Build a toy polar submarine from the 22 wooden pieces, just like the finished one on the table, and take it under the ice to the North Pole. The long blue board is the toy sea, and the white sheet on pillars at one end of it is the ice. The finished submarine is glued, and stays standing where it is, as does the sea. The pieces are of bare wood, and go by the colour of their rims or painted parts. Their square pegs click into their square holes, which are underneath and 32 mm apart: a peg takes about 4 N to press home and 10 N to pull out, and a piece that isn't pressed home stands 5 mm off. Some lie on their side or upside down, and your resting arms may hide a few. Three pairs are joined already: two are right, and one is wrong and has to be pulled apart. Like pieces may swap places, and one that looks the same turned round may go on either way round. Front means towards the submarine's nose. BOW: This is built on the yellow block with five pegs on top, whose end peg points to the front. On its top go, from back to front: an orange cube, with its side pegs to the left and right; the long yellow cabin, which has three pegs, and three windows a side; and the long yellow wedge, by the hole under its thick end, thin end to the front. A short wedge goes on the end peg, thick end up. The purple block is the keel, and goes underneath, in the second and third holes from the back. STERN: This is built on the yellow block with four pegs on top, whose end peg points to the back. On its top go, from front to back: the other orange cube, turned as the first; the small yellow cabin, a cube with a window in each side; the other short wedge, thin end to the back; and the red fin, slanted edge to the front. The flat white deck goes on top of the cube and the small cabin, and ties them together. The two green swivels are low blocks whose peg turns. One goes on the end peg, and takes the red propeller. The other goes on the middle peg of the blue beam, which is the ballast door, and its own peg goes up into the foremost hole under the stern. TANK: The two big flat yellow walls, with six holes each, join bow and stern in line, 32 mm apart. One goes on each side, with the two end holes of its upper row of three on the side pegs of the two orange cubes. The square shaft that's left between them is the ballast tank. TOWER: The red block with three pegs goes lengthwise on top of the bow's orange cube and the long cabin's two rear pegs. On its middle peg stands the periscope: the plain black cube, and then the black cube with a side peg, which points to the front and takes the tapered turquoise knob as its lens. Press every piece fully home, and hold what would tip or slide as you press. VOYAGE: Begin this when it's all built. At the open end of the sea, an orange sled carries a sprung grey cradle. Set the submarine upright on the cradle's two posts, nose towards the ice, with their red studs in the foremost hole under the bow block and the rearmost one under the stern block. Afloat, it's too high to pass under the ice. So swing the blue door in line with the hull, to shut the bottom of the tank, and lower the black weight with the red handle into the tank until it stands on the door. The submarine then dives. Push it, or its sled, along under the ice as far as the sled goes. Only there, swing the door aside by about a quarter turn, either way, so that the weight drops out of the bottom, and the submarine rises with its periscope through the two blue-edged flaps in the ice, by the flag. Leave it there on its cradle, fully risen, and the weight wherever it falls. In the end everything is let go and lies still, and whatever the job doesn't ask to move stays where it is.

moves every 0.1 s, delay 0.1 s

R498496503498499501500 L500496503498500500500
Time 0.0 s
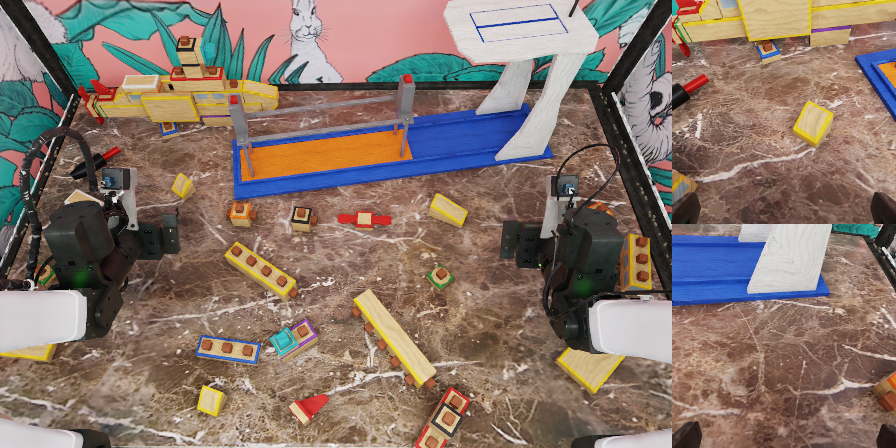C559 R582663346516549586598486490095 L420659351498546589600509498095

R496492506496499501500 L500493505496500499500
R493481511493498502500 L499481509492499499500
R490466516493498503500 L499467512491499498500
R488456510491497504500 L499457506490499498500
R486457500487497505500 L499460496486498497500
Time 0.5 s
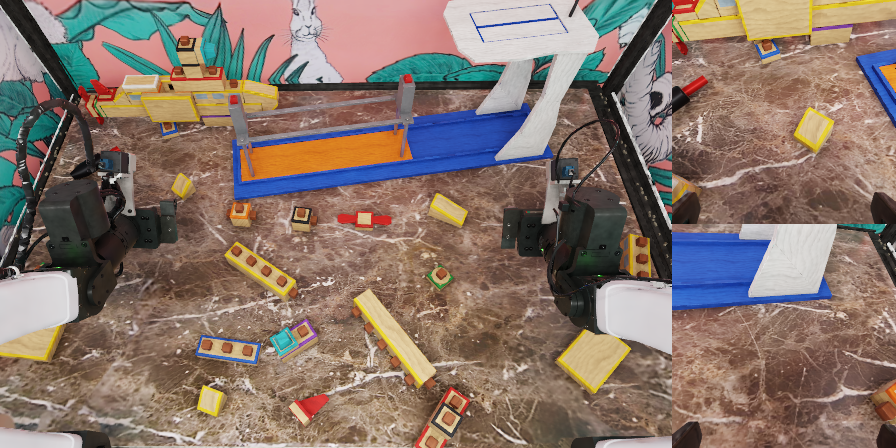C559 R581658349515555582599486491095 L420654355498552585600508497095

R485461485483497506500 L500465481481498496500
R485462476480497506500 L500466473479498496500
R486461464479498506500 L501463461479498496500
R487459455479498506500 L502461452479497496500
R488459444480498506500 L502461442479497496500
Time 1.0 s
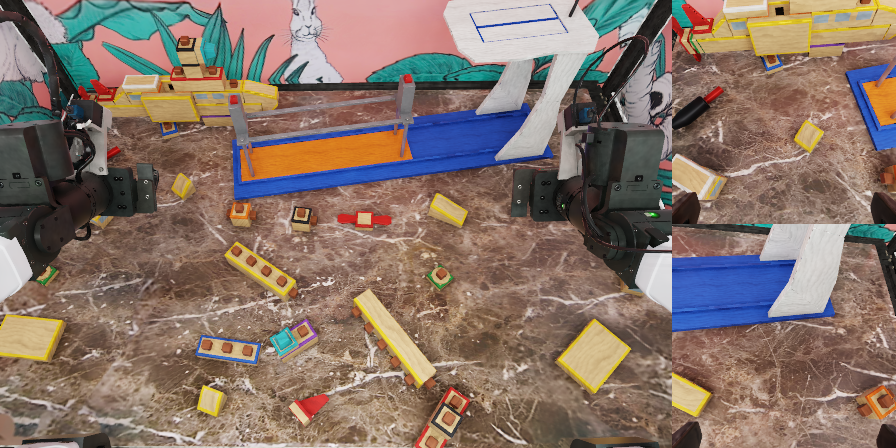C559 R577638347509566574599490497095 L420635351498565576600506498095

R490460437480498506500 L502461436479497497500
R491463431480499506500 L502465430480497497500
R492465428481499505500 L503468426480497497500
R493473431483499504500 L503476430482498497500
R495480435484499504500 L503481435484498497500
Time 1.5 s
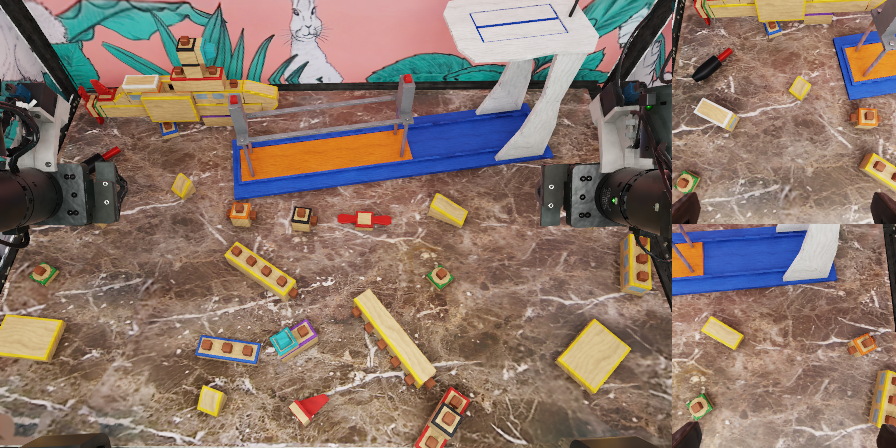C559 R574619328504578563600495500095 L421617331499577564600503499095

R497485443486500504500 L502487442485498498500
R497490458489500503500 L501492456488498498500
R497491463491500503500 L501492463491498498500
R497491467493500503500 L501492467493498498500
R497489470495500503500 L501490470495498499500
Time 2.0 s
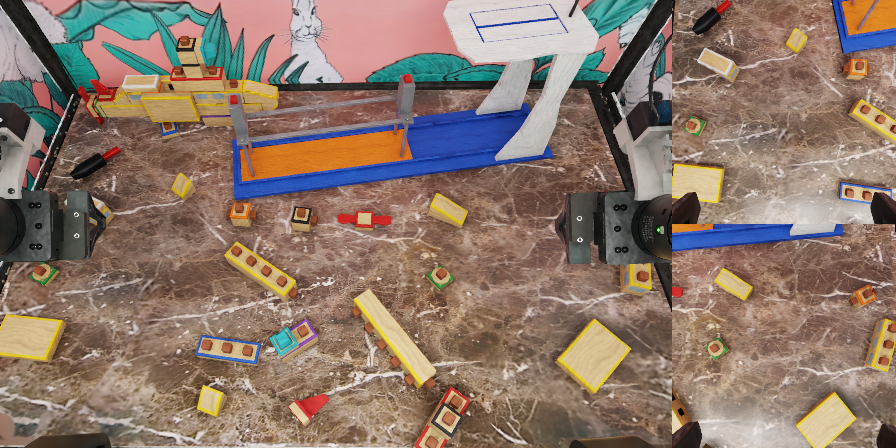C559 R573614313502585552600497501095 L421612315499585553600501499095

R497488473496500502500 L500489473496498499500
R497490477497500502500 L500491477497498499500
R497493483497500502500 L500493482497498499500
R498494485 L500494485498498499500
R498493486 L500493486
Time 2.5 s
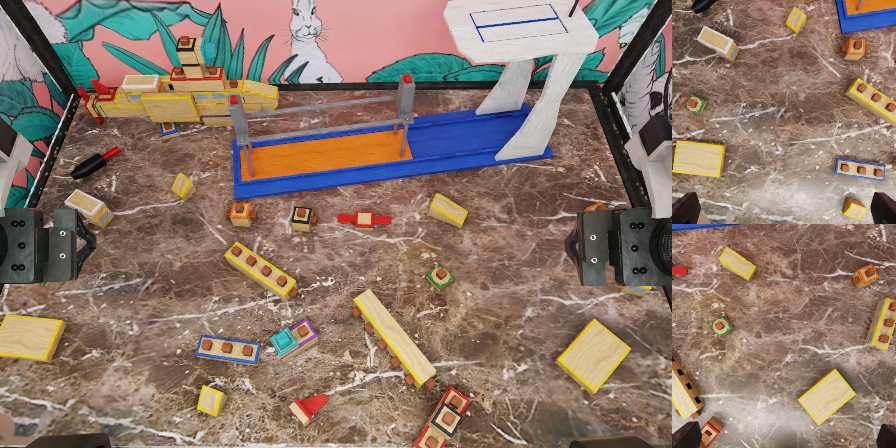C559 R573611306501588548600498502095 L421610308499587549600501500095

R498491486 L500493485499498499500
R498490485499500502500 L500492485
R498490485 L500492485499498499500
R498493488 L500493488
R498495491 L500494491
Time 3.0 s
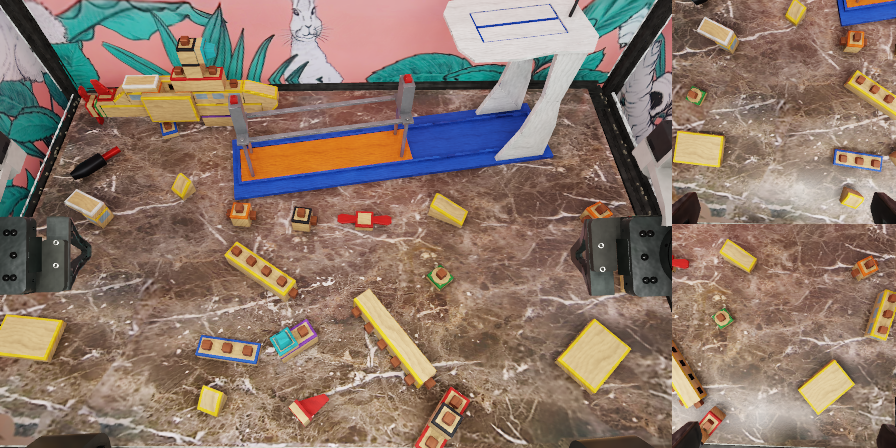C559 R573610302501588547600498502095 L422608305499588548600501500095

R498495493 L500495493
R498495494 L500496494
R498495495 L500496495
R498495495 L500496495
R498495496 L500496496
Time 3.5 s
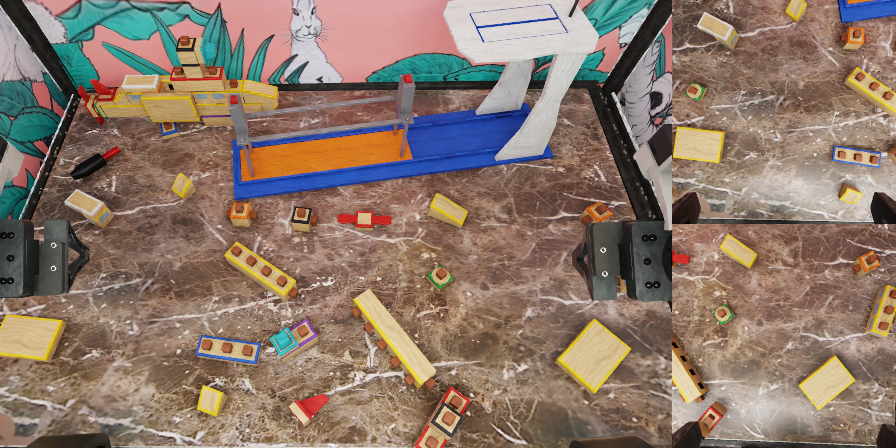C559 R573610301500589546600499502095 L422608304499588547600500501095

R498497497 L500497497
R499499498 L500499499
hold
hold
hold
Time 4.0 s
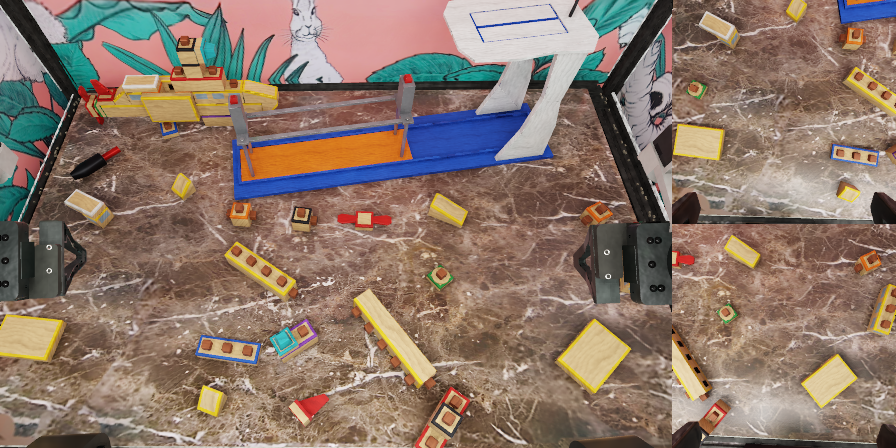C559 R573609300499589547600500502095 L422607303499588548600500502095

hold
R494500508500498500500 L506500501499504500500
R487501516501496500500 L513501501499508500500
R477502525501493500500 L522501500499512500500
R472502533503491500500 L528502499500516500500
R473501535504493500500 L526502498499514500500
R471500534505493500500 L525503497499514501500
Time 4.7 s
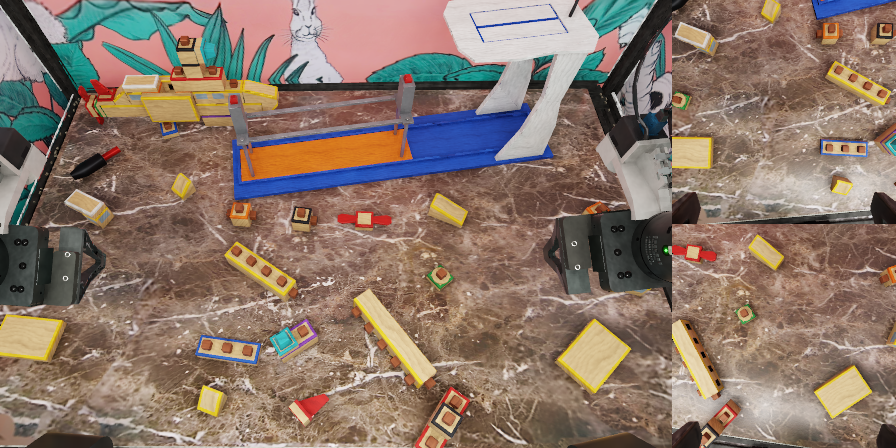C559 R565610305493590544599501512095 L428607303506588547599500489095

R468498532506493500500 L526504496499515501500
R467497531507493500500 L527504495499515501500
R465500530506493500500 L526505494499515501500
R463502528506494500500 L527505492499515501500
R464501525506494500500 L525505492499514501500
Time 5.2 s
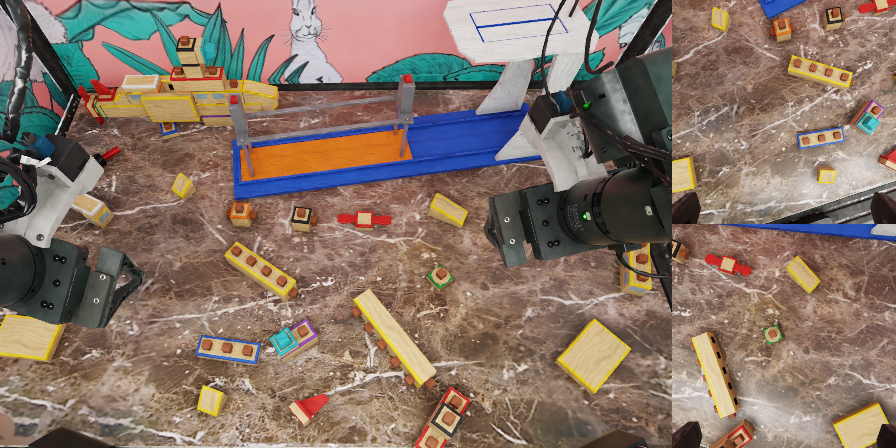C559 R551613314487589544597502525095 L440607300516588545594499467095

R463502523506494500500 L528506489498516501500
R464501522506495501500 L531507486498518501500
R475500518506497501500 L523507489499514501500
R482499515505499501500 L520507488499513502500
R487497513505500500500 L518507489499512502500
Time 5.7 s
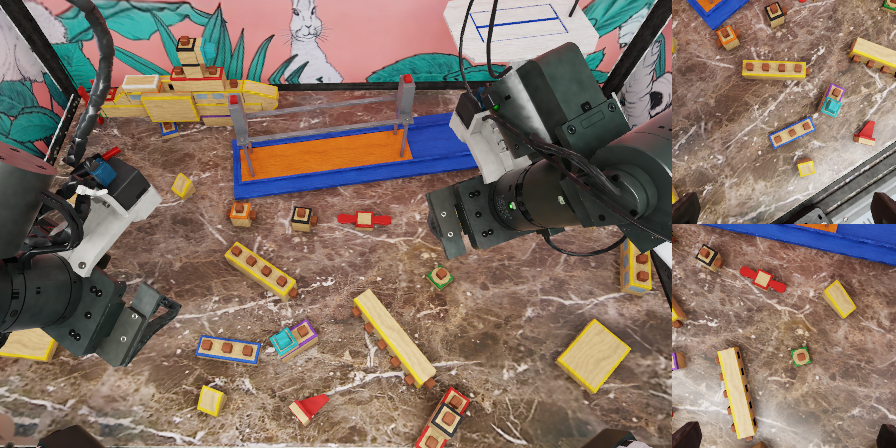C559 R537615319482588544594502535095 L451607294527588540584499445095

R487499511504499500500 L521508487498513502500
R490499510504500500500 L513508492499508502500
R496499509504501500500 L510508493499506502500
R498498508504501500500 L509508494499506502500
R499498508503501499500 L510508493499507502500
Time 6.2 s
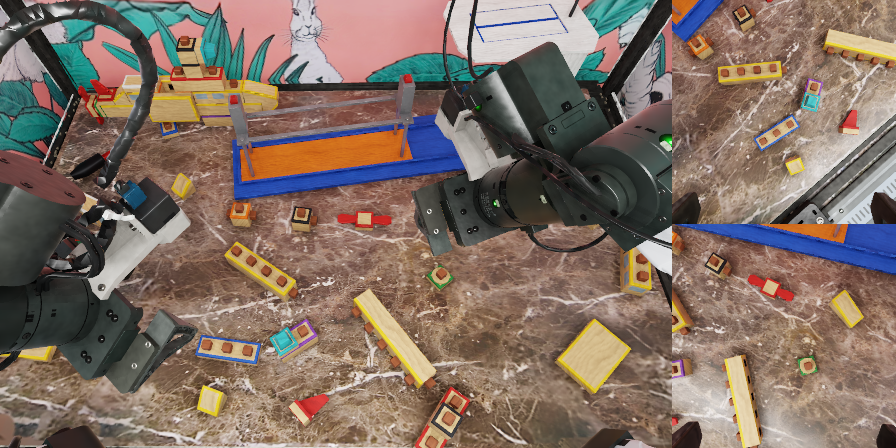C559 R534615320481587545593502536095 L457607290532588536575499434095

R500499507503501499500 L509508494499506502500
R500499507503501499500 L507507495499505502500
R499499506 L507508495499505502500
R499500504 L507507495499505502500
R499501502 L507507495499505502500
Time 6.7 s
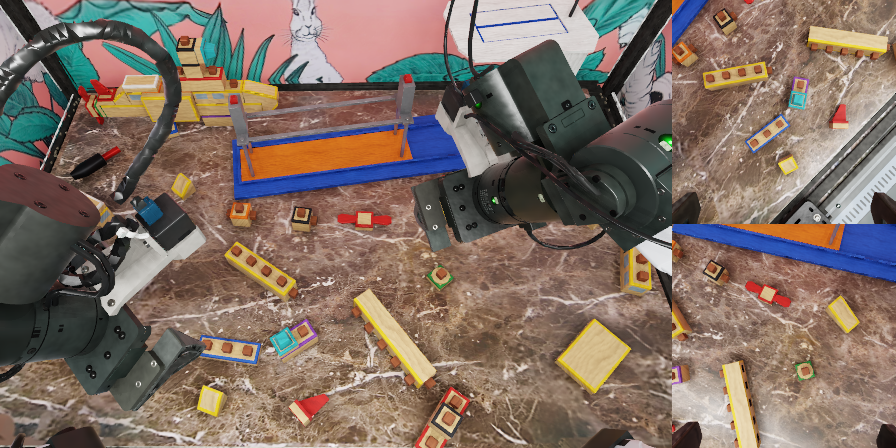C559 R534615322481586547593501536095 L460607287535588533570499428095

L505507497499503502500
L503507499
L501507500
L501507501
L501507501
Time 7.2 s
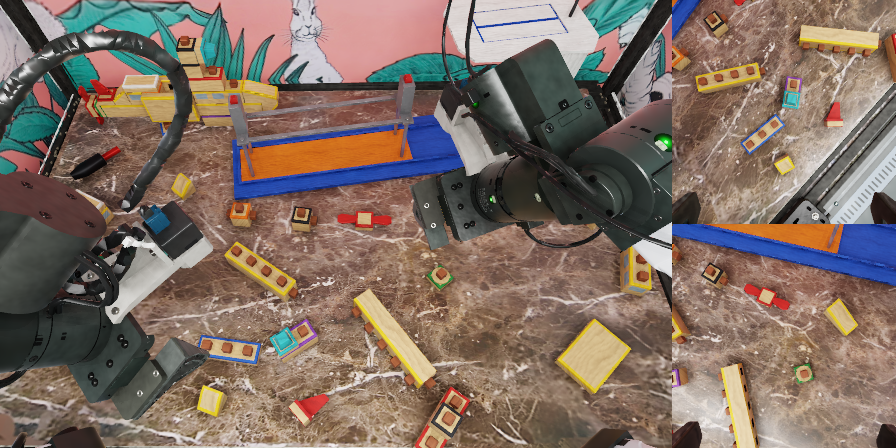C559 R534615322482586548593500535095 L462607286536588532567499426095

L501507501
L501505501
L501503501
L502501501
L502500501
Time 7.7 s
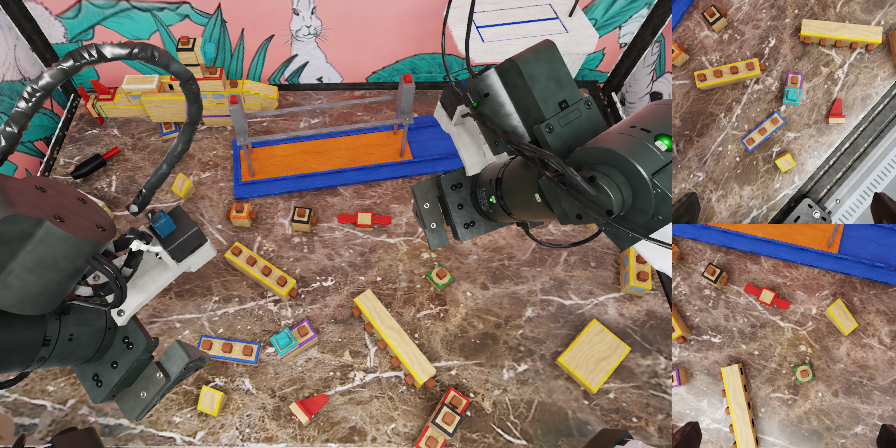C559 R534615322482586548593500536095 L461609285534589531567500426095

hold
hold
hold
hold
hold
R509506499498501499500 L504501502500504502472
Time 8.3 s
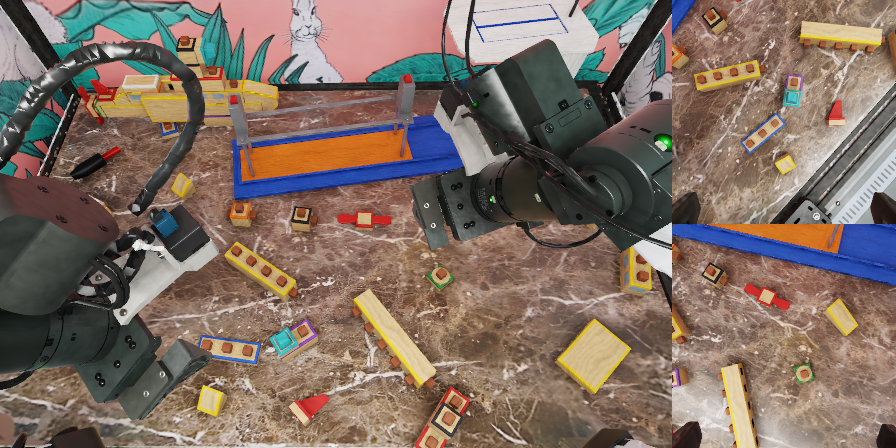C559 R534615322482586548593500536095 L462608286535589531567500426095

R517510499496503498500 L508502505500508503472
R529517497494505497500 L514503508499513505485
R538519494492506496500 L518502510500518506500
R535517491493505497500 L517498509500517504500
R535515487493504497500 L518497510501519502500
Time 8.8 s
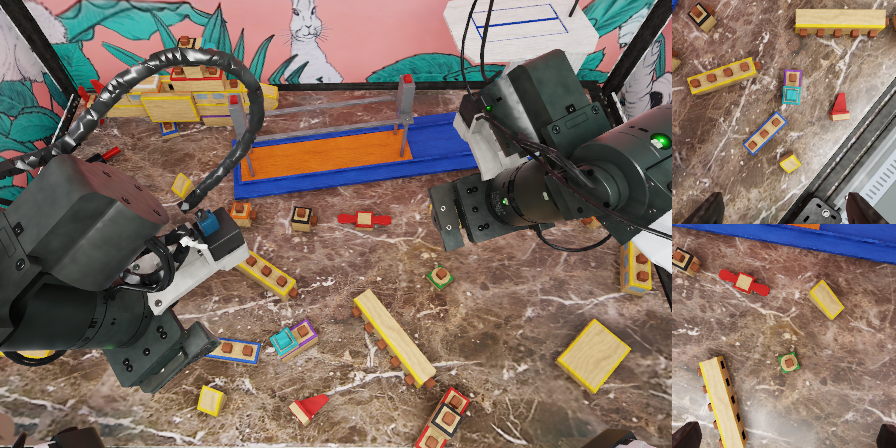C559 R542621323489589543596498528095 L466612288529592525559503420068

R535515484492504498500 L517496509500520501500
R536516483491504498500 L518497509500520501500
R536518480490505498500 L520500510499521502500
R535520477490504499500 L520501510499523502500
R531518476490503499500 L518500510499521501500
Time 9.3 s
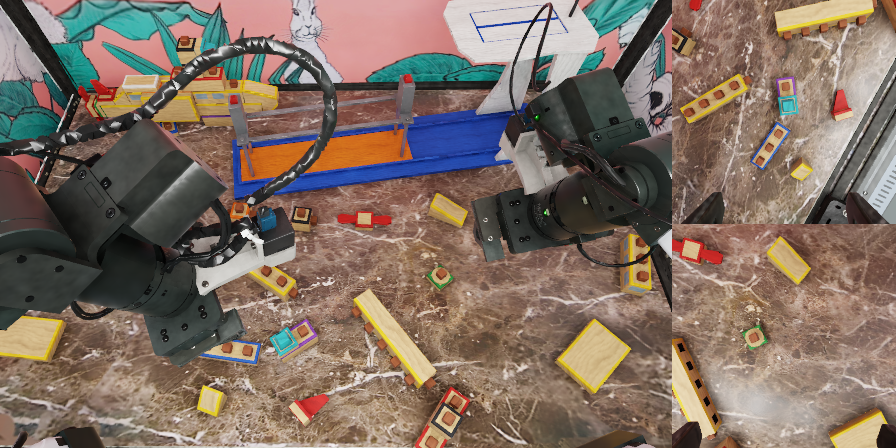C559 R556628319495593535598498519095 L473615293527595517541504409068

R529517474490504500500 L520503512499524501500
R526516474490504501500 L523506513498526501500
R522515474491503501500 L526509515497529500500
R518512476492502501500 L526512516496530499500
R509506483495500501500 L525514516496531498500
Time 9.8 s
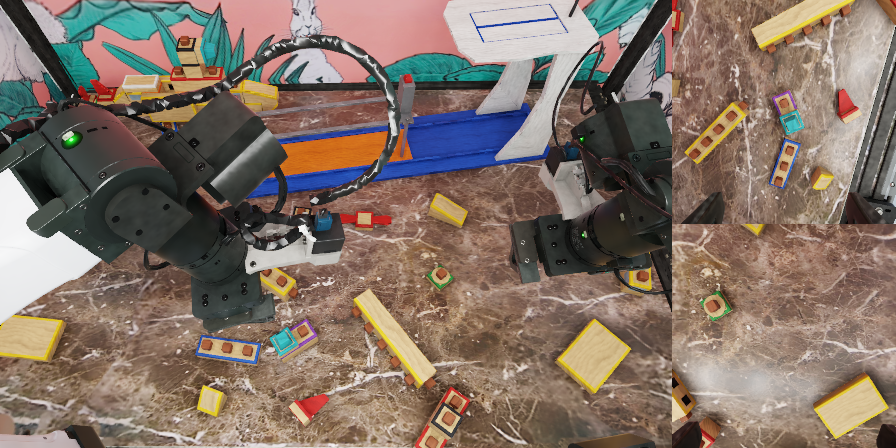C559 R567635312499597526600498510095 L481621299525597506515502401068

R504503487496499502500 L525514515496532497500
R501501490497498502500 L525516515495532496500
R500501490497498501500 L525518515495532495500
R500501490497498501500 L523521515494532493500
R500501490497499501500 L522522514494532492500
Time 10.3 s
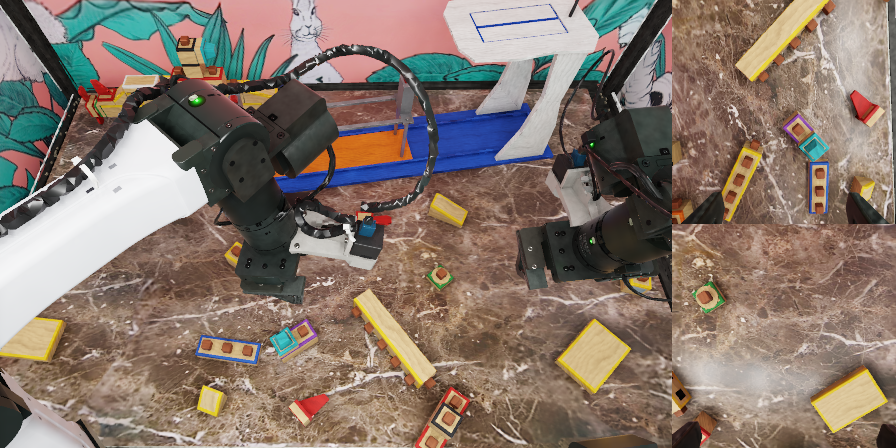C559 R569636311499597524600499509095 L491631307523597492481496402068

R500500491 L521524513493531491500
R500500494 L520525513493531490500
R500500497 L519527512493531489500
L517529511492531488500
L512517504494523489500
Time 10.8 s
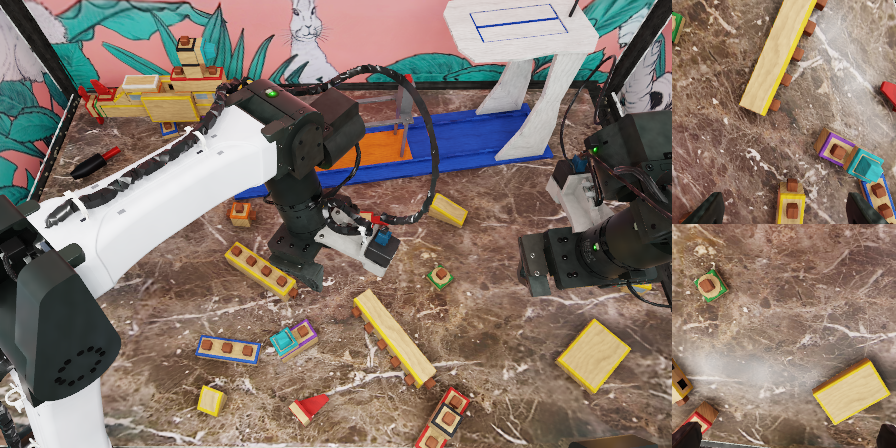C559 R569636309498598522599500510095 L498645315523595477448492415068

L511518503493522488500
L510517502493521488500
L509516502493518489500
L506518499492515491500
L505514496493513491500
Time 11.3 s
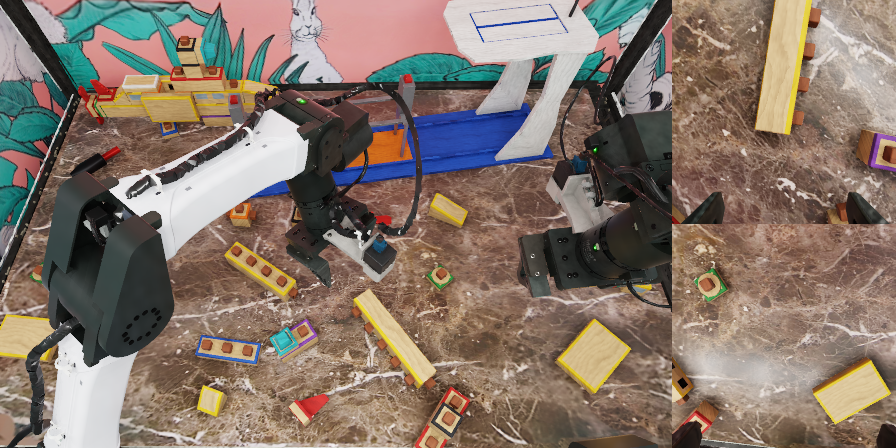C559 R569636308498598521599500510095 L503656320524592469429495430068

L507510496494511491500
L506509495494509492500
L505506495493507493500
L504504494493505494500
L503503493493504495500
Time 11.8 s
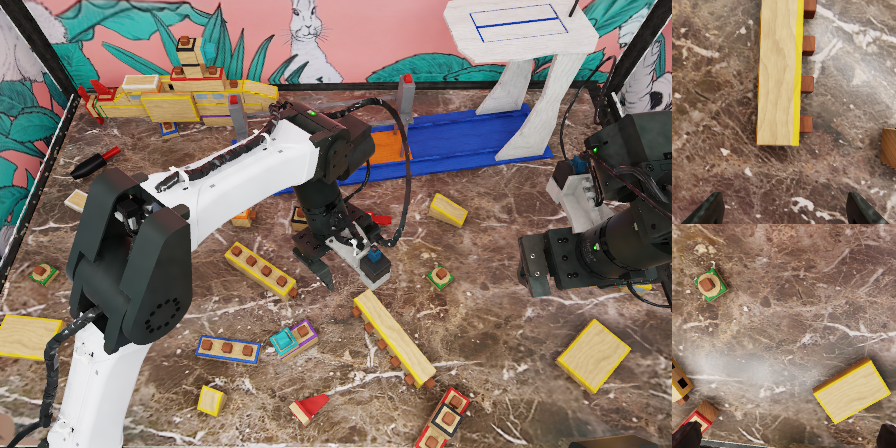C559 R569636308498598521599500510095 L504662320525590464421498439068

L502502492494503496500
L502503491494502496500
L502505489493502497500
L500505487492502498500
L499503487492501498500
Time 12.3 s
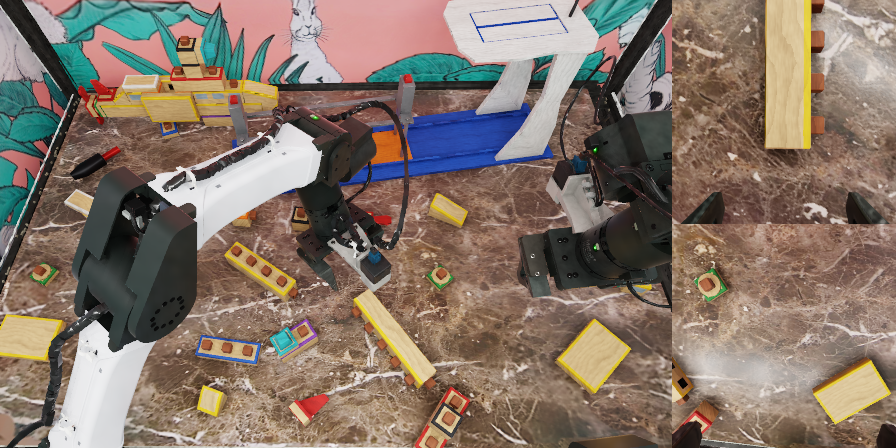C559 R569636308498598521599500510095 L506664321527590465419502441068

L498501487491501498500
L498500487491501499500
L499499487492501499500
L498499487492501499500
L498498489493501499500
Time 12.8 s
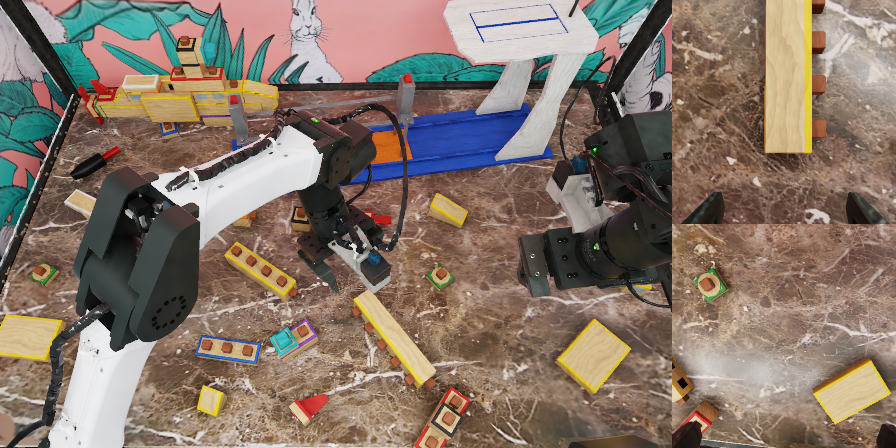C559 R569636308498598521599500510095 L506665320528589464419502441068

L497498490494501500500
L497499493496500501500
L498499497
hold
hold
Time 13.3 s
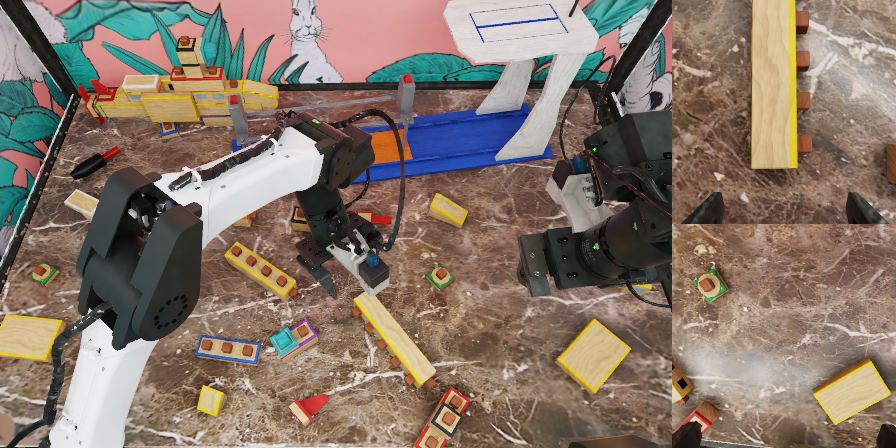C559 R569636309498598521599500510095 L506665317528586458419498442068

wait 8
L503505498501500499500
L506510495
L508515491
L509516489501499498500
L512516488
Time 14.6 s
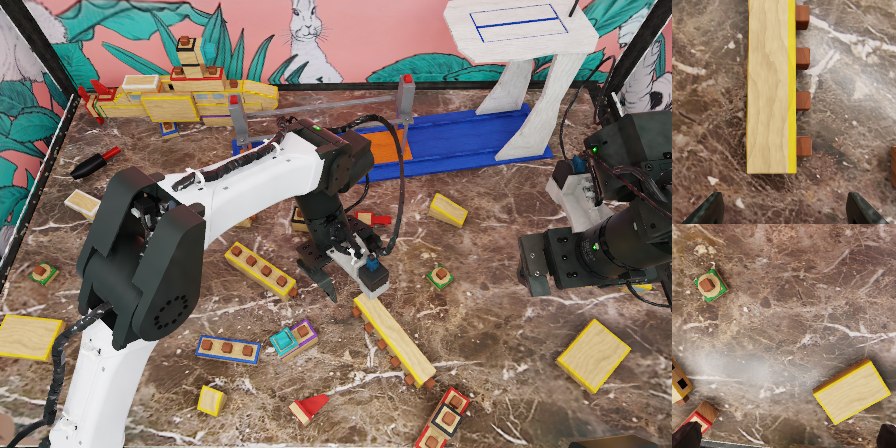C559 R569636309498598521599500510095 L506668317528586458419498441068

L512514490502500497500
L513509493502500497500
L510504496502499497500
L509504495501499497500
L507505494
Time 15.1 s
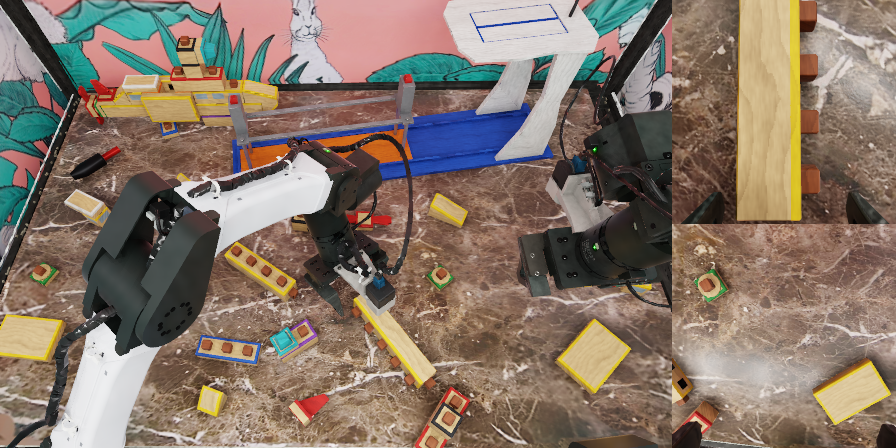C559 R569636309498598521599500510095 L508674314528587459419499441068

L507505492
L508504492
L507505492
L507504493
L506503494
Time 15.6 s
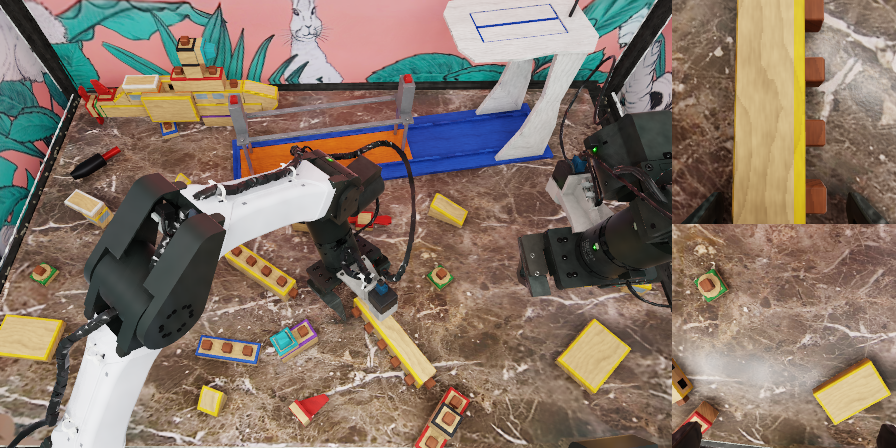C559 R569636309498598521599500510095 L509676313529587460419499441068

L505502494
L504501494
L504501494
L503501494
L503501494
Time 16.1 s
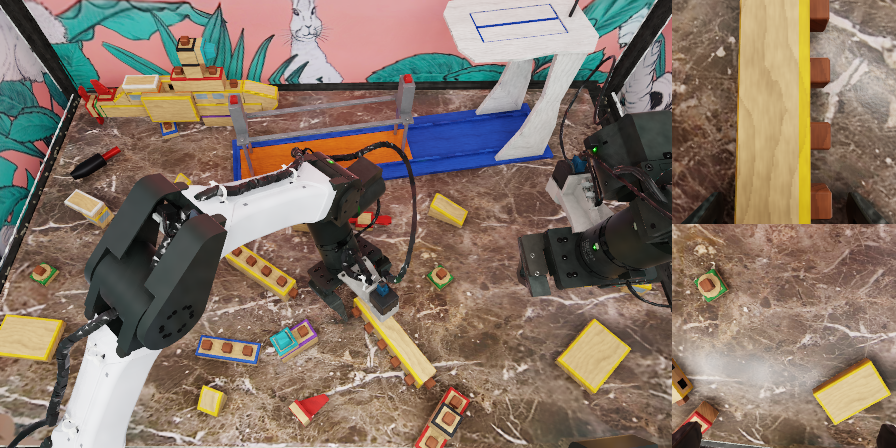C559 R569636309498598521599500510095 L510676313529587460420500441068

L503500494
L503499497
L502498499
L501498501
L500498501
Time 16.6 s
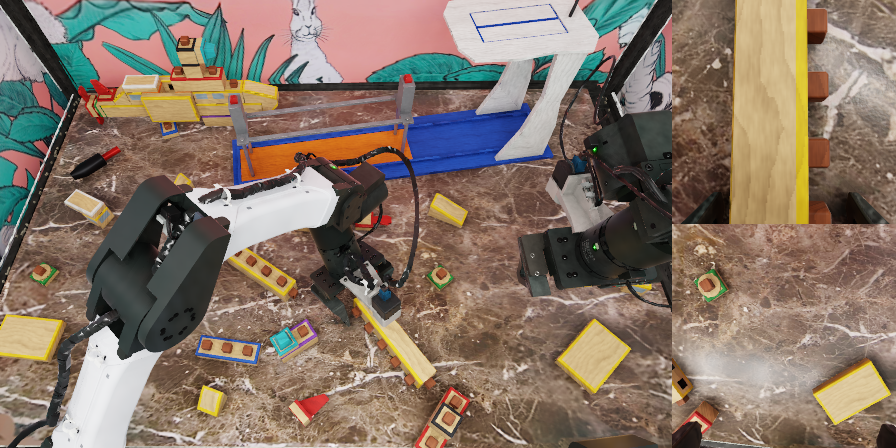C559 R569636309498598521599500510095 L510677311530586459419500441068

L500497501
L499498501
L500498501
L500498501
L500498501
L500498501
L500498501
R500500500500500500461 L500498501501500500460
R500500500500499500461 L500498501501500500460
R500500500500500500479 L500498501501500500460
L499498500500500500460
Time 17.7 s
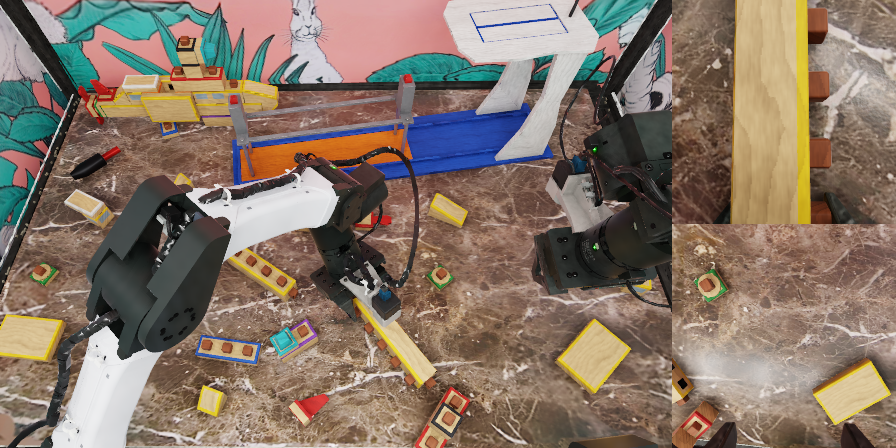C559 R569636309498598521599500510057 L510677311530586459419500441043

L499498501501500500460
L499498501501500500460
L500486500
L500475501
L502464502498494500490
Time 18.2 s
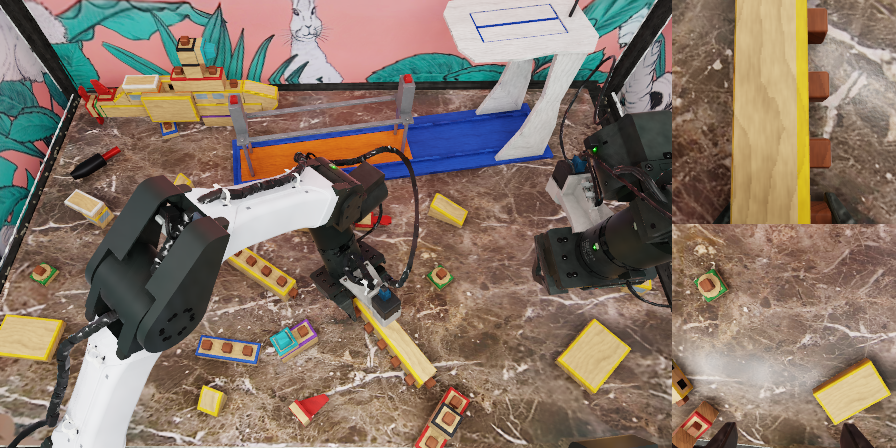C559 R569636309498598521599500510056 L510676311530586459419500441043

L505457503496488501490
R498500502501503500500 L507465504493481501490
R495501504502507500500 L508475502490477501490
R489501508505515501500 L508484502487474500490
R484502511507520502500 L509489503486473500490
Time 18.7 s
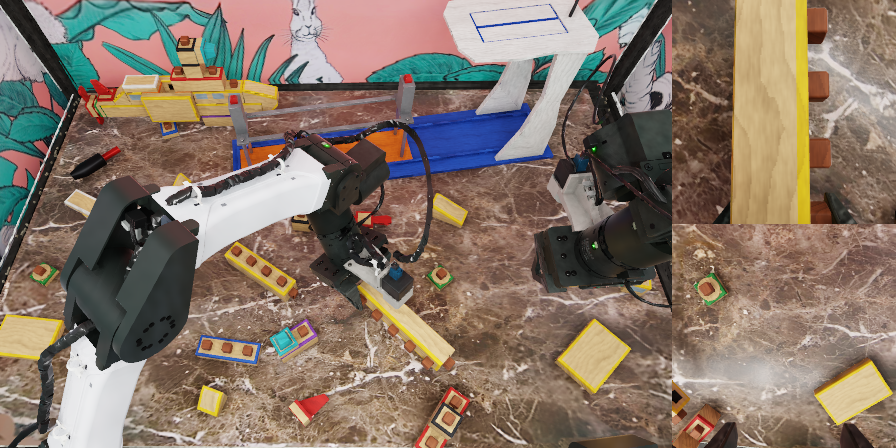C559 R568636309498597523600500507056 L512665312535585461430496429043

R481502512508525504500 L509490504486472499490
R482503512509528505500 L511489506486472498490
R482503512510530506500 L513486506486472497490
R482502512510530507500 L513485508485473496490
R481501512511530509500 L514484508485474495490
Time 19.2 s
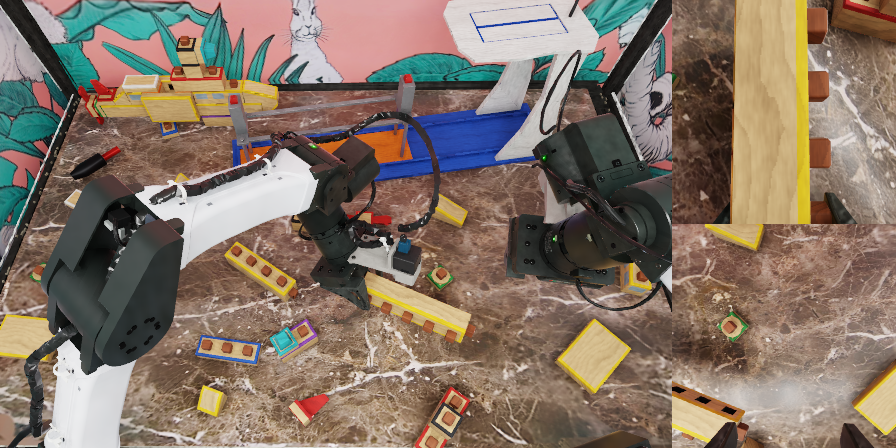C559 R560636313501595532598505482056 L513663312544581461457481412043

R481500512512530510500 L513484508484474495490
R480500510512529511500 L512484508484475495490
R479499510512529512500 L513483508483475495490
R479497509512529513500 L513481508483476495490
R479497509513528514500 L512481508483476494490
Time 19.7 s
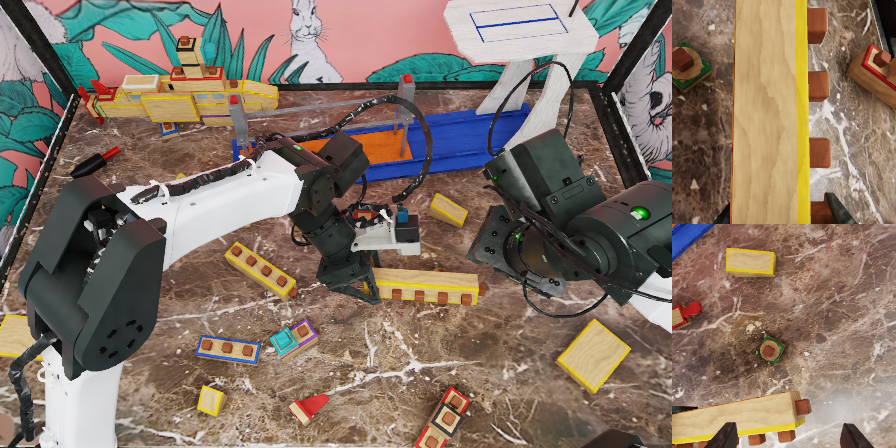C559 R550635316501590543587520455056 L515659313556574462487463408043

R479497507512527515500 L512480508482477494490
R479497506512527516500 L511479509482478494490
R479495506512526518500 L512478510481479494490
R478496505512526518500 L510479509481480494490
R487498505509520513500 L509482508487485494490
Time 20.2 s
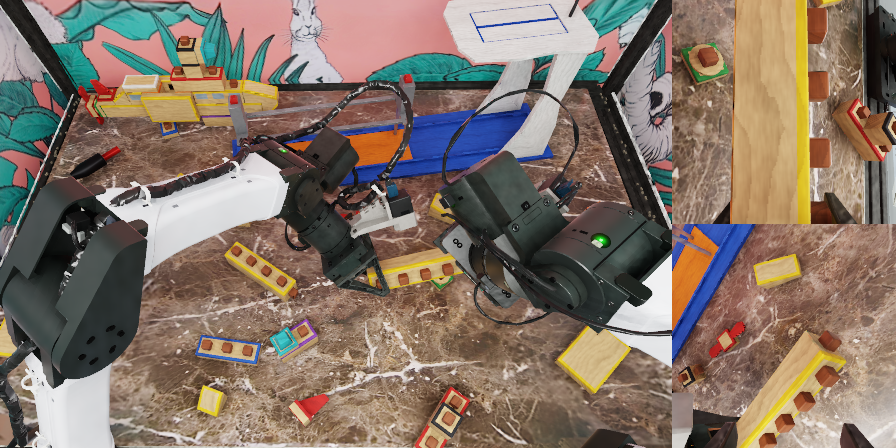C559 R540634317499584554566541437056 L516655314566566464513443419043

R489500507508517512500 L508482507487486493490
R491503509507515511500 L509481507487487493490
R491504507506512509500 L508482507489489493490
R493506508505509506500 L508483508491491493490
R496506508504506503500 L507485508494493493490
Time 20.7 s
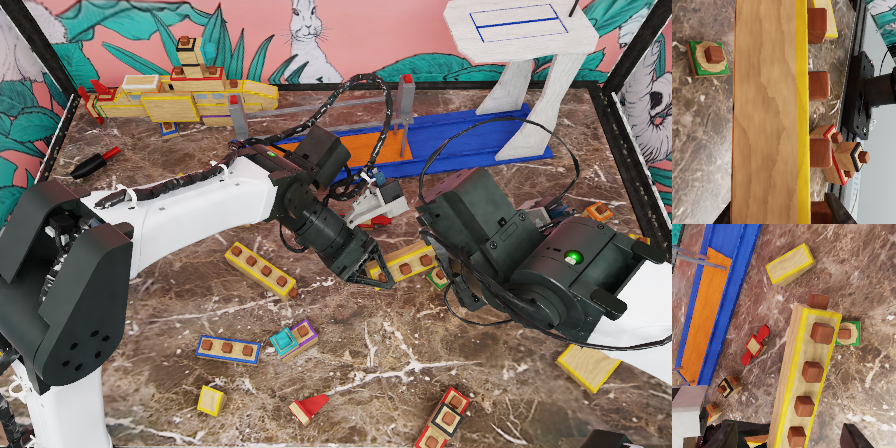C559 R535635318496580559547554430056 L517652315572559464526429435043

R499507509504505502500 L506486507495495493490
R499507509504504501500 L506487507496495493490
R500507509503503500500 L506487507497496493490
R501505507503503500500 L505486507497496494490
R501503505503502499500 L505485507496496494490
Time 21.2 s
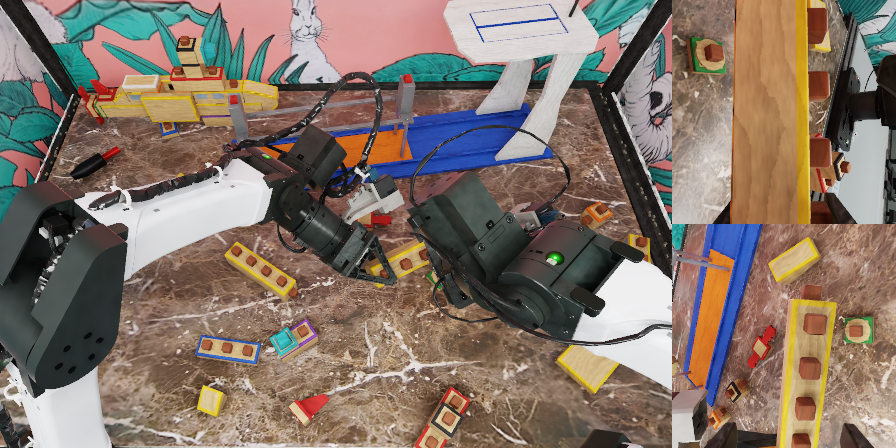C559 R533637320496579561543556430056 L517650315575556465531423445043

R503502503503502499500 L505486507498497493490
R503501503502502499500 L505488507500498493490
R504502502502502499500 L505490506502499493490
R504502502 L505491507503500494490
R503502502 L505491507504501494490
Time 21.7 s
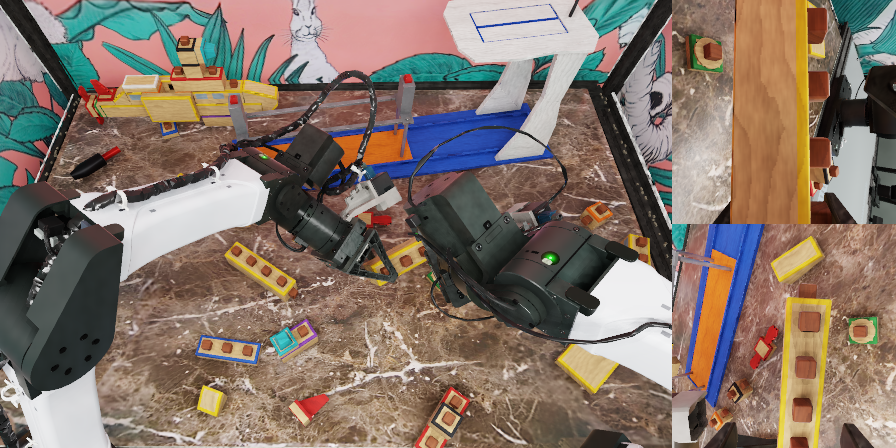C559 R533638321496579561543557430056 L517649315577554465533420451043

R502500502 L505490507504501494490
R501498501 L505491507504501494490
L504492506504501495490
L503494504503501497490
L502496502502501498490
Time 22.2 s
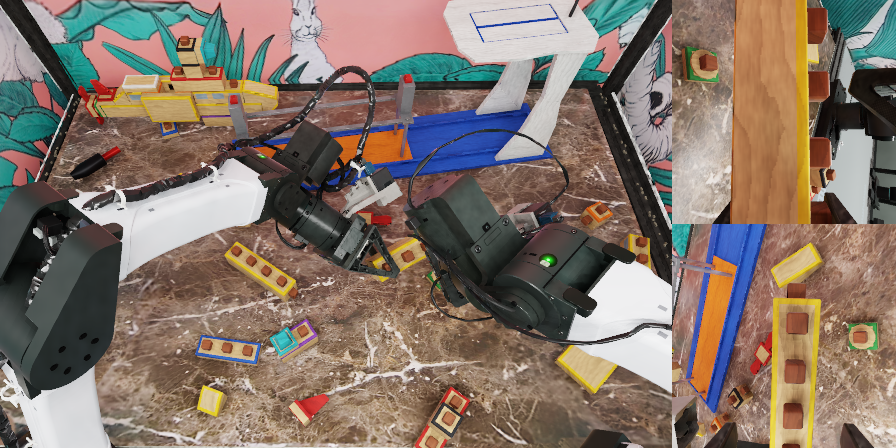C559 R533638321497578563542558430056 L518648316579551465530419450043

L502497502
L501498502
hold
hold
hold
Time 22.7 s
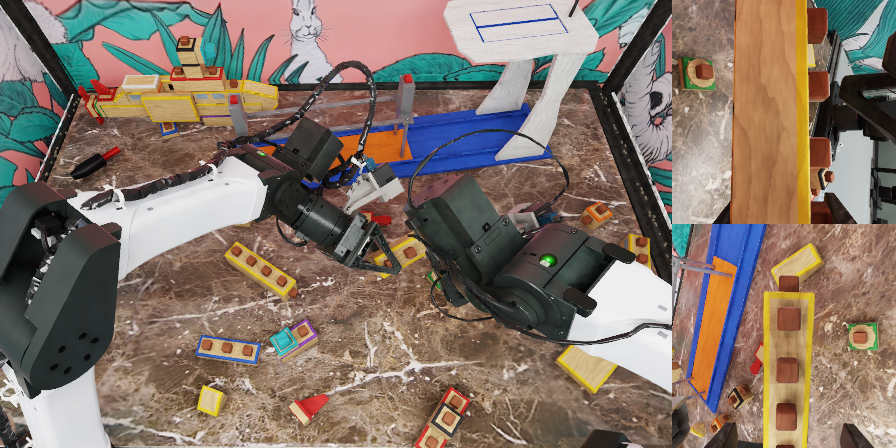C559 R533638321497578563542558430056 L519647317580550466528419448043

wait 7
R499505504
R498509508
R497513512500500501500
R495516515
R493518516
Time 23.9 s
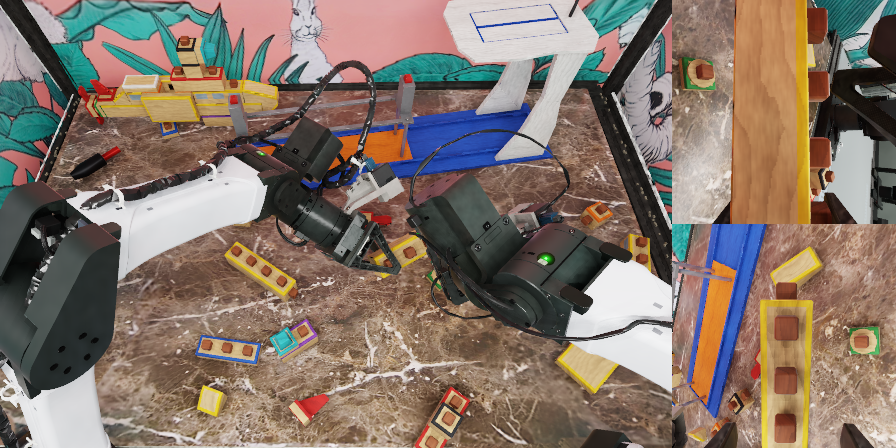C559 R534639323498578563541558430056 L519647317580550466528419448043

R492517515
R492515513500497502500
R493510510500497502500
R493509509500497501500
R493509509500497501500
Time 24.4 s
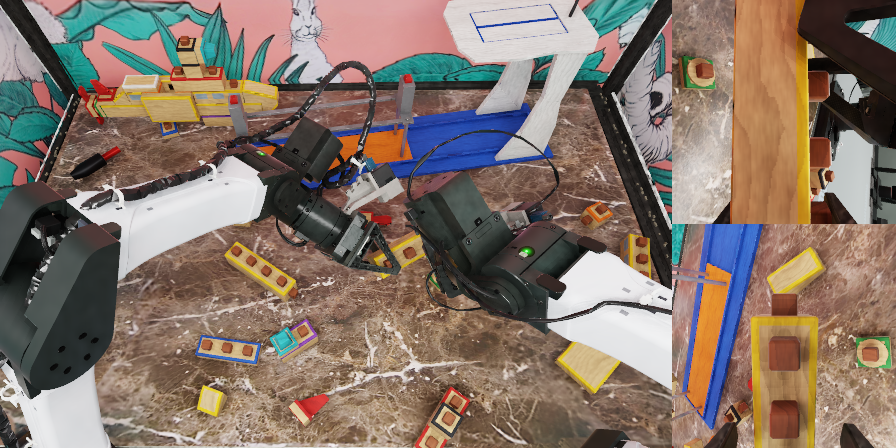C559 R534644327499578563540558429056 L519647317579550465528419448043

R493511509
R494511507
R494510507
R495510507
R495509506
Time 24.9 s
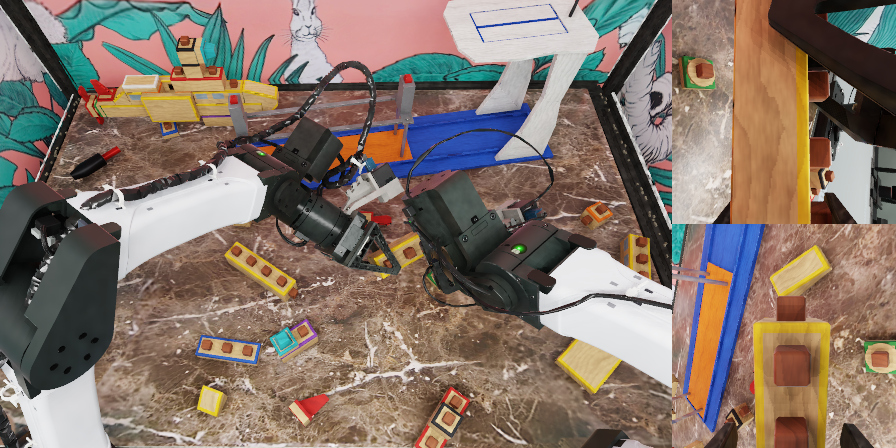C559 R533646329498577564540559430056 L519647317579550465528419448043

R495508504
R495506503
R495506502
R495506502
R496506501
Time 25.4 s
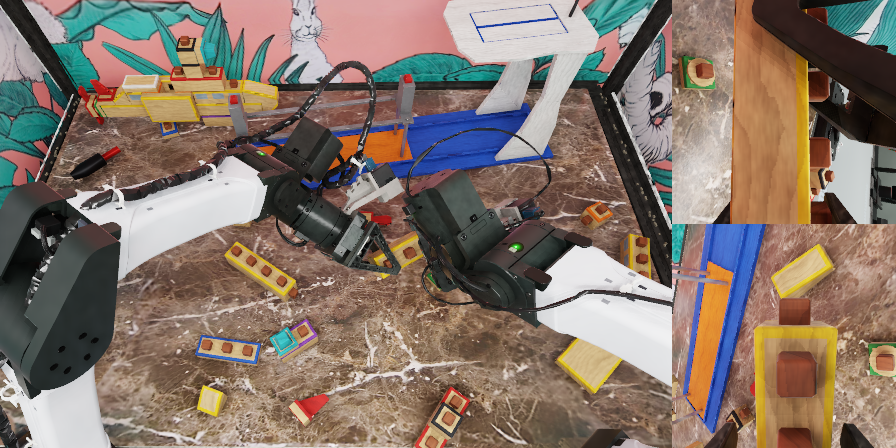C559 R533647330497577564540559430056 L519647317579550465528419448043

R498503501
hold
hold
hold
hold
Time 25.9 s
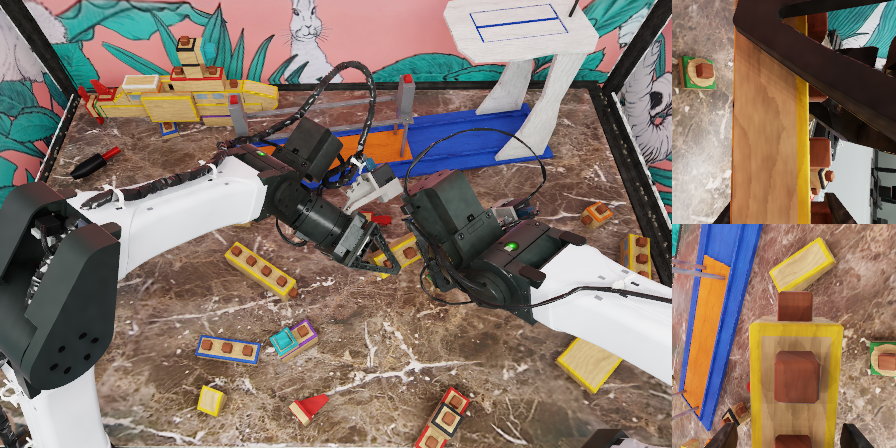C559 R532648330496578563541558430056 L519647317579550465528419448043

R500500500500500500460
R500500500500500500460
R500500500500500500463
R500499500500500500470
R500499500500500500470
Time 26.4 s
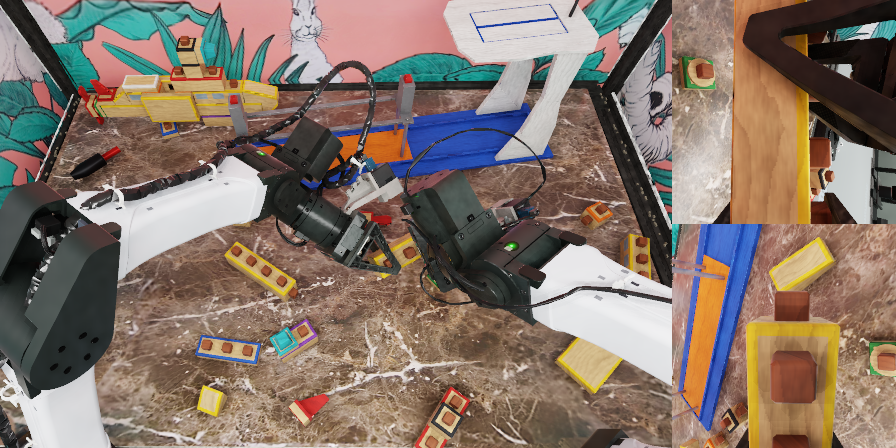C559 R532648330496578563542558430031 L519647317579550466528419448043

R500499500500500500470
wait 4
L500500500500499500526
L500501500500499500526
L500501500500499500523
hold
L499501498
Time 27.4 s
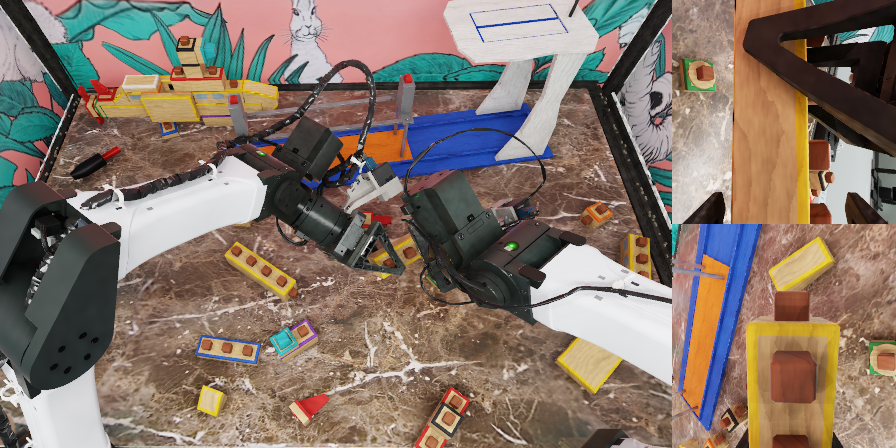C559 R532648330496578563542558430031 L519646317580550466528419448067

L499501498
L490496501
L481491505
L468486501499500506500
L460480494499499509500
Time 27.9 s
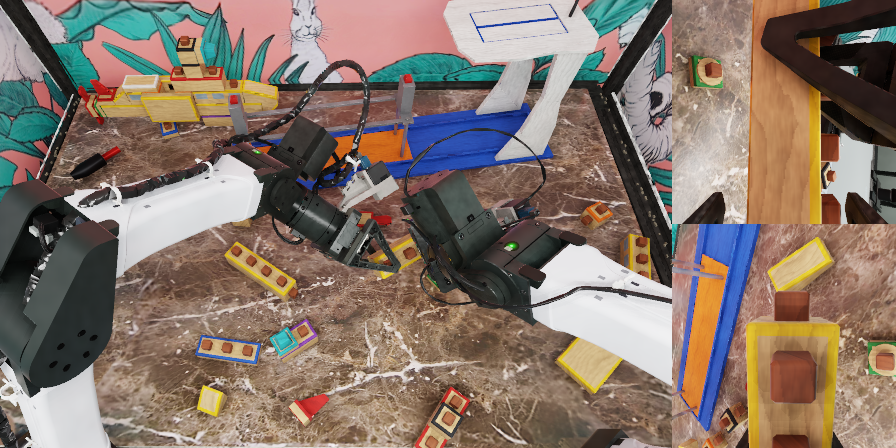C559 R532648330496578562542558430031 L516647318580550467530419450067

L469477490501501508500
L471484478502499513500
L474495468501498519500
L479501471500498517500
L476507468499497520500
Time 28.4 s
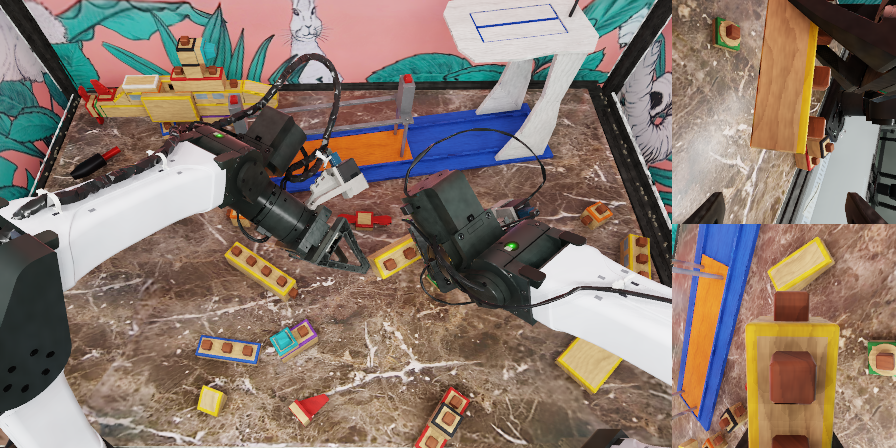C559 R532648330496578562542558430031 L505642314574559468541423451067

L473511467499496523500
L474511471499496521500
L472508470500495521500
L468510471501494522500
L469510473500494521500
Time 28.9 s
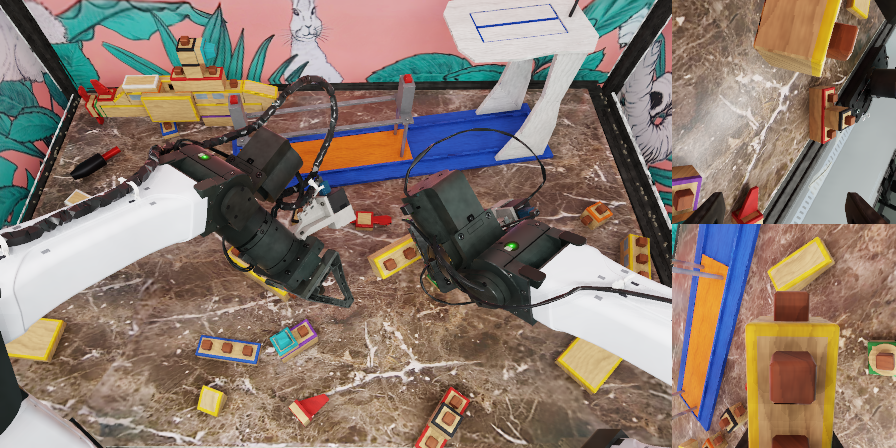C559 R532648330496578562542558430031 L498645304562573471558433454067

L466511473501494521500
L463512473502493522500
L464513474502494521500
L461511475503493522500
L458512476504493523500
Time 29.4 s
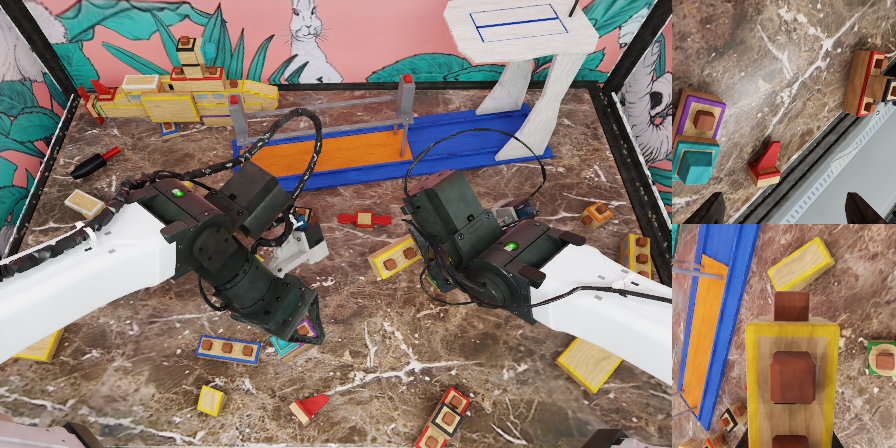C559 R532648330496578562542558430031 L487649294547585476573447457067

L459513478503493522500
L456513478504493522500
L454513479505492523500
L455513480505493521500
L453512481507493522500
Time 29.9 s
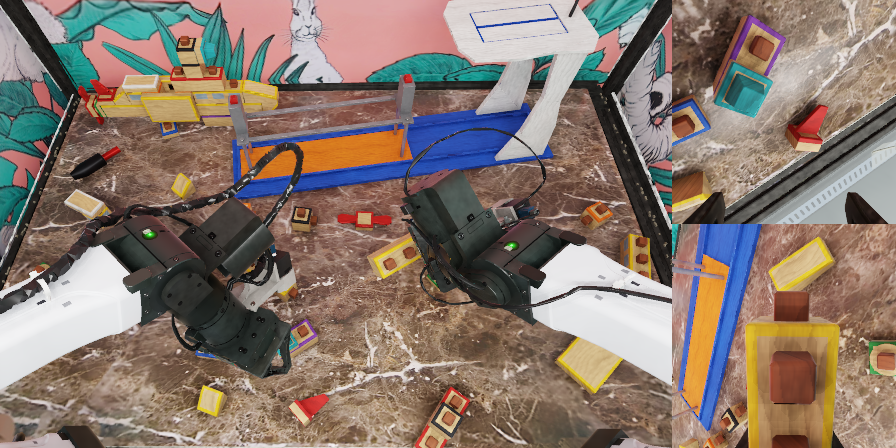C559 R532648330496578562542558430031 L475653286530594484585466461067

L452512484507493522500
L453512484507493521500
L457513488507493519500
L462513491506494517500
L467512493505495515500
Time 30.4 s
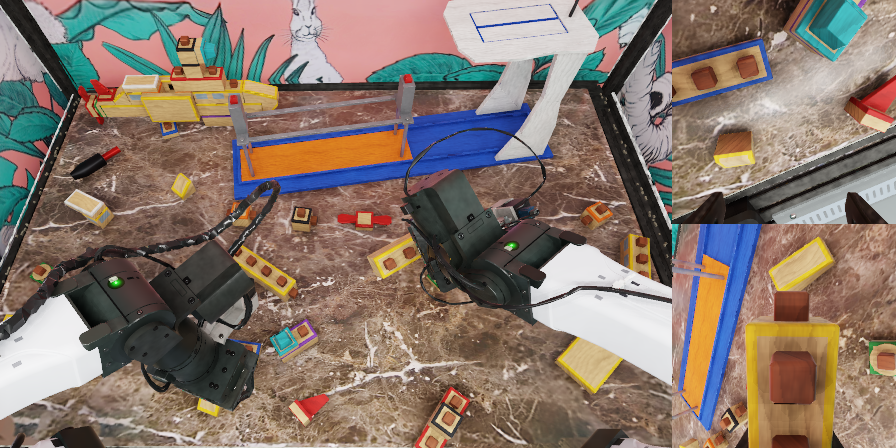C559 R532648330496578562542558430031 L462657280515599493592484465067

L472510494505496513500
L475508495504498512500
L479507496503498510500
L482508498503499509500
L483509497502499508500
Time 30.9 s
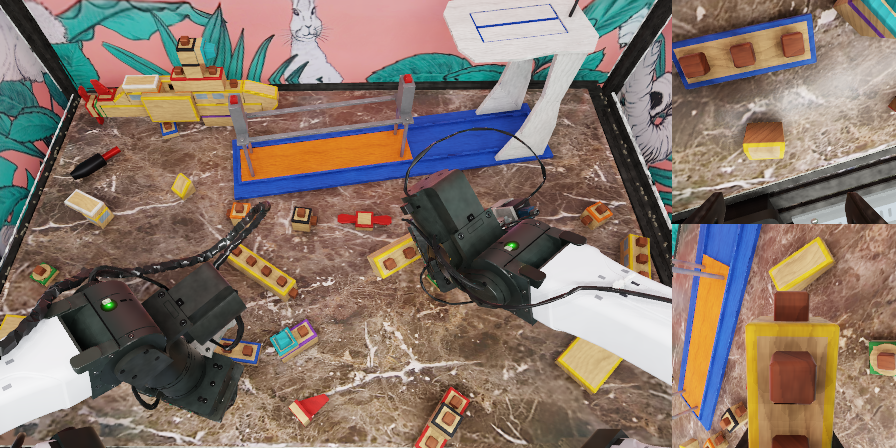C559 R532648330496578562542558430031 L456660279507600497595493468067

L485509498503499507500
L487508499503499506500
L489505500503500506500
L490503501503500506500
L491502501502500505500
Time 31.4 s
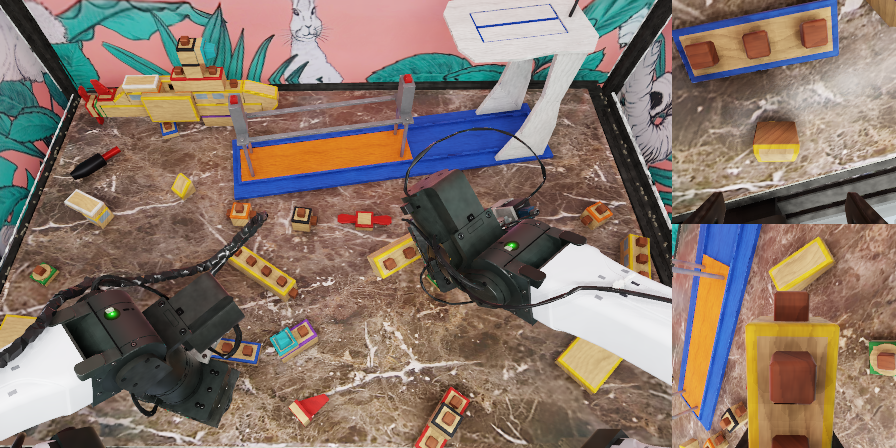C559 R532648330496578562542558430031 L454663278504600498595495469067

L490502500502500505500
L490502499502500506500
L490501499501500506500
L491501499501500505500
L492500499500500504500
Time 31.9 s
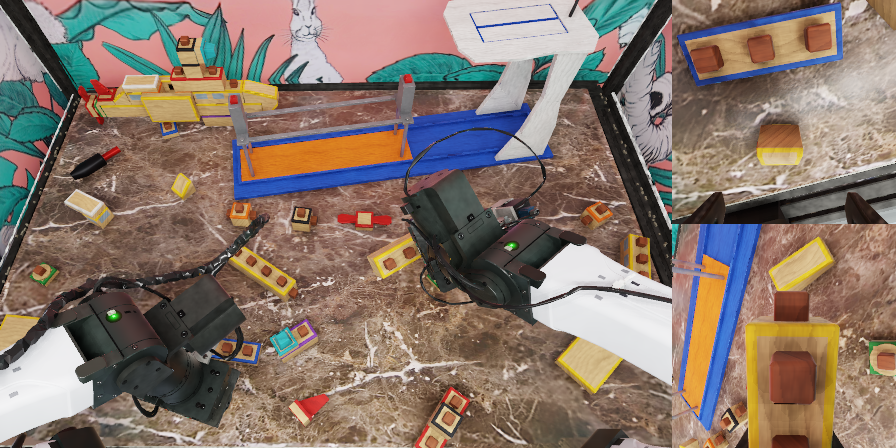C559 R532648330496578562542558430031 L454663279503600500595497469067

L494500498
L496500498
L498500499
hold
hold
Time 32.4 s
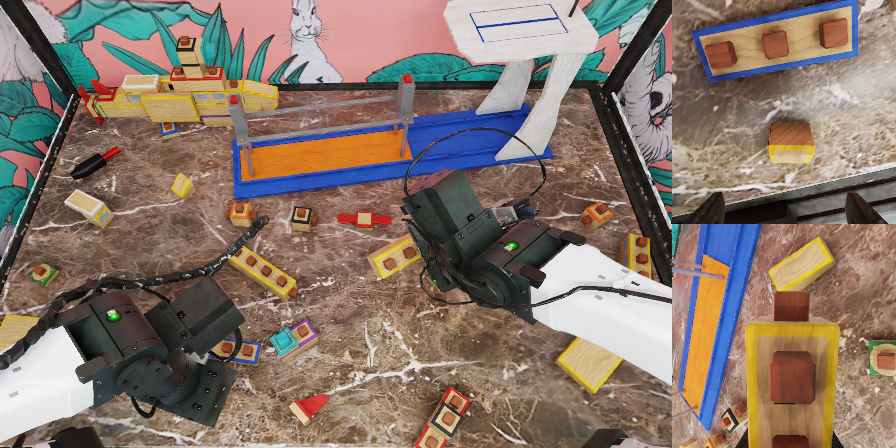C559 R532648330496578562542558430031 L452663279500600500595500469067

hold
L502506499500501499489
L502513499500501500489
L503519498500501500494
L507520501
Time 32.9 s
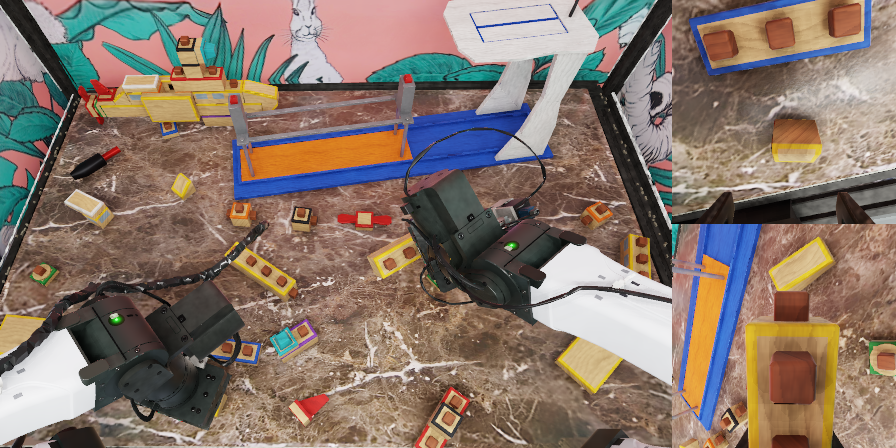C559 R532648330496578562542558430031 L451665277498600499595501469057

L508520503
L508519505502500498500
L507517505503500497500
L507512506503501497500
L507509506502500498500
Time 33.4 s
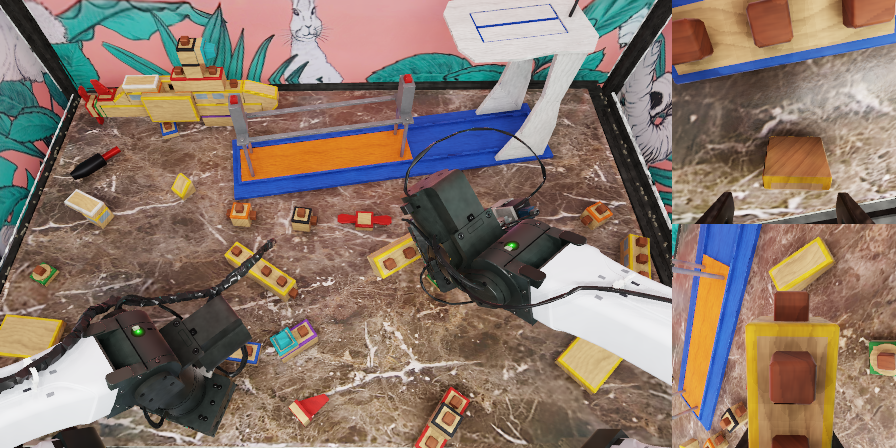C559 R532648330496578562542558430031 L451673276498600498595502468057

L507508506
L505510504
L504510503
L504509503
L504509504
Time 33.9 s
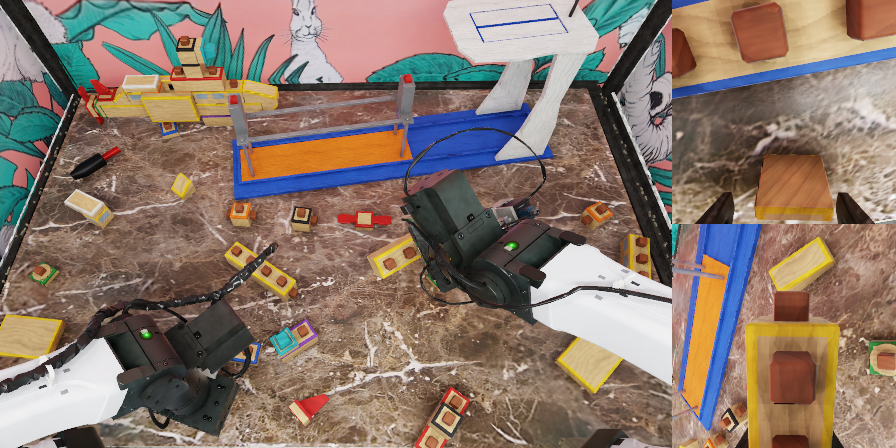C559 R532648330496578562542558430031 L452676277498600499595502468057

L504506504
L504504503
L504502503
L503502503
L503502502
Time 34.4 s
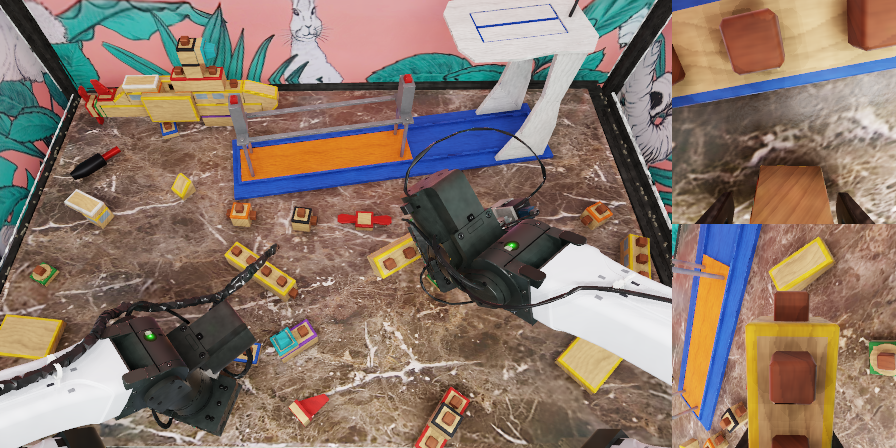C559 R532648330496578562542558430031 L452677277499600499595501468057

L502502502
L502502502
L502501501
hold
hold
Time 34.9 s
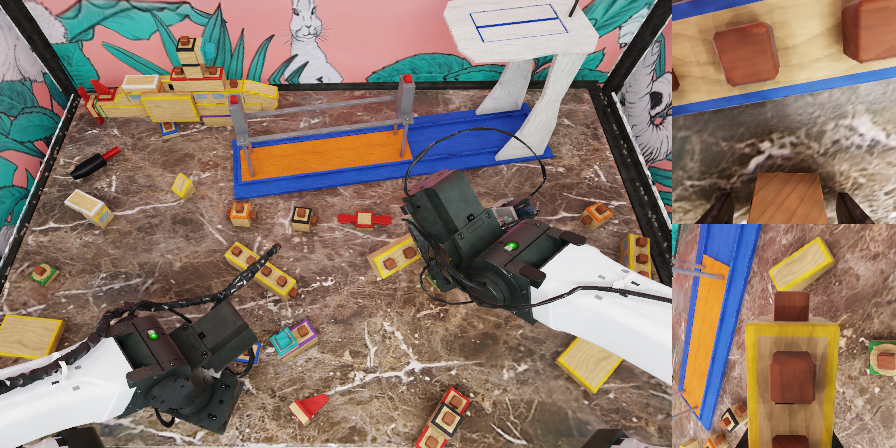C559 R532648330496578562542558430031 L453678278499600500595501468057

hold
hold
L499500500500500500460
L499500500500500500460
L499500500500500500462
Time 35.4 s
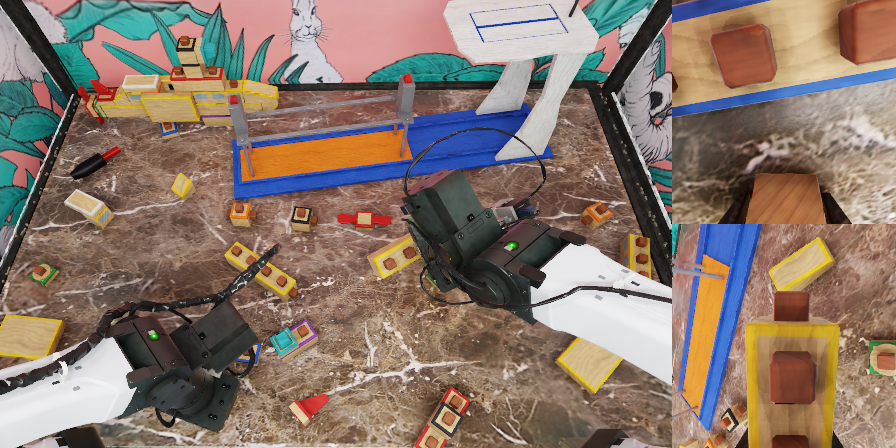C559 R532648330496578562542558430031 L453678278499600500595501468035

L499500500500501500471
L500500500500500500471
L500500500500501500471
R495502500499496499490 L500489500
R491504500499493499490 L501479501
R486506499498487499490 L506465505501504497490
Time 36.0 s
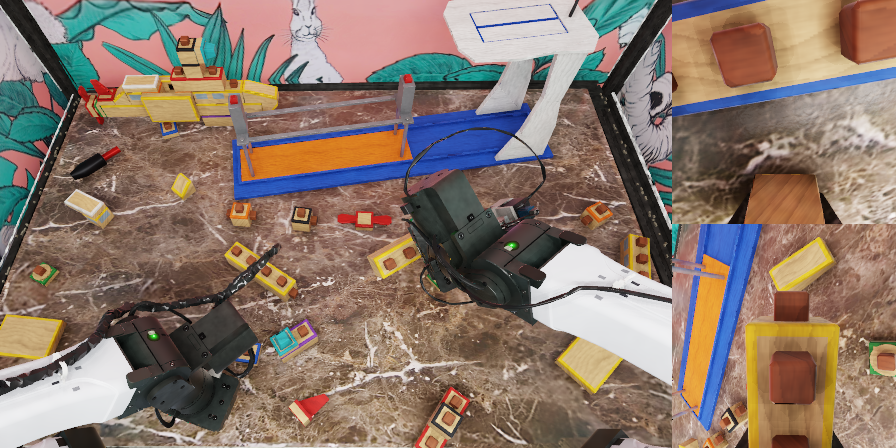C559 R532648330496578563543558430031 L453677278499600500595501468031

R480508498497483499490 L511455508502507495490
R478510498497482499490 L510457507501508495490
R474512497497478499490 L512459507501513494490
R470512497497474499490 L515462508501517492490
R474510497497479500490 L513471506501515493490
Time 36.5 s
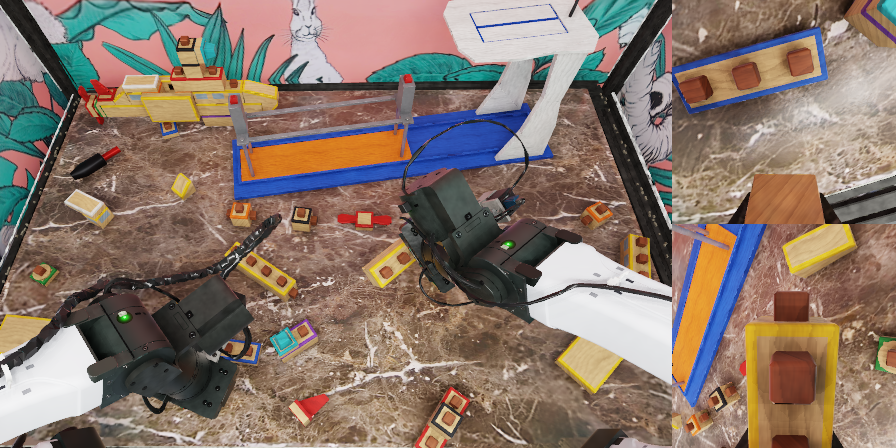C559 R528649329488579560556555438031 L457663281504600504592497460031

R473510496498477501490 L516468509502517491490
R470509496499475501490 L518465510504520489490
R467509495500471501490 L521457514506522487490
R465511493500469501490 L523453515508524486490
R465510492501469502490 L521452513509525486490
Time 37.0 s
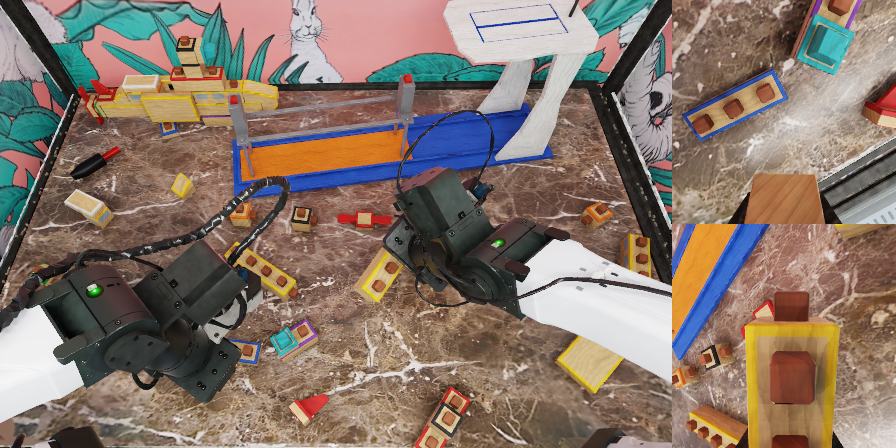C559 R521652328475581554572553455031 L462652286515599507581491443031

R465508491501468502490 L520452512510526487490
R465507490502468503490 L518451510511526487490
R466507489503467503490 L517450510513526487490
R466505489505468504490 L515450508514525488490
R466503489506468505490 L514449507515525488490
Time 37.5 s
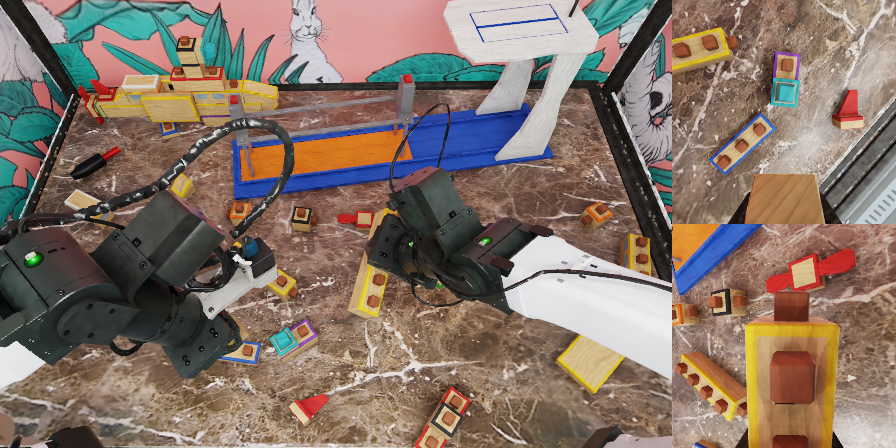C559 R512654326459580544583552482031 L468636291530595512562491422031

R467502488506468505490 L514456507514523489490
R468503487506468506490 L514464508514521490490
R468502486507468506490 L515481508510516492490
R468500485508468507490 L516493509508512492490
R469499484509468508490 L516493509506508492490
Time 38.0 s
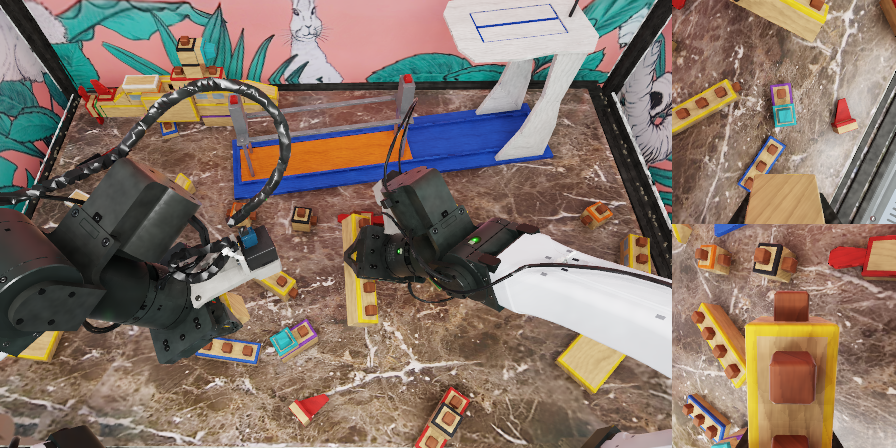C559 R504655324445576534583554514031 L470627294539591516543498410031

R470498484509468509490 L514494508505506493490
R471497483510468510490 L512492506504504494490
R472497482510468510490 L511492505504504494490
R473496481511468511490 L510492504503503494490
R475496480511469511490 L510493504503503494490
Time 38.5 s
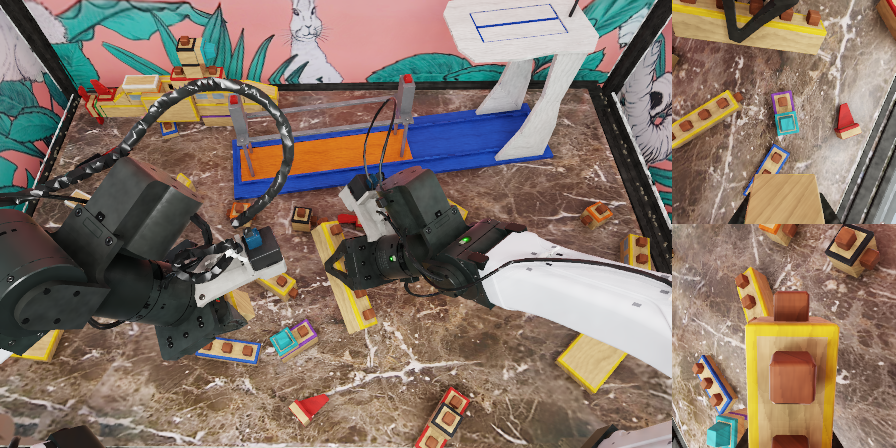C559 R497654320432570522570554546031 L472627295541590517539499408030

R476495479512469512490 L508494503502503495490
R477495478512469512490 L506495503502502496490
R478495477512470513490 L503497502
R480496476512470513490 L501498501
R481495476512470514490
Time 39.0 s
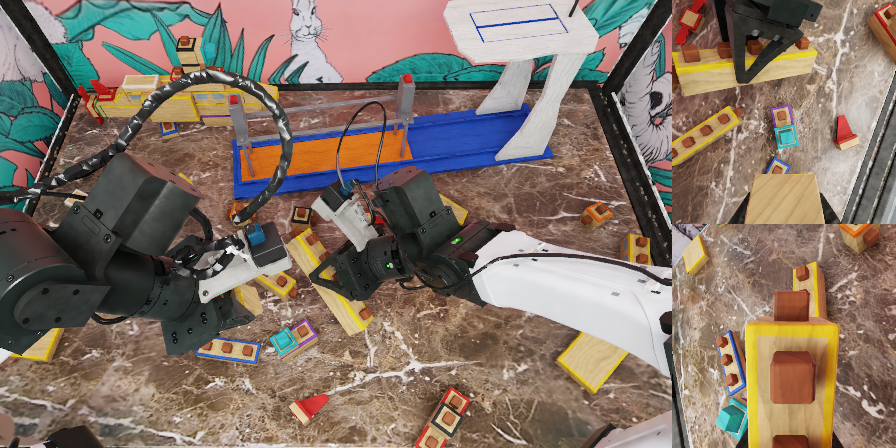C559 R491653317421561510548549573031 L474625296546587517537499407030

R483495475512470514490
R485494474512471515490
R486493474513471516490
R487492473513472517490
R488493472513472517490
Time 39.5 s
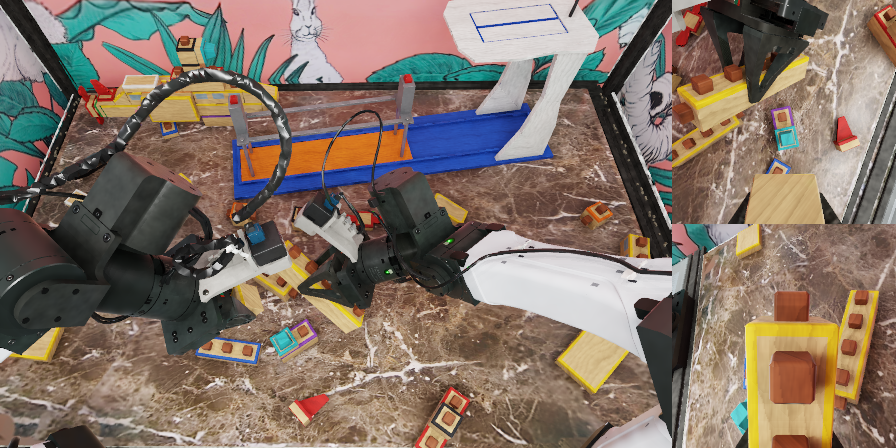C559 R486650313414551497519538591031 L474625296546587518537499407030

R490494472512472517490
R492495471512472517490
R495497474507478513490
R496495476507480513490
R497494476507481513490
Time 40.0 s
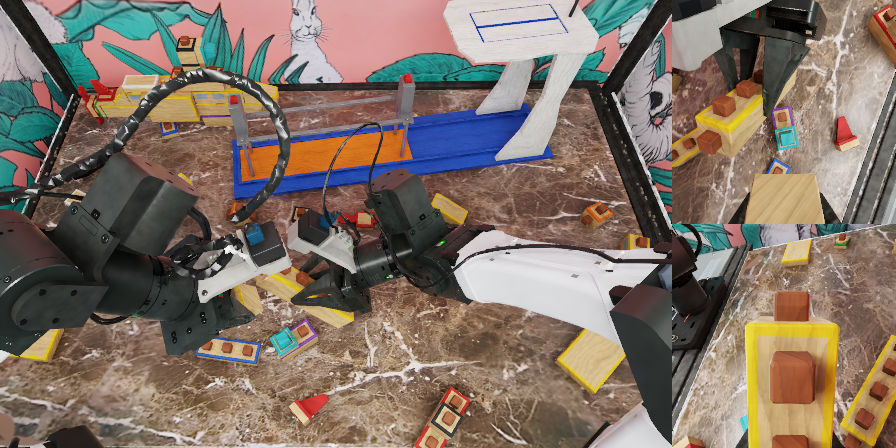C559 R483648309410541485493521597031 L474625296546587518537499407030

R497495476506481513490
R498497476505481513490
R499499475505480513490
R500499477503483511490
R501499479501485510490
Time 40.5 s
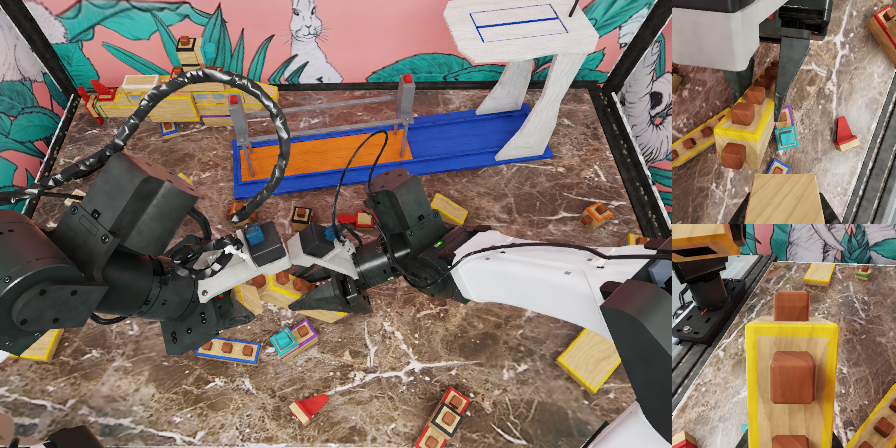C559 R482646306409533476477506597031 L474625296546587518537499407030

R501498480500486509490
R501500482498488507490
R501502483497490505490
R501502485496492504490
R501501485495492504490
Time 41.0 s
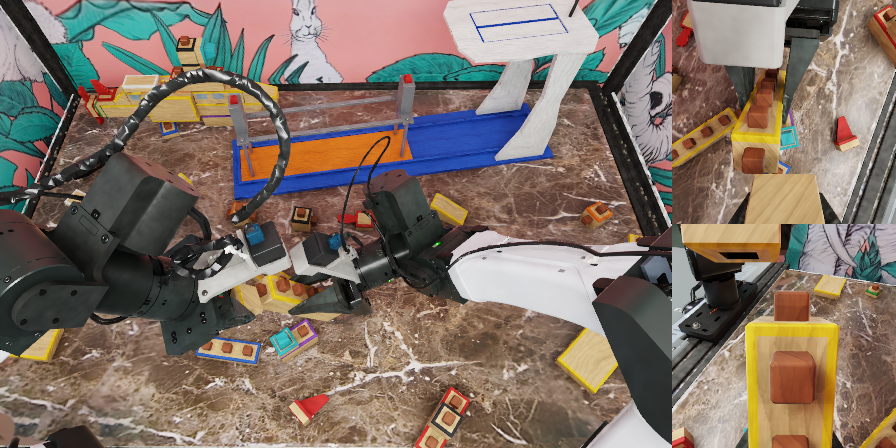C559 R482645304409530472471499596031 L474625296546587518537499407030

R502502485494492503490
R502502485494492503490
R502502486494493502490
R502501488495495502490
R501500491497496502490
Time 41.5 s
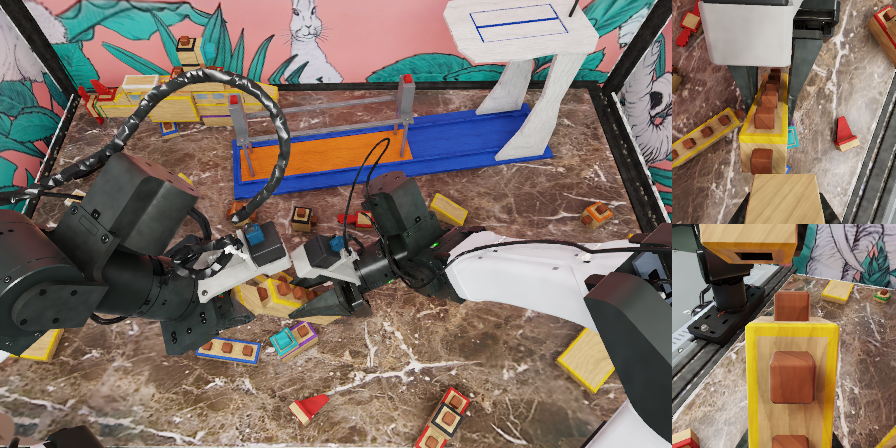C559 R482645303409527468467500594031 L474625296546587518537499407030

R501501493497498501490
R501502496
R501502499
R501502501
hold
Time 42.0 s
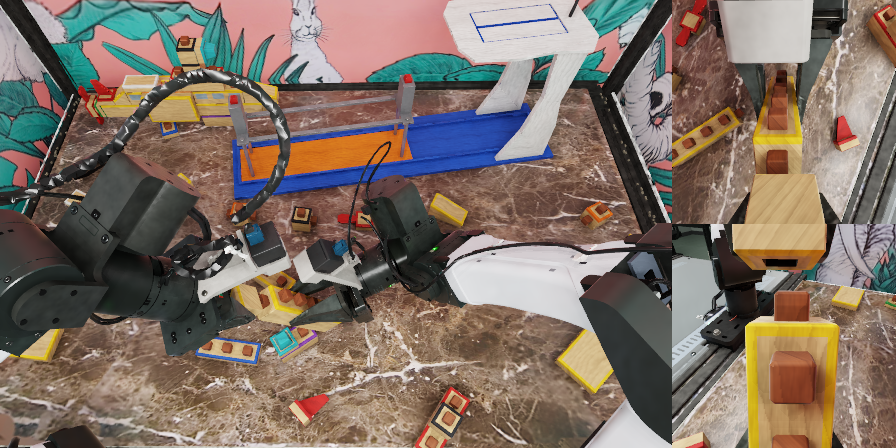C559 R482645300410525464464502593031 L474625296546587518537499407030

hold
R500501501 L502500502
R500500500500500500490 L504500504
L506500506
L507500507
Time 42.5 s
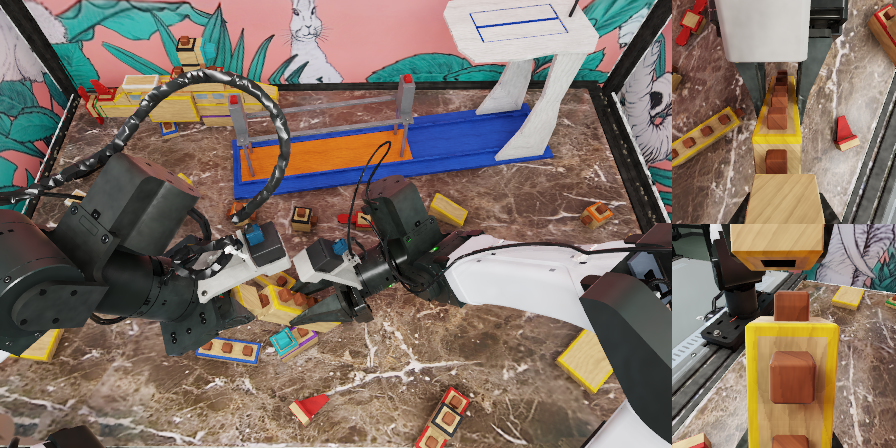C559 R482645300410525465464502593031 L474625296546587518537499407030

L507499507
L507497506
L506495506
L506495506
L506495505
L506495506
L506496506
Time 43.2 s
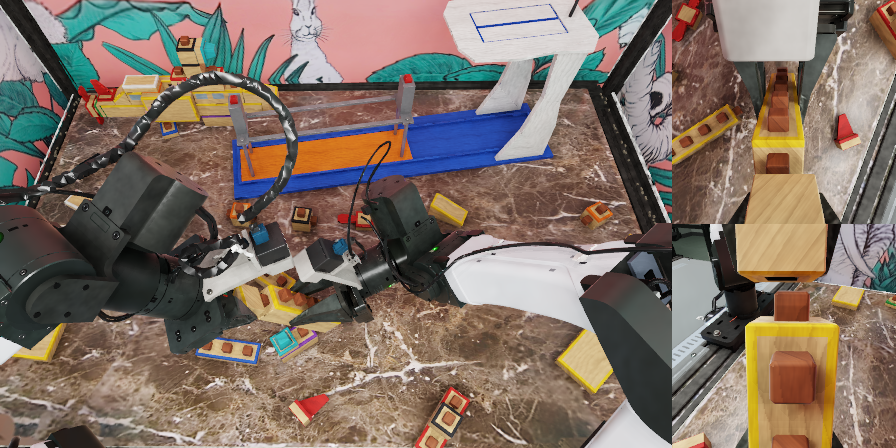C559 R482645300410525465464502593031 L475627296545588516537499407031

L506498505501500499490
L505500504
L504501503500500501490
L503502503
L503502503499500501490
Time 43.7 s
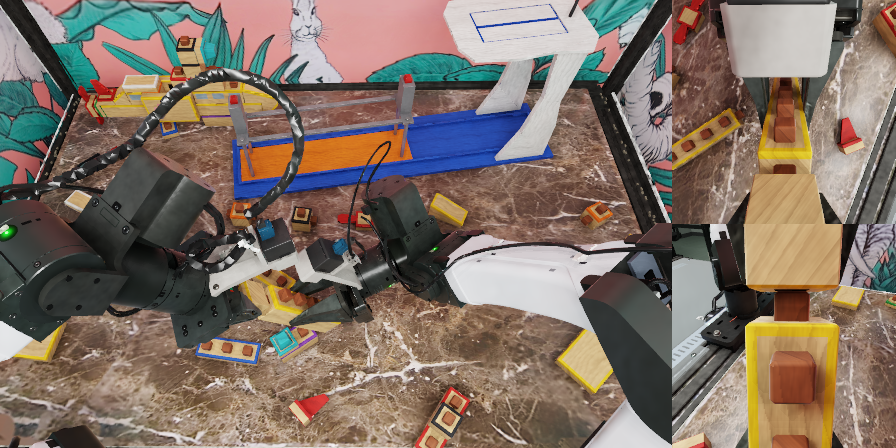C559 R482645300410525465464502593031 L476627298544588516537499407031

L503503502
L503504501498500501490
R500498501 L503505501
R500497501 L503506501498500502490
R499497501 L502505501
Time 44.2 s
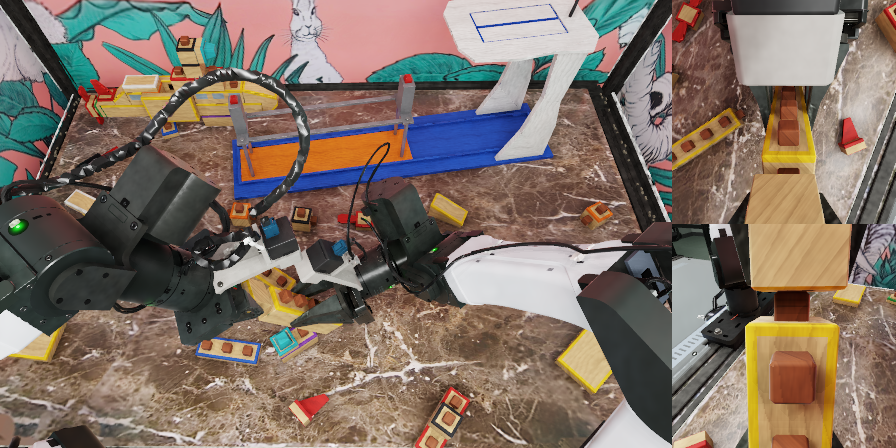C559 R482646300410525464464504593031 L476628298543589516537498407031

R499496501 L502504500
R498496500 L502504499
R498495500 L502504499
R498495500 L502504499
R499496500 L501504499
R499495500 L501504499
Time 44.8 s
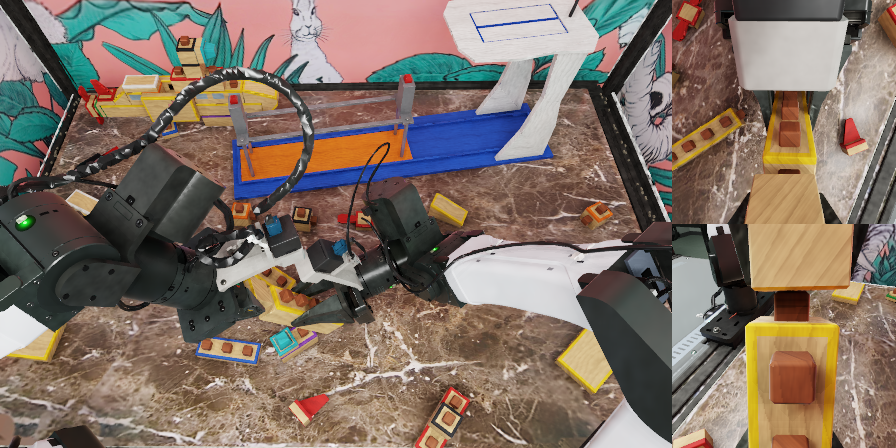C559 R482647301410526465465504594031 L476629299542589516537498407031

R499495499 L501504498
R499495499 L501503498
R498495499 L501503498
R498495499 L501503498
R498495499 L501503498
R498495499 L501503499
R498495499 L500499498500501499490
R498495500 L499496497501501498490
R499495500 L499494496502501497490
R499496499 L499492496502501497490
R500497499 L498490495503501496490
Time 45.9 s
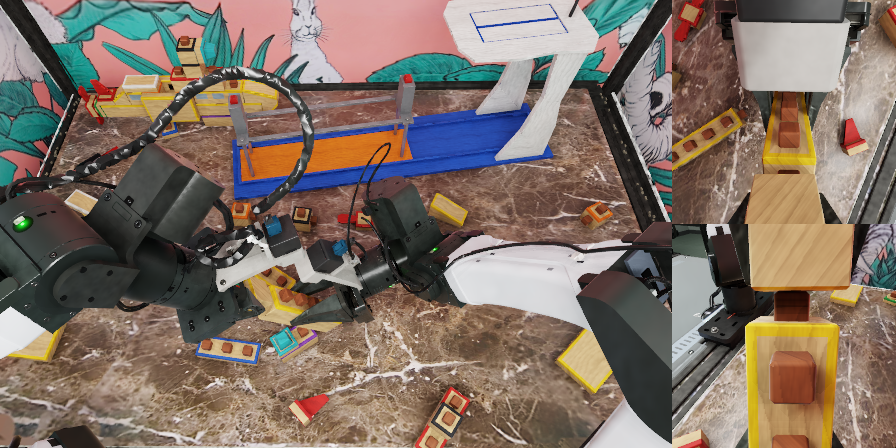C559 R482646301410525465465502594031 L476628299543589517538499407031

L498490495503501496490
L498491496503501496490
R502502500498501498490 L498492497502500497490
R502504500498501497490 L498493497502500497490
R502505500498502497490 L498494497502500497490
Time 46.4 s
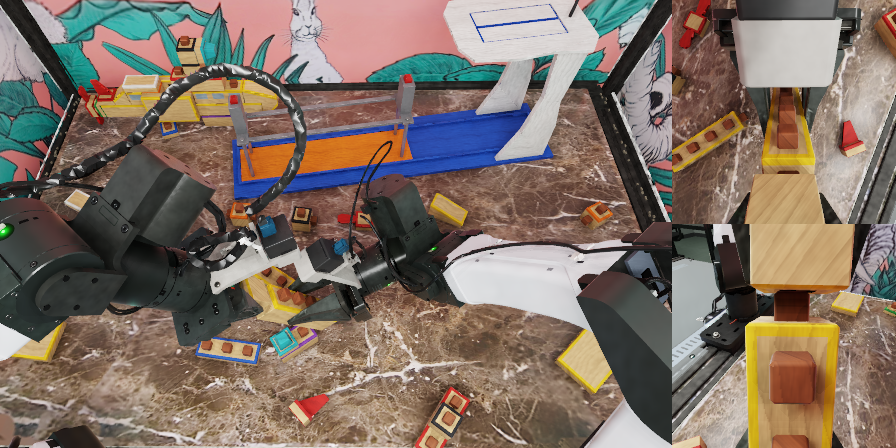C559 R481644300410523464463500593031 L476626298545588518537500407031

R502505501498502497490 L498494497502500498490
R502505501498502497490 L498494497502500498490
R502506501499502497490 L498495498
R502506501499502497490 L497495498
R502506502 L497495499
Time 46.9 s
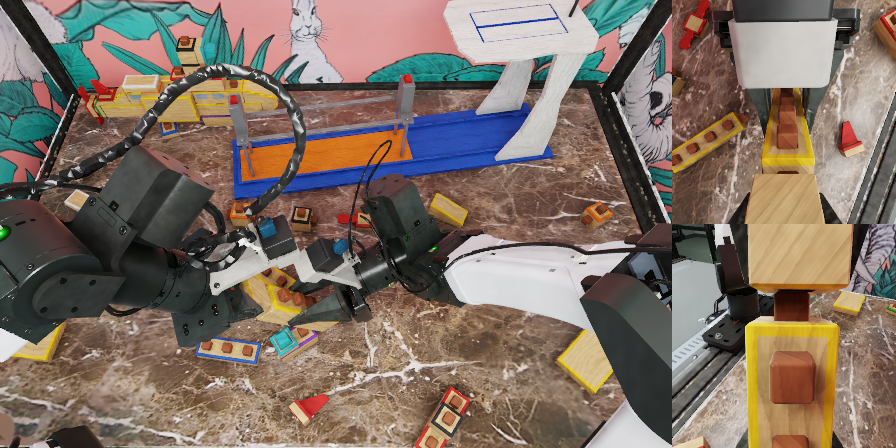C559 R482644300410523463463501593031 L476625298545587518537500407031

R501506502 L498497499
R501506503
R501505503
R501505503
R501504502
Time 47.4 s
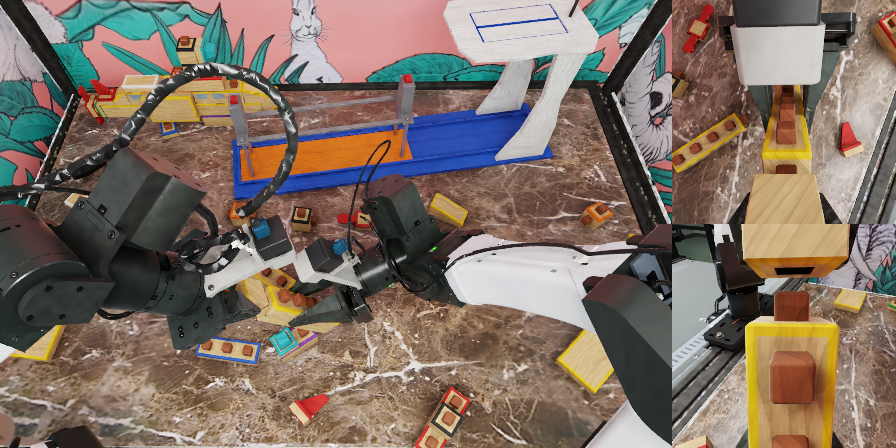C559 R482645300410524464463502593031 L476624297546586520537501407031

R501503502
R501503501
R501502501
R501502500
R500502500
R500502499
R500502499
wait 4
L500501500
R500500500 L499501501498500500490
L499502501
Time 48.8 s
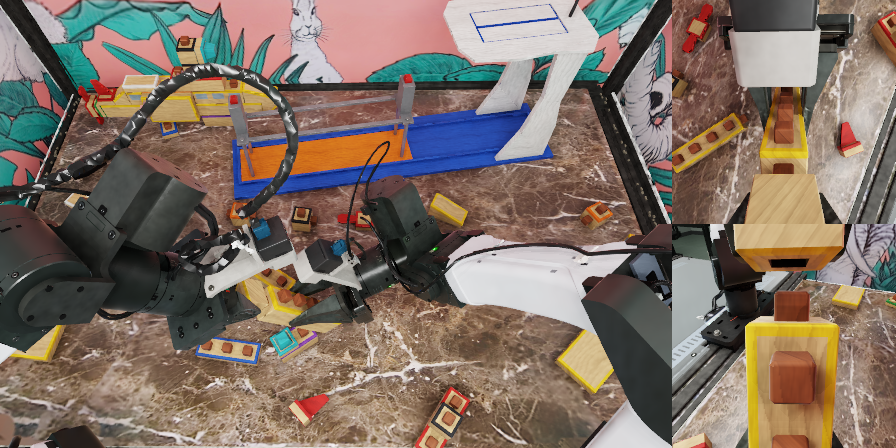C559 R482645300410525465464502593031 L476625297546587519537501407031

L499502501
hold
hold
hold
hold
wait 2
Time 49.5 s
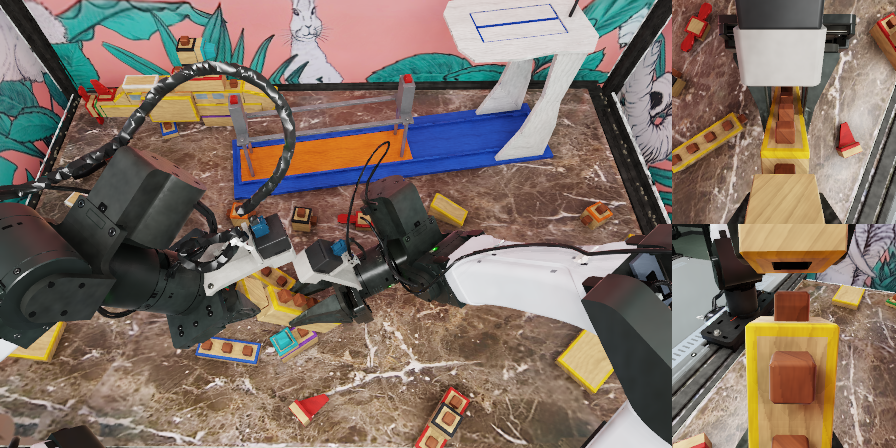C559 R482645300410525465464502593031 L476625297547586518537500407031

L500502500499500501490
L500503500498500502490
L501505500
L501504500
L500503500498500501490
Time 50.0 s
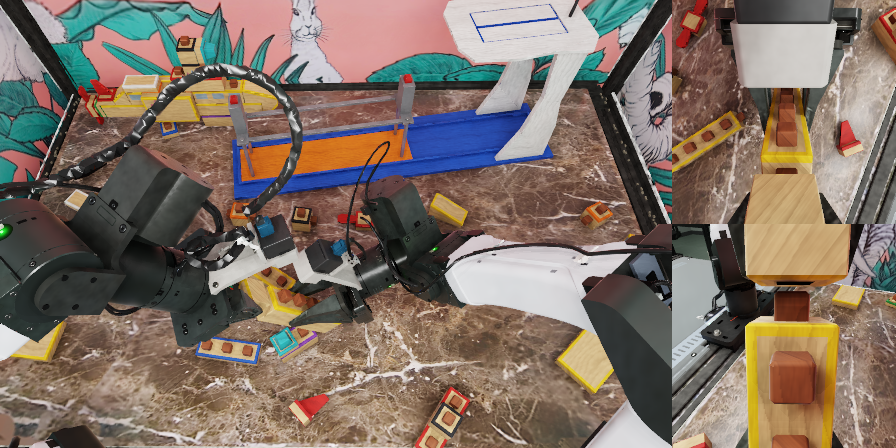C559 R482645300410525465464502593031 L476626298545588517537499407031

L500504500
L501505500498500502490
L501505500498500502490
L501506500498500502490
L501507500497500503490
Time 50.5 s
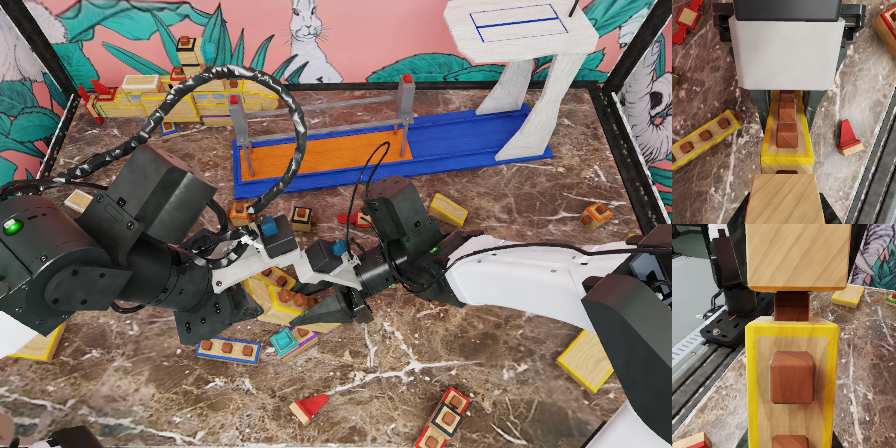C559 R482646300410526465465503593031 L476628298544588515537497407031

L500504500
L499503500
R499497500
R499497500
R499497500
R499497500
R499497500
R499497500
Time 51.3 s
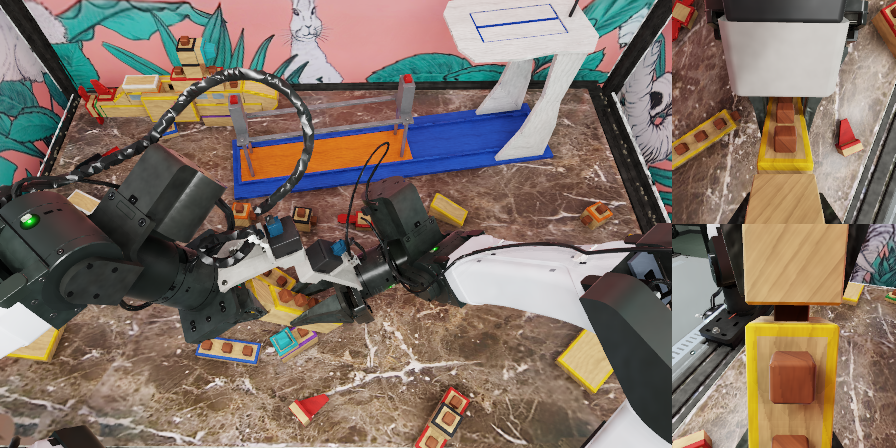C559 R482646300410526465465503594031 L477629298544589513537496407031

R499496500
R499496500 L498500500
R499496500 L498500500
R499497500 L498500500
R499497500 L498500500
R498491499502498503490 L499503500
R497486497503497505490 L500506499500500500490
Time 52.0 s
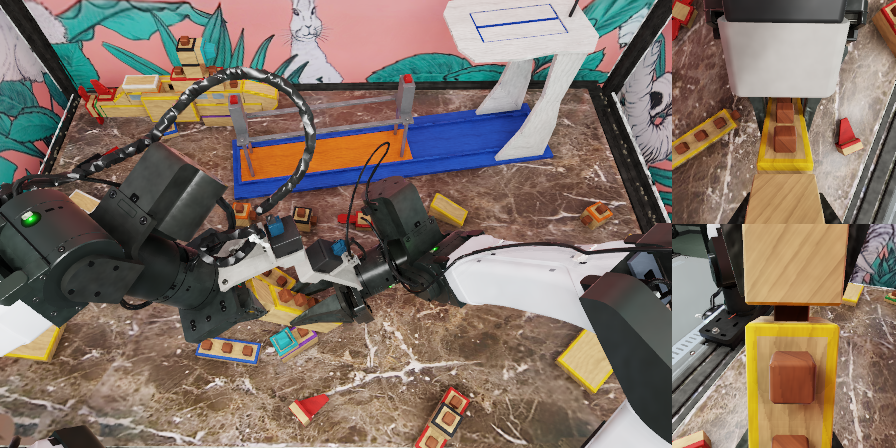C559 R482646301410526465465503594031 L477629298543589513537496407031

R497486498503497505490 L500506499
R497487498503497505490 L500506499
R497486498503497505490 L500507499
R497487498503497505490 L500507499
R497487498503497505490 L500507500
R497487498503497505490 L500506499
R497487498503497505490 L499506499
R498487498503497505490 L499505499
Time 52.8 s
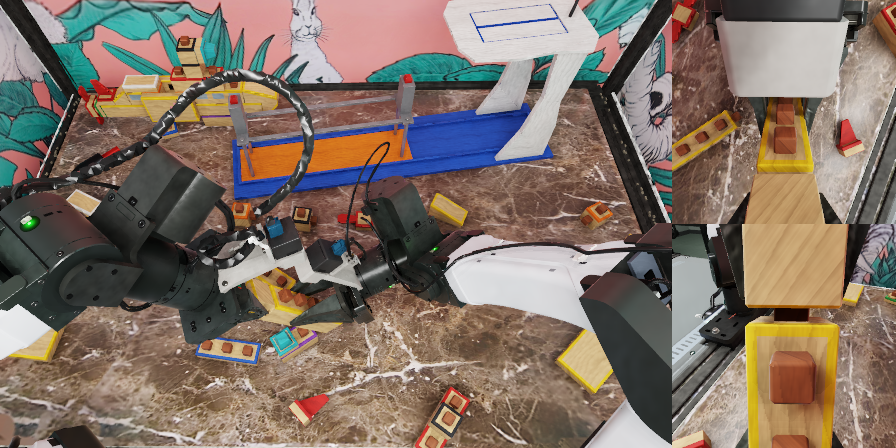C559 R482646301410526465465503594031 L477629298544589514536497407031

R498487498503497505490 L499505499
R498488498503497505490 L499505499
R498488498503497504490 L499505499
R498489498502497504490 L499506499
R498490498502497504490 L499506499
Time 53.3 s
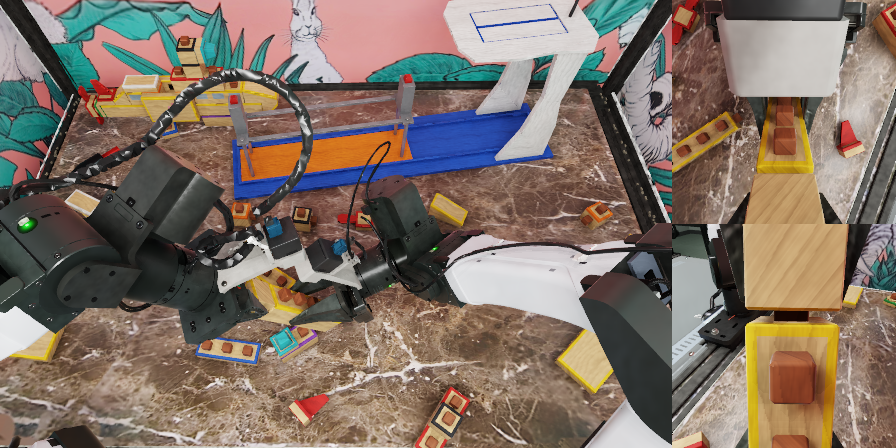C559 R482645301410525465464502593031 L477629298545588515536497407031

R499492497501498503490 L499507499497500502490
R499493497501498502490 L499508499497500502490
R499493498 L498508499497500502490
R499494498 L498508499497500502490
R499494498 L499508499497500502490
R500494498 L499508498497500503490
R500495498 L499509498497500503490
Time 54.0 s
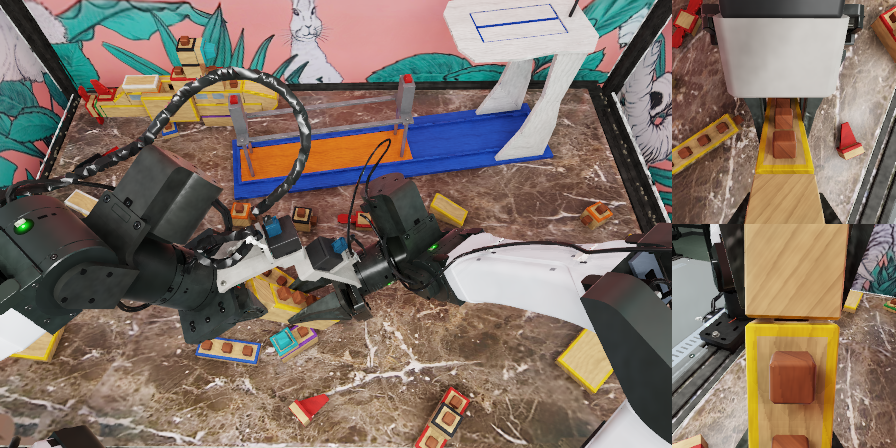C559 R482644301410524464464501593031 L477628298545588515536497407031

R500495498 L498509499497500503490
R500496498 L498509499497500503490
R500496498 L498509498497500503490
R500496498 L498509498497500503490
R500497498 L498509498497500503490
R500497498 L498509498497500503490
R500497498 L498509498497500503490
R500497498 L498509499497500503490
R500497499 L498509499497500503490
R500497499 L498509499497500503490
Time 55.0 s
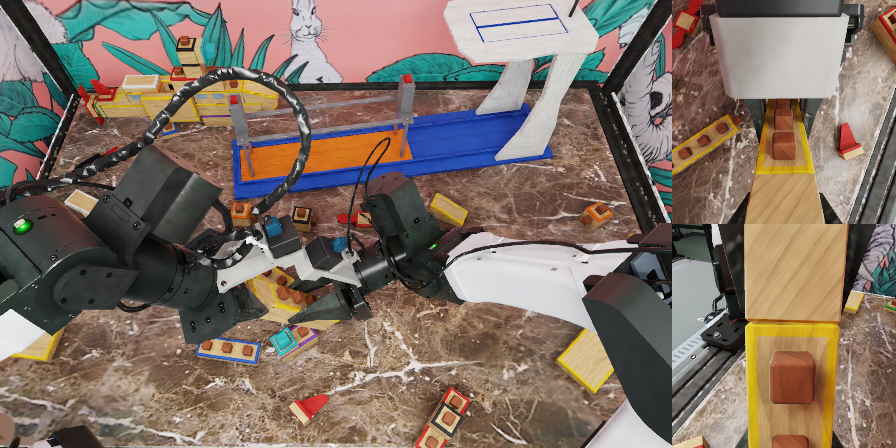C559 R482644301410524464463501593031 L477628298546588515536497407031

R500497499 L498509499497500503490
R500497499 L498509499497500503490
R500498499 L498509499497500503490
R500498499 L498509499497500503490
R499498499 L498510499497500503490
R499498499 L498510499497500503490
R499498499 L498510499497500503490
R500498499 L498510499497500503490
R499498499 L498510499497500503490
L498510499496500503490
L498510499496500503490
L498510499497500503490
L498509499497500503490
L498509499497500503490
L498510499497500503490
L498509499497500503490
L498509499497500503490
L498510499497500503490
L498509499497500503490
L498509499497500503490
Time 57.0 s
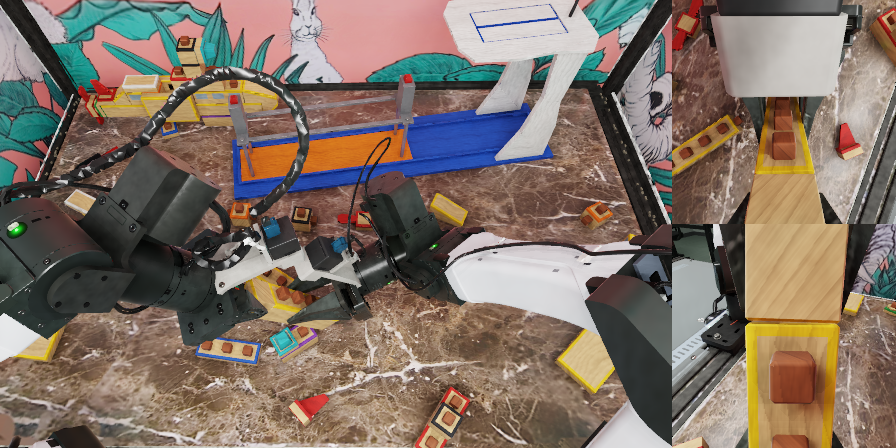C559 R481643300410524464463500593031 L477627298546587516536498407031

L498509499497500503490
L498509499497500503490
L498509499497500503490
L498510499496500503490
L498510499496500503490
L498509499496500503490
R501501500 L498508499497500503490
L497507499497500503490
L497506499497500502490
R501502500 L497504499497500502490
R501502500 L496504499497500502490
R501502500 L496503499497500502490
R501503500 L496504499496500502490
R502503500 L497505499496500503490
R502503499 L497505499496499502490
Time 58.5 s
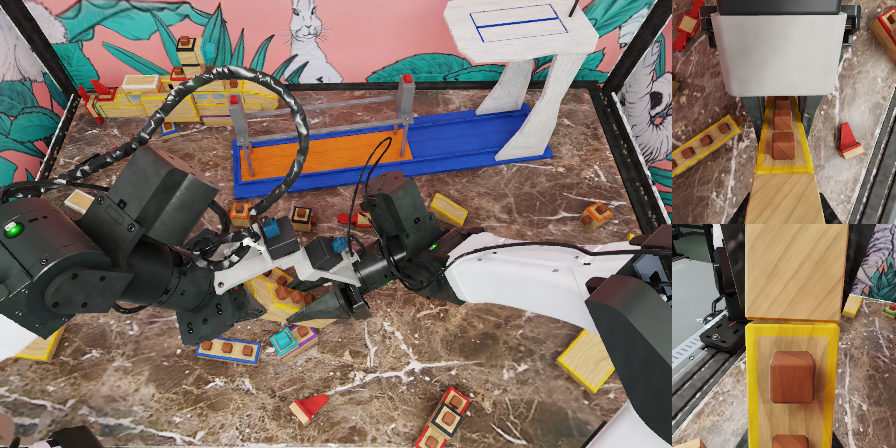C559 R481643301410523464463499593031 L477627298546587516536499407031

R502503499 L497505499496499502490
R502503499 L497505499496499502490
R502503499 L497506499496499502490
R502503499 L497506499496499502490
R502503499 L497506499496499502490
R502503499 L497506499496499502490
R502503499 L497506499496499502490
R501503499 L497506499496499502490
R502503499 L497506499496499502490
R501503499 L497506499496499502490
R501503499 L497506499496499502526
R501503499 L497506499496499502526
R502503499 L497506499496499503523
R503519503491507489490 L498500501
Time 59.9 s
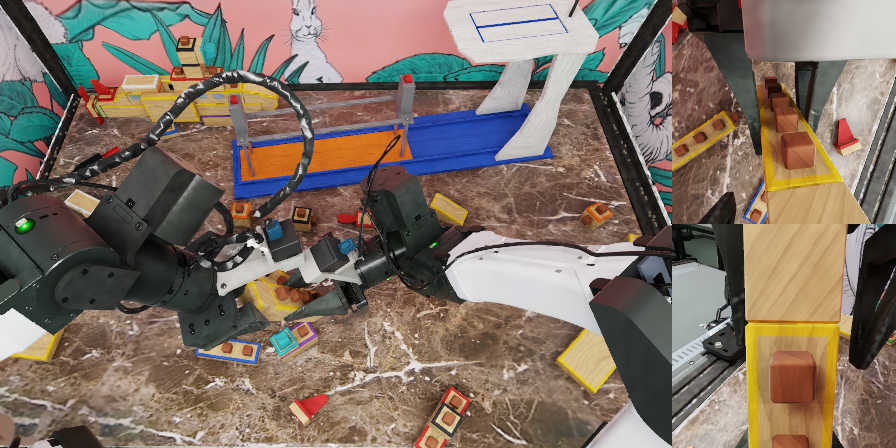C559 R480638300410517460458487590031 L477629297544589513535496407055

R504526503488508486490 L498497503
R504526503488508486490 L499496504
R504525503489508487490 L499492504
R503524503490507488490 L498490502
R502522504493507489490 L495481501
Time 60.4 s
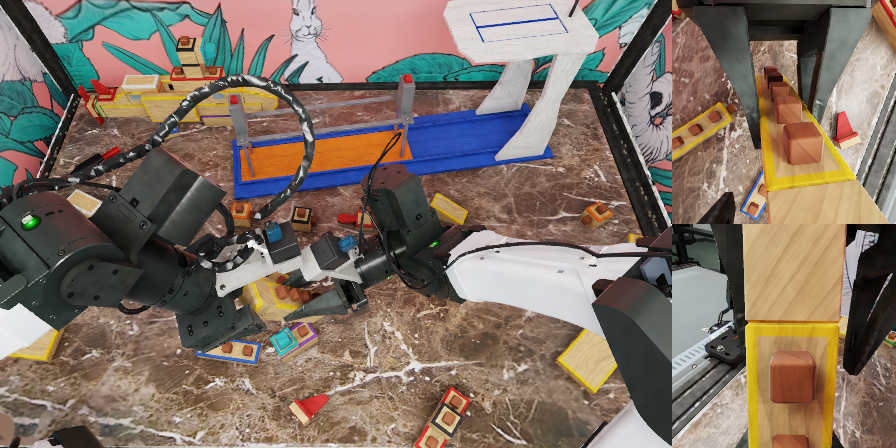C559 R481638299410518460458492590031 L475630297541590511537495407056

R501517505496506492490 L494472500503501497500
R500513505499505494490 L493465498503502496500
R500509504500503497490 L492463495503503496500
R499505503 L494469494503504496500
R499502503 L496475492502504497500
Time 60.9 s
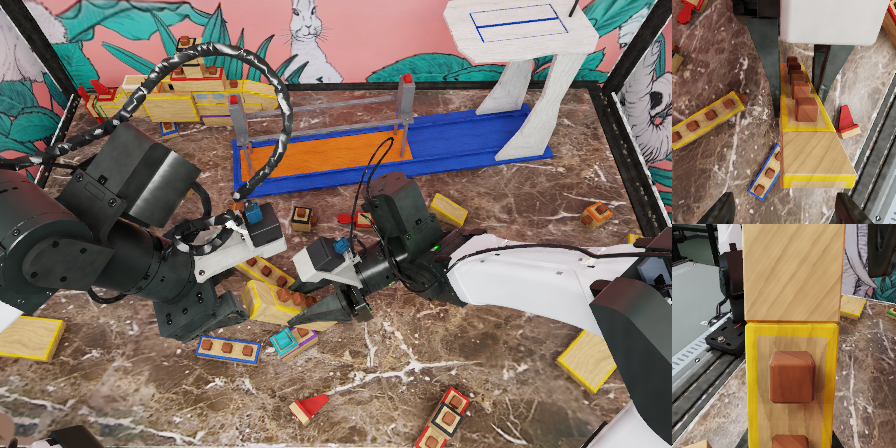C559 R482643299410523463462500593031 L471623298540590514541496409056

R499501503 L499485489500505497500
R499501502 L502489490500505497500
R499500502 L503490492501505497500
R499500502 L505490493501505496500
R499499502 L505490494502505496500
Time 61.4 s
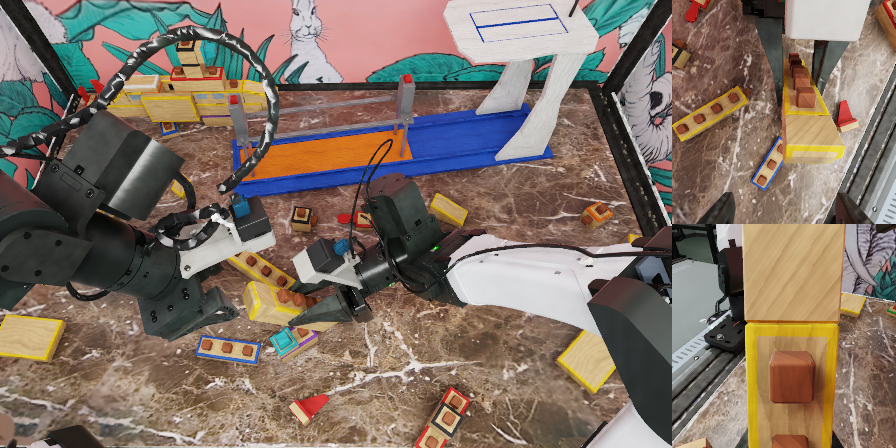C559 R482643300410523463462500593031 L469620298540591514541496409056

R499498502 L506489494502505496500
R499498502 L506490494502505496500
R499498502 L505492495501504496500
R499498501 L504497496500503498500
L503500497
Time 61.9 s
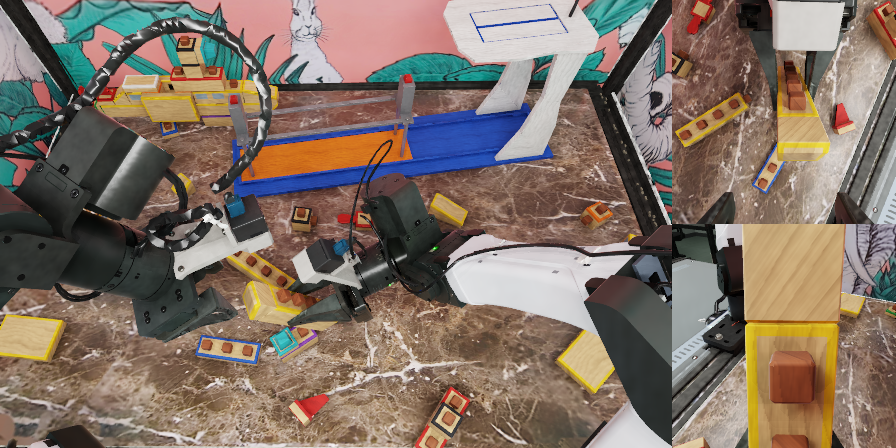C559 R482643300410523463462499593031 L470618297543589515538497408056

R500498501 L502501499
hold
hold
hold
R508497504
R516495507
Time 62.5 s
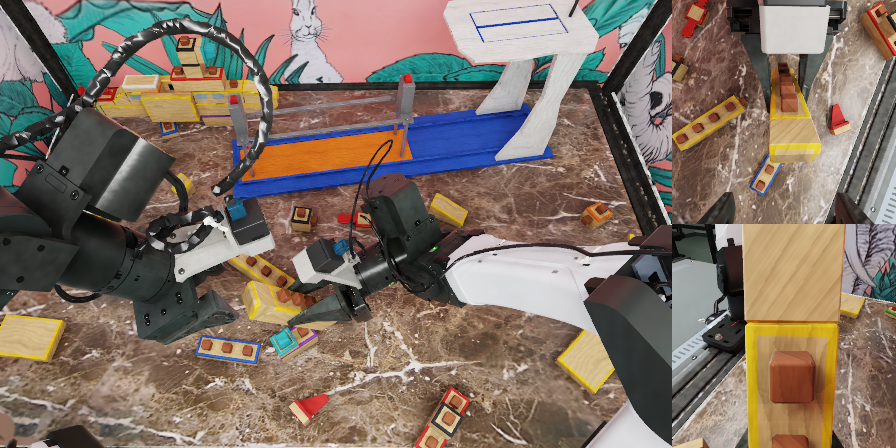C559 R482643300410523463462499593031 L471617296544589514537496407056

R527492511
R536487512
R539483508499497501490
R539482502499496501490
R536486495499495499490
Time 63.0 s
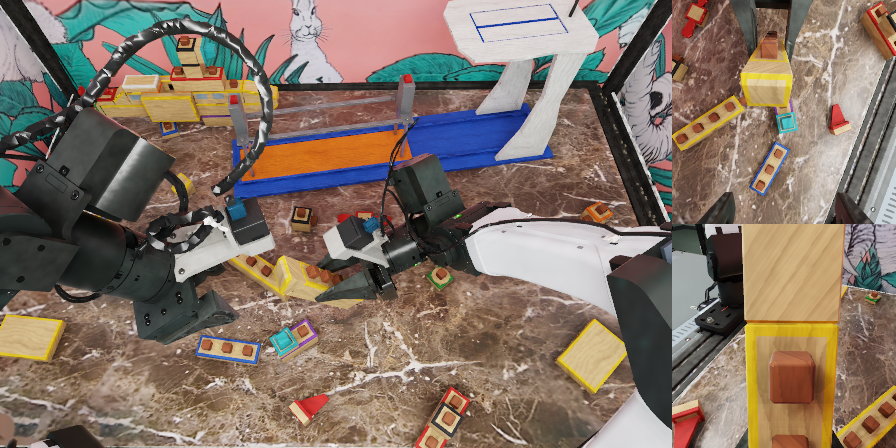C559 R492643309409526468466497594031 L471617296543589514537496407056

R536492490499496496490
R532507484500497490490
R528520479502498483490
R527529478505499478490
R528531480507499475490
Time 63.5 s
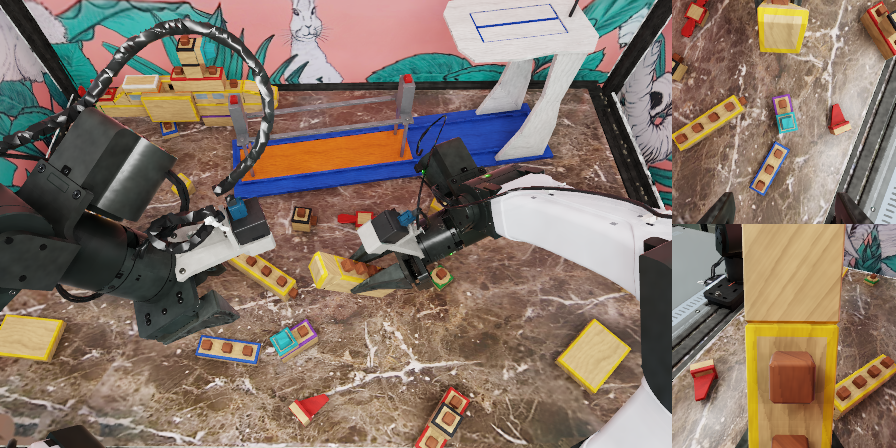C559 R503644310412536469465495593031 L471618296543589513537496407056

R532531480507500474490
R534532481507500473490
R538532481507499472490
R540532481507499472490
R543530482507498472490
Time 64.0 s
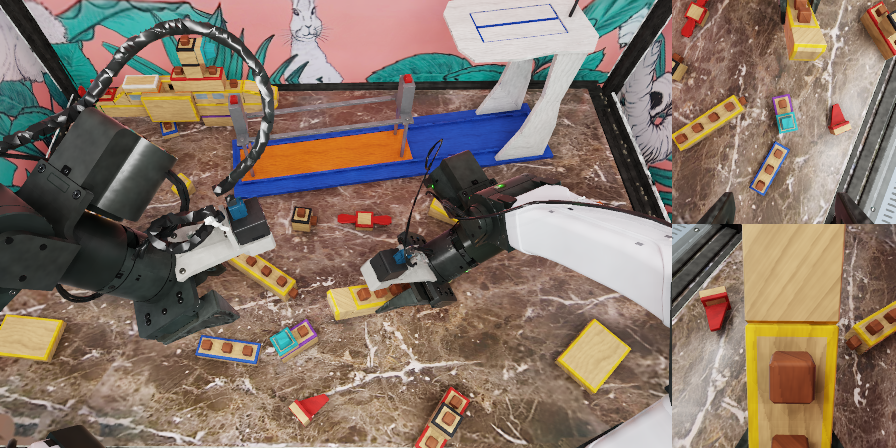C559 R512655307426563476463492592031 L471618296543589513537496407056

R545529481506498472490
R548526481506497471490
R549524480506496471490
R552522480506496471490
R551520480505496472490
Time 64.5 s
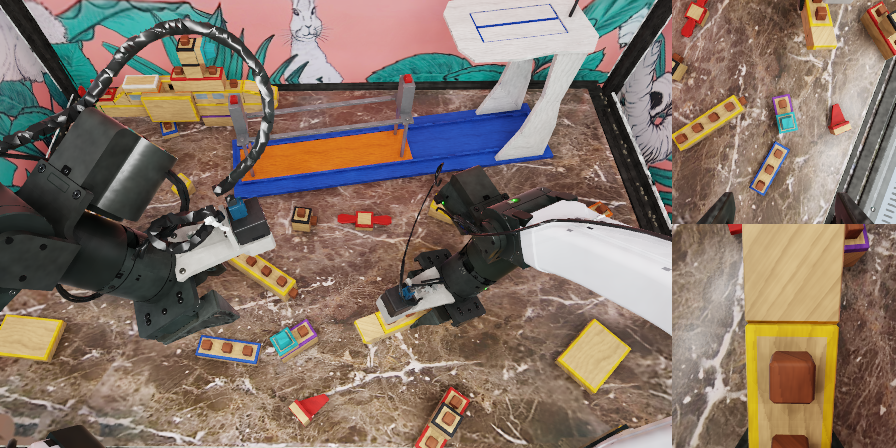C559 R525664305450585484458492591031 L471618296543589513537496407056

R542516482502496478490
R533518483500497482490
R527519484498497486490
R524520484498498488490
R521518486498498490490
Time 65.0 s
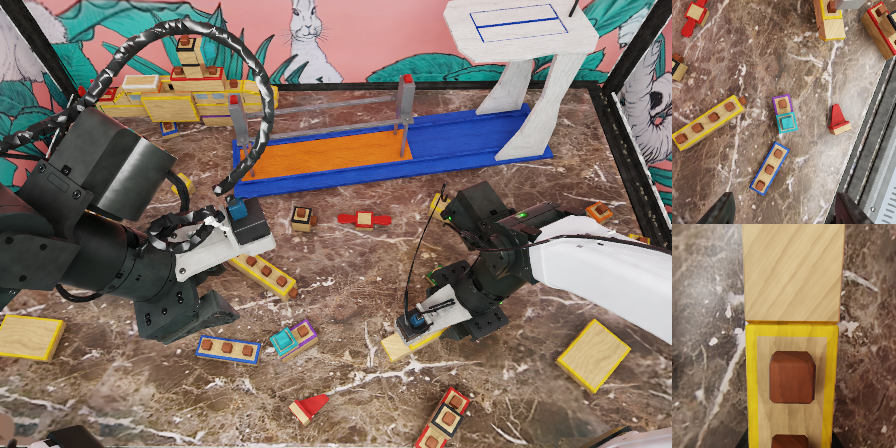C559 R536669303468594489454495589031 L471618296543589513537496407056

R517516487498498491490
R514514487497498493490
R512515487496499494490
R512516486496499494490
R511517485495499494490
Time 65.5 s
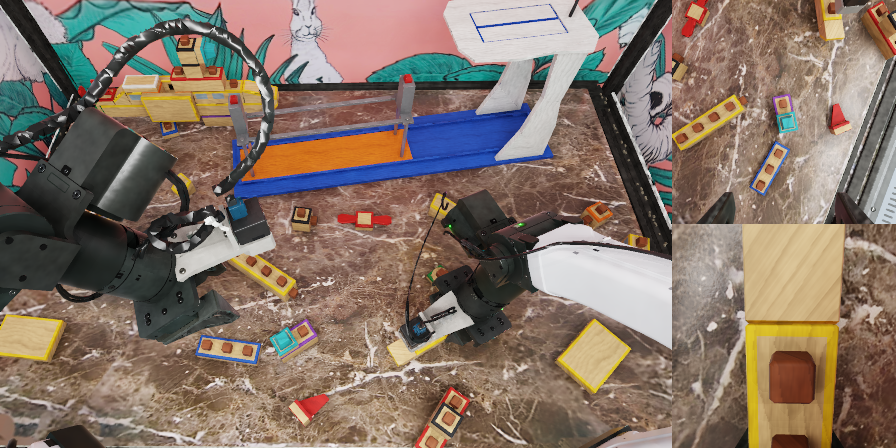C559 R538673303473596491453495588031 L471618296543589513537496407056

R511515485495499495490
R510512486495500495490
R510509486495500495490
R510508485495500495490
R510507485494499495490
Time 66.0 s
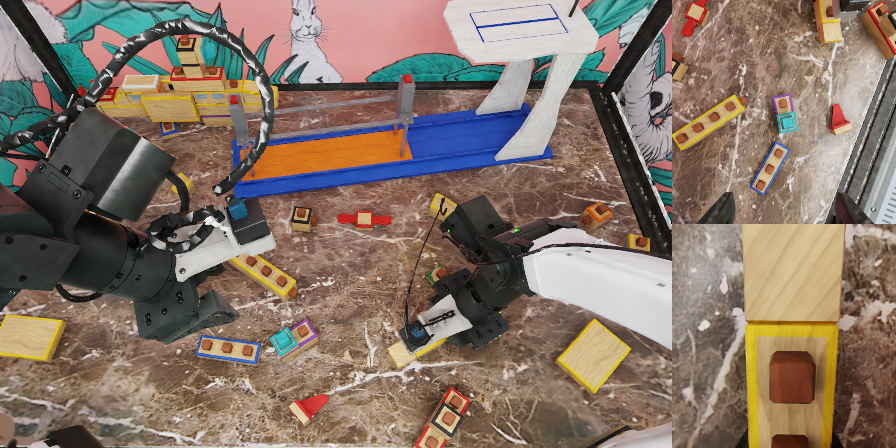C559 R538675303473596492453494588031 L471618296543589514537496407056

R511507484494499495490
R511507484494499495490
R510506484494500496490
R507504488495500497490
R504502493497500498490
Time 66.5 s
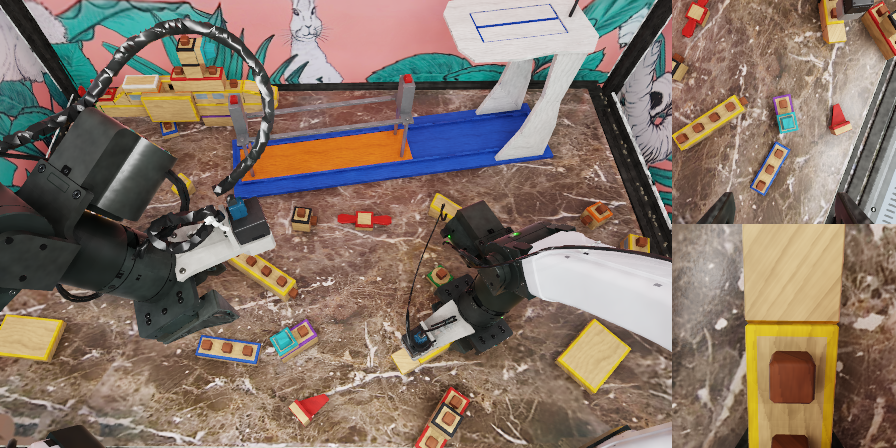C559 R540677300476596489453499588031 L471618296543589514537496407056

R502500497
R501500498
hold
hold
hold
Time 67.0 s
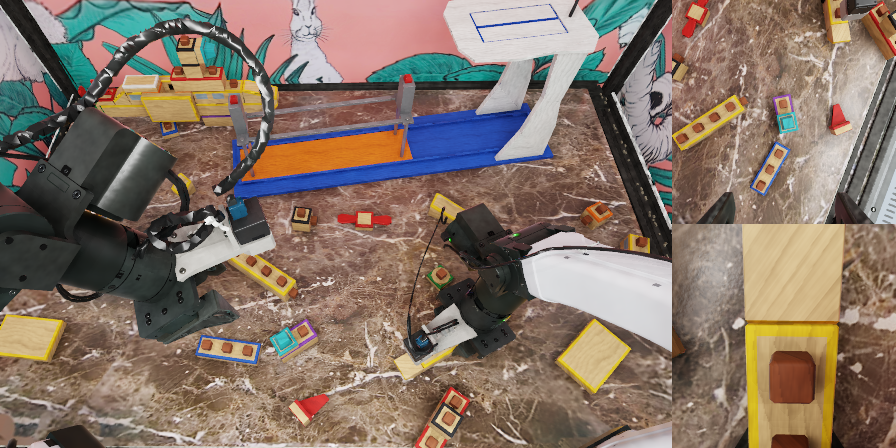C559 R541677299477597487452501588031 L471618296543589514537496407056

hold
R500500501500500500526
R500500501500500500526
R500500501500500500523
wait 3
R502489502
R504477504
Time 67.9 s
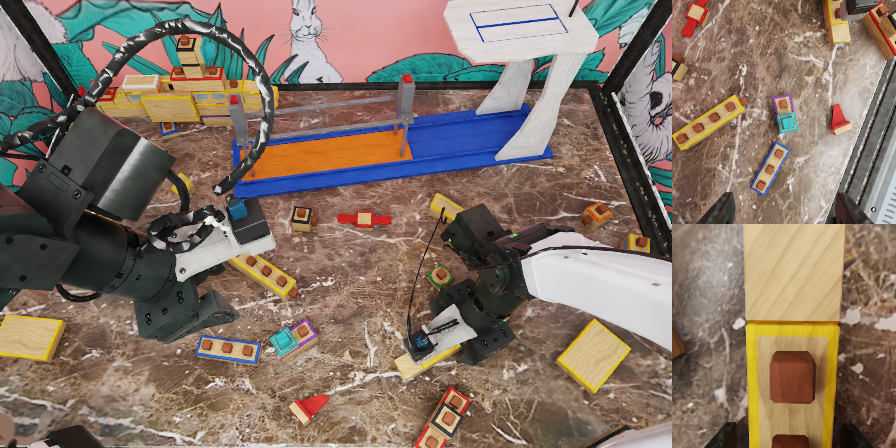C559 R541677299478596486452502588056 L471618296543589514537496407056

R508456508
R512438512
R516430512502503500500
R520432507500505499500
R520455504496512496500
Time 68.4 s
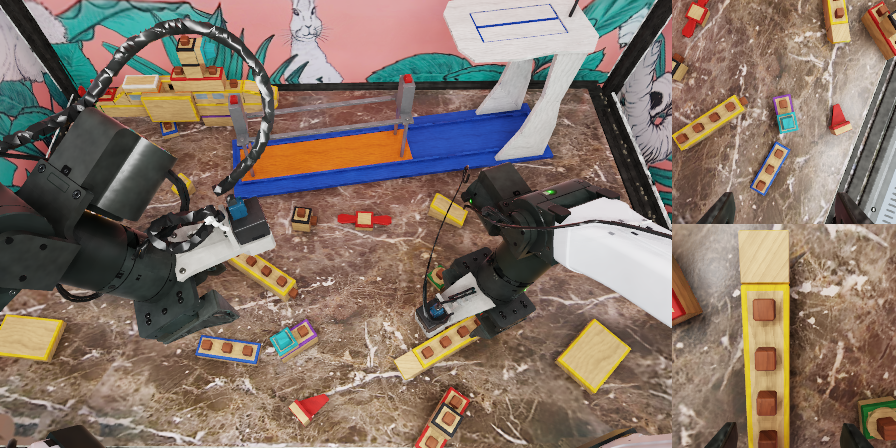C559 R544660305476597490455498589056 L471618296543589514537496407056

R518476505495518494500
R515491507495523493500
R514496512495526493500
R513497518497529494500
R513497521499530494500
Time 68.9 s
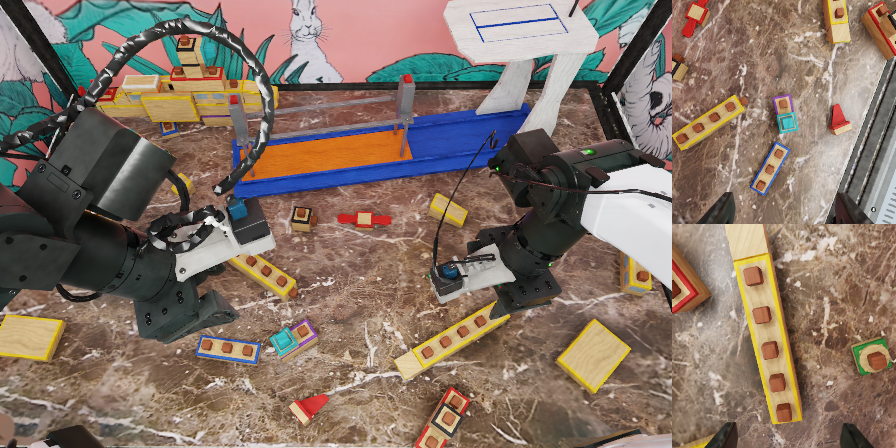C559 R550652308480597489475506597056 L471618296543589514537496407056

R513497522500530494500
R513497523501530494500
R513497525501530495500
R513497526502531495500
R513497527503531495500
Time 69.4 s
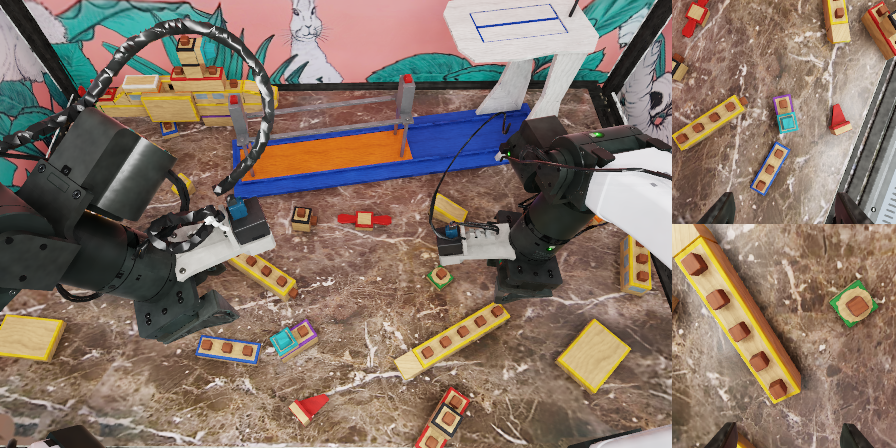C559 R555653314484598491509510599056 L471618296543589514537496407056

R514497527503531495500
R514497527503531495500
R515497527504531495500
R515497527504531496500
R516497527504531496500
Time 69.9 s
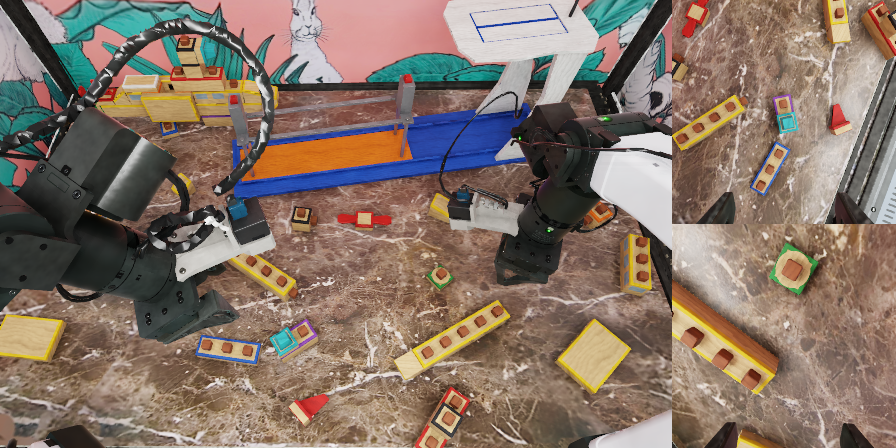C559 R561653320489599495544510589056 L471618296543589514537496407056

R516496527505529496500
R514496524505526496500
R511496521505522497500
R508495518505516498500
R507495517505514498500
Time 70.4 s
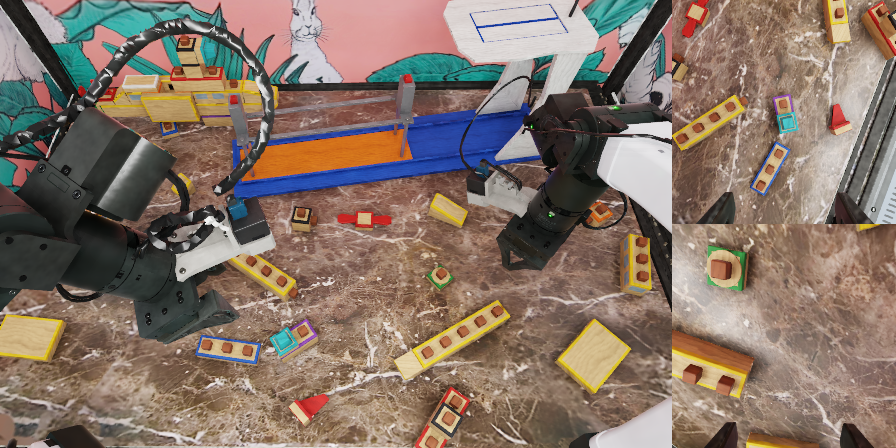C559 R566654325493600497569507572056 L471618296543589514537496407056

R507495517505513498500
R508496518505514498500
R509496518505514498500
R509496517505514498500
R506495515505510499500
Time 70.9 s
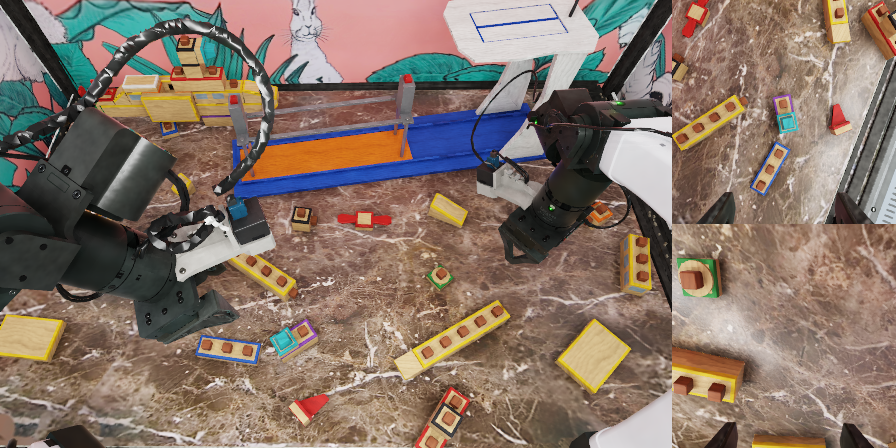C559 R568654327495600498578505562056 L471618296543589514537496407056

R504495514505507499500
R502494513505504500500
R502495513505503500500
R502495512505503500500
R501495512505502500500
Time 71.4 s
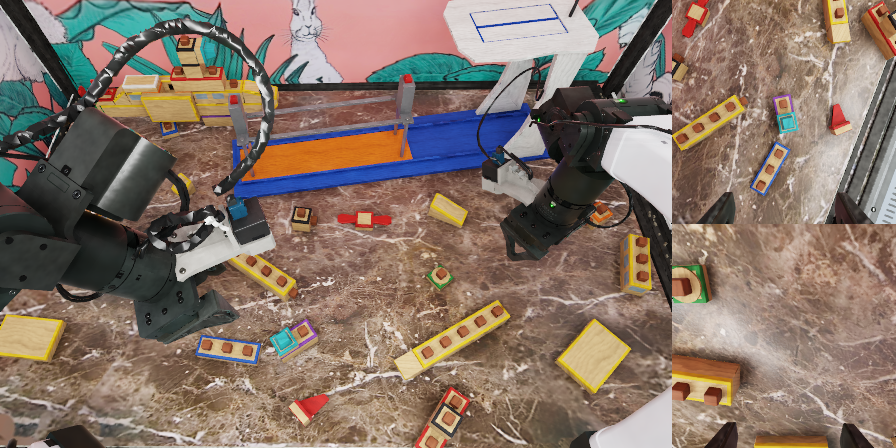C559 R569654328495600498581505558056 L471618296543589514537496407056

R501495510505502500500
R500497507504501500500
R501498504
R501499501
R500499500
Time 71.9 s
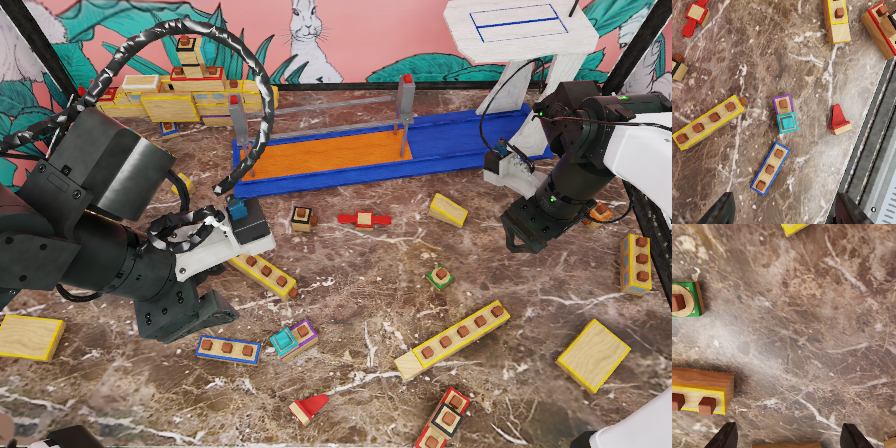C559 R569653331495600503583502556056 L471618296543589514537496407056

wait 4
R500499498
hold
hold
hold
R505500503500508499500
R511501508500516498500
R516502512500523497500
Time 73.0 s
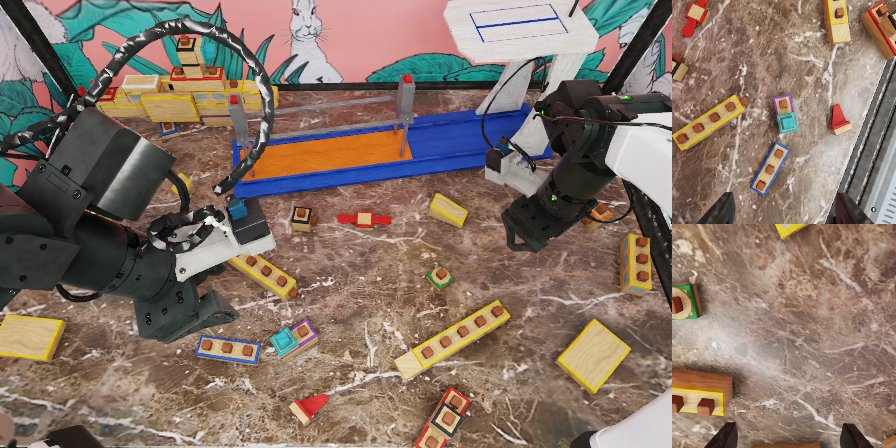C559 R570653331496600504584502554056 L471618296543589514537496407056

R519502517501527497500
R520504520501528497500
R520506520501529498500
R520507519501529498500
R521506519502530498500
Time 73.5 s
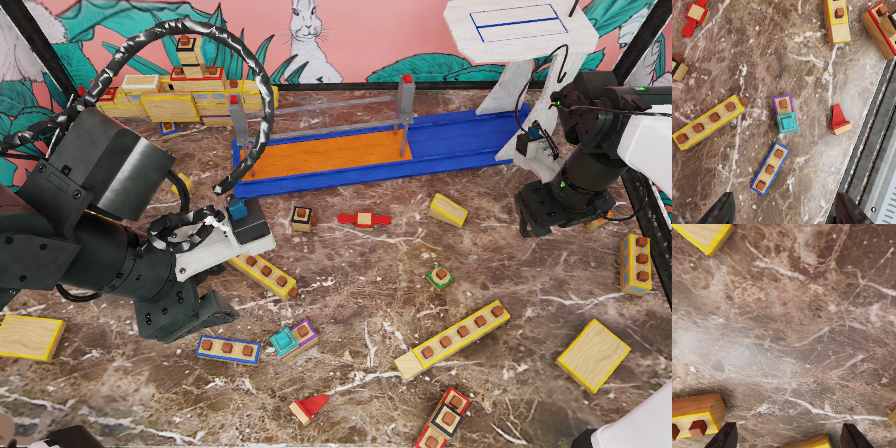C559 R576653335501600506597498525056 L471618296543589514537496407056

R521506520503530498500
R521506520503530498500
R522507519503530497500
R522506519503529497500
R523506519503530497500
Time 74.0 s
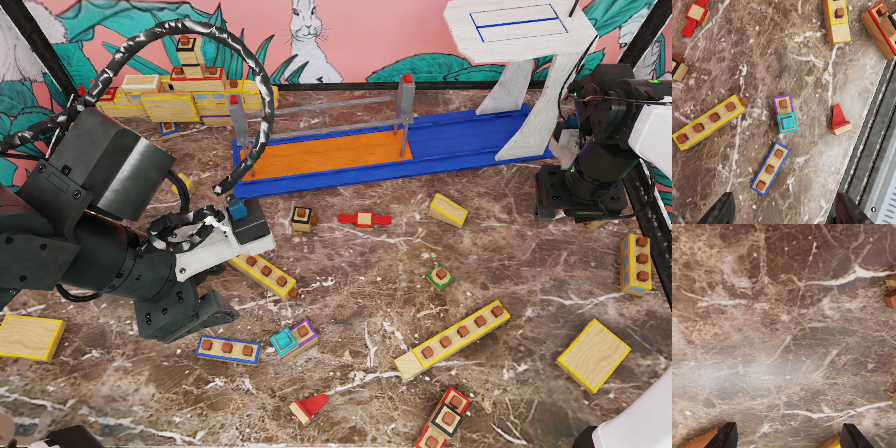C559 R583653339505600508599495490056 L471618296543589514537496407056

R524506519504530498500
R525507519504530498500
R525507517504530498500
R525507518505529497500
R525507517505529497500
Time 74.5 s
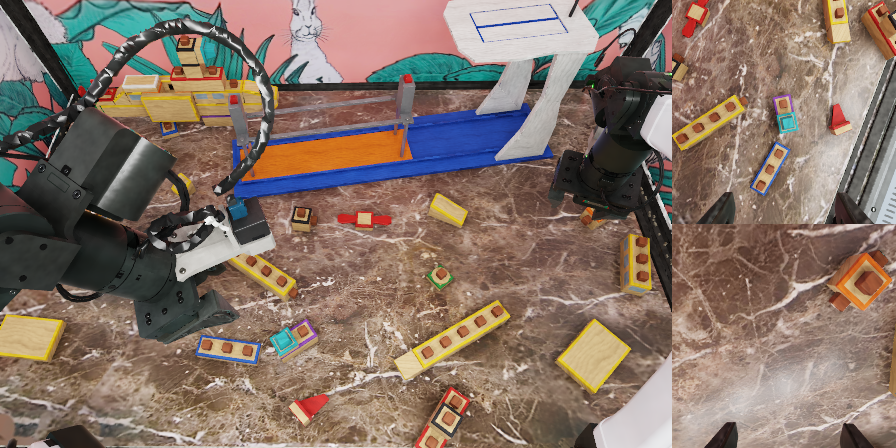C559 R591654344511599509590494456056 L471618296543589514537496407056

R526507517505529497500
R527507517506530497500
R527507516506530497500
R527507515506529497500
R521506513504521497500
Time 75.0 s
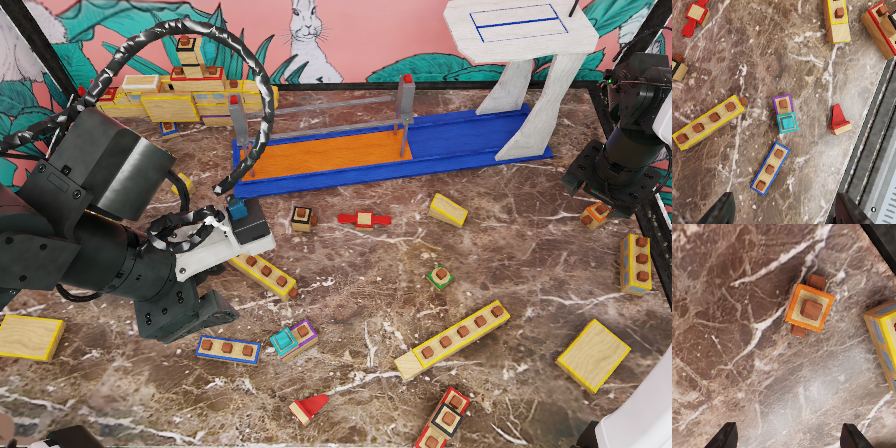C559 R599655347516598509569495428056 L471618296543589514537496407056

R519508513504518497500
R517510512503516498500
R517512511503515498500
R516513511503512498500
R513513509502508497500
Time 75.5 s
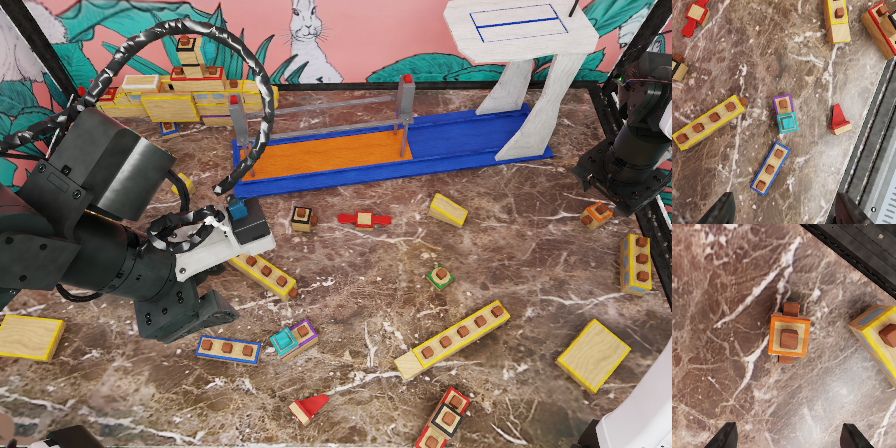C559 R604657349519598509553498415056 L471618296543589514537496407056

R510514509501505498500
R509516507500504498500
R510519506499504498500
R509517505499503498500
R508515503499503498500
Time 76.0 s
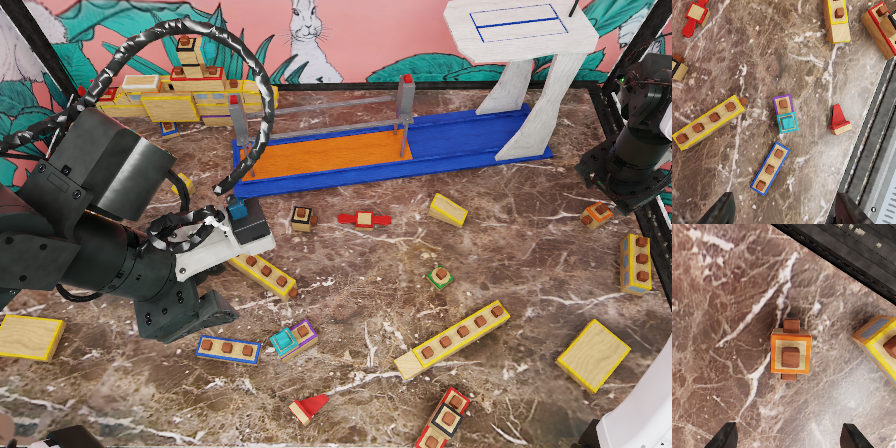C559 R606658351521597511548500412056 L471618296543589514537496407056

R506513502498502498500
R506513501498502499500
R505513500498502499500
R505513500
R504511500
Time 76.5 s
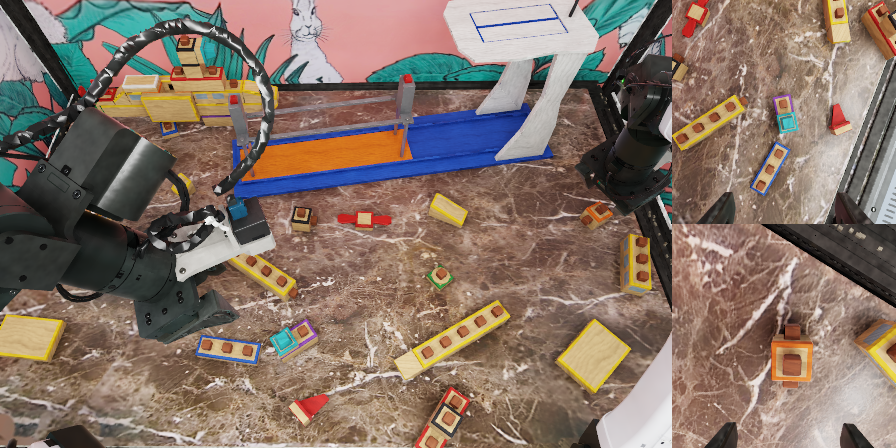C559 R607660352521597511547500412056 L471618296543589514537496407056

R503507500
R502502500
hold
hold
hold
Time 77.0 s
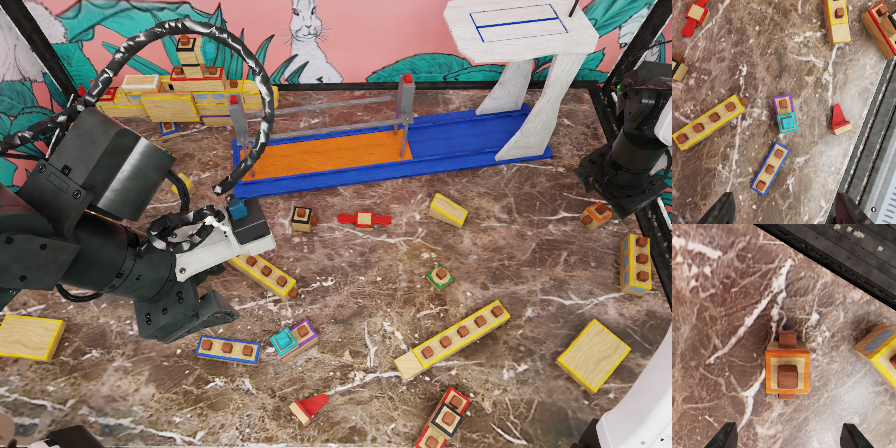C559 R608662352522597510546498411056 L471618296543589514537496407056

hold
R502505501
R504511502500499499500
R505516503
R506520504
R506521505
R506518505
R504516504
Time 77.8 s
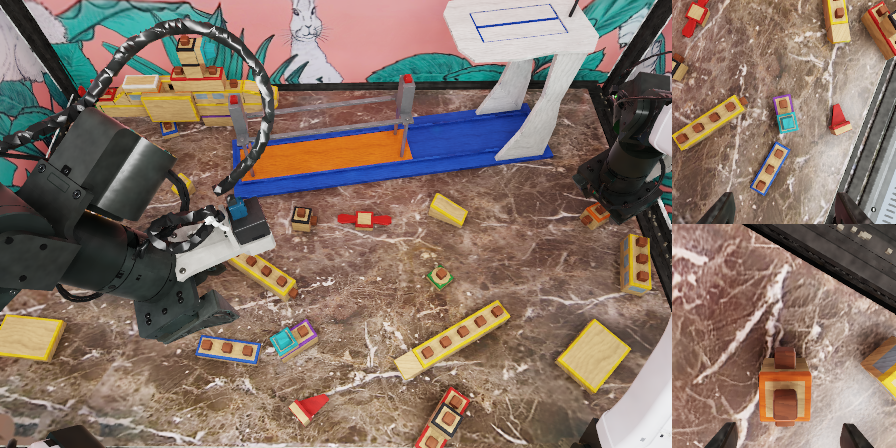C559 R610668352523597509545498411056 L471618296543589514537496407056

R502510504
R502509504
R502509503
R502510502
R502510501
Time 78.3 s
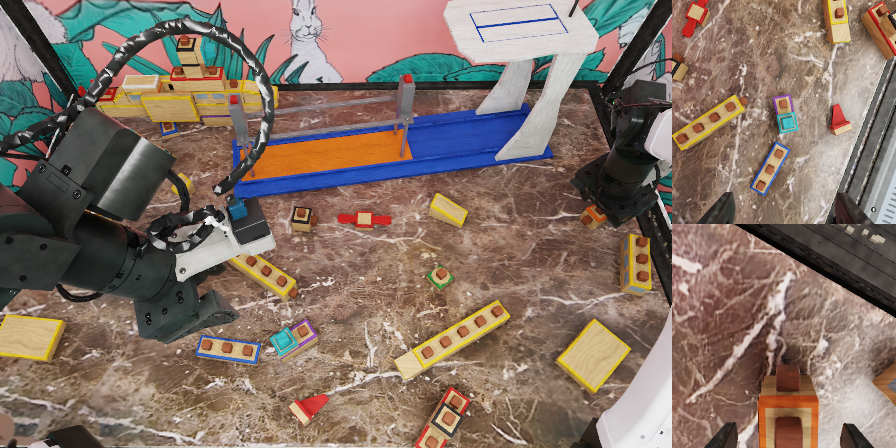C559 R611672353523597510545499410056 L471618296543589514537496407056

R501509501
R501509502
R501507501
R500506501
R500504500
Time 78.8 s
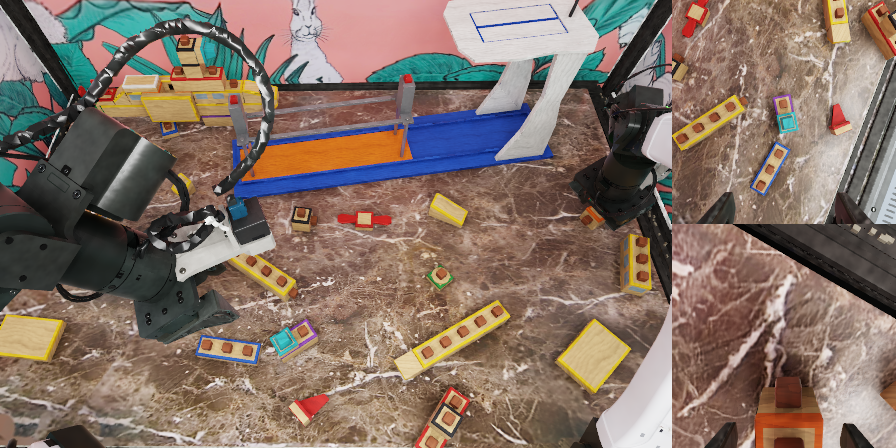C559 R612674353523597510545499410056 L471618296543589514537496407056

R499503500
R499503500
R499503499
R499503499
R499502499
hold
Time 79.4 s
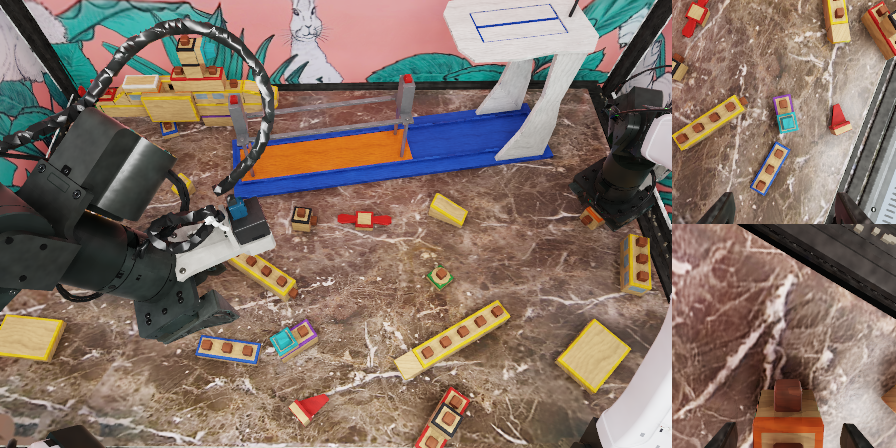C559 R612675353523597510546498411056 L471618296543589514537496407056

hold
hold
R500500500501500500460
R500500500501500500460
R500500501501500500463
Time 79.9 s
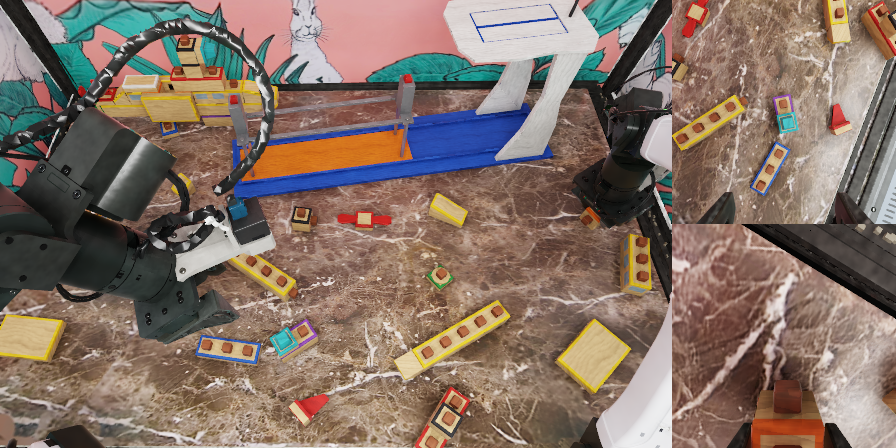C559 R612675353523597510546498411034 L471618296543589514537496407056

R500499501501500500471
R500499500501500500471
R500499500501500500471
R499488501
R499477501
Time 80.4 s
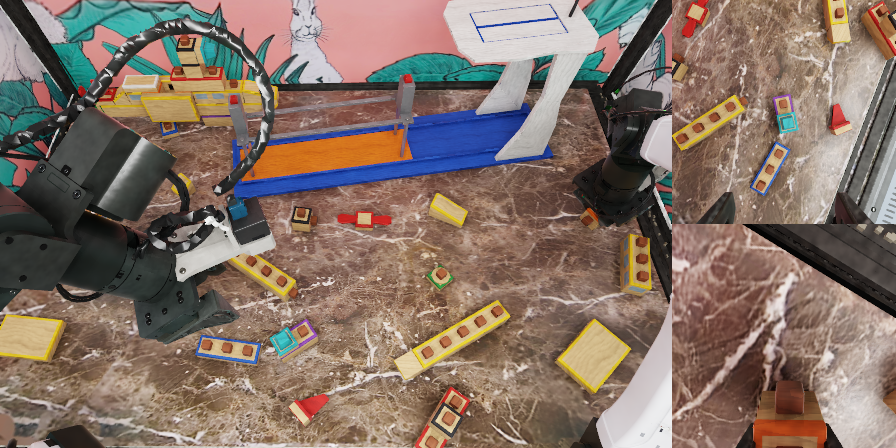C559 R612675353523597510546498411031 L471618296543589514537496407056

R491462497500494501490
R482448495500489501490
R472446493501482501490
R464449492502477502490
R458460488501473502490
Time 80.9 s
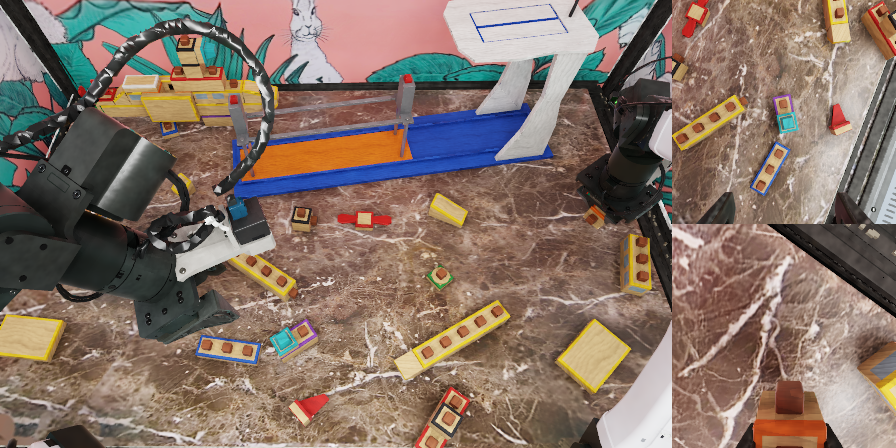C559 R609667351522597510554496416031 L471618296543589514537496407056

R457473480499472503490
R459480476498471503490
R461480478499471503490
R462478479500471502490
R462478479501471502490
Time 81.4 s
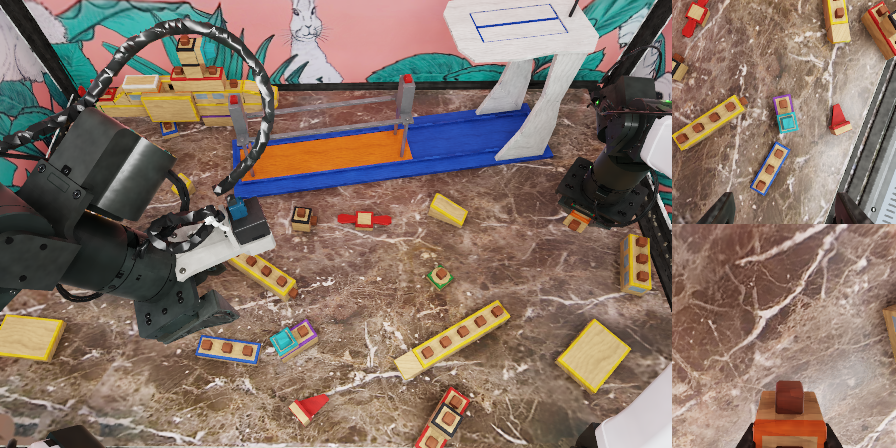C559 R594660343515598514579497439031 L471618296543589514537496407056

R462481477501471502490
R464483476501471502490
R465484475501471502490
R466485474501471502490
R468487473501471502490
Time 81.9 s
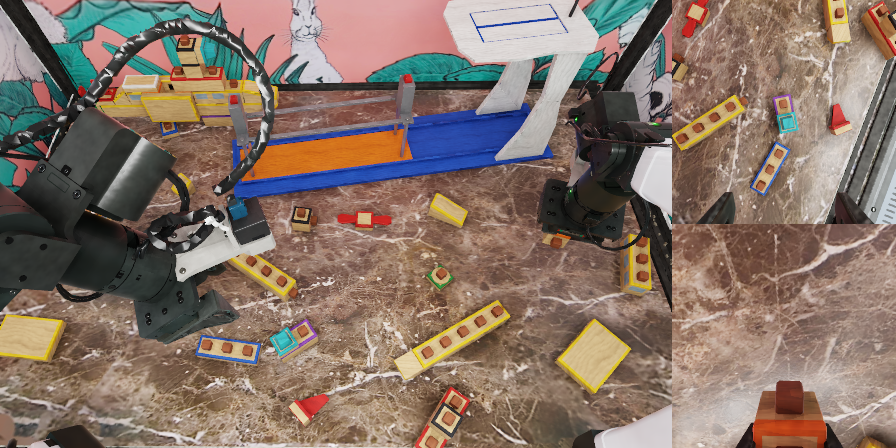C559 R582656334509598518595497470031 L471618296543589514537496407056

R468488472502471503490
R470490471502471503490
R470491471502471503490
R471493471502471502490
R472494470502470502490
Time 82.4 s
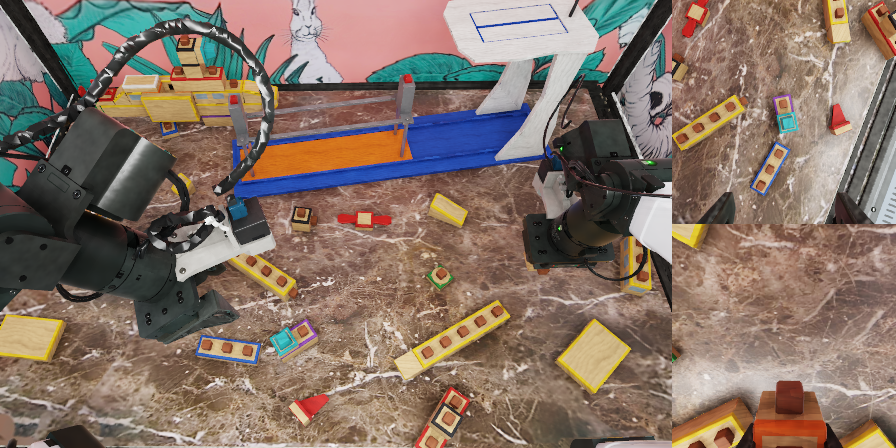C559 R573655323501598520600498504031 L471618296543589514537496407056

R473496469502471503490
R476496471502472503490
R481496479502479503490
R483500484501483503490
R485504487501486503490
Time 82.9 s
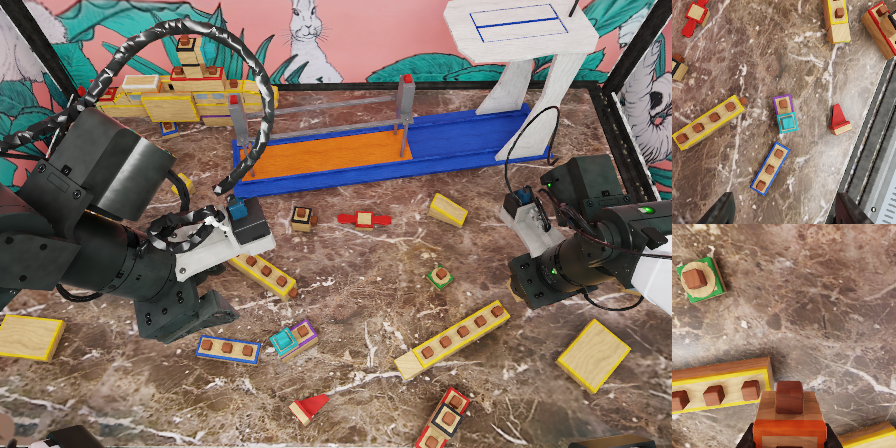C559 R566656312494598521594498534031 L471618296543589514537496407056

R485505488501488503490
R486503492503489503490
R488497498504492503490
R490497500503495504490
R490499501503496504490
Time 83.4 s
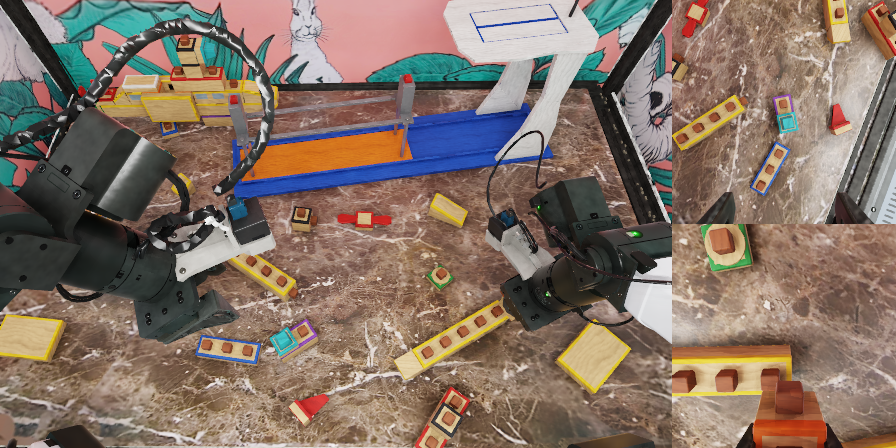C559 R563660308492598519589498545031 L471618296543589514537496407056

R490501500502497504490
R490502500502497503490
R490501501502497503490
R491499502502497503490
R493497502502498503490
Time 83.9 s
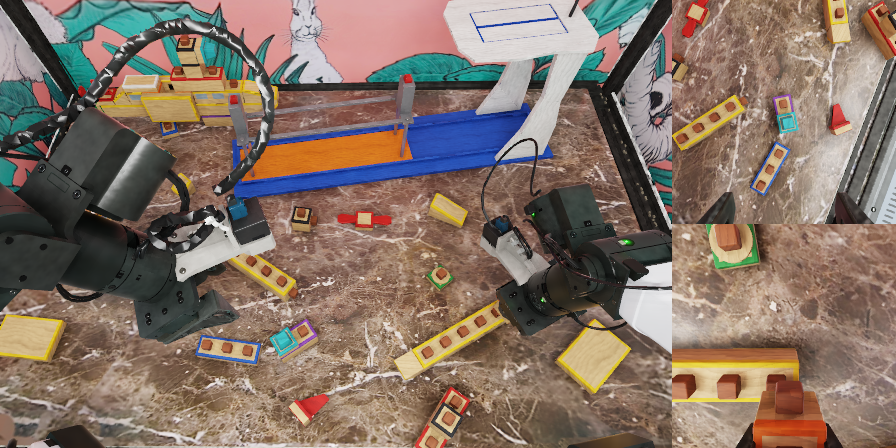C559 R562662307491598520588498547031 L471618296543589514537496407056

R493496502502498503490
R493496501501498503490
R493495500501498503490
R493495501501499503490
R494495501501499503490
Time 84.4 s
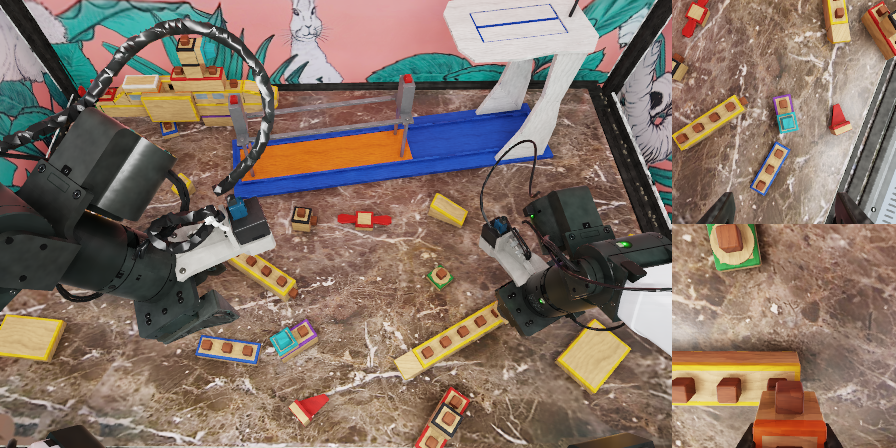C559 R562663307491598520588499547031 L471618296543589514537496407056

R496495501
R497495502
R498496501
R499497501
R500497501
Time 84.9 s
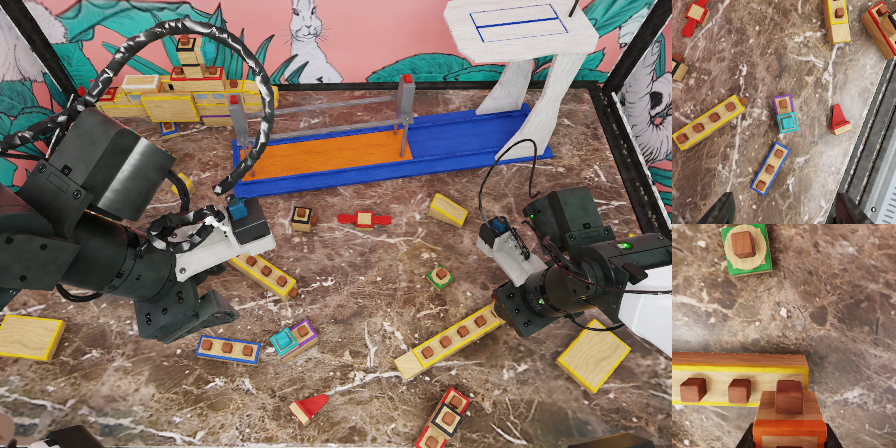C559 R561662307488597521588500548031 L471618296543589514537496407056

R500498502
R500498501
hold
hold
hold
hold
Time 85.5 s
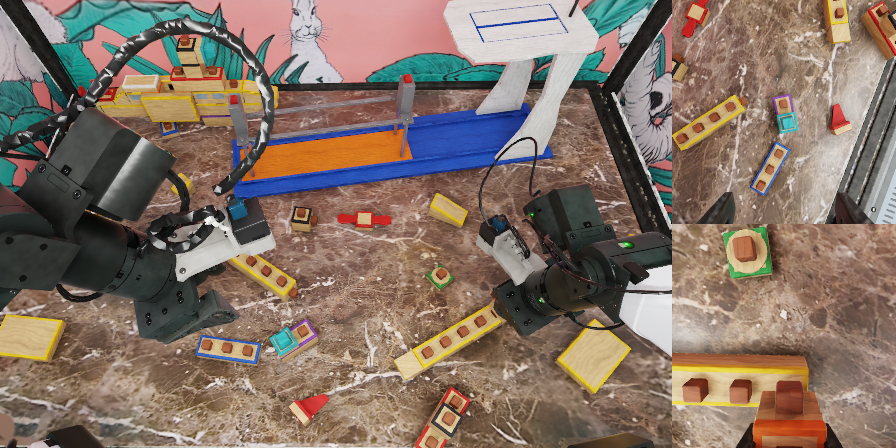C559 R560662308488597521587500548031 L471618296543589514537496407056

hold
R500502502
R500504503502501500490
R499505504
R498506504
R499507503
R500507501
R501508500
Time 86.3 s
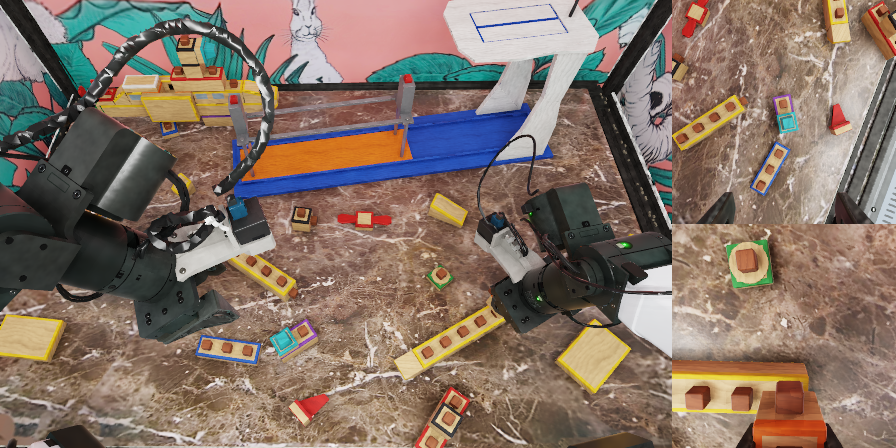C559 R560661309487596523587500548031 L471618296543589514537496407056

R502508499
R502508499
R502508498
R502509497
R503510497
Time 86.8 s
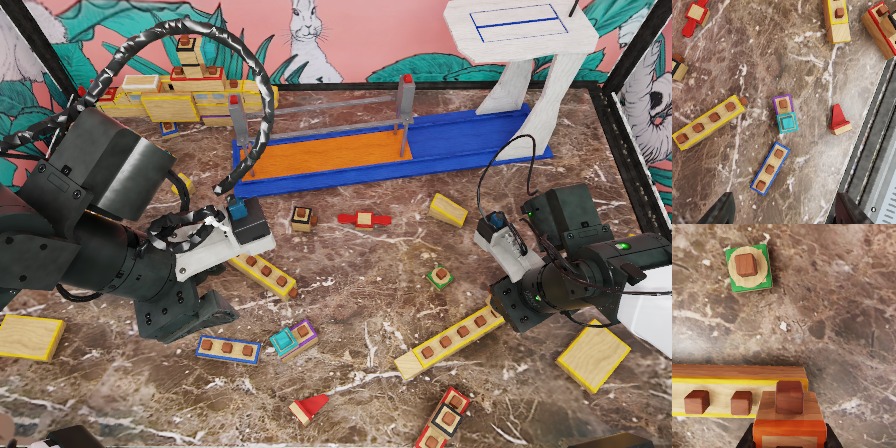C559 R559662309487596524588500548031 L471618296543589514537496407056

R502508498498500498490
R502507499498500498490
R502506499497500498490
R502506499497500499490
R502506498497500499490
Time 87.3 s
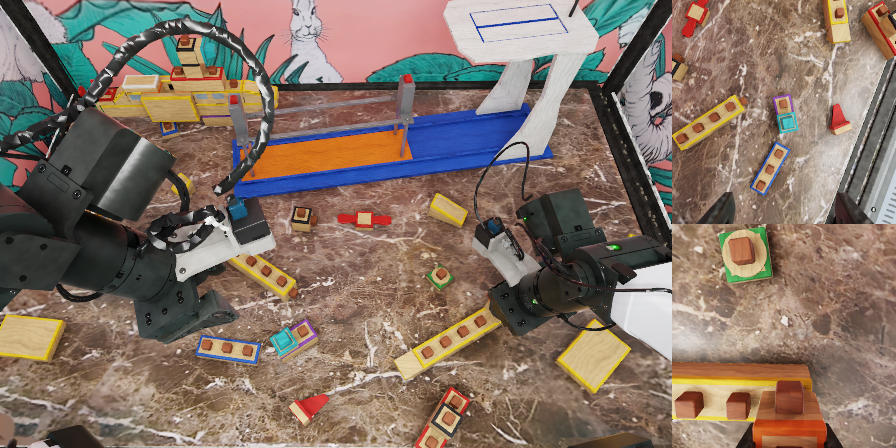C559 R560665308488597521588500548031 L471618296543589514537496407056

R502505498
R503508493496500498490
R504511488494500498490
R506515482492500497490
R508519476490500496490
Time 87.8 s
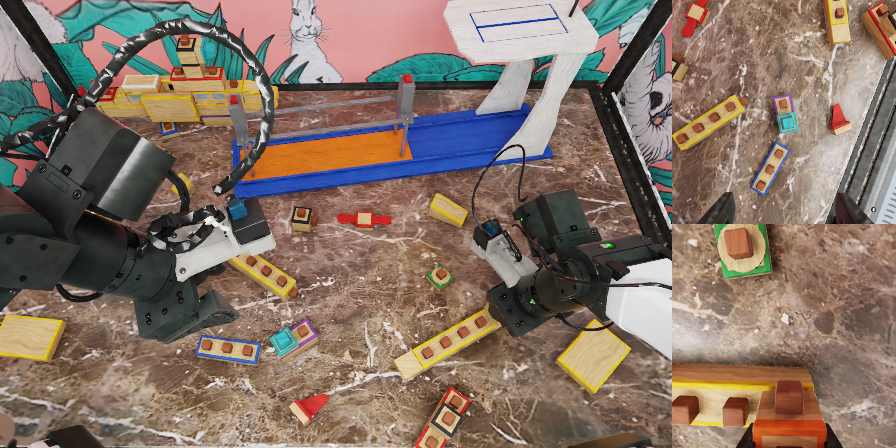C559 R560666308489598519588501548031 L471618296543589514537496407056

R509522471488500495490
R511524467486500495490
R510521469486500495490
R510521469486500495490
R507514478490500496490
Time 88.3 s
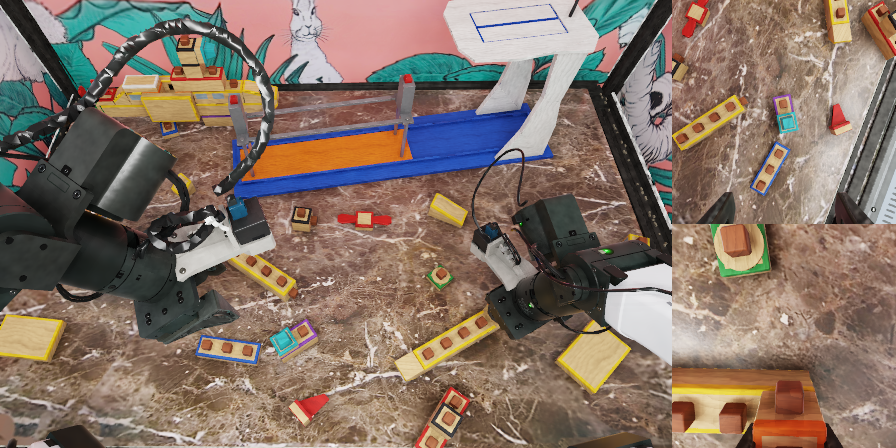C559 R560667308489597520588500548031 L471618296543589514537496407056

R505508486494500498490
R502501494498500499490
R500495502501500500490
R500495502
R500495501
R500496501
R500496501
R500496501
R500496501
R500496501
R500496501
R500496501
R499496502
R499496503
R499497503
hold
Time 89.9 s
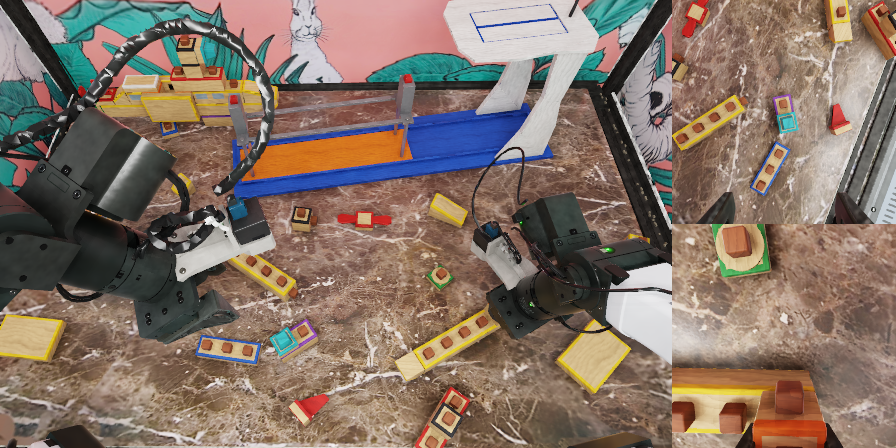C559 R560666308489597520588500548031 L471618296543589514537496407056

hold
hold
R500500500500500501526
R500500500500500501526
R500500500500500501523
hold
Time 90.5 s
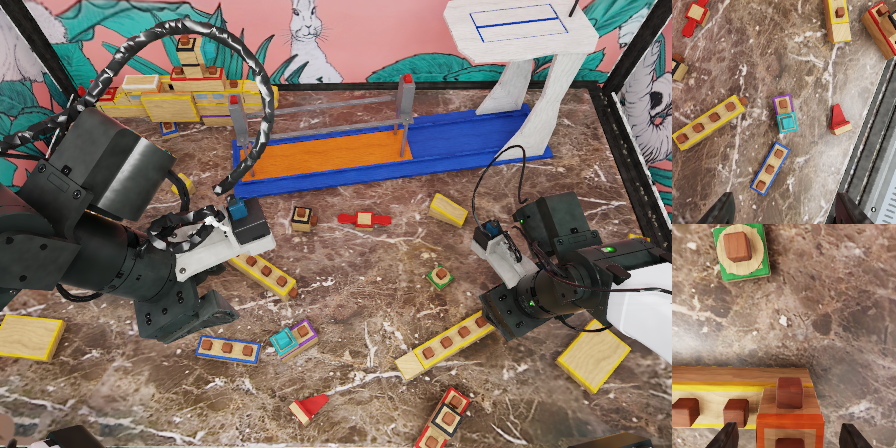C559 R560666308489597521588499548055 L471618296543589514537496407056

hold
hold
R501492497
R502482496
R512468500500504500500
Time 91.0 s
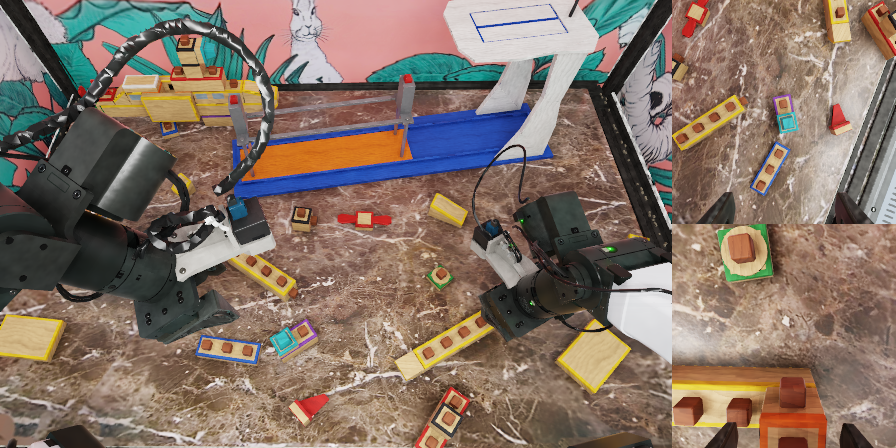C559 R559665308488597521588500548056 L471618296543589514537496407056

R521460503500508499500
R531473509498513499500
R535489512496515499500
R532503510494514499500
R532508511494513499500
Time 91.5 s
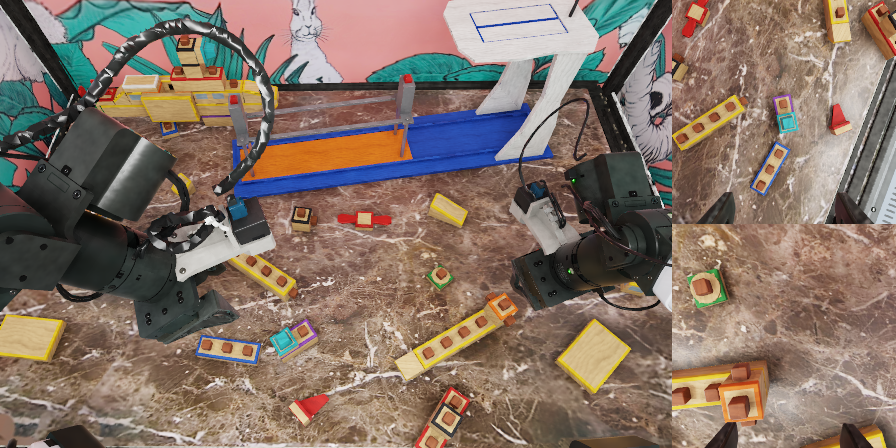C559 R569652314491596527594499533056 L471618296543589514537496407056

R533506515496514499500
R534503516498514500500
R537504517499515500500
R539505516500515500500
R539505516500515500500
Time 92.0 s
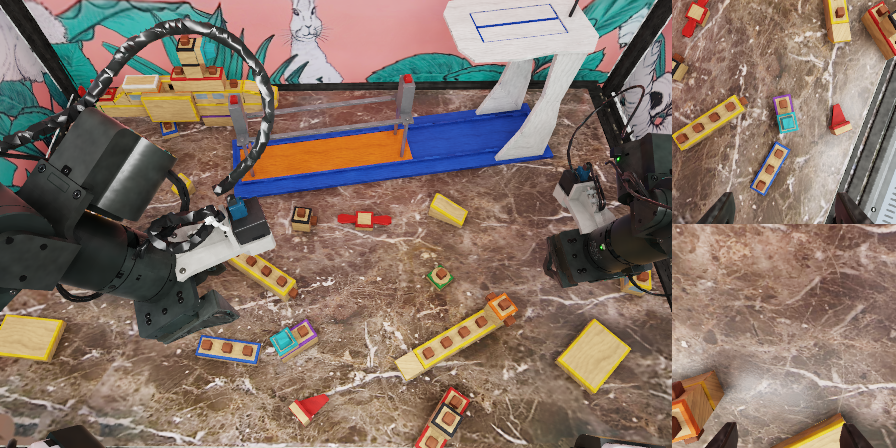C559 R583653319496597524599500514056 L471618296543589514537496407056

R540505515500515500500
R541506514500515500500
R542506512500515499500
R544508509500515500500
R544508507500515500500
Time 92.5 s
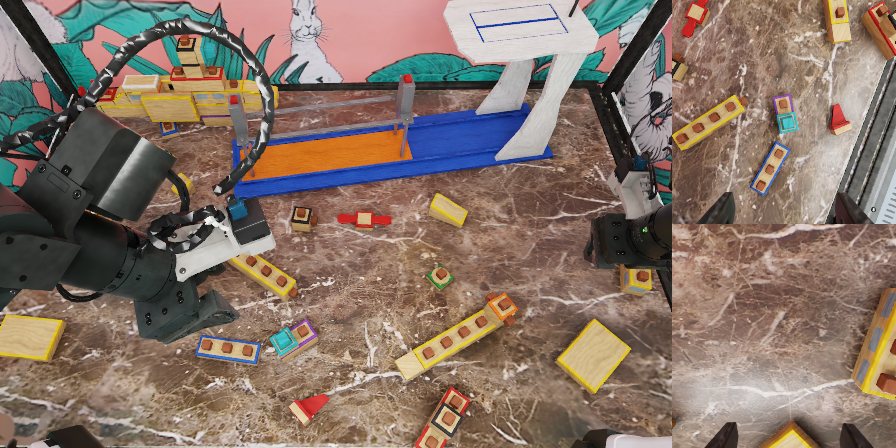C559 R599655324502597524600500493056 L471618296543589514537496407056

R542508506500514500500
R529507505500510500500
R522509504500508499500
R519510503500507500500
R520512503500507500500
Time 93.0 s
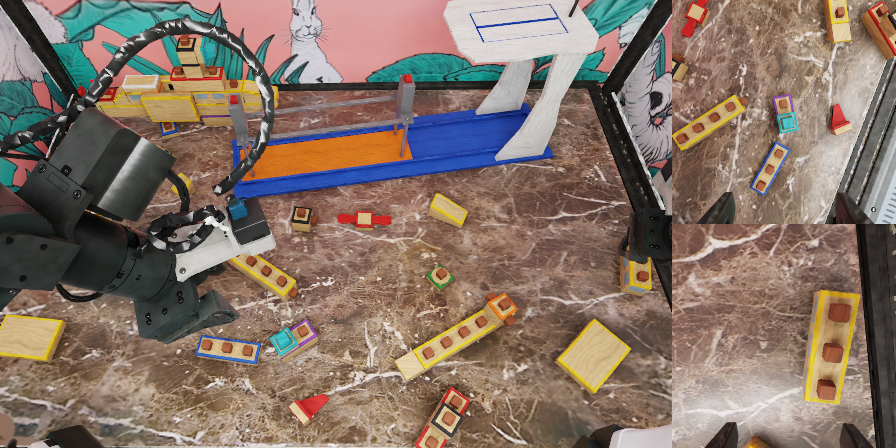C559 R612656325505597524598500479056 L471618296543589514537496407056

R520512502500507500500
R517510503500505499500
R511507503500503499500
R509508503
R508510503500503500500
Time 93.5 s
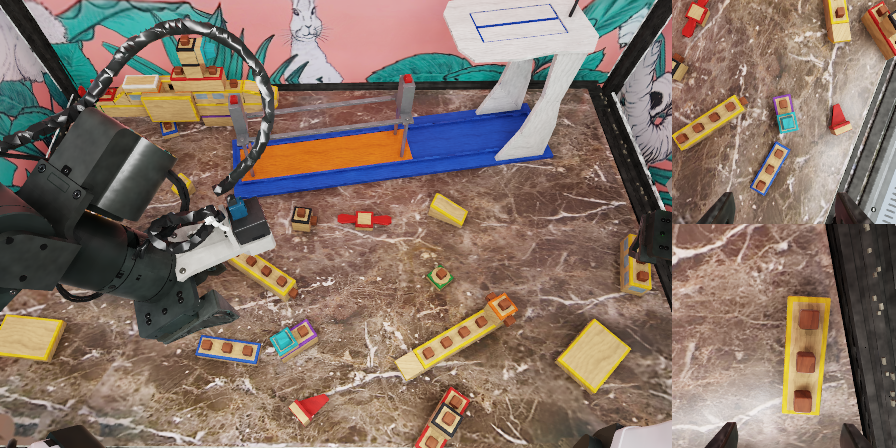C559 R617659325507597524596500473056 L471618296543589514537496407056

R509512503499503500500
R509514502499503500500
R508513502
R506510501
R504508500
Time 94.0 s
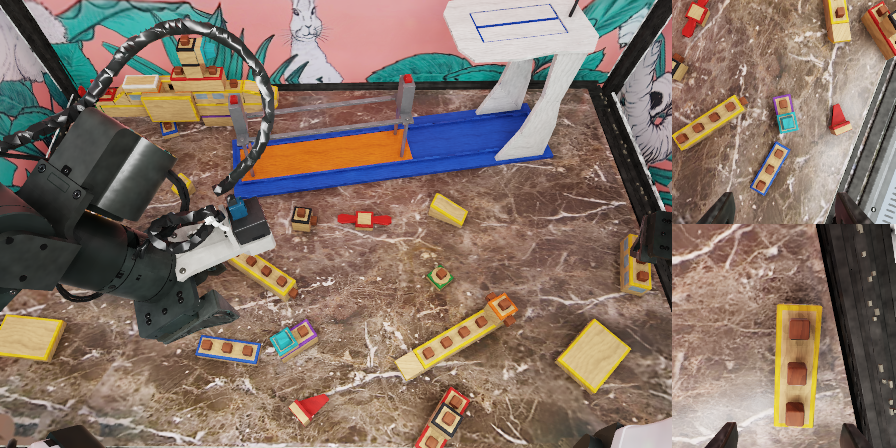C559 R619661326507597524596500472056 L471618296543589514537496407056

R503508499
R503508499
R503508498
R502507498
R501505498
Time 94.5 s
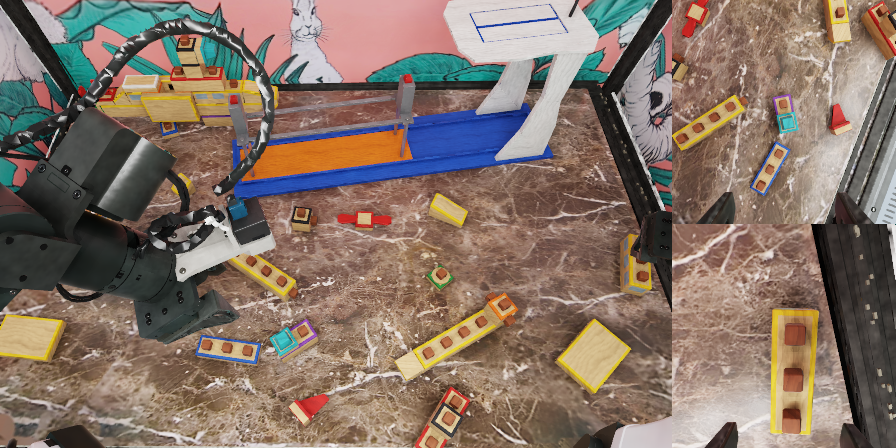C559 R620662327507597524596500471056 L471618296543589514537496407056

R500503498
R500503498
R500503497
R500503497
R499502497
R500501498
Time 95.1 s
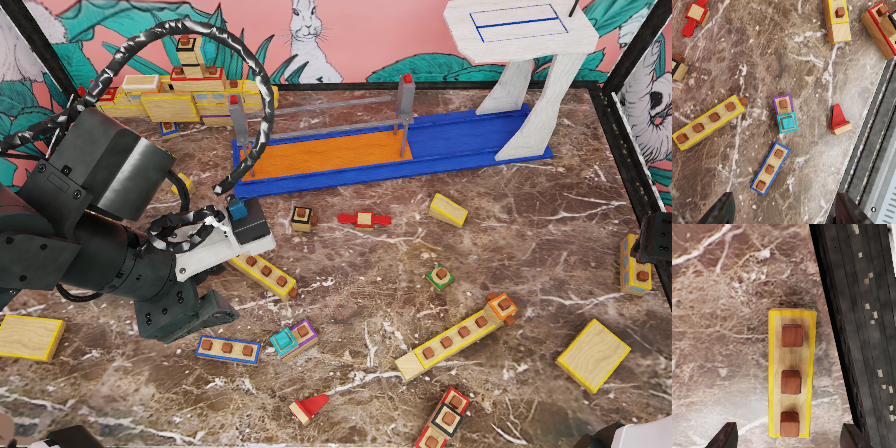C559 R620662326507597524595500470056 L471618296543589514537496407056

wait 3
R500506501
R501512504
R502518506
R503519508501501499500
R503518509
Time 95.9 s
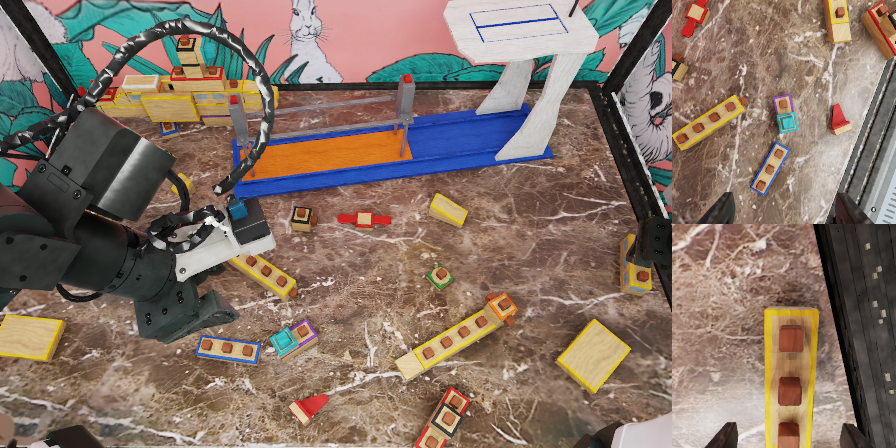C559 R620667326507597522595500470056 L471618296543589514537496407056

R503515509
R503513510
R503508508
R502506508
R501505507
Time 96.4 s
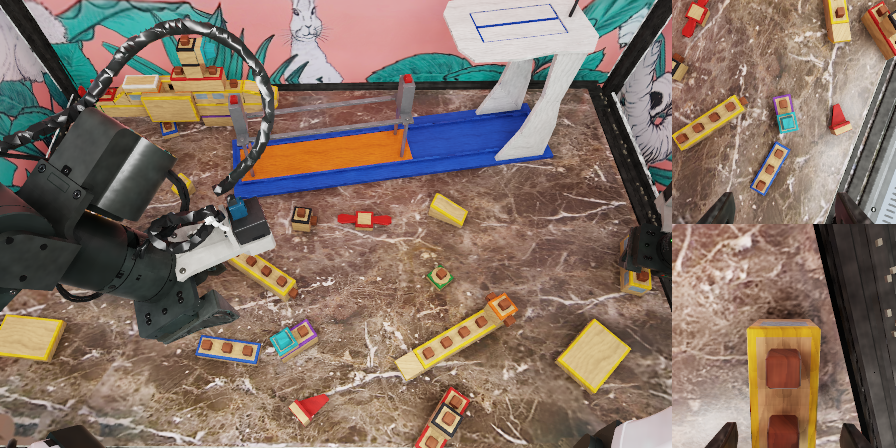C559 R621673328508597522595500469056 L471618296543589514537496407056

R501507506
R500508505
R500507505
R500506505
R500504505
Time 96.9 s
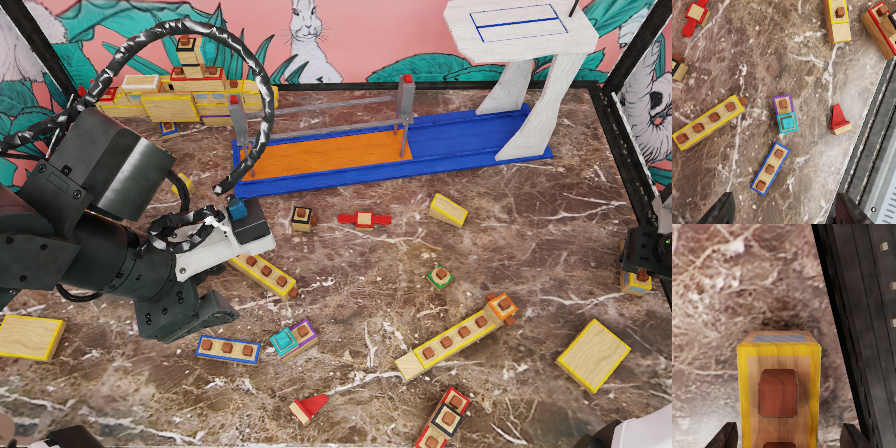C559 R622676329508597523595499468056 L471618296543589514537496407056

R499502504
R499500503
R498500503
R498500502
R498500502
R498500502
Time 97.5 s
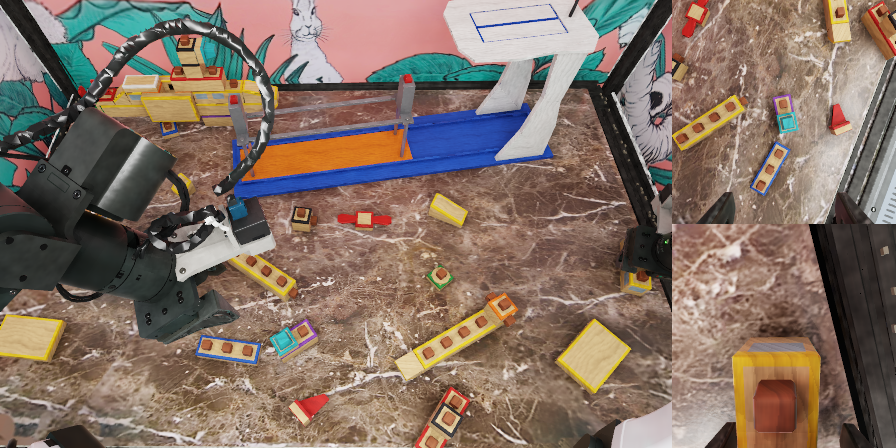C559 R622677329509597523595499468056 L471618296543589514537496407056

R498499502
R499499502
hold
hold
hold
R500499501500500500460
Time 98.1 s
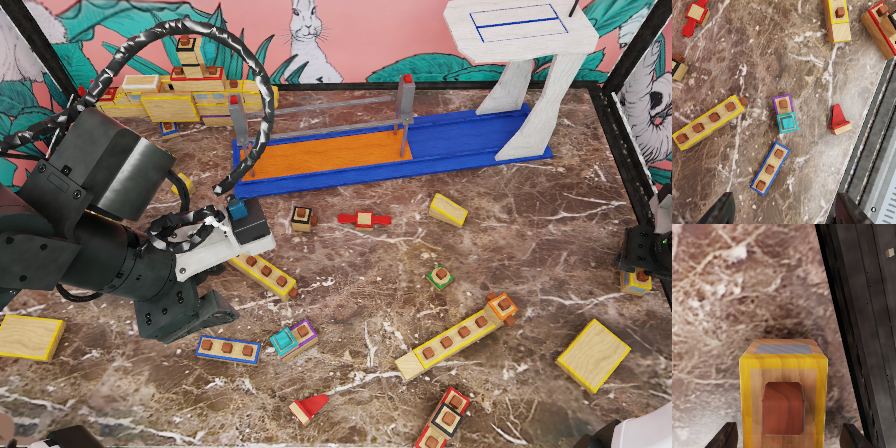C559 R622677329508597523595499469056 L471618296543589514537496407056

R500499501500499500460
R500499501500500500463
R500499501500500500471
R500499501500500500470
R500499501500500500470
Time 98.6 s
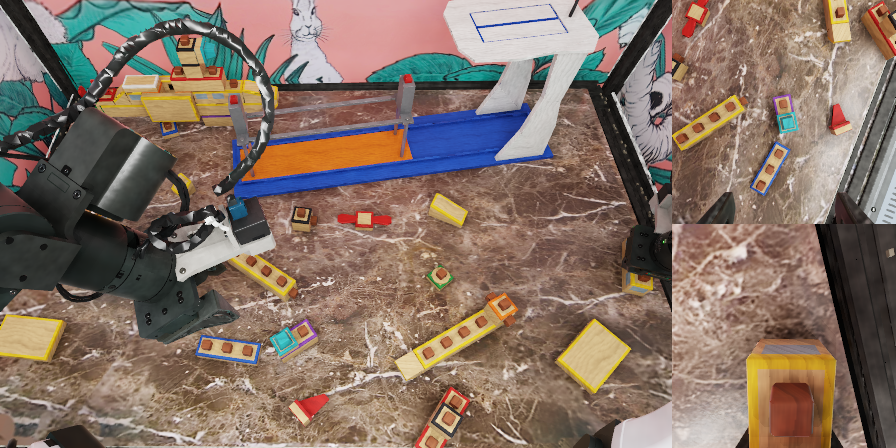C559 R622677329509597523595499469031 L471618296543589514537496407056

R500489501
R500479501
R489464504500502501490
R478451507500505502490
R465453506499507503490
R459460503499510503490
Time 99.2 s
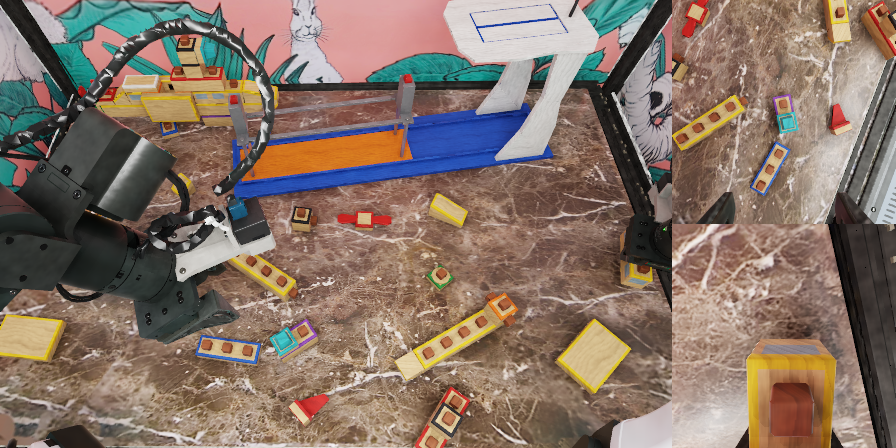C559 R618670332507597521595500468031 L471618296543589514537496407056

R458473497497512504490
R458480493495514504490
R460480493496515503490
R462477495498515502490
R462476494499515501490
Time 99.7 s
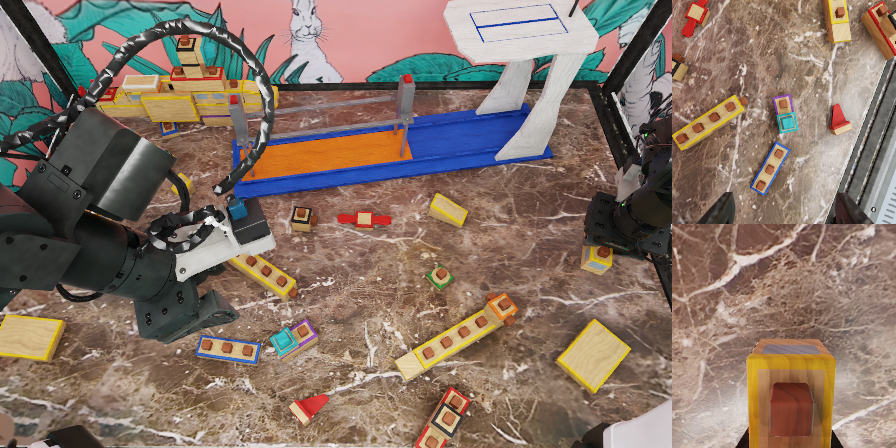C559 R599663333503599515591503459031 L471618296543589514537496407056

R462476492499516500490
R462477491499516500490
R463477488498516499490
R465477486499517499490
R466477484499517498490
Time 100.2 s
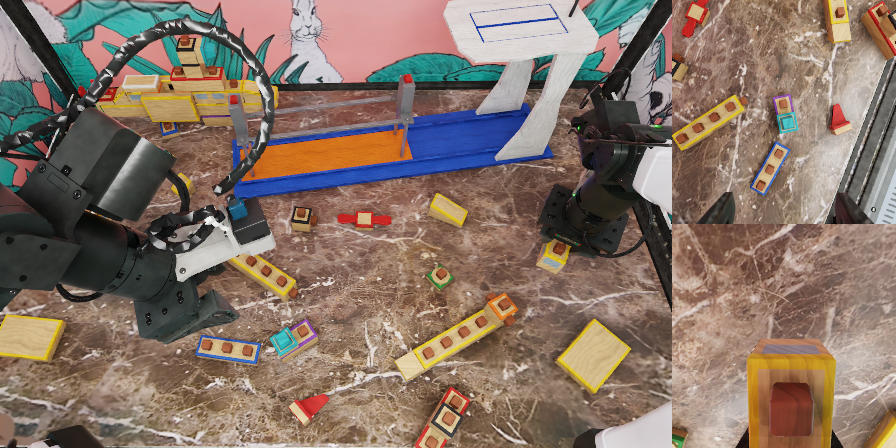C559 R581659330504599510585502448031 L471618296543589514537496407056

R467477480500517497490
R468476479500517497490
R470477478500517497490
R472476475501518496490
R473476473501518495490
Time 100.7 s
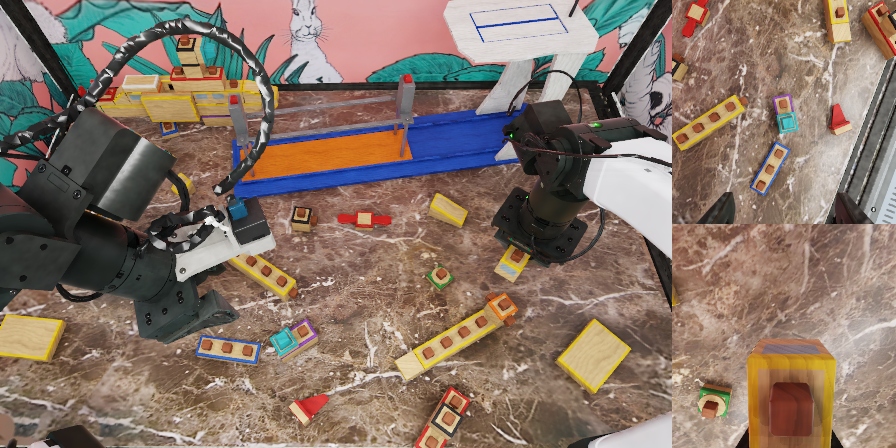C559 R564654324507600506577498436031 L471618296543589514537496407056

R475476471502518495490
R477479469503519494490
R479483467504520494490
R482485467504519493490
R487498467505518493490
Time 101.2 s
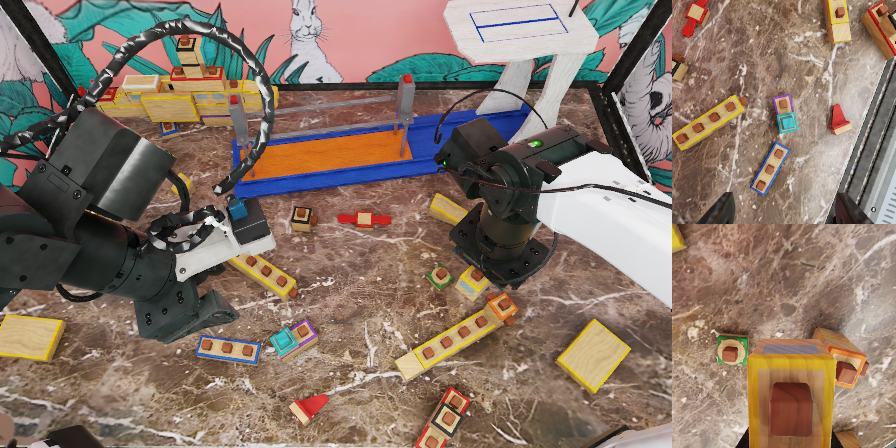C559 R549649314512599506567496426031 L471618296543589514537496407056

R492510468505518493490
R496518470505517493490
R500513481505514495490
R502512490506511497490
R505512495506509497490
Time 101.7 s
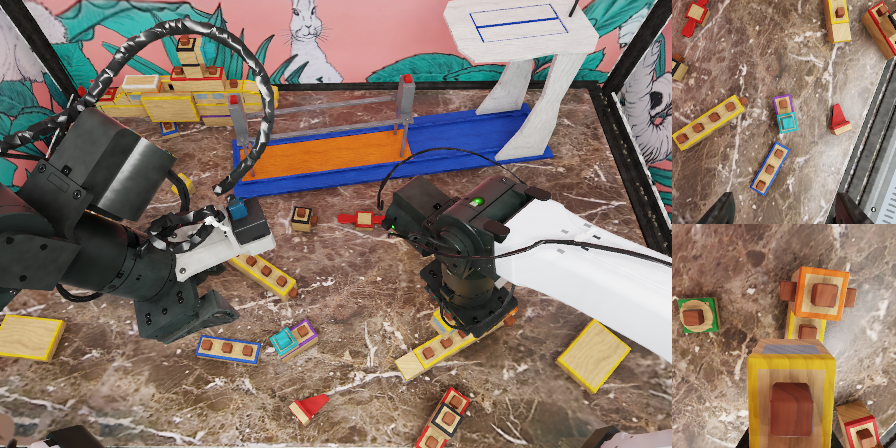C559 R542654303519598506555494417031 L471618296543589514537496407056

R506514494505507496490
R505512494505505497490
R505509496505504497490
R506505497504503497490
R507504499503502497490
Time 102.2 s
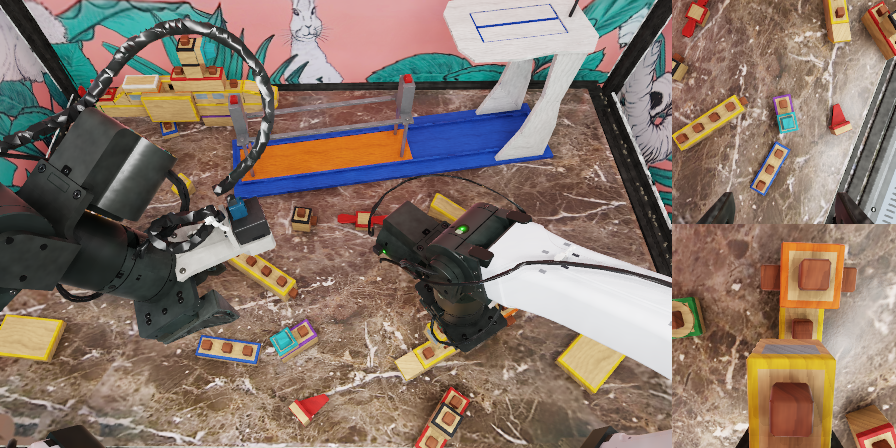C559 R541660300520598508549497413031 L471618296543589514537496407056

R509504500503502497490
R510507498502501496490
R511508498501501496490
R510506498501501496490
R509504499501501496490
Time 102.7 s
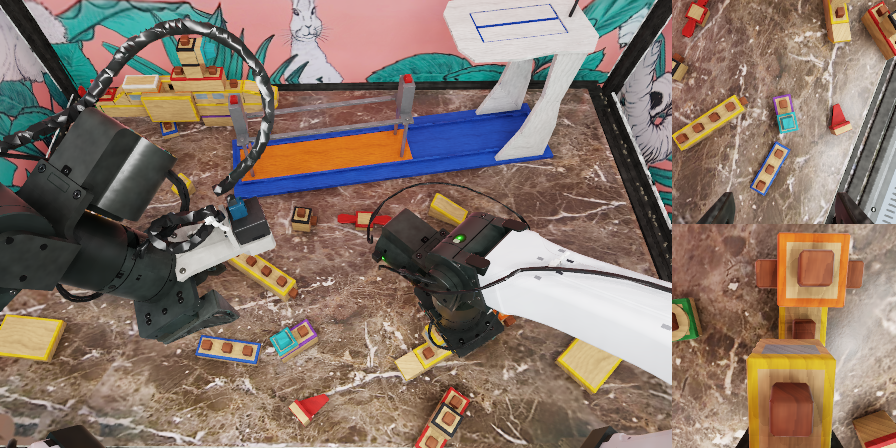C559 R540662300520598509548498412031 L471618296543589514537496407056

R509502498501501496490
R510502498501500496490
R510501497500500495490
R511501497500500495490
R510500498500500495490
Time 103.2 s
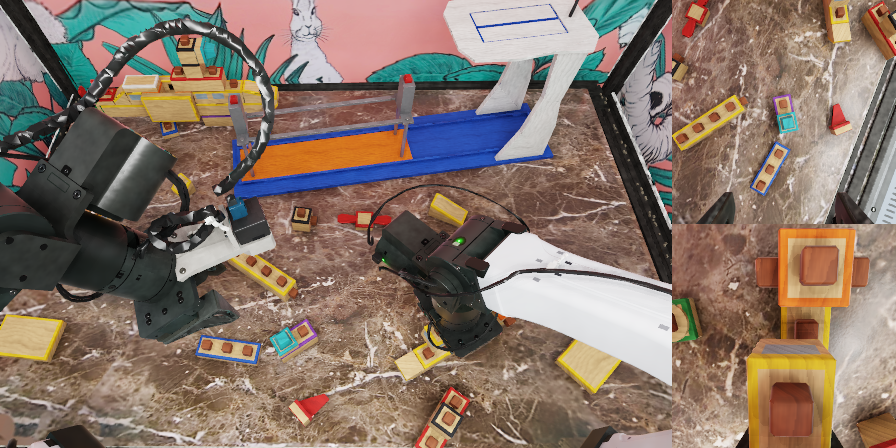C559 R540663300520598510547500412031 L471618296543589514537496407056

R510500497500500496490
R508500497500500497490
R506499497
R503498499
R501498500
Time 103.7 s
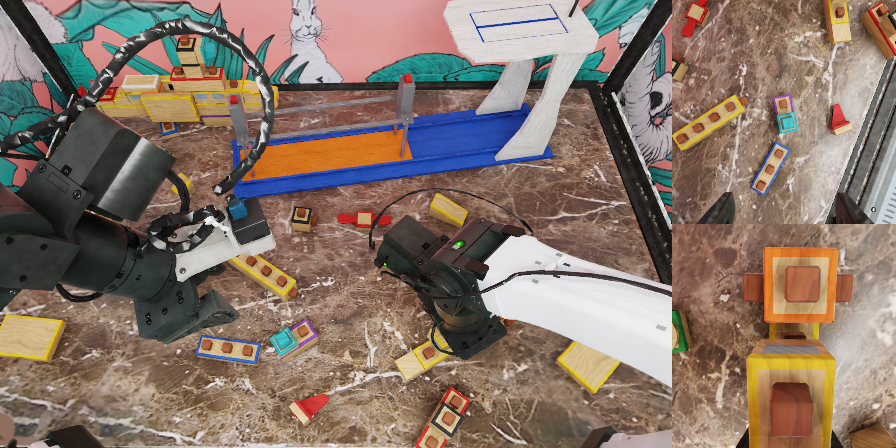C559 R543664300524597510547497412031 L471618296543589514537496407056

R500498500
R499498500
hold
hold
hold
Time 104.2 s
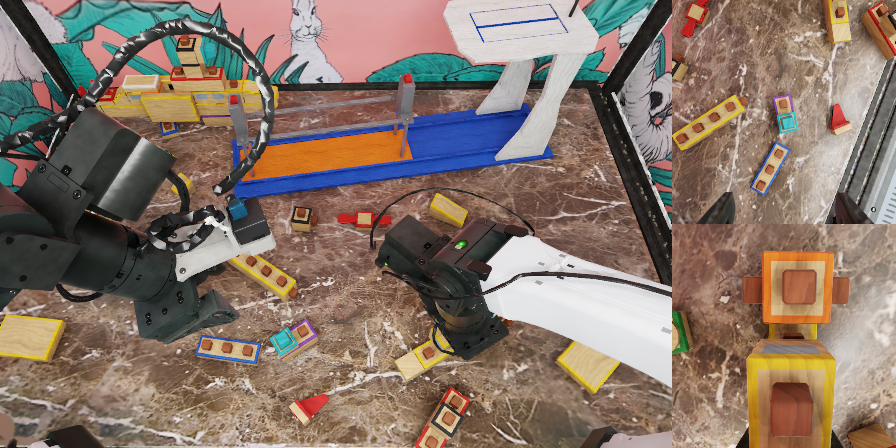C559 R543663300523597510547498412031 L471618296543589514537496407056

hold
R502502501
R505503502501501501490
R506504503
R505504504502500502490
R502503506502500502490
R500502505502499502490
R498501505
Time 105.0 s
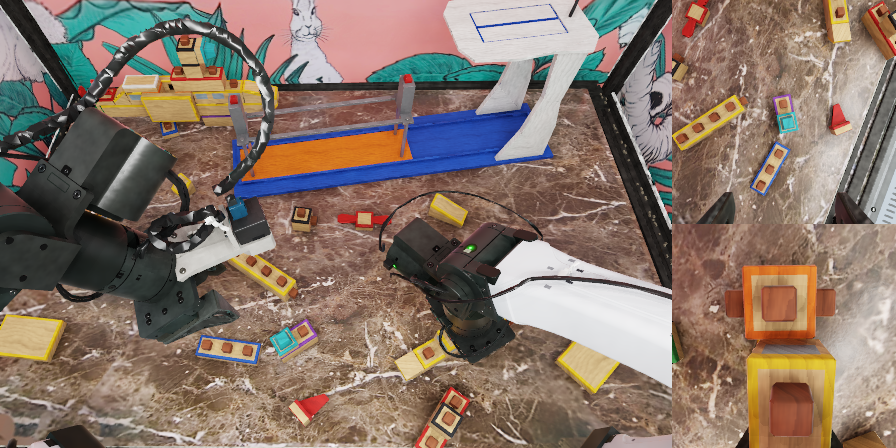C559 R545664299523597510546498411031 L471618296543589514537496407056

R499501504
R499501504
R499501504
R499503503
R500504501499499499490
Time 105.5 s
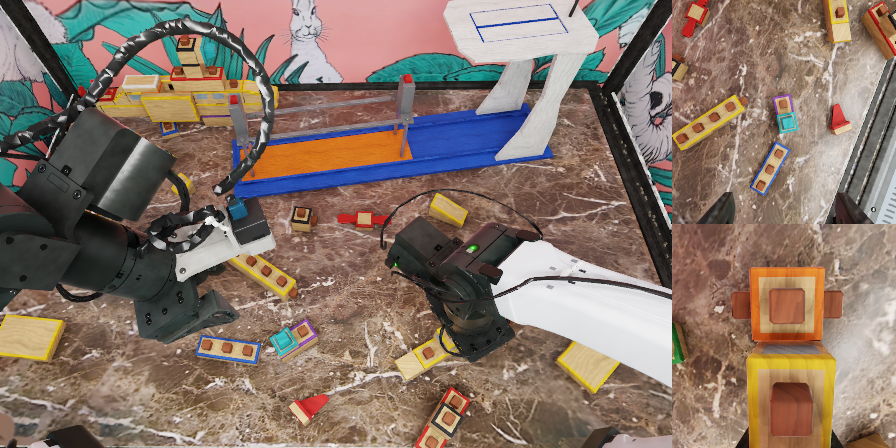C559 R545664300522597511546500411031 L471618296543589514537496407056

R501505500
R501506500498500498490
R501507499497500497490
R502508499497500497490
R502509498497500497490
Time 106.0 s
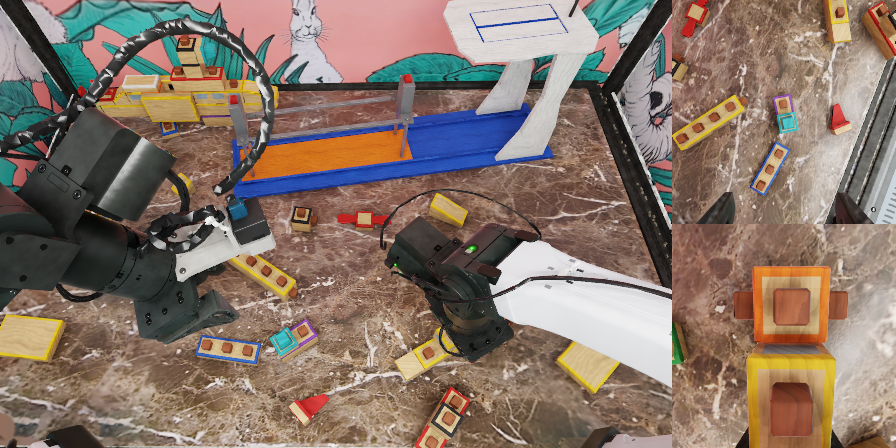C559 R545665300523597511547499412031 L471618296543589514537496407056

R502508498497500497490
R502513493494500498490
R501518488492501499490
R501525481490501501490
R500529475487501502490
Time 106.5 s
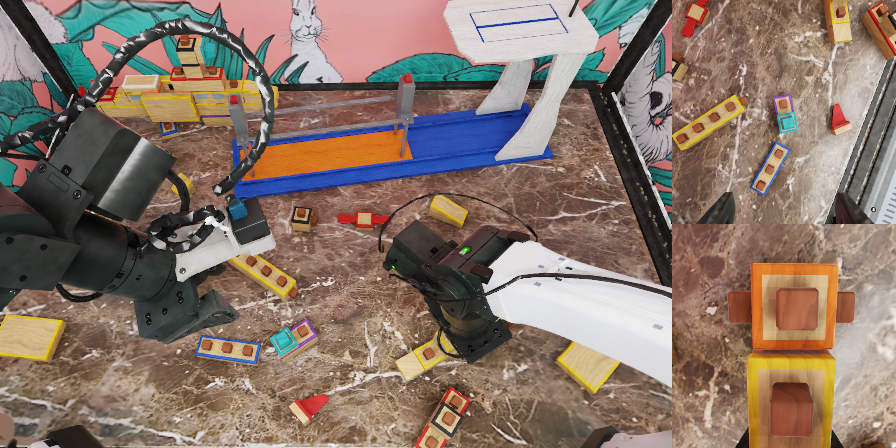C559 R545667300524597510547498412031 L471618296543589514537496407056

R500532470484501503490
R500536466482501502490
R501532466482501502490
R500531467482501502490
R500519480489501500490
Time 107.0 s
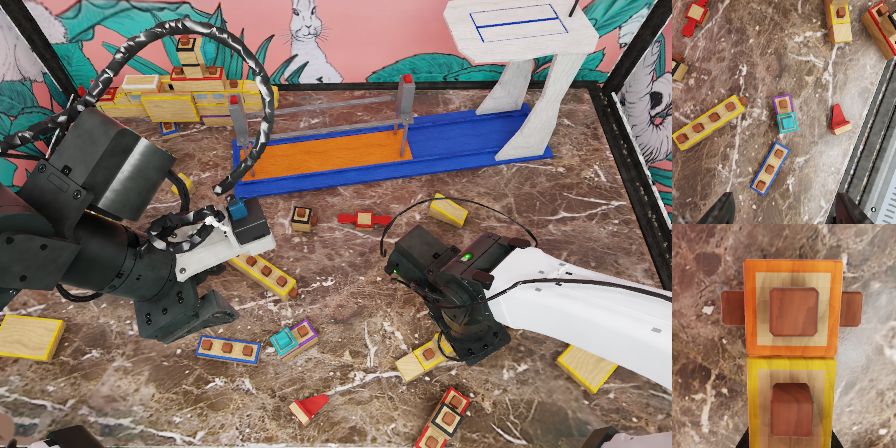C559 R545669300522597511547499412031 L471618296543589514537496407056

R499508492496500497490
R499509492496500497490
R500510491495501497490
R500510491494501500490
R500510491492501503490
R500510491492501503490
R498510490491500504490
R499510490492500502490
R499510490493500501490
R499506493495500500490
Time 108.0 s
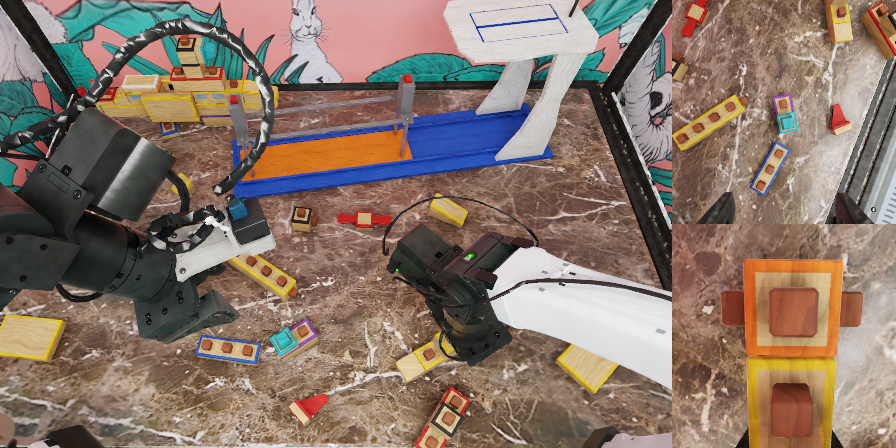C559 R545669300521597511547499412031 L471618296543589514537496407056

R498502495497500500490
R498498499499500499490
R498494501501500499490
R498494501
R499495501
R499495502
R499495502
R499495502
R499495501
R499495502
R498495503
R498496503
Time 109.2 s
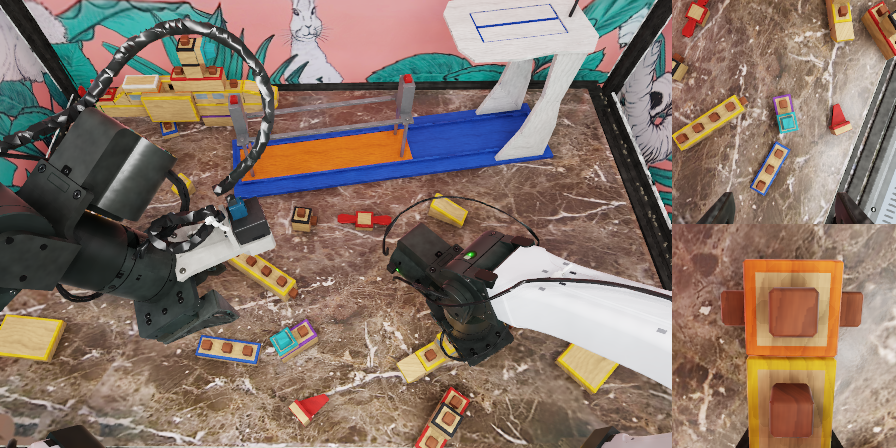C559 R545668299522597510547498412031 L471618296543589514537496407056

R499498502
hold
hold
hold
R500500500500500500526 L500500500500500500532
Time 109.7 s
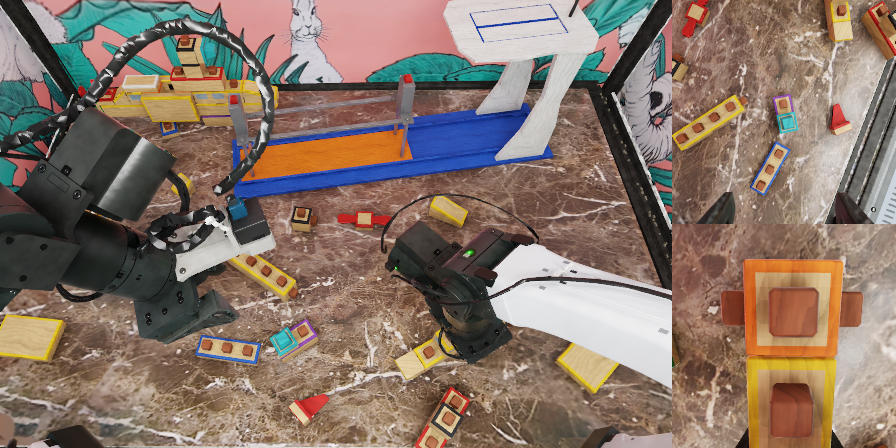C559 R545668300522597511547499412031 L471618296543589514537496407056

R500500500500500500526 L500500500500500500532
R500500500500500500523 L500499500500500500518
hold
hold
hold
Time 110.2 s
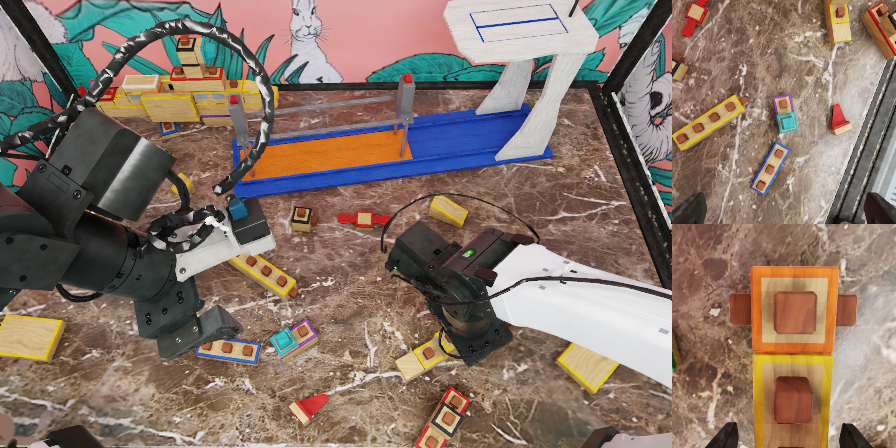C559 R545667300523597512547500412055 L471618296543589514537496407088

R497491498 L506501509500498500500
R495480497 L512503518501496501500
R499470499498497501500 L521506529502493501500
R506464500497495501500 L527505538505491500500
R512464499495493501500 L529503542506490499500
R521472500493489502500 L531502543507489499500
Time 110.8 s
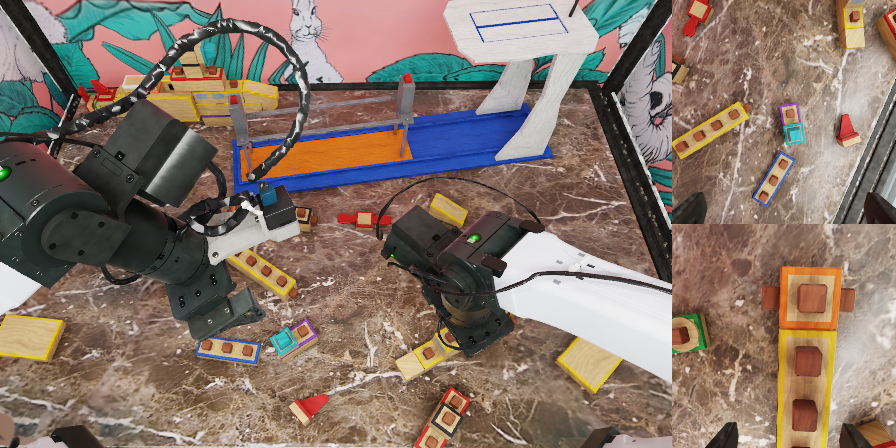C559 R544658302521597513549501413055 L476622303540591513541495409088

R527480501492486502500 L532503543508488499500
R530486502491484503500 L533504543508488498500
R519491501493485503500 L524501533507490498500
R516491501495483504500 L524501533507490497500
R517490502496482505500 L527502533508489497500
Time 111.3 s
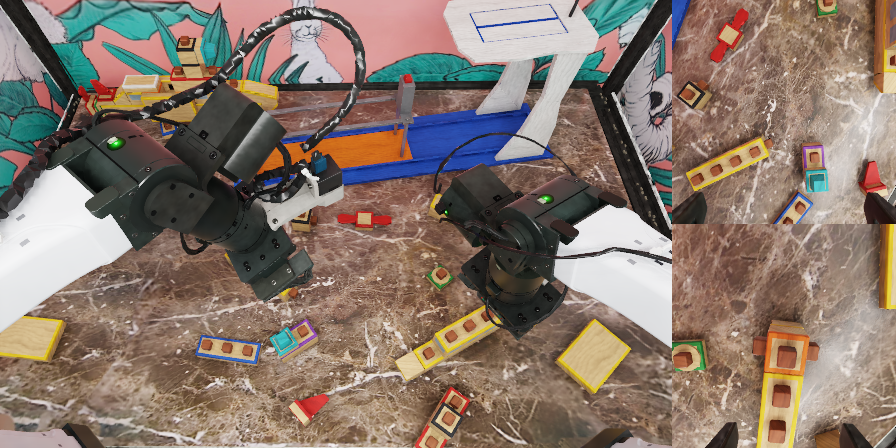C559 R555651304519598509558496418055 L486627315536591520550499414088

R521488504497481506500 L534506537508489497500
R516491503497485505500 L527504531507491498500
R514491502498483505500 L527505531507490497500
R516490501499482505500 L528504531508489496500
R521487502500481506500 L535508534509488496500
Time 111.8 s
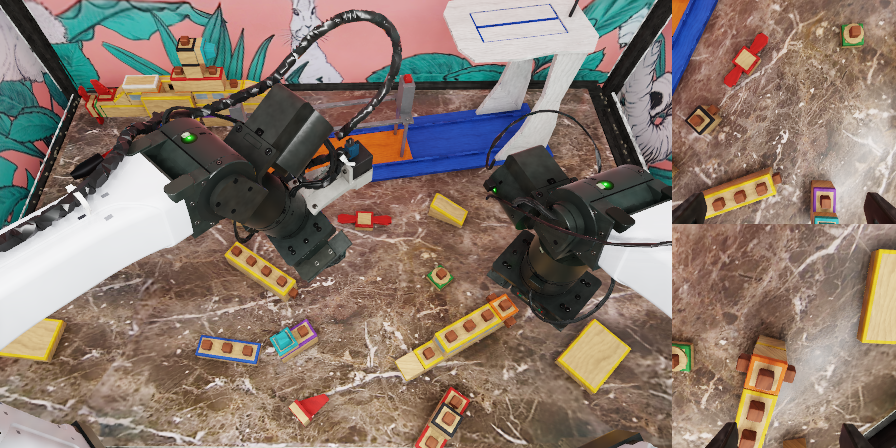C559 R563648305515598508570495429055 L496632324534590527558502419088

R515489502501484505500 L528506528507490496500
R513490501501482505500 L529507527507490496500
R514490500502481505500 L530507528508489495500
R519487500503480505500 L537510531509488494500
R514489501503484504500 L529508525508490495500
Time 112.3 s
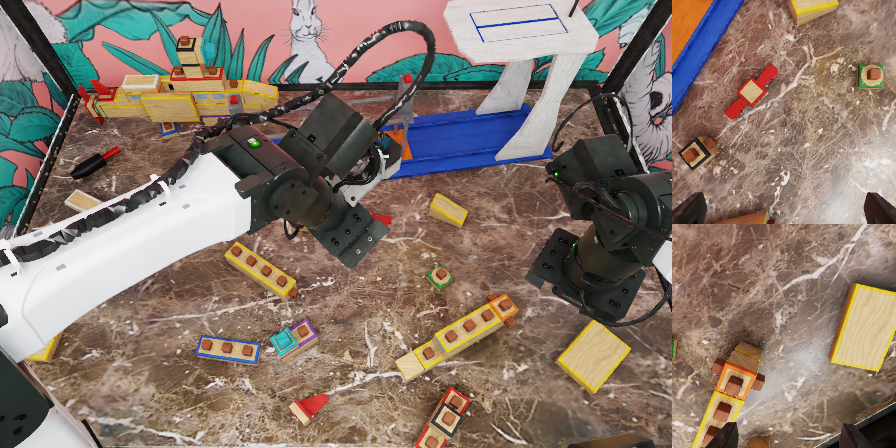C559 R573644304511599509580497440055 L506639331532588534566505425088

R512490500503482503500 L528509525508490495500
R513489500504481503500 L530508526509489494500
R518487499505480503500 L537512528509488493500
R513488500505484503500 L530509522508490494500
R508490501505483502500 L529512521508489494500
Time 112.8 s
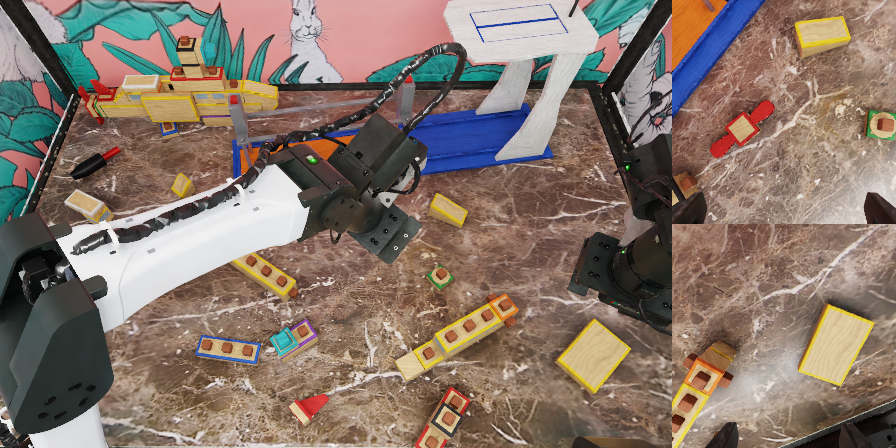C559 R582640302509599513588498452055 L517648337531586540573506432088

R507491501505483501500 L530511522508488493500
R510490500506484501500 L536515524509487492500
R508491501506488501500 L529512519508490493500
R504492502505489501500 L527514517508489493500
R501493503505489502500 L528514517509488492500
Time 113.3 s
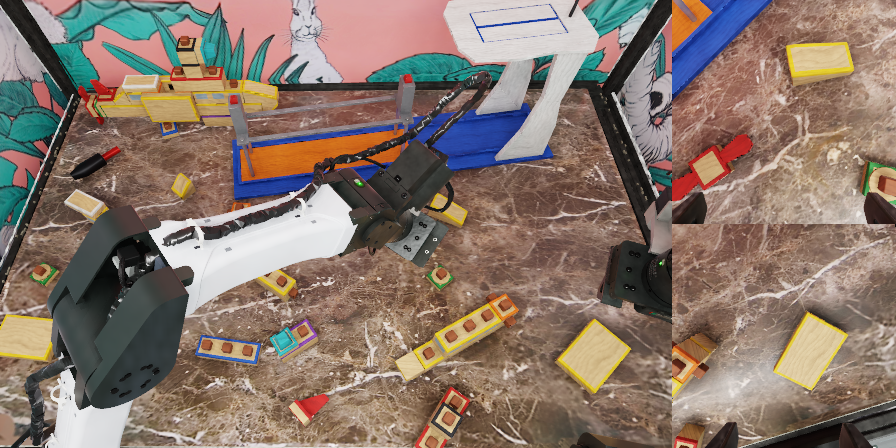C559 R588637299509598516593497464055 L527658341530583547579505439088

R502493504505490502500 L532517519509487491500
R502493504506492502500 L527514515508490493500
R499494506505494502500 L523512515507491493500
R497495507505495502500 L519506516507491493500
R496496507505496503500 L519504517508492493500
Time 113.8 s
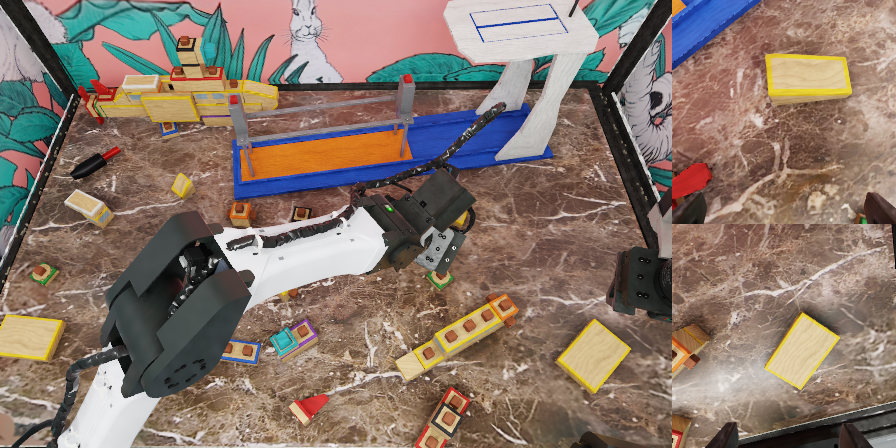C559 R589637298509598517596497471055 L535667343529580552585504447088

R496496508505497503500 L517505514507493494500
R496496508505498503500 L514505512506494495500
R497496507505498502500 L512501510505495496500
R499497507504499501500 L510499511505496496500
R500498505503500501500 L509499511505496497500
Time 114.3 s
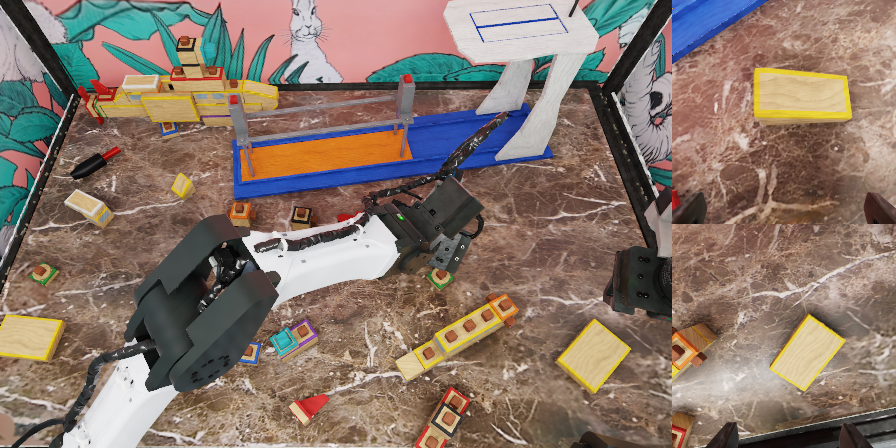C559 R588636299506598519597499474055 L539671346529578556587502451088

R501499504 L509501511505496497500
R501500502 L509503511505496497500
L508504510505497498500
L507500509504497498500
L507497508504497498500
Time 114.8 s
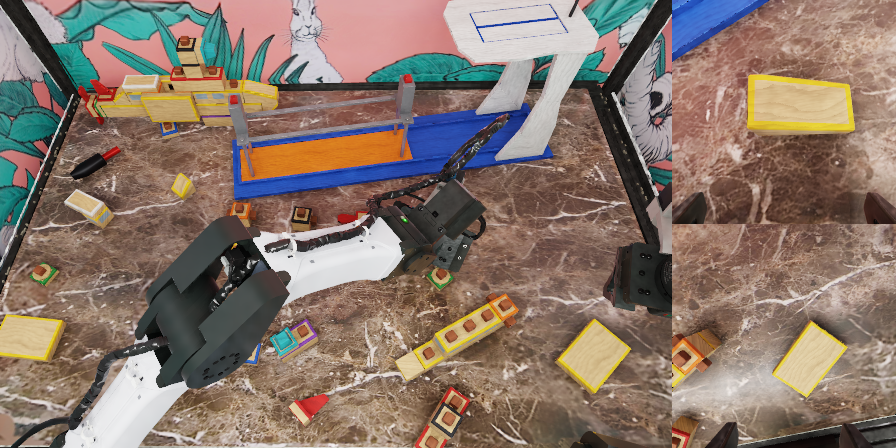C559 R588636300505598522597501474055 L540674347529577557588502452088

L506494508504497497500
L504495507504497498500
L503497506504498498500
L503497506504498499500
L503498505503498499500
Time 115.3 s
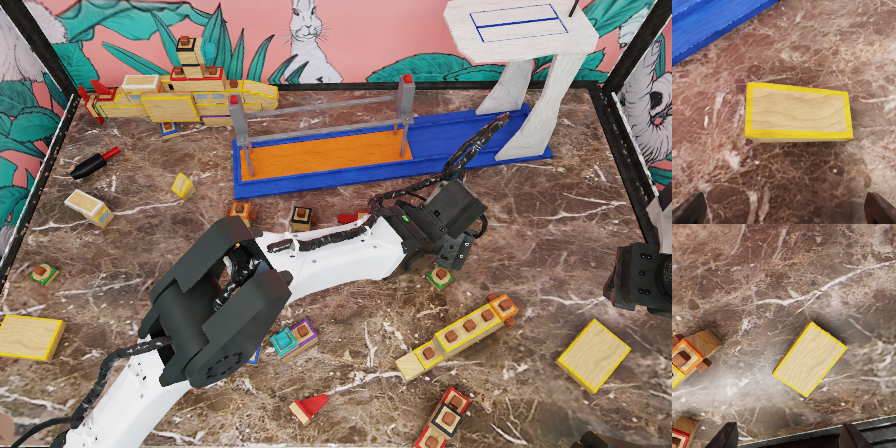C559 R588636300505598522597501474055 L541673348530576558588501453088

L502499503
L502499502
L502498501
L501498500
hold
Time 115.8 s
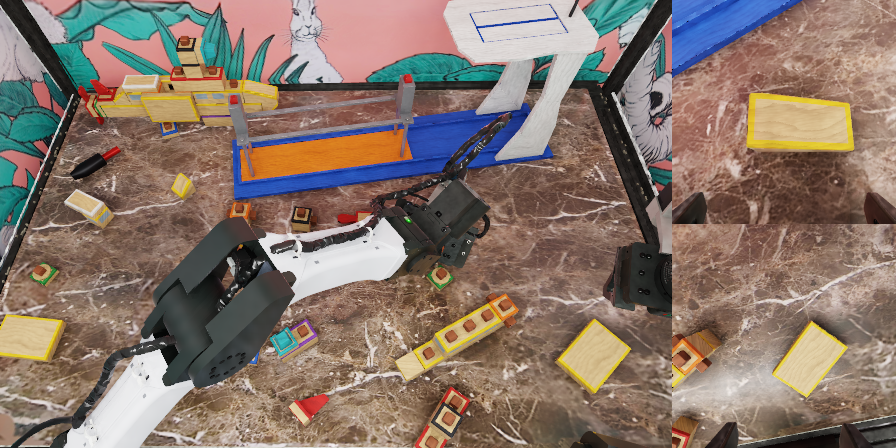C559 R588636300505598521597501474055 L542673349529574560589502455088

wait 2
L502500502500500499500
L505499504501500499500
L508497506501500498500
L510497507502501498500
L510496508
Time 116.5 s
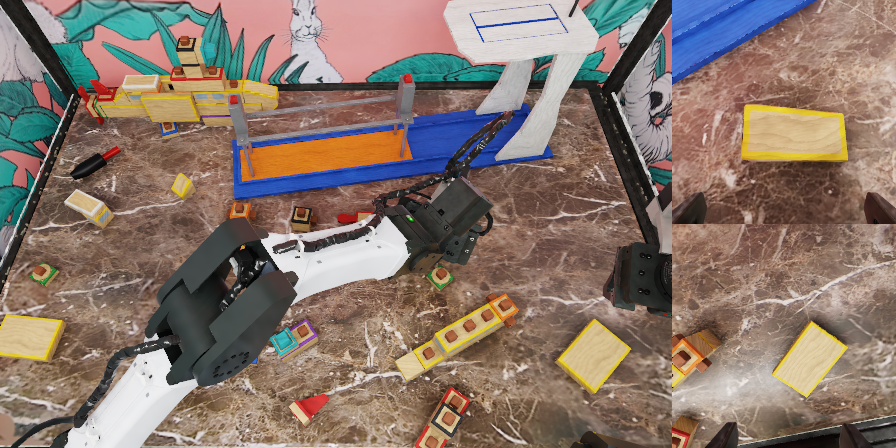C559 R588636300505598521597501474055 L543672350530573561589501455088

L509497508502501498500
L507502508
L504507507
L504511510
L504511511
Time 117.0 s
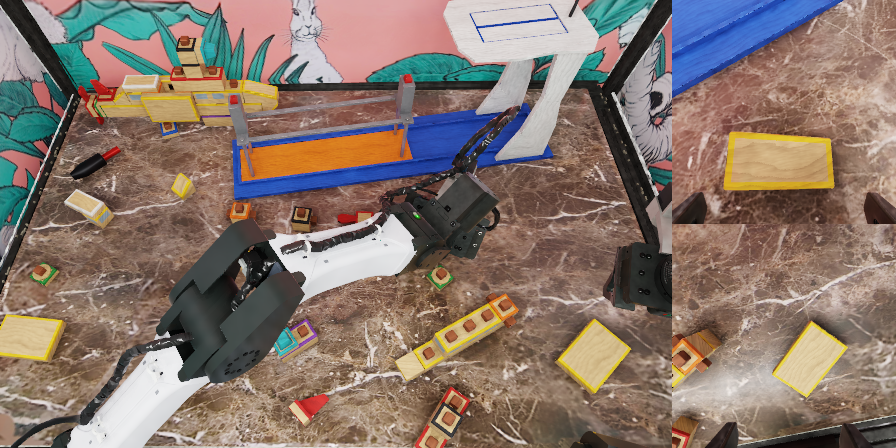C559 R588636300505598521597501474055 L547672353532571563589499455088

L503510511
L501506508
L500504508
L500504509
L500506511
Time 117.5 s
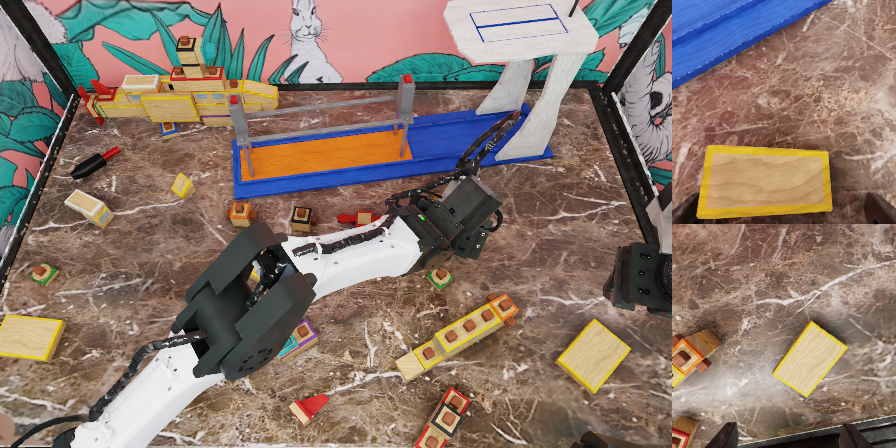C559 R588636300505598521597501474055 L549675354533571563589499455088

L498507509
L496508508
L496508507498501502500
L497505506
L496505504498502502500
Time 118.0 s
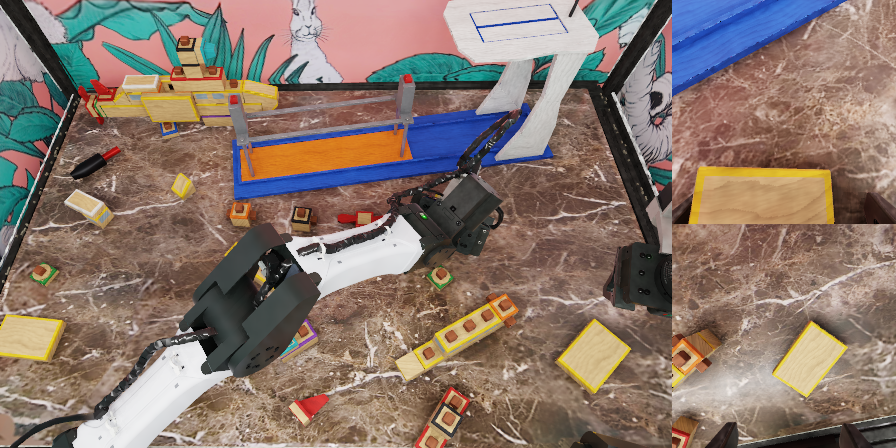C559 R588636300505598521597501474055 L551677357533570564589498455088

L495505502498502503500
L494505502498502503500
L494505502498502503500
L494505502498502503500
L495505502498502502500
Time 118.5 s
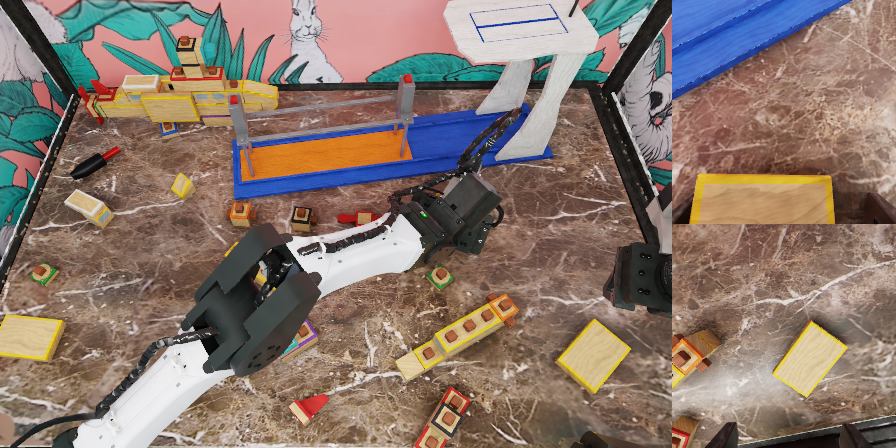C559 R588636300505598521597501474055 L551677357533570563589499455088

L497504500
L498503499
L499504498
L499503498
L499503498
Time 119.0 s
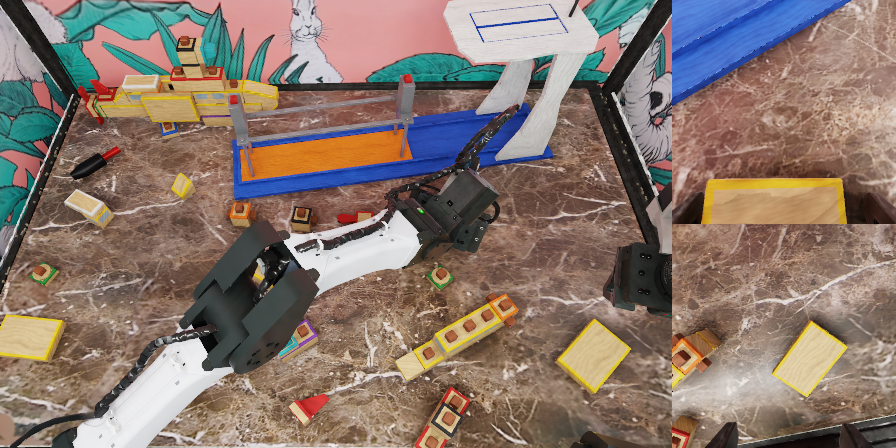C559 R588636300505598521597501474055 L550677358533571563589499454088

L499503498
L499503498
L499503498
L499503498
L499503499
L499503499
L499503498499500501460
L499503498499500501460
L500503498499500501460
L500503498499500501460
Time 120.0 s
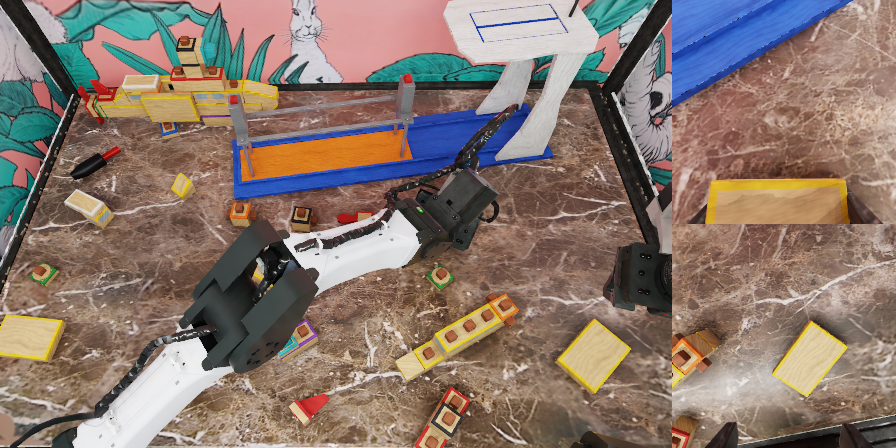C559 R588636300505598521597501474055 L549677358533571563589500454063

L500503498500500500460
L500502498500499500460
L500492499
L500481500
L500460500
L501440501
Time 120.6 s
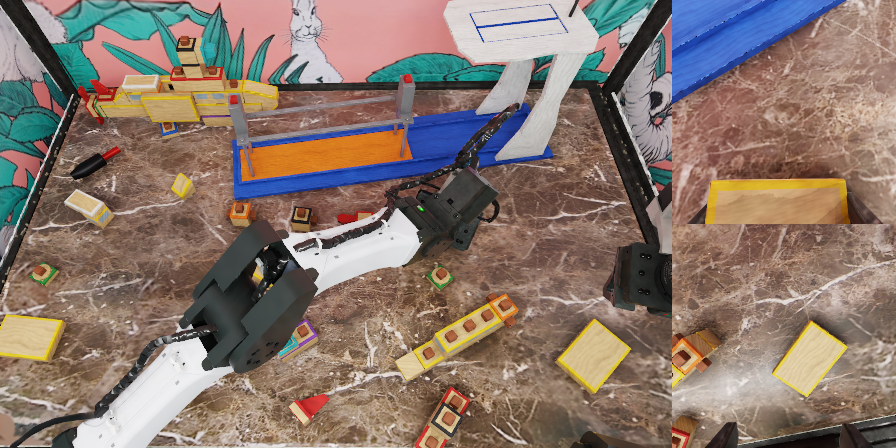C559 R588636300505598521597501474055 L549677358532573561589500454063

L500428503502503500490
L500420505503507501490
L496438502502513503490
L492455501501518506490
L487473501500521508490
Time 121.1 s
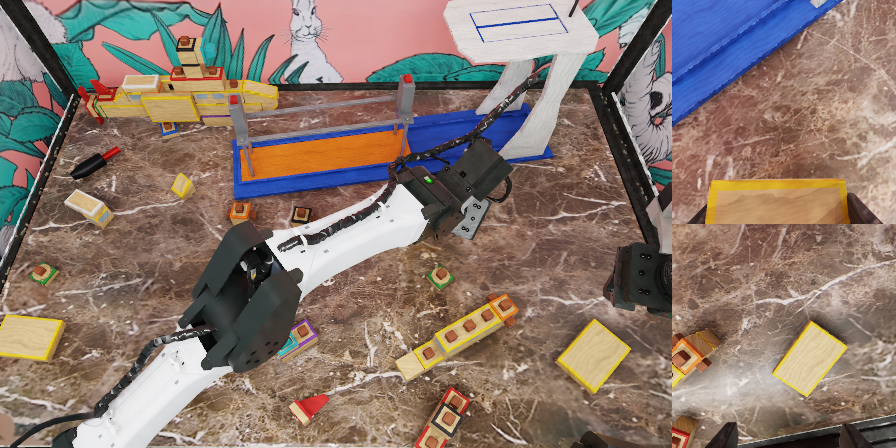C559 R588636300505598521597501474055 L548667356531579554585503447063

L487480501500523508490
L489479499501525506490
L491480497501527505490
L491480495501528503490
L493474496502528501490
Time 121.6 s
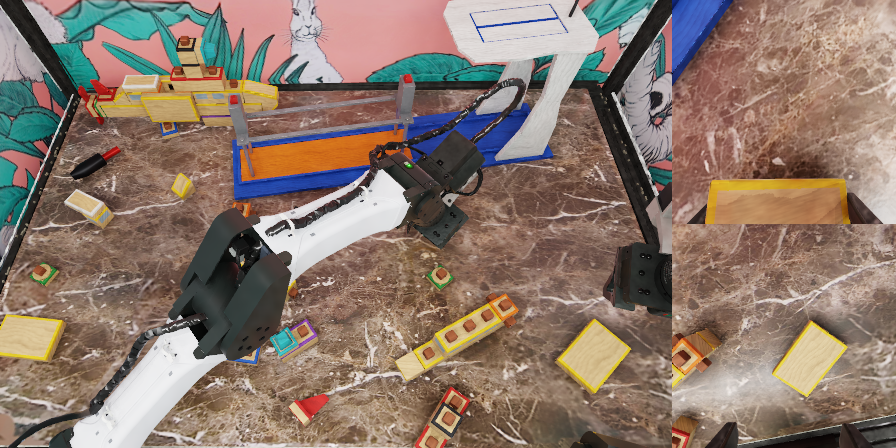C559 R588636300505598521597501474055 L541674353530588536567507426063

L493472496502529499490
L492472494502529499490
L491476492501530498490
L489479489500530498490
L488481487500530497490
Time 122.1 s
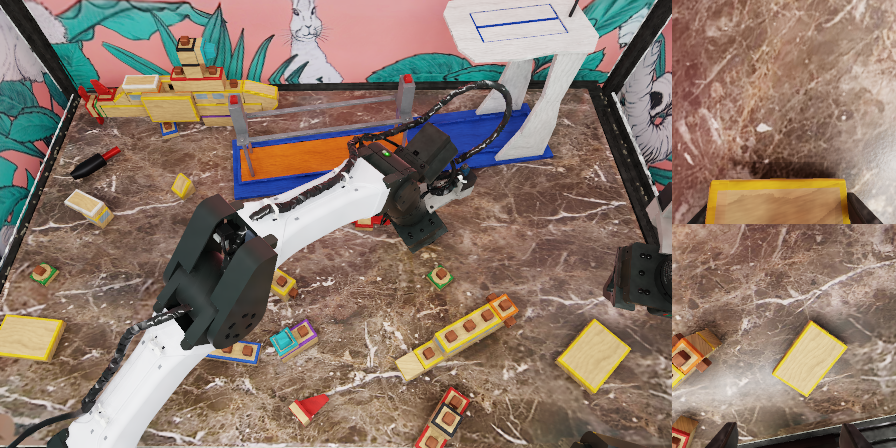C559 R588636300505598521597501474055 L536676350536591519541503409063

L486484485499531497490
L485485482498531496490
L485486480498531495490
L483487476497530493490
L482488473496530492490
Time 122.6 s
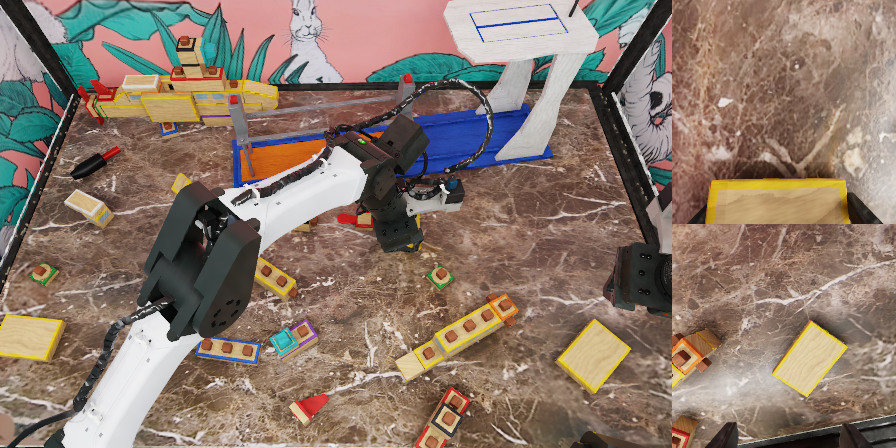C559 R588636300505598521597501474055 L531676346543590502510497401063

L482488472495530491490
L482488472495530489490
L482486470495529488490
L482484468495528486490
L483482467496527485490
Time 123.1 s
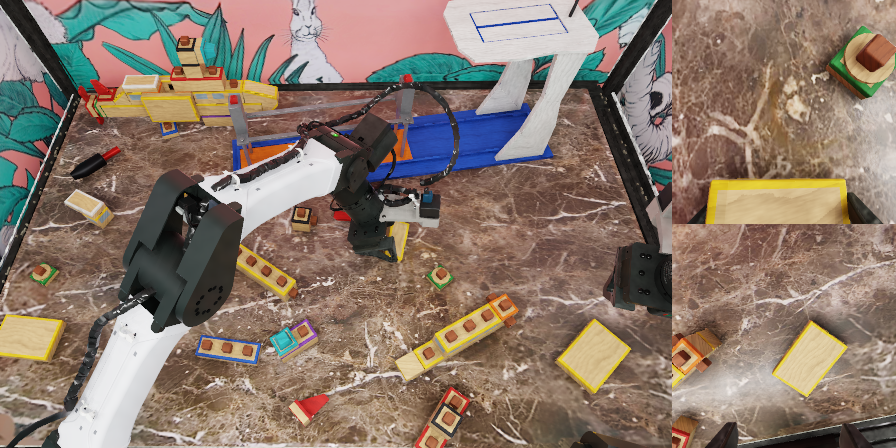C559 R588636300505598521597501474055 L524676340551584483479493403063

L483480468497526483490
L487486473498522484490
L492490478499517486490
L496493484501513488490
L497494487501510491490
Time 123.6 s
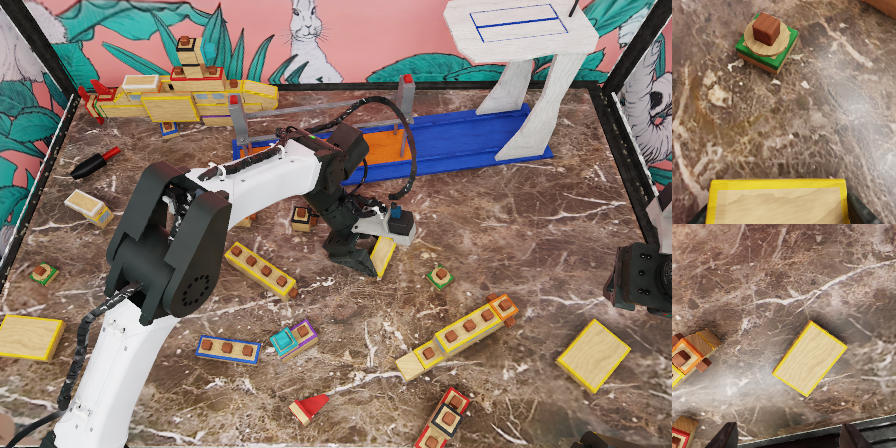C559 R588636300505598521597501474055 L518676333557575466456493411063

L498497489501507494490
L499499490501505496490
L499501491500504497490
L499504491500503498490
L498506492
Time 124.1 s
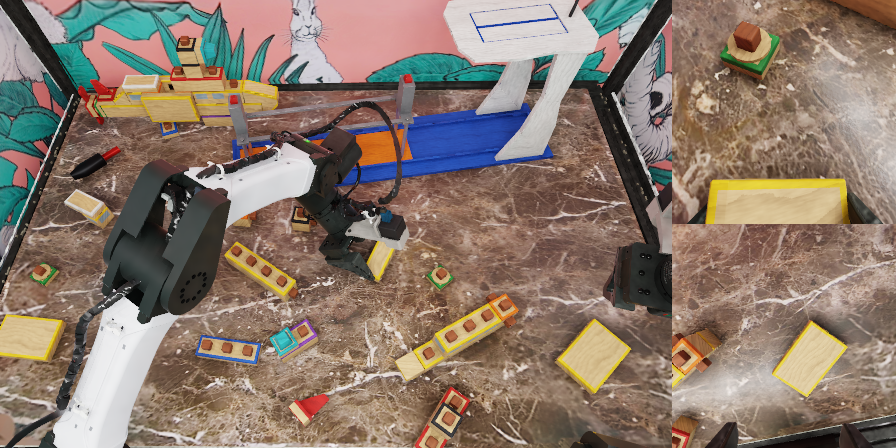C559 R588636300505598521597501474055 L518677332561570463451497413063

L498506493
L497506494501502502490
L497506494501502503490
L497506494501502503490
L497506494501502502490
L497506494501502502490
L497506494501502503490
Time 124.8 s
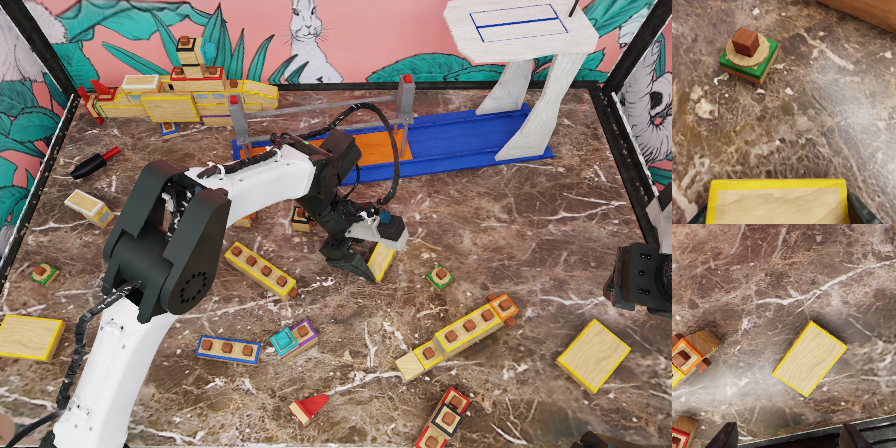C559 R588636300505598521597501474055 L518677332562569463450498413063

L497506494500501503490
L497506494500501503490
L497505494500501503490
L497505494500501503490
L497505494500501503490
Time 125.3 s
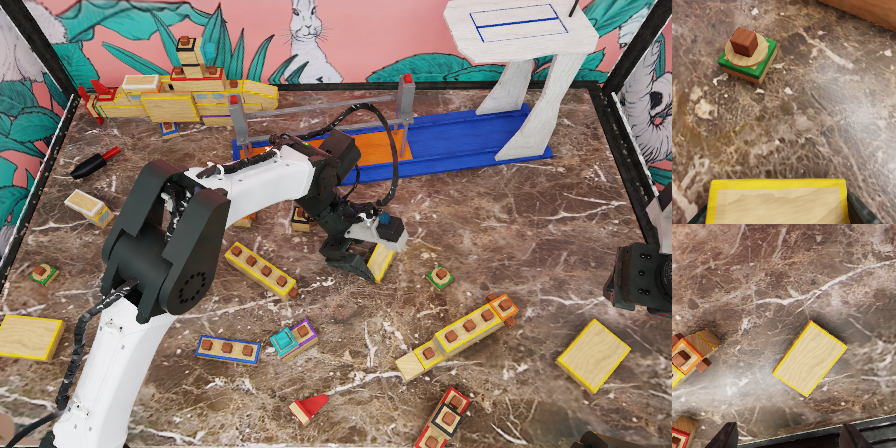C559 R588636300505598521597501474055 L518677332562569463450499413063

L497505494500501503490
L497505494500501503526
L497506494500501503526
L497505495500501503523
L497505498501500504500
L497505498501500504500
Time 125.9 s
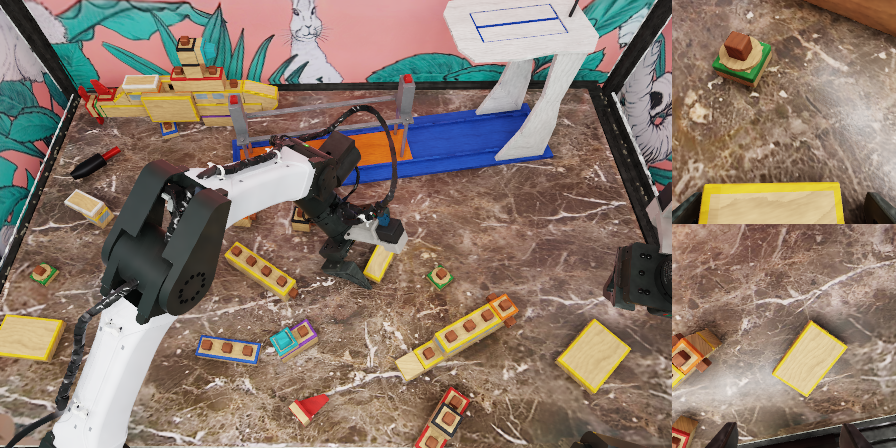C559 R588636300505598521597501474055 L518677331563568462449499414087

L497505498500500504500
R495499509499501501500 L490497502500500504500
R490498517498502502500 L483490506500500504500
R482497527498503503500 L473479510499497506500
R476497532498505504500 L466470514498495507500
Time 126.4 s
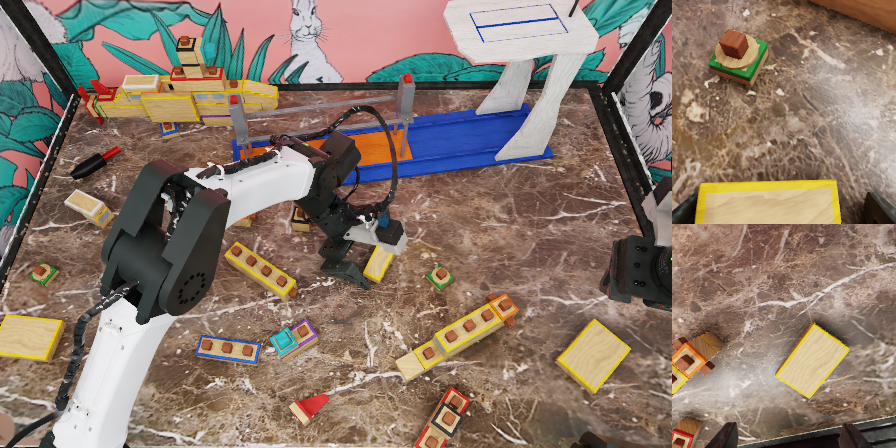C559 R587636303504598519596501474055 L517677331561569462448499415087

R476497532498506504500 L463462518499492507500
R474499532498508504500 L466458518500489507500
R471501531498509504500 L473453515501487506500
R469503530497509504500 L479451512501486504500
R468504528497509503500 L480453509501485504500
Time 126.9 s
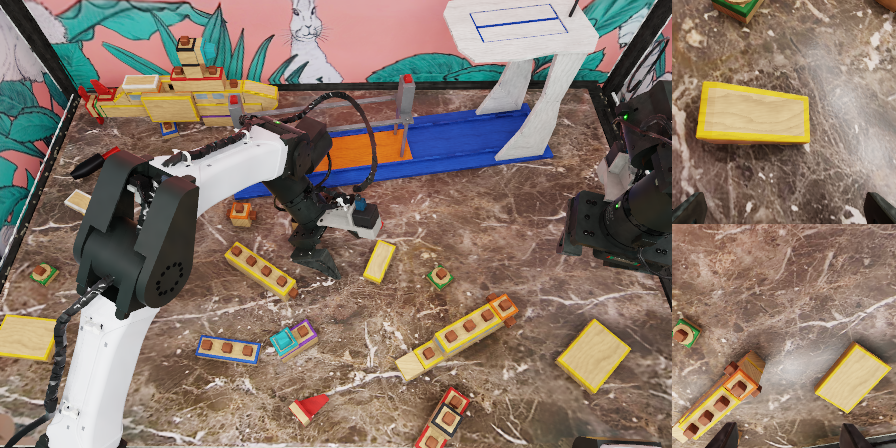C559 R576636316500599514596504471055 L504672334554576464458488410087

R466506527497509503500 L478458509500484505500
R465507524497508502500 L478461510500483505500
R463508522498508502500 L478461510500482504500
R462509521498508501500 L477461508501482504500
R463510519498508501500 L478461507501482504500
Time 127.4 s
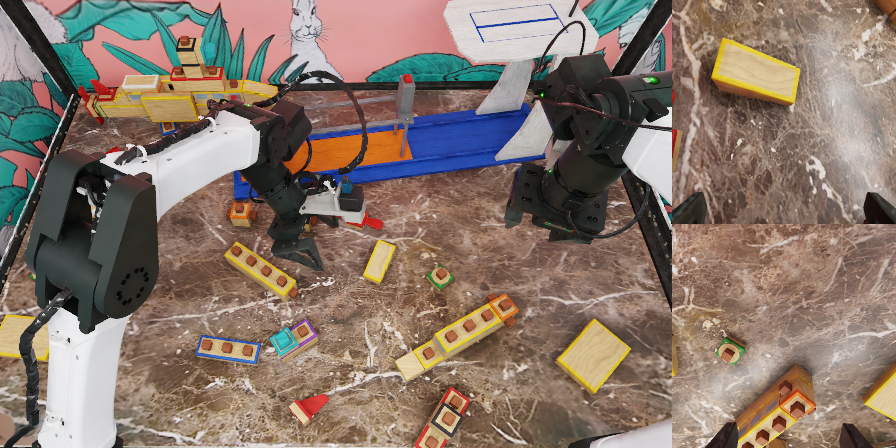C559 R563639326498600508593505465055 L495664335550582471476481405087

R462512518497508500500 L478461507502482504500
R462514516497508500500 L478462507502481503500
R462514513497508500500 L477464506502481503500
R461515510498508500500 L477465505502481503500
R460515508498508499500 L477465505502481503500
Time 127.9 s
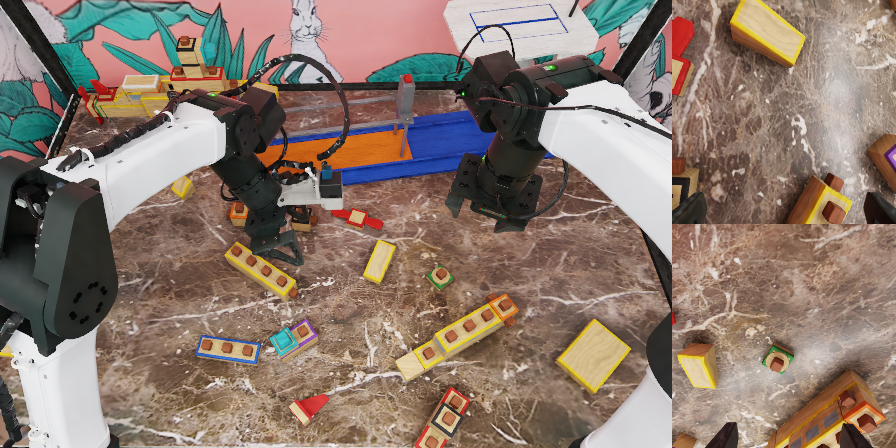C559 R547645333498600504591503459055 L486658334545587479498477403087

R460515507498507499500 L478466504502481503500
R460517505498507499500 L477467503503481503500
R461519502497507498500 L476468501503480503500
R463519501498507498500 L477469501503481502500
R465523499498506498500 L474468500503478503500
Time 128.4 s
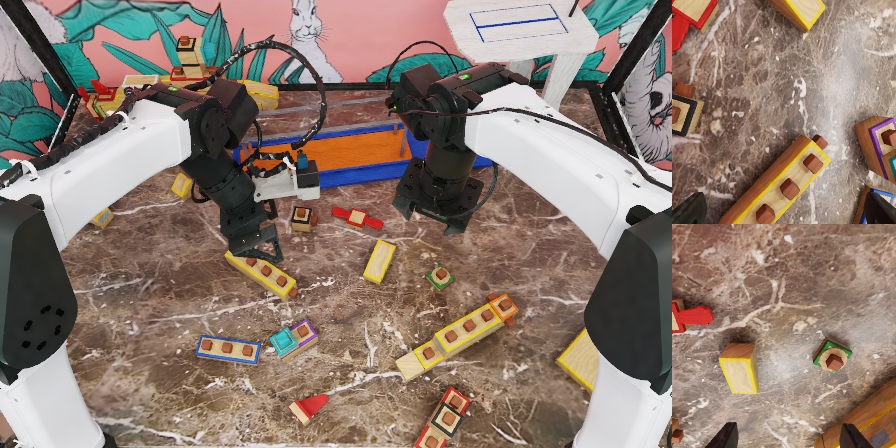C559 R531651335499600500589501455055 L476652332539591486521477405087

R468527497498506498500 L470467499503476504500
R478526498499505498500 L467467496504473505500
R485524499500504498500 L466467495504472505500
R493515501500504499500 L466470493504472505500
R498510499500503498500 L467472493505472504500
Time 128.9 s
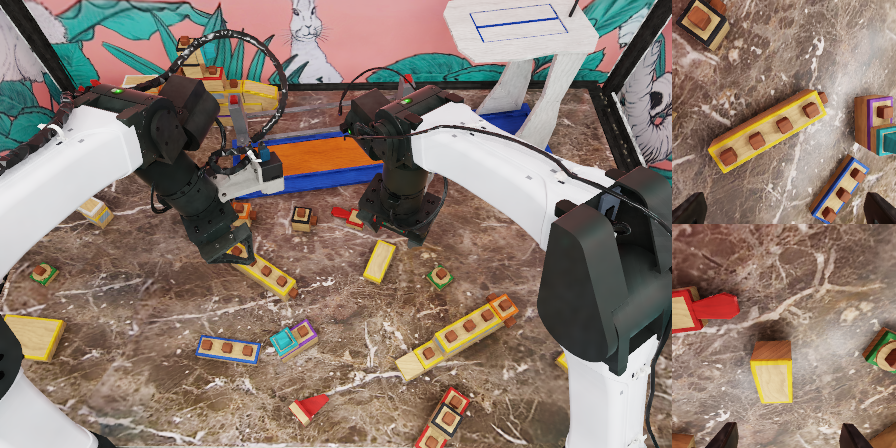C559 R520659335500600499587499451055 L463646328531595495549480415087

R500509497499502498500 L467475491505471504500
R501508496499501497500 L467475491505471504500
R501508495498500497500 L468476491506471504500
R502508494498500497500 L468477490506471504500
R501508494498500498500 L468480488506471504500
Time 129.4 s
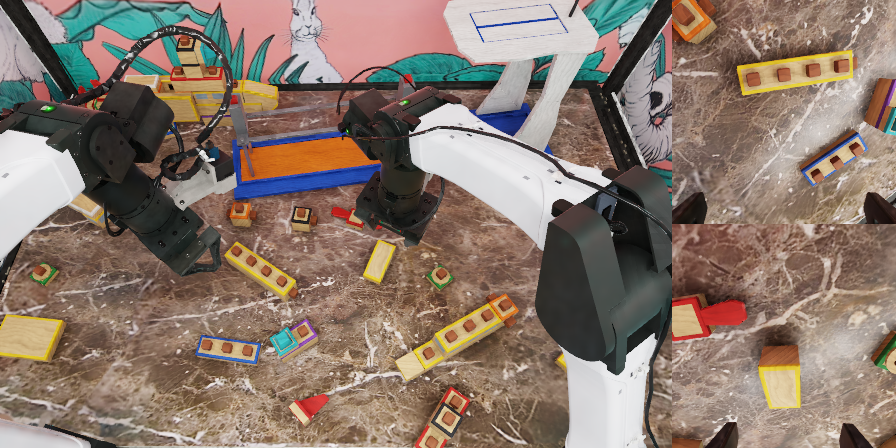C559 R520660336500600500586500449055 L450641322521598505575487435087

R502505495 L469480487507470504500
R501502498 L478483494507478502500
L481484495507479501500
L482486496507481500500
L482487494507481500500
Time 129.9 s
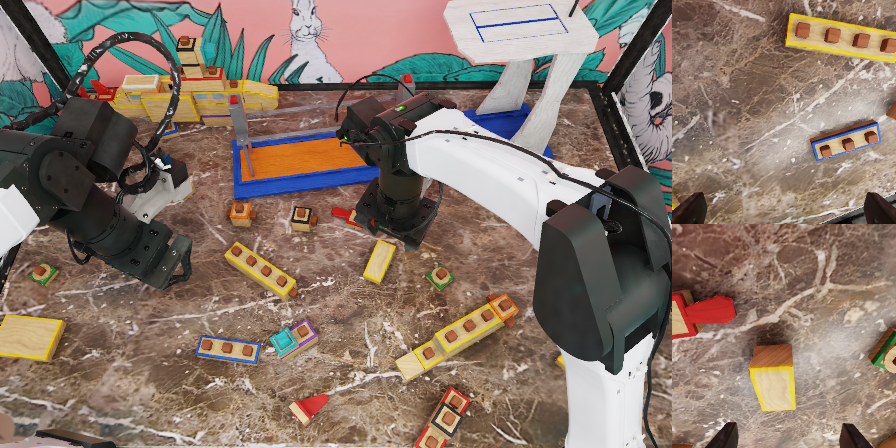C559 R520662335501600498586498449055 L440639316510599512591495459087

L487485498507486499500
L490485501508488499500
L491487501507489499500
L491488500507489499500
L492487500507489499500
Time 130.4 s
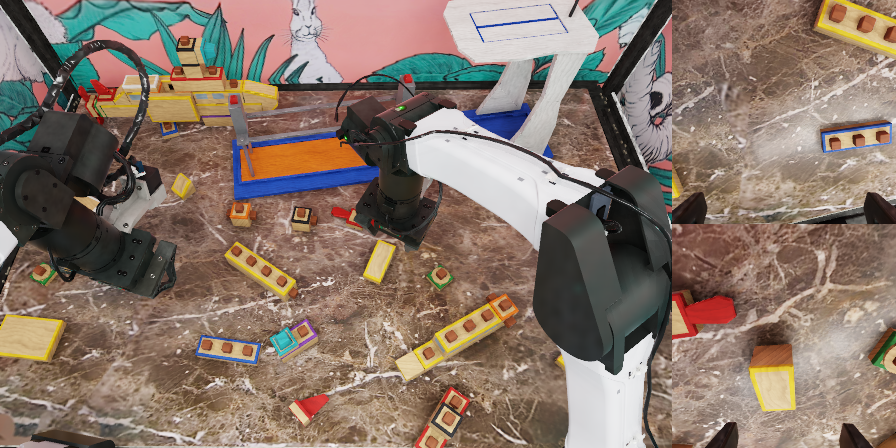C559 R520662335501600498586498449055 L435638312506599514596499472087

L493488502507490499500
L493488502507491499500
L492488501508491498500
L493488502508492498500
L496488504507493498500
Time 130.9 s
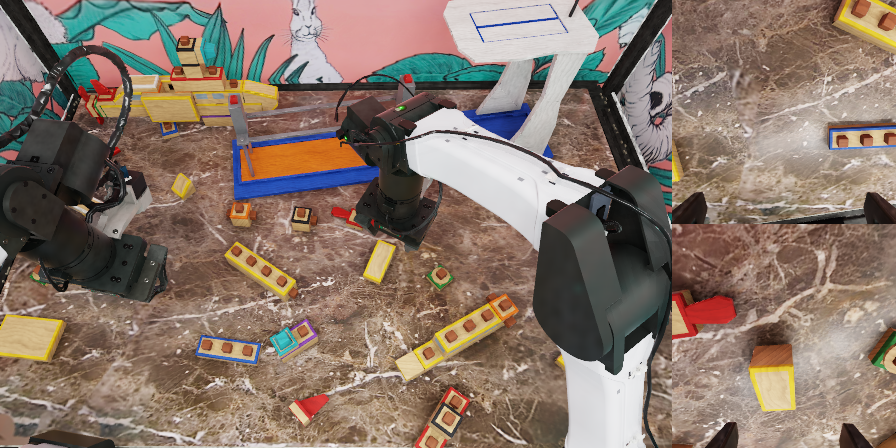C559 R520662335501600498586498449055 L432638310502599516598501481087

L499488506507496498500
L499489507506497498500
L500489507506497497500
L500489507506498497500
L501489507506498497500
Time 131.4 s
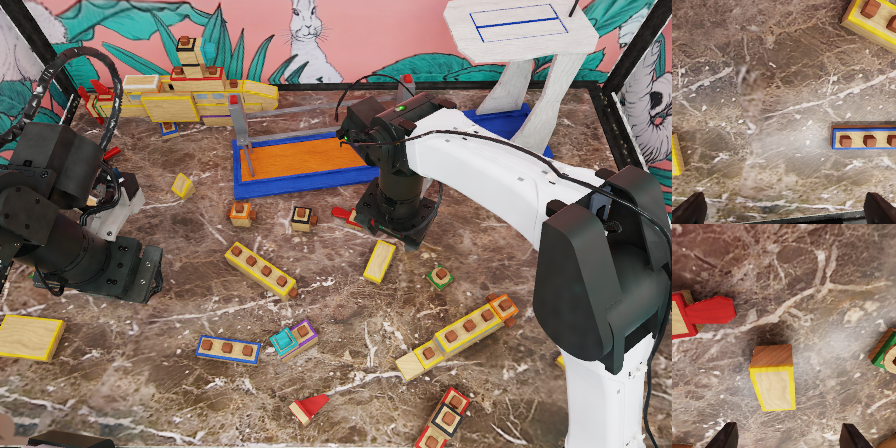C559 R520662335501600498586498449055 L431638309501599517599502484087

L502490507506499498500
L502492507505499498500
L502494507504500498500
L502496506503500499500
L502497504
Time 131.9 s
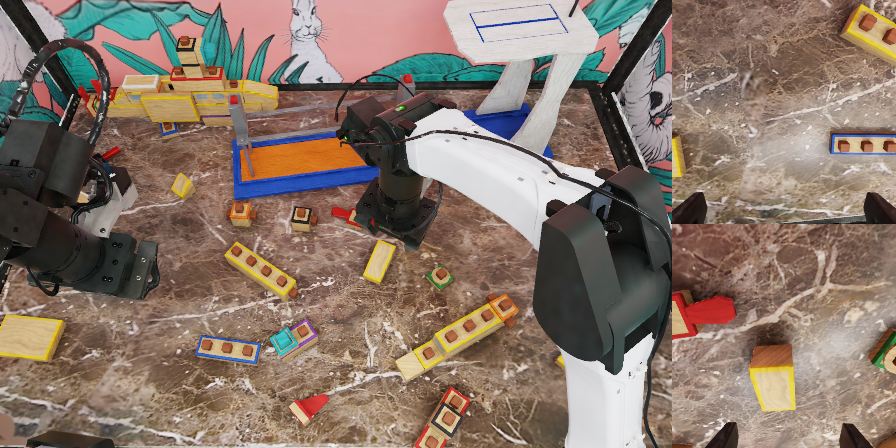C559 R520662335501600498586498449055 L431635310502598521599501486087

L501499502
hold
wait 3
R497503501500498500500
R495507502500495500500
R492509502500493501500
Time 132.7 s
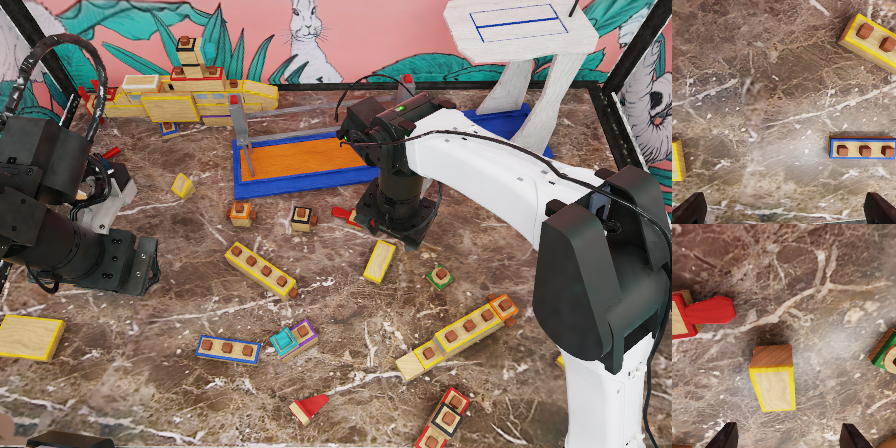C559 R520662335502600498586498449055 L431635311502597522599501487087

R490509503500492501500
R491510502501493501500
R493512502501495501500
R495515501501497502500
R497518500
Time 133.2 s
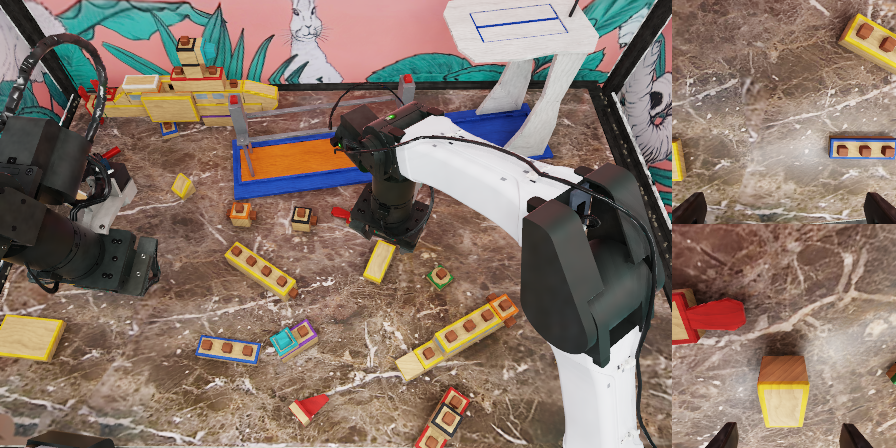C559 R518667335501600498589498455055 L431635311502597522599501487087

R498519499
R497513500
R497510501
R497509500
R498510499
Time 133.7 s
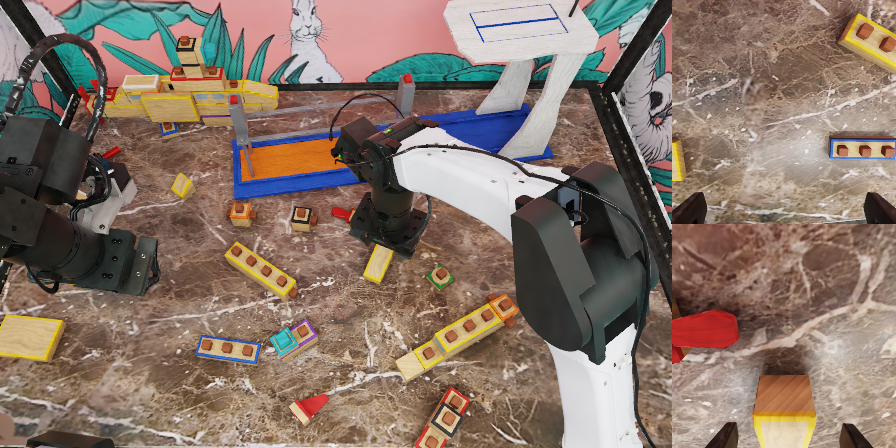C559 R518672336501600498589498455055 L431635311502597522599501487087

R499512498
R498509499
R498508499
R498507499
R499506498
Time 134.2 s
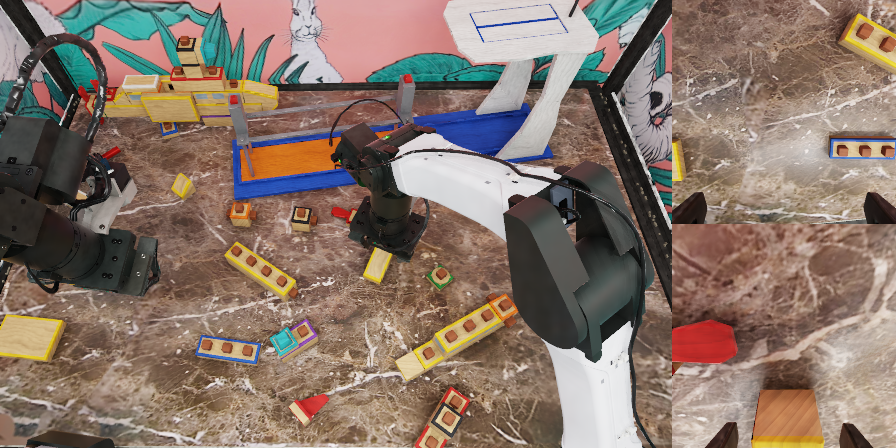C559 R518675336501600499589499455055 L431635311502597522599501487087

R499505497
R499504497
R499503497
R499502497
R499502497
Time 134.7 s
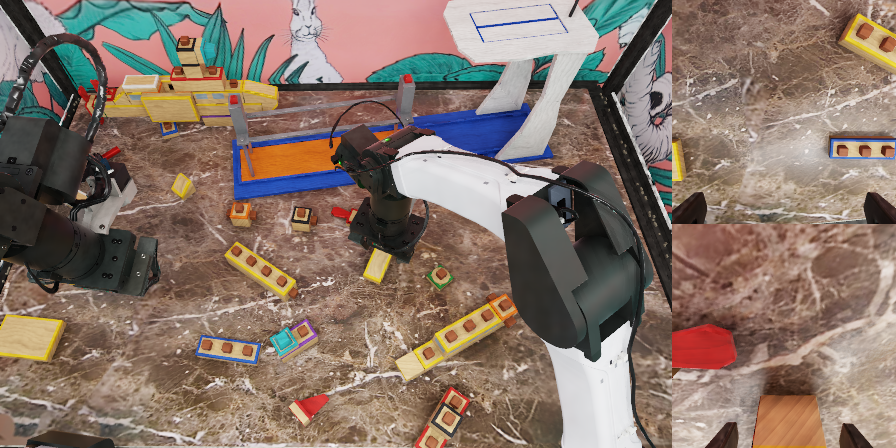C559 R518676336501600499589499455055 L431635311502597522599501487087

R499502498
R499501498
hold
hold
hold
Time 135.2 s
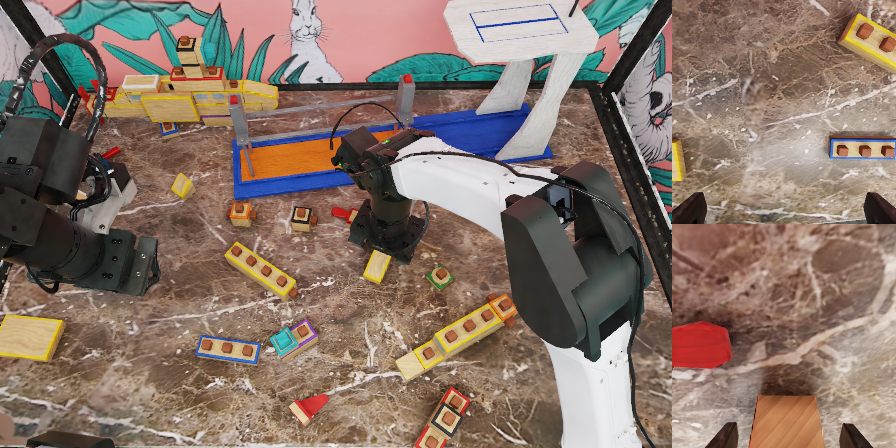C559 R518676335500600498590499456055 L431635311502597522599501487087

hold
hold
R500500500500500500460
R500499500500500500460
R500500500500500500464
R500500500500500500471
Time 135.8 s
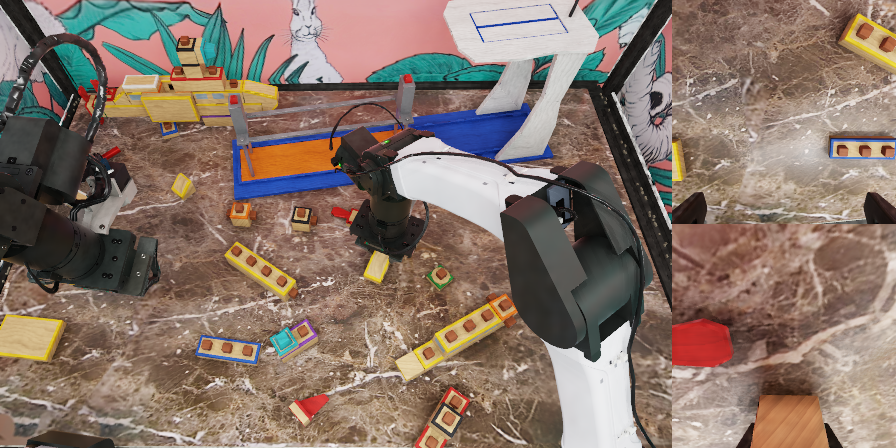C559 R518676335500600498590499456030 L431635311502597522599501487087

R500500500500500500471
R500500500500500500471
L508504505502503500500
L516508510504506500500
L527513516507510500500
L534514522509511499500
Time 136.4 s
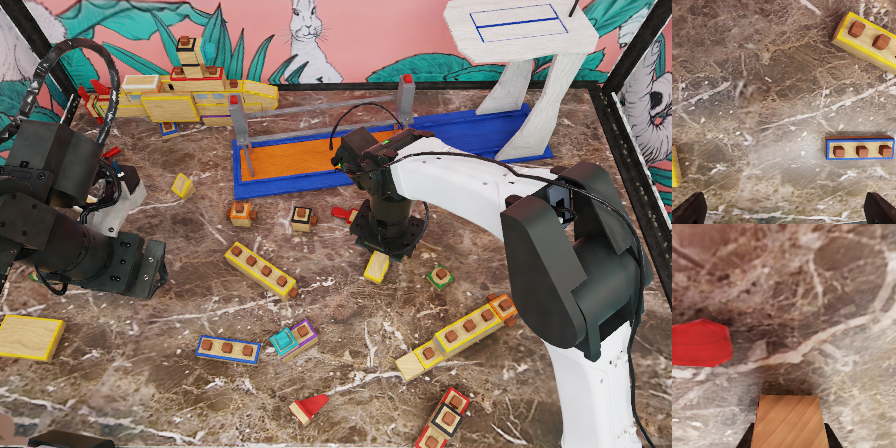C559 R518676335500600498590499456030 L434637311504597523598501482087

L533514524510510499500
L536513525512510499500
L538513523513510498500
L541512522513510498500
L542511520513510497500
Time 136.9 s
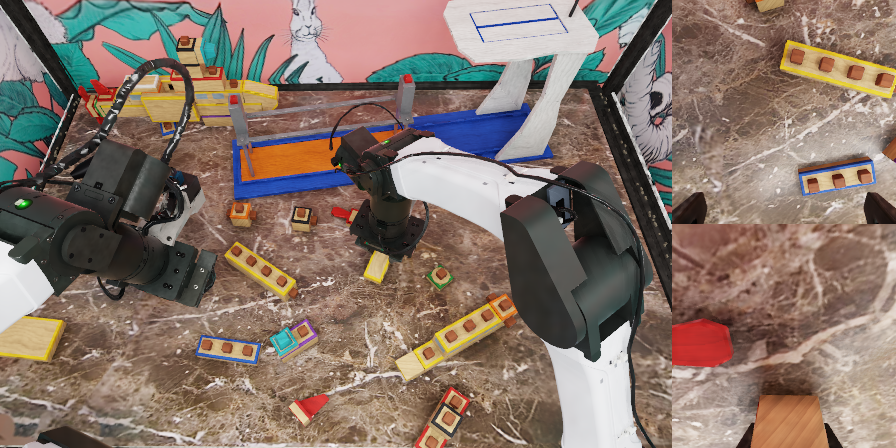C559 R518676335500600498590499456030 L448644315510595530594502465088

L544510517514510496500
L544509515514510495500
L545508511514510494500
L546507509513509493500
L547506507513509493500
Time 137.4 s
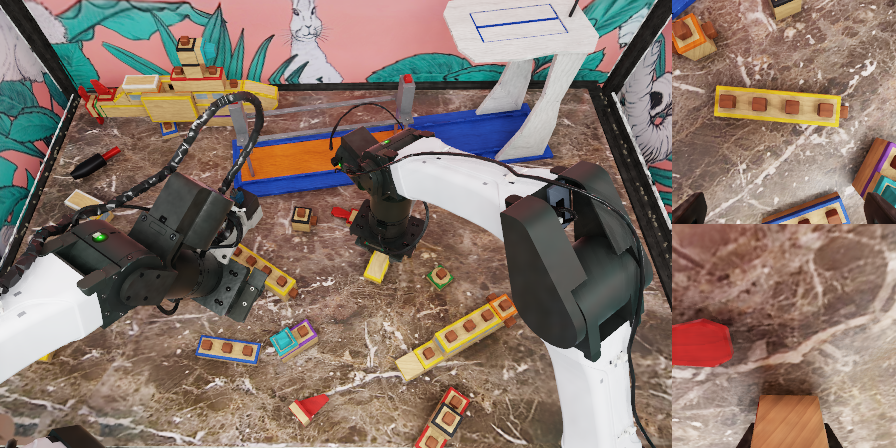C559 R518676335500600498590499456030 L465650316519590538586503449088

R500492500 L547504503513509492500
R500484500 L547503500513509491500
R499477500 L546503498512509491500
R499466493501504500490 L545502495512509490500
R499457486502507501490 L545501492512509489500
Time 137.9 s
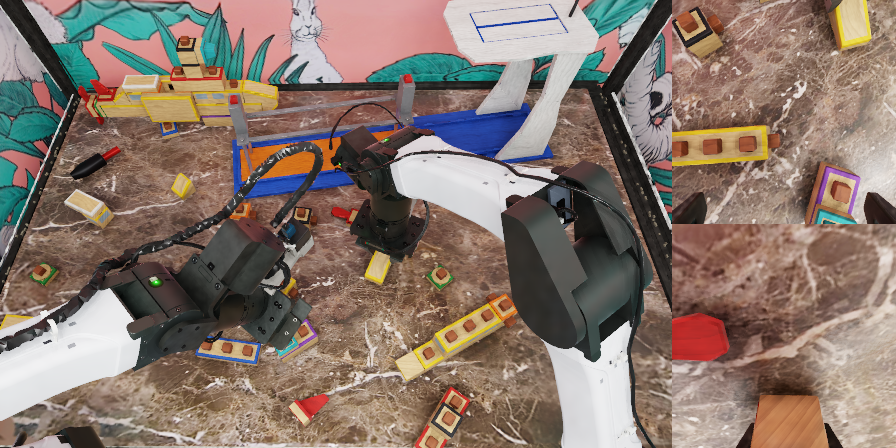C559 R518675334501600497590497456030 L481655311532585542577503436088

R500451478502510501490 L544499489511509489500
R503451471504515502490 L544498487511509488500
R507459462503518501490 L543497485510509487500
R511469456501521500490 L541498482510508487500
R512476457501522500490 L538500480509508487500
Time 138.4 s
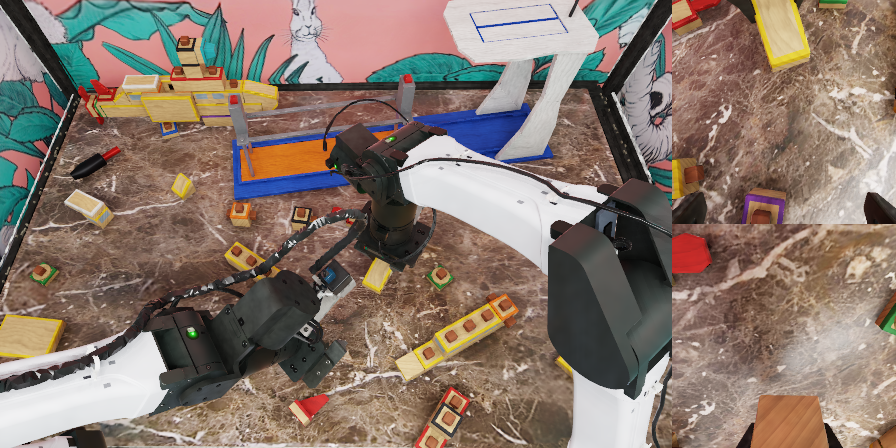C559 R517663324501600498585498447030 L495659301546578542565503424088

R513478459501523500490 L537501479508508486500
R514480460502524500490 L534503478507508485500
R515481461503524501490 L531501480507507485500
R517485460503524501490 L528498481507506485500
R517487464503523501490 L525494484506504486500
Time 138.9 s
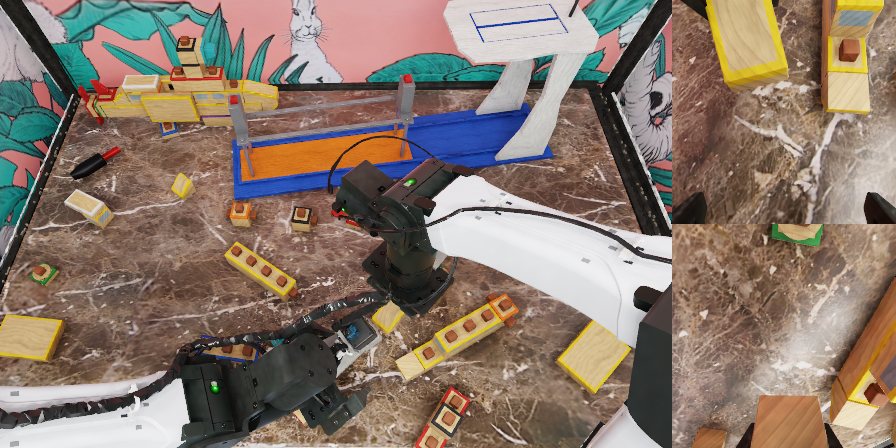C559 R522659306502600496571496429030 L504666288558572538553501415088

R511489478503518501490 L521490492505502487500
R510495484503516501490 L518489496504501489500
R510500486502514501490 L515490499504500490500
R512503485502513501490 L513492497503501491500
R509500489503511502490 L511494497503501492500
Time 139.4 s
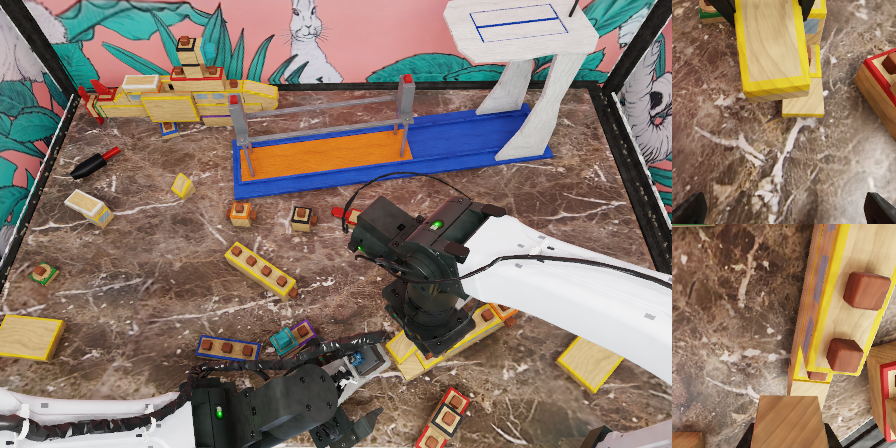C559 R527659295503600496557495418030 L508667283566566537549500413088

R505498493503510502490 L510493498502500493500
R503499497503508502490 L510491499502500494500
R502501499503506502490 L510491501502499494500
R503502500503505502490 L508491503502499495500
R502502500503504502490 L508492503502499495500
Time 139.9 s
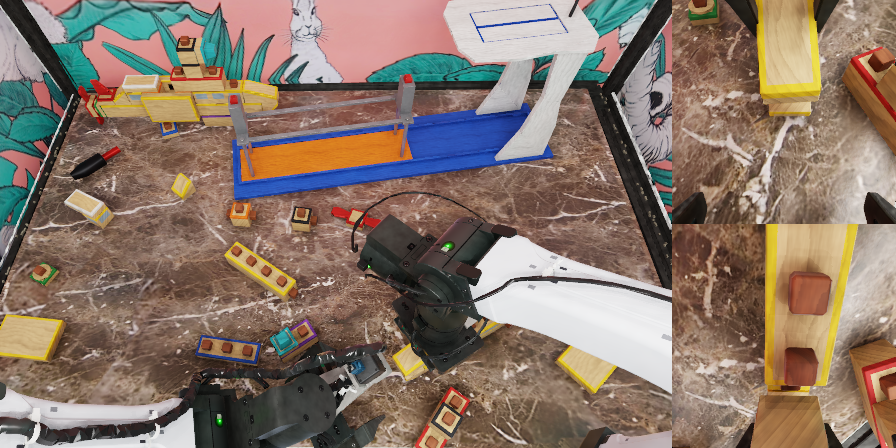C559 R529662292503600496551495414030 L509668281568564536548499412088

R502502501503504502490 L507492503502499495500
R501499502503503502490 L507493503502499495500
R500497503503503502490 L506494502502499496500
R500494503503503502490 L504496501
R500494502503503502490 L502497501
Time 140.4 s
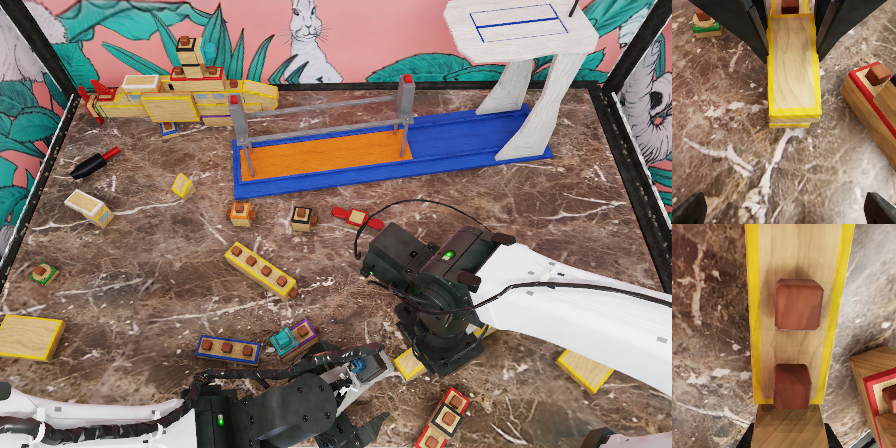C559 R530664291502600496549495413030 L510666282570561537548499412088

R501494502502503501490
R501494502502502501490
R501495502
R502496501
R502498501
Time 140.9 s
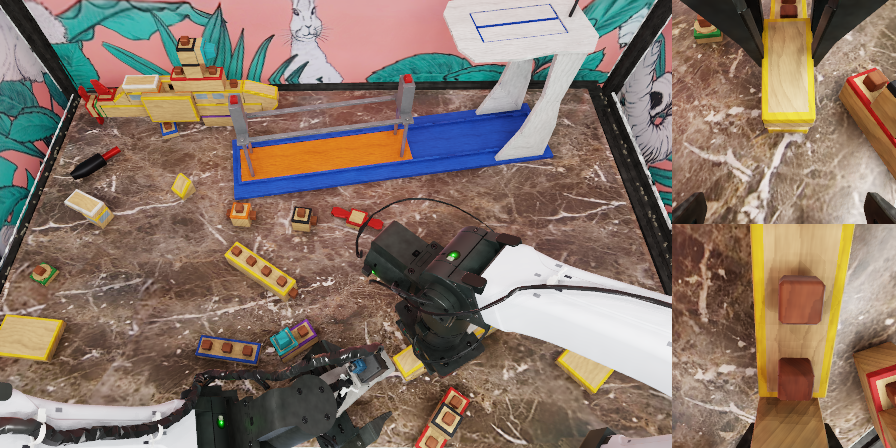C559 R529663292501600498548498412030 L511665282570560538548499412088

R502499501
R502499500
hold
hold
hold
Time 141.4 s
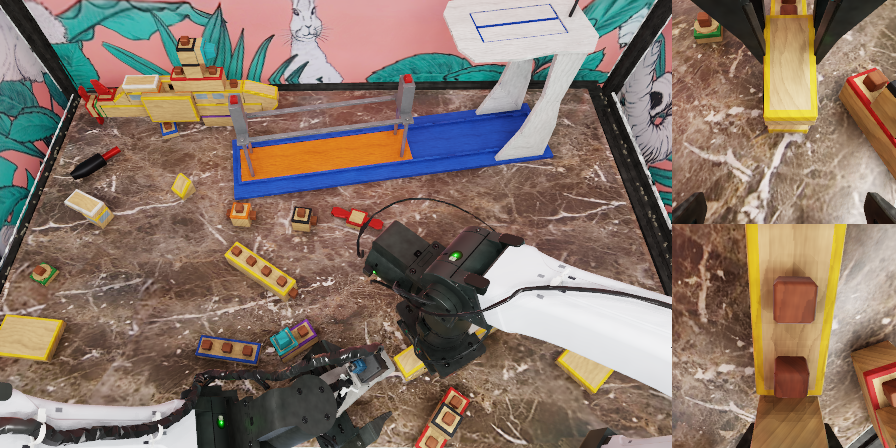C559 R530663291501600498548497412030 L511665282570560538548499412088

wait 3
R501502503501500501490
R503504504502501502490
R503505504503500502490
R504507503503500502490
R503506502
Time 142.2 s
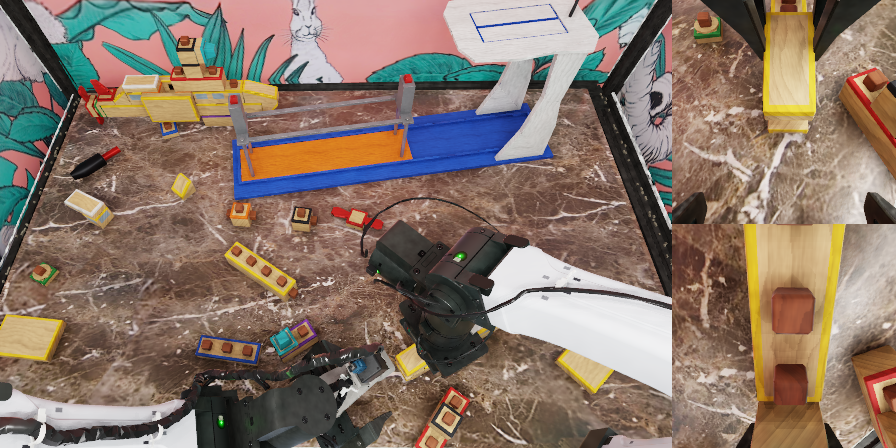C559 R531663292501600499547499412030 L511665282570560538548499412088

R501505502
R500504502
R500504501
R501504501
R501504501
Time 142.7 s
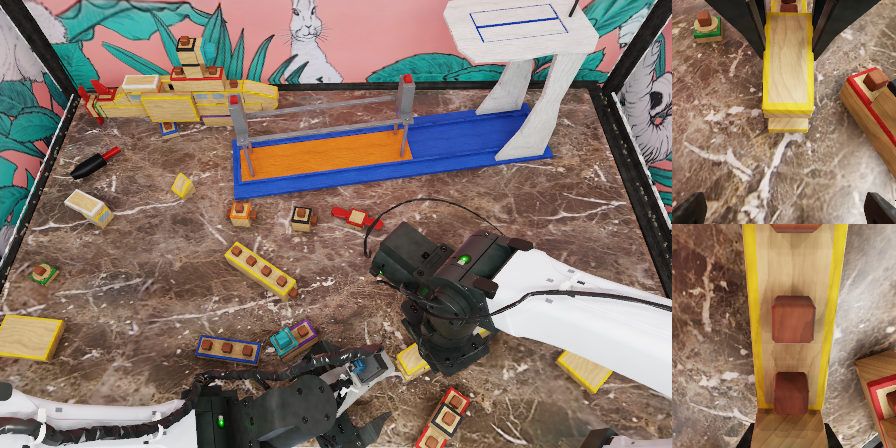C559 R531664292500600501547501412030 L511666282570561538548499412088

R501505500
R501505500499499500490
R501505499498500499490
R501505499
R501507498497500498490
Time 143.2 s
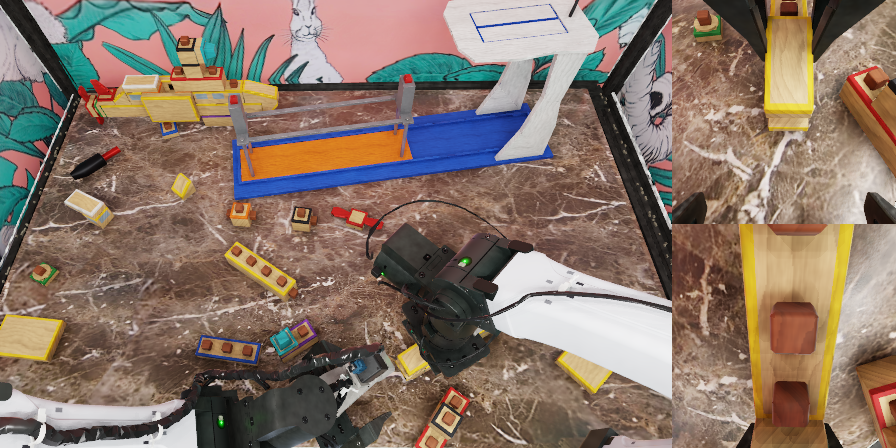C559 R531665292500600501547501412030 L511666282570561538548499412088

R502508498497500497490
R502510498496500496490
R502510497496500496490
R502508498497500497490
R502505498497500498490
R502504498498500498490
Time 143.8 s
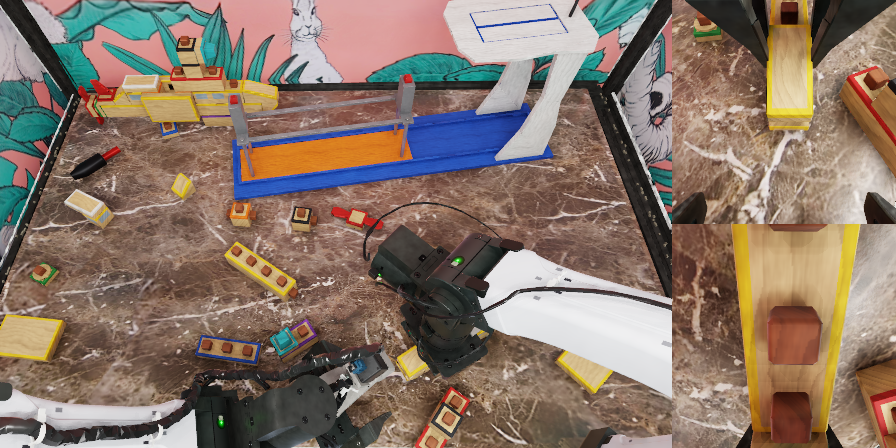C559 R531666292501600499547498412030 L511666282570561538548499412088

R502504498498500498490
R502504498497500498490
R502504498498500498490
R501503498
R501501498
R501501498
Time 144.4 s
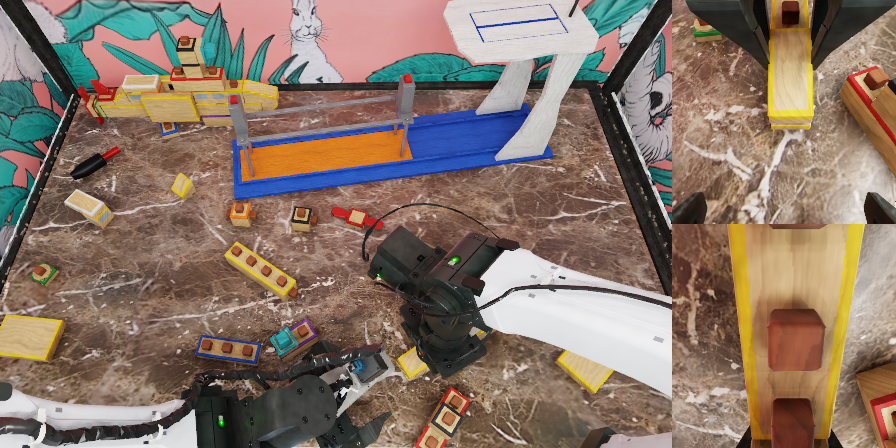C559 R532667292502600498547497412031 L511666282570561538548499412088

R501501498
R501501498
R501501498
R501500498
R501500499
R502500499
R502500499
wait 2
R503503497499500499490
R504506496
R506509494497500498490
R508513492497500498490
R509515491496500497490
R510516490496500497490
R511515490496500496490
R511515490496500496490
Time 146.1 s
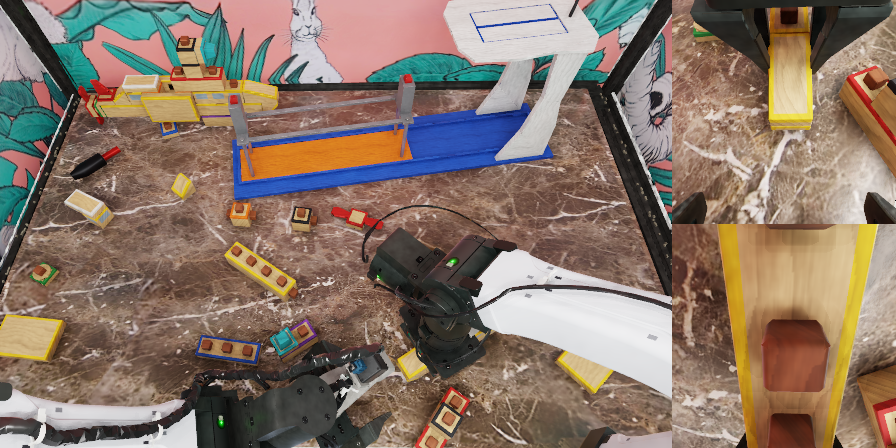C559 R532668292502600498547497412030 L511666282570561538548499412088

R508510492497500497490
R506506495498500499490
R503501497500500500490
R500496500501500501490
R500497500
R501497500
R501497500
R501497500
R501497500
R501497500
R500497500
R500497500
R499497501
R498497502
R496498504502500502490
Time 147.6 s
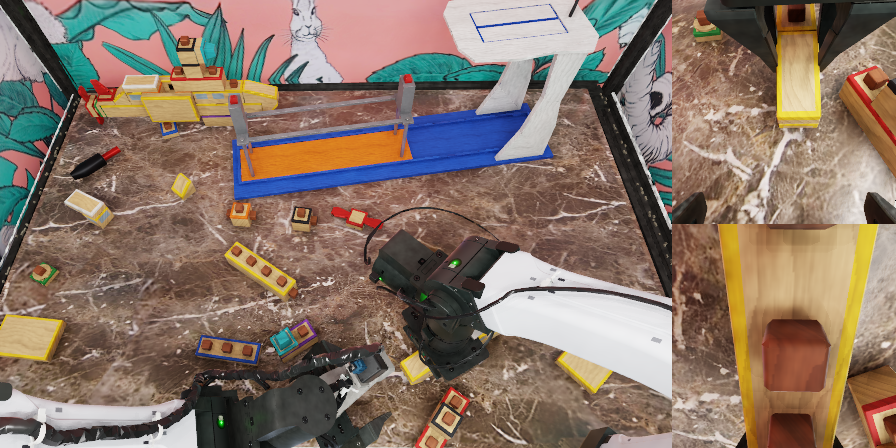C559 R533668291503600497547496412031 L511666282570561538548499412088

R496498504
R496499504
R496499504
R497499504501500502526
R497499503501500502526
R498499502501500501523
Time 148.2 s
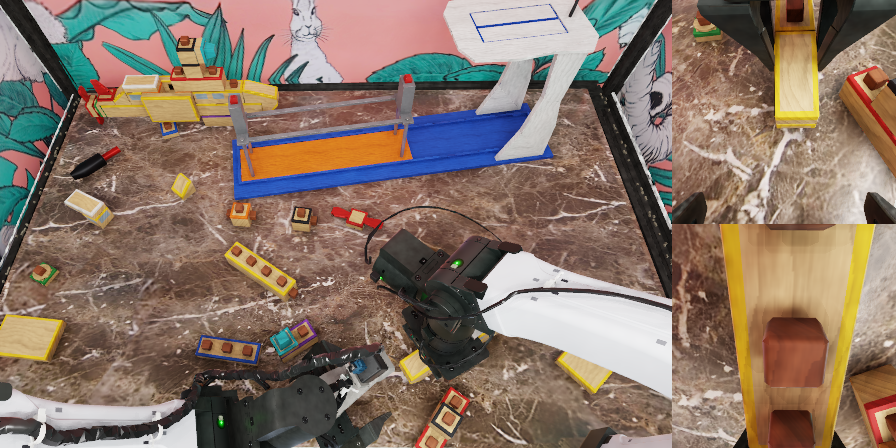C559 R532668291502600498547497412044 L511666282570561538548499412088

R498500501
R498501501
hold
R499489500 L496496501497502502500
R499478500 L492492502494504503500
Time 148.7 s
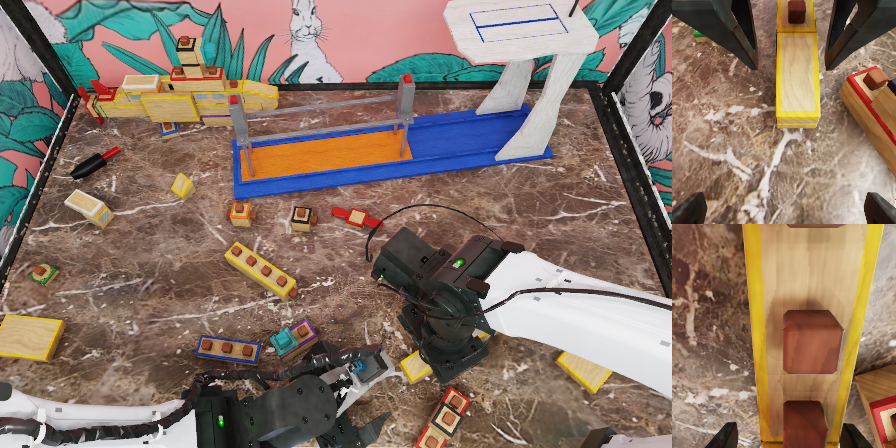C559 R532667292501600499547498412055 L511666281570561537548498412088

R499464498500495500500 L481482510490504505500
R501456494499490500500 L471478516488504508500
R504467489498485498500 L464482518487502511500
R506481485497483497500 L462491515487501513500
R507494482496481496500 L460500511486500514500
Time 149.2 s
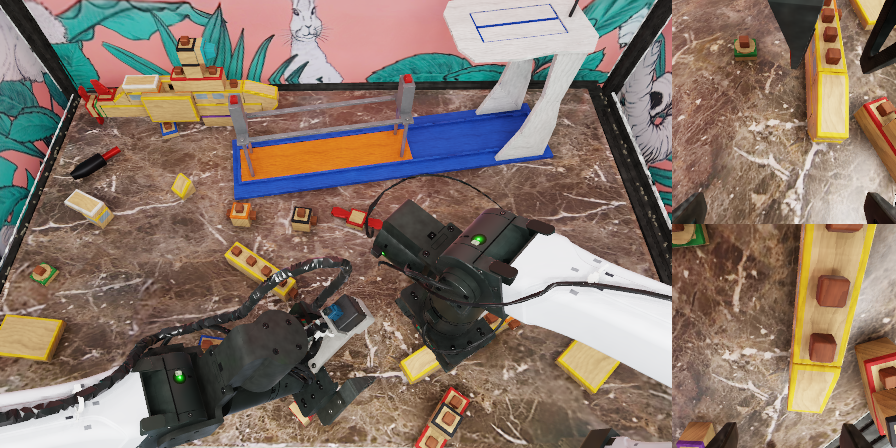C559 R530655294498600502554503416055 L504652291570563534551490414088

R505498486497485496500 L469508503488501513500
R504497489498485498500 L470505506490498511500
R503497489498484498500 L471501511492496510500
R502496489498483499500 L466496520493492509500
R502497490498486499500 L474496516495493507500
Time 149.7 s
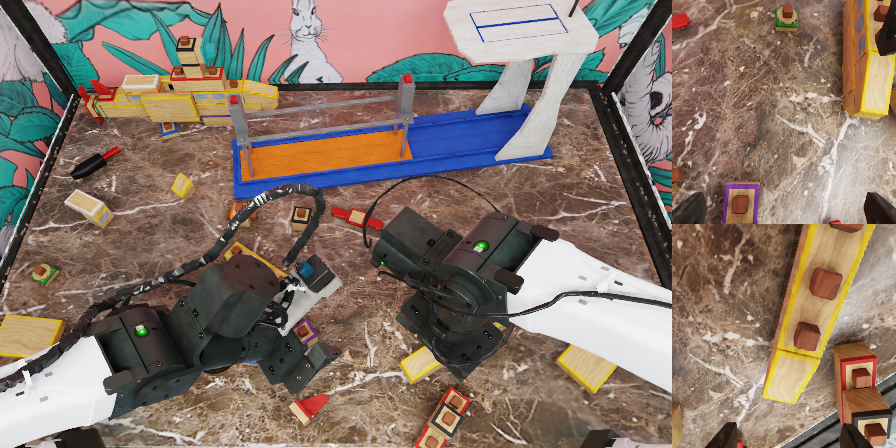C559 R531653290500600500569500427055 L492650299560574531558487420088

R502497491499486499500 L473497513494493507500
R502497490499485499500 L470497513493492508500
R501496489499482499500 L463494519493489508500
R502497490499486499500 L471495513495492506500
R502498491498485498500 L470496508494493507500
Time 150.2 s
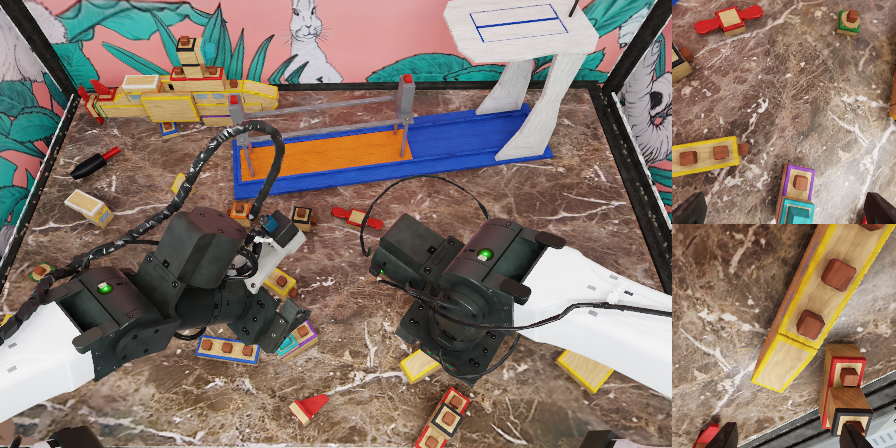C559 R531652288500600500580500441055 L481645309550578537571487431088

R503498490498484498500 L466496506493492507500
R502497489499482499500 L459492511492489507500
R502497491499486499500 L469494506494492506500
R502497491499485499500 L468497501492492507500
R503497490499483499500 L464498498490491508500
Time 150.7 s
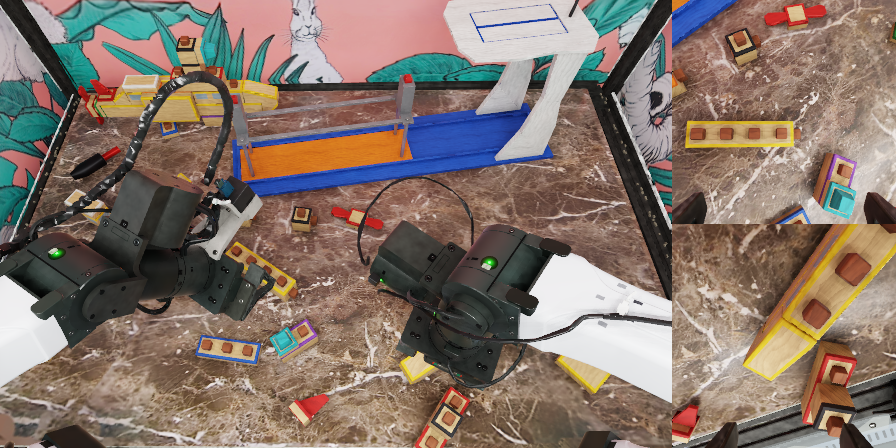C559 R531651286500600500590500456055 L469641315540582540581488443088

R502497490499482499500 L459497501490488508500
R503496489499480499500 L455497498489486509500
R503497488499478498500 L453501494487486511500
R503498489499481498500 L459505491487488511500
R503497489499480498500 L458505488486488511500
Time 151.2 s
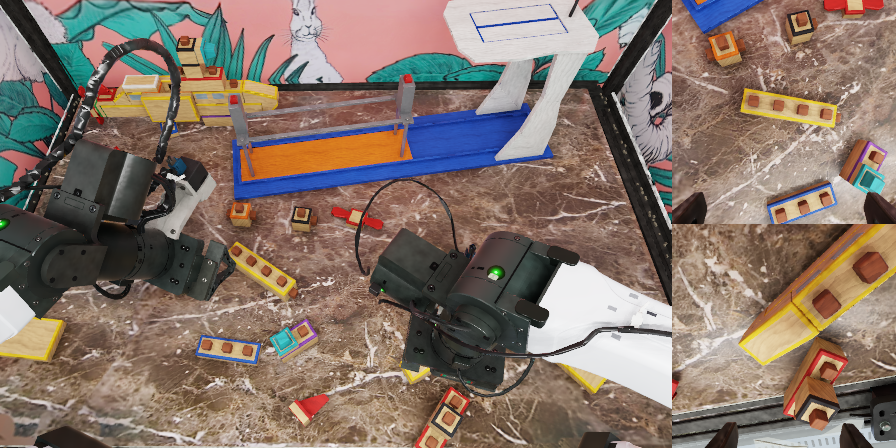C559 R531649283500600500597500476055 L454636318528588540591489460088

R504497489499479499500 L456506485485487512500
R504497490499481499500 L461506485486488511500
R504497489499478499500 L462504483485489511500
R504497488499476498500 L462504480484488510500
R504497486499473498500 L465504481485489509500
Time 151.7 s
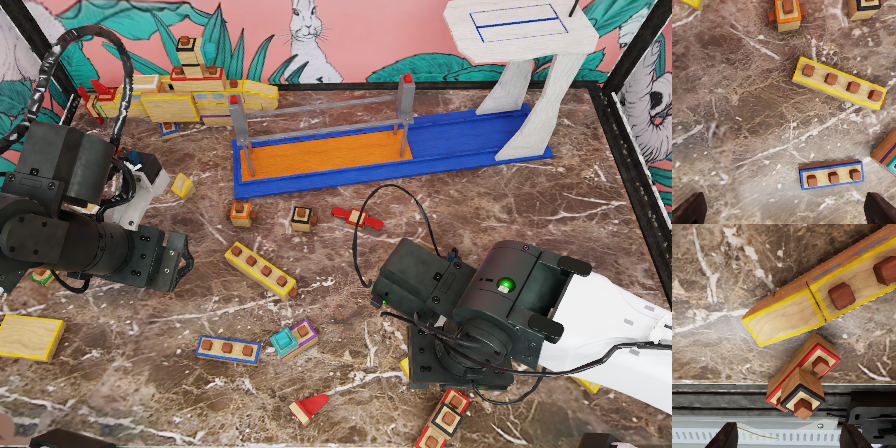C559 R531647280499600500600501499056 L440634316514593534597495476088

R505497486499472498500 L470505481486491508500
R505496487499471498500 L482507483488495506500
R506497487499471498500 L489508487490498504500
R506497487499470498500 L494508490492499503500
R506497487499470498500 L495507492493499503500
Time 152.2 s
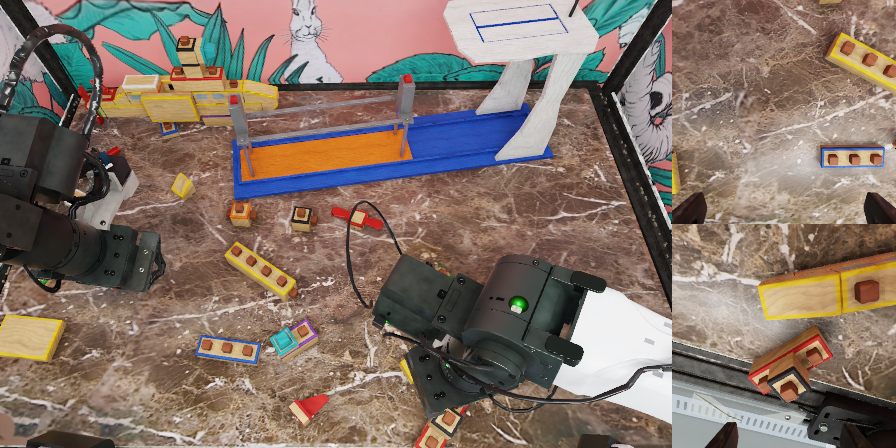C559 R532645277500600500595500532056 L433633313506596528599498485088

R506497487499470498500 L495507493493499503500
R506497487499471498500 L495507494493499503500
R506498487499471498500 L496506495495500502500
R507498487499471498500 L497504496497500501500
R506507489499475498500 L498501497
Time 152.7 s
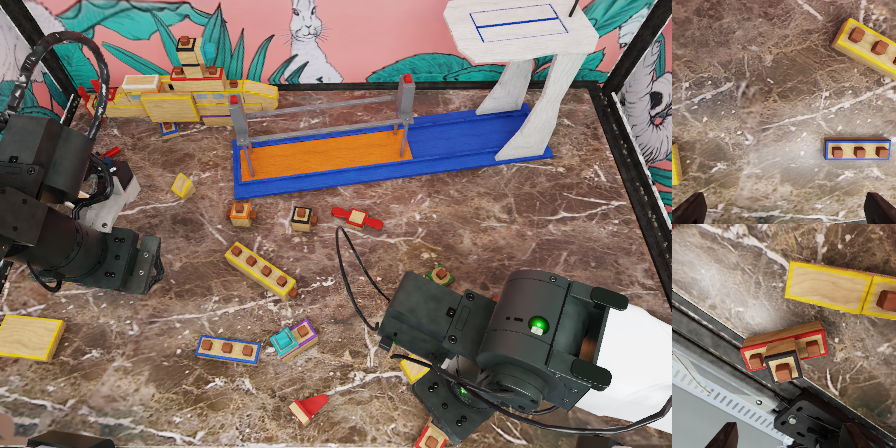C559 R533643273499600501578500563056 L432634311504597523599500486088

R506514491498481498500 L499501498
R505519492498486498500
R502516494499490499500
R498513496499493500500
R498511497499495501500
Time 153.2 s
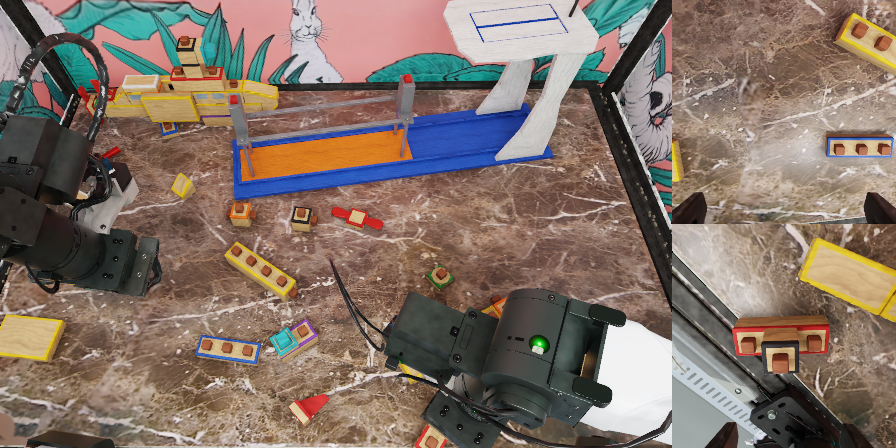C559 R536647271502600500564499577056 L432634311503597522599500486088

R499513498499497501500
R499514497
R499513497
R498509498
R499506498
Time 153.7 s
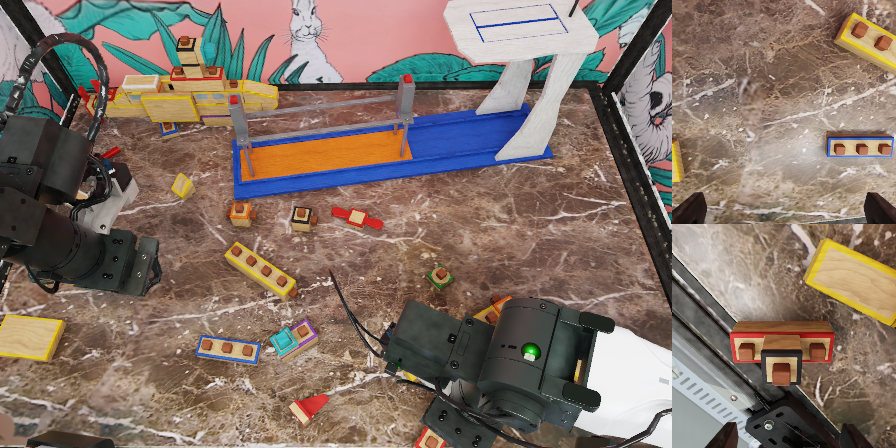C559 R536650271501600500562499579056 L431634311503597522599500486088

R499504498
R500504497
R500504497
R501504497
R501504497
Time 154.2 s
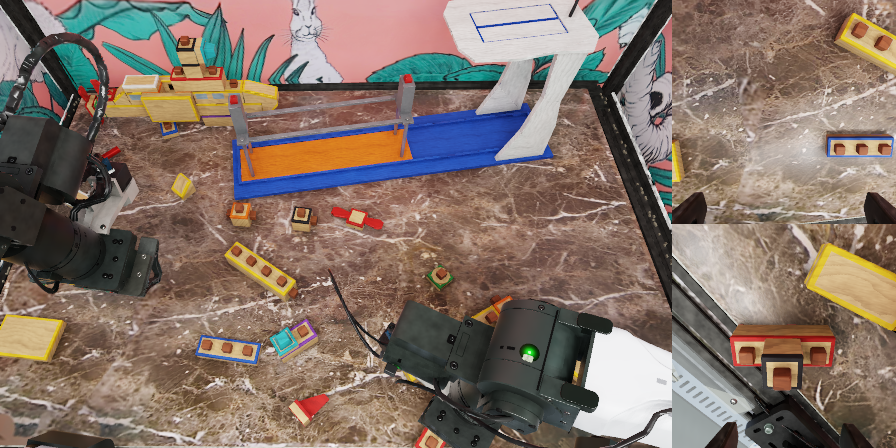C559 R535651271501600500562499579056 L431634311503597522599500486088

R500502498
hold
hold
hold
R499507498
R498514498
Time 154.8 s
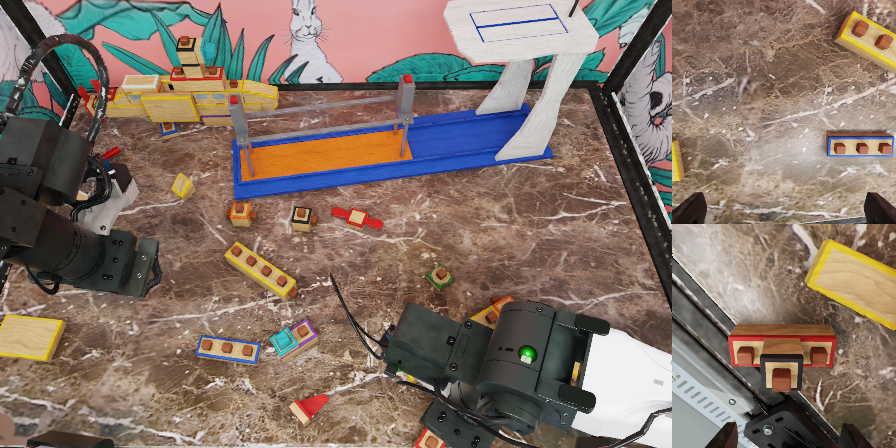C559 R536652271501600500561499579056 L431635311503597522599500486088

R497519497
R495520497
R494521499
R495520500
R496518501
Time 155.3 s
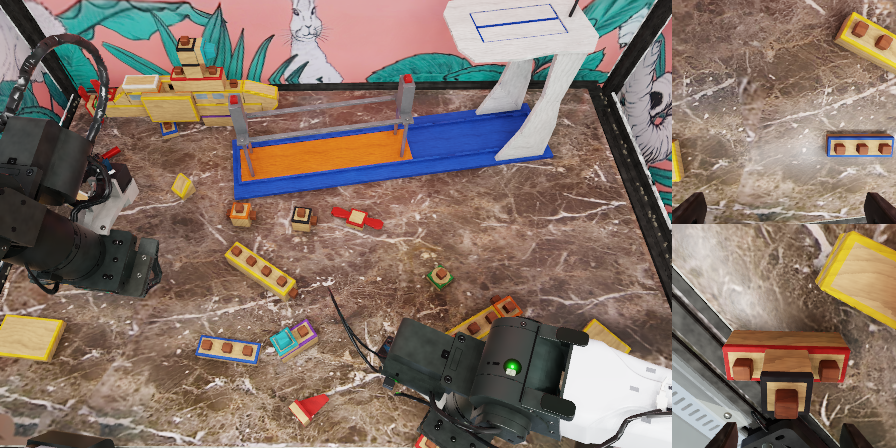C559 R536659269502600500560499580056 L431635311503597522599500486088

R496512501
R496510501
R497510501
R498511500
R499511500
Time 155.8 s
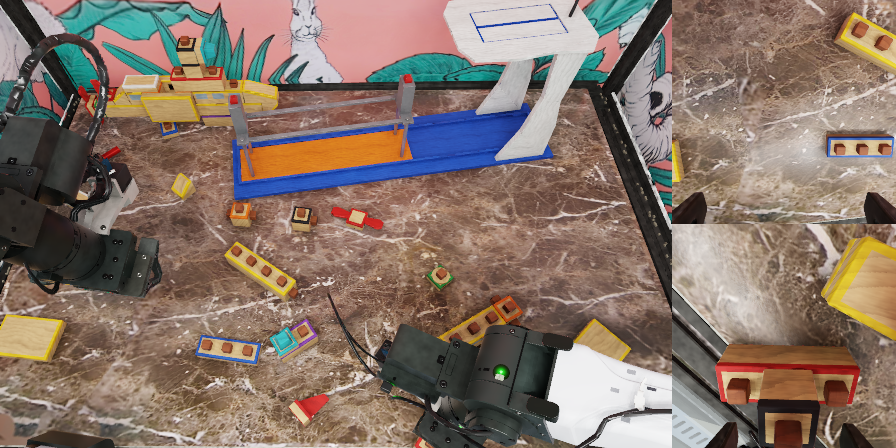C559 R535663270500600500560500580056 L431635311503597522599500486088

R499510500
R499510500
R499507500
R499505500
R499503500
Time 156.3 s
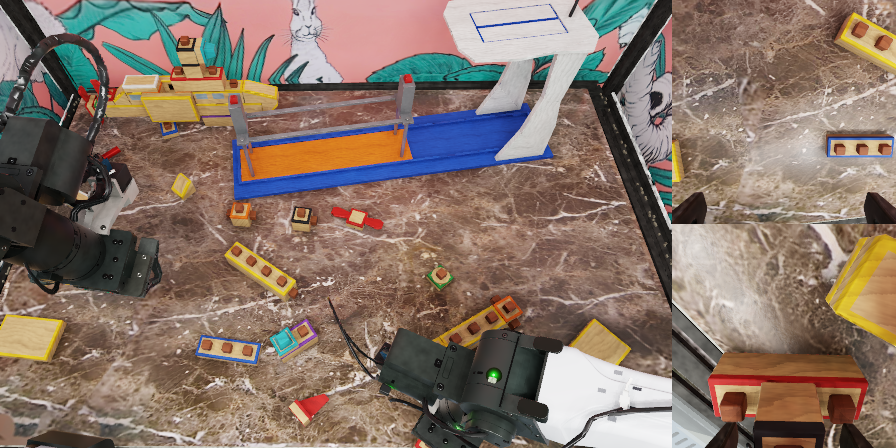C559 R535666270500600500560500580056 L431635311503597522599500486088

R500503499
R501503499
R501503499
R501503499
hold
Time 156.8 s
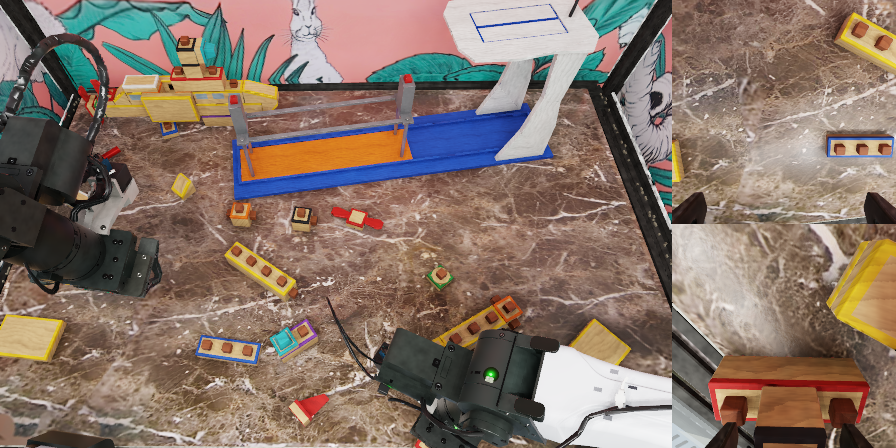C559 R535666270501600500560500580056 L431635311503597522599500486088

hold
hold
hold
R500500500500499500460
R500500500500499500460
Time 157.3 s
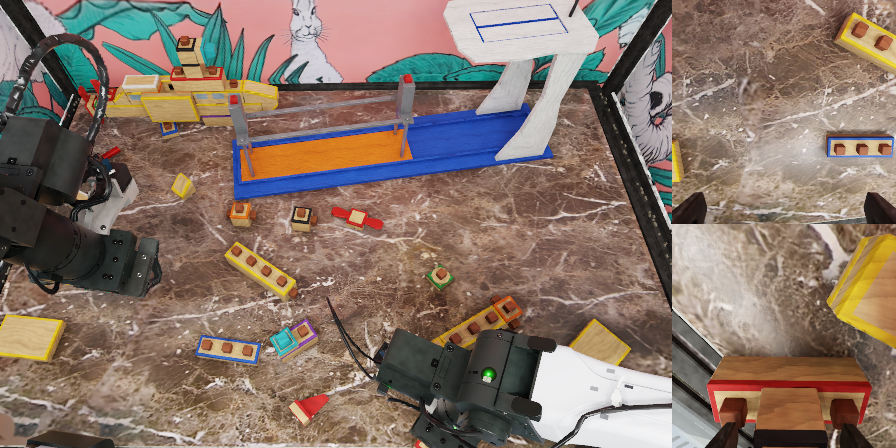C559 R535667270501600500561500579046 L431635311503597522599500486088

R500500500500499500463
R500499500500499500470
R500499500500499500470
R500499500500499500471
R500488500
R499476500
R498454501
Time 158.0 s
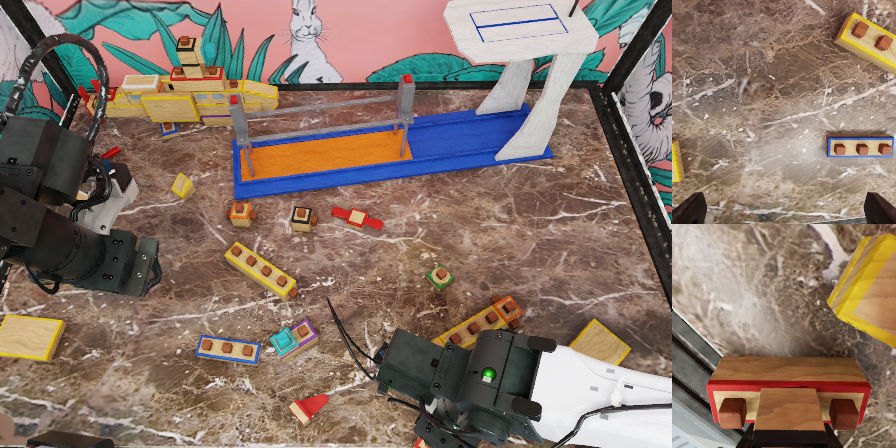C559 R535666270502600499561500579031 L431635311503597522599500486088

R497435502
R502431514501504501490
R511437524500509499490
R522460532498513496490
R526478536498513495490
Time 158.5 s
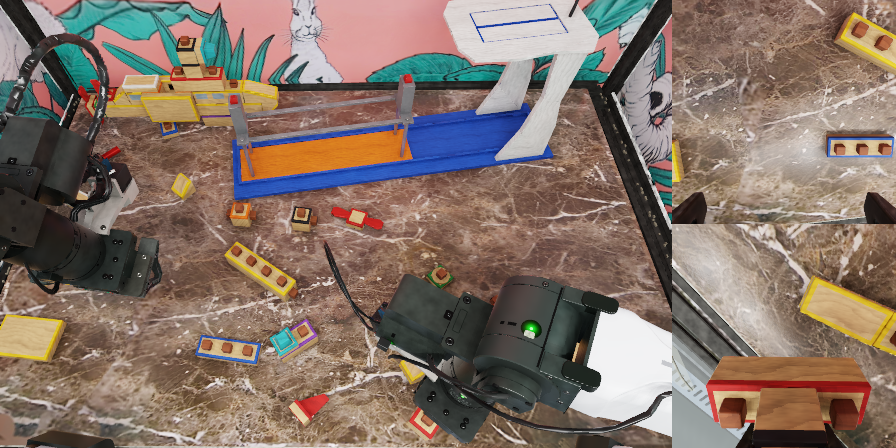C559 R532645276497600502566501575031 L431635311503597522599500486088

R526490535497512495490
R517492526499507497490
R515491527500506500490
R518490530501507500490
R522490534501509500490
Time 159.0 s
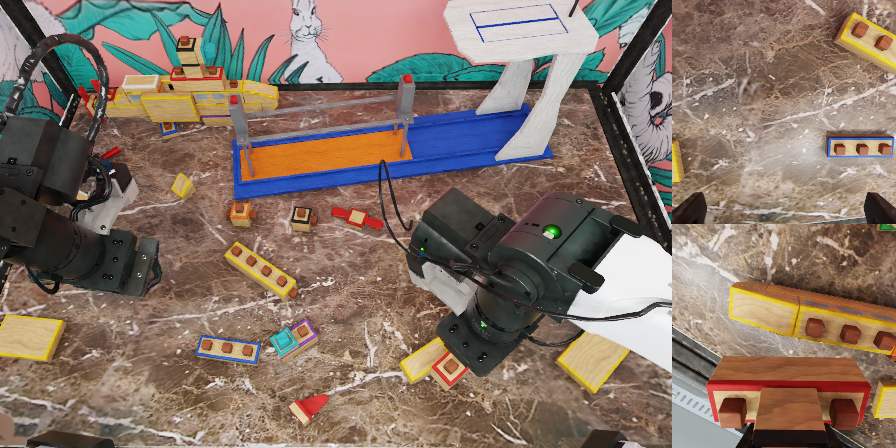C559 R541642288501600498579500562031 L431635311503597522599500486088

R518491528502507500490
R516496522502504500490
R515498518502503500490
R515500518502504500490
R513500517502504500490
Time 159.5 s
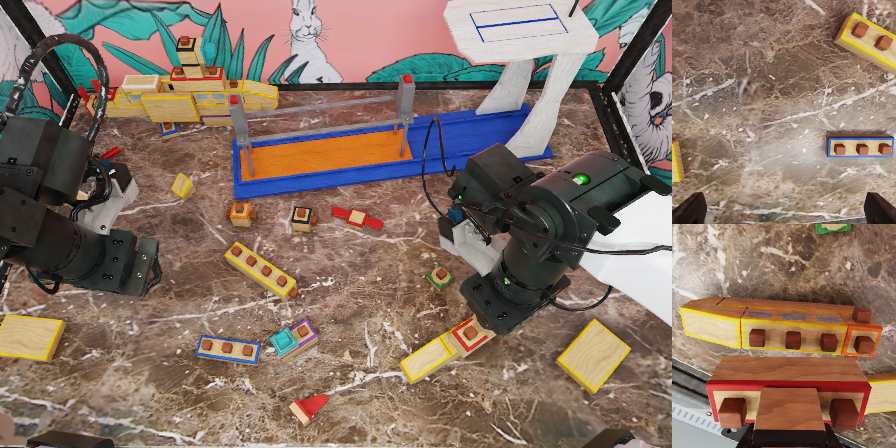C559 R549642297502600497585500552031 L431635311503597522599500486088

R510500515502502500490
R506499511
R505501509
R504502507502500500490
R504504507
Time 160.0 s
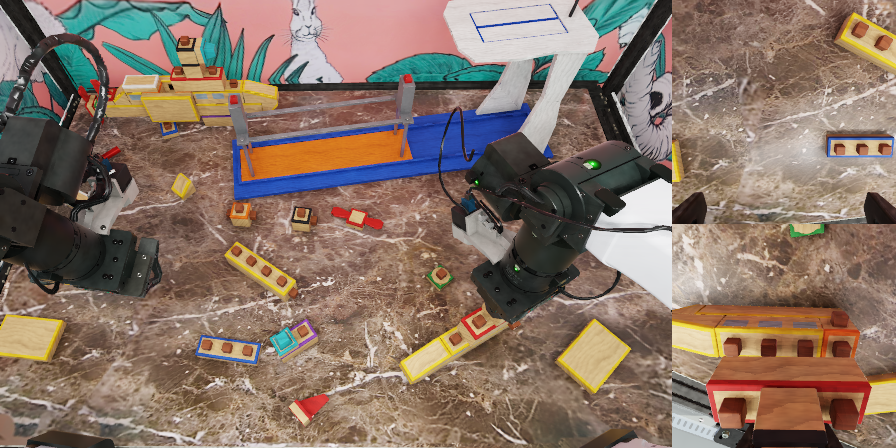C559 R552643301501600497587500549031 L431635311503597522599500486088

R505507505
R505508504
R505506504
R503503504
R503501504
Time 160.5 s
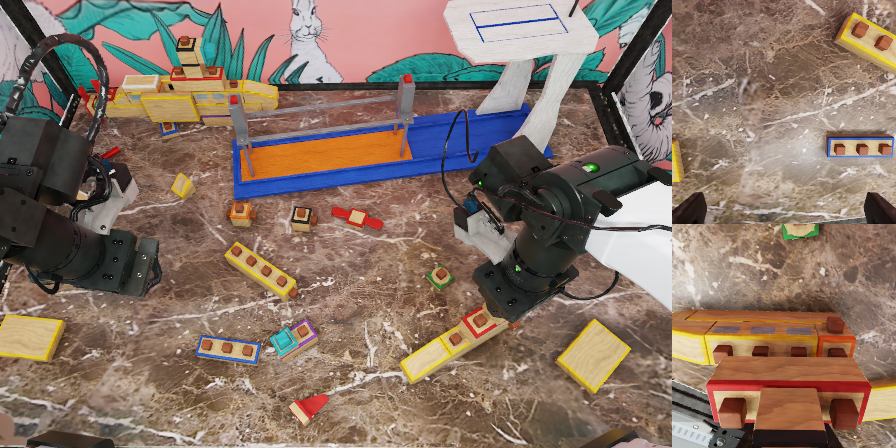C559 R553645302501600497587500549031 L431635311503597522599500486088

R502500502
R503500501
R503500501
R503500501
R502500501
R502500501
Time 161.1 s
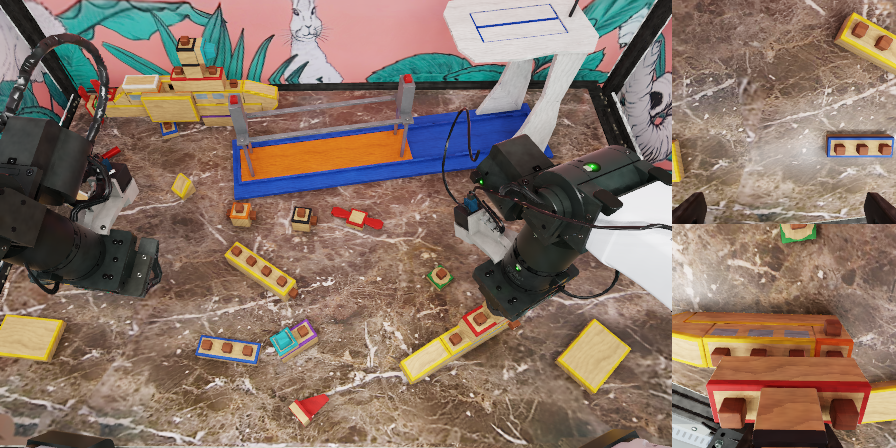C559 R553646302501600498587500549031 L431635311503597522599500486088

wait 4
R501501501501501501490
R503502502502501501490
R503502503503501501490
R503500504504501502490
R501497503504500502490
R500496503504500502490
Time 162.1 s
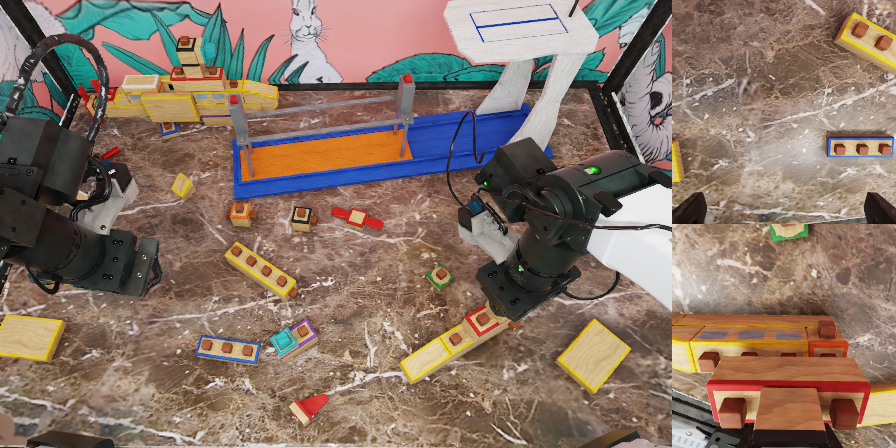C559 R555647303501600498588500548031 L431635311503597522599500486088

R499495502503499501490
R499496501503500501490
R499496500
R499496500
R499497500501500501490
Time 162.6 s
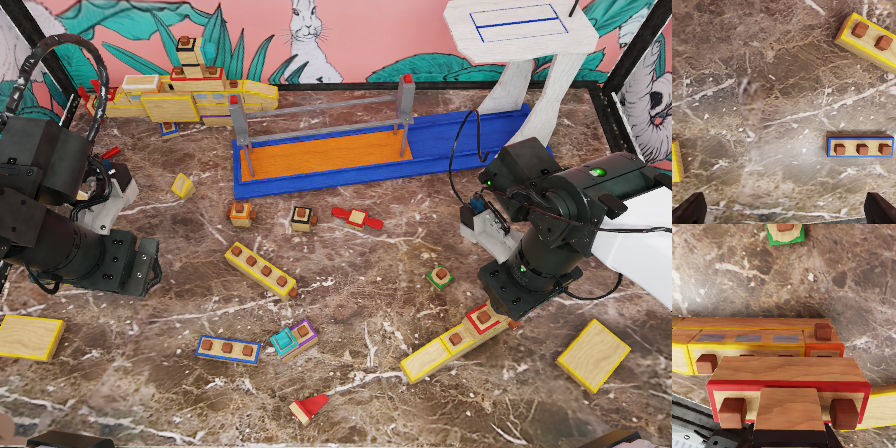C559 R555647303501600500588500548031 L431635311503597522599500486088

R499501500
R499503500498500499490
R499505500
R500506500497500499490
R500508501496500499490
R500509500495500498490
R499509500495500498490
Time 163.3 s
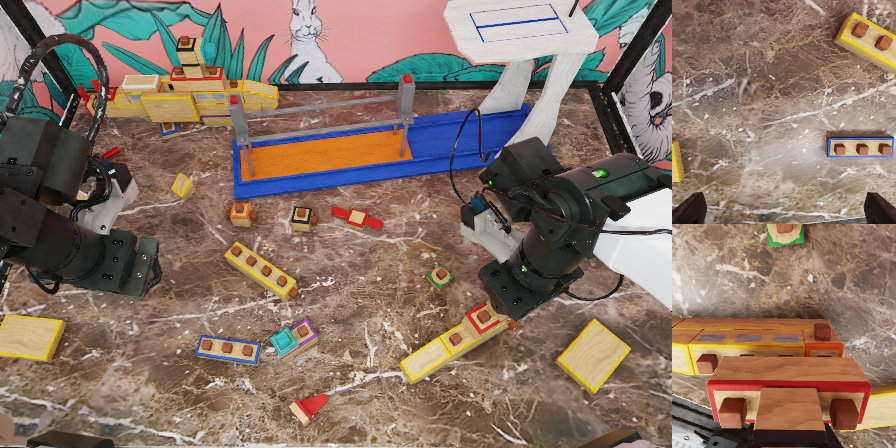C559 R555647303501600500588500548031 L431635311503597522599500486088

R499508500496500498490
R500508500496500498490
R502514496494500497490
R504520491491500497490
R506528485489500495490
R508536478486500494490
R509542474483500493490
R511546472481501492490
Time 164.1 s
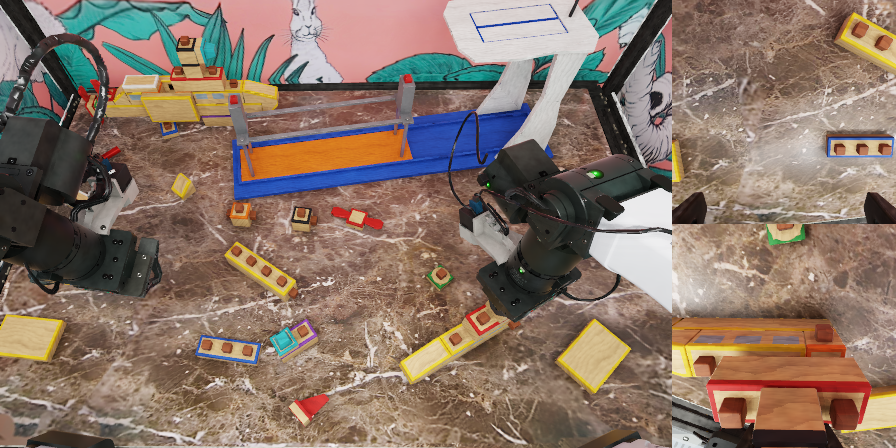C559 R555648303501600500588500548031 L431635311503597522599500486088

R510544472481501492490
R511544472481500492490
R509538478485500494490
R507532483489500495490
R505526488492500497490
R502520493495500498490
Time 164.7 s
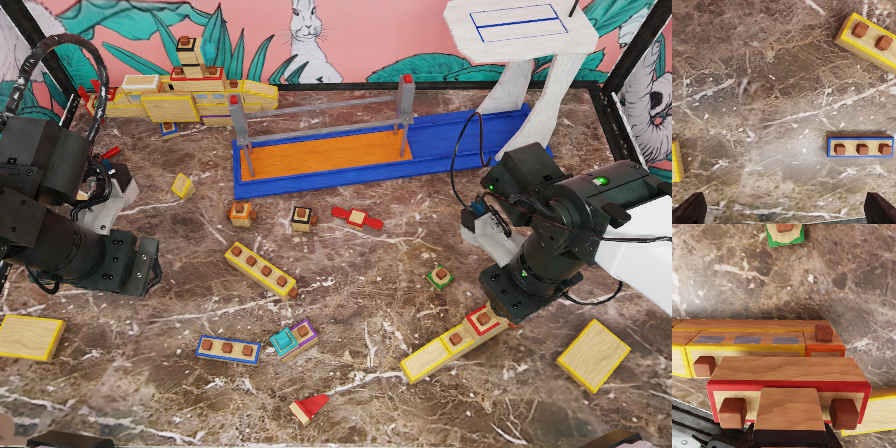C559 R555648303500600502588499548031 L431635311503597522599500486088

R502521493495501498490
R503523492493500497490
R503524493489500495490
R502524494486500493490
R502522494486501493490
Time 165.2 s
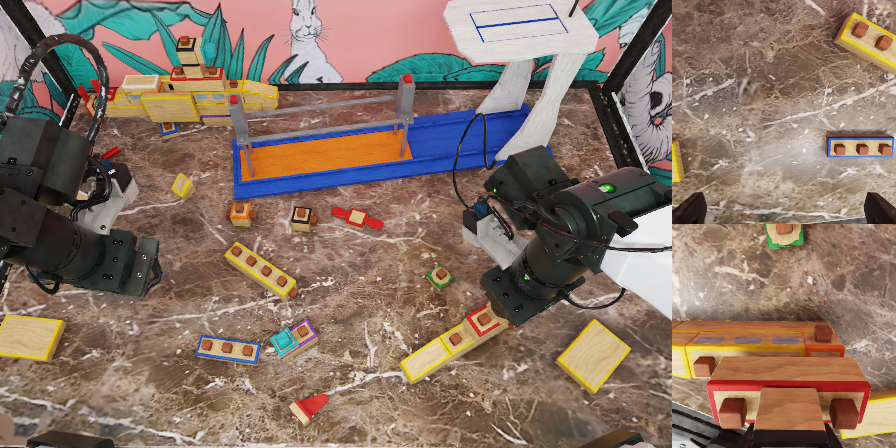C559 R555648303499600503588499548031 L431635311503597522599500486088

R502522493487500494490
R502522492490500495490
R503524491492500497490
R502519493494500497490
R501515496496500498490
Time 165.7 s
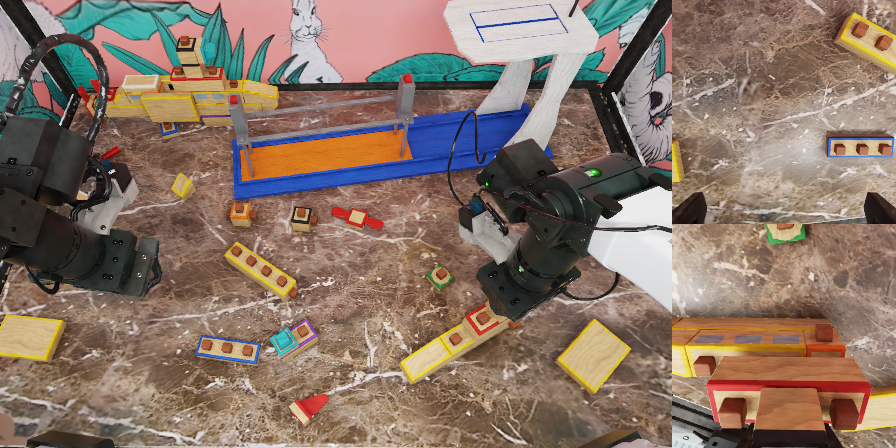C559 R555648303501600499588499548031 L431635311503597522599500486088

R500511498497500499490
R499507500499500500490
R499507500
R499507500
R500507501
R500507501
R500507501
R499507500
R499507500
R500507501
R500507501
R500507501
R500507501
R500507501
R499507501
R499503501500500500490
R500499501
R500495501502501501490
R500491501503501501490
R500491501503500502490
R500490501
R500491501
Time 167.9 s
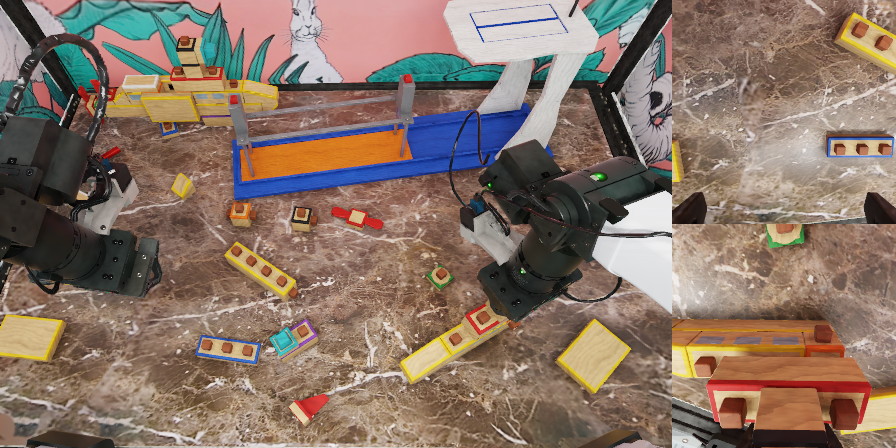C559 R555648303500600501588499548031 L431635311503597522599500486088

R499492500
R499492500
R500493500
R500492500
R500492500
R499493500
R499494501
R499495501
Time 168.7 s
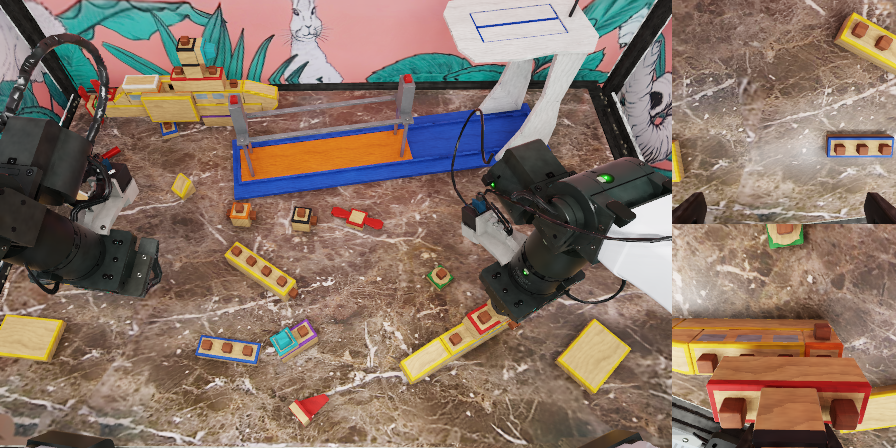C559 R555647303500600502588499548031 L431635311503597522599500486088

R499497501
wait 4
R498500500
R497501500501500501490
R497501500
R497502500
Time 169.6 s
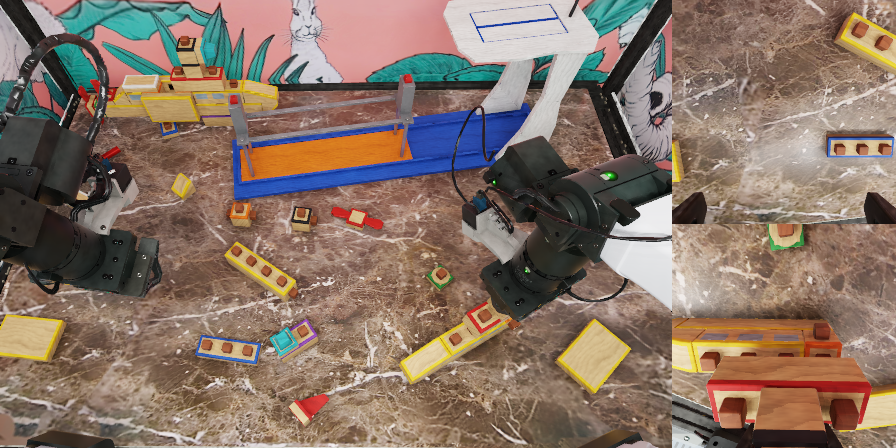C559 R555646303499600503588499548031 L431635311503597522599500486088

R498503500
R498503500
R498503500
R499503500
R499503500
R499504499
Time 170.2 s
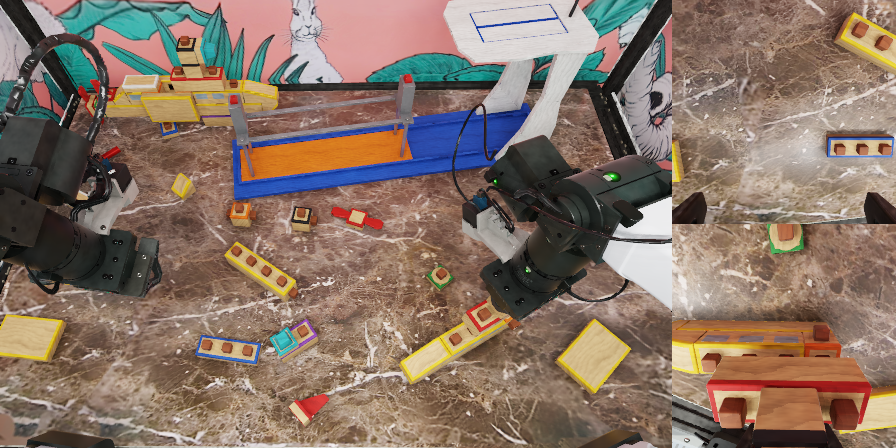C559 R555645303499600504588499548031 L431635311503597522599500486088

R500505498
R500506498498500499490
R500506499
R500506500498500498490
R500507500497500498490
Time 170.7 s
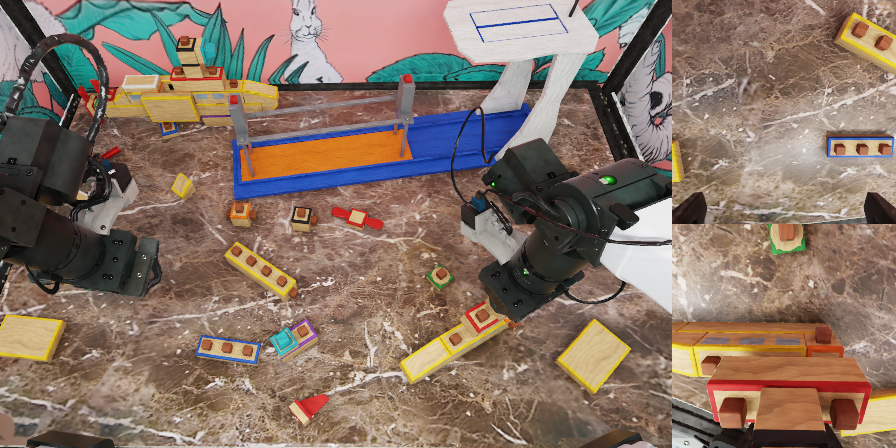C559 R554646303499600504588499548031 L431635311503597522599500486088

R501508499496500498490
R502510499495500497490
R502510499495500497490
R502510499495500497490
R502510499495500497490
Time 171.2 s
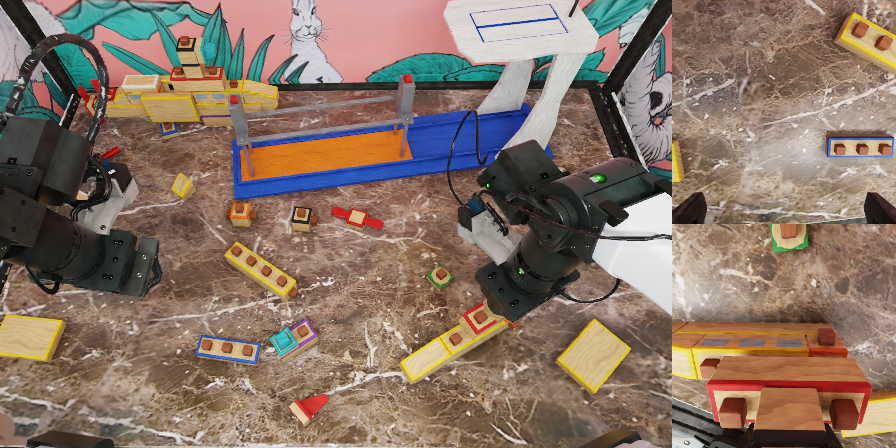C559 R554648303500600501588500548031 L431635311503597522599500486088

R502508499496500498490
R502507499496500498490
R502507499496500498490
R502507499496500498490
R502507499496500498490
R502507499497500498490
R502507499497500498490
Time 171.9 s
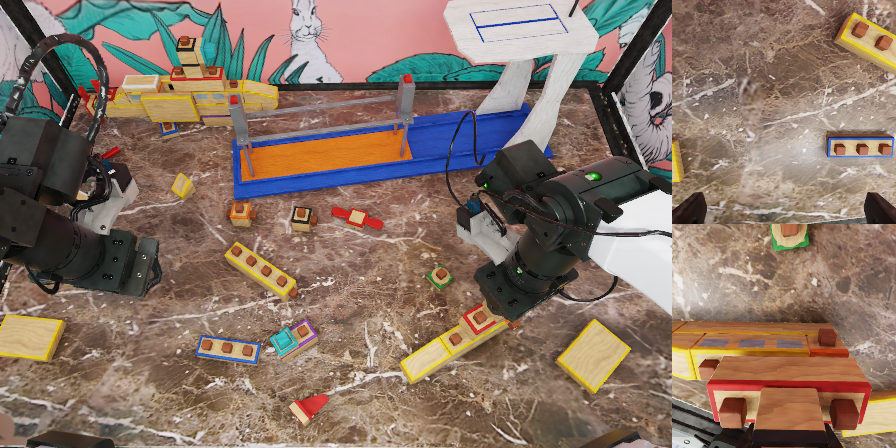C559 R554648303500600500588500548031 L431635311503597522599500486088

R502507499497500498490
R502507499497500498490
R502507499497500498490
R502507499497500498490
R502507499497500498490
R502507499497500498490
R502503499499500499490
R502499499501500500490
R502495499503500501490
R502491499505500501490
R502490499505500501490
R502490499505500501490
R502493500504500501490
R502495500
R502496500
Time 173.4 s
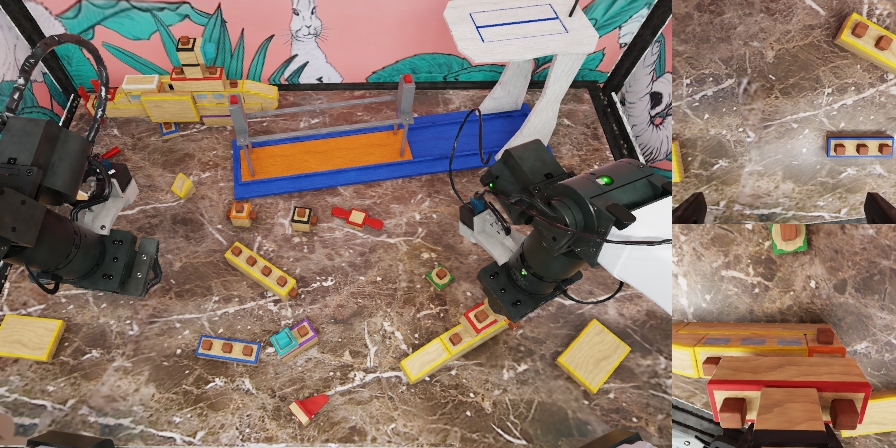C559 R554647303499600503588499548031 L431635311503597522599500486088

R502496500
R501496500
R501497500
hold
hold
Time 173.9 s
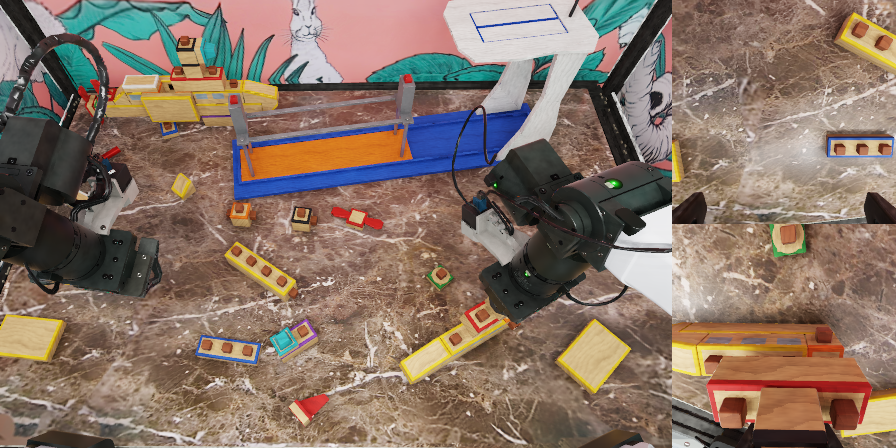C559 R554646303498600505588499548031 L431635311503597522599500486088

hold
R502501500499501499490
R504502499
R503503499498501499490
R502503499
R502503499
R502503499
R502503499
R501502500
R501502500
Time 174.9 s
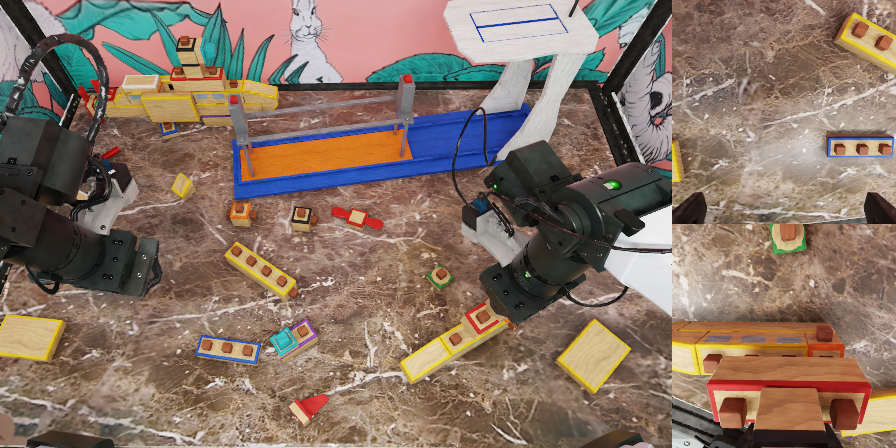C559 R554646303498600505588499548031 L431635311503597522599500486088

hold
R501503500497500499490
R500504499497500498490
R500505499497500498490
R500503500
R500503500498500499490
R499504500497500499490
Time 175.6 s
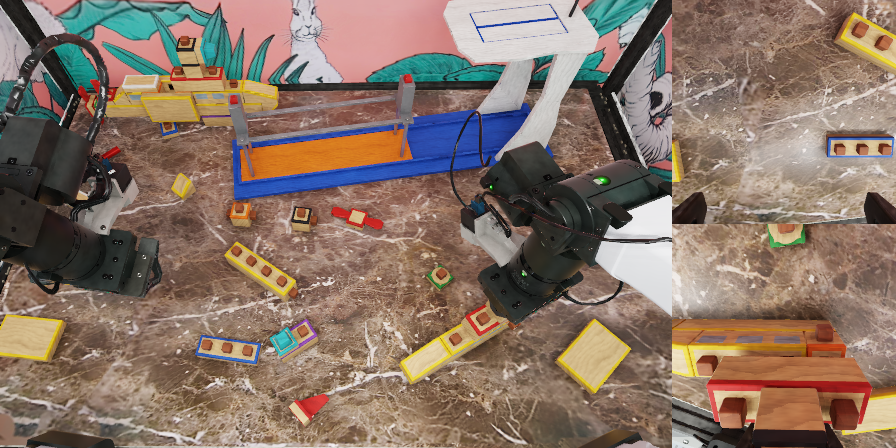C559 R555648303500600502588499548031 L431635311503597522599500486088

R499505499497500499490
R499504499497500499490
R500504499
R500504499497500499490
R500503499
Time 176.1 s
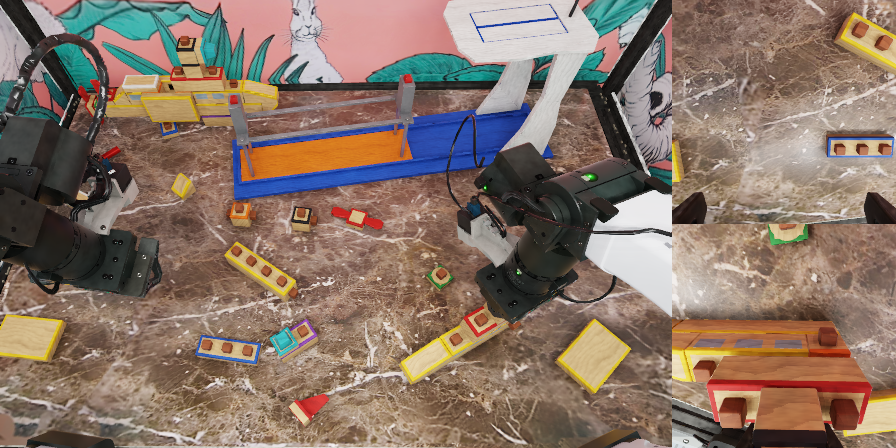C559 R555650303501600499588500548031 L431635311503597522599500486088

R500502499
R500502499
R500502499
R500502499
R500502499
R500502499
R500502499
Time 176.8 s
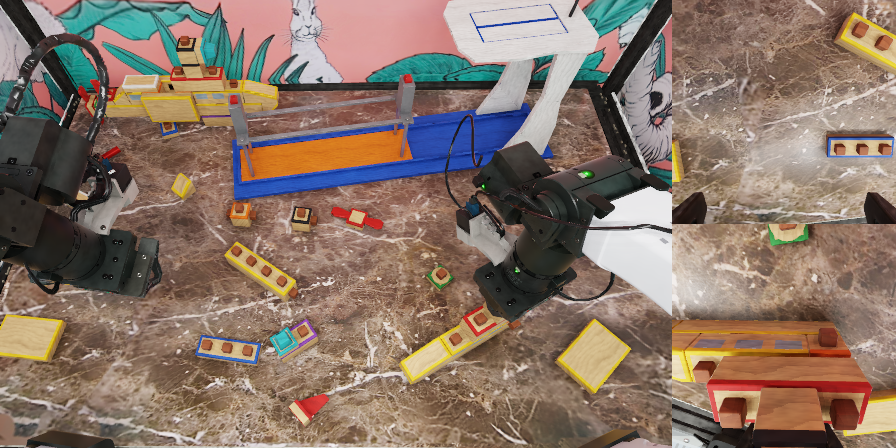C559 R555650303501600498588500548031 L431635311503597522599500486088

hold
R500502499
R500502499
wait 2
R502509494496500498490
R504516489493500497490
R507525482489500495490
R510533475485500494490
R512537470483500493490
R513541467480500492490
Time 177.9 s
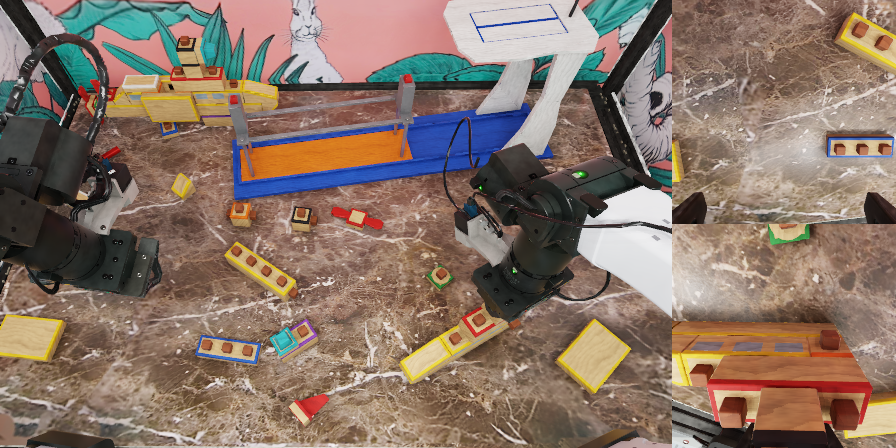C559 R554651303501600497588500548031 L431635311503597522599500486088

R513540467481500492490
R513539468481500492490
R510532474486500494490
R508524480490500495490
R505517485495500496490
R503509492499500497490
R503509493498501495490
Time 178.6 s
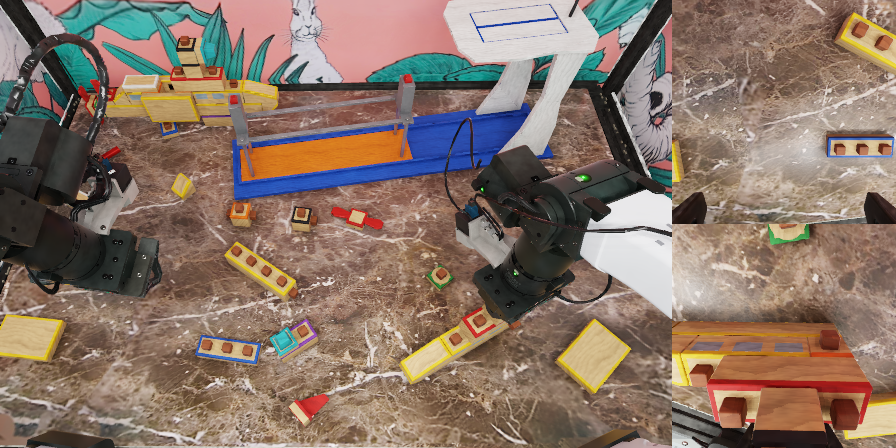C559 R555651303501600498588500548031 L431635311503597522599500486088

R503513492495501492490
R504513492493501493490
R504513493490501494490
R505513492489501497490
R506513491489501499490
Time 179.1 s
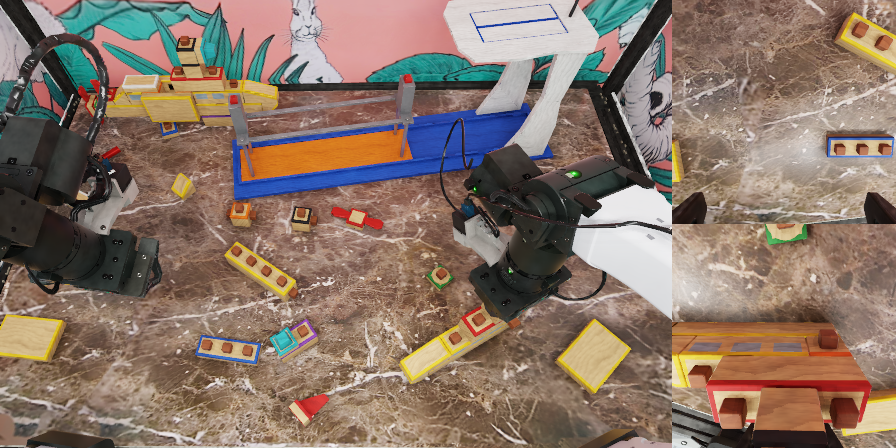C559 R554651304504600497588498548031 L431635311503597522599500486088

R506513489491500502490
R506513489493500503490
R506513488496499503490
R506514488498499503490
R506514488500500501490
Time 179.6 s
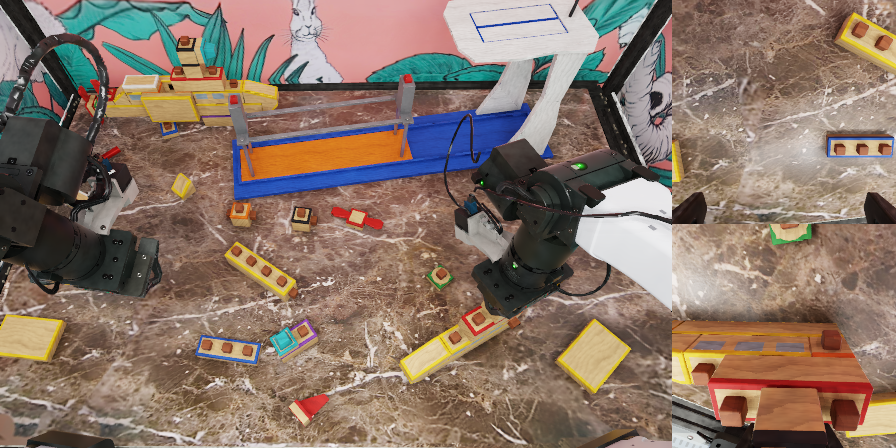C559 R554651304500600495588503547031 L431635311503597522599500486088

R505514490500500499490
R504514491499500496490
R503514491497500493490
R503513492494500494490
R504513492492501495490
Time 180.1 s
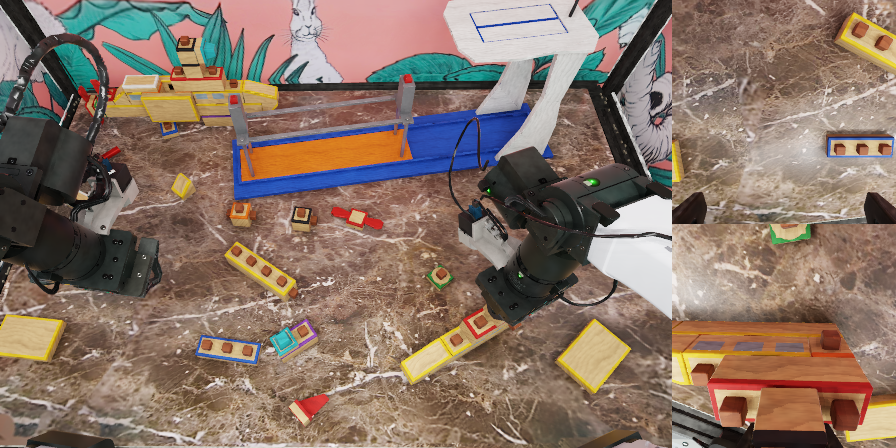C559 R555651303500600499588501548031 L431635311503597522599500486088

R504508494494501497490
R503504495496500498490
R501500497499500499490
R500495500501500500490
R500496500
R500496500
R500496500
R500496500
R500496500
R500496500
R500496500
R500496500
R500496500
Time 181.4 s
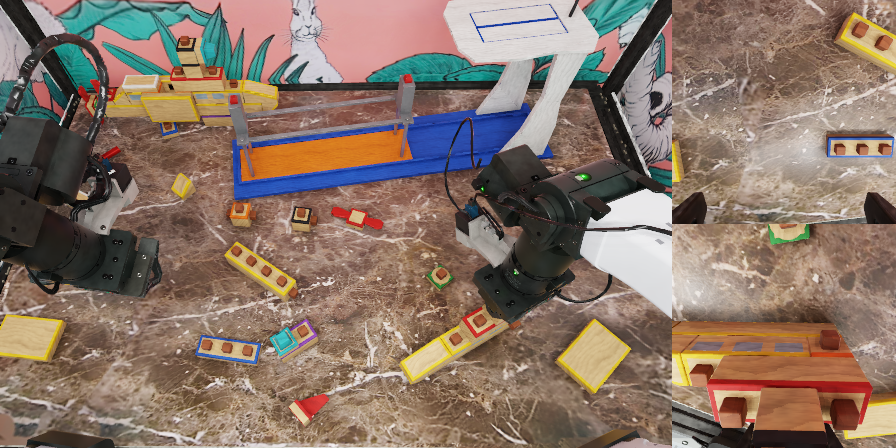C559 R555651303501600497588500548031 L431635311503597522599500486088

R500496501
R499496501
R499497502
R498497503
R498497503
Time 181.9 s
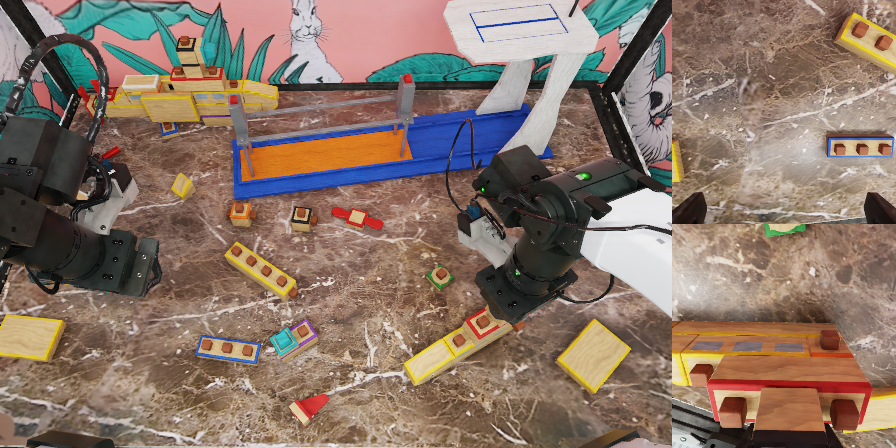C559 R555651303503600497588499548031 L431635311503597522599500486088

R498498503
R498499502
R499499501
R499499501
R499499501501500501526
R498499501500500501526
R499500500500500501523
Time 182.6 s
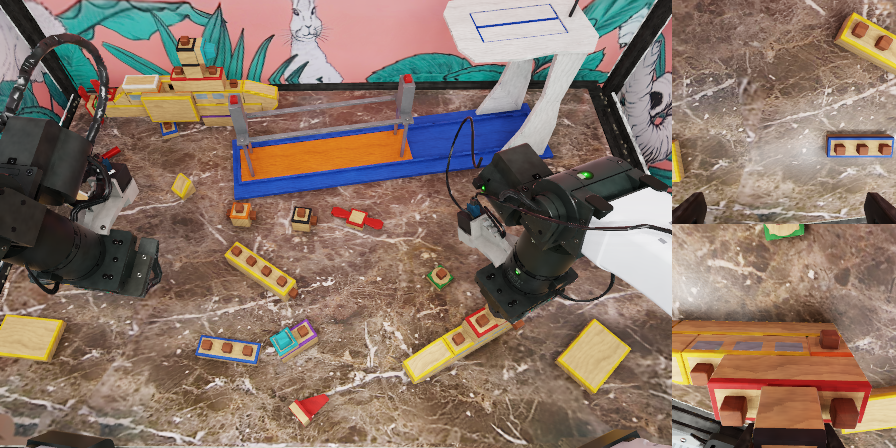C559 R555650303502600498588499548043 L431635311503597522599500486088

hold
R500503498
R500503497
R501500497
R501497498
R501487498
R500478499
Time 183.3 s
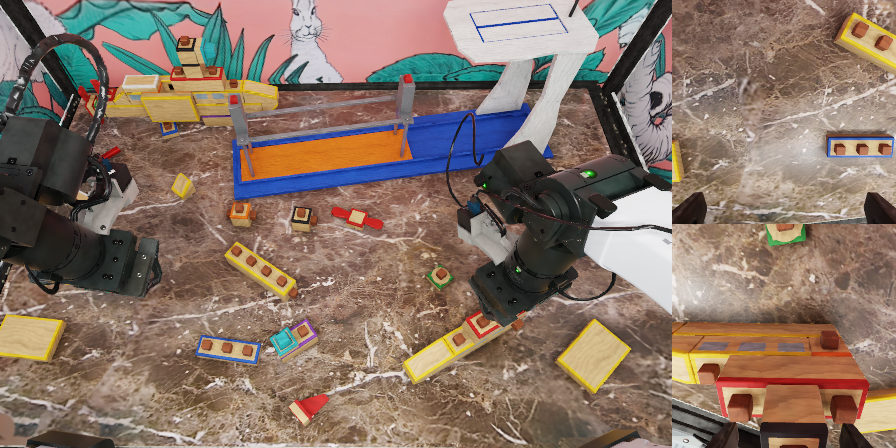C559 R555649303501600498588500548055 L431635311503597522599500486088

R500471500
R501471498
R502478495
R502485494497500498500
R502494494496500498500
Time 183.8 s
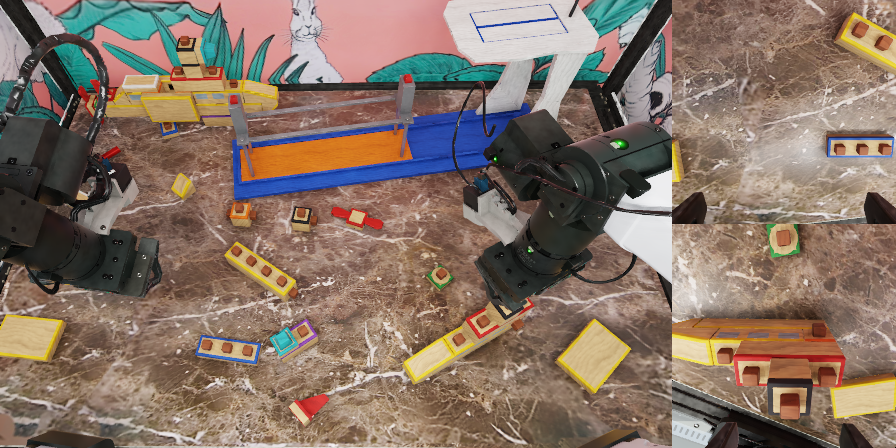C559 R554638305500600501588499547055 L431635311503597522599500486088

R502498496497500498500
R502500498
hold
hold
hold
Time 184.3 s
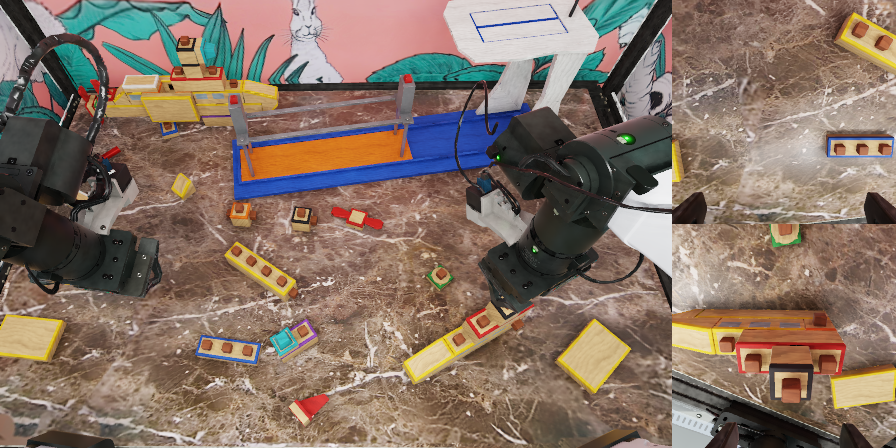C559 R555637303501600499588500548055 L431635311503597522599500486088

hold
hold
hold
hold
hold
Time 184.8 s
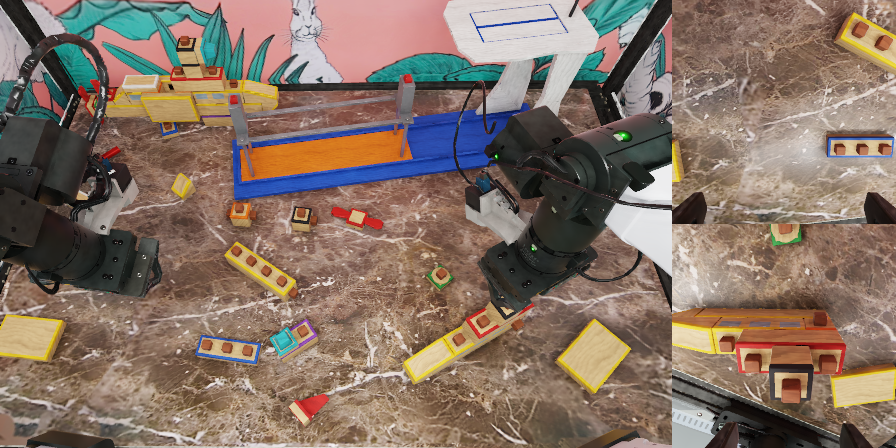C559 R555637304501600498588500548055 L431635311503597522599500486088

hold
R494501509501497501500
R488502518501494502500
R479504529502490504500
R474506534503486505500
R470506536504484506500
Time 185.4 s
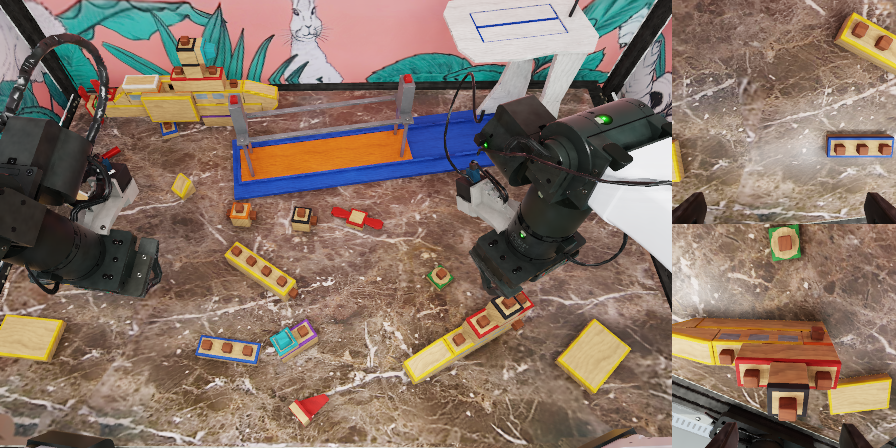C559 R552638309502600497586500550055 L431635311503597522599500486088

R468507537505482507500
R466507537505482508500
R465509537505482508500
R473506526504486507500
R472508526504485507500
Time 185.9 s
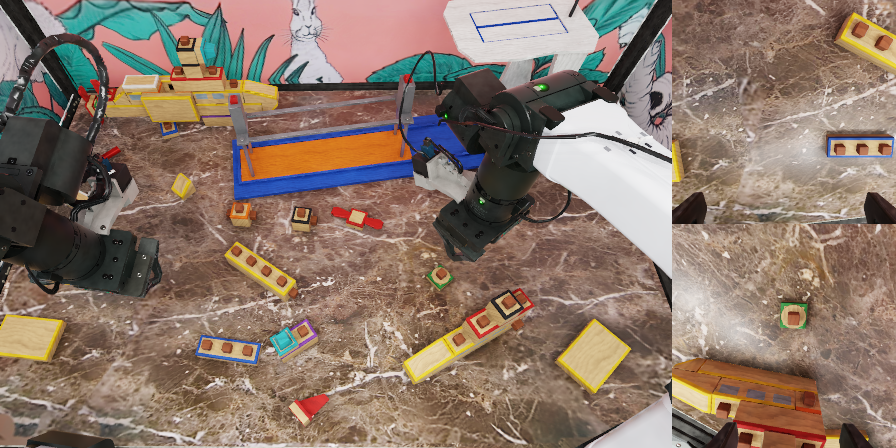C559 R543642323497600501576502565055 L431635311503597522599500486088

R471509527504484507500
R465511533505483508500
R471510525504486507500
R471511524504486507500
R469511525505484507500
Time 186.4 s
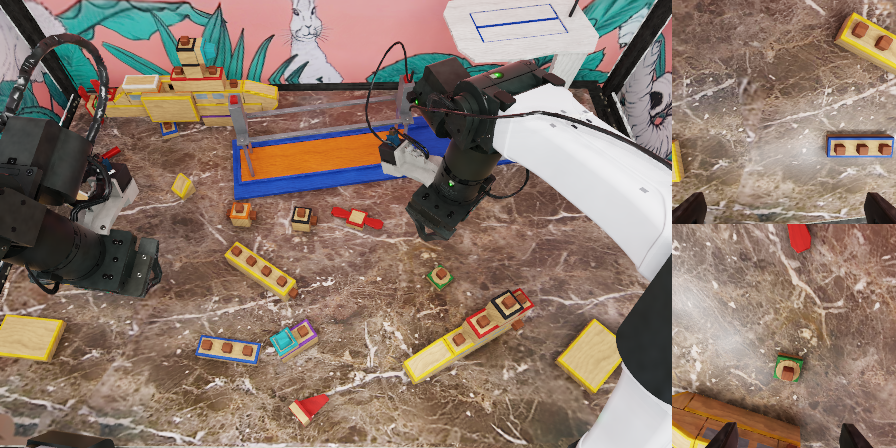C559 R534646333492600502566504575055 L431635311503597522599500486088

R464514532506483508500
R470512523504486507500
R470514522504485507500
R468514523505484507500
R465516527506483508500
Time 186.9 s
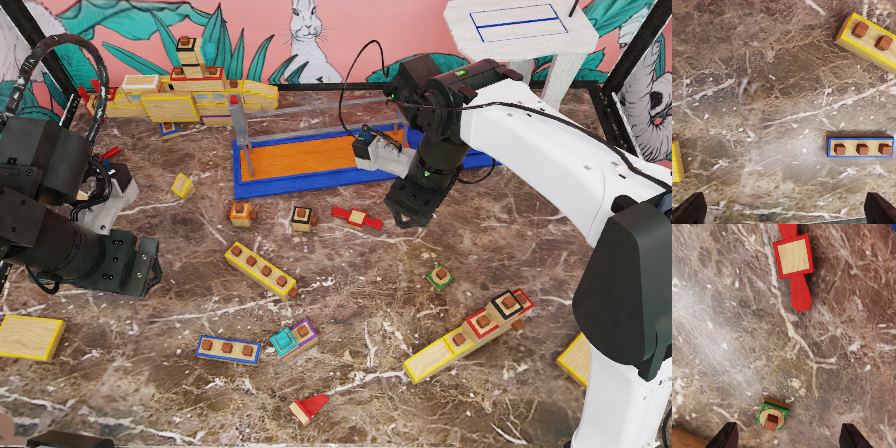C559 R526652343487599504554504584055 L431635311503597522599500486088

R470514521505486507500
R474515516504488506500
R477512513504490506500
R477511513504490506500
R478512511503491506500
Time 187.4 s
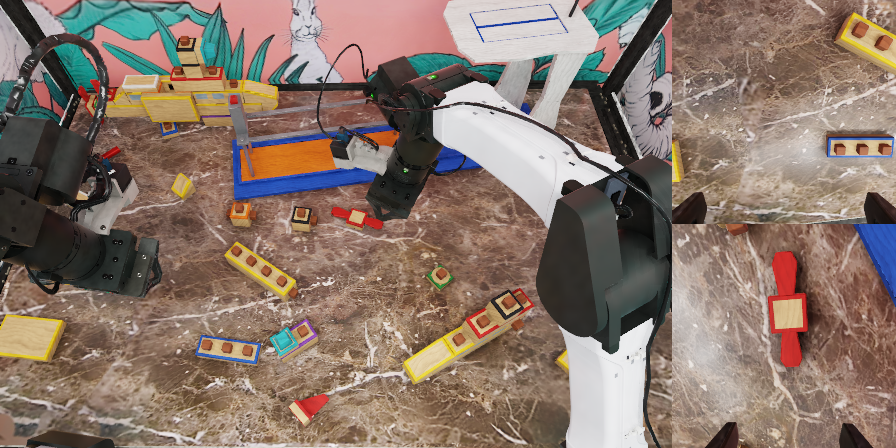C559 R519658350482598506543502590055 L431635311503597522599500486088

R480510510503492505500
R483506507503493505500
R485505505503494505500
R486505504502495505500
R486508504502495504500
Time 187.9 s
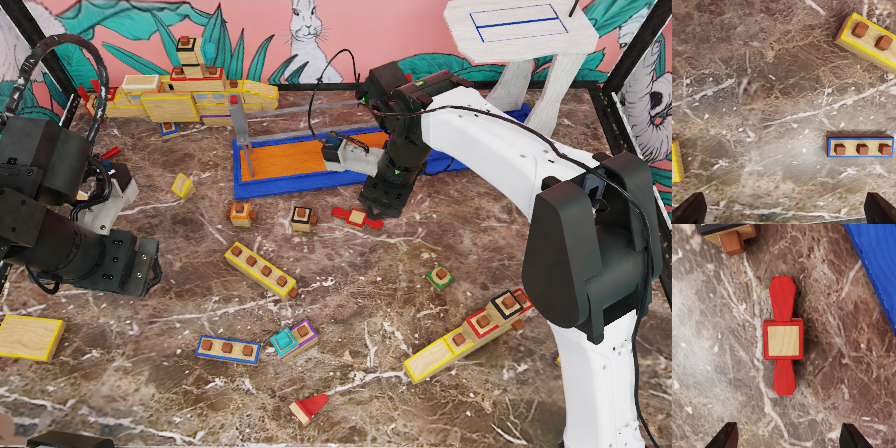C559 R516662353480598507539501592055 L431635311503597522599500486088

R487510503501496504500
R486511502501496503500
R488508502501496503500
R489505501501496503500
R491504500501496503500
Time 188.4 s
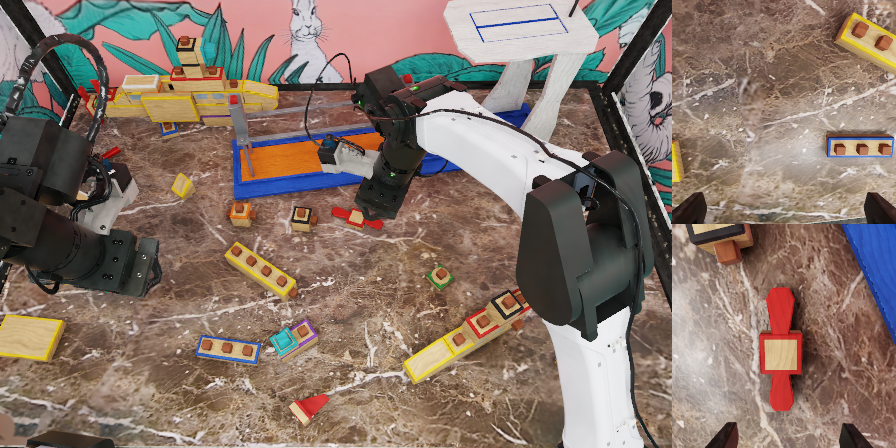C559 R514664354480598507537501593055 L431635311503597522599500486088

R491502501501497503500
R491502500501497503500
R492502499500497503500
R495503499500498502500
R498503499
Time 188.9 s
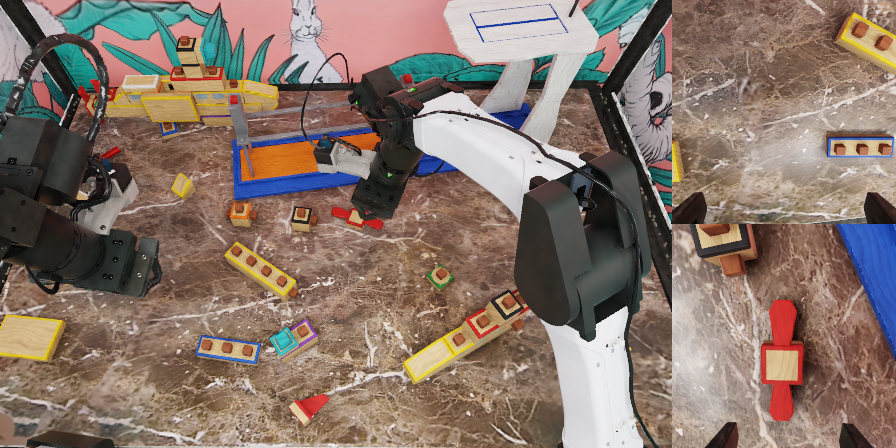C559 R512664354477597508535500594055 L431635311503597522599500486088

R500503499
R501503498
R502503498
R502503498
R502502498
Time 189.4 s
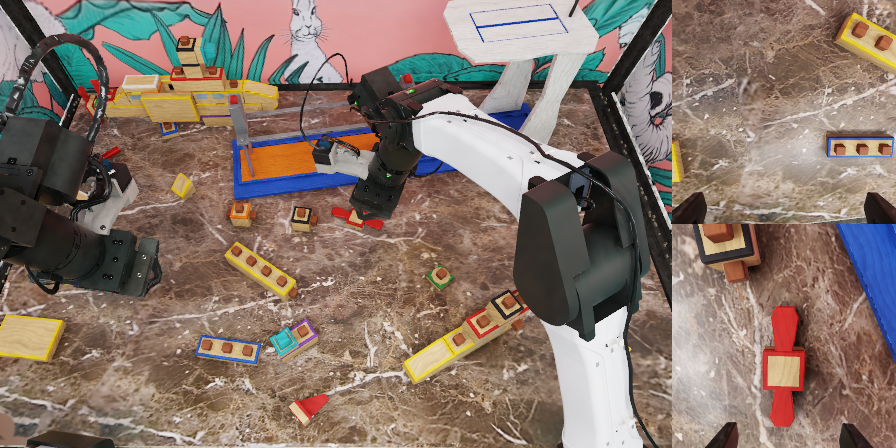C559 R512665354476597508535500594055 L431635311503597522599500486088

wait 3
R500498501
R500498501
R500498501
R500498501
R500498501
hold
R497504501
R495510501
R492516501501501500500
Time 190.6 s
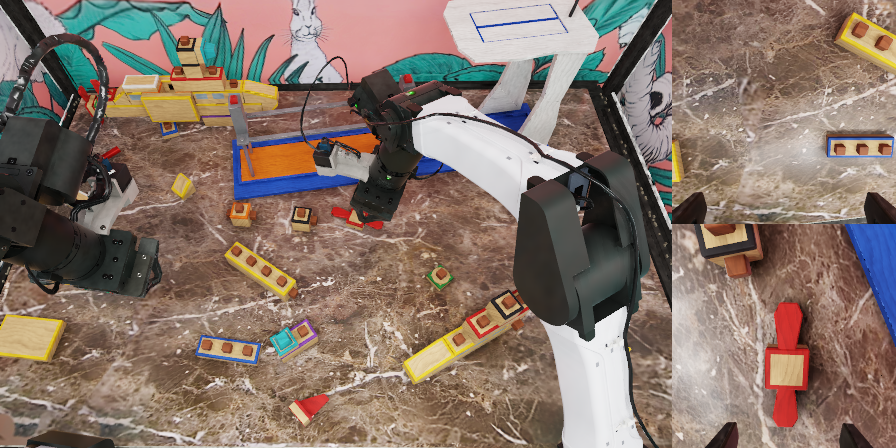C559 R512666354477597508535501594055 L431635311503597522599500486088

R490521500
R492524500
R494523501
R496520503
R498514503
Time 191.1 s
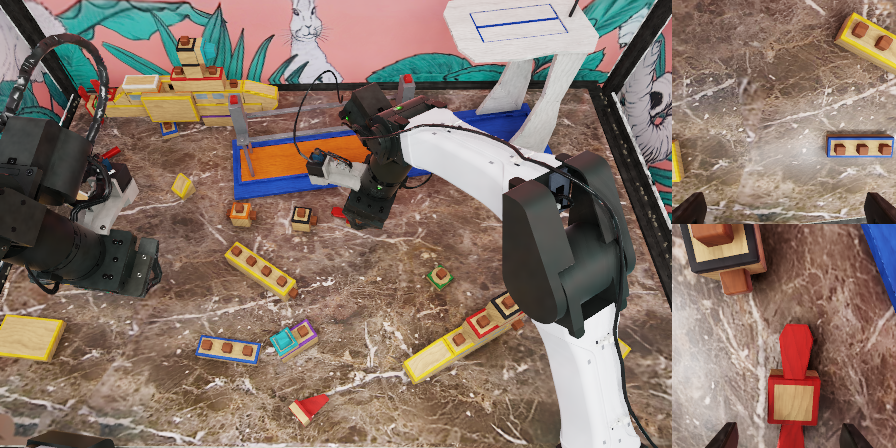C559 R509672354476597508534501594055 L431635311503597522599500486088

R498512503
R498512501
R498513500
R499514499
R499513500
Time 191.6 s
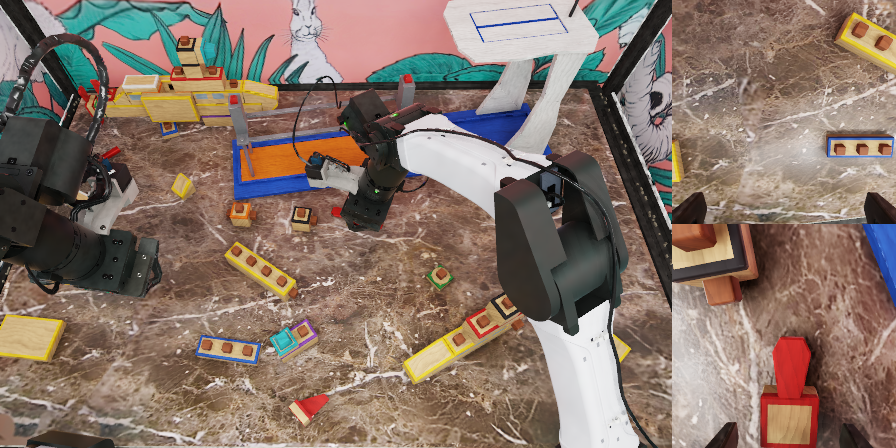C559 R508675355476597509534500594055 L431635311503597522599500486088

R499513500
R500510500
R500508500
R501506499
R501506499
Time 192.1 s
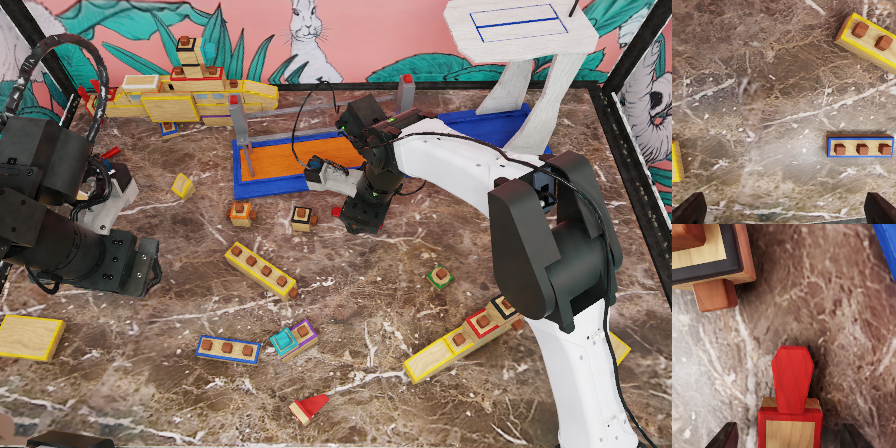C559 R507677355476597509534500594055 L431635311503597522599500486088

R501506499
R501506499
R501506499
R502504500
R501502500
hold
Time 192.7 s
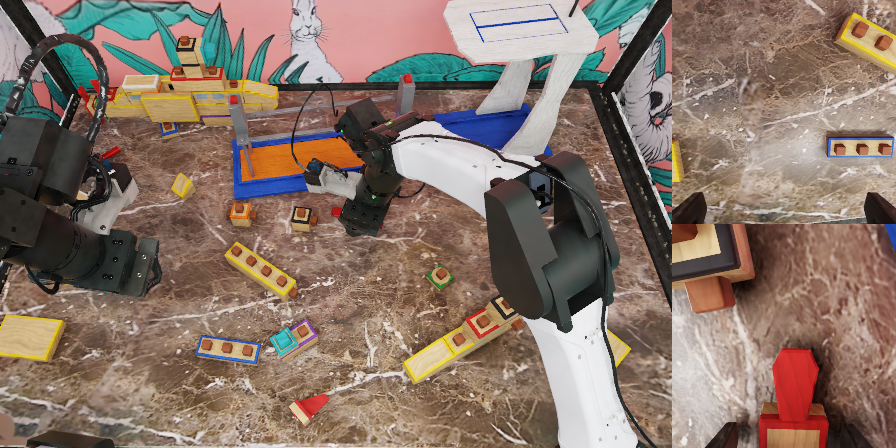C559 R507678354477597508535500594055 L431635311503597522599500486088

hold
hold
hold
R500500500501501500460
R500500500501501500460
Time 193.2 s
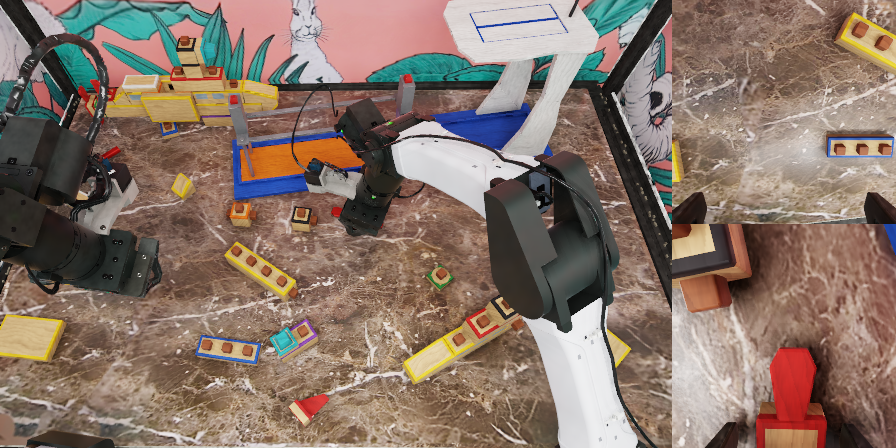C559 R507679355477597509535500594046 L431635311503597522599500486088

R500499500501500500463
R501499500501500500471
R501499500501500500471
R501499500501500500471
R501489500 L508503508501503499500
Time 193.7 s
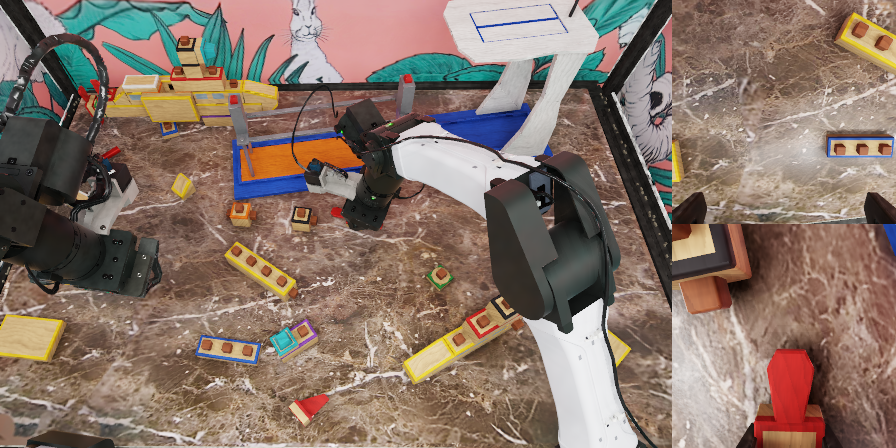C559 R507679355477597509536500593030 L431635311503597522599500486088

R501479500 L515507516503506497500
R508468496500503500490 L525512525505510496500
R514457492500506500490 L533515531507514494500
R517448491501509501490 L537517531508515493500
R525449486502513502490 L539517531509516493500
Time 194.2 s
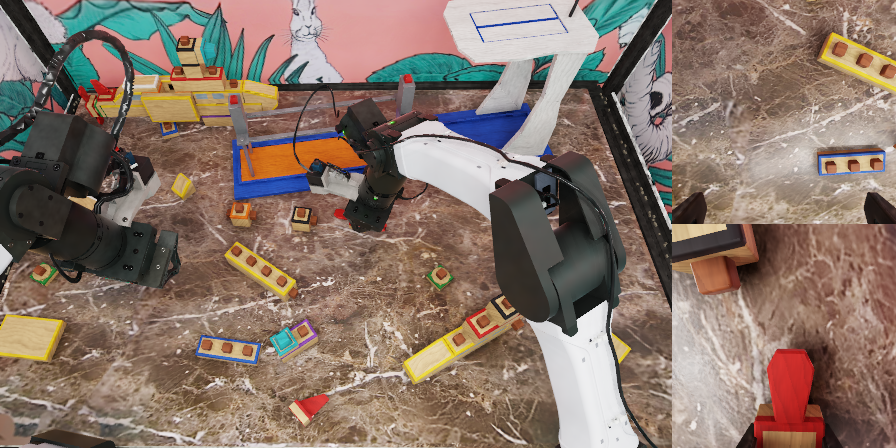C559 R509676352479597508538501593030 L437638317508596525597498478088

R531458481501515502490 L541516530510517492500
R536469478500517501490 L543516530510517492500
R537475480501519501490 L544515527510517491500
R535478481503519502490 L546514525510518491500
R533479481504519503490 L546513523510518491500
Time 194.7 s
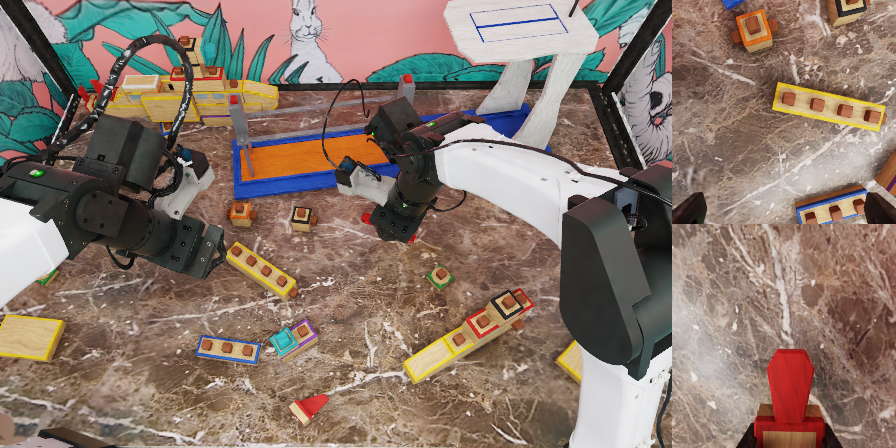C559 R521667341483598509553501585030 L451644325520593530591493460088

R531481481505519504490 L547513521510518491500
R530484482505519504490 L548514518510518491500
R528487482505518504490 L548513516510518491500
R524493487505516503490 L550512513511519490500
R521499490505514503490 L551511511512519489500
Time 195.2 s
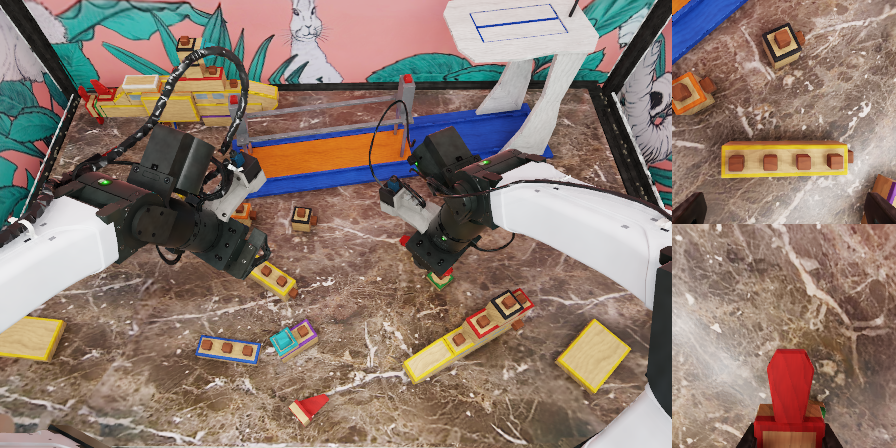C559 R535666328486598513570501571030 L467651330534588532581490442088

R516502495505511503490 L547510508511518490500
R511503501505508503490 L549509506511518490500
R506501507505506503490 L551508504511519489500
R502499510506504504490 L547507502511518489500
R501495510505503503490 L548508497511519489500
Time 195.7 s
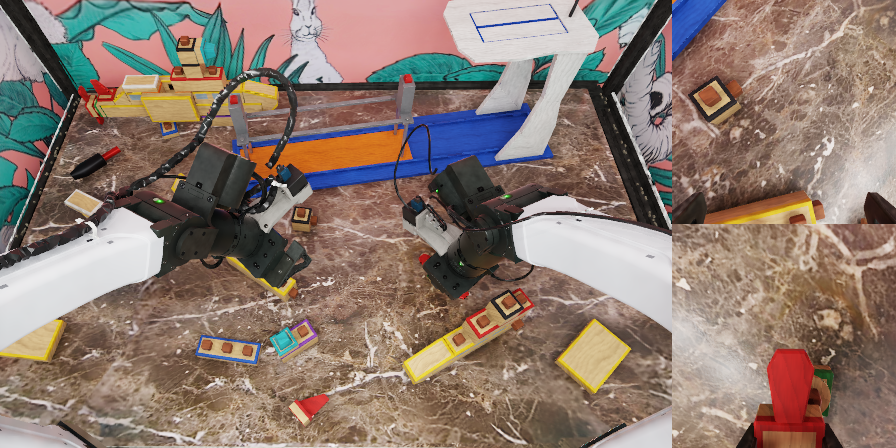C559 R541671323487598515577500564030 L483656331548582531566489426088

R500492510504502503490 L549507495512519488500
R500491509504502503490 L546505494511518489500
R500491508503502502490 L546505491511519489500
R500491507503501502490 L543503491511518488500
R500491506502501502490 L542503489510518489500
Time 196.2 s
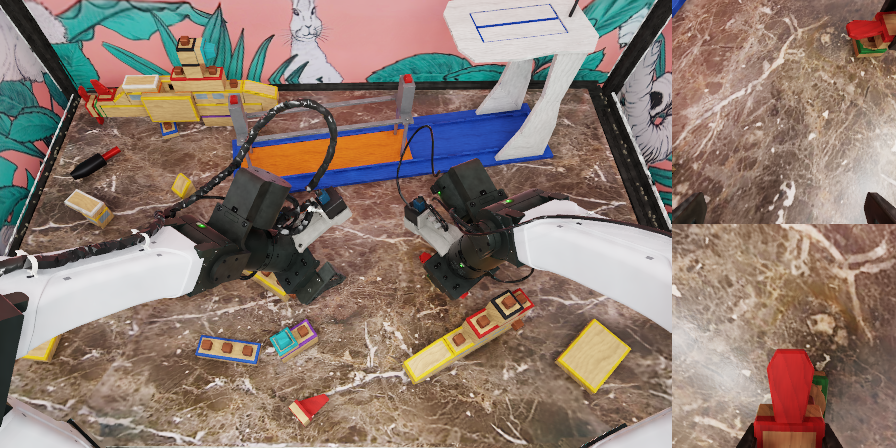C559 R541672323487598517578500563030 L497661328561574527550491414088

R499491506502501502490 L531500492508513491500
R498491505502501502490 L527498492508512491500
R497492505 L523497492508511491500
R497493504 L523500490507511492500
R498496502 L522502489505511493500
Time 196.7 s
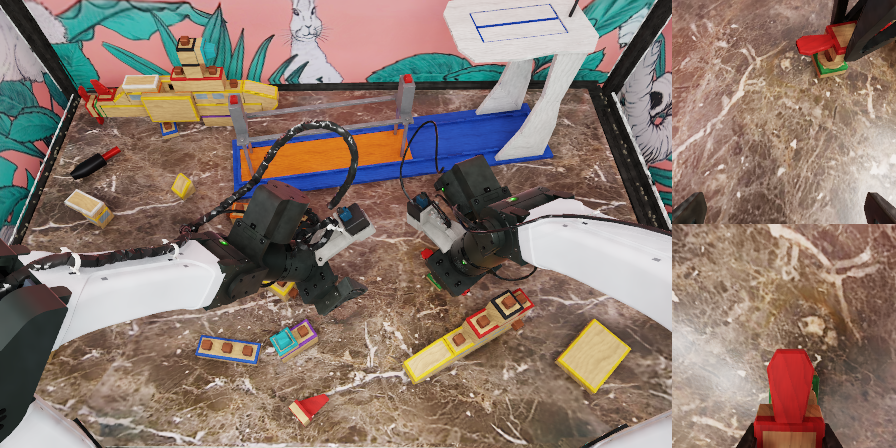C559 R541670325486597519579499562030 L506663325569568524538494408088

L520500491505510494500
L516499493504508495500
L514498493504507495500
L514499492504507495500
L515500491504508495500
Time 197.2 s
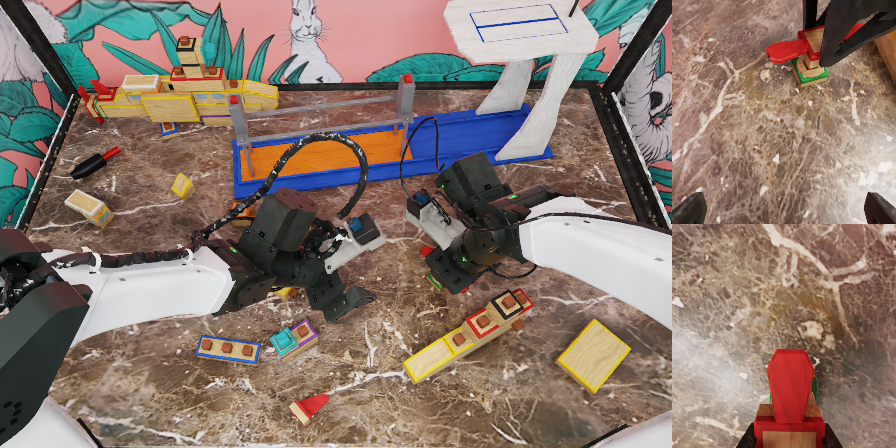C559 R541670325485597519579500562030 L510664323573565521532495405088

L515502490504508495500
L512501492503507495500
L509500494503505496500
L508498495503505496500
L508498496503504496500
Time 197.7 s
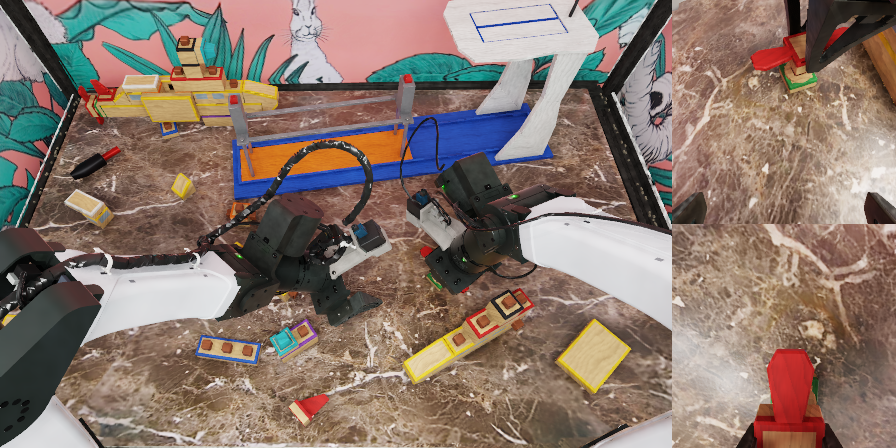C559 R541670325485597519579500562030 L512664321575563520529496404088

L507499495502504497500
L507499495502504497500
L506499496502504497500
L504500497501503498500
L502500499
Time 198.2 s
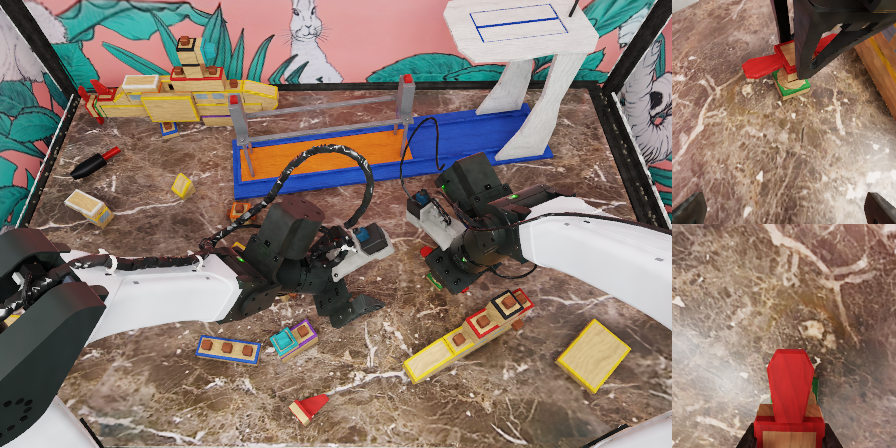C559 R541670325485597519579500562030 L513664320577561519526497403088

hold
hold
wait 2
R500501502501500501490
R500502503501501502490
R500502504502502502490
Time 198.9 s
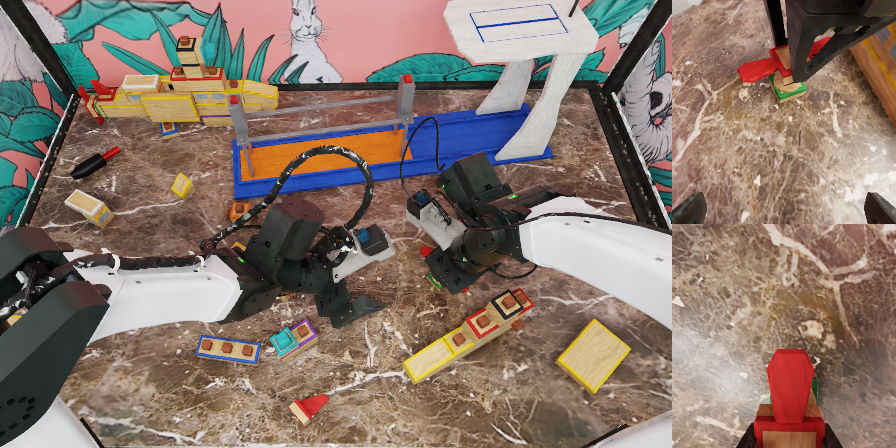C559 R541669325485597519579500561030 L514664320578560518524497403088

R499503504502502502490
R499503502
R499504500
R500504499
R500504498
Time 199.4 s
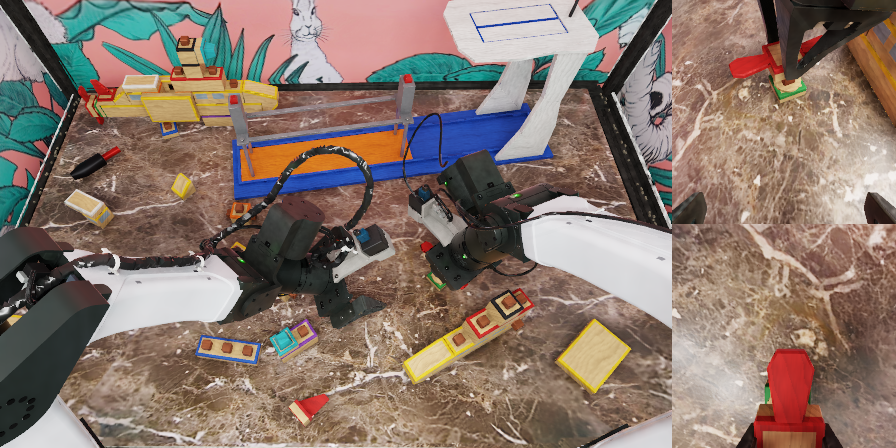C559 R541669327484596521580500560030 L514664320578560518524497403088

R500504498
R500504498
R501505497
R501505498
R500505498499500500490
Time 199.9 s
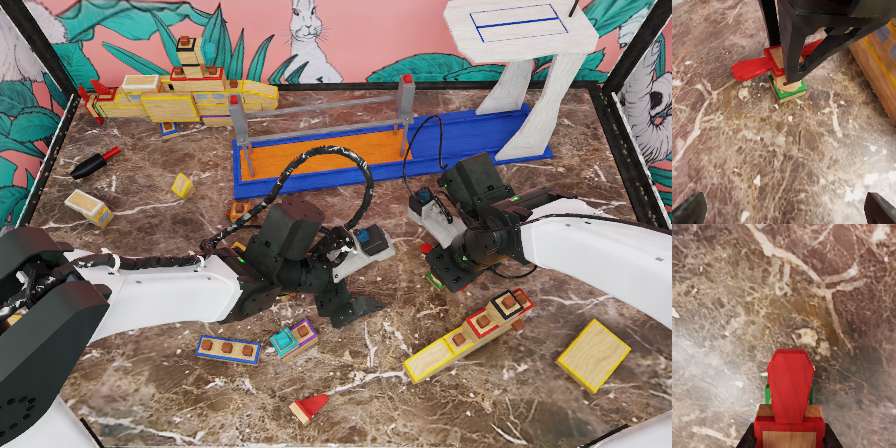C559 R541670326484596521580500560030 L514664320578560518524497403088

R500504500498500499490
R500504500
R501506499
R501507499497500499490
R501508499497500499490
R501509498496500498490
R501511498496500498490
R501510498496500498490
R501509498497499498490
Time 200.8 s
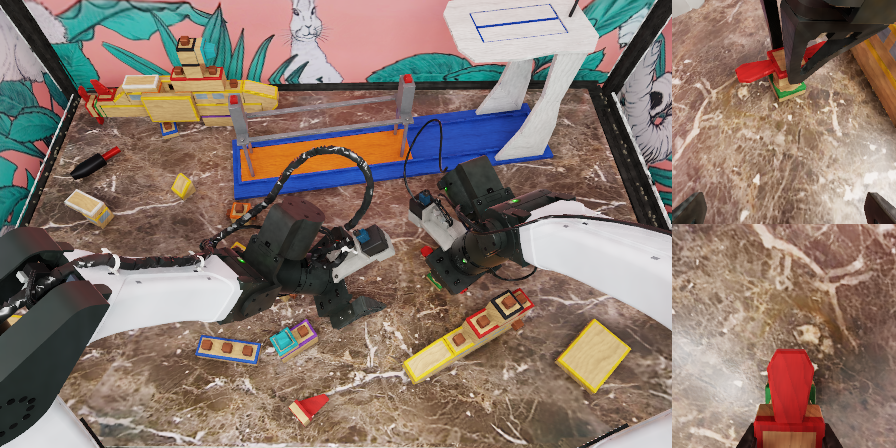C559 R541671326484597520580501560030 L514664320577561518524497403088

R500507499497499499490
R500507499497499499490
R500507499497499499490
R501507499497500498490
R501506499
R501506498
R501506497
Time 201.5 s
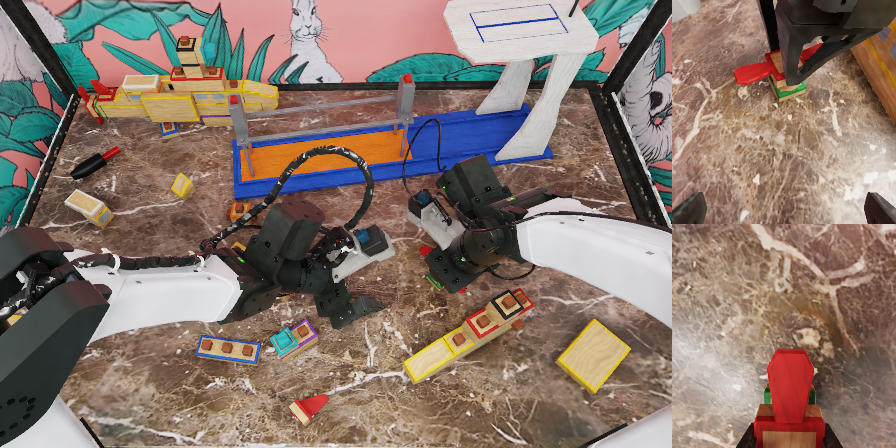C559 R541672326484597519580501560030 L514664320577561518524497403088

R501506496
R502506497
R502506497
R502506496
R501502497500499499490
R500498498501499500490
R500494500502500501490
R500490501504500501490
R499489501504500501490
R499488501504500501490
R500488501504500501490
R500488501504500501490
R500489501504500501490
R500489501504499501490
R500490501504500501490
R500491501503500501490
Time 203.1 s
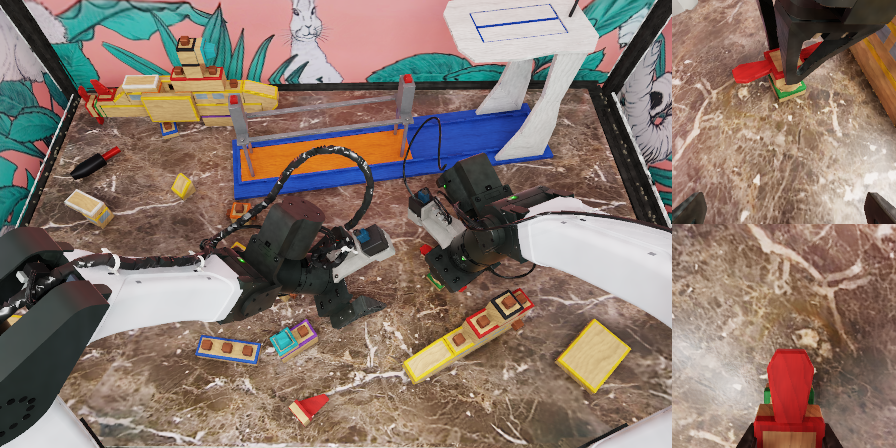C559 R541671327483596521580501560030 L514664320578561518524497403088

R500496500
hold
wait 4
R501502500
R502504499
R502505499
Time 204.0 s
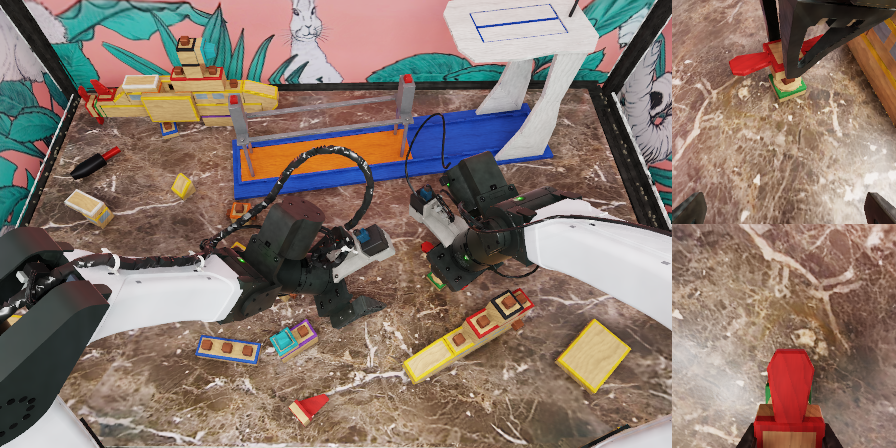C559 R541669326483596522580501560030 L514664320577561518524497403088

R501505499501499500490
R501503501
R500501502
R500499504
R500498504
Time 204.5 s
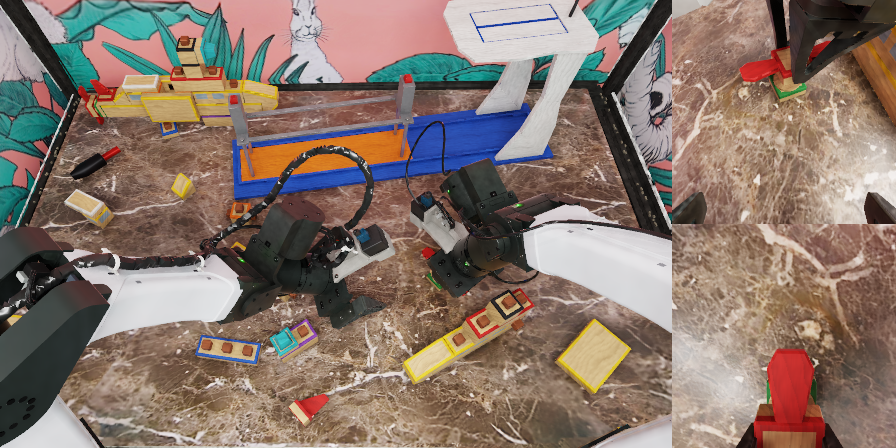C559 R541671325483596522580501560030 L514664320577561518524497403088

R500498503
R500499503
R500500502
R500501501
R500503500499500500490
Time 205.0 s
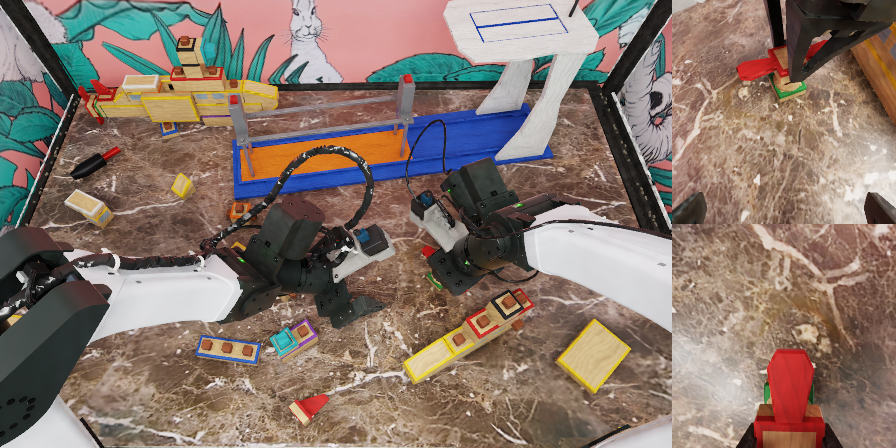C559 R541671326483596523580500560030 L514664320577561518524497403088

R500504499
R501505499498500499490
R501507498
R501508498497500499490
R501509497497500499490
R501510497496500498490
R501511497496500498490
R501511497496500498490
R501509497497500499490
R501508498497500499490
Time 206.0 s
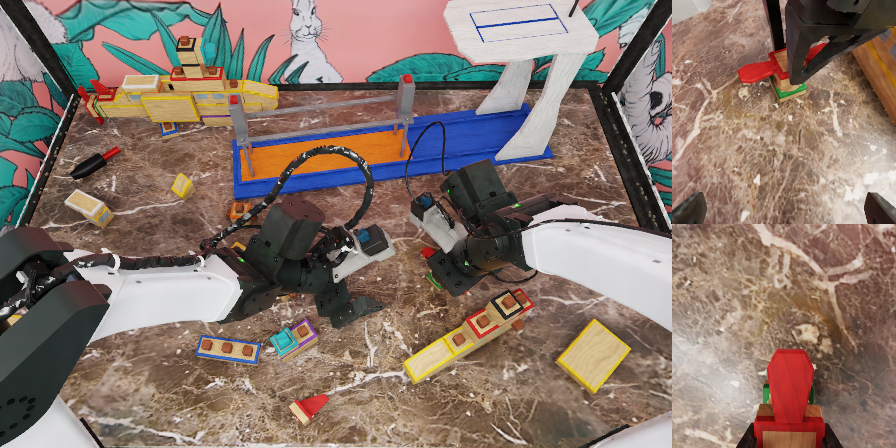C559 R542672326483596522580500560030 L514664320577561518524497403088

R501508498497500499490
R501508497497500499490
R501508497497500499490
R501508497497500499490
R501507497497500499490
R501503498
R501500498
R500500498
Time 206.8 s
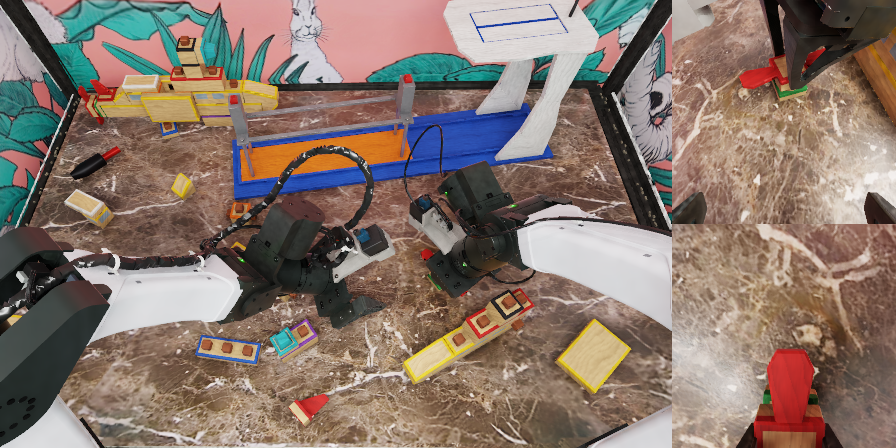C559 R542674326484597520580501560030 L514664320577561518524497403088

R501500498
R501500498
R500500498
R500500498
R500500498
R501500498
R501500498
R501500498
R503505493496501498490
R506510487494503497490
R509516481491504495490
R513522475489505493490
R515525471487506492490
R518527467485506491490
R517527468486505492490
R516526468486504492490
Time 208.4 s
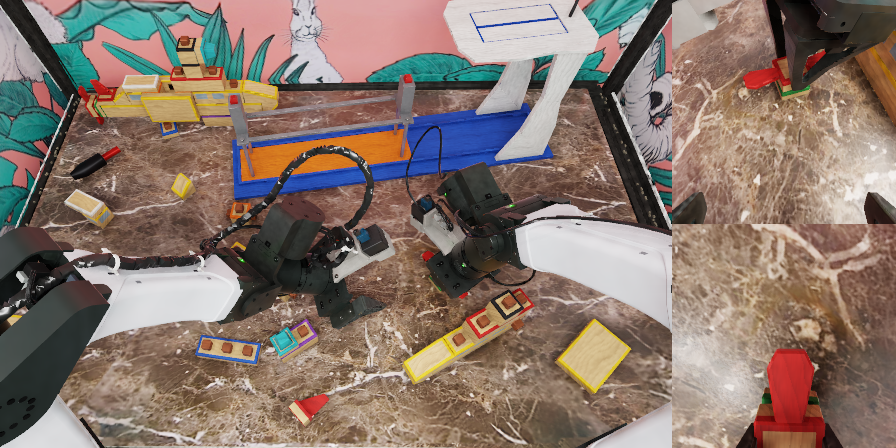C559 R542675325485597519582502557030 L514664320577561518524497403088

R512519477490503494490
R507510486494503496490
R503503496499503498490
R499495505503503500490
R499495504503502500490
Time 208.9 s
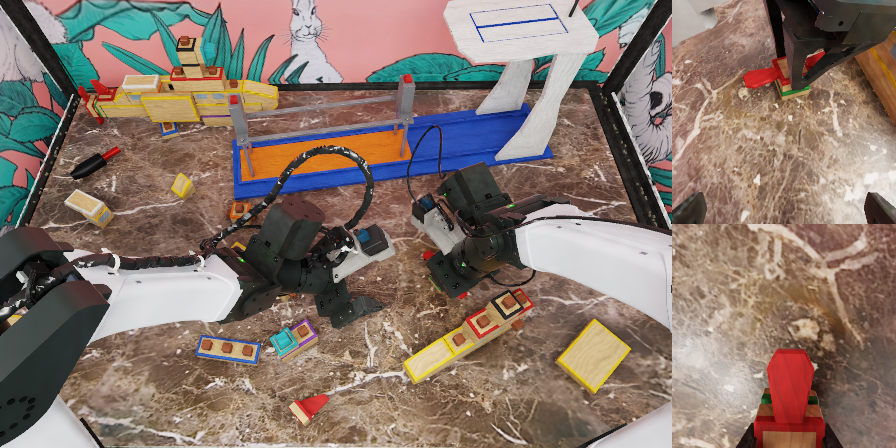C559 R542675325485597519583502556030 L514664320577561518524497403088

R499496504502502500490
R499496502
R499496502
R500496503
R499496503
R499496503
R499496503
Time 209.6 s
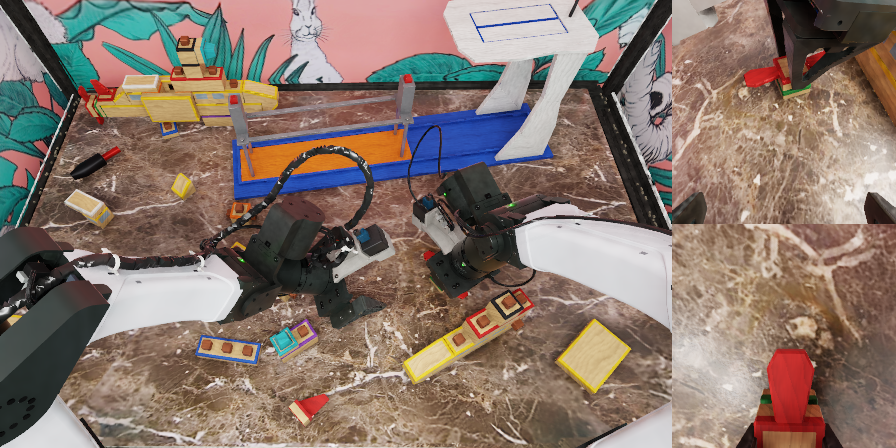C559 R542675325486597519584502555030 L514664320577561518524497403088

R499496503
R499496503
R499496503
R498496503
R498496503
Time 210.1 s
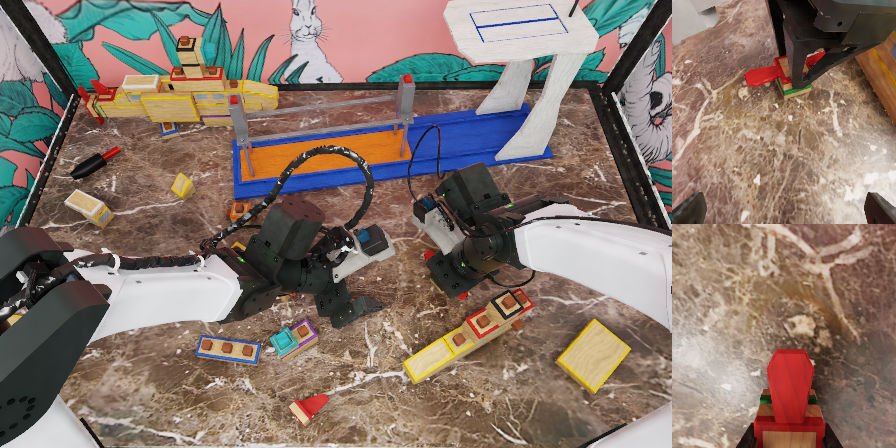C559 R543675325487597519584501554030 L514664320577561518524497403088

R498496504
R498496504
R498497504
R498498504
R498498503
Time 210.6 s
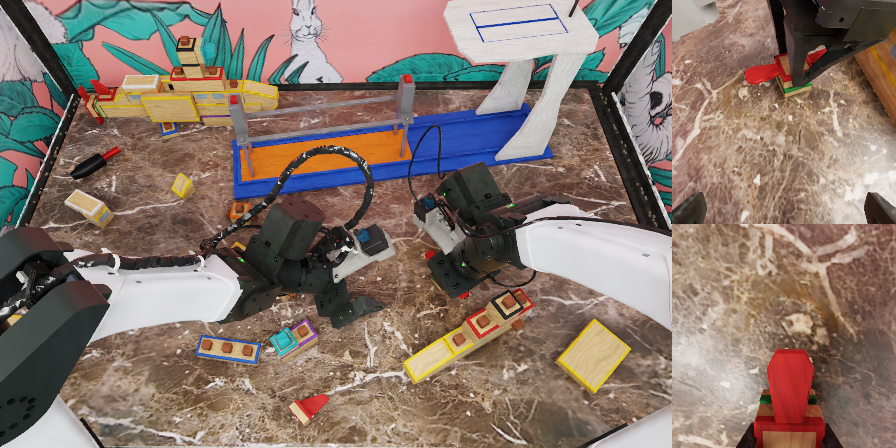C559 R543674325487597519584501554030 L514664320577561518524497403088

R498499503
R498499503 L500499500500500500468
R498499503 L500500500500500500468
R498499502 L500499500500500500482
hold
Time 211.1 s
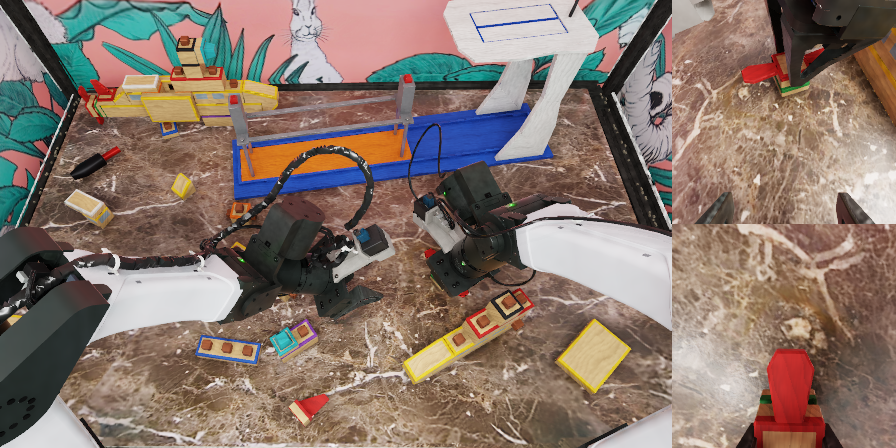C559 R542674326487597520584500554030 L514664320577561518524497403057

hold
hold
R500489499 L496498505502501503500
R500478500 L493497509503502506500
R505465502500501500490 L488494512505504510500
R510459501499503500490 L482494515507506513500
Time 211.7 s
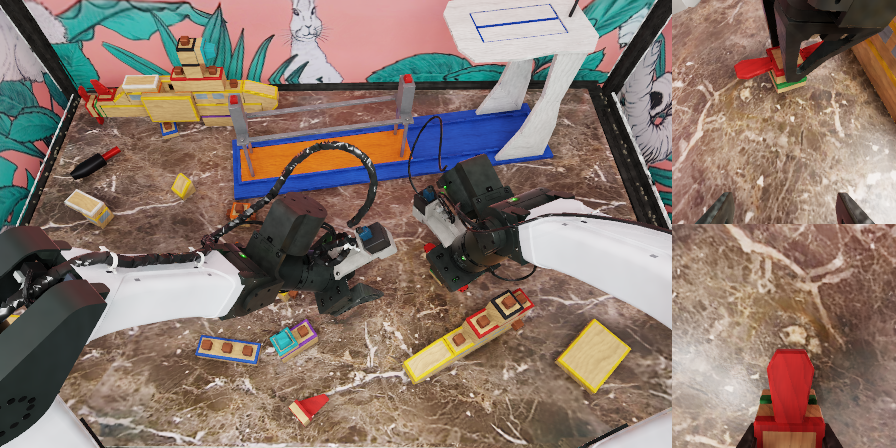C559 R542669327486596523584500554030 L514663321576562518523499403057

R515461498497505499490 L477495513507507515500
R523465496495507498490 L472499511507509518500
R528469495493508498490 L468502509506511520500
R525478493493507498490 L471503506505510517500
R521484491494506498490 L467506504504513518500
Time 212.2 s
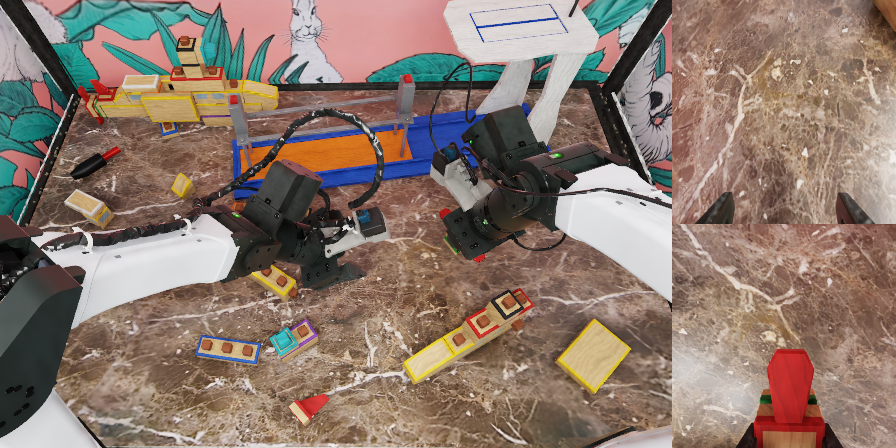C559 R546652332486595527588499548030 L507661329566573518515511402057

R518488489494505498490 L463511502503515520500
R513493491495503499490 L458511502502518522500
R510495493496502499490 L455514501501519523500
R506500494497501499490 L452515494498521523500
R504501494497501499490 L450514489496523523500
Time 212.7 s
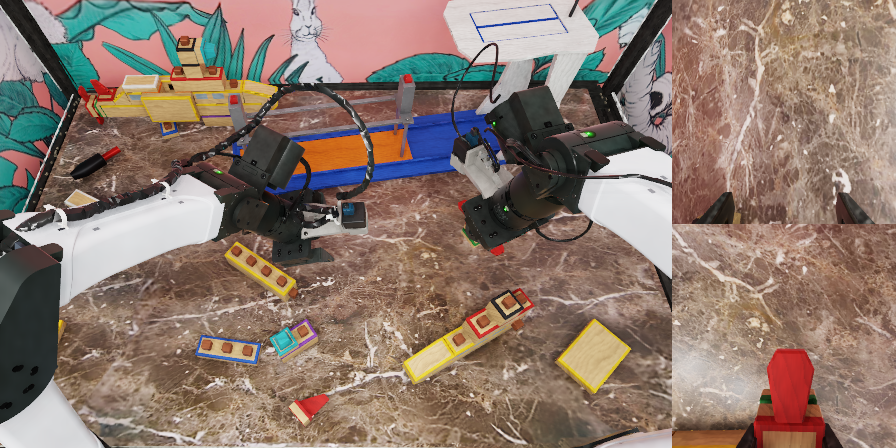C559 R551647331488596525590500544030 L496660335553584515496520402057

R504501495 L450510486494525522500
R503501496 L450507483492526521500
R503500497 L452504479490525518500
R503500498 L455503476489524516500
R502500499 L462503475489520513500
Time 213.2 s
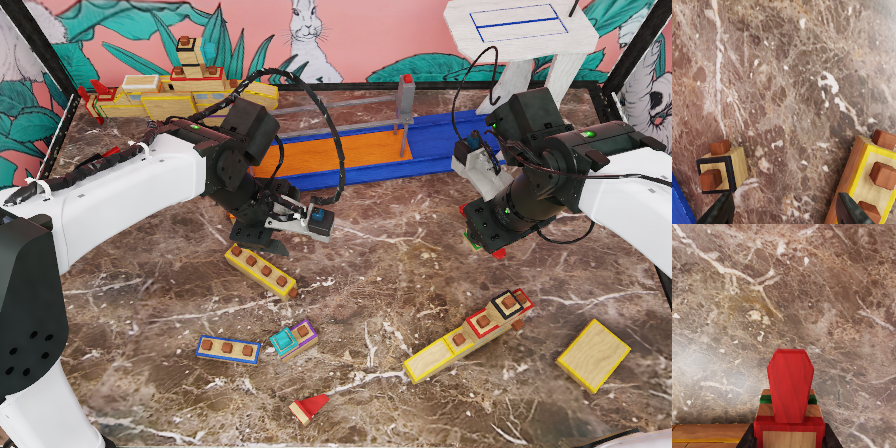C559 R551648330489597523590500544030 L480660336536593504468516407057

L468504474489518511500
L473505475489516509500
L476506477489514507500
L479505480490511506500
L484508481490508505500
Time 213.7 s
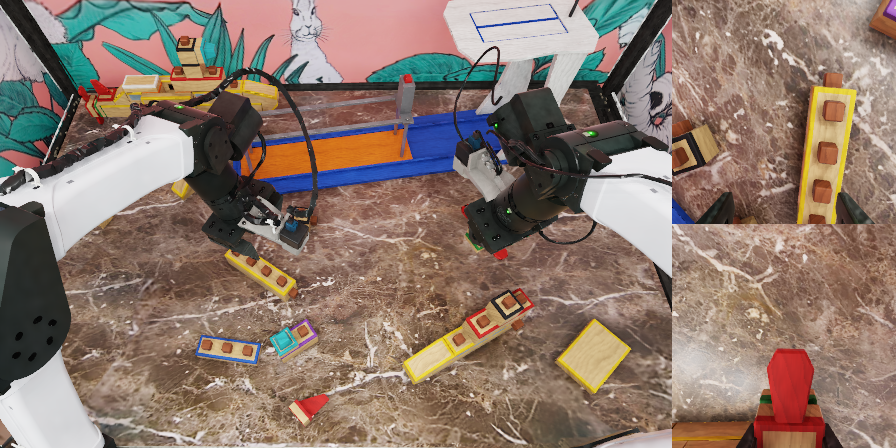C559 R551648330489597523590500544030 L472659333526596494450508414057

L487510481491506504500
L490513482491505504500
L490514482492504504500
L490514482491503504500
L491512482492502503500
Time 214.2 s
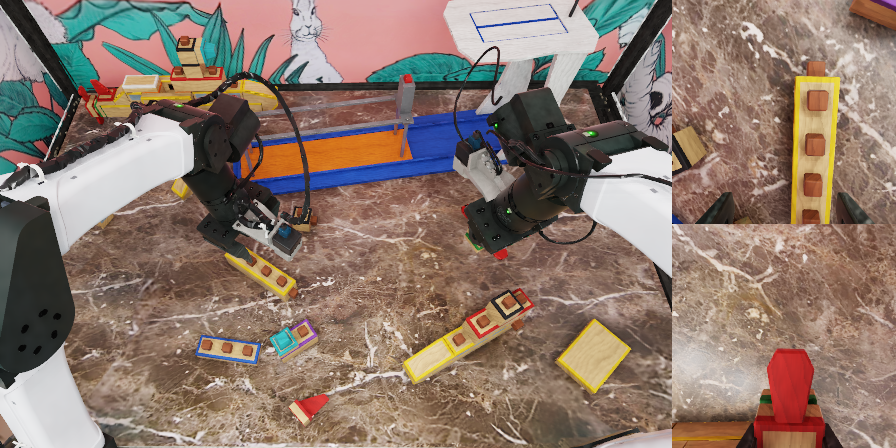C559 R551648330489597523590500544030 L470660332524597491444506417057

L491511482492502503500
L491510482492501503500
L492509483492501503500
L492509483492501503500
L493508485492501502500
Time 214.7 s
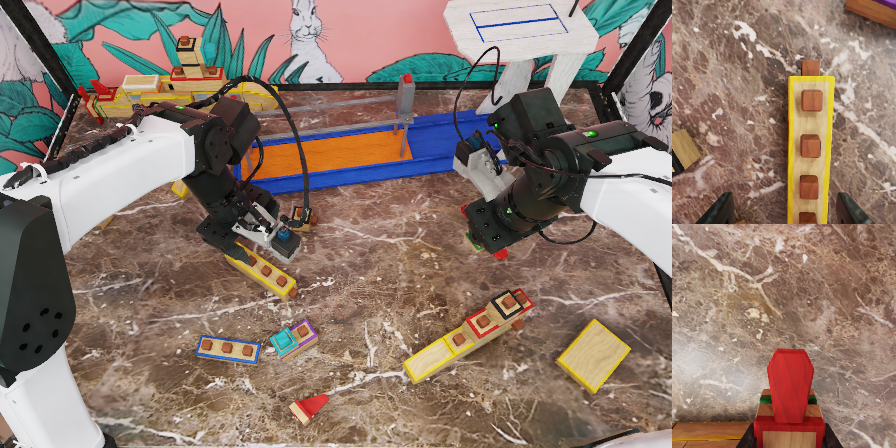C559 R551648330489597523590500544030 L469661331523597489443504418057

L494506488494500502500
L496503492496500501500
L499500495
hold
hold
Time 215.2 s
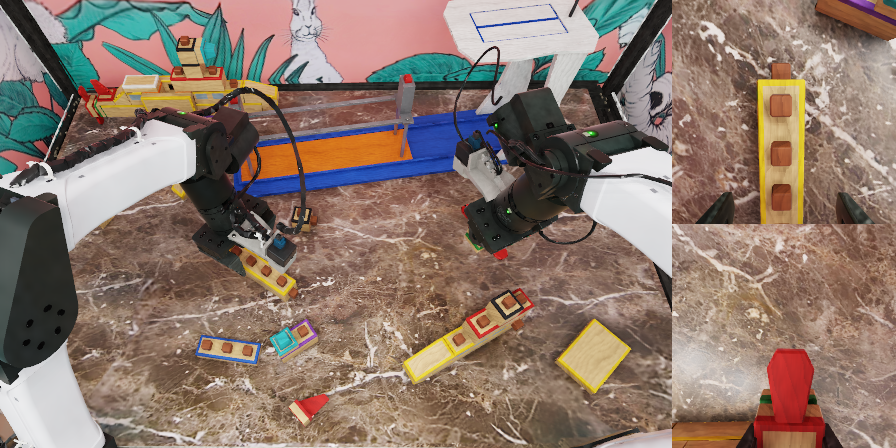C559 R551648330489597523590500544030 L467663328520596483443498418057

L501499501
L501499501
L501499501
L501499501
L502499501
L501499501
L501499501
L501499501
L504505500
L506511499
L508517498
L509522496501500499500
L511524497
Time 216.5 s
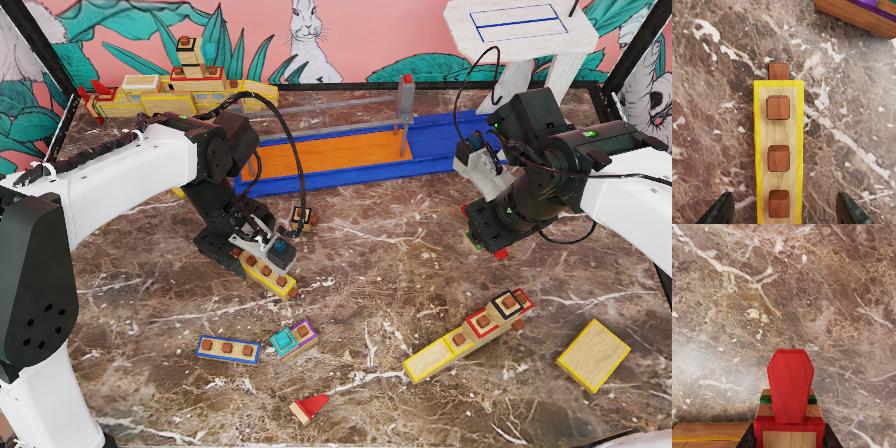C559 R551648330489597523590500544030 L467666327520596483443498418057

L511522498
L510519501
L508514501
L508511501
L508511500
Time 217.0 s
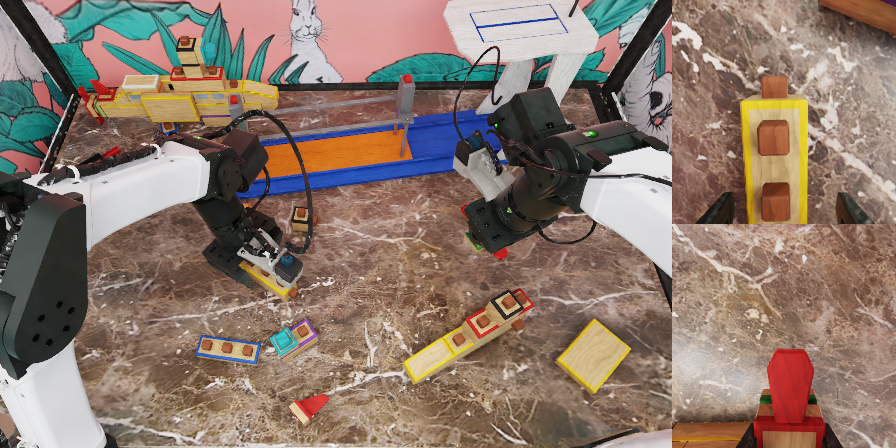C559 R551648330489597523590500544030 L469672326520596483442498419057

L507512498
L507513497
L506512497
L507511498
L506508498
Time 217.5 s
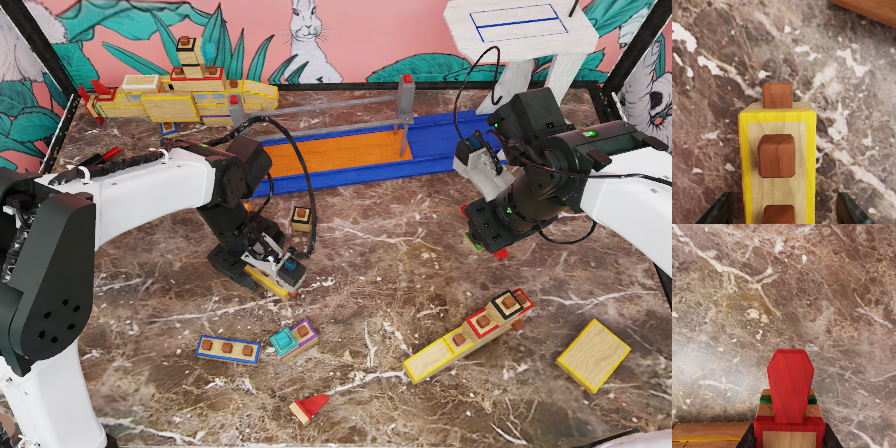C559 R551648330489597523590500544030 L470675326521597484442499419057

L506506499
L505505499
L505505498
L504504498
L504504498
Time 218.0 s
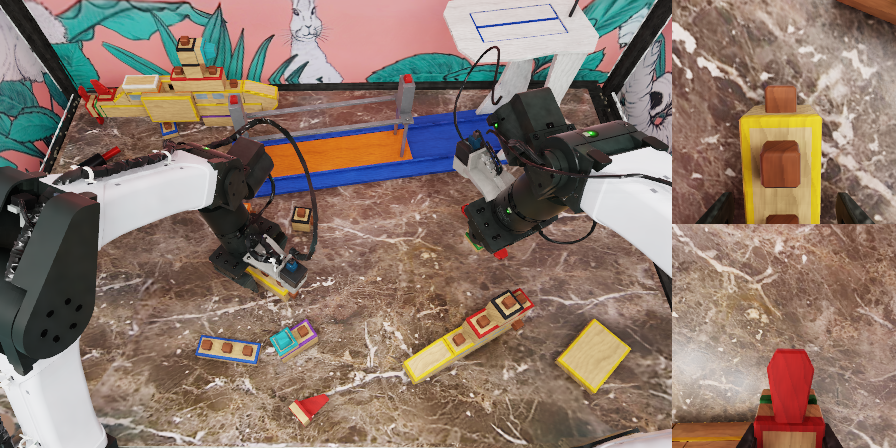C559 R551648330489597523590500544030 L470676326521597484442499419057

L504504498
L502503498
L501501499
hold
hold
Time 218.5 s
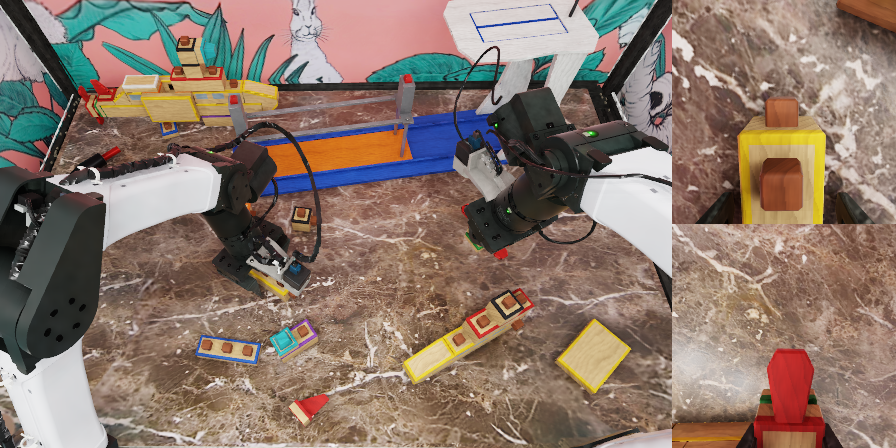C559 R551648330489597523590500544030 L471677325521596484443499418057

hold
L500499501500500500460
L500499501500500500460
L500499501500500500463
L500499500500500500470
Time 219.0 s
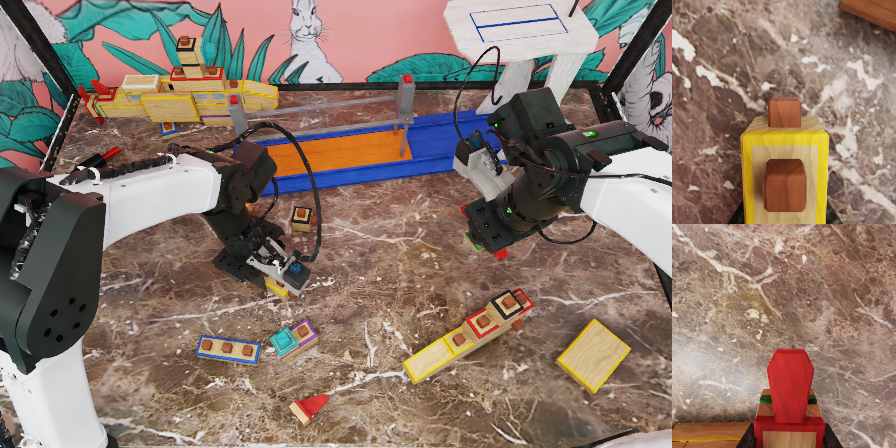C559 R551648330489597523590500544030 L471677325521596484443499418031

L500499500500500500470
L500499500500500500470
R495495496500504502490 L500488501
R490491492501507503490 L501478501
R482483484502514506490 L512468502501496495490
R476478477502519508490 L524460504503493490490
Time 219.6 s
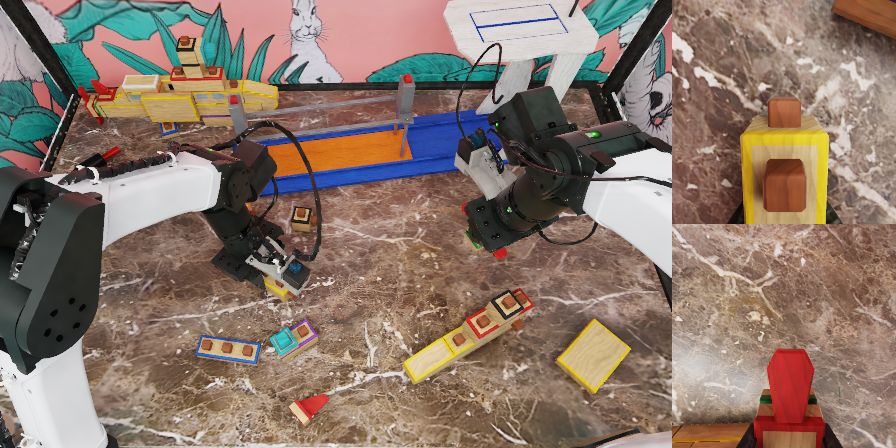C559 R550645329488596525592501540030 L471676325521596483443498418031

R475477470500523510490 L537465503503490483490
R478480467498526511490 L546471503503488479490
R482484465496528512490 L551477504502487476490
R484487465496528513490 L552482502501486474490
R487488465495528514490 L553479500499487472490
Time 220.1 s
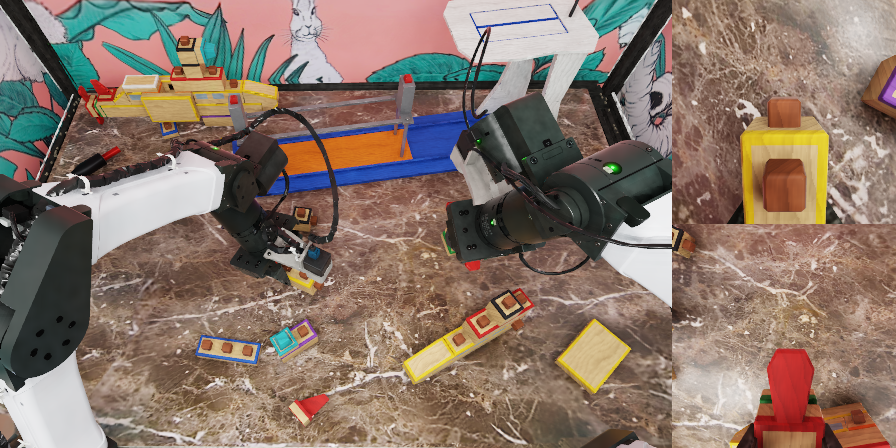C559 R538633319481592535597513519030 L484670324538591484454504412031

R489487466495528514490 L554473500499488471490
R491488467495528515490 L554466499499490469490
R493489468494527515490 L554462497498492469490
R496491469493527515490 L550459492496495468490
R497491470493526516490 L548456490495497468490
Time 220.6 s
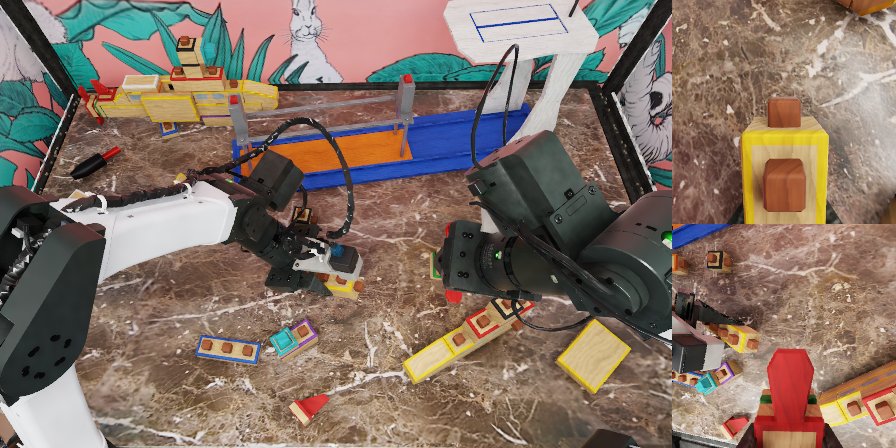C559 R532624306472587540594534492030 L500668319563576484468506405031

R496499474492524514490 L544453484494499468490
R495505478492522513490 L541449481493501469490
R493515488493517508490 L536448479493504470490
R492519495495512504490 L530449481494505473490
R491518502498509502490 L523453483496506476490
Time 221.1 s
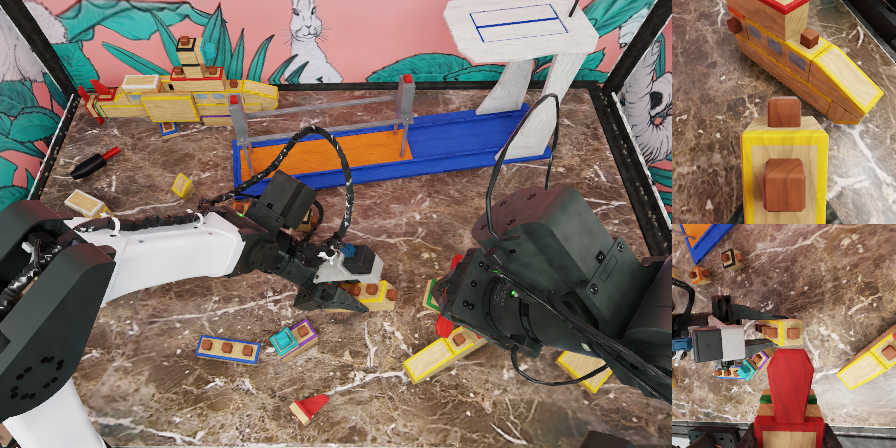C559 R529622295466585541582548470030 L512660309581553475471498404031

R493511505500506501490 L517456485498506479490
R494506506501504501490 L514460487500506481490
R496504506501503500490 L511463490501505484490
R497505505 L509466491502505485490
R498506504 L507468493503505487490
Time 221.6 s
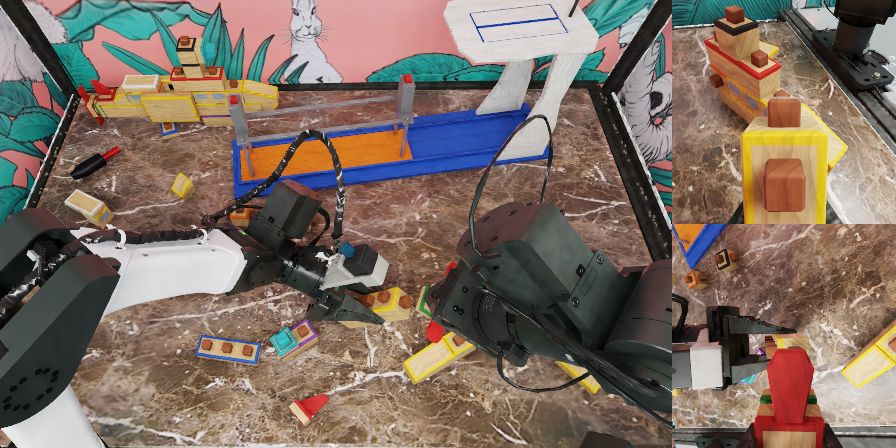C559 R527625295466584542579550465030 L516654303587537467467492406031

R498506504 L506470493504505488490
R498505504 L506471493504504488490
R498504503 L505472492504504488490
R499502502 L504473493504504489490
L504474497506503490490
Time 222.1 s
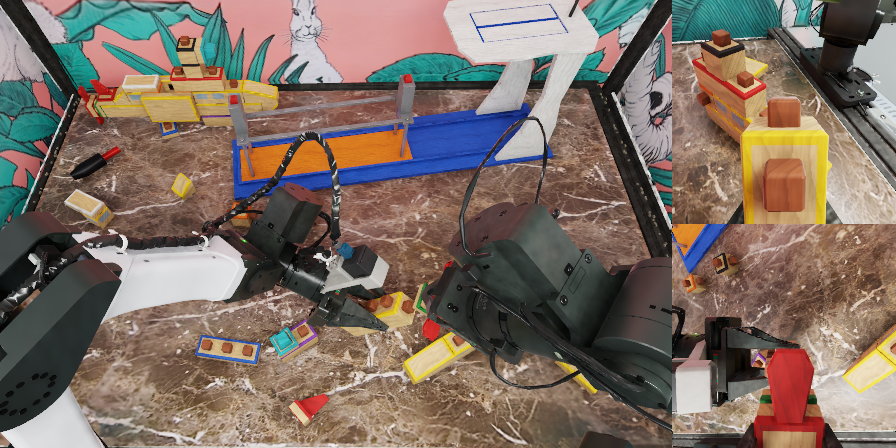C559 R527626296467584542580549464030 L517651300587531462464490407031

L504475499507503491490
L504477500507502491490
L503478500507502492490
L503478500507502492490
L503479500507502492490
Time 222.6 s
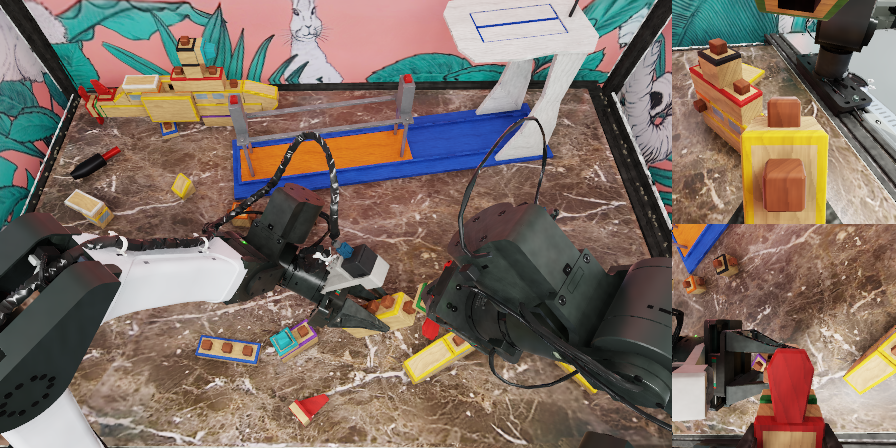C559 R527626296467584543579549464030 L518650300588529461463490408031

L503481500506502493490
L502489500505501495490
L501496500502500498490
hold
hold
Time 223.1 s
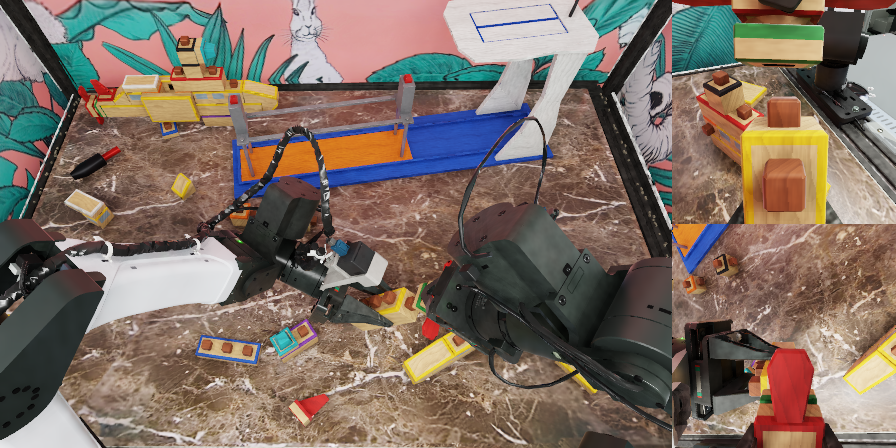C559 R527626296467584543579549464030 L518645299589525461461498408031

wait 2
R497501499
R494502499499499501490
R493502500
R492501502500499502490
R493500501
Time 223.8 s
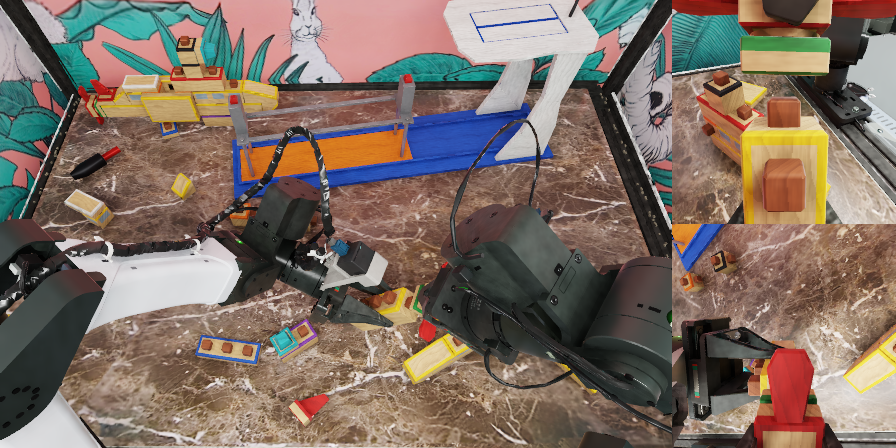C559 R526627296468585542580548464030 L519645299589525462461498408031

R495499501
R496499500
R497498500
R497499500
R497499499
R497501500
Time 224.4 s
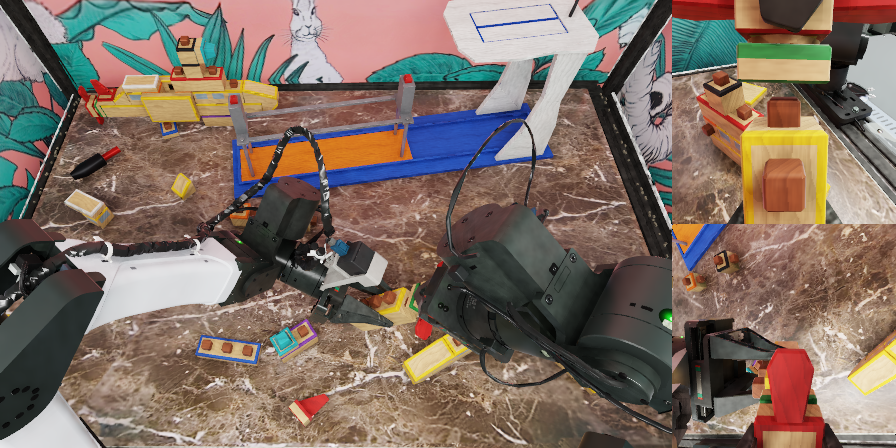C559 R525627297467584542580549465030 L519645299589525462461498408031

R497502500
R498504500499499500490
R498504500498500499490
R498505501
R498505501498500498490
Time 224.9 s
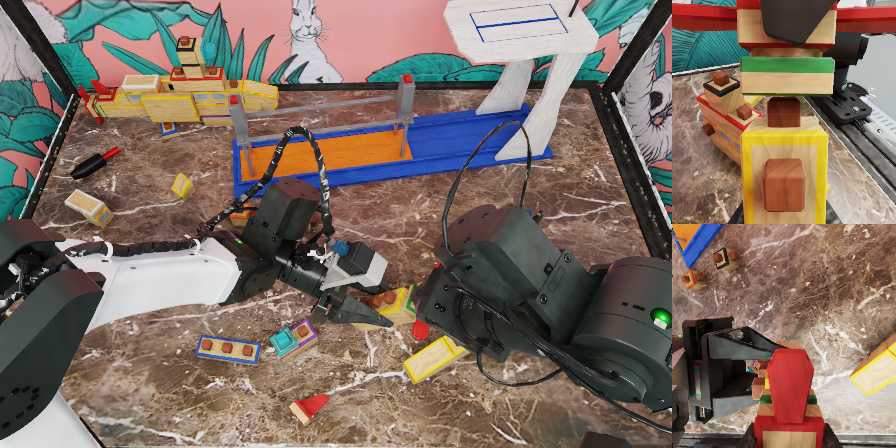C559 R524628297467585541580549464030 L519645299589525462461498408031

R498504501
R499504500498500498490
R499504500
R500504500498500498490
R500503499
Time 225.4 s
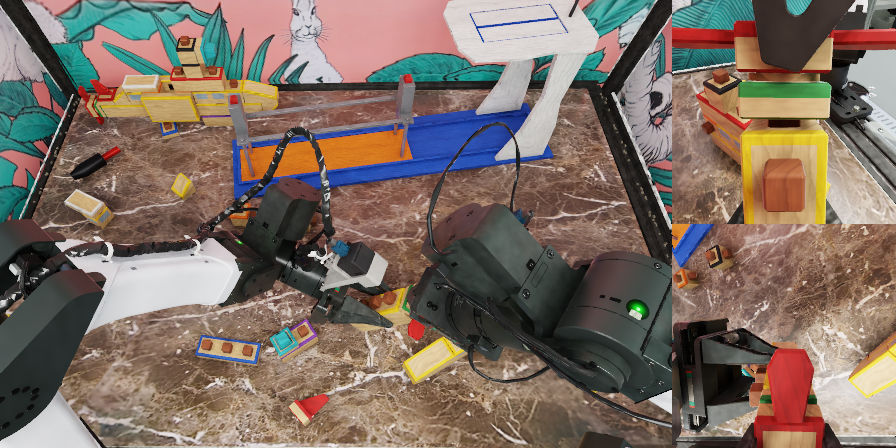C559 R523630297468586540581547464030 L518645299589525462461497408031

R500502499
L501497500
L501497500
L501497500
L501497500
L501497500
L501497500
L501497500
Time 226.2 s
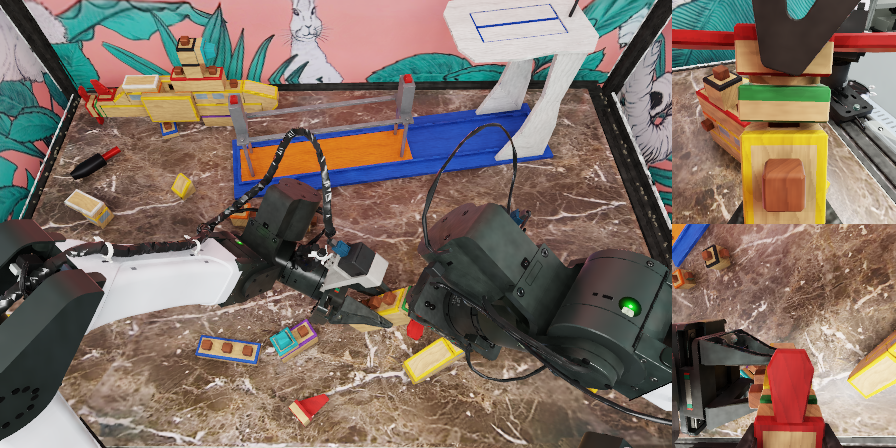C559 R523631297469587539581546463030 L518646299589526462462496408031

L501497500
L501497500
L501497500
L501497500
R500503498499499500490 L502492499502502496490
R499507497498499500490 L503486498503504494490
R498511496497498501490 L505479496505505491490
R498516495496498501490 L506472495507507489490
R498519494495497501490 L507466494508508487490
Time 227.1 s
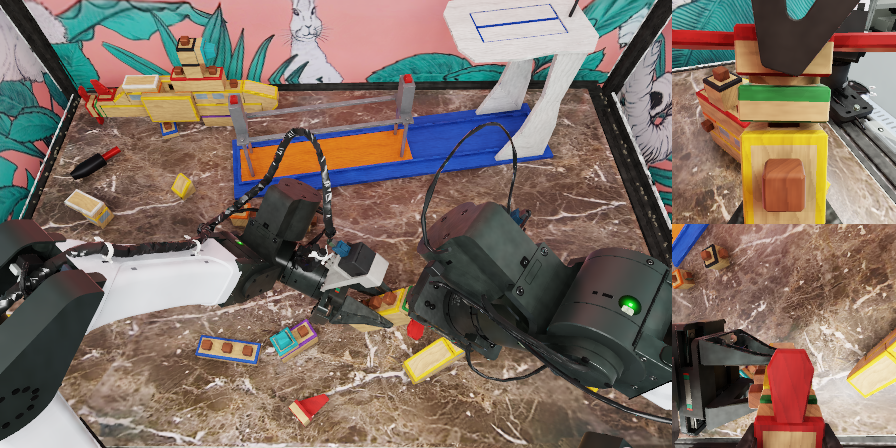C559 R523630297469587539581545463030 L519646299589526462462497408031

R497522492494497501490 L508461493509509485490
R497522492493497500490 L508462493509509485490
R498521492494497499490 L508462493509509485490
R498516494496498499490 L506471495506507489490
R499513496498499499490 L505478496504505492490
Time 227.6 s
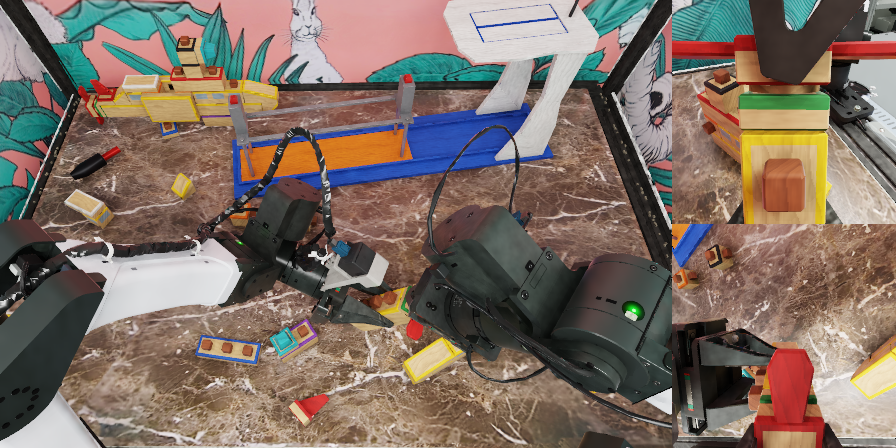C559 R523631297467586540580548463030 L519645299589525462461498408031

R499511497499500499490 L504484497503504494490
R499510498500500499490 L503488498502503496490
R499510498 L503488498503503496490
R499510498 L503488498503503496490
R499510498497498500490 L503488498503503496490
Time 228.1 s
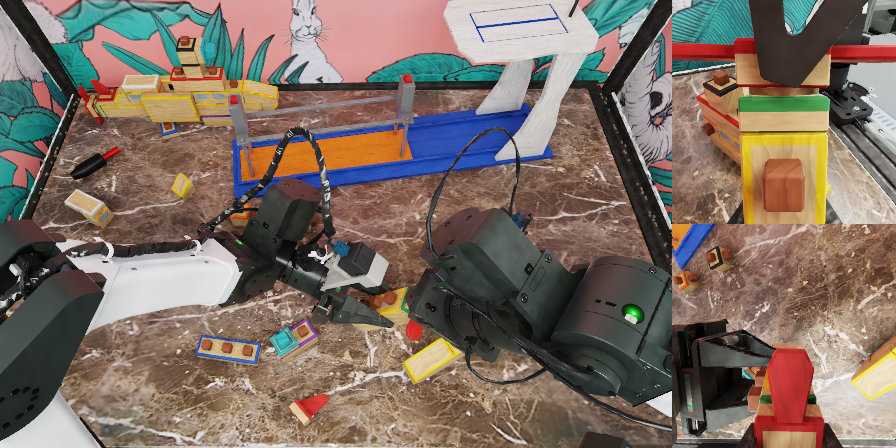C559 R523631297468586541580548463030 L519645299589525462461498408031

R500510498495496501490 L503488498503503496490
R500510499494496501490 L503487498503503495490
R499509498494495501490 L503487499503503495490
R499508497496496500490 L504487499503503495490
R499508498499498498490 L504487499503503495490
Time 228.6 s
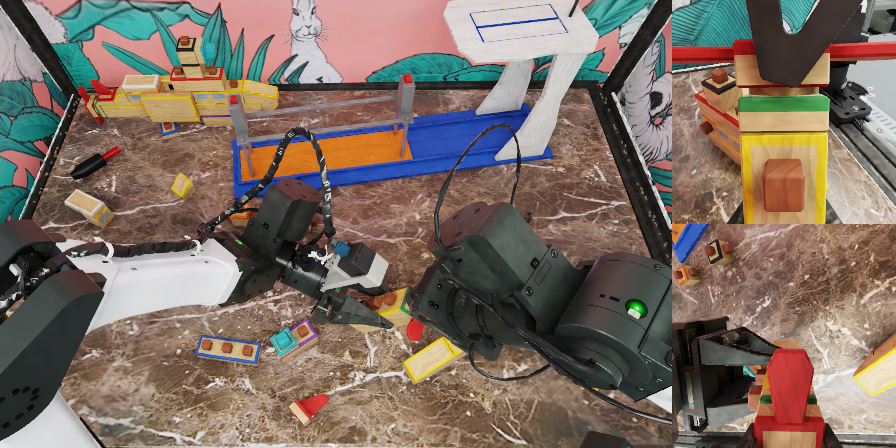C559 R523631297465586538579549463030 L519645299589525462461497408031

R500506499 L503490500502502496490
R501504500501499498490 L502494500502501498490
R501504500 L501496500
R501502500501500498490 L500499500500500500490
R502501500 L499503501499499501490
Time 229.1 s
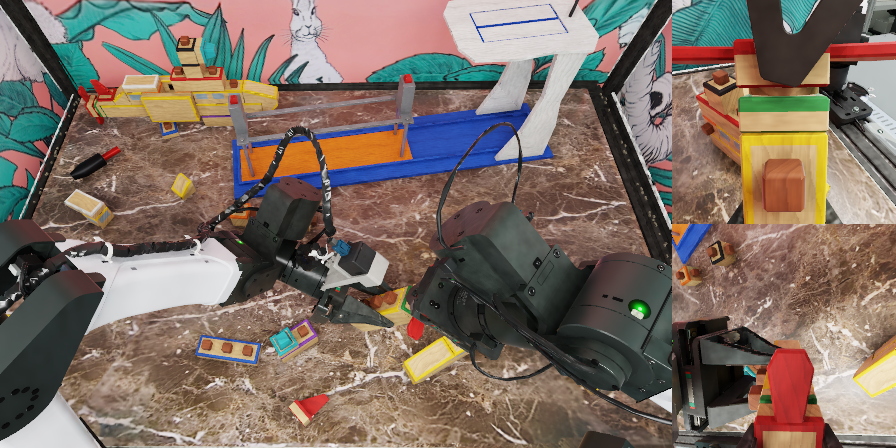C559 R523631297465585538579549463030 L519645299589525462461497408031

R502500501502500499490 L499505501
R502500501 L499505501
L499505501
L498506500498499502490
L498506500498499502490
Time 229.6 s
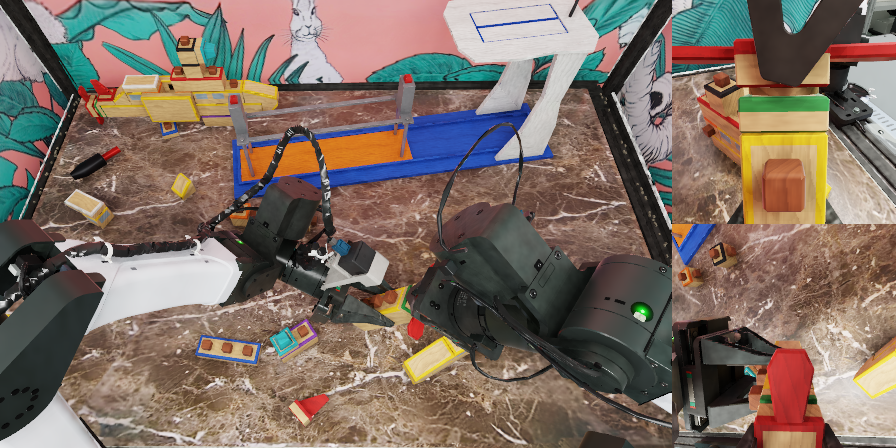C559 R523630297465585539579550464030 L519645299589525462461498408031

L498506500499499502490
L498506500
L498506500
L498506500
L498506500
L498505500
L498505500
L498505500
L498505500
L498505500
L498505500
L499504500
L499504500
L499504500
L499504500
L499504500
L499504500
L499503500
L499503500
L499503501
L499503501
L500502500
L500503500
L500502500
L499502501
L500502500
L500502500
L500502500
R501499500500501499527 L500502500
R501499500500501499527 L500502500
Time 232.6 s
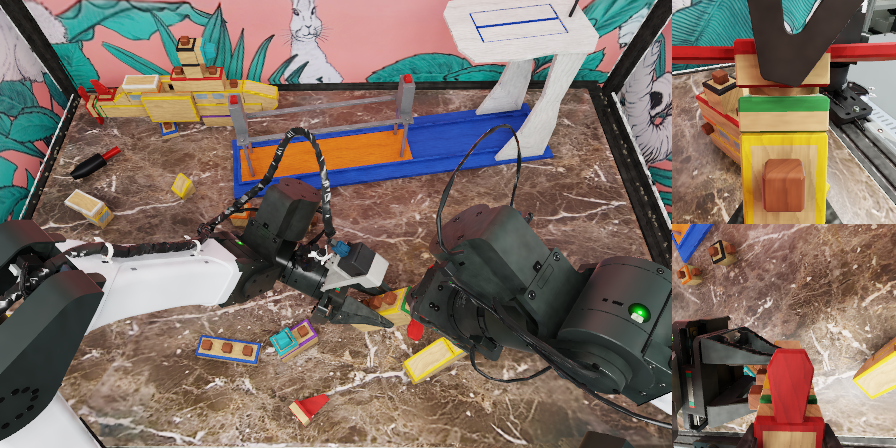C559 R523631297465585539579549464031 L519645299589525462461497408031

R501498500500501500523 L500502500
R496494502501500503500 L499502501
R494492503502500504500
R494492503502500504500
R498483499502500504500
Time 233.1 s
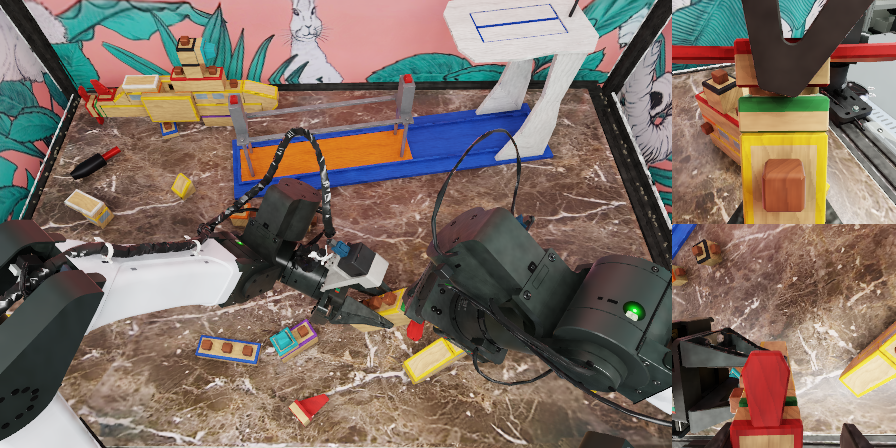C559 R525633296469587537581545463056 L519645299589525462461497408031

R501474495502500504500
R514468495503498499500
R527468496503495494500
R537486506502492486500
R542503515502489480500
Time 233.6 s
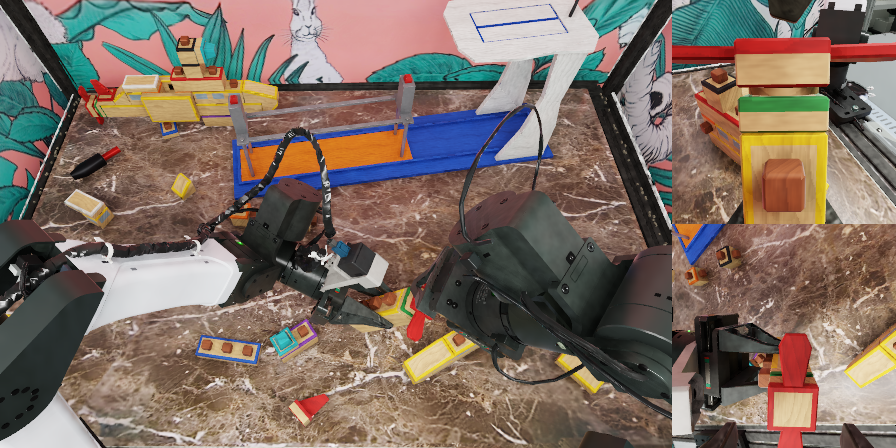C559 R528623296467585540581547466056 L518645299589526462461497408031

R531511511500489483500
R528515510498485482500 L500496504499497503490
R529515511498483483500 L500491508499495506490
R524513510498485486500 L500490508500495505490
R527514509496484486500 L499478513501492508490
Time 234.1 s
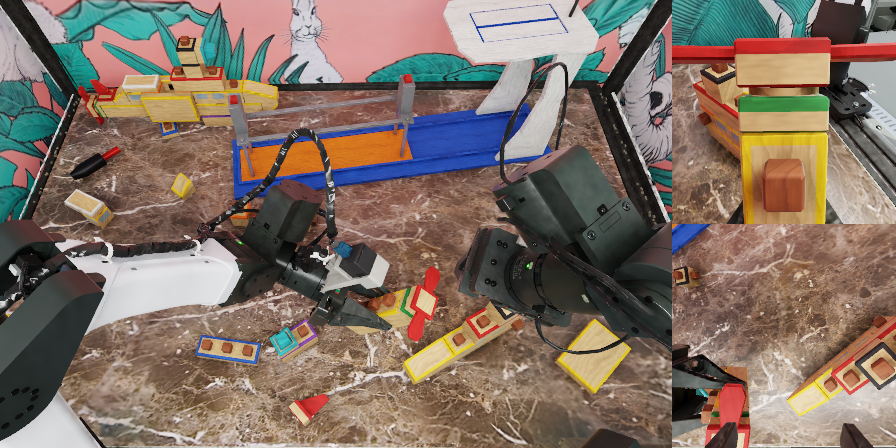C559 R542626303482590539592530474056 L518647299588529463463493407031

R530516508495481485500 L496468517503490510490
R526515506494483487500 L496467517503490509490
R529516504493482487500 L491479518503489511490
R531517502492480488500 L486496517501487515490
R527515500492482490500 L486503515500489514490
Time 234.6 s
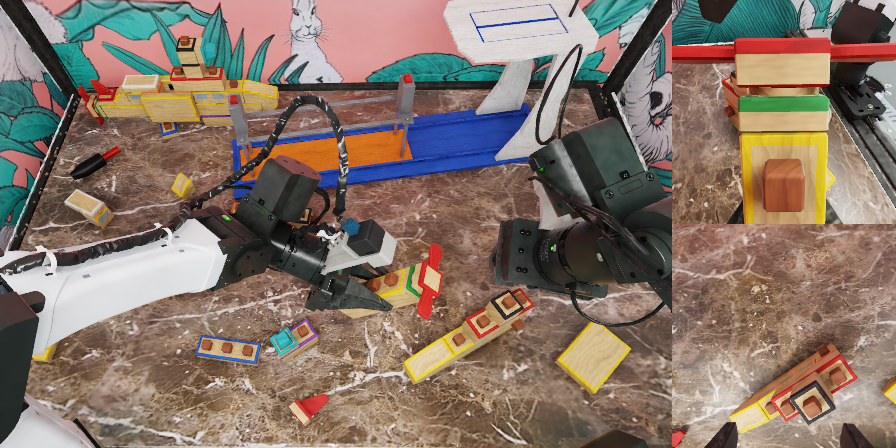C559 R554630308492594534598513487056 L517640304587540472474491404031

R529516499492483491500 L483509517502488515490
R528517496491481492500 L481511520504487516490
R525516495491483493500 L477515521505486519490
R521516493490485495500 L473517521505485521490
R509513492492487497500 L470517520505486522490
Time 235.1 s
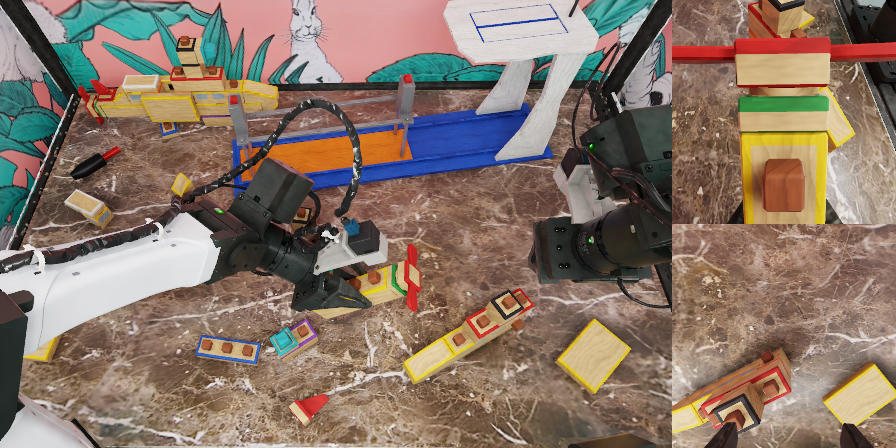C559 R568633311499596528600501500056 L510650308579560483491484402031

R502510491493491500500 L467517520505486522490
R498508491494494501500 L464516518506487522490
R498508492495497502500 L462515517506488523490
R498508492495498502500 L459514514506489524490
R498508492495498502500 L456515512505490525490
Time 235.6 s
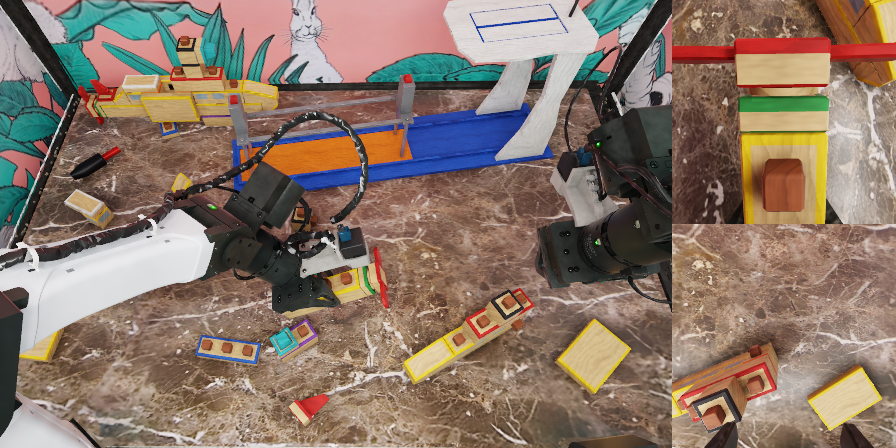C559 R569634310500597526600498509056 L498660313559580495510487401031

R498507493495499502500 L454515510505491525490
R499504495497499501500 L455514509505492523490
R499503497 L463510507504493519490
R500501499 L471513504503495515490
L477516501502496511490
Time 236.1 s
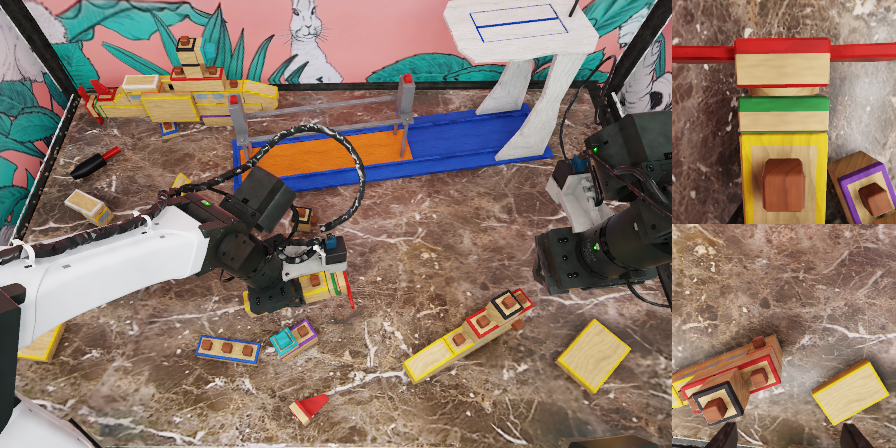C559 R569636309498598522599500511056 L484667315536593503521495402031

L480518500501497509490
L484517502501497507490
L488514505502498506490
L492513505502498504490
L493513504502498503490
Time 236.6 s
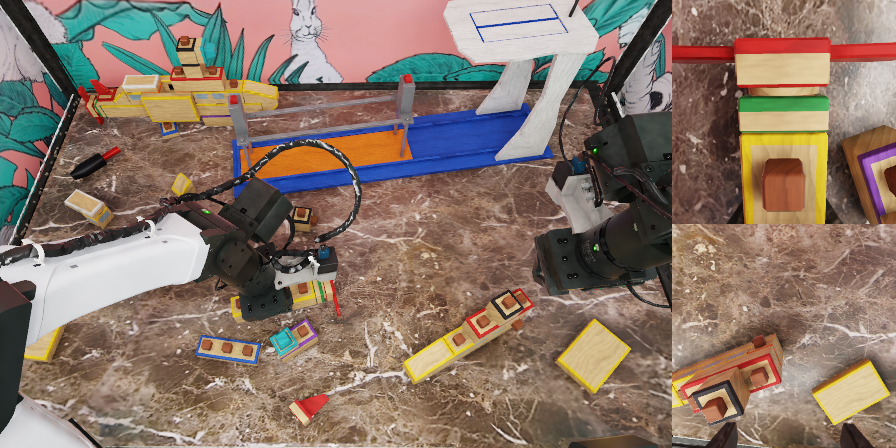C559 R569636308498598521599500511056 L479672315528596504523497403031

L494513503501498503490
L495514504
L496513504
L496510503
L496506503
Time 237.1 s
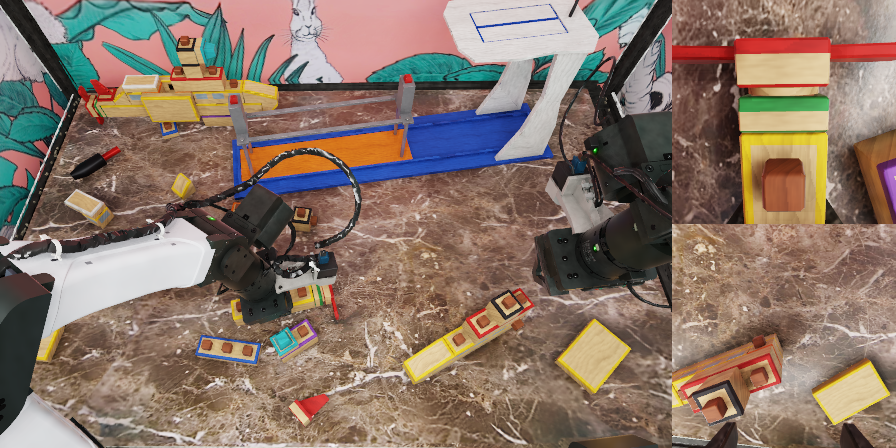C559 R569636308498598521599500511056 L478676315526596504523498403031

L496504504
L496504503
L496504503
L496504502
L496504502
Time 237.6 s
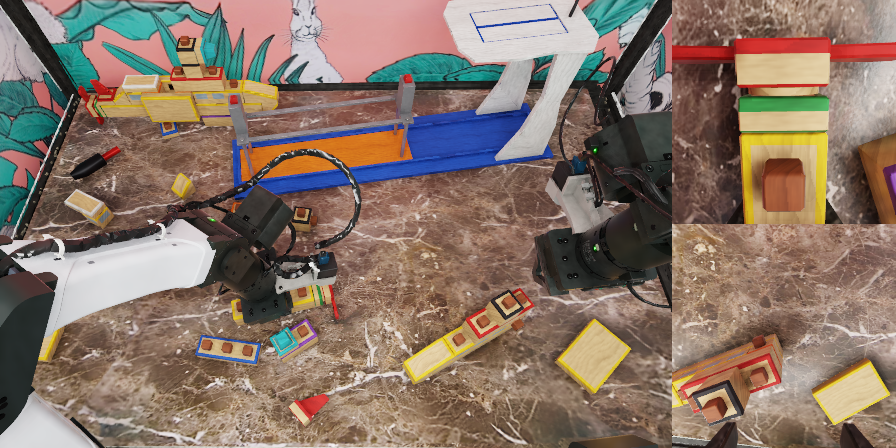C559 R569636308498598521599500511056 L478676315526596505524499403031

L497503501
L498501501
hold
hold
L499501500500500500526
L499500500500500500526
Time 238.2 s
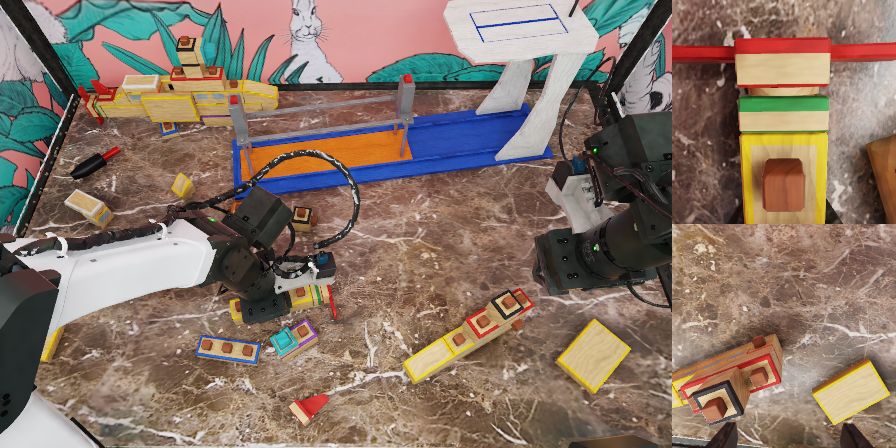C559 R569636308498598521599500511056 L478677316525597506524499403032

L499500500500500500523
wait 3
L498490498
L495479497
L490459496
L487439497
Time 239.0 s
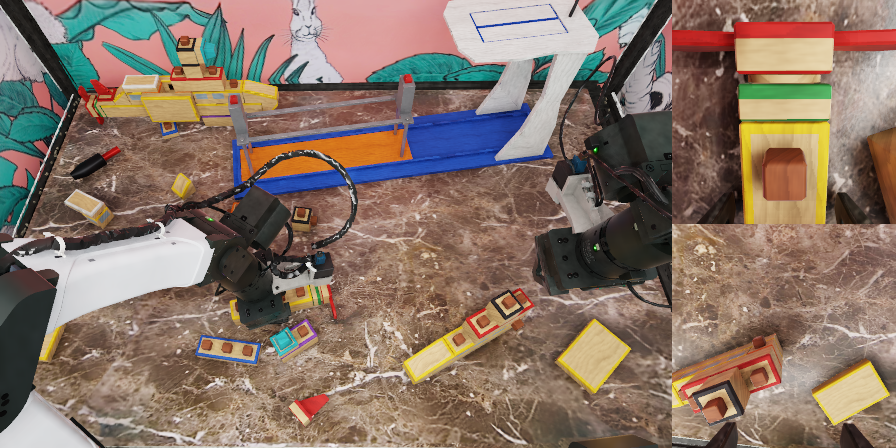C559 R569636309498598522599500511056 L476676315524597504525498403056

L486426501503499498500
L484426500502497499500
L483452503500490501500
L484477508499483502500
L486495514500478501500
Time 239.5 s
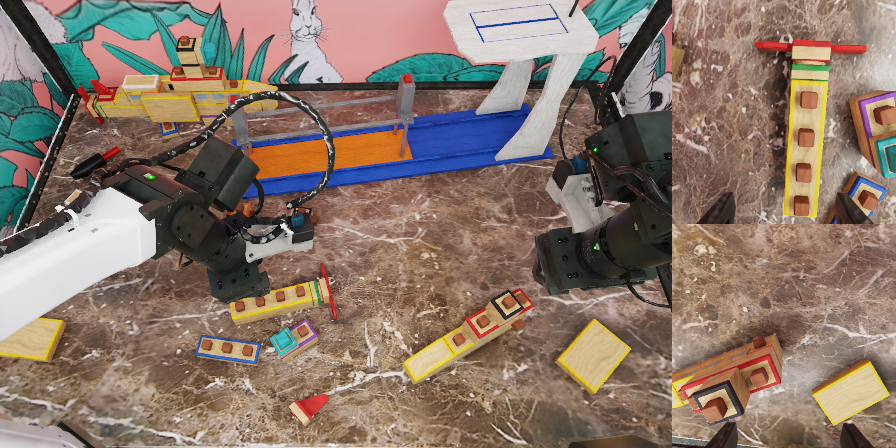C559 R569636309498598522599500511056 L471654318526596511532502405056

L488500520502475500500
L490502526504473499500
L491504528505472498500
L491506529505471498500
L490505529506471497500
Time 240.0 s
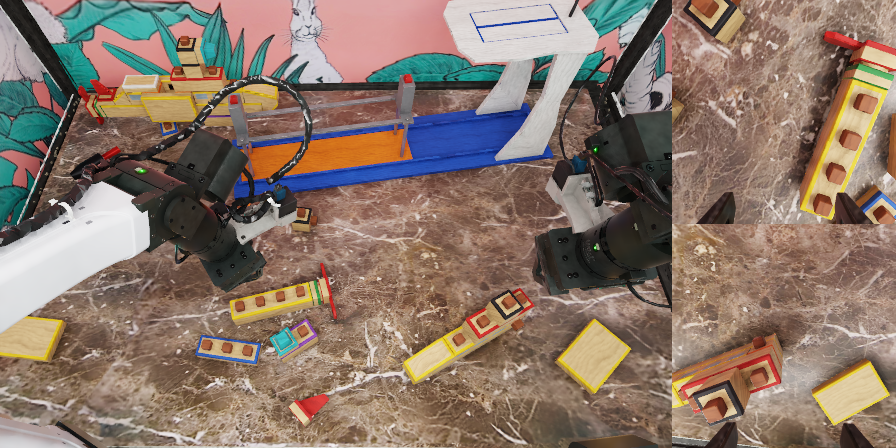C559 R569636309498598522599500511056 L466655325520596519558504418056

L490503530507471496500
L490503530507471496500
L490502530507472495500
L489502530508472495500
L488501529508472494500
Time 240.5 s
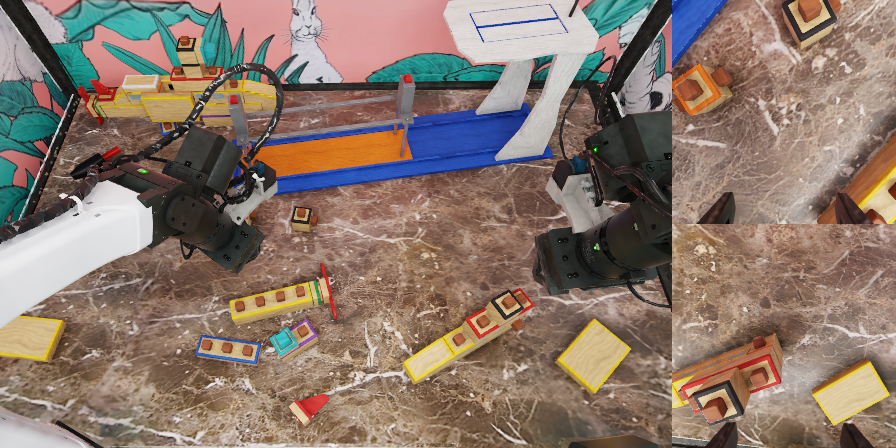C559 R569636309498598522599500511056 L462658334515594530581506442056

L488501529509472494500
L488500529509472493500
L487500529510472493500
L491498522508479495500
L493499521508483496500
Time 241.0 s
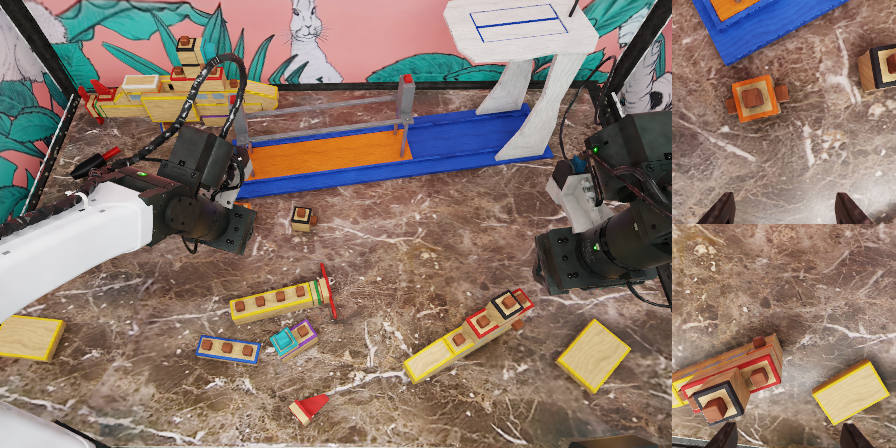C559 R569636309498598522599500511056 L457660342509591541596504471056

L495500519507486496500
L494502519506487496500
L495501515505489497500
L497501514505492498500
L498501512505494499500
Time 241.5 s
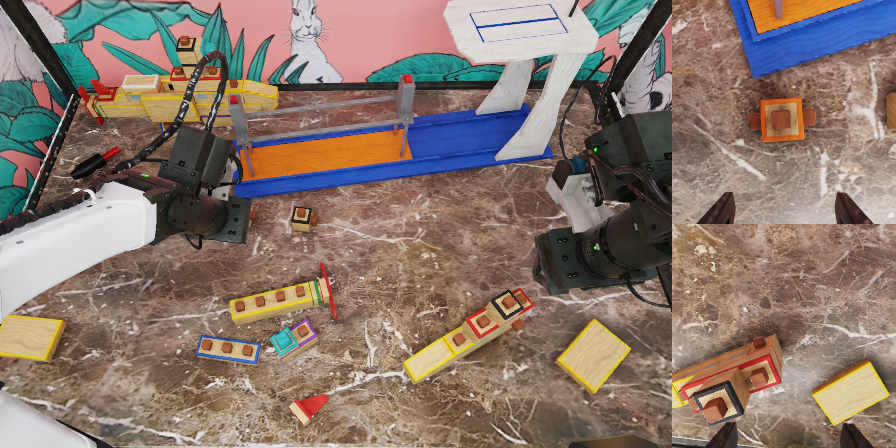C559 R569636309498598522599500511056 L455662347506589545599501485056

L499503512504496499500
L498504512503496499500
L498503512504496499500
L499500511504497499500
L500497509504497499500
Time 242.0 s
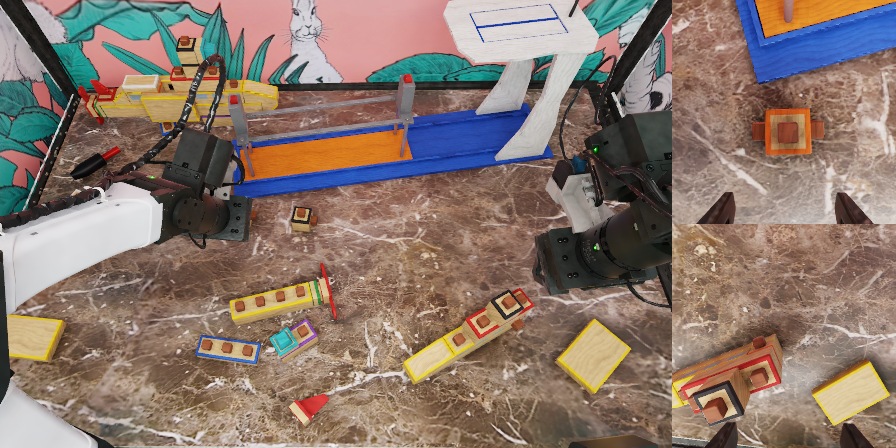C559 R569636309498598522599500511056 L455664349505588546599500488056

L500496508503498500500
L499497507503498500500
L499497507503498500500
L500496507503498500500
L500496506503498500500
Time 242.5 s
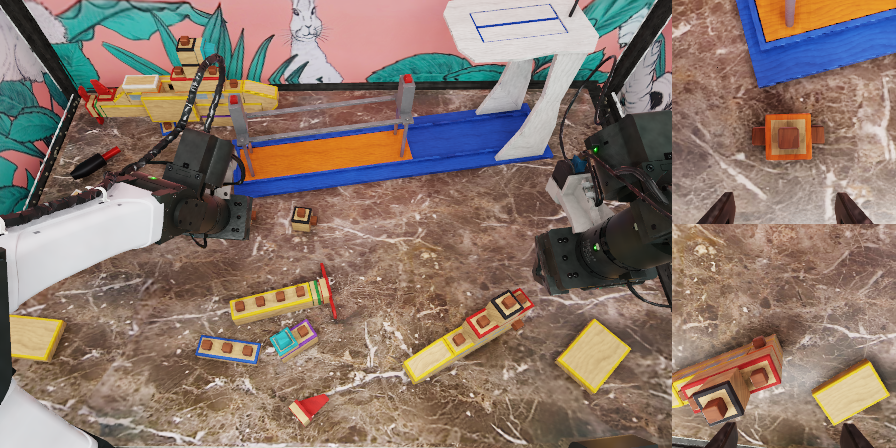C559 R569636309498598522599500511056 L455665349505588547599500489056

L500497504
L501497503
L501497502
L501498501
L501498501
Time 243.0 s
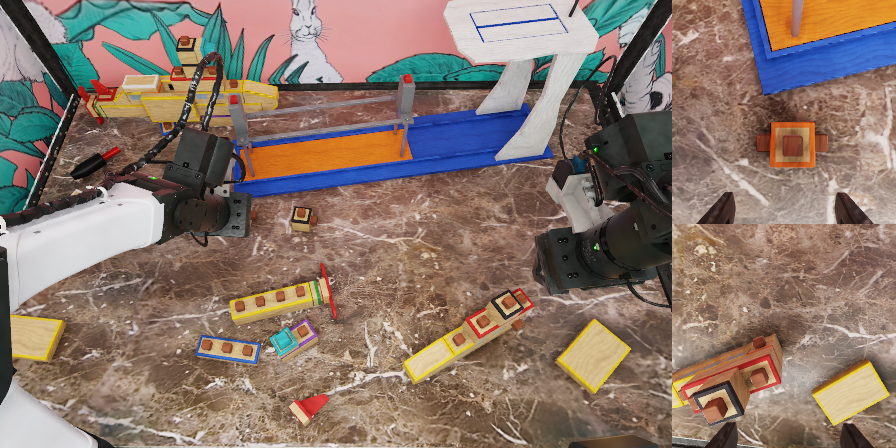C559 R569636309498598522599500511056 L454664351504587549600500491056

L501498501
L501498501
L501498501
hold
hold
hold
L501498501
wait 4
L502506503500501500523
L503511506500500500523
L504516509500500500512
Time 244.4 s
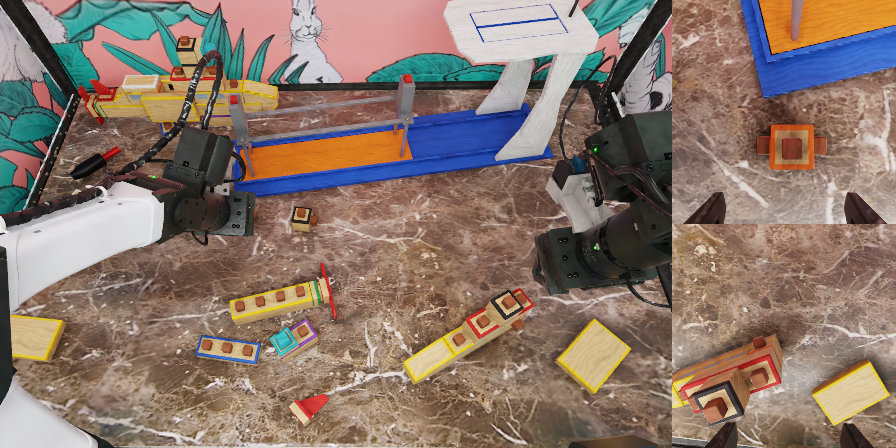C559 R569636309498598522599500511056 L454664351504587549600500491072

L505518511
L504517513
L503514513
L502512512
L502508509
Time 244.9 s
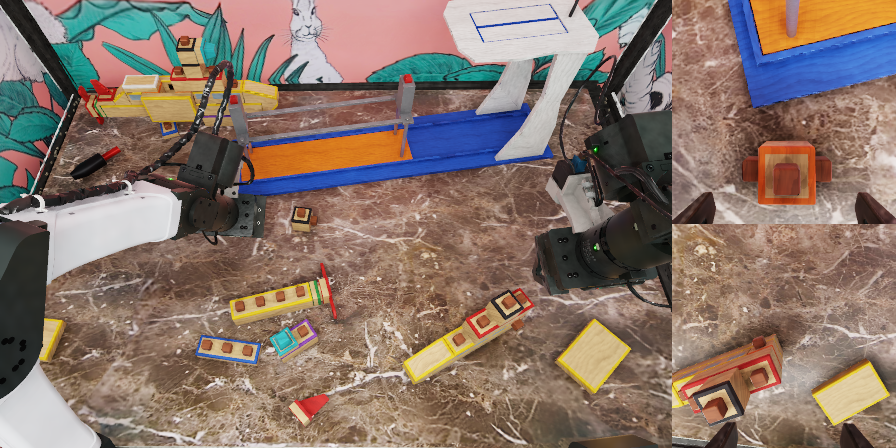C559 R569636309498598522599500511056 L456671354504588548600501491078

L501507508
L501507508
L500508508
L500508507
L499508506
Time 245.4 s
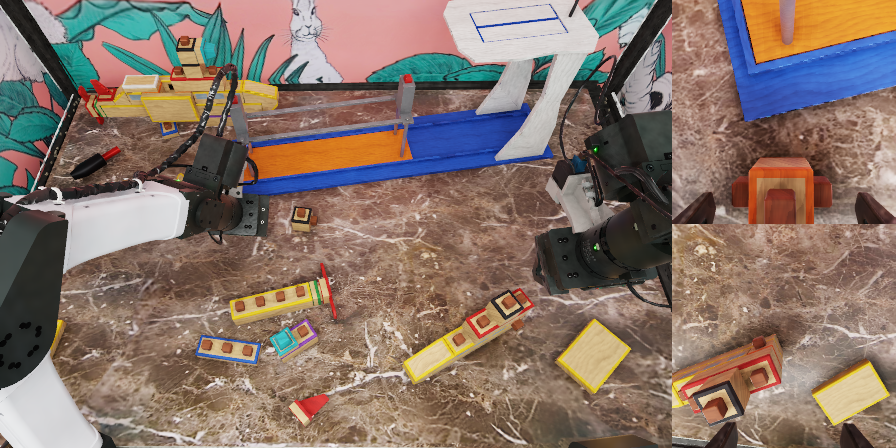C559 R569636309498598522599500511056 L456674356504587549600501491078

L499508506
L499506505
L499504504
L499502503
L498502503
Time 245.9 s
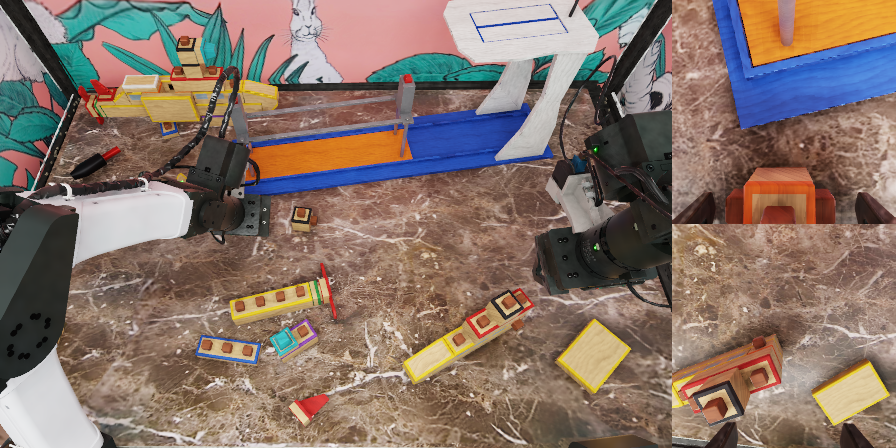C559 R569636309498598522599500511056 L457675357504587549600500491078

L498503502
L498503502
L499503501
L500502500
hold
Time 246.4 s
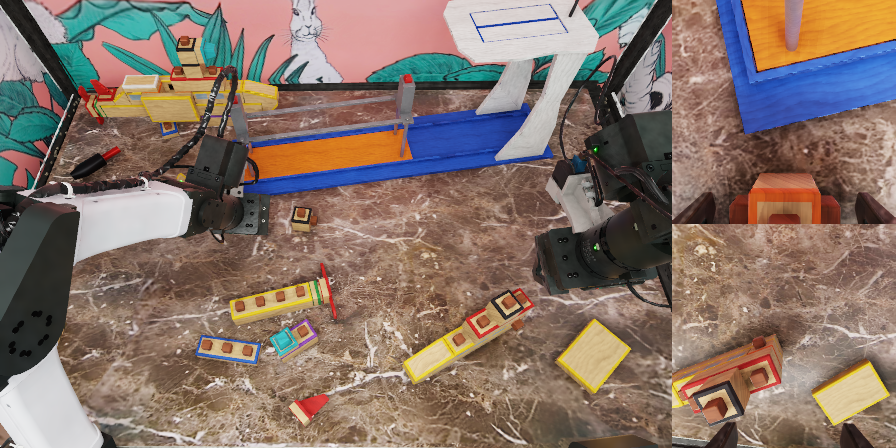C559 R569636309498598522599500511056 L456676358504587550600500492078

hold
hold
L500501499499500499460
L500501499500500499460
L500501499500500500460
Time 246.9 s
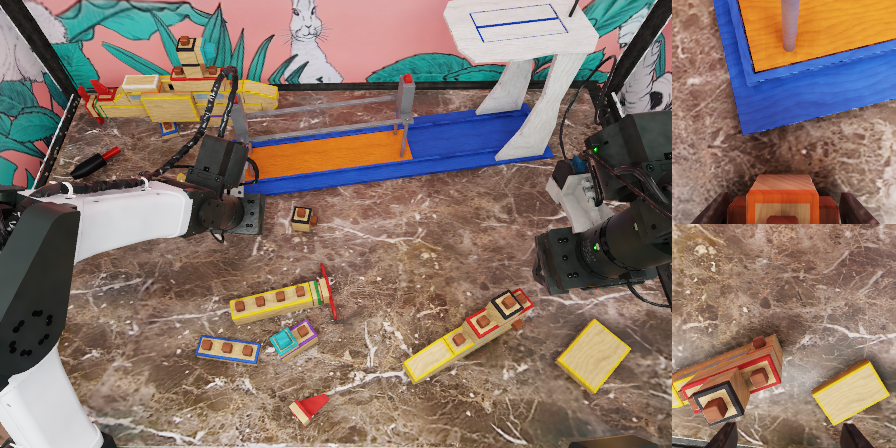C559 R569636309498598522599500511056 L456676358504587550600500491057

L500501499500500500460
L500501499500500500460
L500501499499500500460
L500491498
L500480499
L500468493498505501490
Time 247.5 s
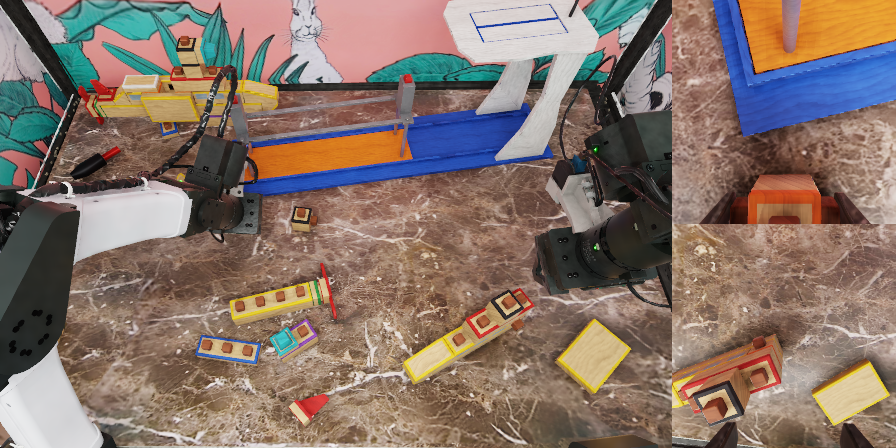C559 R569636309498598522599500511056 L456676358504587549600500491053

L501455488498510502490
L501458480497517502490
L501466475497521502490
L501480470495524503490
L501489465493526503490
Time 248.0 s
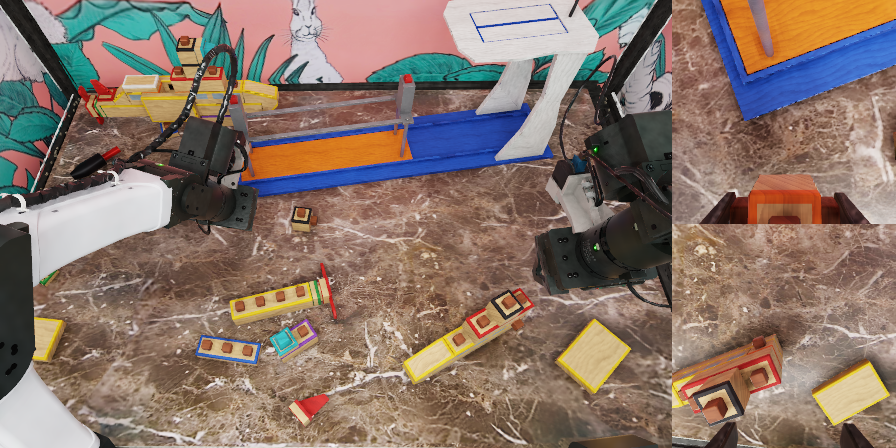C559 R569636309498598522599500511056 L457665355510588547597501477053

L502494460493527503490
L502493459494528502490
L503491459495528501490
L504490460496529500490
L504490460497529499490
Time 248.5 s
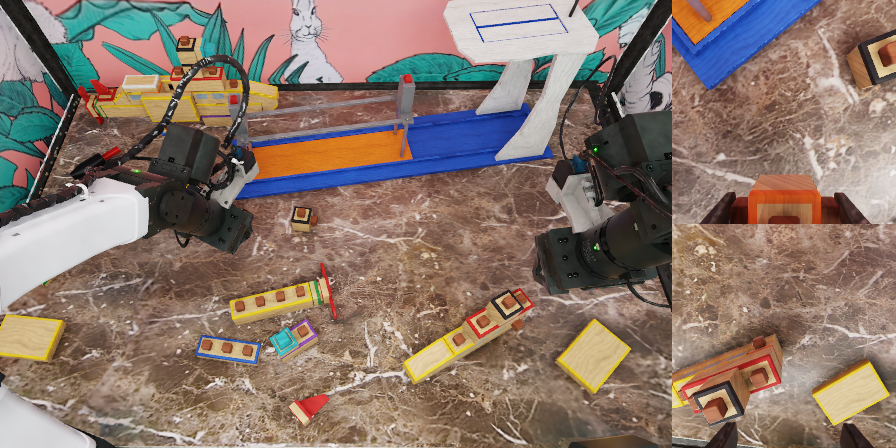C559 R569636309498598522599500511056 L458663343520591537585502448053

L504491458497529499490
L504491457497529498490
L505491457498529497490
L506491457498529496490
L506492456499529495490
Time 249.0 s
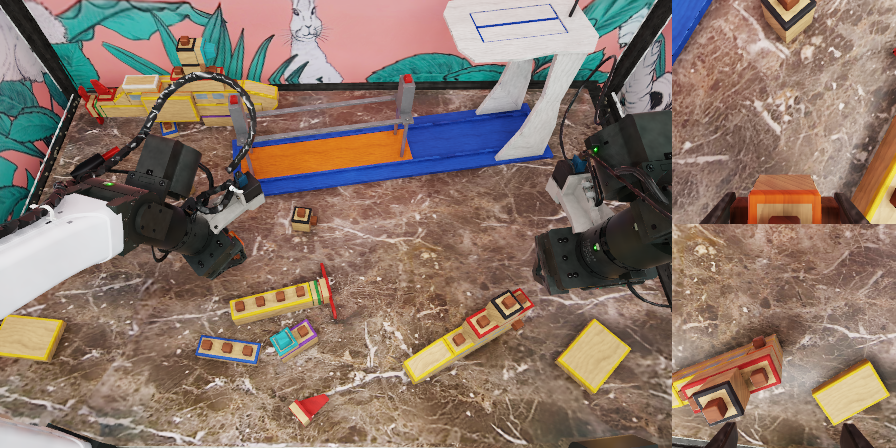C559 R569636309498598522599500511056 L459660332532591527563501423053

L507491456499528494490
L506492456499527494490
L506493465499521495490
L506499469499517495490
L506503472499514495490
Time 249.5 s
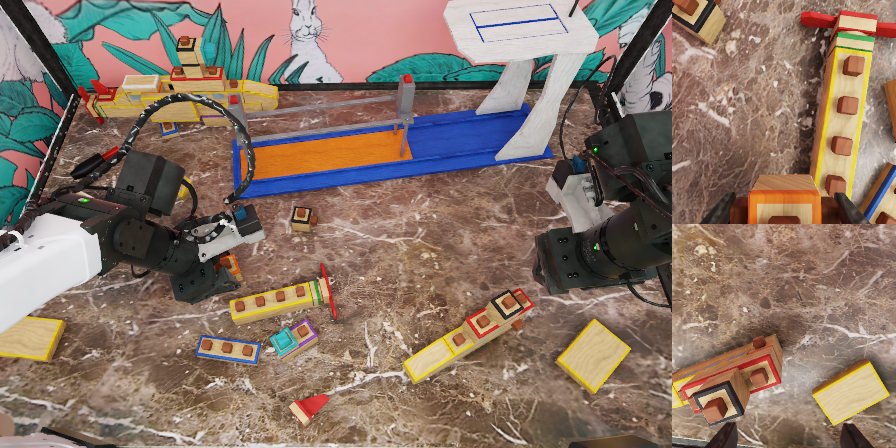C559 R569636309498598522599500511056 L460658321542589518538501408053

L505505473498512495490
L505502479499510495490
L505501485500507495490
L505502488500505496490
L505503489500503496490
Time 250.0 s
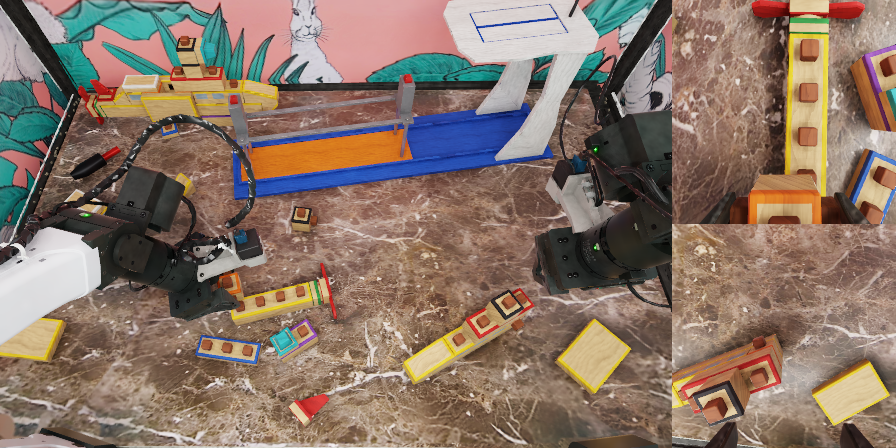C559 R569636309498598522599500511056 L461661315545588512527499404053

L505503490500503496490
L505503491499503496490
L505500492499502497490
L505499492499502497490
L505499491498502497490
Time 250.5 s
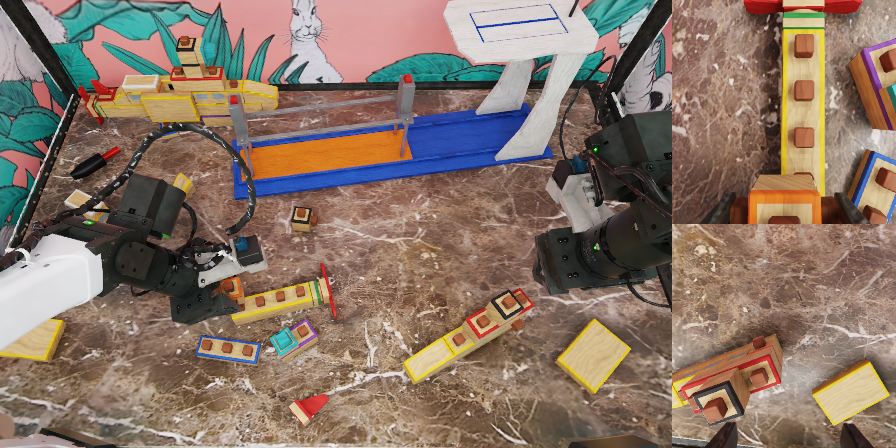C559 R569636309498598522599500511056 L461663315546588513526501403053

L504500491498501497490
L504499490498501497490
L504499490498501497490
L503498492498501497490
L503497495
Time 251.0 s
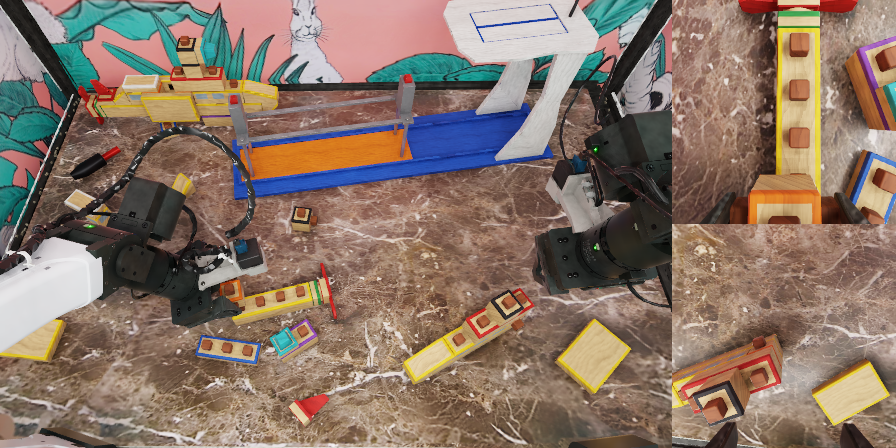C559 R569636309498598522599500511056 L461663314547587512526500403053

L502498496
L500499496
L500500497
L499501497
L499501498
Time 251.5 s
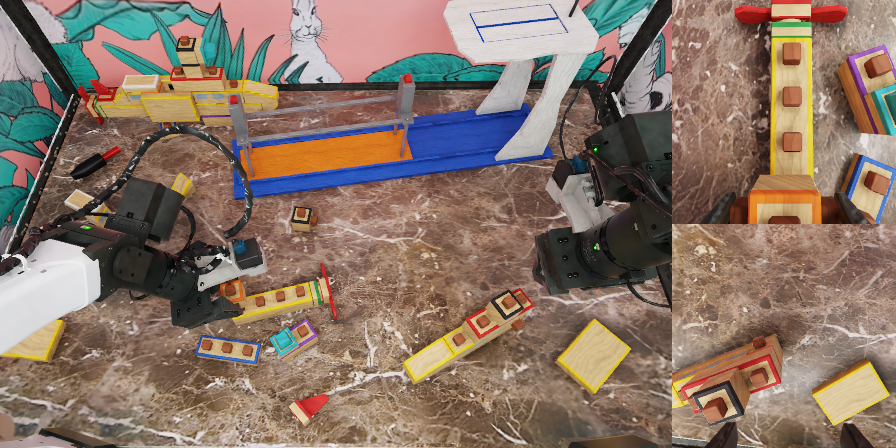C559 R569636309498598522599500511056 L462662313549586512525499403053

hold
hold
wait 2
L501501501501500500490
L502502500502500500490
L503503500503501500490
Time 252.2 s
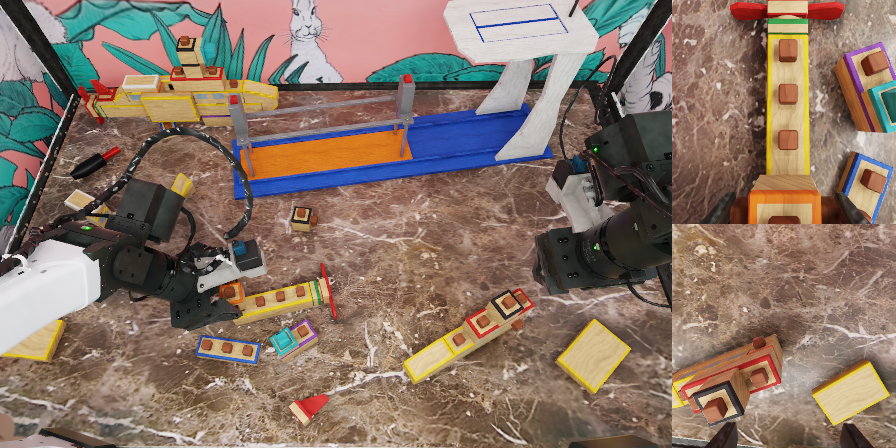C559 R569636309498598522599500511056 L462663312549587510525498403053

L504502502505501499490
L504500506505500499490
L503499507504500499490
L502498507504499500490
L502499507503499500490
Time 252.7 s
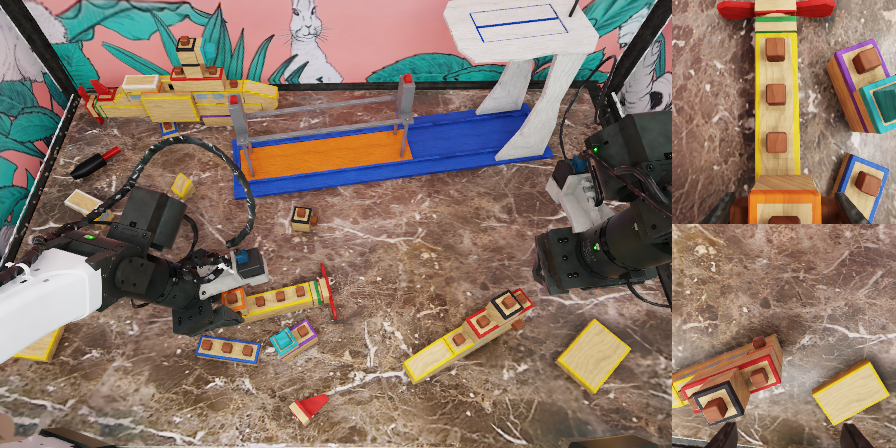C559 R569636309498598522599500511056 L462664311549586511523499403053

L501499506
L501499506
L500501505
L500503503500499501490
L499504501
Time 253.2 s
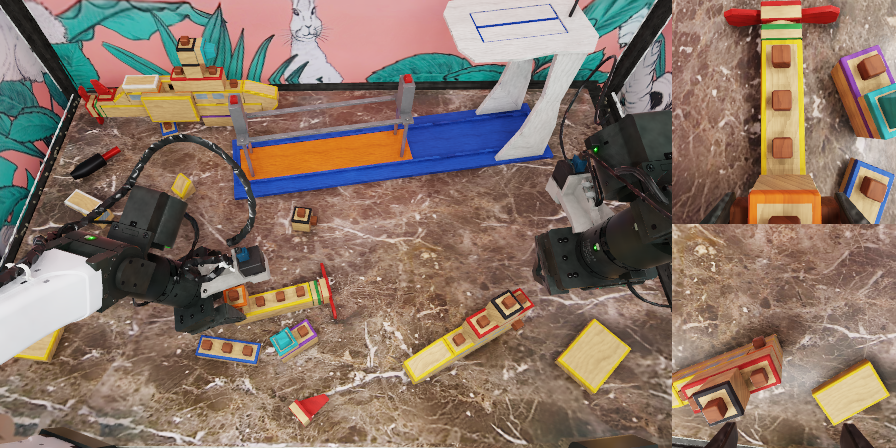C559 R569636309498598522599500511056 L463663312550586513524501403053

L498506500
L498508499497500502490
L498509498497500502490
L497509498496500502490
L497508498497500502490
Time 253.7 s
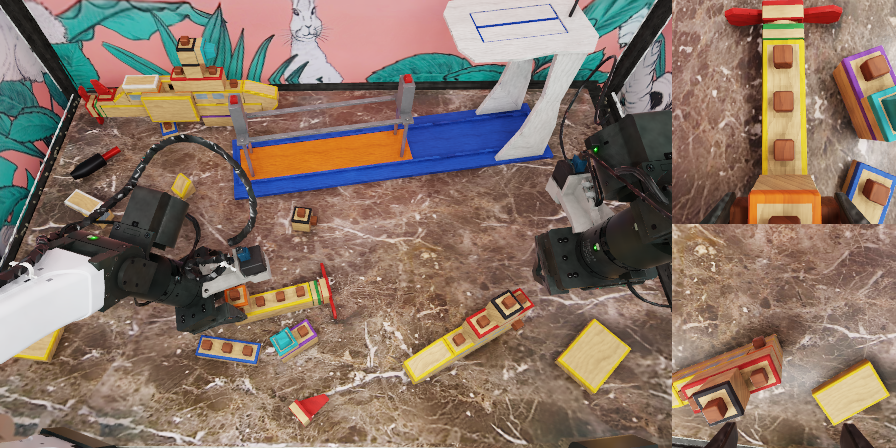C559 R569636309498598522599500511056 L463664312550586512524500403053

L497509498497500502490
L497509498496500502490
L494514494495500504490
L490518489494499506490
L486524483492499509490
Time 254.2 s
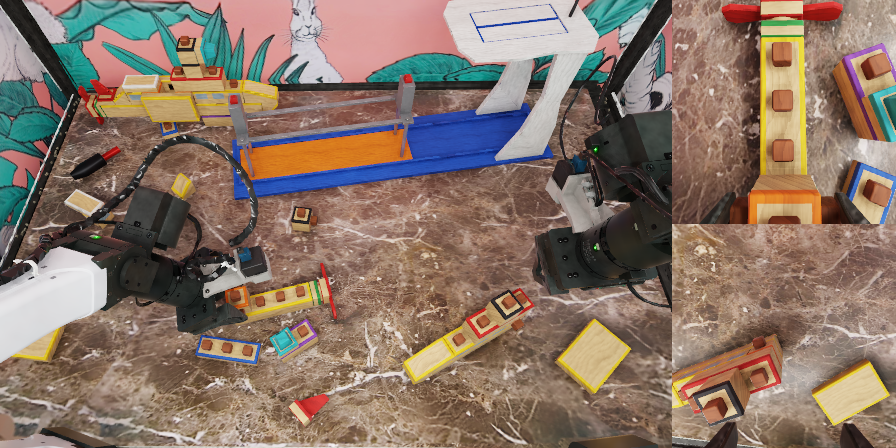C559 R569636309498598522599500511056 L463665312550586512524499403053

L481531477489498511490
L478536472487498514490
L474541468485498515490
L475540468485498515490
L475540468485498515490
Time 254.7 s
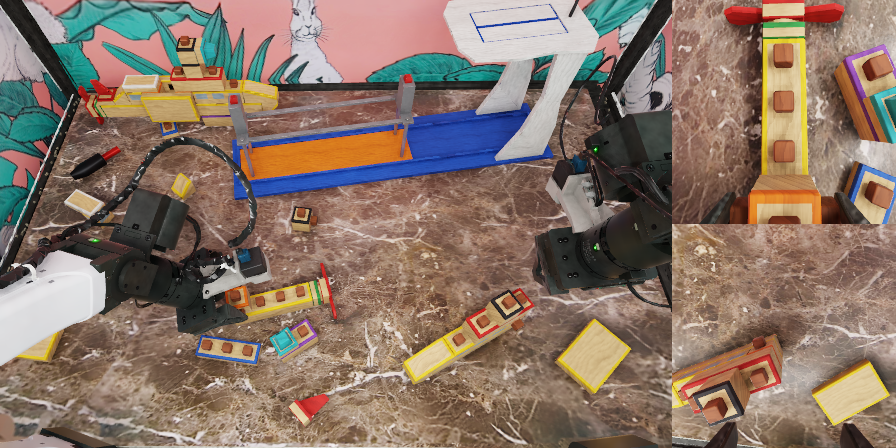C559 R569636309498598522599500511056 L463665312551585513524501403053

L481529477489499512490
L487521485492499508490
L493513493495500505490
L499507500498500502490
L498507500498500502490
L497507499498500503490
L497508499497500503490
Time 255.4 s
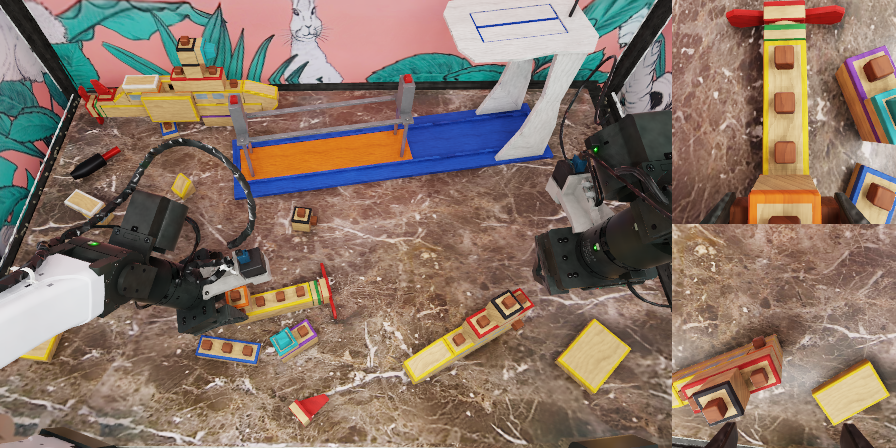C559 R569636309498598522599500511056 L463665312551585514524502403053

L497508499497500503490
L497508499497500503490
L497507499497500503490
L497507498498500503490
L496508498498500503490
L496508497498500503490
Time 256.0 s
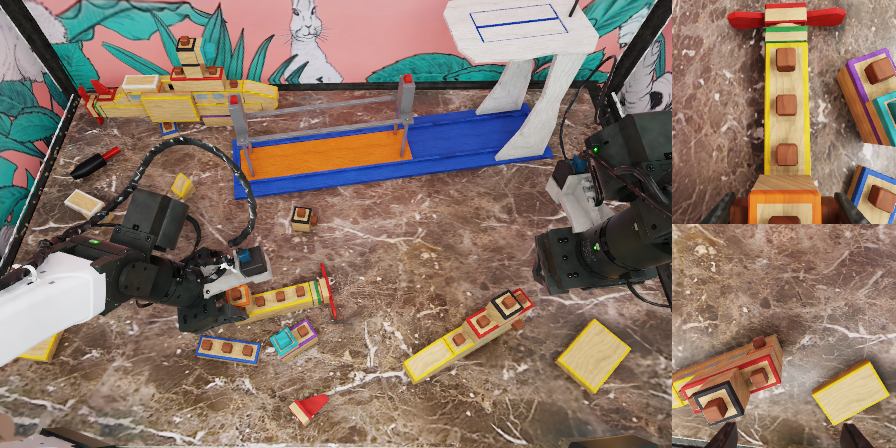C559 R569636309498598522599500511056 L464665312551585514524502403053

L496507497498500503490
L496507497498500503490
L496507497498500503490
L496507497498500503490
L496498496498500503490
L497488496498500503490
L498490495498500503490
L500492496
L502492499
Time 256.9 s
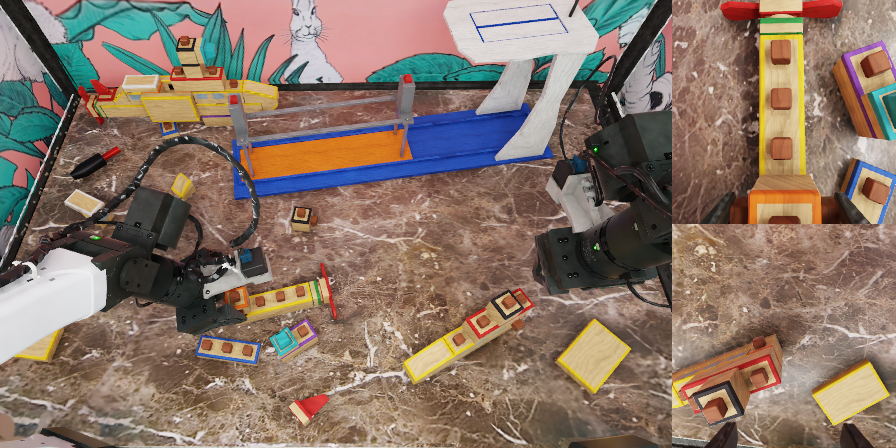C559 R569636309498598522599500511056 L463665311549587512524500403053

L502491501
L501491501
L501491501
L501491501
L501491502
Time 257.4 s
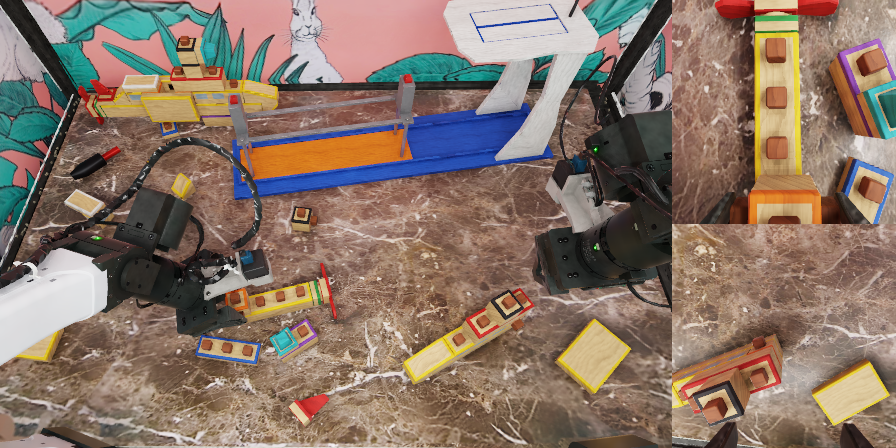C559 R569636309498598522599500511056 L463665311548587511523499403053

L502492503
L502494503
L502497502
L501499501
hold
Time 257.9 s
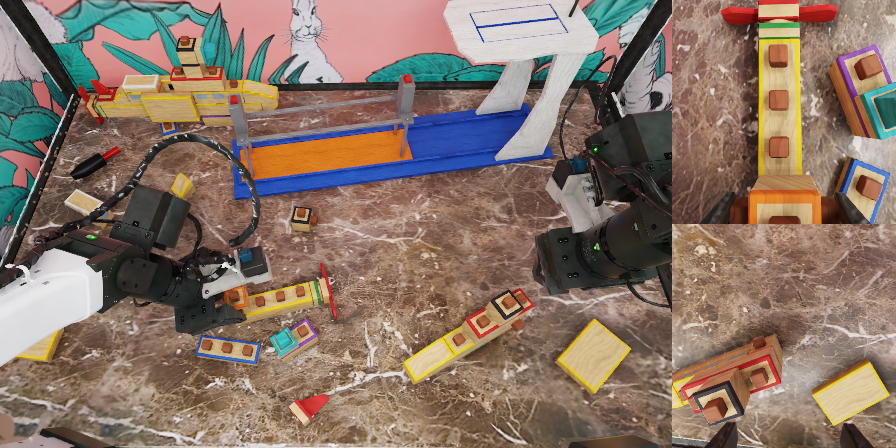C559 R569636309498598522599500511056 L463663311548587512524501403053

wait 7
L500500502
L498501504501499500490
L498501504
L498502504502499499490
L498502504
L498502503
L498503500
L498503499
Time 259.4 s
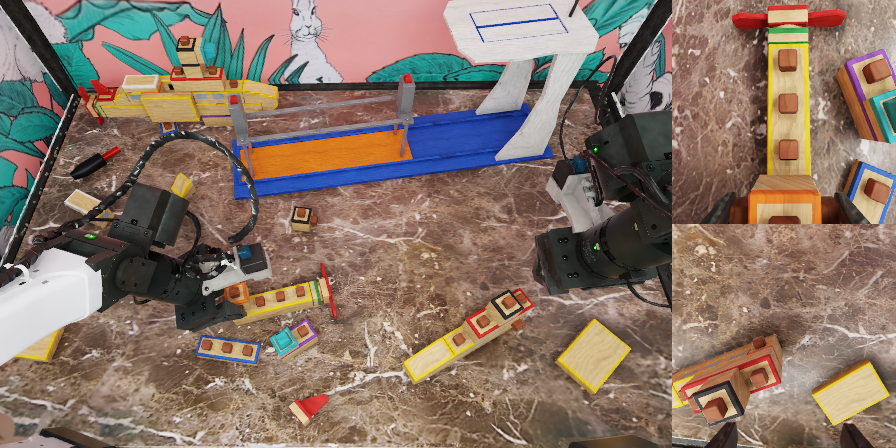C559 R569636309498598522599500511056 L463662312549586514524502403053

L498504499
L498504498
L499505497
L499507496498501501490
L499507496497501501490
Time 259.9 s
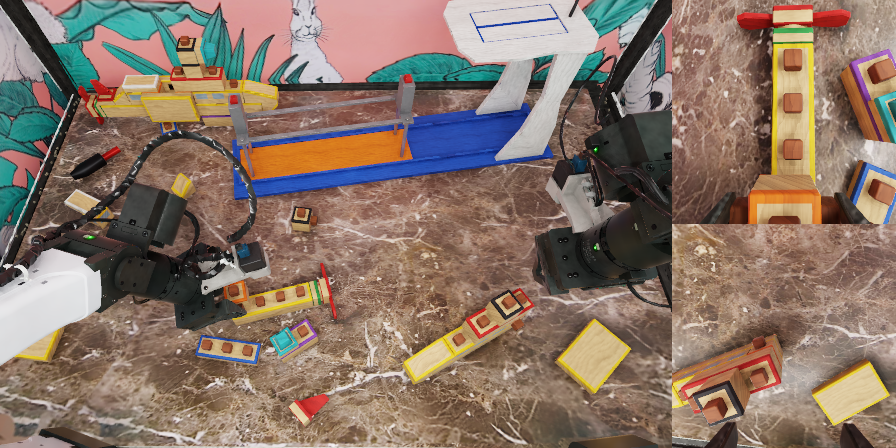C559 R569636309498598522599500511056 L463663313549586515525503403053

L499507497497501501490
L499508497497501501490
L499508496497501501490
L499508496497501501490
L499508496496501501490
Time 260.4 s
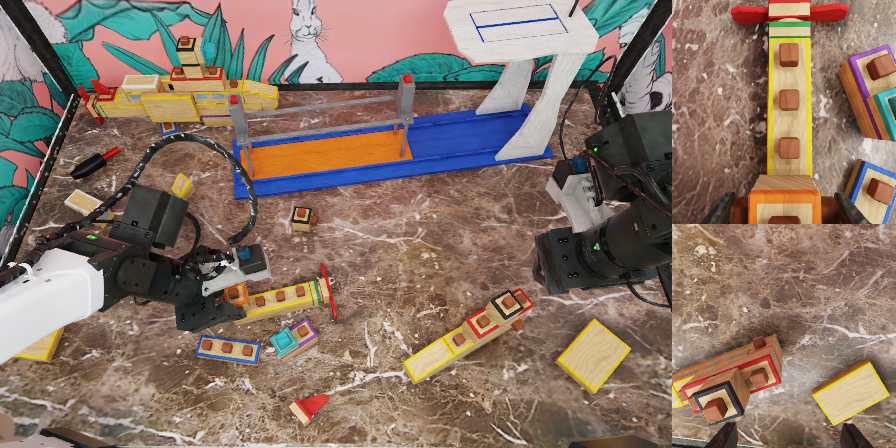C559 R569636309498598522599500511056 L463664312549586514525501403053

L499509496496500502490
L499509496496500502490
L499507497497500502490
L499506497497500502490
L499506497497500502490
L499506497497500502490
L499506497497500502490
L499506497497500502490
L498506498
L498506498
L498506498
L499506497
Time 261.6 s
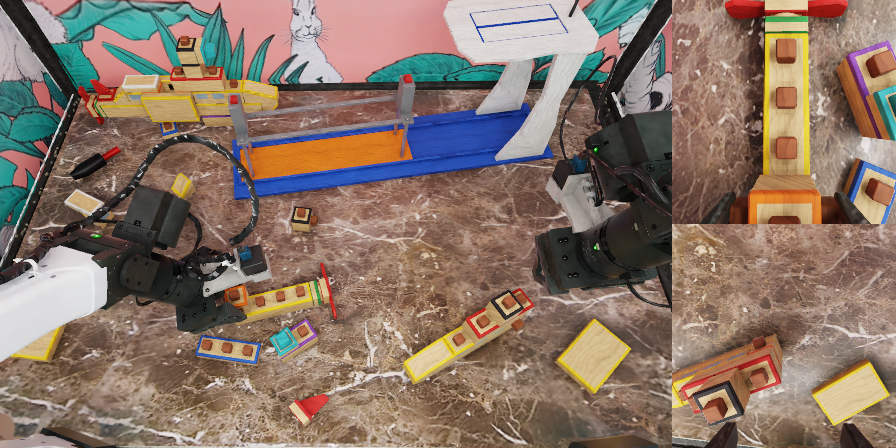C559 R569636309498598522599500511056 L463665312549587512525499403053

L499506497
L499506498
L498506498
L498502499500500501490
L499498500502500500490
L499494501503500500490
L500490502505500499490
L500489502505500499490
L500489502505500499490
L500493501504500500490
L500495501
L500496500
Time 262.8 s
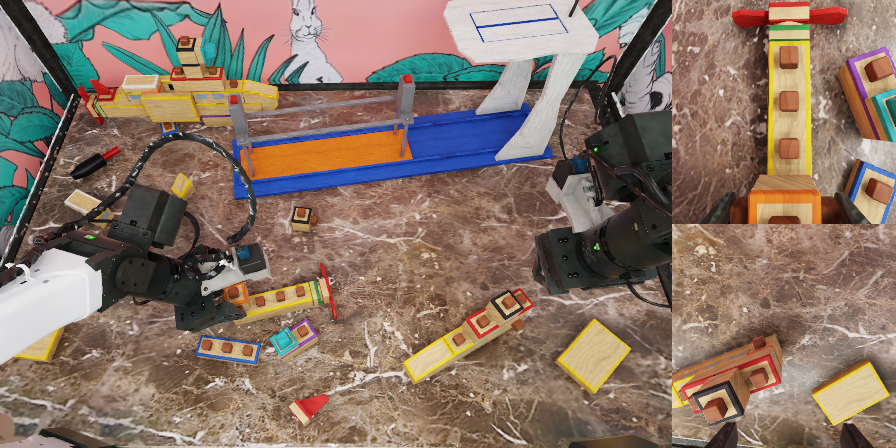C559 R569636309498598522599500511056 L463663313549586514525502403053

L499496501
L499496501
L499498502
hold
hold
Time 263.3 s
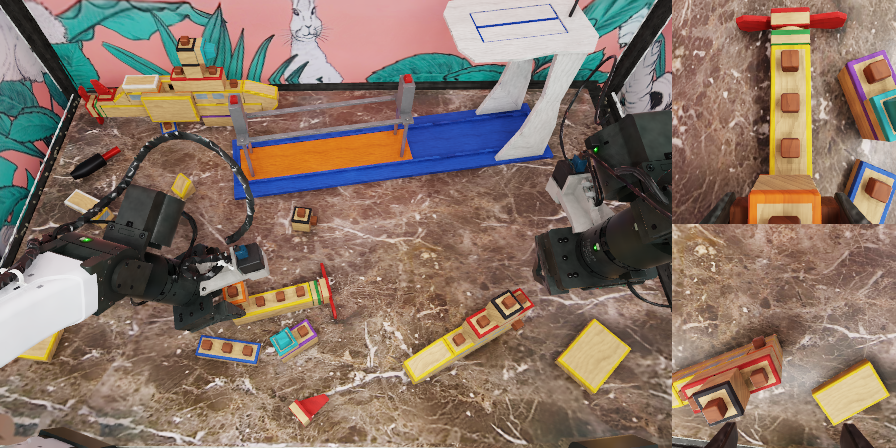C559 R569636309498598522599500511056 L463662313550585516525504403053

hold
hold
hold
L500502499
L500503498499501500490
L500504498
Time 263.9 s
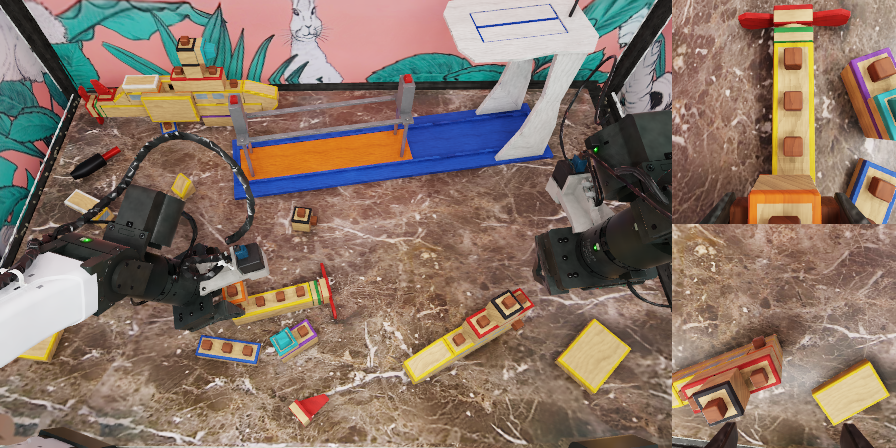C559 R569636309498598522599500511056 L463662313549586517525504403053

L501504498
L501504498
L501504498
L501503499
L501502499
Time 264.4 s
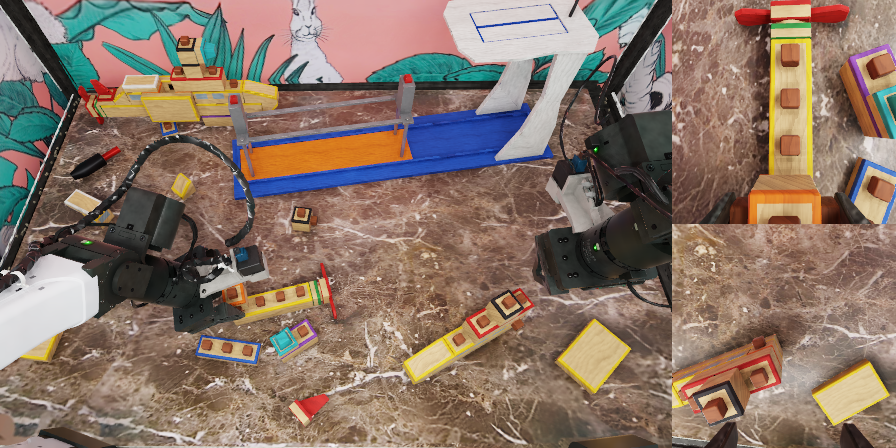C559 R569636309498598522599500511056 L462663312549586516525504403053

L501502499
L501502499
L501503499498501500490
L501505498497501500490
L501505498497501501490
L501504498
L501502499498501500490
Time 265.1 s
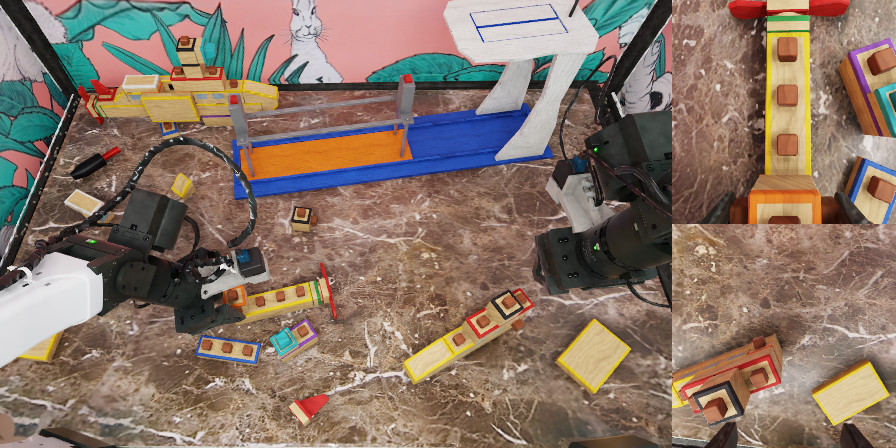C559 R569636309498598522599500511056 L462665312548586514525502403053

L500503499
L500504499497501500490
L500504498
L500503498497500500490
L500502499
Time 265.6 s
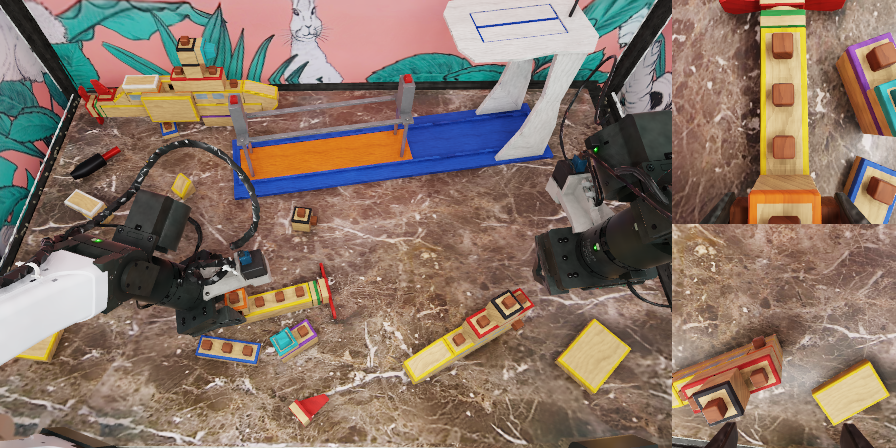C559 R569636309498598522599500511056 L462666312548587512524500403053

L500502499
hold
hold
hold
hold
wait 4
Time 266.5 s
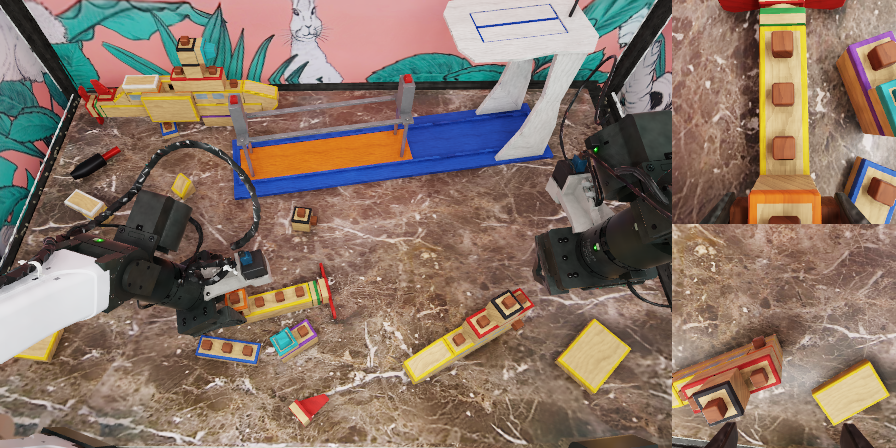C559 R569636309498598522599500511056 L463667312548587512524500403053

hold
L496505493496500503490
L492511487494500505490
L486518480491499509490
L480525473488498512490
L476530468486498514490
L472534465484498516490
L472534465485498516490
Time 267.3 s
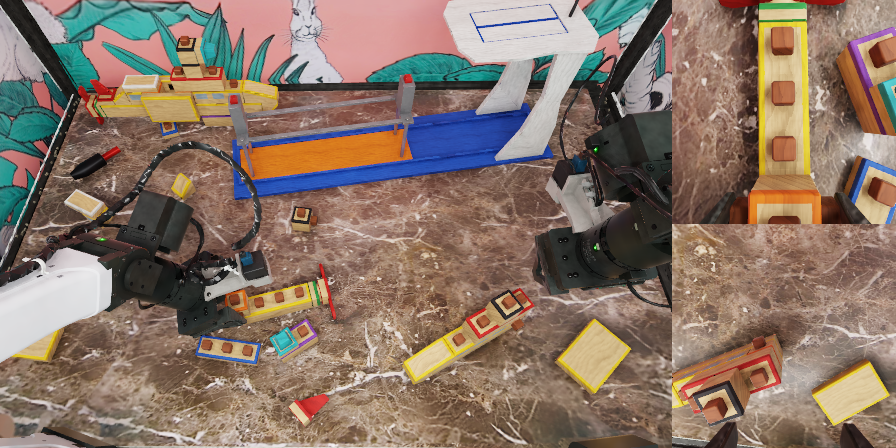C559 R569636309498598522599500511056 L462668311548587511524499403053

L473533465485498515490
L479525472488498511490
L484520479491499508490
L490514486493499504490
L494510492495500501490
L494510491494500503490
L494510490492500506490
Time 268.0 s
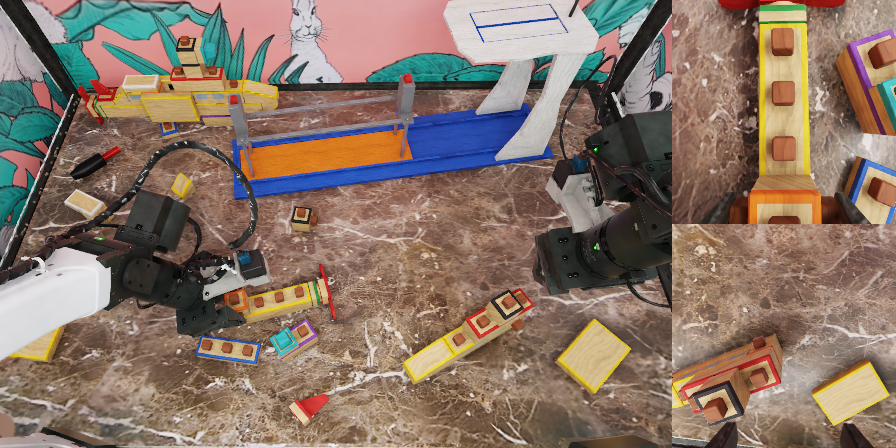C559 R569636309498598522599500511056 L462668311549586510524497403053

L493510490493500508490
L492511490495499510490
L492511490498499510490
L492511490500499511490
L492511490502499509490
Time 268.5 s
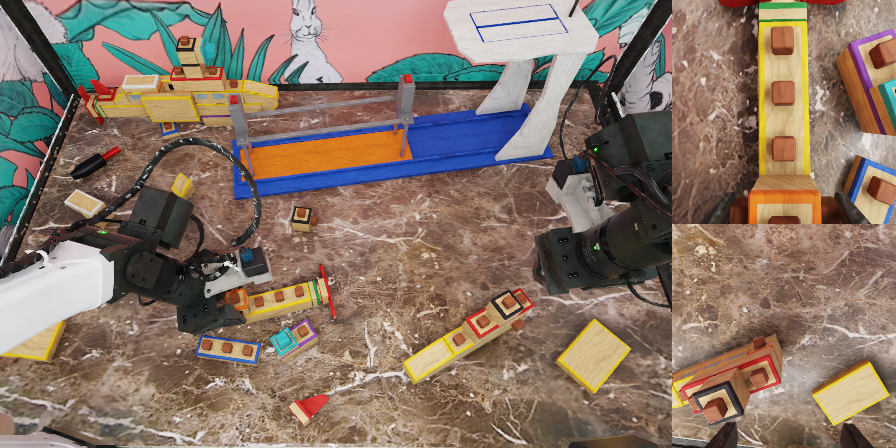C559 R569636309498598522599500511056 L462668312547588508524496403053

L492512490503499507490
L490512490502499504490
L490511491501498502490
L491511491498499501490
L491511491496499500490
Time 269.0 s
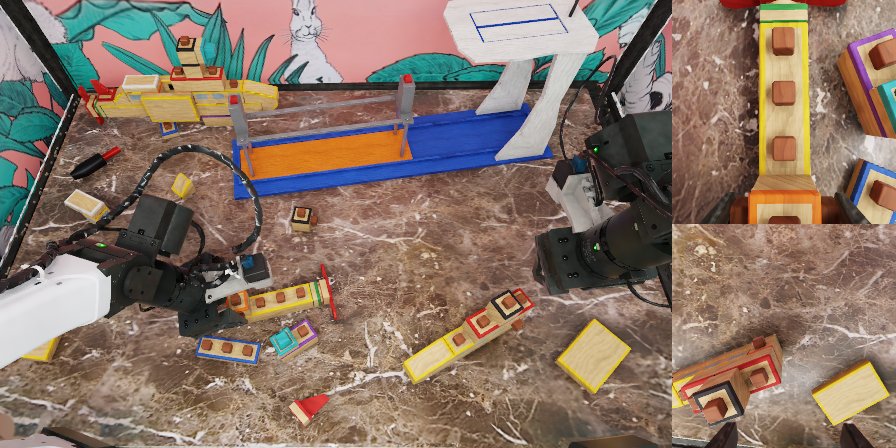C559 R569636309498598522599500511056 L463668311548587513524502403053

L492511491494499501490
L492511490492500503490
L493511490493500506490
L493511490495500508490
L494507492497500507490
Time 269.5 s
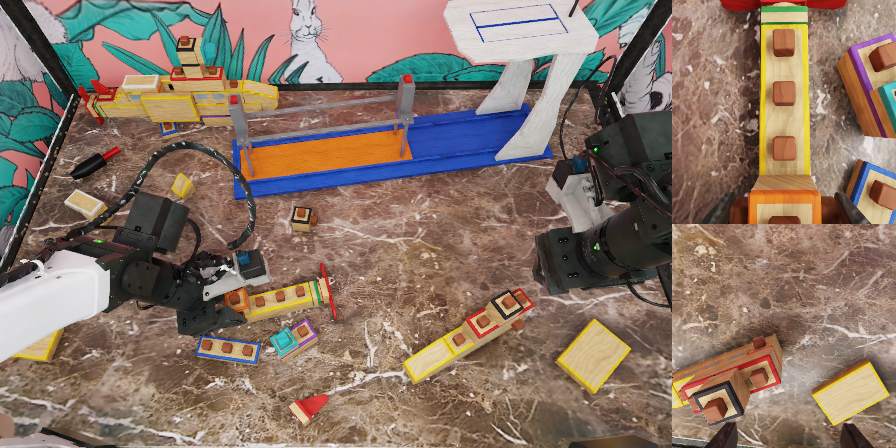C559 R569636309498598522599500511056 L463668312550586511525498403053

L495504495499500505490
L497500498500500503490
L499496500501500502490
L499496500
L499496500
L499496500
L499496500
L499496500
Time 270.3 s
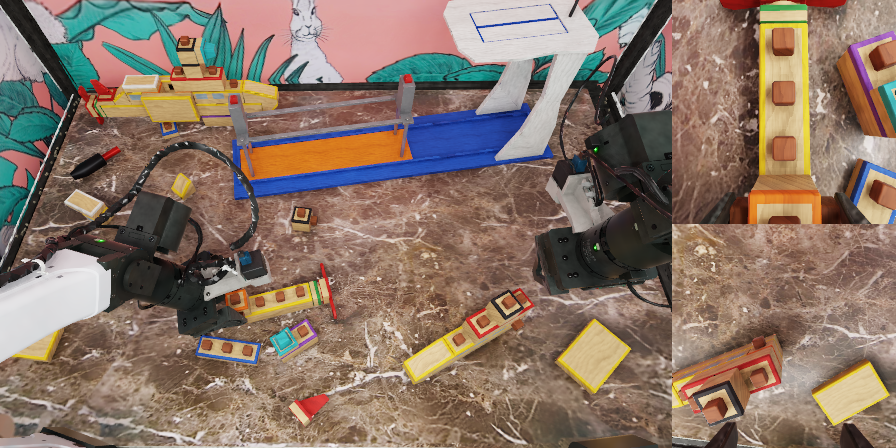C559 R569636309498598522599500511056 L463668312549586511524499403053

L499496501
L498497501
L499497502
L499497502
L499498503
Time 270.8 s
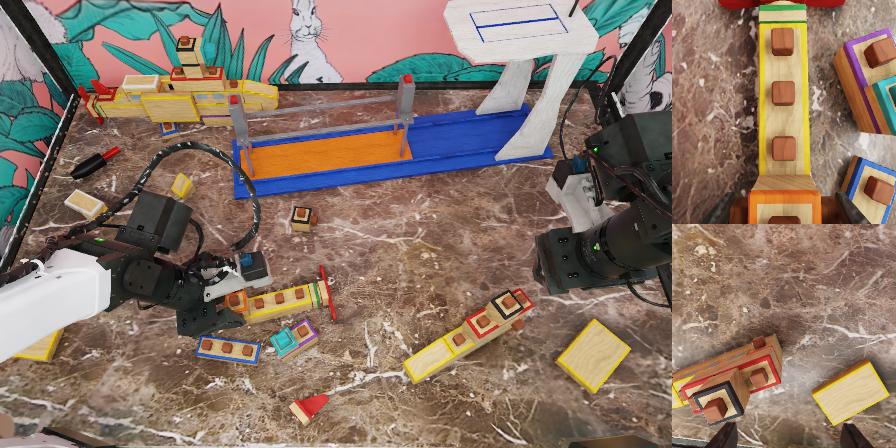C559 R569636309498598522599500511056 L462667311548587510524498403053

L500498503
L500498504
L500498503
L501498503501500499526
L501499503501500499526
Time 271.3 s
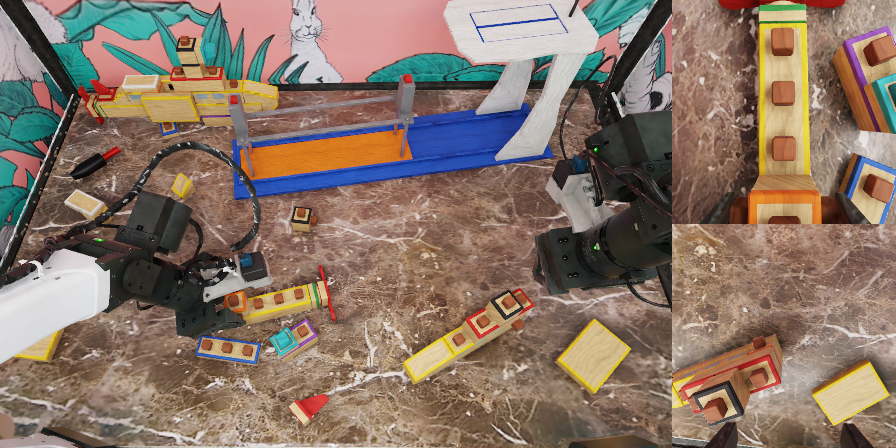C559 R569636309498598522599500511056 L462667311547587511524499403054

L501499503501500499523
L501500502
hold
hold
L500497500
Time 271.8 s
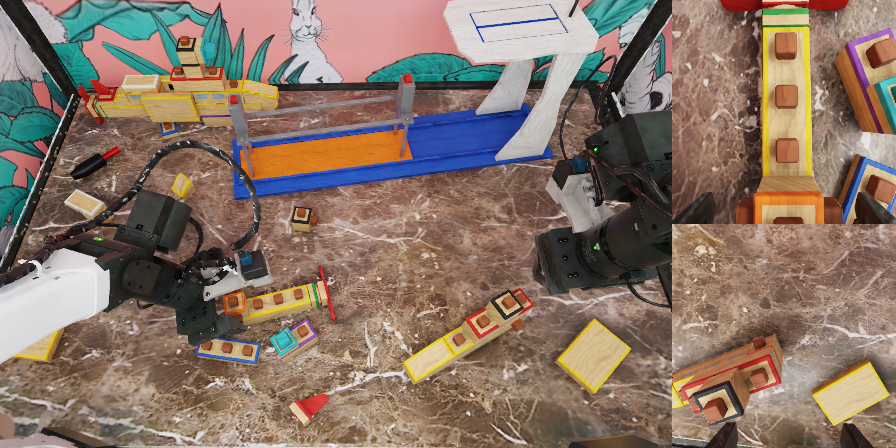C559 R569636309498598522599500511056 L462667311547587511524500403078

L498495499
L493487498
L489480495
L486476492
L486476488497501500500
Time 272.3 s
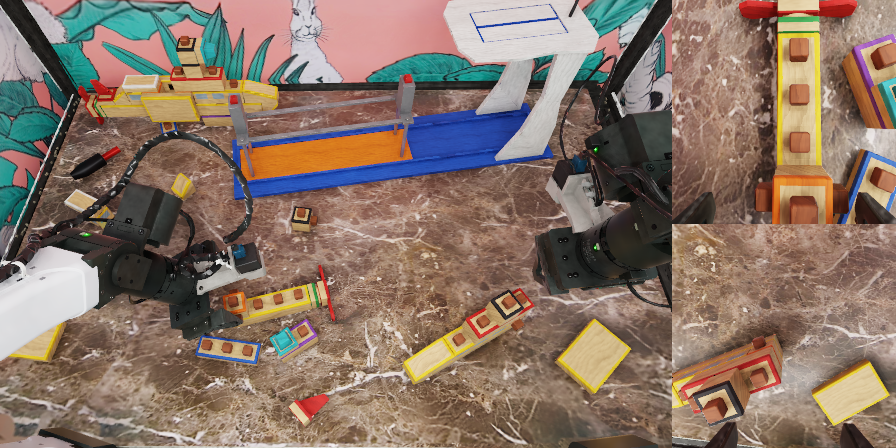C559 R569636309498598522599500511056 L460662313548587515525503403078

L489483486496502500500
L492490486495502500500
L495497487495502499500
L498500489495502499500
L499500491496502499500
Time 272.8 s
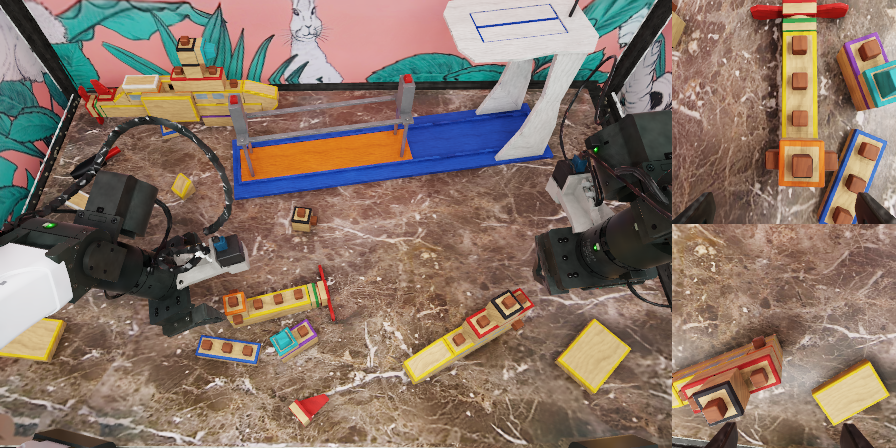C559 R569636309498598522599500511056 L457656312547587515525503403078

L500500492497502499500
L501499494497501499500
L501499494497501499500
L501499495
L500500497
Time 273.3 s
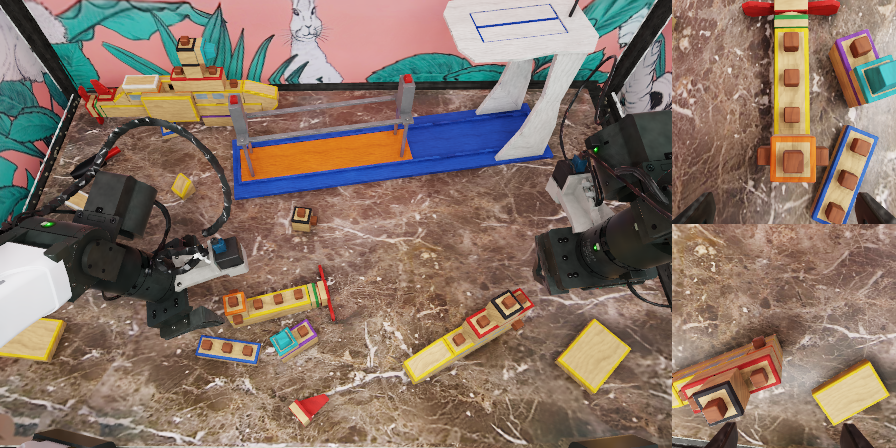C559 R569636309498598522599500511056 L457656311547587513525501403078

L500501498
hold
hold
hold
L496497509499497501510
L491494518498495503510
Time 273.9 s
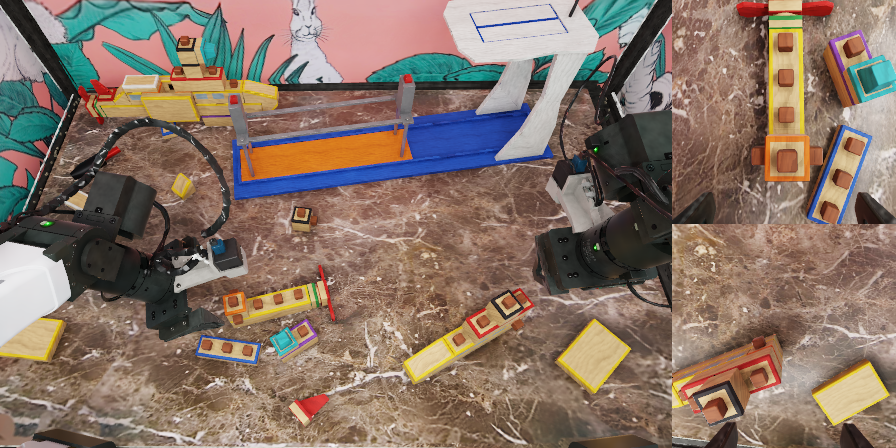C559 R569636309498598522599500511056 L457656310548587511524499403080

L484491530497491505506
L479492534495489506500
L476496531494488508500
L473498529493487509500
L470500528492486510500
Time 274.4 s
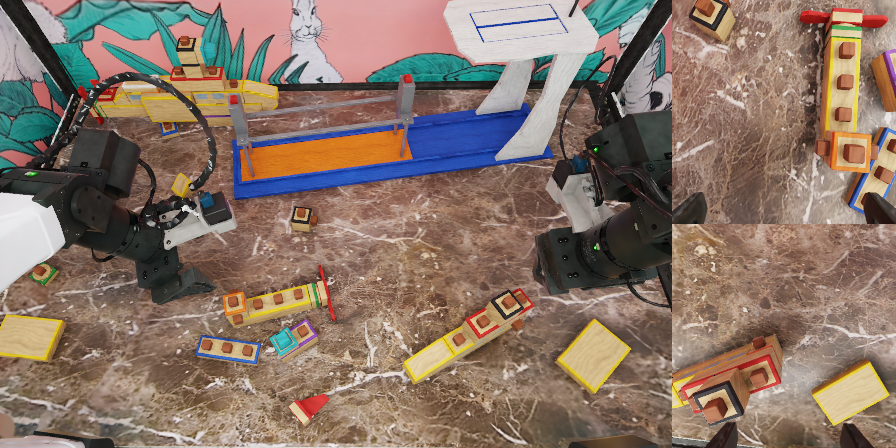C559 R569636309498598522599500511056 L452650323544588515533500406087

L468500529491485510500
L465501529491484510500
L464502527491484510500
L463503525491484510500
L461505523490485510500
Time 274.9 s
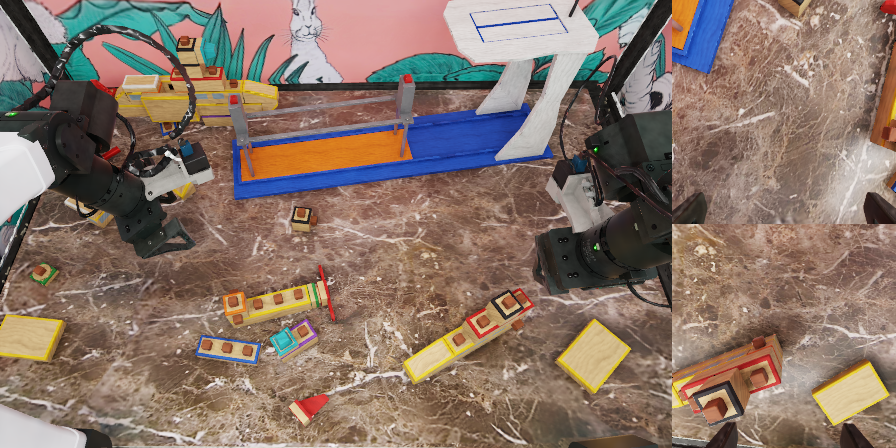C559 R569636309498598522599500511056 L441646338535592517549498413087

L459506522490485510500
L458507521489485510500
L457509518489484510500
L456509516489484510500
L455511513489484510500
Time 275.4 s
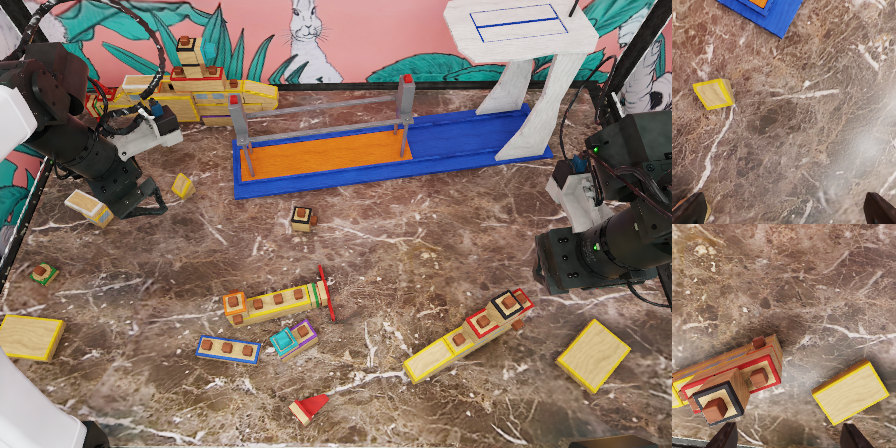C559 R569636309498598522599500511056 L427645350525595517563497422087

L454512511489484510500
L453513509488484510500
L453514507488485509500
L452515505488485509500
L451516501488485509500
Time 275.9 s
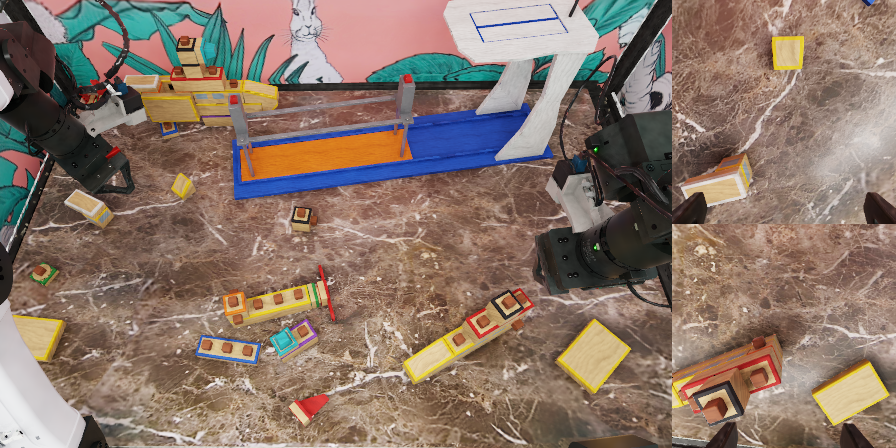C559 R569636309498598522599500511056 L410646359514598513575498434087

L455516498488486509500
L467515495489489507500
L473516493490490506500
L477516492490491505500
L476517494491492506500
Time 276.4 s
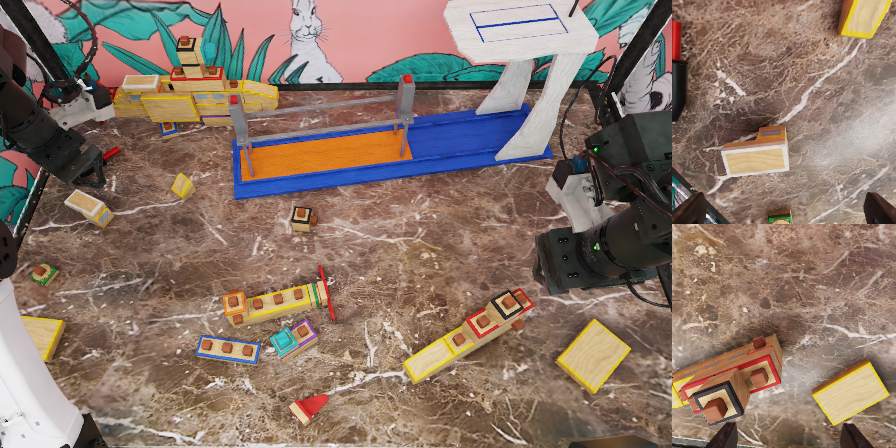C559 R569636309498598522599500511056 L397648362508599508583498445087

L477517494492492505500
L480516493492493505500
L486513494493495504500
L488513495494495504500
L489515494494496504500
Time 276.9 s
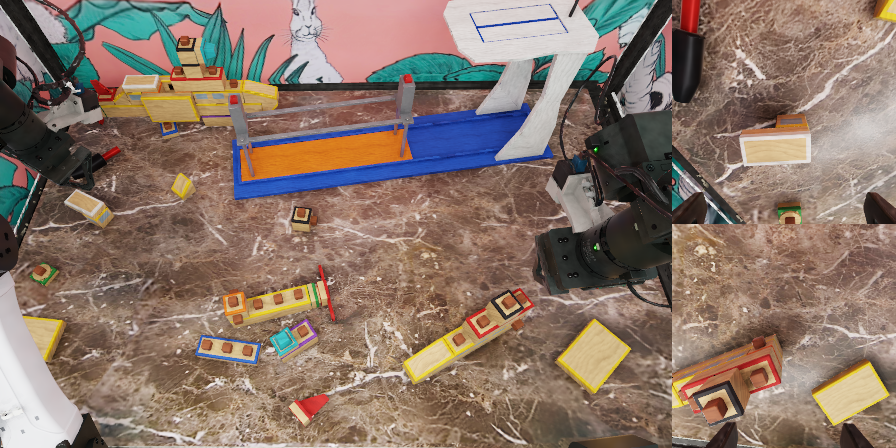C559 R569636309498598522599500511056 L391650362505600505586499450087

L488517493493495504500
L487519494493495504500
L487519494493495504500
L489516495494496504500
L491512496496497504500
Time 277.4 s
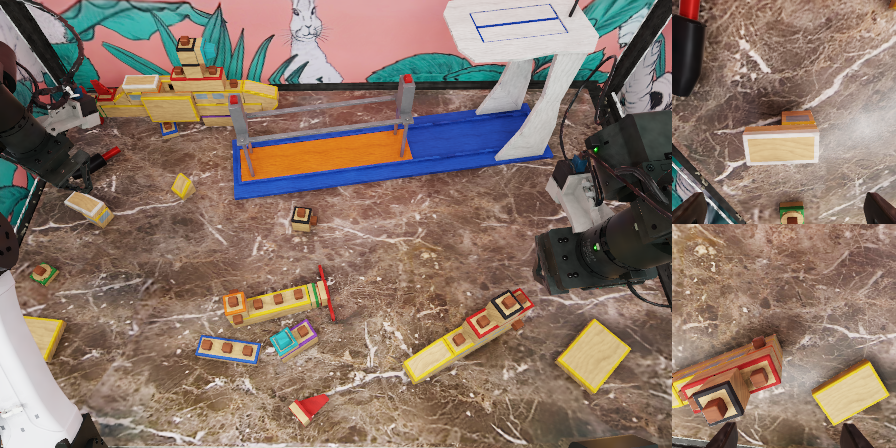C559 R569636309498598522599500511056 L389653361504600503587498452087

L493510496496497504500
L493510496496497504500
L493510496496497504500
L494509496496497503500
L495509497496498503500
L497509497497498502500
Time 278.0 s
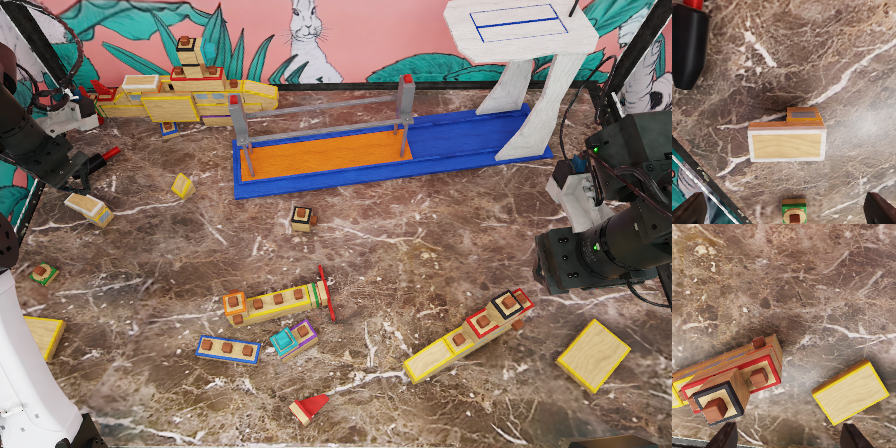C559 R569636309498598522599500511056 L387654361502600502588499453087

L498506498
L500502499
hold
hold
hold
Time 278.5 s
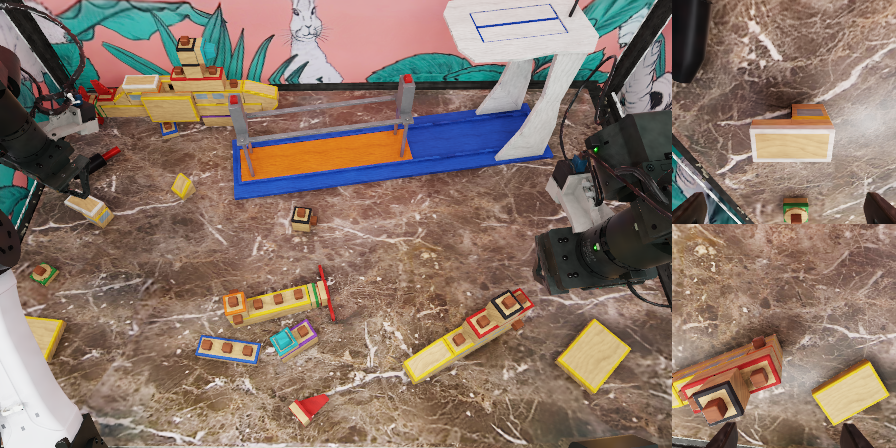C559 R569636309498598522599500511056 L386655360500600500589500455087

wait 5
L502506500
L503513500
L504517500
L503515503503500500500
L501512506505500501500
L501508508506500501500
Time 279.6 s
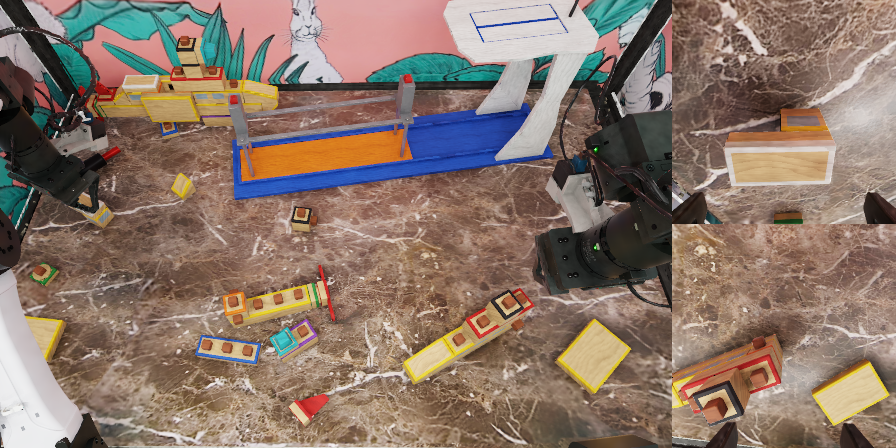C559 R569636309498598522599500511056 L387664358501600495589497455087

L500503509506500501500
L500496510506500501500
L500495509506500501500
L501496507505500501500
L502498505504500500500
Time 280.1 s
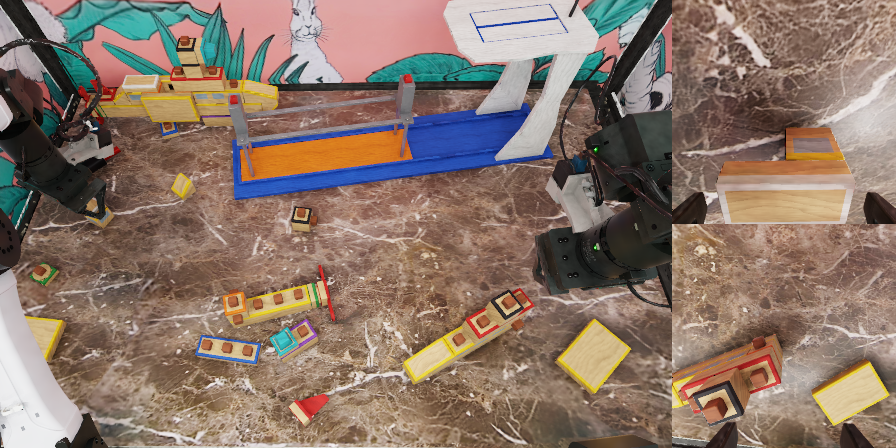C559 R569636309498598522599500511056 L387669359501600497589498455087

L502496505504500500500
L501496506504500500500
L502497505503500500500
L502495505503500500500
L502495504
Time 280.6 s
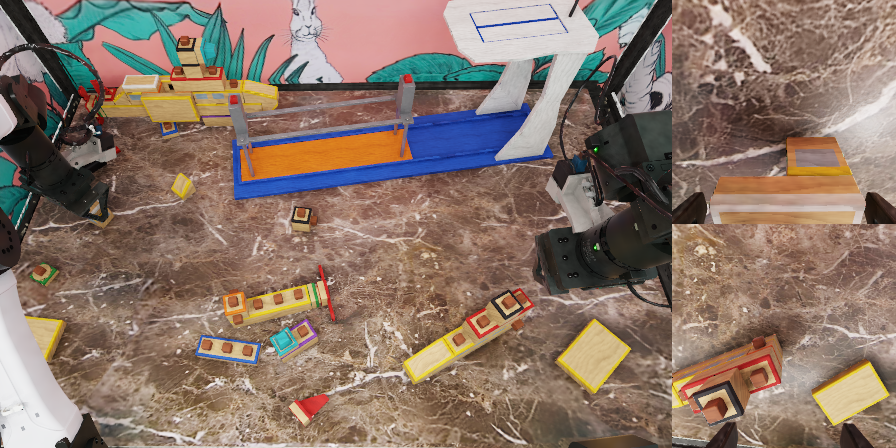C559 R569636309498598522599500511056 L387671359500600498589499455087

L502495503
L503494503
L502494503
L502494503
L502494503
L502494503
L502494502
L501494502
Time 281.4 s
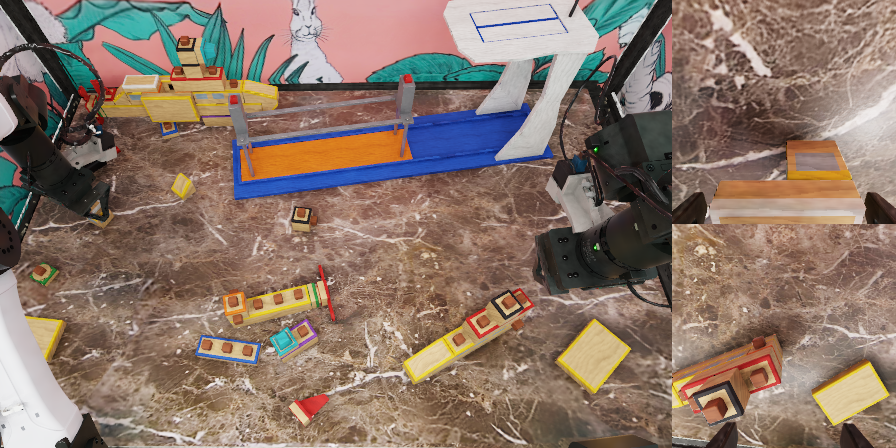C559 R569636309498598522599500511056 L387672359501600498589499455087

L500494502
L500494501
L499495501
L499495501
L500497501
hold
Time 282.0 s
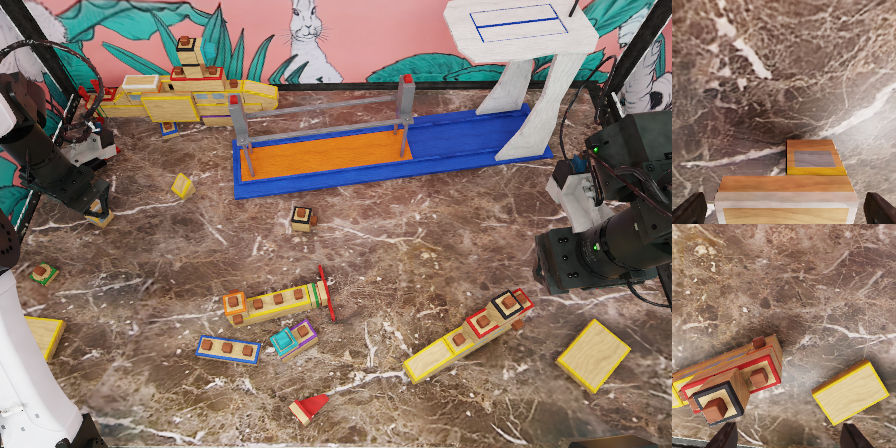C559 R569636309498598522599500511056 L387670360501600500589499455087

hold
hold
L500501500500500500460
L500501500500500500460
L500501500500500500460
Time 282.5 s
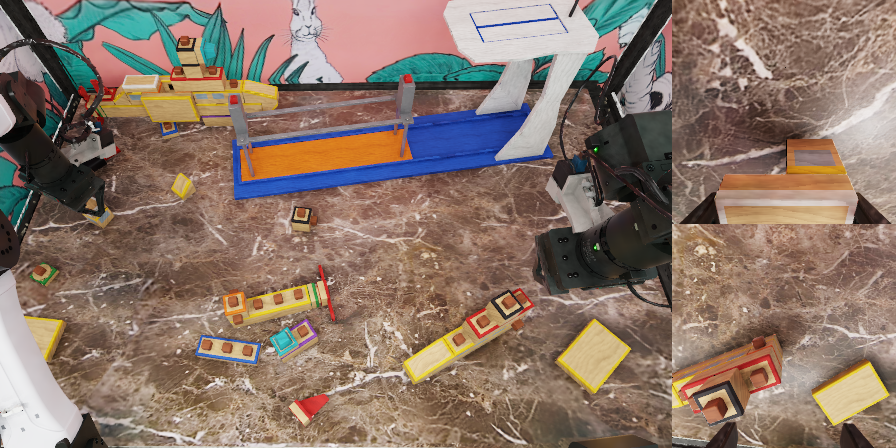C559 R569636309498598522599500511056 L387670360501600500589499455066

L500501500500500500460
L500501500500500500460
L500501500500500500460
L500489500
L501478500
L517464500500497500490
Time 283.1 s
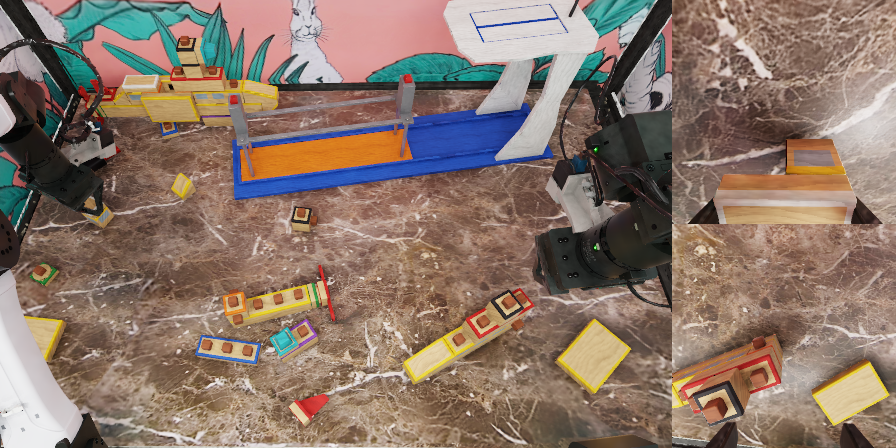C559 R569636309498598522599500511056 L387670360501600500589499455063

L532455500500495500490
L545462496499492500490
L549472493499491500490
L545483490498489500490
L529494489497489499490
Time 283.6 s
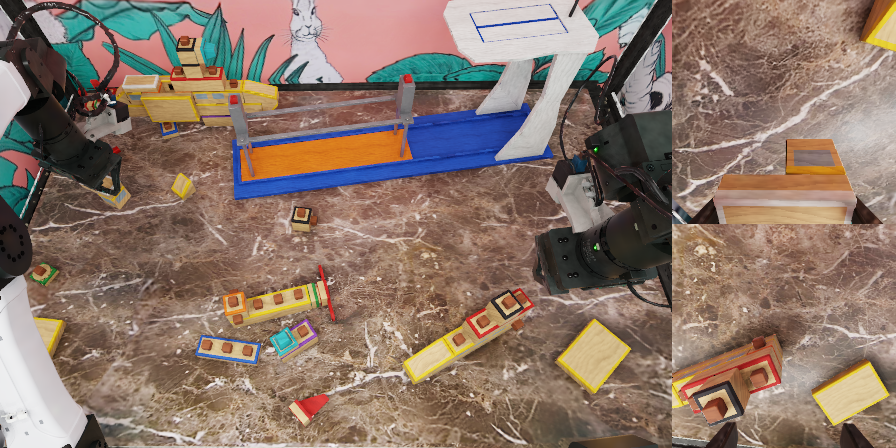C559 R569636309498598522599500511056 L402656361500600503591501459063

L527498487496489500490
L530498486497488500490
L536495484497488500490
L529493490499490501490
L529493490500490501490
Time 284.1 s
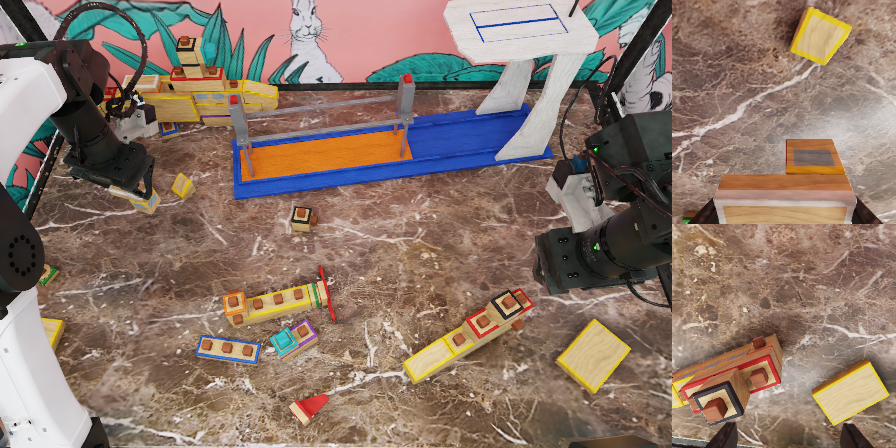C559 R569636309498598522599500511056 L417655357501600500595499468063

L529495485499489501490
L533497481498487501490
L526496487499490501490
L526496487500490501490
L526497484500488501490
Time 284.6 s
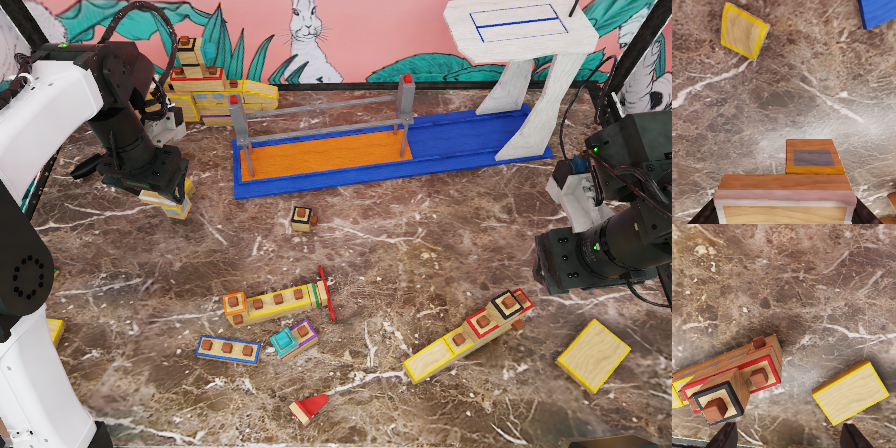C559 R569636309498598522599500511056 L431652352501600500597499477063

L530498478499487501490
L525497484500490502490
L525497483500489502490
L523499480500488502490
L526500474499486502490
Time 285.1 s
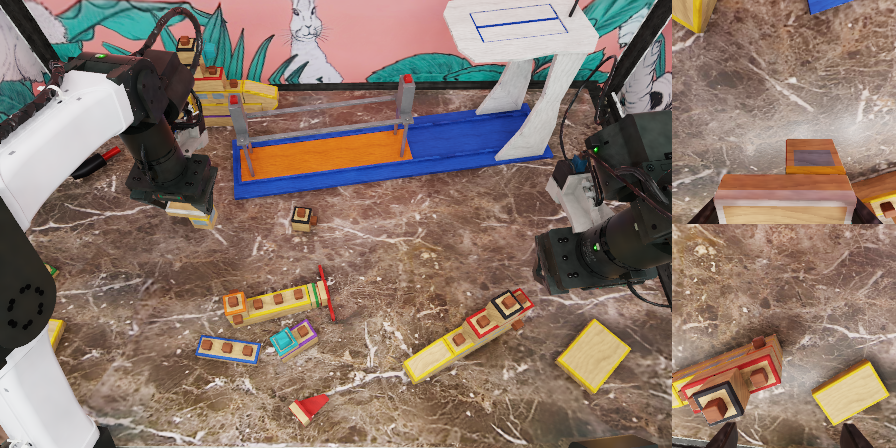C559 R569636309498598522599500511056 L443651344501600500599499488063

L520499480500489502490
L520499480500488502490
L520500477500487502490
L523501471500486502490
L518501477500489502490
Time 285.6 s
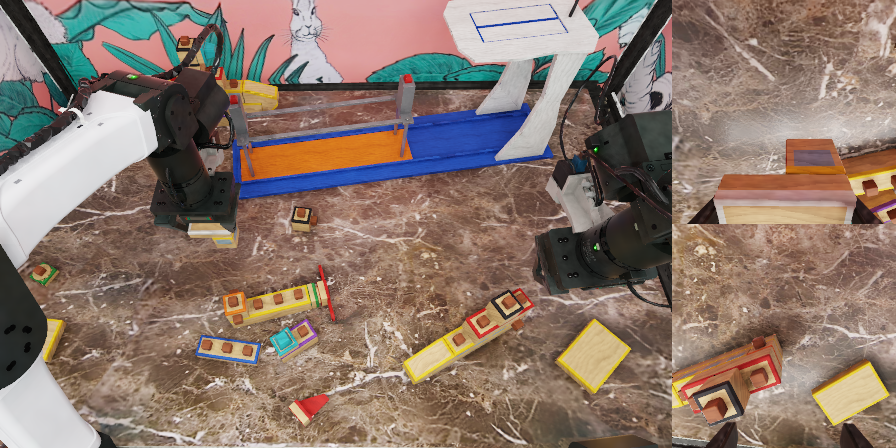C559 R569636309498598522599500511056 L453650334501600499600499499063

L516501476500488502490
L515502474500487502490
L516504468500486503490
L514503474500489503490
L509506480500489502490
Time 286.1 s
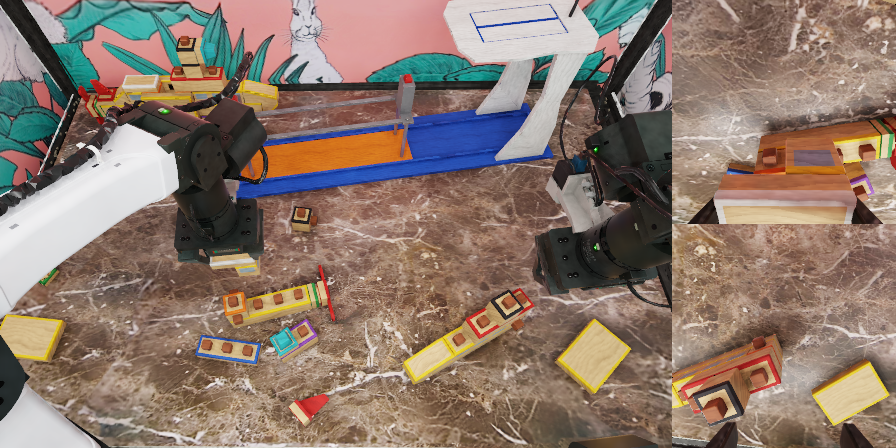C559 R569636309498598522599500511056 L463649321501600499600499510063

L504510484500489503490
L502512484500490503490
L503510485500492503490
L502508489501493503490
L499506495501494503490
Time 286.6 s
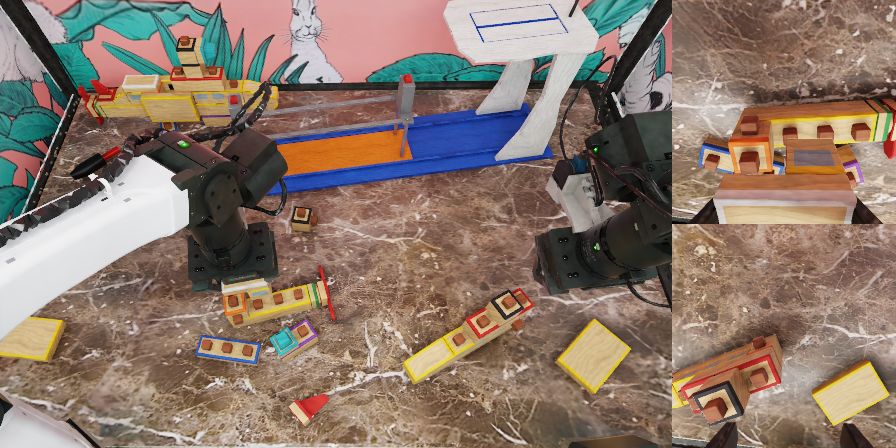C559 R569636309498598522599500511056 L467652314501600499598499520063

L496508498501496503490
L495510500500497503490
L494512499500498503490
L494512499500498503490
L495513499500498503490
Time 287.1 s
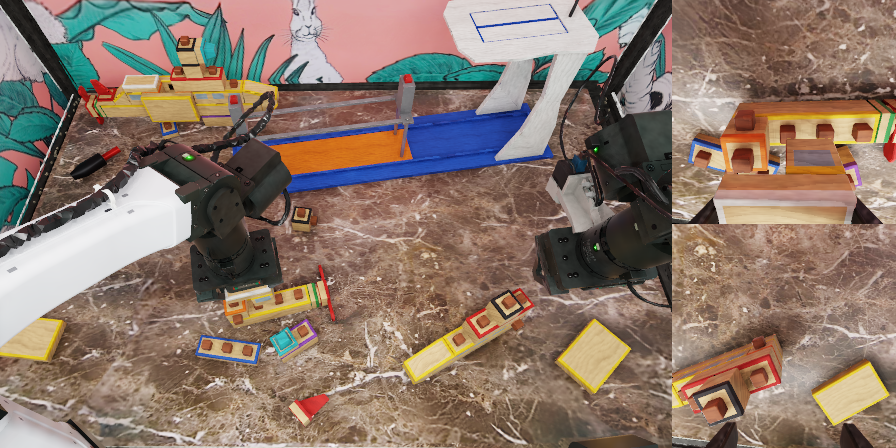C559 R569636309498598522599500511056 L467654312501600500597499524063

L495510500500499503490
L496506501501499503490
L496505501500500503490
L495504500500500503490
L494504500500500504490
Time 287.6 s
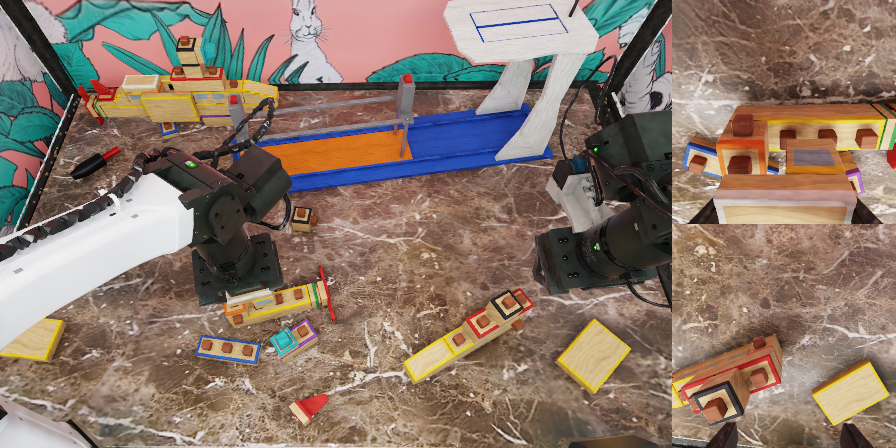C559 R569636309498598522599500511056 L467656312502600500597498525063

L494504500500500504490
L495503500500500503490
L496503499
L497503499
L498502499
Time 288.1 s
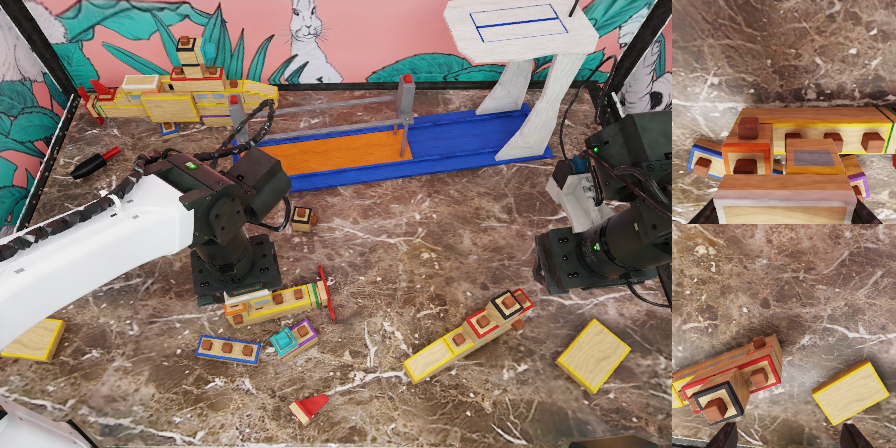C559 R569636309498598522599500511056 L466656312500600501597500525063

hold
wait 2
L497502499
L495503499501499499490
L494503499
L495500500504500498490
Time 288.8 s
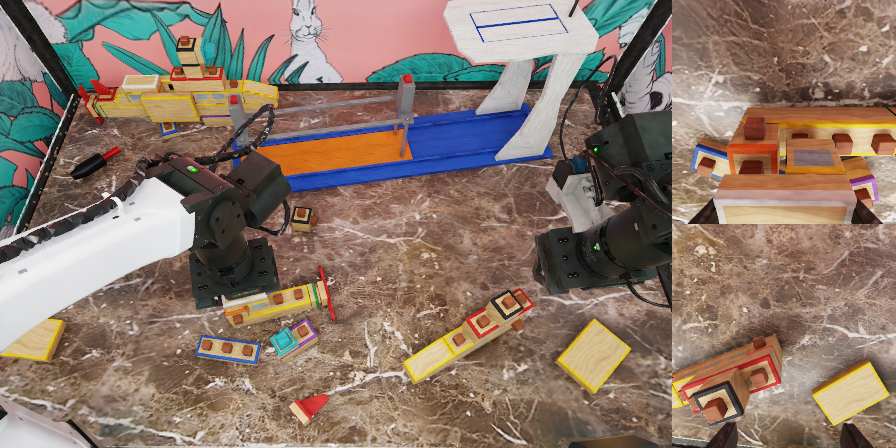C559 R569636309498598522599500511056 L465658311498600499597502525063

L498496504505500497490
L499495506504500497490
L500496506503499498490
L500497506
L500497505
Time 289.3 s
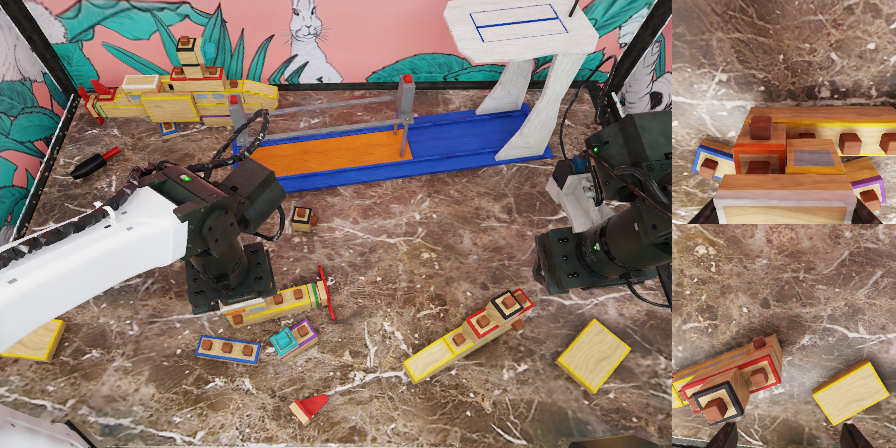C559 R569636309498598522599500511056 L464658310499600501597500525063

L500497504
L499498504
L500500502500500500490
L499502501
L500504500
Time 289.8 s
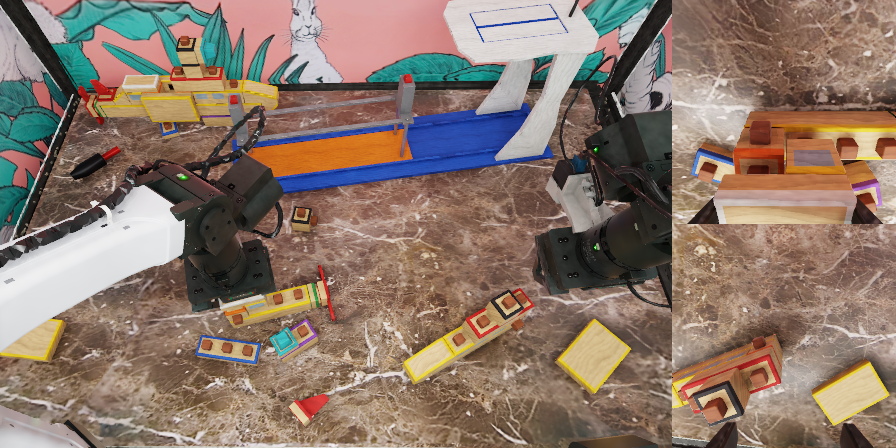C559 R569636309498598522599500511056 L464658311500600503597499526063

L500505499498501501490
L499506499497501502490
L499508498497501502490
L499509498496501502490
L499511498496501503490
L498512497495501503490
L497516494494501504490
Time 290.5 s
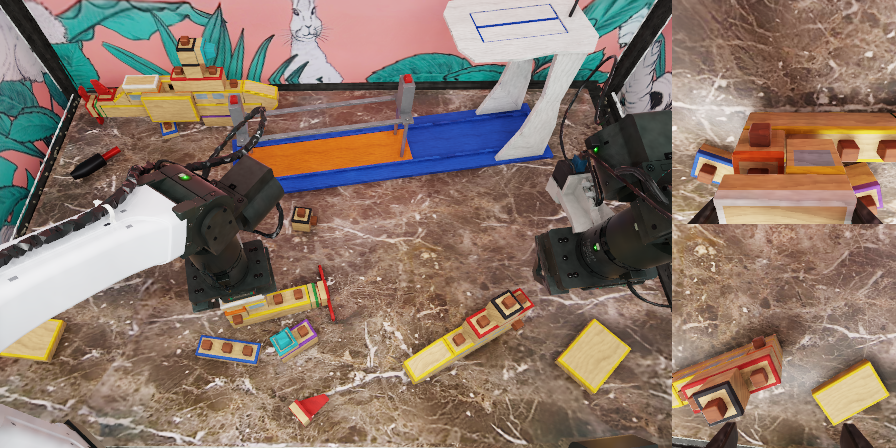C559 R569636309498598522599500511056 L464659312500600502597500526063

L495519491493501504490
L492525486491501505490
L490531482489501506490
L489531480488501507490
L487534476486501508490
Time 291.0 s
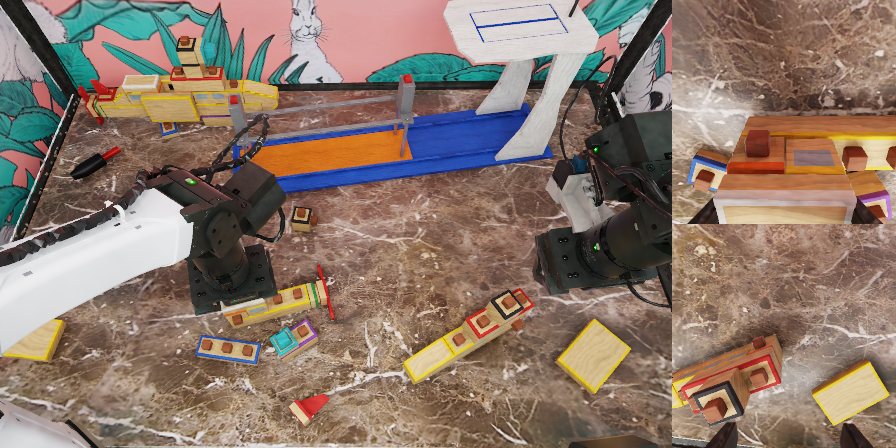C559 R569636309498598522599500511056 L464662311499600501597501526063

L487531476486501508490
L487531476486501508490
L492522484492501506490
L497512492498501503490
L497512491497501504490
L496513491497501504490
L495513492494501504490
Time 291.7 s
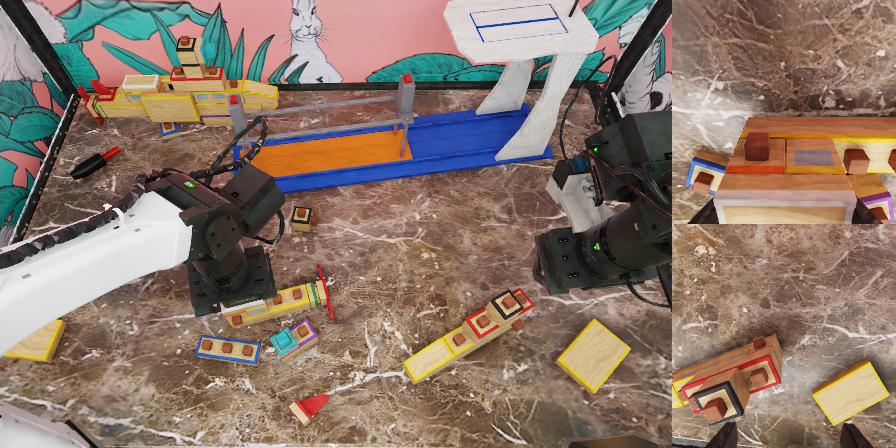C559 R569636309498598522599500511056 L464662311499600502597500526063

L495513492490501503490
L496513492490501502490
L497512492489501502490
L497512492492501502490
L497512492494501503490
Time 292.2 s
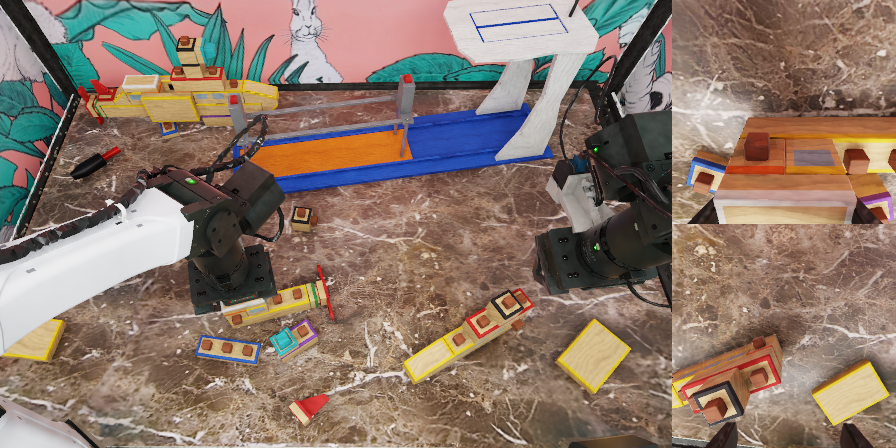C559 R569636309498598522599500511056 L464662311500600500597501525063

L499508494496501502490
L500504496498501501490
L502500498499501501490
L503496500501501500490
L502496500
L502496500
L502496500
L502496500
L502496500
L502496500
L502496500
L503497500
L503497500
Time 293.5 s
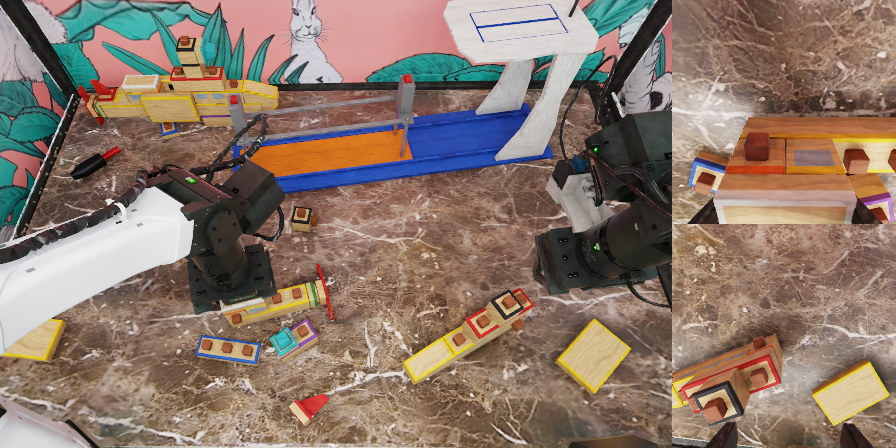C559 R569636309498598522599500511056 L464662312499600500597501525063

L502498500
L501498501
L501499501
hold
hold
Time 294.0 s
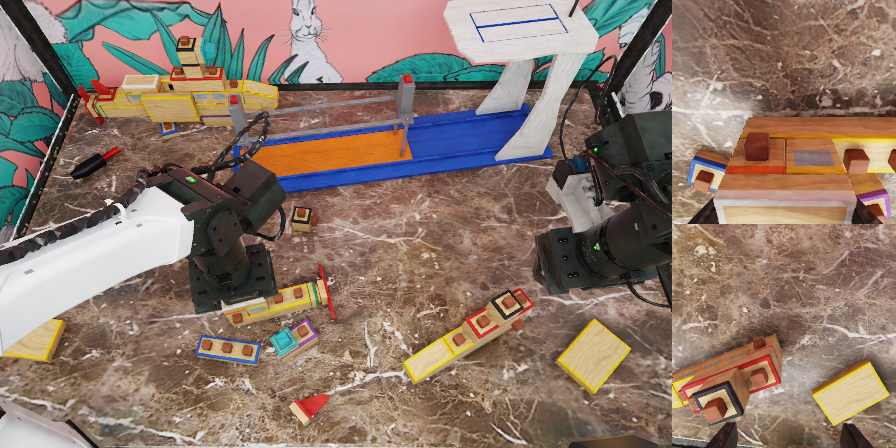C559 R569636309498598522599500511056 L464661311499600500597501525063

hold
L500500500500500500526
L500500500500500500526
L500500500500500500523
hold
L499502499
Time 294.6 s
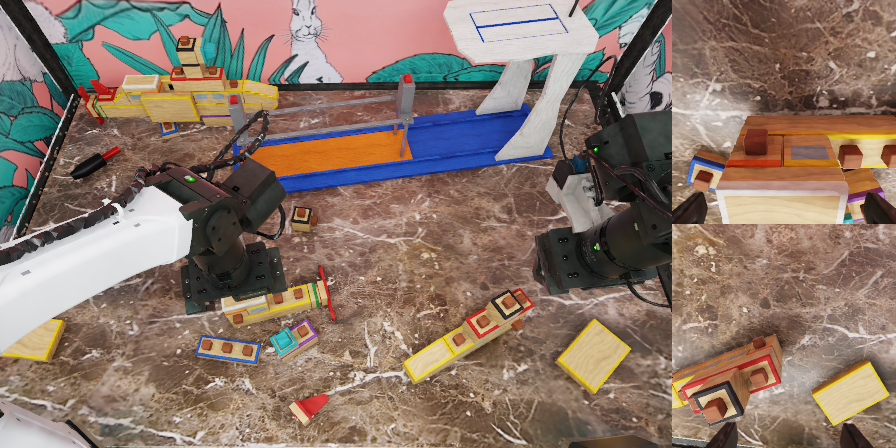C559 R569636309498598522599500511056 L464661312500600501597500525087

L499502499
L500491499
L500480500
L497468511499505499500
L492461521500509498500
L485472529500514497500
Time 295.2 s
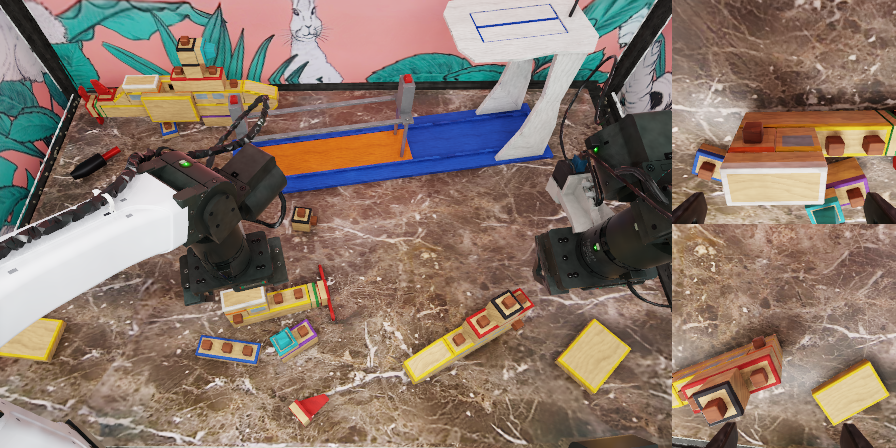C559 R569636309498598522599500511056 L465653315501600503597498523087

L480489533498518497500
L481506528496520499500
L482512530497522499500
L482511532499522497500
L481508535501522496500
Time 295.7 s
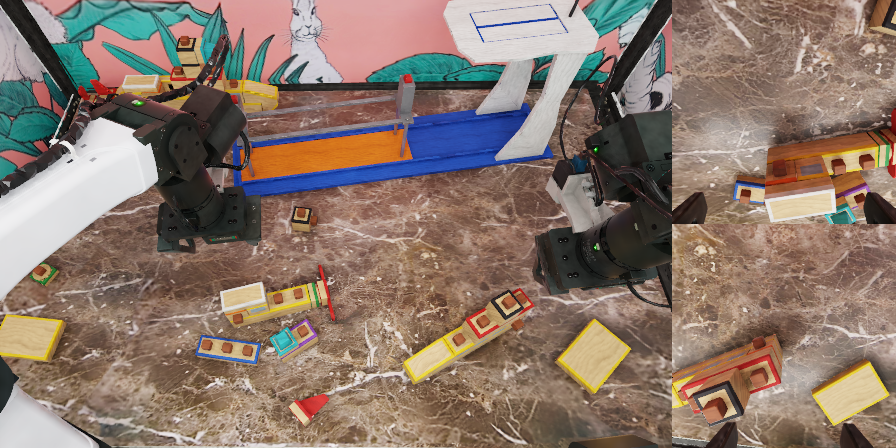C559 R569636309498598522599500511056 L458647328505600504600495507087

L478508537503522496500
L477509537504522497500
L476509538505522497500
L474509539506522497500
L473510538506522497500
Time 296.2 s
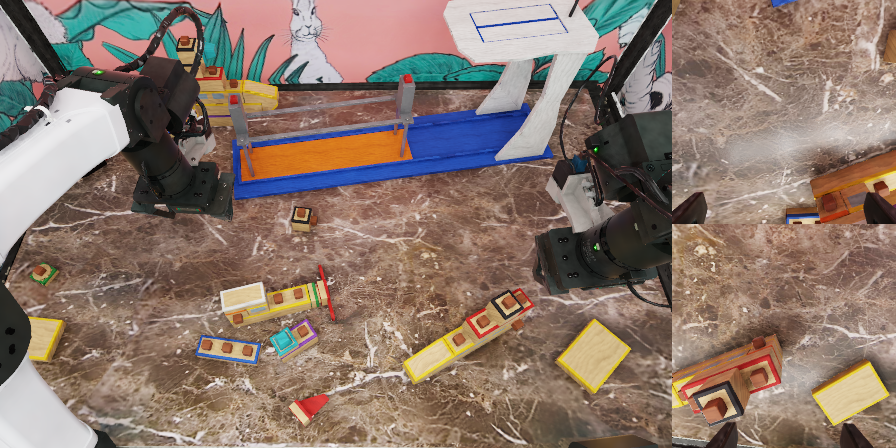C559 R569636309498598522599500511056 L447648342509599507599493486087

L472511537506522497500
L482510527505517497500
L481511527506518497500
L479512528507519498500
L475513533507519498500
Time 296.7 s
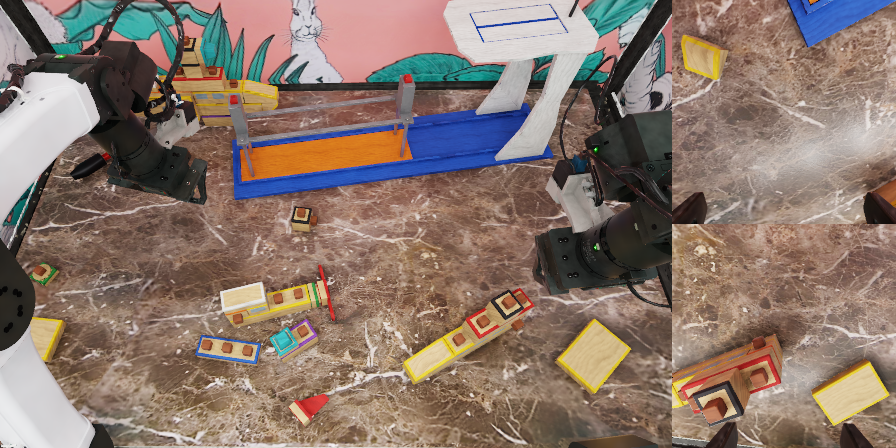C559 R569636309498598522599500511056 L437649352512599510594492467087

L472518537508521499500
L476520536508522499500
L484520531508521499500
L489520527507518498500
L492519524506516498500
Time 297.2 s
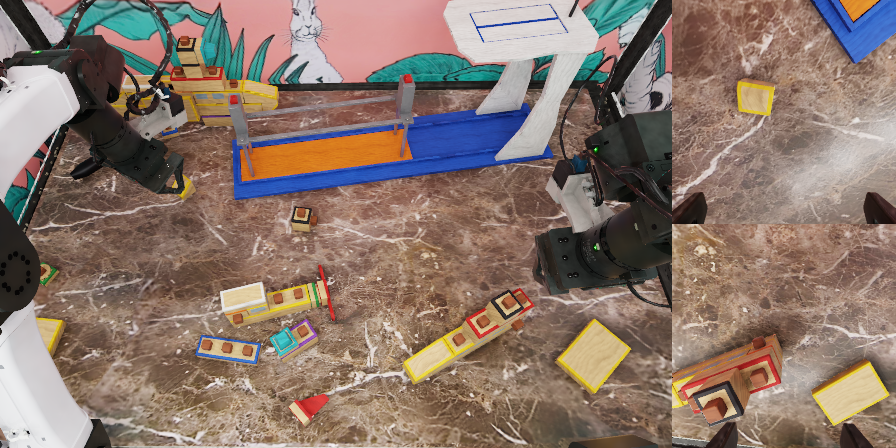C559 R569636309498598522599500511056 L426654362513598514585496448087

L493519523506513498500
L494518520505511498500
L495516517505508498500
L497515515504506498500
L499515514504505498500
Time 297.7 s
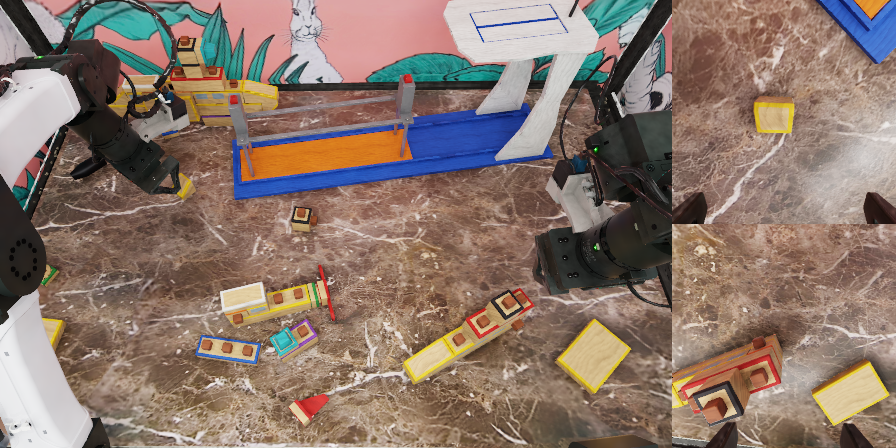C559 R569636309498598522599500511056 L424658366515598516578498437087

L499517513503504497500
L499518512503504497500
L499519511502503497500
L499516509502502497500
L500515507501502497500
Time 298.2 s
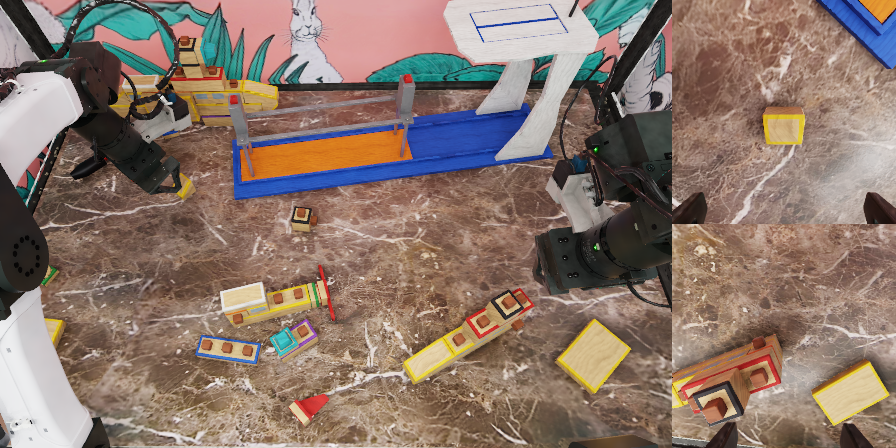C559 R569636309498598522599500511056 L423660369515597518576500435087

L500513506501502497500
L500513505500501497500
L500513504
L500513504
L500511504
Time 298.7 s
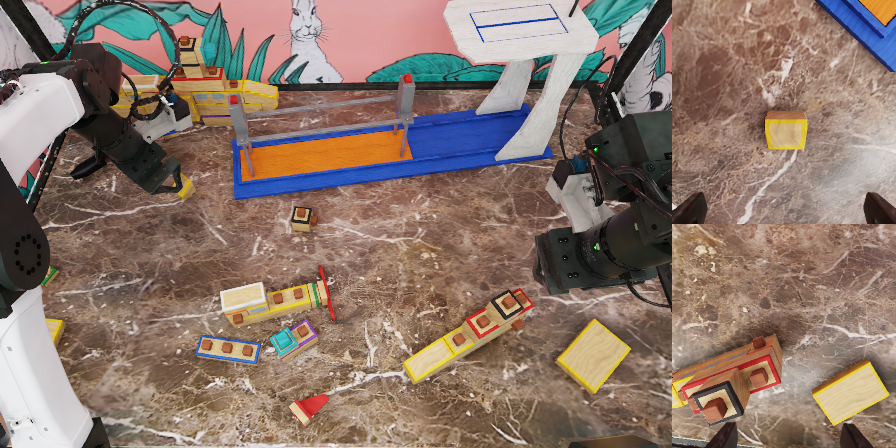C559 R569636309498598522599500511056 L423661369516597518575500434087

L500507502
L501503501
hold
L501501498
L500501498
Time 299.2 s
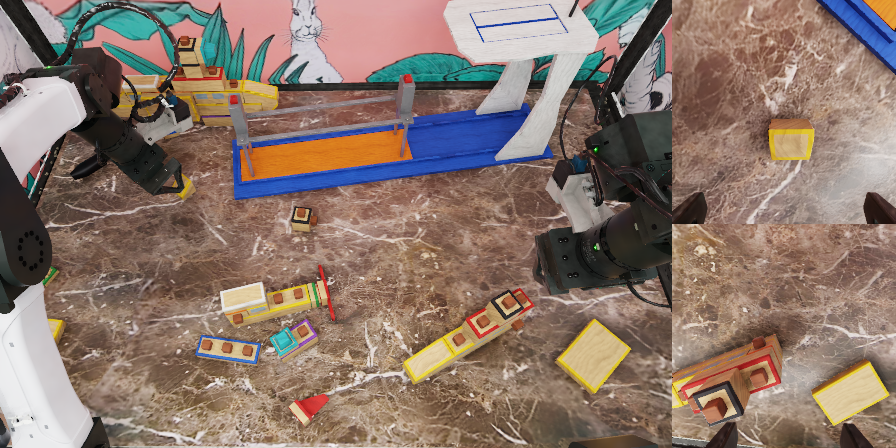C559 R569636309498598522599500511056 L423663371518596519575499434087

L500501498
hold
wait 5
L502507500500500501469
L504513501500500500469
L506518503500499500483
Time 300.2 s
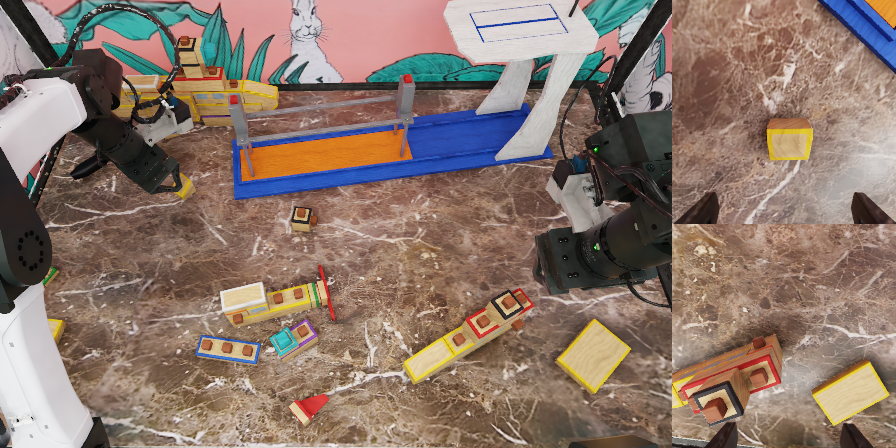C559 R569636309498598522599500511056 L423664370518597518575498434066

L507519507
L507519509
L508518509
L506515509
L504510508
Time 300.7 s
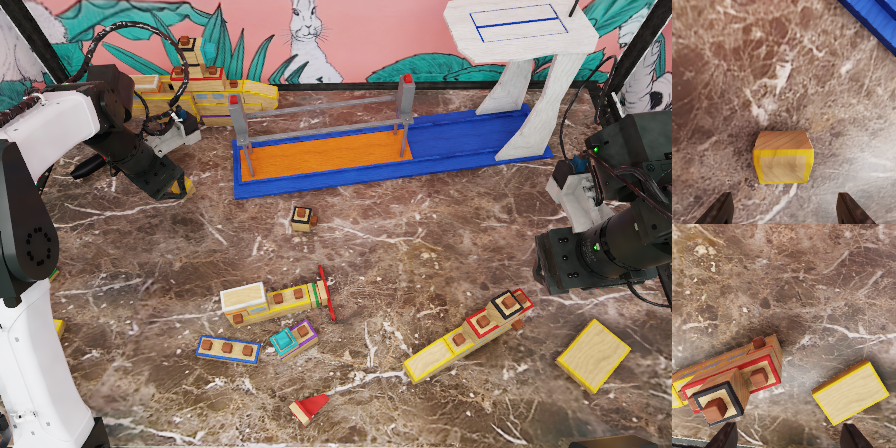C559 R569636309498598522599500511056 L425671370519597517575497434057

L504509507
L504508507
L505510506
L505510505
L504509505
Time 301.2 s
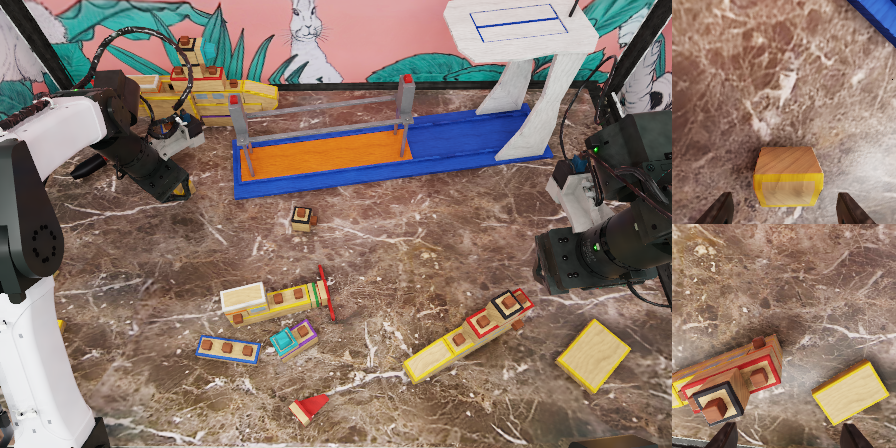C559 R569636309498598522599500511056 L425675372519597518575498434057

L504508505
L503506505
L503505504
L503503503
L503503503
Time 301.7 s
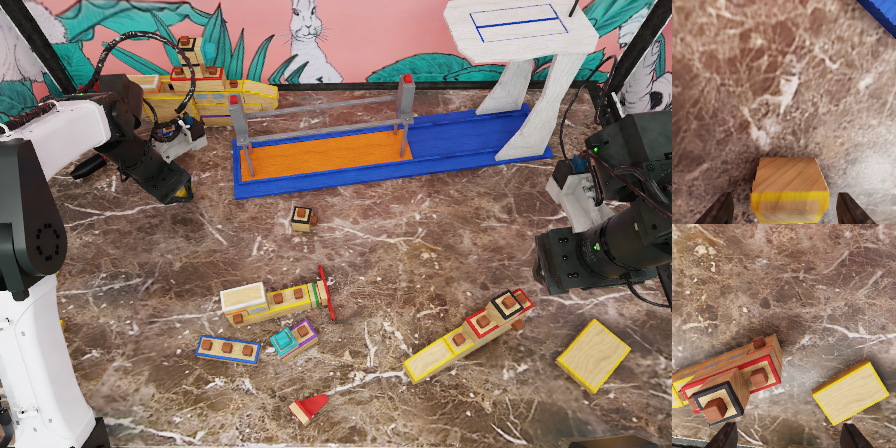C559 R569636309498598522599500511056 L426677372519597518575498434057

L503502503
L503502503
L503502502
L501501502
hold
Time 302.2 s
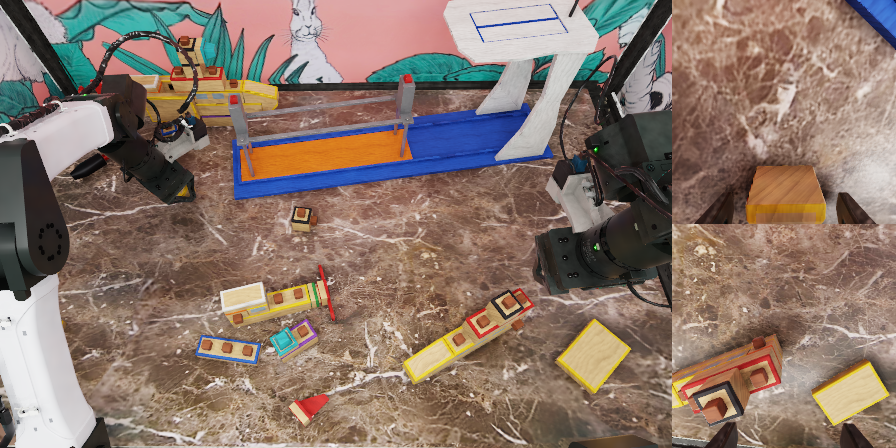C559 R569636309498598522599500511056 L427677373519596519575498434057

hold
hold
hold
hold
hold
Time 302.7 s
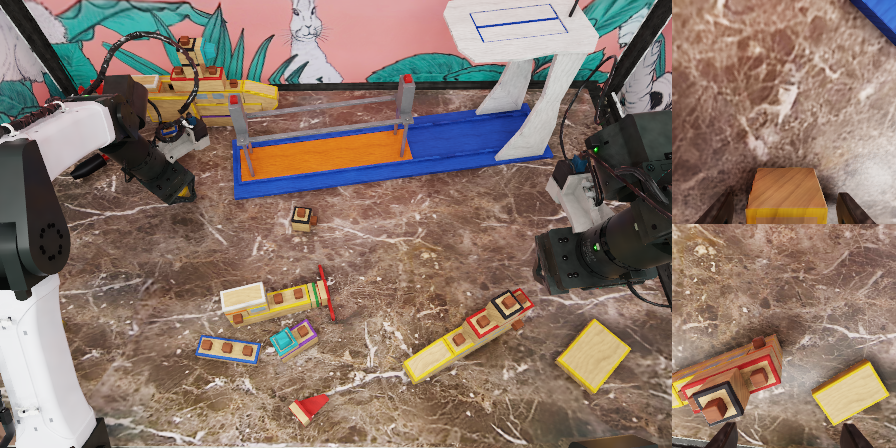C559 R569636309498598522599500511056 L427677373518597519576498435057

L500499500500500500460
L500499500500500500460
L500499500500500500462
L500499501500500500471
L500499500500500500471
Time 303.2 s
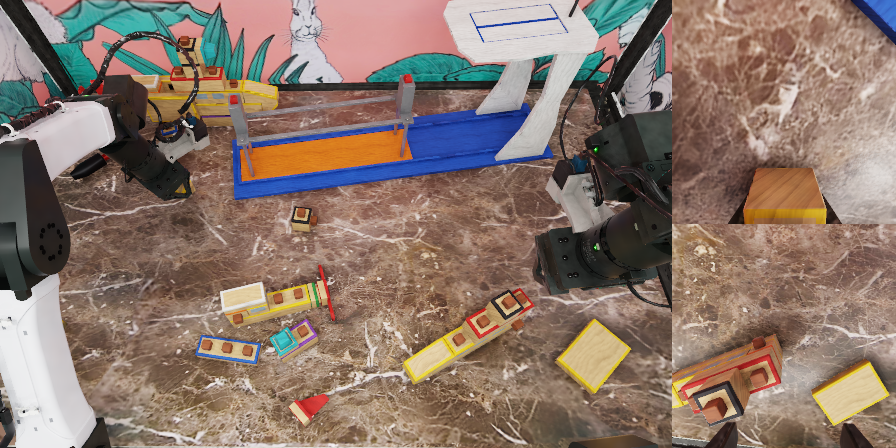C559 R569636309498598522599500511056 L426677373518597519576499435030

L500499500500500500471
L500488501
L500476501
L503454501502502500490
L506437500503504501490
L511422494504507501490
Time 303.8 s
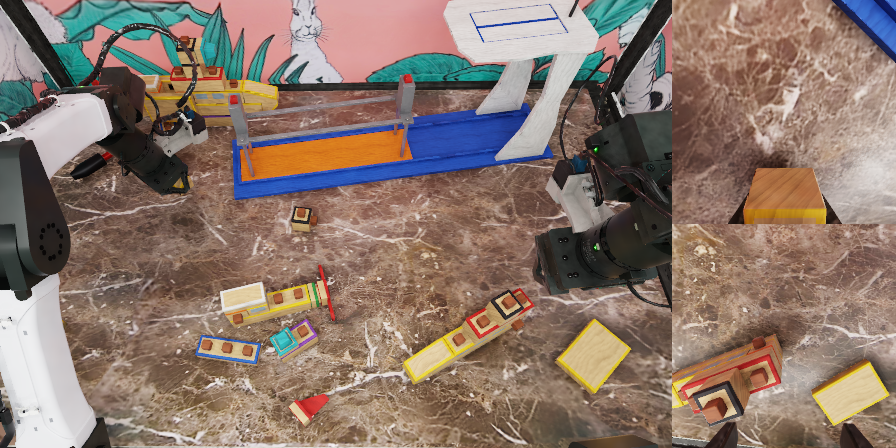C559 R569636309498598522599500511056 L426673374518597518576498435030

L516410490507510501490
L513427489506509501490
L514429483506511500490
L514431479505512500490
L517425472505514500490
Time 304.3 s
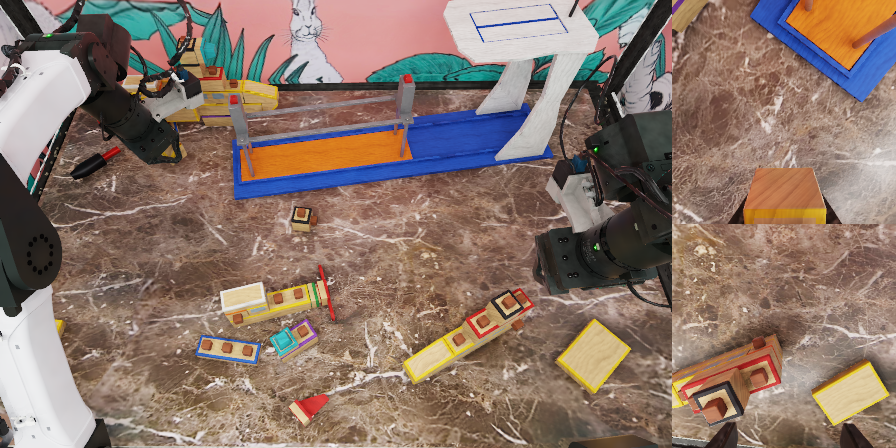C559 R569636309498598522599500511056 L431650373518596522570503429030

L515435477506511500490
L516431473507512500490
L522441471506516500490
L529446469506521500490
L536460470507526500490
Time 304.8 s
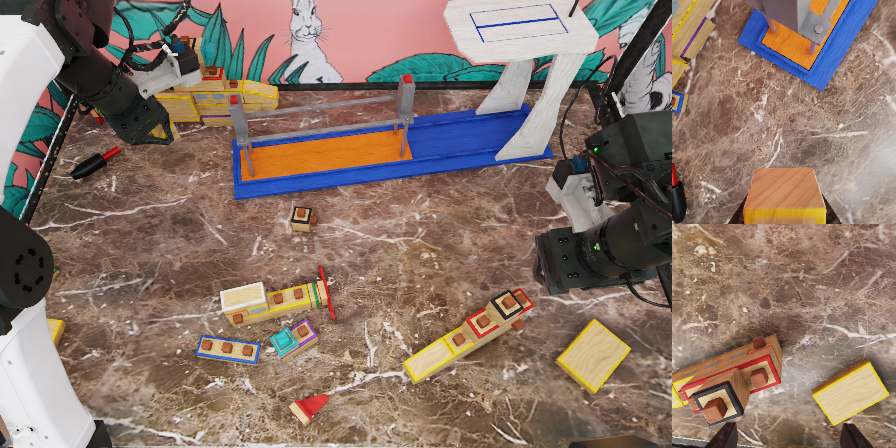C559 R569636309498598522599500511056 L436631366519595524560508421030

L539471472507529500490
L539480476507530500490
L538488477506531500490
L537490477506531500490
L537489477507531500490
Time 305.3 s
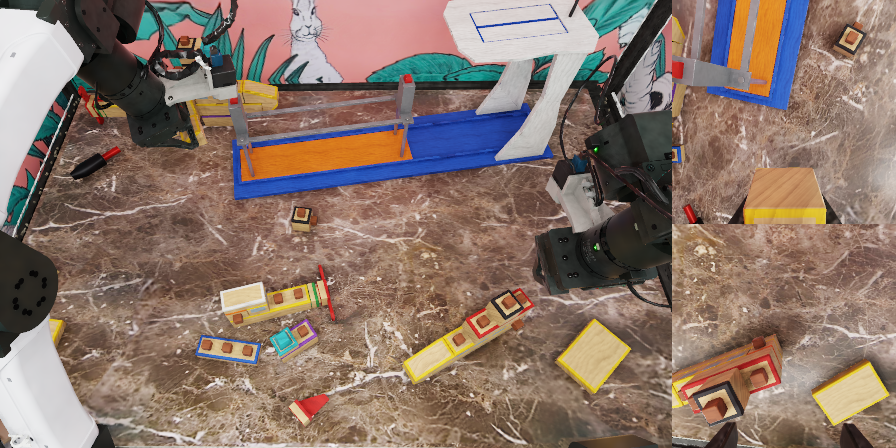C559 R569636309498598522599500511056 L450626359524595521531513406030

L536486477509530499490
L536485477509531498490
L536485477510531497490
L535486477510531497490
L532500479507528498490
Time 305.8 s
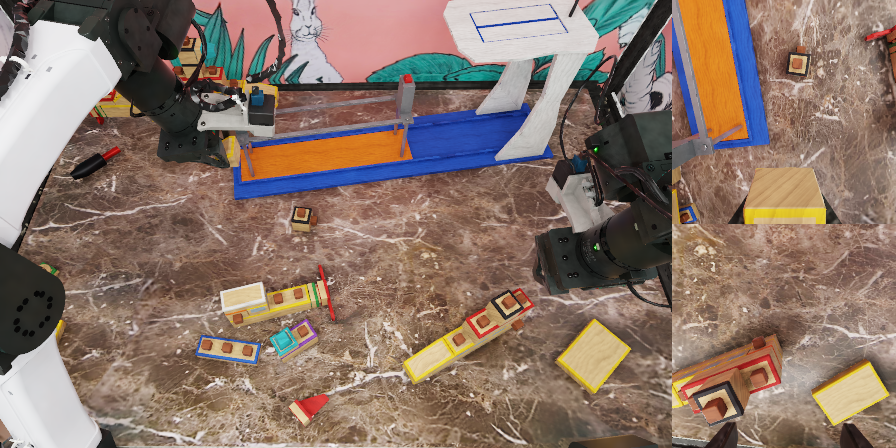C559 R569636309498598522599500511056 L463627351529595515496517401030

L530511483504525498490
L523513488503520498490
L518520492501516498490
L515528495499513499490
L514537495496512500490
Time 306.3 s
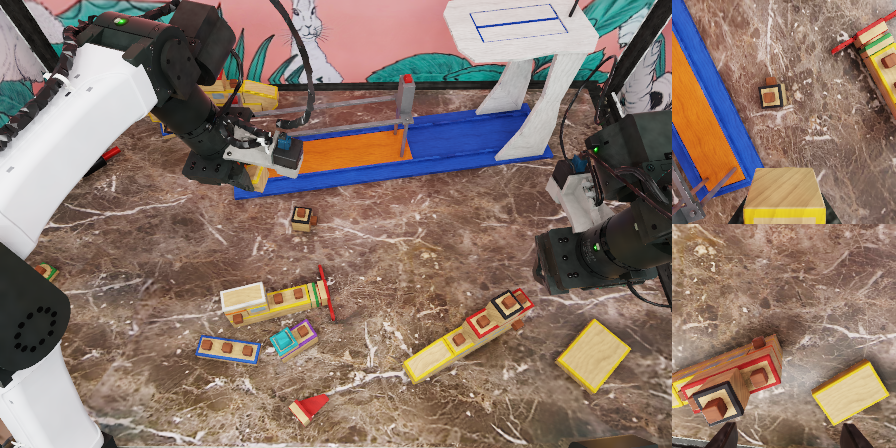C559 R569636309498598522599500511056 L471634345530595508471517406030

L513531496496509499490
L512533494495509499490
L510534491495509500490
L511539488494510500490
L510532489495509500490
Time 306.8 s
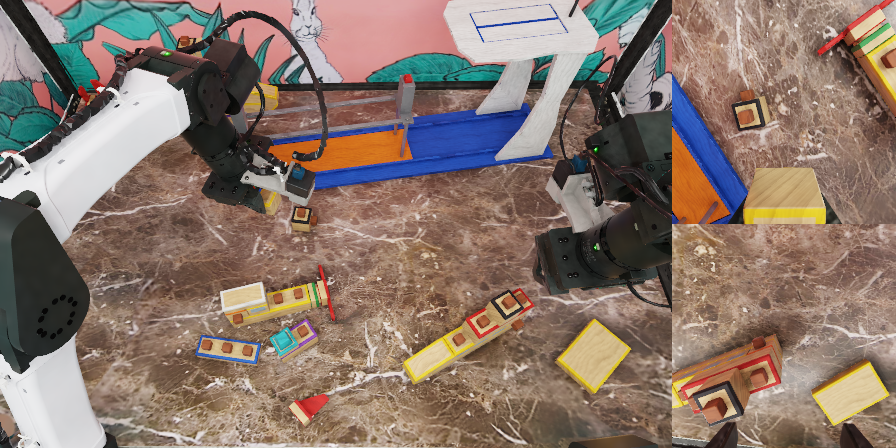C559 R569636309498598522599500511056 L474648343527596500463510408030

L509533488495509500490
L508533487495509500490
L507538484494509500490
L506533485494508500490
L505529488496506499490
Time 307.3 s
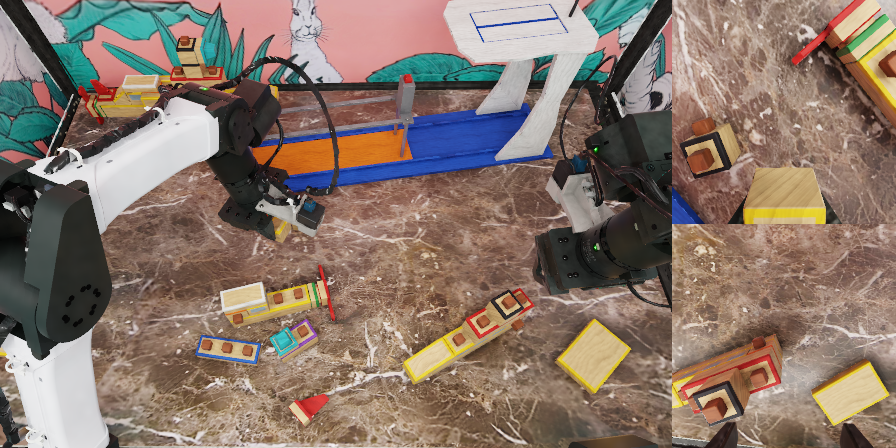C559 R569636309498598522599500511056 L476662339523597490455502411030

L504523491497505499490
L504522491497505499490
L504521491497505499490
L503519490497504499490
L502513491498503499490
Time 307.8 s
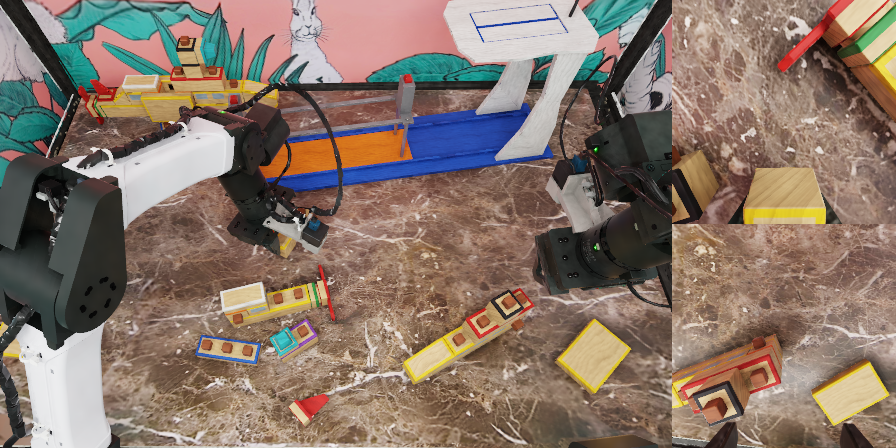C559 R569636309498598522599500511056 L477671338522597488452500412030

L502510492498503499490
L502510492498503499490
L501511492497503499490
L500513490497503499490
L500513491497503499490
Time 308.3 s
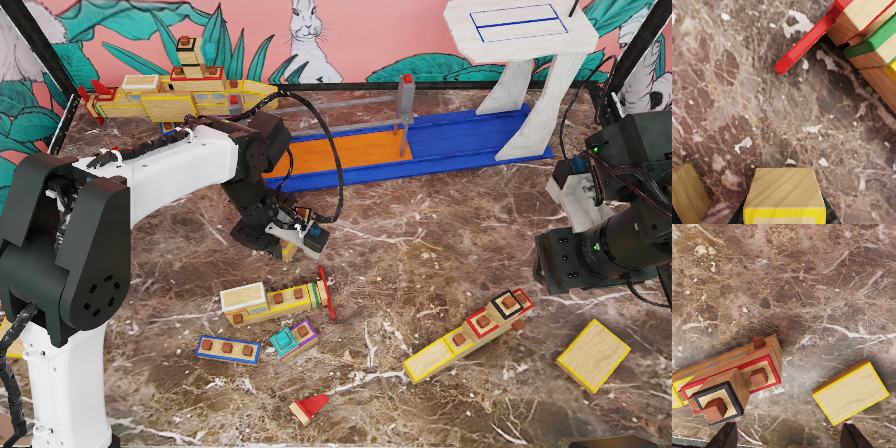C559 R569636309498598522599500511056 L477675338522597488451501413031

L501510491497503499490
L501506492497503499490
L501504492497502499490
L501502491497502499490
L501502491497502499490
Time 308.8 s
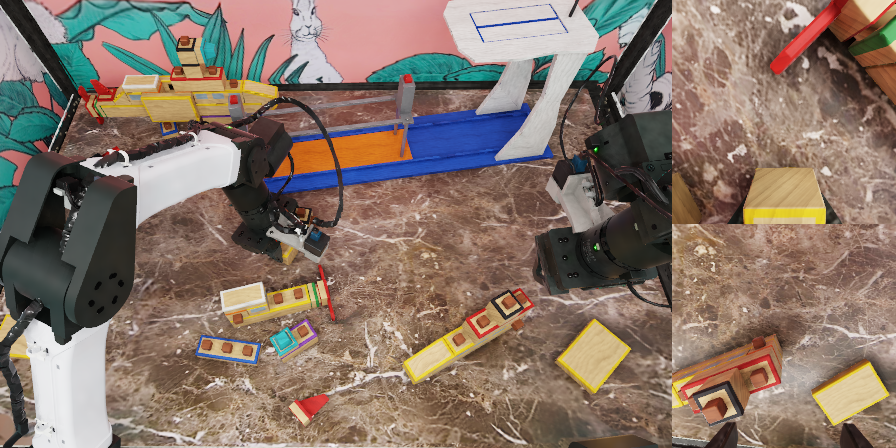C559 R569636309498598522599500511056 L477677338522597488451500413031

L500502491497502499490
L501502492497502499490
L501501493498502499490
L501501493
L501501494
L500501494
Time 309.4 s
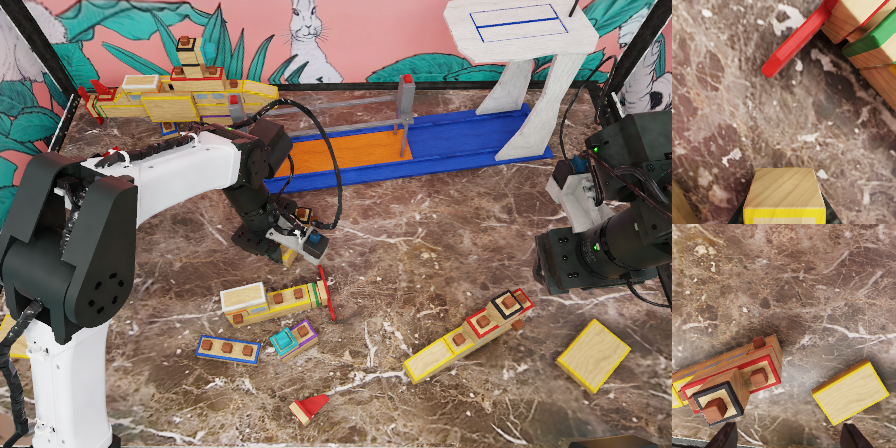C559 R569636309498598522599500511056 L477677337522597487449500414031

L500501494
L500501495
L500501495
L500501495
L500501495
L500501495
L499501495
L500500495
L500501495
L500501495
L500501495498500500526
L499501496498500500526
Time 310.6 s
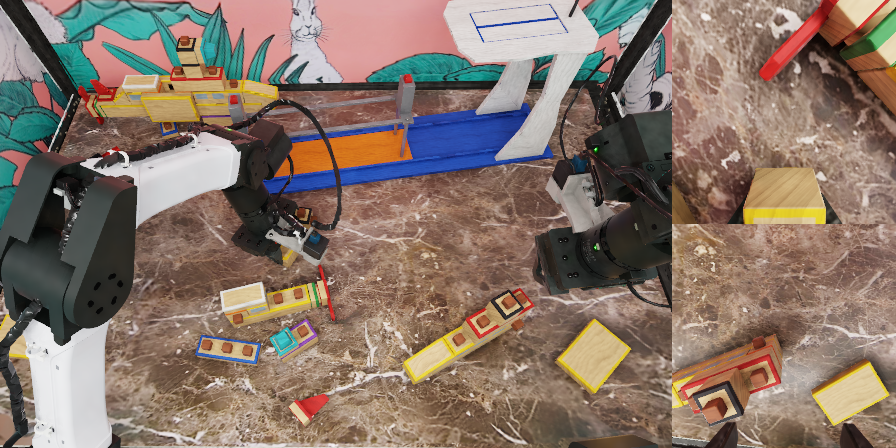C559 R569636309498598522599500511056 L477677337523597487449500414031

L500500496498500500523
hold
L499499502
L499499502
L496489504
L494478506
L491465509500494501500
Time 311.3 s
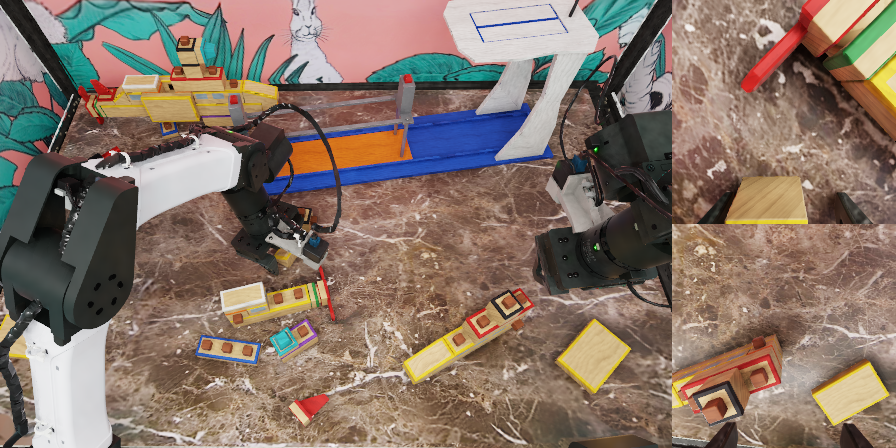C559 R569636309498598522599500511056 L477677334522596483449497414055

L491454515501489501500
L492459515500482502500
L493467513500476503500
L495475510499473503500
L496479511499471504500
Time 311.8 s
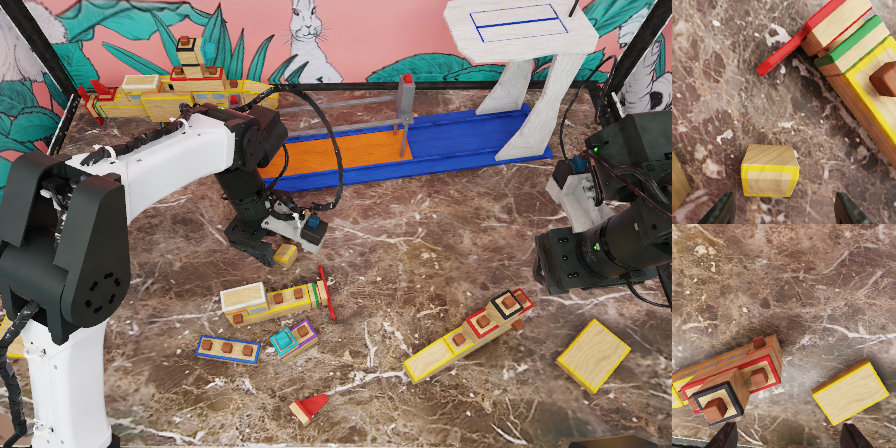C559 R569636309498598522599500511056 L475670334521596479460489409055

L497479514500470504500
L498478516501469503500
L499479516502469503500
L498480516502468504500
L498479517502468504500
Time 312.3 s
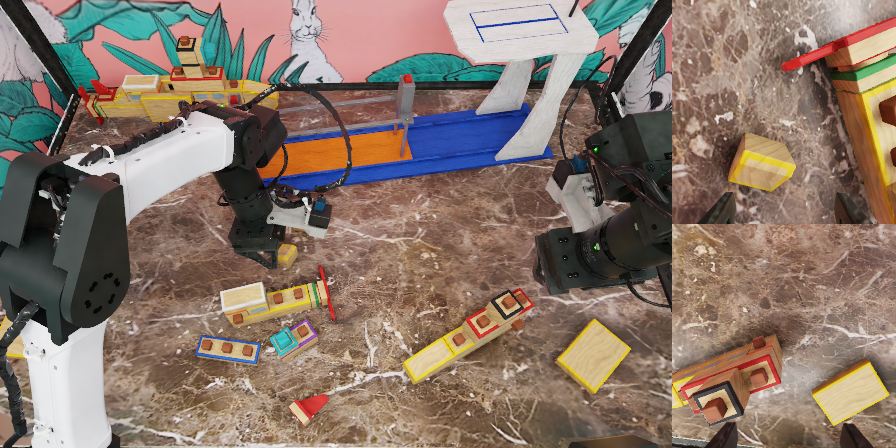C559 R569636309498598522599500511056 L475669334520595478491479403055

L498478517502468504500
L498478518502469504500
L499478518502469504500
L498478518502469504500
L498479517502469504500
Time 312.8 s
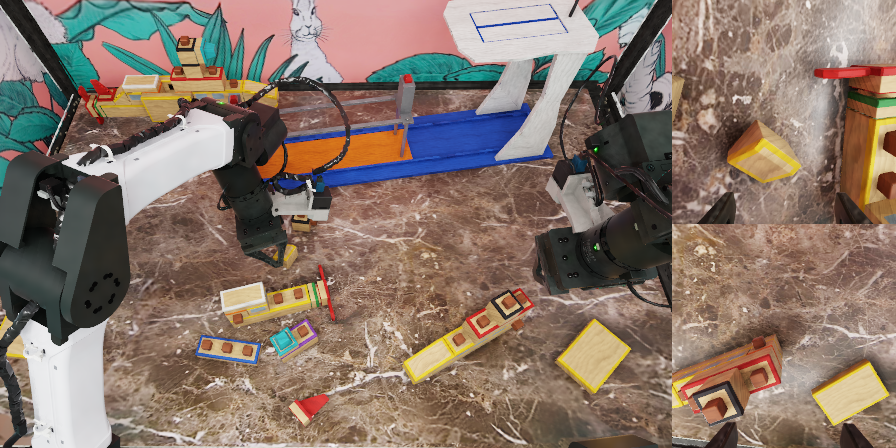C559 R569636309498598522599500511056 L475668334520595477525473407055

L498480517502469504500
L498480517502468504500
L498479518503468504500
L498479518503468504500
L498479518503469504500
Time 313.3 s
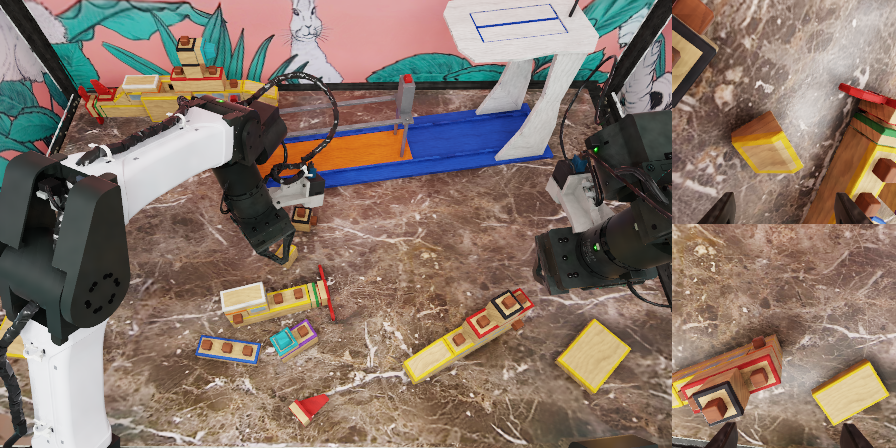C559 R569636309498598522599500511056 L475667334520595477556470423055

L498478519503469504500
L498478519505477503500
L498479518507484501500
L497481517508490500500
L497482517508493500500
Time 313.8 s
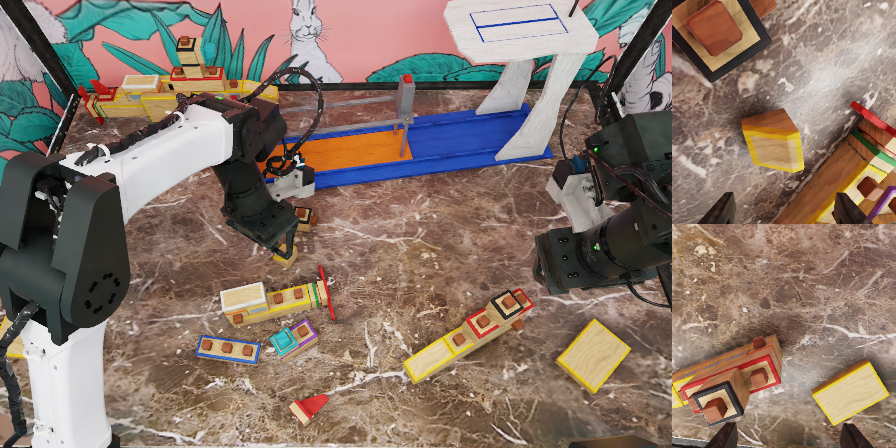C559 R569636309498598522599500511056 L475666335520595477575470441055

L497482517509495499500
L497482517509496499500
L498483516509497499500
L499488514507498500500
L500496509504499500500
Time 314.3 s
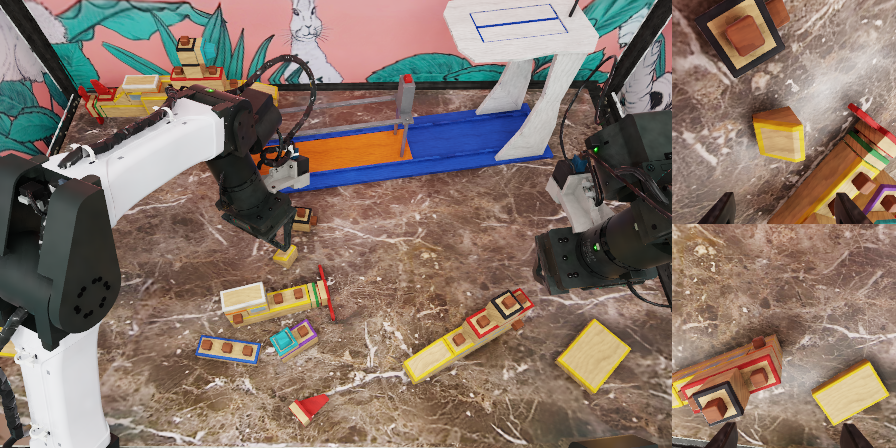C559 R569636309498598522599500511056 L474662337521596483578472444055

L500501504
L499504501
L499503500
L500503499
L500503499
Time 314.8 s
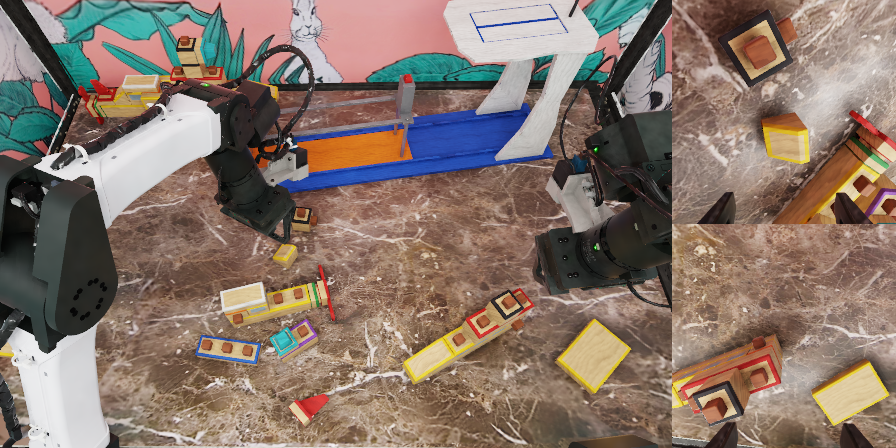C559 R569636309498598522599500511056 L474661339522597486578474444055

L500503499
L500503498
L500503499
L500503499
L500503499
L500503499
L500502499497493501500
L500501499496485502500
L500500499494478503500
L500500499493475504500
L500499499493473504500
L500498500493472504500
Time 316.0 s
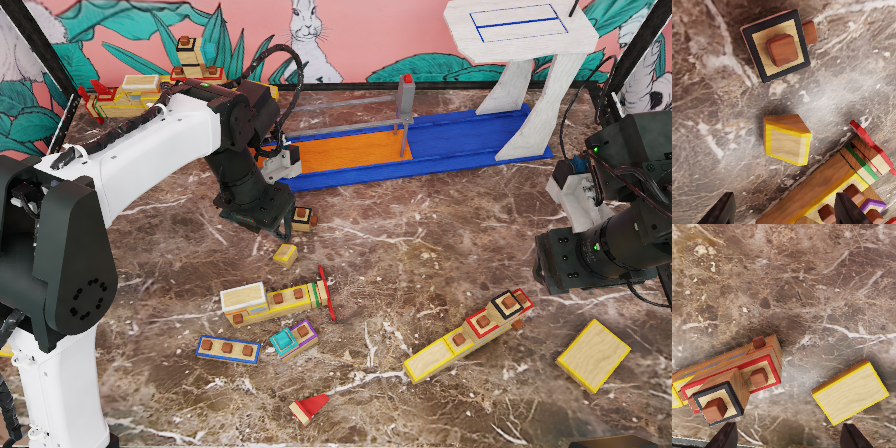C559 R569636309498598522599500511056 L474661339522597486588475460055

L500497500493471505500
L500497500493471505500
L500496501493471505500
L499496500493471505500
L499497499493471505500
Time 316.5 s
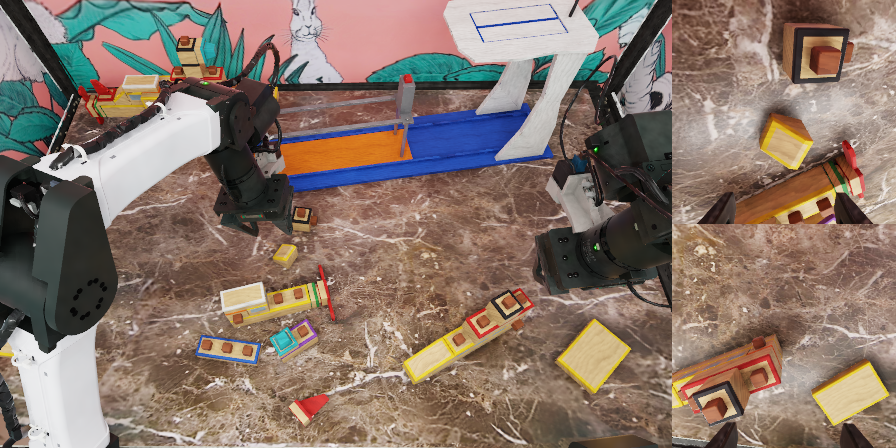C559 R569636309498598522599500511056 L474660340522597487597477493055

L499497499492471505500
L499497499492471505500
L499496499493471505500
L498497498492471505500
L498497498492471505500
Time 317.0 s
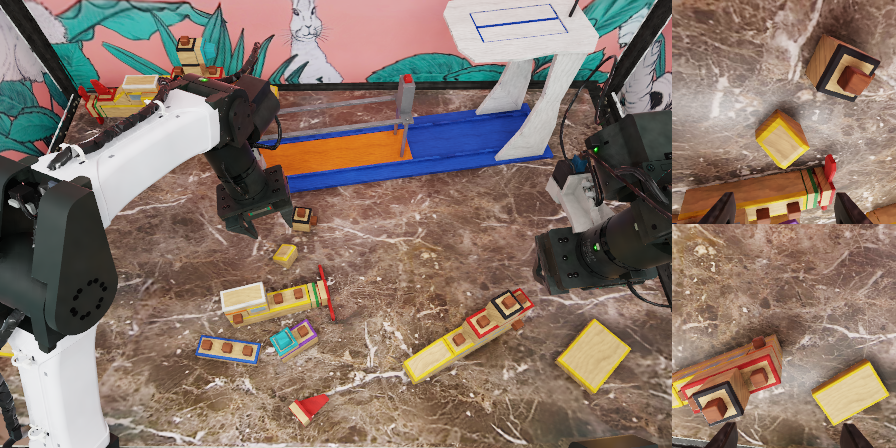C559 R569636309498598522599500511056 L474659340522597487595482527055

L498496498492471505500
L498496499492471505500
L498496498492471505500
L498496498492471506500
L498497498492471506500
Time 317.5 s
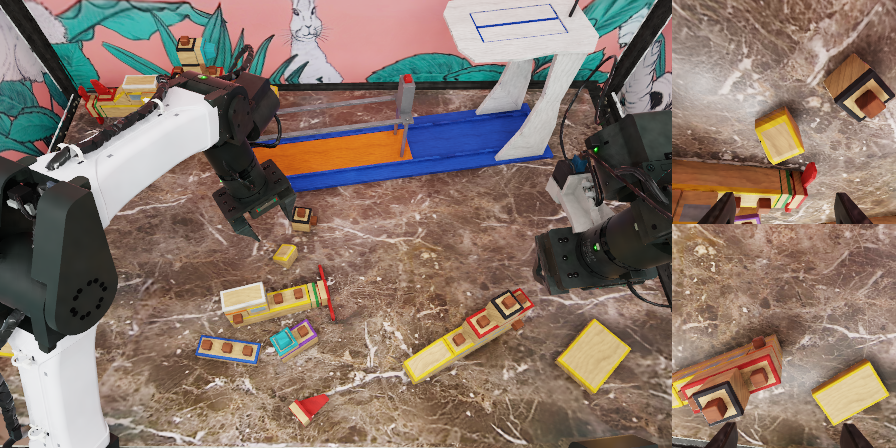C559 R569636309498598522599500511056 L473659340522597488581489557055

L498497498492471506500
L498501497492473505500
L499504496493475505500
L500507495494482504500
L500510495495488503500
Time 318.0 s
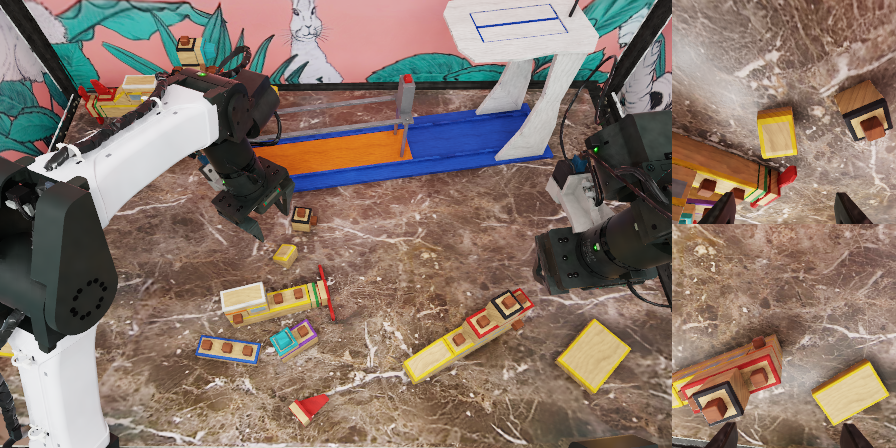C559 R569636309498598522599500511056 L473658340521597488560496580055

L501512494496492503500
L501514493496495502500
L501514493497496502500
L501512494497497502500
L501508494497498502500
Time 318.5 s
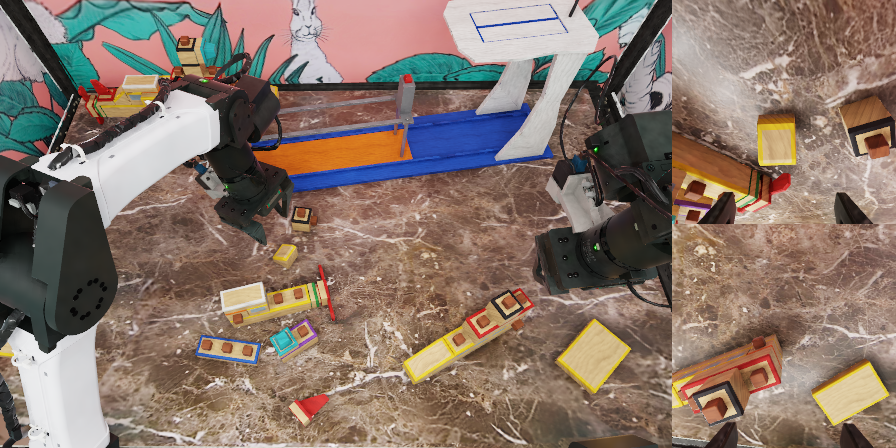C559 R569636309498598522599500511056 L473660340521597489552498585055

L501506495498499502500
L501506494497500502500
L501506494497500502500
L501506494497500502500
L500505494497500502500
L500504494
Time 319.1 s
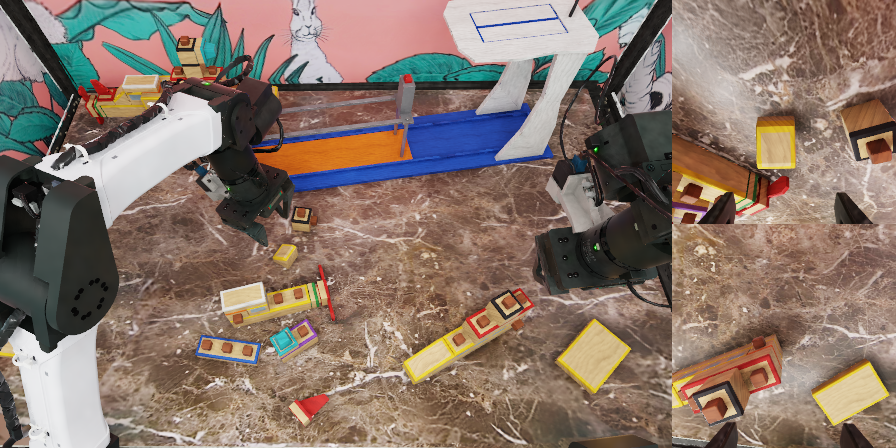C559 R569636309498598522599500511056 L474661340521597489551499586055

L499503495
L498502496
L498501497
L499501498
hold
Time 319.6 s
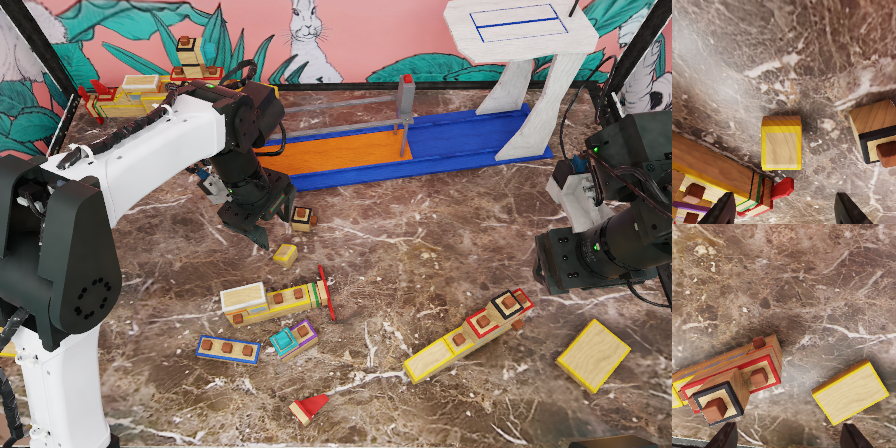C559 R569636309498598522599500511056 L474662339520597487551501586055

hold
hold
L501506499
L502513498
L503518497501500499500
L505519500502500498500
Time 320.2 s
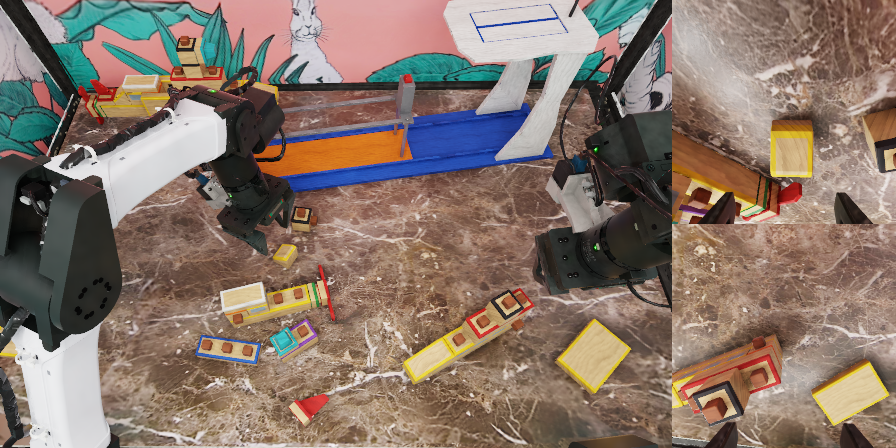C559 R569636309498598522599500511056 L473664337519597484551504586055

L507518503503500497500
L509515506504500497500
L510514507504500497500
L509509506504500497500
L508507506503500497500
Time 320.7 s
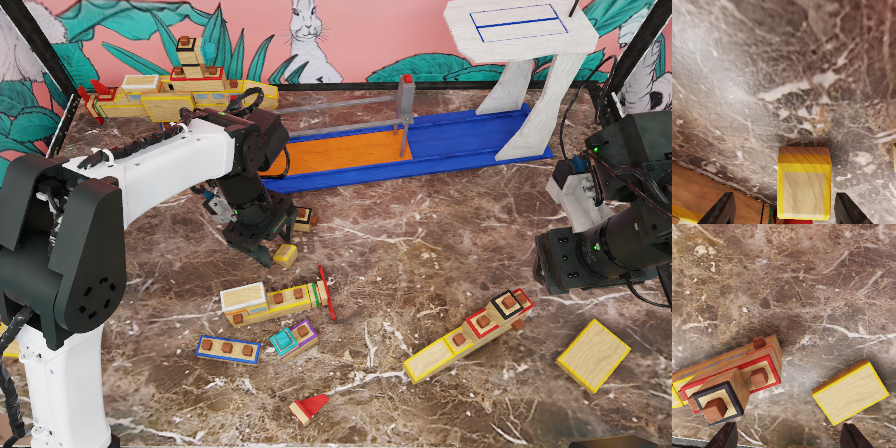C559 R569636309498598522599500511056 L473672335519597484551504586055

L507506506503500497500
L507507505503500498500
L507507504502500498500
L507507504
L506506504502500498500
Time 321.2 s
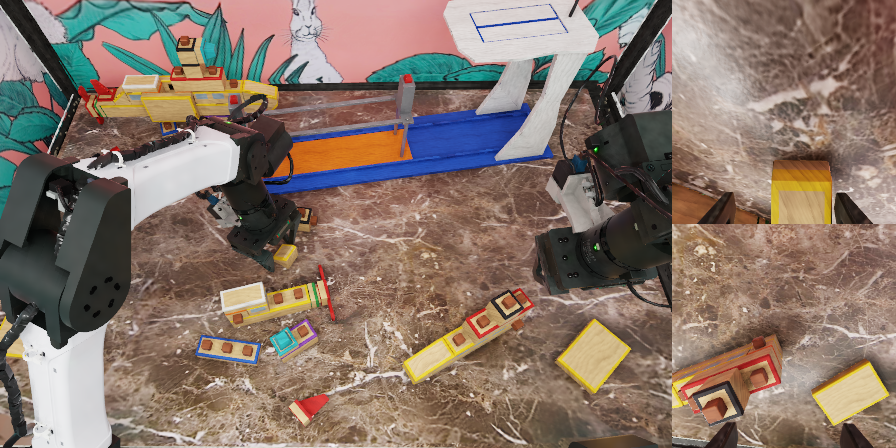C559 R569636309498598522599500511056 L474675335519597485551504586055

L505504504502500498500
L505502504502500498500
L505500505502500498500
L505500504502500498500
L505500504502500498500
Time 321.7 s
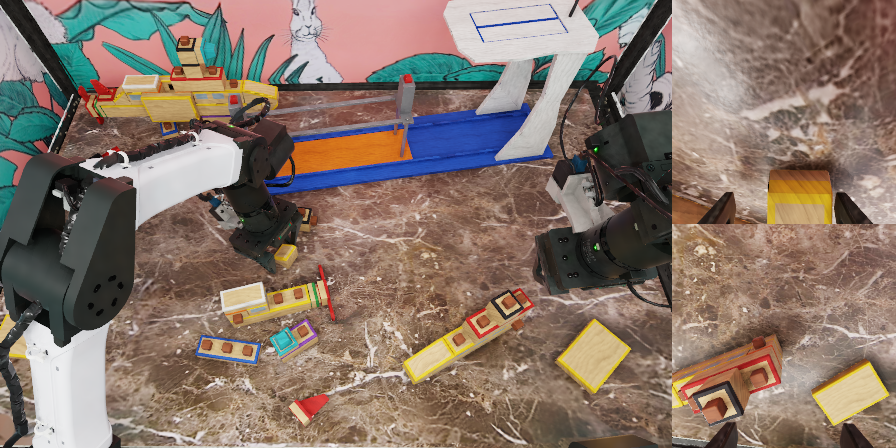C559 R569636309498598522599500511056 L475676335519597485551503586055

L505499504502500498500
L504499503
L503499502
L502499501
hold
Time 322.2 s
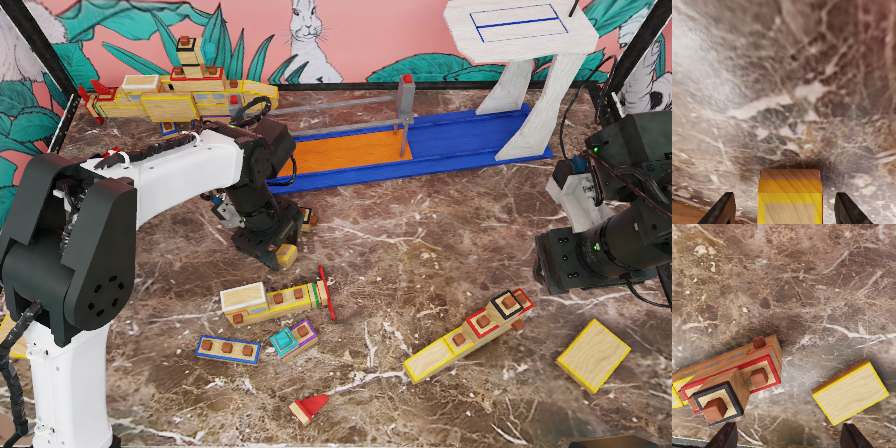C559 R569636309498598522599500511056 L476676336520597486551501586055

hold
hold
hold
hold
L500500500500500500460
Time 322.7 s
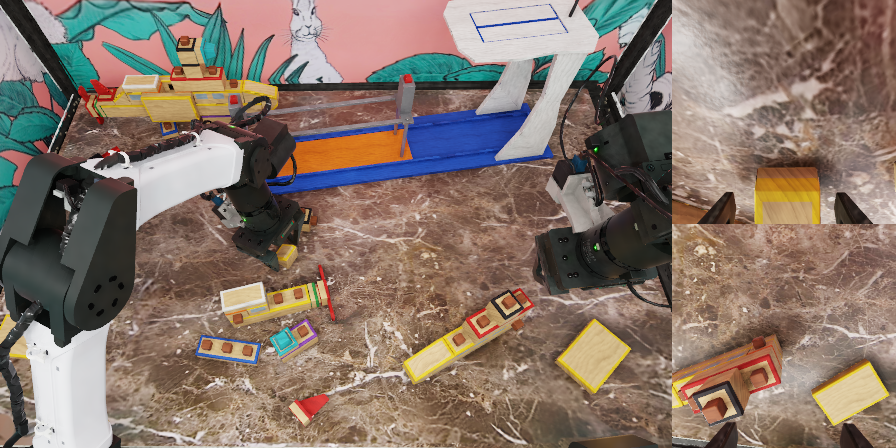C559 R569636309498598522599500511056 L476676336521597486551501586055

L500500500500500500460
L500500500500500500464
L499500500500500500470
L499500500500500500470
L500500500500500500470
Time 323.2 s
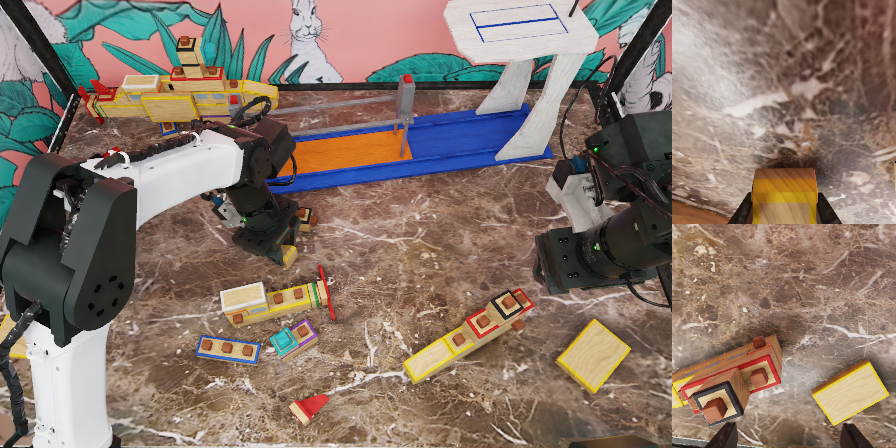C559 R569636309498598522599500511056 L476676336521597486551501586031

L500488500
L500477500
L501465498502507500490
L503455498504513500490
L504459496506520500490
L504466494508525500490
L501476493508528501490
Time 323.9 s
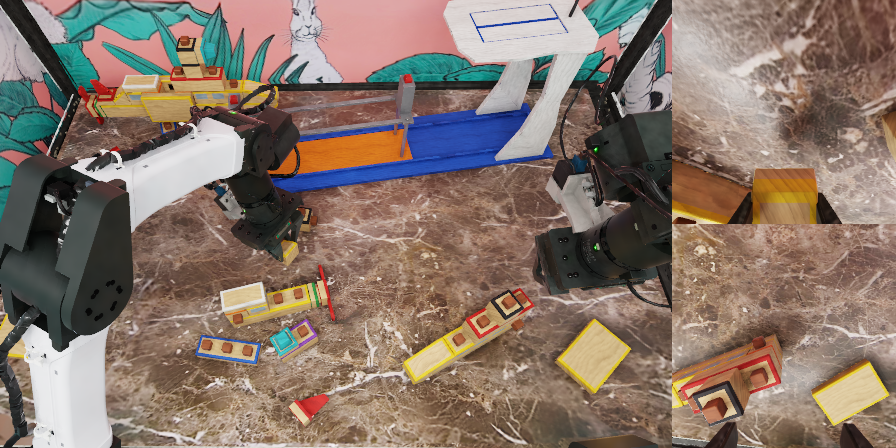C559 R569636309498598522599500511056 L477669335519597484560501580031

L500481494508530501490
L500482496508531501490
L500480497509531501490
L501480498509531501490
L501479498510531500490
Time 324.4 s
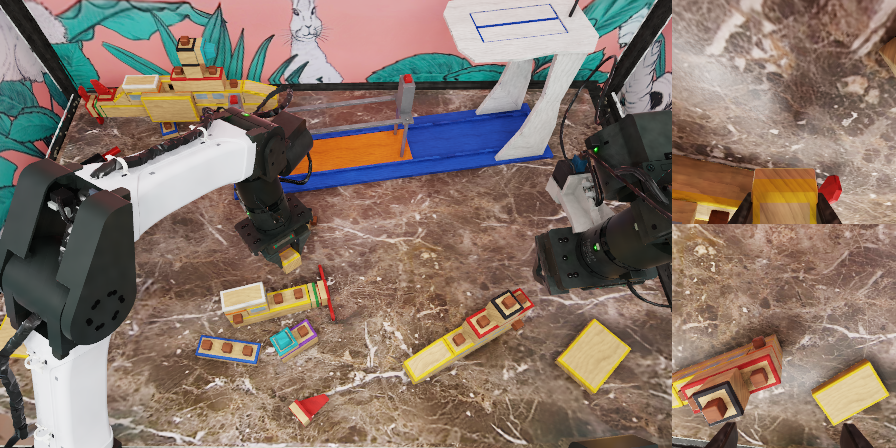C559 R569636309498598522599500511056 L479668330513597482583499556031

L501478499509531500490
L500477499509531500490
L500478499509532500490
L500479499509532500490
L501478499509532500490
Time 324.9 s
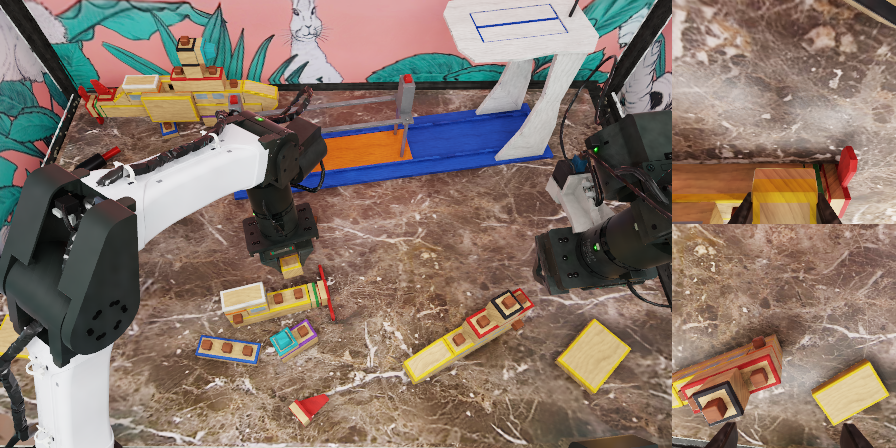C559 R569636309498598522599500511056 L480667327507598482597497524031

L500479499508532500490
L500479498507532501490
L499479499507532501490
L500479499507532501490
L500478500507531500490
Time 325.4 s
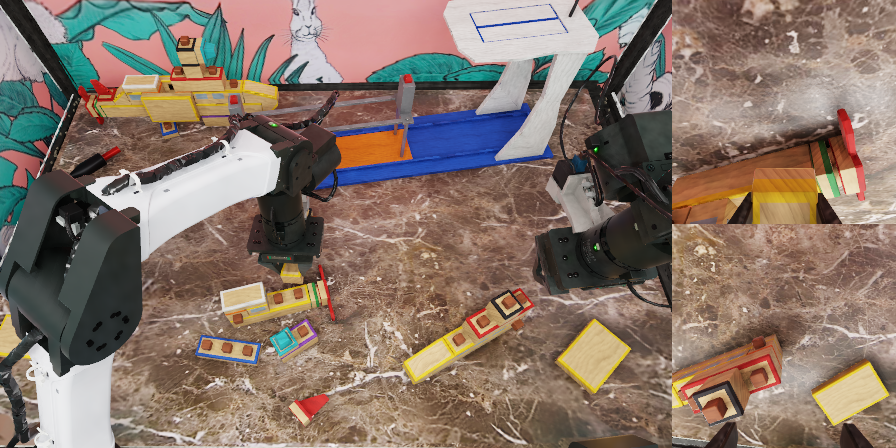C559 R569636309498598522599500511056 L482666324500599483599498488031

L500477501507531500490
L500477501507532500490
L500477501507532500490
L501477501507532500490
L500477501506532500490
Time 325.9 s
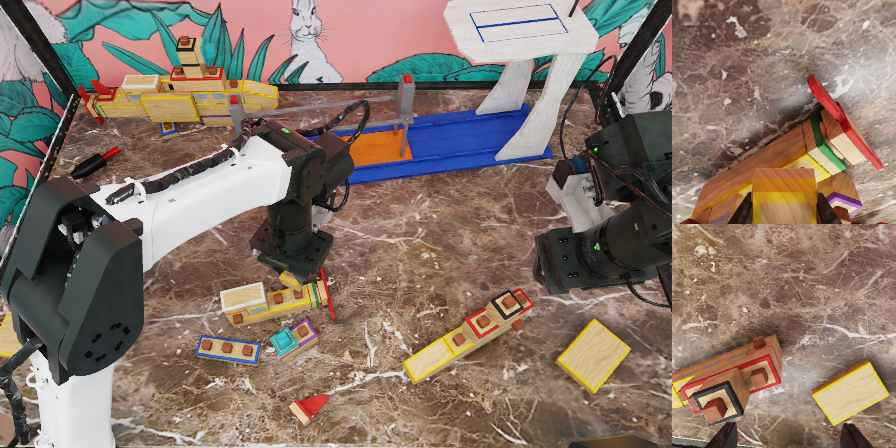C559 R569636309498598522599500511056 L483664321494599485589498455031

L499477500505532501490
L497478499504532502490
L495479498503532502490
L493479498503531503490
L492479497502531503490
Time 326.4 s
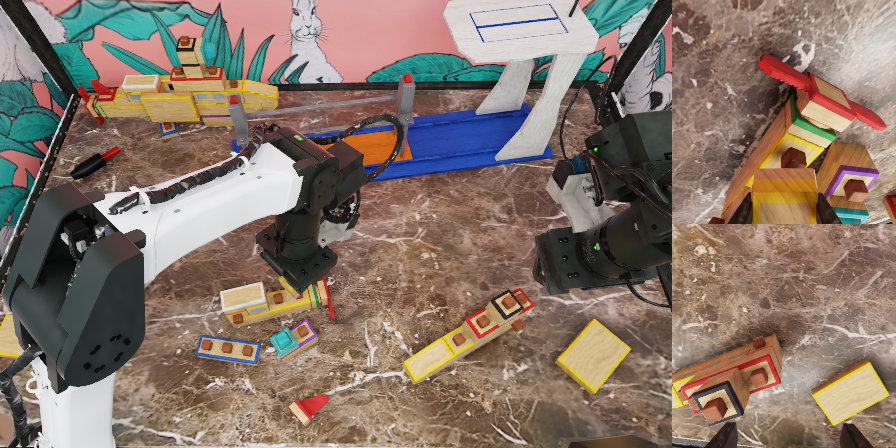C559 R569636309498598522599500511056 L483663318488598487568499426031

L490480496501531504490
L489482495500531505490
L488488496499529505490
L488493497499525505490
L489494499500519504490
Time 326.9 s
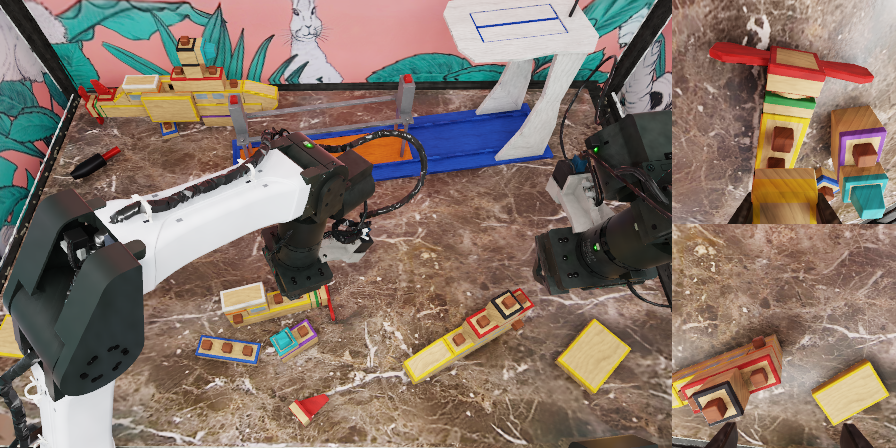C559 R569636309498598522599500511056 L482661315480597489540498408031

L490496501501513503490
L493497502502509501490
L494498503503507501490
L496499505504506500490
L497499507504505499490
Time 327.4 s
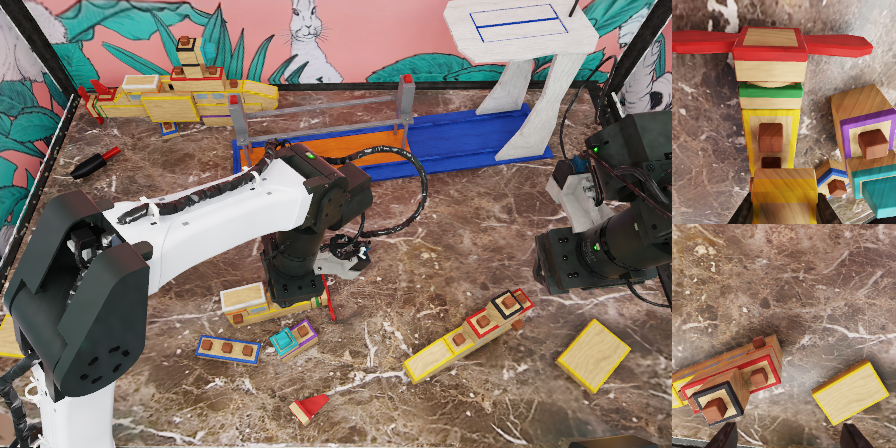C559 R569636309498598522599500511056 L479664313475596488529496404031

L498497507504504499490
L499494507504503499490
L499492507504503499490
L498492507504503500490
L498492507504503500490
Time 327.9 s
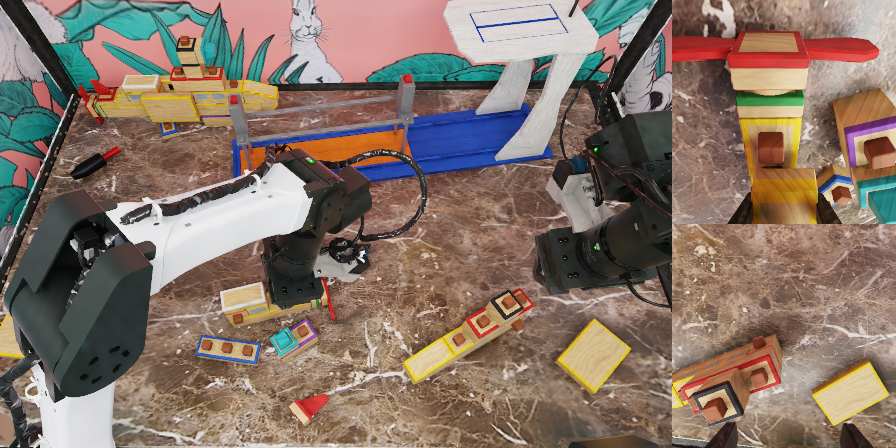C559 R569636309498598522599500511056 L479665313476596489528496404031

L498492506504503500490
L499492506503502499490
L499492505503501499490
L500494503
L501497502
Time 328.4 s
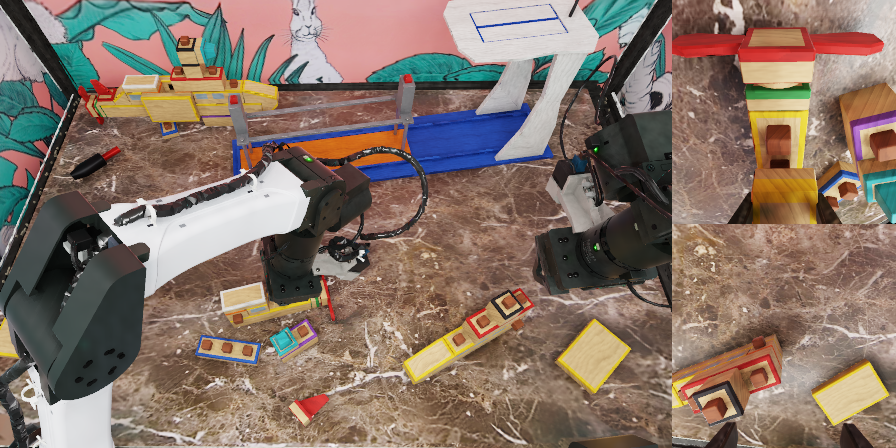C559 R569636309498598522599500511056 L479664314475597492525499403031

hold
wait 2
L499501500
L497501501501500499490
L495502500
L493502499501501499490
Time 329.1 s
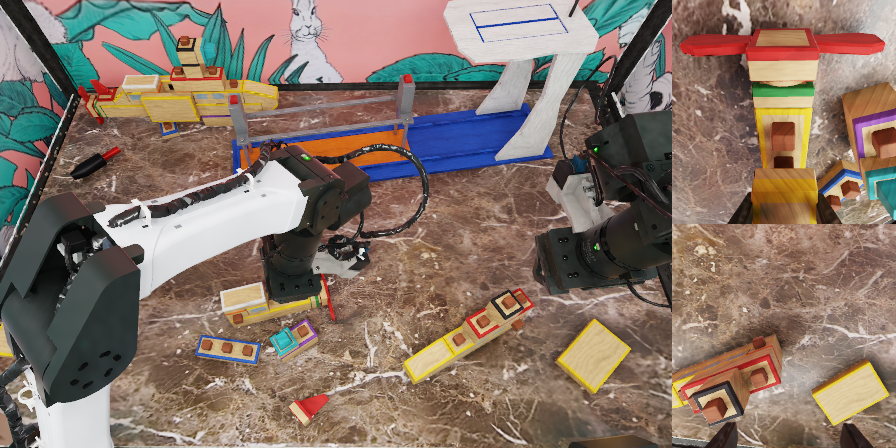C559 R569636309498598522599500511056 L479663315476597494525500403031

L493502499
L495502500
L497502501
L497503500
L497503499
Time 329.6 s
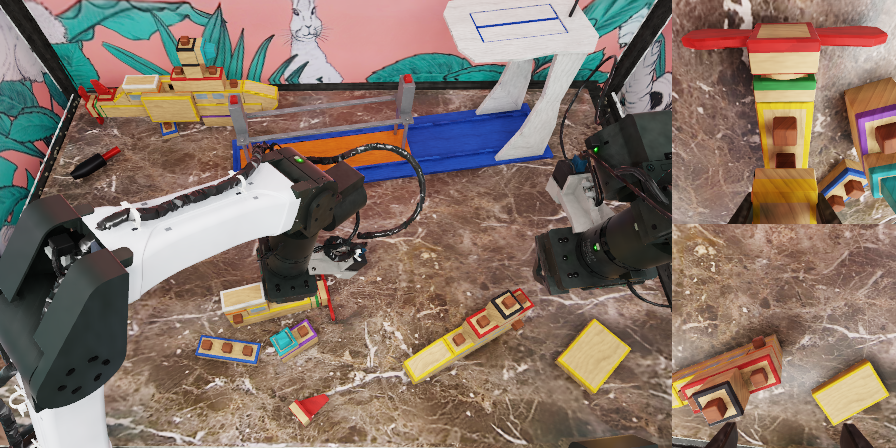C559 R569636309498598522599500511056 L478663315477597495524501403031

L497502499
L499502499
L499502500
L499503499499500501490
L499504499
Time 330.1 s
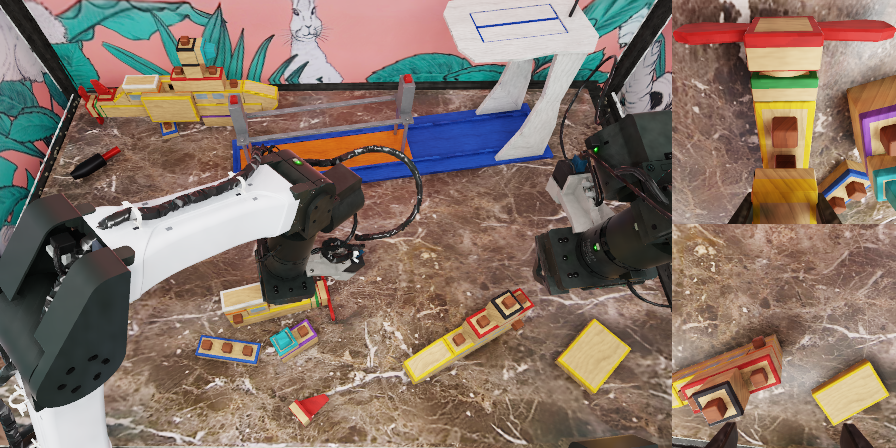C559 R569636309498598522599500511056 L477664315477597494524500403031

L499505499
L499506499498500502490
L499507498498500502490
L499508498497500503490
L499509498497500503490
L498511498497500503490
L499515498497499503490
L500518498496499503490
L502524497496499502490
L502527496496499502490
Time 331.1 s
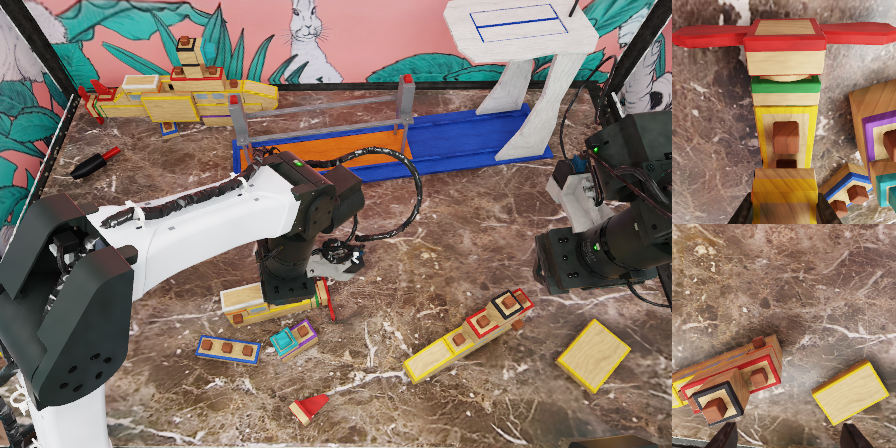C559 R569636309498598522599500511056 L477665315476597494524500403031

L503529496496499501490
L503532495496499501490
L503532495496499502490
L502532496496499502490
L501525496496499502490
L500519497497499503490
L499512497498500503490
L497506497498500503490
L498506497498500503490
L499506498499500503490
L499507498499500503490
L499507498
L500507497
L500507497
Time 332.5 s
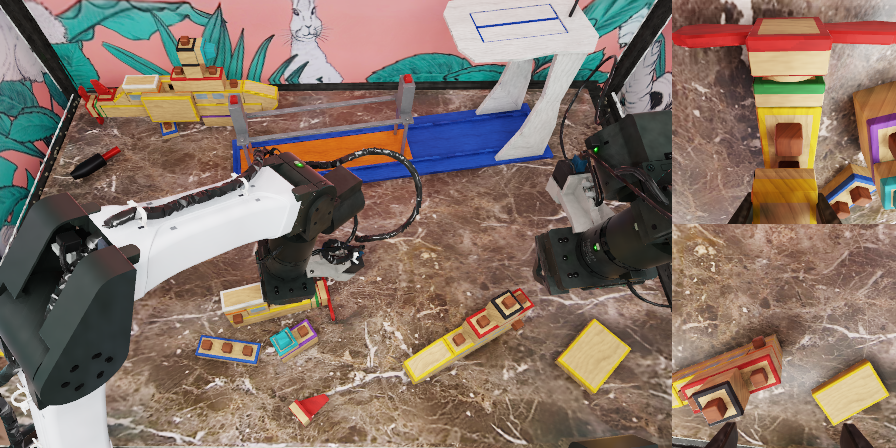C559 R569636309498598522599500511056 L477665315476597495524501403031

L500507497
L499506498
L499506498
L499506498
L499506498
L499506498
L499506498
L499506498
L500502498499499500490
L500498499499499499490
L500494499500499498490
L501490500501499497490
L501490499501499497490
L501489499501499497490
L501489500501499497490
L501489500501499497490
L501489500501499497490
L501489499501500497490
L501489499501500497490
L501489499501500497490
L501490500
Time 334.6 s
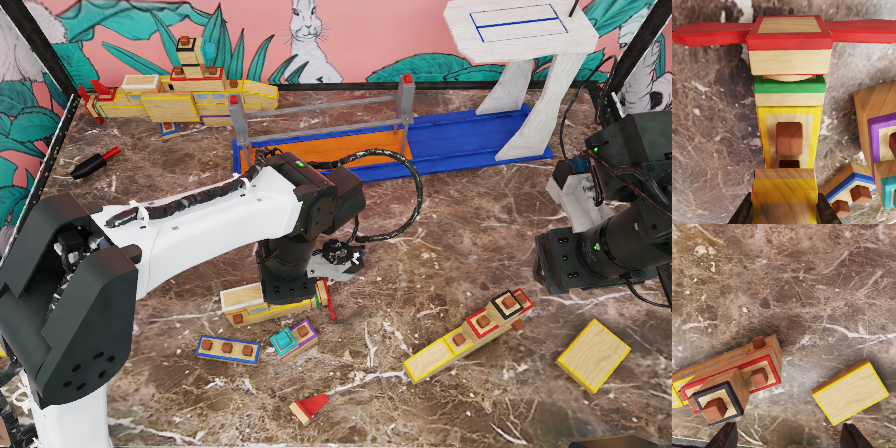C559 R569636309498598522599500511056 L477665315475597495524501403031

L501492500
L501496500
hold
hold
hold
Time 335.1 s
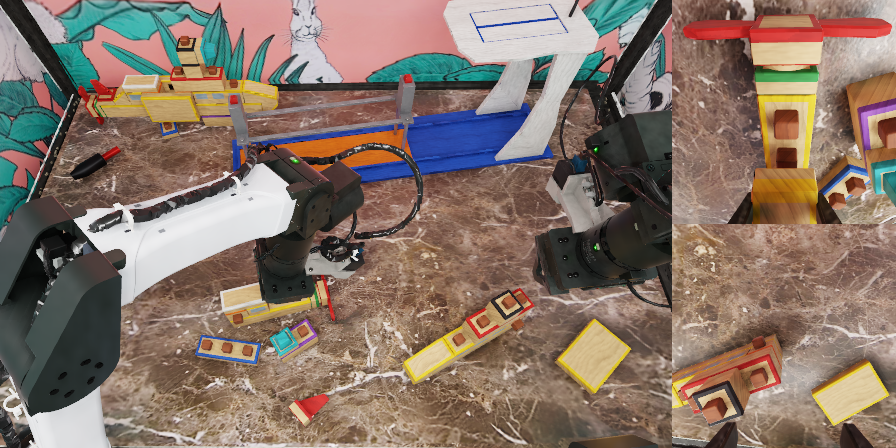C559 R569636309498598522599500511056 L477663315477597496524502403031

L500501502
L500503502501500501490
L501504501
L502505500
L502505500
L501505500
L501505501
L501505501
L501505500
L501505501
L501506500
L500507499500500502490
L499508498
L499508499499500503490
L498509499498500503490
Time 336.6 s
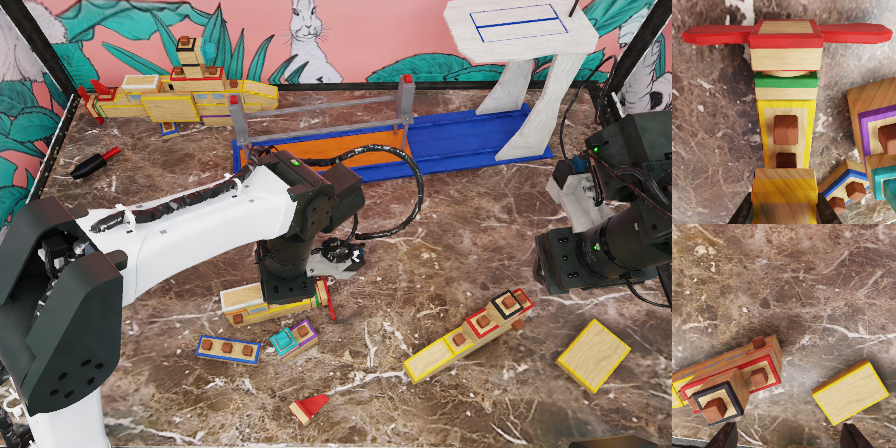C559 R569636309498598522599500511056 L477664315478597496524502403031

L498509499498500503490
L498510499498500503490
L498510499498500503490
L498510499498500503490
L498510499497500504490
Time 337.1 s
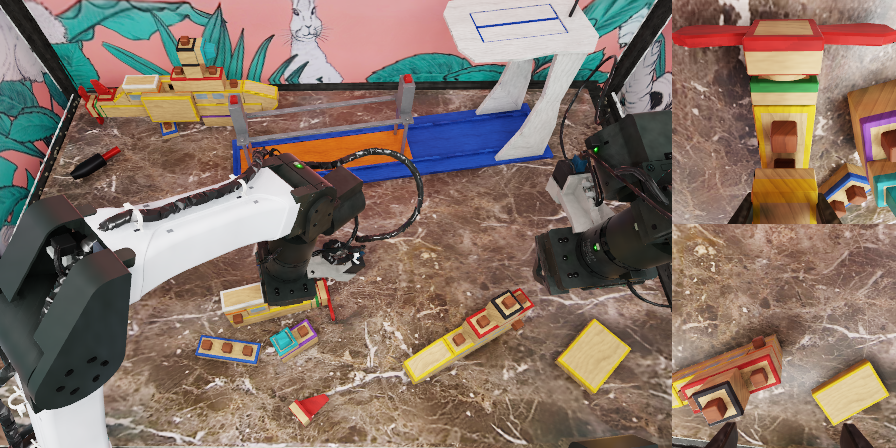C559 R569636309498598522599500511056 L477665315476597495524501403031

L498509499498500503490
L498507499498500503490
L498508499498500503490
L498508499498500503490
L498508499498500503490
L498507499498500503490
L498507499
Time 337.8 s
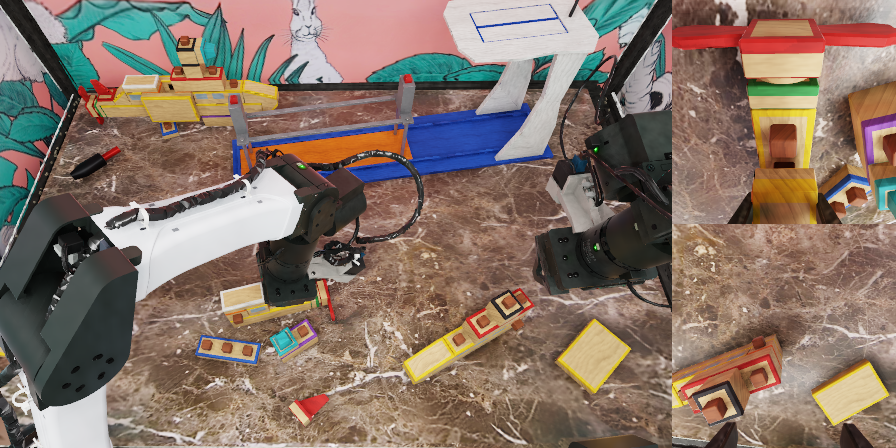C559 R569636309498598522599500511056 L477666314475597495524501403031

L498507499
L498507499
L498507499
L498507499
L498507499
L498507499
L499503500500500500490
L499499500501500499490
L500495501502500498490
L501491502503500497490
L501490502503500497490
L501490502503500497490
L501490502503500497490
L501490502503500497490
L501490502503500497490
L501490502503500497490
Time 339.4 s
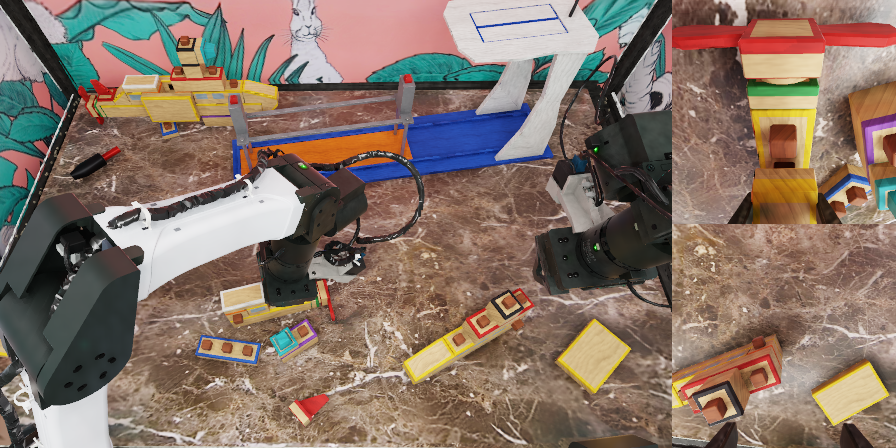C559 R569636309498598522599500511056 L477665314475597495524501403031

L501491502503500498490
L501494501
L500498501
hold
hold
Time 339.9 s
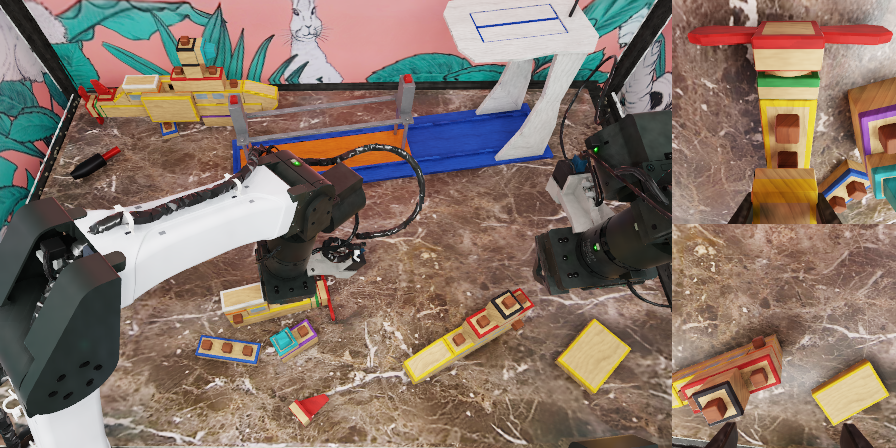C559 R569636309498598522599500511056 L477663315477597498524503403031

L498501500499500501490
L496502499498499501490
L496503498497499501490
L497504497497499501490
L497504497497499501490
L497504497497499501490
L497504497497499501490
L497504497497499501490
L497503497497500501490
L497503497497500502490
L498505497497500502490
L499506497497500502490
L499507498
L500507499
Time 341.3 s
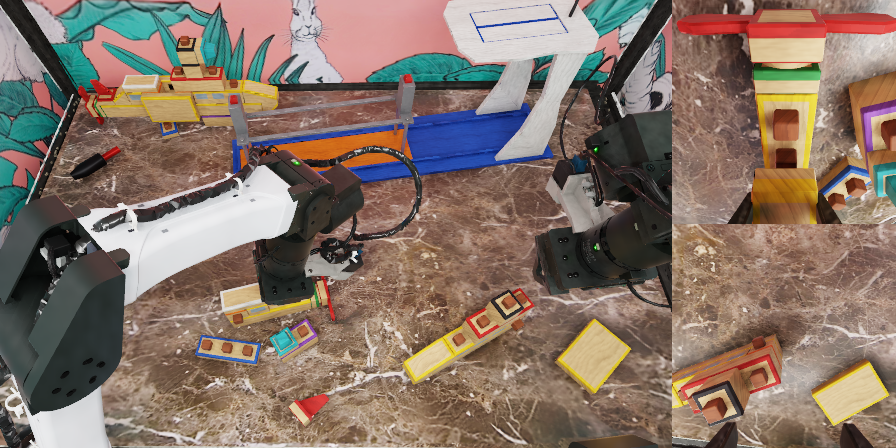C559 R569636309498598522599500511056 L476664314476597496525502403031

L500507499498500501490
L499508499
L499509499498500502490
L499508499498500502490
L499508499498500502490
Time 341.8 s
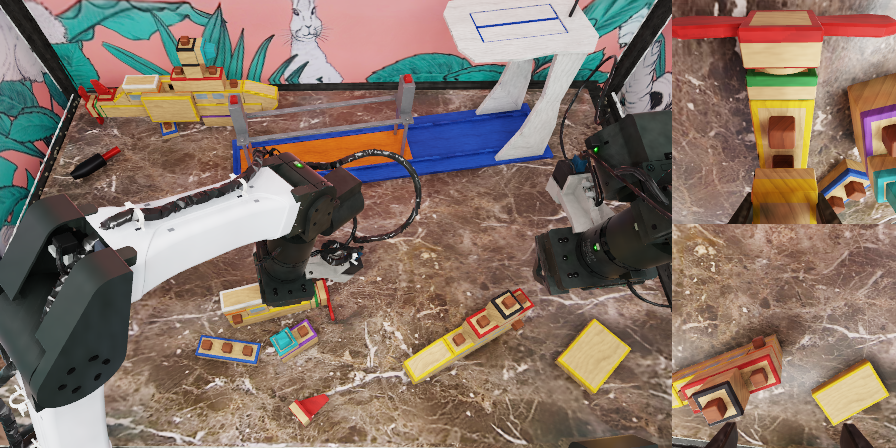C559 R569636309498598522599500511056 L476665314475597494525501403031

L499508499498500502490
L499507500
L499507500
L499507500
L499507500
L499507500
L499507500
L499506500
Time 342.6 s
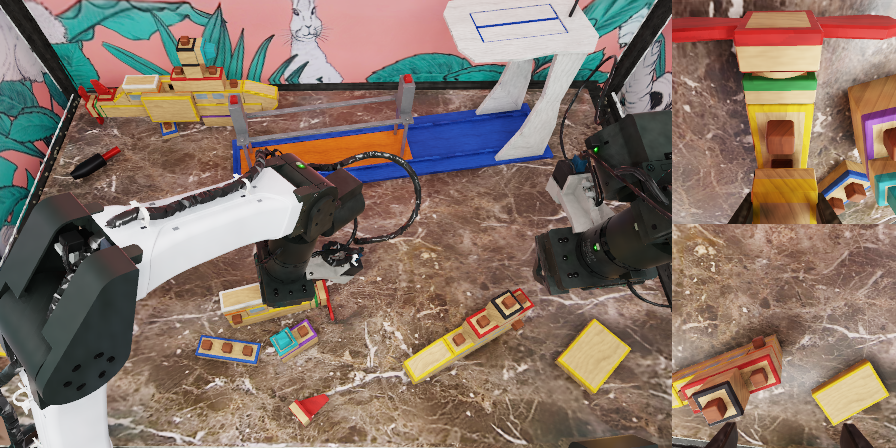C559 R569636309498598522599500511056 L476666314474596493525500403031

L499506500
L499506500
L499507500
L499506500
L499506500
L499506500
L500502500500500500490
L501498501501500499490
L501495502502500498490
L502491502503500497490
L502490503503500497490
L502489503503500497490
L502489503503500497490
L502489503503500497490
L502489503503500497490
L502489503503500497490
L502490503503500497490
L502491502503501497490
L502494501502501498490
L502498500
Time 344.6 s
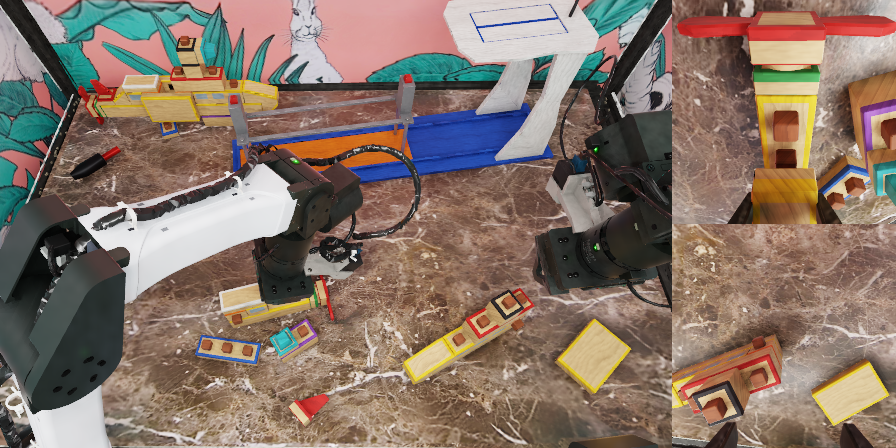C559 R569636309498598522599500511056 L476663315476597495526501403031

hold
L501502500
L501502500
L501502500
L501502500
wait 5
L501503500
L501504500501501501490
L501505500
L500506499
L500504499
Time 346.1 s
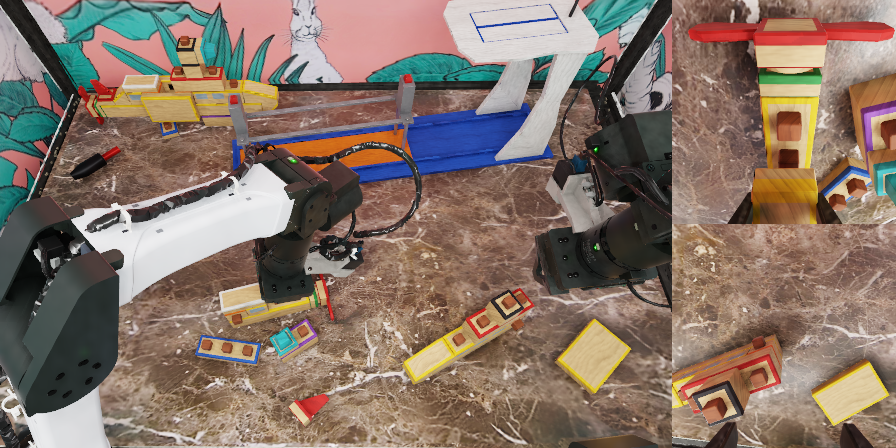C559 R569636309498598522599500511056 L477663315478597496525502403031

L500503499
L500503499
L500502499
L500502499
hold
L499503500
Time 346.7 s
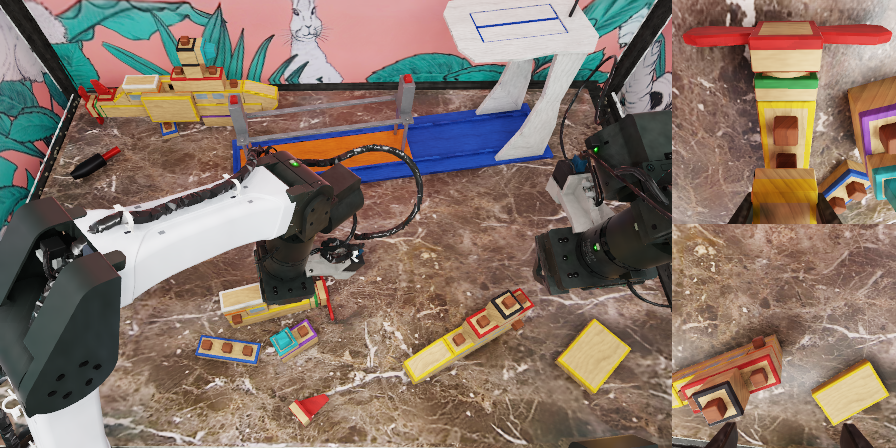C559 R569636309498598522599500511056 L477663315478597497524503403031

L498505500499500502490
L498506499
L498507499498500502490
L499506499
L499506499498500502490
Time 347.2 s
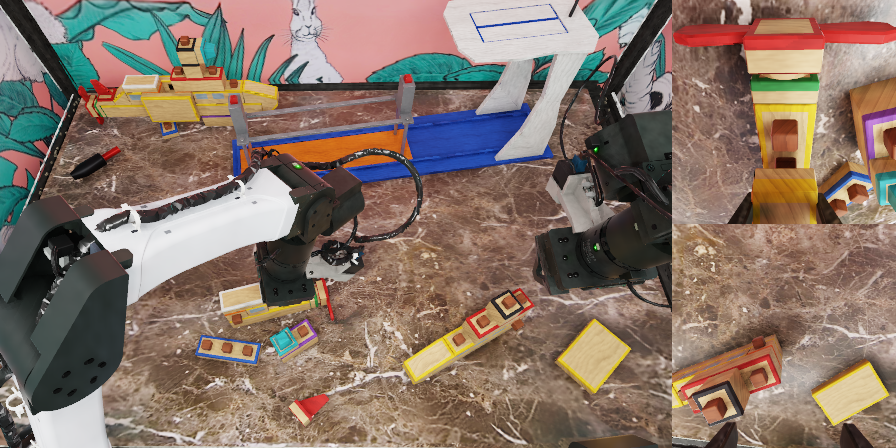C559 R569636309498598522599500511056 L477665315476597496524502403031

L499505499
L499505499
L499506499498500502490
L498508499497500502490
L498508499497499502490
L499507499497499502490
L498508499497499502490
L498508499498499502490
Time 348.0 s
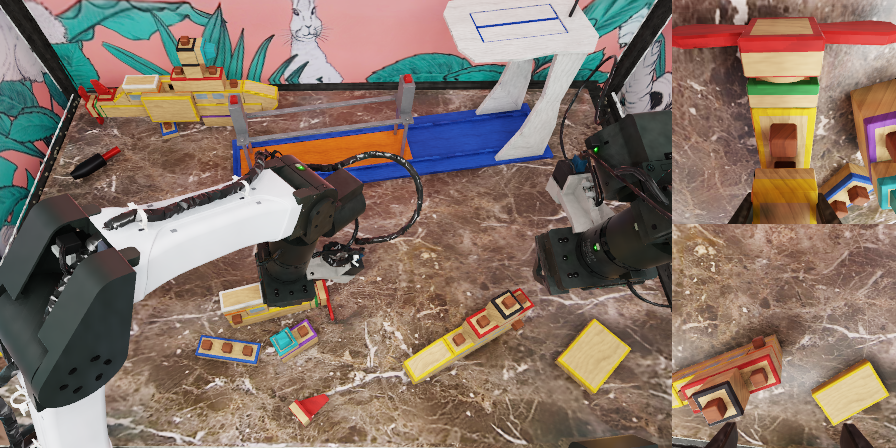C559 R569636309498598522599500511056 L476666314475597495524502403031

L499507499
L499507499
L499507499
L498507499
L498507499
L499507499
L499507499
L499507499
L498507499
L499503499499500500490
L500499500500500499490
L501495501501499498490
L501491502502499497490
L501491502503499497490
L502490502503499497490
L502490502503499497490
L501490502503499497490
L501490502503500497490
L501490502503500497490
L502490502502500497490
L501492502502499498490
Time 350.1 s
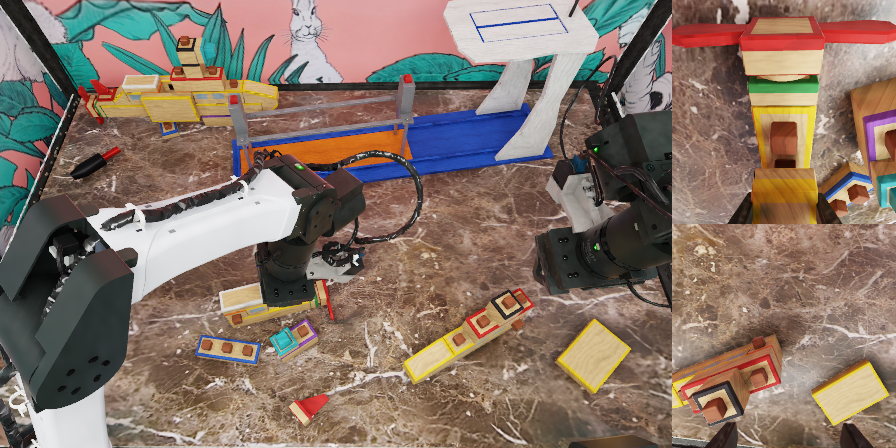C559 R569636309498598522599500511056 L477665315476597496524502403031

L501495501
L501498500
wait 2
L499500500499499500490
L497501499498498500490
L497501499
L497502499498498501490
L497502499498498501490
L497502498
L497502498
L497502499
L498502499
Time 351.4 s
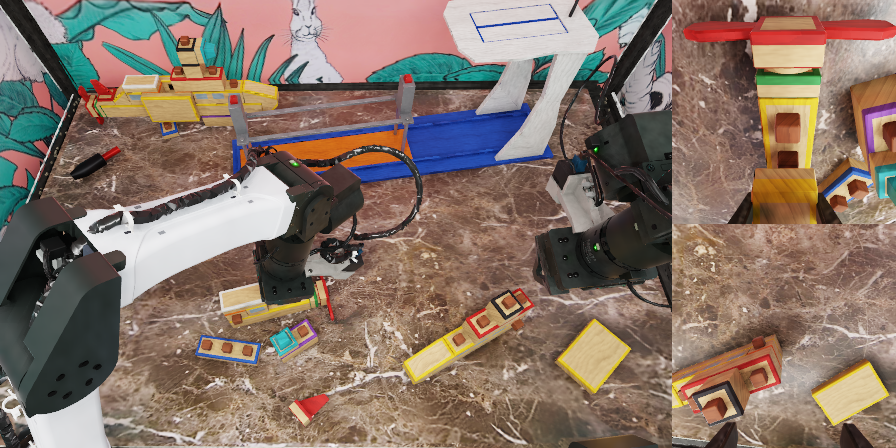C559 R569636309498598522599500511056 L476663315477597497525503403031

L499502499
L500503499498500501490
L500505499
L500506499498500502490
L499508499498500502490
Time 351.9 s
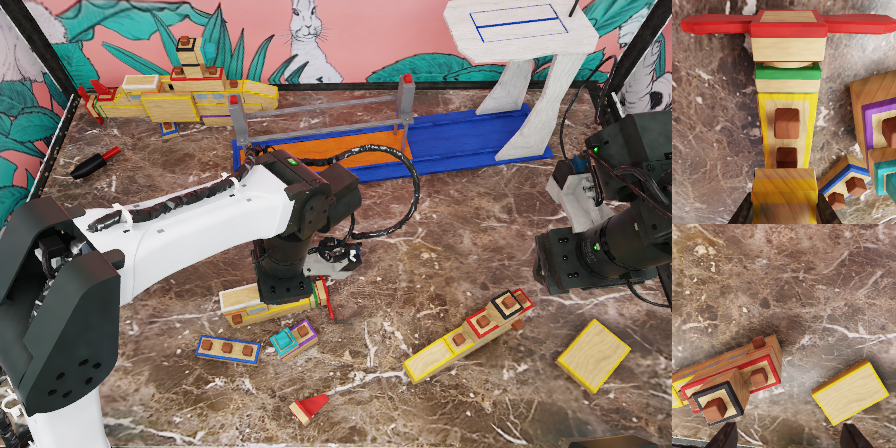C559 R569636309498598522599500511056 L476663315476597496526502403031

L499509499498500502490
L499509499498501502490
L499509499498501503490
L499510499497501503490
L498510499497501503490
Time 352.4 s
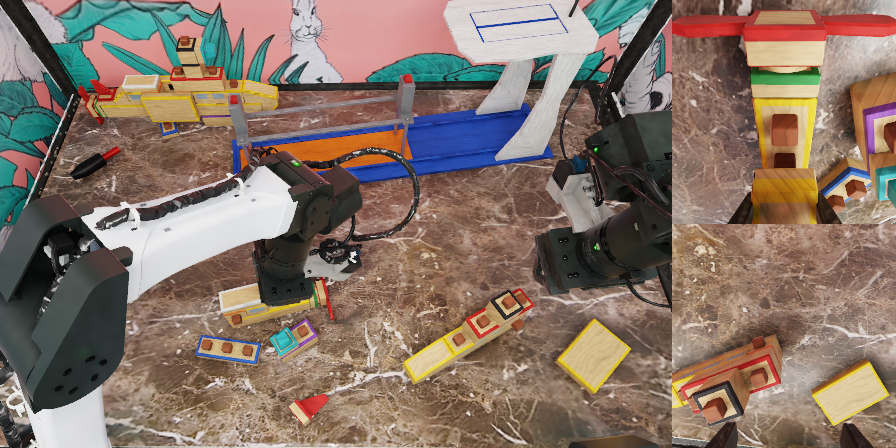C559 R569636309498598522599500511056 L476665314475597494526501403031

L498509499498501503490
L499506499
L499506499
L499506499
L499506499
L499505499
L499504499
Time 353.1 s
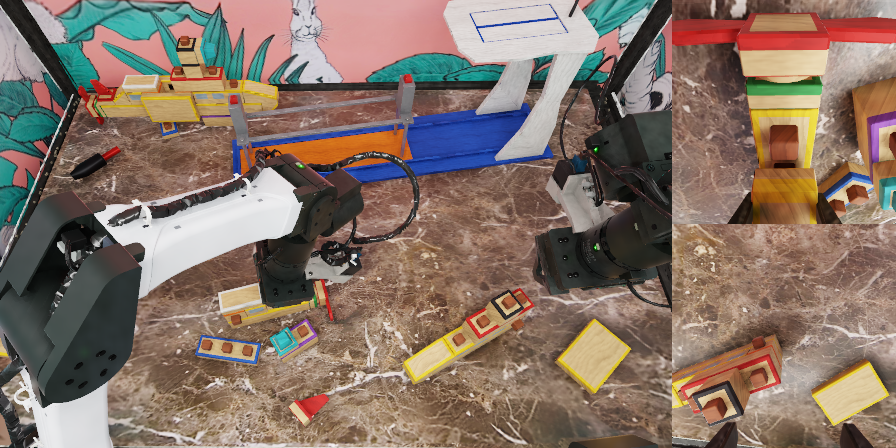C559 R569636309498598522599500511056 L476667314474596493526500403031

L499502499
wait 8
L500506499499500500490
L501510499
L503516499498500499490
L505522498
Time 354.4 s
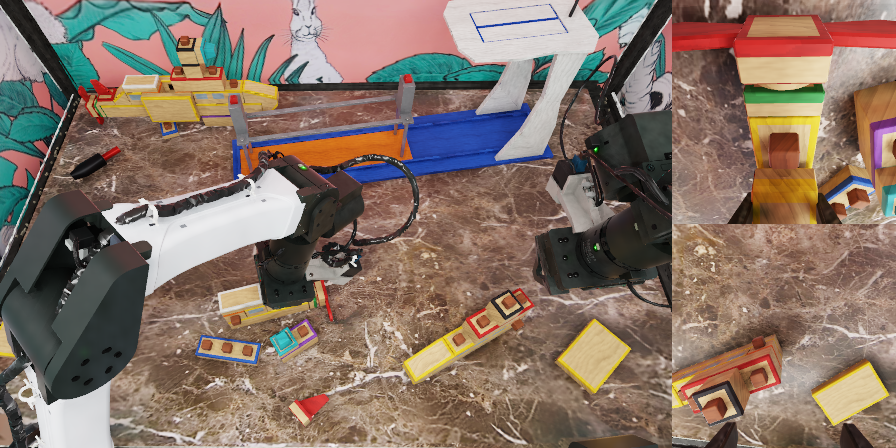C559 R569636309498598522599500511056 L476668314473596492526499403031

L505524498498499497490
L506529498498499497490
L505528497498499498490
L505528497498499498490
L504522498497499497490
L502516498497499496490
L503516498495500497490
L503516497494500498490
L503517497495500500490
L504517498496500502490
L504517498499500503490
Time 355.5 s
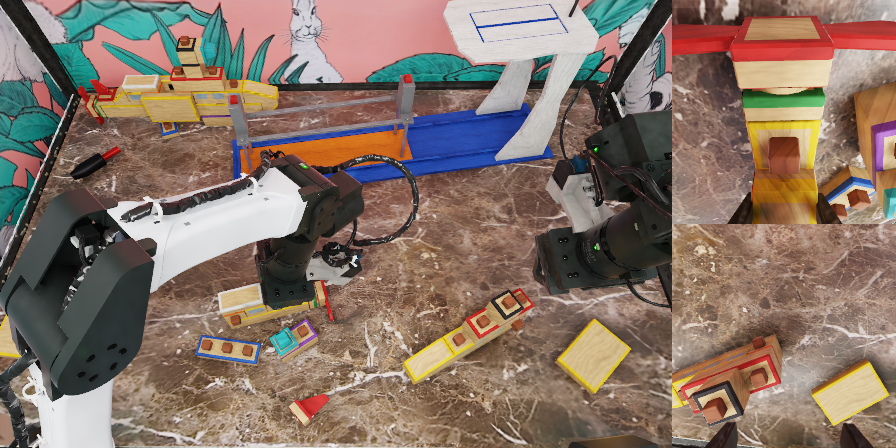C559 R569636309498598522599500511056 L476668314473596490525498403031

L503517499501500503490
L503518499504499501490
L503518499505499500490
L502517499505499497490
L503517499504499495490
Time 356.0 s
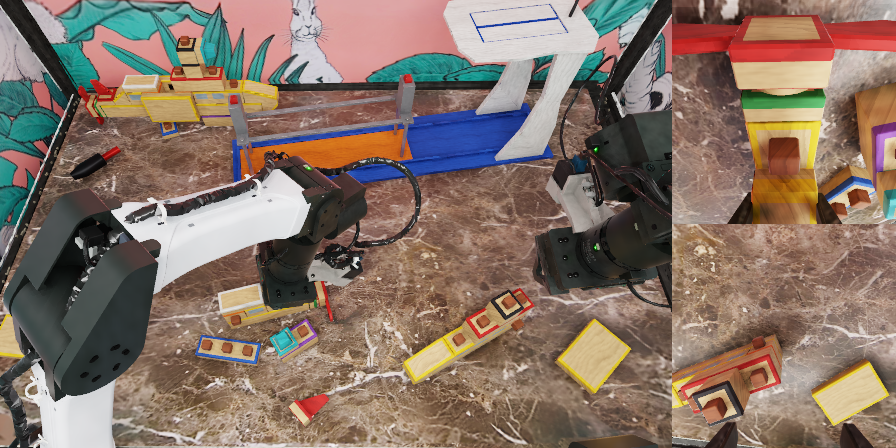C559 R569636309498598522599500511056 L476668314471595492525500403031

L503517499502499494490
L504516500499499493490
L503515499496499495490
L504515498494500497490
L504515498495499498490
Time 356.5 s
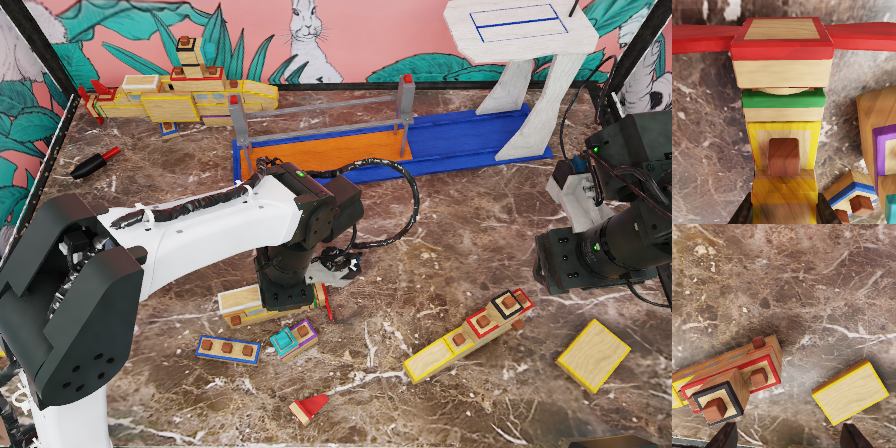C559 R569636309498598522599500511056 L475668314474596495525502403031

L504515499496499500490
L503510499
L502505499499499500490
L501501499
L500496499500500500490
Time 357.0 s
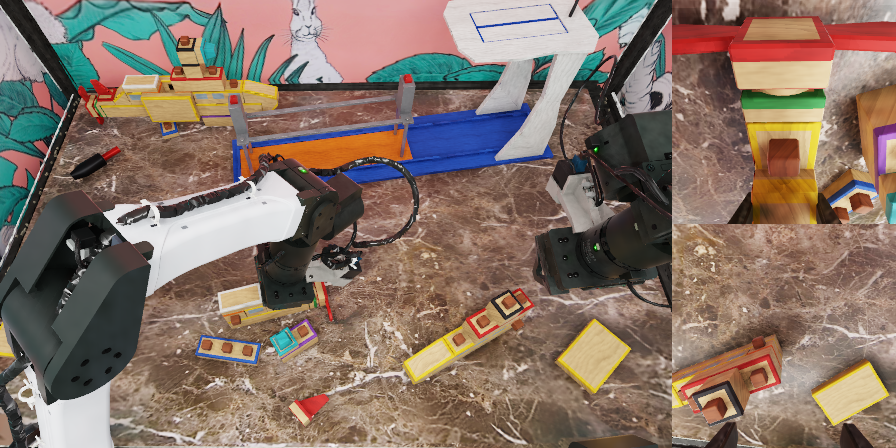C559 R569636309498598522599500511056 L476668314473596493525500403031

L500496500
L501496499
L501496499
L501496499
L500496499
L500496500
L500496500
L500497499
L502497500
L502498501
L503498502
L502499502
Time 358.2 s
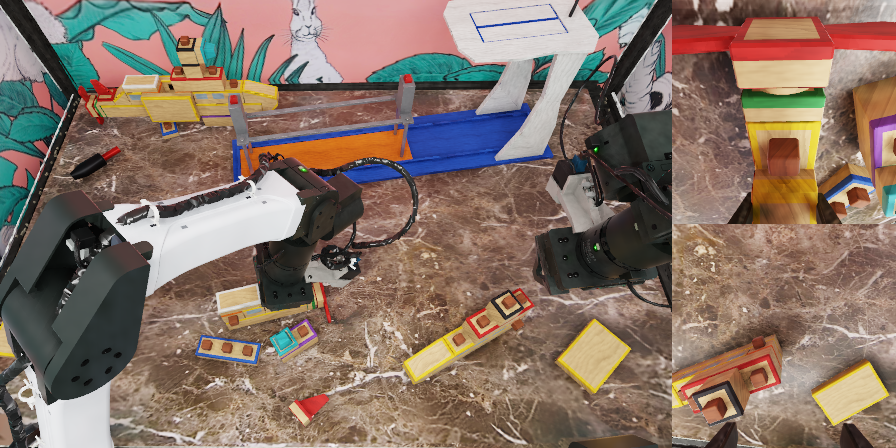C559 R569636309498598522599500511056 L475668314472596492525499403031

L502499502
L502499502
L502499502
L502499501
hold
hold
L500500501501500499526
L500500501501500499526
L500500501501500499523
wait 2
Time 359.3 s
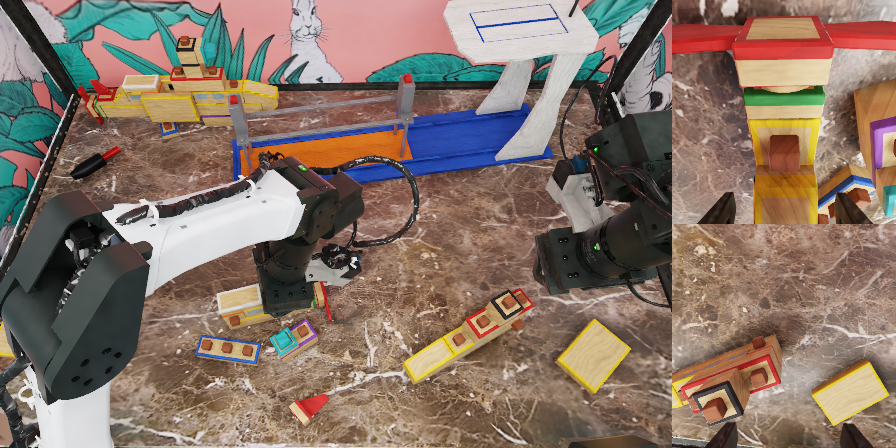C559 R569636309498598522599500511056 L475668314473596492525499403055

hold
L500496499
L501493499
L503484500
L505476501
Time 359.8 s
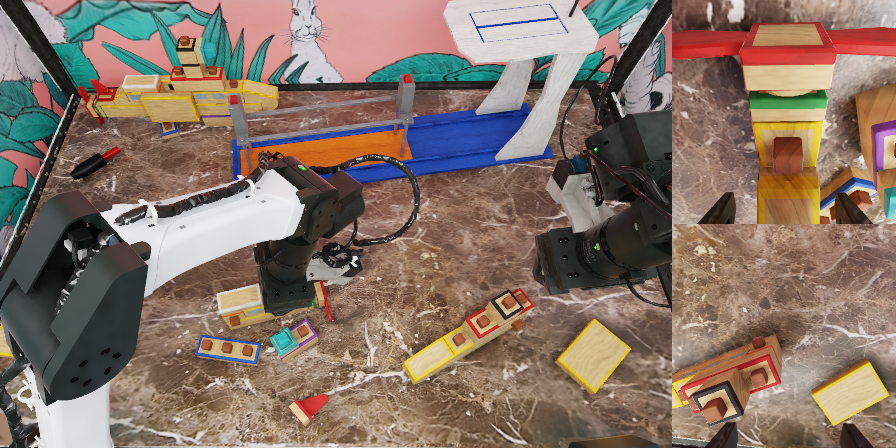C559 R569636309498598522599500511056 L476667314473596493525500403055

L507469502
L507467500
L503473496498499502500
L501480494497499503500
L498489493497499503500
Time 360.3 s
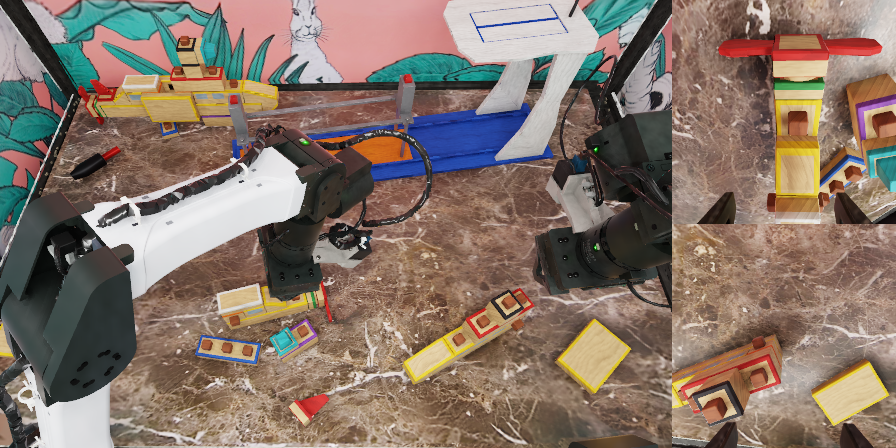C559 R569636309498598522599500511056 L479658317475597495525502403055

L498494493497499503500
L498498494497500502500
L500498496
L500499497
L501499497
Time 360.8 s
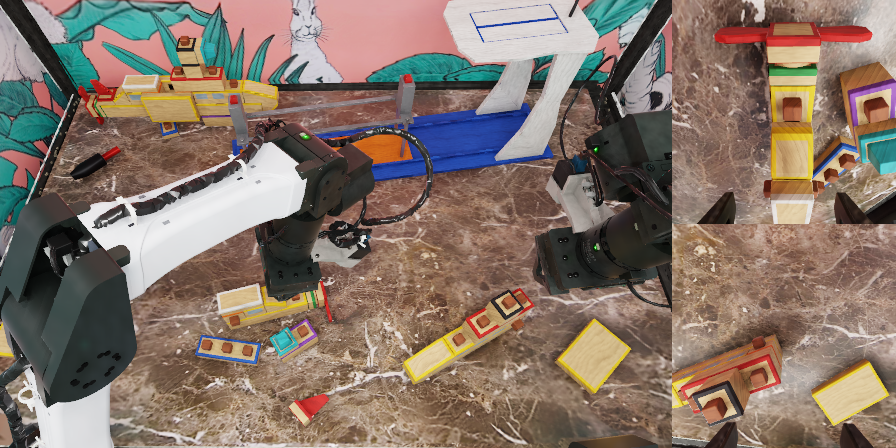C559 R569636309498598522599500511056 L478656316474596494525501403055

L501499497
L501500498
L500502499
L500502499
L500502500
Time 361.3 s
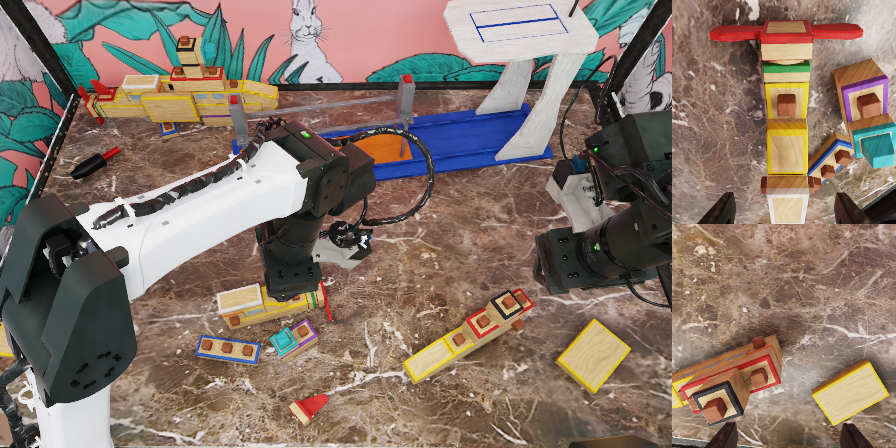C559 R569636309498598522599500511056 L479655315474596493525500403055

L500502500
L500503500
L500503500
L500503500
L500502500
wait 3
L503498493504498499494
L507496486507497498494
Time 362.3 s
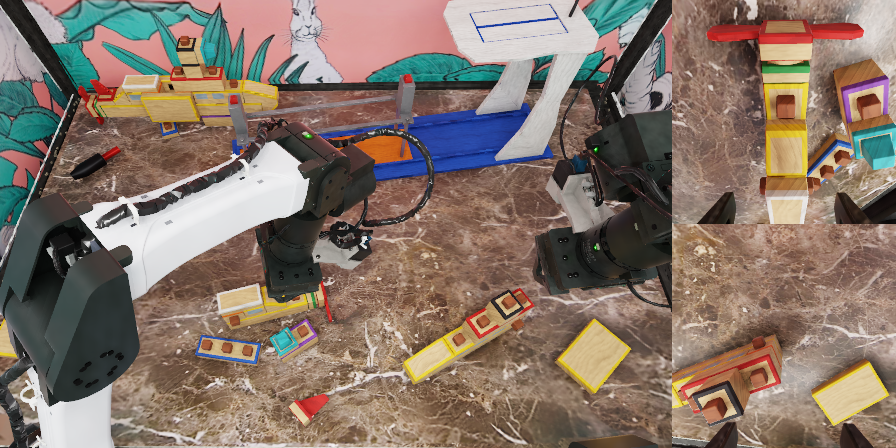C559 R569636309498598522599500511056 L479655315473596492525499403054

L510493474513495495500
L513485467519493491500
L510482478518493490500
L510484480520491487500
L509490479520489485500
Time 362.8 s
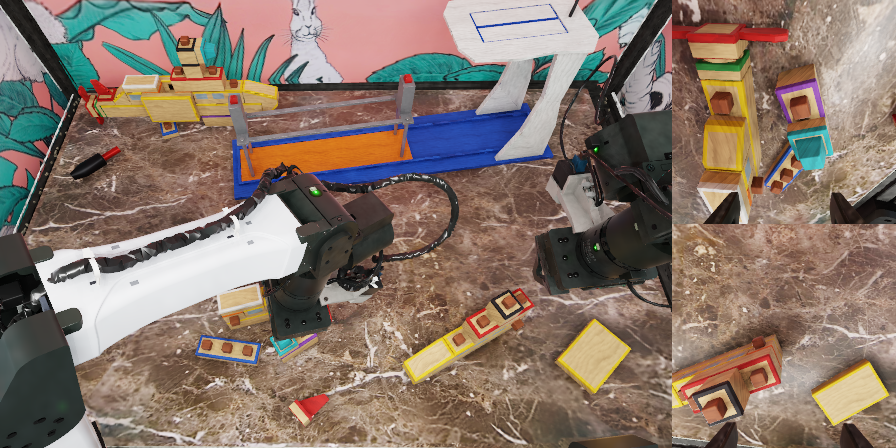C559 R569636309498598522599500511056 L482654302478597502528509404050

L504494483516490489500
L508492480517490484500
L508493479518488481500
L501497472518486478500
L503496470517486475500
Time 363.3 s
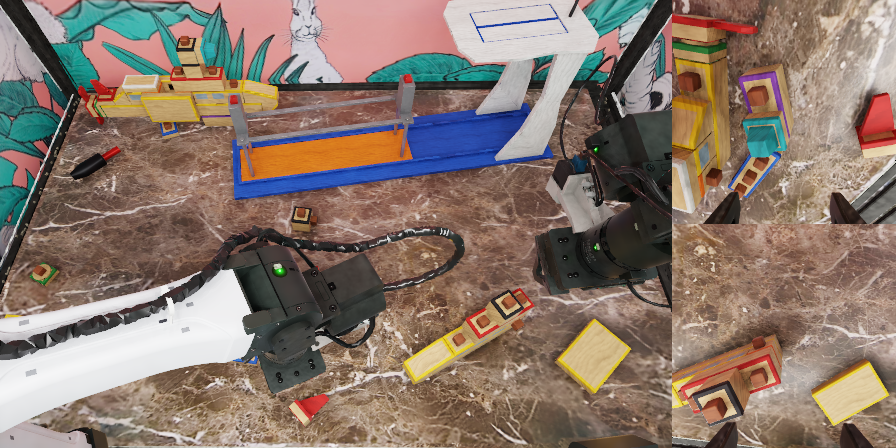C559 R569636309498598522599500511056 L482653289490598516538519410050

L504499475515485472500
L504502478513484470500
L504504480510484470500
L506504484507485471500
L509501491505487475500
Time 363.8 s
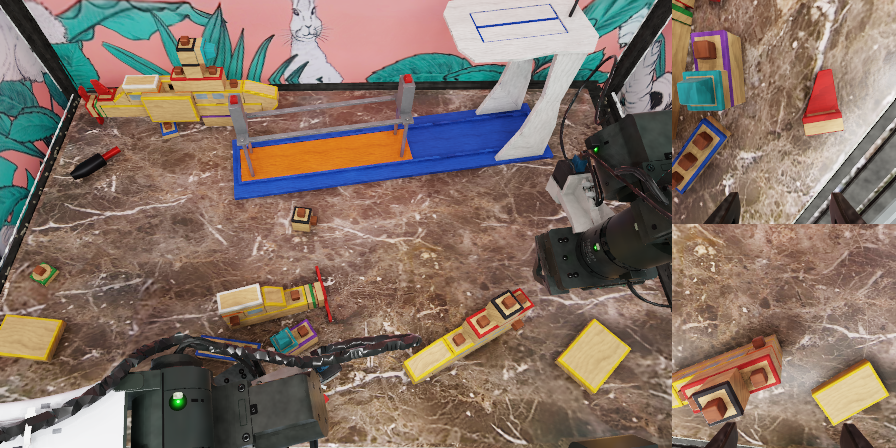C559 R569636309498598522599500511056 L477656273513595528553517417050

L511502497504488478500
L511503500504490480500
L510504500503492482500
L510502501503493484500
L513500504503494486500
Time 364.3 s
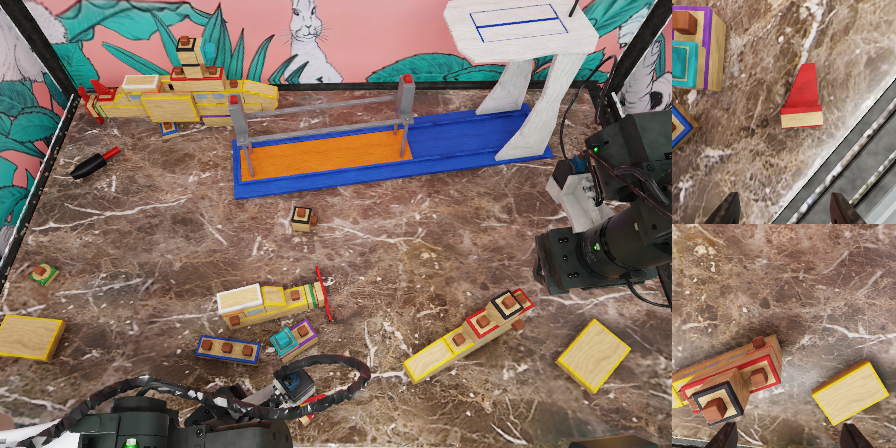C559 R569636309498598522599500511056 L476661269527591530563507423050

L513500506503496488500
L513501508504497490500
L512502508504497491500
L512501508504497491500
L510499508504498492500
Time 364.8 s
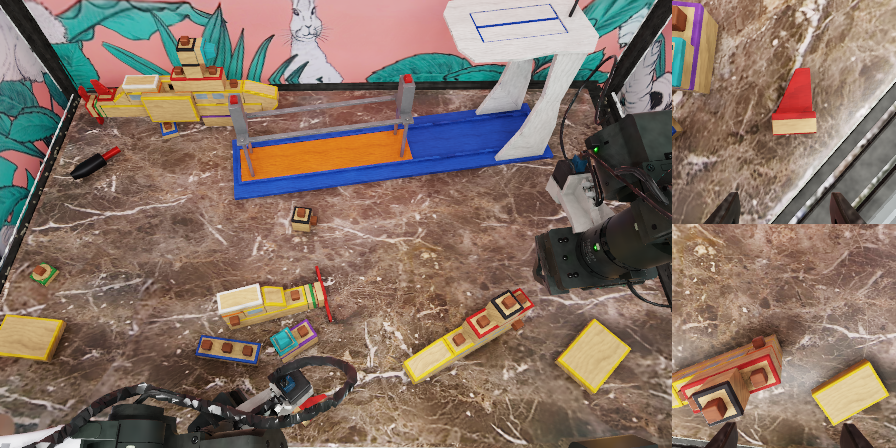C559 R569636309498598522599500511056 L478663268532590530565503424050

L509497507504498493500
L509496507503498494500
L508495507504498494500
L507496507504498494500
L506496506503499495500
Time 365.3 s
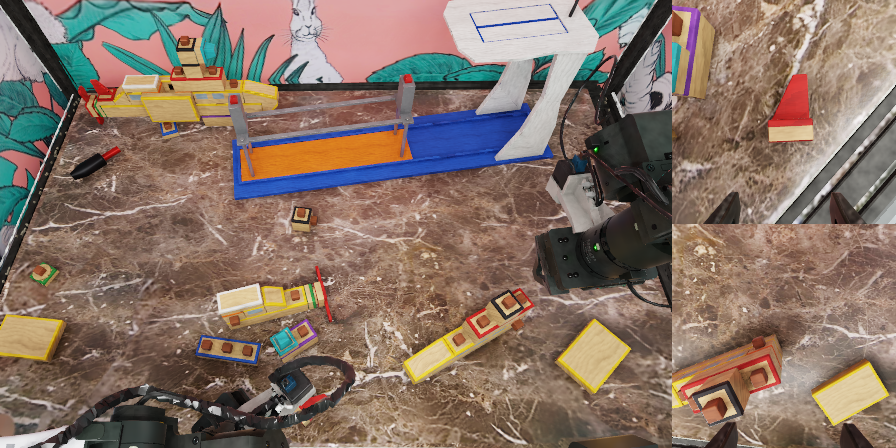C559 R569636309498598522599500511056 L479664269534589531566501425050

L504496504502499496500
L504496503
L502498502
hold
hold
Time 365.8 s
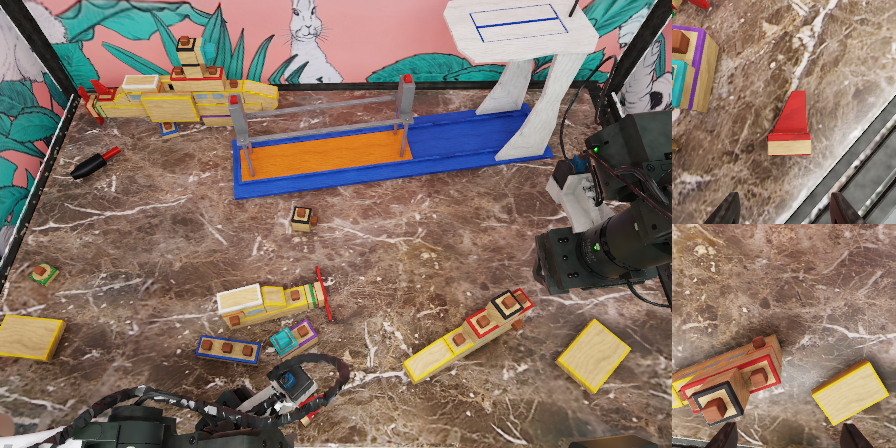C559 R569636309498598522599500511056 L480663270538586534567500426050

hold
L502506501
L505512503
L509517504500499500500
L511519504
L514517504
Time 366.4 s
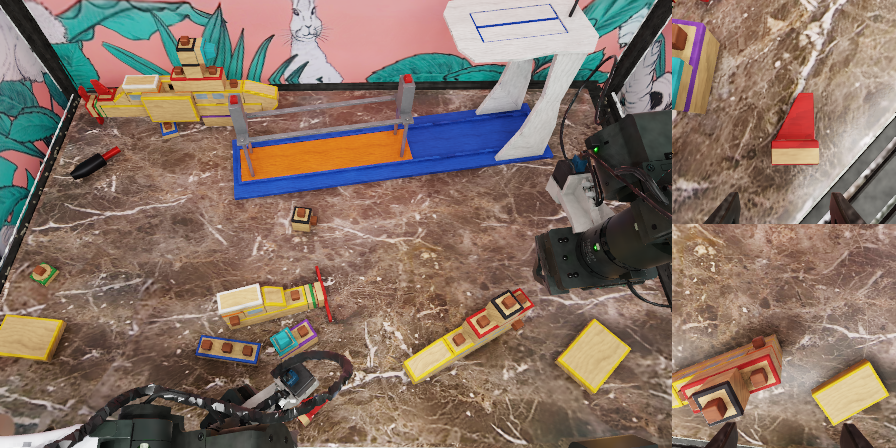C559 R569636309498598522599500511056 L481667271536587535568501427050

L514514505
L513512505
L510508502
L509507501
L508508500
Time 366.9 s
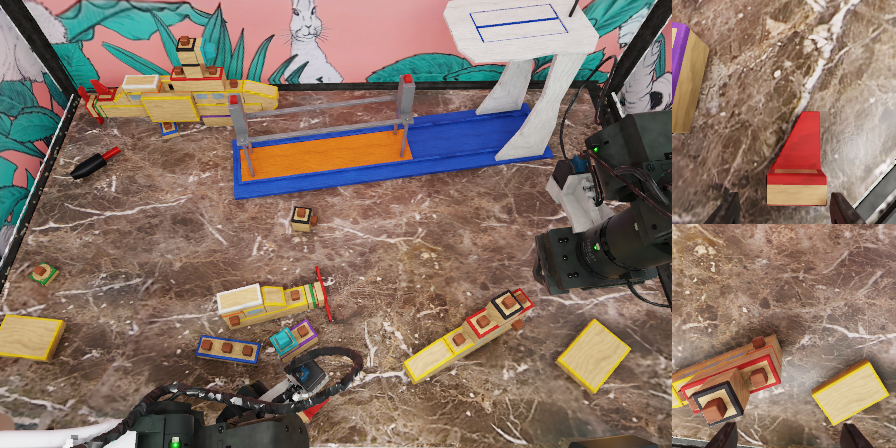C559 R569636309498598522599500511056 L484672274536586536570501428050

L507510500
L506510499
L506509499498502500500
L506508499498502500500
L505507497498503500500
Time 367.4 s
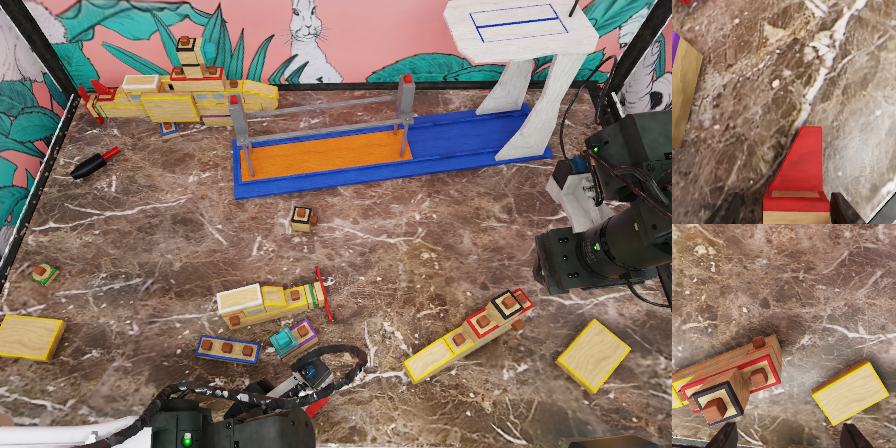C559 R569636309498598522599500511056 L485674275536586537570501429050

L504506496498503500500
L503504495498503500500
L502504495498503501500
L501504495497503501500
L501504495497503501500
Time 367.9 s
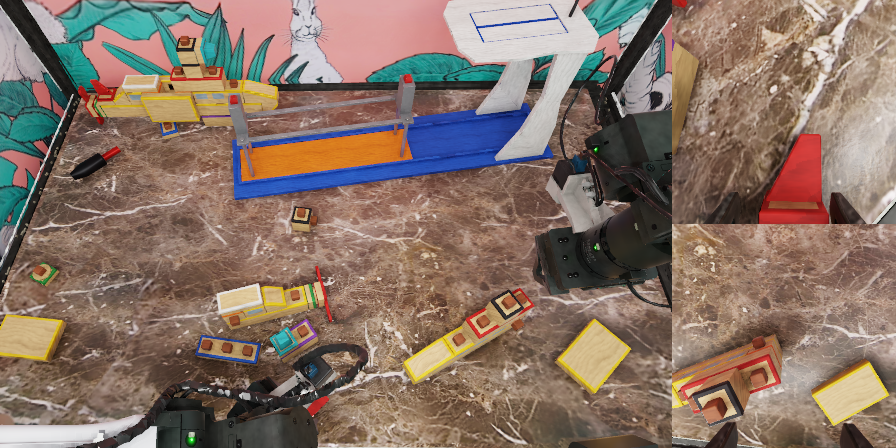C559 R569636309498598522599500511056 L486675275537585537570500428050

L501503496498502501500
L500502497
hold
hold
hold
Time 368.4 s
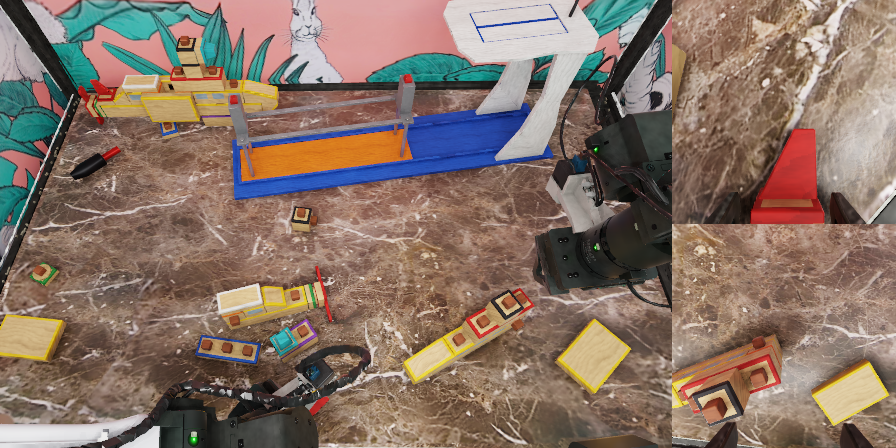C559 R569636309498598522599500511056 L486676274537586534568500427050

hold
R500500500500500500474 L500500500500500500460
R500500500500500500474 L500500501500500500460
R500500500500500500487 L500500500500500500470
L500500500500500500471
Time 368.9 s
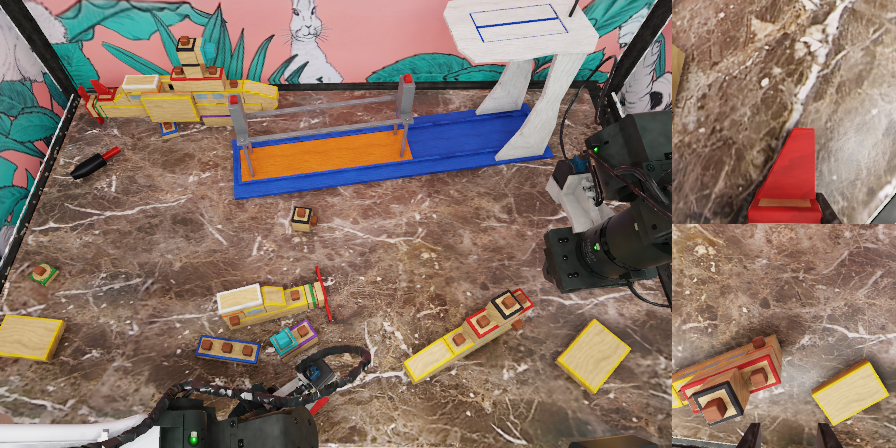C559 R569636309498598522599500511030 L486676274537586534568500427031

L501500500500500500471
hold
R495501499499498503500 L501489501
R489503498498496506500 L502478501
R481504497496492510500 L512467506503501496490
R475506497495490514500 L523460511505501492490
R475506497495489514500 L523465512506501492490
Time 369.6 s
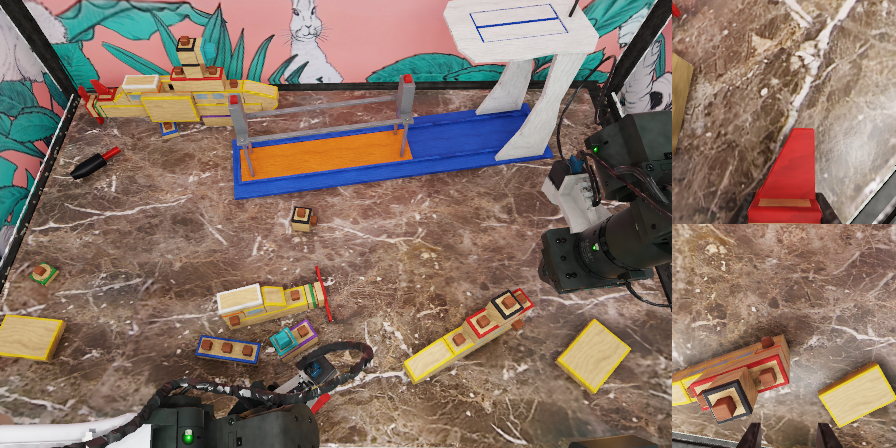C559 R567636309493598521599504514030 L488671275539585535568499426031

R473505496495488515500 L526473518509501490490
R471503495495488517500 L531478524511501488490
R472503495496489516500 L533480525512500486490
R470502494496488518500 L538477529514500484490
R468500493496487520500 L542471531517500480490
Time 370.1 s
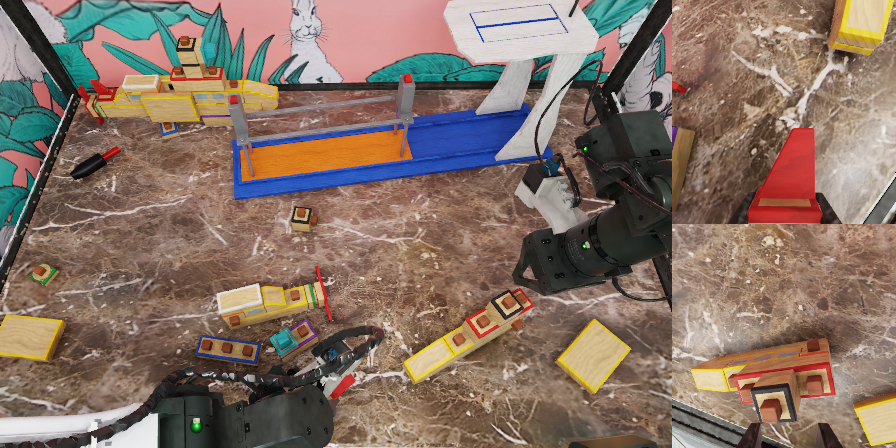C559 R558637308475596514595521525030 L497665279548578539565498424031

R472501494496488518500 L537471529515499482490
R470499493496488520500 L536468530517498481490
R467497492496487522500 L535465533518497479490
R473497493497490518500 L529469528516497482490
R471495493497489520500 L526465530517496481490
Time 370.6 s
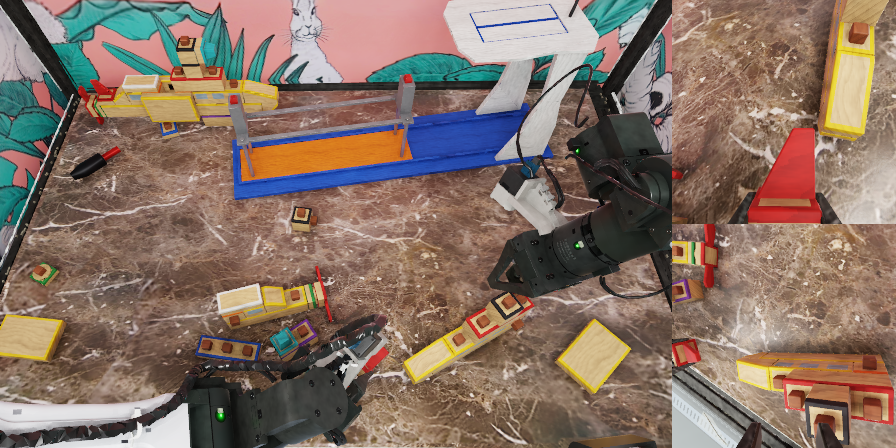C559 R550637306456589507585539535030 L509660288561562550565498424031

R470492493497489522500 L524461531518496480490
R474493494497490519500 L518467527515496483490
R473491493498490521500 L514468525515496484490
R472488493498490523500 L512467523515496484490
R476489493499492520500 L509471519513496487490
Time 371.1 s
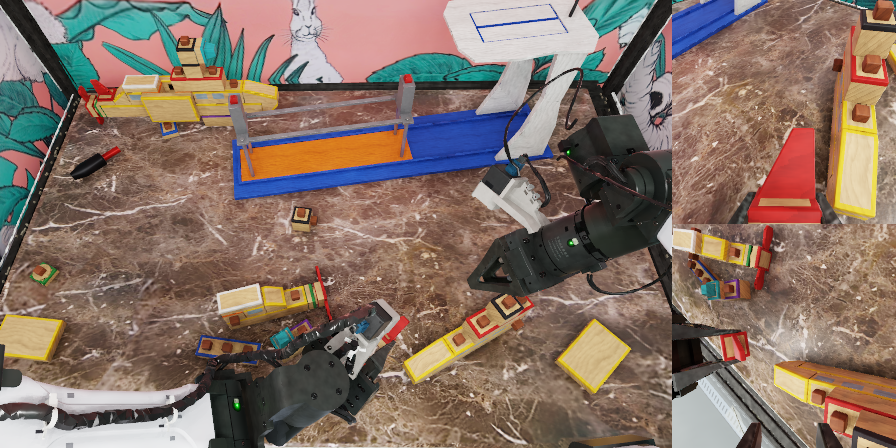C559 R542635306439580500572555542030 L516653296568544559566500425031

R476493494498493519500 L506474516510496489490
R476495494499494517500 L504476512509496490490
R477496495498494515500 L503479511507496491490
R478496495499495514500 L501484510506497492490
R481498496499496511500 L500486509505497494490
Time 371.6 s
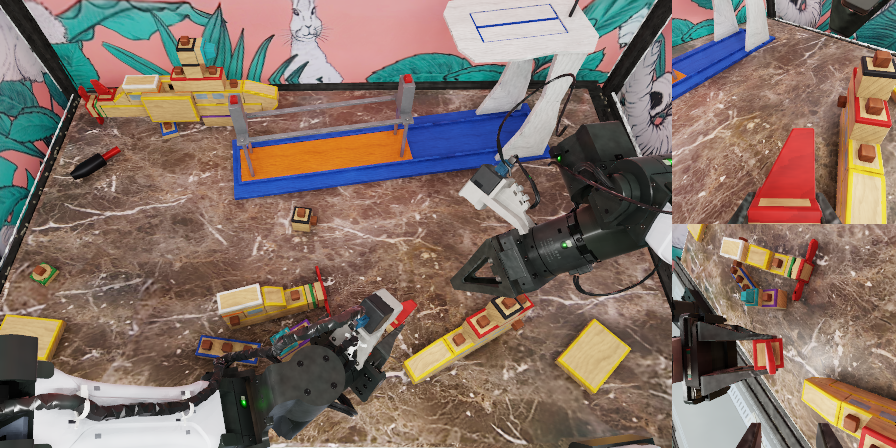C559 R536633305428569497560565547030 L518649300569532564568501426031

R483500495498497509500 L500488507504497495490
R484500496498498508500 L500489506503498495490
R485500496497499507500 L500490505502498496490
R486500496497499507500 L500490505502498496490
R489499496497499506500 L500492504502499497490
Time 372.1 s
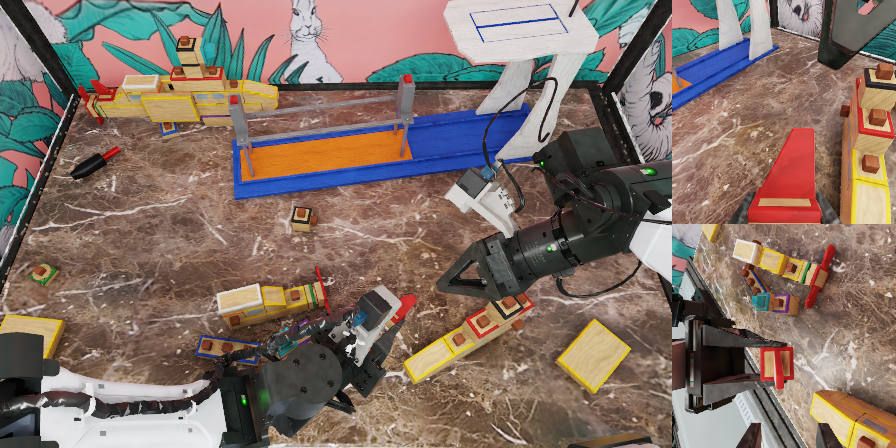C559 R532635305425566495556567549030 L518647301570529566568501427031

R491498496497499506500 L500494503501499497490
R493497495497499505500 L500496502
R494497495497499505500
R494497494497499505500
R494497494497499505500
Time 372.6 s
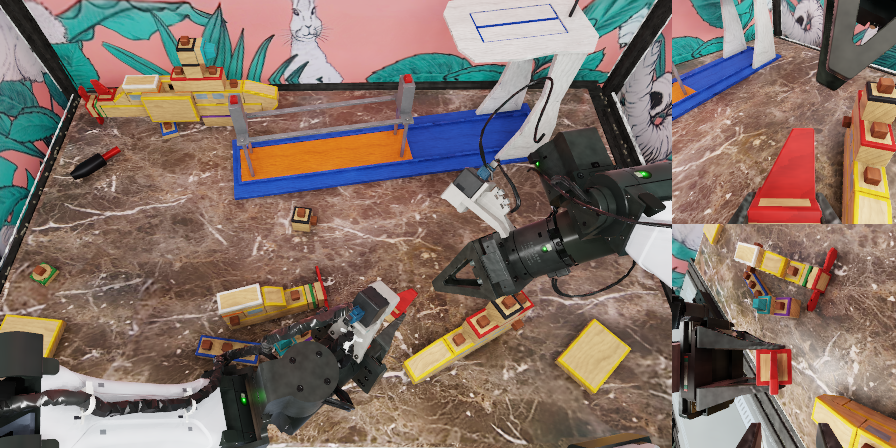C559 R531635305424565496555568549030 L518645302570526567569500428031

R495498495498499504500
R496498497499499503500
R498498499
hold
hold
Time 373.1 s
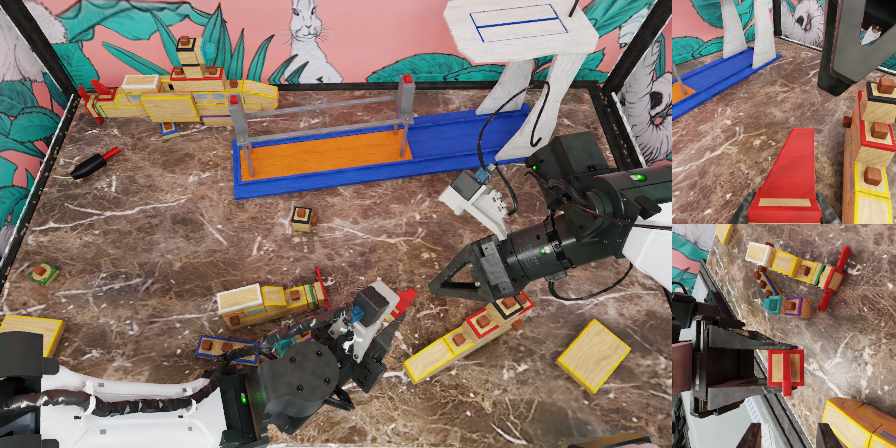C559 R529634304422562494552571548030 L518645302570526567569500428031

hold
hold
R495504499
R491508499500500501500
R487511499
R486510501501502502500
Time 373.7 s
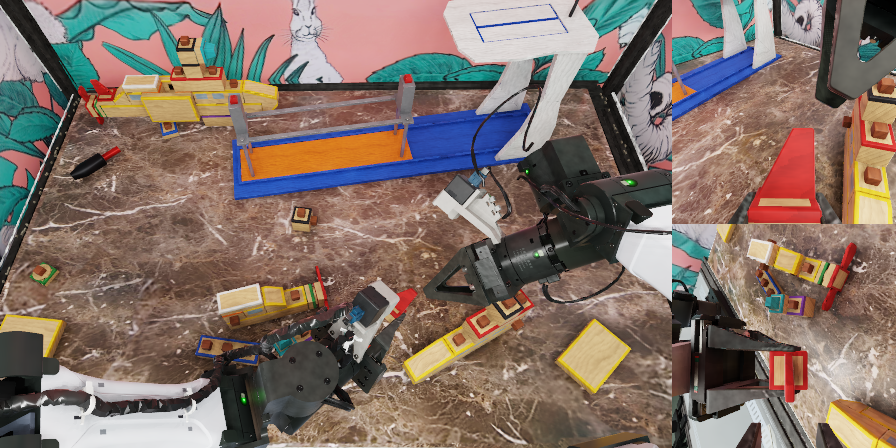C559 R527636303422562492551572547030 L518645302570526567569500428031

R485508503502502502500
R486506504503502502500
R487503506503502501500
R491501507503502501500
R493501506503502500500
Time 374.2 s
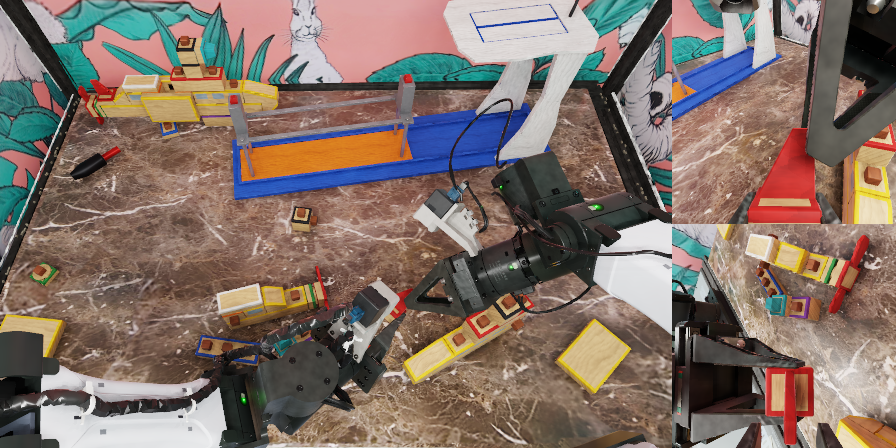C559 R522640301421560491550573546030 L518645302570526567569500428031

R494503506503502500500
R493505504502502499500
R495504504503502499500
R496504505503502499500
R496504506503502499500
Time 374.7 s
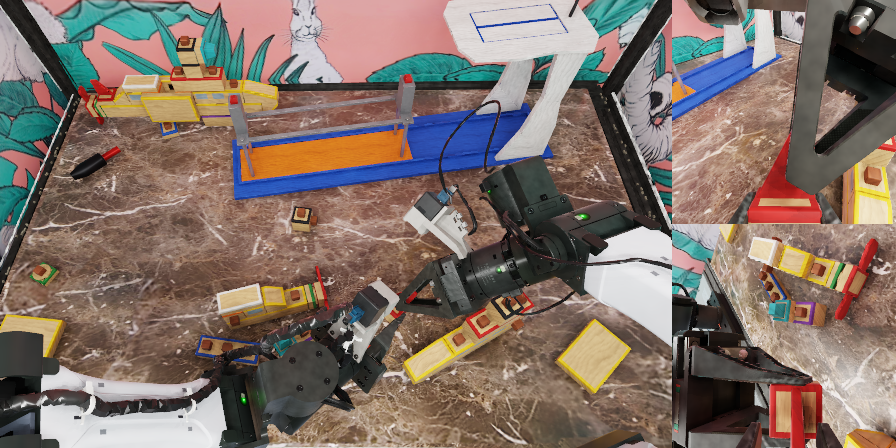C559 R519642301420559491549574546030 L518645302570526567569500428031

R498502506503502498500
R499502506503502498500
R501502506503502498500
R501502506503502498500
R502502505503501498500
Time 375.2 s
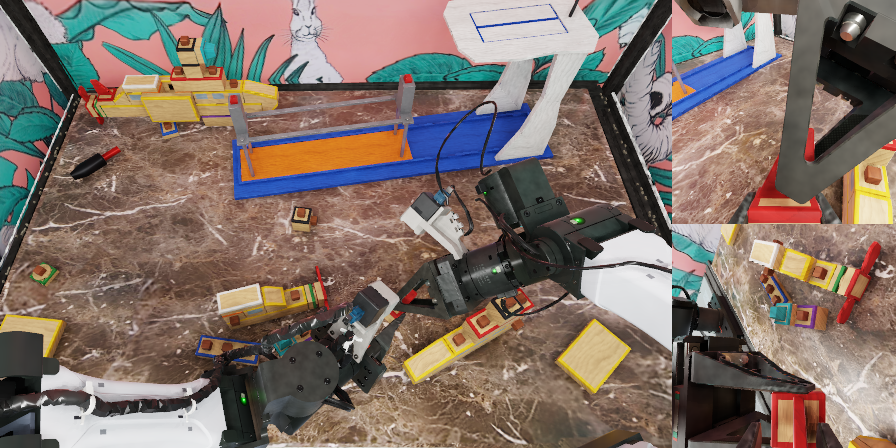C559 R518642301419558492549574546030 L518645302570526567569500428031

R502502505503501498500
R502502504503501498500
R501501504503501498500
R501501503
hold
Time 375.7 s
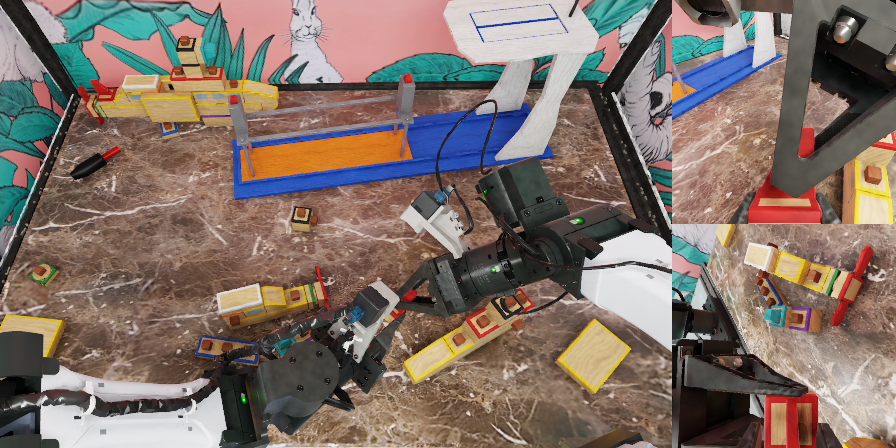C559 R518643303420560494551572547030 L518645302569526567569500428031

hold
hold
hold
R500499499500500500470
R500499499500500500470
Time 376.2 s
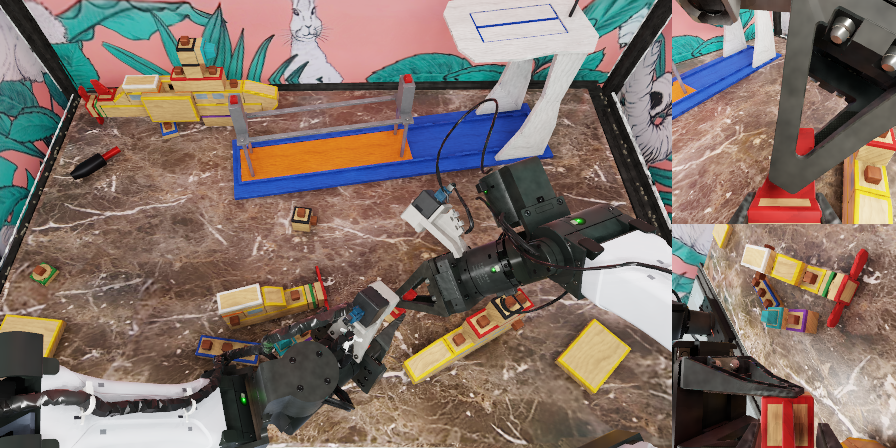C559 R518643303421561494551571548021 L518645302570526567569500428031

R500500499499500500488
hold
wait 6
L500500500501500500526
L500500500501500500526
L500500500500500500523
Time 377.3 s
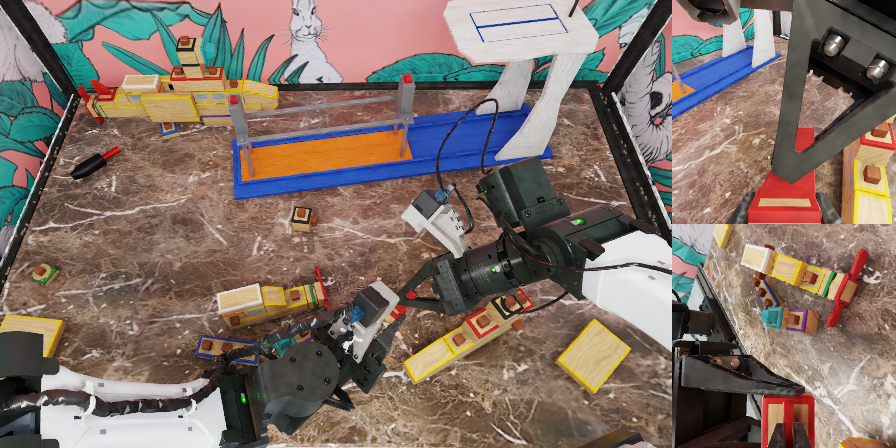C559 R518643303421561494551571548005 L518645302570526567569500428043

hold
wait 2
L493496493
L486493485
L477489476
L473484470
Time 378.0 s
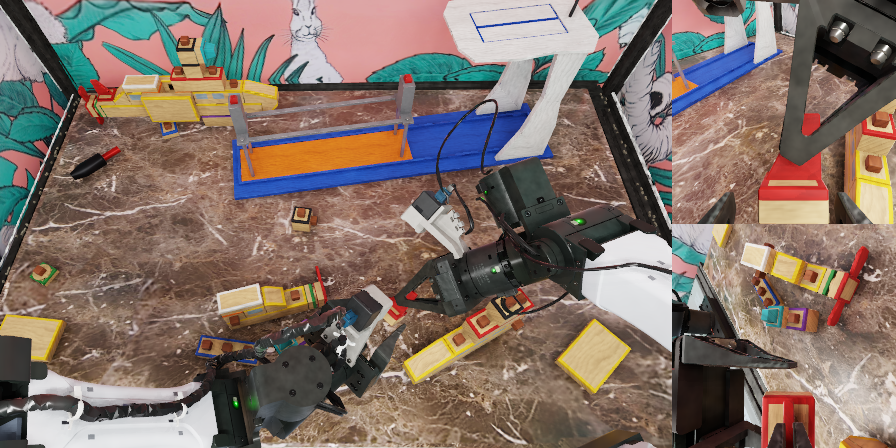C559 R519643303421561494551572547005 L515645299570527566569501428055

L472486471
R497499503502498500496 L467490475499497502500
R495499504504496499496 L463494478499495505500
R494498505505495499496 L465498483499495506500
R491497510510491497496 L469507505497492513500
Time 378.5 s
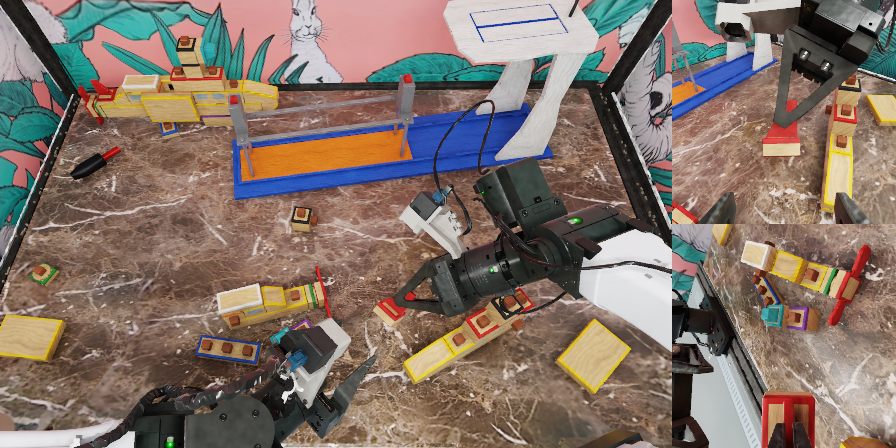C559 R518643302421561493551572548005 L504637288572523566568499427055

R488497514514488496496 L473516526496488520500
R490499513513489496496 L480518528496490519500
R491501513514489495496 L483510529494491517500
R491503512515488494496 L483508529492493516500
R491502512514489494496 L485506528493494515500
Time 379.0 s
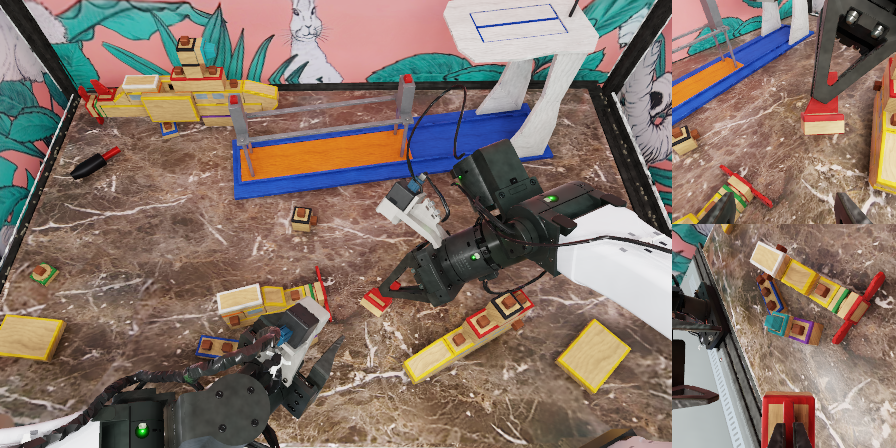C559 R513642306423563490545565562005 L495640296557537573577508436055

R490503513515487494496 L481506526491494515500
R490504514516487493496 L478510524489495516500
R491504513515488494496 L478508521490495515500
R490505512515487494496 L475507519488495514500
R489505512515486494496 L471507517487496514500
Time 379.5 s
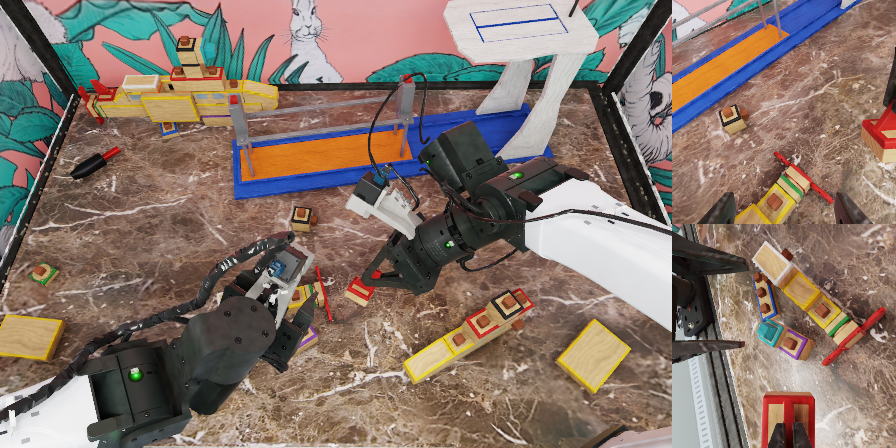C559 R508642309428568488536552577005 L486641309540552575583514446055

R490505512514487494496 L472505516487496512500
R489506511514486494496 L469504513486495512500
R489506511515486494496 L467505510484495512500
R490506510514487494496 L470504507485496510500
R489507510514486494496 L466503504484495509500
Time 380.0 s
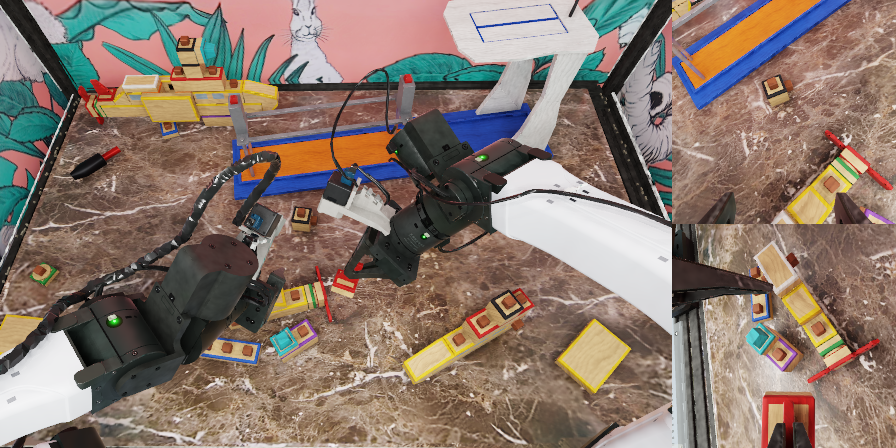C559 R502642313433573486524539589005 L473641318524567570587517454055

R488508510514485494496 L464502500482495508500
R490507510513487494496 L467501499484495507500
R489509509513486494496 L466499496483494506500
R489509509514485494496 L463500491481494505500
R490508509513487494496 L468499491483495504500
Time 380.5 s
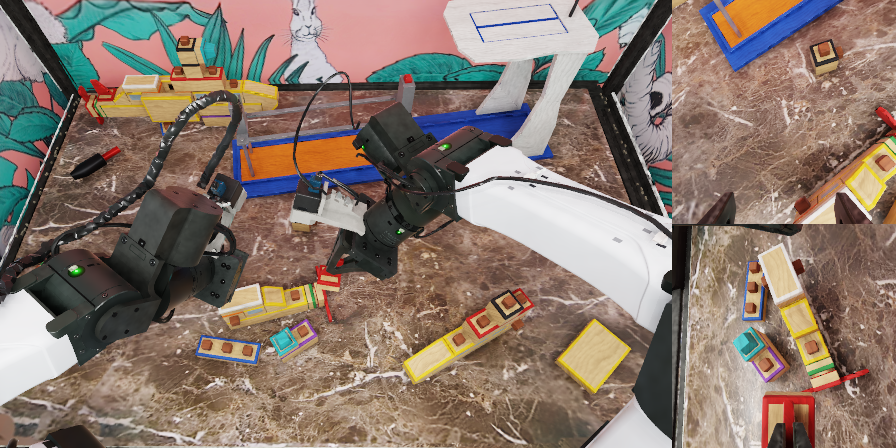C559 R496644315439577485509526596005 L459641322512579560591515462055

R489509508513485494496 L466497487482494502500
R488510507514484494496 L466496482480493501500
R490509508512487495496 L471496483483494501500
R488513506513485494496 L471494479482493500500
R489515506513485494496 L472494475481494499500
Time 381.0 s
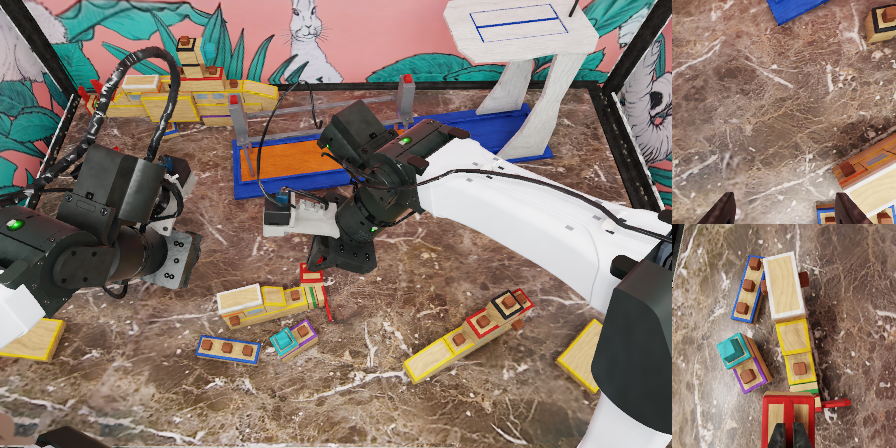C559 R489646317444581484491513599005 L445639321503588547596510473055

R490514507511487494496 L475494477483494498500
R494520504509490495496 L481494478485496498500
R498523504507494496496 L489497478486498498500
R499524504506496497496 L491496480488498498500
R499526503504497497496 L492495482490498498500
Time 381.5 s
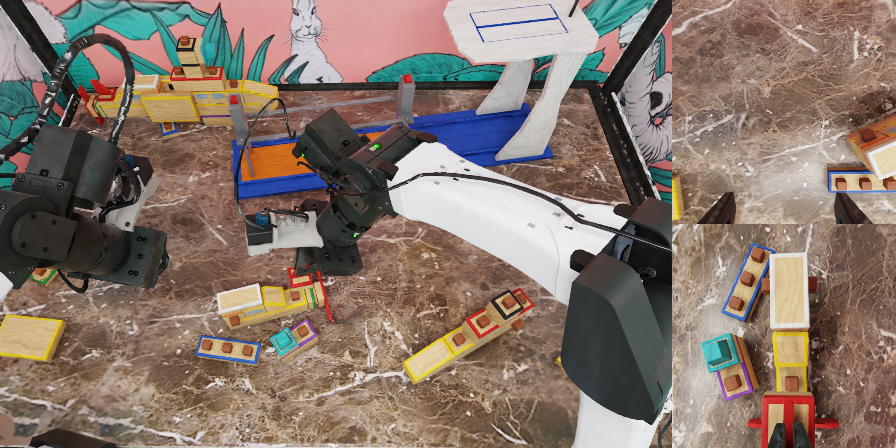C559 R485650317448584485478504597005 L435637317501594534598505482055

R499525503503498496496 L493495484491499498500
R500520504503499497496 L496496487493500499500
R501518503503499497496 L498496489494500499500
R503518502503500497496 L498496489494500499500
R502519502503500497496 L497495489494500499500
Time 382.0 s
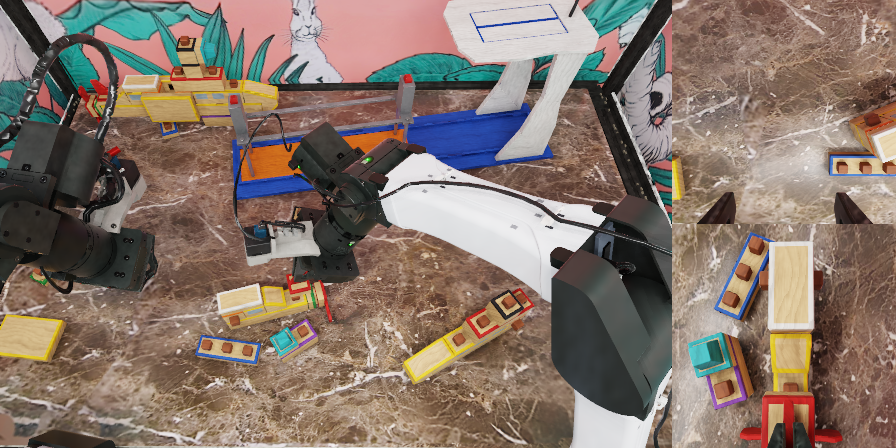C559 R484655317449585485476503597005 L433636314502596529599503485055

R502520502502500497496 L496495489494499499500
R502517503502500497496 L497495489494500498500
R502515503502500497496 L498496490494500499500
R503514502502500497496 L500497492495501499500
R503512502502500497496 L501498493495501499500
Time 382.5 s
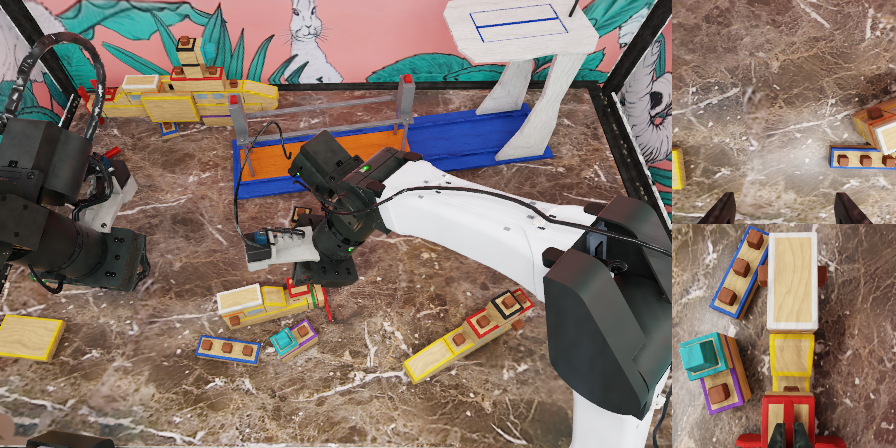C559 R484658316449585485476503597005 L431635313502596526599501487055

R504512502502500497496 L501498493496501499500
R504511503502500497496 L501497493496501499500
R504511502502500497496 L501497494
R503509502501500497496 L501499496
R502506502 L500500497
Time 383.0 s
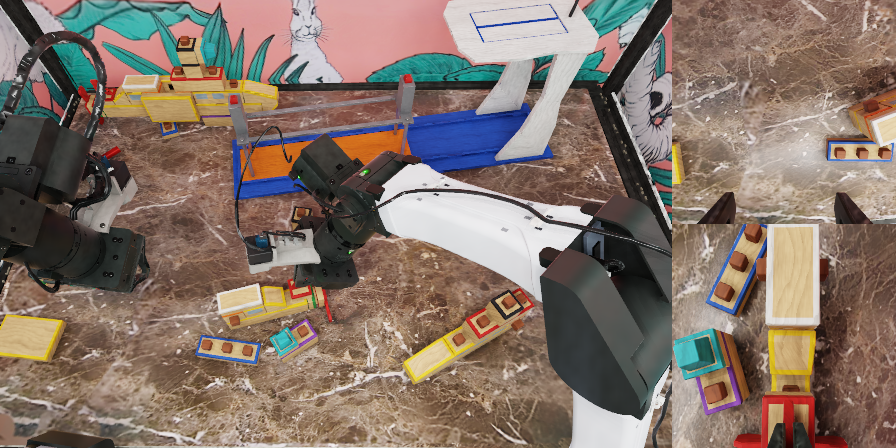C559 R484659316450586486476502597005 L431634312503597523599500486055

R501503501
hold
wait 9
R497499500501500501496
R494499499
R493499499
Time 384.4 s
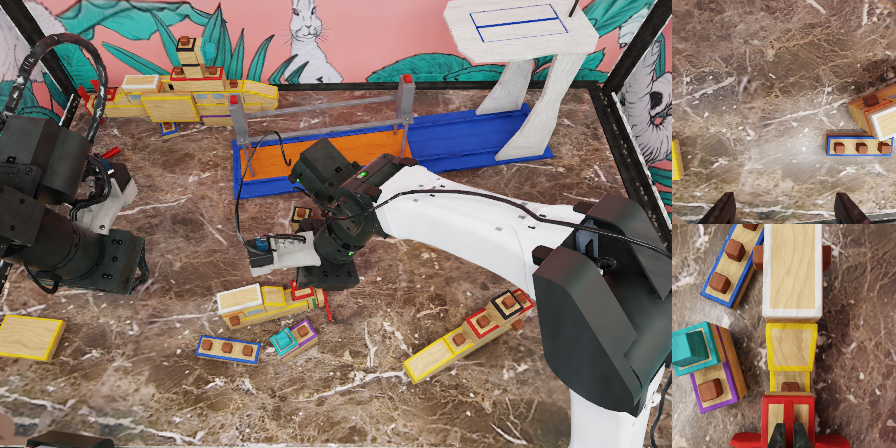C559 R485661316452586486475502597005 L431634311503598522599500486055

R491500500502500502496
R491500502502501502496
R493501503502502502496
R495501503
R498502504
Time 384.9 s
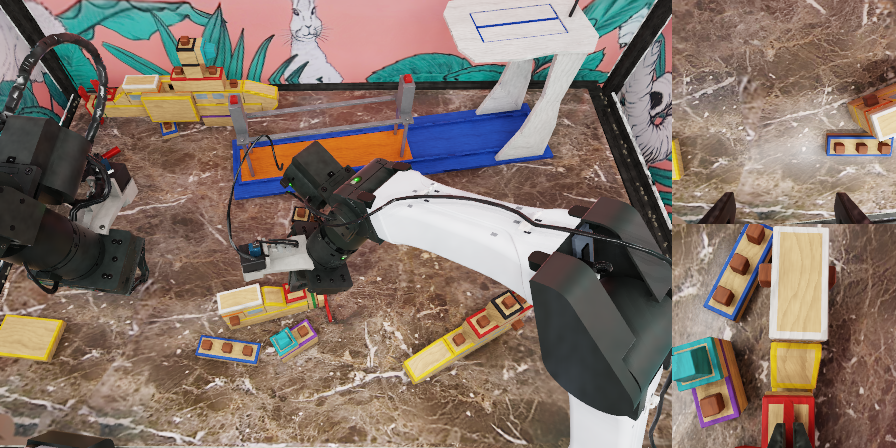C559 R482660315450586487473500596005 L431634311503598522599500486055

R499502503
R500503503
R500503503
R501503502
R501503501
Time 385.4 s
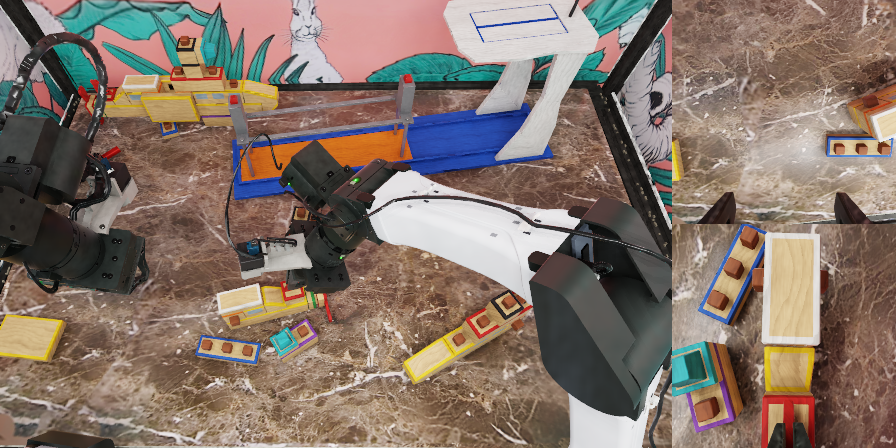C559 R481660316450586488475499597005 L431634311503597522599500486055

R502503500
R501502500
R501502500
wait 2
R501501500
hold
R502500501
R503500502501500501496
R502500502
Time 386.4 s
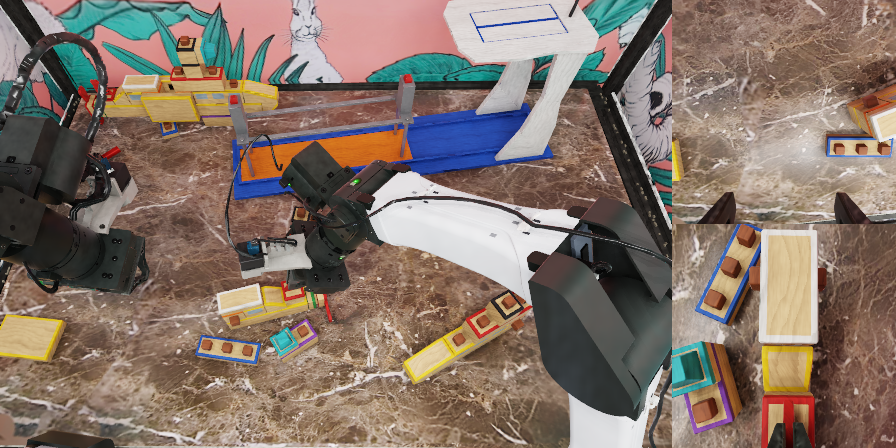C559 R481661316450586488476499597005 L431634311503597522599500486055

hold
R499495502
R499495501
R499495501
R500495501
R500497501
R500499501500500500496
R500500500
R500502500
R500503500499500499496
R501505500
R501506500
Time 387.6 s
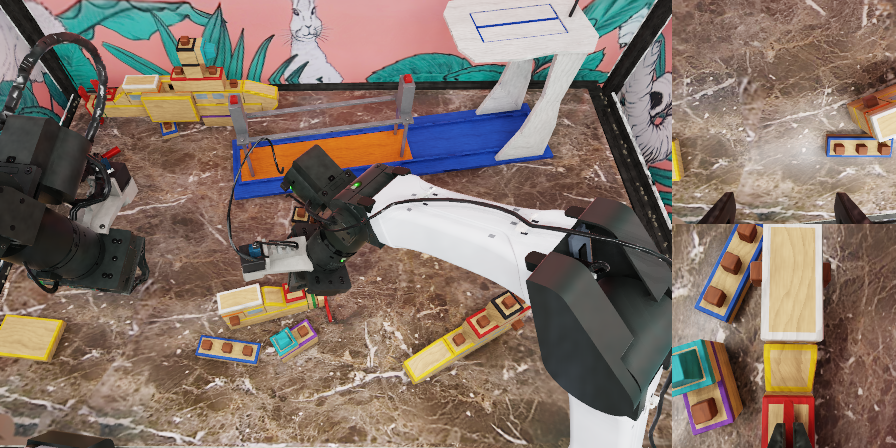C559 R482662316450586488476499597005 L431634311503597522599500486055

R501507500498500499496
R501507500
R501507499
R500507499
R500506499
R500505499
R500503499
R500502499
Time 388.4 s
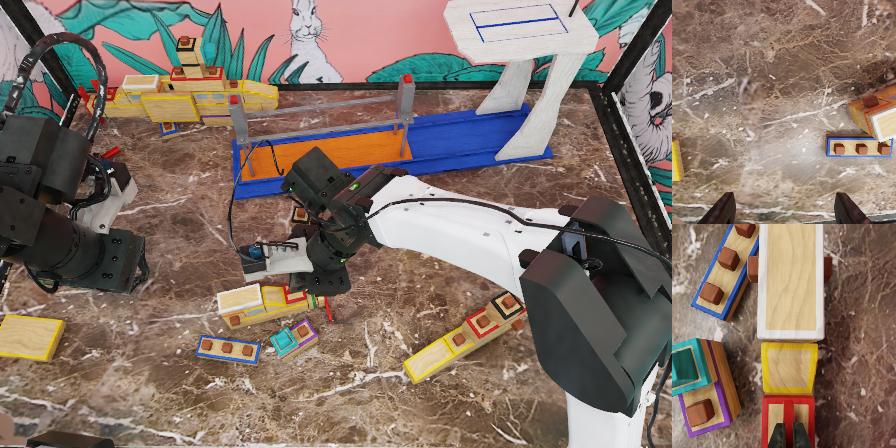C559 R482663316450586488476500597005 L431634311503597522599500486055

hold
R501502499
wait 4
R505508497499500496496
R509514496498500494496
R515522493497501491496
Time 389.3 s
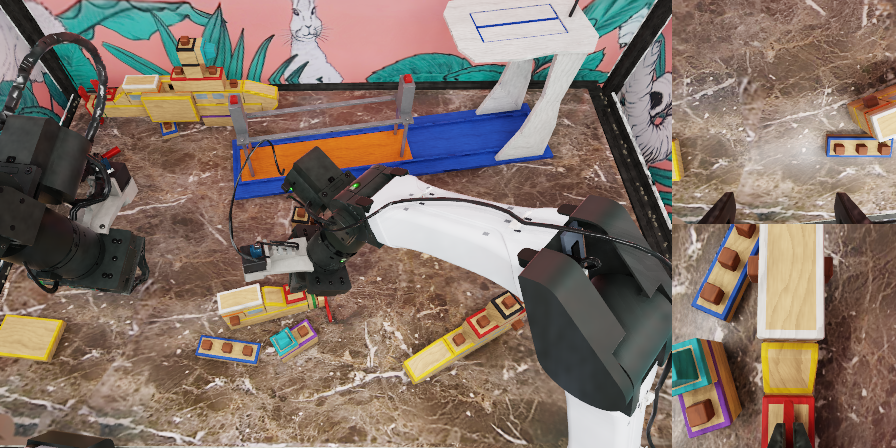C559 R482664316450586487476501597005 L431634311503597522599500486055

R520529491496501487496
R524533489495502485496
R528539488494502483496
R527538489495502484496
R527538489494502484496
R519527492496501488496
R512516494498501493496
R505505498499501497496
R498495501501500501496
R499496500
R500496500
R500496500
R500497500
R500497500
R500497500
R500497500
R500497500
R500497500
R500497500
R500497500
R500497500
R500497500
R500497500500500500526
R500497501500501500526
R499497501501500501519
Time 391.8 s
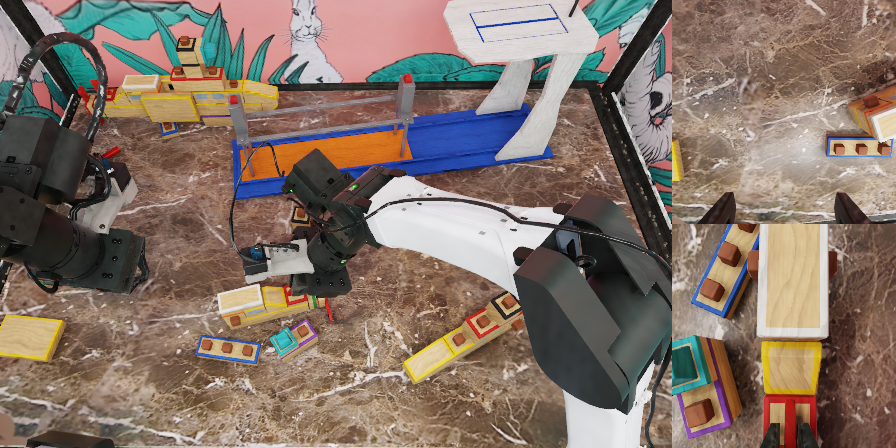C559 R482665316451586486475502597020 L431634311503597522599500486055

R497496503
R497496503
R497496503
R503487505 L507502501499504501500
R509478506 L514504502498508501500
R519468508501503500500 L524507502497512501500
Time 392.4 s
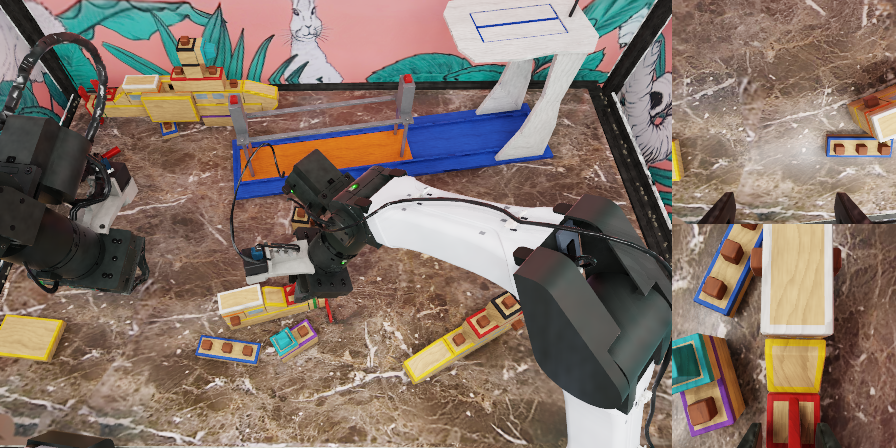C559 R483665316452586486475502597029 L432634311504597522599500485055

R527460510500506500500 L530509502496516501500
R529460508500507499500 L530509502496516502500
R534469507498512497500 L534510501496518502500
R538478507496516494500 L539511499496520502500
R531489504496515494500 L530510498497516502500
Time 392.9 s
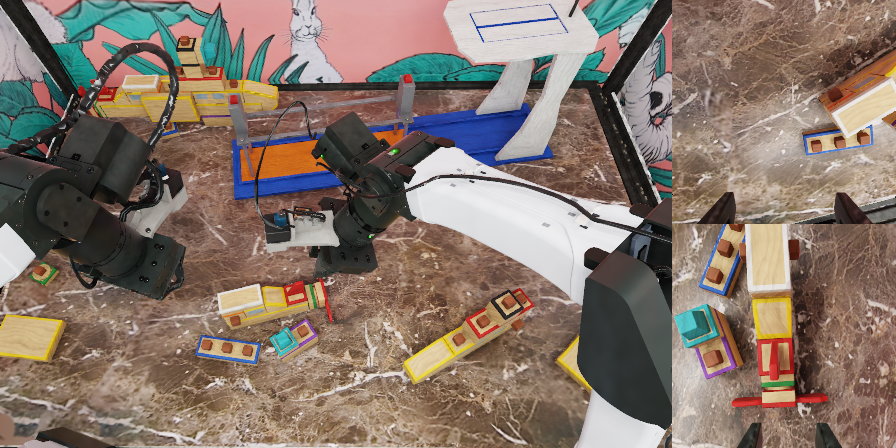C559 R492652321450586492485500599029 L444638311506599515594500466055

R534493503495517493500 L531511496496517503500
R537495502494519492500 L533511494496518503500
R533497500494517493500 L530510494496516503500
R536496500495519493500 L531512490496518503500
R538496500495520493500 L532512488496519503500
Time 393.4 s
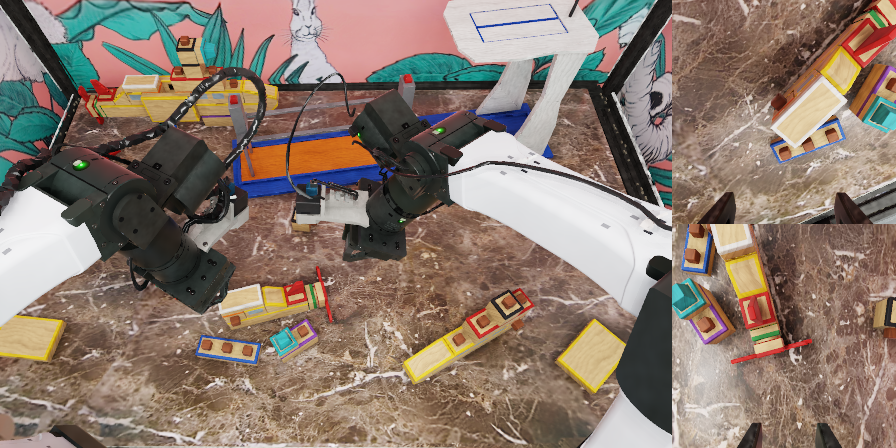C559 R503647324454589499505504600029 L457642308506599509584500446055

R534498497495518493500 L529511489496516503500
R535497499495519494500 L530513486496517503500
R537498497494520494500 L531513483496518504500
R533500496494518494500 L527512484497516503500
R537498496494520494500 L526516483497517504500
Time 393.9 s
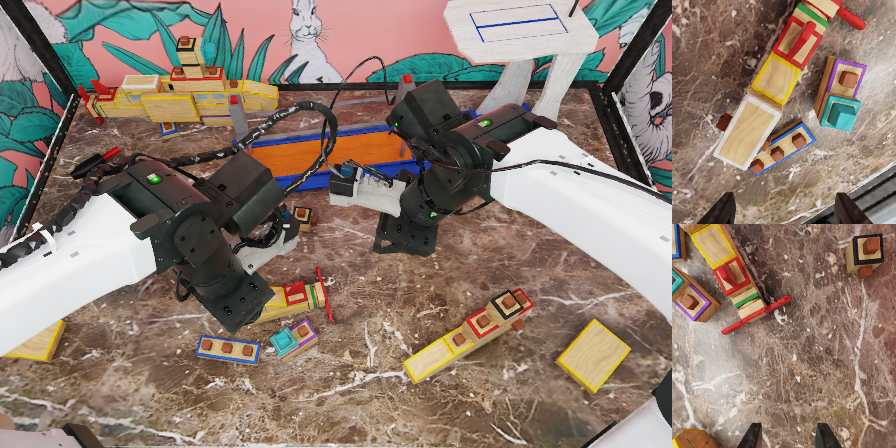C559 R515643326459591506527506596029 L469646303504600504570500429055

R540498494495522493500 L524520482497516504500
R546498492494525493500 L518524485497513504500
R549497491494528493500 L513527487497510503500
R548497490494528493500 L503521492497505503500
R547499488494528493500 L498516493497503503500
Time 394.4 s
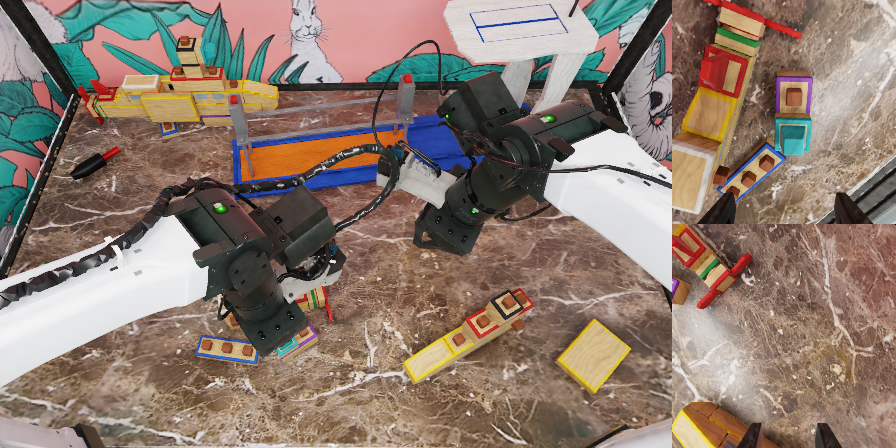C559 R530640325466593513553507585029 L478651298503600502558500418055

R546500486494528493500 L497511494498502503500
R546501484494528494500 L496510493498502503500
R545501482494528494500 L495510492497502504500
R544502481494529494500 L494509492497502504500
R542502480494529494500 L495508493497502504500
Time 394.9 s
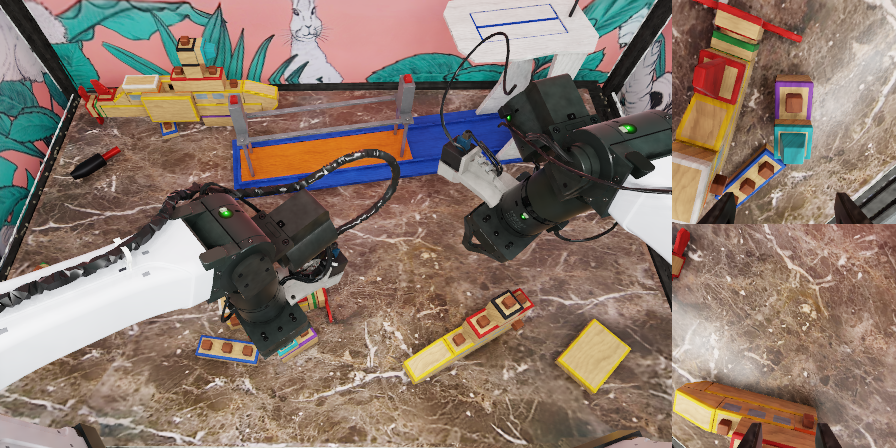C559 R546636321476595520578506562029 L479653298503600502558500418055

R542503479494528494500 L496506495498502503500
R530505483495521495500 L497503496
R527506483495519496500 L498501498
R524507484496518496500 L498500499
R525506484496518496500
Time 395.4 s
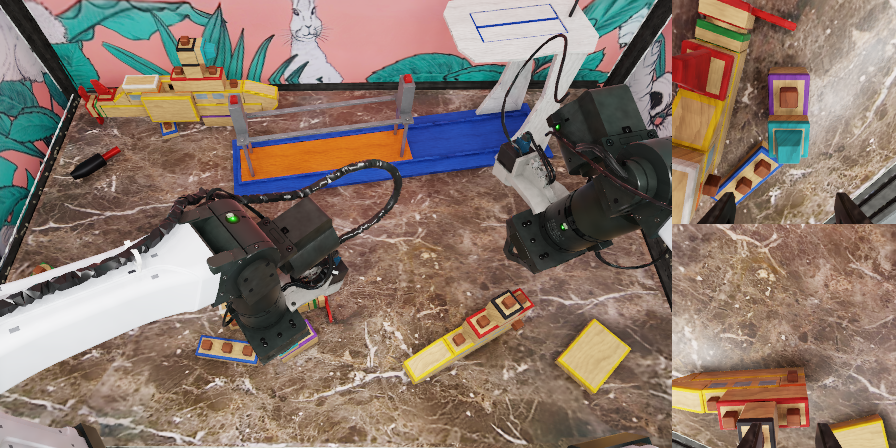C559 R558635316486596523593504538030 L478655297501600500556500417055

R520505487497513496500
R517505488497512497500
R515507489496511497500
R515508488496511497500
R514507489496510497500
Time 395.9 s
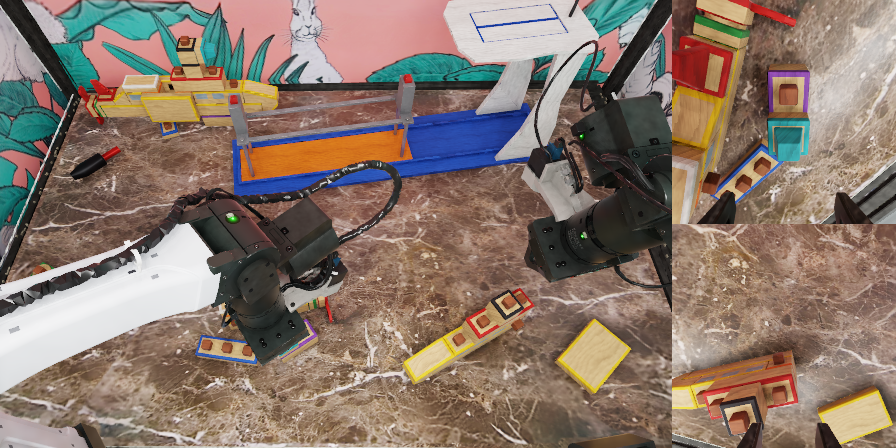C559 R564634313492597524597503523030 L478655297500600500556500417055

R512507490497508497500
R512506490497508497500
R512507490497508497500
R512506490497508498500
R510507492497506498500
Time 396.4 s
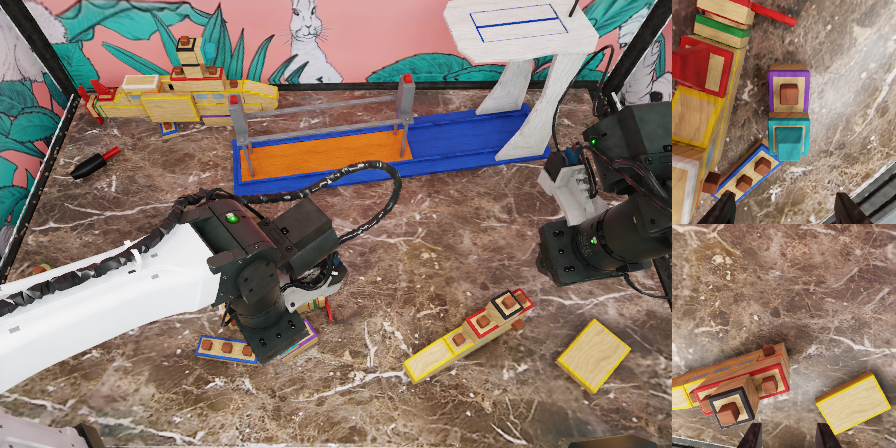C559 R567634311495597524599502515030 L478655297500600500556500417055

R507507493497504498500
R505507494497503498500
R504507495497503498500
R504507495497502498500
R504507495497502498500
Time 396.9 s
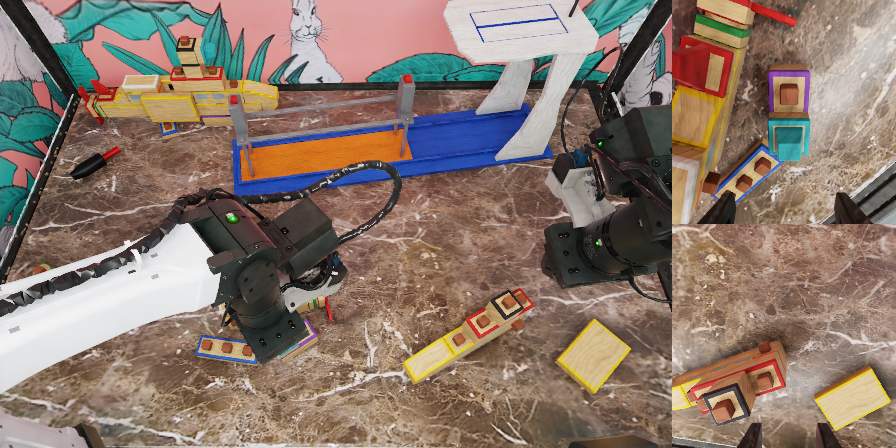C559 R568634310495597524599502512030 L478655297500600500556500417055

R503506496497501498500
R502504497
R501502499
hold
hold
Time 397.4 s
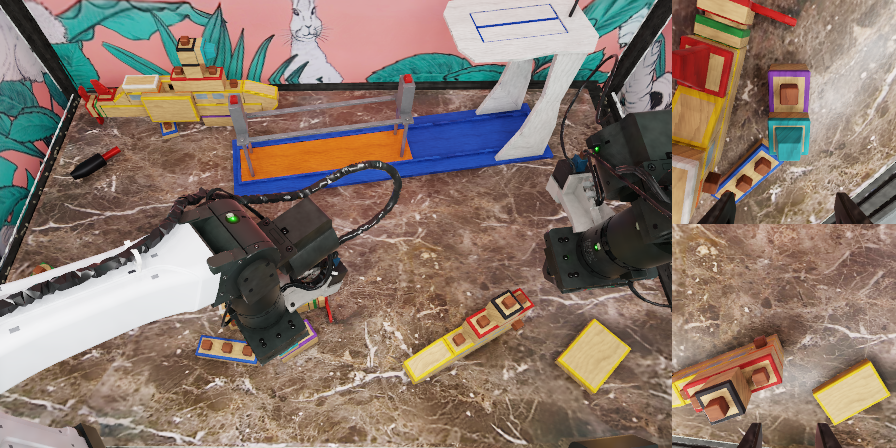C559 R569635309497598522599500511030 L478655297500600500556500417055

hold
L502506500
L504513501
L506519502500501499500
L507523502
L508522502
L508520503502501497500
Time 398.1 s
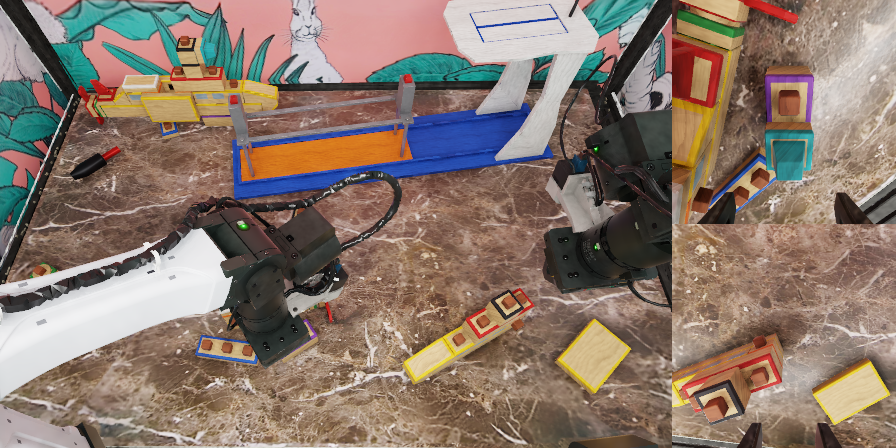C559 R569636309497598521599500511030 L478660297498600499556500417055

L507517503502501497500
L507511502502501497500
L507509502
L506509502
L505511501
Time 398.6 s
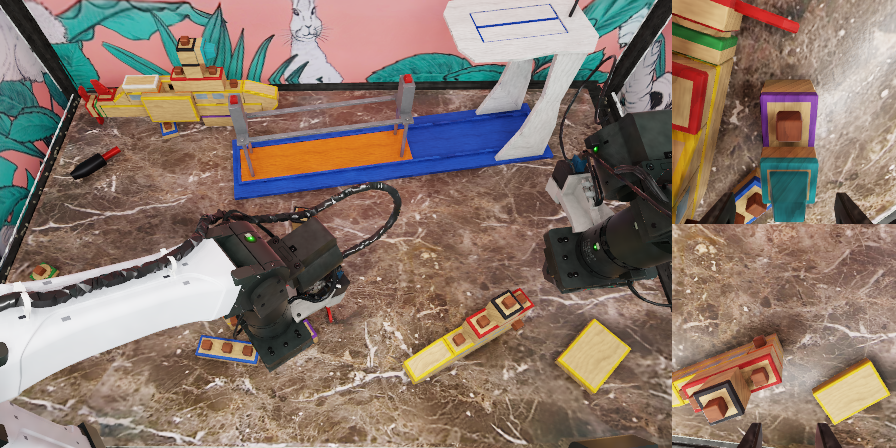C559 R569636309497598521599500511030 L479665297500600500556500417055

L504511500
L504510500
L504509501
L504507501
L504505500
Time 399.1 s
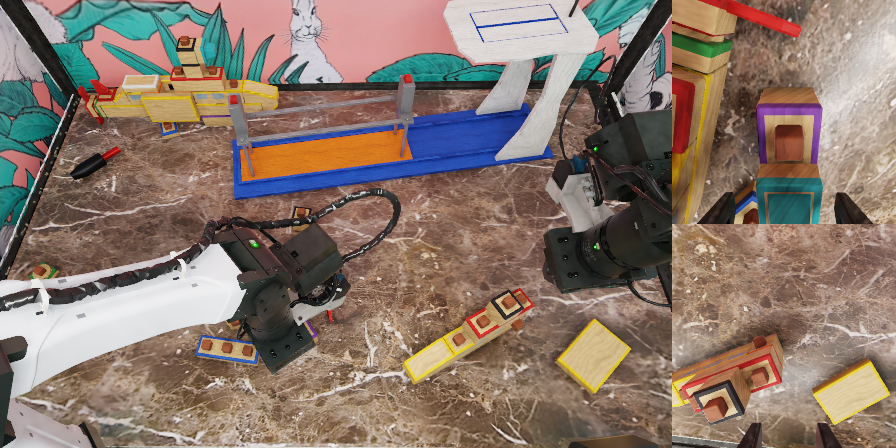C559 R569636309497598521599500511030 L479669297500600500555500417055

L503503500
L503502500
L502502499
L502502499
L502502499
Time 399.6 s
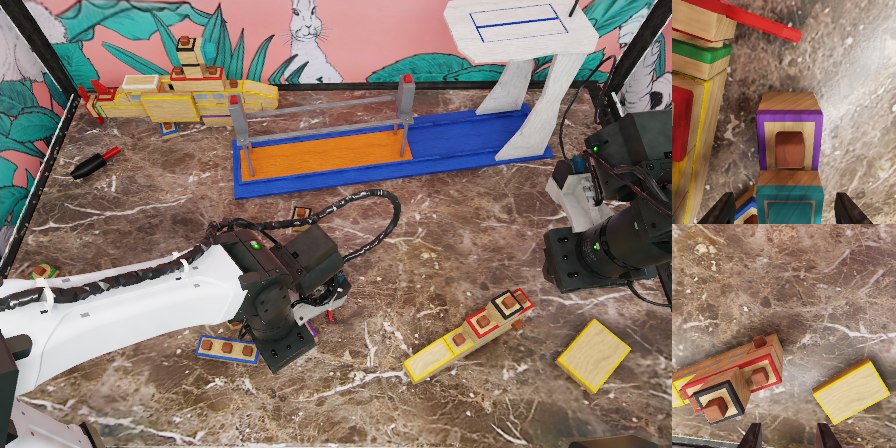C559 R569636309497598521599500511030 L479669297500600500555500417055

L502500500
hold
hold
hold
R500500500501500500526 L500500500500500500460
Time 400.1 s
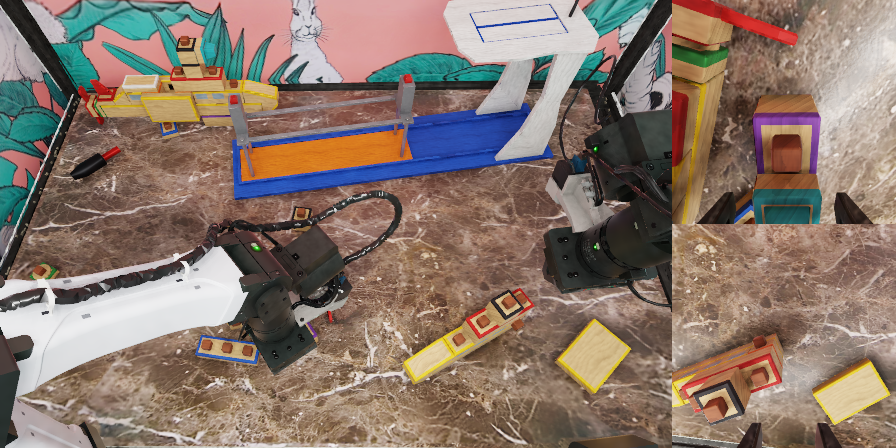C559 R569636309497598521599500511030 L479670297501600501555500416055

R500500500501500500526 L500500500500500501460
R500500500501501500514 L500500500500500501463
L500500500500500501471
L500500500500499500471
L500500500500499500471
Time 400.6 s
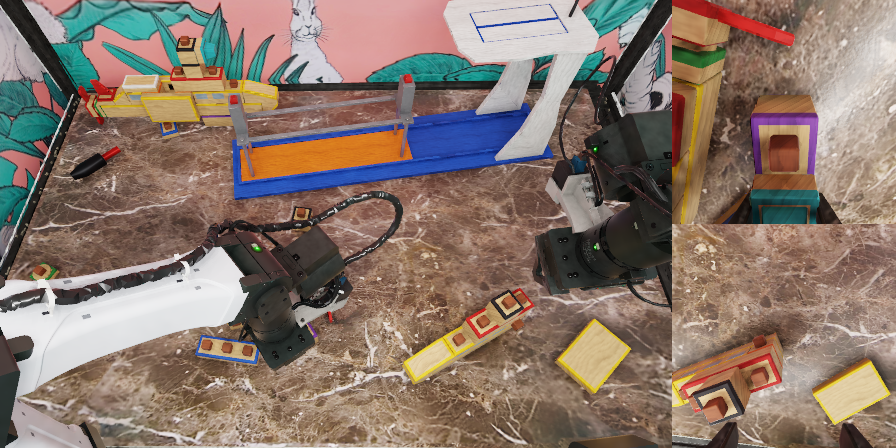C559 R569636308498598521599500511055 L480670297501600500555500416030

R496501506503501504500 L500488501
R491502512505502507500 L500477501
R485504517507502510500 L501462501
R481504521509502513500 L502451502
R478504524510502515500 L500445500
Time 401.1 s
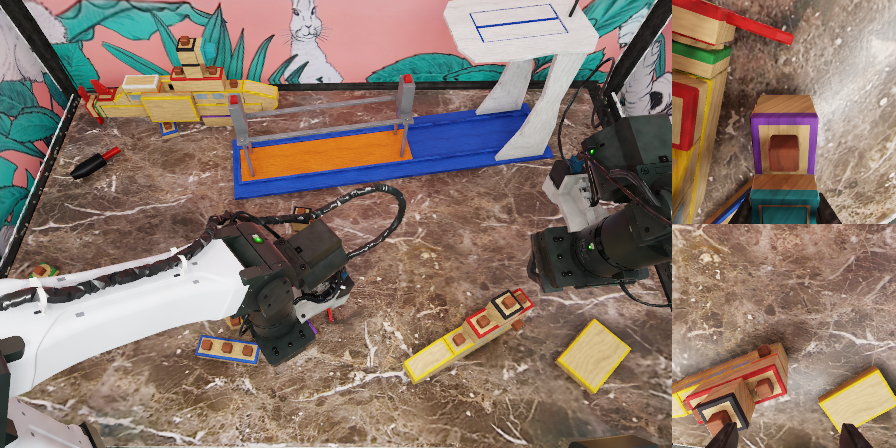C559 R567638311494597524600504509055 L480665298500600499555500416030

R481500520508501512500 L497456498
R477499524510502516500 L502461499501496495490
R472499529512502520500 L509464502500493491490
R467500532513501524500 L521475509501490483490
R464497534515500526500 L530485514503487477490
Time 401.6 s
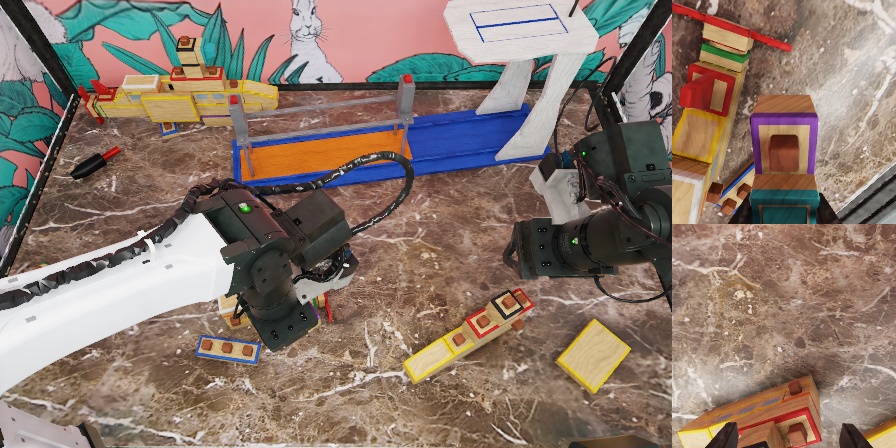C559 R561641317480592533598518507055 L482653299503600500556499417030

R463491535516499527500 L534495516503485473490
R462489533516498527500 L537500519503484471490
R462484531516496528500 L539496521503485468490
R463482528516495528500 L542491524504486466490
R463479523516493528500 L543484525504487464490
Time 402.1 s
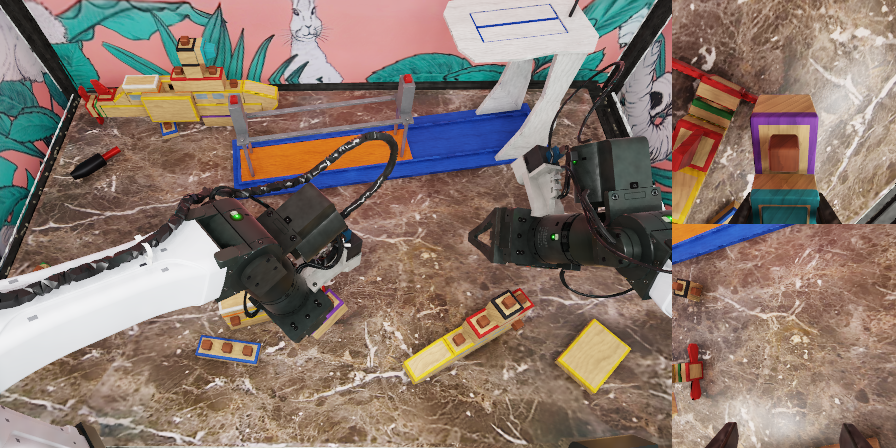C559 R550643325457578545589544510055 L491657303525597503567484427030

R464478520516491528500 L543479526505488463490
R465475514516489528500 L541474525505489462490
R466473510516488528500 L540469524505490462490
R469470504516486527500 L538463523505492461490
R470469500517485526500 L536457522506494460490
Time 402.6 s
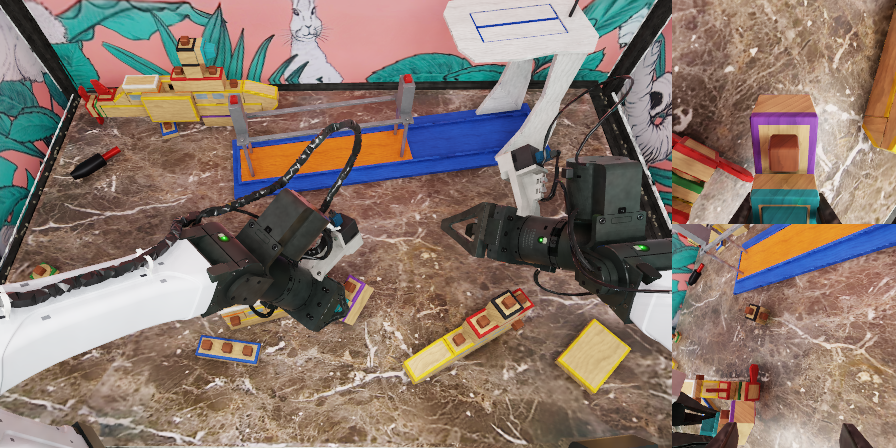C559 R539641329433555550572566522055 L501659308553584508569463438030

R472468493517483525500 L531452519506496459490
R474468487516481524500 L528448516507497459490
R477468480516479522500 L524442512508500459490
R479468475516478521500 L521438509509502458490
R482471467516476519500 L515433504510504458490
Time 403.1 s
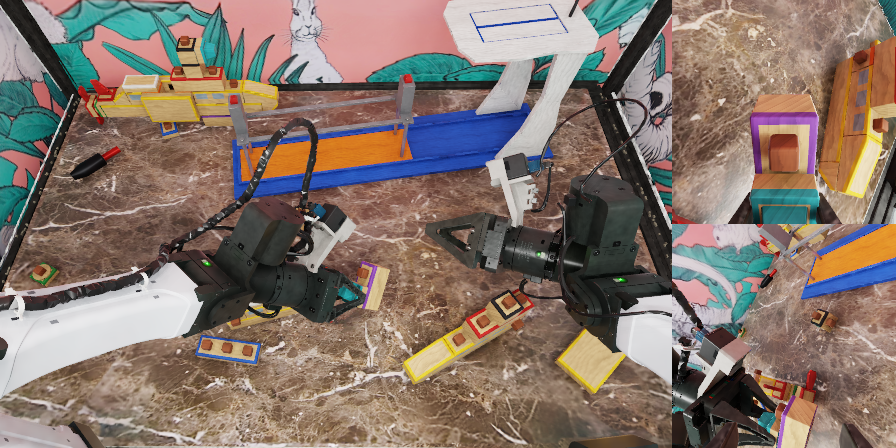C559 R530636324414529542546579541055 L507656311577562512557440444030

R484474462516475517500 L510430499511506458490
R488477458516474514500 L504428491512508460490
R491480457515476512500 L500427487513510462490
R494483464514479509500 L498432488514509468490
R493487469512483506500 L497437487515509472490
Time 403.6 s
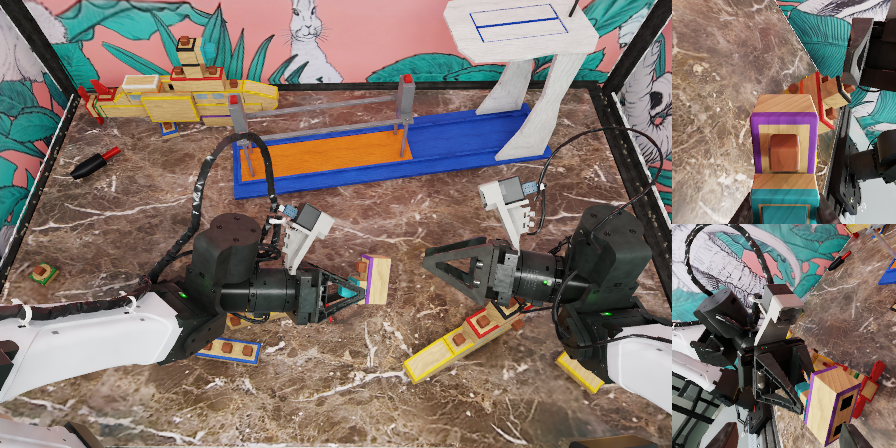C559 R526631311403508522519579558055 L507647309594532511532424444030

R492489475511485504500 L495443486514509476490
R491492477509488503500 L493449485514508479490
R491494480507489502500 L493453487513507481490
R493496484505492502500 L494458489512506484490
R493497489505494501500 L494461491512506486490
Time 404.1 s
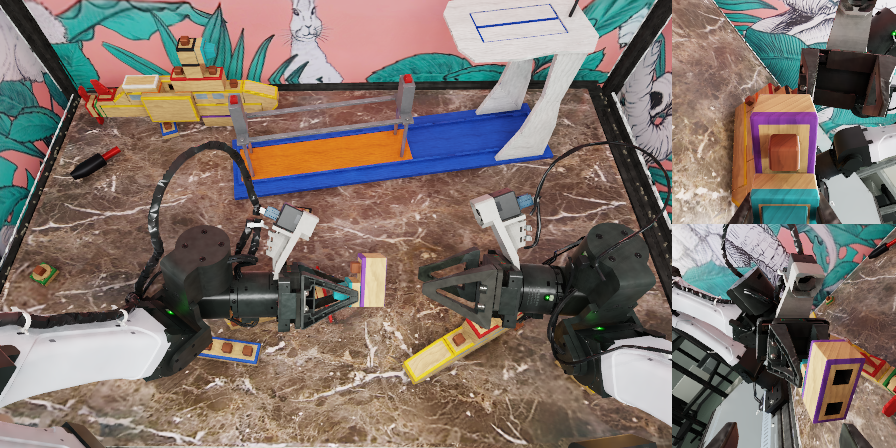C559 R523629303400502509507575566055 L505639305599514506515422440030

R492498492504495501500 L494464491512505487490
R490498494503496501500 L493467490511505488490
R490498496503497501500 L493468489511505488490
R491499497503498501500 L493469491511504489490
R494499499 L494470493511503490490
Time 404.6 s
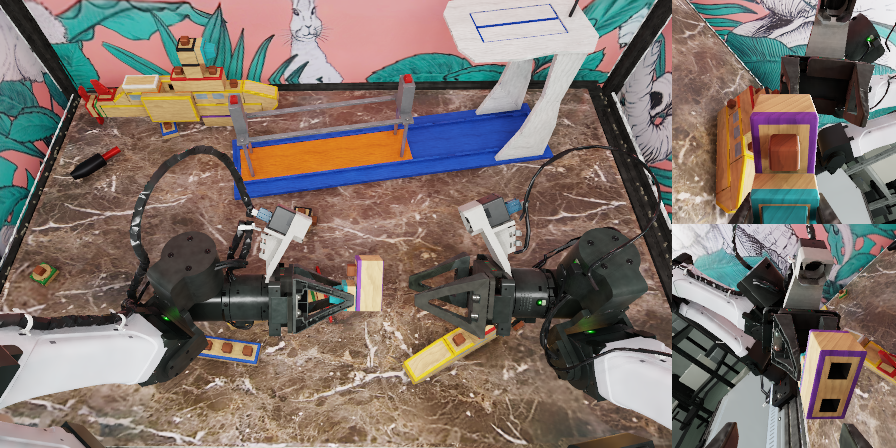C559 R520628300400501503503574568055 L504636302600508503508422438030

R496499500 L495472495510502491490
R498499501 L496473496510502492490
L496474497510502492490
L496475497510502493490
L496475497510502493490
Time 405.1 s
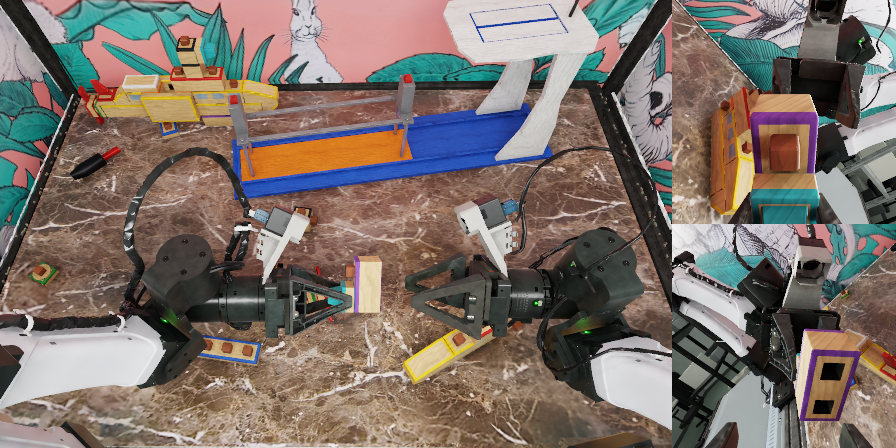C559 R520628300400501503502573568055 L503634302600505502505423437030

L497478497509501494490
L498485497506501495490
L499493499503501497490
L499498500
hold
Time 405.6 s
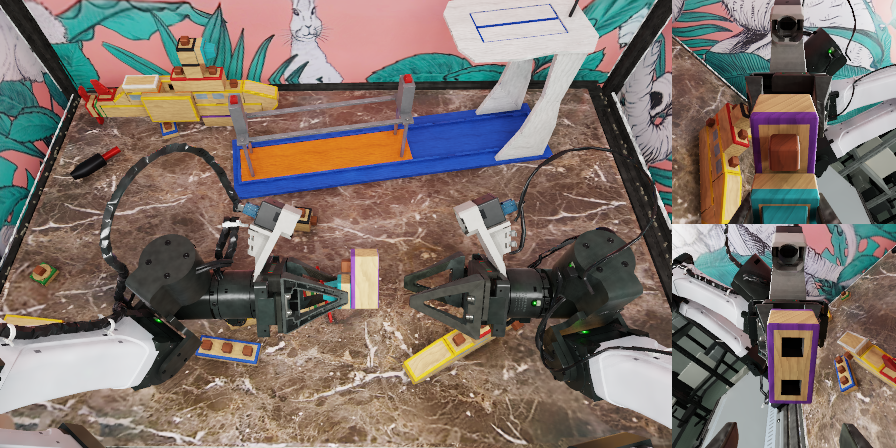C559 R519628300400500502502572569055 L502628301600499500499428431030

L500503501
L501503501
L501504501
L501504501
L501504501
L500503501
hold
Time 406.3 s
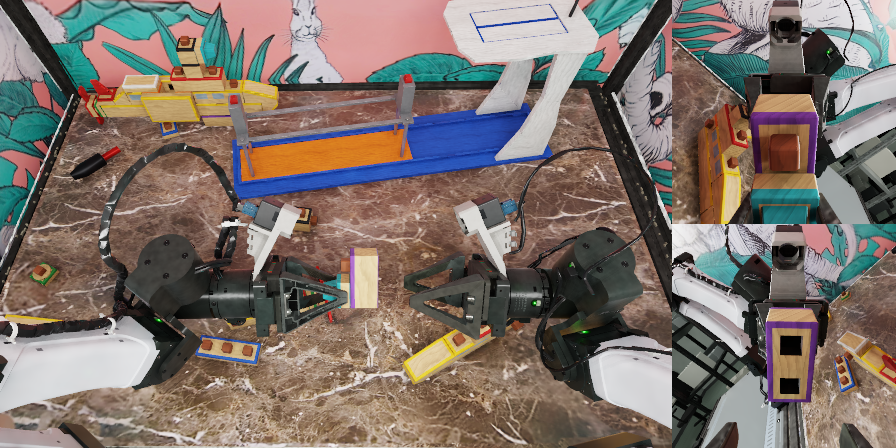C559 R519628300400500502502572569055 L502628301600498500499428431030

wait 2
R494500501
R488500501500500499500
R483500501
R482498504500500498500
R482496507
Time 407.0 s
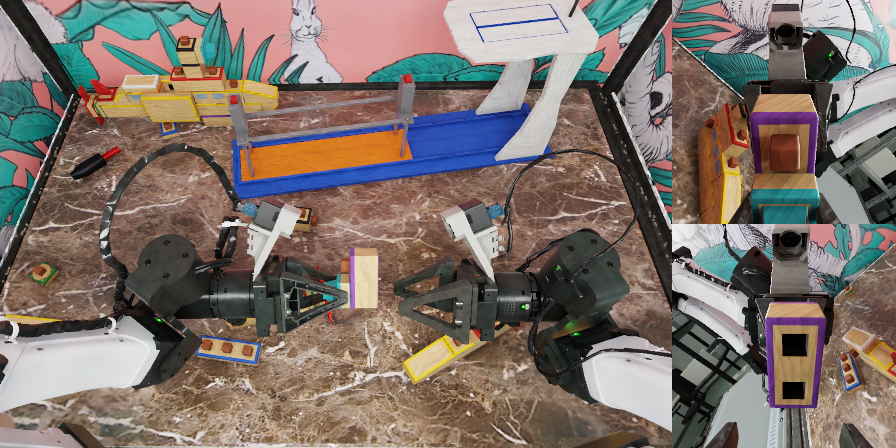C559 R515629298400501500501573568055 L502628301600498500499428431030

R483496509
R486497508
R491498507
R492495507503502501500
R491494506503502501500
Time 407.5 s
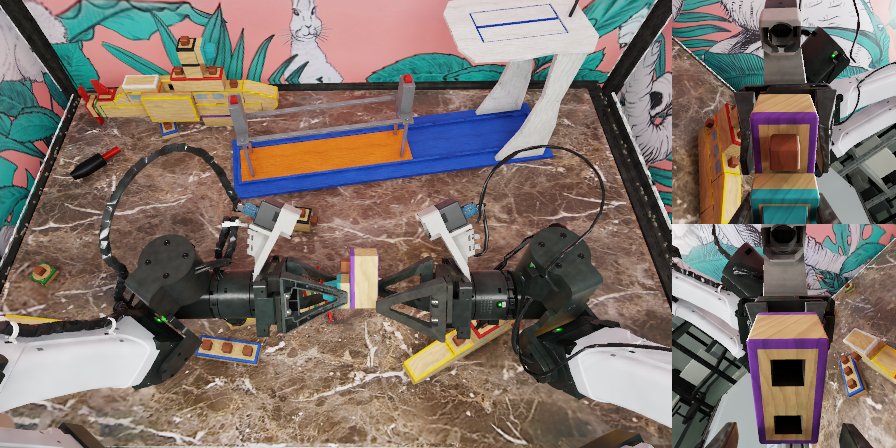C559 R510630299400503501503574567055 L502628301600498500499428431030

R490492505504501501500
R492490505504501502500
R493489506504501502500
R493491506504501502500
R494490505504501502500
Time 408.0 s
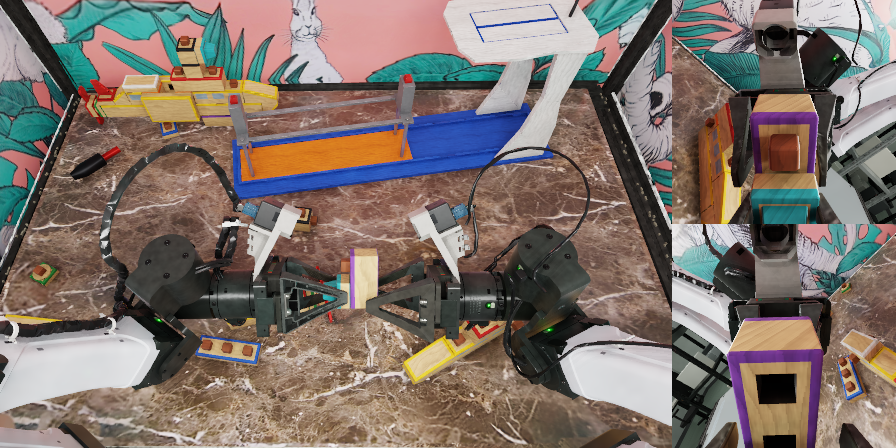C559 R507631299400504501504575566055 L502628301600499500499428431030

R496489505504501502500
R498489505504501502500
R498488505504500502500
R498488504504500502500
R498489504504500502500
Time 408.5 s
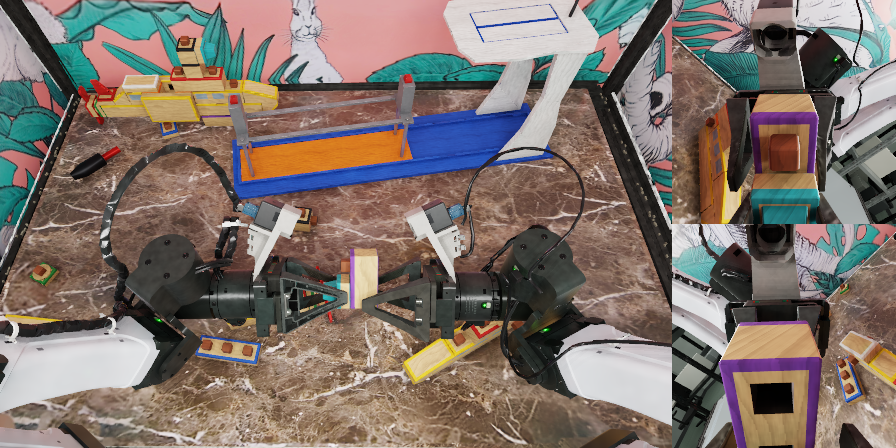C559 R506631300400504502505574567055 L502628301600499500499428431030

R499492502503500501500
R500495501
R500496500
R500497500
R500498499
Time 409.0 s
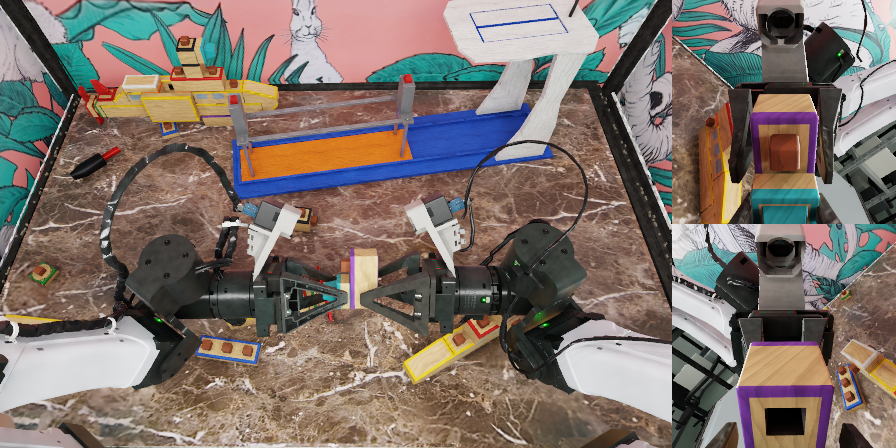C559 R506629301400503502504573568055 L502628301600499500499428431030

hold
hold
hold
hold
hold
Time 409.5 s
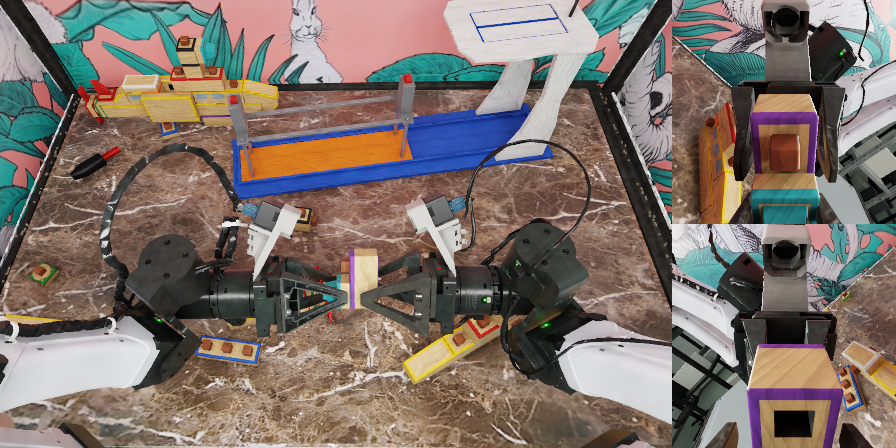C559 R506629301400503502504572569055 L502628301600499500499428431030

hold
hold
R500500500500500501460
R500500500500500500460
R500500500500500500463
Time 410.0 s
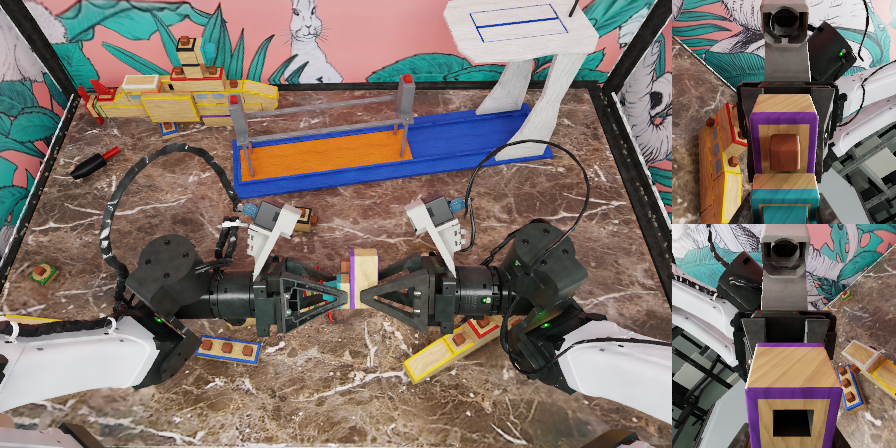C559 R506629301400503502504572569034 L502628301600499500499428431030

R500500500500500500470
R500500500500500501470
R500500500500500500470
R502500502 L499500501500499500490
R503501503500501500490 L497501502
R505502504500502500490 L495502504500497501490
R506503505499503500490 L493502505500496501490
R508503506499504500490 L491503507500495501490
R510504508499505500490 L489504509500495501490
R510504507499504500490 L489504509500495501490
R511505508499505500490 L488505509500494501490
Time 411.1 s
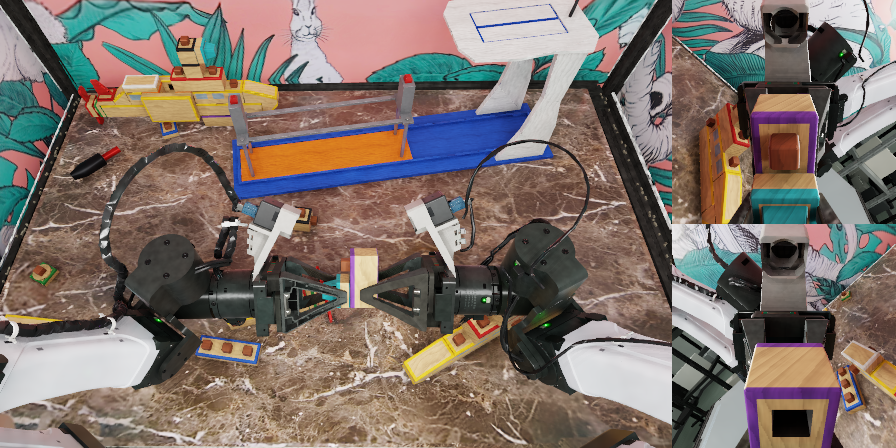C559 R506629301400503503504573569031 L502628301600499500499428431030

R512505508499505500490 L488505509499494501490
R506504501499503500490 L495500502
R505504499499503499490 L498496500
R504504498498503498490 L499496499
R504503498499502496490 L499496499
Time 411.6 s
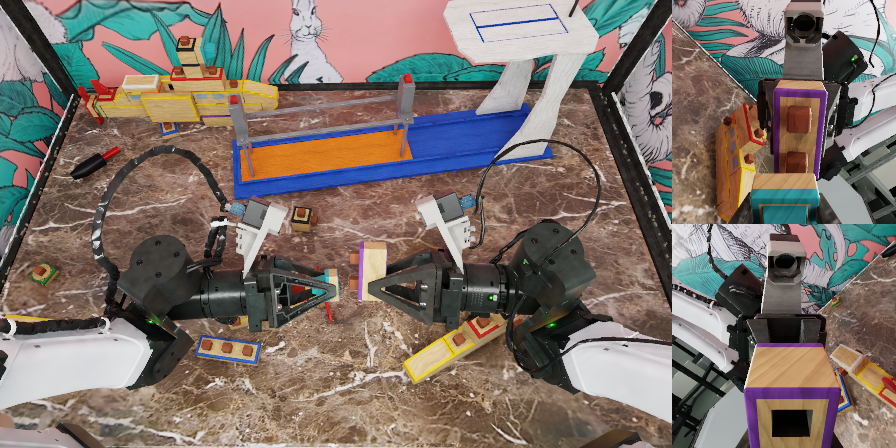C559 R508629303400503508507572569031 L499631304600500506504426433030

R503505499498500496490 L499495499
R502507501498498496490 L499495500
R501506503498497498490 L500495500
R500504503499496500490 L500497500
R501504502499497502490
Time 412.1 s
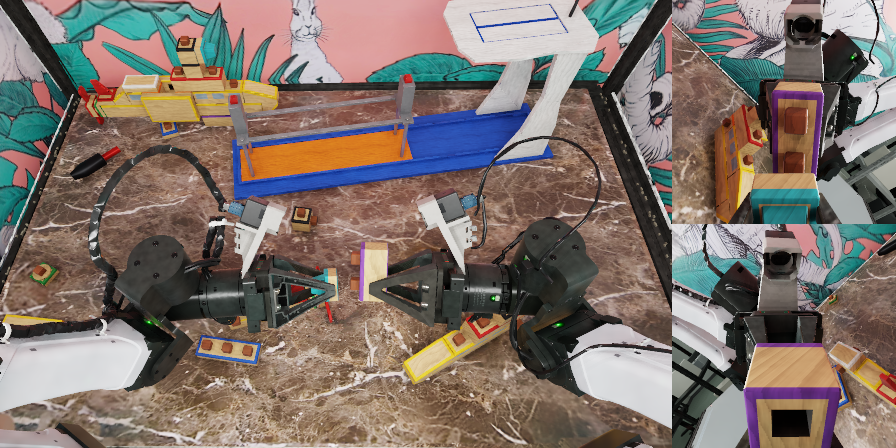C559 R509629303400506508509573568031 L499630304600500506504426432030

R501502500500498504490
R502498499501500503490
R503499497500501502490
R503501497
R503502497
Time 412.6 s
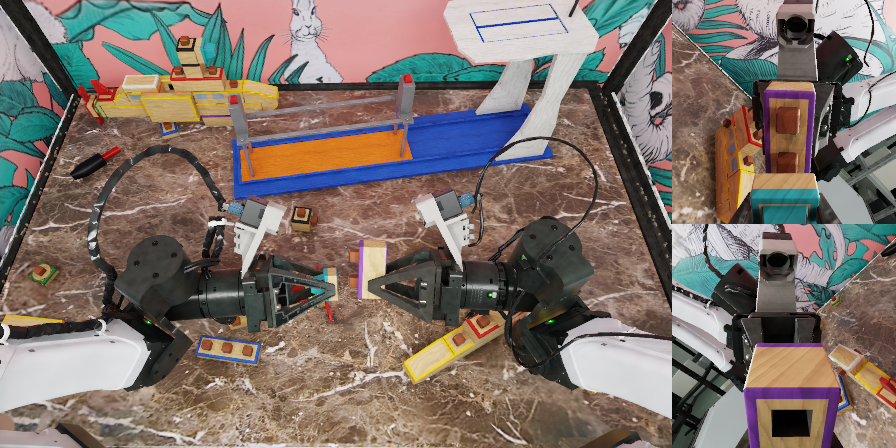C559 R508630304400503507507573568031 L499630304600500506504427432030

R503502498
R503502498
R503501499
hold
hold
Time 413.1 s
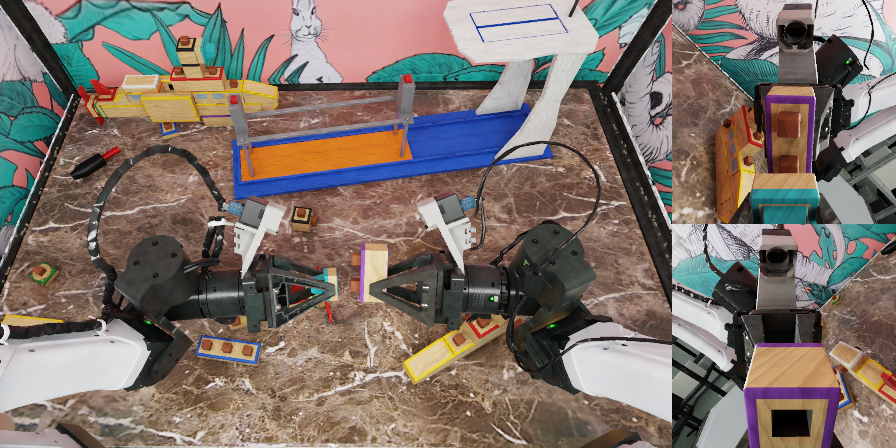C559 R509630303400503507507573568031 L499630304600500506504427432030

hold
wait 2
R509500500 L489500502
R519499500 L478500503
R529494504500503499490 L481503508495499503490
R533489507499504499490 L491506508489500506490
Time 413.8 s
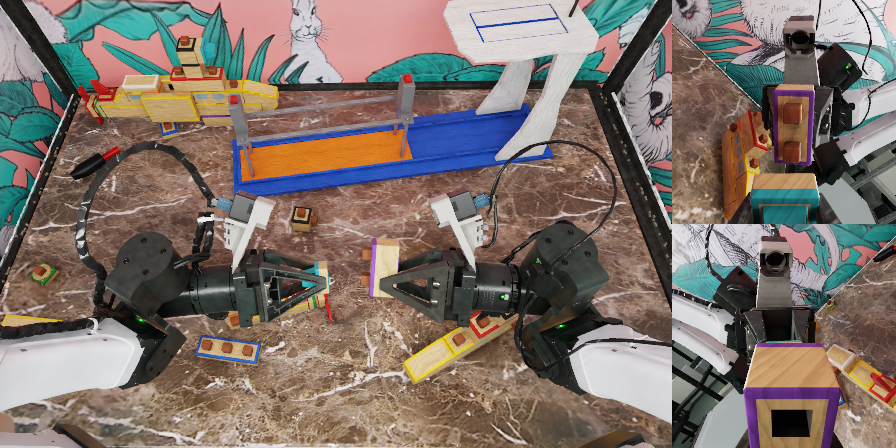C559 R513629305401502511509573568031 L495629306600499510506427432030

R527491506498503499490 L500508506487501507490
R524497513497506499490 L510510508485500510490
R522500522496509499490 L518513508483498512490
R519499523497509499490 L518513507485497512490
R521501527498512499490 L518521504485497514490
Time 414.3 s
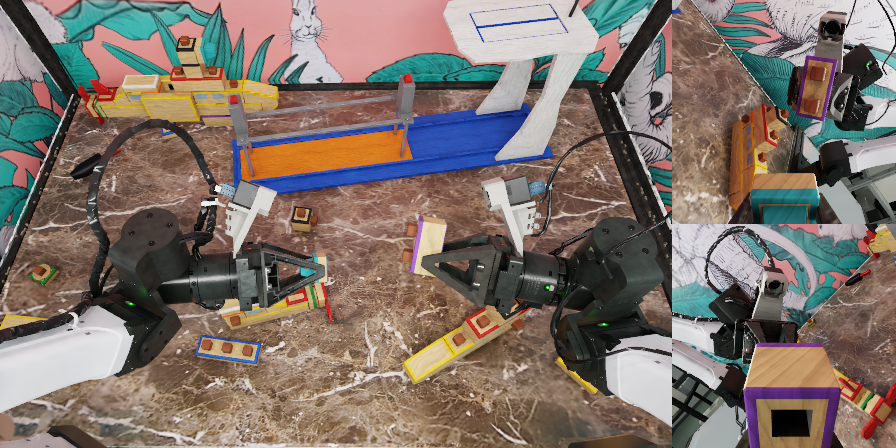C559 R525626311403502524518572567031 L496630310599510511514420442030

R523503531498514499490 L517528504484495516490
R522505529498513499490 L515527503487496515490
R526506531499515499490 L515531501487496517490
R528505532501516499490 L513538500487496519490
R525503528502514499490 L511534499488497517490
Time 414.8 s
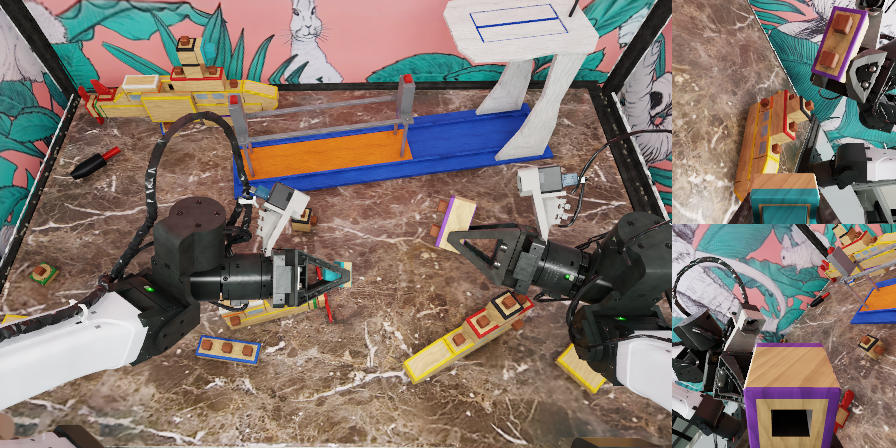C559 R535628320409504541530574560031 L503637310595528512530416455030

R525503525502513499490 L510537496489497520490
R525503523502513499490 L509539493489497522490
R524503521502512499490 L509541488490498525490
R520503518502510499490 L505544485490499527490
R511502512501506500490 L499544483491499529490
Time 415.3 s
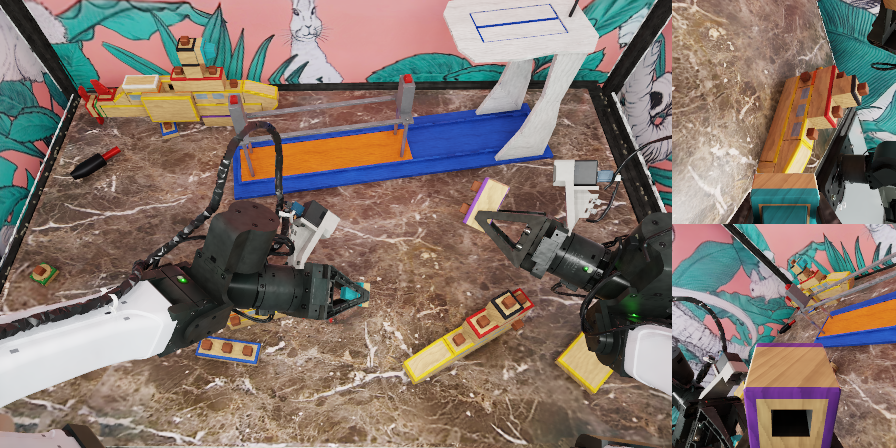C559 R545630328418504557541574554031 L508648306585551509551421465030

R505501508 L495543481492500530490
R501501505 L491540479493501531490
R501501504 L487538478494502531490
R500502503 L483535477495503531490
R500502503 L479533476496503532490
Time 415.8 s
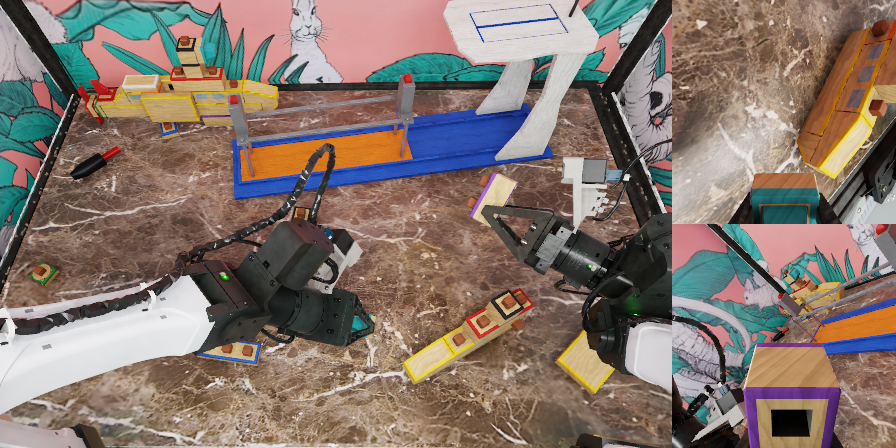C559 R547630330420503560543573553031 L508659299565576504573440467030

R500500502 L476530476497504532490
L474527476498505532490
R500498501 L470523477499506532490
R500498501 L468520477500507532490
R500498501 L466516478500508532490
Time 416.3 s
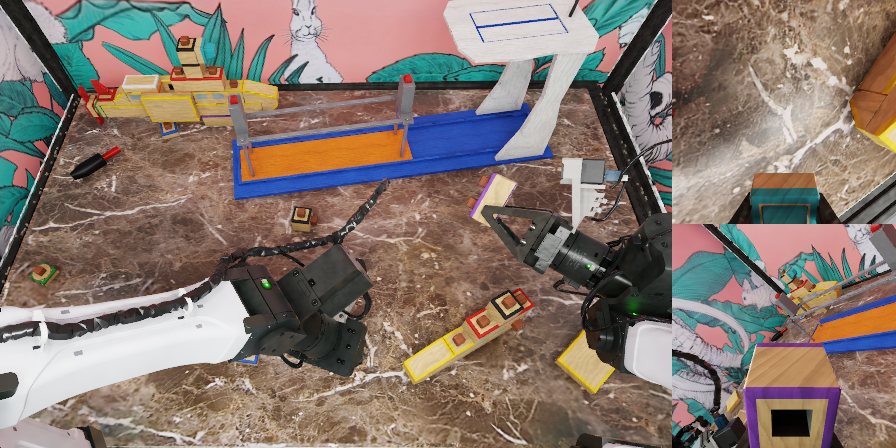C559 R548631330420504560543574552031 L503666291537593501585466460030

R500498501 L464514479501508532490
L467518484501507528490
L470521488500505523490
L474523491500503519490
L479520493499502516490
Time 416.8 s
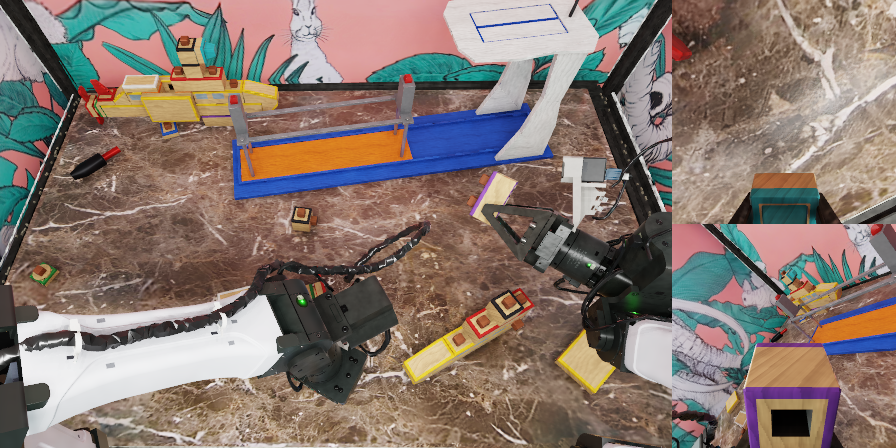C559 R548630330420504560543573553031 L497670286512599502586490451030

L483518493499501512490
L485517494498501510490
L486517494498500509490
L486519494498500508490
L486521494498500508490
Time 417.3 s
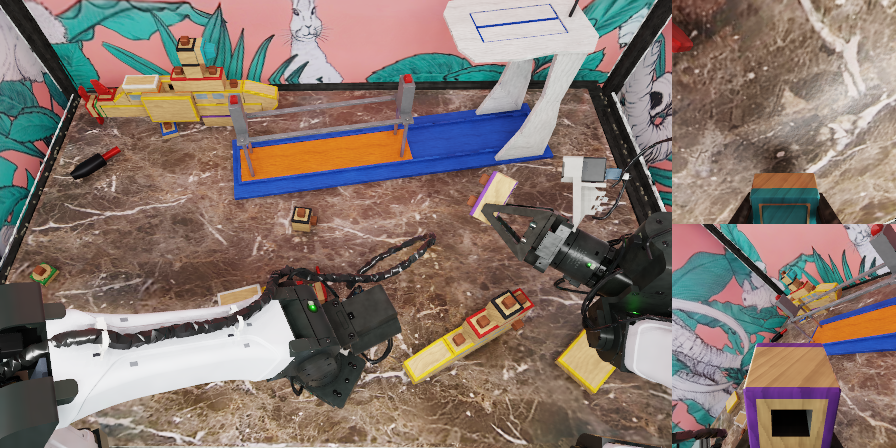C559 R548630330420504560543573553031 L495673285507600503586496449030

L486518493498500508490
L487515494498500508490
L488513494498500507490
L487512494498499507490
L487512493498499508490
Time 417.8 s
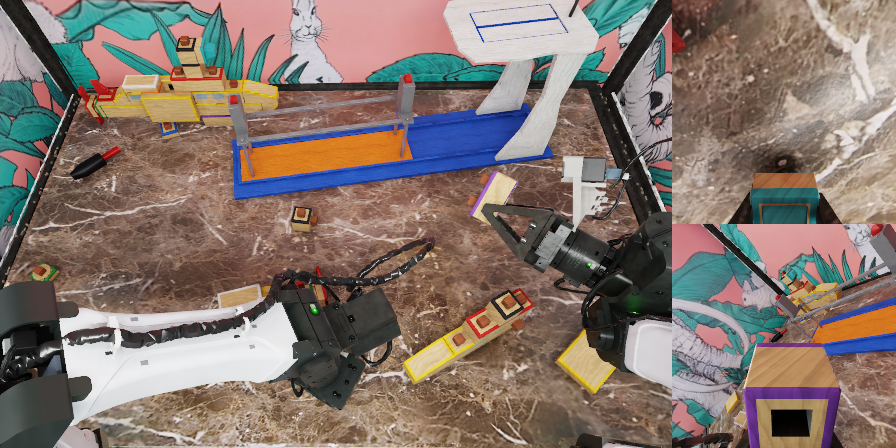C559 R548630330420504560543573553031 L495675285506600503586496449030

L486512493498499508490
L487511493498499507490
L489506495498499505490
L493502497499499503490
L497500499
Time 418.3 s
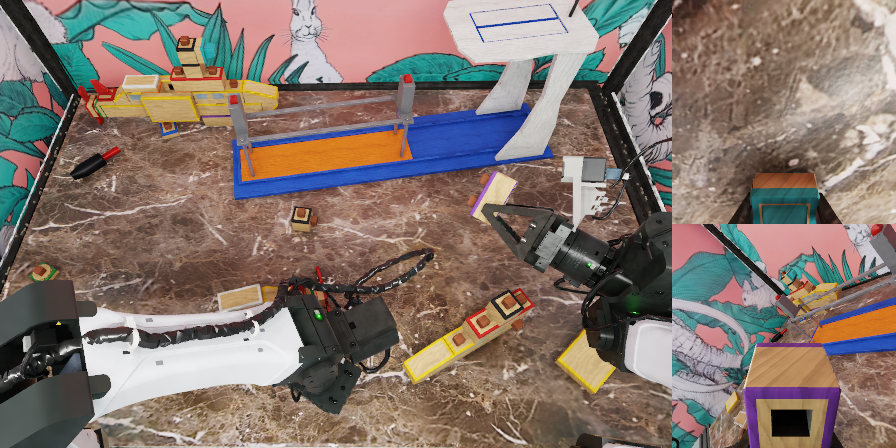C559 R548630330420504560543573553031 L493677284501600502585500448030

hold
hold
L498500500499500501527
L498500500499500501527
L499500500500500501523
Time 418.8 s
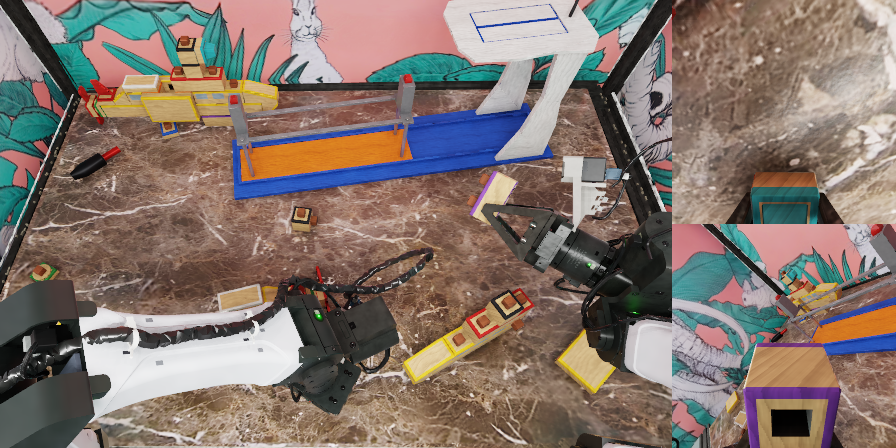C559 R548630330420504560543573553031 L492678284501600502586500449044

hold
L503499501
L504499501
L504489501
L504478501
L507464503498497497500
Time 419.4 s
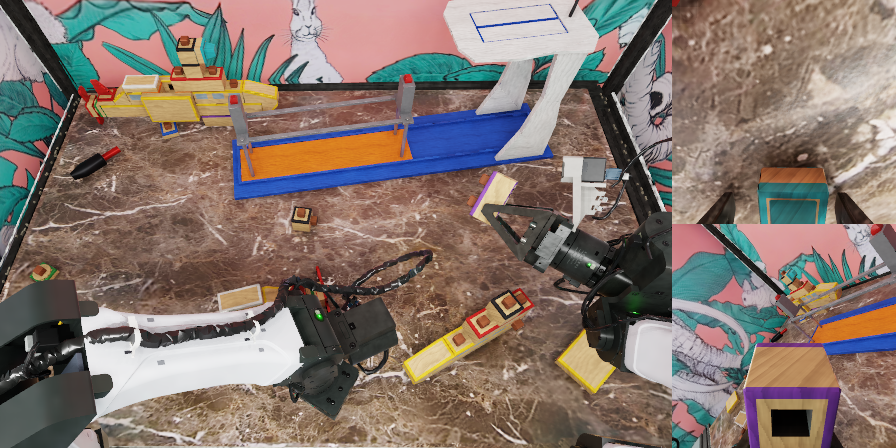C559 R548630330420504560543573552031 L491677284498600501586502449056

L510453506497494494500
L509455505496494493500
R497500501503500497490 L510462509493489491500
R495500503506500495490 L511470511489485489500
R491500506512501491490 L515472516487482487500
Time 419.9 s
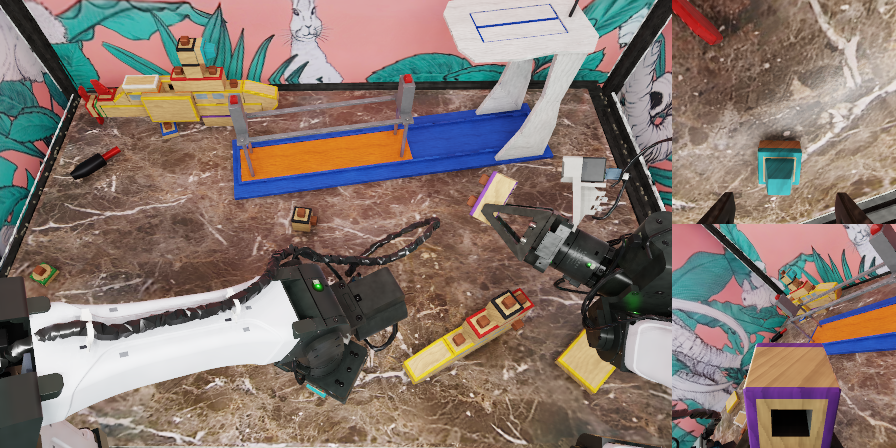C559 R548630331420504560544573553031 L495665287503600498589496455056

R487500507517501487490 L518472518486482485500
R485501509521502485490 L520471519485482484500
R485500510523503483490 L520473519485483484500
R486499511525504482490 L518472520484483483500
R486496511526504482490 L517470521484483483500
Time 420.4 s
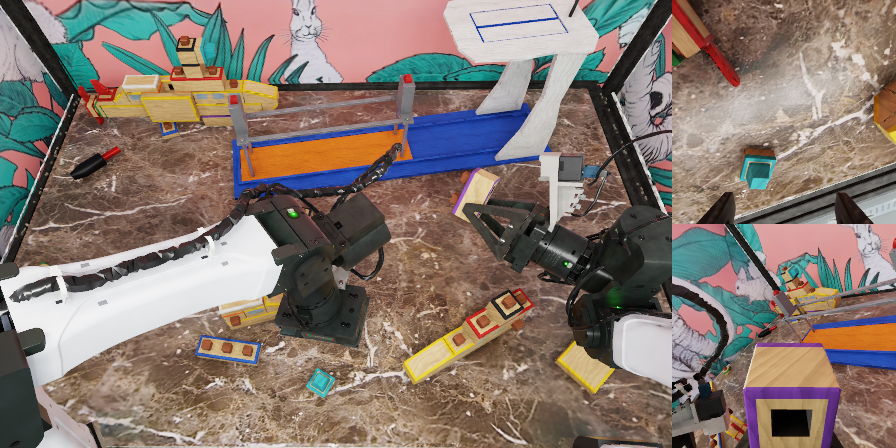C559 R542631333420505560552556564031 L499656297520597488595477479056

R486496511527505481490 L516467523485483482500
R486496511527505481490 L516465525485484481500
R485495510527505481490 L514463526485484480500
R486495510527505482490 L512462527485485480500
R491495508521504487490 L510470517489490484500
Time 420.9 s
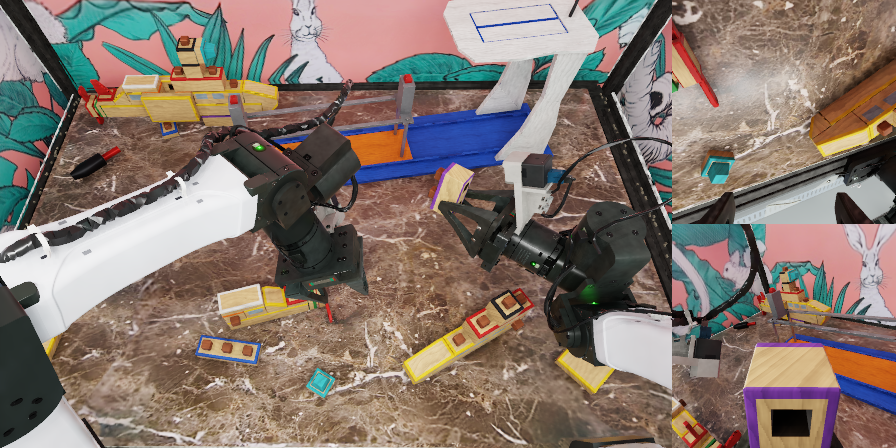C559 R535631335422506563562524575031 L502646309541589481591459506056

R492494507520504487490 L508468517489490484500
R491493506521504486490 L507466519489490483500
R490492505519503488490 L507468518491492484500
R489493504519503488490 L503465524492491482500
R489494505519504487490 L502463523491491481500
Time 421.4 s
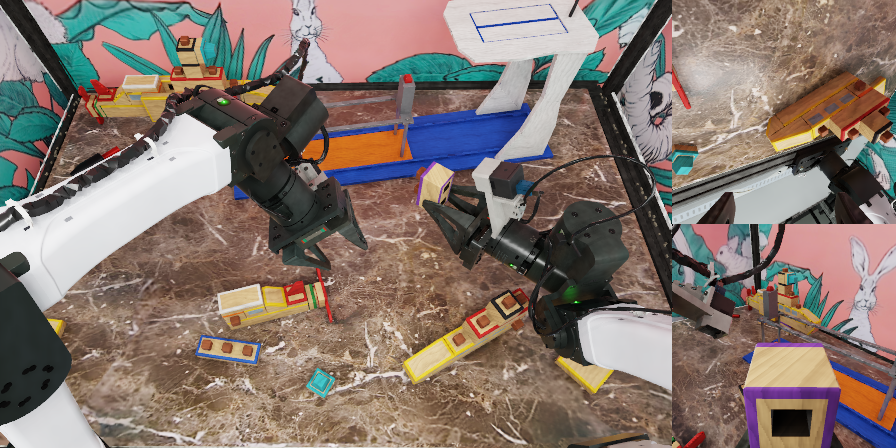C559 R530631337424506565565499576031 L502637318557580480582448525056

R490494505518503489490 L502465521491492482500
R490493505519503488490 L500461523492491482500
R490493505519504488490 L499460522492492481500
R489492503518503489490 L498461520493493482500
R488491502519503488490 L499463520493493482500
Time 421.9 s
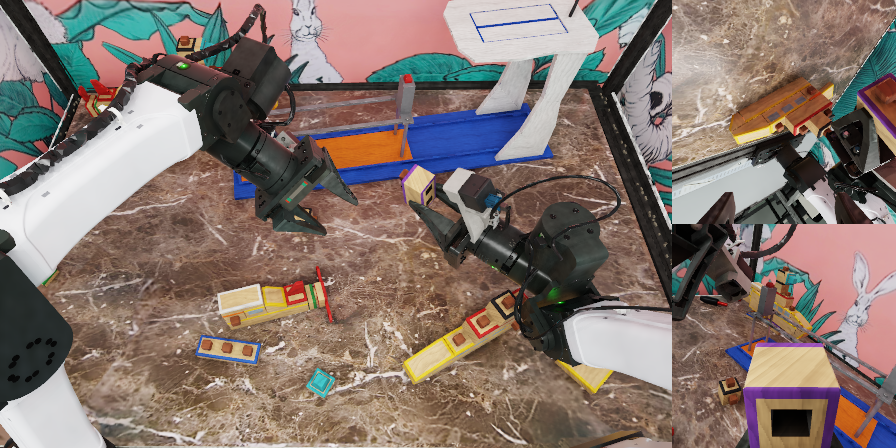C559 R526632338426506567564476573031 L500628328571569483569439540056

R489492503519504488490 L501467517494495483500
R490492503518504489490 L503470514495496484500
R489492503519504488490 L509477509496497486500
R490491503519504488490 L514483506498499488500
R490490502518504489490 L517486504500500489500
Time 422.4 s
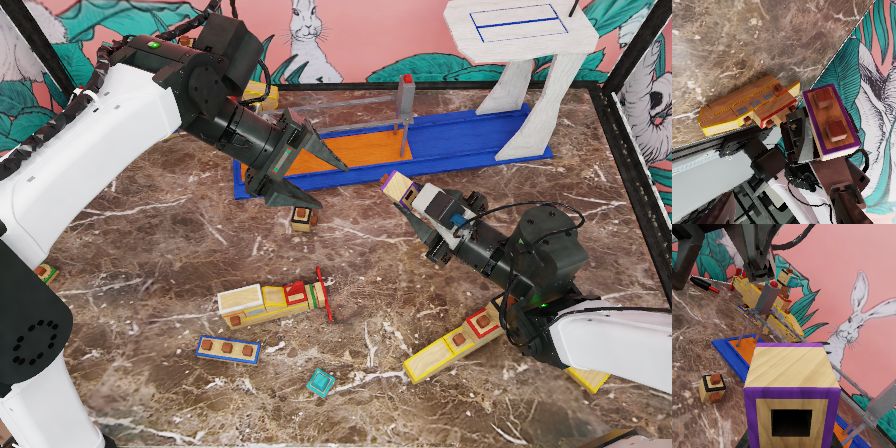C559 R521632338428506569560454566031 L499622334579559485558436551056

R494490502514503493490 L513488504501501490500
R495491502513503494490 L511490501501501491500
R494491502513503494490 L508491500500502492500
R492491500514502493490 L507492499500502493500
R492490500514502494490 L507489499501503493500
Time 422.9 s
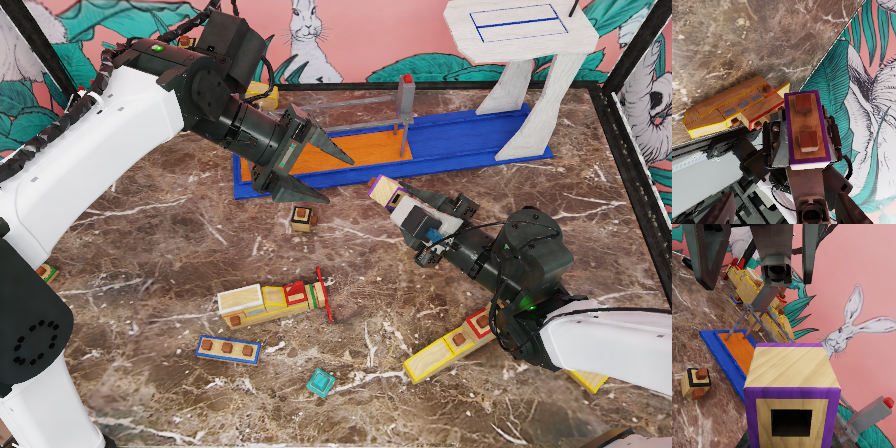C559 R518632338429505571554440559031 L501621335581557486554435553056

R494489501513502495490 L507489499501503493500
R496489501510502497490 L506491499502502494500
R498489501508502499490 L505493500502502495500
R499490501506501500490 L503496500501501497500
R499490501505501501490 L501498499
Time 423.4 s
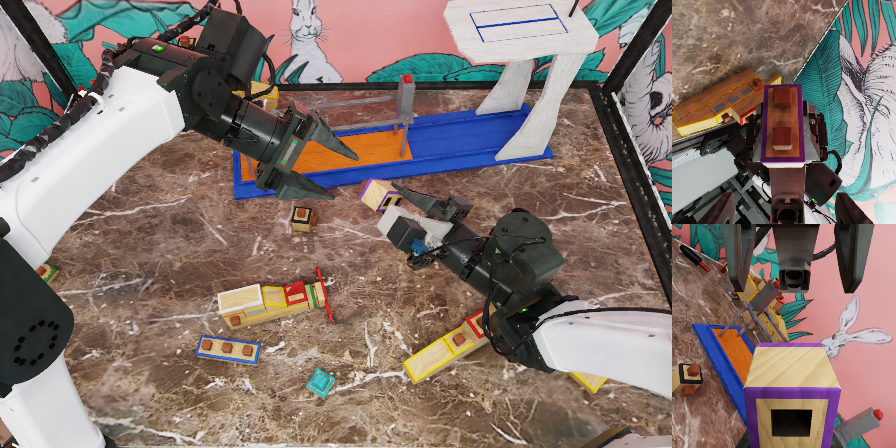C559 R516631338430505572550432553031 L502619335584552485552431551056

R499490501505501502490
R499490500505500502490
R499491500504500502490
R499494500
R499497500
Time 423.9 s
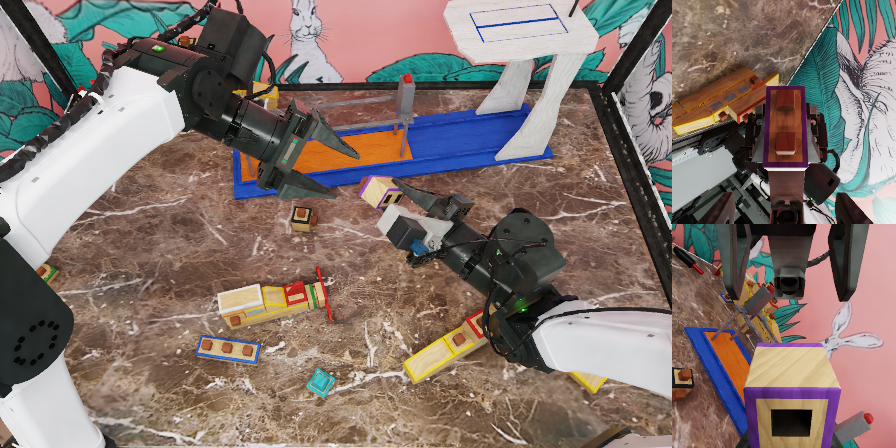C559 R516629338431502572551430550031 L503618335585551485551431551056

hold
hold
hold
hold
L505502498
L511504497501500500500
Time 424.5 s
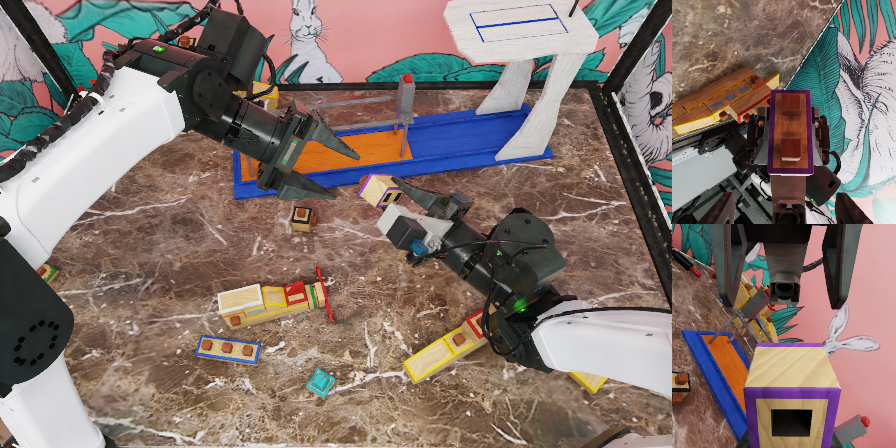C559 R516629338431500572551430549031 L503619335585551485551431551056

L516505497
L518504499503499499500
L517504502504499499500
L515505504504498500500
L512503505504498500500
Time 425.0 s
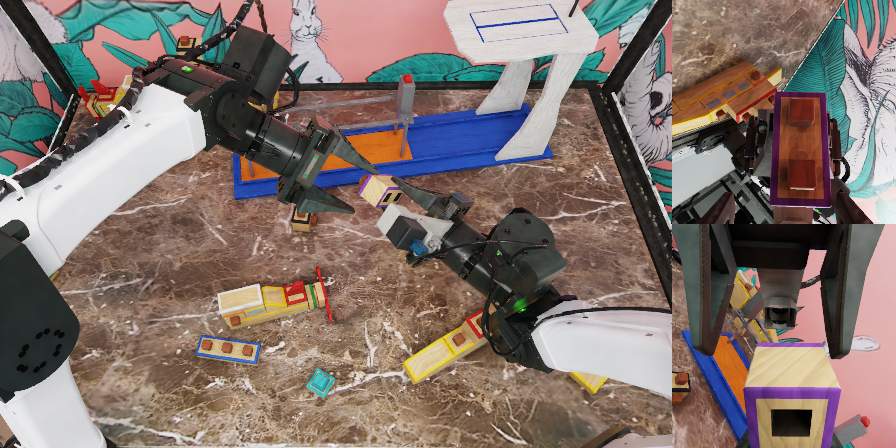C559 R516629338431500572551430549031 L509622332585550482552432552056

L508502506504497500500
L506503506503497500500
L506503506503497501500
L507502506504498501500
L507501505504498501500
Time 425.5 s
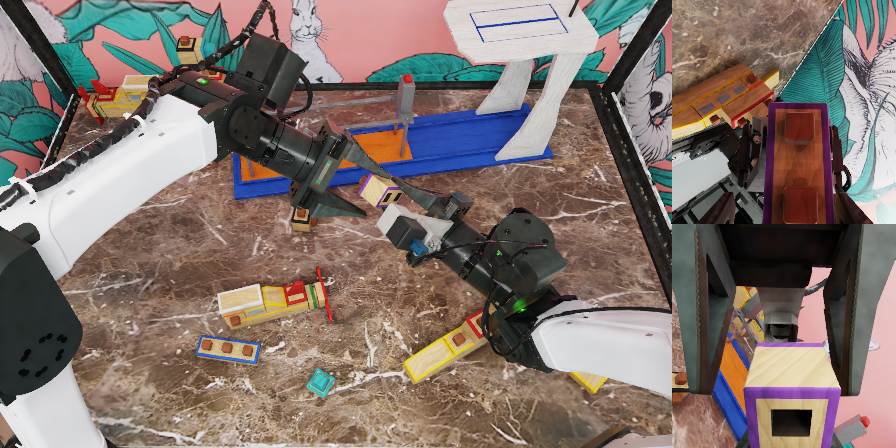C559 R516628338431500572551430549031 L513624331585550483551431552056

L506503505503498501500
L505504506503498501500
L503504506503498501500
L502503506503498501500
L501504506502498501500
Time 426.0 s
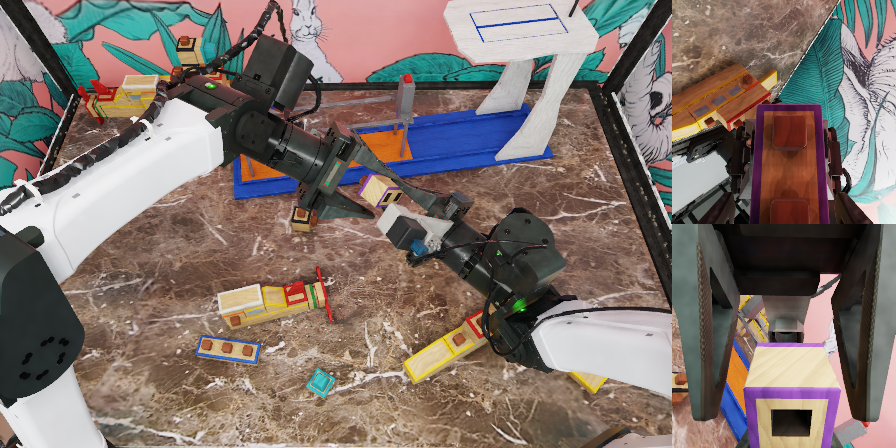C559 R516628338431500572551430549031 L515624331585550483551430551056

L500503506
L500502506
L500502506502499501500
L500502505
L500502504
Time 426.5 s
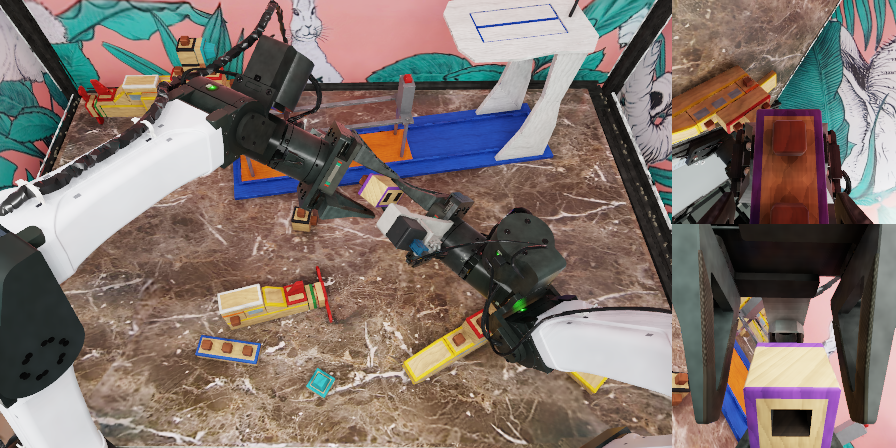C559 R516629338431500572551430549031 L515624331585550484550430551056

L500502504
L500501503
L500500502
L500499502
L500498501
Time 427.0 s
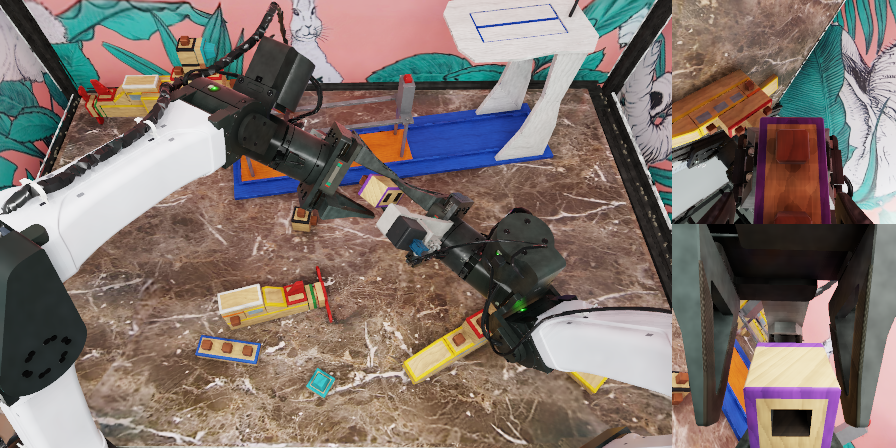C559 R516629338431501572551430550031 L515625332585551485551431551056

L501497501
L501497501
L501497501
hold
hold
hold
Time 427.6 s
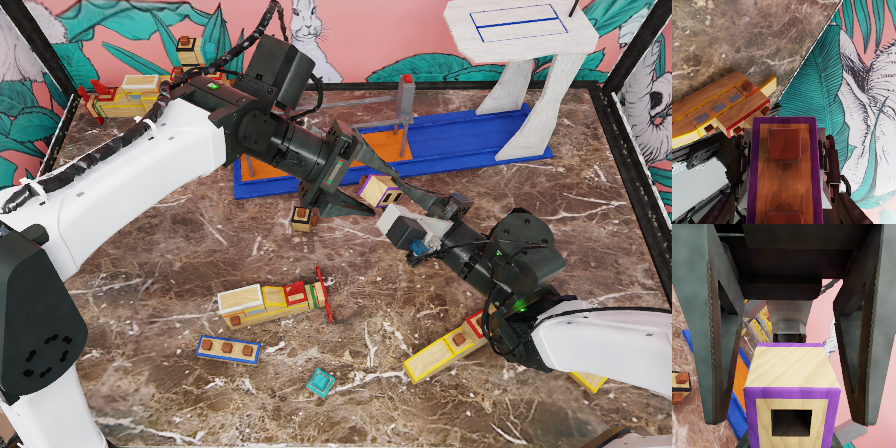C559 R516629338431501572551430550031 L515625332585551485551430550056

hold
L500500499500500500460
L500500499500500500460
L499500500500500500463
L499500500500500500470
L500500499500500500470
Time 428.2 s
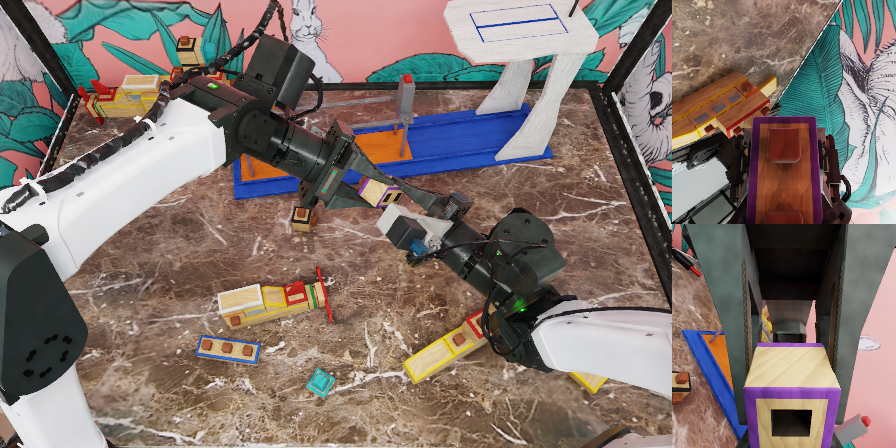C559 R516629338431501572551430550031 L515625332585551485551430550031

L500500499500500500470
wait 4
R500500500500500500526
R500500500500500500526
R500500500500500500523
hold
hold
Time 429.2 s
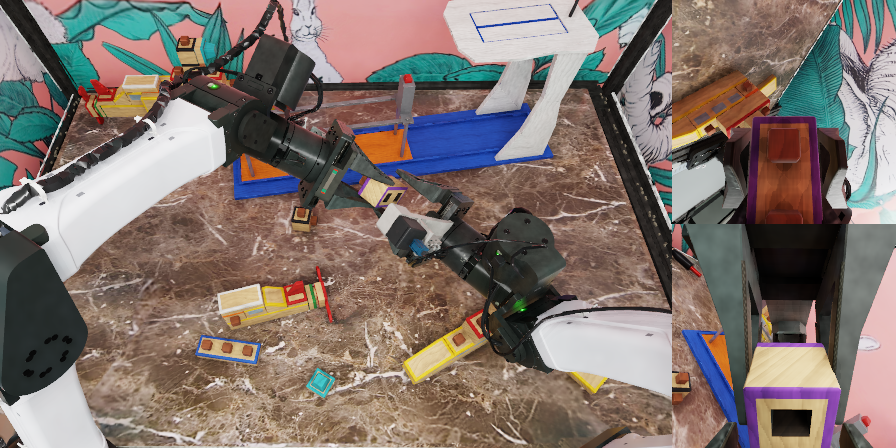C559 R516629338431501572551430550055 L515625332585551485551430550031

hold
R508500492
R516500484
R530505482495503500500
R540510482490505500500
R539516498484509500500 L502503499504501500490
R533525509478510500500 L504507499507503501490
R528533515473511500500 L507513499514506501490
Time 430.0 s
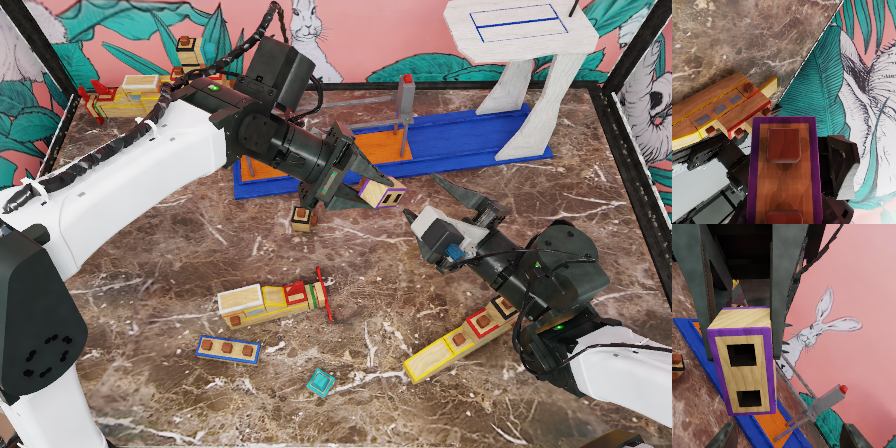C559 R527627335437503577556434549055 L515626332585551485551430550031

R529531519472513500500 L511515498519509501490
R531523517474514501500 L513521497523511502490
R533521514475515502500 L514523498525512502490
R536521509475516502500 L514524500527513502490
R537521506475517502500 L514525501527513502490
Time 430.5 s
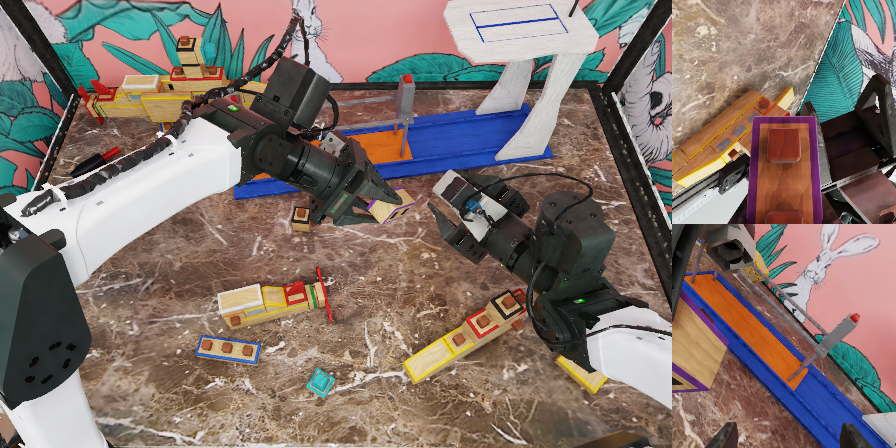C559 R538635342450526582566451556055 L519632330582556487557423528031

R538519502475517503500 L514526501527513503490
R538517499476517503500 L513528501527513503490
R538517494476518503500 L513529501527514503490
R538516490476518503500 L513529501527514503490
R538514486476518504500 L513527502527514503490
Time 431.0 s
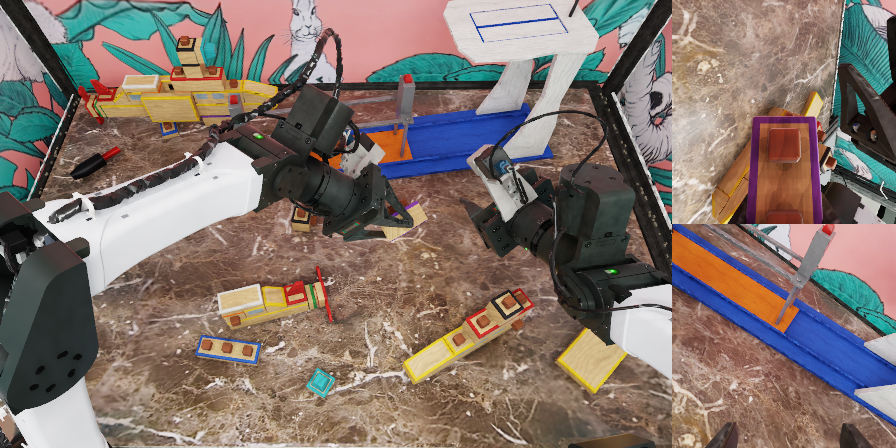C559 R552640345466548581580469551055 L523640328579561492561421494031

R538513483477518504500 L513526501527514503490
R537511478477519504500 L513526501527514503490
R535511474477519504500 L513526501527514503490
R535508470477519504500 L512525500527515504490
R535507467477519504500 L512524500527515504490
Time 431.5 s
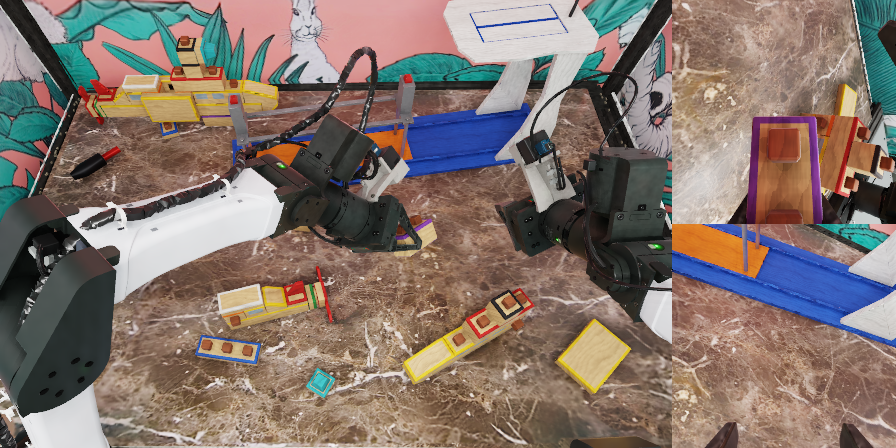C559 R565642340482566573592485537055 L527649326575566497560430461031

R533506463477519503500 L512523500528515504490
R531506459477519504500 L511523500527515504490
R529505455477519504500 L511524500527515504490
R528503452477520504500 L510522500527515504490
R525501448477520504500 L510522500527515504490
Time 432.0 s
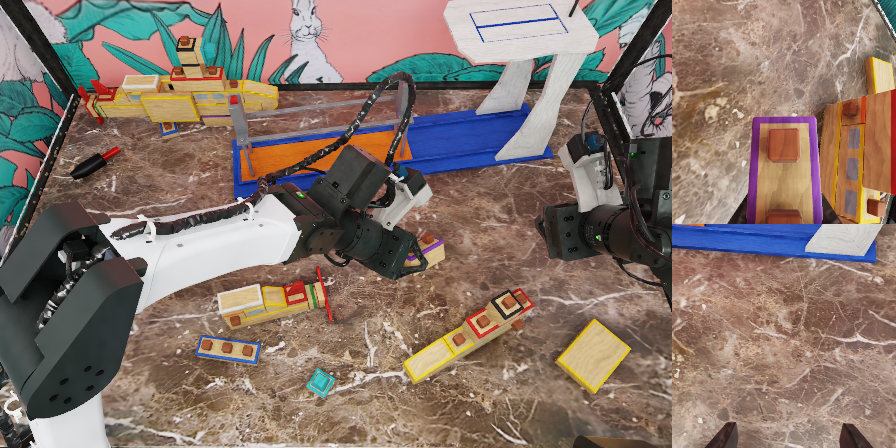C559 R577641331495581559599495515055 L530657323572570502553448433031

R523499445477520504500 L510520499527515504490
R520498442477520504500 L510520500527515504490
R518497440477520504500 L510519499527515504490
R510500452481514503500 L508514502521511503490
R507500453483512503500 L508513502520511503490
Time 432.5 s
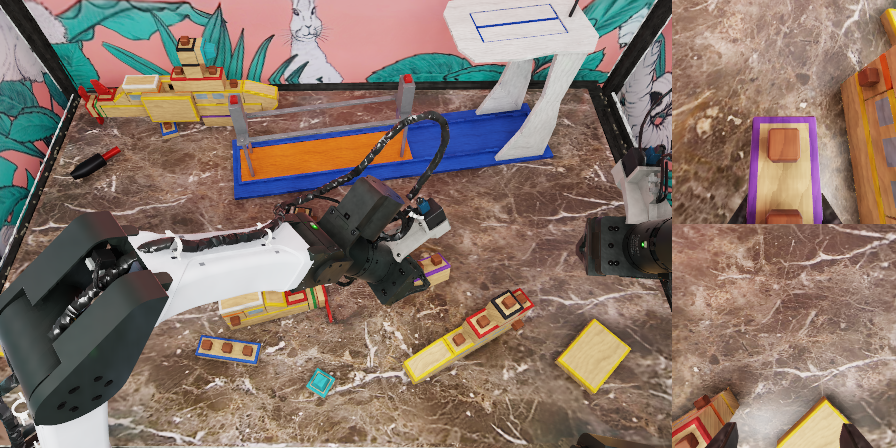C559 R586637316504591540599500490055 L532664319569572508540472413031

R505499455483511503500 L508513502521511503490
R505499461486509502500 L507512502517509502490
R503498468489507502500 L506518501514508502490
R501500473491505502500 L506519503512506501490
R500501476492504502500 L506520503510504501490
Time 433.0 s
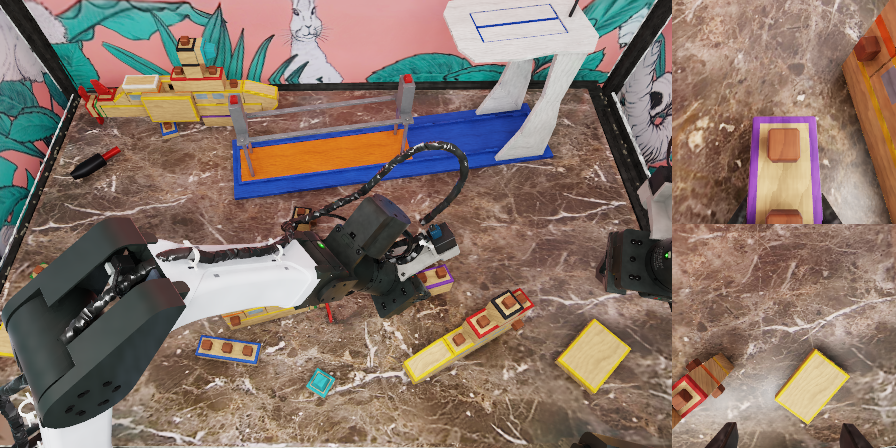C559 R588636306506596528598501478055 L533668318568572513529490405031

R500500479493503501500 L506519502509504501490
R500500481494502501500 L506513502507503500490
R500500484495502501500 L506510504506502499490
R499501486496501501500 L505509504505501499490
R499501487496501501500 L505511504504500499490
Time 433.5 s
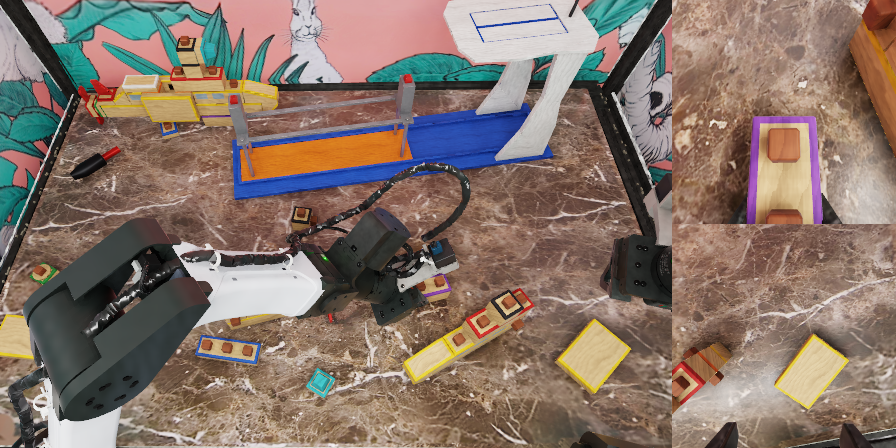C559 R588636303506597525597501475055 L533673318567573515526496403031

R499501488496500501500 L504513502503500500490
R499501488496500501500 L504513502
R499501490497500500500 L504510502
R499500493 L504506502
R499501496 L503506501
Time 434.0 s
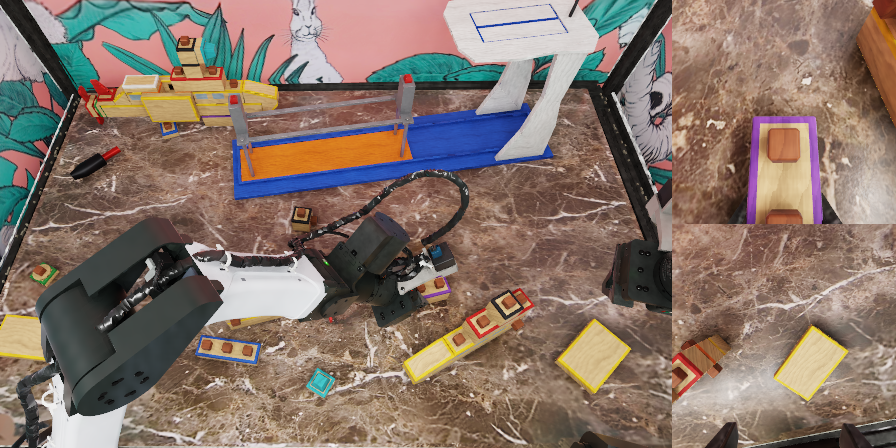C559 R588635301505597522596501474055 L533676318567572516526497403031

R499501498 L503506501
L503506501
L503506501
L502506500
L501505500
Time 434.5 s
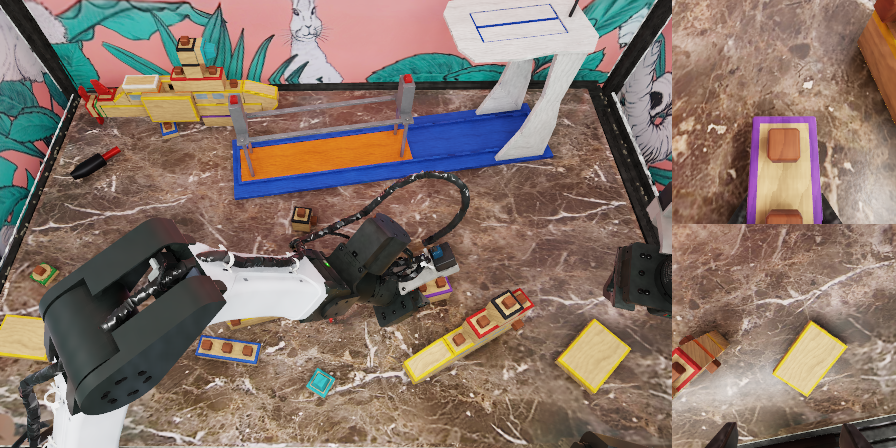C559 R588635300506597522596500474055 L534676319568571517525499403031

L499505499
L498505499
L498505499
L498505498
L498505498
L498504499
L498505499
L498504499
L498504499
L498504499499500501526
L498504498499500501526
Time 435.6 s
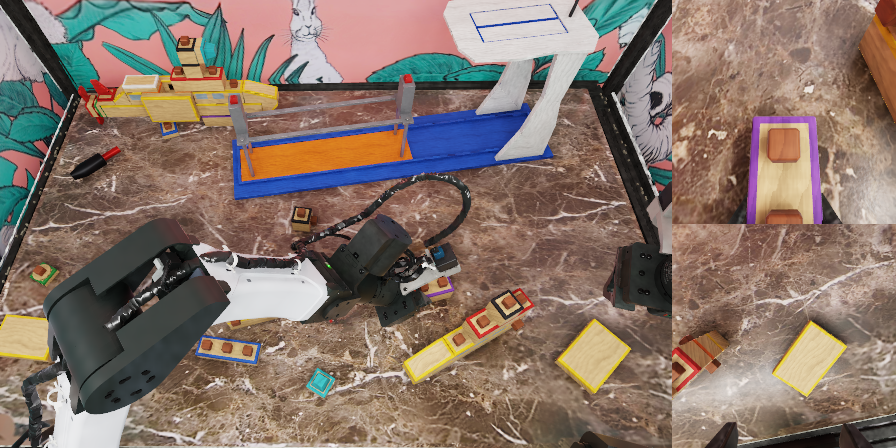C559 R588635300506597522596500474055 L535676319569571518525500403032

L498504499499500501523
L497502500
L496501500
L497501500
L489494499
L483486496
L469472491
L457457489
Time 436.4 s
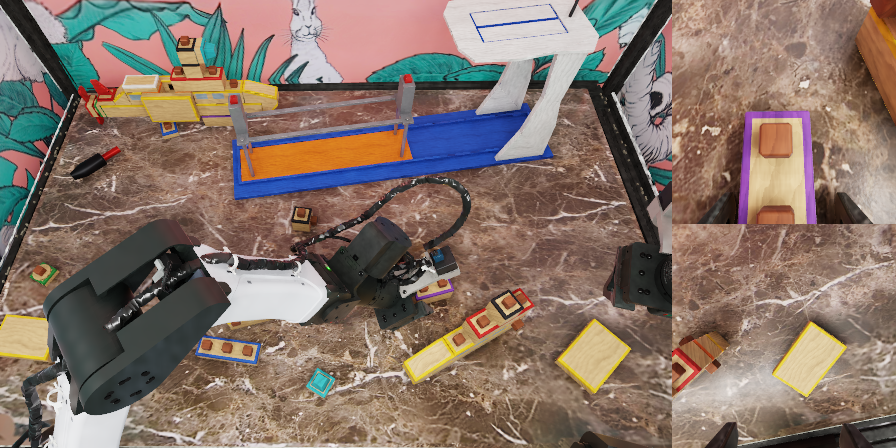C559 R588635300506597522596500474055 L533677317568572517525499403055

L453444495501501501500
L457432504504503499500
L471441520507506501500
L478460529507508505500
L485475536506510508500
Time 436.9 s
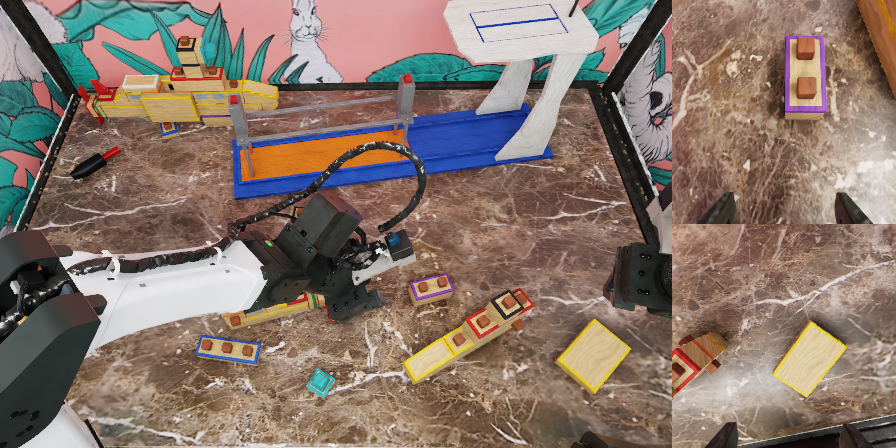C559 R588635300506597522596500474055 L514664319560578517527501404055

L486481538505512509500
L483486537504512510500
L480487535504513511500
L477486533503514510500
L474485532502514510500
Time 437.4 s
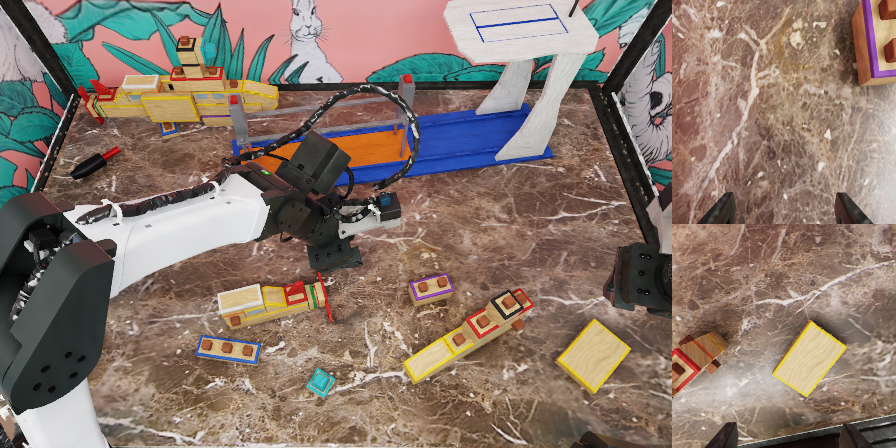C559 R588635300506597522596500474055 L506663335547587514517506402055

L471486532501514511500
L467486529500515510500
L465486525499515510500
L464486520498515509500
L474486512499512506500
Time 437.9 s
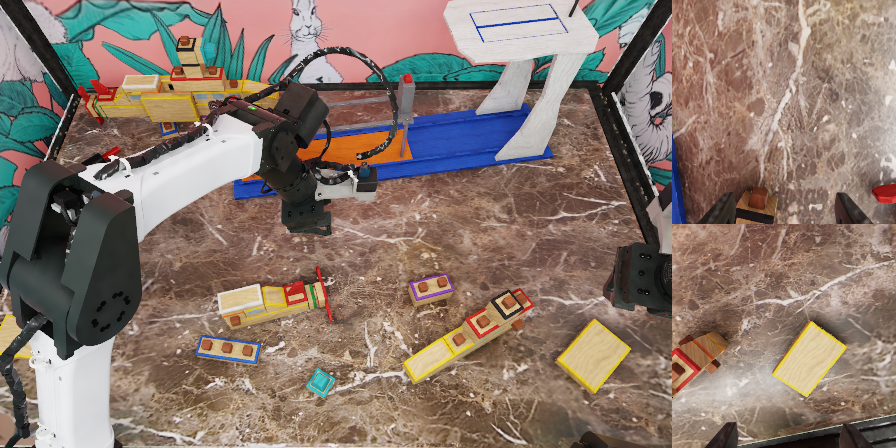C559 R588635300506597522596500474055 L494663348535594505502505400055

L478488507499511504500
L481489504498510503500
L483489508499509502500
L483489509500507501500
L485489508500506501500
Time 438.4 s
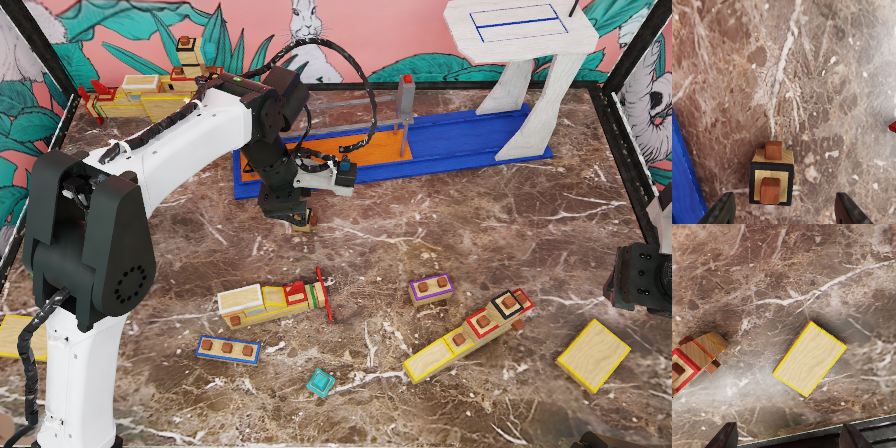C559 R588635300506597522596500474055 L486663351527596497491499400055

L491487505501505500500
L496490505502504499500
L497492504502503498500
L498495506502502498500
L497497507502502498500
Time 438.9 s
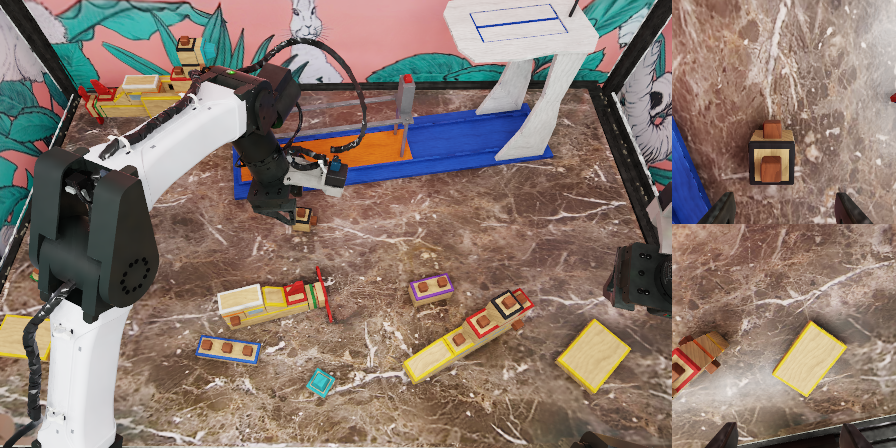C559 R588635300506597522596500474055 L482664352524597493486496401055

L498496507502502498500
L499492508503501497500
L501488508504501497500
L502486508504501497500
L502486508504500497500
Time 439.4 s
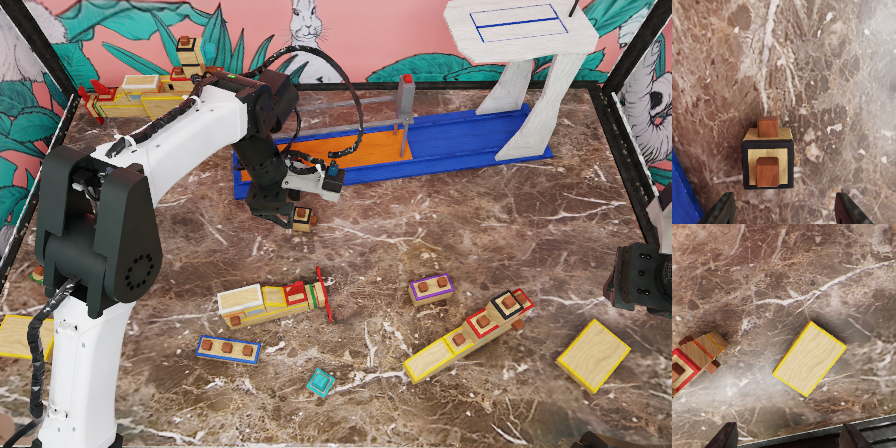C559 R588635300506597522596500474055 L481667352523597491484495401055

L502486508504500497500
L501489506504500497500
L501491504503500497500
L502491502502500498500
L503491501
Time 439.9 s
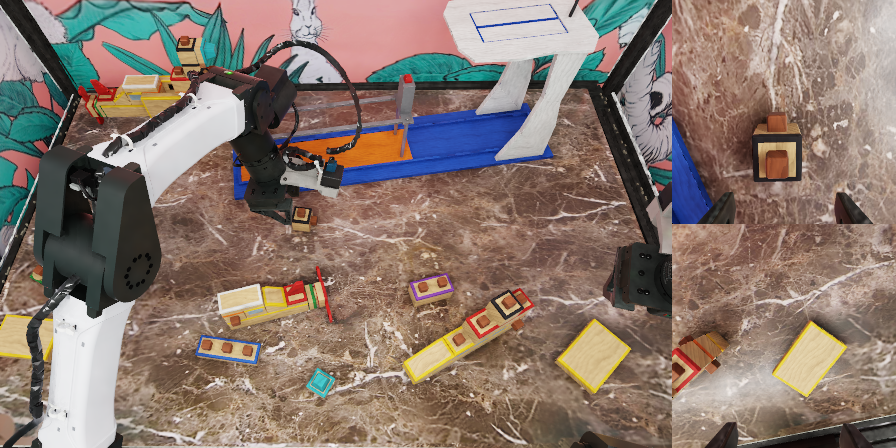C559 R588635300506597522596500474055 L480666353524597492484496401055

L503492500
L503492500
L503492500
L503493500
L502495500
L502499500
hold
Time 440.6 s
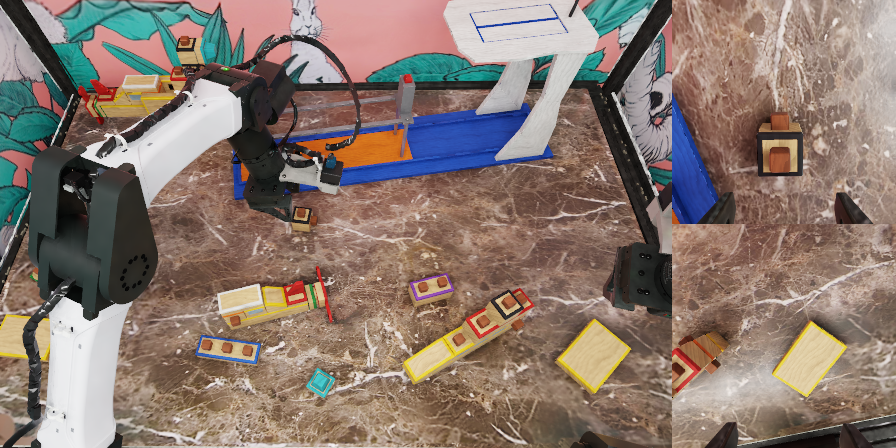C559 R588635300506597522596500474055 L481664354525597494484498401055

hold
L502507501
L504513501
L505518502501499500500
L506524501
L507529498
L507529497
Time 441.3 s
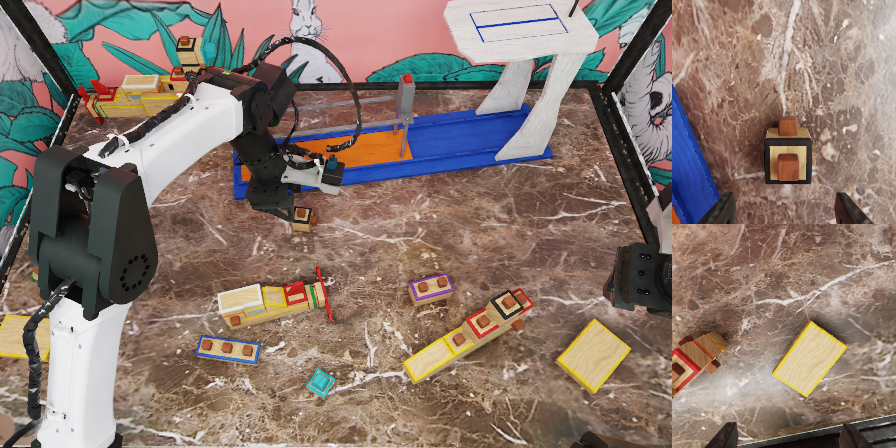C559 R588635300506597522596500474055 L482665355526596496484500401055

L506529497
L504527496497499501500
L503526497497499501500
L502527496497499502500
L502531494496499502500
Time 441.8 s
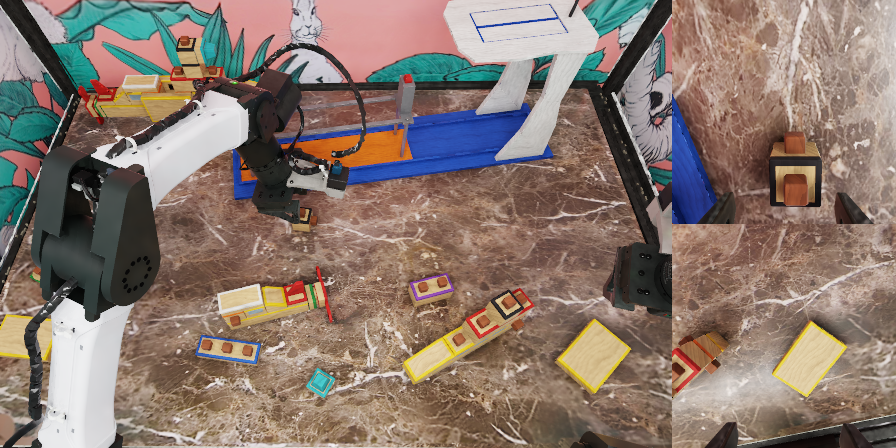C559 R588635300506597522596500474055 L484668355528596498484503401055

L502531493495499502500
L502531494495498502500
L502531494495498502500
L501531493494499503500
L500530492494499503500
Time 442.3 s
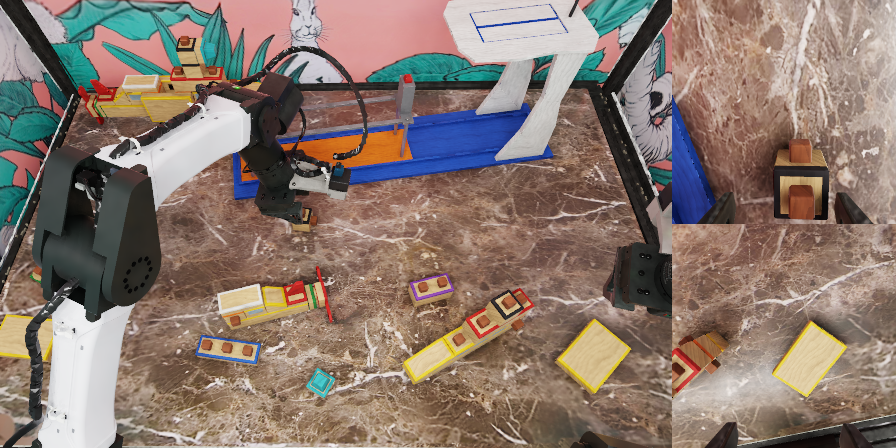C559 R588635300506597522596500474055 L485670356528596500484504401055

L500528492494499503500
L500525493495499503500
L499525493495499503500
L500525493495499503500
L499522493495499502500
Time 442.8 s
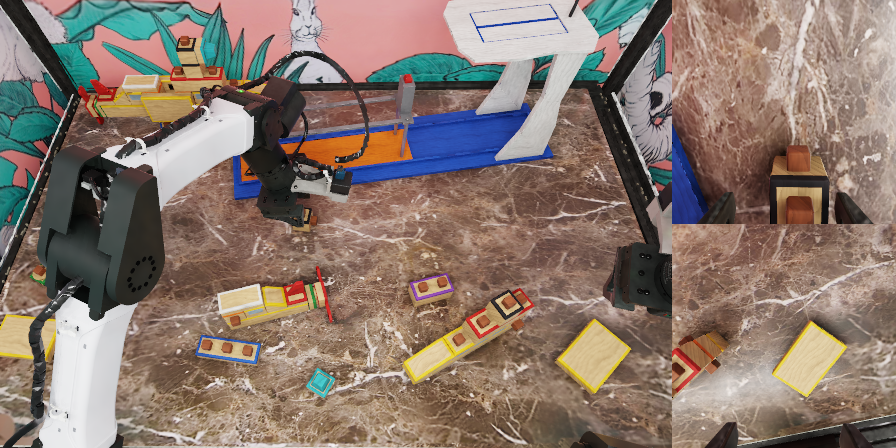C559 R588635300506597522596500474055 L485672355528596498484503401055

L498515494497499502500
L498506498
hold
L500498502
L500498501
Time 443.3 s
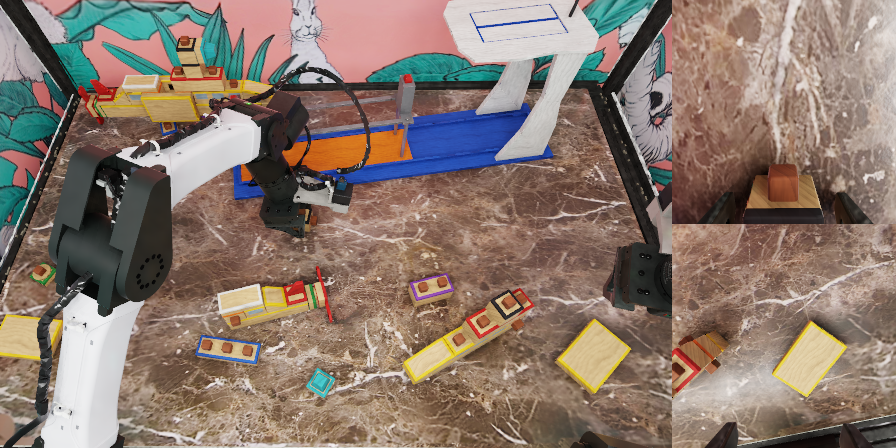C559 R588635300506597522596500474055 L485677353526596495485498401055

L499498501
L499498500
L499498500
L499498500
L499498500
L499498500
L499498500
L500498500500500500460
L500498500500500500460
L500498500500500500463
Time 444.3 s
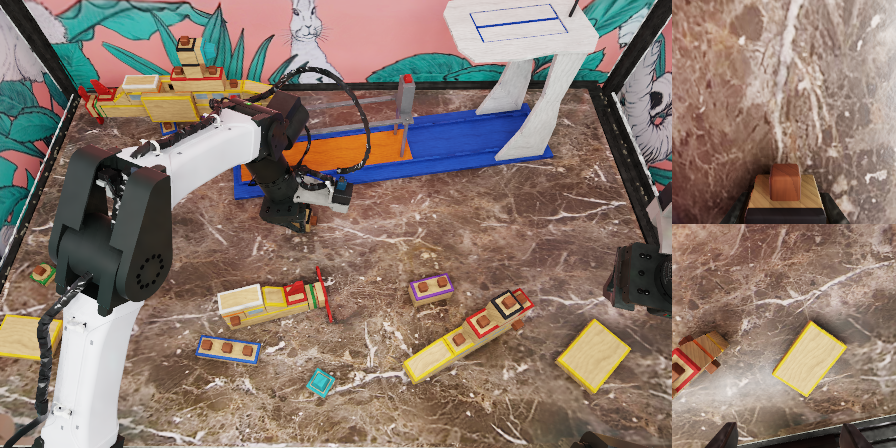C559 R588635300506597522596500474055 L485677354526597495485499401034

L500498500500500500471
L500498500500500500471
L500498500500500500471
R492501507499501501500 L500489500
R483502514497502502500 L500480501
R472502520497504503500 L496470502
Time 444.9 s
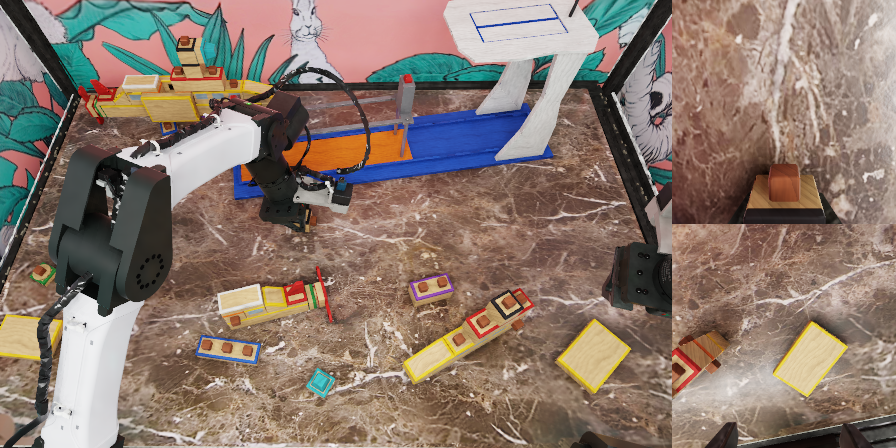C559 R587636301505598520597500474055 L484677353525597494485498401031

R466499525498506503500 L492460504502498499490
R465494526500509502500 L489457503502498499490
R464494524501510501500 L480457503502496499490
R463496521501511500500 L471460504502494499490
R462498518501511500500 L463464504502492499490
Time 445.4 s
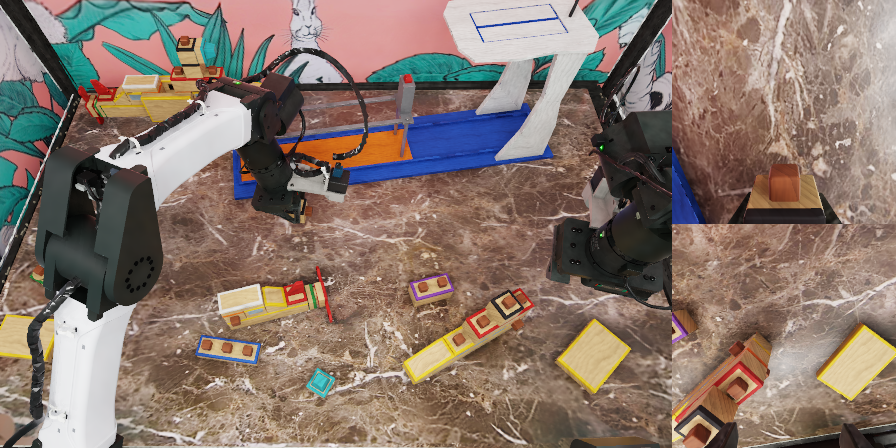C559 R572639308502599512597501474055 L482667353525597494487497401031

R474497514501510500500 L472474502501494499490
R474497512502510500500 L473479497500494500490
R470497510502510499500 L473482494500495500490
R461498511502509499500 L468481493499494500490
R470498509502507499500 L474482497501495500490
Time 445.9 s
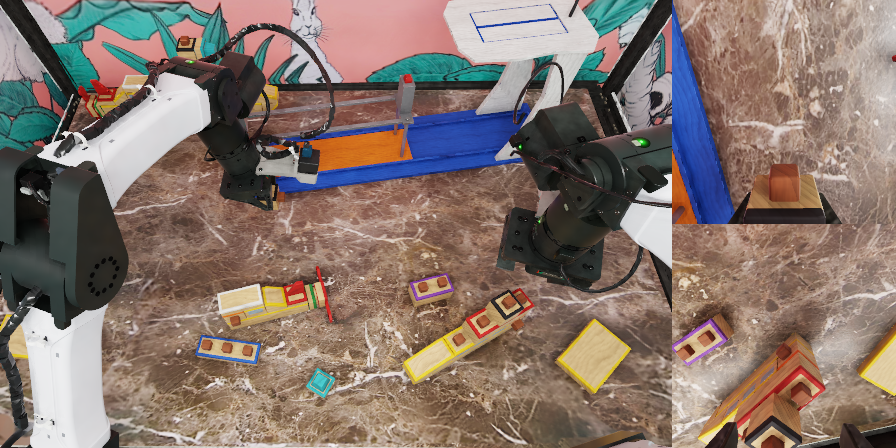C559 R559641312504599509595499468055 L471659353526597497496498400031

R471499507502509499500 L476482498502495499490
R469499504502509499500 L479485495501496499490
R461500503502508498500 L477486494500496500490
R470500502502507499500 L482488497501497499490
R472500500503508498500 L484489497501497499490
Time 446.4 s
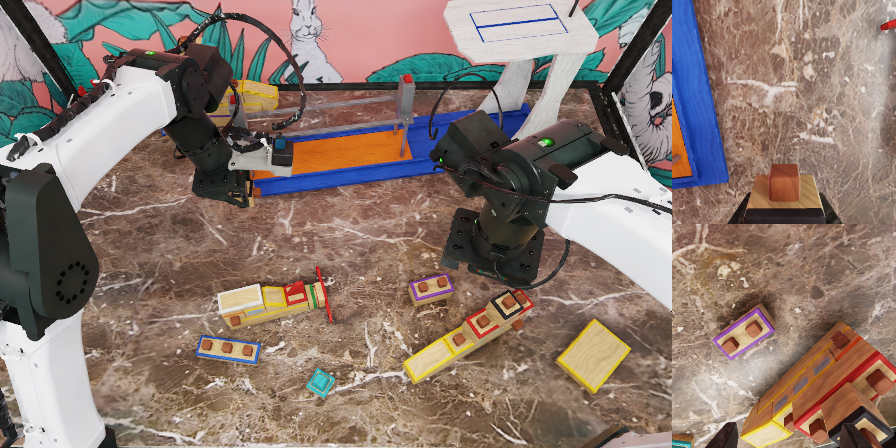C559 R544644312506600508593497465055 L463653352526597499503498400031

R470500498503508498500 L487491496
R462502496504508498500 L488490496501498499490
R471501497503506498500 L490491497
R473502495503507498500 L493493498
R471501494504507498500 L495494499
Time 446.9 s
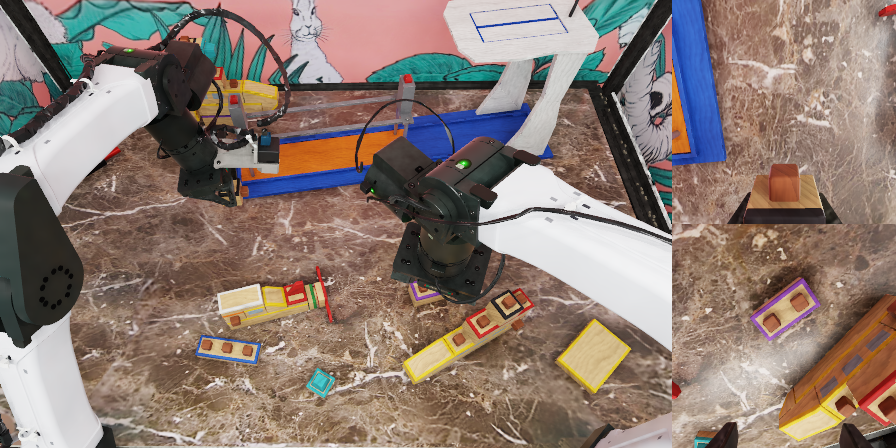C559 R531647309509599508592495461055 L459651351526597500506498400031

R465502491504507498500 L496496499
R472501492504505498500 L496496499
R474502491504507498500 L496496499
R473502489505507498500 L497495500
R468504485505507498500 L499496501
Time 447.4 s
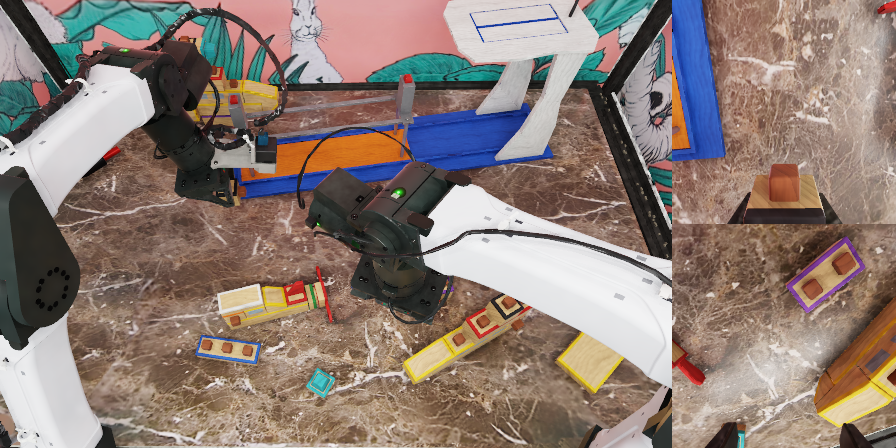C559 R519649305511599510590495458055 L458651351526597500507498400031

R475503487504505498500 L501498500
R477503486505506498500
R476503485506507498500
R471505481506507498500
R478503484505505499500
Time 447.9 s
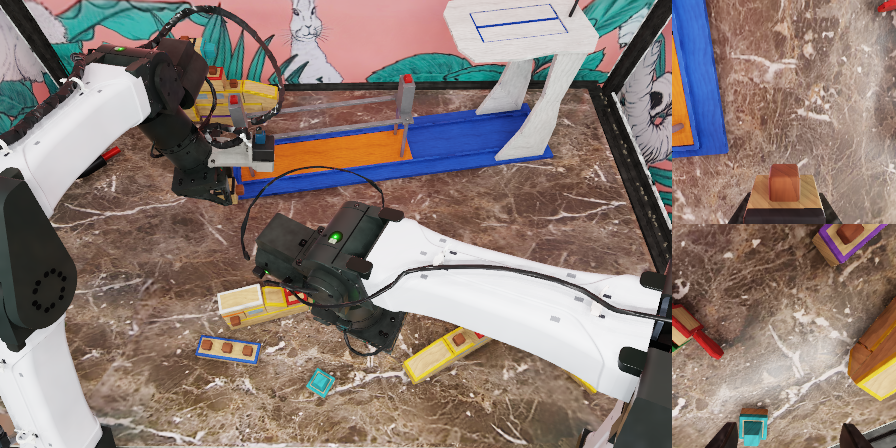C559 R507653297513598512589494455055 L457650351526597501506499400031

R480504483505506499500
R480504481506506499500
R477506478506506498500
R481505481505504498500
R486505486505505499500
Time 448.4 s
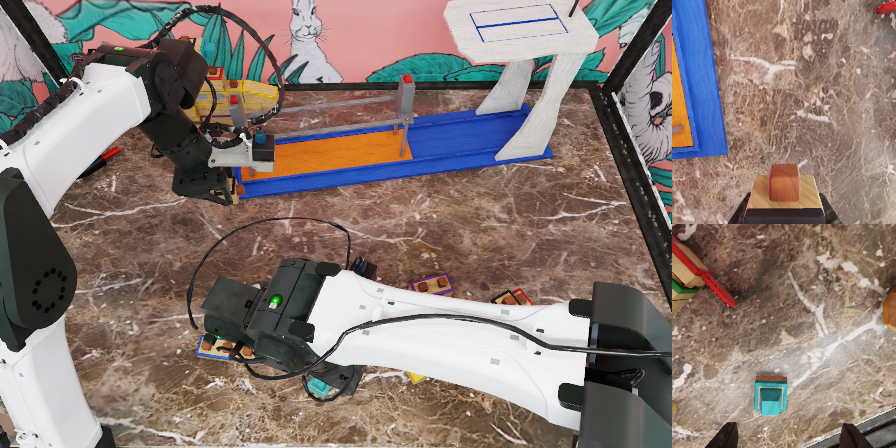C559 R497657287514598515588495453055 L458650351526596501506499400031

R491504490506505499500
R491505491506505499500
R491505491505503499500
R492504492504503499500
R495501498504502500500
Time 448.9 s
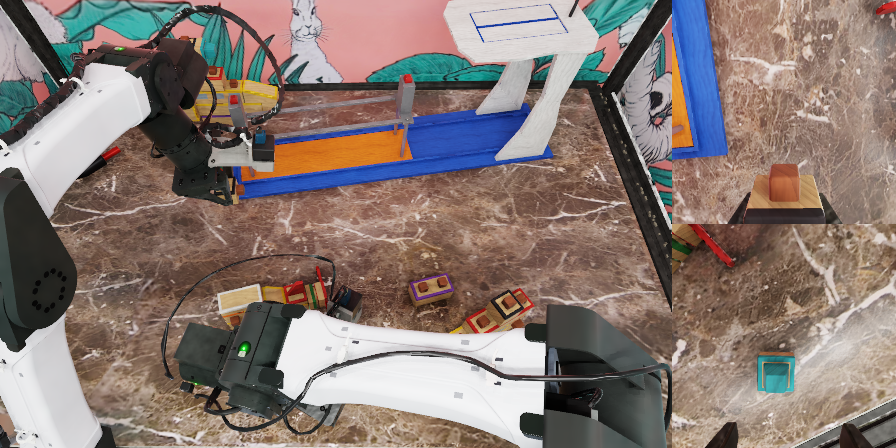C559 R493661281515597518586496450055 L458650351526596501506499400031

R497501500504502499500
R498503501504501499500
R500505501503501498500
R501507500503501498500
R502509500503501497500
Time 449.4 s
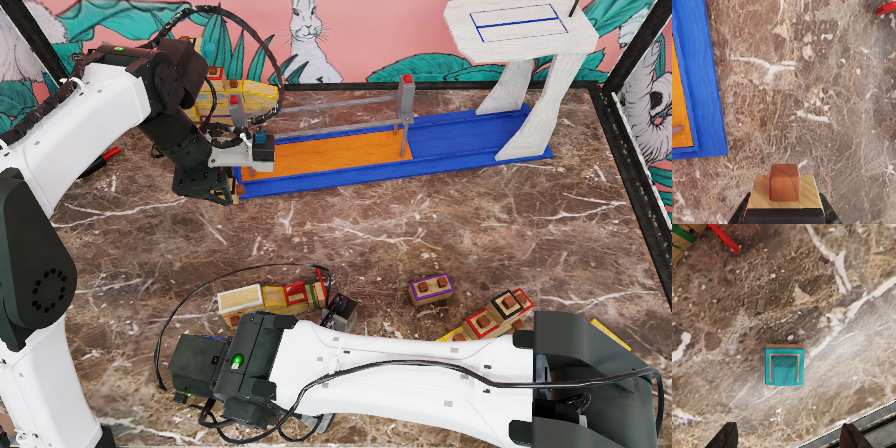C559 R491662280513597519586498448056 L458650351526596501506499400031

R504508499503501497500
R505506500503500496500
R506503501503500496500
R506502501502500496500
R506501501502500496500
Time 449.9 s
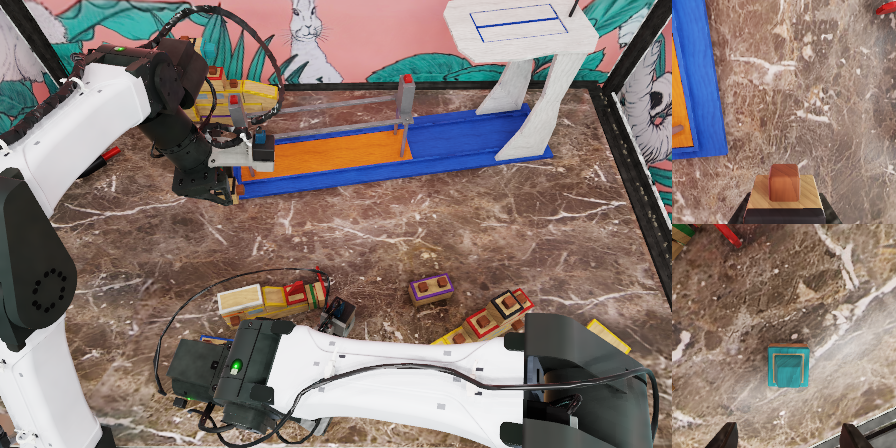C559 R490664280513597520585499448056 L458650351526596501506499400031

R506502501502500496500
R506501500502500496500
R505500500501500497500
R505499500
R503499500
hold
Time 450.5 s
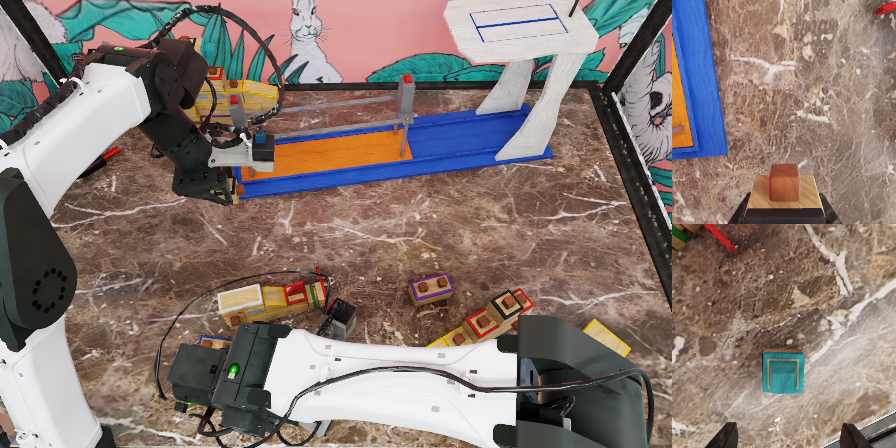C559 R491664280515597521586498448056 L458650351526596501506499400031

hold
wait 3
R499506502
R498513504
R498519506
R496523507
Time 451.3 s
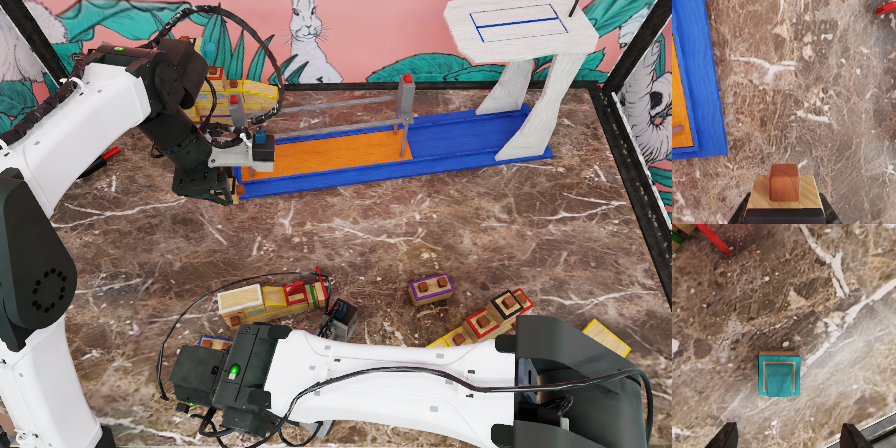C559 R492666280517596521585497448056 L458650351526596501506499400031

R496523507
R496520508
R497518508500498503500
R496513506500498503500
R496511506500498502500
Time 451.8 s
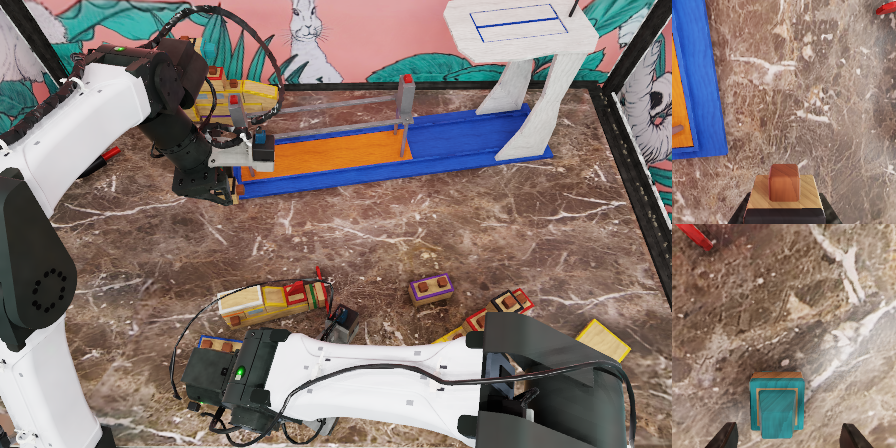C559 R493673281518596521585496448056 L458650351526596501506499400031

R496510505
R497511505
R499511505
R499511505
R498510505
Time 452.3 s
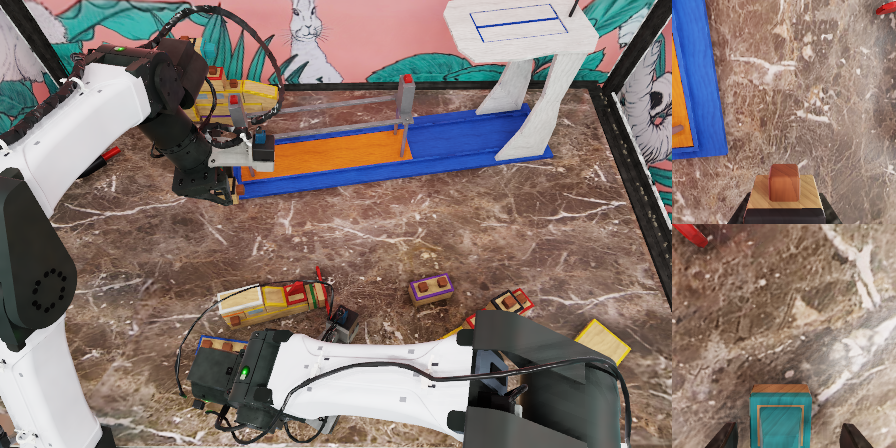C559 R492676282517596521586496448056 L458650351526596501506499400031

R498508505
R497506504
R498504504
R498503503
R499503503
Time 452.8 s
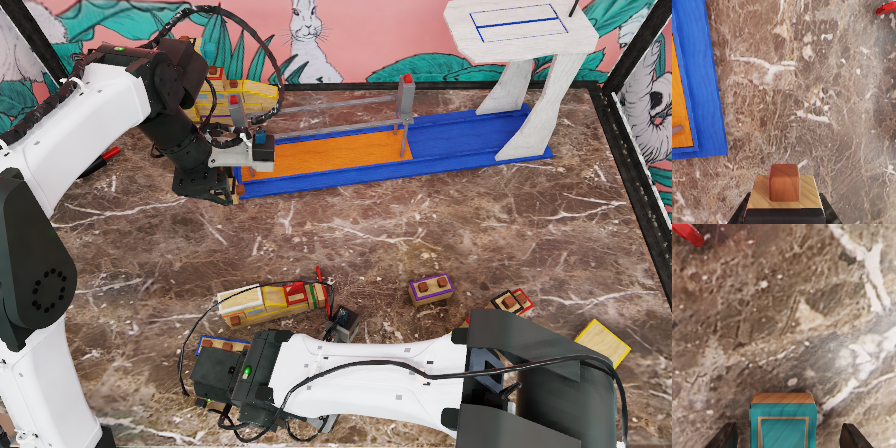C559 R492677282516596521586497448056 L458650351526596501506499400031

R499503503
R499503503
R499502502
hold
hold
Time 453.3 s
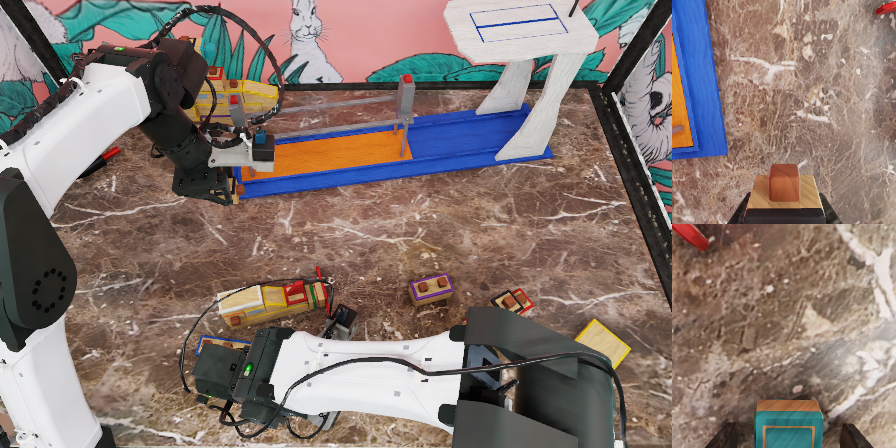C559 R492678283516597521586497449056 L458650351527596501506499400031

hold
R500500500500500501460
R500500500500500501460
R501500499500500500463
R501500499500500500471
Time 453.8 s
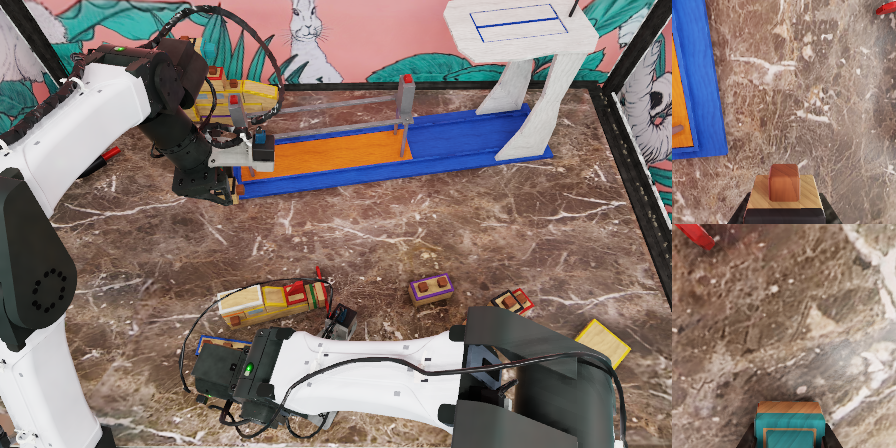C559 R492678283515597521586498449030 L458650351527596501506499400031

R501500499500500500471
R501500499500500500471
R501488499 L511500500501500497490
R501477500 L522499500502500493490
R502462502500500502490 L535498498503501488490
R501448505500500505490 L545498495504501484490
R498437509501499508490 L549496493504501482490
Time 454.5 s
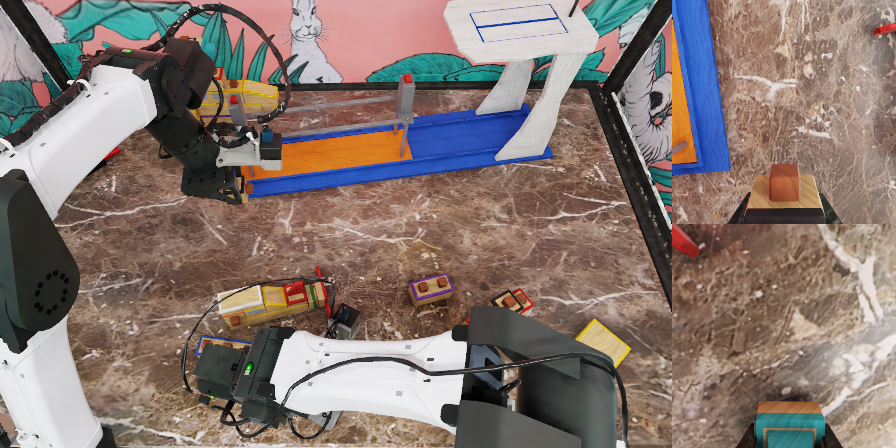C559 R494676283518596521586495449030 L463650351532595501505500400031

R500435512502499511490 L549492493505500481490
R505439512502498511490 L549488494505500480490
R510443512502497511490 L549487492505501479490
R507457509501497509490 L537489495504501483490
R509459507501497509490 L536488493503501483490
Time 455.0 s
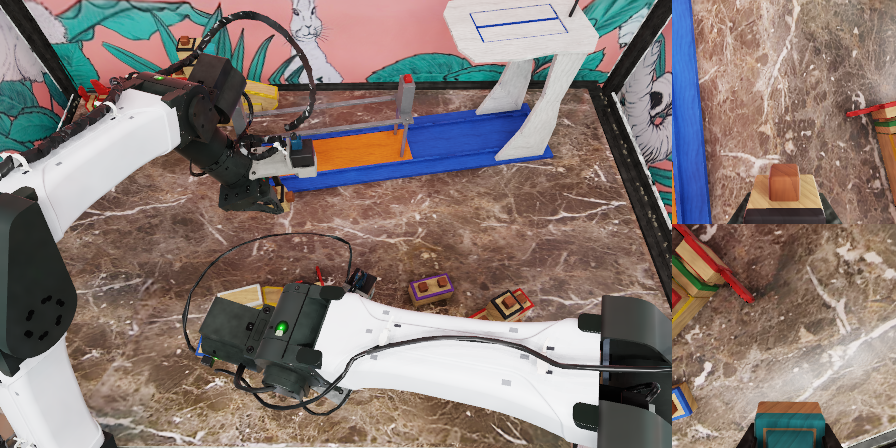C559 R496656288506597524586507450030 L480649346549587503503501400031

R512460506501496510490 L537487490503502483490
R515454507502496511490 L542485485502503481490
R511460505502497510490 L535486487502503484490
R511459504503496511490 L534484487502504483490
R514461503503496510490 L533483485502504482490
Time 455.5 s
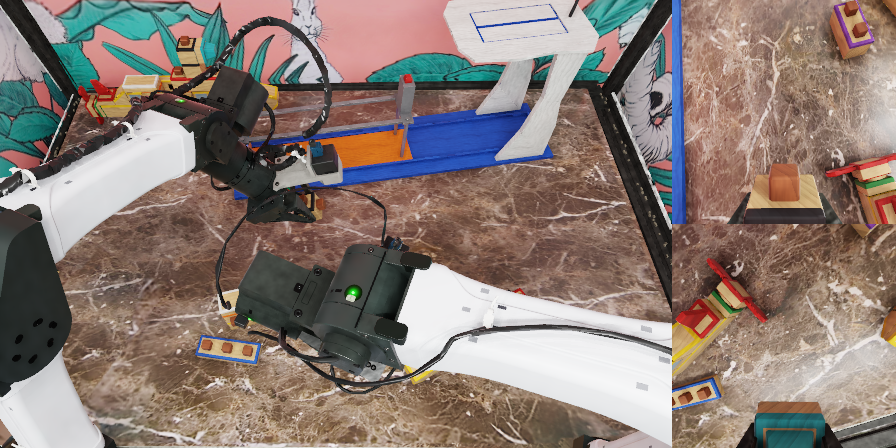C559 R502643292497596527586517452030 L492647341563578501500501400031

R518457504504496512490 L536482479501505481490
R514462504504497511490 L531483482501505484490
R515463502504496511490 L530481481501506483490
R517464500505495511490 L529481479500506482490
R522461501506495512490 L530480473499508481490
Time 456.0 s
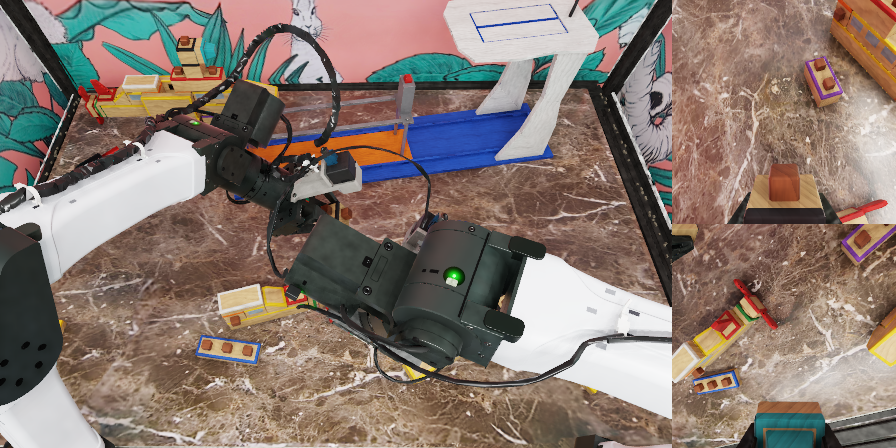C559 R509631294486594532585528455030 L502644334574567496495500400031

R516465500505496510490 L526482478500507484490
R515467500506496510490 L525479476500508483490
R515472499506495510490 L524478471499509482490
R516472500507496511490 L525478466499510482490
R510479502507496511490 L525476461498512481490
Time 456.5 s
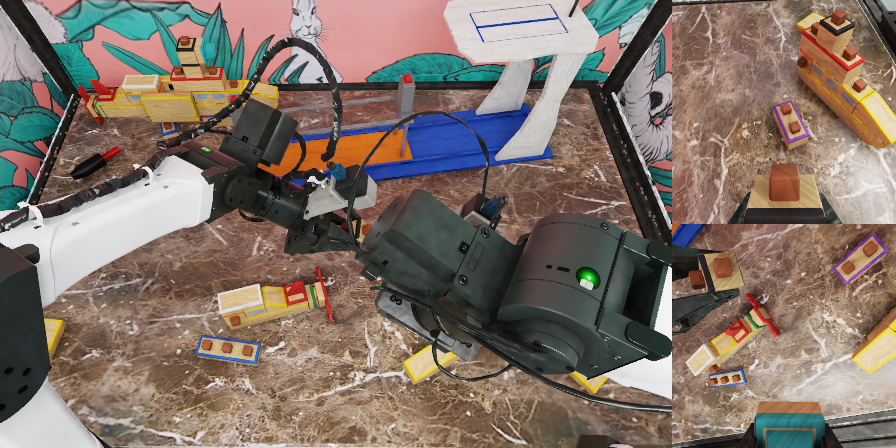C559 R519622295478590538583537459030 L510640324583554487486498401031

R499488504506496509490 L522475461498513481490
R492498506504496507490 L518476463498512482490
R487496506503496507490 L513480474499509486490
R487490505504497508490 L509482477500508487490
R487486504504498509490 L507484479500508489490
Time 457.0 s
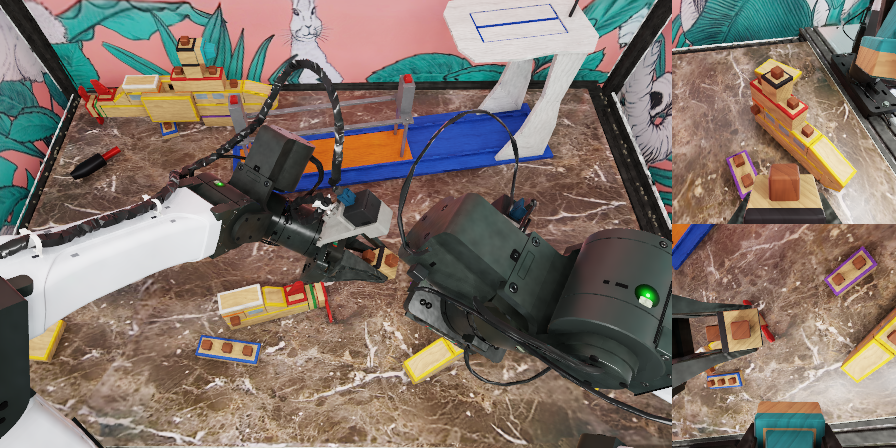C559 R523623295476588540583540462030 L516635311588540474474496404031

R488486503503498509490 L505486478500508489490
R489486503503498508490 L506487478500508490490
R489485503503498508490 L504488481500507491490
R491486503503499507490 L503490486500505493490
R493488502503499506490 L502490488500505493490
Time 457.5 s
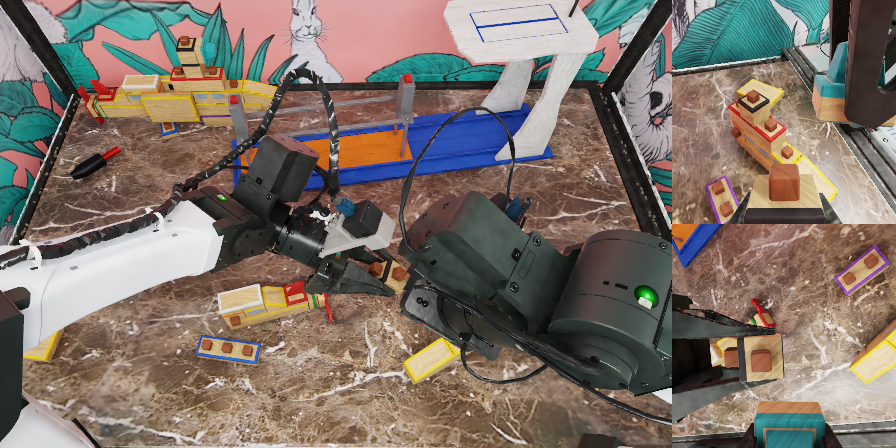C559 R521622296473587541582543463030 L518632305589533468467496406031

R495490502502499504490 L502491487501505494490
R497492501501500503490 L501492485501505494490
R498495501 L501492484500505494490
L501493486500505494490
L501494490501504494490
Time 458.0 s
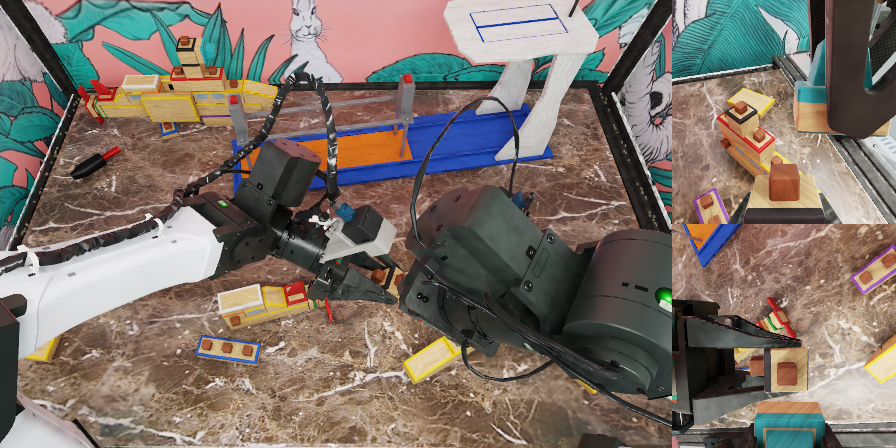C559 R520620296468585542581548465030 L519631302589530464464495407031

L500495492501503495490
L500496493501502496490
L500496494501502496490
L500495494502502496490
L500495494502502496490
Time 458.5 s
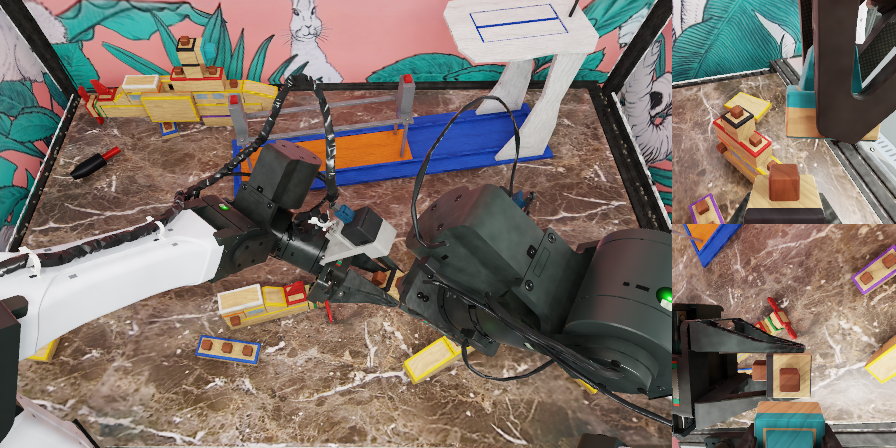C559 R520619296468585542581548465030 L519630301589528463463495407031

L500496495502502497490
L500496497
hold
hold
hold
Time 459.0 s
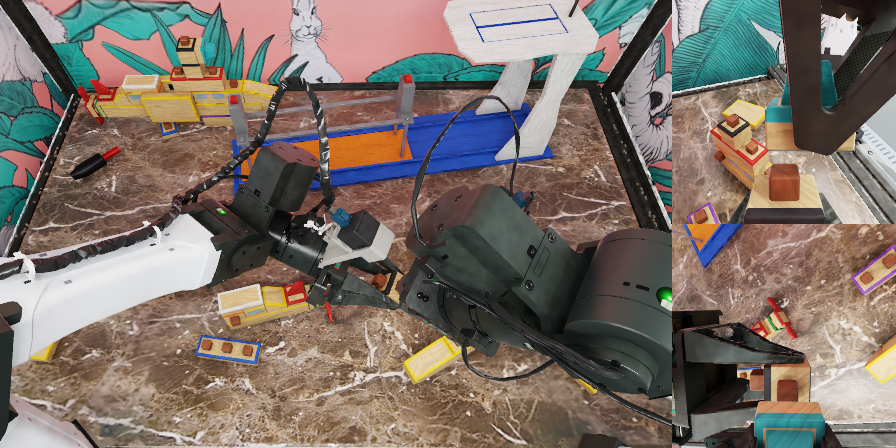C559 R520619296468585542581548465030 L519629300589526462461498408031

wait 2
R500501502501499500490
R500501505502499501490
R499502506503499502490
R498502507503498503490
R498503503502497502490
R499504501502497501490
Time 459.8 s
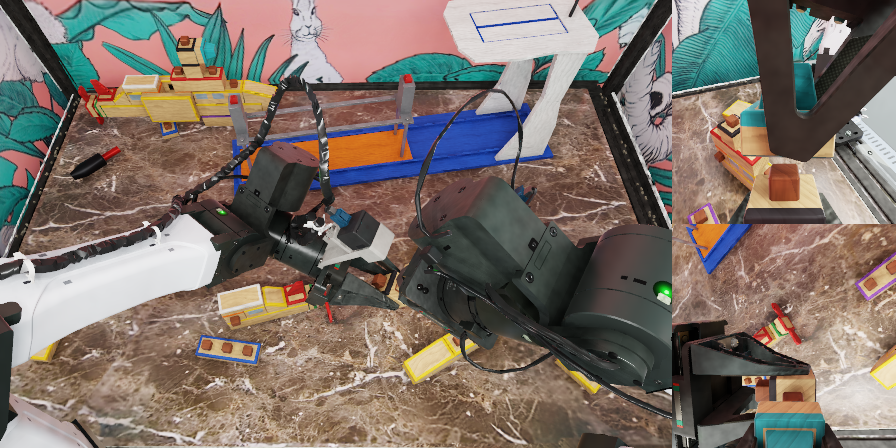C559 R520619299467584544579550464030 L519629300589526462461498408031

R499503499502497501490
R500504498501497500490
R500503498501497500490
R500503498
R500504499
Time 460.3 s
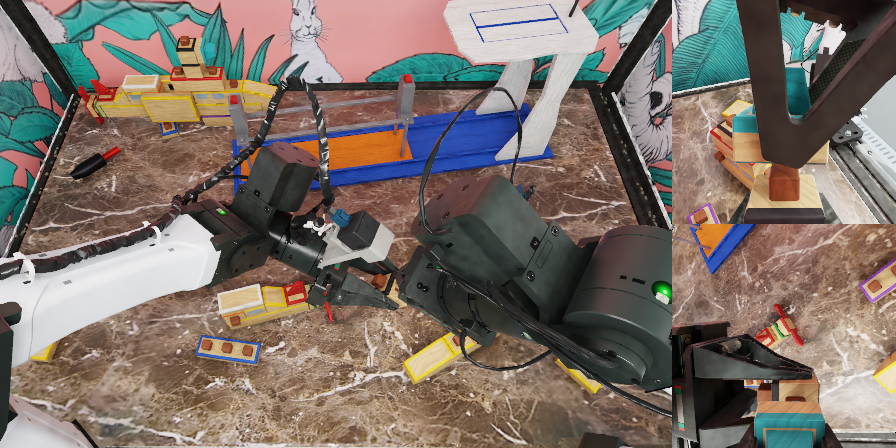C559 R519620299466583544579551466030 L519629299589526462461498408031

R499505500500499499490
R499505500
R498505501499500498490
R498506501
R498507502498500497490
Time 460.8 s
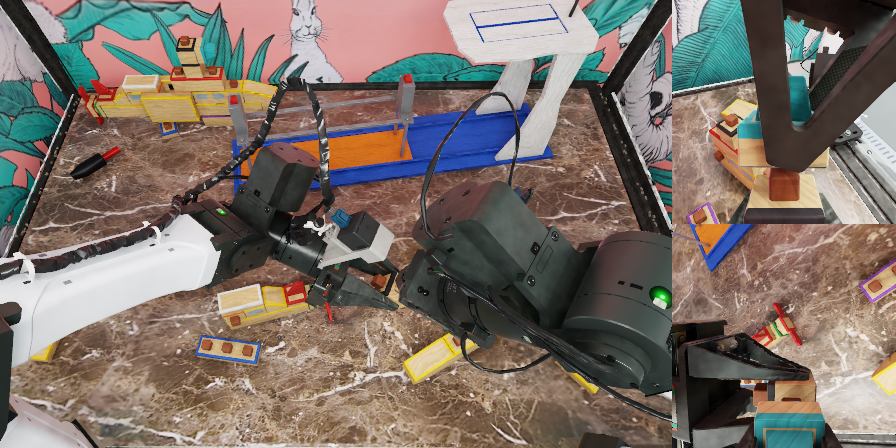C559 R519621299466583544580551467030 L519629299589526462461498408031

R497508502498500497490
R497509502497500497490
R497509502498500497490
R497508502498500497490
R498508502498500497490
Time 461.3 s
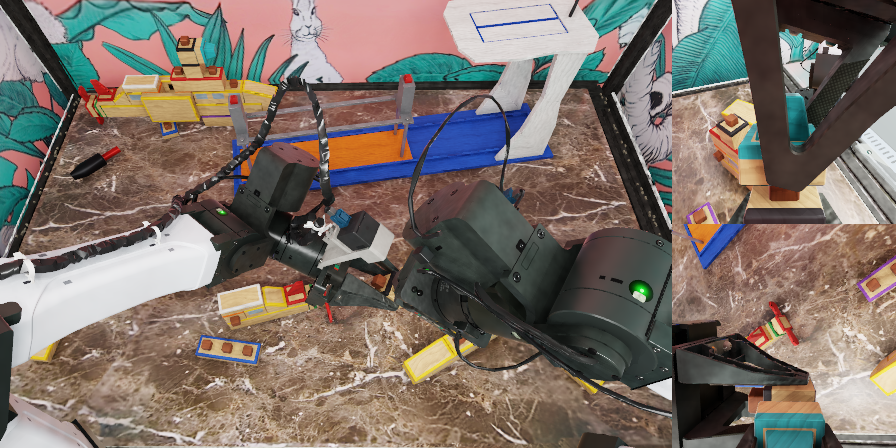C559 R519622299467584542581548466030 L519629299589526462461498408031

R498509502498500497490
R498508501498500497490
R498507501498501497490
R499507501498501497490
R499506502 L501498500
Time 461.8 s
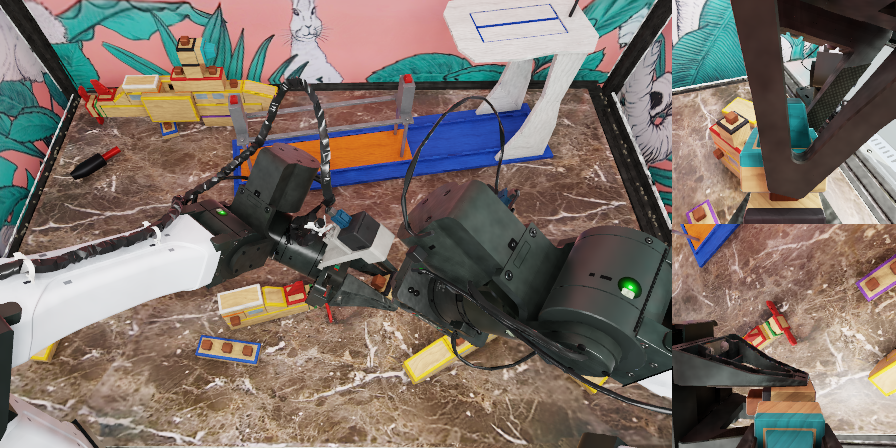C559 R518623299468585541582547466030 L519629299589527462461497408031

R499504502 L501498500
R499503501 L501498500
R500502501 L501498500
L501498500
L501497500
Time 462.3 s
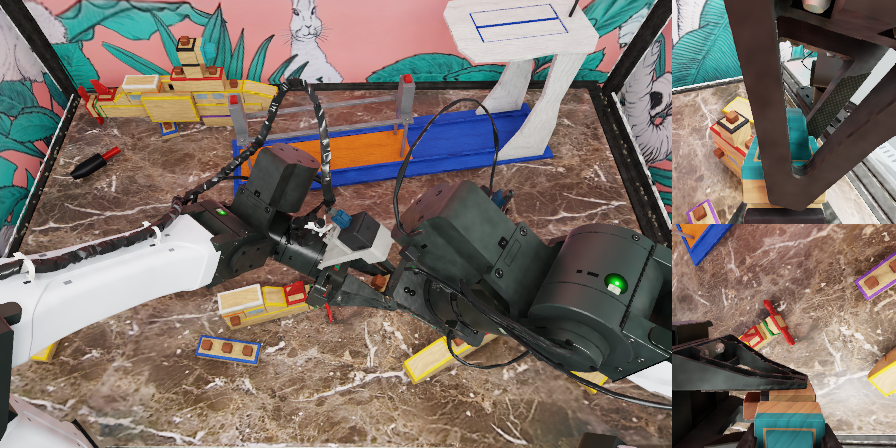C559 R518624299469586541582546466030 L519629300589527462462497408031

L501498500
L501497500
L501497500
L501497500
R500504500500500500490 L501492498501502497490
R499507498499500500490 L502486496503503494490
R498512496498499500490 L504479494505505492490
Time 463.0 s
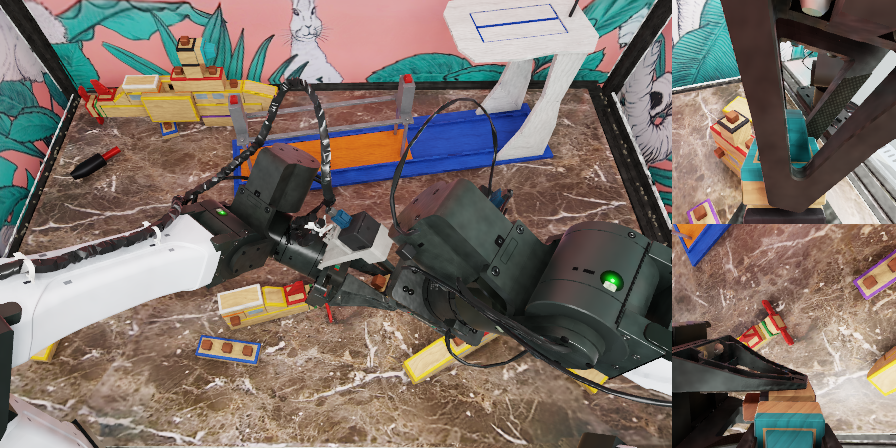C559 R518625299470586540582545465030 L519629300589527463462498408031

R497516495496499500490 L505472492506507489490
R497520494495498500490 L505467491507508488490
R496523493494498500490 L506462489508509486490
R496522492494498500490 L506462490508509486490
R496522492494498499490 L506462489508509486490
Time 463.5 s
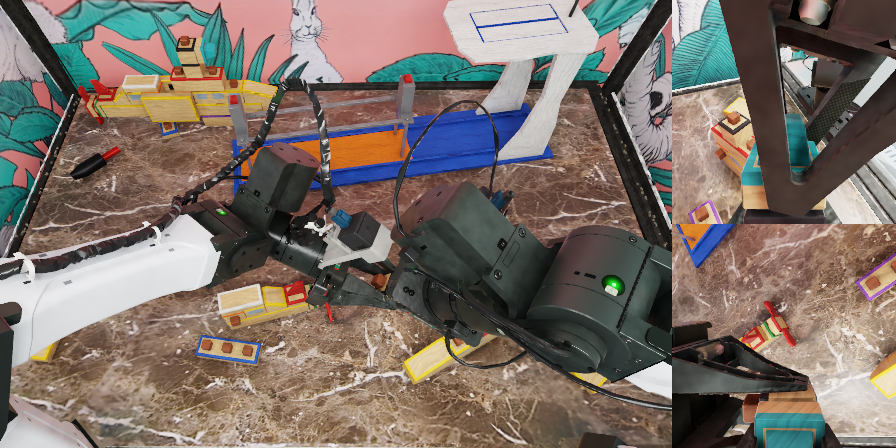C559 R518625300468585541581547465030 L519629300589527463462498408031

R497517494496499499490 L505470492506507489490
R498514496498500499490 L504477494505506491490
R499511497499500499490 L503482495503504493490
R499509498500501499490 L503486496502503495490
R499509497 L503486496503504495490
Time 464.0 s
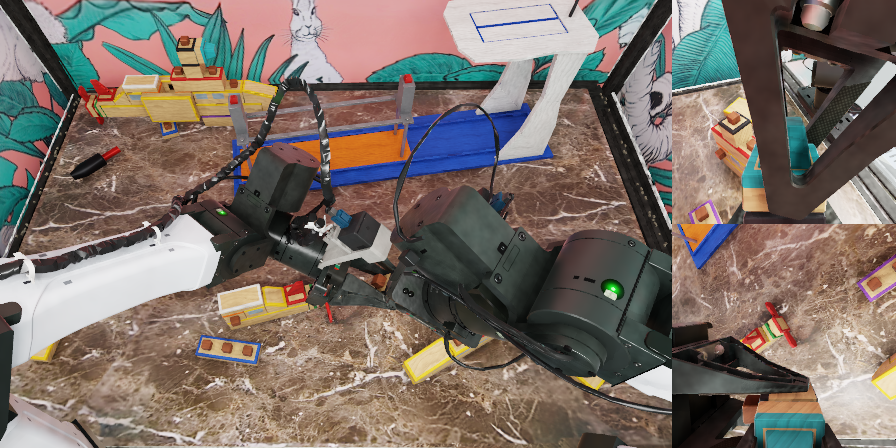C559 R518625300469585542581547465030 L519629300589527463462498408031

R499510497 L502486496503504495490
R499510497 L502486496502503495490
R499510497497499501490 L503486496502503495490
R499510497494497502490 L503486496502503495490
R499509497493497502490 L502486496502503495490
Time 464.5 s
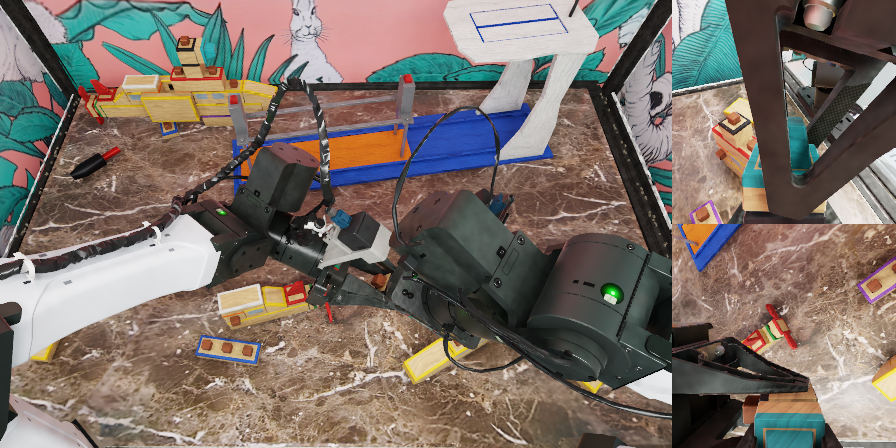C559 R518625300469585543581548465030 L519629300589527463462499408031

R497509496493496502490 L502486496502503495490
R498509496495497500490 L502487496502503495490
R498509496497498499490 L502487496502503496490
R499507496498498499490 L502491497502502497490
R500505497499499499490 L501494498501502498490
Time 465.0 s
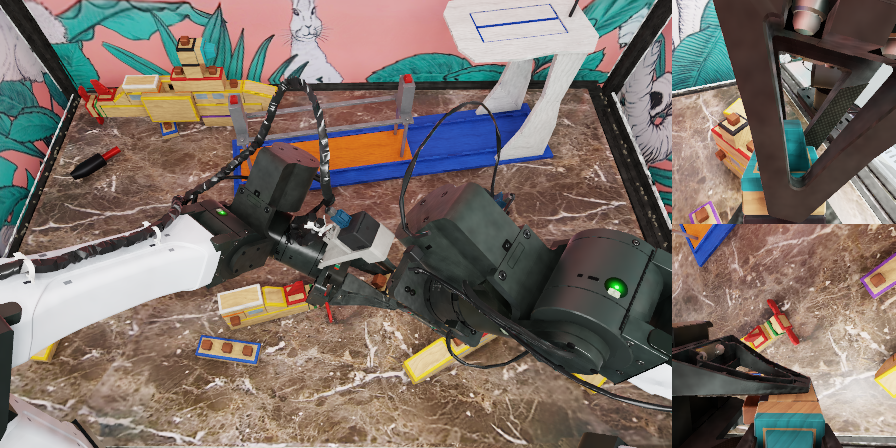C559 R517625300466585541580549465030 L519629300589526462461499408031

R501504498 L501496499501501499490
R501502499500500499490 L500499499500500500490
R502500499 L499502500499500501490
R502499500501500499490 L499504500499499502490
R502499500 L499505500
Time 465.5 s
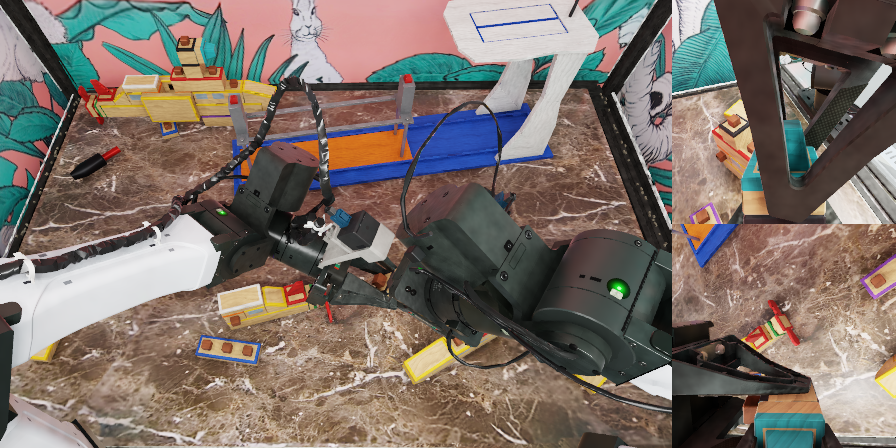C559 R518625300466585541580549465030 L519629300589526462461499408031

R502499500 L499505500
R502499500 L499505500
R502500500 L499505500
R502500499 L498505500
R502500499 L498505500
R502500499 L499505500
R502500500 L499505500498499502490
R502500500 L499505500
L498505500
L498505500
L499505500
L499505500
R502499500 L499504500
R502498500 L499504500
R502496500 L499503500
R502495500 L499503500499500501490
R502494500 L499503501
R502494500501500501490 L499503501
R501494500 L499503502
R501495500 L499504502
R501495500 L499504502
R501495500 L499503502
R501495500 L499503502
R501495500 L499503502
R501495500 L499503502
R501495500 L499504501
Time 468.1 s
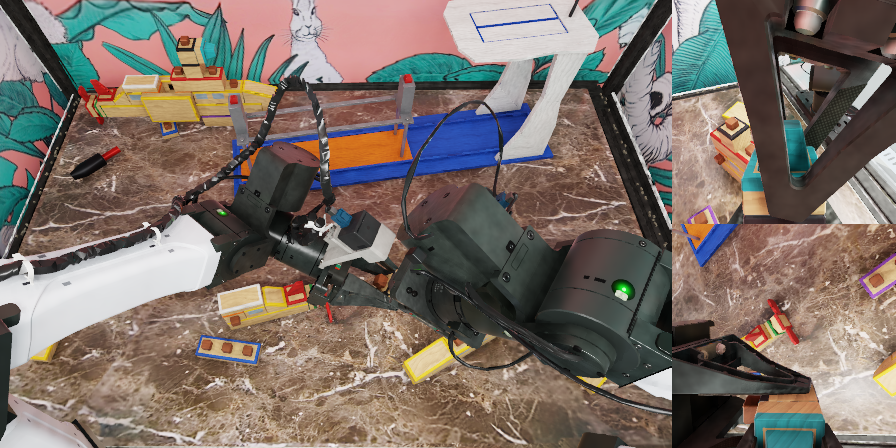C559 R518624299466585541580549465030 L519628299589525462461499408031

R501496500 L500504501
R501497500 L500505501
R501497500 L500505501
R501497500 L500505500
R500497500 L500505500
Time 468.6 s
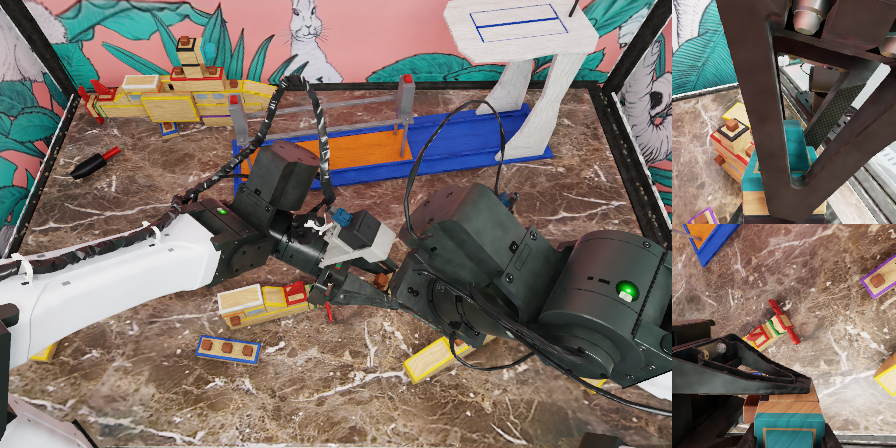C559 R518624299466584542580549466030 L519628299589525461460499408031

R500497500 L500505500
R500497500 L499505501
R500498500 L499505501
R500498501 L499505501
L499505501
L499505501
L499505501
L499505501
L499505501
L499505501
L499505501
R500498501501500500527 L499505501
R500498501501500500527 L499505501
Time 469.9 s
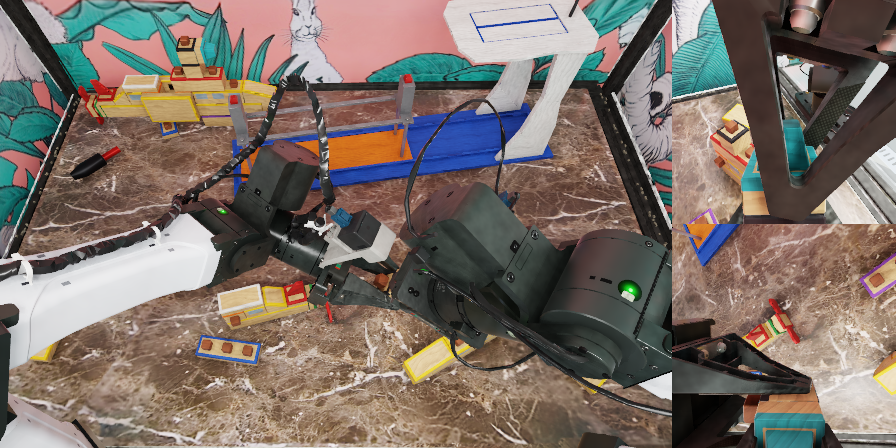C559 R518624299466585541580549466031 L519628299589525461460500408031

R500499501500500500523 L499505501
R495506498 L502496502503499498490
R493512497496499500500 L503488504506499496490
R493512497496499500500 L504488504506499496490
R495508496496500500500 L503488503505499496490
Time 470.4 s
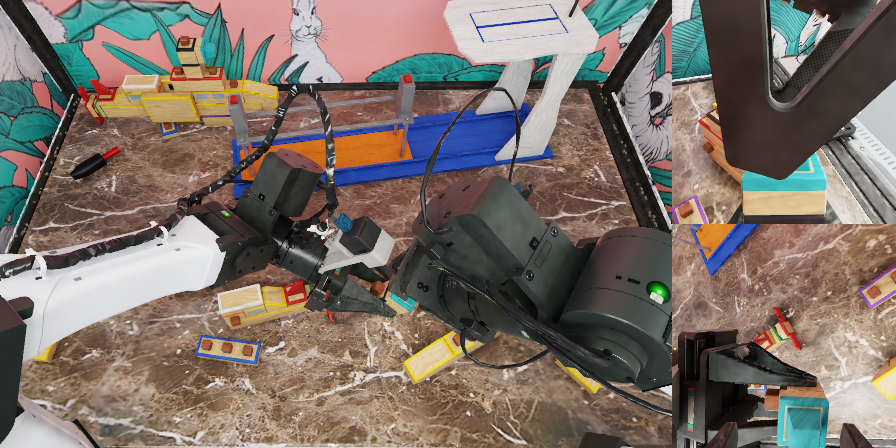C559 R520621300467583545580550467056 L518632298588527460460493408031

R497504495497500501500 L503489502504499496490
R501494492 L502490501503500497490
R505485488 L501492500
R508477484 L500496499
R510470483 L500498499
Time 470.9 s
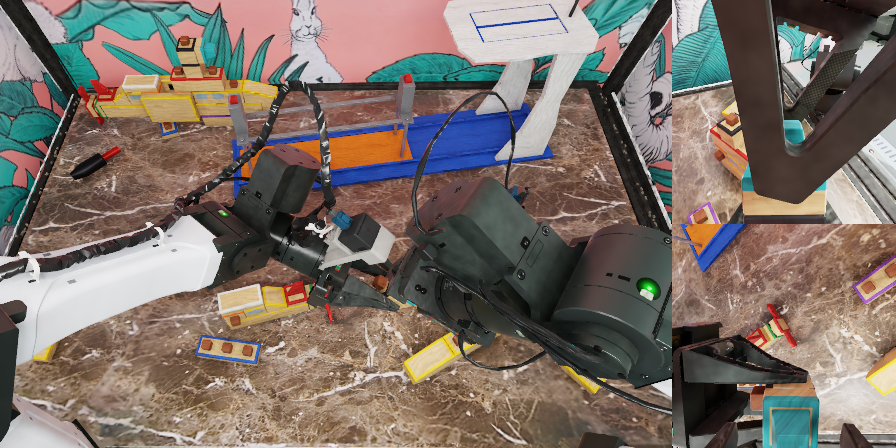C559 R520621299468585543581548466056 L519630299589526462461499408031

R510475485
R510483488
R507491492
R505495495
R503495497
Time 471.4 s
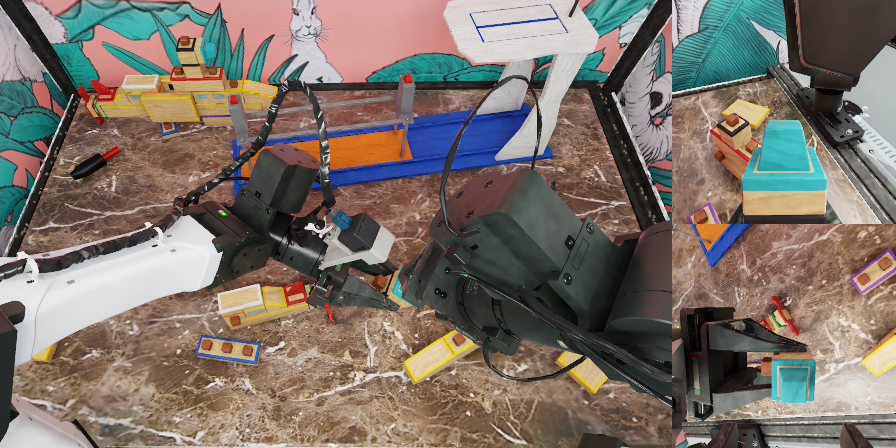C559 R522614295466584542580549466056 L519629299589526462461499408031

R502495497
R501494498
R501494498
R501494499
R501496499
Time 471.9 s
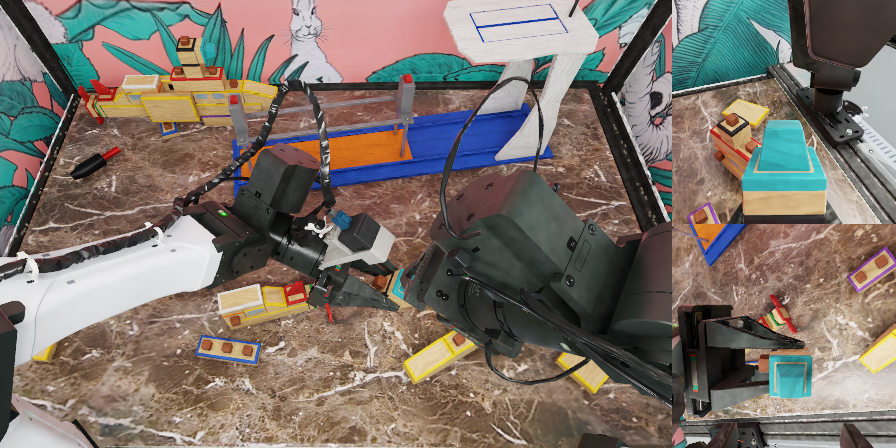C559 R522614294467585542580549466056 L519629299589526462461499408031

R501497500
hold
hold
hold
hold
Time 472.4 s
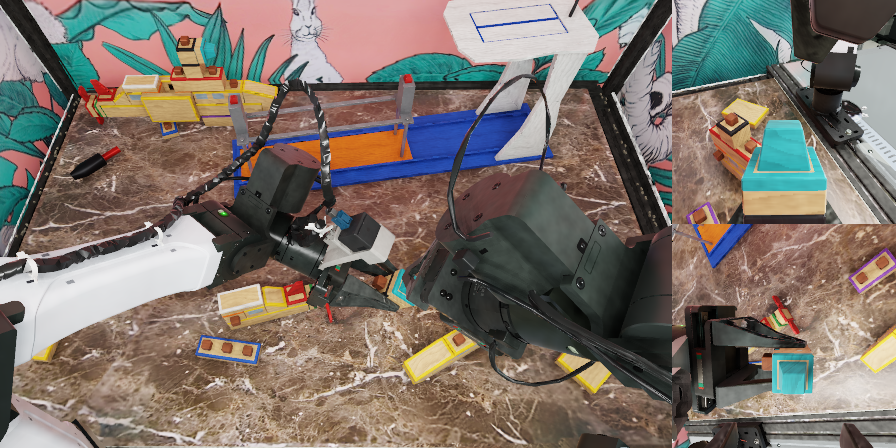C559 R522612294466584543580550466056 L519629299589526462461498408031

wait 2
L492497504
L483495508
L480499521504499504490
L480505531507498507490
L492518533510499512490
L501538533509499518490
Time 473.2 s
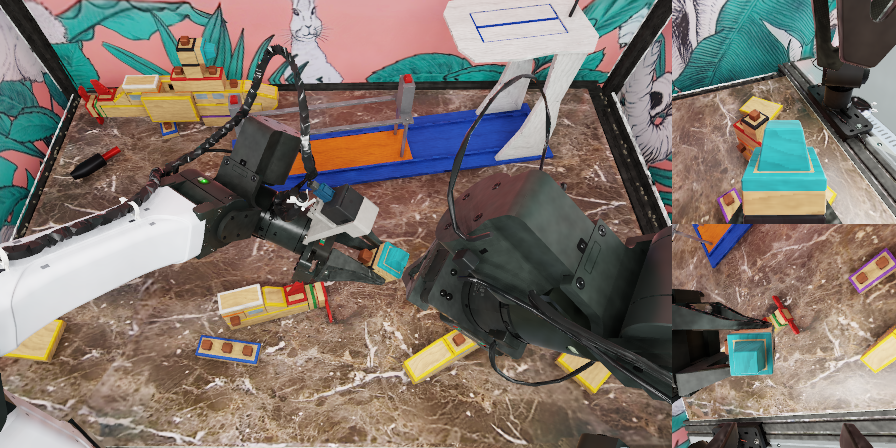C559 R522612294466584543580550466056 L515624308590529466464504407031

L504550525506499520490
L502555525507499523490
L501553526510500524490
L500545521509501520490
L498549520509503522490
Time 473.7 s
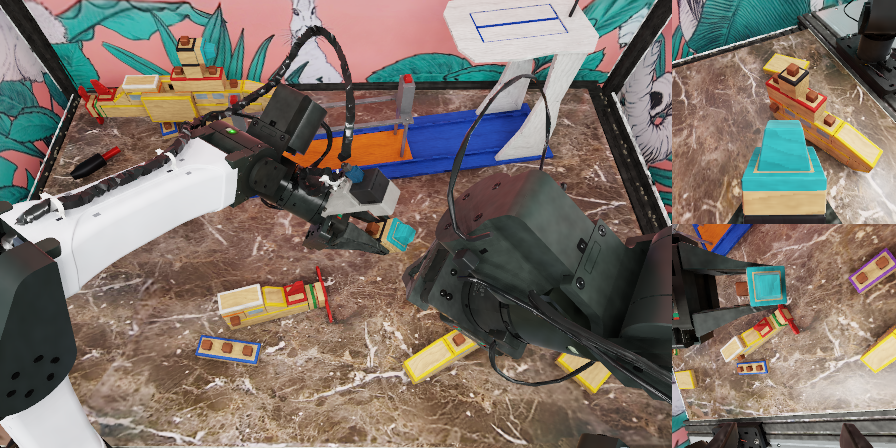C559 R522612294466584543580550466056 L518633320583549473464510407031

L495554519509504525490
L494558523511507527490
L489562520511508529490
L483562516510511530490
L479560513509512531490
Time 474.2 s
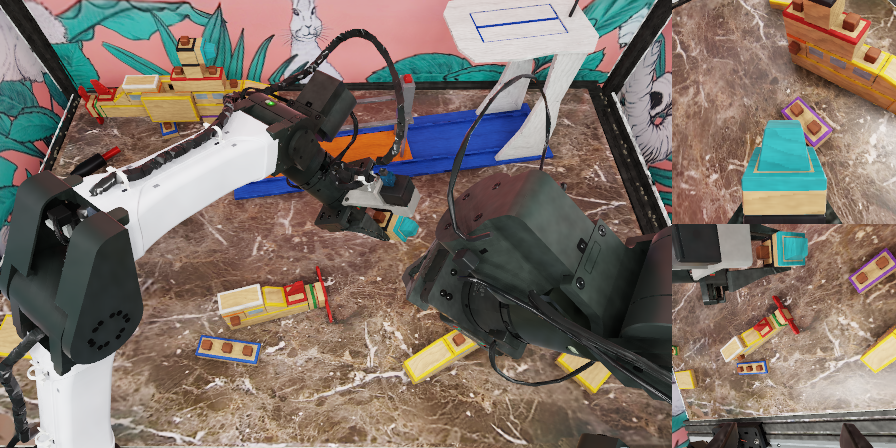C559 R522612294466584543580550466056 L519645331568570479457515411031

L476557510508514531490
L472556507506515531490
L469555503505517531490
L466554501504518531490
L468552496501516527490
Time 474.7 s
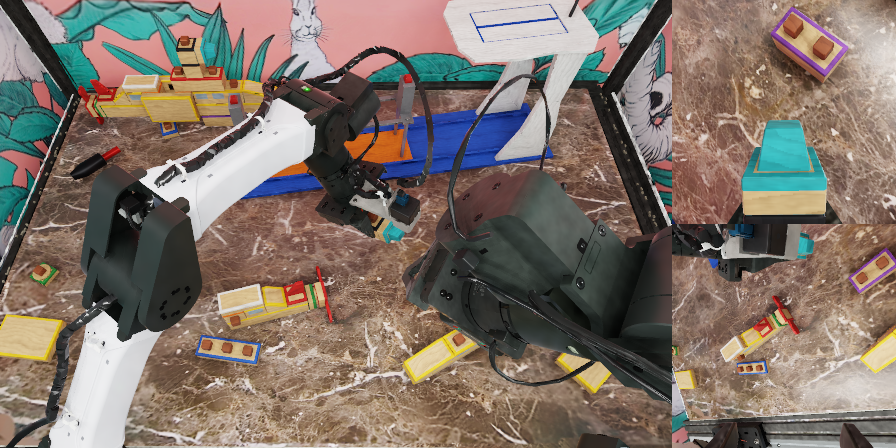C559 R522612294466584543580550466056 L515658338543589483441513420031

L472549493499513522490
L476544491498510518490
L481539493498508514490
L484535492497506512490
L487534491496505510490
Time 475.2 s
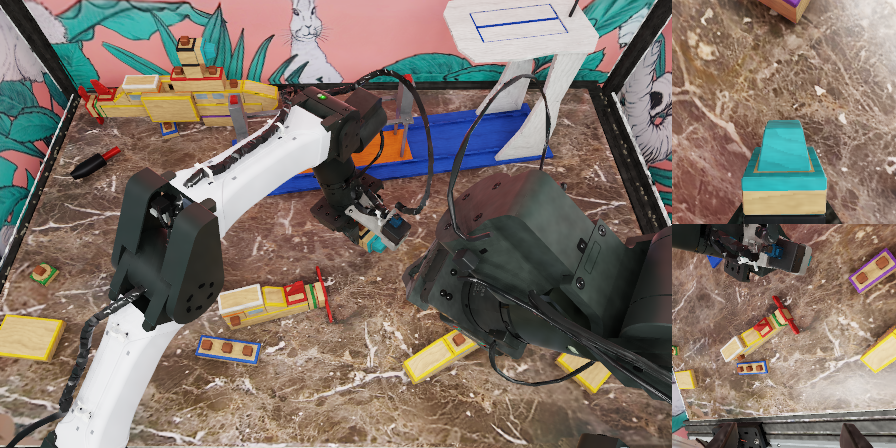C559 R522612294466584543580550466056 L510667340527595484431507428031

L488535491496504509490
L489535490495504509490
L488537489495504509490
L489538489495503509490
L489535489495503508490
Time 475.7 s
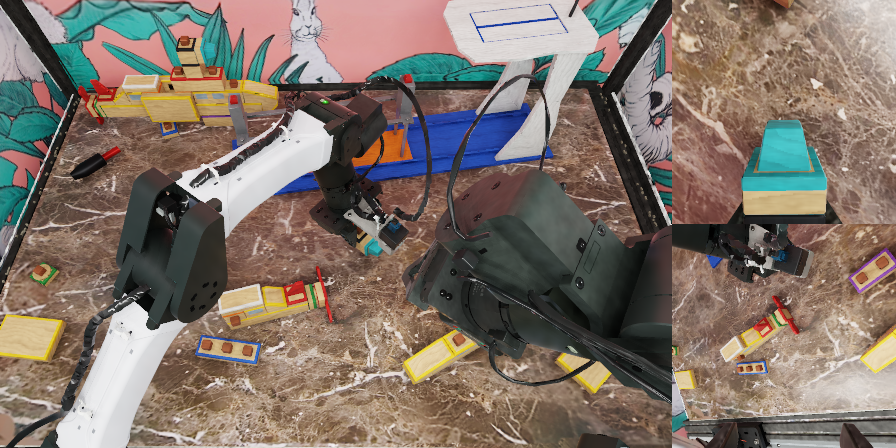C559 R522613294466584543580549465056 L509670340524596484430506429031

L489532489495503508490
L489530489495503508490
L489529489495503508490
L489529488495503508490
L489529488495503508490
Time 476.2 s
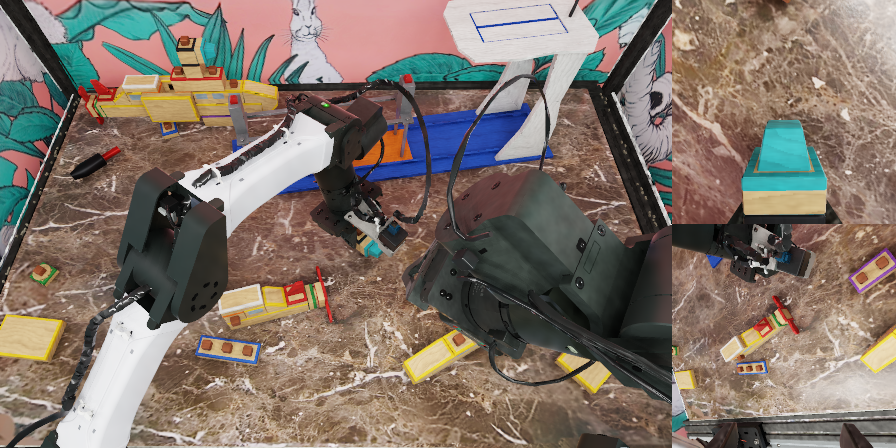C559 R522613294466584543580549465056 L509671340524596484430506429031

L490525489495502507490
L493515494497501505490
L497504498
L497502498
L497502499
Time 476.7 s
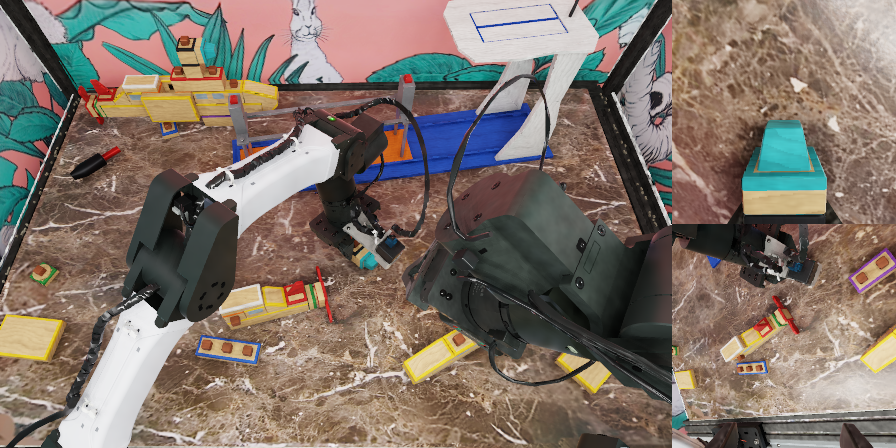C559 R522613294466584543580549465056 L507677338518596481428500430031

L497502499
L497502499
L497502499
L497501499
L497502499
L497501499
L498501499
L498501499
L498501499499500501526
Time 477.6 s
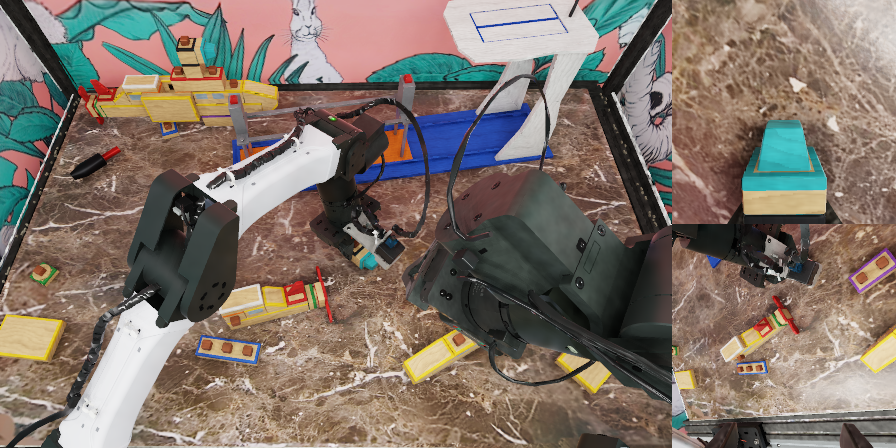C559 R522613294466584543580549465056 L507677338518596481428499431031

L498501499499500501526
L498501499499500500523
L504501503
L504501503
L505501502
L503491505
L500481506
L490465510501498497500
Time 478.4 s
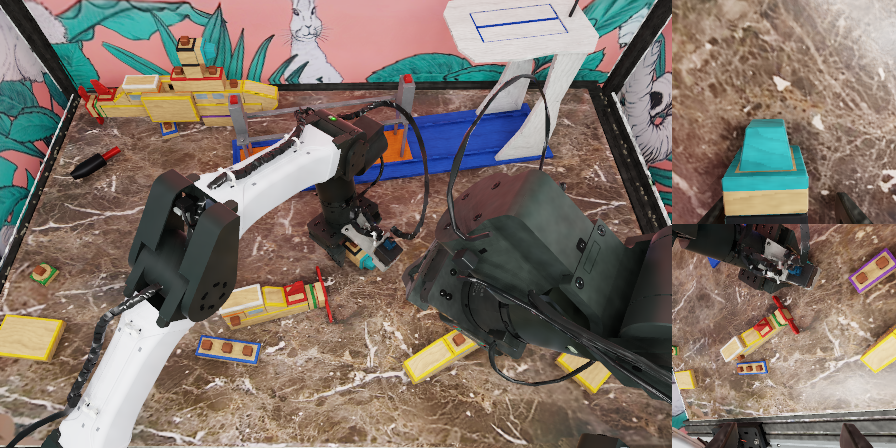C559 R522613294466584543580549465056 L506678337515597479428496431055

L479449513500496497500
L467446511499493496500
L461447508499492495500
L460450501499492494500
L463451496500492492500
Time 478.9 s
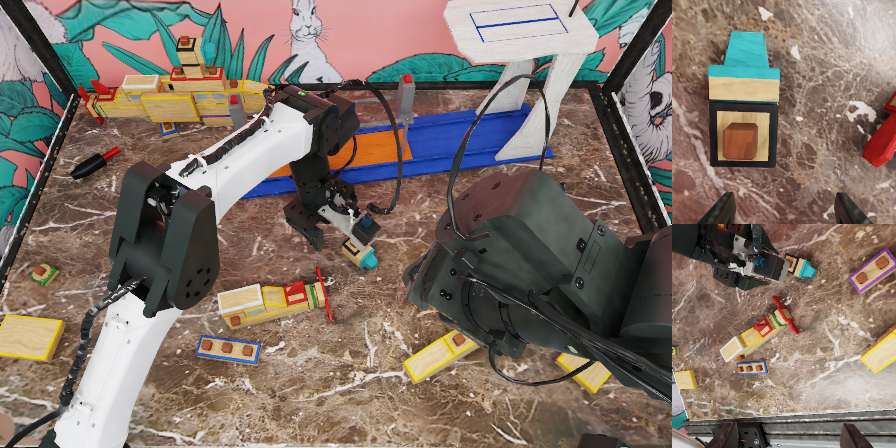C559 R522613294466584543580549465056 L495671342515596477433493426055

L465453493501492491500
L467456493502492490500
L469459494503491489500
L469461492504491489500
L470463490504491489500
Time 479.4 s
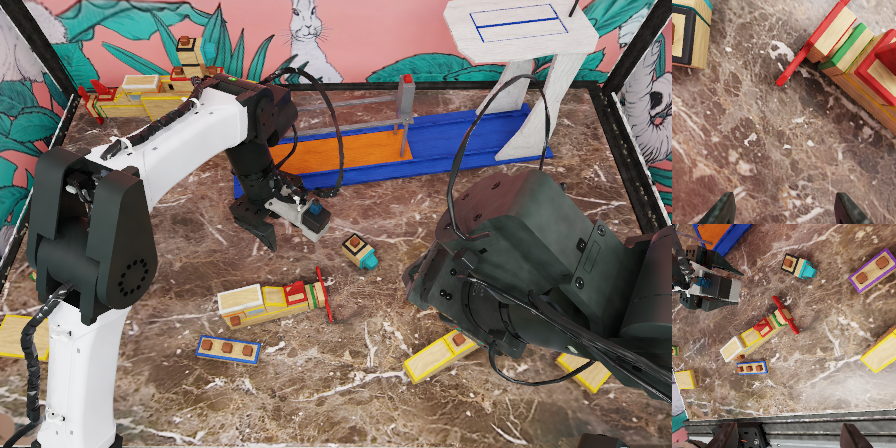C559 R522613294466584543580549465056 L477664338520594474443490419055

L471465487504491489500
L471467485505490489500
L472470483505490490500
L474472480505490490500
L476474479505490490500
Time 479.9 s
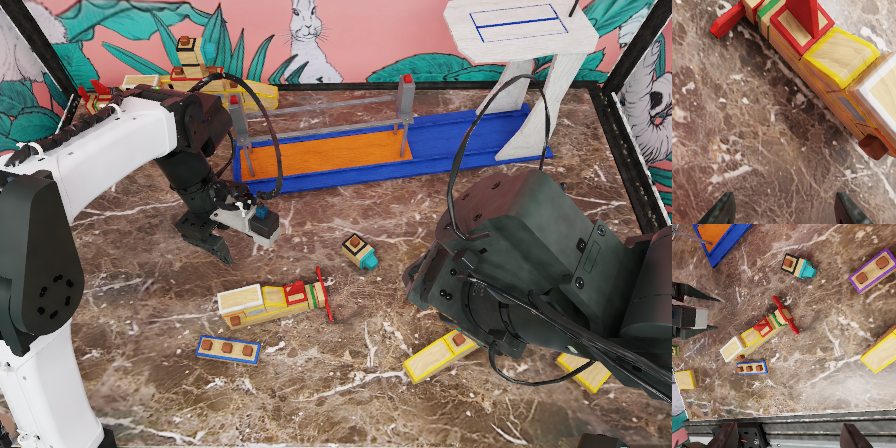C559 R522613294466584543580549465056 L461660330528593475454490412055

L477477477505491490500
L479480474506490490500
L480483472506490490500
L482484471506490490500
L486487472507490490500
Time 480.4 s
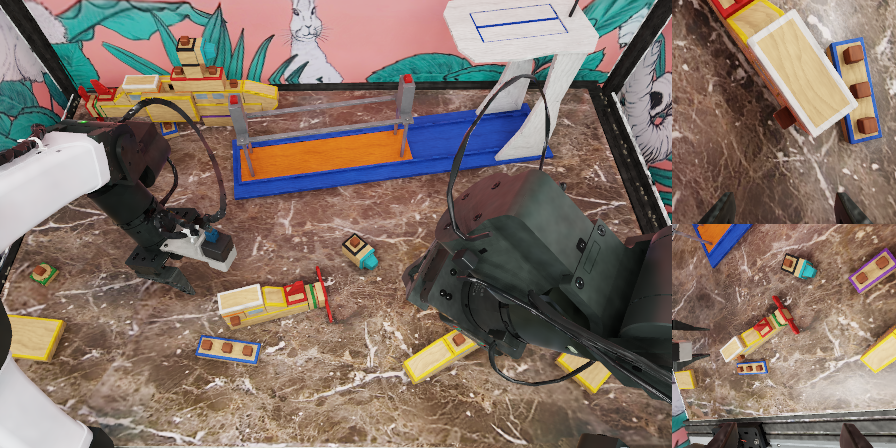C559 R522613294466584543580549465056 L448658318536591478467490406055

L489491471507490490500
L492492472506491491500
L497491483507493492500
L501493489507494492500
L504496491507495493500
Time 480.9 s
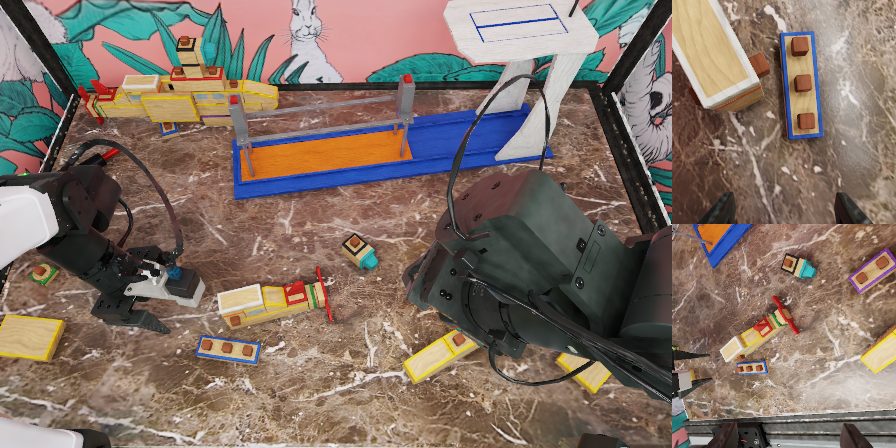C559 R522613294466584543580549465056 L441660305543589483478492403055

L505497490506495493500
L505496492507496494500
L505494496507496494500
L505492500507497495500
L506492502506497495500
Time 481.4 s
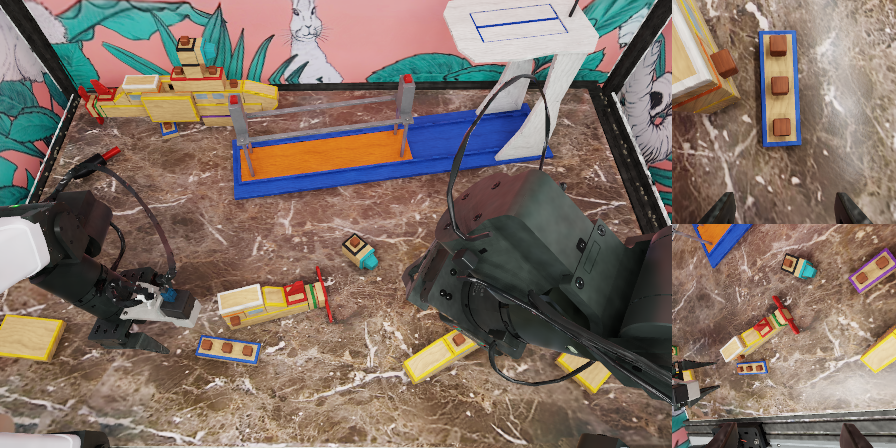C559 R522613294466584543580549465056 L440663299545588485482493402055

L507494502506497495500
L508495501505497495500
L508496501505497495500
L508495502505497495500
L508492503505497495500
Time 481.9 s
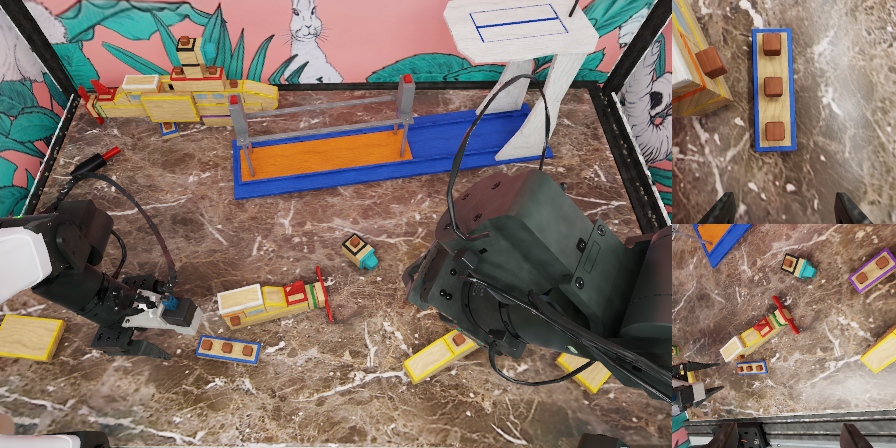C559 R522613294466584543580549465056 L441666298546588486482494402055

L507490504505497496500
L507488506505497496500
L507488505505497496500
L507489504504497496500
L506489504504497496500
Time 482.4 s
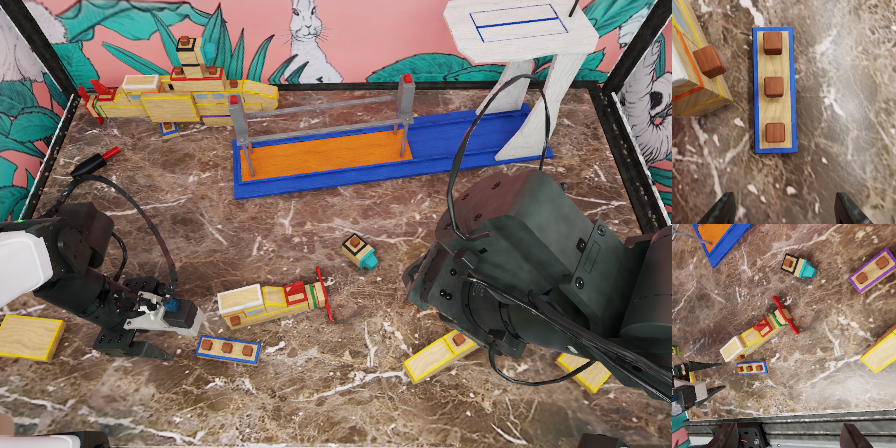C559 R522613294466584543580549465056 L441666298547588488483495402055

L506491503503498496500
L504494501502499497500
L503497500
hold
hold
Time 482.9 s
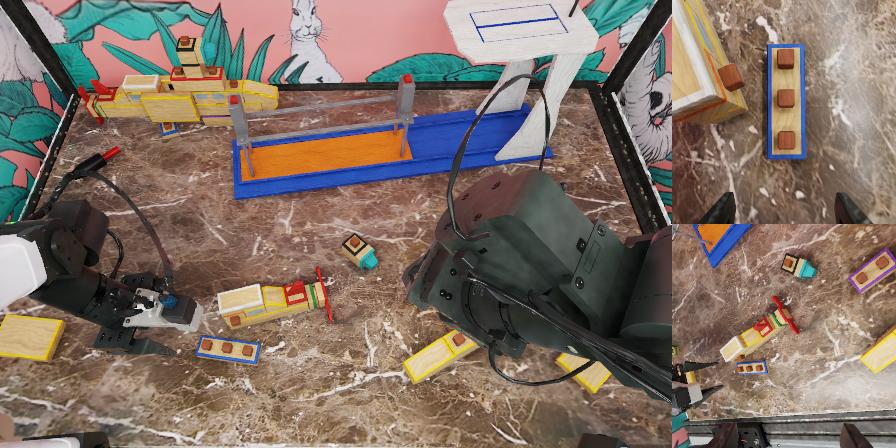C559 R522613294466584543580549465056 L442663299550586492485500401055

hold
hold
L503506498
L506512498
L509517499
L509518502
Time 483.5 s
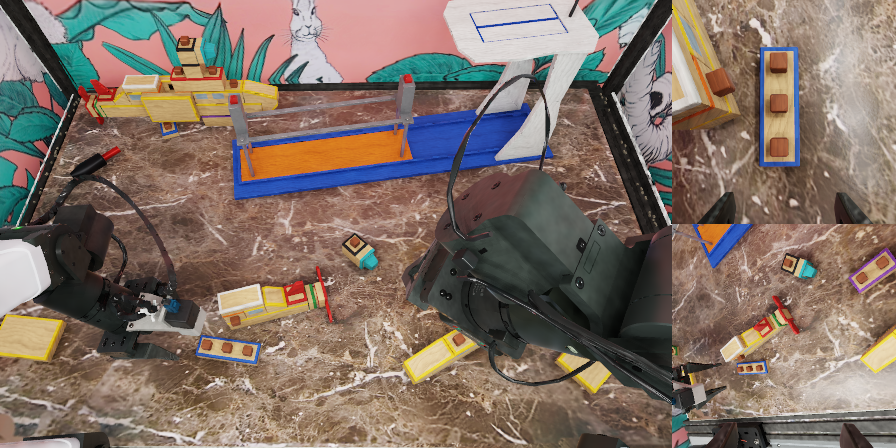C559 R522613294466584543580550465056 L444665297550586491485498401055

L509518505
L509518506
L508517506
L506512506
L505510506
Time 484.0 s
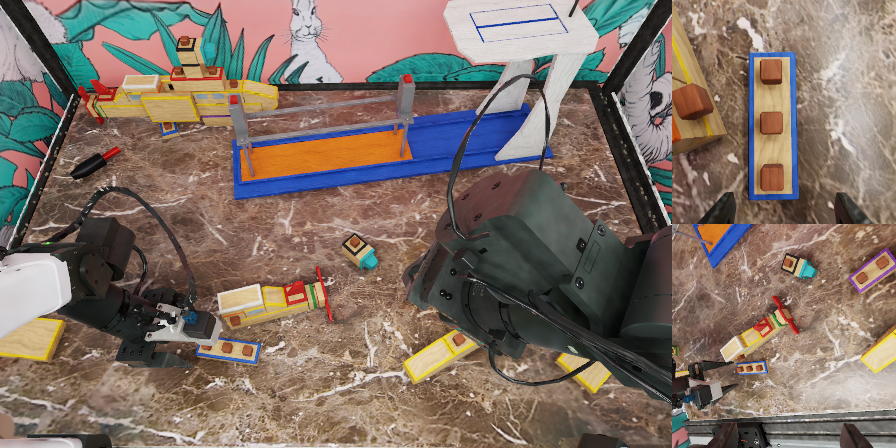C559 R522612294466584543580550465056 L447671296550586490484498401055

L505510506
L505511504
L505511503
L504509504
L504509504
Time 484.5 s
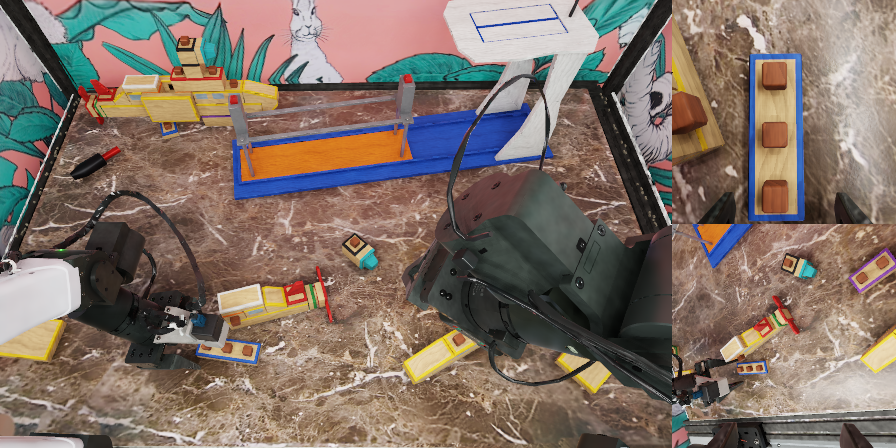C559 R522612294466584543580550465056 L449674297550586491485499401055

L503507504
L502506503
L502504504
L501503503
L501503502
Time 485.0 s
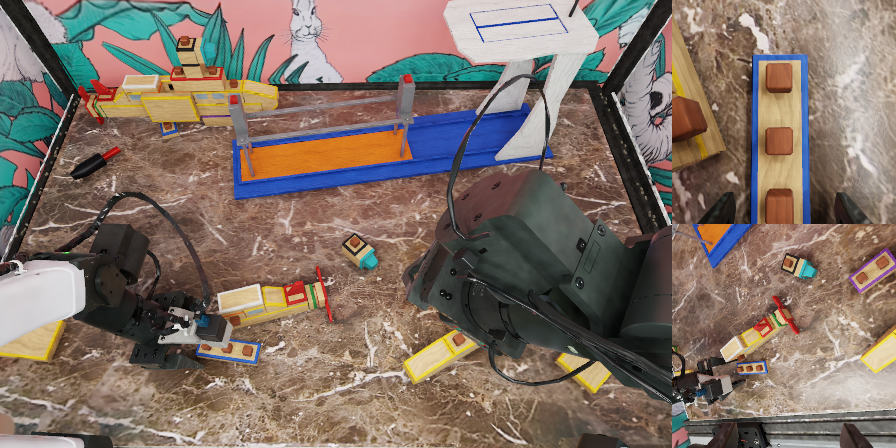C559 R522612294466584543580550465056 L449675297550586492485499401055

L501503502
L501503502
L501502502
hold
hold
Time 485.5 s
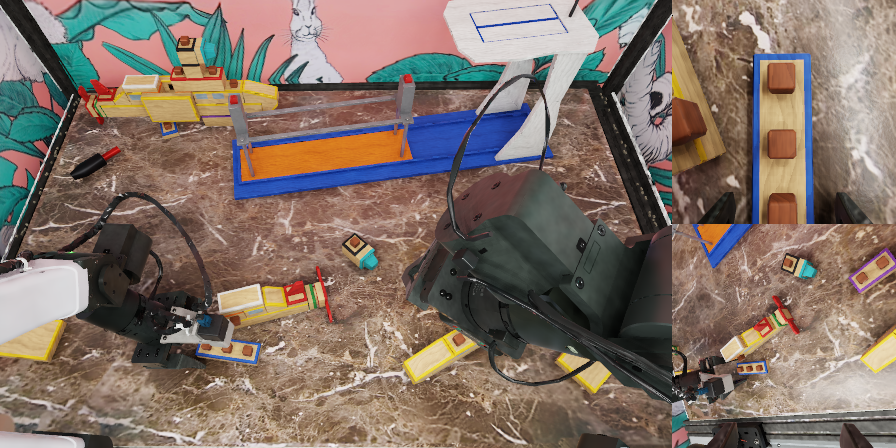C559 R522612294466584543580550465056 L450676297550586492485499401055

hold
hold
hold
L500499500500499501460
L500499500500499501460
L499499500500500500463
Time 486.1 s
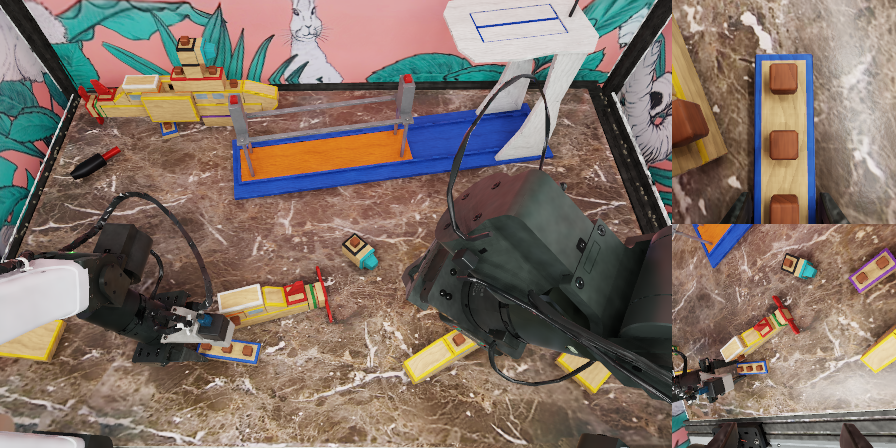C559 R522612294466584543580550465056 L450676297550586492485499401034

L499499500500500500471
L499499500501500500471
L499499500500500500471
L499489500
L500479500
L510468494498500504490
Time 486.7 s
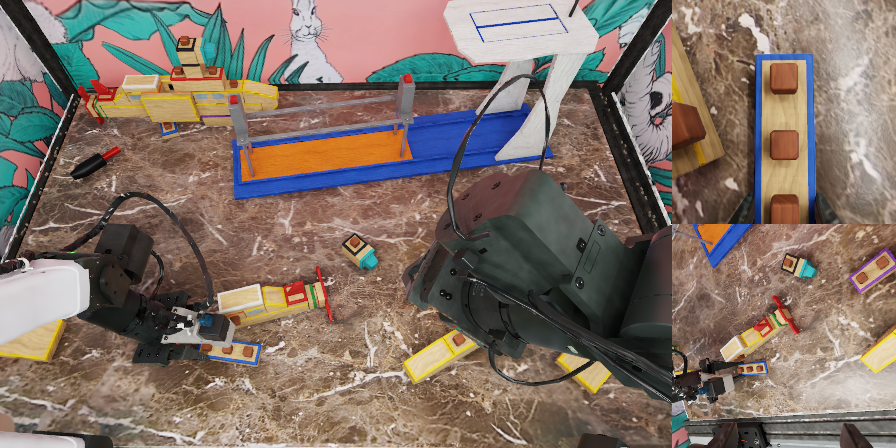C559 R522612294466584542580550465056 L450675297550586491485498401031

L521462488496500506490
L528473476493498510490
L527487469490494513490
L518498474491491513490
L516503484495485514490
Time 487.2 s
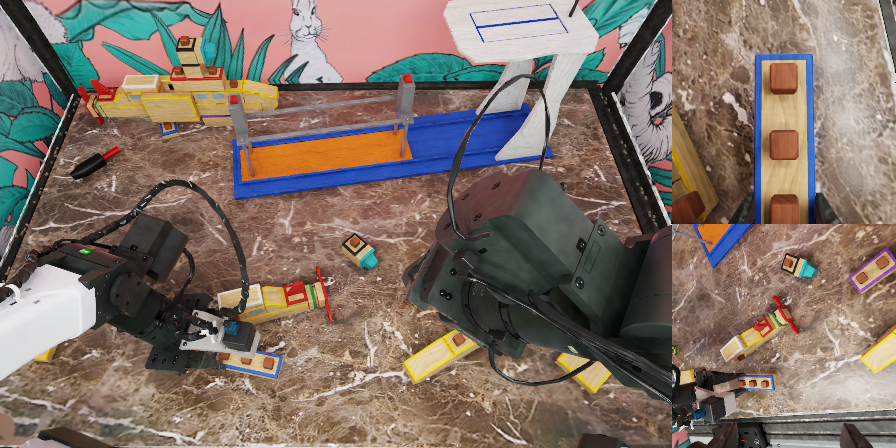C559 R522612294466584542580550465056 L461665289544588486480494402031

L516506492499480515490
L519507500503476515490
L521507510508472512490
L523504518511469508490
L526502521513468505490
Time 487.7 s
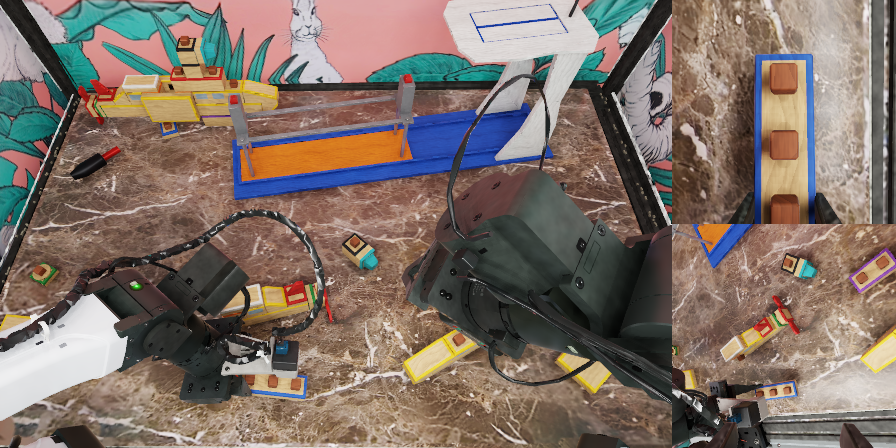C559 R522612294466584542580550465056 L470667283532594489497489401031

L528499520514467501490
L530498518514467499490
L529500514513466496490
L527501510512466495490
L526502507511466493490
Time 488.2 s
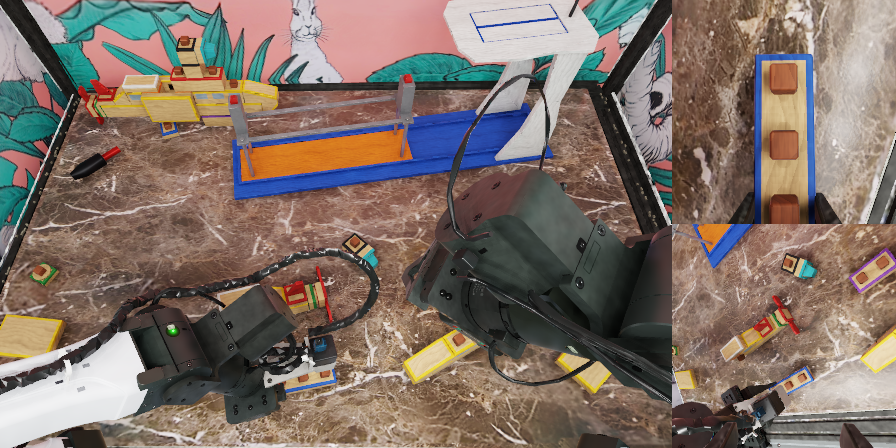C559 R522612294466584542580550465056 L480667282529595508527500404031

L526500505511466491490
L527499504511467487490
L527498503510467485490
L520496509509474487490
L517500512508479489490
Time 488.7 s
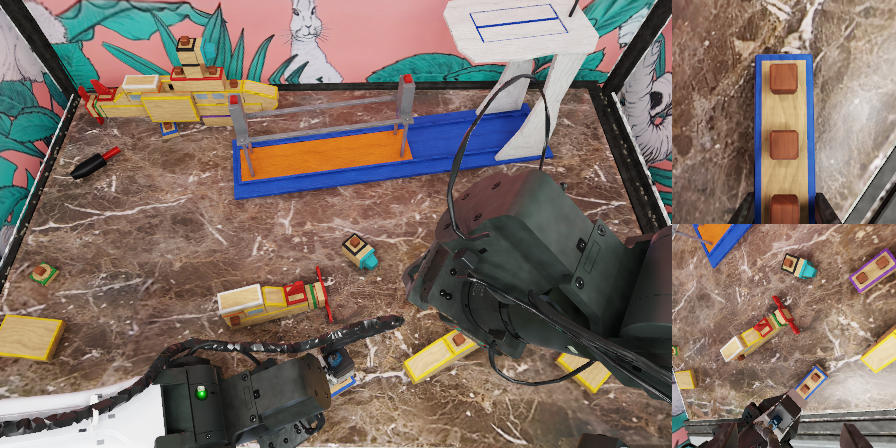C559 R522612294466584542580550465056 L488670276531593522554502416031

L514504513508483490490
L512508511508486491490
L512507509507489492490
L513501511507491492490
L513499512507493492490
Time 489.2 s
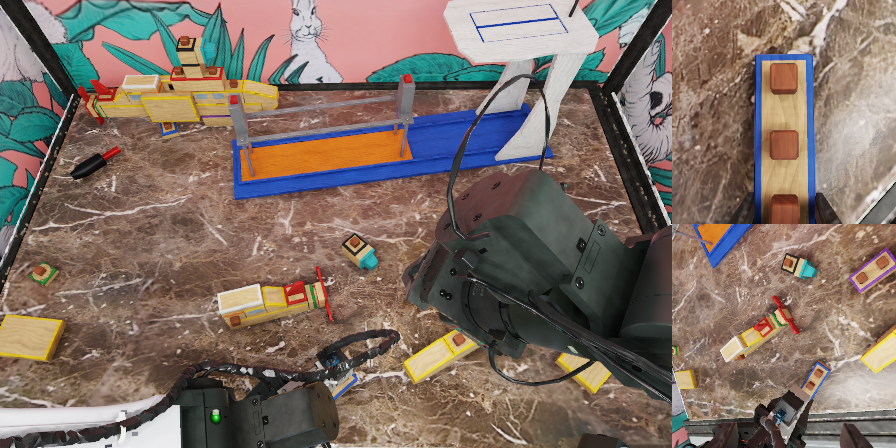C559 R522612294466584542580550465056 L489674275532591528566500425031

L510500512507495493490
L508503511507495495490
L507504511507496496490
L505505510506496497490
L503504509505497498490
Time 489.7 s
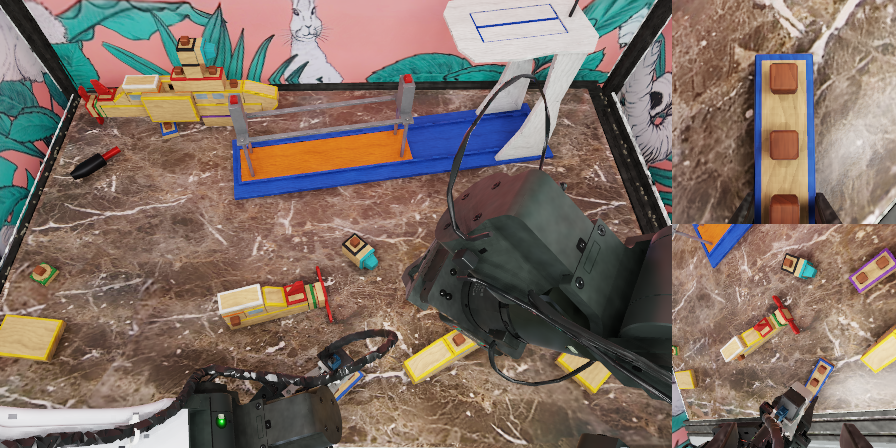C559 R522612294466584542580550465056 L492675276535588531568498426031

L501503508505497499490
L500502507504497500490
L499502507504497500490
L499502507504497500490
L499502507504497500490
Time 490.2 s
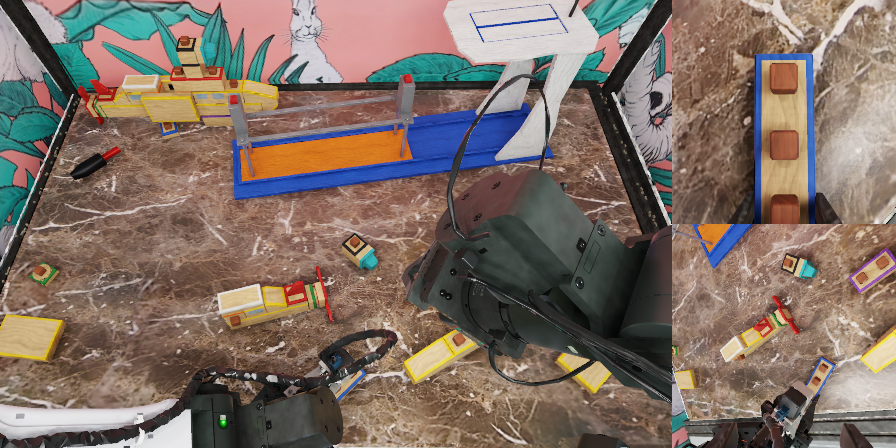C559 R522612294466584542580550465056 L493676277536588532568498427031

L498502506504497500490
L498501505503498500490
L498501504
L498500503
L498500502
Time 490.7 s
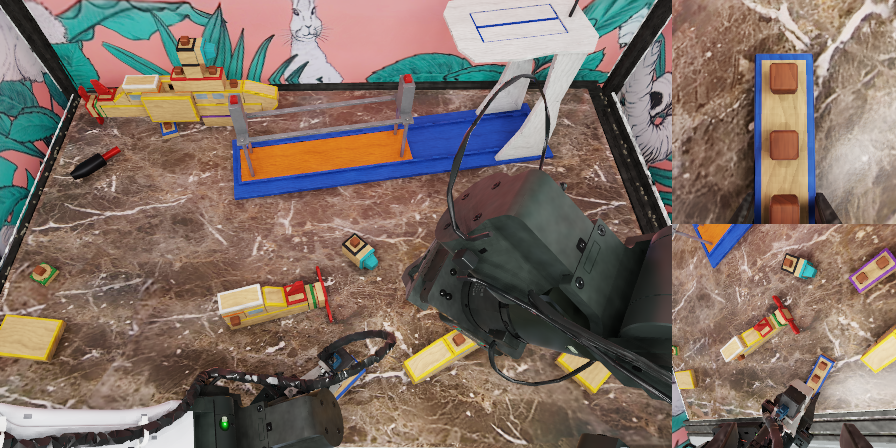C559 R522612294466584542580550465056 L493676278536587534569499428031

hold
hold
hold
L499500501501500501526
L499500501501500501526
L499500501501500501523
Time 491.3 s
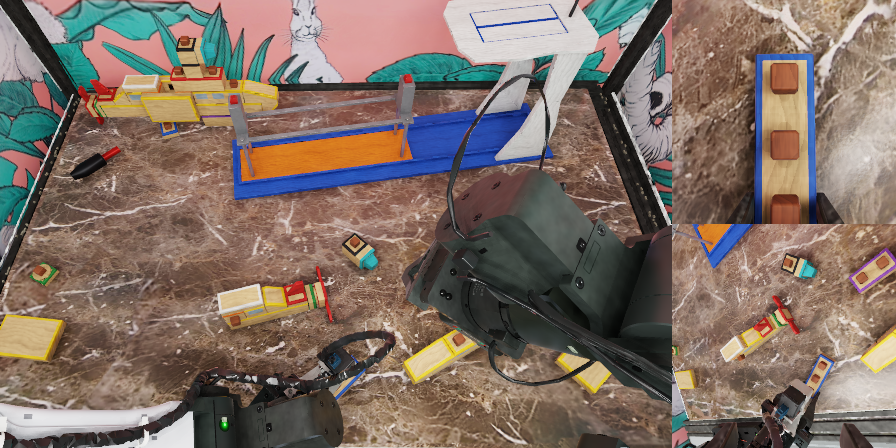C559 R522612294466584542580550466056 L492677278536586535570501428044

L503498499
L504497499
L504497499
L500488495
L497478491
L490461484
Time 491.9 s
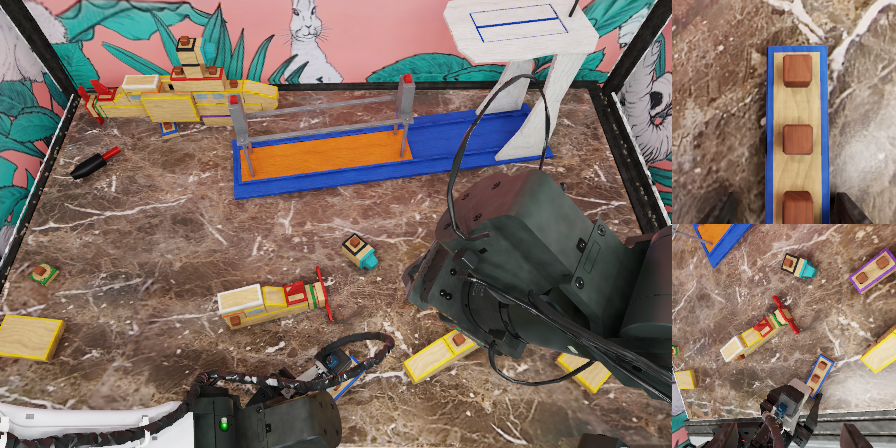C559 R522612294466584542580550465056 L490677278534587536570503428055

L486446479
L480438485500498500500
L473439493500496504500
L471460514500493511500
L473479529500493515500
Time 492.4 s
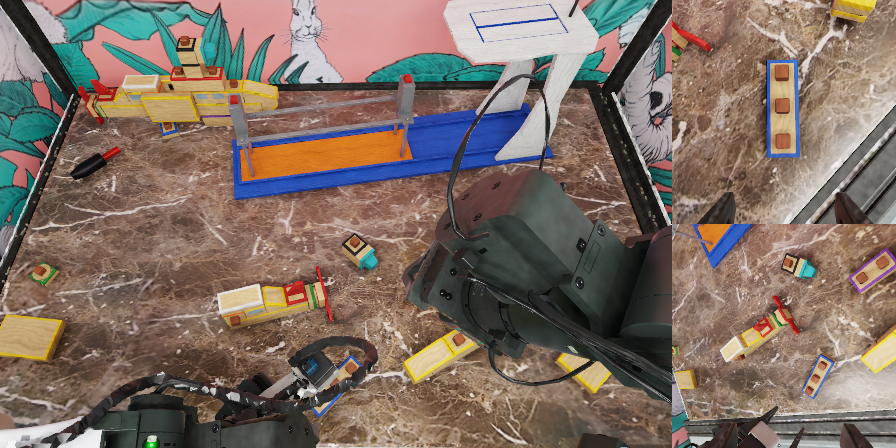C559 R522612294466584542580550466056 L487655273538585536569500428055

L475493540500493517500
L484497526499498513500
L490495524498501509500
L491493527497501508500
L489493537497499508500
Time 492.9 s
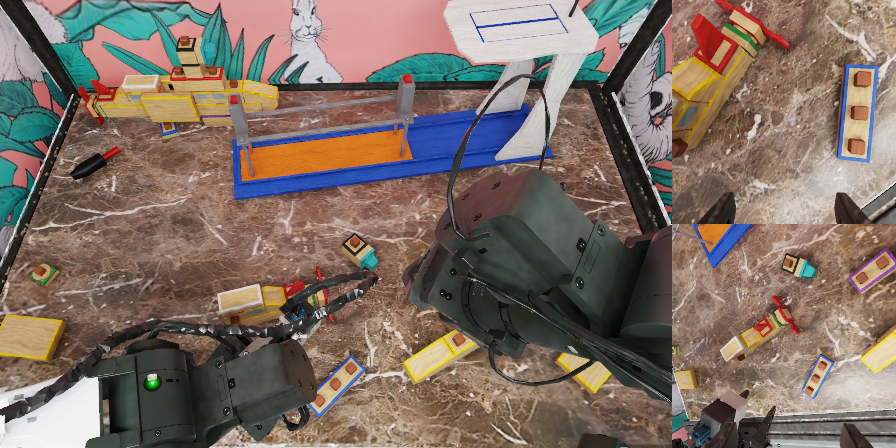C559 R522612294466584542580550465056 L478652286518590540576513436055

L495494525497501506500
L493495523496503505500
L490495525495502505500
L484494534495500505500
L491494524496502503500
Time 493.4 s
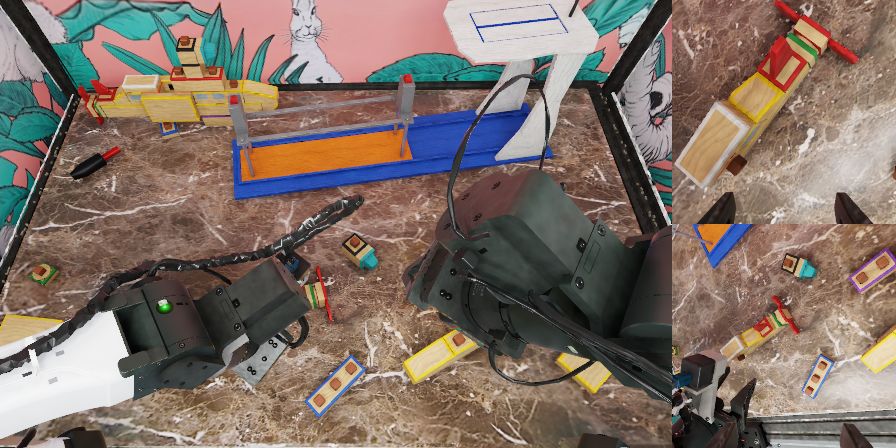C559 R522612294466584542580550465056 L472652299506592538578519441055

L490495521496503503500
L486496523495503503500
L480496531494500504500
L487496523495501502500
L487496520495503501500
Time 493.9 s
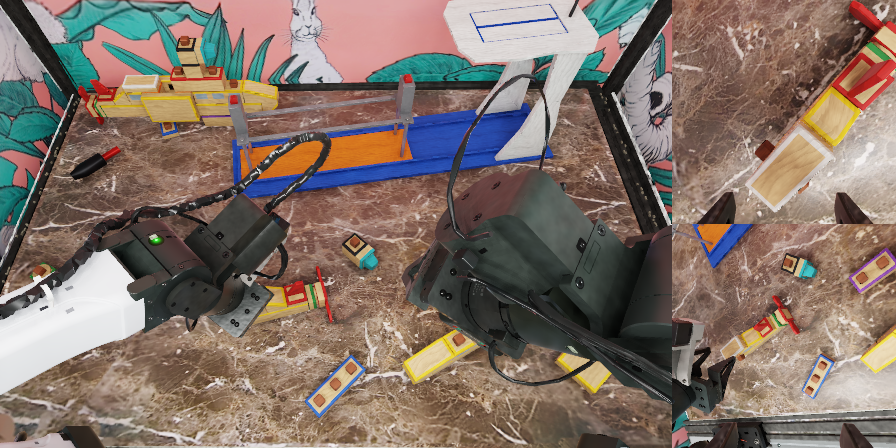C559 R522612294466584542580550465056 L464651311497594533580522444055

L482496520494503501500
L475496527493500501500
L483496520495501501500
L484497517495502500500
L480498516494503500500
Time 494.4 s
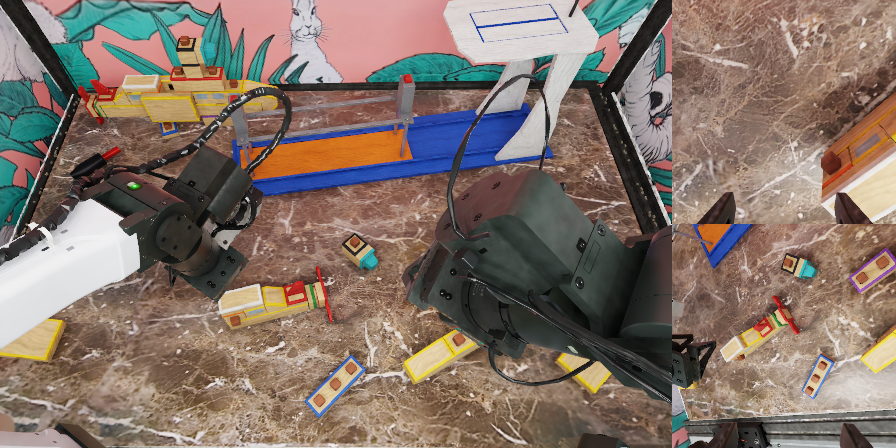C559 R522612294466584542580550465056 L454652321492596527581523445055

L471498523494501499500
L480497517495501499500
L480497514495502498500
L478498514495502498500
L469499518494501498500
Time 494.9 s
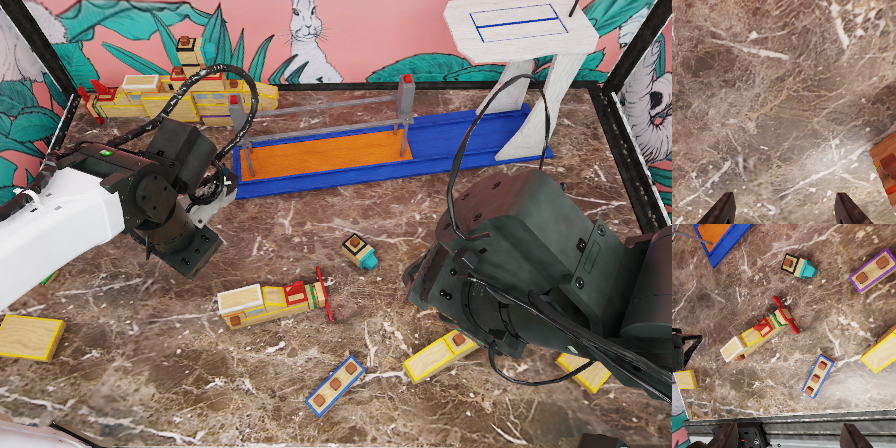C559 R522612294466584542580550465056 L443652327489597521582521446055

L478499514496501498500
L479498511496502497500
L475498510496502496500
L466498513495501496500
L475499510496501497500
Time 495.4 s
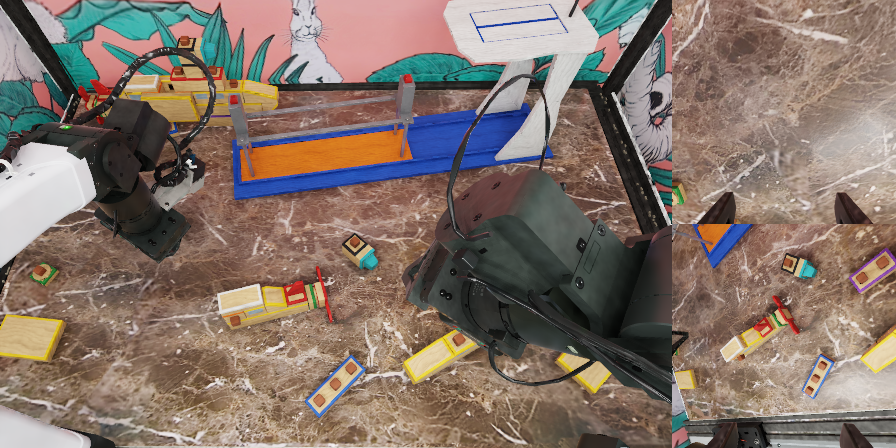C559 R522612294466584542580550465056 L430653333487598515584518449055

L478499508496502496500
L476500506496502496500
L467500508496501495500
L474499506497501496500
L476500504497502495500
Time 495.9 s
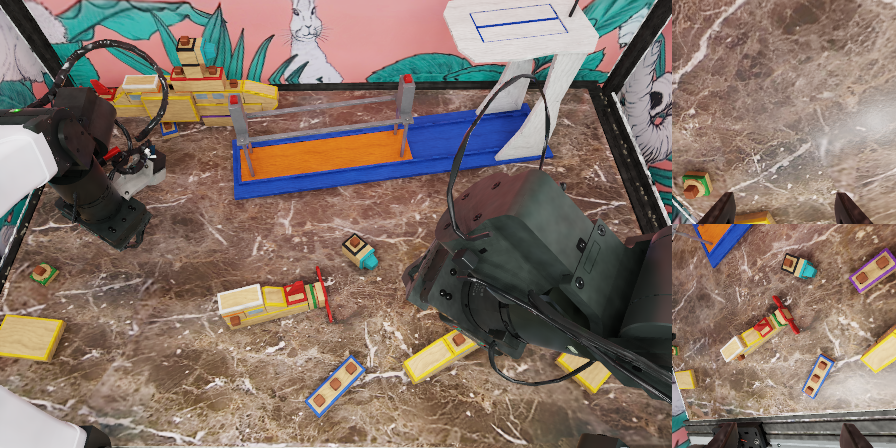C559 R522612294466584542580550465056 L415654336487599509586515451055

L474500502497502494500
L467501502497501494500
L474500502498501495500
L476500500498502494500
L475500499498502494500
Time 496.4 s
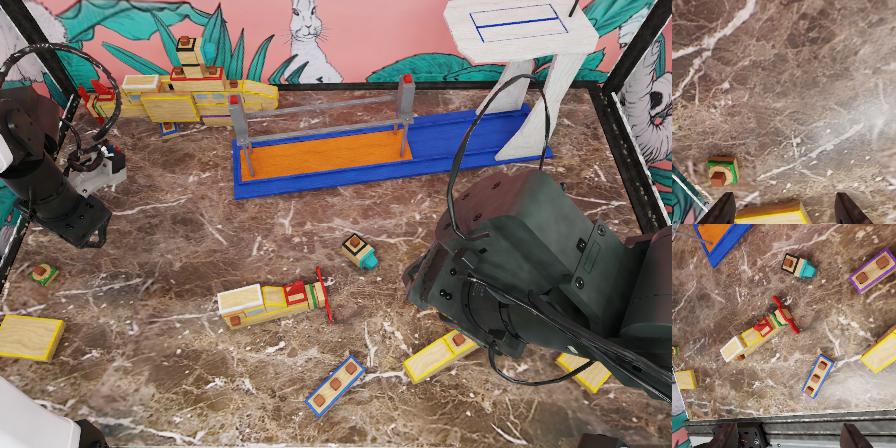C559 R522612294466584542580550465056 L401655336489599504588512453055

L467501498498501493500
L475501498499500494500
L477501496499501494500
L476501495499502493500
L471501495500501492500
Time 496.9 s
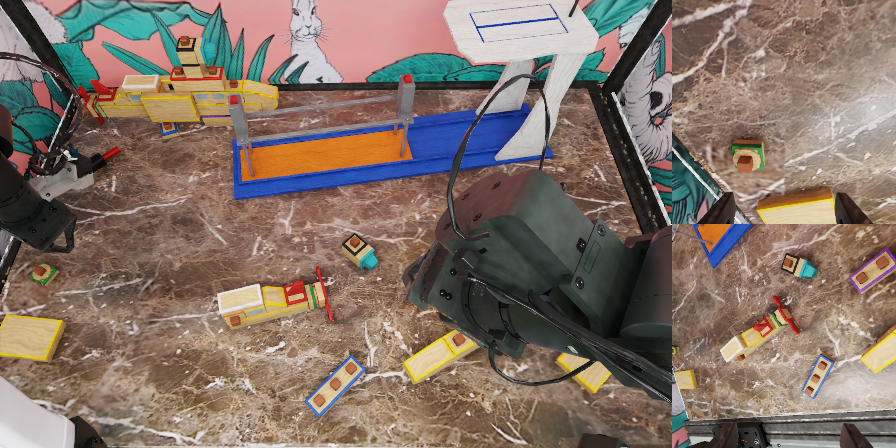C559 R522612294466584542580550465056 L389656334492600501589508455055

L476501495500500493500
L483503495500501494500
L489504497501503494500
L490505498501503494500
L489505497501501494500
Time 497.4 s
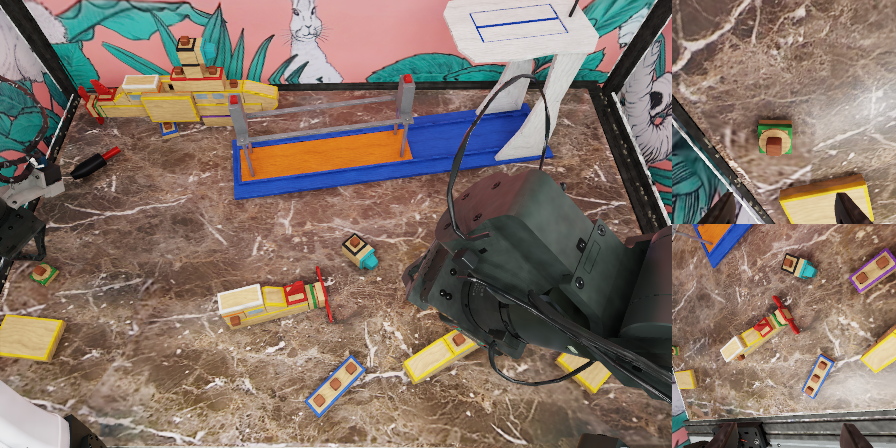C559 R522612294466584542580550466056 L378658331495600499590504457055

L491503499502501495500
L497501502502501495500
L499502504503502495500
L500504505503501496500
L499506504503501496500
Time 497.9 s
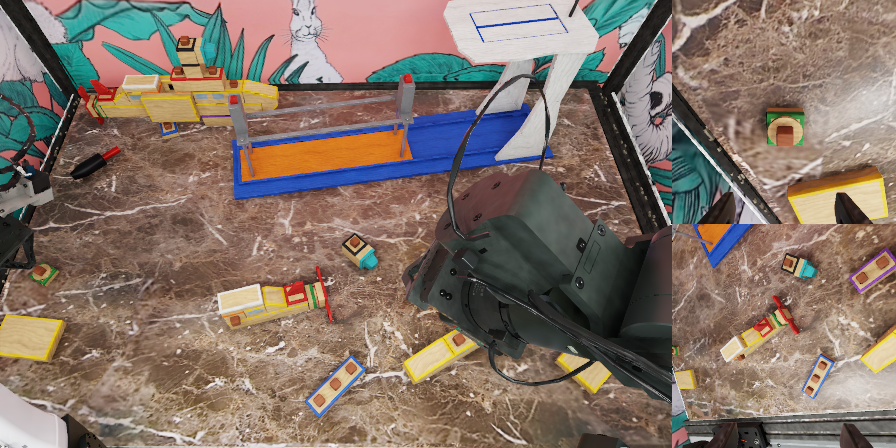C559 R522612294466584542580550466056 L374660329497600497590502457055

L499507504503501496500
L500509502502501496500
L502508502502501495500
L504507502502500495500
L505505501501500495500
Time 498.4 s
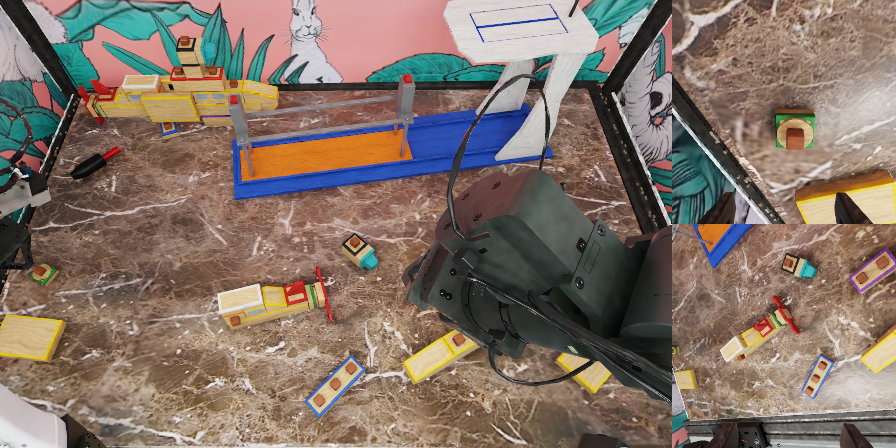C559 R522612294466584542580550466056 L372661330497600499590502457055

L505505501501500495500
L505505501501500495500
L505504501501500495500
L504503500501500496500
L503501500
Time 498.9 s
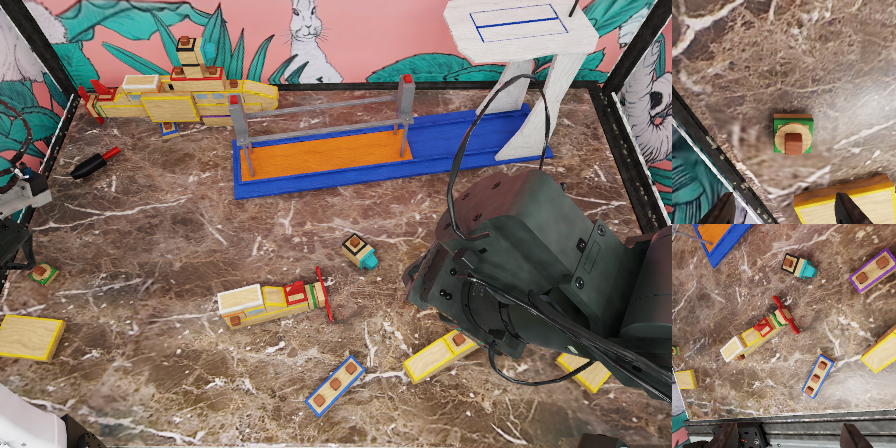C559 R522612294466584542580550465056 L373662330499600499590500457055

L503501500
L502501500
hold
hold
hold
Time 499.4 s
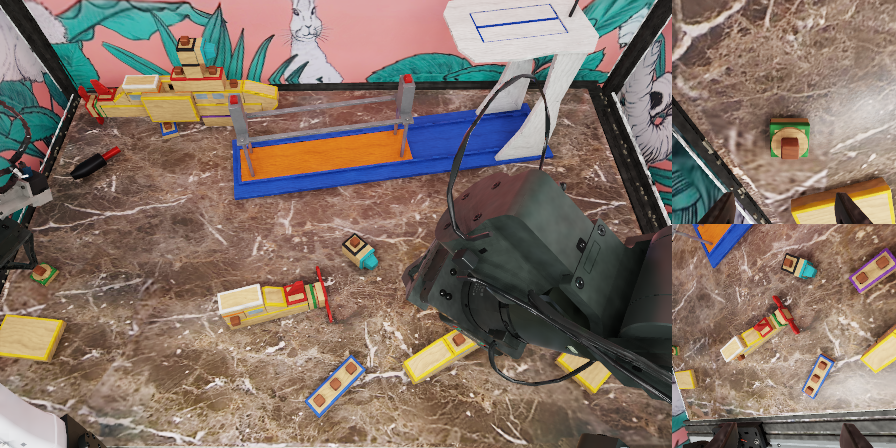C559 R522612294466584542580550466056 L373662330501600500590499457055

L501507499
L502514499
L502519500
L501521503501501502500
L499519506503501503500
L497517507503500503500
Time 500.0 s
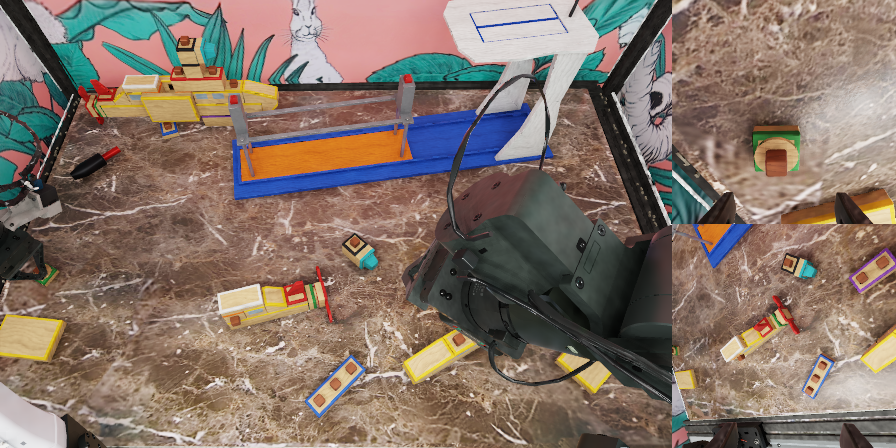C559 R522612294466584542580550466056 L375669328503600498590496457055

L496514508503500503500
L496509508502500502500
L497508506502500502500
L498507505
L498508505
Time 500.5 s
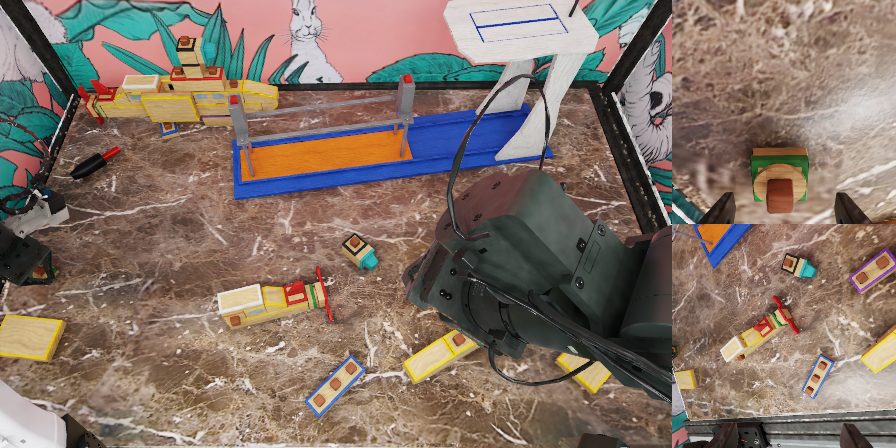C559 R522612294466584542580550466056 L374674329502600499590498457055

L498508504
L498507505
L499507504
L499504504
L499502504
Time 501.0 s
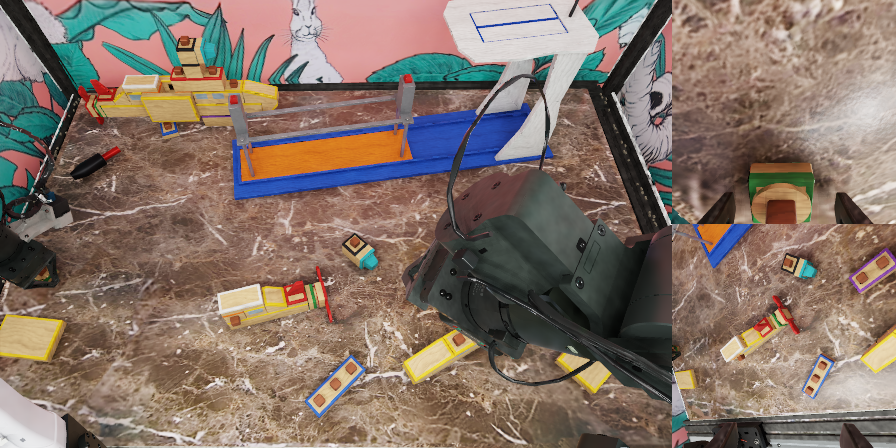C559 R522612294466584542580550466056 L374677329502600499590498457055

L499500504
L499500504
L499500504
L499500504
L499500503
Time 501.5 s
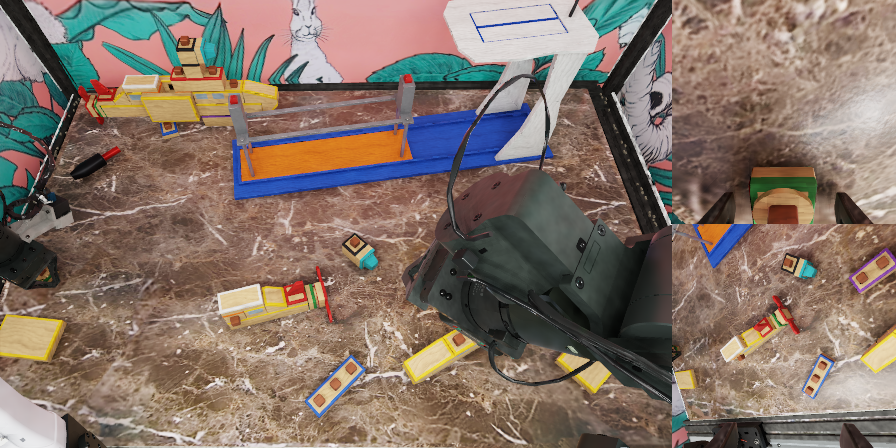C559 R522612294466584542580550466056 L374677329501600500590499457055

L499500502
L500499502
hold
hold
hold
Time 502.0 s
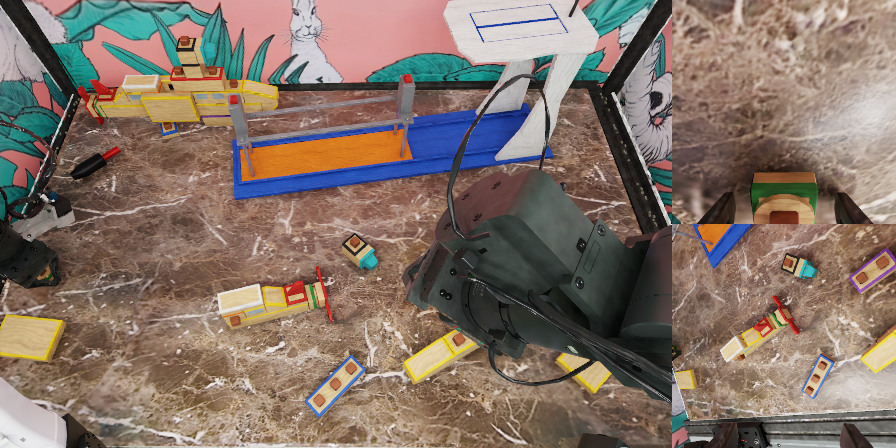C559 R522612294466584542580550466056 L374678330501600500590499457055

hold
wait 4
L499499500500500500460
L499499500500500500460
L499499500500500500464
L499499500500500500471
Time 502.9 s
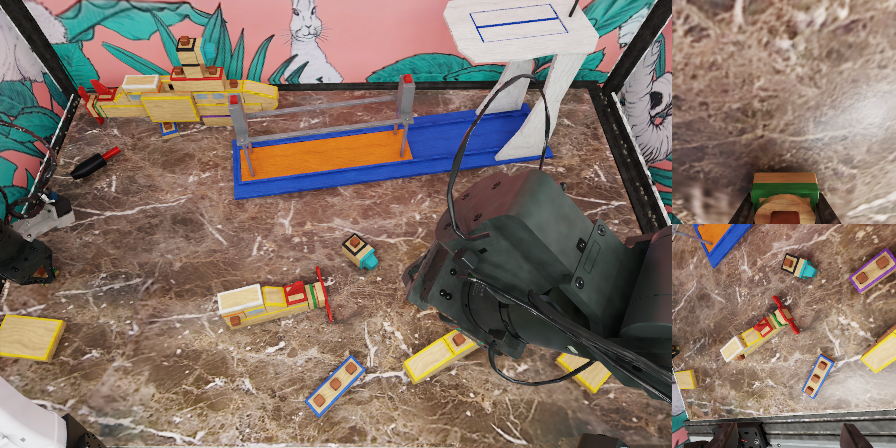C559 R522612294466584542580550466056 L374678330501600500590499457030

L499499500500500500471
L499499500500500500471
R506504505500498496500 L500488501
R512508510501496493500 L501477502
R521514516501494488500 L510468507
R526519518501491485500 L521463509500501500490
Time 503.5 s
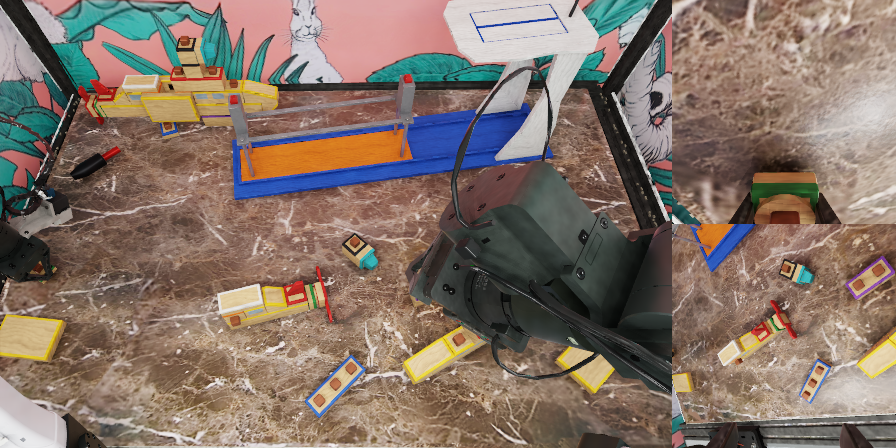C559 R524613296468584543581548466056 L374675331501600500590499457030

R526522516500489483500 L528461510
R527524513498487483500 L535465512501502501490
R527523511497485483500 L537471511501501501490
R530524510497485483500 L541477511501501500490
R521519504497487487500 L530482508
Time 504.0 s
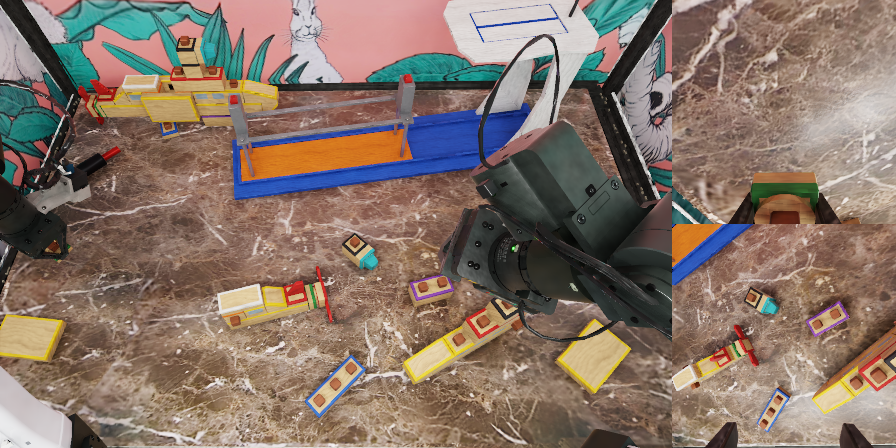C559 R536619305480588542590533473056 L386667336501600499588499453030

R523519502496486487500 L529482508502500501490
R526520503495486487500 L532480508
R533523505493485486500 L539478510503500501490
R525520501493488489500 L532480508503500501490
R524520498493486490500 L531481506503500500490
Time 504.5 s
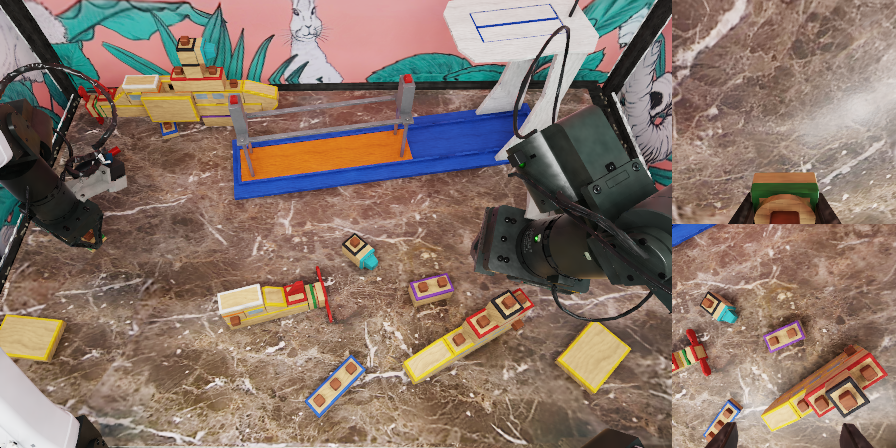C559 R547624309489592539597519482056 L400664340501600497586498449030

R526520497492485490500 L533482504503499500490
R533523497491484489500 L539481505503500500490
R525518496492487491500 L533482504503500500490
R521518493492486493500 L533482502503500500490
R520517492492486494500 L534482500503499500490
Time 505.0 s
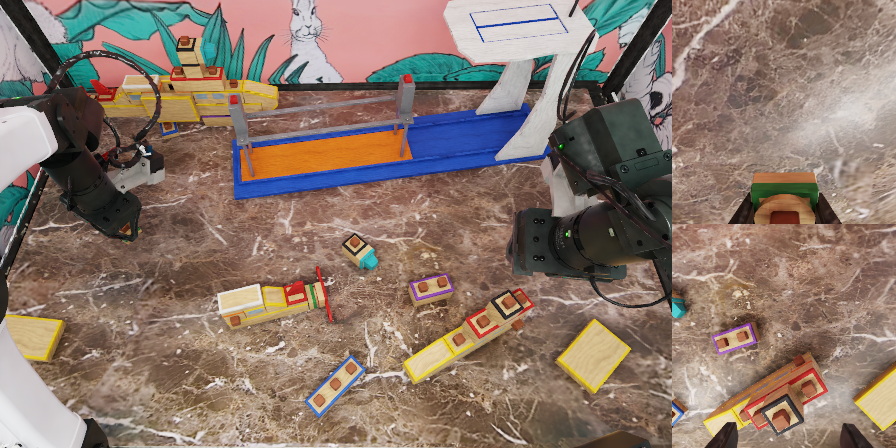C559 R559629311496594533600507493056 L414662341500600497584498446030

R524519491491486494500 L540481500503500500490
R518516491492489495500 L533482500504500500490
R511514490492489497500 L532482498504500500490
R508512490493490498500 L533482496503499500490
R509513490492492499500 L539482493503500500490
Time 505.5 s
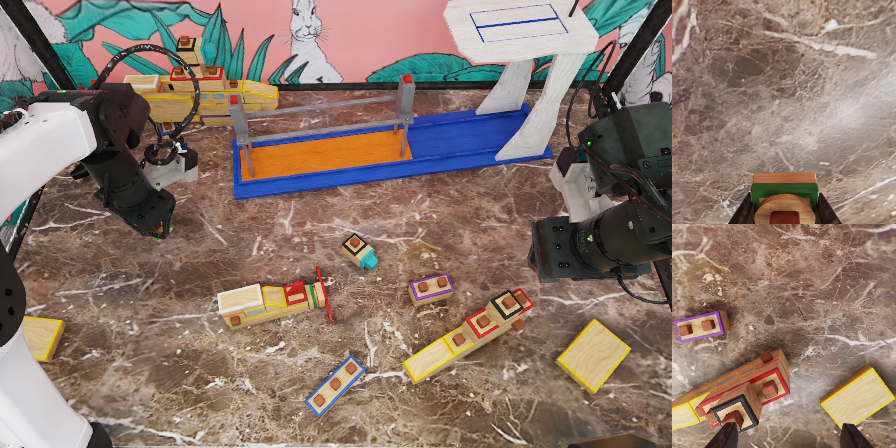C559 R567633311499596528600500504056 L428660341500600497583499444030

R507512490493494499500 L532484494
R502510490494495500500 L531483493503500500490
R499508490494496501500 L531483491503499500490
R498507491495498501500 L537482489503500500490
R498506491495499501500 L531483491503500499490
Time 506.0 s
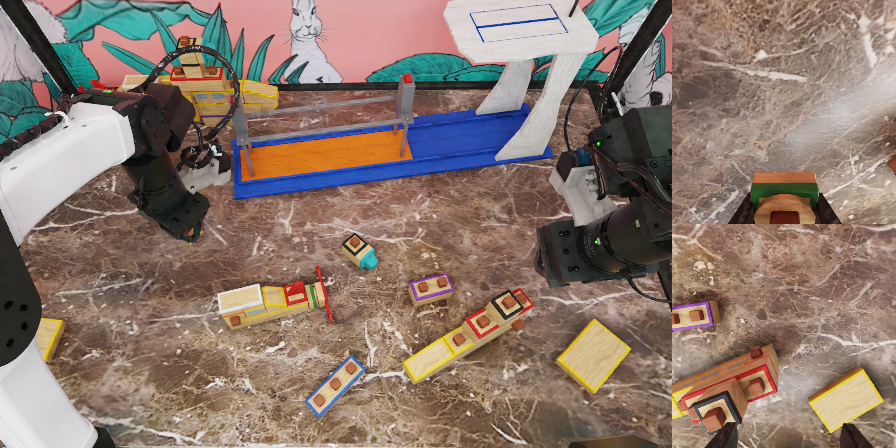C559 R569634311499597526600498510056 L442659338499600497581499442030

R498506491495499501500 L530482489503500499490
R499506492495499501500 L530482487503499499490
R499505494496499501500 L536481484503500499490
R499503496 L530482487504500499490
R500501498 L528483485503500499490
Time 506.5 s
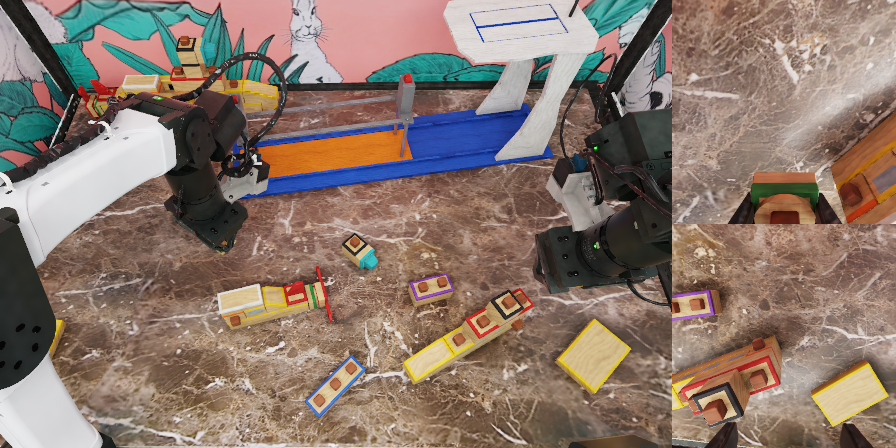C559 R569636309498598522599500511056 L456656332499600497578499438030

L528483482503499499490
L533482478503500499490
L527483482503500498490
L525483481503500498490
L524483479503499498490
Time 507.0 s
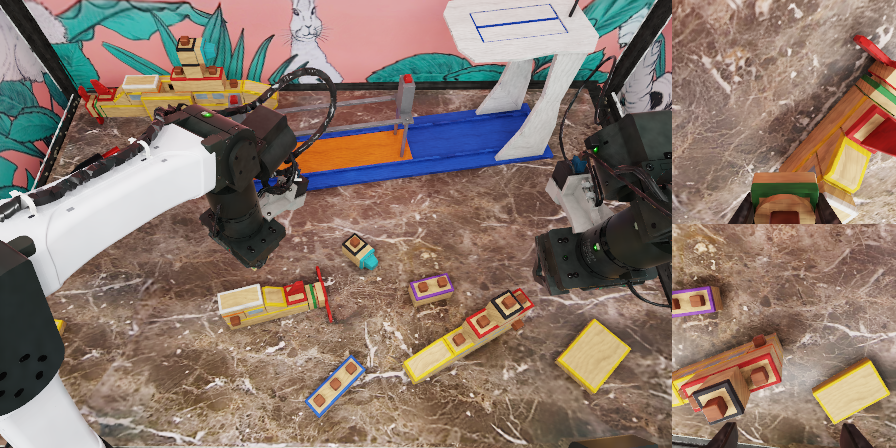C559 R569636308498598521599500511056 L469654325498600498576500435031

L530482474503500498490
L525484478
L522485477502500499490
L522486475
L526486470502500498490
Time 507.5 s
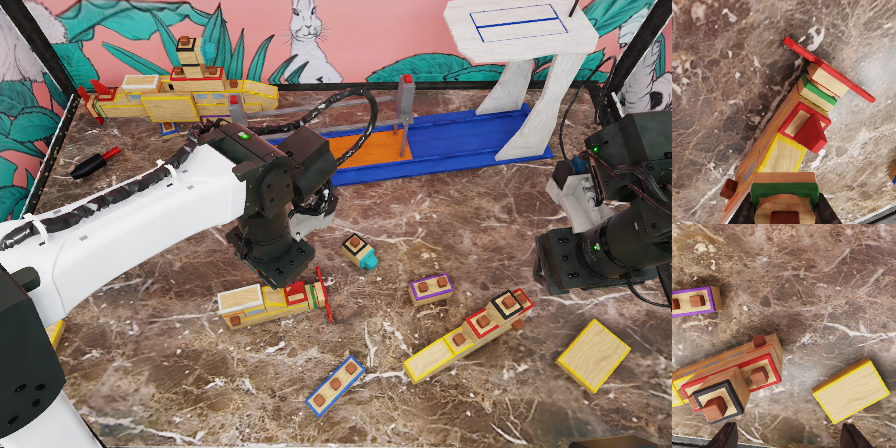C559 R569636308498598521599500511056 L479653316498600498574500433031

L521486476502500498490
L518492476502500497490
L517500474502499498490
L521505468502500498490
L516505473
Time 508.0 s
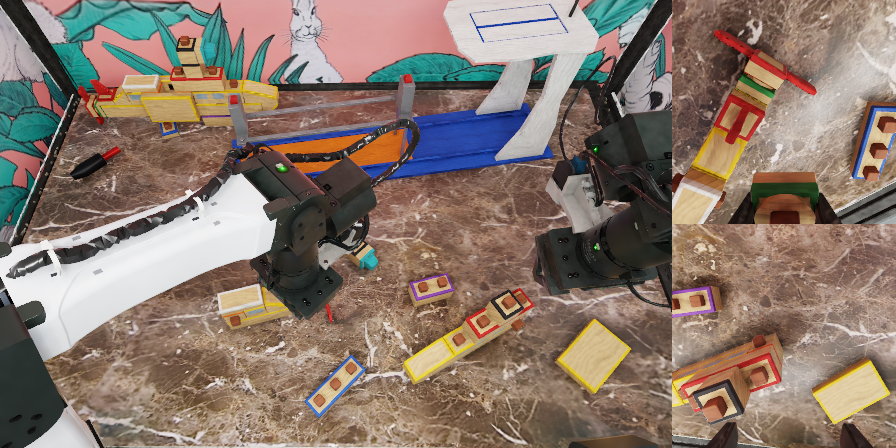C559 R569636308498598521599500511056 L488652305497600498572501431031

L514508476502499498490
L513512476502498497490
L514516471502499497490
L513511475502500497490
L512510482503499496490
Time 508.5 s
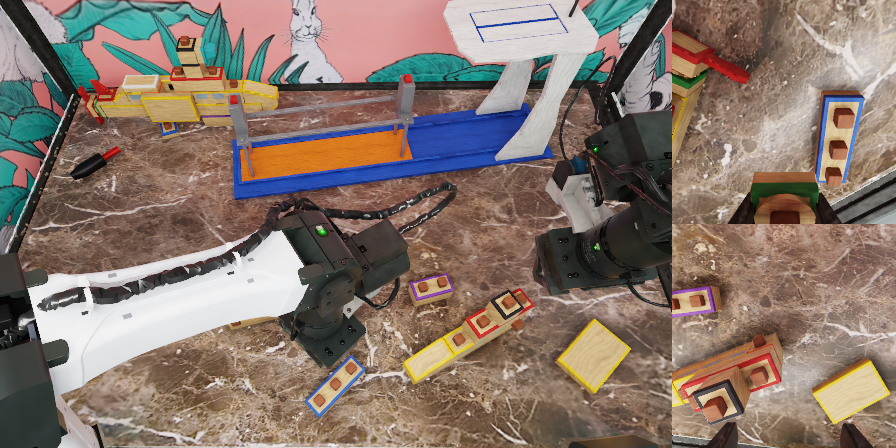C559 R569636308498598521599500511056 L494659293496600498570501428031

L509510487503499496490
L506512488502499497490
L505510488502499497490
L505508491502499497490
L503505494
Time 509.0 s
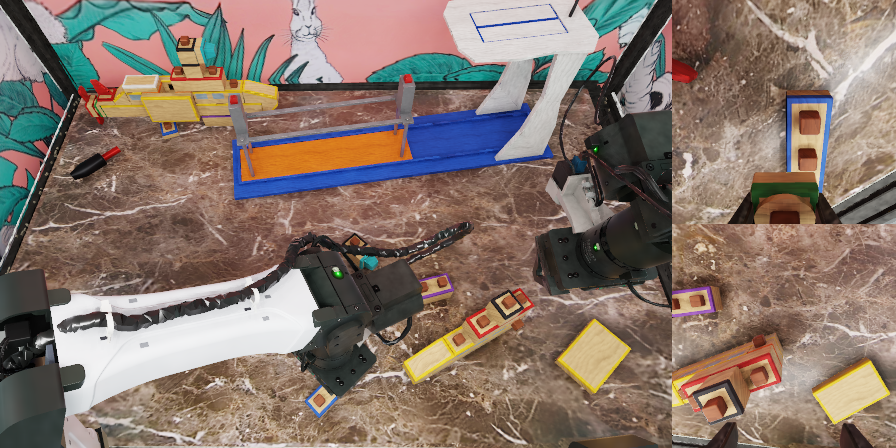C559 R569636308498598521599500511056 L497664287498600499569501428031

L502505496
L501506497
L499508496
L499509495
L499510495
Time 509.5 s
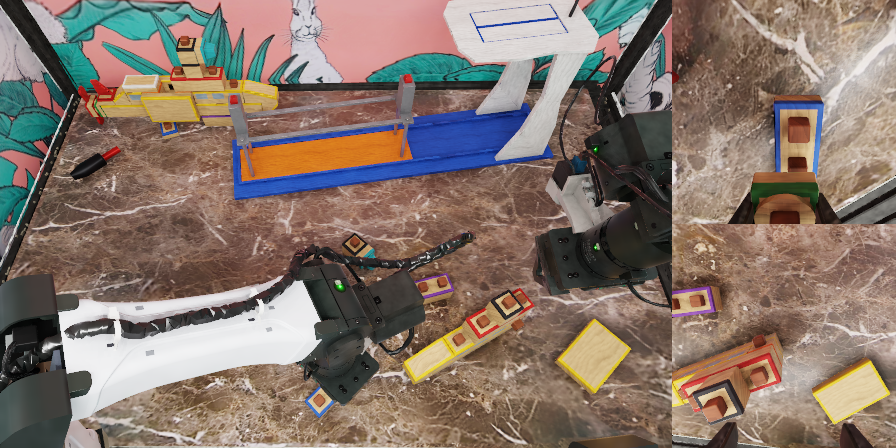C559 R569636308498598521599500511056 L498666286499600500570500429031

L499508496
L499506497
L498504498
L497504498
L497503498
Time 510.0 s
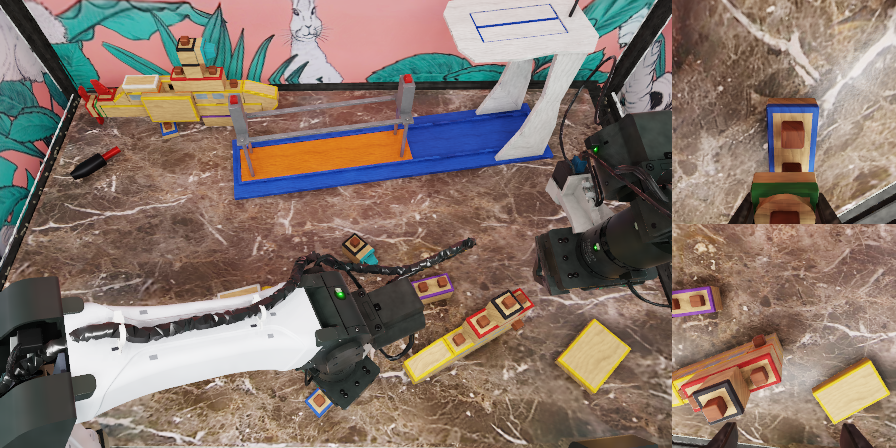C559 R569636308498598521599500511056 L498668285500600500570500429031

L498502499
hold
hold
hold
hold
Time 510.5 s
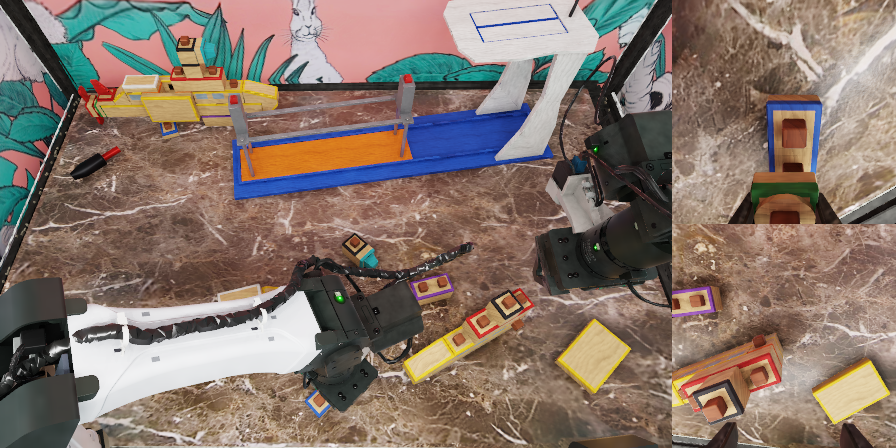C559 R569636308498598521599500511056 L498669284499600500570501429031

L501500499
L502501498500501499490
L503502497
L503503496500501498490
L503502497
L502501498
L502499500
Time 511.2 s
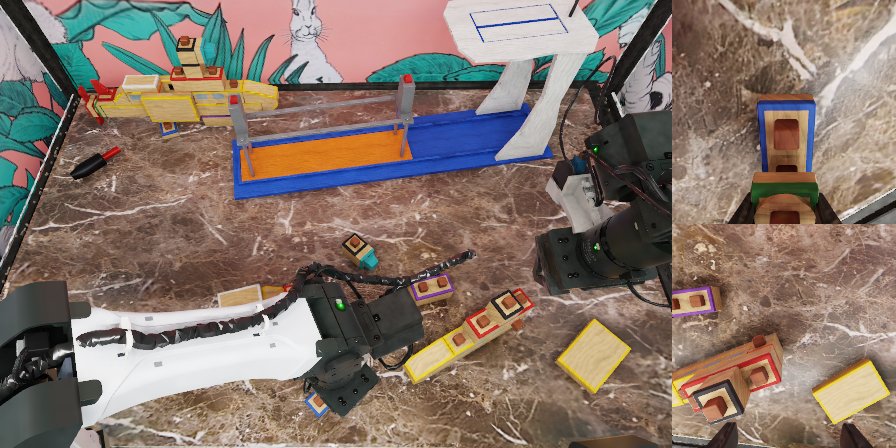C559 R569636308498598521599500511056 L498670283500600501569500428031

L502498500
L501498500
L501498500
L501500499
L500501499500499500490
L500502499499499501490
L499503499
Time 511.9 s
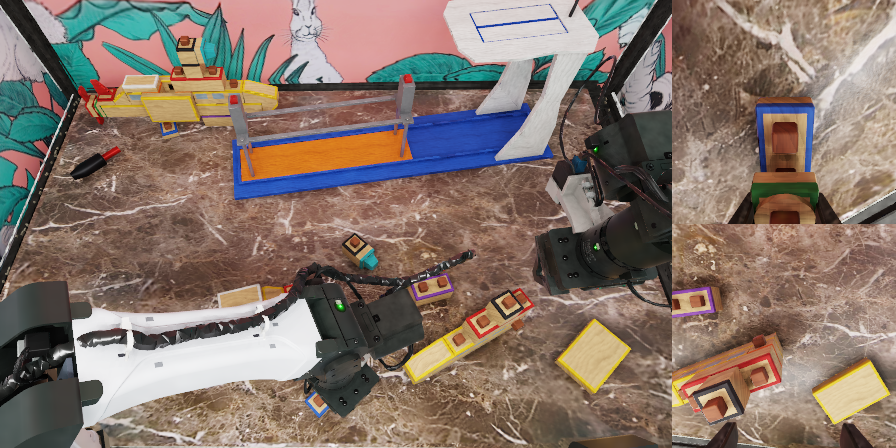C559 R569636309498598521599500511056 L498670283501600501570500428031

L499504499
L499505498499500502490
L498506498
L498508498498500503490
L497509498498500503490
L497510498498500504490
L495512497498500504490
L494514496497500505490
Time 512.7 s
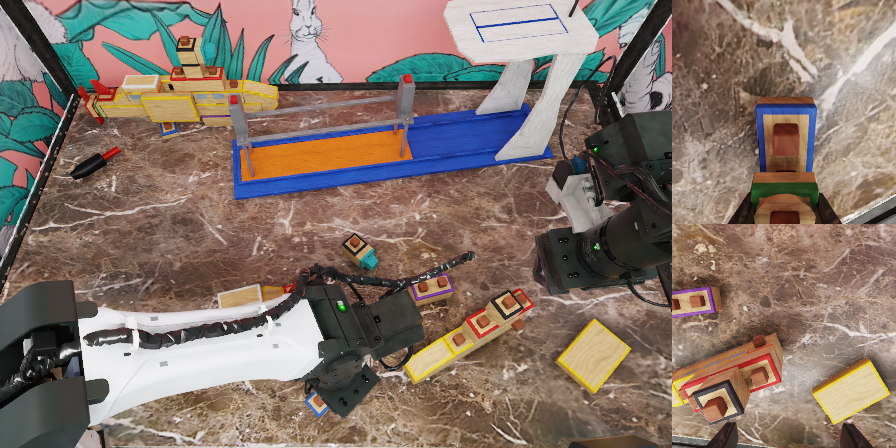C559 R569636309498598521599500511056 L498671283500600501570501428031

L491519495497500506490
L488524494496500508490
L486527493495500509490
L484530492495500509490
L484530492495500509490
L484530492495500509490
L488524494496500507490
L492518496497500505490
L496512498498500503490
L500506500499500501490
L500506500
L500507499
L500507499
L500507499
L500507499
L500507499
L500507499
L500507499
L500507499
L500507500
L500506500
L500506500
L500506500
L500503500
L501499501500500499490
L502495501501500498490
L502491501
L503490501501500497490
L503489501501500497490
L503490501501500497490
L503489501501500497490
L503490501501500497490
L503490501501500497490
L503490501501500497490
L502490501501500497490
L502491501
L501494501
L500498500
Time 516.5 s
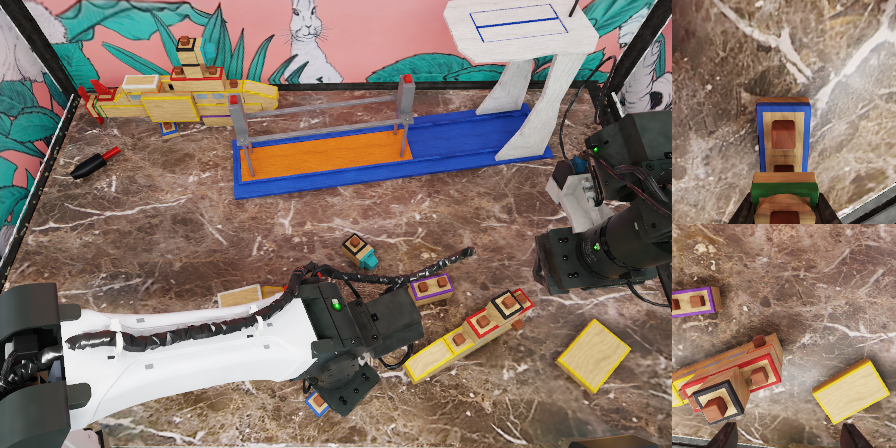C559 R569636309498598521599500511056 L499669283503600502570499428031

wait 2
L500501500
L500503499499500502490
L499504499
L500505499
L500505499
L500505499
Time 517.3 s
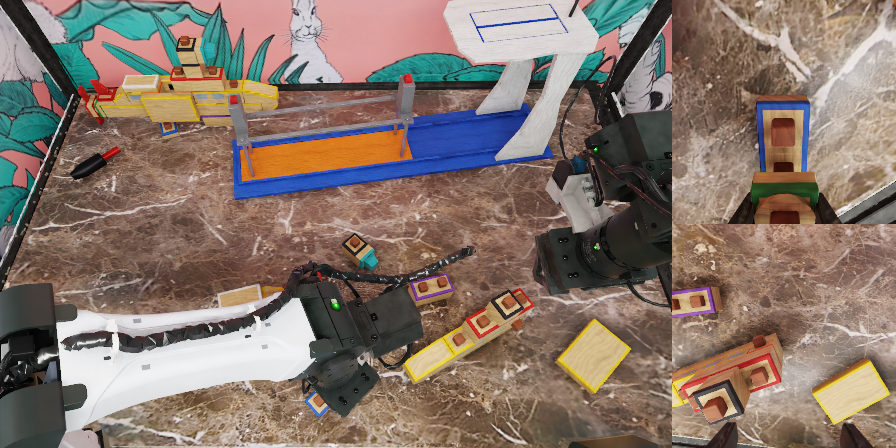C559 R569636309498598521599500511056 L499668283503600501570499428031

L500505499
L500505499
L500505499
L500505499
L500506499499501502490
L500505499
L500504499499501502490
L500503500
L500504500
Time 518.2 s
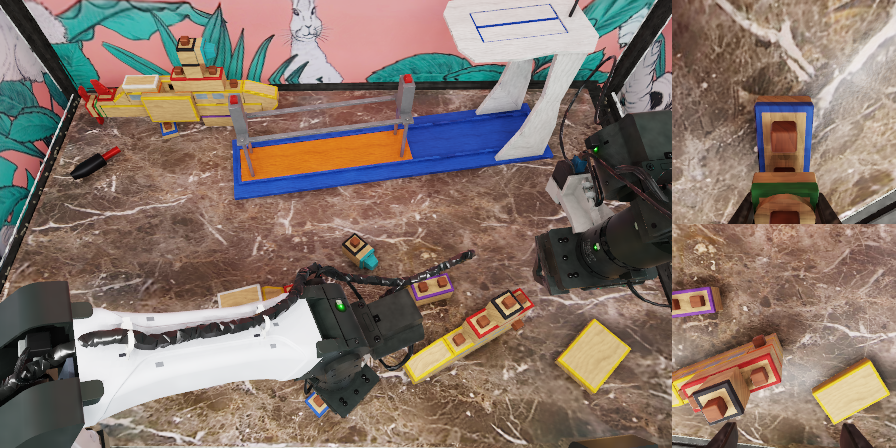C559 R569636309498598521599500511056 L498670283500600500570500428031

L499504499499501502490
L498505499
L498505499499501502490
L498506499
L497507499499501503490
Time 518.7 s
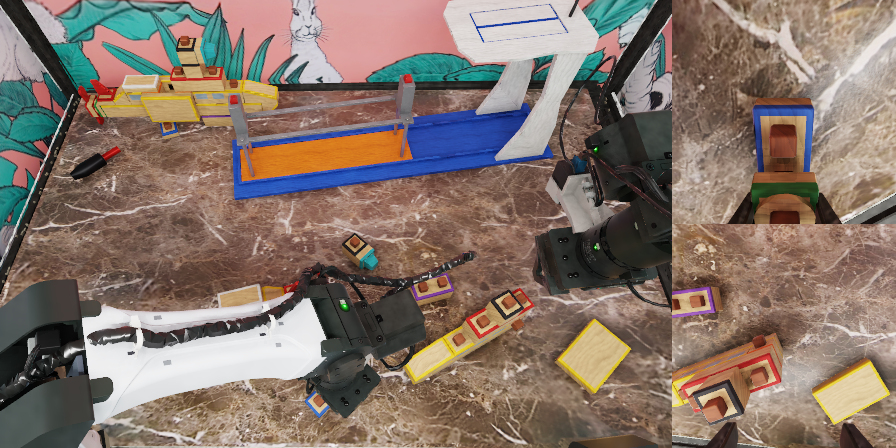C559 R569636309498598521599500511056 L498671283499600500570500428031

L497507499499501503490
L497507499
L497507499
L497507499
L497507499
L497507499
L497507498
L497507498
L497507498
L497507498
L498507498
L497507498
L497507498
L495511497499500503490
L492515496498500504490
L489520495498500506490
L486525494497500507490
L483529493496500509490
L481533491496500510490
L481533492496500510490
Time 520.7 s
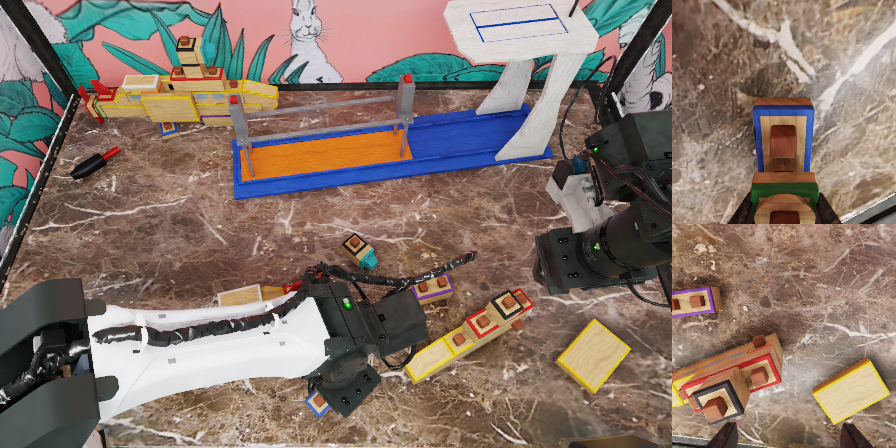C559 R569636309498598521599500511056 L498671283498600499570501428031

L481532492496500509490
L486527494497500505490
L491521496498500501490
L490522496496500501490
L490522495494500502490
L491521494493501505490
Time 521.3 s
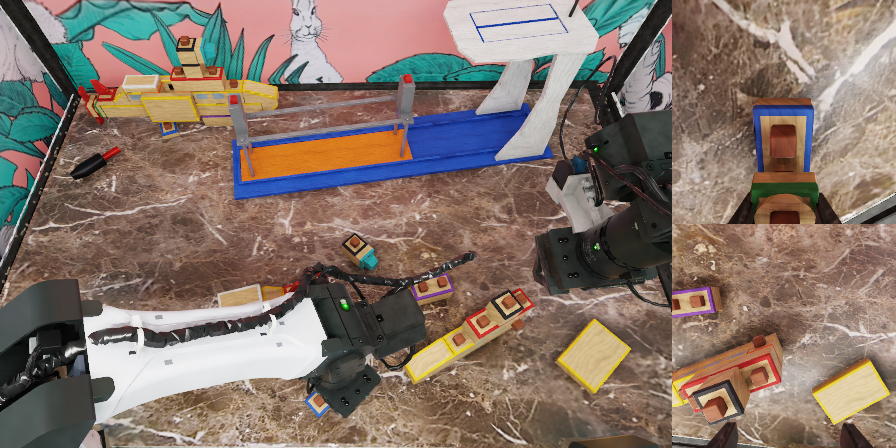C559 R569636309498598521599500511056 L498671283499600499570500429031

L491521494493501508490
L490521494495501510490
L490521494497501510490
L490521495500501508490
L490521496503500507490
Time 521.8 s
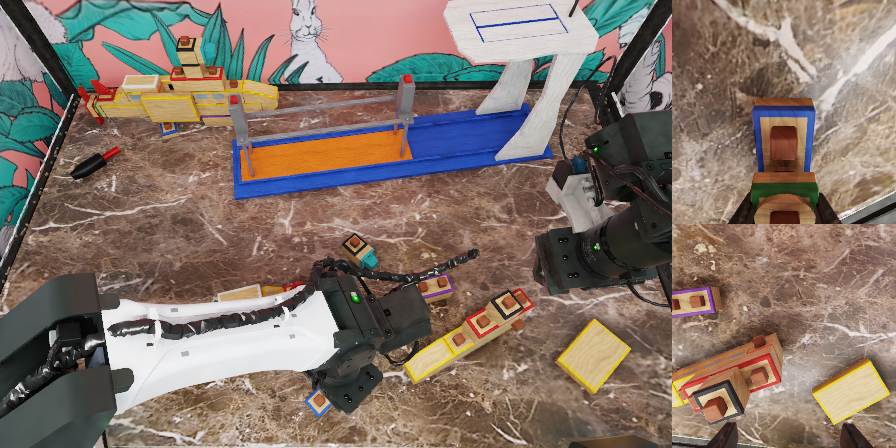C559 R569636309498598521599500511056 L498671283495600496570501429031

L490521495504500505490
L490522496504500503490
L490522496503500500490
L490522496501499498490
L491522496498499499490
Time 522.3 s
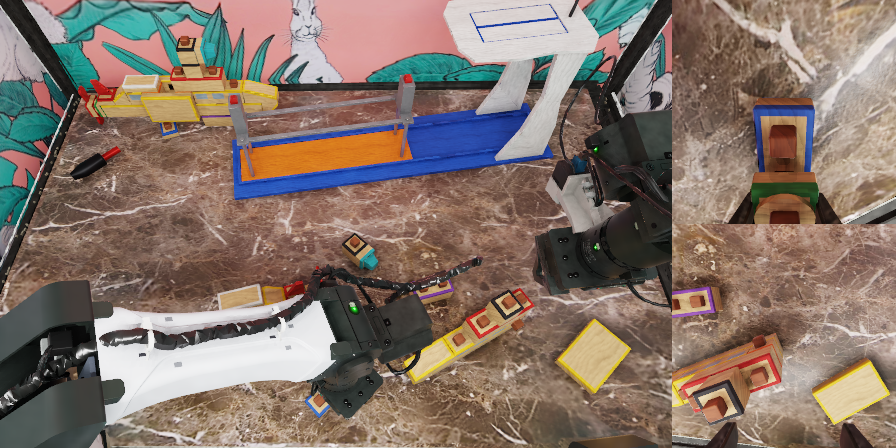C559 R569636309498598521599500511056 L498671283497600502569504428031

L491522495495499501490
L490522496494500504490
L491522495494500506490
L493517496495500505490
L495513497497500504490
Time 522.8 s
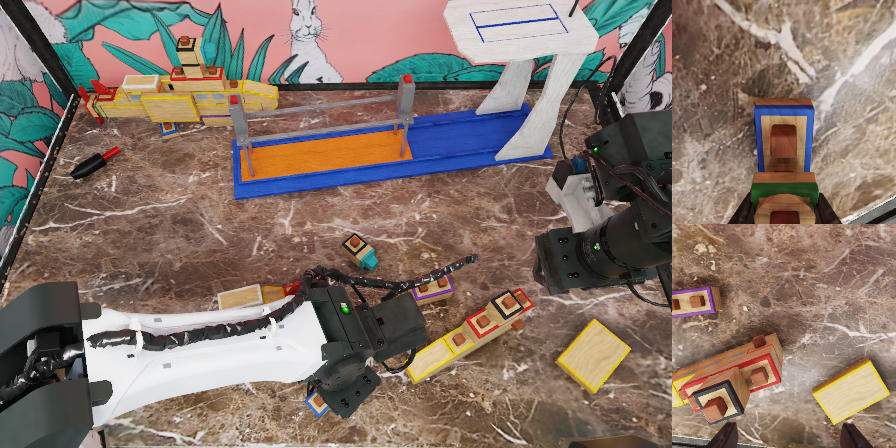C559 R569636309498598521599500511056 L498671283498600501570502428031

L498509498498500501490
L500505499498500500490
L500505499
L500505499
L500505499
L500505499
L499505499
L499505499
L499505499
L499505499
L499505499
L499505499
L499505499
L499505499
L499505499
L500501499499501499490
L501498499500501497490
L501494500500501496490
L502491500501501495490
L502490500501501495490
L501490500501500495490
L501490500501500496490
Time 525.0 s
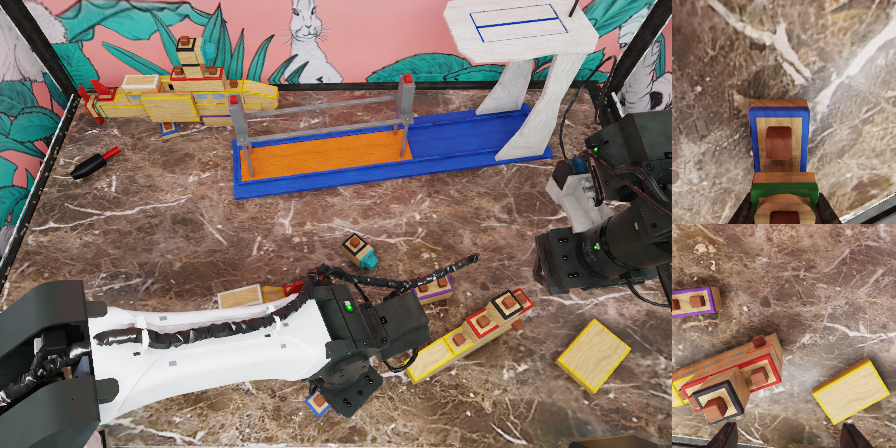C559 R569636309498598521599500511056 L499671283499600500570501428031

L501490501501500496490
L500490501501500496490
L500490501501501496490
L500490501502500497490
L500492502
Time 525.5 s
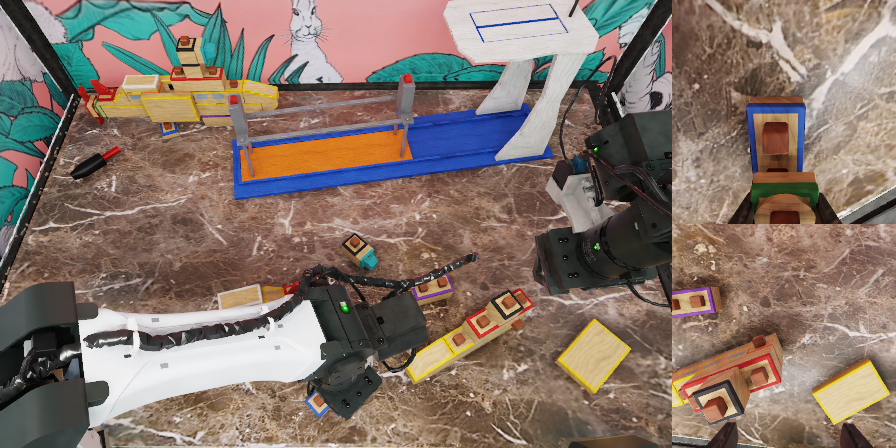C559 R569636309498598521599500511056 L499670282501600500570499428031

L500497502
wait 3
L498502502
L496504502500500502490
L496505503
L496505502499500502490
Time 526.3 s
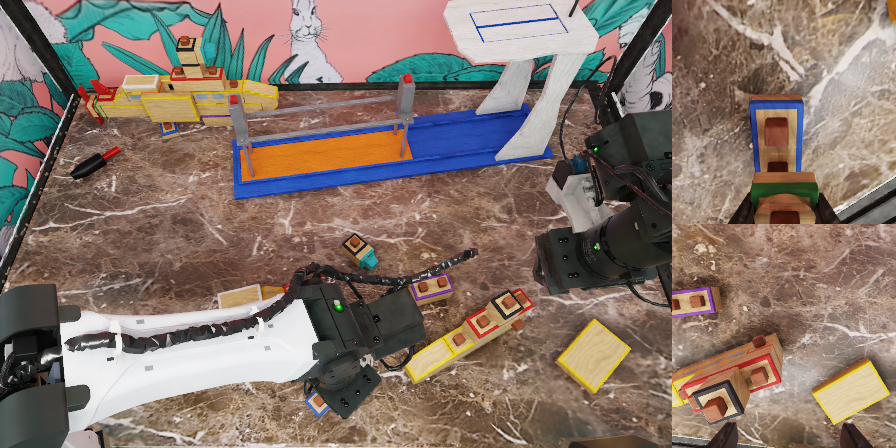C559 R569636309498598521599500511056 L499669283503600500570499428031

L497505502
L498505501
L498505500
L499504499
L499504499
L498504499
L498506499
L498506499499500503490
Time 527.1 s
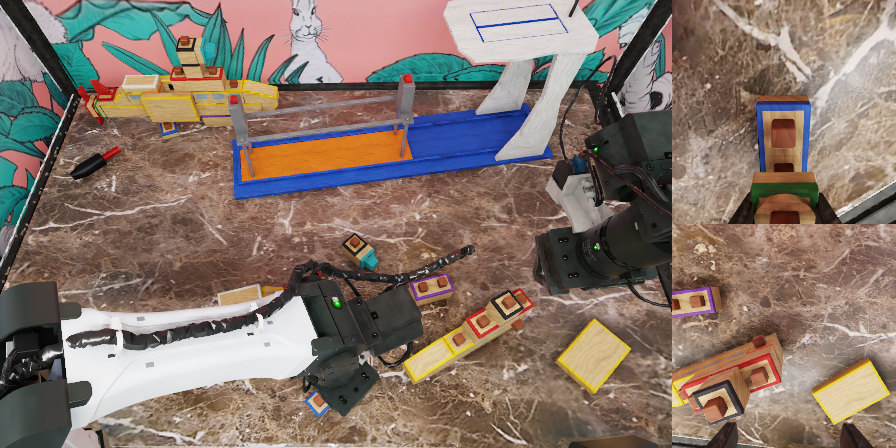C559 R569636309498598521599500511056 L499669283502600500570499428031

L498506499
L498506499
L498505499500500502490
L498505499
L498506499499500503490
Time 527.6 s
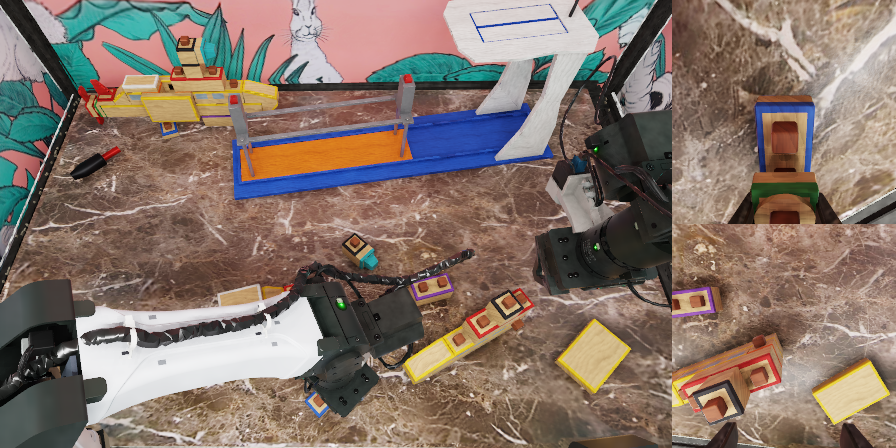C559 R569636309498598521599500511056 L498671283500600499570500428031

L498506499
L498506499
L499504500500500502490
L499503500
L499502500
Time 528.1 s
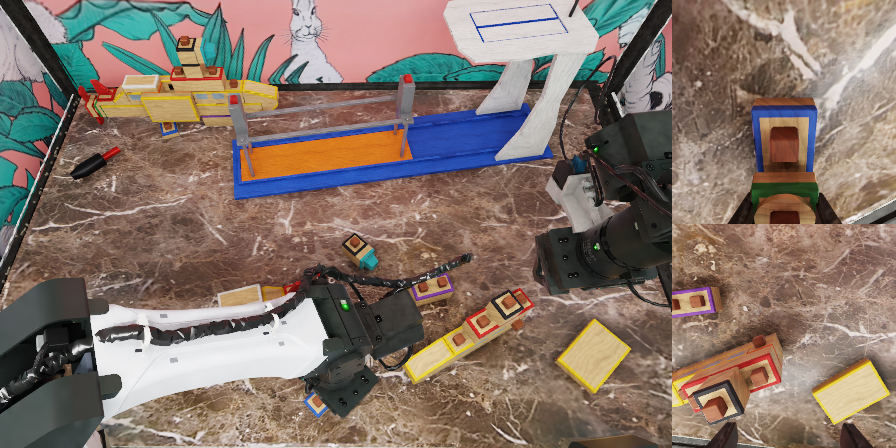C559 R569636309498598521599500511056 L498672283498600498570500428031

hold
L499502500
L499502500
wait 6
L497505499499500502490
L494509498499500503490
L489515496498500505490
L485520493497500507490
L481524492496500509490
L477529490495500510490
L477528490495500510490
L477528490495500510490
L484521493496500505490
L490514496498500500490
L490514495495500500490
L490513495492500501490
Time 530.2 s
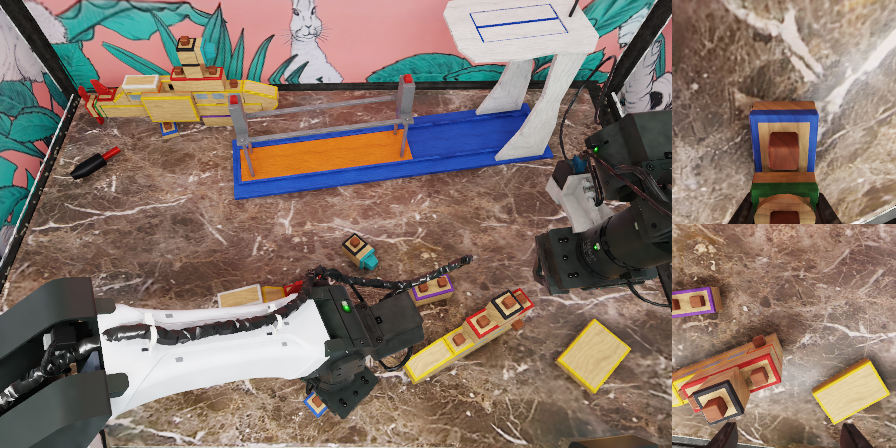C559 R569636309498598521599500511056 L497674283498600499570500428031

L490512495492500505490
L490512494492500508490
L490512494495500510490
L489512494497500511490
L489513495501500509490
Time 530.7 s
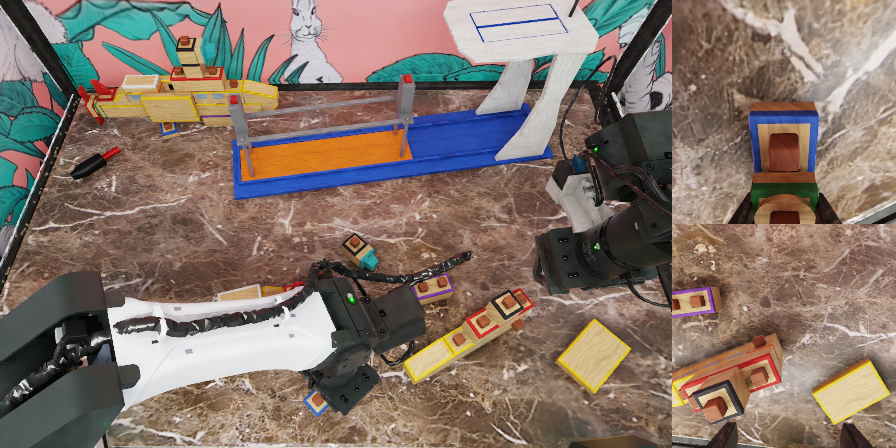C559 R569636309498598521599500511056 L498673283495600495569500428031

L488514496504499508490
L488514496506499505490
L488515497506499503490
L489515497503498499490
L489514497501498497490
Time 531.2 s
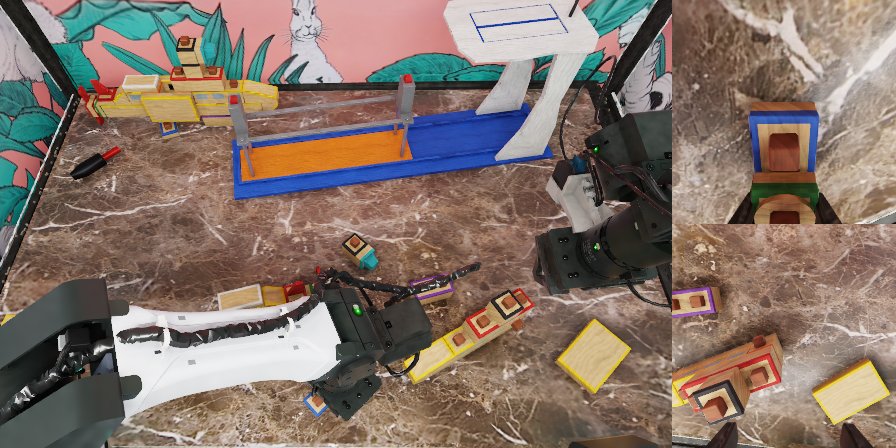C559 R569636309498598521599500511056 L498673283494600501568505427031

L490514496497498498490
L490513496494499500490
L490513495493499503490
L490512495494499506490
L492508496495499505490
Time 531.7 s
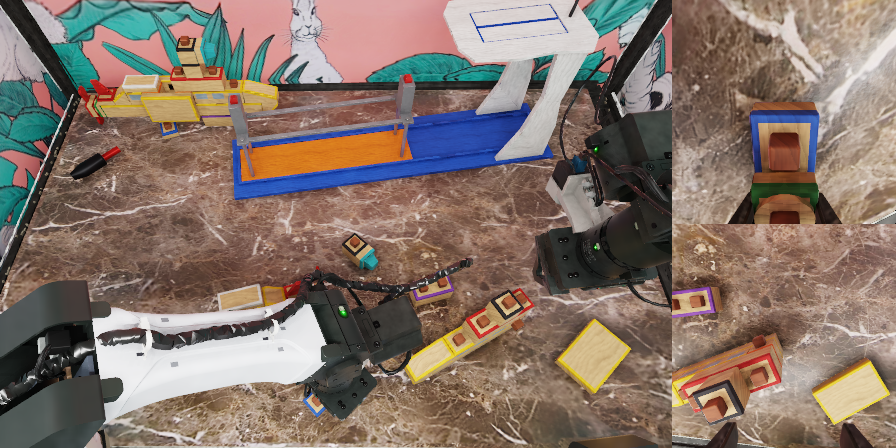C559 R569636309498598521599500511056 L497674283498600501569502428031

L495504497496499503490
L497500498497499501490
L500496499498499499490
L501496500
L501496500
L501497500
L501497500
L500497500
L501497500
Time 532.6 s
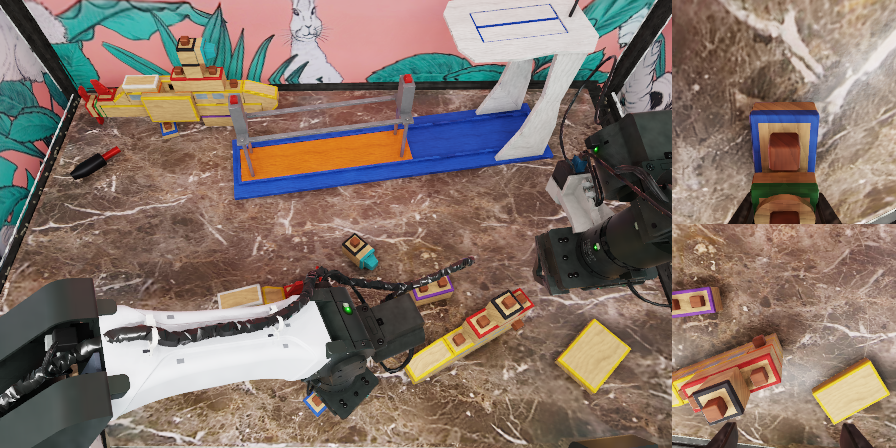C559 R569636309498598521599500511056 L497673283497600499569502428031

L500497500
L500497500
L500497500
L500497500
L501497499
L501497499
L501498500
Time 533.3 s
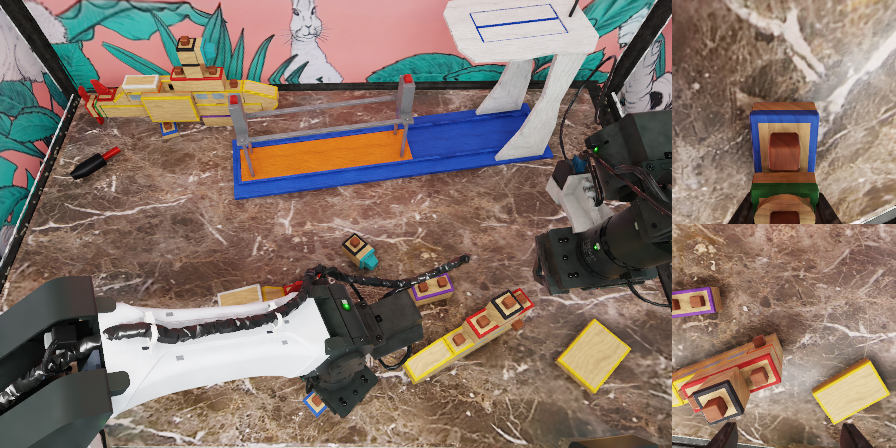C559 R569636309498598521599500511056 L497673283497600498570500428031

L502498500
L502498500
L502498500501500499526
L502498500501500499526
L502498500501500499523
L502498500
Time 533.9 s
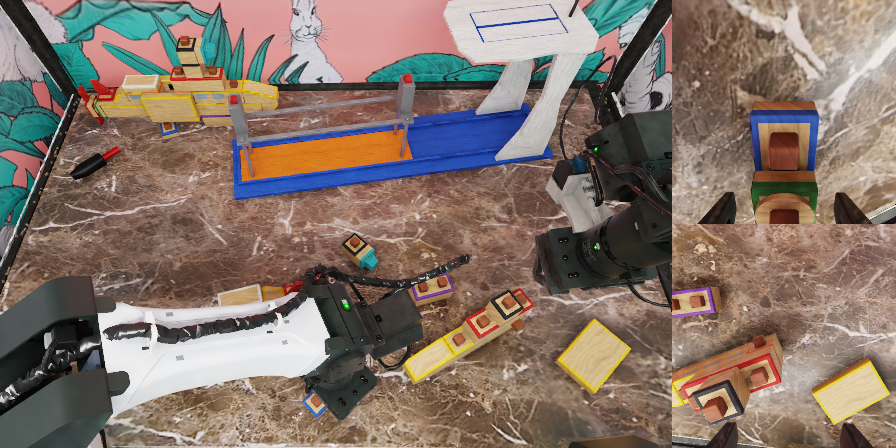C559 R569636309498598521599500511056 L497673283497600498570501428055

L501498501
L501498501
L501496501
L501494501
L501486501
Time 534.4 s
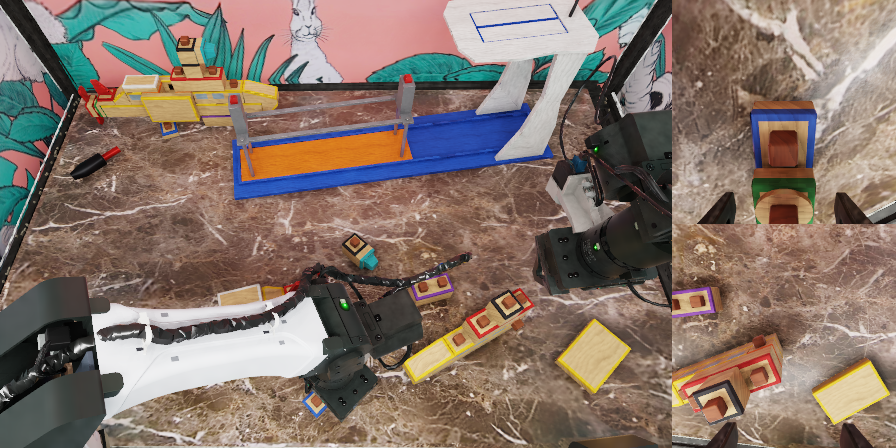C559 R569636309498598521599500511056 L497672283498600498570500428055

L500478501
L499472500
L497471499
L495478498
L494486498499500504500
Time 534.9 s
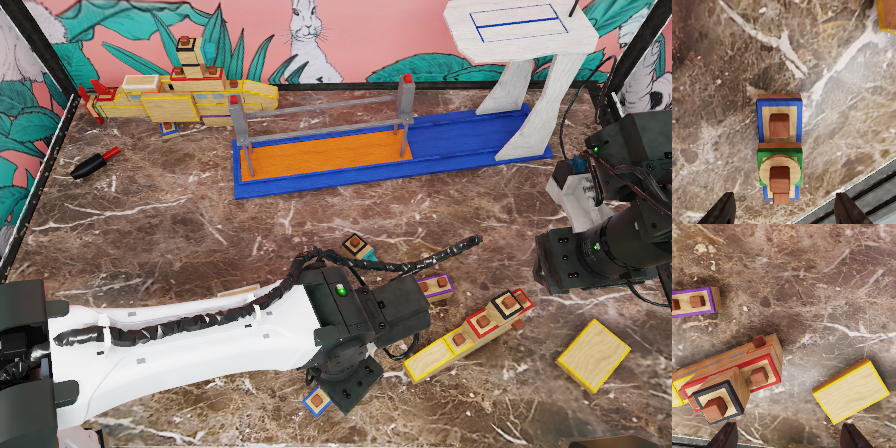C559 R569636309498598521599500511056 L499663284501600499570499429055

L493494498499500504500
L494499498499500503500
L496501498
L497502499
L498502499
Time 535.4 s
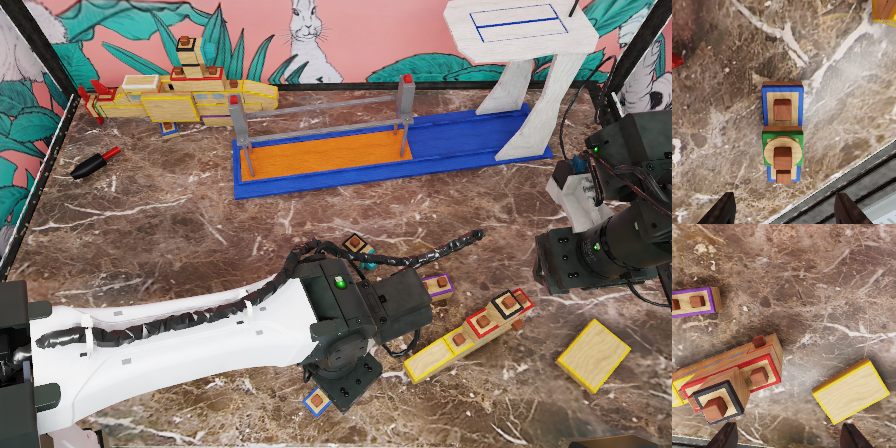C559 R569636309498598521599500511056 L498660284499600499570500428055

L498502499
L498502499
L498501500
L498502500
L499502500
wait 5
L495499507500496501533
L490497515501492501533
L483493525501487500517
L477489534502482500500
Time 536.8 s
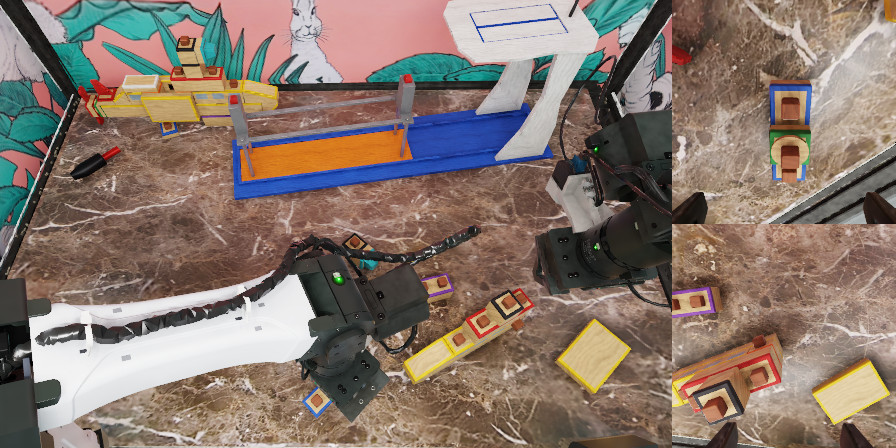C559 R569636309498598521599500511056 L497660285498600499572501431087

L479488530503484499500
L477486528503483499500
L476486527503482499500
L477488524502483499500
L472489527503482500500
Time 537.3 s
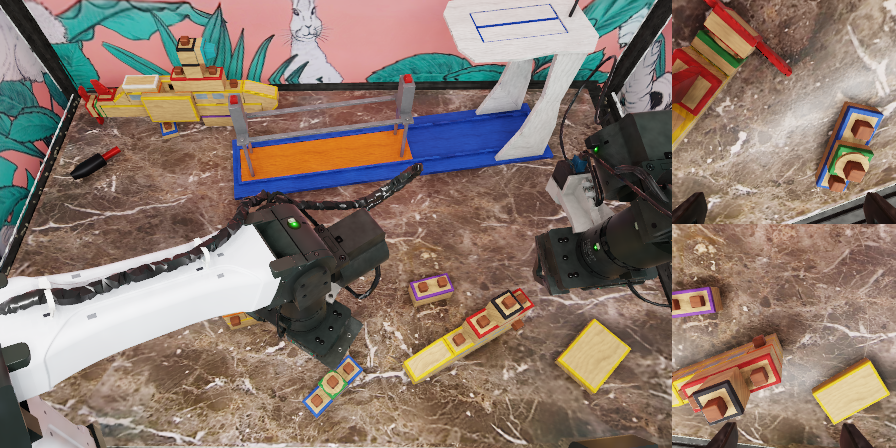C559 R569636309498598521599500511056 L488656298498600501586502448087

L470491526503481500500
L473492523503483500500
L469495522503482500500
L467499521503481500500
L470500518502483500500
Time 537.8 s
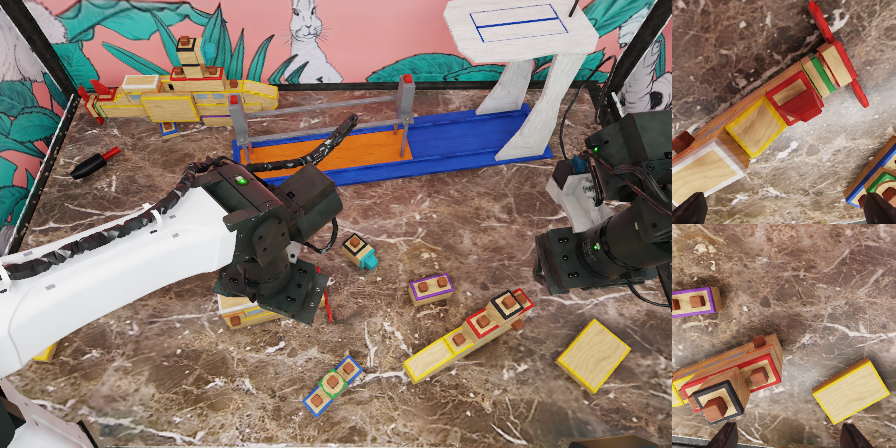C559 R569636309498598521599500511056 L477654308498600503595503469087

L468500519503482500500
L468500520504481500500
L471500517504483500500
L469499518505482499500
L467499518505481499500
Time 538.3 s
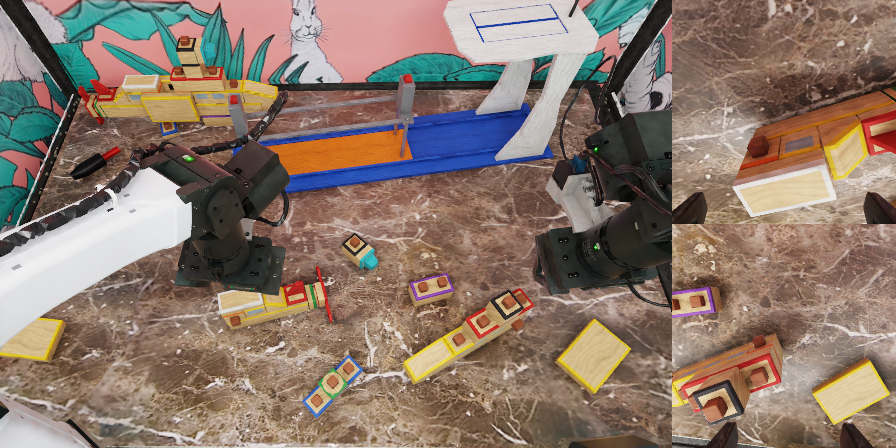C559 R569636309498598521599500511056 L463655315495600504600505492087

L470500516505483499500
L467500515505482500500
L466501514505481500500
L470500512505484500500
L466500511505482500500
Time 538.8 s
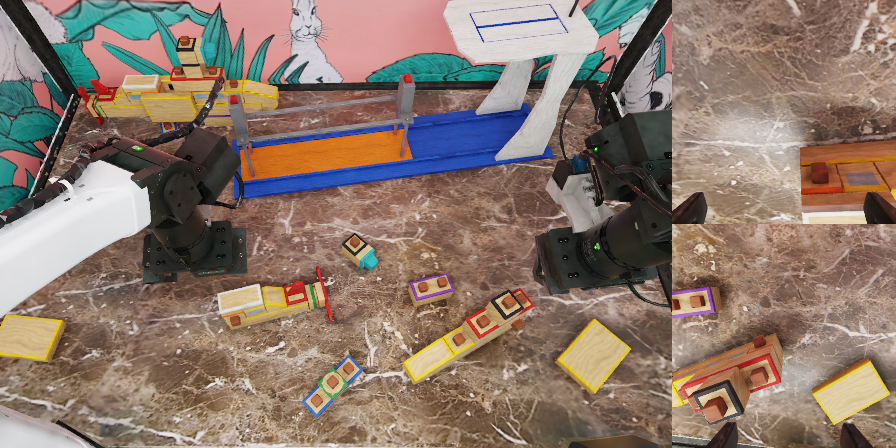C559 R569636309498598521599500511056 L449655320493600505599506516087

L464500510505481500500
L469500508505483500500
L466500507505482501500
L464500506505481501500
L469500505505484501500
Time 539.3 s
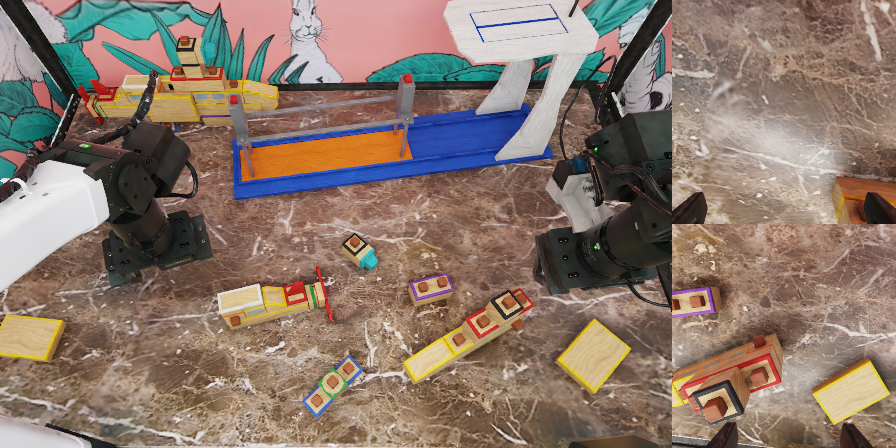C559 R569636309498598521599500511056 L436655322491599506592506538087

L464500504505482502500
L463501502506481502500
L469501502505483501500
L465500499505481502500
L464500498505481502500
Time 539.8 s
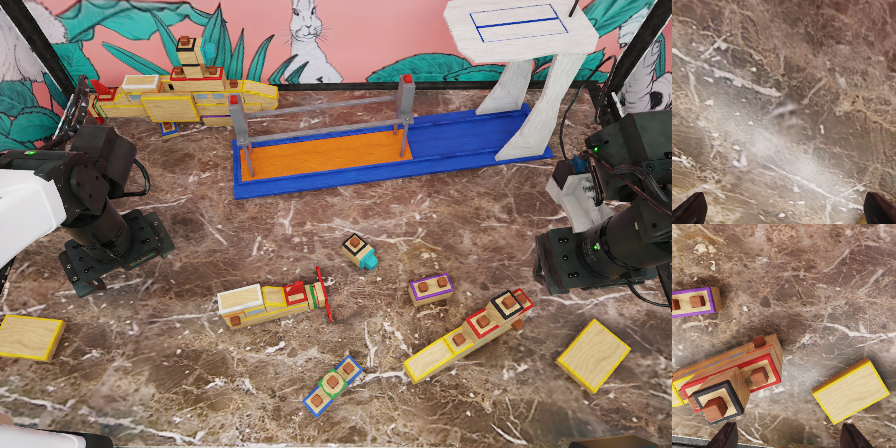C559 R569636309498598521599500511056 L422656322488599507581506558087

L469500498505484502500
L466500495505482503500
L464501494505481503500
L470501495505483502500
L466501492505481503500
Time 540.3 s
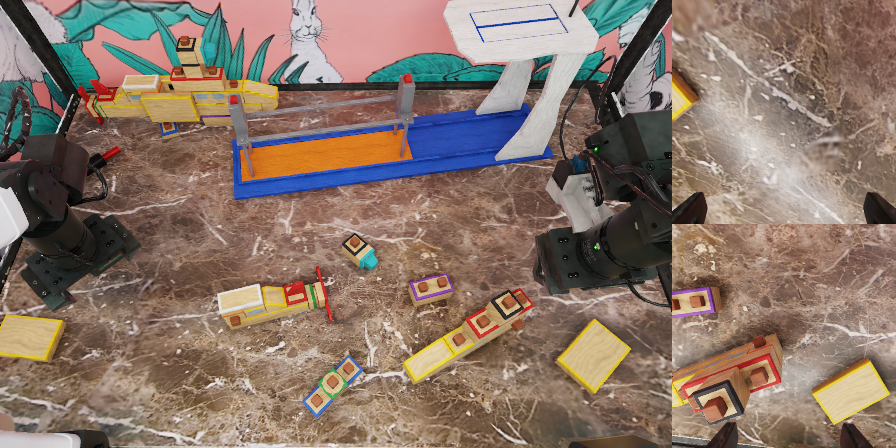C559 R569636309498598521599500511056 L409657318485599506565505575087

L466501490505481503500
L471501492504484503500
L468500489504482504500
L467501486505481504500
L473501488504484503500
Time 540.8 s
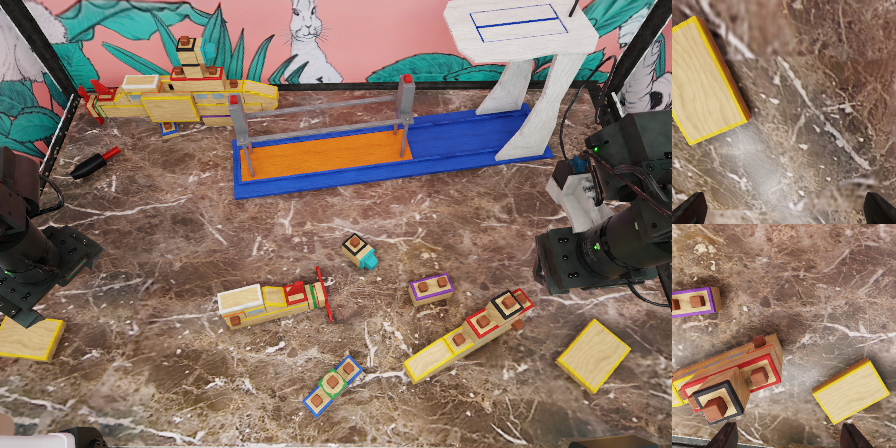C559 R569636309498598521599500511056 L397657313481598505547505588087

L471501485504482504500
L473501486504483504500
L474501486504484504500
L476502487504485504500
L480504491504488504500
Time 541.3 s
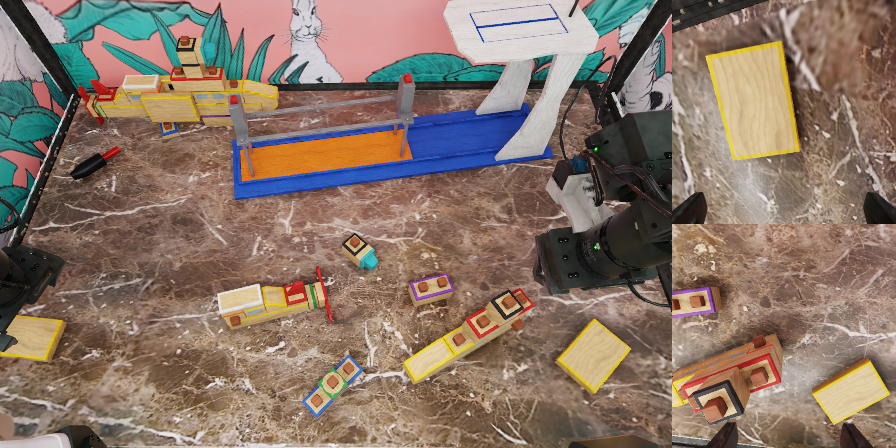C559 R569636309498598521599500511056 L387658306478597502526504596087

L482505492503489504500
L484505493503491503500
L487502497503493503500
L489504499503495503500
L491505500502496503500
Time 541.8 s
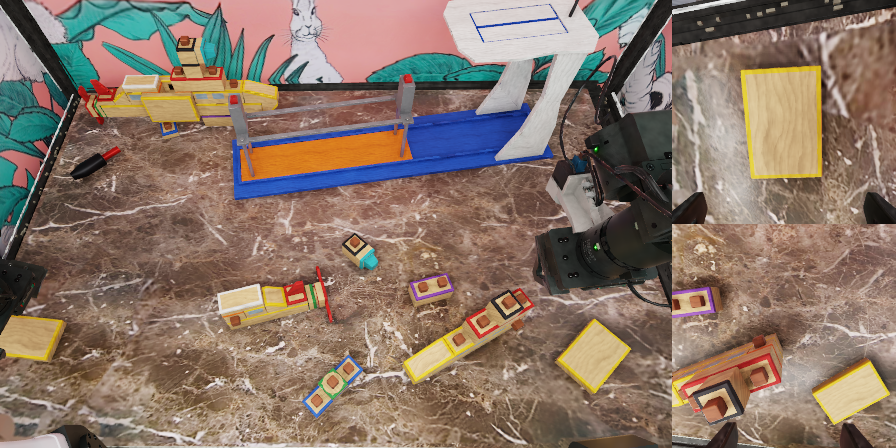C559 R569636309498598521599500511056 L382660302476597501515503599087

L491507500502496503500
L490508499502496503500
L490509499502497502500
L492507500501497502500
L493504502
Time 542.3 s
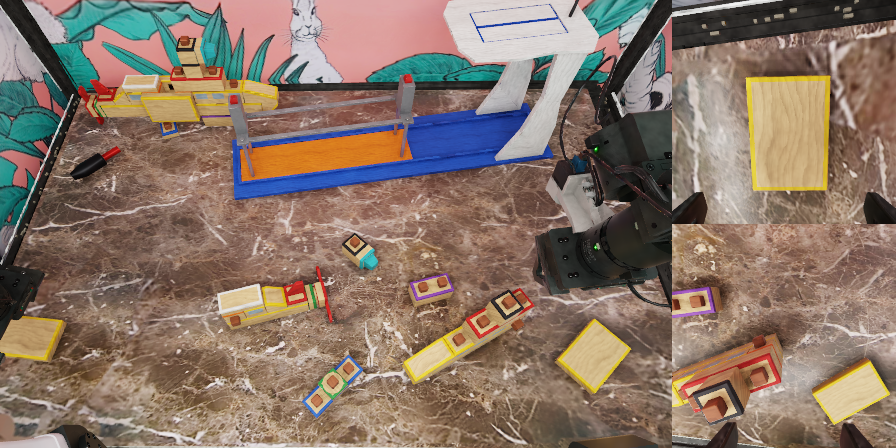C559 R569636309498598521599500511056 L380662301475597501512502599087

L495503503
L495504502
L496504502
L496504502
L496503501
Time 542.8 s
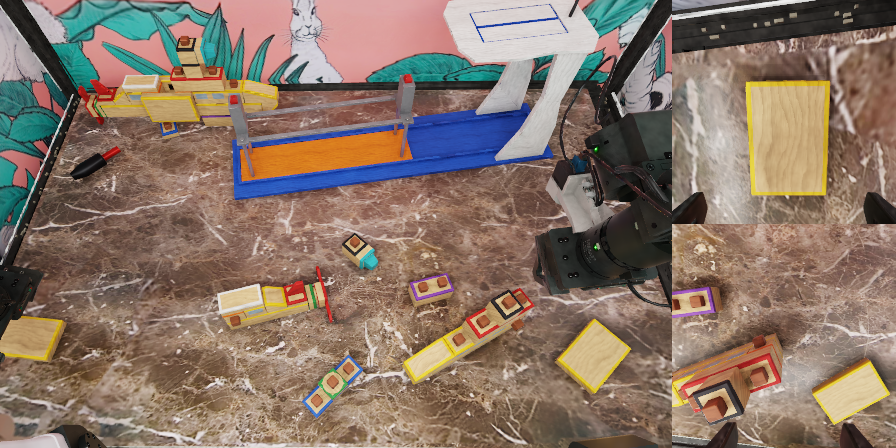C559 R569636309498598521599500511056 L380662301474597502512501599087

L498502500
hold
hold
hold
hold
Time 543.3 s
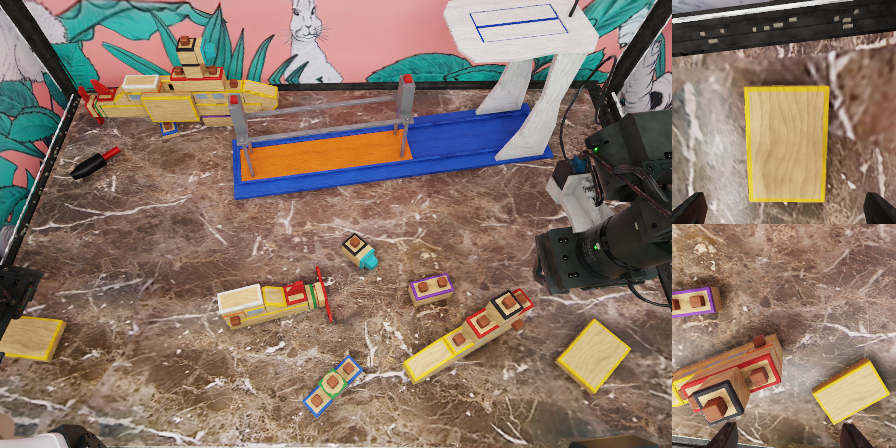C559 R569636309498598521599500511056 L379663301474596502511501599087

hold
L499506500
L497513501
L496518501
L495520503501501500500
L494518505
L493516506503502501500
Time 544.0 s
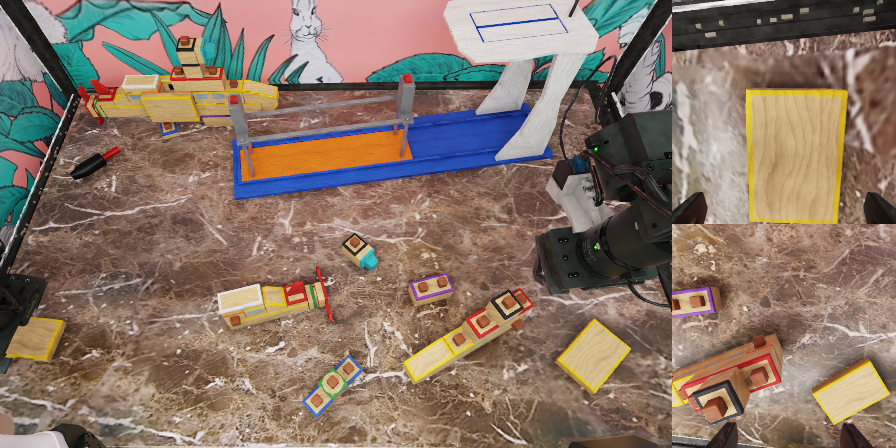C559 R569636309498598521599500511056 L378669300474597500509503600087

L494513507503502501500
L496508507502503501500
L497506507502503501500
L497507505502503500500
L497508504
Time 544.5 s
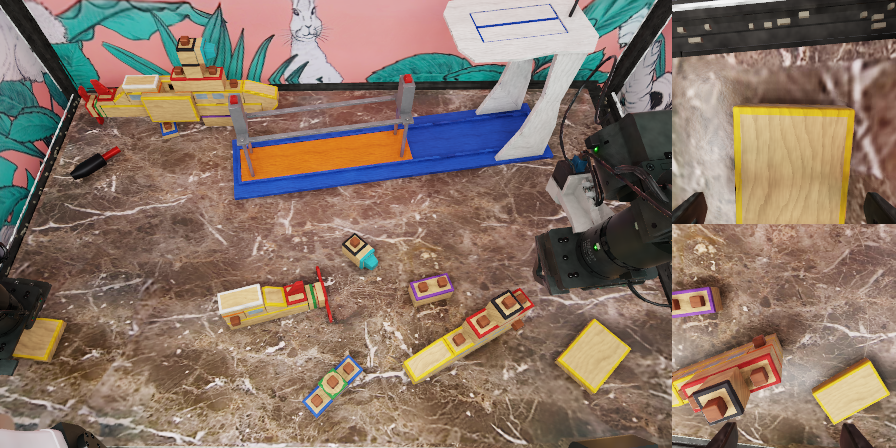C559 R569636309498598521599500511056 L376674301473596501508501600087

L498508503
L499507504501503500500
L499507504501503500500
L500505504501503500500
L500503504500503499500
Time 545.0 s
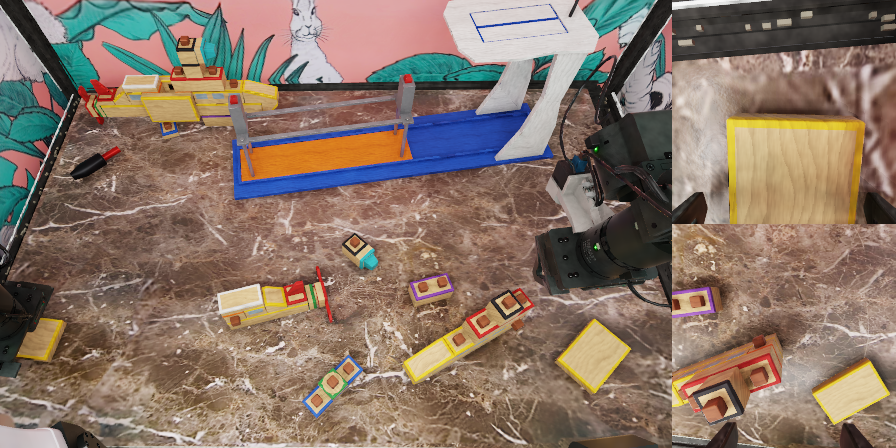C559 R569636309498598521599500511056 L376677301473596501508501600087

L500501503500503499500
L500500503500503499500
L500499503501503500500
L500499504
L500499503
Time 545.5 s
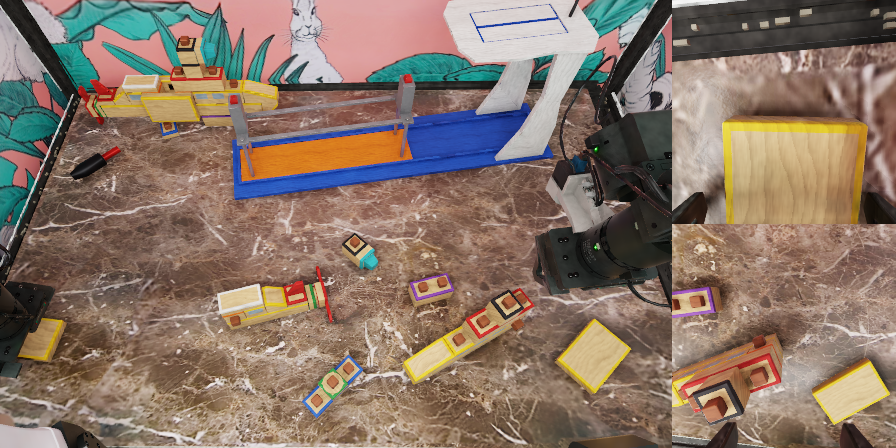C559 R569636309498598521599500511056 L375677301473596501509501600087

L501499503
L501499502
L501499502
L501499502
hold
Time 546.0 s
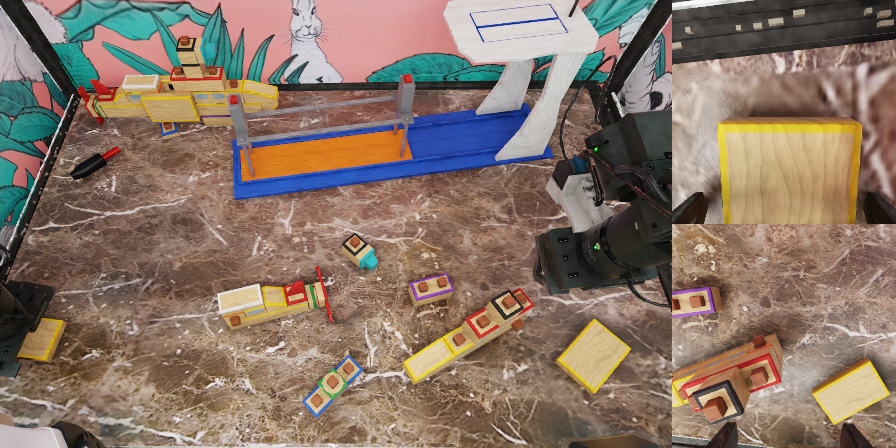C559 R569636309498598521599500511056 L375677302473596502511501599087

hold
L500499501500500500460
L500499501500500500460
L500499501500500500460
L500499501500500500460
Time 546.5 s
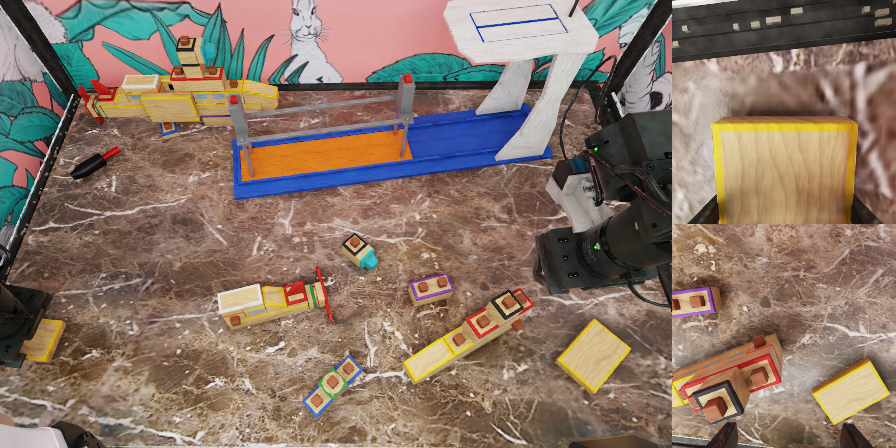C559 R569636309498598521599500511056 L376677302473596502511501599063

L499499501500500500460
L499499500500500500460
R498501500500504501500 L499488501
R495502499499508502500 L499477501
R493502498497513503500 L499463502
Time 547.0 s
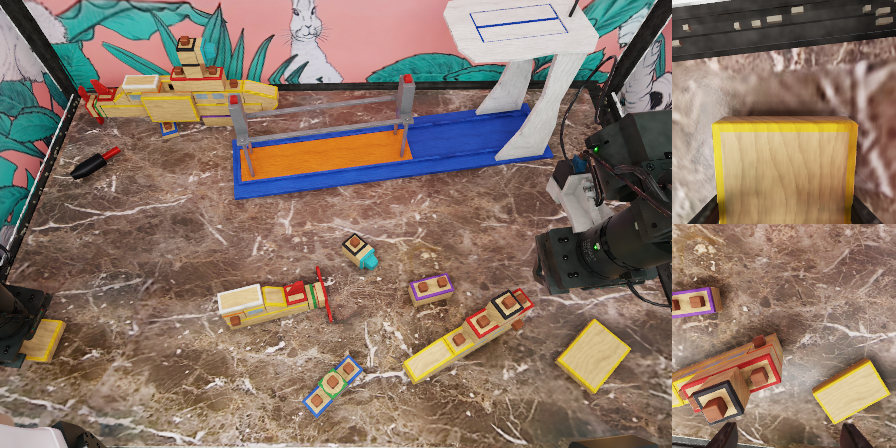C559 R569636309498598521600500509056 L376677302474596502511501599063

R491503497496516504500 L499454502
R490504497495517504500 L501454499
R489505496494520505500 L504455495
R487504496493523505500 L506456491497500498490
R490503496494519504500 L506467491497500498490
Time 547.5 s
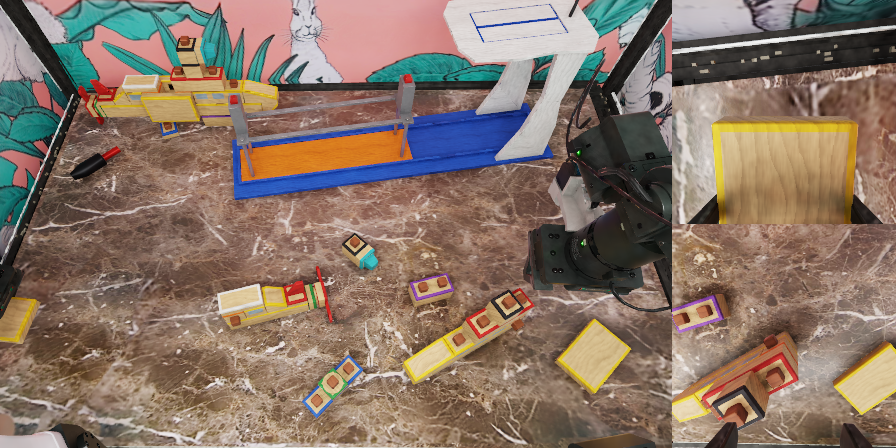C559 R566637308497598518599505491056 L374660305472596505511498599063

R489502496494521504500 L506474490497500498490
R488503495494524504500 L507479490497500498490
R485504494493527504500 L506485492497500498490
R485504493492529504500 L503488495
R486504492492530503500 L502493497
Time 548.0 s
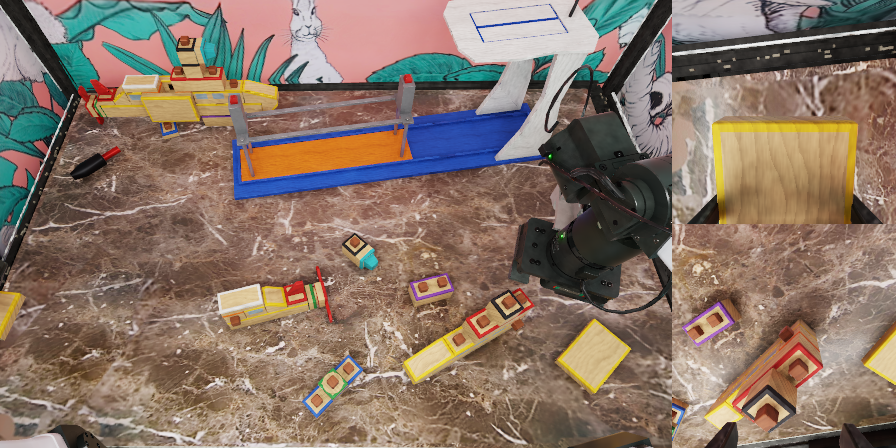C559 R561638306496599513594508466056 L375651303473596503511500599063

R487504492492531502500 L502495497
R487504491492531502500 L501495499
R488504490491531501500 L500495499
R488504490491531500500 L499495500
R487504489492531500500 L499496500
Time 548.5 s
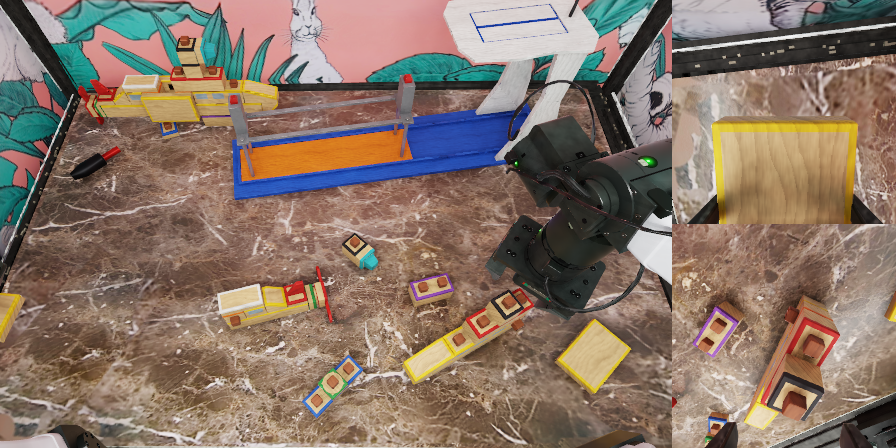C559 R555639304497600506576506436056 L376650302474597502511501599063

R488507489492529499500 L499498500
R491509490493526498500
R494508492494520498500
R497509493495514498500
R499510494496509499500
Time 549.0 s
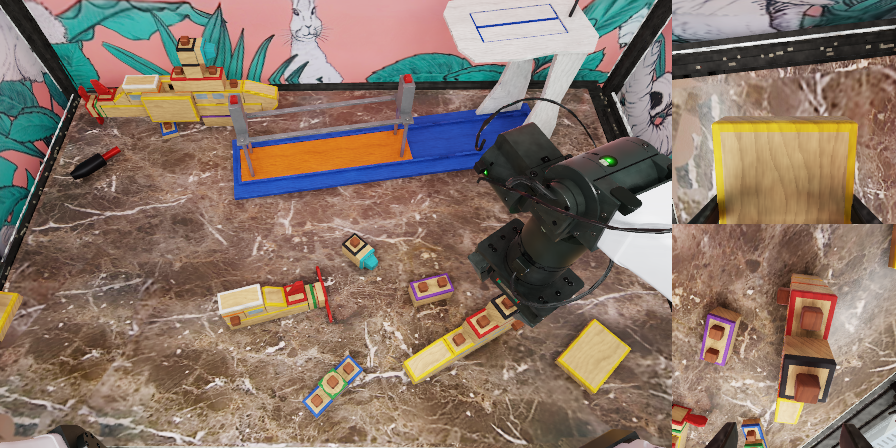C559 R551641303498600502555502416056 L376649302474596502511501599063

R500512494496506499500
R500515493496504498500
R500516493496503498500
R500513493496502498500
R500510494496502498500
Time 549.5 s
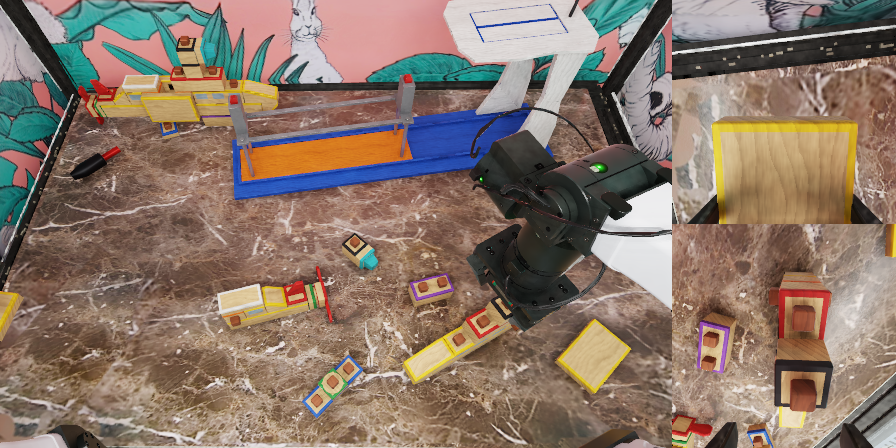C559 R551644302499600501549501413056 L376649302474596502511501599063

R500508495496501499500
R501507494496501498500
R501507494496500498500
R501507493496500498500
R501507494496500499500
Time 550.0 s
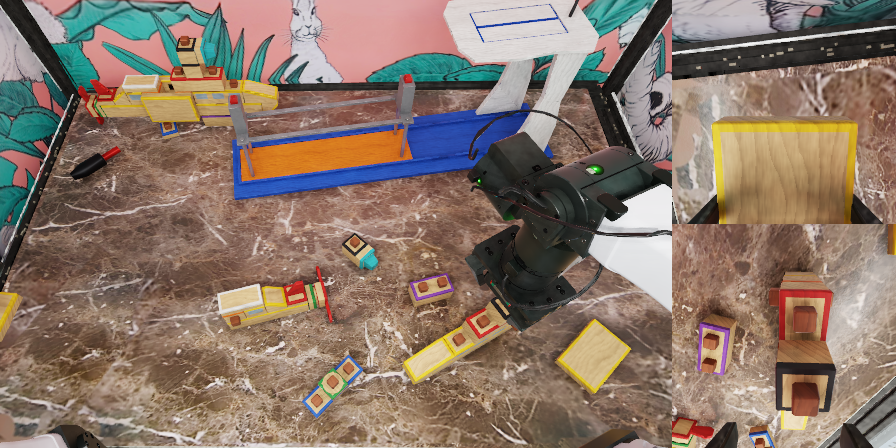C559 R550644302499600501548501412056 L375649302474596502511501599063

R501504496
R500502498
hold
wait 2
R501507498
R503514498500500499500
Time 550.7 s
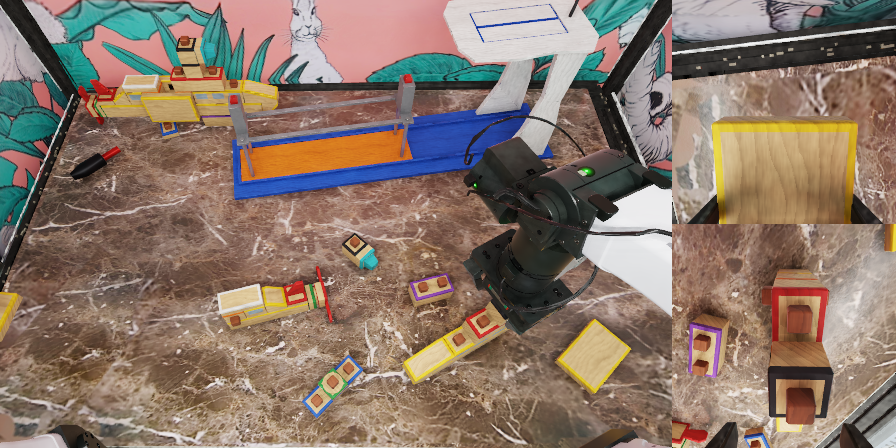C559 R550646301499600498548499412056 L375649302474596502511501599063

R503519499
R502519503
R501518506504500500500
R500517507504500501500
R499515508504500501500
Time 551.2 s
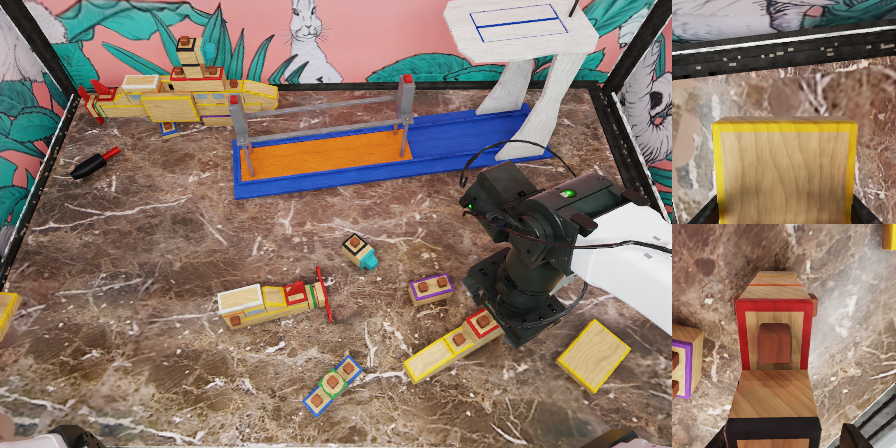C559 R551654299501600495548495412056 L375649302474596502511501599063

R499509509504500501500
R499508508504500500500
R500508507503500500500
R501509505
R501508505
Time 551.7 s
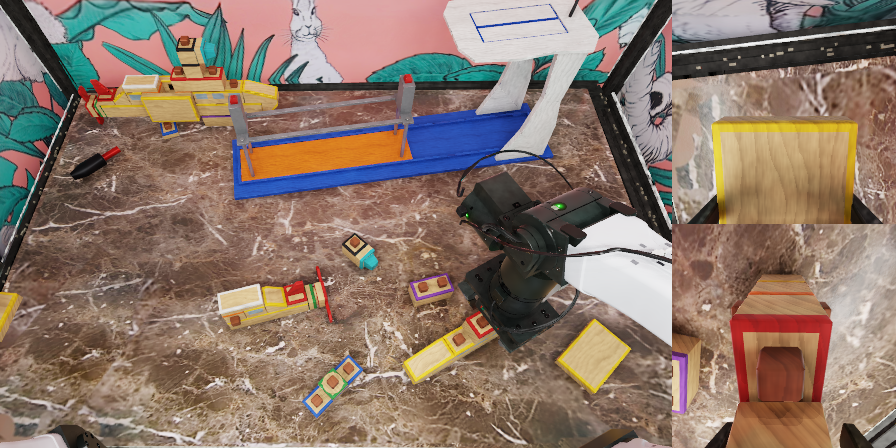C559 R551658299500600497548497412056 L375649302474596502511501599063

R500508505
R500507505
R501505505
R501502505
R501500505
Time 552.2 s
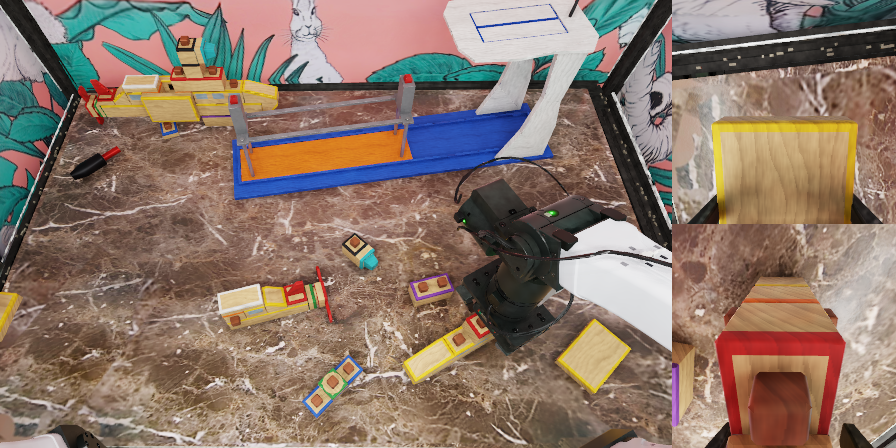C559 R551661299500600497548497412056 L375649302474596502511501599063

R501500504
R501500504
R501500504
R502500503
R502500502
R501500502
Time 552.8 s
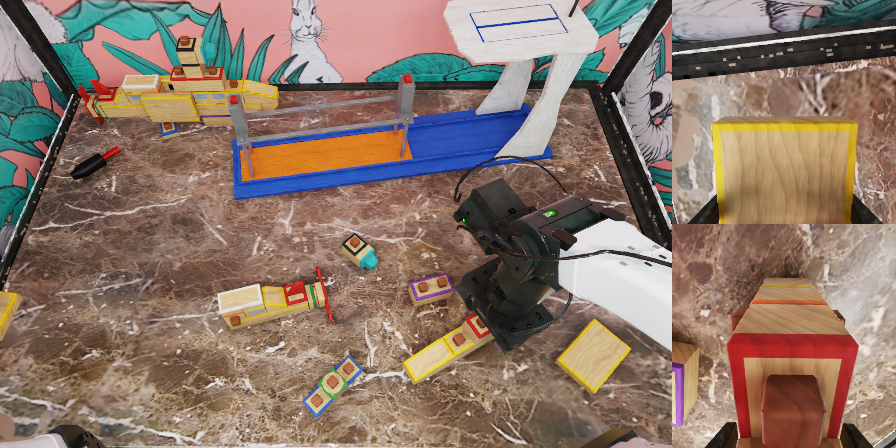C559 R551661300500600498548498412056 L375649302473596502511501599063

hold
hold
hold
hold
R500500500500500500460
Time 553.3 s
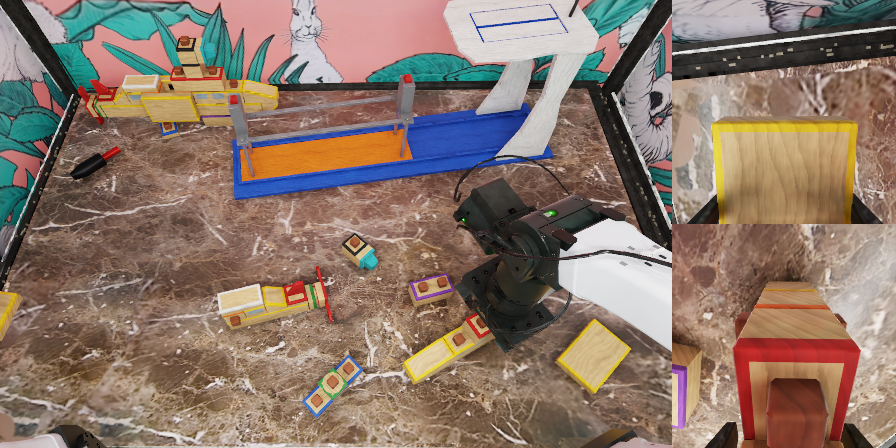C559 R551661300500600499548499412056 L375649302473596502511501599063

R500500500500500500460
R500500500500500500463
R500500500500500500470
R500500500500500500470
R500500500500500500470
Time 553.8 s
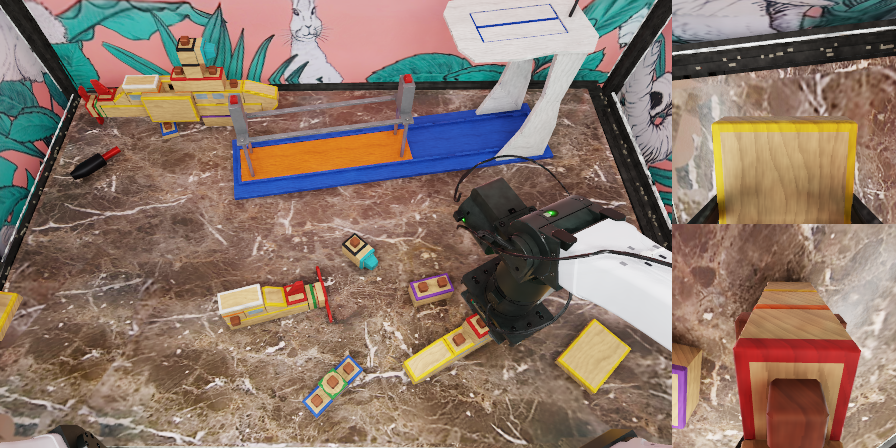C559 R551661301500600499548499412031 L375649302473596502511501599063

R500489500 L507498508502503502490
R499479501 L514497516504506503490
R495466507500502500490 L524494524506510505490
R490456515501505501490 L530492529508512506490
R488457518501506501490 L529492527508511507490
R484466520499509500490 L529492525509510507490
R481474521498512500490 L530492524510510506490
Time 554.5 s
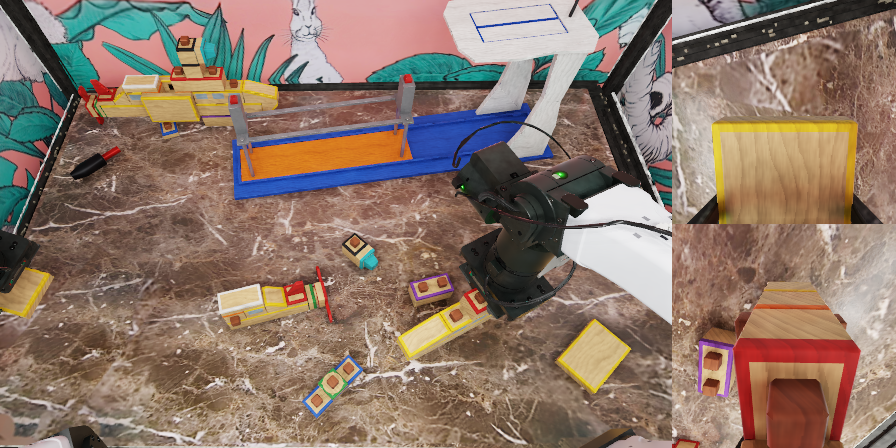C559 R548650307500600500545500411031 L386647312470594515528494596063

R477477524498513500490 L531491524511510506490
R476484523499513500490 L533489524512510505490
R477489520500513501490 L535489522512510504490
R479495516499512501490 L536489521513510504490
R484499510500509501490 L537489519513510503490
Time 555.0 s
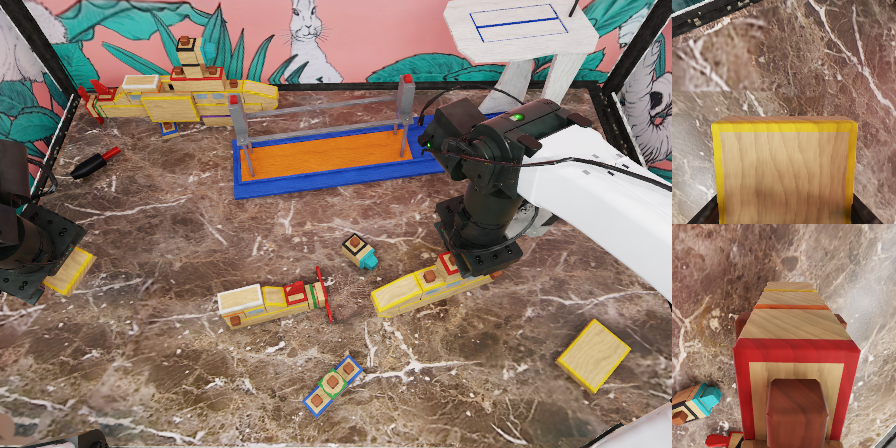C559 R540647317501600498532498405031 L401644320470590532546484587063

R488501506500506501490 L538489519513510503490
R490502502501504501490 L537488519513510503490
R492500502502503502490 L539488517513510502490
R493498502502502502490 L539488515513511502490
R495497500 L540488514513511502490
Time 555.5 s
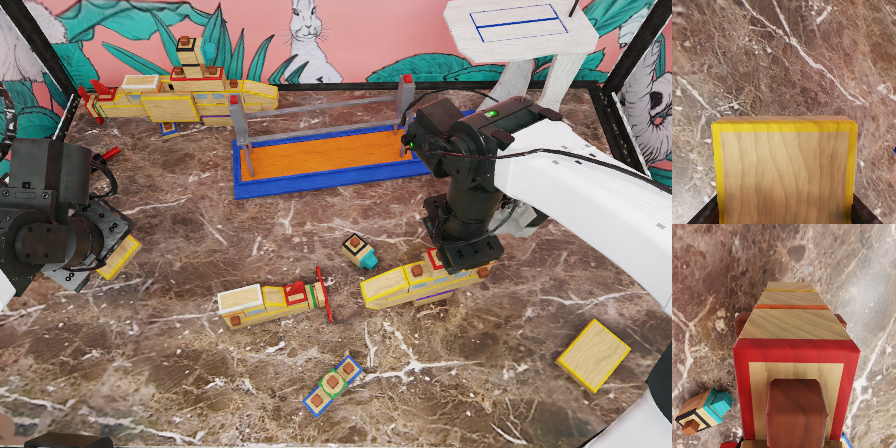C559 R537649319502600497526497404031 L418640326476584548562475574063

R496497499 L540487512513511501490
R496497499 L541486510513511500490
R496497498 L542485509513511500490
R497497499 L529488508511506499490
R497497499 L529489507510507500490
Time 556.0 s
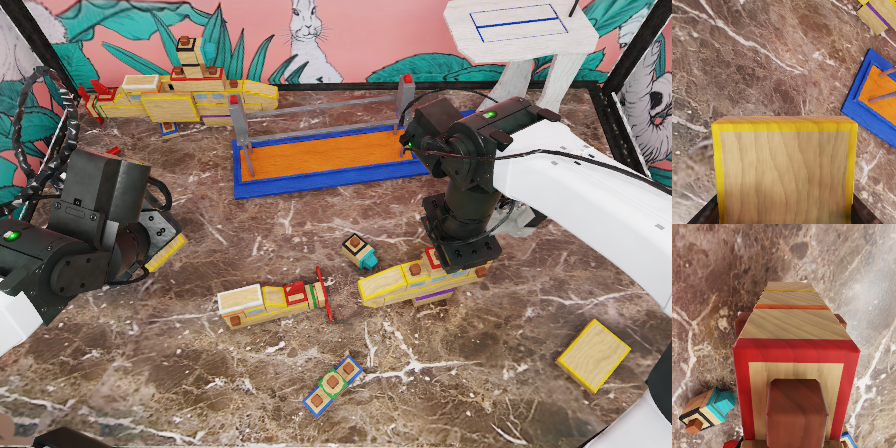C559 R537649319501600497525497403031 L435637328486578561576468557063

R498497499 L532489506511508501490
R499497500 L541488505511511502490
R499497500 L545487504512513502490
R499497500 L544487504512512502490
R499497500 L544489504512512503490
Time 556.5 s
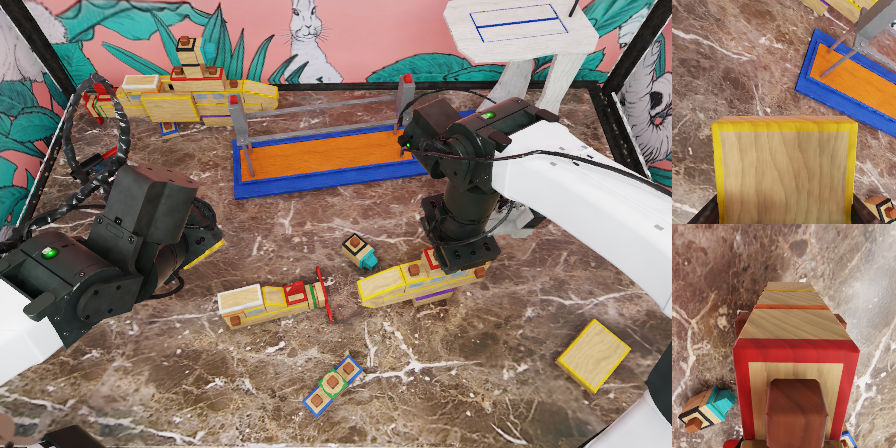C559 R536649319501600497525497403031 L450634328496572570584465541063

R499497500 L545491501511512504490
R500497500 L545490499511513504490
R500497500 L545489497511513504490
R500497500 L532489500510509502490
R500497500 L532489498510508502490
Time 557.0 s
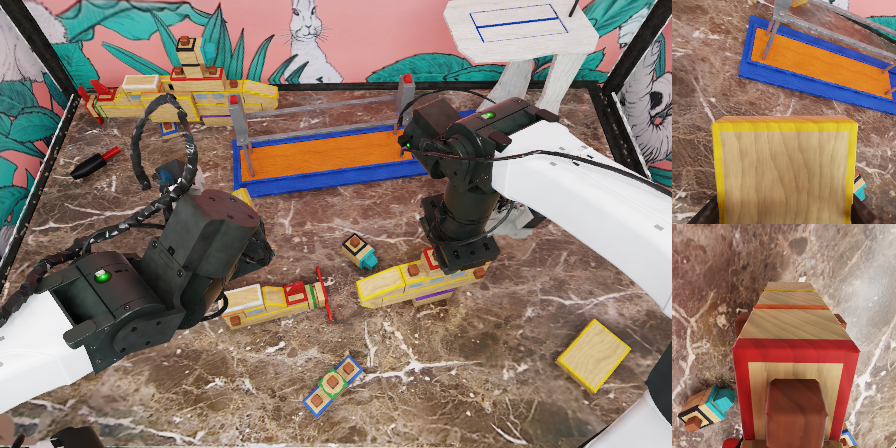C559 R536649319501600497525497403031 L468632324508565575592466520063

R500497500 L535487495511509501490
R500497501 L543487490511511501490
R500498501 L534488493509509500490
R500498501 L532488492510508500490
L534486488510508500490
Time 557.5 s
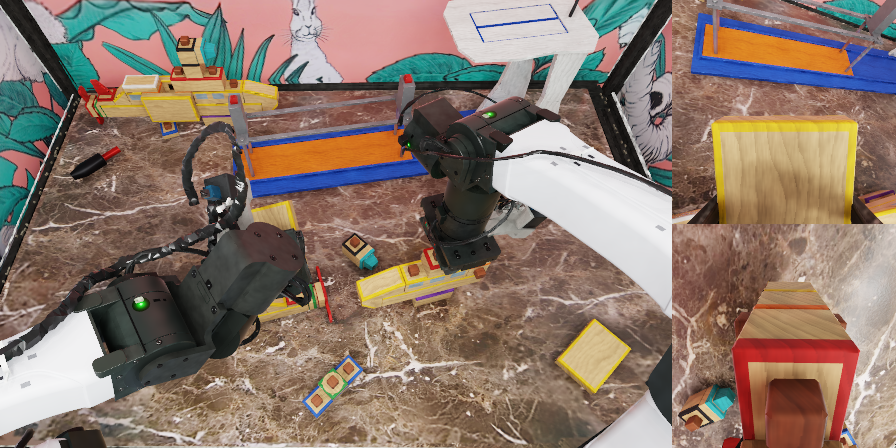C559 R536649319501600497525497403031 L481631320518560578594467504063

L541485483511510500490
L534487487509508499490
L531485488510507498490
L533482485510508497490
L539482478511510497490
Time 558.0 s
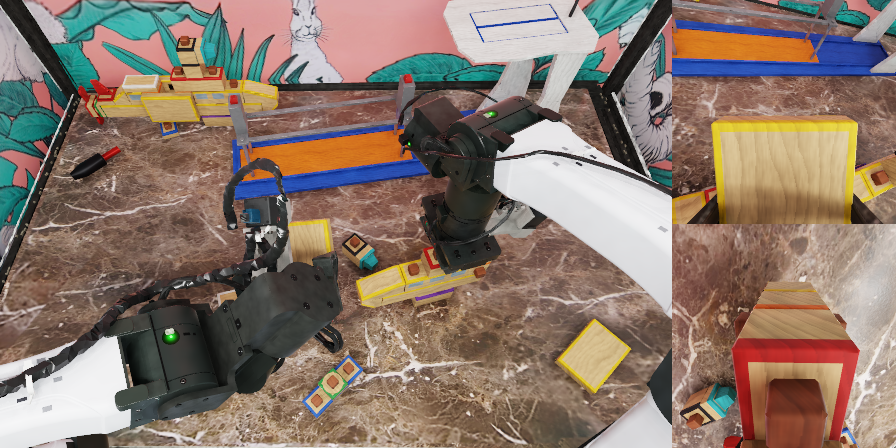C559 R536648319500600498525498403031 L492629312527554579595469489063

L532485483509508498490
L530484482509507497490
L531482480510507497490
L536482473511509497490
L531483479509507496490
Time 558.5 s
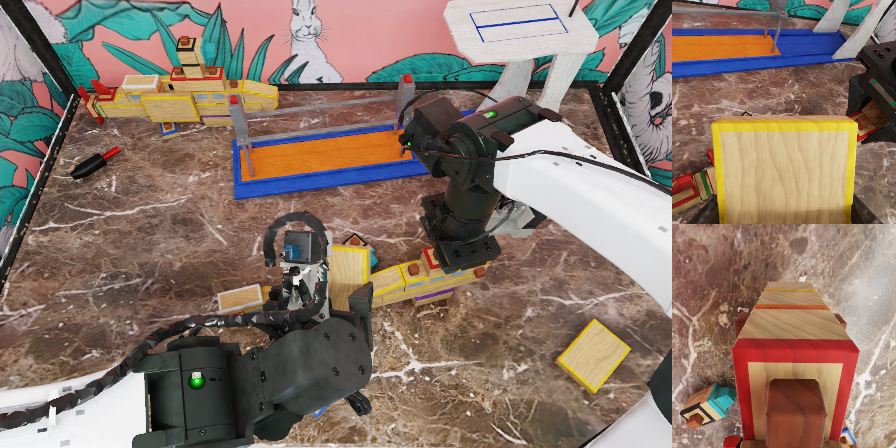C559 R536648319500600498525498403031 L503628302538549579592472473063

L528484479509506496490
L529484476509506497490
L533486469510507497490
L527487476508506497490
L520501488507502500490
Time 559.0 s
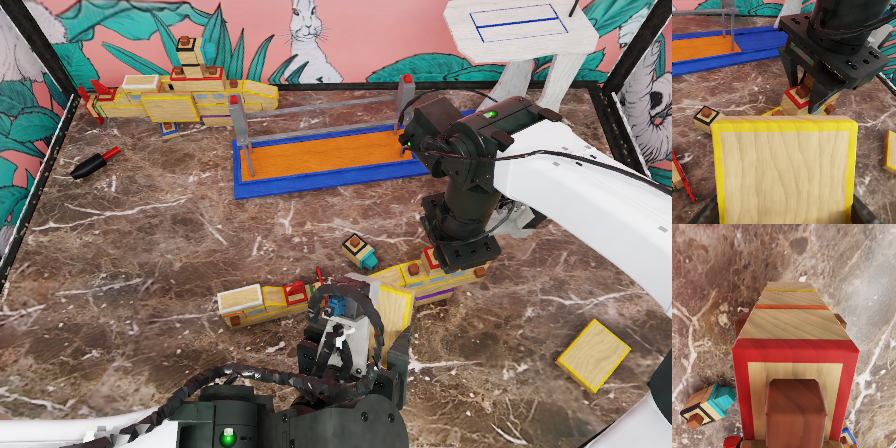C559 R536648319500600498525498403031 L513628290547544576588477459063

L517514496506499504490
L517528497506498508490
L514520496505499506490
L512519497505499505490
L510519500505498505490
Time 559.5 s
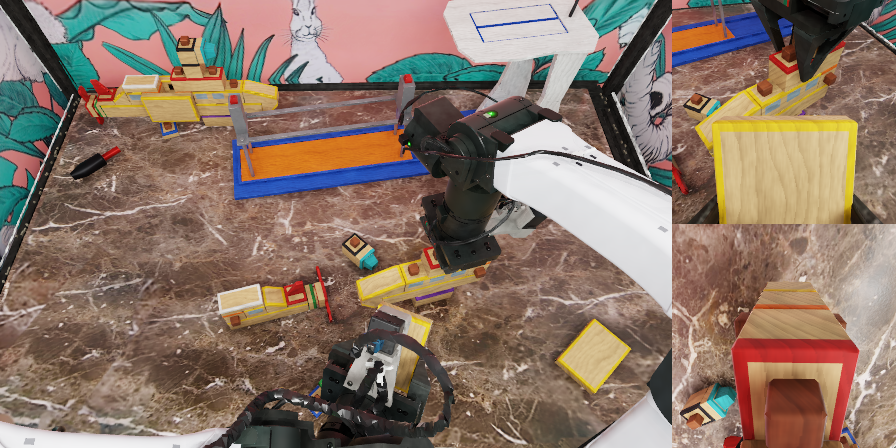C559 R536648319500600498525498403031 L517639287543546578590489457063

L509530501506497508490
L508524500505498507490
L509524500504497506490
L510522500502496504490
L511525499502495505490
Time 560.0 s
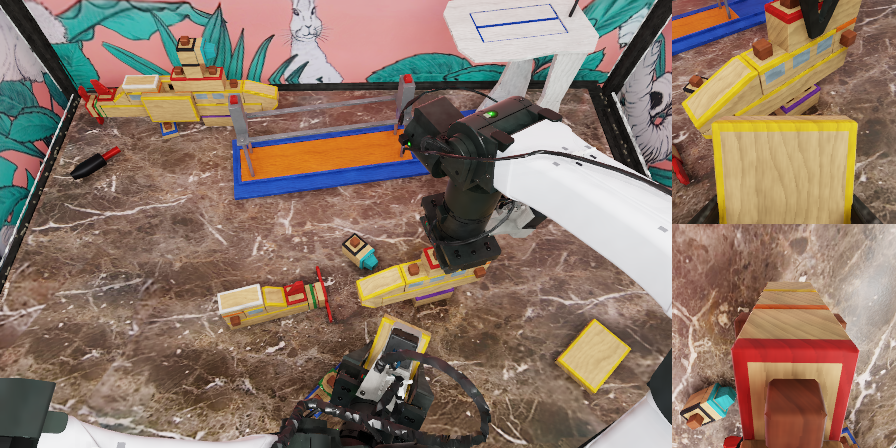C559 R536648319500600498525498403031 L519652288535549580591502458063

L509525499501494505490
L505514499502495503490
L507509499500494500490
L508507499499493498490
L510508500498493498490
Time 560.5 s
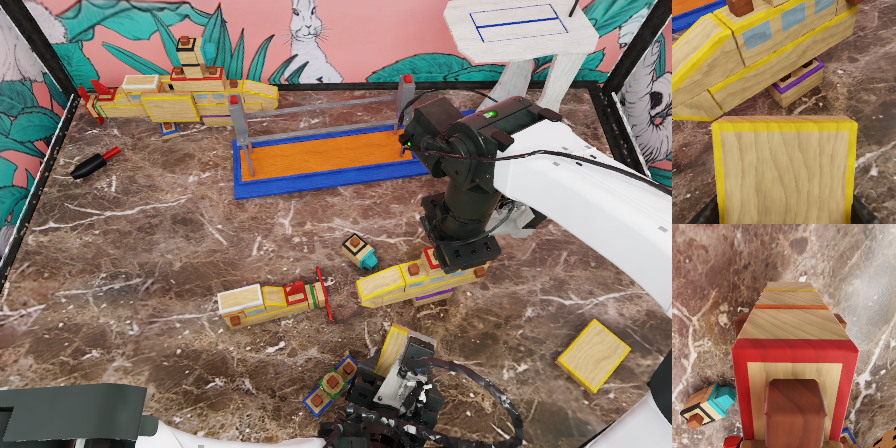C559 R536648319500600498525498403031 L522660288529553580592507462063

L507510500498493499490
L504510500498494500490
L504508499498495500490
L505508499498495499490
L506508499497495498490
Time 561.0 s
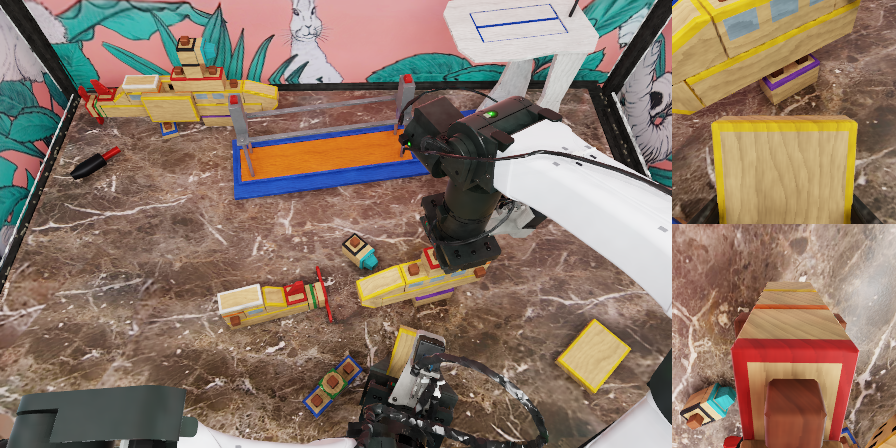C559 R536648319500600498525498403031 L525663288525555580595503468063

L507508499497496498490
L504507499497497499490
L502506499498498500490
L500506500
L500506500
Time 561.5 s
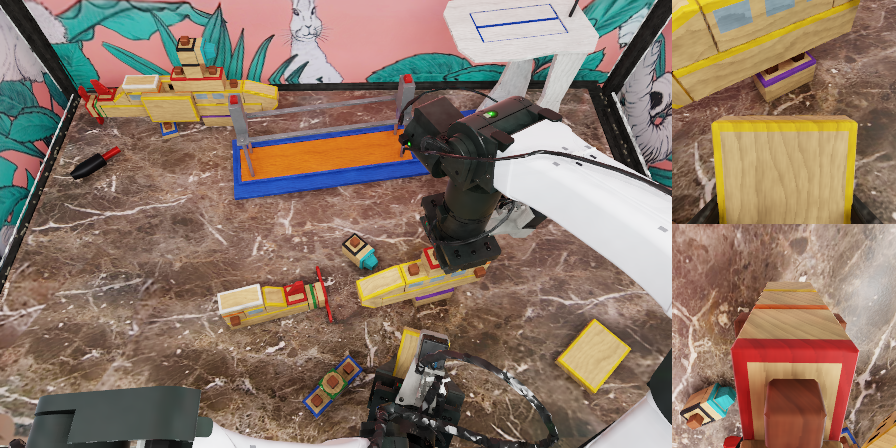C559 R536648319500600498525498403031 L527663288524556579596500471063

L500505500
L500505500
L500504500
L500502500
hold
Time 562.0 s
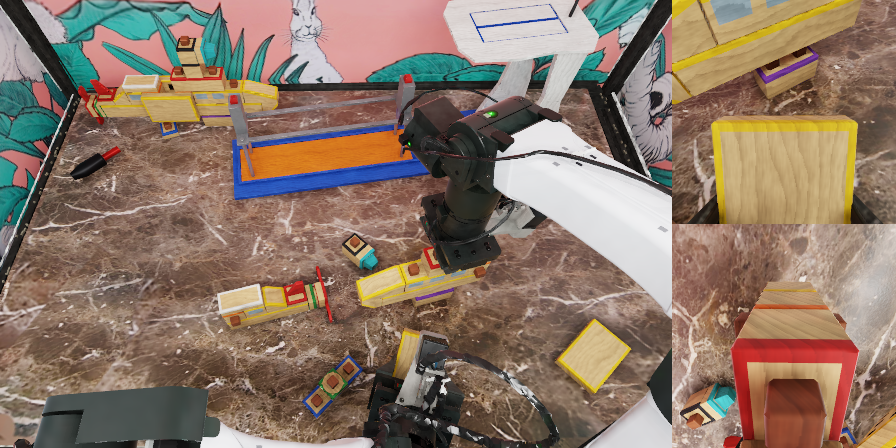C559 R536648319500600498525498403031 L527665288523557579596501472063

hold
hold
R499501500
R498502501502500501490
R497502501
R496503500503499502490
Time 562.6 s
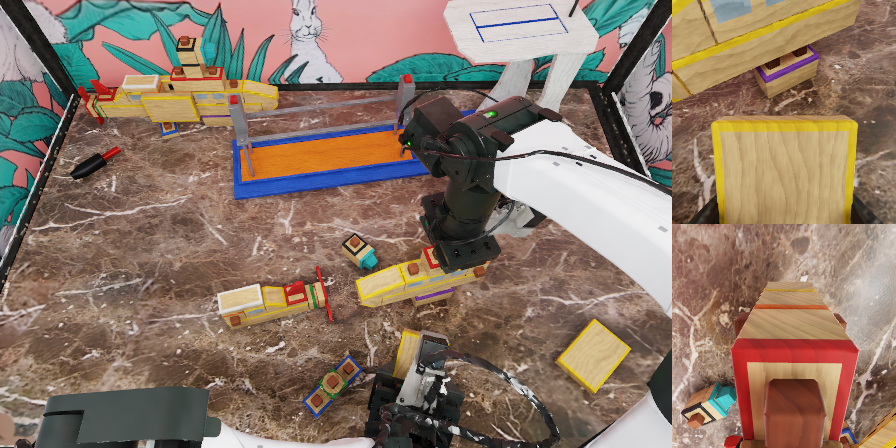C559 R536648320500600499525499403031 L527665288523557579596501472063

R498503498
R499503496
R500503495
R500503495
R500504494
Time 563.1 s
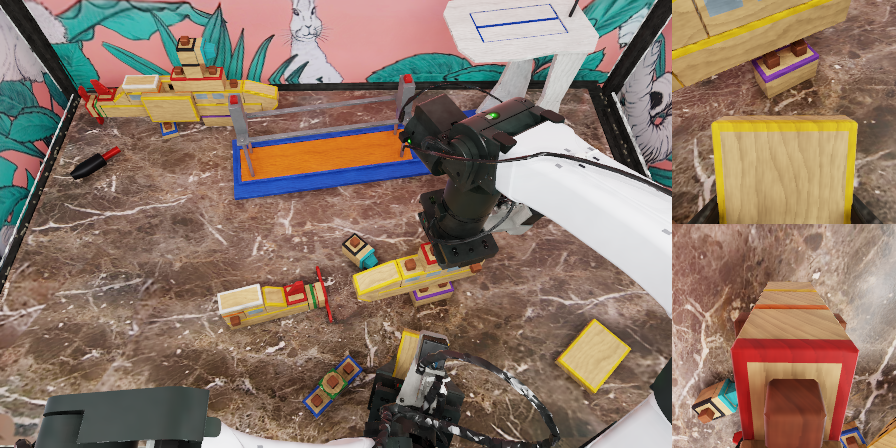C559 R535648321498600501525502403031 L527665288523557579596501472063

R500503495
R500503497
R500503499499500500490
R500504499498500499490
R500505500
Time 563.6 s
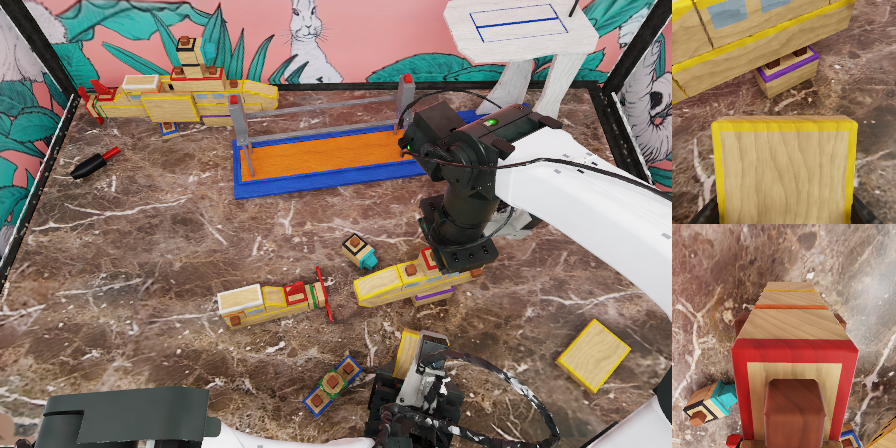C559 R535649319499600501526501403031 L527665288523557579596501472063

R500506500
R500507499497500499490
R500509499496500498490
R500510499496500498490
R500511499495500498490
R500513499495500498490
R500513499495500498490
R500511499496500498490
R500510499496500498490
R500510499496500498490
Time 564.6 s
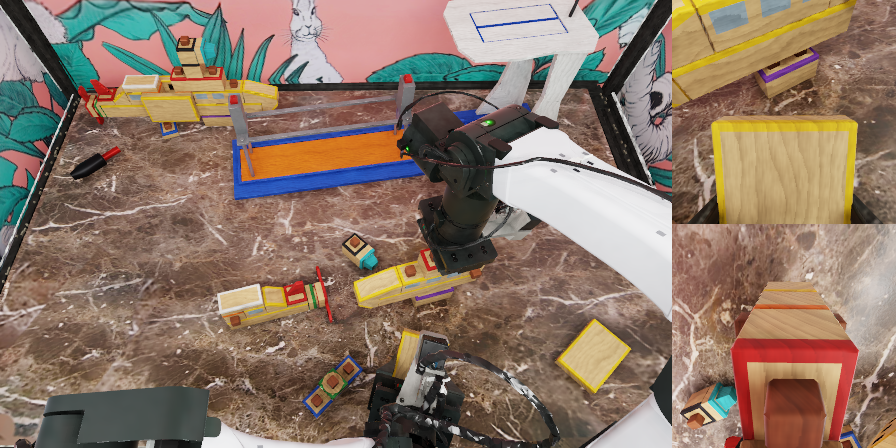C559 R535650319499600500526500403031 L527665288523557579596501472063

R500510499496500498490
R500510499496500498490
R500508499497500498490
R501504500
R501501499
hold
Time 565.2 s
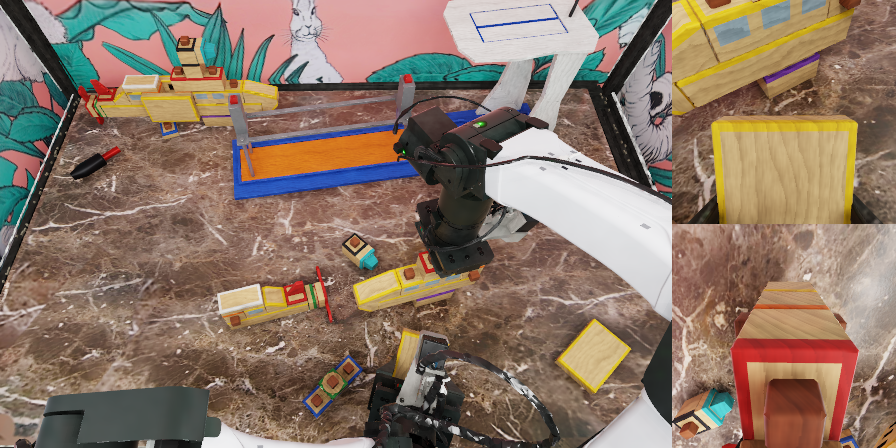C559 R535652319500600497526497403031 L527665288523557579596501472063

R502508496497500498490
R503514494495500498490
R505522490493500496490
R507530486491500495490
R509534483489500494490
R510537480488500494490
R510537480488500494490
R510536481488500494490
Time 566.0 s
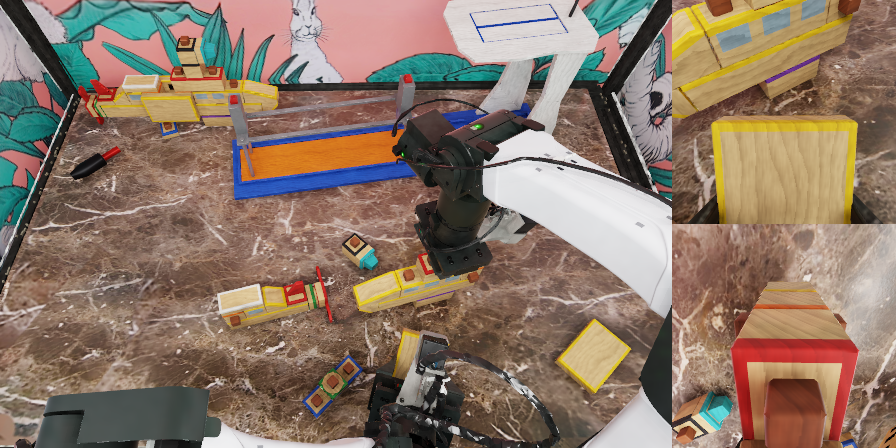C559 R535653319501600497526497403031 L527665288523557579596501472063

R505523488493500495490
R501512494498500495490
R502514493497500495490
R502514493497500494490
R504515494495500498490
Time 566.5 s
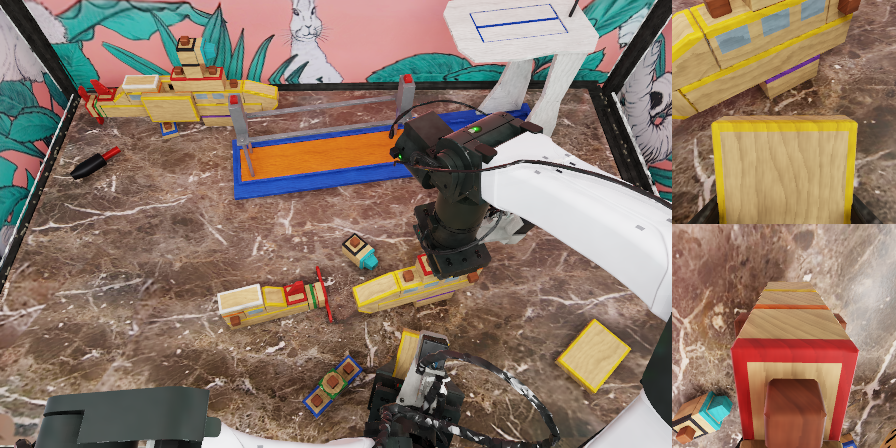C559 R535653319502600498526498403031 L527665288523557579596501472063

R506515494494500502490
R507515494494500503490
R506515494494500503490
R503514493495499501490
R502514493496499498490
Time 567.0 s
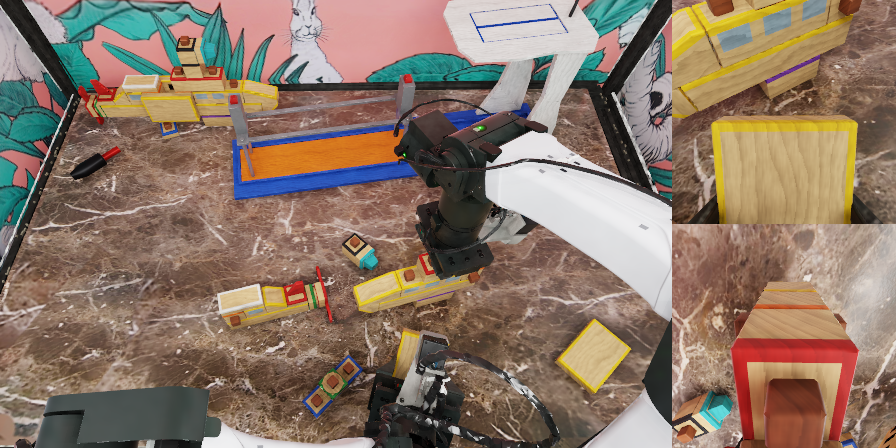C559 R535653319500600497526498403031 L527665288523557579596501472063

R502510494497500498490
R501505496499500499490
R501500498
R500496500501500500490
R500496500
R500496500
R500496500
R500496500
R500496500
R500496500
R500496501
R500496502
R499496502
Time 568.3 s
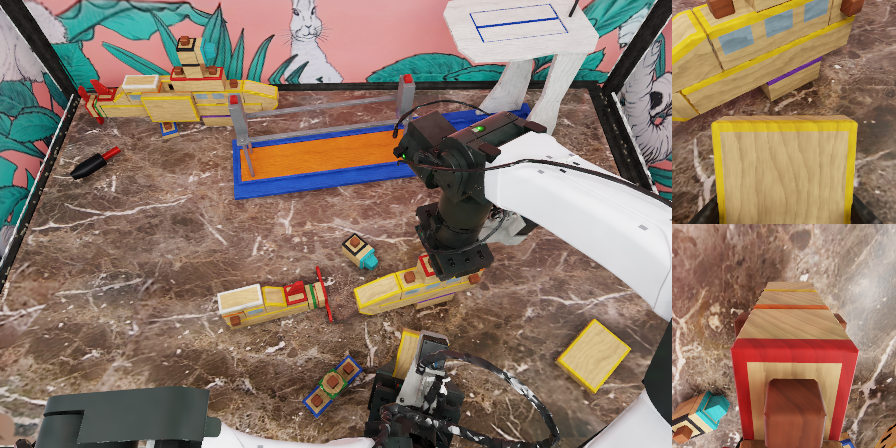C559 R535653319500600497526497404031 L527665288523557579596501472063

R499496502
R499497502
R500498501
R500498501
hold
R500498501
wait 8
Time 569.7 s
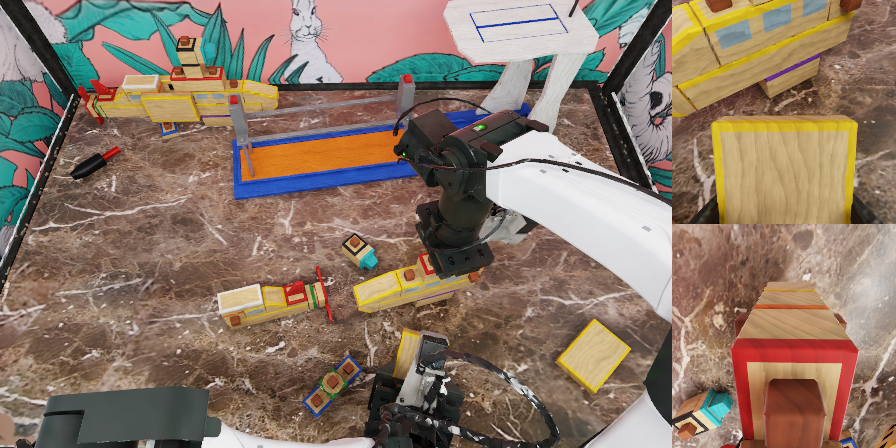C559 R535653319500600498526498403031 L527665288523557579596501472063

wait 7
R500490500
R500479501
R503467501501494501490
R507461500502489501490
R513470497502482501490 L499500500499499496490
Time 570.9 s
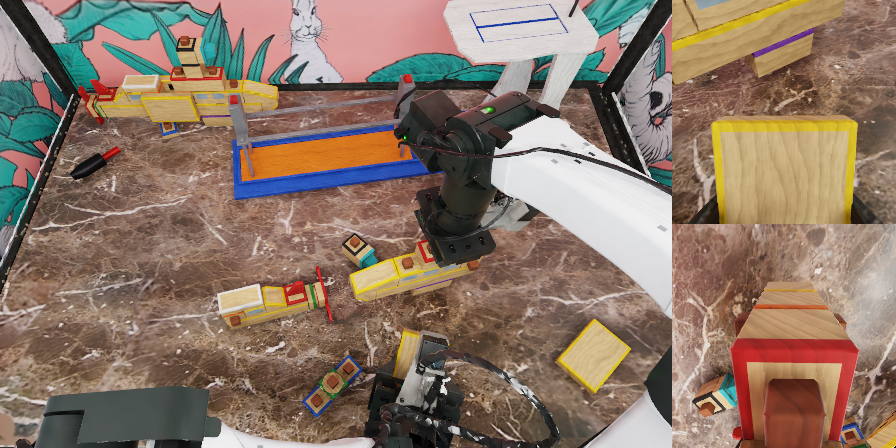C559 R534645321498600502528502404031 L527665288523557579596501472063

R516480497502478500490 L498500501498498492490
R517490499503475500490 L495500501495497486490
R516494502504473500490 L490499501493497481490
R514495503505471500490 L490493501491497476490
R513497503506471499490 L495484500491497470490
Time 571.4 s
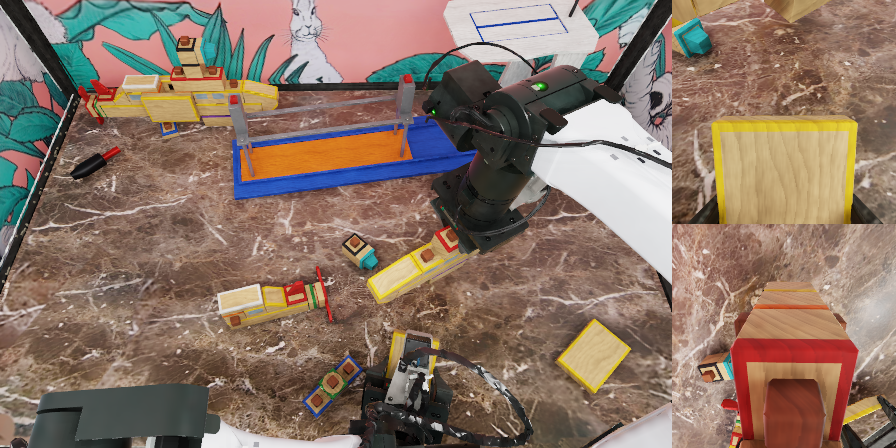C559 R539636321495600507551509414031 L524668289525557578596492475063

R512498504506471499490 L499480499491497467490
R512498505507471499490 L499481497490498467490
R512498506508471499490 L498481497490498467490
R511498506508471499490 L497480497490499467490
R509498504508470499490 L496478497490499466490
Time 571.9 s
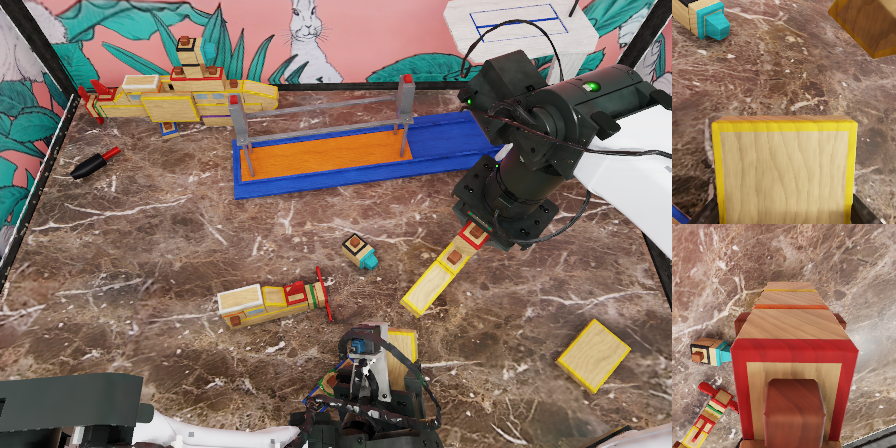C559 R544632322493599514575514435031 L519665289539554575590460482063

R507498503507470499490 L495476496490500466490
R505499500507470499490 L496473496490501465490
R504498499507470499490 L496471497491501465490
R503499497507470500490 L503468509493500465490
R502499498507470500490 L509465520494499465490
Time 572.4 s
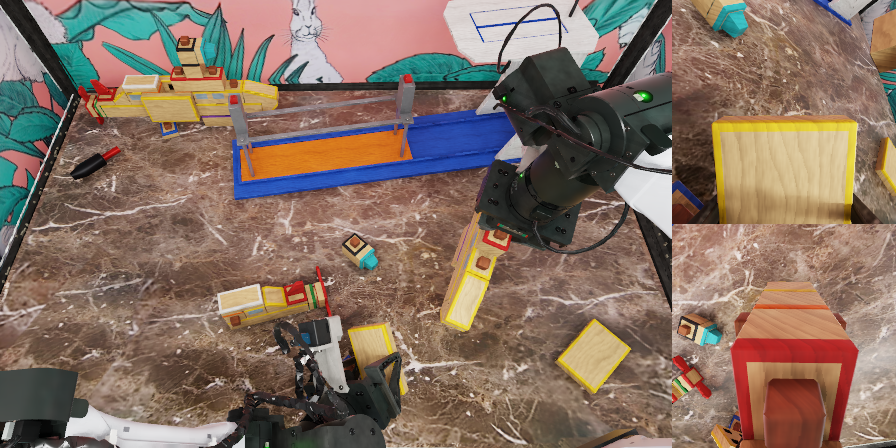C559 R549629320491598520592516465031 L512661290553546571573432490063

R499505497505471500490 L514461530497498466490
R496509498503473500490 L514460532500499468490
R494512499501477501490 L514466527501500473490
R493516497500476502490 L511469526503501476490
R492518494500474502490 L509467527504501477490
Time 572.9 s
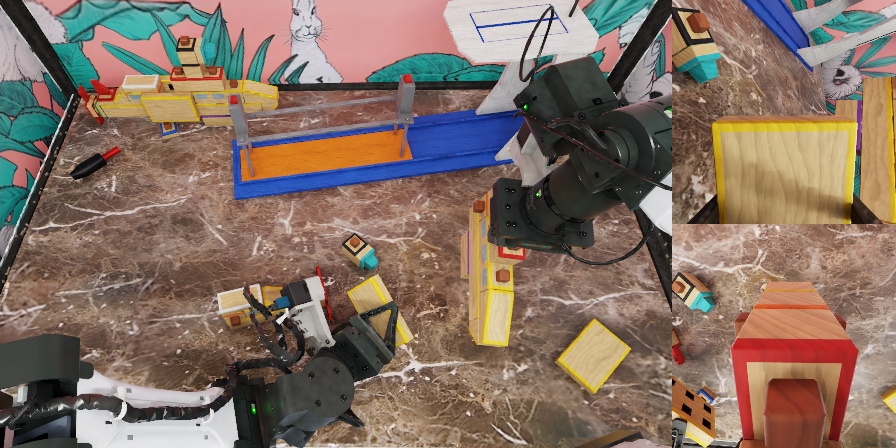C559 R551629317488597520599514494031 L514652304558530576549413498063

R491520491499472503490 L508465524505502478490
R490520491499471504490 L508465519506502480490
R490520491499470505490 L510470508505504484490
R490520490499470505490 L511475501504505488490
R488520487500470506490 L510479498503505491490
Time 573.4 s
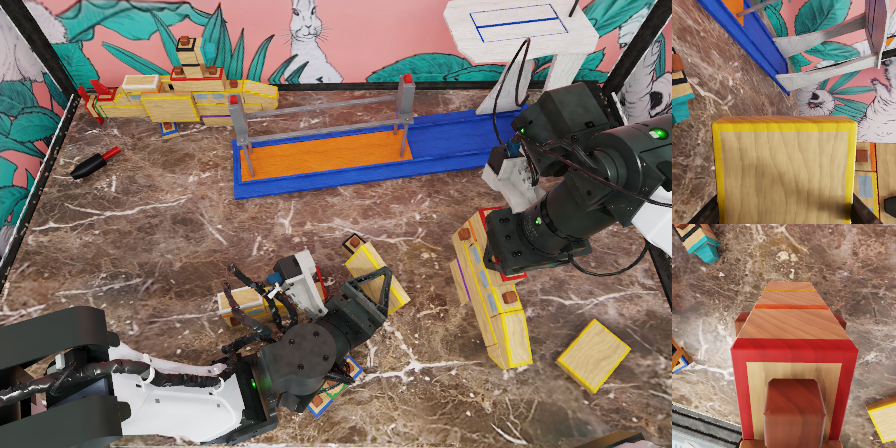C559 R550635312483598511596514524031 L513648313558520579535406497063

R485519485500470507490 L509482497503505492490
R480514483500476507490 L509483498503504493490
R476508485500483506490 L508483498503504493490
R474505486500489506490 L507486498502503494490
R477504488499493506490 L504490499502503496490
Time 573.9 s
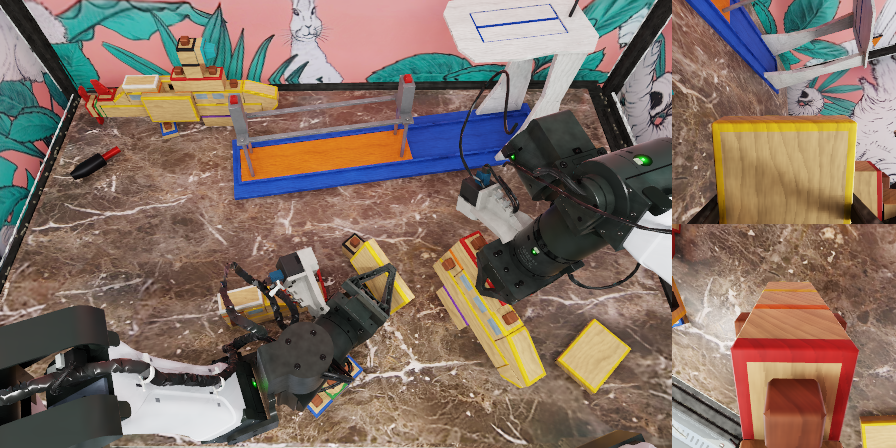C559 R547639306479598506586515549031 L514645313561516578531405495063

R482506490498496505490 L502493499
R486507494497498505490 L501496499
R487507495497499504490
R487507495497500504490
R486506494497500504490
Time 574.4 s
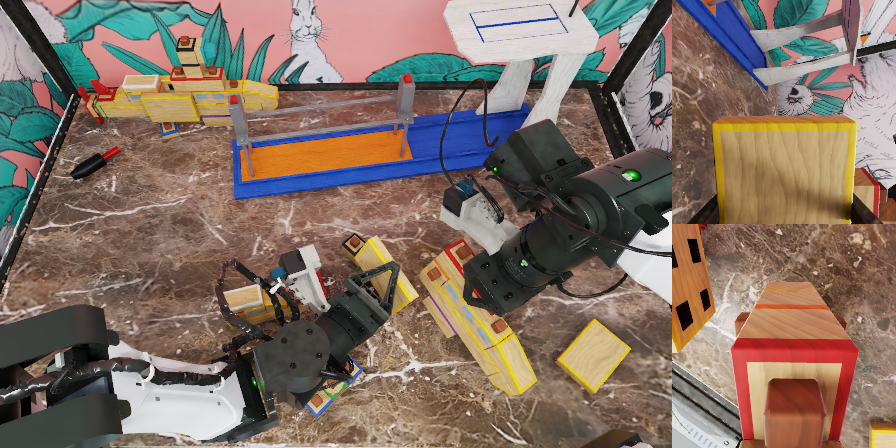C559 R543638303478597506583515554031 L515643313563513577527404494063

R486506493497500504490
R487506494498500504490
R490507496498500504490
R492507498498501503490
R494507500497501503490
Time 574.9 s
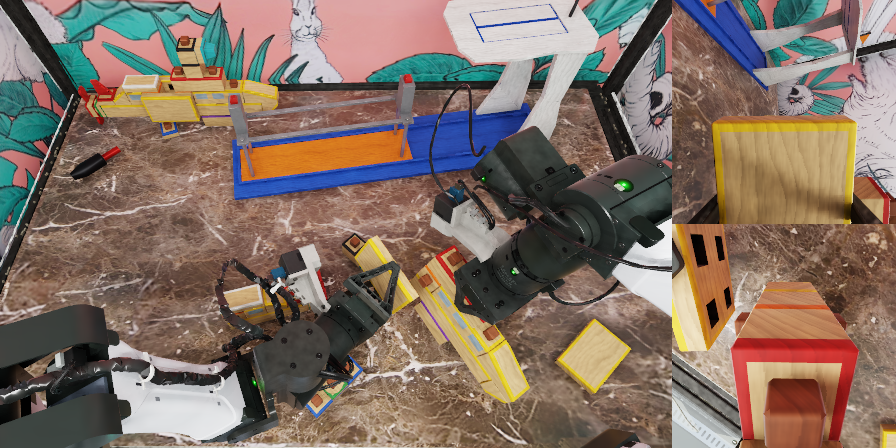C559 R540637300477597506582516555031 L515643313563513577528404493063

R494507500498500503490
R494507500498500503490
R494508500498500503490
R494506500498500503490
R495504500498500503490
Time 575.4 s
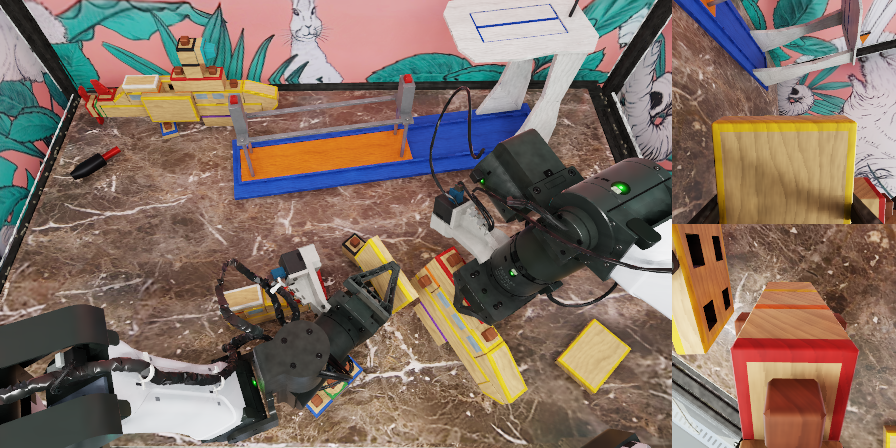C559 R540638300477597505583517554031 L515643313563513577528404493063

R496502501
R497503500
R499503500
R500503500
hold
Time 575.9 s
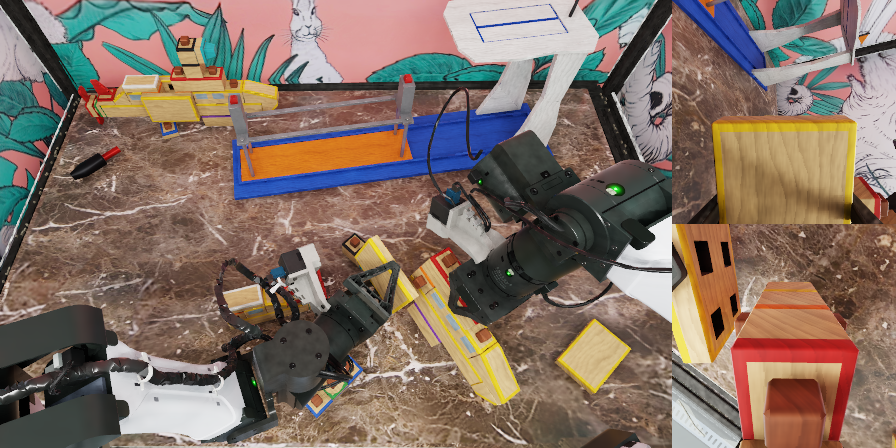C559 R538639300474596504582520554031 L515643313563512577527404493063

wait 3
R500500500501500500490
R499501500502501500490 L500500500
R498501501503502501490
R497500501504502501490
R498497501504501501490
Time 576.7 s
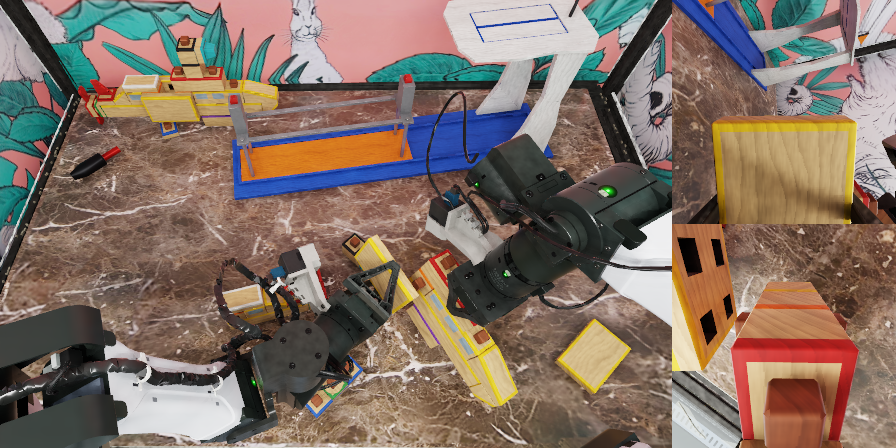C559 R538641300474596504583520552031 L515642313563512577527404493063

R498495502504501501490
R500494502504501501490
R500495502504500500490
R501495501503500500490
R501496501
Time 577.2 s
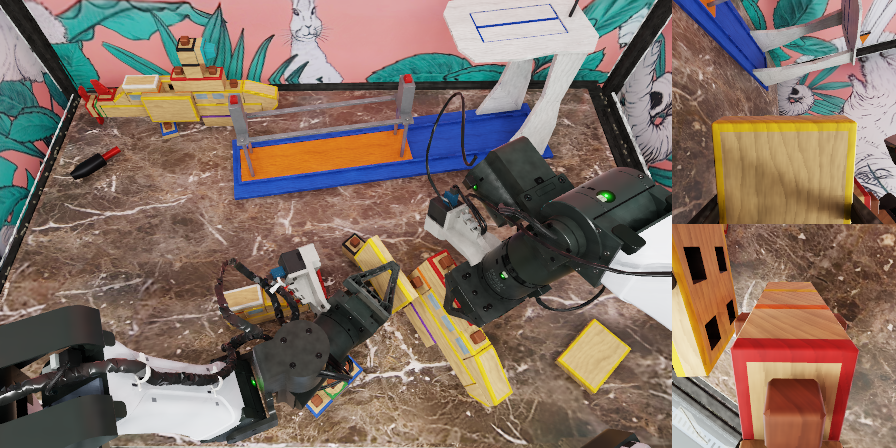C559 R537641301473596506583520552031 L515643313563513577528404493063

R500497500
R499499499501499499490
R498499499
R498499499501498500490
R498499499
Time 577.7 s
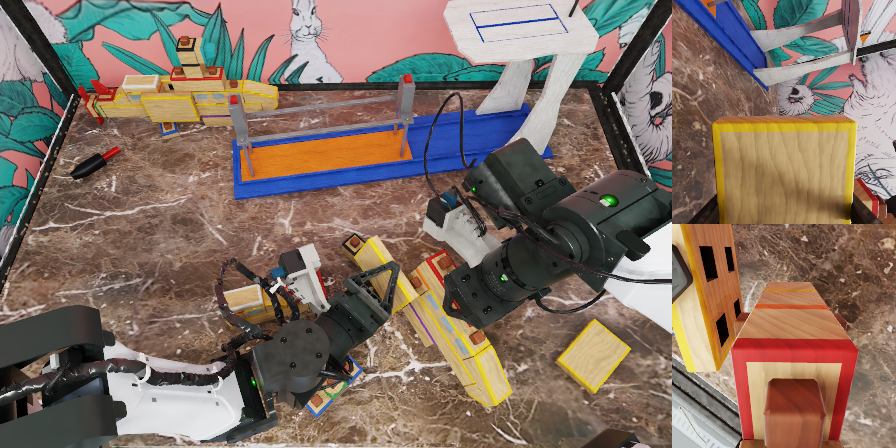C559 R537640300473596507582520553031 L515643313563513577528404493063

R498499499501498500490
R497499498
R497500498500498500490
R497500498500498500490
R497500498501498500490
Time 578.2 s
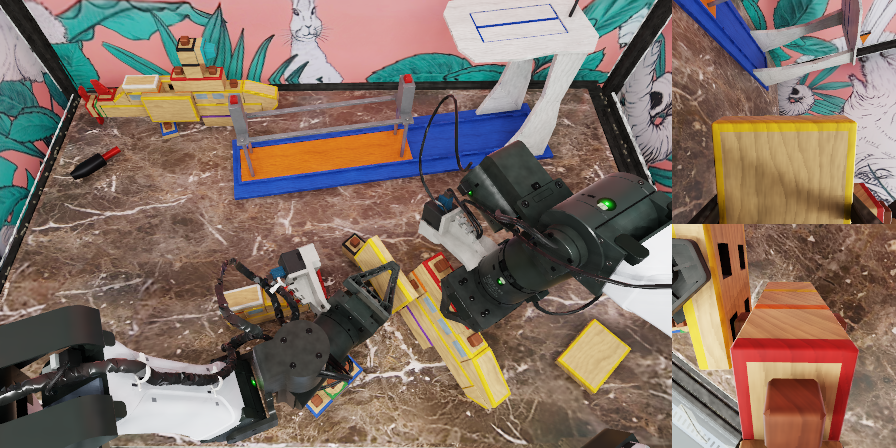C559 R536640299473596506581520555031 L515643313563513577528404493063

R497500498
R497500498500498500490
R498500498500498499490
R498500498
R498500498
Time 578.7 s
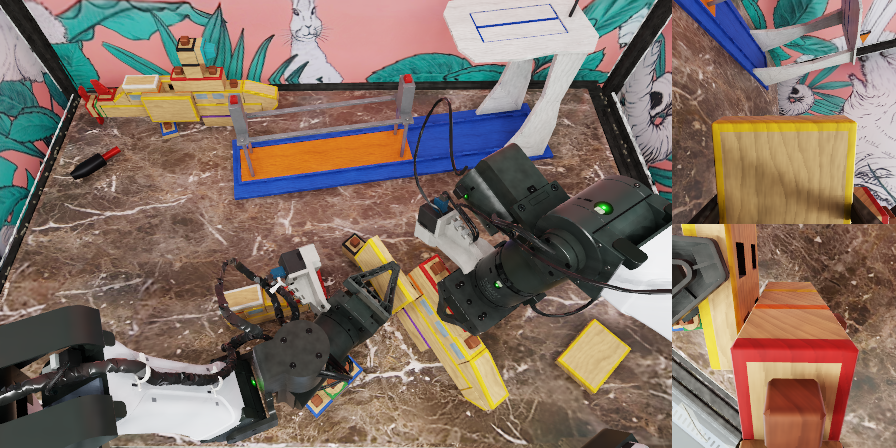C559 R535640299473596506580519557031 L515643313563513576528404493063

R499500499
hold
R499500499
R498500499
R499500499
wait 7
R493498495498497503490 L500500501
R488496491497495506490 L501500501
R481493485496493510490 L502501502500500500490
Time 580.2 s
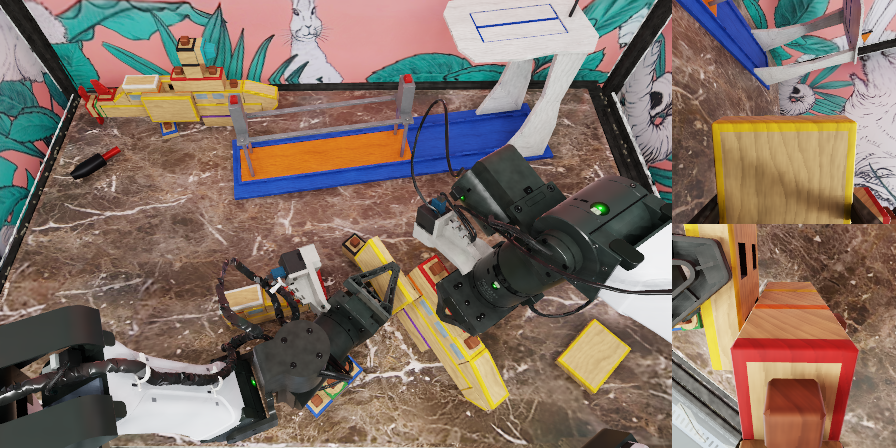C559 R534640298474596506580518557031 L515643313563514576528404493063

R474490481494490513490 L502501502
R469488477493489516490 L503502502500500501490
R466486475492488518490 L503502503
R468487475492488517490 L503503503
R468487476492488517490 L503503503
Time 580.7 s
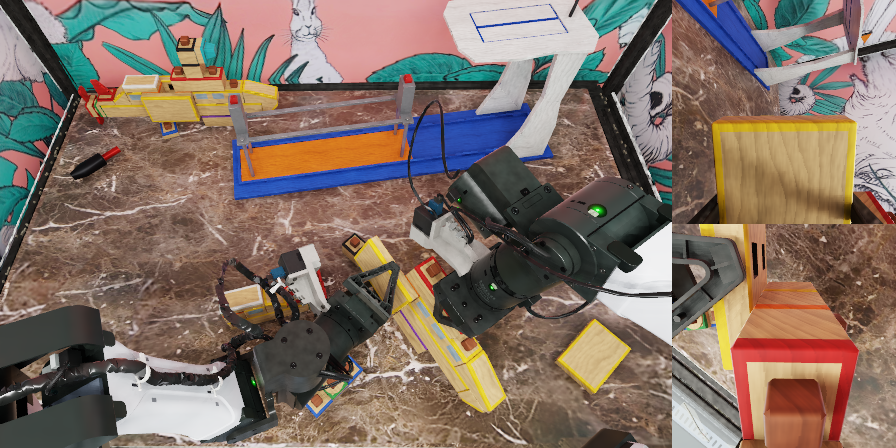C559 R533640298473596506580519557031 L515643313563513577528404494063

R476490482494490514490 L503502502
R482493487495492511490 L502502501
R487495490496494509490 L502501501
R488496491496494509490 L502501500
R488496491496494509490 L502501500
R488496491496494509490 L502501501
R487496490498495506490 L501501501
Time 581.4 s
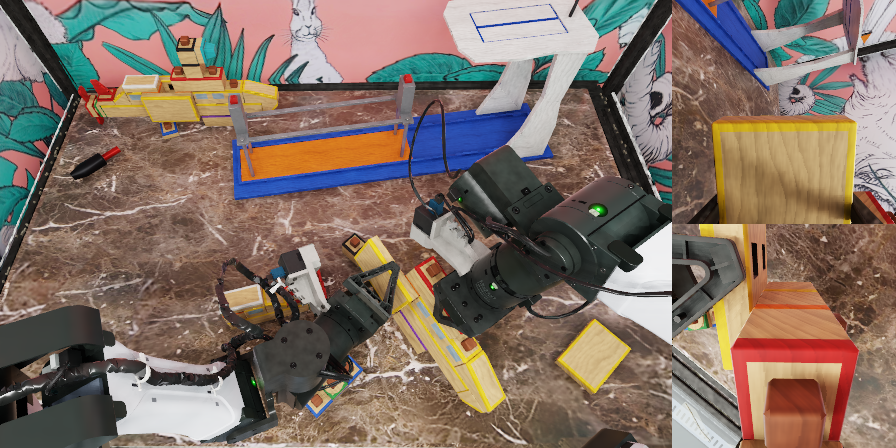C559 R533640298472596506580520557031 L515643313563513577528404494063

R487496490499496504490 L502502501
R487496490500496503490 L502501501
R487496490500496503490 L502501501
R487495491498495505490
R487495491497495507490
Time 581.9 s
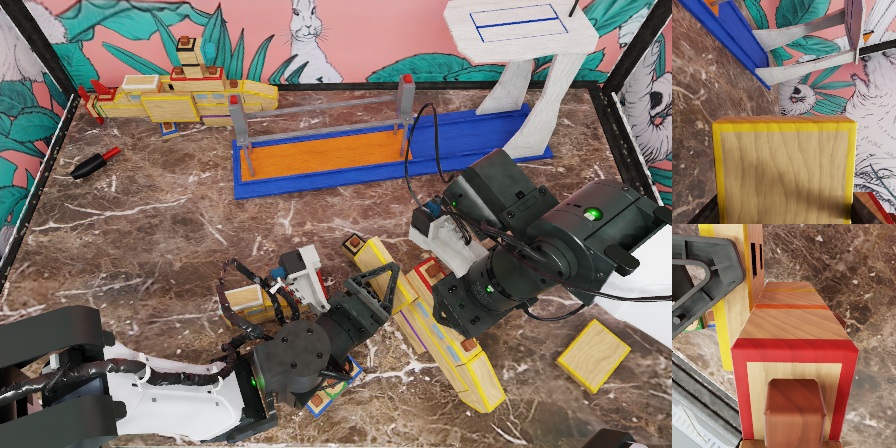C559 R533640298475597507581517556031 L515643313563514576529404494063

R490496493497495507490 L502500500
R493497495498496506490 L501500500
R495498497498497505490
R498498498499498504490 L501499500
R500499500499498502490 L501500499
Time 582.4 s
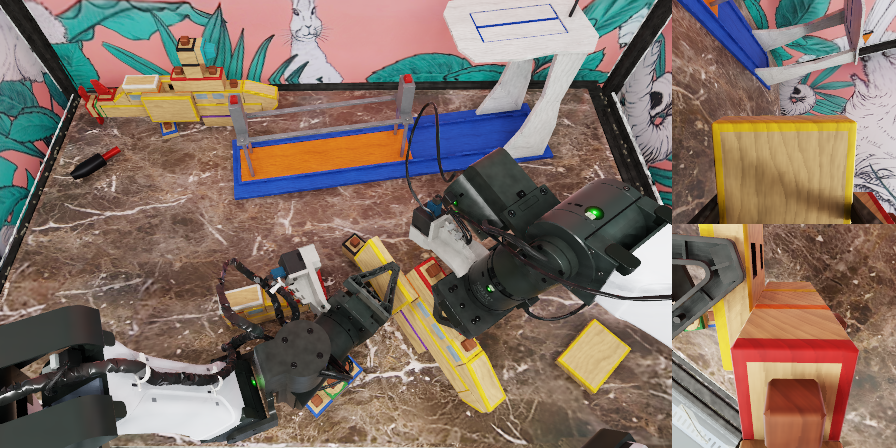C559 R533640298474596507581517556031 L515643313563514576528404494063

R502500501500499501490 L500500499500500500490
R502501502
R502501501
R502501501
R502501501
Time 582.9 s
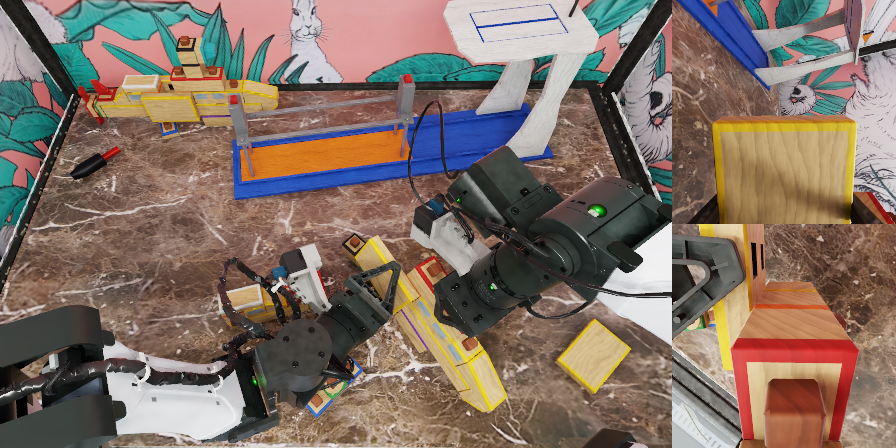C559 R534640298474596506580518557031 L516643313563514577529404494063

R502501501
R502501501
hold
hold
hold
hold
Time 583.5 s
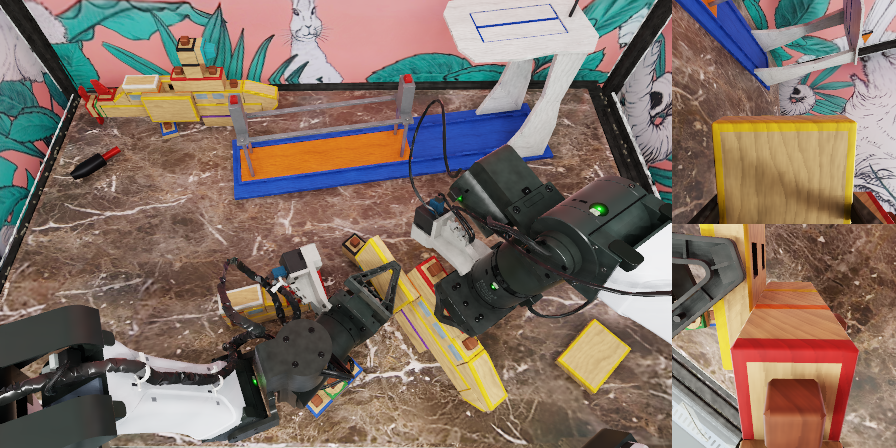C559 R534640298473596506580519557031 L516643313563514577529404494063

hold
hold
hold
hold
hold
hold
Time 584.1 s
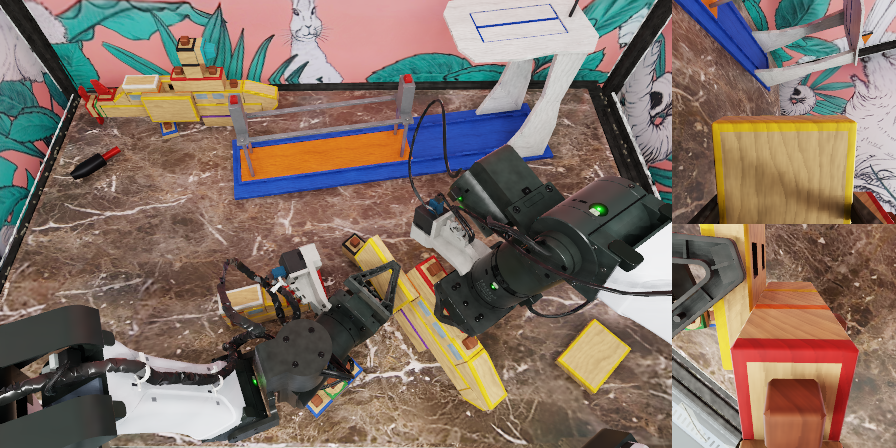C559 R534640298473596506580519558031 L516643313563514577529404494063

hold
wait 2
R501499500500501499526
R501499500500501499526
R502499500500501499523
L502493500501501496490
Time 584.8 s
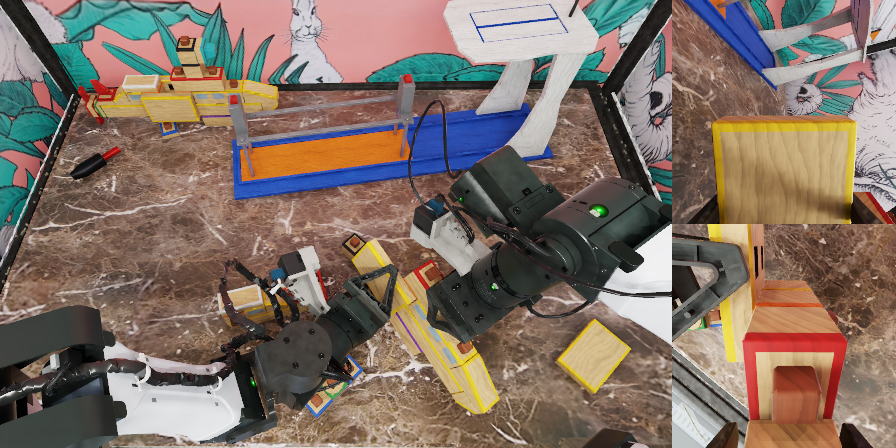C559 R534640298472596506579519558055 L514646313562517577533406494063

L504488501501500494490
L504488501501500494490
R501497501 L504488501501500494490
R502494501 L503488502502500494490
R504485500 L503489501501500495490
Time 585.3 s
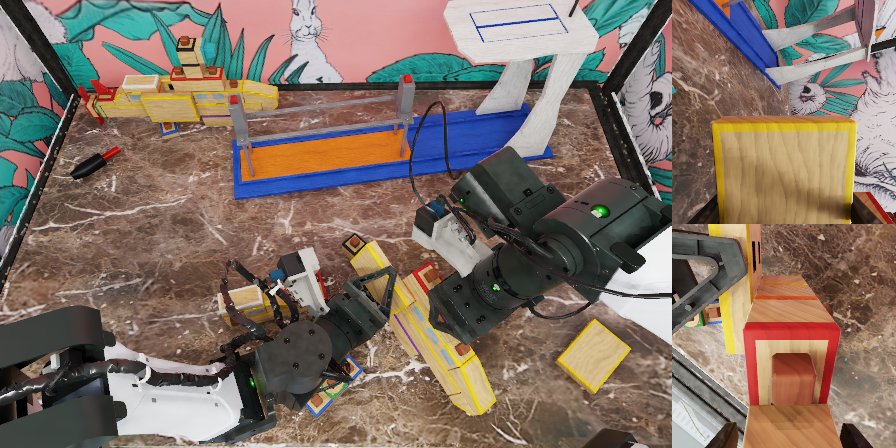C559 R534640298473596506580518558055 L514646312562517577533406494063

R505476500 L503492501501500496490
R507471500 L502495501
R509470498 L502497501
R508477496 L502498501
R506484495 L502499500
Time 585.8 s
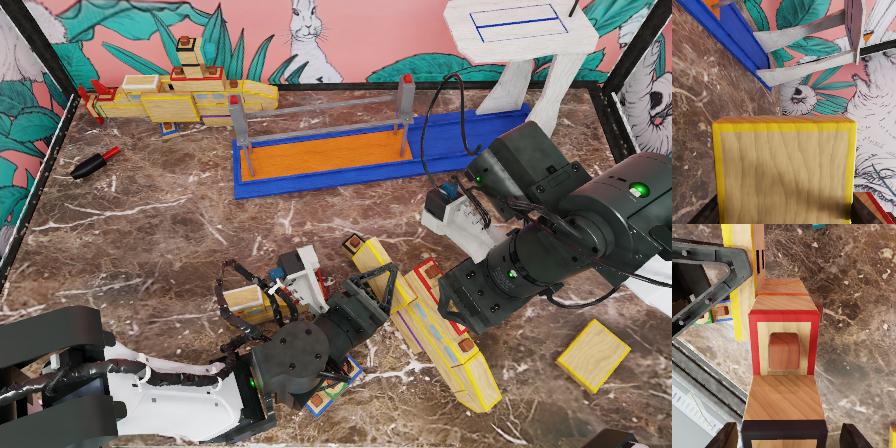C559 R536631298473596508580518557055 L515643313563514577529405493063

R504492495 L501500501
R502495497
R501496499
R500496501
R499496502
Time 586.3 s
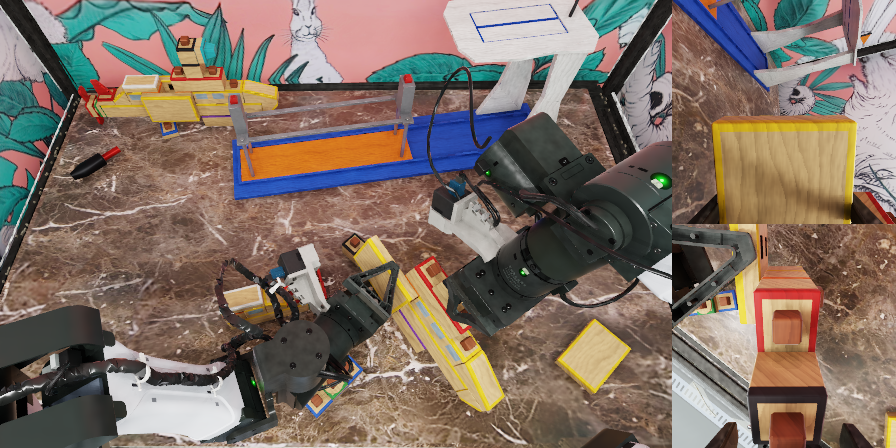C559 R537629297475597506580518557055 L515643313563513577529404493063

R498496502
R498497501
R499498501
hold
hold
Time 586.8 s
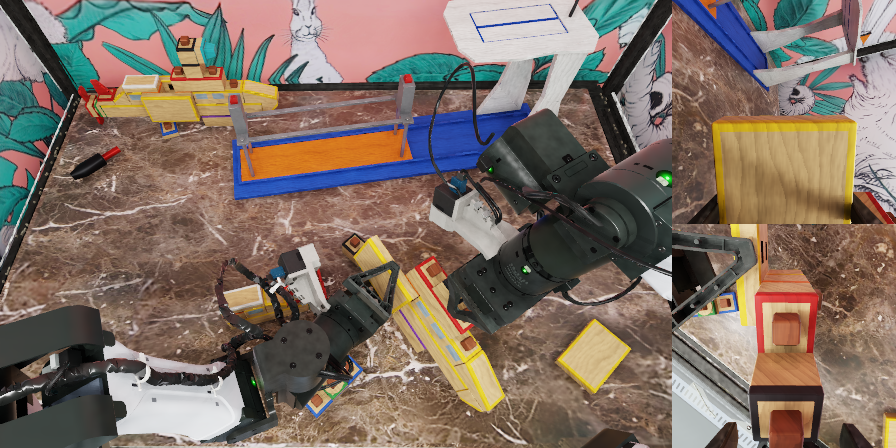C559 R537628297474596507580518557055 L515643313563513577528404493063

hold
hold
hold
hold
hold
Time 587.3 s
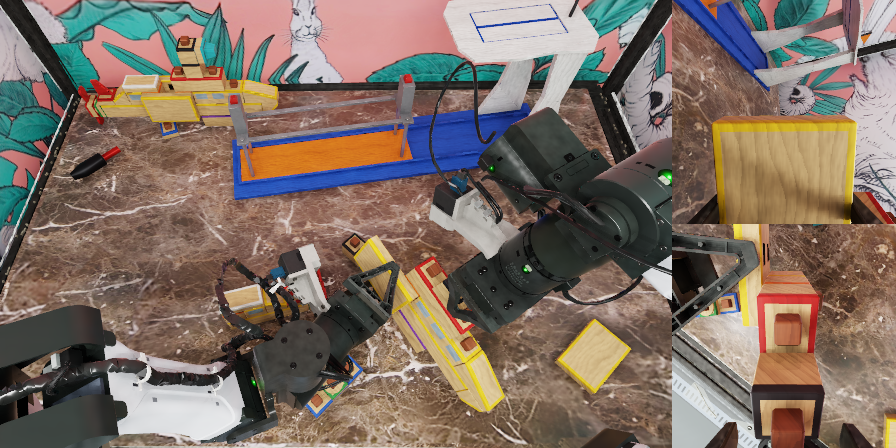C559 R537628297473596506580518557055 L515643313563513577529404493063

hold
L499489501
L499478502
L488478512499496503490
L476479522499493505490
L471488527498491506490
R504501507 L465502528498489510490
R509502514 L464509524499489513490
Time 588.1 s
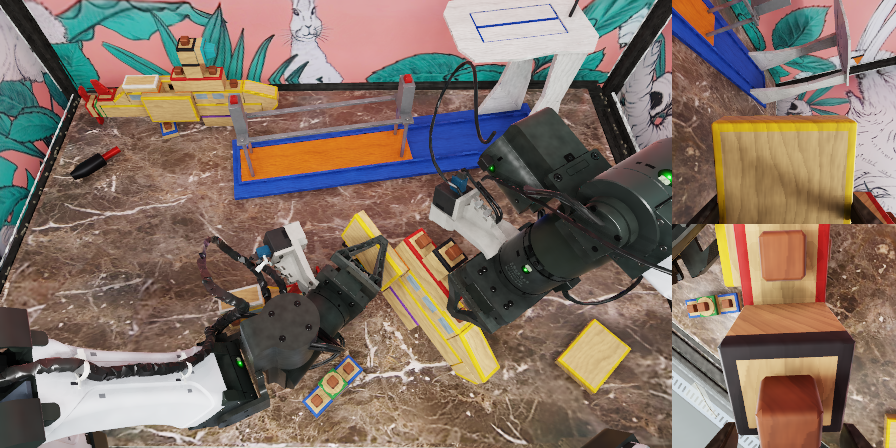C559 R537628297473596506580518557055 L510636319558515580530405496063

R511503518 L464510522500490514490
R503504522501493499500 L460499521503488511490
R493503524501487499500 L456490520505487509490
R488501526502484500500 L456485517506486507490
R481501522502482500500 L453486517504485503490
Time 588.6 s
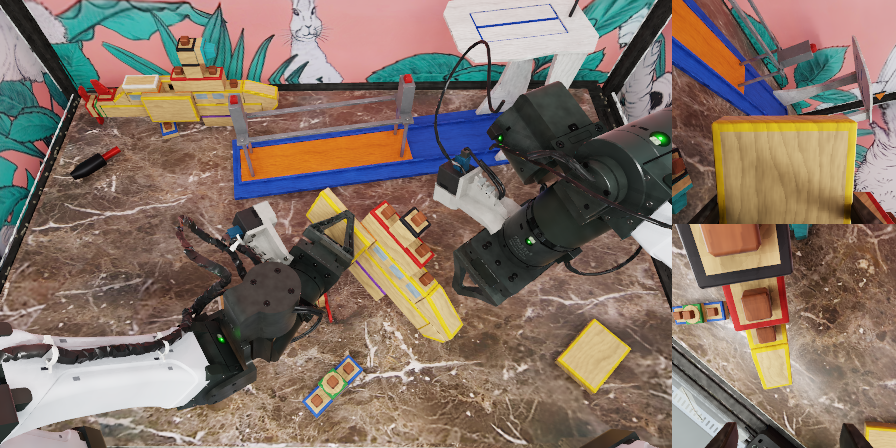C559 R539628305474596506577517561055 L499636329545518588539408499063

R477501517503482500500 L452490518503485500490
R472501515503481500500 L450493520501484499490
R477502509502485500500 L462497513500488499490
R476504508502486500500 L463493511501488497490
R474505508503485499500 L461492510502488495490
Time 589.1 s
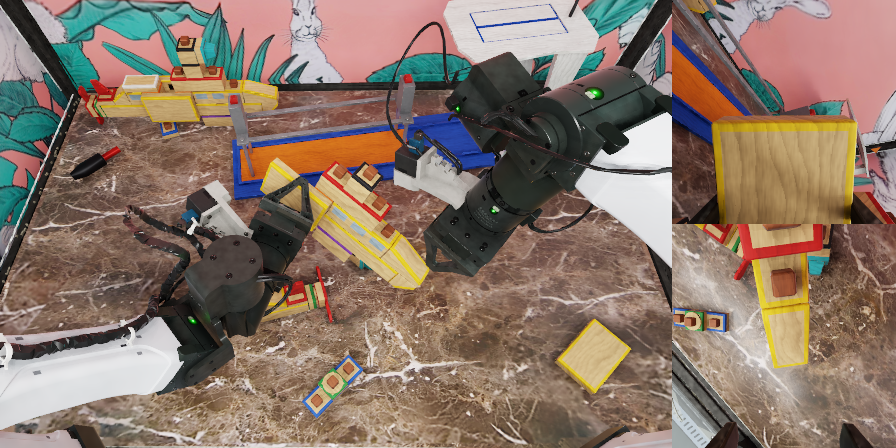C559 R532628313473596503564516575055 L484631338529513595536407502063

R468505510503483499500 L454490512502486493490
R475505509503487499500 L460492509502488494490
R475507508503487499500 L461488507503488493490
R474507507503486499500 L460486506504488492490
R466507509504483499500 L453485508505486491490
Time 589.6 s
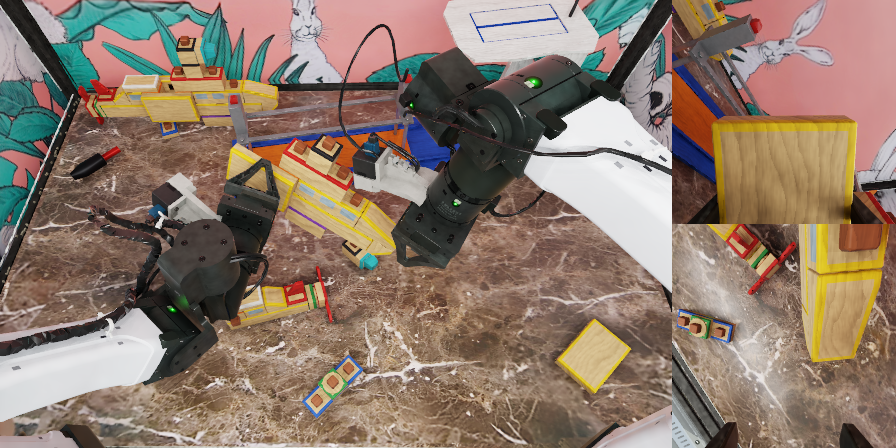C559 R522629316473596501550514586055 L472628343517511598530405505063

R474508507503487499500 L461487505504488492490
R475510506503487499500 L461487502505488492490
R473511504503486498500 L459487501505488492490
R465511505504483499500 L452485502506486491490
R473511503503487498500 L461487500505489493490
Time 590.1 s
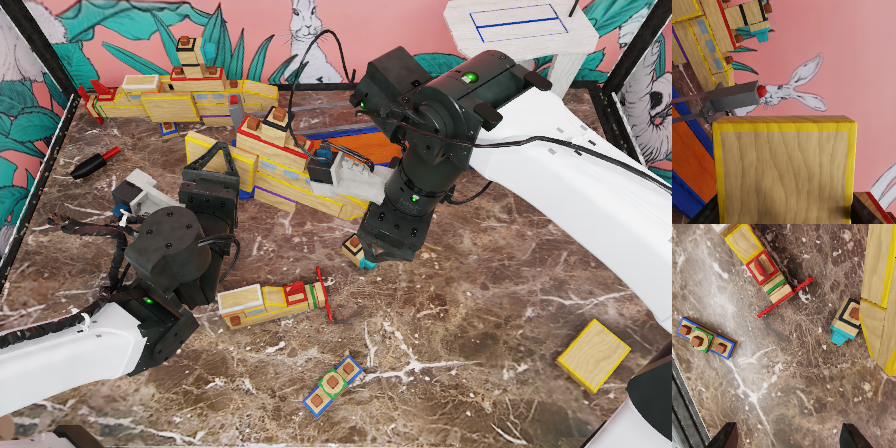C559 R510631318473596499533511594055 L458624348502506600522402505063

R475513502503487498500 L462487497506489492490
R473513502503486498500 L460487496506489492490
R466515502504484499500 L452486496507487492490
R473515500503487498500 L462488496506489493490
R475517498503487498500 L464489494506490494490
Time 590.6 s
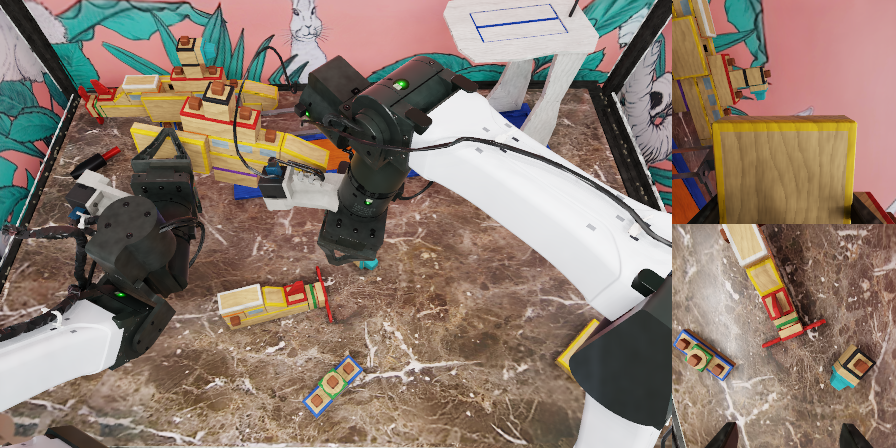C559 R498634319473596496515508598055 L442620350486501599513401503063

R472516498504486498500 L462490493506489494490
R465517498504484499500 L453490493506487494490
R473516498503487498500 L462491492506489495490
R474519495503487498500 L463493492505490496490
R473520494504486498500 L462496493503490497490
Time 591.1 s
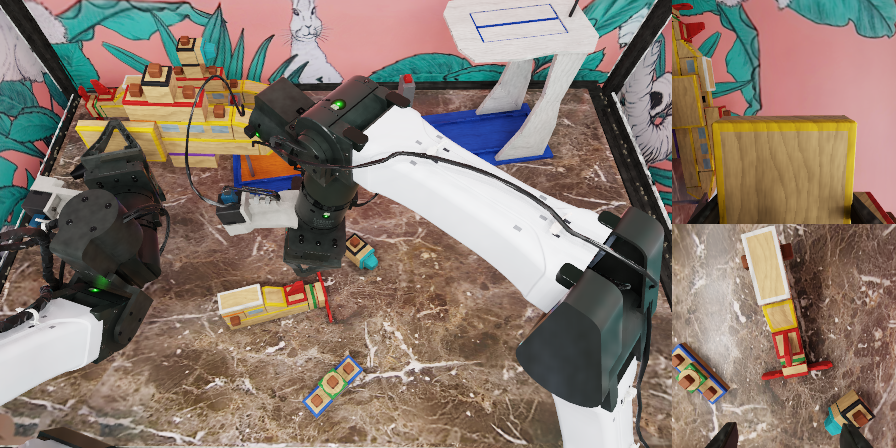C559 R487639318474596494498506600055 L428617350472497596507400499063

R466522492504484498500 L454498493502488497490
R473520493504487498500 L464498493502490498490
R479525494503490498500 L467503495499492500490
R484528496503492498500 L466507498497492501490
R483532497503493498500 L462510500495491502490
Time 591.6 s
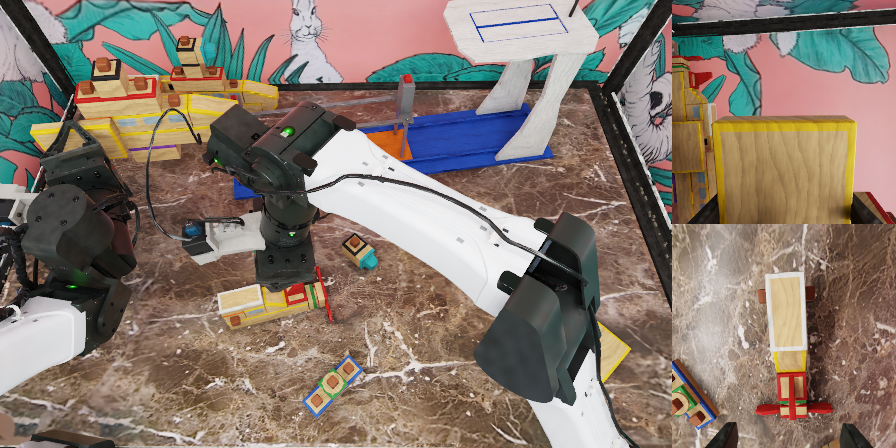C559 R477644315474596493482503598055 L413616350459496591506400498063

R486537495501494497500 L463521505488491505490
R490539495501496496500 L470529512483494508490
R495531497501498497500 L482525512484497508490
R497522499 L478525508483497507490
R498516500 L472523504484496507490
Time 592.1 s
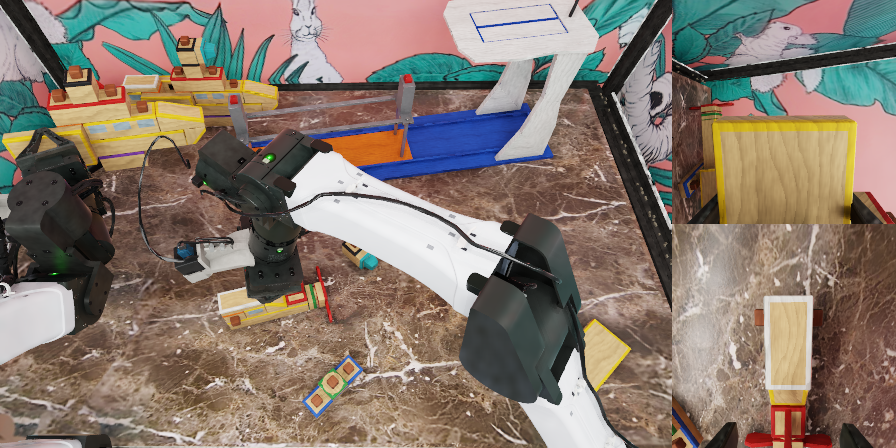C559 R472652314474596492477502597055 L400624353449505586510401512063

R499513499 L468520503485494506490
R501513498500500496500 L469515498489493505490
R502513497500500496500 L475509494492494504490
R502513497500500496500 L479503492495495503490
R502512497500500496500 L481501493496495502490
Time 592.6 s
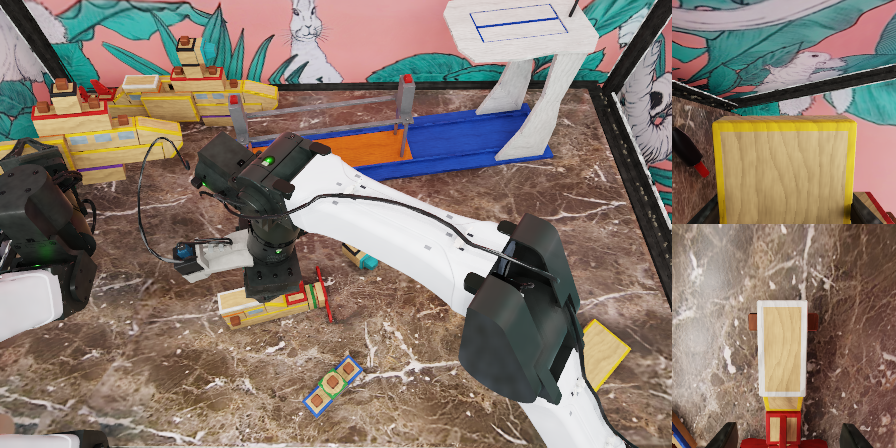C559 R472653314474596493477500597055 L389629353442512580513404524063

R502509498 L484501494497496502490
R501506499 L490500496497497501490
R501502500 L491500496497498501490
L491500496498498501490
L489499495498497501490
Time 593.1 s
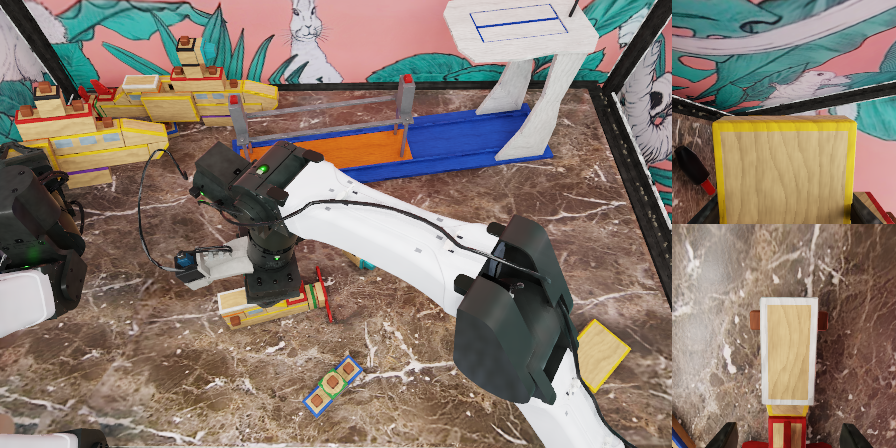C559 R472656314477597493476501597055 L384630351438513578512404526063

L489499494498497501490
L489498494498497501490
L492498495498497501490
L495498496
L497498498
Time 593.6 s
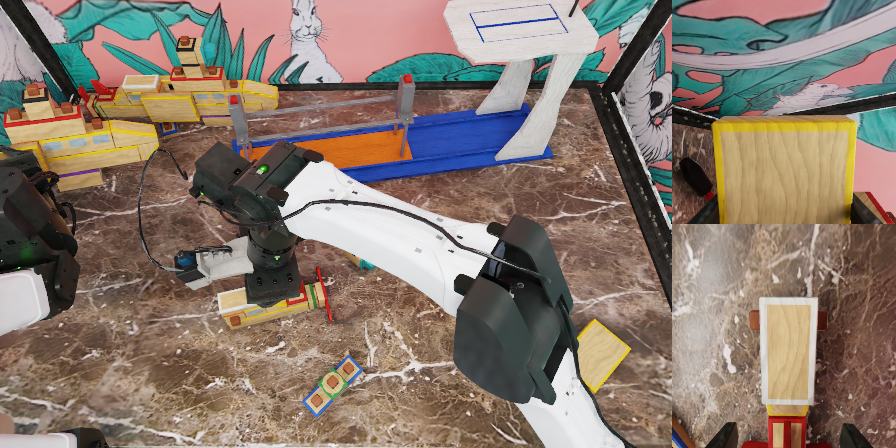C559 R472656314477597493476501597055 L381630350436513576511404526063

L498497498
L498497498
L498497498
L498497498
L498496498
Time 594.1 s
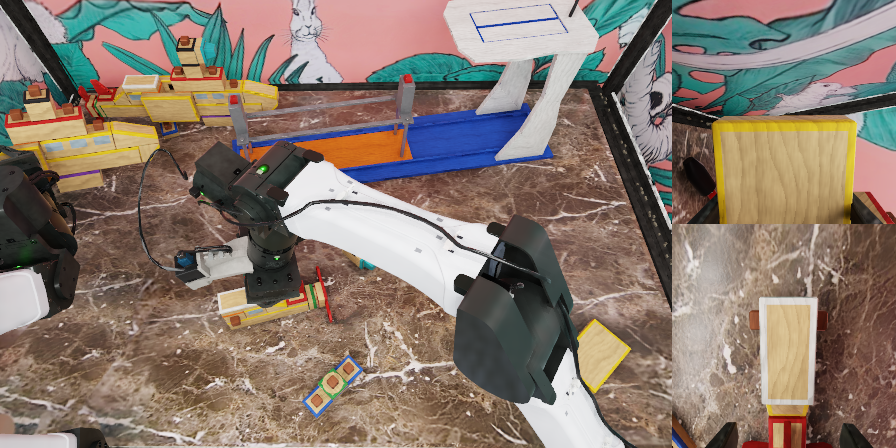C559 R472656314477597493476501597055 L381630350436515575511405528063

L498495498
L499495498
L499496499
hold
hold
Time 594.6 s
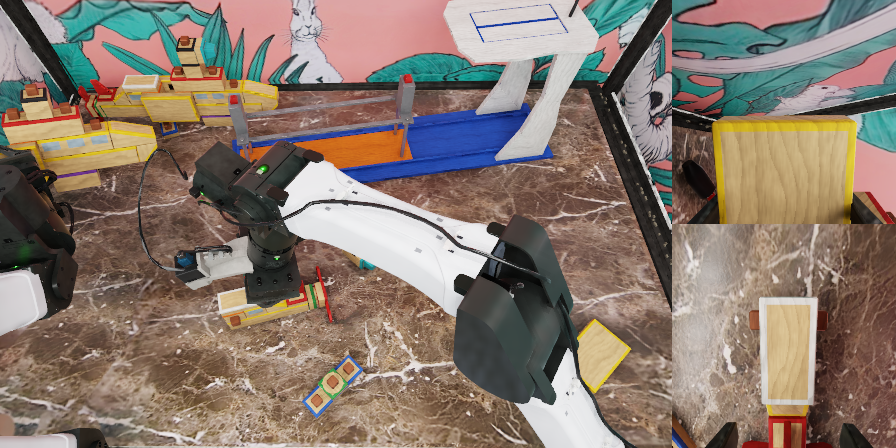C559 R472656314477597493476501597055 L380629349435514575512405528063

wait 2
R497502499
R494505498500499501500
R492507497
R489508496501499501500
R490511497
R491515499
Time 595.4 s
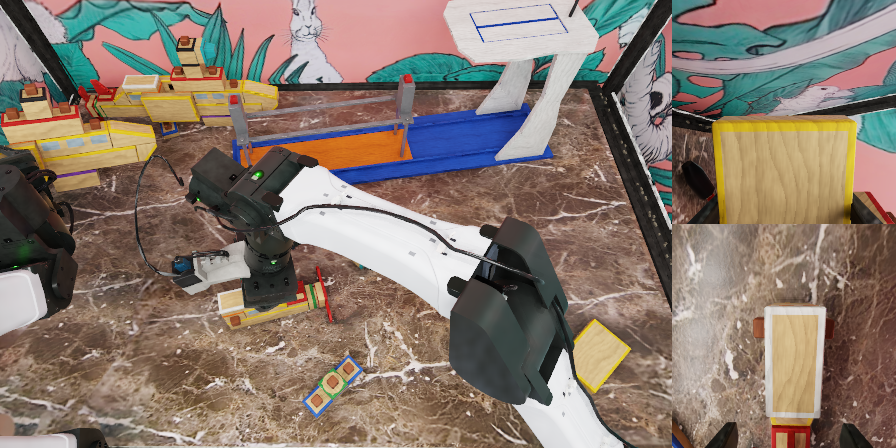C559 R471657312477597493476502597055 L380629349435514575512405528063

R492519501
R493522502
R493522501
R495516501
R495512501
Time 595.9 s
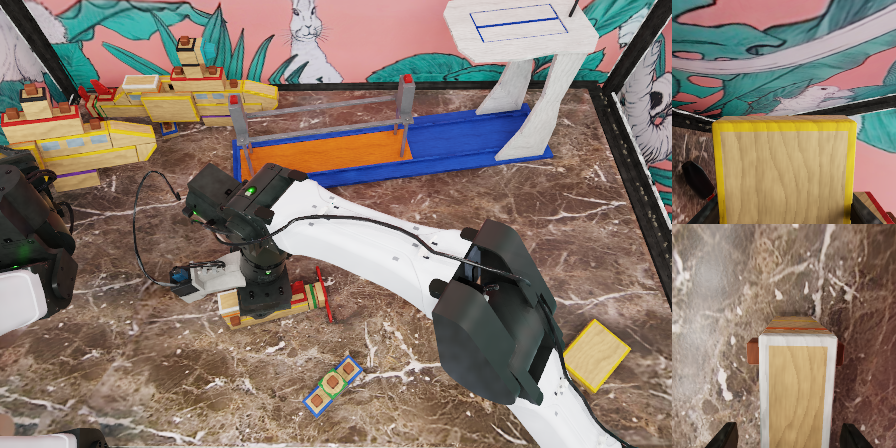C559 R468663312477597493475502597055 L380629349435514575512405528063

R495511501
R496512501
R497515500
R497513500
R497512501
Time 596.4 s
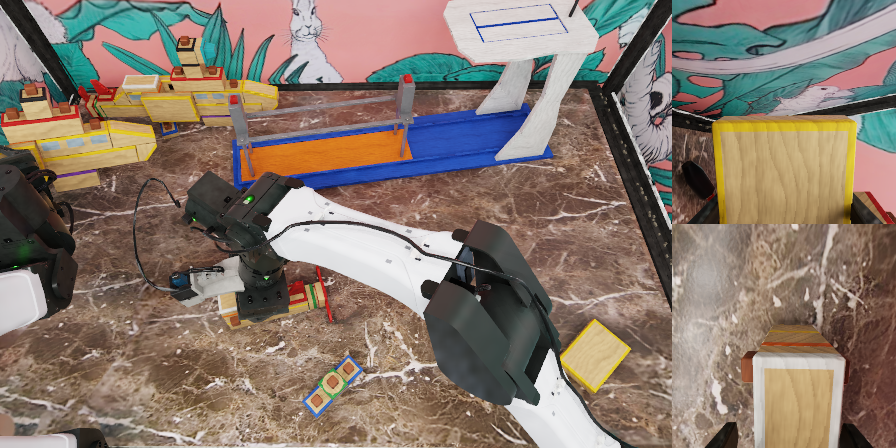C559 R467666312476597493475501597055 L380629349435514575512405528063

R497511501
R498509501
R499508501
R500506501
R500506501
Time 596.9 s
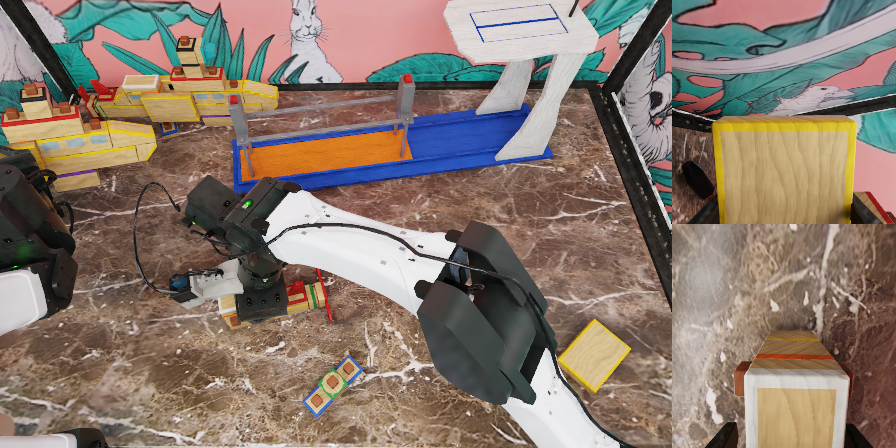C559 R467668312476597493475501597055 L380629349435514575512405528063

R500505500
R500503500
hold
hold
hold
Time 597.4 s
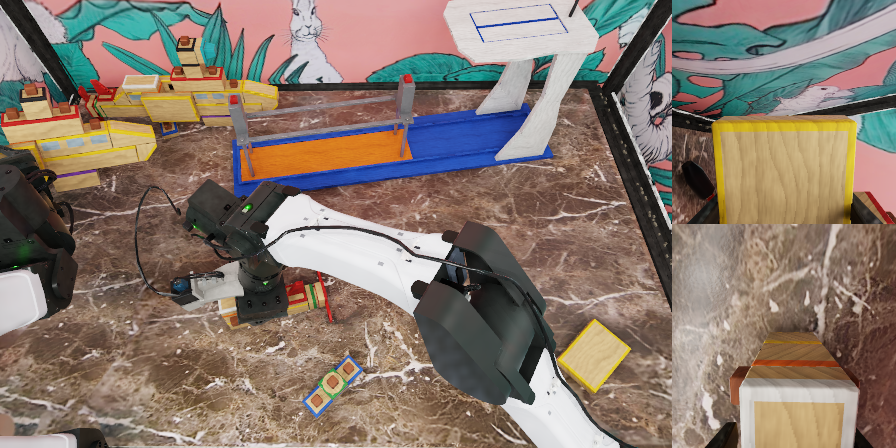C559 R466669312476597494475500597055 L380629349435514575512405528063

hold
R500499500500500500460
R500499500500500500460
R500499500500500500464
R500499500500500500471
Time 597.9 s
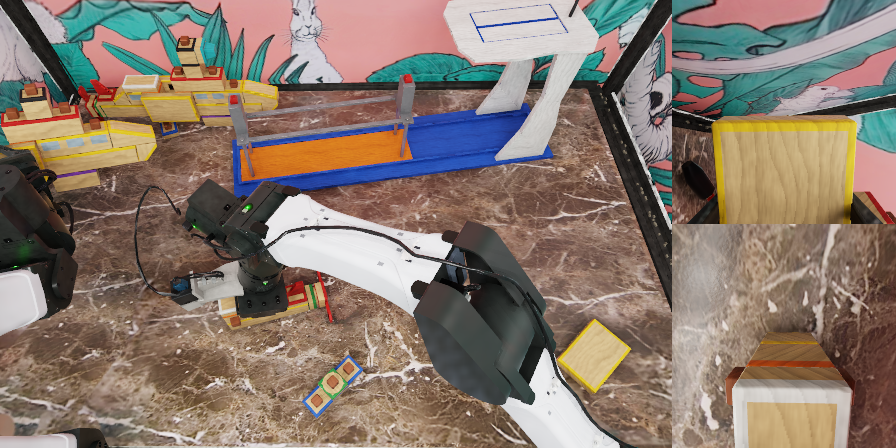C559 R466669312476597494476500597030 L380629349435514575512405528063

R501499500500500500471
R501499500500500500471
R501489500
R501479500
R510463496500496500490
R518449493501492501490
R529449488501487501490
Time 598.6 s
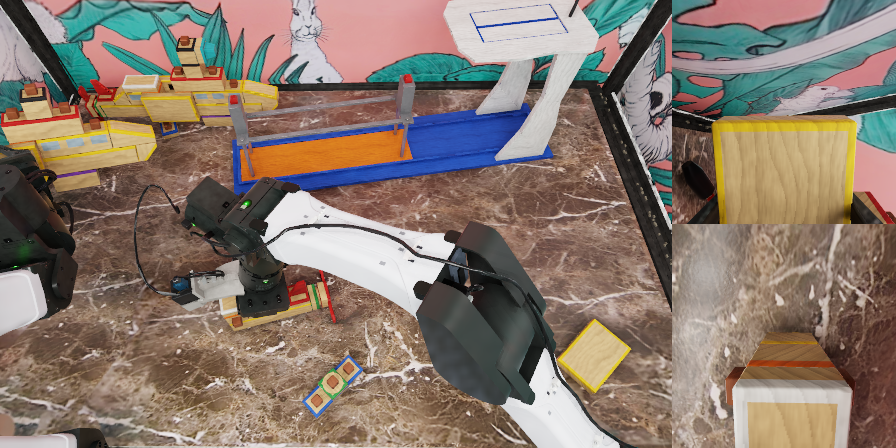C559 R468668311479598492475503597030 L380629349435514575512405528063

R536447485502483503490
R539451482502482504490
R540461481501481504490
R540470481501481504490
R539475480500481504490
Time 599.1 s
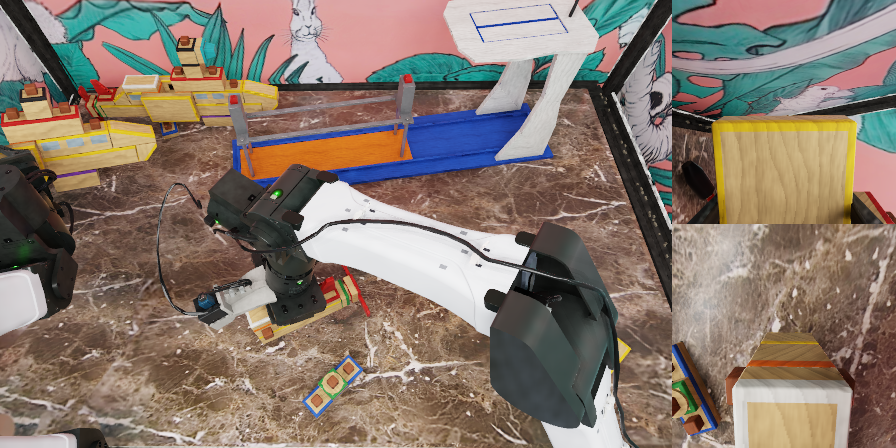C559 R481657304484598489458503591030 L380629349435514575512405528063

R538476478500481505490
R535476478500481507490
R532478480500483507490
R521481486500487507490
R516488488500489507490
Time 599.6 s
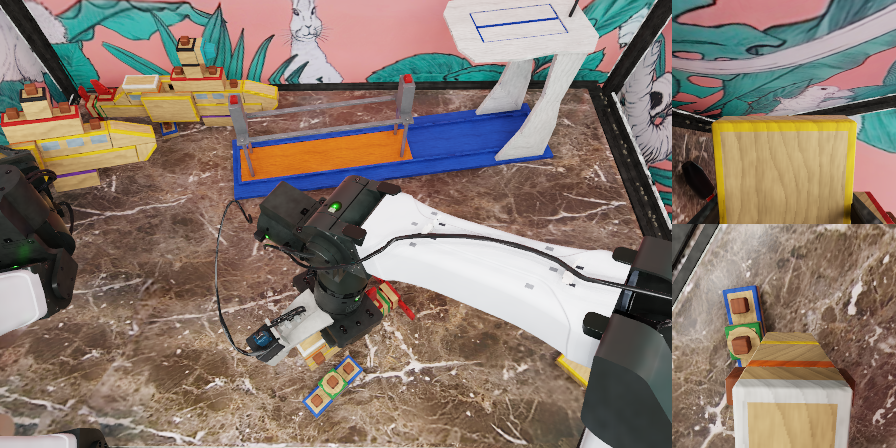C559 R497654296487598485441505580030 L380629349435514575512405528063

R513493489499490506490
R513496488499491505490
R510493491500493506490
R507491493500494507490
R503489495500496507490
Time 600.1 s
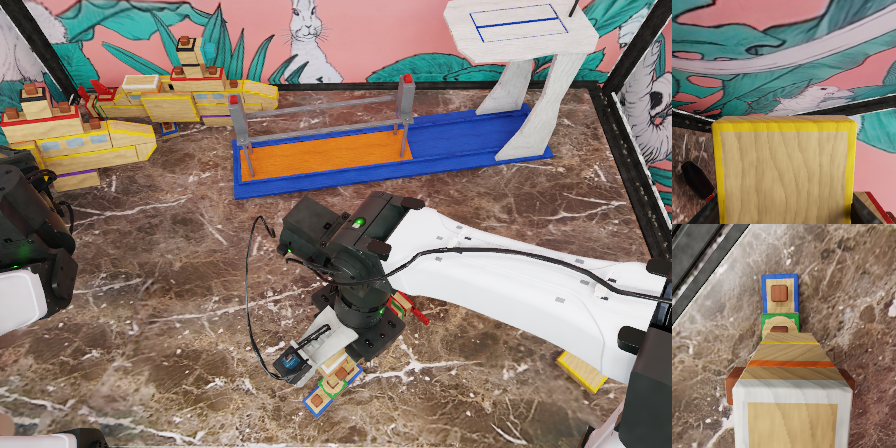C559 R503656291488598482433505574031 L380629349435514575512405528063

R500490497500497506490
R499493497500497506490
R500495496500498505490
R501496495500498505490
R500494496500498505490
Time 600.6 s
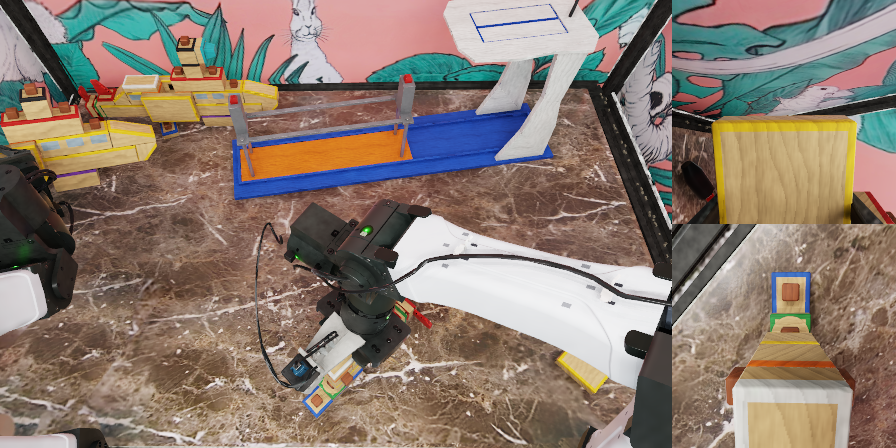C559 R504658291487597482432504573031 L380629349435514575512405528063

R499492497500498505490
R499492498500498504490
R499492498499499504490
R500492498499499504490
R500492498499499504490
R499492497499499504490
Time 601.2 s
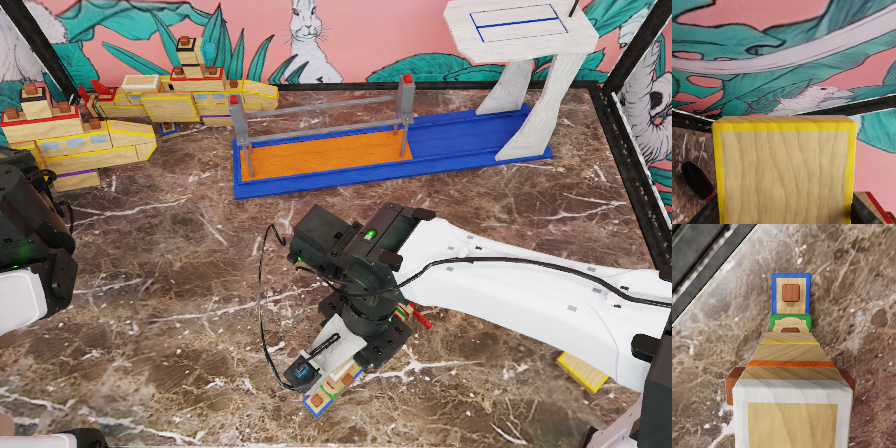C559 R504658290485597482431503572031 L380629349435514575512405528063

R499493498500499503490
R500494499
R500497500
hold
hold
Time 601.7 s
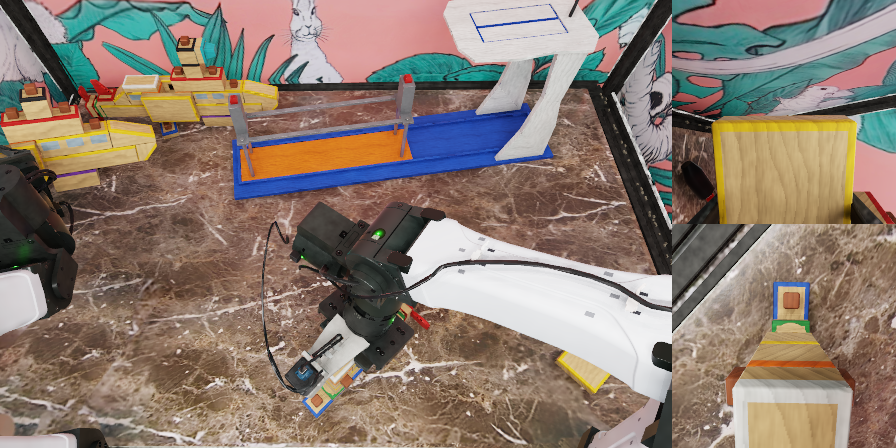C559 R503656289482597482430500571031 L380629349435514575512405528063

hold
R499501499
R497502498501501501490
R495502498
R494503498501501502490
R494501500
R496500499
R496499499
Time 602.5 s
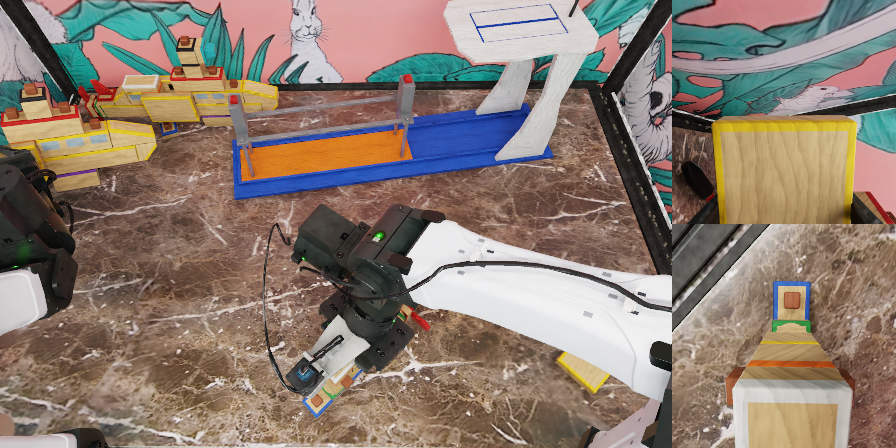C559 R503657289482597482430500572031 L380629349435514575512405528063

R496499499
R497499499
R498500499
R499501499
R500503499500500499490
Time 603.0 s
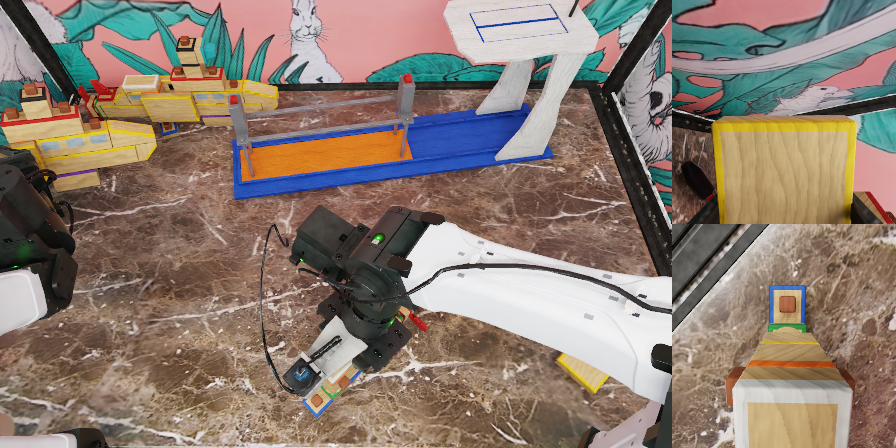C559 R502657289481597483431499572031 L380629349435514575512405528063

R500504500
R500505500499500498490
R501506501
R501507500499500497490
R501509500498500497490
R502510500498500496490
R502512500498500496490
R502513500498500496490
R506517500498500493490
R509521501498500491490
R514526501499500489490
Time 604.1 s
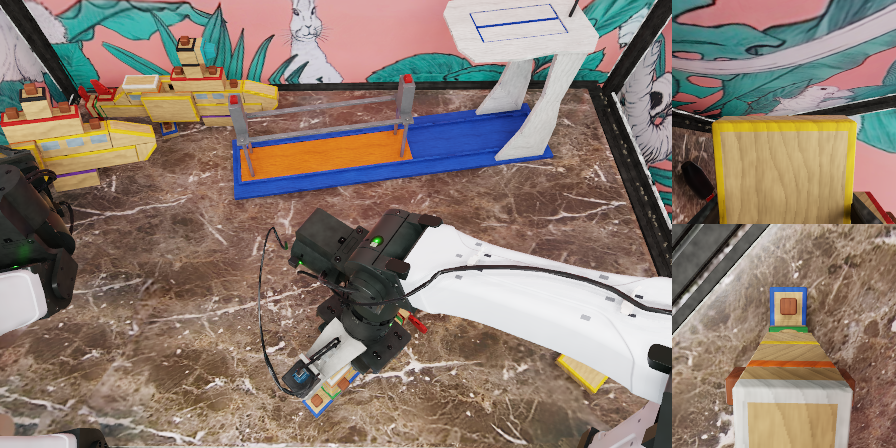C559 R502658289482597482431500573031 L380629349435514575512405528063

R518529502500500487490
R521532503501500485490
R525536503501500483490
R525535502501500483490
R525535502501500483490
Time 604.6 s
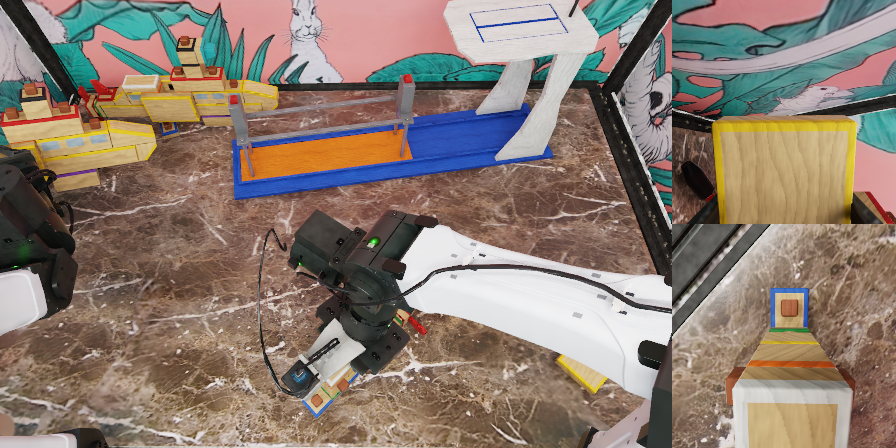C559 R502659289482597482431501573031 L380629349435514575512405528063

R518528502500500487490
R512520502500500491490
R505513502500500495490
R500506502500500498490
R501506502
R501506502
R501506502
R501507502
R501507502
R501506502
R501506502
R501506502
R501506502
R501506502
R501506502
R501506501
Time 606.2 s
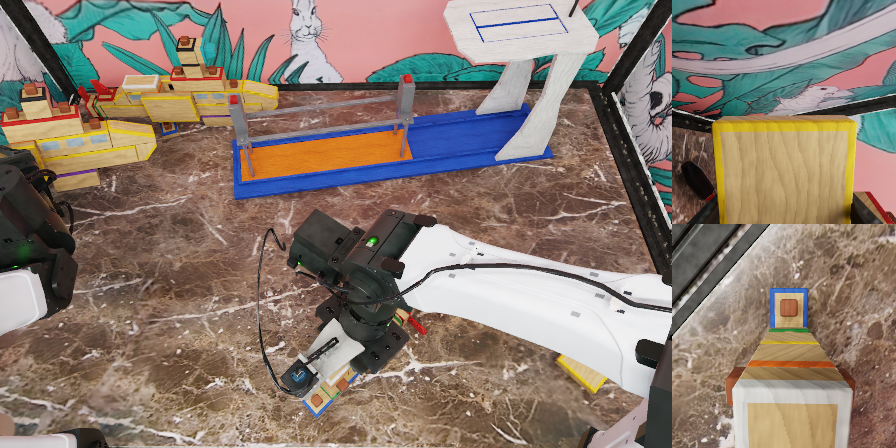C559 R502659289482597481431501573031 L380629349435514575512405528063

R501506501
R502506501
R501502501501500500490
R501498501
R501494501502500501490
R501490502503500502490
R501490502503500503490
R501489502503499503490
R501489502503499503490
R501489502503499503490
R501489502503500503490
R501489502503500503490
R501489501503500503490
R500491500502500503490
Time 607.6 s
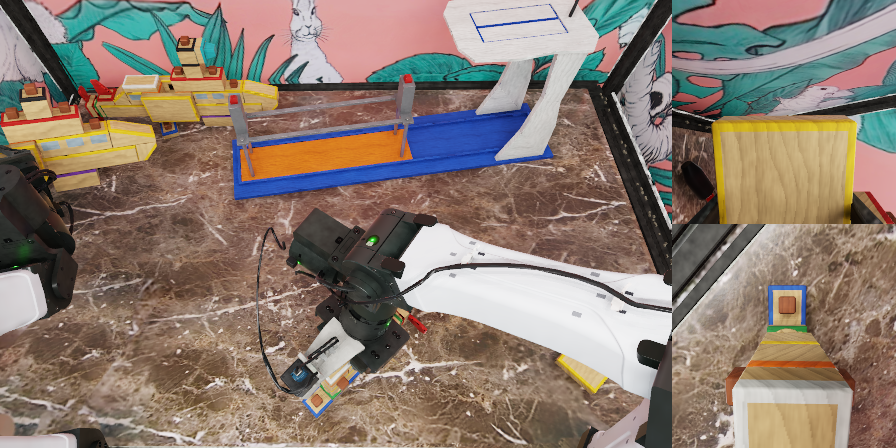C559 R502658289482597483432500573031 L380629349435514575512405528063

R500494499
hold
R500501498
hold
hold
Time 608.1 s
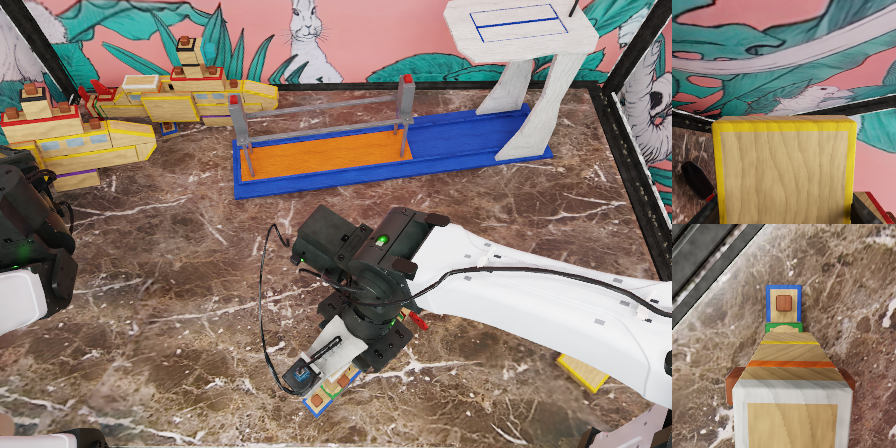C559 R502656290480597485432497573031 L380629349435514575512405528063

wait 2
R498501499
R497503499499499500490
R496504499
R495504500
R496504499
R496504500
R496504500
R497504500
R496504500
R496504500
R497503500
R497502500499500500490
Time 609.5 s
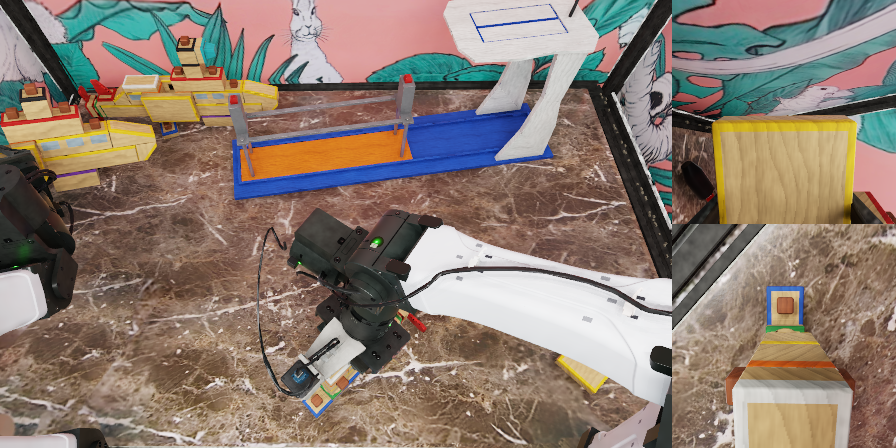C559 R502657289481597484431499573030 L380629349435514575512405528063

R498501501
R499503500499500499490
R499503500
R499503501499500499490
R499504500
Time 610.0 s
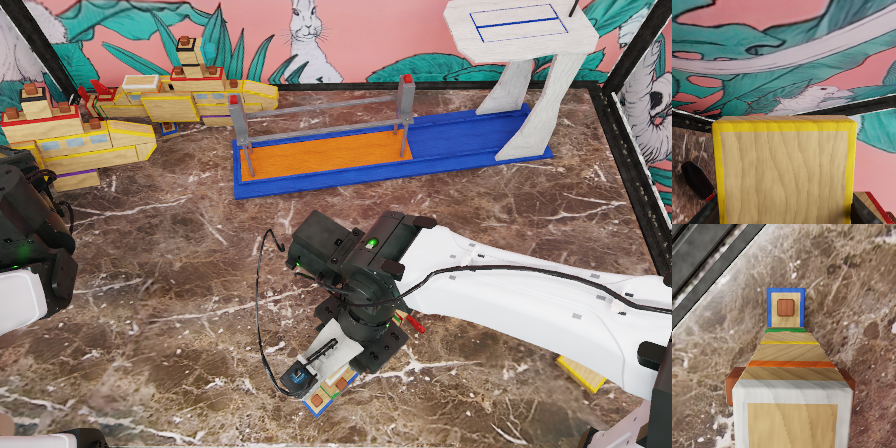C559 R502658289482597483431500572031 L380629349435514575512405528063

R500505500499500498490
R501507500
R502508500499500497490
R502508500499500497490
R502508500499500497490
R502508500499500497490
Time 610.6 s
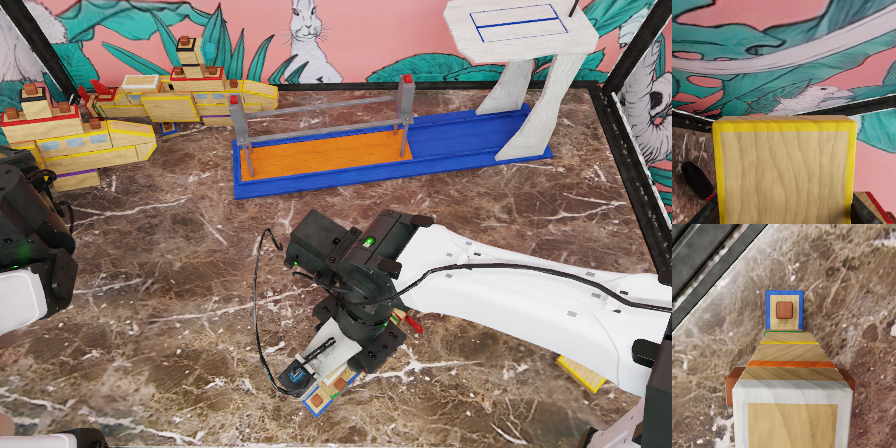C559 R501659289482597482431500572031 L380629349435514575512405528063

R502508500
R502508500
R502508500
R502507500
R502507500
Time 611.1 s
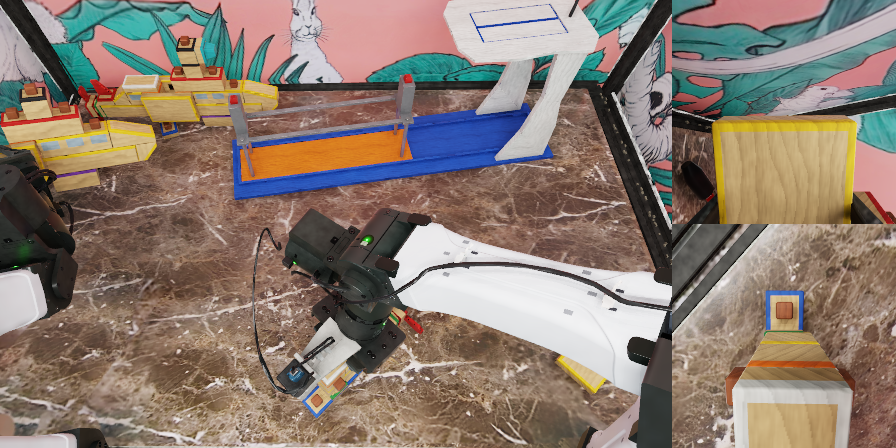C559 R501659289482597481431501572031 L380629349435514575512405528063

R502507500
R503507500
R502507500
R503507500
R502507500
R502503500501500499490
R502499501502500500490
R501495501502500501490
R501492501503500503490
R501491501503500503490
R501490501504500503490
R501490501504500503490
R501490501503500503490
R501490501503500503490
R501490501503500503490
R501490501503500503490
R501492501503500502490
R502495501
R502500501
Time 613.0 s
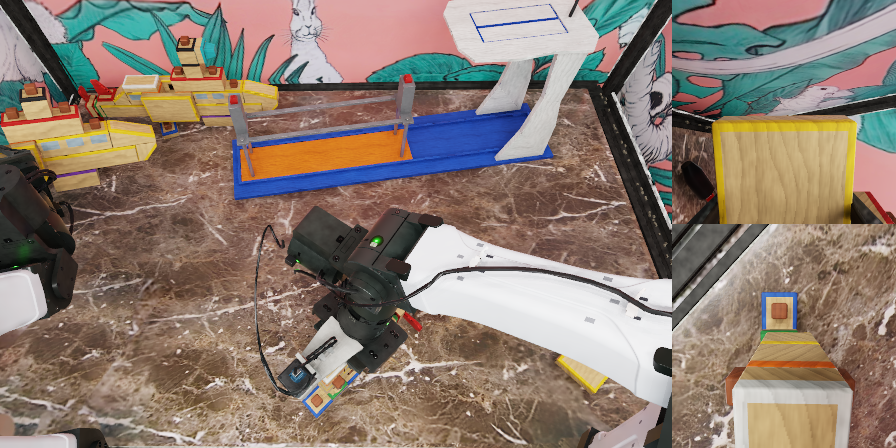C559 R501656289479596484431497572031 L380629349435514575512405528063

R502502500
R502502500
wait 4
R502501500499501499490
R503502501498501498490
R504502501498501498490
R503502501
R502502500
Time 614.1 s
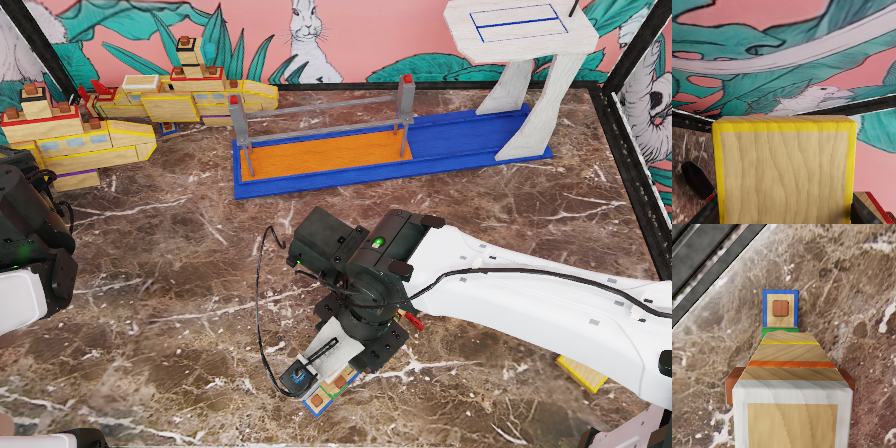C559 R501656289479597485431497572031 L380629349435514575512405528063

R501502500
R501502500
R501502500
R501502500
R501502500
R501504500498500498490
R500505500
R500506500
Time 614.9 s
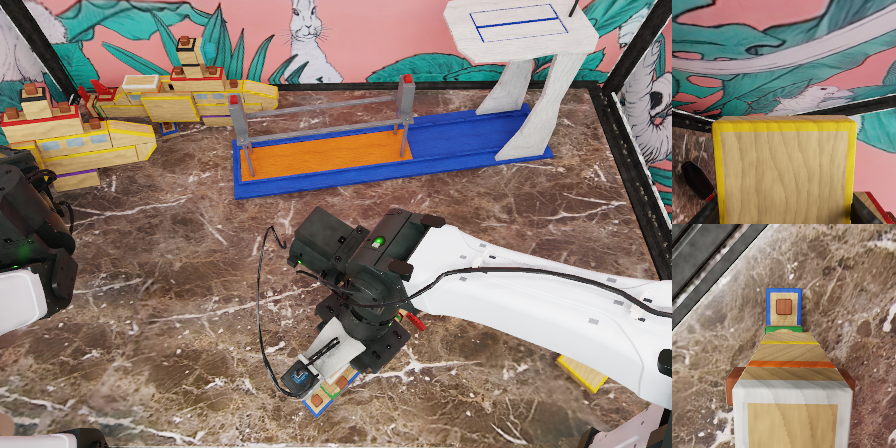C559 R502657289481597484431498572031 L380629349435514575512405528063

R499505500499500499490
R498504500499500499490
R499505500
R499506500498500498490
R499506500
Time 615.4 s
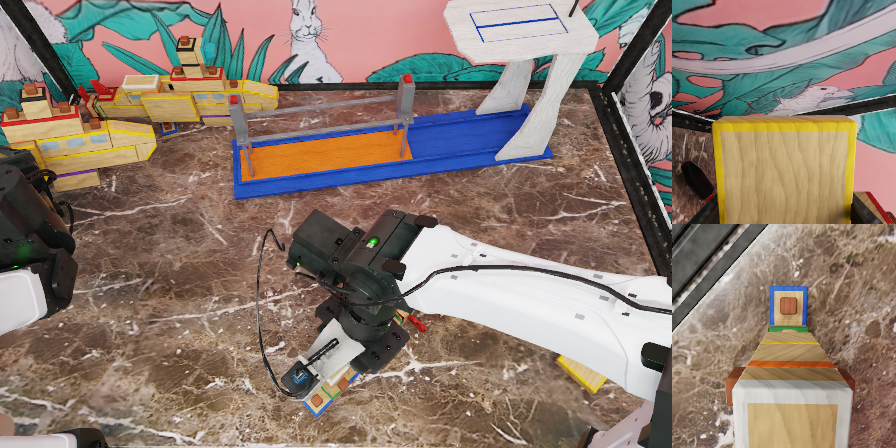C559 R502658289482597483431500572031 L380629349435514575512405528063

R499506500
R499507500498500498490
R499507500
R499506500
R499506500
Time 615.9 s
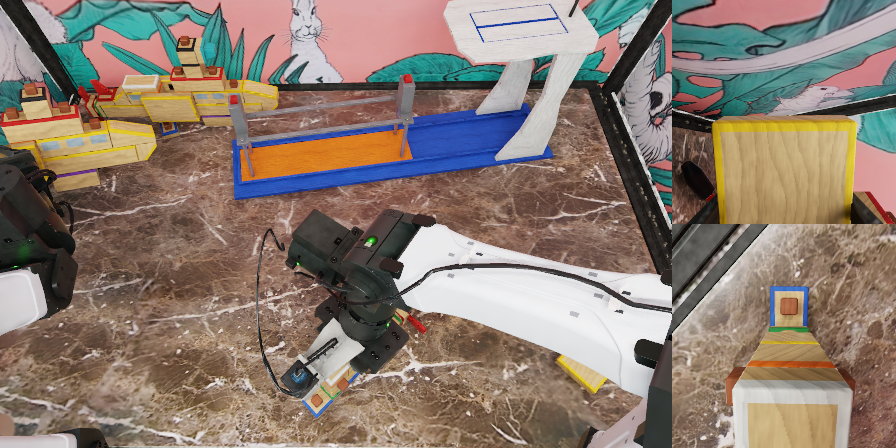C559 R502659289483597482431501572031 L380629349435514575512405528063

R500506500
R500506500
R500506500
R500506500
R501506501
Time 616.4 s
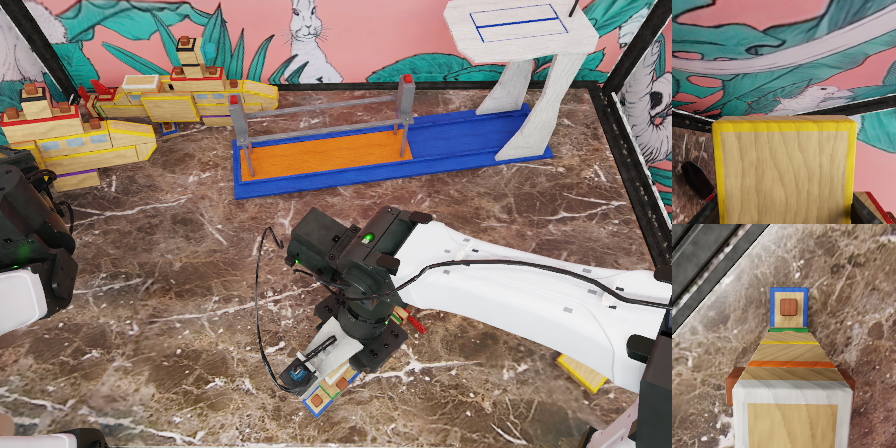C559 R502659289483597480431503573031 L380629349435514575512405528063

R502506501
R502506500
R502506500
R502506500
R502506500
R502502501502500499490
R501498501502500500490
R501494501503500502490
R501490502504500503490
R500489502504500503490
R500489502504500503490
R501489502504500503490
R500489502504500503490
R500489502504500503490
R500489502504500503490
R499490500503500503490
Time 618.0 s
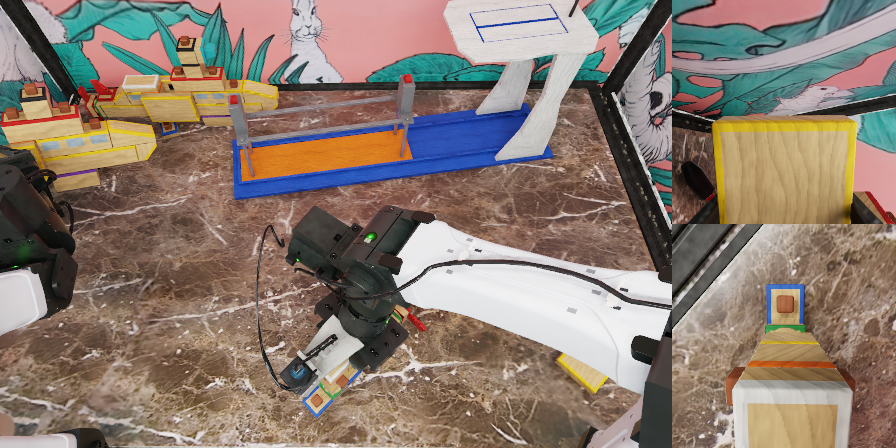C559 R502658290482597482431501573031 L380629349435514575512405528063

R499494499
R499498498
R500501498
R500502498
hold
hold
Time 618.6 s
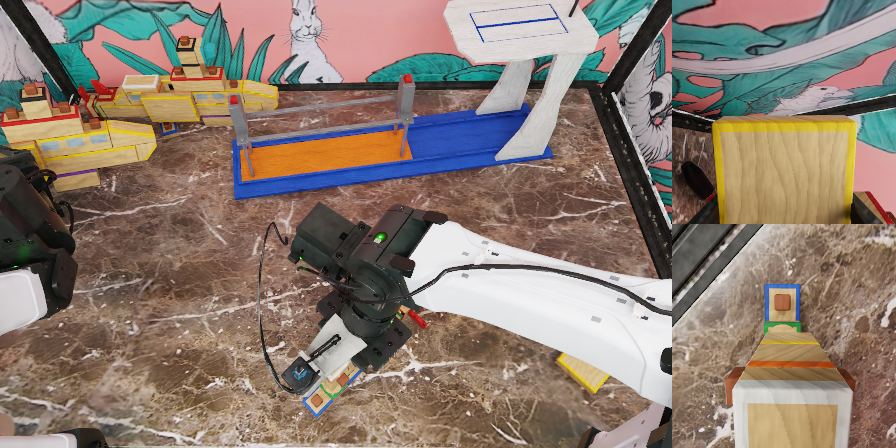C559 R502656290480597485431498572031 L380629349435514575512405528063

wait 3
R498501500
R497502500
R496503499
R495504499
R496504499
R497504500
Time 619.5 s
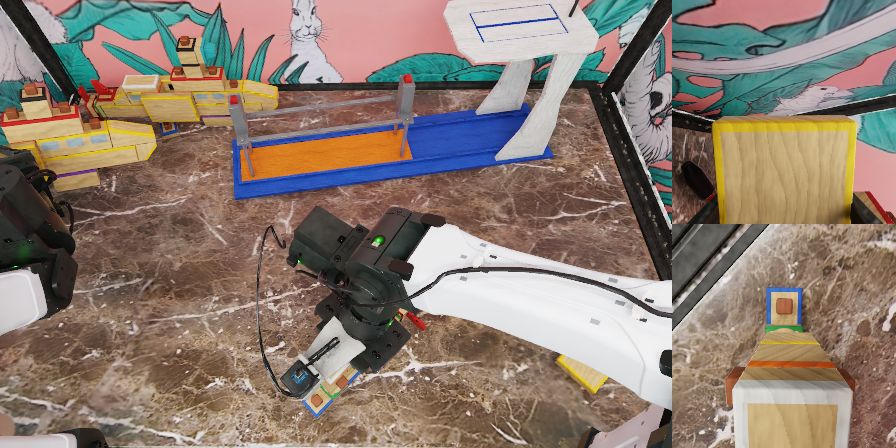C559 R502656289480597485430497572031 L380629349435514575512405528063

R498504501
R498504501
R498504501
R499504501
R499504500
R499504500499500499490
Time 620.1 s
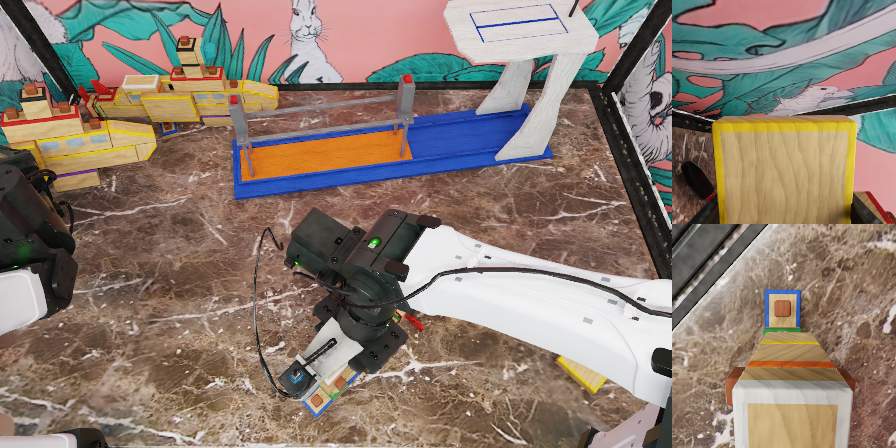C559 R501657289481597484431498572031 L380629349435514575512405528063

R500505500
R501506499498499498490
R501505499
R501504499
R501504499499499499490
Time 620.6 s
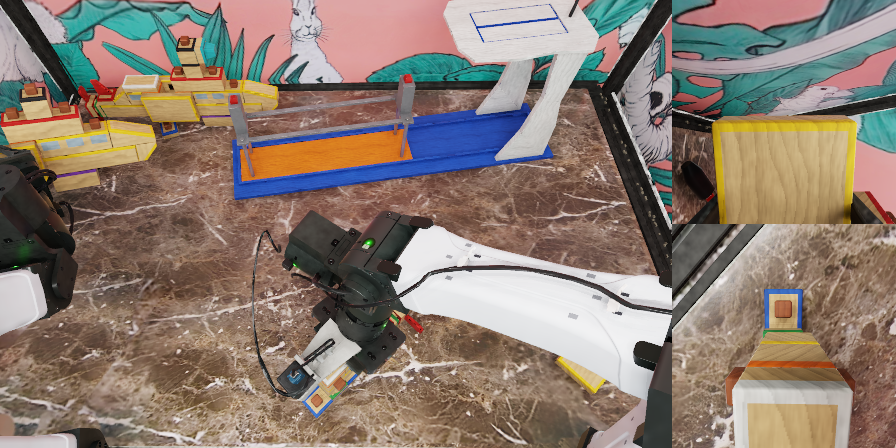C559 R501658289482597483431500572031 L380629349435514575512405528063

R501505499
R501506499498499498490
R501508499498499498490
R501507499498499498490
R501507499498499498490
R501508499498499498490
R501508499498499498490
R501507499498499498490
R501507499498499498490
R501507499
R501507499
R501507499
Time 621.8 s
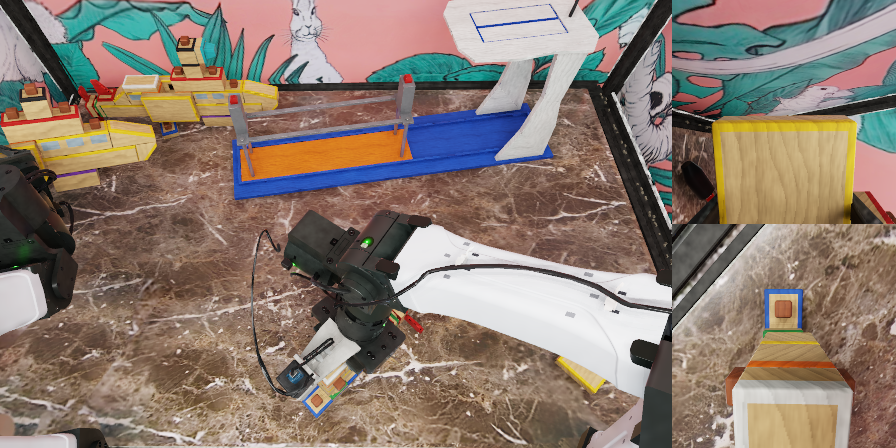C559 R501658289483597483431500572031 L380629349435514575512405528063

R501507499
R501507499
R501507499
R501507499
R501503499499500499490
R501499499500500501490
R500495500501499502490
R500492500502499503490
R500491500502499503490
R499490500502499503490
R500490500502499503490
R500490500502499503490
R500490500502499503490
R500490500502499503490
R500490500502500503490
R500491500502500503490
R500492500502500503490
R500496500
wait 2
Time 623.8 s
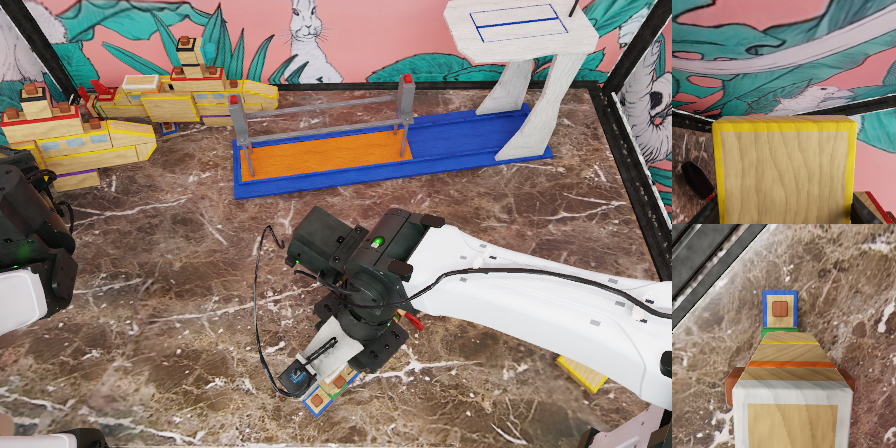C559 R501656289479597485431497572031 L380629349435514575512405528063

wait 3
R501502501499500499490
R503503501498500498490
R503504502
R504504502498500498490
R503504501498500498490
R502504500498500498490
R502504500498500498490
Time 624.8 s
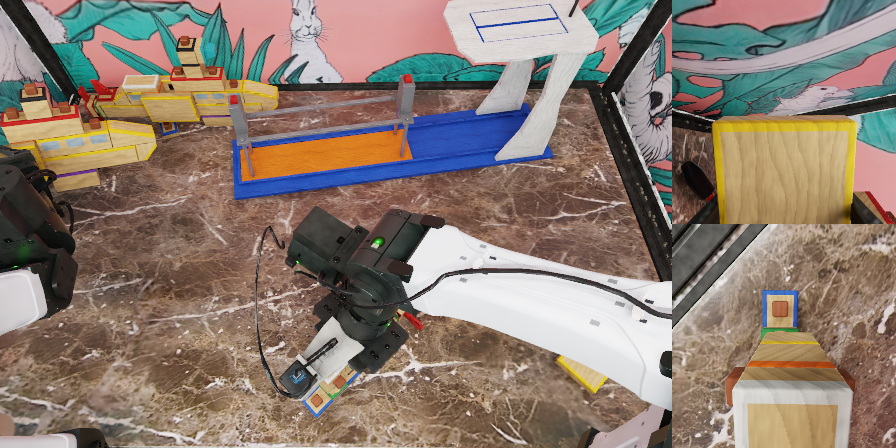C559 R501656289479597485430496572031 L380629349435514575512405528063

R502504500498500498490
R502504500498500498490
R502504501498500498490
R501505501498500498490
R500503500
R499502500499500499490
R499501500
R499502500499500499490
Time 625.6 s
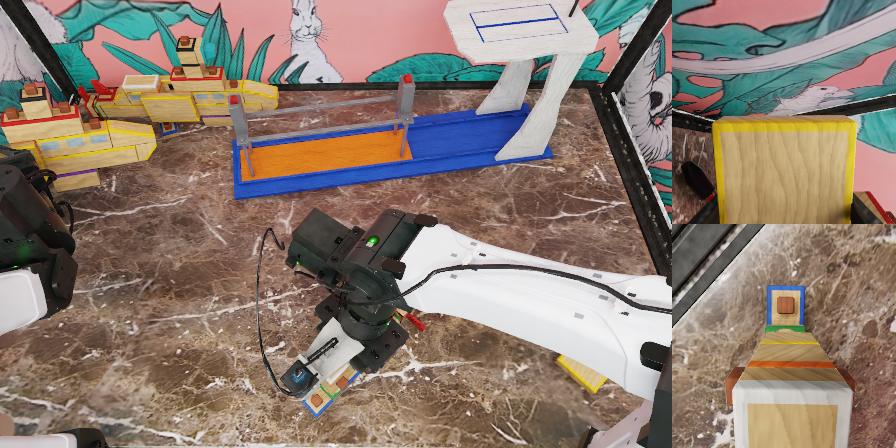C559 R502658289482597483430500572031 L380629349435514575512405528063

R499503500
R499503500498500499490
R499504500
R499506499
R499507499499500498490
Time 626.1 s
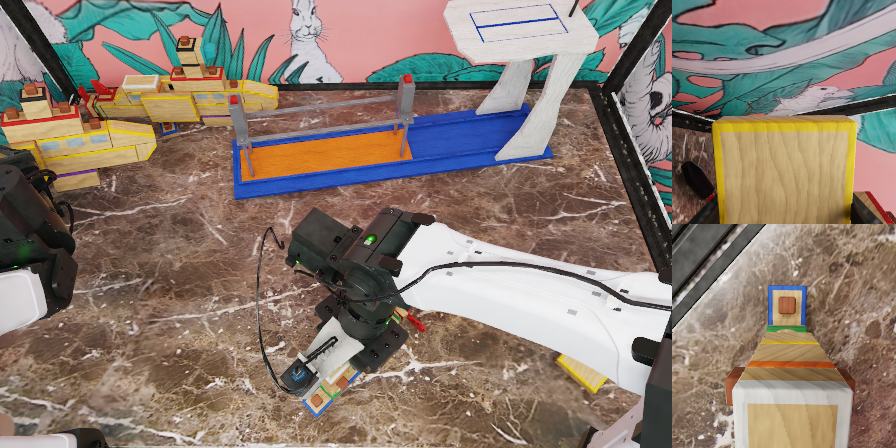C559 R502659289483597482431501572031 L380629349435514575512405528063

R499507499
R500507500
R500506501
R500507501
R500507501
R500507501
R501506500
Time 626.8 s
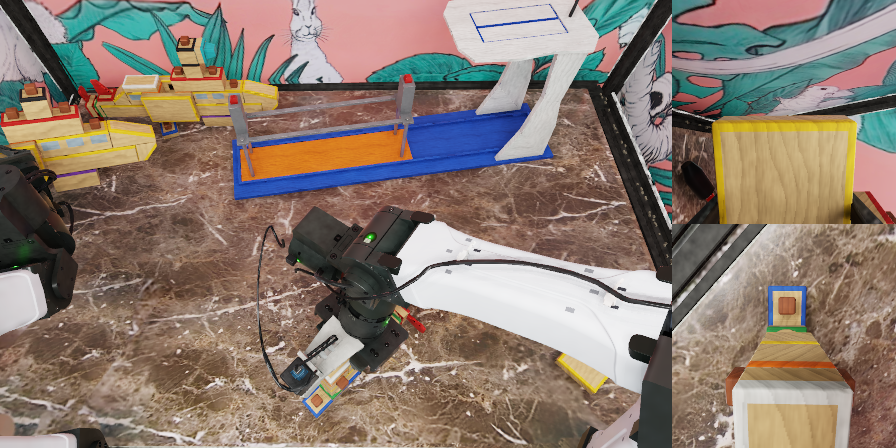C559 R502659289483597481431502572031 L380629349435514575512405528063

R502506500
R502506500
R502506500
R502506500
R502506500
R502506500
R507511500501500495490
R511516500501500493490
R516523501501500489490
R522530501502500486490
R525534501502500484490
R529539501502499482490
R529539501502499482490
R529538501502499482490
R518527501502500490490
R509518500502500498490
R510520499503500497490
R510520498505500495490
R509519499505499491490
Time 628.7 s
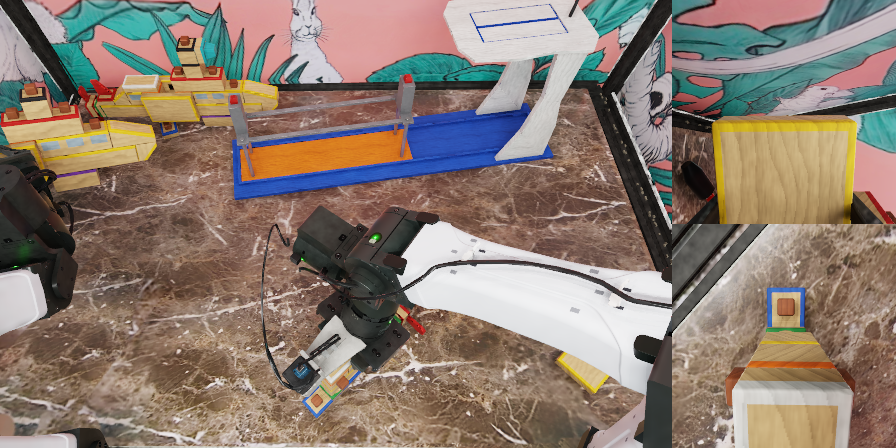C559 R502659289480596481432500573031 L380629349435514575512405528063

R509519499505499489490
R508519499503499487490
R508519500501500486490
R509520501499500487490
R509520501498500489490
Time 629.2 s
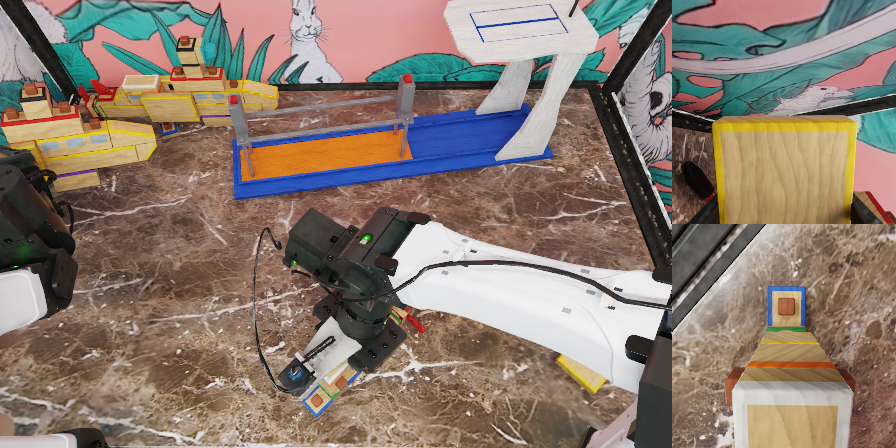C559 R502659289484597481431503572031 L380629349435514575512405528063

R510521501497500492490
R511521501496500495490
R512522500497499497490
R512522500499499499490
R511521499503498498490
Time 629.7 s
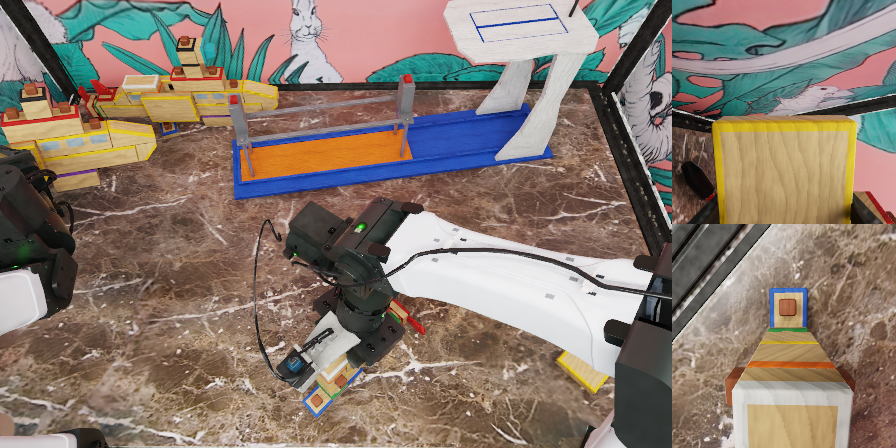C559 R502660290484596476432507573031 L380629349435514575512405528063

R508514500506498499490
R508512499506499495490
R507512499505499493490
R504508499504499494490
R502504499503499497490
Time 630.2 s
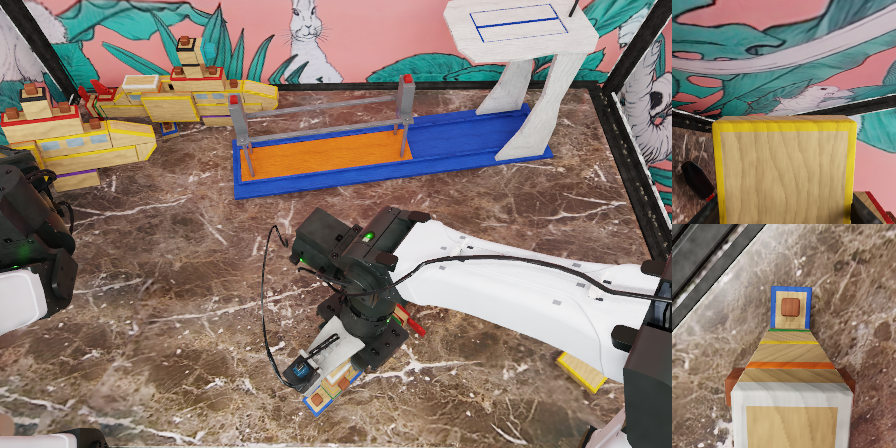C559 R502661289483596478431504572031 L380629349435514575512405528063

R500500499502500499490
R497496500502500500490
R498495500
R497496500
R497496500
R497496501
R497495501
R497495501
R497496501
R497496501
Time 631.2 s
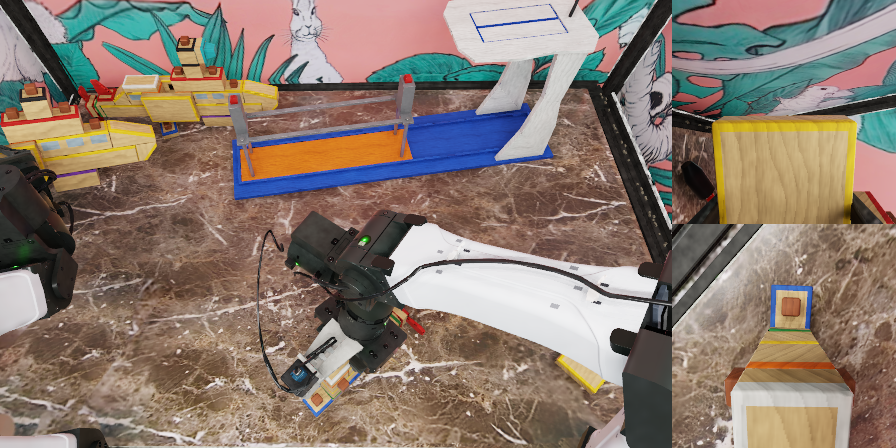C559 R502661289484597480431504572031 L380629349435514575512405528063

R497496501
R498496501
R498496500
R499497500
R499497500
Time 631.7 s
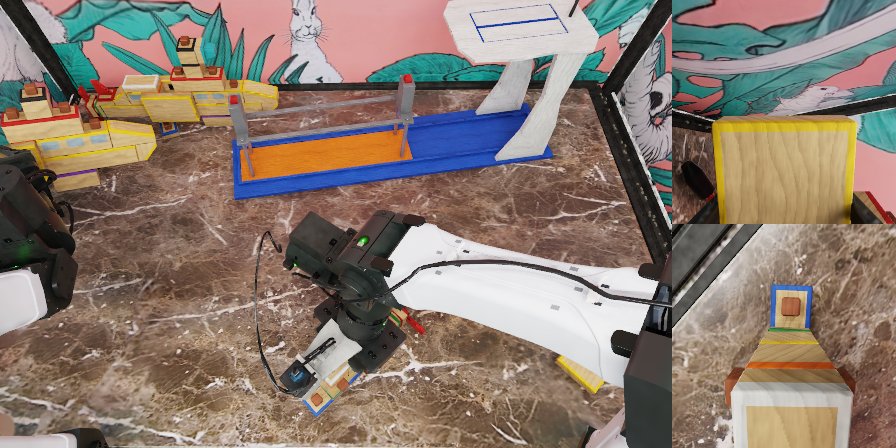C559 R502661289485597481431504572031 L380629349435514575512405528063

R499497500
R499497500
R499497500
R499497500
R499497500
R499498500
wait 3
R505506500500501497490
R511511500501501494490
R518519500501502489490
R525527499502502485490
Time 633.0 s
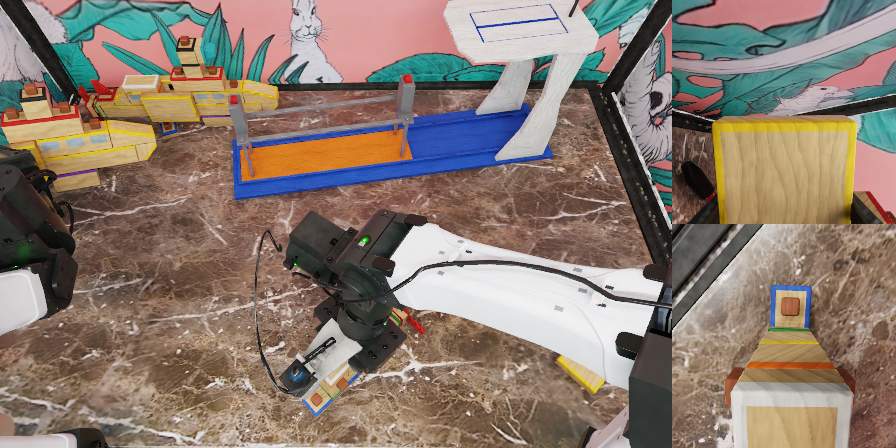C559 R502660289485597481431503572031 L380629349435514575512405528063

R531532499502502482490
R535536500503502479490
R534533499502502480490
R534533499501501480490
R528528499501501485490
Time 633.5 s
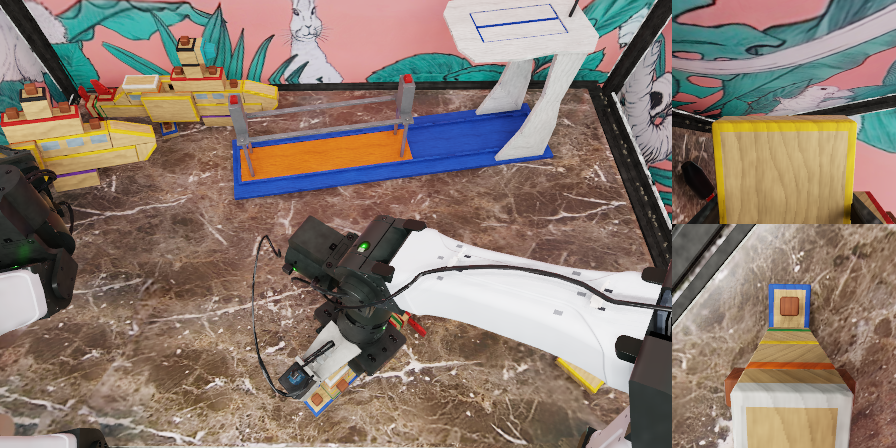C559 R502661289485597483432503574030 L380629349435514575512405528063

R522522499500501490490
R515517499500501495490
R509512499500501499490
R510511499502501497490
R511511499504501496490
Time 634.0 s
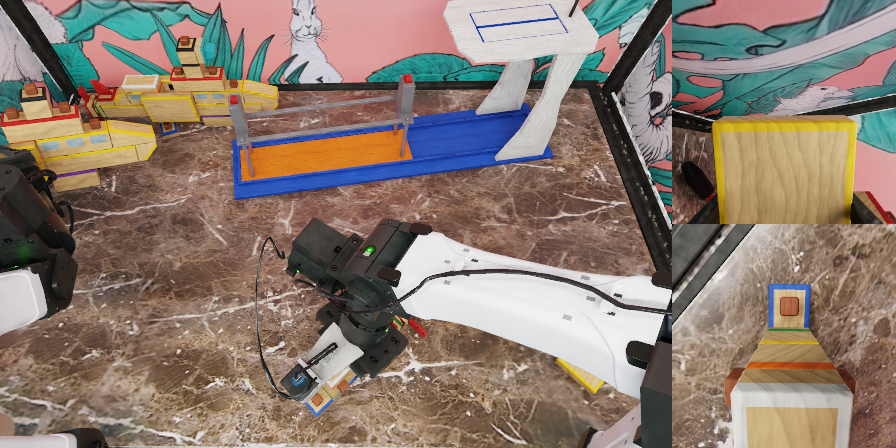C559 R502661289483597484433500574030 L380629349435514575512405528063

R510510499504501492490
R509510499504501489490
R508510500501501487490
R508510501498500487490
R509511503494501488490
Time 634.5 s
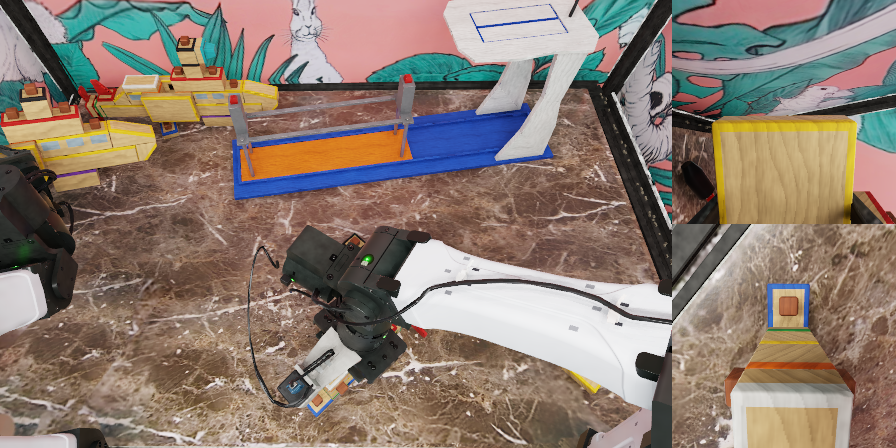C559 R502661289486598488433500574031 L380629349435514575512405528063

R512513502493500489490
R513514502492500493490
R513514500491500496490
R513515500493499499490
R513515498495499501490
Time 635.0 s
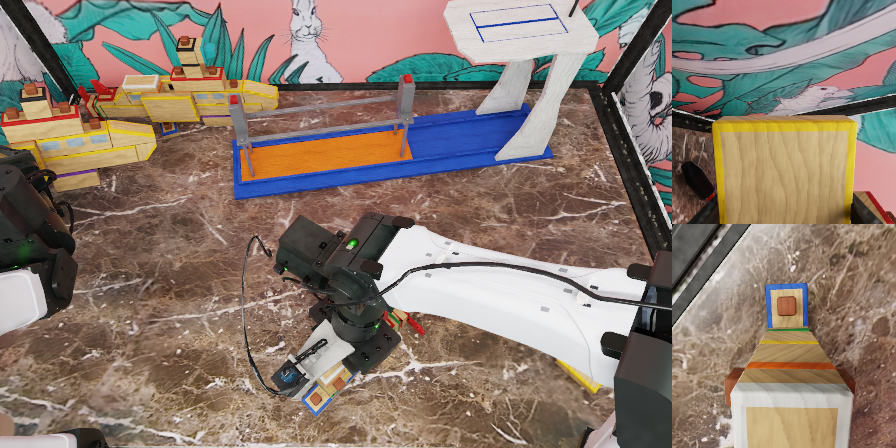C559 R501661290488598483434505575030 L380629349435514575512405528063

R513514496498499501490
R513513495502498499490
R510511496502499495490
R510511498502499492490
R508506498501499493490
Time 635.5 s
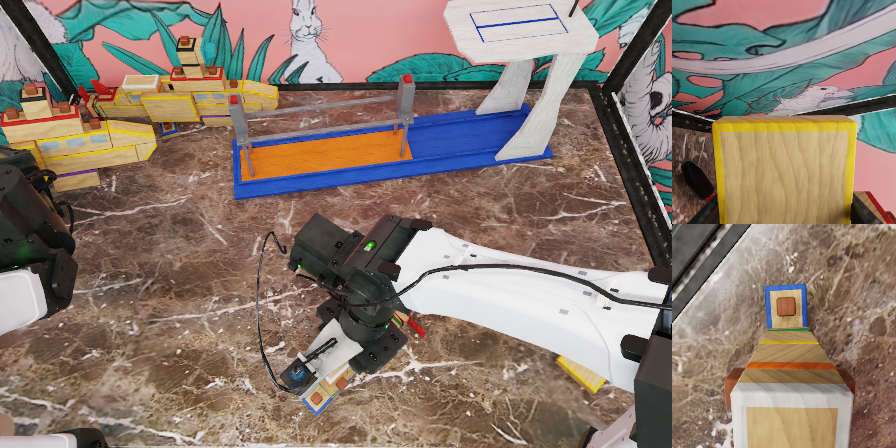C559 R502661290483597483434501575031 L380629349435514575512405528063

R505503498500499495490
R502499498499500498490
R500495498498500500490
R500495499
R501496498
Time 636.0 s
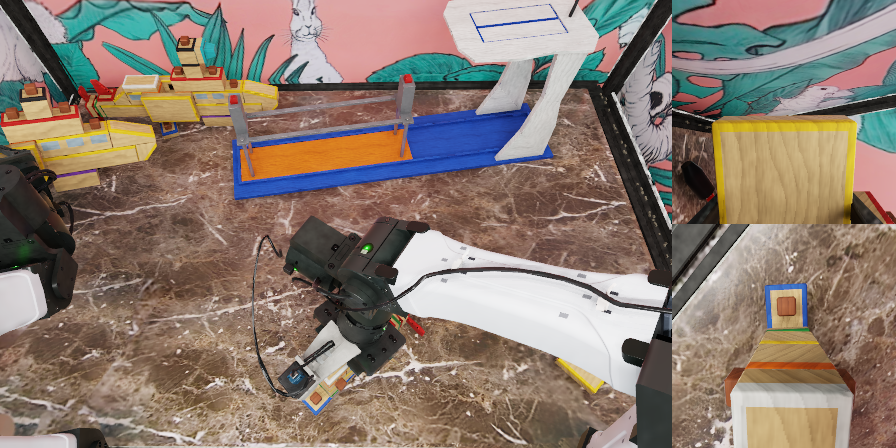C559 R502661290483597485433500574031 L380629349435514575512405528063

R502498497
R503499497
R503499497
R503499497
R502499497
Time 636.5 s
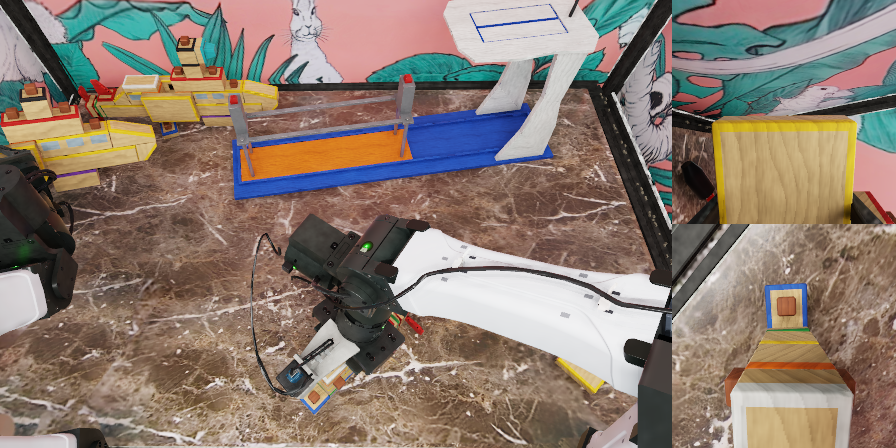C559 R501660290483597484433500574031 L380629349435514575512405528063

R502499499
hold
hold
hold
hold
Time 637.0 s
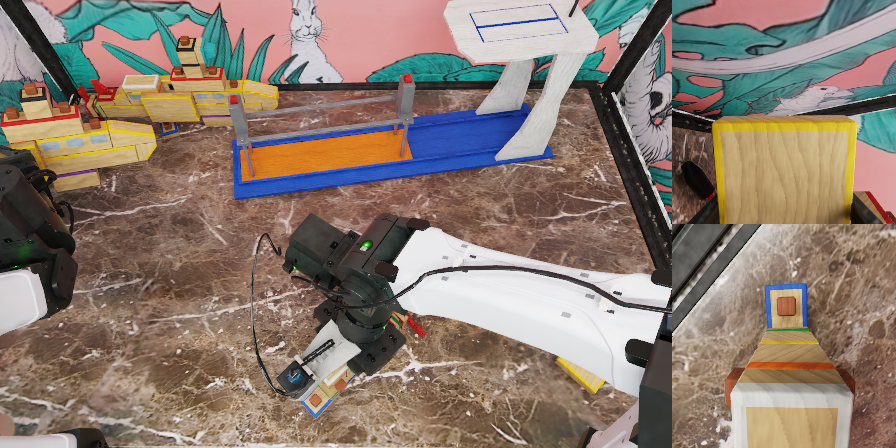C559 R502660289484597483433502574030 L380629349435514575512405528063

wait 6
R499493500 L505502503499504500490
R499485500 L509503506499507500490
R504472503501499500490 L518506510497512501490
R510464504501498501490 L525509513496516501490
R512471502 L522509511496514501490
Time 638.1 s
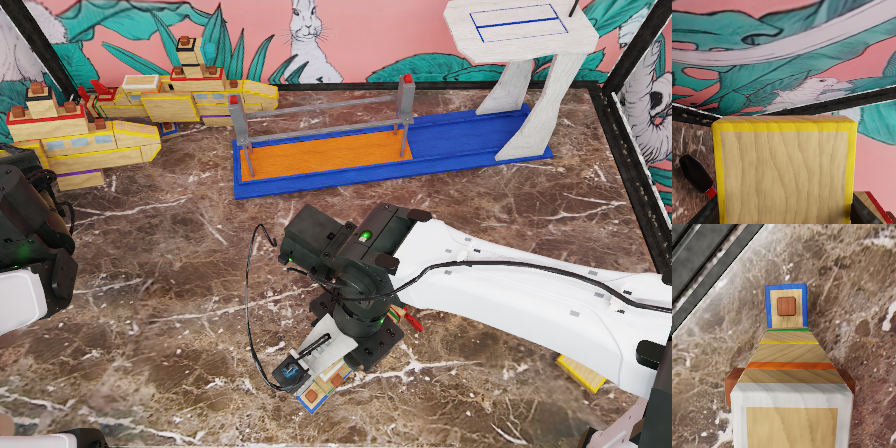C559 R501655290483597483432501574030 L382629351439514578513405528063

R524475506502496502490 L525511511496515500490
R534479509504493504490 L529513511495517500490
R533484509504493504490 L526514509495515500490
R538488508505491505490 L530515509495517501490
R540492506505489505490 L532517509494519501490
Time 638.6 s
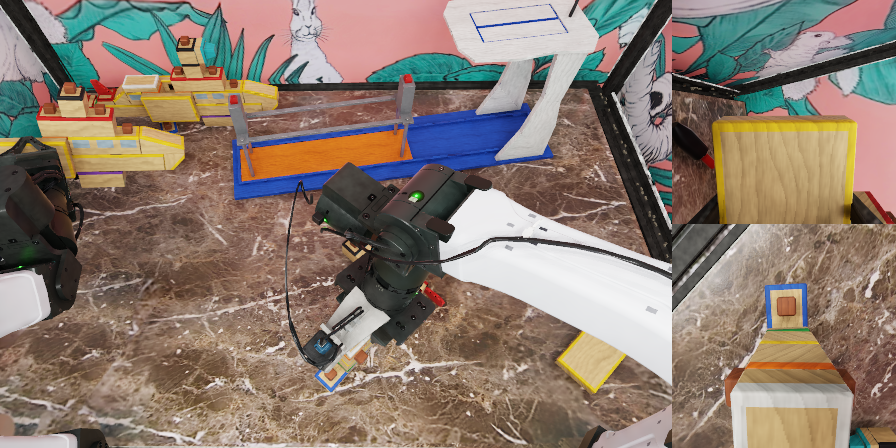C559 R509646296479597487430494572030 L389630355453516587518406527063

R533496503504490504490 L528516508495516501490
R526494508505490504490 L532515508495518500490
R518493512505489504490 L536515507495520500490
R509496511503491503490 L541516506495523500490
R501495512503494502490 L544518505494524501490
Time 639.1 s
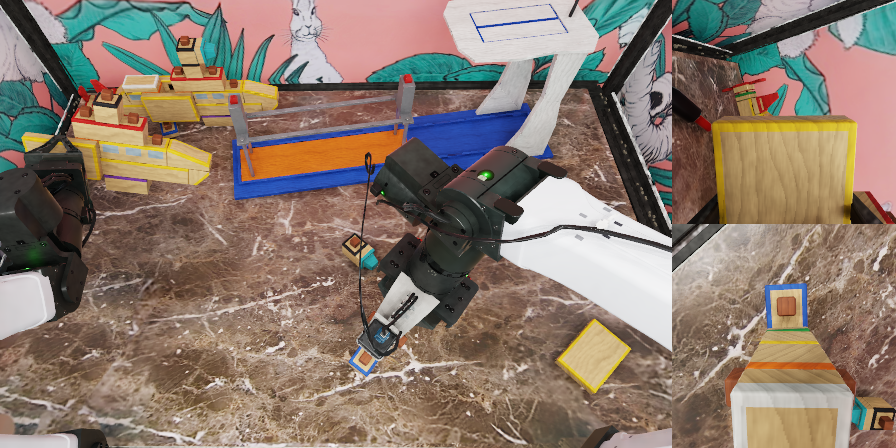C559 R519643300475596490424487564031 L399633358470519594524407526063

R496496507502496502490 L546518503494525501490
R496498504501497501490 L547519501494525501490
R499502500 L547519498494525500490
R499502500 L547520496494525500490
L546520494494526500490
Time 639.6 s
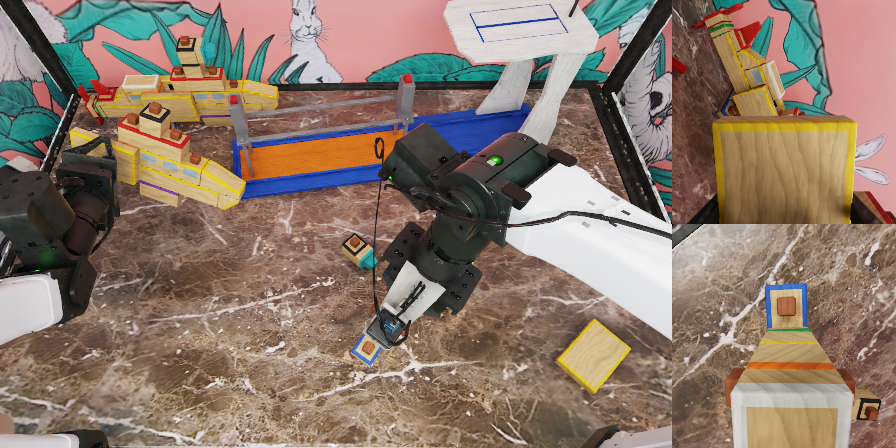C559 R520642303474596491422484561031 L413636359496521598531407521063

L546520492494526500490
L547520489494526500490
L548520486494526499490
L537518488494520499490
L533518487494519499490
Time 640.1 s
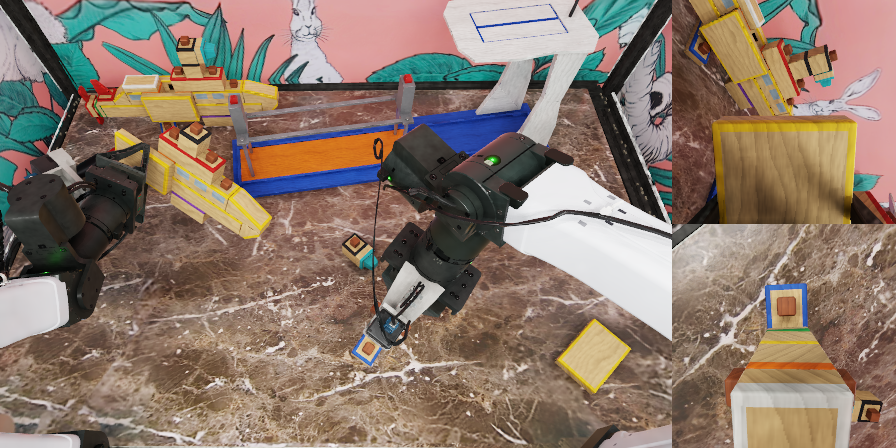C559 R519642303474596491422485561031 L427638358522523595536408514063

L530517487494517499490
L530518486494517499490
L525518487494514499490
L522518487494513499490
L520518487494512499490
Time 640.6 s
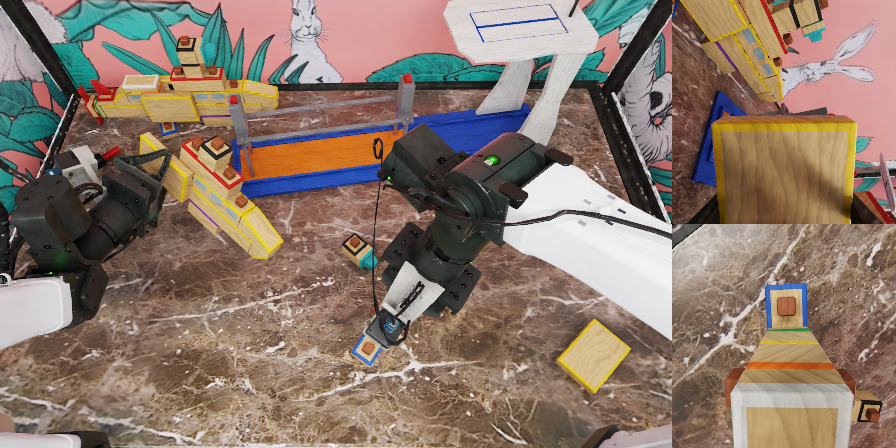C559 R519642303474596491422485561031 L435639356537523590537408508063

L520517487494511499490
L519517487494511499490
L519516487494511499490
L518516487494511499490
L518517487494510499490
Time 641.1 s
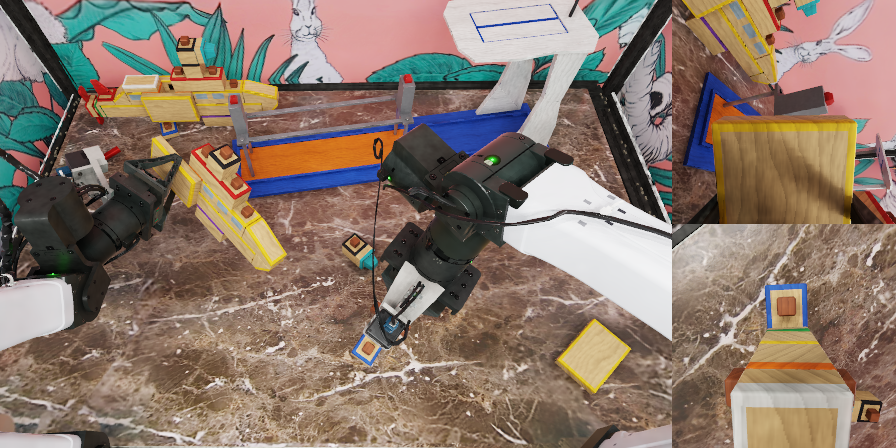C559 R519642303474596491422485561031 L439639354544522587538408505063

L515517488494509499490
L513517490493507499490
L510517491494506500490
L509516491494505500490
L508516492494504500490
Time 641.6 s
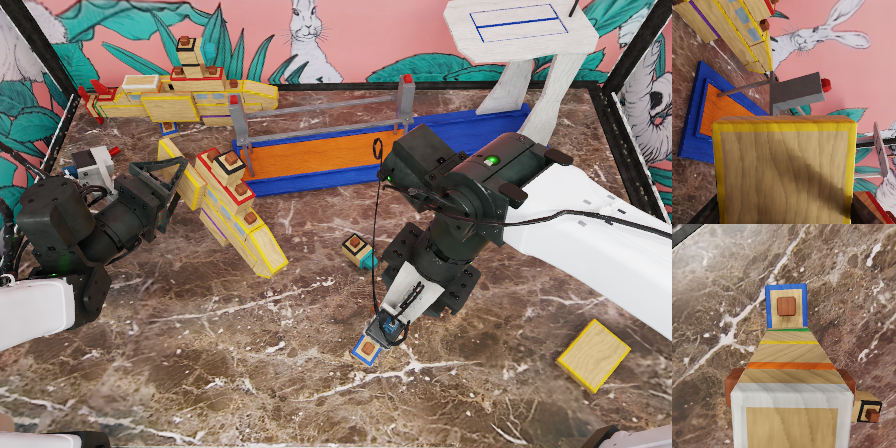C559 R519642303474596491422485561031 L441639354548522585538408503063

L508516492493504499490
L507515492494504499490
L505511494495503499490
L503506496497502500490
L501502499
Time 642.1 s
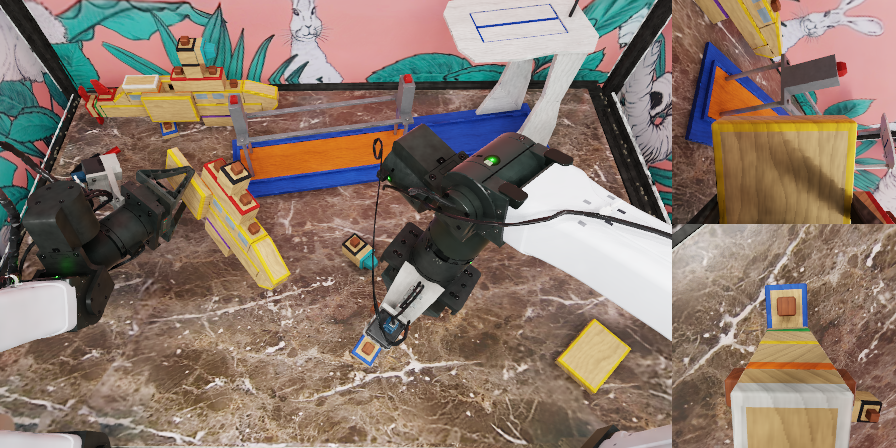C559 R519642303474596491422485561031 L442643352551527582538408507063

hold
L500498501
L500497501
L499497501
L499498501
L500497501
L500497501
L500497501
L500497501
L510498495501506499490
L520499489501512498490
L528500482501518498490
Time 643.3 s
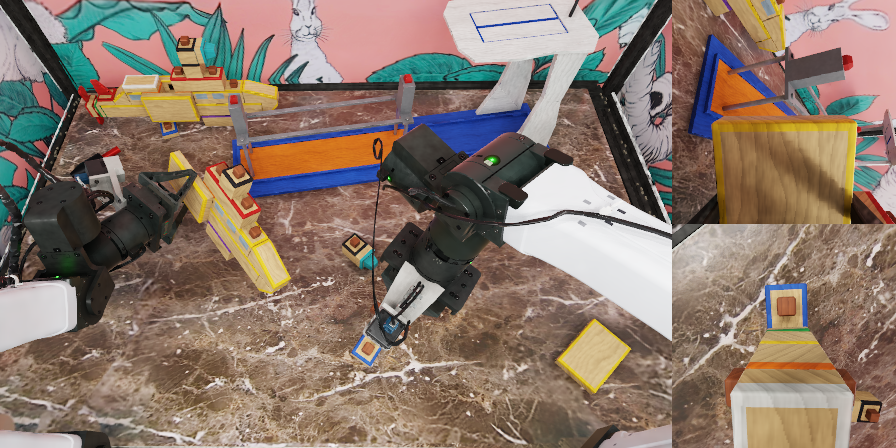C559 R519642303474596491422485561031 L444644351553527580538408507063

L532501478501521497490
L532502474501523497490
L532504472500523497490
L530505468499523496490
L529507465498523496490
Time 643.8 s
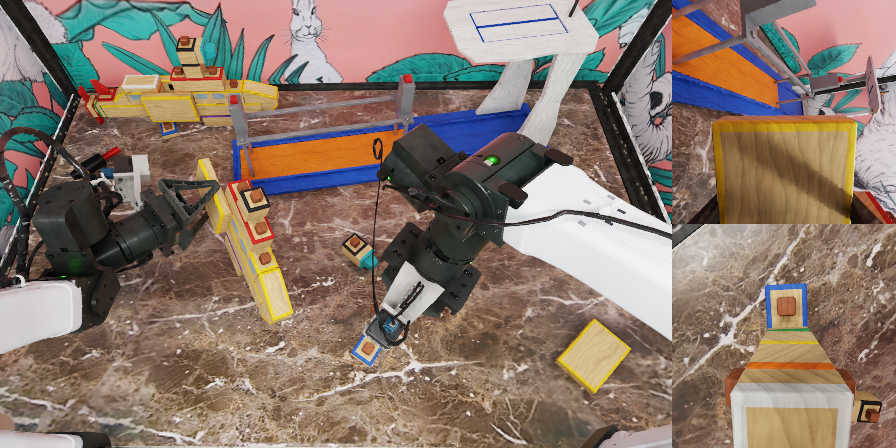C559 R519642303474596491422485561031 L455642344572523566535406494063

L524509460497523494490
L520509456496523493490
L520508454495523493490
L521505455495524493490
L529502459496524495490
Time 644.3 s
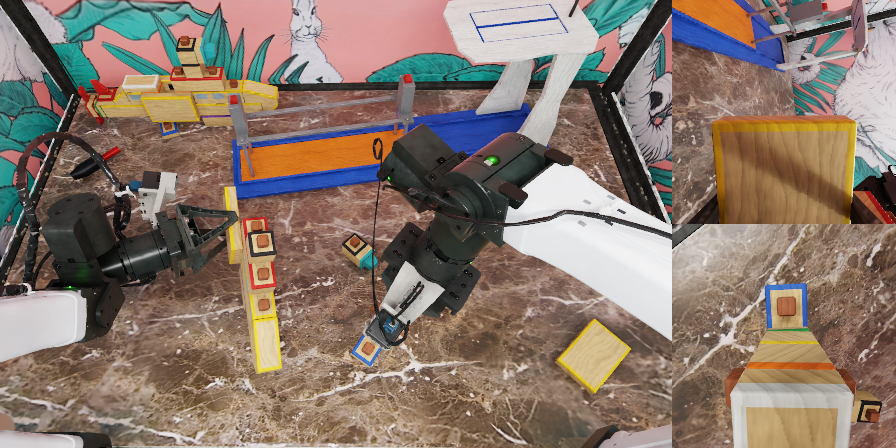C559 R519642303474596491422485561031 L463643332588519544526404488063

L536502461495525497490
L541503463493525498490
L539503467491523499490
L538502471490522500490
L537505471488521501490
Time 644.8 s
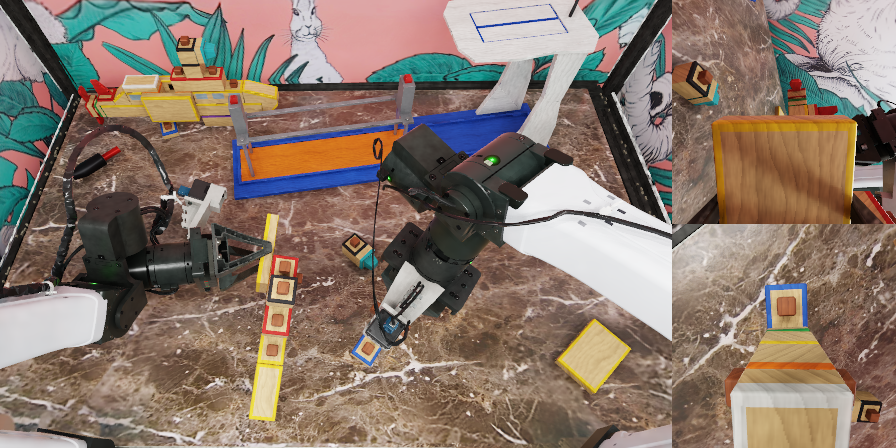C559 R519642303474596491422485561031 L478641320597516516519404481063

L535509468486521501490
L534510466485521502490
L530509465486520502490
L526507467487518503490
L519506471488515502490
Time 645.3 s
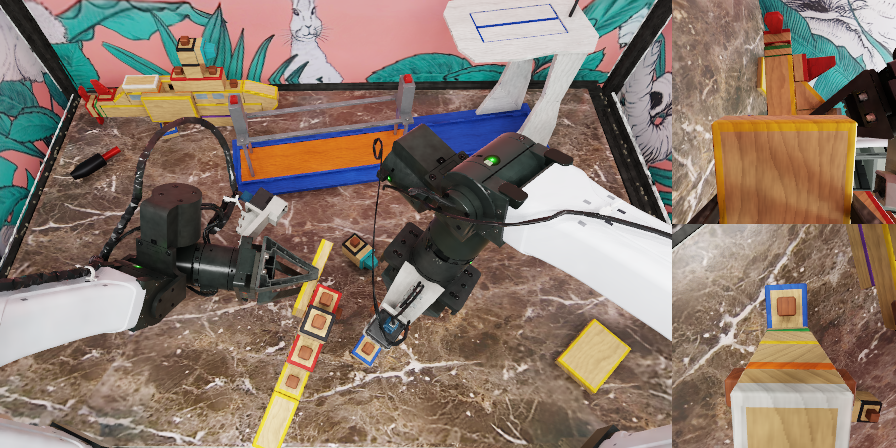C559 R519642303474596491422485561031 L493641309598518490515403482063

L514507475488513503490
L510508478488511503490
L508506480488510503490
L506506481489509502490
L504506483489508502490
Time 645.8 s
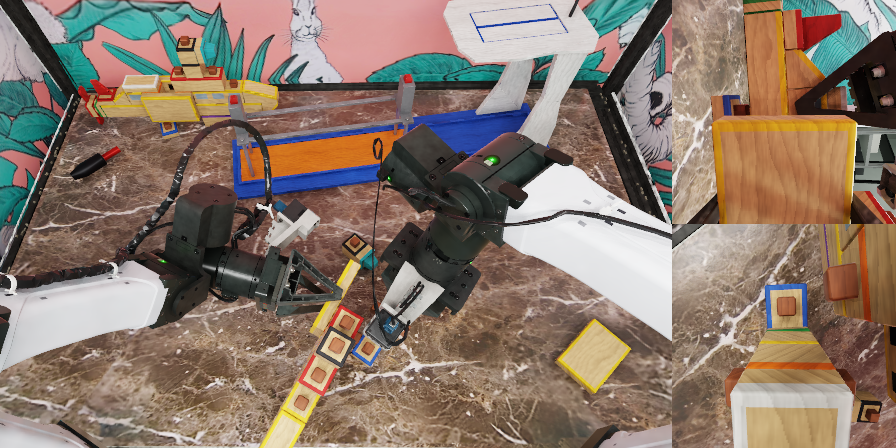C559 R519642303474596491422485561031 L500641303595519477515403483063

L503506484490507502490
L503505484490507502490
L504504484490507502490
L503504486490507502490
L500504488490506502490
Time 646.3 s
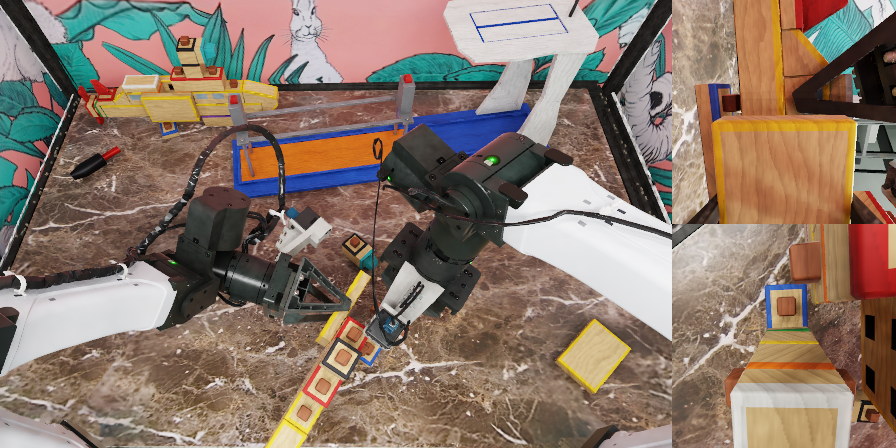C559 R519642303474596491422485561031 L502642300594519472515402484063

L498504490491505502490
L497504491491504502490
L497504491491504502490
L498504491491504502490
L498504492492503501490
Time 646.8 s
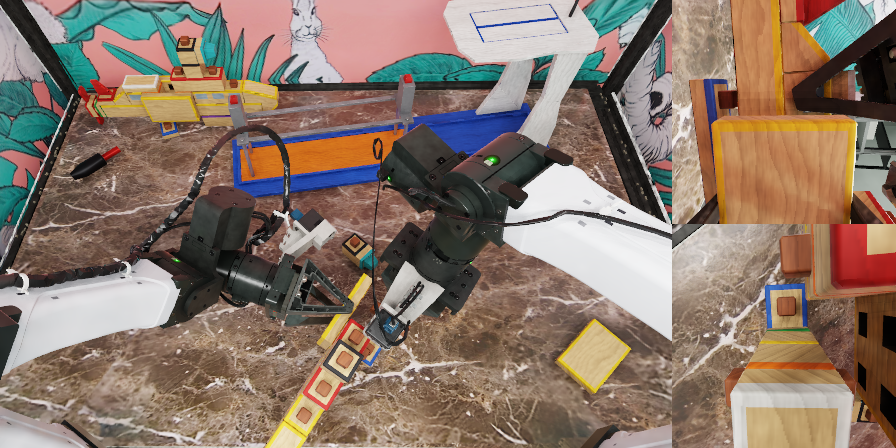C559 R519642303474596491422485561031 L503642299593519469515402486063

L498503494494502501490
L498502496496501501490
L499502497497501501490
L499502498
hold
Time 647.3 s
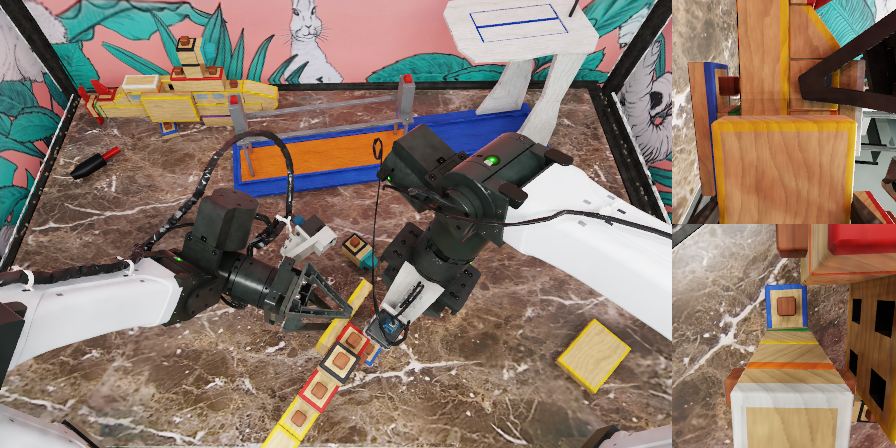C559 R519642303474596491422485561031 L502642297592518466516402491063

hold
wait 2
R499501501
R497502501499500500490
R496503502
R495503502498500500490
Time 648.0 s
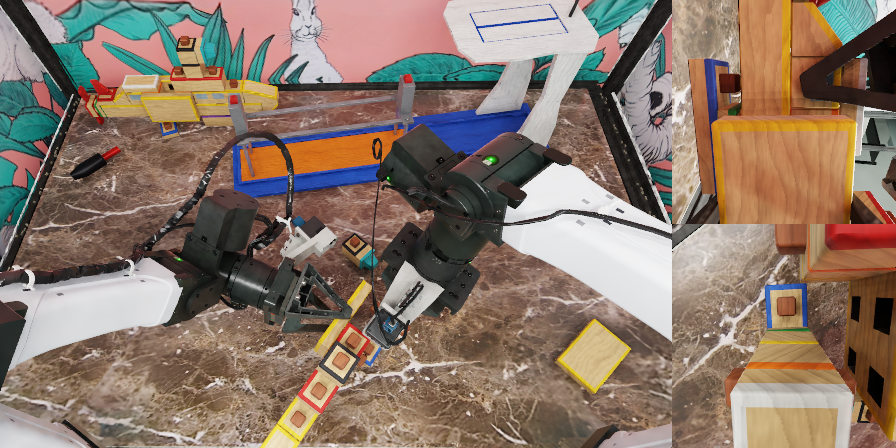C559 R519642303474596490422485561031 L502643297592518466516402491063

R497502501
R498500500
hold
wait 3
R498499501
R498499502501500501490
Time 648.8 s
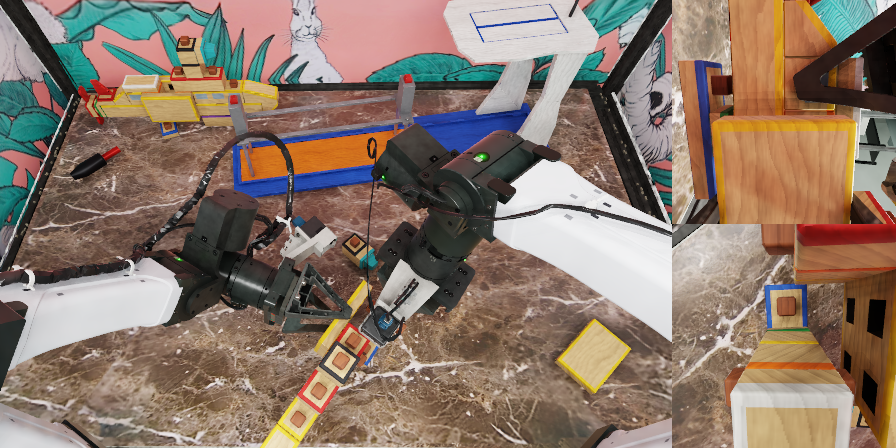C559 R518643303474596489422486561031 L502643297592518466516402491063

R497500503
R497501503501501501490
R497501504501501501490
R496500504502501502490
R496500504
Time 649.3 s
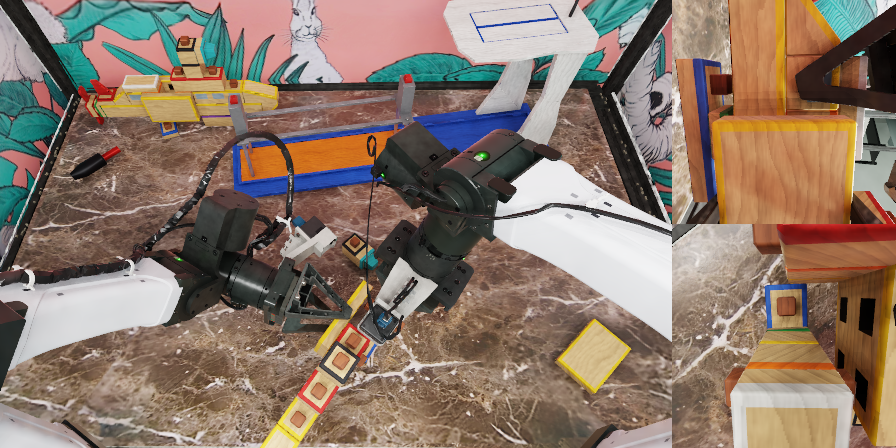C559 R518643304473596490422484561031 L502643297592518466516402491063

R496500505502500502490
R497500504
R496500505502501502490
R496500505502501502490
R495500506503501502490
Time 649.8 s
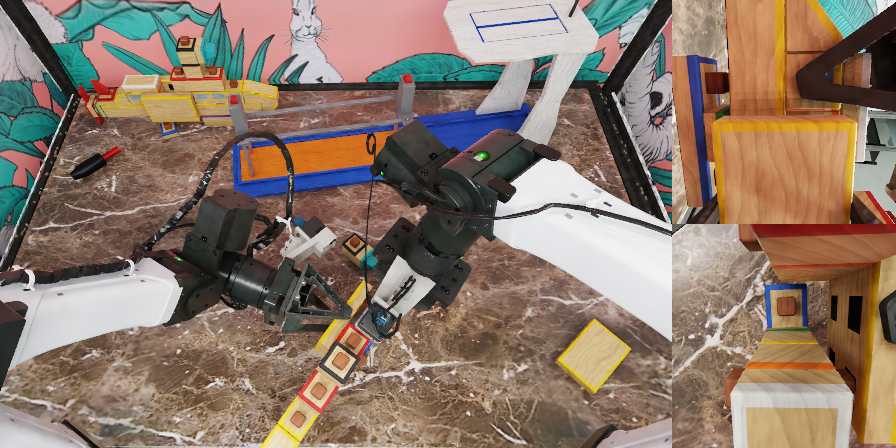C559 R517642305472596491422483560031 L502643297592518466516402491063

R495500506503500502490
R496500506503501502490
R497500506
R498500505
R498501504
R499501504
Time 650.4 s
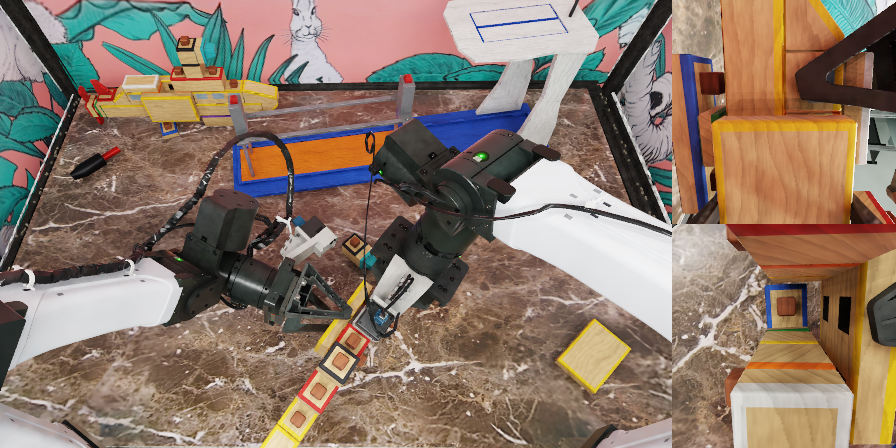C559 R516642306470595492422481560031 L502643297592518466515402491063

R500501504
R500501503
R500501503
R500501503
R500501503
R500500503
R500500502
hold
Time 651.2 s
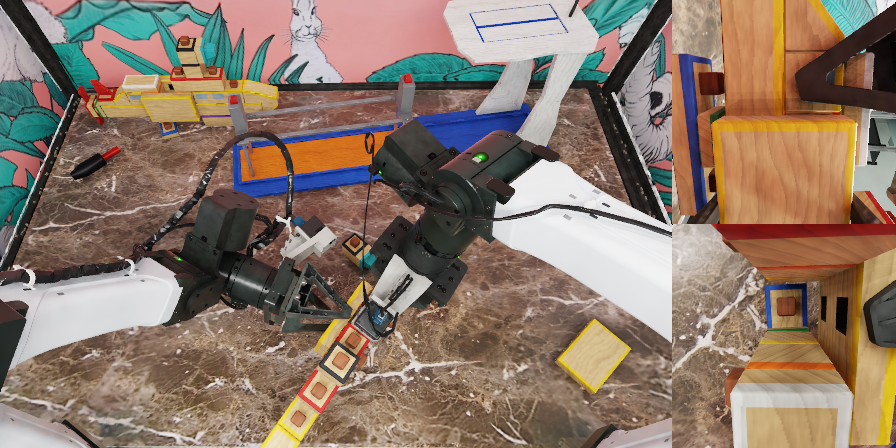C559 R516643306470595493423480560030 L502643297592518466516402491063

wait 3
R495496505502500502490 L500500497499501500490
R490494510504500505490 L501500494498502500490
R483490515506500507490 L501501492498503500490
R477487521508501510490 L502501489497504500490
R472484525510501512490 L502502487497505500490
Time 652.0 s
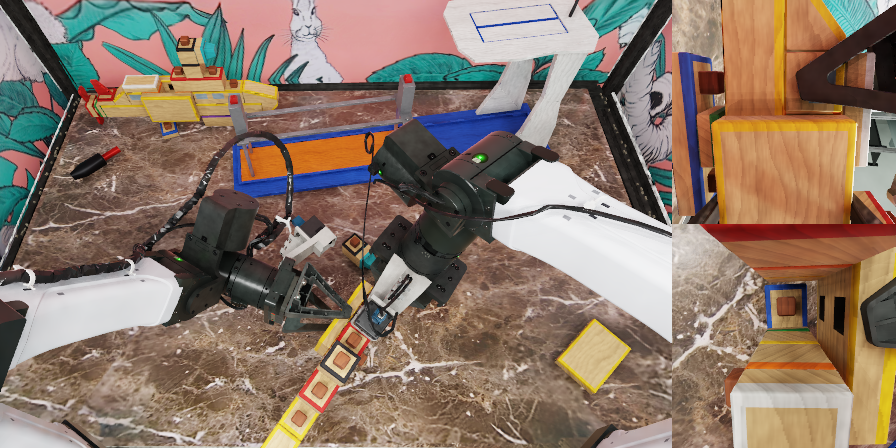C559 R515643306470595493423480560030 L502643297592518466516402491063

R468482529511502514490 L502502485496505500490
R469482529511502514490 L502502485496505500490
R469482529511501514490 L502502485496505500490
R475486523508501510490 L502502489497504500490
R481490518505500506490 L501501492498503500490
R485492514503500504490 L501501494498502500490
R486493513503500503490 L501501494
R486493512503500503490 L501501494
R486493512503500503490 L501501494
R486493512505501506490 L501501494
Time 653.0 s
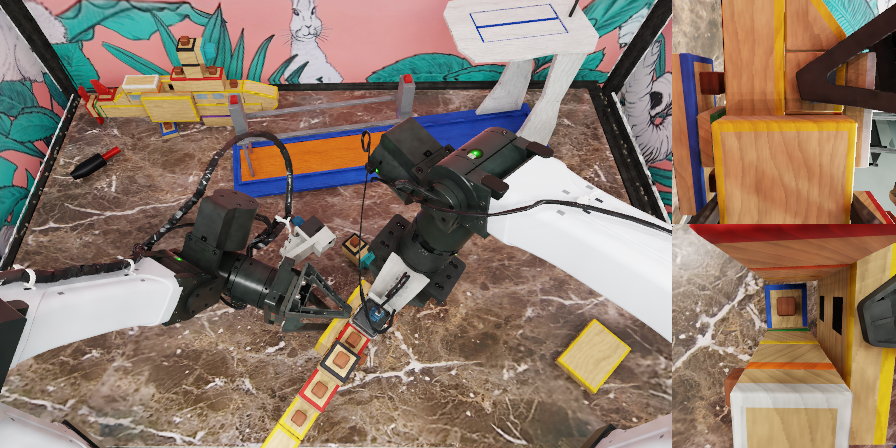C559 R515643306471595492423482561030 L502643297592518466516402491063

R486493512507501509490 L501500494
R486493513508502510490 L501500494
R486492512508502510490 L501500494
R486491512506501508490 L501499494
R486492512505501506490 L501499494
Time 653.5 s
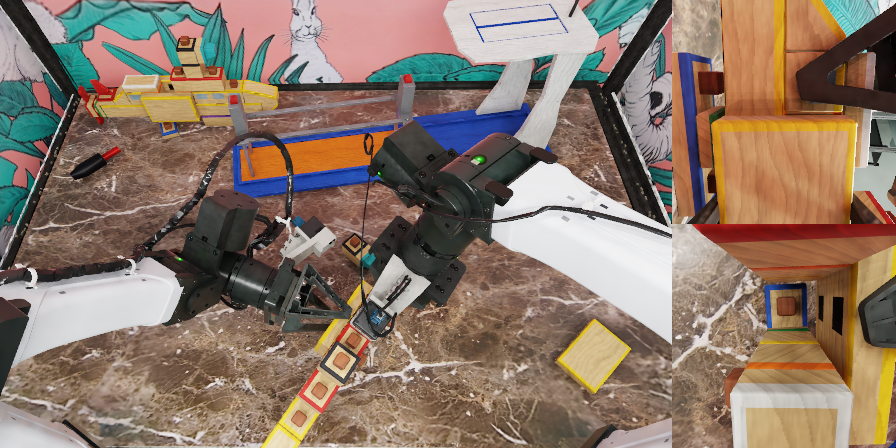C559 R515643306470595494423480561030 L502643297592518466516402491063

R489493510503500505490 L500499496
R492494508502500504490 L500499497499501500490
R494495506502500503490 L500499498
R495496504501500502490 L500499499
R497497502500500501490 L500499500499500500490
R500498500499500500490
R500498499 L499499501
hold
L499499501
L499499501
L499499501
L499499501
hold
hold
L499499501
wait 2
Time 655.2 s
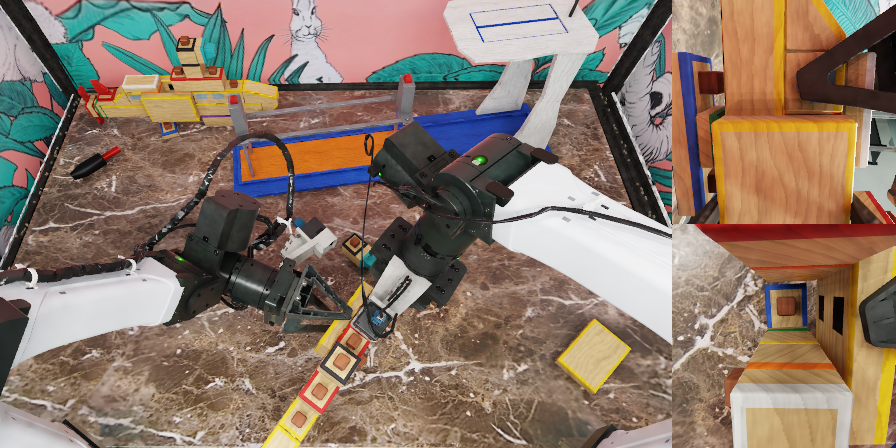C559 R515643306470595493423480561030 L502643297592518466516402491063

hold
hold
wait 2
R494497506502500502490 L500501498
R488494511504500505490 L501501495499501500490
R481489518507500508490 L501502492498503500490
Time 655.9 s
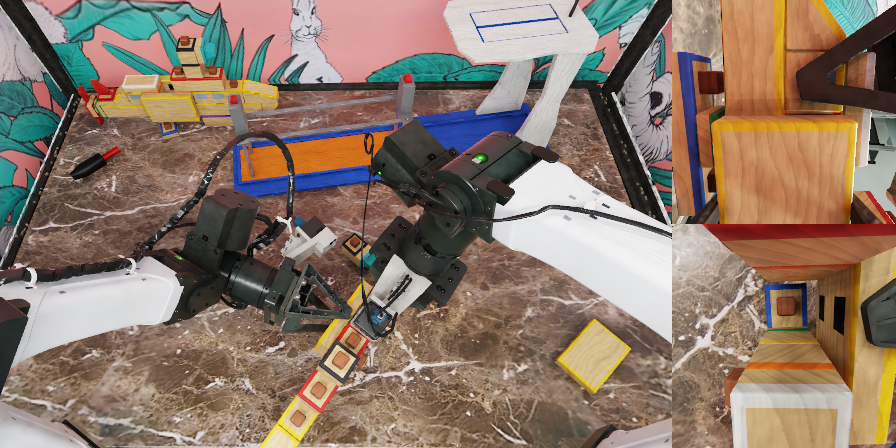C559 R515643306470595493423481561030 L502643297592518465516402492063

R474485524510501512490 L502502488497504500490
R469482529513501515490 L502503485497505500490
R464479534515502518490 L503503482496507500490
R465479534515502518490 L503503482496506500490
R465479534515502517490 L503503482496506500490
R471483528512501514490 L503503485497505500490
R477487523509500510490 L502503488497504501490
R483491517507499507490 L502503491498503501490
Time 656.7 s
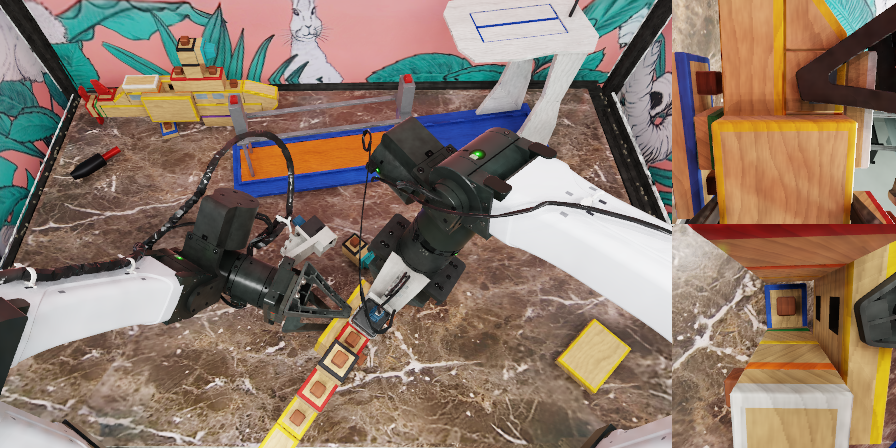C559 R515642306470595492423481561030 L502643297592517465515402492063

R487495513505498504490 L501503493499502501490
R488495512505498505490 L501503494
R488495512507498506490 L501503494
R488495512508497508490 L501502494
R489495512509499509490 L501502494
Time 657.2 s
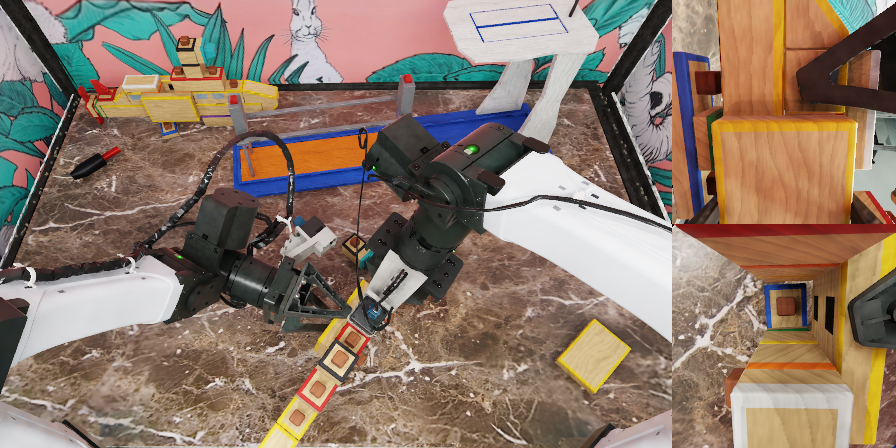C559 R515642307471595491422482560030 L502643297592517465516402492063

R489495512509501510490 L501502494
R489495511509503510490 L502502494
R490494511508505509490 L502501495
R489494512507506508490 L501501497
R489493513506506506490 L501501498
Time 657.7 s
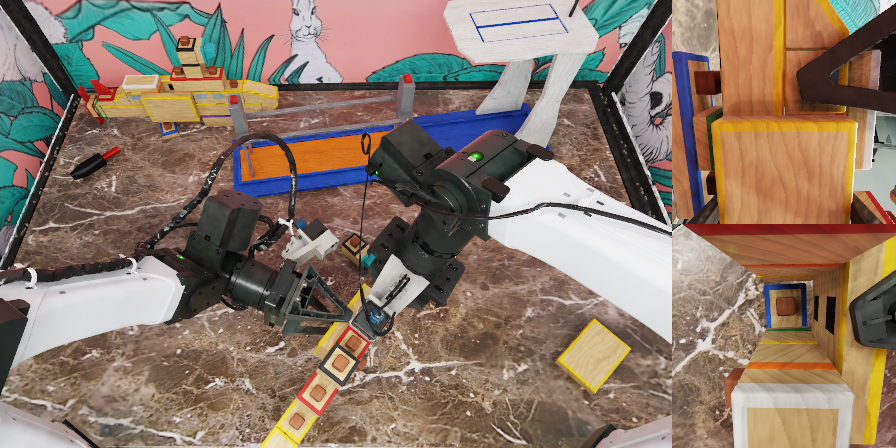C559 R515643305470595491423481561030 L502643296591518464516402493063

R488494514505505505490
R488494514505504503490
R488493515504502502490
R488494516504500502490
R488494517506499504490
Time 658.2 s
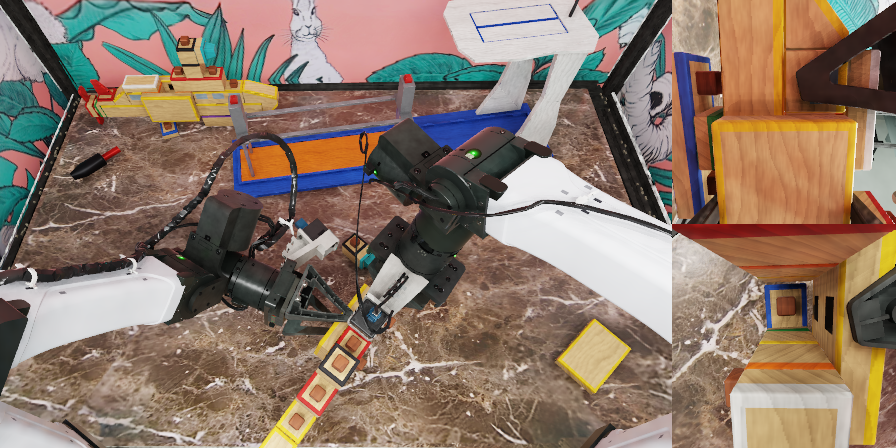C559 R515642305472595490423484562030 L502643296591517463516402493063

R487495516508498506490 L500502499
R487495516509500508490 L500503499
R487495516509501509490 L500503499
R490497513508501508490 L500502501
R492498511508501507490 L500502502501499500490
R494499509507501506490 L500502502
R496500507506501504490 L499502503
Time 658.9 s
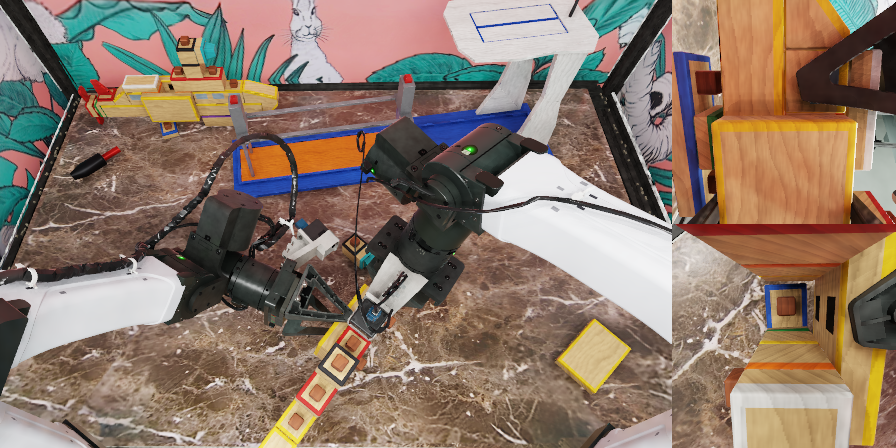C559 R515642305472596489422484561030 L502643296591517463516401493063

R498501505504500503490 L499502504502498500490
R501502503503500502490 L499502505
R501502502503500502490 L499502505502498500490
R501502502503500502490 L499502505502498500490
R501502502503500502490 L499502505502498500490
R501502502503500502490 L499502505502498500490
R501502502503500502490 L499502505502498501490
R501502502 L499501505
R501501502 L499500505
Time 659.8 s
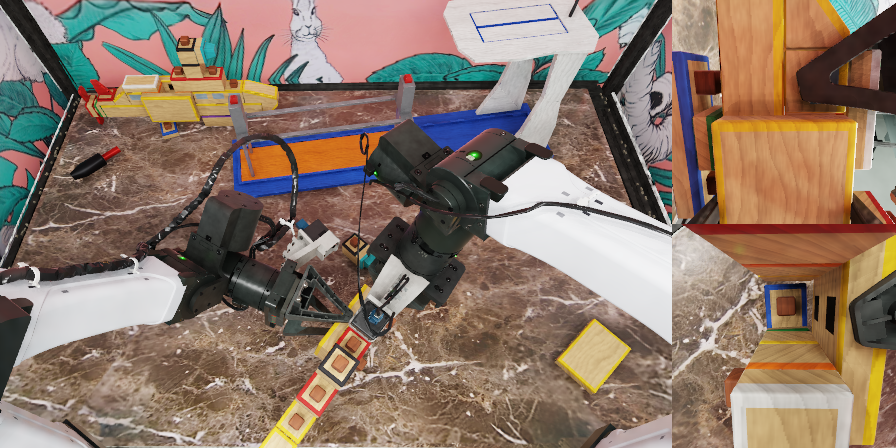C559 R515643305471595491423482561030 L502643296591517463516402493063

R501500502 L499499504
L499499504
L499498503
L499498503
L499498502
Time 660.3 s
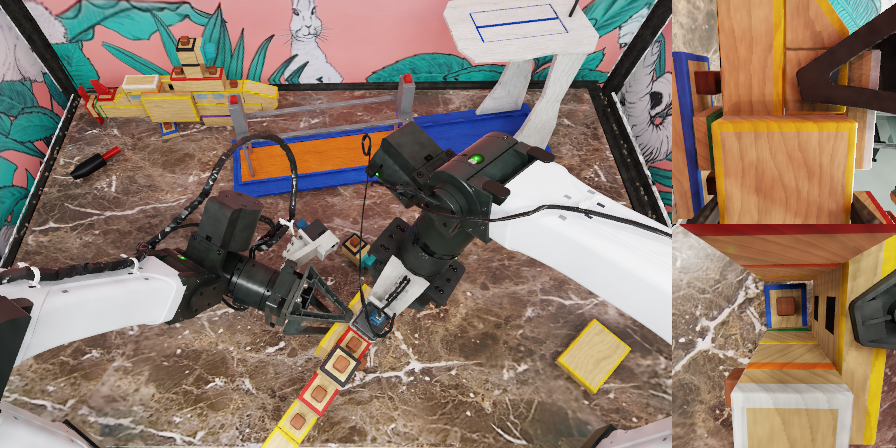C559 R515643306470595492423481560030 L503643296591518464516402492063

L500498502
L500498501
L500498501
L500498501
hold
R501499500500500499527
R501500499500500499527
R501500499499500499523
R505505490495500496500 L501497502503499498490
R506507489494500495500 L501497502504499498490
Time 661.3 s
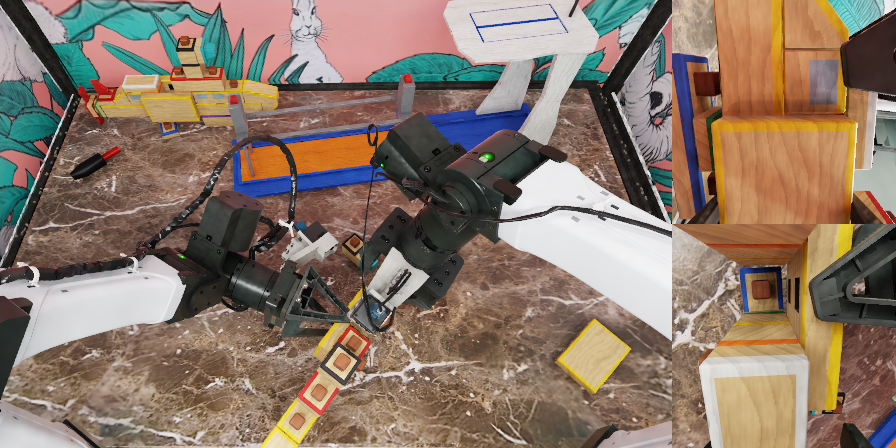C559 R514641309466594498424474560056 L502644296591519464518402495063

R506507489494500495500 L501497502504500497490
R507504490494500495500 L501497502504500497490
R507500493495500496500 L500498502504500498490
R508491496496500497500
R509484498497500497500
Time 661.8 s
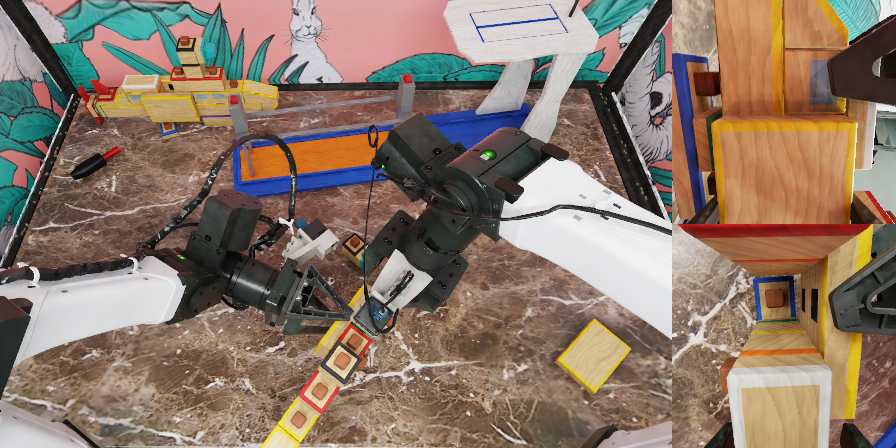C559 R515640307468595495424477561056 L503643296592518464517402493063

R511480498497499497500
R513479497497499497500
R513487495496498497500
R511493494496498497500
R508500494496498497500
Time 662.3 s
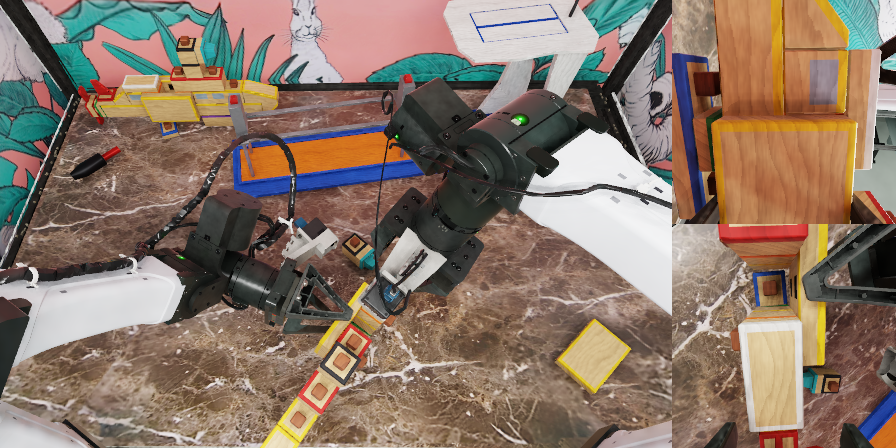C559 R517631308468595497425477562056 L502643297592518464516402492063

R504502495497498497500
R502503496497498498500
R502503497498498498500
R502504497498498498500
R501505498498498499500
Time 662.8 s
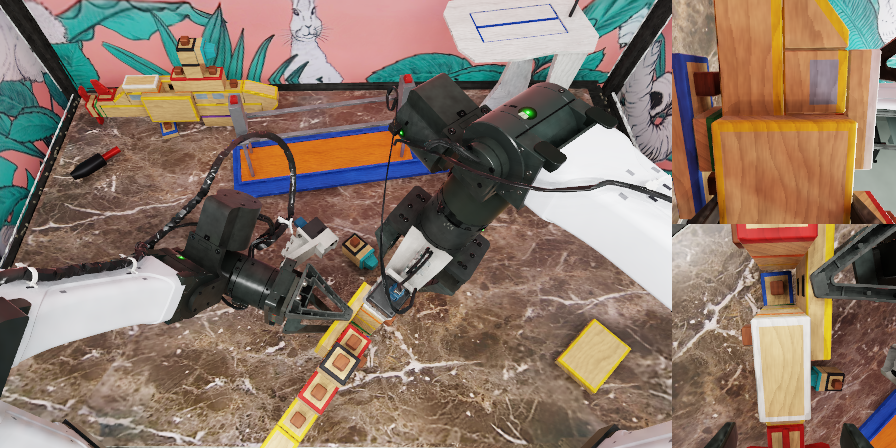C559 R518629308469595496424478562056 L502643297592518465516402491063

R501504498
R500504499
R500502499
R500502499
hold
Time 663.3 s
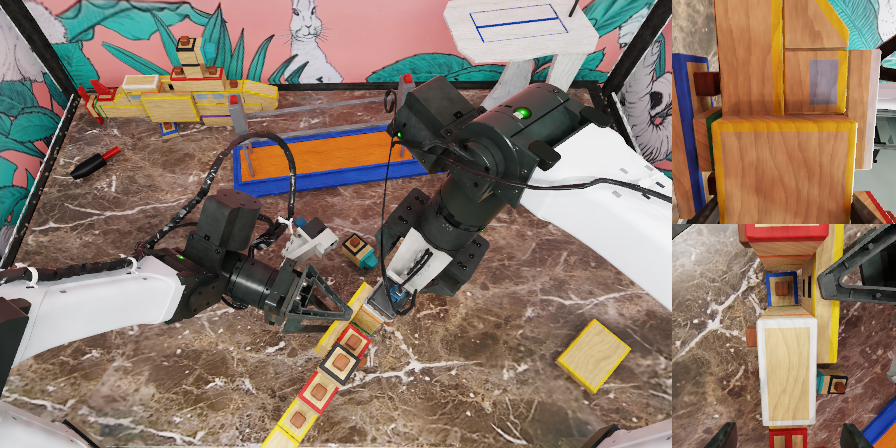C559 R519630307470595494423479560056 L502643297592518465516402491063

hold
hold
R509495503499501500532
R517489508499501500532
R527485511499508499517
R531482512500514498500
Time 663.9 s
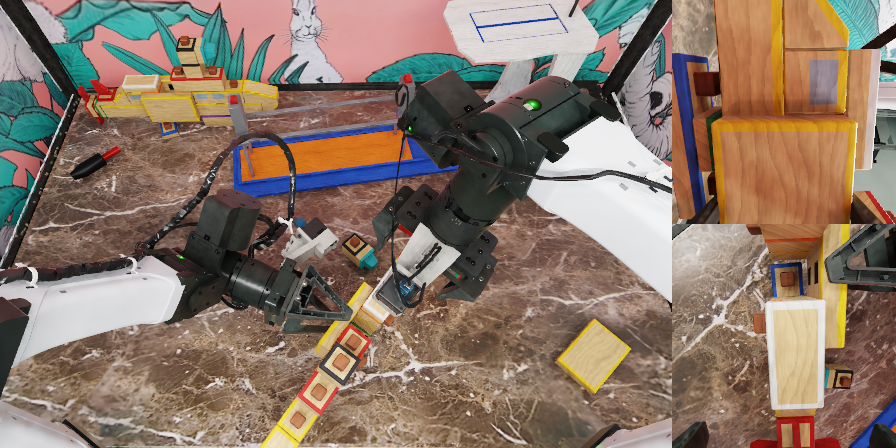C559 R522629309470595494425480563087 L502643297592518464516402492063

R529487506499519497500
R527489503500523497500
R526490502501526497500
R528492501501528496500
R528495501501529495500
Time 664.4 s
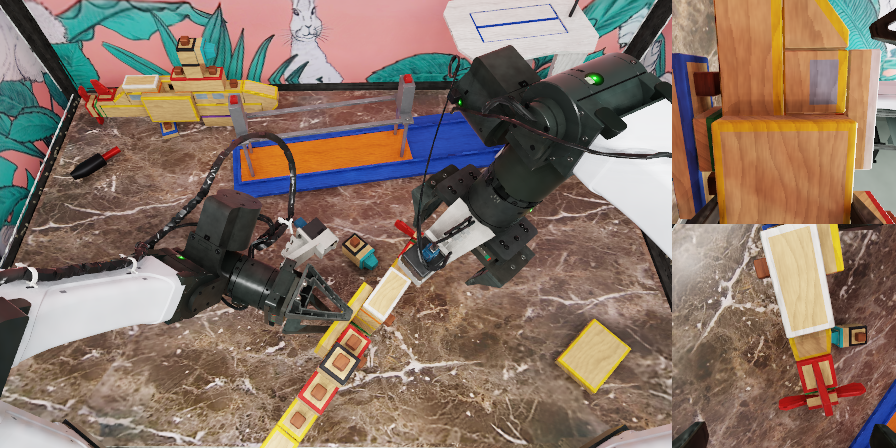C559 R532626313471596499441483579088 L502643297592518464516402492063

R528498502501530495500
R527499502501530496500
R528498502501531496500
R526500502501531497500
R524502502501531497500
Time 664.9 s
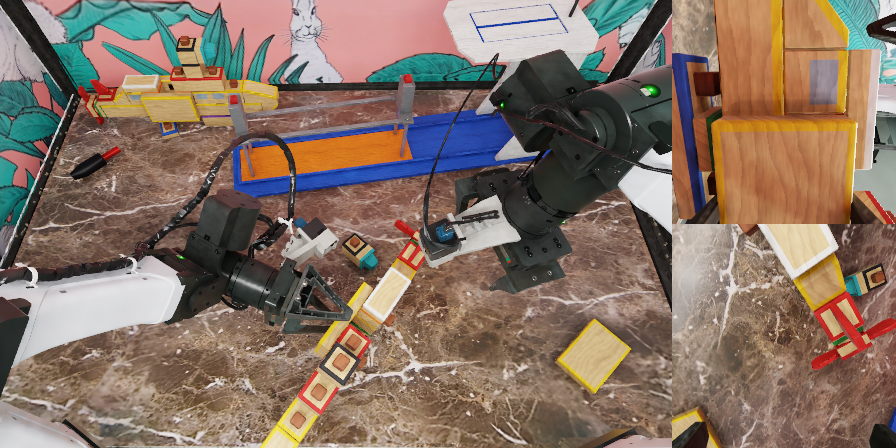C559 R542626312476597505471488595088 L502643297592518464516402492063

R523504502500531497500
R522504502501531498500
R521505502501531498500
R522505501501531498500
R521504502502531498500
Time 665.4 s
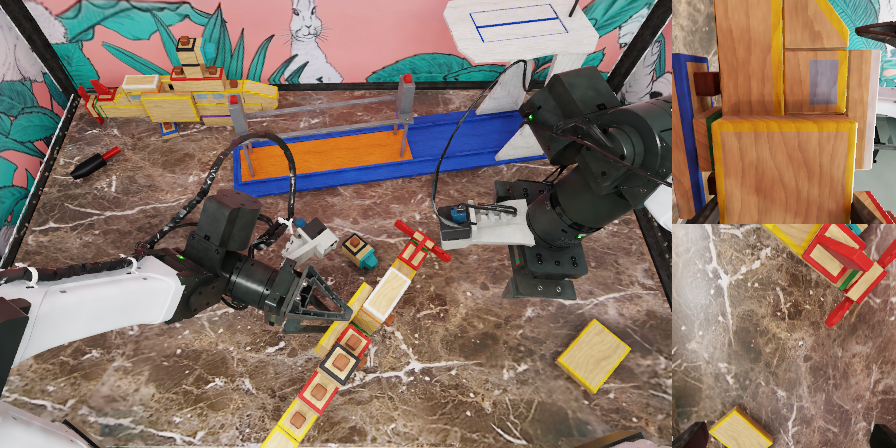C559 R550629310481598508505493600088 L502643297592518464516402492063

R521505502502531498500
R521505501502531498500
R521505501502531498500
R520505501503529498500
R518504501503526498500
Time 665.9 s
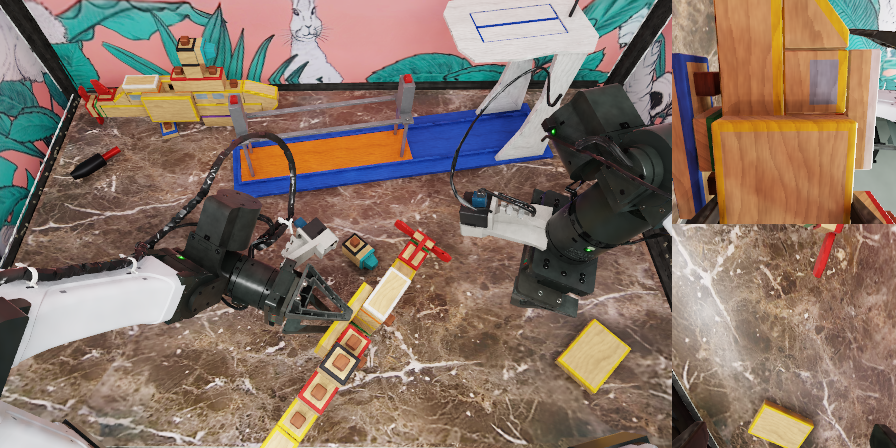C559 R557632308487599510539496592088 L502643297592518464516402492063

R515503502504523499500
R511500503504516499500
R510500503504514499500
R510500503504514498500
R511502502504515498500
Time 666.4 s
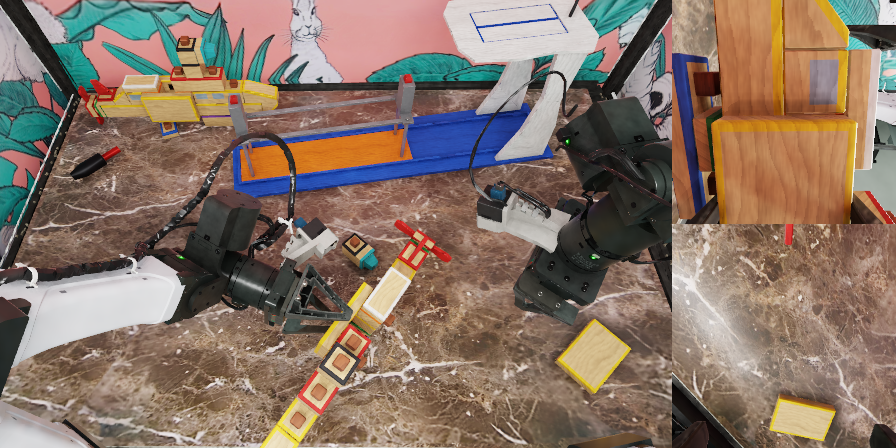C559 R561634307489599511558497582088 L502643297592518464516402492063

R512502502504516498500
R511500503505513498500
R508499504505509498500
R505498505505506498500
R504498505505504498500
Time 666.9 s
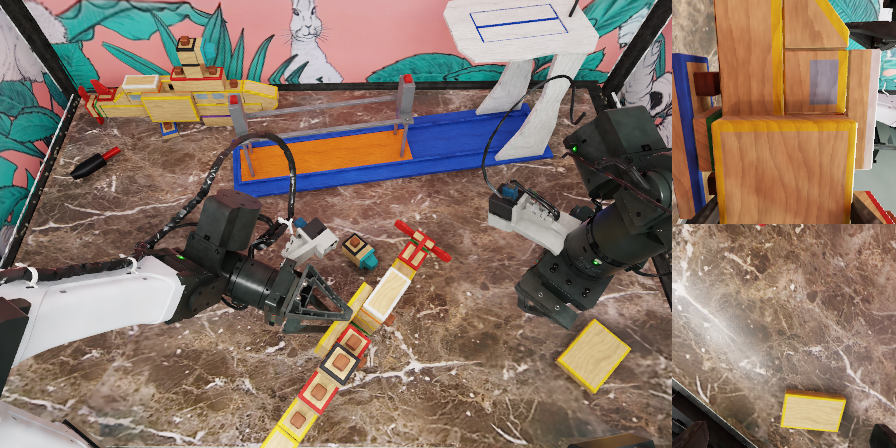C559 R563635306492599512568497574088 L502643297592518464516402492063

R504498505504503498500
R504498504504503498500
R503497504504502499500
R502498503503501499500
R501499502
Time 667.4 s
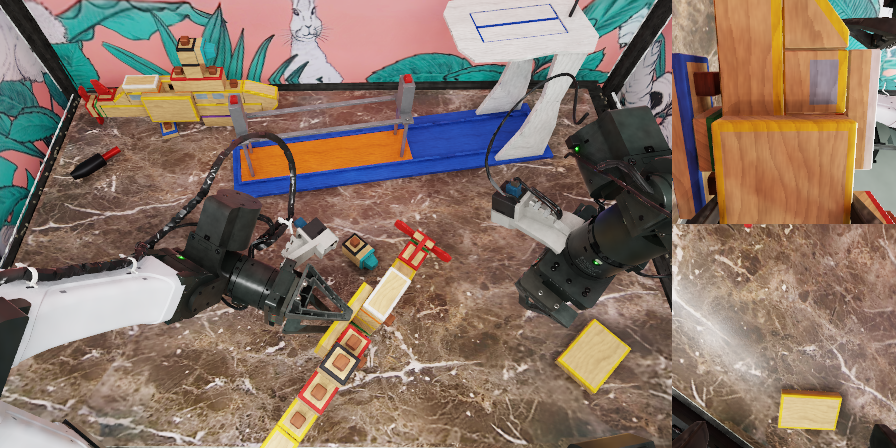C559 R564635307493599515570494571088 L502643297592518464516402492063

hold
hold
hold
R505503497499508501500
R510506495499516501500
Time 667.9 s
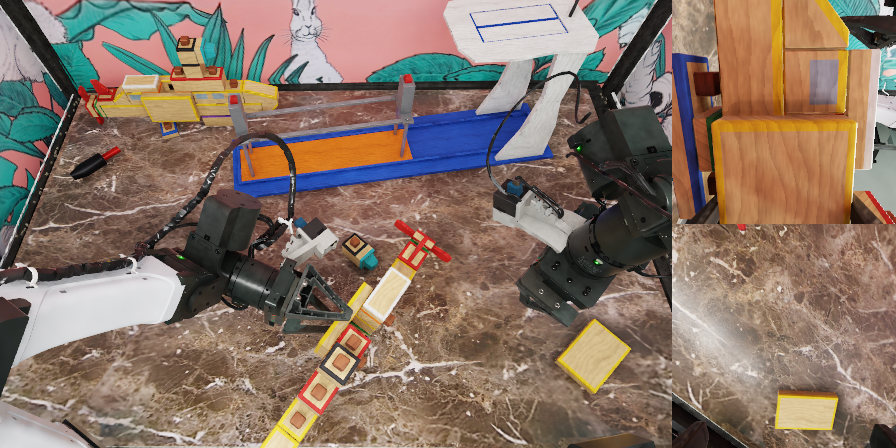C559 R565635307494598517570492571088 L502643297592518464516402492063

R515509493499523501500
R516508493500526501500
R516508494501528501500
R516508495501528501500
R516508495501529501500
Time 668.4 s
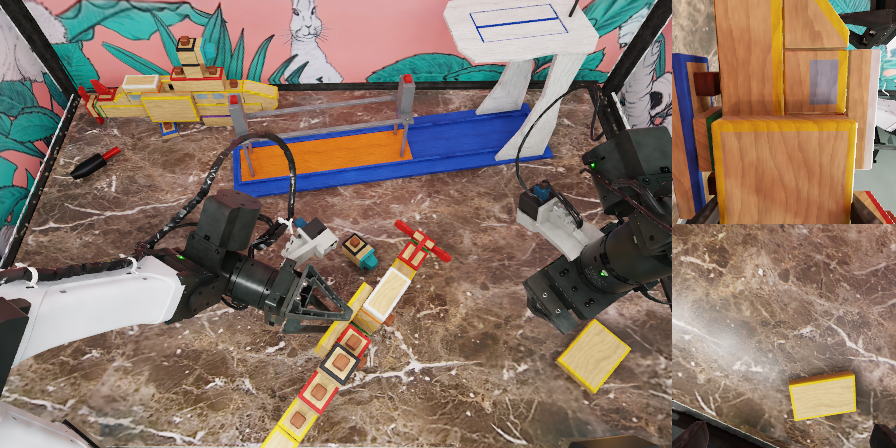C559 R570639304498599516587494549088 L502643297592518464516402492063

R516508495502529501500
R515508494502529501500
R515509493502529500500
R515508494502529500500
R515509494503529500500
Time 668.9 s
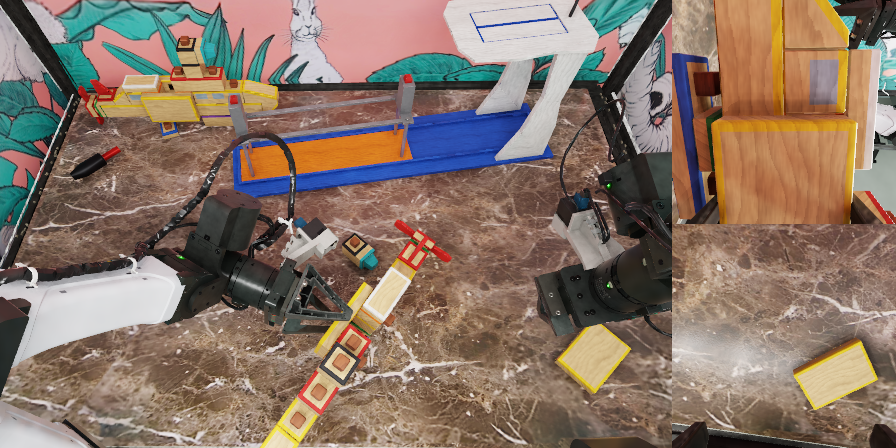C559 R575643300503599517599494516088 L502643297592518464516402492063

R516509493503529501500
R515509493503529501500
R515509493503529500500
R514509493504528500500
R515509493504529500500
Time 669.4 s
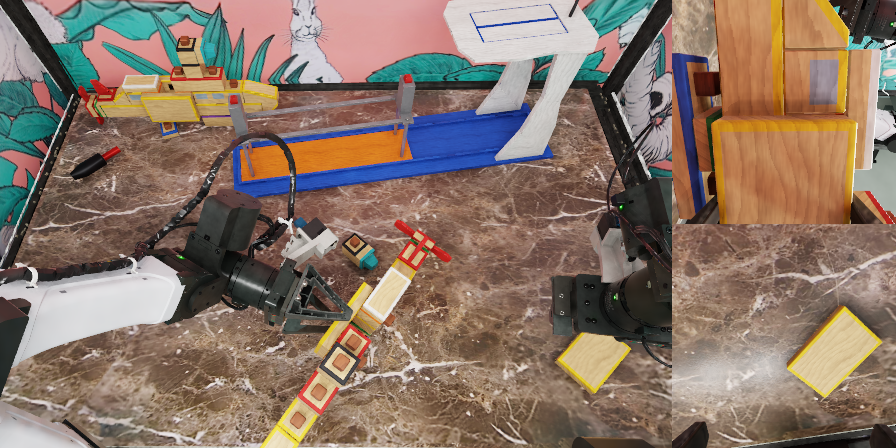C559 R580647296508598516598495480088 L502643297592518464516402492063

R515509493504529500500
R515509493504529500500
R514510492504529500500
R514510492505529499500
R514510492505528499500
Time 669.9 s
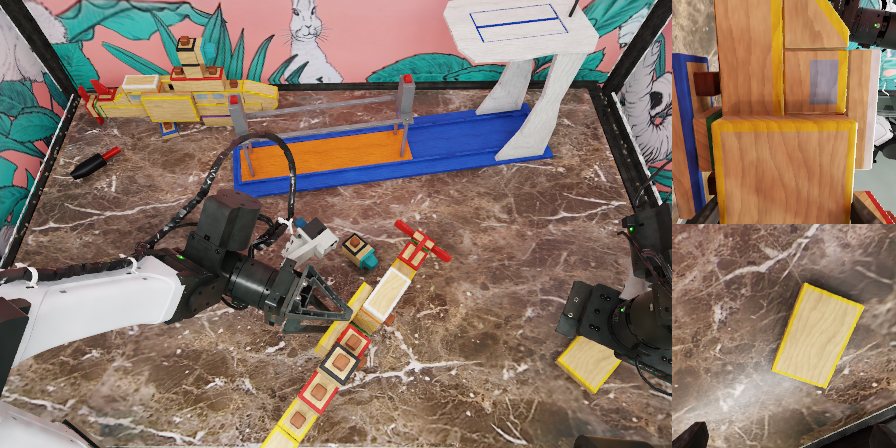C559 R585652291514598515585497447088 L502643297592518464516402492063

R513514495504523499500
R512515499503518499500
R510516502503512499500
R509513505503509498500
R507509505503506498500
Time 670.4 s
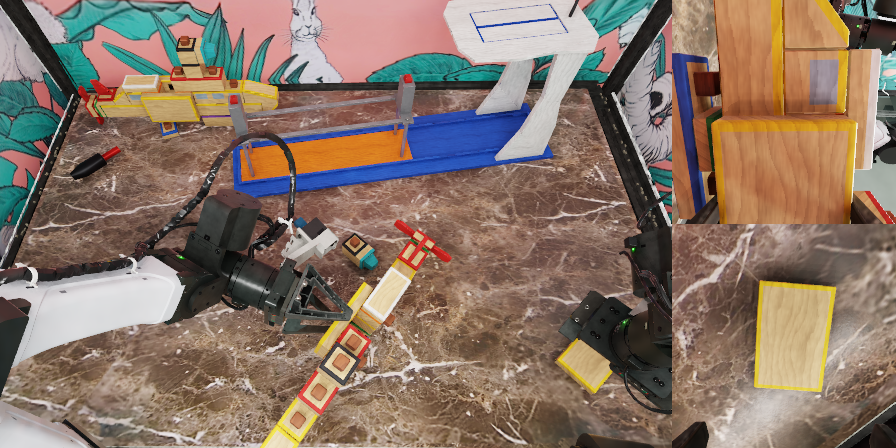C559 R588658288517598514570498428088 L502643297592518464516402492063

R506506506502504498500
R506506505501503498500
R506508504
R506509503
R506509503
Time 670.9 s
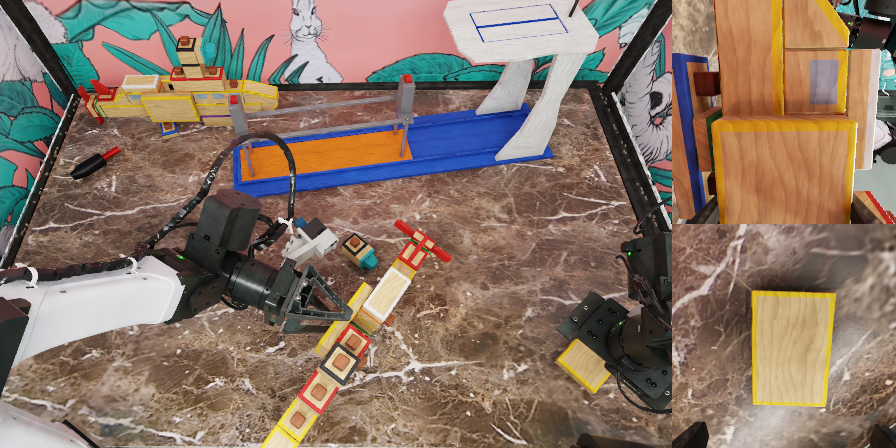C559 R589662289518597515566499425088 L502643297592518464516402492063

R505506503
R504503503
R503501503
R503500502
R503501501
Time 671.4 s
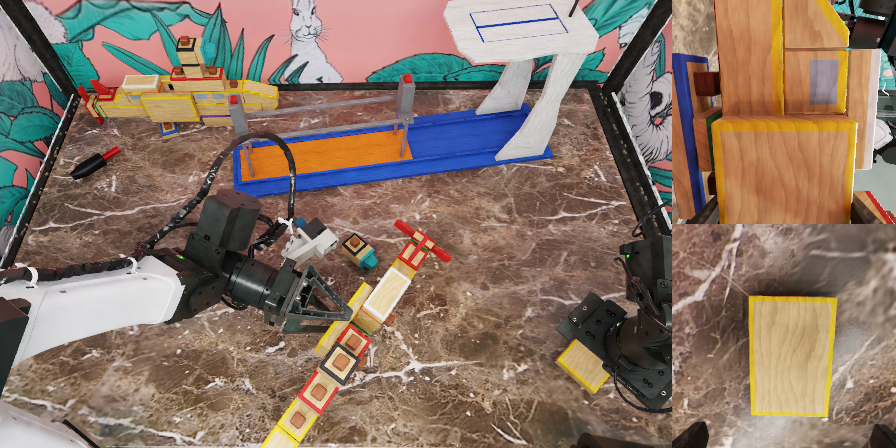C559 R590663290518597515566500425088 L502643297592518464516402492063

R503500501
R502500500
hold
hold
hold
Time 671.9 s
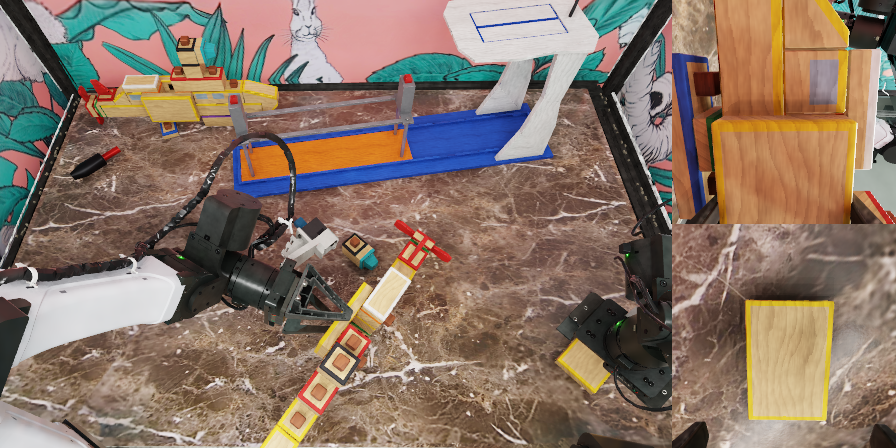C559 R590664290520597515565498424088 L502643297592518464516402492063

hold
R502506502
R504512504
R506518506
R506519507501500500500
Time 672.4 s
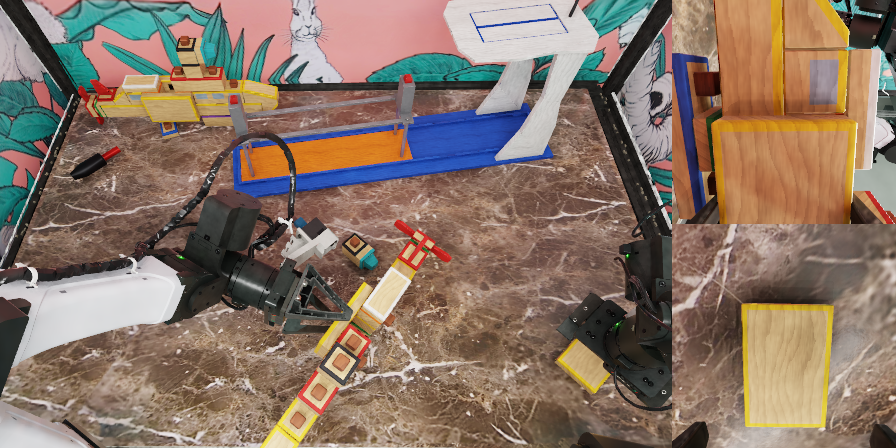C559 R591666290520597514565497424088 L502643297592518464516402492063

R506519509
R504517510504499500500
R503515510503499500500
R501509509503499500500
R501507508
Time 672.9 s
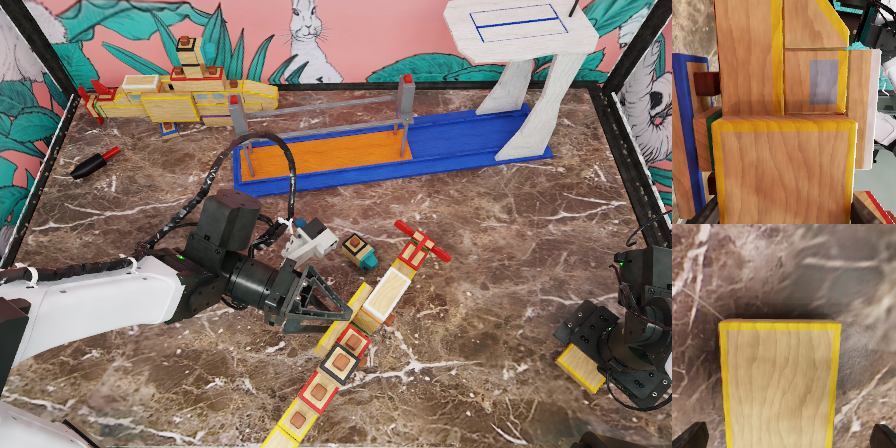C559 R593673291521597513565497424088 L502643297592518464516402492063

R501507506
R501509504
R501509503
R501508504
R500508504
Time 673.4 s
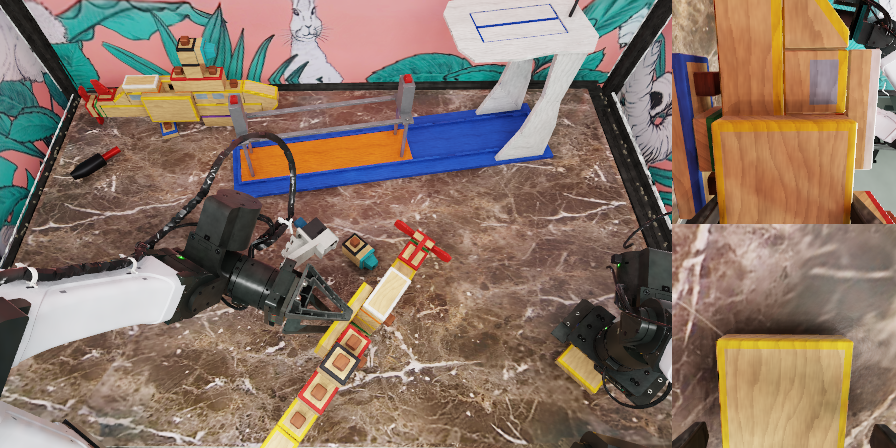C559 R594676292521597514565497424088 L502643297592518464516402492063

R499506503
R499503502
R499501502
R498501502
R498501501
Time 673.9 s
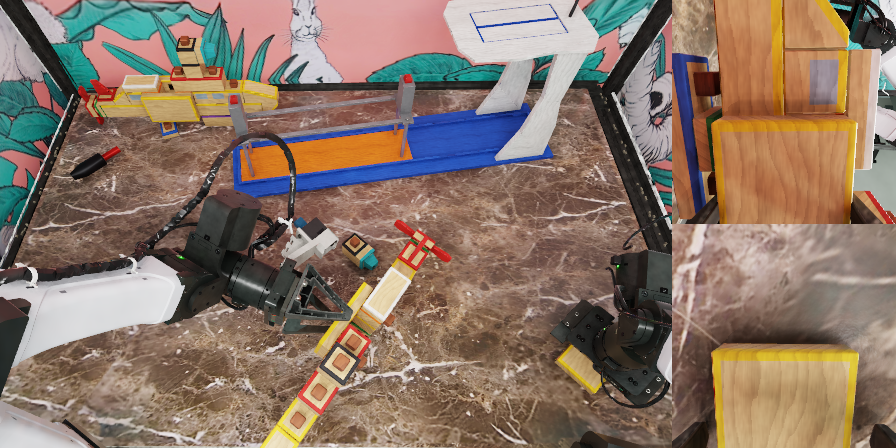C559 R595677293521597515565497424088 L502643297592518464516402492063

R498501501
R498501501
R498501500
R498501500
hold
hold
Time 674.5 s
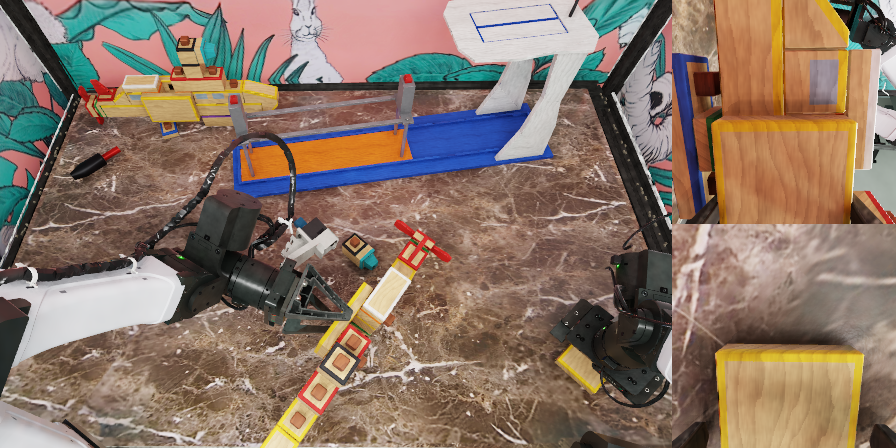C559 R594678293521597515566498424088 L502643297592518464516402492063

hold
hold
R500500500500500500460
R500500500500500500460
R500500500500500500460
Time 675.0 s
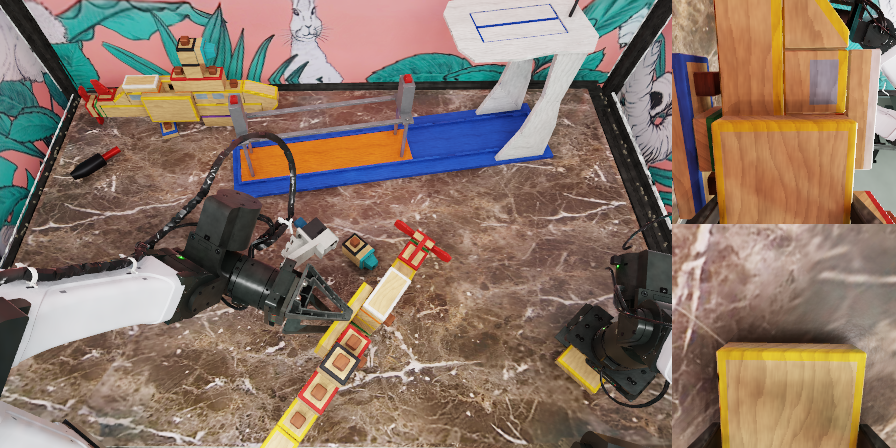C559 R594678293520597515566498425066 L502643297592518464516402492063

R500500500500500500460
R500500500500500500460
R500500500500500500460
R500491500 L504503501500497502490
R500481501 L508506502501495504490
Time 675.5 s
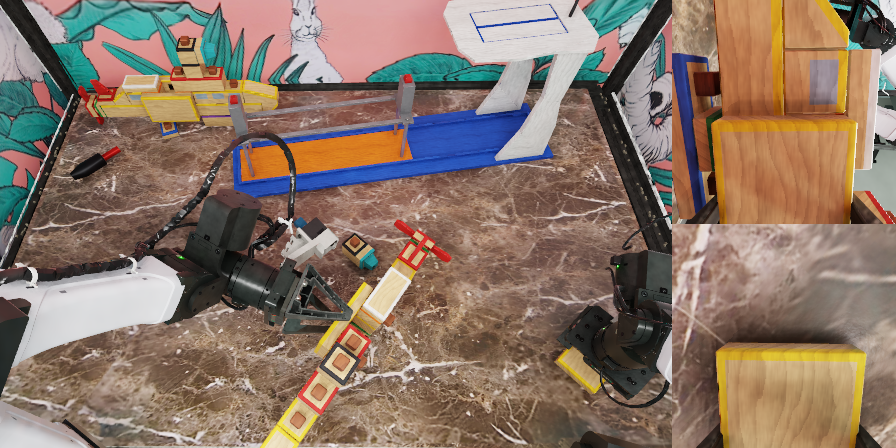C559 R594678293520597515566498425062 L502643297592518465516402492063

R495468503500498503490 L515510505503490506490
R490457507501496506490 L520513506504486508490
R480464509502493511490 L522510510504481507490
R472478506500490515490 L523504515505477505490
R465489503498488518490 L522495521506474501490
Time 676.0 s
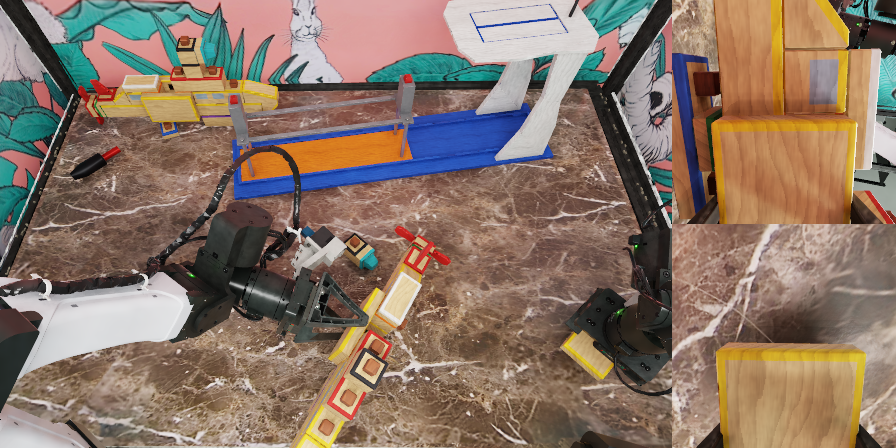C559 R592668296514597519568504427062 L507648296593526474526404495063

R463490505499487520490 L522487524506473497490
R462486509501486520490 L519479525506472493490
R462483511502486520490 L517473526506472490490
R461482511503486521490 L514466525505472486490
R460481510503486521490 L513460525505473483490
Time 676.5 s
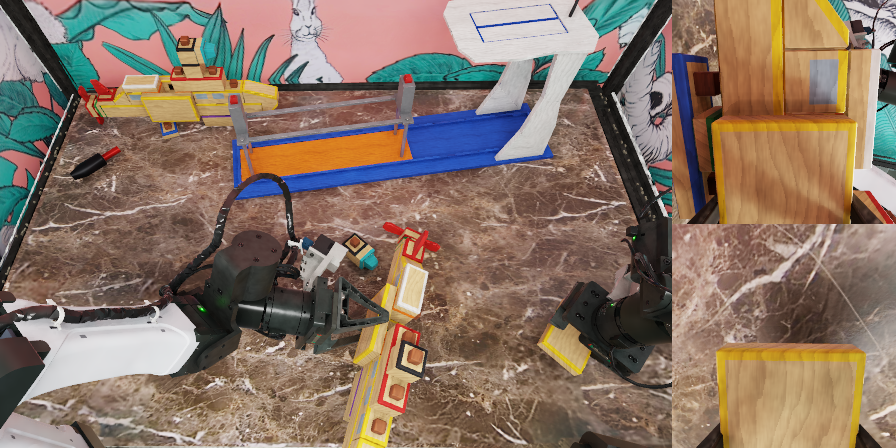C559 R581665298490598518574519436062 L513649298595530496531405504063

R460479509503486522490 L510455524505473480490
R459477508503486522490 L508450523505474478490
R460474508504487522490 L504445522505474476490
R459473506504487523490 L502441521504475474490
R460471505504487523490 L498437520504476472490
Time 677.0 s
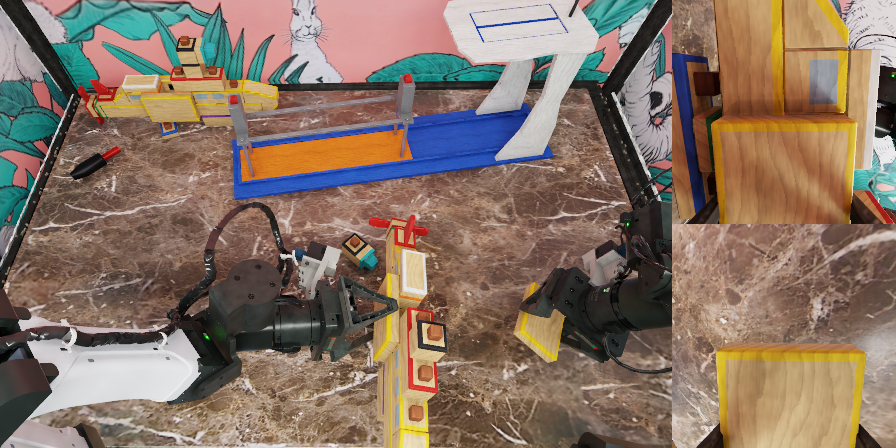C559 R569660301465592518576539447062 L516646299596523516521403515063

R460469505504487524490 L496435519503476470490
R461467505504488524490 L493436517504478470490
R461465504505488525490 L492436516504480470490
R462462504505489525490 L490439516505482473490
R463461503505489526490 L490442515506484474490
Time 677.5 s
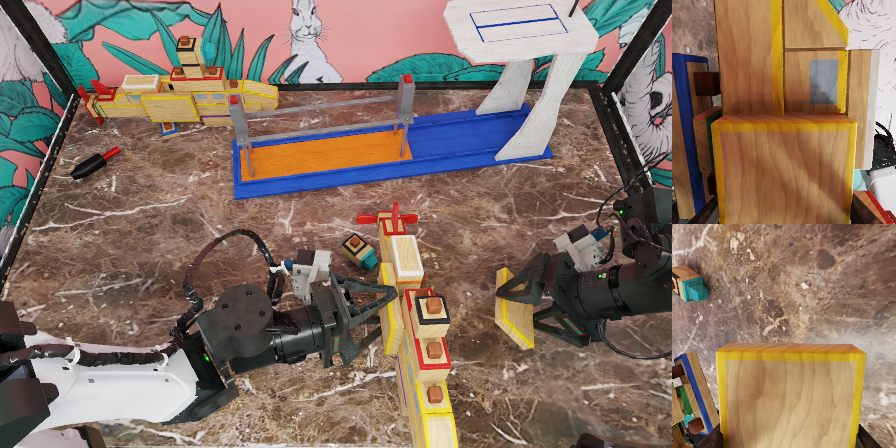C559 R558652304442580516570559458062 L516639300595511530504403524063

R464458503505489526490 L490447513507486478490
R465457502505489526490 L491451511508488480490
R466455502505490527490 L492454510508489482490
R467453501505491527490 L492455510509490483490
R470452501505491528490 L492456510509491483490
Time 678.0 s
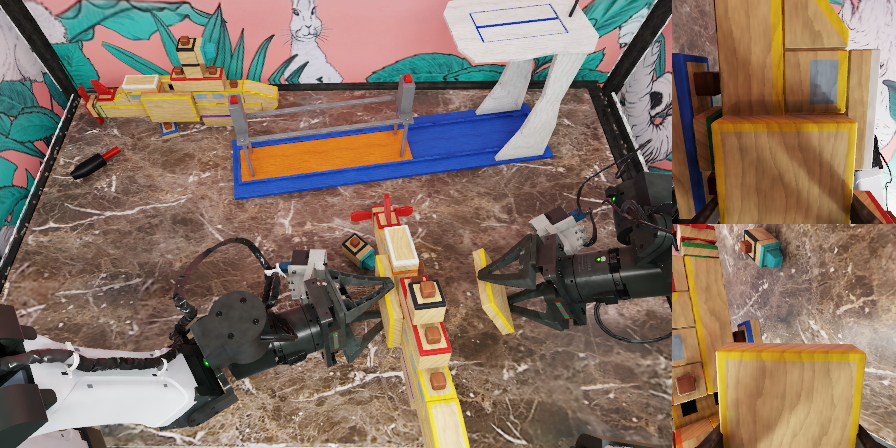C559 R548642306423562513556576469062 L516637301593506535497404526063

R471450501505492528490 L493456510510491483490
R474450502505492528490 L493458509509492484490
R476451501505493526490 L494462508509493486490
R481457500504495523490 L495467506508494488490
R480464498503496519490 L496473504506496490490
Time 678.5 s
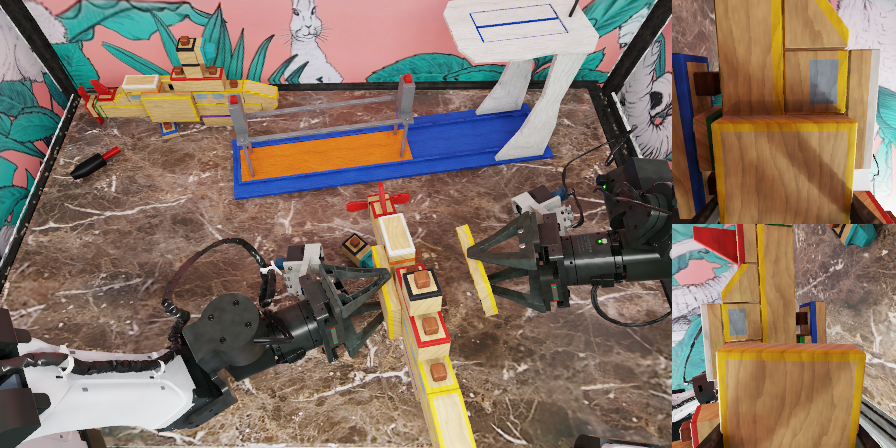C559 R540630308409540509537590477062 L515631303592499540489403523063

R480470497502497516490 L497479502505498492490
R481473496502497514490 L498484500504500494490
R485477496502499512490 L499489499503500495490
R487482496501499510490 L500493499502500497490
R487485495500499508490 L500498500
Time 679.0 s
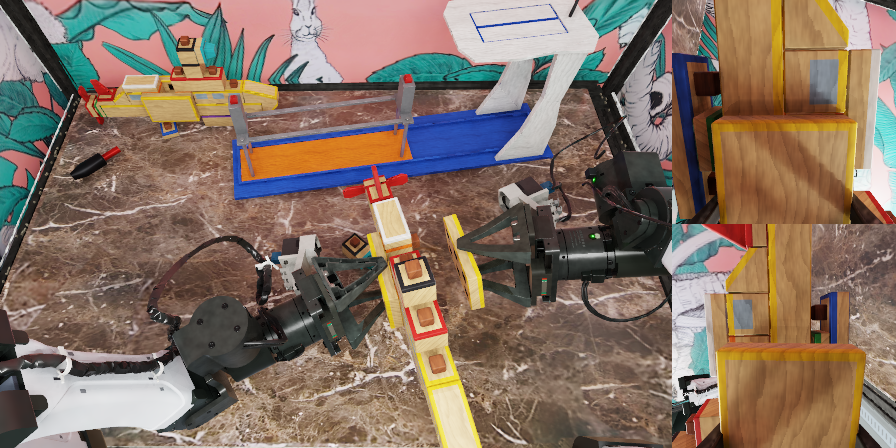C559 R535625308405530508528594480062 L514626304590490543481403518063

R487486495500499507490
R489486495500499507490 L501503500
R490487496500498506490 L501504500
R490488496500498506490 L501504500
R491489496501498506490 L501504500
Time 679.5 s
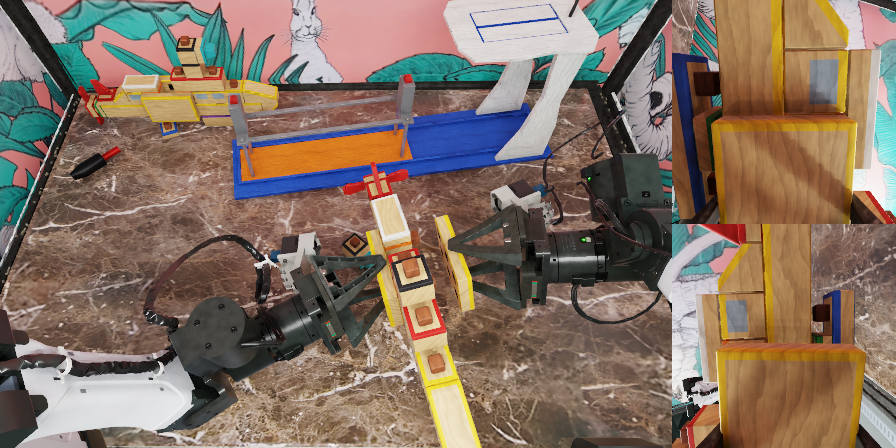C559 R532624307405528509526594479062 L514624304590488543479404517063

R494489495501498505490 L501504500
R495487496502498505490 L501504500
R496487496502497505490 L501504500
R496488496502497505490 L501504500
R496488495502497505490 L501503500
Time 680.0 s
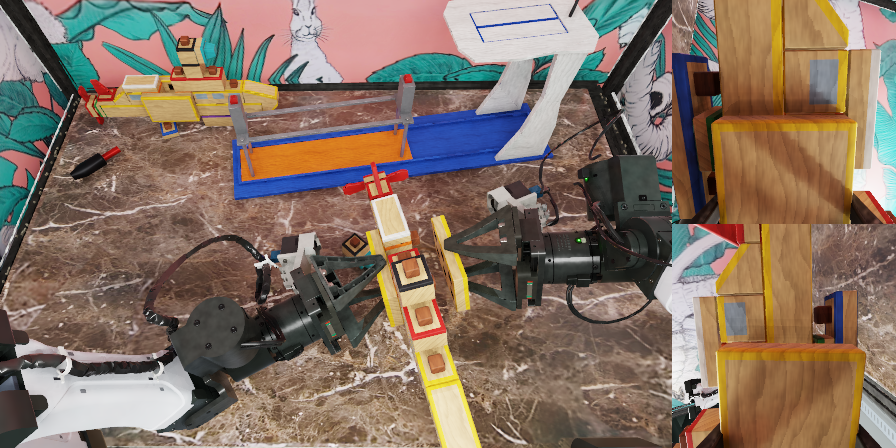C559 R531624307404527509525594478062 L514624304590488543480404517063

R496489496502497504490 L501503500
R497490497501498503490 L500502500
R498493499 L500502500
R499495500
R500496501
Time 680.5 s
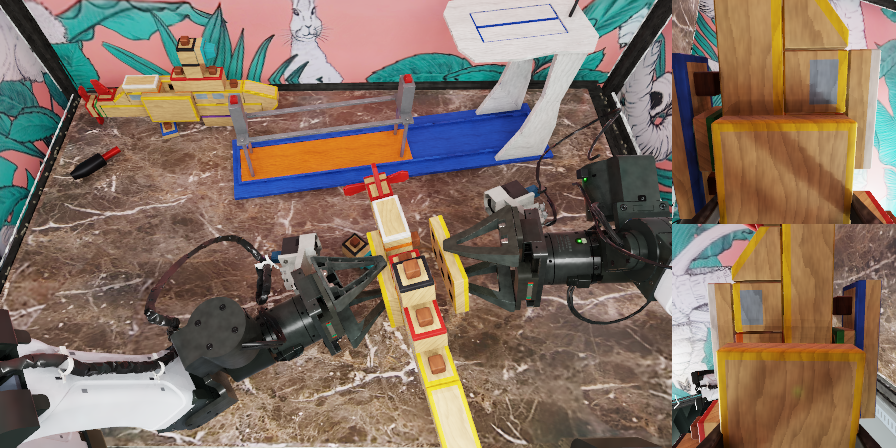C559 R530622306403524507522595480062 L514625304590489543480404517063

R500497501
hold
hold
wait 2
R498503500500500500490
R495504501501499501490
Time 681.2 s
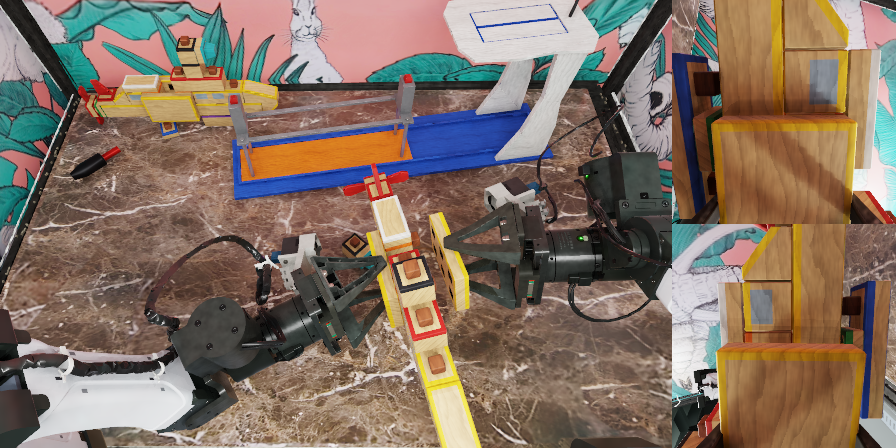C559 R530621306403523507522596480062 L514625304590489543480404517063

R493506501
R492509502501498502490
R495509501
R498507502
R500507501
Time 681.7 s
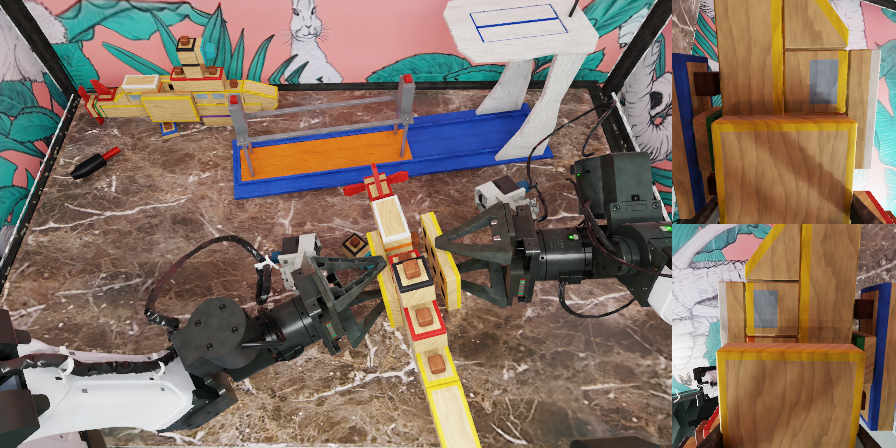C559 R528621306403522506521596483062 L514625304590489543480404517063

R500508500
R500508500
R500509500
R499507499
R498505499
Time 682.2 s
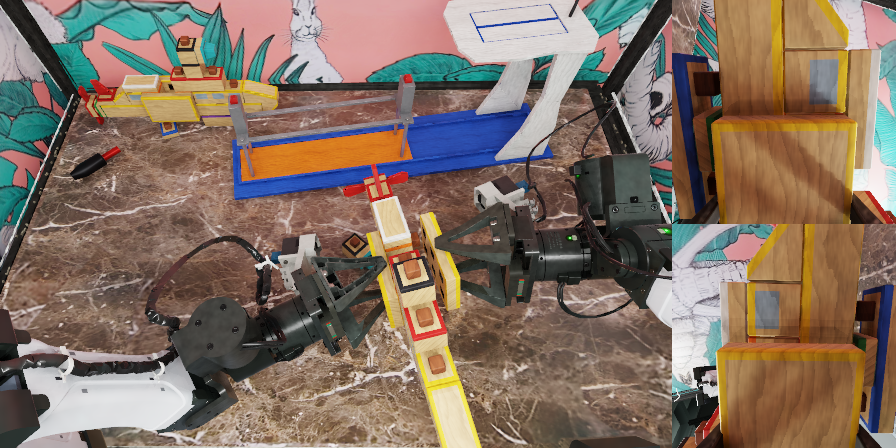C559 R527622306402521506520596483062 L514625304590489543480403517063

R497503498500499500490
R496501497500498500490
R496501497
R496501497500498500490
R496501497
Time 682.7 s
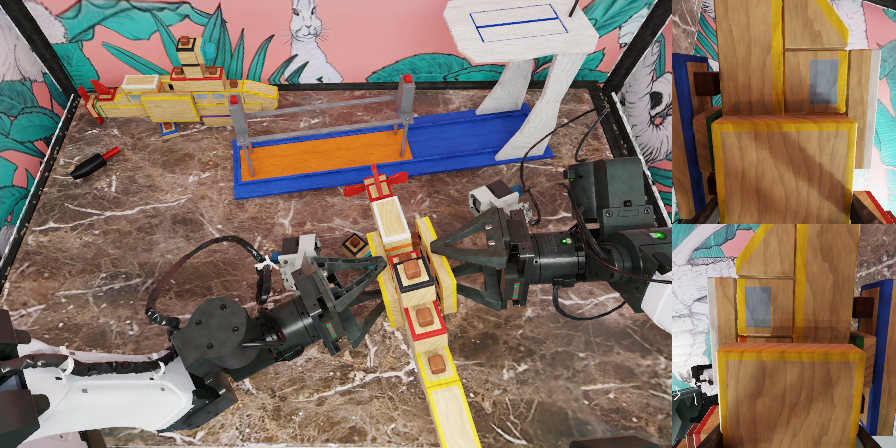C559 R526623305402521504520596482062 L514625304590489543480403517063

R496501496500498500490
R495501495500497500490
R495501494500497500490 L501498500
R495501494500497500490 L501498500
R495501494500497500490 L501497499
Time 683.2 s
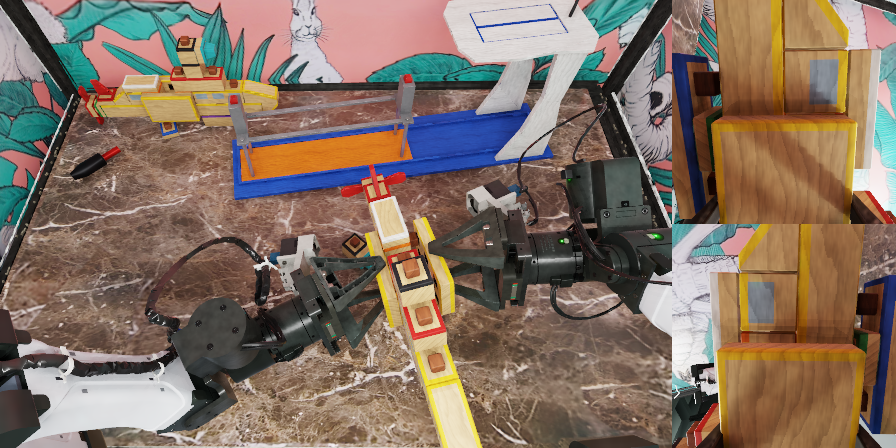C559 R526623305402521503520596483062 L514626304589490544481403517063

R495501494500497500490 L501498499
R495501494500497500490 L501498499
R495501494500497500490 L501498499
R496501494 L501498499
R496501494 L501498499
R496501494 L501498499
R496501494 L501498499
R496501494 L501498499
R496501494 L501498499
R496501494 L501498499
R496501494 L501498499
R500501497499499500490 L501498499
R502501500499500500490 L501498499
R504501501499501500490 L501498499
R506500503499502500490 L501498499
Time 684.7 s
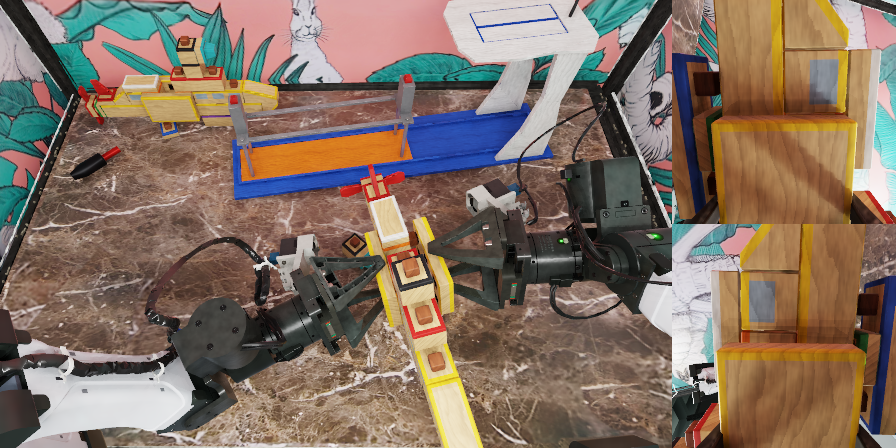C559 R526623305402521503520597484062 L514626304589490544481403517063

R508500505499503500490 L501497499
R509500507499505500490 L501497499
R509500508499505500490 L501497500
R509500508499504500490 L500497500
R509499508500504500490 L500497502
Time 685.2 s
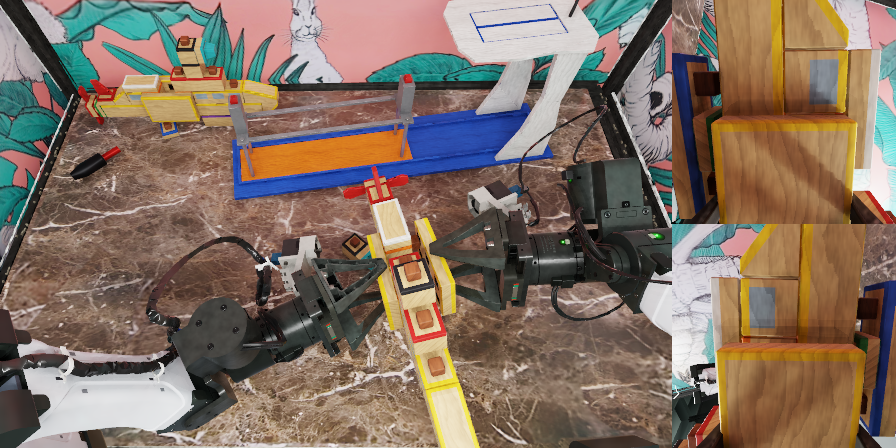C559 R526623305402521504520596483062 L514626303590490542481403518063

R508500507500504500490 L499497502
R506499506501503500490 L499497502
R506499506501503500490 L499497502
R506499506501503500490 L499497502
R506499506501503499490 L500497502
R505499505 L500497501
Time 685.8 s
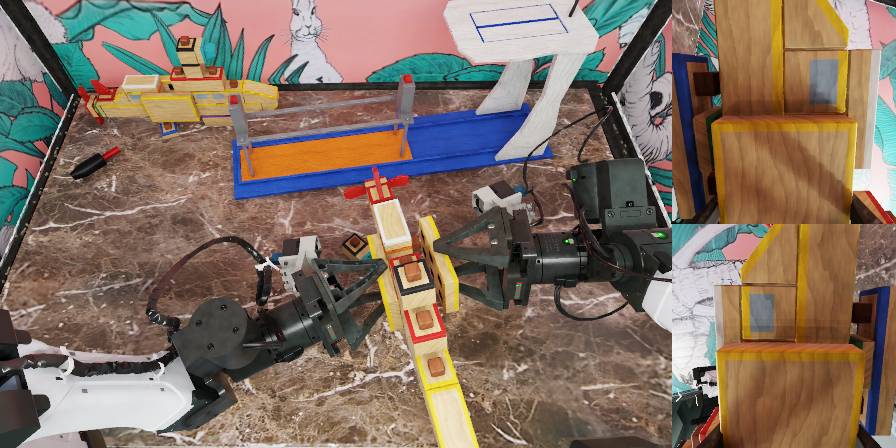C559 R528623306402521506519596482062 L514626303590490542481403518063

R503499503 L500497501
R501499502 L500498501
R500499502
R500498502
R500499502
hold
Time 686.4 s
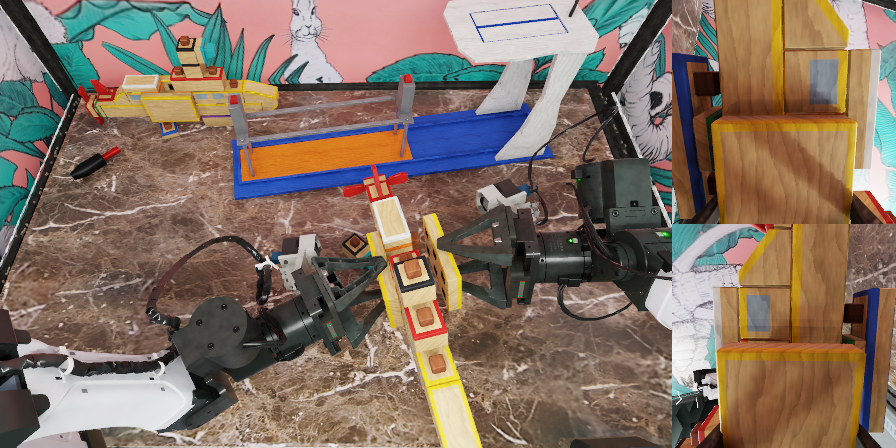C559 R528623307402521507519596482062 L514626304590490543481403518063

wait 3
R498502500499500500490 L500500500
R496503498499499501490 L500501500
R495504498499498501490
R495505497498498502490
R495506496498498502490
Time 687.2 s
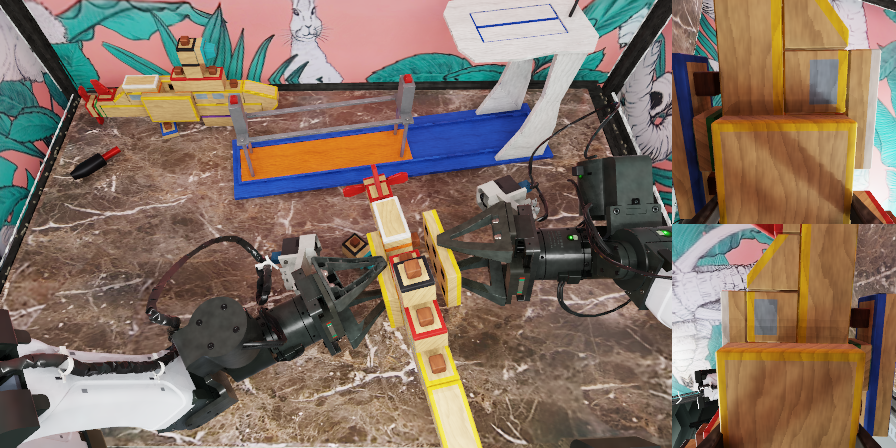C559 R528622308402521507519597483062 L514625304590490543481403518063

R497506496498499501490
R498505496497499501490
R498505496497499501490
R498505496497499501490
R498505496
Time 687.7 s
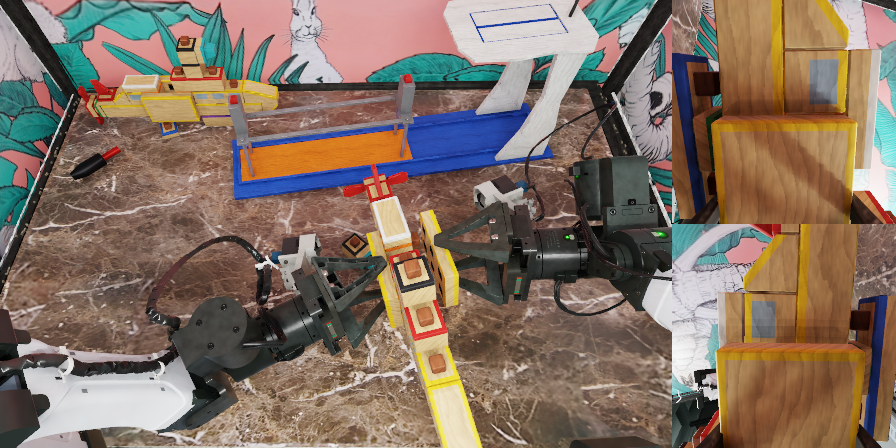C559 R528623308402520507519597483062 L514625304590490543480403517063

R497504495
R496502495499498501490 L500502500
R496500495 L500502500
R496498496501497501490 L500502500
R497498496
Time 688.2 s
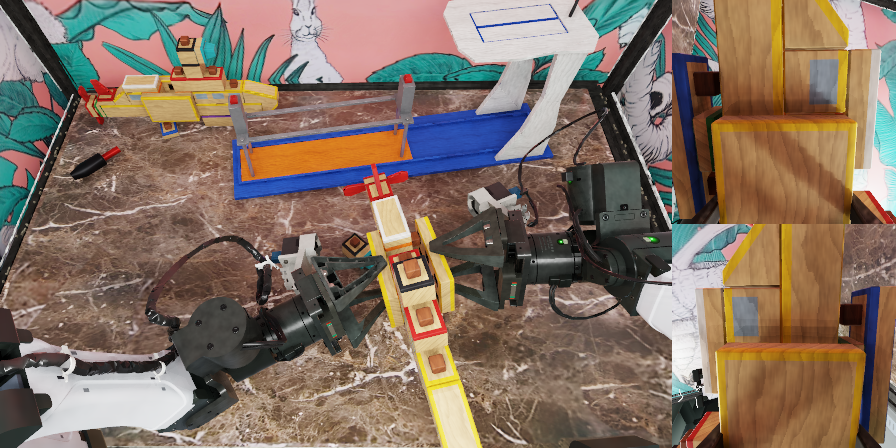C559 R526624306402520505519596481062 L514625304590489543480404517063

R496498495
R495498494501497501490
R494498493501496501490
R494499491500496501490
R493499490500495501490 L500502499
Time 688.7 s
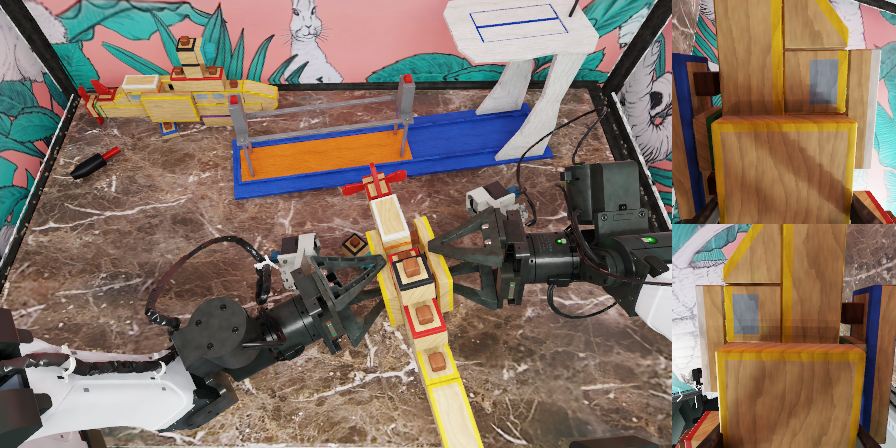C559 R526624307402520504519596481062 L514625304589489544480404517063

R493499490500495501490 L500502499
R493499490500495501490 L500502499
R493499490500495501490 L500502499
R493499490500495501490 L500502499
R493499490500495501490 L500502499
R493499490500495501490 L500502499
R493499490500495501490 L500502499
R493499490500495501490 L500502499
R493499490500495501490 L500502499
R493499490500495501490 L500502499
R493499490500495501490 L500502499
R493499490500495501490 L500502499
R493498490500495501490 L500502499
R497498493500497501490 L501502499
R500498496500498501490 L500502499
R501499497500499501490
R503498499499500501490
R505498501499501501490
R507498503500502501490
R506497503
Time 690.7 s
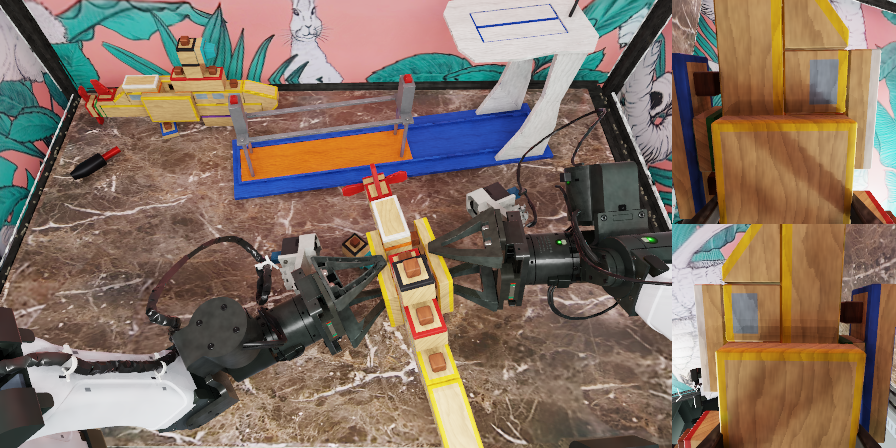C559 R526625306402520505519596481062 L514625304590489543480404517063

R505496503501502501490
R504496502
R503495502
R503495502
R502495501
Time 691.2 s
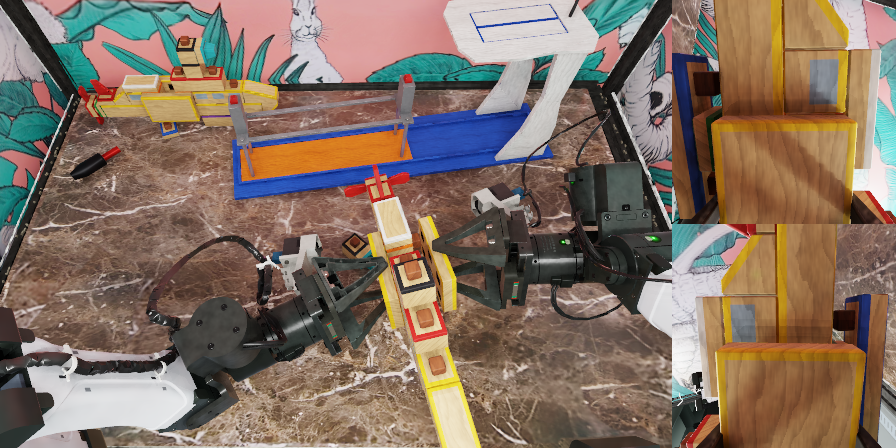C559 R527625307402521506519596480062 L514625304590489542480403517063

R502495501
R502495501
R502495501
R502495500
R501495500
R500495500
R500496500
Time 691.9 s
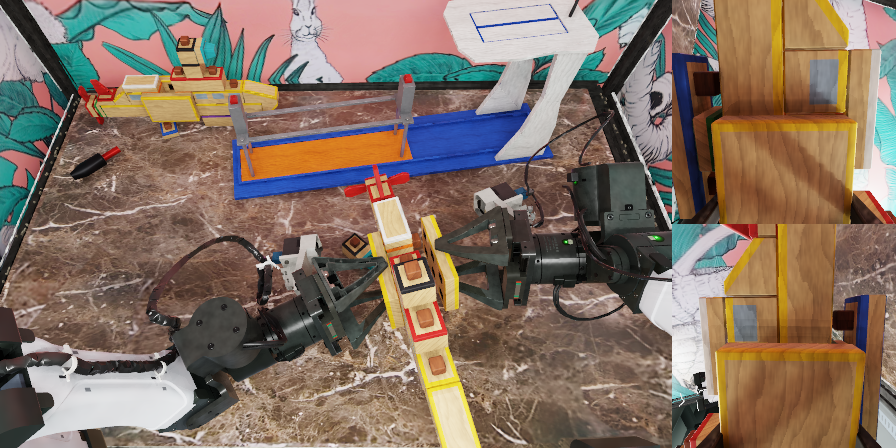C559 R528625307402520507518596480062 L514625304590489542480403517063

R500498500
hold
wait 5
R498499499
R496499497500499500490 L500500500
R496499496500498500490
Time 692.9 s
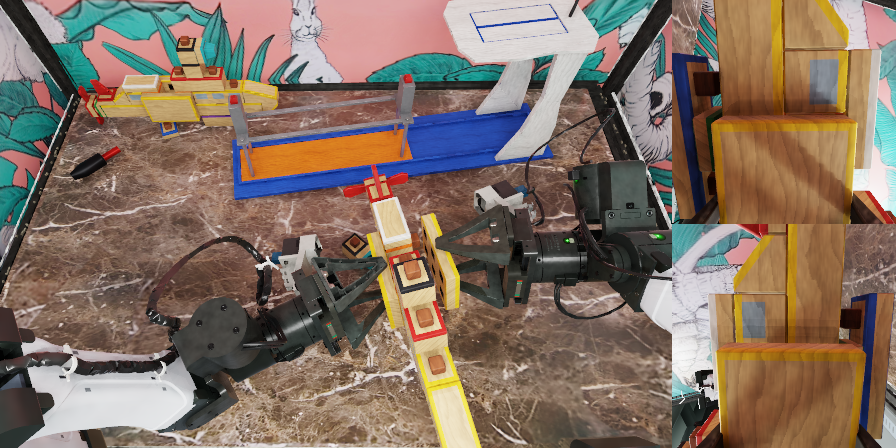C559 R528624307402520507518596481062 L514626304590489543480403517063

R496499496
R496500496
R497500496
R497500497
R498500497
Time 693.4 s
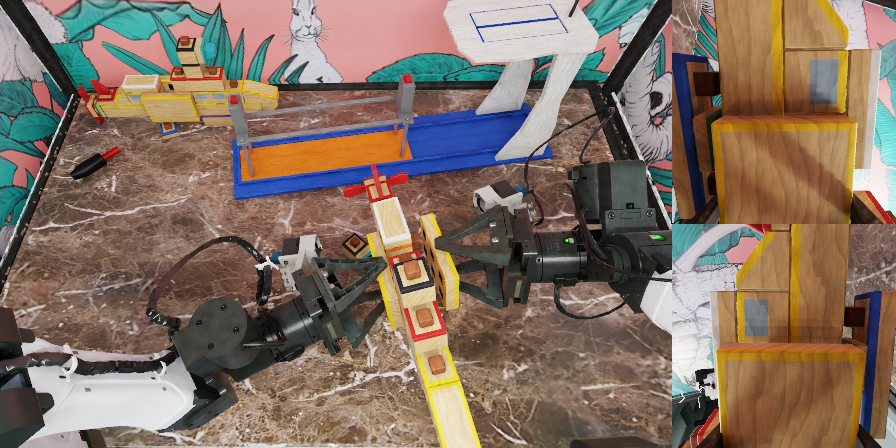C559 R528624307402519506518597481062 L514626304590489543480403517063

R498500497
R498500497
R497500496500498500490
R496501496
R496501496
R496501496500498500490
R496502497
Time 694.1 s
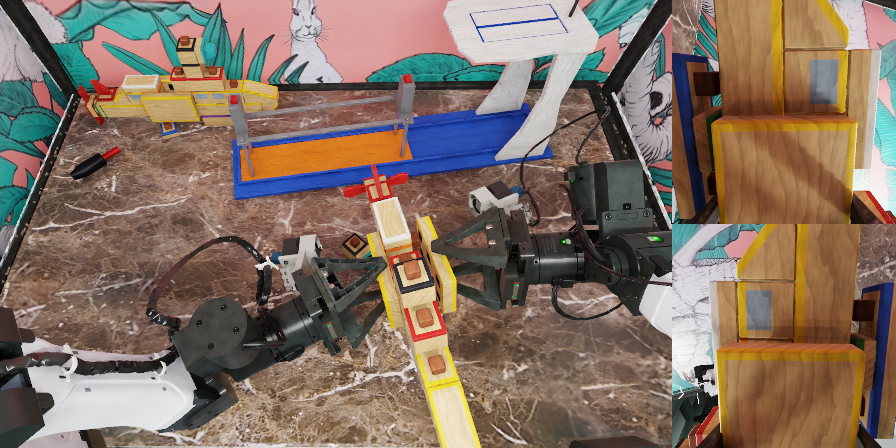C559 R526623306402519504518597482062 L514626304590489543480403517063

R497503497499498500490
R496504496
R496504495499497500490
R495504495499497500490
R494504494499496500490
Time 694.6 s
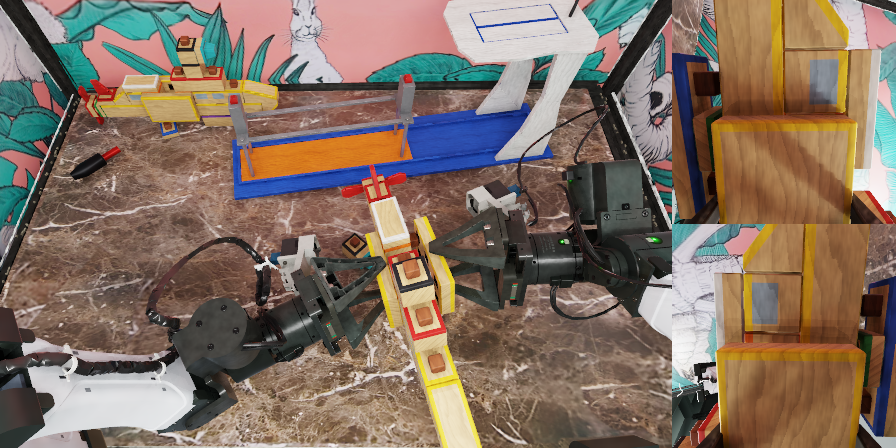C559 R526623305402519503518597483062 L514626304590490543480403517063

R494504494499497500490
R494504494499497500490 L501499499
R495504494498497500490 L501499499
R495504493498497500490 L502499499
R495504493498497500490 L502499499
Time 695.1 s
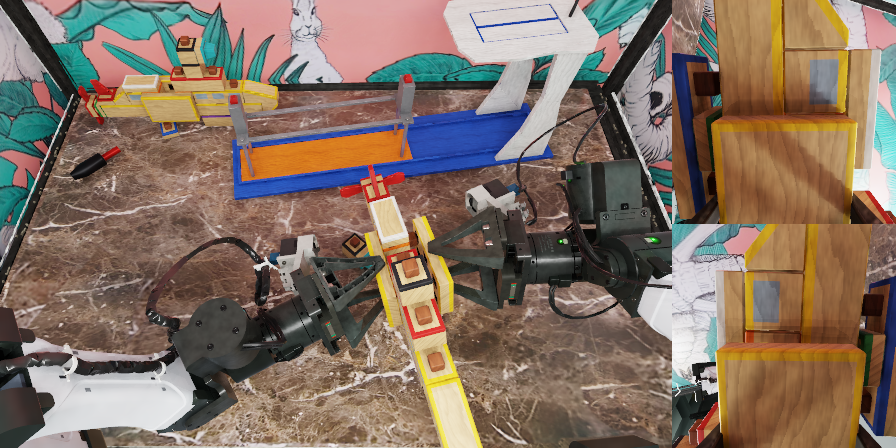C559 R526623306402520504519597484062 L514626304589490544480403517063

R495504493498497500490 L502499499
R495504493498497500490 L501499499
R496503493497497500490 L502498499
R496503493497497501490 L502498499
R496503493497497501490 L502498498
R496503493497497501490 L502498498
R496503493497497501490 L502498499
R496503493497497501490 L502498498
R499503494497497501490 L502498498
R502502494497497501490 L502498499
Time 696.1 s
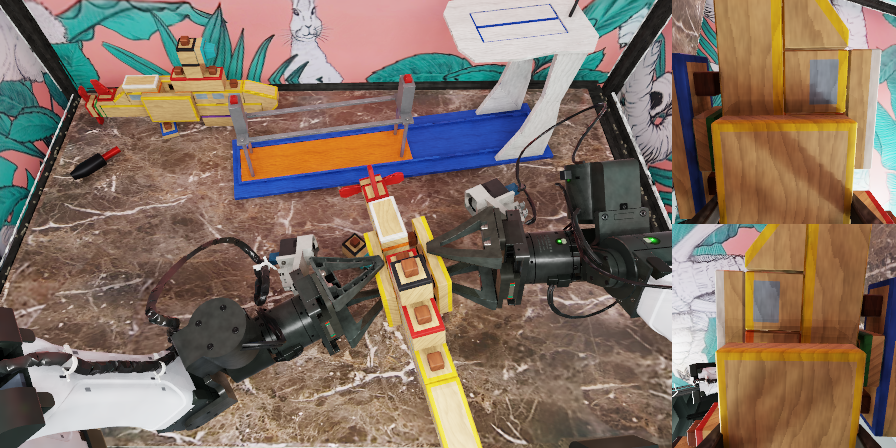C559 R525623306402520504519597485062 L514626304589490544481403518063

R507502496497497501490 L502498499
R511500498496497501490 L502498499
R513501502496498501490 L502498499
R513502505497499501490 L502498500
R512502506 L501497501
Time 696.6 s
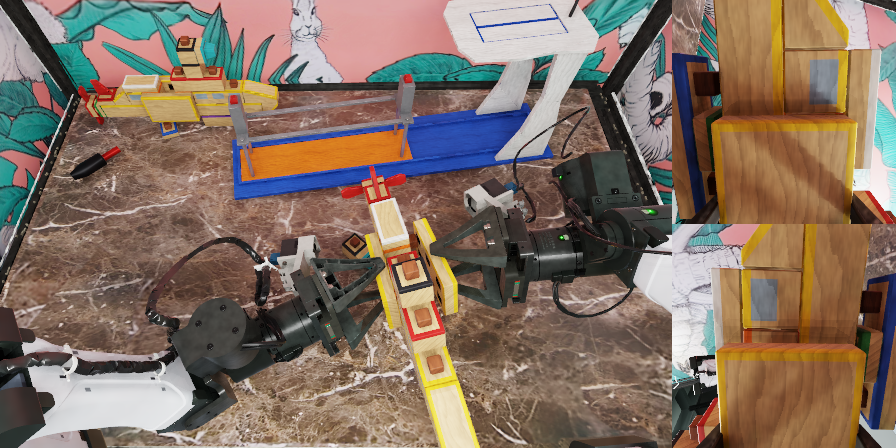C559 R527623305402520498520597484062 L514626304590490543481403518063

R510501506 L501498502
R505500504 L500498502
R501500502 L500498502
R500501503 L500499502
R500501502499503501490
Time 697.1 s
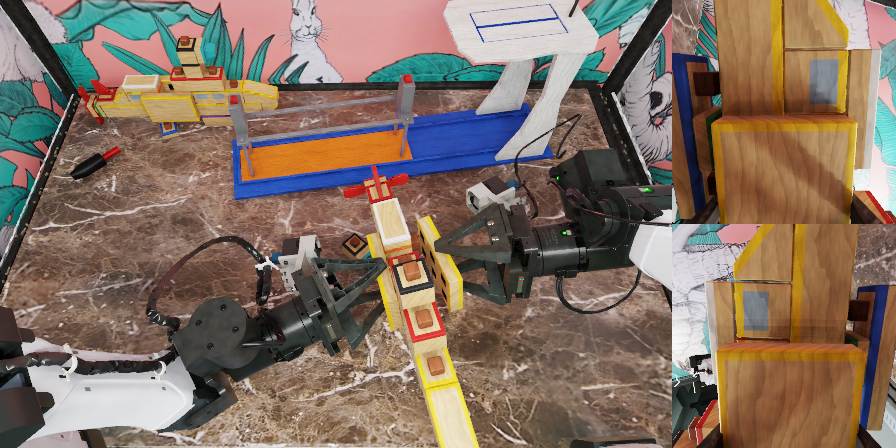C559 R528624307402520497520597484062 L514626303590490542481403518063

R499501501498502501490
R500501501498502501490
R502501503498502501490
R503502502498502501490
R503502501498502501490
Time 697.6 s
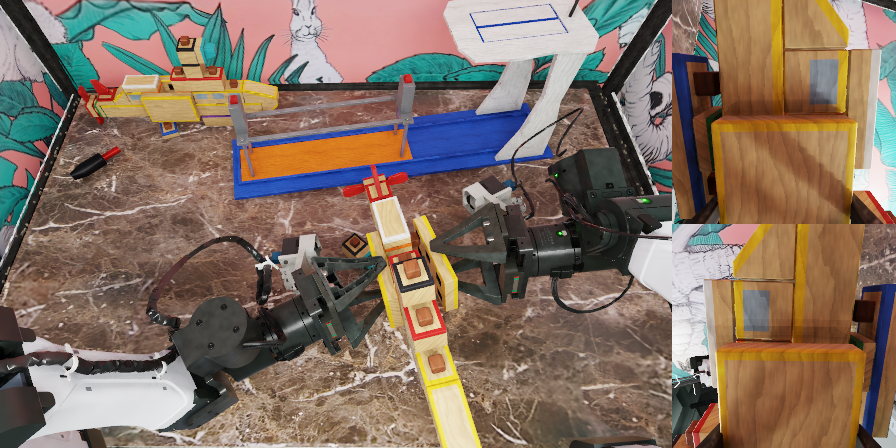C559 R527624307402520498520597484062 L514626304590490543480403517063

R503502501
R503502501
R503501501
R503501501
R502500501
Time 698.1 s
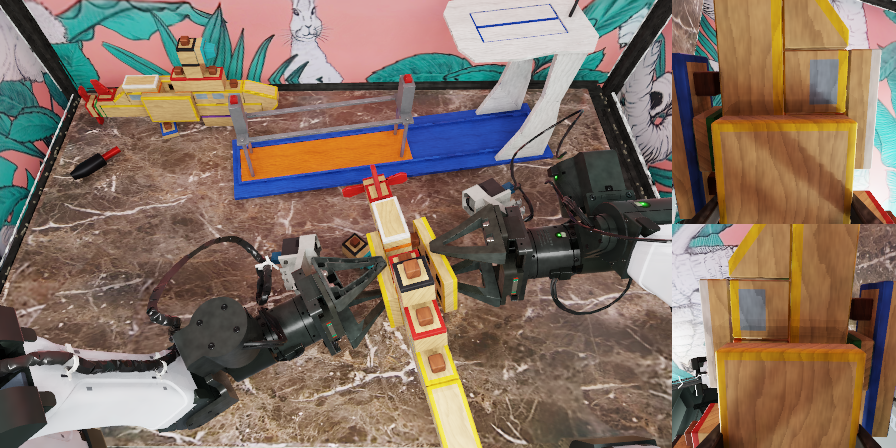C559 R527624306402519498519597482062 L514626304590490543481403517063

hold
hold
hold
hold
hold
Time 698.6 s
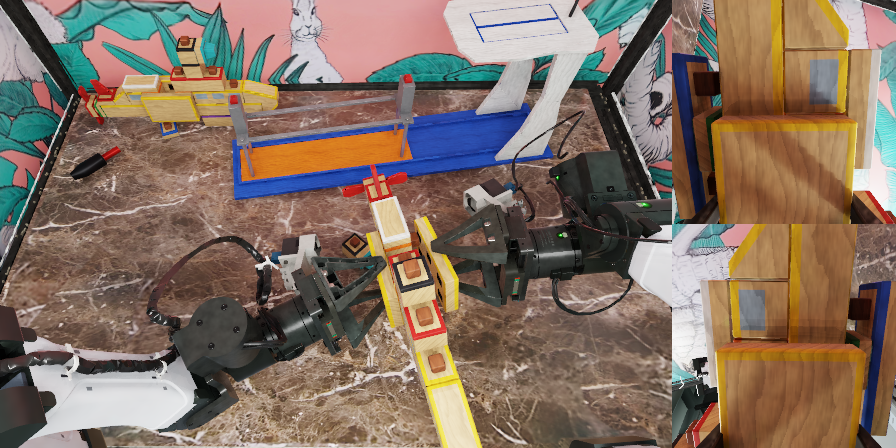C559 R527624306402519498519597482062 L514626304590490543480403517063

hold
R500500500500501500490
R500500501500503499490
R500500501500503499490
R500500503501504499490
R500501505501503499490
R500502505
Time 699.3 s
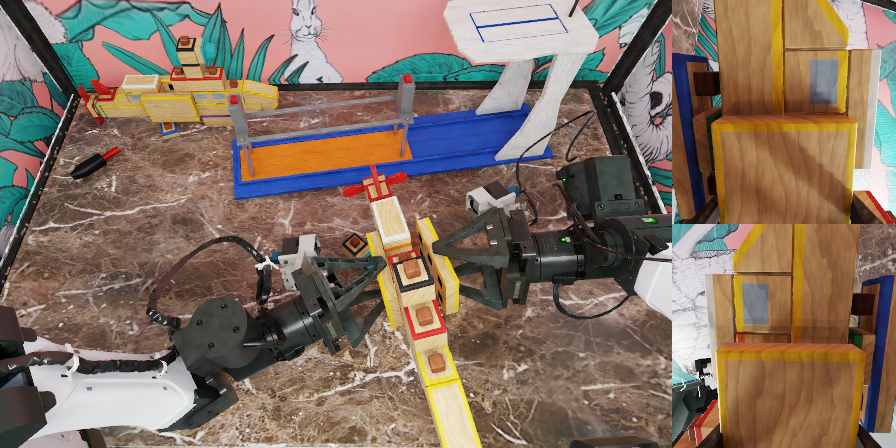C559 R527624306402518501517597482062 L514626304590489543480403517063

R500502506
R500502505
R500503504
R500503503
R499503501
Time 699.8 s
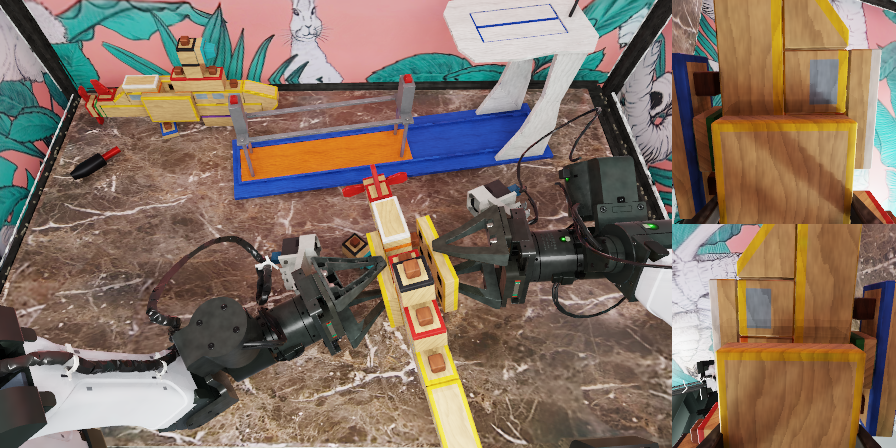C559 R527623306402518502517597482062 L514626304590489543480403517063

R498503500500499498490
R497502498
R497502497500498499490
R496501496
R494501495500497499490
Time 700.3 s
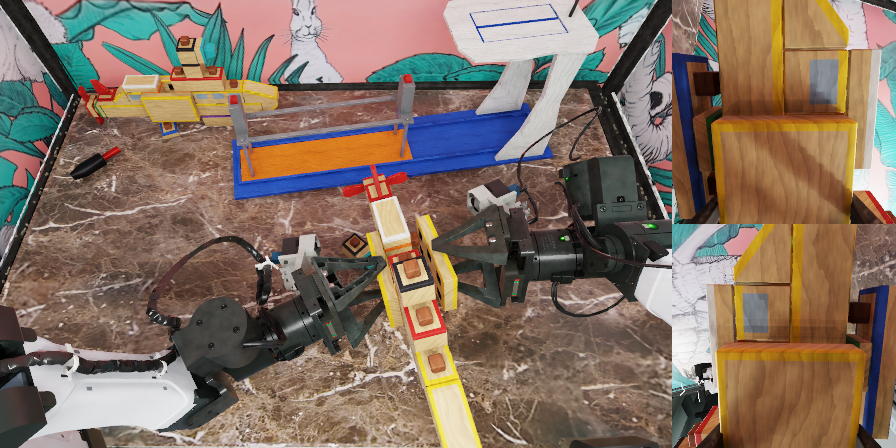C559 R527624307402519502518597482062 L514626304590489543480403517063

R494501495500497499490
R495501495500497499490
R494501495500497499490
R495501495500497499490
R496500496
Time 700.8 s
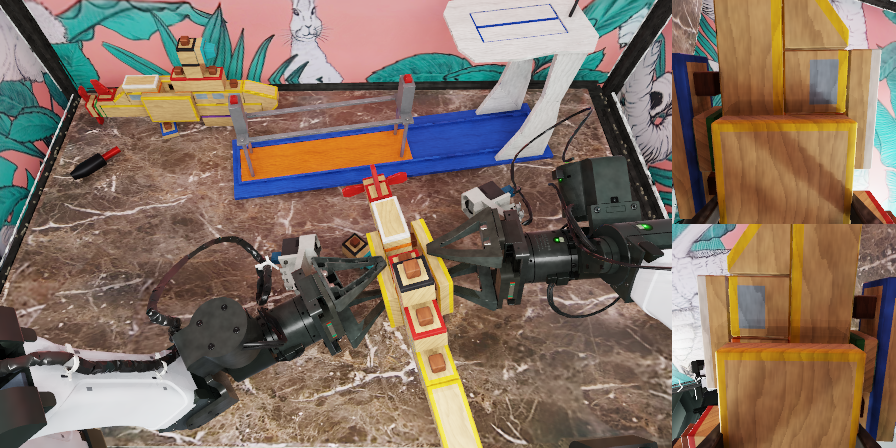C559 R525624306402519500519597482062 L514626304590489543480404517063

R497500497
R497500497
R497500497
R497500497
R497500497
R497500497
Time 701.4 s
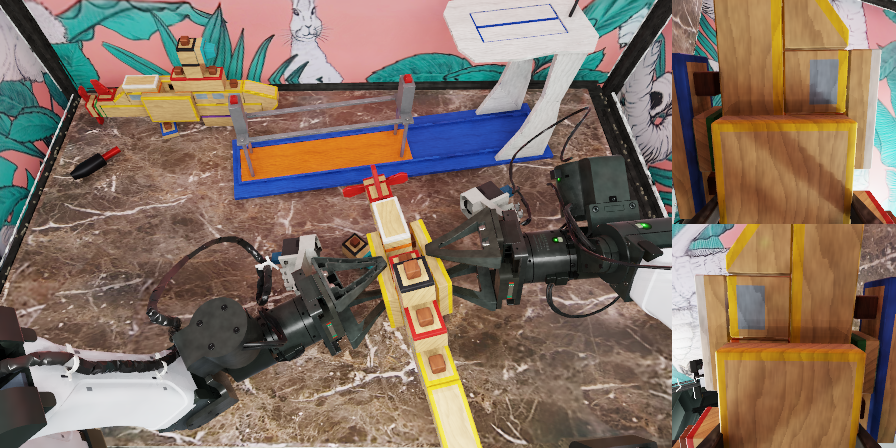C559 R525624305402520500519597482062 L514626304590489543480403517063

R497500497
R497500497
R498500497
R498500497
R498500497
R498500497
R495501493498497501490 L504498495501503500490
R492502489497495501490 L508495492501505499490
R489503484496494502490 L513491487502508499490
R486504480494492502490 L517487482503511498490
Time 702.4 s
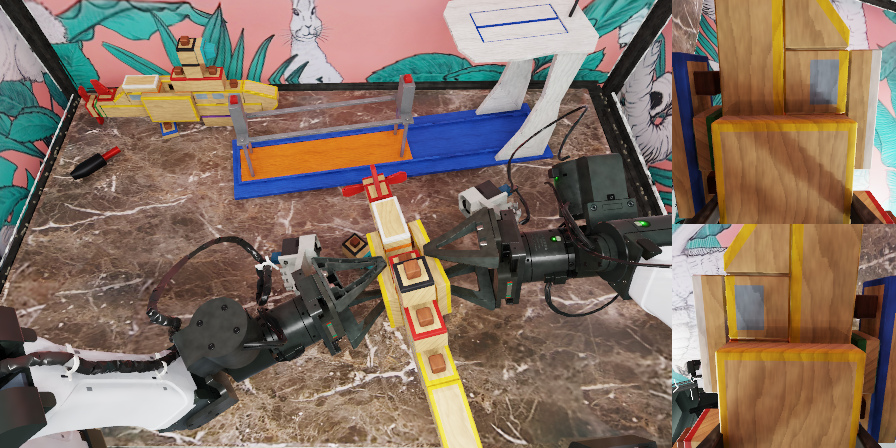C559 R525624306402521499521596483062 L514626304590490543481403517063

R484504476493491503490 L521485479504514498490
R483505472492490503490 L525482475505517497490
R484505472492490503490 L525482474505517497490
R486504473492490503490 L524481475505516497490
R490503480495494502490 L519485481504513497490
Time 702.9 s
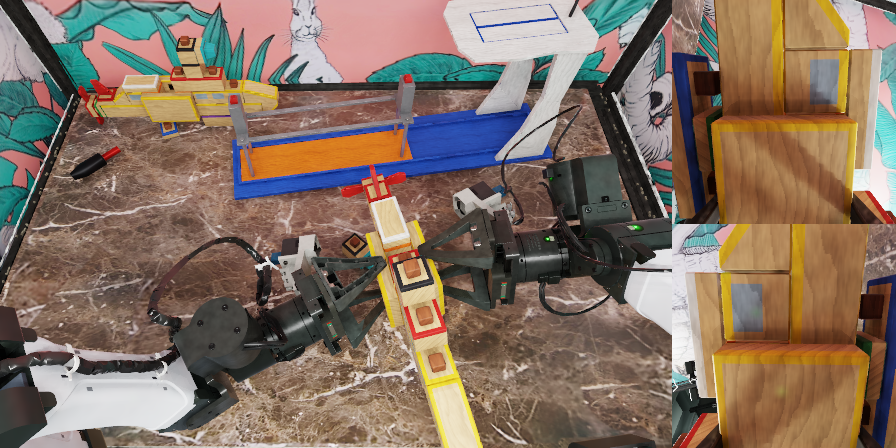C559 R523625305402521498521596482063 L514626304589490544481403518063

R493502484496497502490 L515488485503510498490
R495502488498499501490 L512491488503508499490
R496502491498500500490 L510493491502506499490
R495502492 L510493492502506499490
R495503492 L510493492502505499490
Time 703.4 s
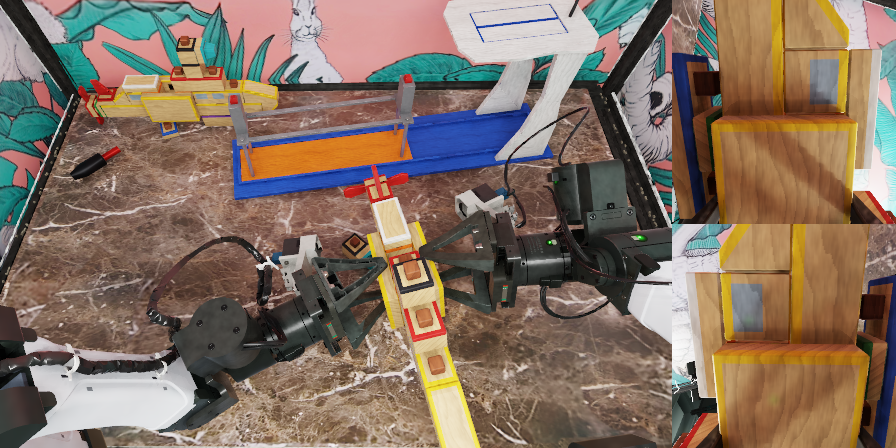C559 R524624305402520500520596482063 L514626304590489542480404518063

R495503492498496501490 L510493492502505499490
R495503492497493501490 L510493492502505499490
R495502492497492502490 L510493492502505499490
R496502491497492502490 L510493491502506499490
R497502488497495502490 L511493489502507499490
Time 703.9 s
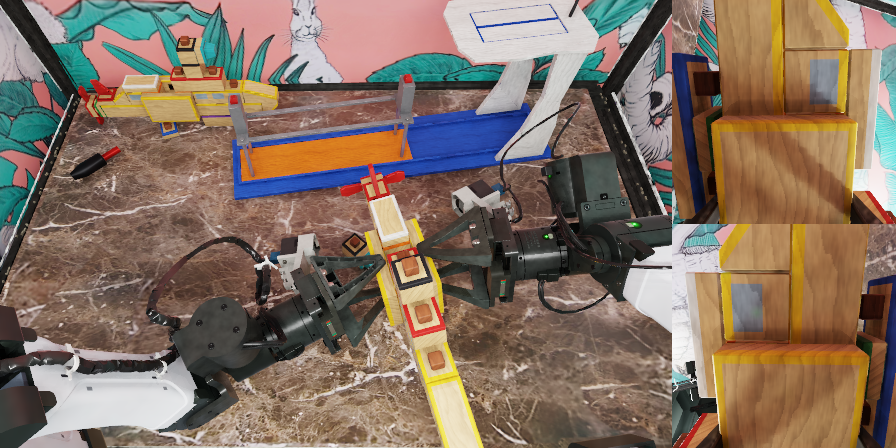C559 R523624306402521497521596482063 L514626305589489544480404517063

R497502487497497502490 L512493488502508499490
R499502489498499502490 L509494490502507499490
R501501491499500501490 L507496492501505500490
R502501493 L506497493501504500490
R504500496500501501490 L504498496
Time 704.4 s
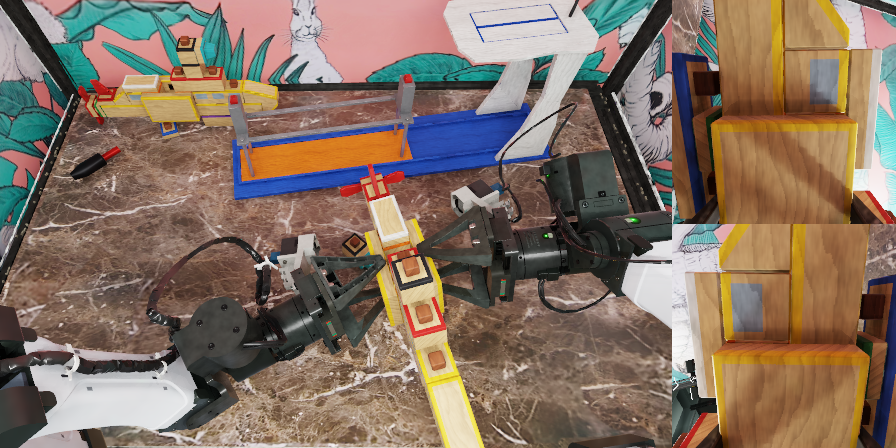C559 R523624306402521497521596482063 L514626304589489544480404517063

R506500498500502501490 L502500498500502500490
R507499500501503501490 L500501499500501500490
R507499500501503501490
R506500500
R506500500 L501501498
R506500500 L501501498
R506500500
R506499500
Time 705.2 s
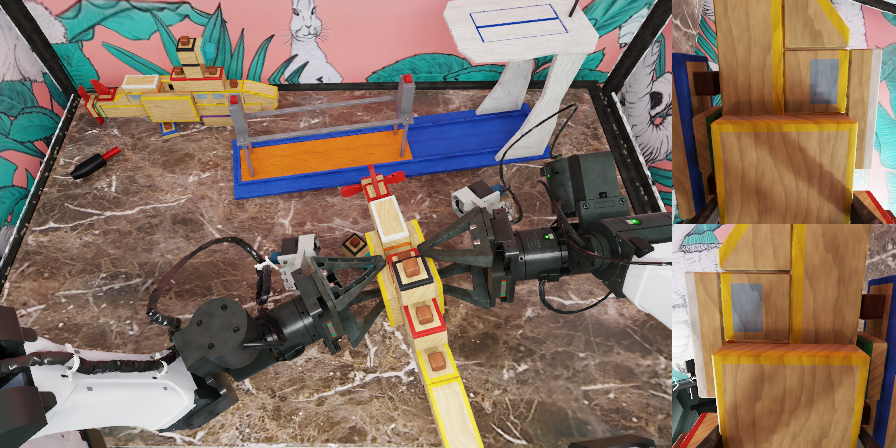C559 R523624305402521497521596482063 L514626304589490544480404517063

R506499501
R504498502
R502498502
R502498502
R502498502
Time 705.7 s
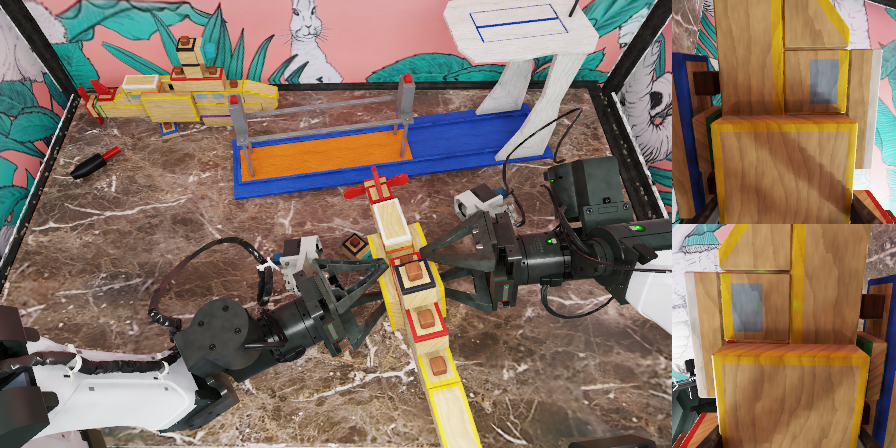C559 R524625305402521498521596482063 L515626303590490542481403518063

R502498502
R502498502
R502498502
R501498502
R501498502
R501498502
R501499502
R501499502500501500526
R501498502500500500526
R501498502500500500523
R498500499
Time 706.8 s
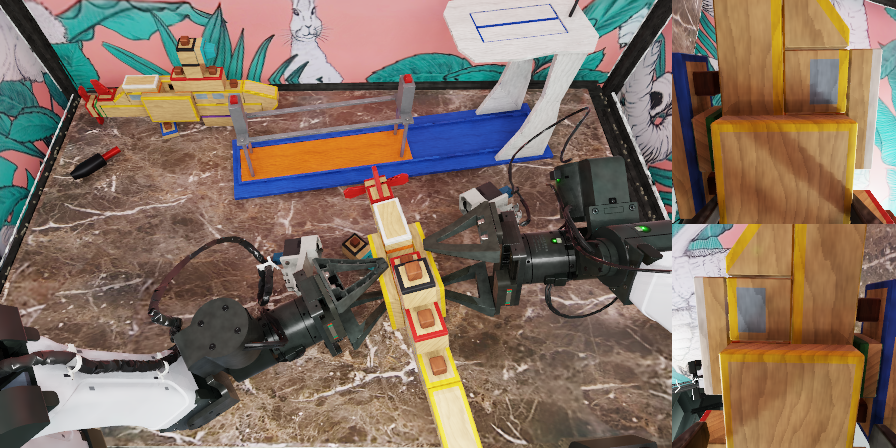C559 R525624305402520500520597483087 L515626304590490542481403518063

R497500499
R498500500
R501499501
R504500500
R511499499
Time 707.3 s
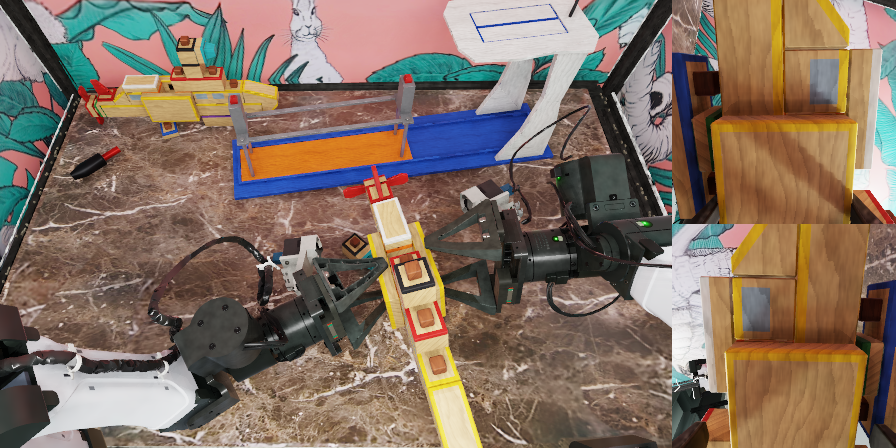C559 R525624306402520499520597483087 L515626304590490542481403518063

R516498498
R518498498
R512500494
R510500490
R509499491
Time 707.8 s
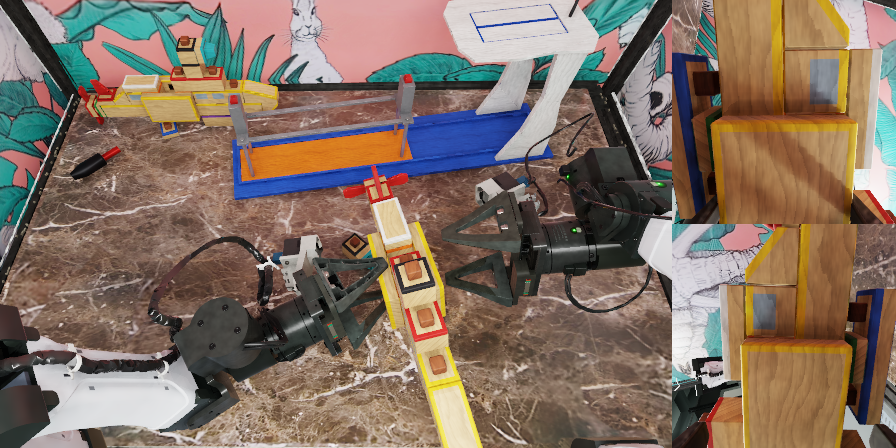C559 R530623307402521499521597484087 L515626304590490542481403518063

R510498494
R509498495
R509498493
R509498494
R507499495
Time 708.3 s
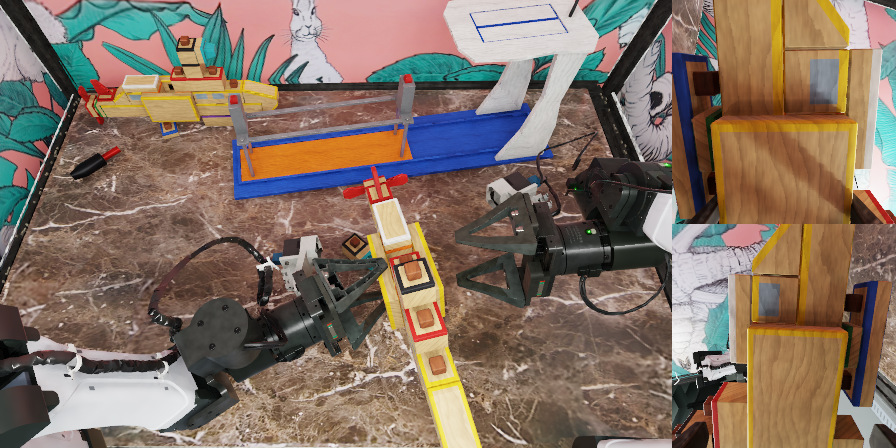C559 R534622307402520499520597486087 L514626304590490542481403518063

R504500494
R502501494497500500500
R501501495497500500500
R501502496496500499500
R501502496496500499500
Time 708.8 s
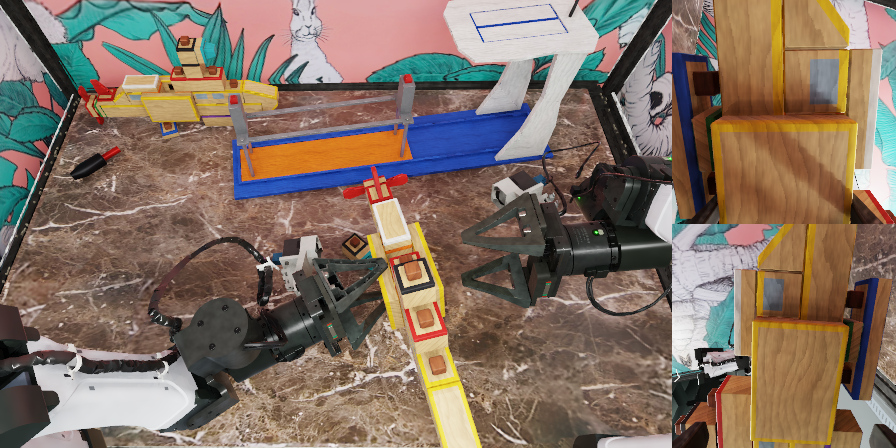C559 R535621306402520499519597487087 L514626304590490542481403518063

R501502497496500499500
R501502497497500499500
R501502498
R500502498
R500503499
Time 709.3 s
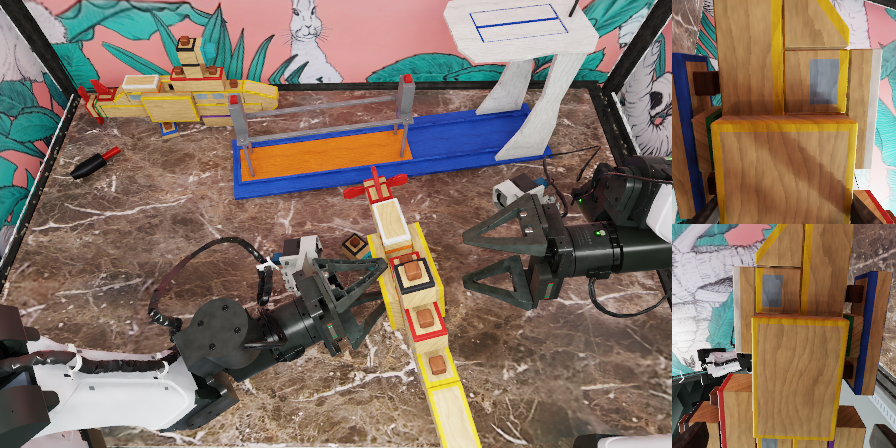C559 R535621306402519499519597484087 L514626304590490542481403518063

R500503499
R500503499
R500503499
R500502499
hold
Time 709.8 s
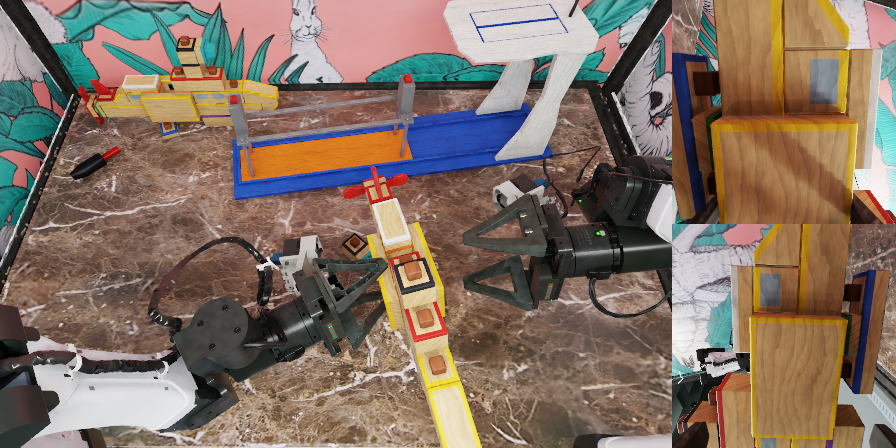C559 R535621305402520499520597484087 L514626304590490542481403518063

hold
hold
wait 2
R498504500501498498469 L489499496
R496509499502495495469 L478500492
R495515498504492491483 L471490501500496500490
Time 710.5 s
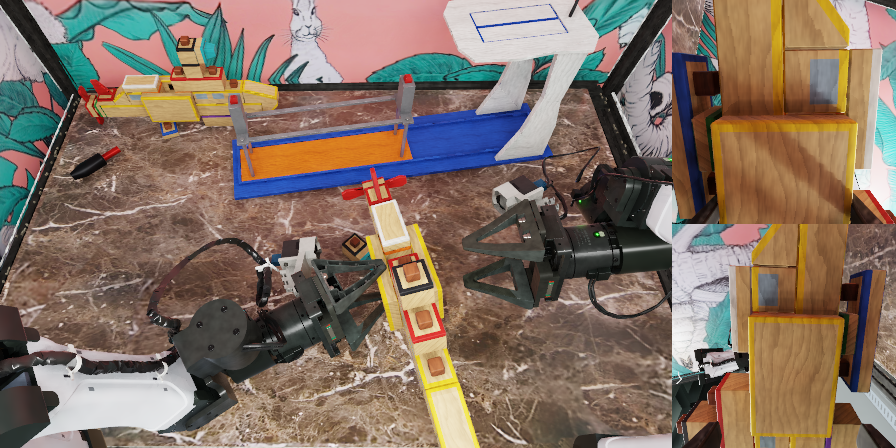C559 R535622305402521498521596484065 L513627303590491543482403518063

R493519498505490488500 L470475513501492498490
R494519500506489488500 L475468520502491498490
R495519502507490487500 L478472524500491500490
R496518504507490487500 L483480527497491504490
R495519504508489487500 L485482531495491506490
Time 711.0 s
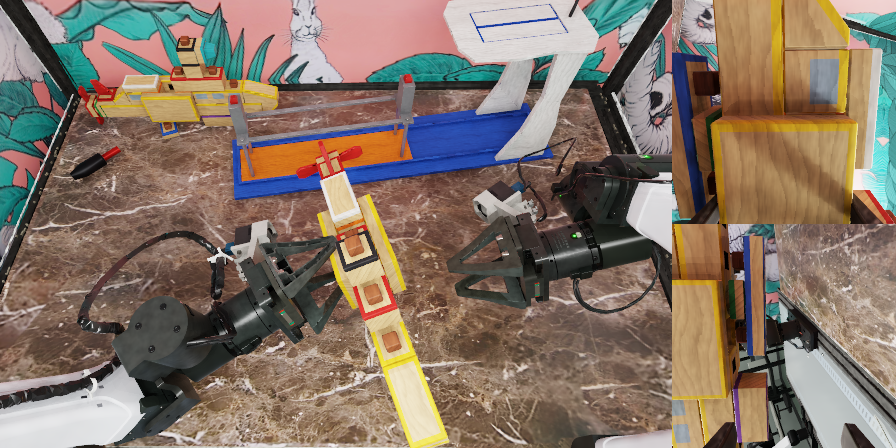C559 R533629303407534488535593491057 L500616307584484551474404512063

R497513506507492490500 L492485524496493505490
R497514507507492490500 L488487526497492504490
R497514507508492489500 L483492529497491503490
R496516507509491488500 L476492536497488503490
R497512507508493490500 L482489528498491502490
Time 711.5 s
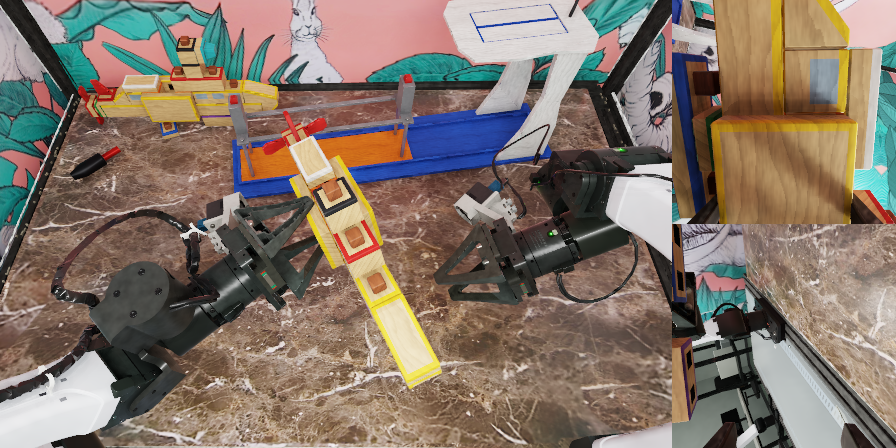C559 R531636303414547480548588502057 L493613318577488562476404512063

R498513509508493490500 L482486525499491500490
R498513511509493489500 L479485526501491500490
R496516511509491488500 L473486531501489499490
R497512510508493491500 L478486527501490499490
R497512512508494490500 L478487526501491499490
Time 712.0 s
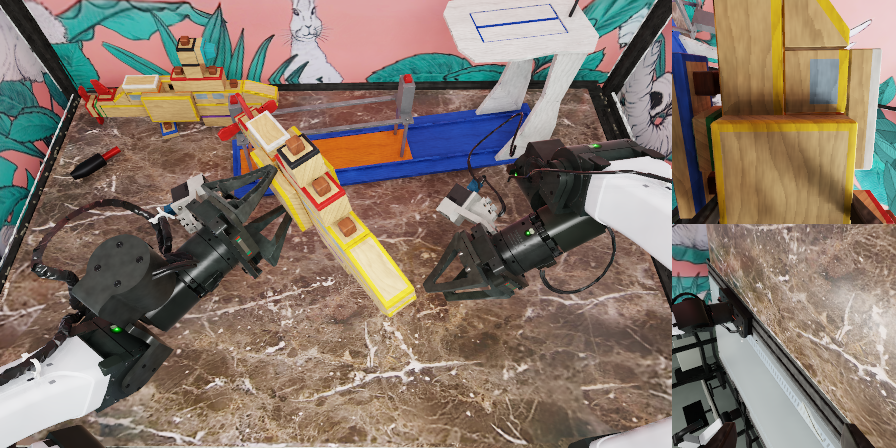C559 R530641304424560475558580514057 L482612329566491574476403509063

R497512513510494490500 L476488526501490500490
R496513514511492488500 L471490530500489500490
R497510513509494491500 L477491526500491500490
R497510515509494491500 L476492525500491500490
R497511516510494490500 L474493525500490500490
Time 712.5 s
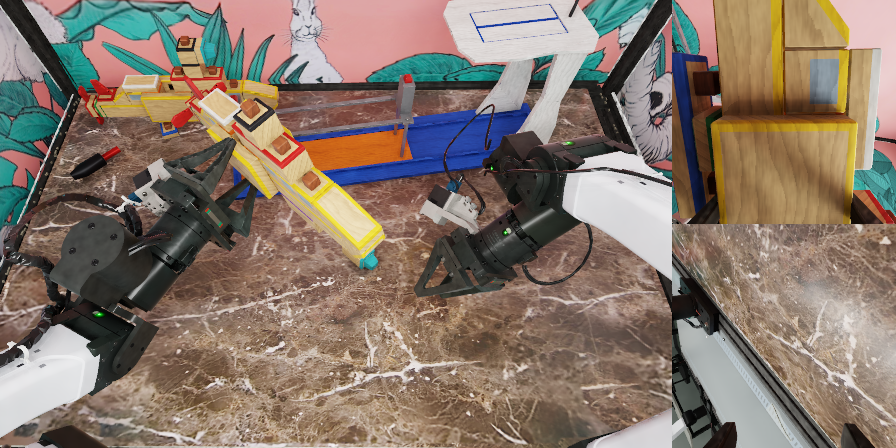C559 R530647306434571474566571526057 L471611337555490583474403505063

R494513518512493489500 L467491528500488500490
R495509516510495491500 L475490523501491500490
R495509518511495491500 L473488522501491500490
R495509520512495490500 L470489521501490500490
R493510522513494489500 L463490524501488500490
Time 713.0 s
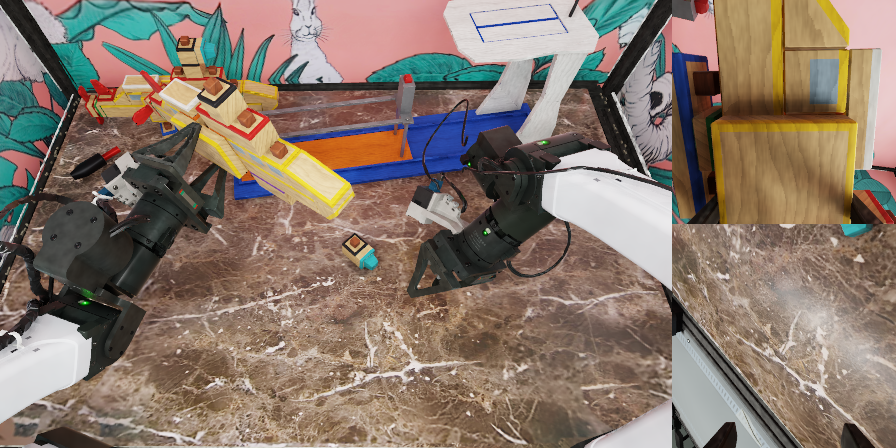C559 R529651309445580476571560537057 L459612344542491590474403502063

R494507519511495491500 L472490520501491500490
R494506521512496491500 L472493519501492500490
R493506523513496491500 L470494518501491500490
R491507525515495490500 L462495520502489500490
R492505522512496493500 L471491517503492500490
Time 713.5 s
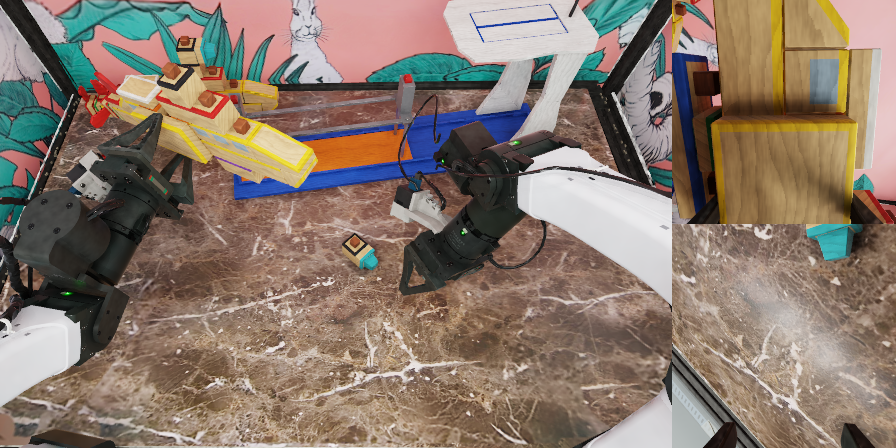C559 R527655313457588482574546549057 L445614350528493596475403501063

R491504523513496492500 L474496515504493500490
R490503525514497492500 L475500513505493500490
R487503527517496491500 L470507514506492500490
R489501524514497493500 L476505510505494500490
R487500527516497493500 L476509505504494500490
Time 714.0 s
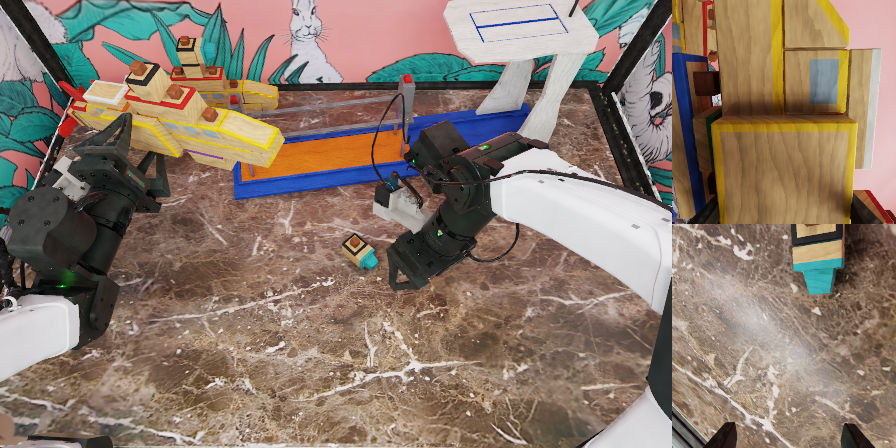C559 R524658318468594490574531559057 L432619356516494599475403498063

R486499530517497492500 L478510501504494500490
R483499530518497492500 L477511501504494500490
R487498525514498495500 L483508502503496500490
R487499525514499496500 L487505501503497500490
R487499526514500496500 L491501500504498501490
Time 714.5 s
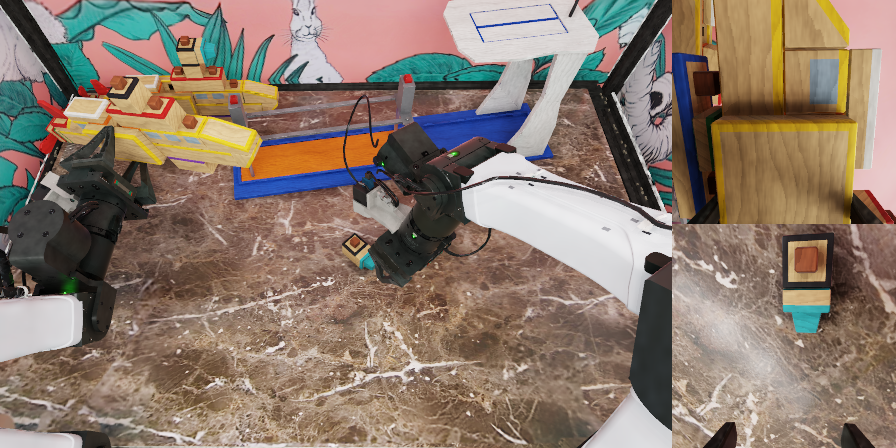C559 R521660323478597502573515567057 L424625357508493599475403495063

R484499525514499496500 L491501499504498501490
R484498524513499497500 L491503499
R487498522511500499500 L494503500
R489499521509501500500 L497501501
R489500519508501501500
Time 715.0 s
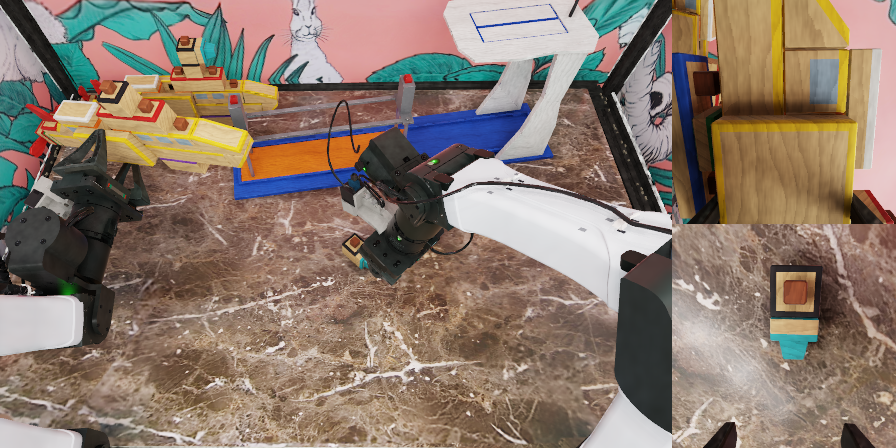C559 R518663327484598510572505569057 L421626356505490599476403492063

R488502517507501501500
R487502516507501501500 L501502501
R489500514507501501500 L501502501
R490498513506501501500 L500502501
R492496511505501501500
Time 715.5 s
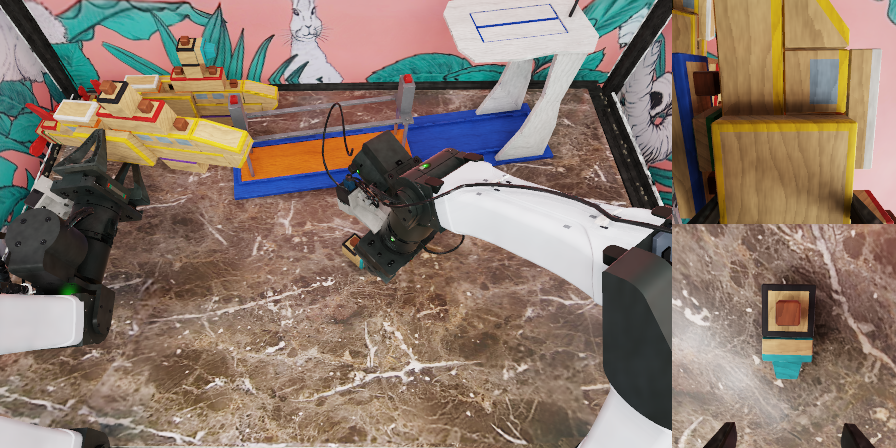C559 R517665329485598513572502569057 L421626356505490599476403491063

R493497510505501501500
R493497510504500501500
R492497510504500502500
R493497508503500502500
R494496507503500502500
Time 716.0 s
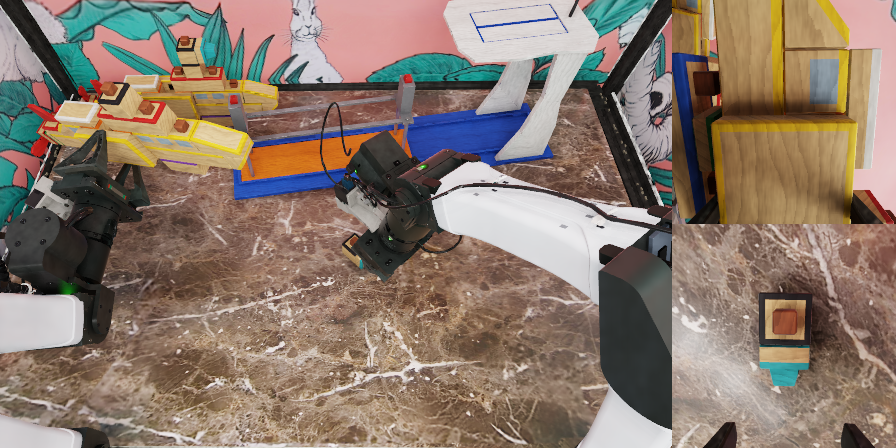C559 R516665330485598515572501569057 L421627356506490599476403492063

R496495505
R498497503
R500498501
hold
hold
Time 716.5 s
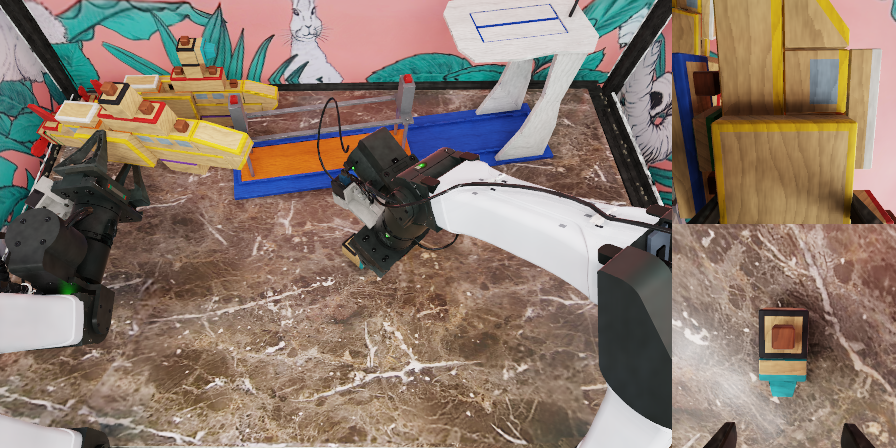C559 R515664331483597518572500569057 L421627356506490599476403492063

hold
R497502501
R494504503
R491507504501500500500
R490510504
R492513503
R494515504
R495518505
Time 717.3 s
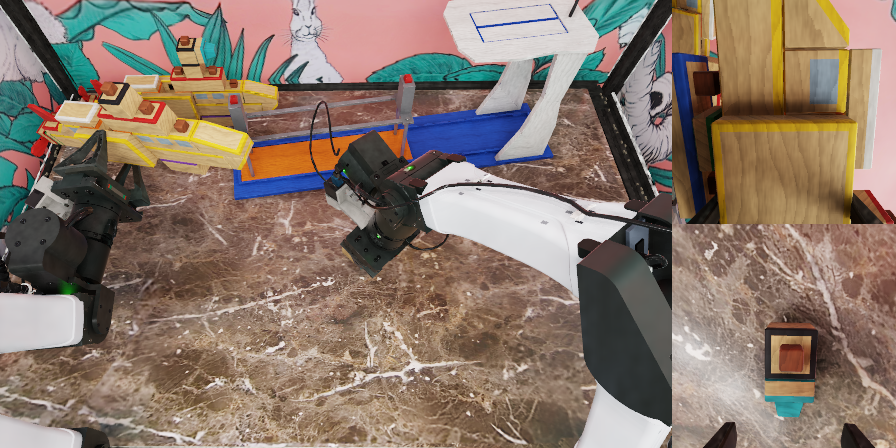C559 R512667333483597518572499570057 L421627356506490599476403492063

R496519505
R497520503
R499516501
R500515499
R500515498
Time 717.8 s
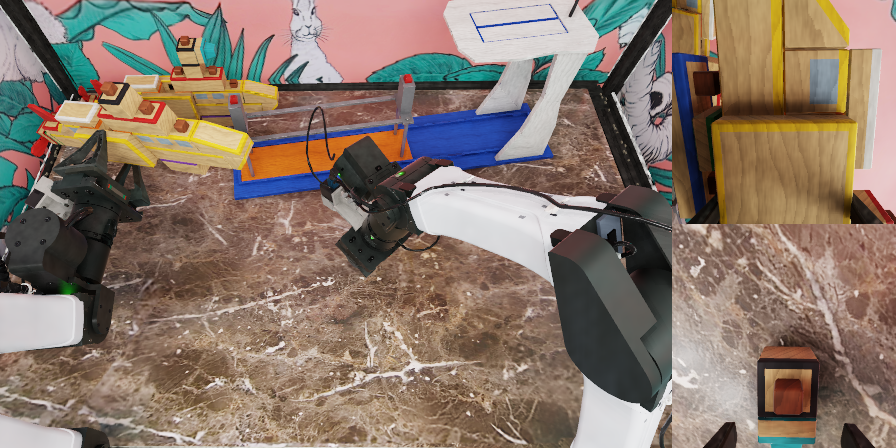C559 R510671335482596520572499569057 L421627356506490599476403492063

R501517497
R502519496
R502516495
R503516495
R503516495
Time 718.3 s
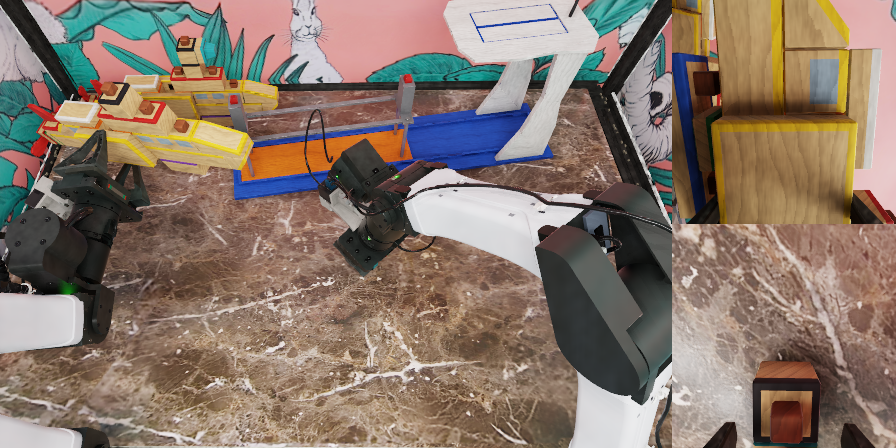C559 R509673337482596520572499569057 L421627356506490599476403492063

R504515494
R504514493498500498500
R505512493498500498500
R505511493498500498500
R504510493497500498500
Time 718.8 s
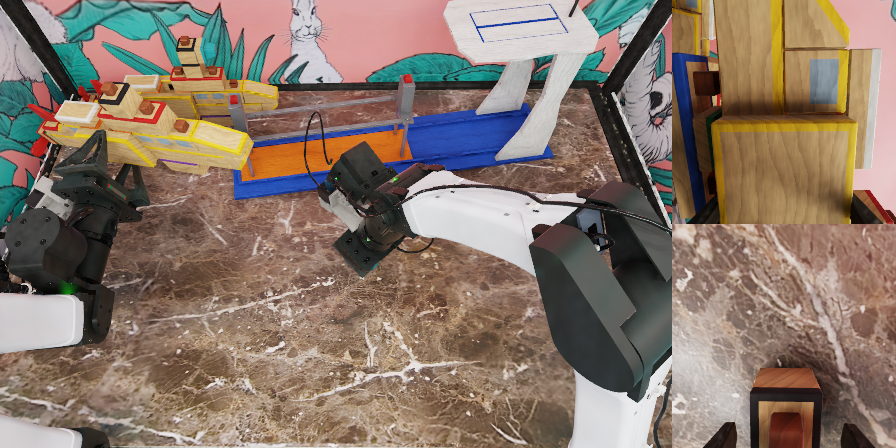C559 R509675337482596521572499569057 L421627356506490599476403492063

R505511492497500498500
R504509493
R503507495
R501503498
hold
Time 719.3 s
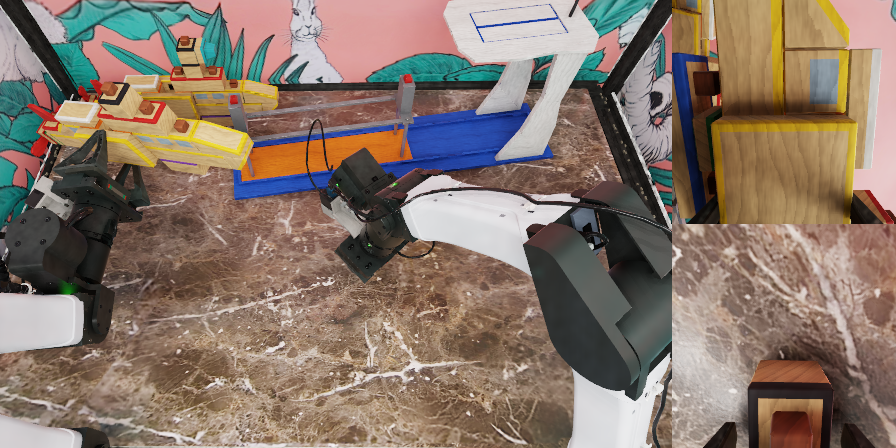C559 R510677335483597519572499569057 L421627356506490599476403492063

hold
hold
R500500500500500500460
R500500500500500500460
R500500500500500500462
R500500500500500500471
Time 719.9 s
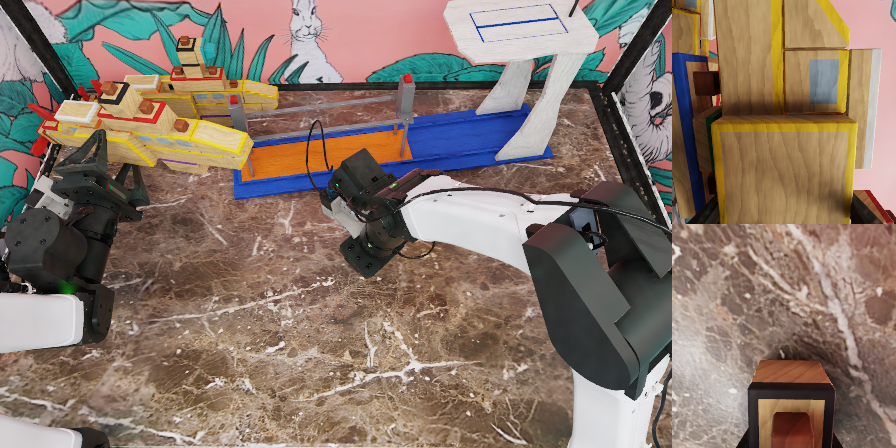C559 R510677335483597518572499569030 L421627356506490599476403492063

R500499500500500500471
R500499500500500500471
R500490500
R500481500
R500467498500500501490
R501452497500499502490
R499449499501499504490
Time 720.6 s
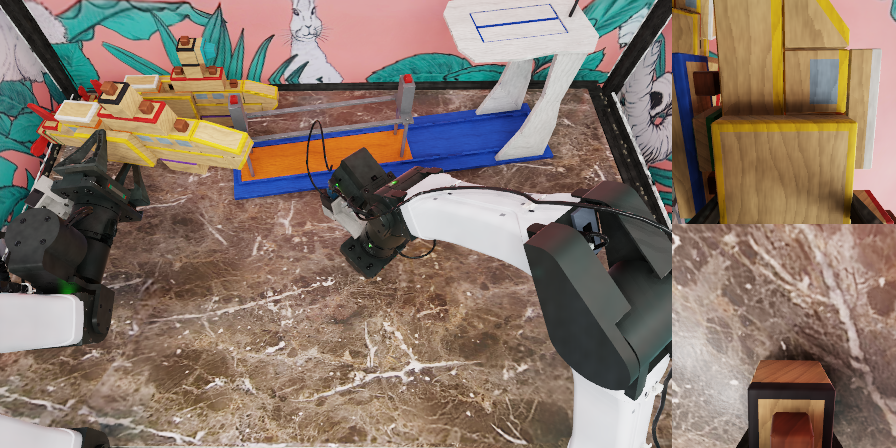C559 R511676334485598516572500569030 L421627356506490599476403492063

R500441496501498507490 L507502500499500499490
R503440491499496508490 L515504501497501499490
R505446488498496508490 L516505501496501499490
R507445485497494509490 L528511500493502499490
R509445483497494510490 L534516498490502500490
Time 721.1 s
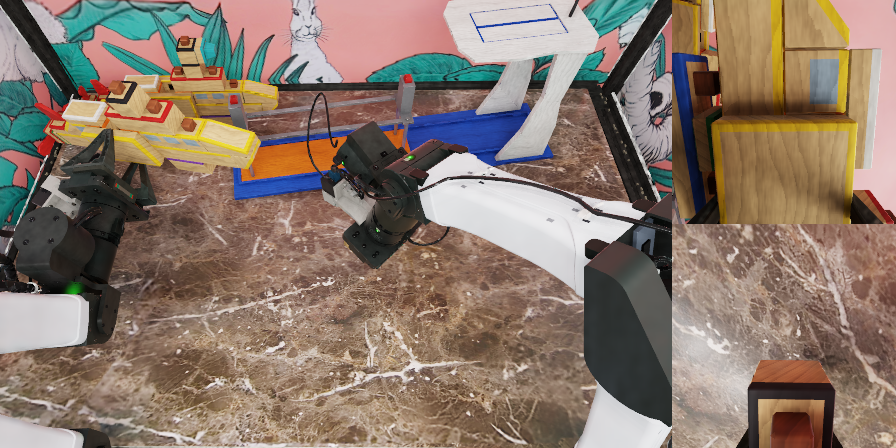C559 R511662331480597514571504571030 L424627357507491599476403493063

R508449483497494509490 L533517497490502500490
R508447481498494510490 L534517494489502501490
R507446478498493511490 L533516492489501502490
R508450479498494510490 L529514491490500502490
R509448477499493511490 L531514488490500504490
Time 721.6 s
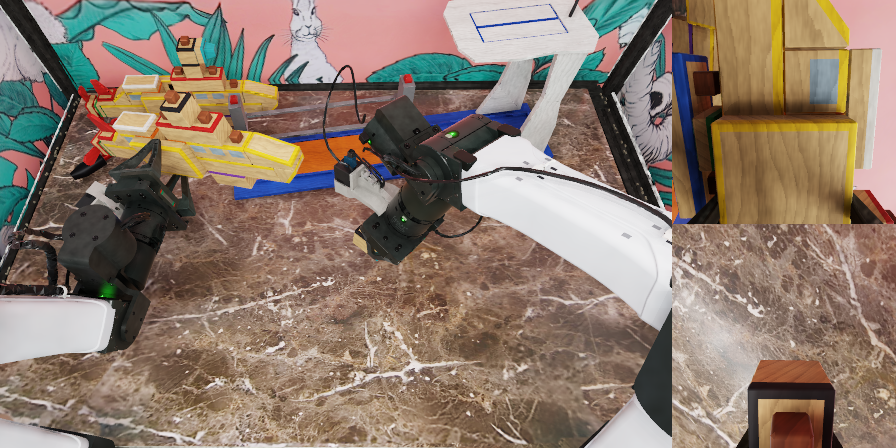C559 R515648325472596508567514573030 L439633355512502599476403504063

R509448475499493511490 L532516486489500505490
R509453475499493511490 L528515486490500505490
R509452473499494511490 L528515484490500506490
R509451471499493512490 L528516481490500507490
R508454473499494511490 L525514481491500507490
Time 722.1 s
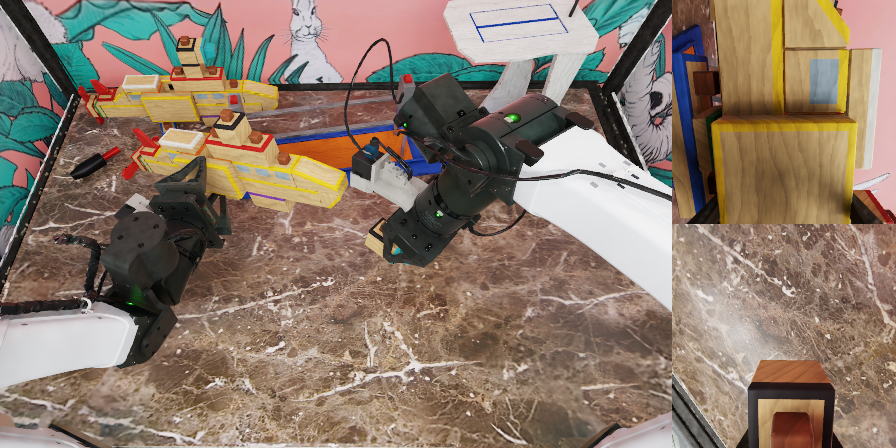C559 R518635317463593503562522576030 L454638350516512598482403515063

R509453470499494512490 L526514478491501509490
R510454468499493512490 L524514475491500510490
R510458468499494511490 L521513476492500510490
R506465468499494511490 L521514473492500511490
R503472467499494511490 L519515471493500513490
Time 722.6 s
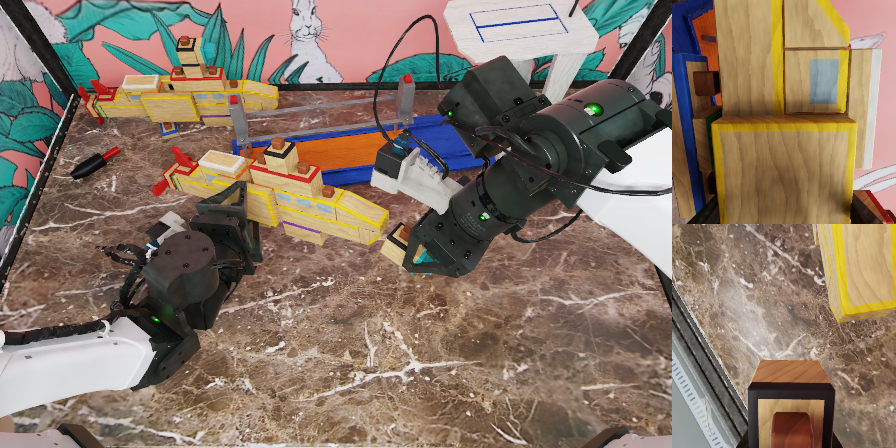C559 R522623308455589500556529578030 L467642341521521595491403524063

R501478470499495510490 L515514472493499513490
R499489475499496508490 L514513468494500515490
R496497481499496506490 L511513466495500517490
R494501486499497505490 L507512468496499516490
R493497491501498505490 L505512465496500518490
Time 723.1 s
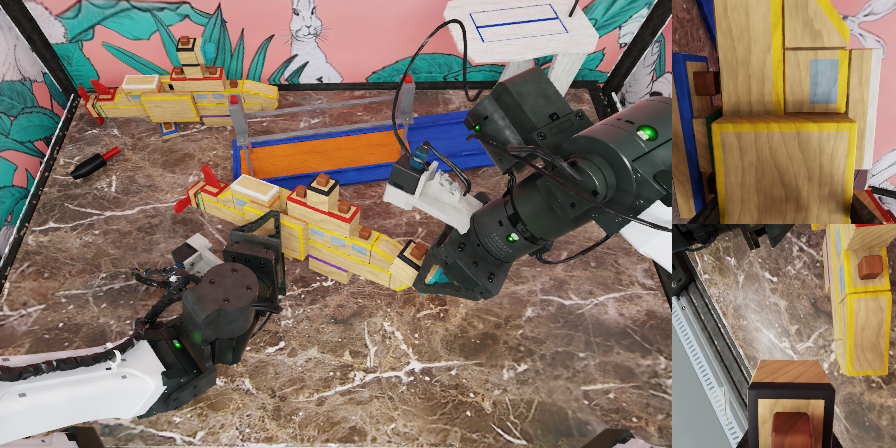C559 R523621300450587497552533579030 L478644329525528593505404527063

R494492495502499505490 L502513463497500520490
R496488497502499506490 L499511466498499520490
R497488497502499505490 L500508464500500520490
R497488496502499505490 L497505466502499519490
R497488496502499505490 L495503467503499519490
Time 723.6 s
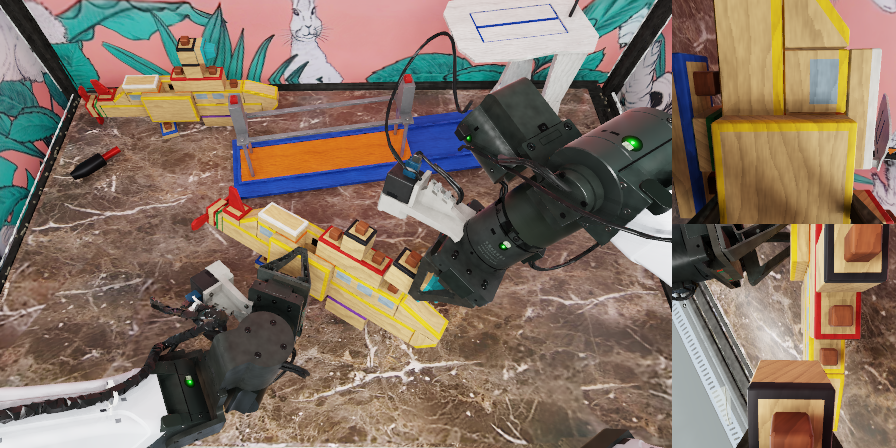C559 R522622299450587496552533579030 L487645315529531591520405526063

R497489497502499505490 L492501473504499516490
R498492498501499504490 L489501480504497515490
R498496500 L486501485504496514490
R499498501 L486503488503496513490
R500499501 L485503490503496513490
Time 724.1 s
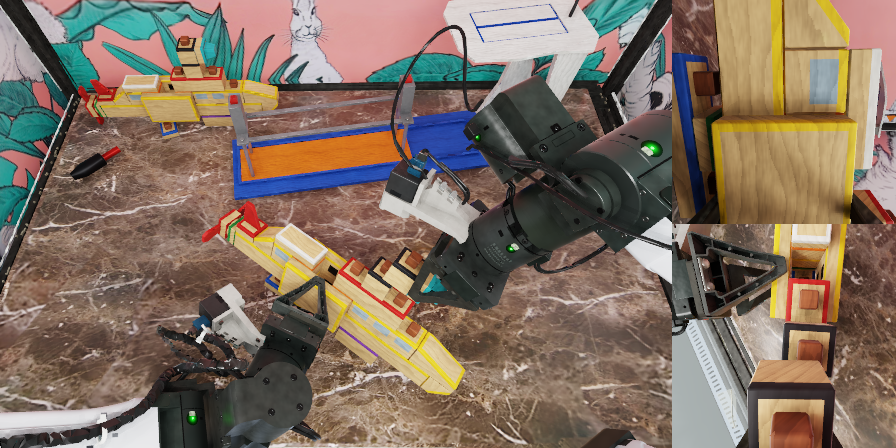C559 R522620298446584496550535580030 L491642305534529590527406520063

R500499502 L484505494502495512490
L484505494502495512490
L484504494502496511490
L485504492503496511490
L485504492503496511490
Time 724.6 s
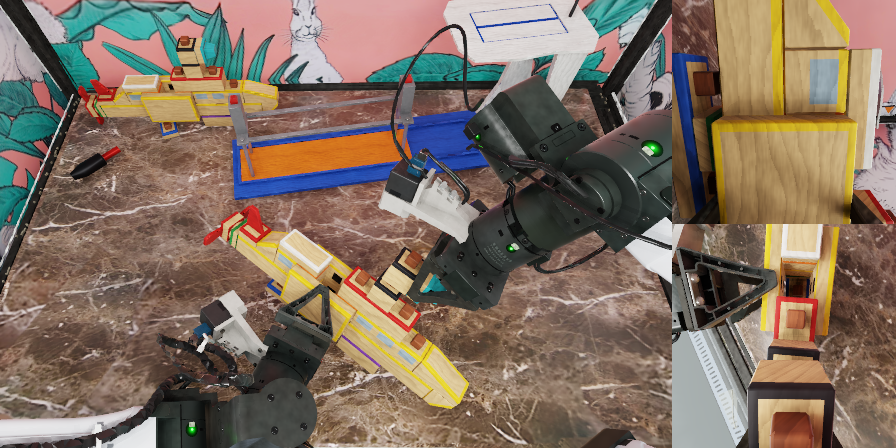C559 R521619298446584496549535580030 L492641302535528589529406518063

L485505495503496511490
L484506497502496511490
L482506500502495510490
L482506500502495511490
L483506500502495511490
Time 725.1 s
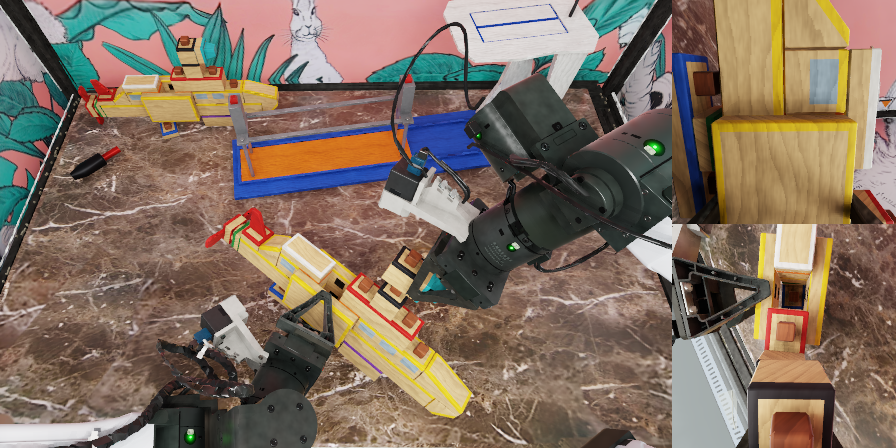C559 R521619298446584497549535580030 L493640300536527589529406517063

L483507500502495511490
L484507501502495510490
L486508501501496509490
L489509500500497508490
L492509499500498507490
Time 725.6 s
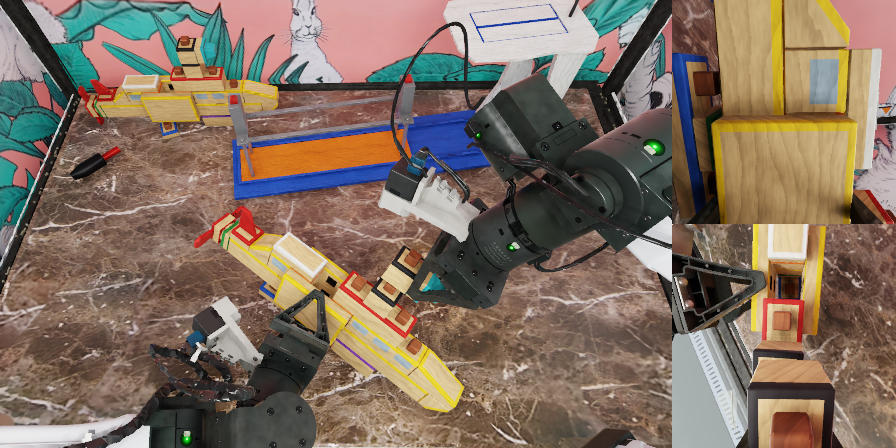C559 R521619298446584497549535580030 L490640300532527591532407516063

L495507499499499505490
L497505500499500503490
L499504500
hold
hold
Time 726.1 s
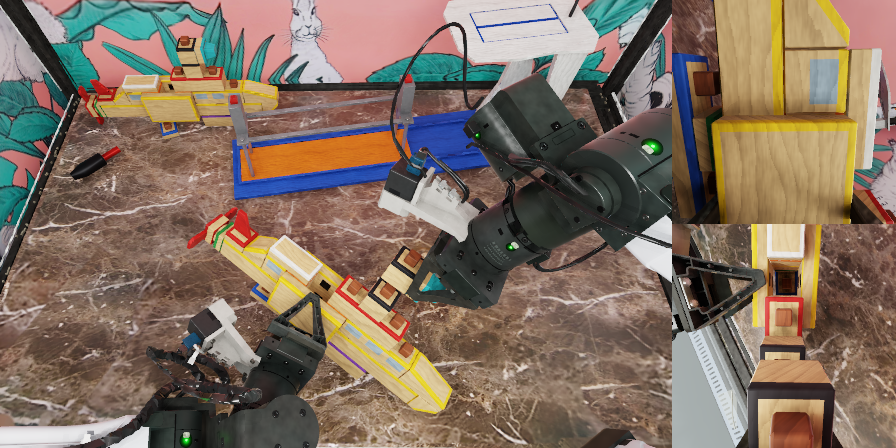C559 R521619298446584496549535580030 L489641300529528591538409516063

hold
R499501498501501499490 L500500500
R498501496 L500500500500500500490
R498502496502503499490
R498502494502503499490
R499502494501503499490
R501501496501503499490
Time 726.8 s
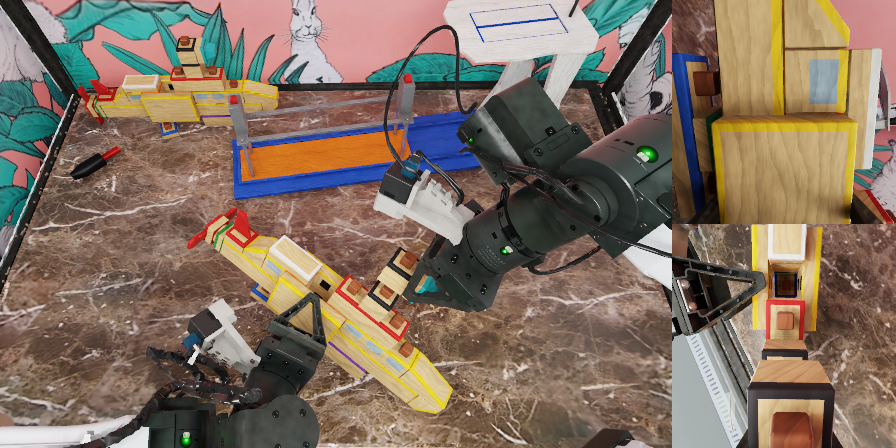C559 R520619298447585498549533580030 L489641300529528591537409517063

R502501497
R502502497
R502502496
R502501496
R502500497 L501499500
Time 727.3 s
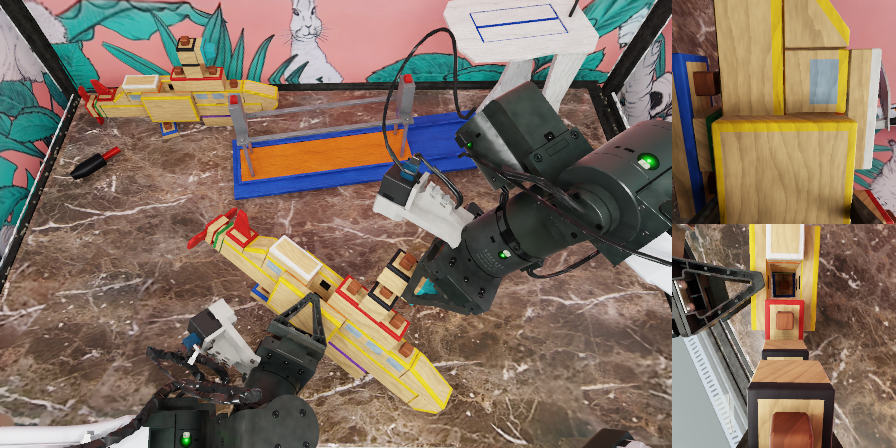C559 R520620297447585500551532580030 L489641300529528591537409517063

L501498500
L502497500
L503496500500500499490
L504495500
L504494500
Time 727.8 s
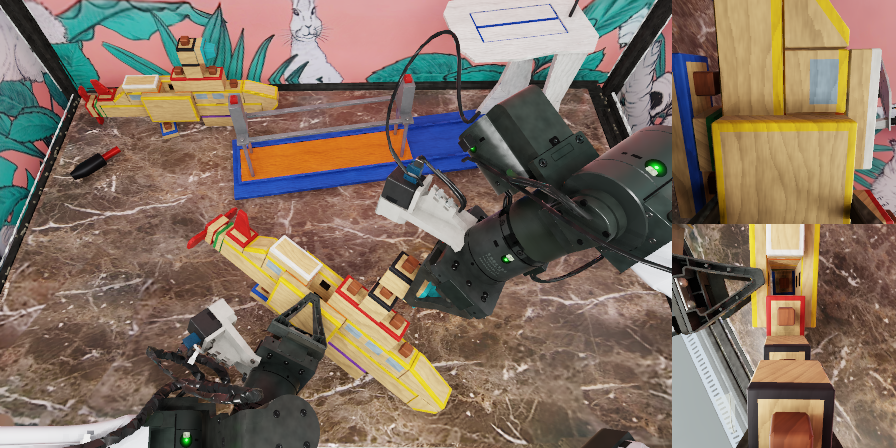C559 R521620297447585500552532579030 L489641300529529591538409517063

L504494501500500498490
L504494500
L504494500501500498490
L504494500
L504493501501500497490
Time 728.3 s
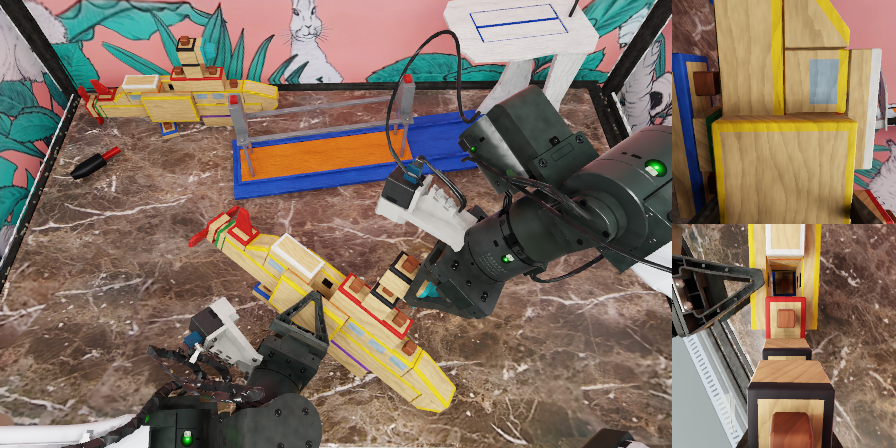C559 R521620297447585500552532579031 L489640300529528591537409516063

L505492501501500497490
L505491501501500496490
L506491501501500496490
L505492501501500496490
L505492501501500497490
L505493501501500497490
L504493500501500497490
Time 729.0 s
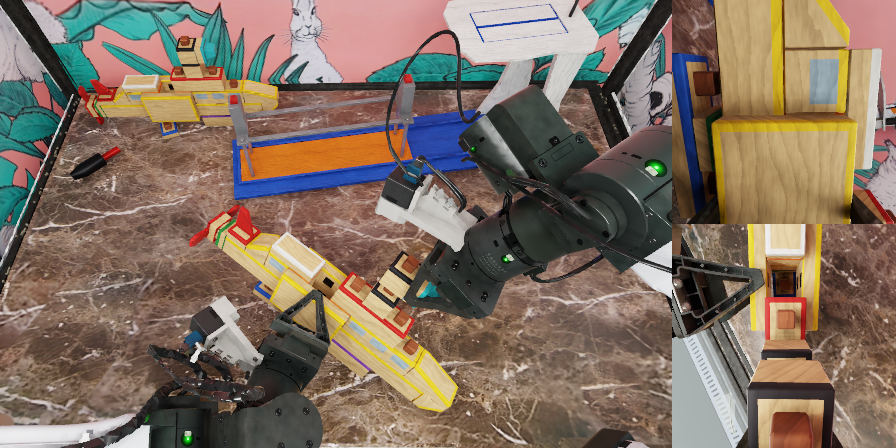C559 R521620297447585500552532579031 L490639300529528591536408516063

L504494500
L503495500
L503495500
L503495500
L503496500
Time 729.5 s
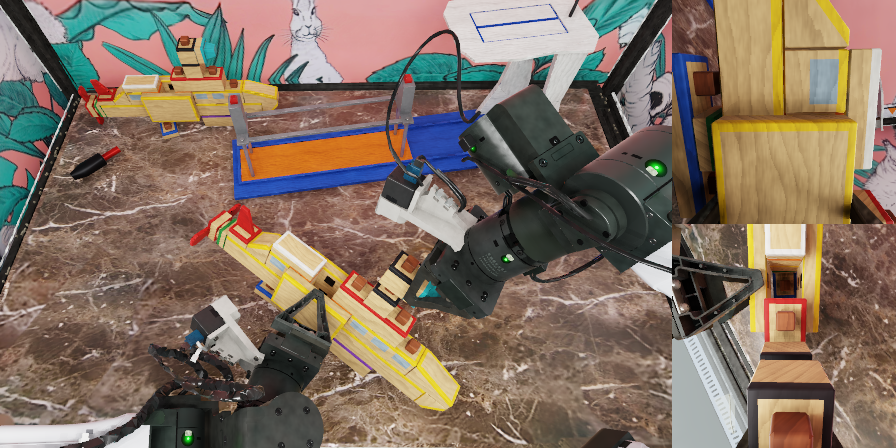C559 R521620297447585500552532579031 L490639300530528591536408516063

L503496500
L502496500
L502496500
L502496500
L502496500
L502496500
L502497500
L502497500
L502497500
L501497500
L501497500
L501497500
L501497500
L499500500
L498503500499500499490
L497504500
L496506499499500501490
L494509499
L493510499
L493511499499500502490
L492512499
L492512499
L492512499
L492512499
L492512499
L492511499499500503490
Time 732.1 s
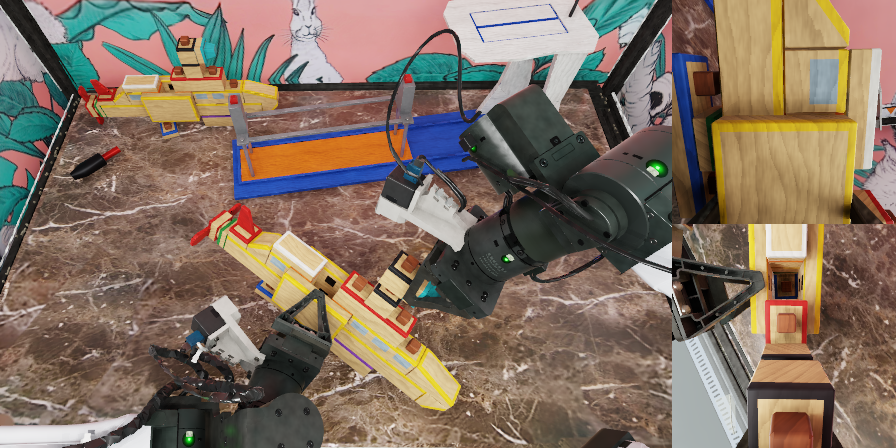C559 R520619297447585500552532579031 L490639300530527592535408515063

L493511499499500504490
L493510499499500505490
L494509499499500506490
L495508500499500506490
L495508500499500506490
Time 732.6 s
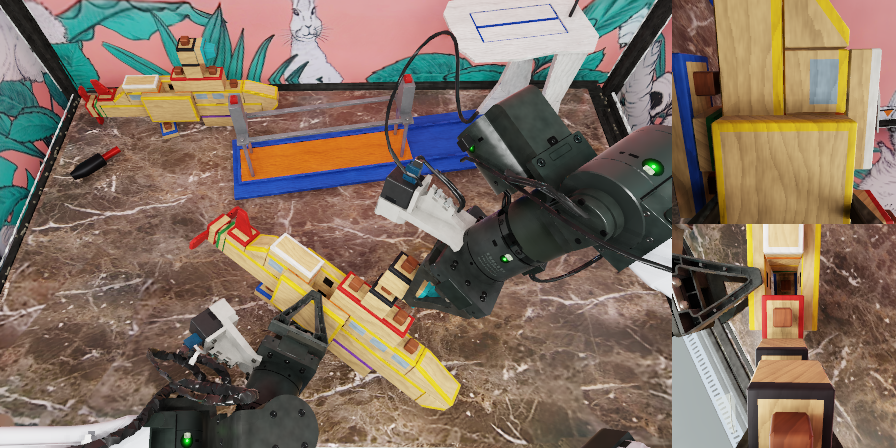C559 R520620297447585500552532579031 L490640300530526592533407516063

L495507500499500506490
L496507500499500506490
L497506500499500505490
L498504500500501503490
L499502500
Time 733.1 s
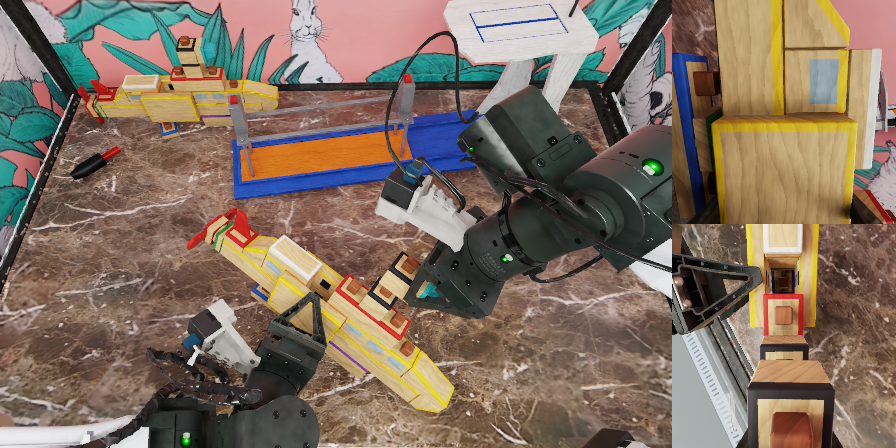C559 R521620297448585500552532579031 L489641300529528591537408517063

hold
L502499500
L503498500
L503498500
L503498500
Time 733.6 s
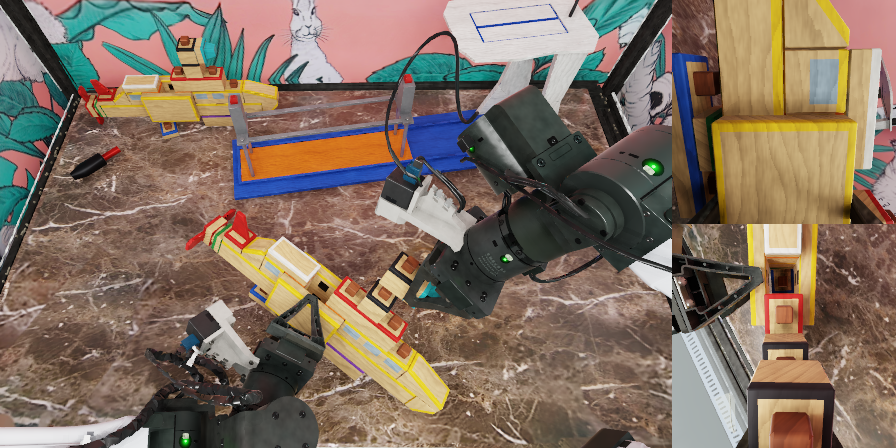C559 R521620297448585500552532579031 L488642300529529591538409516063

L503498499
L502499499
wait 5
R499500499
R498500498
R498501498
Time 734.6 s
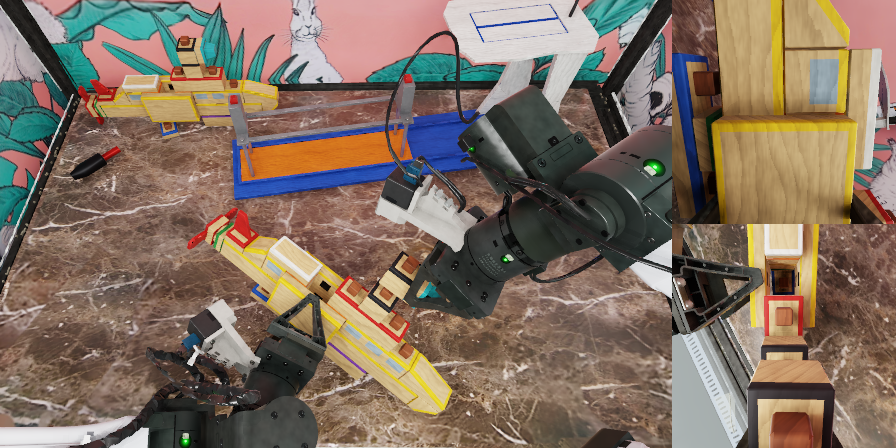C559 R521620297448585500552532579031 L489641300529528591538409516063

R498502498
R499503499
R499503500
R499502501
hold
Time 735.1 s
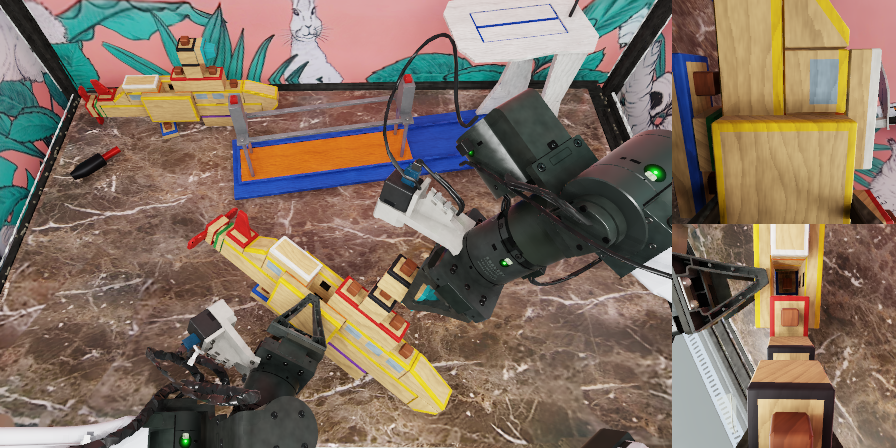C559 R520620296447585500551532580031 L489641300529528591538409516063

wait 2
L500499500
L501498500
L502497500
L502496500500500499490
L503495501
L504494501
L505493501500500498490
L505492500
L506491501
L507490501501500497490
L507489501501500497490
L508489501501500496490
L508488501501500496490
L509487501501500496490
L508487501501500496490
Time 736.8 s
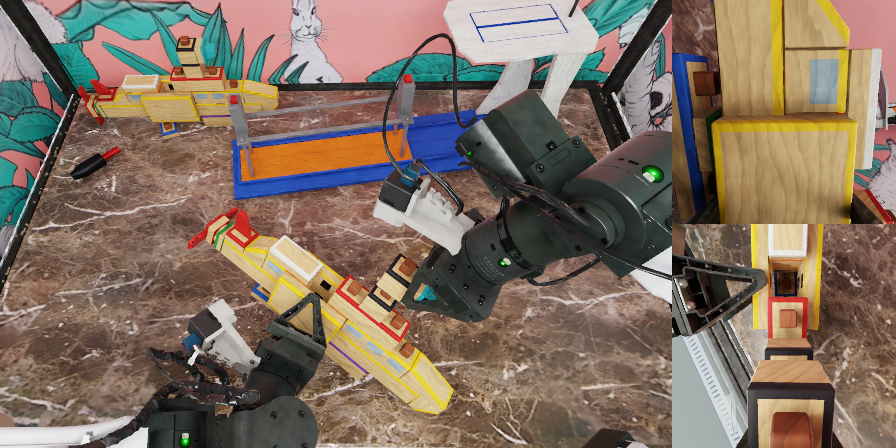C559 R520620296447585500552532579031 L489641300530528591537408516063

L508488501501500496490
L507489501501500497490
L507490501500500497490
L507490501500500497490
L505491501
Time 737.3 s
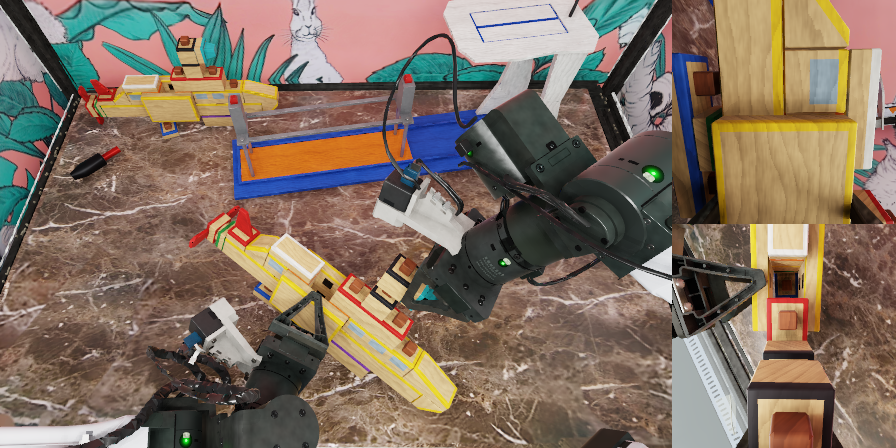C559 R520620296447585500552532579031 L490639300530527591535408516063

L503496501
L502498500
L502498500
L502498500
L502498500
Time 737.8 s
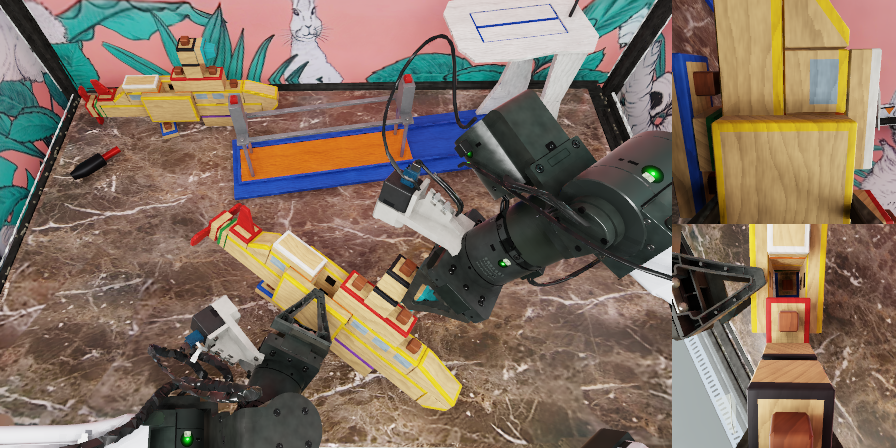C559 R520620296448585500552532579031 L490638300530527591535408516063

L501498500
L502498500
L501498500
L501498500
L501498500
L501498500
R500503498499500499490 L503492501501499495490
R501506496498500498490 L504487501501499491490
R503510494496500497490 L506479502502498487490
R504514492494500495490 L508472502502498482490
R505517490493499494490 L510466503502497478490
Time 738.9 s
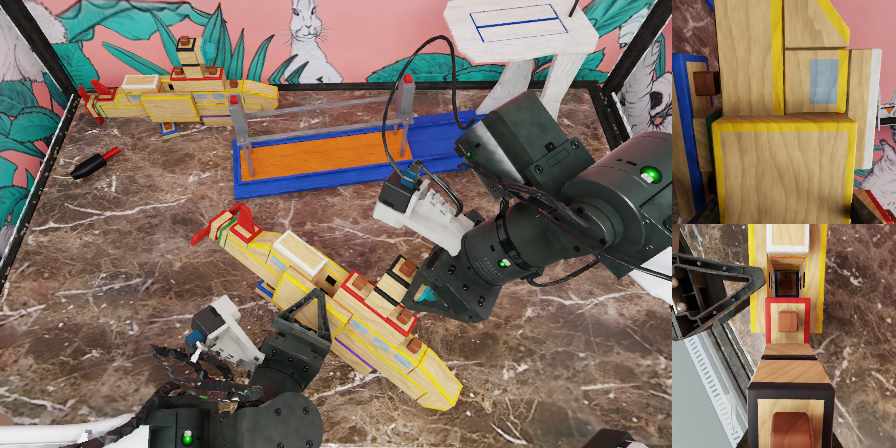C559 R520621296448585500552532579031 L491638300530527591535408516063

R507518489492499493490 L511461503503497475490
R507518489493499493490 L510462503503497476490
R507518489493500493490 L510462503503497476490
R505515492495500495490 L508471503502497481490
R504511494497500497490 L506478502502498486490
R503509495499501498490 L505483502502498489490
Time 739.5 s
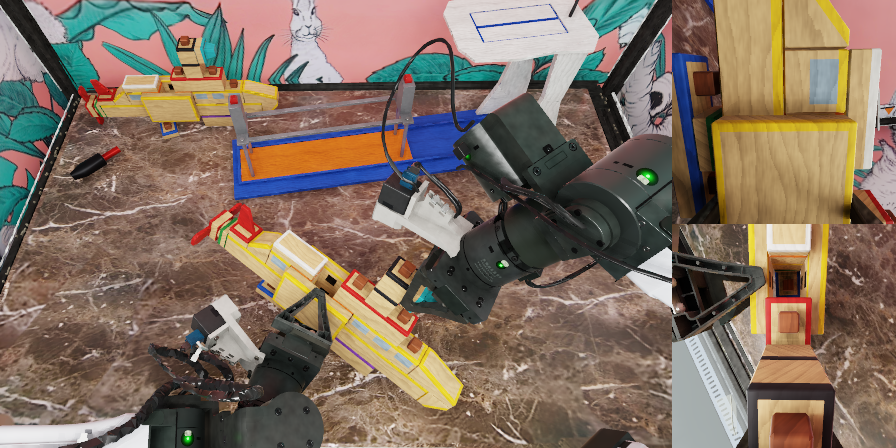C559 R520621296447585500552532579030 L491638300530527591535408516063

R502507496499501499490 L505486501501499491490
R502506496 L505485501501499490490
R502506496499500499490 L505485501501499490490
R503505496498499496490 L505485501501499489490
R503504496496498494490 L505485501501499489490
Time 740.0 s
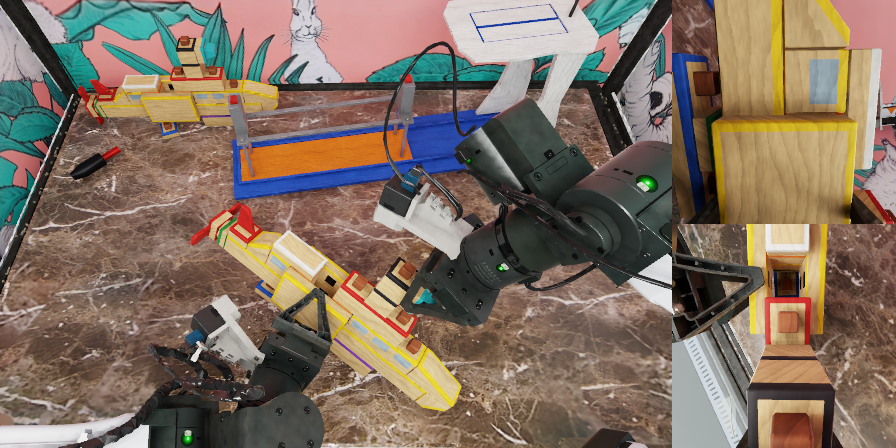C559 R520622296447585501552532579030 L490638300530528591536408516063

R503503497495498493490 L505484501501499489490
R503504496495498493490 L505484501502499489490
R504505495497499495490 L506485501502499490490
R505506494499500497490 L506485501502499491490
R504505495 L504489500502500494490
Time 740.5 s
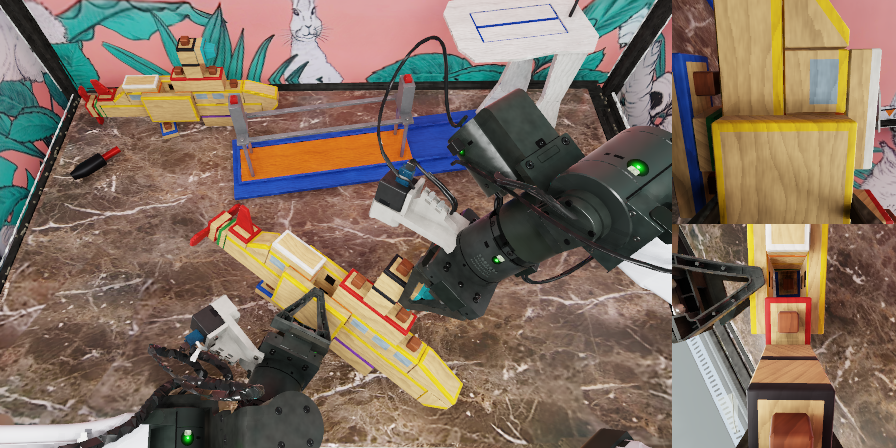C559 R519621296448585498552533579030 L490638300530527591534407517063

R504503496500500498490 L503492500501500496490
R503503497 L502495500501500497490
R503502498501500499490 L501498500501500499490
R503500499 L500501499500500501490
R502499500502500500490 L499503499500501502490
R502499500 L499504499
R502499500 L499503499
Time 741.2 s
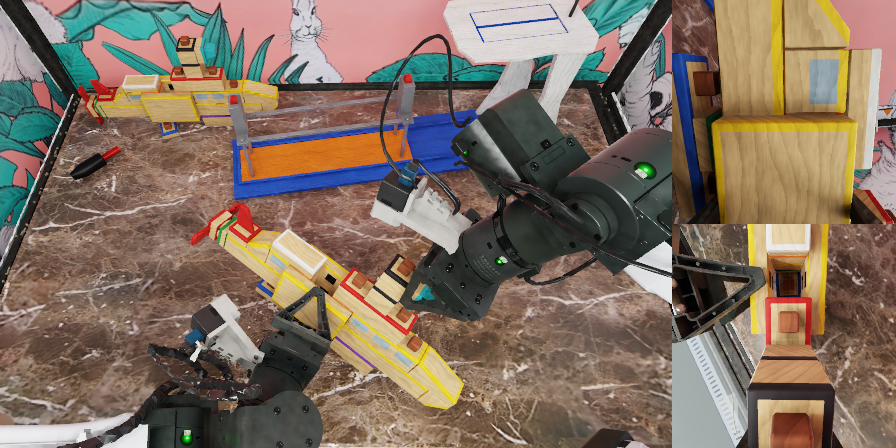C559 R519620296448585499552533579030 L491638300530527592534407516063

R502499500 L499504499
R502500500 L499504499
R502500500 L499504499
R502500500 L499505499
L499505499
L499505499
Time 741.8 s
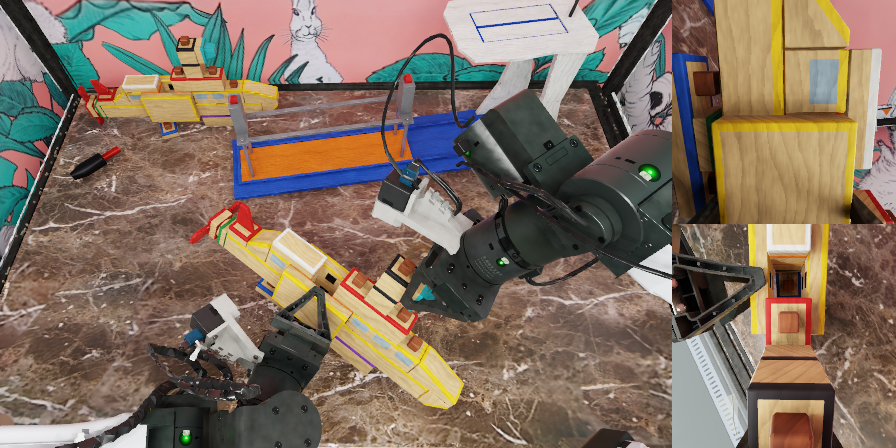C559 R520620296447585500552533579030 L491637300530527592534407516063

L499505499
L499505499
L499505499
L499505499
L499505499
R501500501500500499526 L499505499
R501500501500500499526 L499505499
R501500501500500499523 L499505499
L495508501500499505490
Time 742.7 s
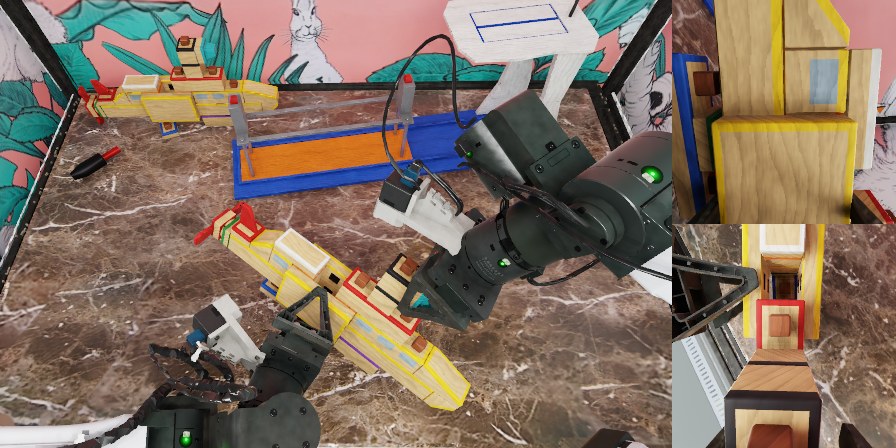C559 R520620297448586501552530580055 L492636300532525591530406515063

R499499498 L493510502500498507490
R498499498 L493510502500499508490
R500496498 L493510502500499507490
R502493498 L494509501500499507490
R507485497 L495508501500499506490
R510476497 L495507501500499505490
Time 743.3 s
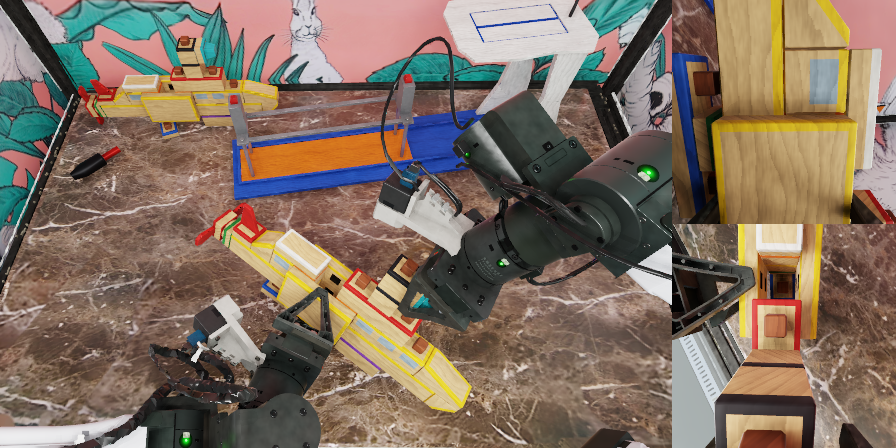C559 R521621296449586501553530580055 L492637300532526591531406516063

R513470497 L496505501500499504490
R515470494 L497503501
R512478492497498501500 L497502501
R509484490497498501500 L498501501
R504491491496498501500
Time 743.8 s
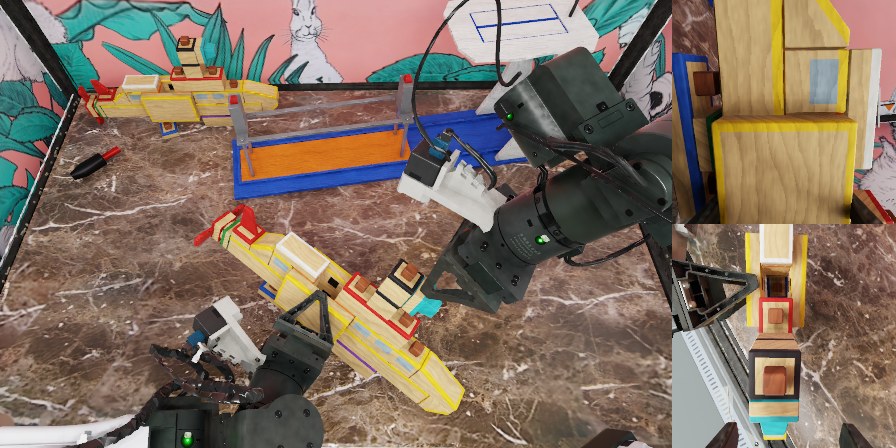C559 R526611298449586503553529580055 L491638300531528591535408516063

R502494492497498501500
R500494494498499502500
R499494495498499502500
R499494496499499503500
R499494496499499503500
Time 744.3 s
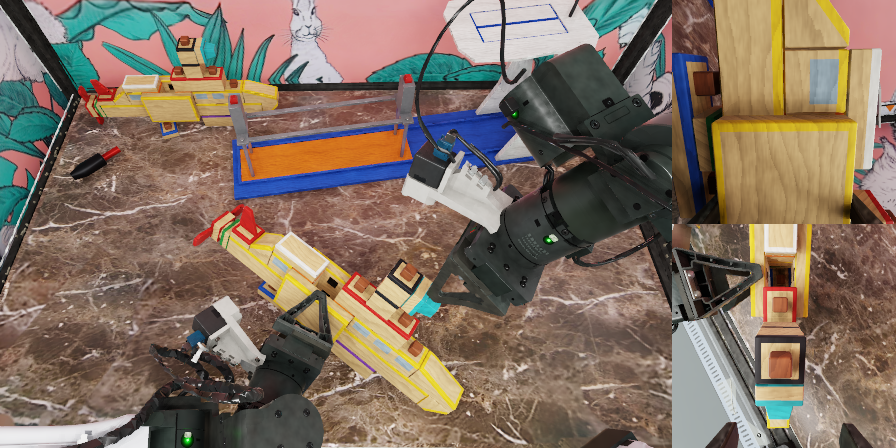C559 R527611297450586501553530580055 L491638300531528591535408516063

R499494497
R499495497
R499497498
hold
hold
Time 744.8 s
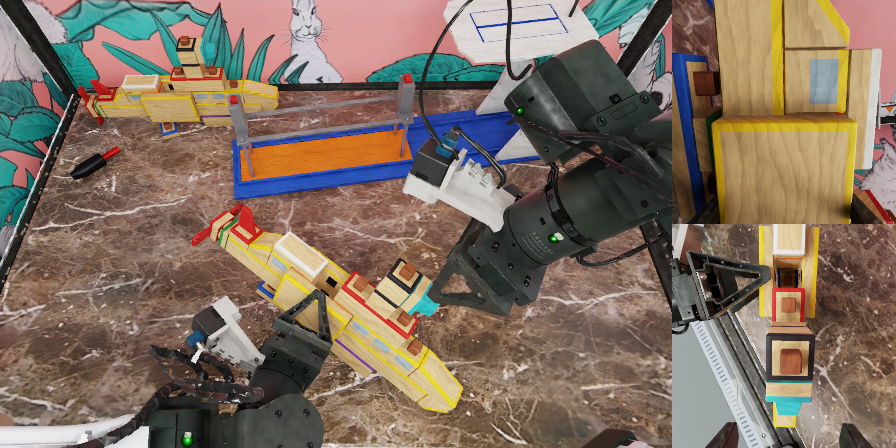C559 R526610296447585500551532580055 L491638300531527591535408516063

hold
R497497507501501501500
R493493515502503503500
R488488528504504506500
R483485538505506508500
R484488536505506508500
R483486538506506509500
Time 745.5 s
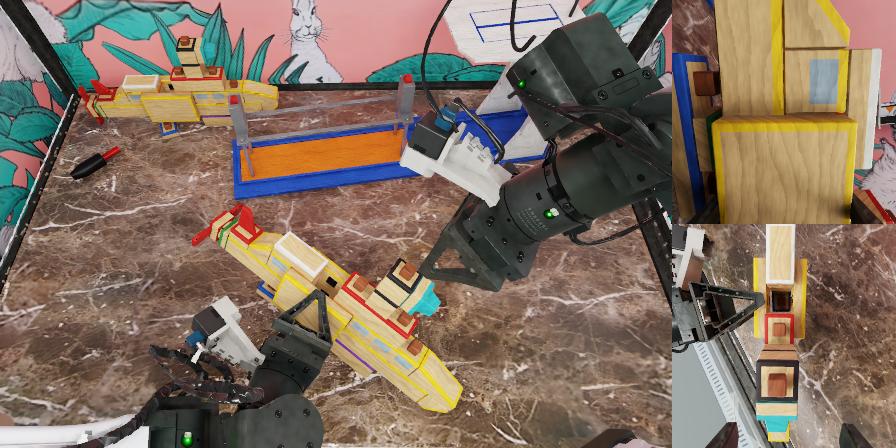C559 R524606302444582504552531579055 L491638300530527591535408516063

R483484540506506510500
R483483540506506509500
R483483543507506510500
R483483544507506510500
R485483540507506509500
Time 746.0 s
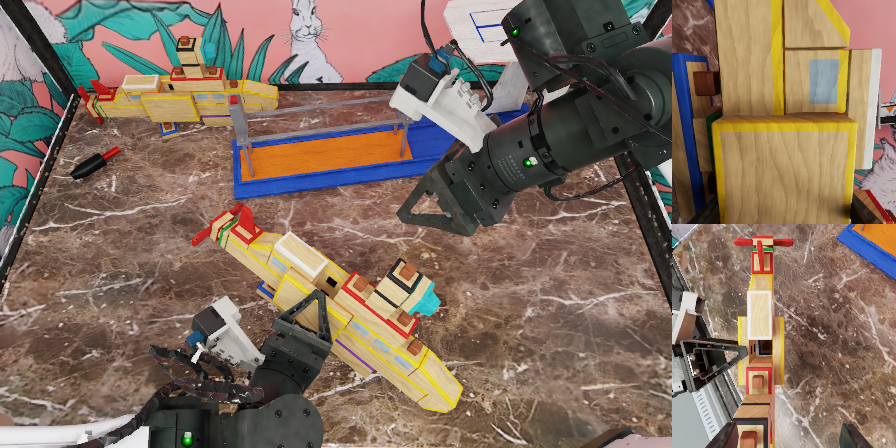C559 R519601315437576513554531578055 L491638300530527591535408516063

R485481543507505510500
R486480544508505511500
R488481542507505510500
R488482544508505510500
R488480546508505511500
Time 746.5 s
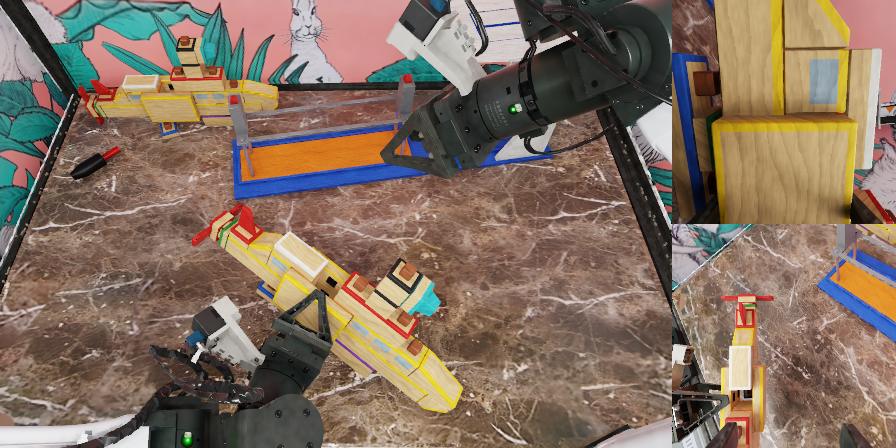C559 R515596329430568522555531577055 L491638300530527591535408516063

R489481543508505510500
R488488545509504511500
R486494547509503511500
R486498543508502510500
R485509544508502510500
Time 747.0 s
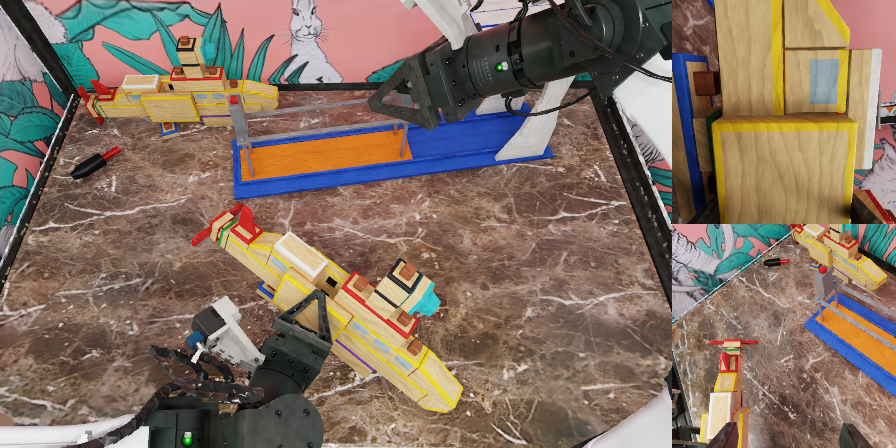C559 R512592343425558530555531578055 L491638300530527591535408516063

R484517543508501510500
R486518538508500509500
R487521540509500510500
R487523541511500511500
R489519534510500510500
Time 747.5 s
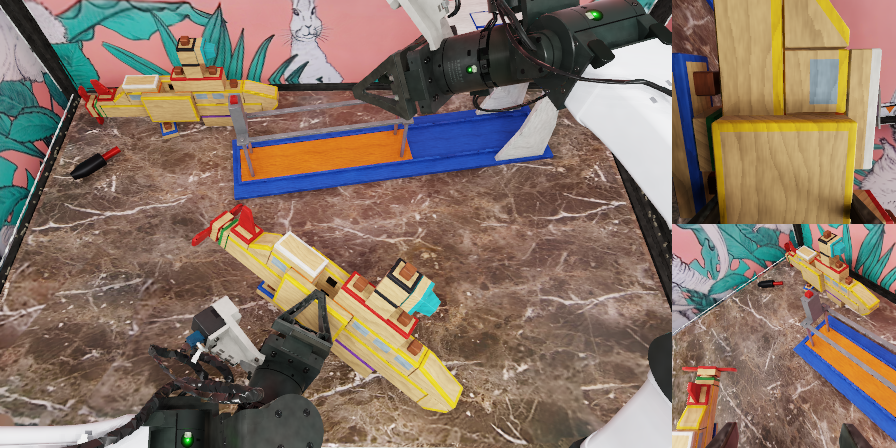C559 R508600355420549533552531580055 L491638300530527591535408516063

R489522534511499510500
R490523533512499511500
R492517526511499509500
R494522524511499509500
R494523521512498510500
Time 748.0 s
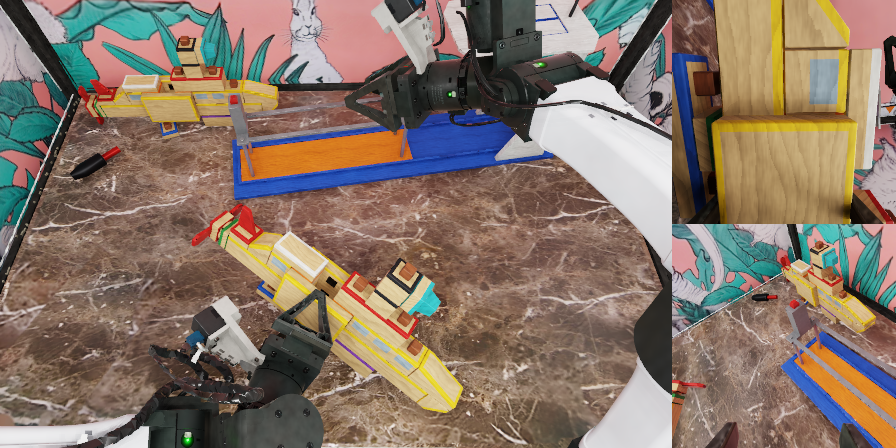C559 R506612364415540535548530583055 L491638300530527591535408516063

R496530517513498511500
R498535515513498512500
R501534509514497512500 L498498493
R502528505516497512500 L496496487
R505521500518497511500 L494490480500498499490
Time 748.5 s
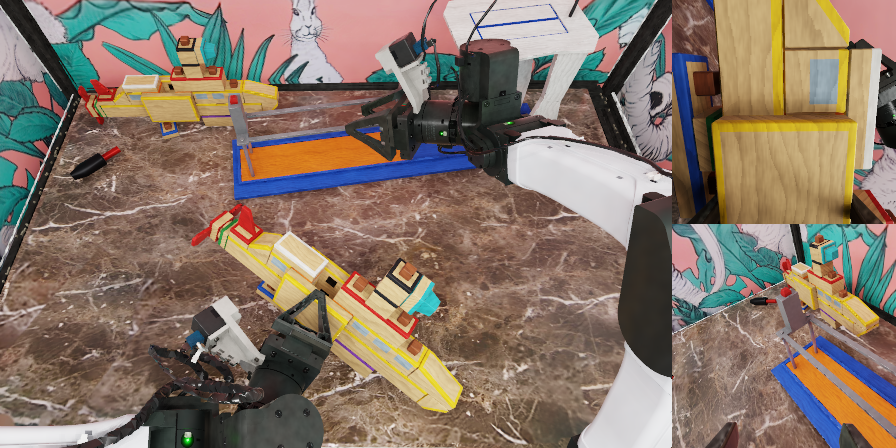C559 R506628366410528534542527587055 L491638299530527591535408516063

R507516497518498511500 L493483477500498498490
R506507498515499509500 L494481483500496497490
R510499503513501508500 L497476497501494495490
R512493507512503507500 L498476507502492494490
R514494508510504506500 L499477510502492495490
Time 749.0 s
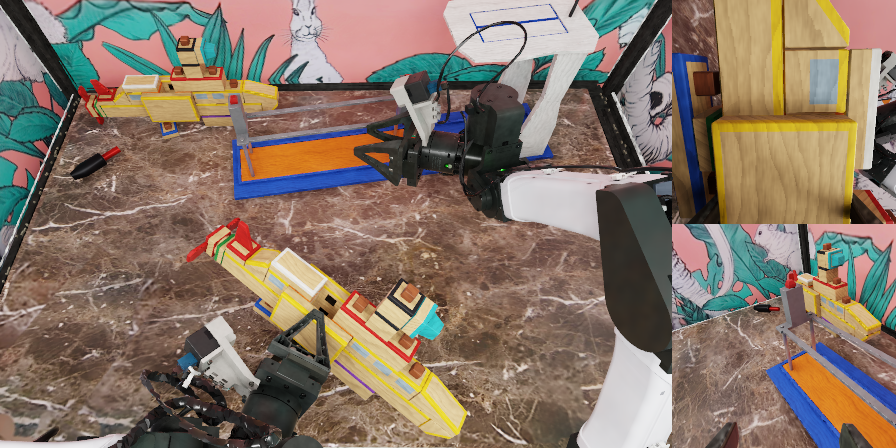C559 R508635365407514534537518591055 L491636293531528591534408517063

R513499508506504504500 L500478511502493496490
R510503507504504504500 L501480509502493497490
R509504506503504503500 L502484508502494498490
R509506505502504503500 L502486507502495498490
R509506505502504503500 L502486507502495498490
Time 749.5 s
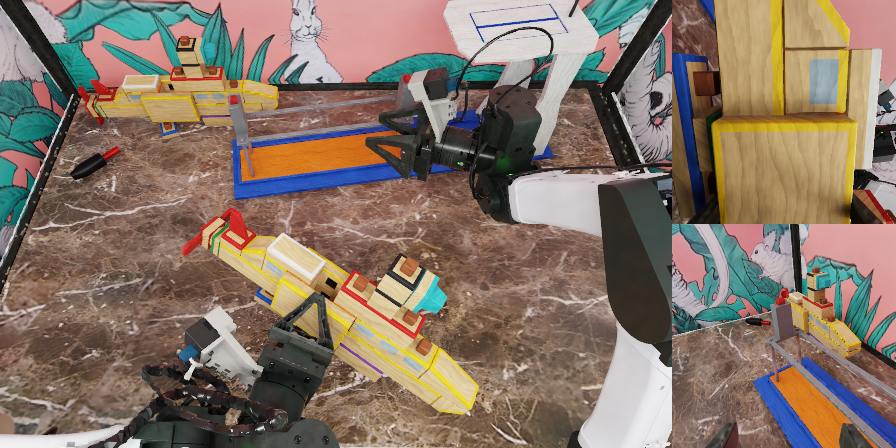C559 R513633367408508538538512592055 L491631296527526593529406517063

R509506505502504503500 L502484507502495497490
R507506504501503502500 L503484505502496497490
R505506503500503502500 L502485503501497497490
R503506503500503502500 L501487502501498498490
R502507502499503501500 L501488502501498498490
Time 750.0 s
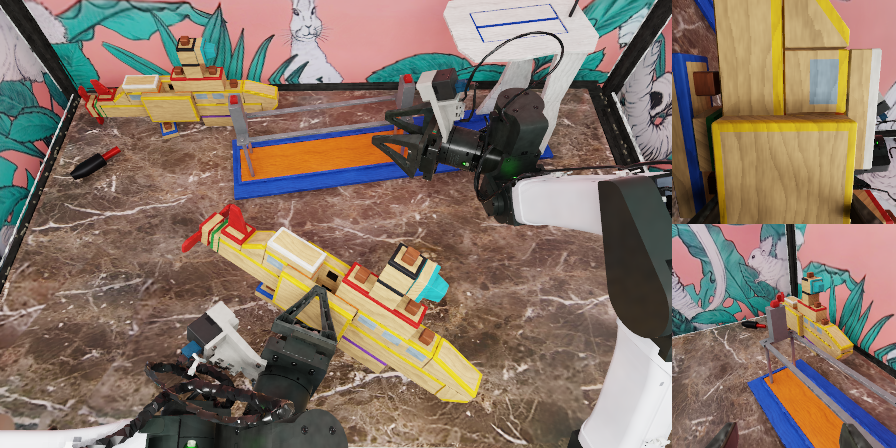C559 R515632368408505539539511591055 L492630298525525594528406518063

R502508502499503501500 L500489502
R502508502499503501500 L501489501501498498490
R502507503 L500490501
R502504503 L499494501
R501500503 L498498500
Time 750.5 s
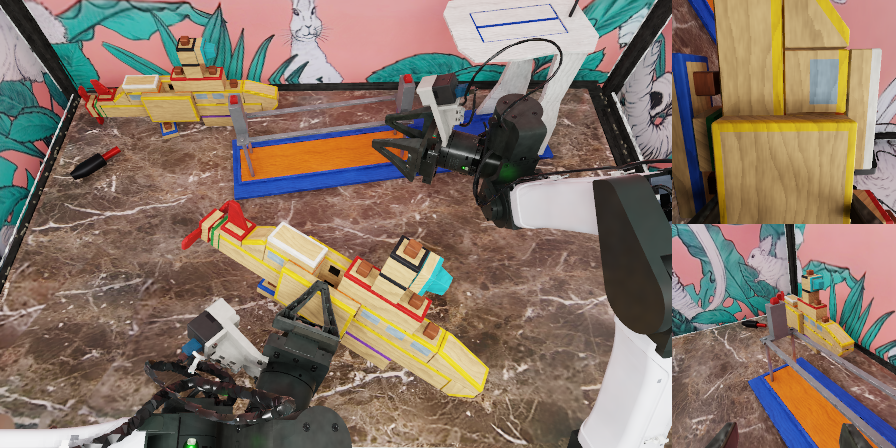C559 R515634368408505539540512591055 L493628298524524594526405517063

R501498502 L498501500
R500498501
hold
hold
R514498505503502502500 L503489510501496497490
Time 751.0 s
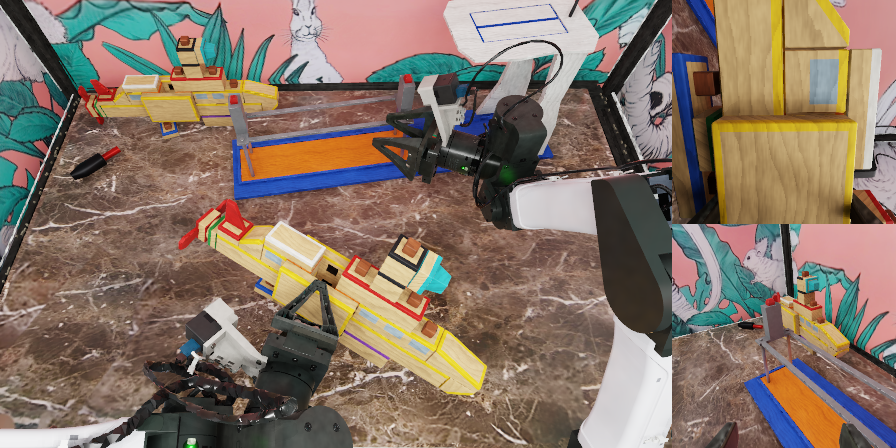C559 R515634369409504541541512590055 L492628298523524594527405517063

R528495511506505504500 L507479521502493494490
R532495512507506505500 L509476524502492493490
R533495511507507505500 L510474527503492493490
R528493506508505505500 L510474528503492493490
R522492503508503504500 L510478525503493495490
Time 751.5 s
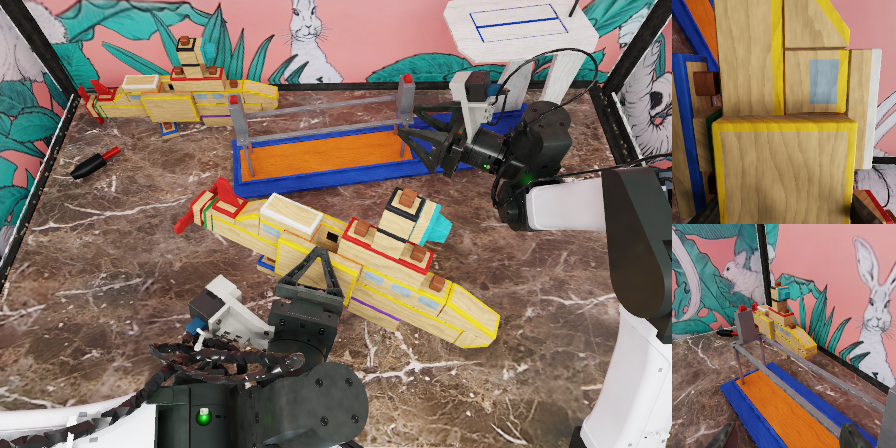C559 R527633373413498550549509587055 L493620306515521597518403518063

R517493502507502503500 L509475528504493493490
R515494500506502502500 L508474529504493493490
R511496499504501502500 L508477527504494493490
R506498499 L506474529504494493490
R502500499 L506472530504494492490
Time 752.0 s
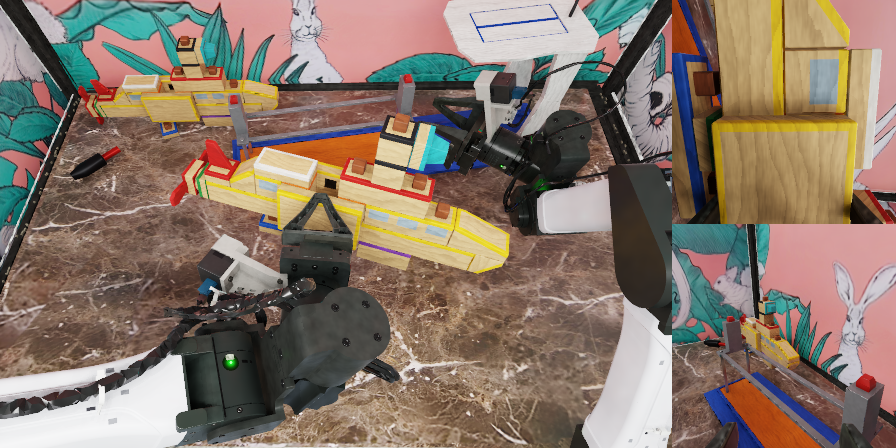C559 R533631374415491553553504585055 L494611318503516599509402516063

R500501498 L506475528504495493490
R500502499 L504474530505495492490
R500502499 L503474531505495492490
R500503499 L504477528505496493490
R500503499 L502475531505496493490
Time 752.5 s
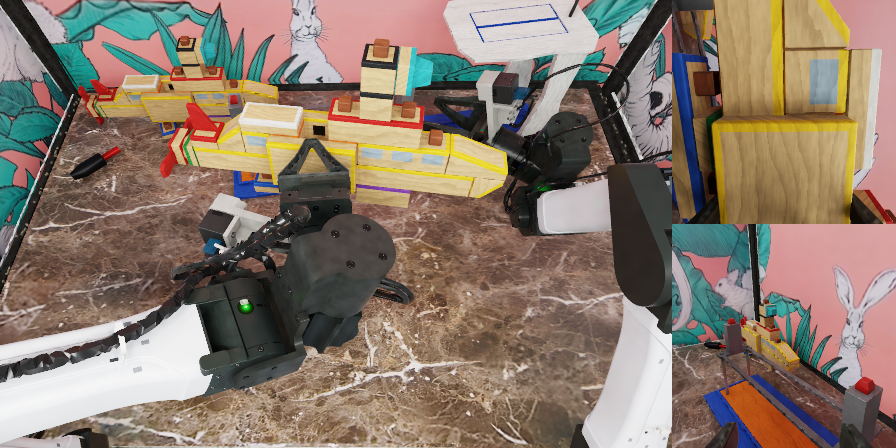C559 R533631374415490552552503585055 L493602329491511599500401511063

R500502500 L501473531506496493490
L502476529505497493490
L500477532506497494490
L499478534506497495490
L501481531505499496490
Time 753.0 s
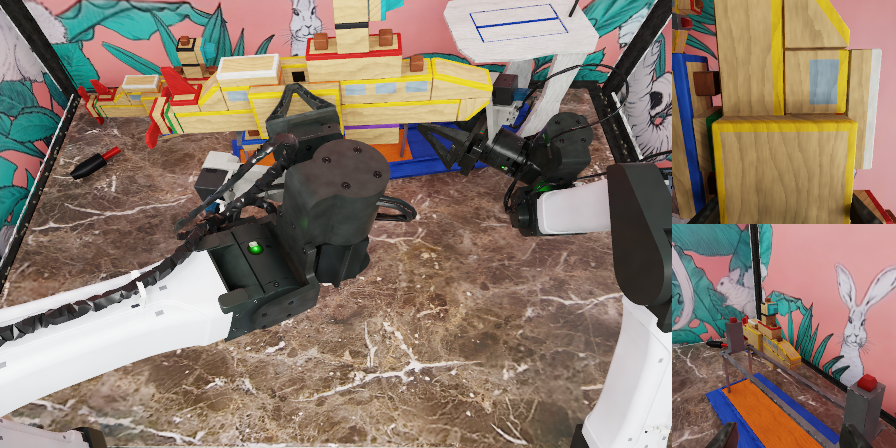C559 R533631374415490551551503586055 L488594341477506597492400505063

L502485536504500499490
L503488539503500501490
L506492537502502502490
L505495539501502503490
L503497541501503504490
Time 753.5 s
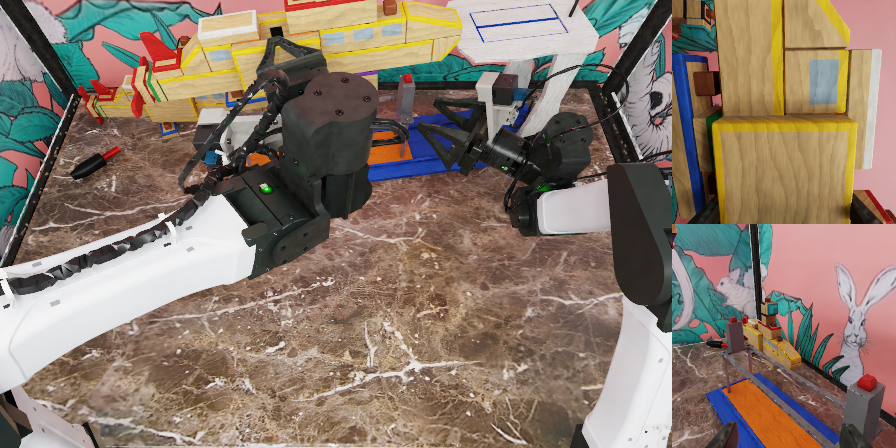C559 R533631374415490551551503586055 L483591355465504593494400502063

L505496537502504503490
L503498540502504504490
L503500542501504504490
L506498538502506503490
L510508535502508502490
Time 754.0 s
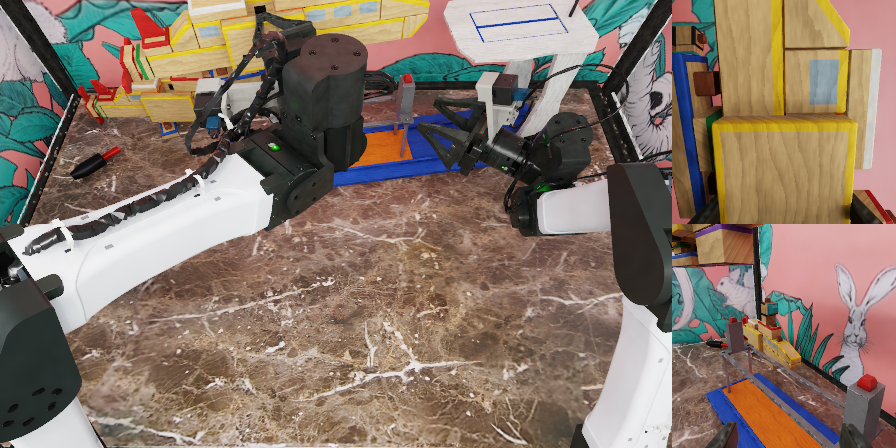C559 R533631374415490551551503586055 L478593368455503589500400503063

L514519531503509501490
L519518527503510500490
L523524525503511500490
L524522523504512499490
L523518521505512497490
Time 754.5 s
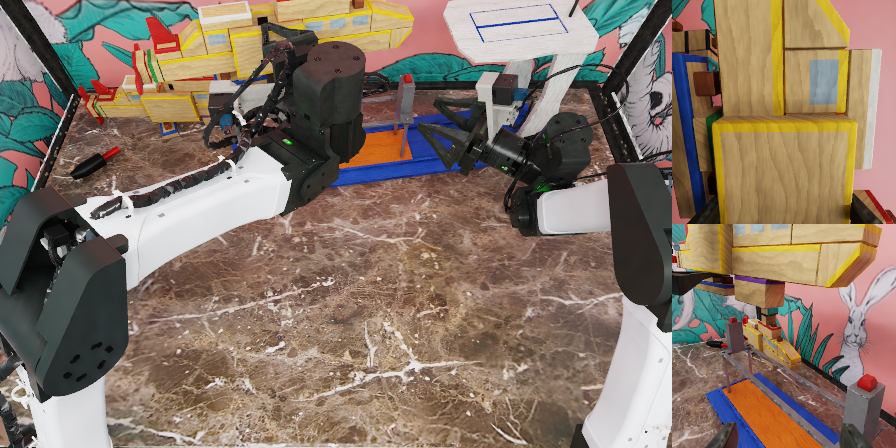C559 R533631374415490551551503586055 L477604377451503587505400506063

L519508516505511496490
L517506515505511496490
L517504515506511496490
L517505515506511496490
L518507515505511497490
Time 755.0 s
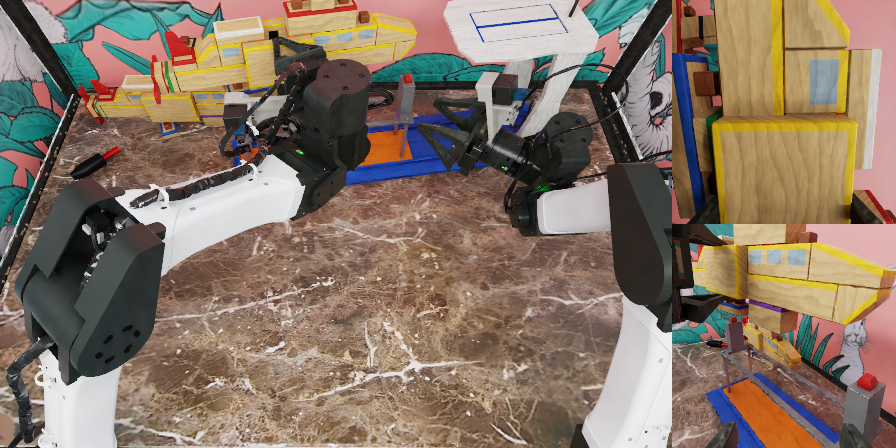C559 R533631374415491552551504586055 L479611380452503588504400505063

L517506514504511498490
L517500512504511498490
L516498511504511497490
L516497512505511497490
L517499512505511497490
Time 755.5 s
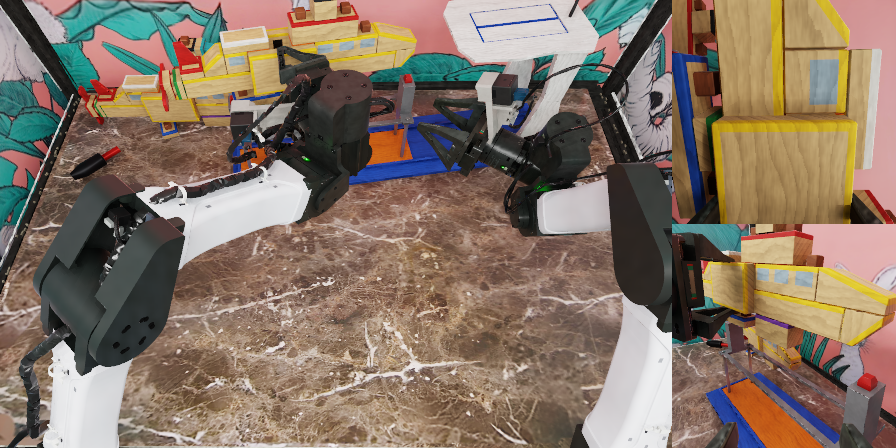C559 R533631374415491552551504586055 L480616381452503588505400506063

L517501513504511497490
L516499512504511498490
L516495511504511497490
L515492510505511497490
L515491510505511497490
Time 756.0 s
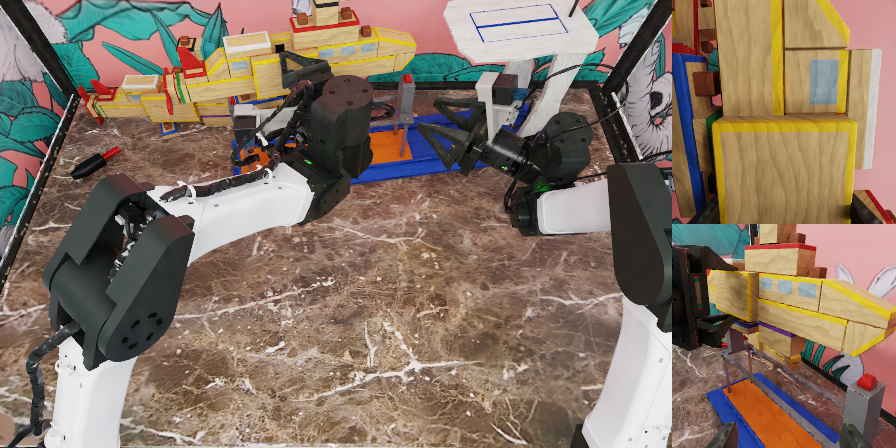C559 R533631374415490552551504586055 L480618382452503588505400506063

L515492510504511497490
L515492509504511498490
L515493509503511498490
L513495507503509498490
L511497505502507499490
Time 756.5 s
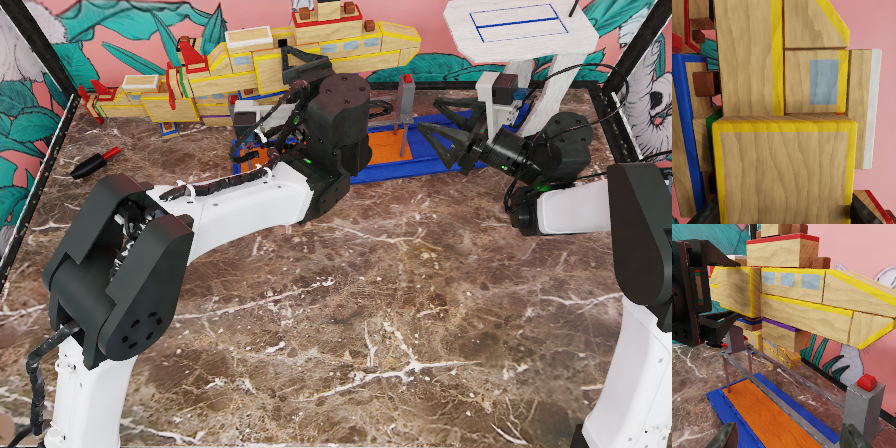C559 R533631374415490552551504586055 L482617384455501589503400503063

L508499504501505500490
L505499502500504500490
L503499501
hold
hold
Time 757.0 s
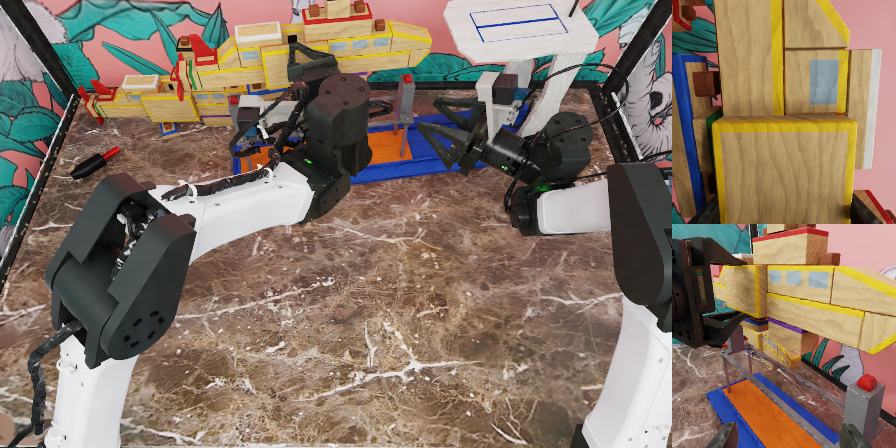C559 R533631374415490552551504586055 L484617385461501592502400502063

L499499499
L499499499
L499499499
L498499499
L498499499
L499499499
hold
L499499499
L499498499
L499498499
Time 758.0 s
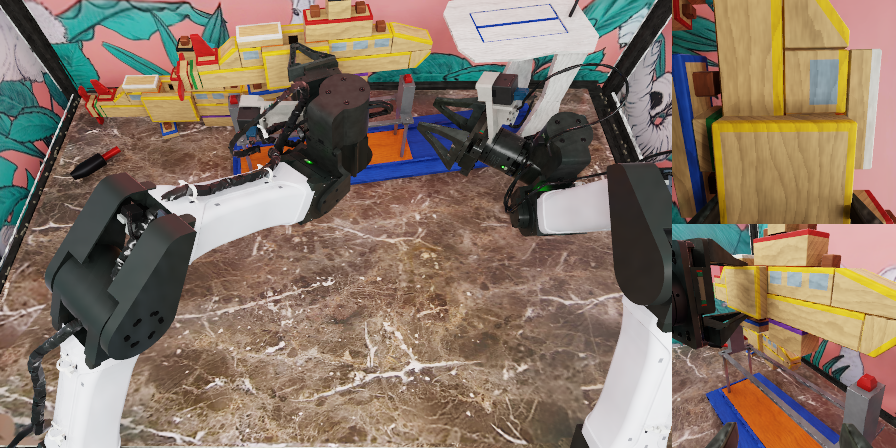C559 R533631374415490552551504586055 L485617385461501592503400502063

L499498499
L499498499
L499498499
L503501499
L507504498
L510508498501500499490
L511511500
L511511500
L513514501501501498490
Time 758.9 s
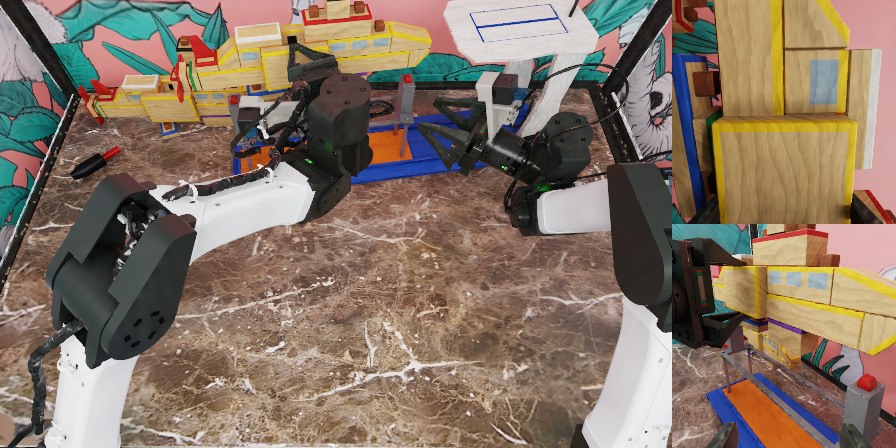C559 R533631374415490552551504586055 L484617385460501592502400502063

L513516501
L513517501
L513517501
L513517501502501499490
L513516501
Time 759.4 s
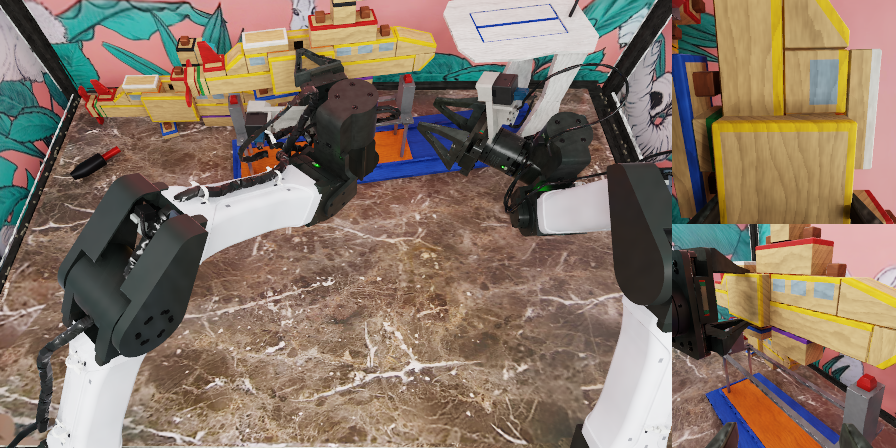C559 R533631374415490552551504586055 L487620385460501592501400502063

L511513500
L509510500
L508507500
L507507500
L507507500
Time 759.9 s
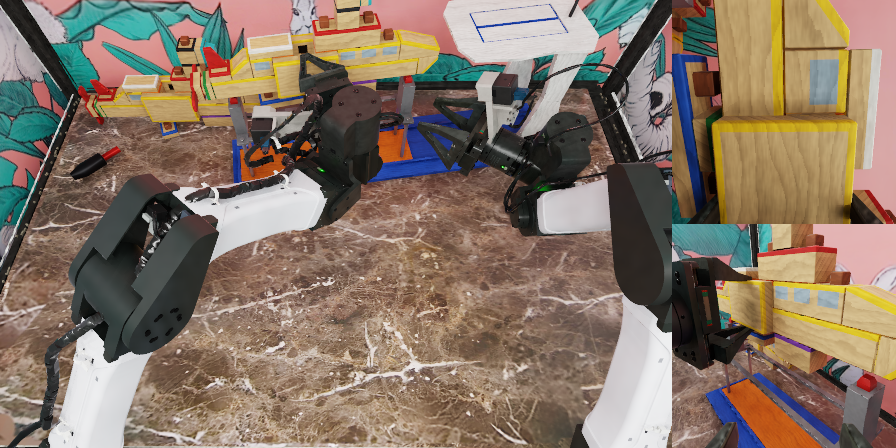C559 R533631374415490552551504586055 L488621385461500592500400501063

L506508500
L505507500
L502503500
hold
L499498501
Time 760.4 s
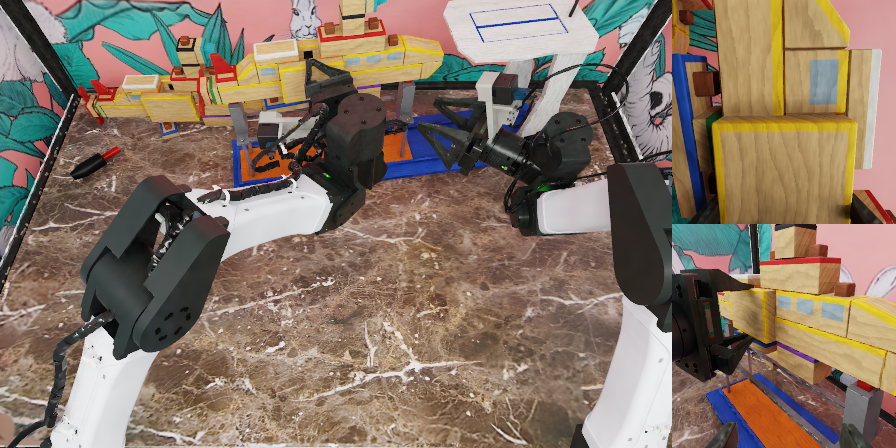C559 R533631374415490552551504586055 L490624385461500592500400500063

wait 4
L498499501
L498499502500501499490
L498499502501501500490
hold
hold
hold
L500502501
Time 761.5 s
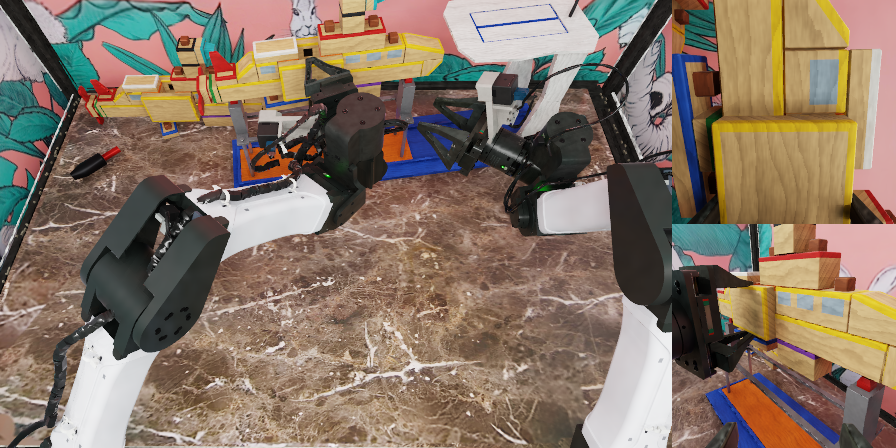C559 R533631374415490552551504586055 L490623385461499592500400499063

L500502501
L500502501
L499503501
L499503500
L499503500
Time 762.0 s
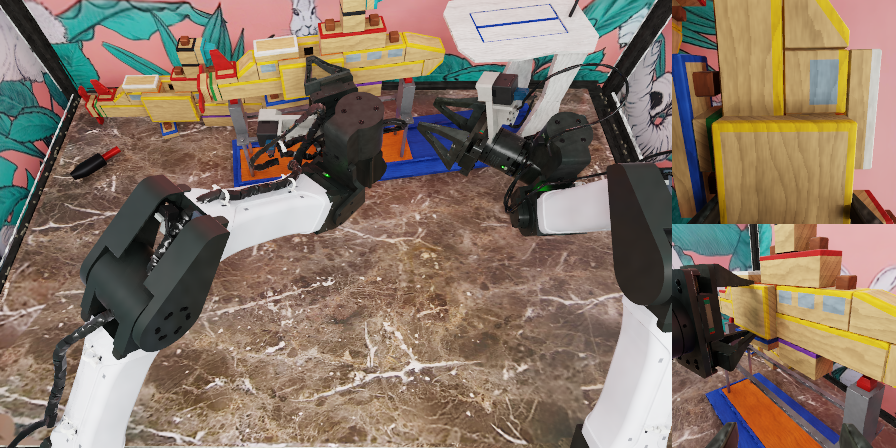C559 R533631374415490552551504586055 L490623385462499592500400499063

L500503499
L500503499
L500503499
L500503499
L500503499
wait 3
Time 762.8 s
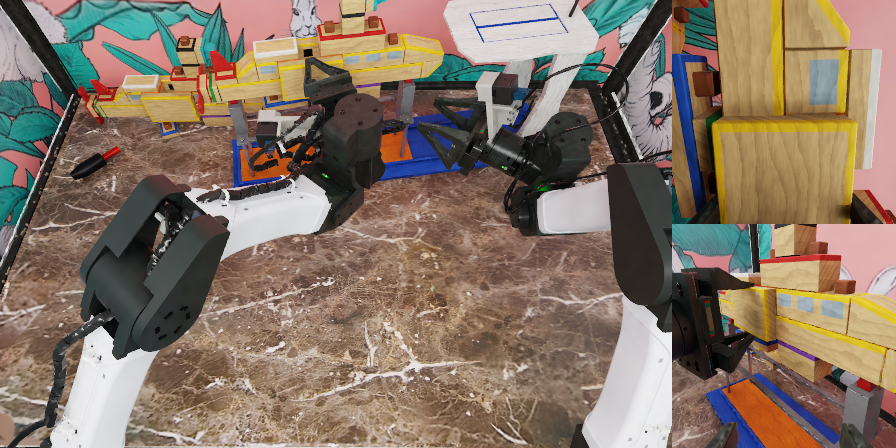C559 R533631374415490552551504586055 L490624385462499592500400499063

hold
L500501499
L501502499501500500490
L502503498
L504504496
L503506497
L502508498
L502509499
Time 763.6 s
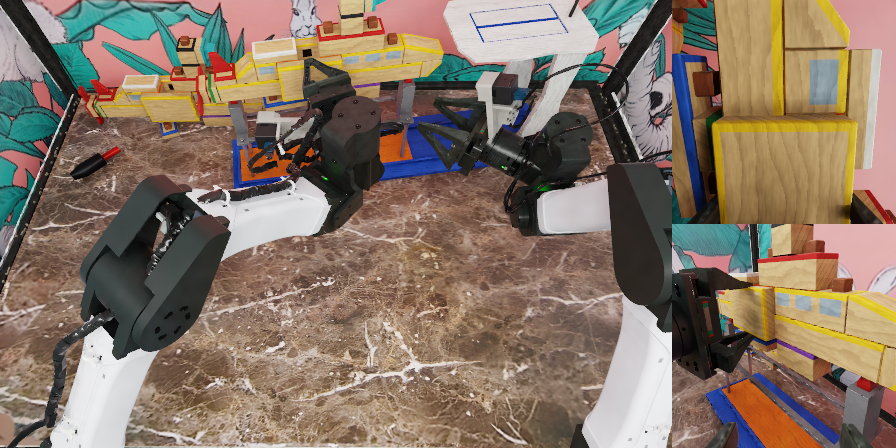C559 R533631374415490552551504586055 L489623385462498592500400498063

L502510499
L502511499
L502511499
L502512499
L502512499
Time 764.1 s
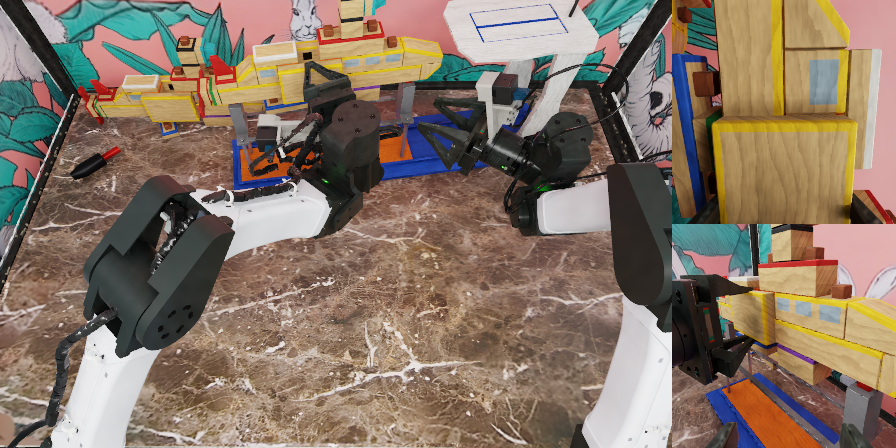C559 R533631374415490552551504586055 L489625385462498592500400497063

L502512498
L502512498
L502512498
L502513499
L502512499
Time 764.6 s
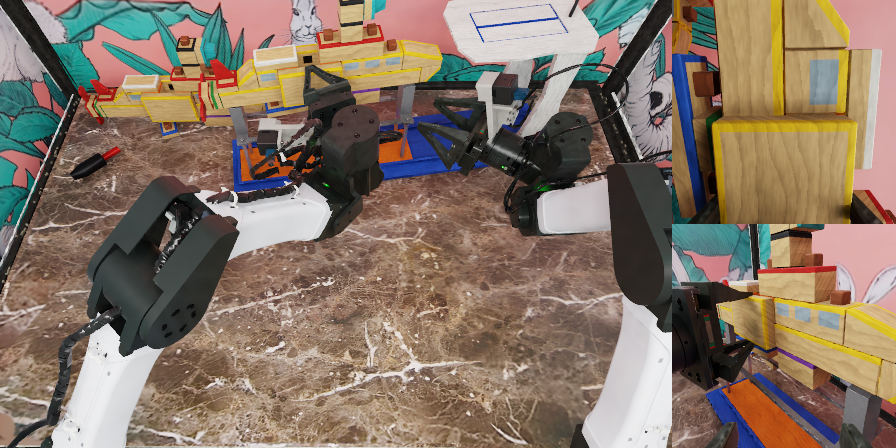C559 R533631374415490552551504586055 L489626385462497592499400497063

L502512499
L502511499
L502511499
L502511499
L502511499
L502511499
L501510499
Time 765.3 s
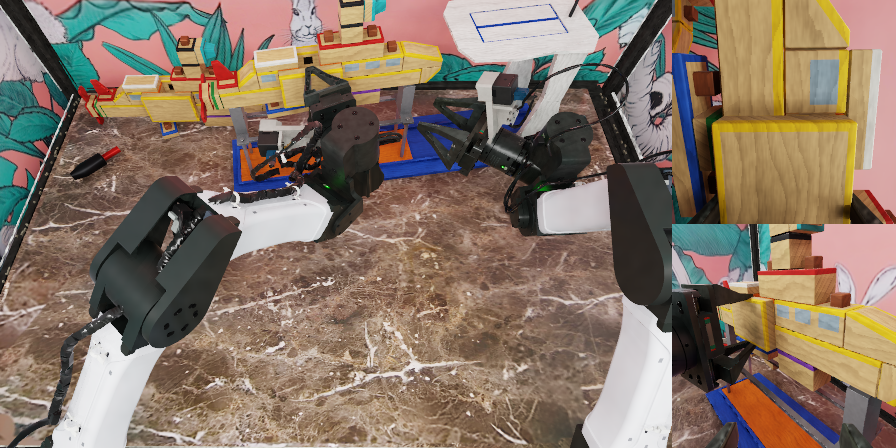C559 R533631374415490552551504586055 L490627385462497592499400496063

L500508499
L501508499
L501508499
L501507499
L501507499
L501507499
L501507499
L501507499
L501507499
L501506499
L500505499
L500504499
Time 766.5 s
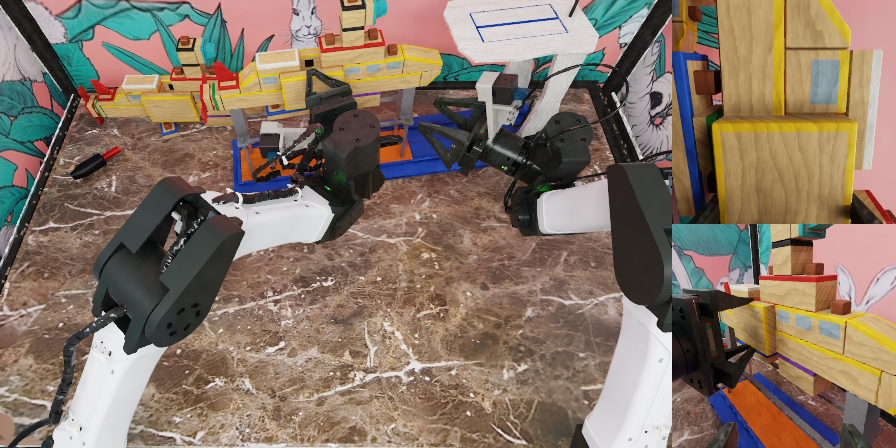C559 R533631374415490552551504586055 L490628385462497592500400497063

L500503499
L500503500
L500502500
hold
hold
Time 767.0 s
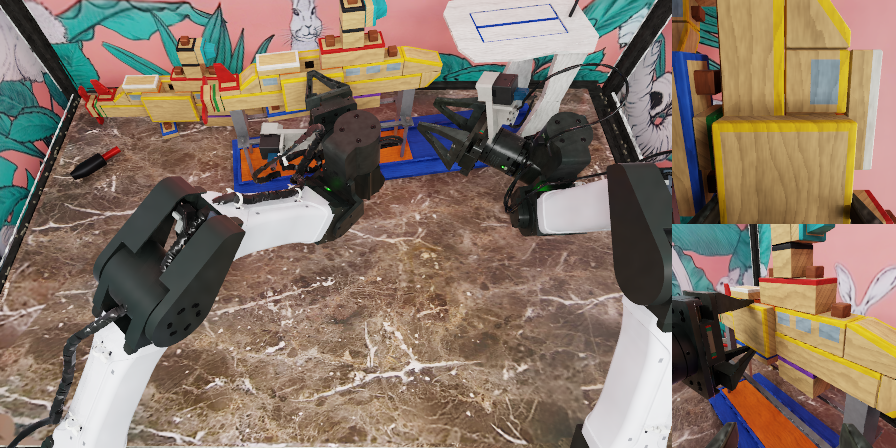C559 R533631374415490552551504586055 L490629385462498592500400497063

hold
hold
L500500500500500501533
L500500500500500501533
L500500500500500501528
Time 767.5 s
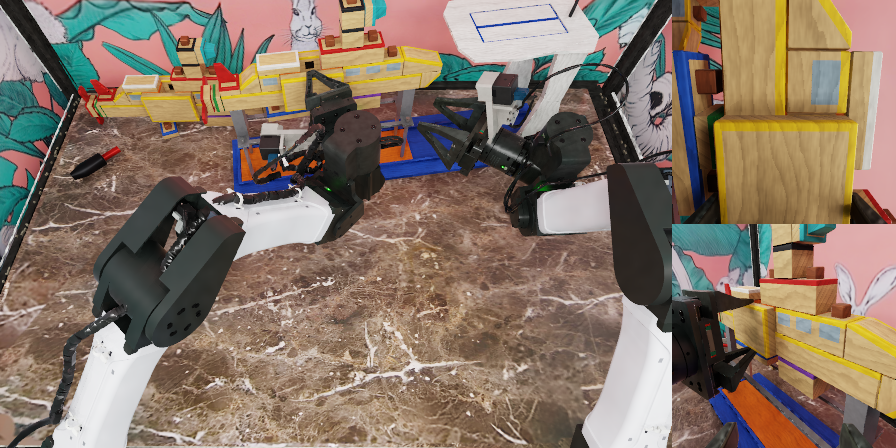C559 R533631374415490552551504586055 L490629384462498592498400497080

L498500502
L495501504499500503500
L496501504499500503500
L498500502499500503500
L499500500
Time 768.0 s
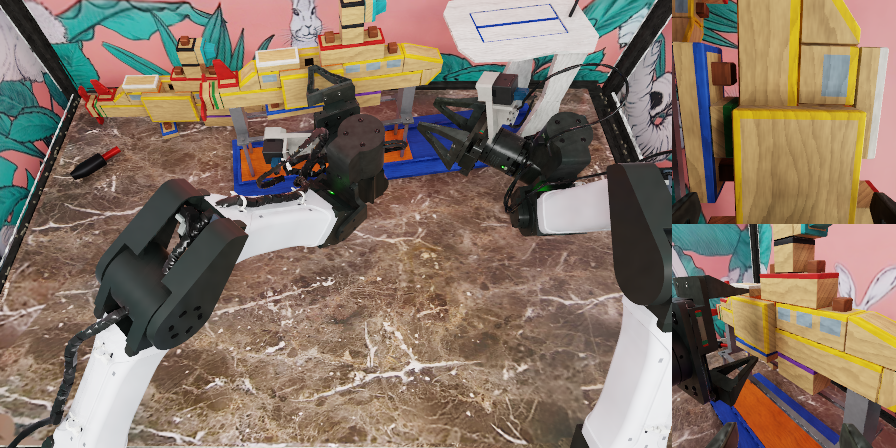C559 R533631374415490552551504586055 L491629383462498592498400496094

L501499495
L503498490
L507497483
L509493478
L510488480
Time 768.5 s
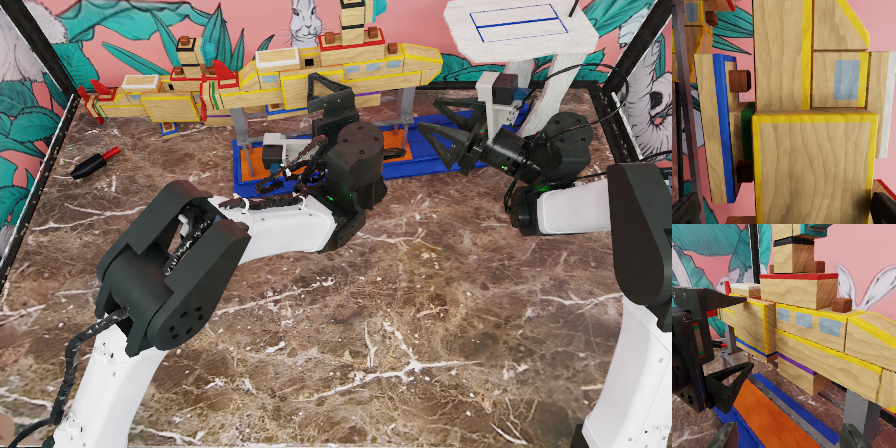C559 R533631374415490552551504586055 L491632381461498592501400499094

L508484481
L504479484503500498500
L501478485503499498500
L502476486503499497500
L502472489504499496500
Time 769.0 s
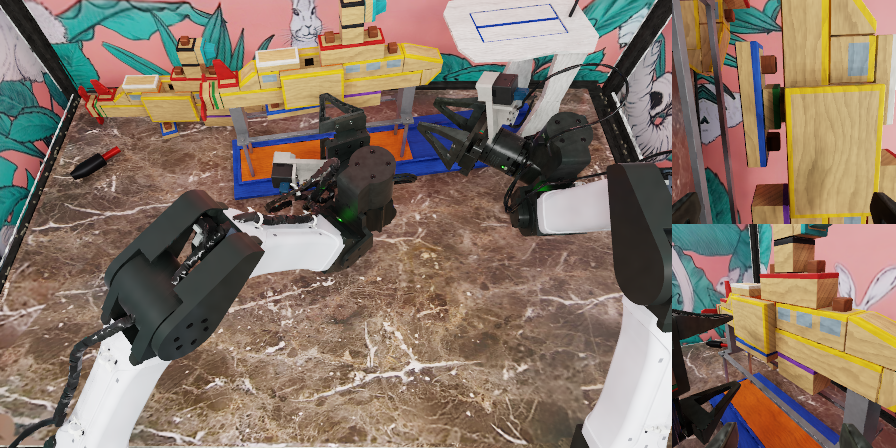C559 R533631374415490552551504586055 L494636375463499593503400501094

L502471489504500496500
L501473489504500496500
L502474488503500497500
L503475488503500497500
L502475490503499497500
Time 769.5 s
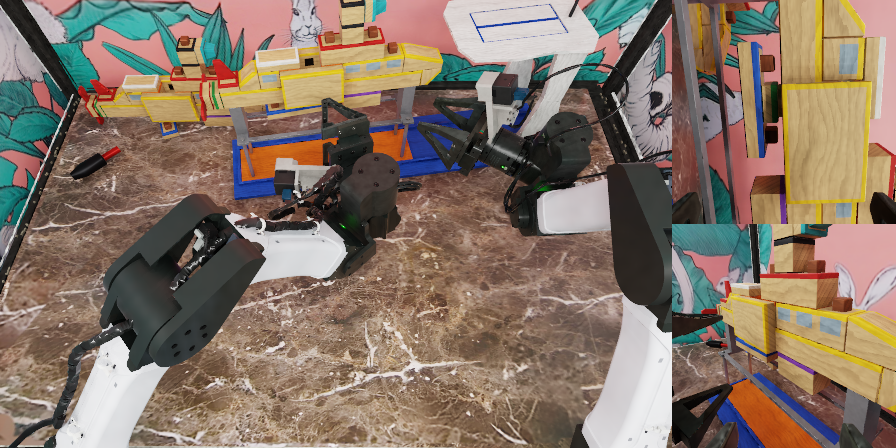C559 R533631374415490552551504586055 L495635372462499593503400500094

L500475493503499497500
L499475495503499497500
L499475496503500497500
L499475496503500497500
L499475496503500497500
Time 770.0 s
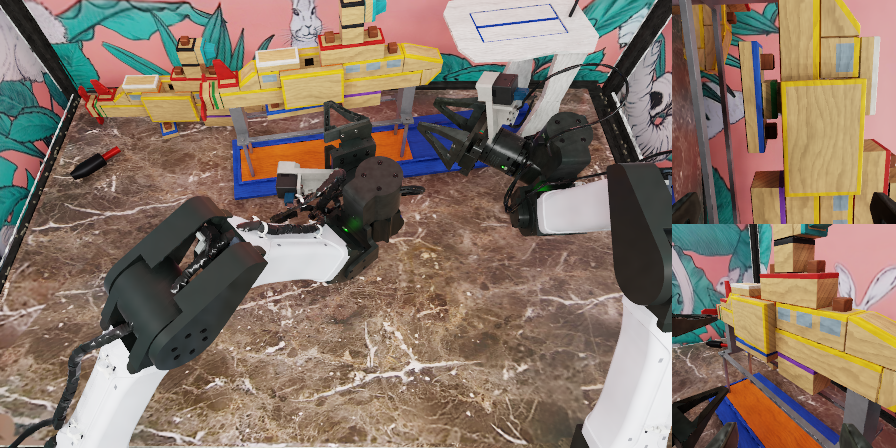C559 R533631374415490552551504586055 L496635371462499592502400500094

L500478497503500497500
L501487498
L501497499
L501502500
L501502500
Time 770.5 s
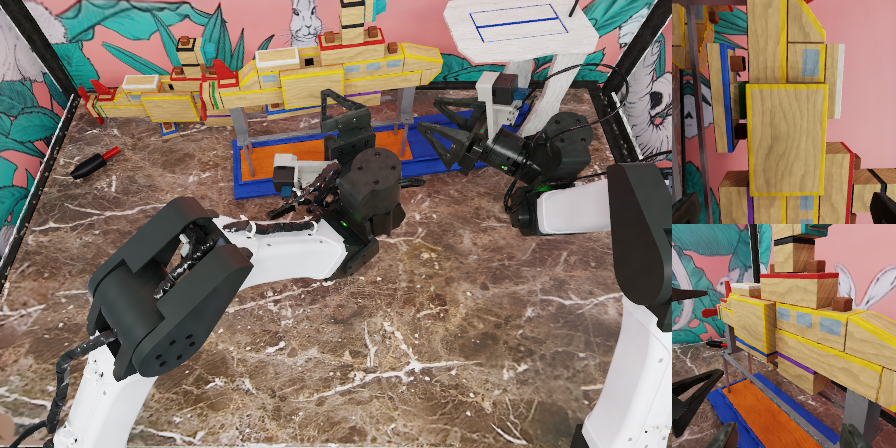C559 R533631374415490552551504586055 L495628370462497592499400497094

L501502501
L501502501
L501502501
L501502501
L500502501
L501502501
L501502501
L501502501
L503491503500501501460
L505479505501502502460
L508458508502504503462
L509440509504505503483
L508423508505507504491
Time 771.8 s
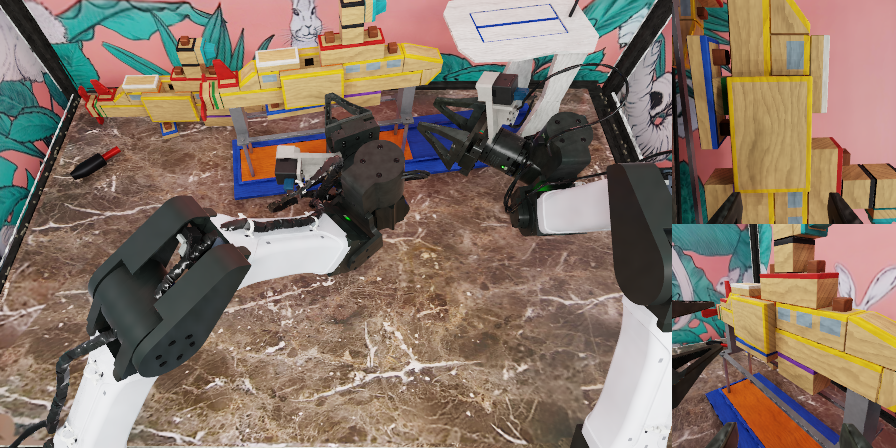C559 R533631374415490552551504586055 L497624371463496593501400496043

L506412506507507504500
L503410503507507505500
L501414502507507506500
L497418499506506508500
L494420498506506509500
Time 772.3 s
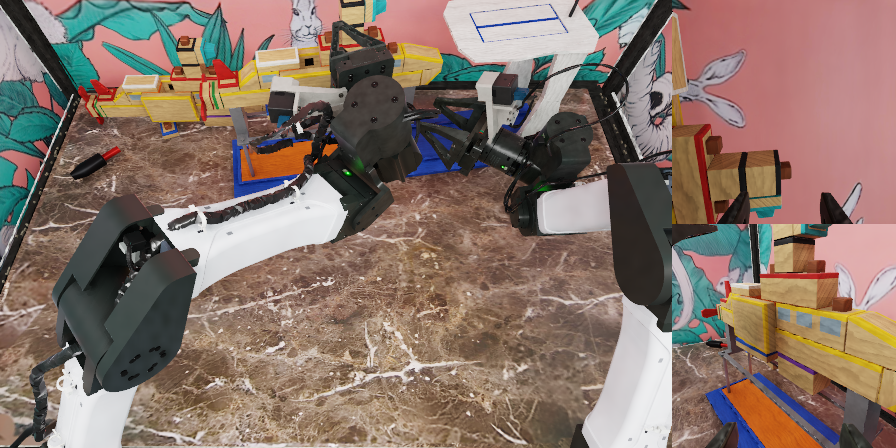C559 R533631374415490552552504586055 L500594373469487594502401487039

L490418495507505509500
L487416493508505509500
L482433500504502515500
L479450509500499520500
L477476521495497525500
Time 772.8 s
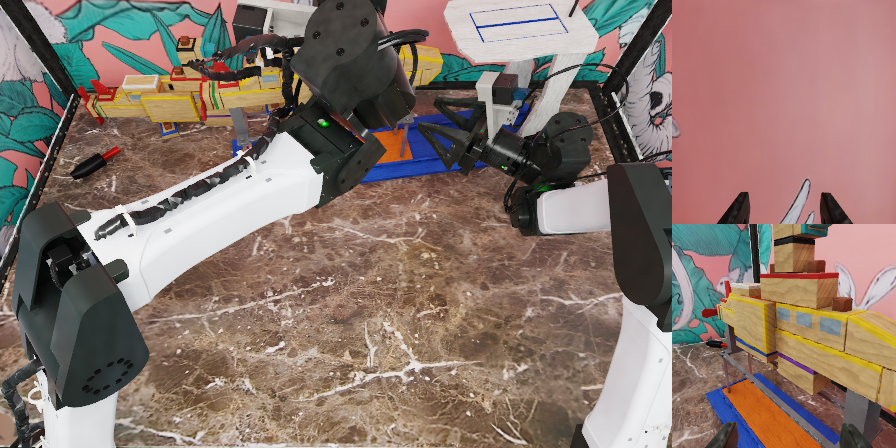C559 R533631374415490552552504586055 L496566371473478594511403480039

L479494528491496527500
L480505530489496528500
L482508530488496528500
L482511530487496528500
L482514531486496528500
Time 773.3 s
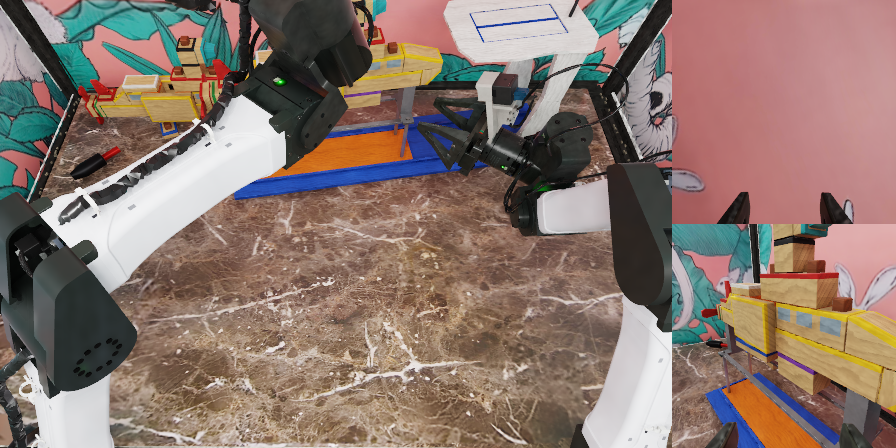C559 R533631374415490552552504586055 L486564381471480594540409492039

L481520533485497528500
L481526534484497528500
L479529534483497528500
L478528533483497527500
L476527532483497526500
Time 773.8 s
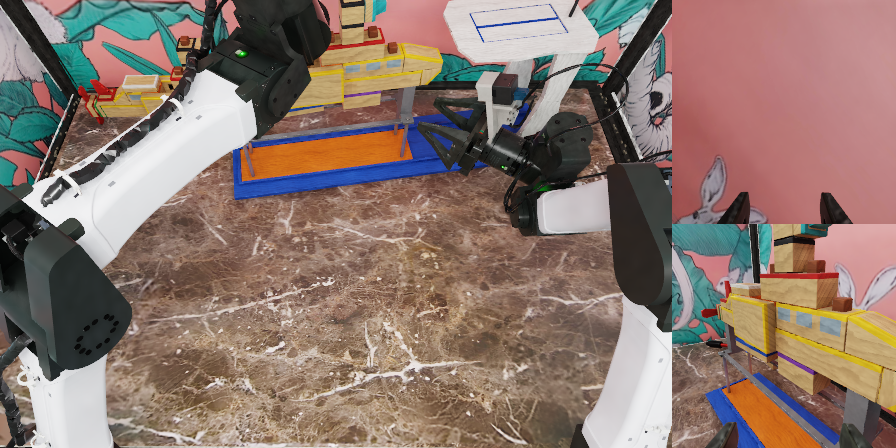C559 R533631374415490552552504586055 L475568391469486594566425511039

L474526530482497526500
L472527529482498525500
L470528528481498525500
L471528525482499523500
L474527522483499521500
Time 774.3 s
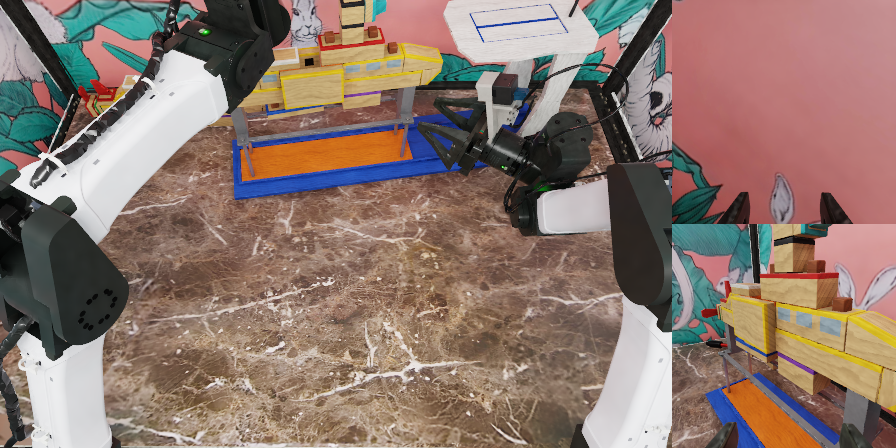C559 R533631374415490552552504586055 L463575400465496594583451529039

L479524518485500518500
L488518514490501512500
L490515512492501509500
L490513511493500508500
L489512511493500507500
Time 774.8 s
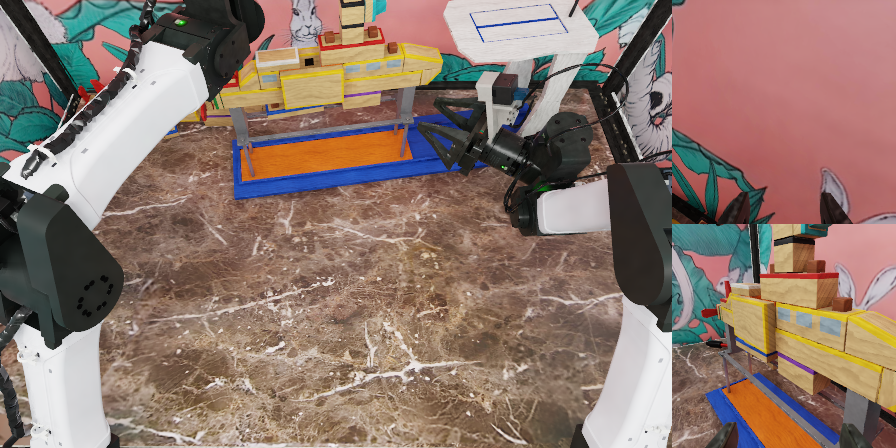C559 R533631374415490552552504586055 L456581404464503593589472536039

L488512510494500506500
L488511509495500505500
L489511509496500505500
L490511509496500505500
L490511509496500505500
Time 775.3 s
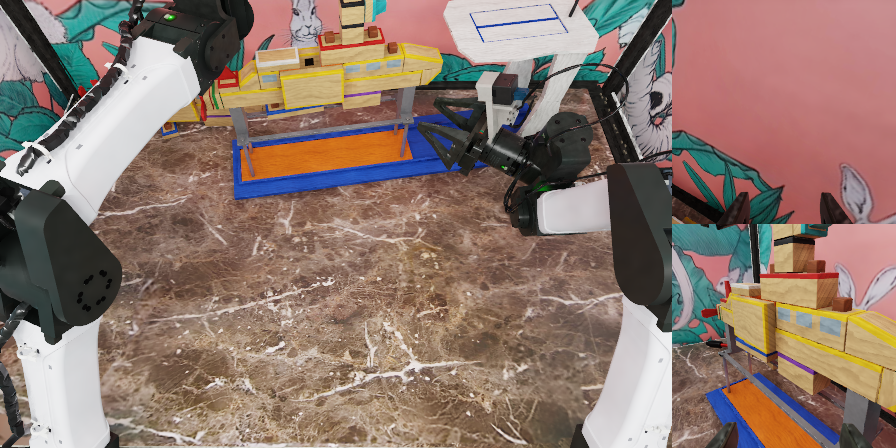C559 R533631374415490552552504586055 L452582406463507593591481538039

L492510508496500503500
L494509508497500502500
L496507507
L497506506
L497505506
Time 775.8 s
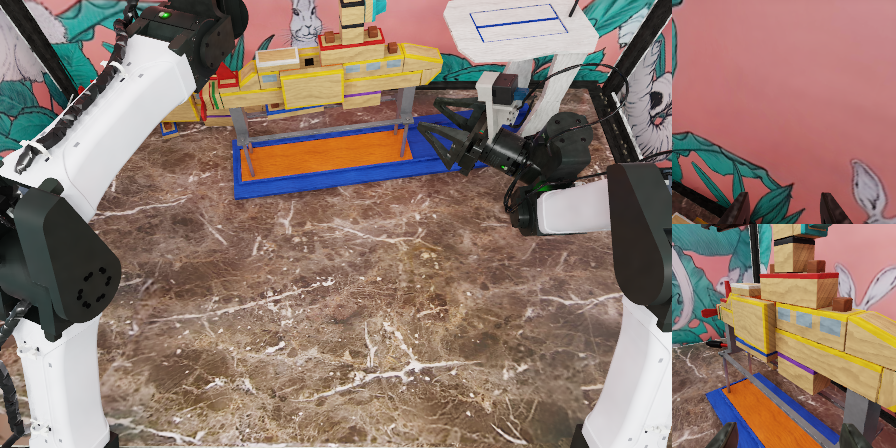C559 R533631374415490552552504586055 L451584407463509592591486538039

L497505506
L497504505
L498502503
hold
L500497500
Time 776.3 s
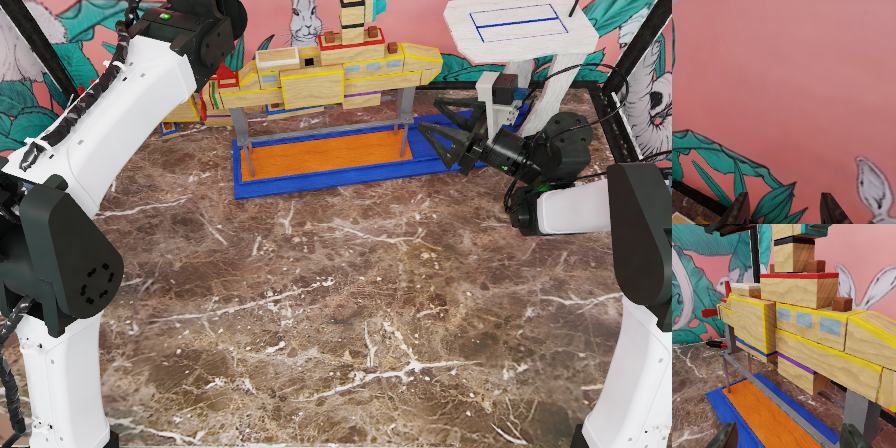C559 R533631374415490552552504586055 L450586408463510592591486538039

L500497500
L500498500
L500498500
L500498500
L500498500
L500498500
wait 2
L487506504495499505500
L474513507489498511500
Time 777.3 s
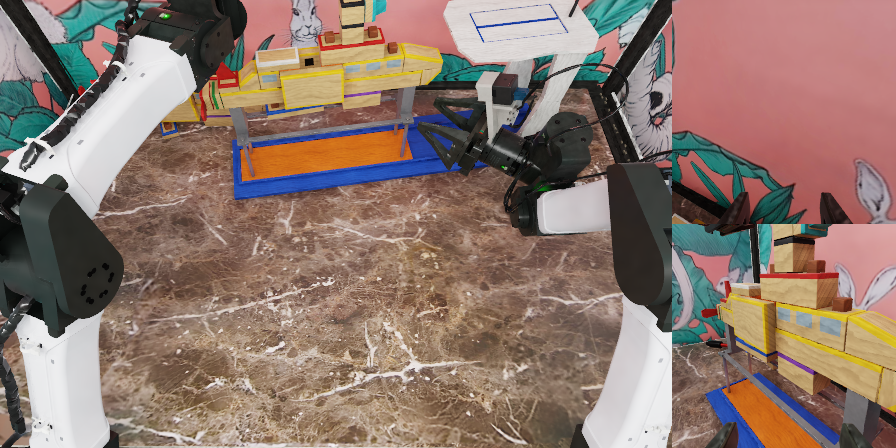C559 R533631374415490552552504586055 L450585408463509592591486538039

L474515507489498511500
L469523506484498514500
L470529506481500516500
L479526505482501514500
L474528504481501514500
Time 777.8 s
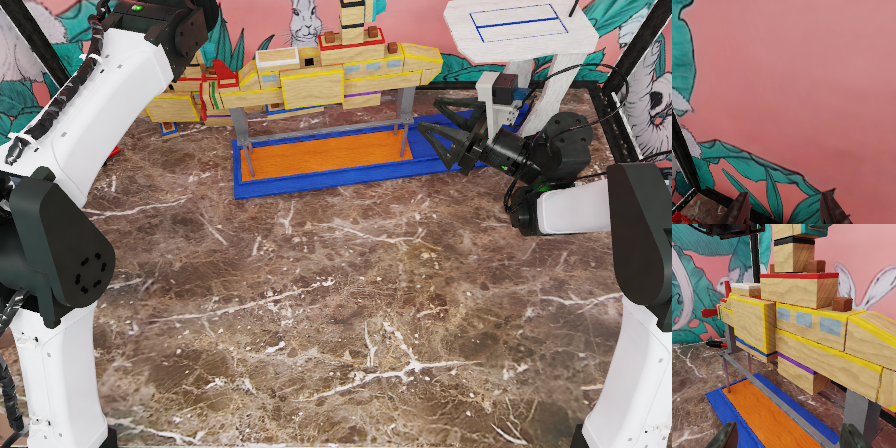C559 R533631374415490552552504586055 L438588411458514590591502542039

L471529503479501515500
L476525501482501513500
L472528500480501513500
L470531498478501513500
L476527498481501511500
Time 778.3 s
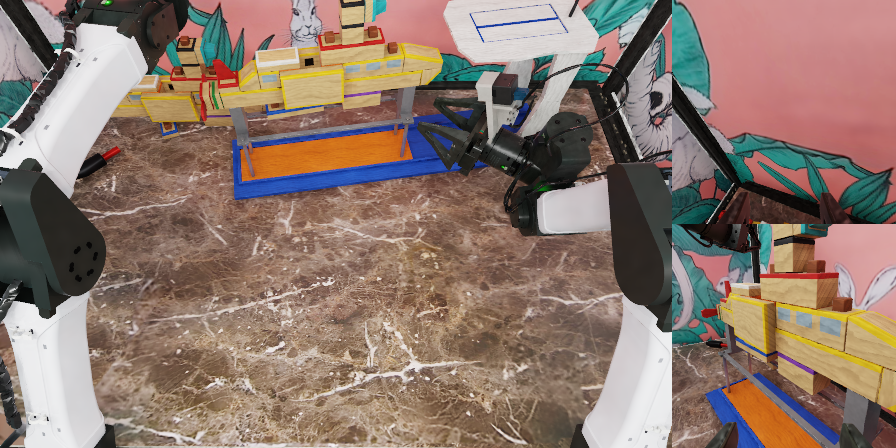C559 R533631374415490552552504586055 L427595413455523586589523540039

L474532496479502512500
L475538495476503513500
L483532495480503510500
L481537494478504510500
L480539492476505510500
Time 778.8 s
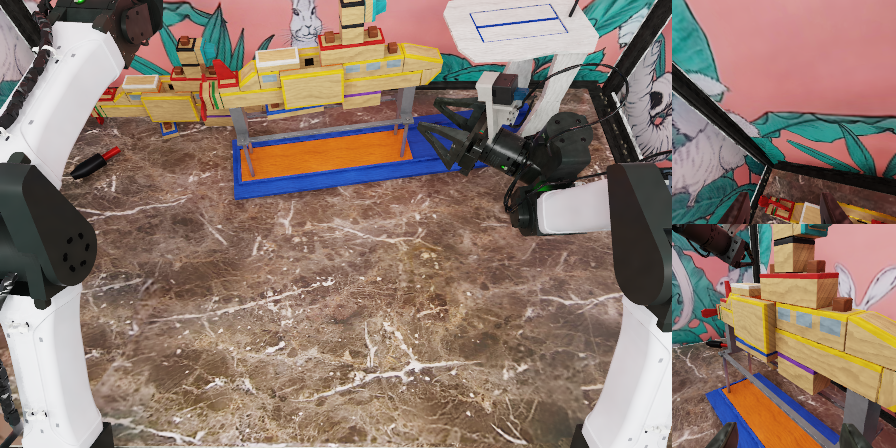C559 R533631374415490552552504586055 L416604413452535581585543532039

L485531492480504507500
L481534490478504508500
L480538487476505508500
L485531488480504506500
L481536486478505506500
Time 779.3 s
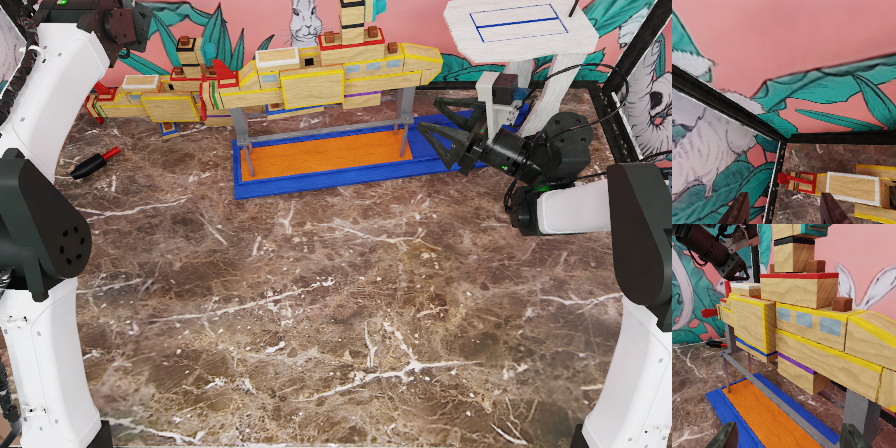C559 R533631374415490552552504586055 L409613411452547574581556517039

L480538484476506507500
L485531486480505505500
L482534483478505505500
L481536480476506505500
L486530481480505504500
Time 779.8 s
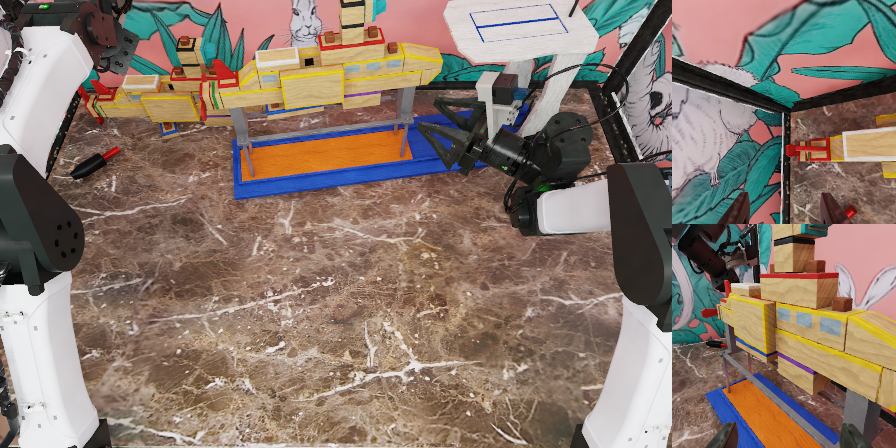C559 R533631374415490552552504586055 L401623408452559565577564499039

L483533478478506504500
L481536475475507503500
L486533477478506502500
L484538474476507502500
L485539470474508501500
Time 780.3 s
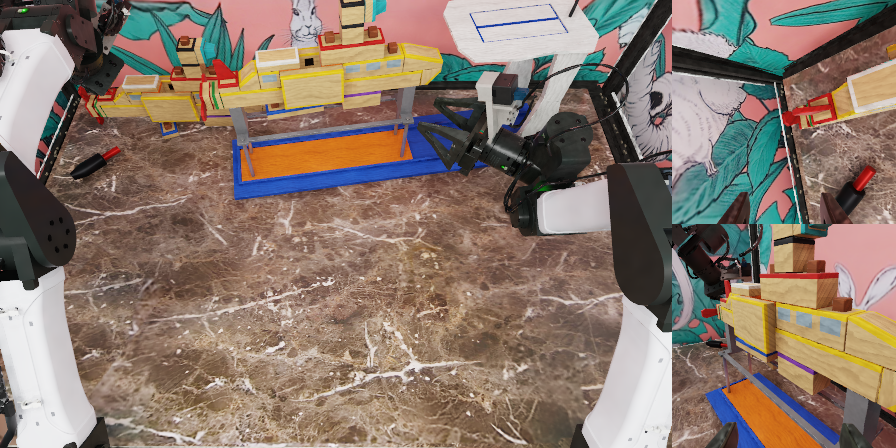C559 R533631374415490552552504586055 L393632403453569555573565480039

L490532474478507500500
L493539472476508499500
L496543470474509498500
L498546467472511497500
L499547466472511496500
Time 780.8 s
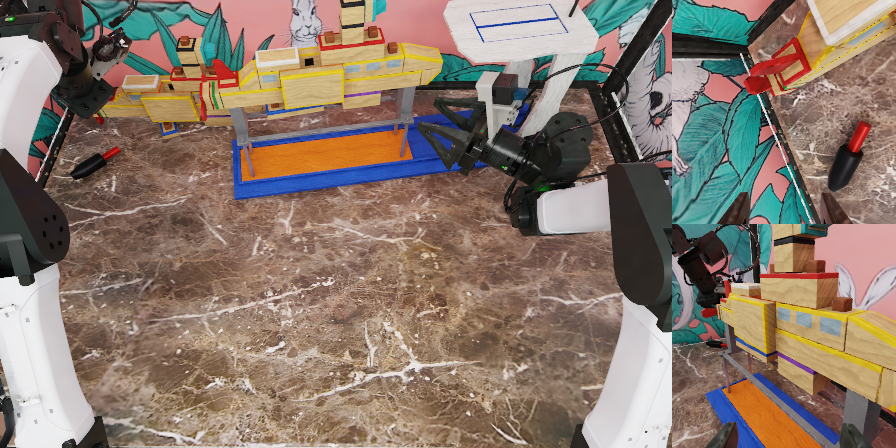C559 R533631374415490552552504586055 L388643396457580542569559458039

L500538469476509497500
L500532473480508497500
L501526476483506497500
L501524478485505497500
L500524479486504497500
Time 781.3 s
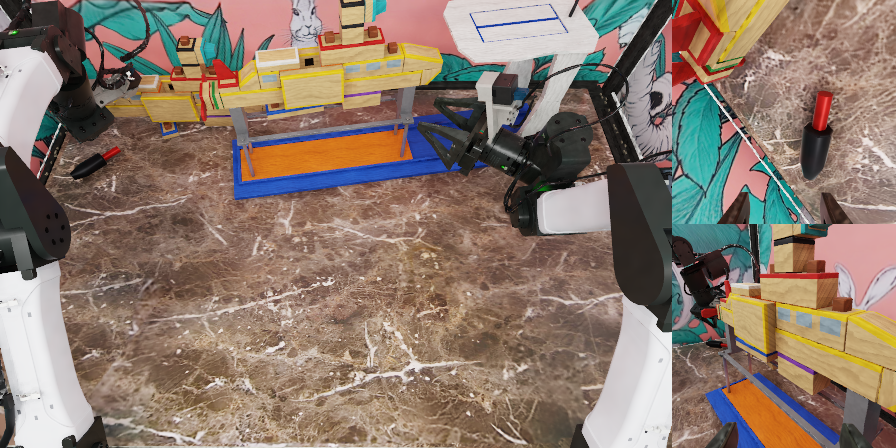C559 R533631374415490552552504586055 L387654390463588529565547440039

L501521480487503497500
L500519482489502498500
L500518484490501498500
L500518485491501498500
L499519485491500498500
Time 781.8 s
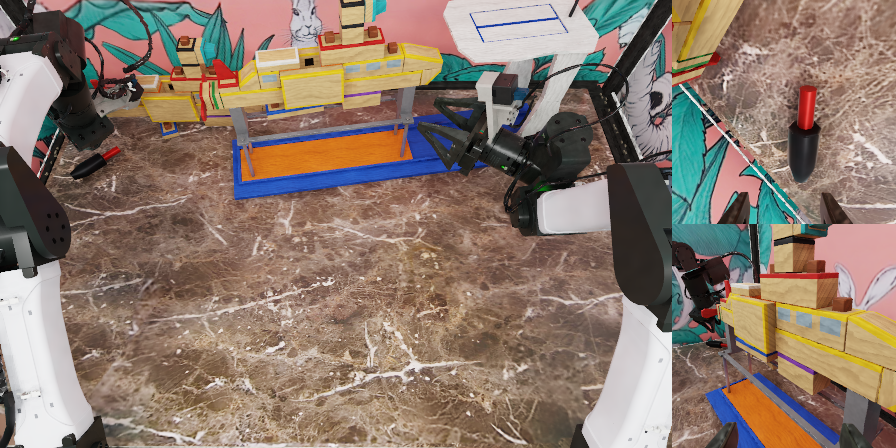C559 R533631374415490552552504586055 L386658388465590525564542435039

L499520485491500498500
L500518485492500498500
L501515486492500499500
L502513486493499499500
L502513486493499499500
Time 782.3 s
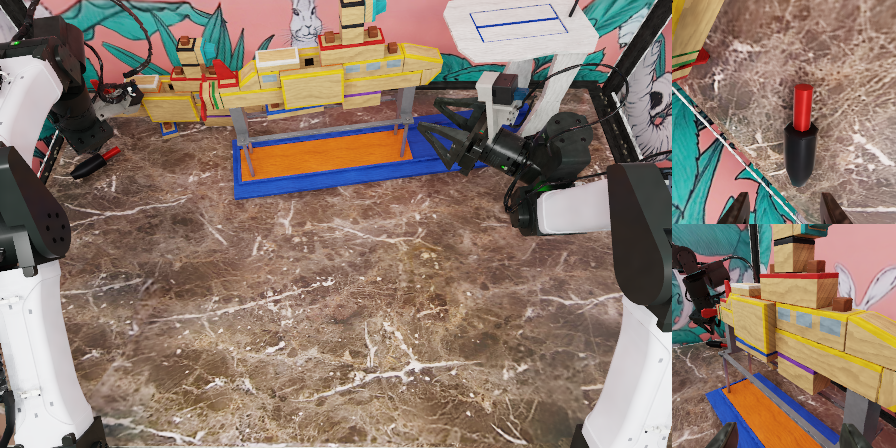C559 R533631374415490552552504586055 L385660388466591524563541434039

L502513487493499499500
L502513487493499499500
L502512487493499499500
L502511488494500499500
L502507491495500499500
L501503495
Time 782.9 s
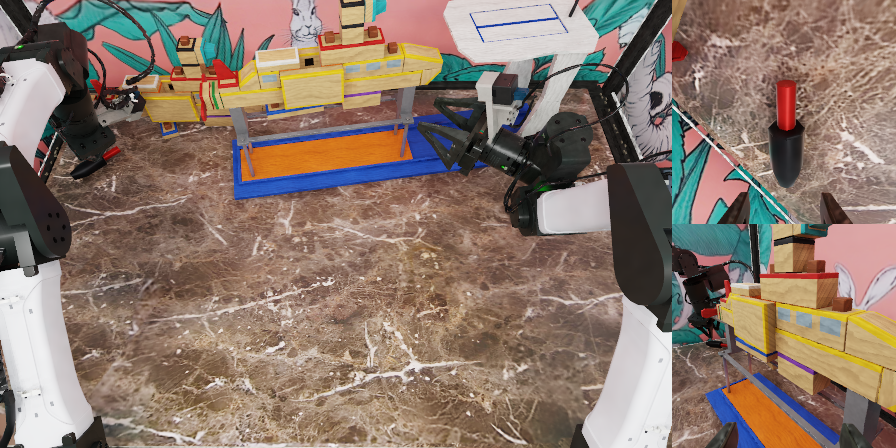C559 R533631374415490552552504586055 L386663385467592519563537432039

L500498499
L499496502
L499495503
L499495504
L499495503
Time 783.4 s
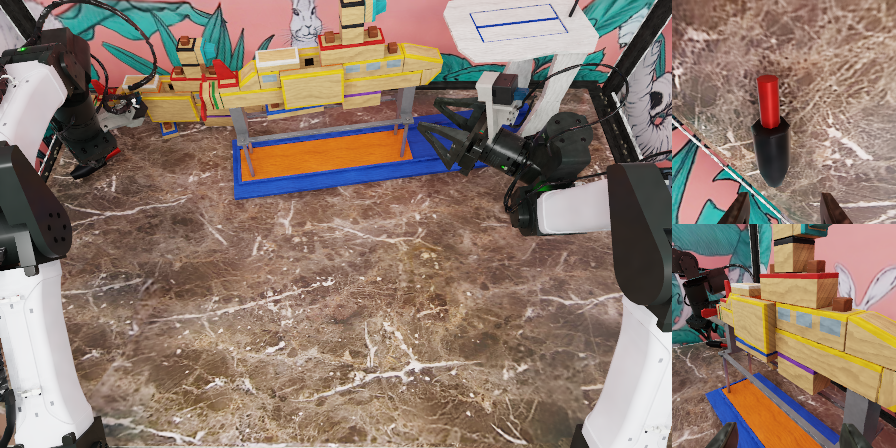C559 R533631374415490552552504586055 L386664384467593516564534431039

L499497502
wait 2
L497505503
L494511505
L491516507
L489518508
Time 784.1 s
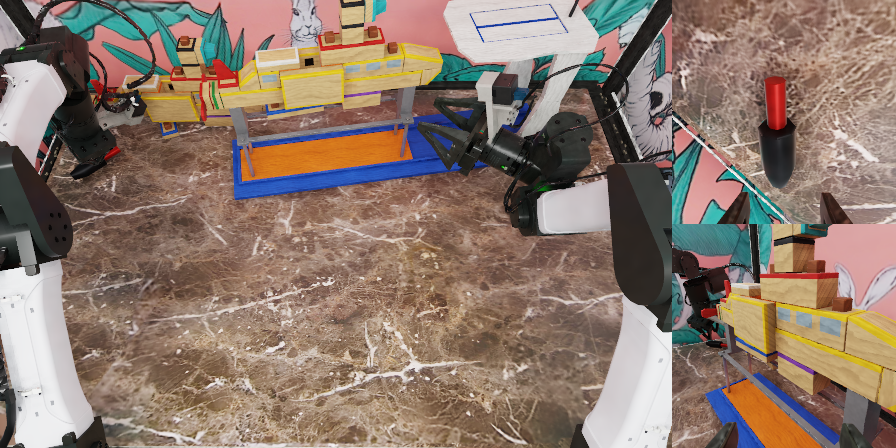C559 R533631374415490552552504586055 L385665385467593517564535431039

L490518508
L492515509
L494512509
L496508508
L497508507
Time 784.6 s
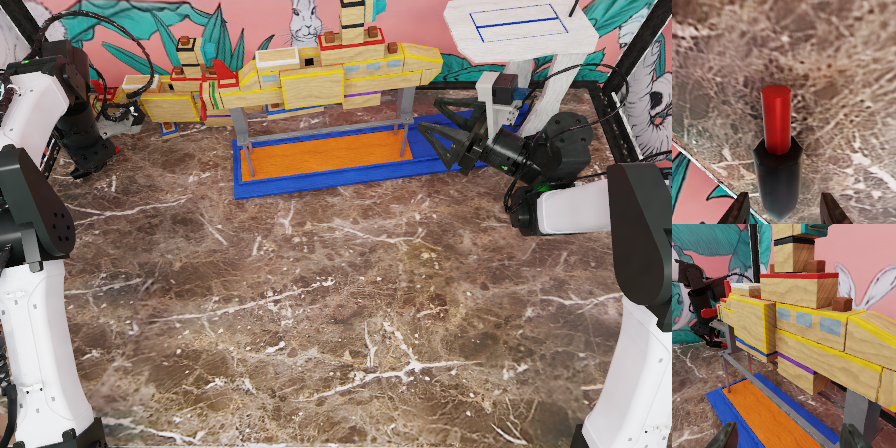C559 R533631374415490552552504586055 L382672386467593515564534432039

L497507507
L497508507
L497509506
L497509506
L496507506
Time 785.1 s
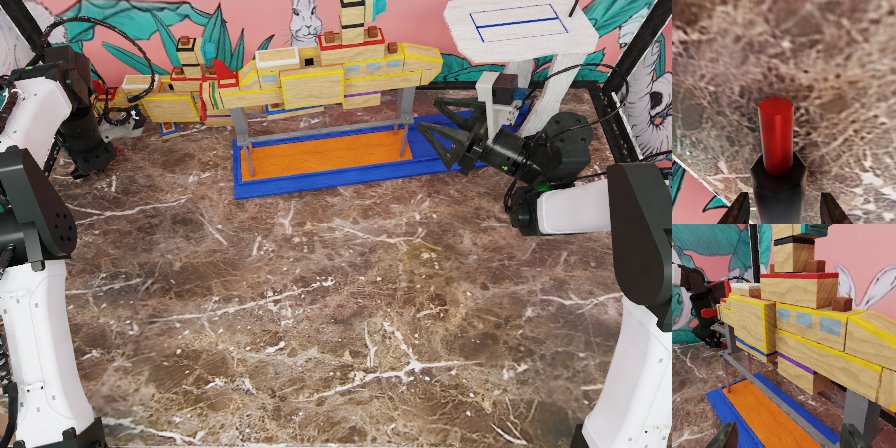C559 R533631374415490552552504586055 L381675387467593515564534431039

L497504506
L498501505
L499500505
L500501505
L500501504
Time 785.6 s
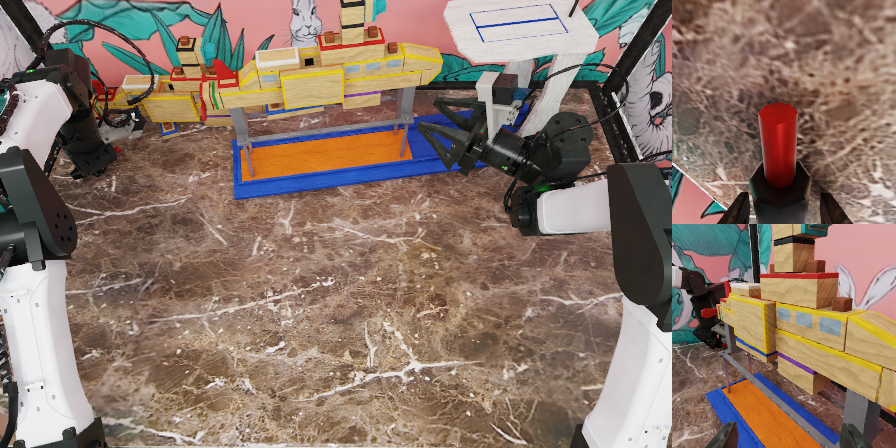C559 R533631374415490552552504586055 L380676387467593516564535432039

L500500504
L500501503
L500501502
hold
hold
hold
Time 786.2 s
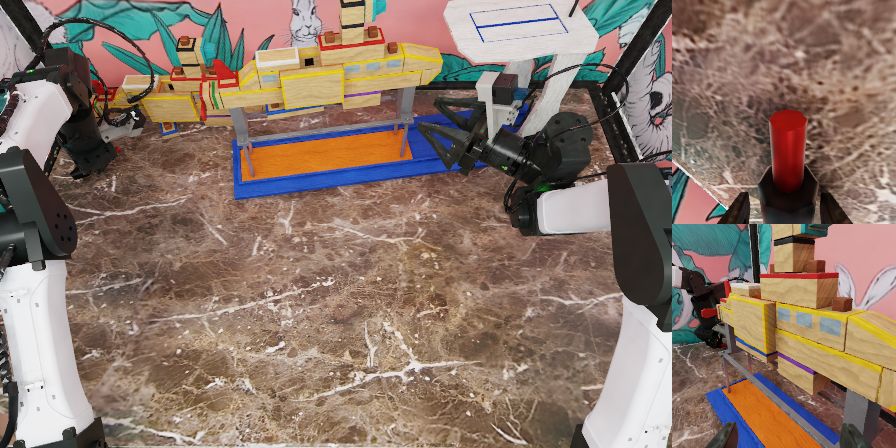C559 R533631374415490552552504586055 L380676388467593518564536432039

hold
L500501499500499500461
L500501499500499500461
L500501499500499500472
L500501499500499500472
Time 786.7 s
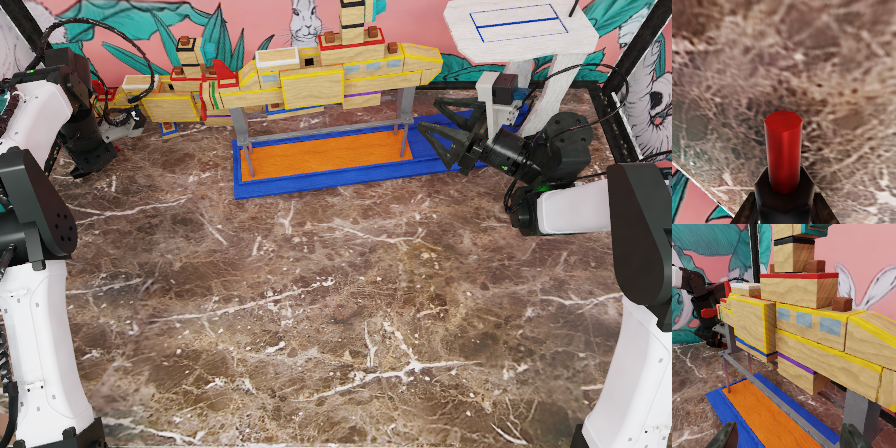C559 R533631374415490552552504586055 L380676388467593518564536432029

L500501499500499500472
L500492497
L500484495
L499468494502498500490
L497453492504497500490
L493452498509494499490
L489452506515491499490
L486456514521489500490
L486461520524488500490
L486463524526488500490
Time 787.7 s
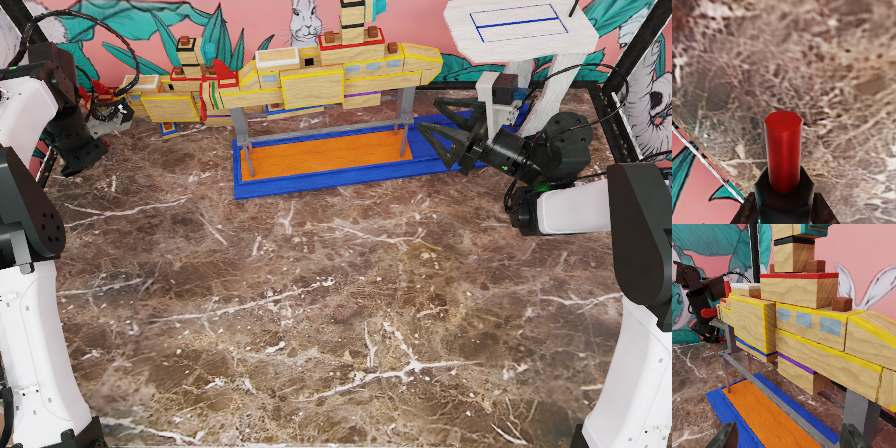C559 R533631374415490552552504586055 L378672387468592521569538439029

L485459529528488500490
L484454529530488500490
L483449529531488500490
L483446528531488500490
L483444529532488500490
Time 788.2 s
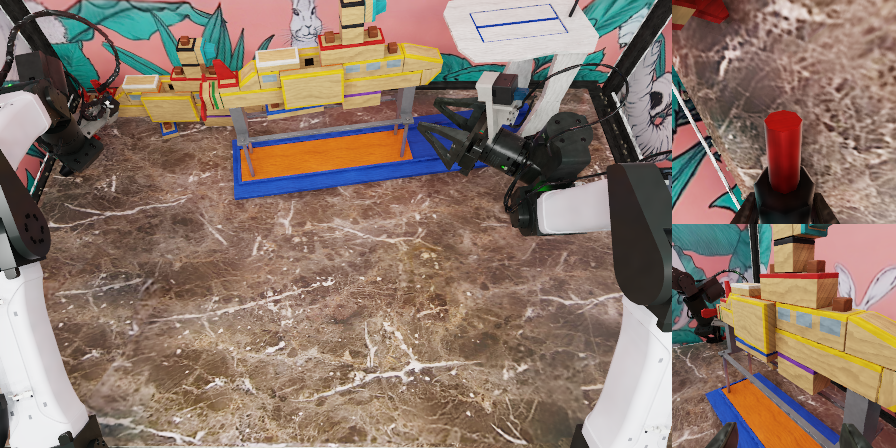C559 R533631374415490552552504586055 L373673391466588533578546457029

L484444528532489500490
L485443526532489499490
L489445526533490499490
L493446527534491498490
L501451528534493497490
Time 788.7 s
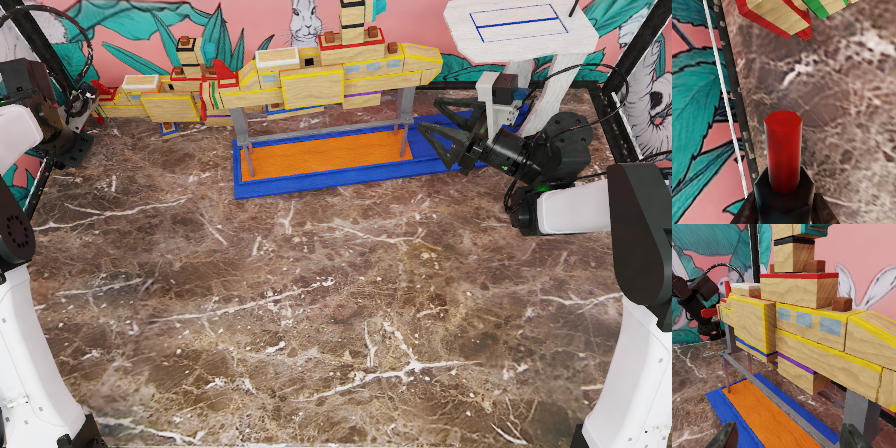C559 R533631374415490552552504586055 L369671394464580548584550479029

L507454530535495496490
L513455529536496495490
L518457528535497494490
L522461524534499492490
L528464522533501491490
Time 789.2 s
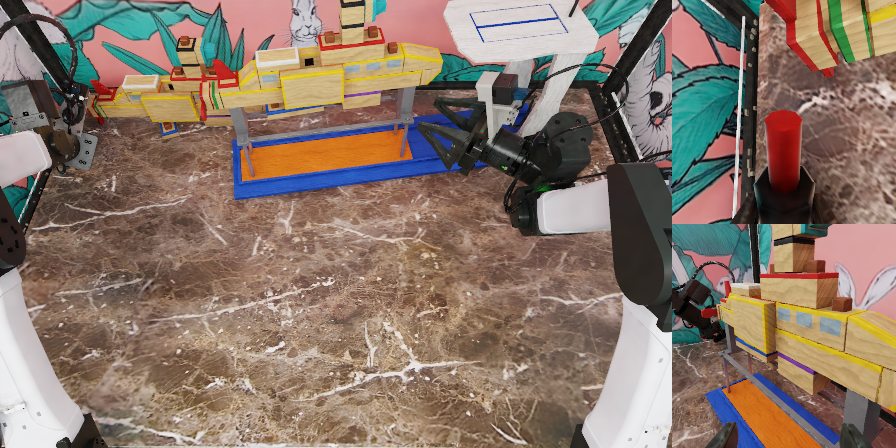C559 R533631374415490552552504586055 L370670397463567565588547501029

L533467517532502489490
L536469513530504488490
L539471508529505487490
L541472504527506486490
L542472500526507486490
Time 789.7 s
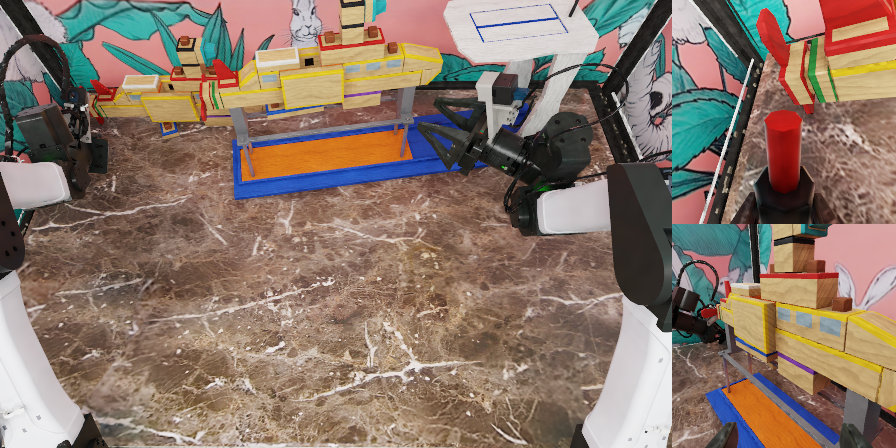C559 R533631374415490552552504586055 L377668397468549581592536515029

L543472496526507486490
L543470492525508486490
L542468488525508486490
L540466486524509487490
L536465486522509488490
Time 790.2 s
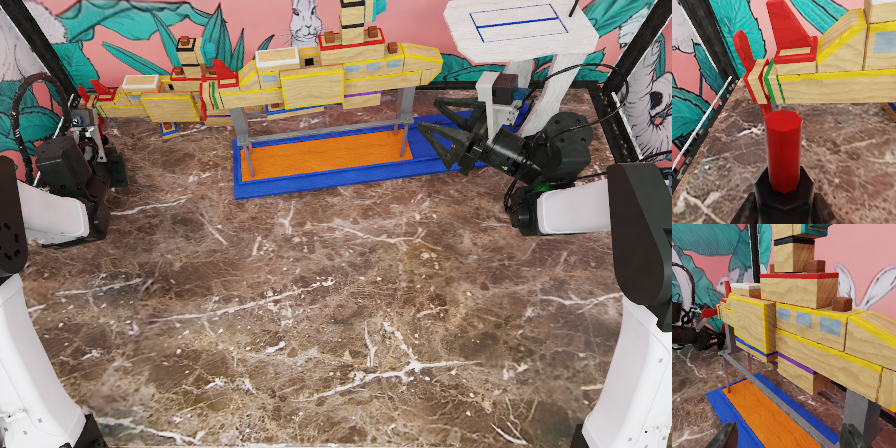C559 R533631374415490552552504586055 L388667391477533592597517518029

L531464490520508490490
L526468494518507493490
L521471497516506495490
L518474500515505496490
L515476501515504497490
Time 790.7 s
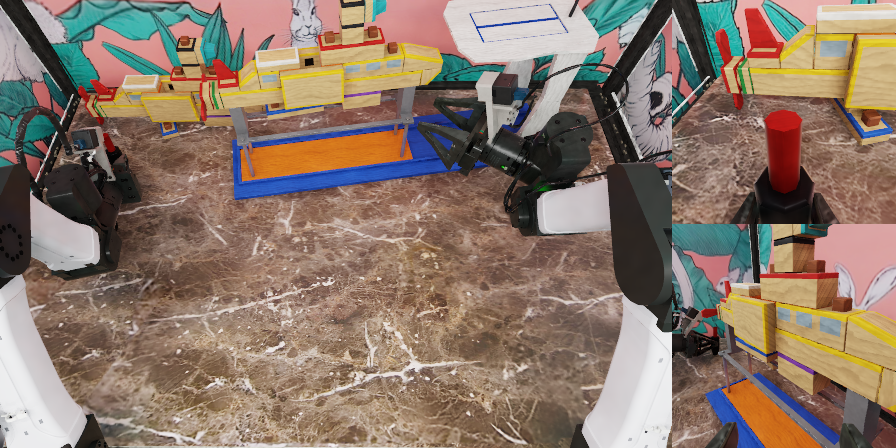C559 R533631374415490552552504586055 L396667385485525596599503514029

L512476503514504499490
L510478504513503500490
L508482504511503501490
L508485504510503501490
L508487504509503501490
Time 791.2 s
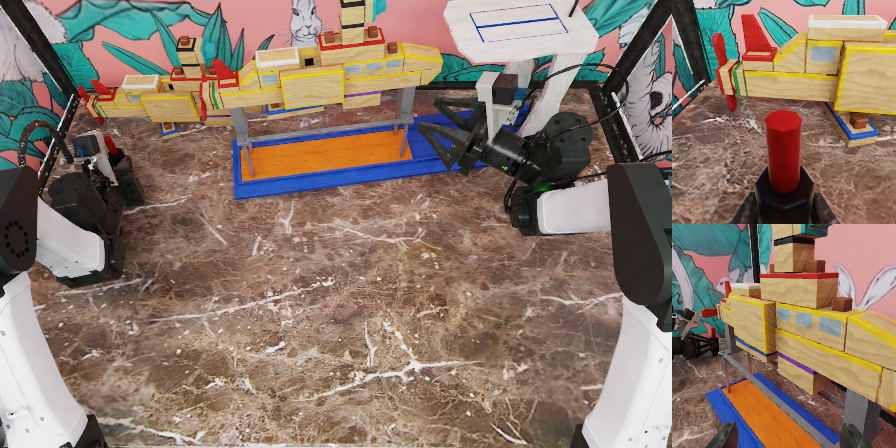C559 R533631374415490552552504586055 L397667384487520597599500514029

L508487504508503501490
L508487504507503501490
L508487504506502500490
L508487504506502500490
L507487504506502500490
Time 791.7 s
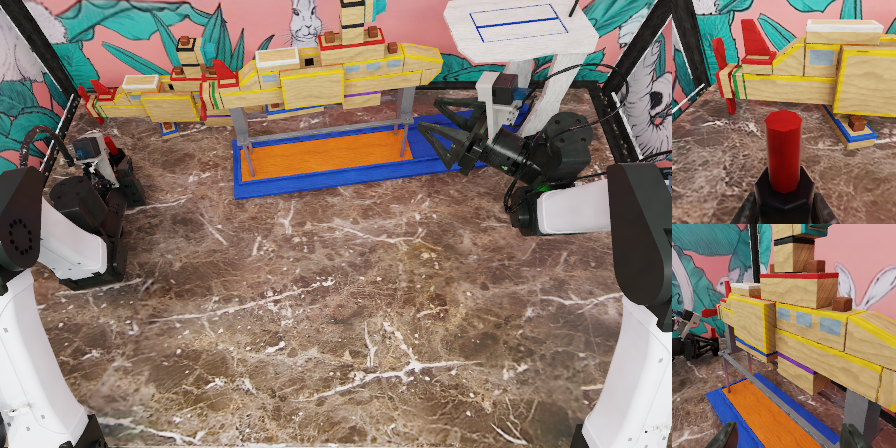C559 R533631374415490552552504586055 L398667384487517598599500513029

L507487504505502501490
L506487504505502501490
L504488503505502501490
L501488502505501501490
L499489502504500501490
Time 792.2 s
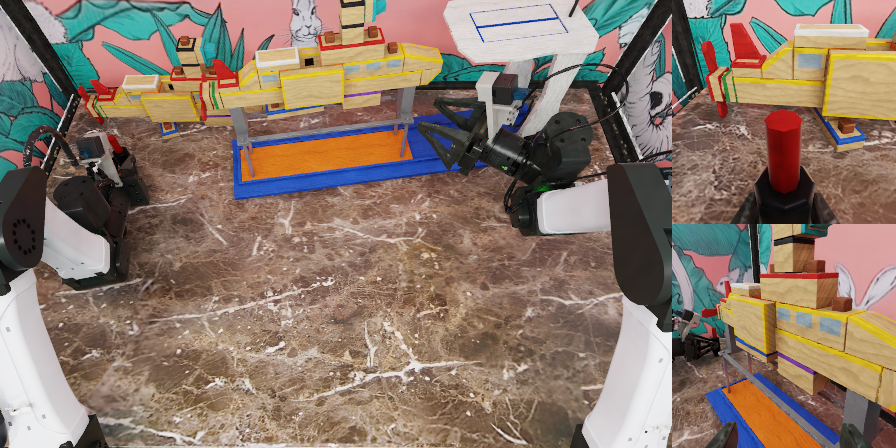C559 R533631374415490552552504586055 L400666384489515598599499511029

L499493501
L499496501
L498497501
L499498501
L499498501
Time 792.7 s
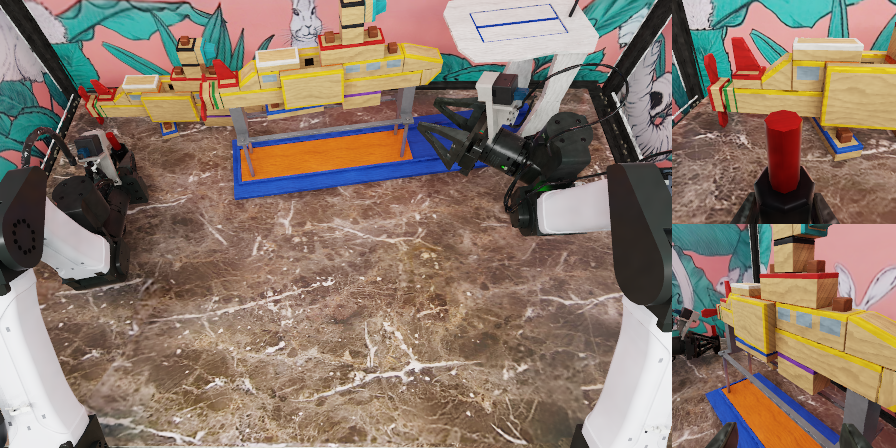C559 R533631374415490552552504586055 L400664385489513599599500511029

L499498501
L499498501
L499498501
L499498501
L499498501
L499498501
L499498501
L499498501
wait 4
L499502499
L500504499501500500490
L500506499
L500508499
L500510499502500500490
L500512498
L501512498502500500490
L501510498
L501507498
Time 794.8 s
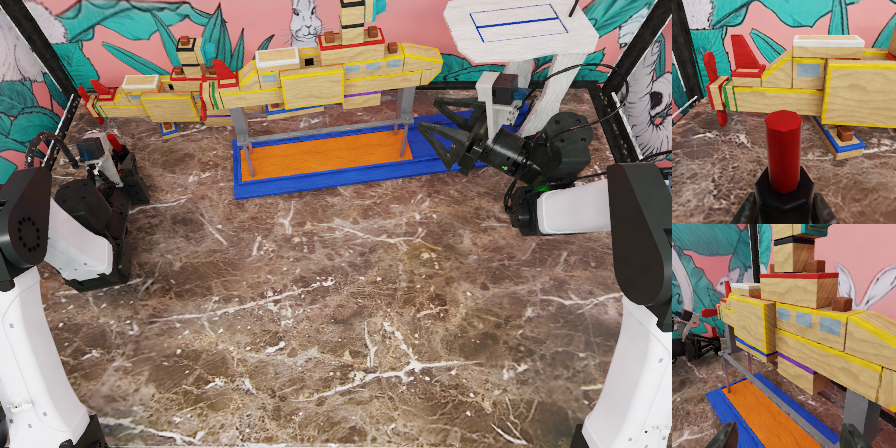C559 R533631374415490552552504586055 L400666385489511599599500511029

L500506498
L500505498
L501506498
L501507498
L500507498
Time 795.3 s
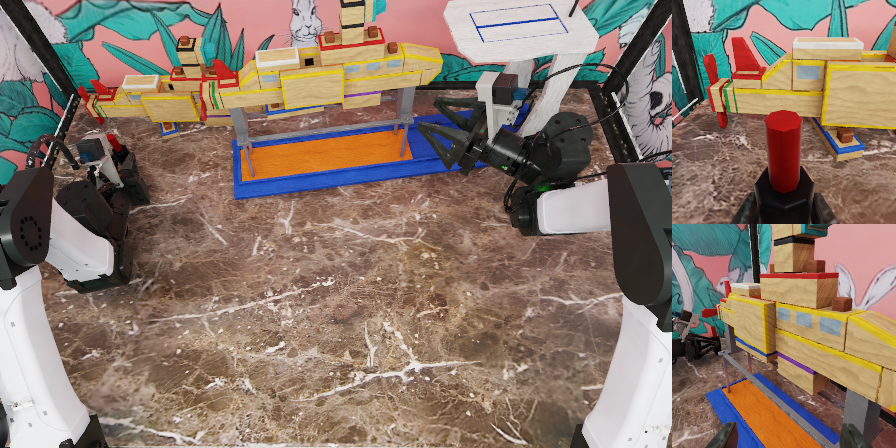C559 R533631374415490552552504586055 L400666385489510599599500511029

L500507498
L500504499
hold
hold
hold
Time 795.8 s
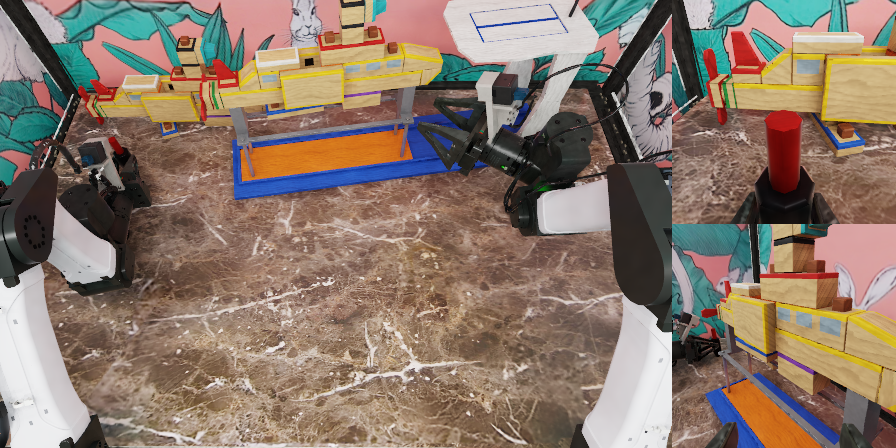C559 R533631374415490552552504586055 L400667384489509599599500511029

L500501500500500500527
L500501500500500500527
L500501500500500500524
L500505499
L501507499
L501507499
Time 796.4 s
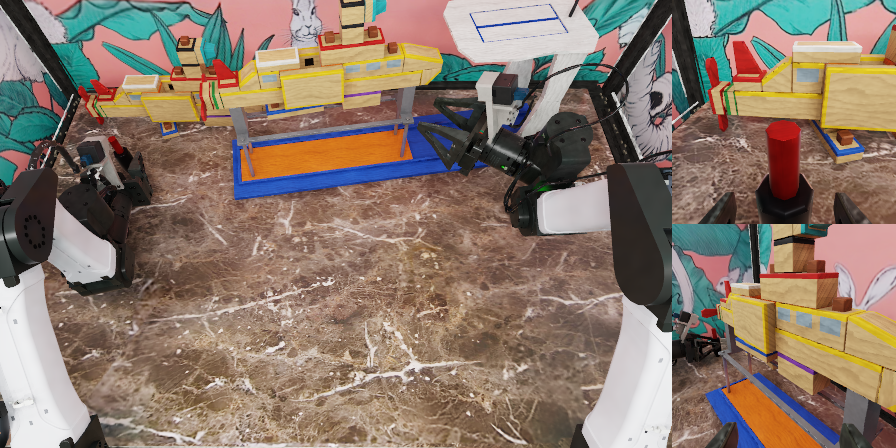C559 R533631374415490552552504586055 L400666385489507599599500511054

L501500490496500499500
L501495481494500499500
L501482479488501499500
L499462484486502499500
L498449485485502500500
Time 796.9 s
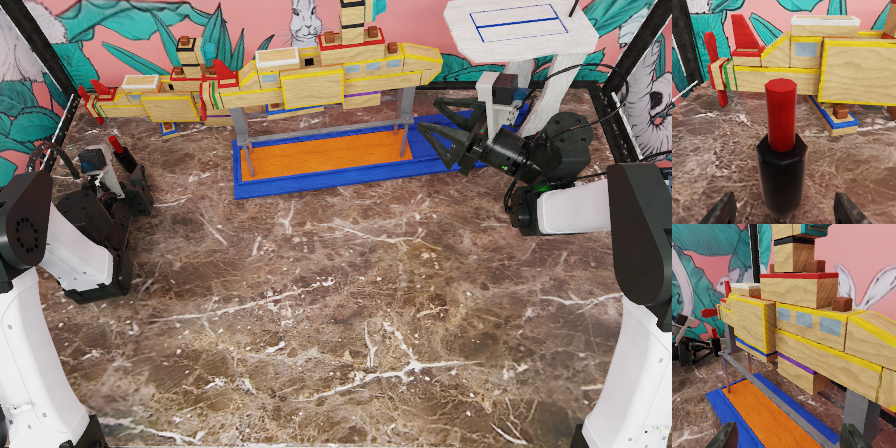C559 R533631374415490552552504586055 L400666380489516598599499511054

L499457478482503499500
L504483469476503498500
L506501465473503497500
L507515474475503497500
L506521483479503498500
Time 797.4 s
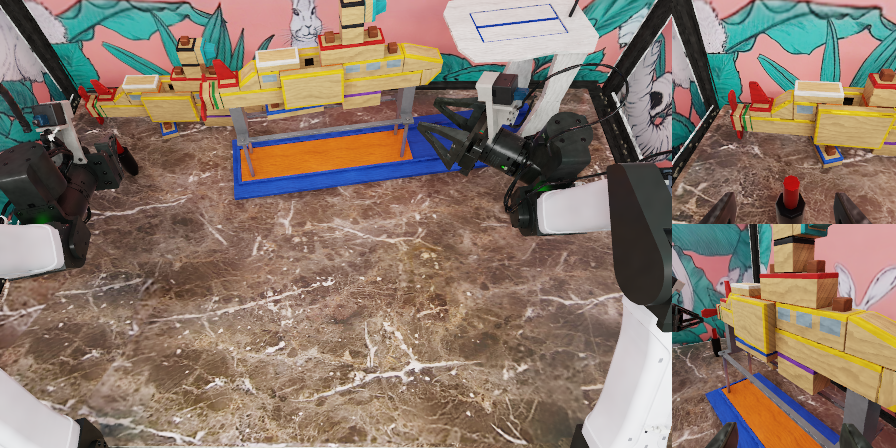C559 R533631374415490552552504586055 L400643375490526596599499510054

L504521490485503499500
L503511494490503500500
L502502496495502501500
L501498498497502501500
L501496498
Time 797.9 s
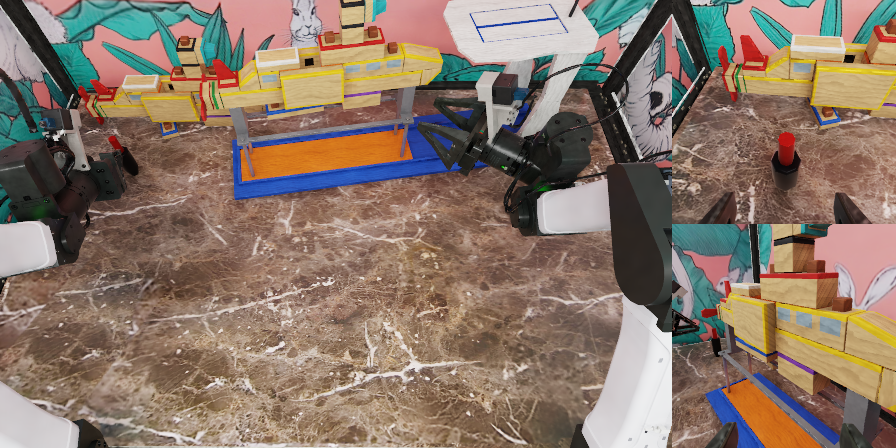C559 R533631374415490552552504586055 L401650372492541591600498509054

L501494499
L501494499
L500493499
L500492500
L499493500
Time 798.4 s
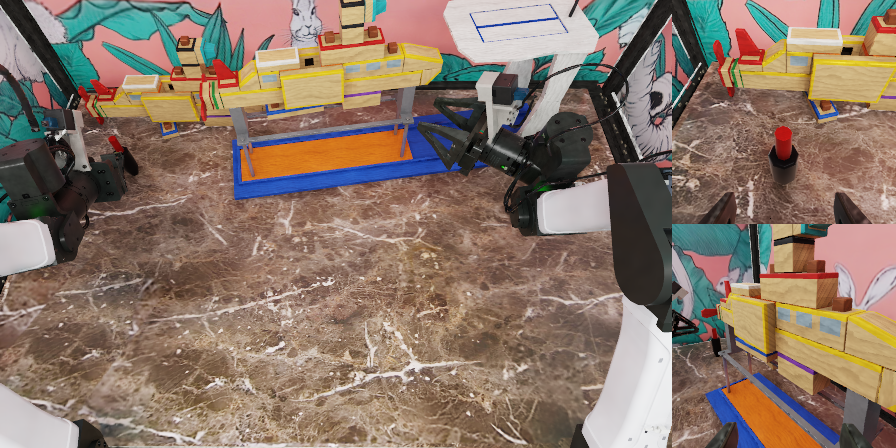C559 R533631374415490552552504586055 L401650372493543590600499508054

L499496500
hold
hold
hold
hold
L500504506500500500482
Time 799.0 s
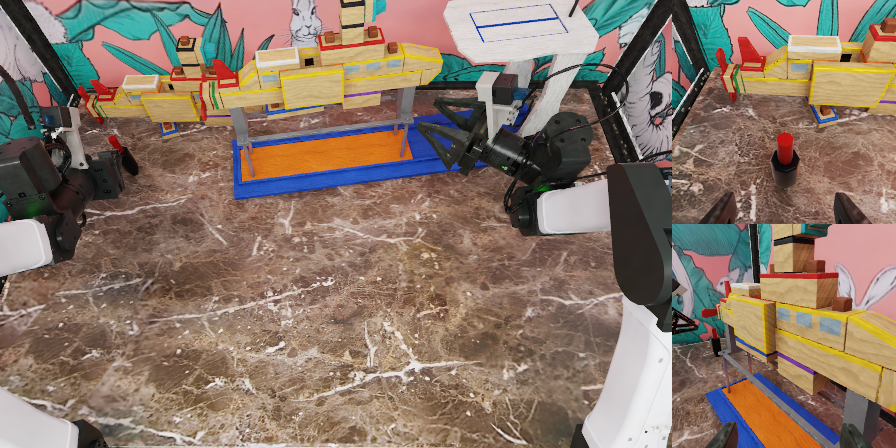C559 R533631374415490552552504586055 L401648372493542591600499508054

L499507513500500500482
L498510519500500500490
L499517521
L500522520
L500520518
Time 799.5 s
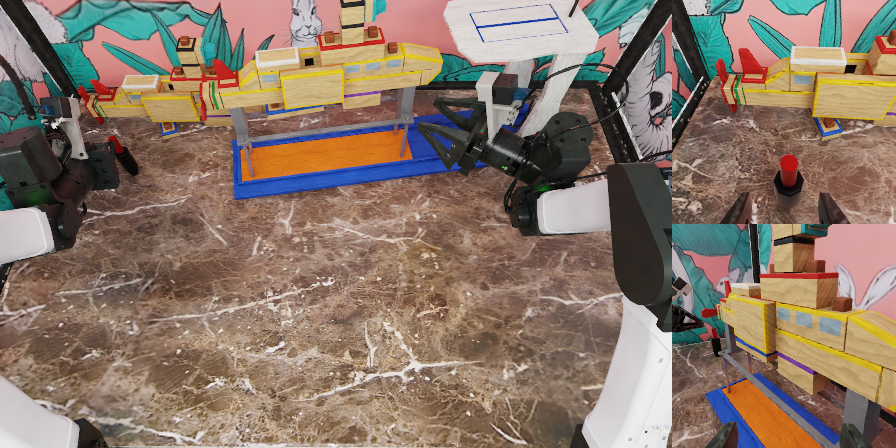C559 R533631374415490552552504586055 L399648377493541591600500508037

L500516517
L501512513
L502511512
L502511511
L503513512
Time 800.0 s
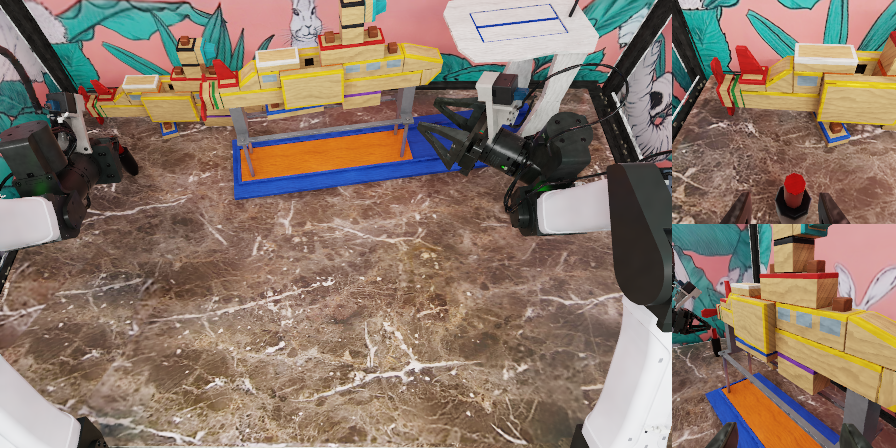C559 R533631374415490552552504586055 L398651382493541591600500508037

L503514511
L502514511
L502513510
L502512508
L502511506
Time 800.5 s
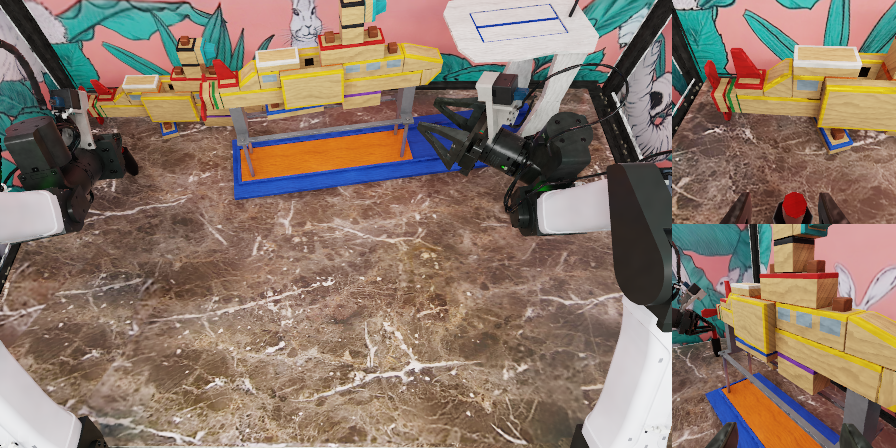C559 R533631374415490552552504586055 L398652385494541591600500507037

L502511504
L503511504
L503511504
L503511503
L502509502
L500504501
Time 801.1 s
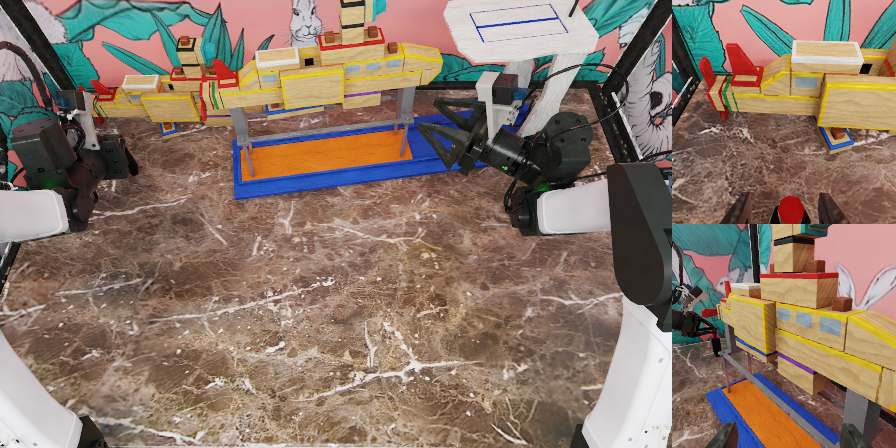C559 R533631374415490552552504586055 L399654386494542591600500507037

hold
hold
hold
L501502500
L501502500
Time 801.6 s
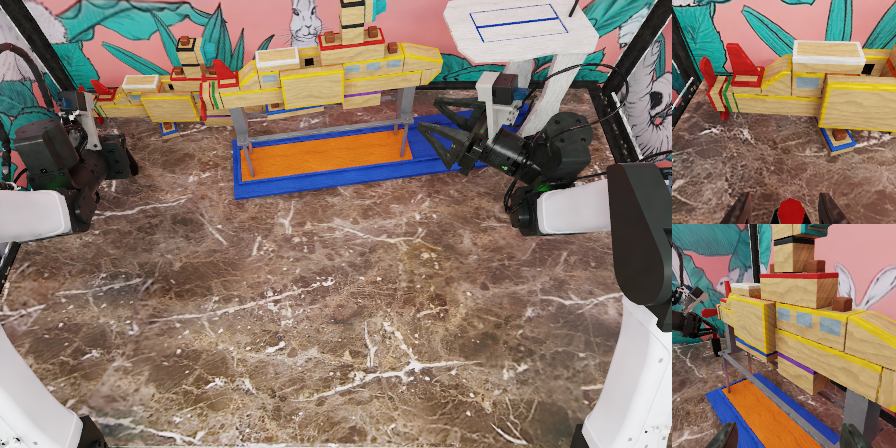C559 R533631374415490552552504586055 L399654386493541591600500508037

L500502500
hold
hold
hold
L500500500500500500463
L501500500500500500463
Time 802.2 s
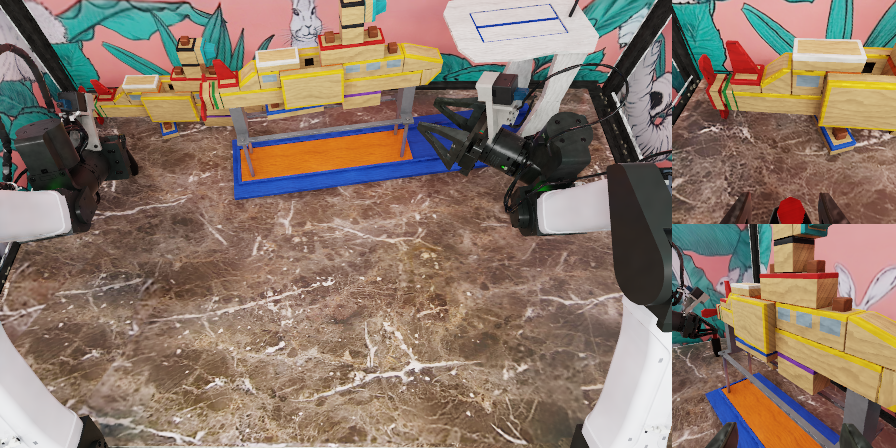C559 R533631374415490552552504586055 L399655386493541591600500508026

L501500500500500500485
L500500500500500500488
L500500500500500500488
L500500500500500500488
R489501502501504500500 L500489500
R478502505501507501500 L501477501
R467504506502512500500 L504464505
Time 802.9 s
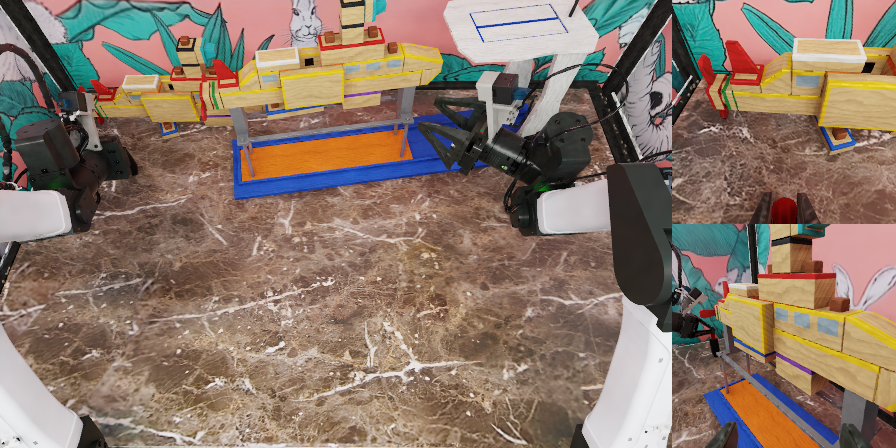C559 R533631375416490553553504585055 L399655386493542591600500508014

R458507505502515500500 L507450508
R459509507502518499500 L509438511502501501490
R469507509502521499500 L512433513504502501490
R479506511502523499500 L514437513503501501490
R484507511501523499500 L517445512501501500490
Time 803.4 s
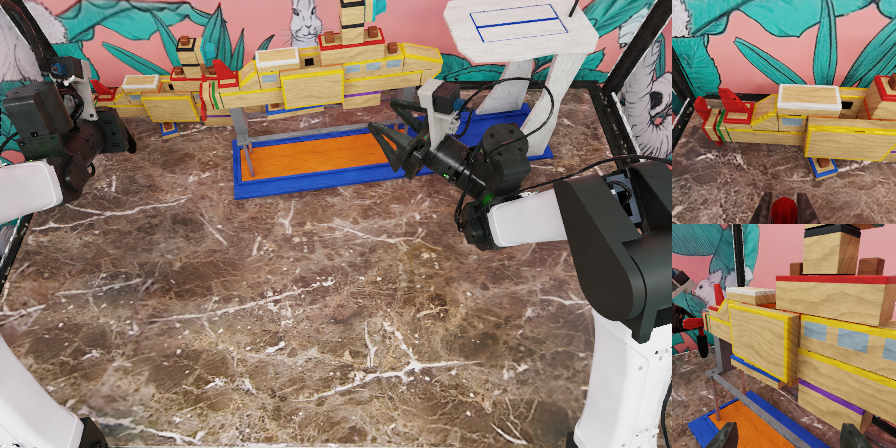C559 R514631375424488563564501577055 L402642392494542590600500506014

R492506510501519499500 L514459506
R496504510501518499500 L514458503500501500490
R499501510502519499500 L514456502
R498499510503520499500 L517446504501501500490
R497499507503515499500 L514449503503501500490
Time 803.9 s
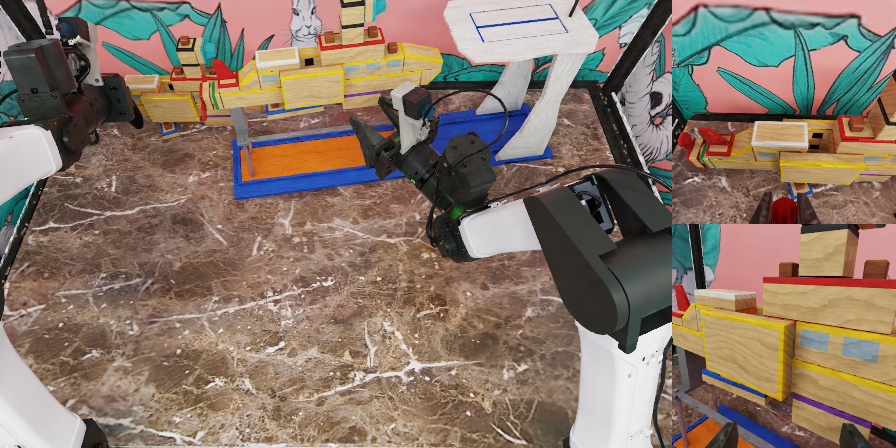C559 R509631377439487578579499562055 L409631397497545589600500504014

R498497506503515500500 L518451503503501500490
R500494506503517500500 L521457502502501500490
R498490505504519501500 L527454505501502500490
R496490504504515501500 L522460504
R498489503504515501500 L522467503
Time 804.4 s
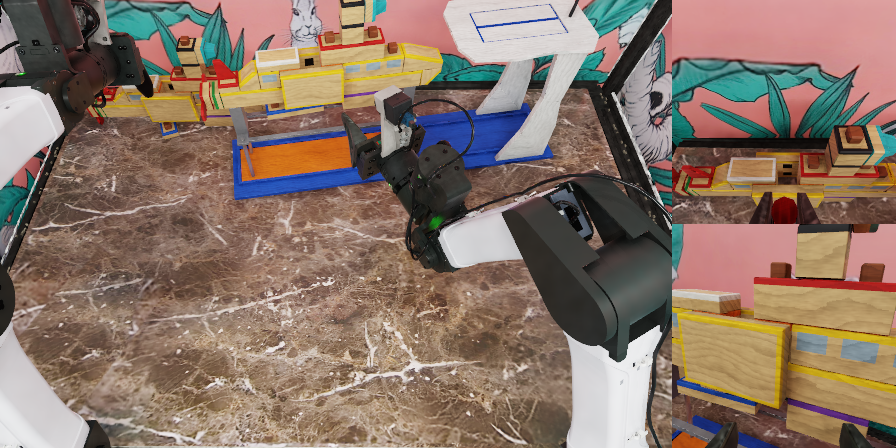C559 R507631377453486587588497547055 L419616401501542591600500500014

R502490502503517501500 L523479503498500500490
R501491500503519501500 L527479505497501500490
R499491499503515501500 L523482504
R500490497503515501500 L524481501499501500490
R503492497503517501500 L524480499499501500490
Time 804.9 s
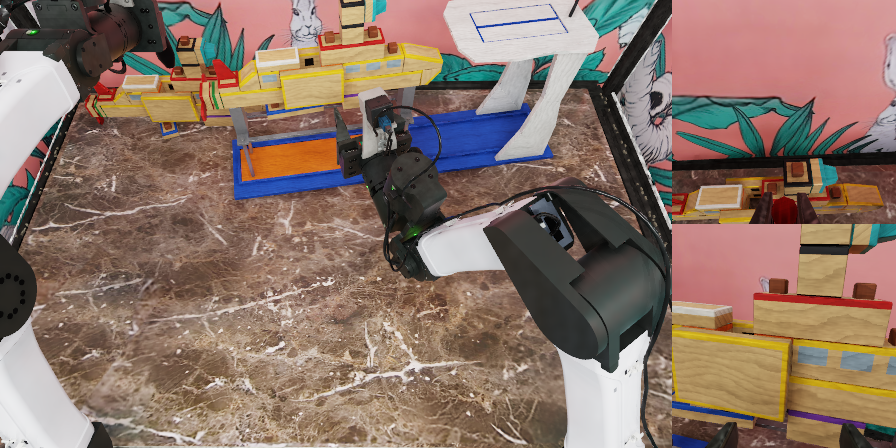C559 R505628376469484594595496531055 L431606404505541591600499495014

R502491494502519502500 L528476501
R500491494503515502500 L524479500
R501491492502515502500 L525479496499501500490
R504493491501516502500 L524480494498501501490
R504492488501518503500 L528477494498501501490
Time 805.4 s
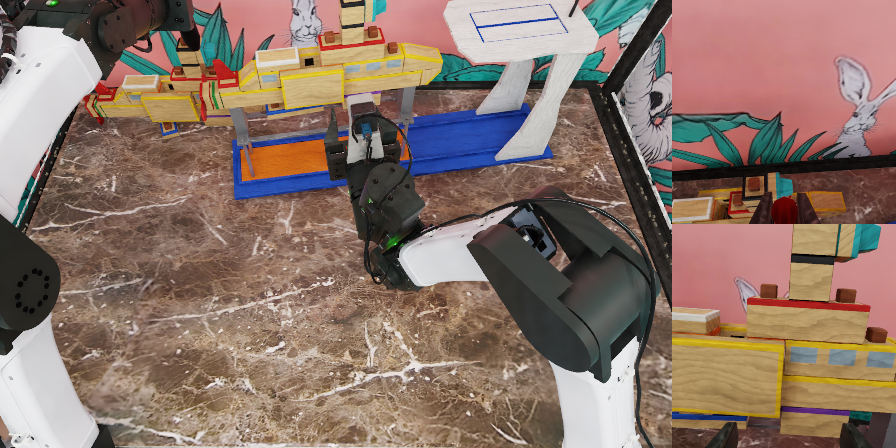C559 R505627373486484598599495513055 L444598405508541591600499492014

R501492490502514503500 L522481494
R502493488501515503500 L524483490499501500490
R505495486500516503500 L524484488498501501490
R504497482499518503500 L528481488
R502497485499514503500 L522482490499500500490
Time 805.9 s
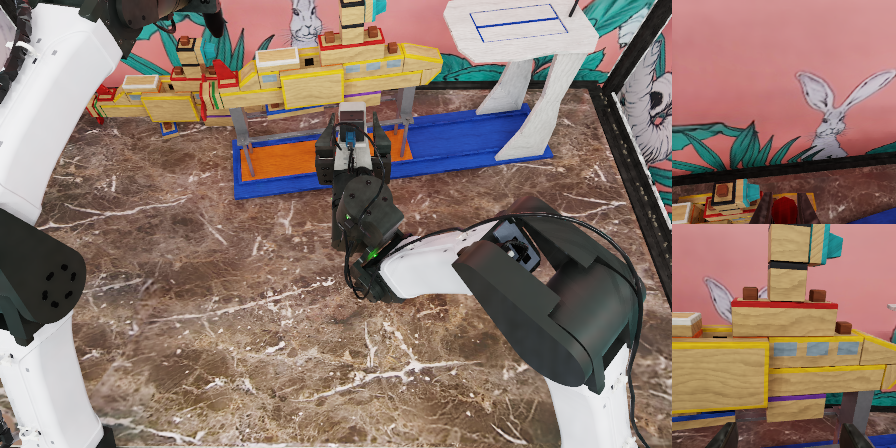C559 R505626368504485599600496495055 L456590403511542590599499488014

R503497486499513503500 L523484486499501500490
R505499486499513502500 L522487484498501501490
R504500484498514502500 L526485483499501501490
R501499486499510502500 L520487486
R500500489499508502500 L526496487499501501490
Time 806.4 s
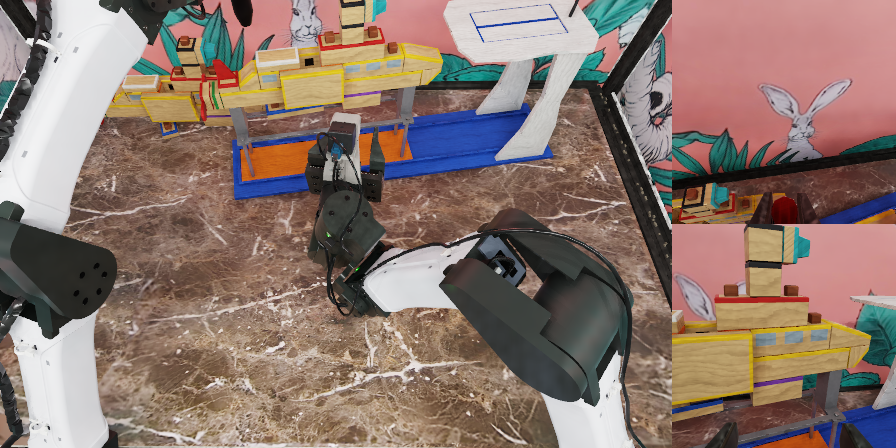C559 R506626362520488597598498480055 L469583398515541590599499484014

R501501491499507501500 L527505490499501501490
R501501492499506501500 L529510493
R498501494499504501500 L524509494499500500490
R497501496 L520511497
R497500498 L513512500500499500490
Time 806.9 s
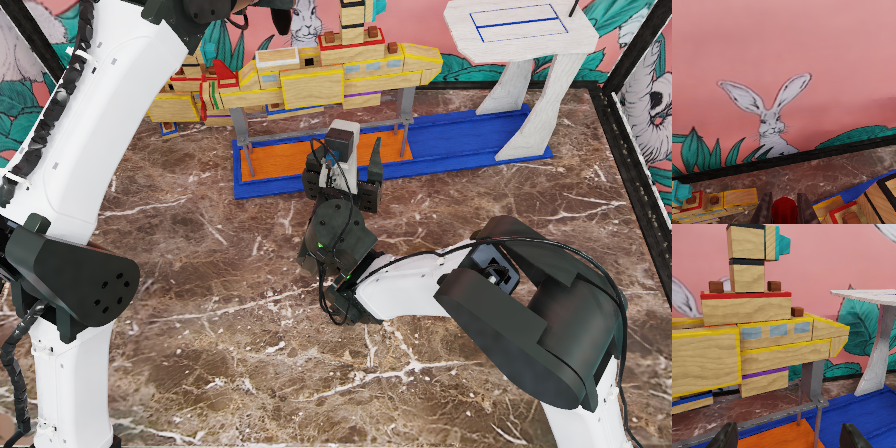C559 R507626358528490596596498472055 L482584393519542589598499479014

R496500499 L510512501
R495499500 L508509502
R495499500 L508501500503499499490
R495500500 L507496500505499499490
R496502500 L503495501504499499490
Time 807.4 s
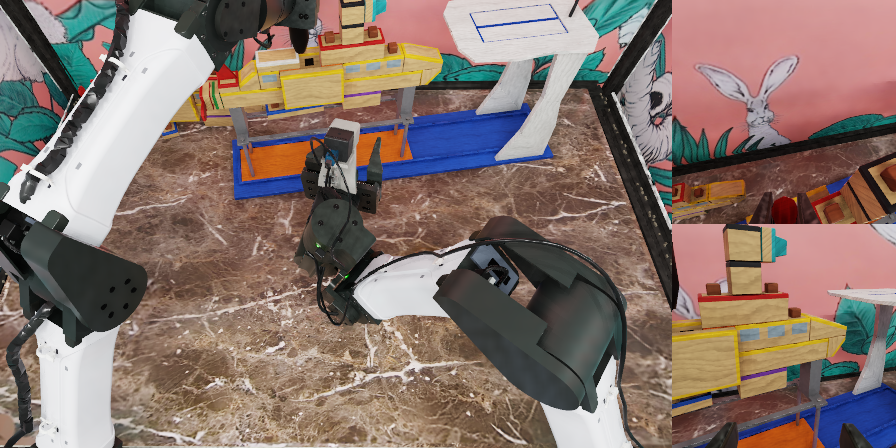C559 R507626358529490595596499471055 L488591393519545587598500478014

R498502500 L500493500504499499490
L498489500505499498490
L499493499505499498490
L499494497504499498490
L498485496505499498490
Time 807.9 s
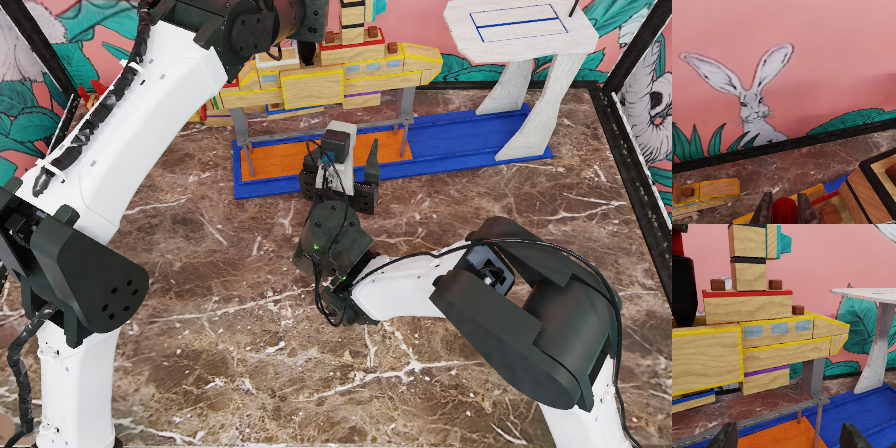C559 R506626358528490595596498471055 L490598394519547586597501478014

L496473495507498497490
L495468496508498497490
L494469495507498497490
L494471495507499497490
L494471495507499497490
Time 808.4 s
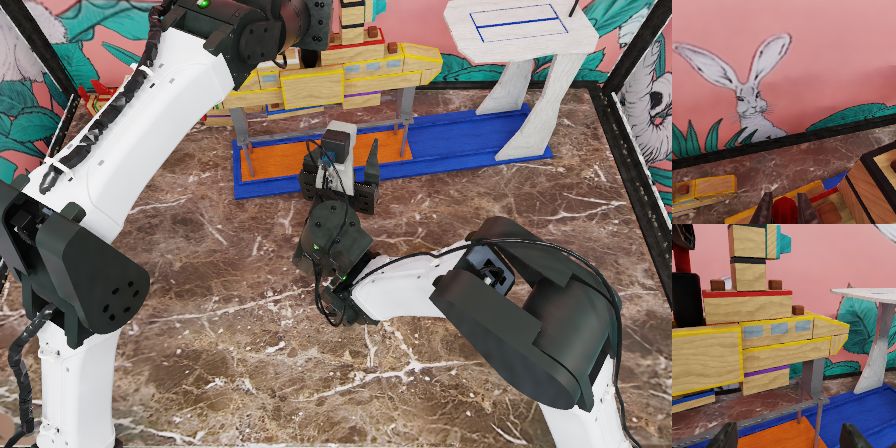C559 R506626358528490595596498471055 L491600394519547586598501478014

L494472495506499497490
L495477496505499498490
L497487498503499499490
L499498500
L500506501
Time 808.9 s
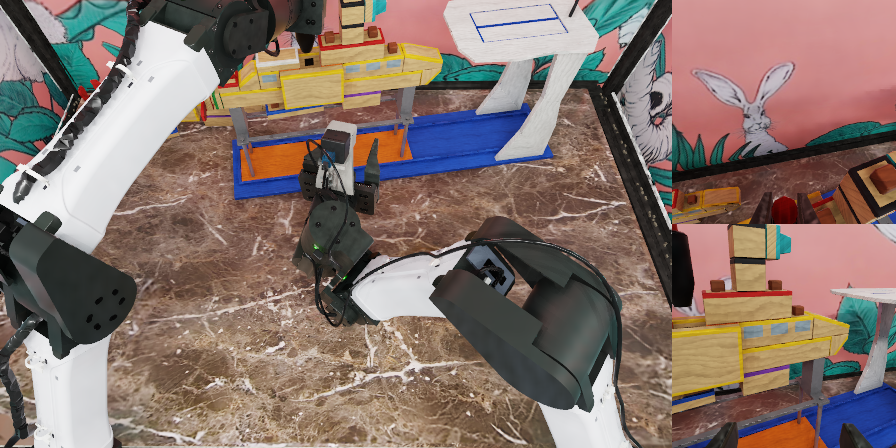C559 R506626358528490595596499471055 L489591393519540589598500479014

L501508501
L501507501
L501507501
L501506501
L501506501
L501506501
L501506501
L501506501
L501505500
L502505499
L503505498500500500490
L504504496
L503501496
L502490497503500498490
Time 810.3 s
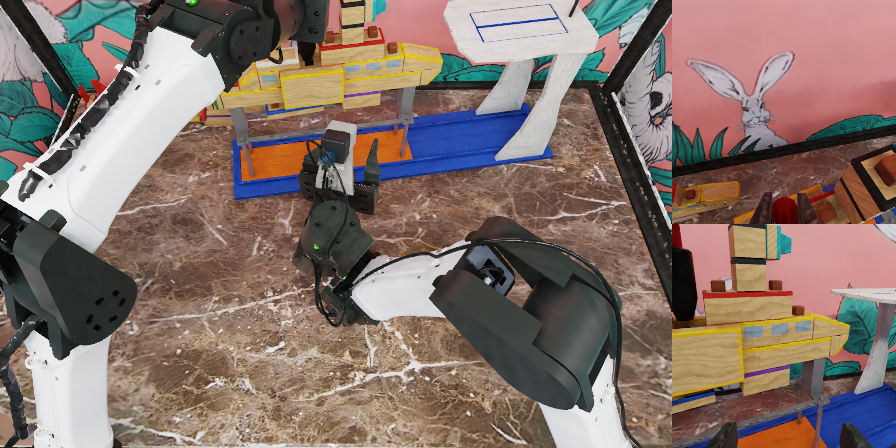C559 R506626358528490595596499471055 L490595392519543588598501479014

L499485498504499498490
L498485499504499498490
L498485498503499498490
L499485498503500498490
L499486498503500498490
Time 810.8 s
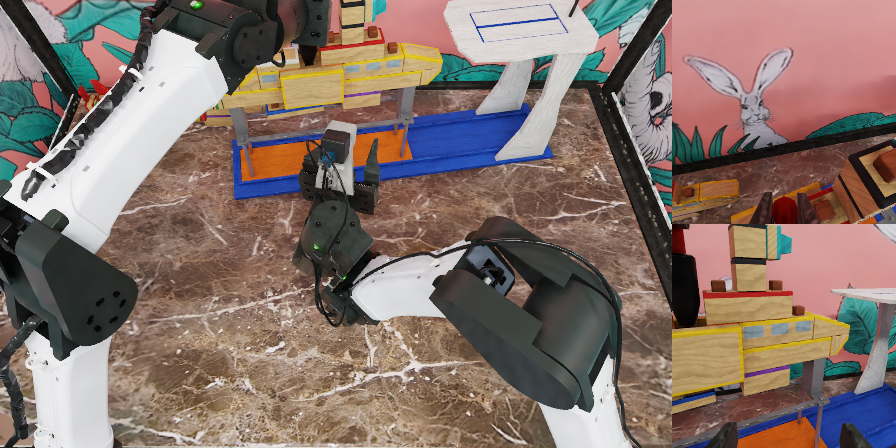C559 R506626358528490595596499471055 L490596392518543588598501479014

L499486498503500498490
L499487498503500498490
L499488498502500498490
L500492499
L500497500
hold
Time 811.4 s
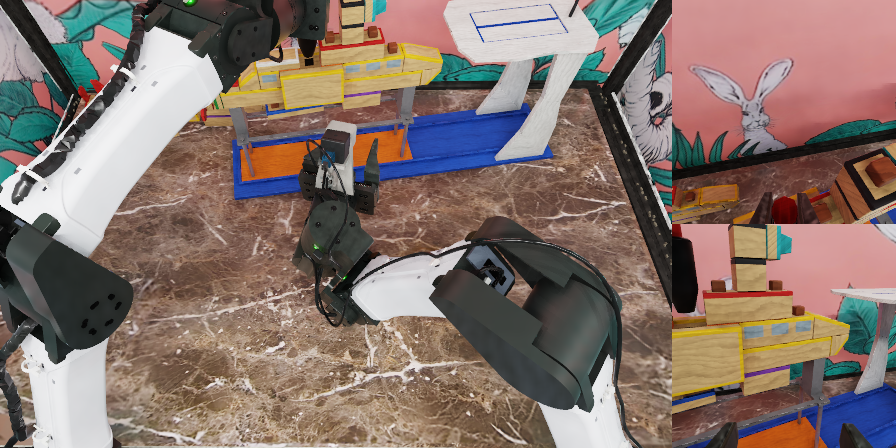C559 R506626358528490595596499471055 L490592392519541589598500479014

hold
hold
hold
L501503500
L501505500
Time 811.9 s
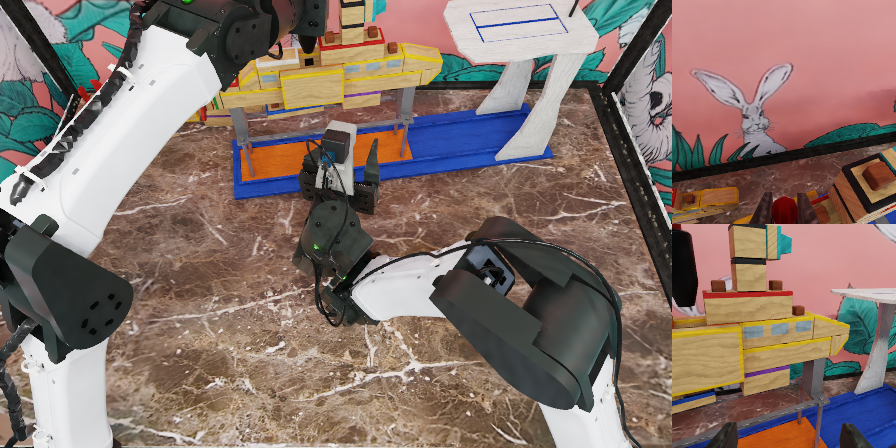C559 R506626358528490595596499471055 L490591392519540590598499479014

L501505500
L501505500
L500505500
L501507500
L501509500
L501510500
L501512499500500500490
L501515500
L501513499
L501503499
L500498499503500498490
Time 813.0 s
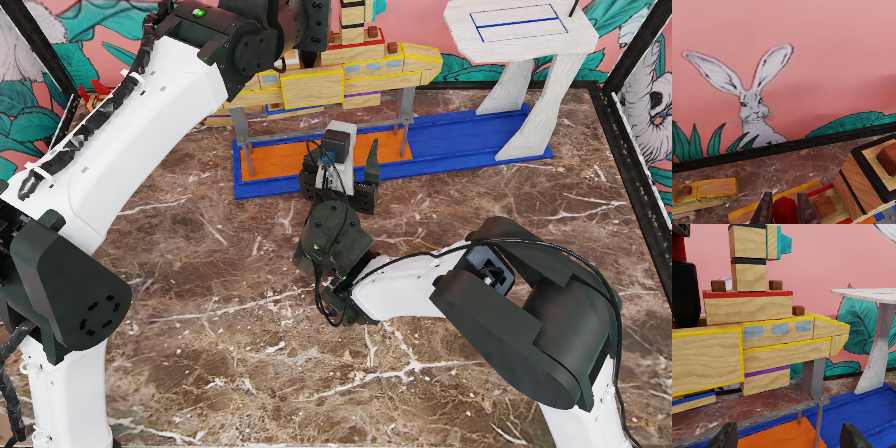C559 R506626358528490595596499471055 L490598392519543588598500479014

L499497498504500498490
L499499498504500498490
L499504498503500499490
L500506499503500499490
L500509499503500499490
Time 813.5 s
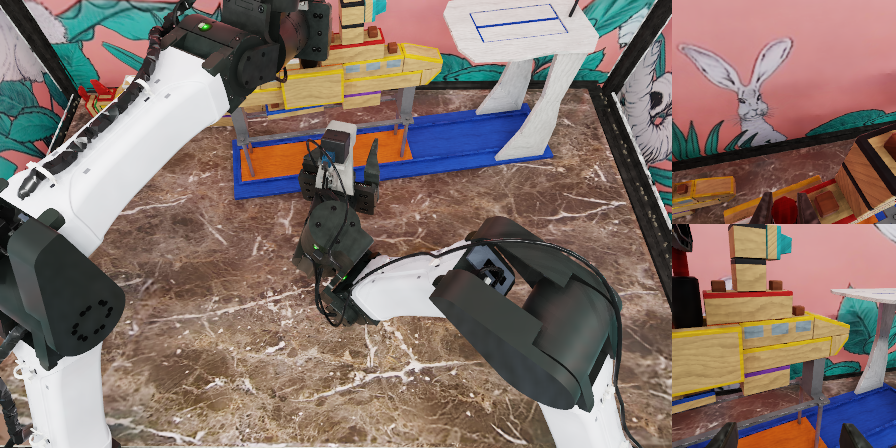C559 R506626358528490595596499471055 L490601392519542589598500479014

L499511499503500499490
L499512498503500499490
L499512498503500499490
L499510498503500499490
L499509498503500499490
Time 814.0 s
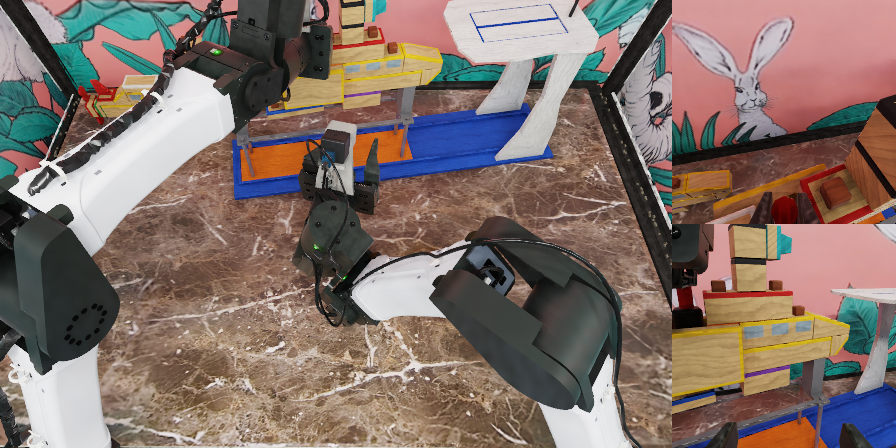C559 R506626358528490595596499471055 L490609392518542589598500480014

L499506498503500499490
L499503498503500498490
L499502498503500498490
L499502498503500498490
L499506498
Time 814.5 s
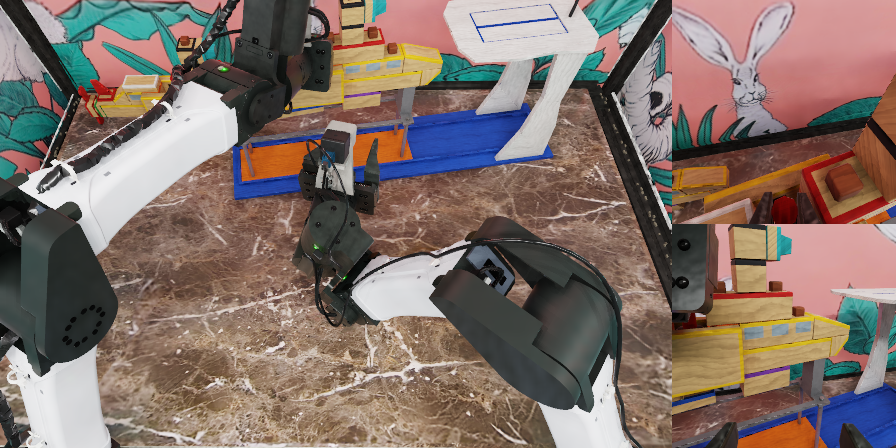C559 R506626358528490595596499471055 L490613392519542589598500480014

L499511498
L499517498
L499521498
L499524498
L499526498
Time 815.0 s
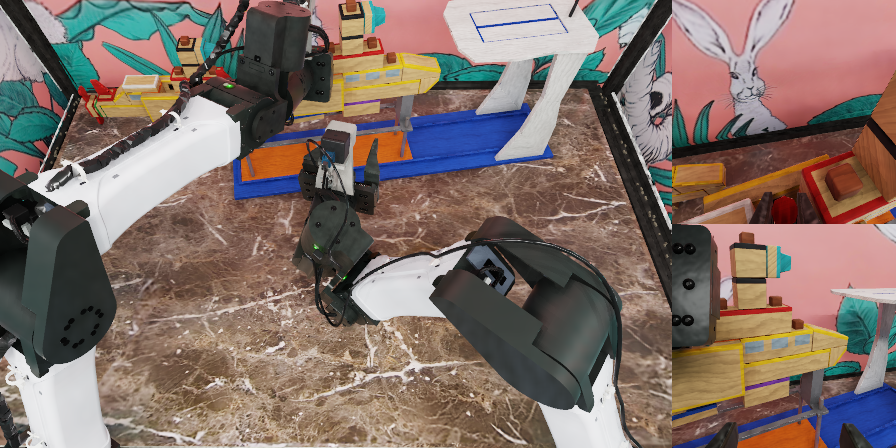C559 R506626358528490595596499471055 L490618392519540589598499480014

L499528498
L499528498
L500523499
L499524499
L500525499
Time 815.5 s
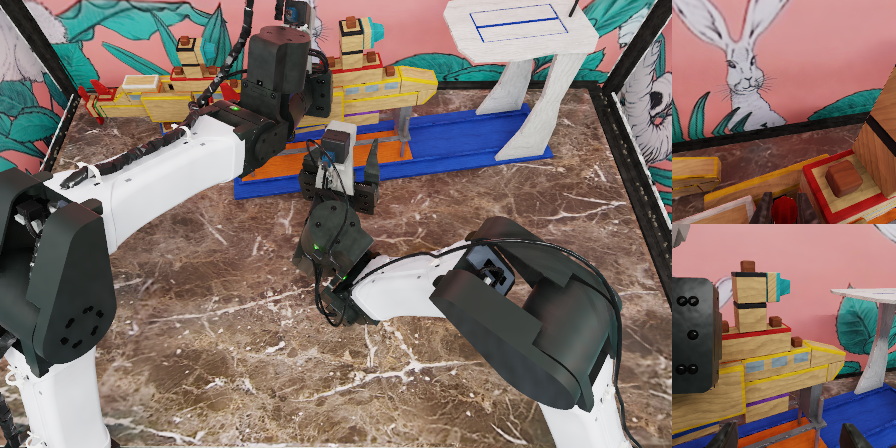C559 R506626358528490595596499471055 L490624391519538590598499480014

L500528499
L499527499
L500528499
L500530499497500502490
L500531499497500502490
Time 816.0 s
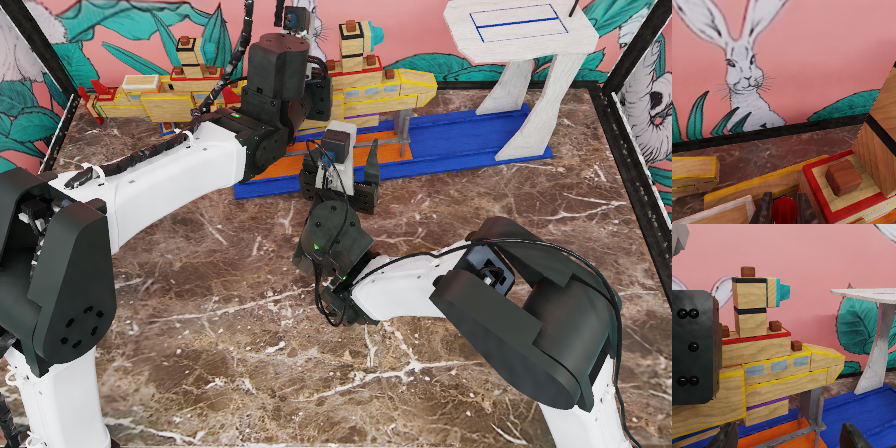C559 R506626358528490595596499471055 L490625391520537591598498480014

L499533499497500502490
L500534499497500502490
L500533499496500502490
L500531500496500503490
L500530500496500503490
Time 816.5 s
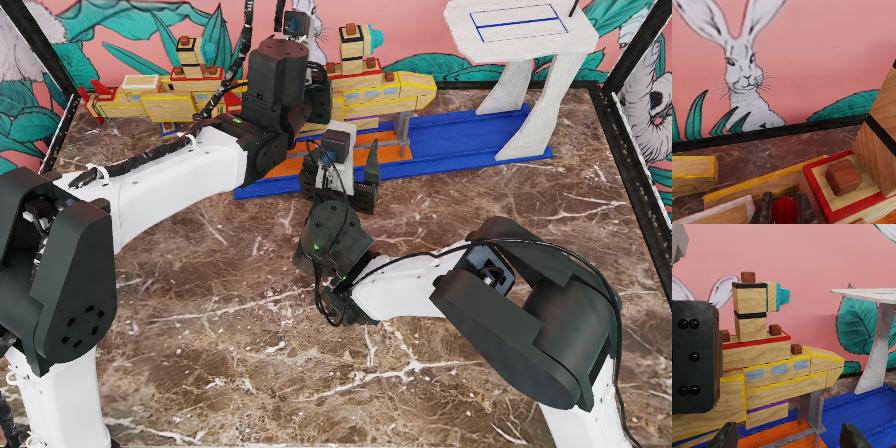C559 R506626358528490595596499471055 L490626391520536591598498480014

L500529499496500503490
L499529499496500503490
L499528499496500503490
L499527499496500503490
L499521499497500502490
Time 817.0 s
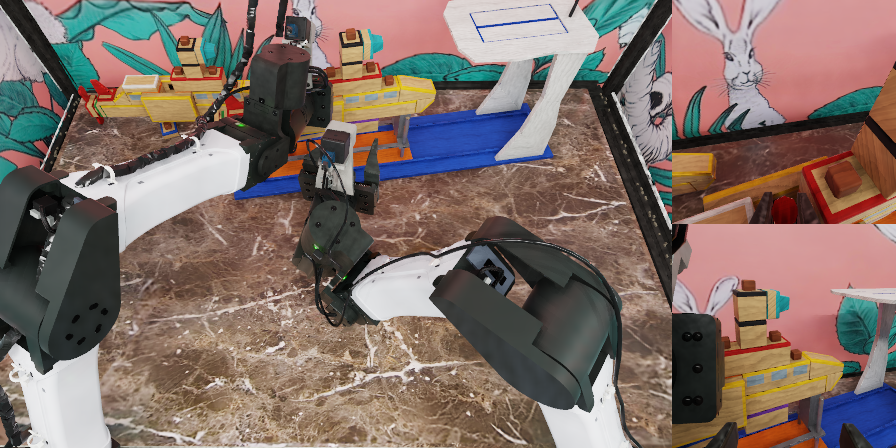C559 R506626358528490595596499471055 L490630391520537591598498480014

L499512498
hold
L500496499
L500496500
L500496499
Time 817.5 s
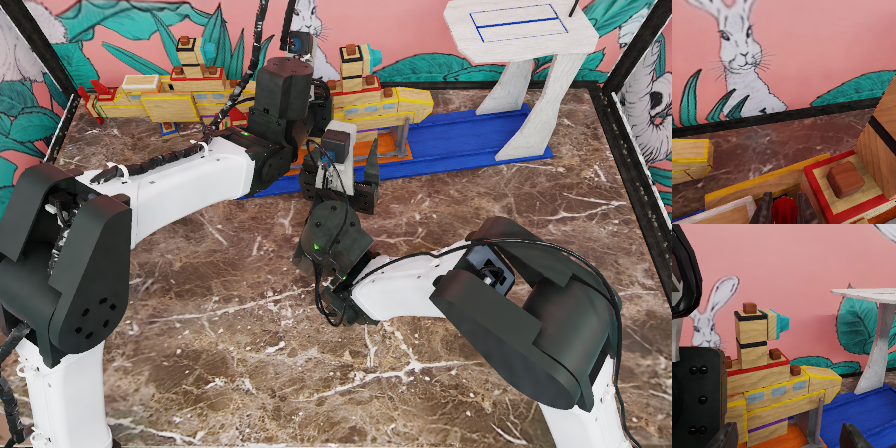C559 R506626358528490595596499471055 L490635391519540590598499480014

L500496499
L500496499
L500496499
L500496499
L500496499
L500497500
L500497499500500500514
L500497499500500500511
L500497499500500500509
L500497500
L499497500
L499497500
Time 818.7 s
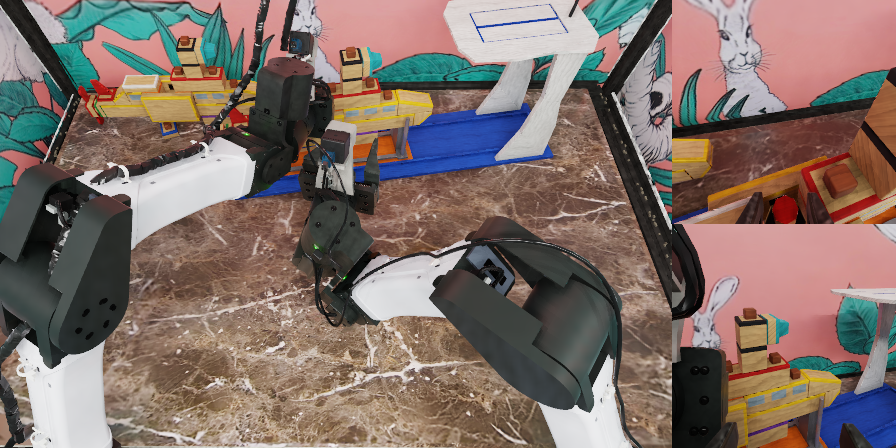C559 R506626358528490595596499471055 L490635391519540590598499480024

L499496497
L498495495
L497492488
L496494484
L497497485
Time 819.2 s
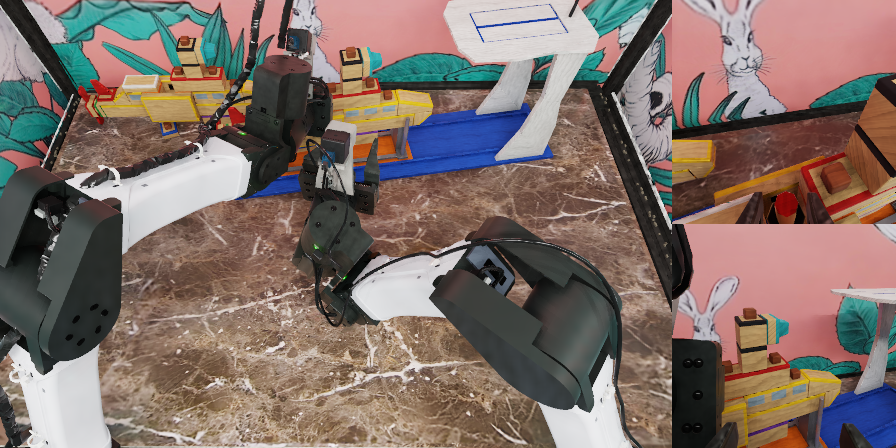C559 R506626358528490595596499471055 L490632389519539590598499480024

L497498487
L496501489
L495503490
L496504494
L497504497
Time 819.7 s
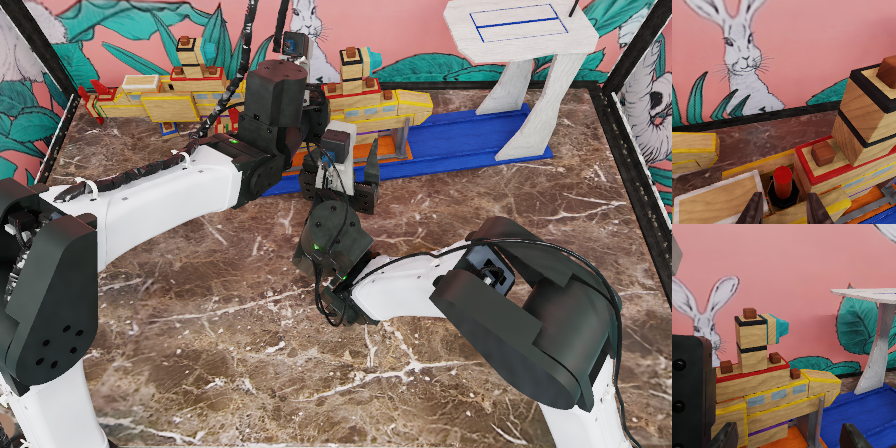C559 R506626358528490595596499471055 L489630384520539590598499479024

L497505498
L498506499
L498506499
L498505499
L499504499
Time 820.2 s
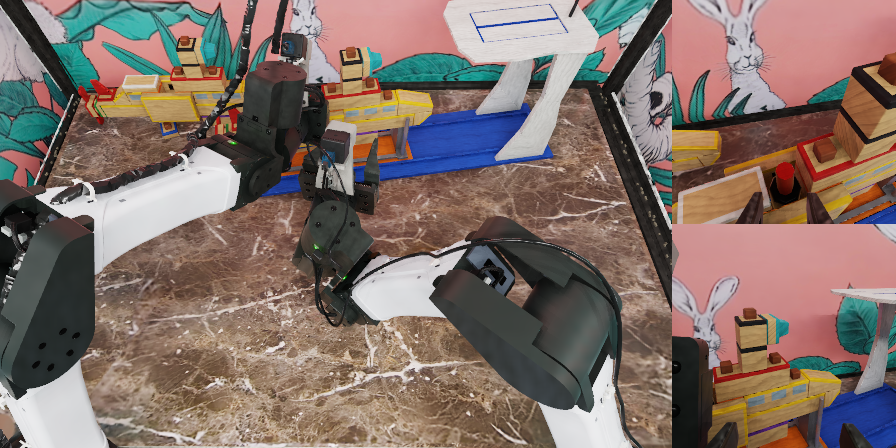C559 R506626358528490595596499471055 L488630384519539590598499479024

L499502500
hold
hold
R505498493 L496501508500500500476
R509497486 L491502516500500500476
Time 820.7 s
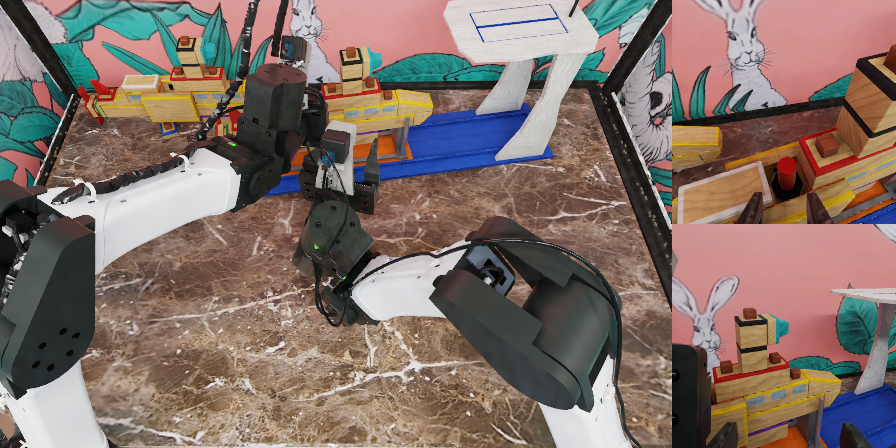C559 R506626358528490595596498471055 L488631383519540590598499480016

R515492486499499497500 L480499525501501500492
R518487489498499495500 L472496533
R514488493498498495500 L475498530501502500500
R511492506495497491500 L475498523501503500500
R508499517492496487500 L476498516500505500500
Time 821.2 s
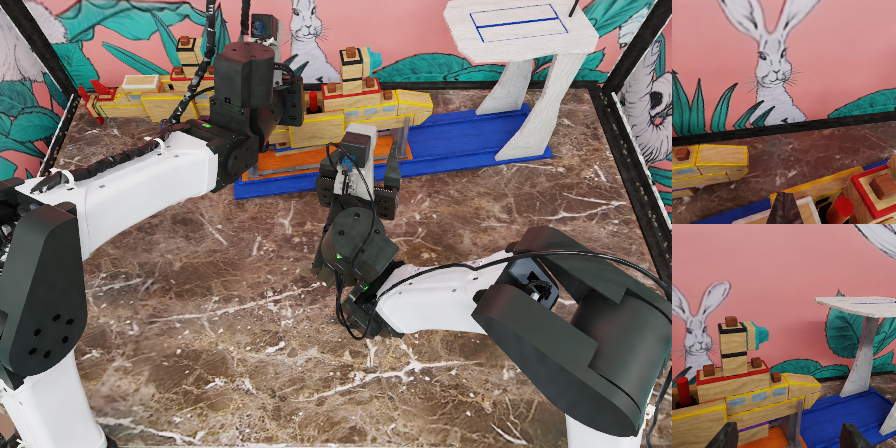C559 R512621353527490596596496473055 L478626391516537592599497484000

R507505522490496486500 L479496513501505500500
R508508522489495486500 L471493510502505500500
R506508521487493487500 L465491507504505500500
R505507518488494489500 L468489503505505499500
R509507517488494491500 L466486500507505499500
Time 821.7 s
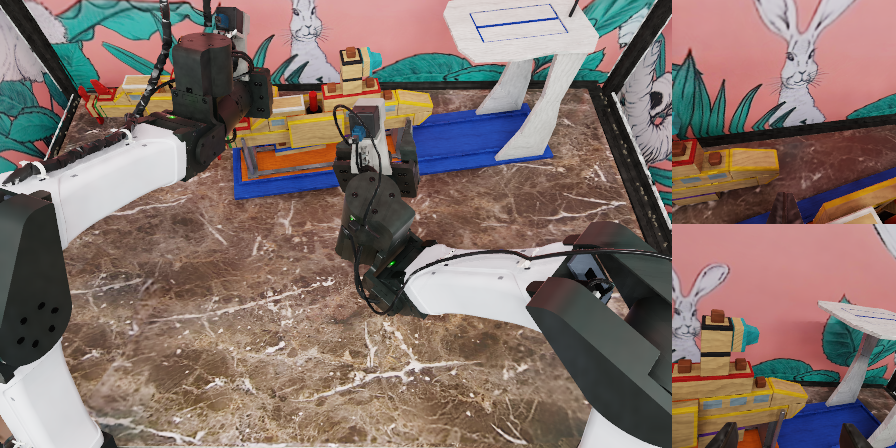C559 R518621360522497597595478478055 L466627394518538591598496483000

R510507517487494492500 L466483499509505499500
R509506515488495493500 L471483499509506499500
R512506513487495495500 L468482498510505500500
R513506511486495495500 L467481496511506500500
R513506509487496496500 L471483495511506500500
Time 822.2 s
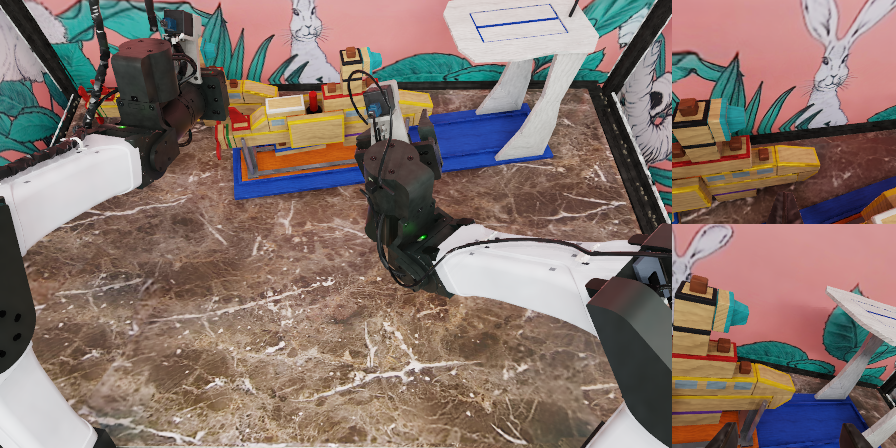C559 R524623365517510598593465488055 L450626393519534592598494482000

R517506506486497497500 L469489495511506501500
R519508504485497497500 L469496495512506501500
R516507502487497498500 L477499495510506502500
R518507500487498499500 L484509498510505502500
R518508498486498500500 L492515501510506502500
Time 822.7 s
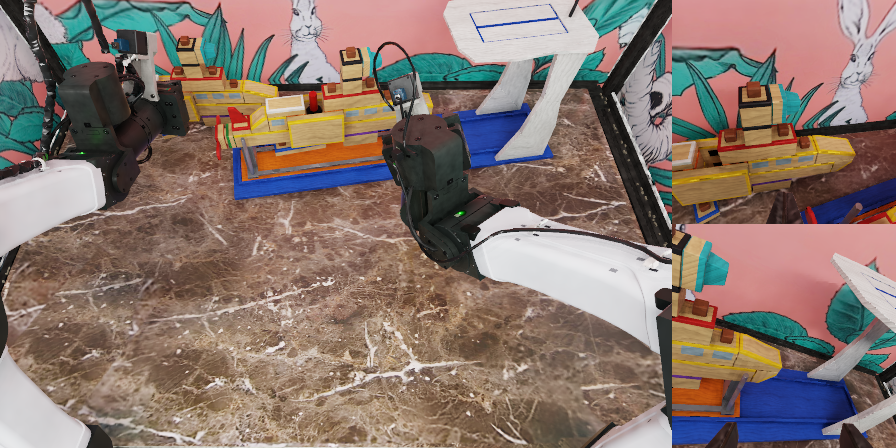C559 R533626366514527595591458498055 L436628390519529594598494481000

R516506497487498501500 L495519503509505502500
R519505495486499501500 L492532502507505502500
R520506492485499502500 L489541500506504502500
R518506492486500502500 L490539498505503502500
R520507488486501502500 L493538495506503503500
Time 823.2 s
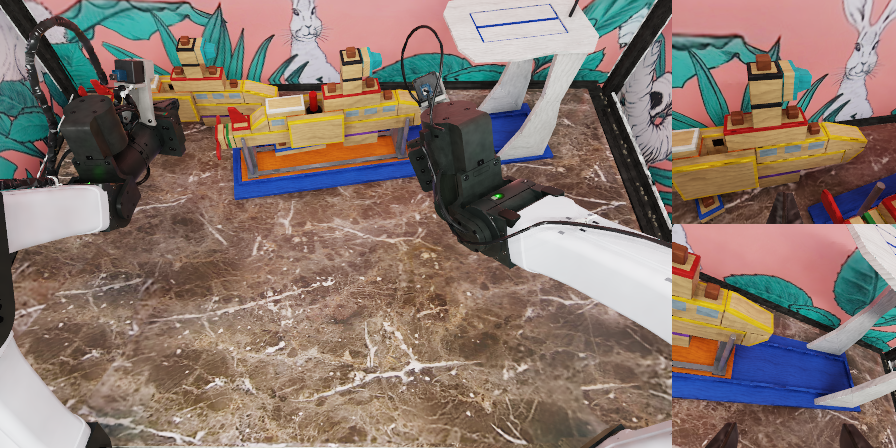C559 R541630363512544589590458508055 L433638388522524595598495479000

R520508485485501502500 L495534493507504503500
R518507486486501502500 L497529493508504503500
R521506481485501503500 L509522497506503503500
R523507477483502504500 L524512502506503502500
R525508470480502505500 L528504505506502502500
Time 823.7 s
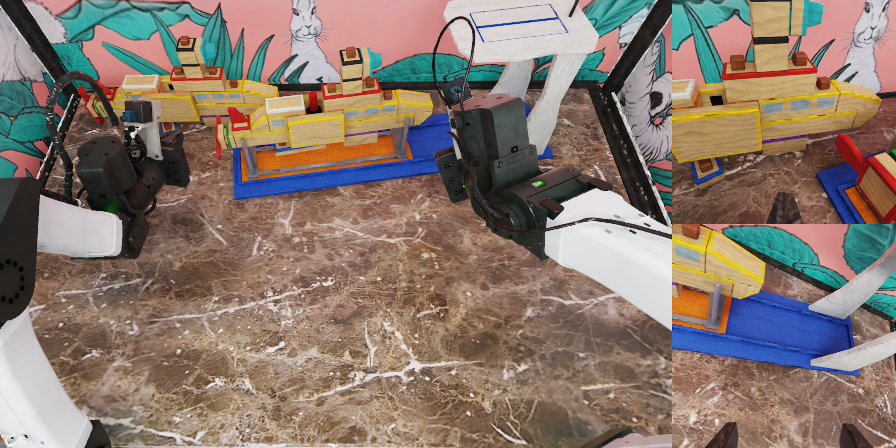C559 R550633356512559580591462515055 L432651385522522595598496478000

R526508466479503506500 L528505505504502502500
R523509461479503507500 L513507504503500502500
R522510458478504507500 L501506505
R513508469483503505500 L497506505
R512508468483504505500 L497507504
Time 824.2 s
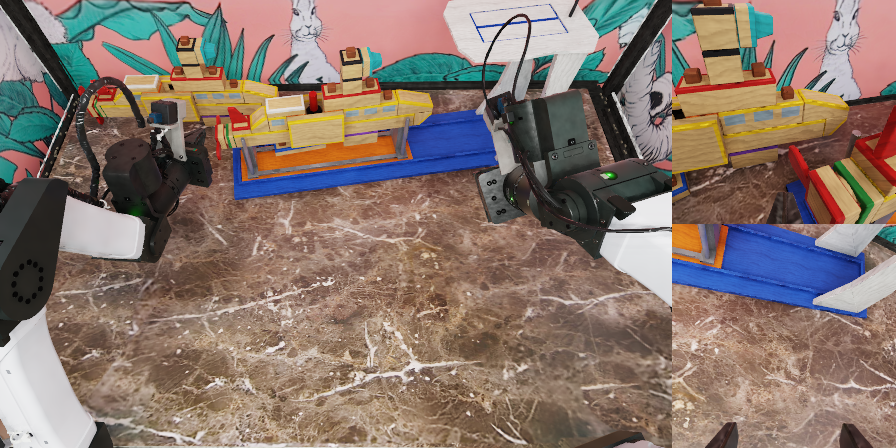C559 R560635343509577564594472519055 L441650385525519595597498475000

R513507464482504506500 L498508504
R512504471486504505500 L498508504
R512501467486505505500 L499507504
R510501463484505506500 L499501503
R508502469486504505500 L498495504
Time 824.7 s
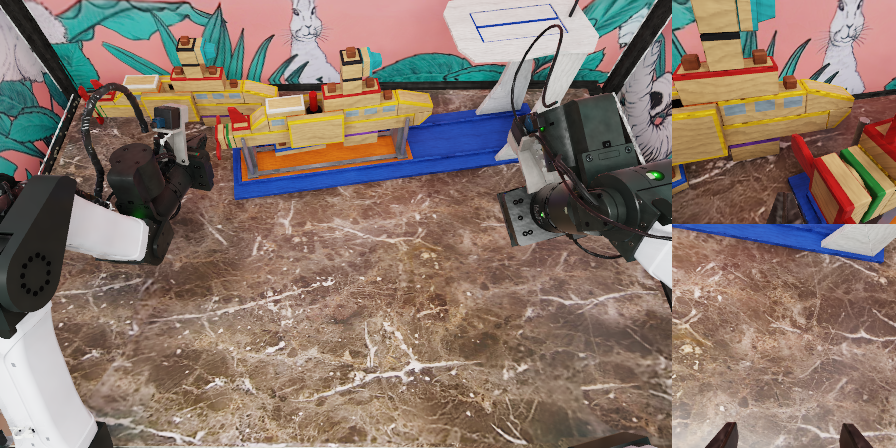C559 R564636331507587550596482519055 L441654385524520595597498476000

R509501467486505505500 L498494503
R507501467486505505500 L498497502
R507500467486505506500
R505499477489504504500 L501502499
R503499480490504503500 L501502499
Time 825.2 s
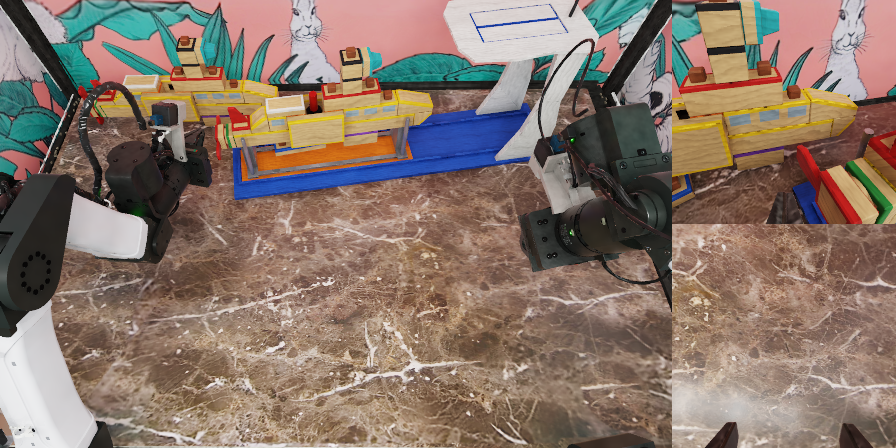C559 R568636320503593537598491516055 L440652386524517596597500476000

R501500481491503503500 L501502499
R502500481491504503500 L501502499
R503499483492504503500 L501502499
R503499485492503502500 L501502499
R502500490493502501500 L501502499
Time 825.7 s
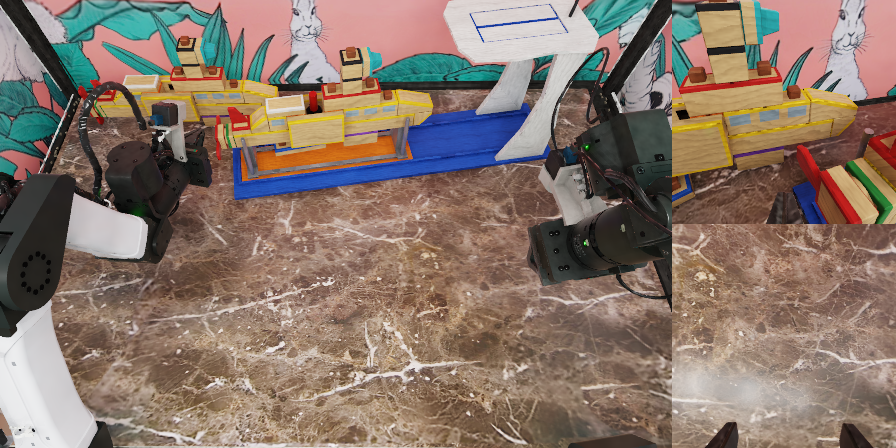C559 R568636313500595530599496514055 L440652386524517596597500476000

R501499490494502501500 L501502499
R501499490494503502500 L501502499
R502498489494503502500
R502498490494503502500
R501499492495502501500
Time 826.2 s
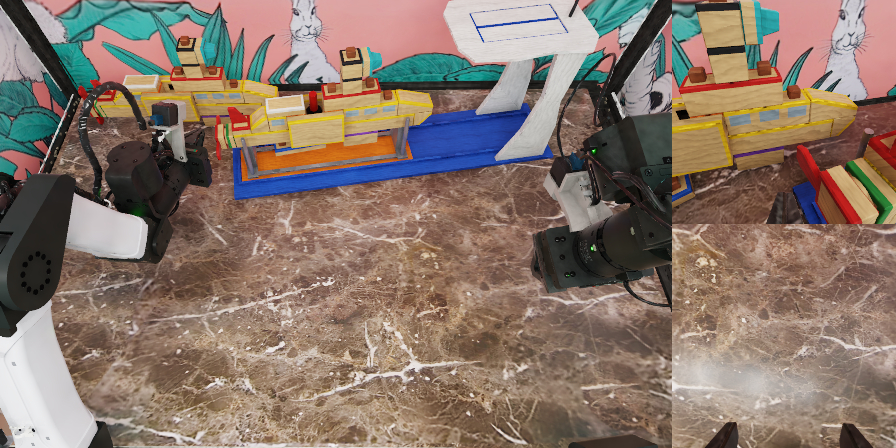C559 R569636310498596527599498513055 L440652386524517596597500476000

R501499495496502500500
R501499496496502500500
R501499497497501500500
R501500498497501500500
R501499498497501500500
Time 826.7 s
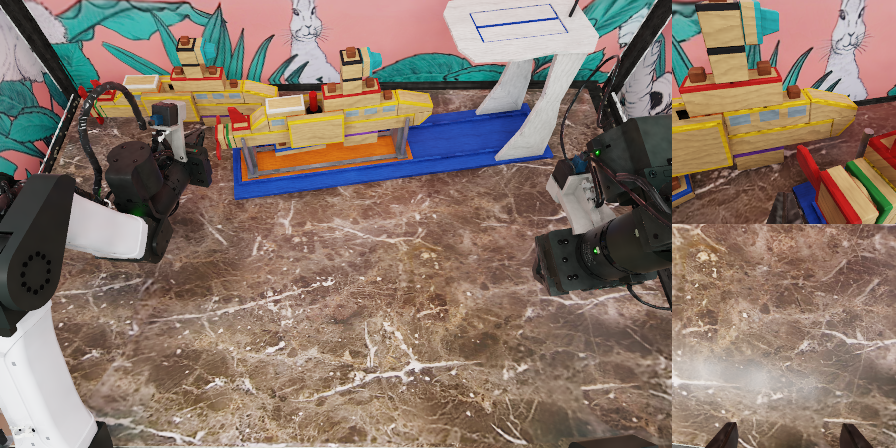C559 R569635309498597525599499512055 L440652386524517596597500476000

R501500499497501500500
R501501499497501500500
R500503499
R500503499
hold
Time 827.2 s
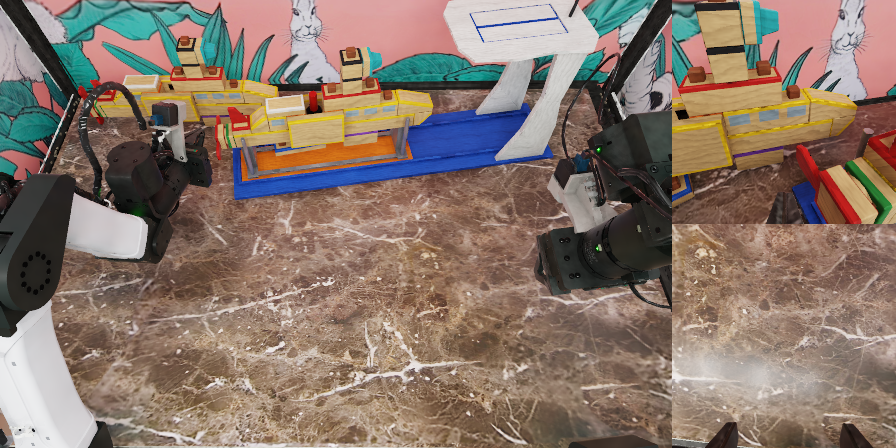C559 R569635309498597523599499511055 L440652386524517596597500476000

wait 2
L502501500
L505501500
L508501501
L511501501499500499500
L514501502
L514501504
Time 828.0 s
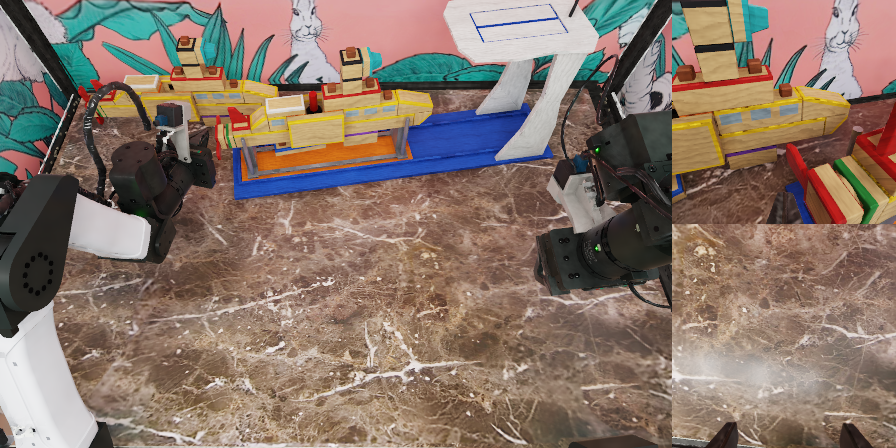C559 R569635309498597523599499511055 L443652386525518595597500474000

L515500506
L516499507500497499500
L520498508
L525497508
L528498508
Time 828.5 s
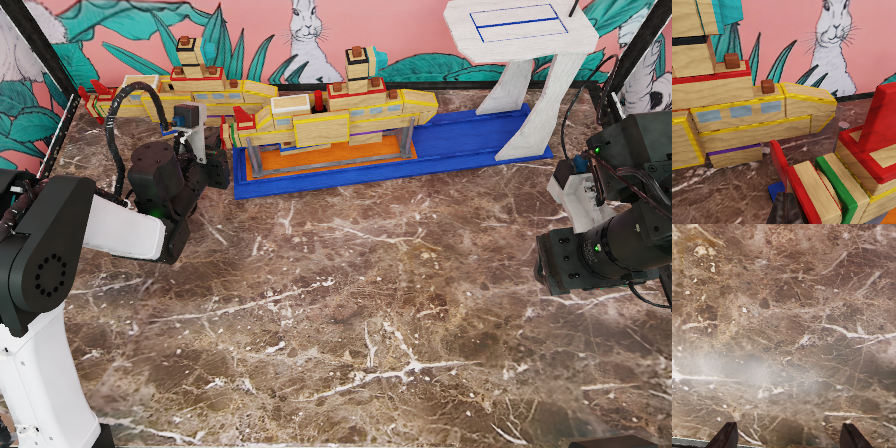C559 R569635309498597523599499511055 L448654386524519595597500476000

L529498509
L530499509
L531499509
L532499508
L532500508
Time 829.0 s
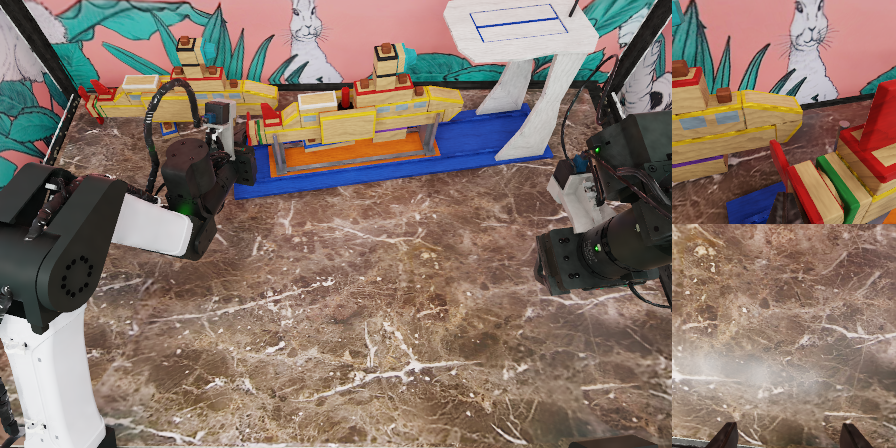C559 R569635309498597523599499511055 L460654388524519595597500475000

L533500508
L533501508
L533501508
L533501508
L532500508
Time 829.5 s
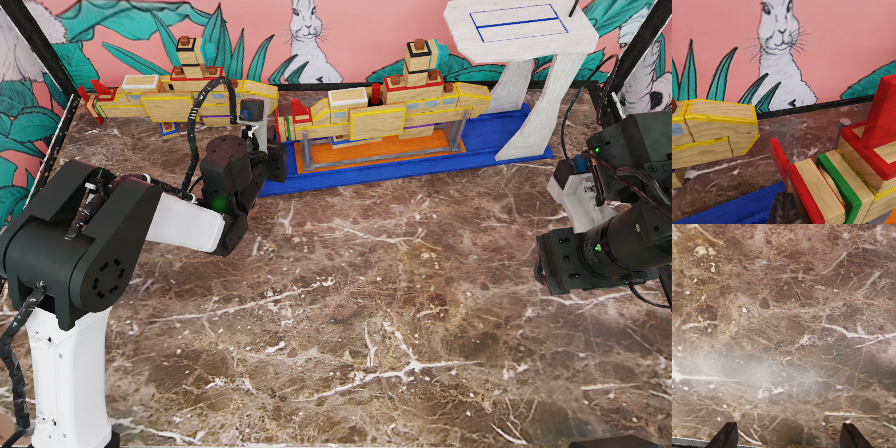C559 R569635309498597523599499511055 L473655390525519595597501475000

L532501507
L532501507
L533501507
L533501507
L533502506
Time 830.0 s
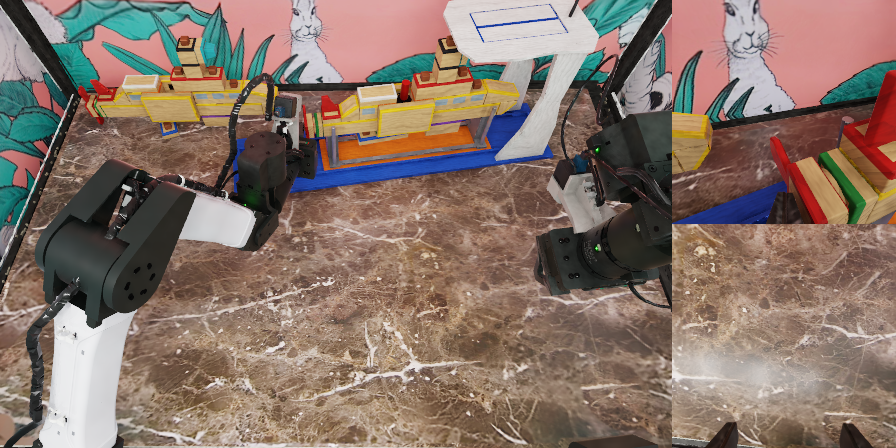C559 R569635309498597523599499511055 L485655392524518595597501475000

L533502506
L533502506
L532502506
L531502505
L528502504
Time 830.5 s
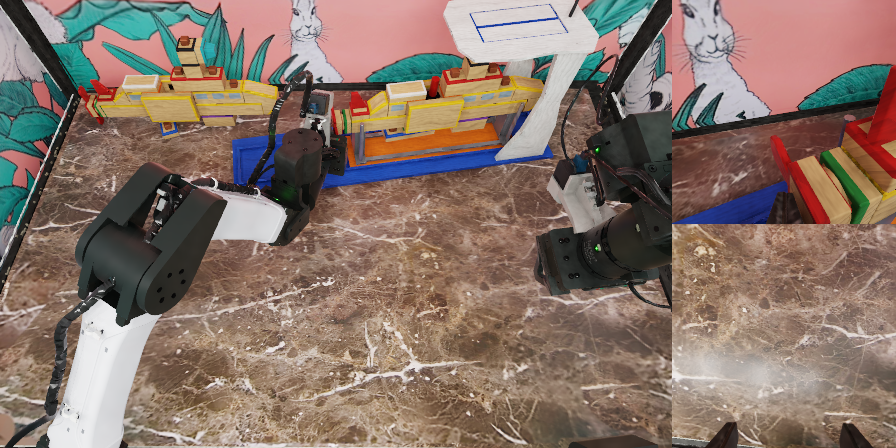C559 R569635309498597523599499511055 L497656394524518595597501475000

L524502504
L517502503
L515502503
L514502502
L514500502
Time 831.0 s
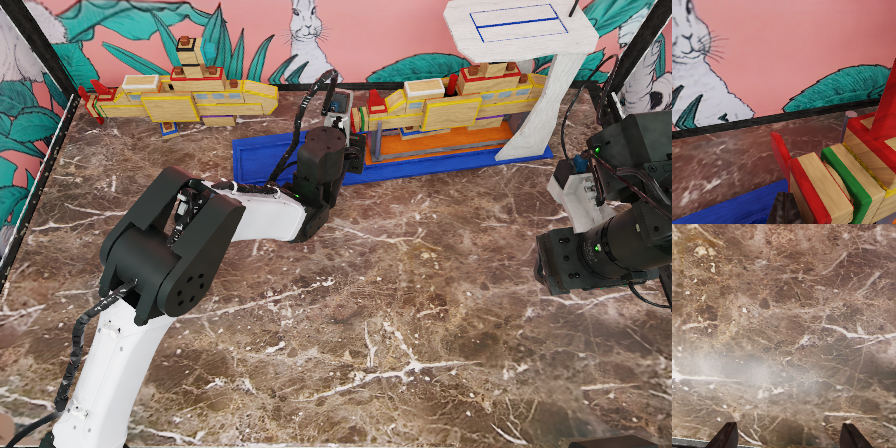C559 R569635309498597523599499511055 L504657395524519595597501476000

L516499501
L516499501
L515499501
L514499500
L513499500
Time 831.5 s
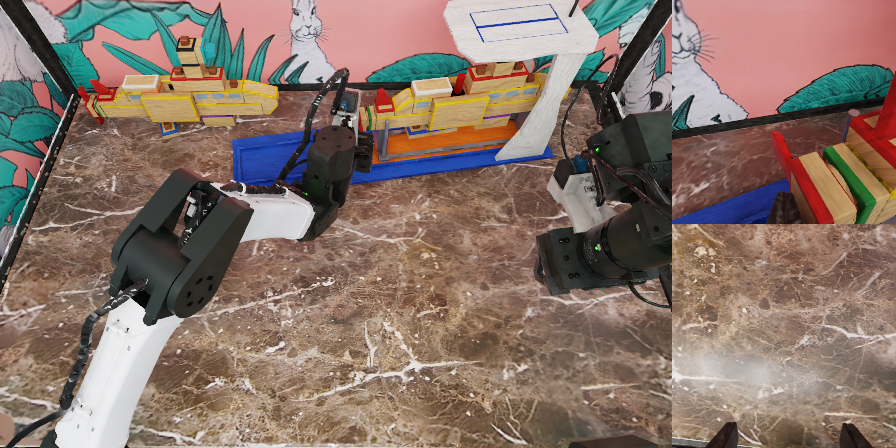C559 R569635309498597523599499511055 L507657396523519595597501476000

L512499500
L510499500
L509499499
L509498499
L510499499
L510498499
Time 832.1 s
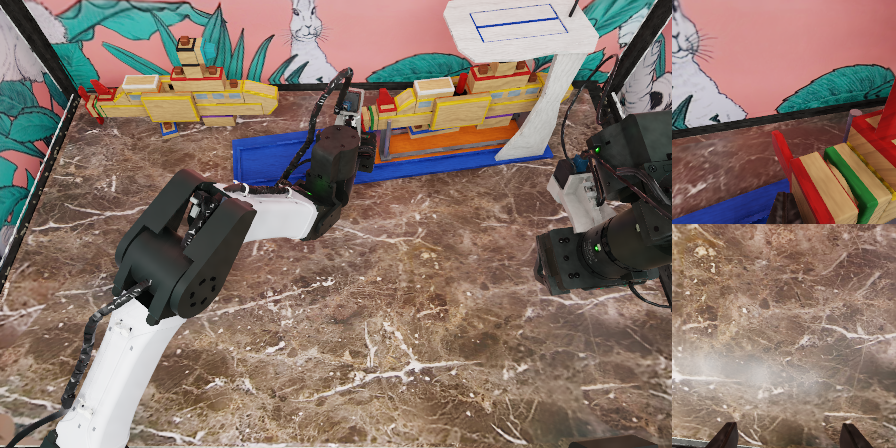C559 R569635309498597523599499511055 L508657396522519596597501477000

L509498499
L509498498
L508498497
L508498497501503499500
L508498498501503499500
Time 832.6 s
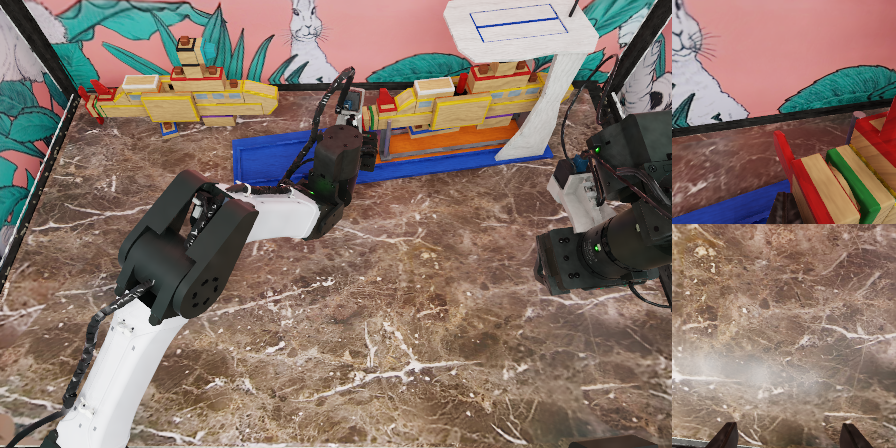C559 R569635309498597523599499511055 L508657397520519596598501479000

L508498498501503499500
L507498498501503499500
L507498498
L507498498
L507498498
L507498498
L506498498
L506498498
L506498498
L506498498
L506498498
L506498498
R500500500500500500460 L506498498
R500500500500500500460 L506498498
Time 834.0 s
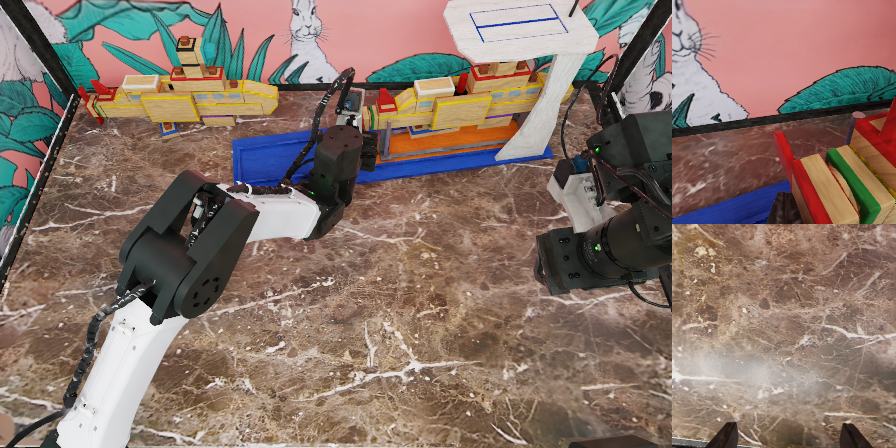C559 R569635309498597523599499511046 L508658397520519596598501479000

R500500500500500500464 L506498498
R500500500500500500484 L506498498
L506498498
L506498498
L506498498
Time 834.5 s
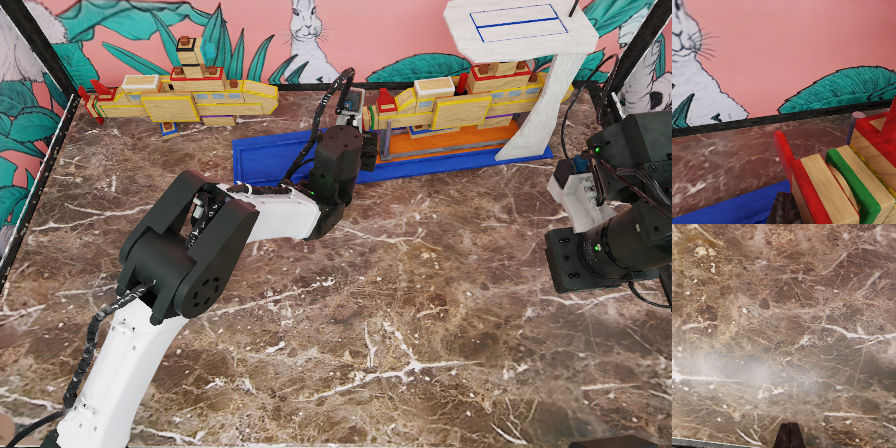C559 R569635309498597523599499511000 L508658397520519596598501479000

L506498498
R499502509502502500500 L503496490
R498505517504505500500 L500494482
R497508530507509500500 L494491469
R497511539510512500500 L489485459
R497510534509511499500 L485474467
R497511537510512500500 L461457486502492500500
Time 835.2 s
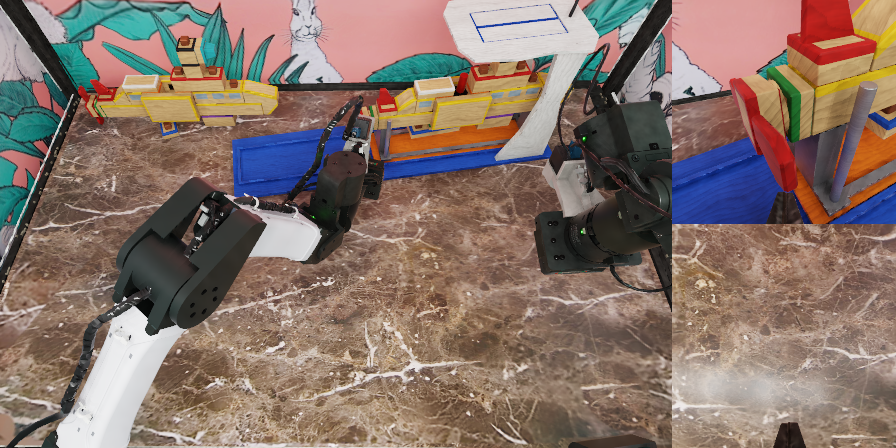C559 R568637317498596528600500504000 L514664383531525592595502467000

R497513539511514500500 L440452500500487502500
R498512529509511500500 L437461508500485503500
R499510520506509500500 L443473510499485503500
R499509524508510501500 L438486511494486507500
R496513534511513501500 L428494508487486512500
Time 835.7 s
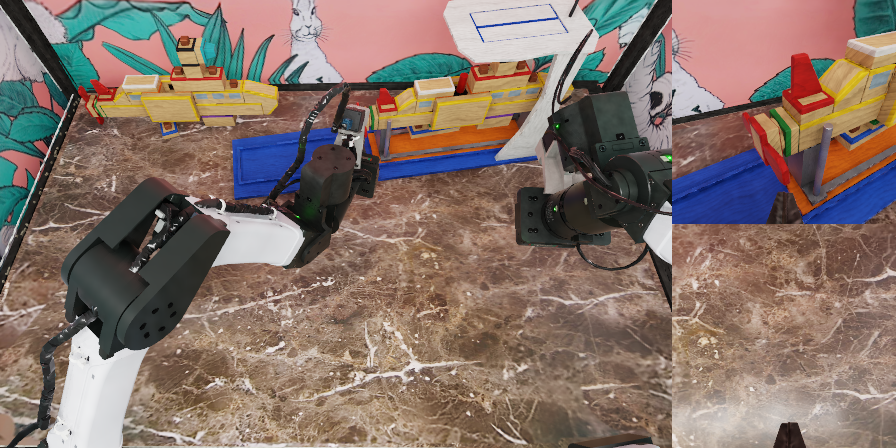C559 R566640328501593538600502493000 L510652378534523591594500465000

R496513528509511501500 L431492510489486511500
R495513529510512502500 L426484508489485511500
R496510532512514503500 L425487501487486512500
R497509528511512502500 L432494498487487512500
R495512528511512502500 L427494494486487513500
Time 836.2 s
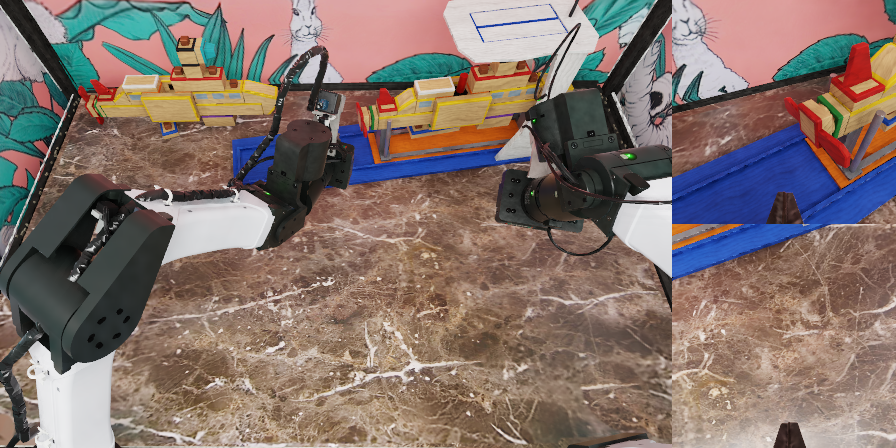C559 R563644339503588547598507481000 L498648379530538588594503467000

R495511529512513503500 L423497490484487513500
R496509526511512503500 L427499488485487513500
R495509527512513504500 L425497484485487513500
R495508527513513505500 L424498479485488513500
R495507524512512504500 L429500479486488513500
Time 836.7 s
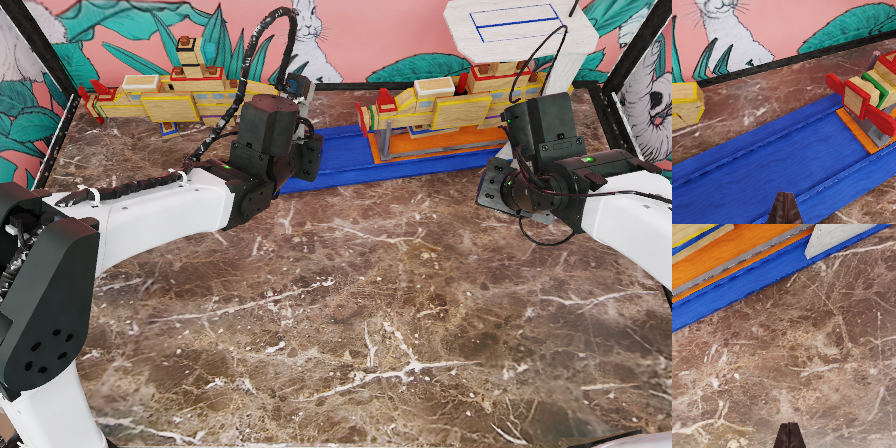C559 R561648349506583556594514470000 L486644376525553581595504468000

R495508524512512505500 L427499475485488513500
R494507525513513506500 L427499471485488512500
R495507522512512505500 L431500472486489512500
R495507522512512506500 L430499468486488512500
R494506522513513507500 L431501465485489512500
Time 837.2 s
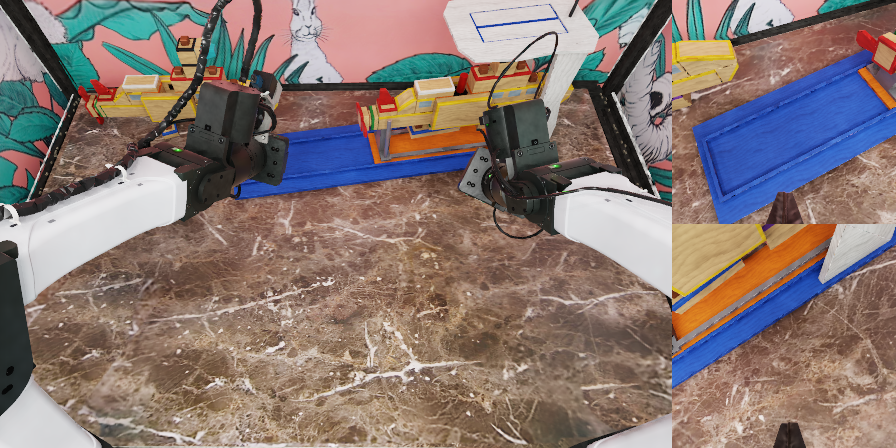C559 R557651357507577564589524461000 L473641368520565573595504470000

R496505519512512506500 L435503466486489511500
R495506518513512507500 L434503462485489511500
R494505518513512508500 L435503458485489511500
R495504516512511507500 L439505460486489511500
R495504516513511507500 L439504457485489511500
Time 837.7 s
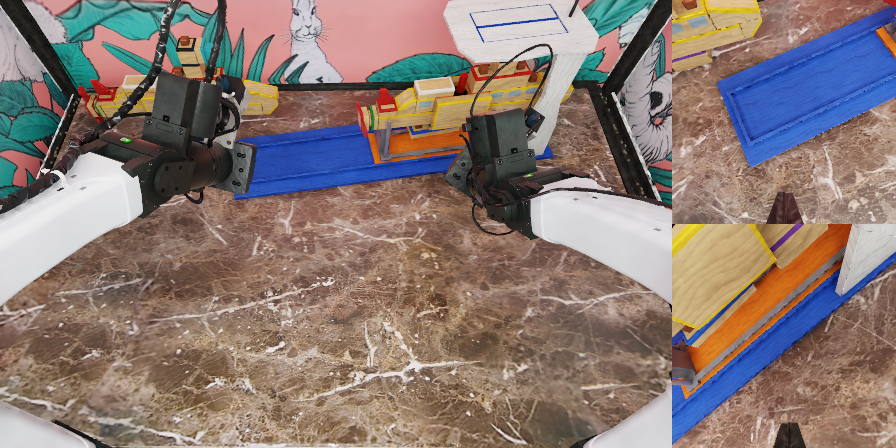C559 R554655364508570571582536455000 L462639359517575563596503471000

R495504515514512508500 L440504454484490511500
R496504513513511507500 L442505456485490511500
R495504513513511508500 L443504453485490510500
R495502513514511510500 L444505449485490510500
R496501511512510509500 L447507452485490510500
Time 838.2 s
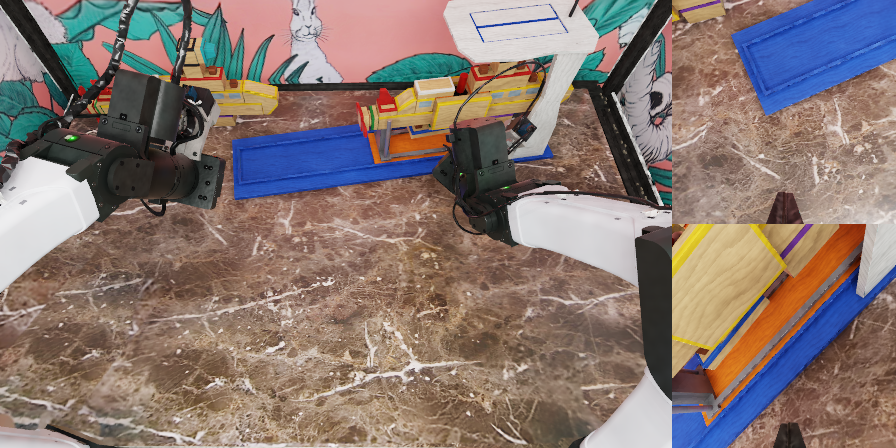C559 R551657369510562578573549452000 L453636347515583554596500473000

R496501510512510509500 L448506448485490510500
R496501510513511510500 L449506446484491510500
R496501508512510509500 L451507449485491510500
R496503507512510510500 L452507445484491510500
R497502506513510511500 L454508442483491509500
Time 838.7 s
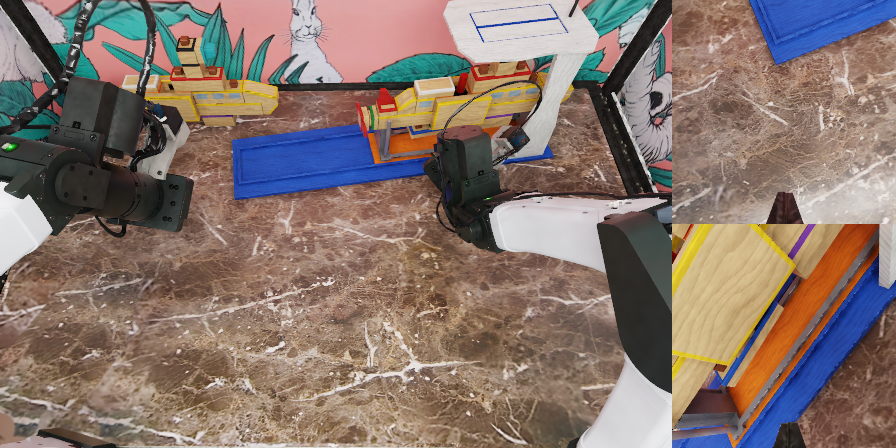C559 R547659373510554583562562452000 L445634335513589544597497476000

R498501505512510510500 L456509446483491509500
R497502504513510511500 L458508445484491509500
R496501505515511513500 L460508444483492509500
R495501504516511515500 L462508447485492509500
R495502503516512516500 L464509452486492509500
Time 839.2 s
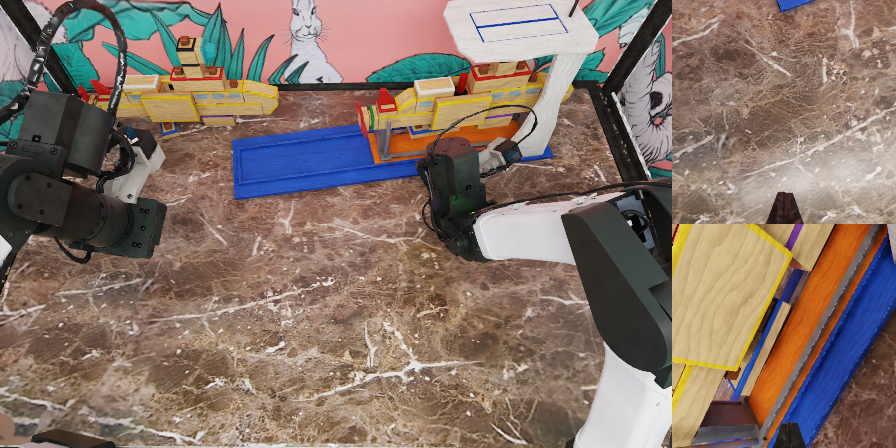C559 R544662376511546588549575455000 L440632322513593534598494480000

R496499501516512517500 L468511462488493509500
R497497500517511518500 L470512470490494510500
R498497498517511518500 L471512476491494510500
R499498497517511518500 L472511479492494510500
R499498495516510519500 L472511480493494510500
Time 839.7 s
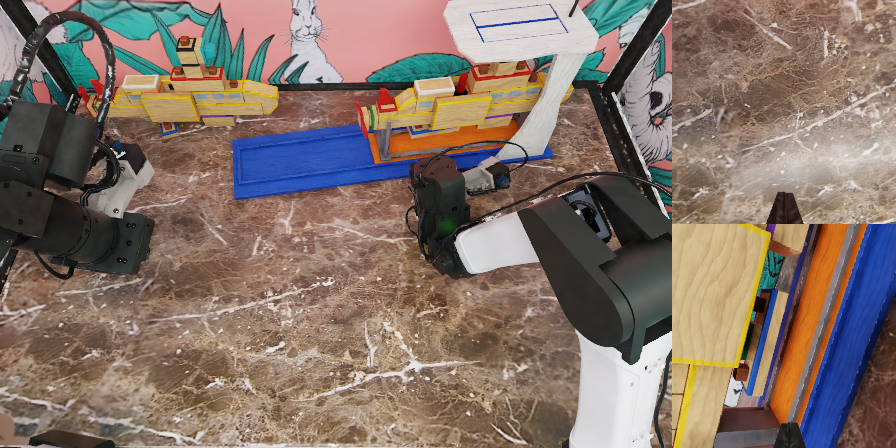C559 R541664377512534593529588464000 L438632316513595529598492481000

R499497494516510519500 L472511481493494510500
R501497495516510520500 L475509483494495509500
R501498498516509520500 L481505488497496508500
R504498505513508515500 L488502493498498506500
R505497511510506510500 L492501497499499504500
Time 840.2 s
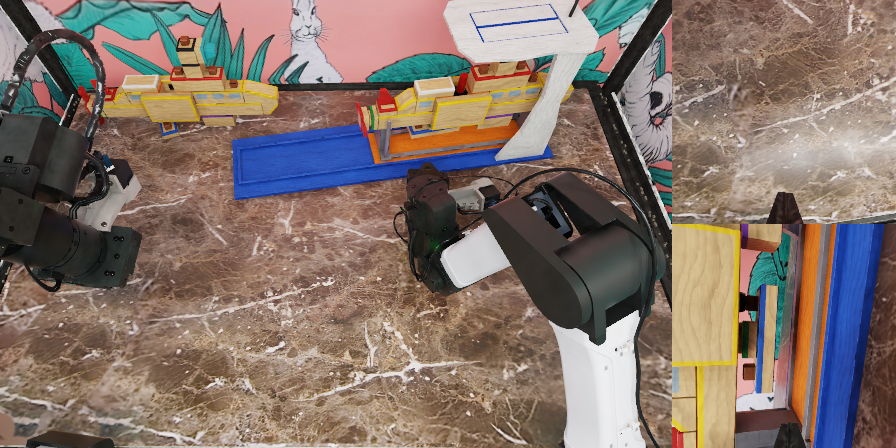C559 R539667377514523596507597475000 L433634311507597524599496485000

R505493515508505507500 L496501500
R505490516507504505500 L498500502
R506493513505503503500 L500500502
R507497508503503502500 L501500502
R506499506502502501500 L501500502
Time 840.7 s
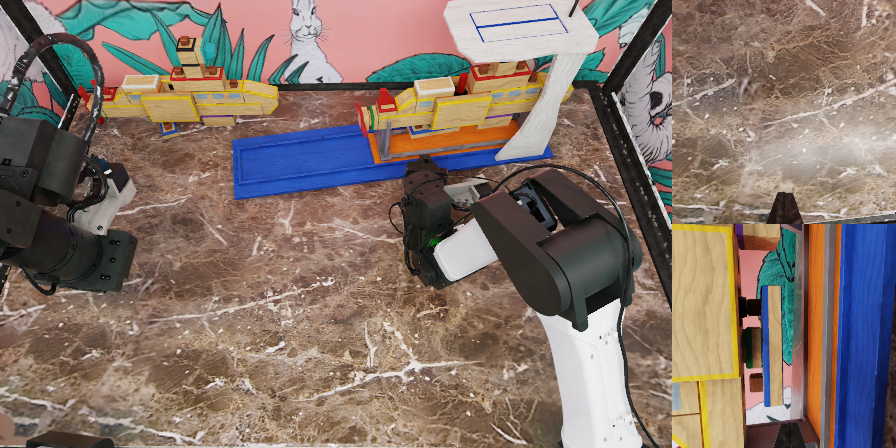C559 R538666382516518597500598481000 L431634311504597523599499486000

R504500506 L501500502
R504501508 L501500502
R505502509 L501500502
R505503506 L501500502
R504504503 L501500502
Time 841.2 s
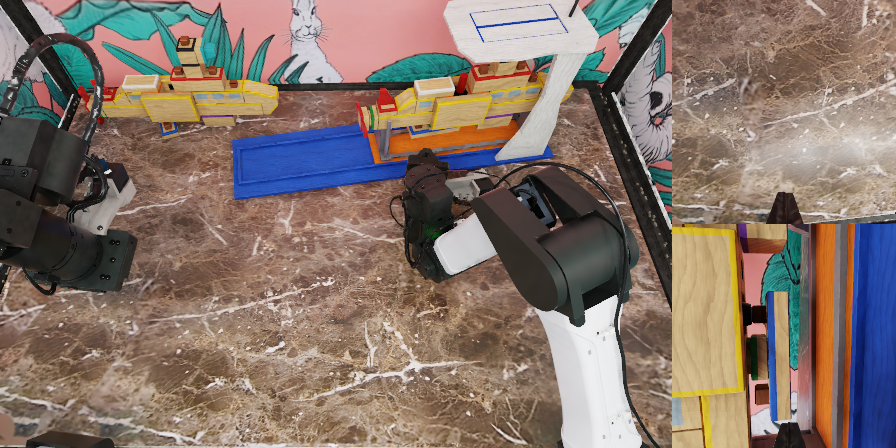C559 R539665385516517597498599483000 L431634311504597523599499486000

R503504500
R503504500
R503503500
R503503500
R503502500
R502501500
R502499500
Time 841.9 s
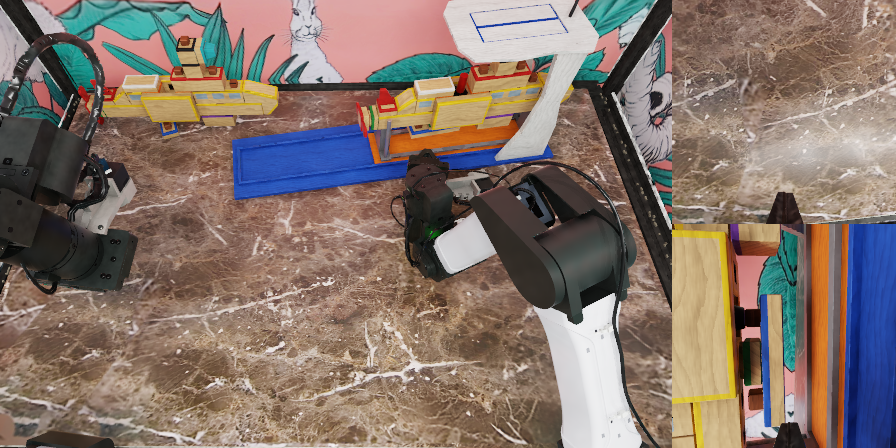C559 R539667385516518597499598482000 L431634311504597523599499486000

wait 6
R501498503
R501498507501500500500
R501498511502499501500
R500499514
R499499515
R497499517501496501500
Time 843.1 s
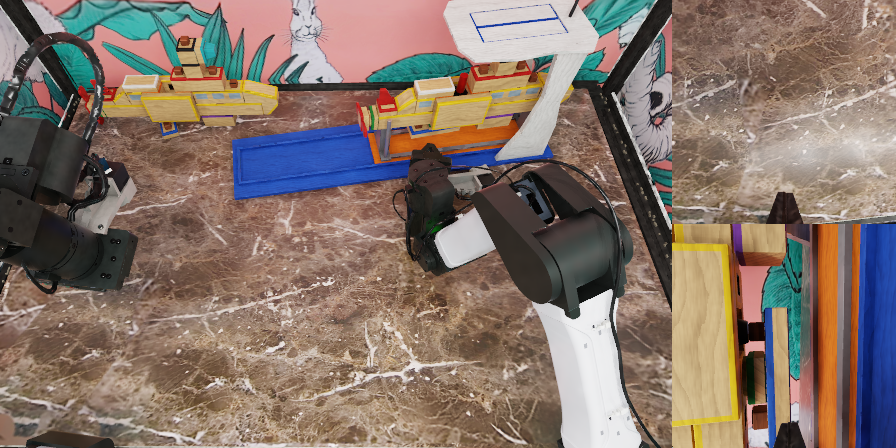C559 R541666388518515597498599485000 L431634311504597523599499486000

R495500514500496500500
R494504511499496500500
R492505508498497499500
R489506507497497499500
R489505507497497499500
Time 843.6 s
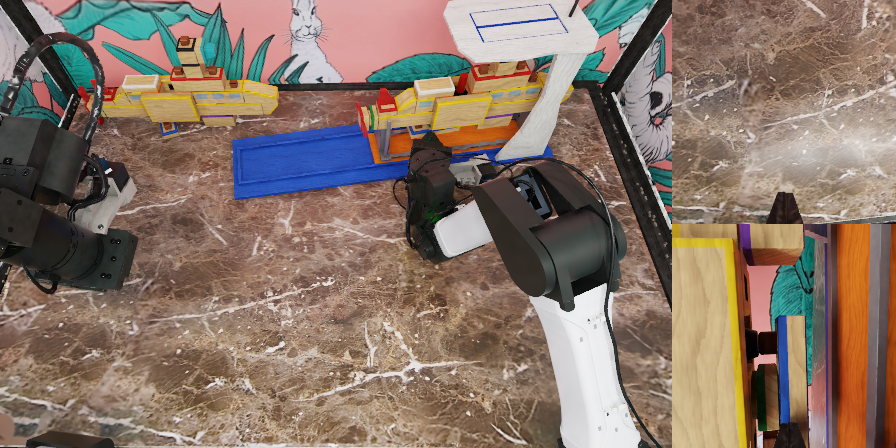C559 R541664394518513598496599488000 L431634311504597523599499486000

R489505507497497499500
R490505508497497499500
R490505507497497499500
R491505507497498499500
R491505508498498499500
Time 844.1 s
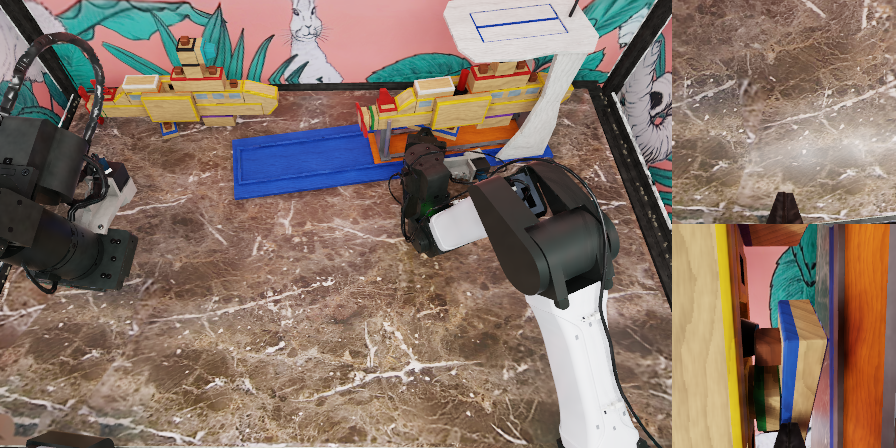C559 R539664396517513598496599488000 L431634311504597523599499486000

R493505509498498499500
R494506508497498499500
R496506508497498499500
R498506508497498499500
R499508508496499498500
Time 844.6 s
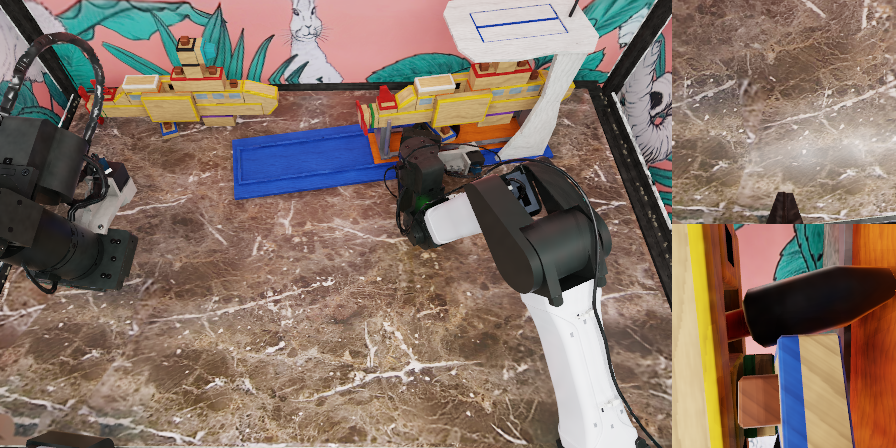C559 R537664400516512598496599489000 L431634311504597523599499486000

R500509508496499498500
R500509506496499498500
R499510503496498498500
R498513500495498498500
R497513499495498498500
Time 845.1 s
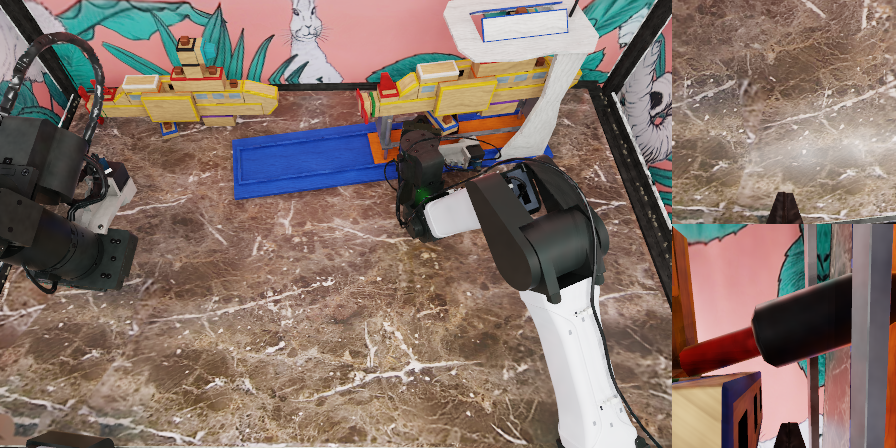C559 R537663402516511598496599490000 L431634311504597523599499486000

R498512499495498498500
R497513499495498498500
R497509495496498498500
R497505491497499499500
R496501483497499499500
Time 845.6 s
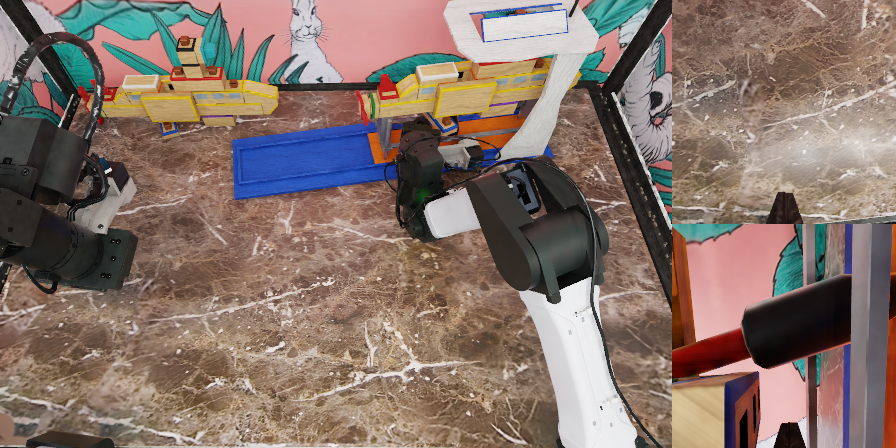C559 R538664402517512598496599488000 L431634311504597523599499486000

R496497474497499499500
R496496468497499499500
R493493468
R492489472
R493487480
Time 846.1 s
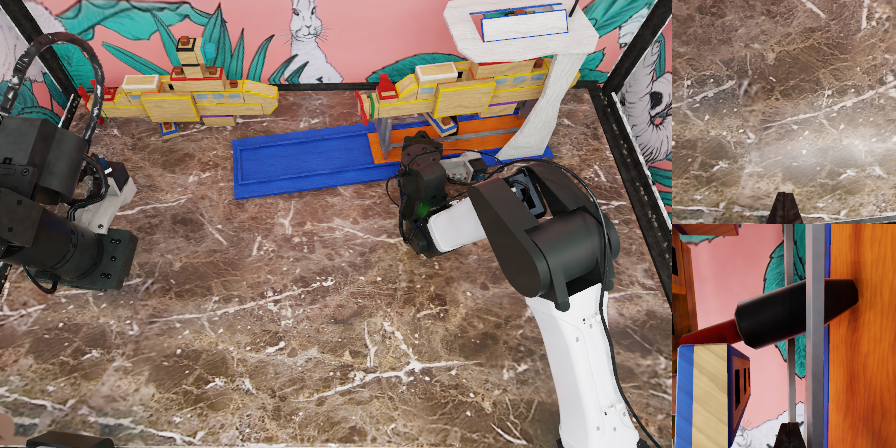C559 R537666394515516598498599484000 L431634311504597523599499486000

R495485483
R496484485
R496483484
R496483485502501502500
R496483486503501502500
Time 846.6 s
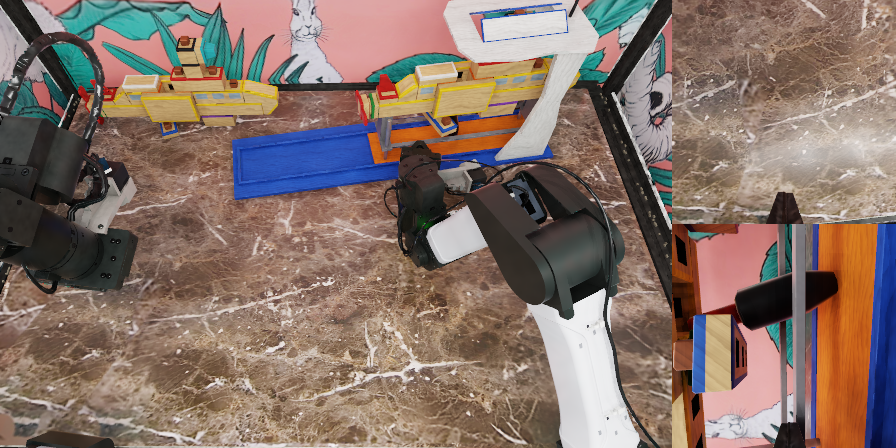C559 R536666389515517597500598483000 L431634311504597523599499486000

R496480487504501502500
R497474489505501503500
R497470492506501504500
R497468495507501505500
R497469497507501505500
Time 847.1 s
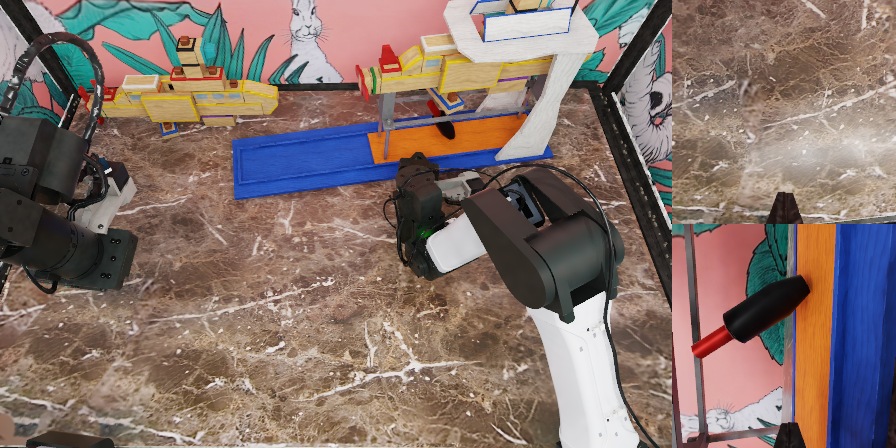C559 R536669385515520597502598479000 L431634311504597523599499486000

R497472497507501504500
R497473497506501504500
R498473497507501504500
R497474498506501504500
R499481499505501504500
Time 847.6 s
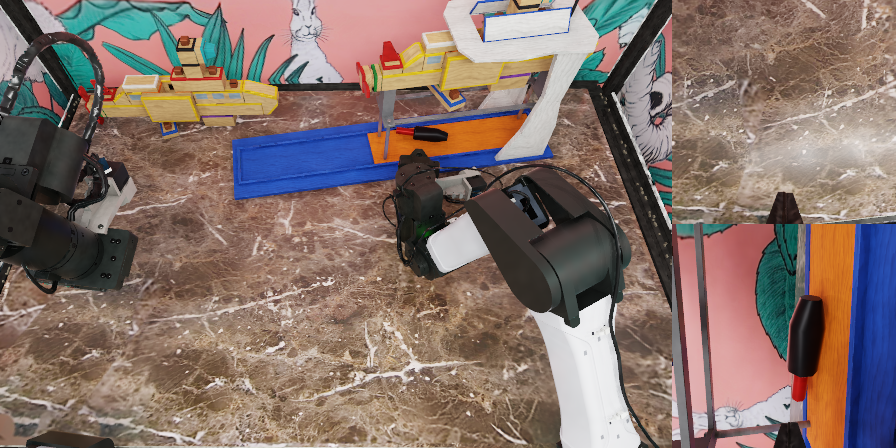C559 R535665385515518597500598482000 L431634311504597523599499486000

R500491500503501502500
hold
R501504499
R500505499
R500505499
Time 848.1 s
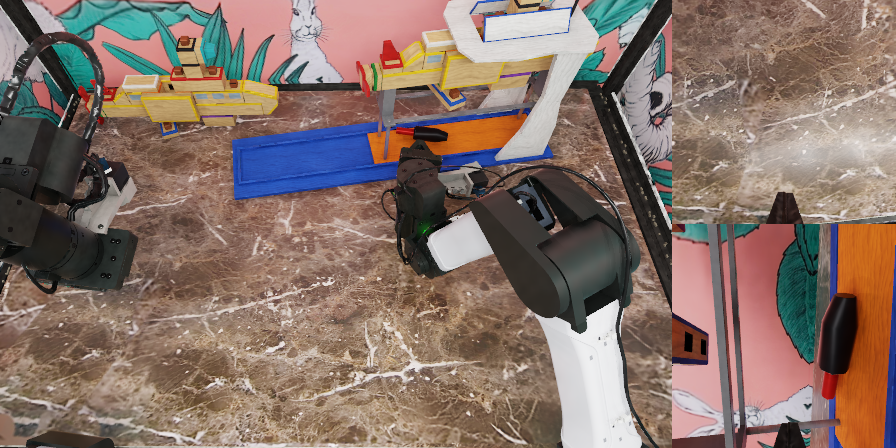C559 R535660385516514598498599486000 L431634311504597523599499486000

R499504500
R499504500
R499504500
R500504500
R500504500
R500504500
R498500490499500500540
R497496480499500499540
R498490474496498494540
R500476475495498490521
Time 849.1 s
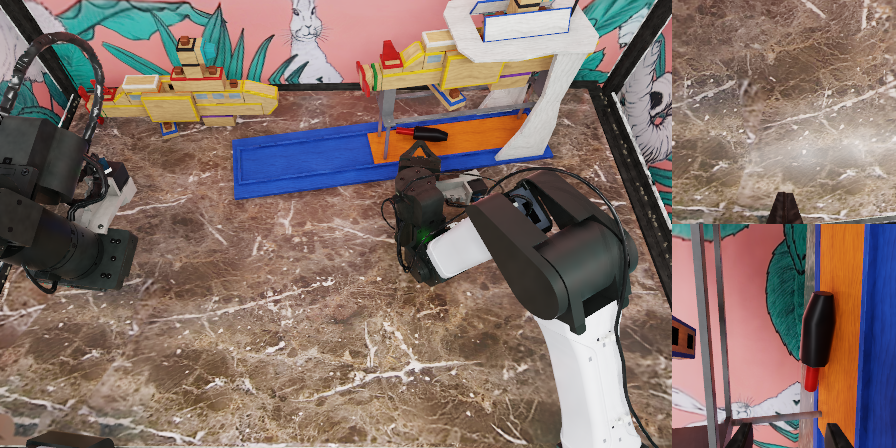C559 R534664381515517597500598482043 L431634311504597523599499486000

R505468489494497486514
R509474498491496481500
R512488501486495477500
R512499501483493475500
R515498501482492475500
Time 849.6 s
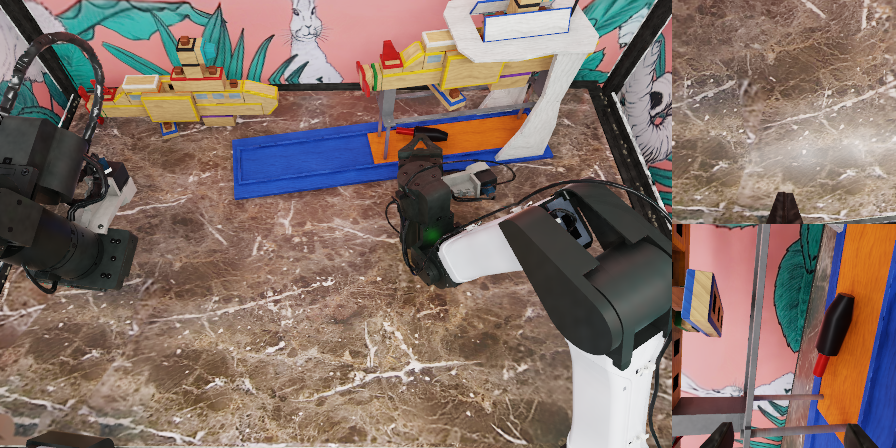C559 R535656376514523596517595475060 L431634311504597523599499486000

R514493501483491475500
R514489500483489476500
R513488498484489477500
R514488495483488478500
R515490492483488478500
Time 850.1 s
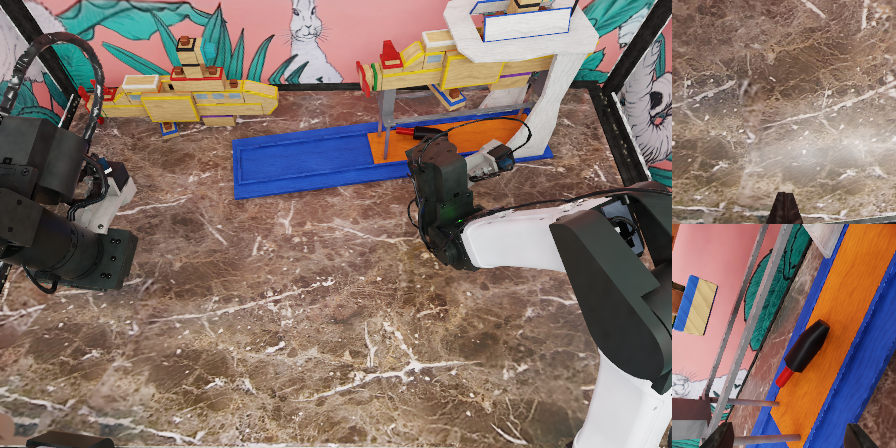C559 R541656375513539591544580460060 L431634311504597523599499486000

R515489489482487479500
R517488487482486479500
R517487484482486480500
R518487481482485481500
R518488477481484482500
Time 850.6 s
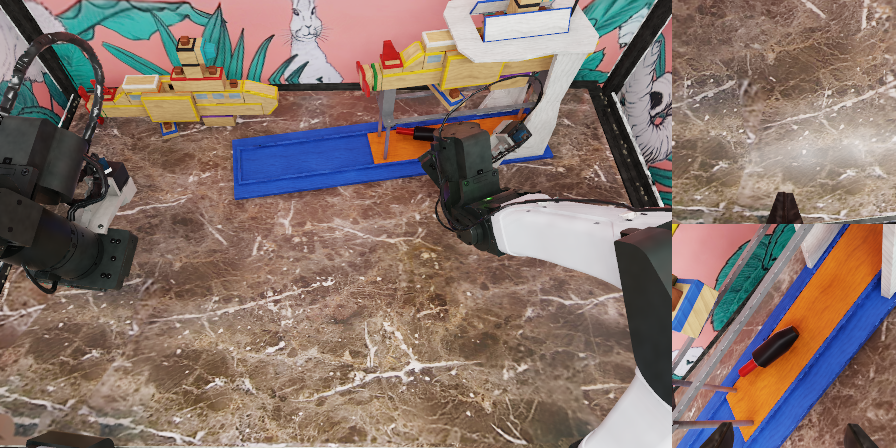C559 R547653370512554583567558453060 L431634311504597523599499486000

R518488475481484482500
R518487471481483483500
R518487468481483484500
R519487464480482485500
R519486461480482486500
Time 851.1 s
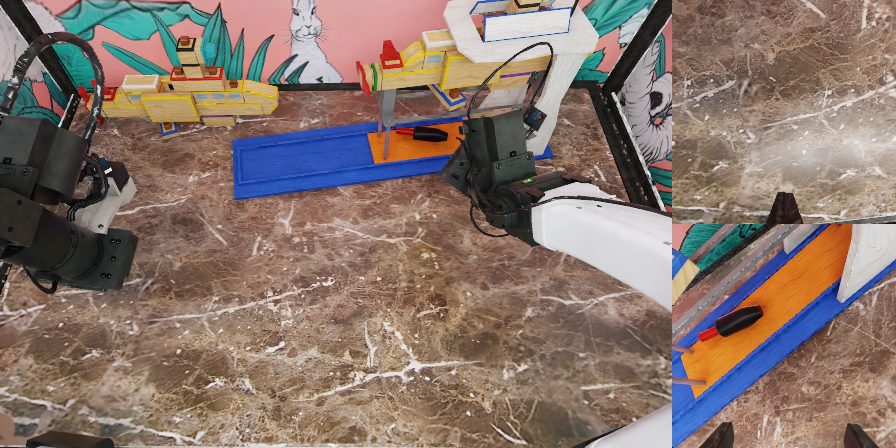C559 R554650361510568572584533457060 L431634311504597523599499486000

R518486457480481487500
R518486453479481488500
R517487450479480489500
R516487448479480491500
R511490458483484494500
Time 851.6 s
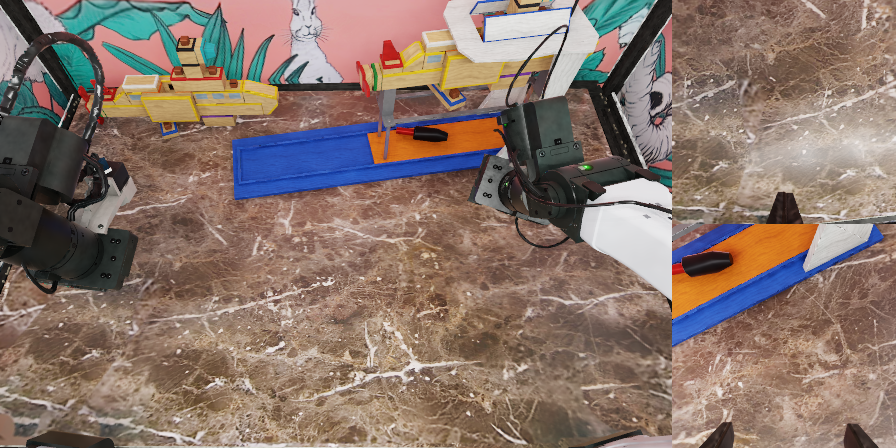C559 R561645346508581558595511471060 L431634311504597523599499486000

R510490457484485495500
R509489454484485496500
R509489457485486496500
R509485454486486497500
R508486453485485498500
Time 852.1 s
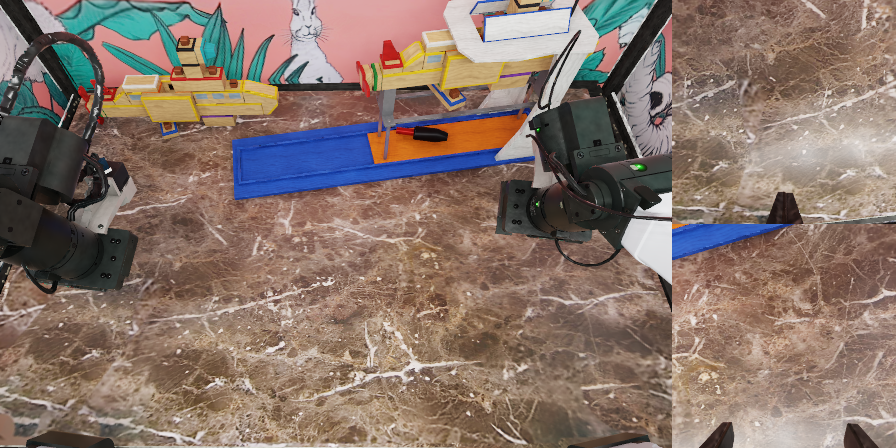C559 R565642333505590544599501487060 L431634311504597523599499486000

R508488451485486499500
R506488455486487499500
R504490459488489500500
R503491465489491501500
R503492469490493501500
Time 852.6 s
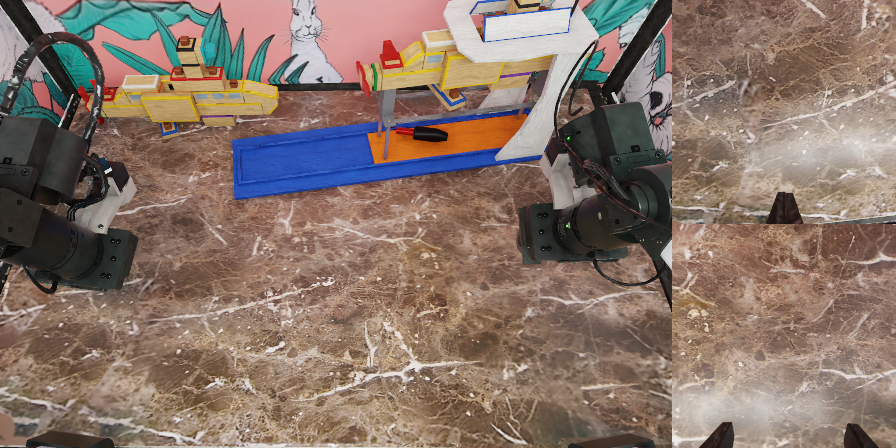C559 R568638320503594533600497501060 L431634311504597523599499486000

R502492473492494501500
R500493479494495502500
R500493481495496502500
R501493482495497502500
R501493481494497502500
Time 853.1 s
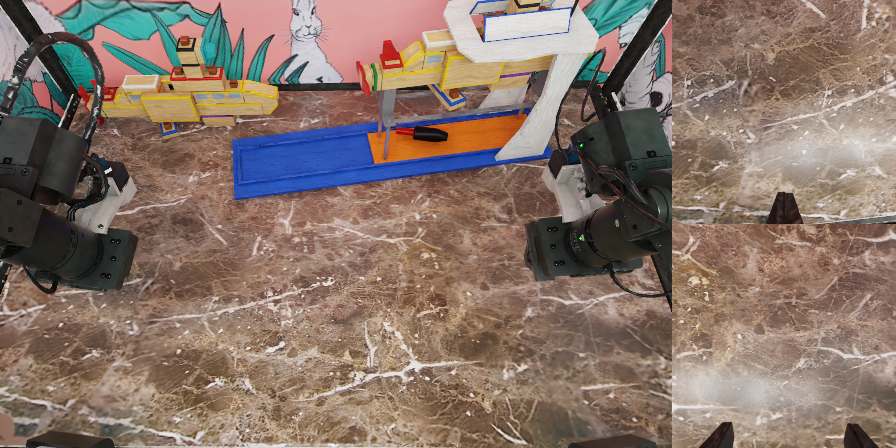C559 R569637314501596528600497507060 L431634311504597523599499486000

R501493481494497502500
R501492482495497502500
R500493484496498502500
R500493487497499502500
R500494489497499502500
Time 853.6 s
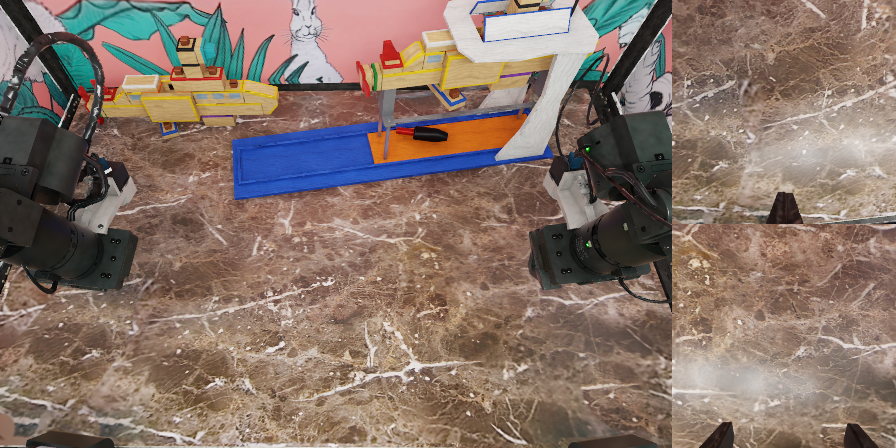C559 R569637311500597525599497510060 L431634311504597523599499486000

R499495490497500502500
R499495490497500502500
R500495490497500502500
R500495492498500502500
R500497494
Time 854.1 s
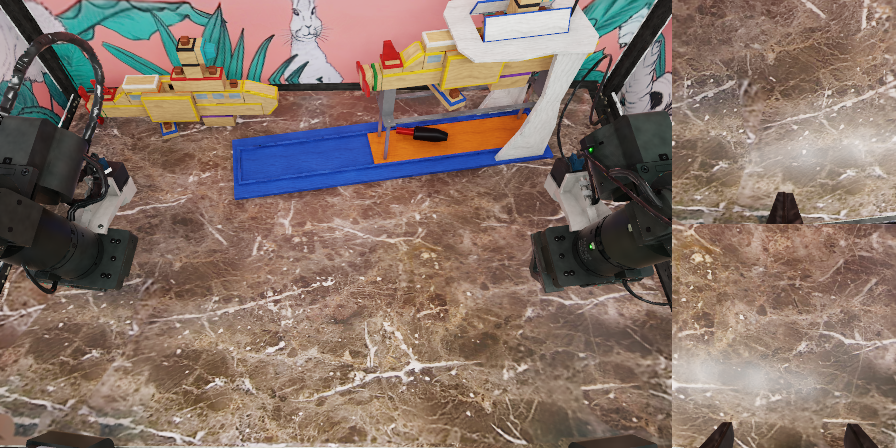C559 R569636310499597524599498510060 L431634311504597523599499486000

R499499496
R499500498
hold
hold
hold
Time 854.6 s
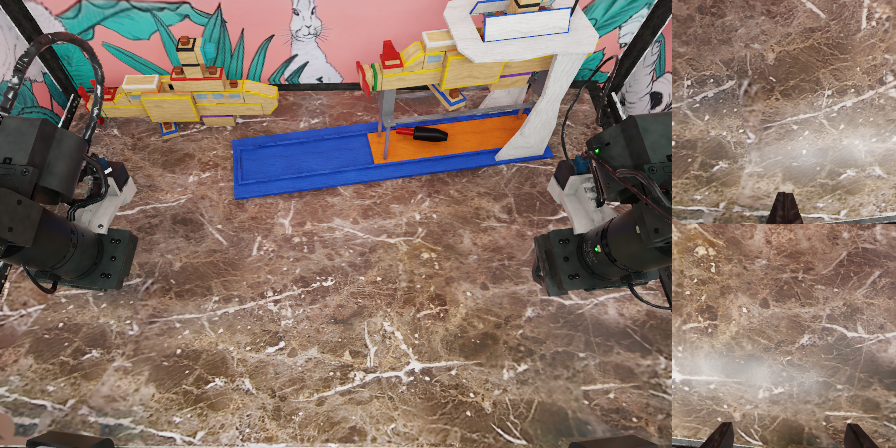C559 R569635308498597523599499511060 L431634311504597523599499486000

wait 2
L500500500500500500540
L500500500500500500540
L500500500500500500540
L500500500500500500521
L500500500500500500514
hold
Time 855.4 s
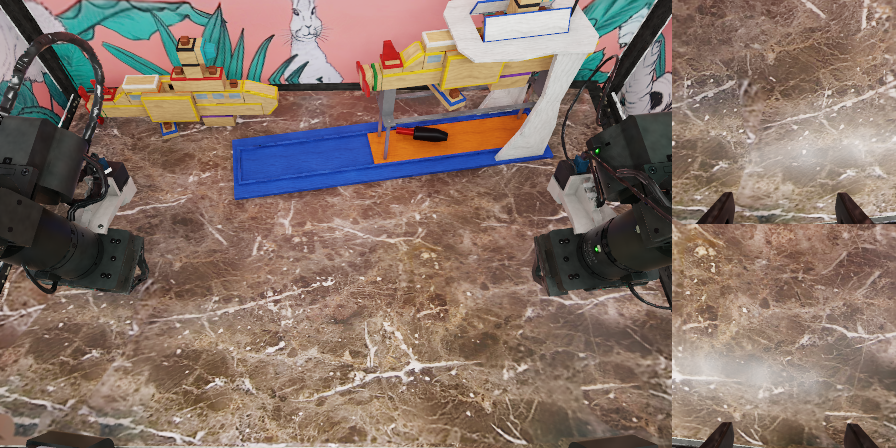C559 R569635308498597523599499511060 L431634311504597523599499486058

hold
hold
hold
hold
hold
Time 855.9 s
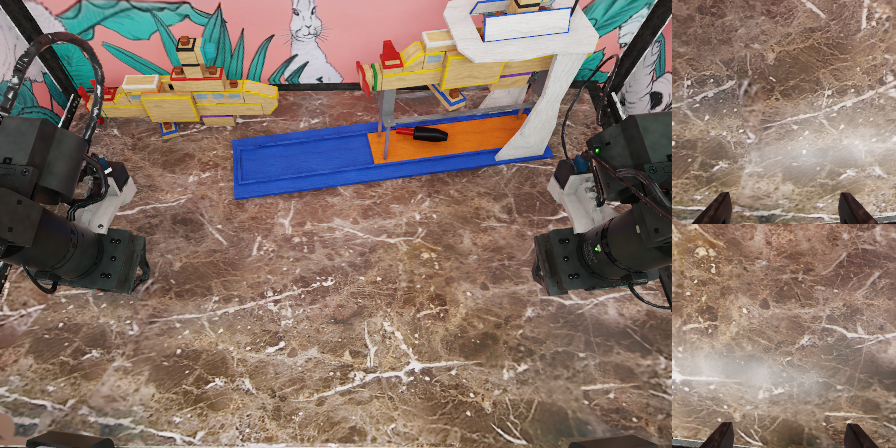C559 R569635309498597523599499511060 L431634311504597523599499486060

hold
hold
hold
hold
hold
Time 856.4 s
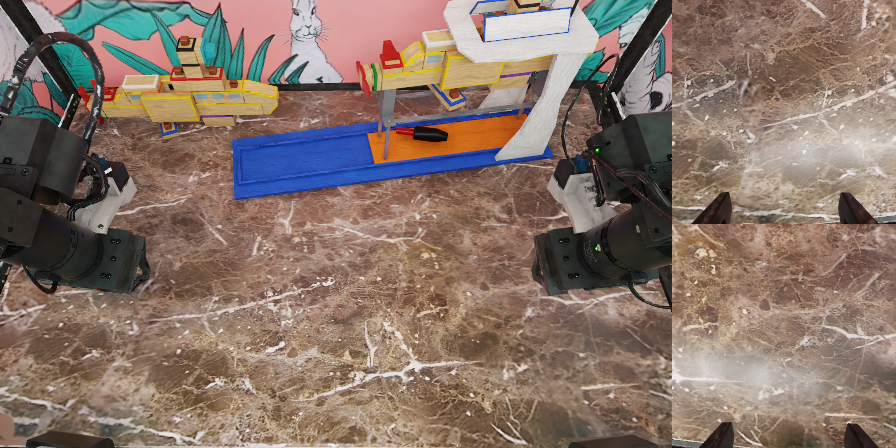C559 R569635309498597523599499511060 L431634311504597523599499486060

hold
hold
hold
hold
hold
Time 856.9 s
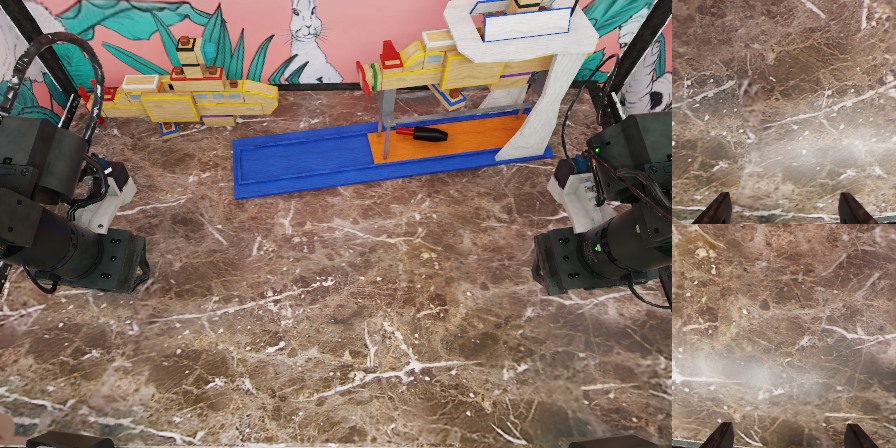C559 R569635309498597523599499511060 L431634311504597523599499486060

done
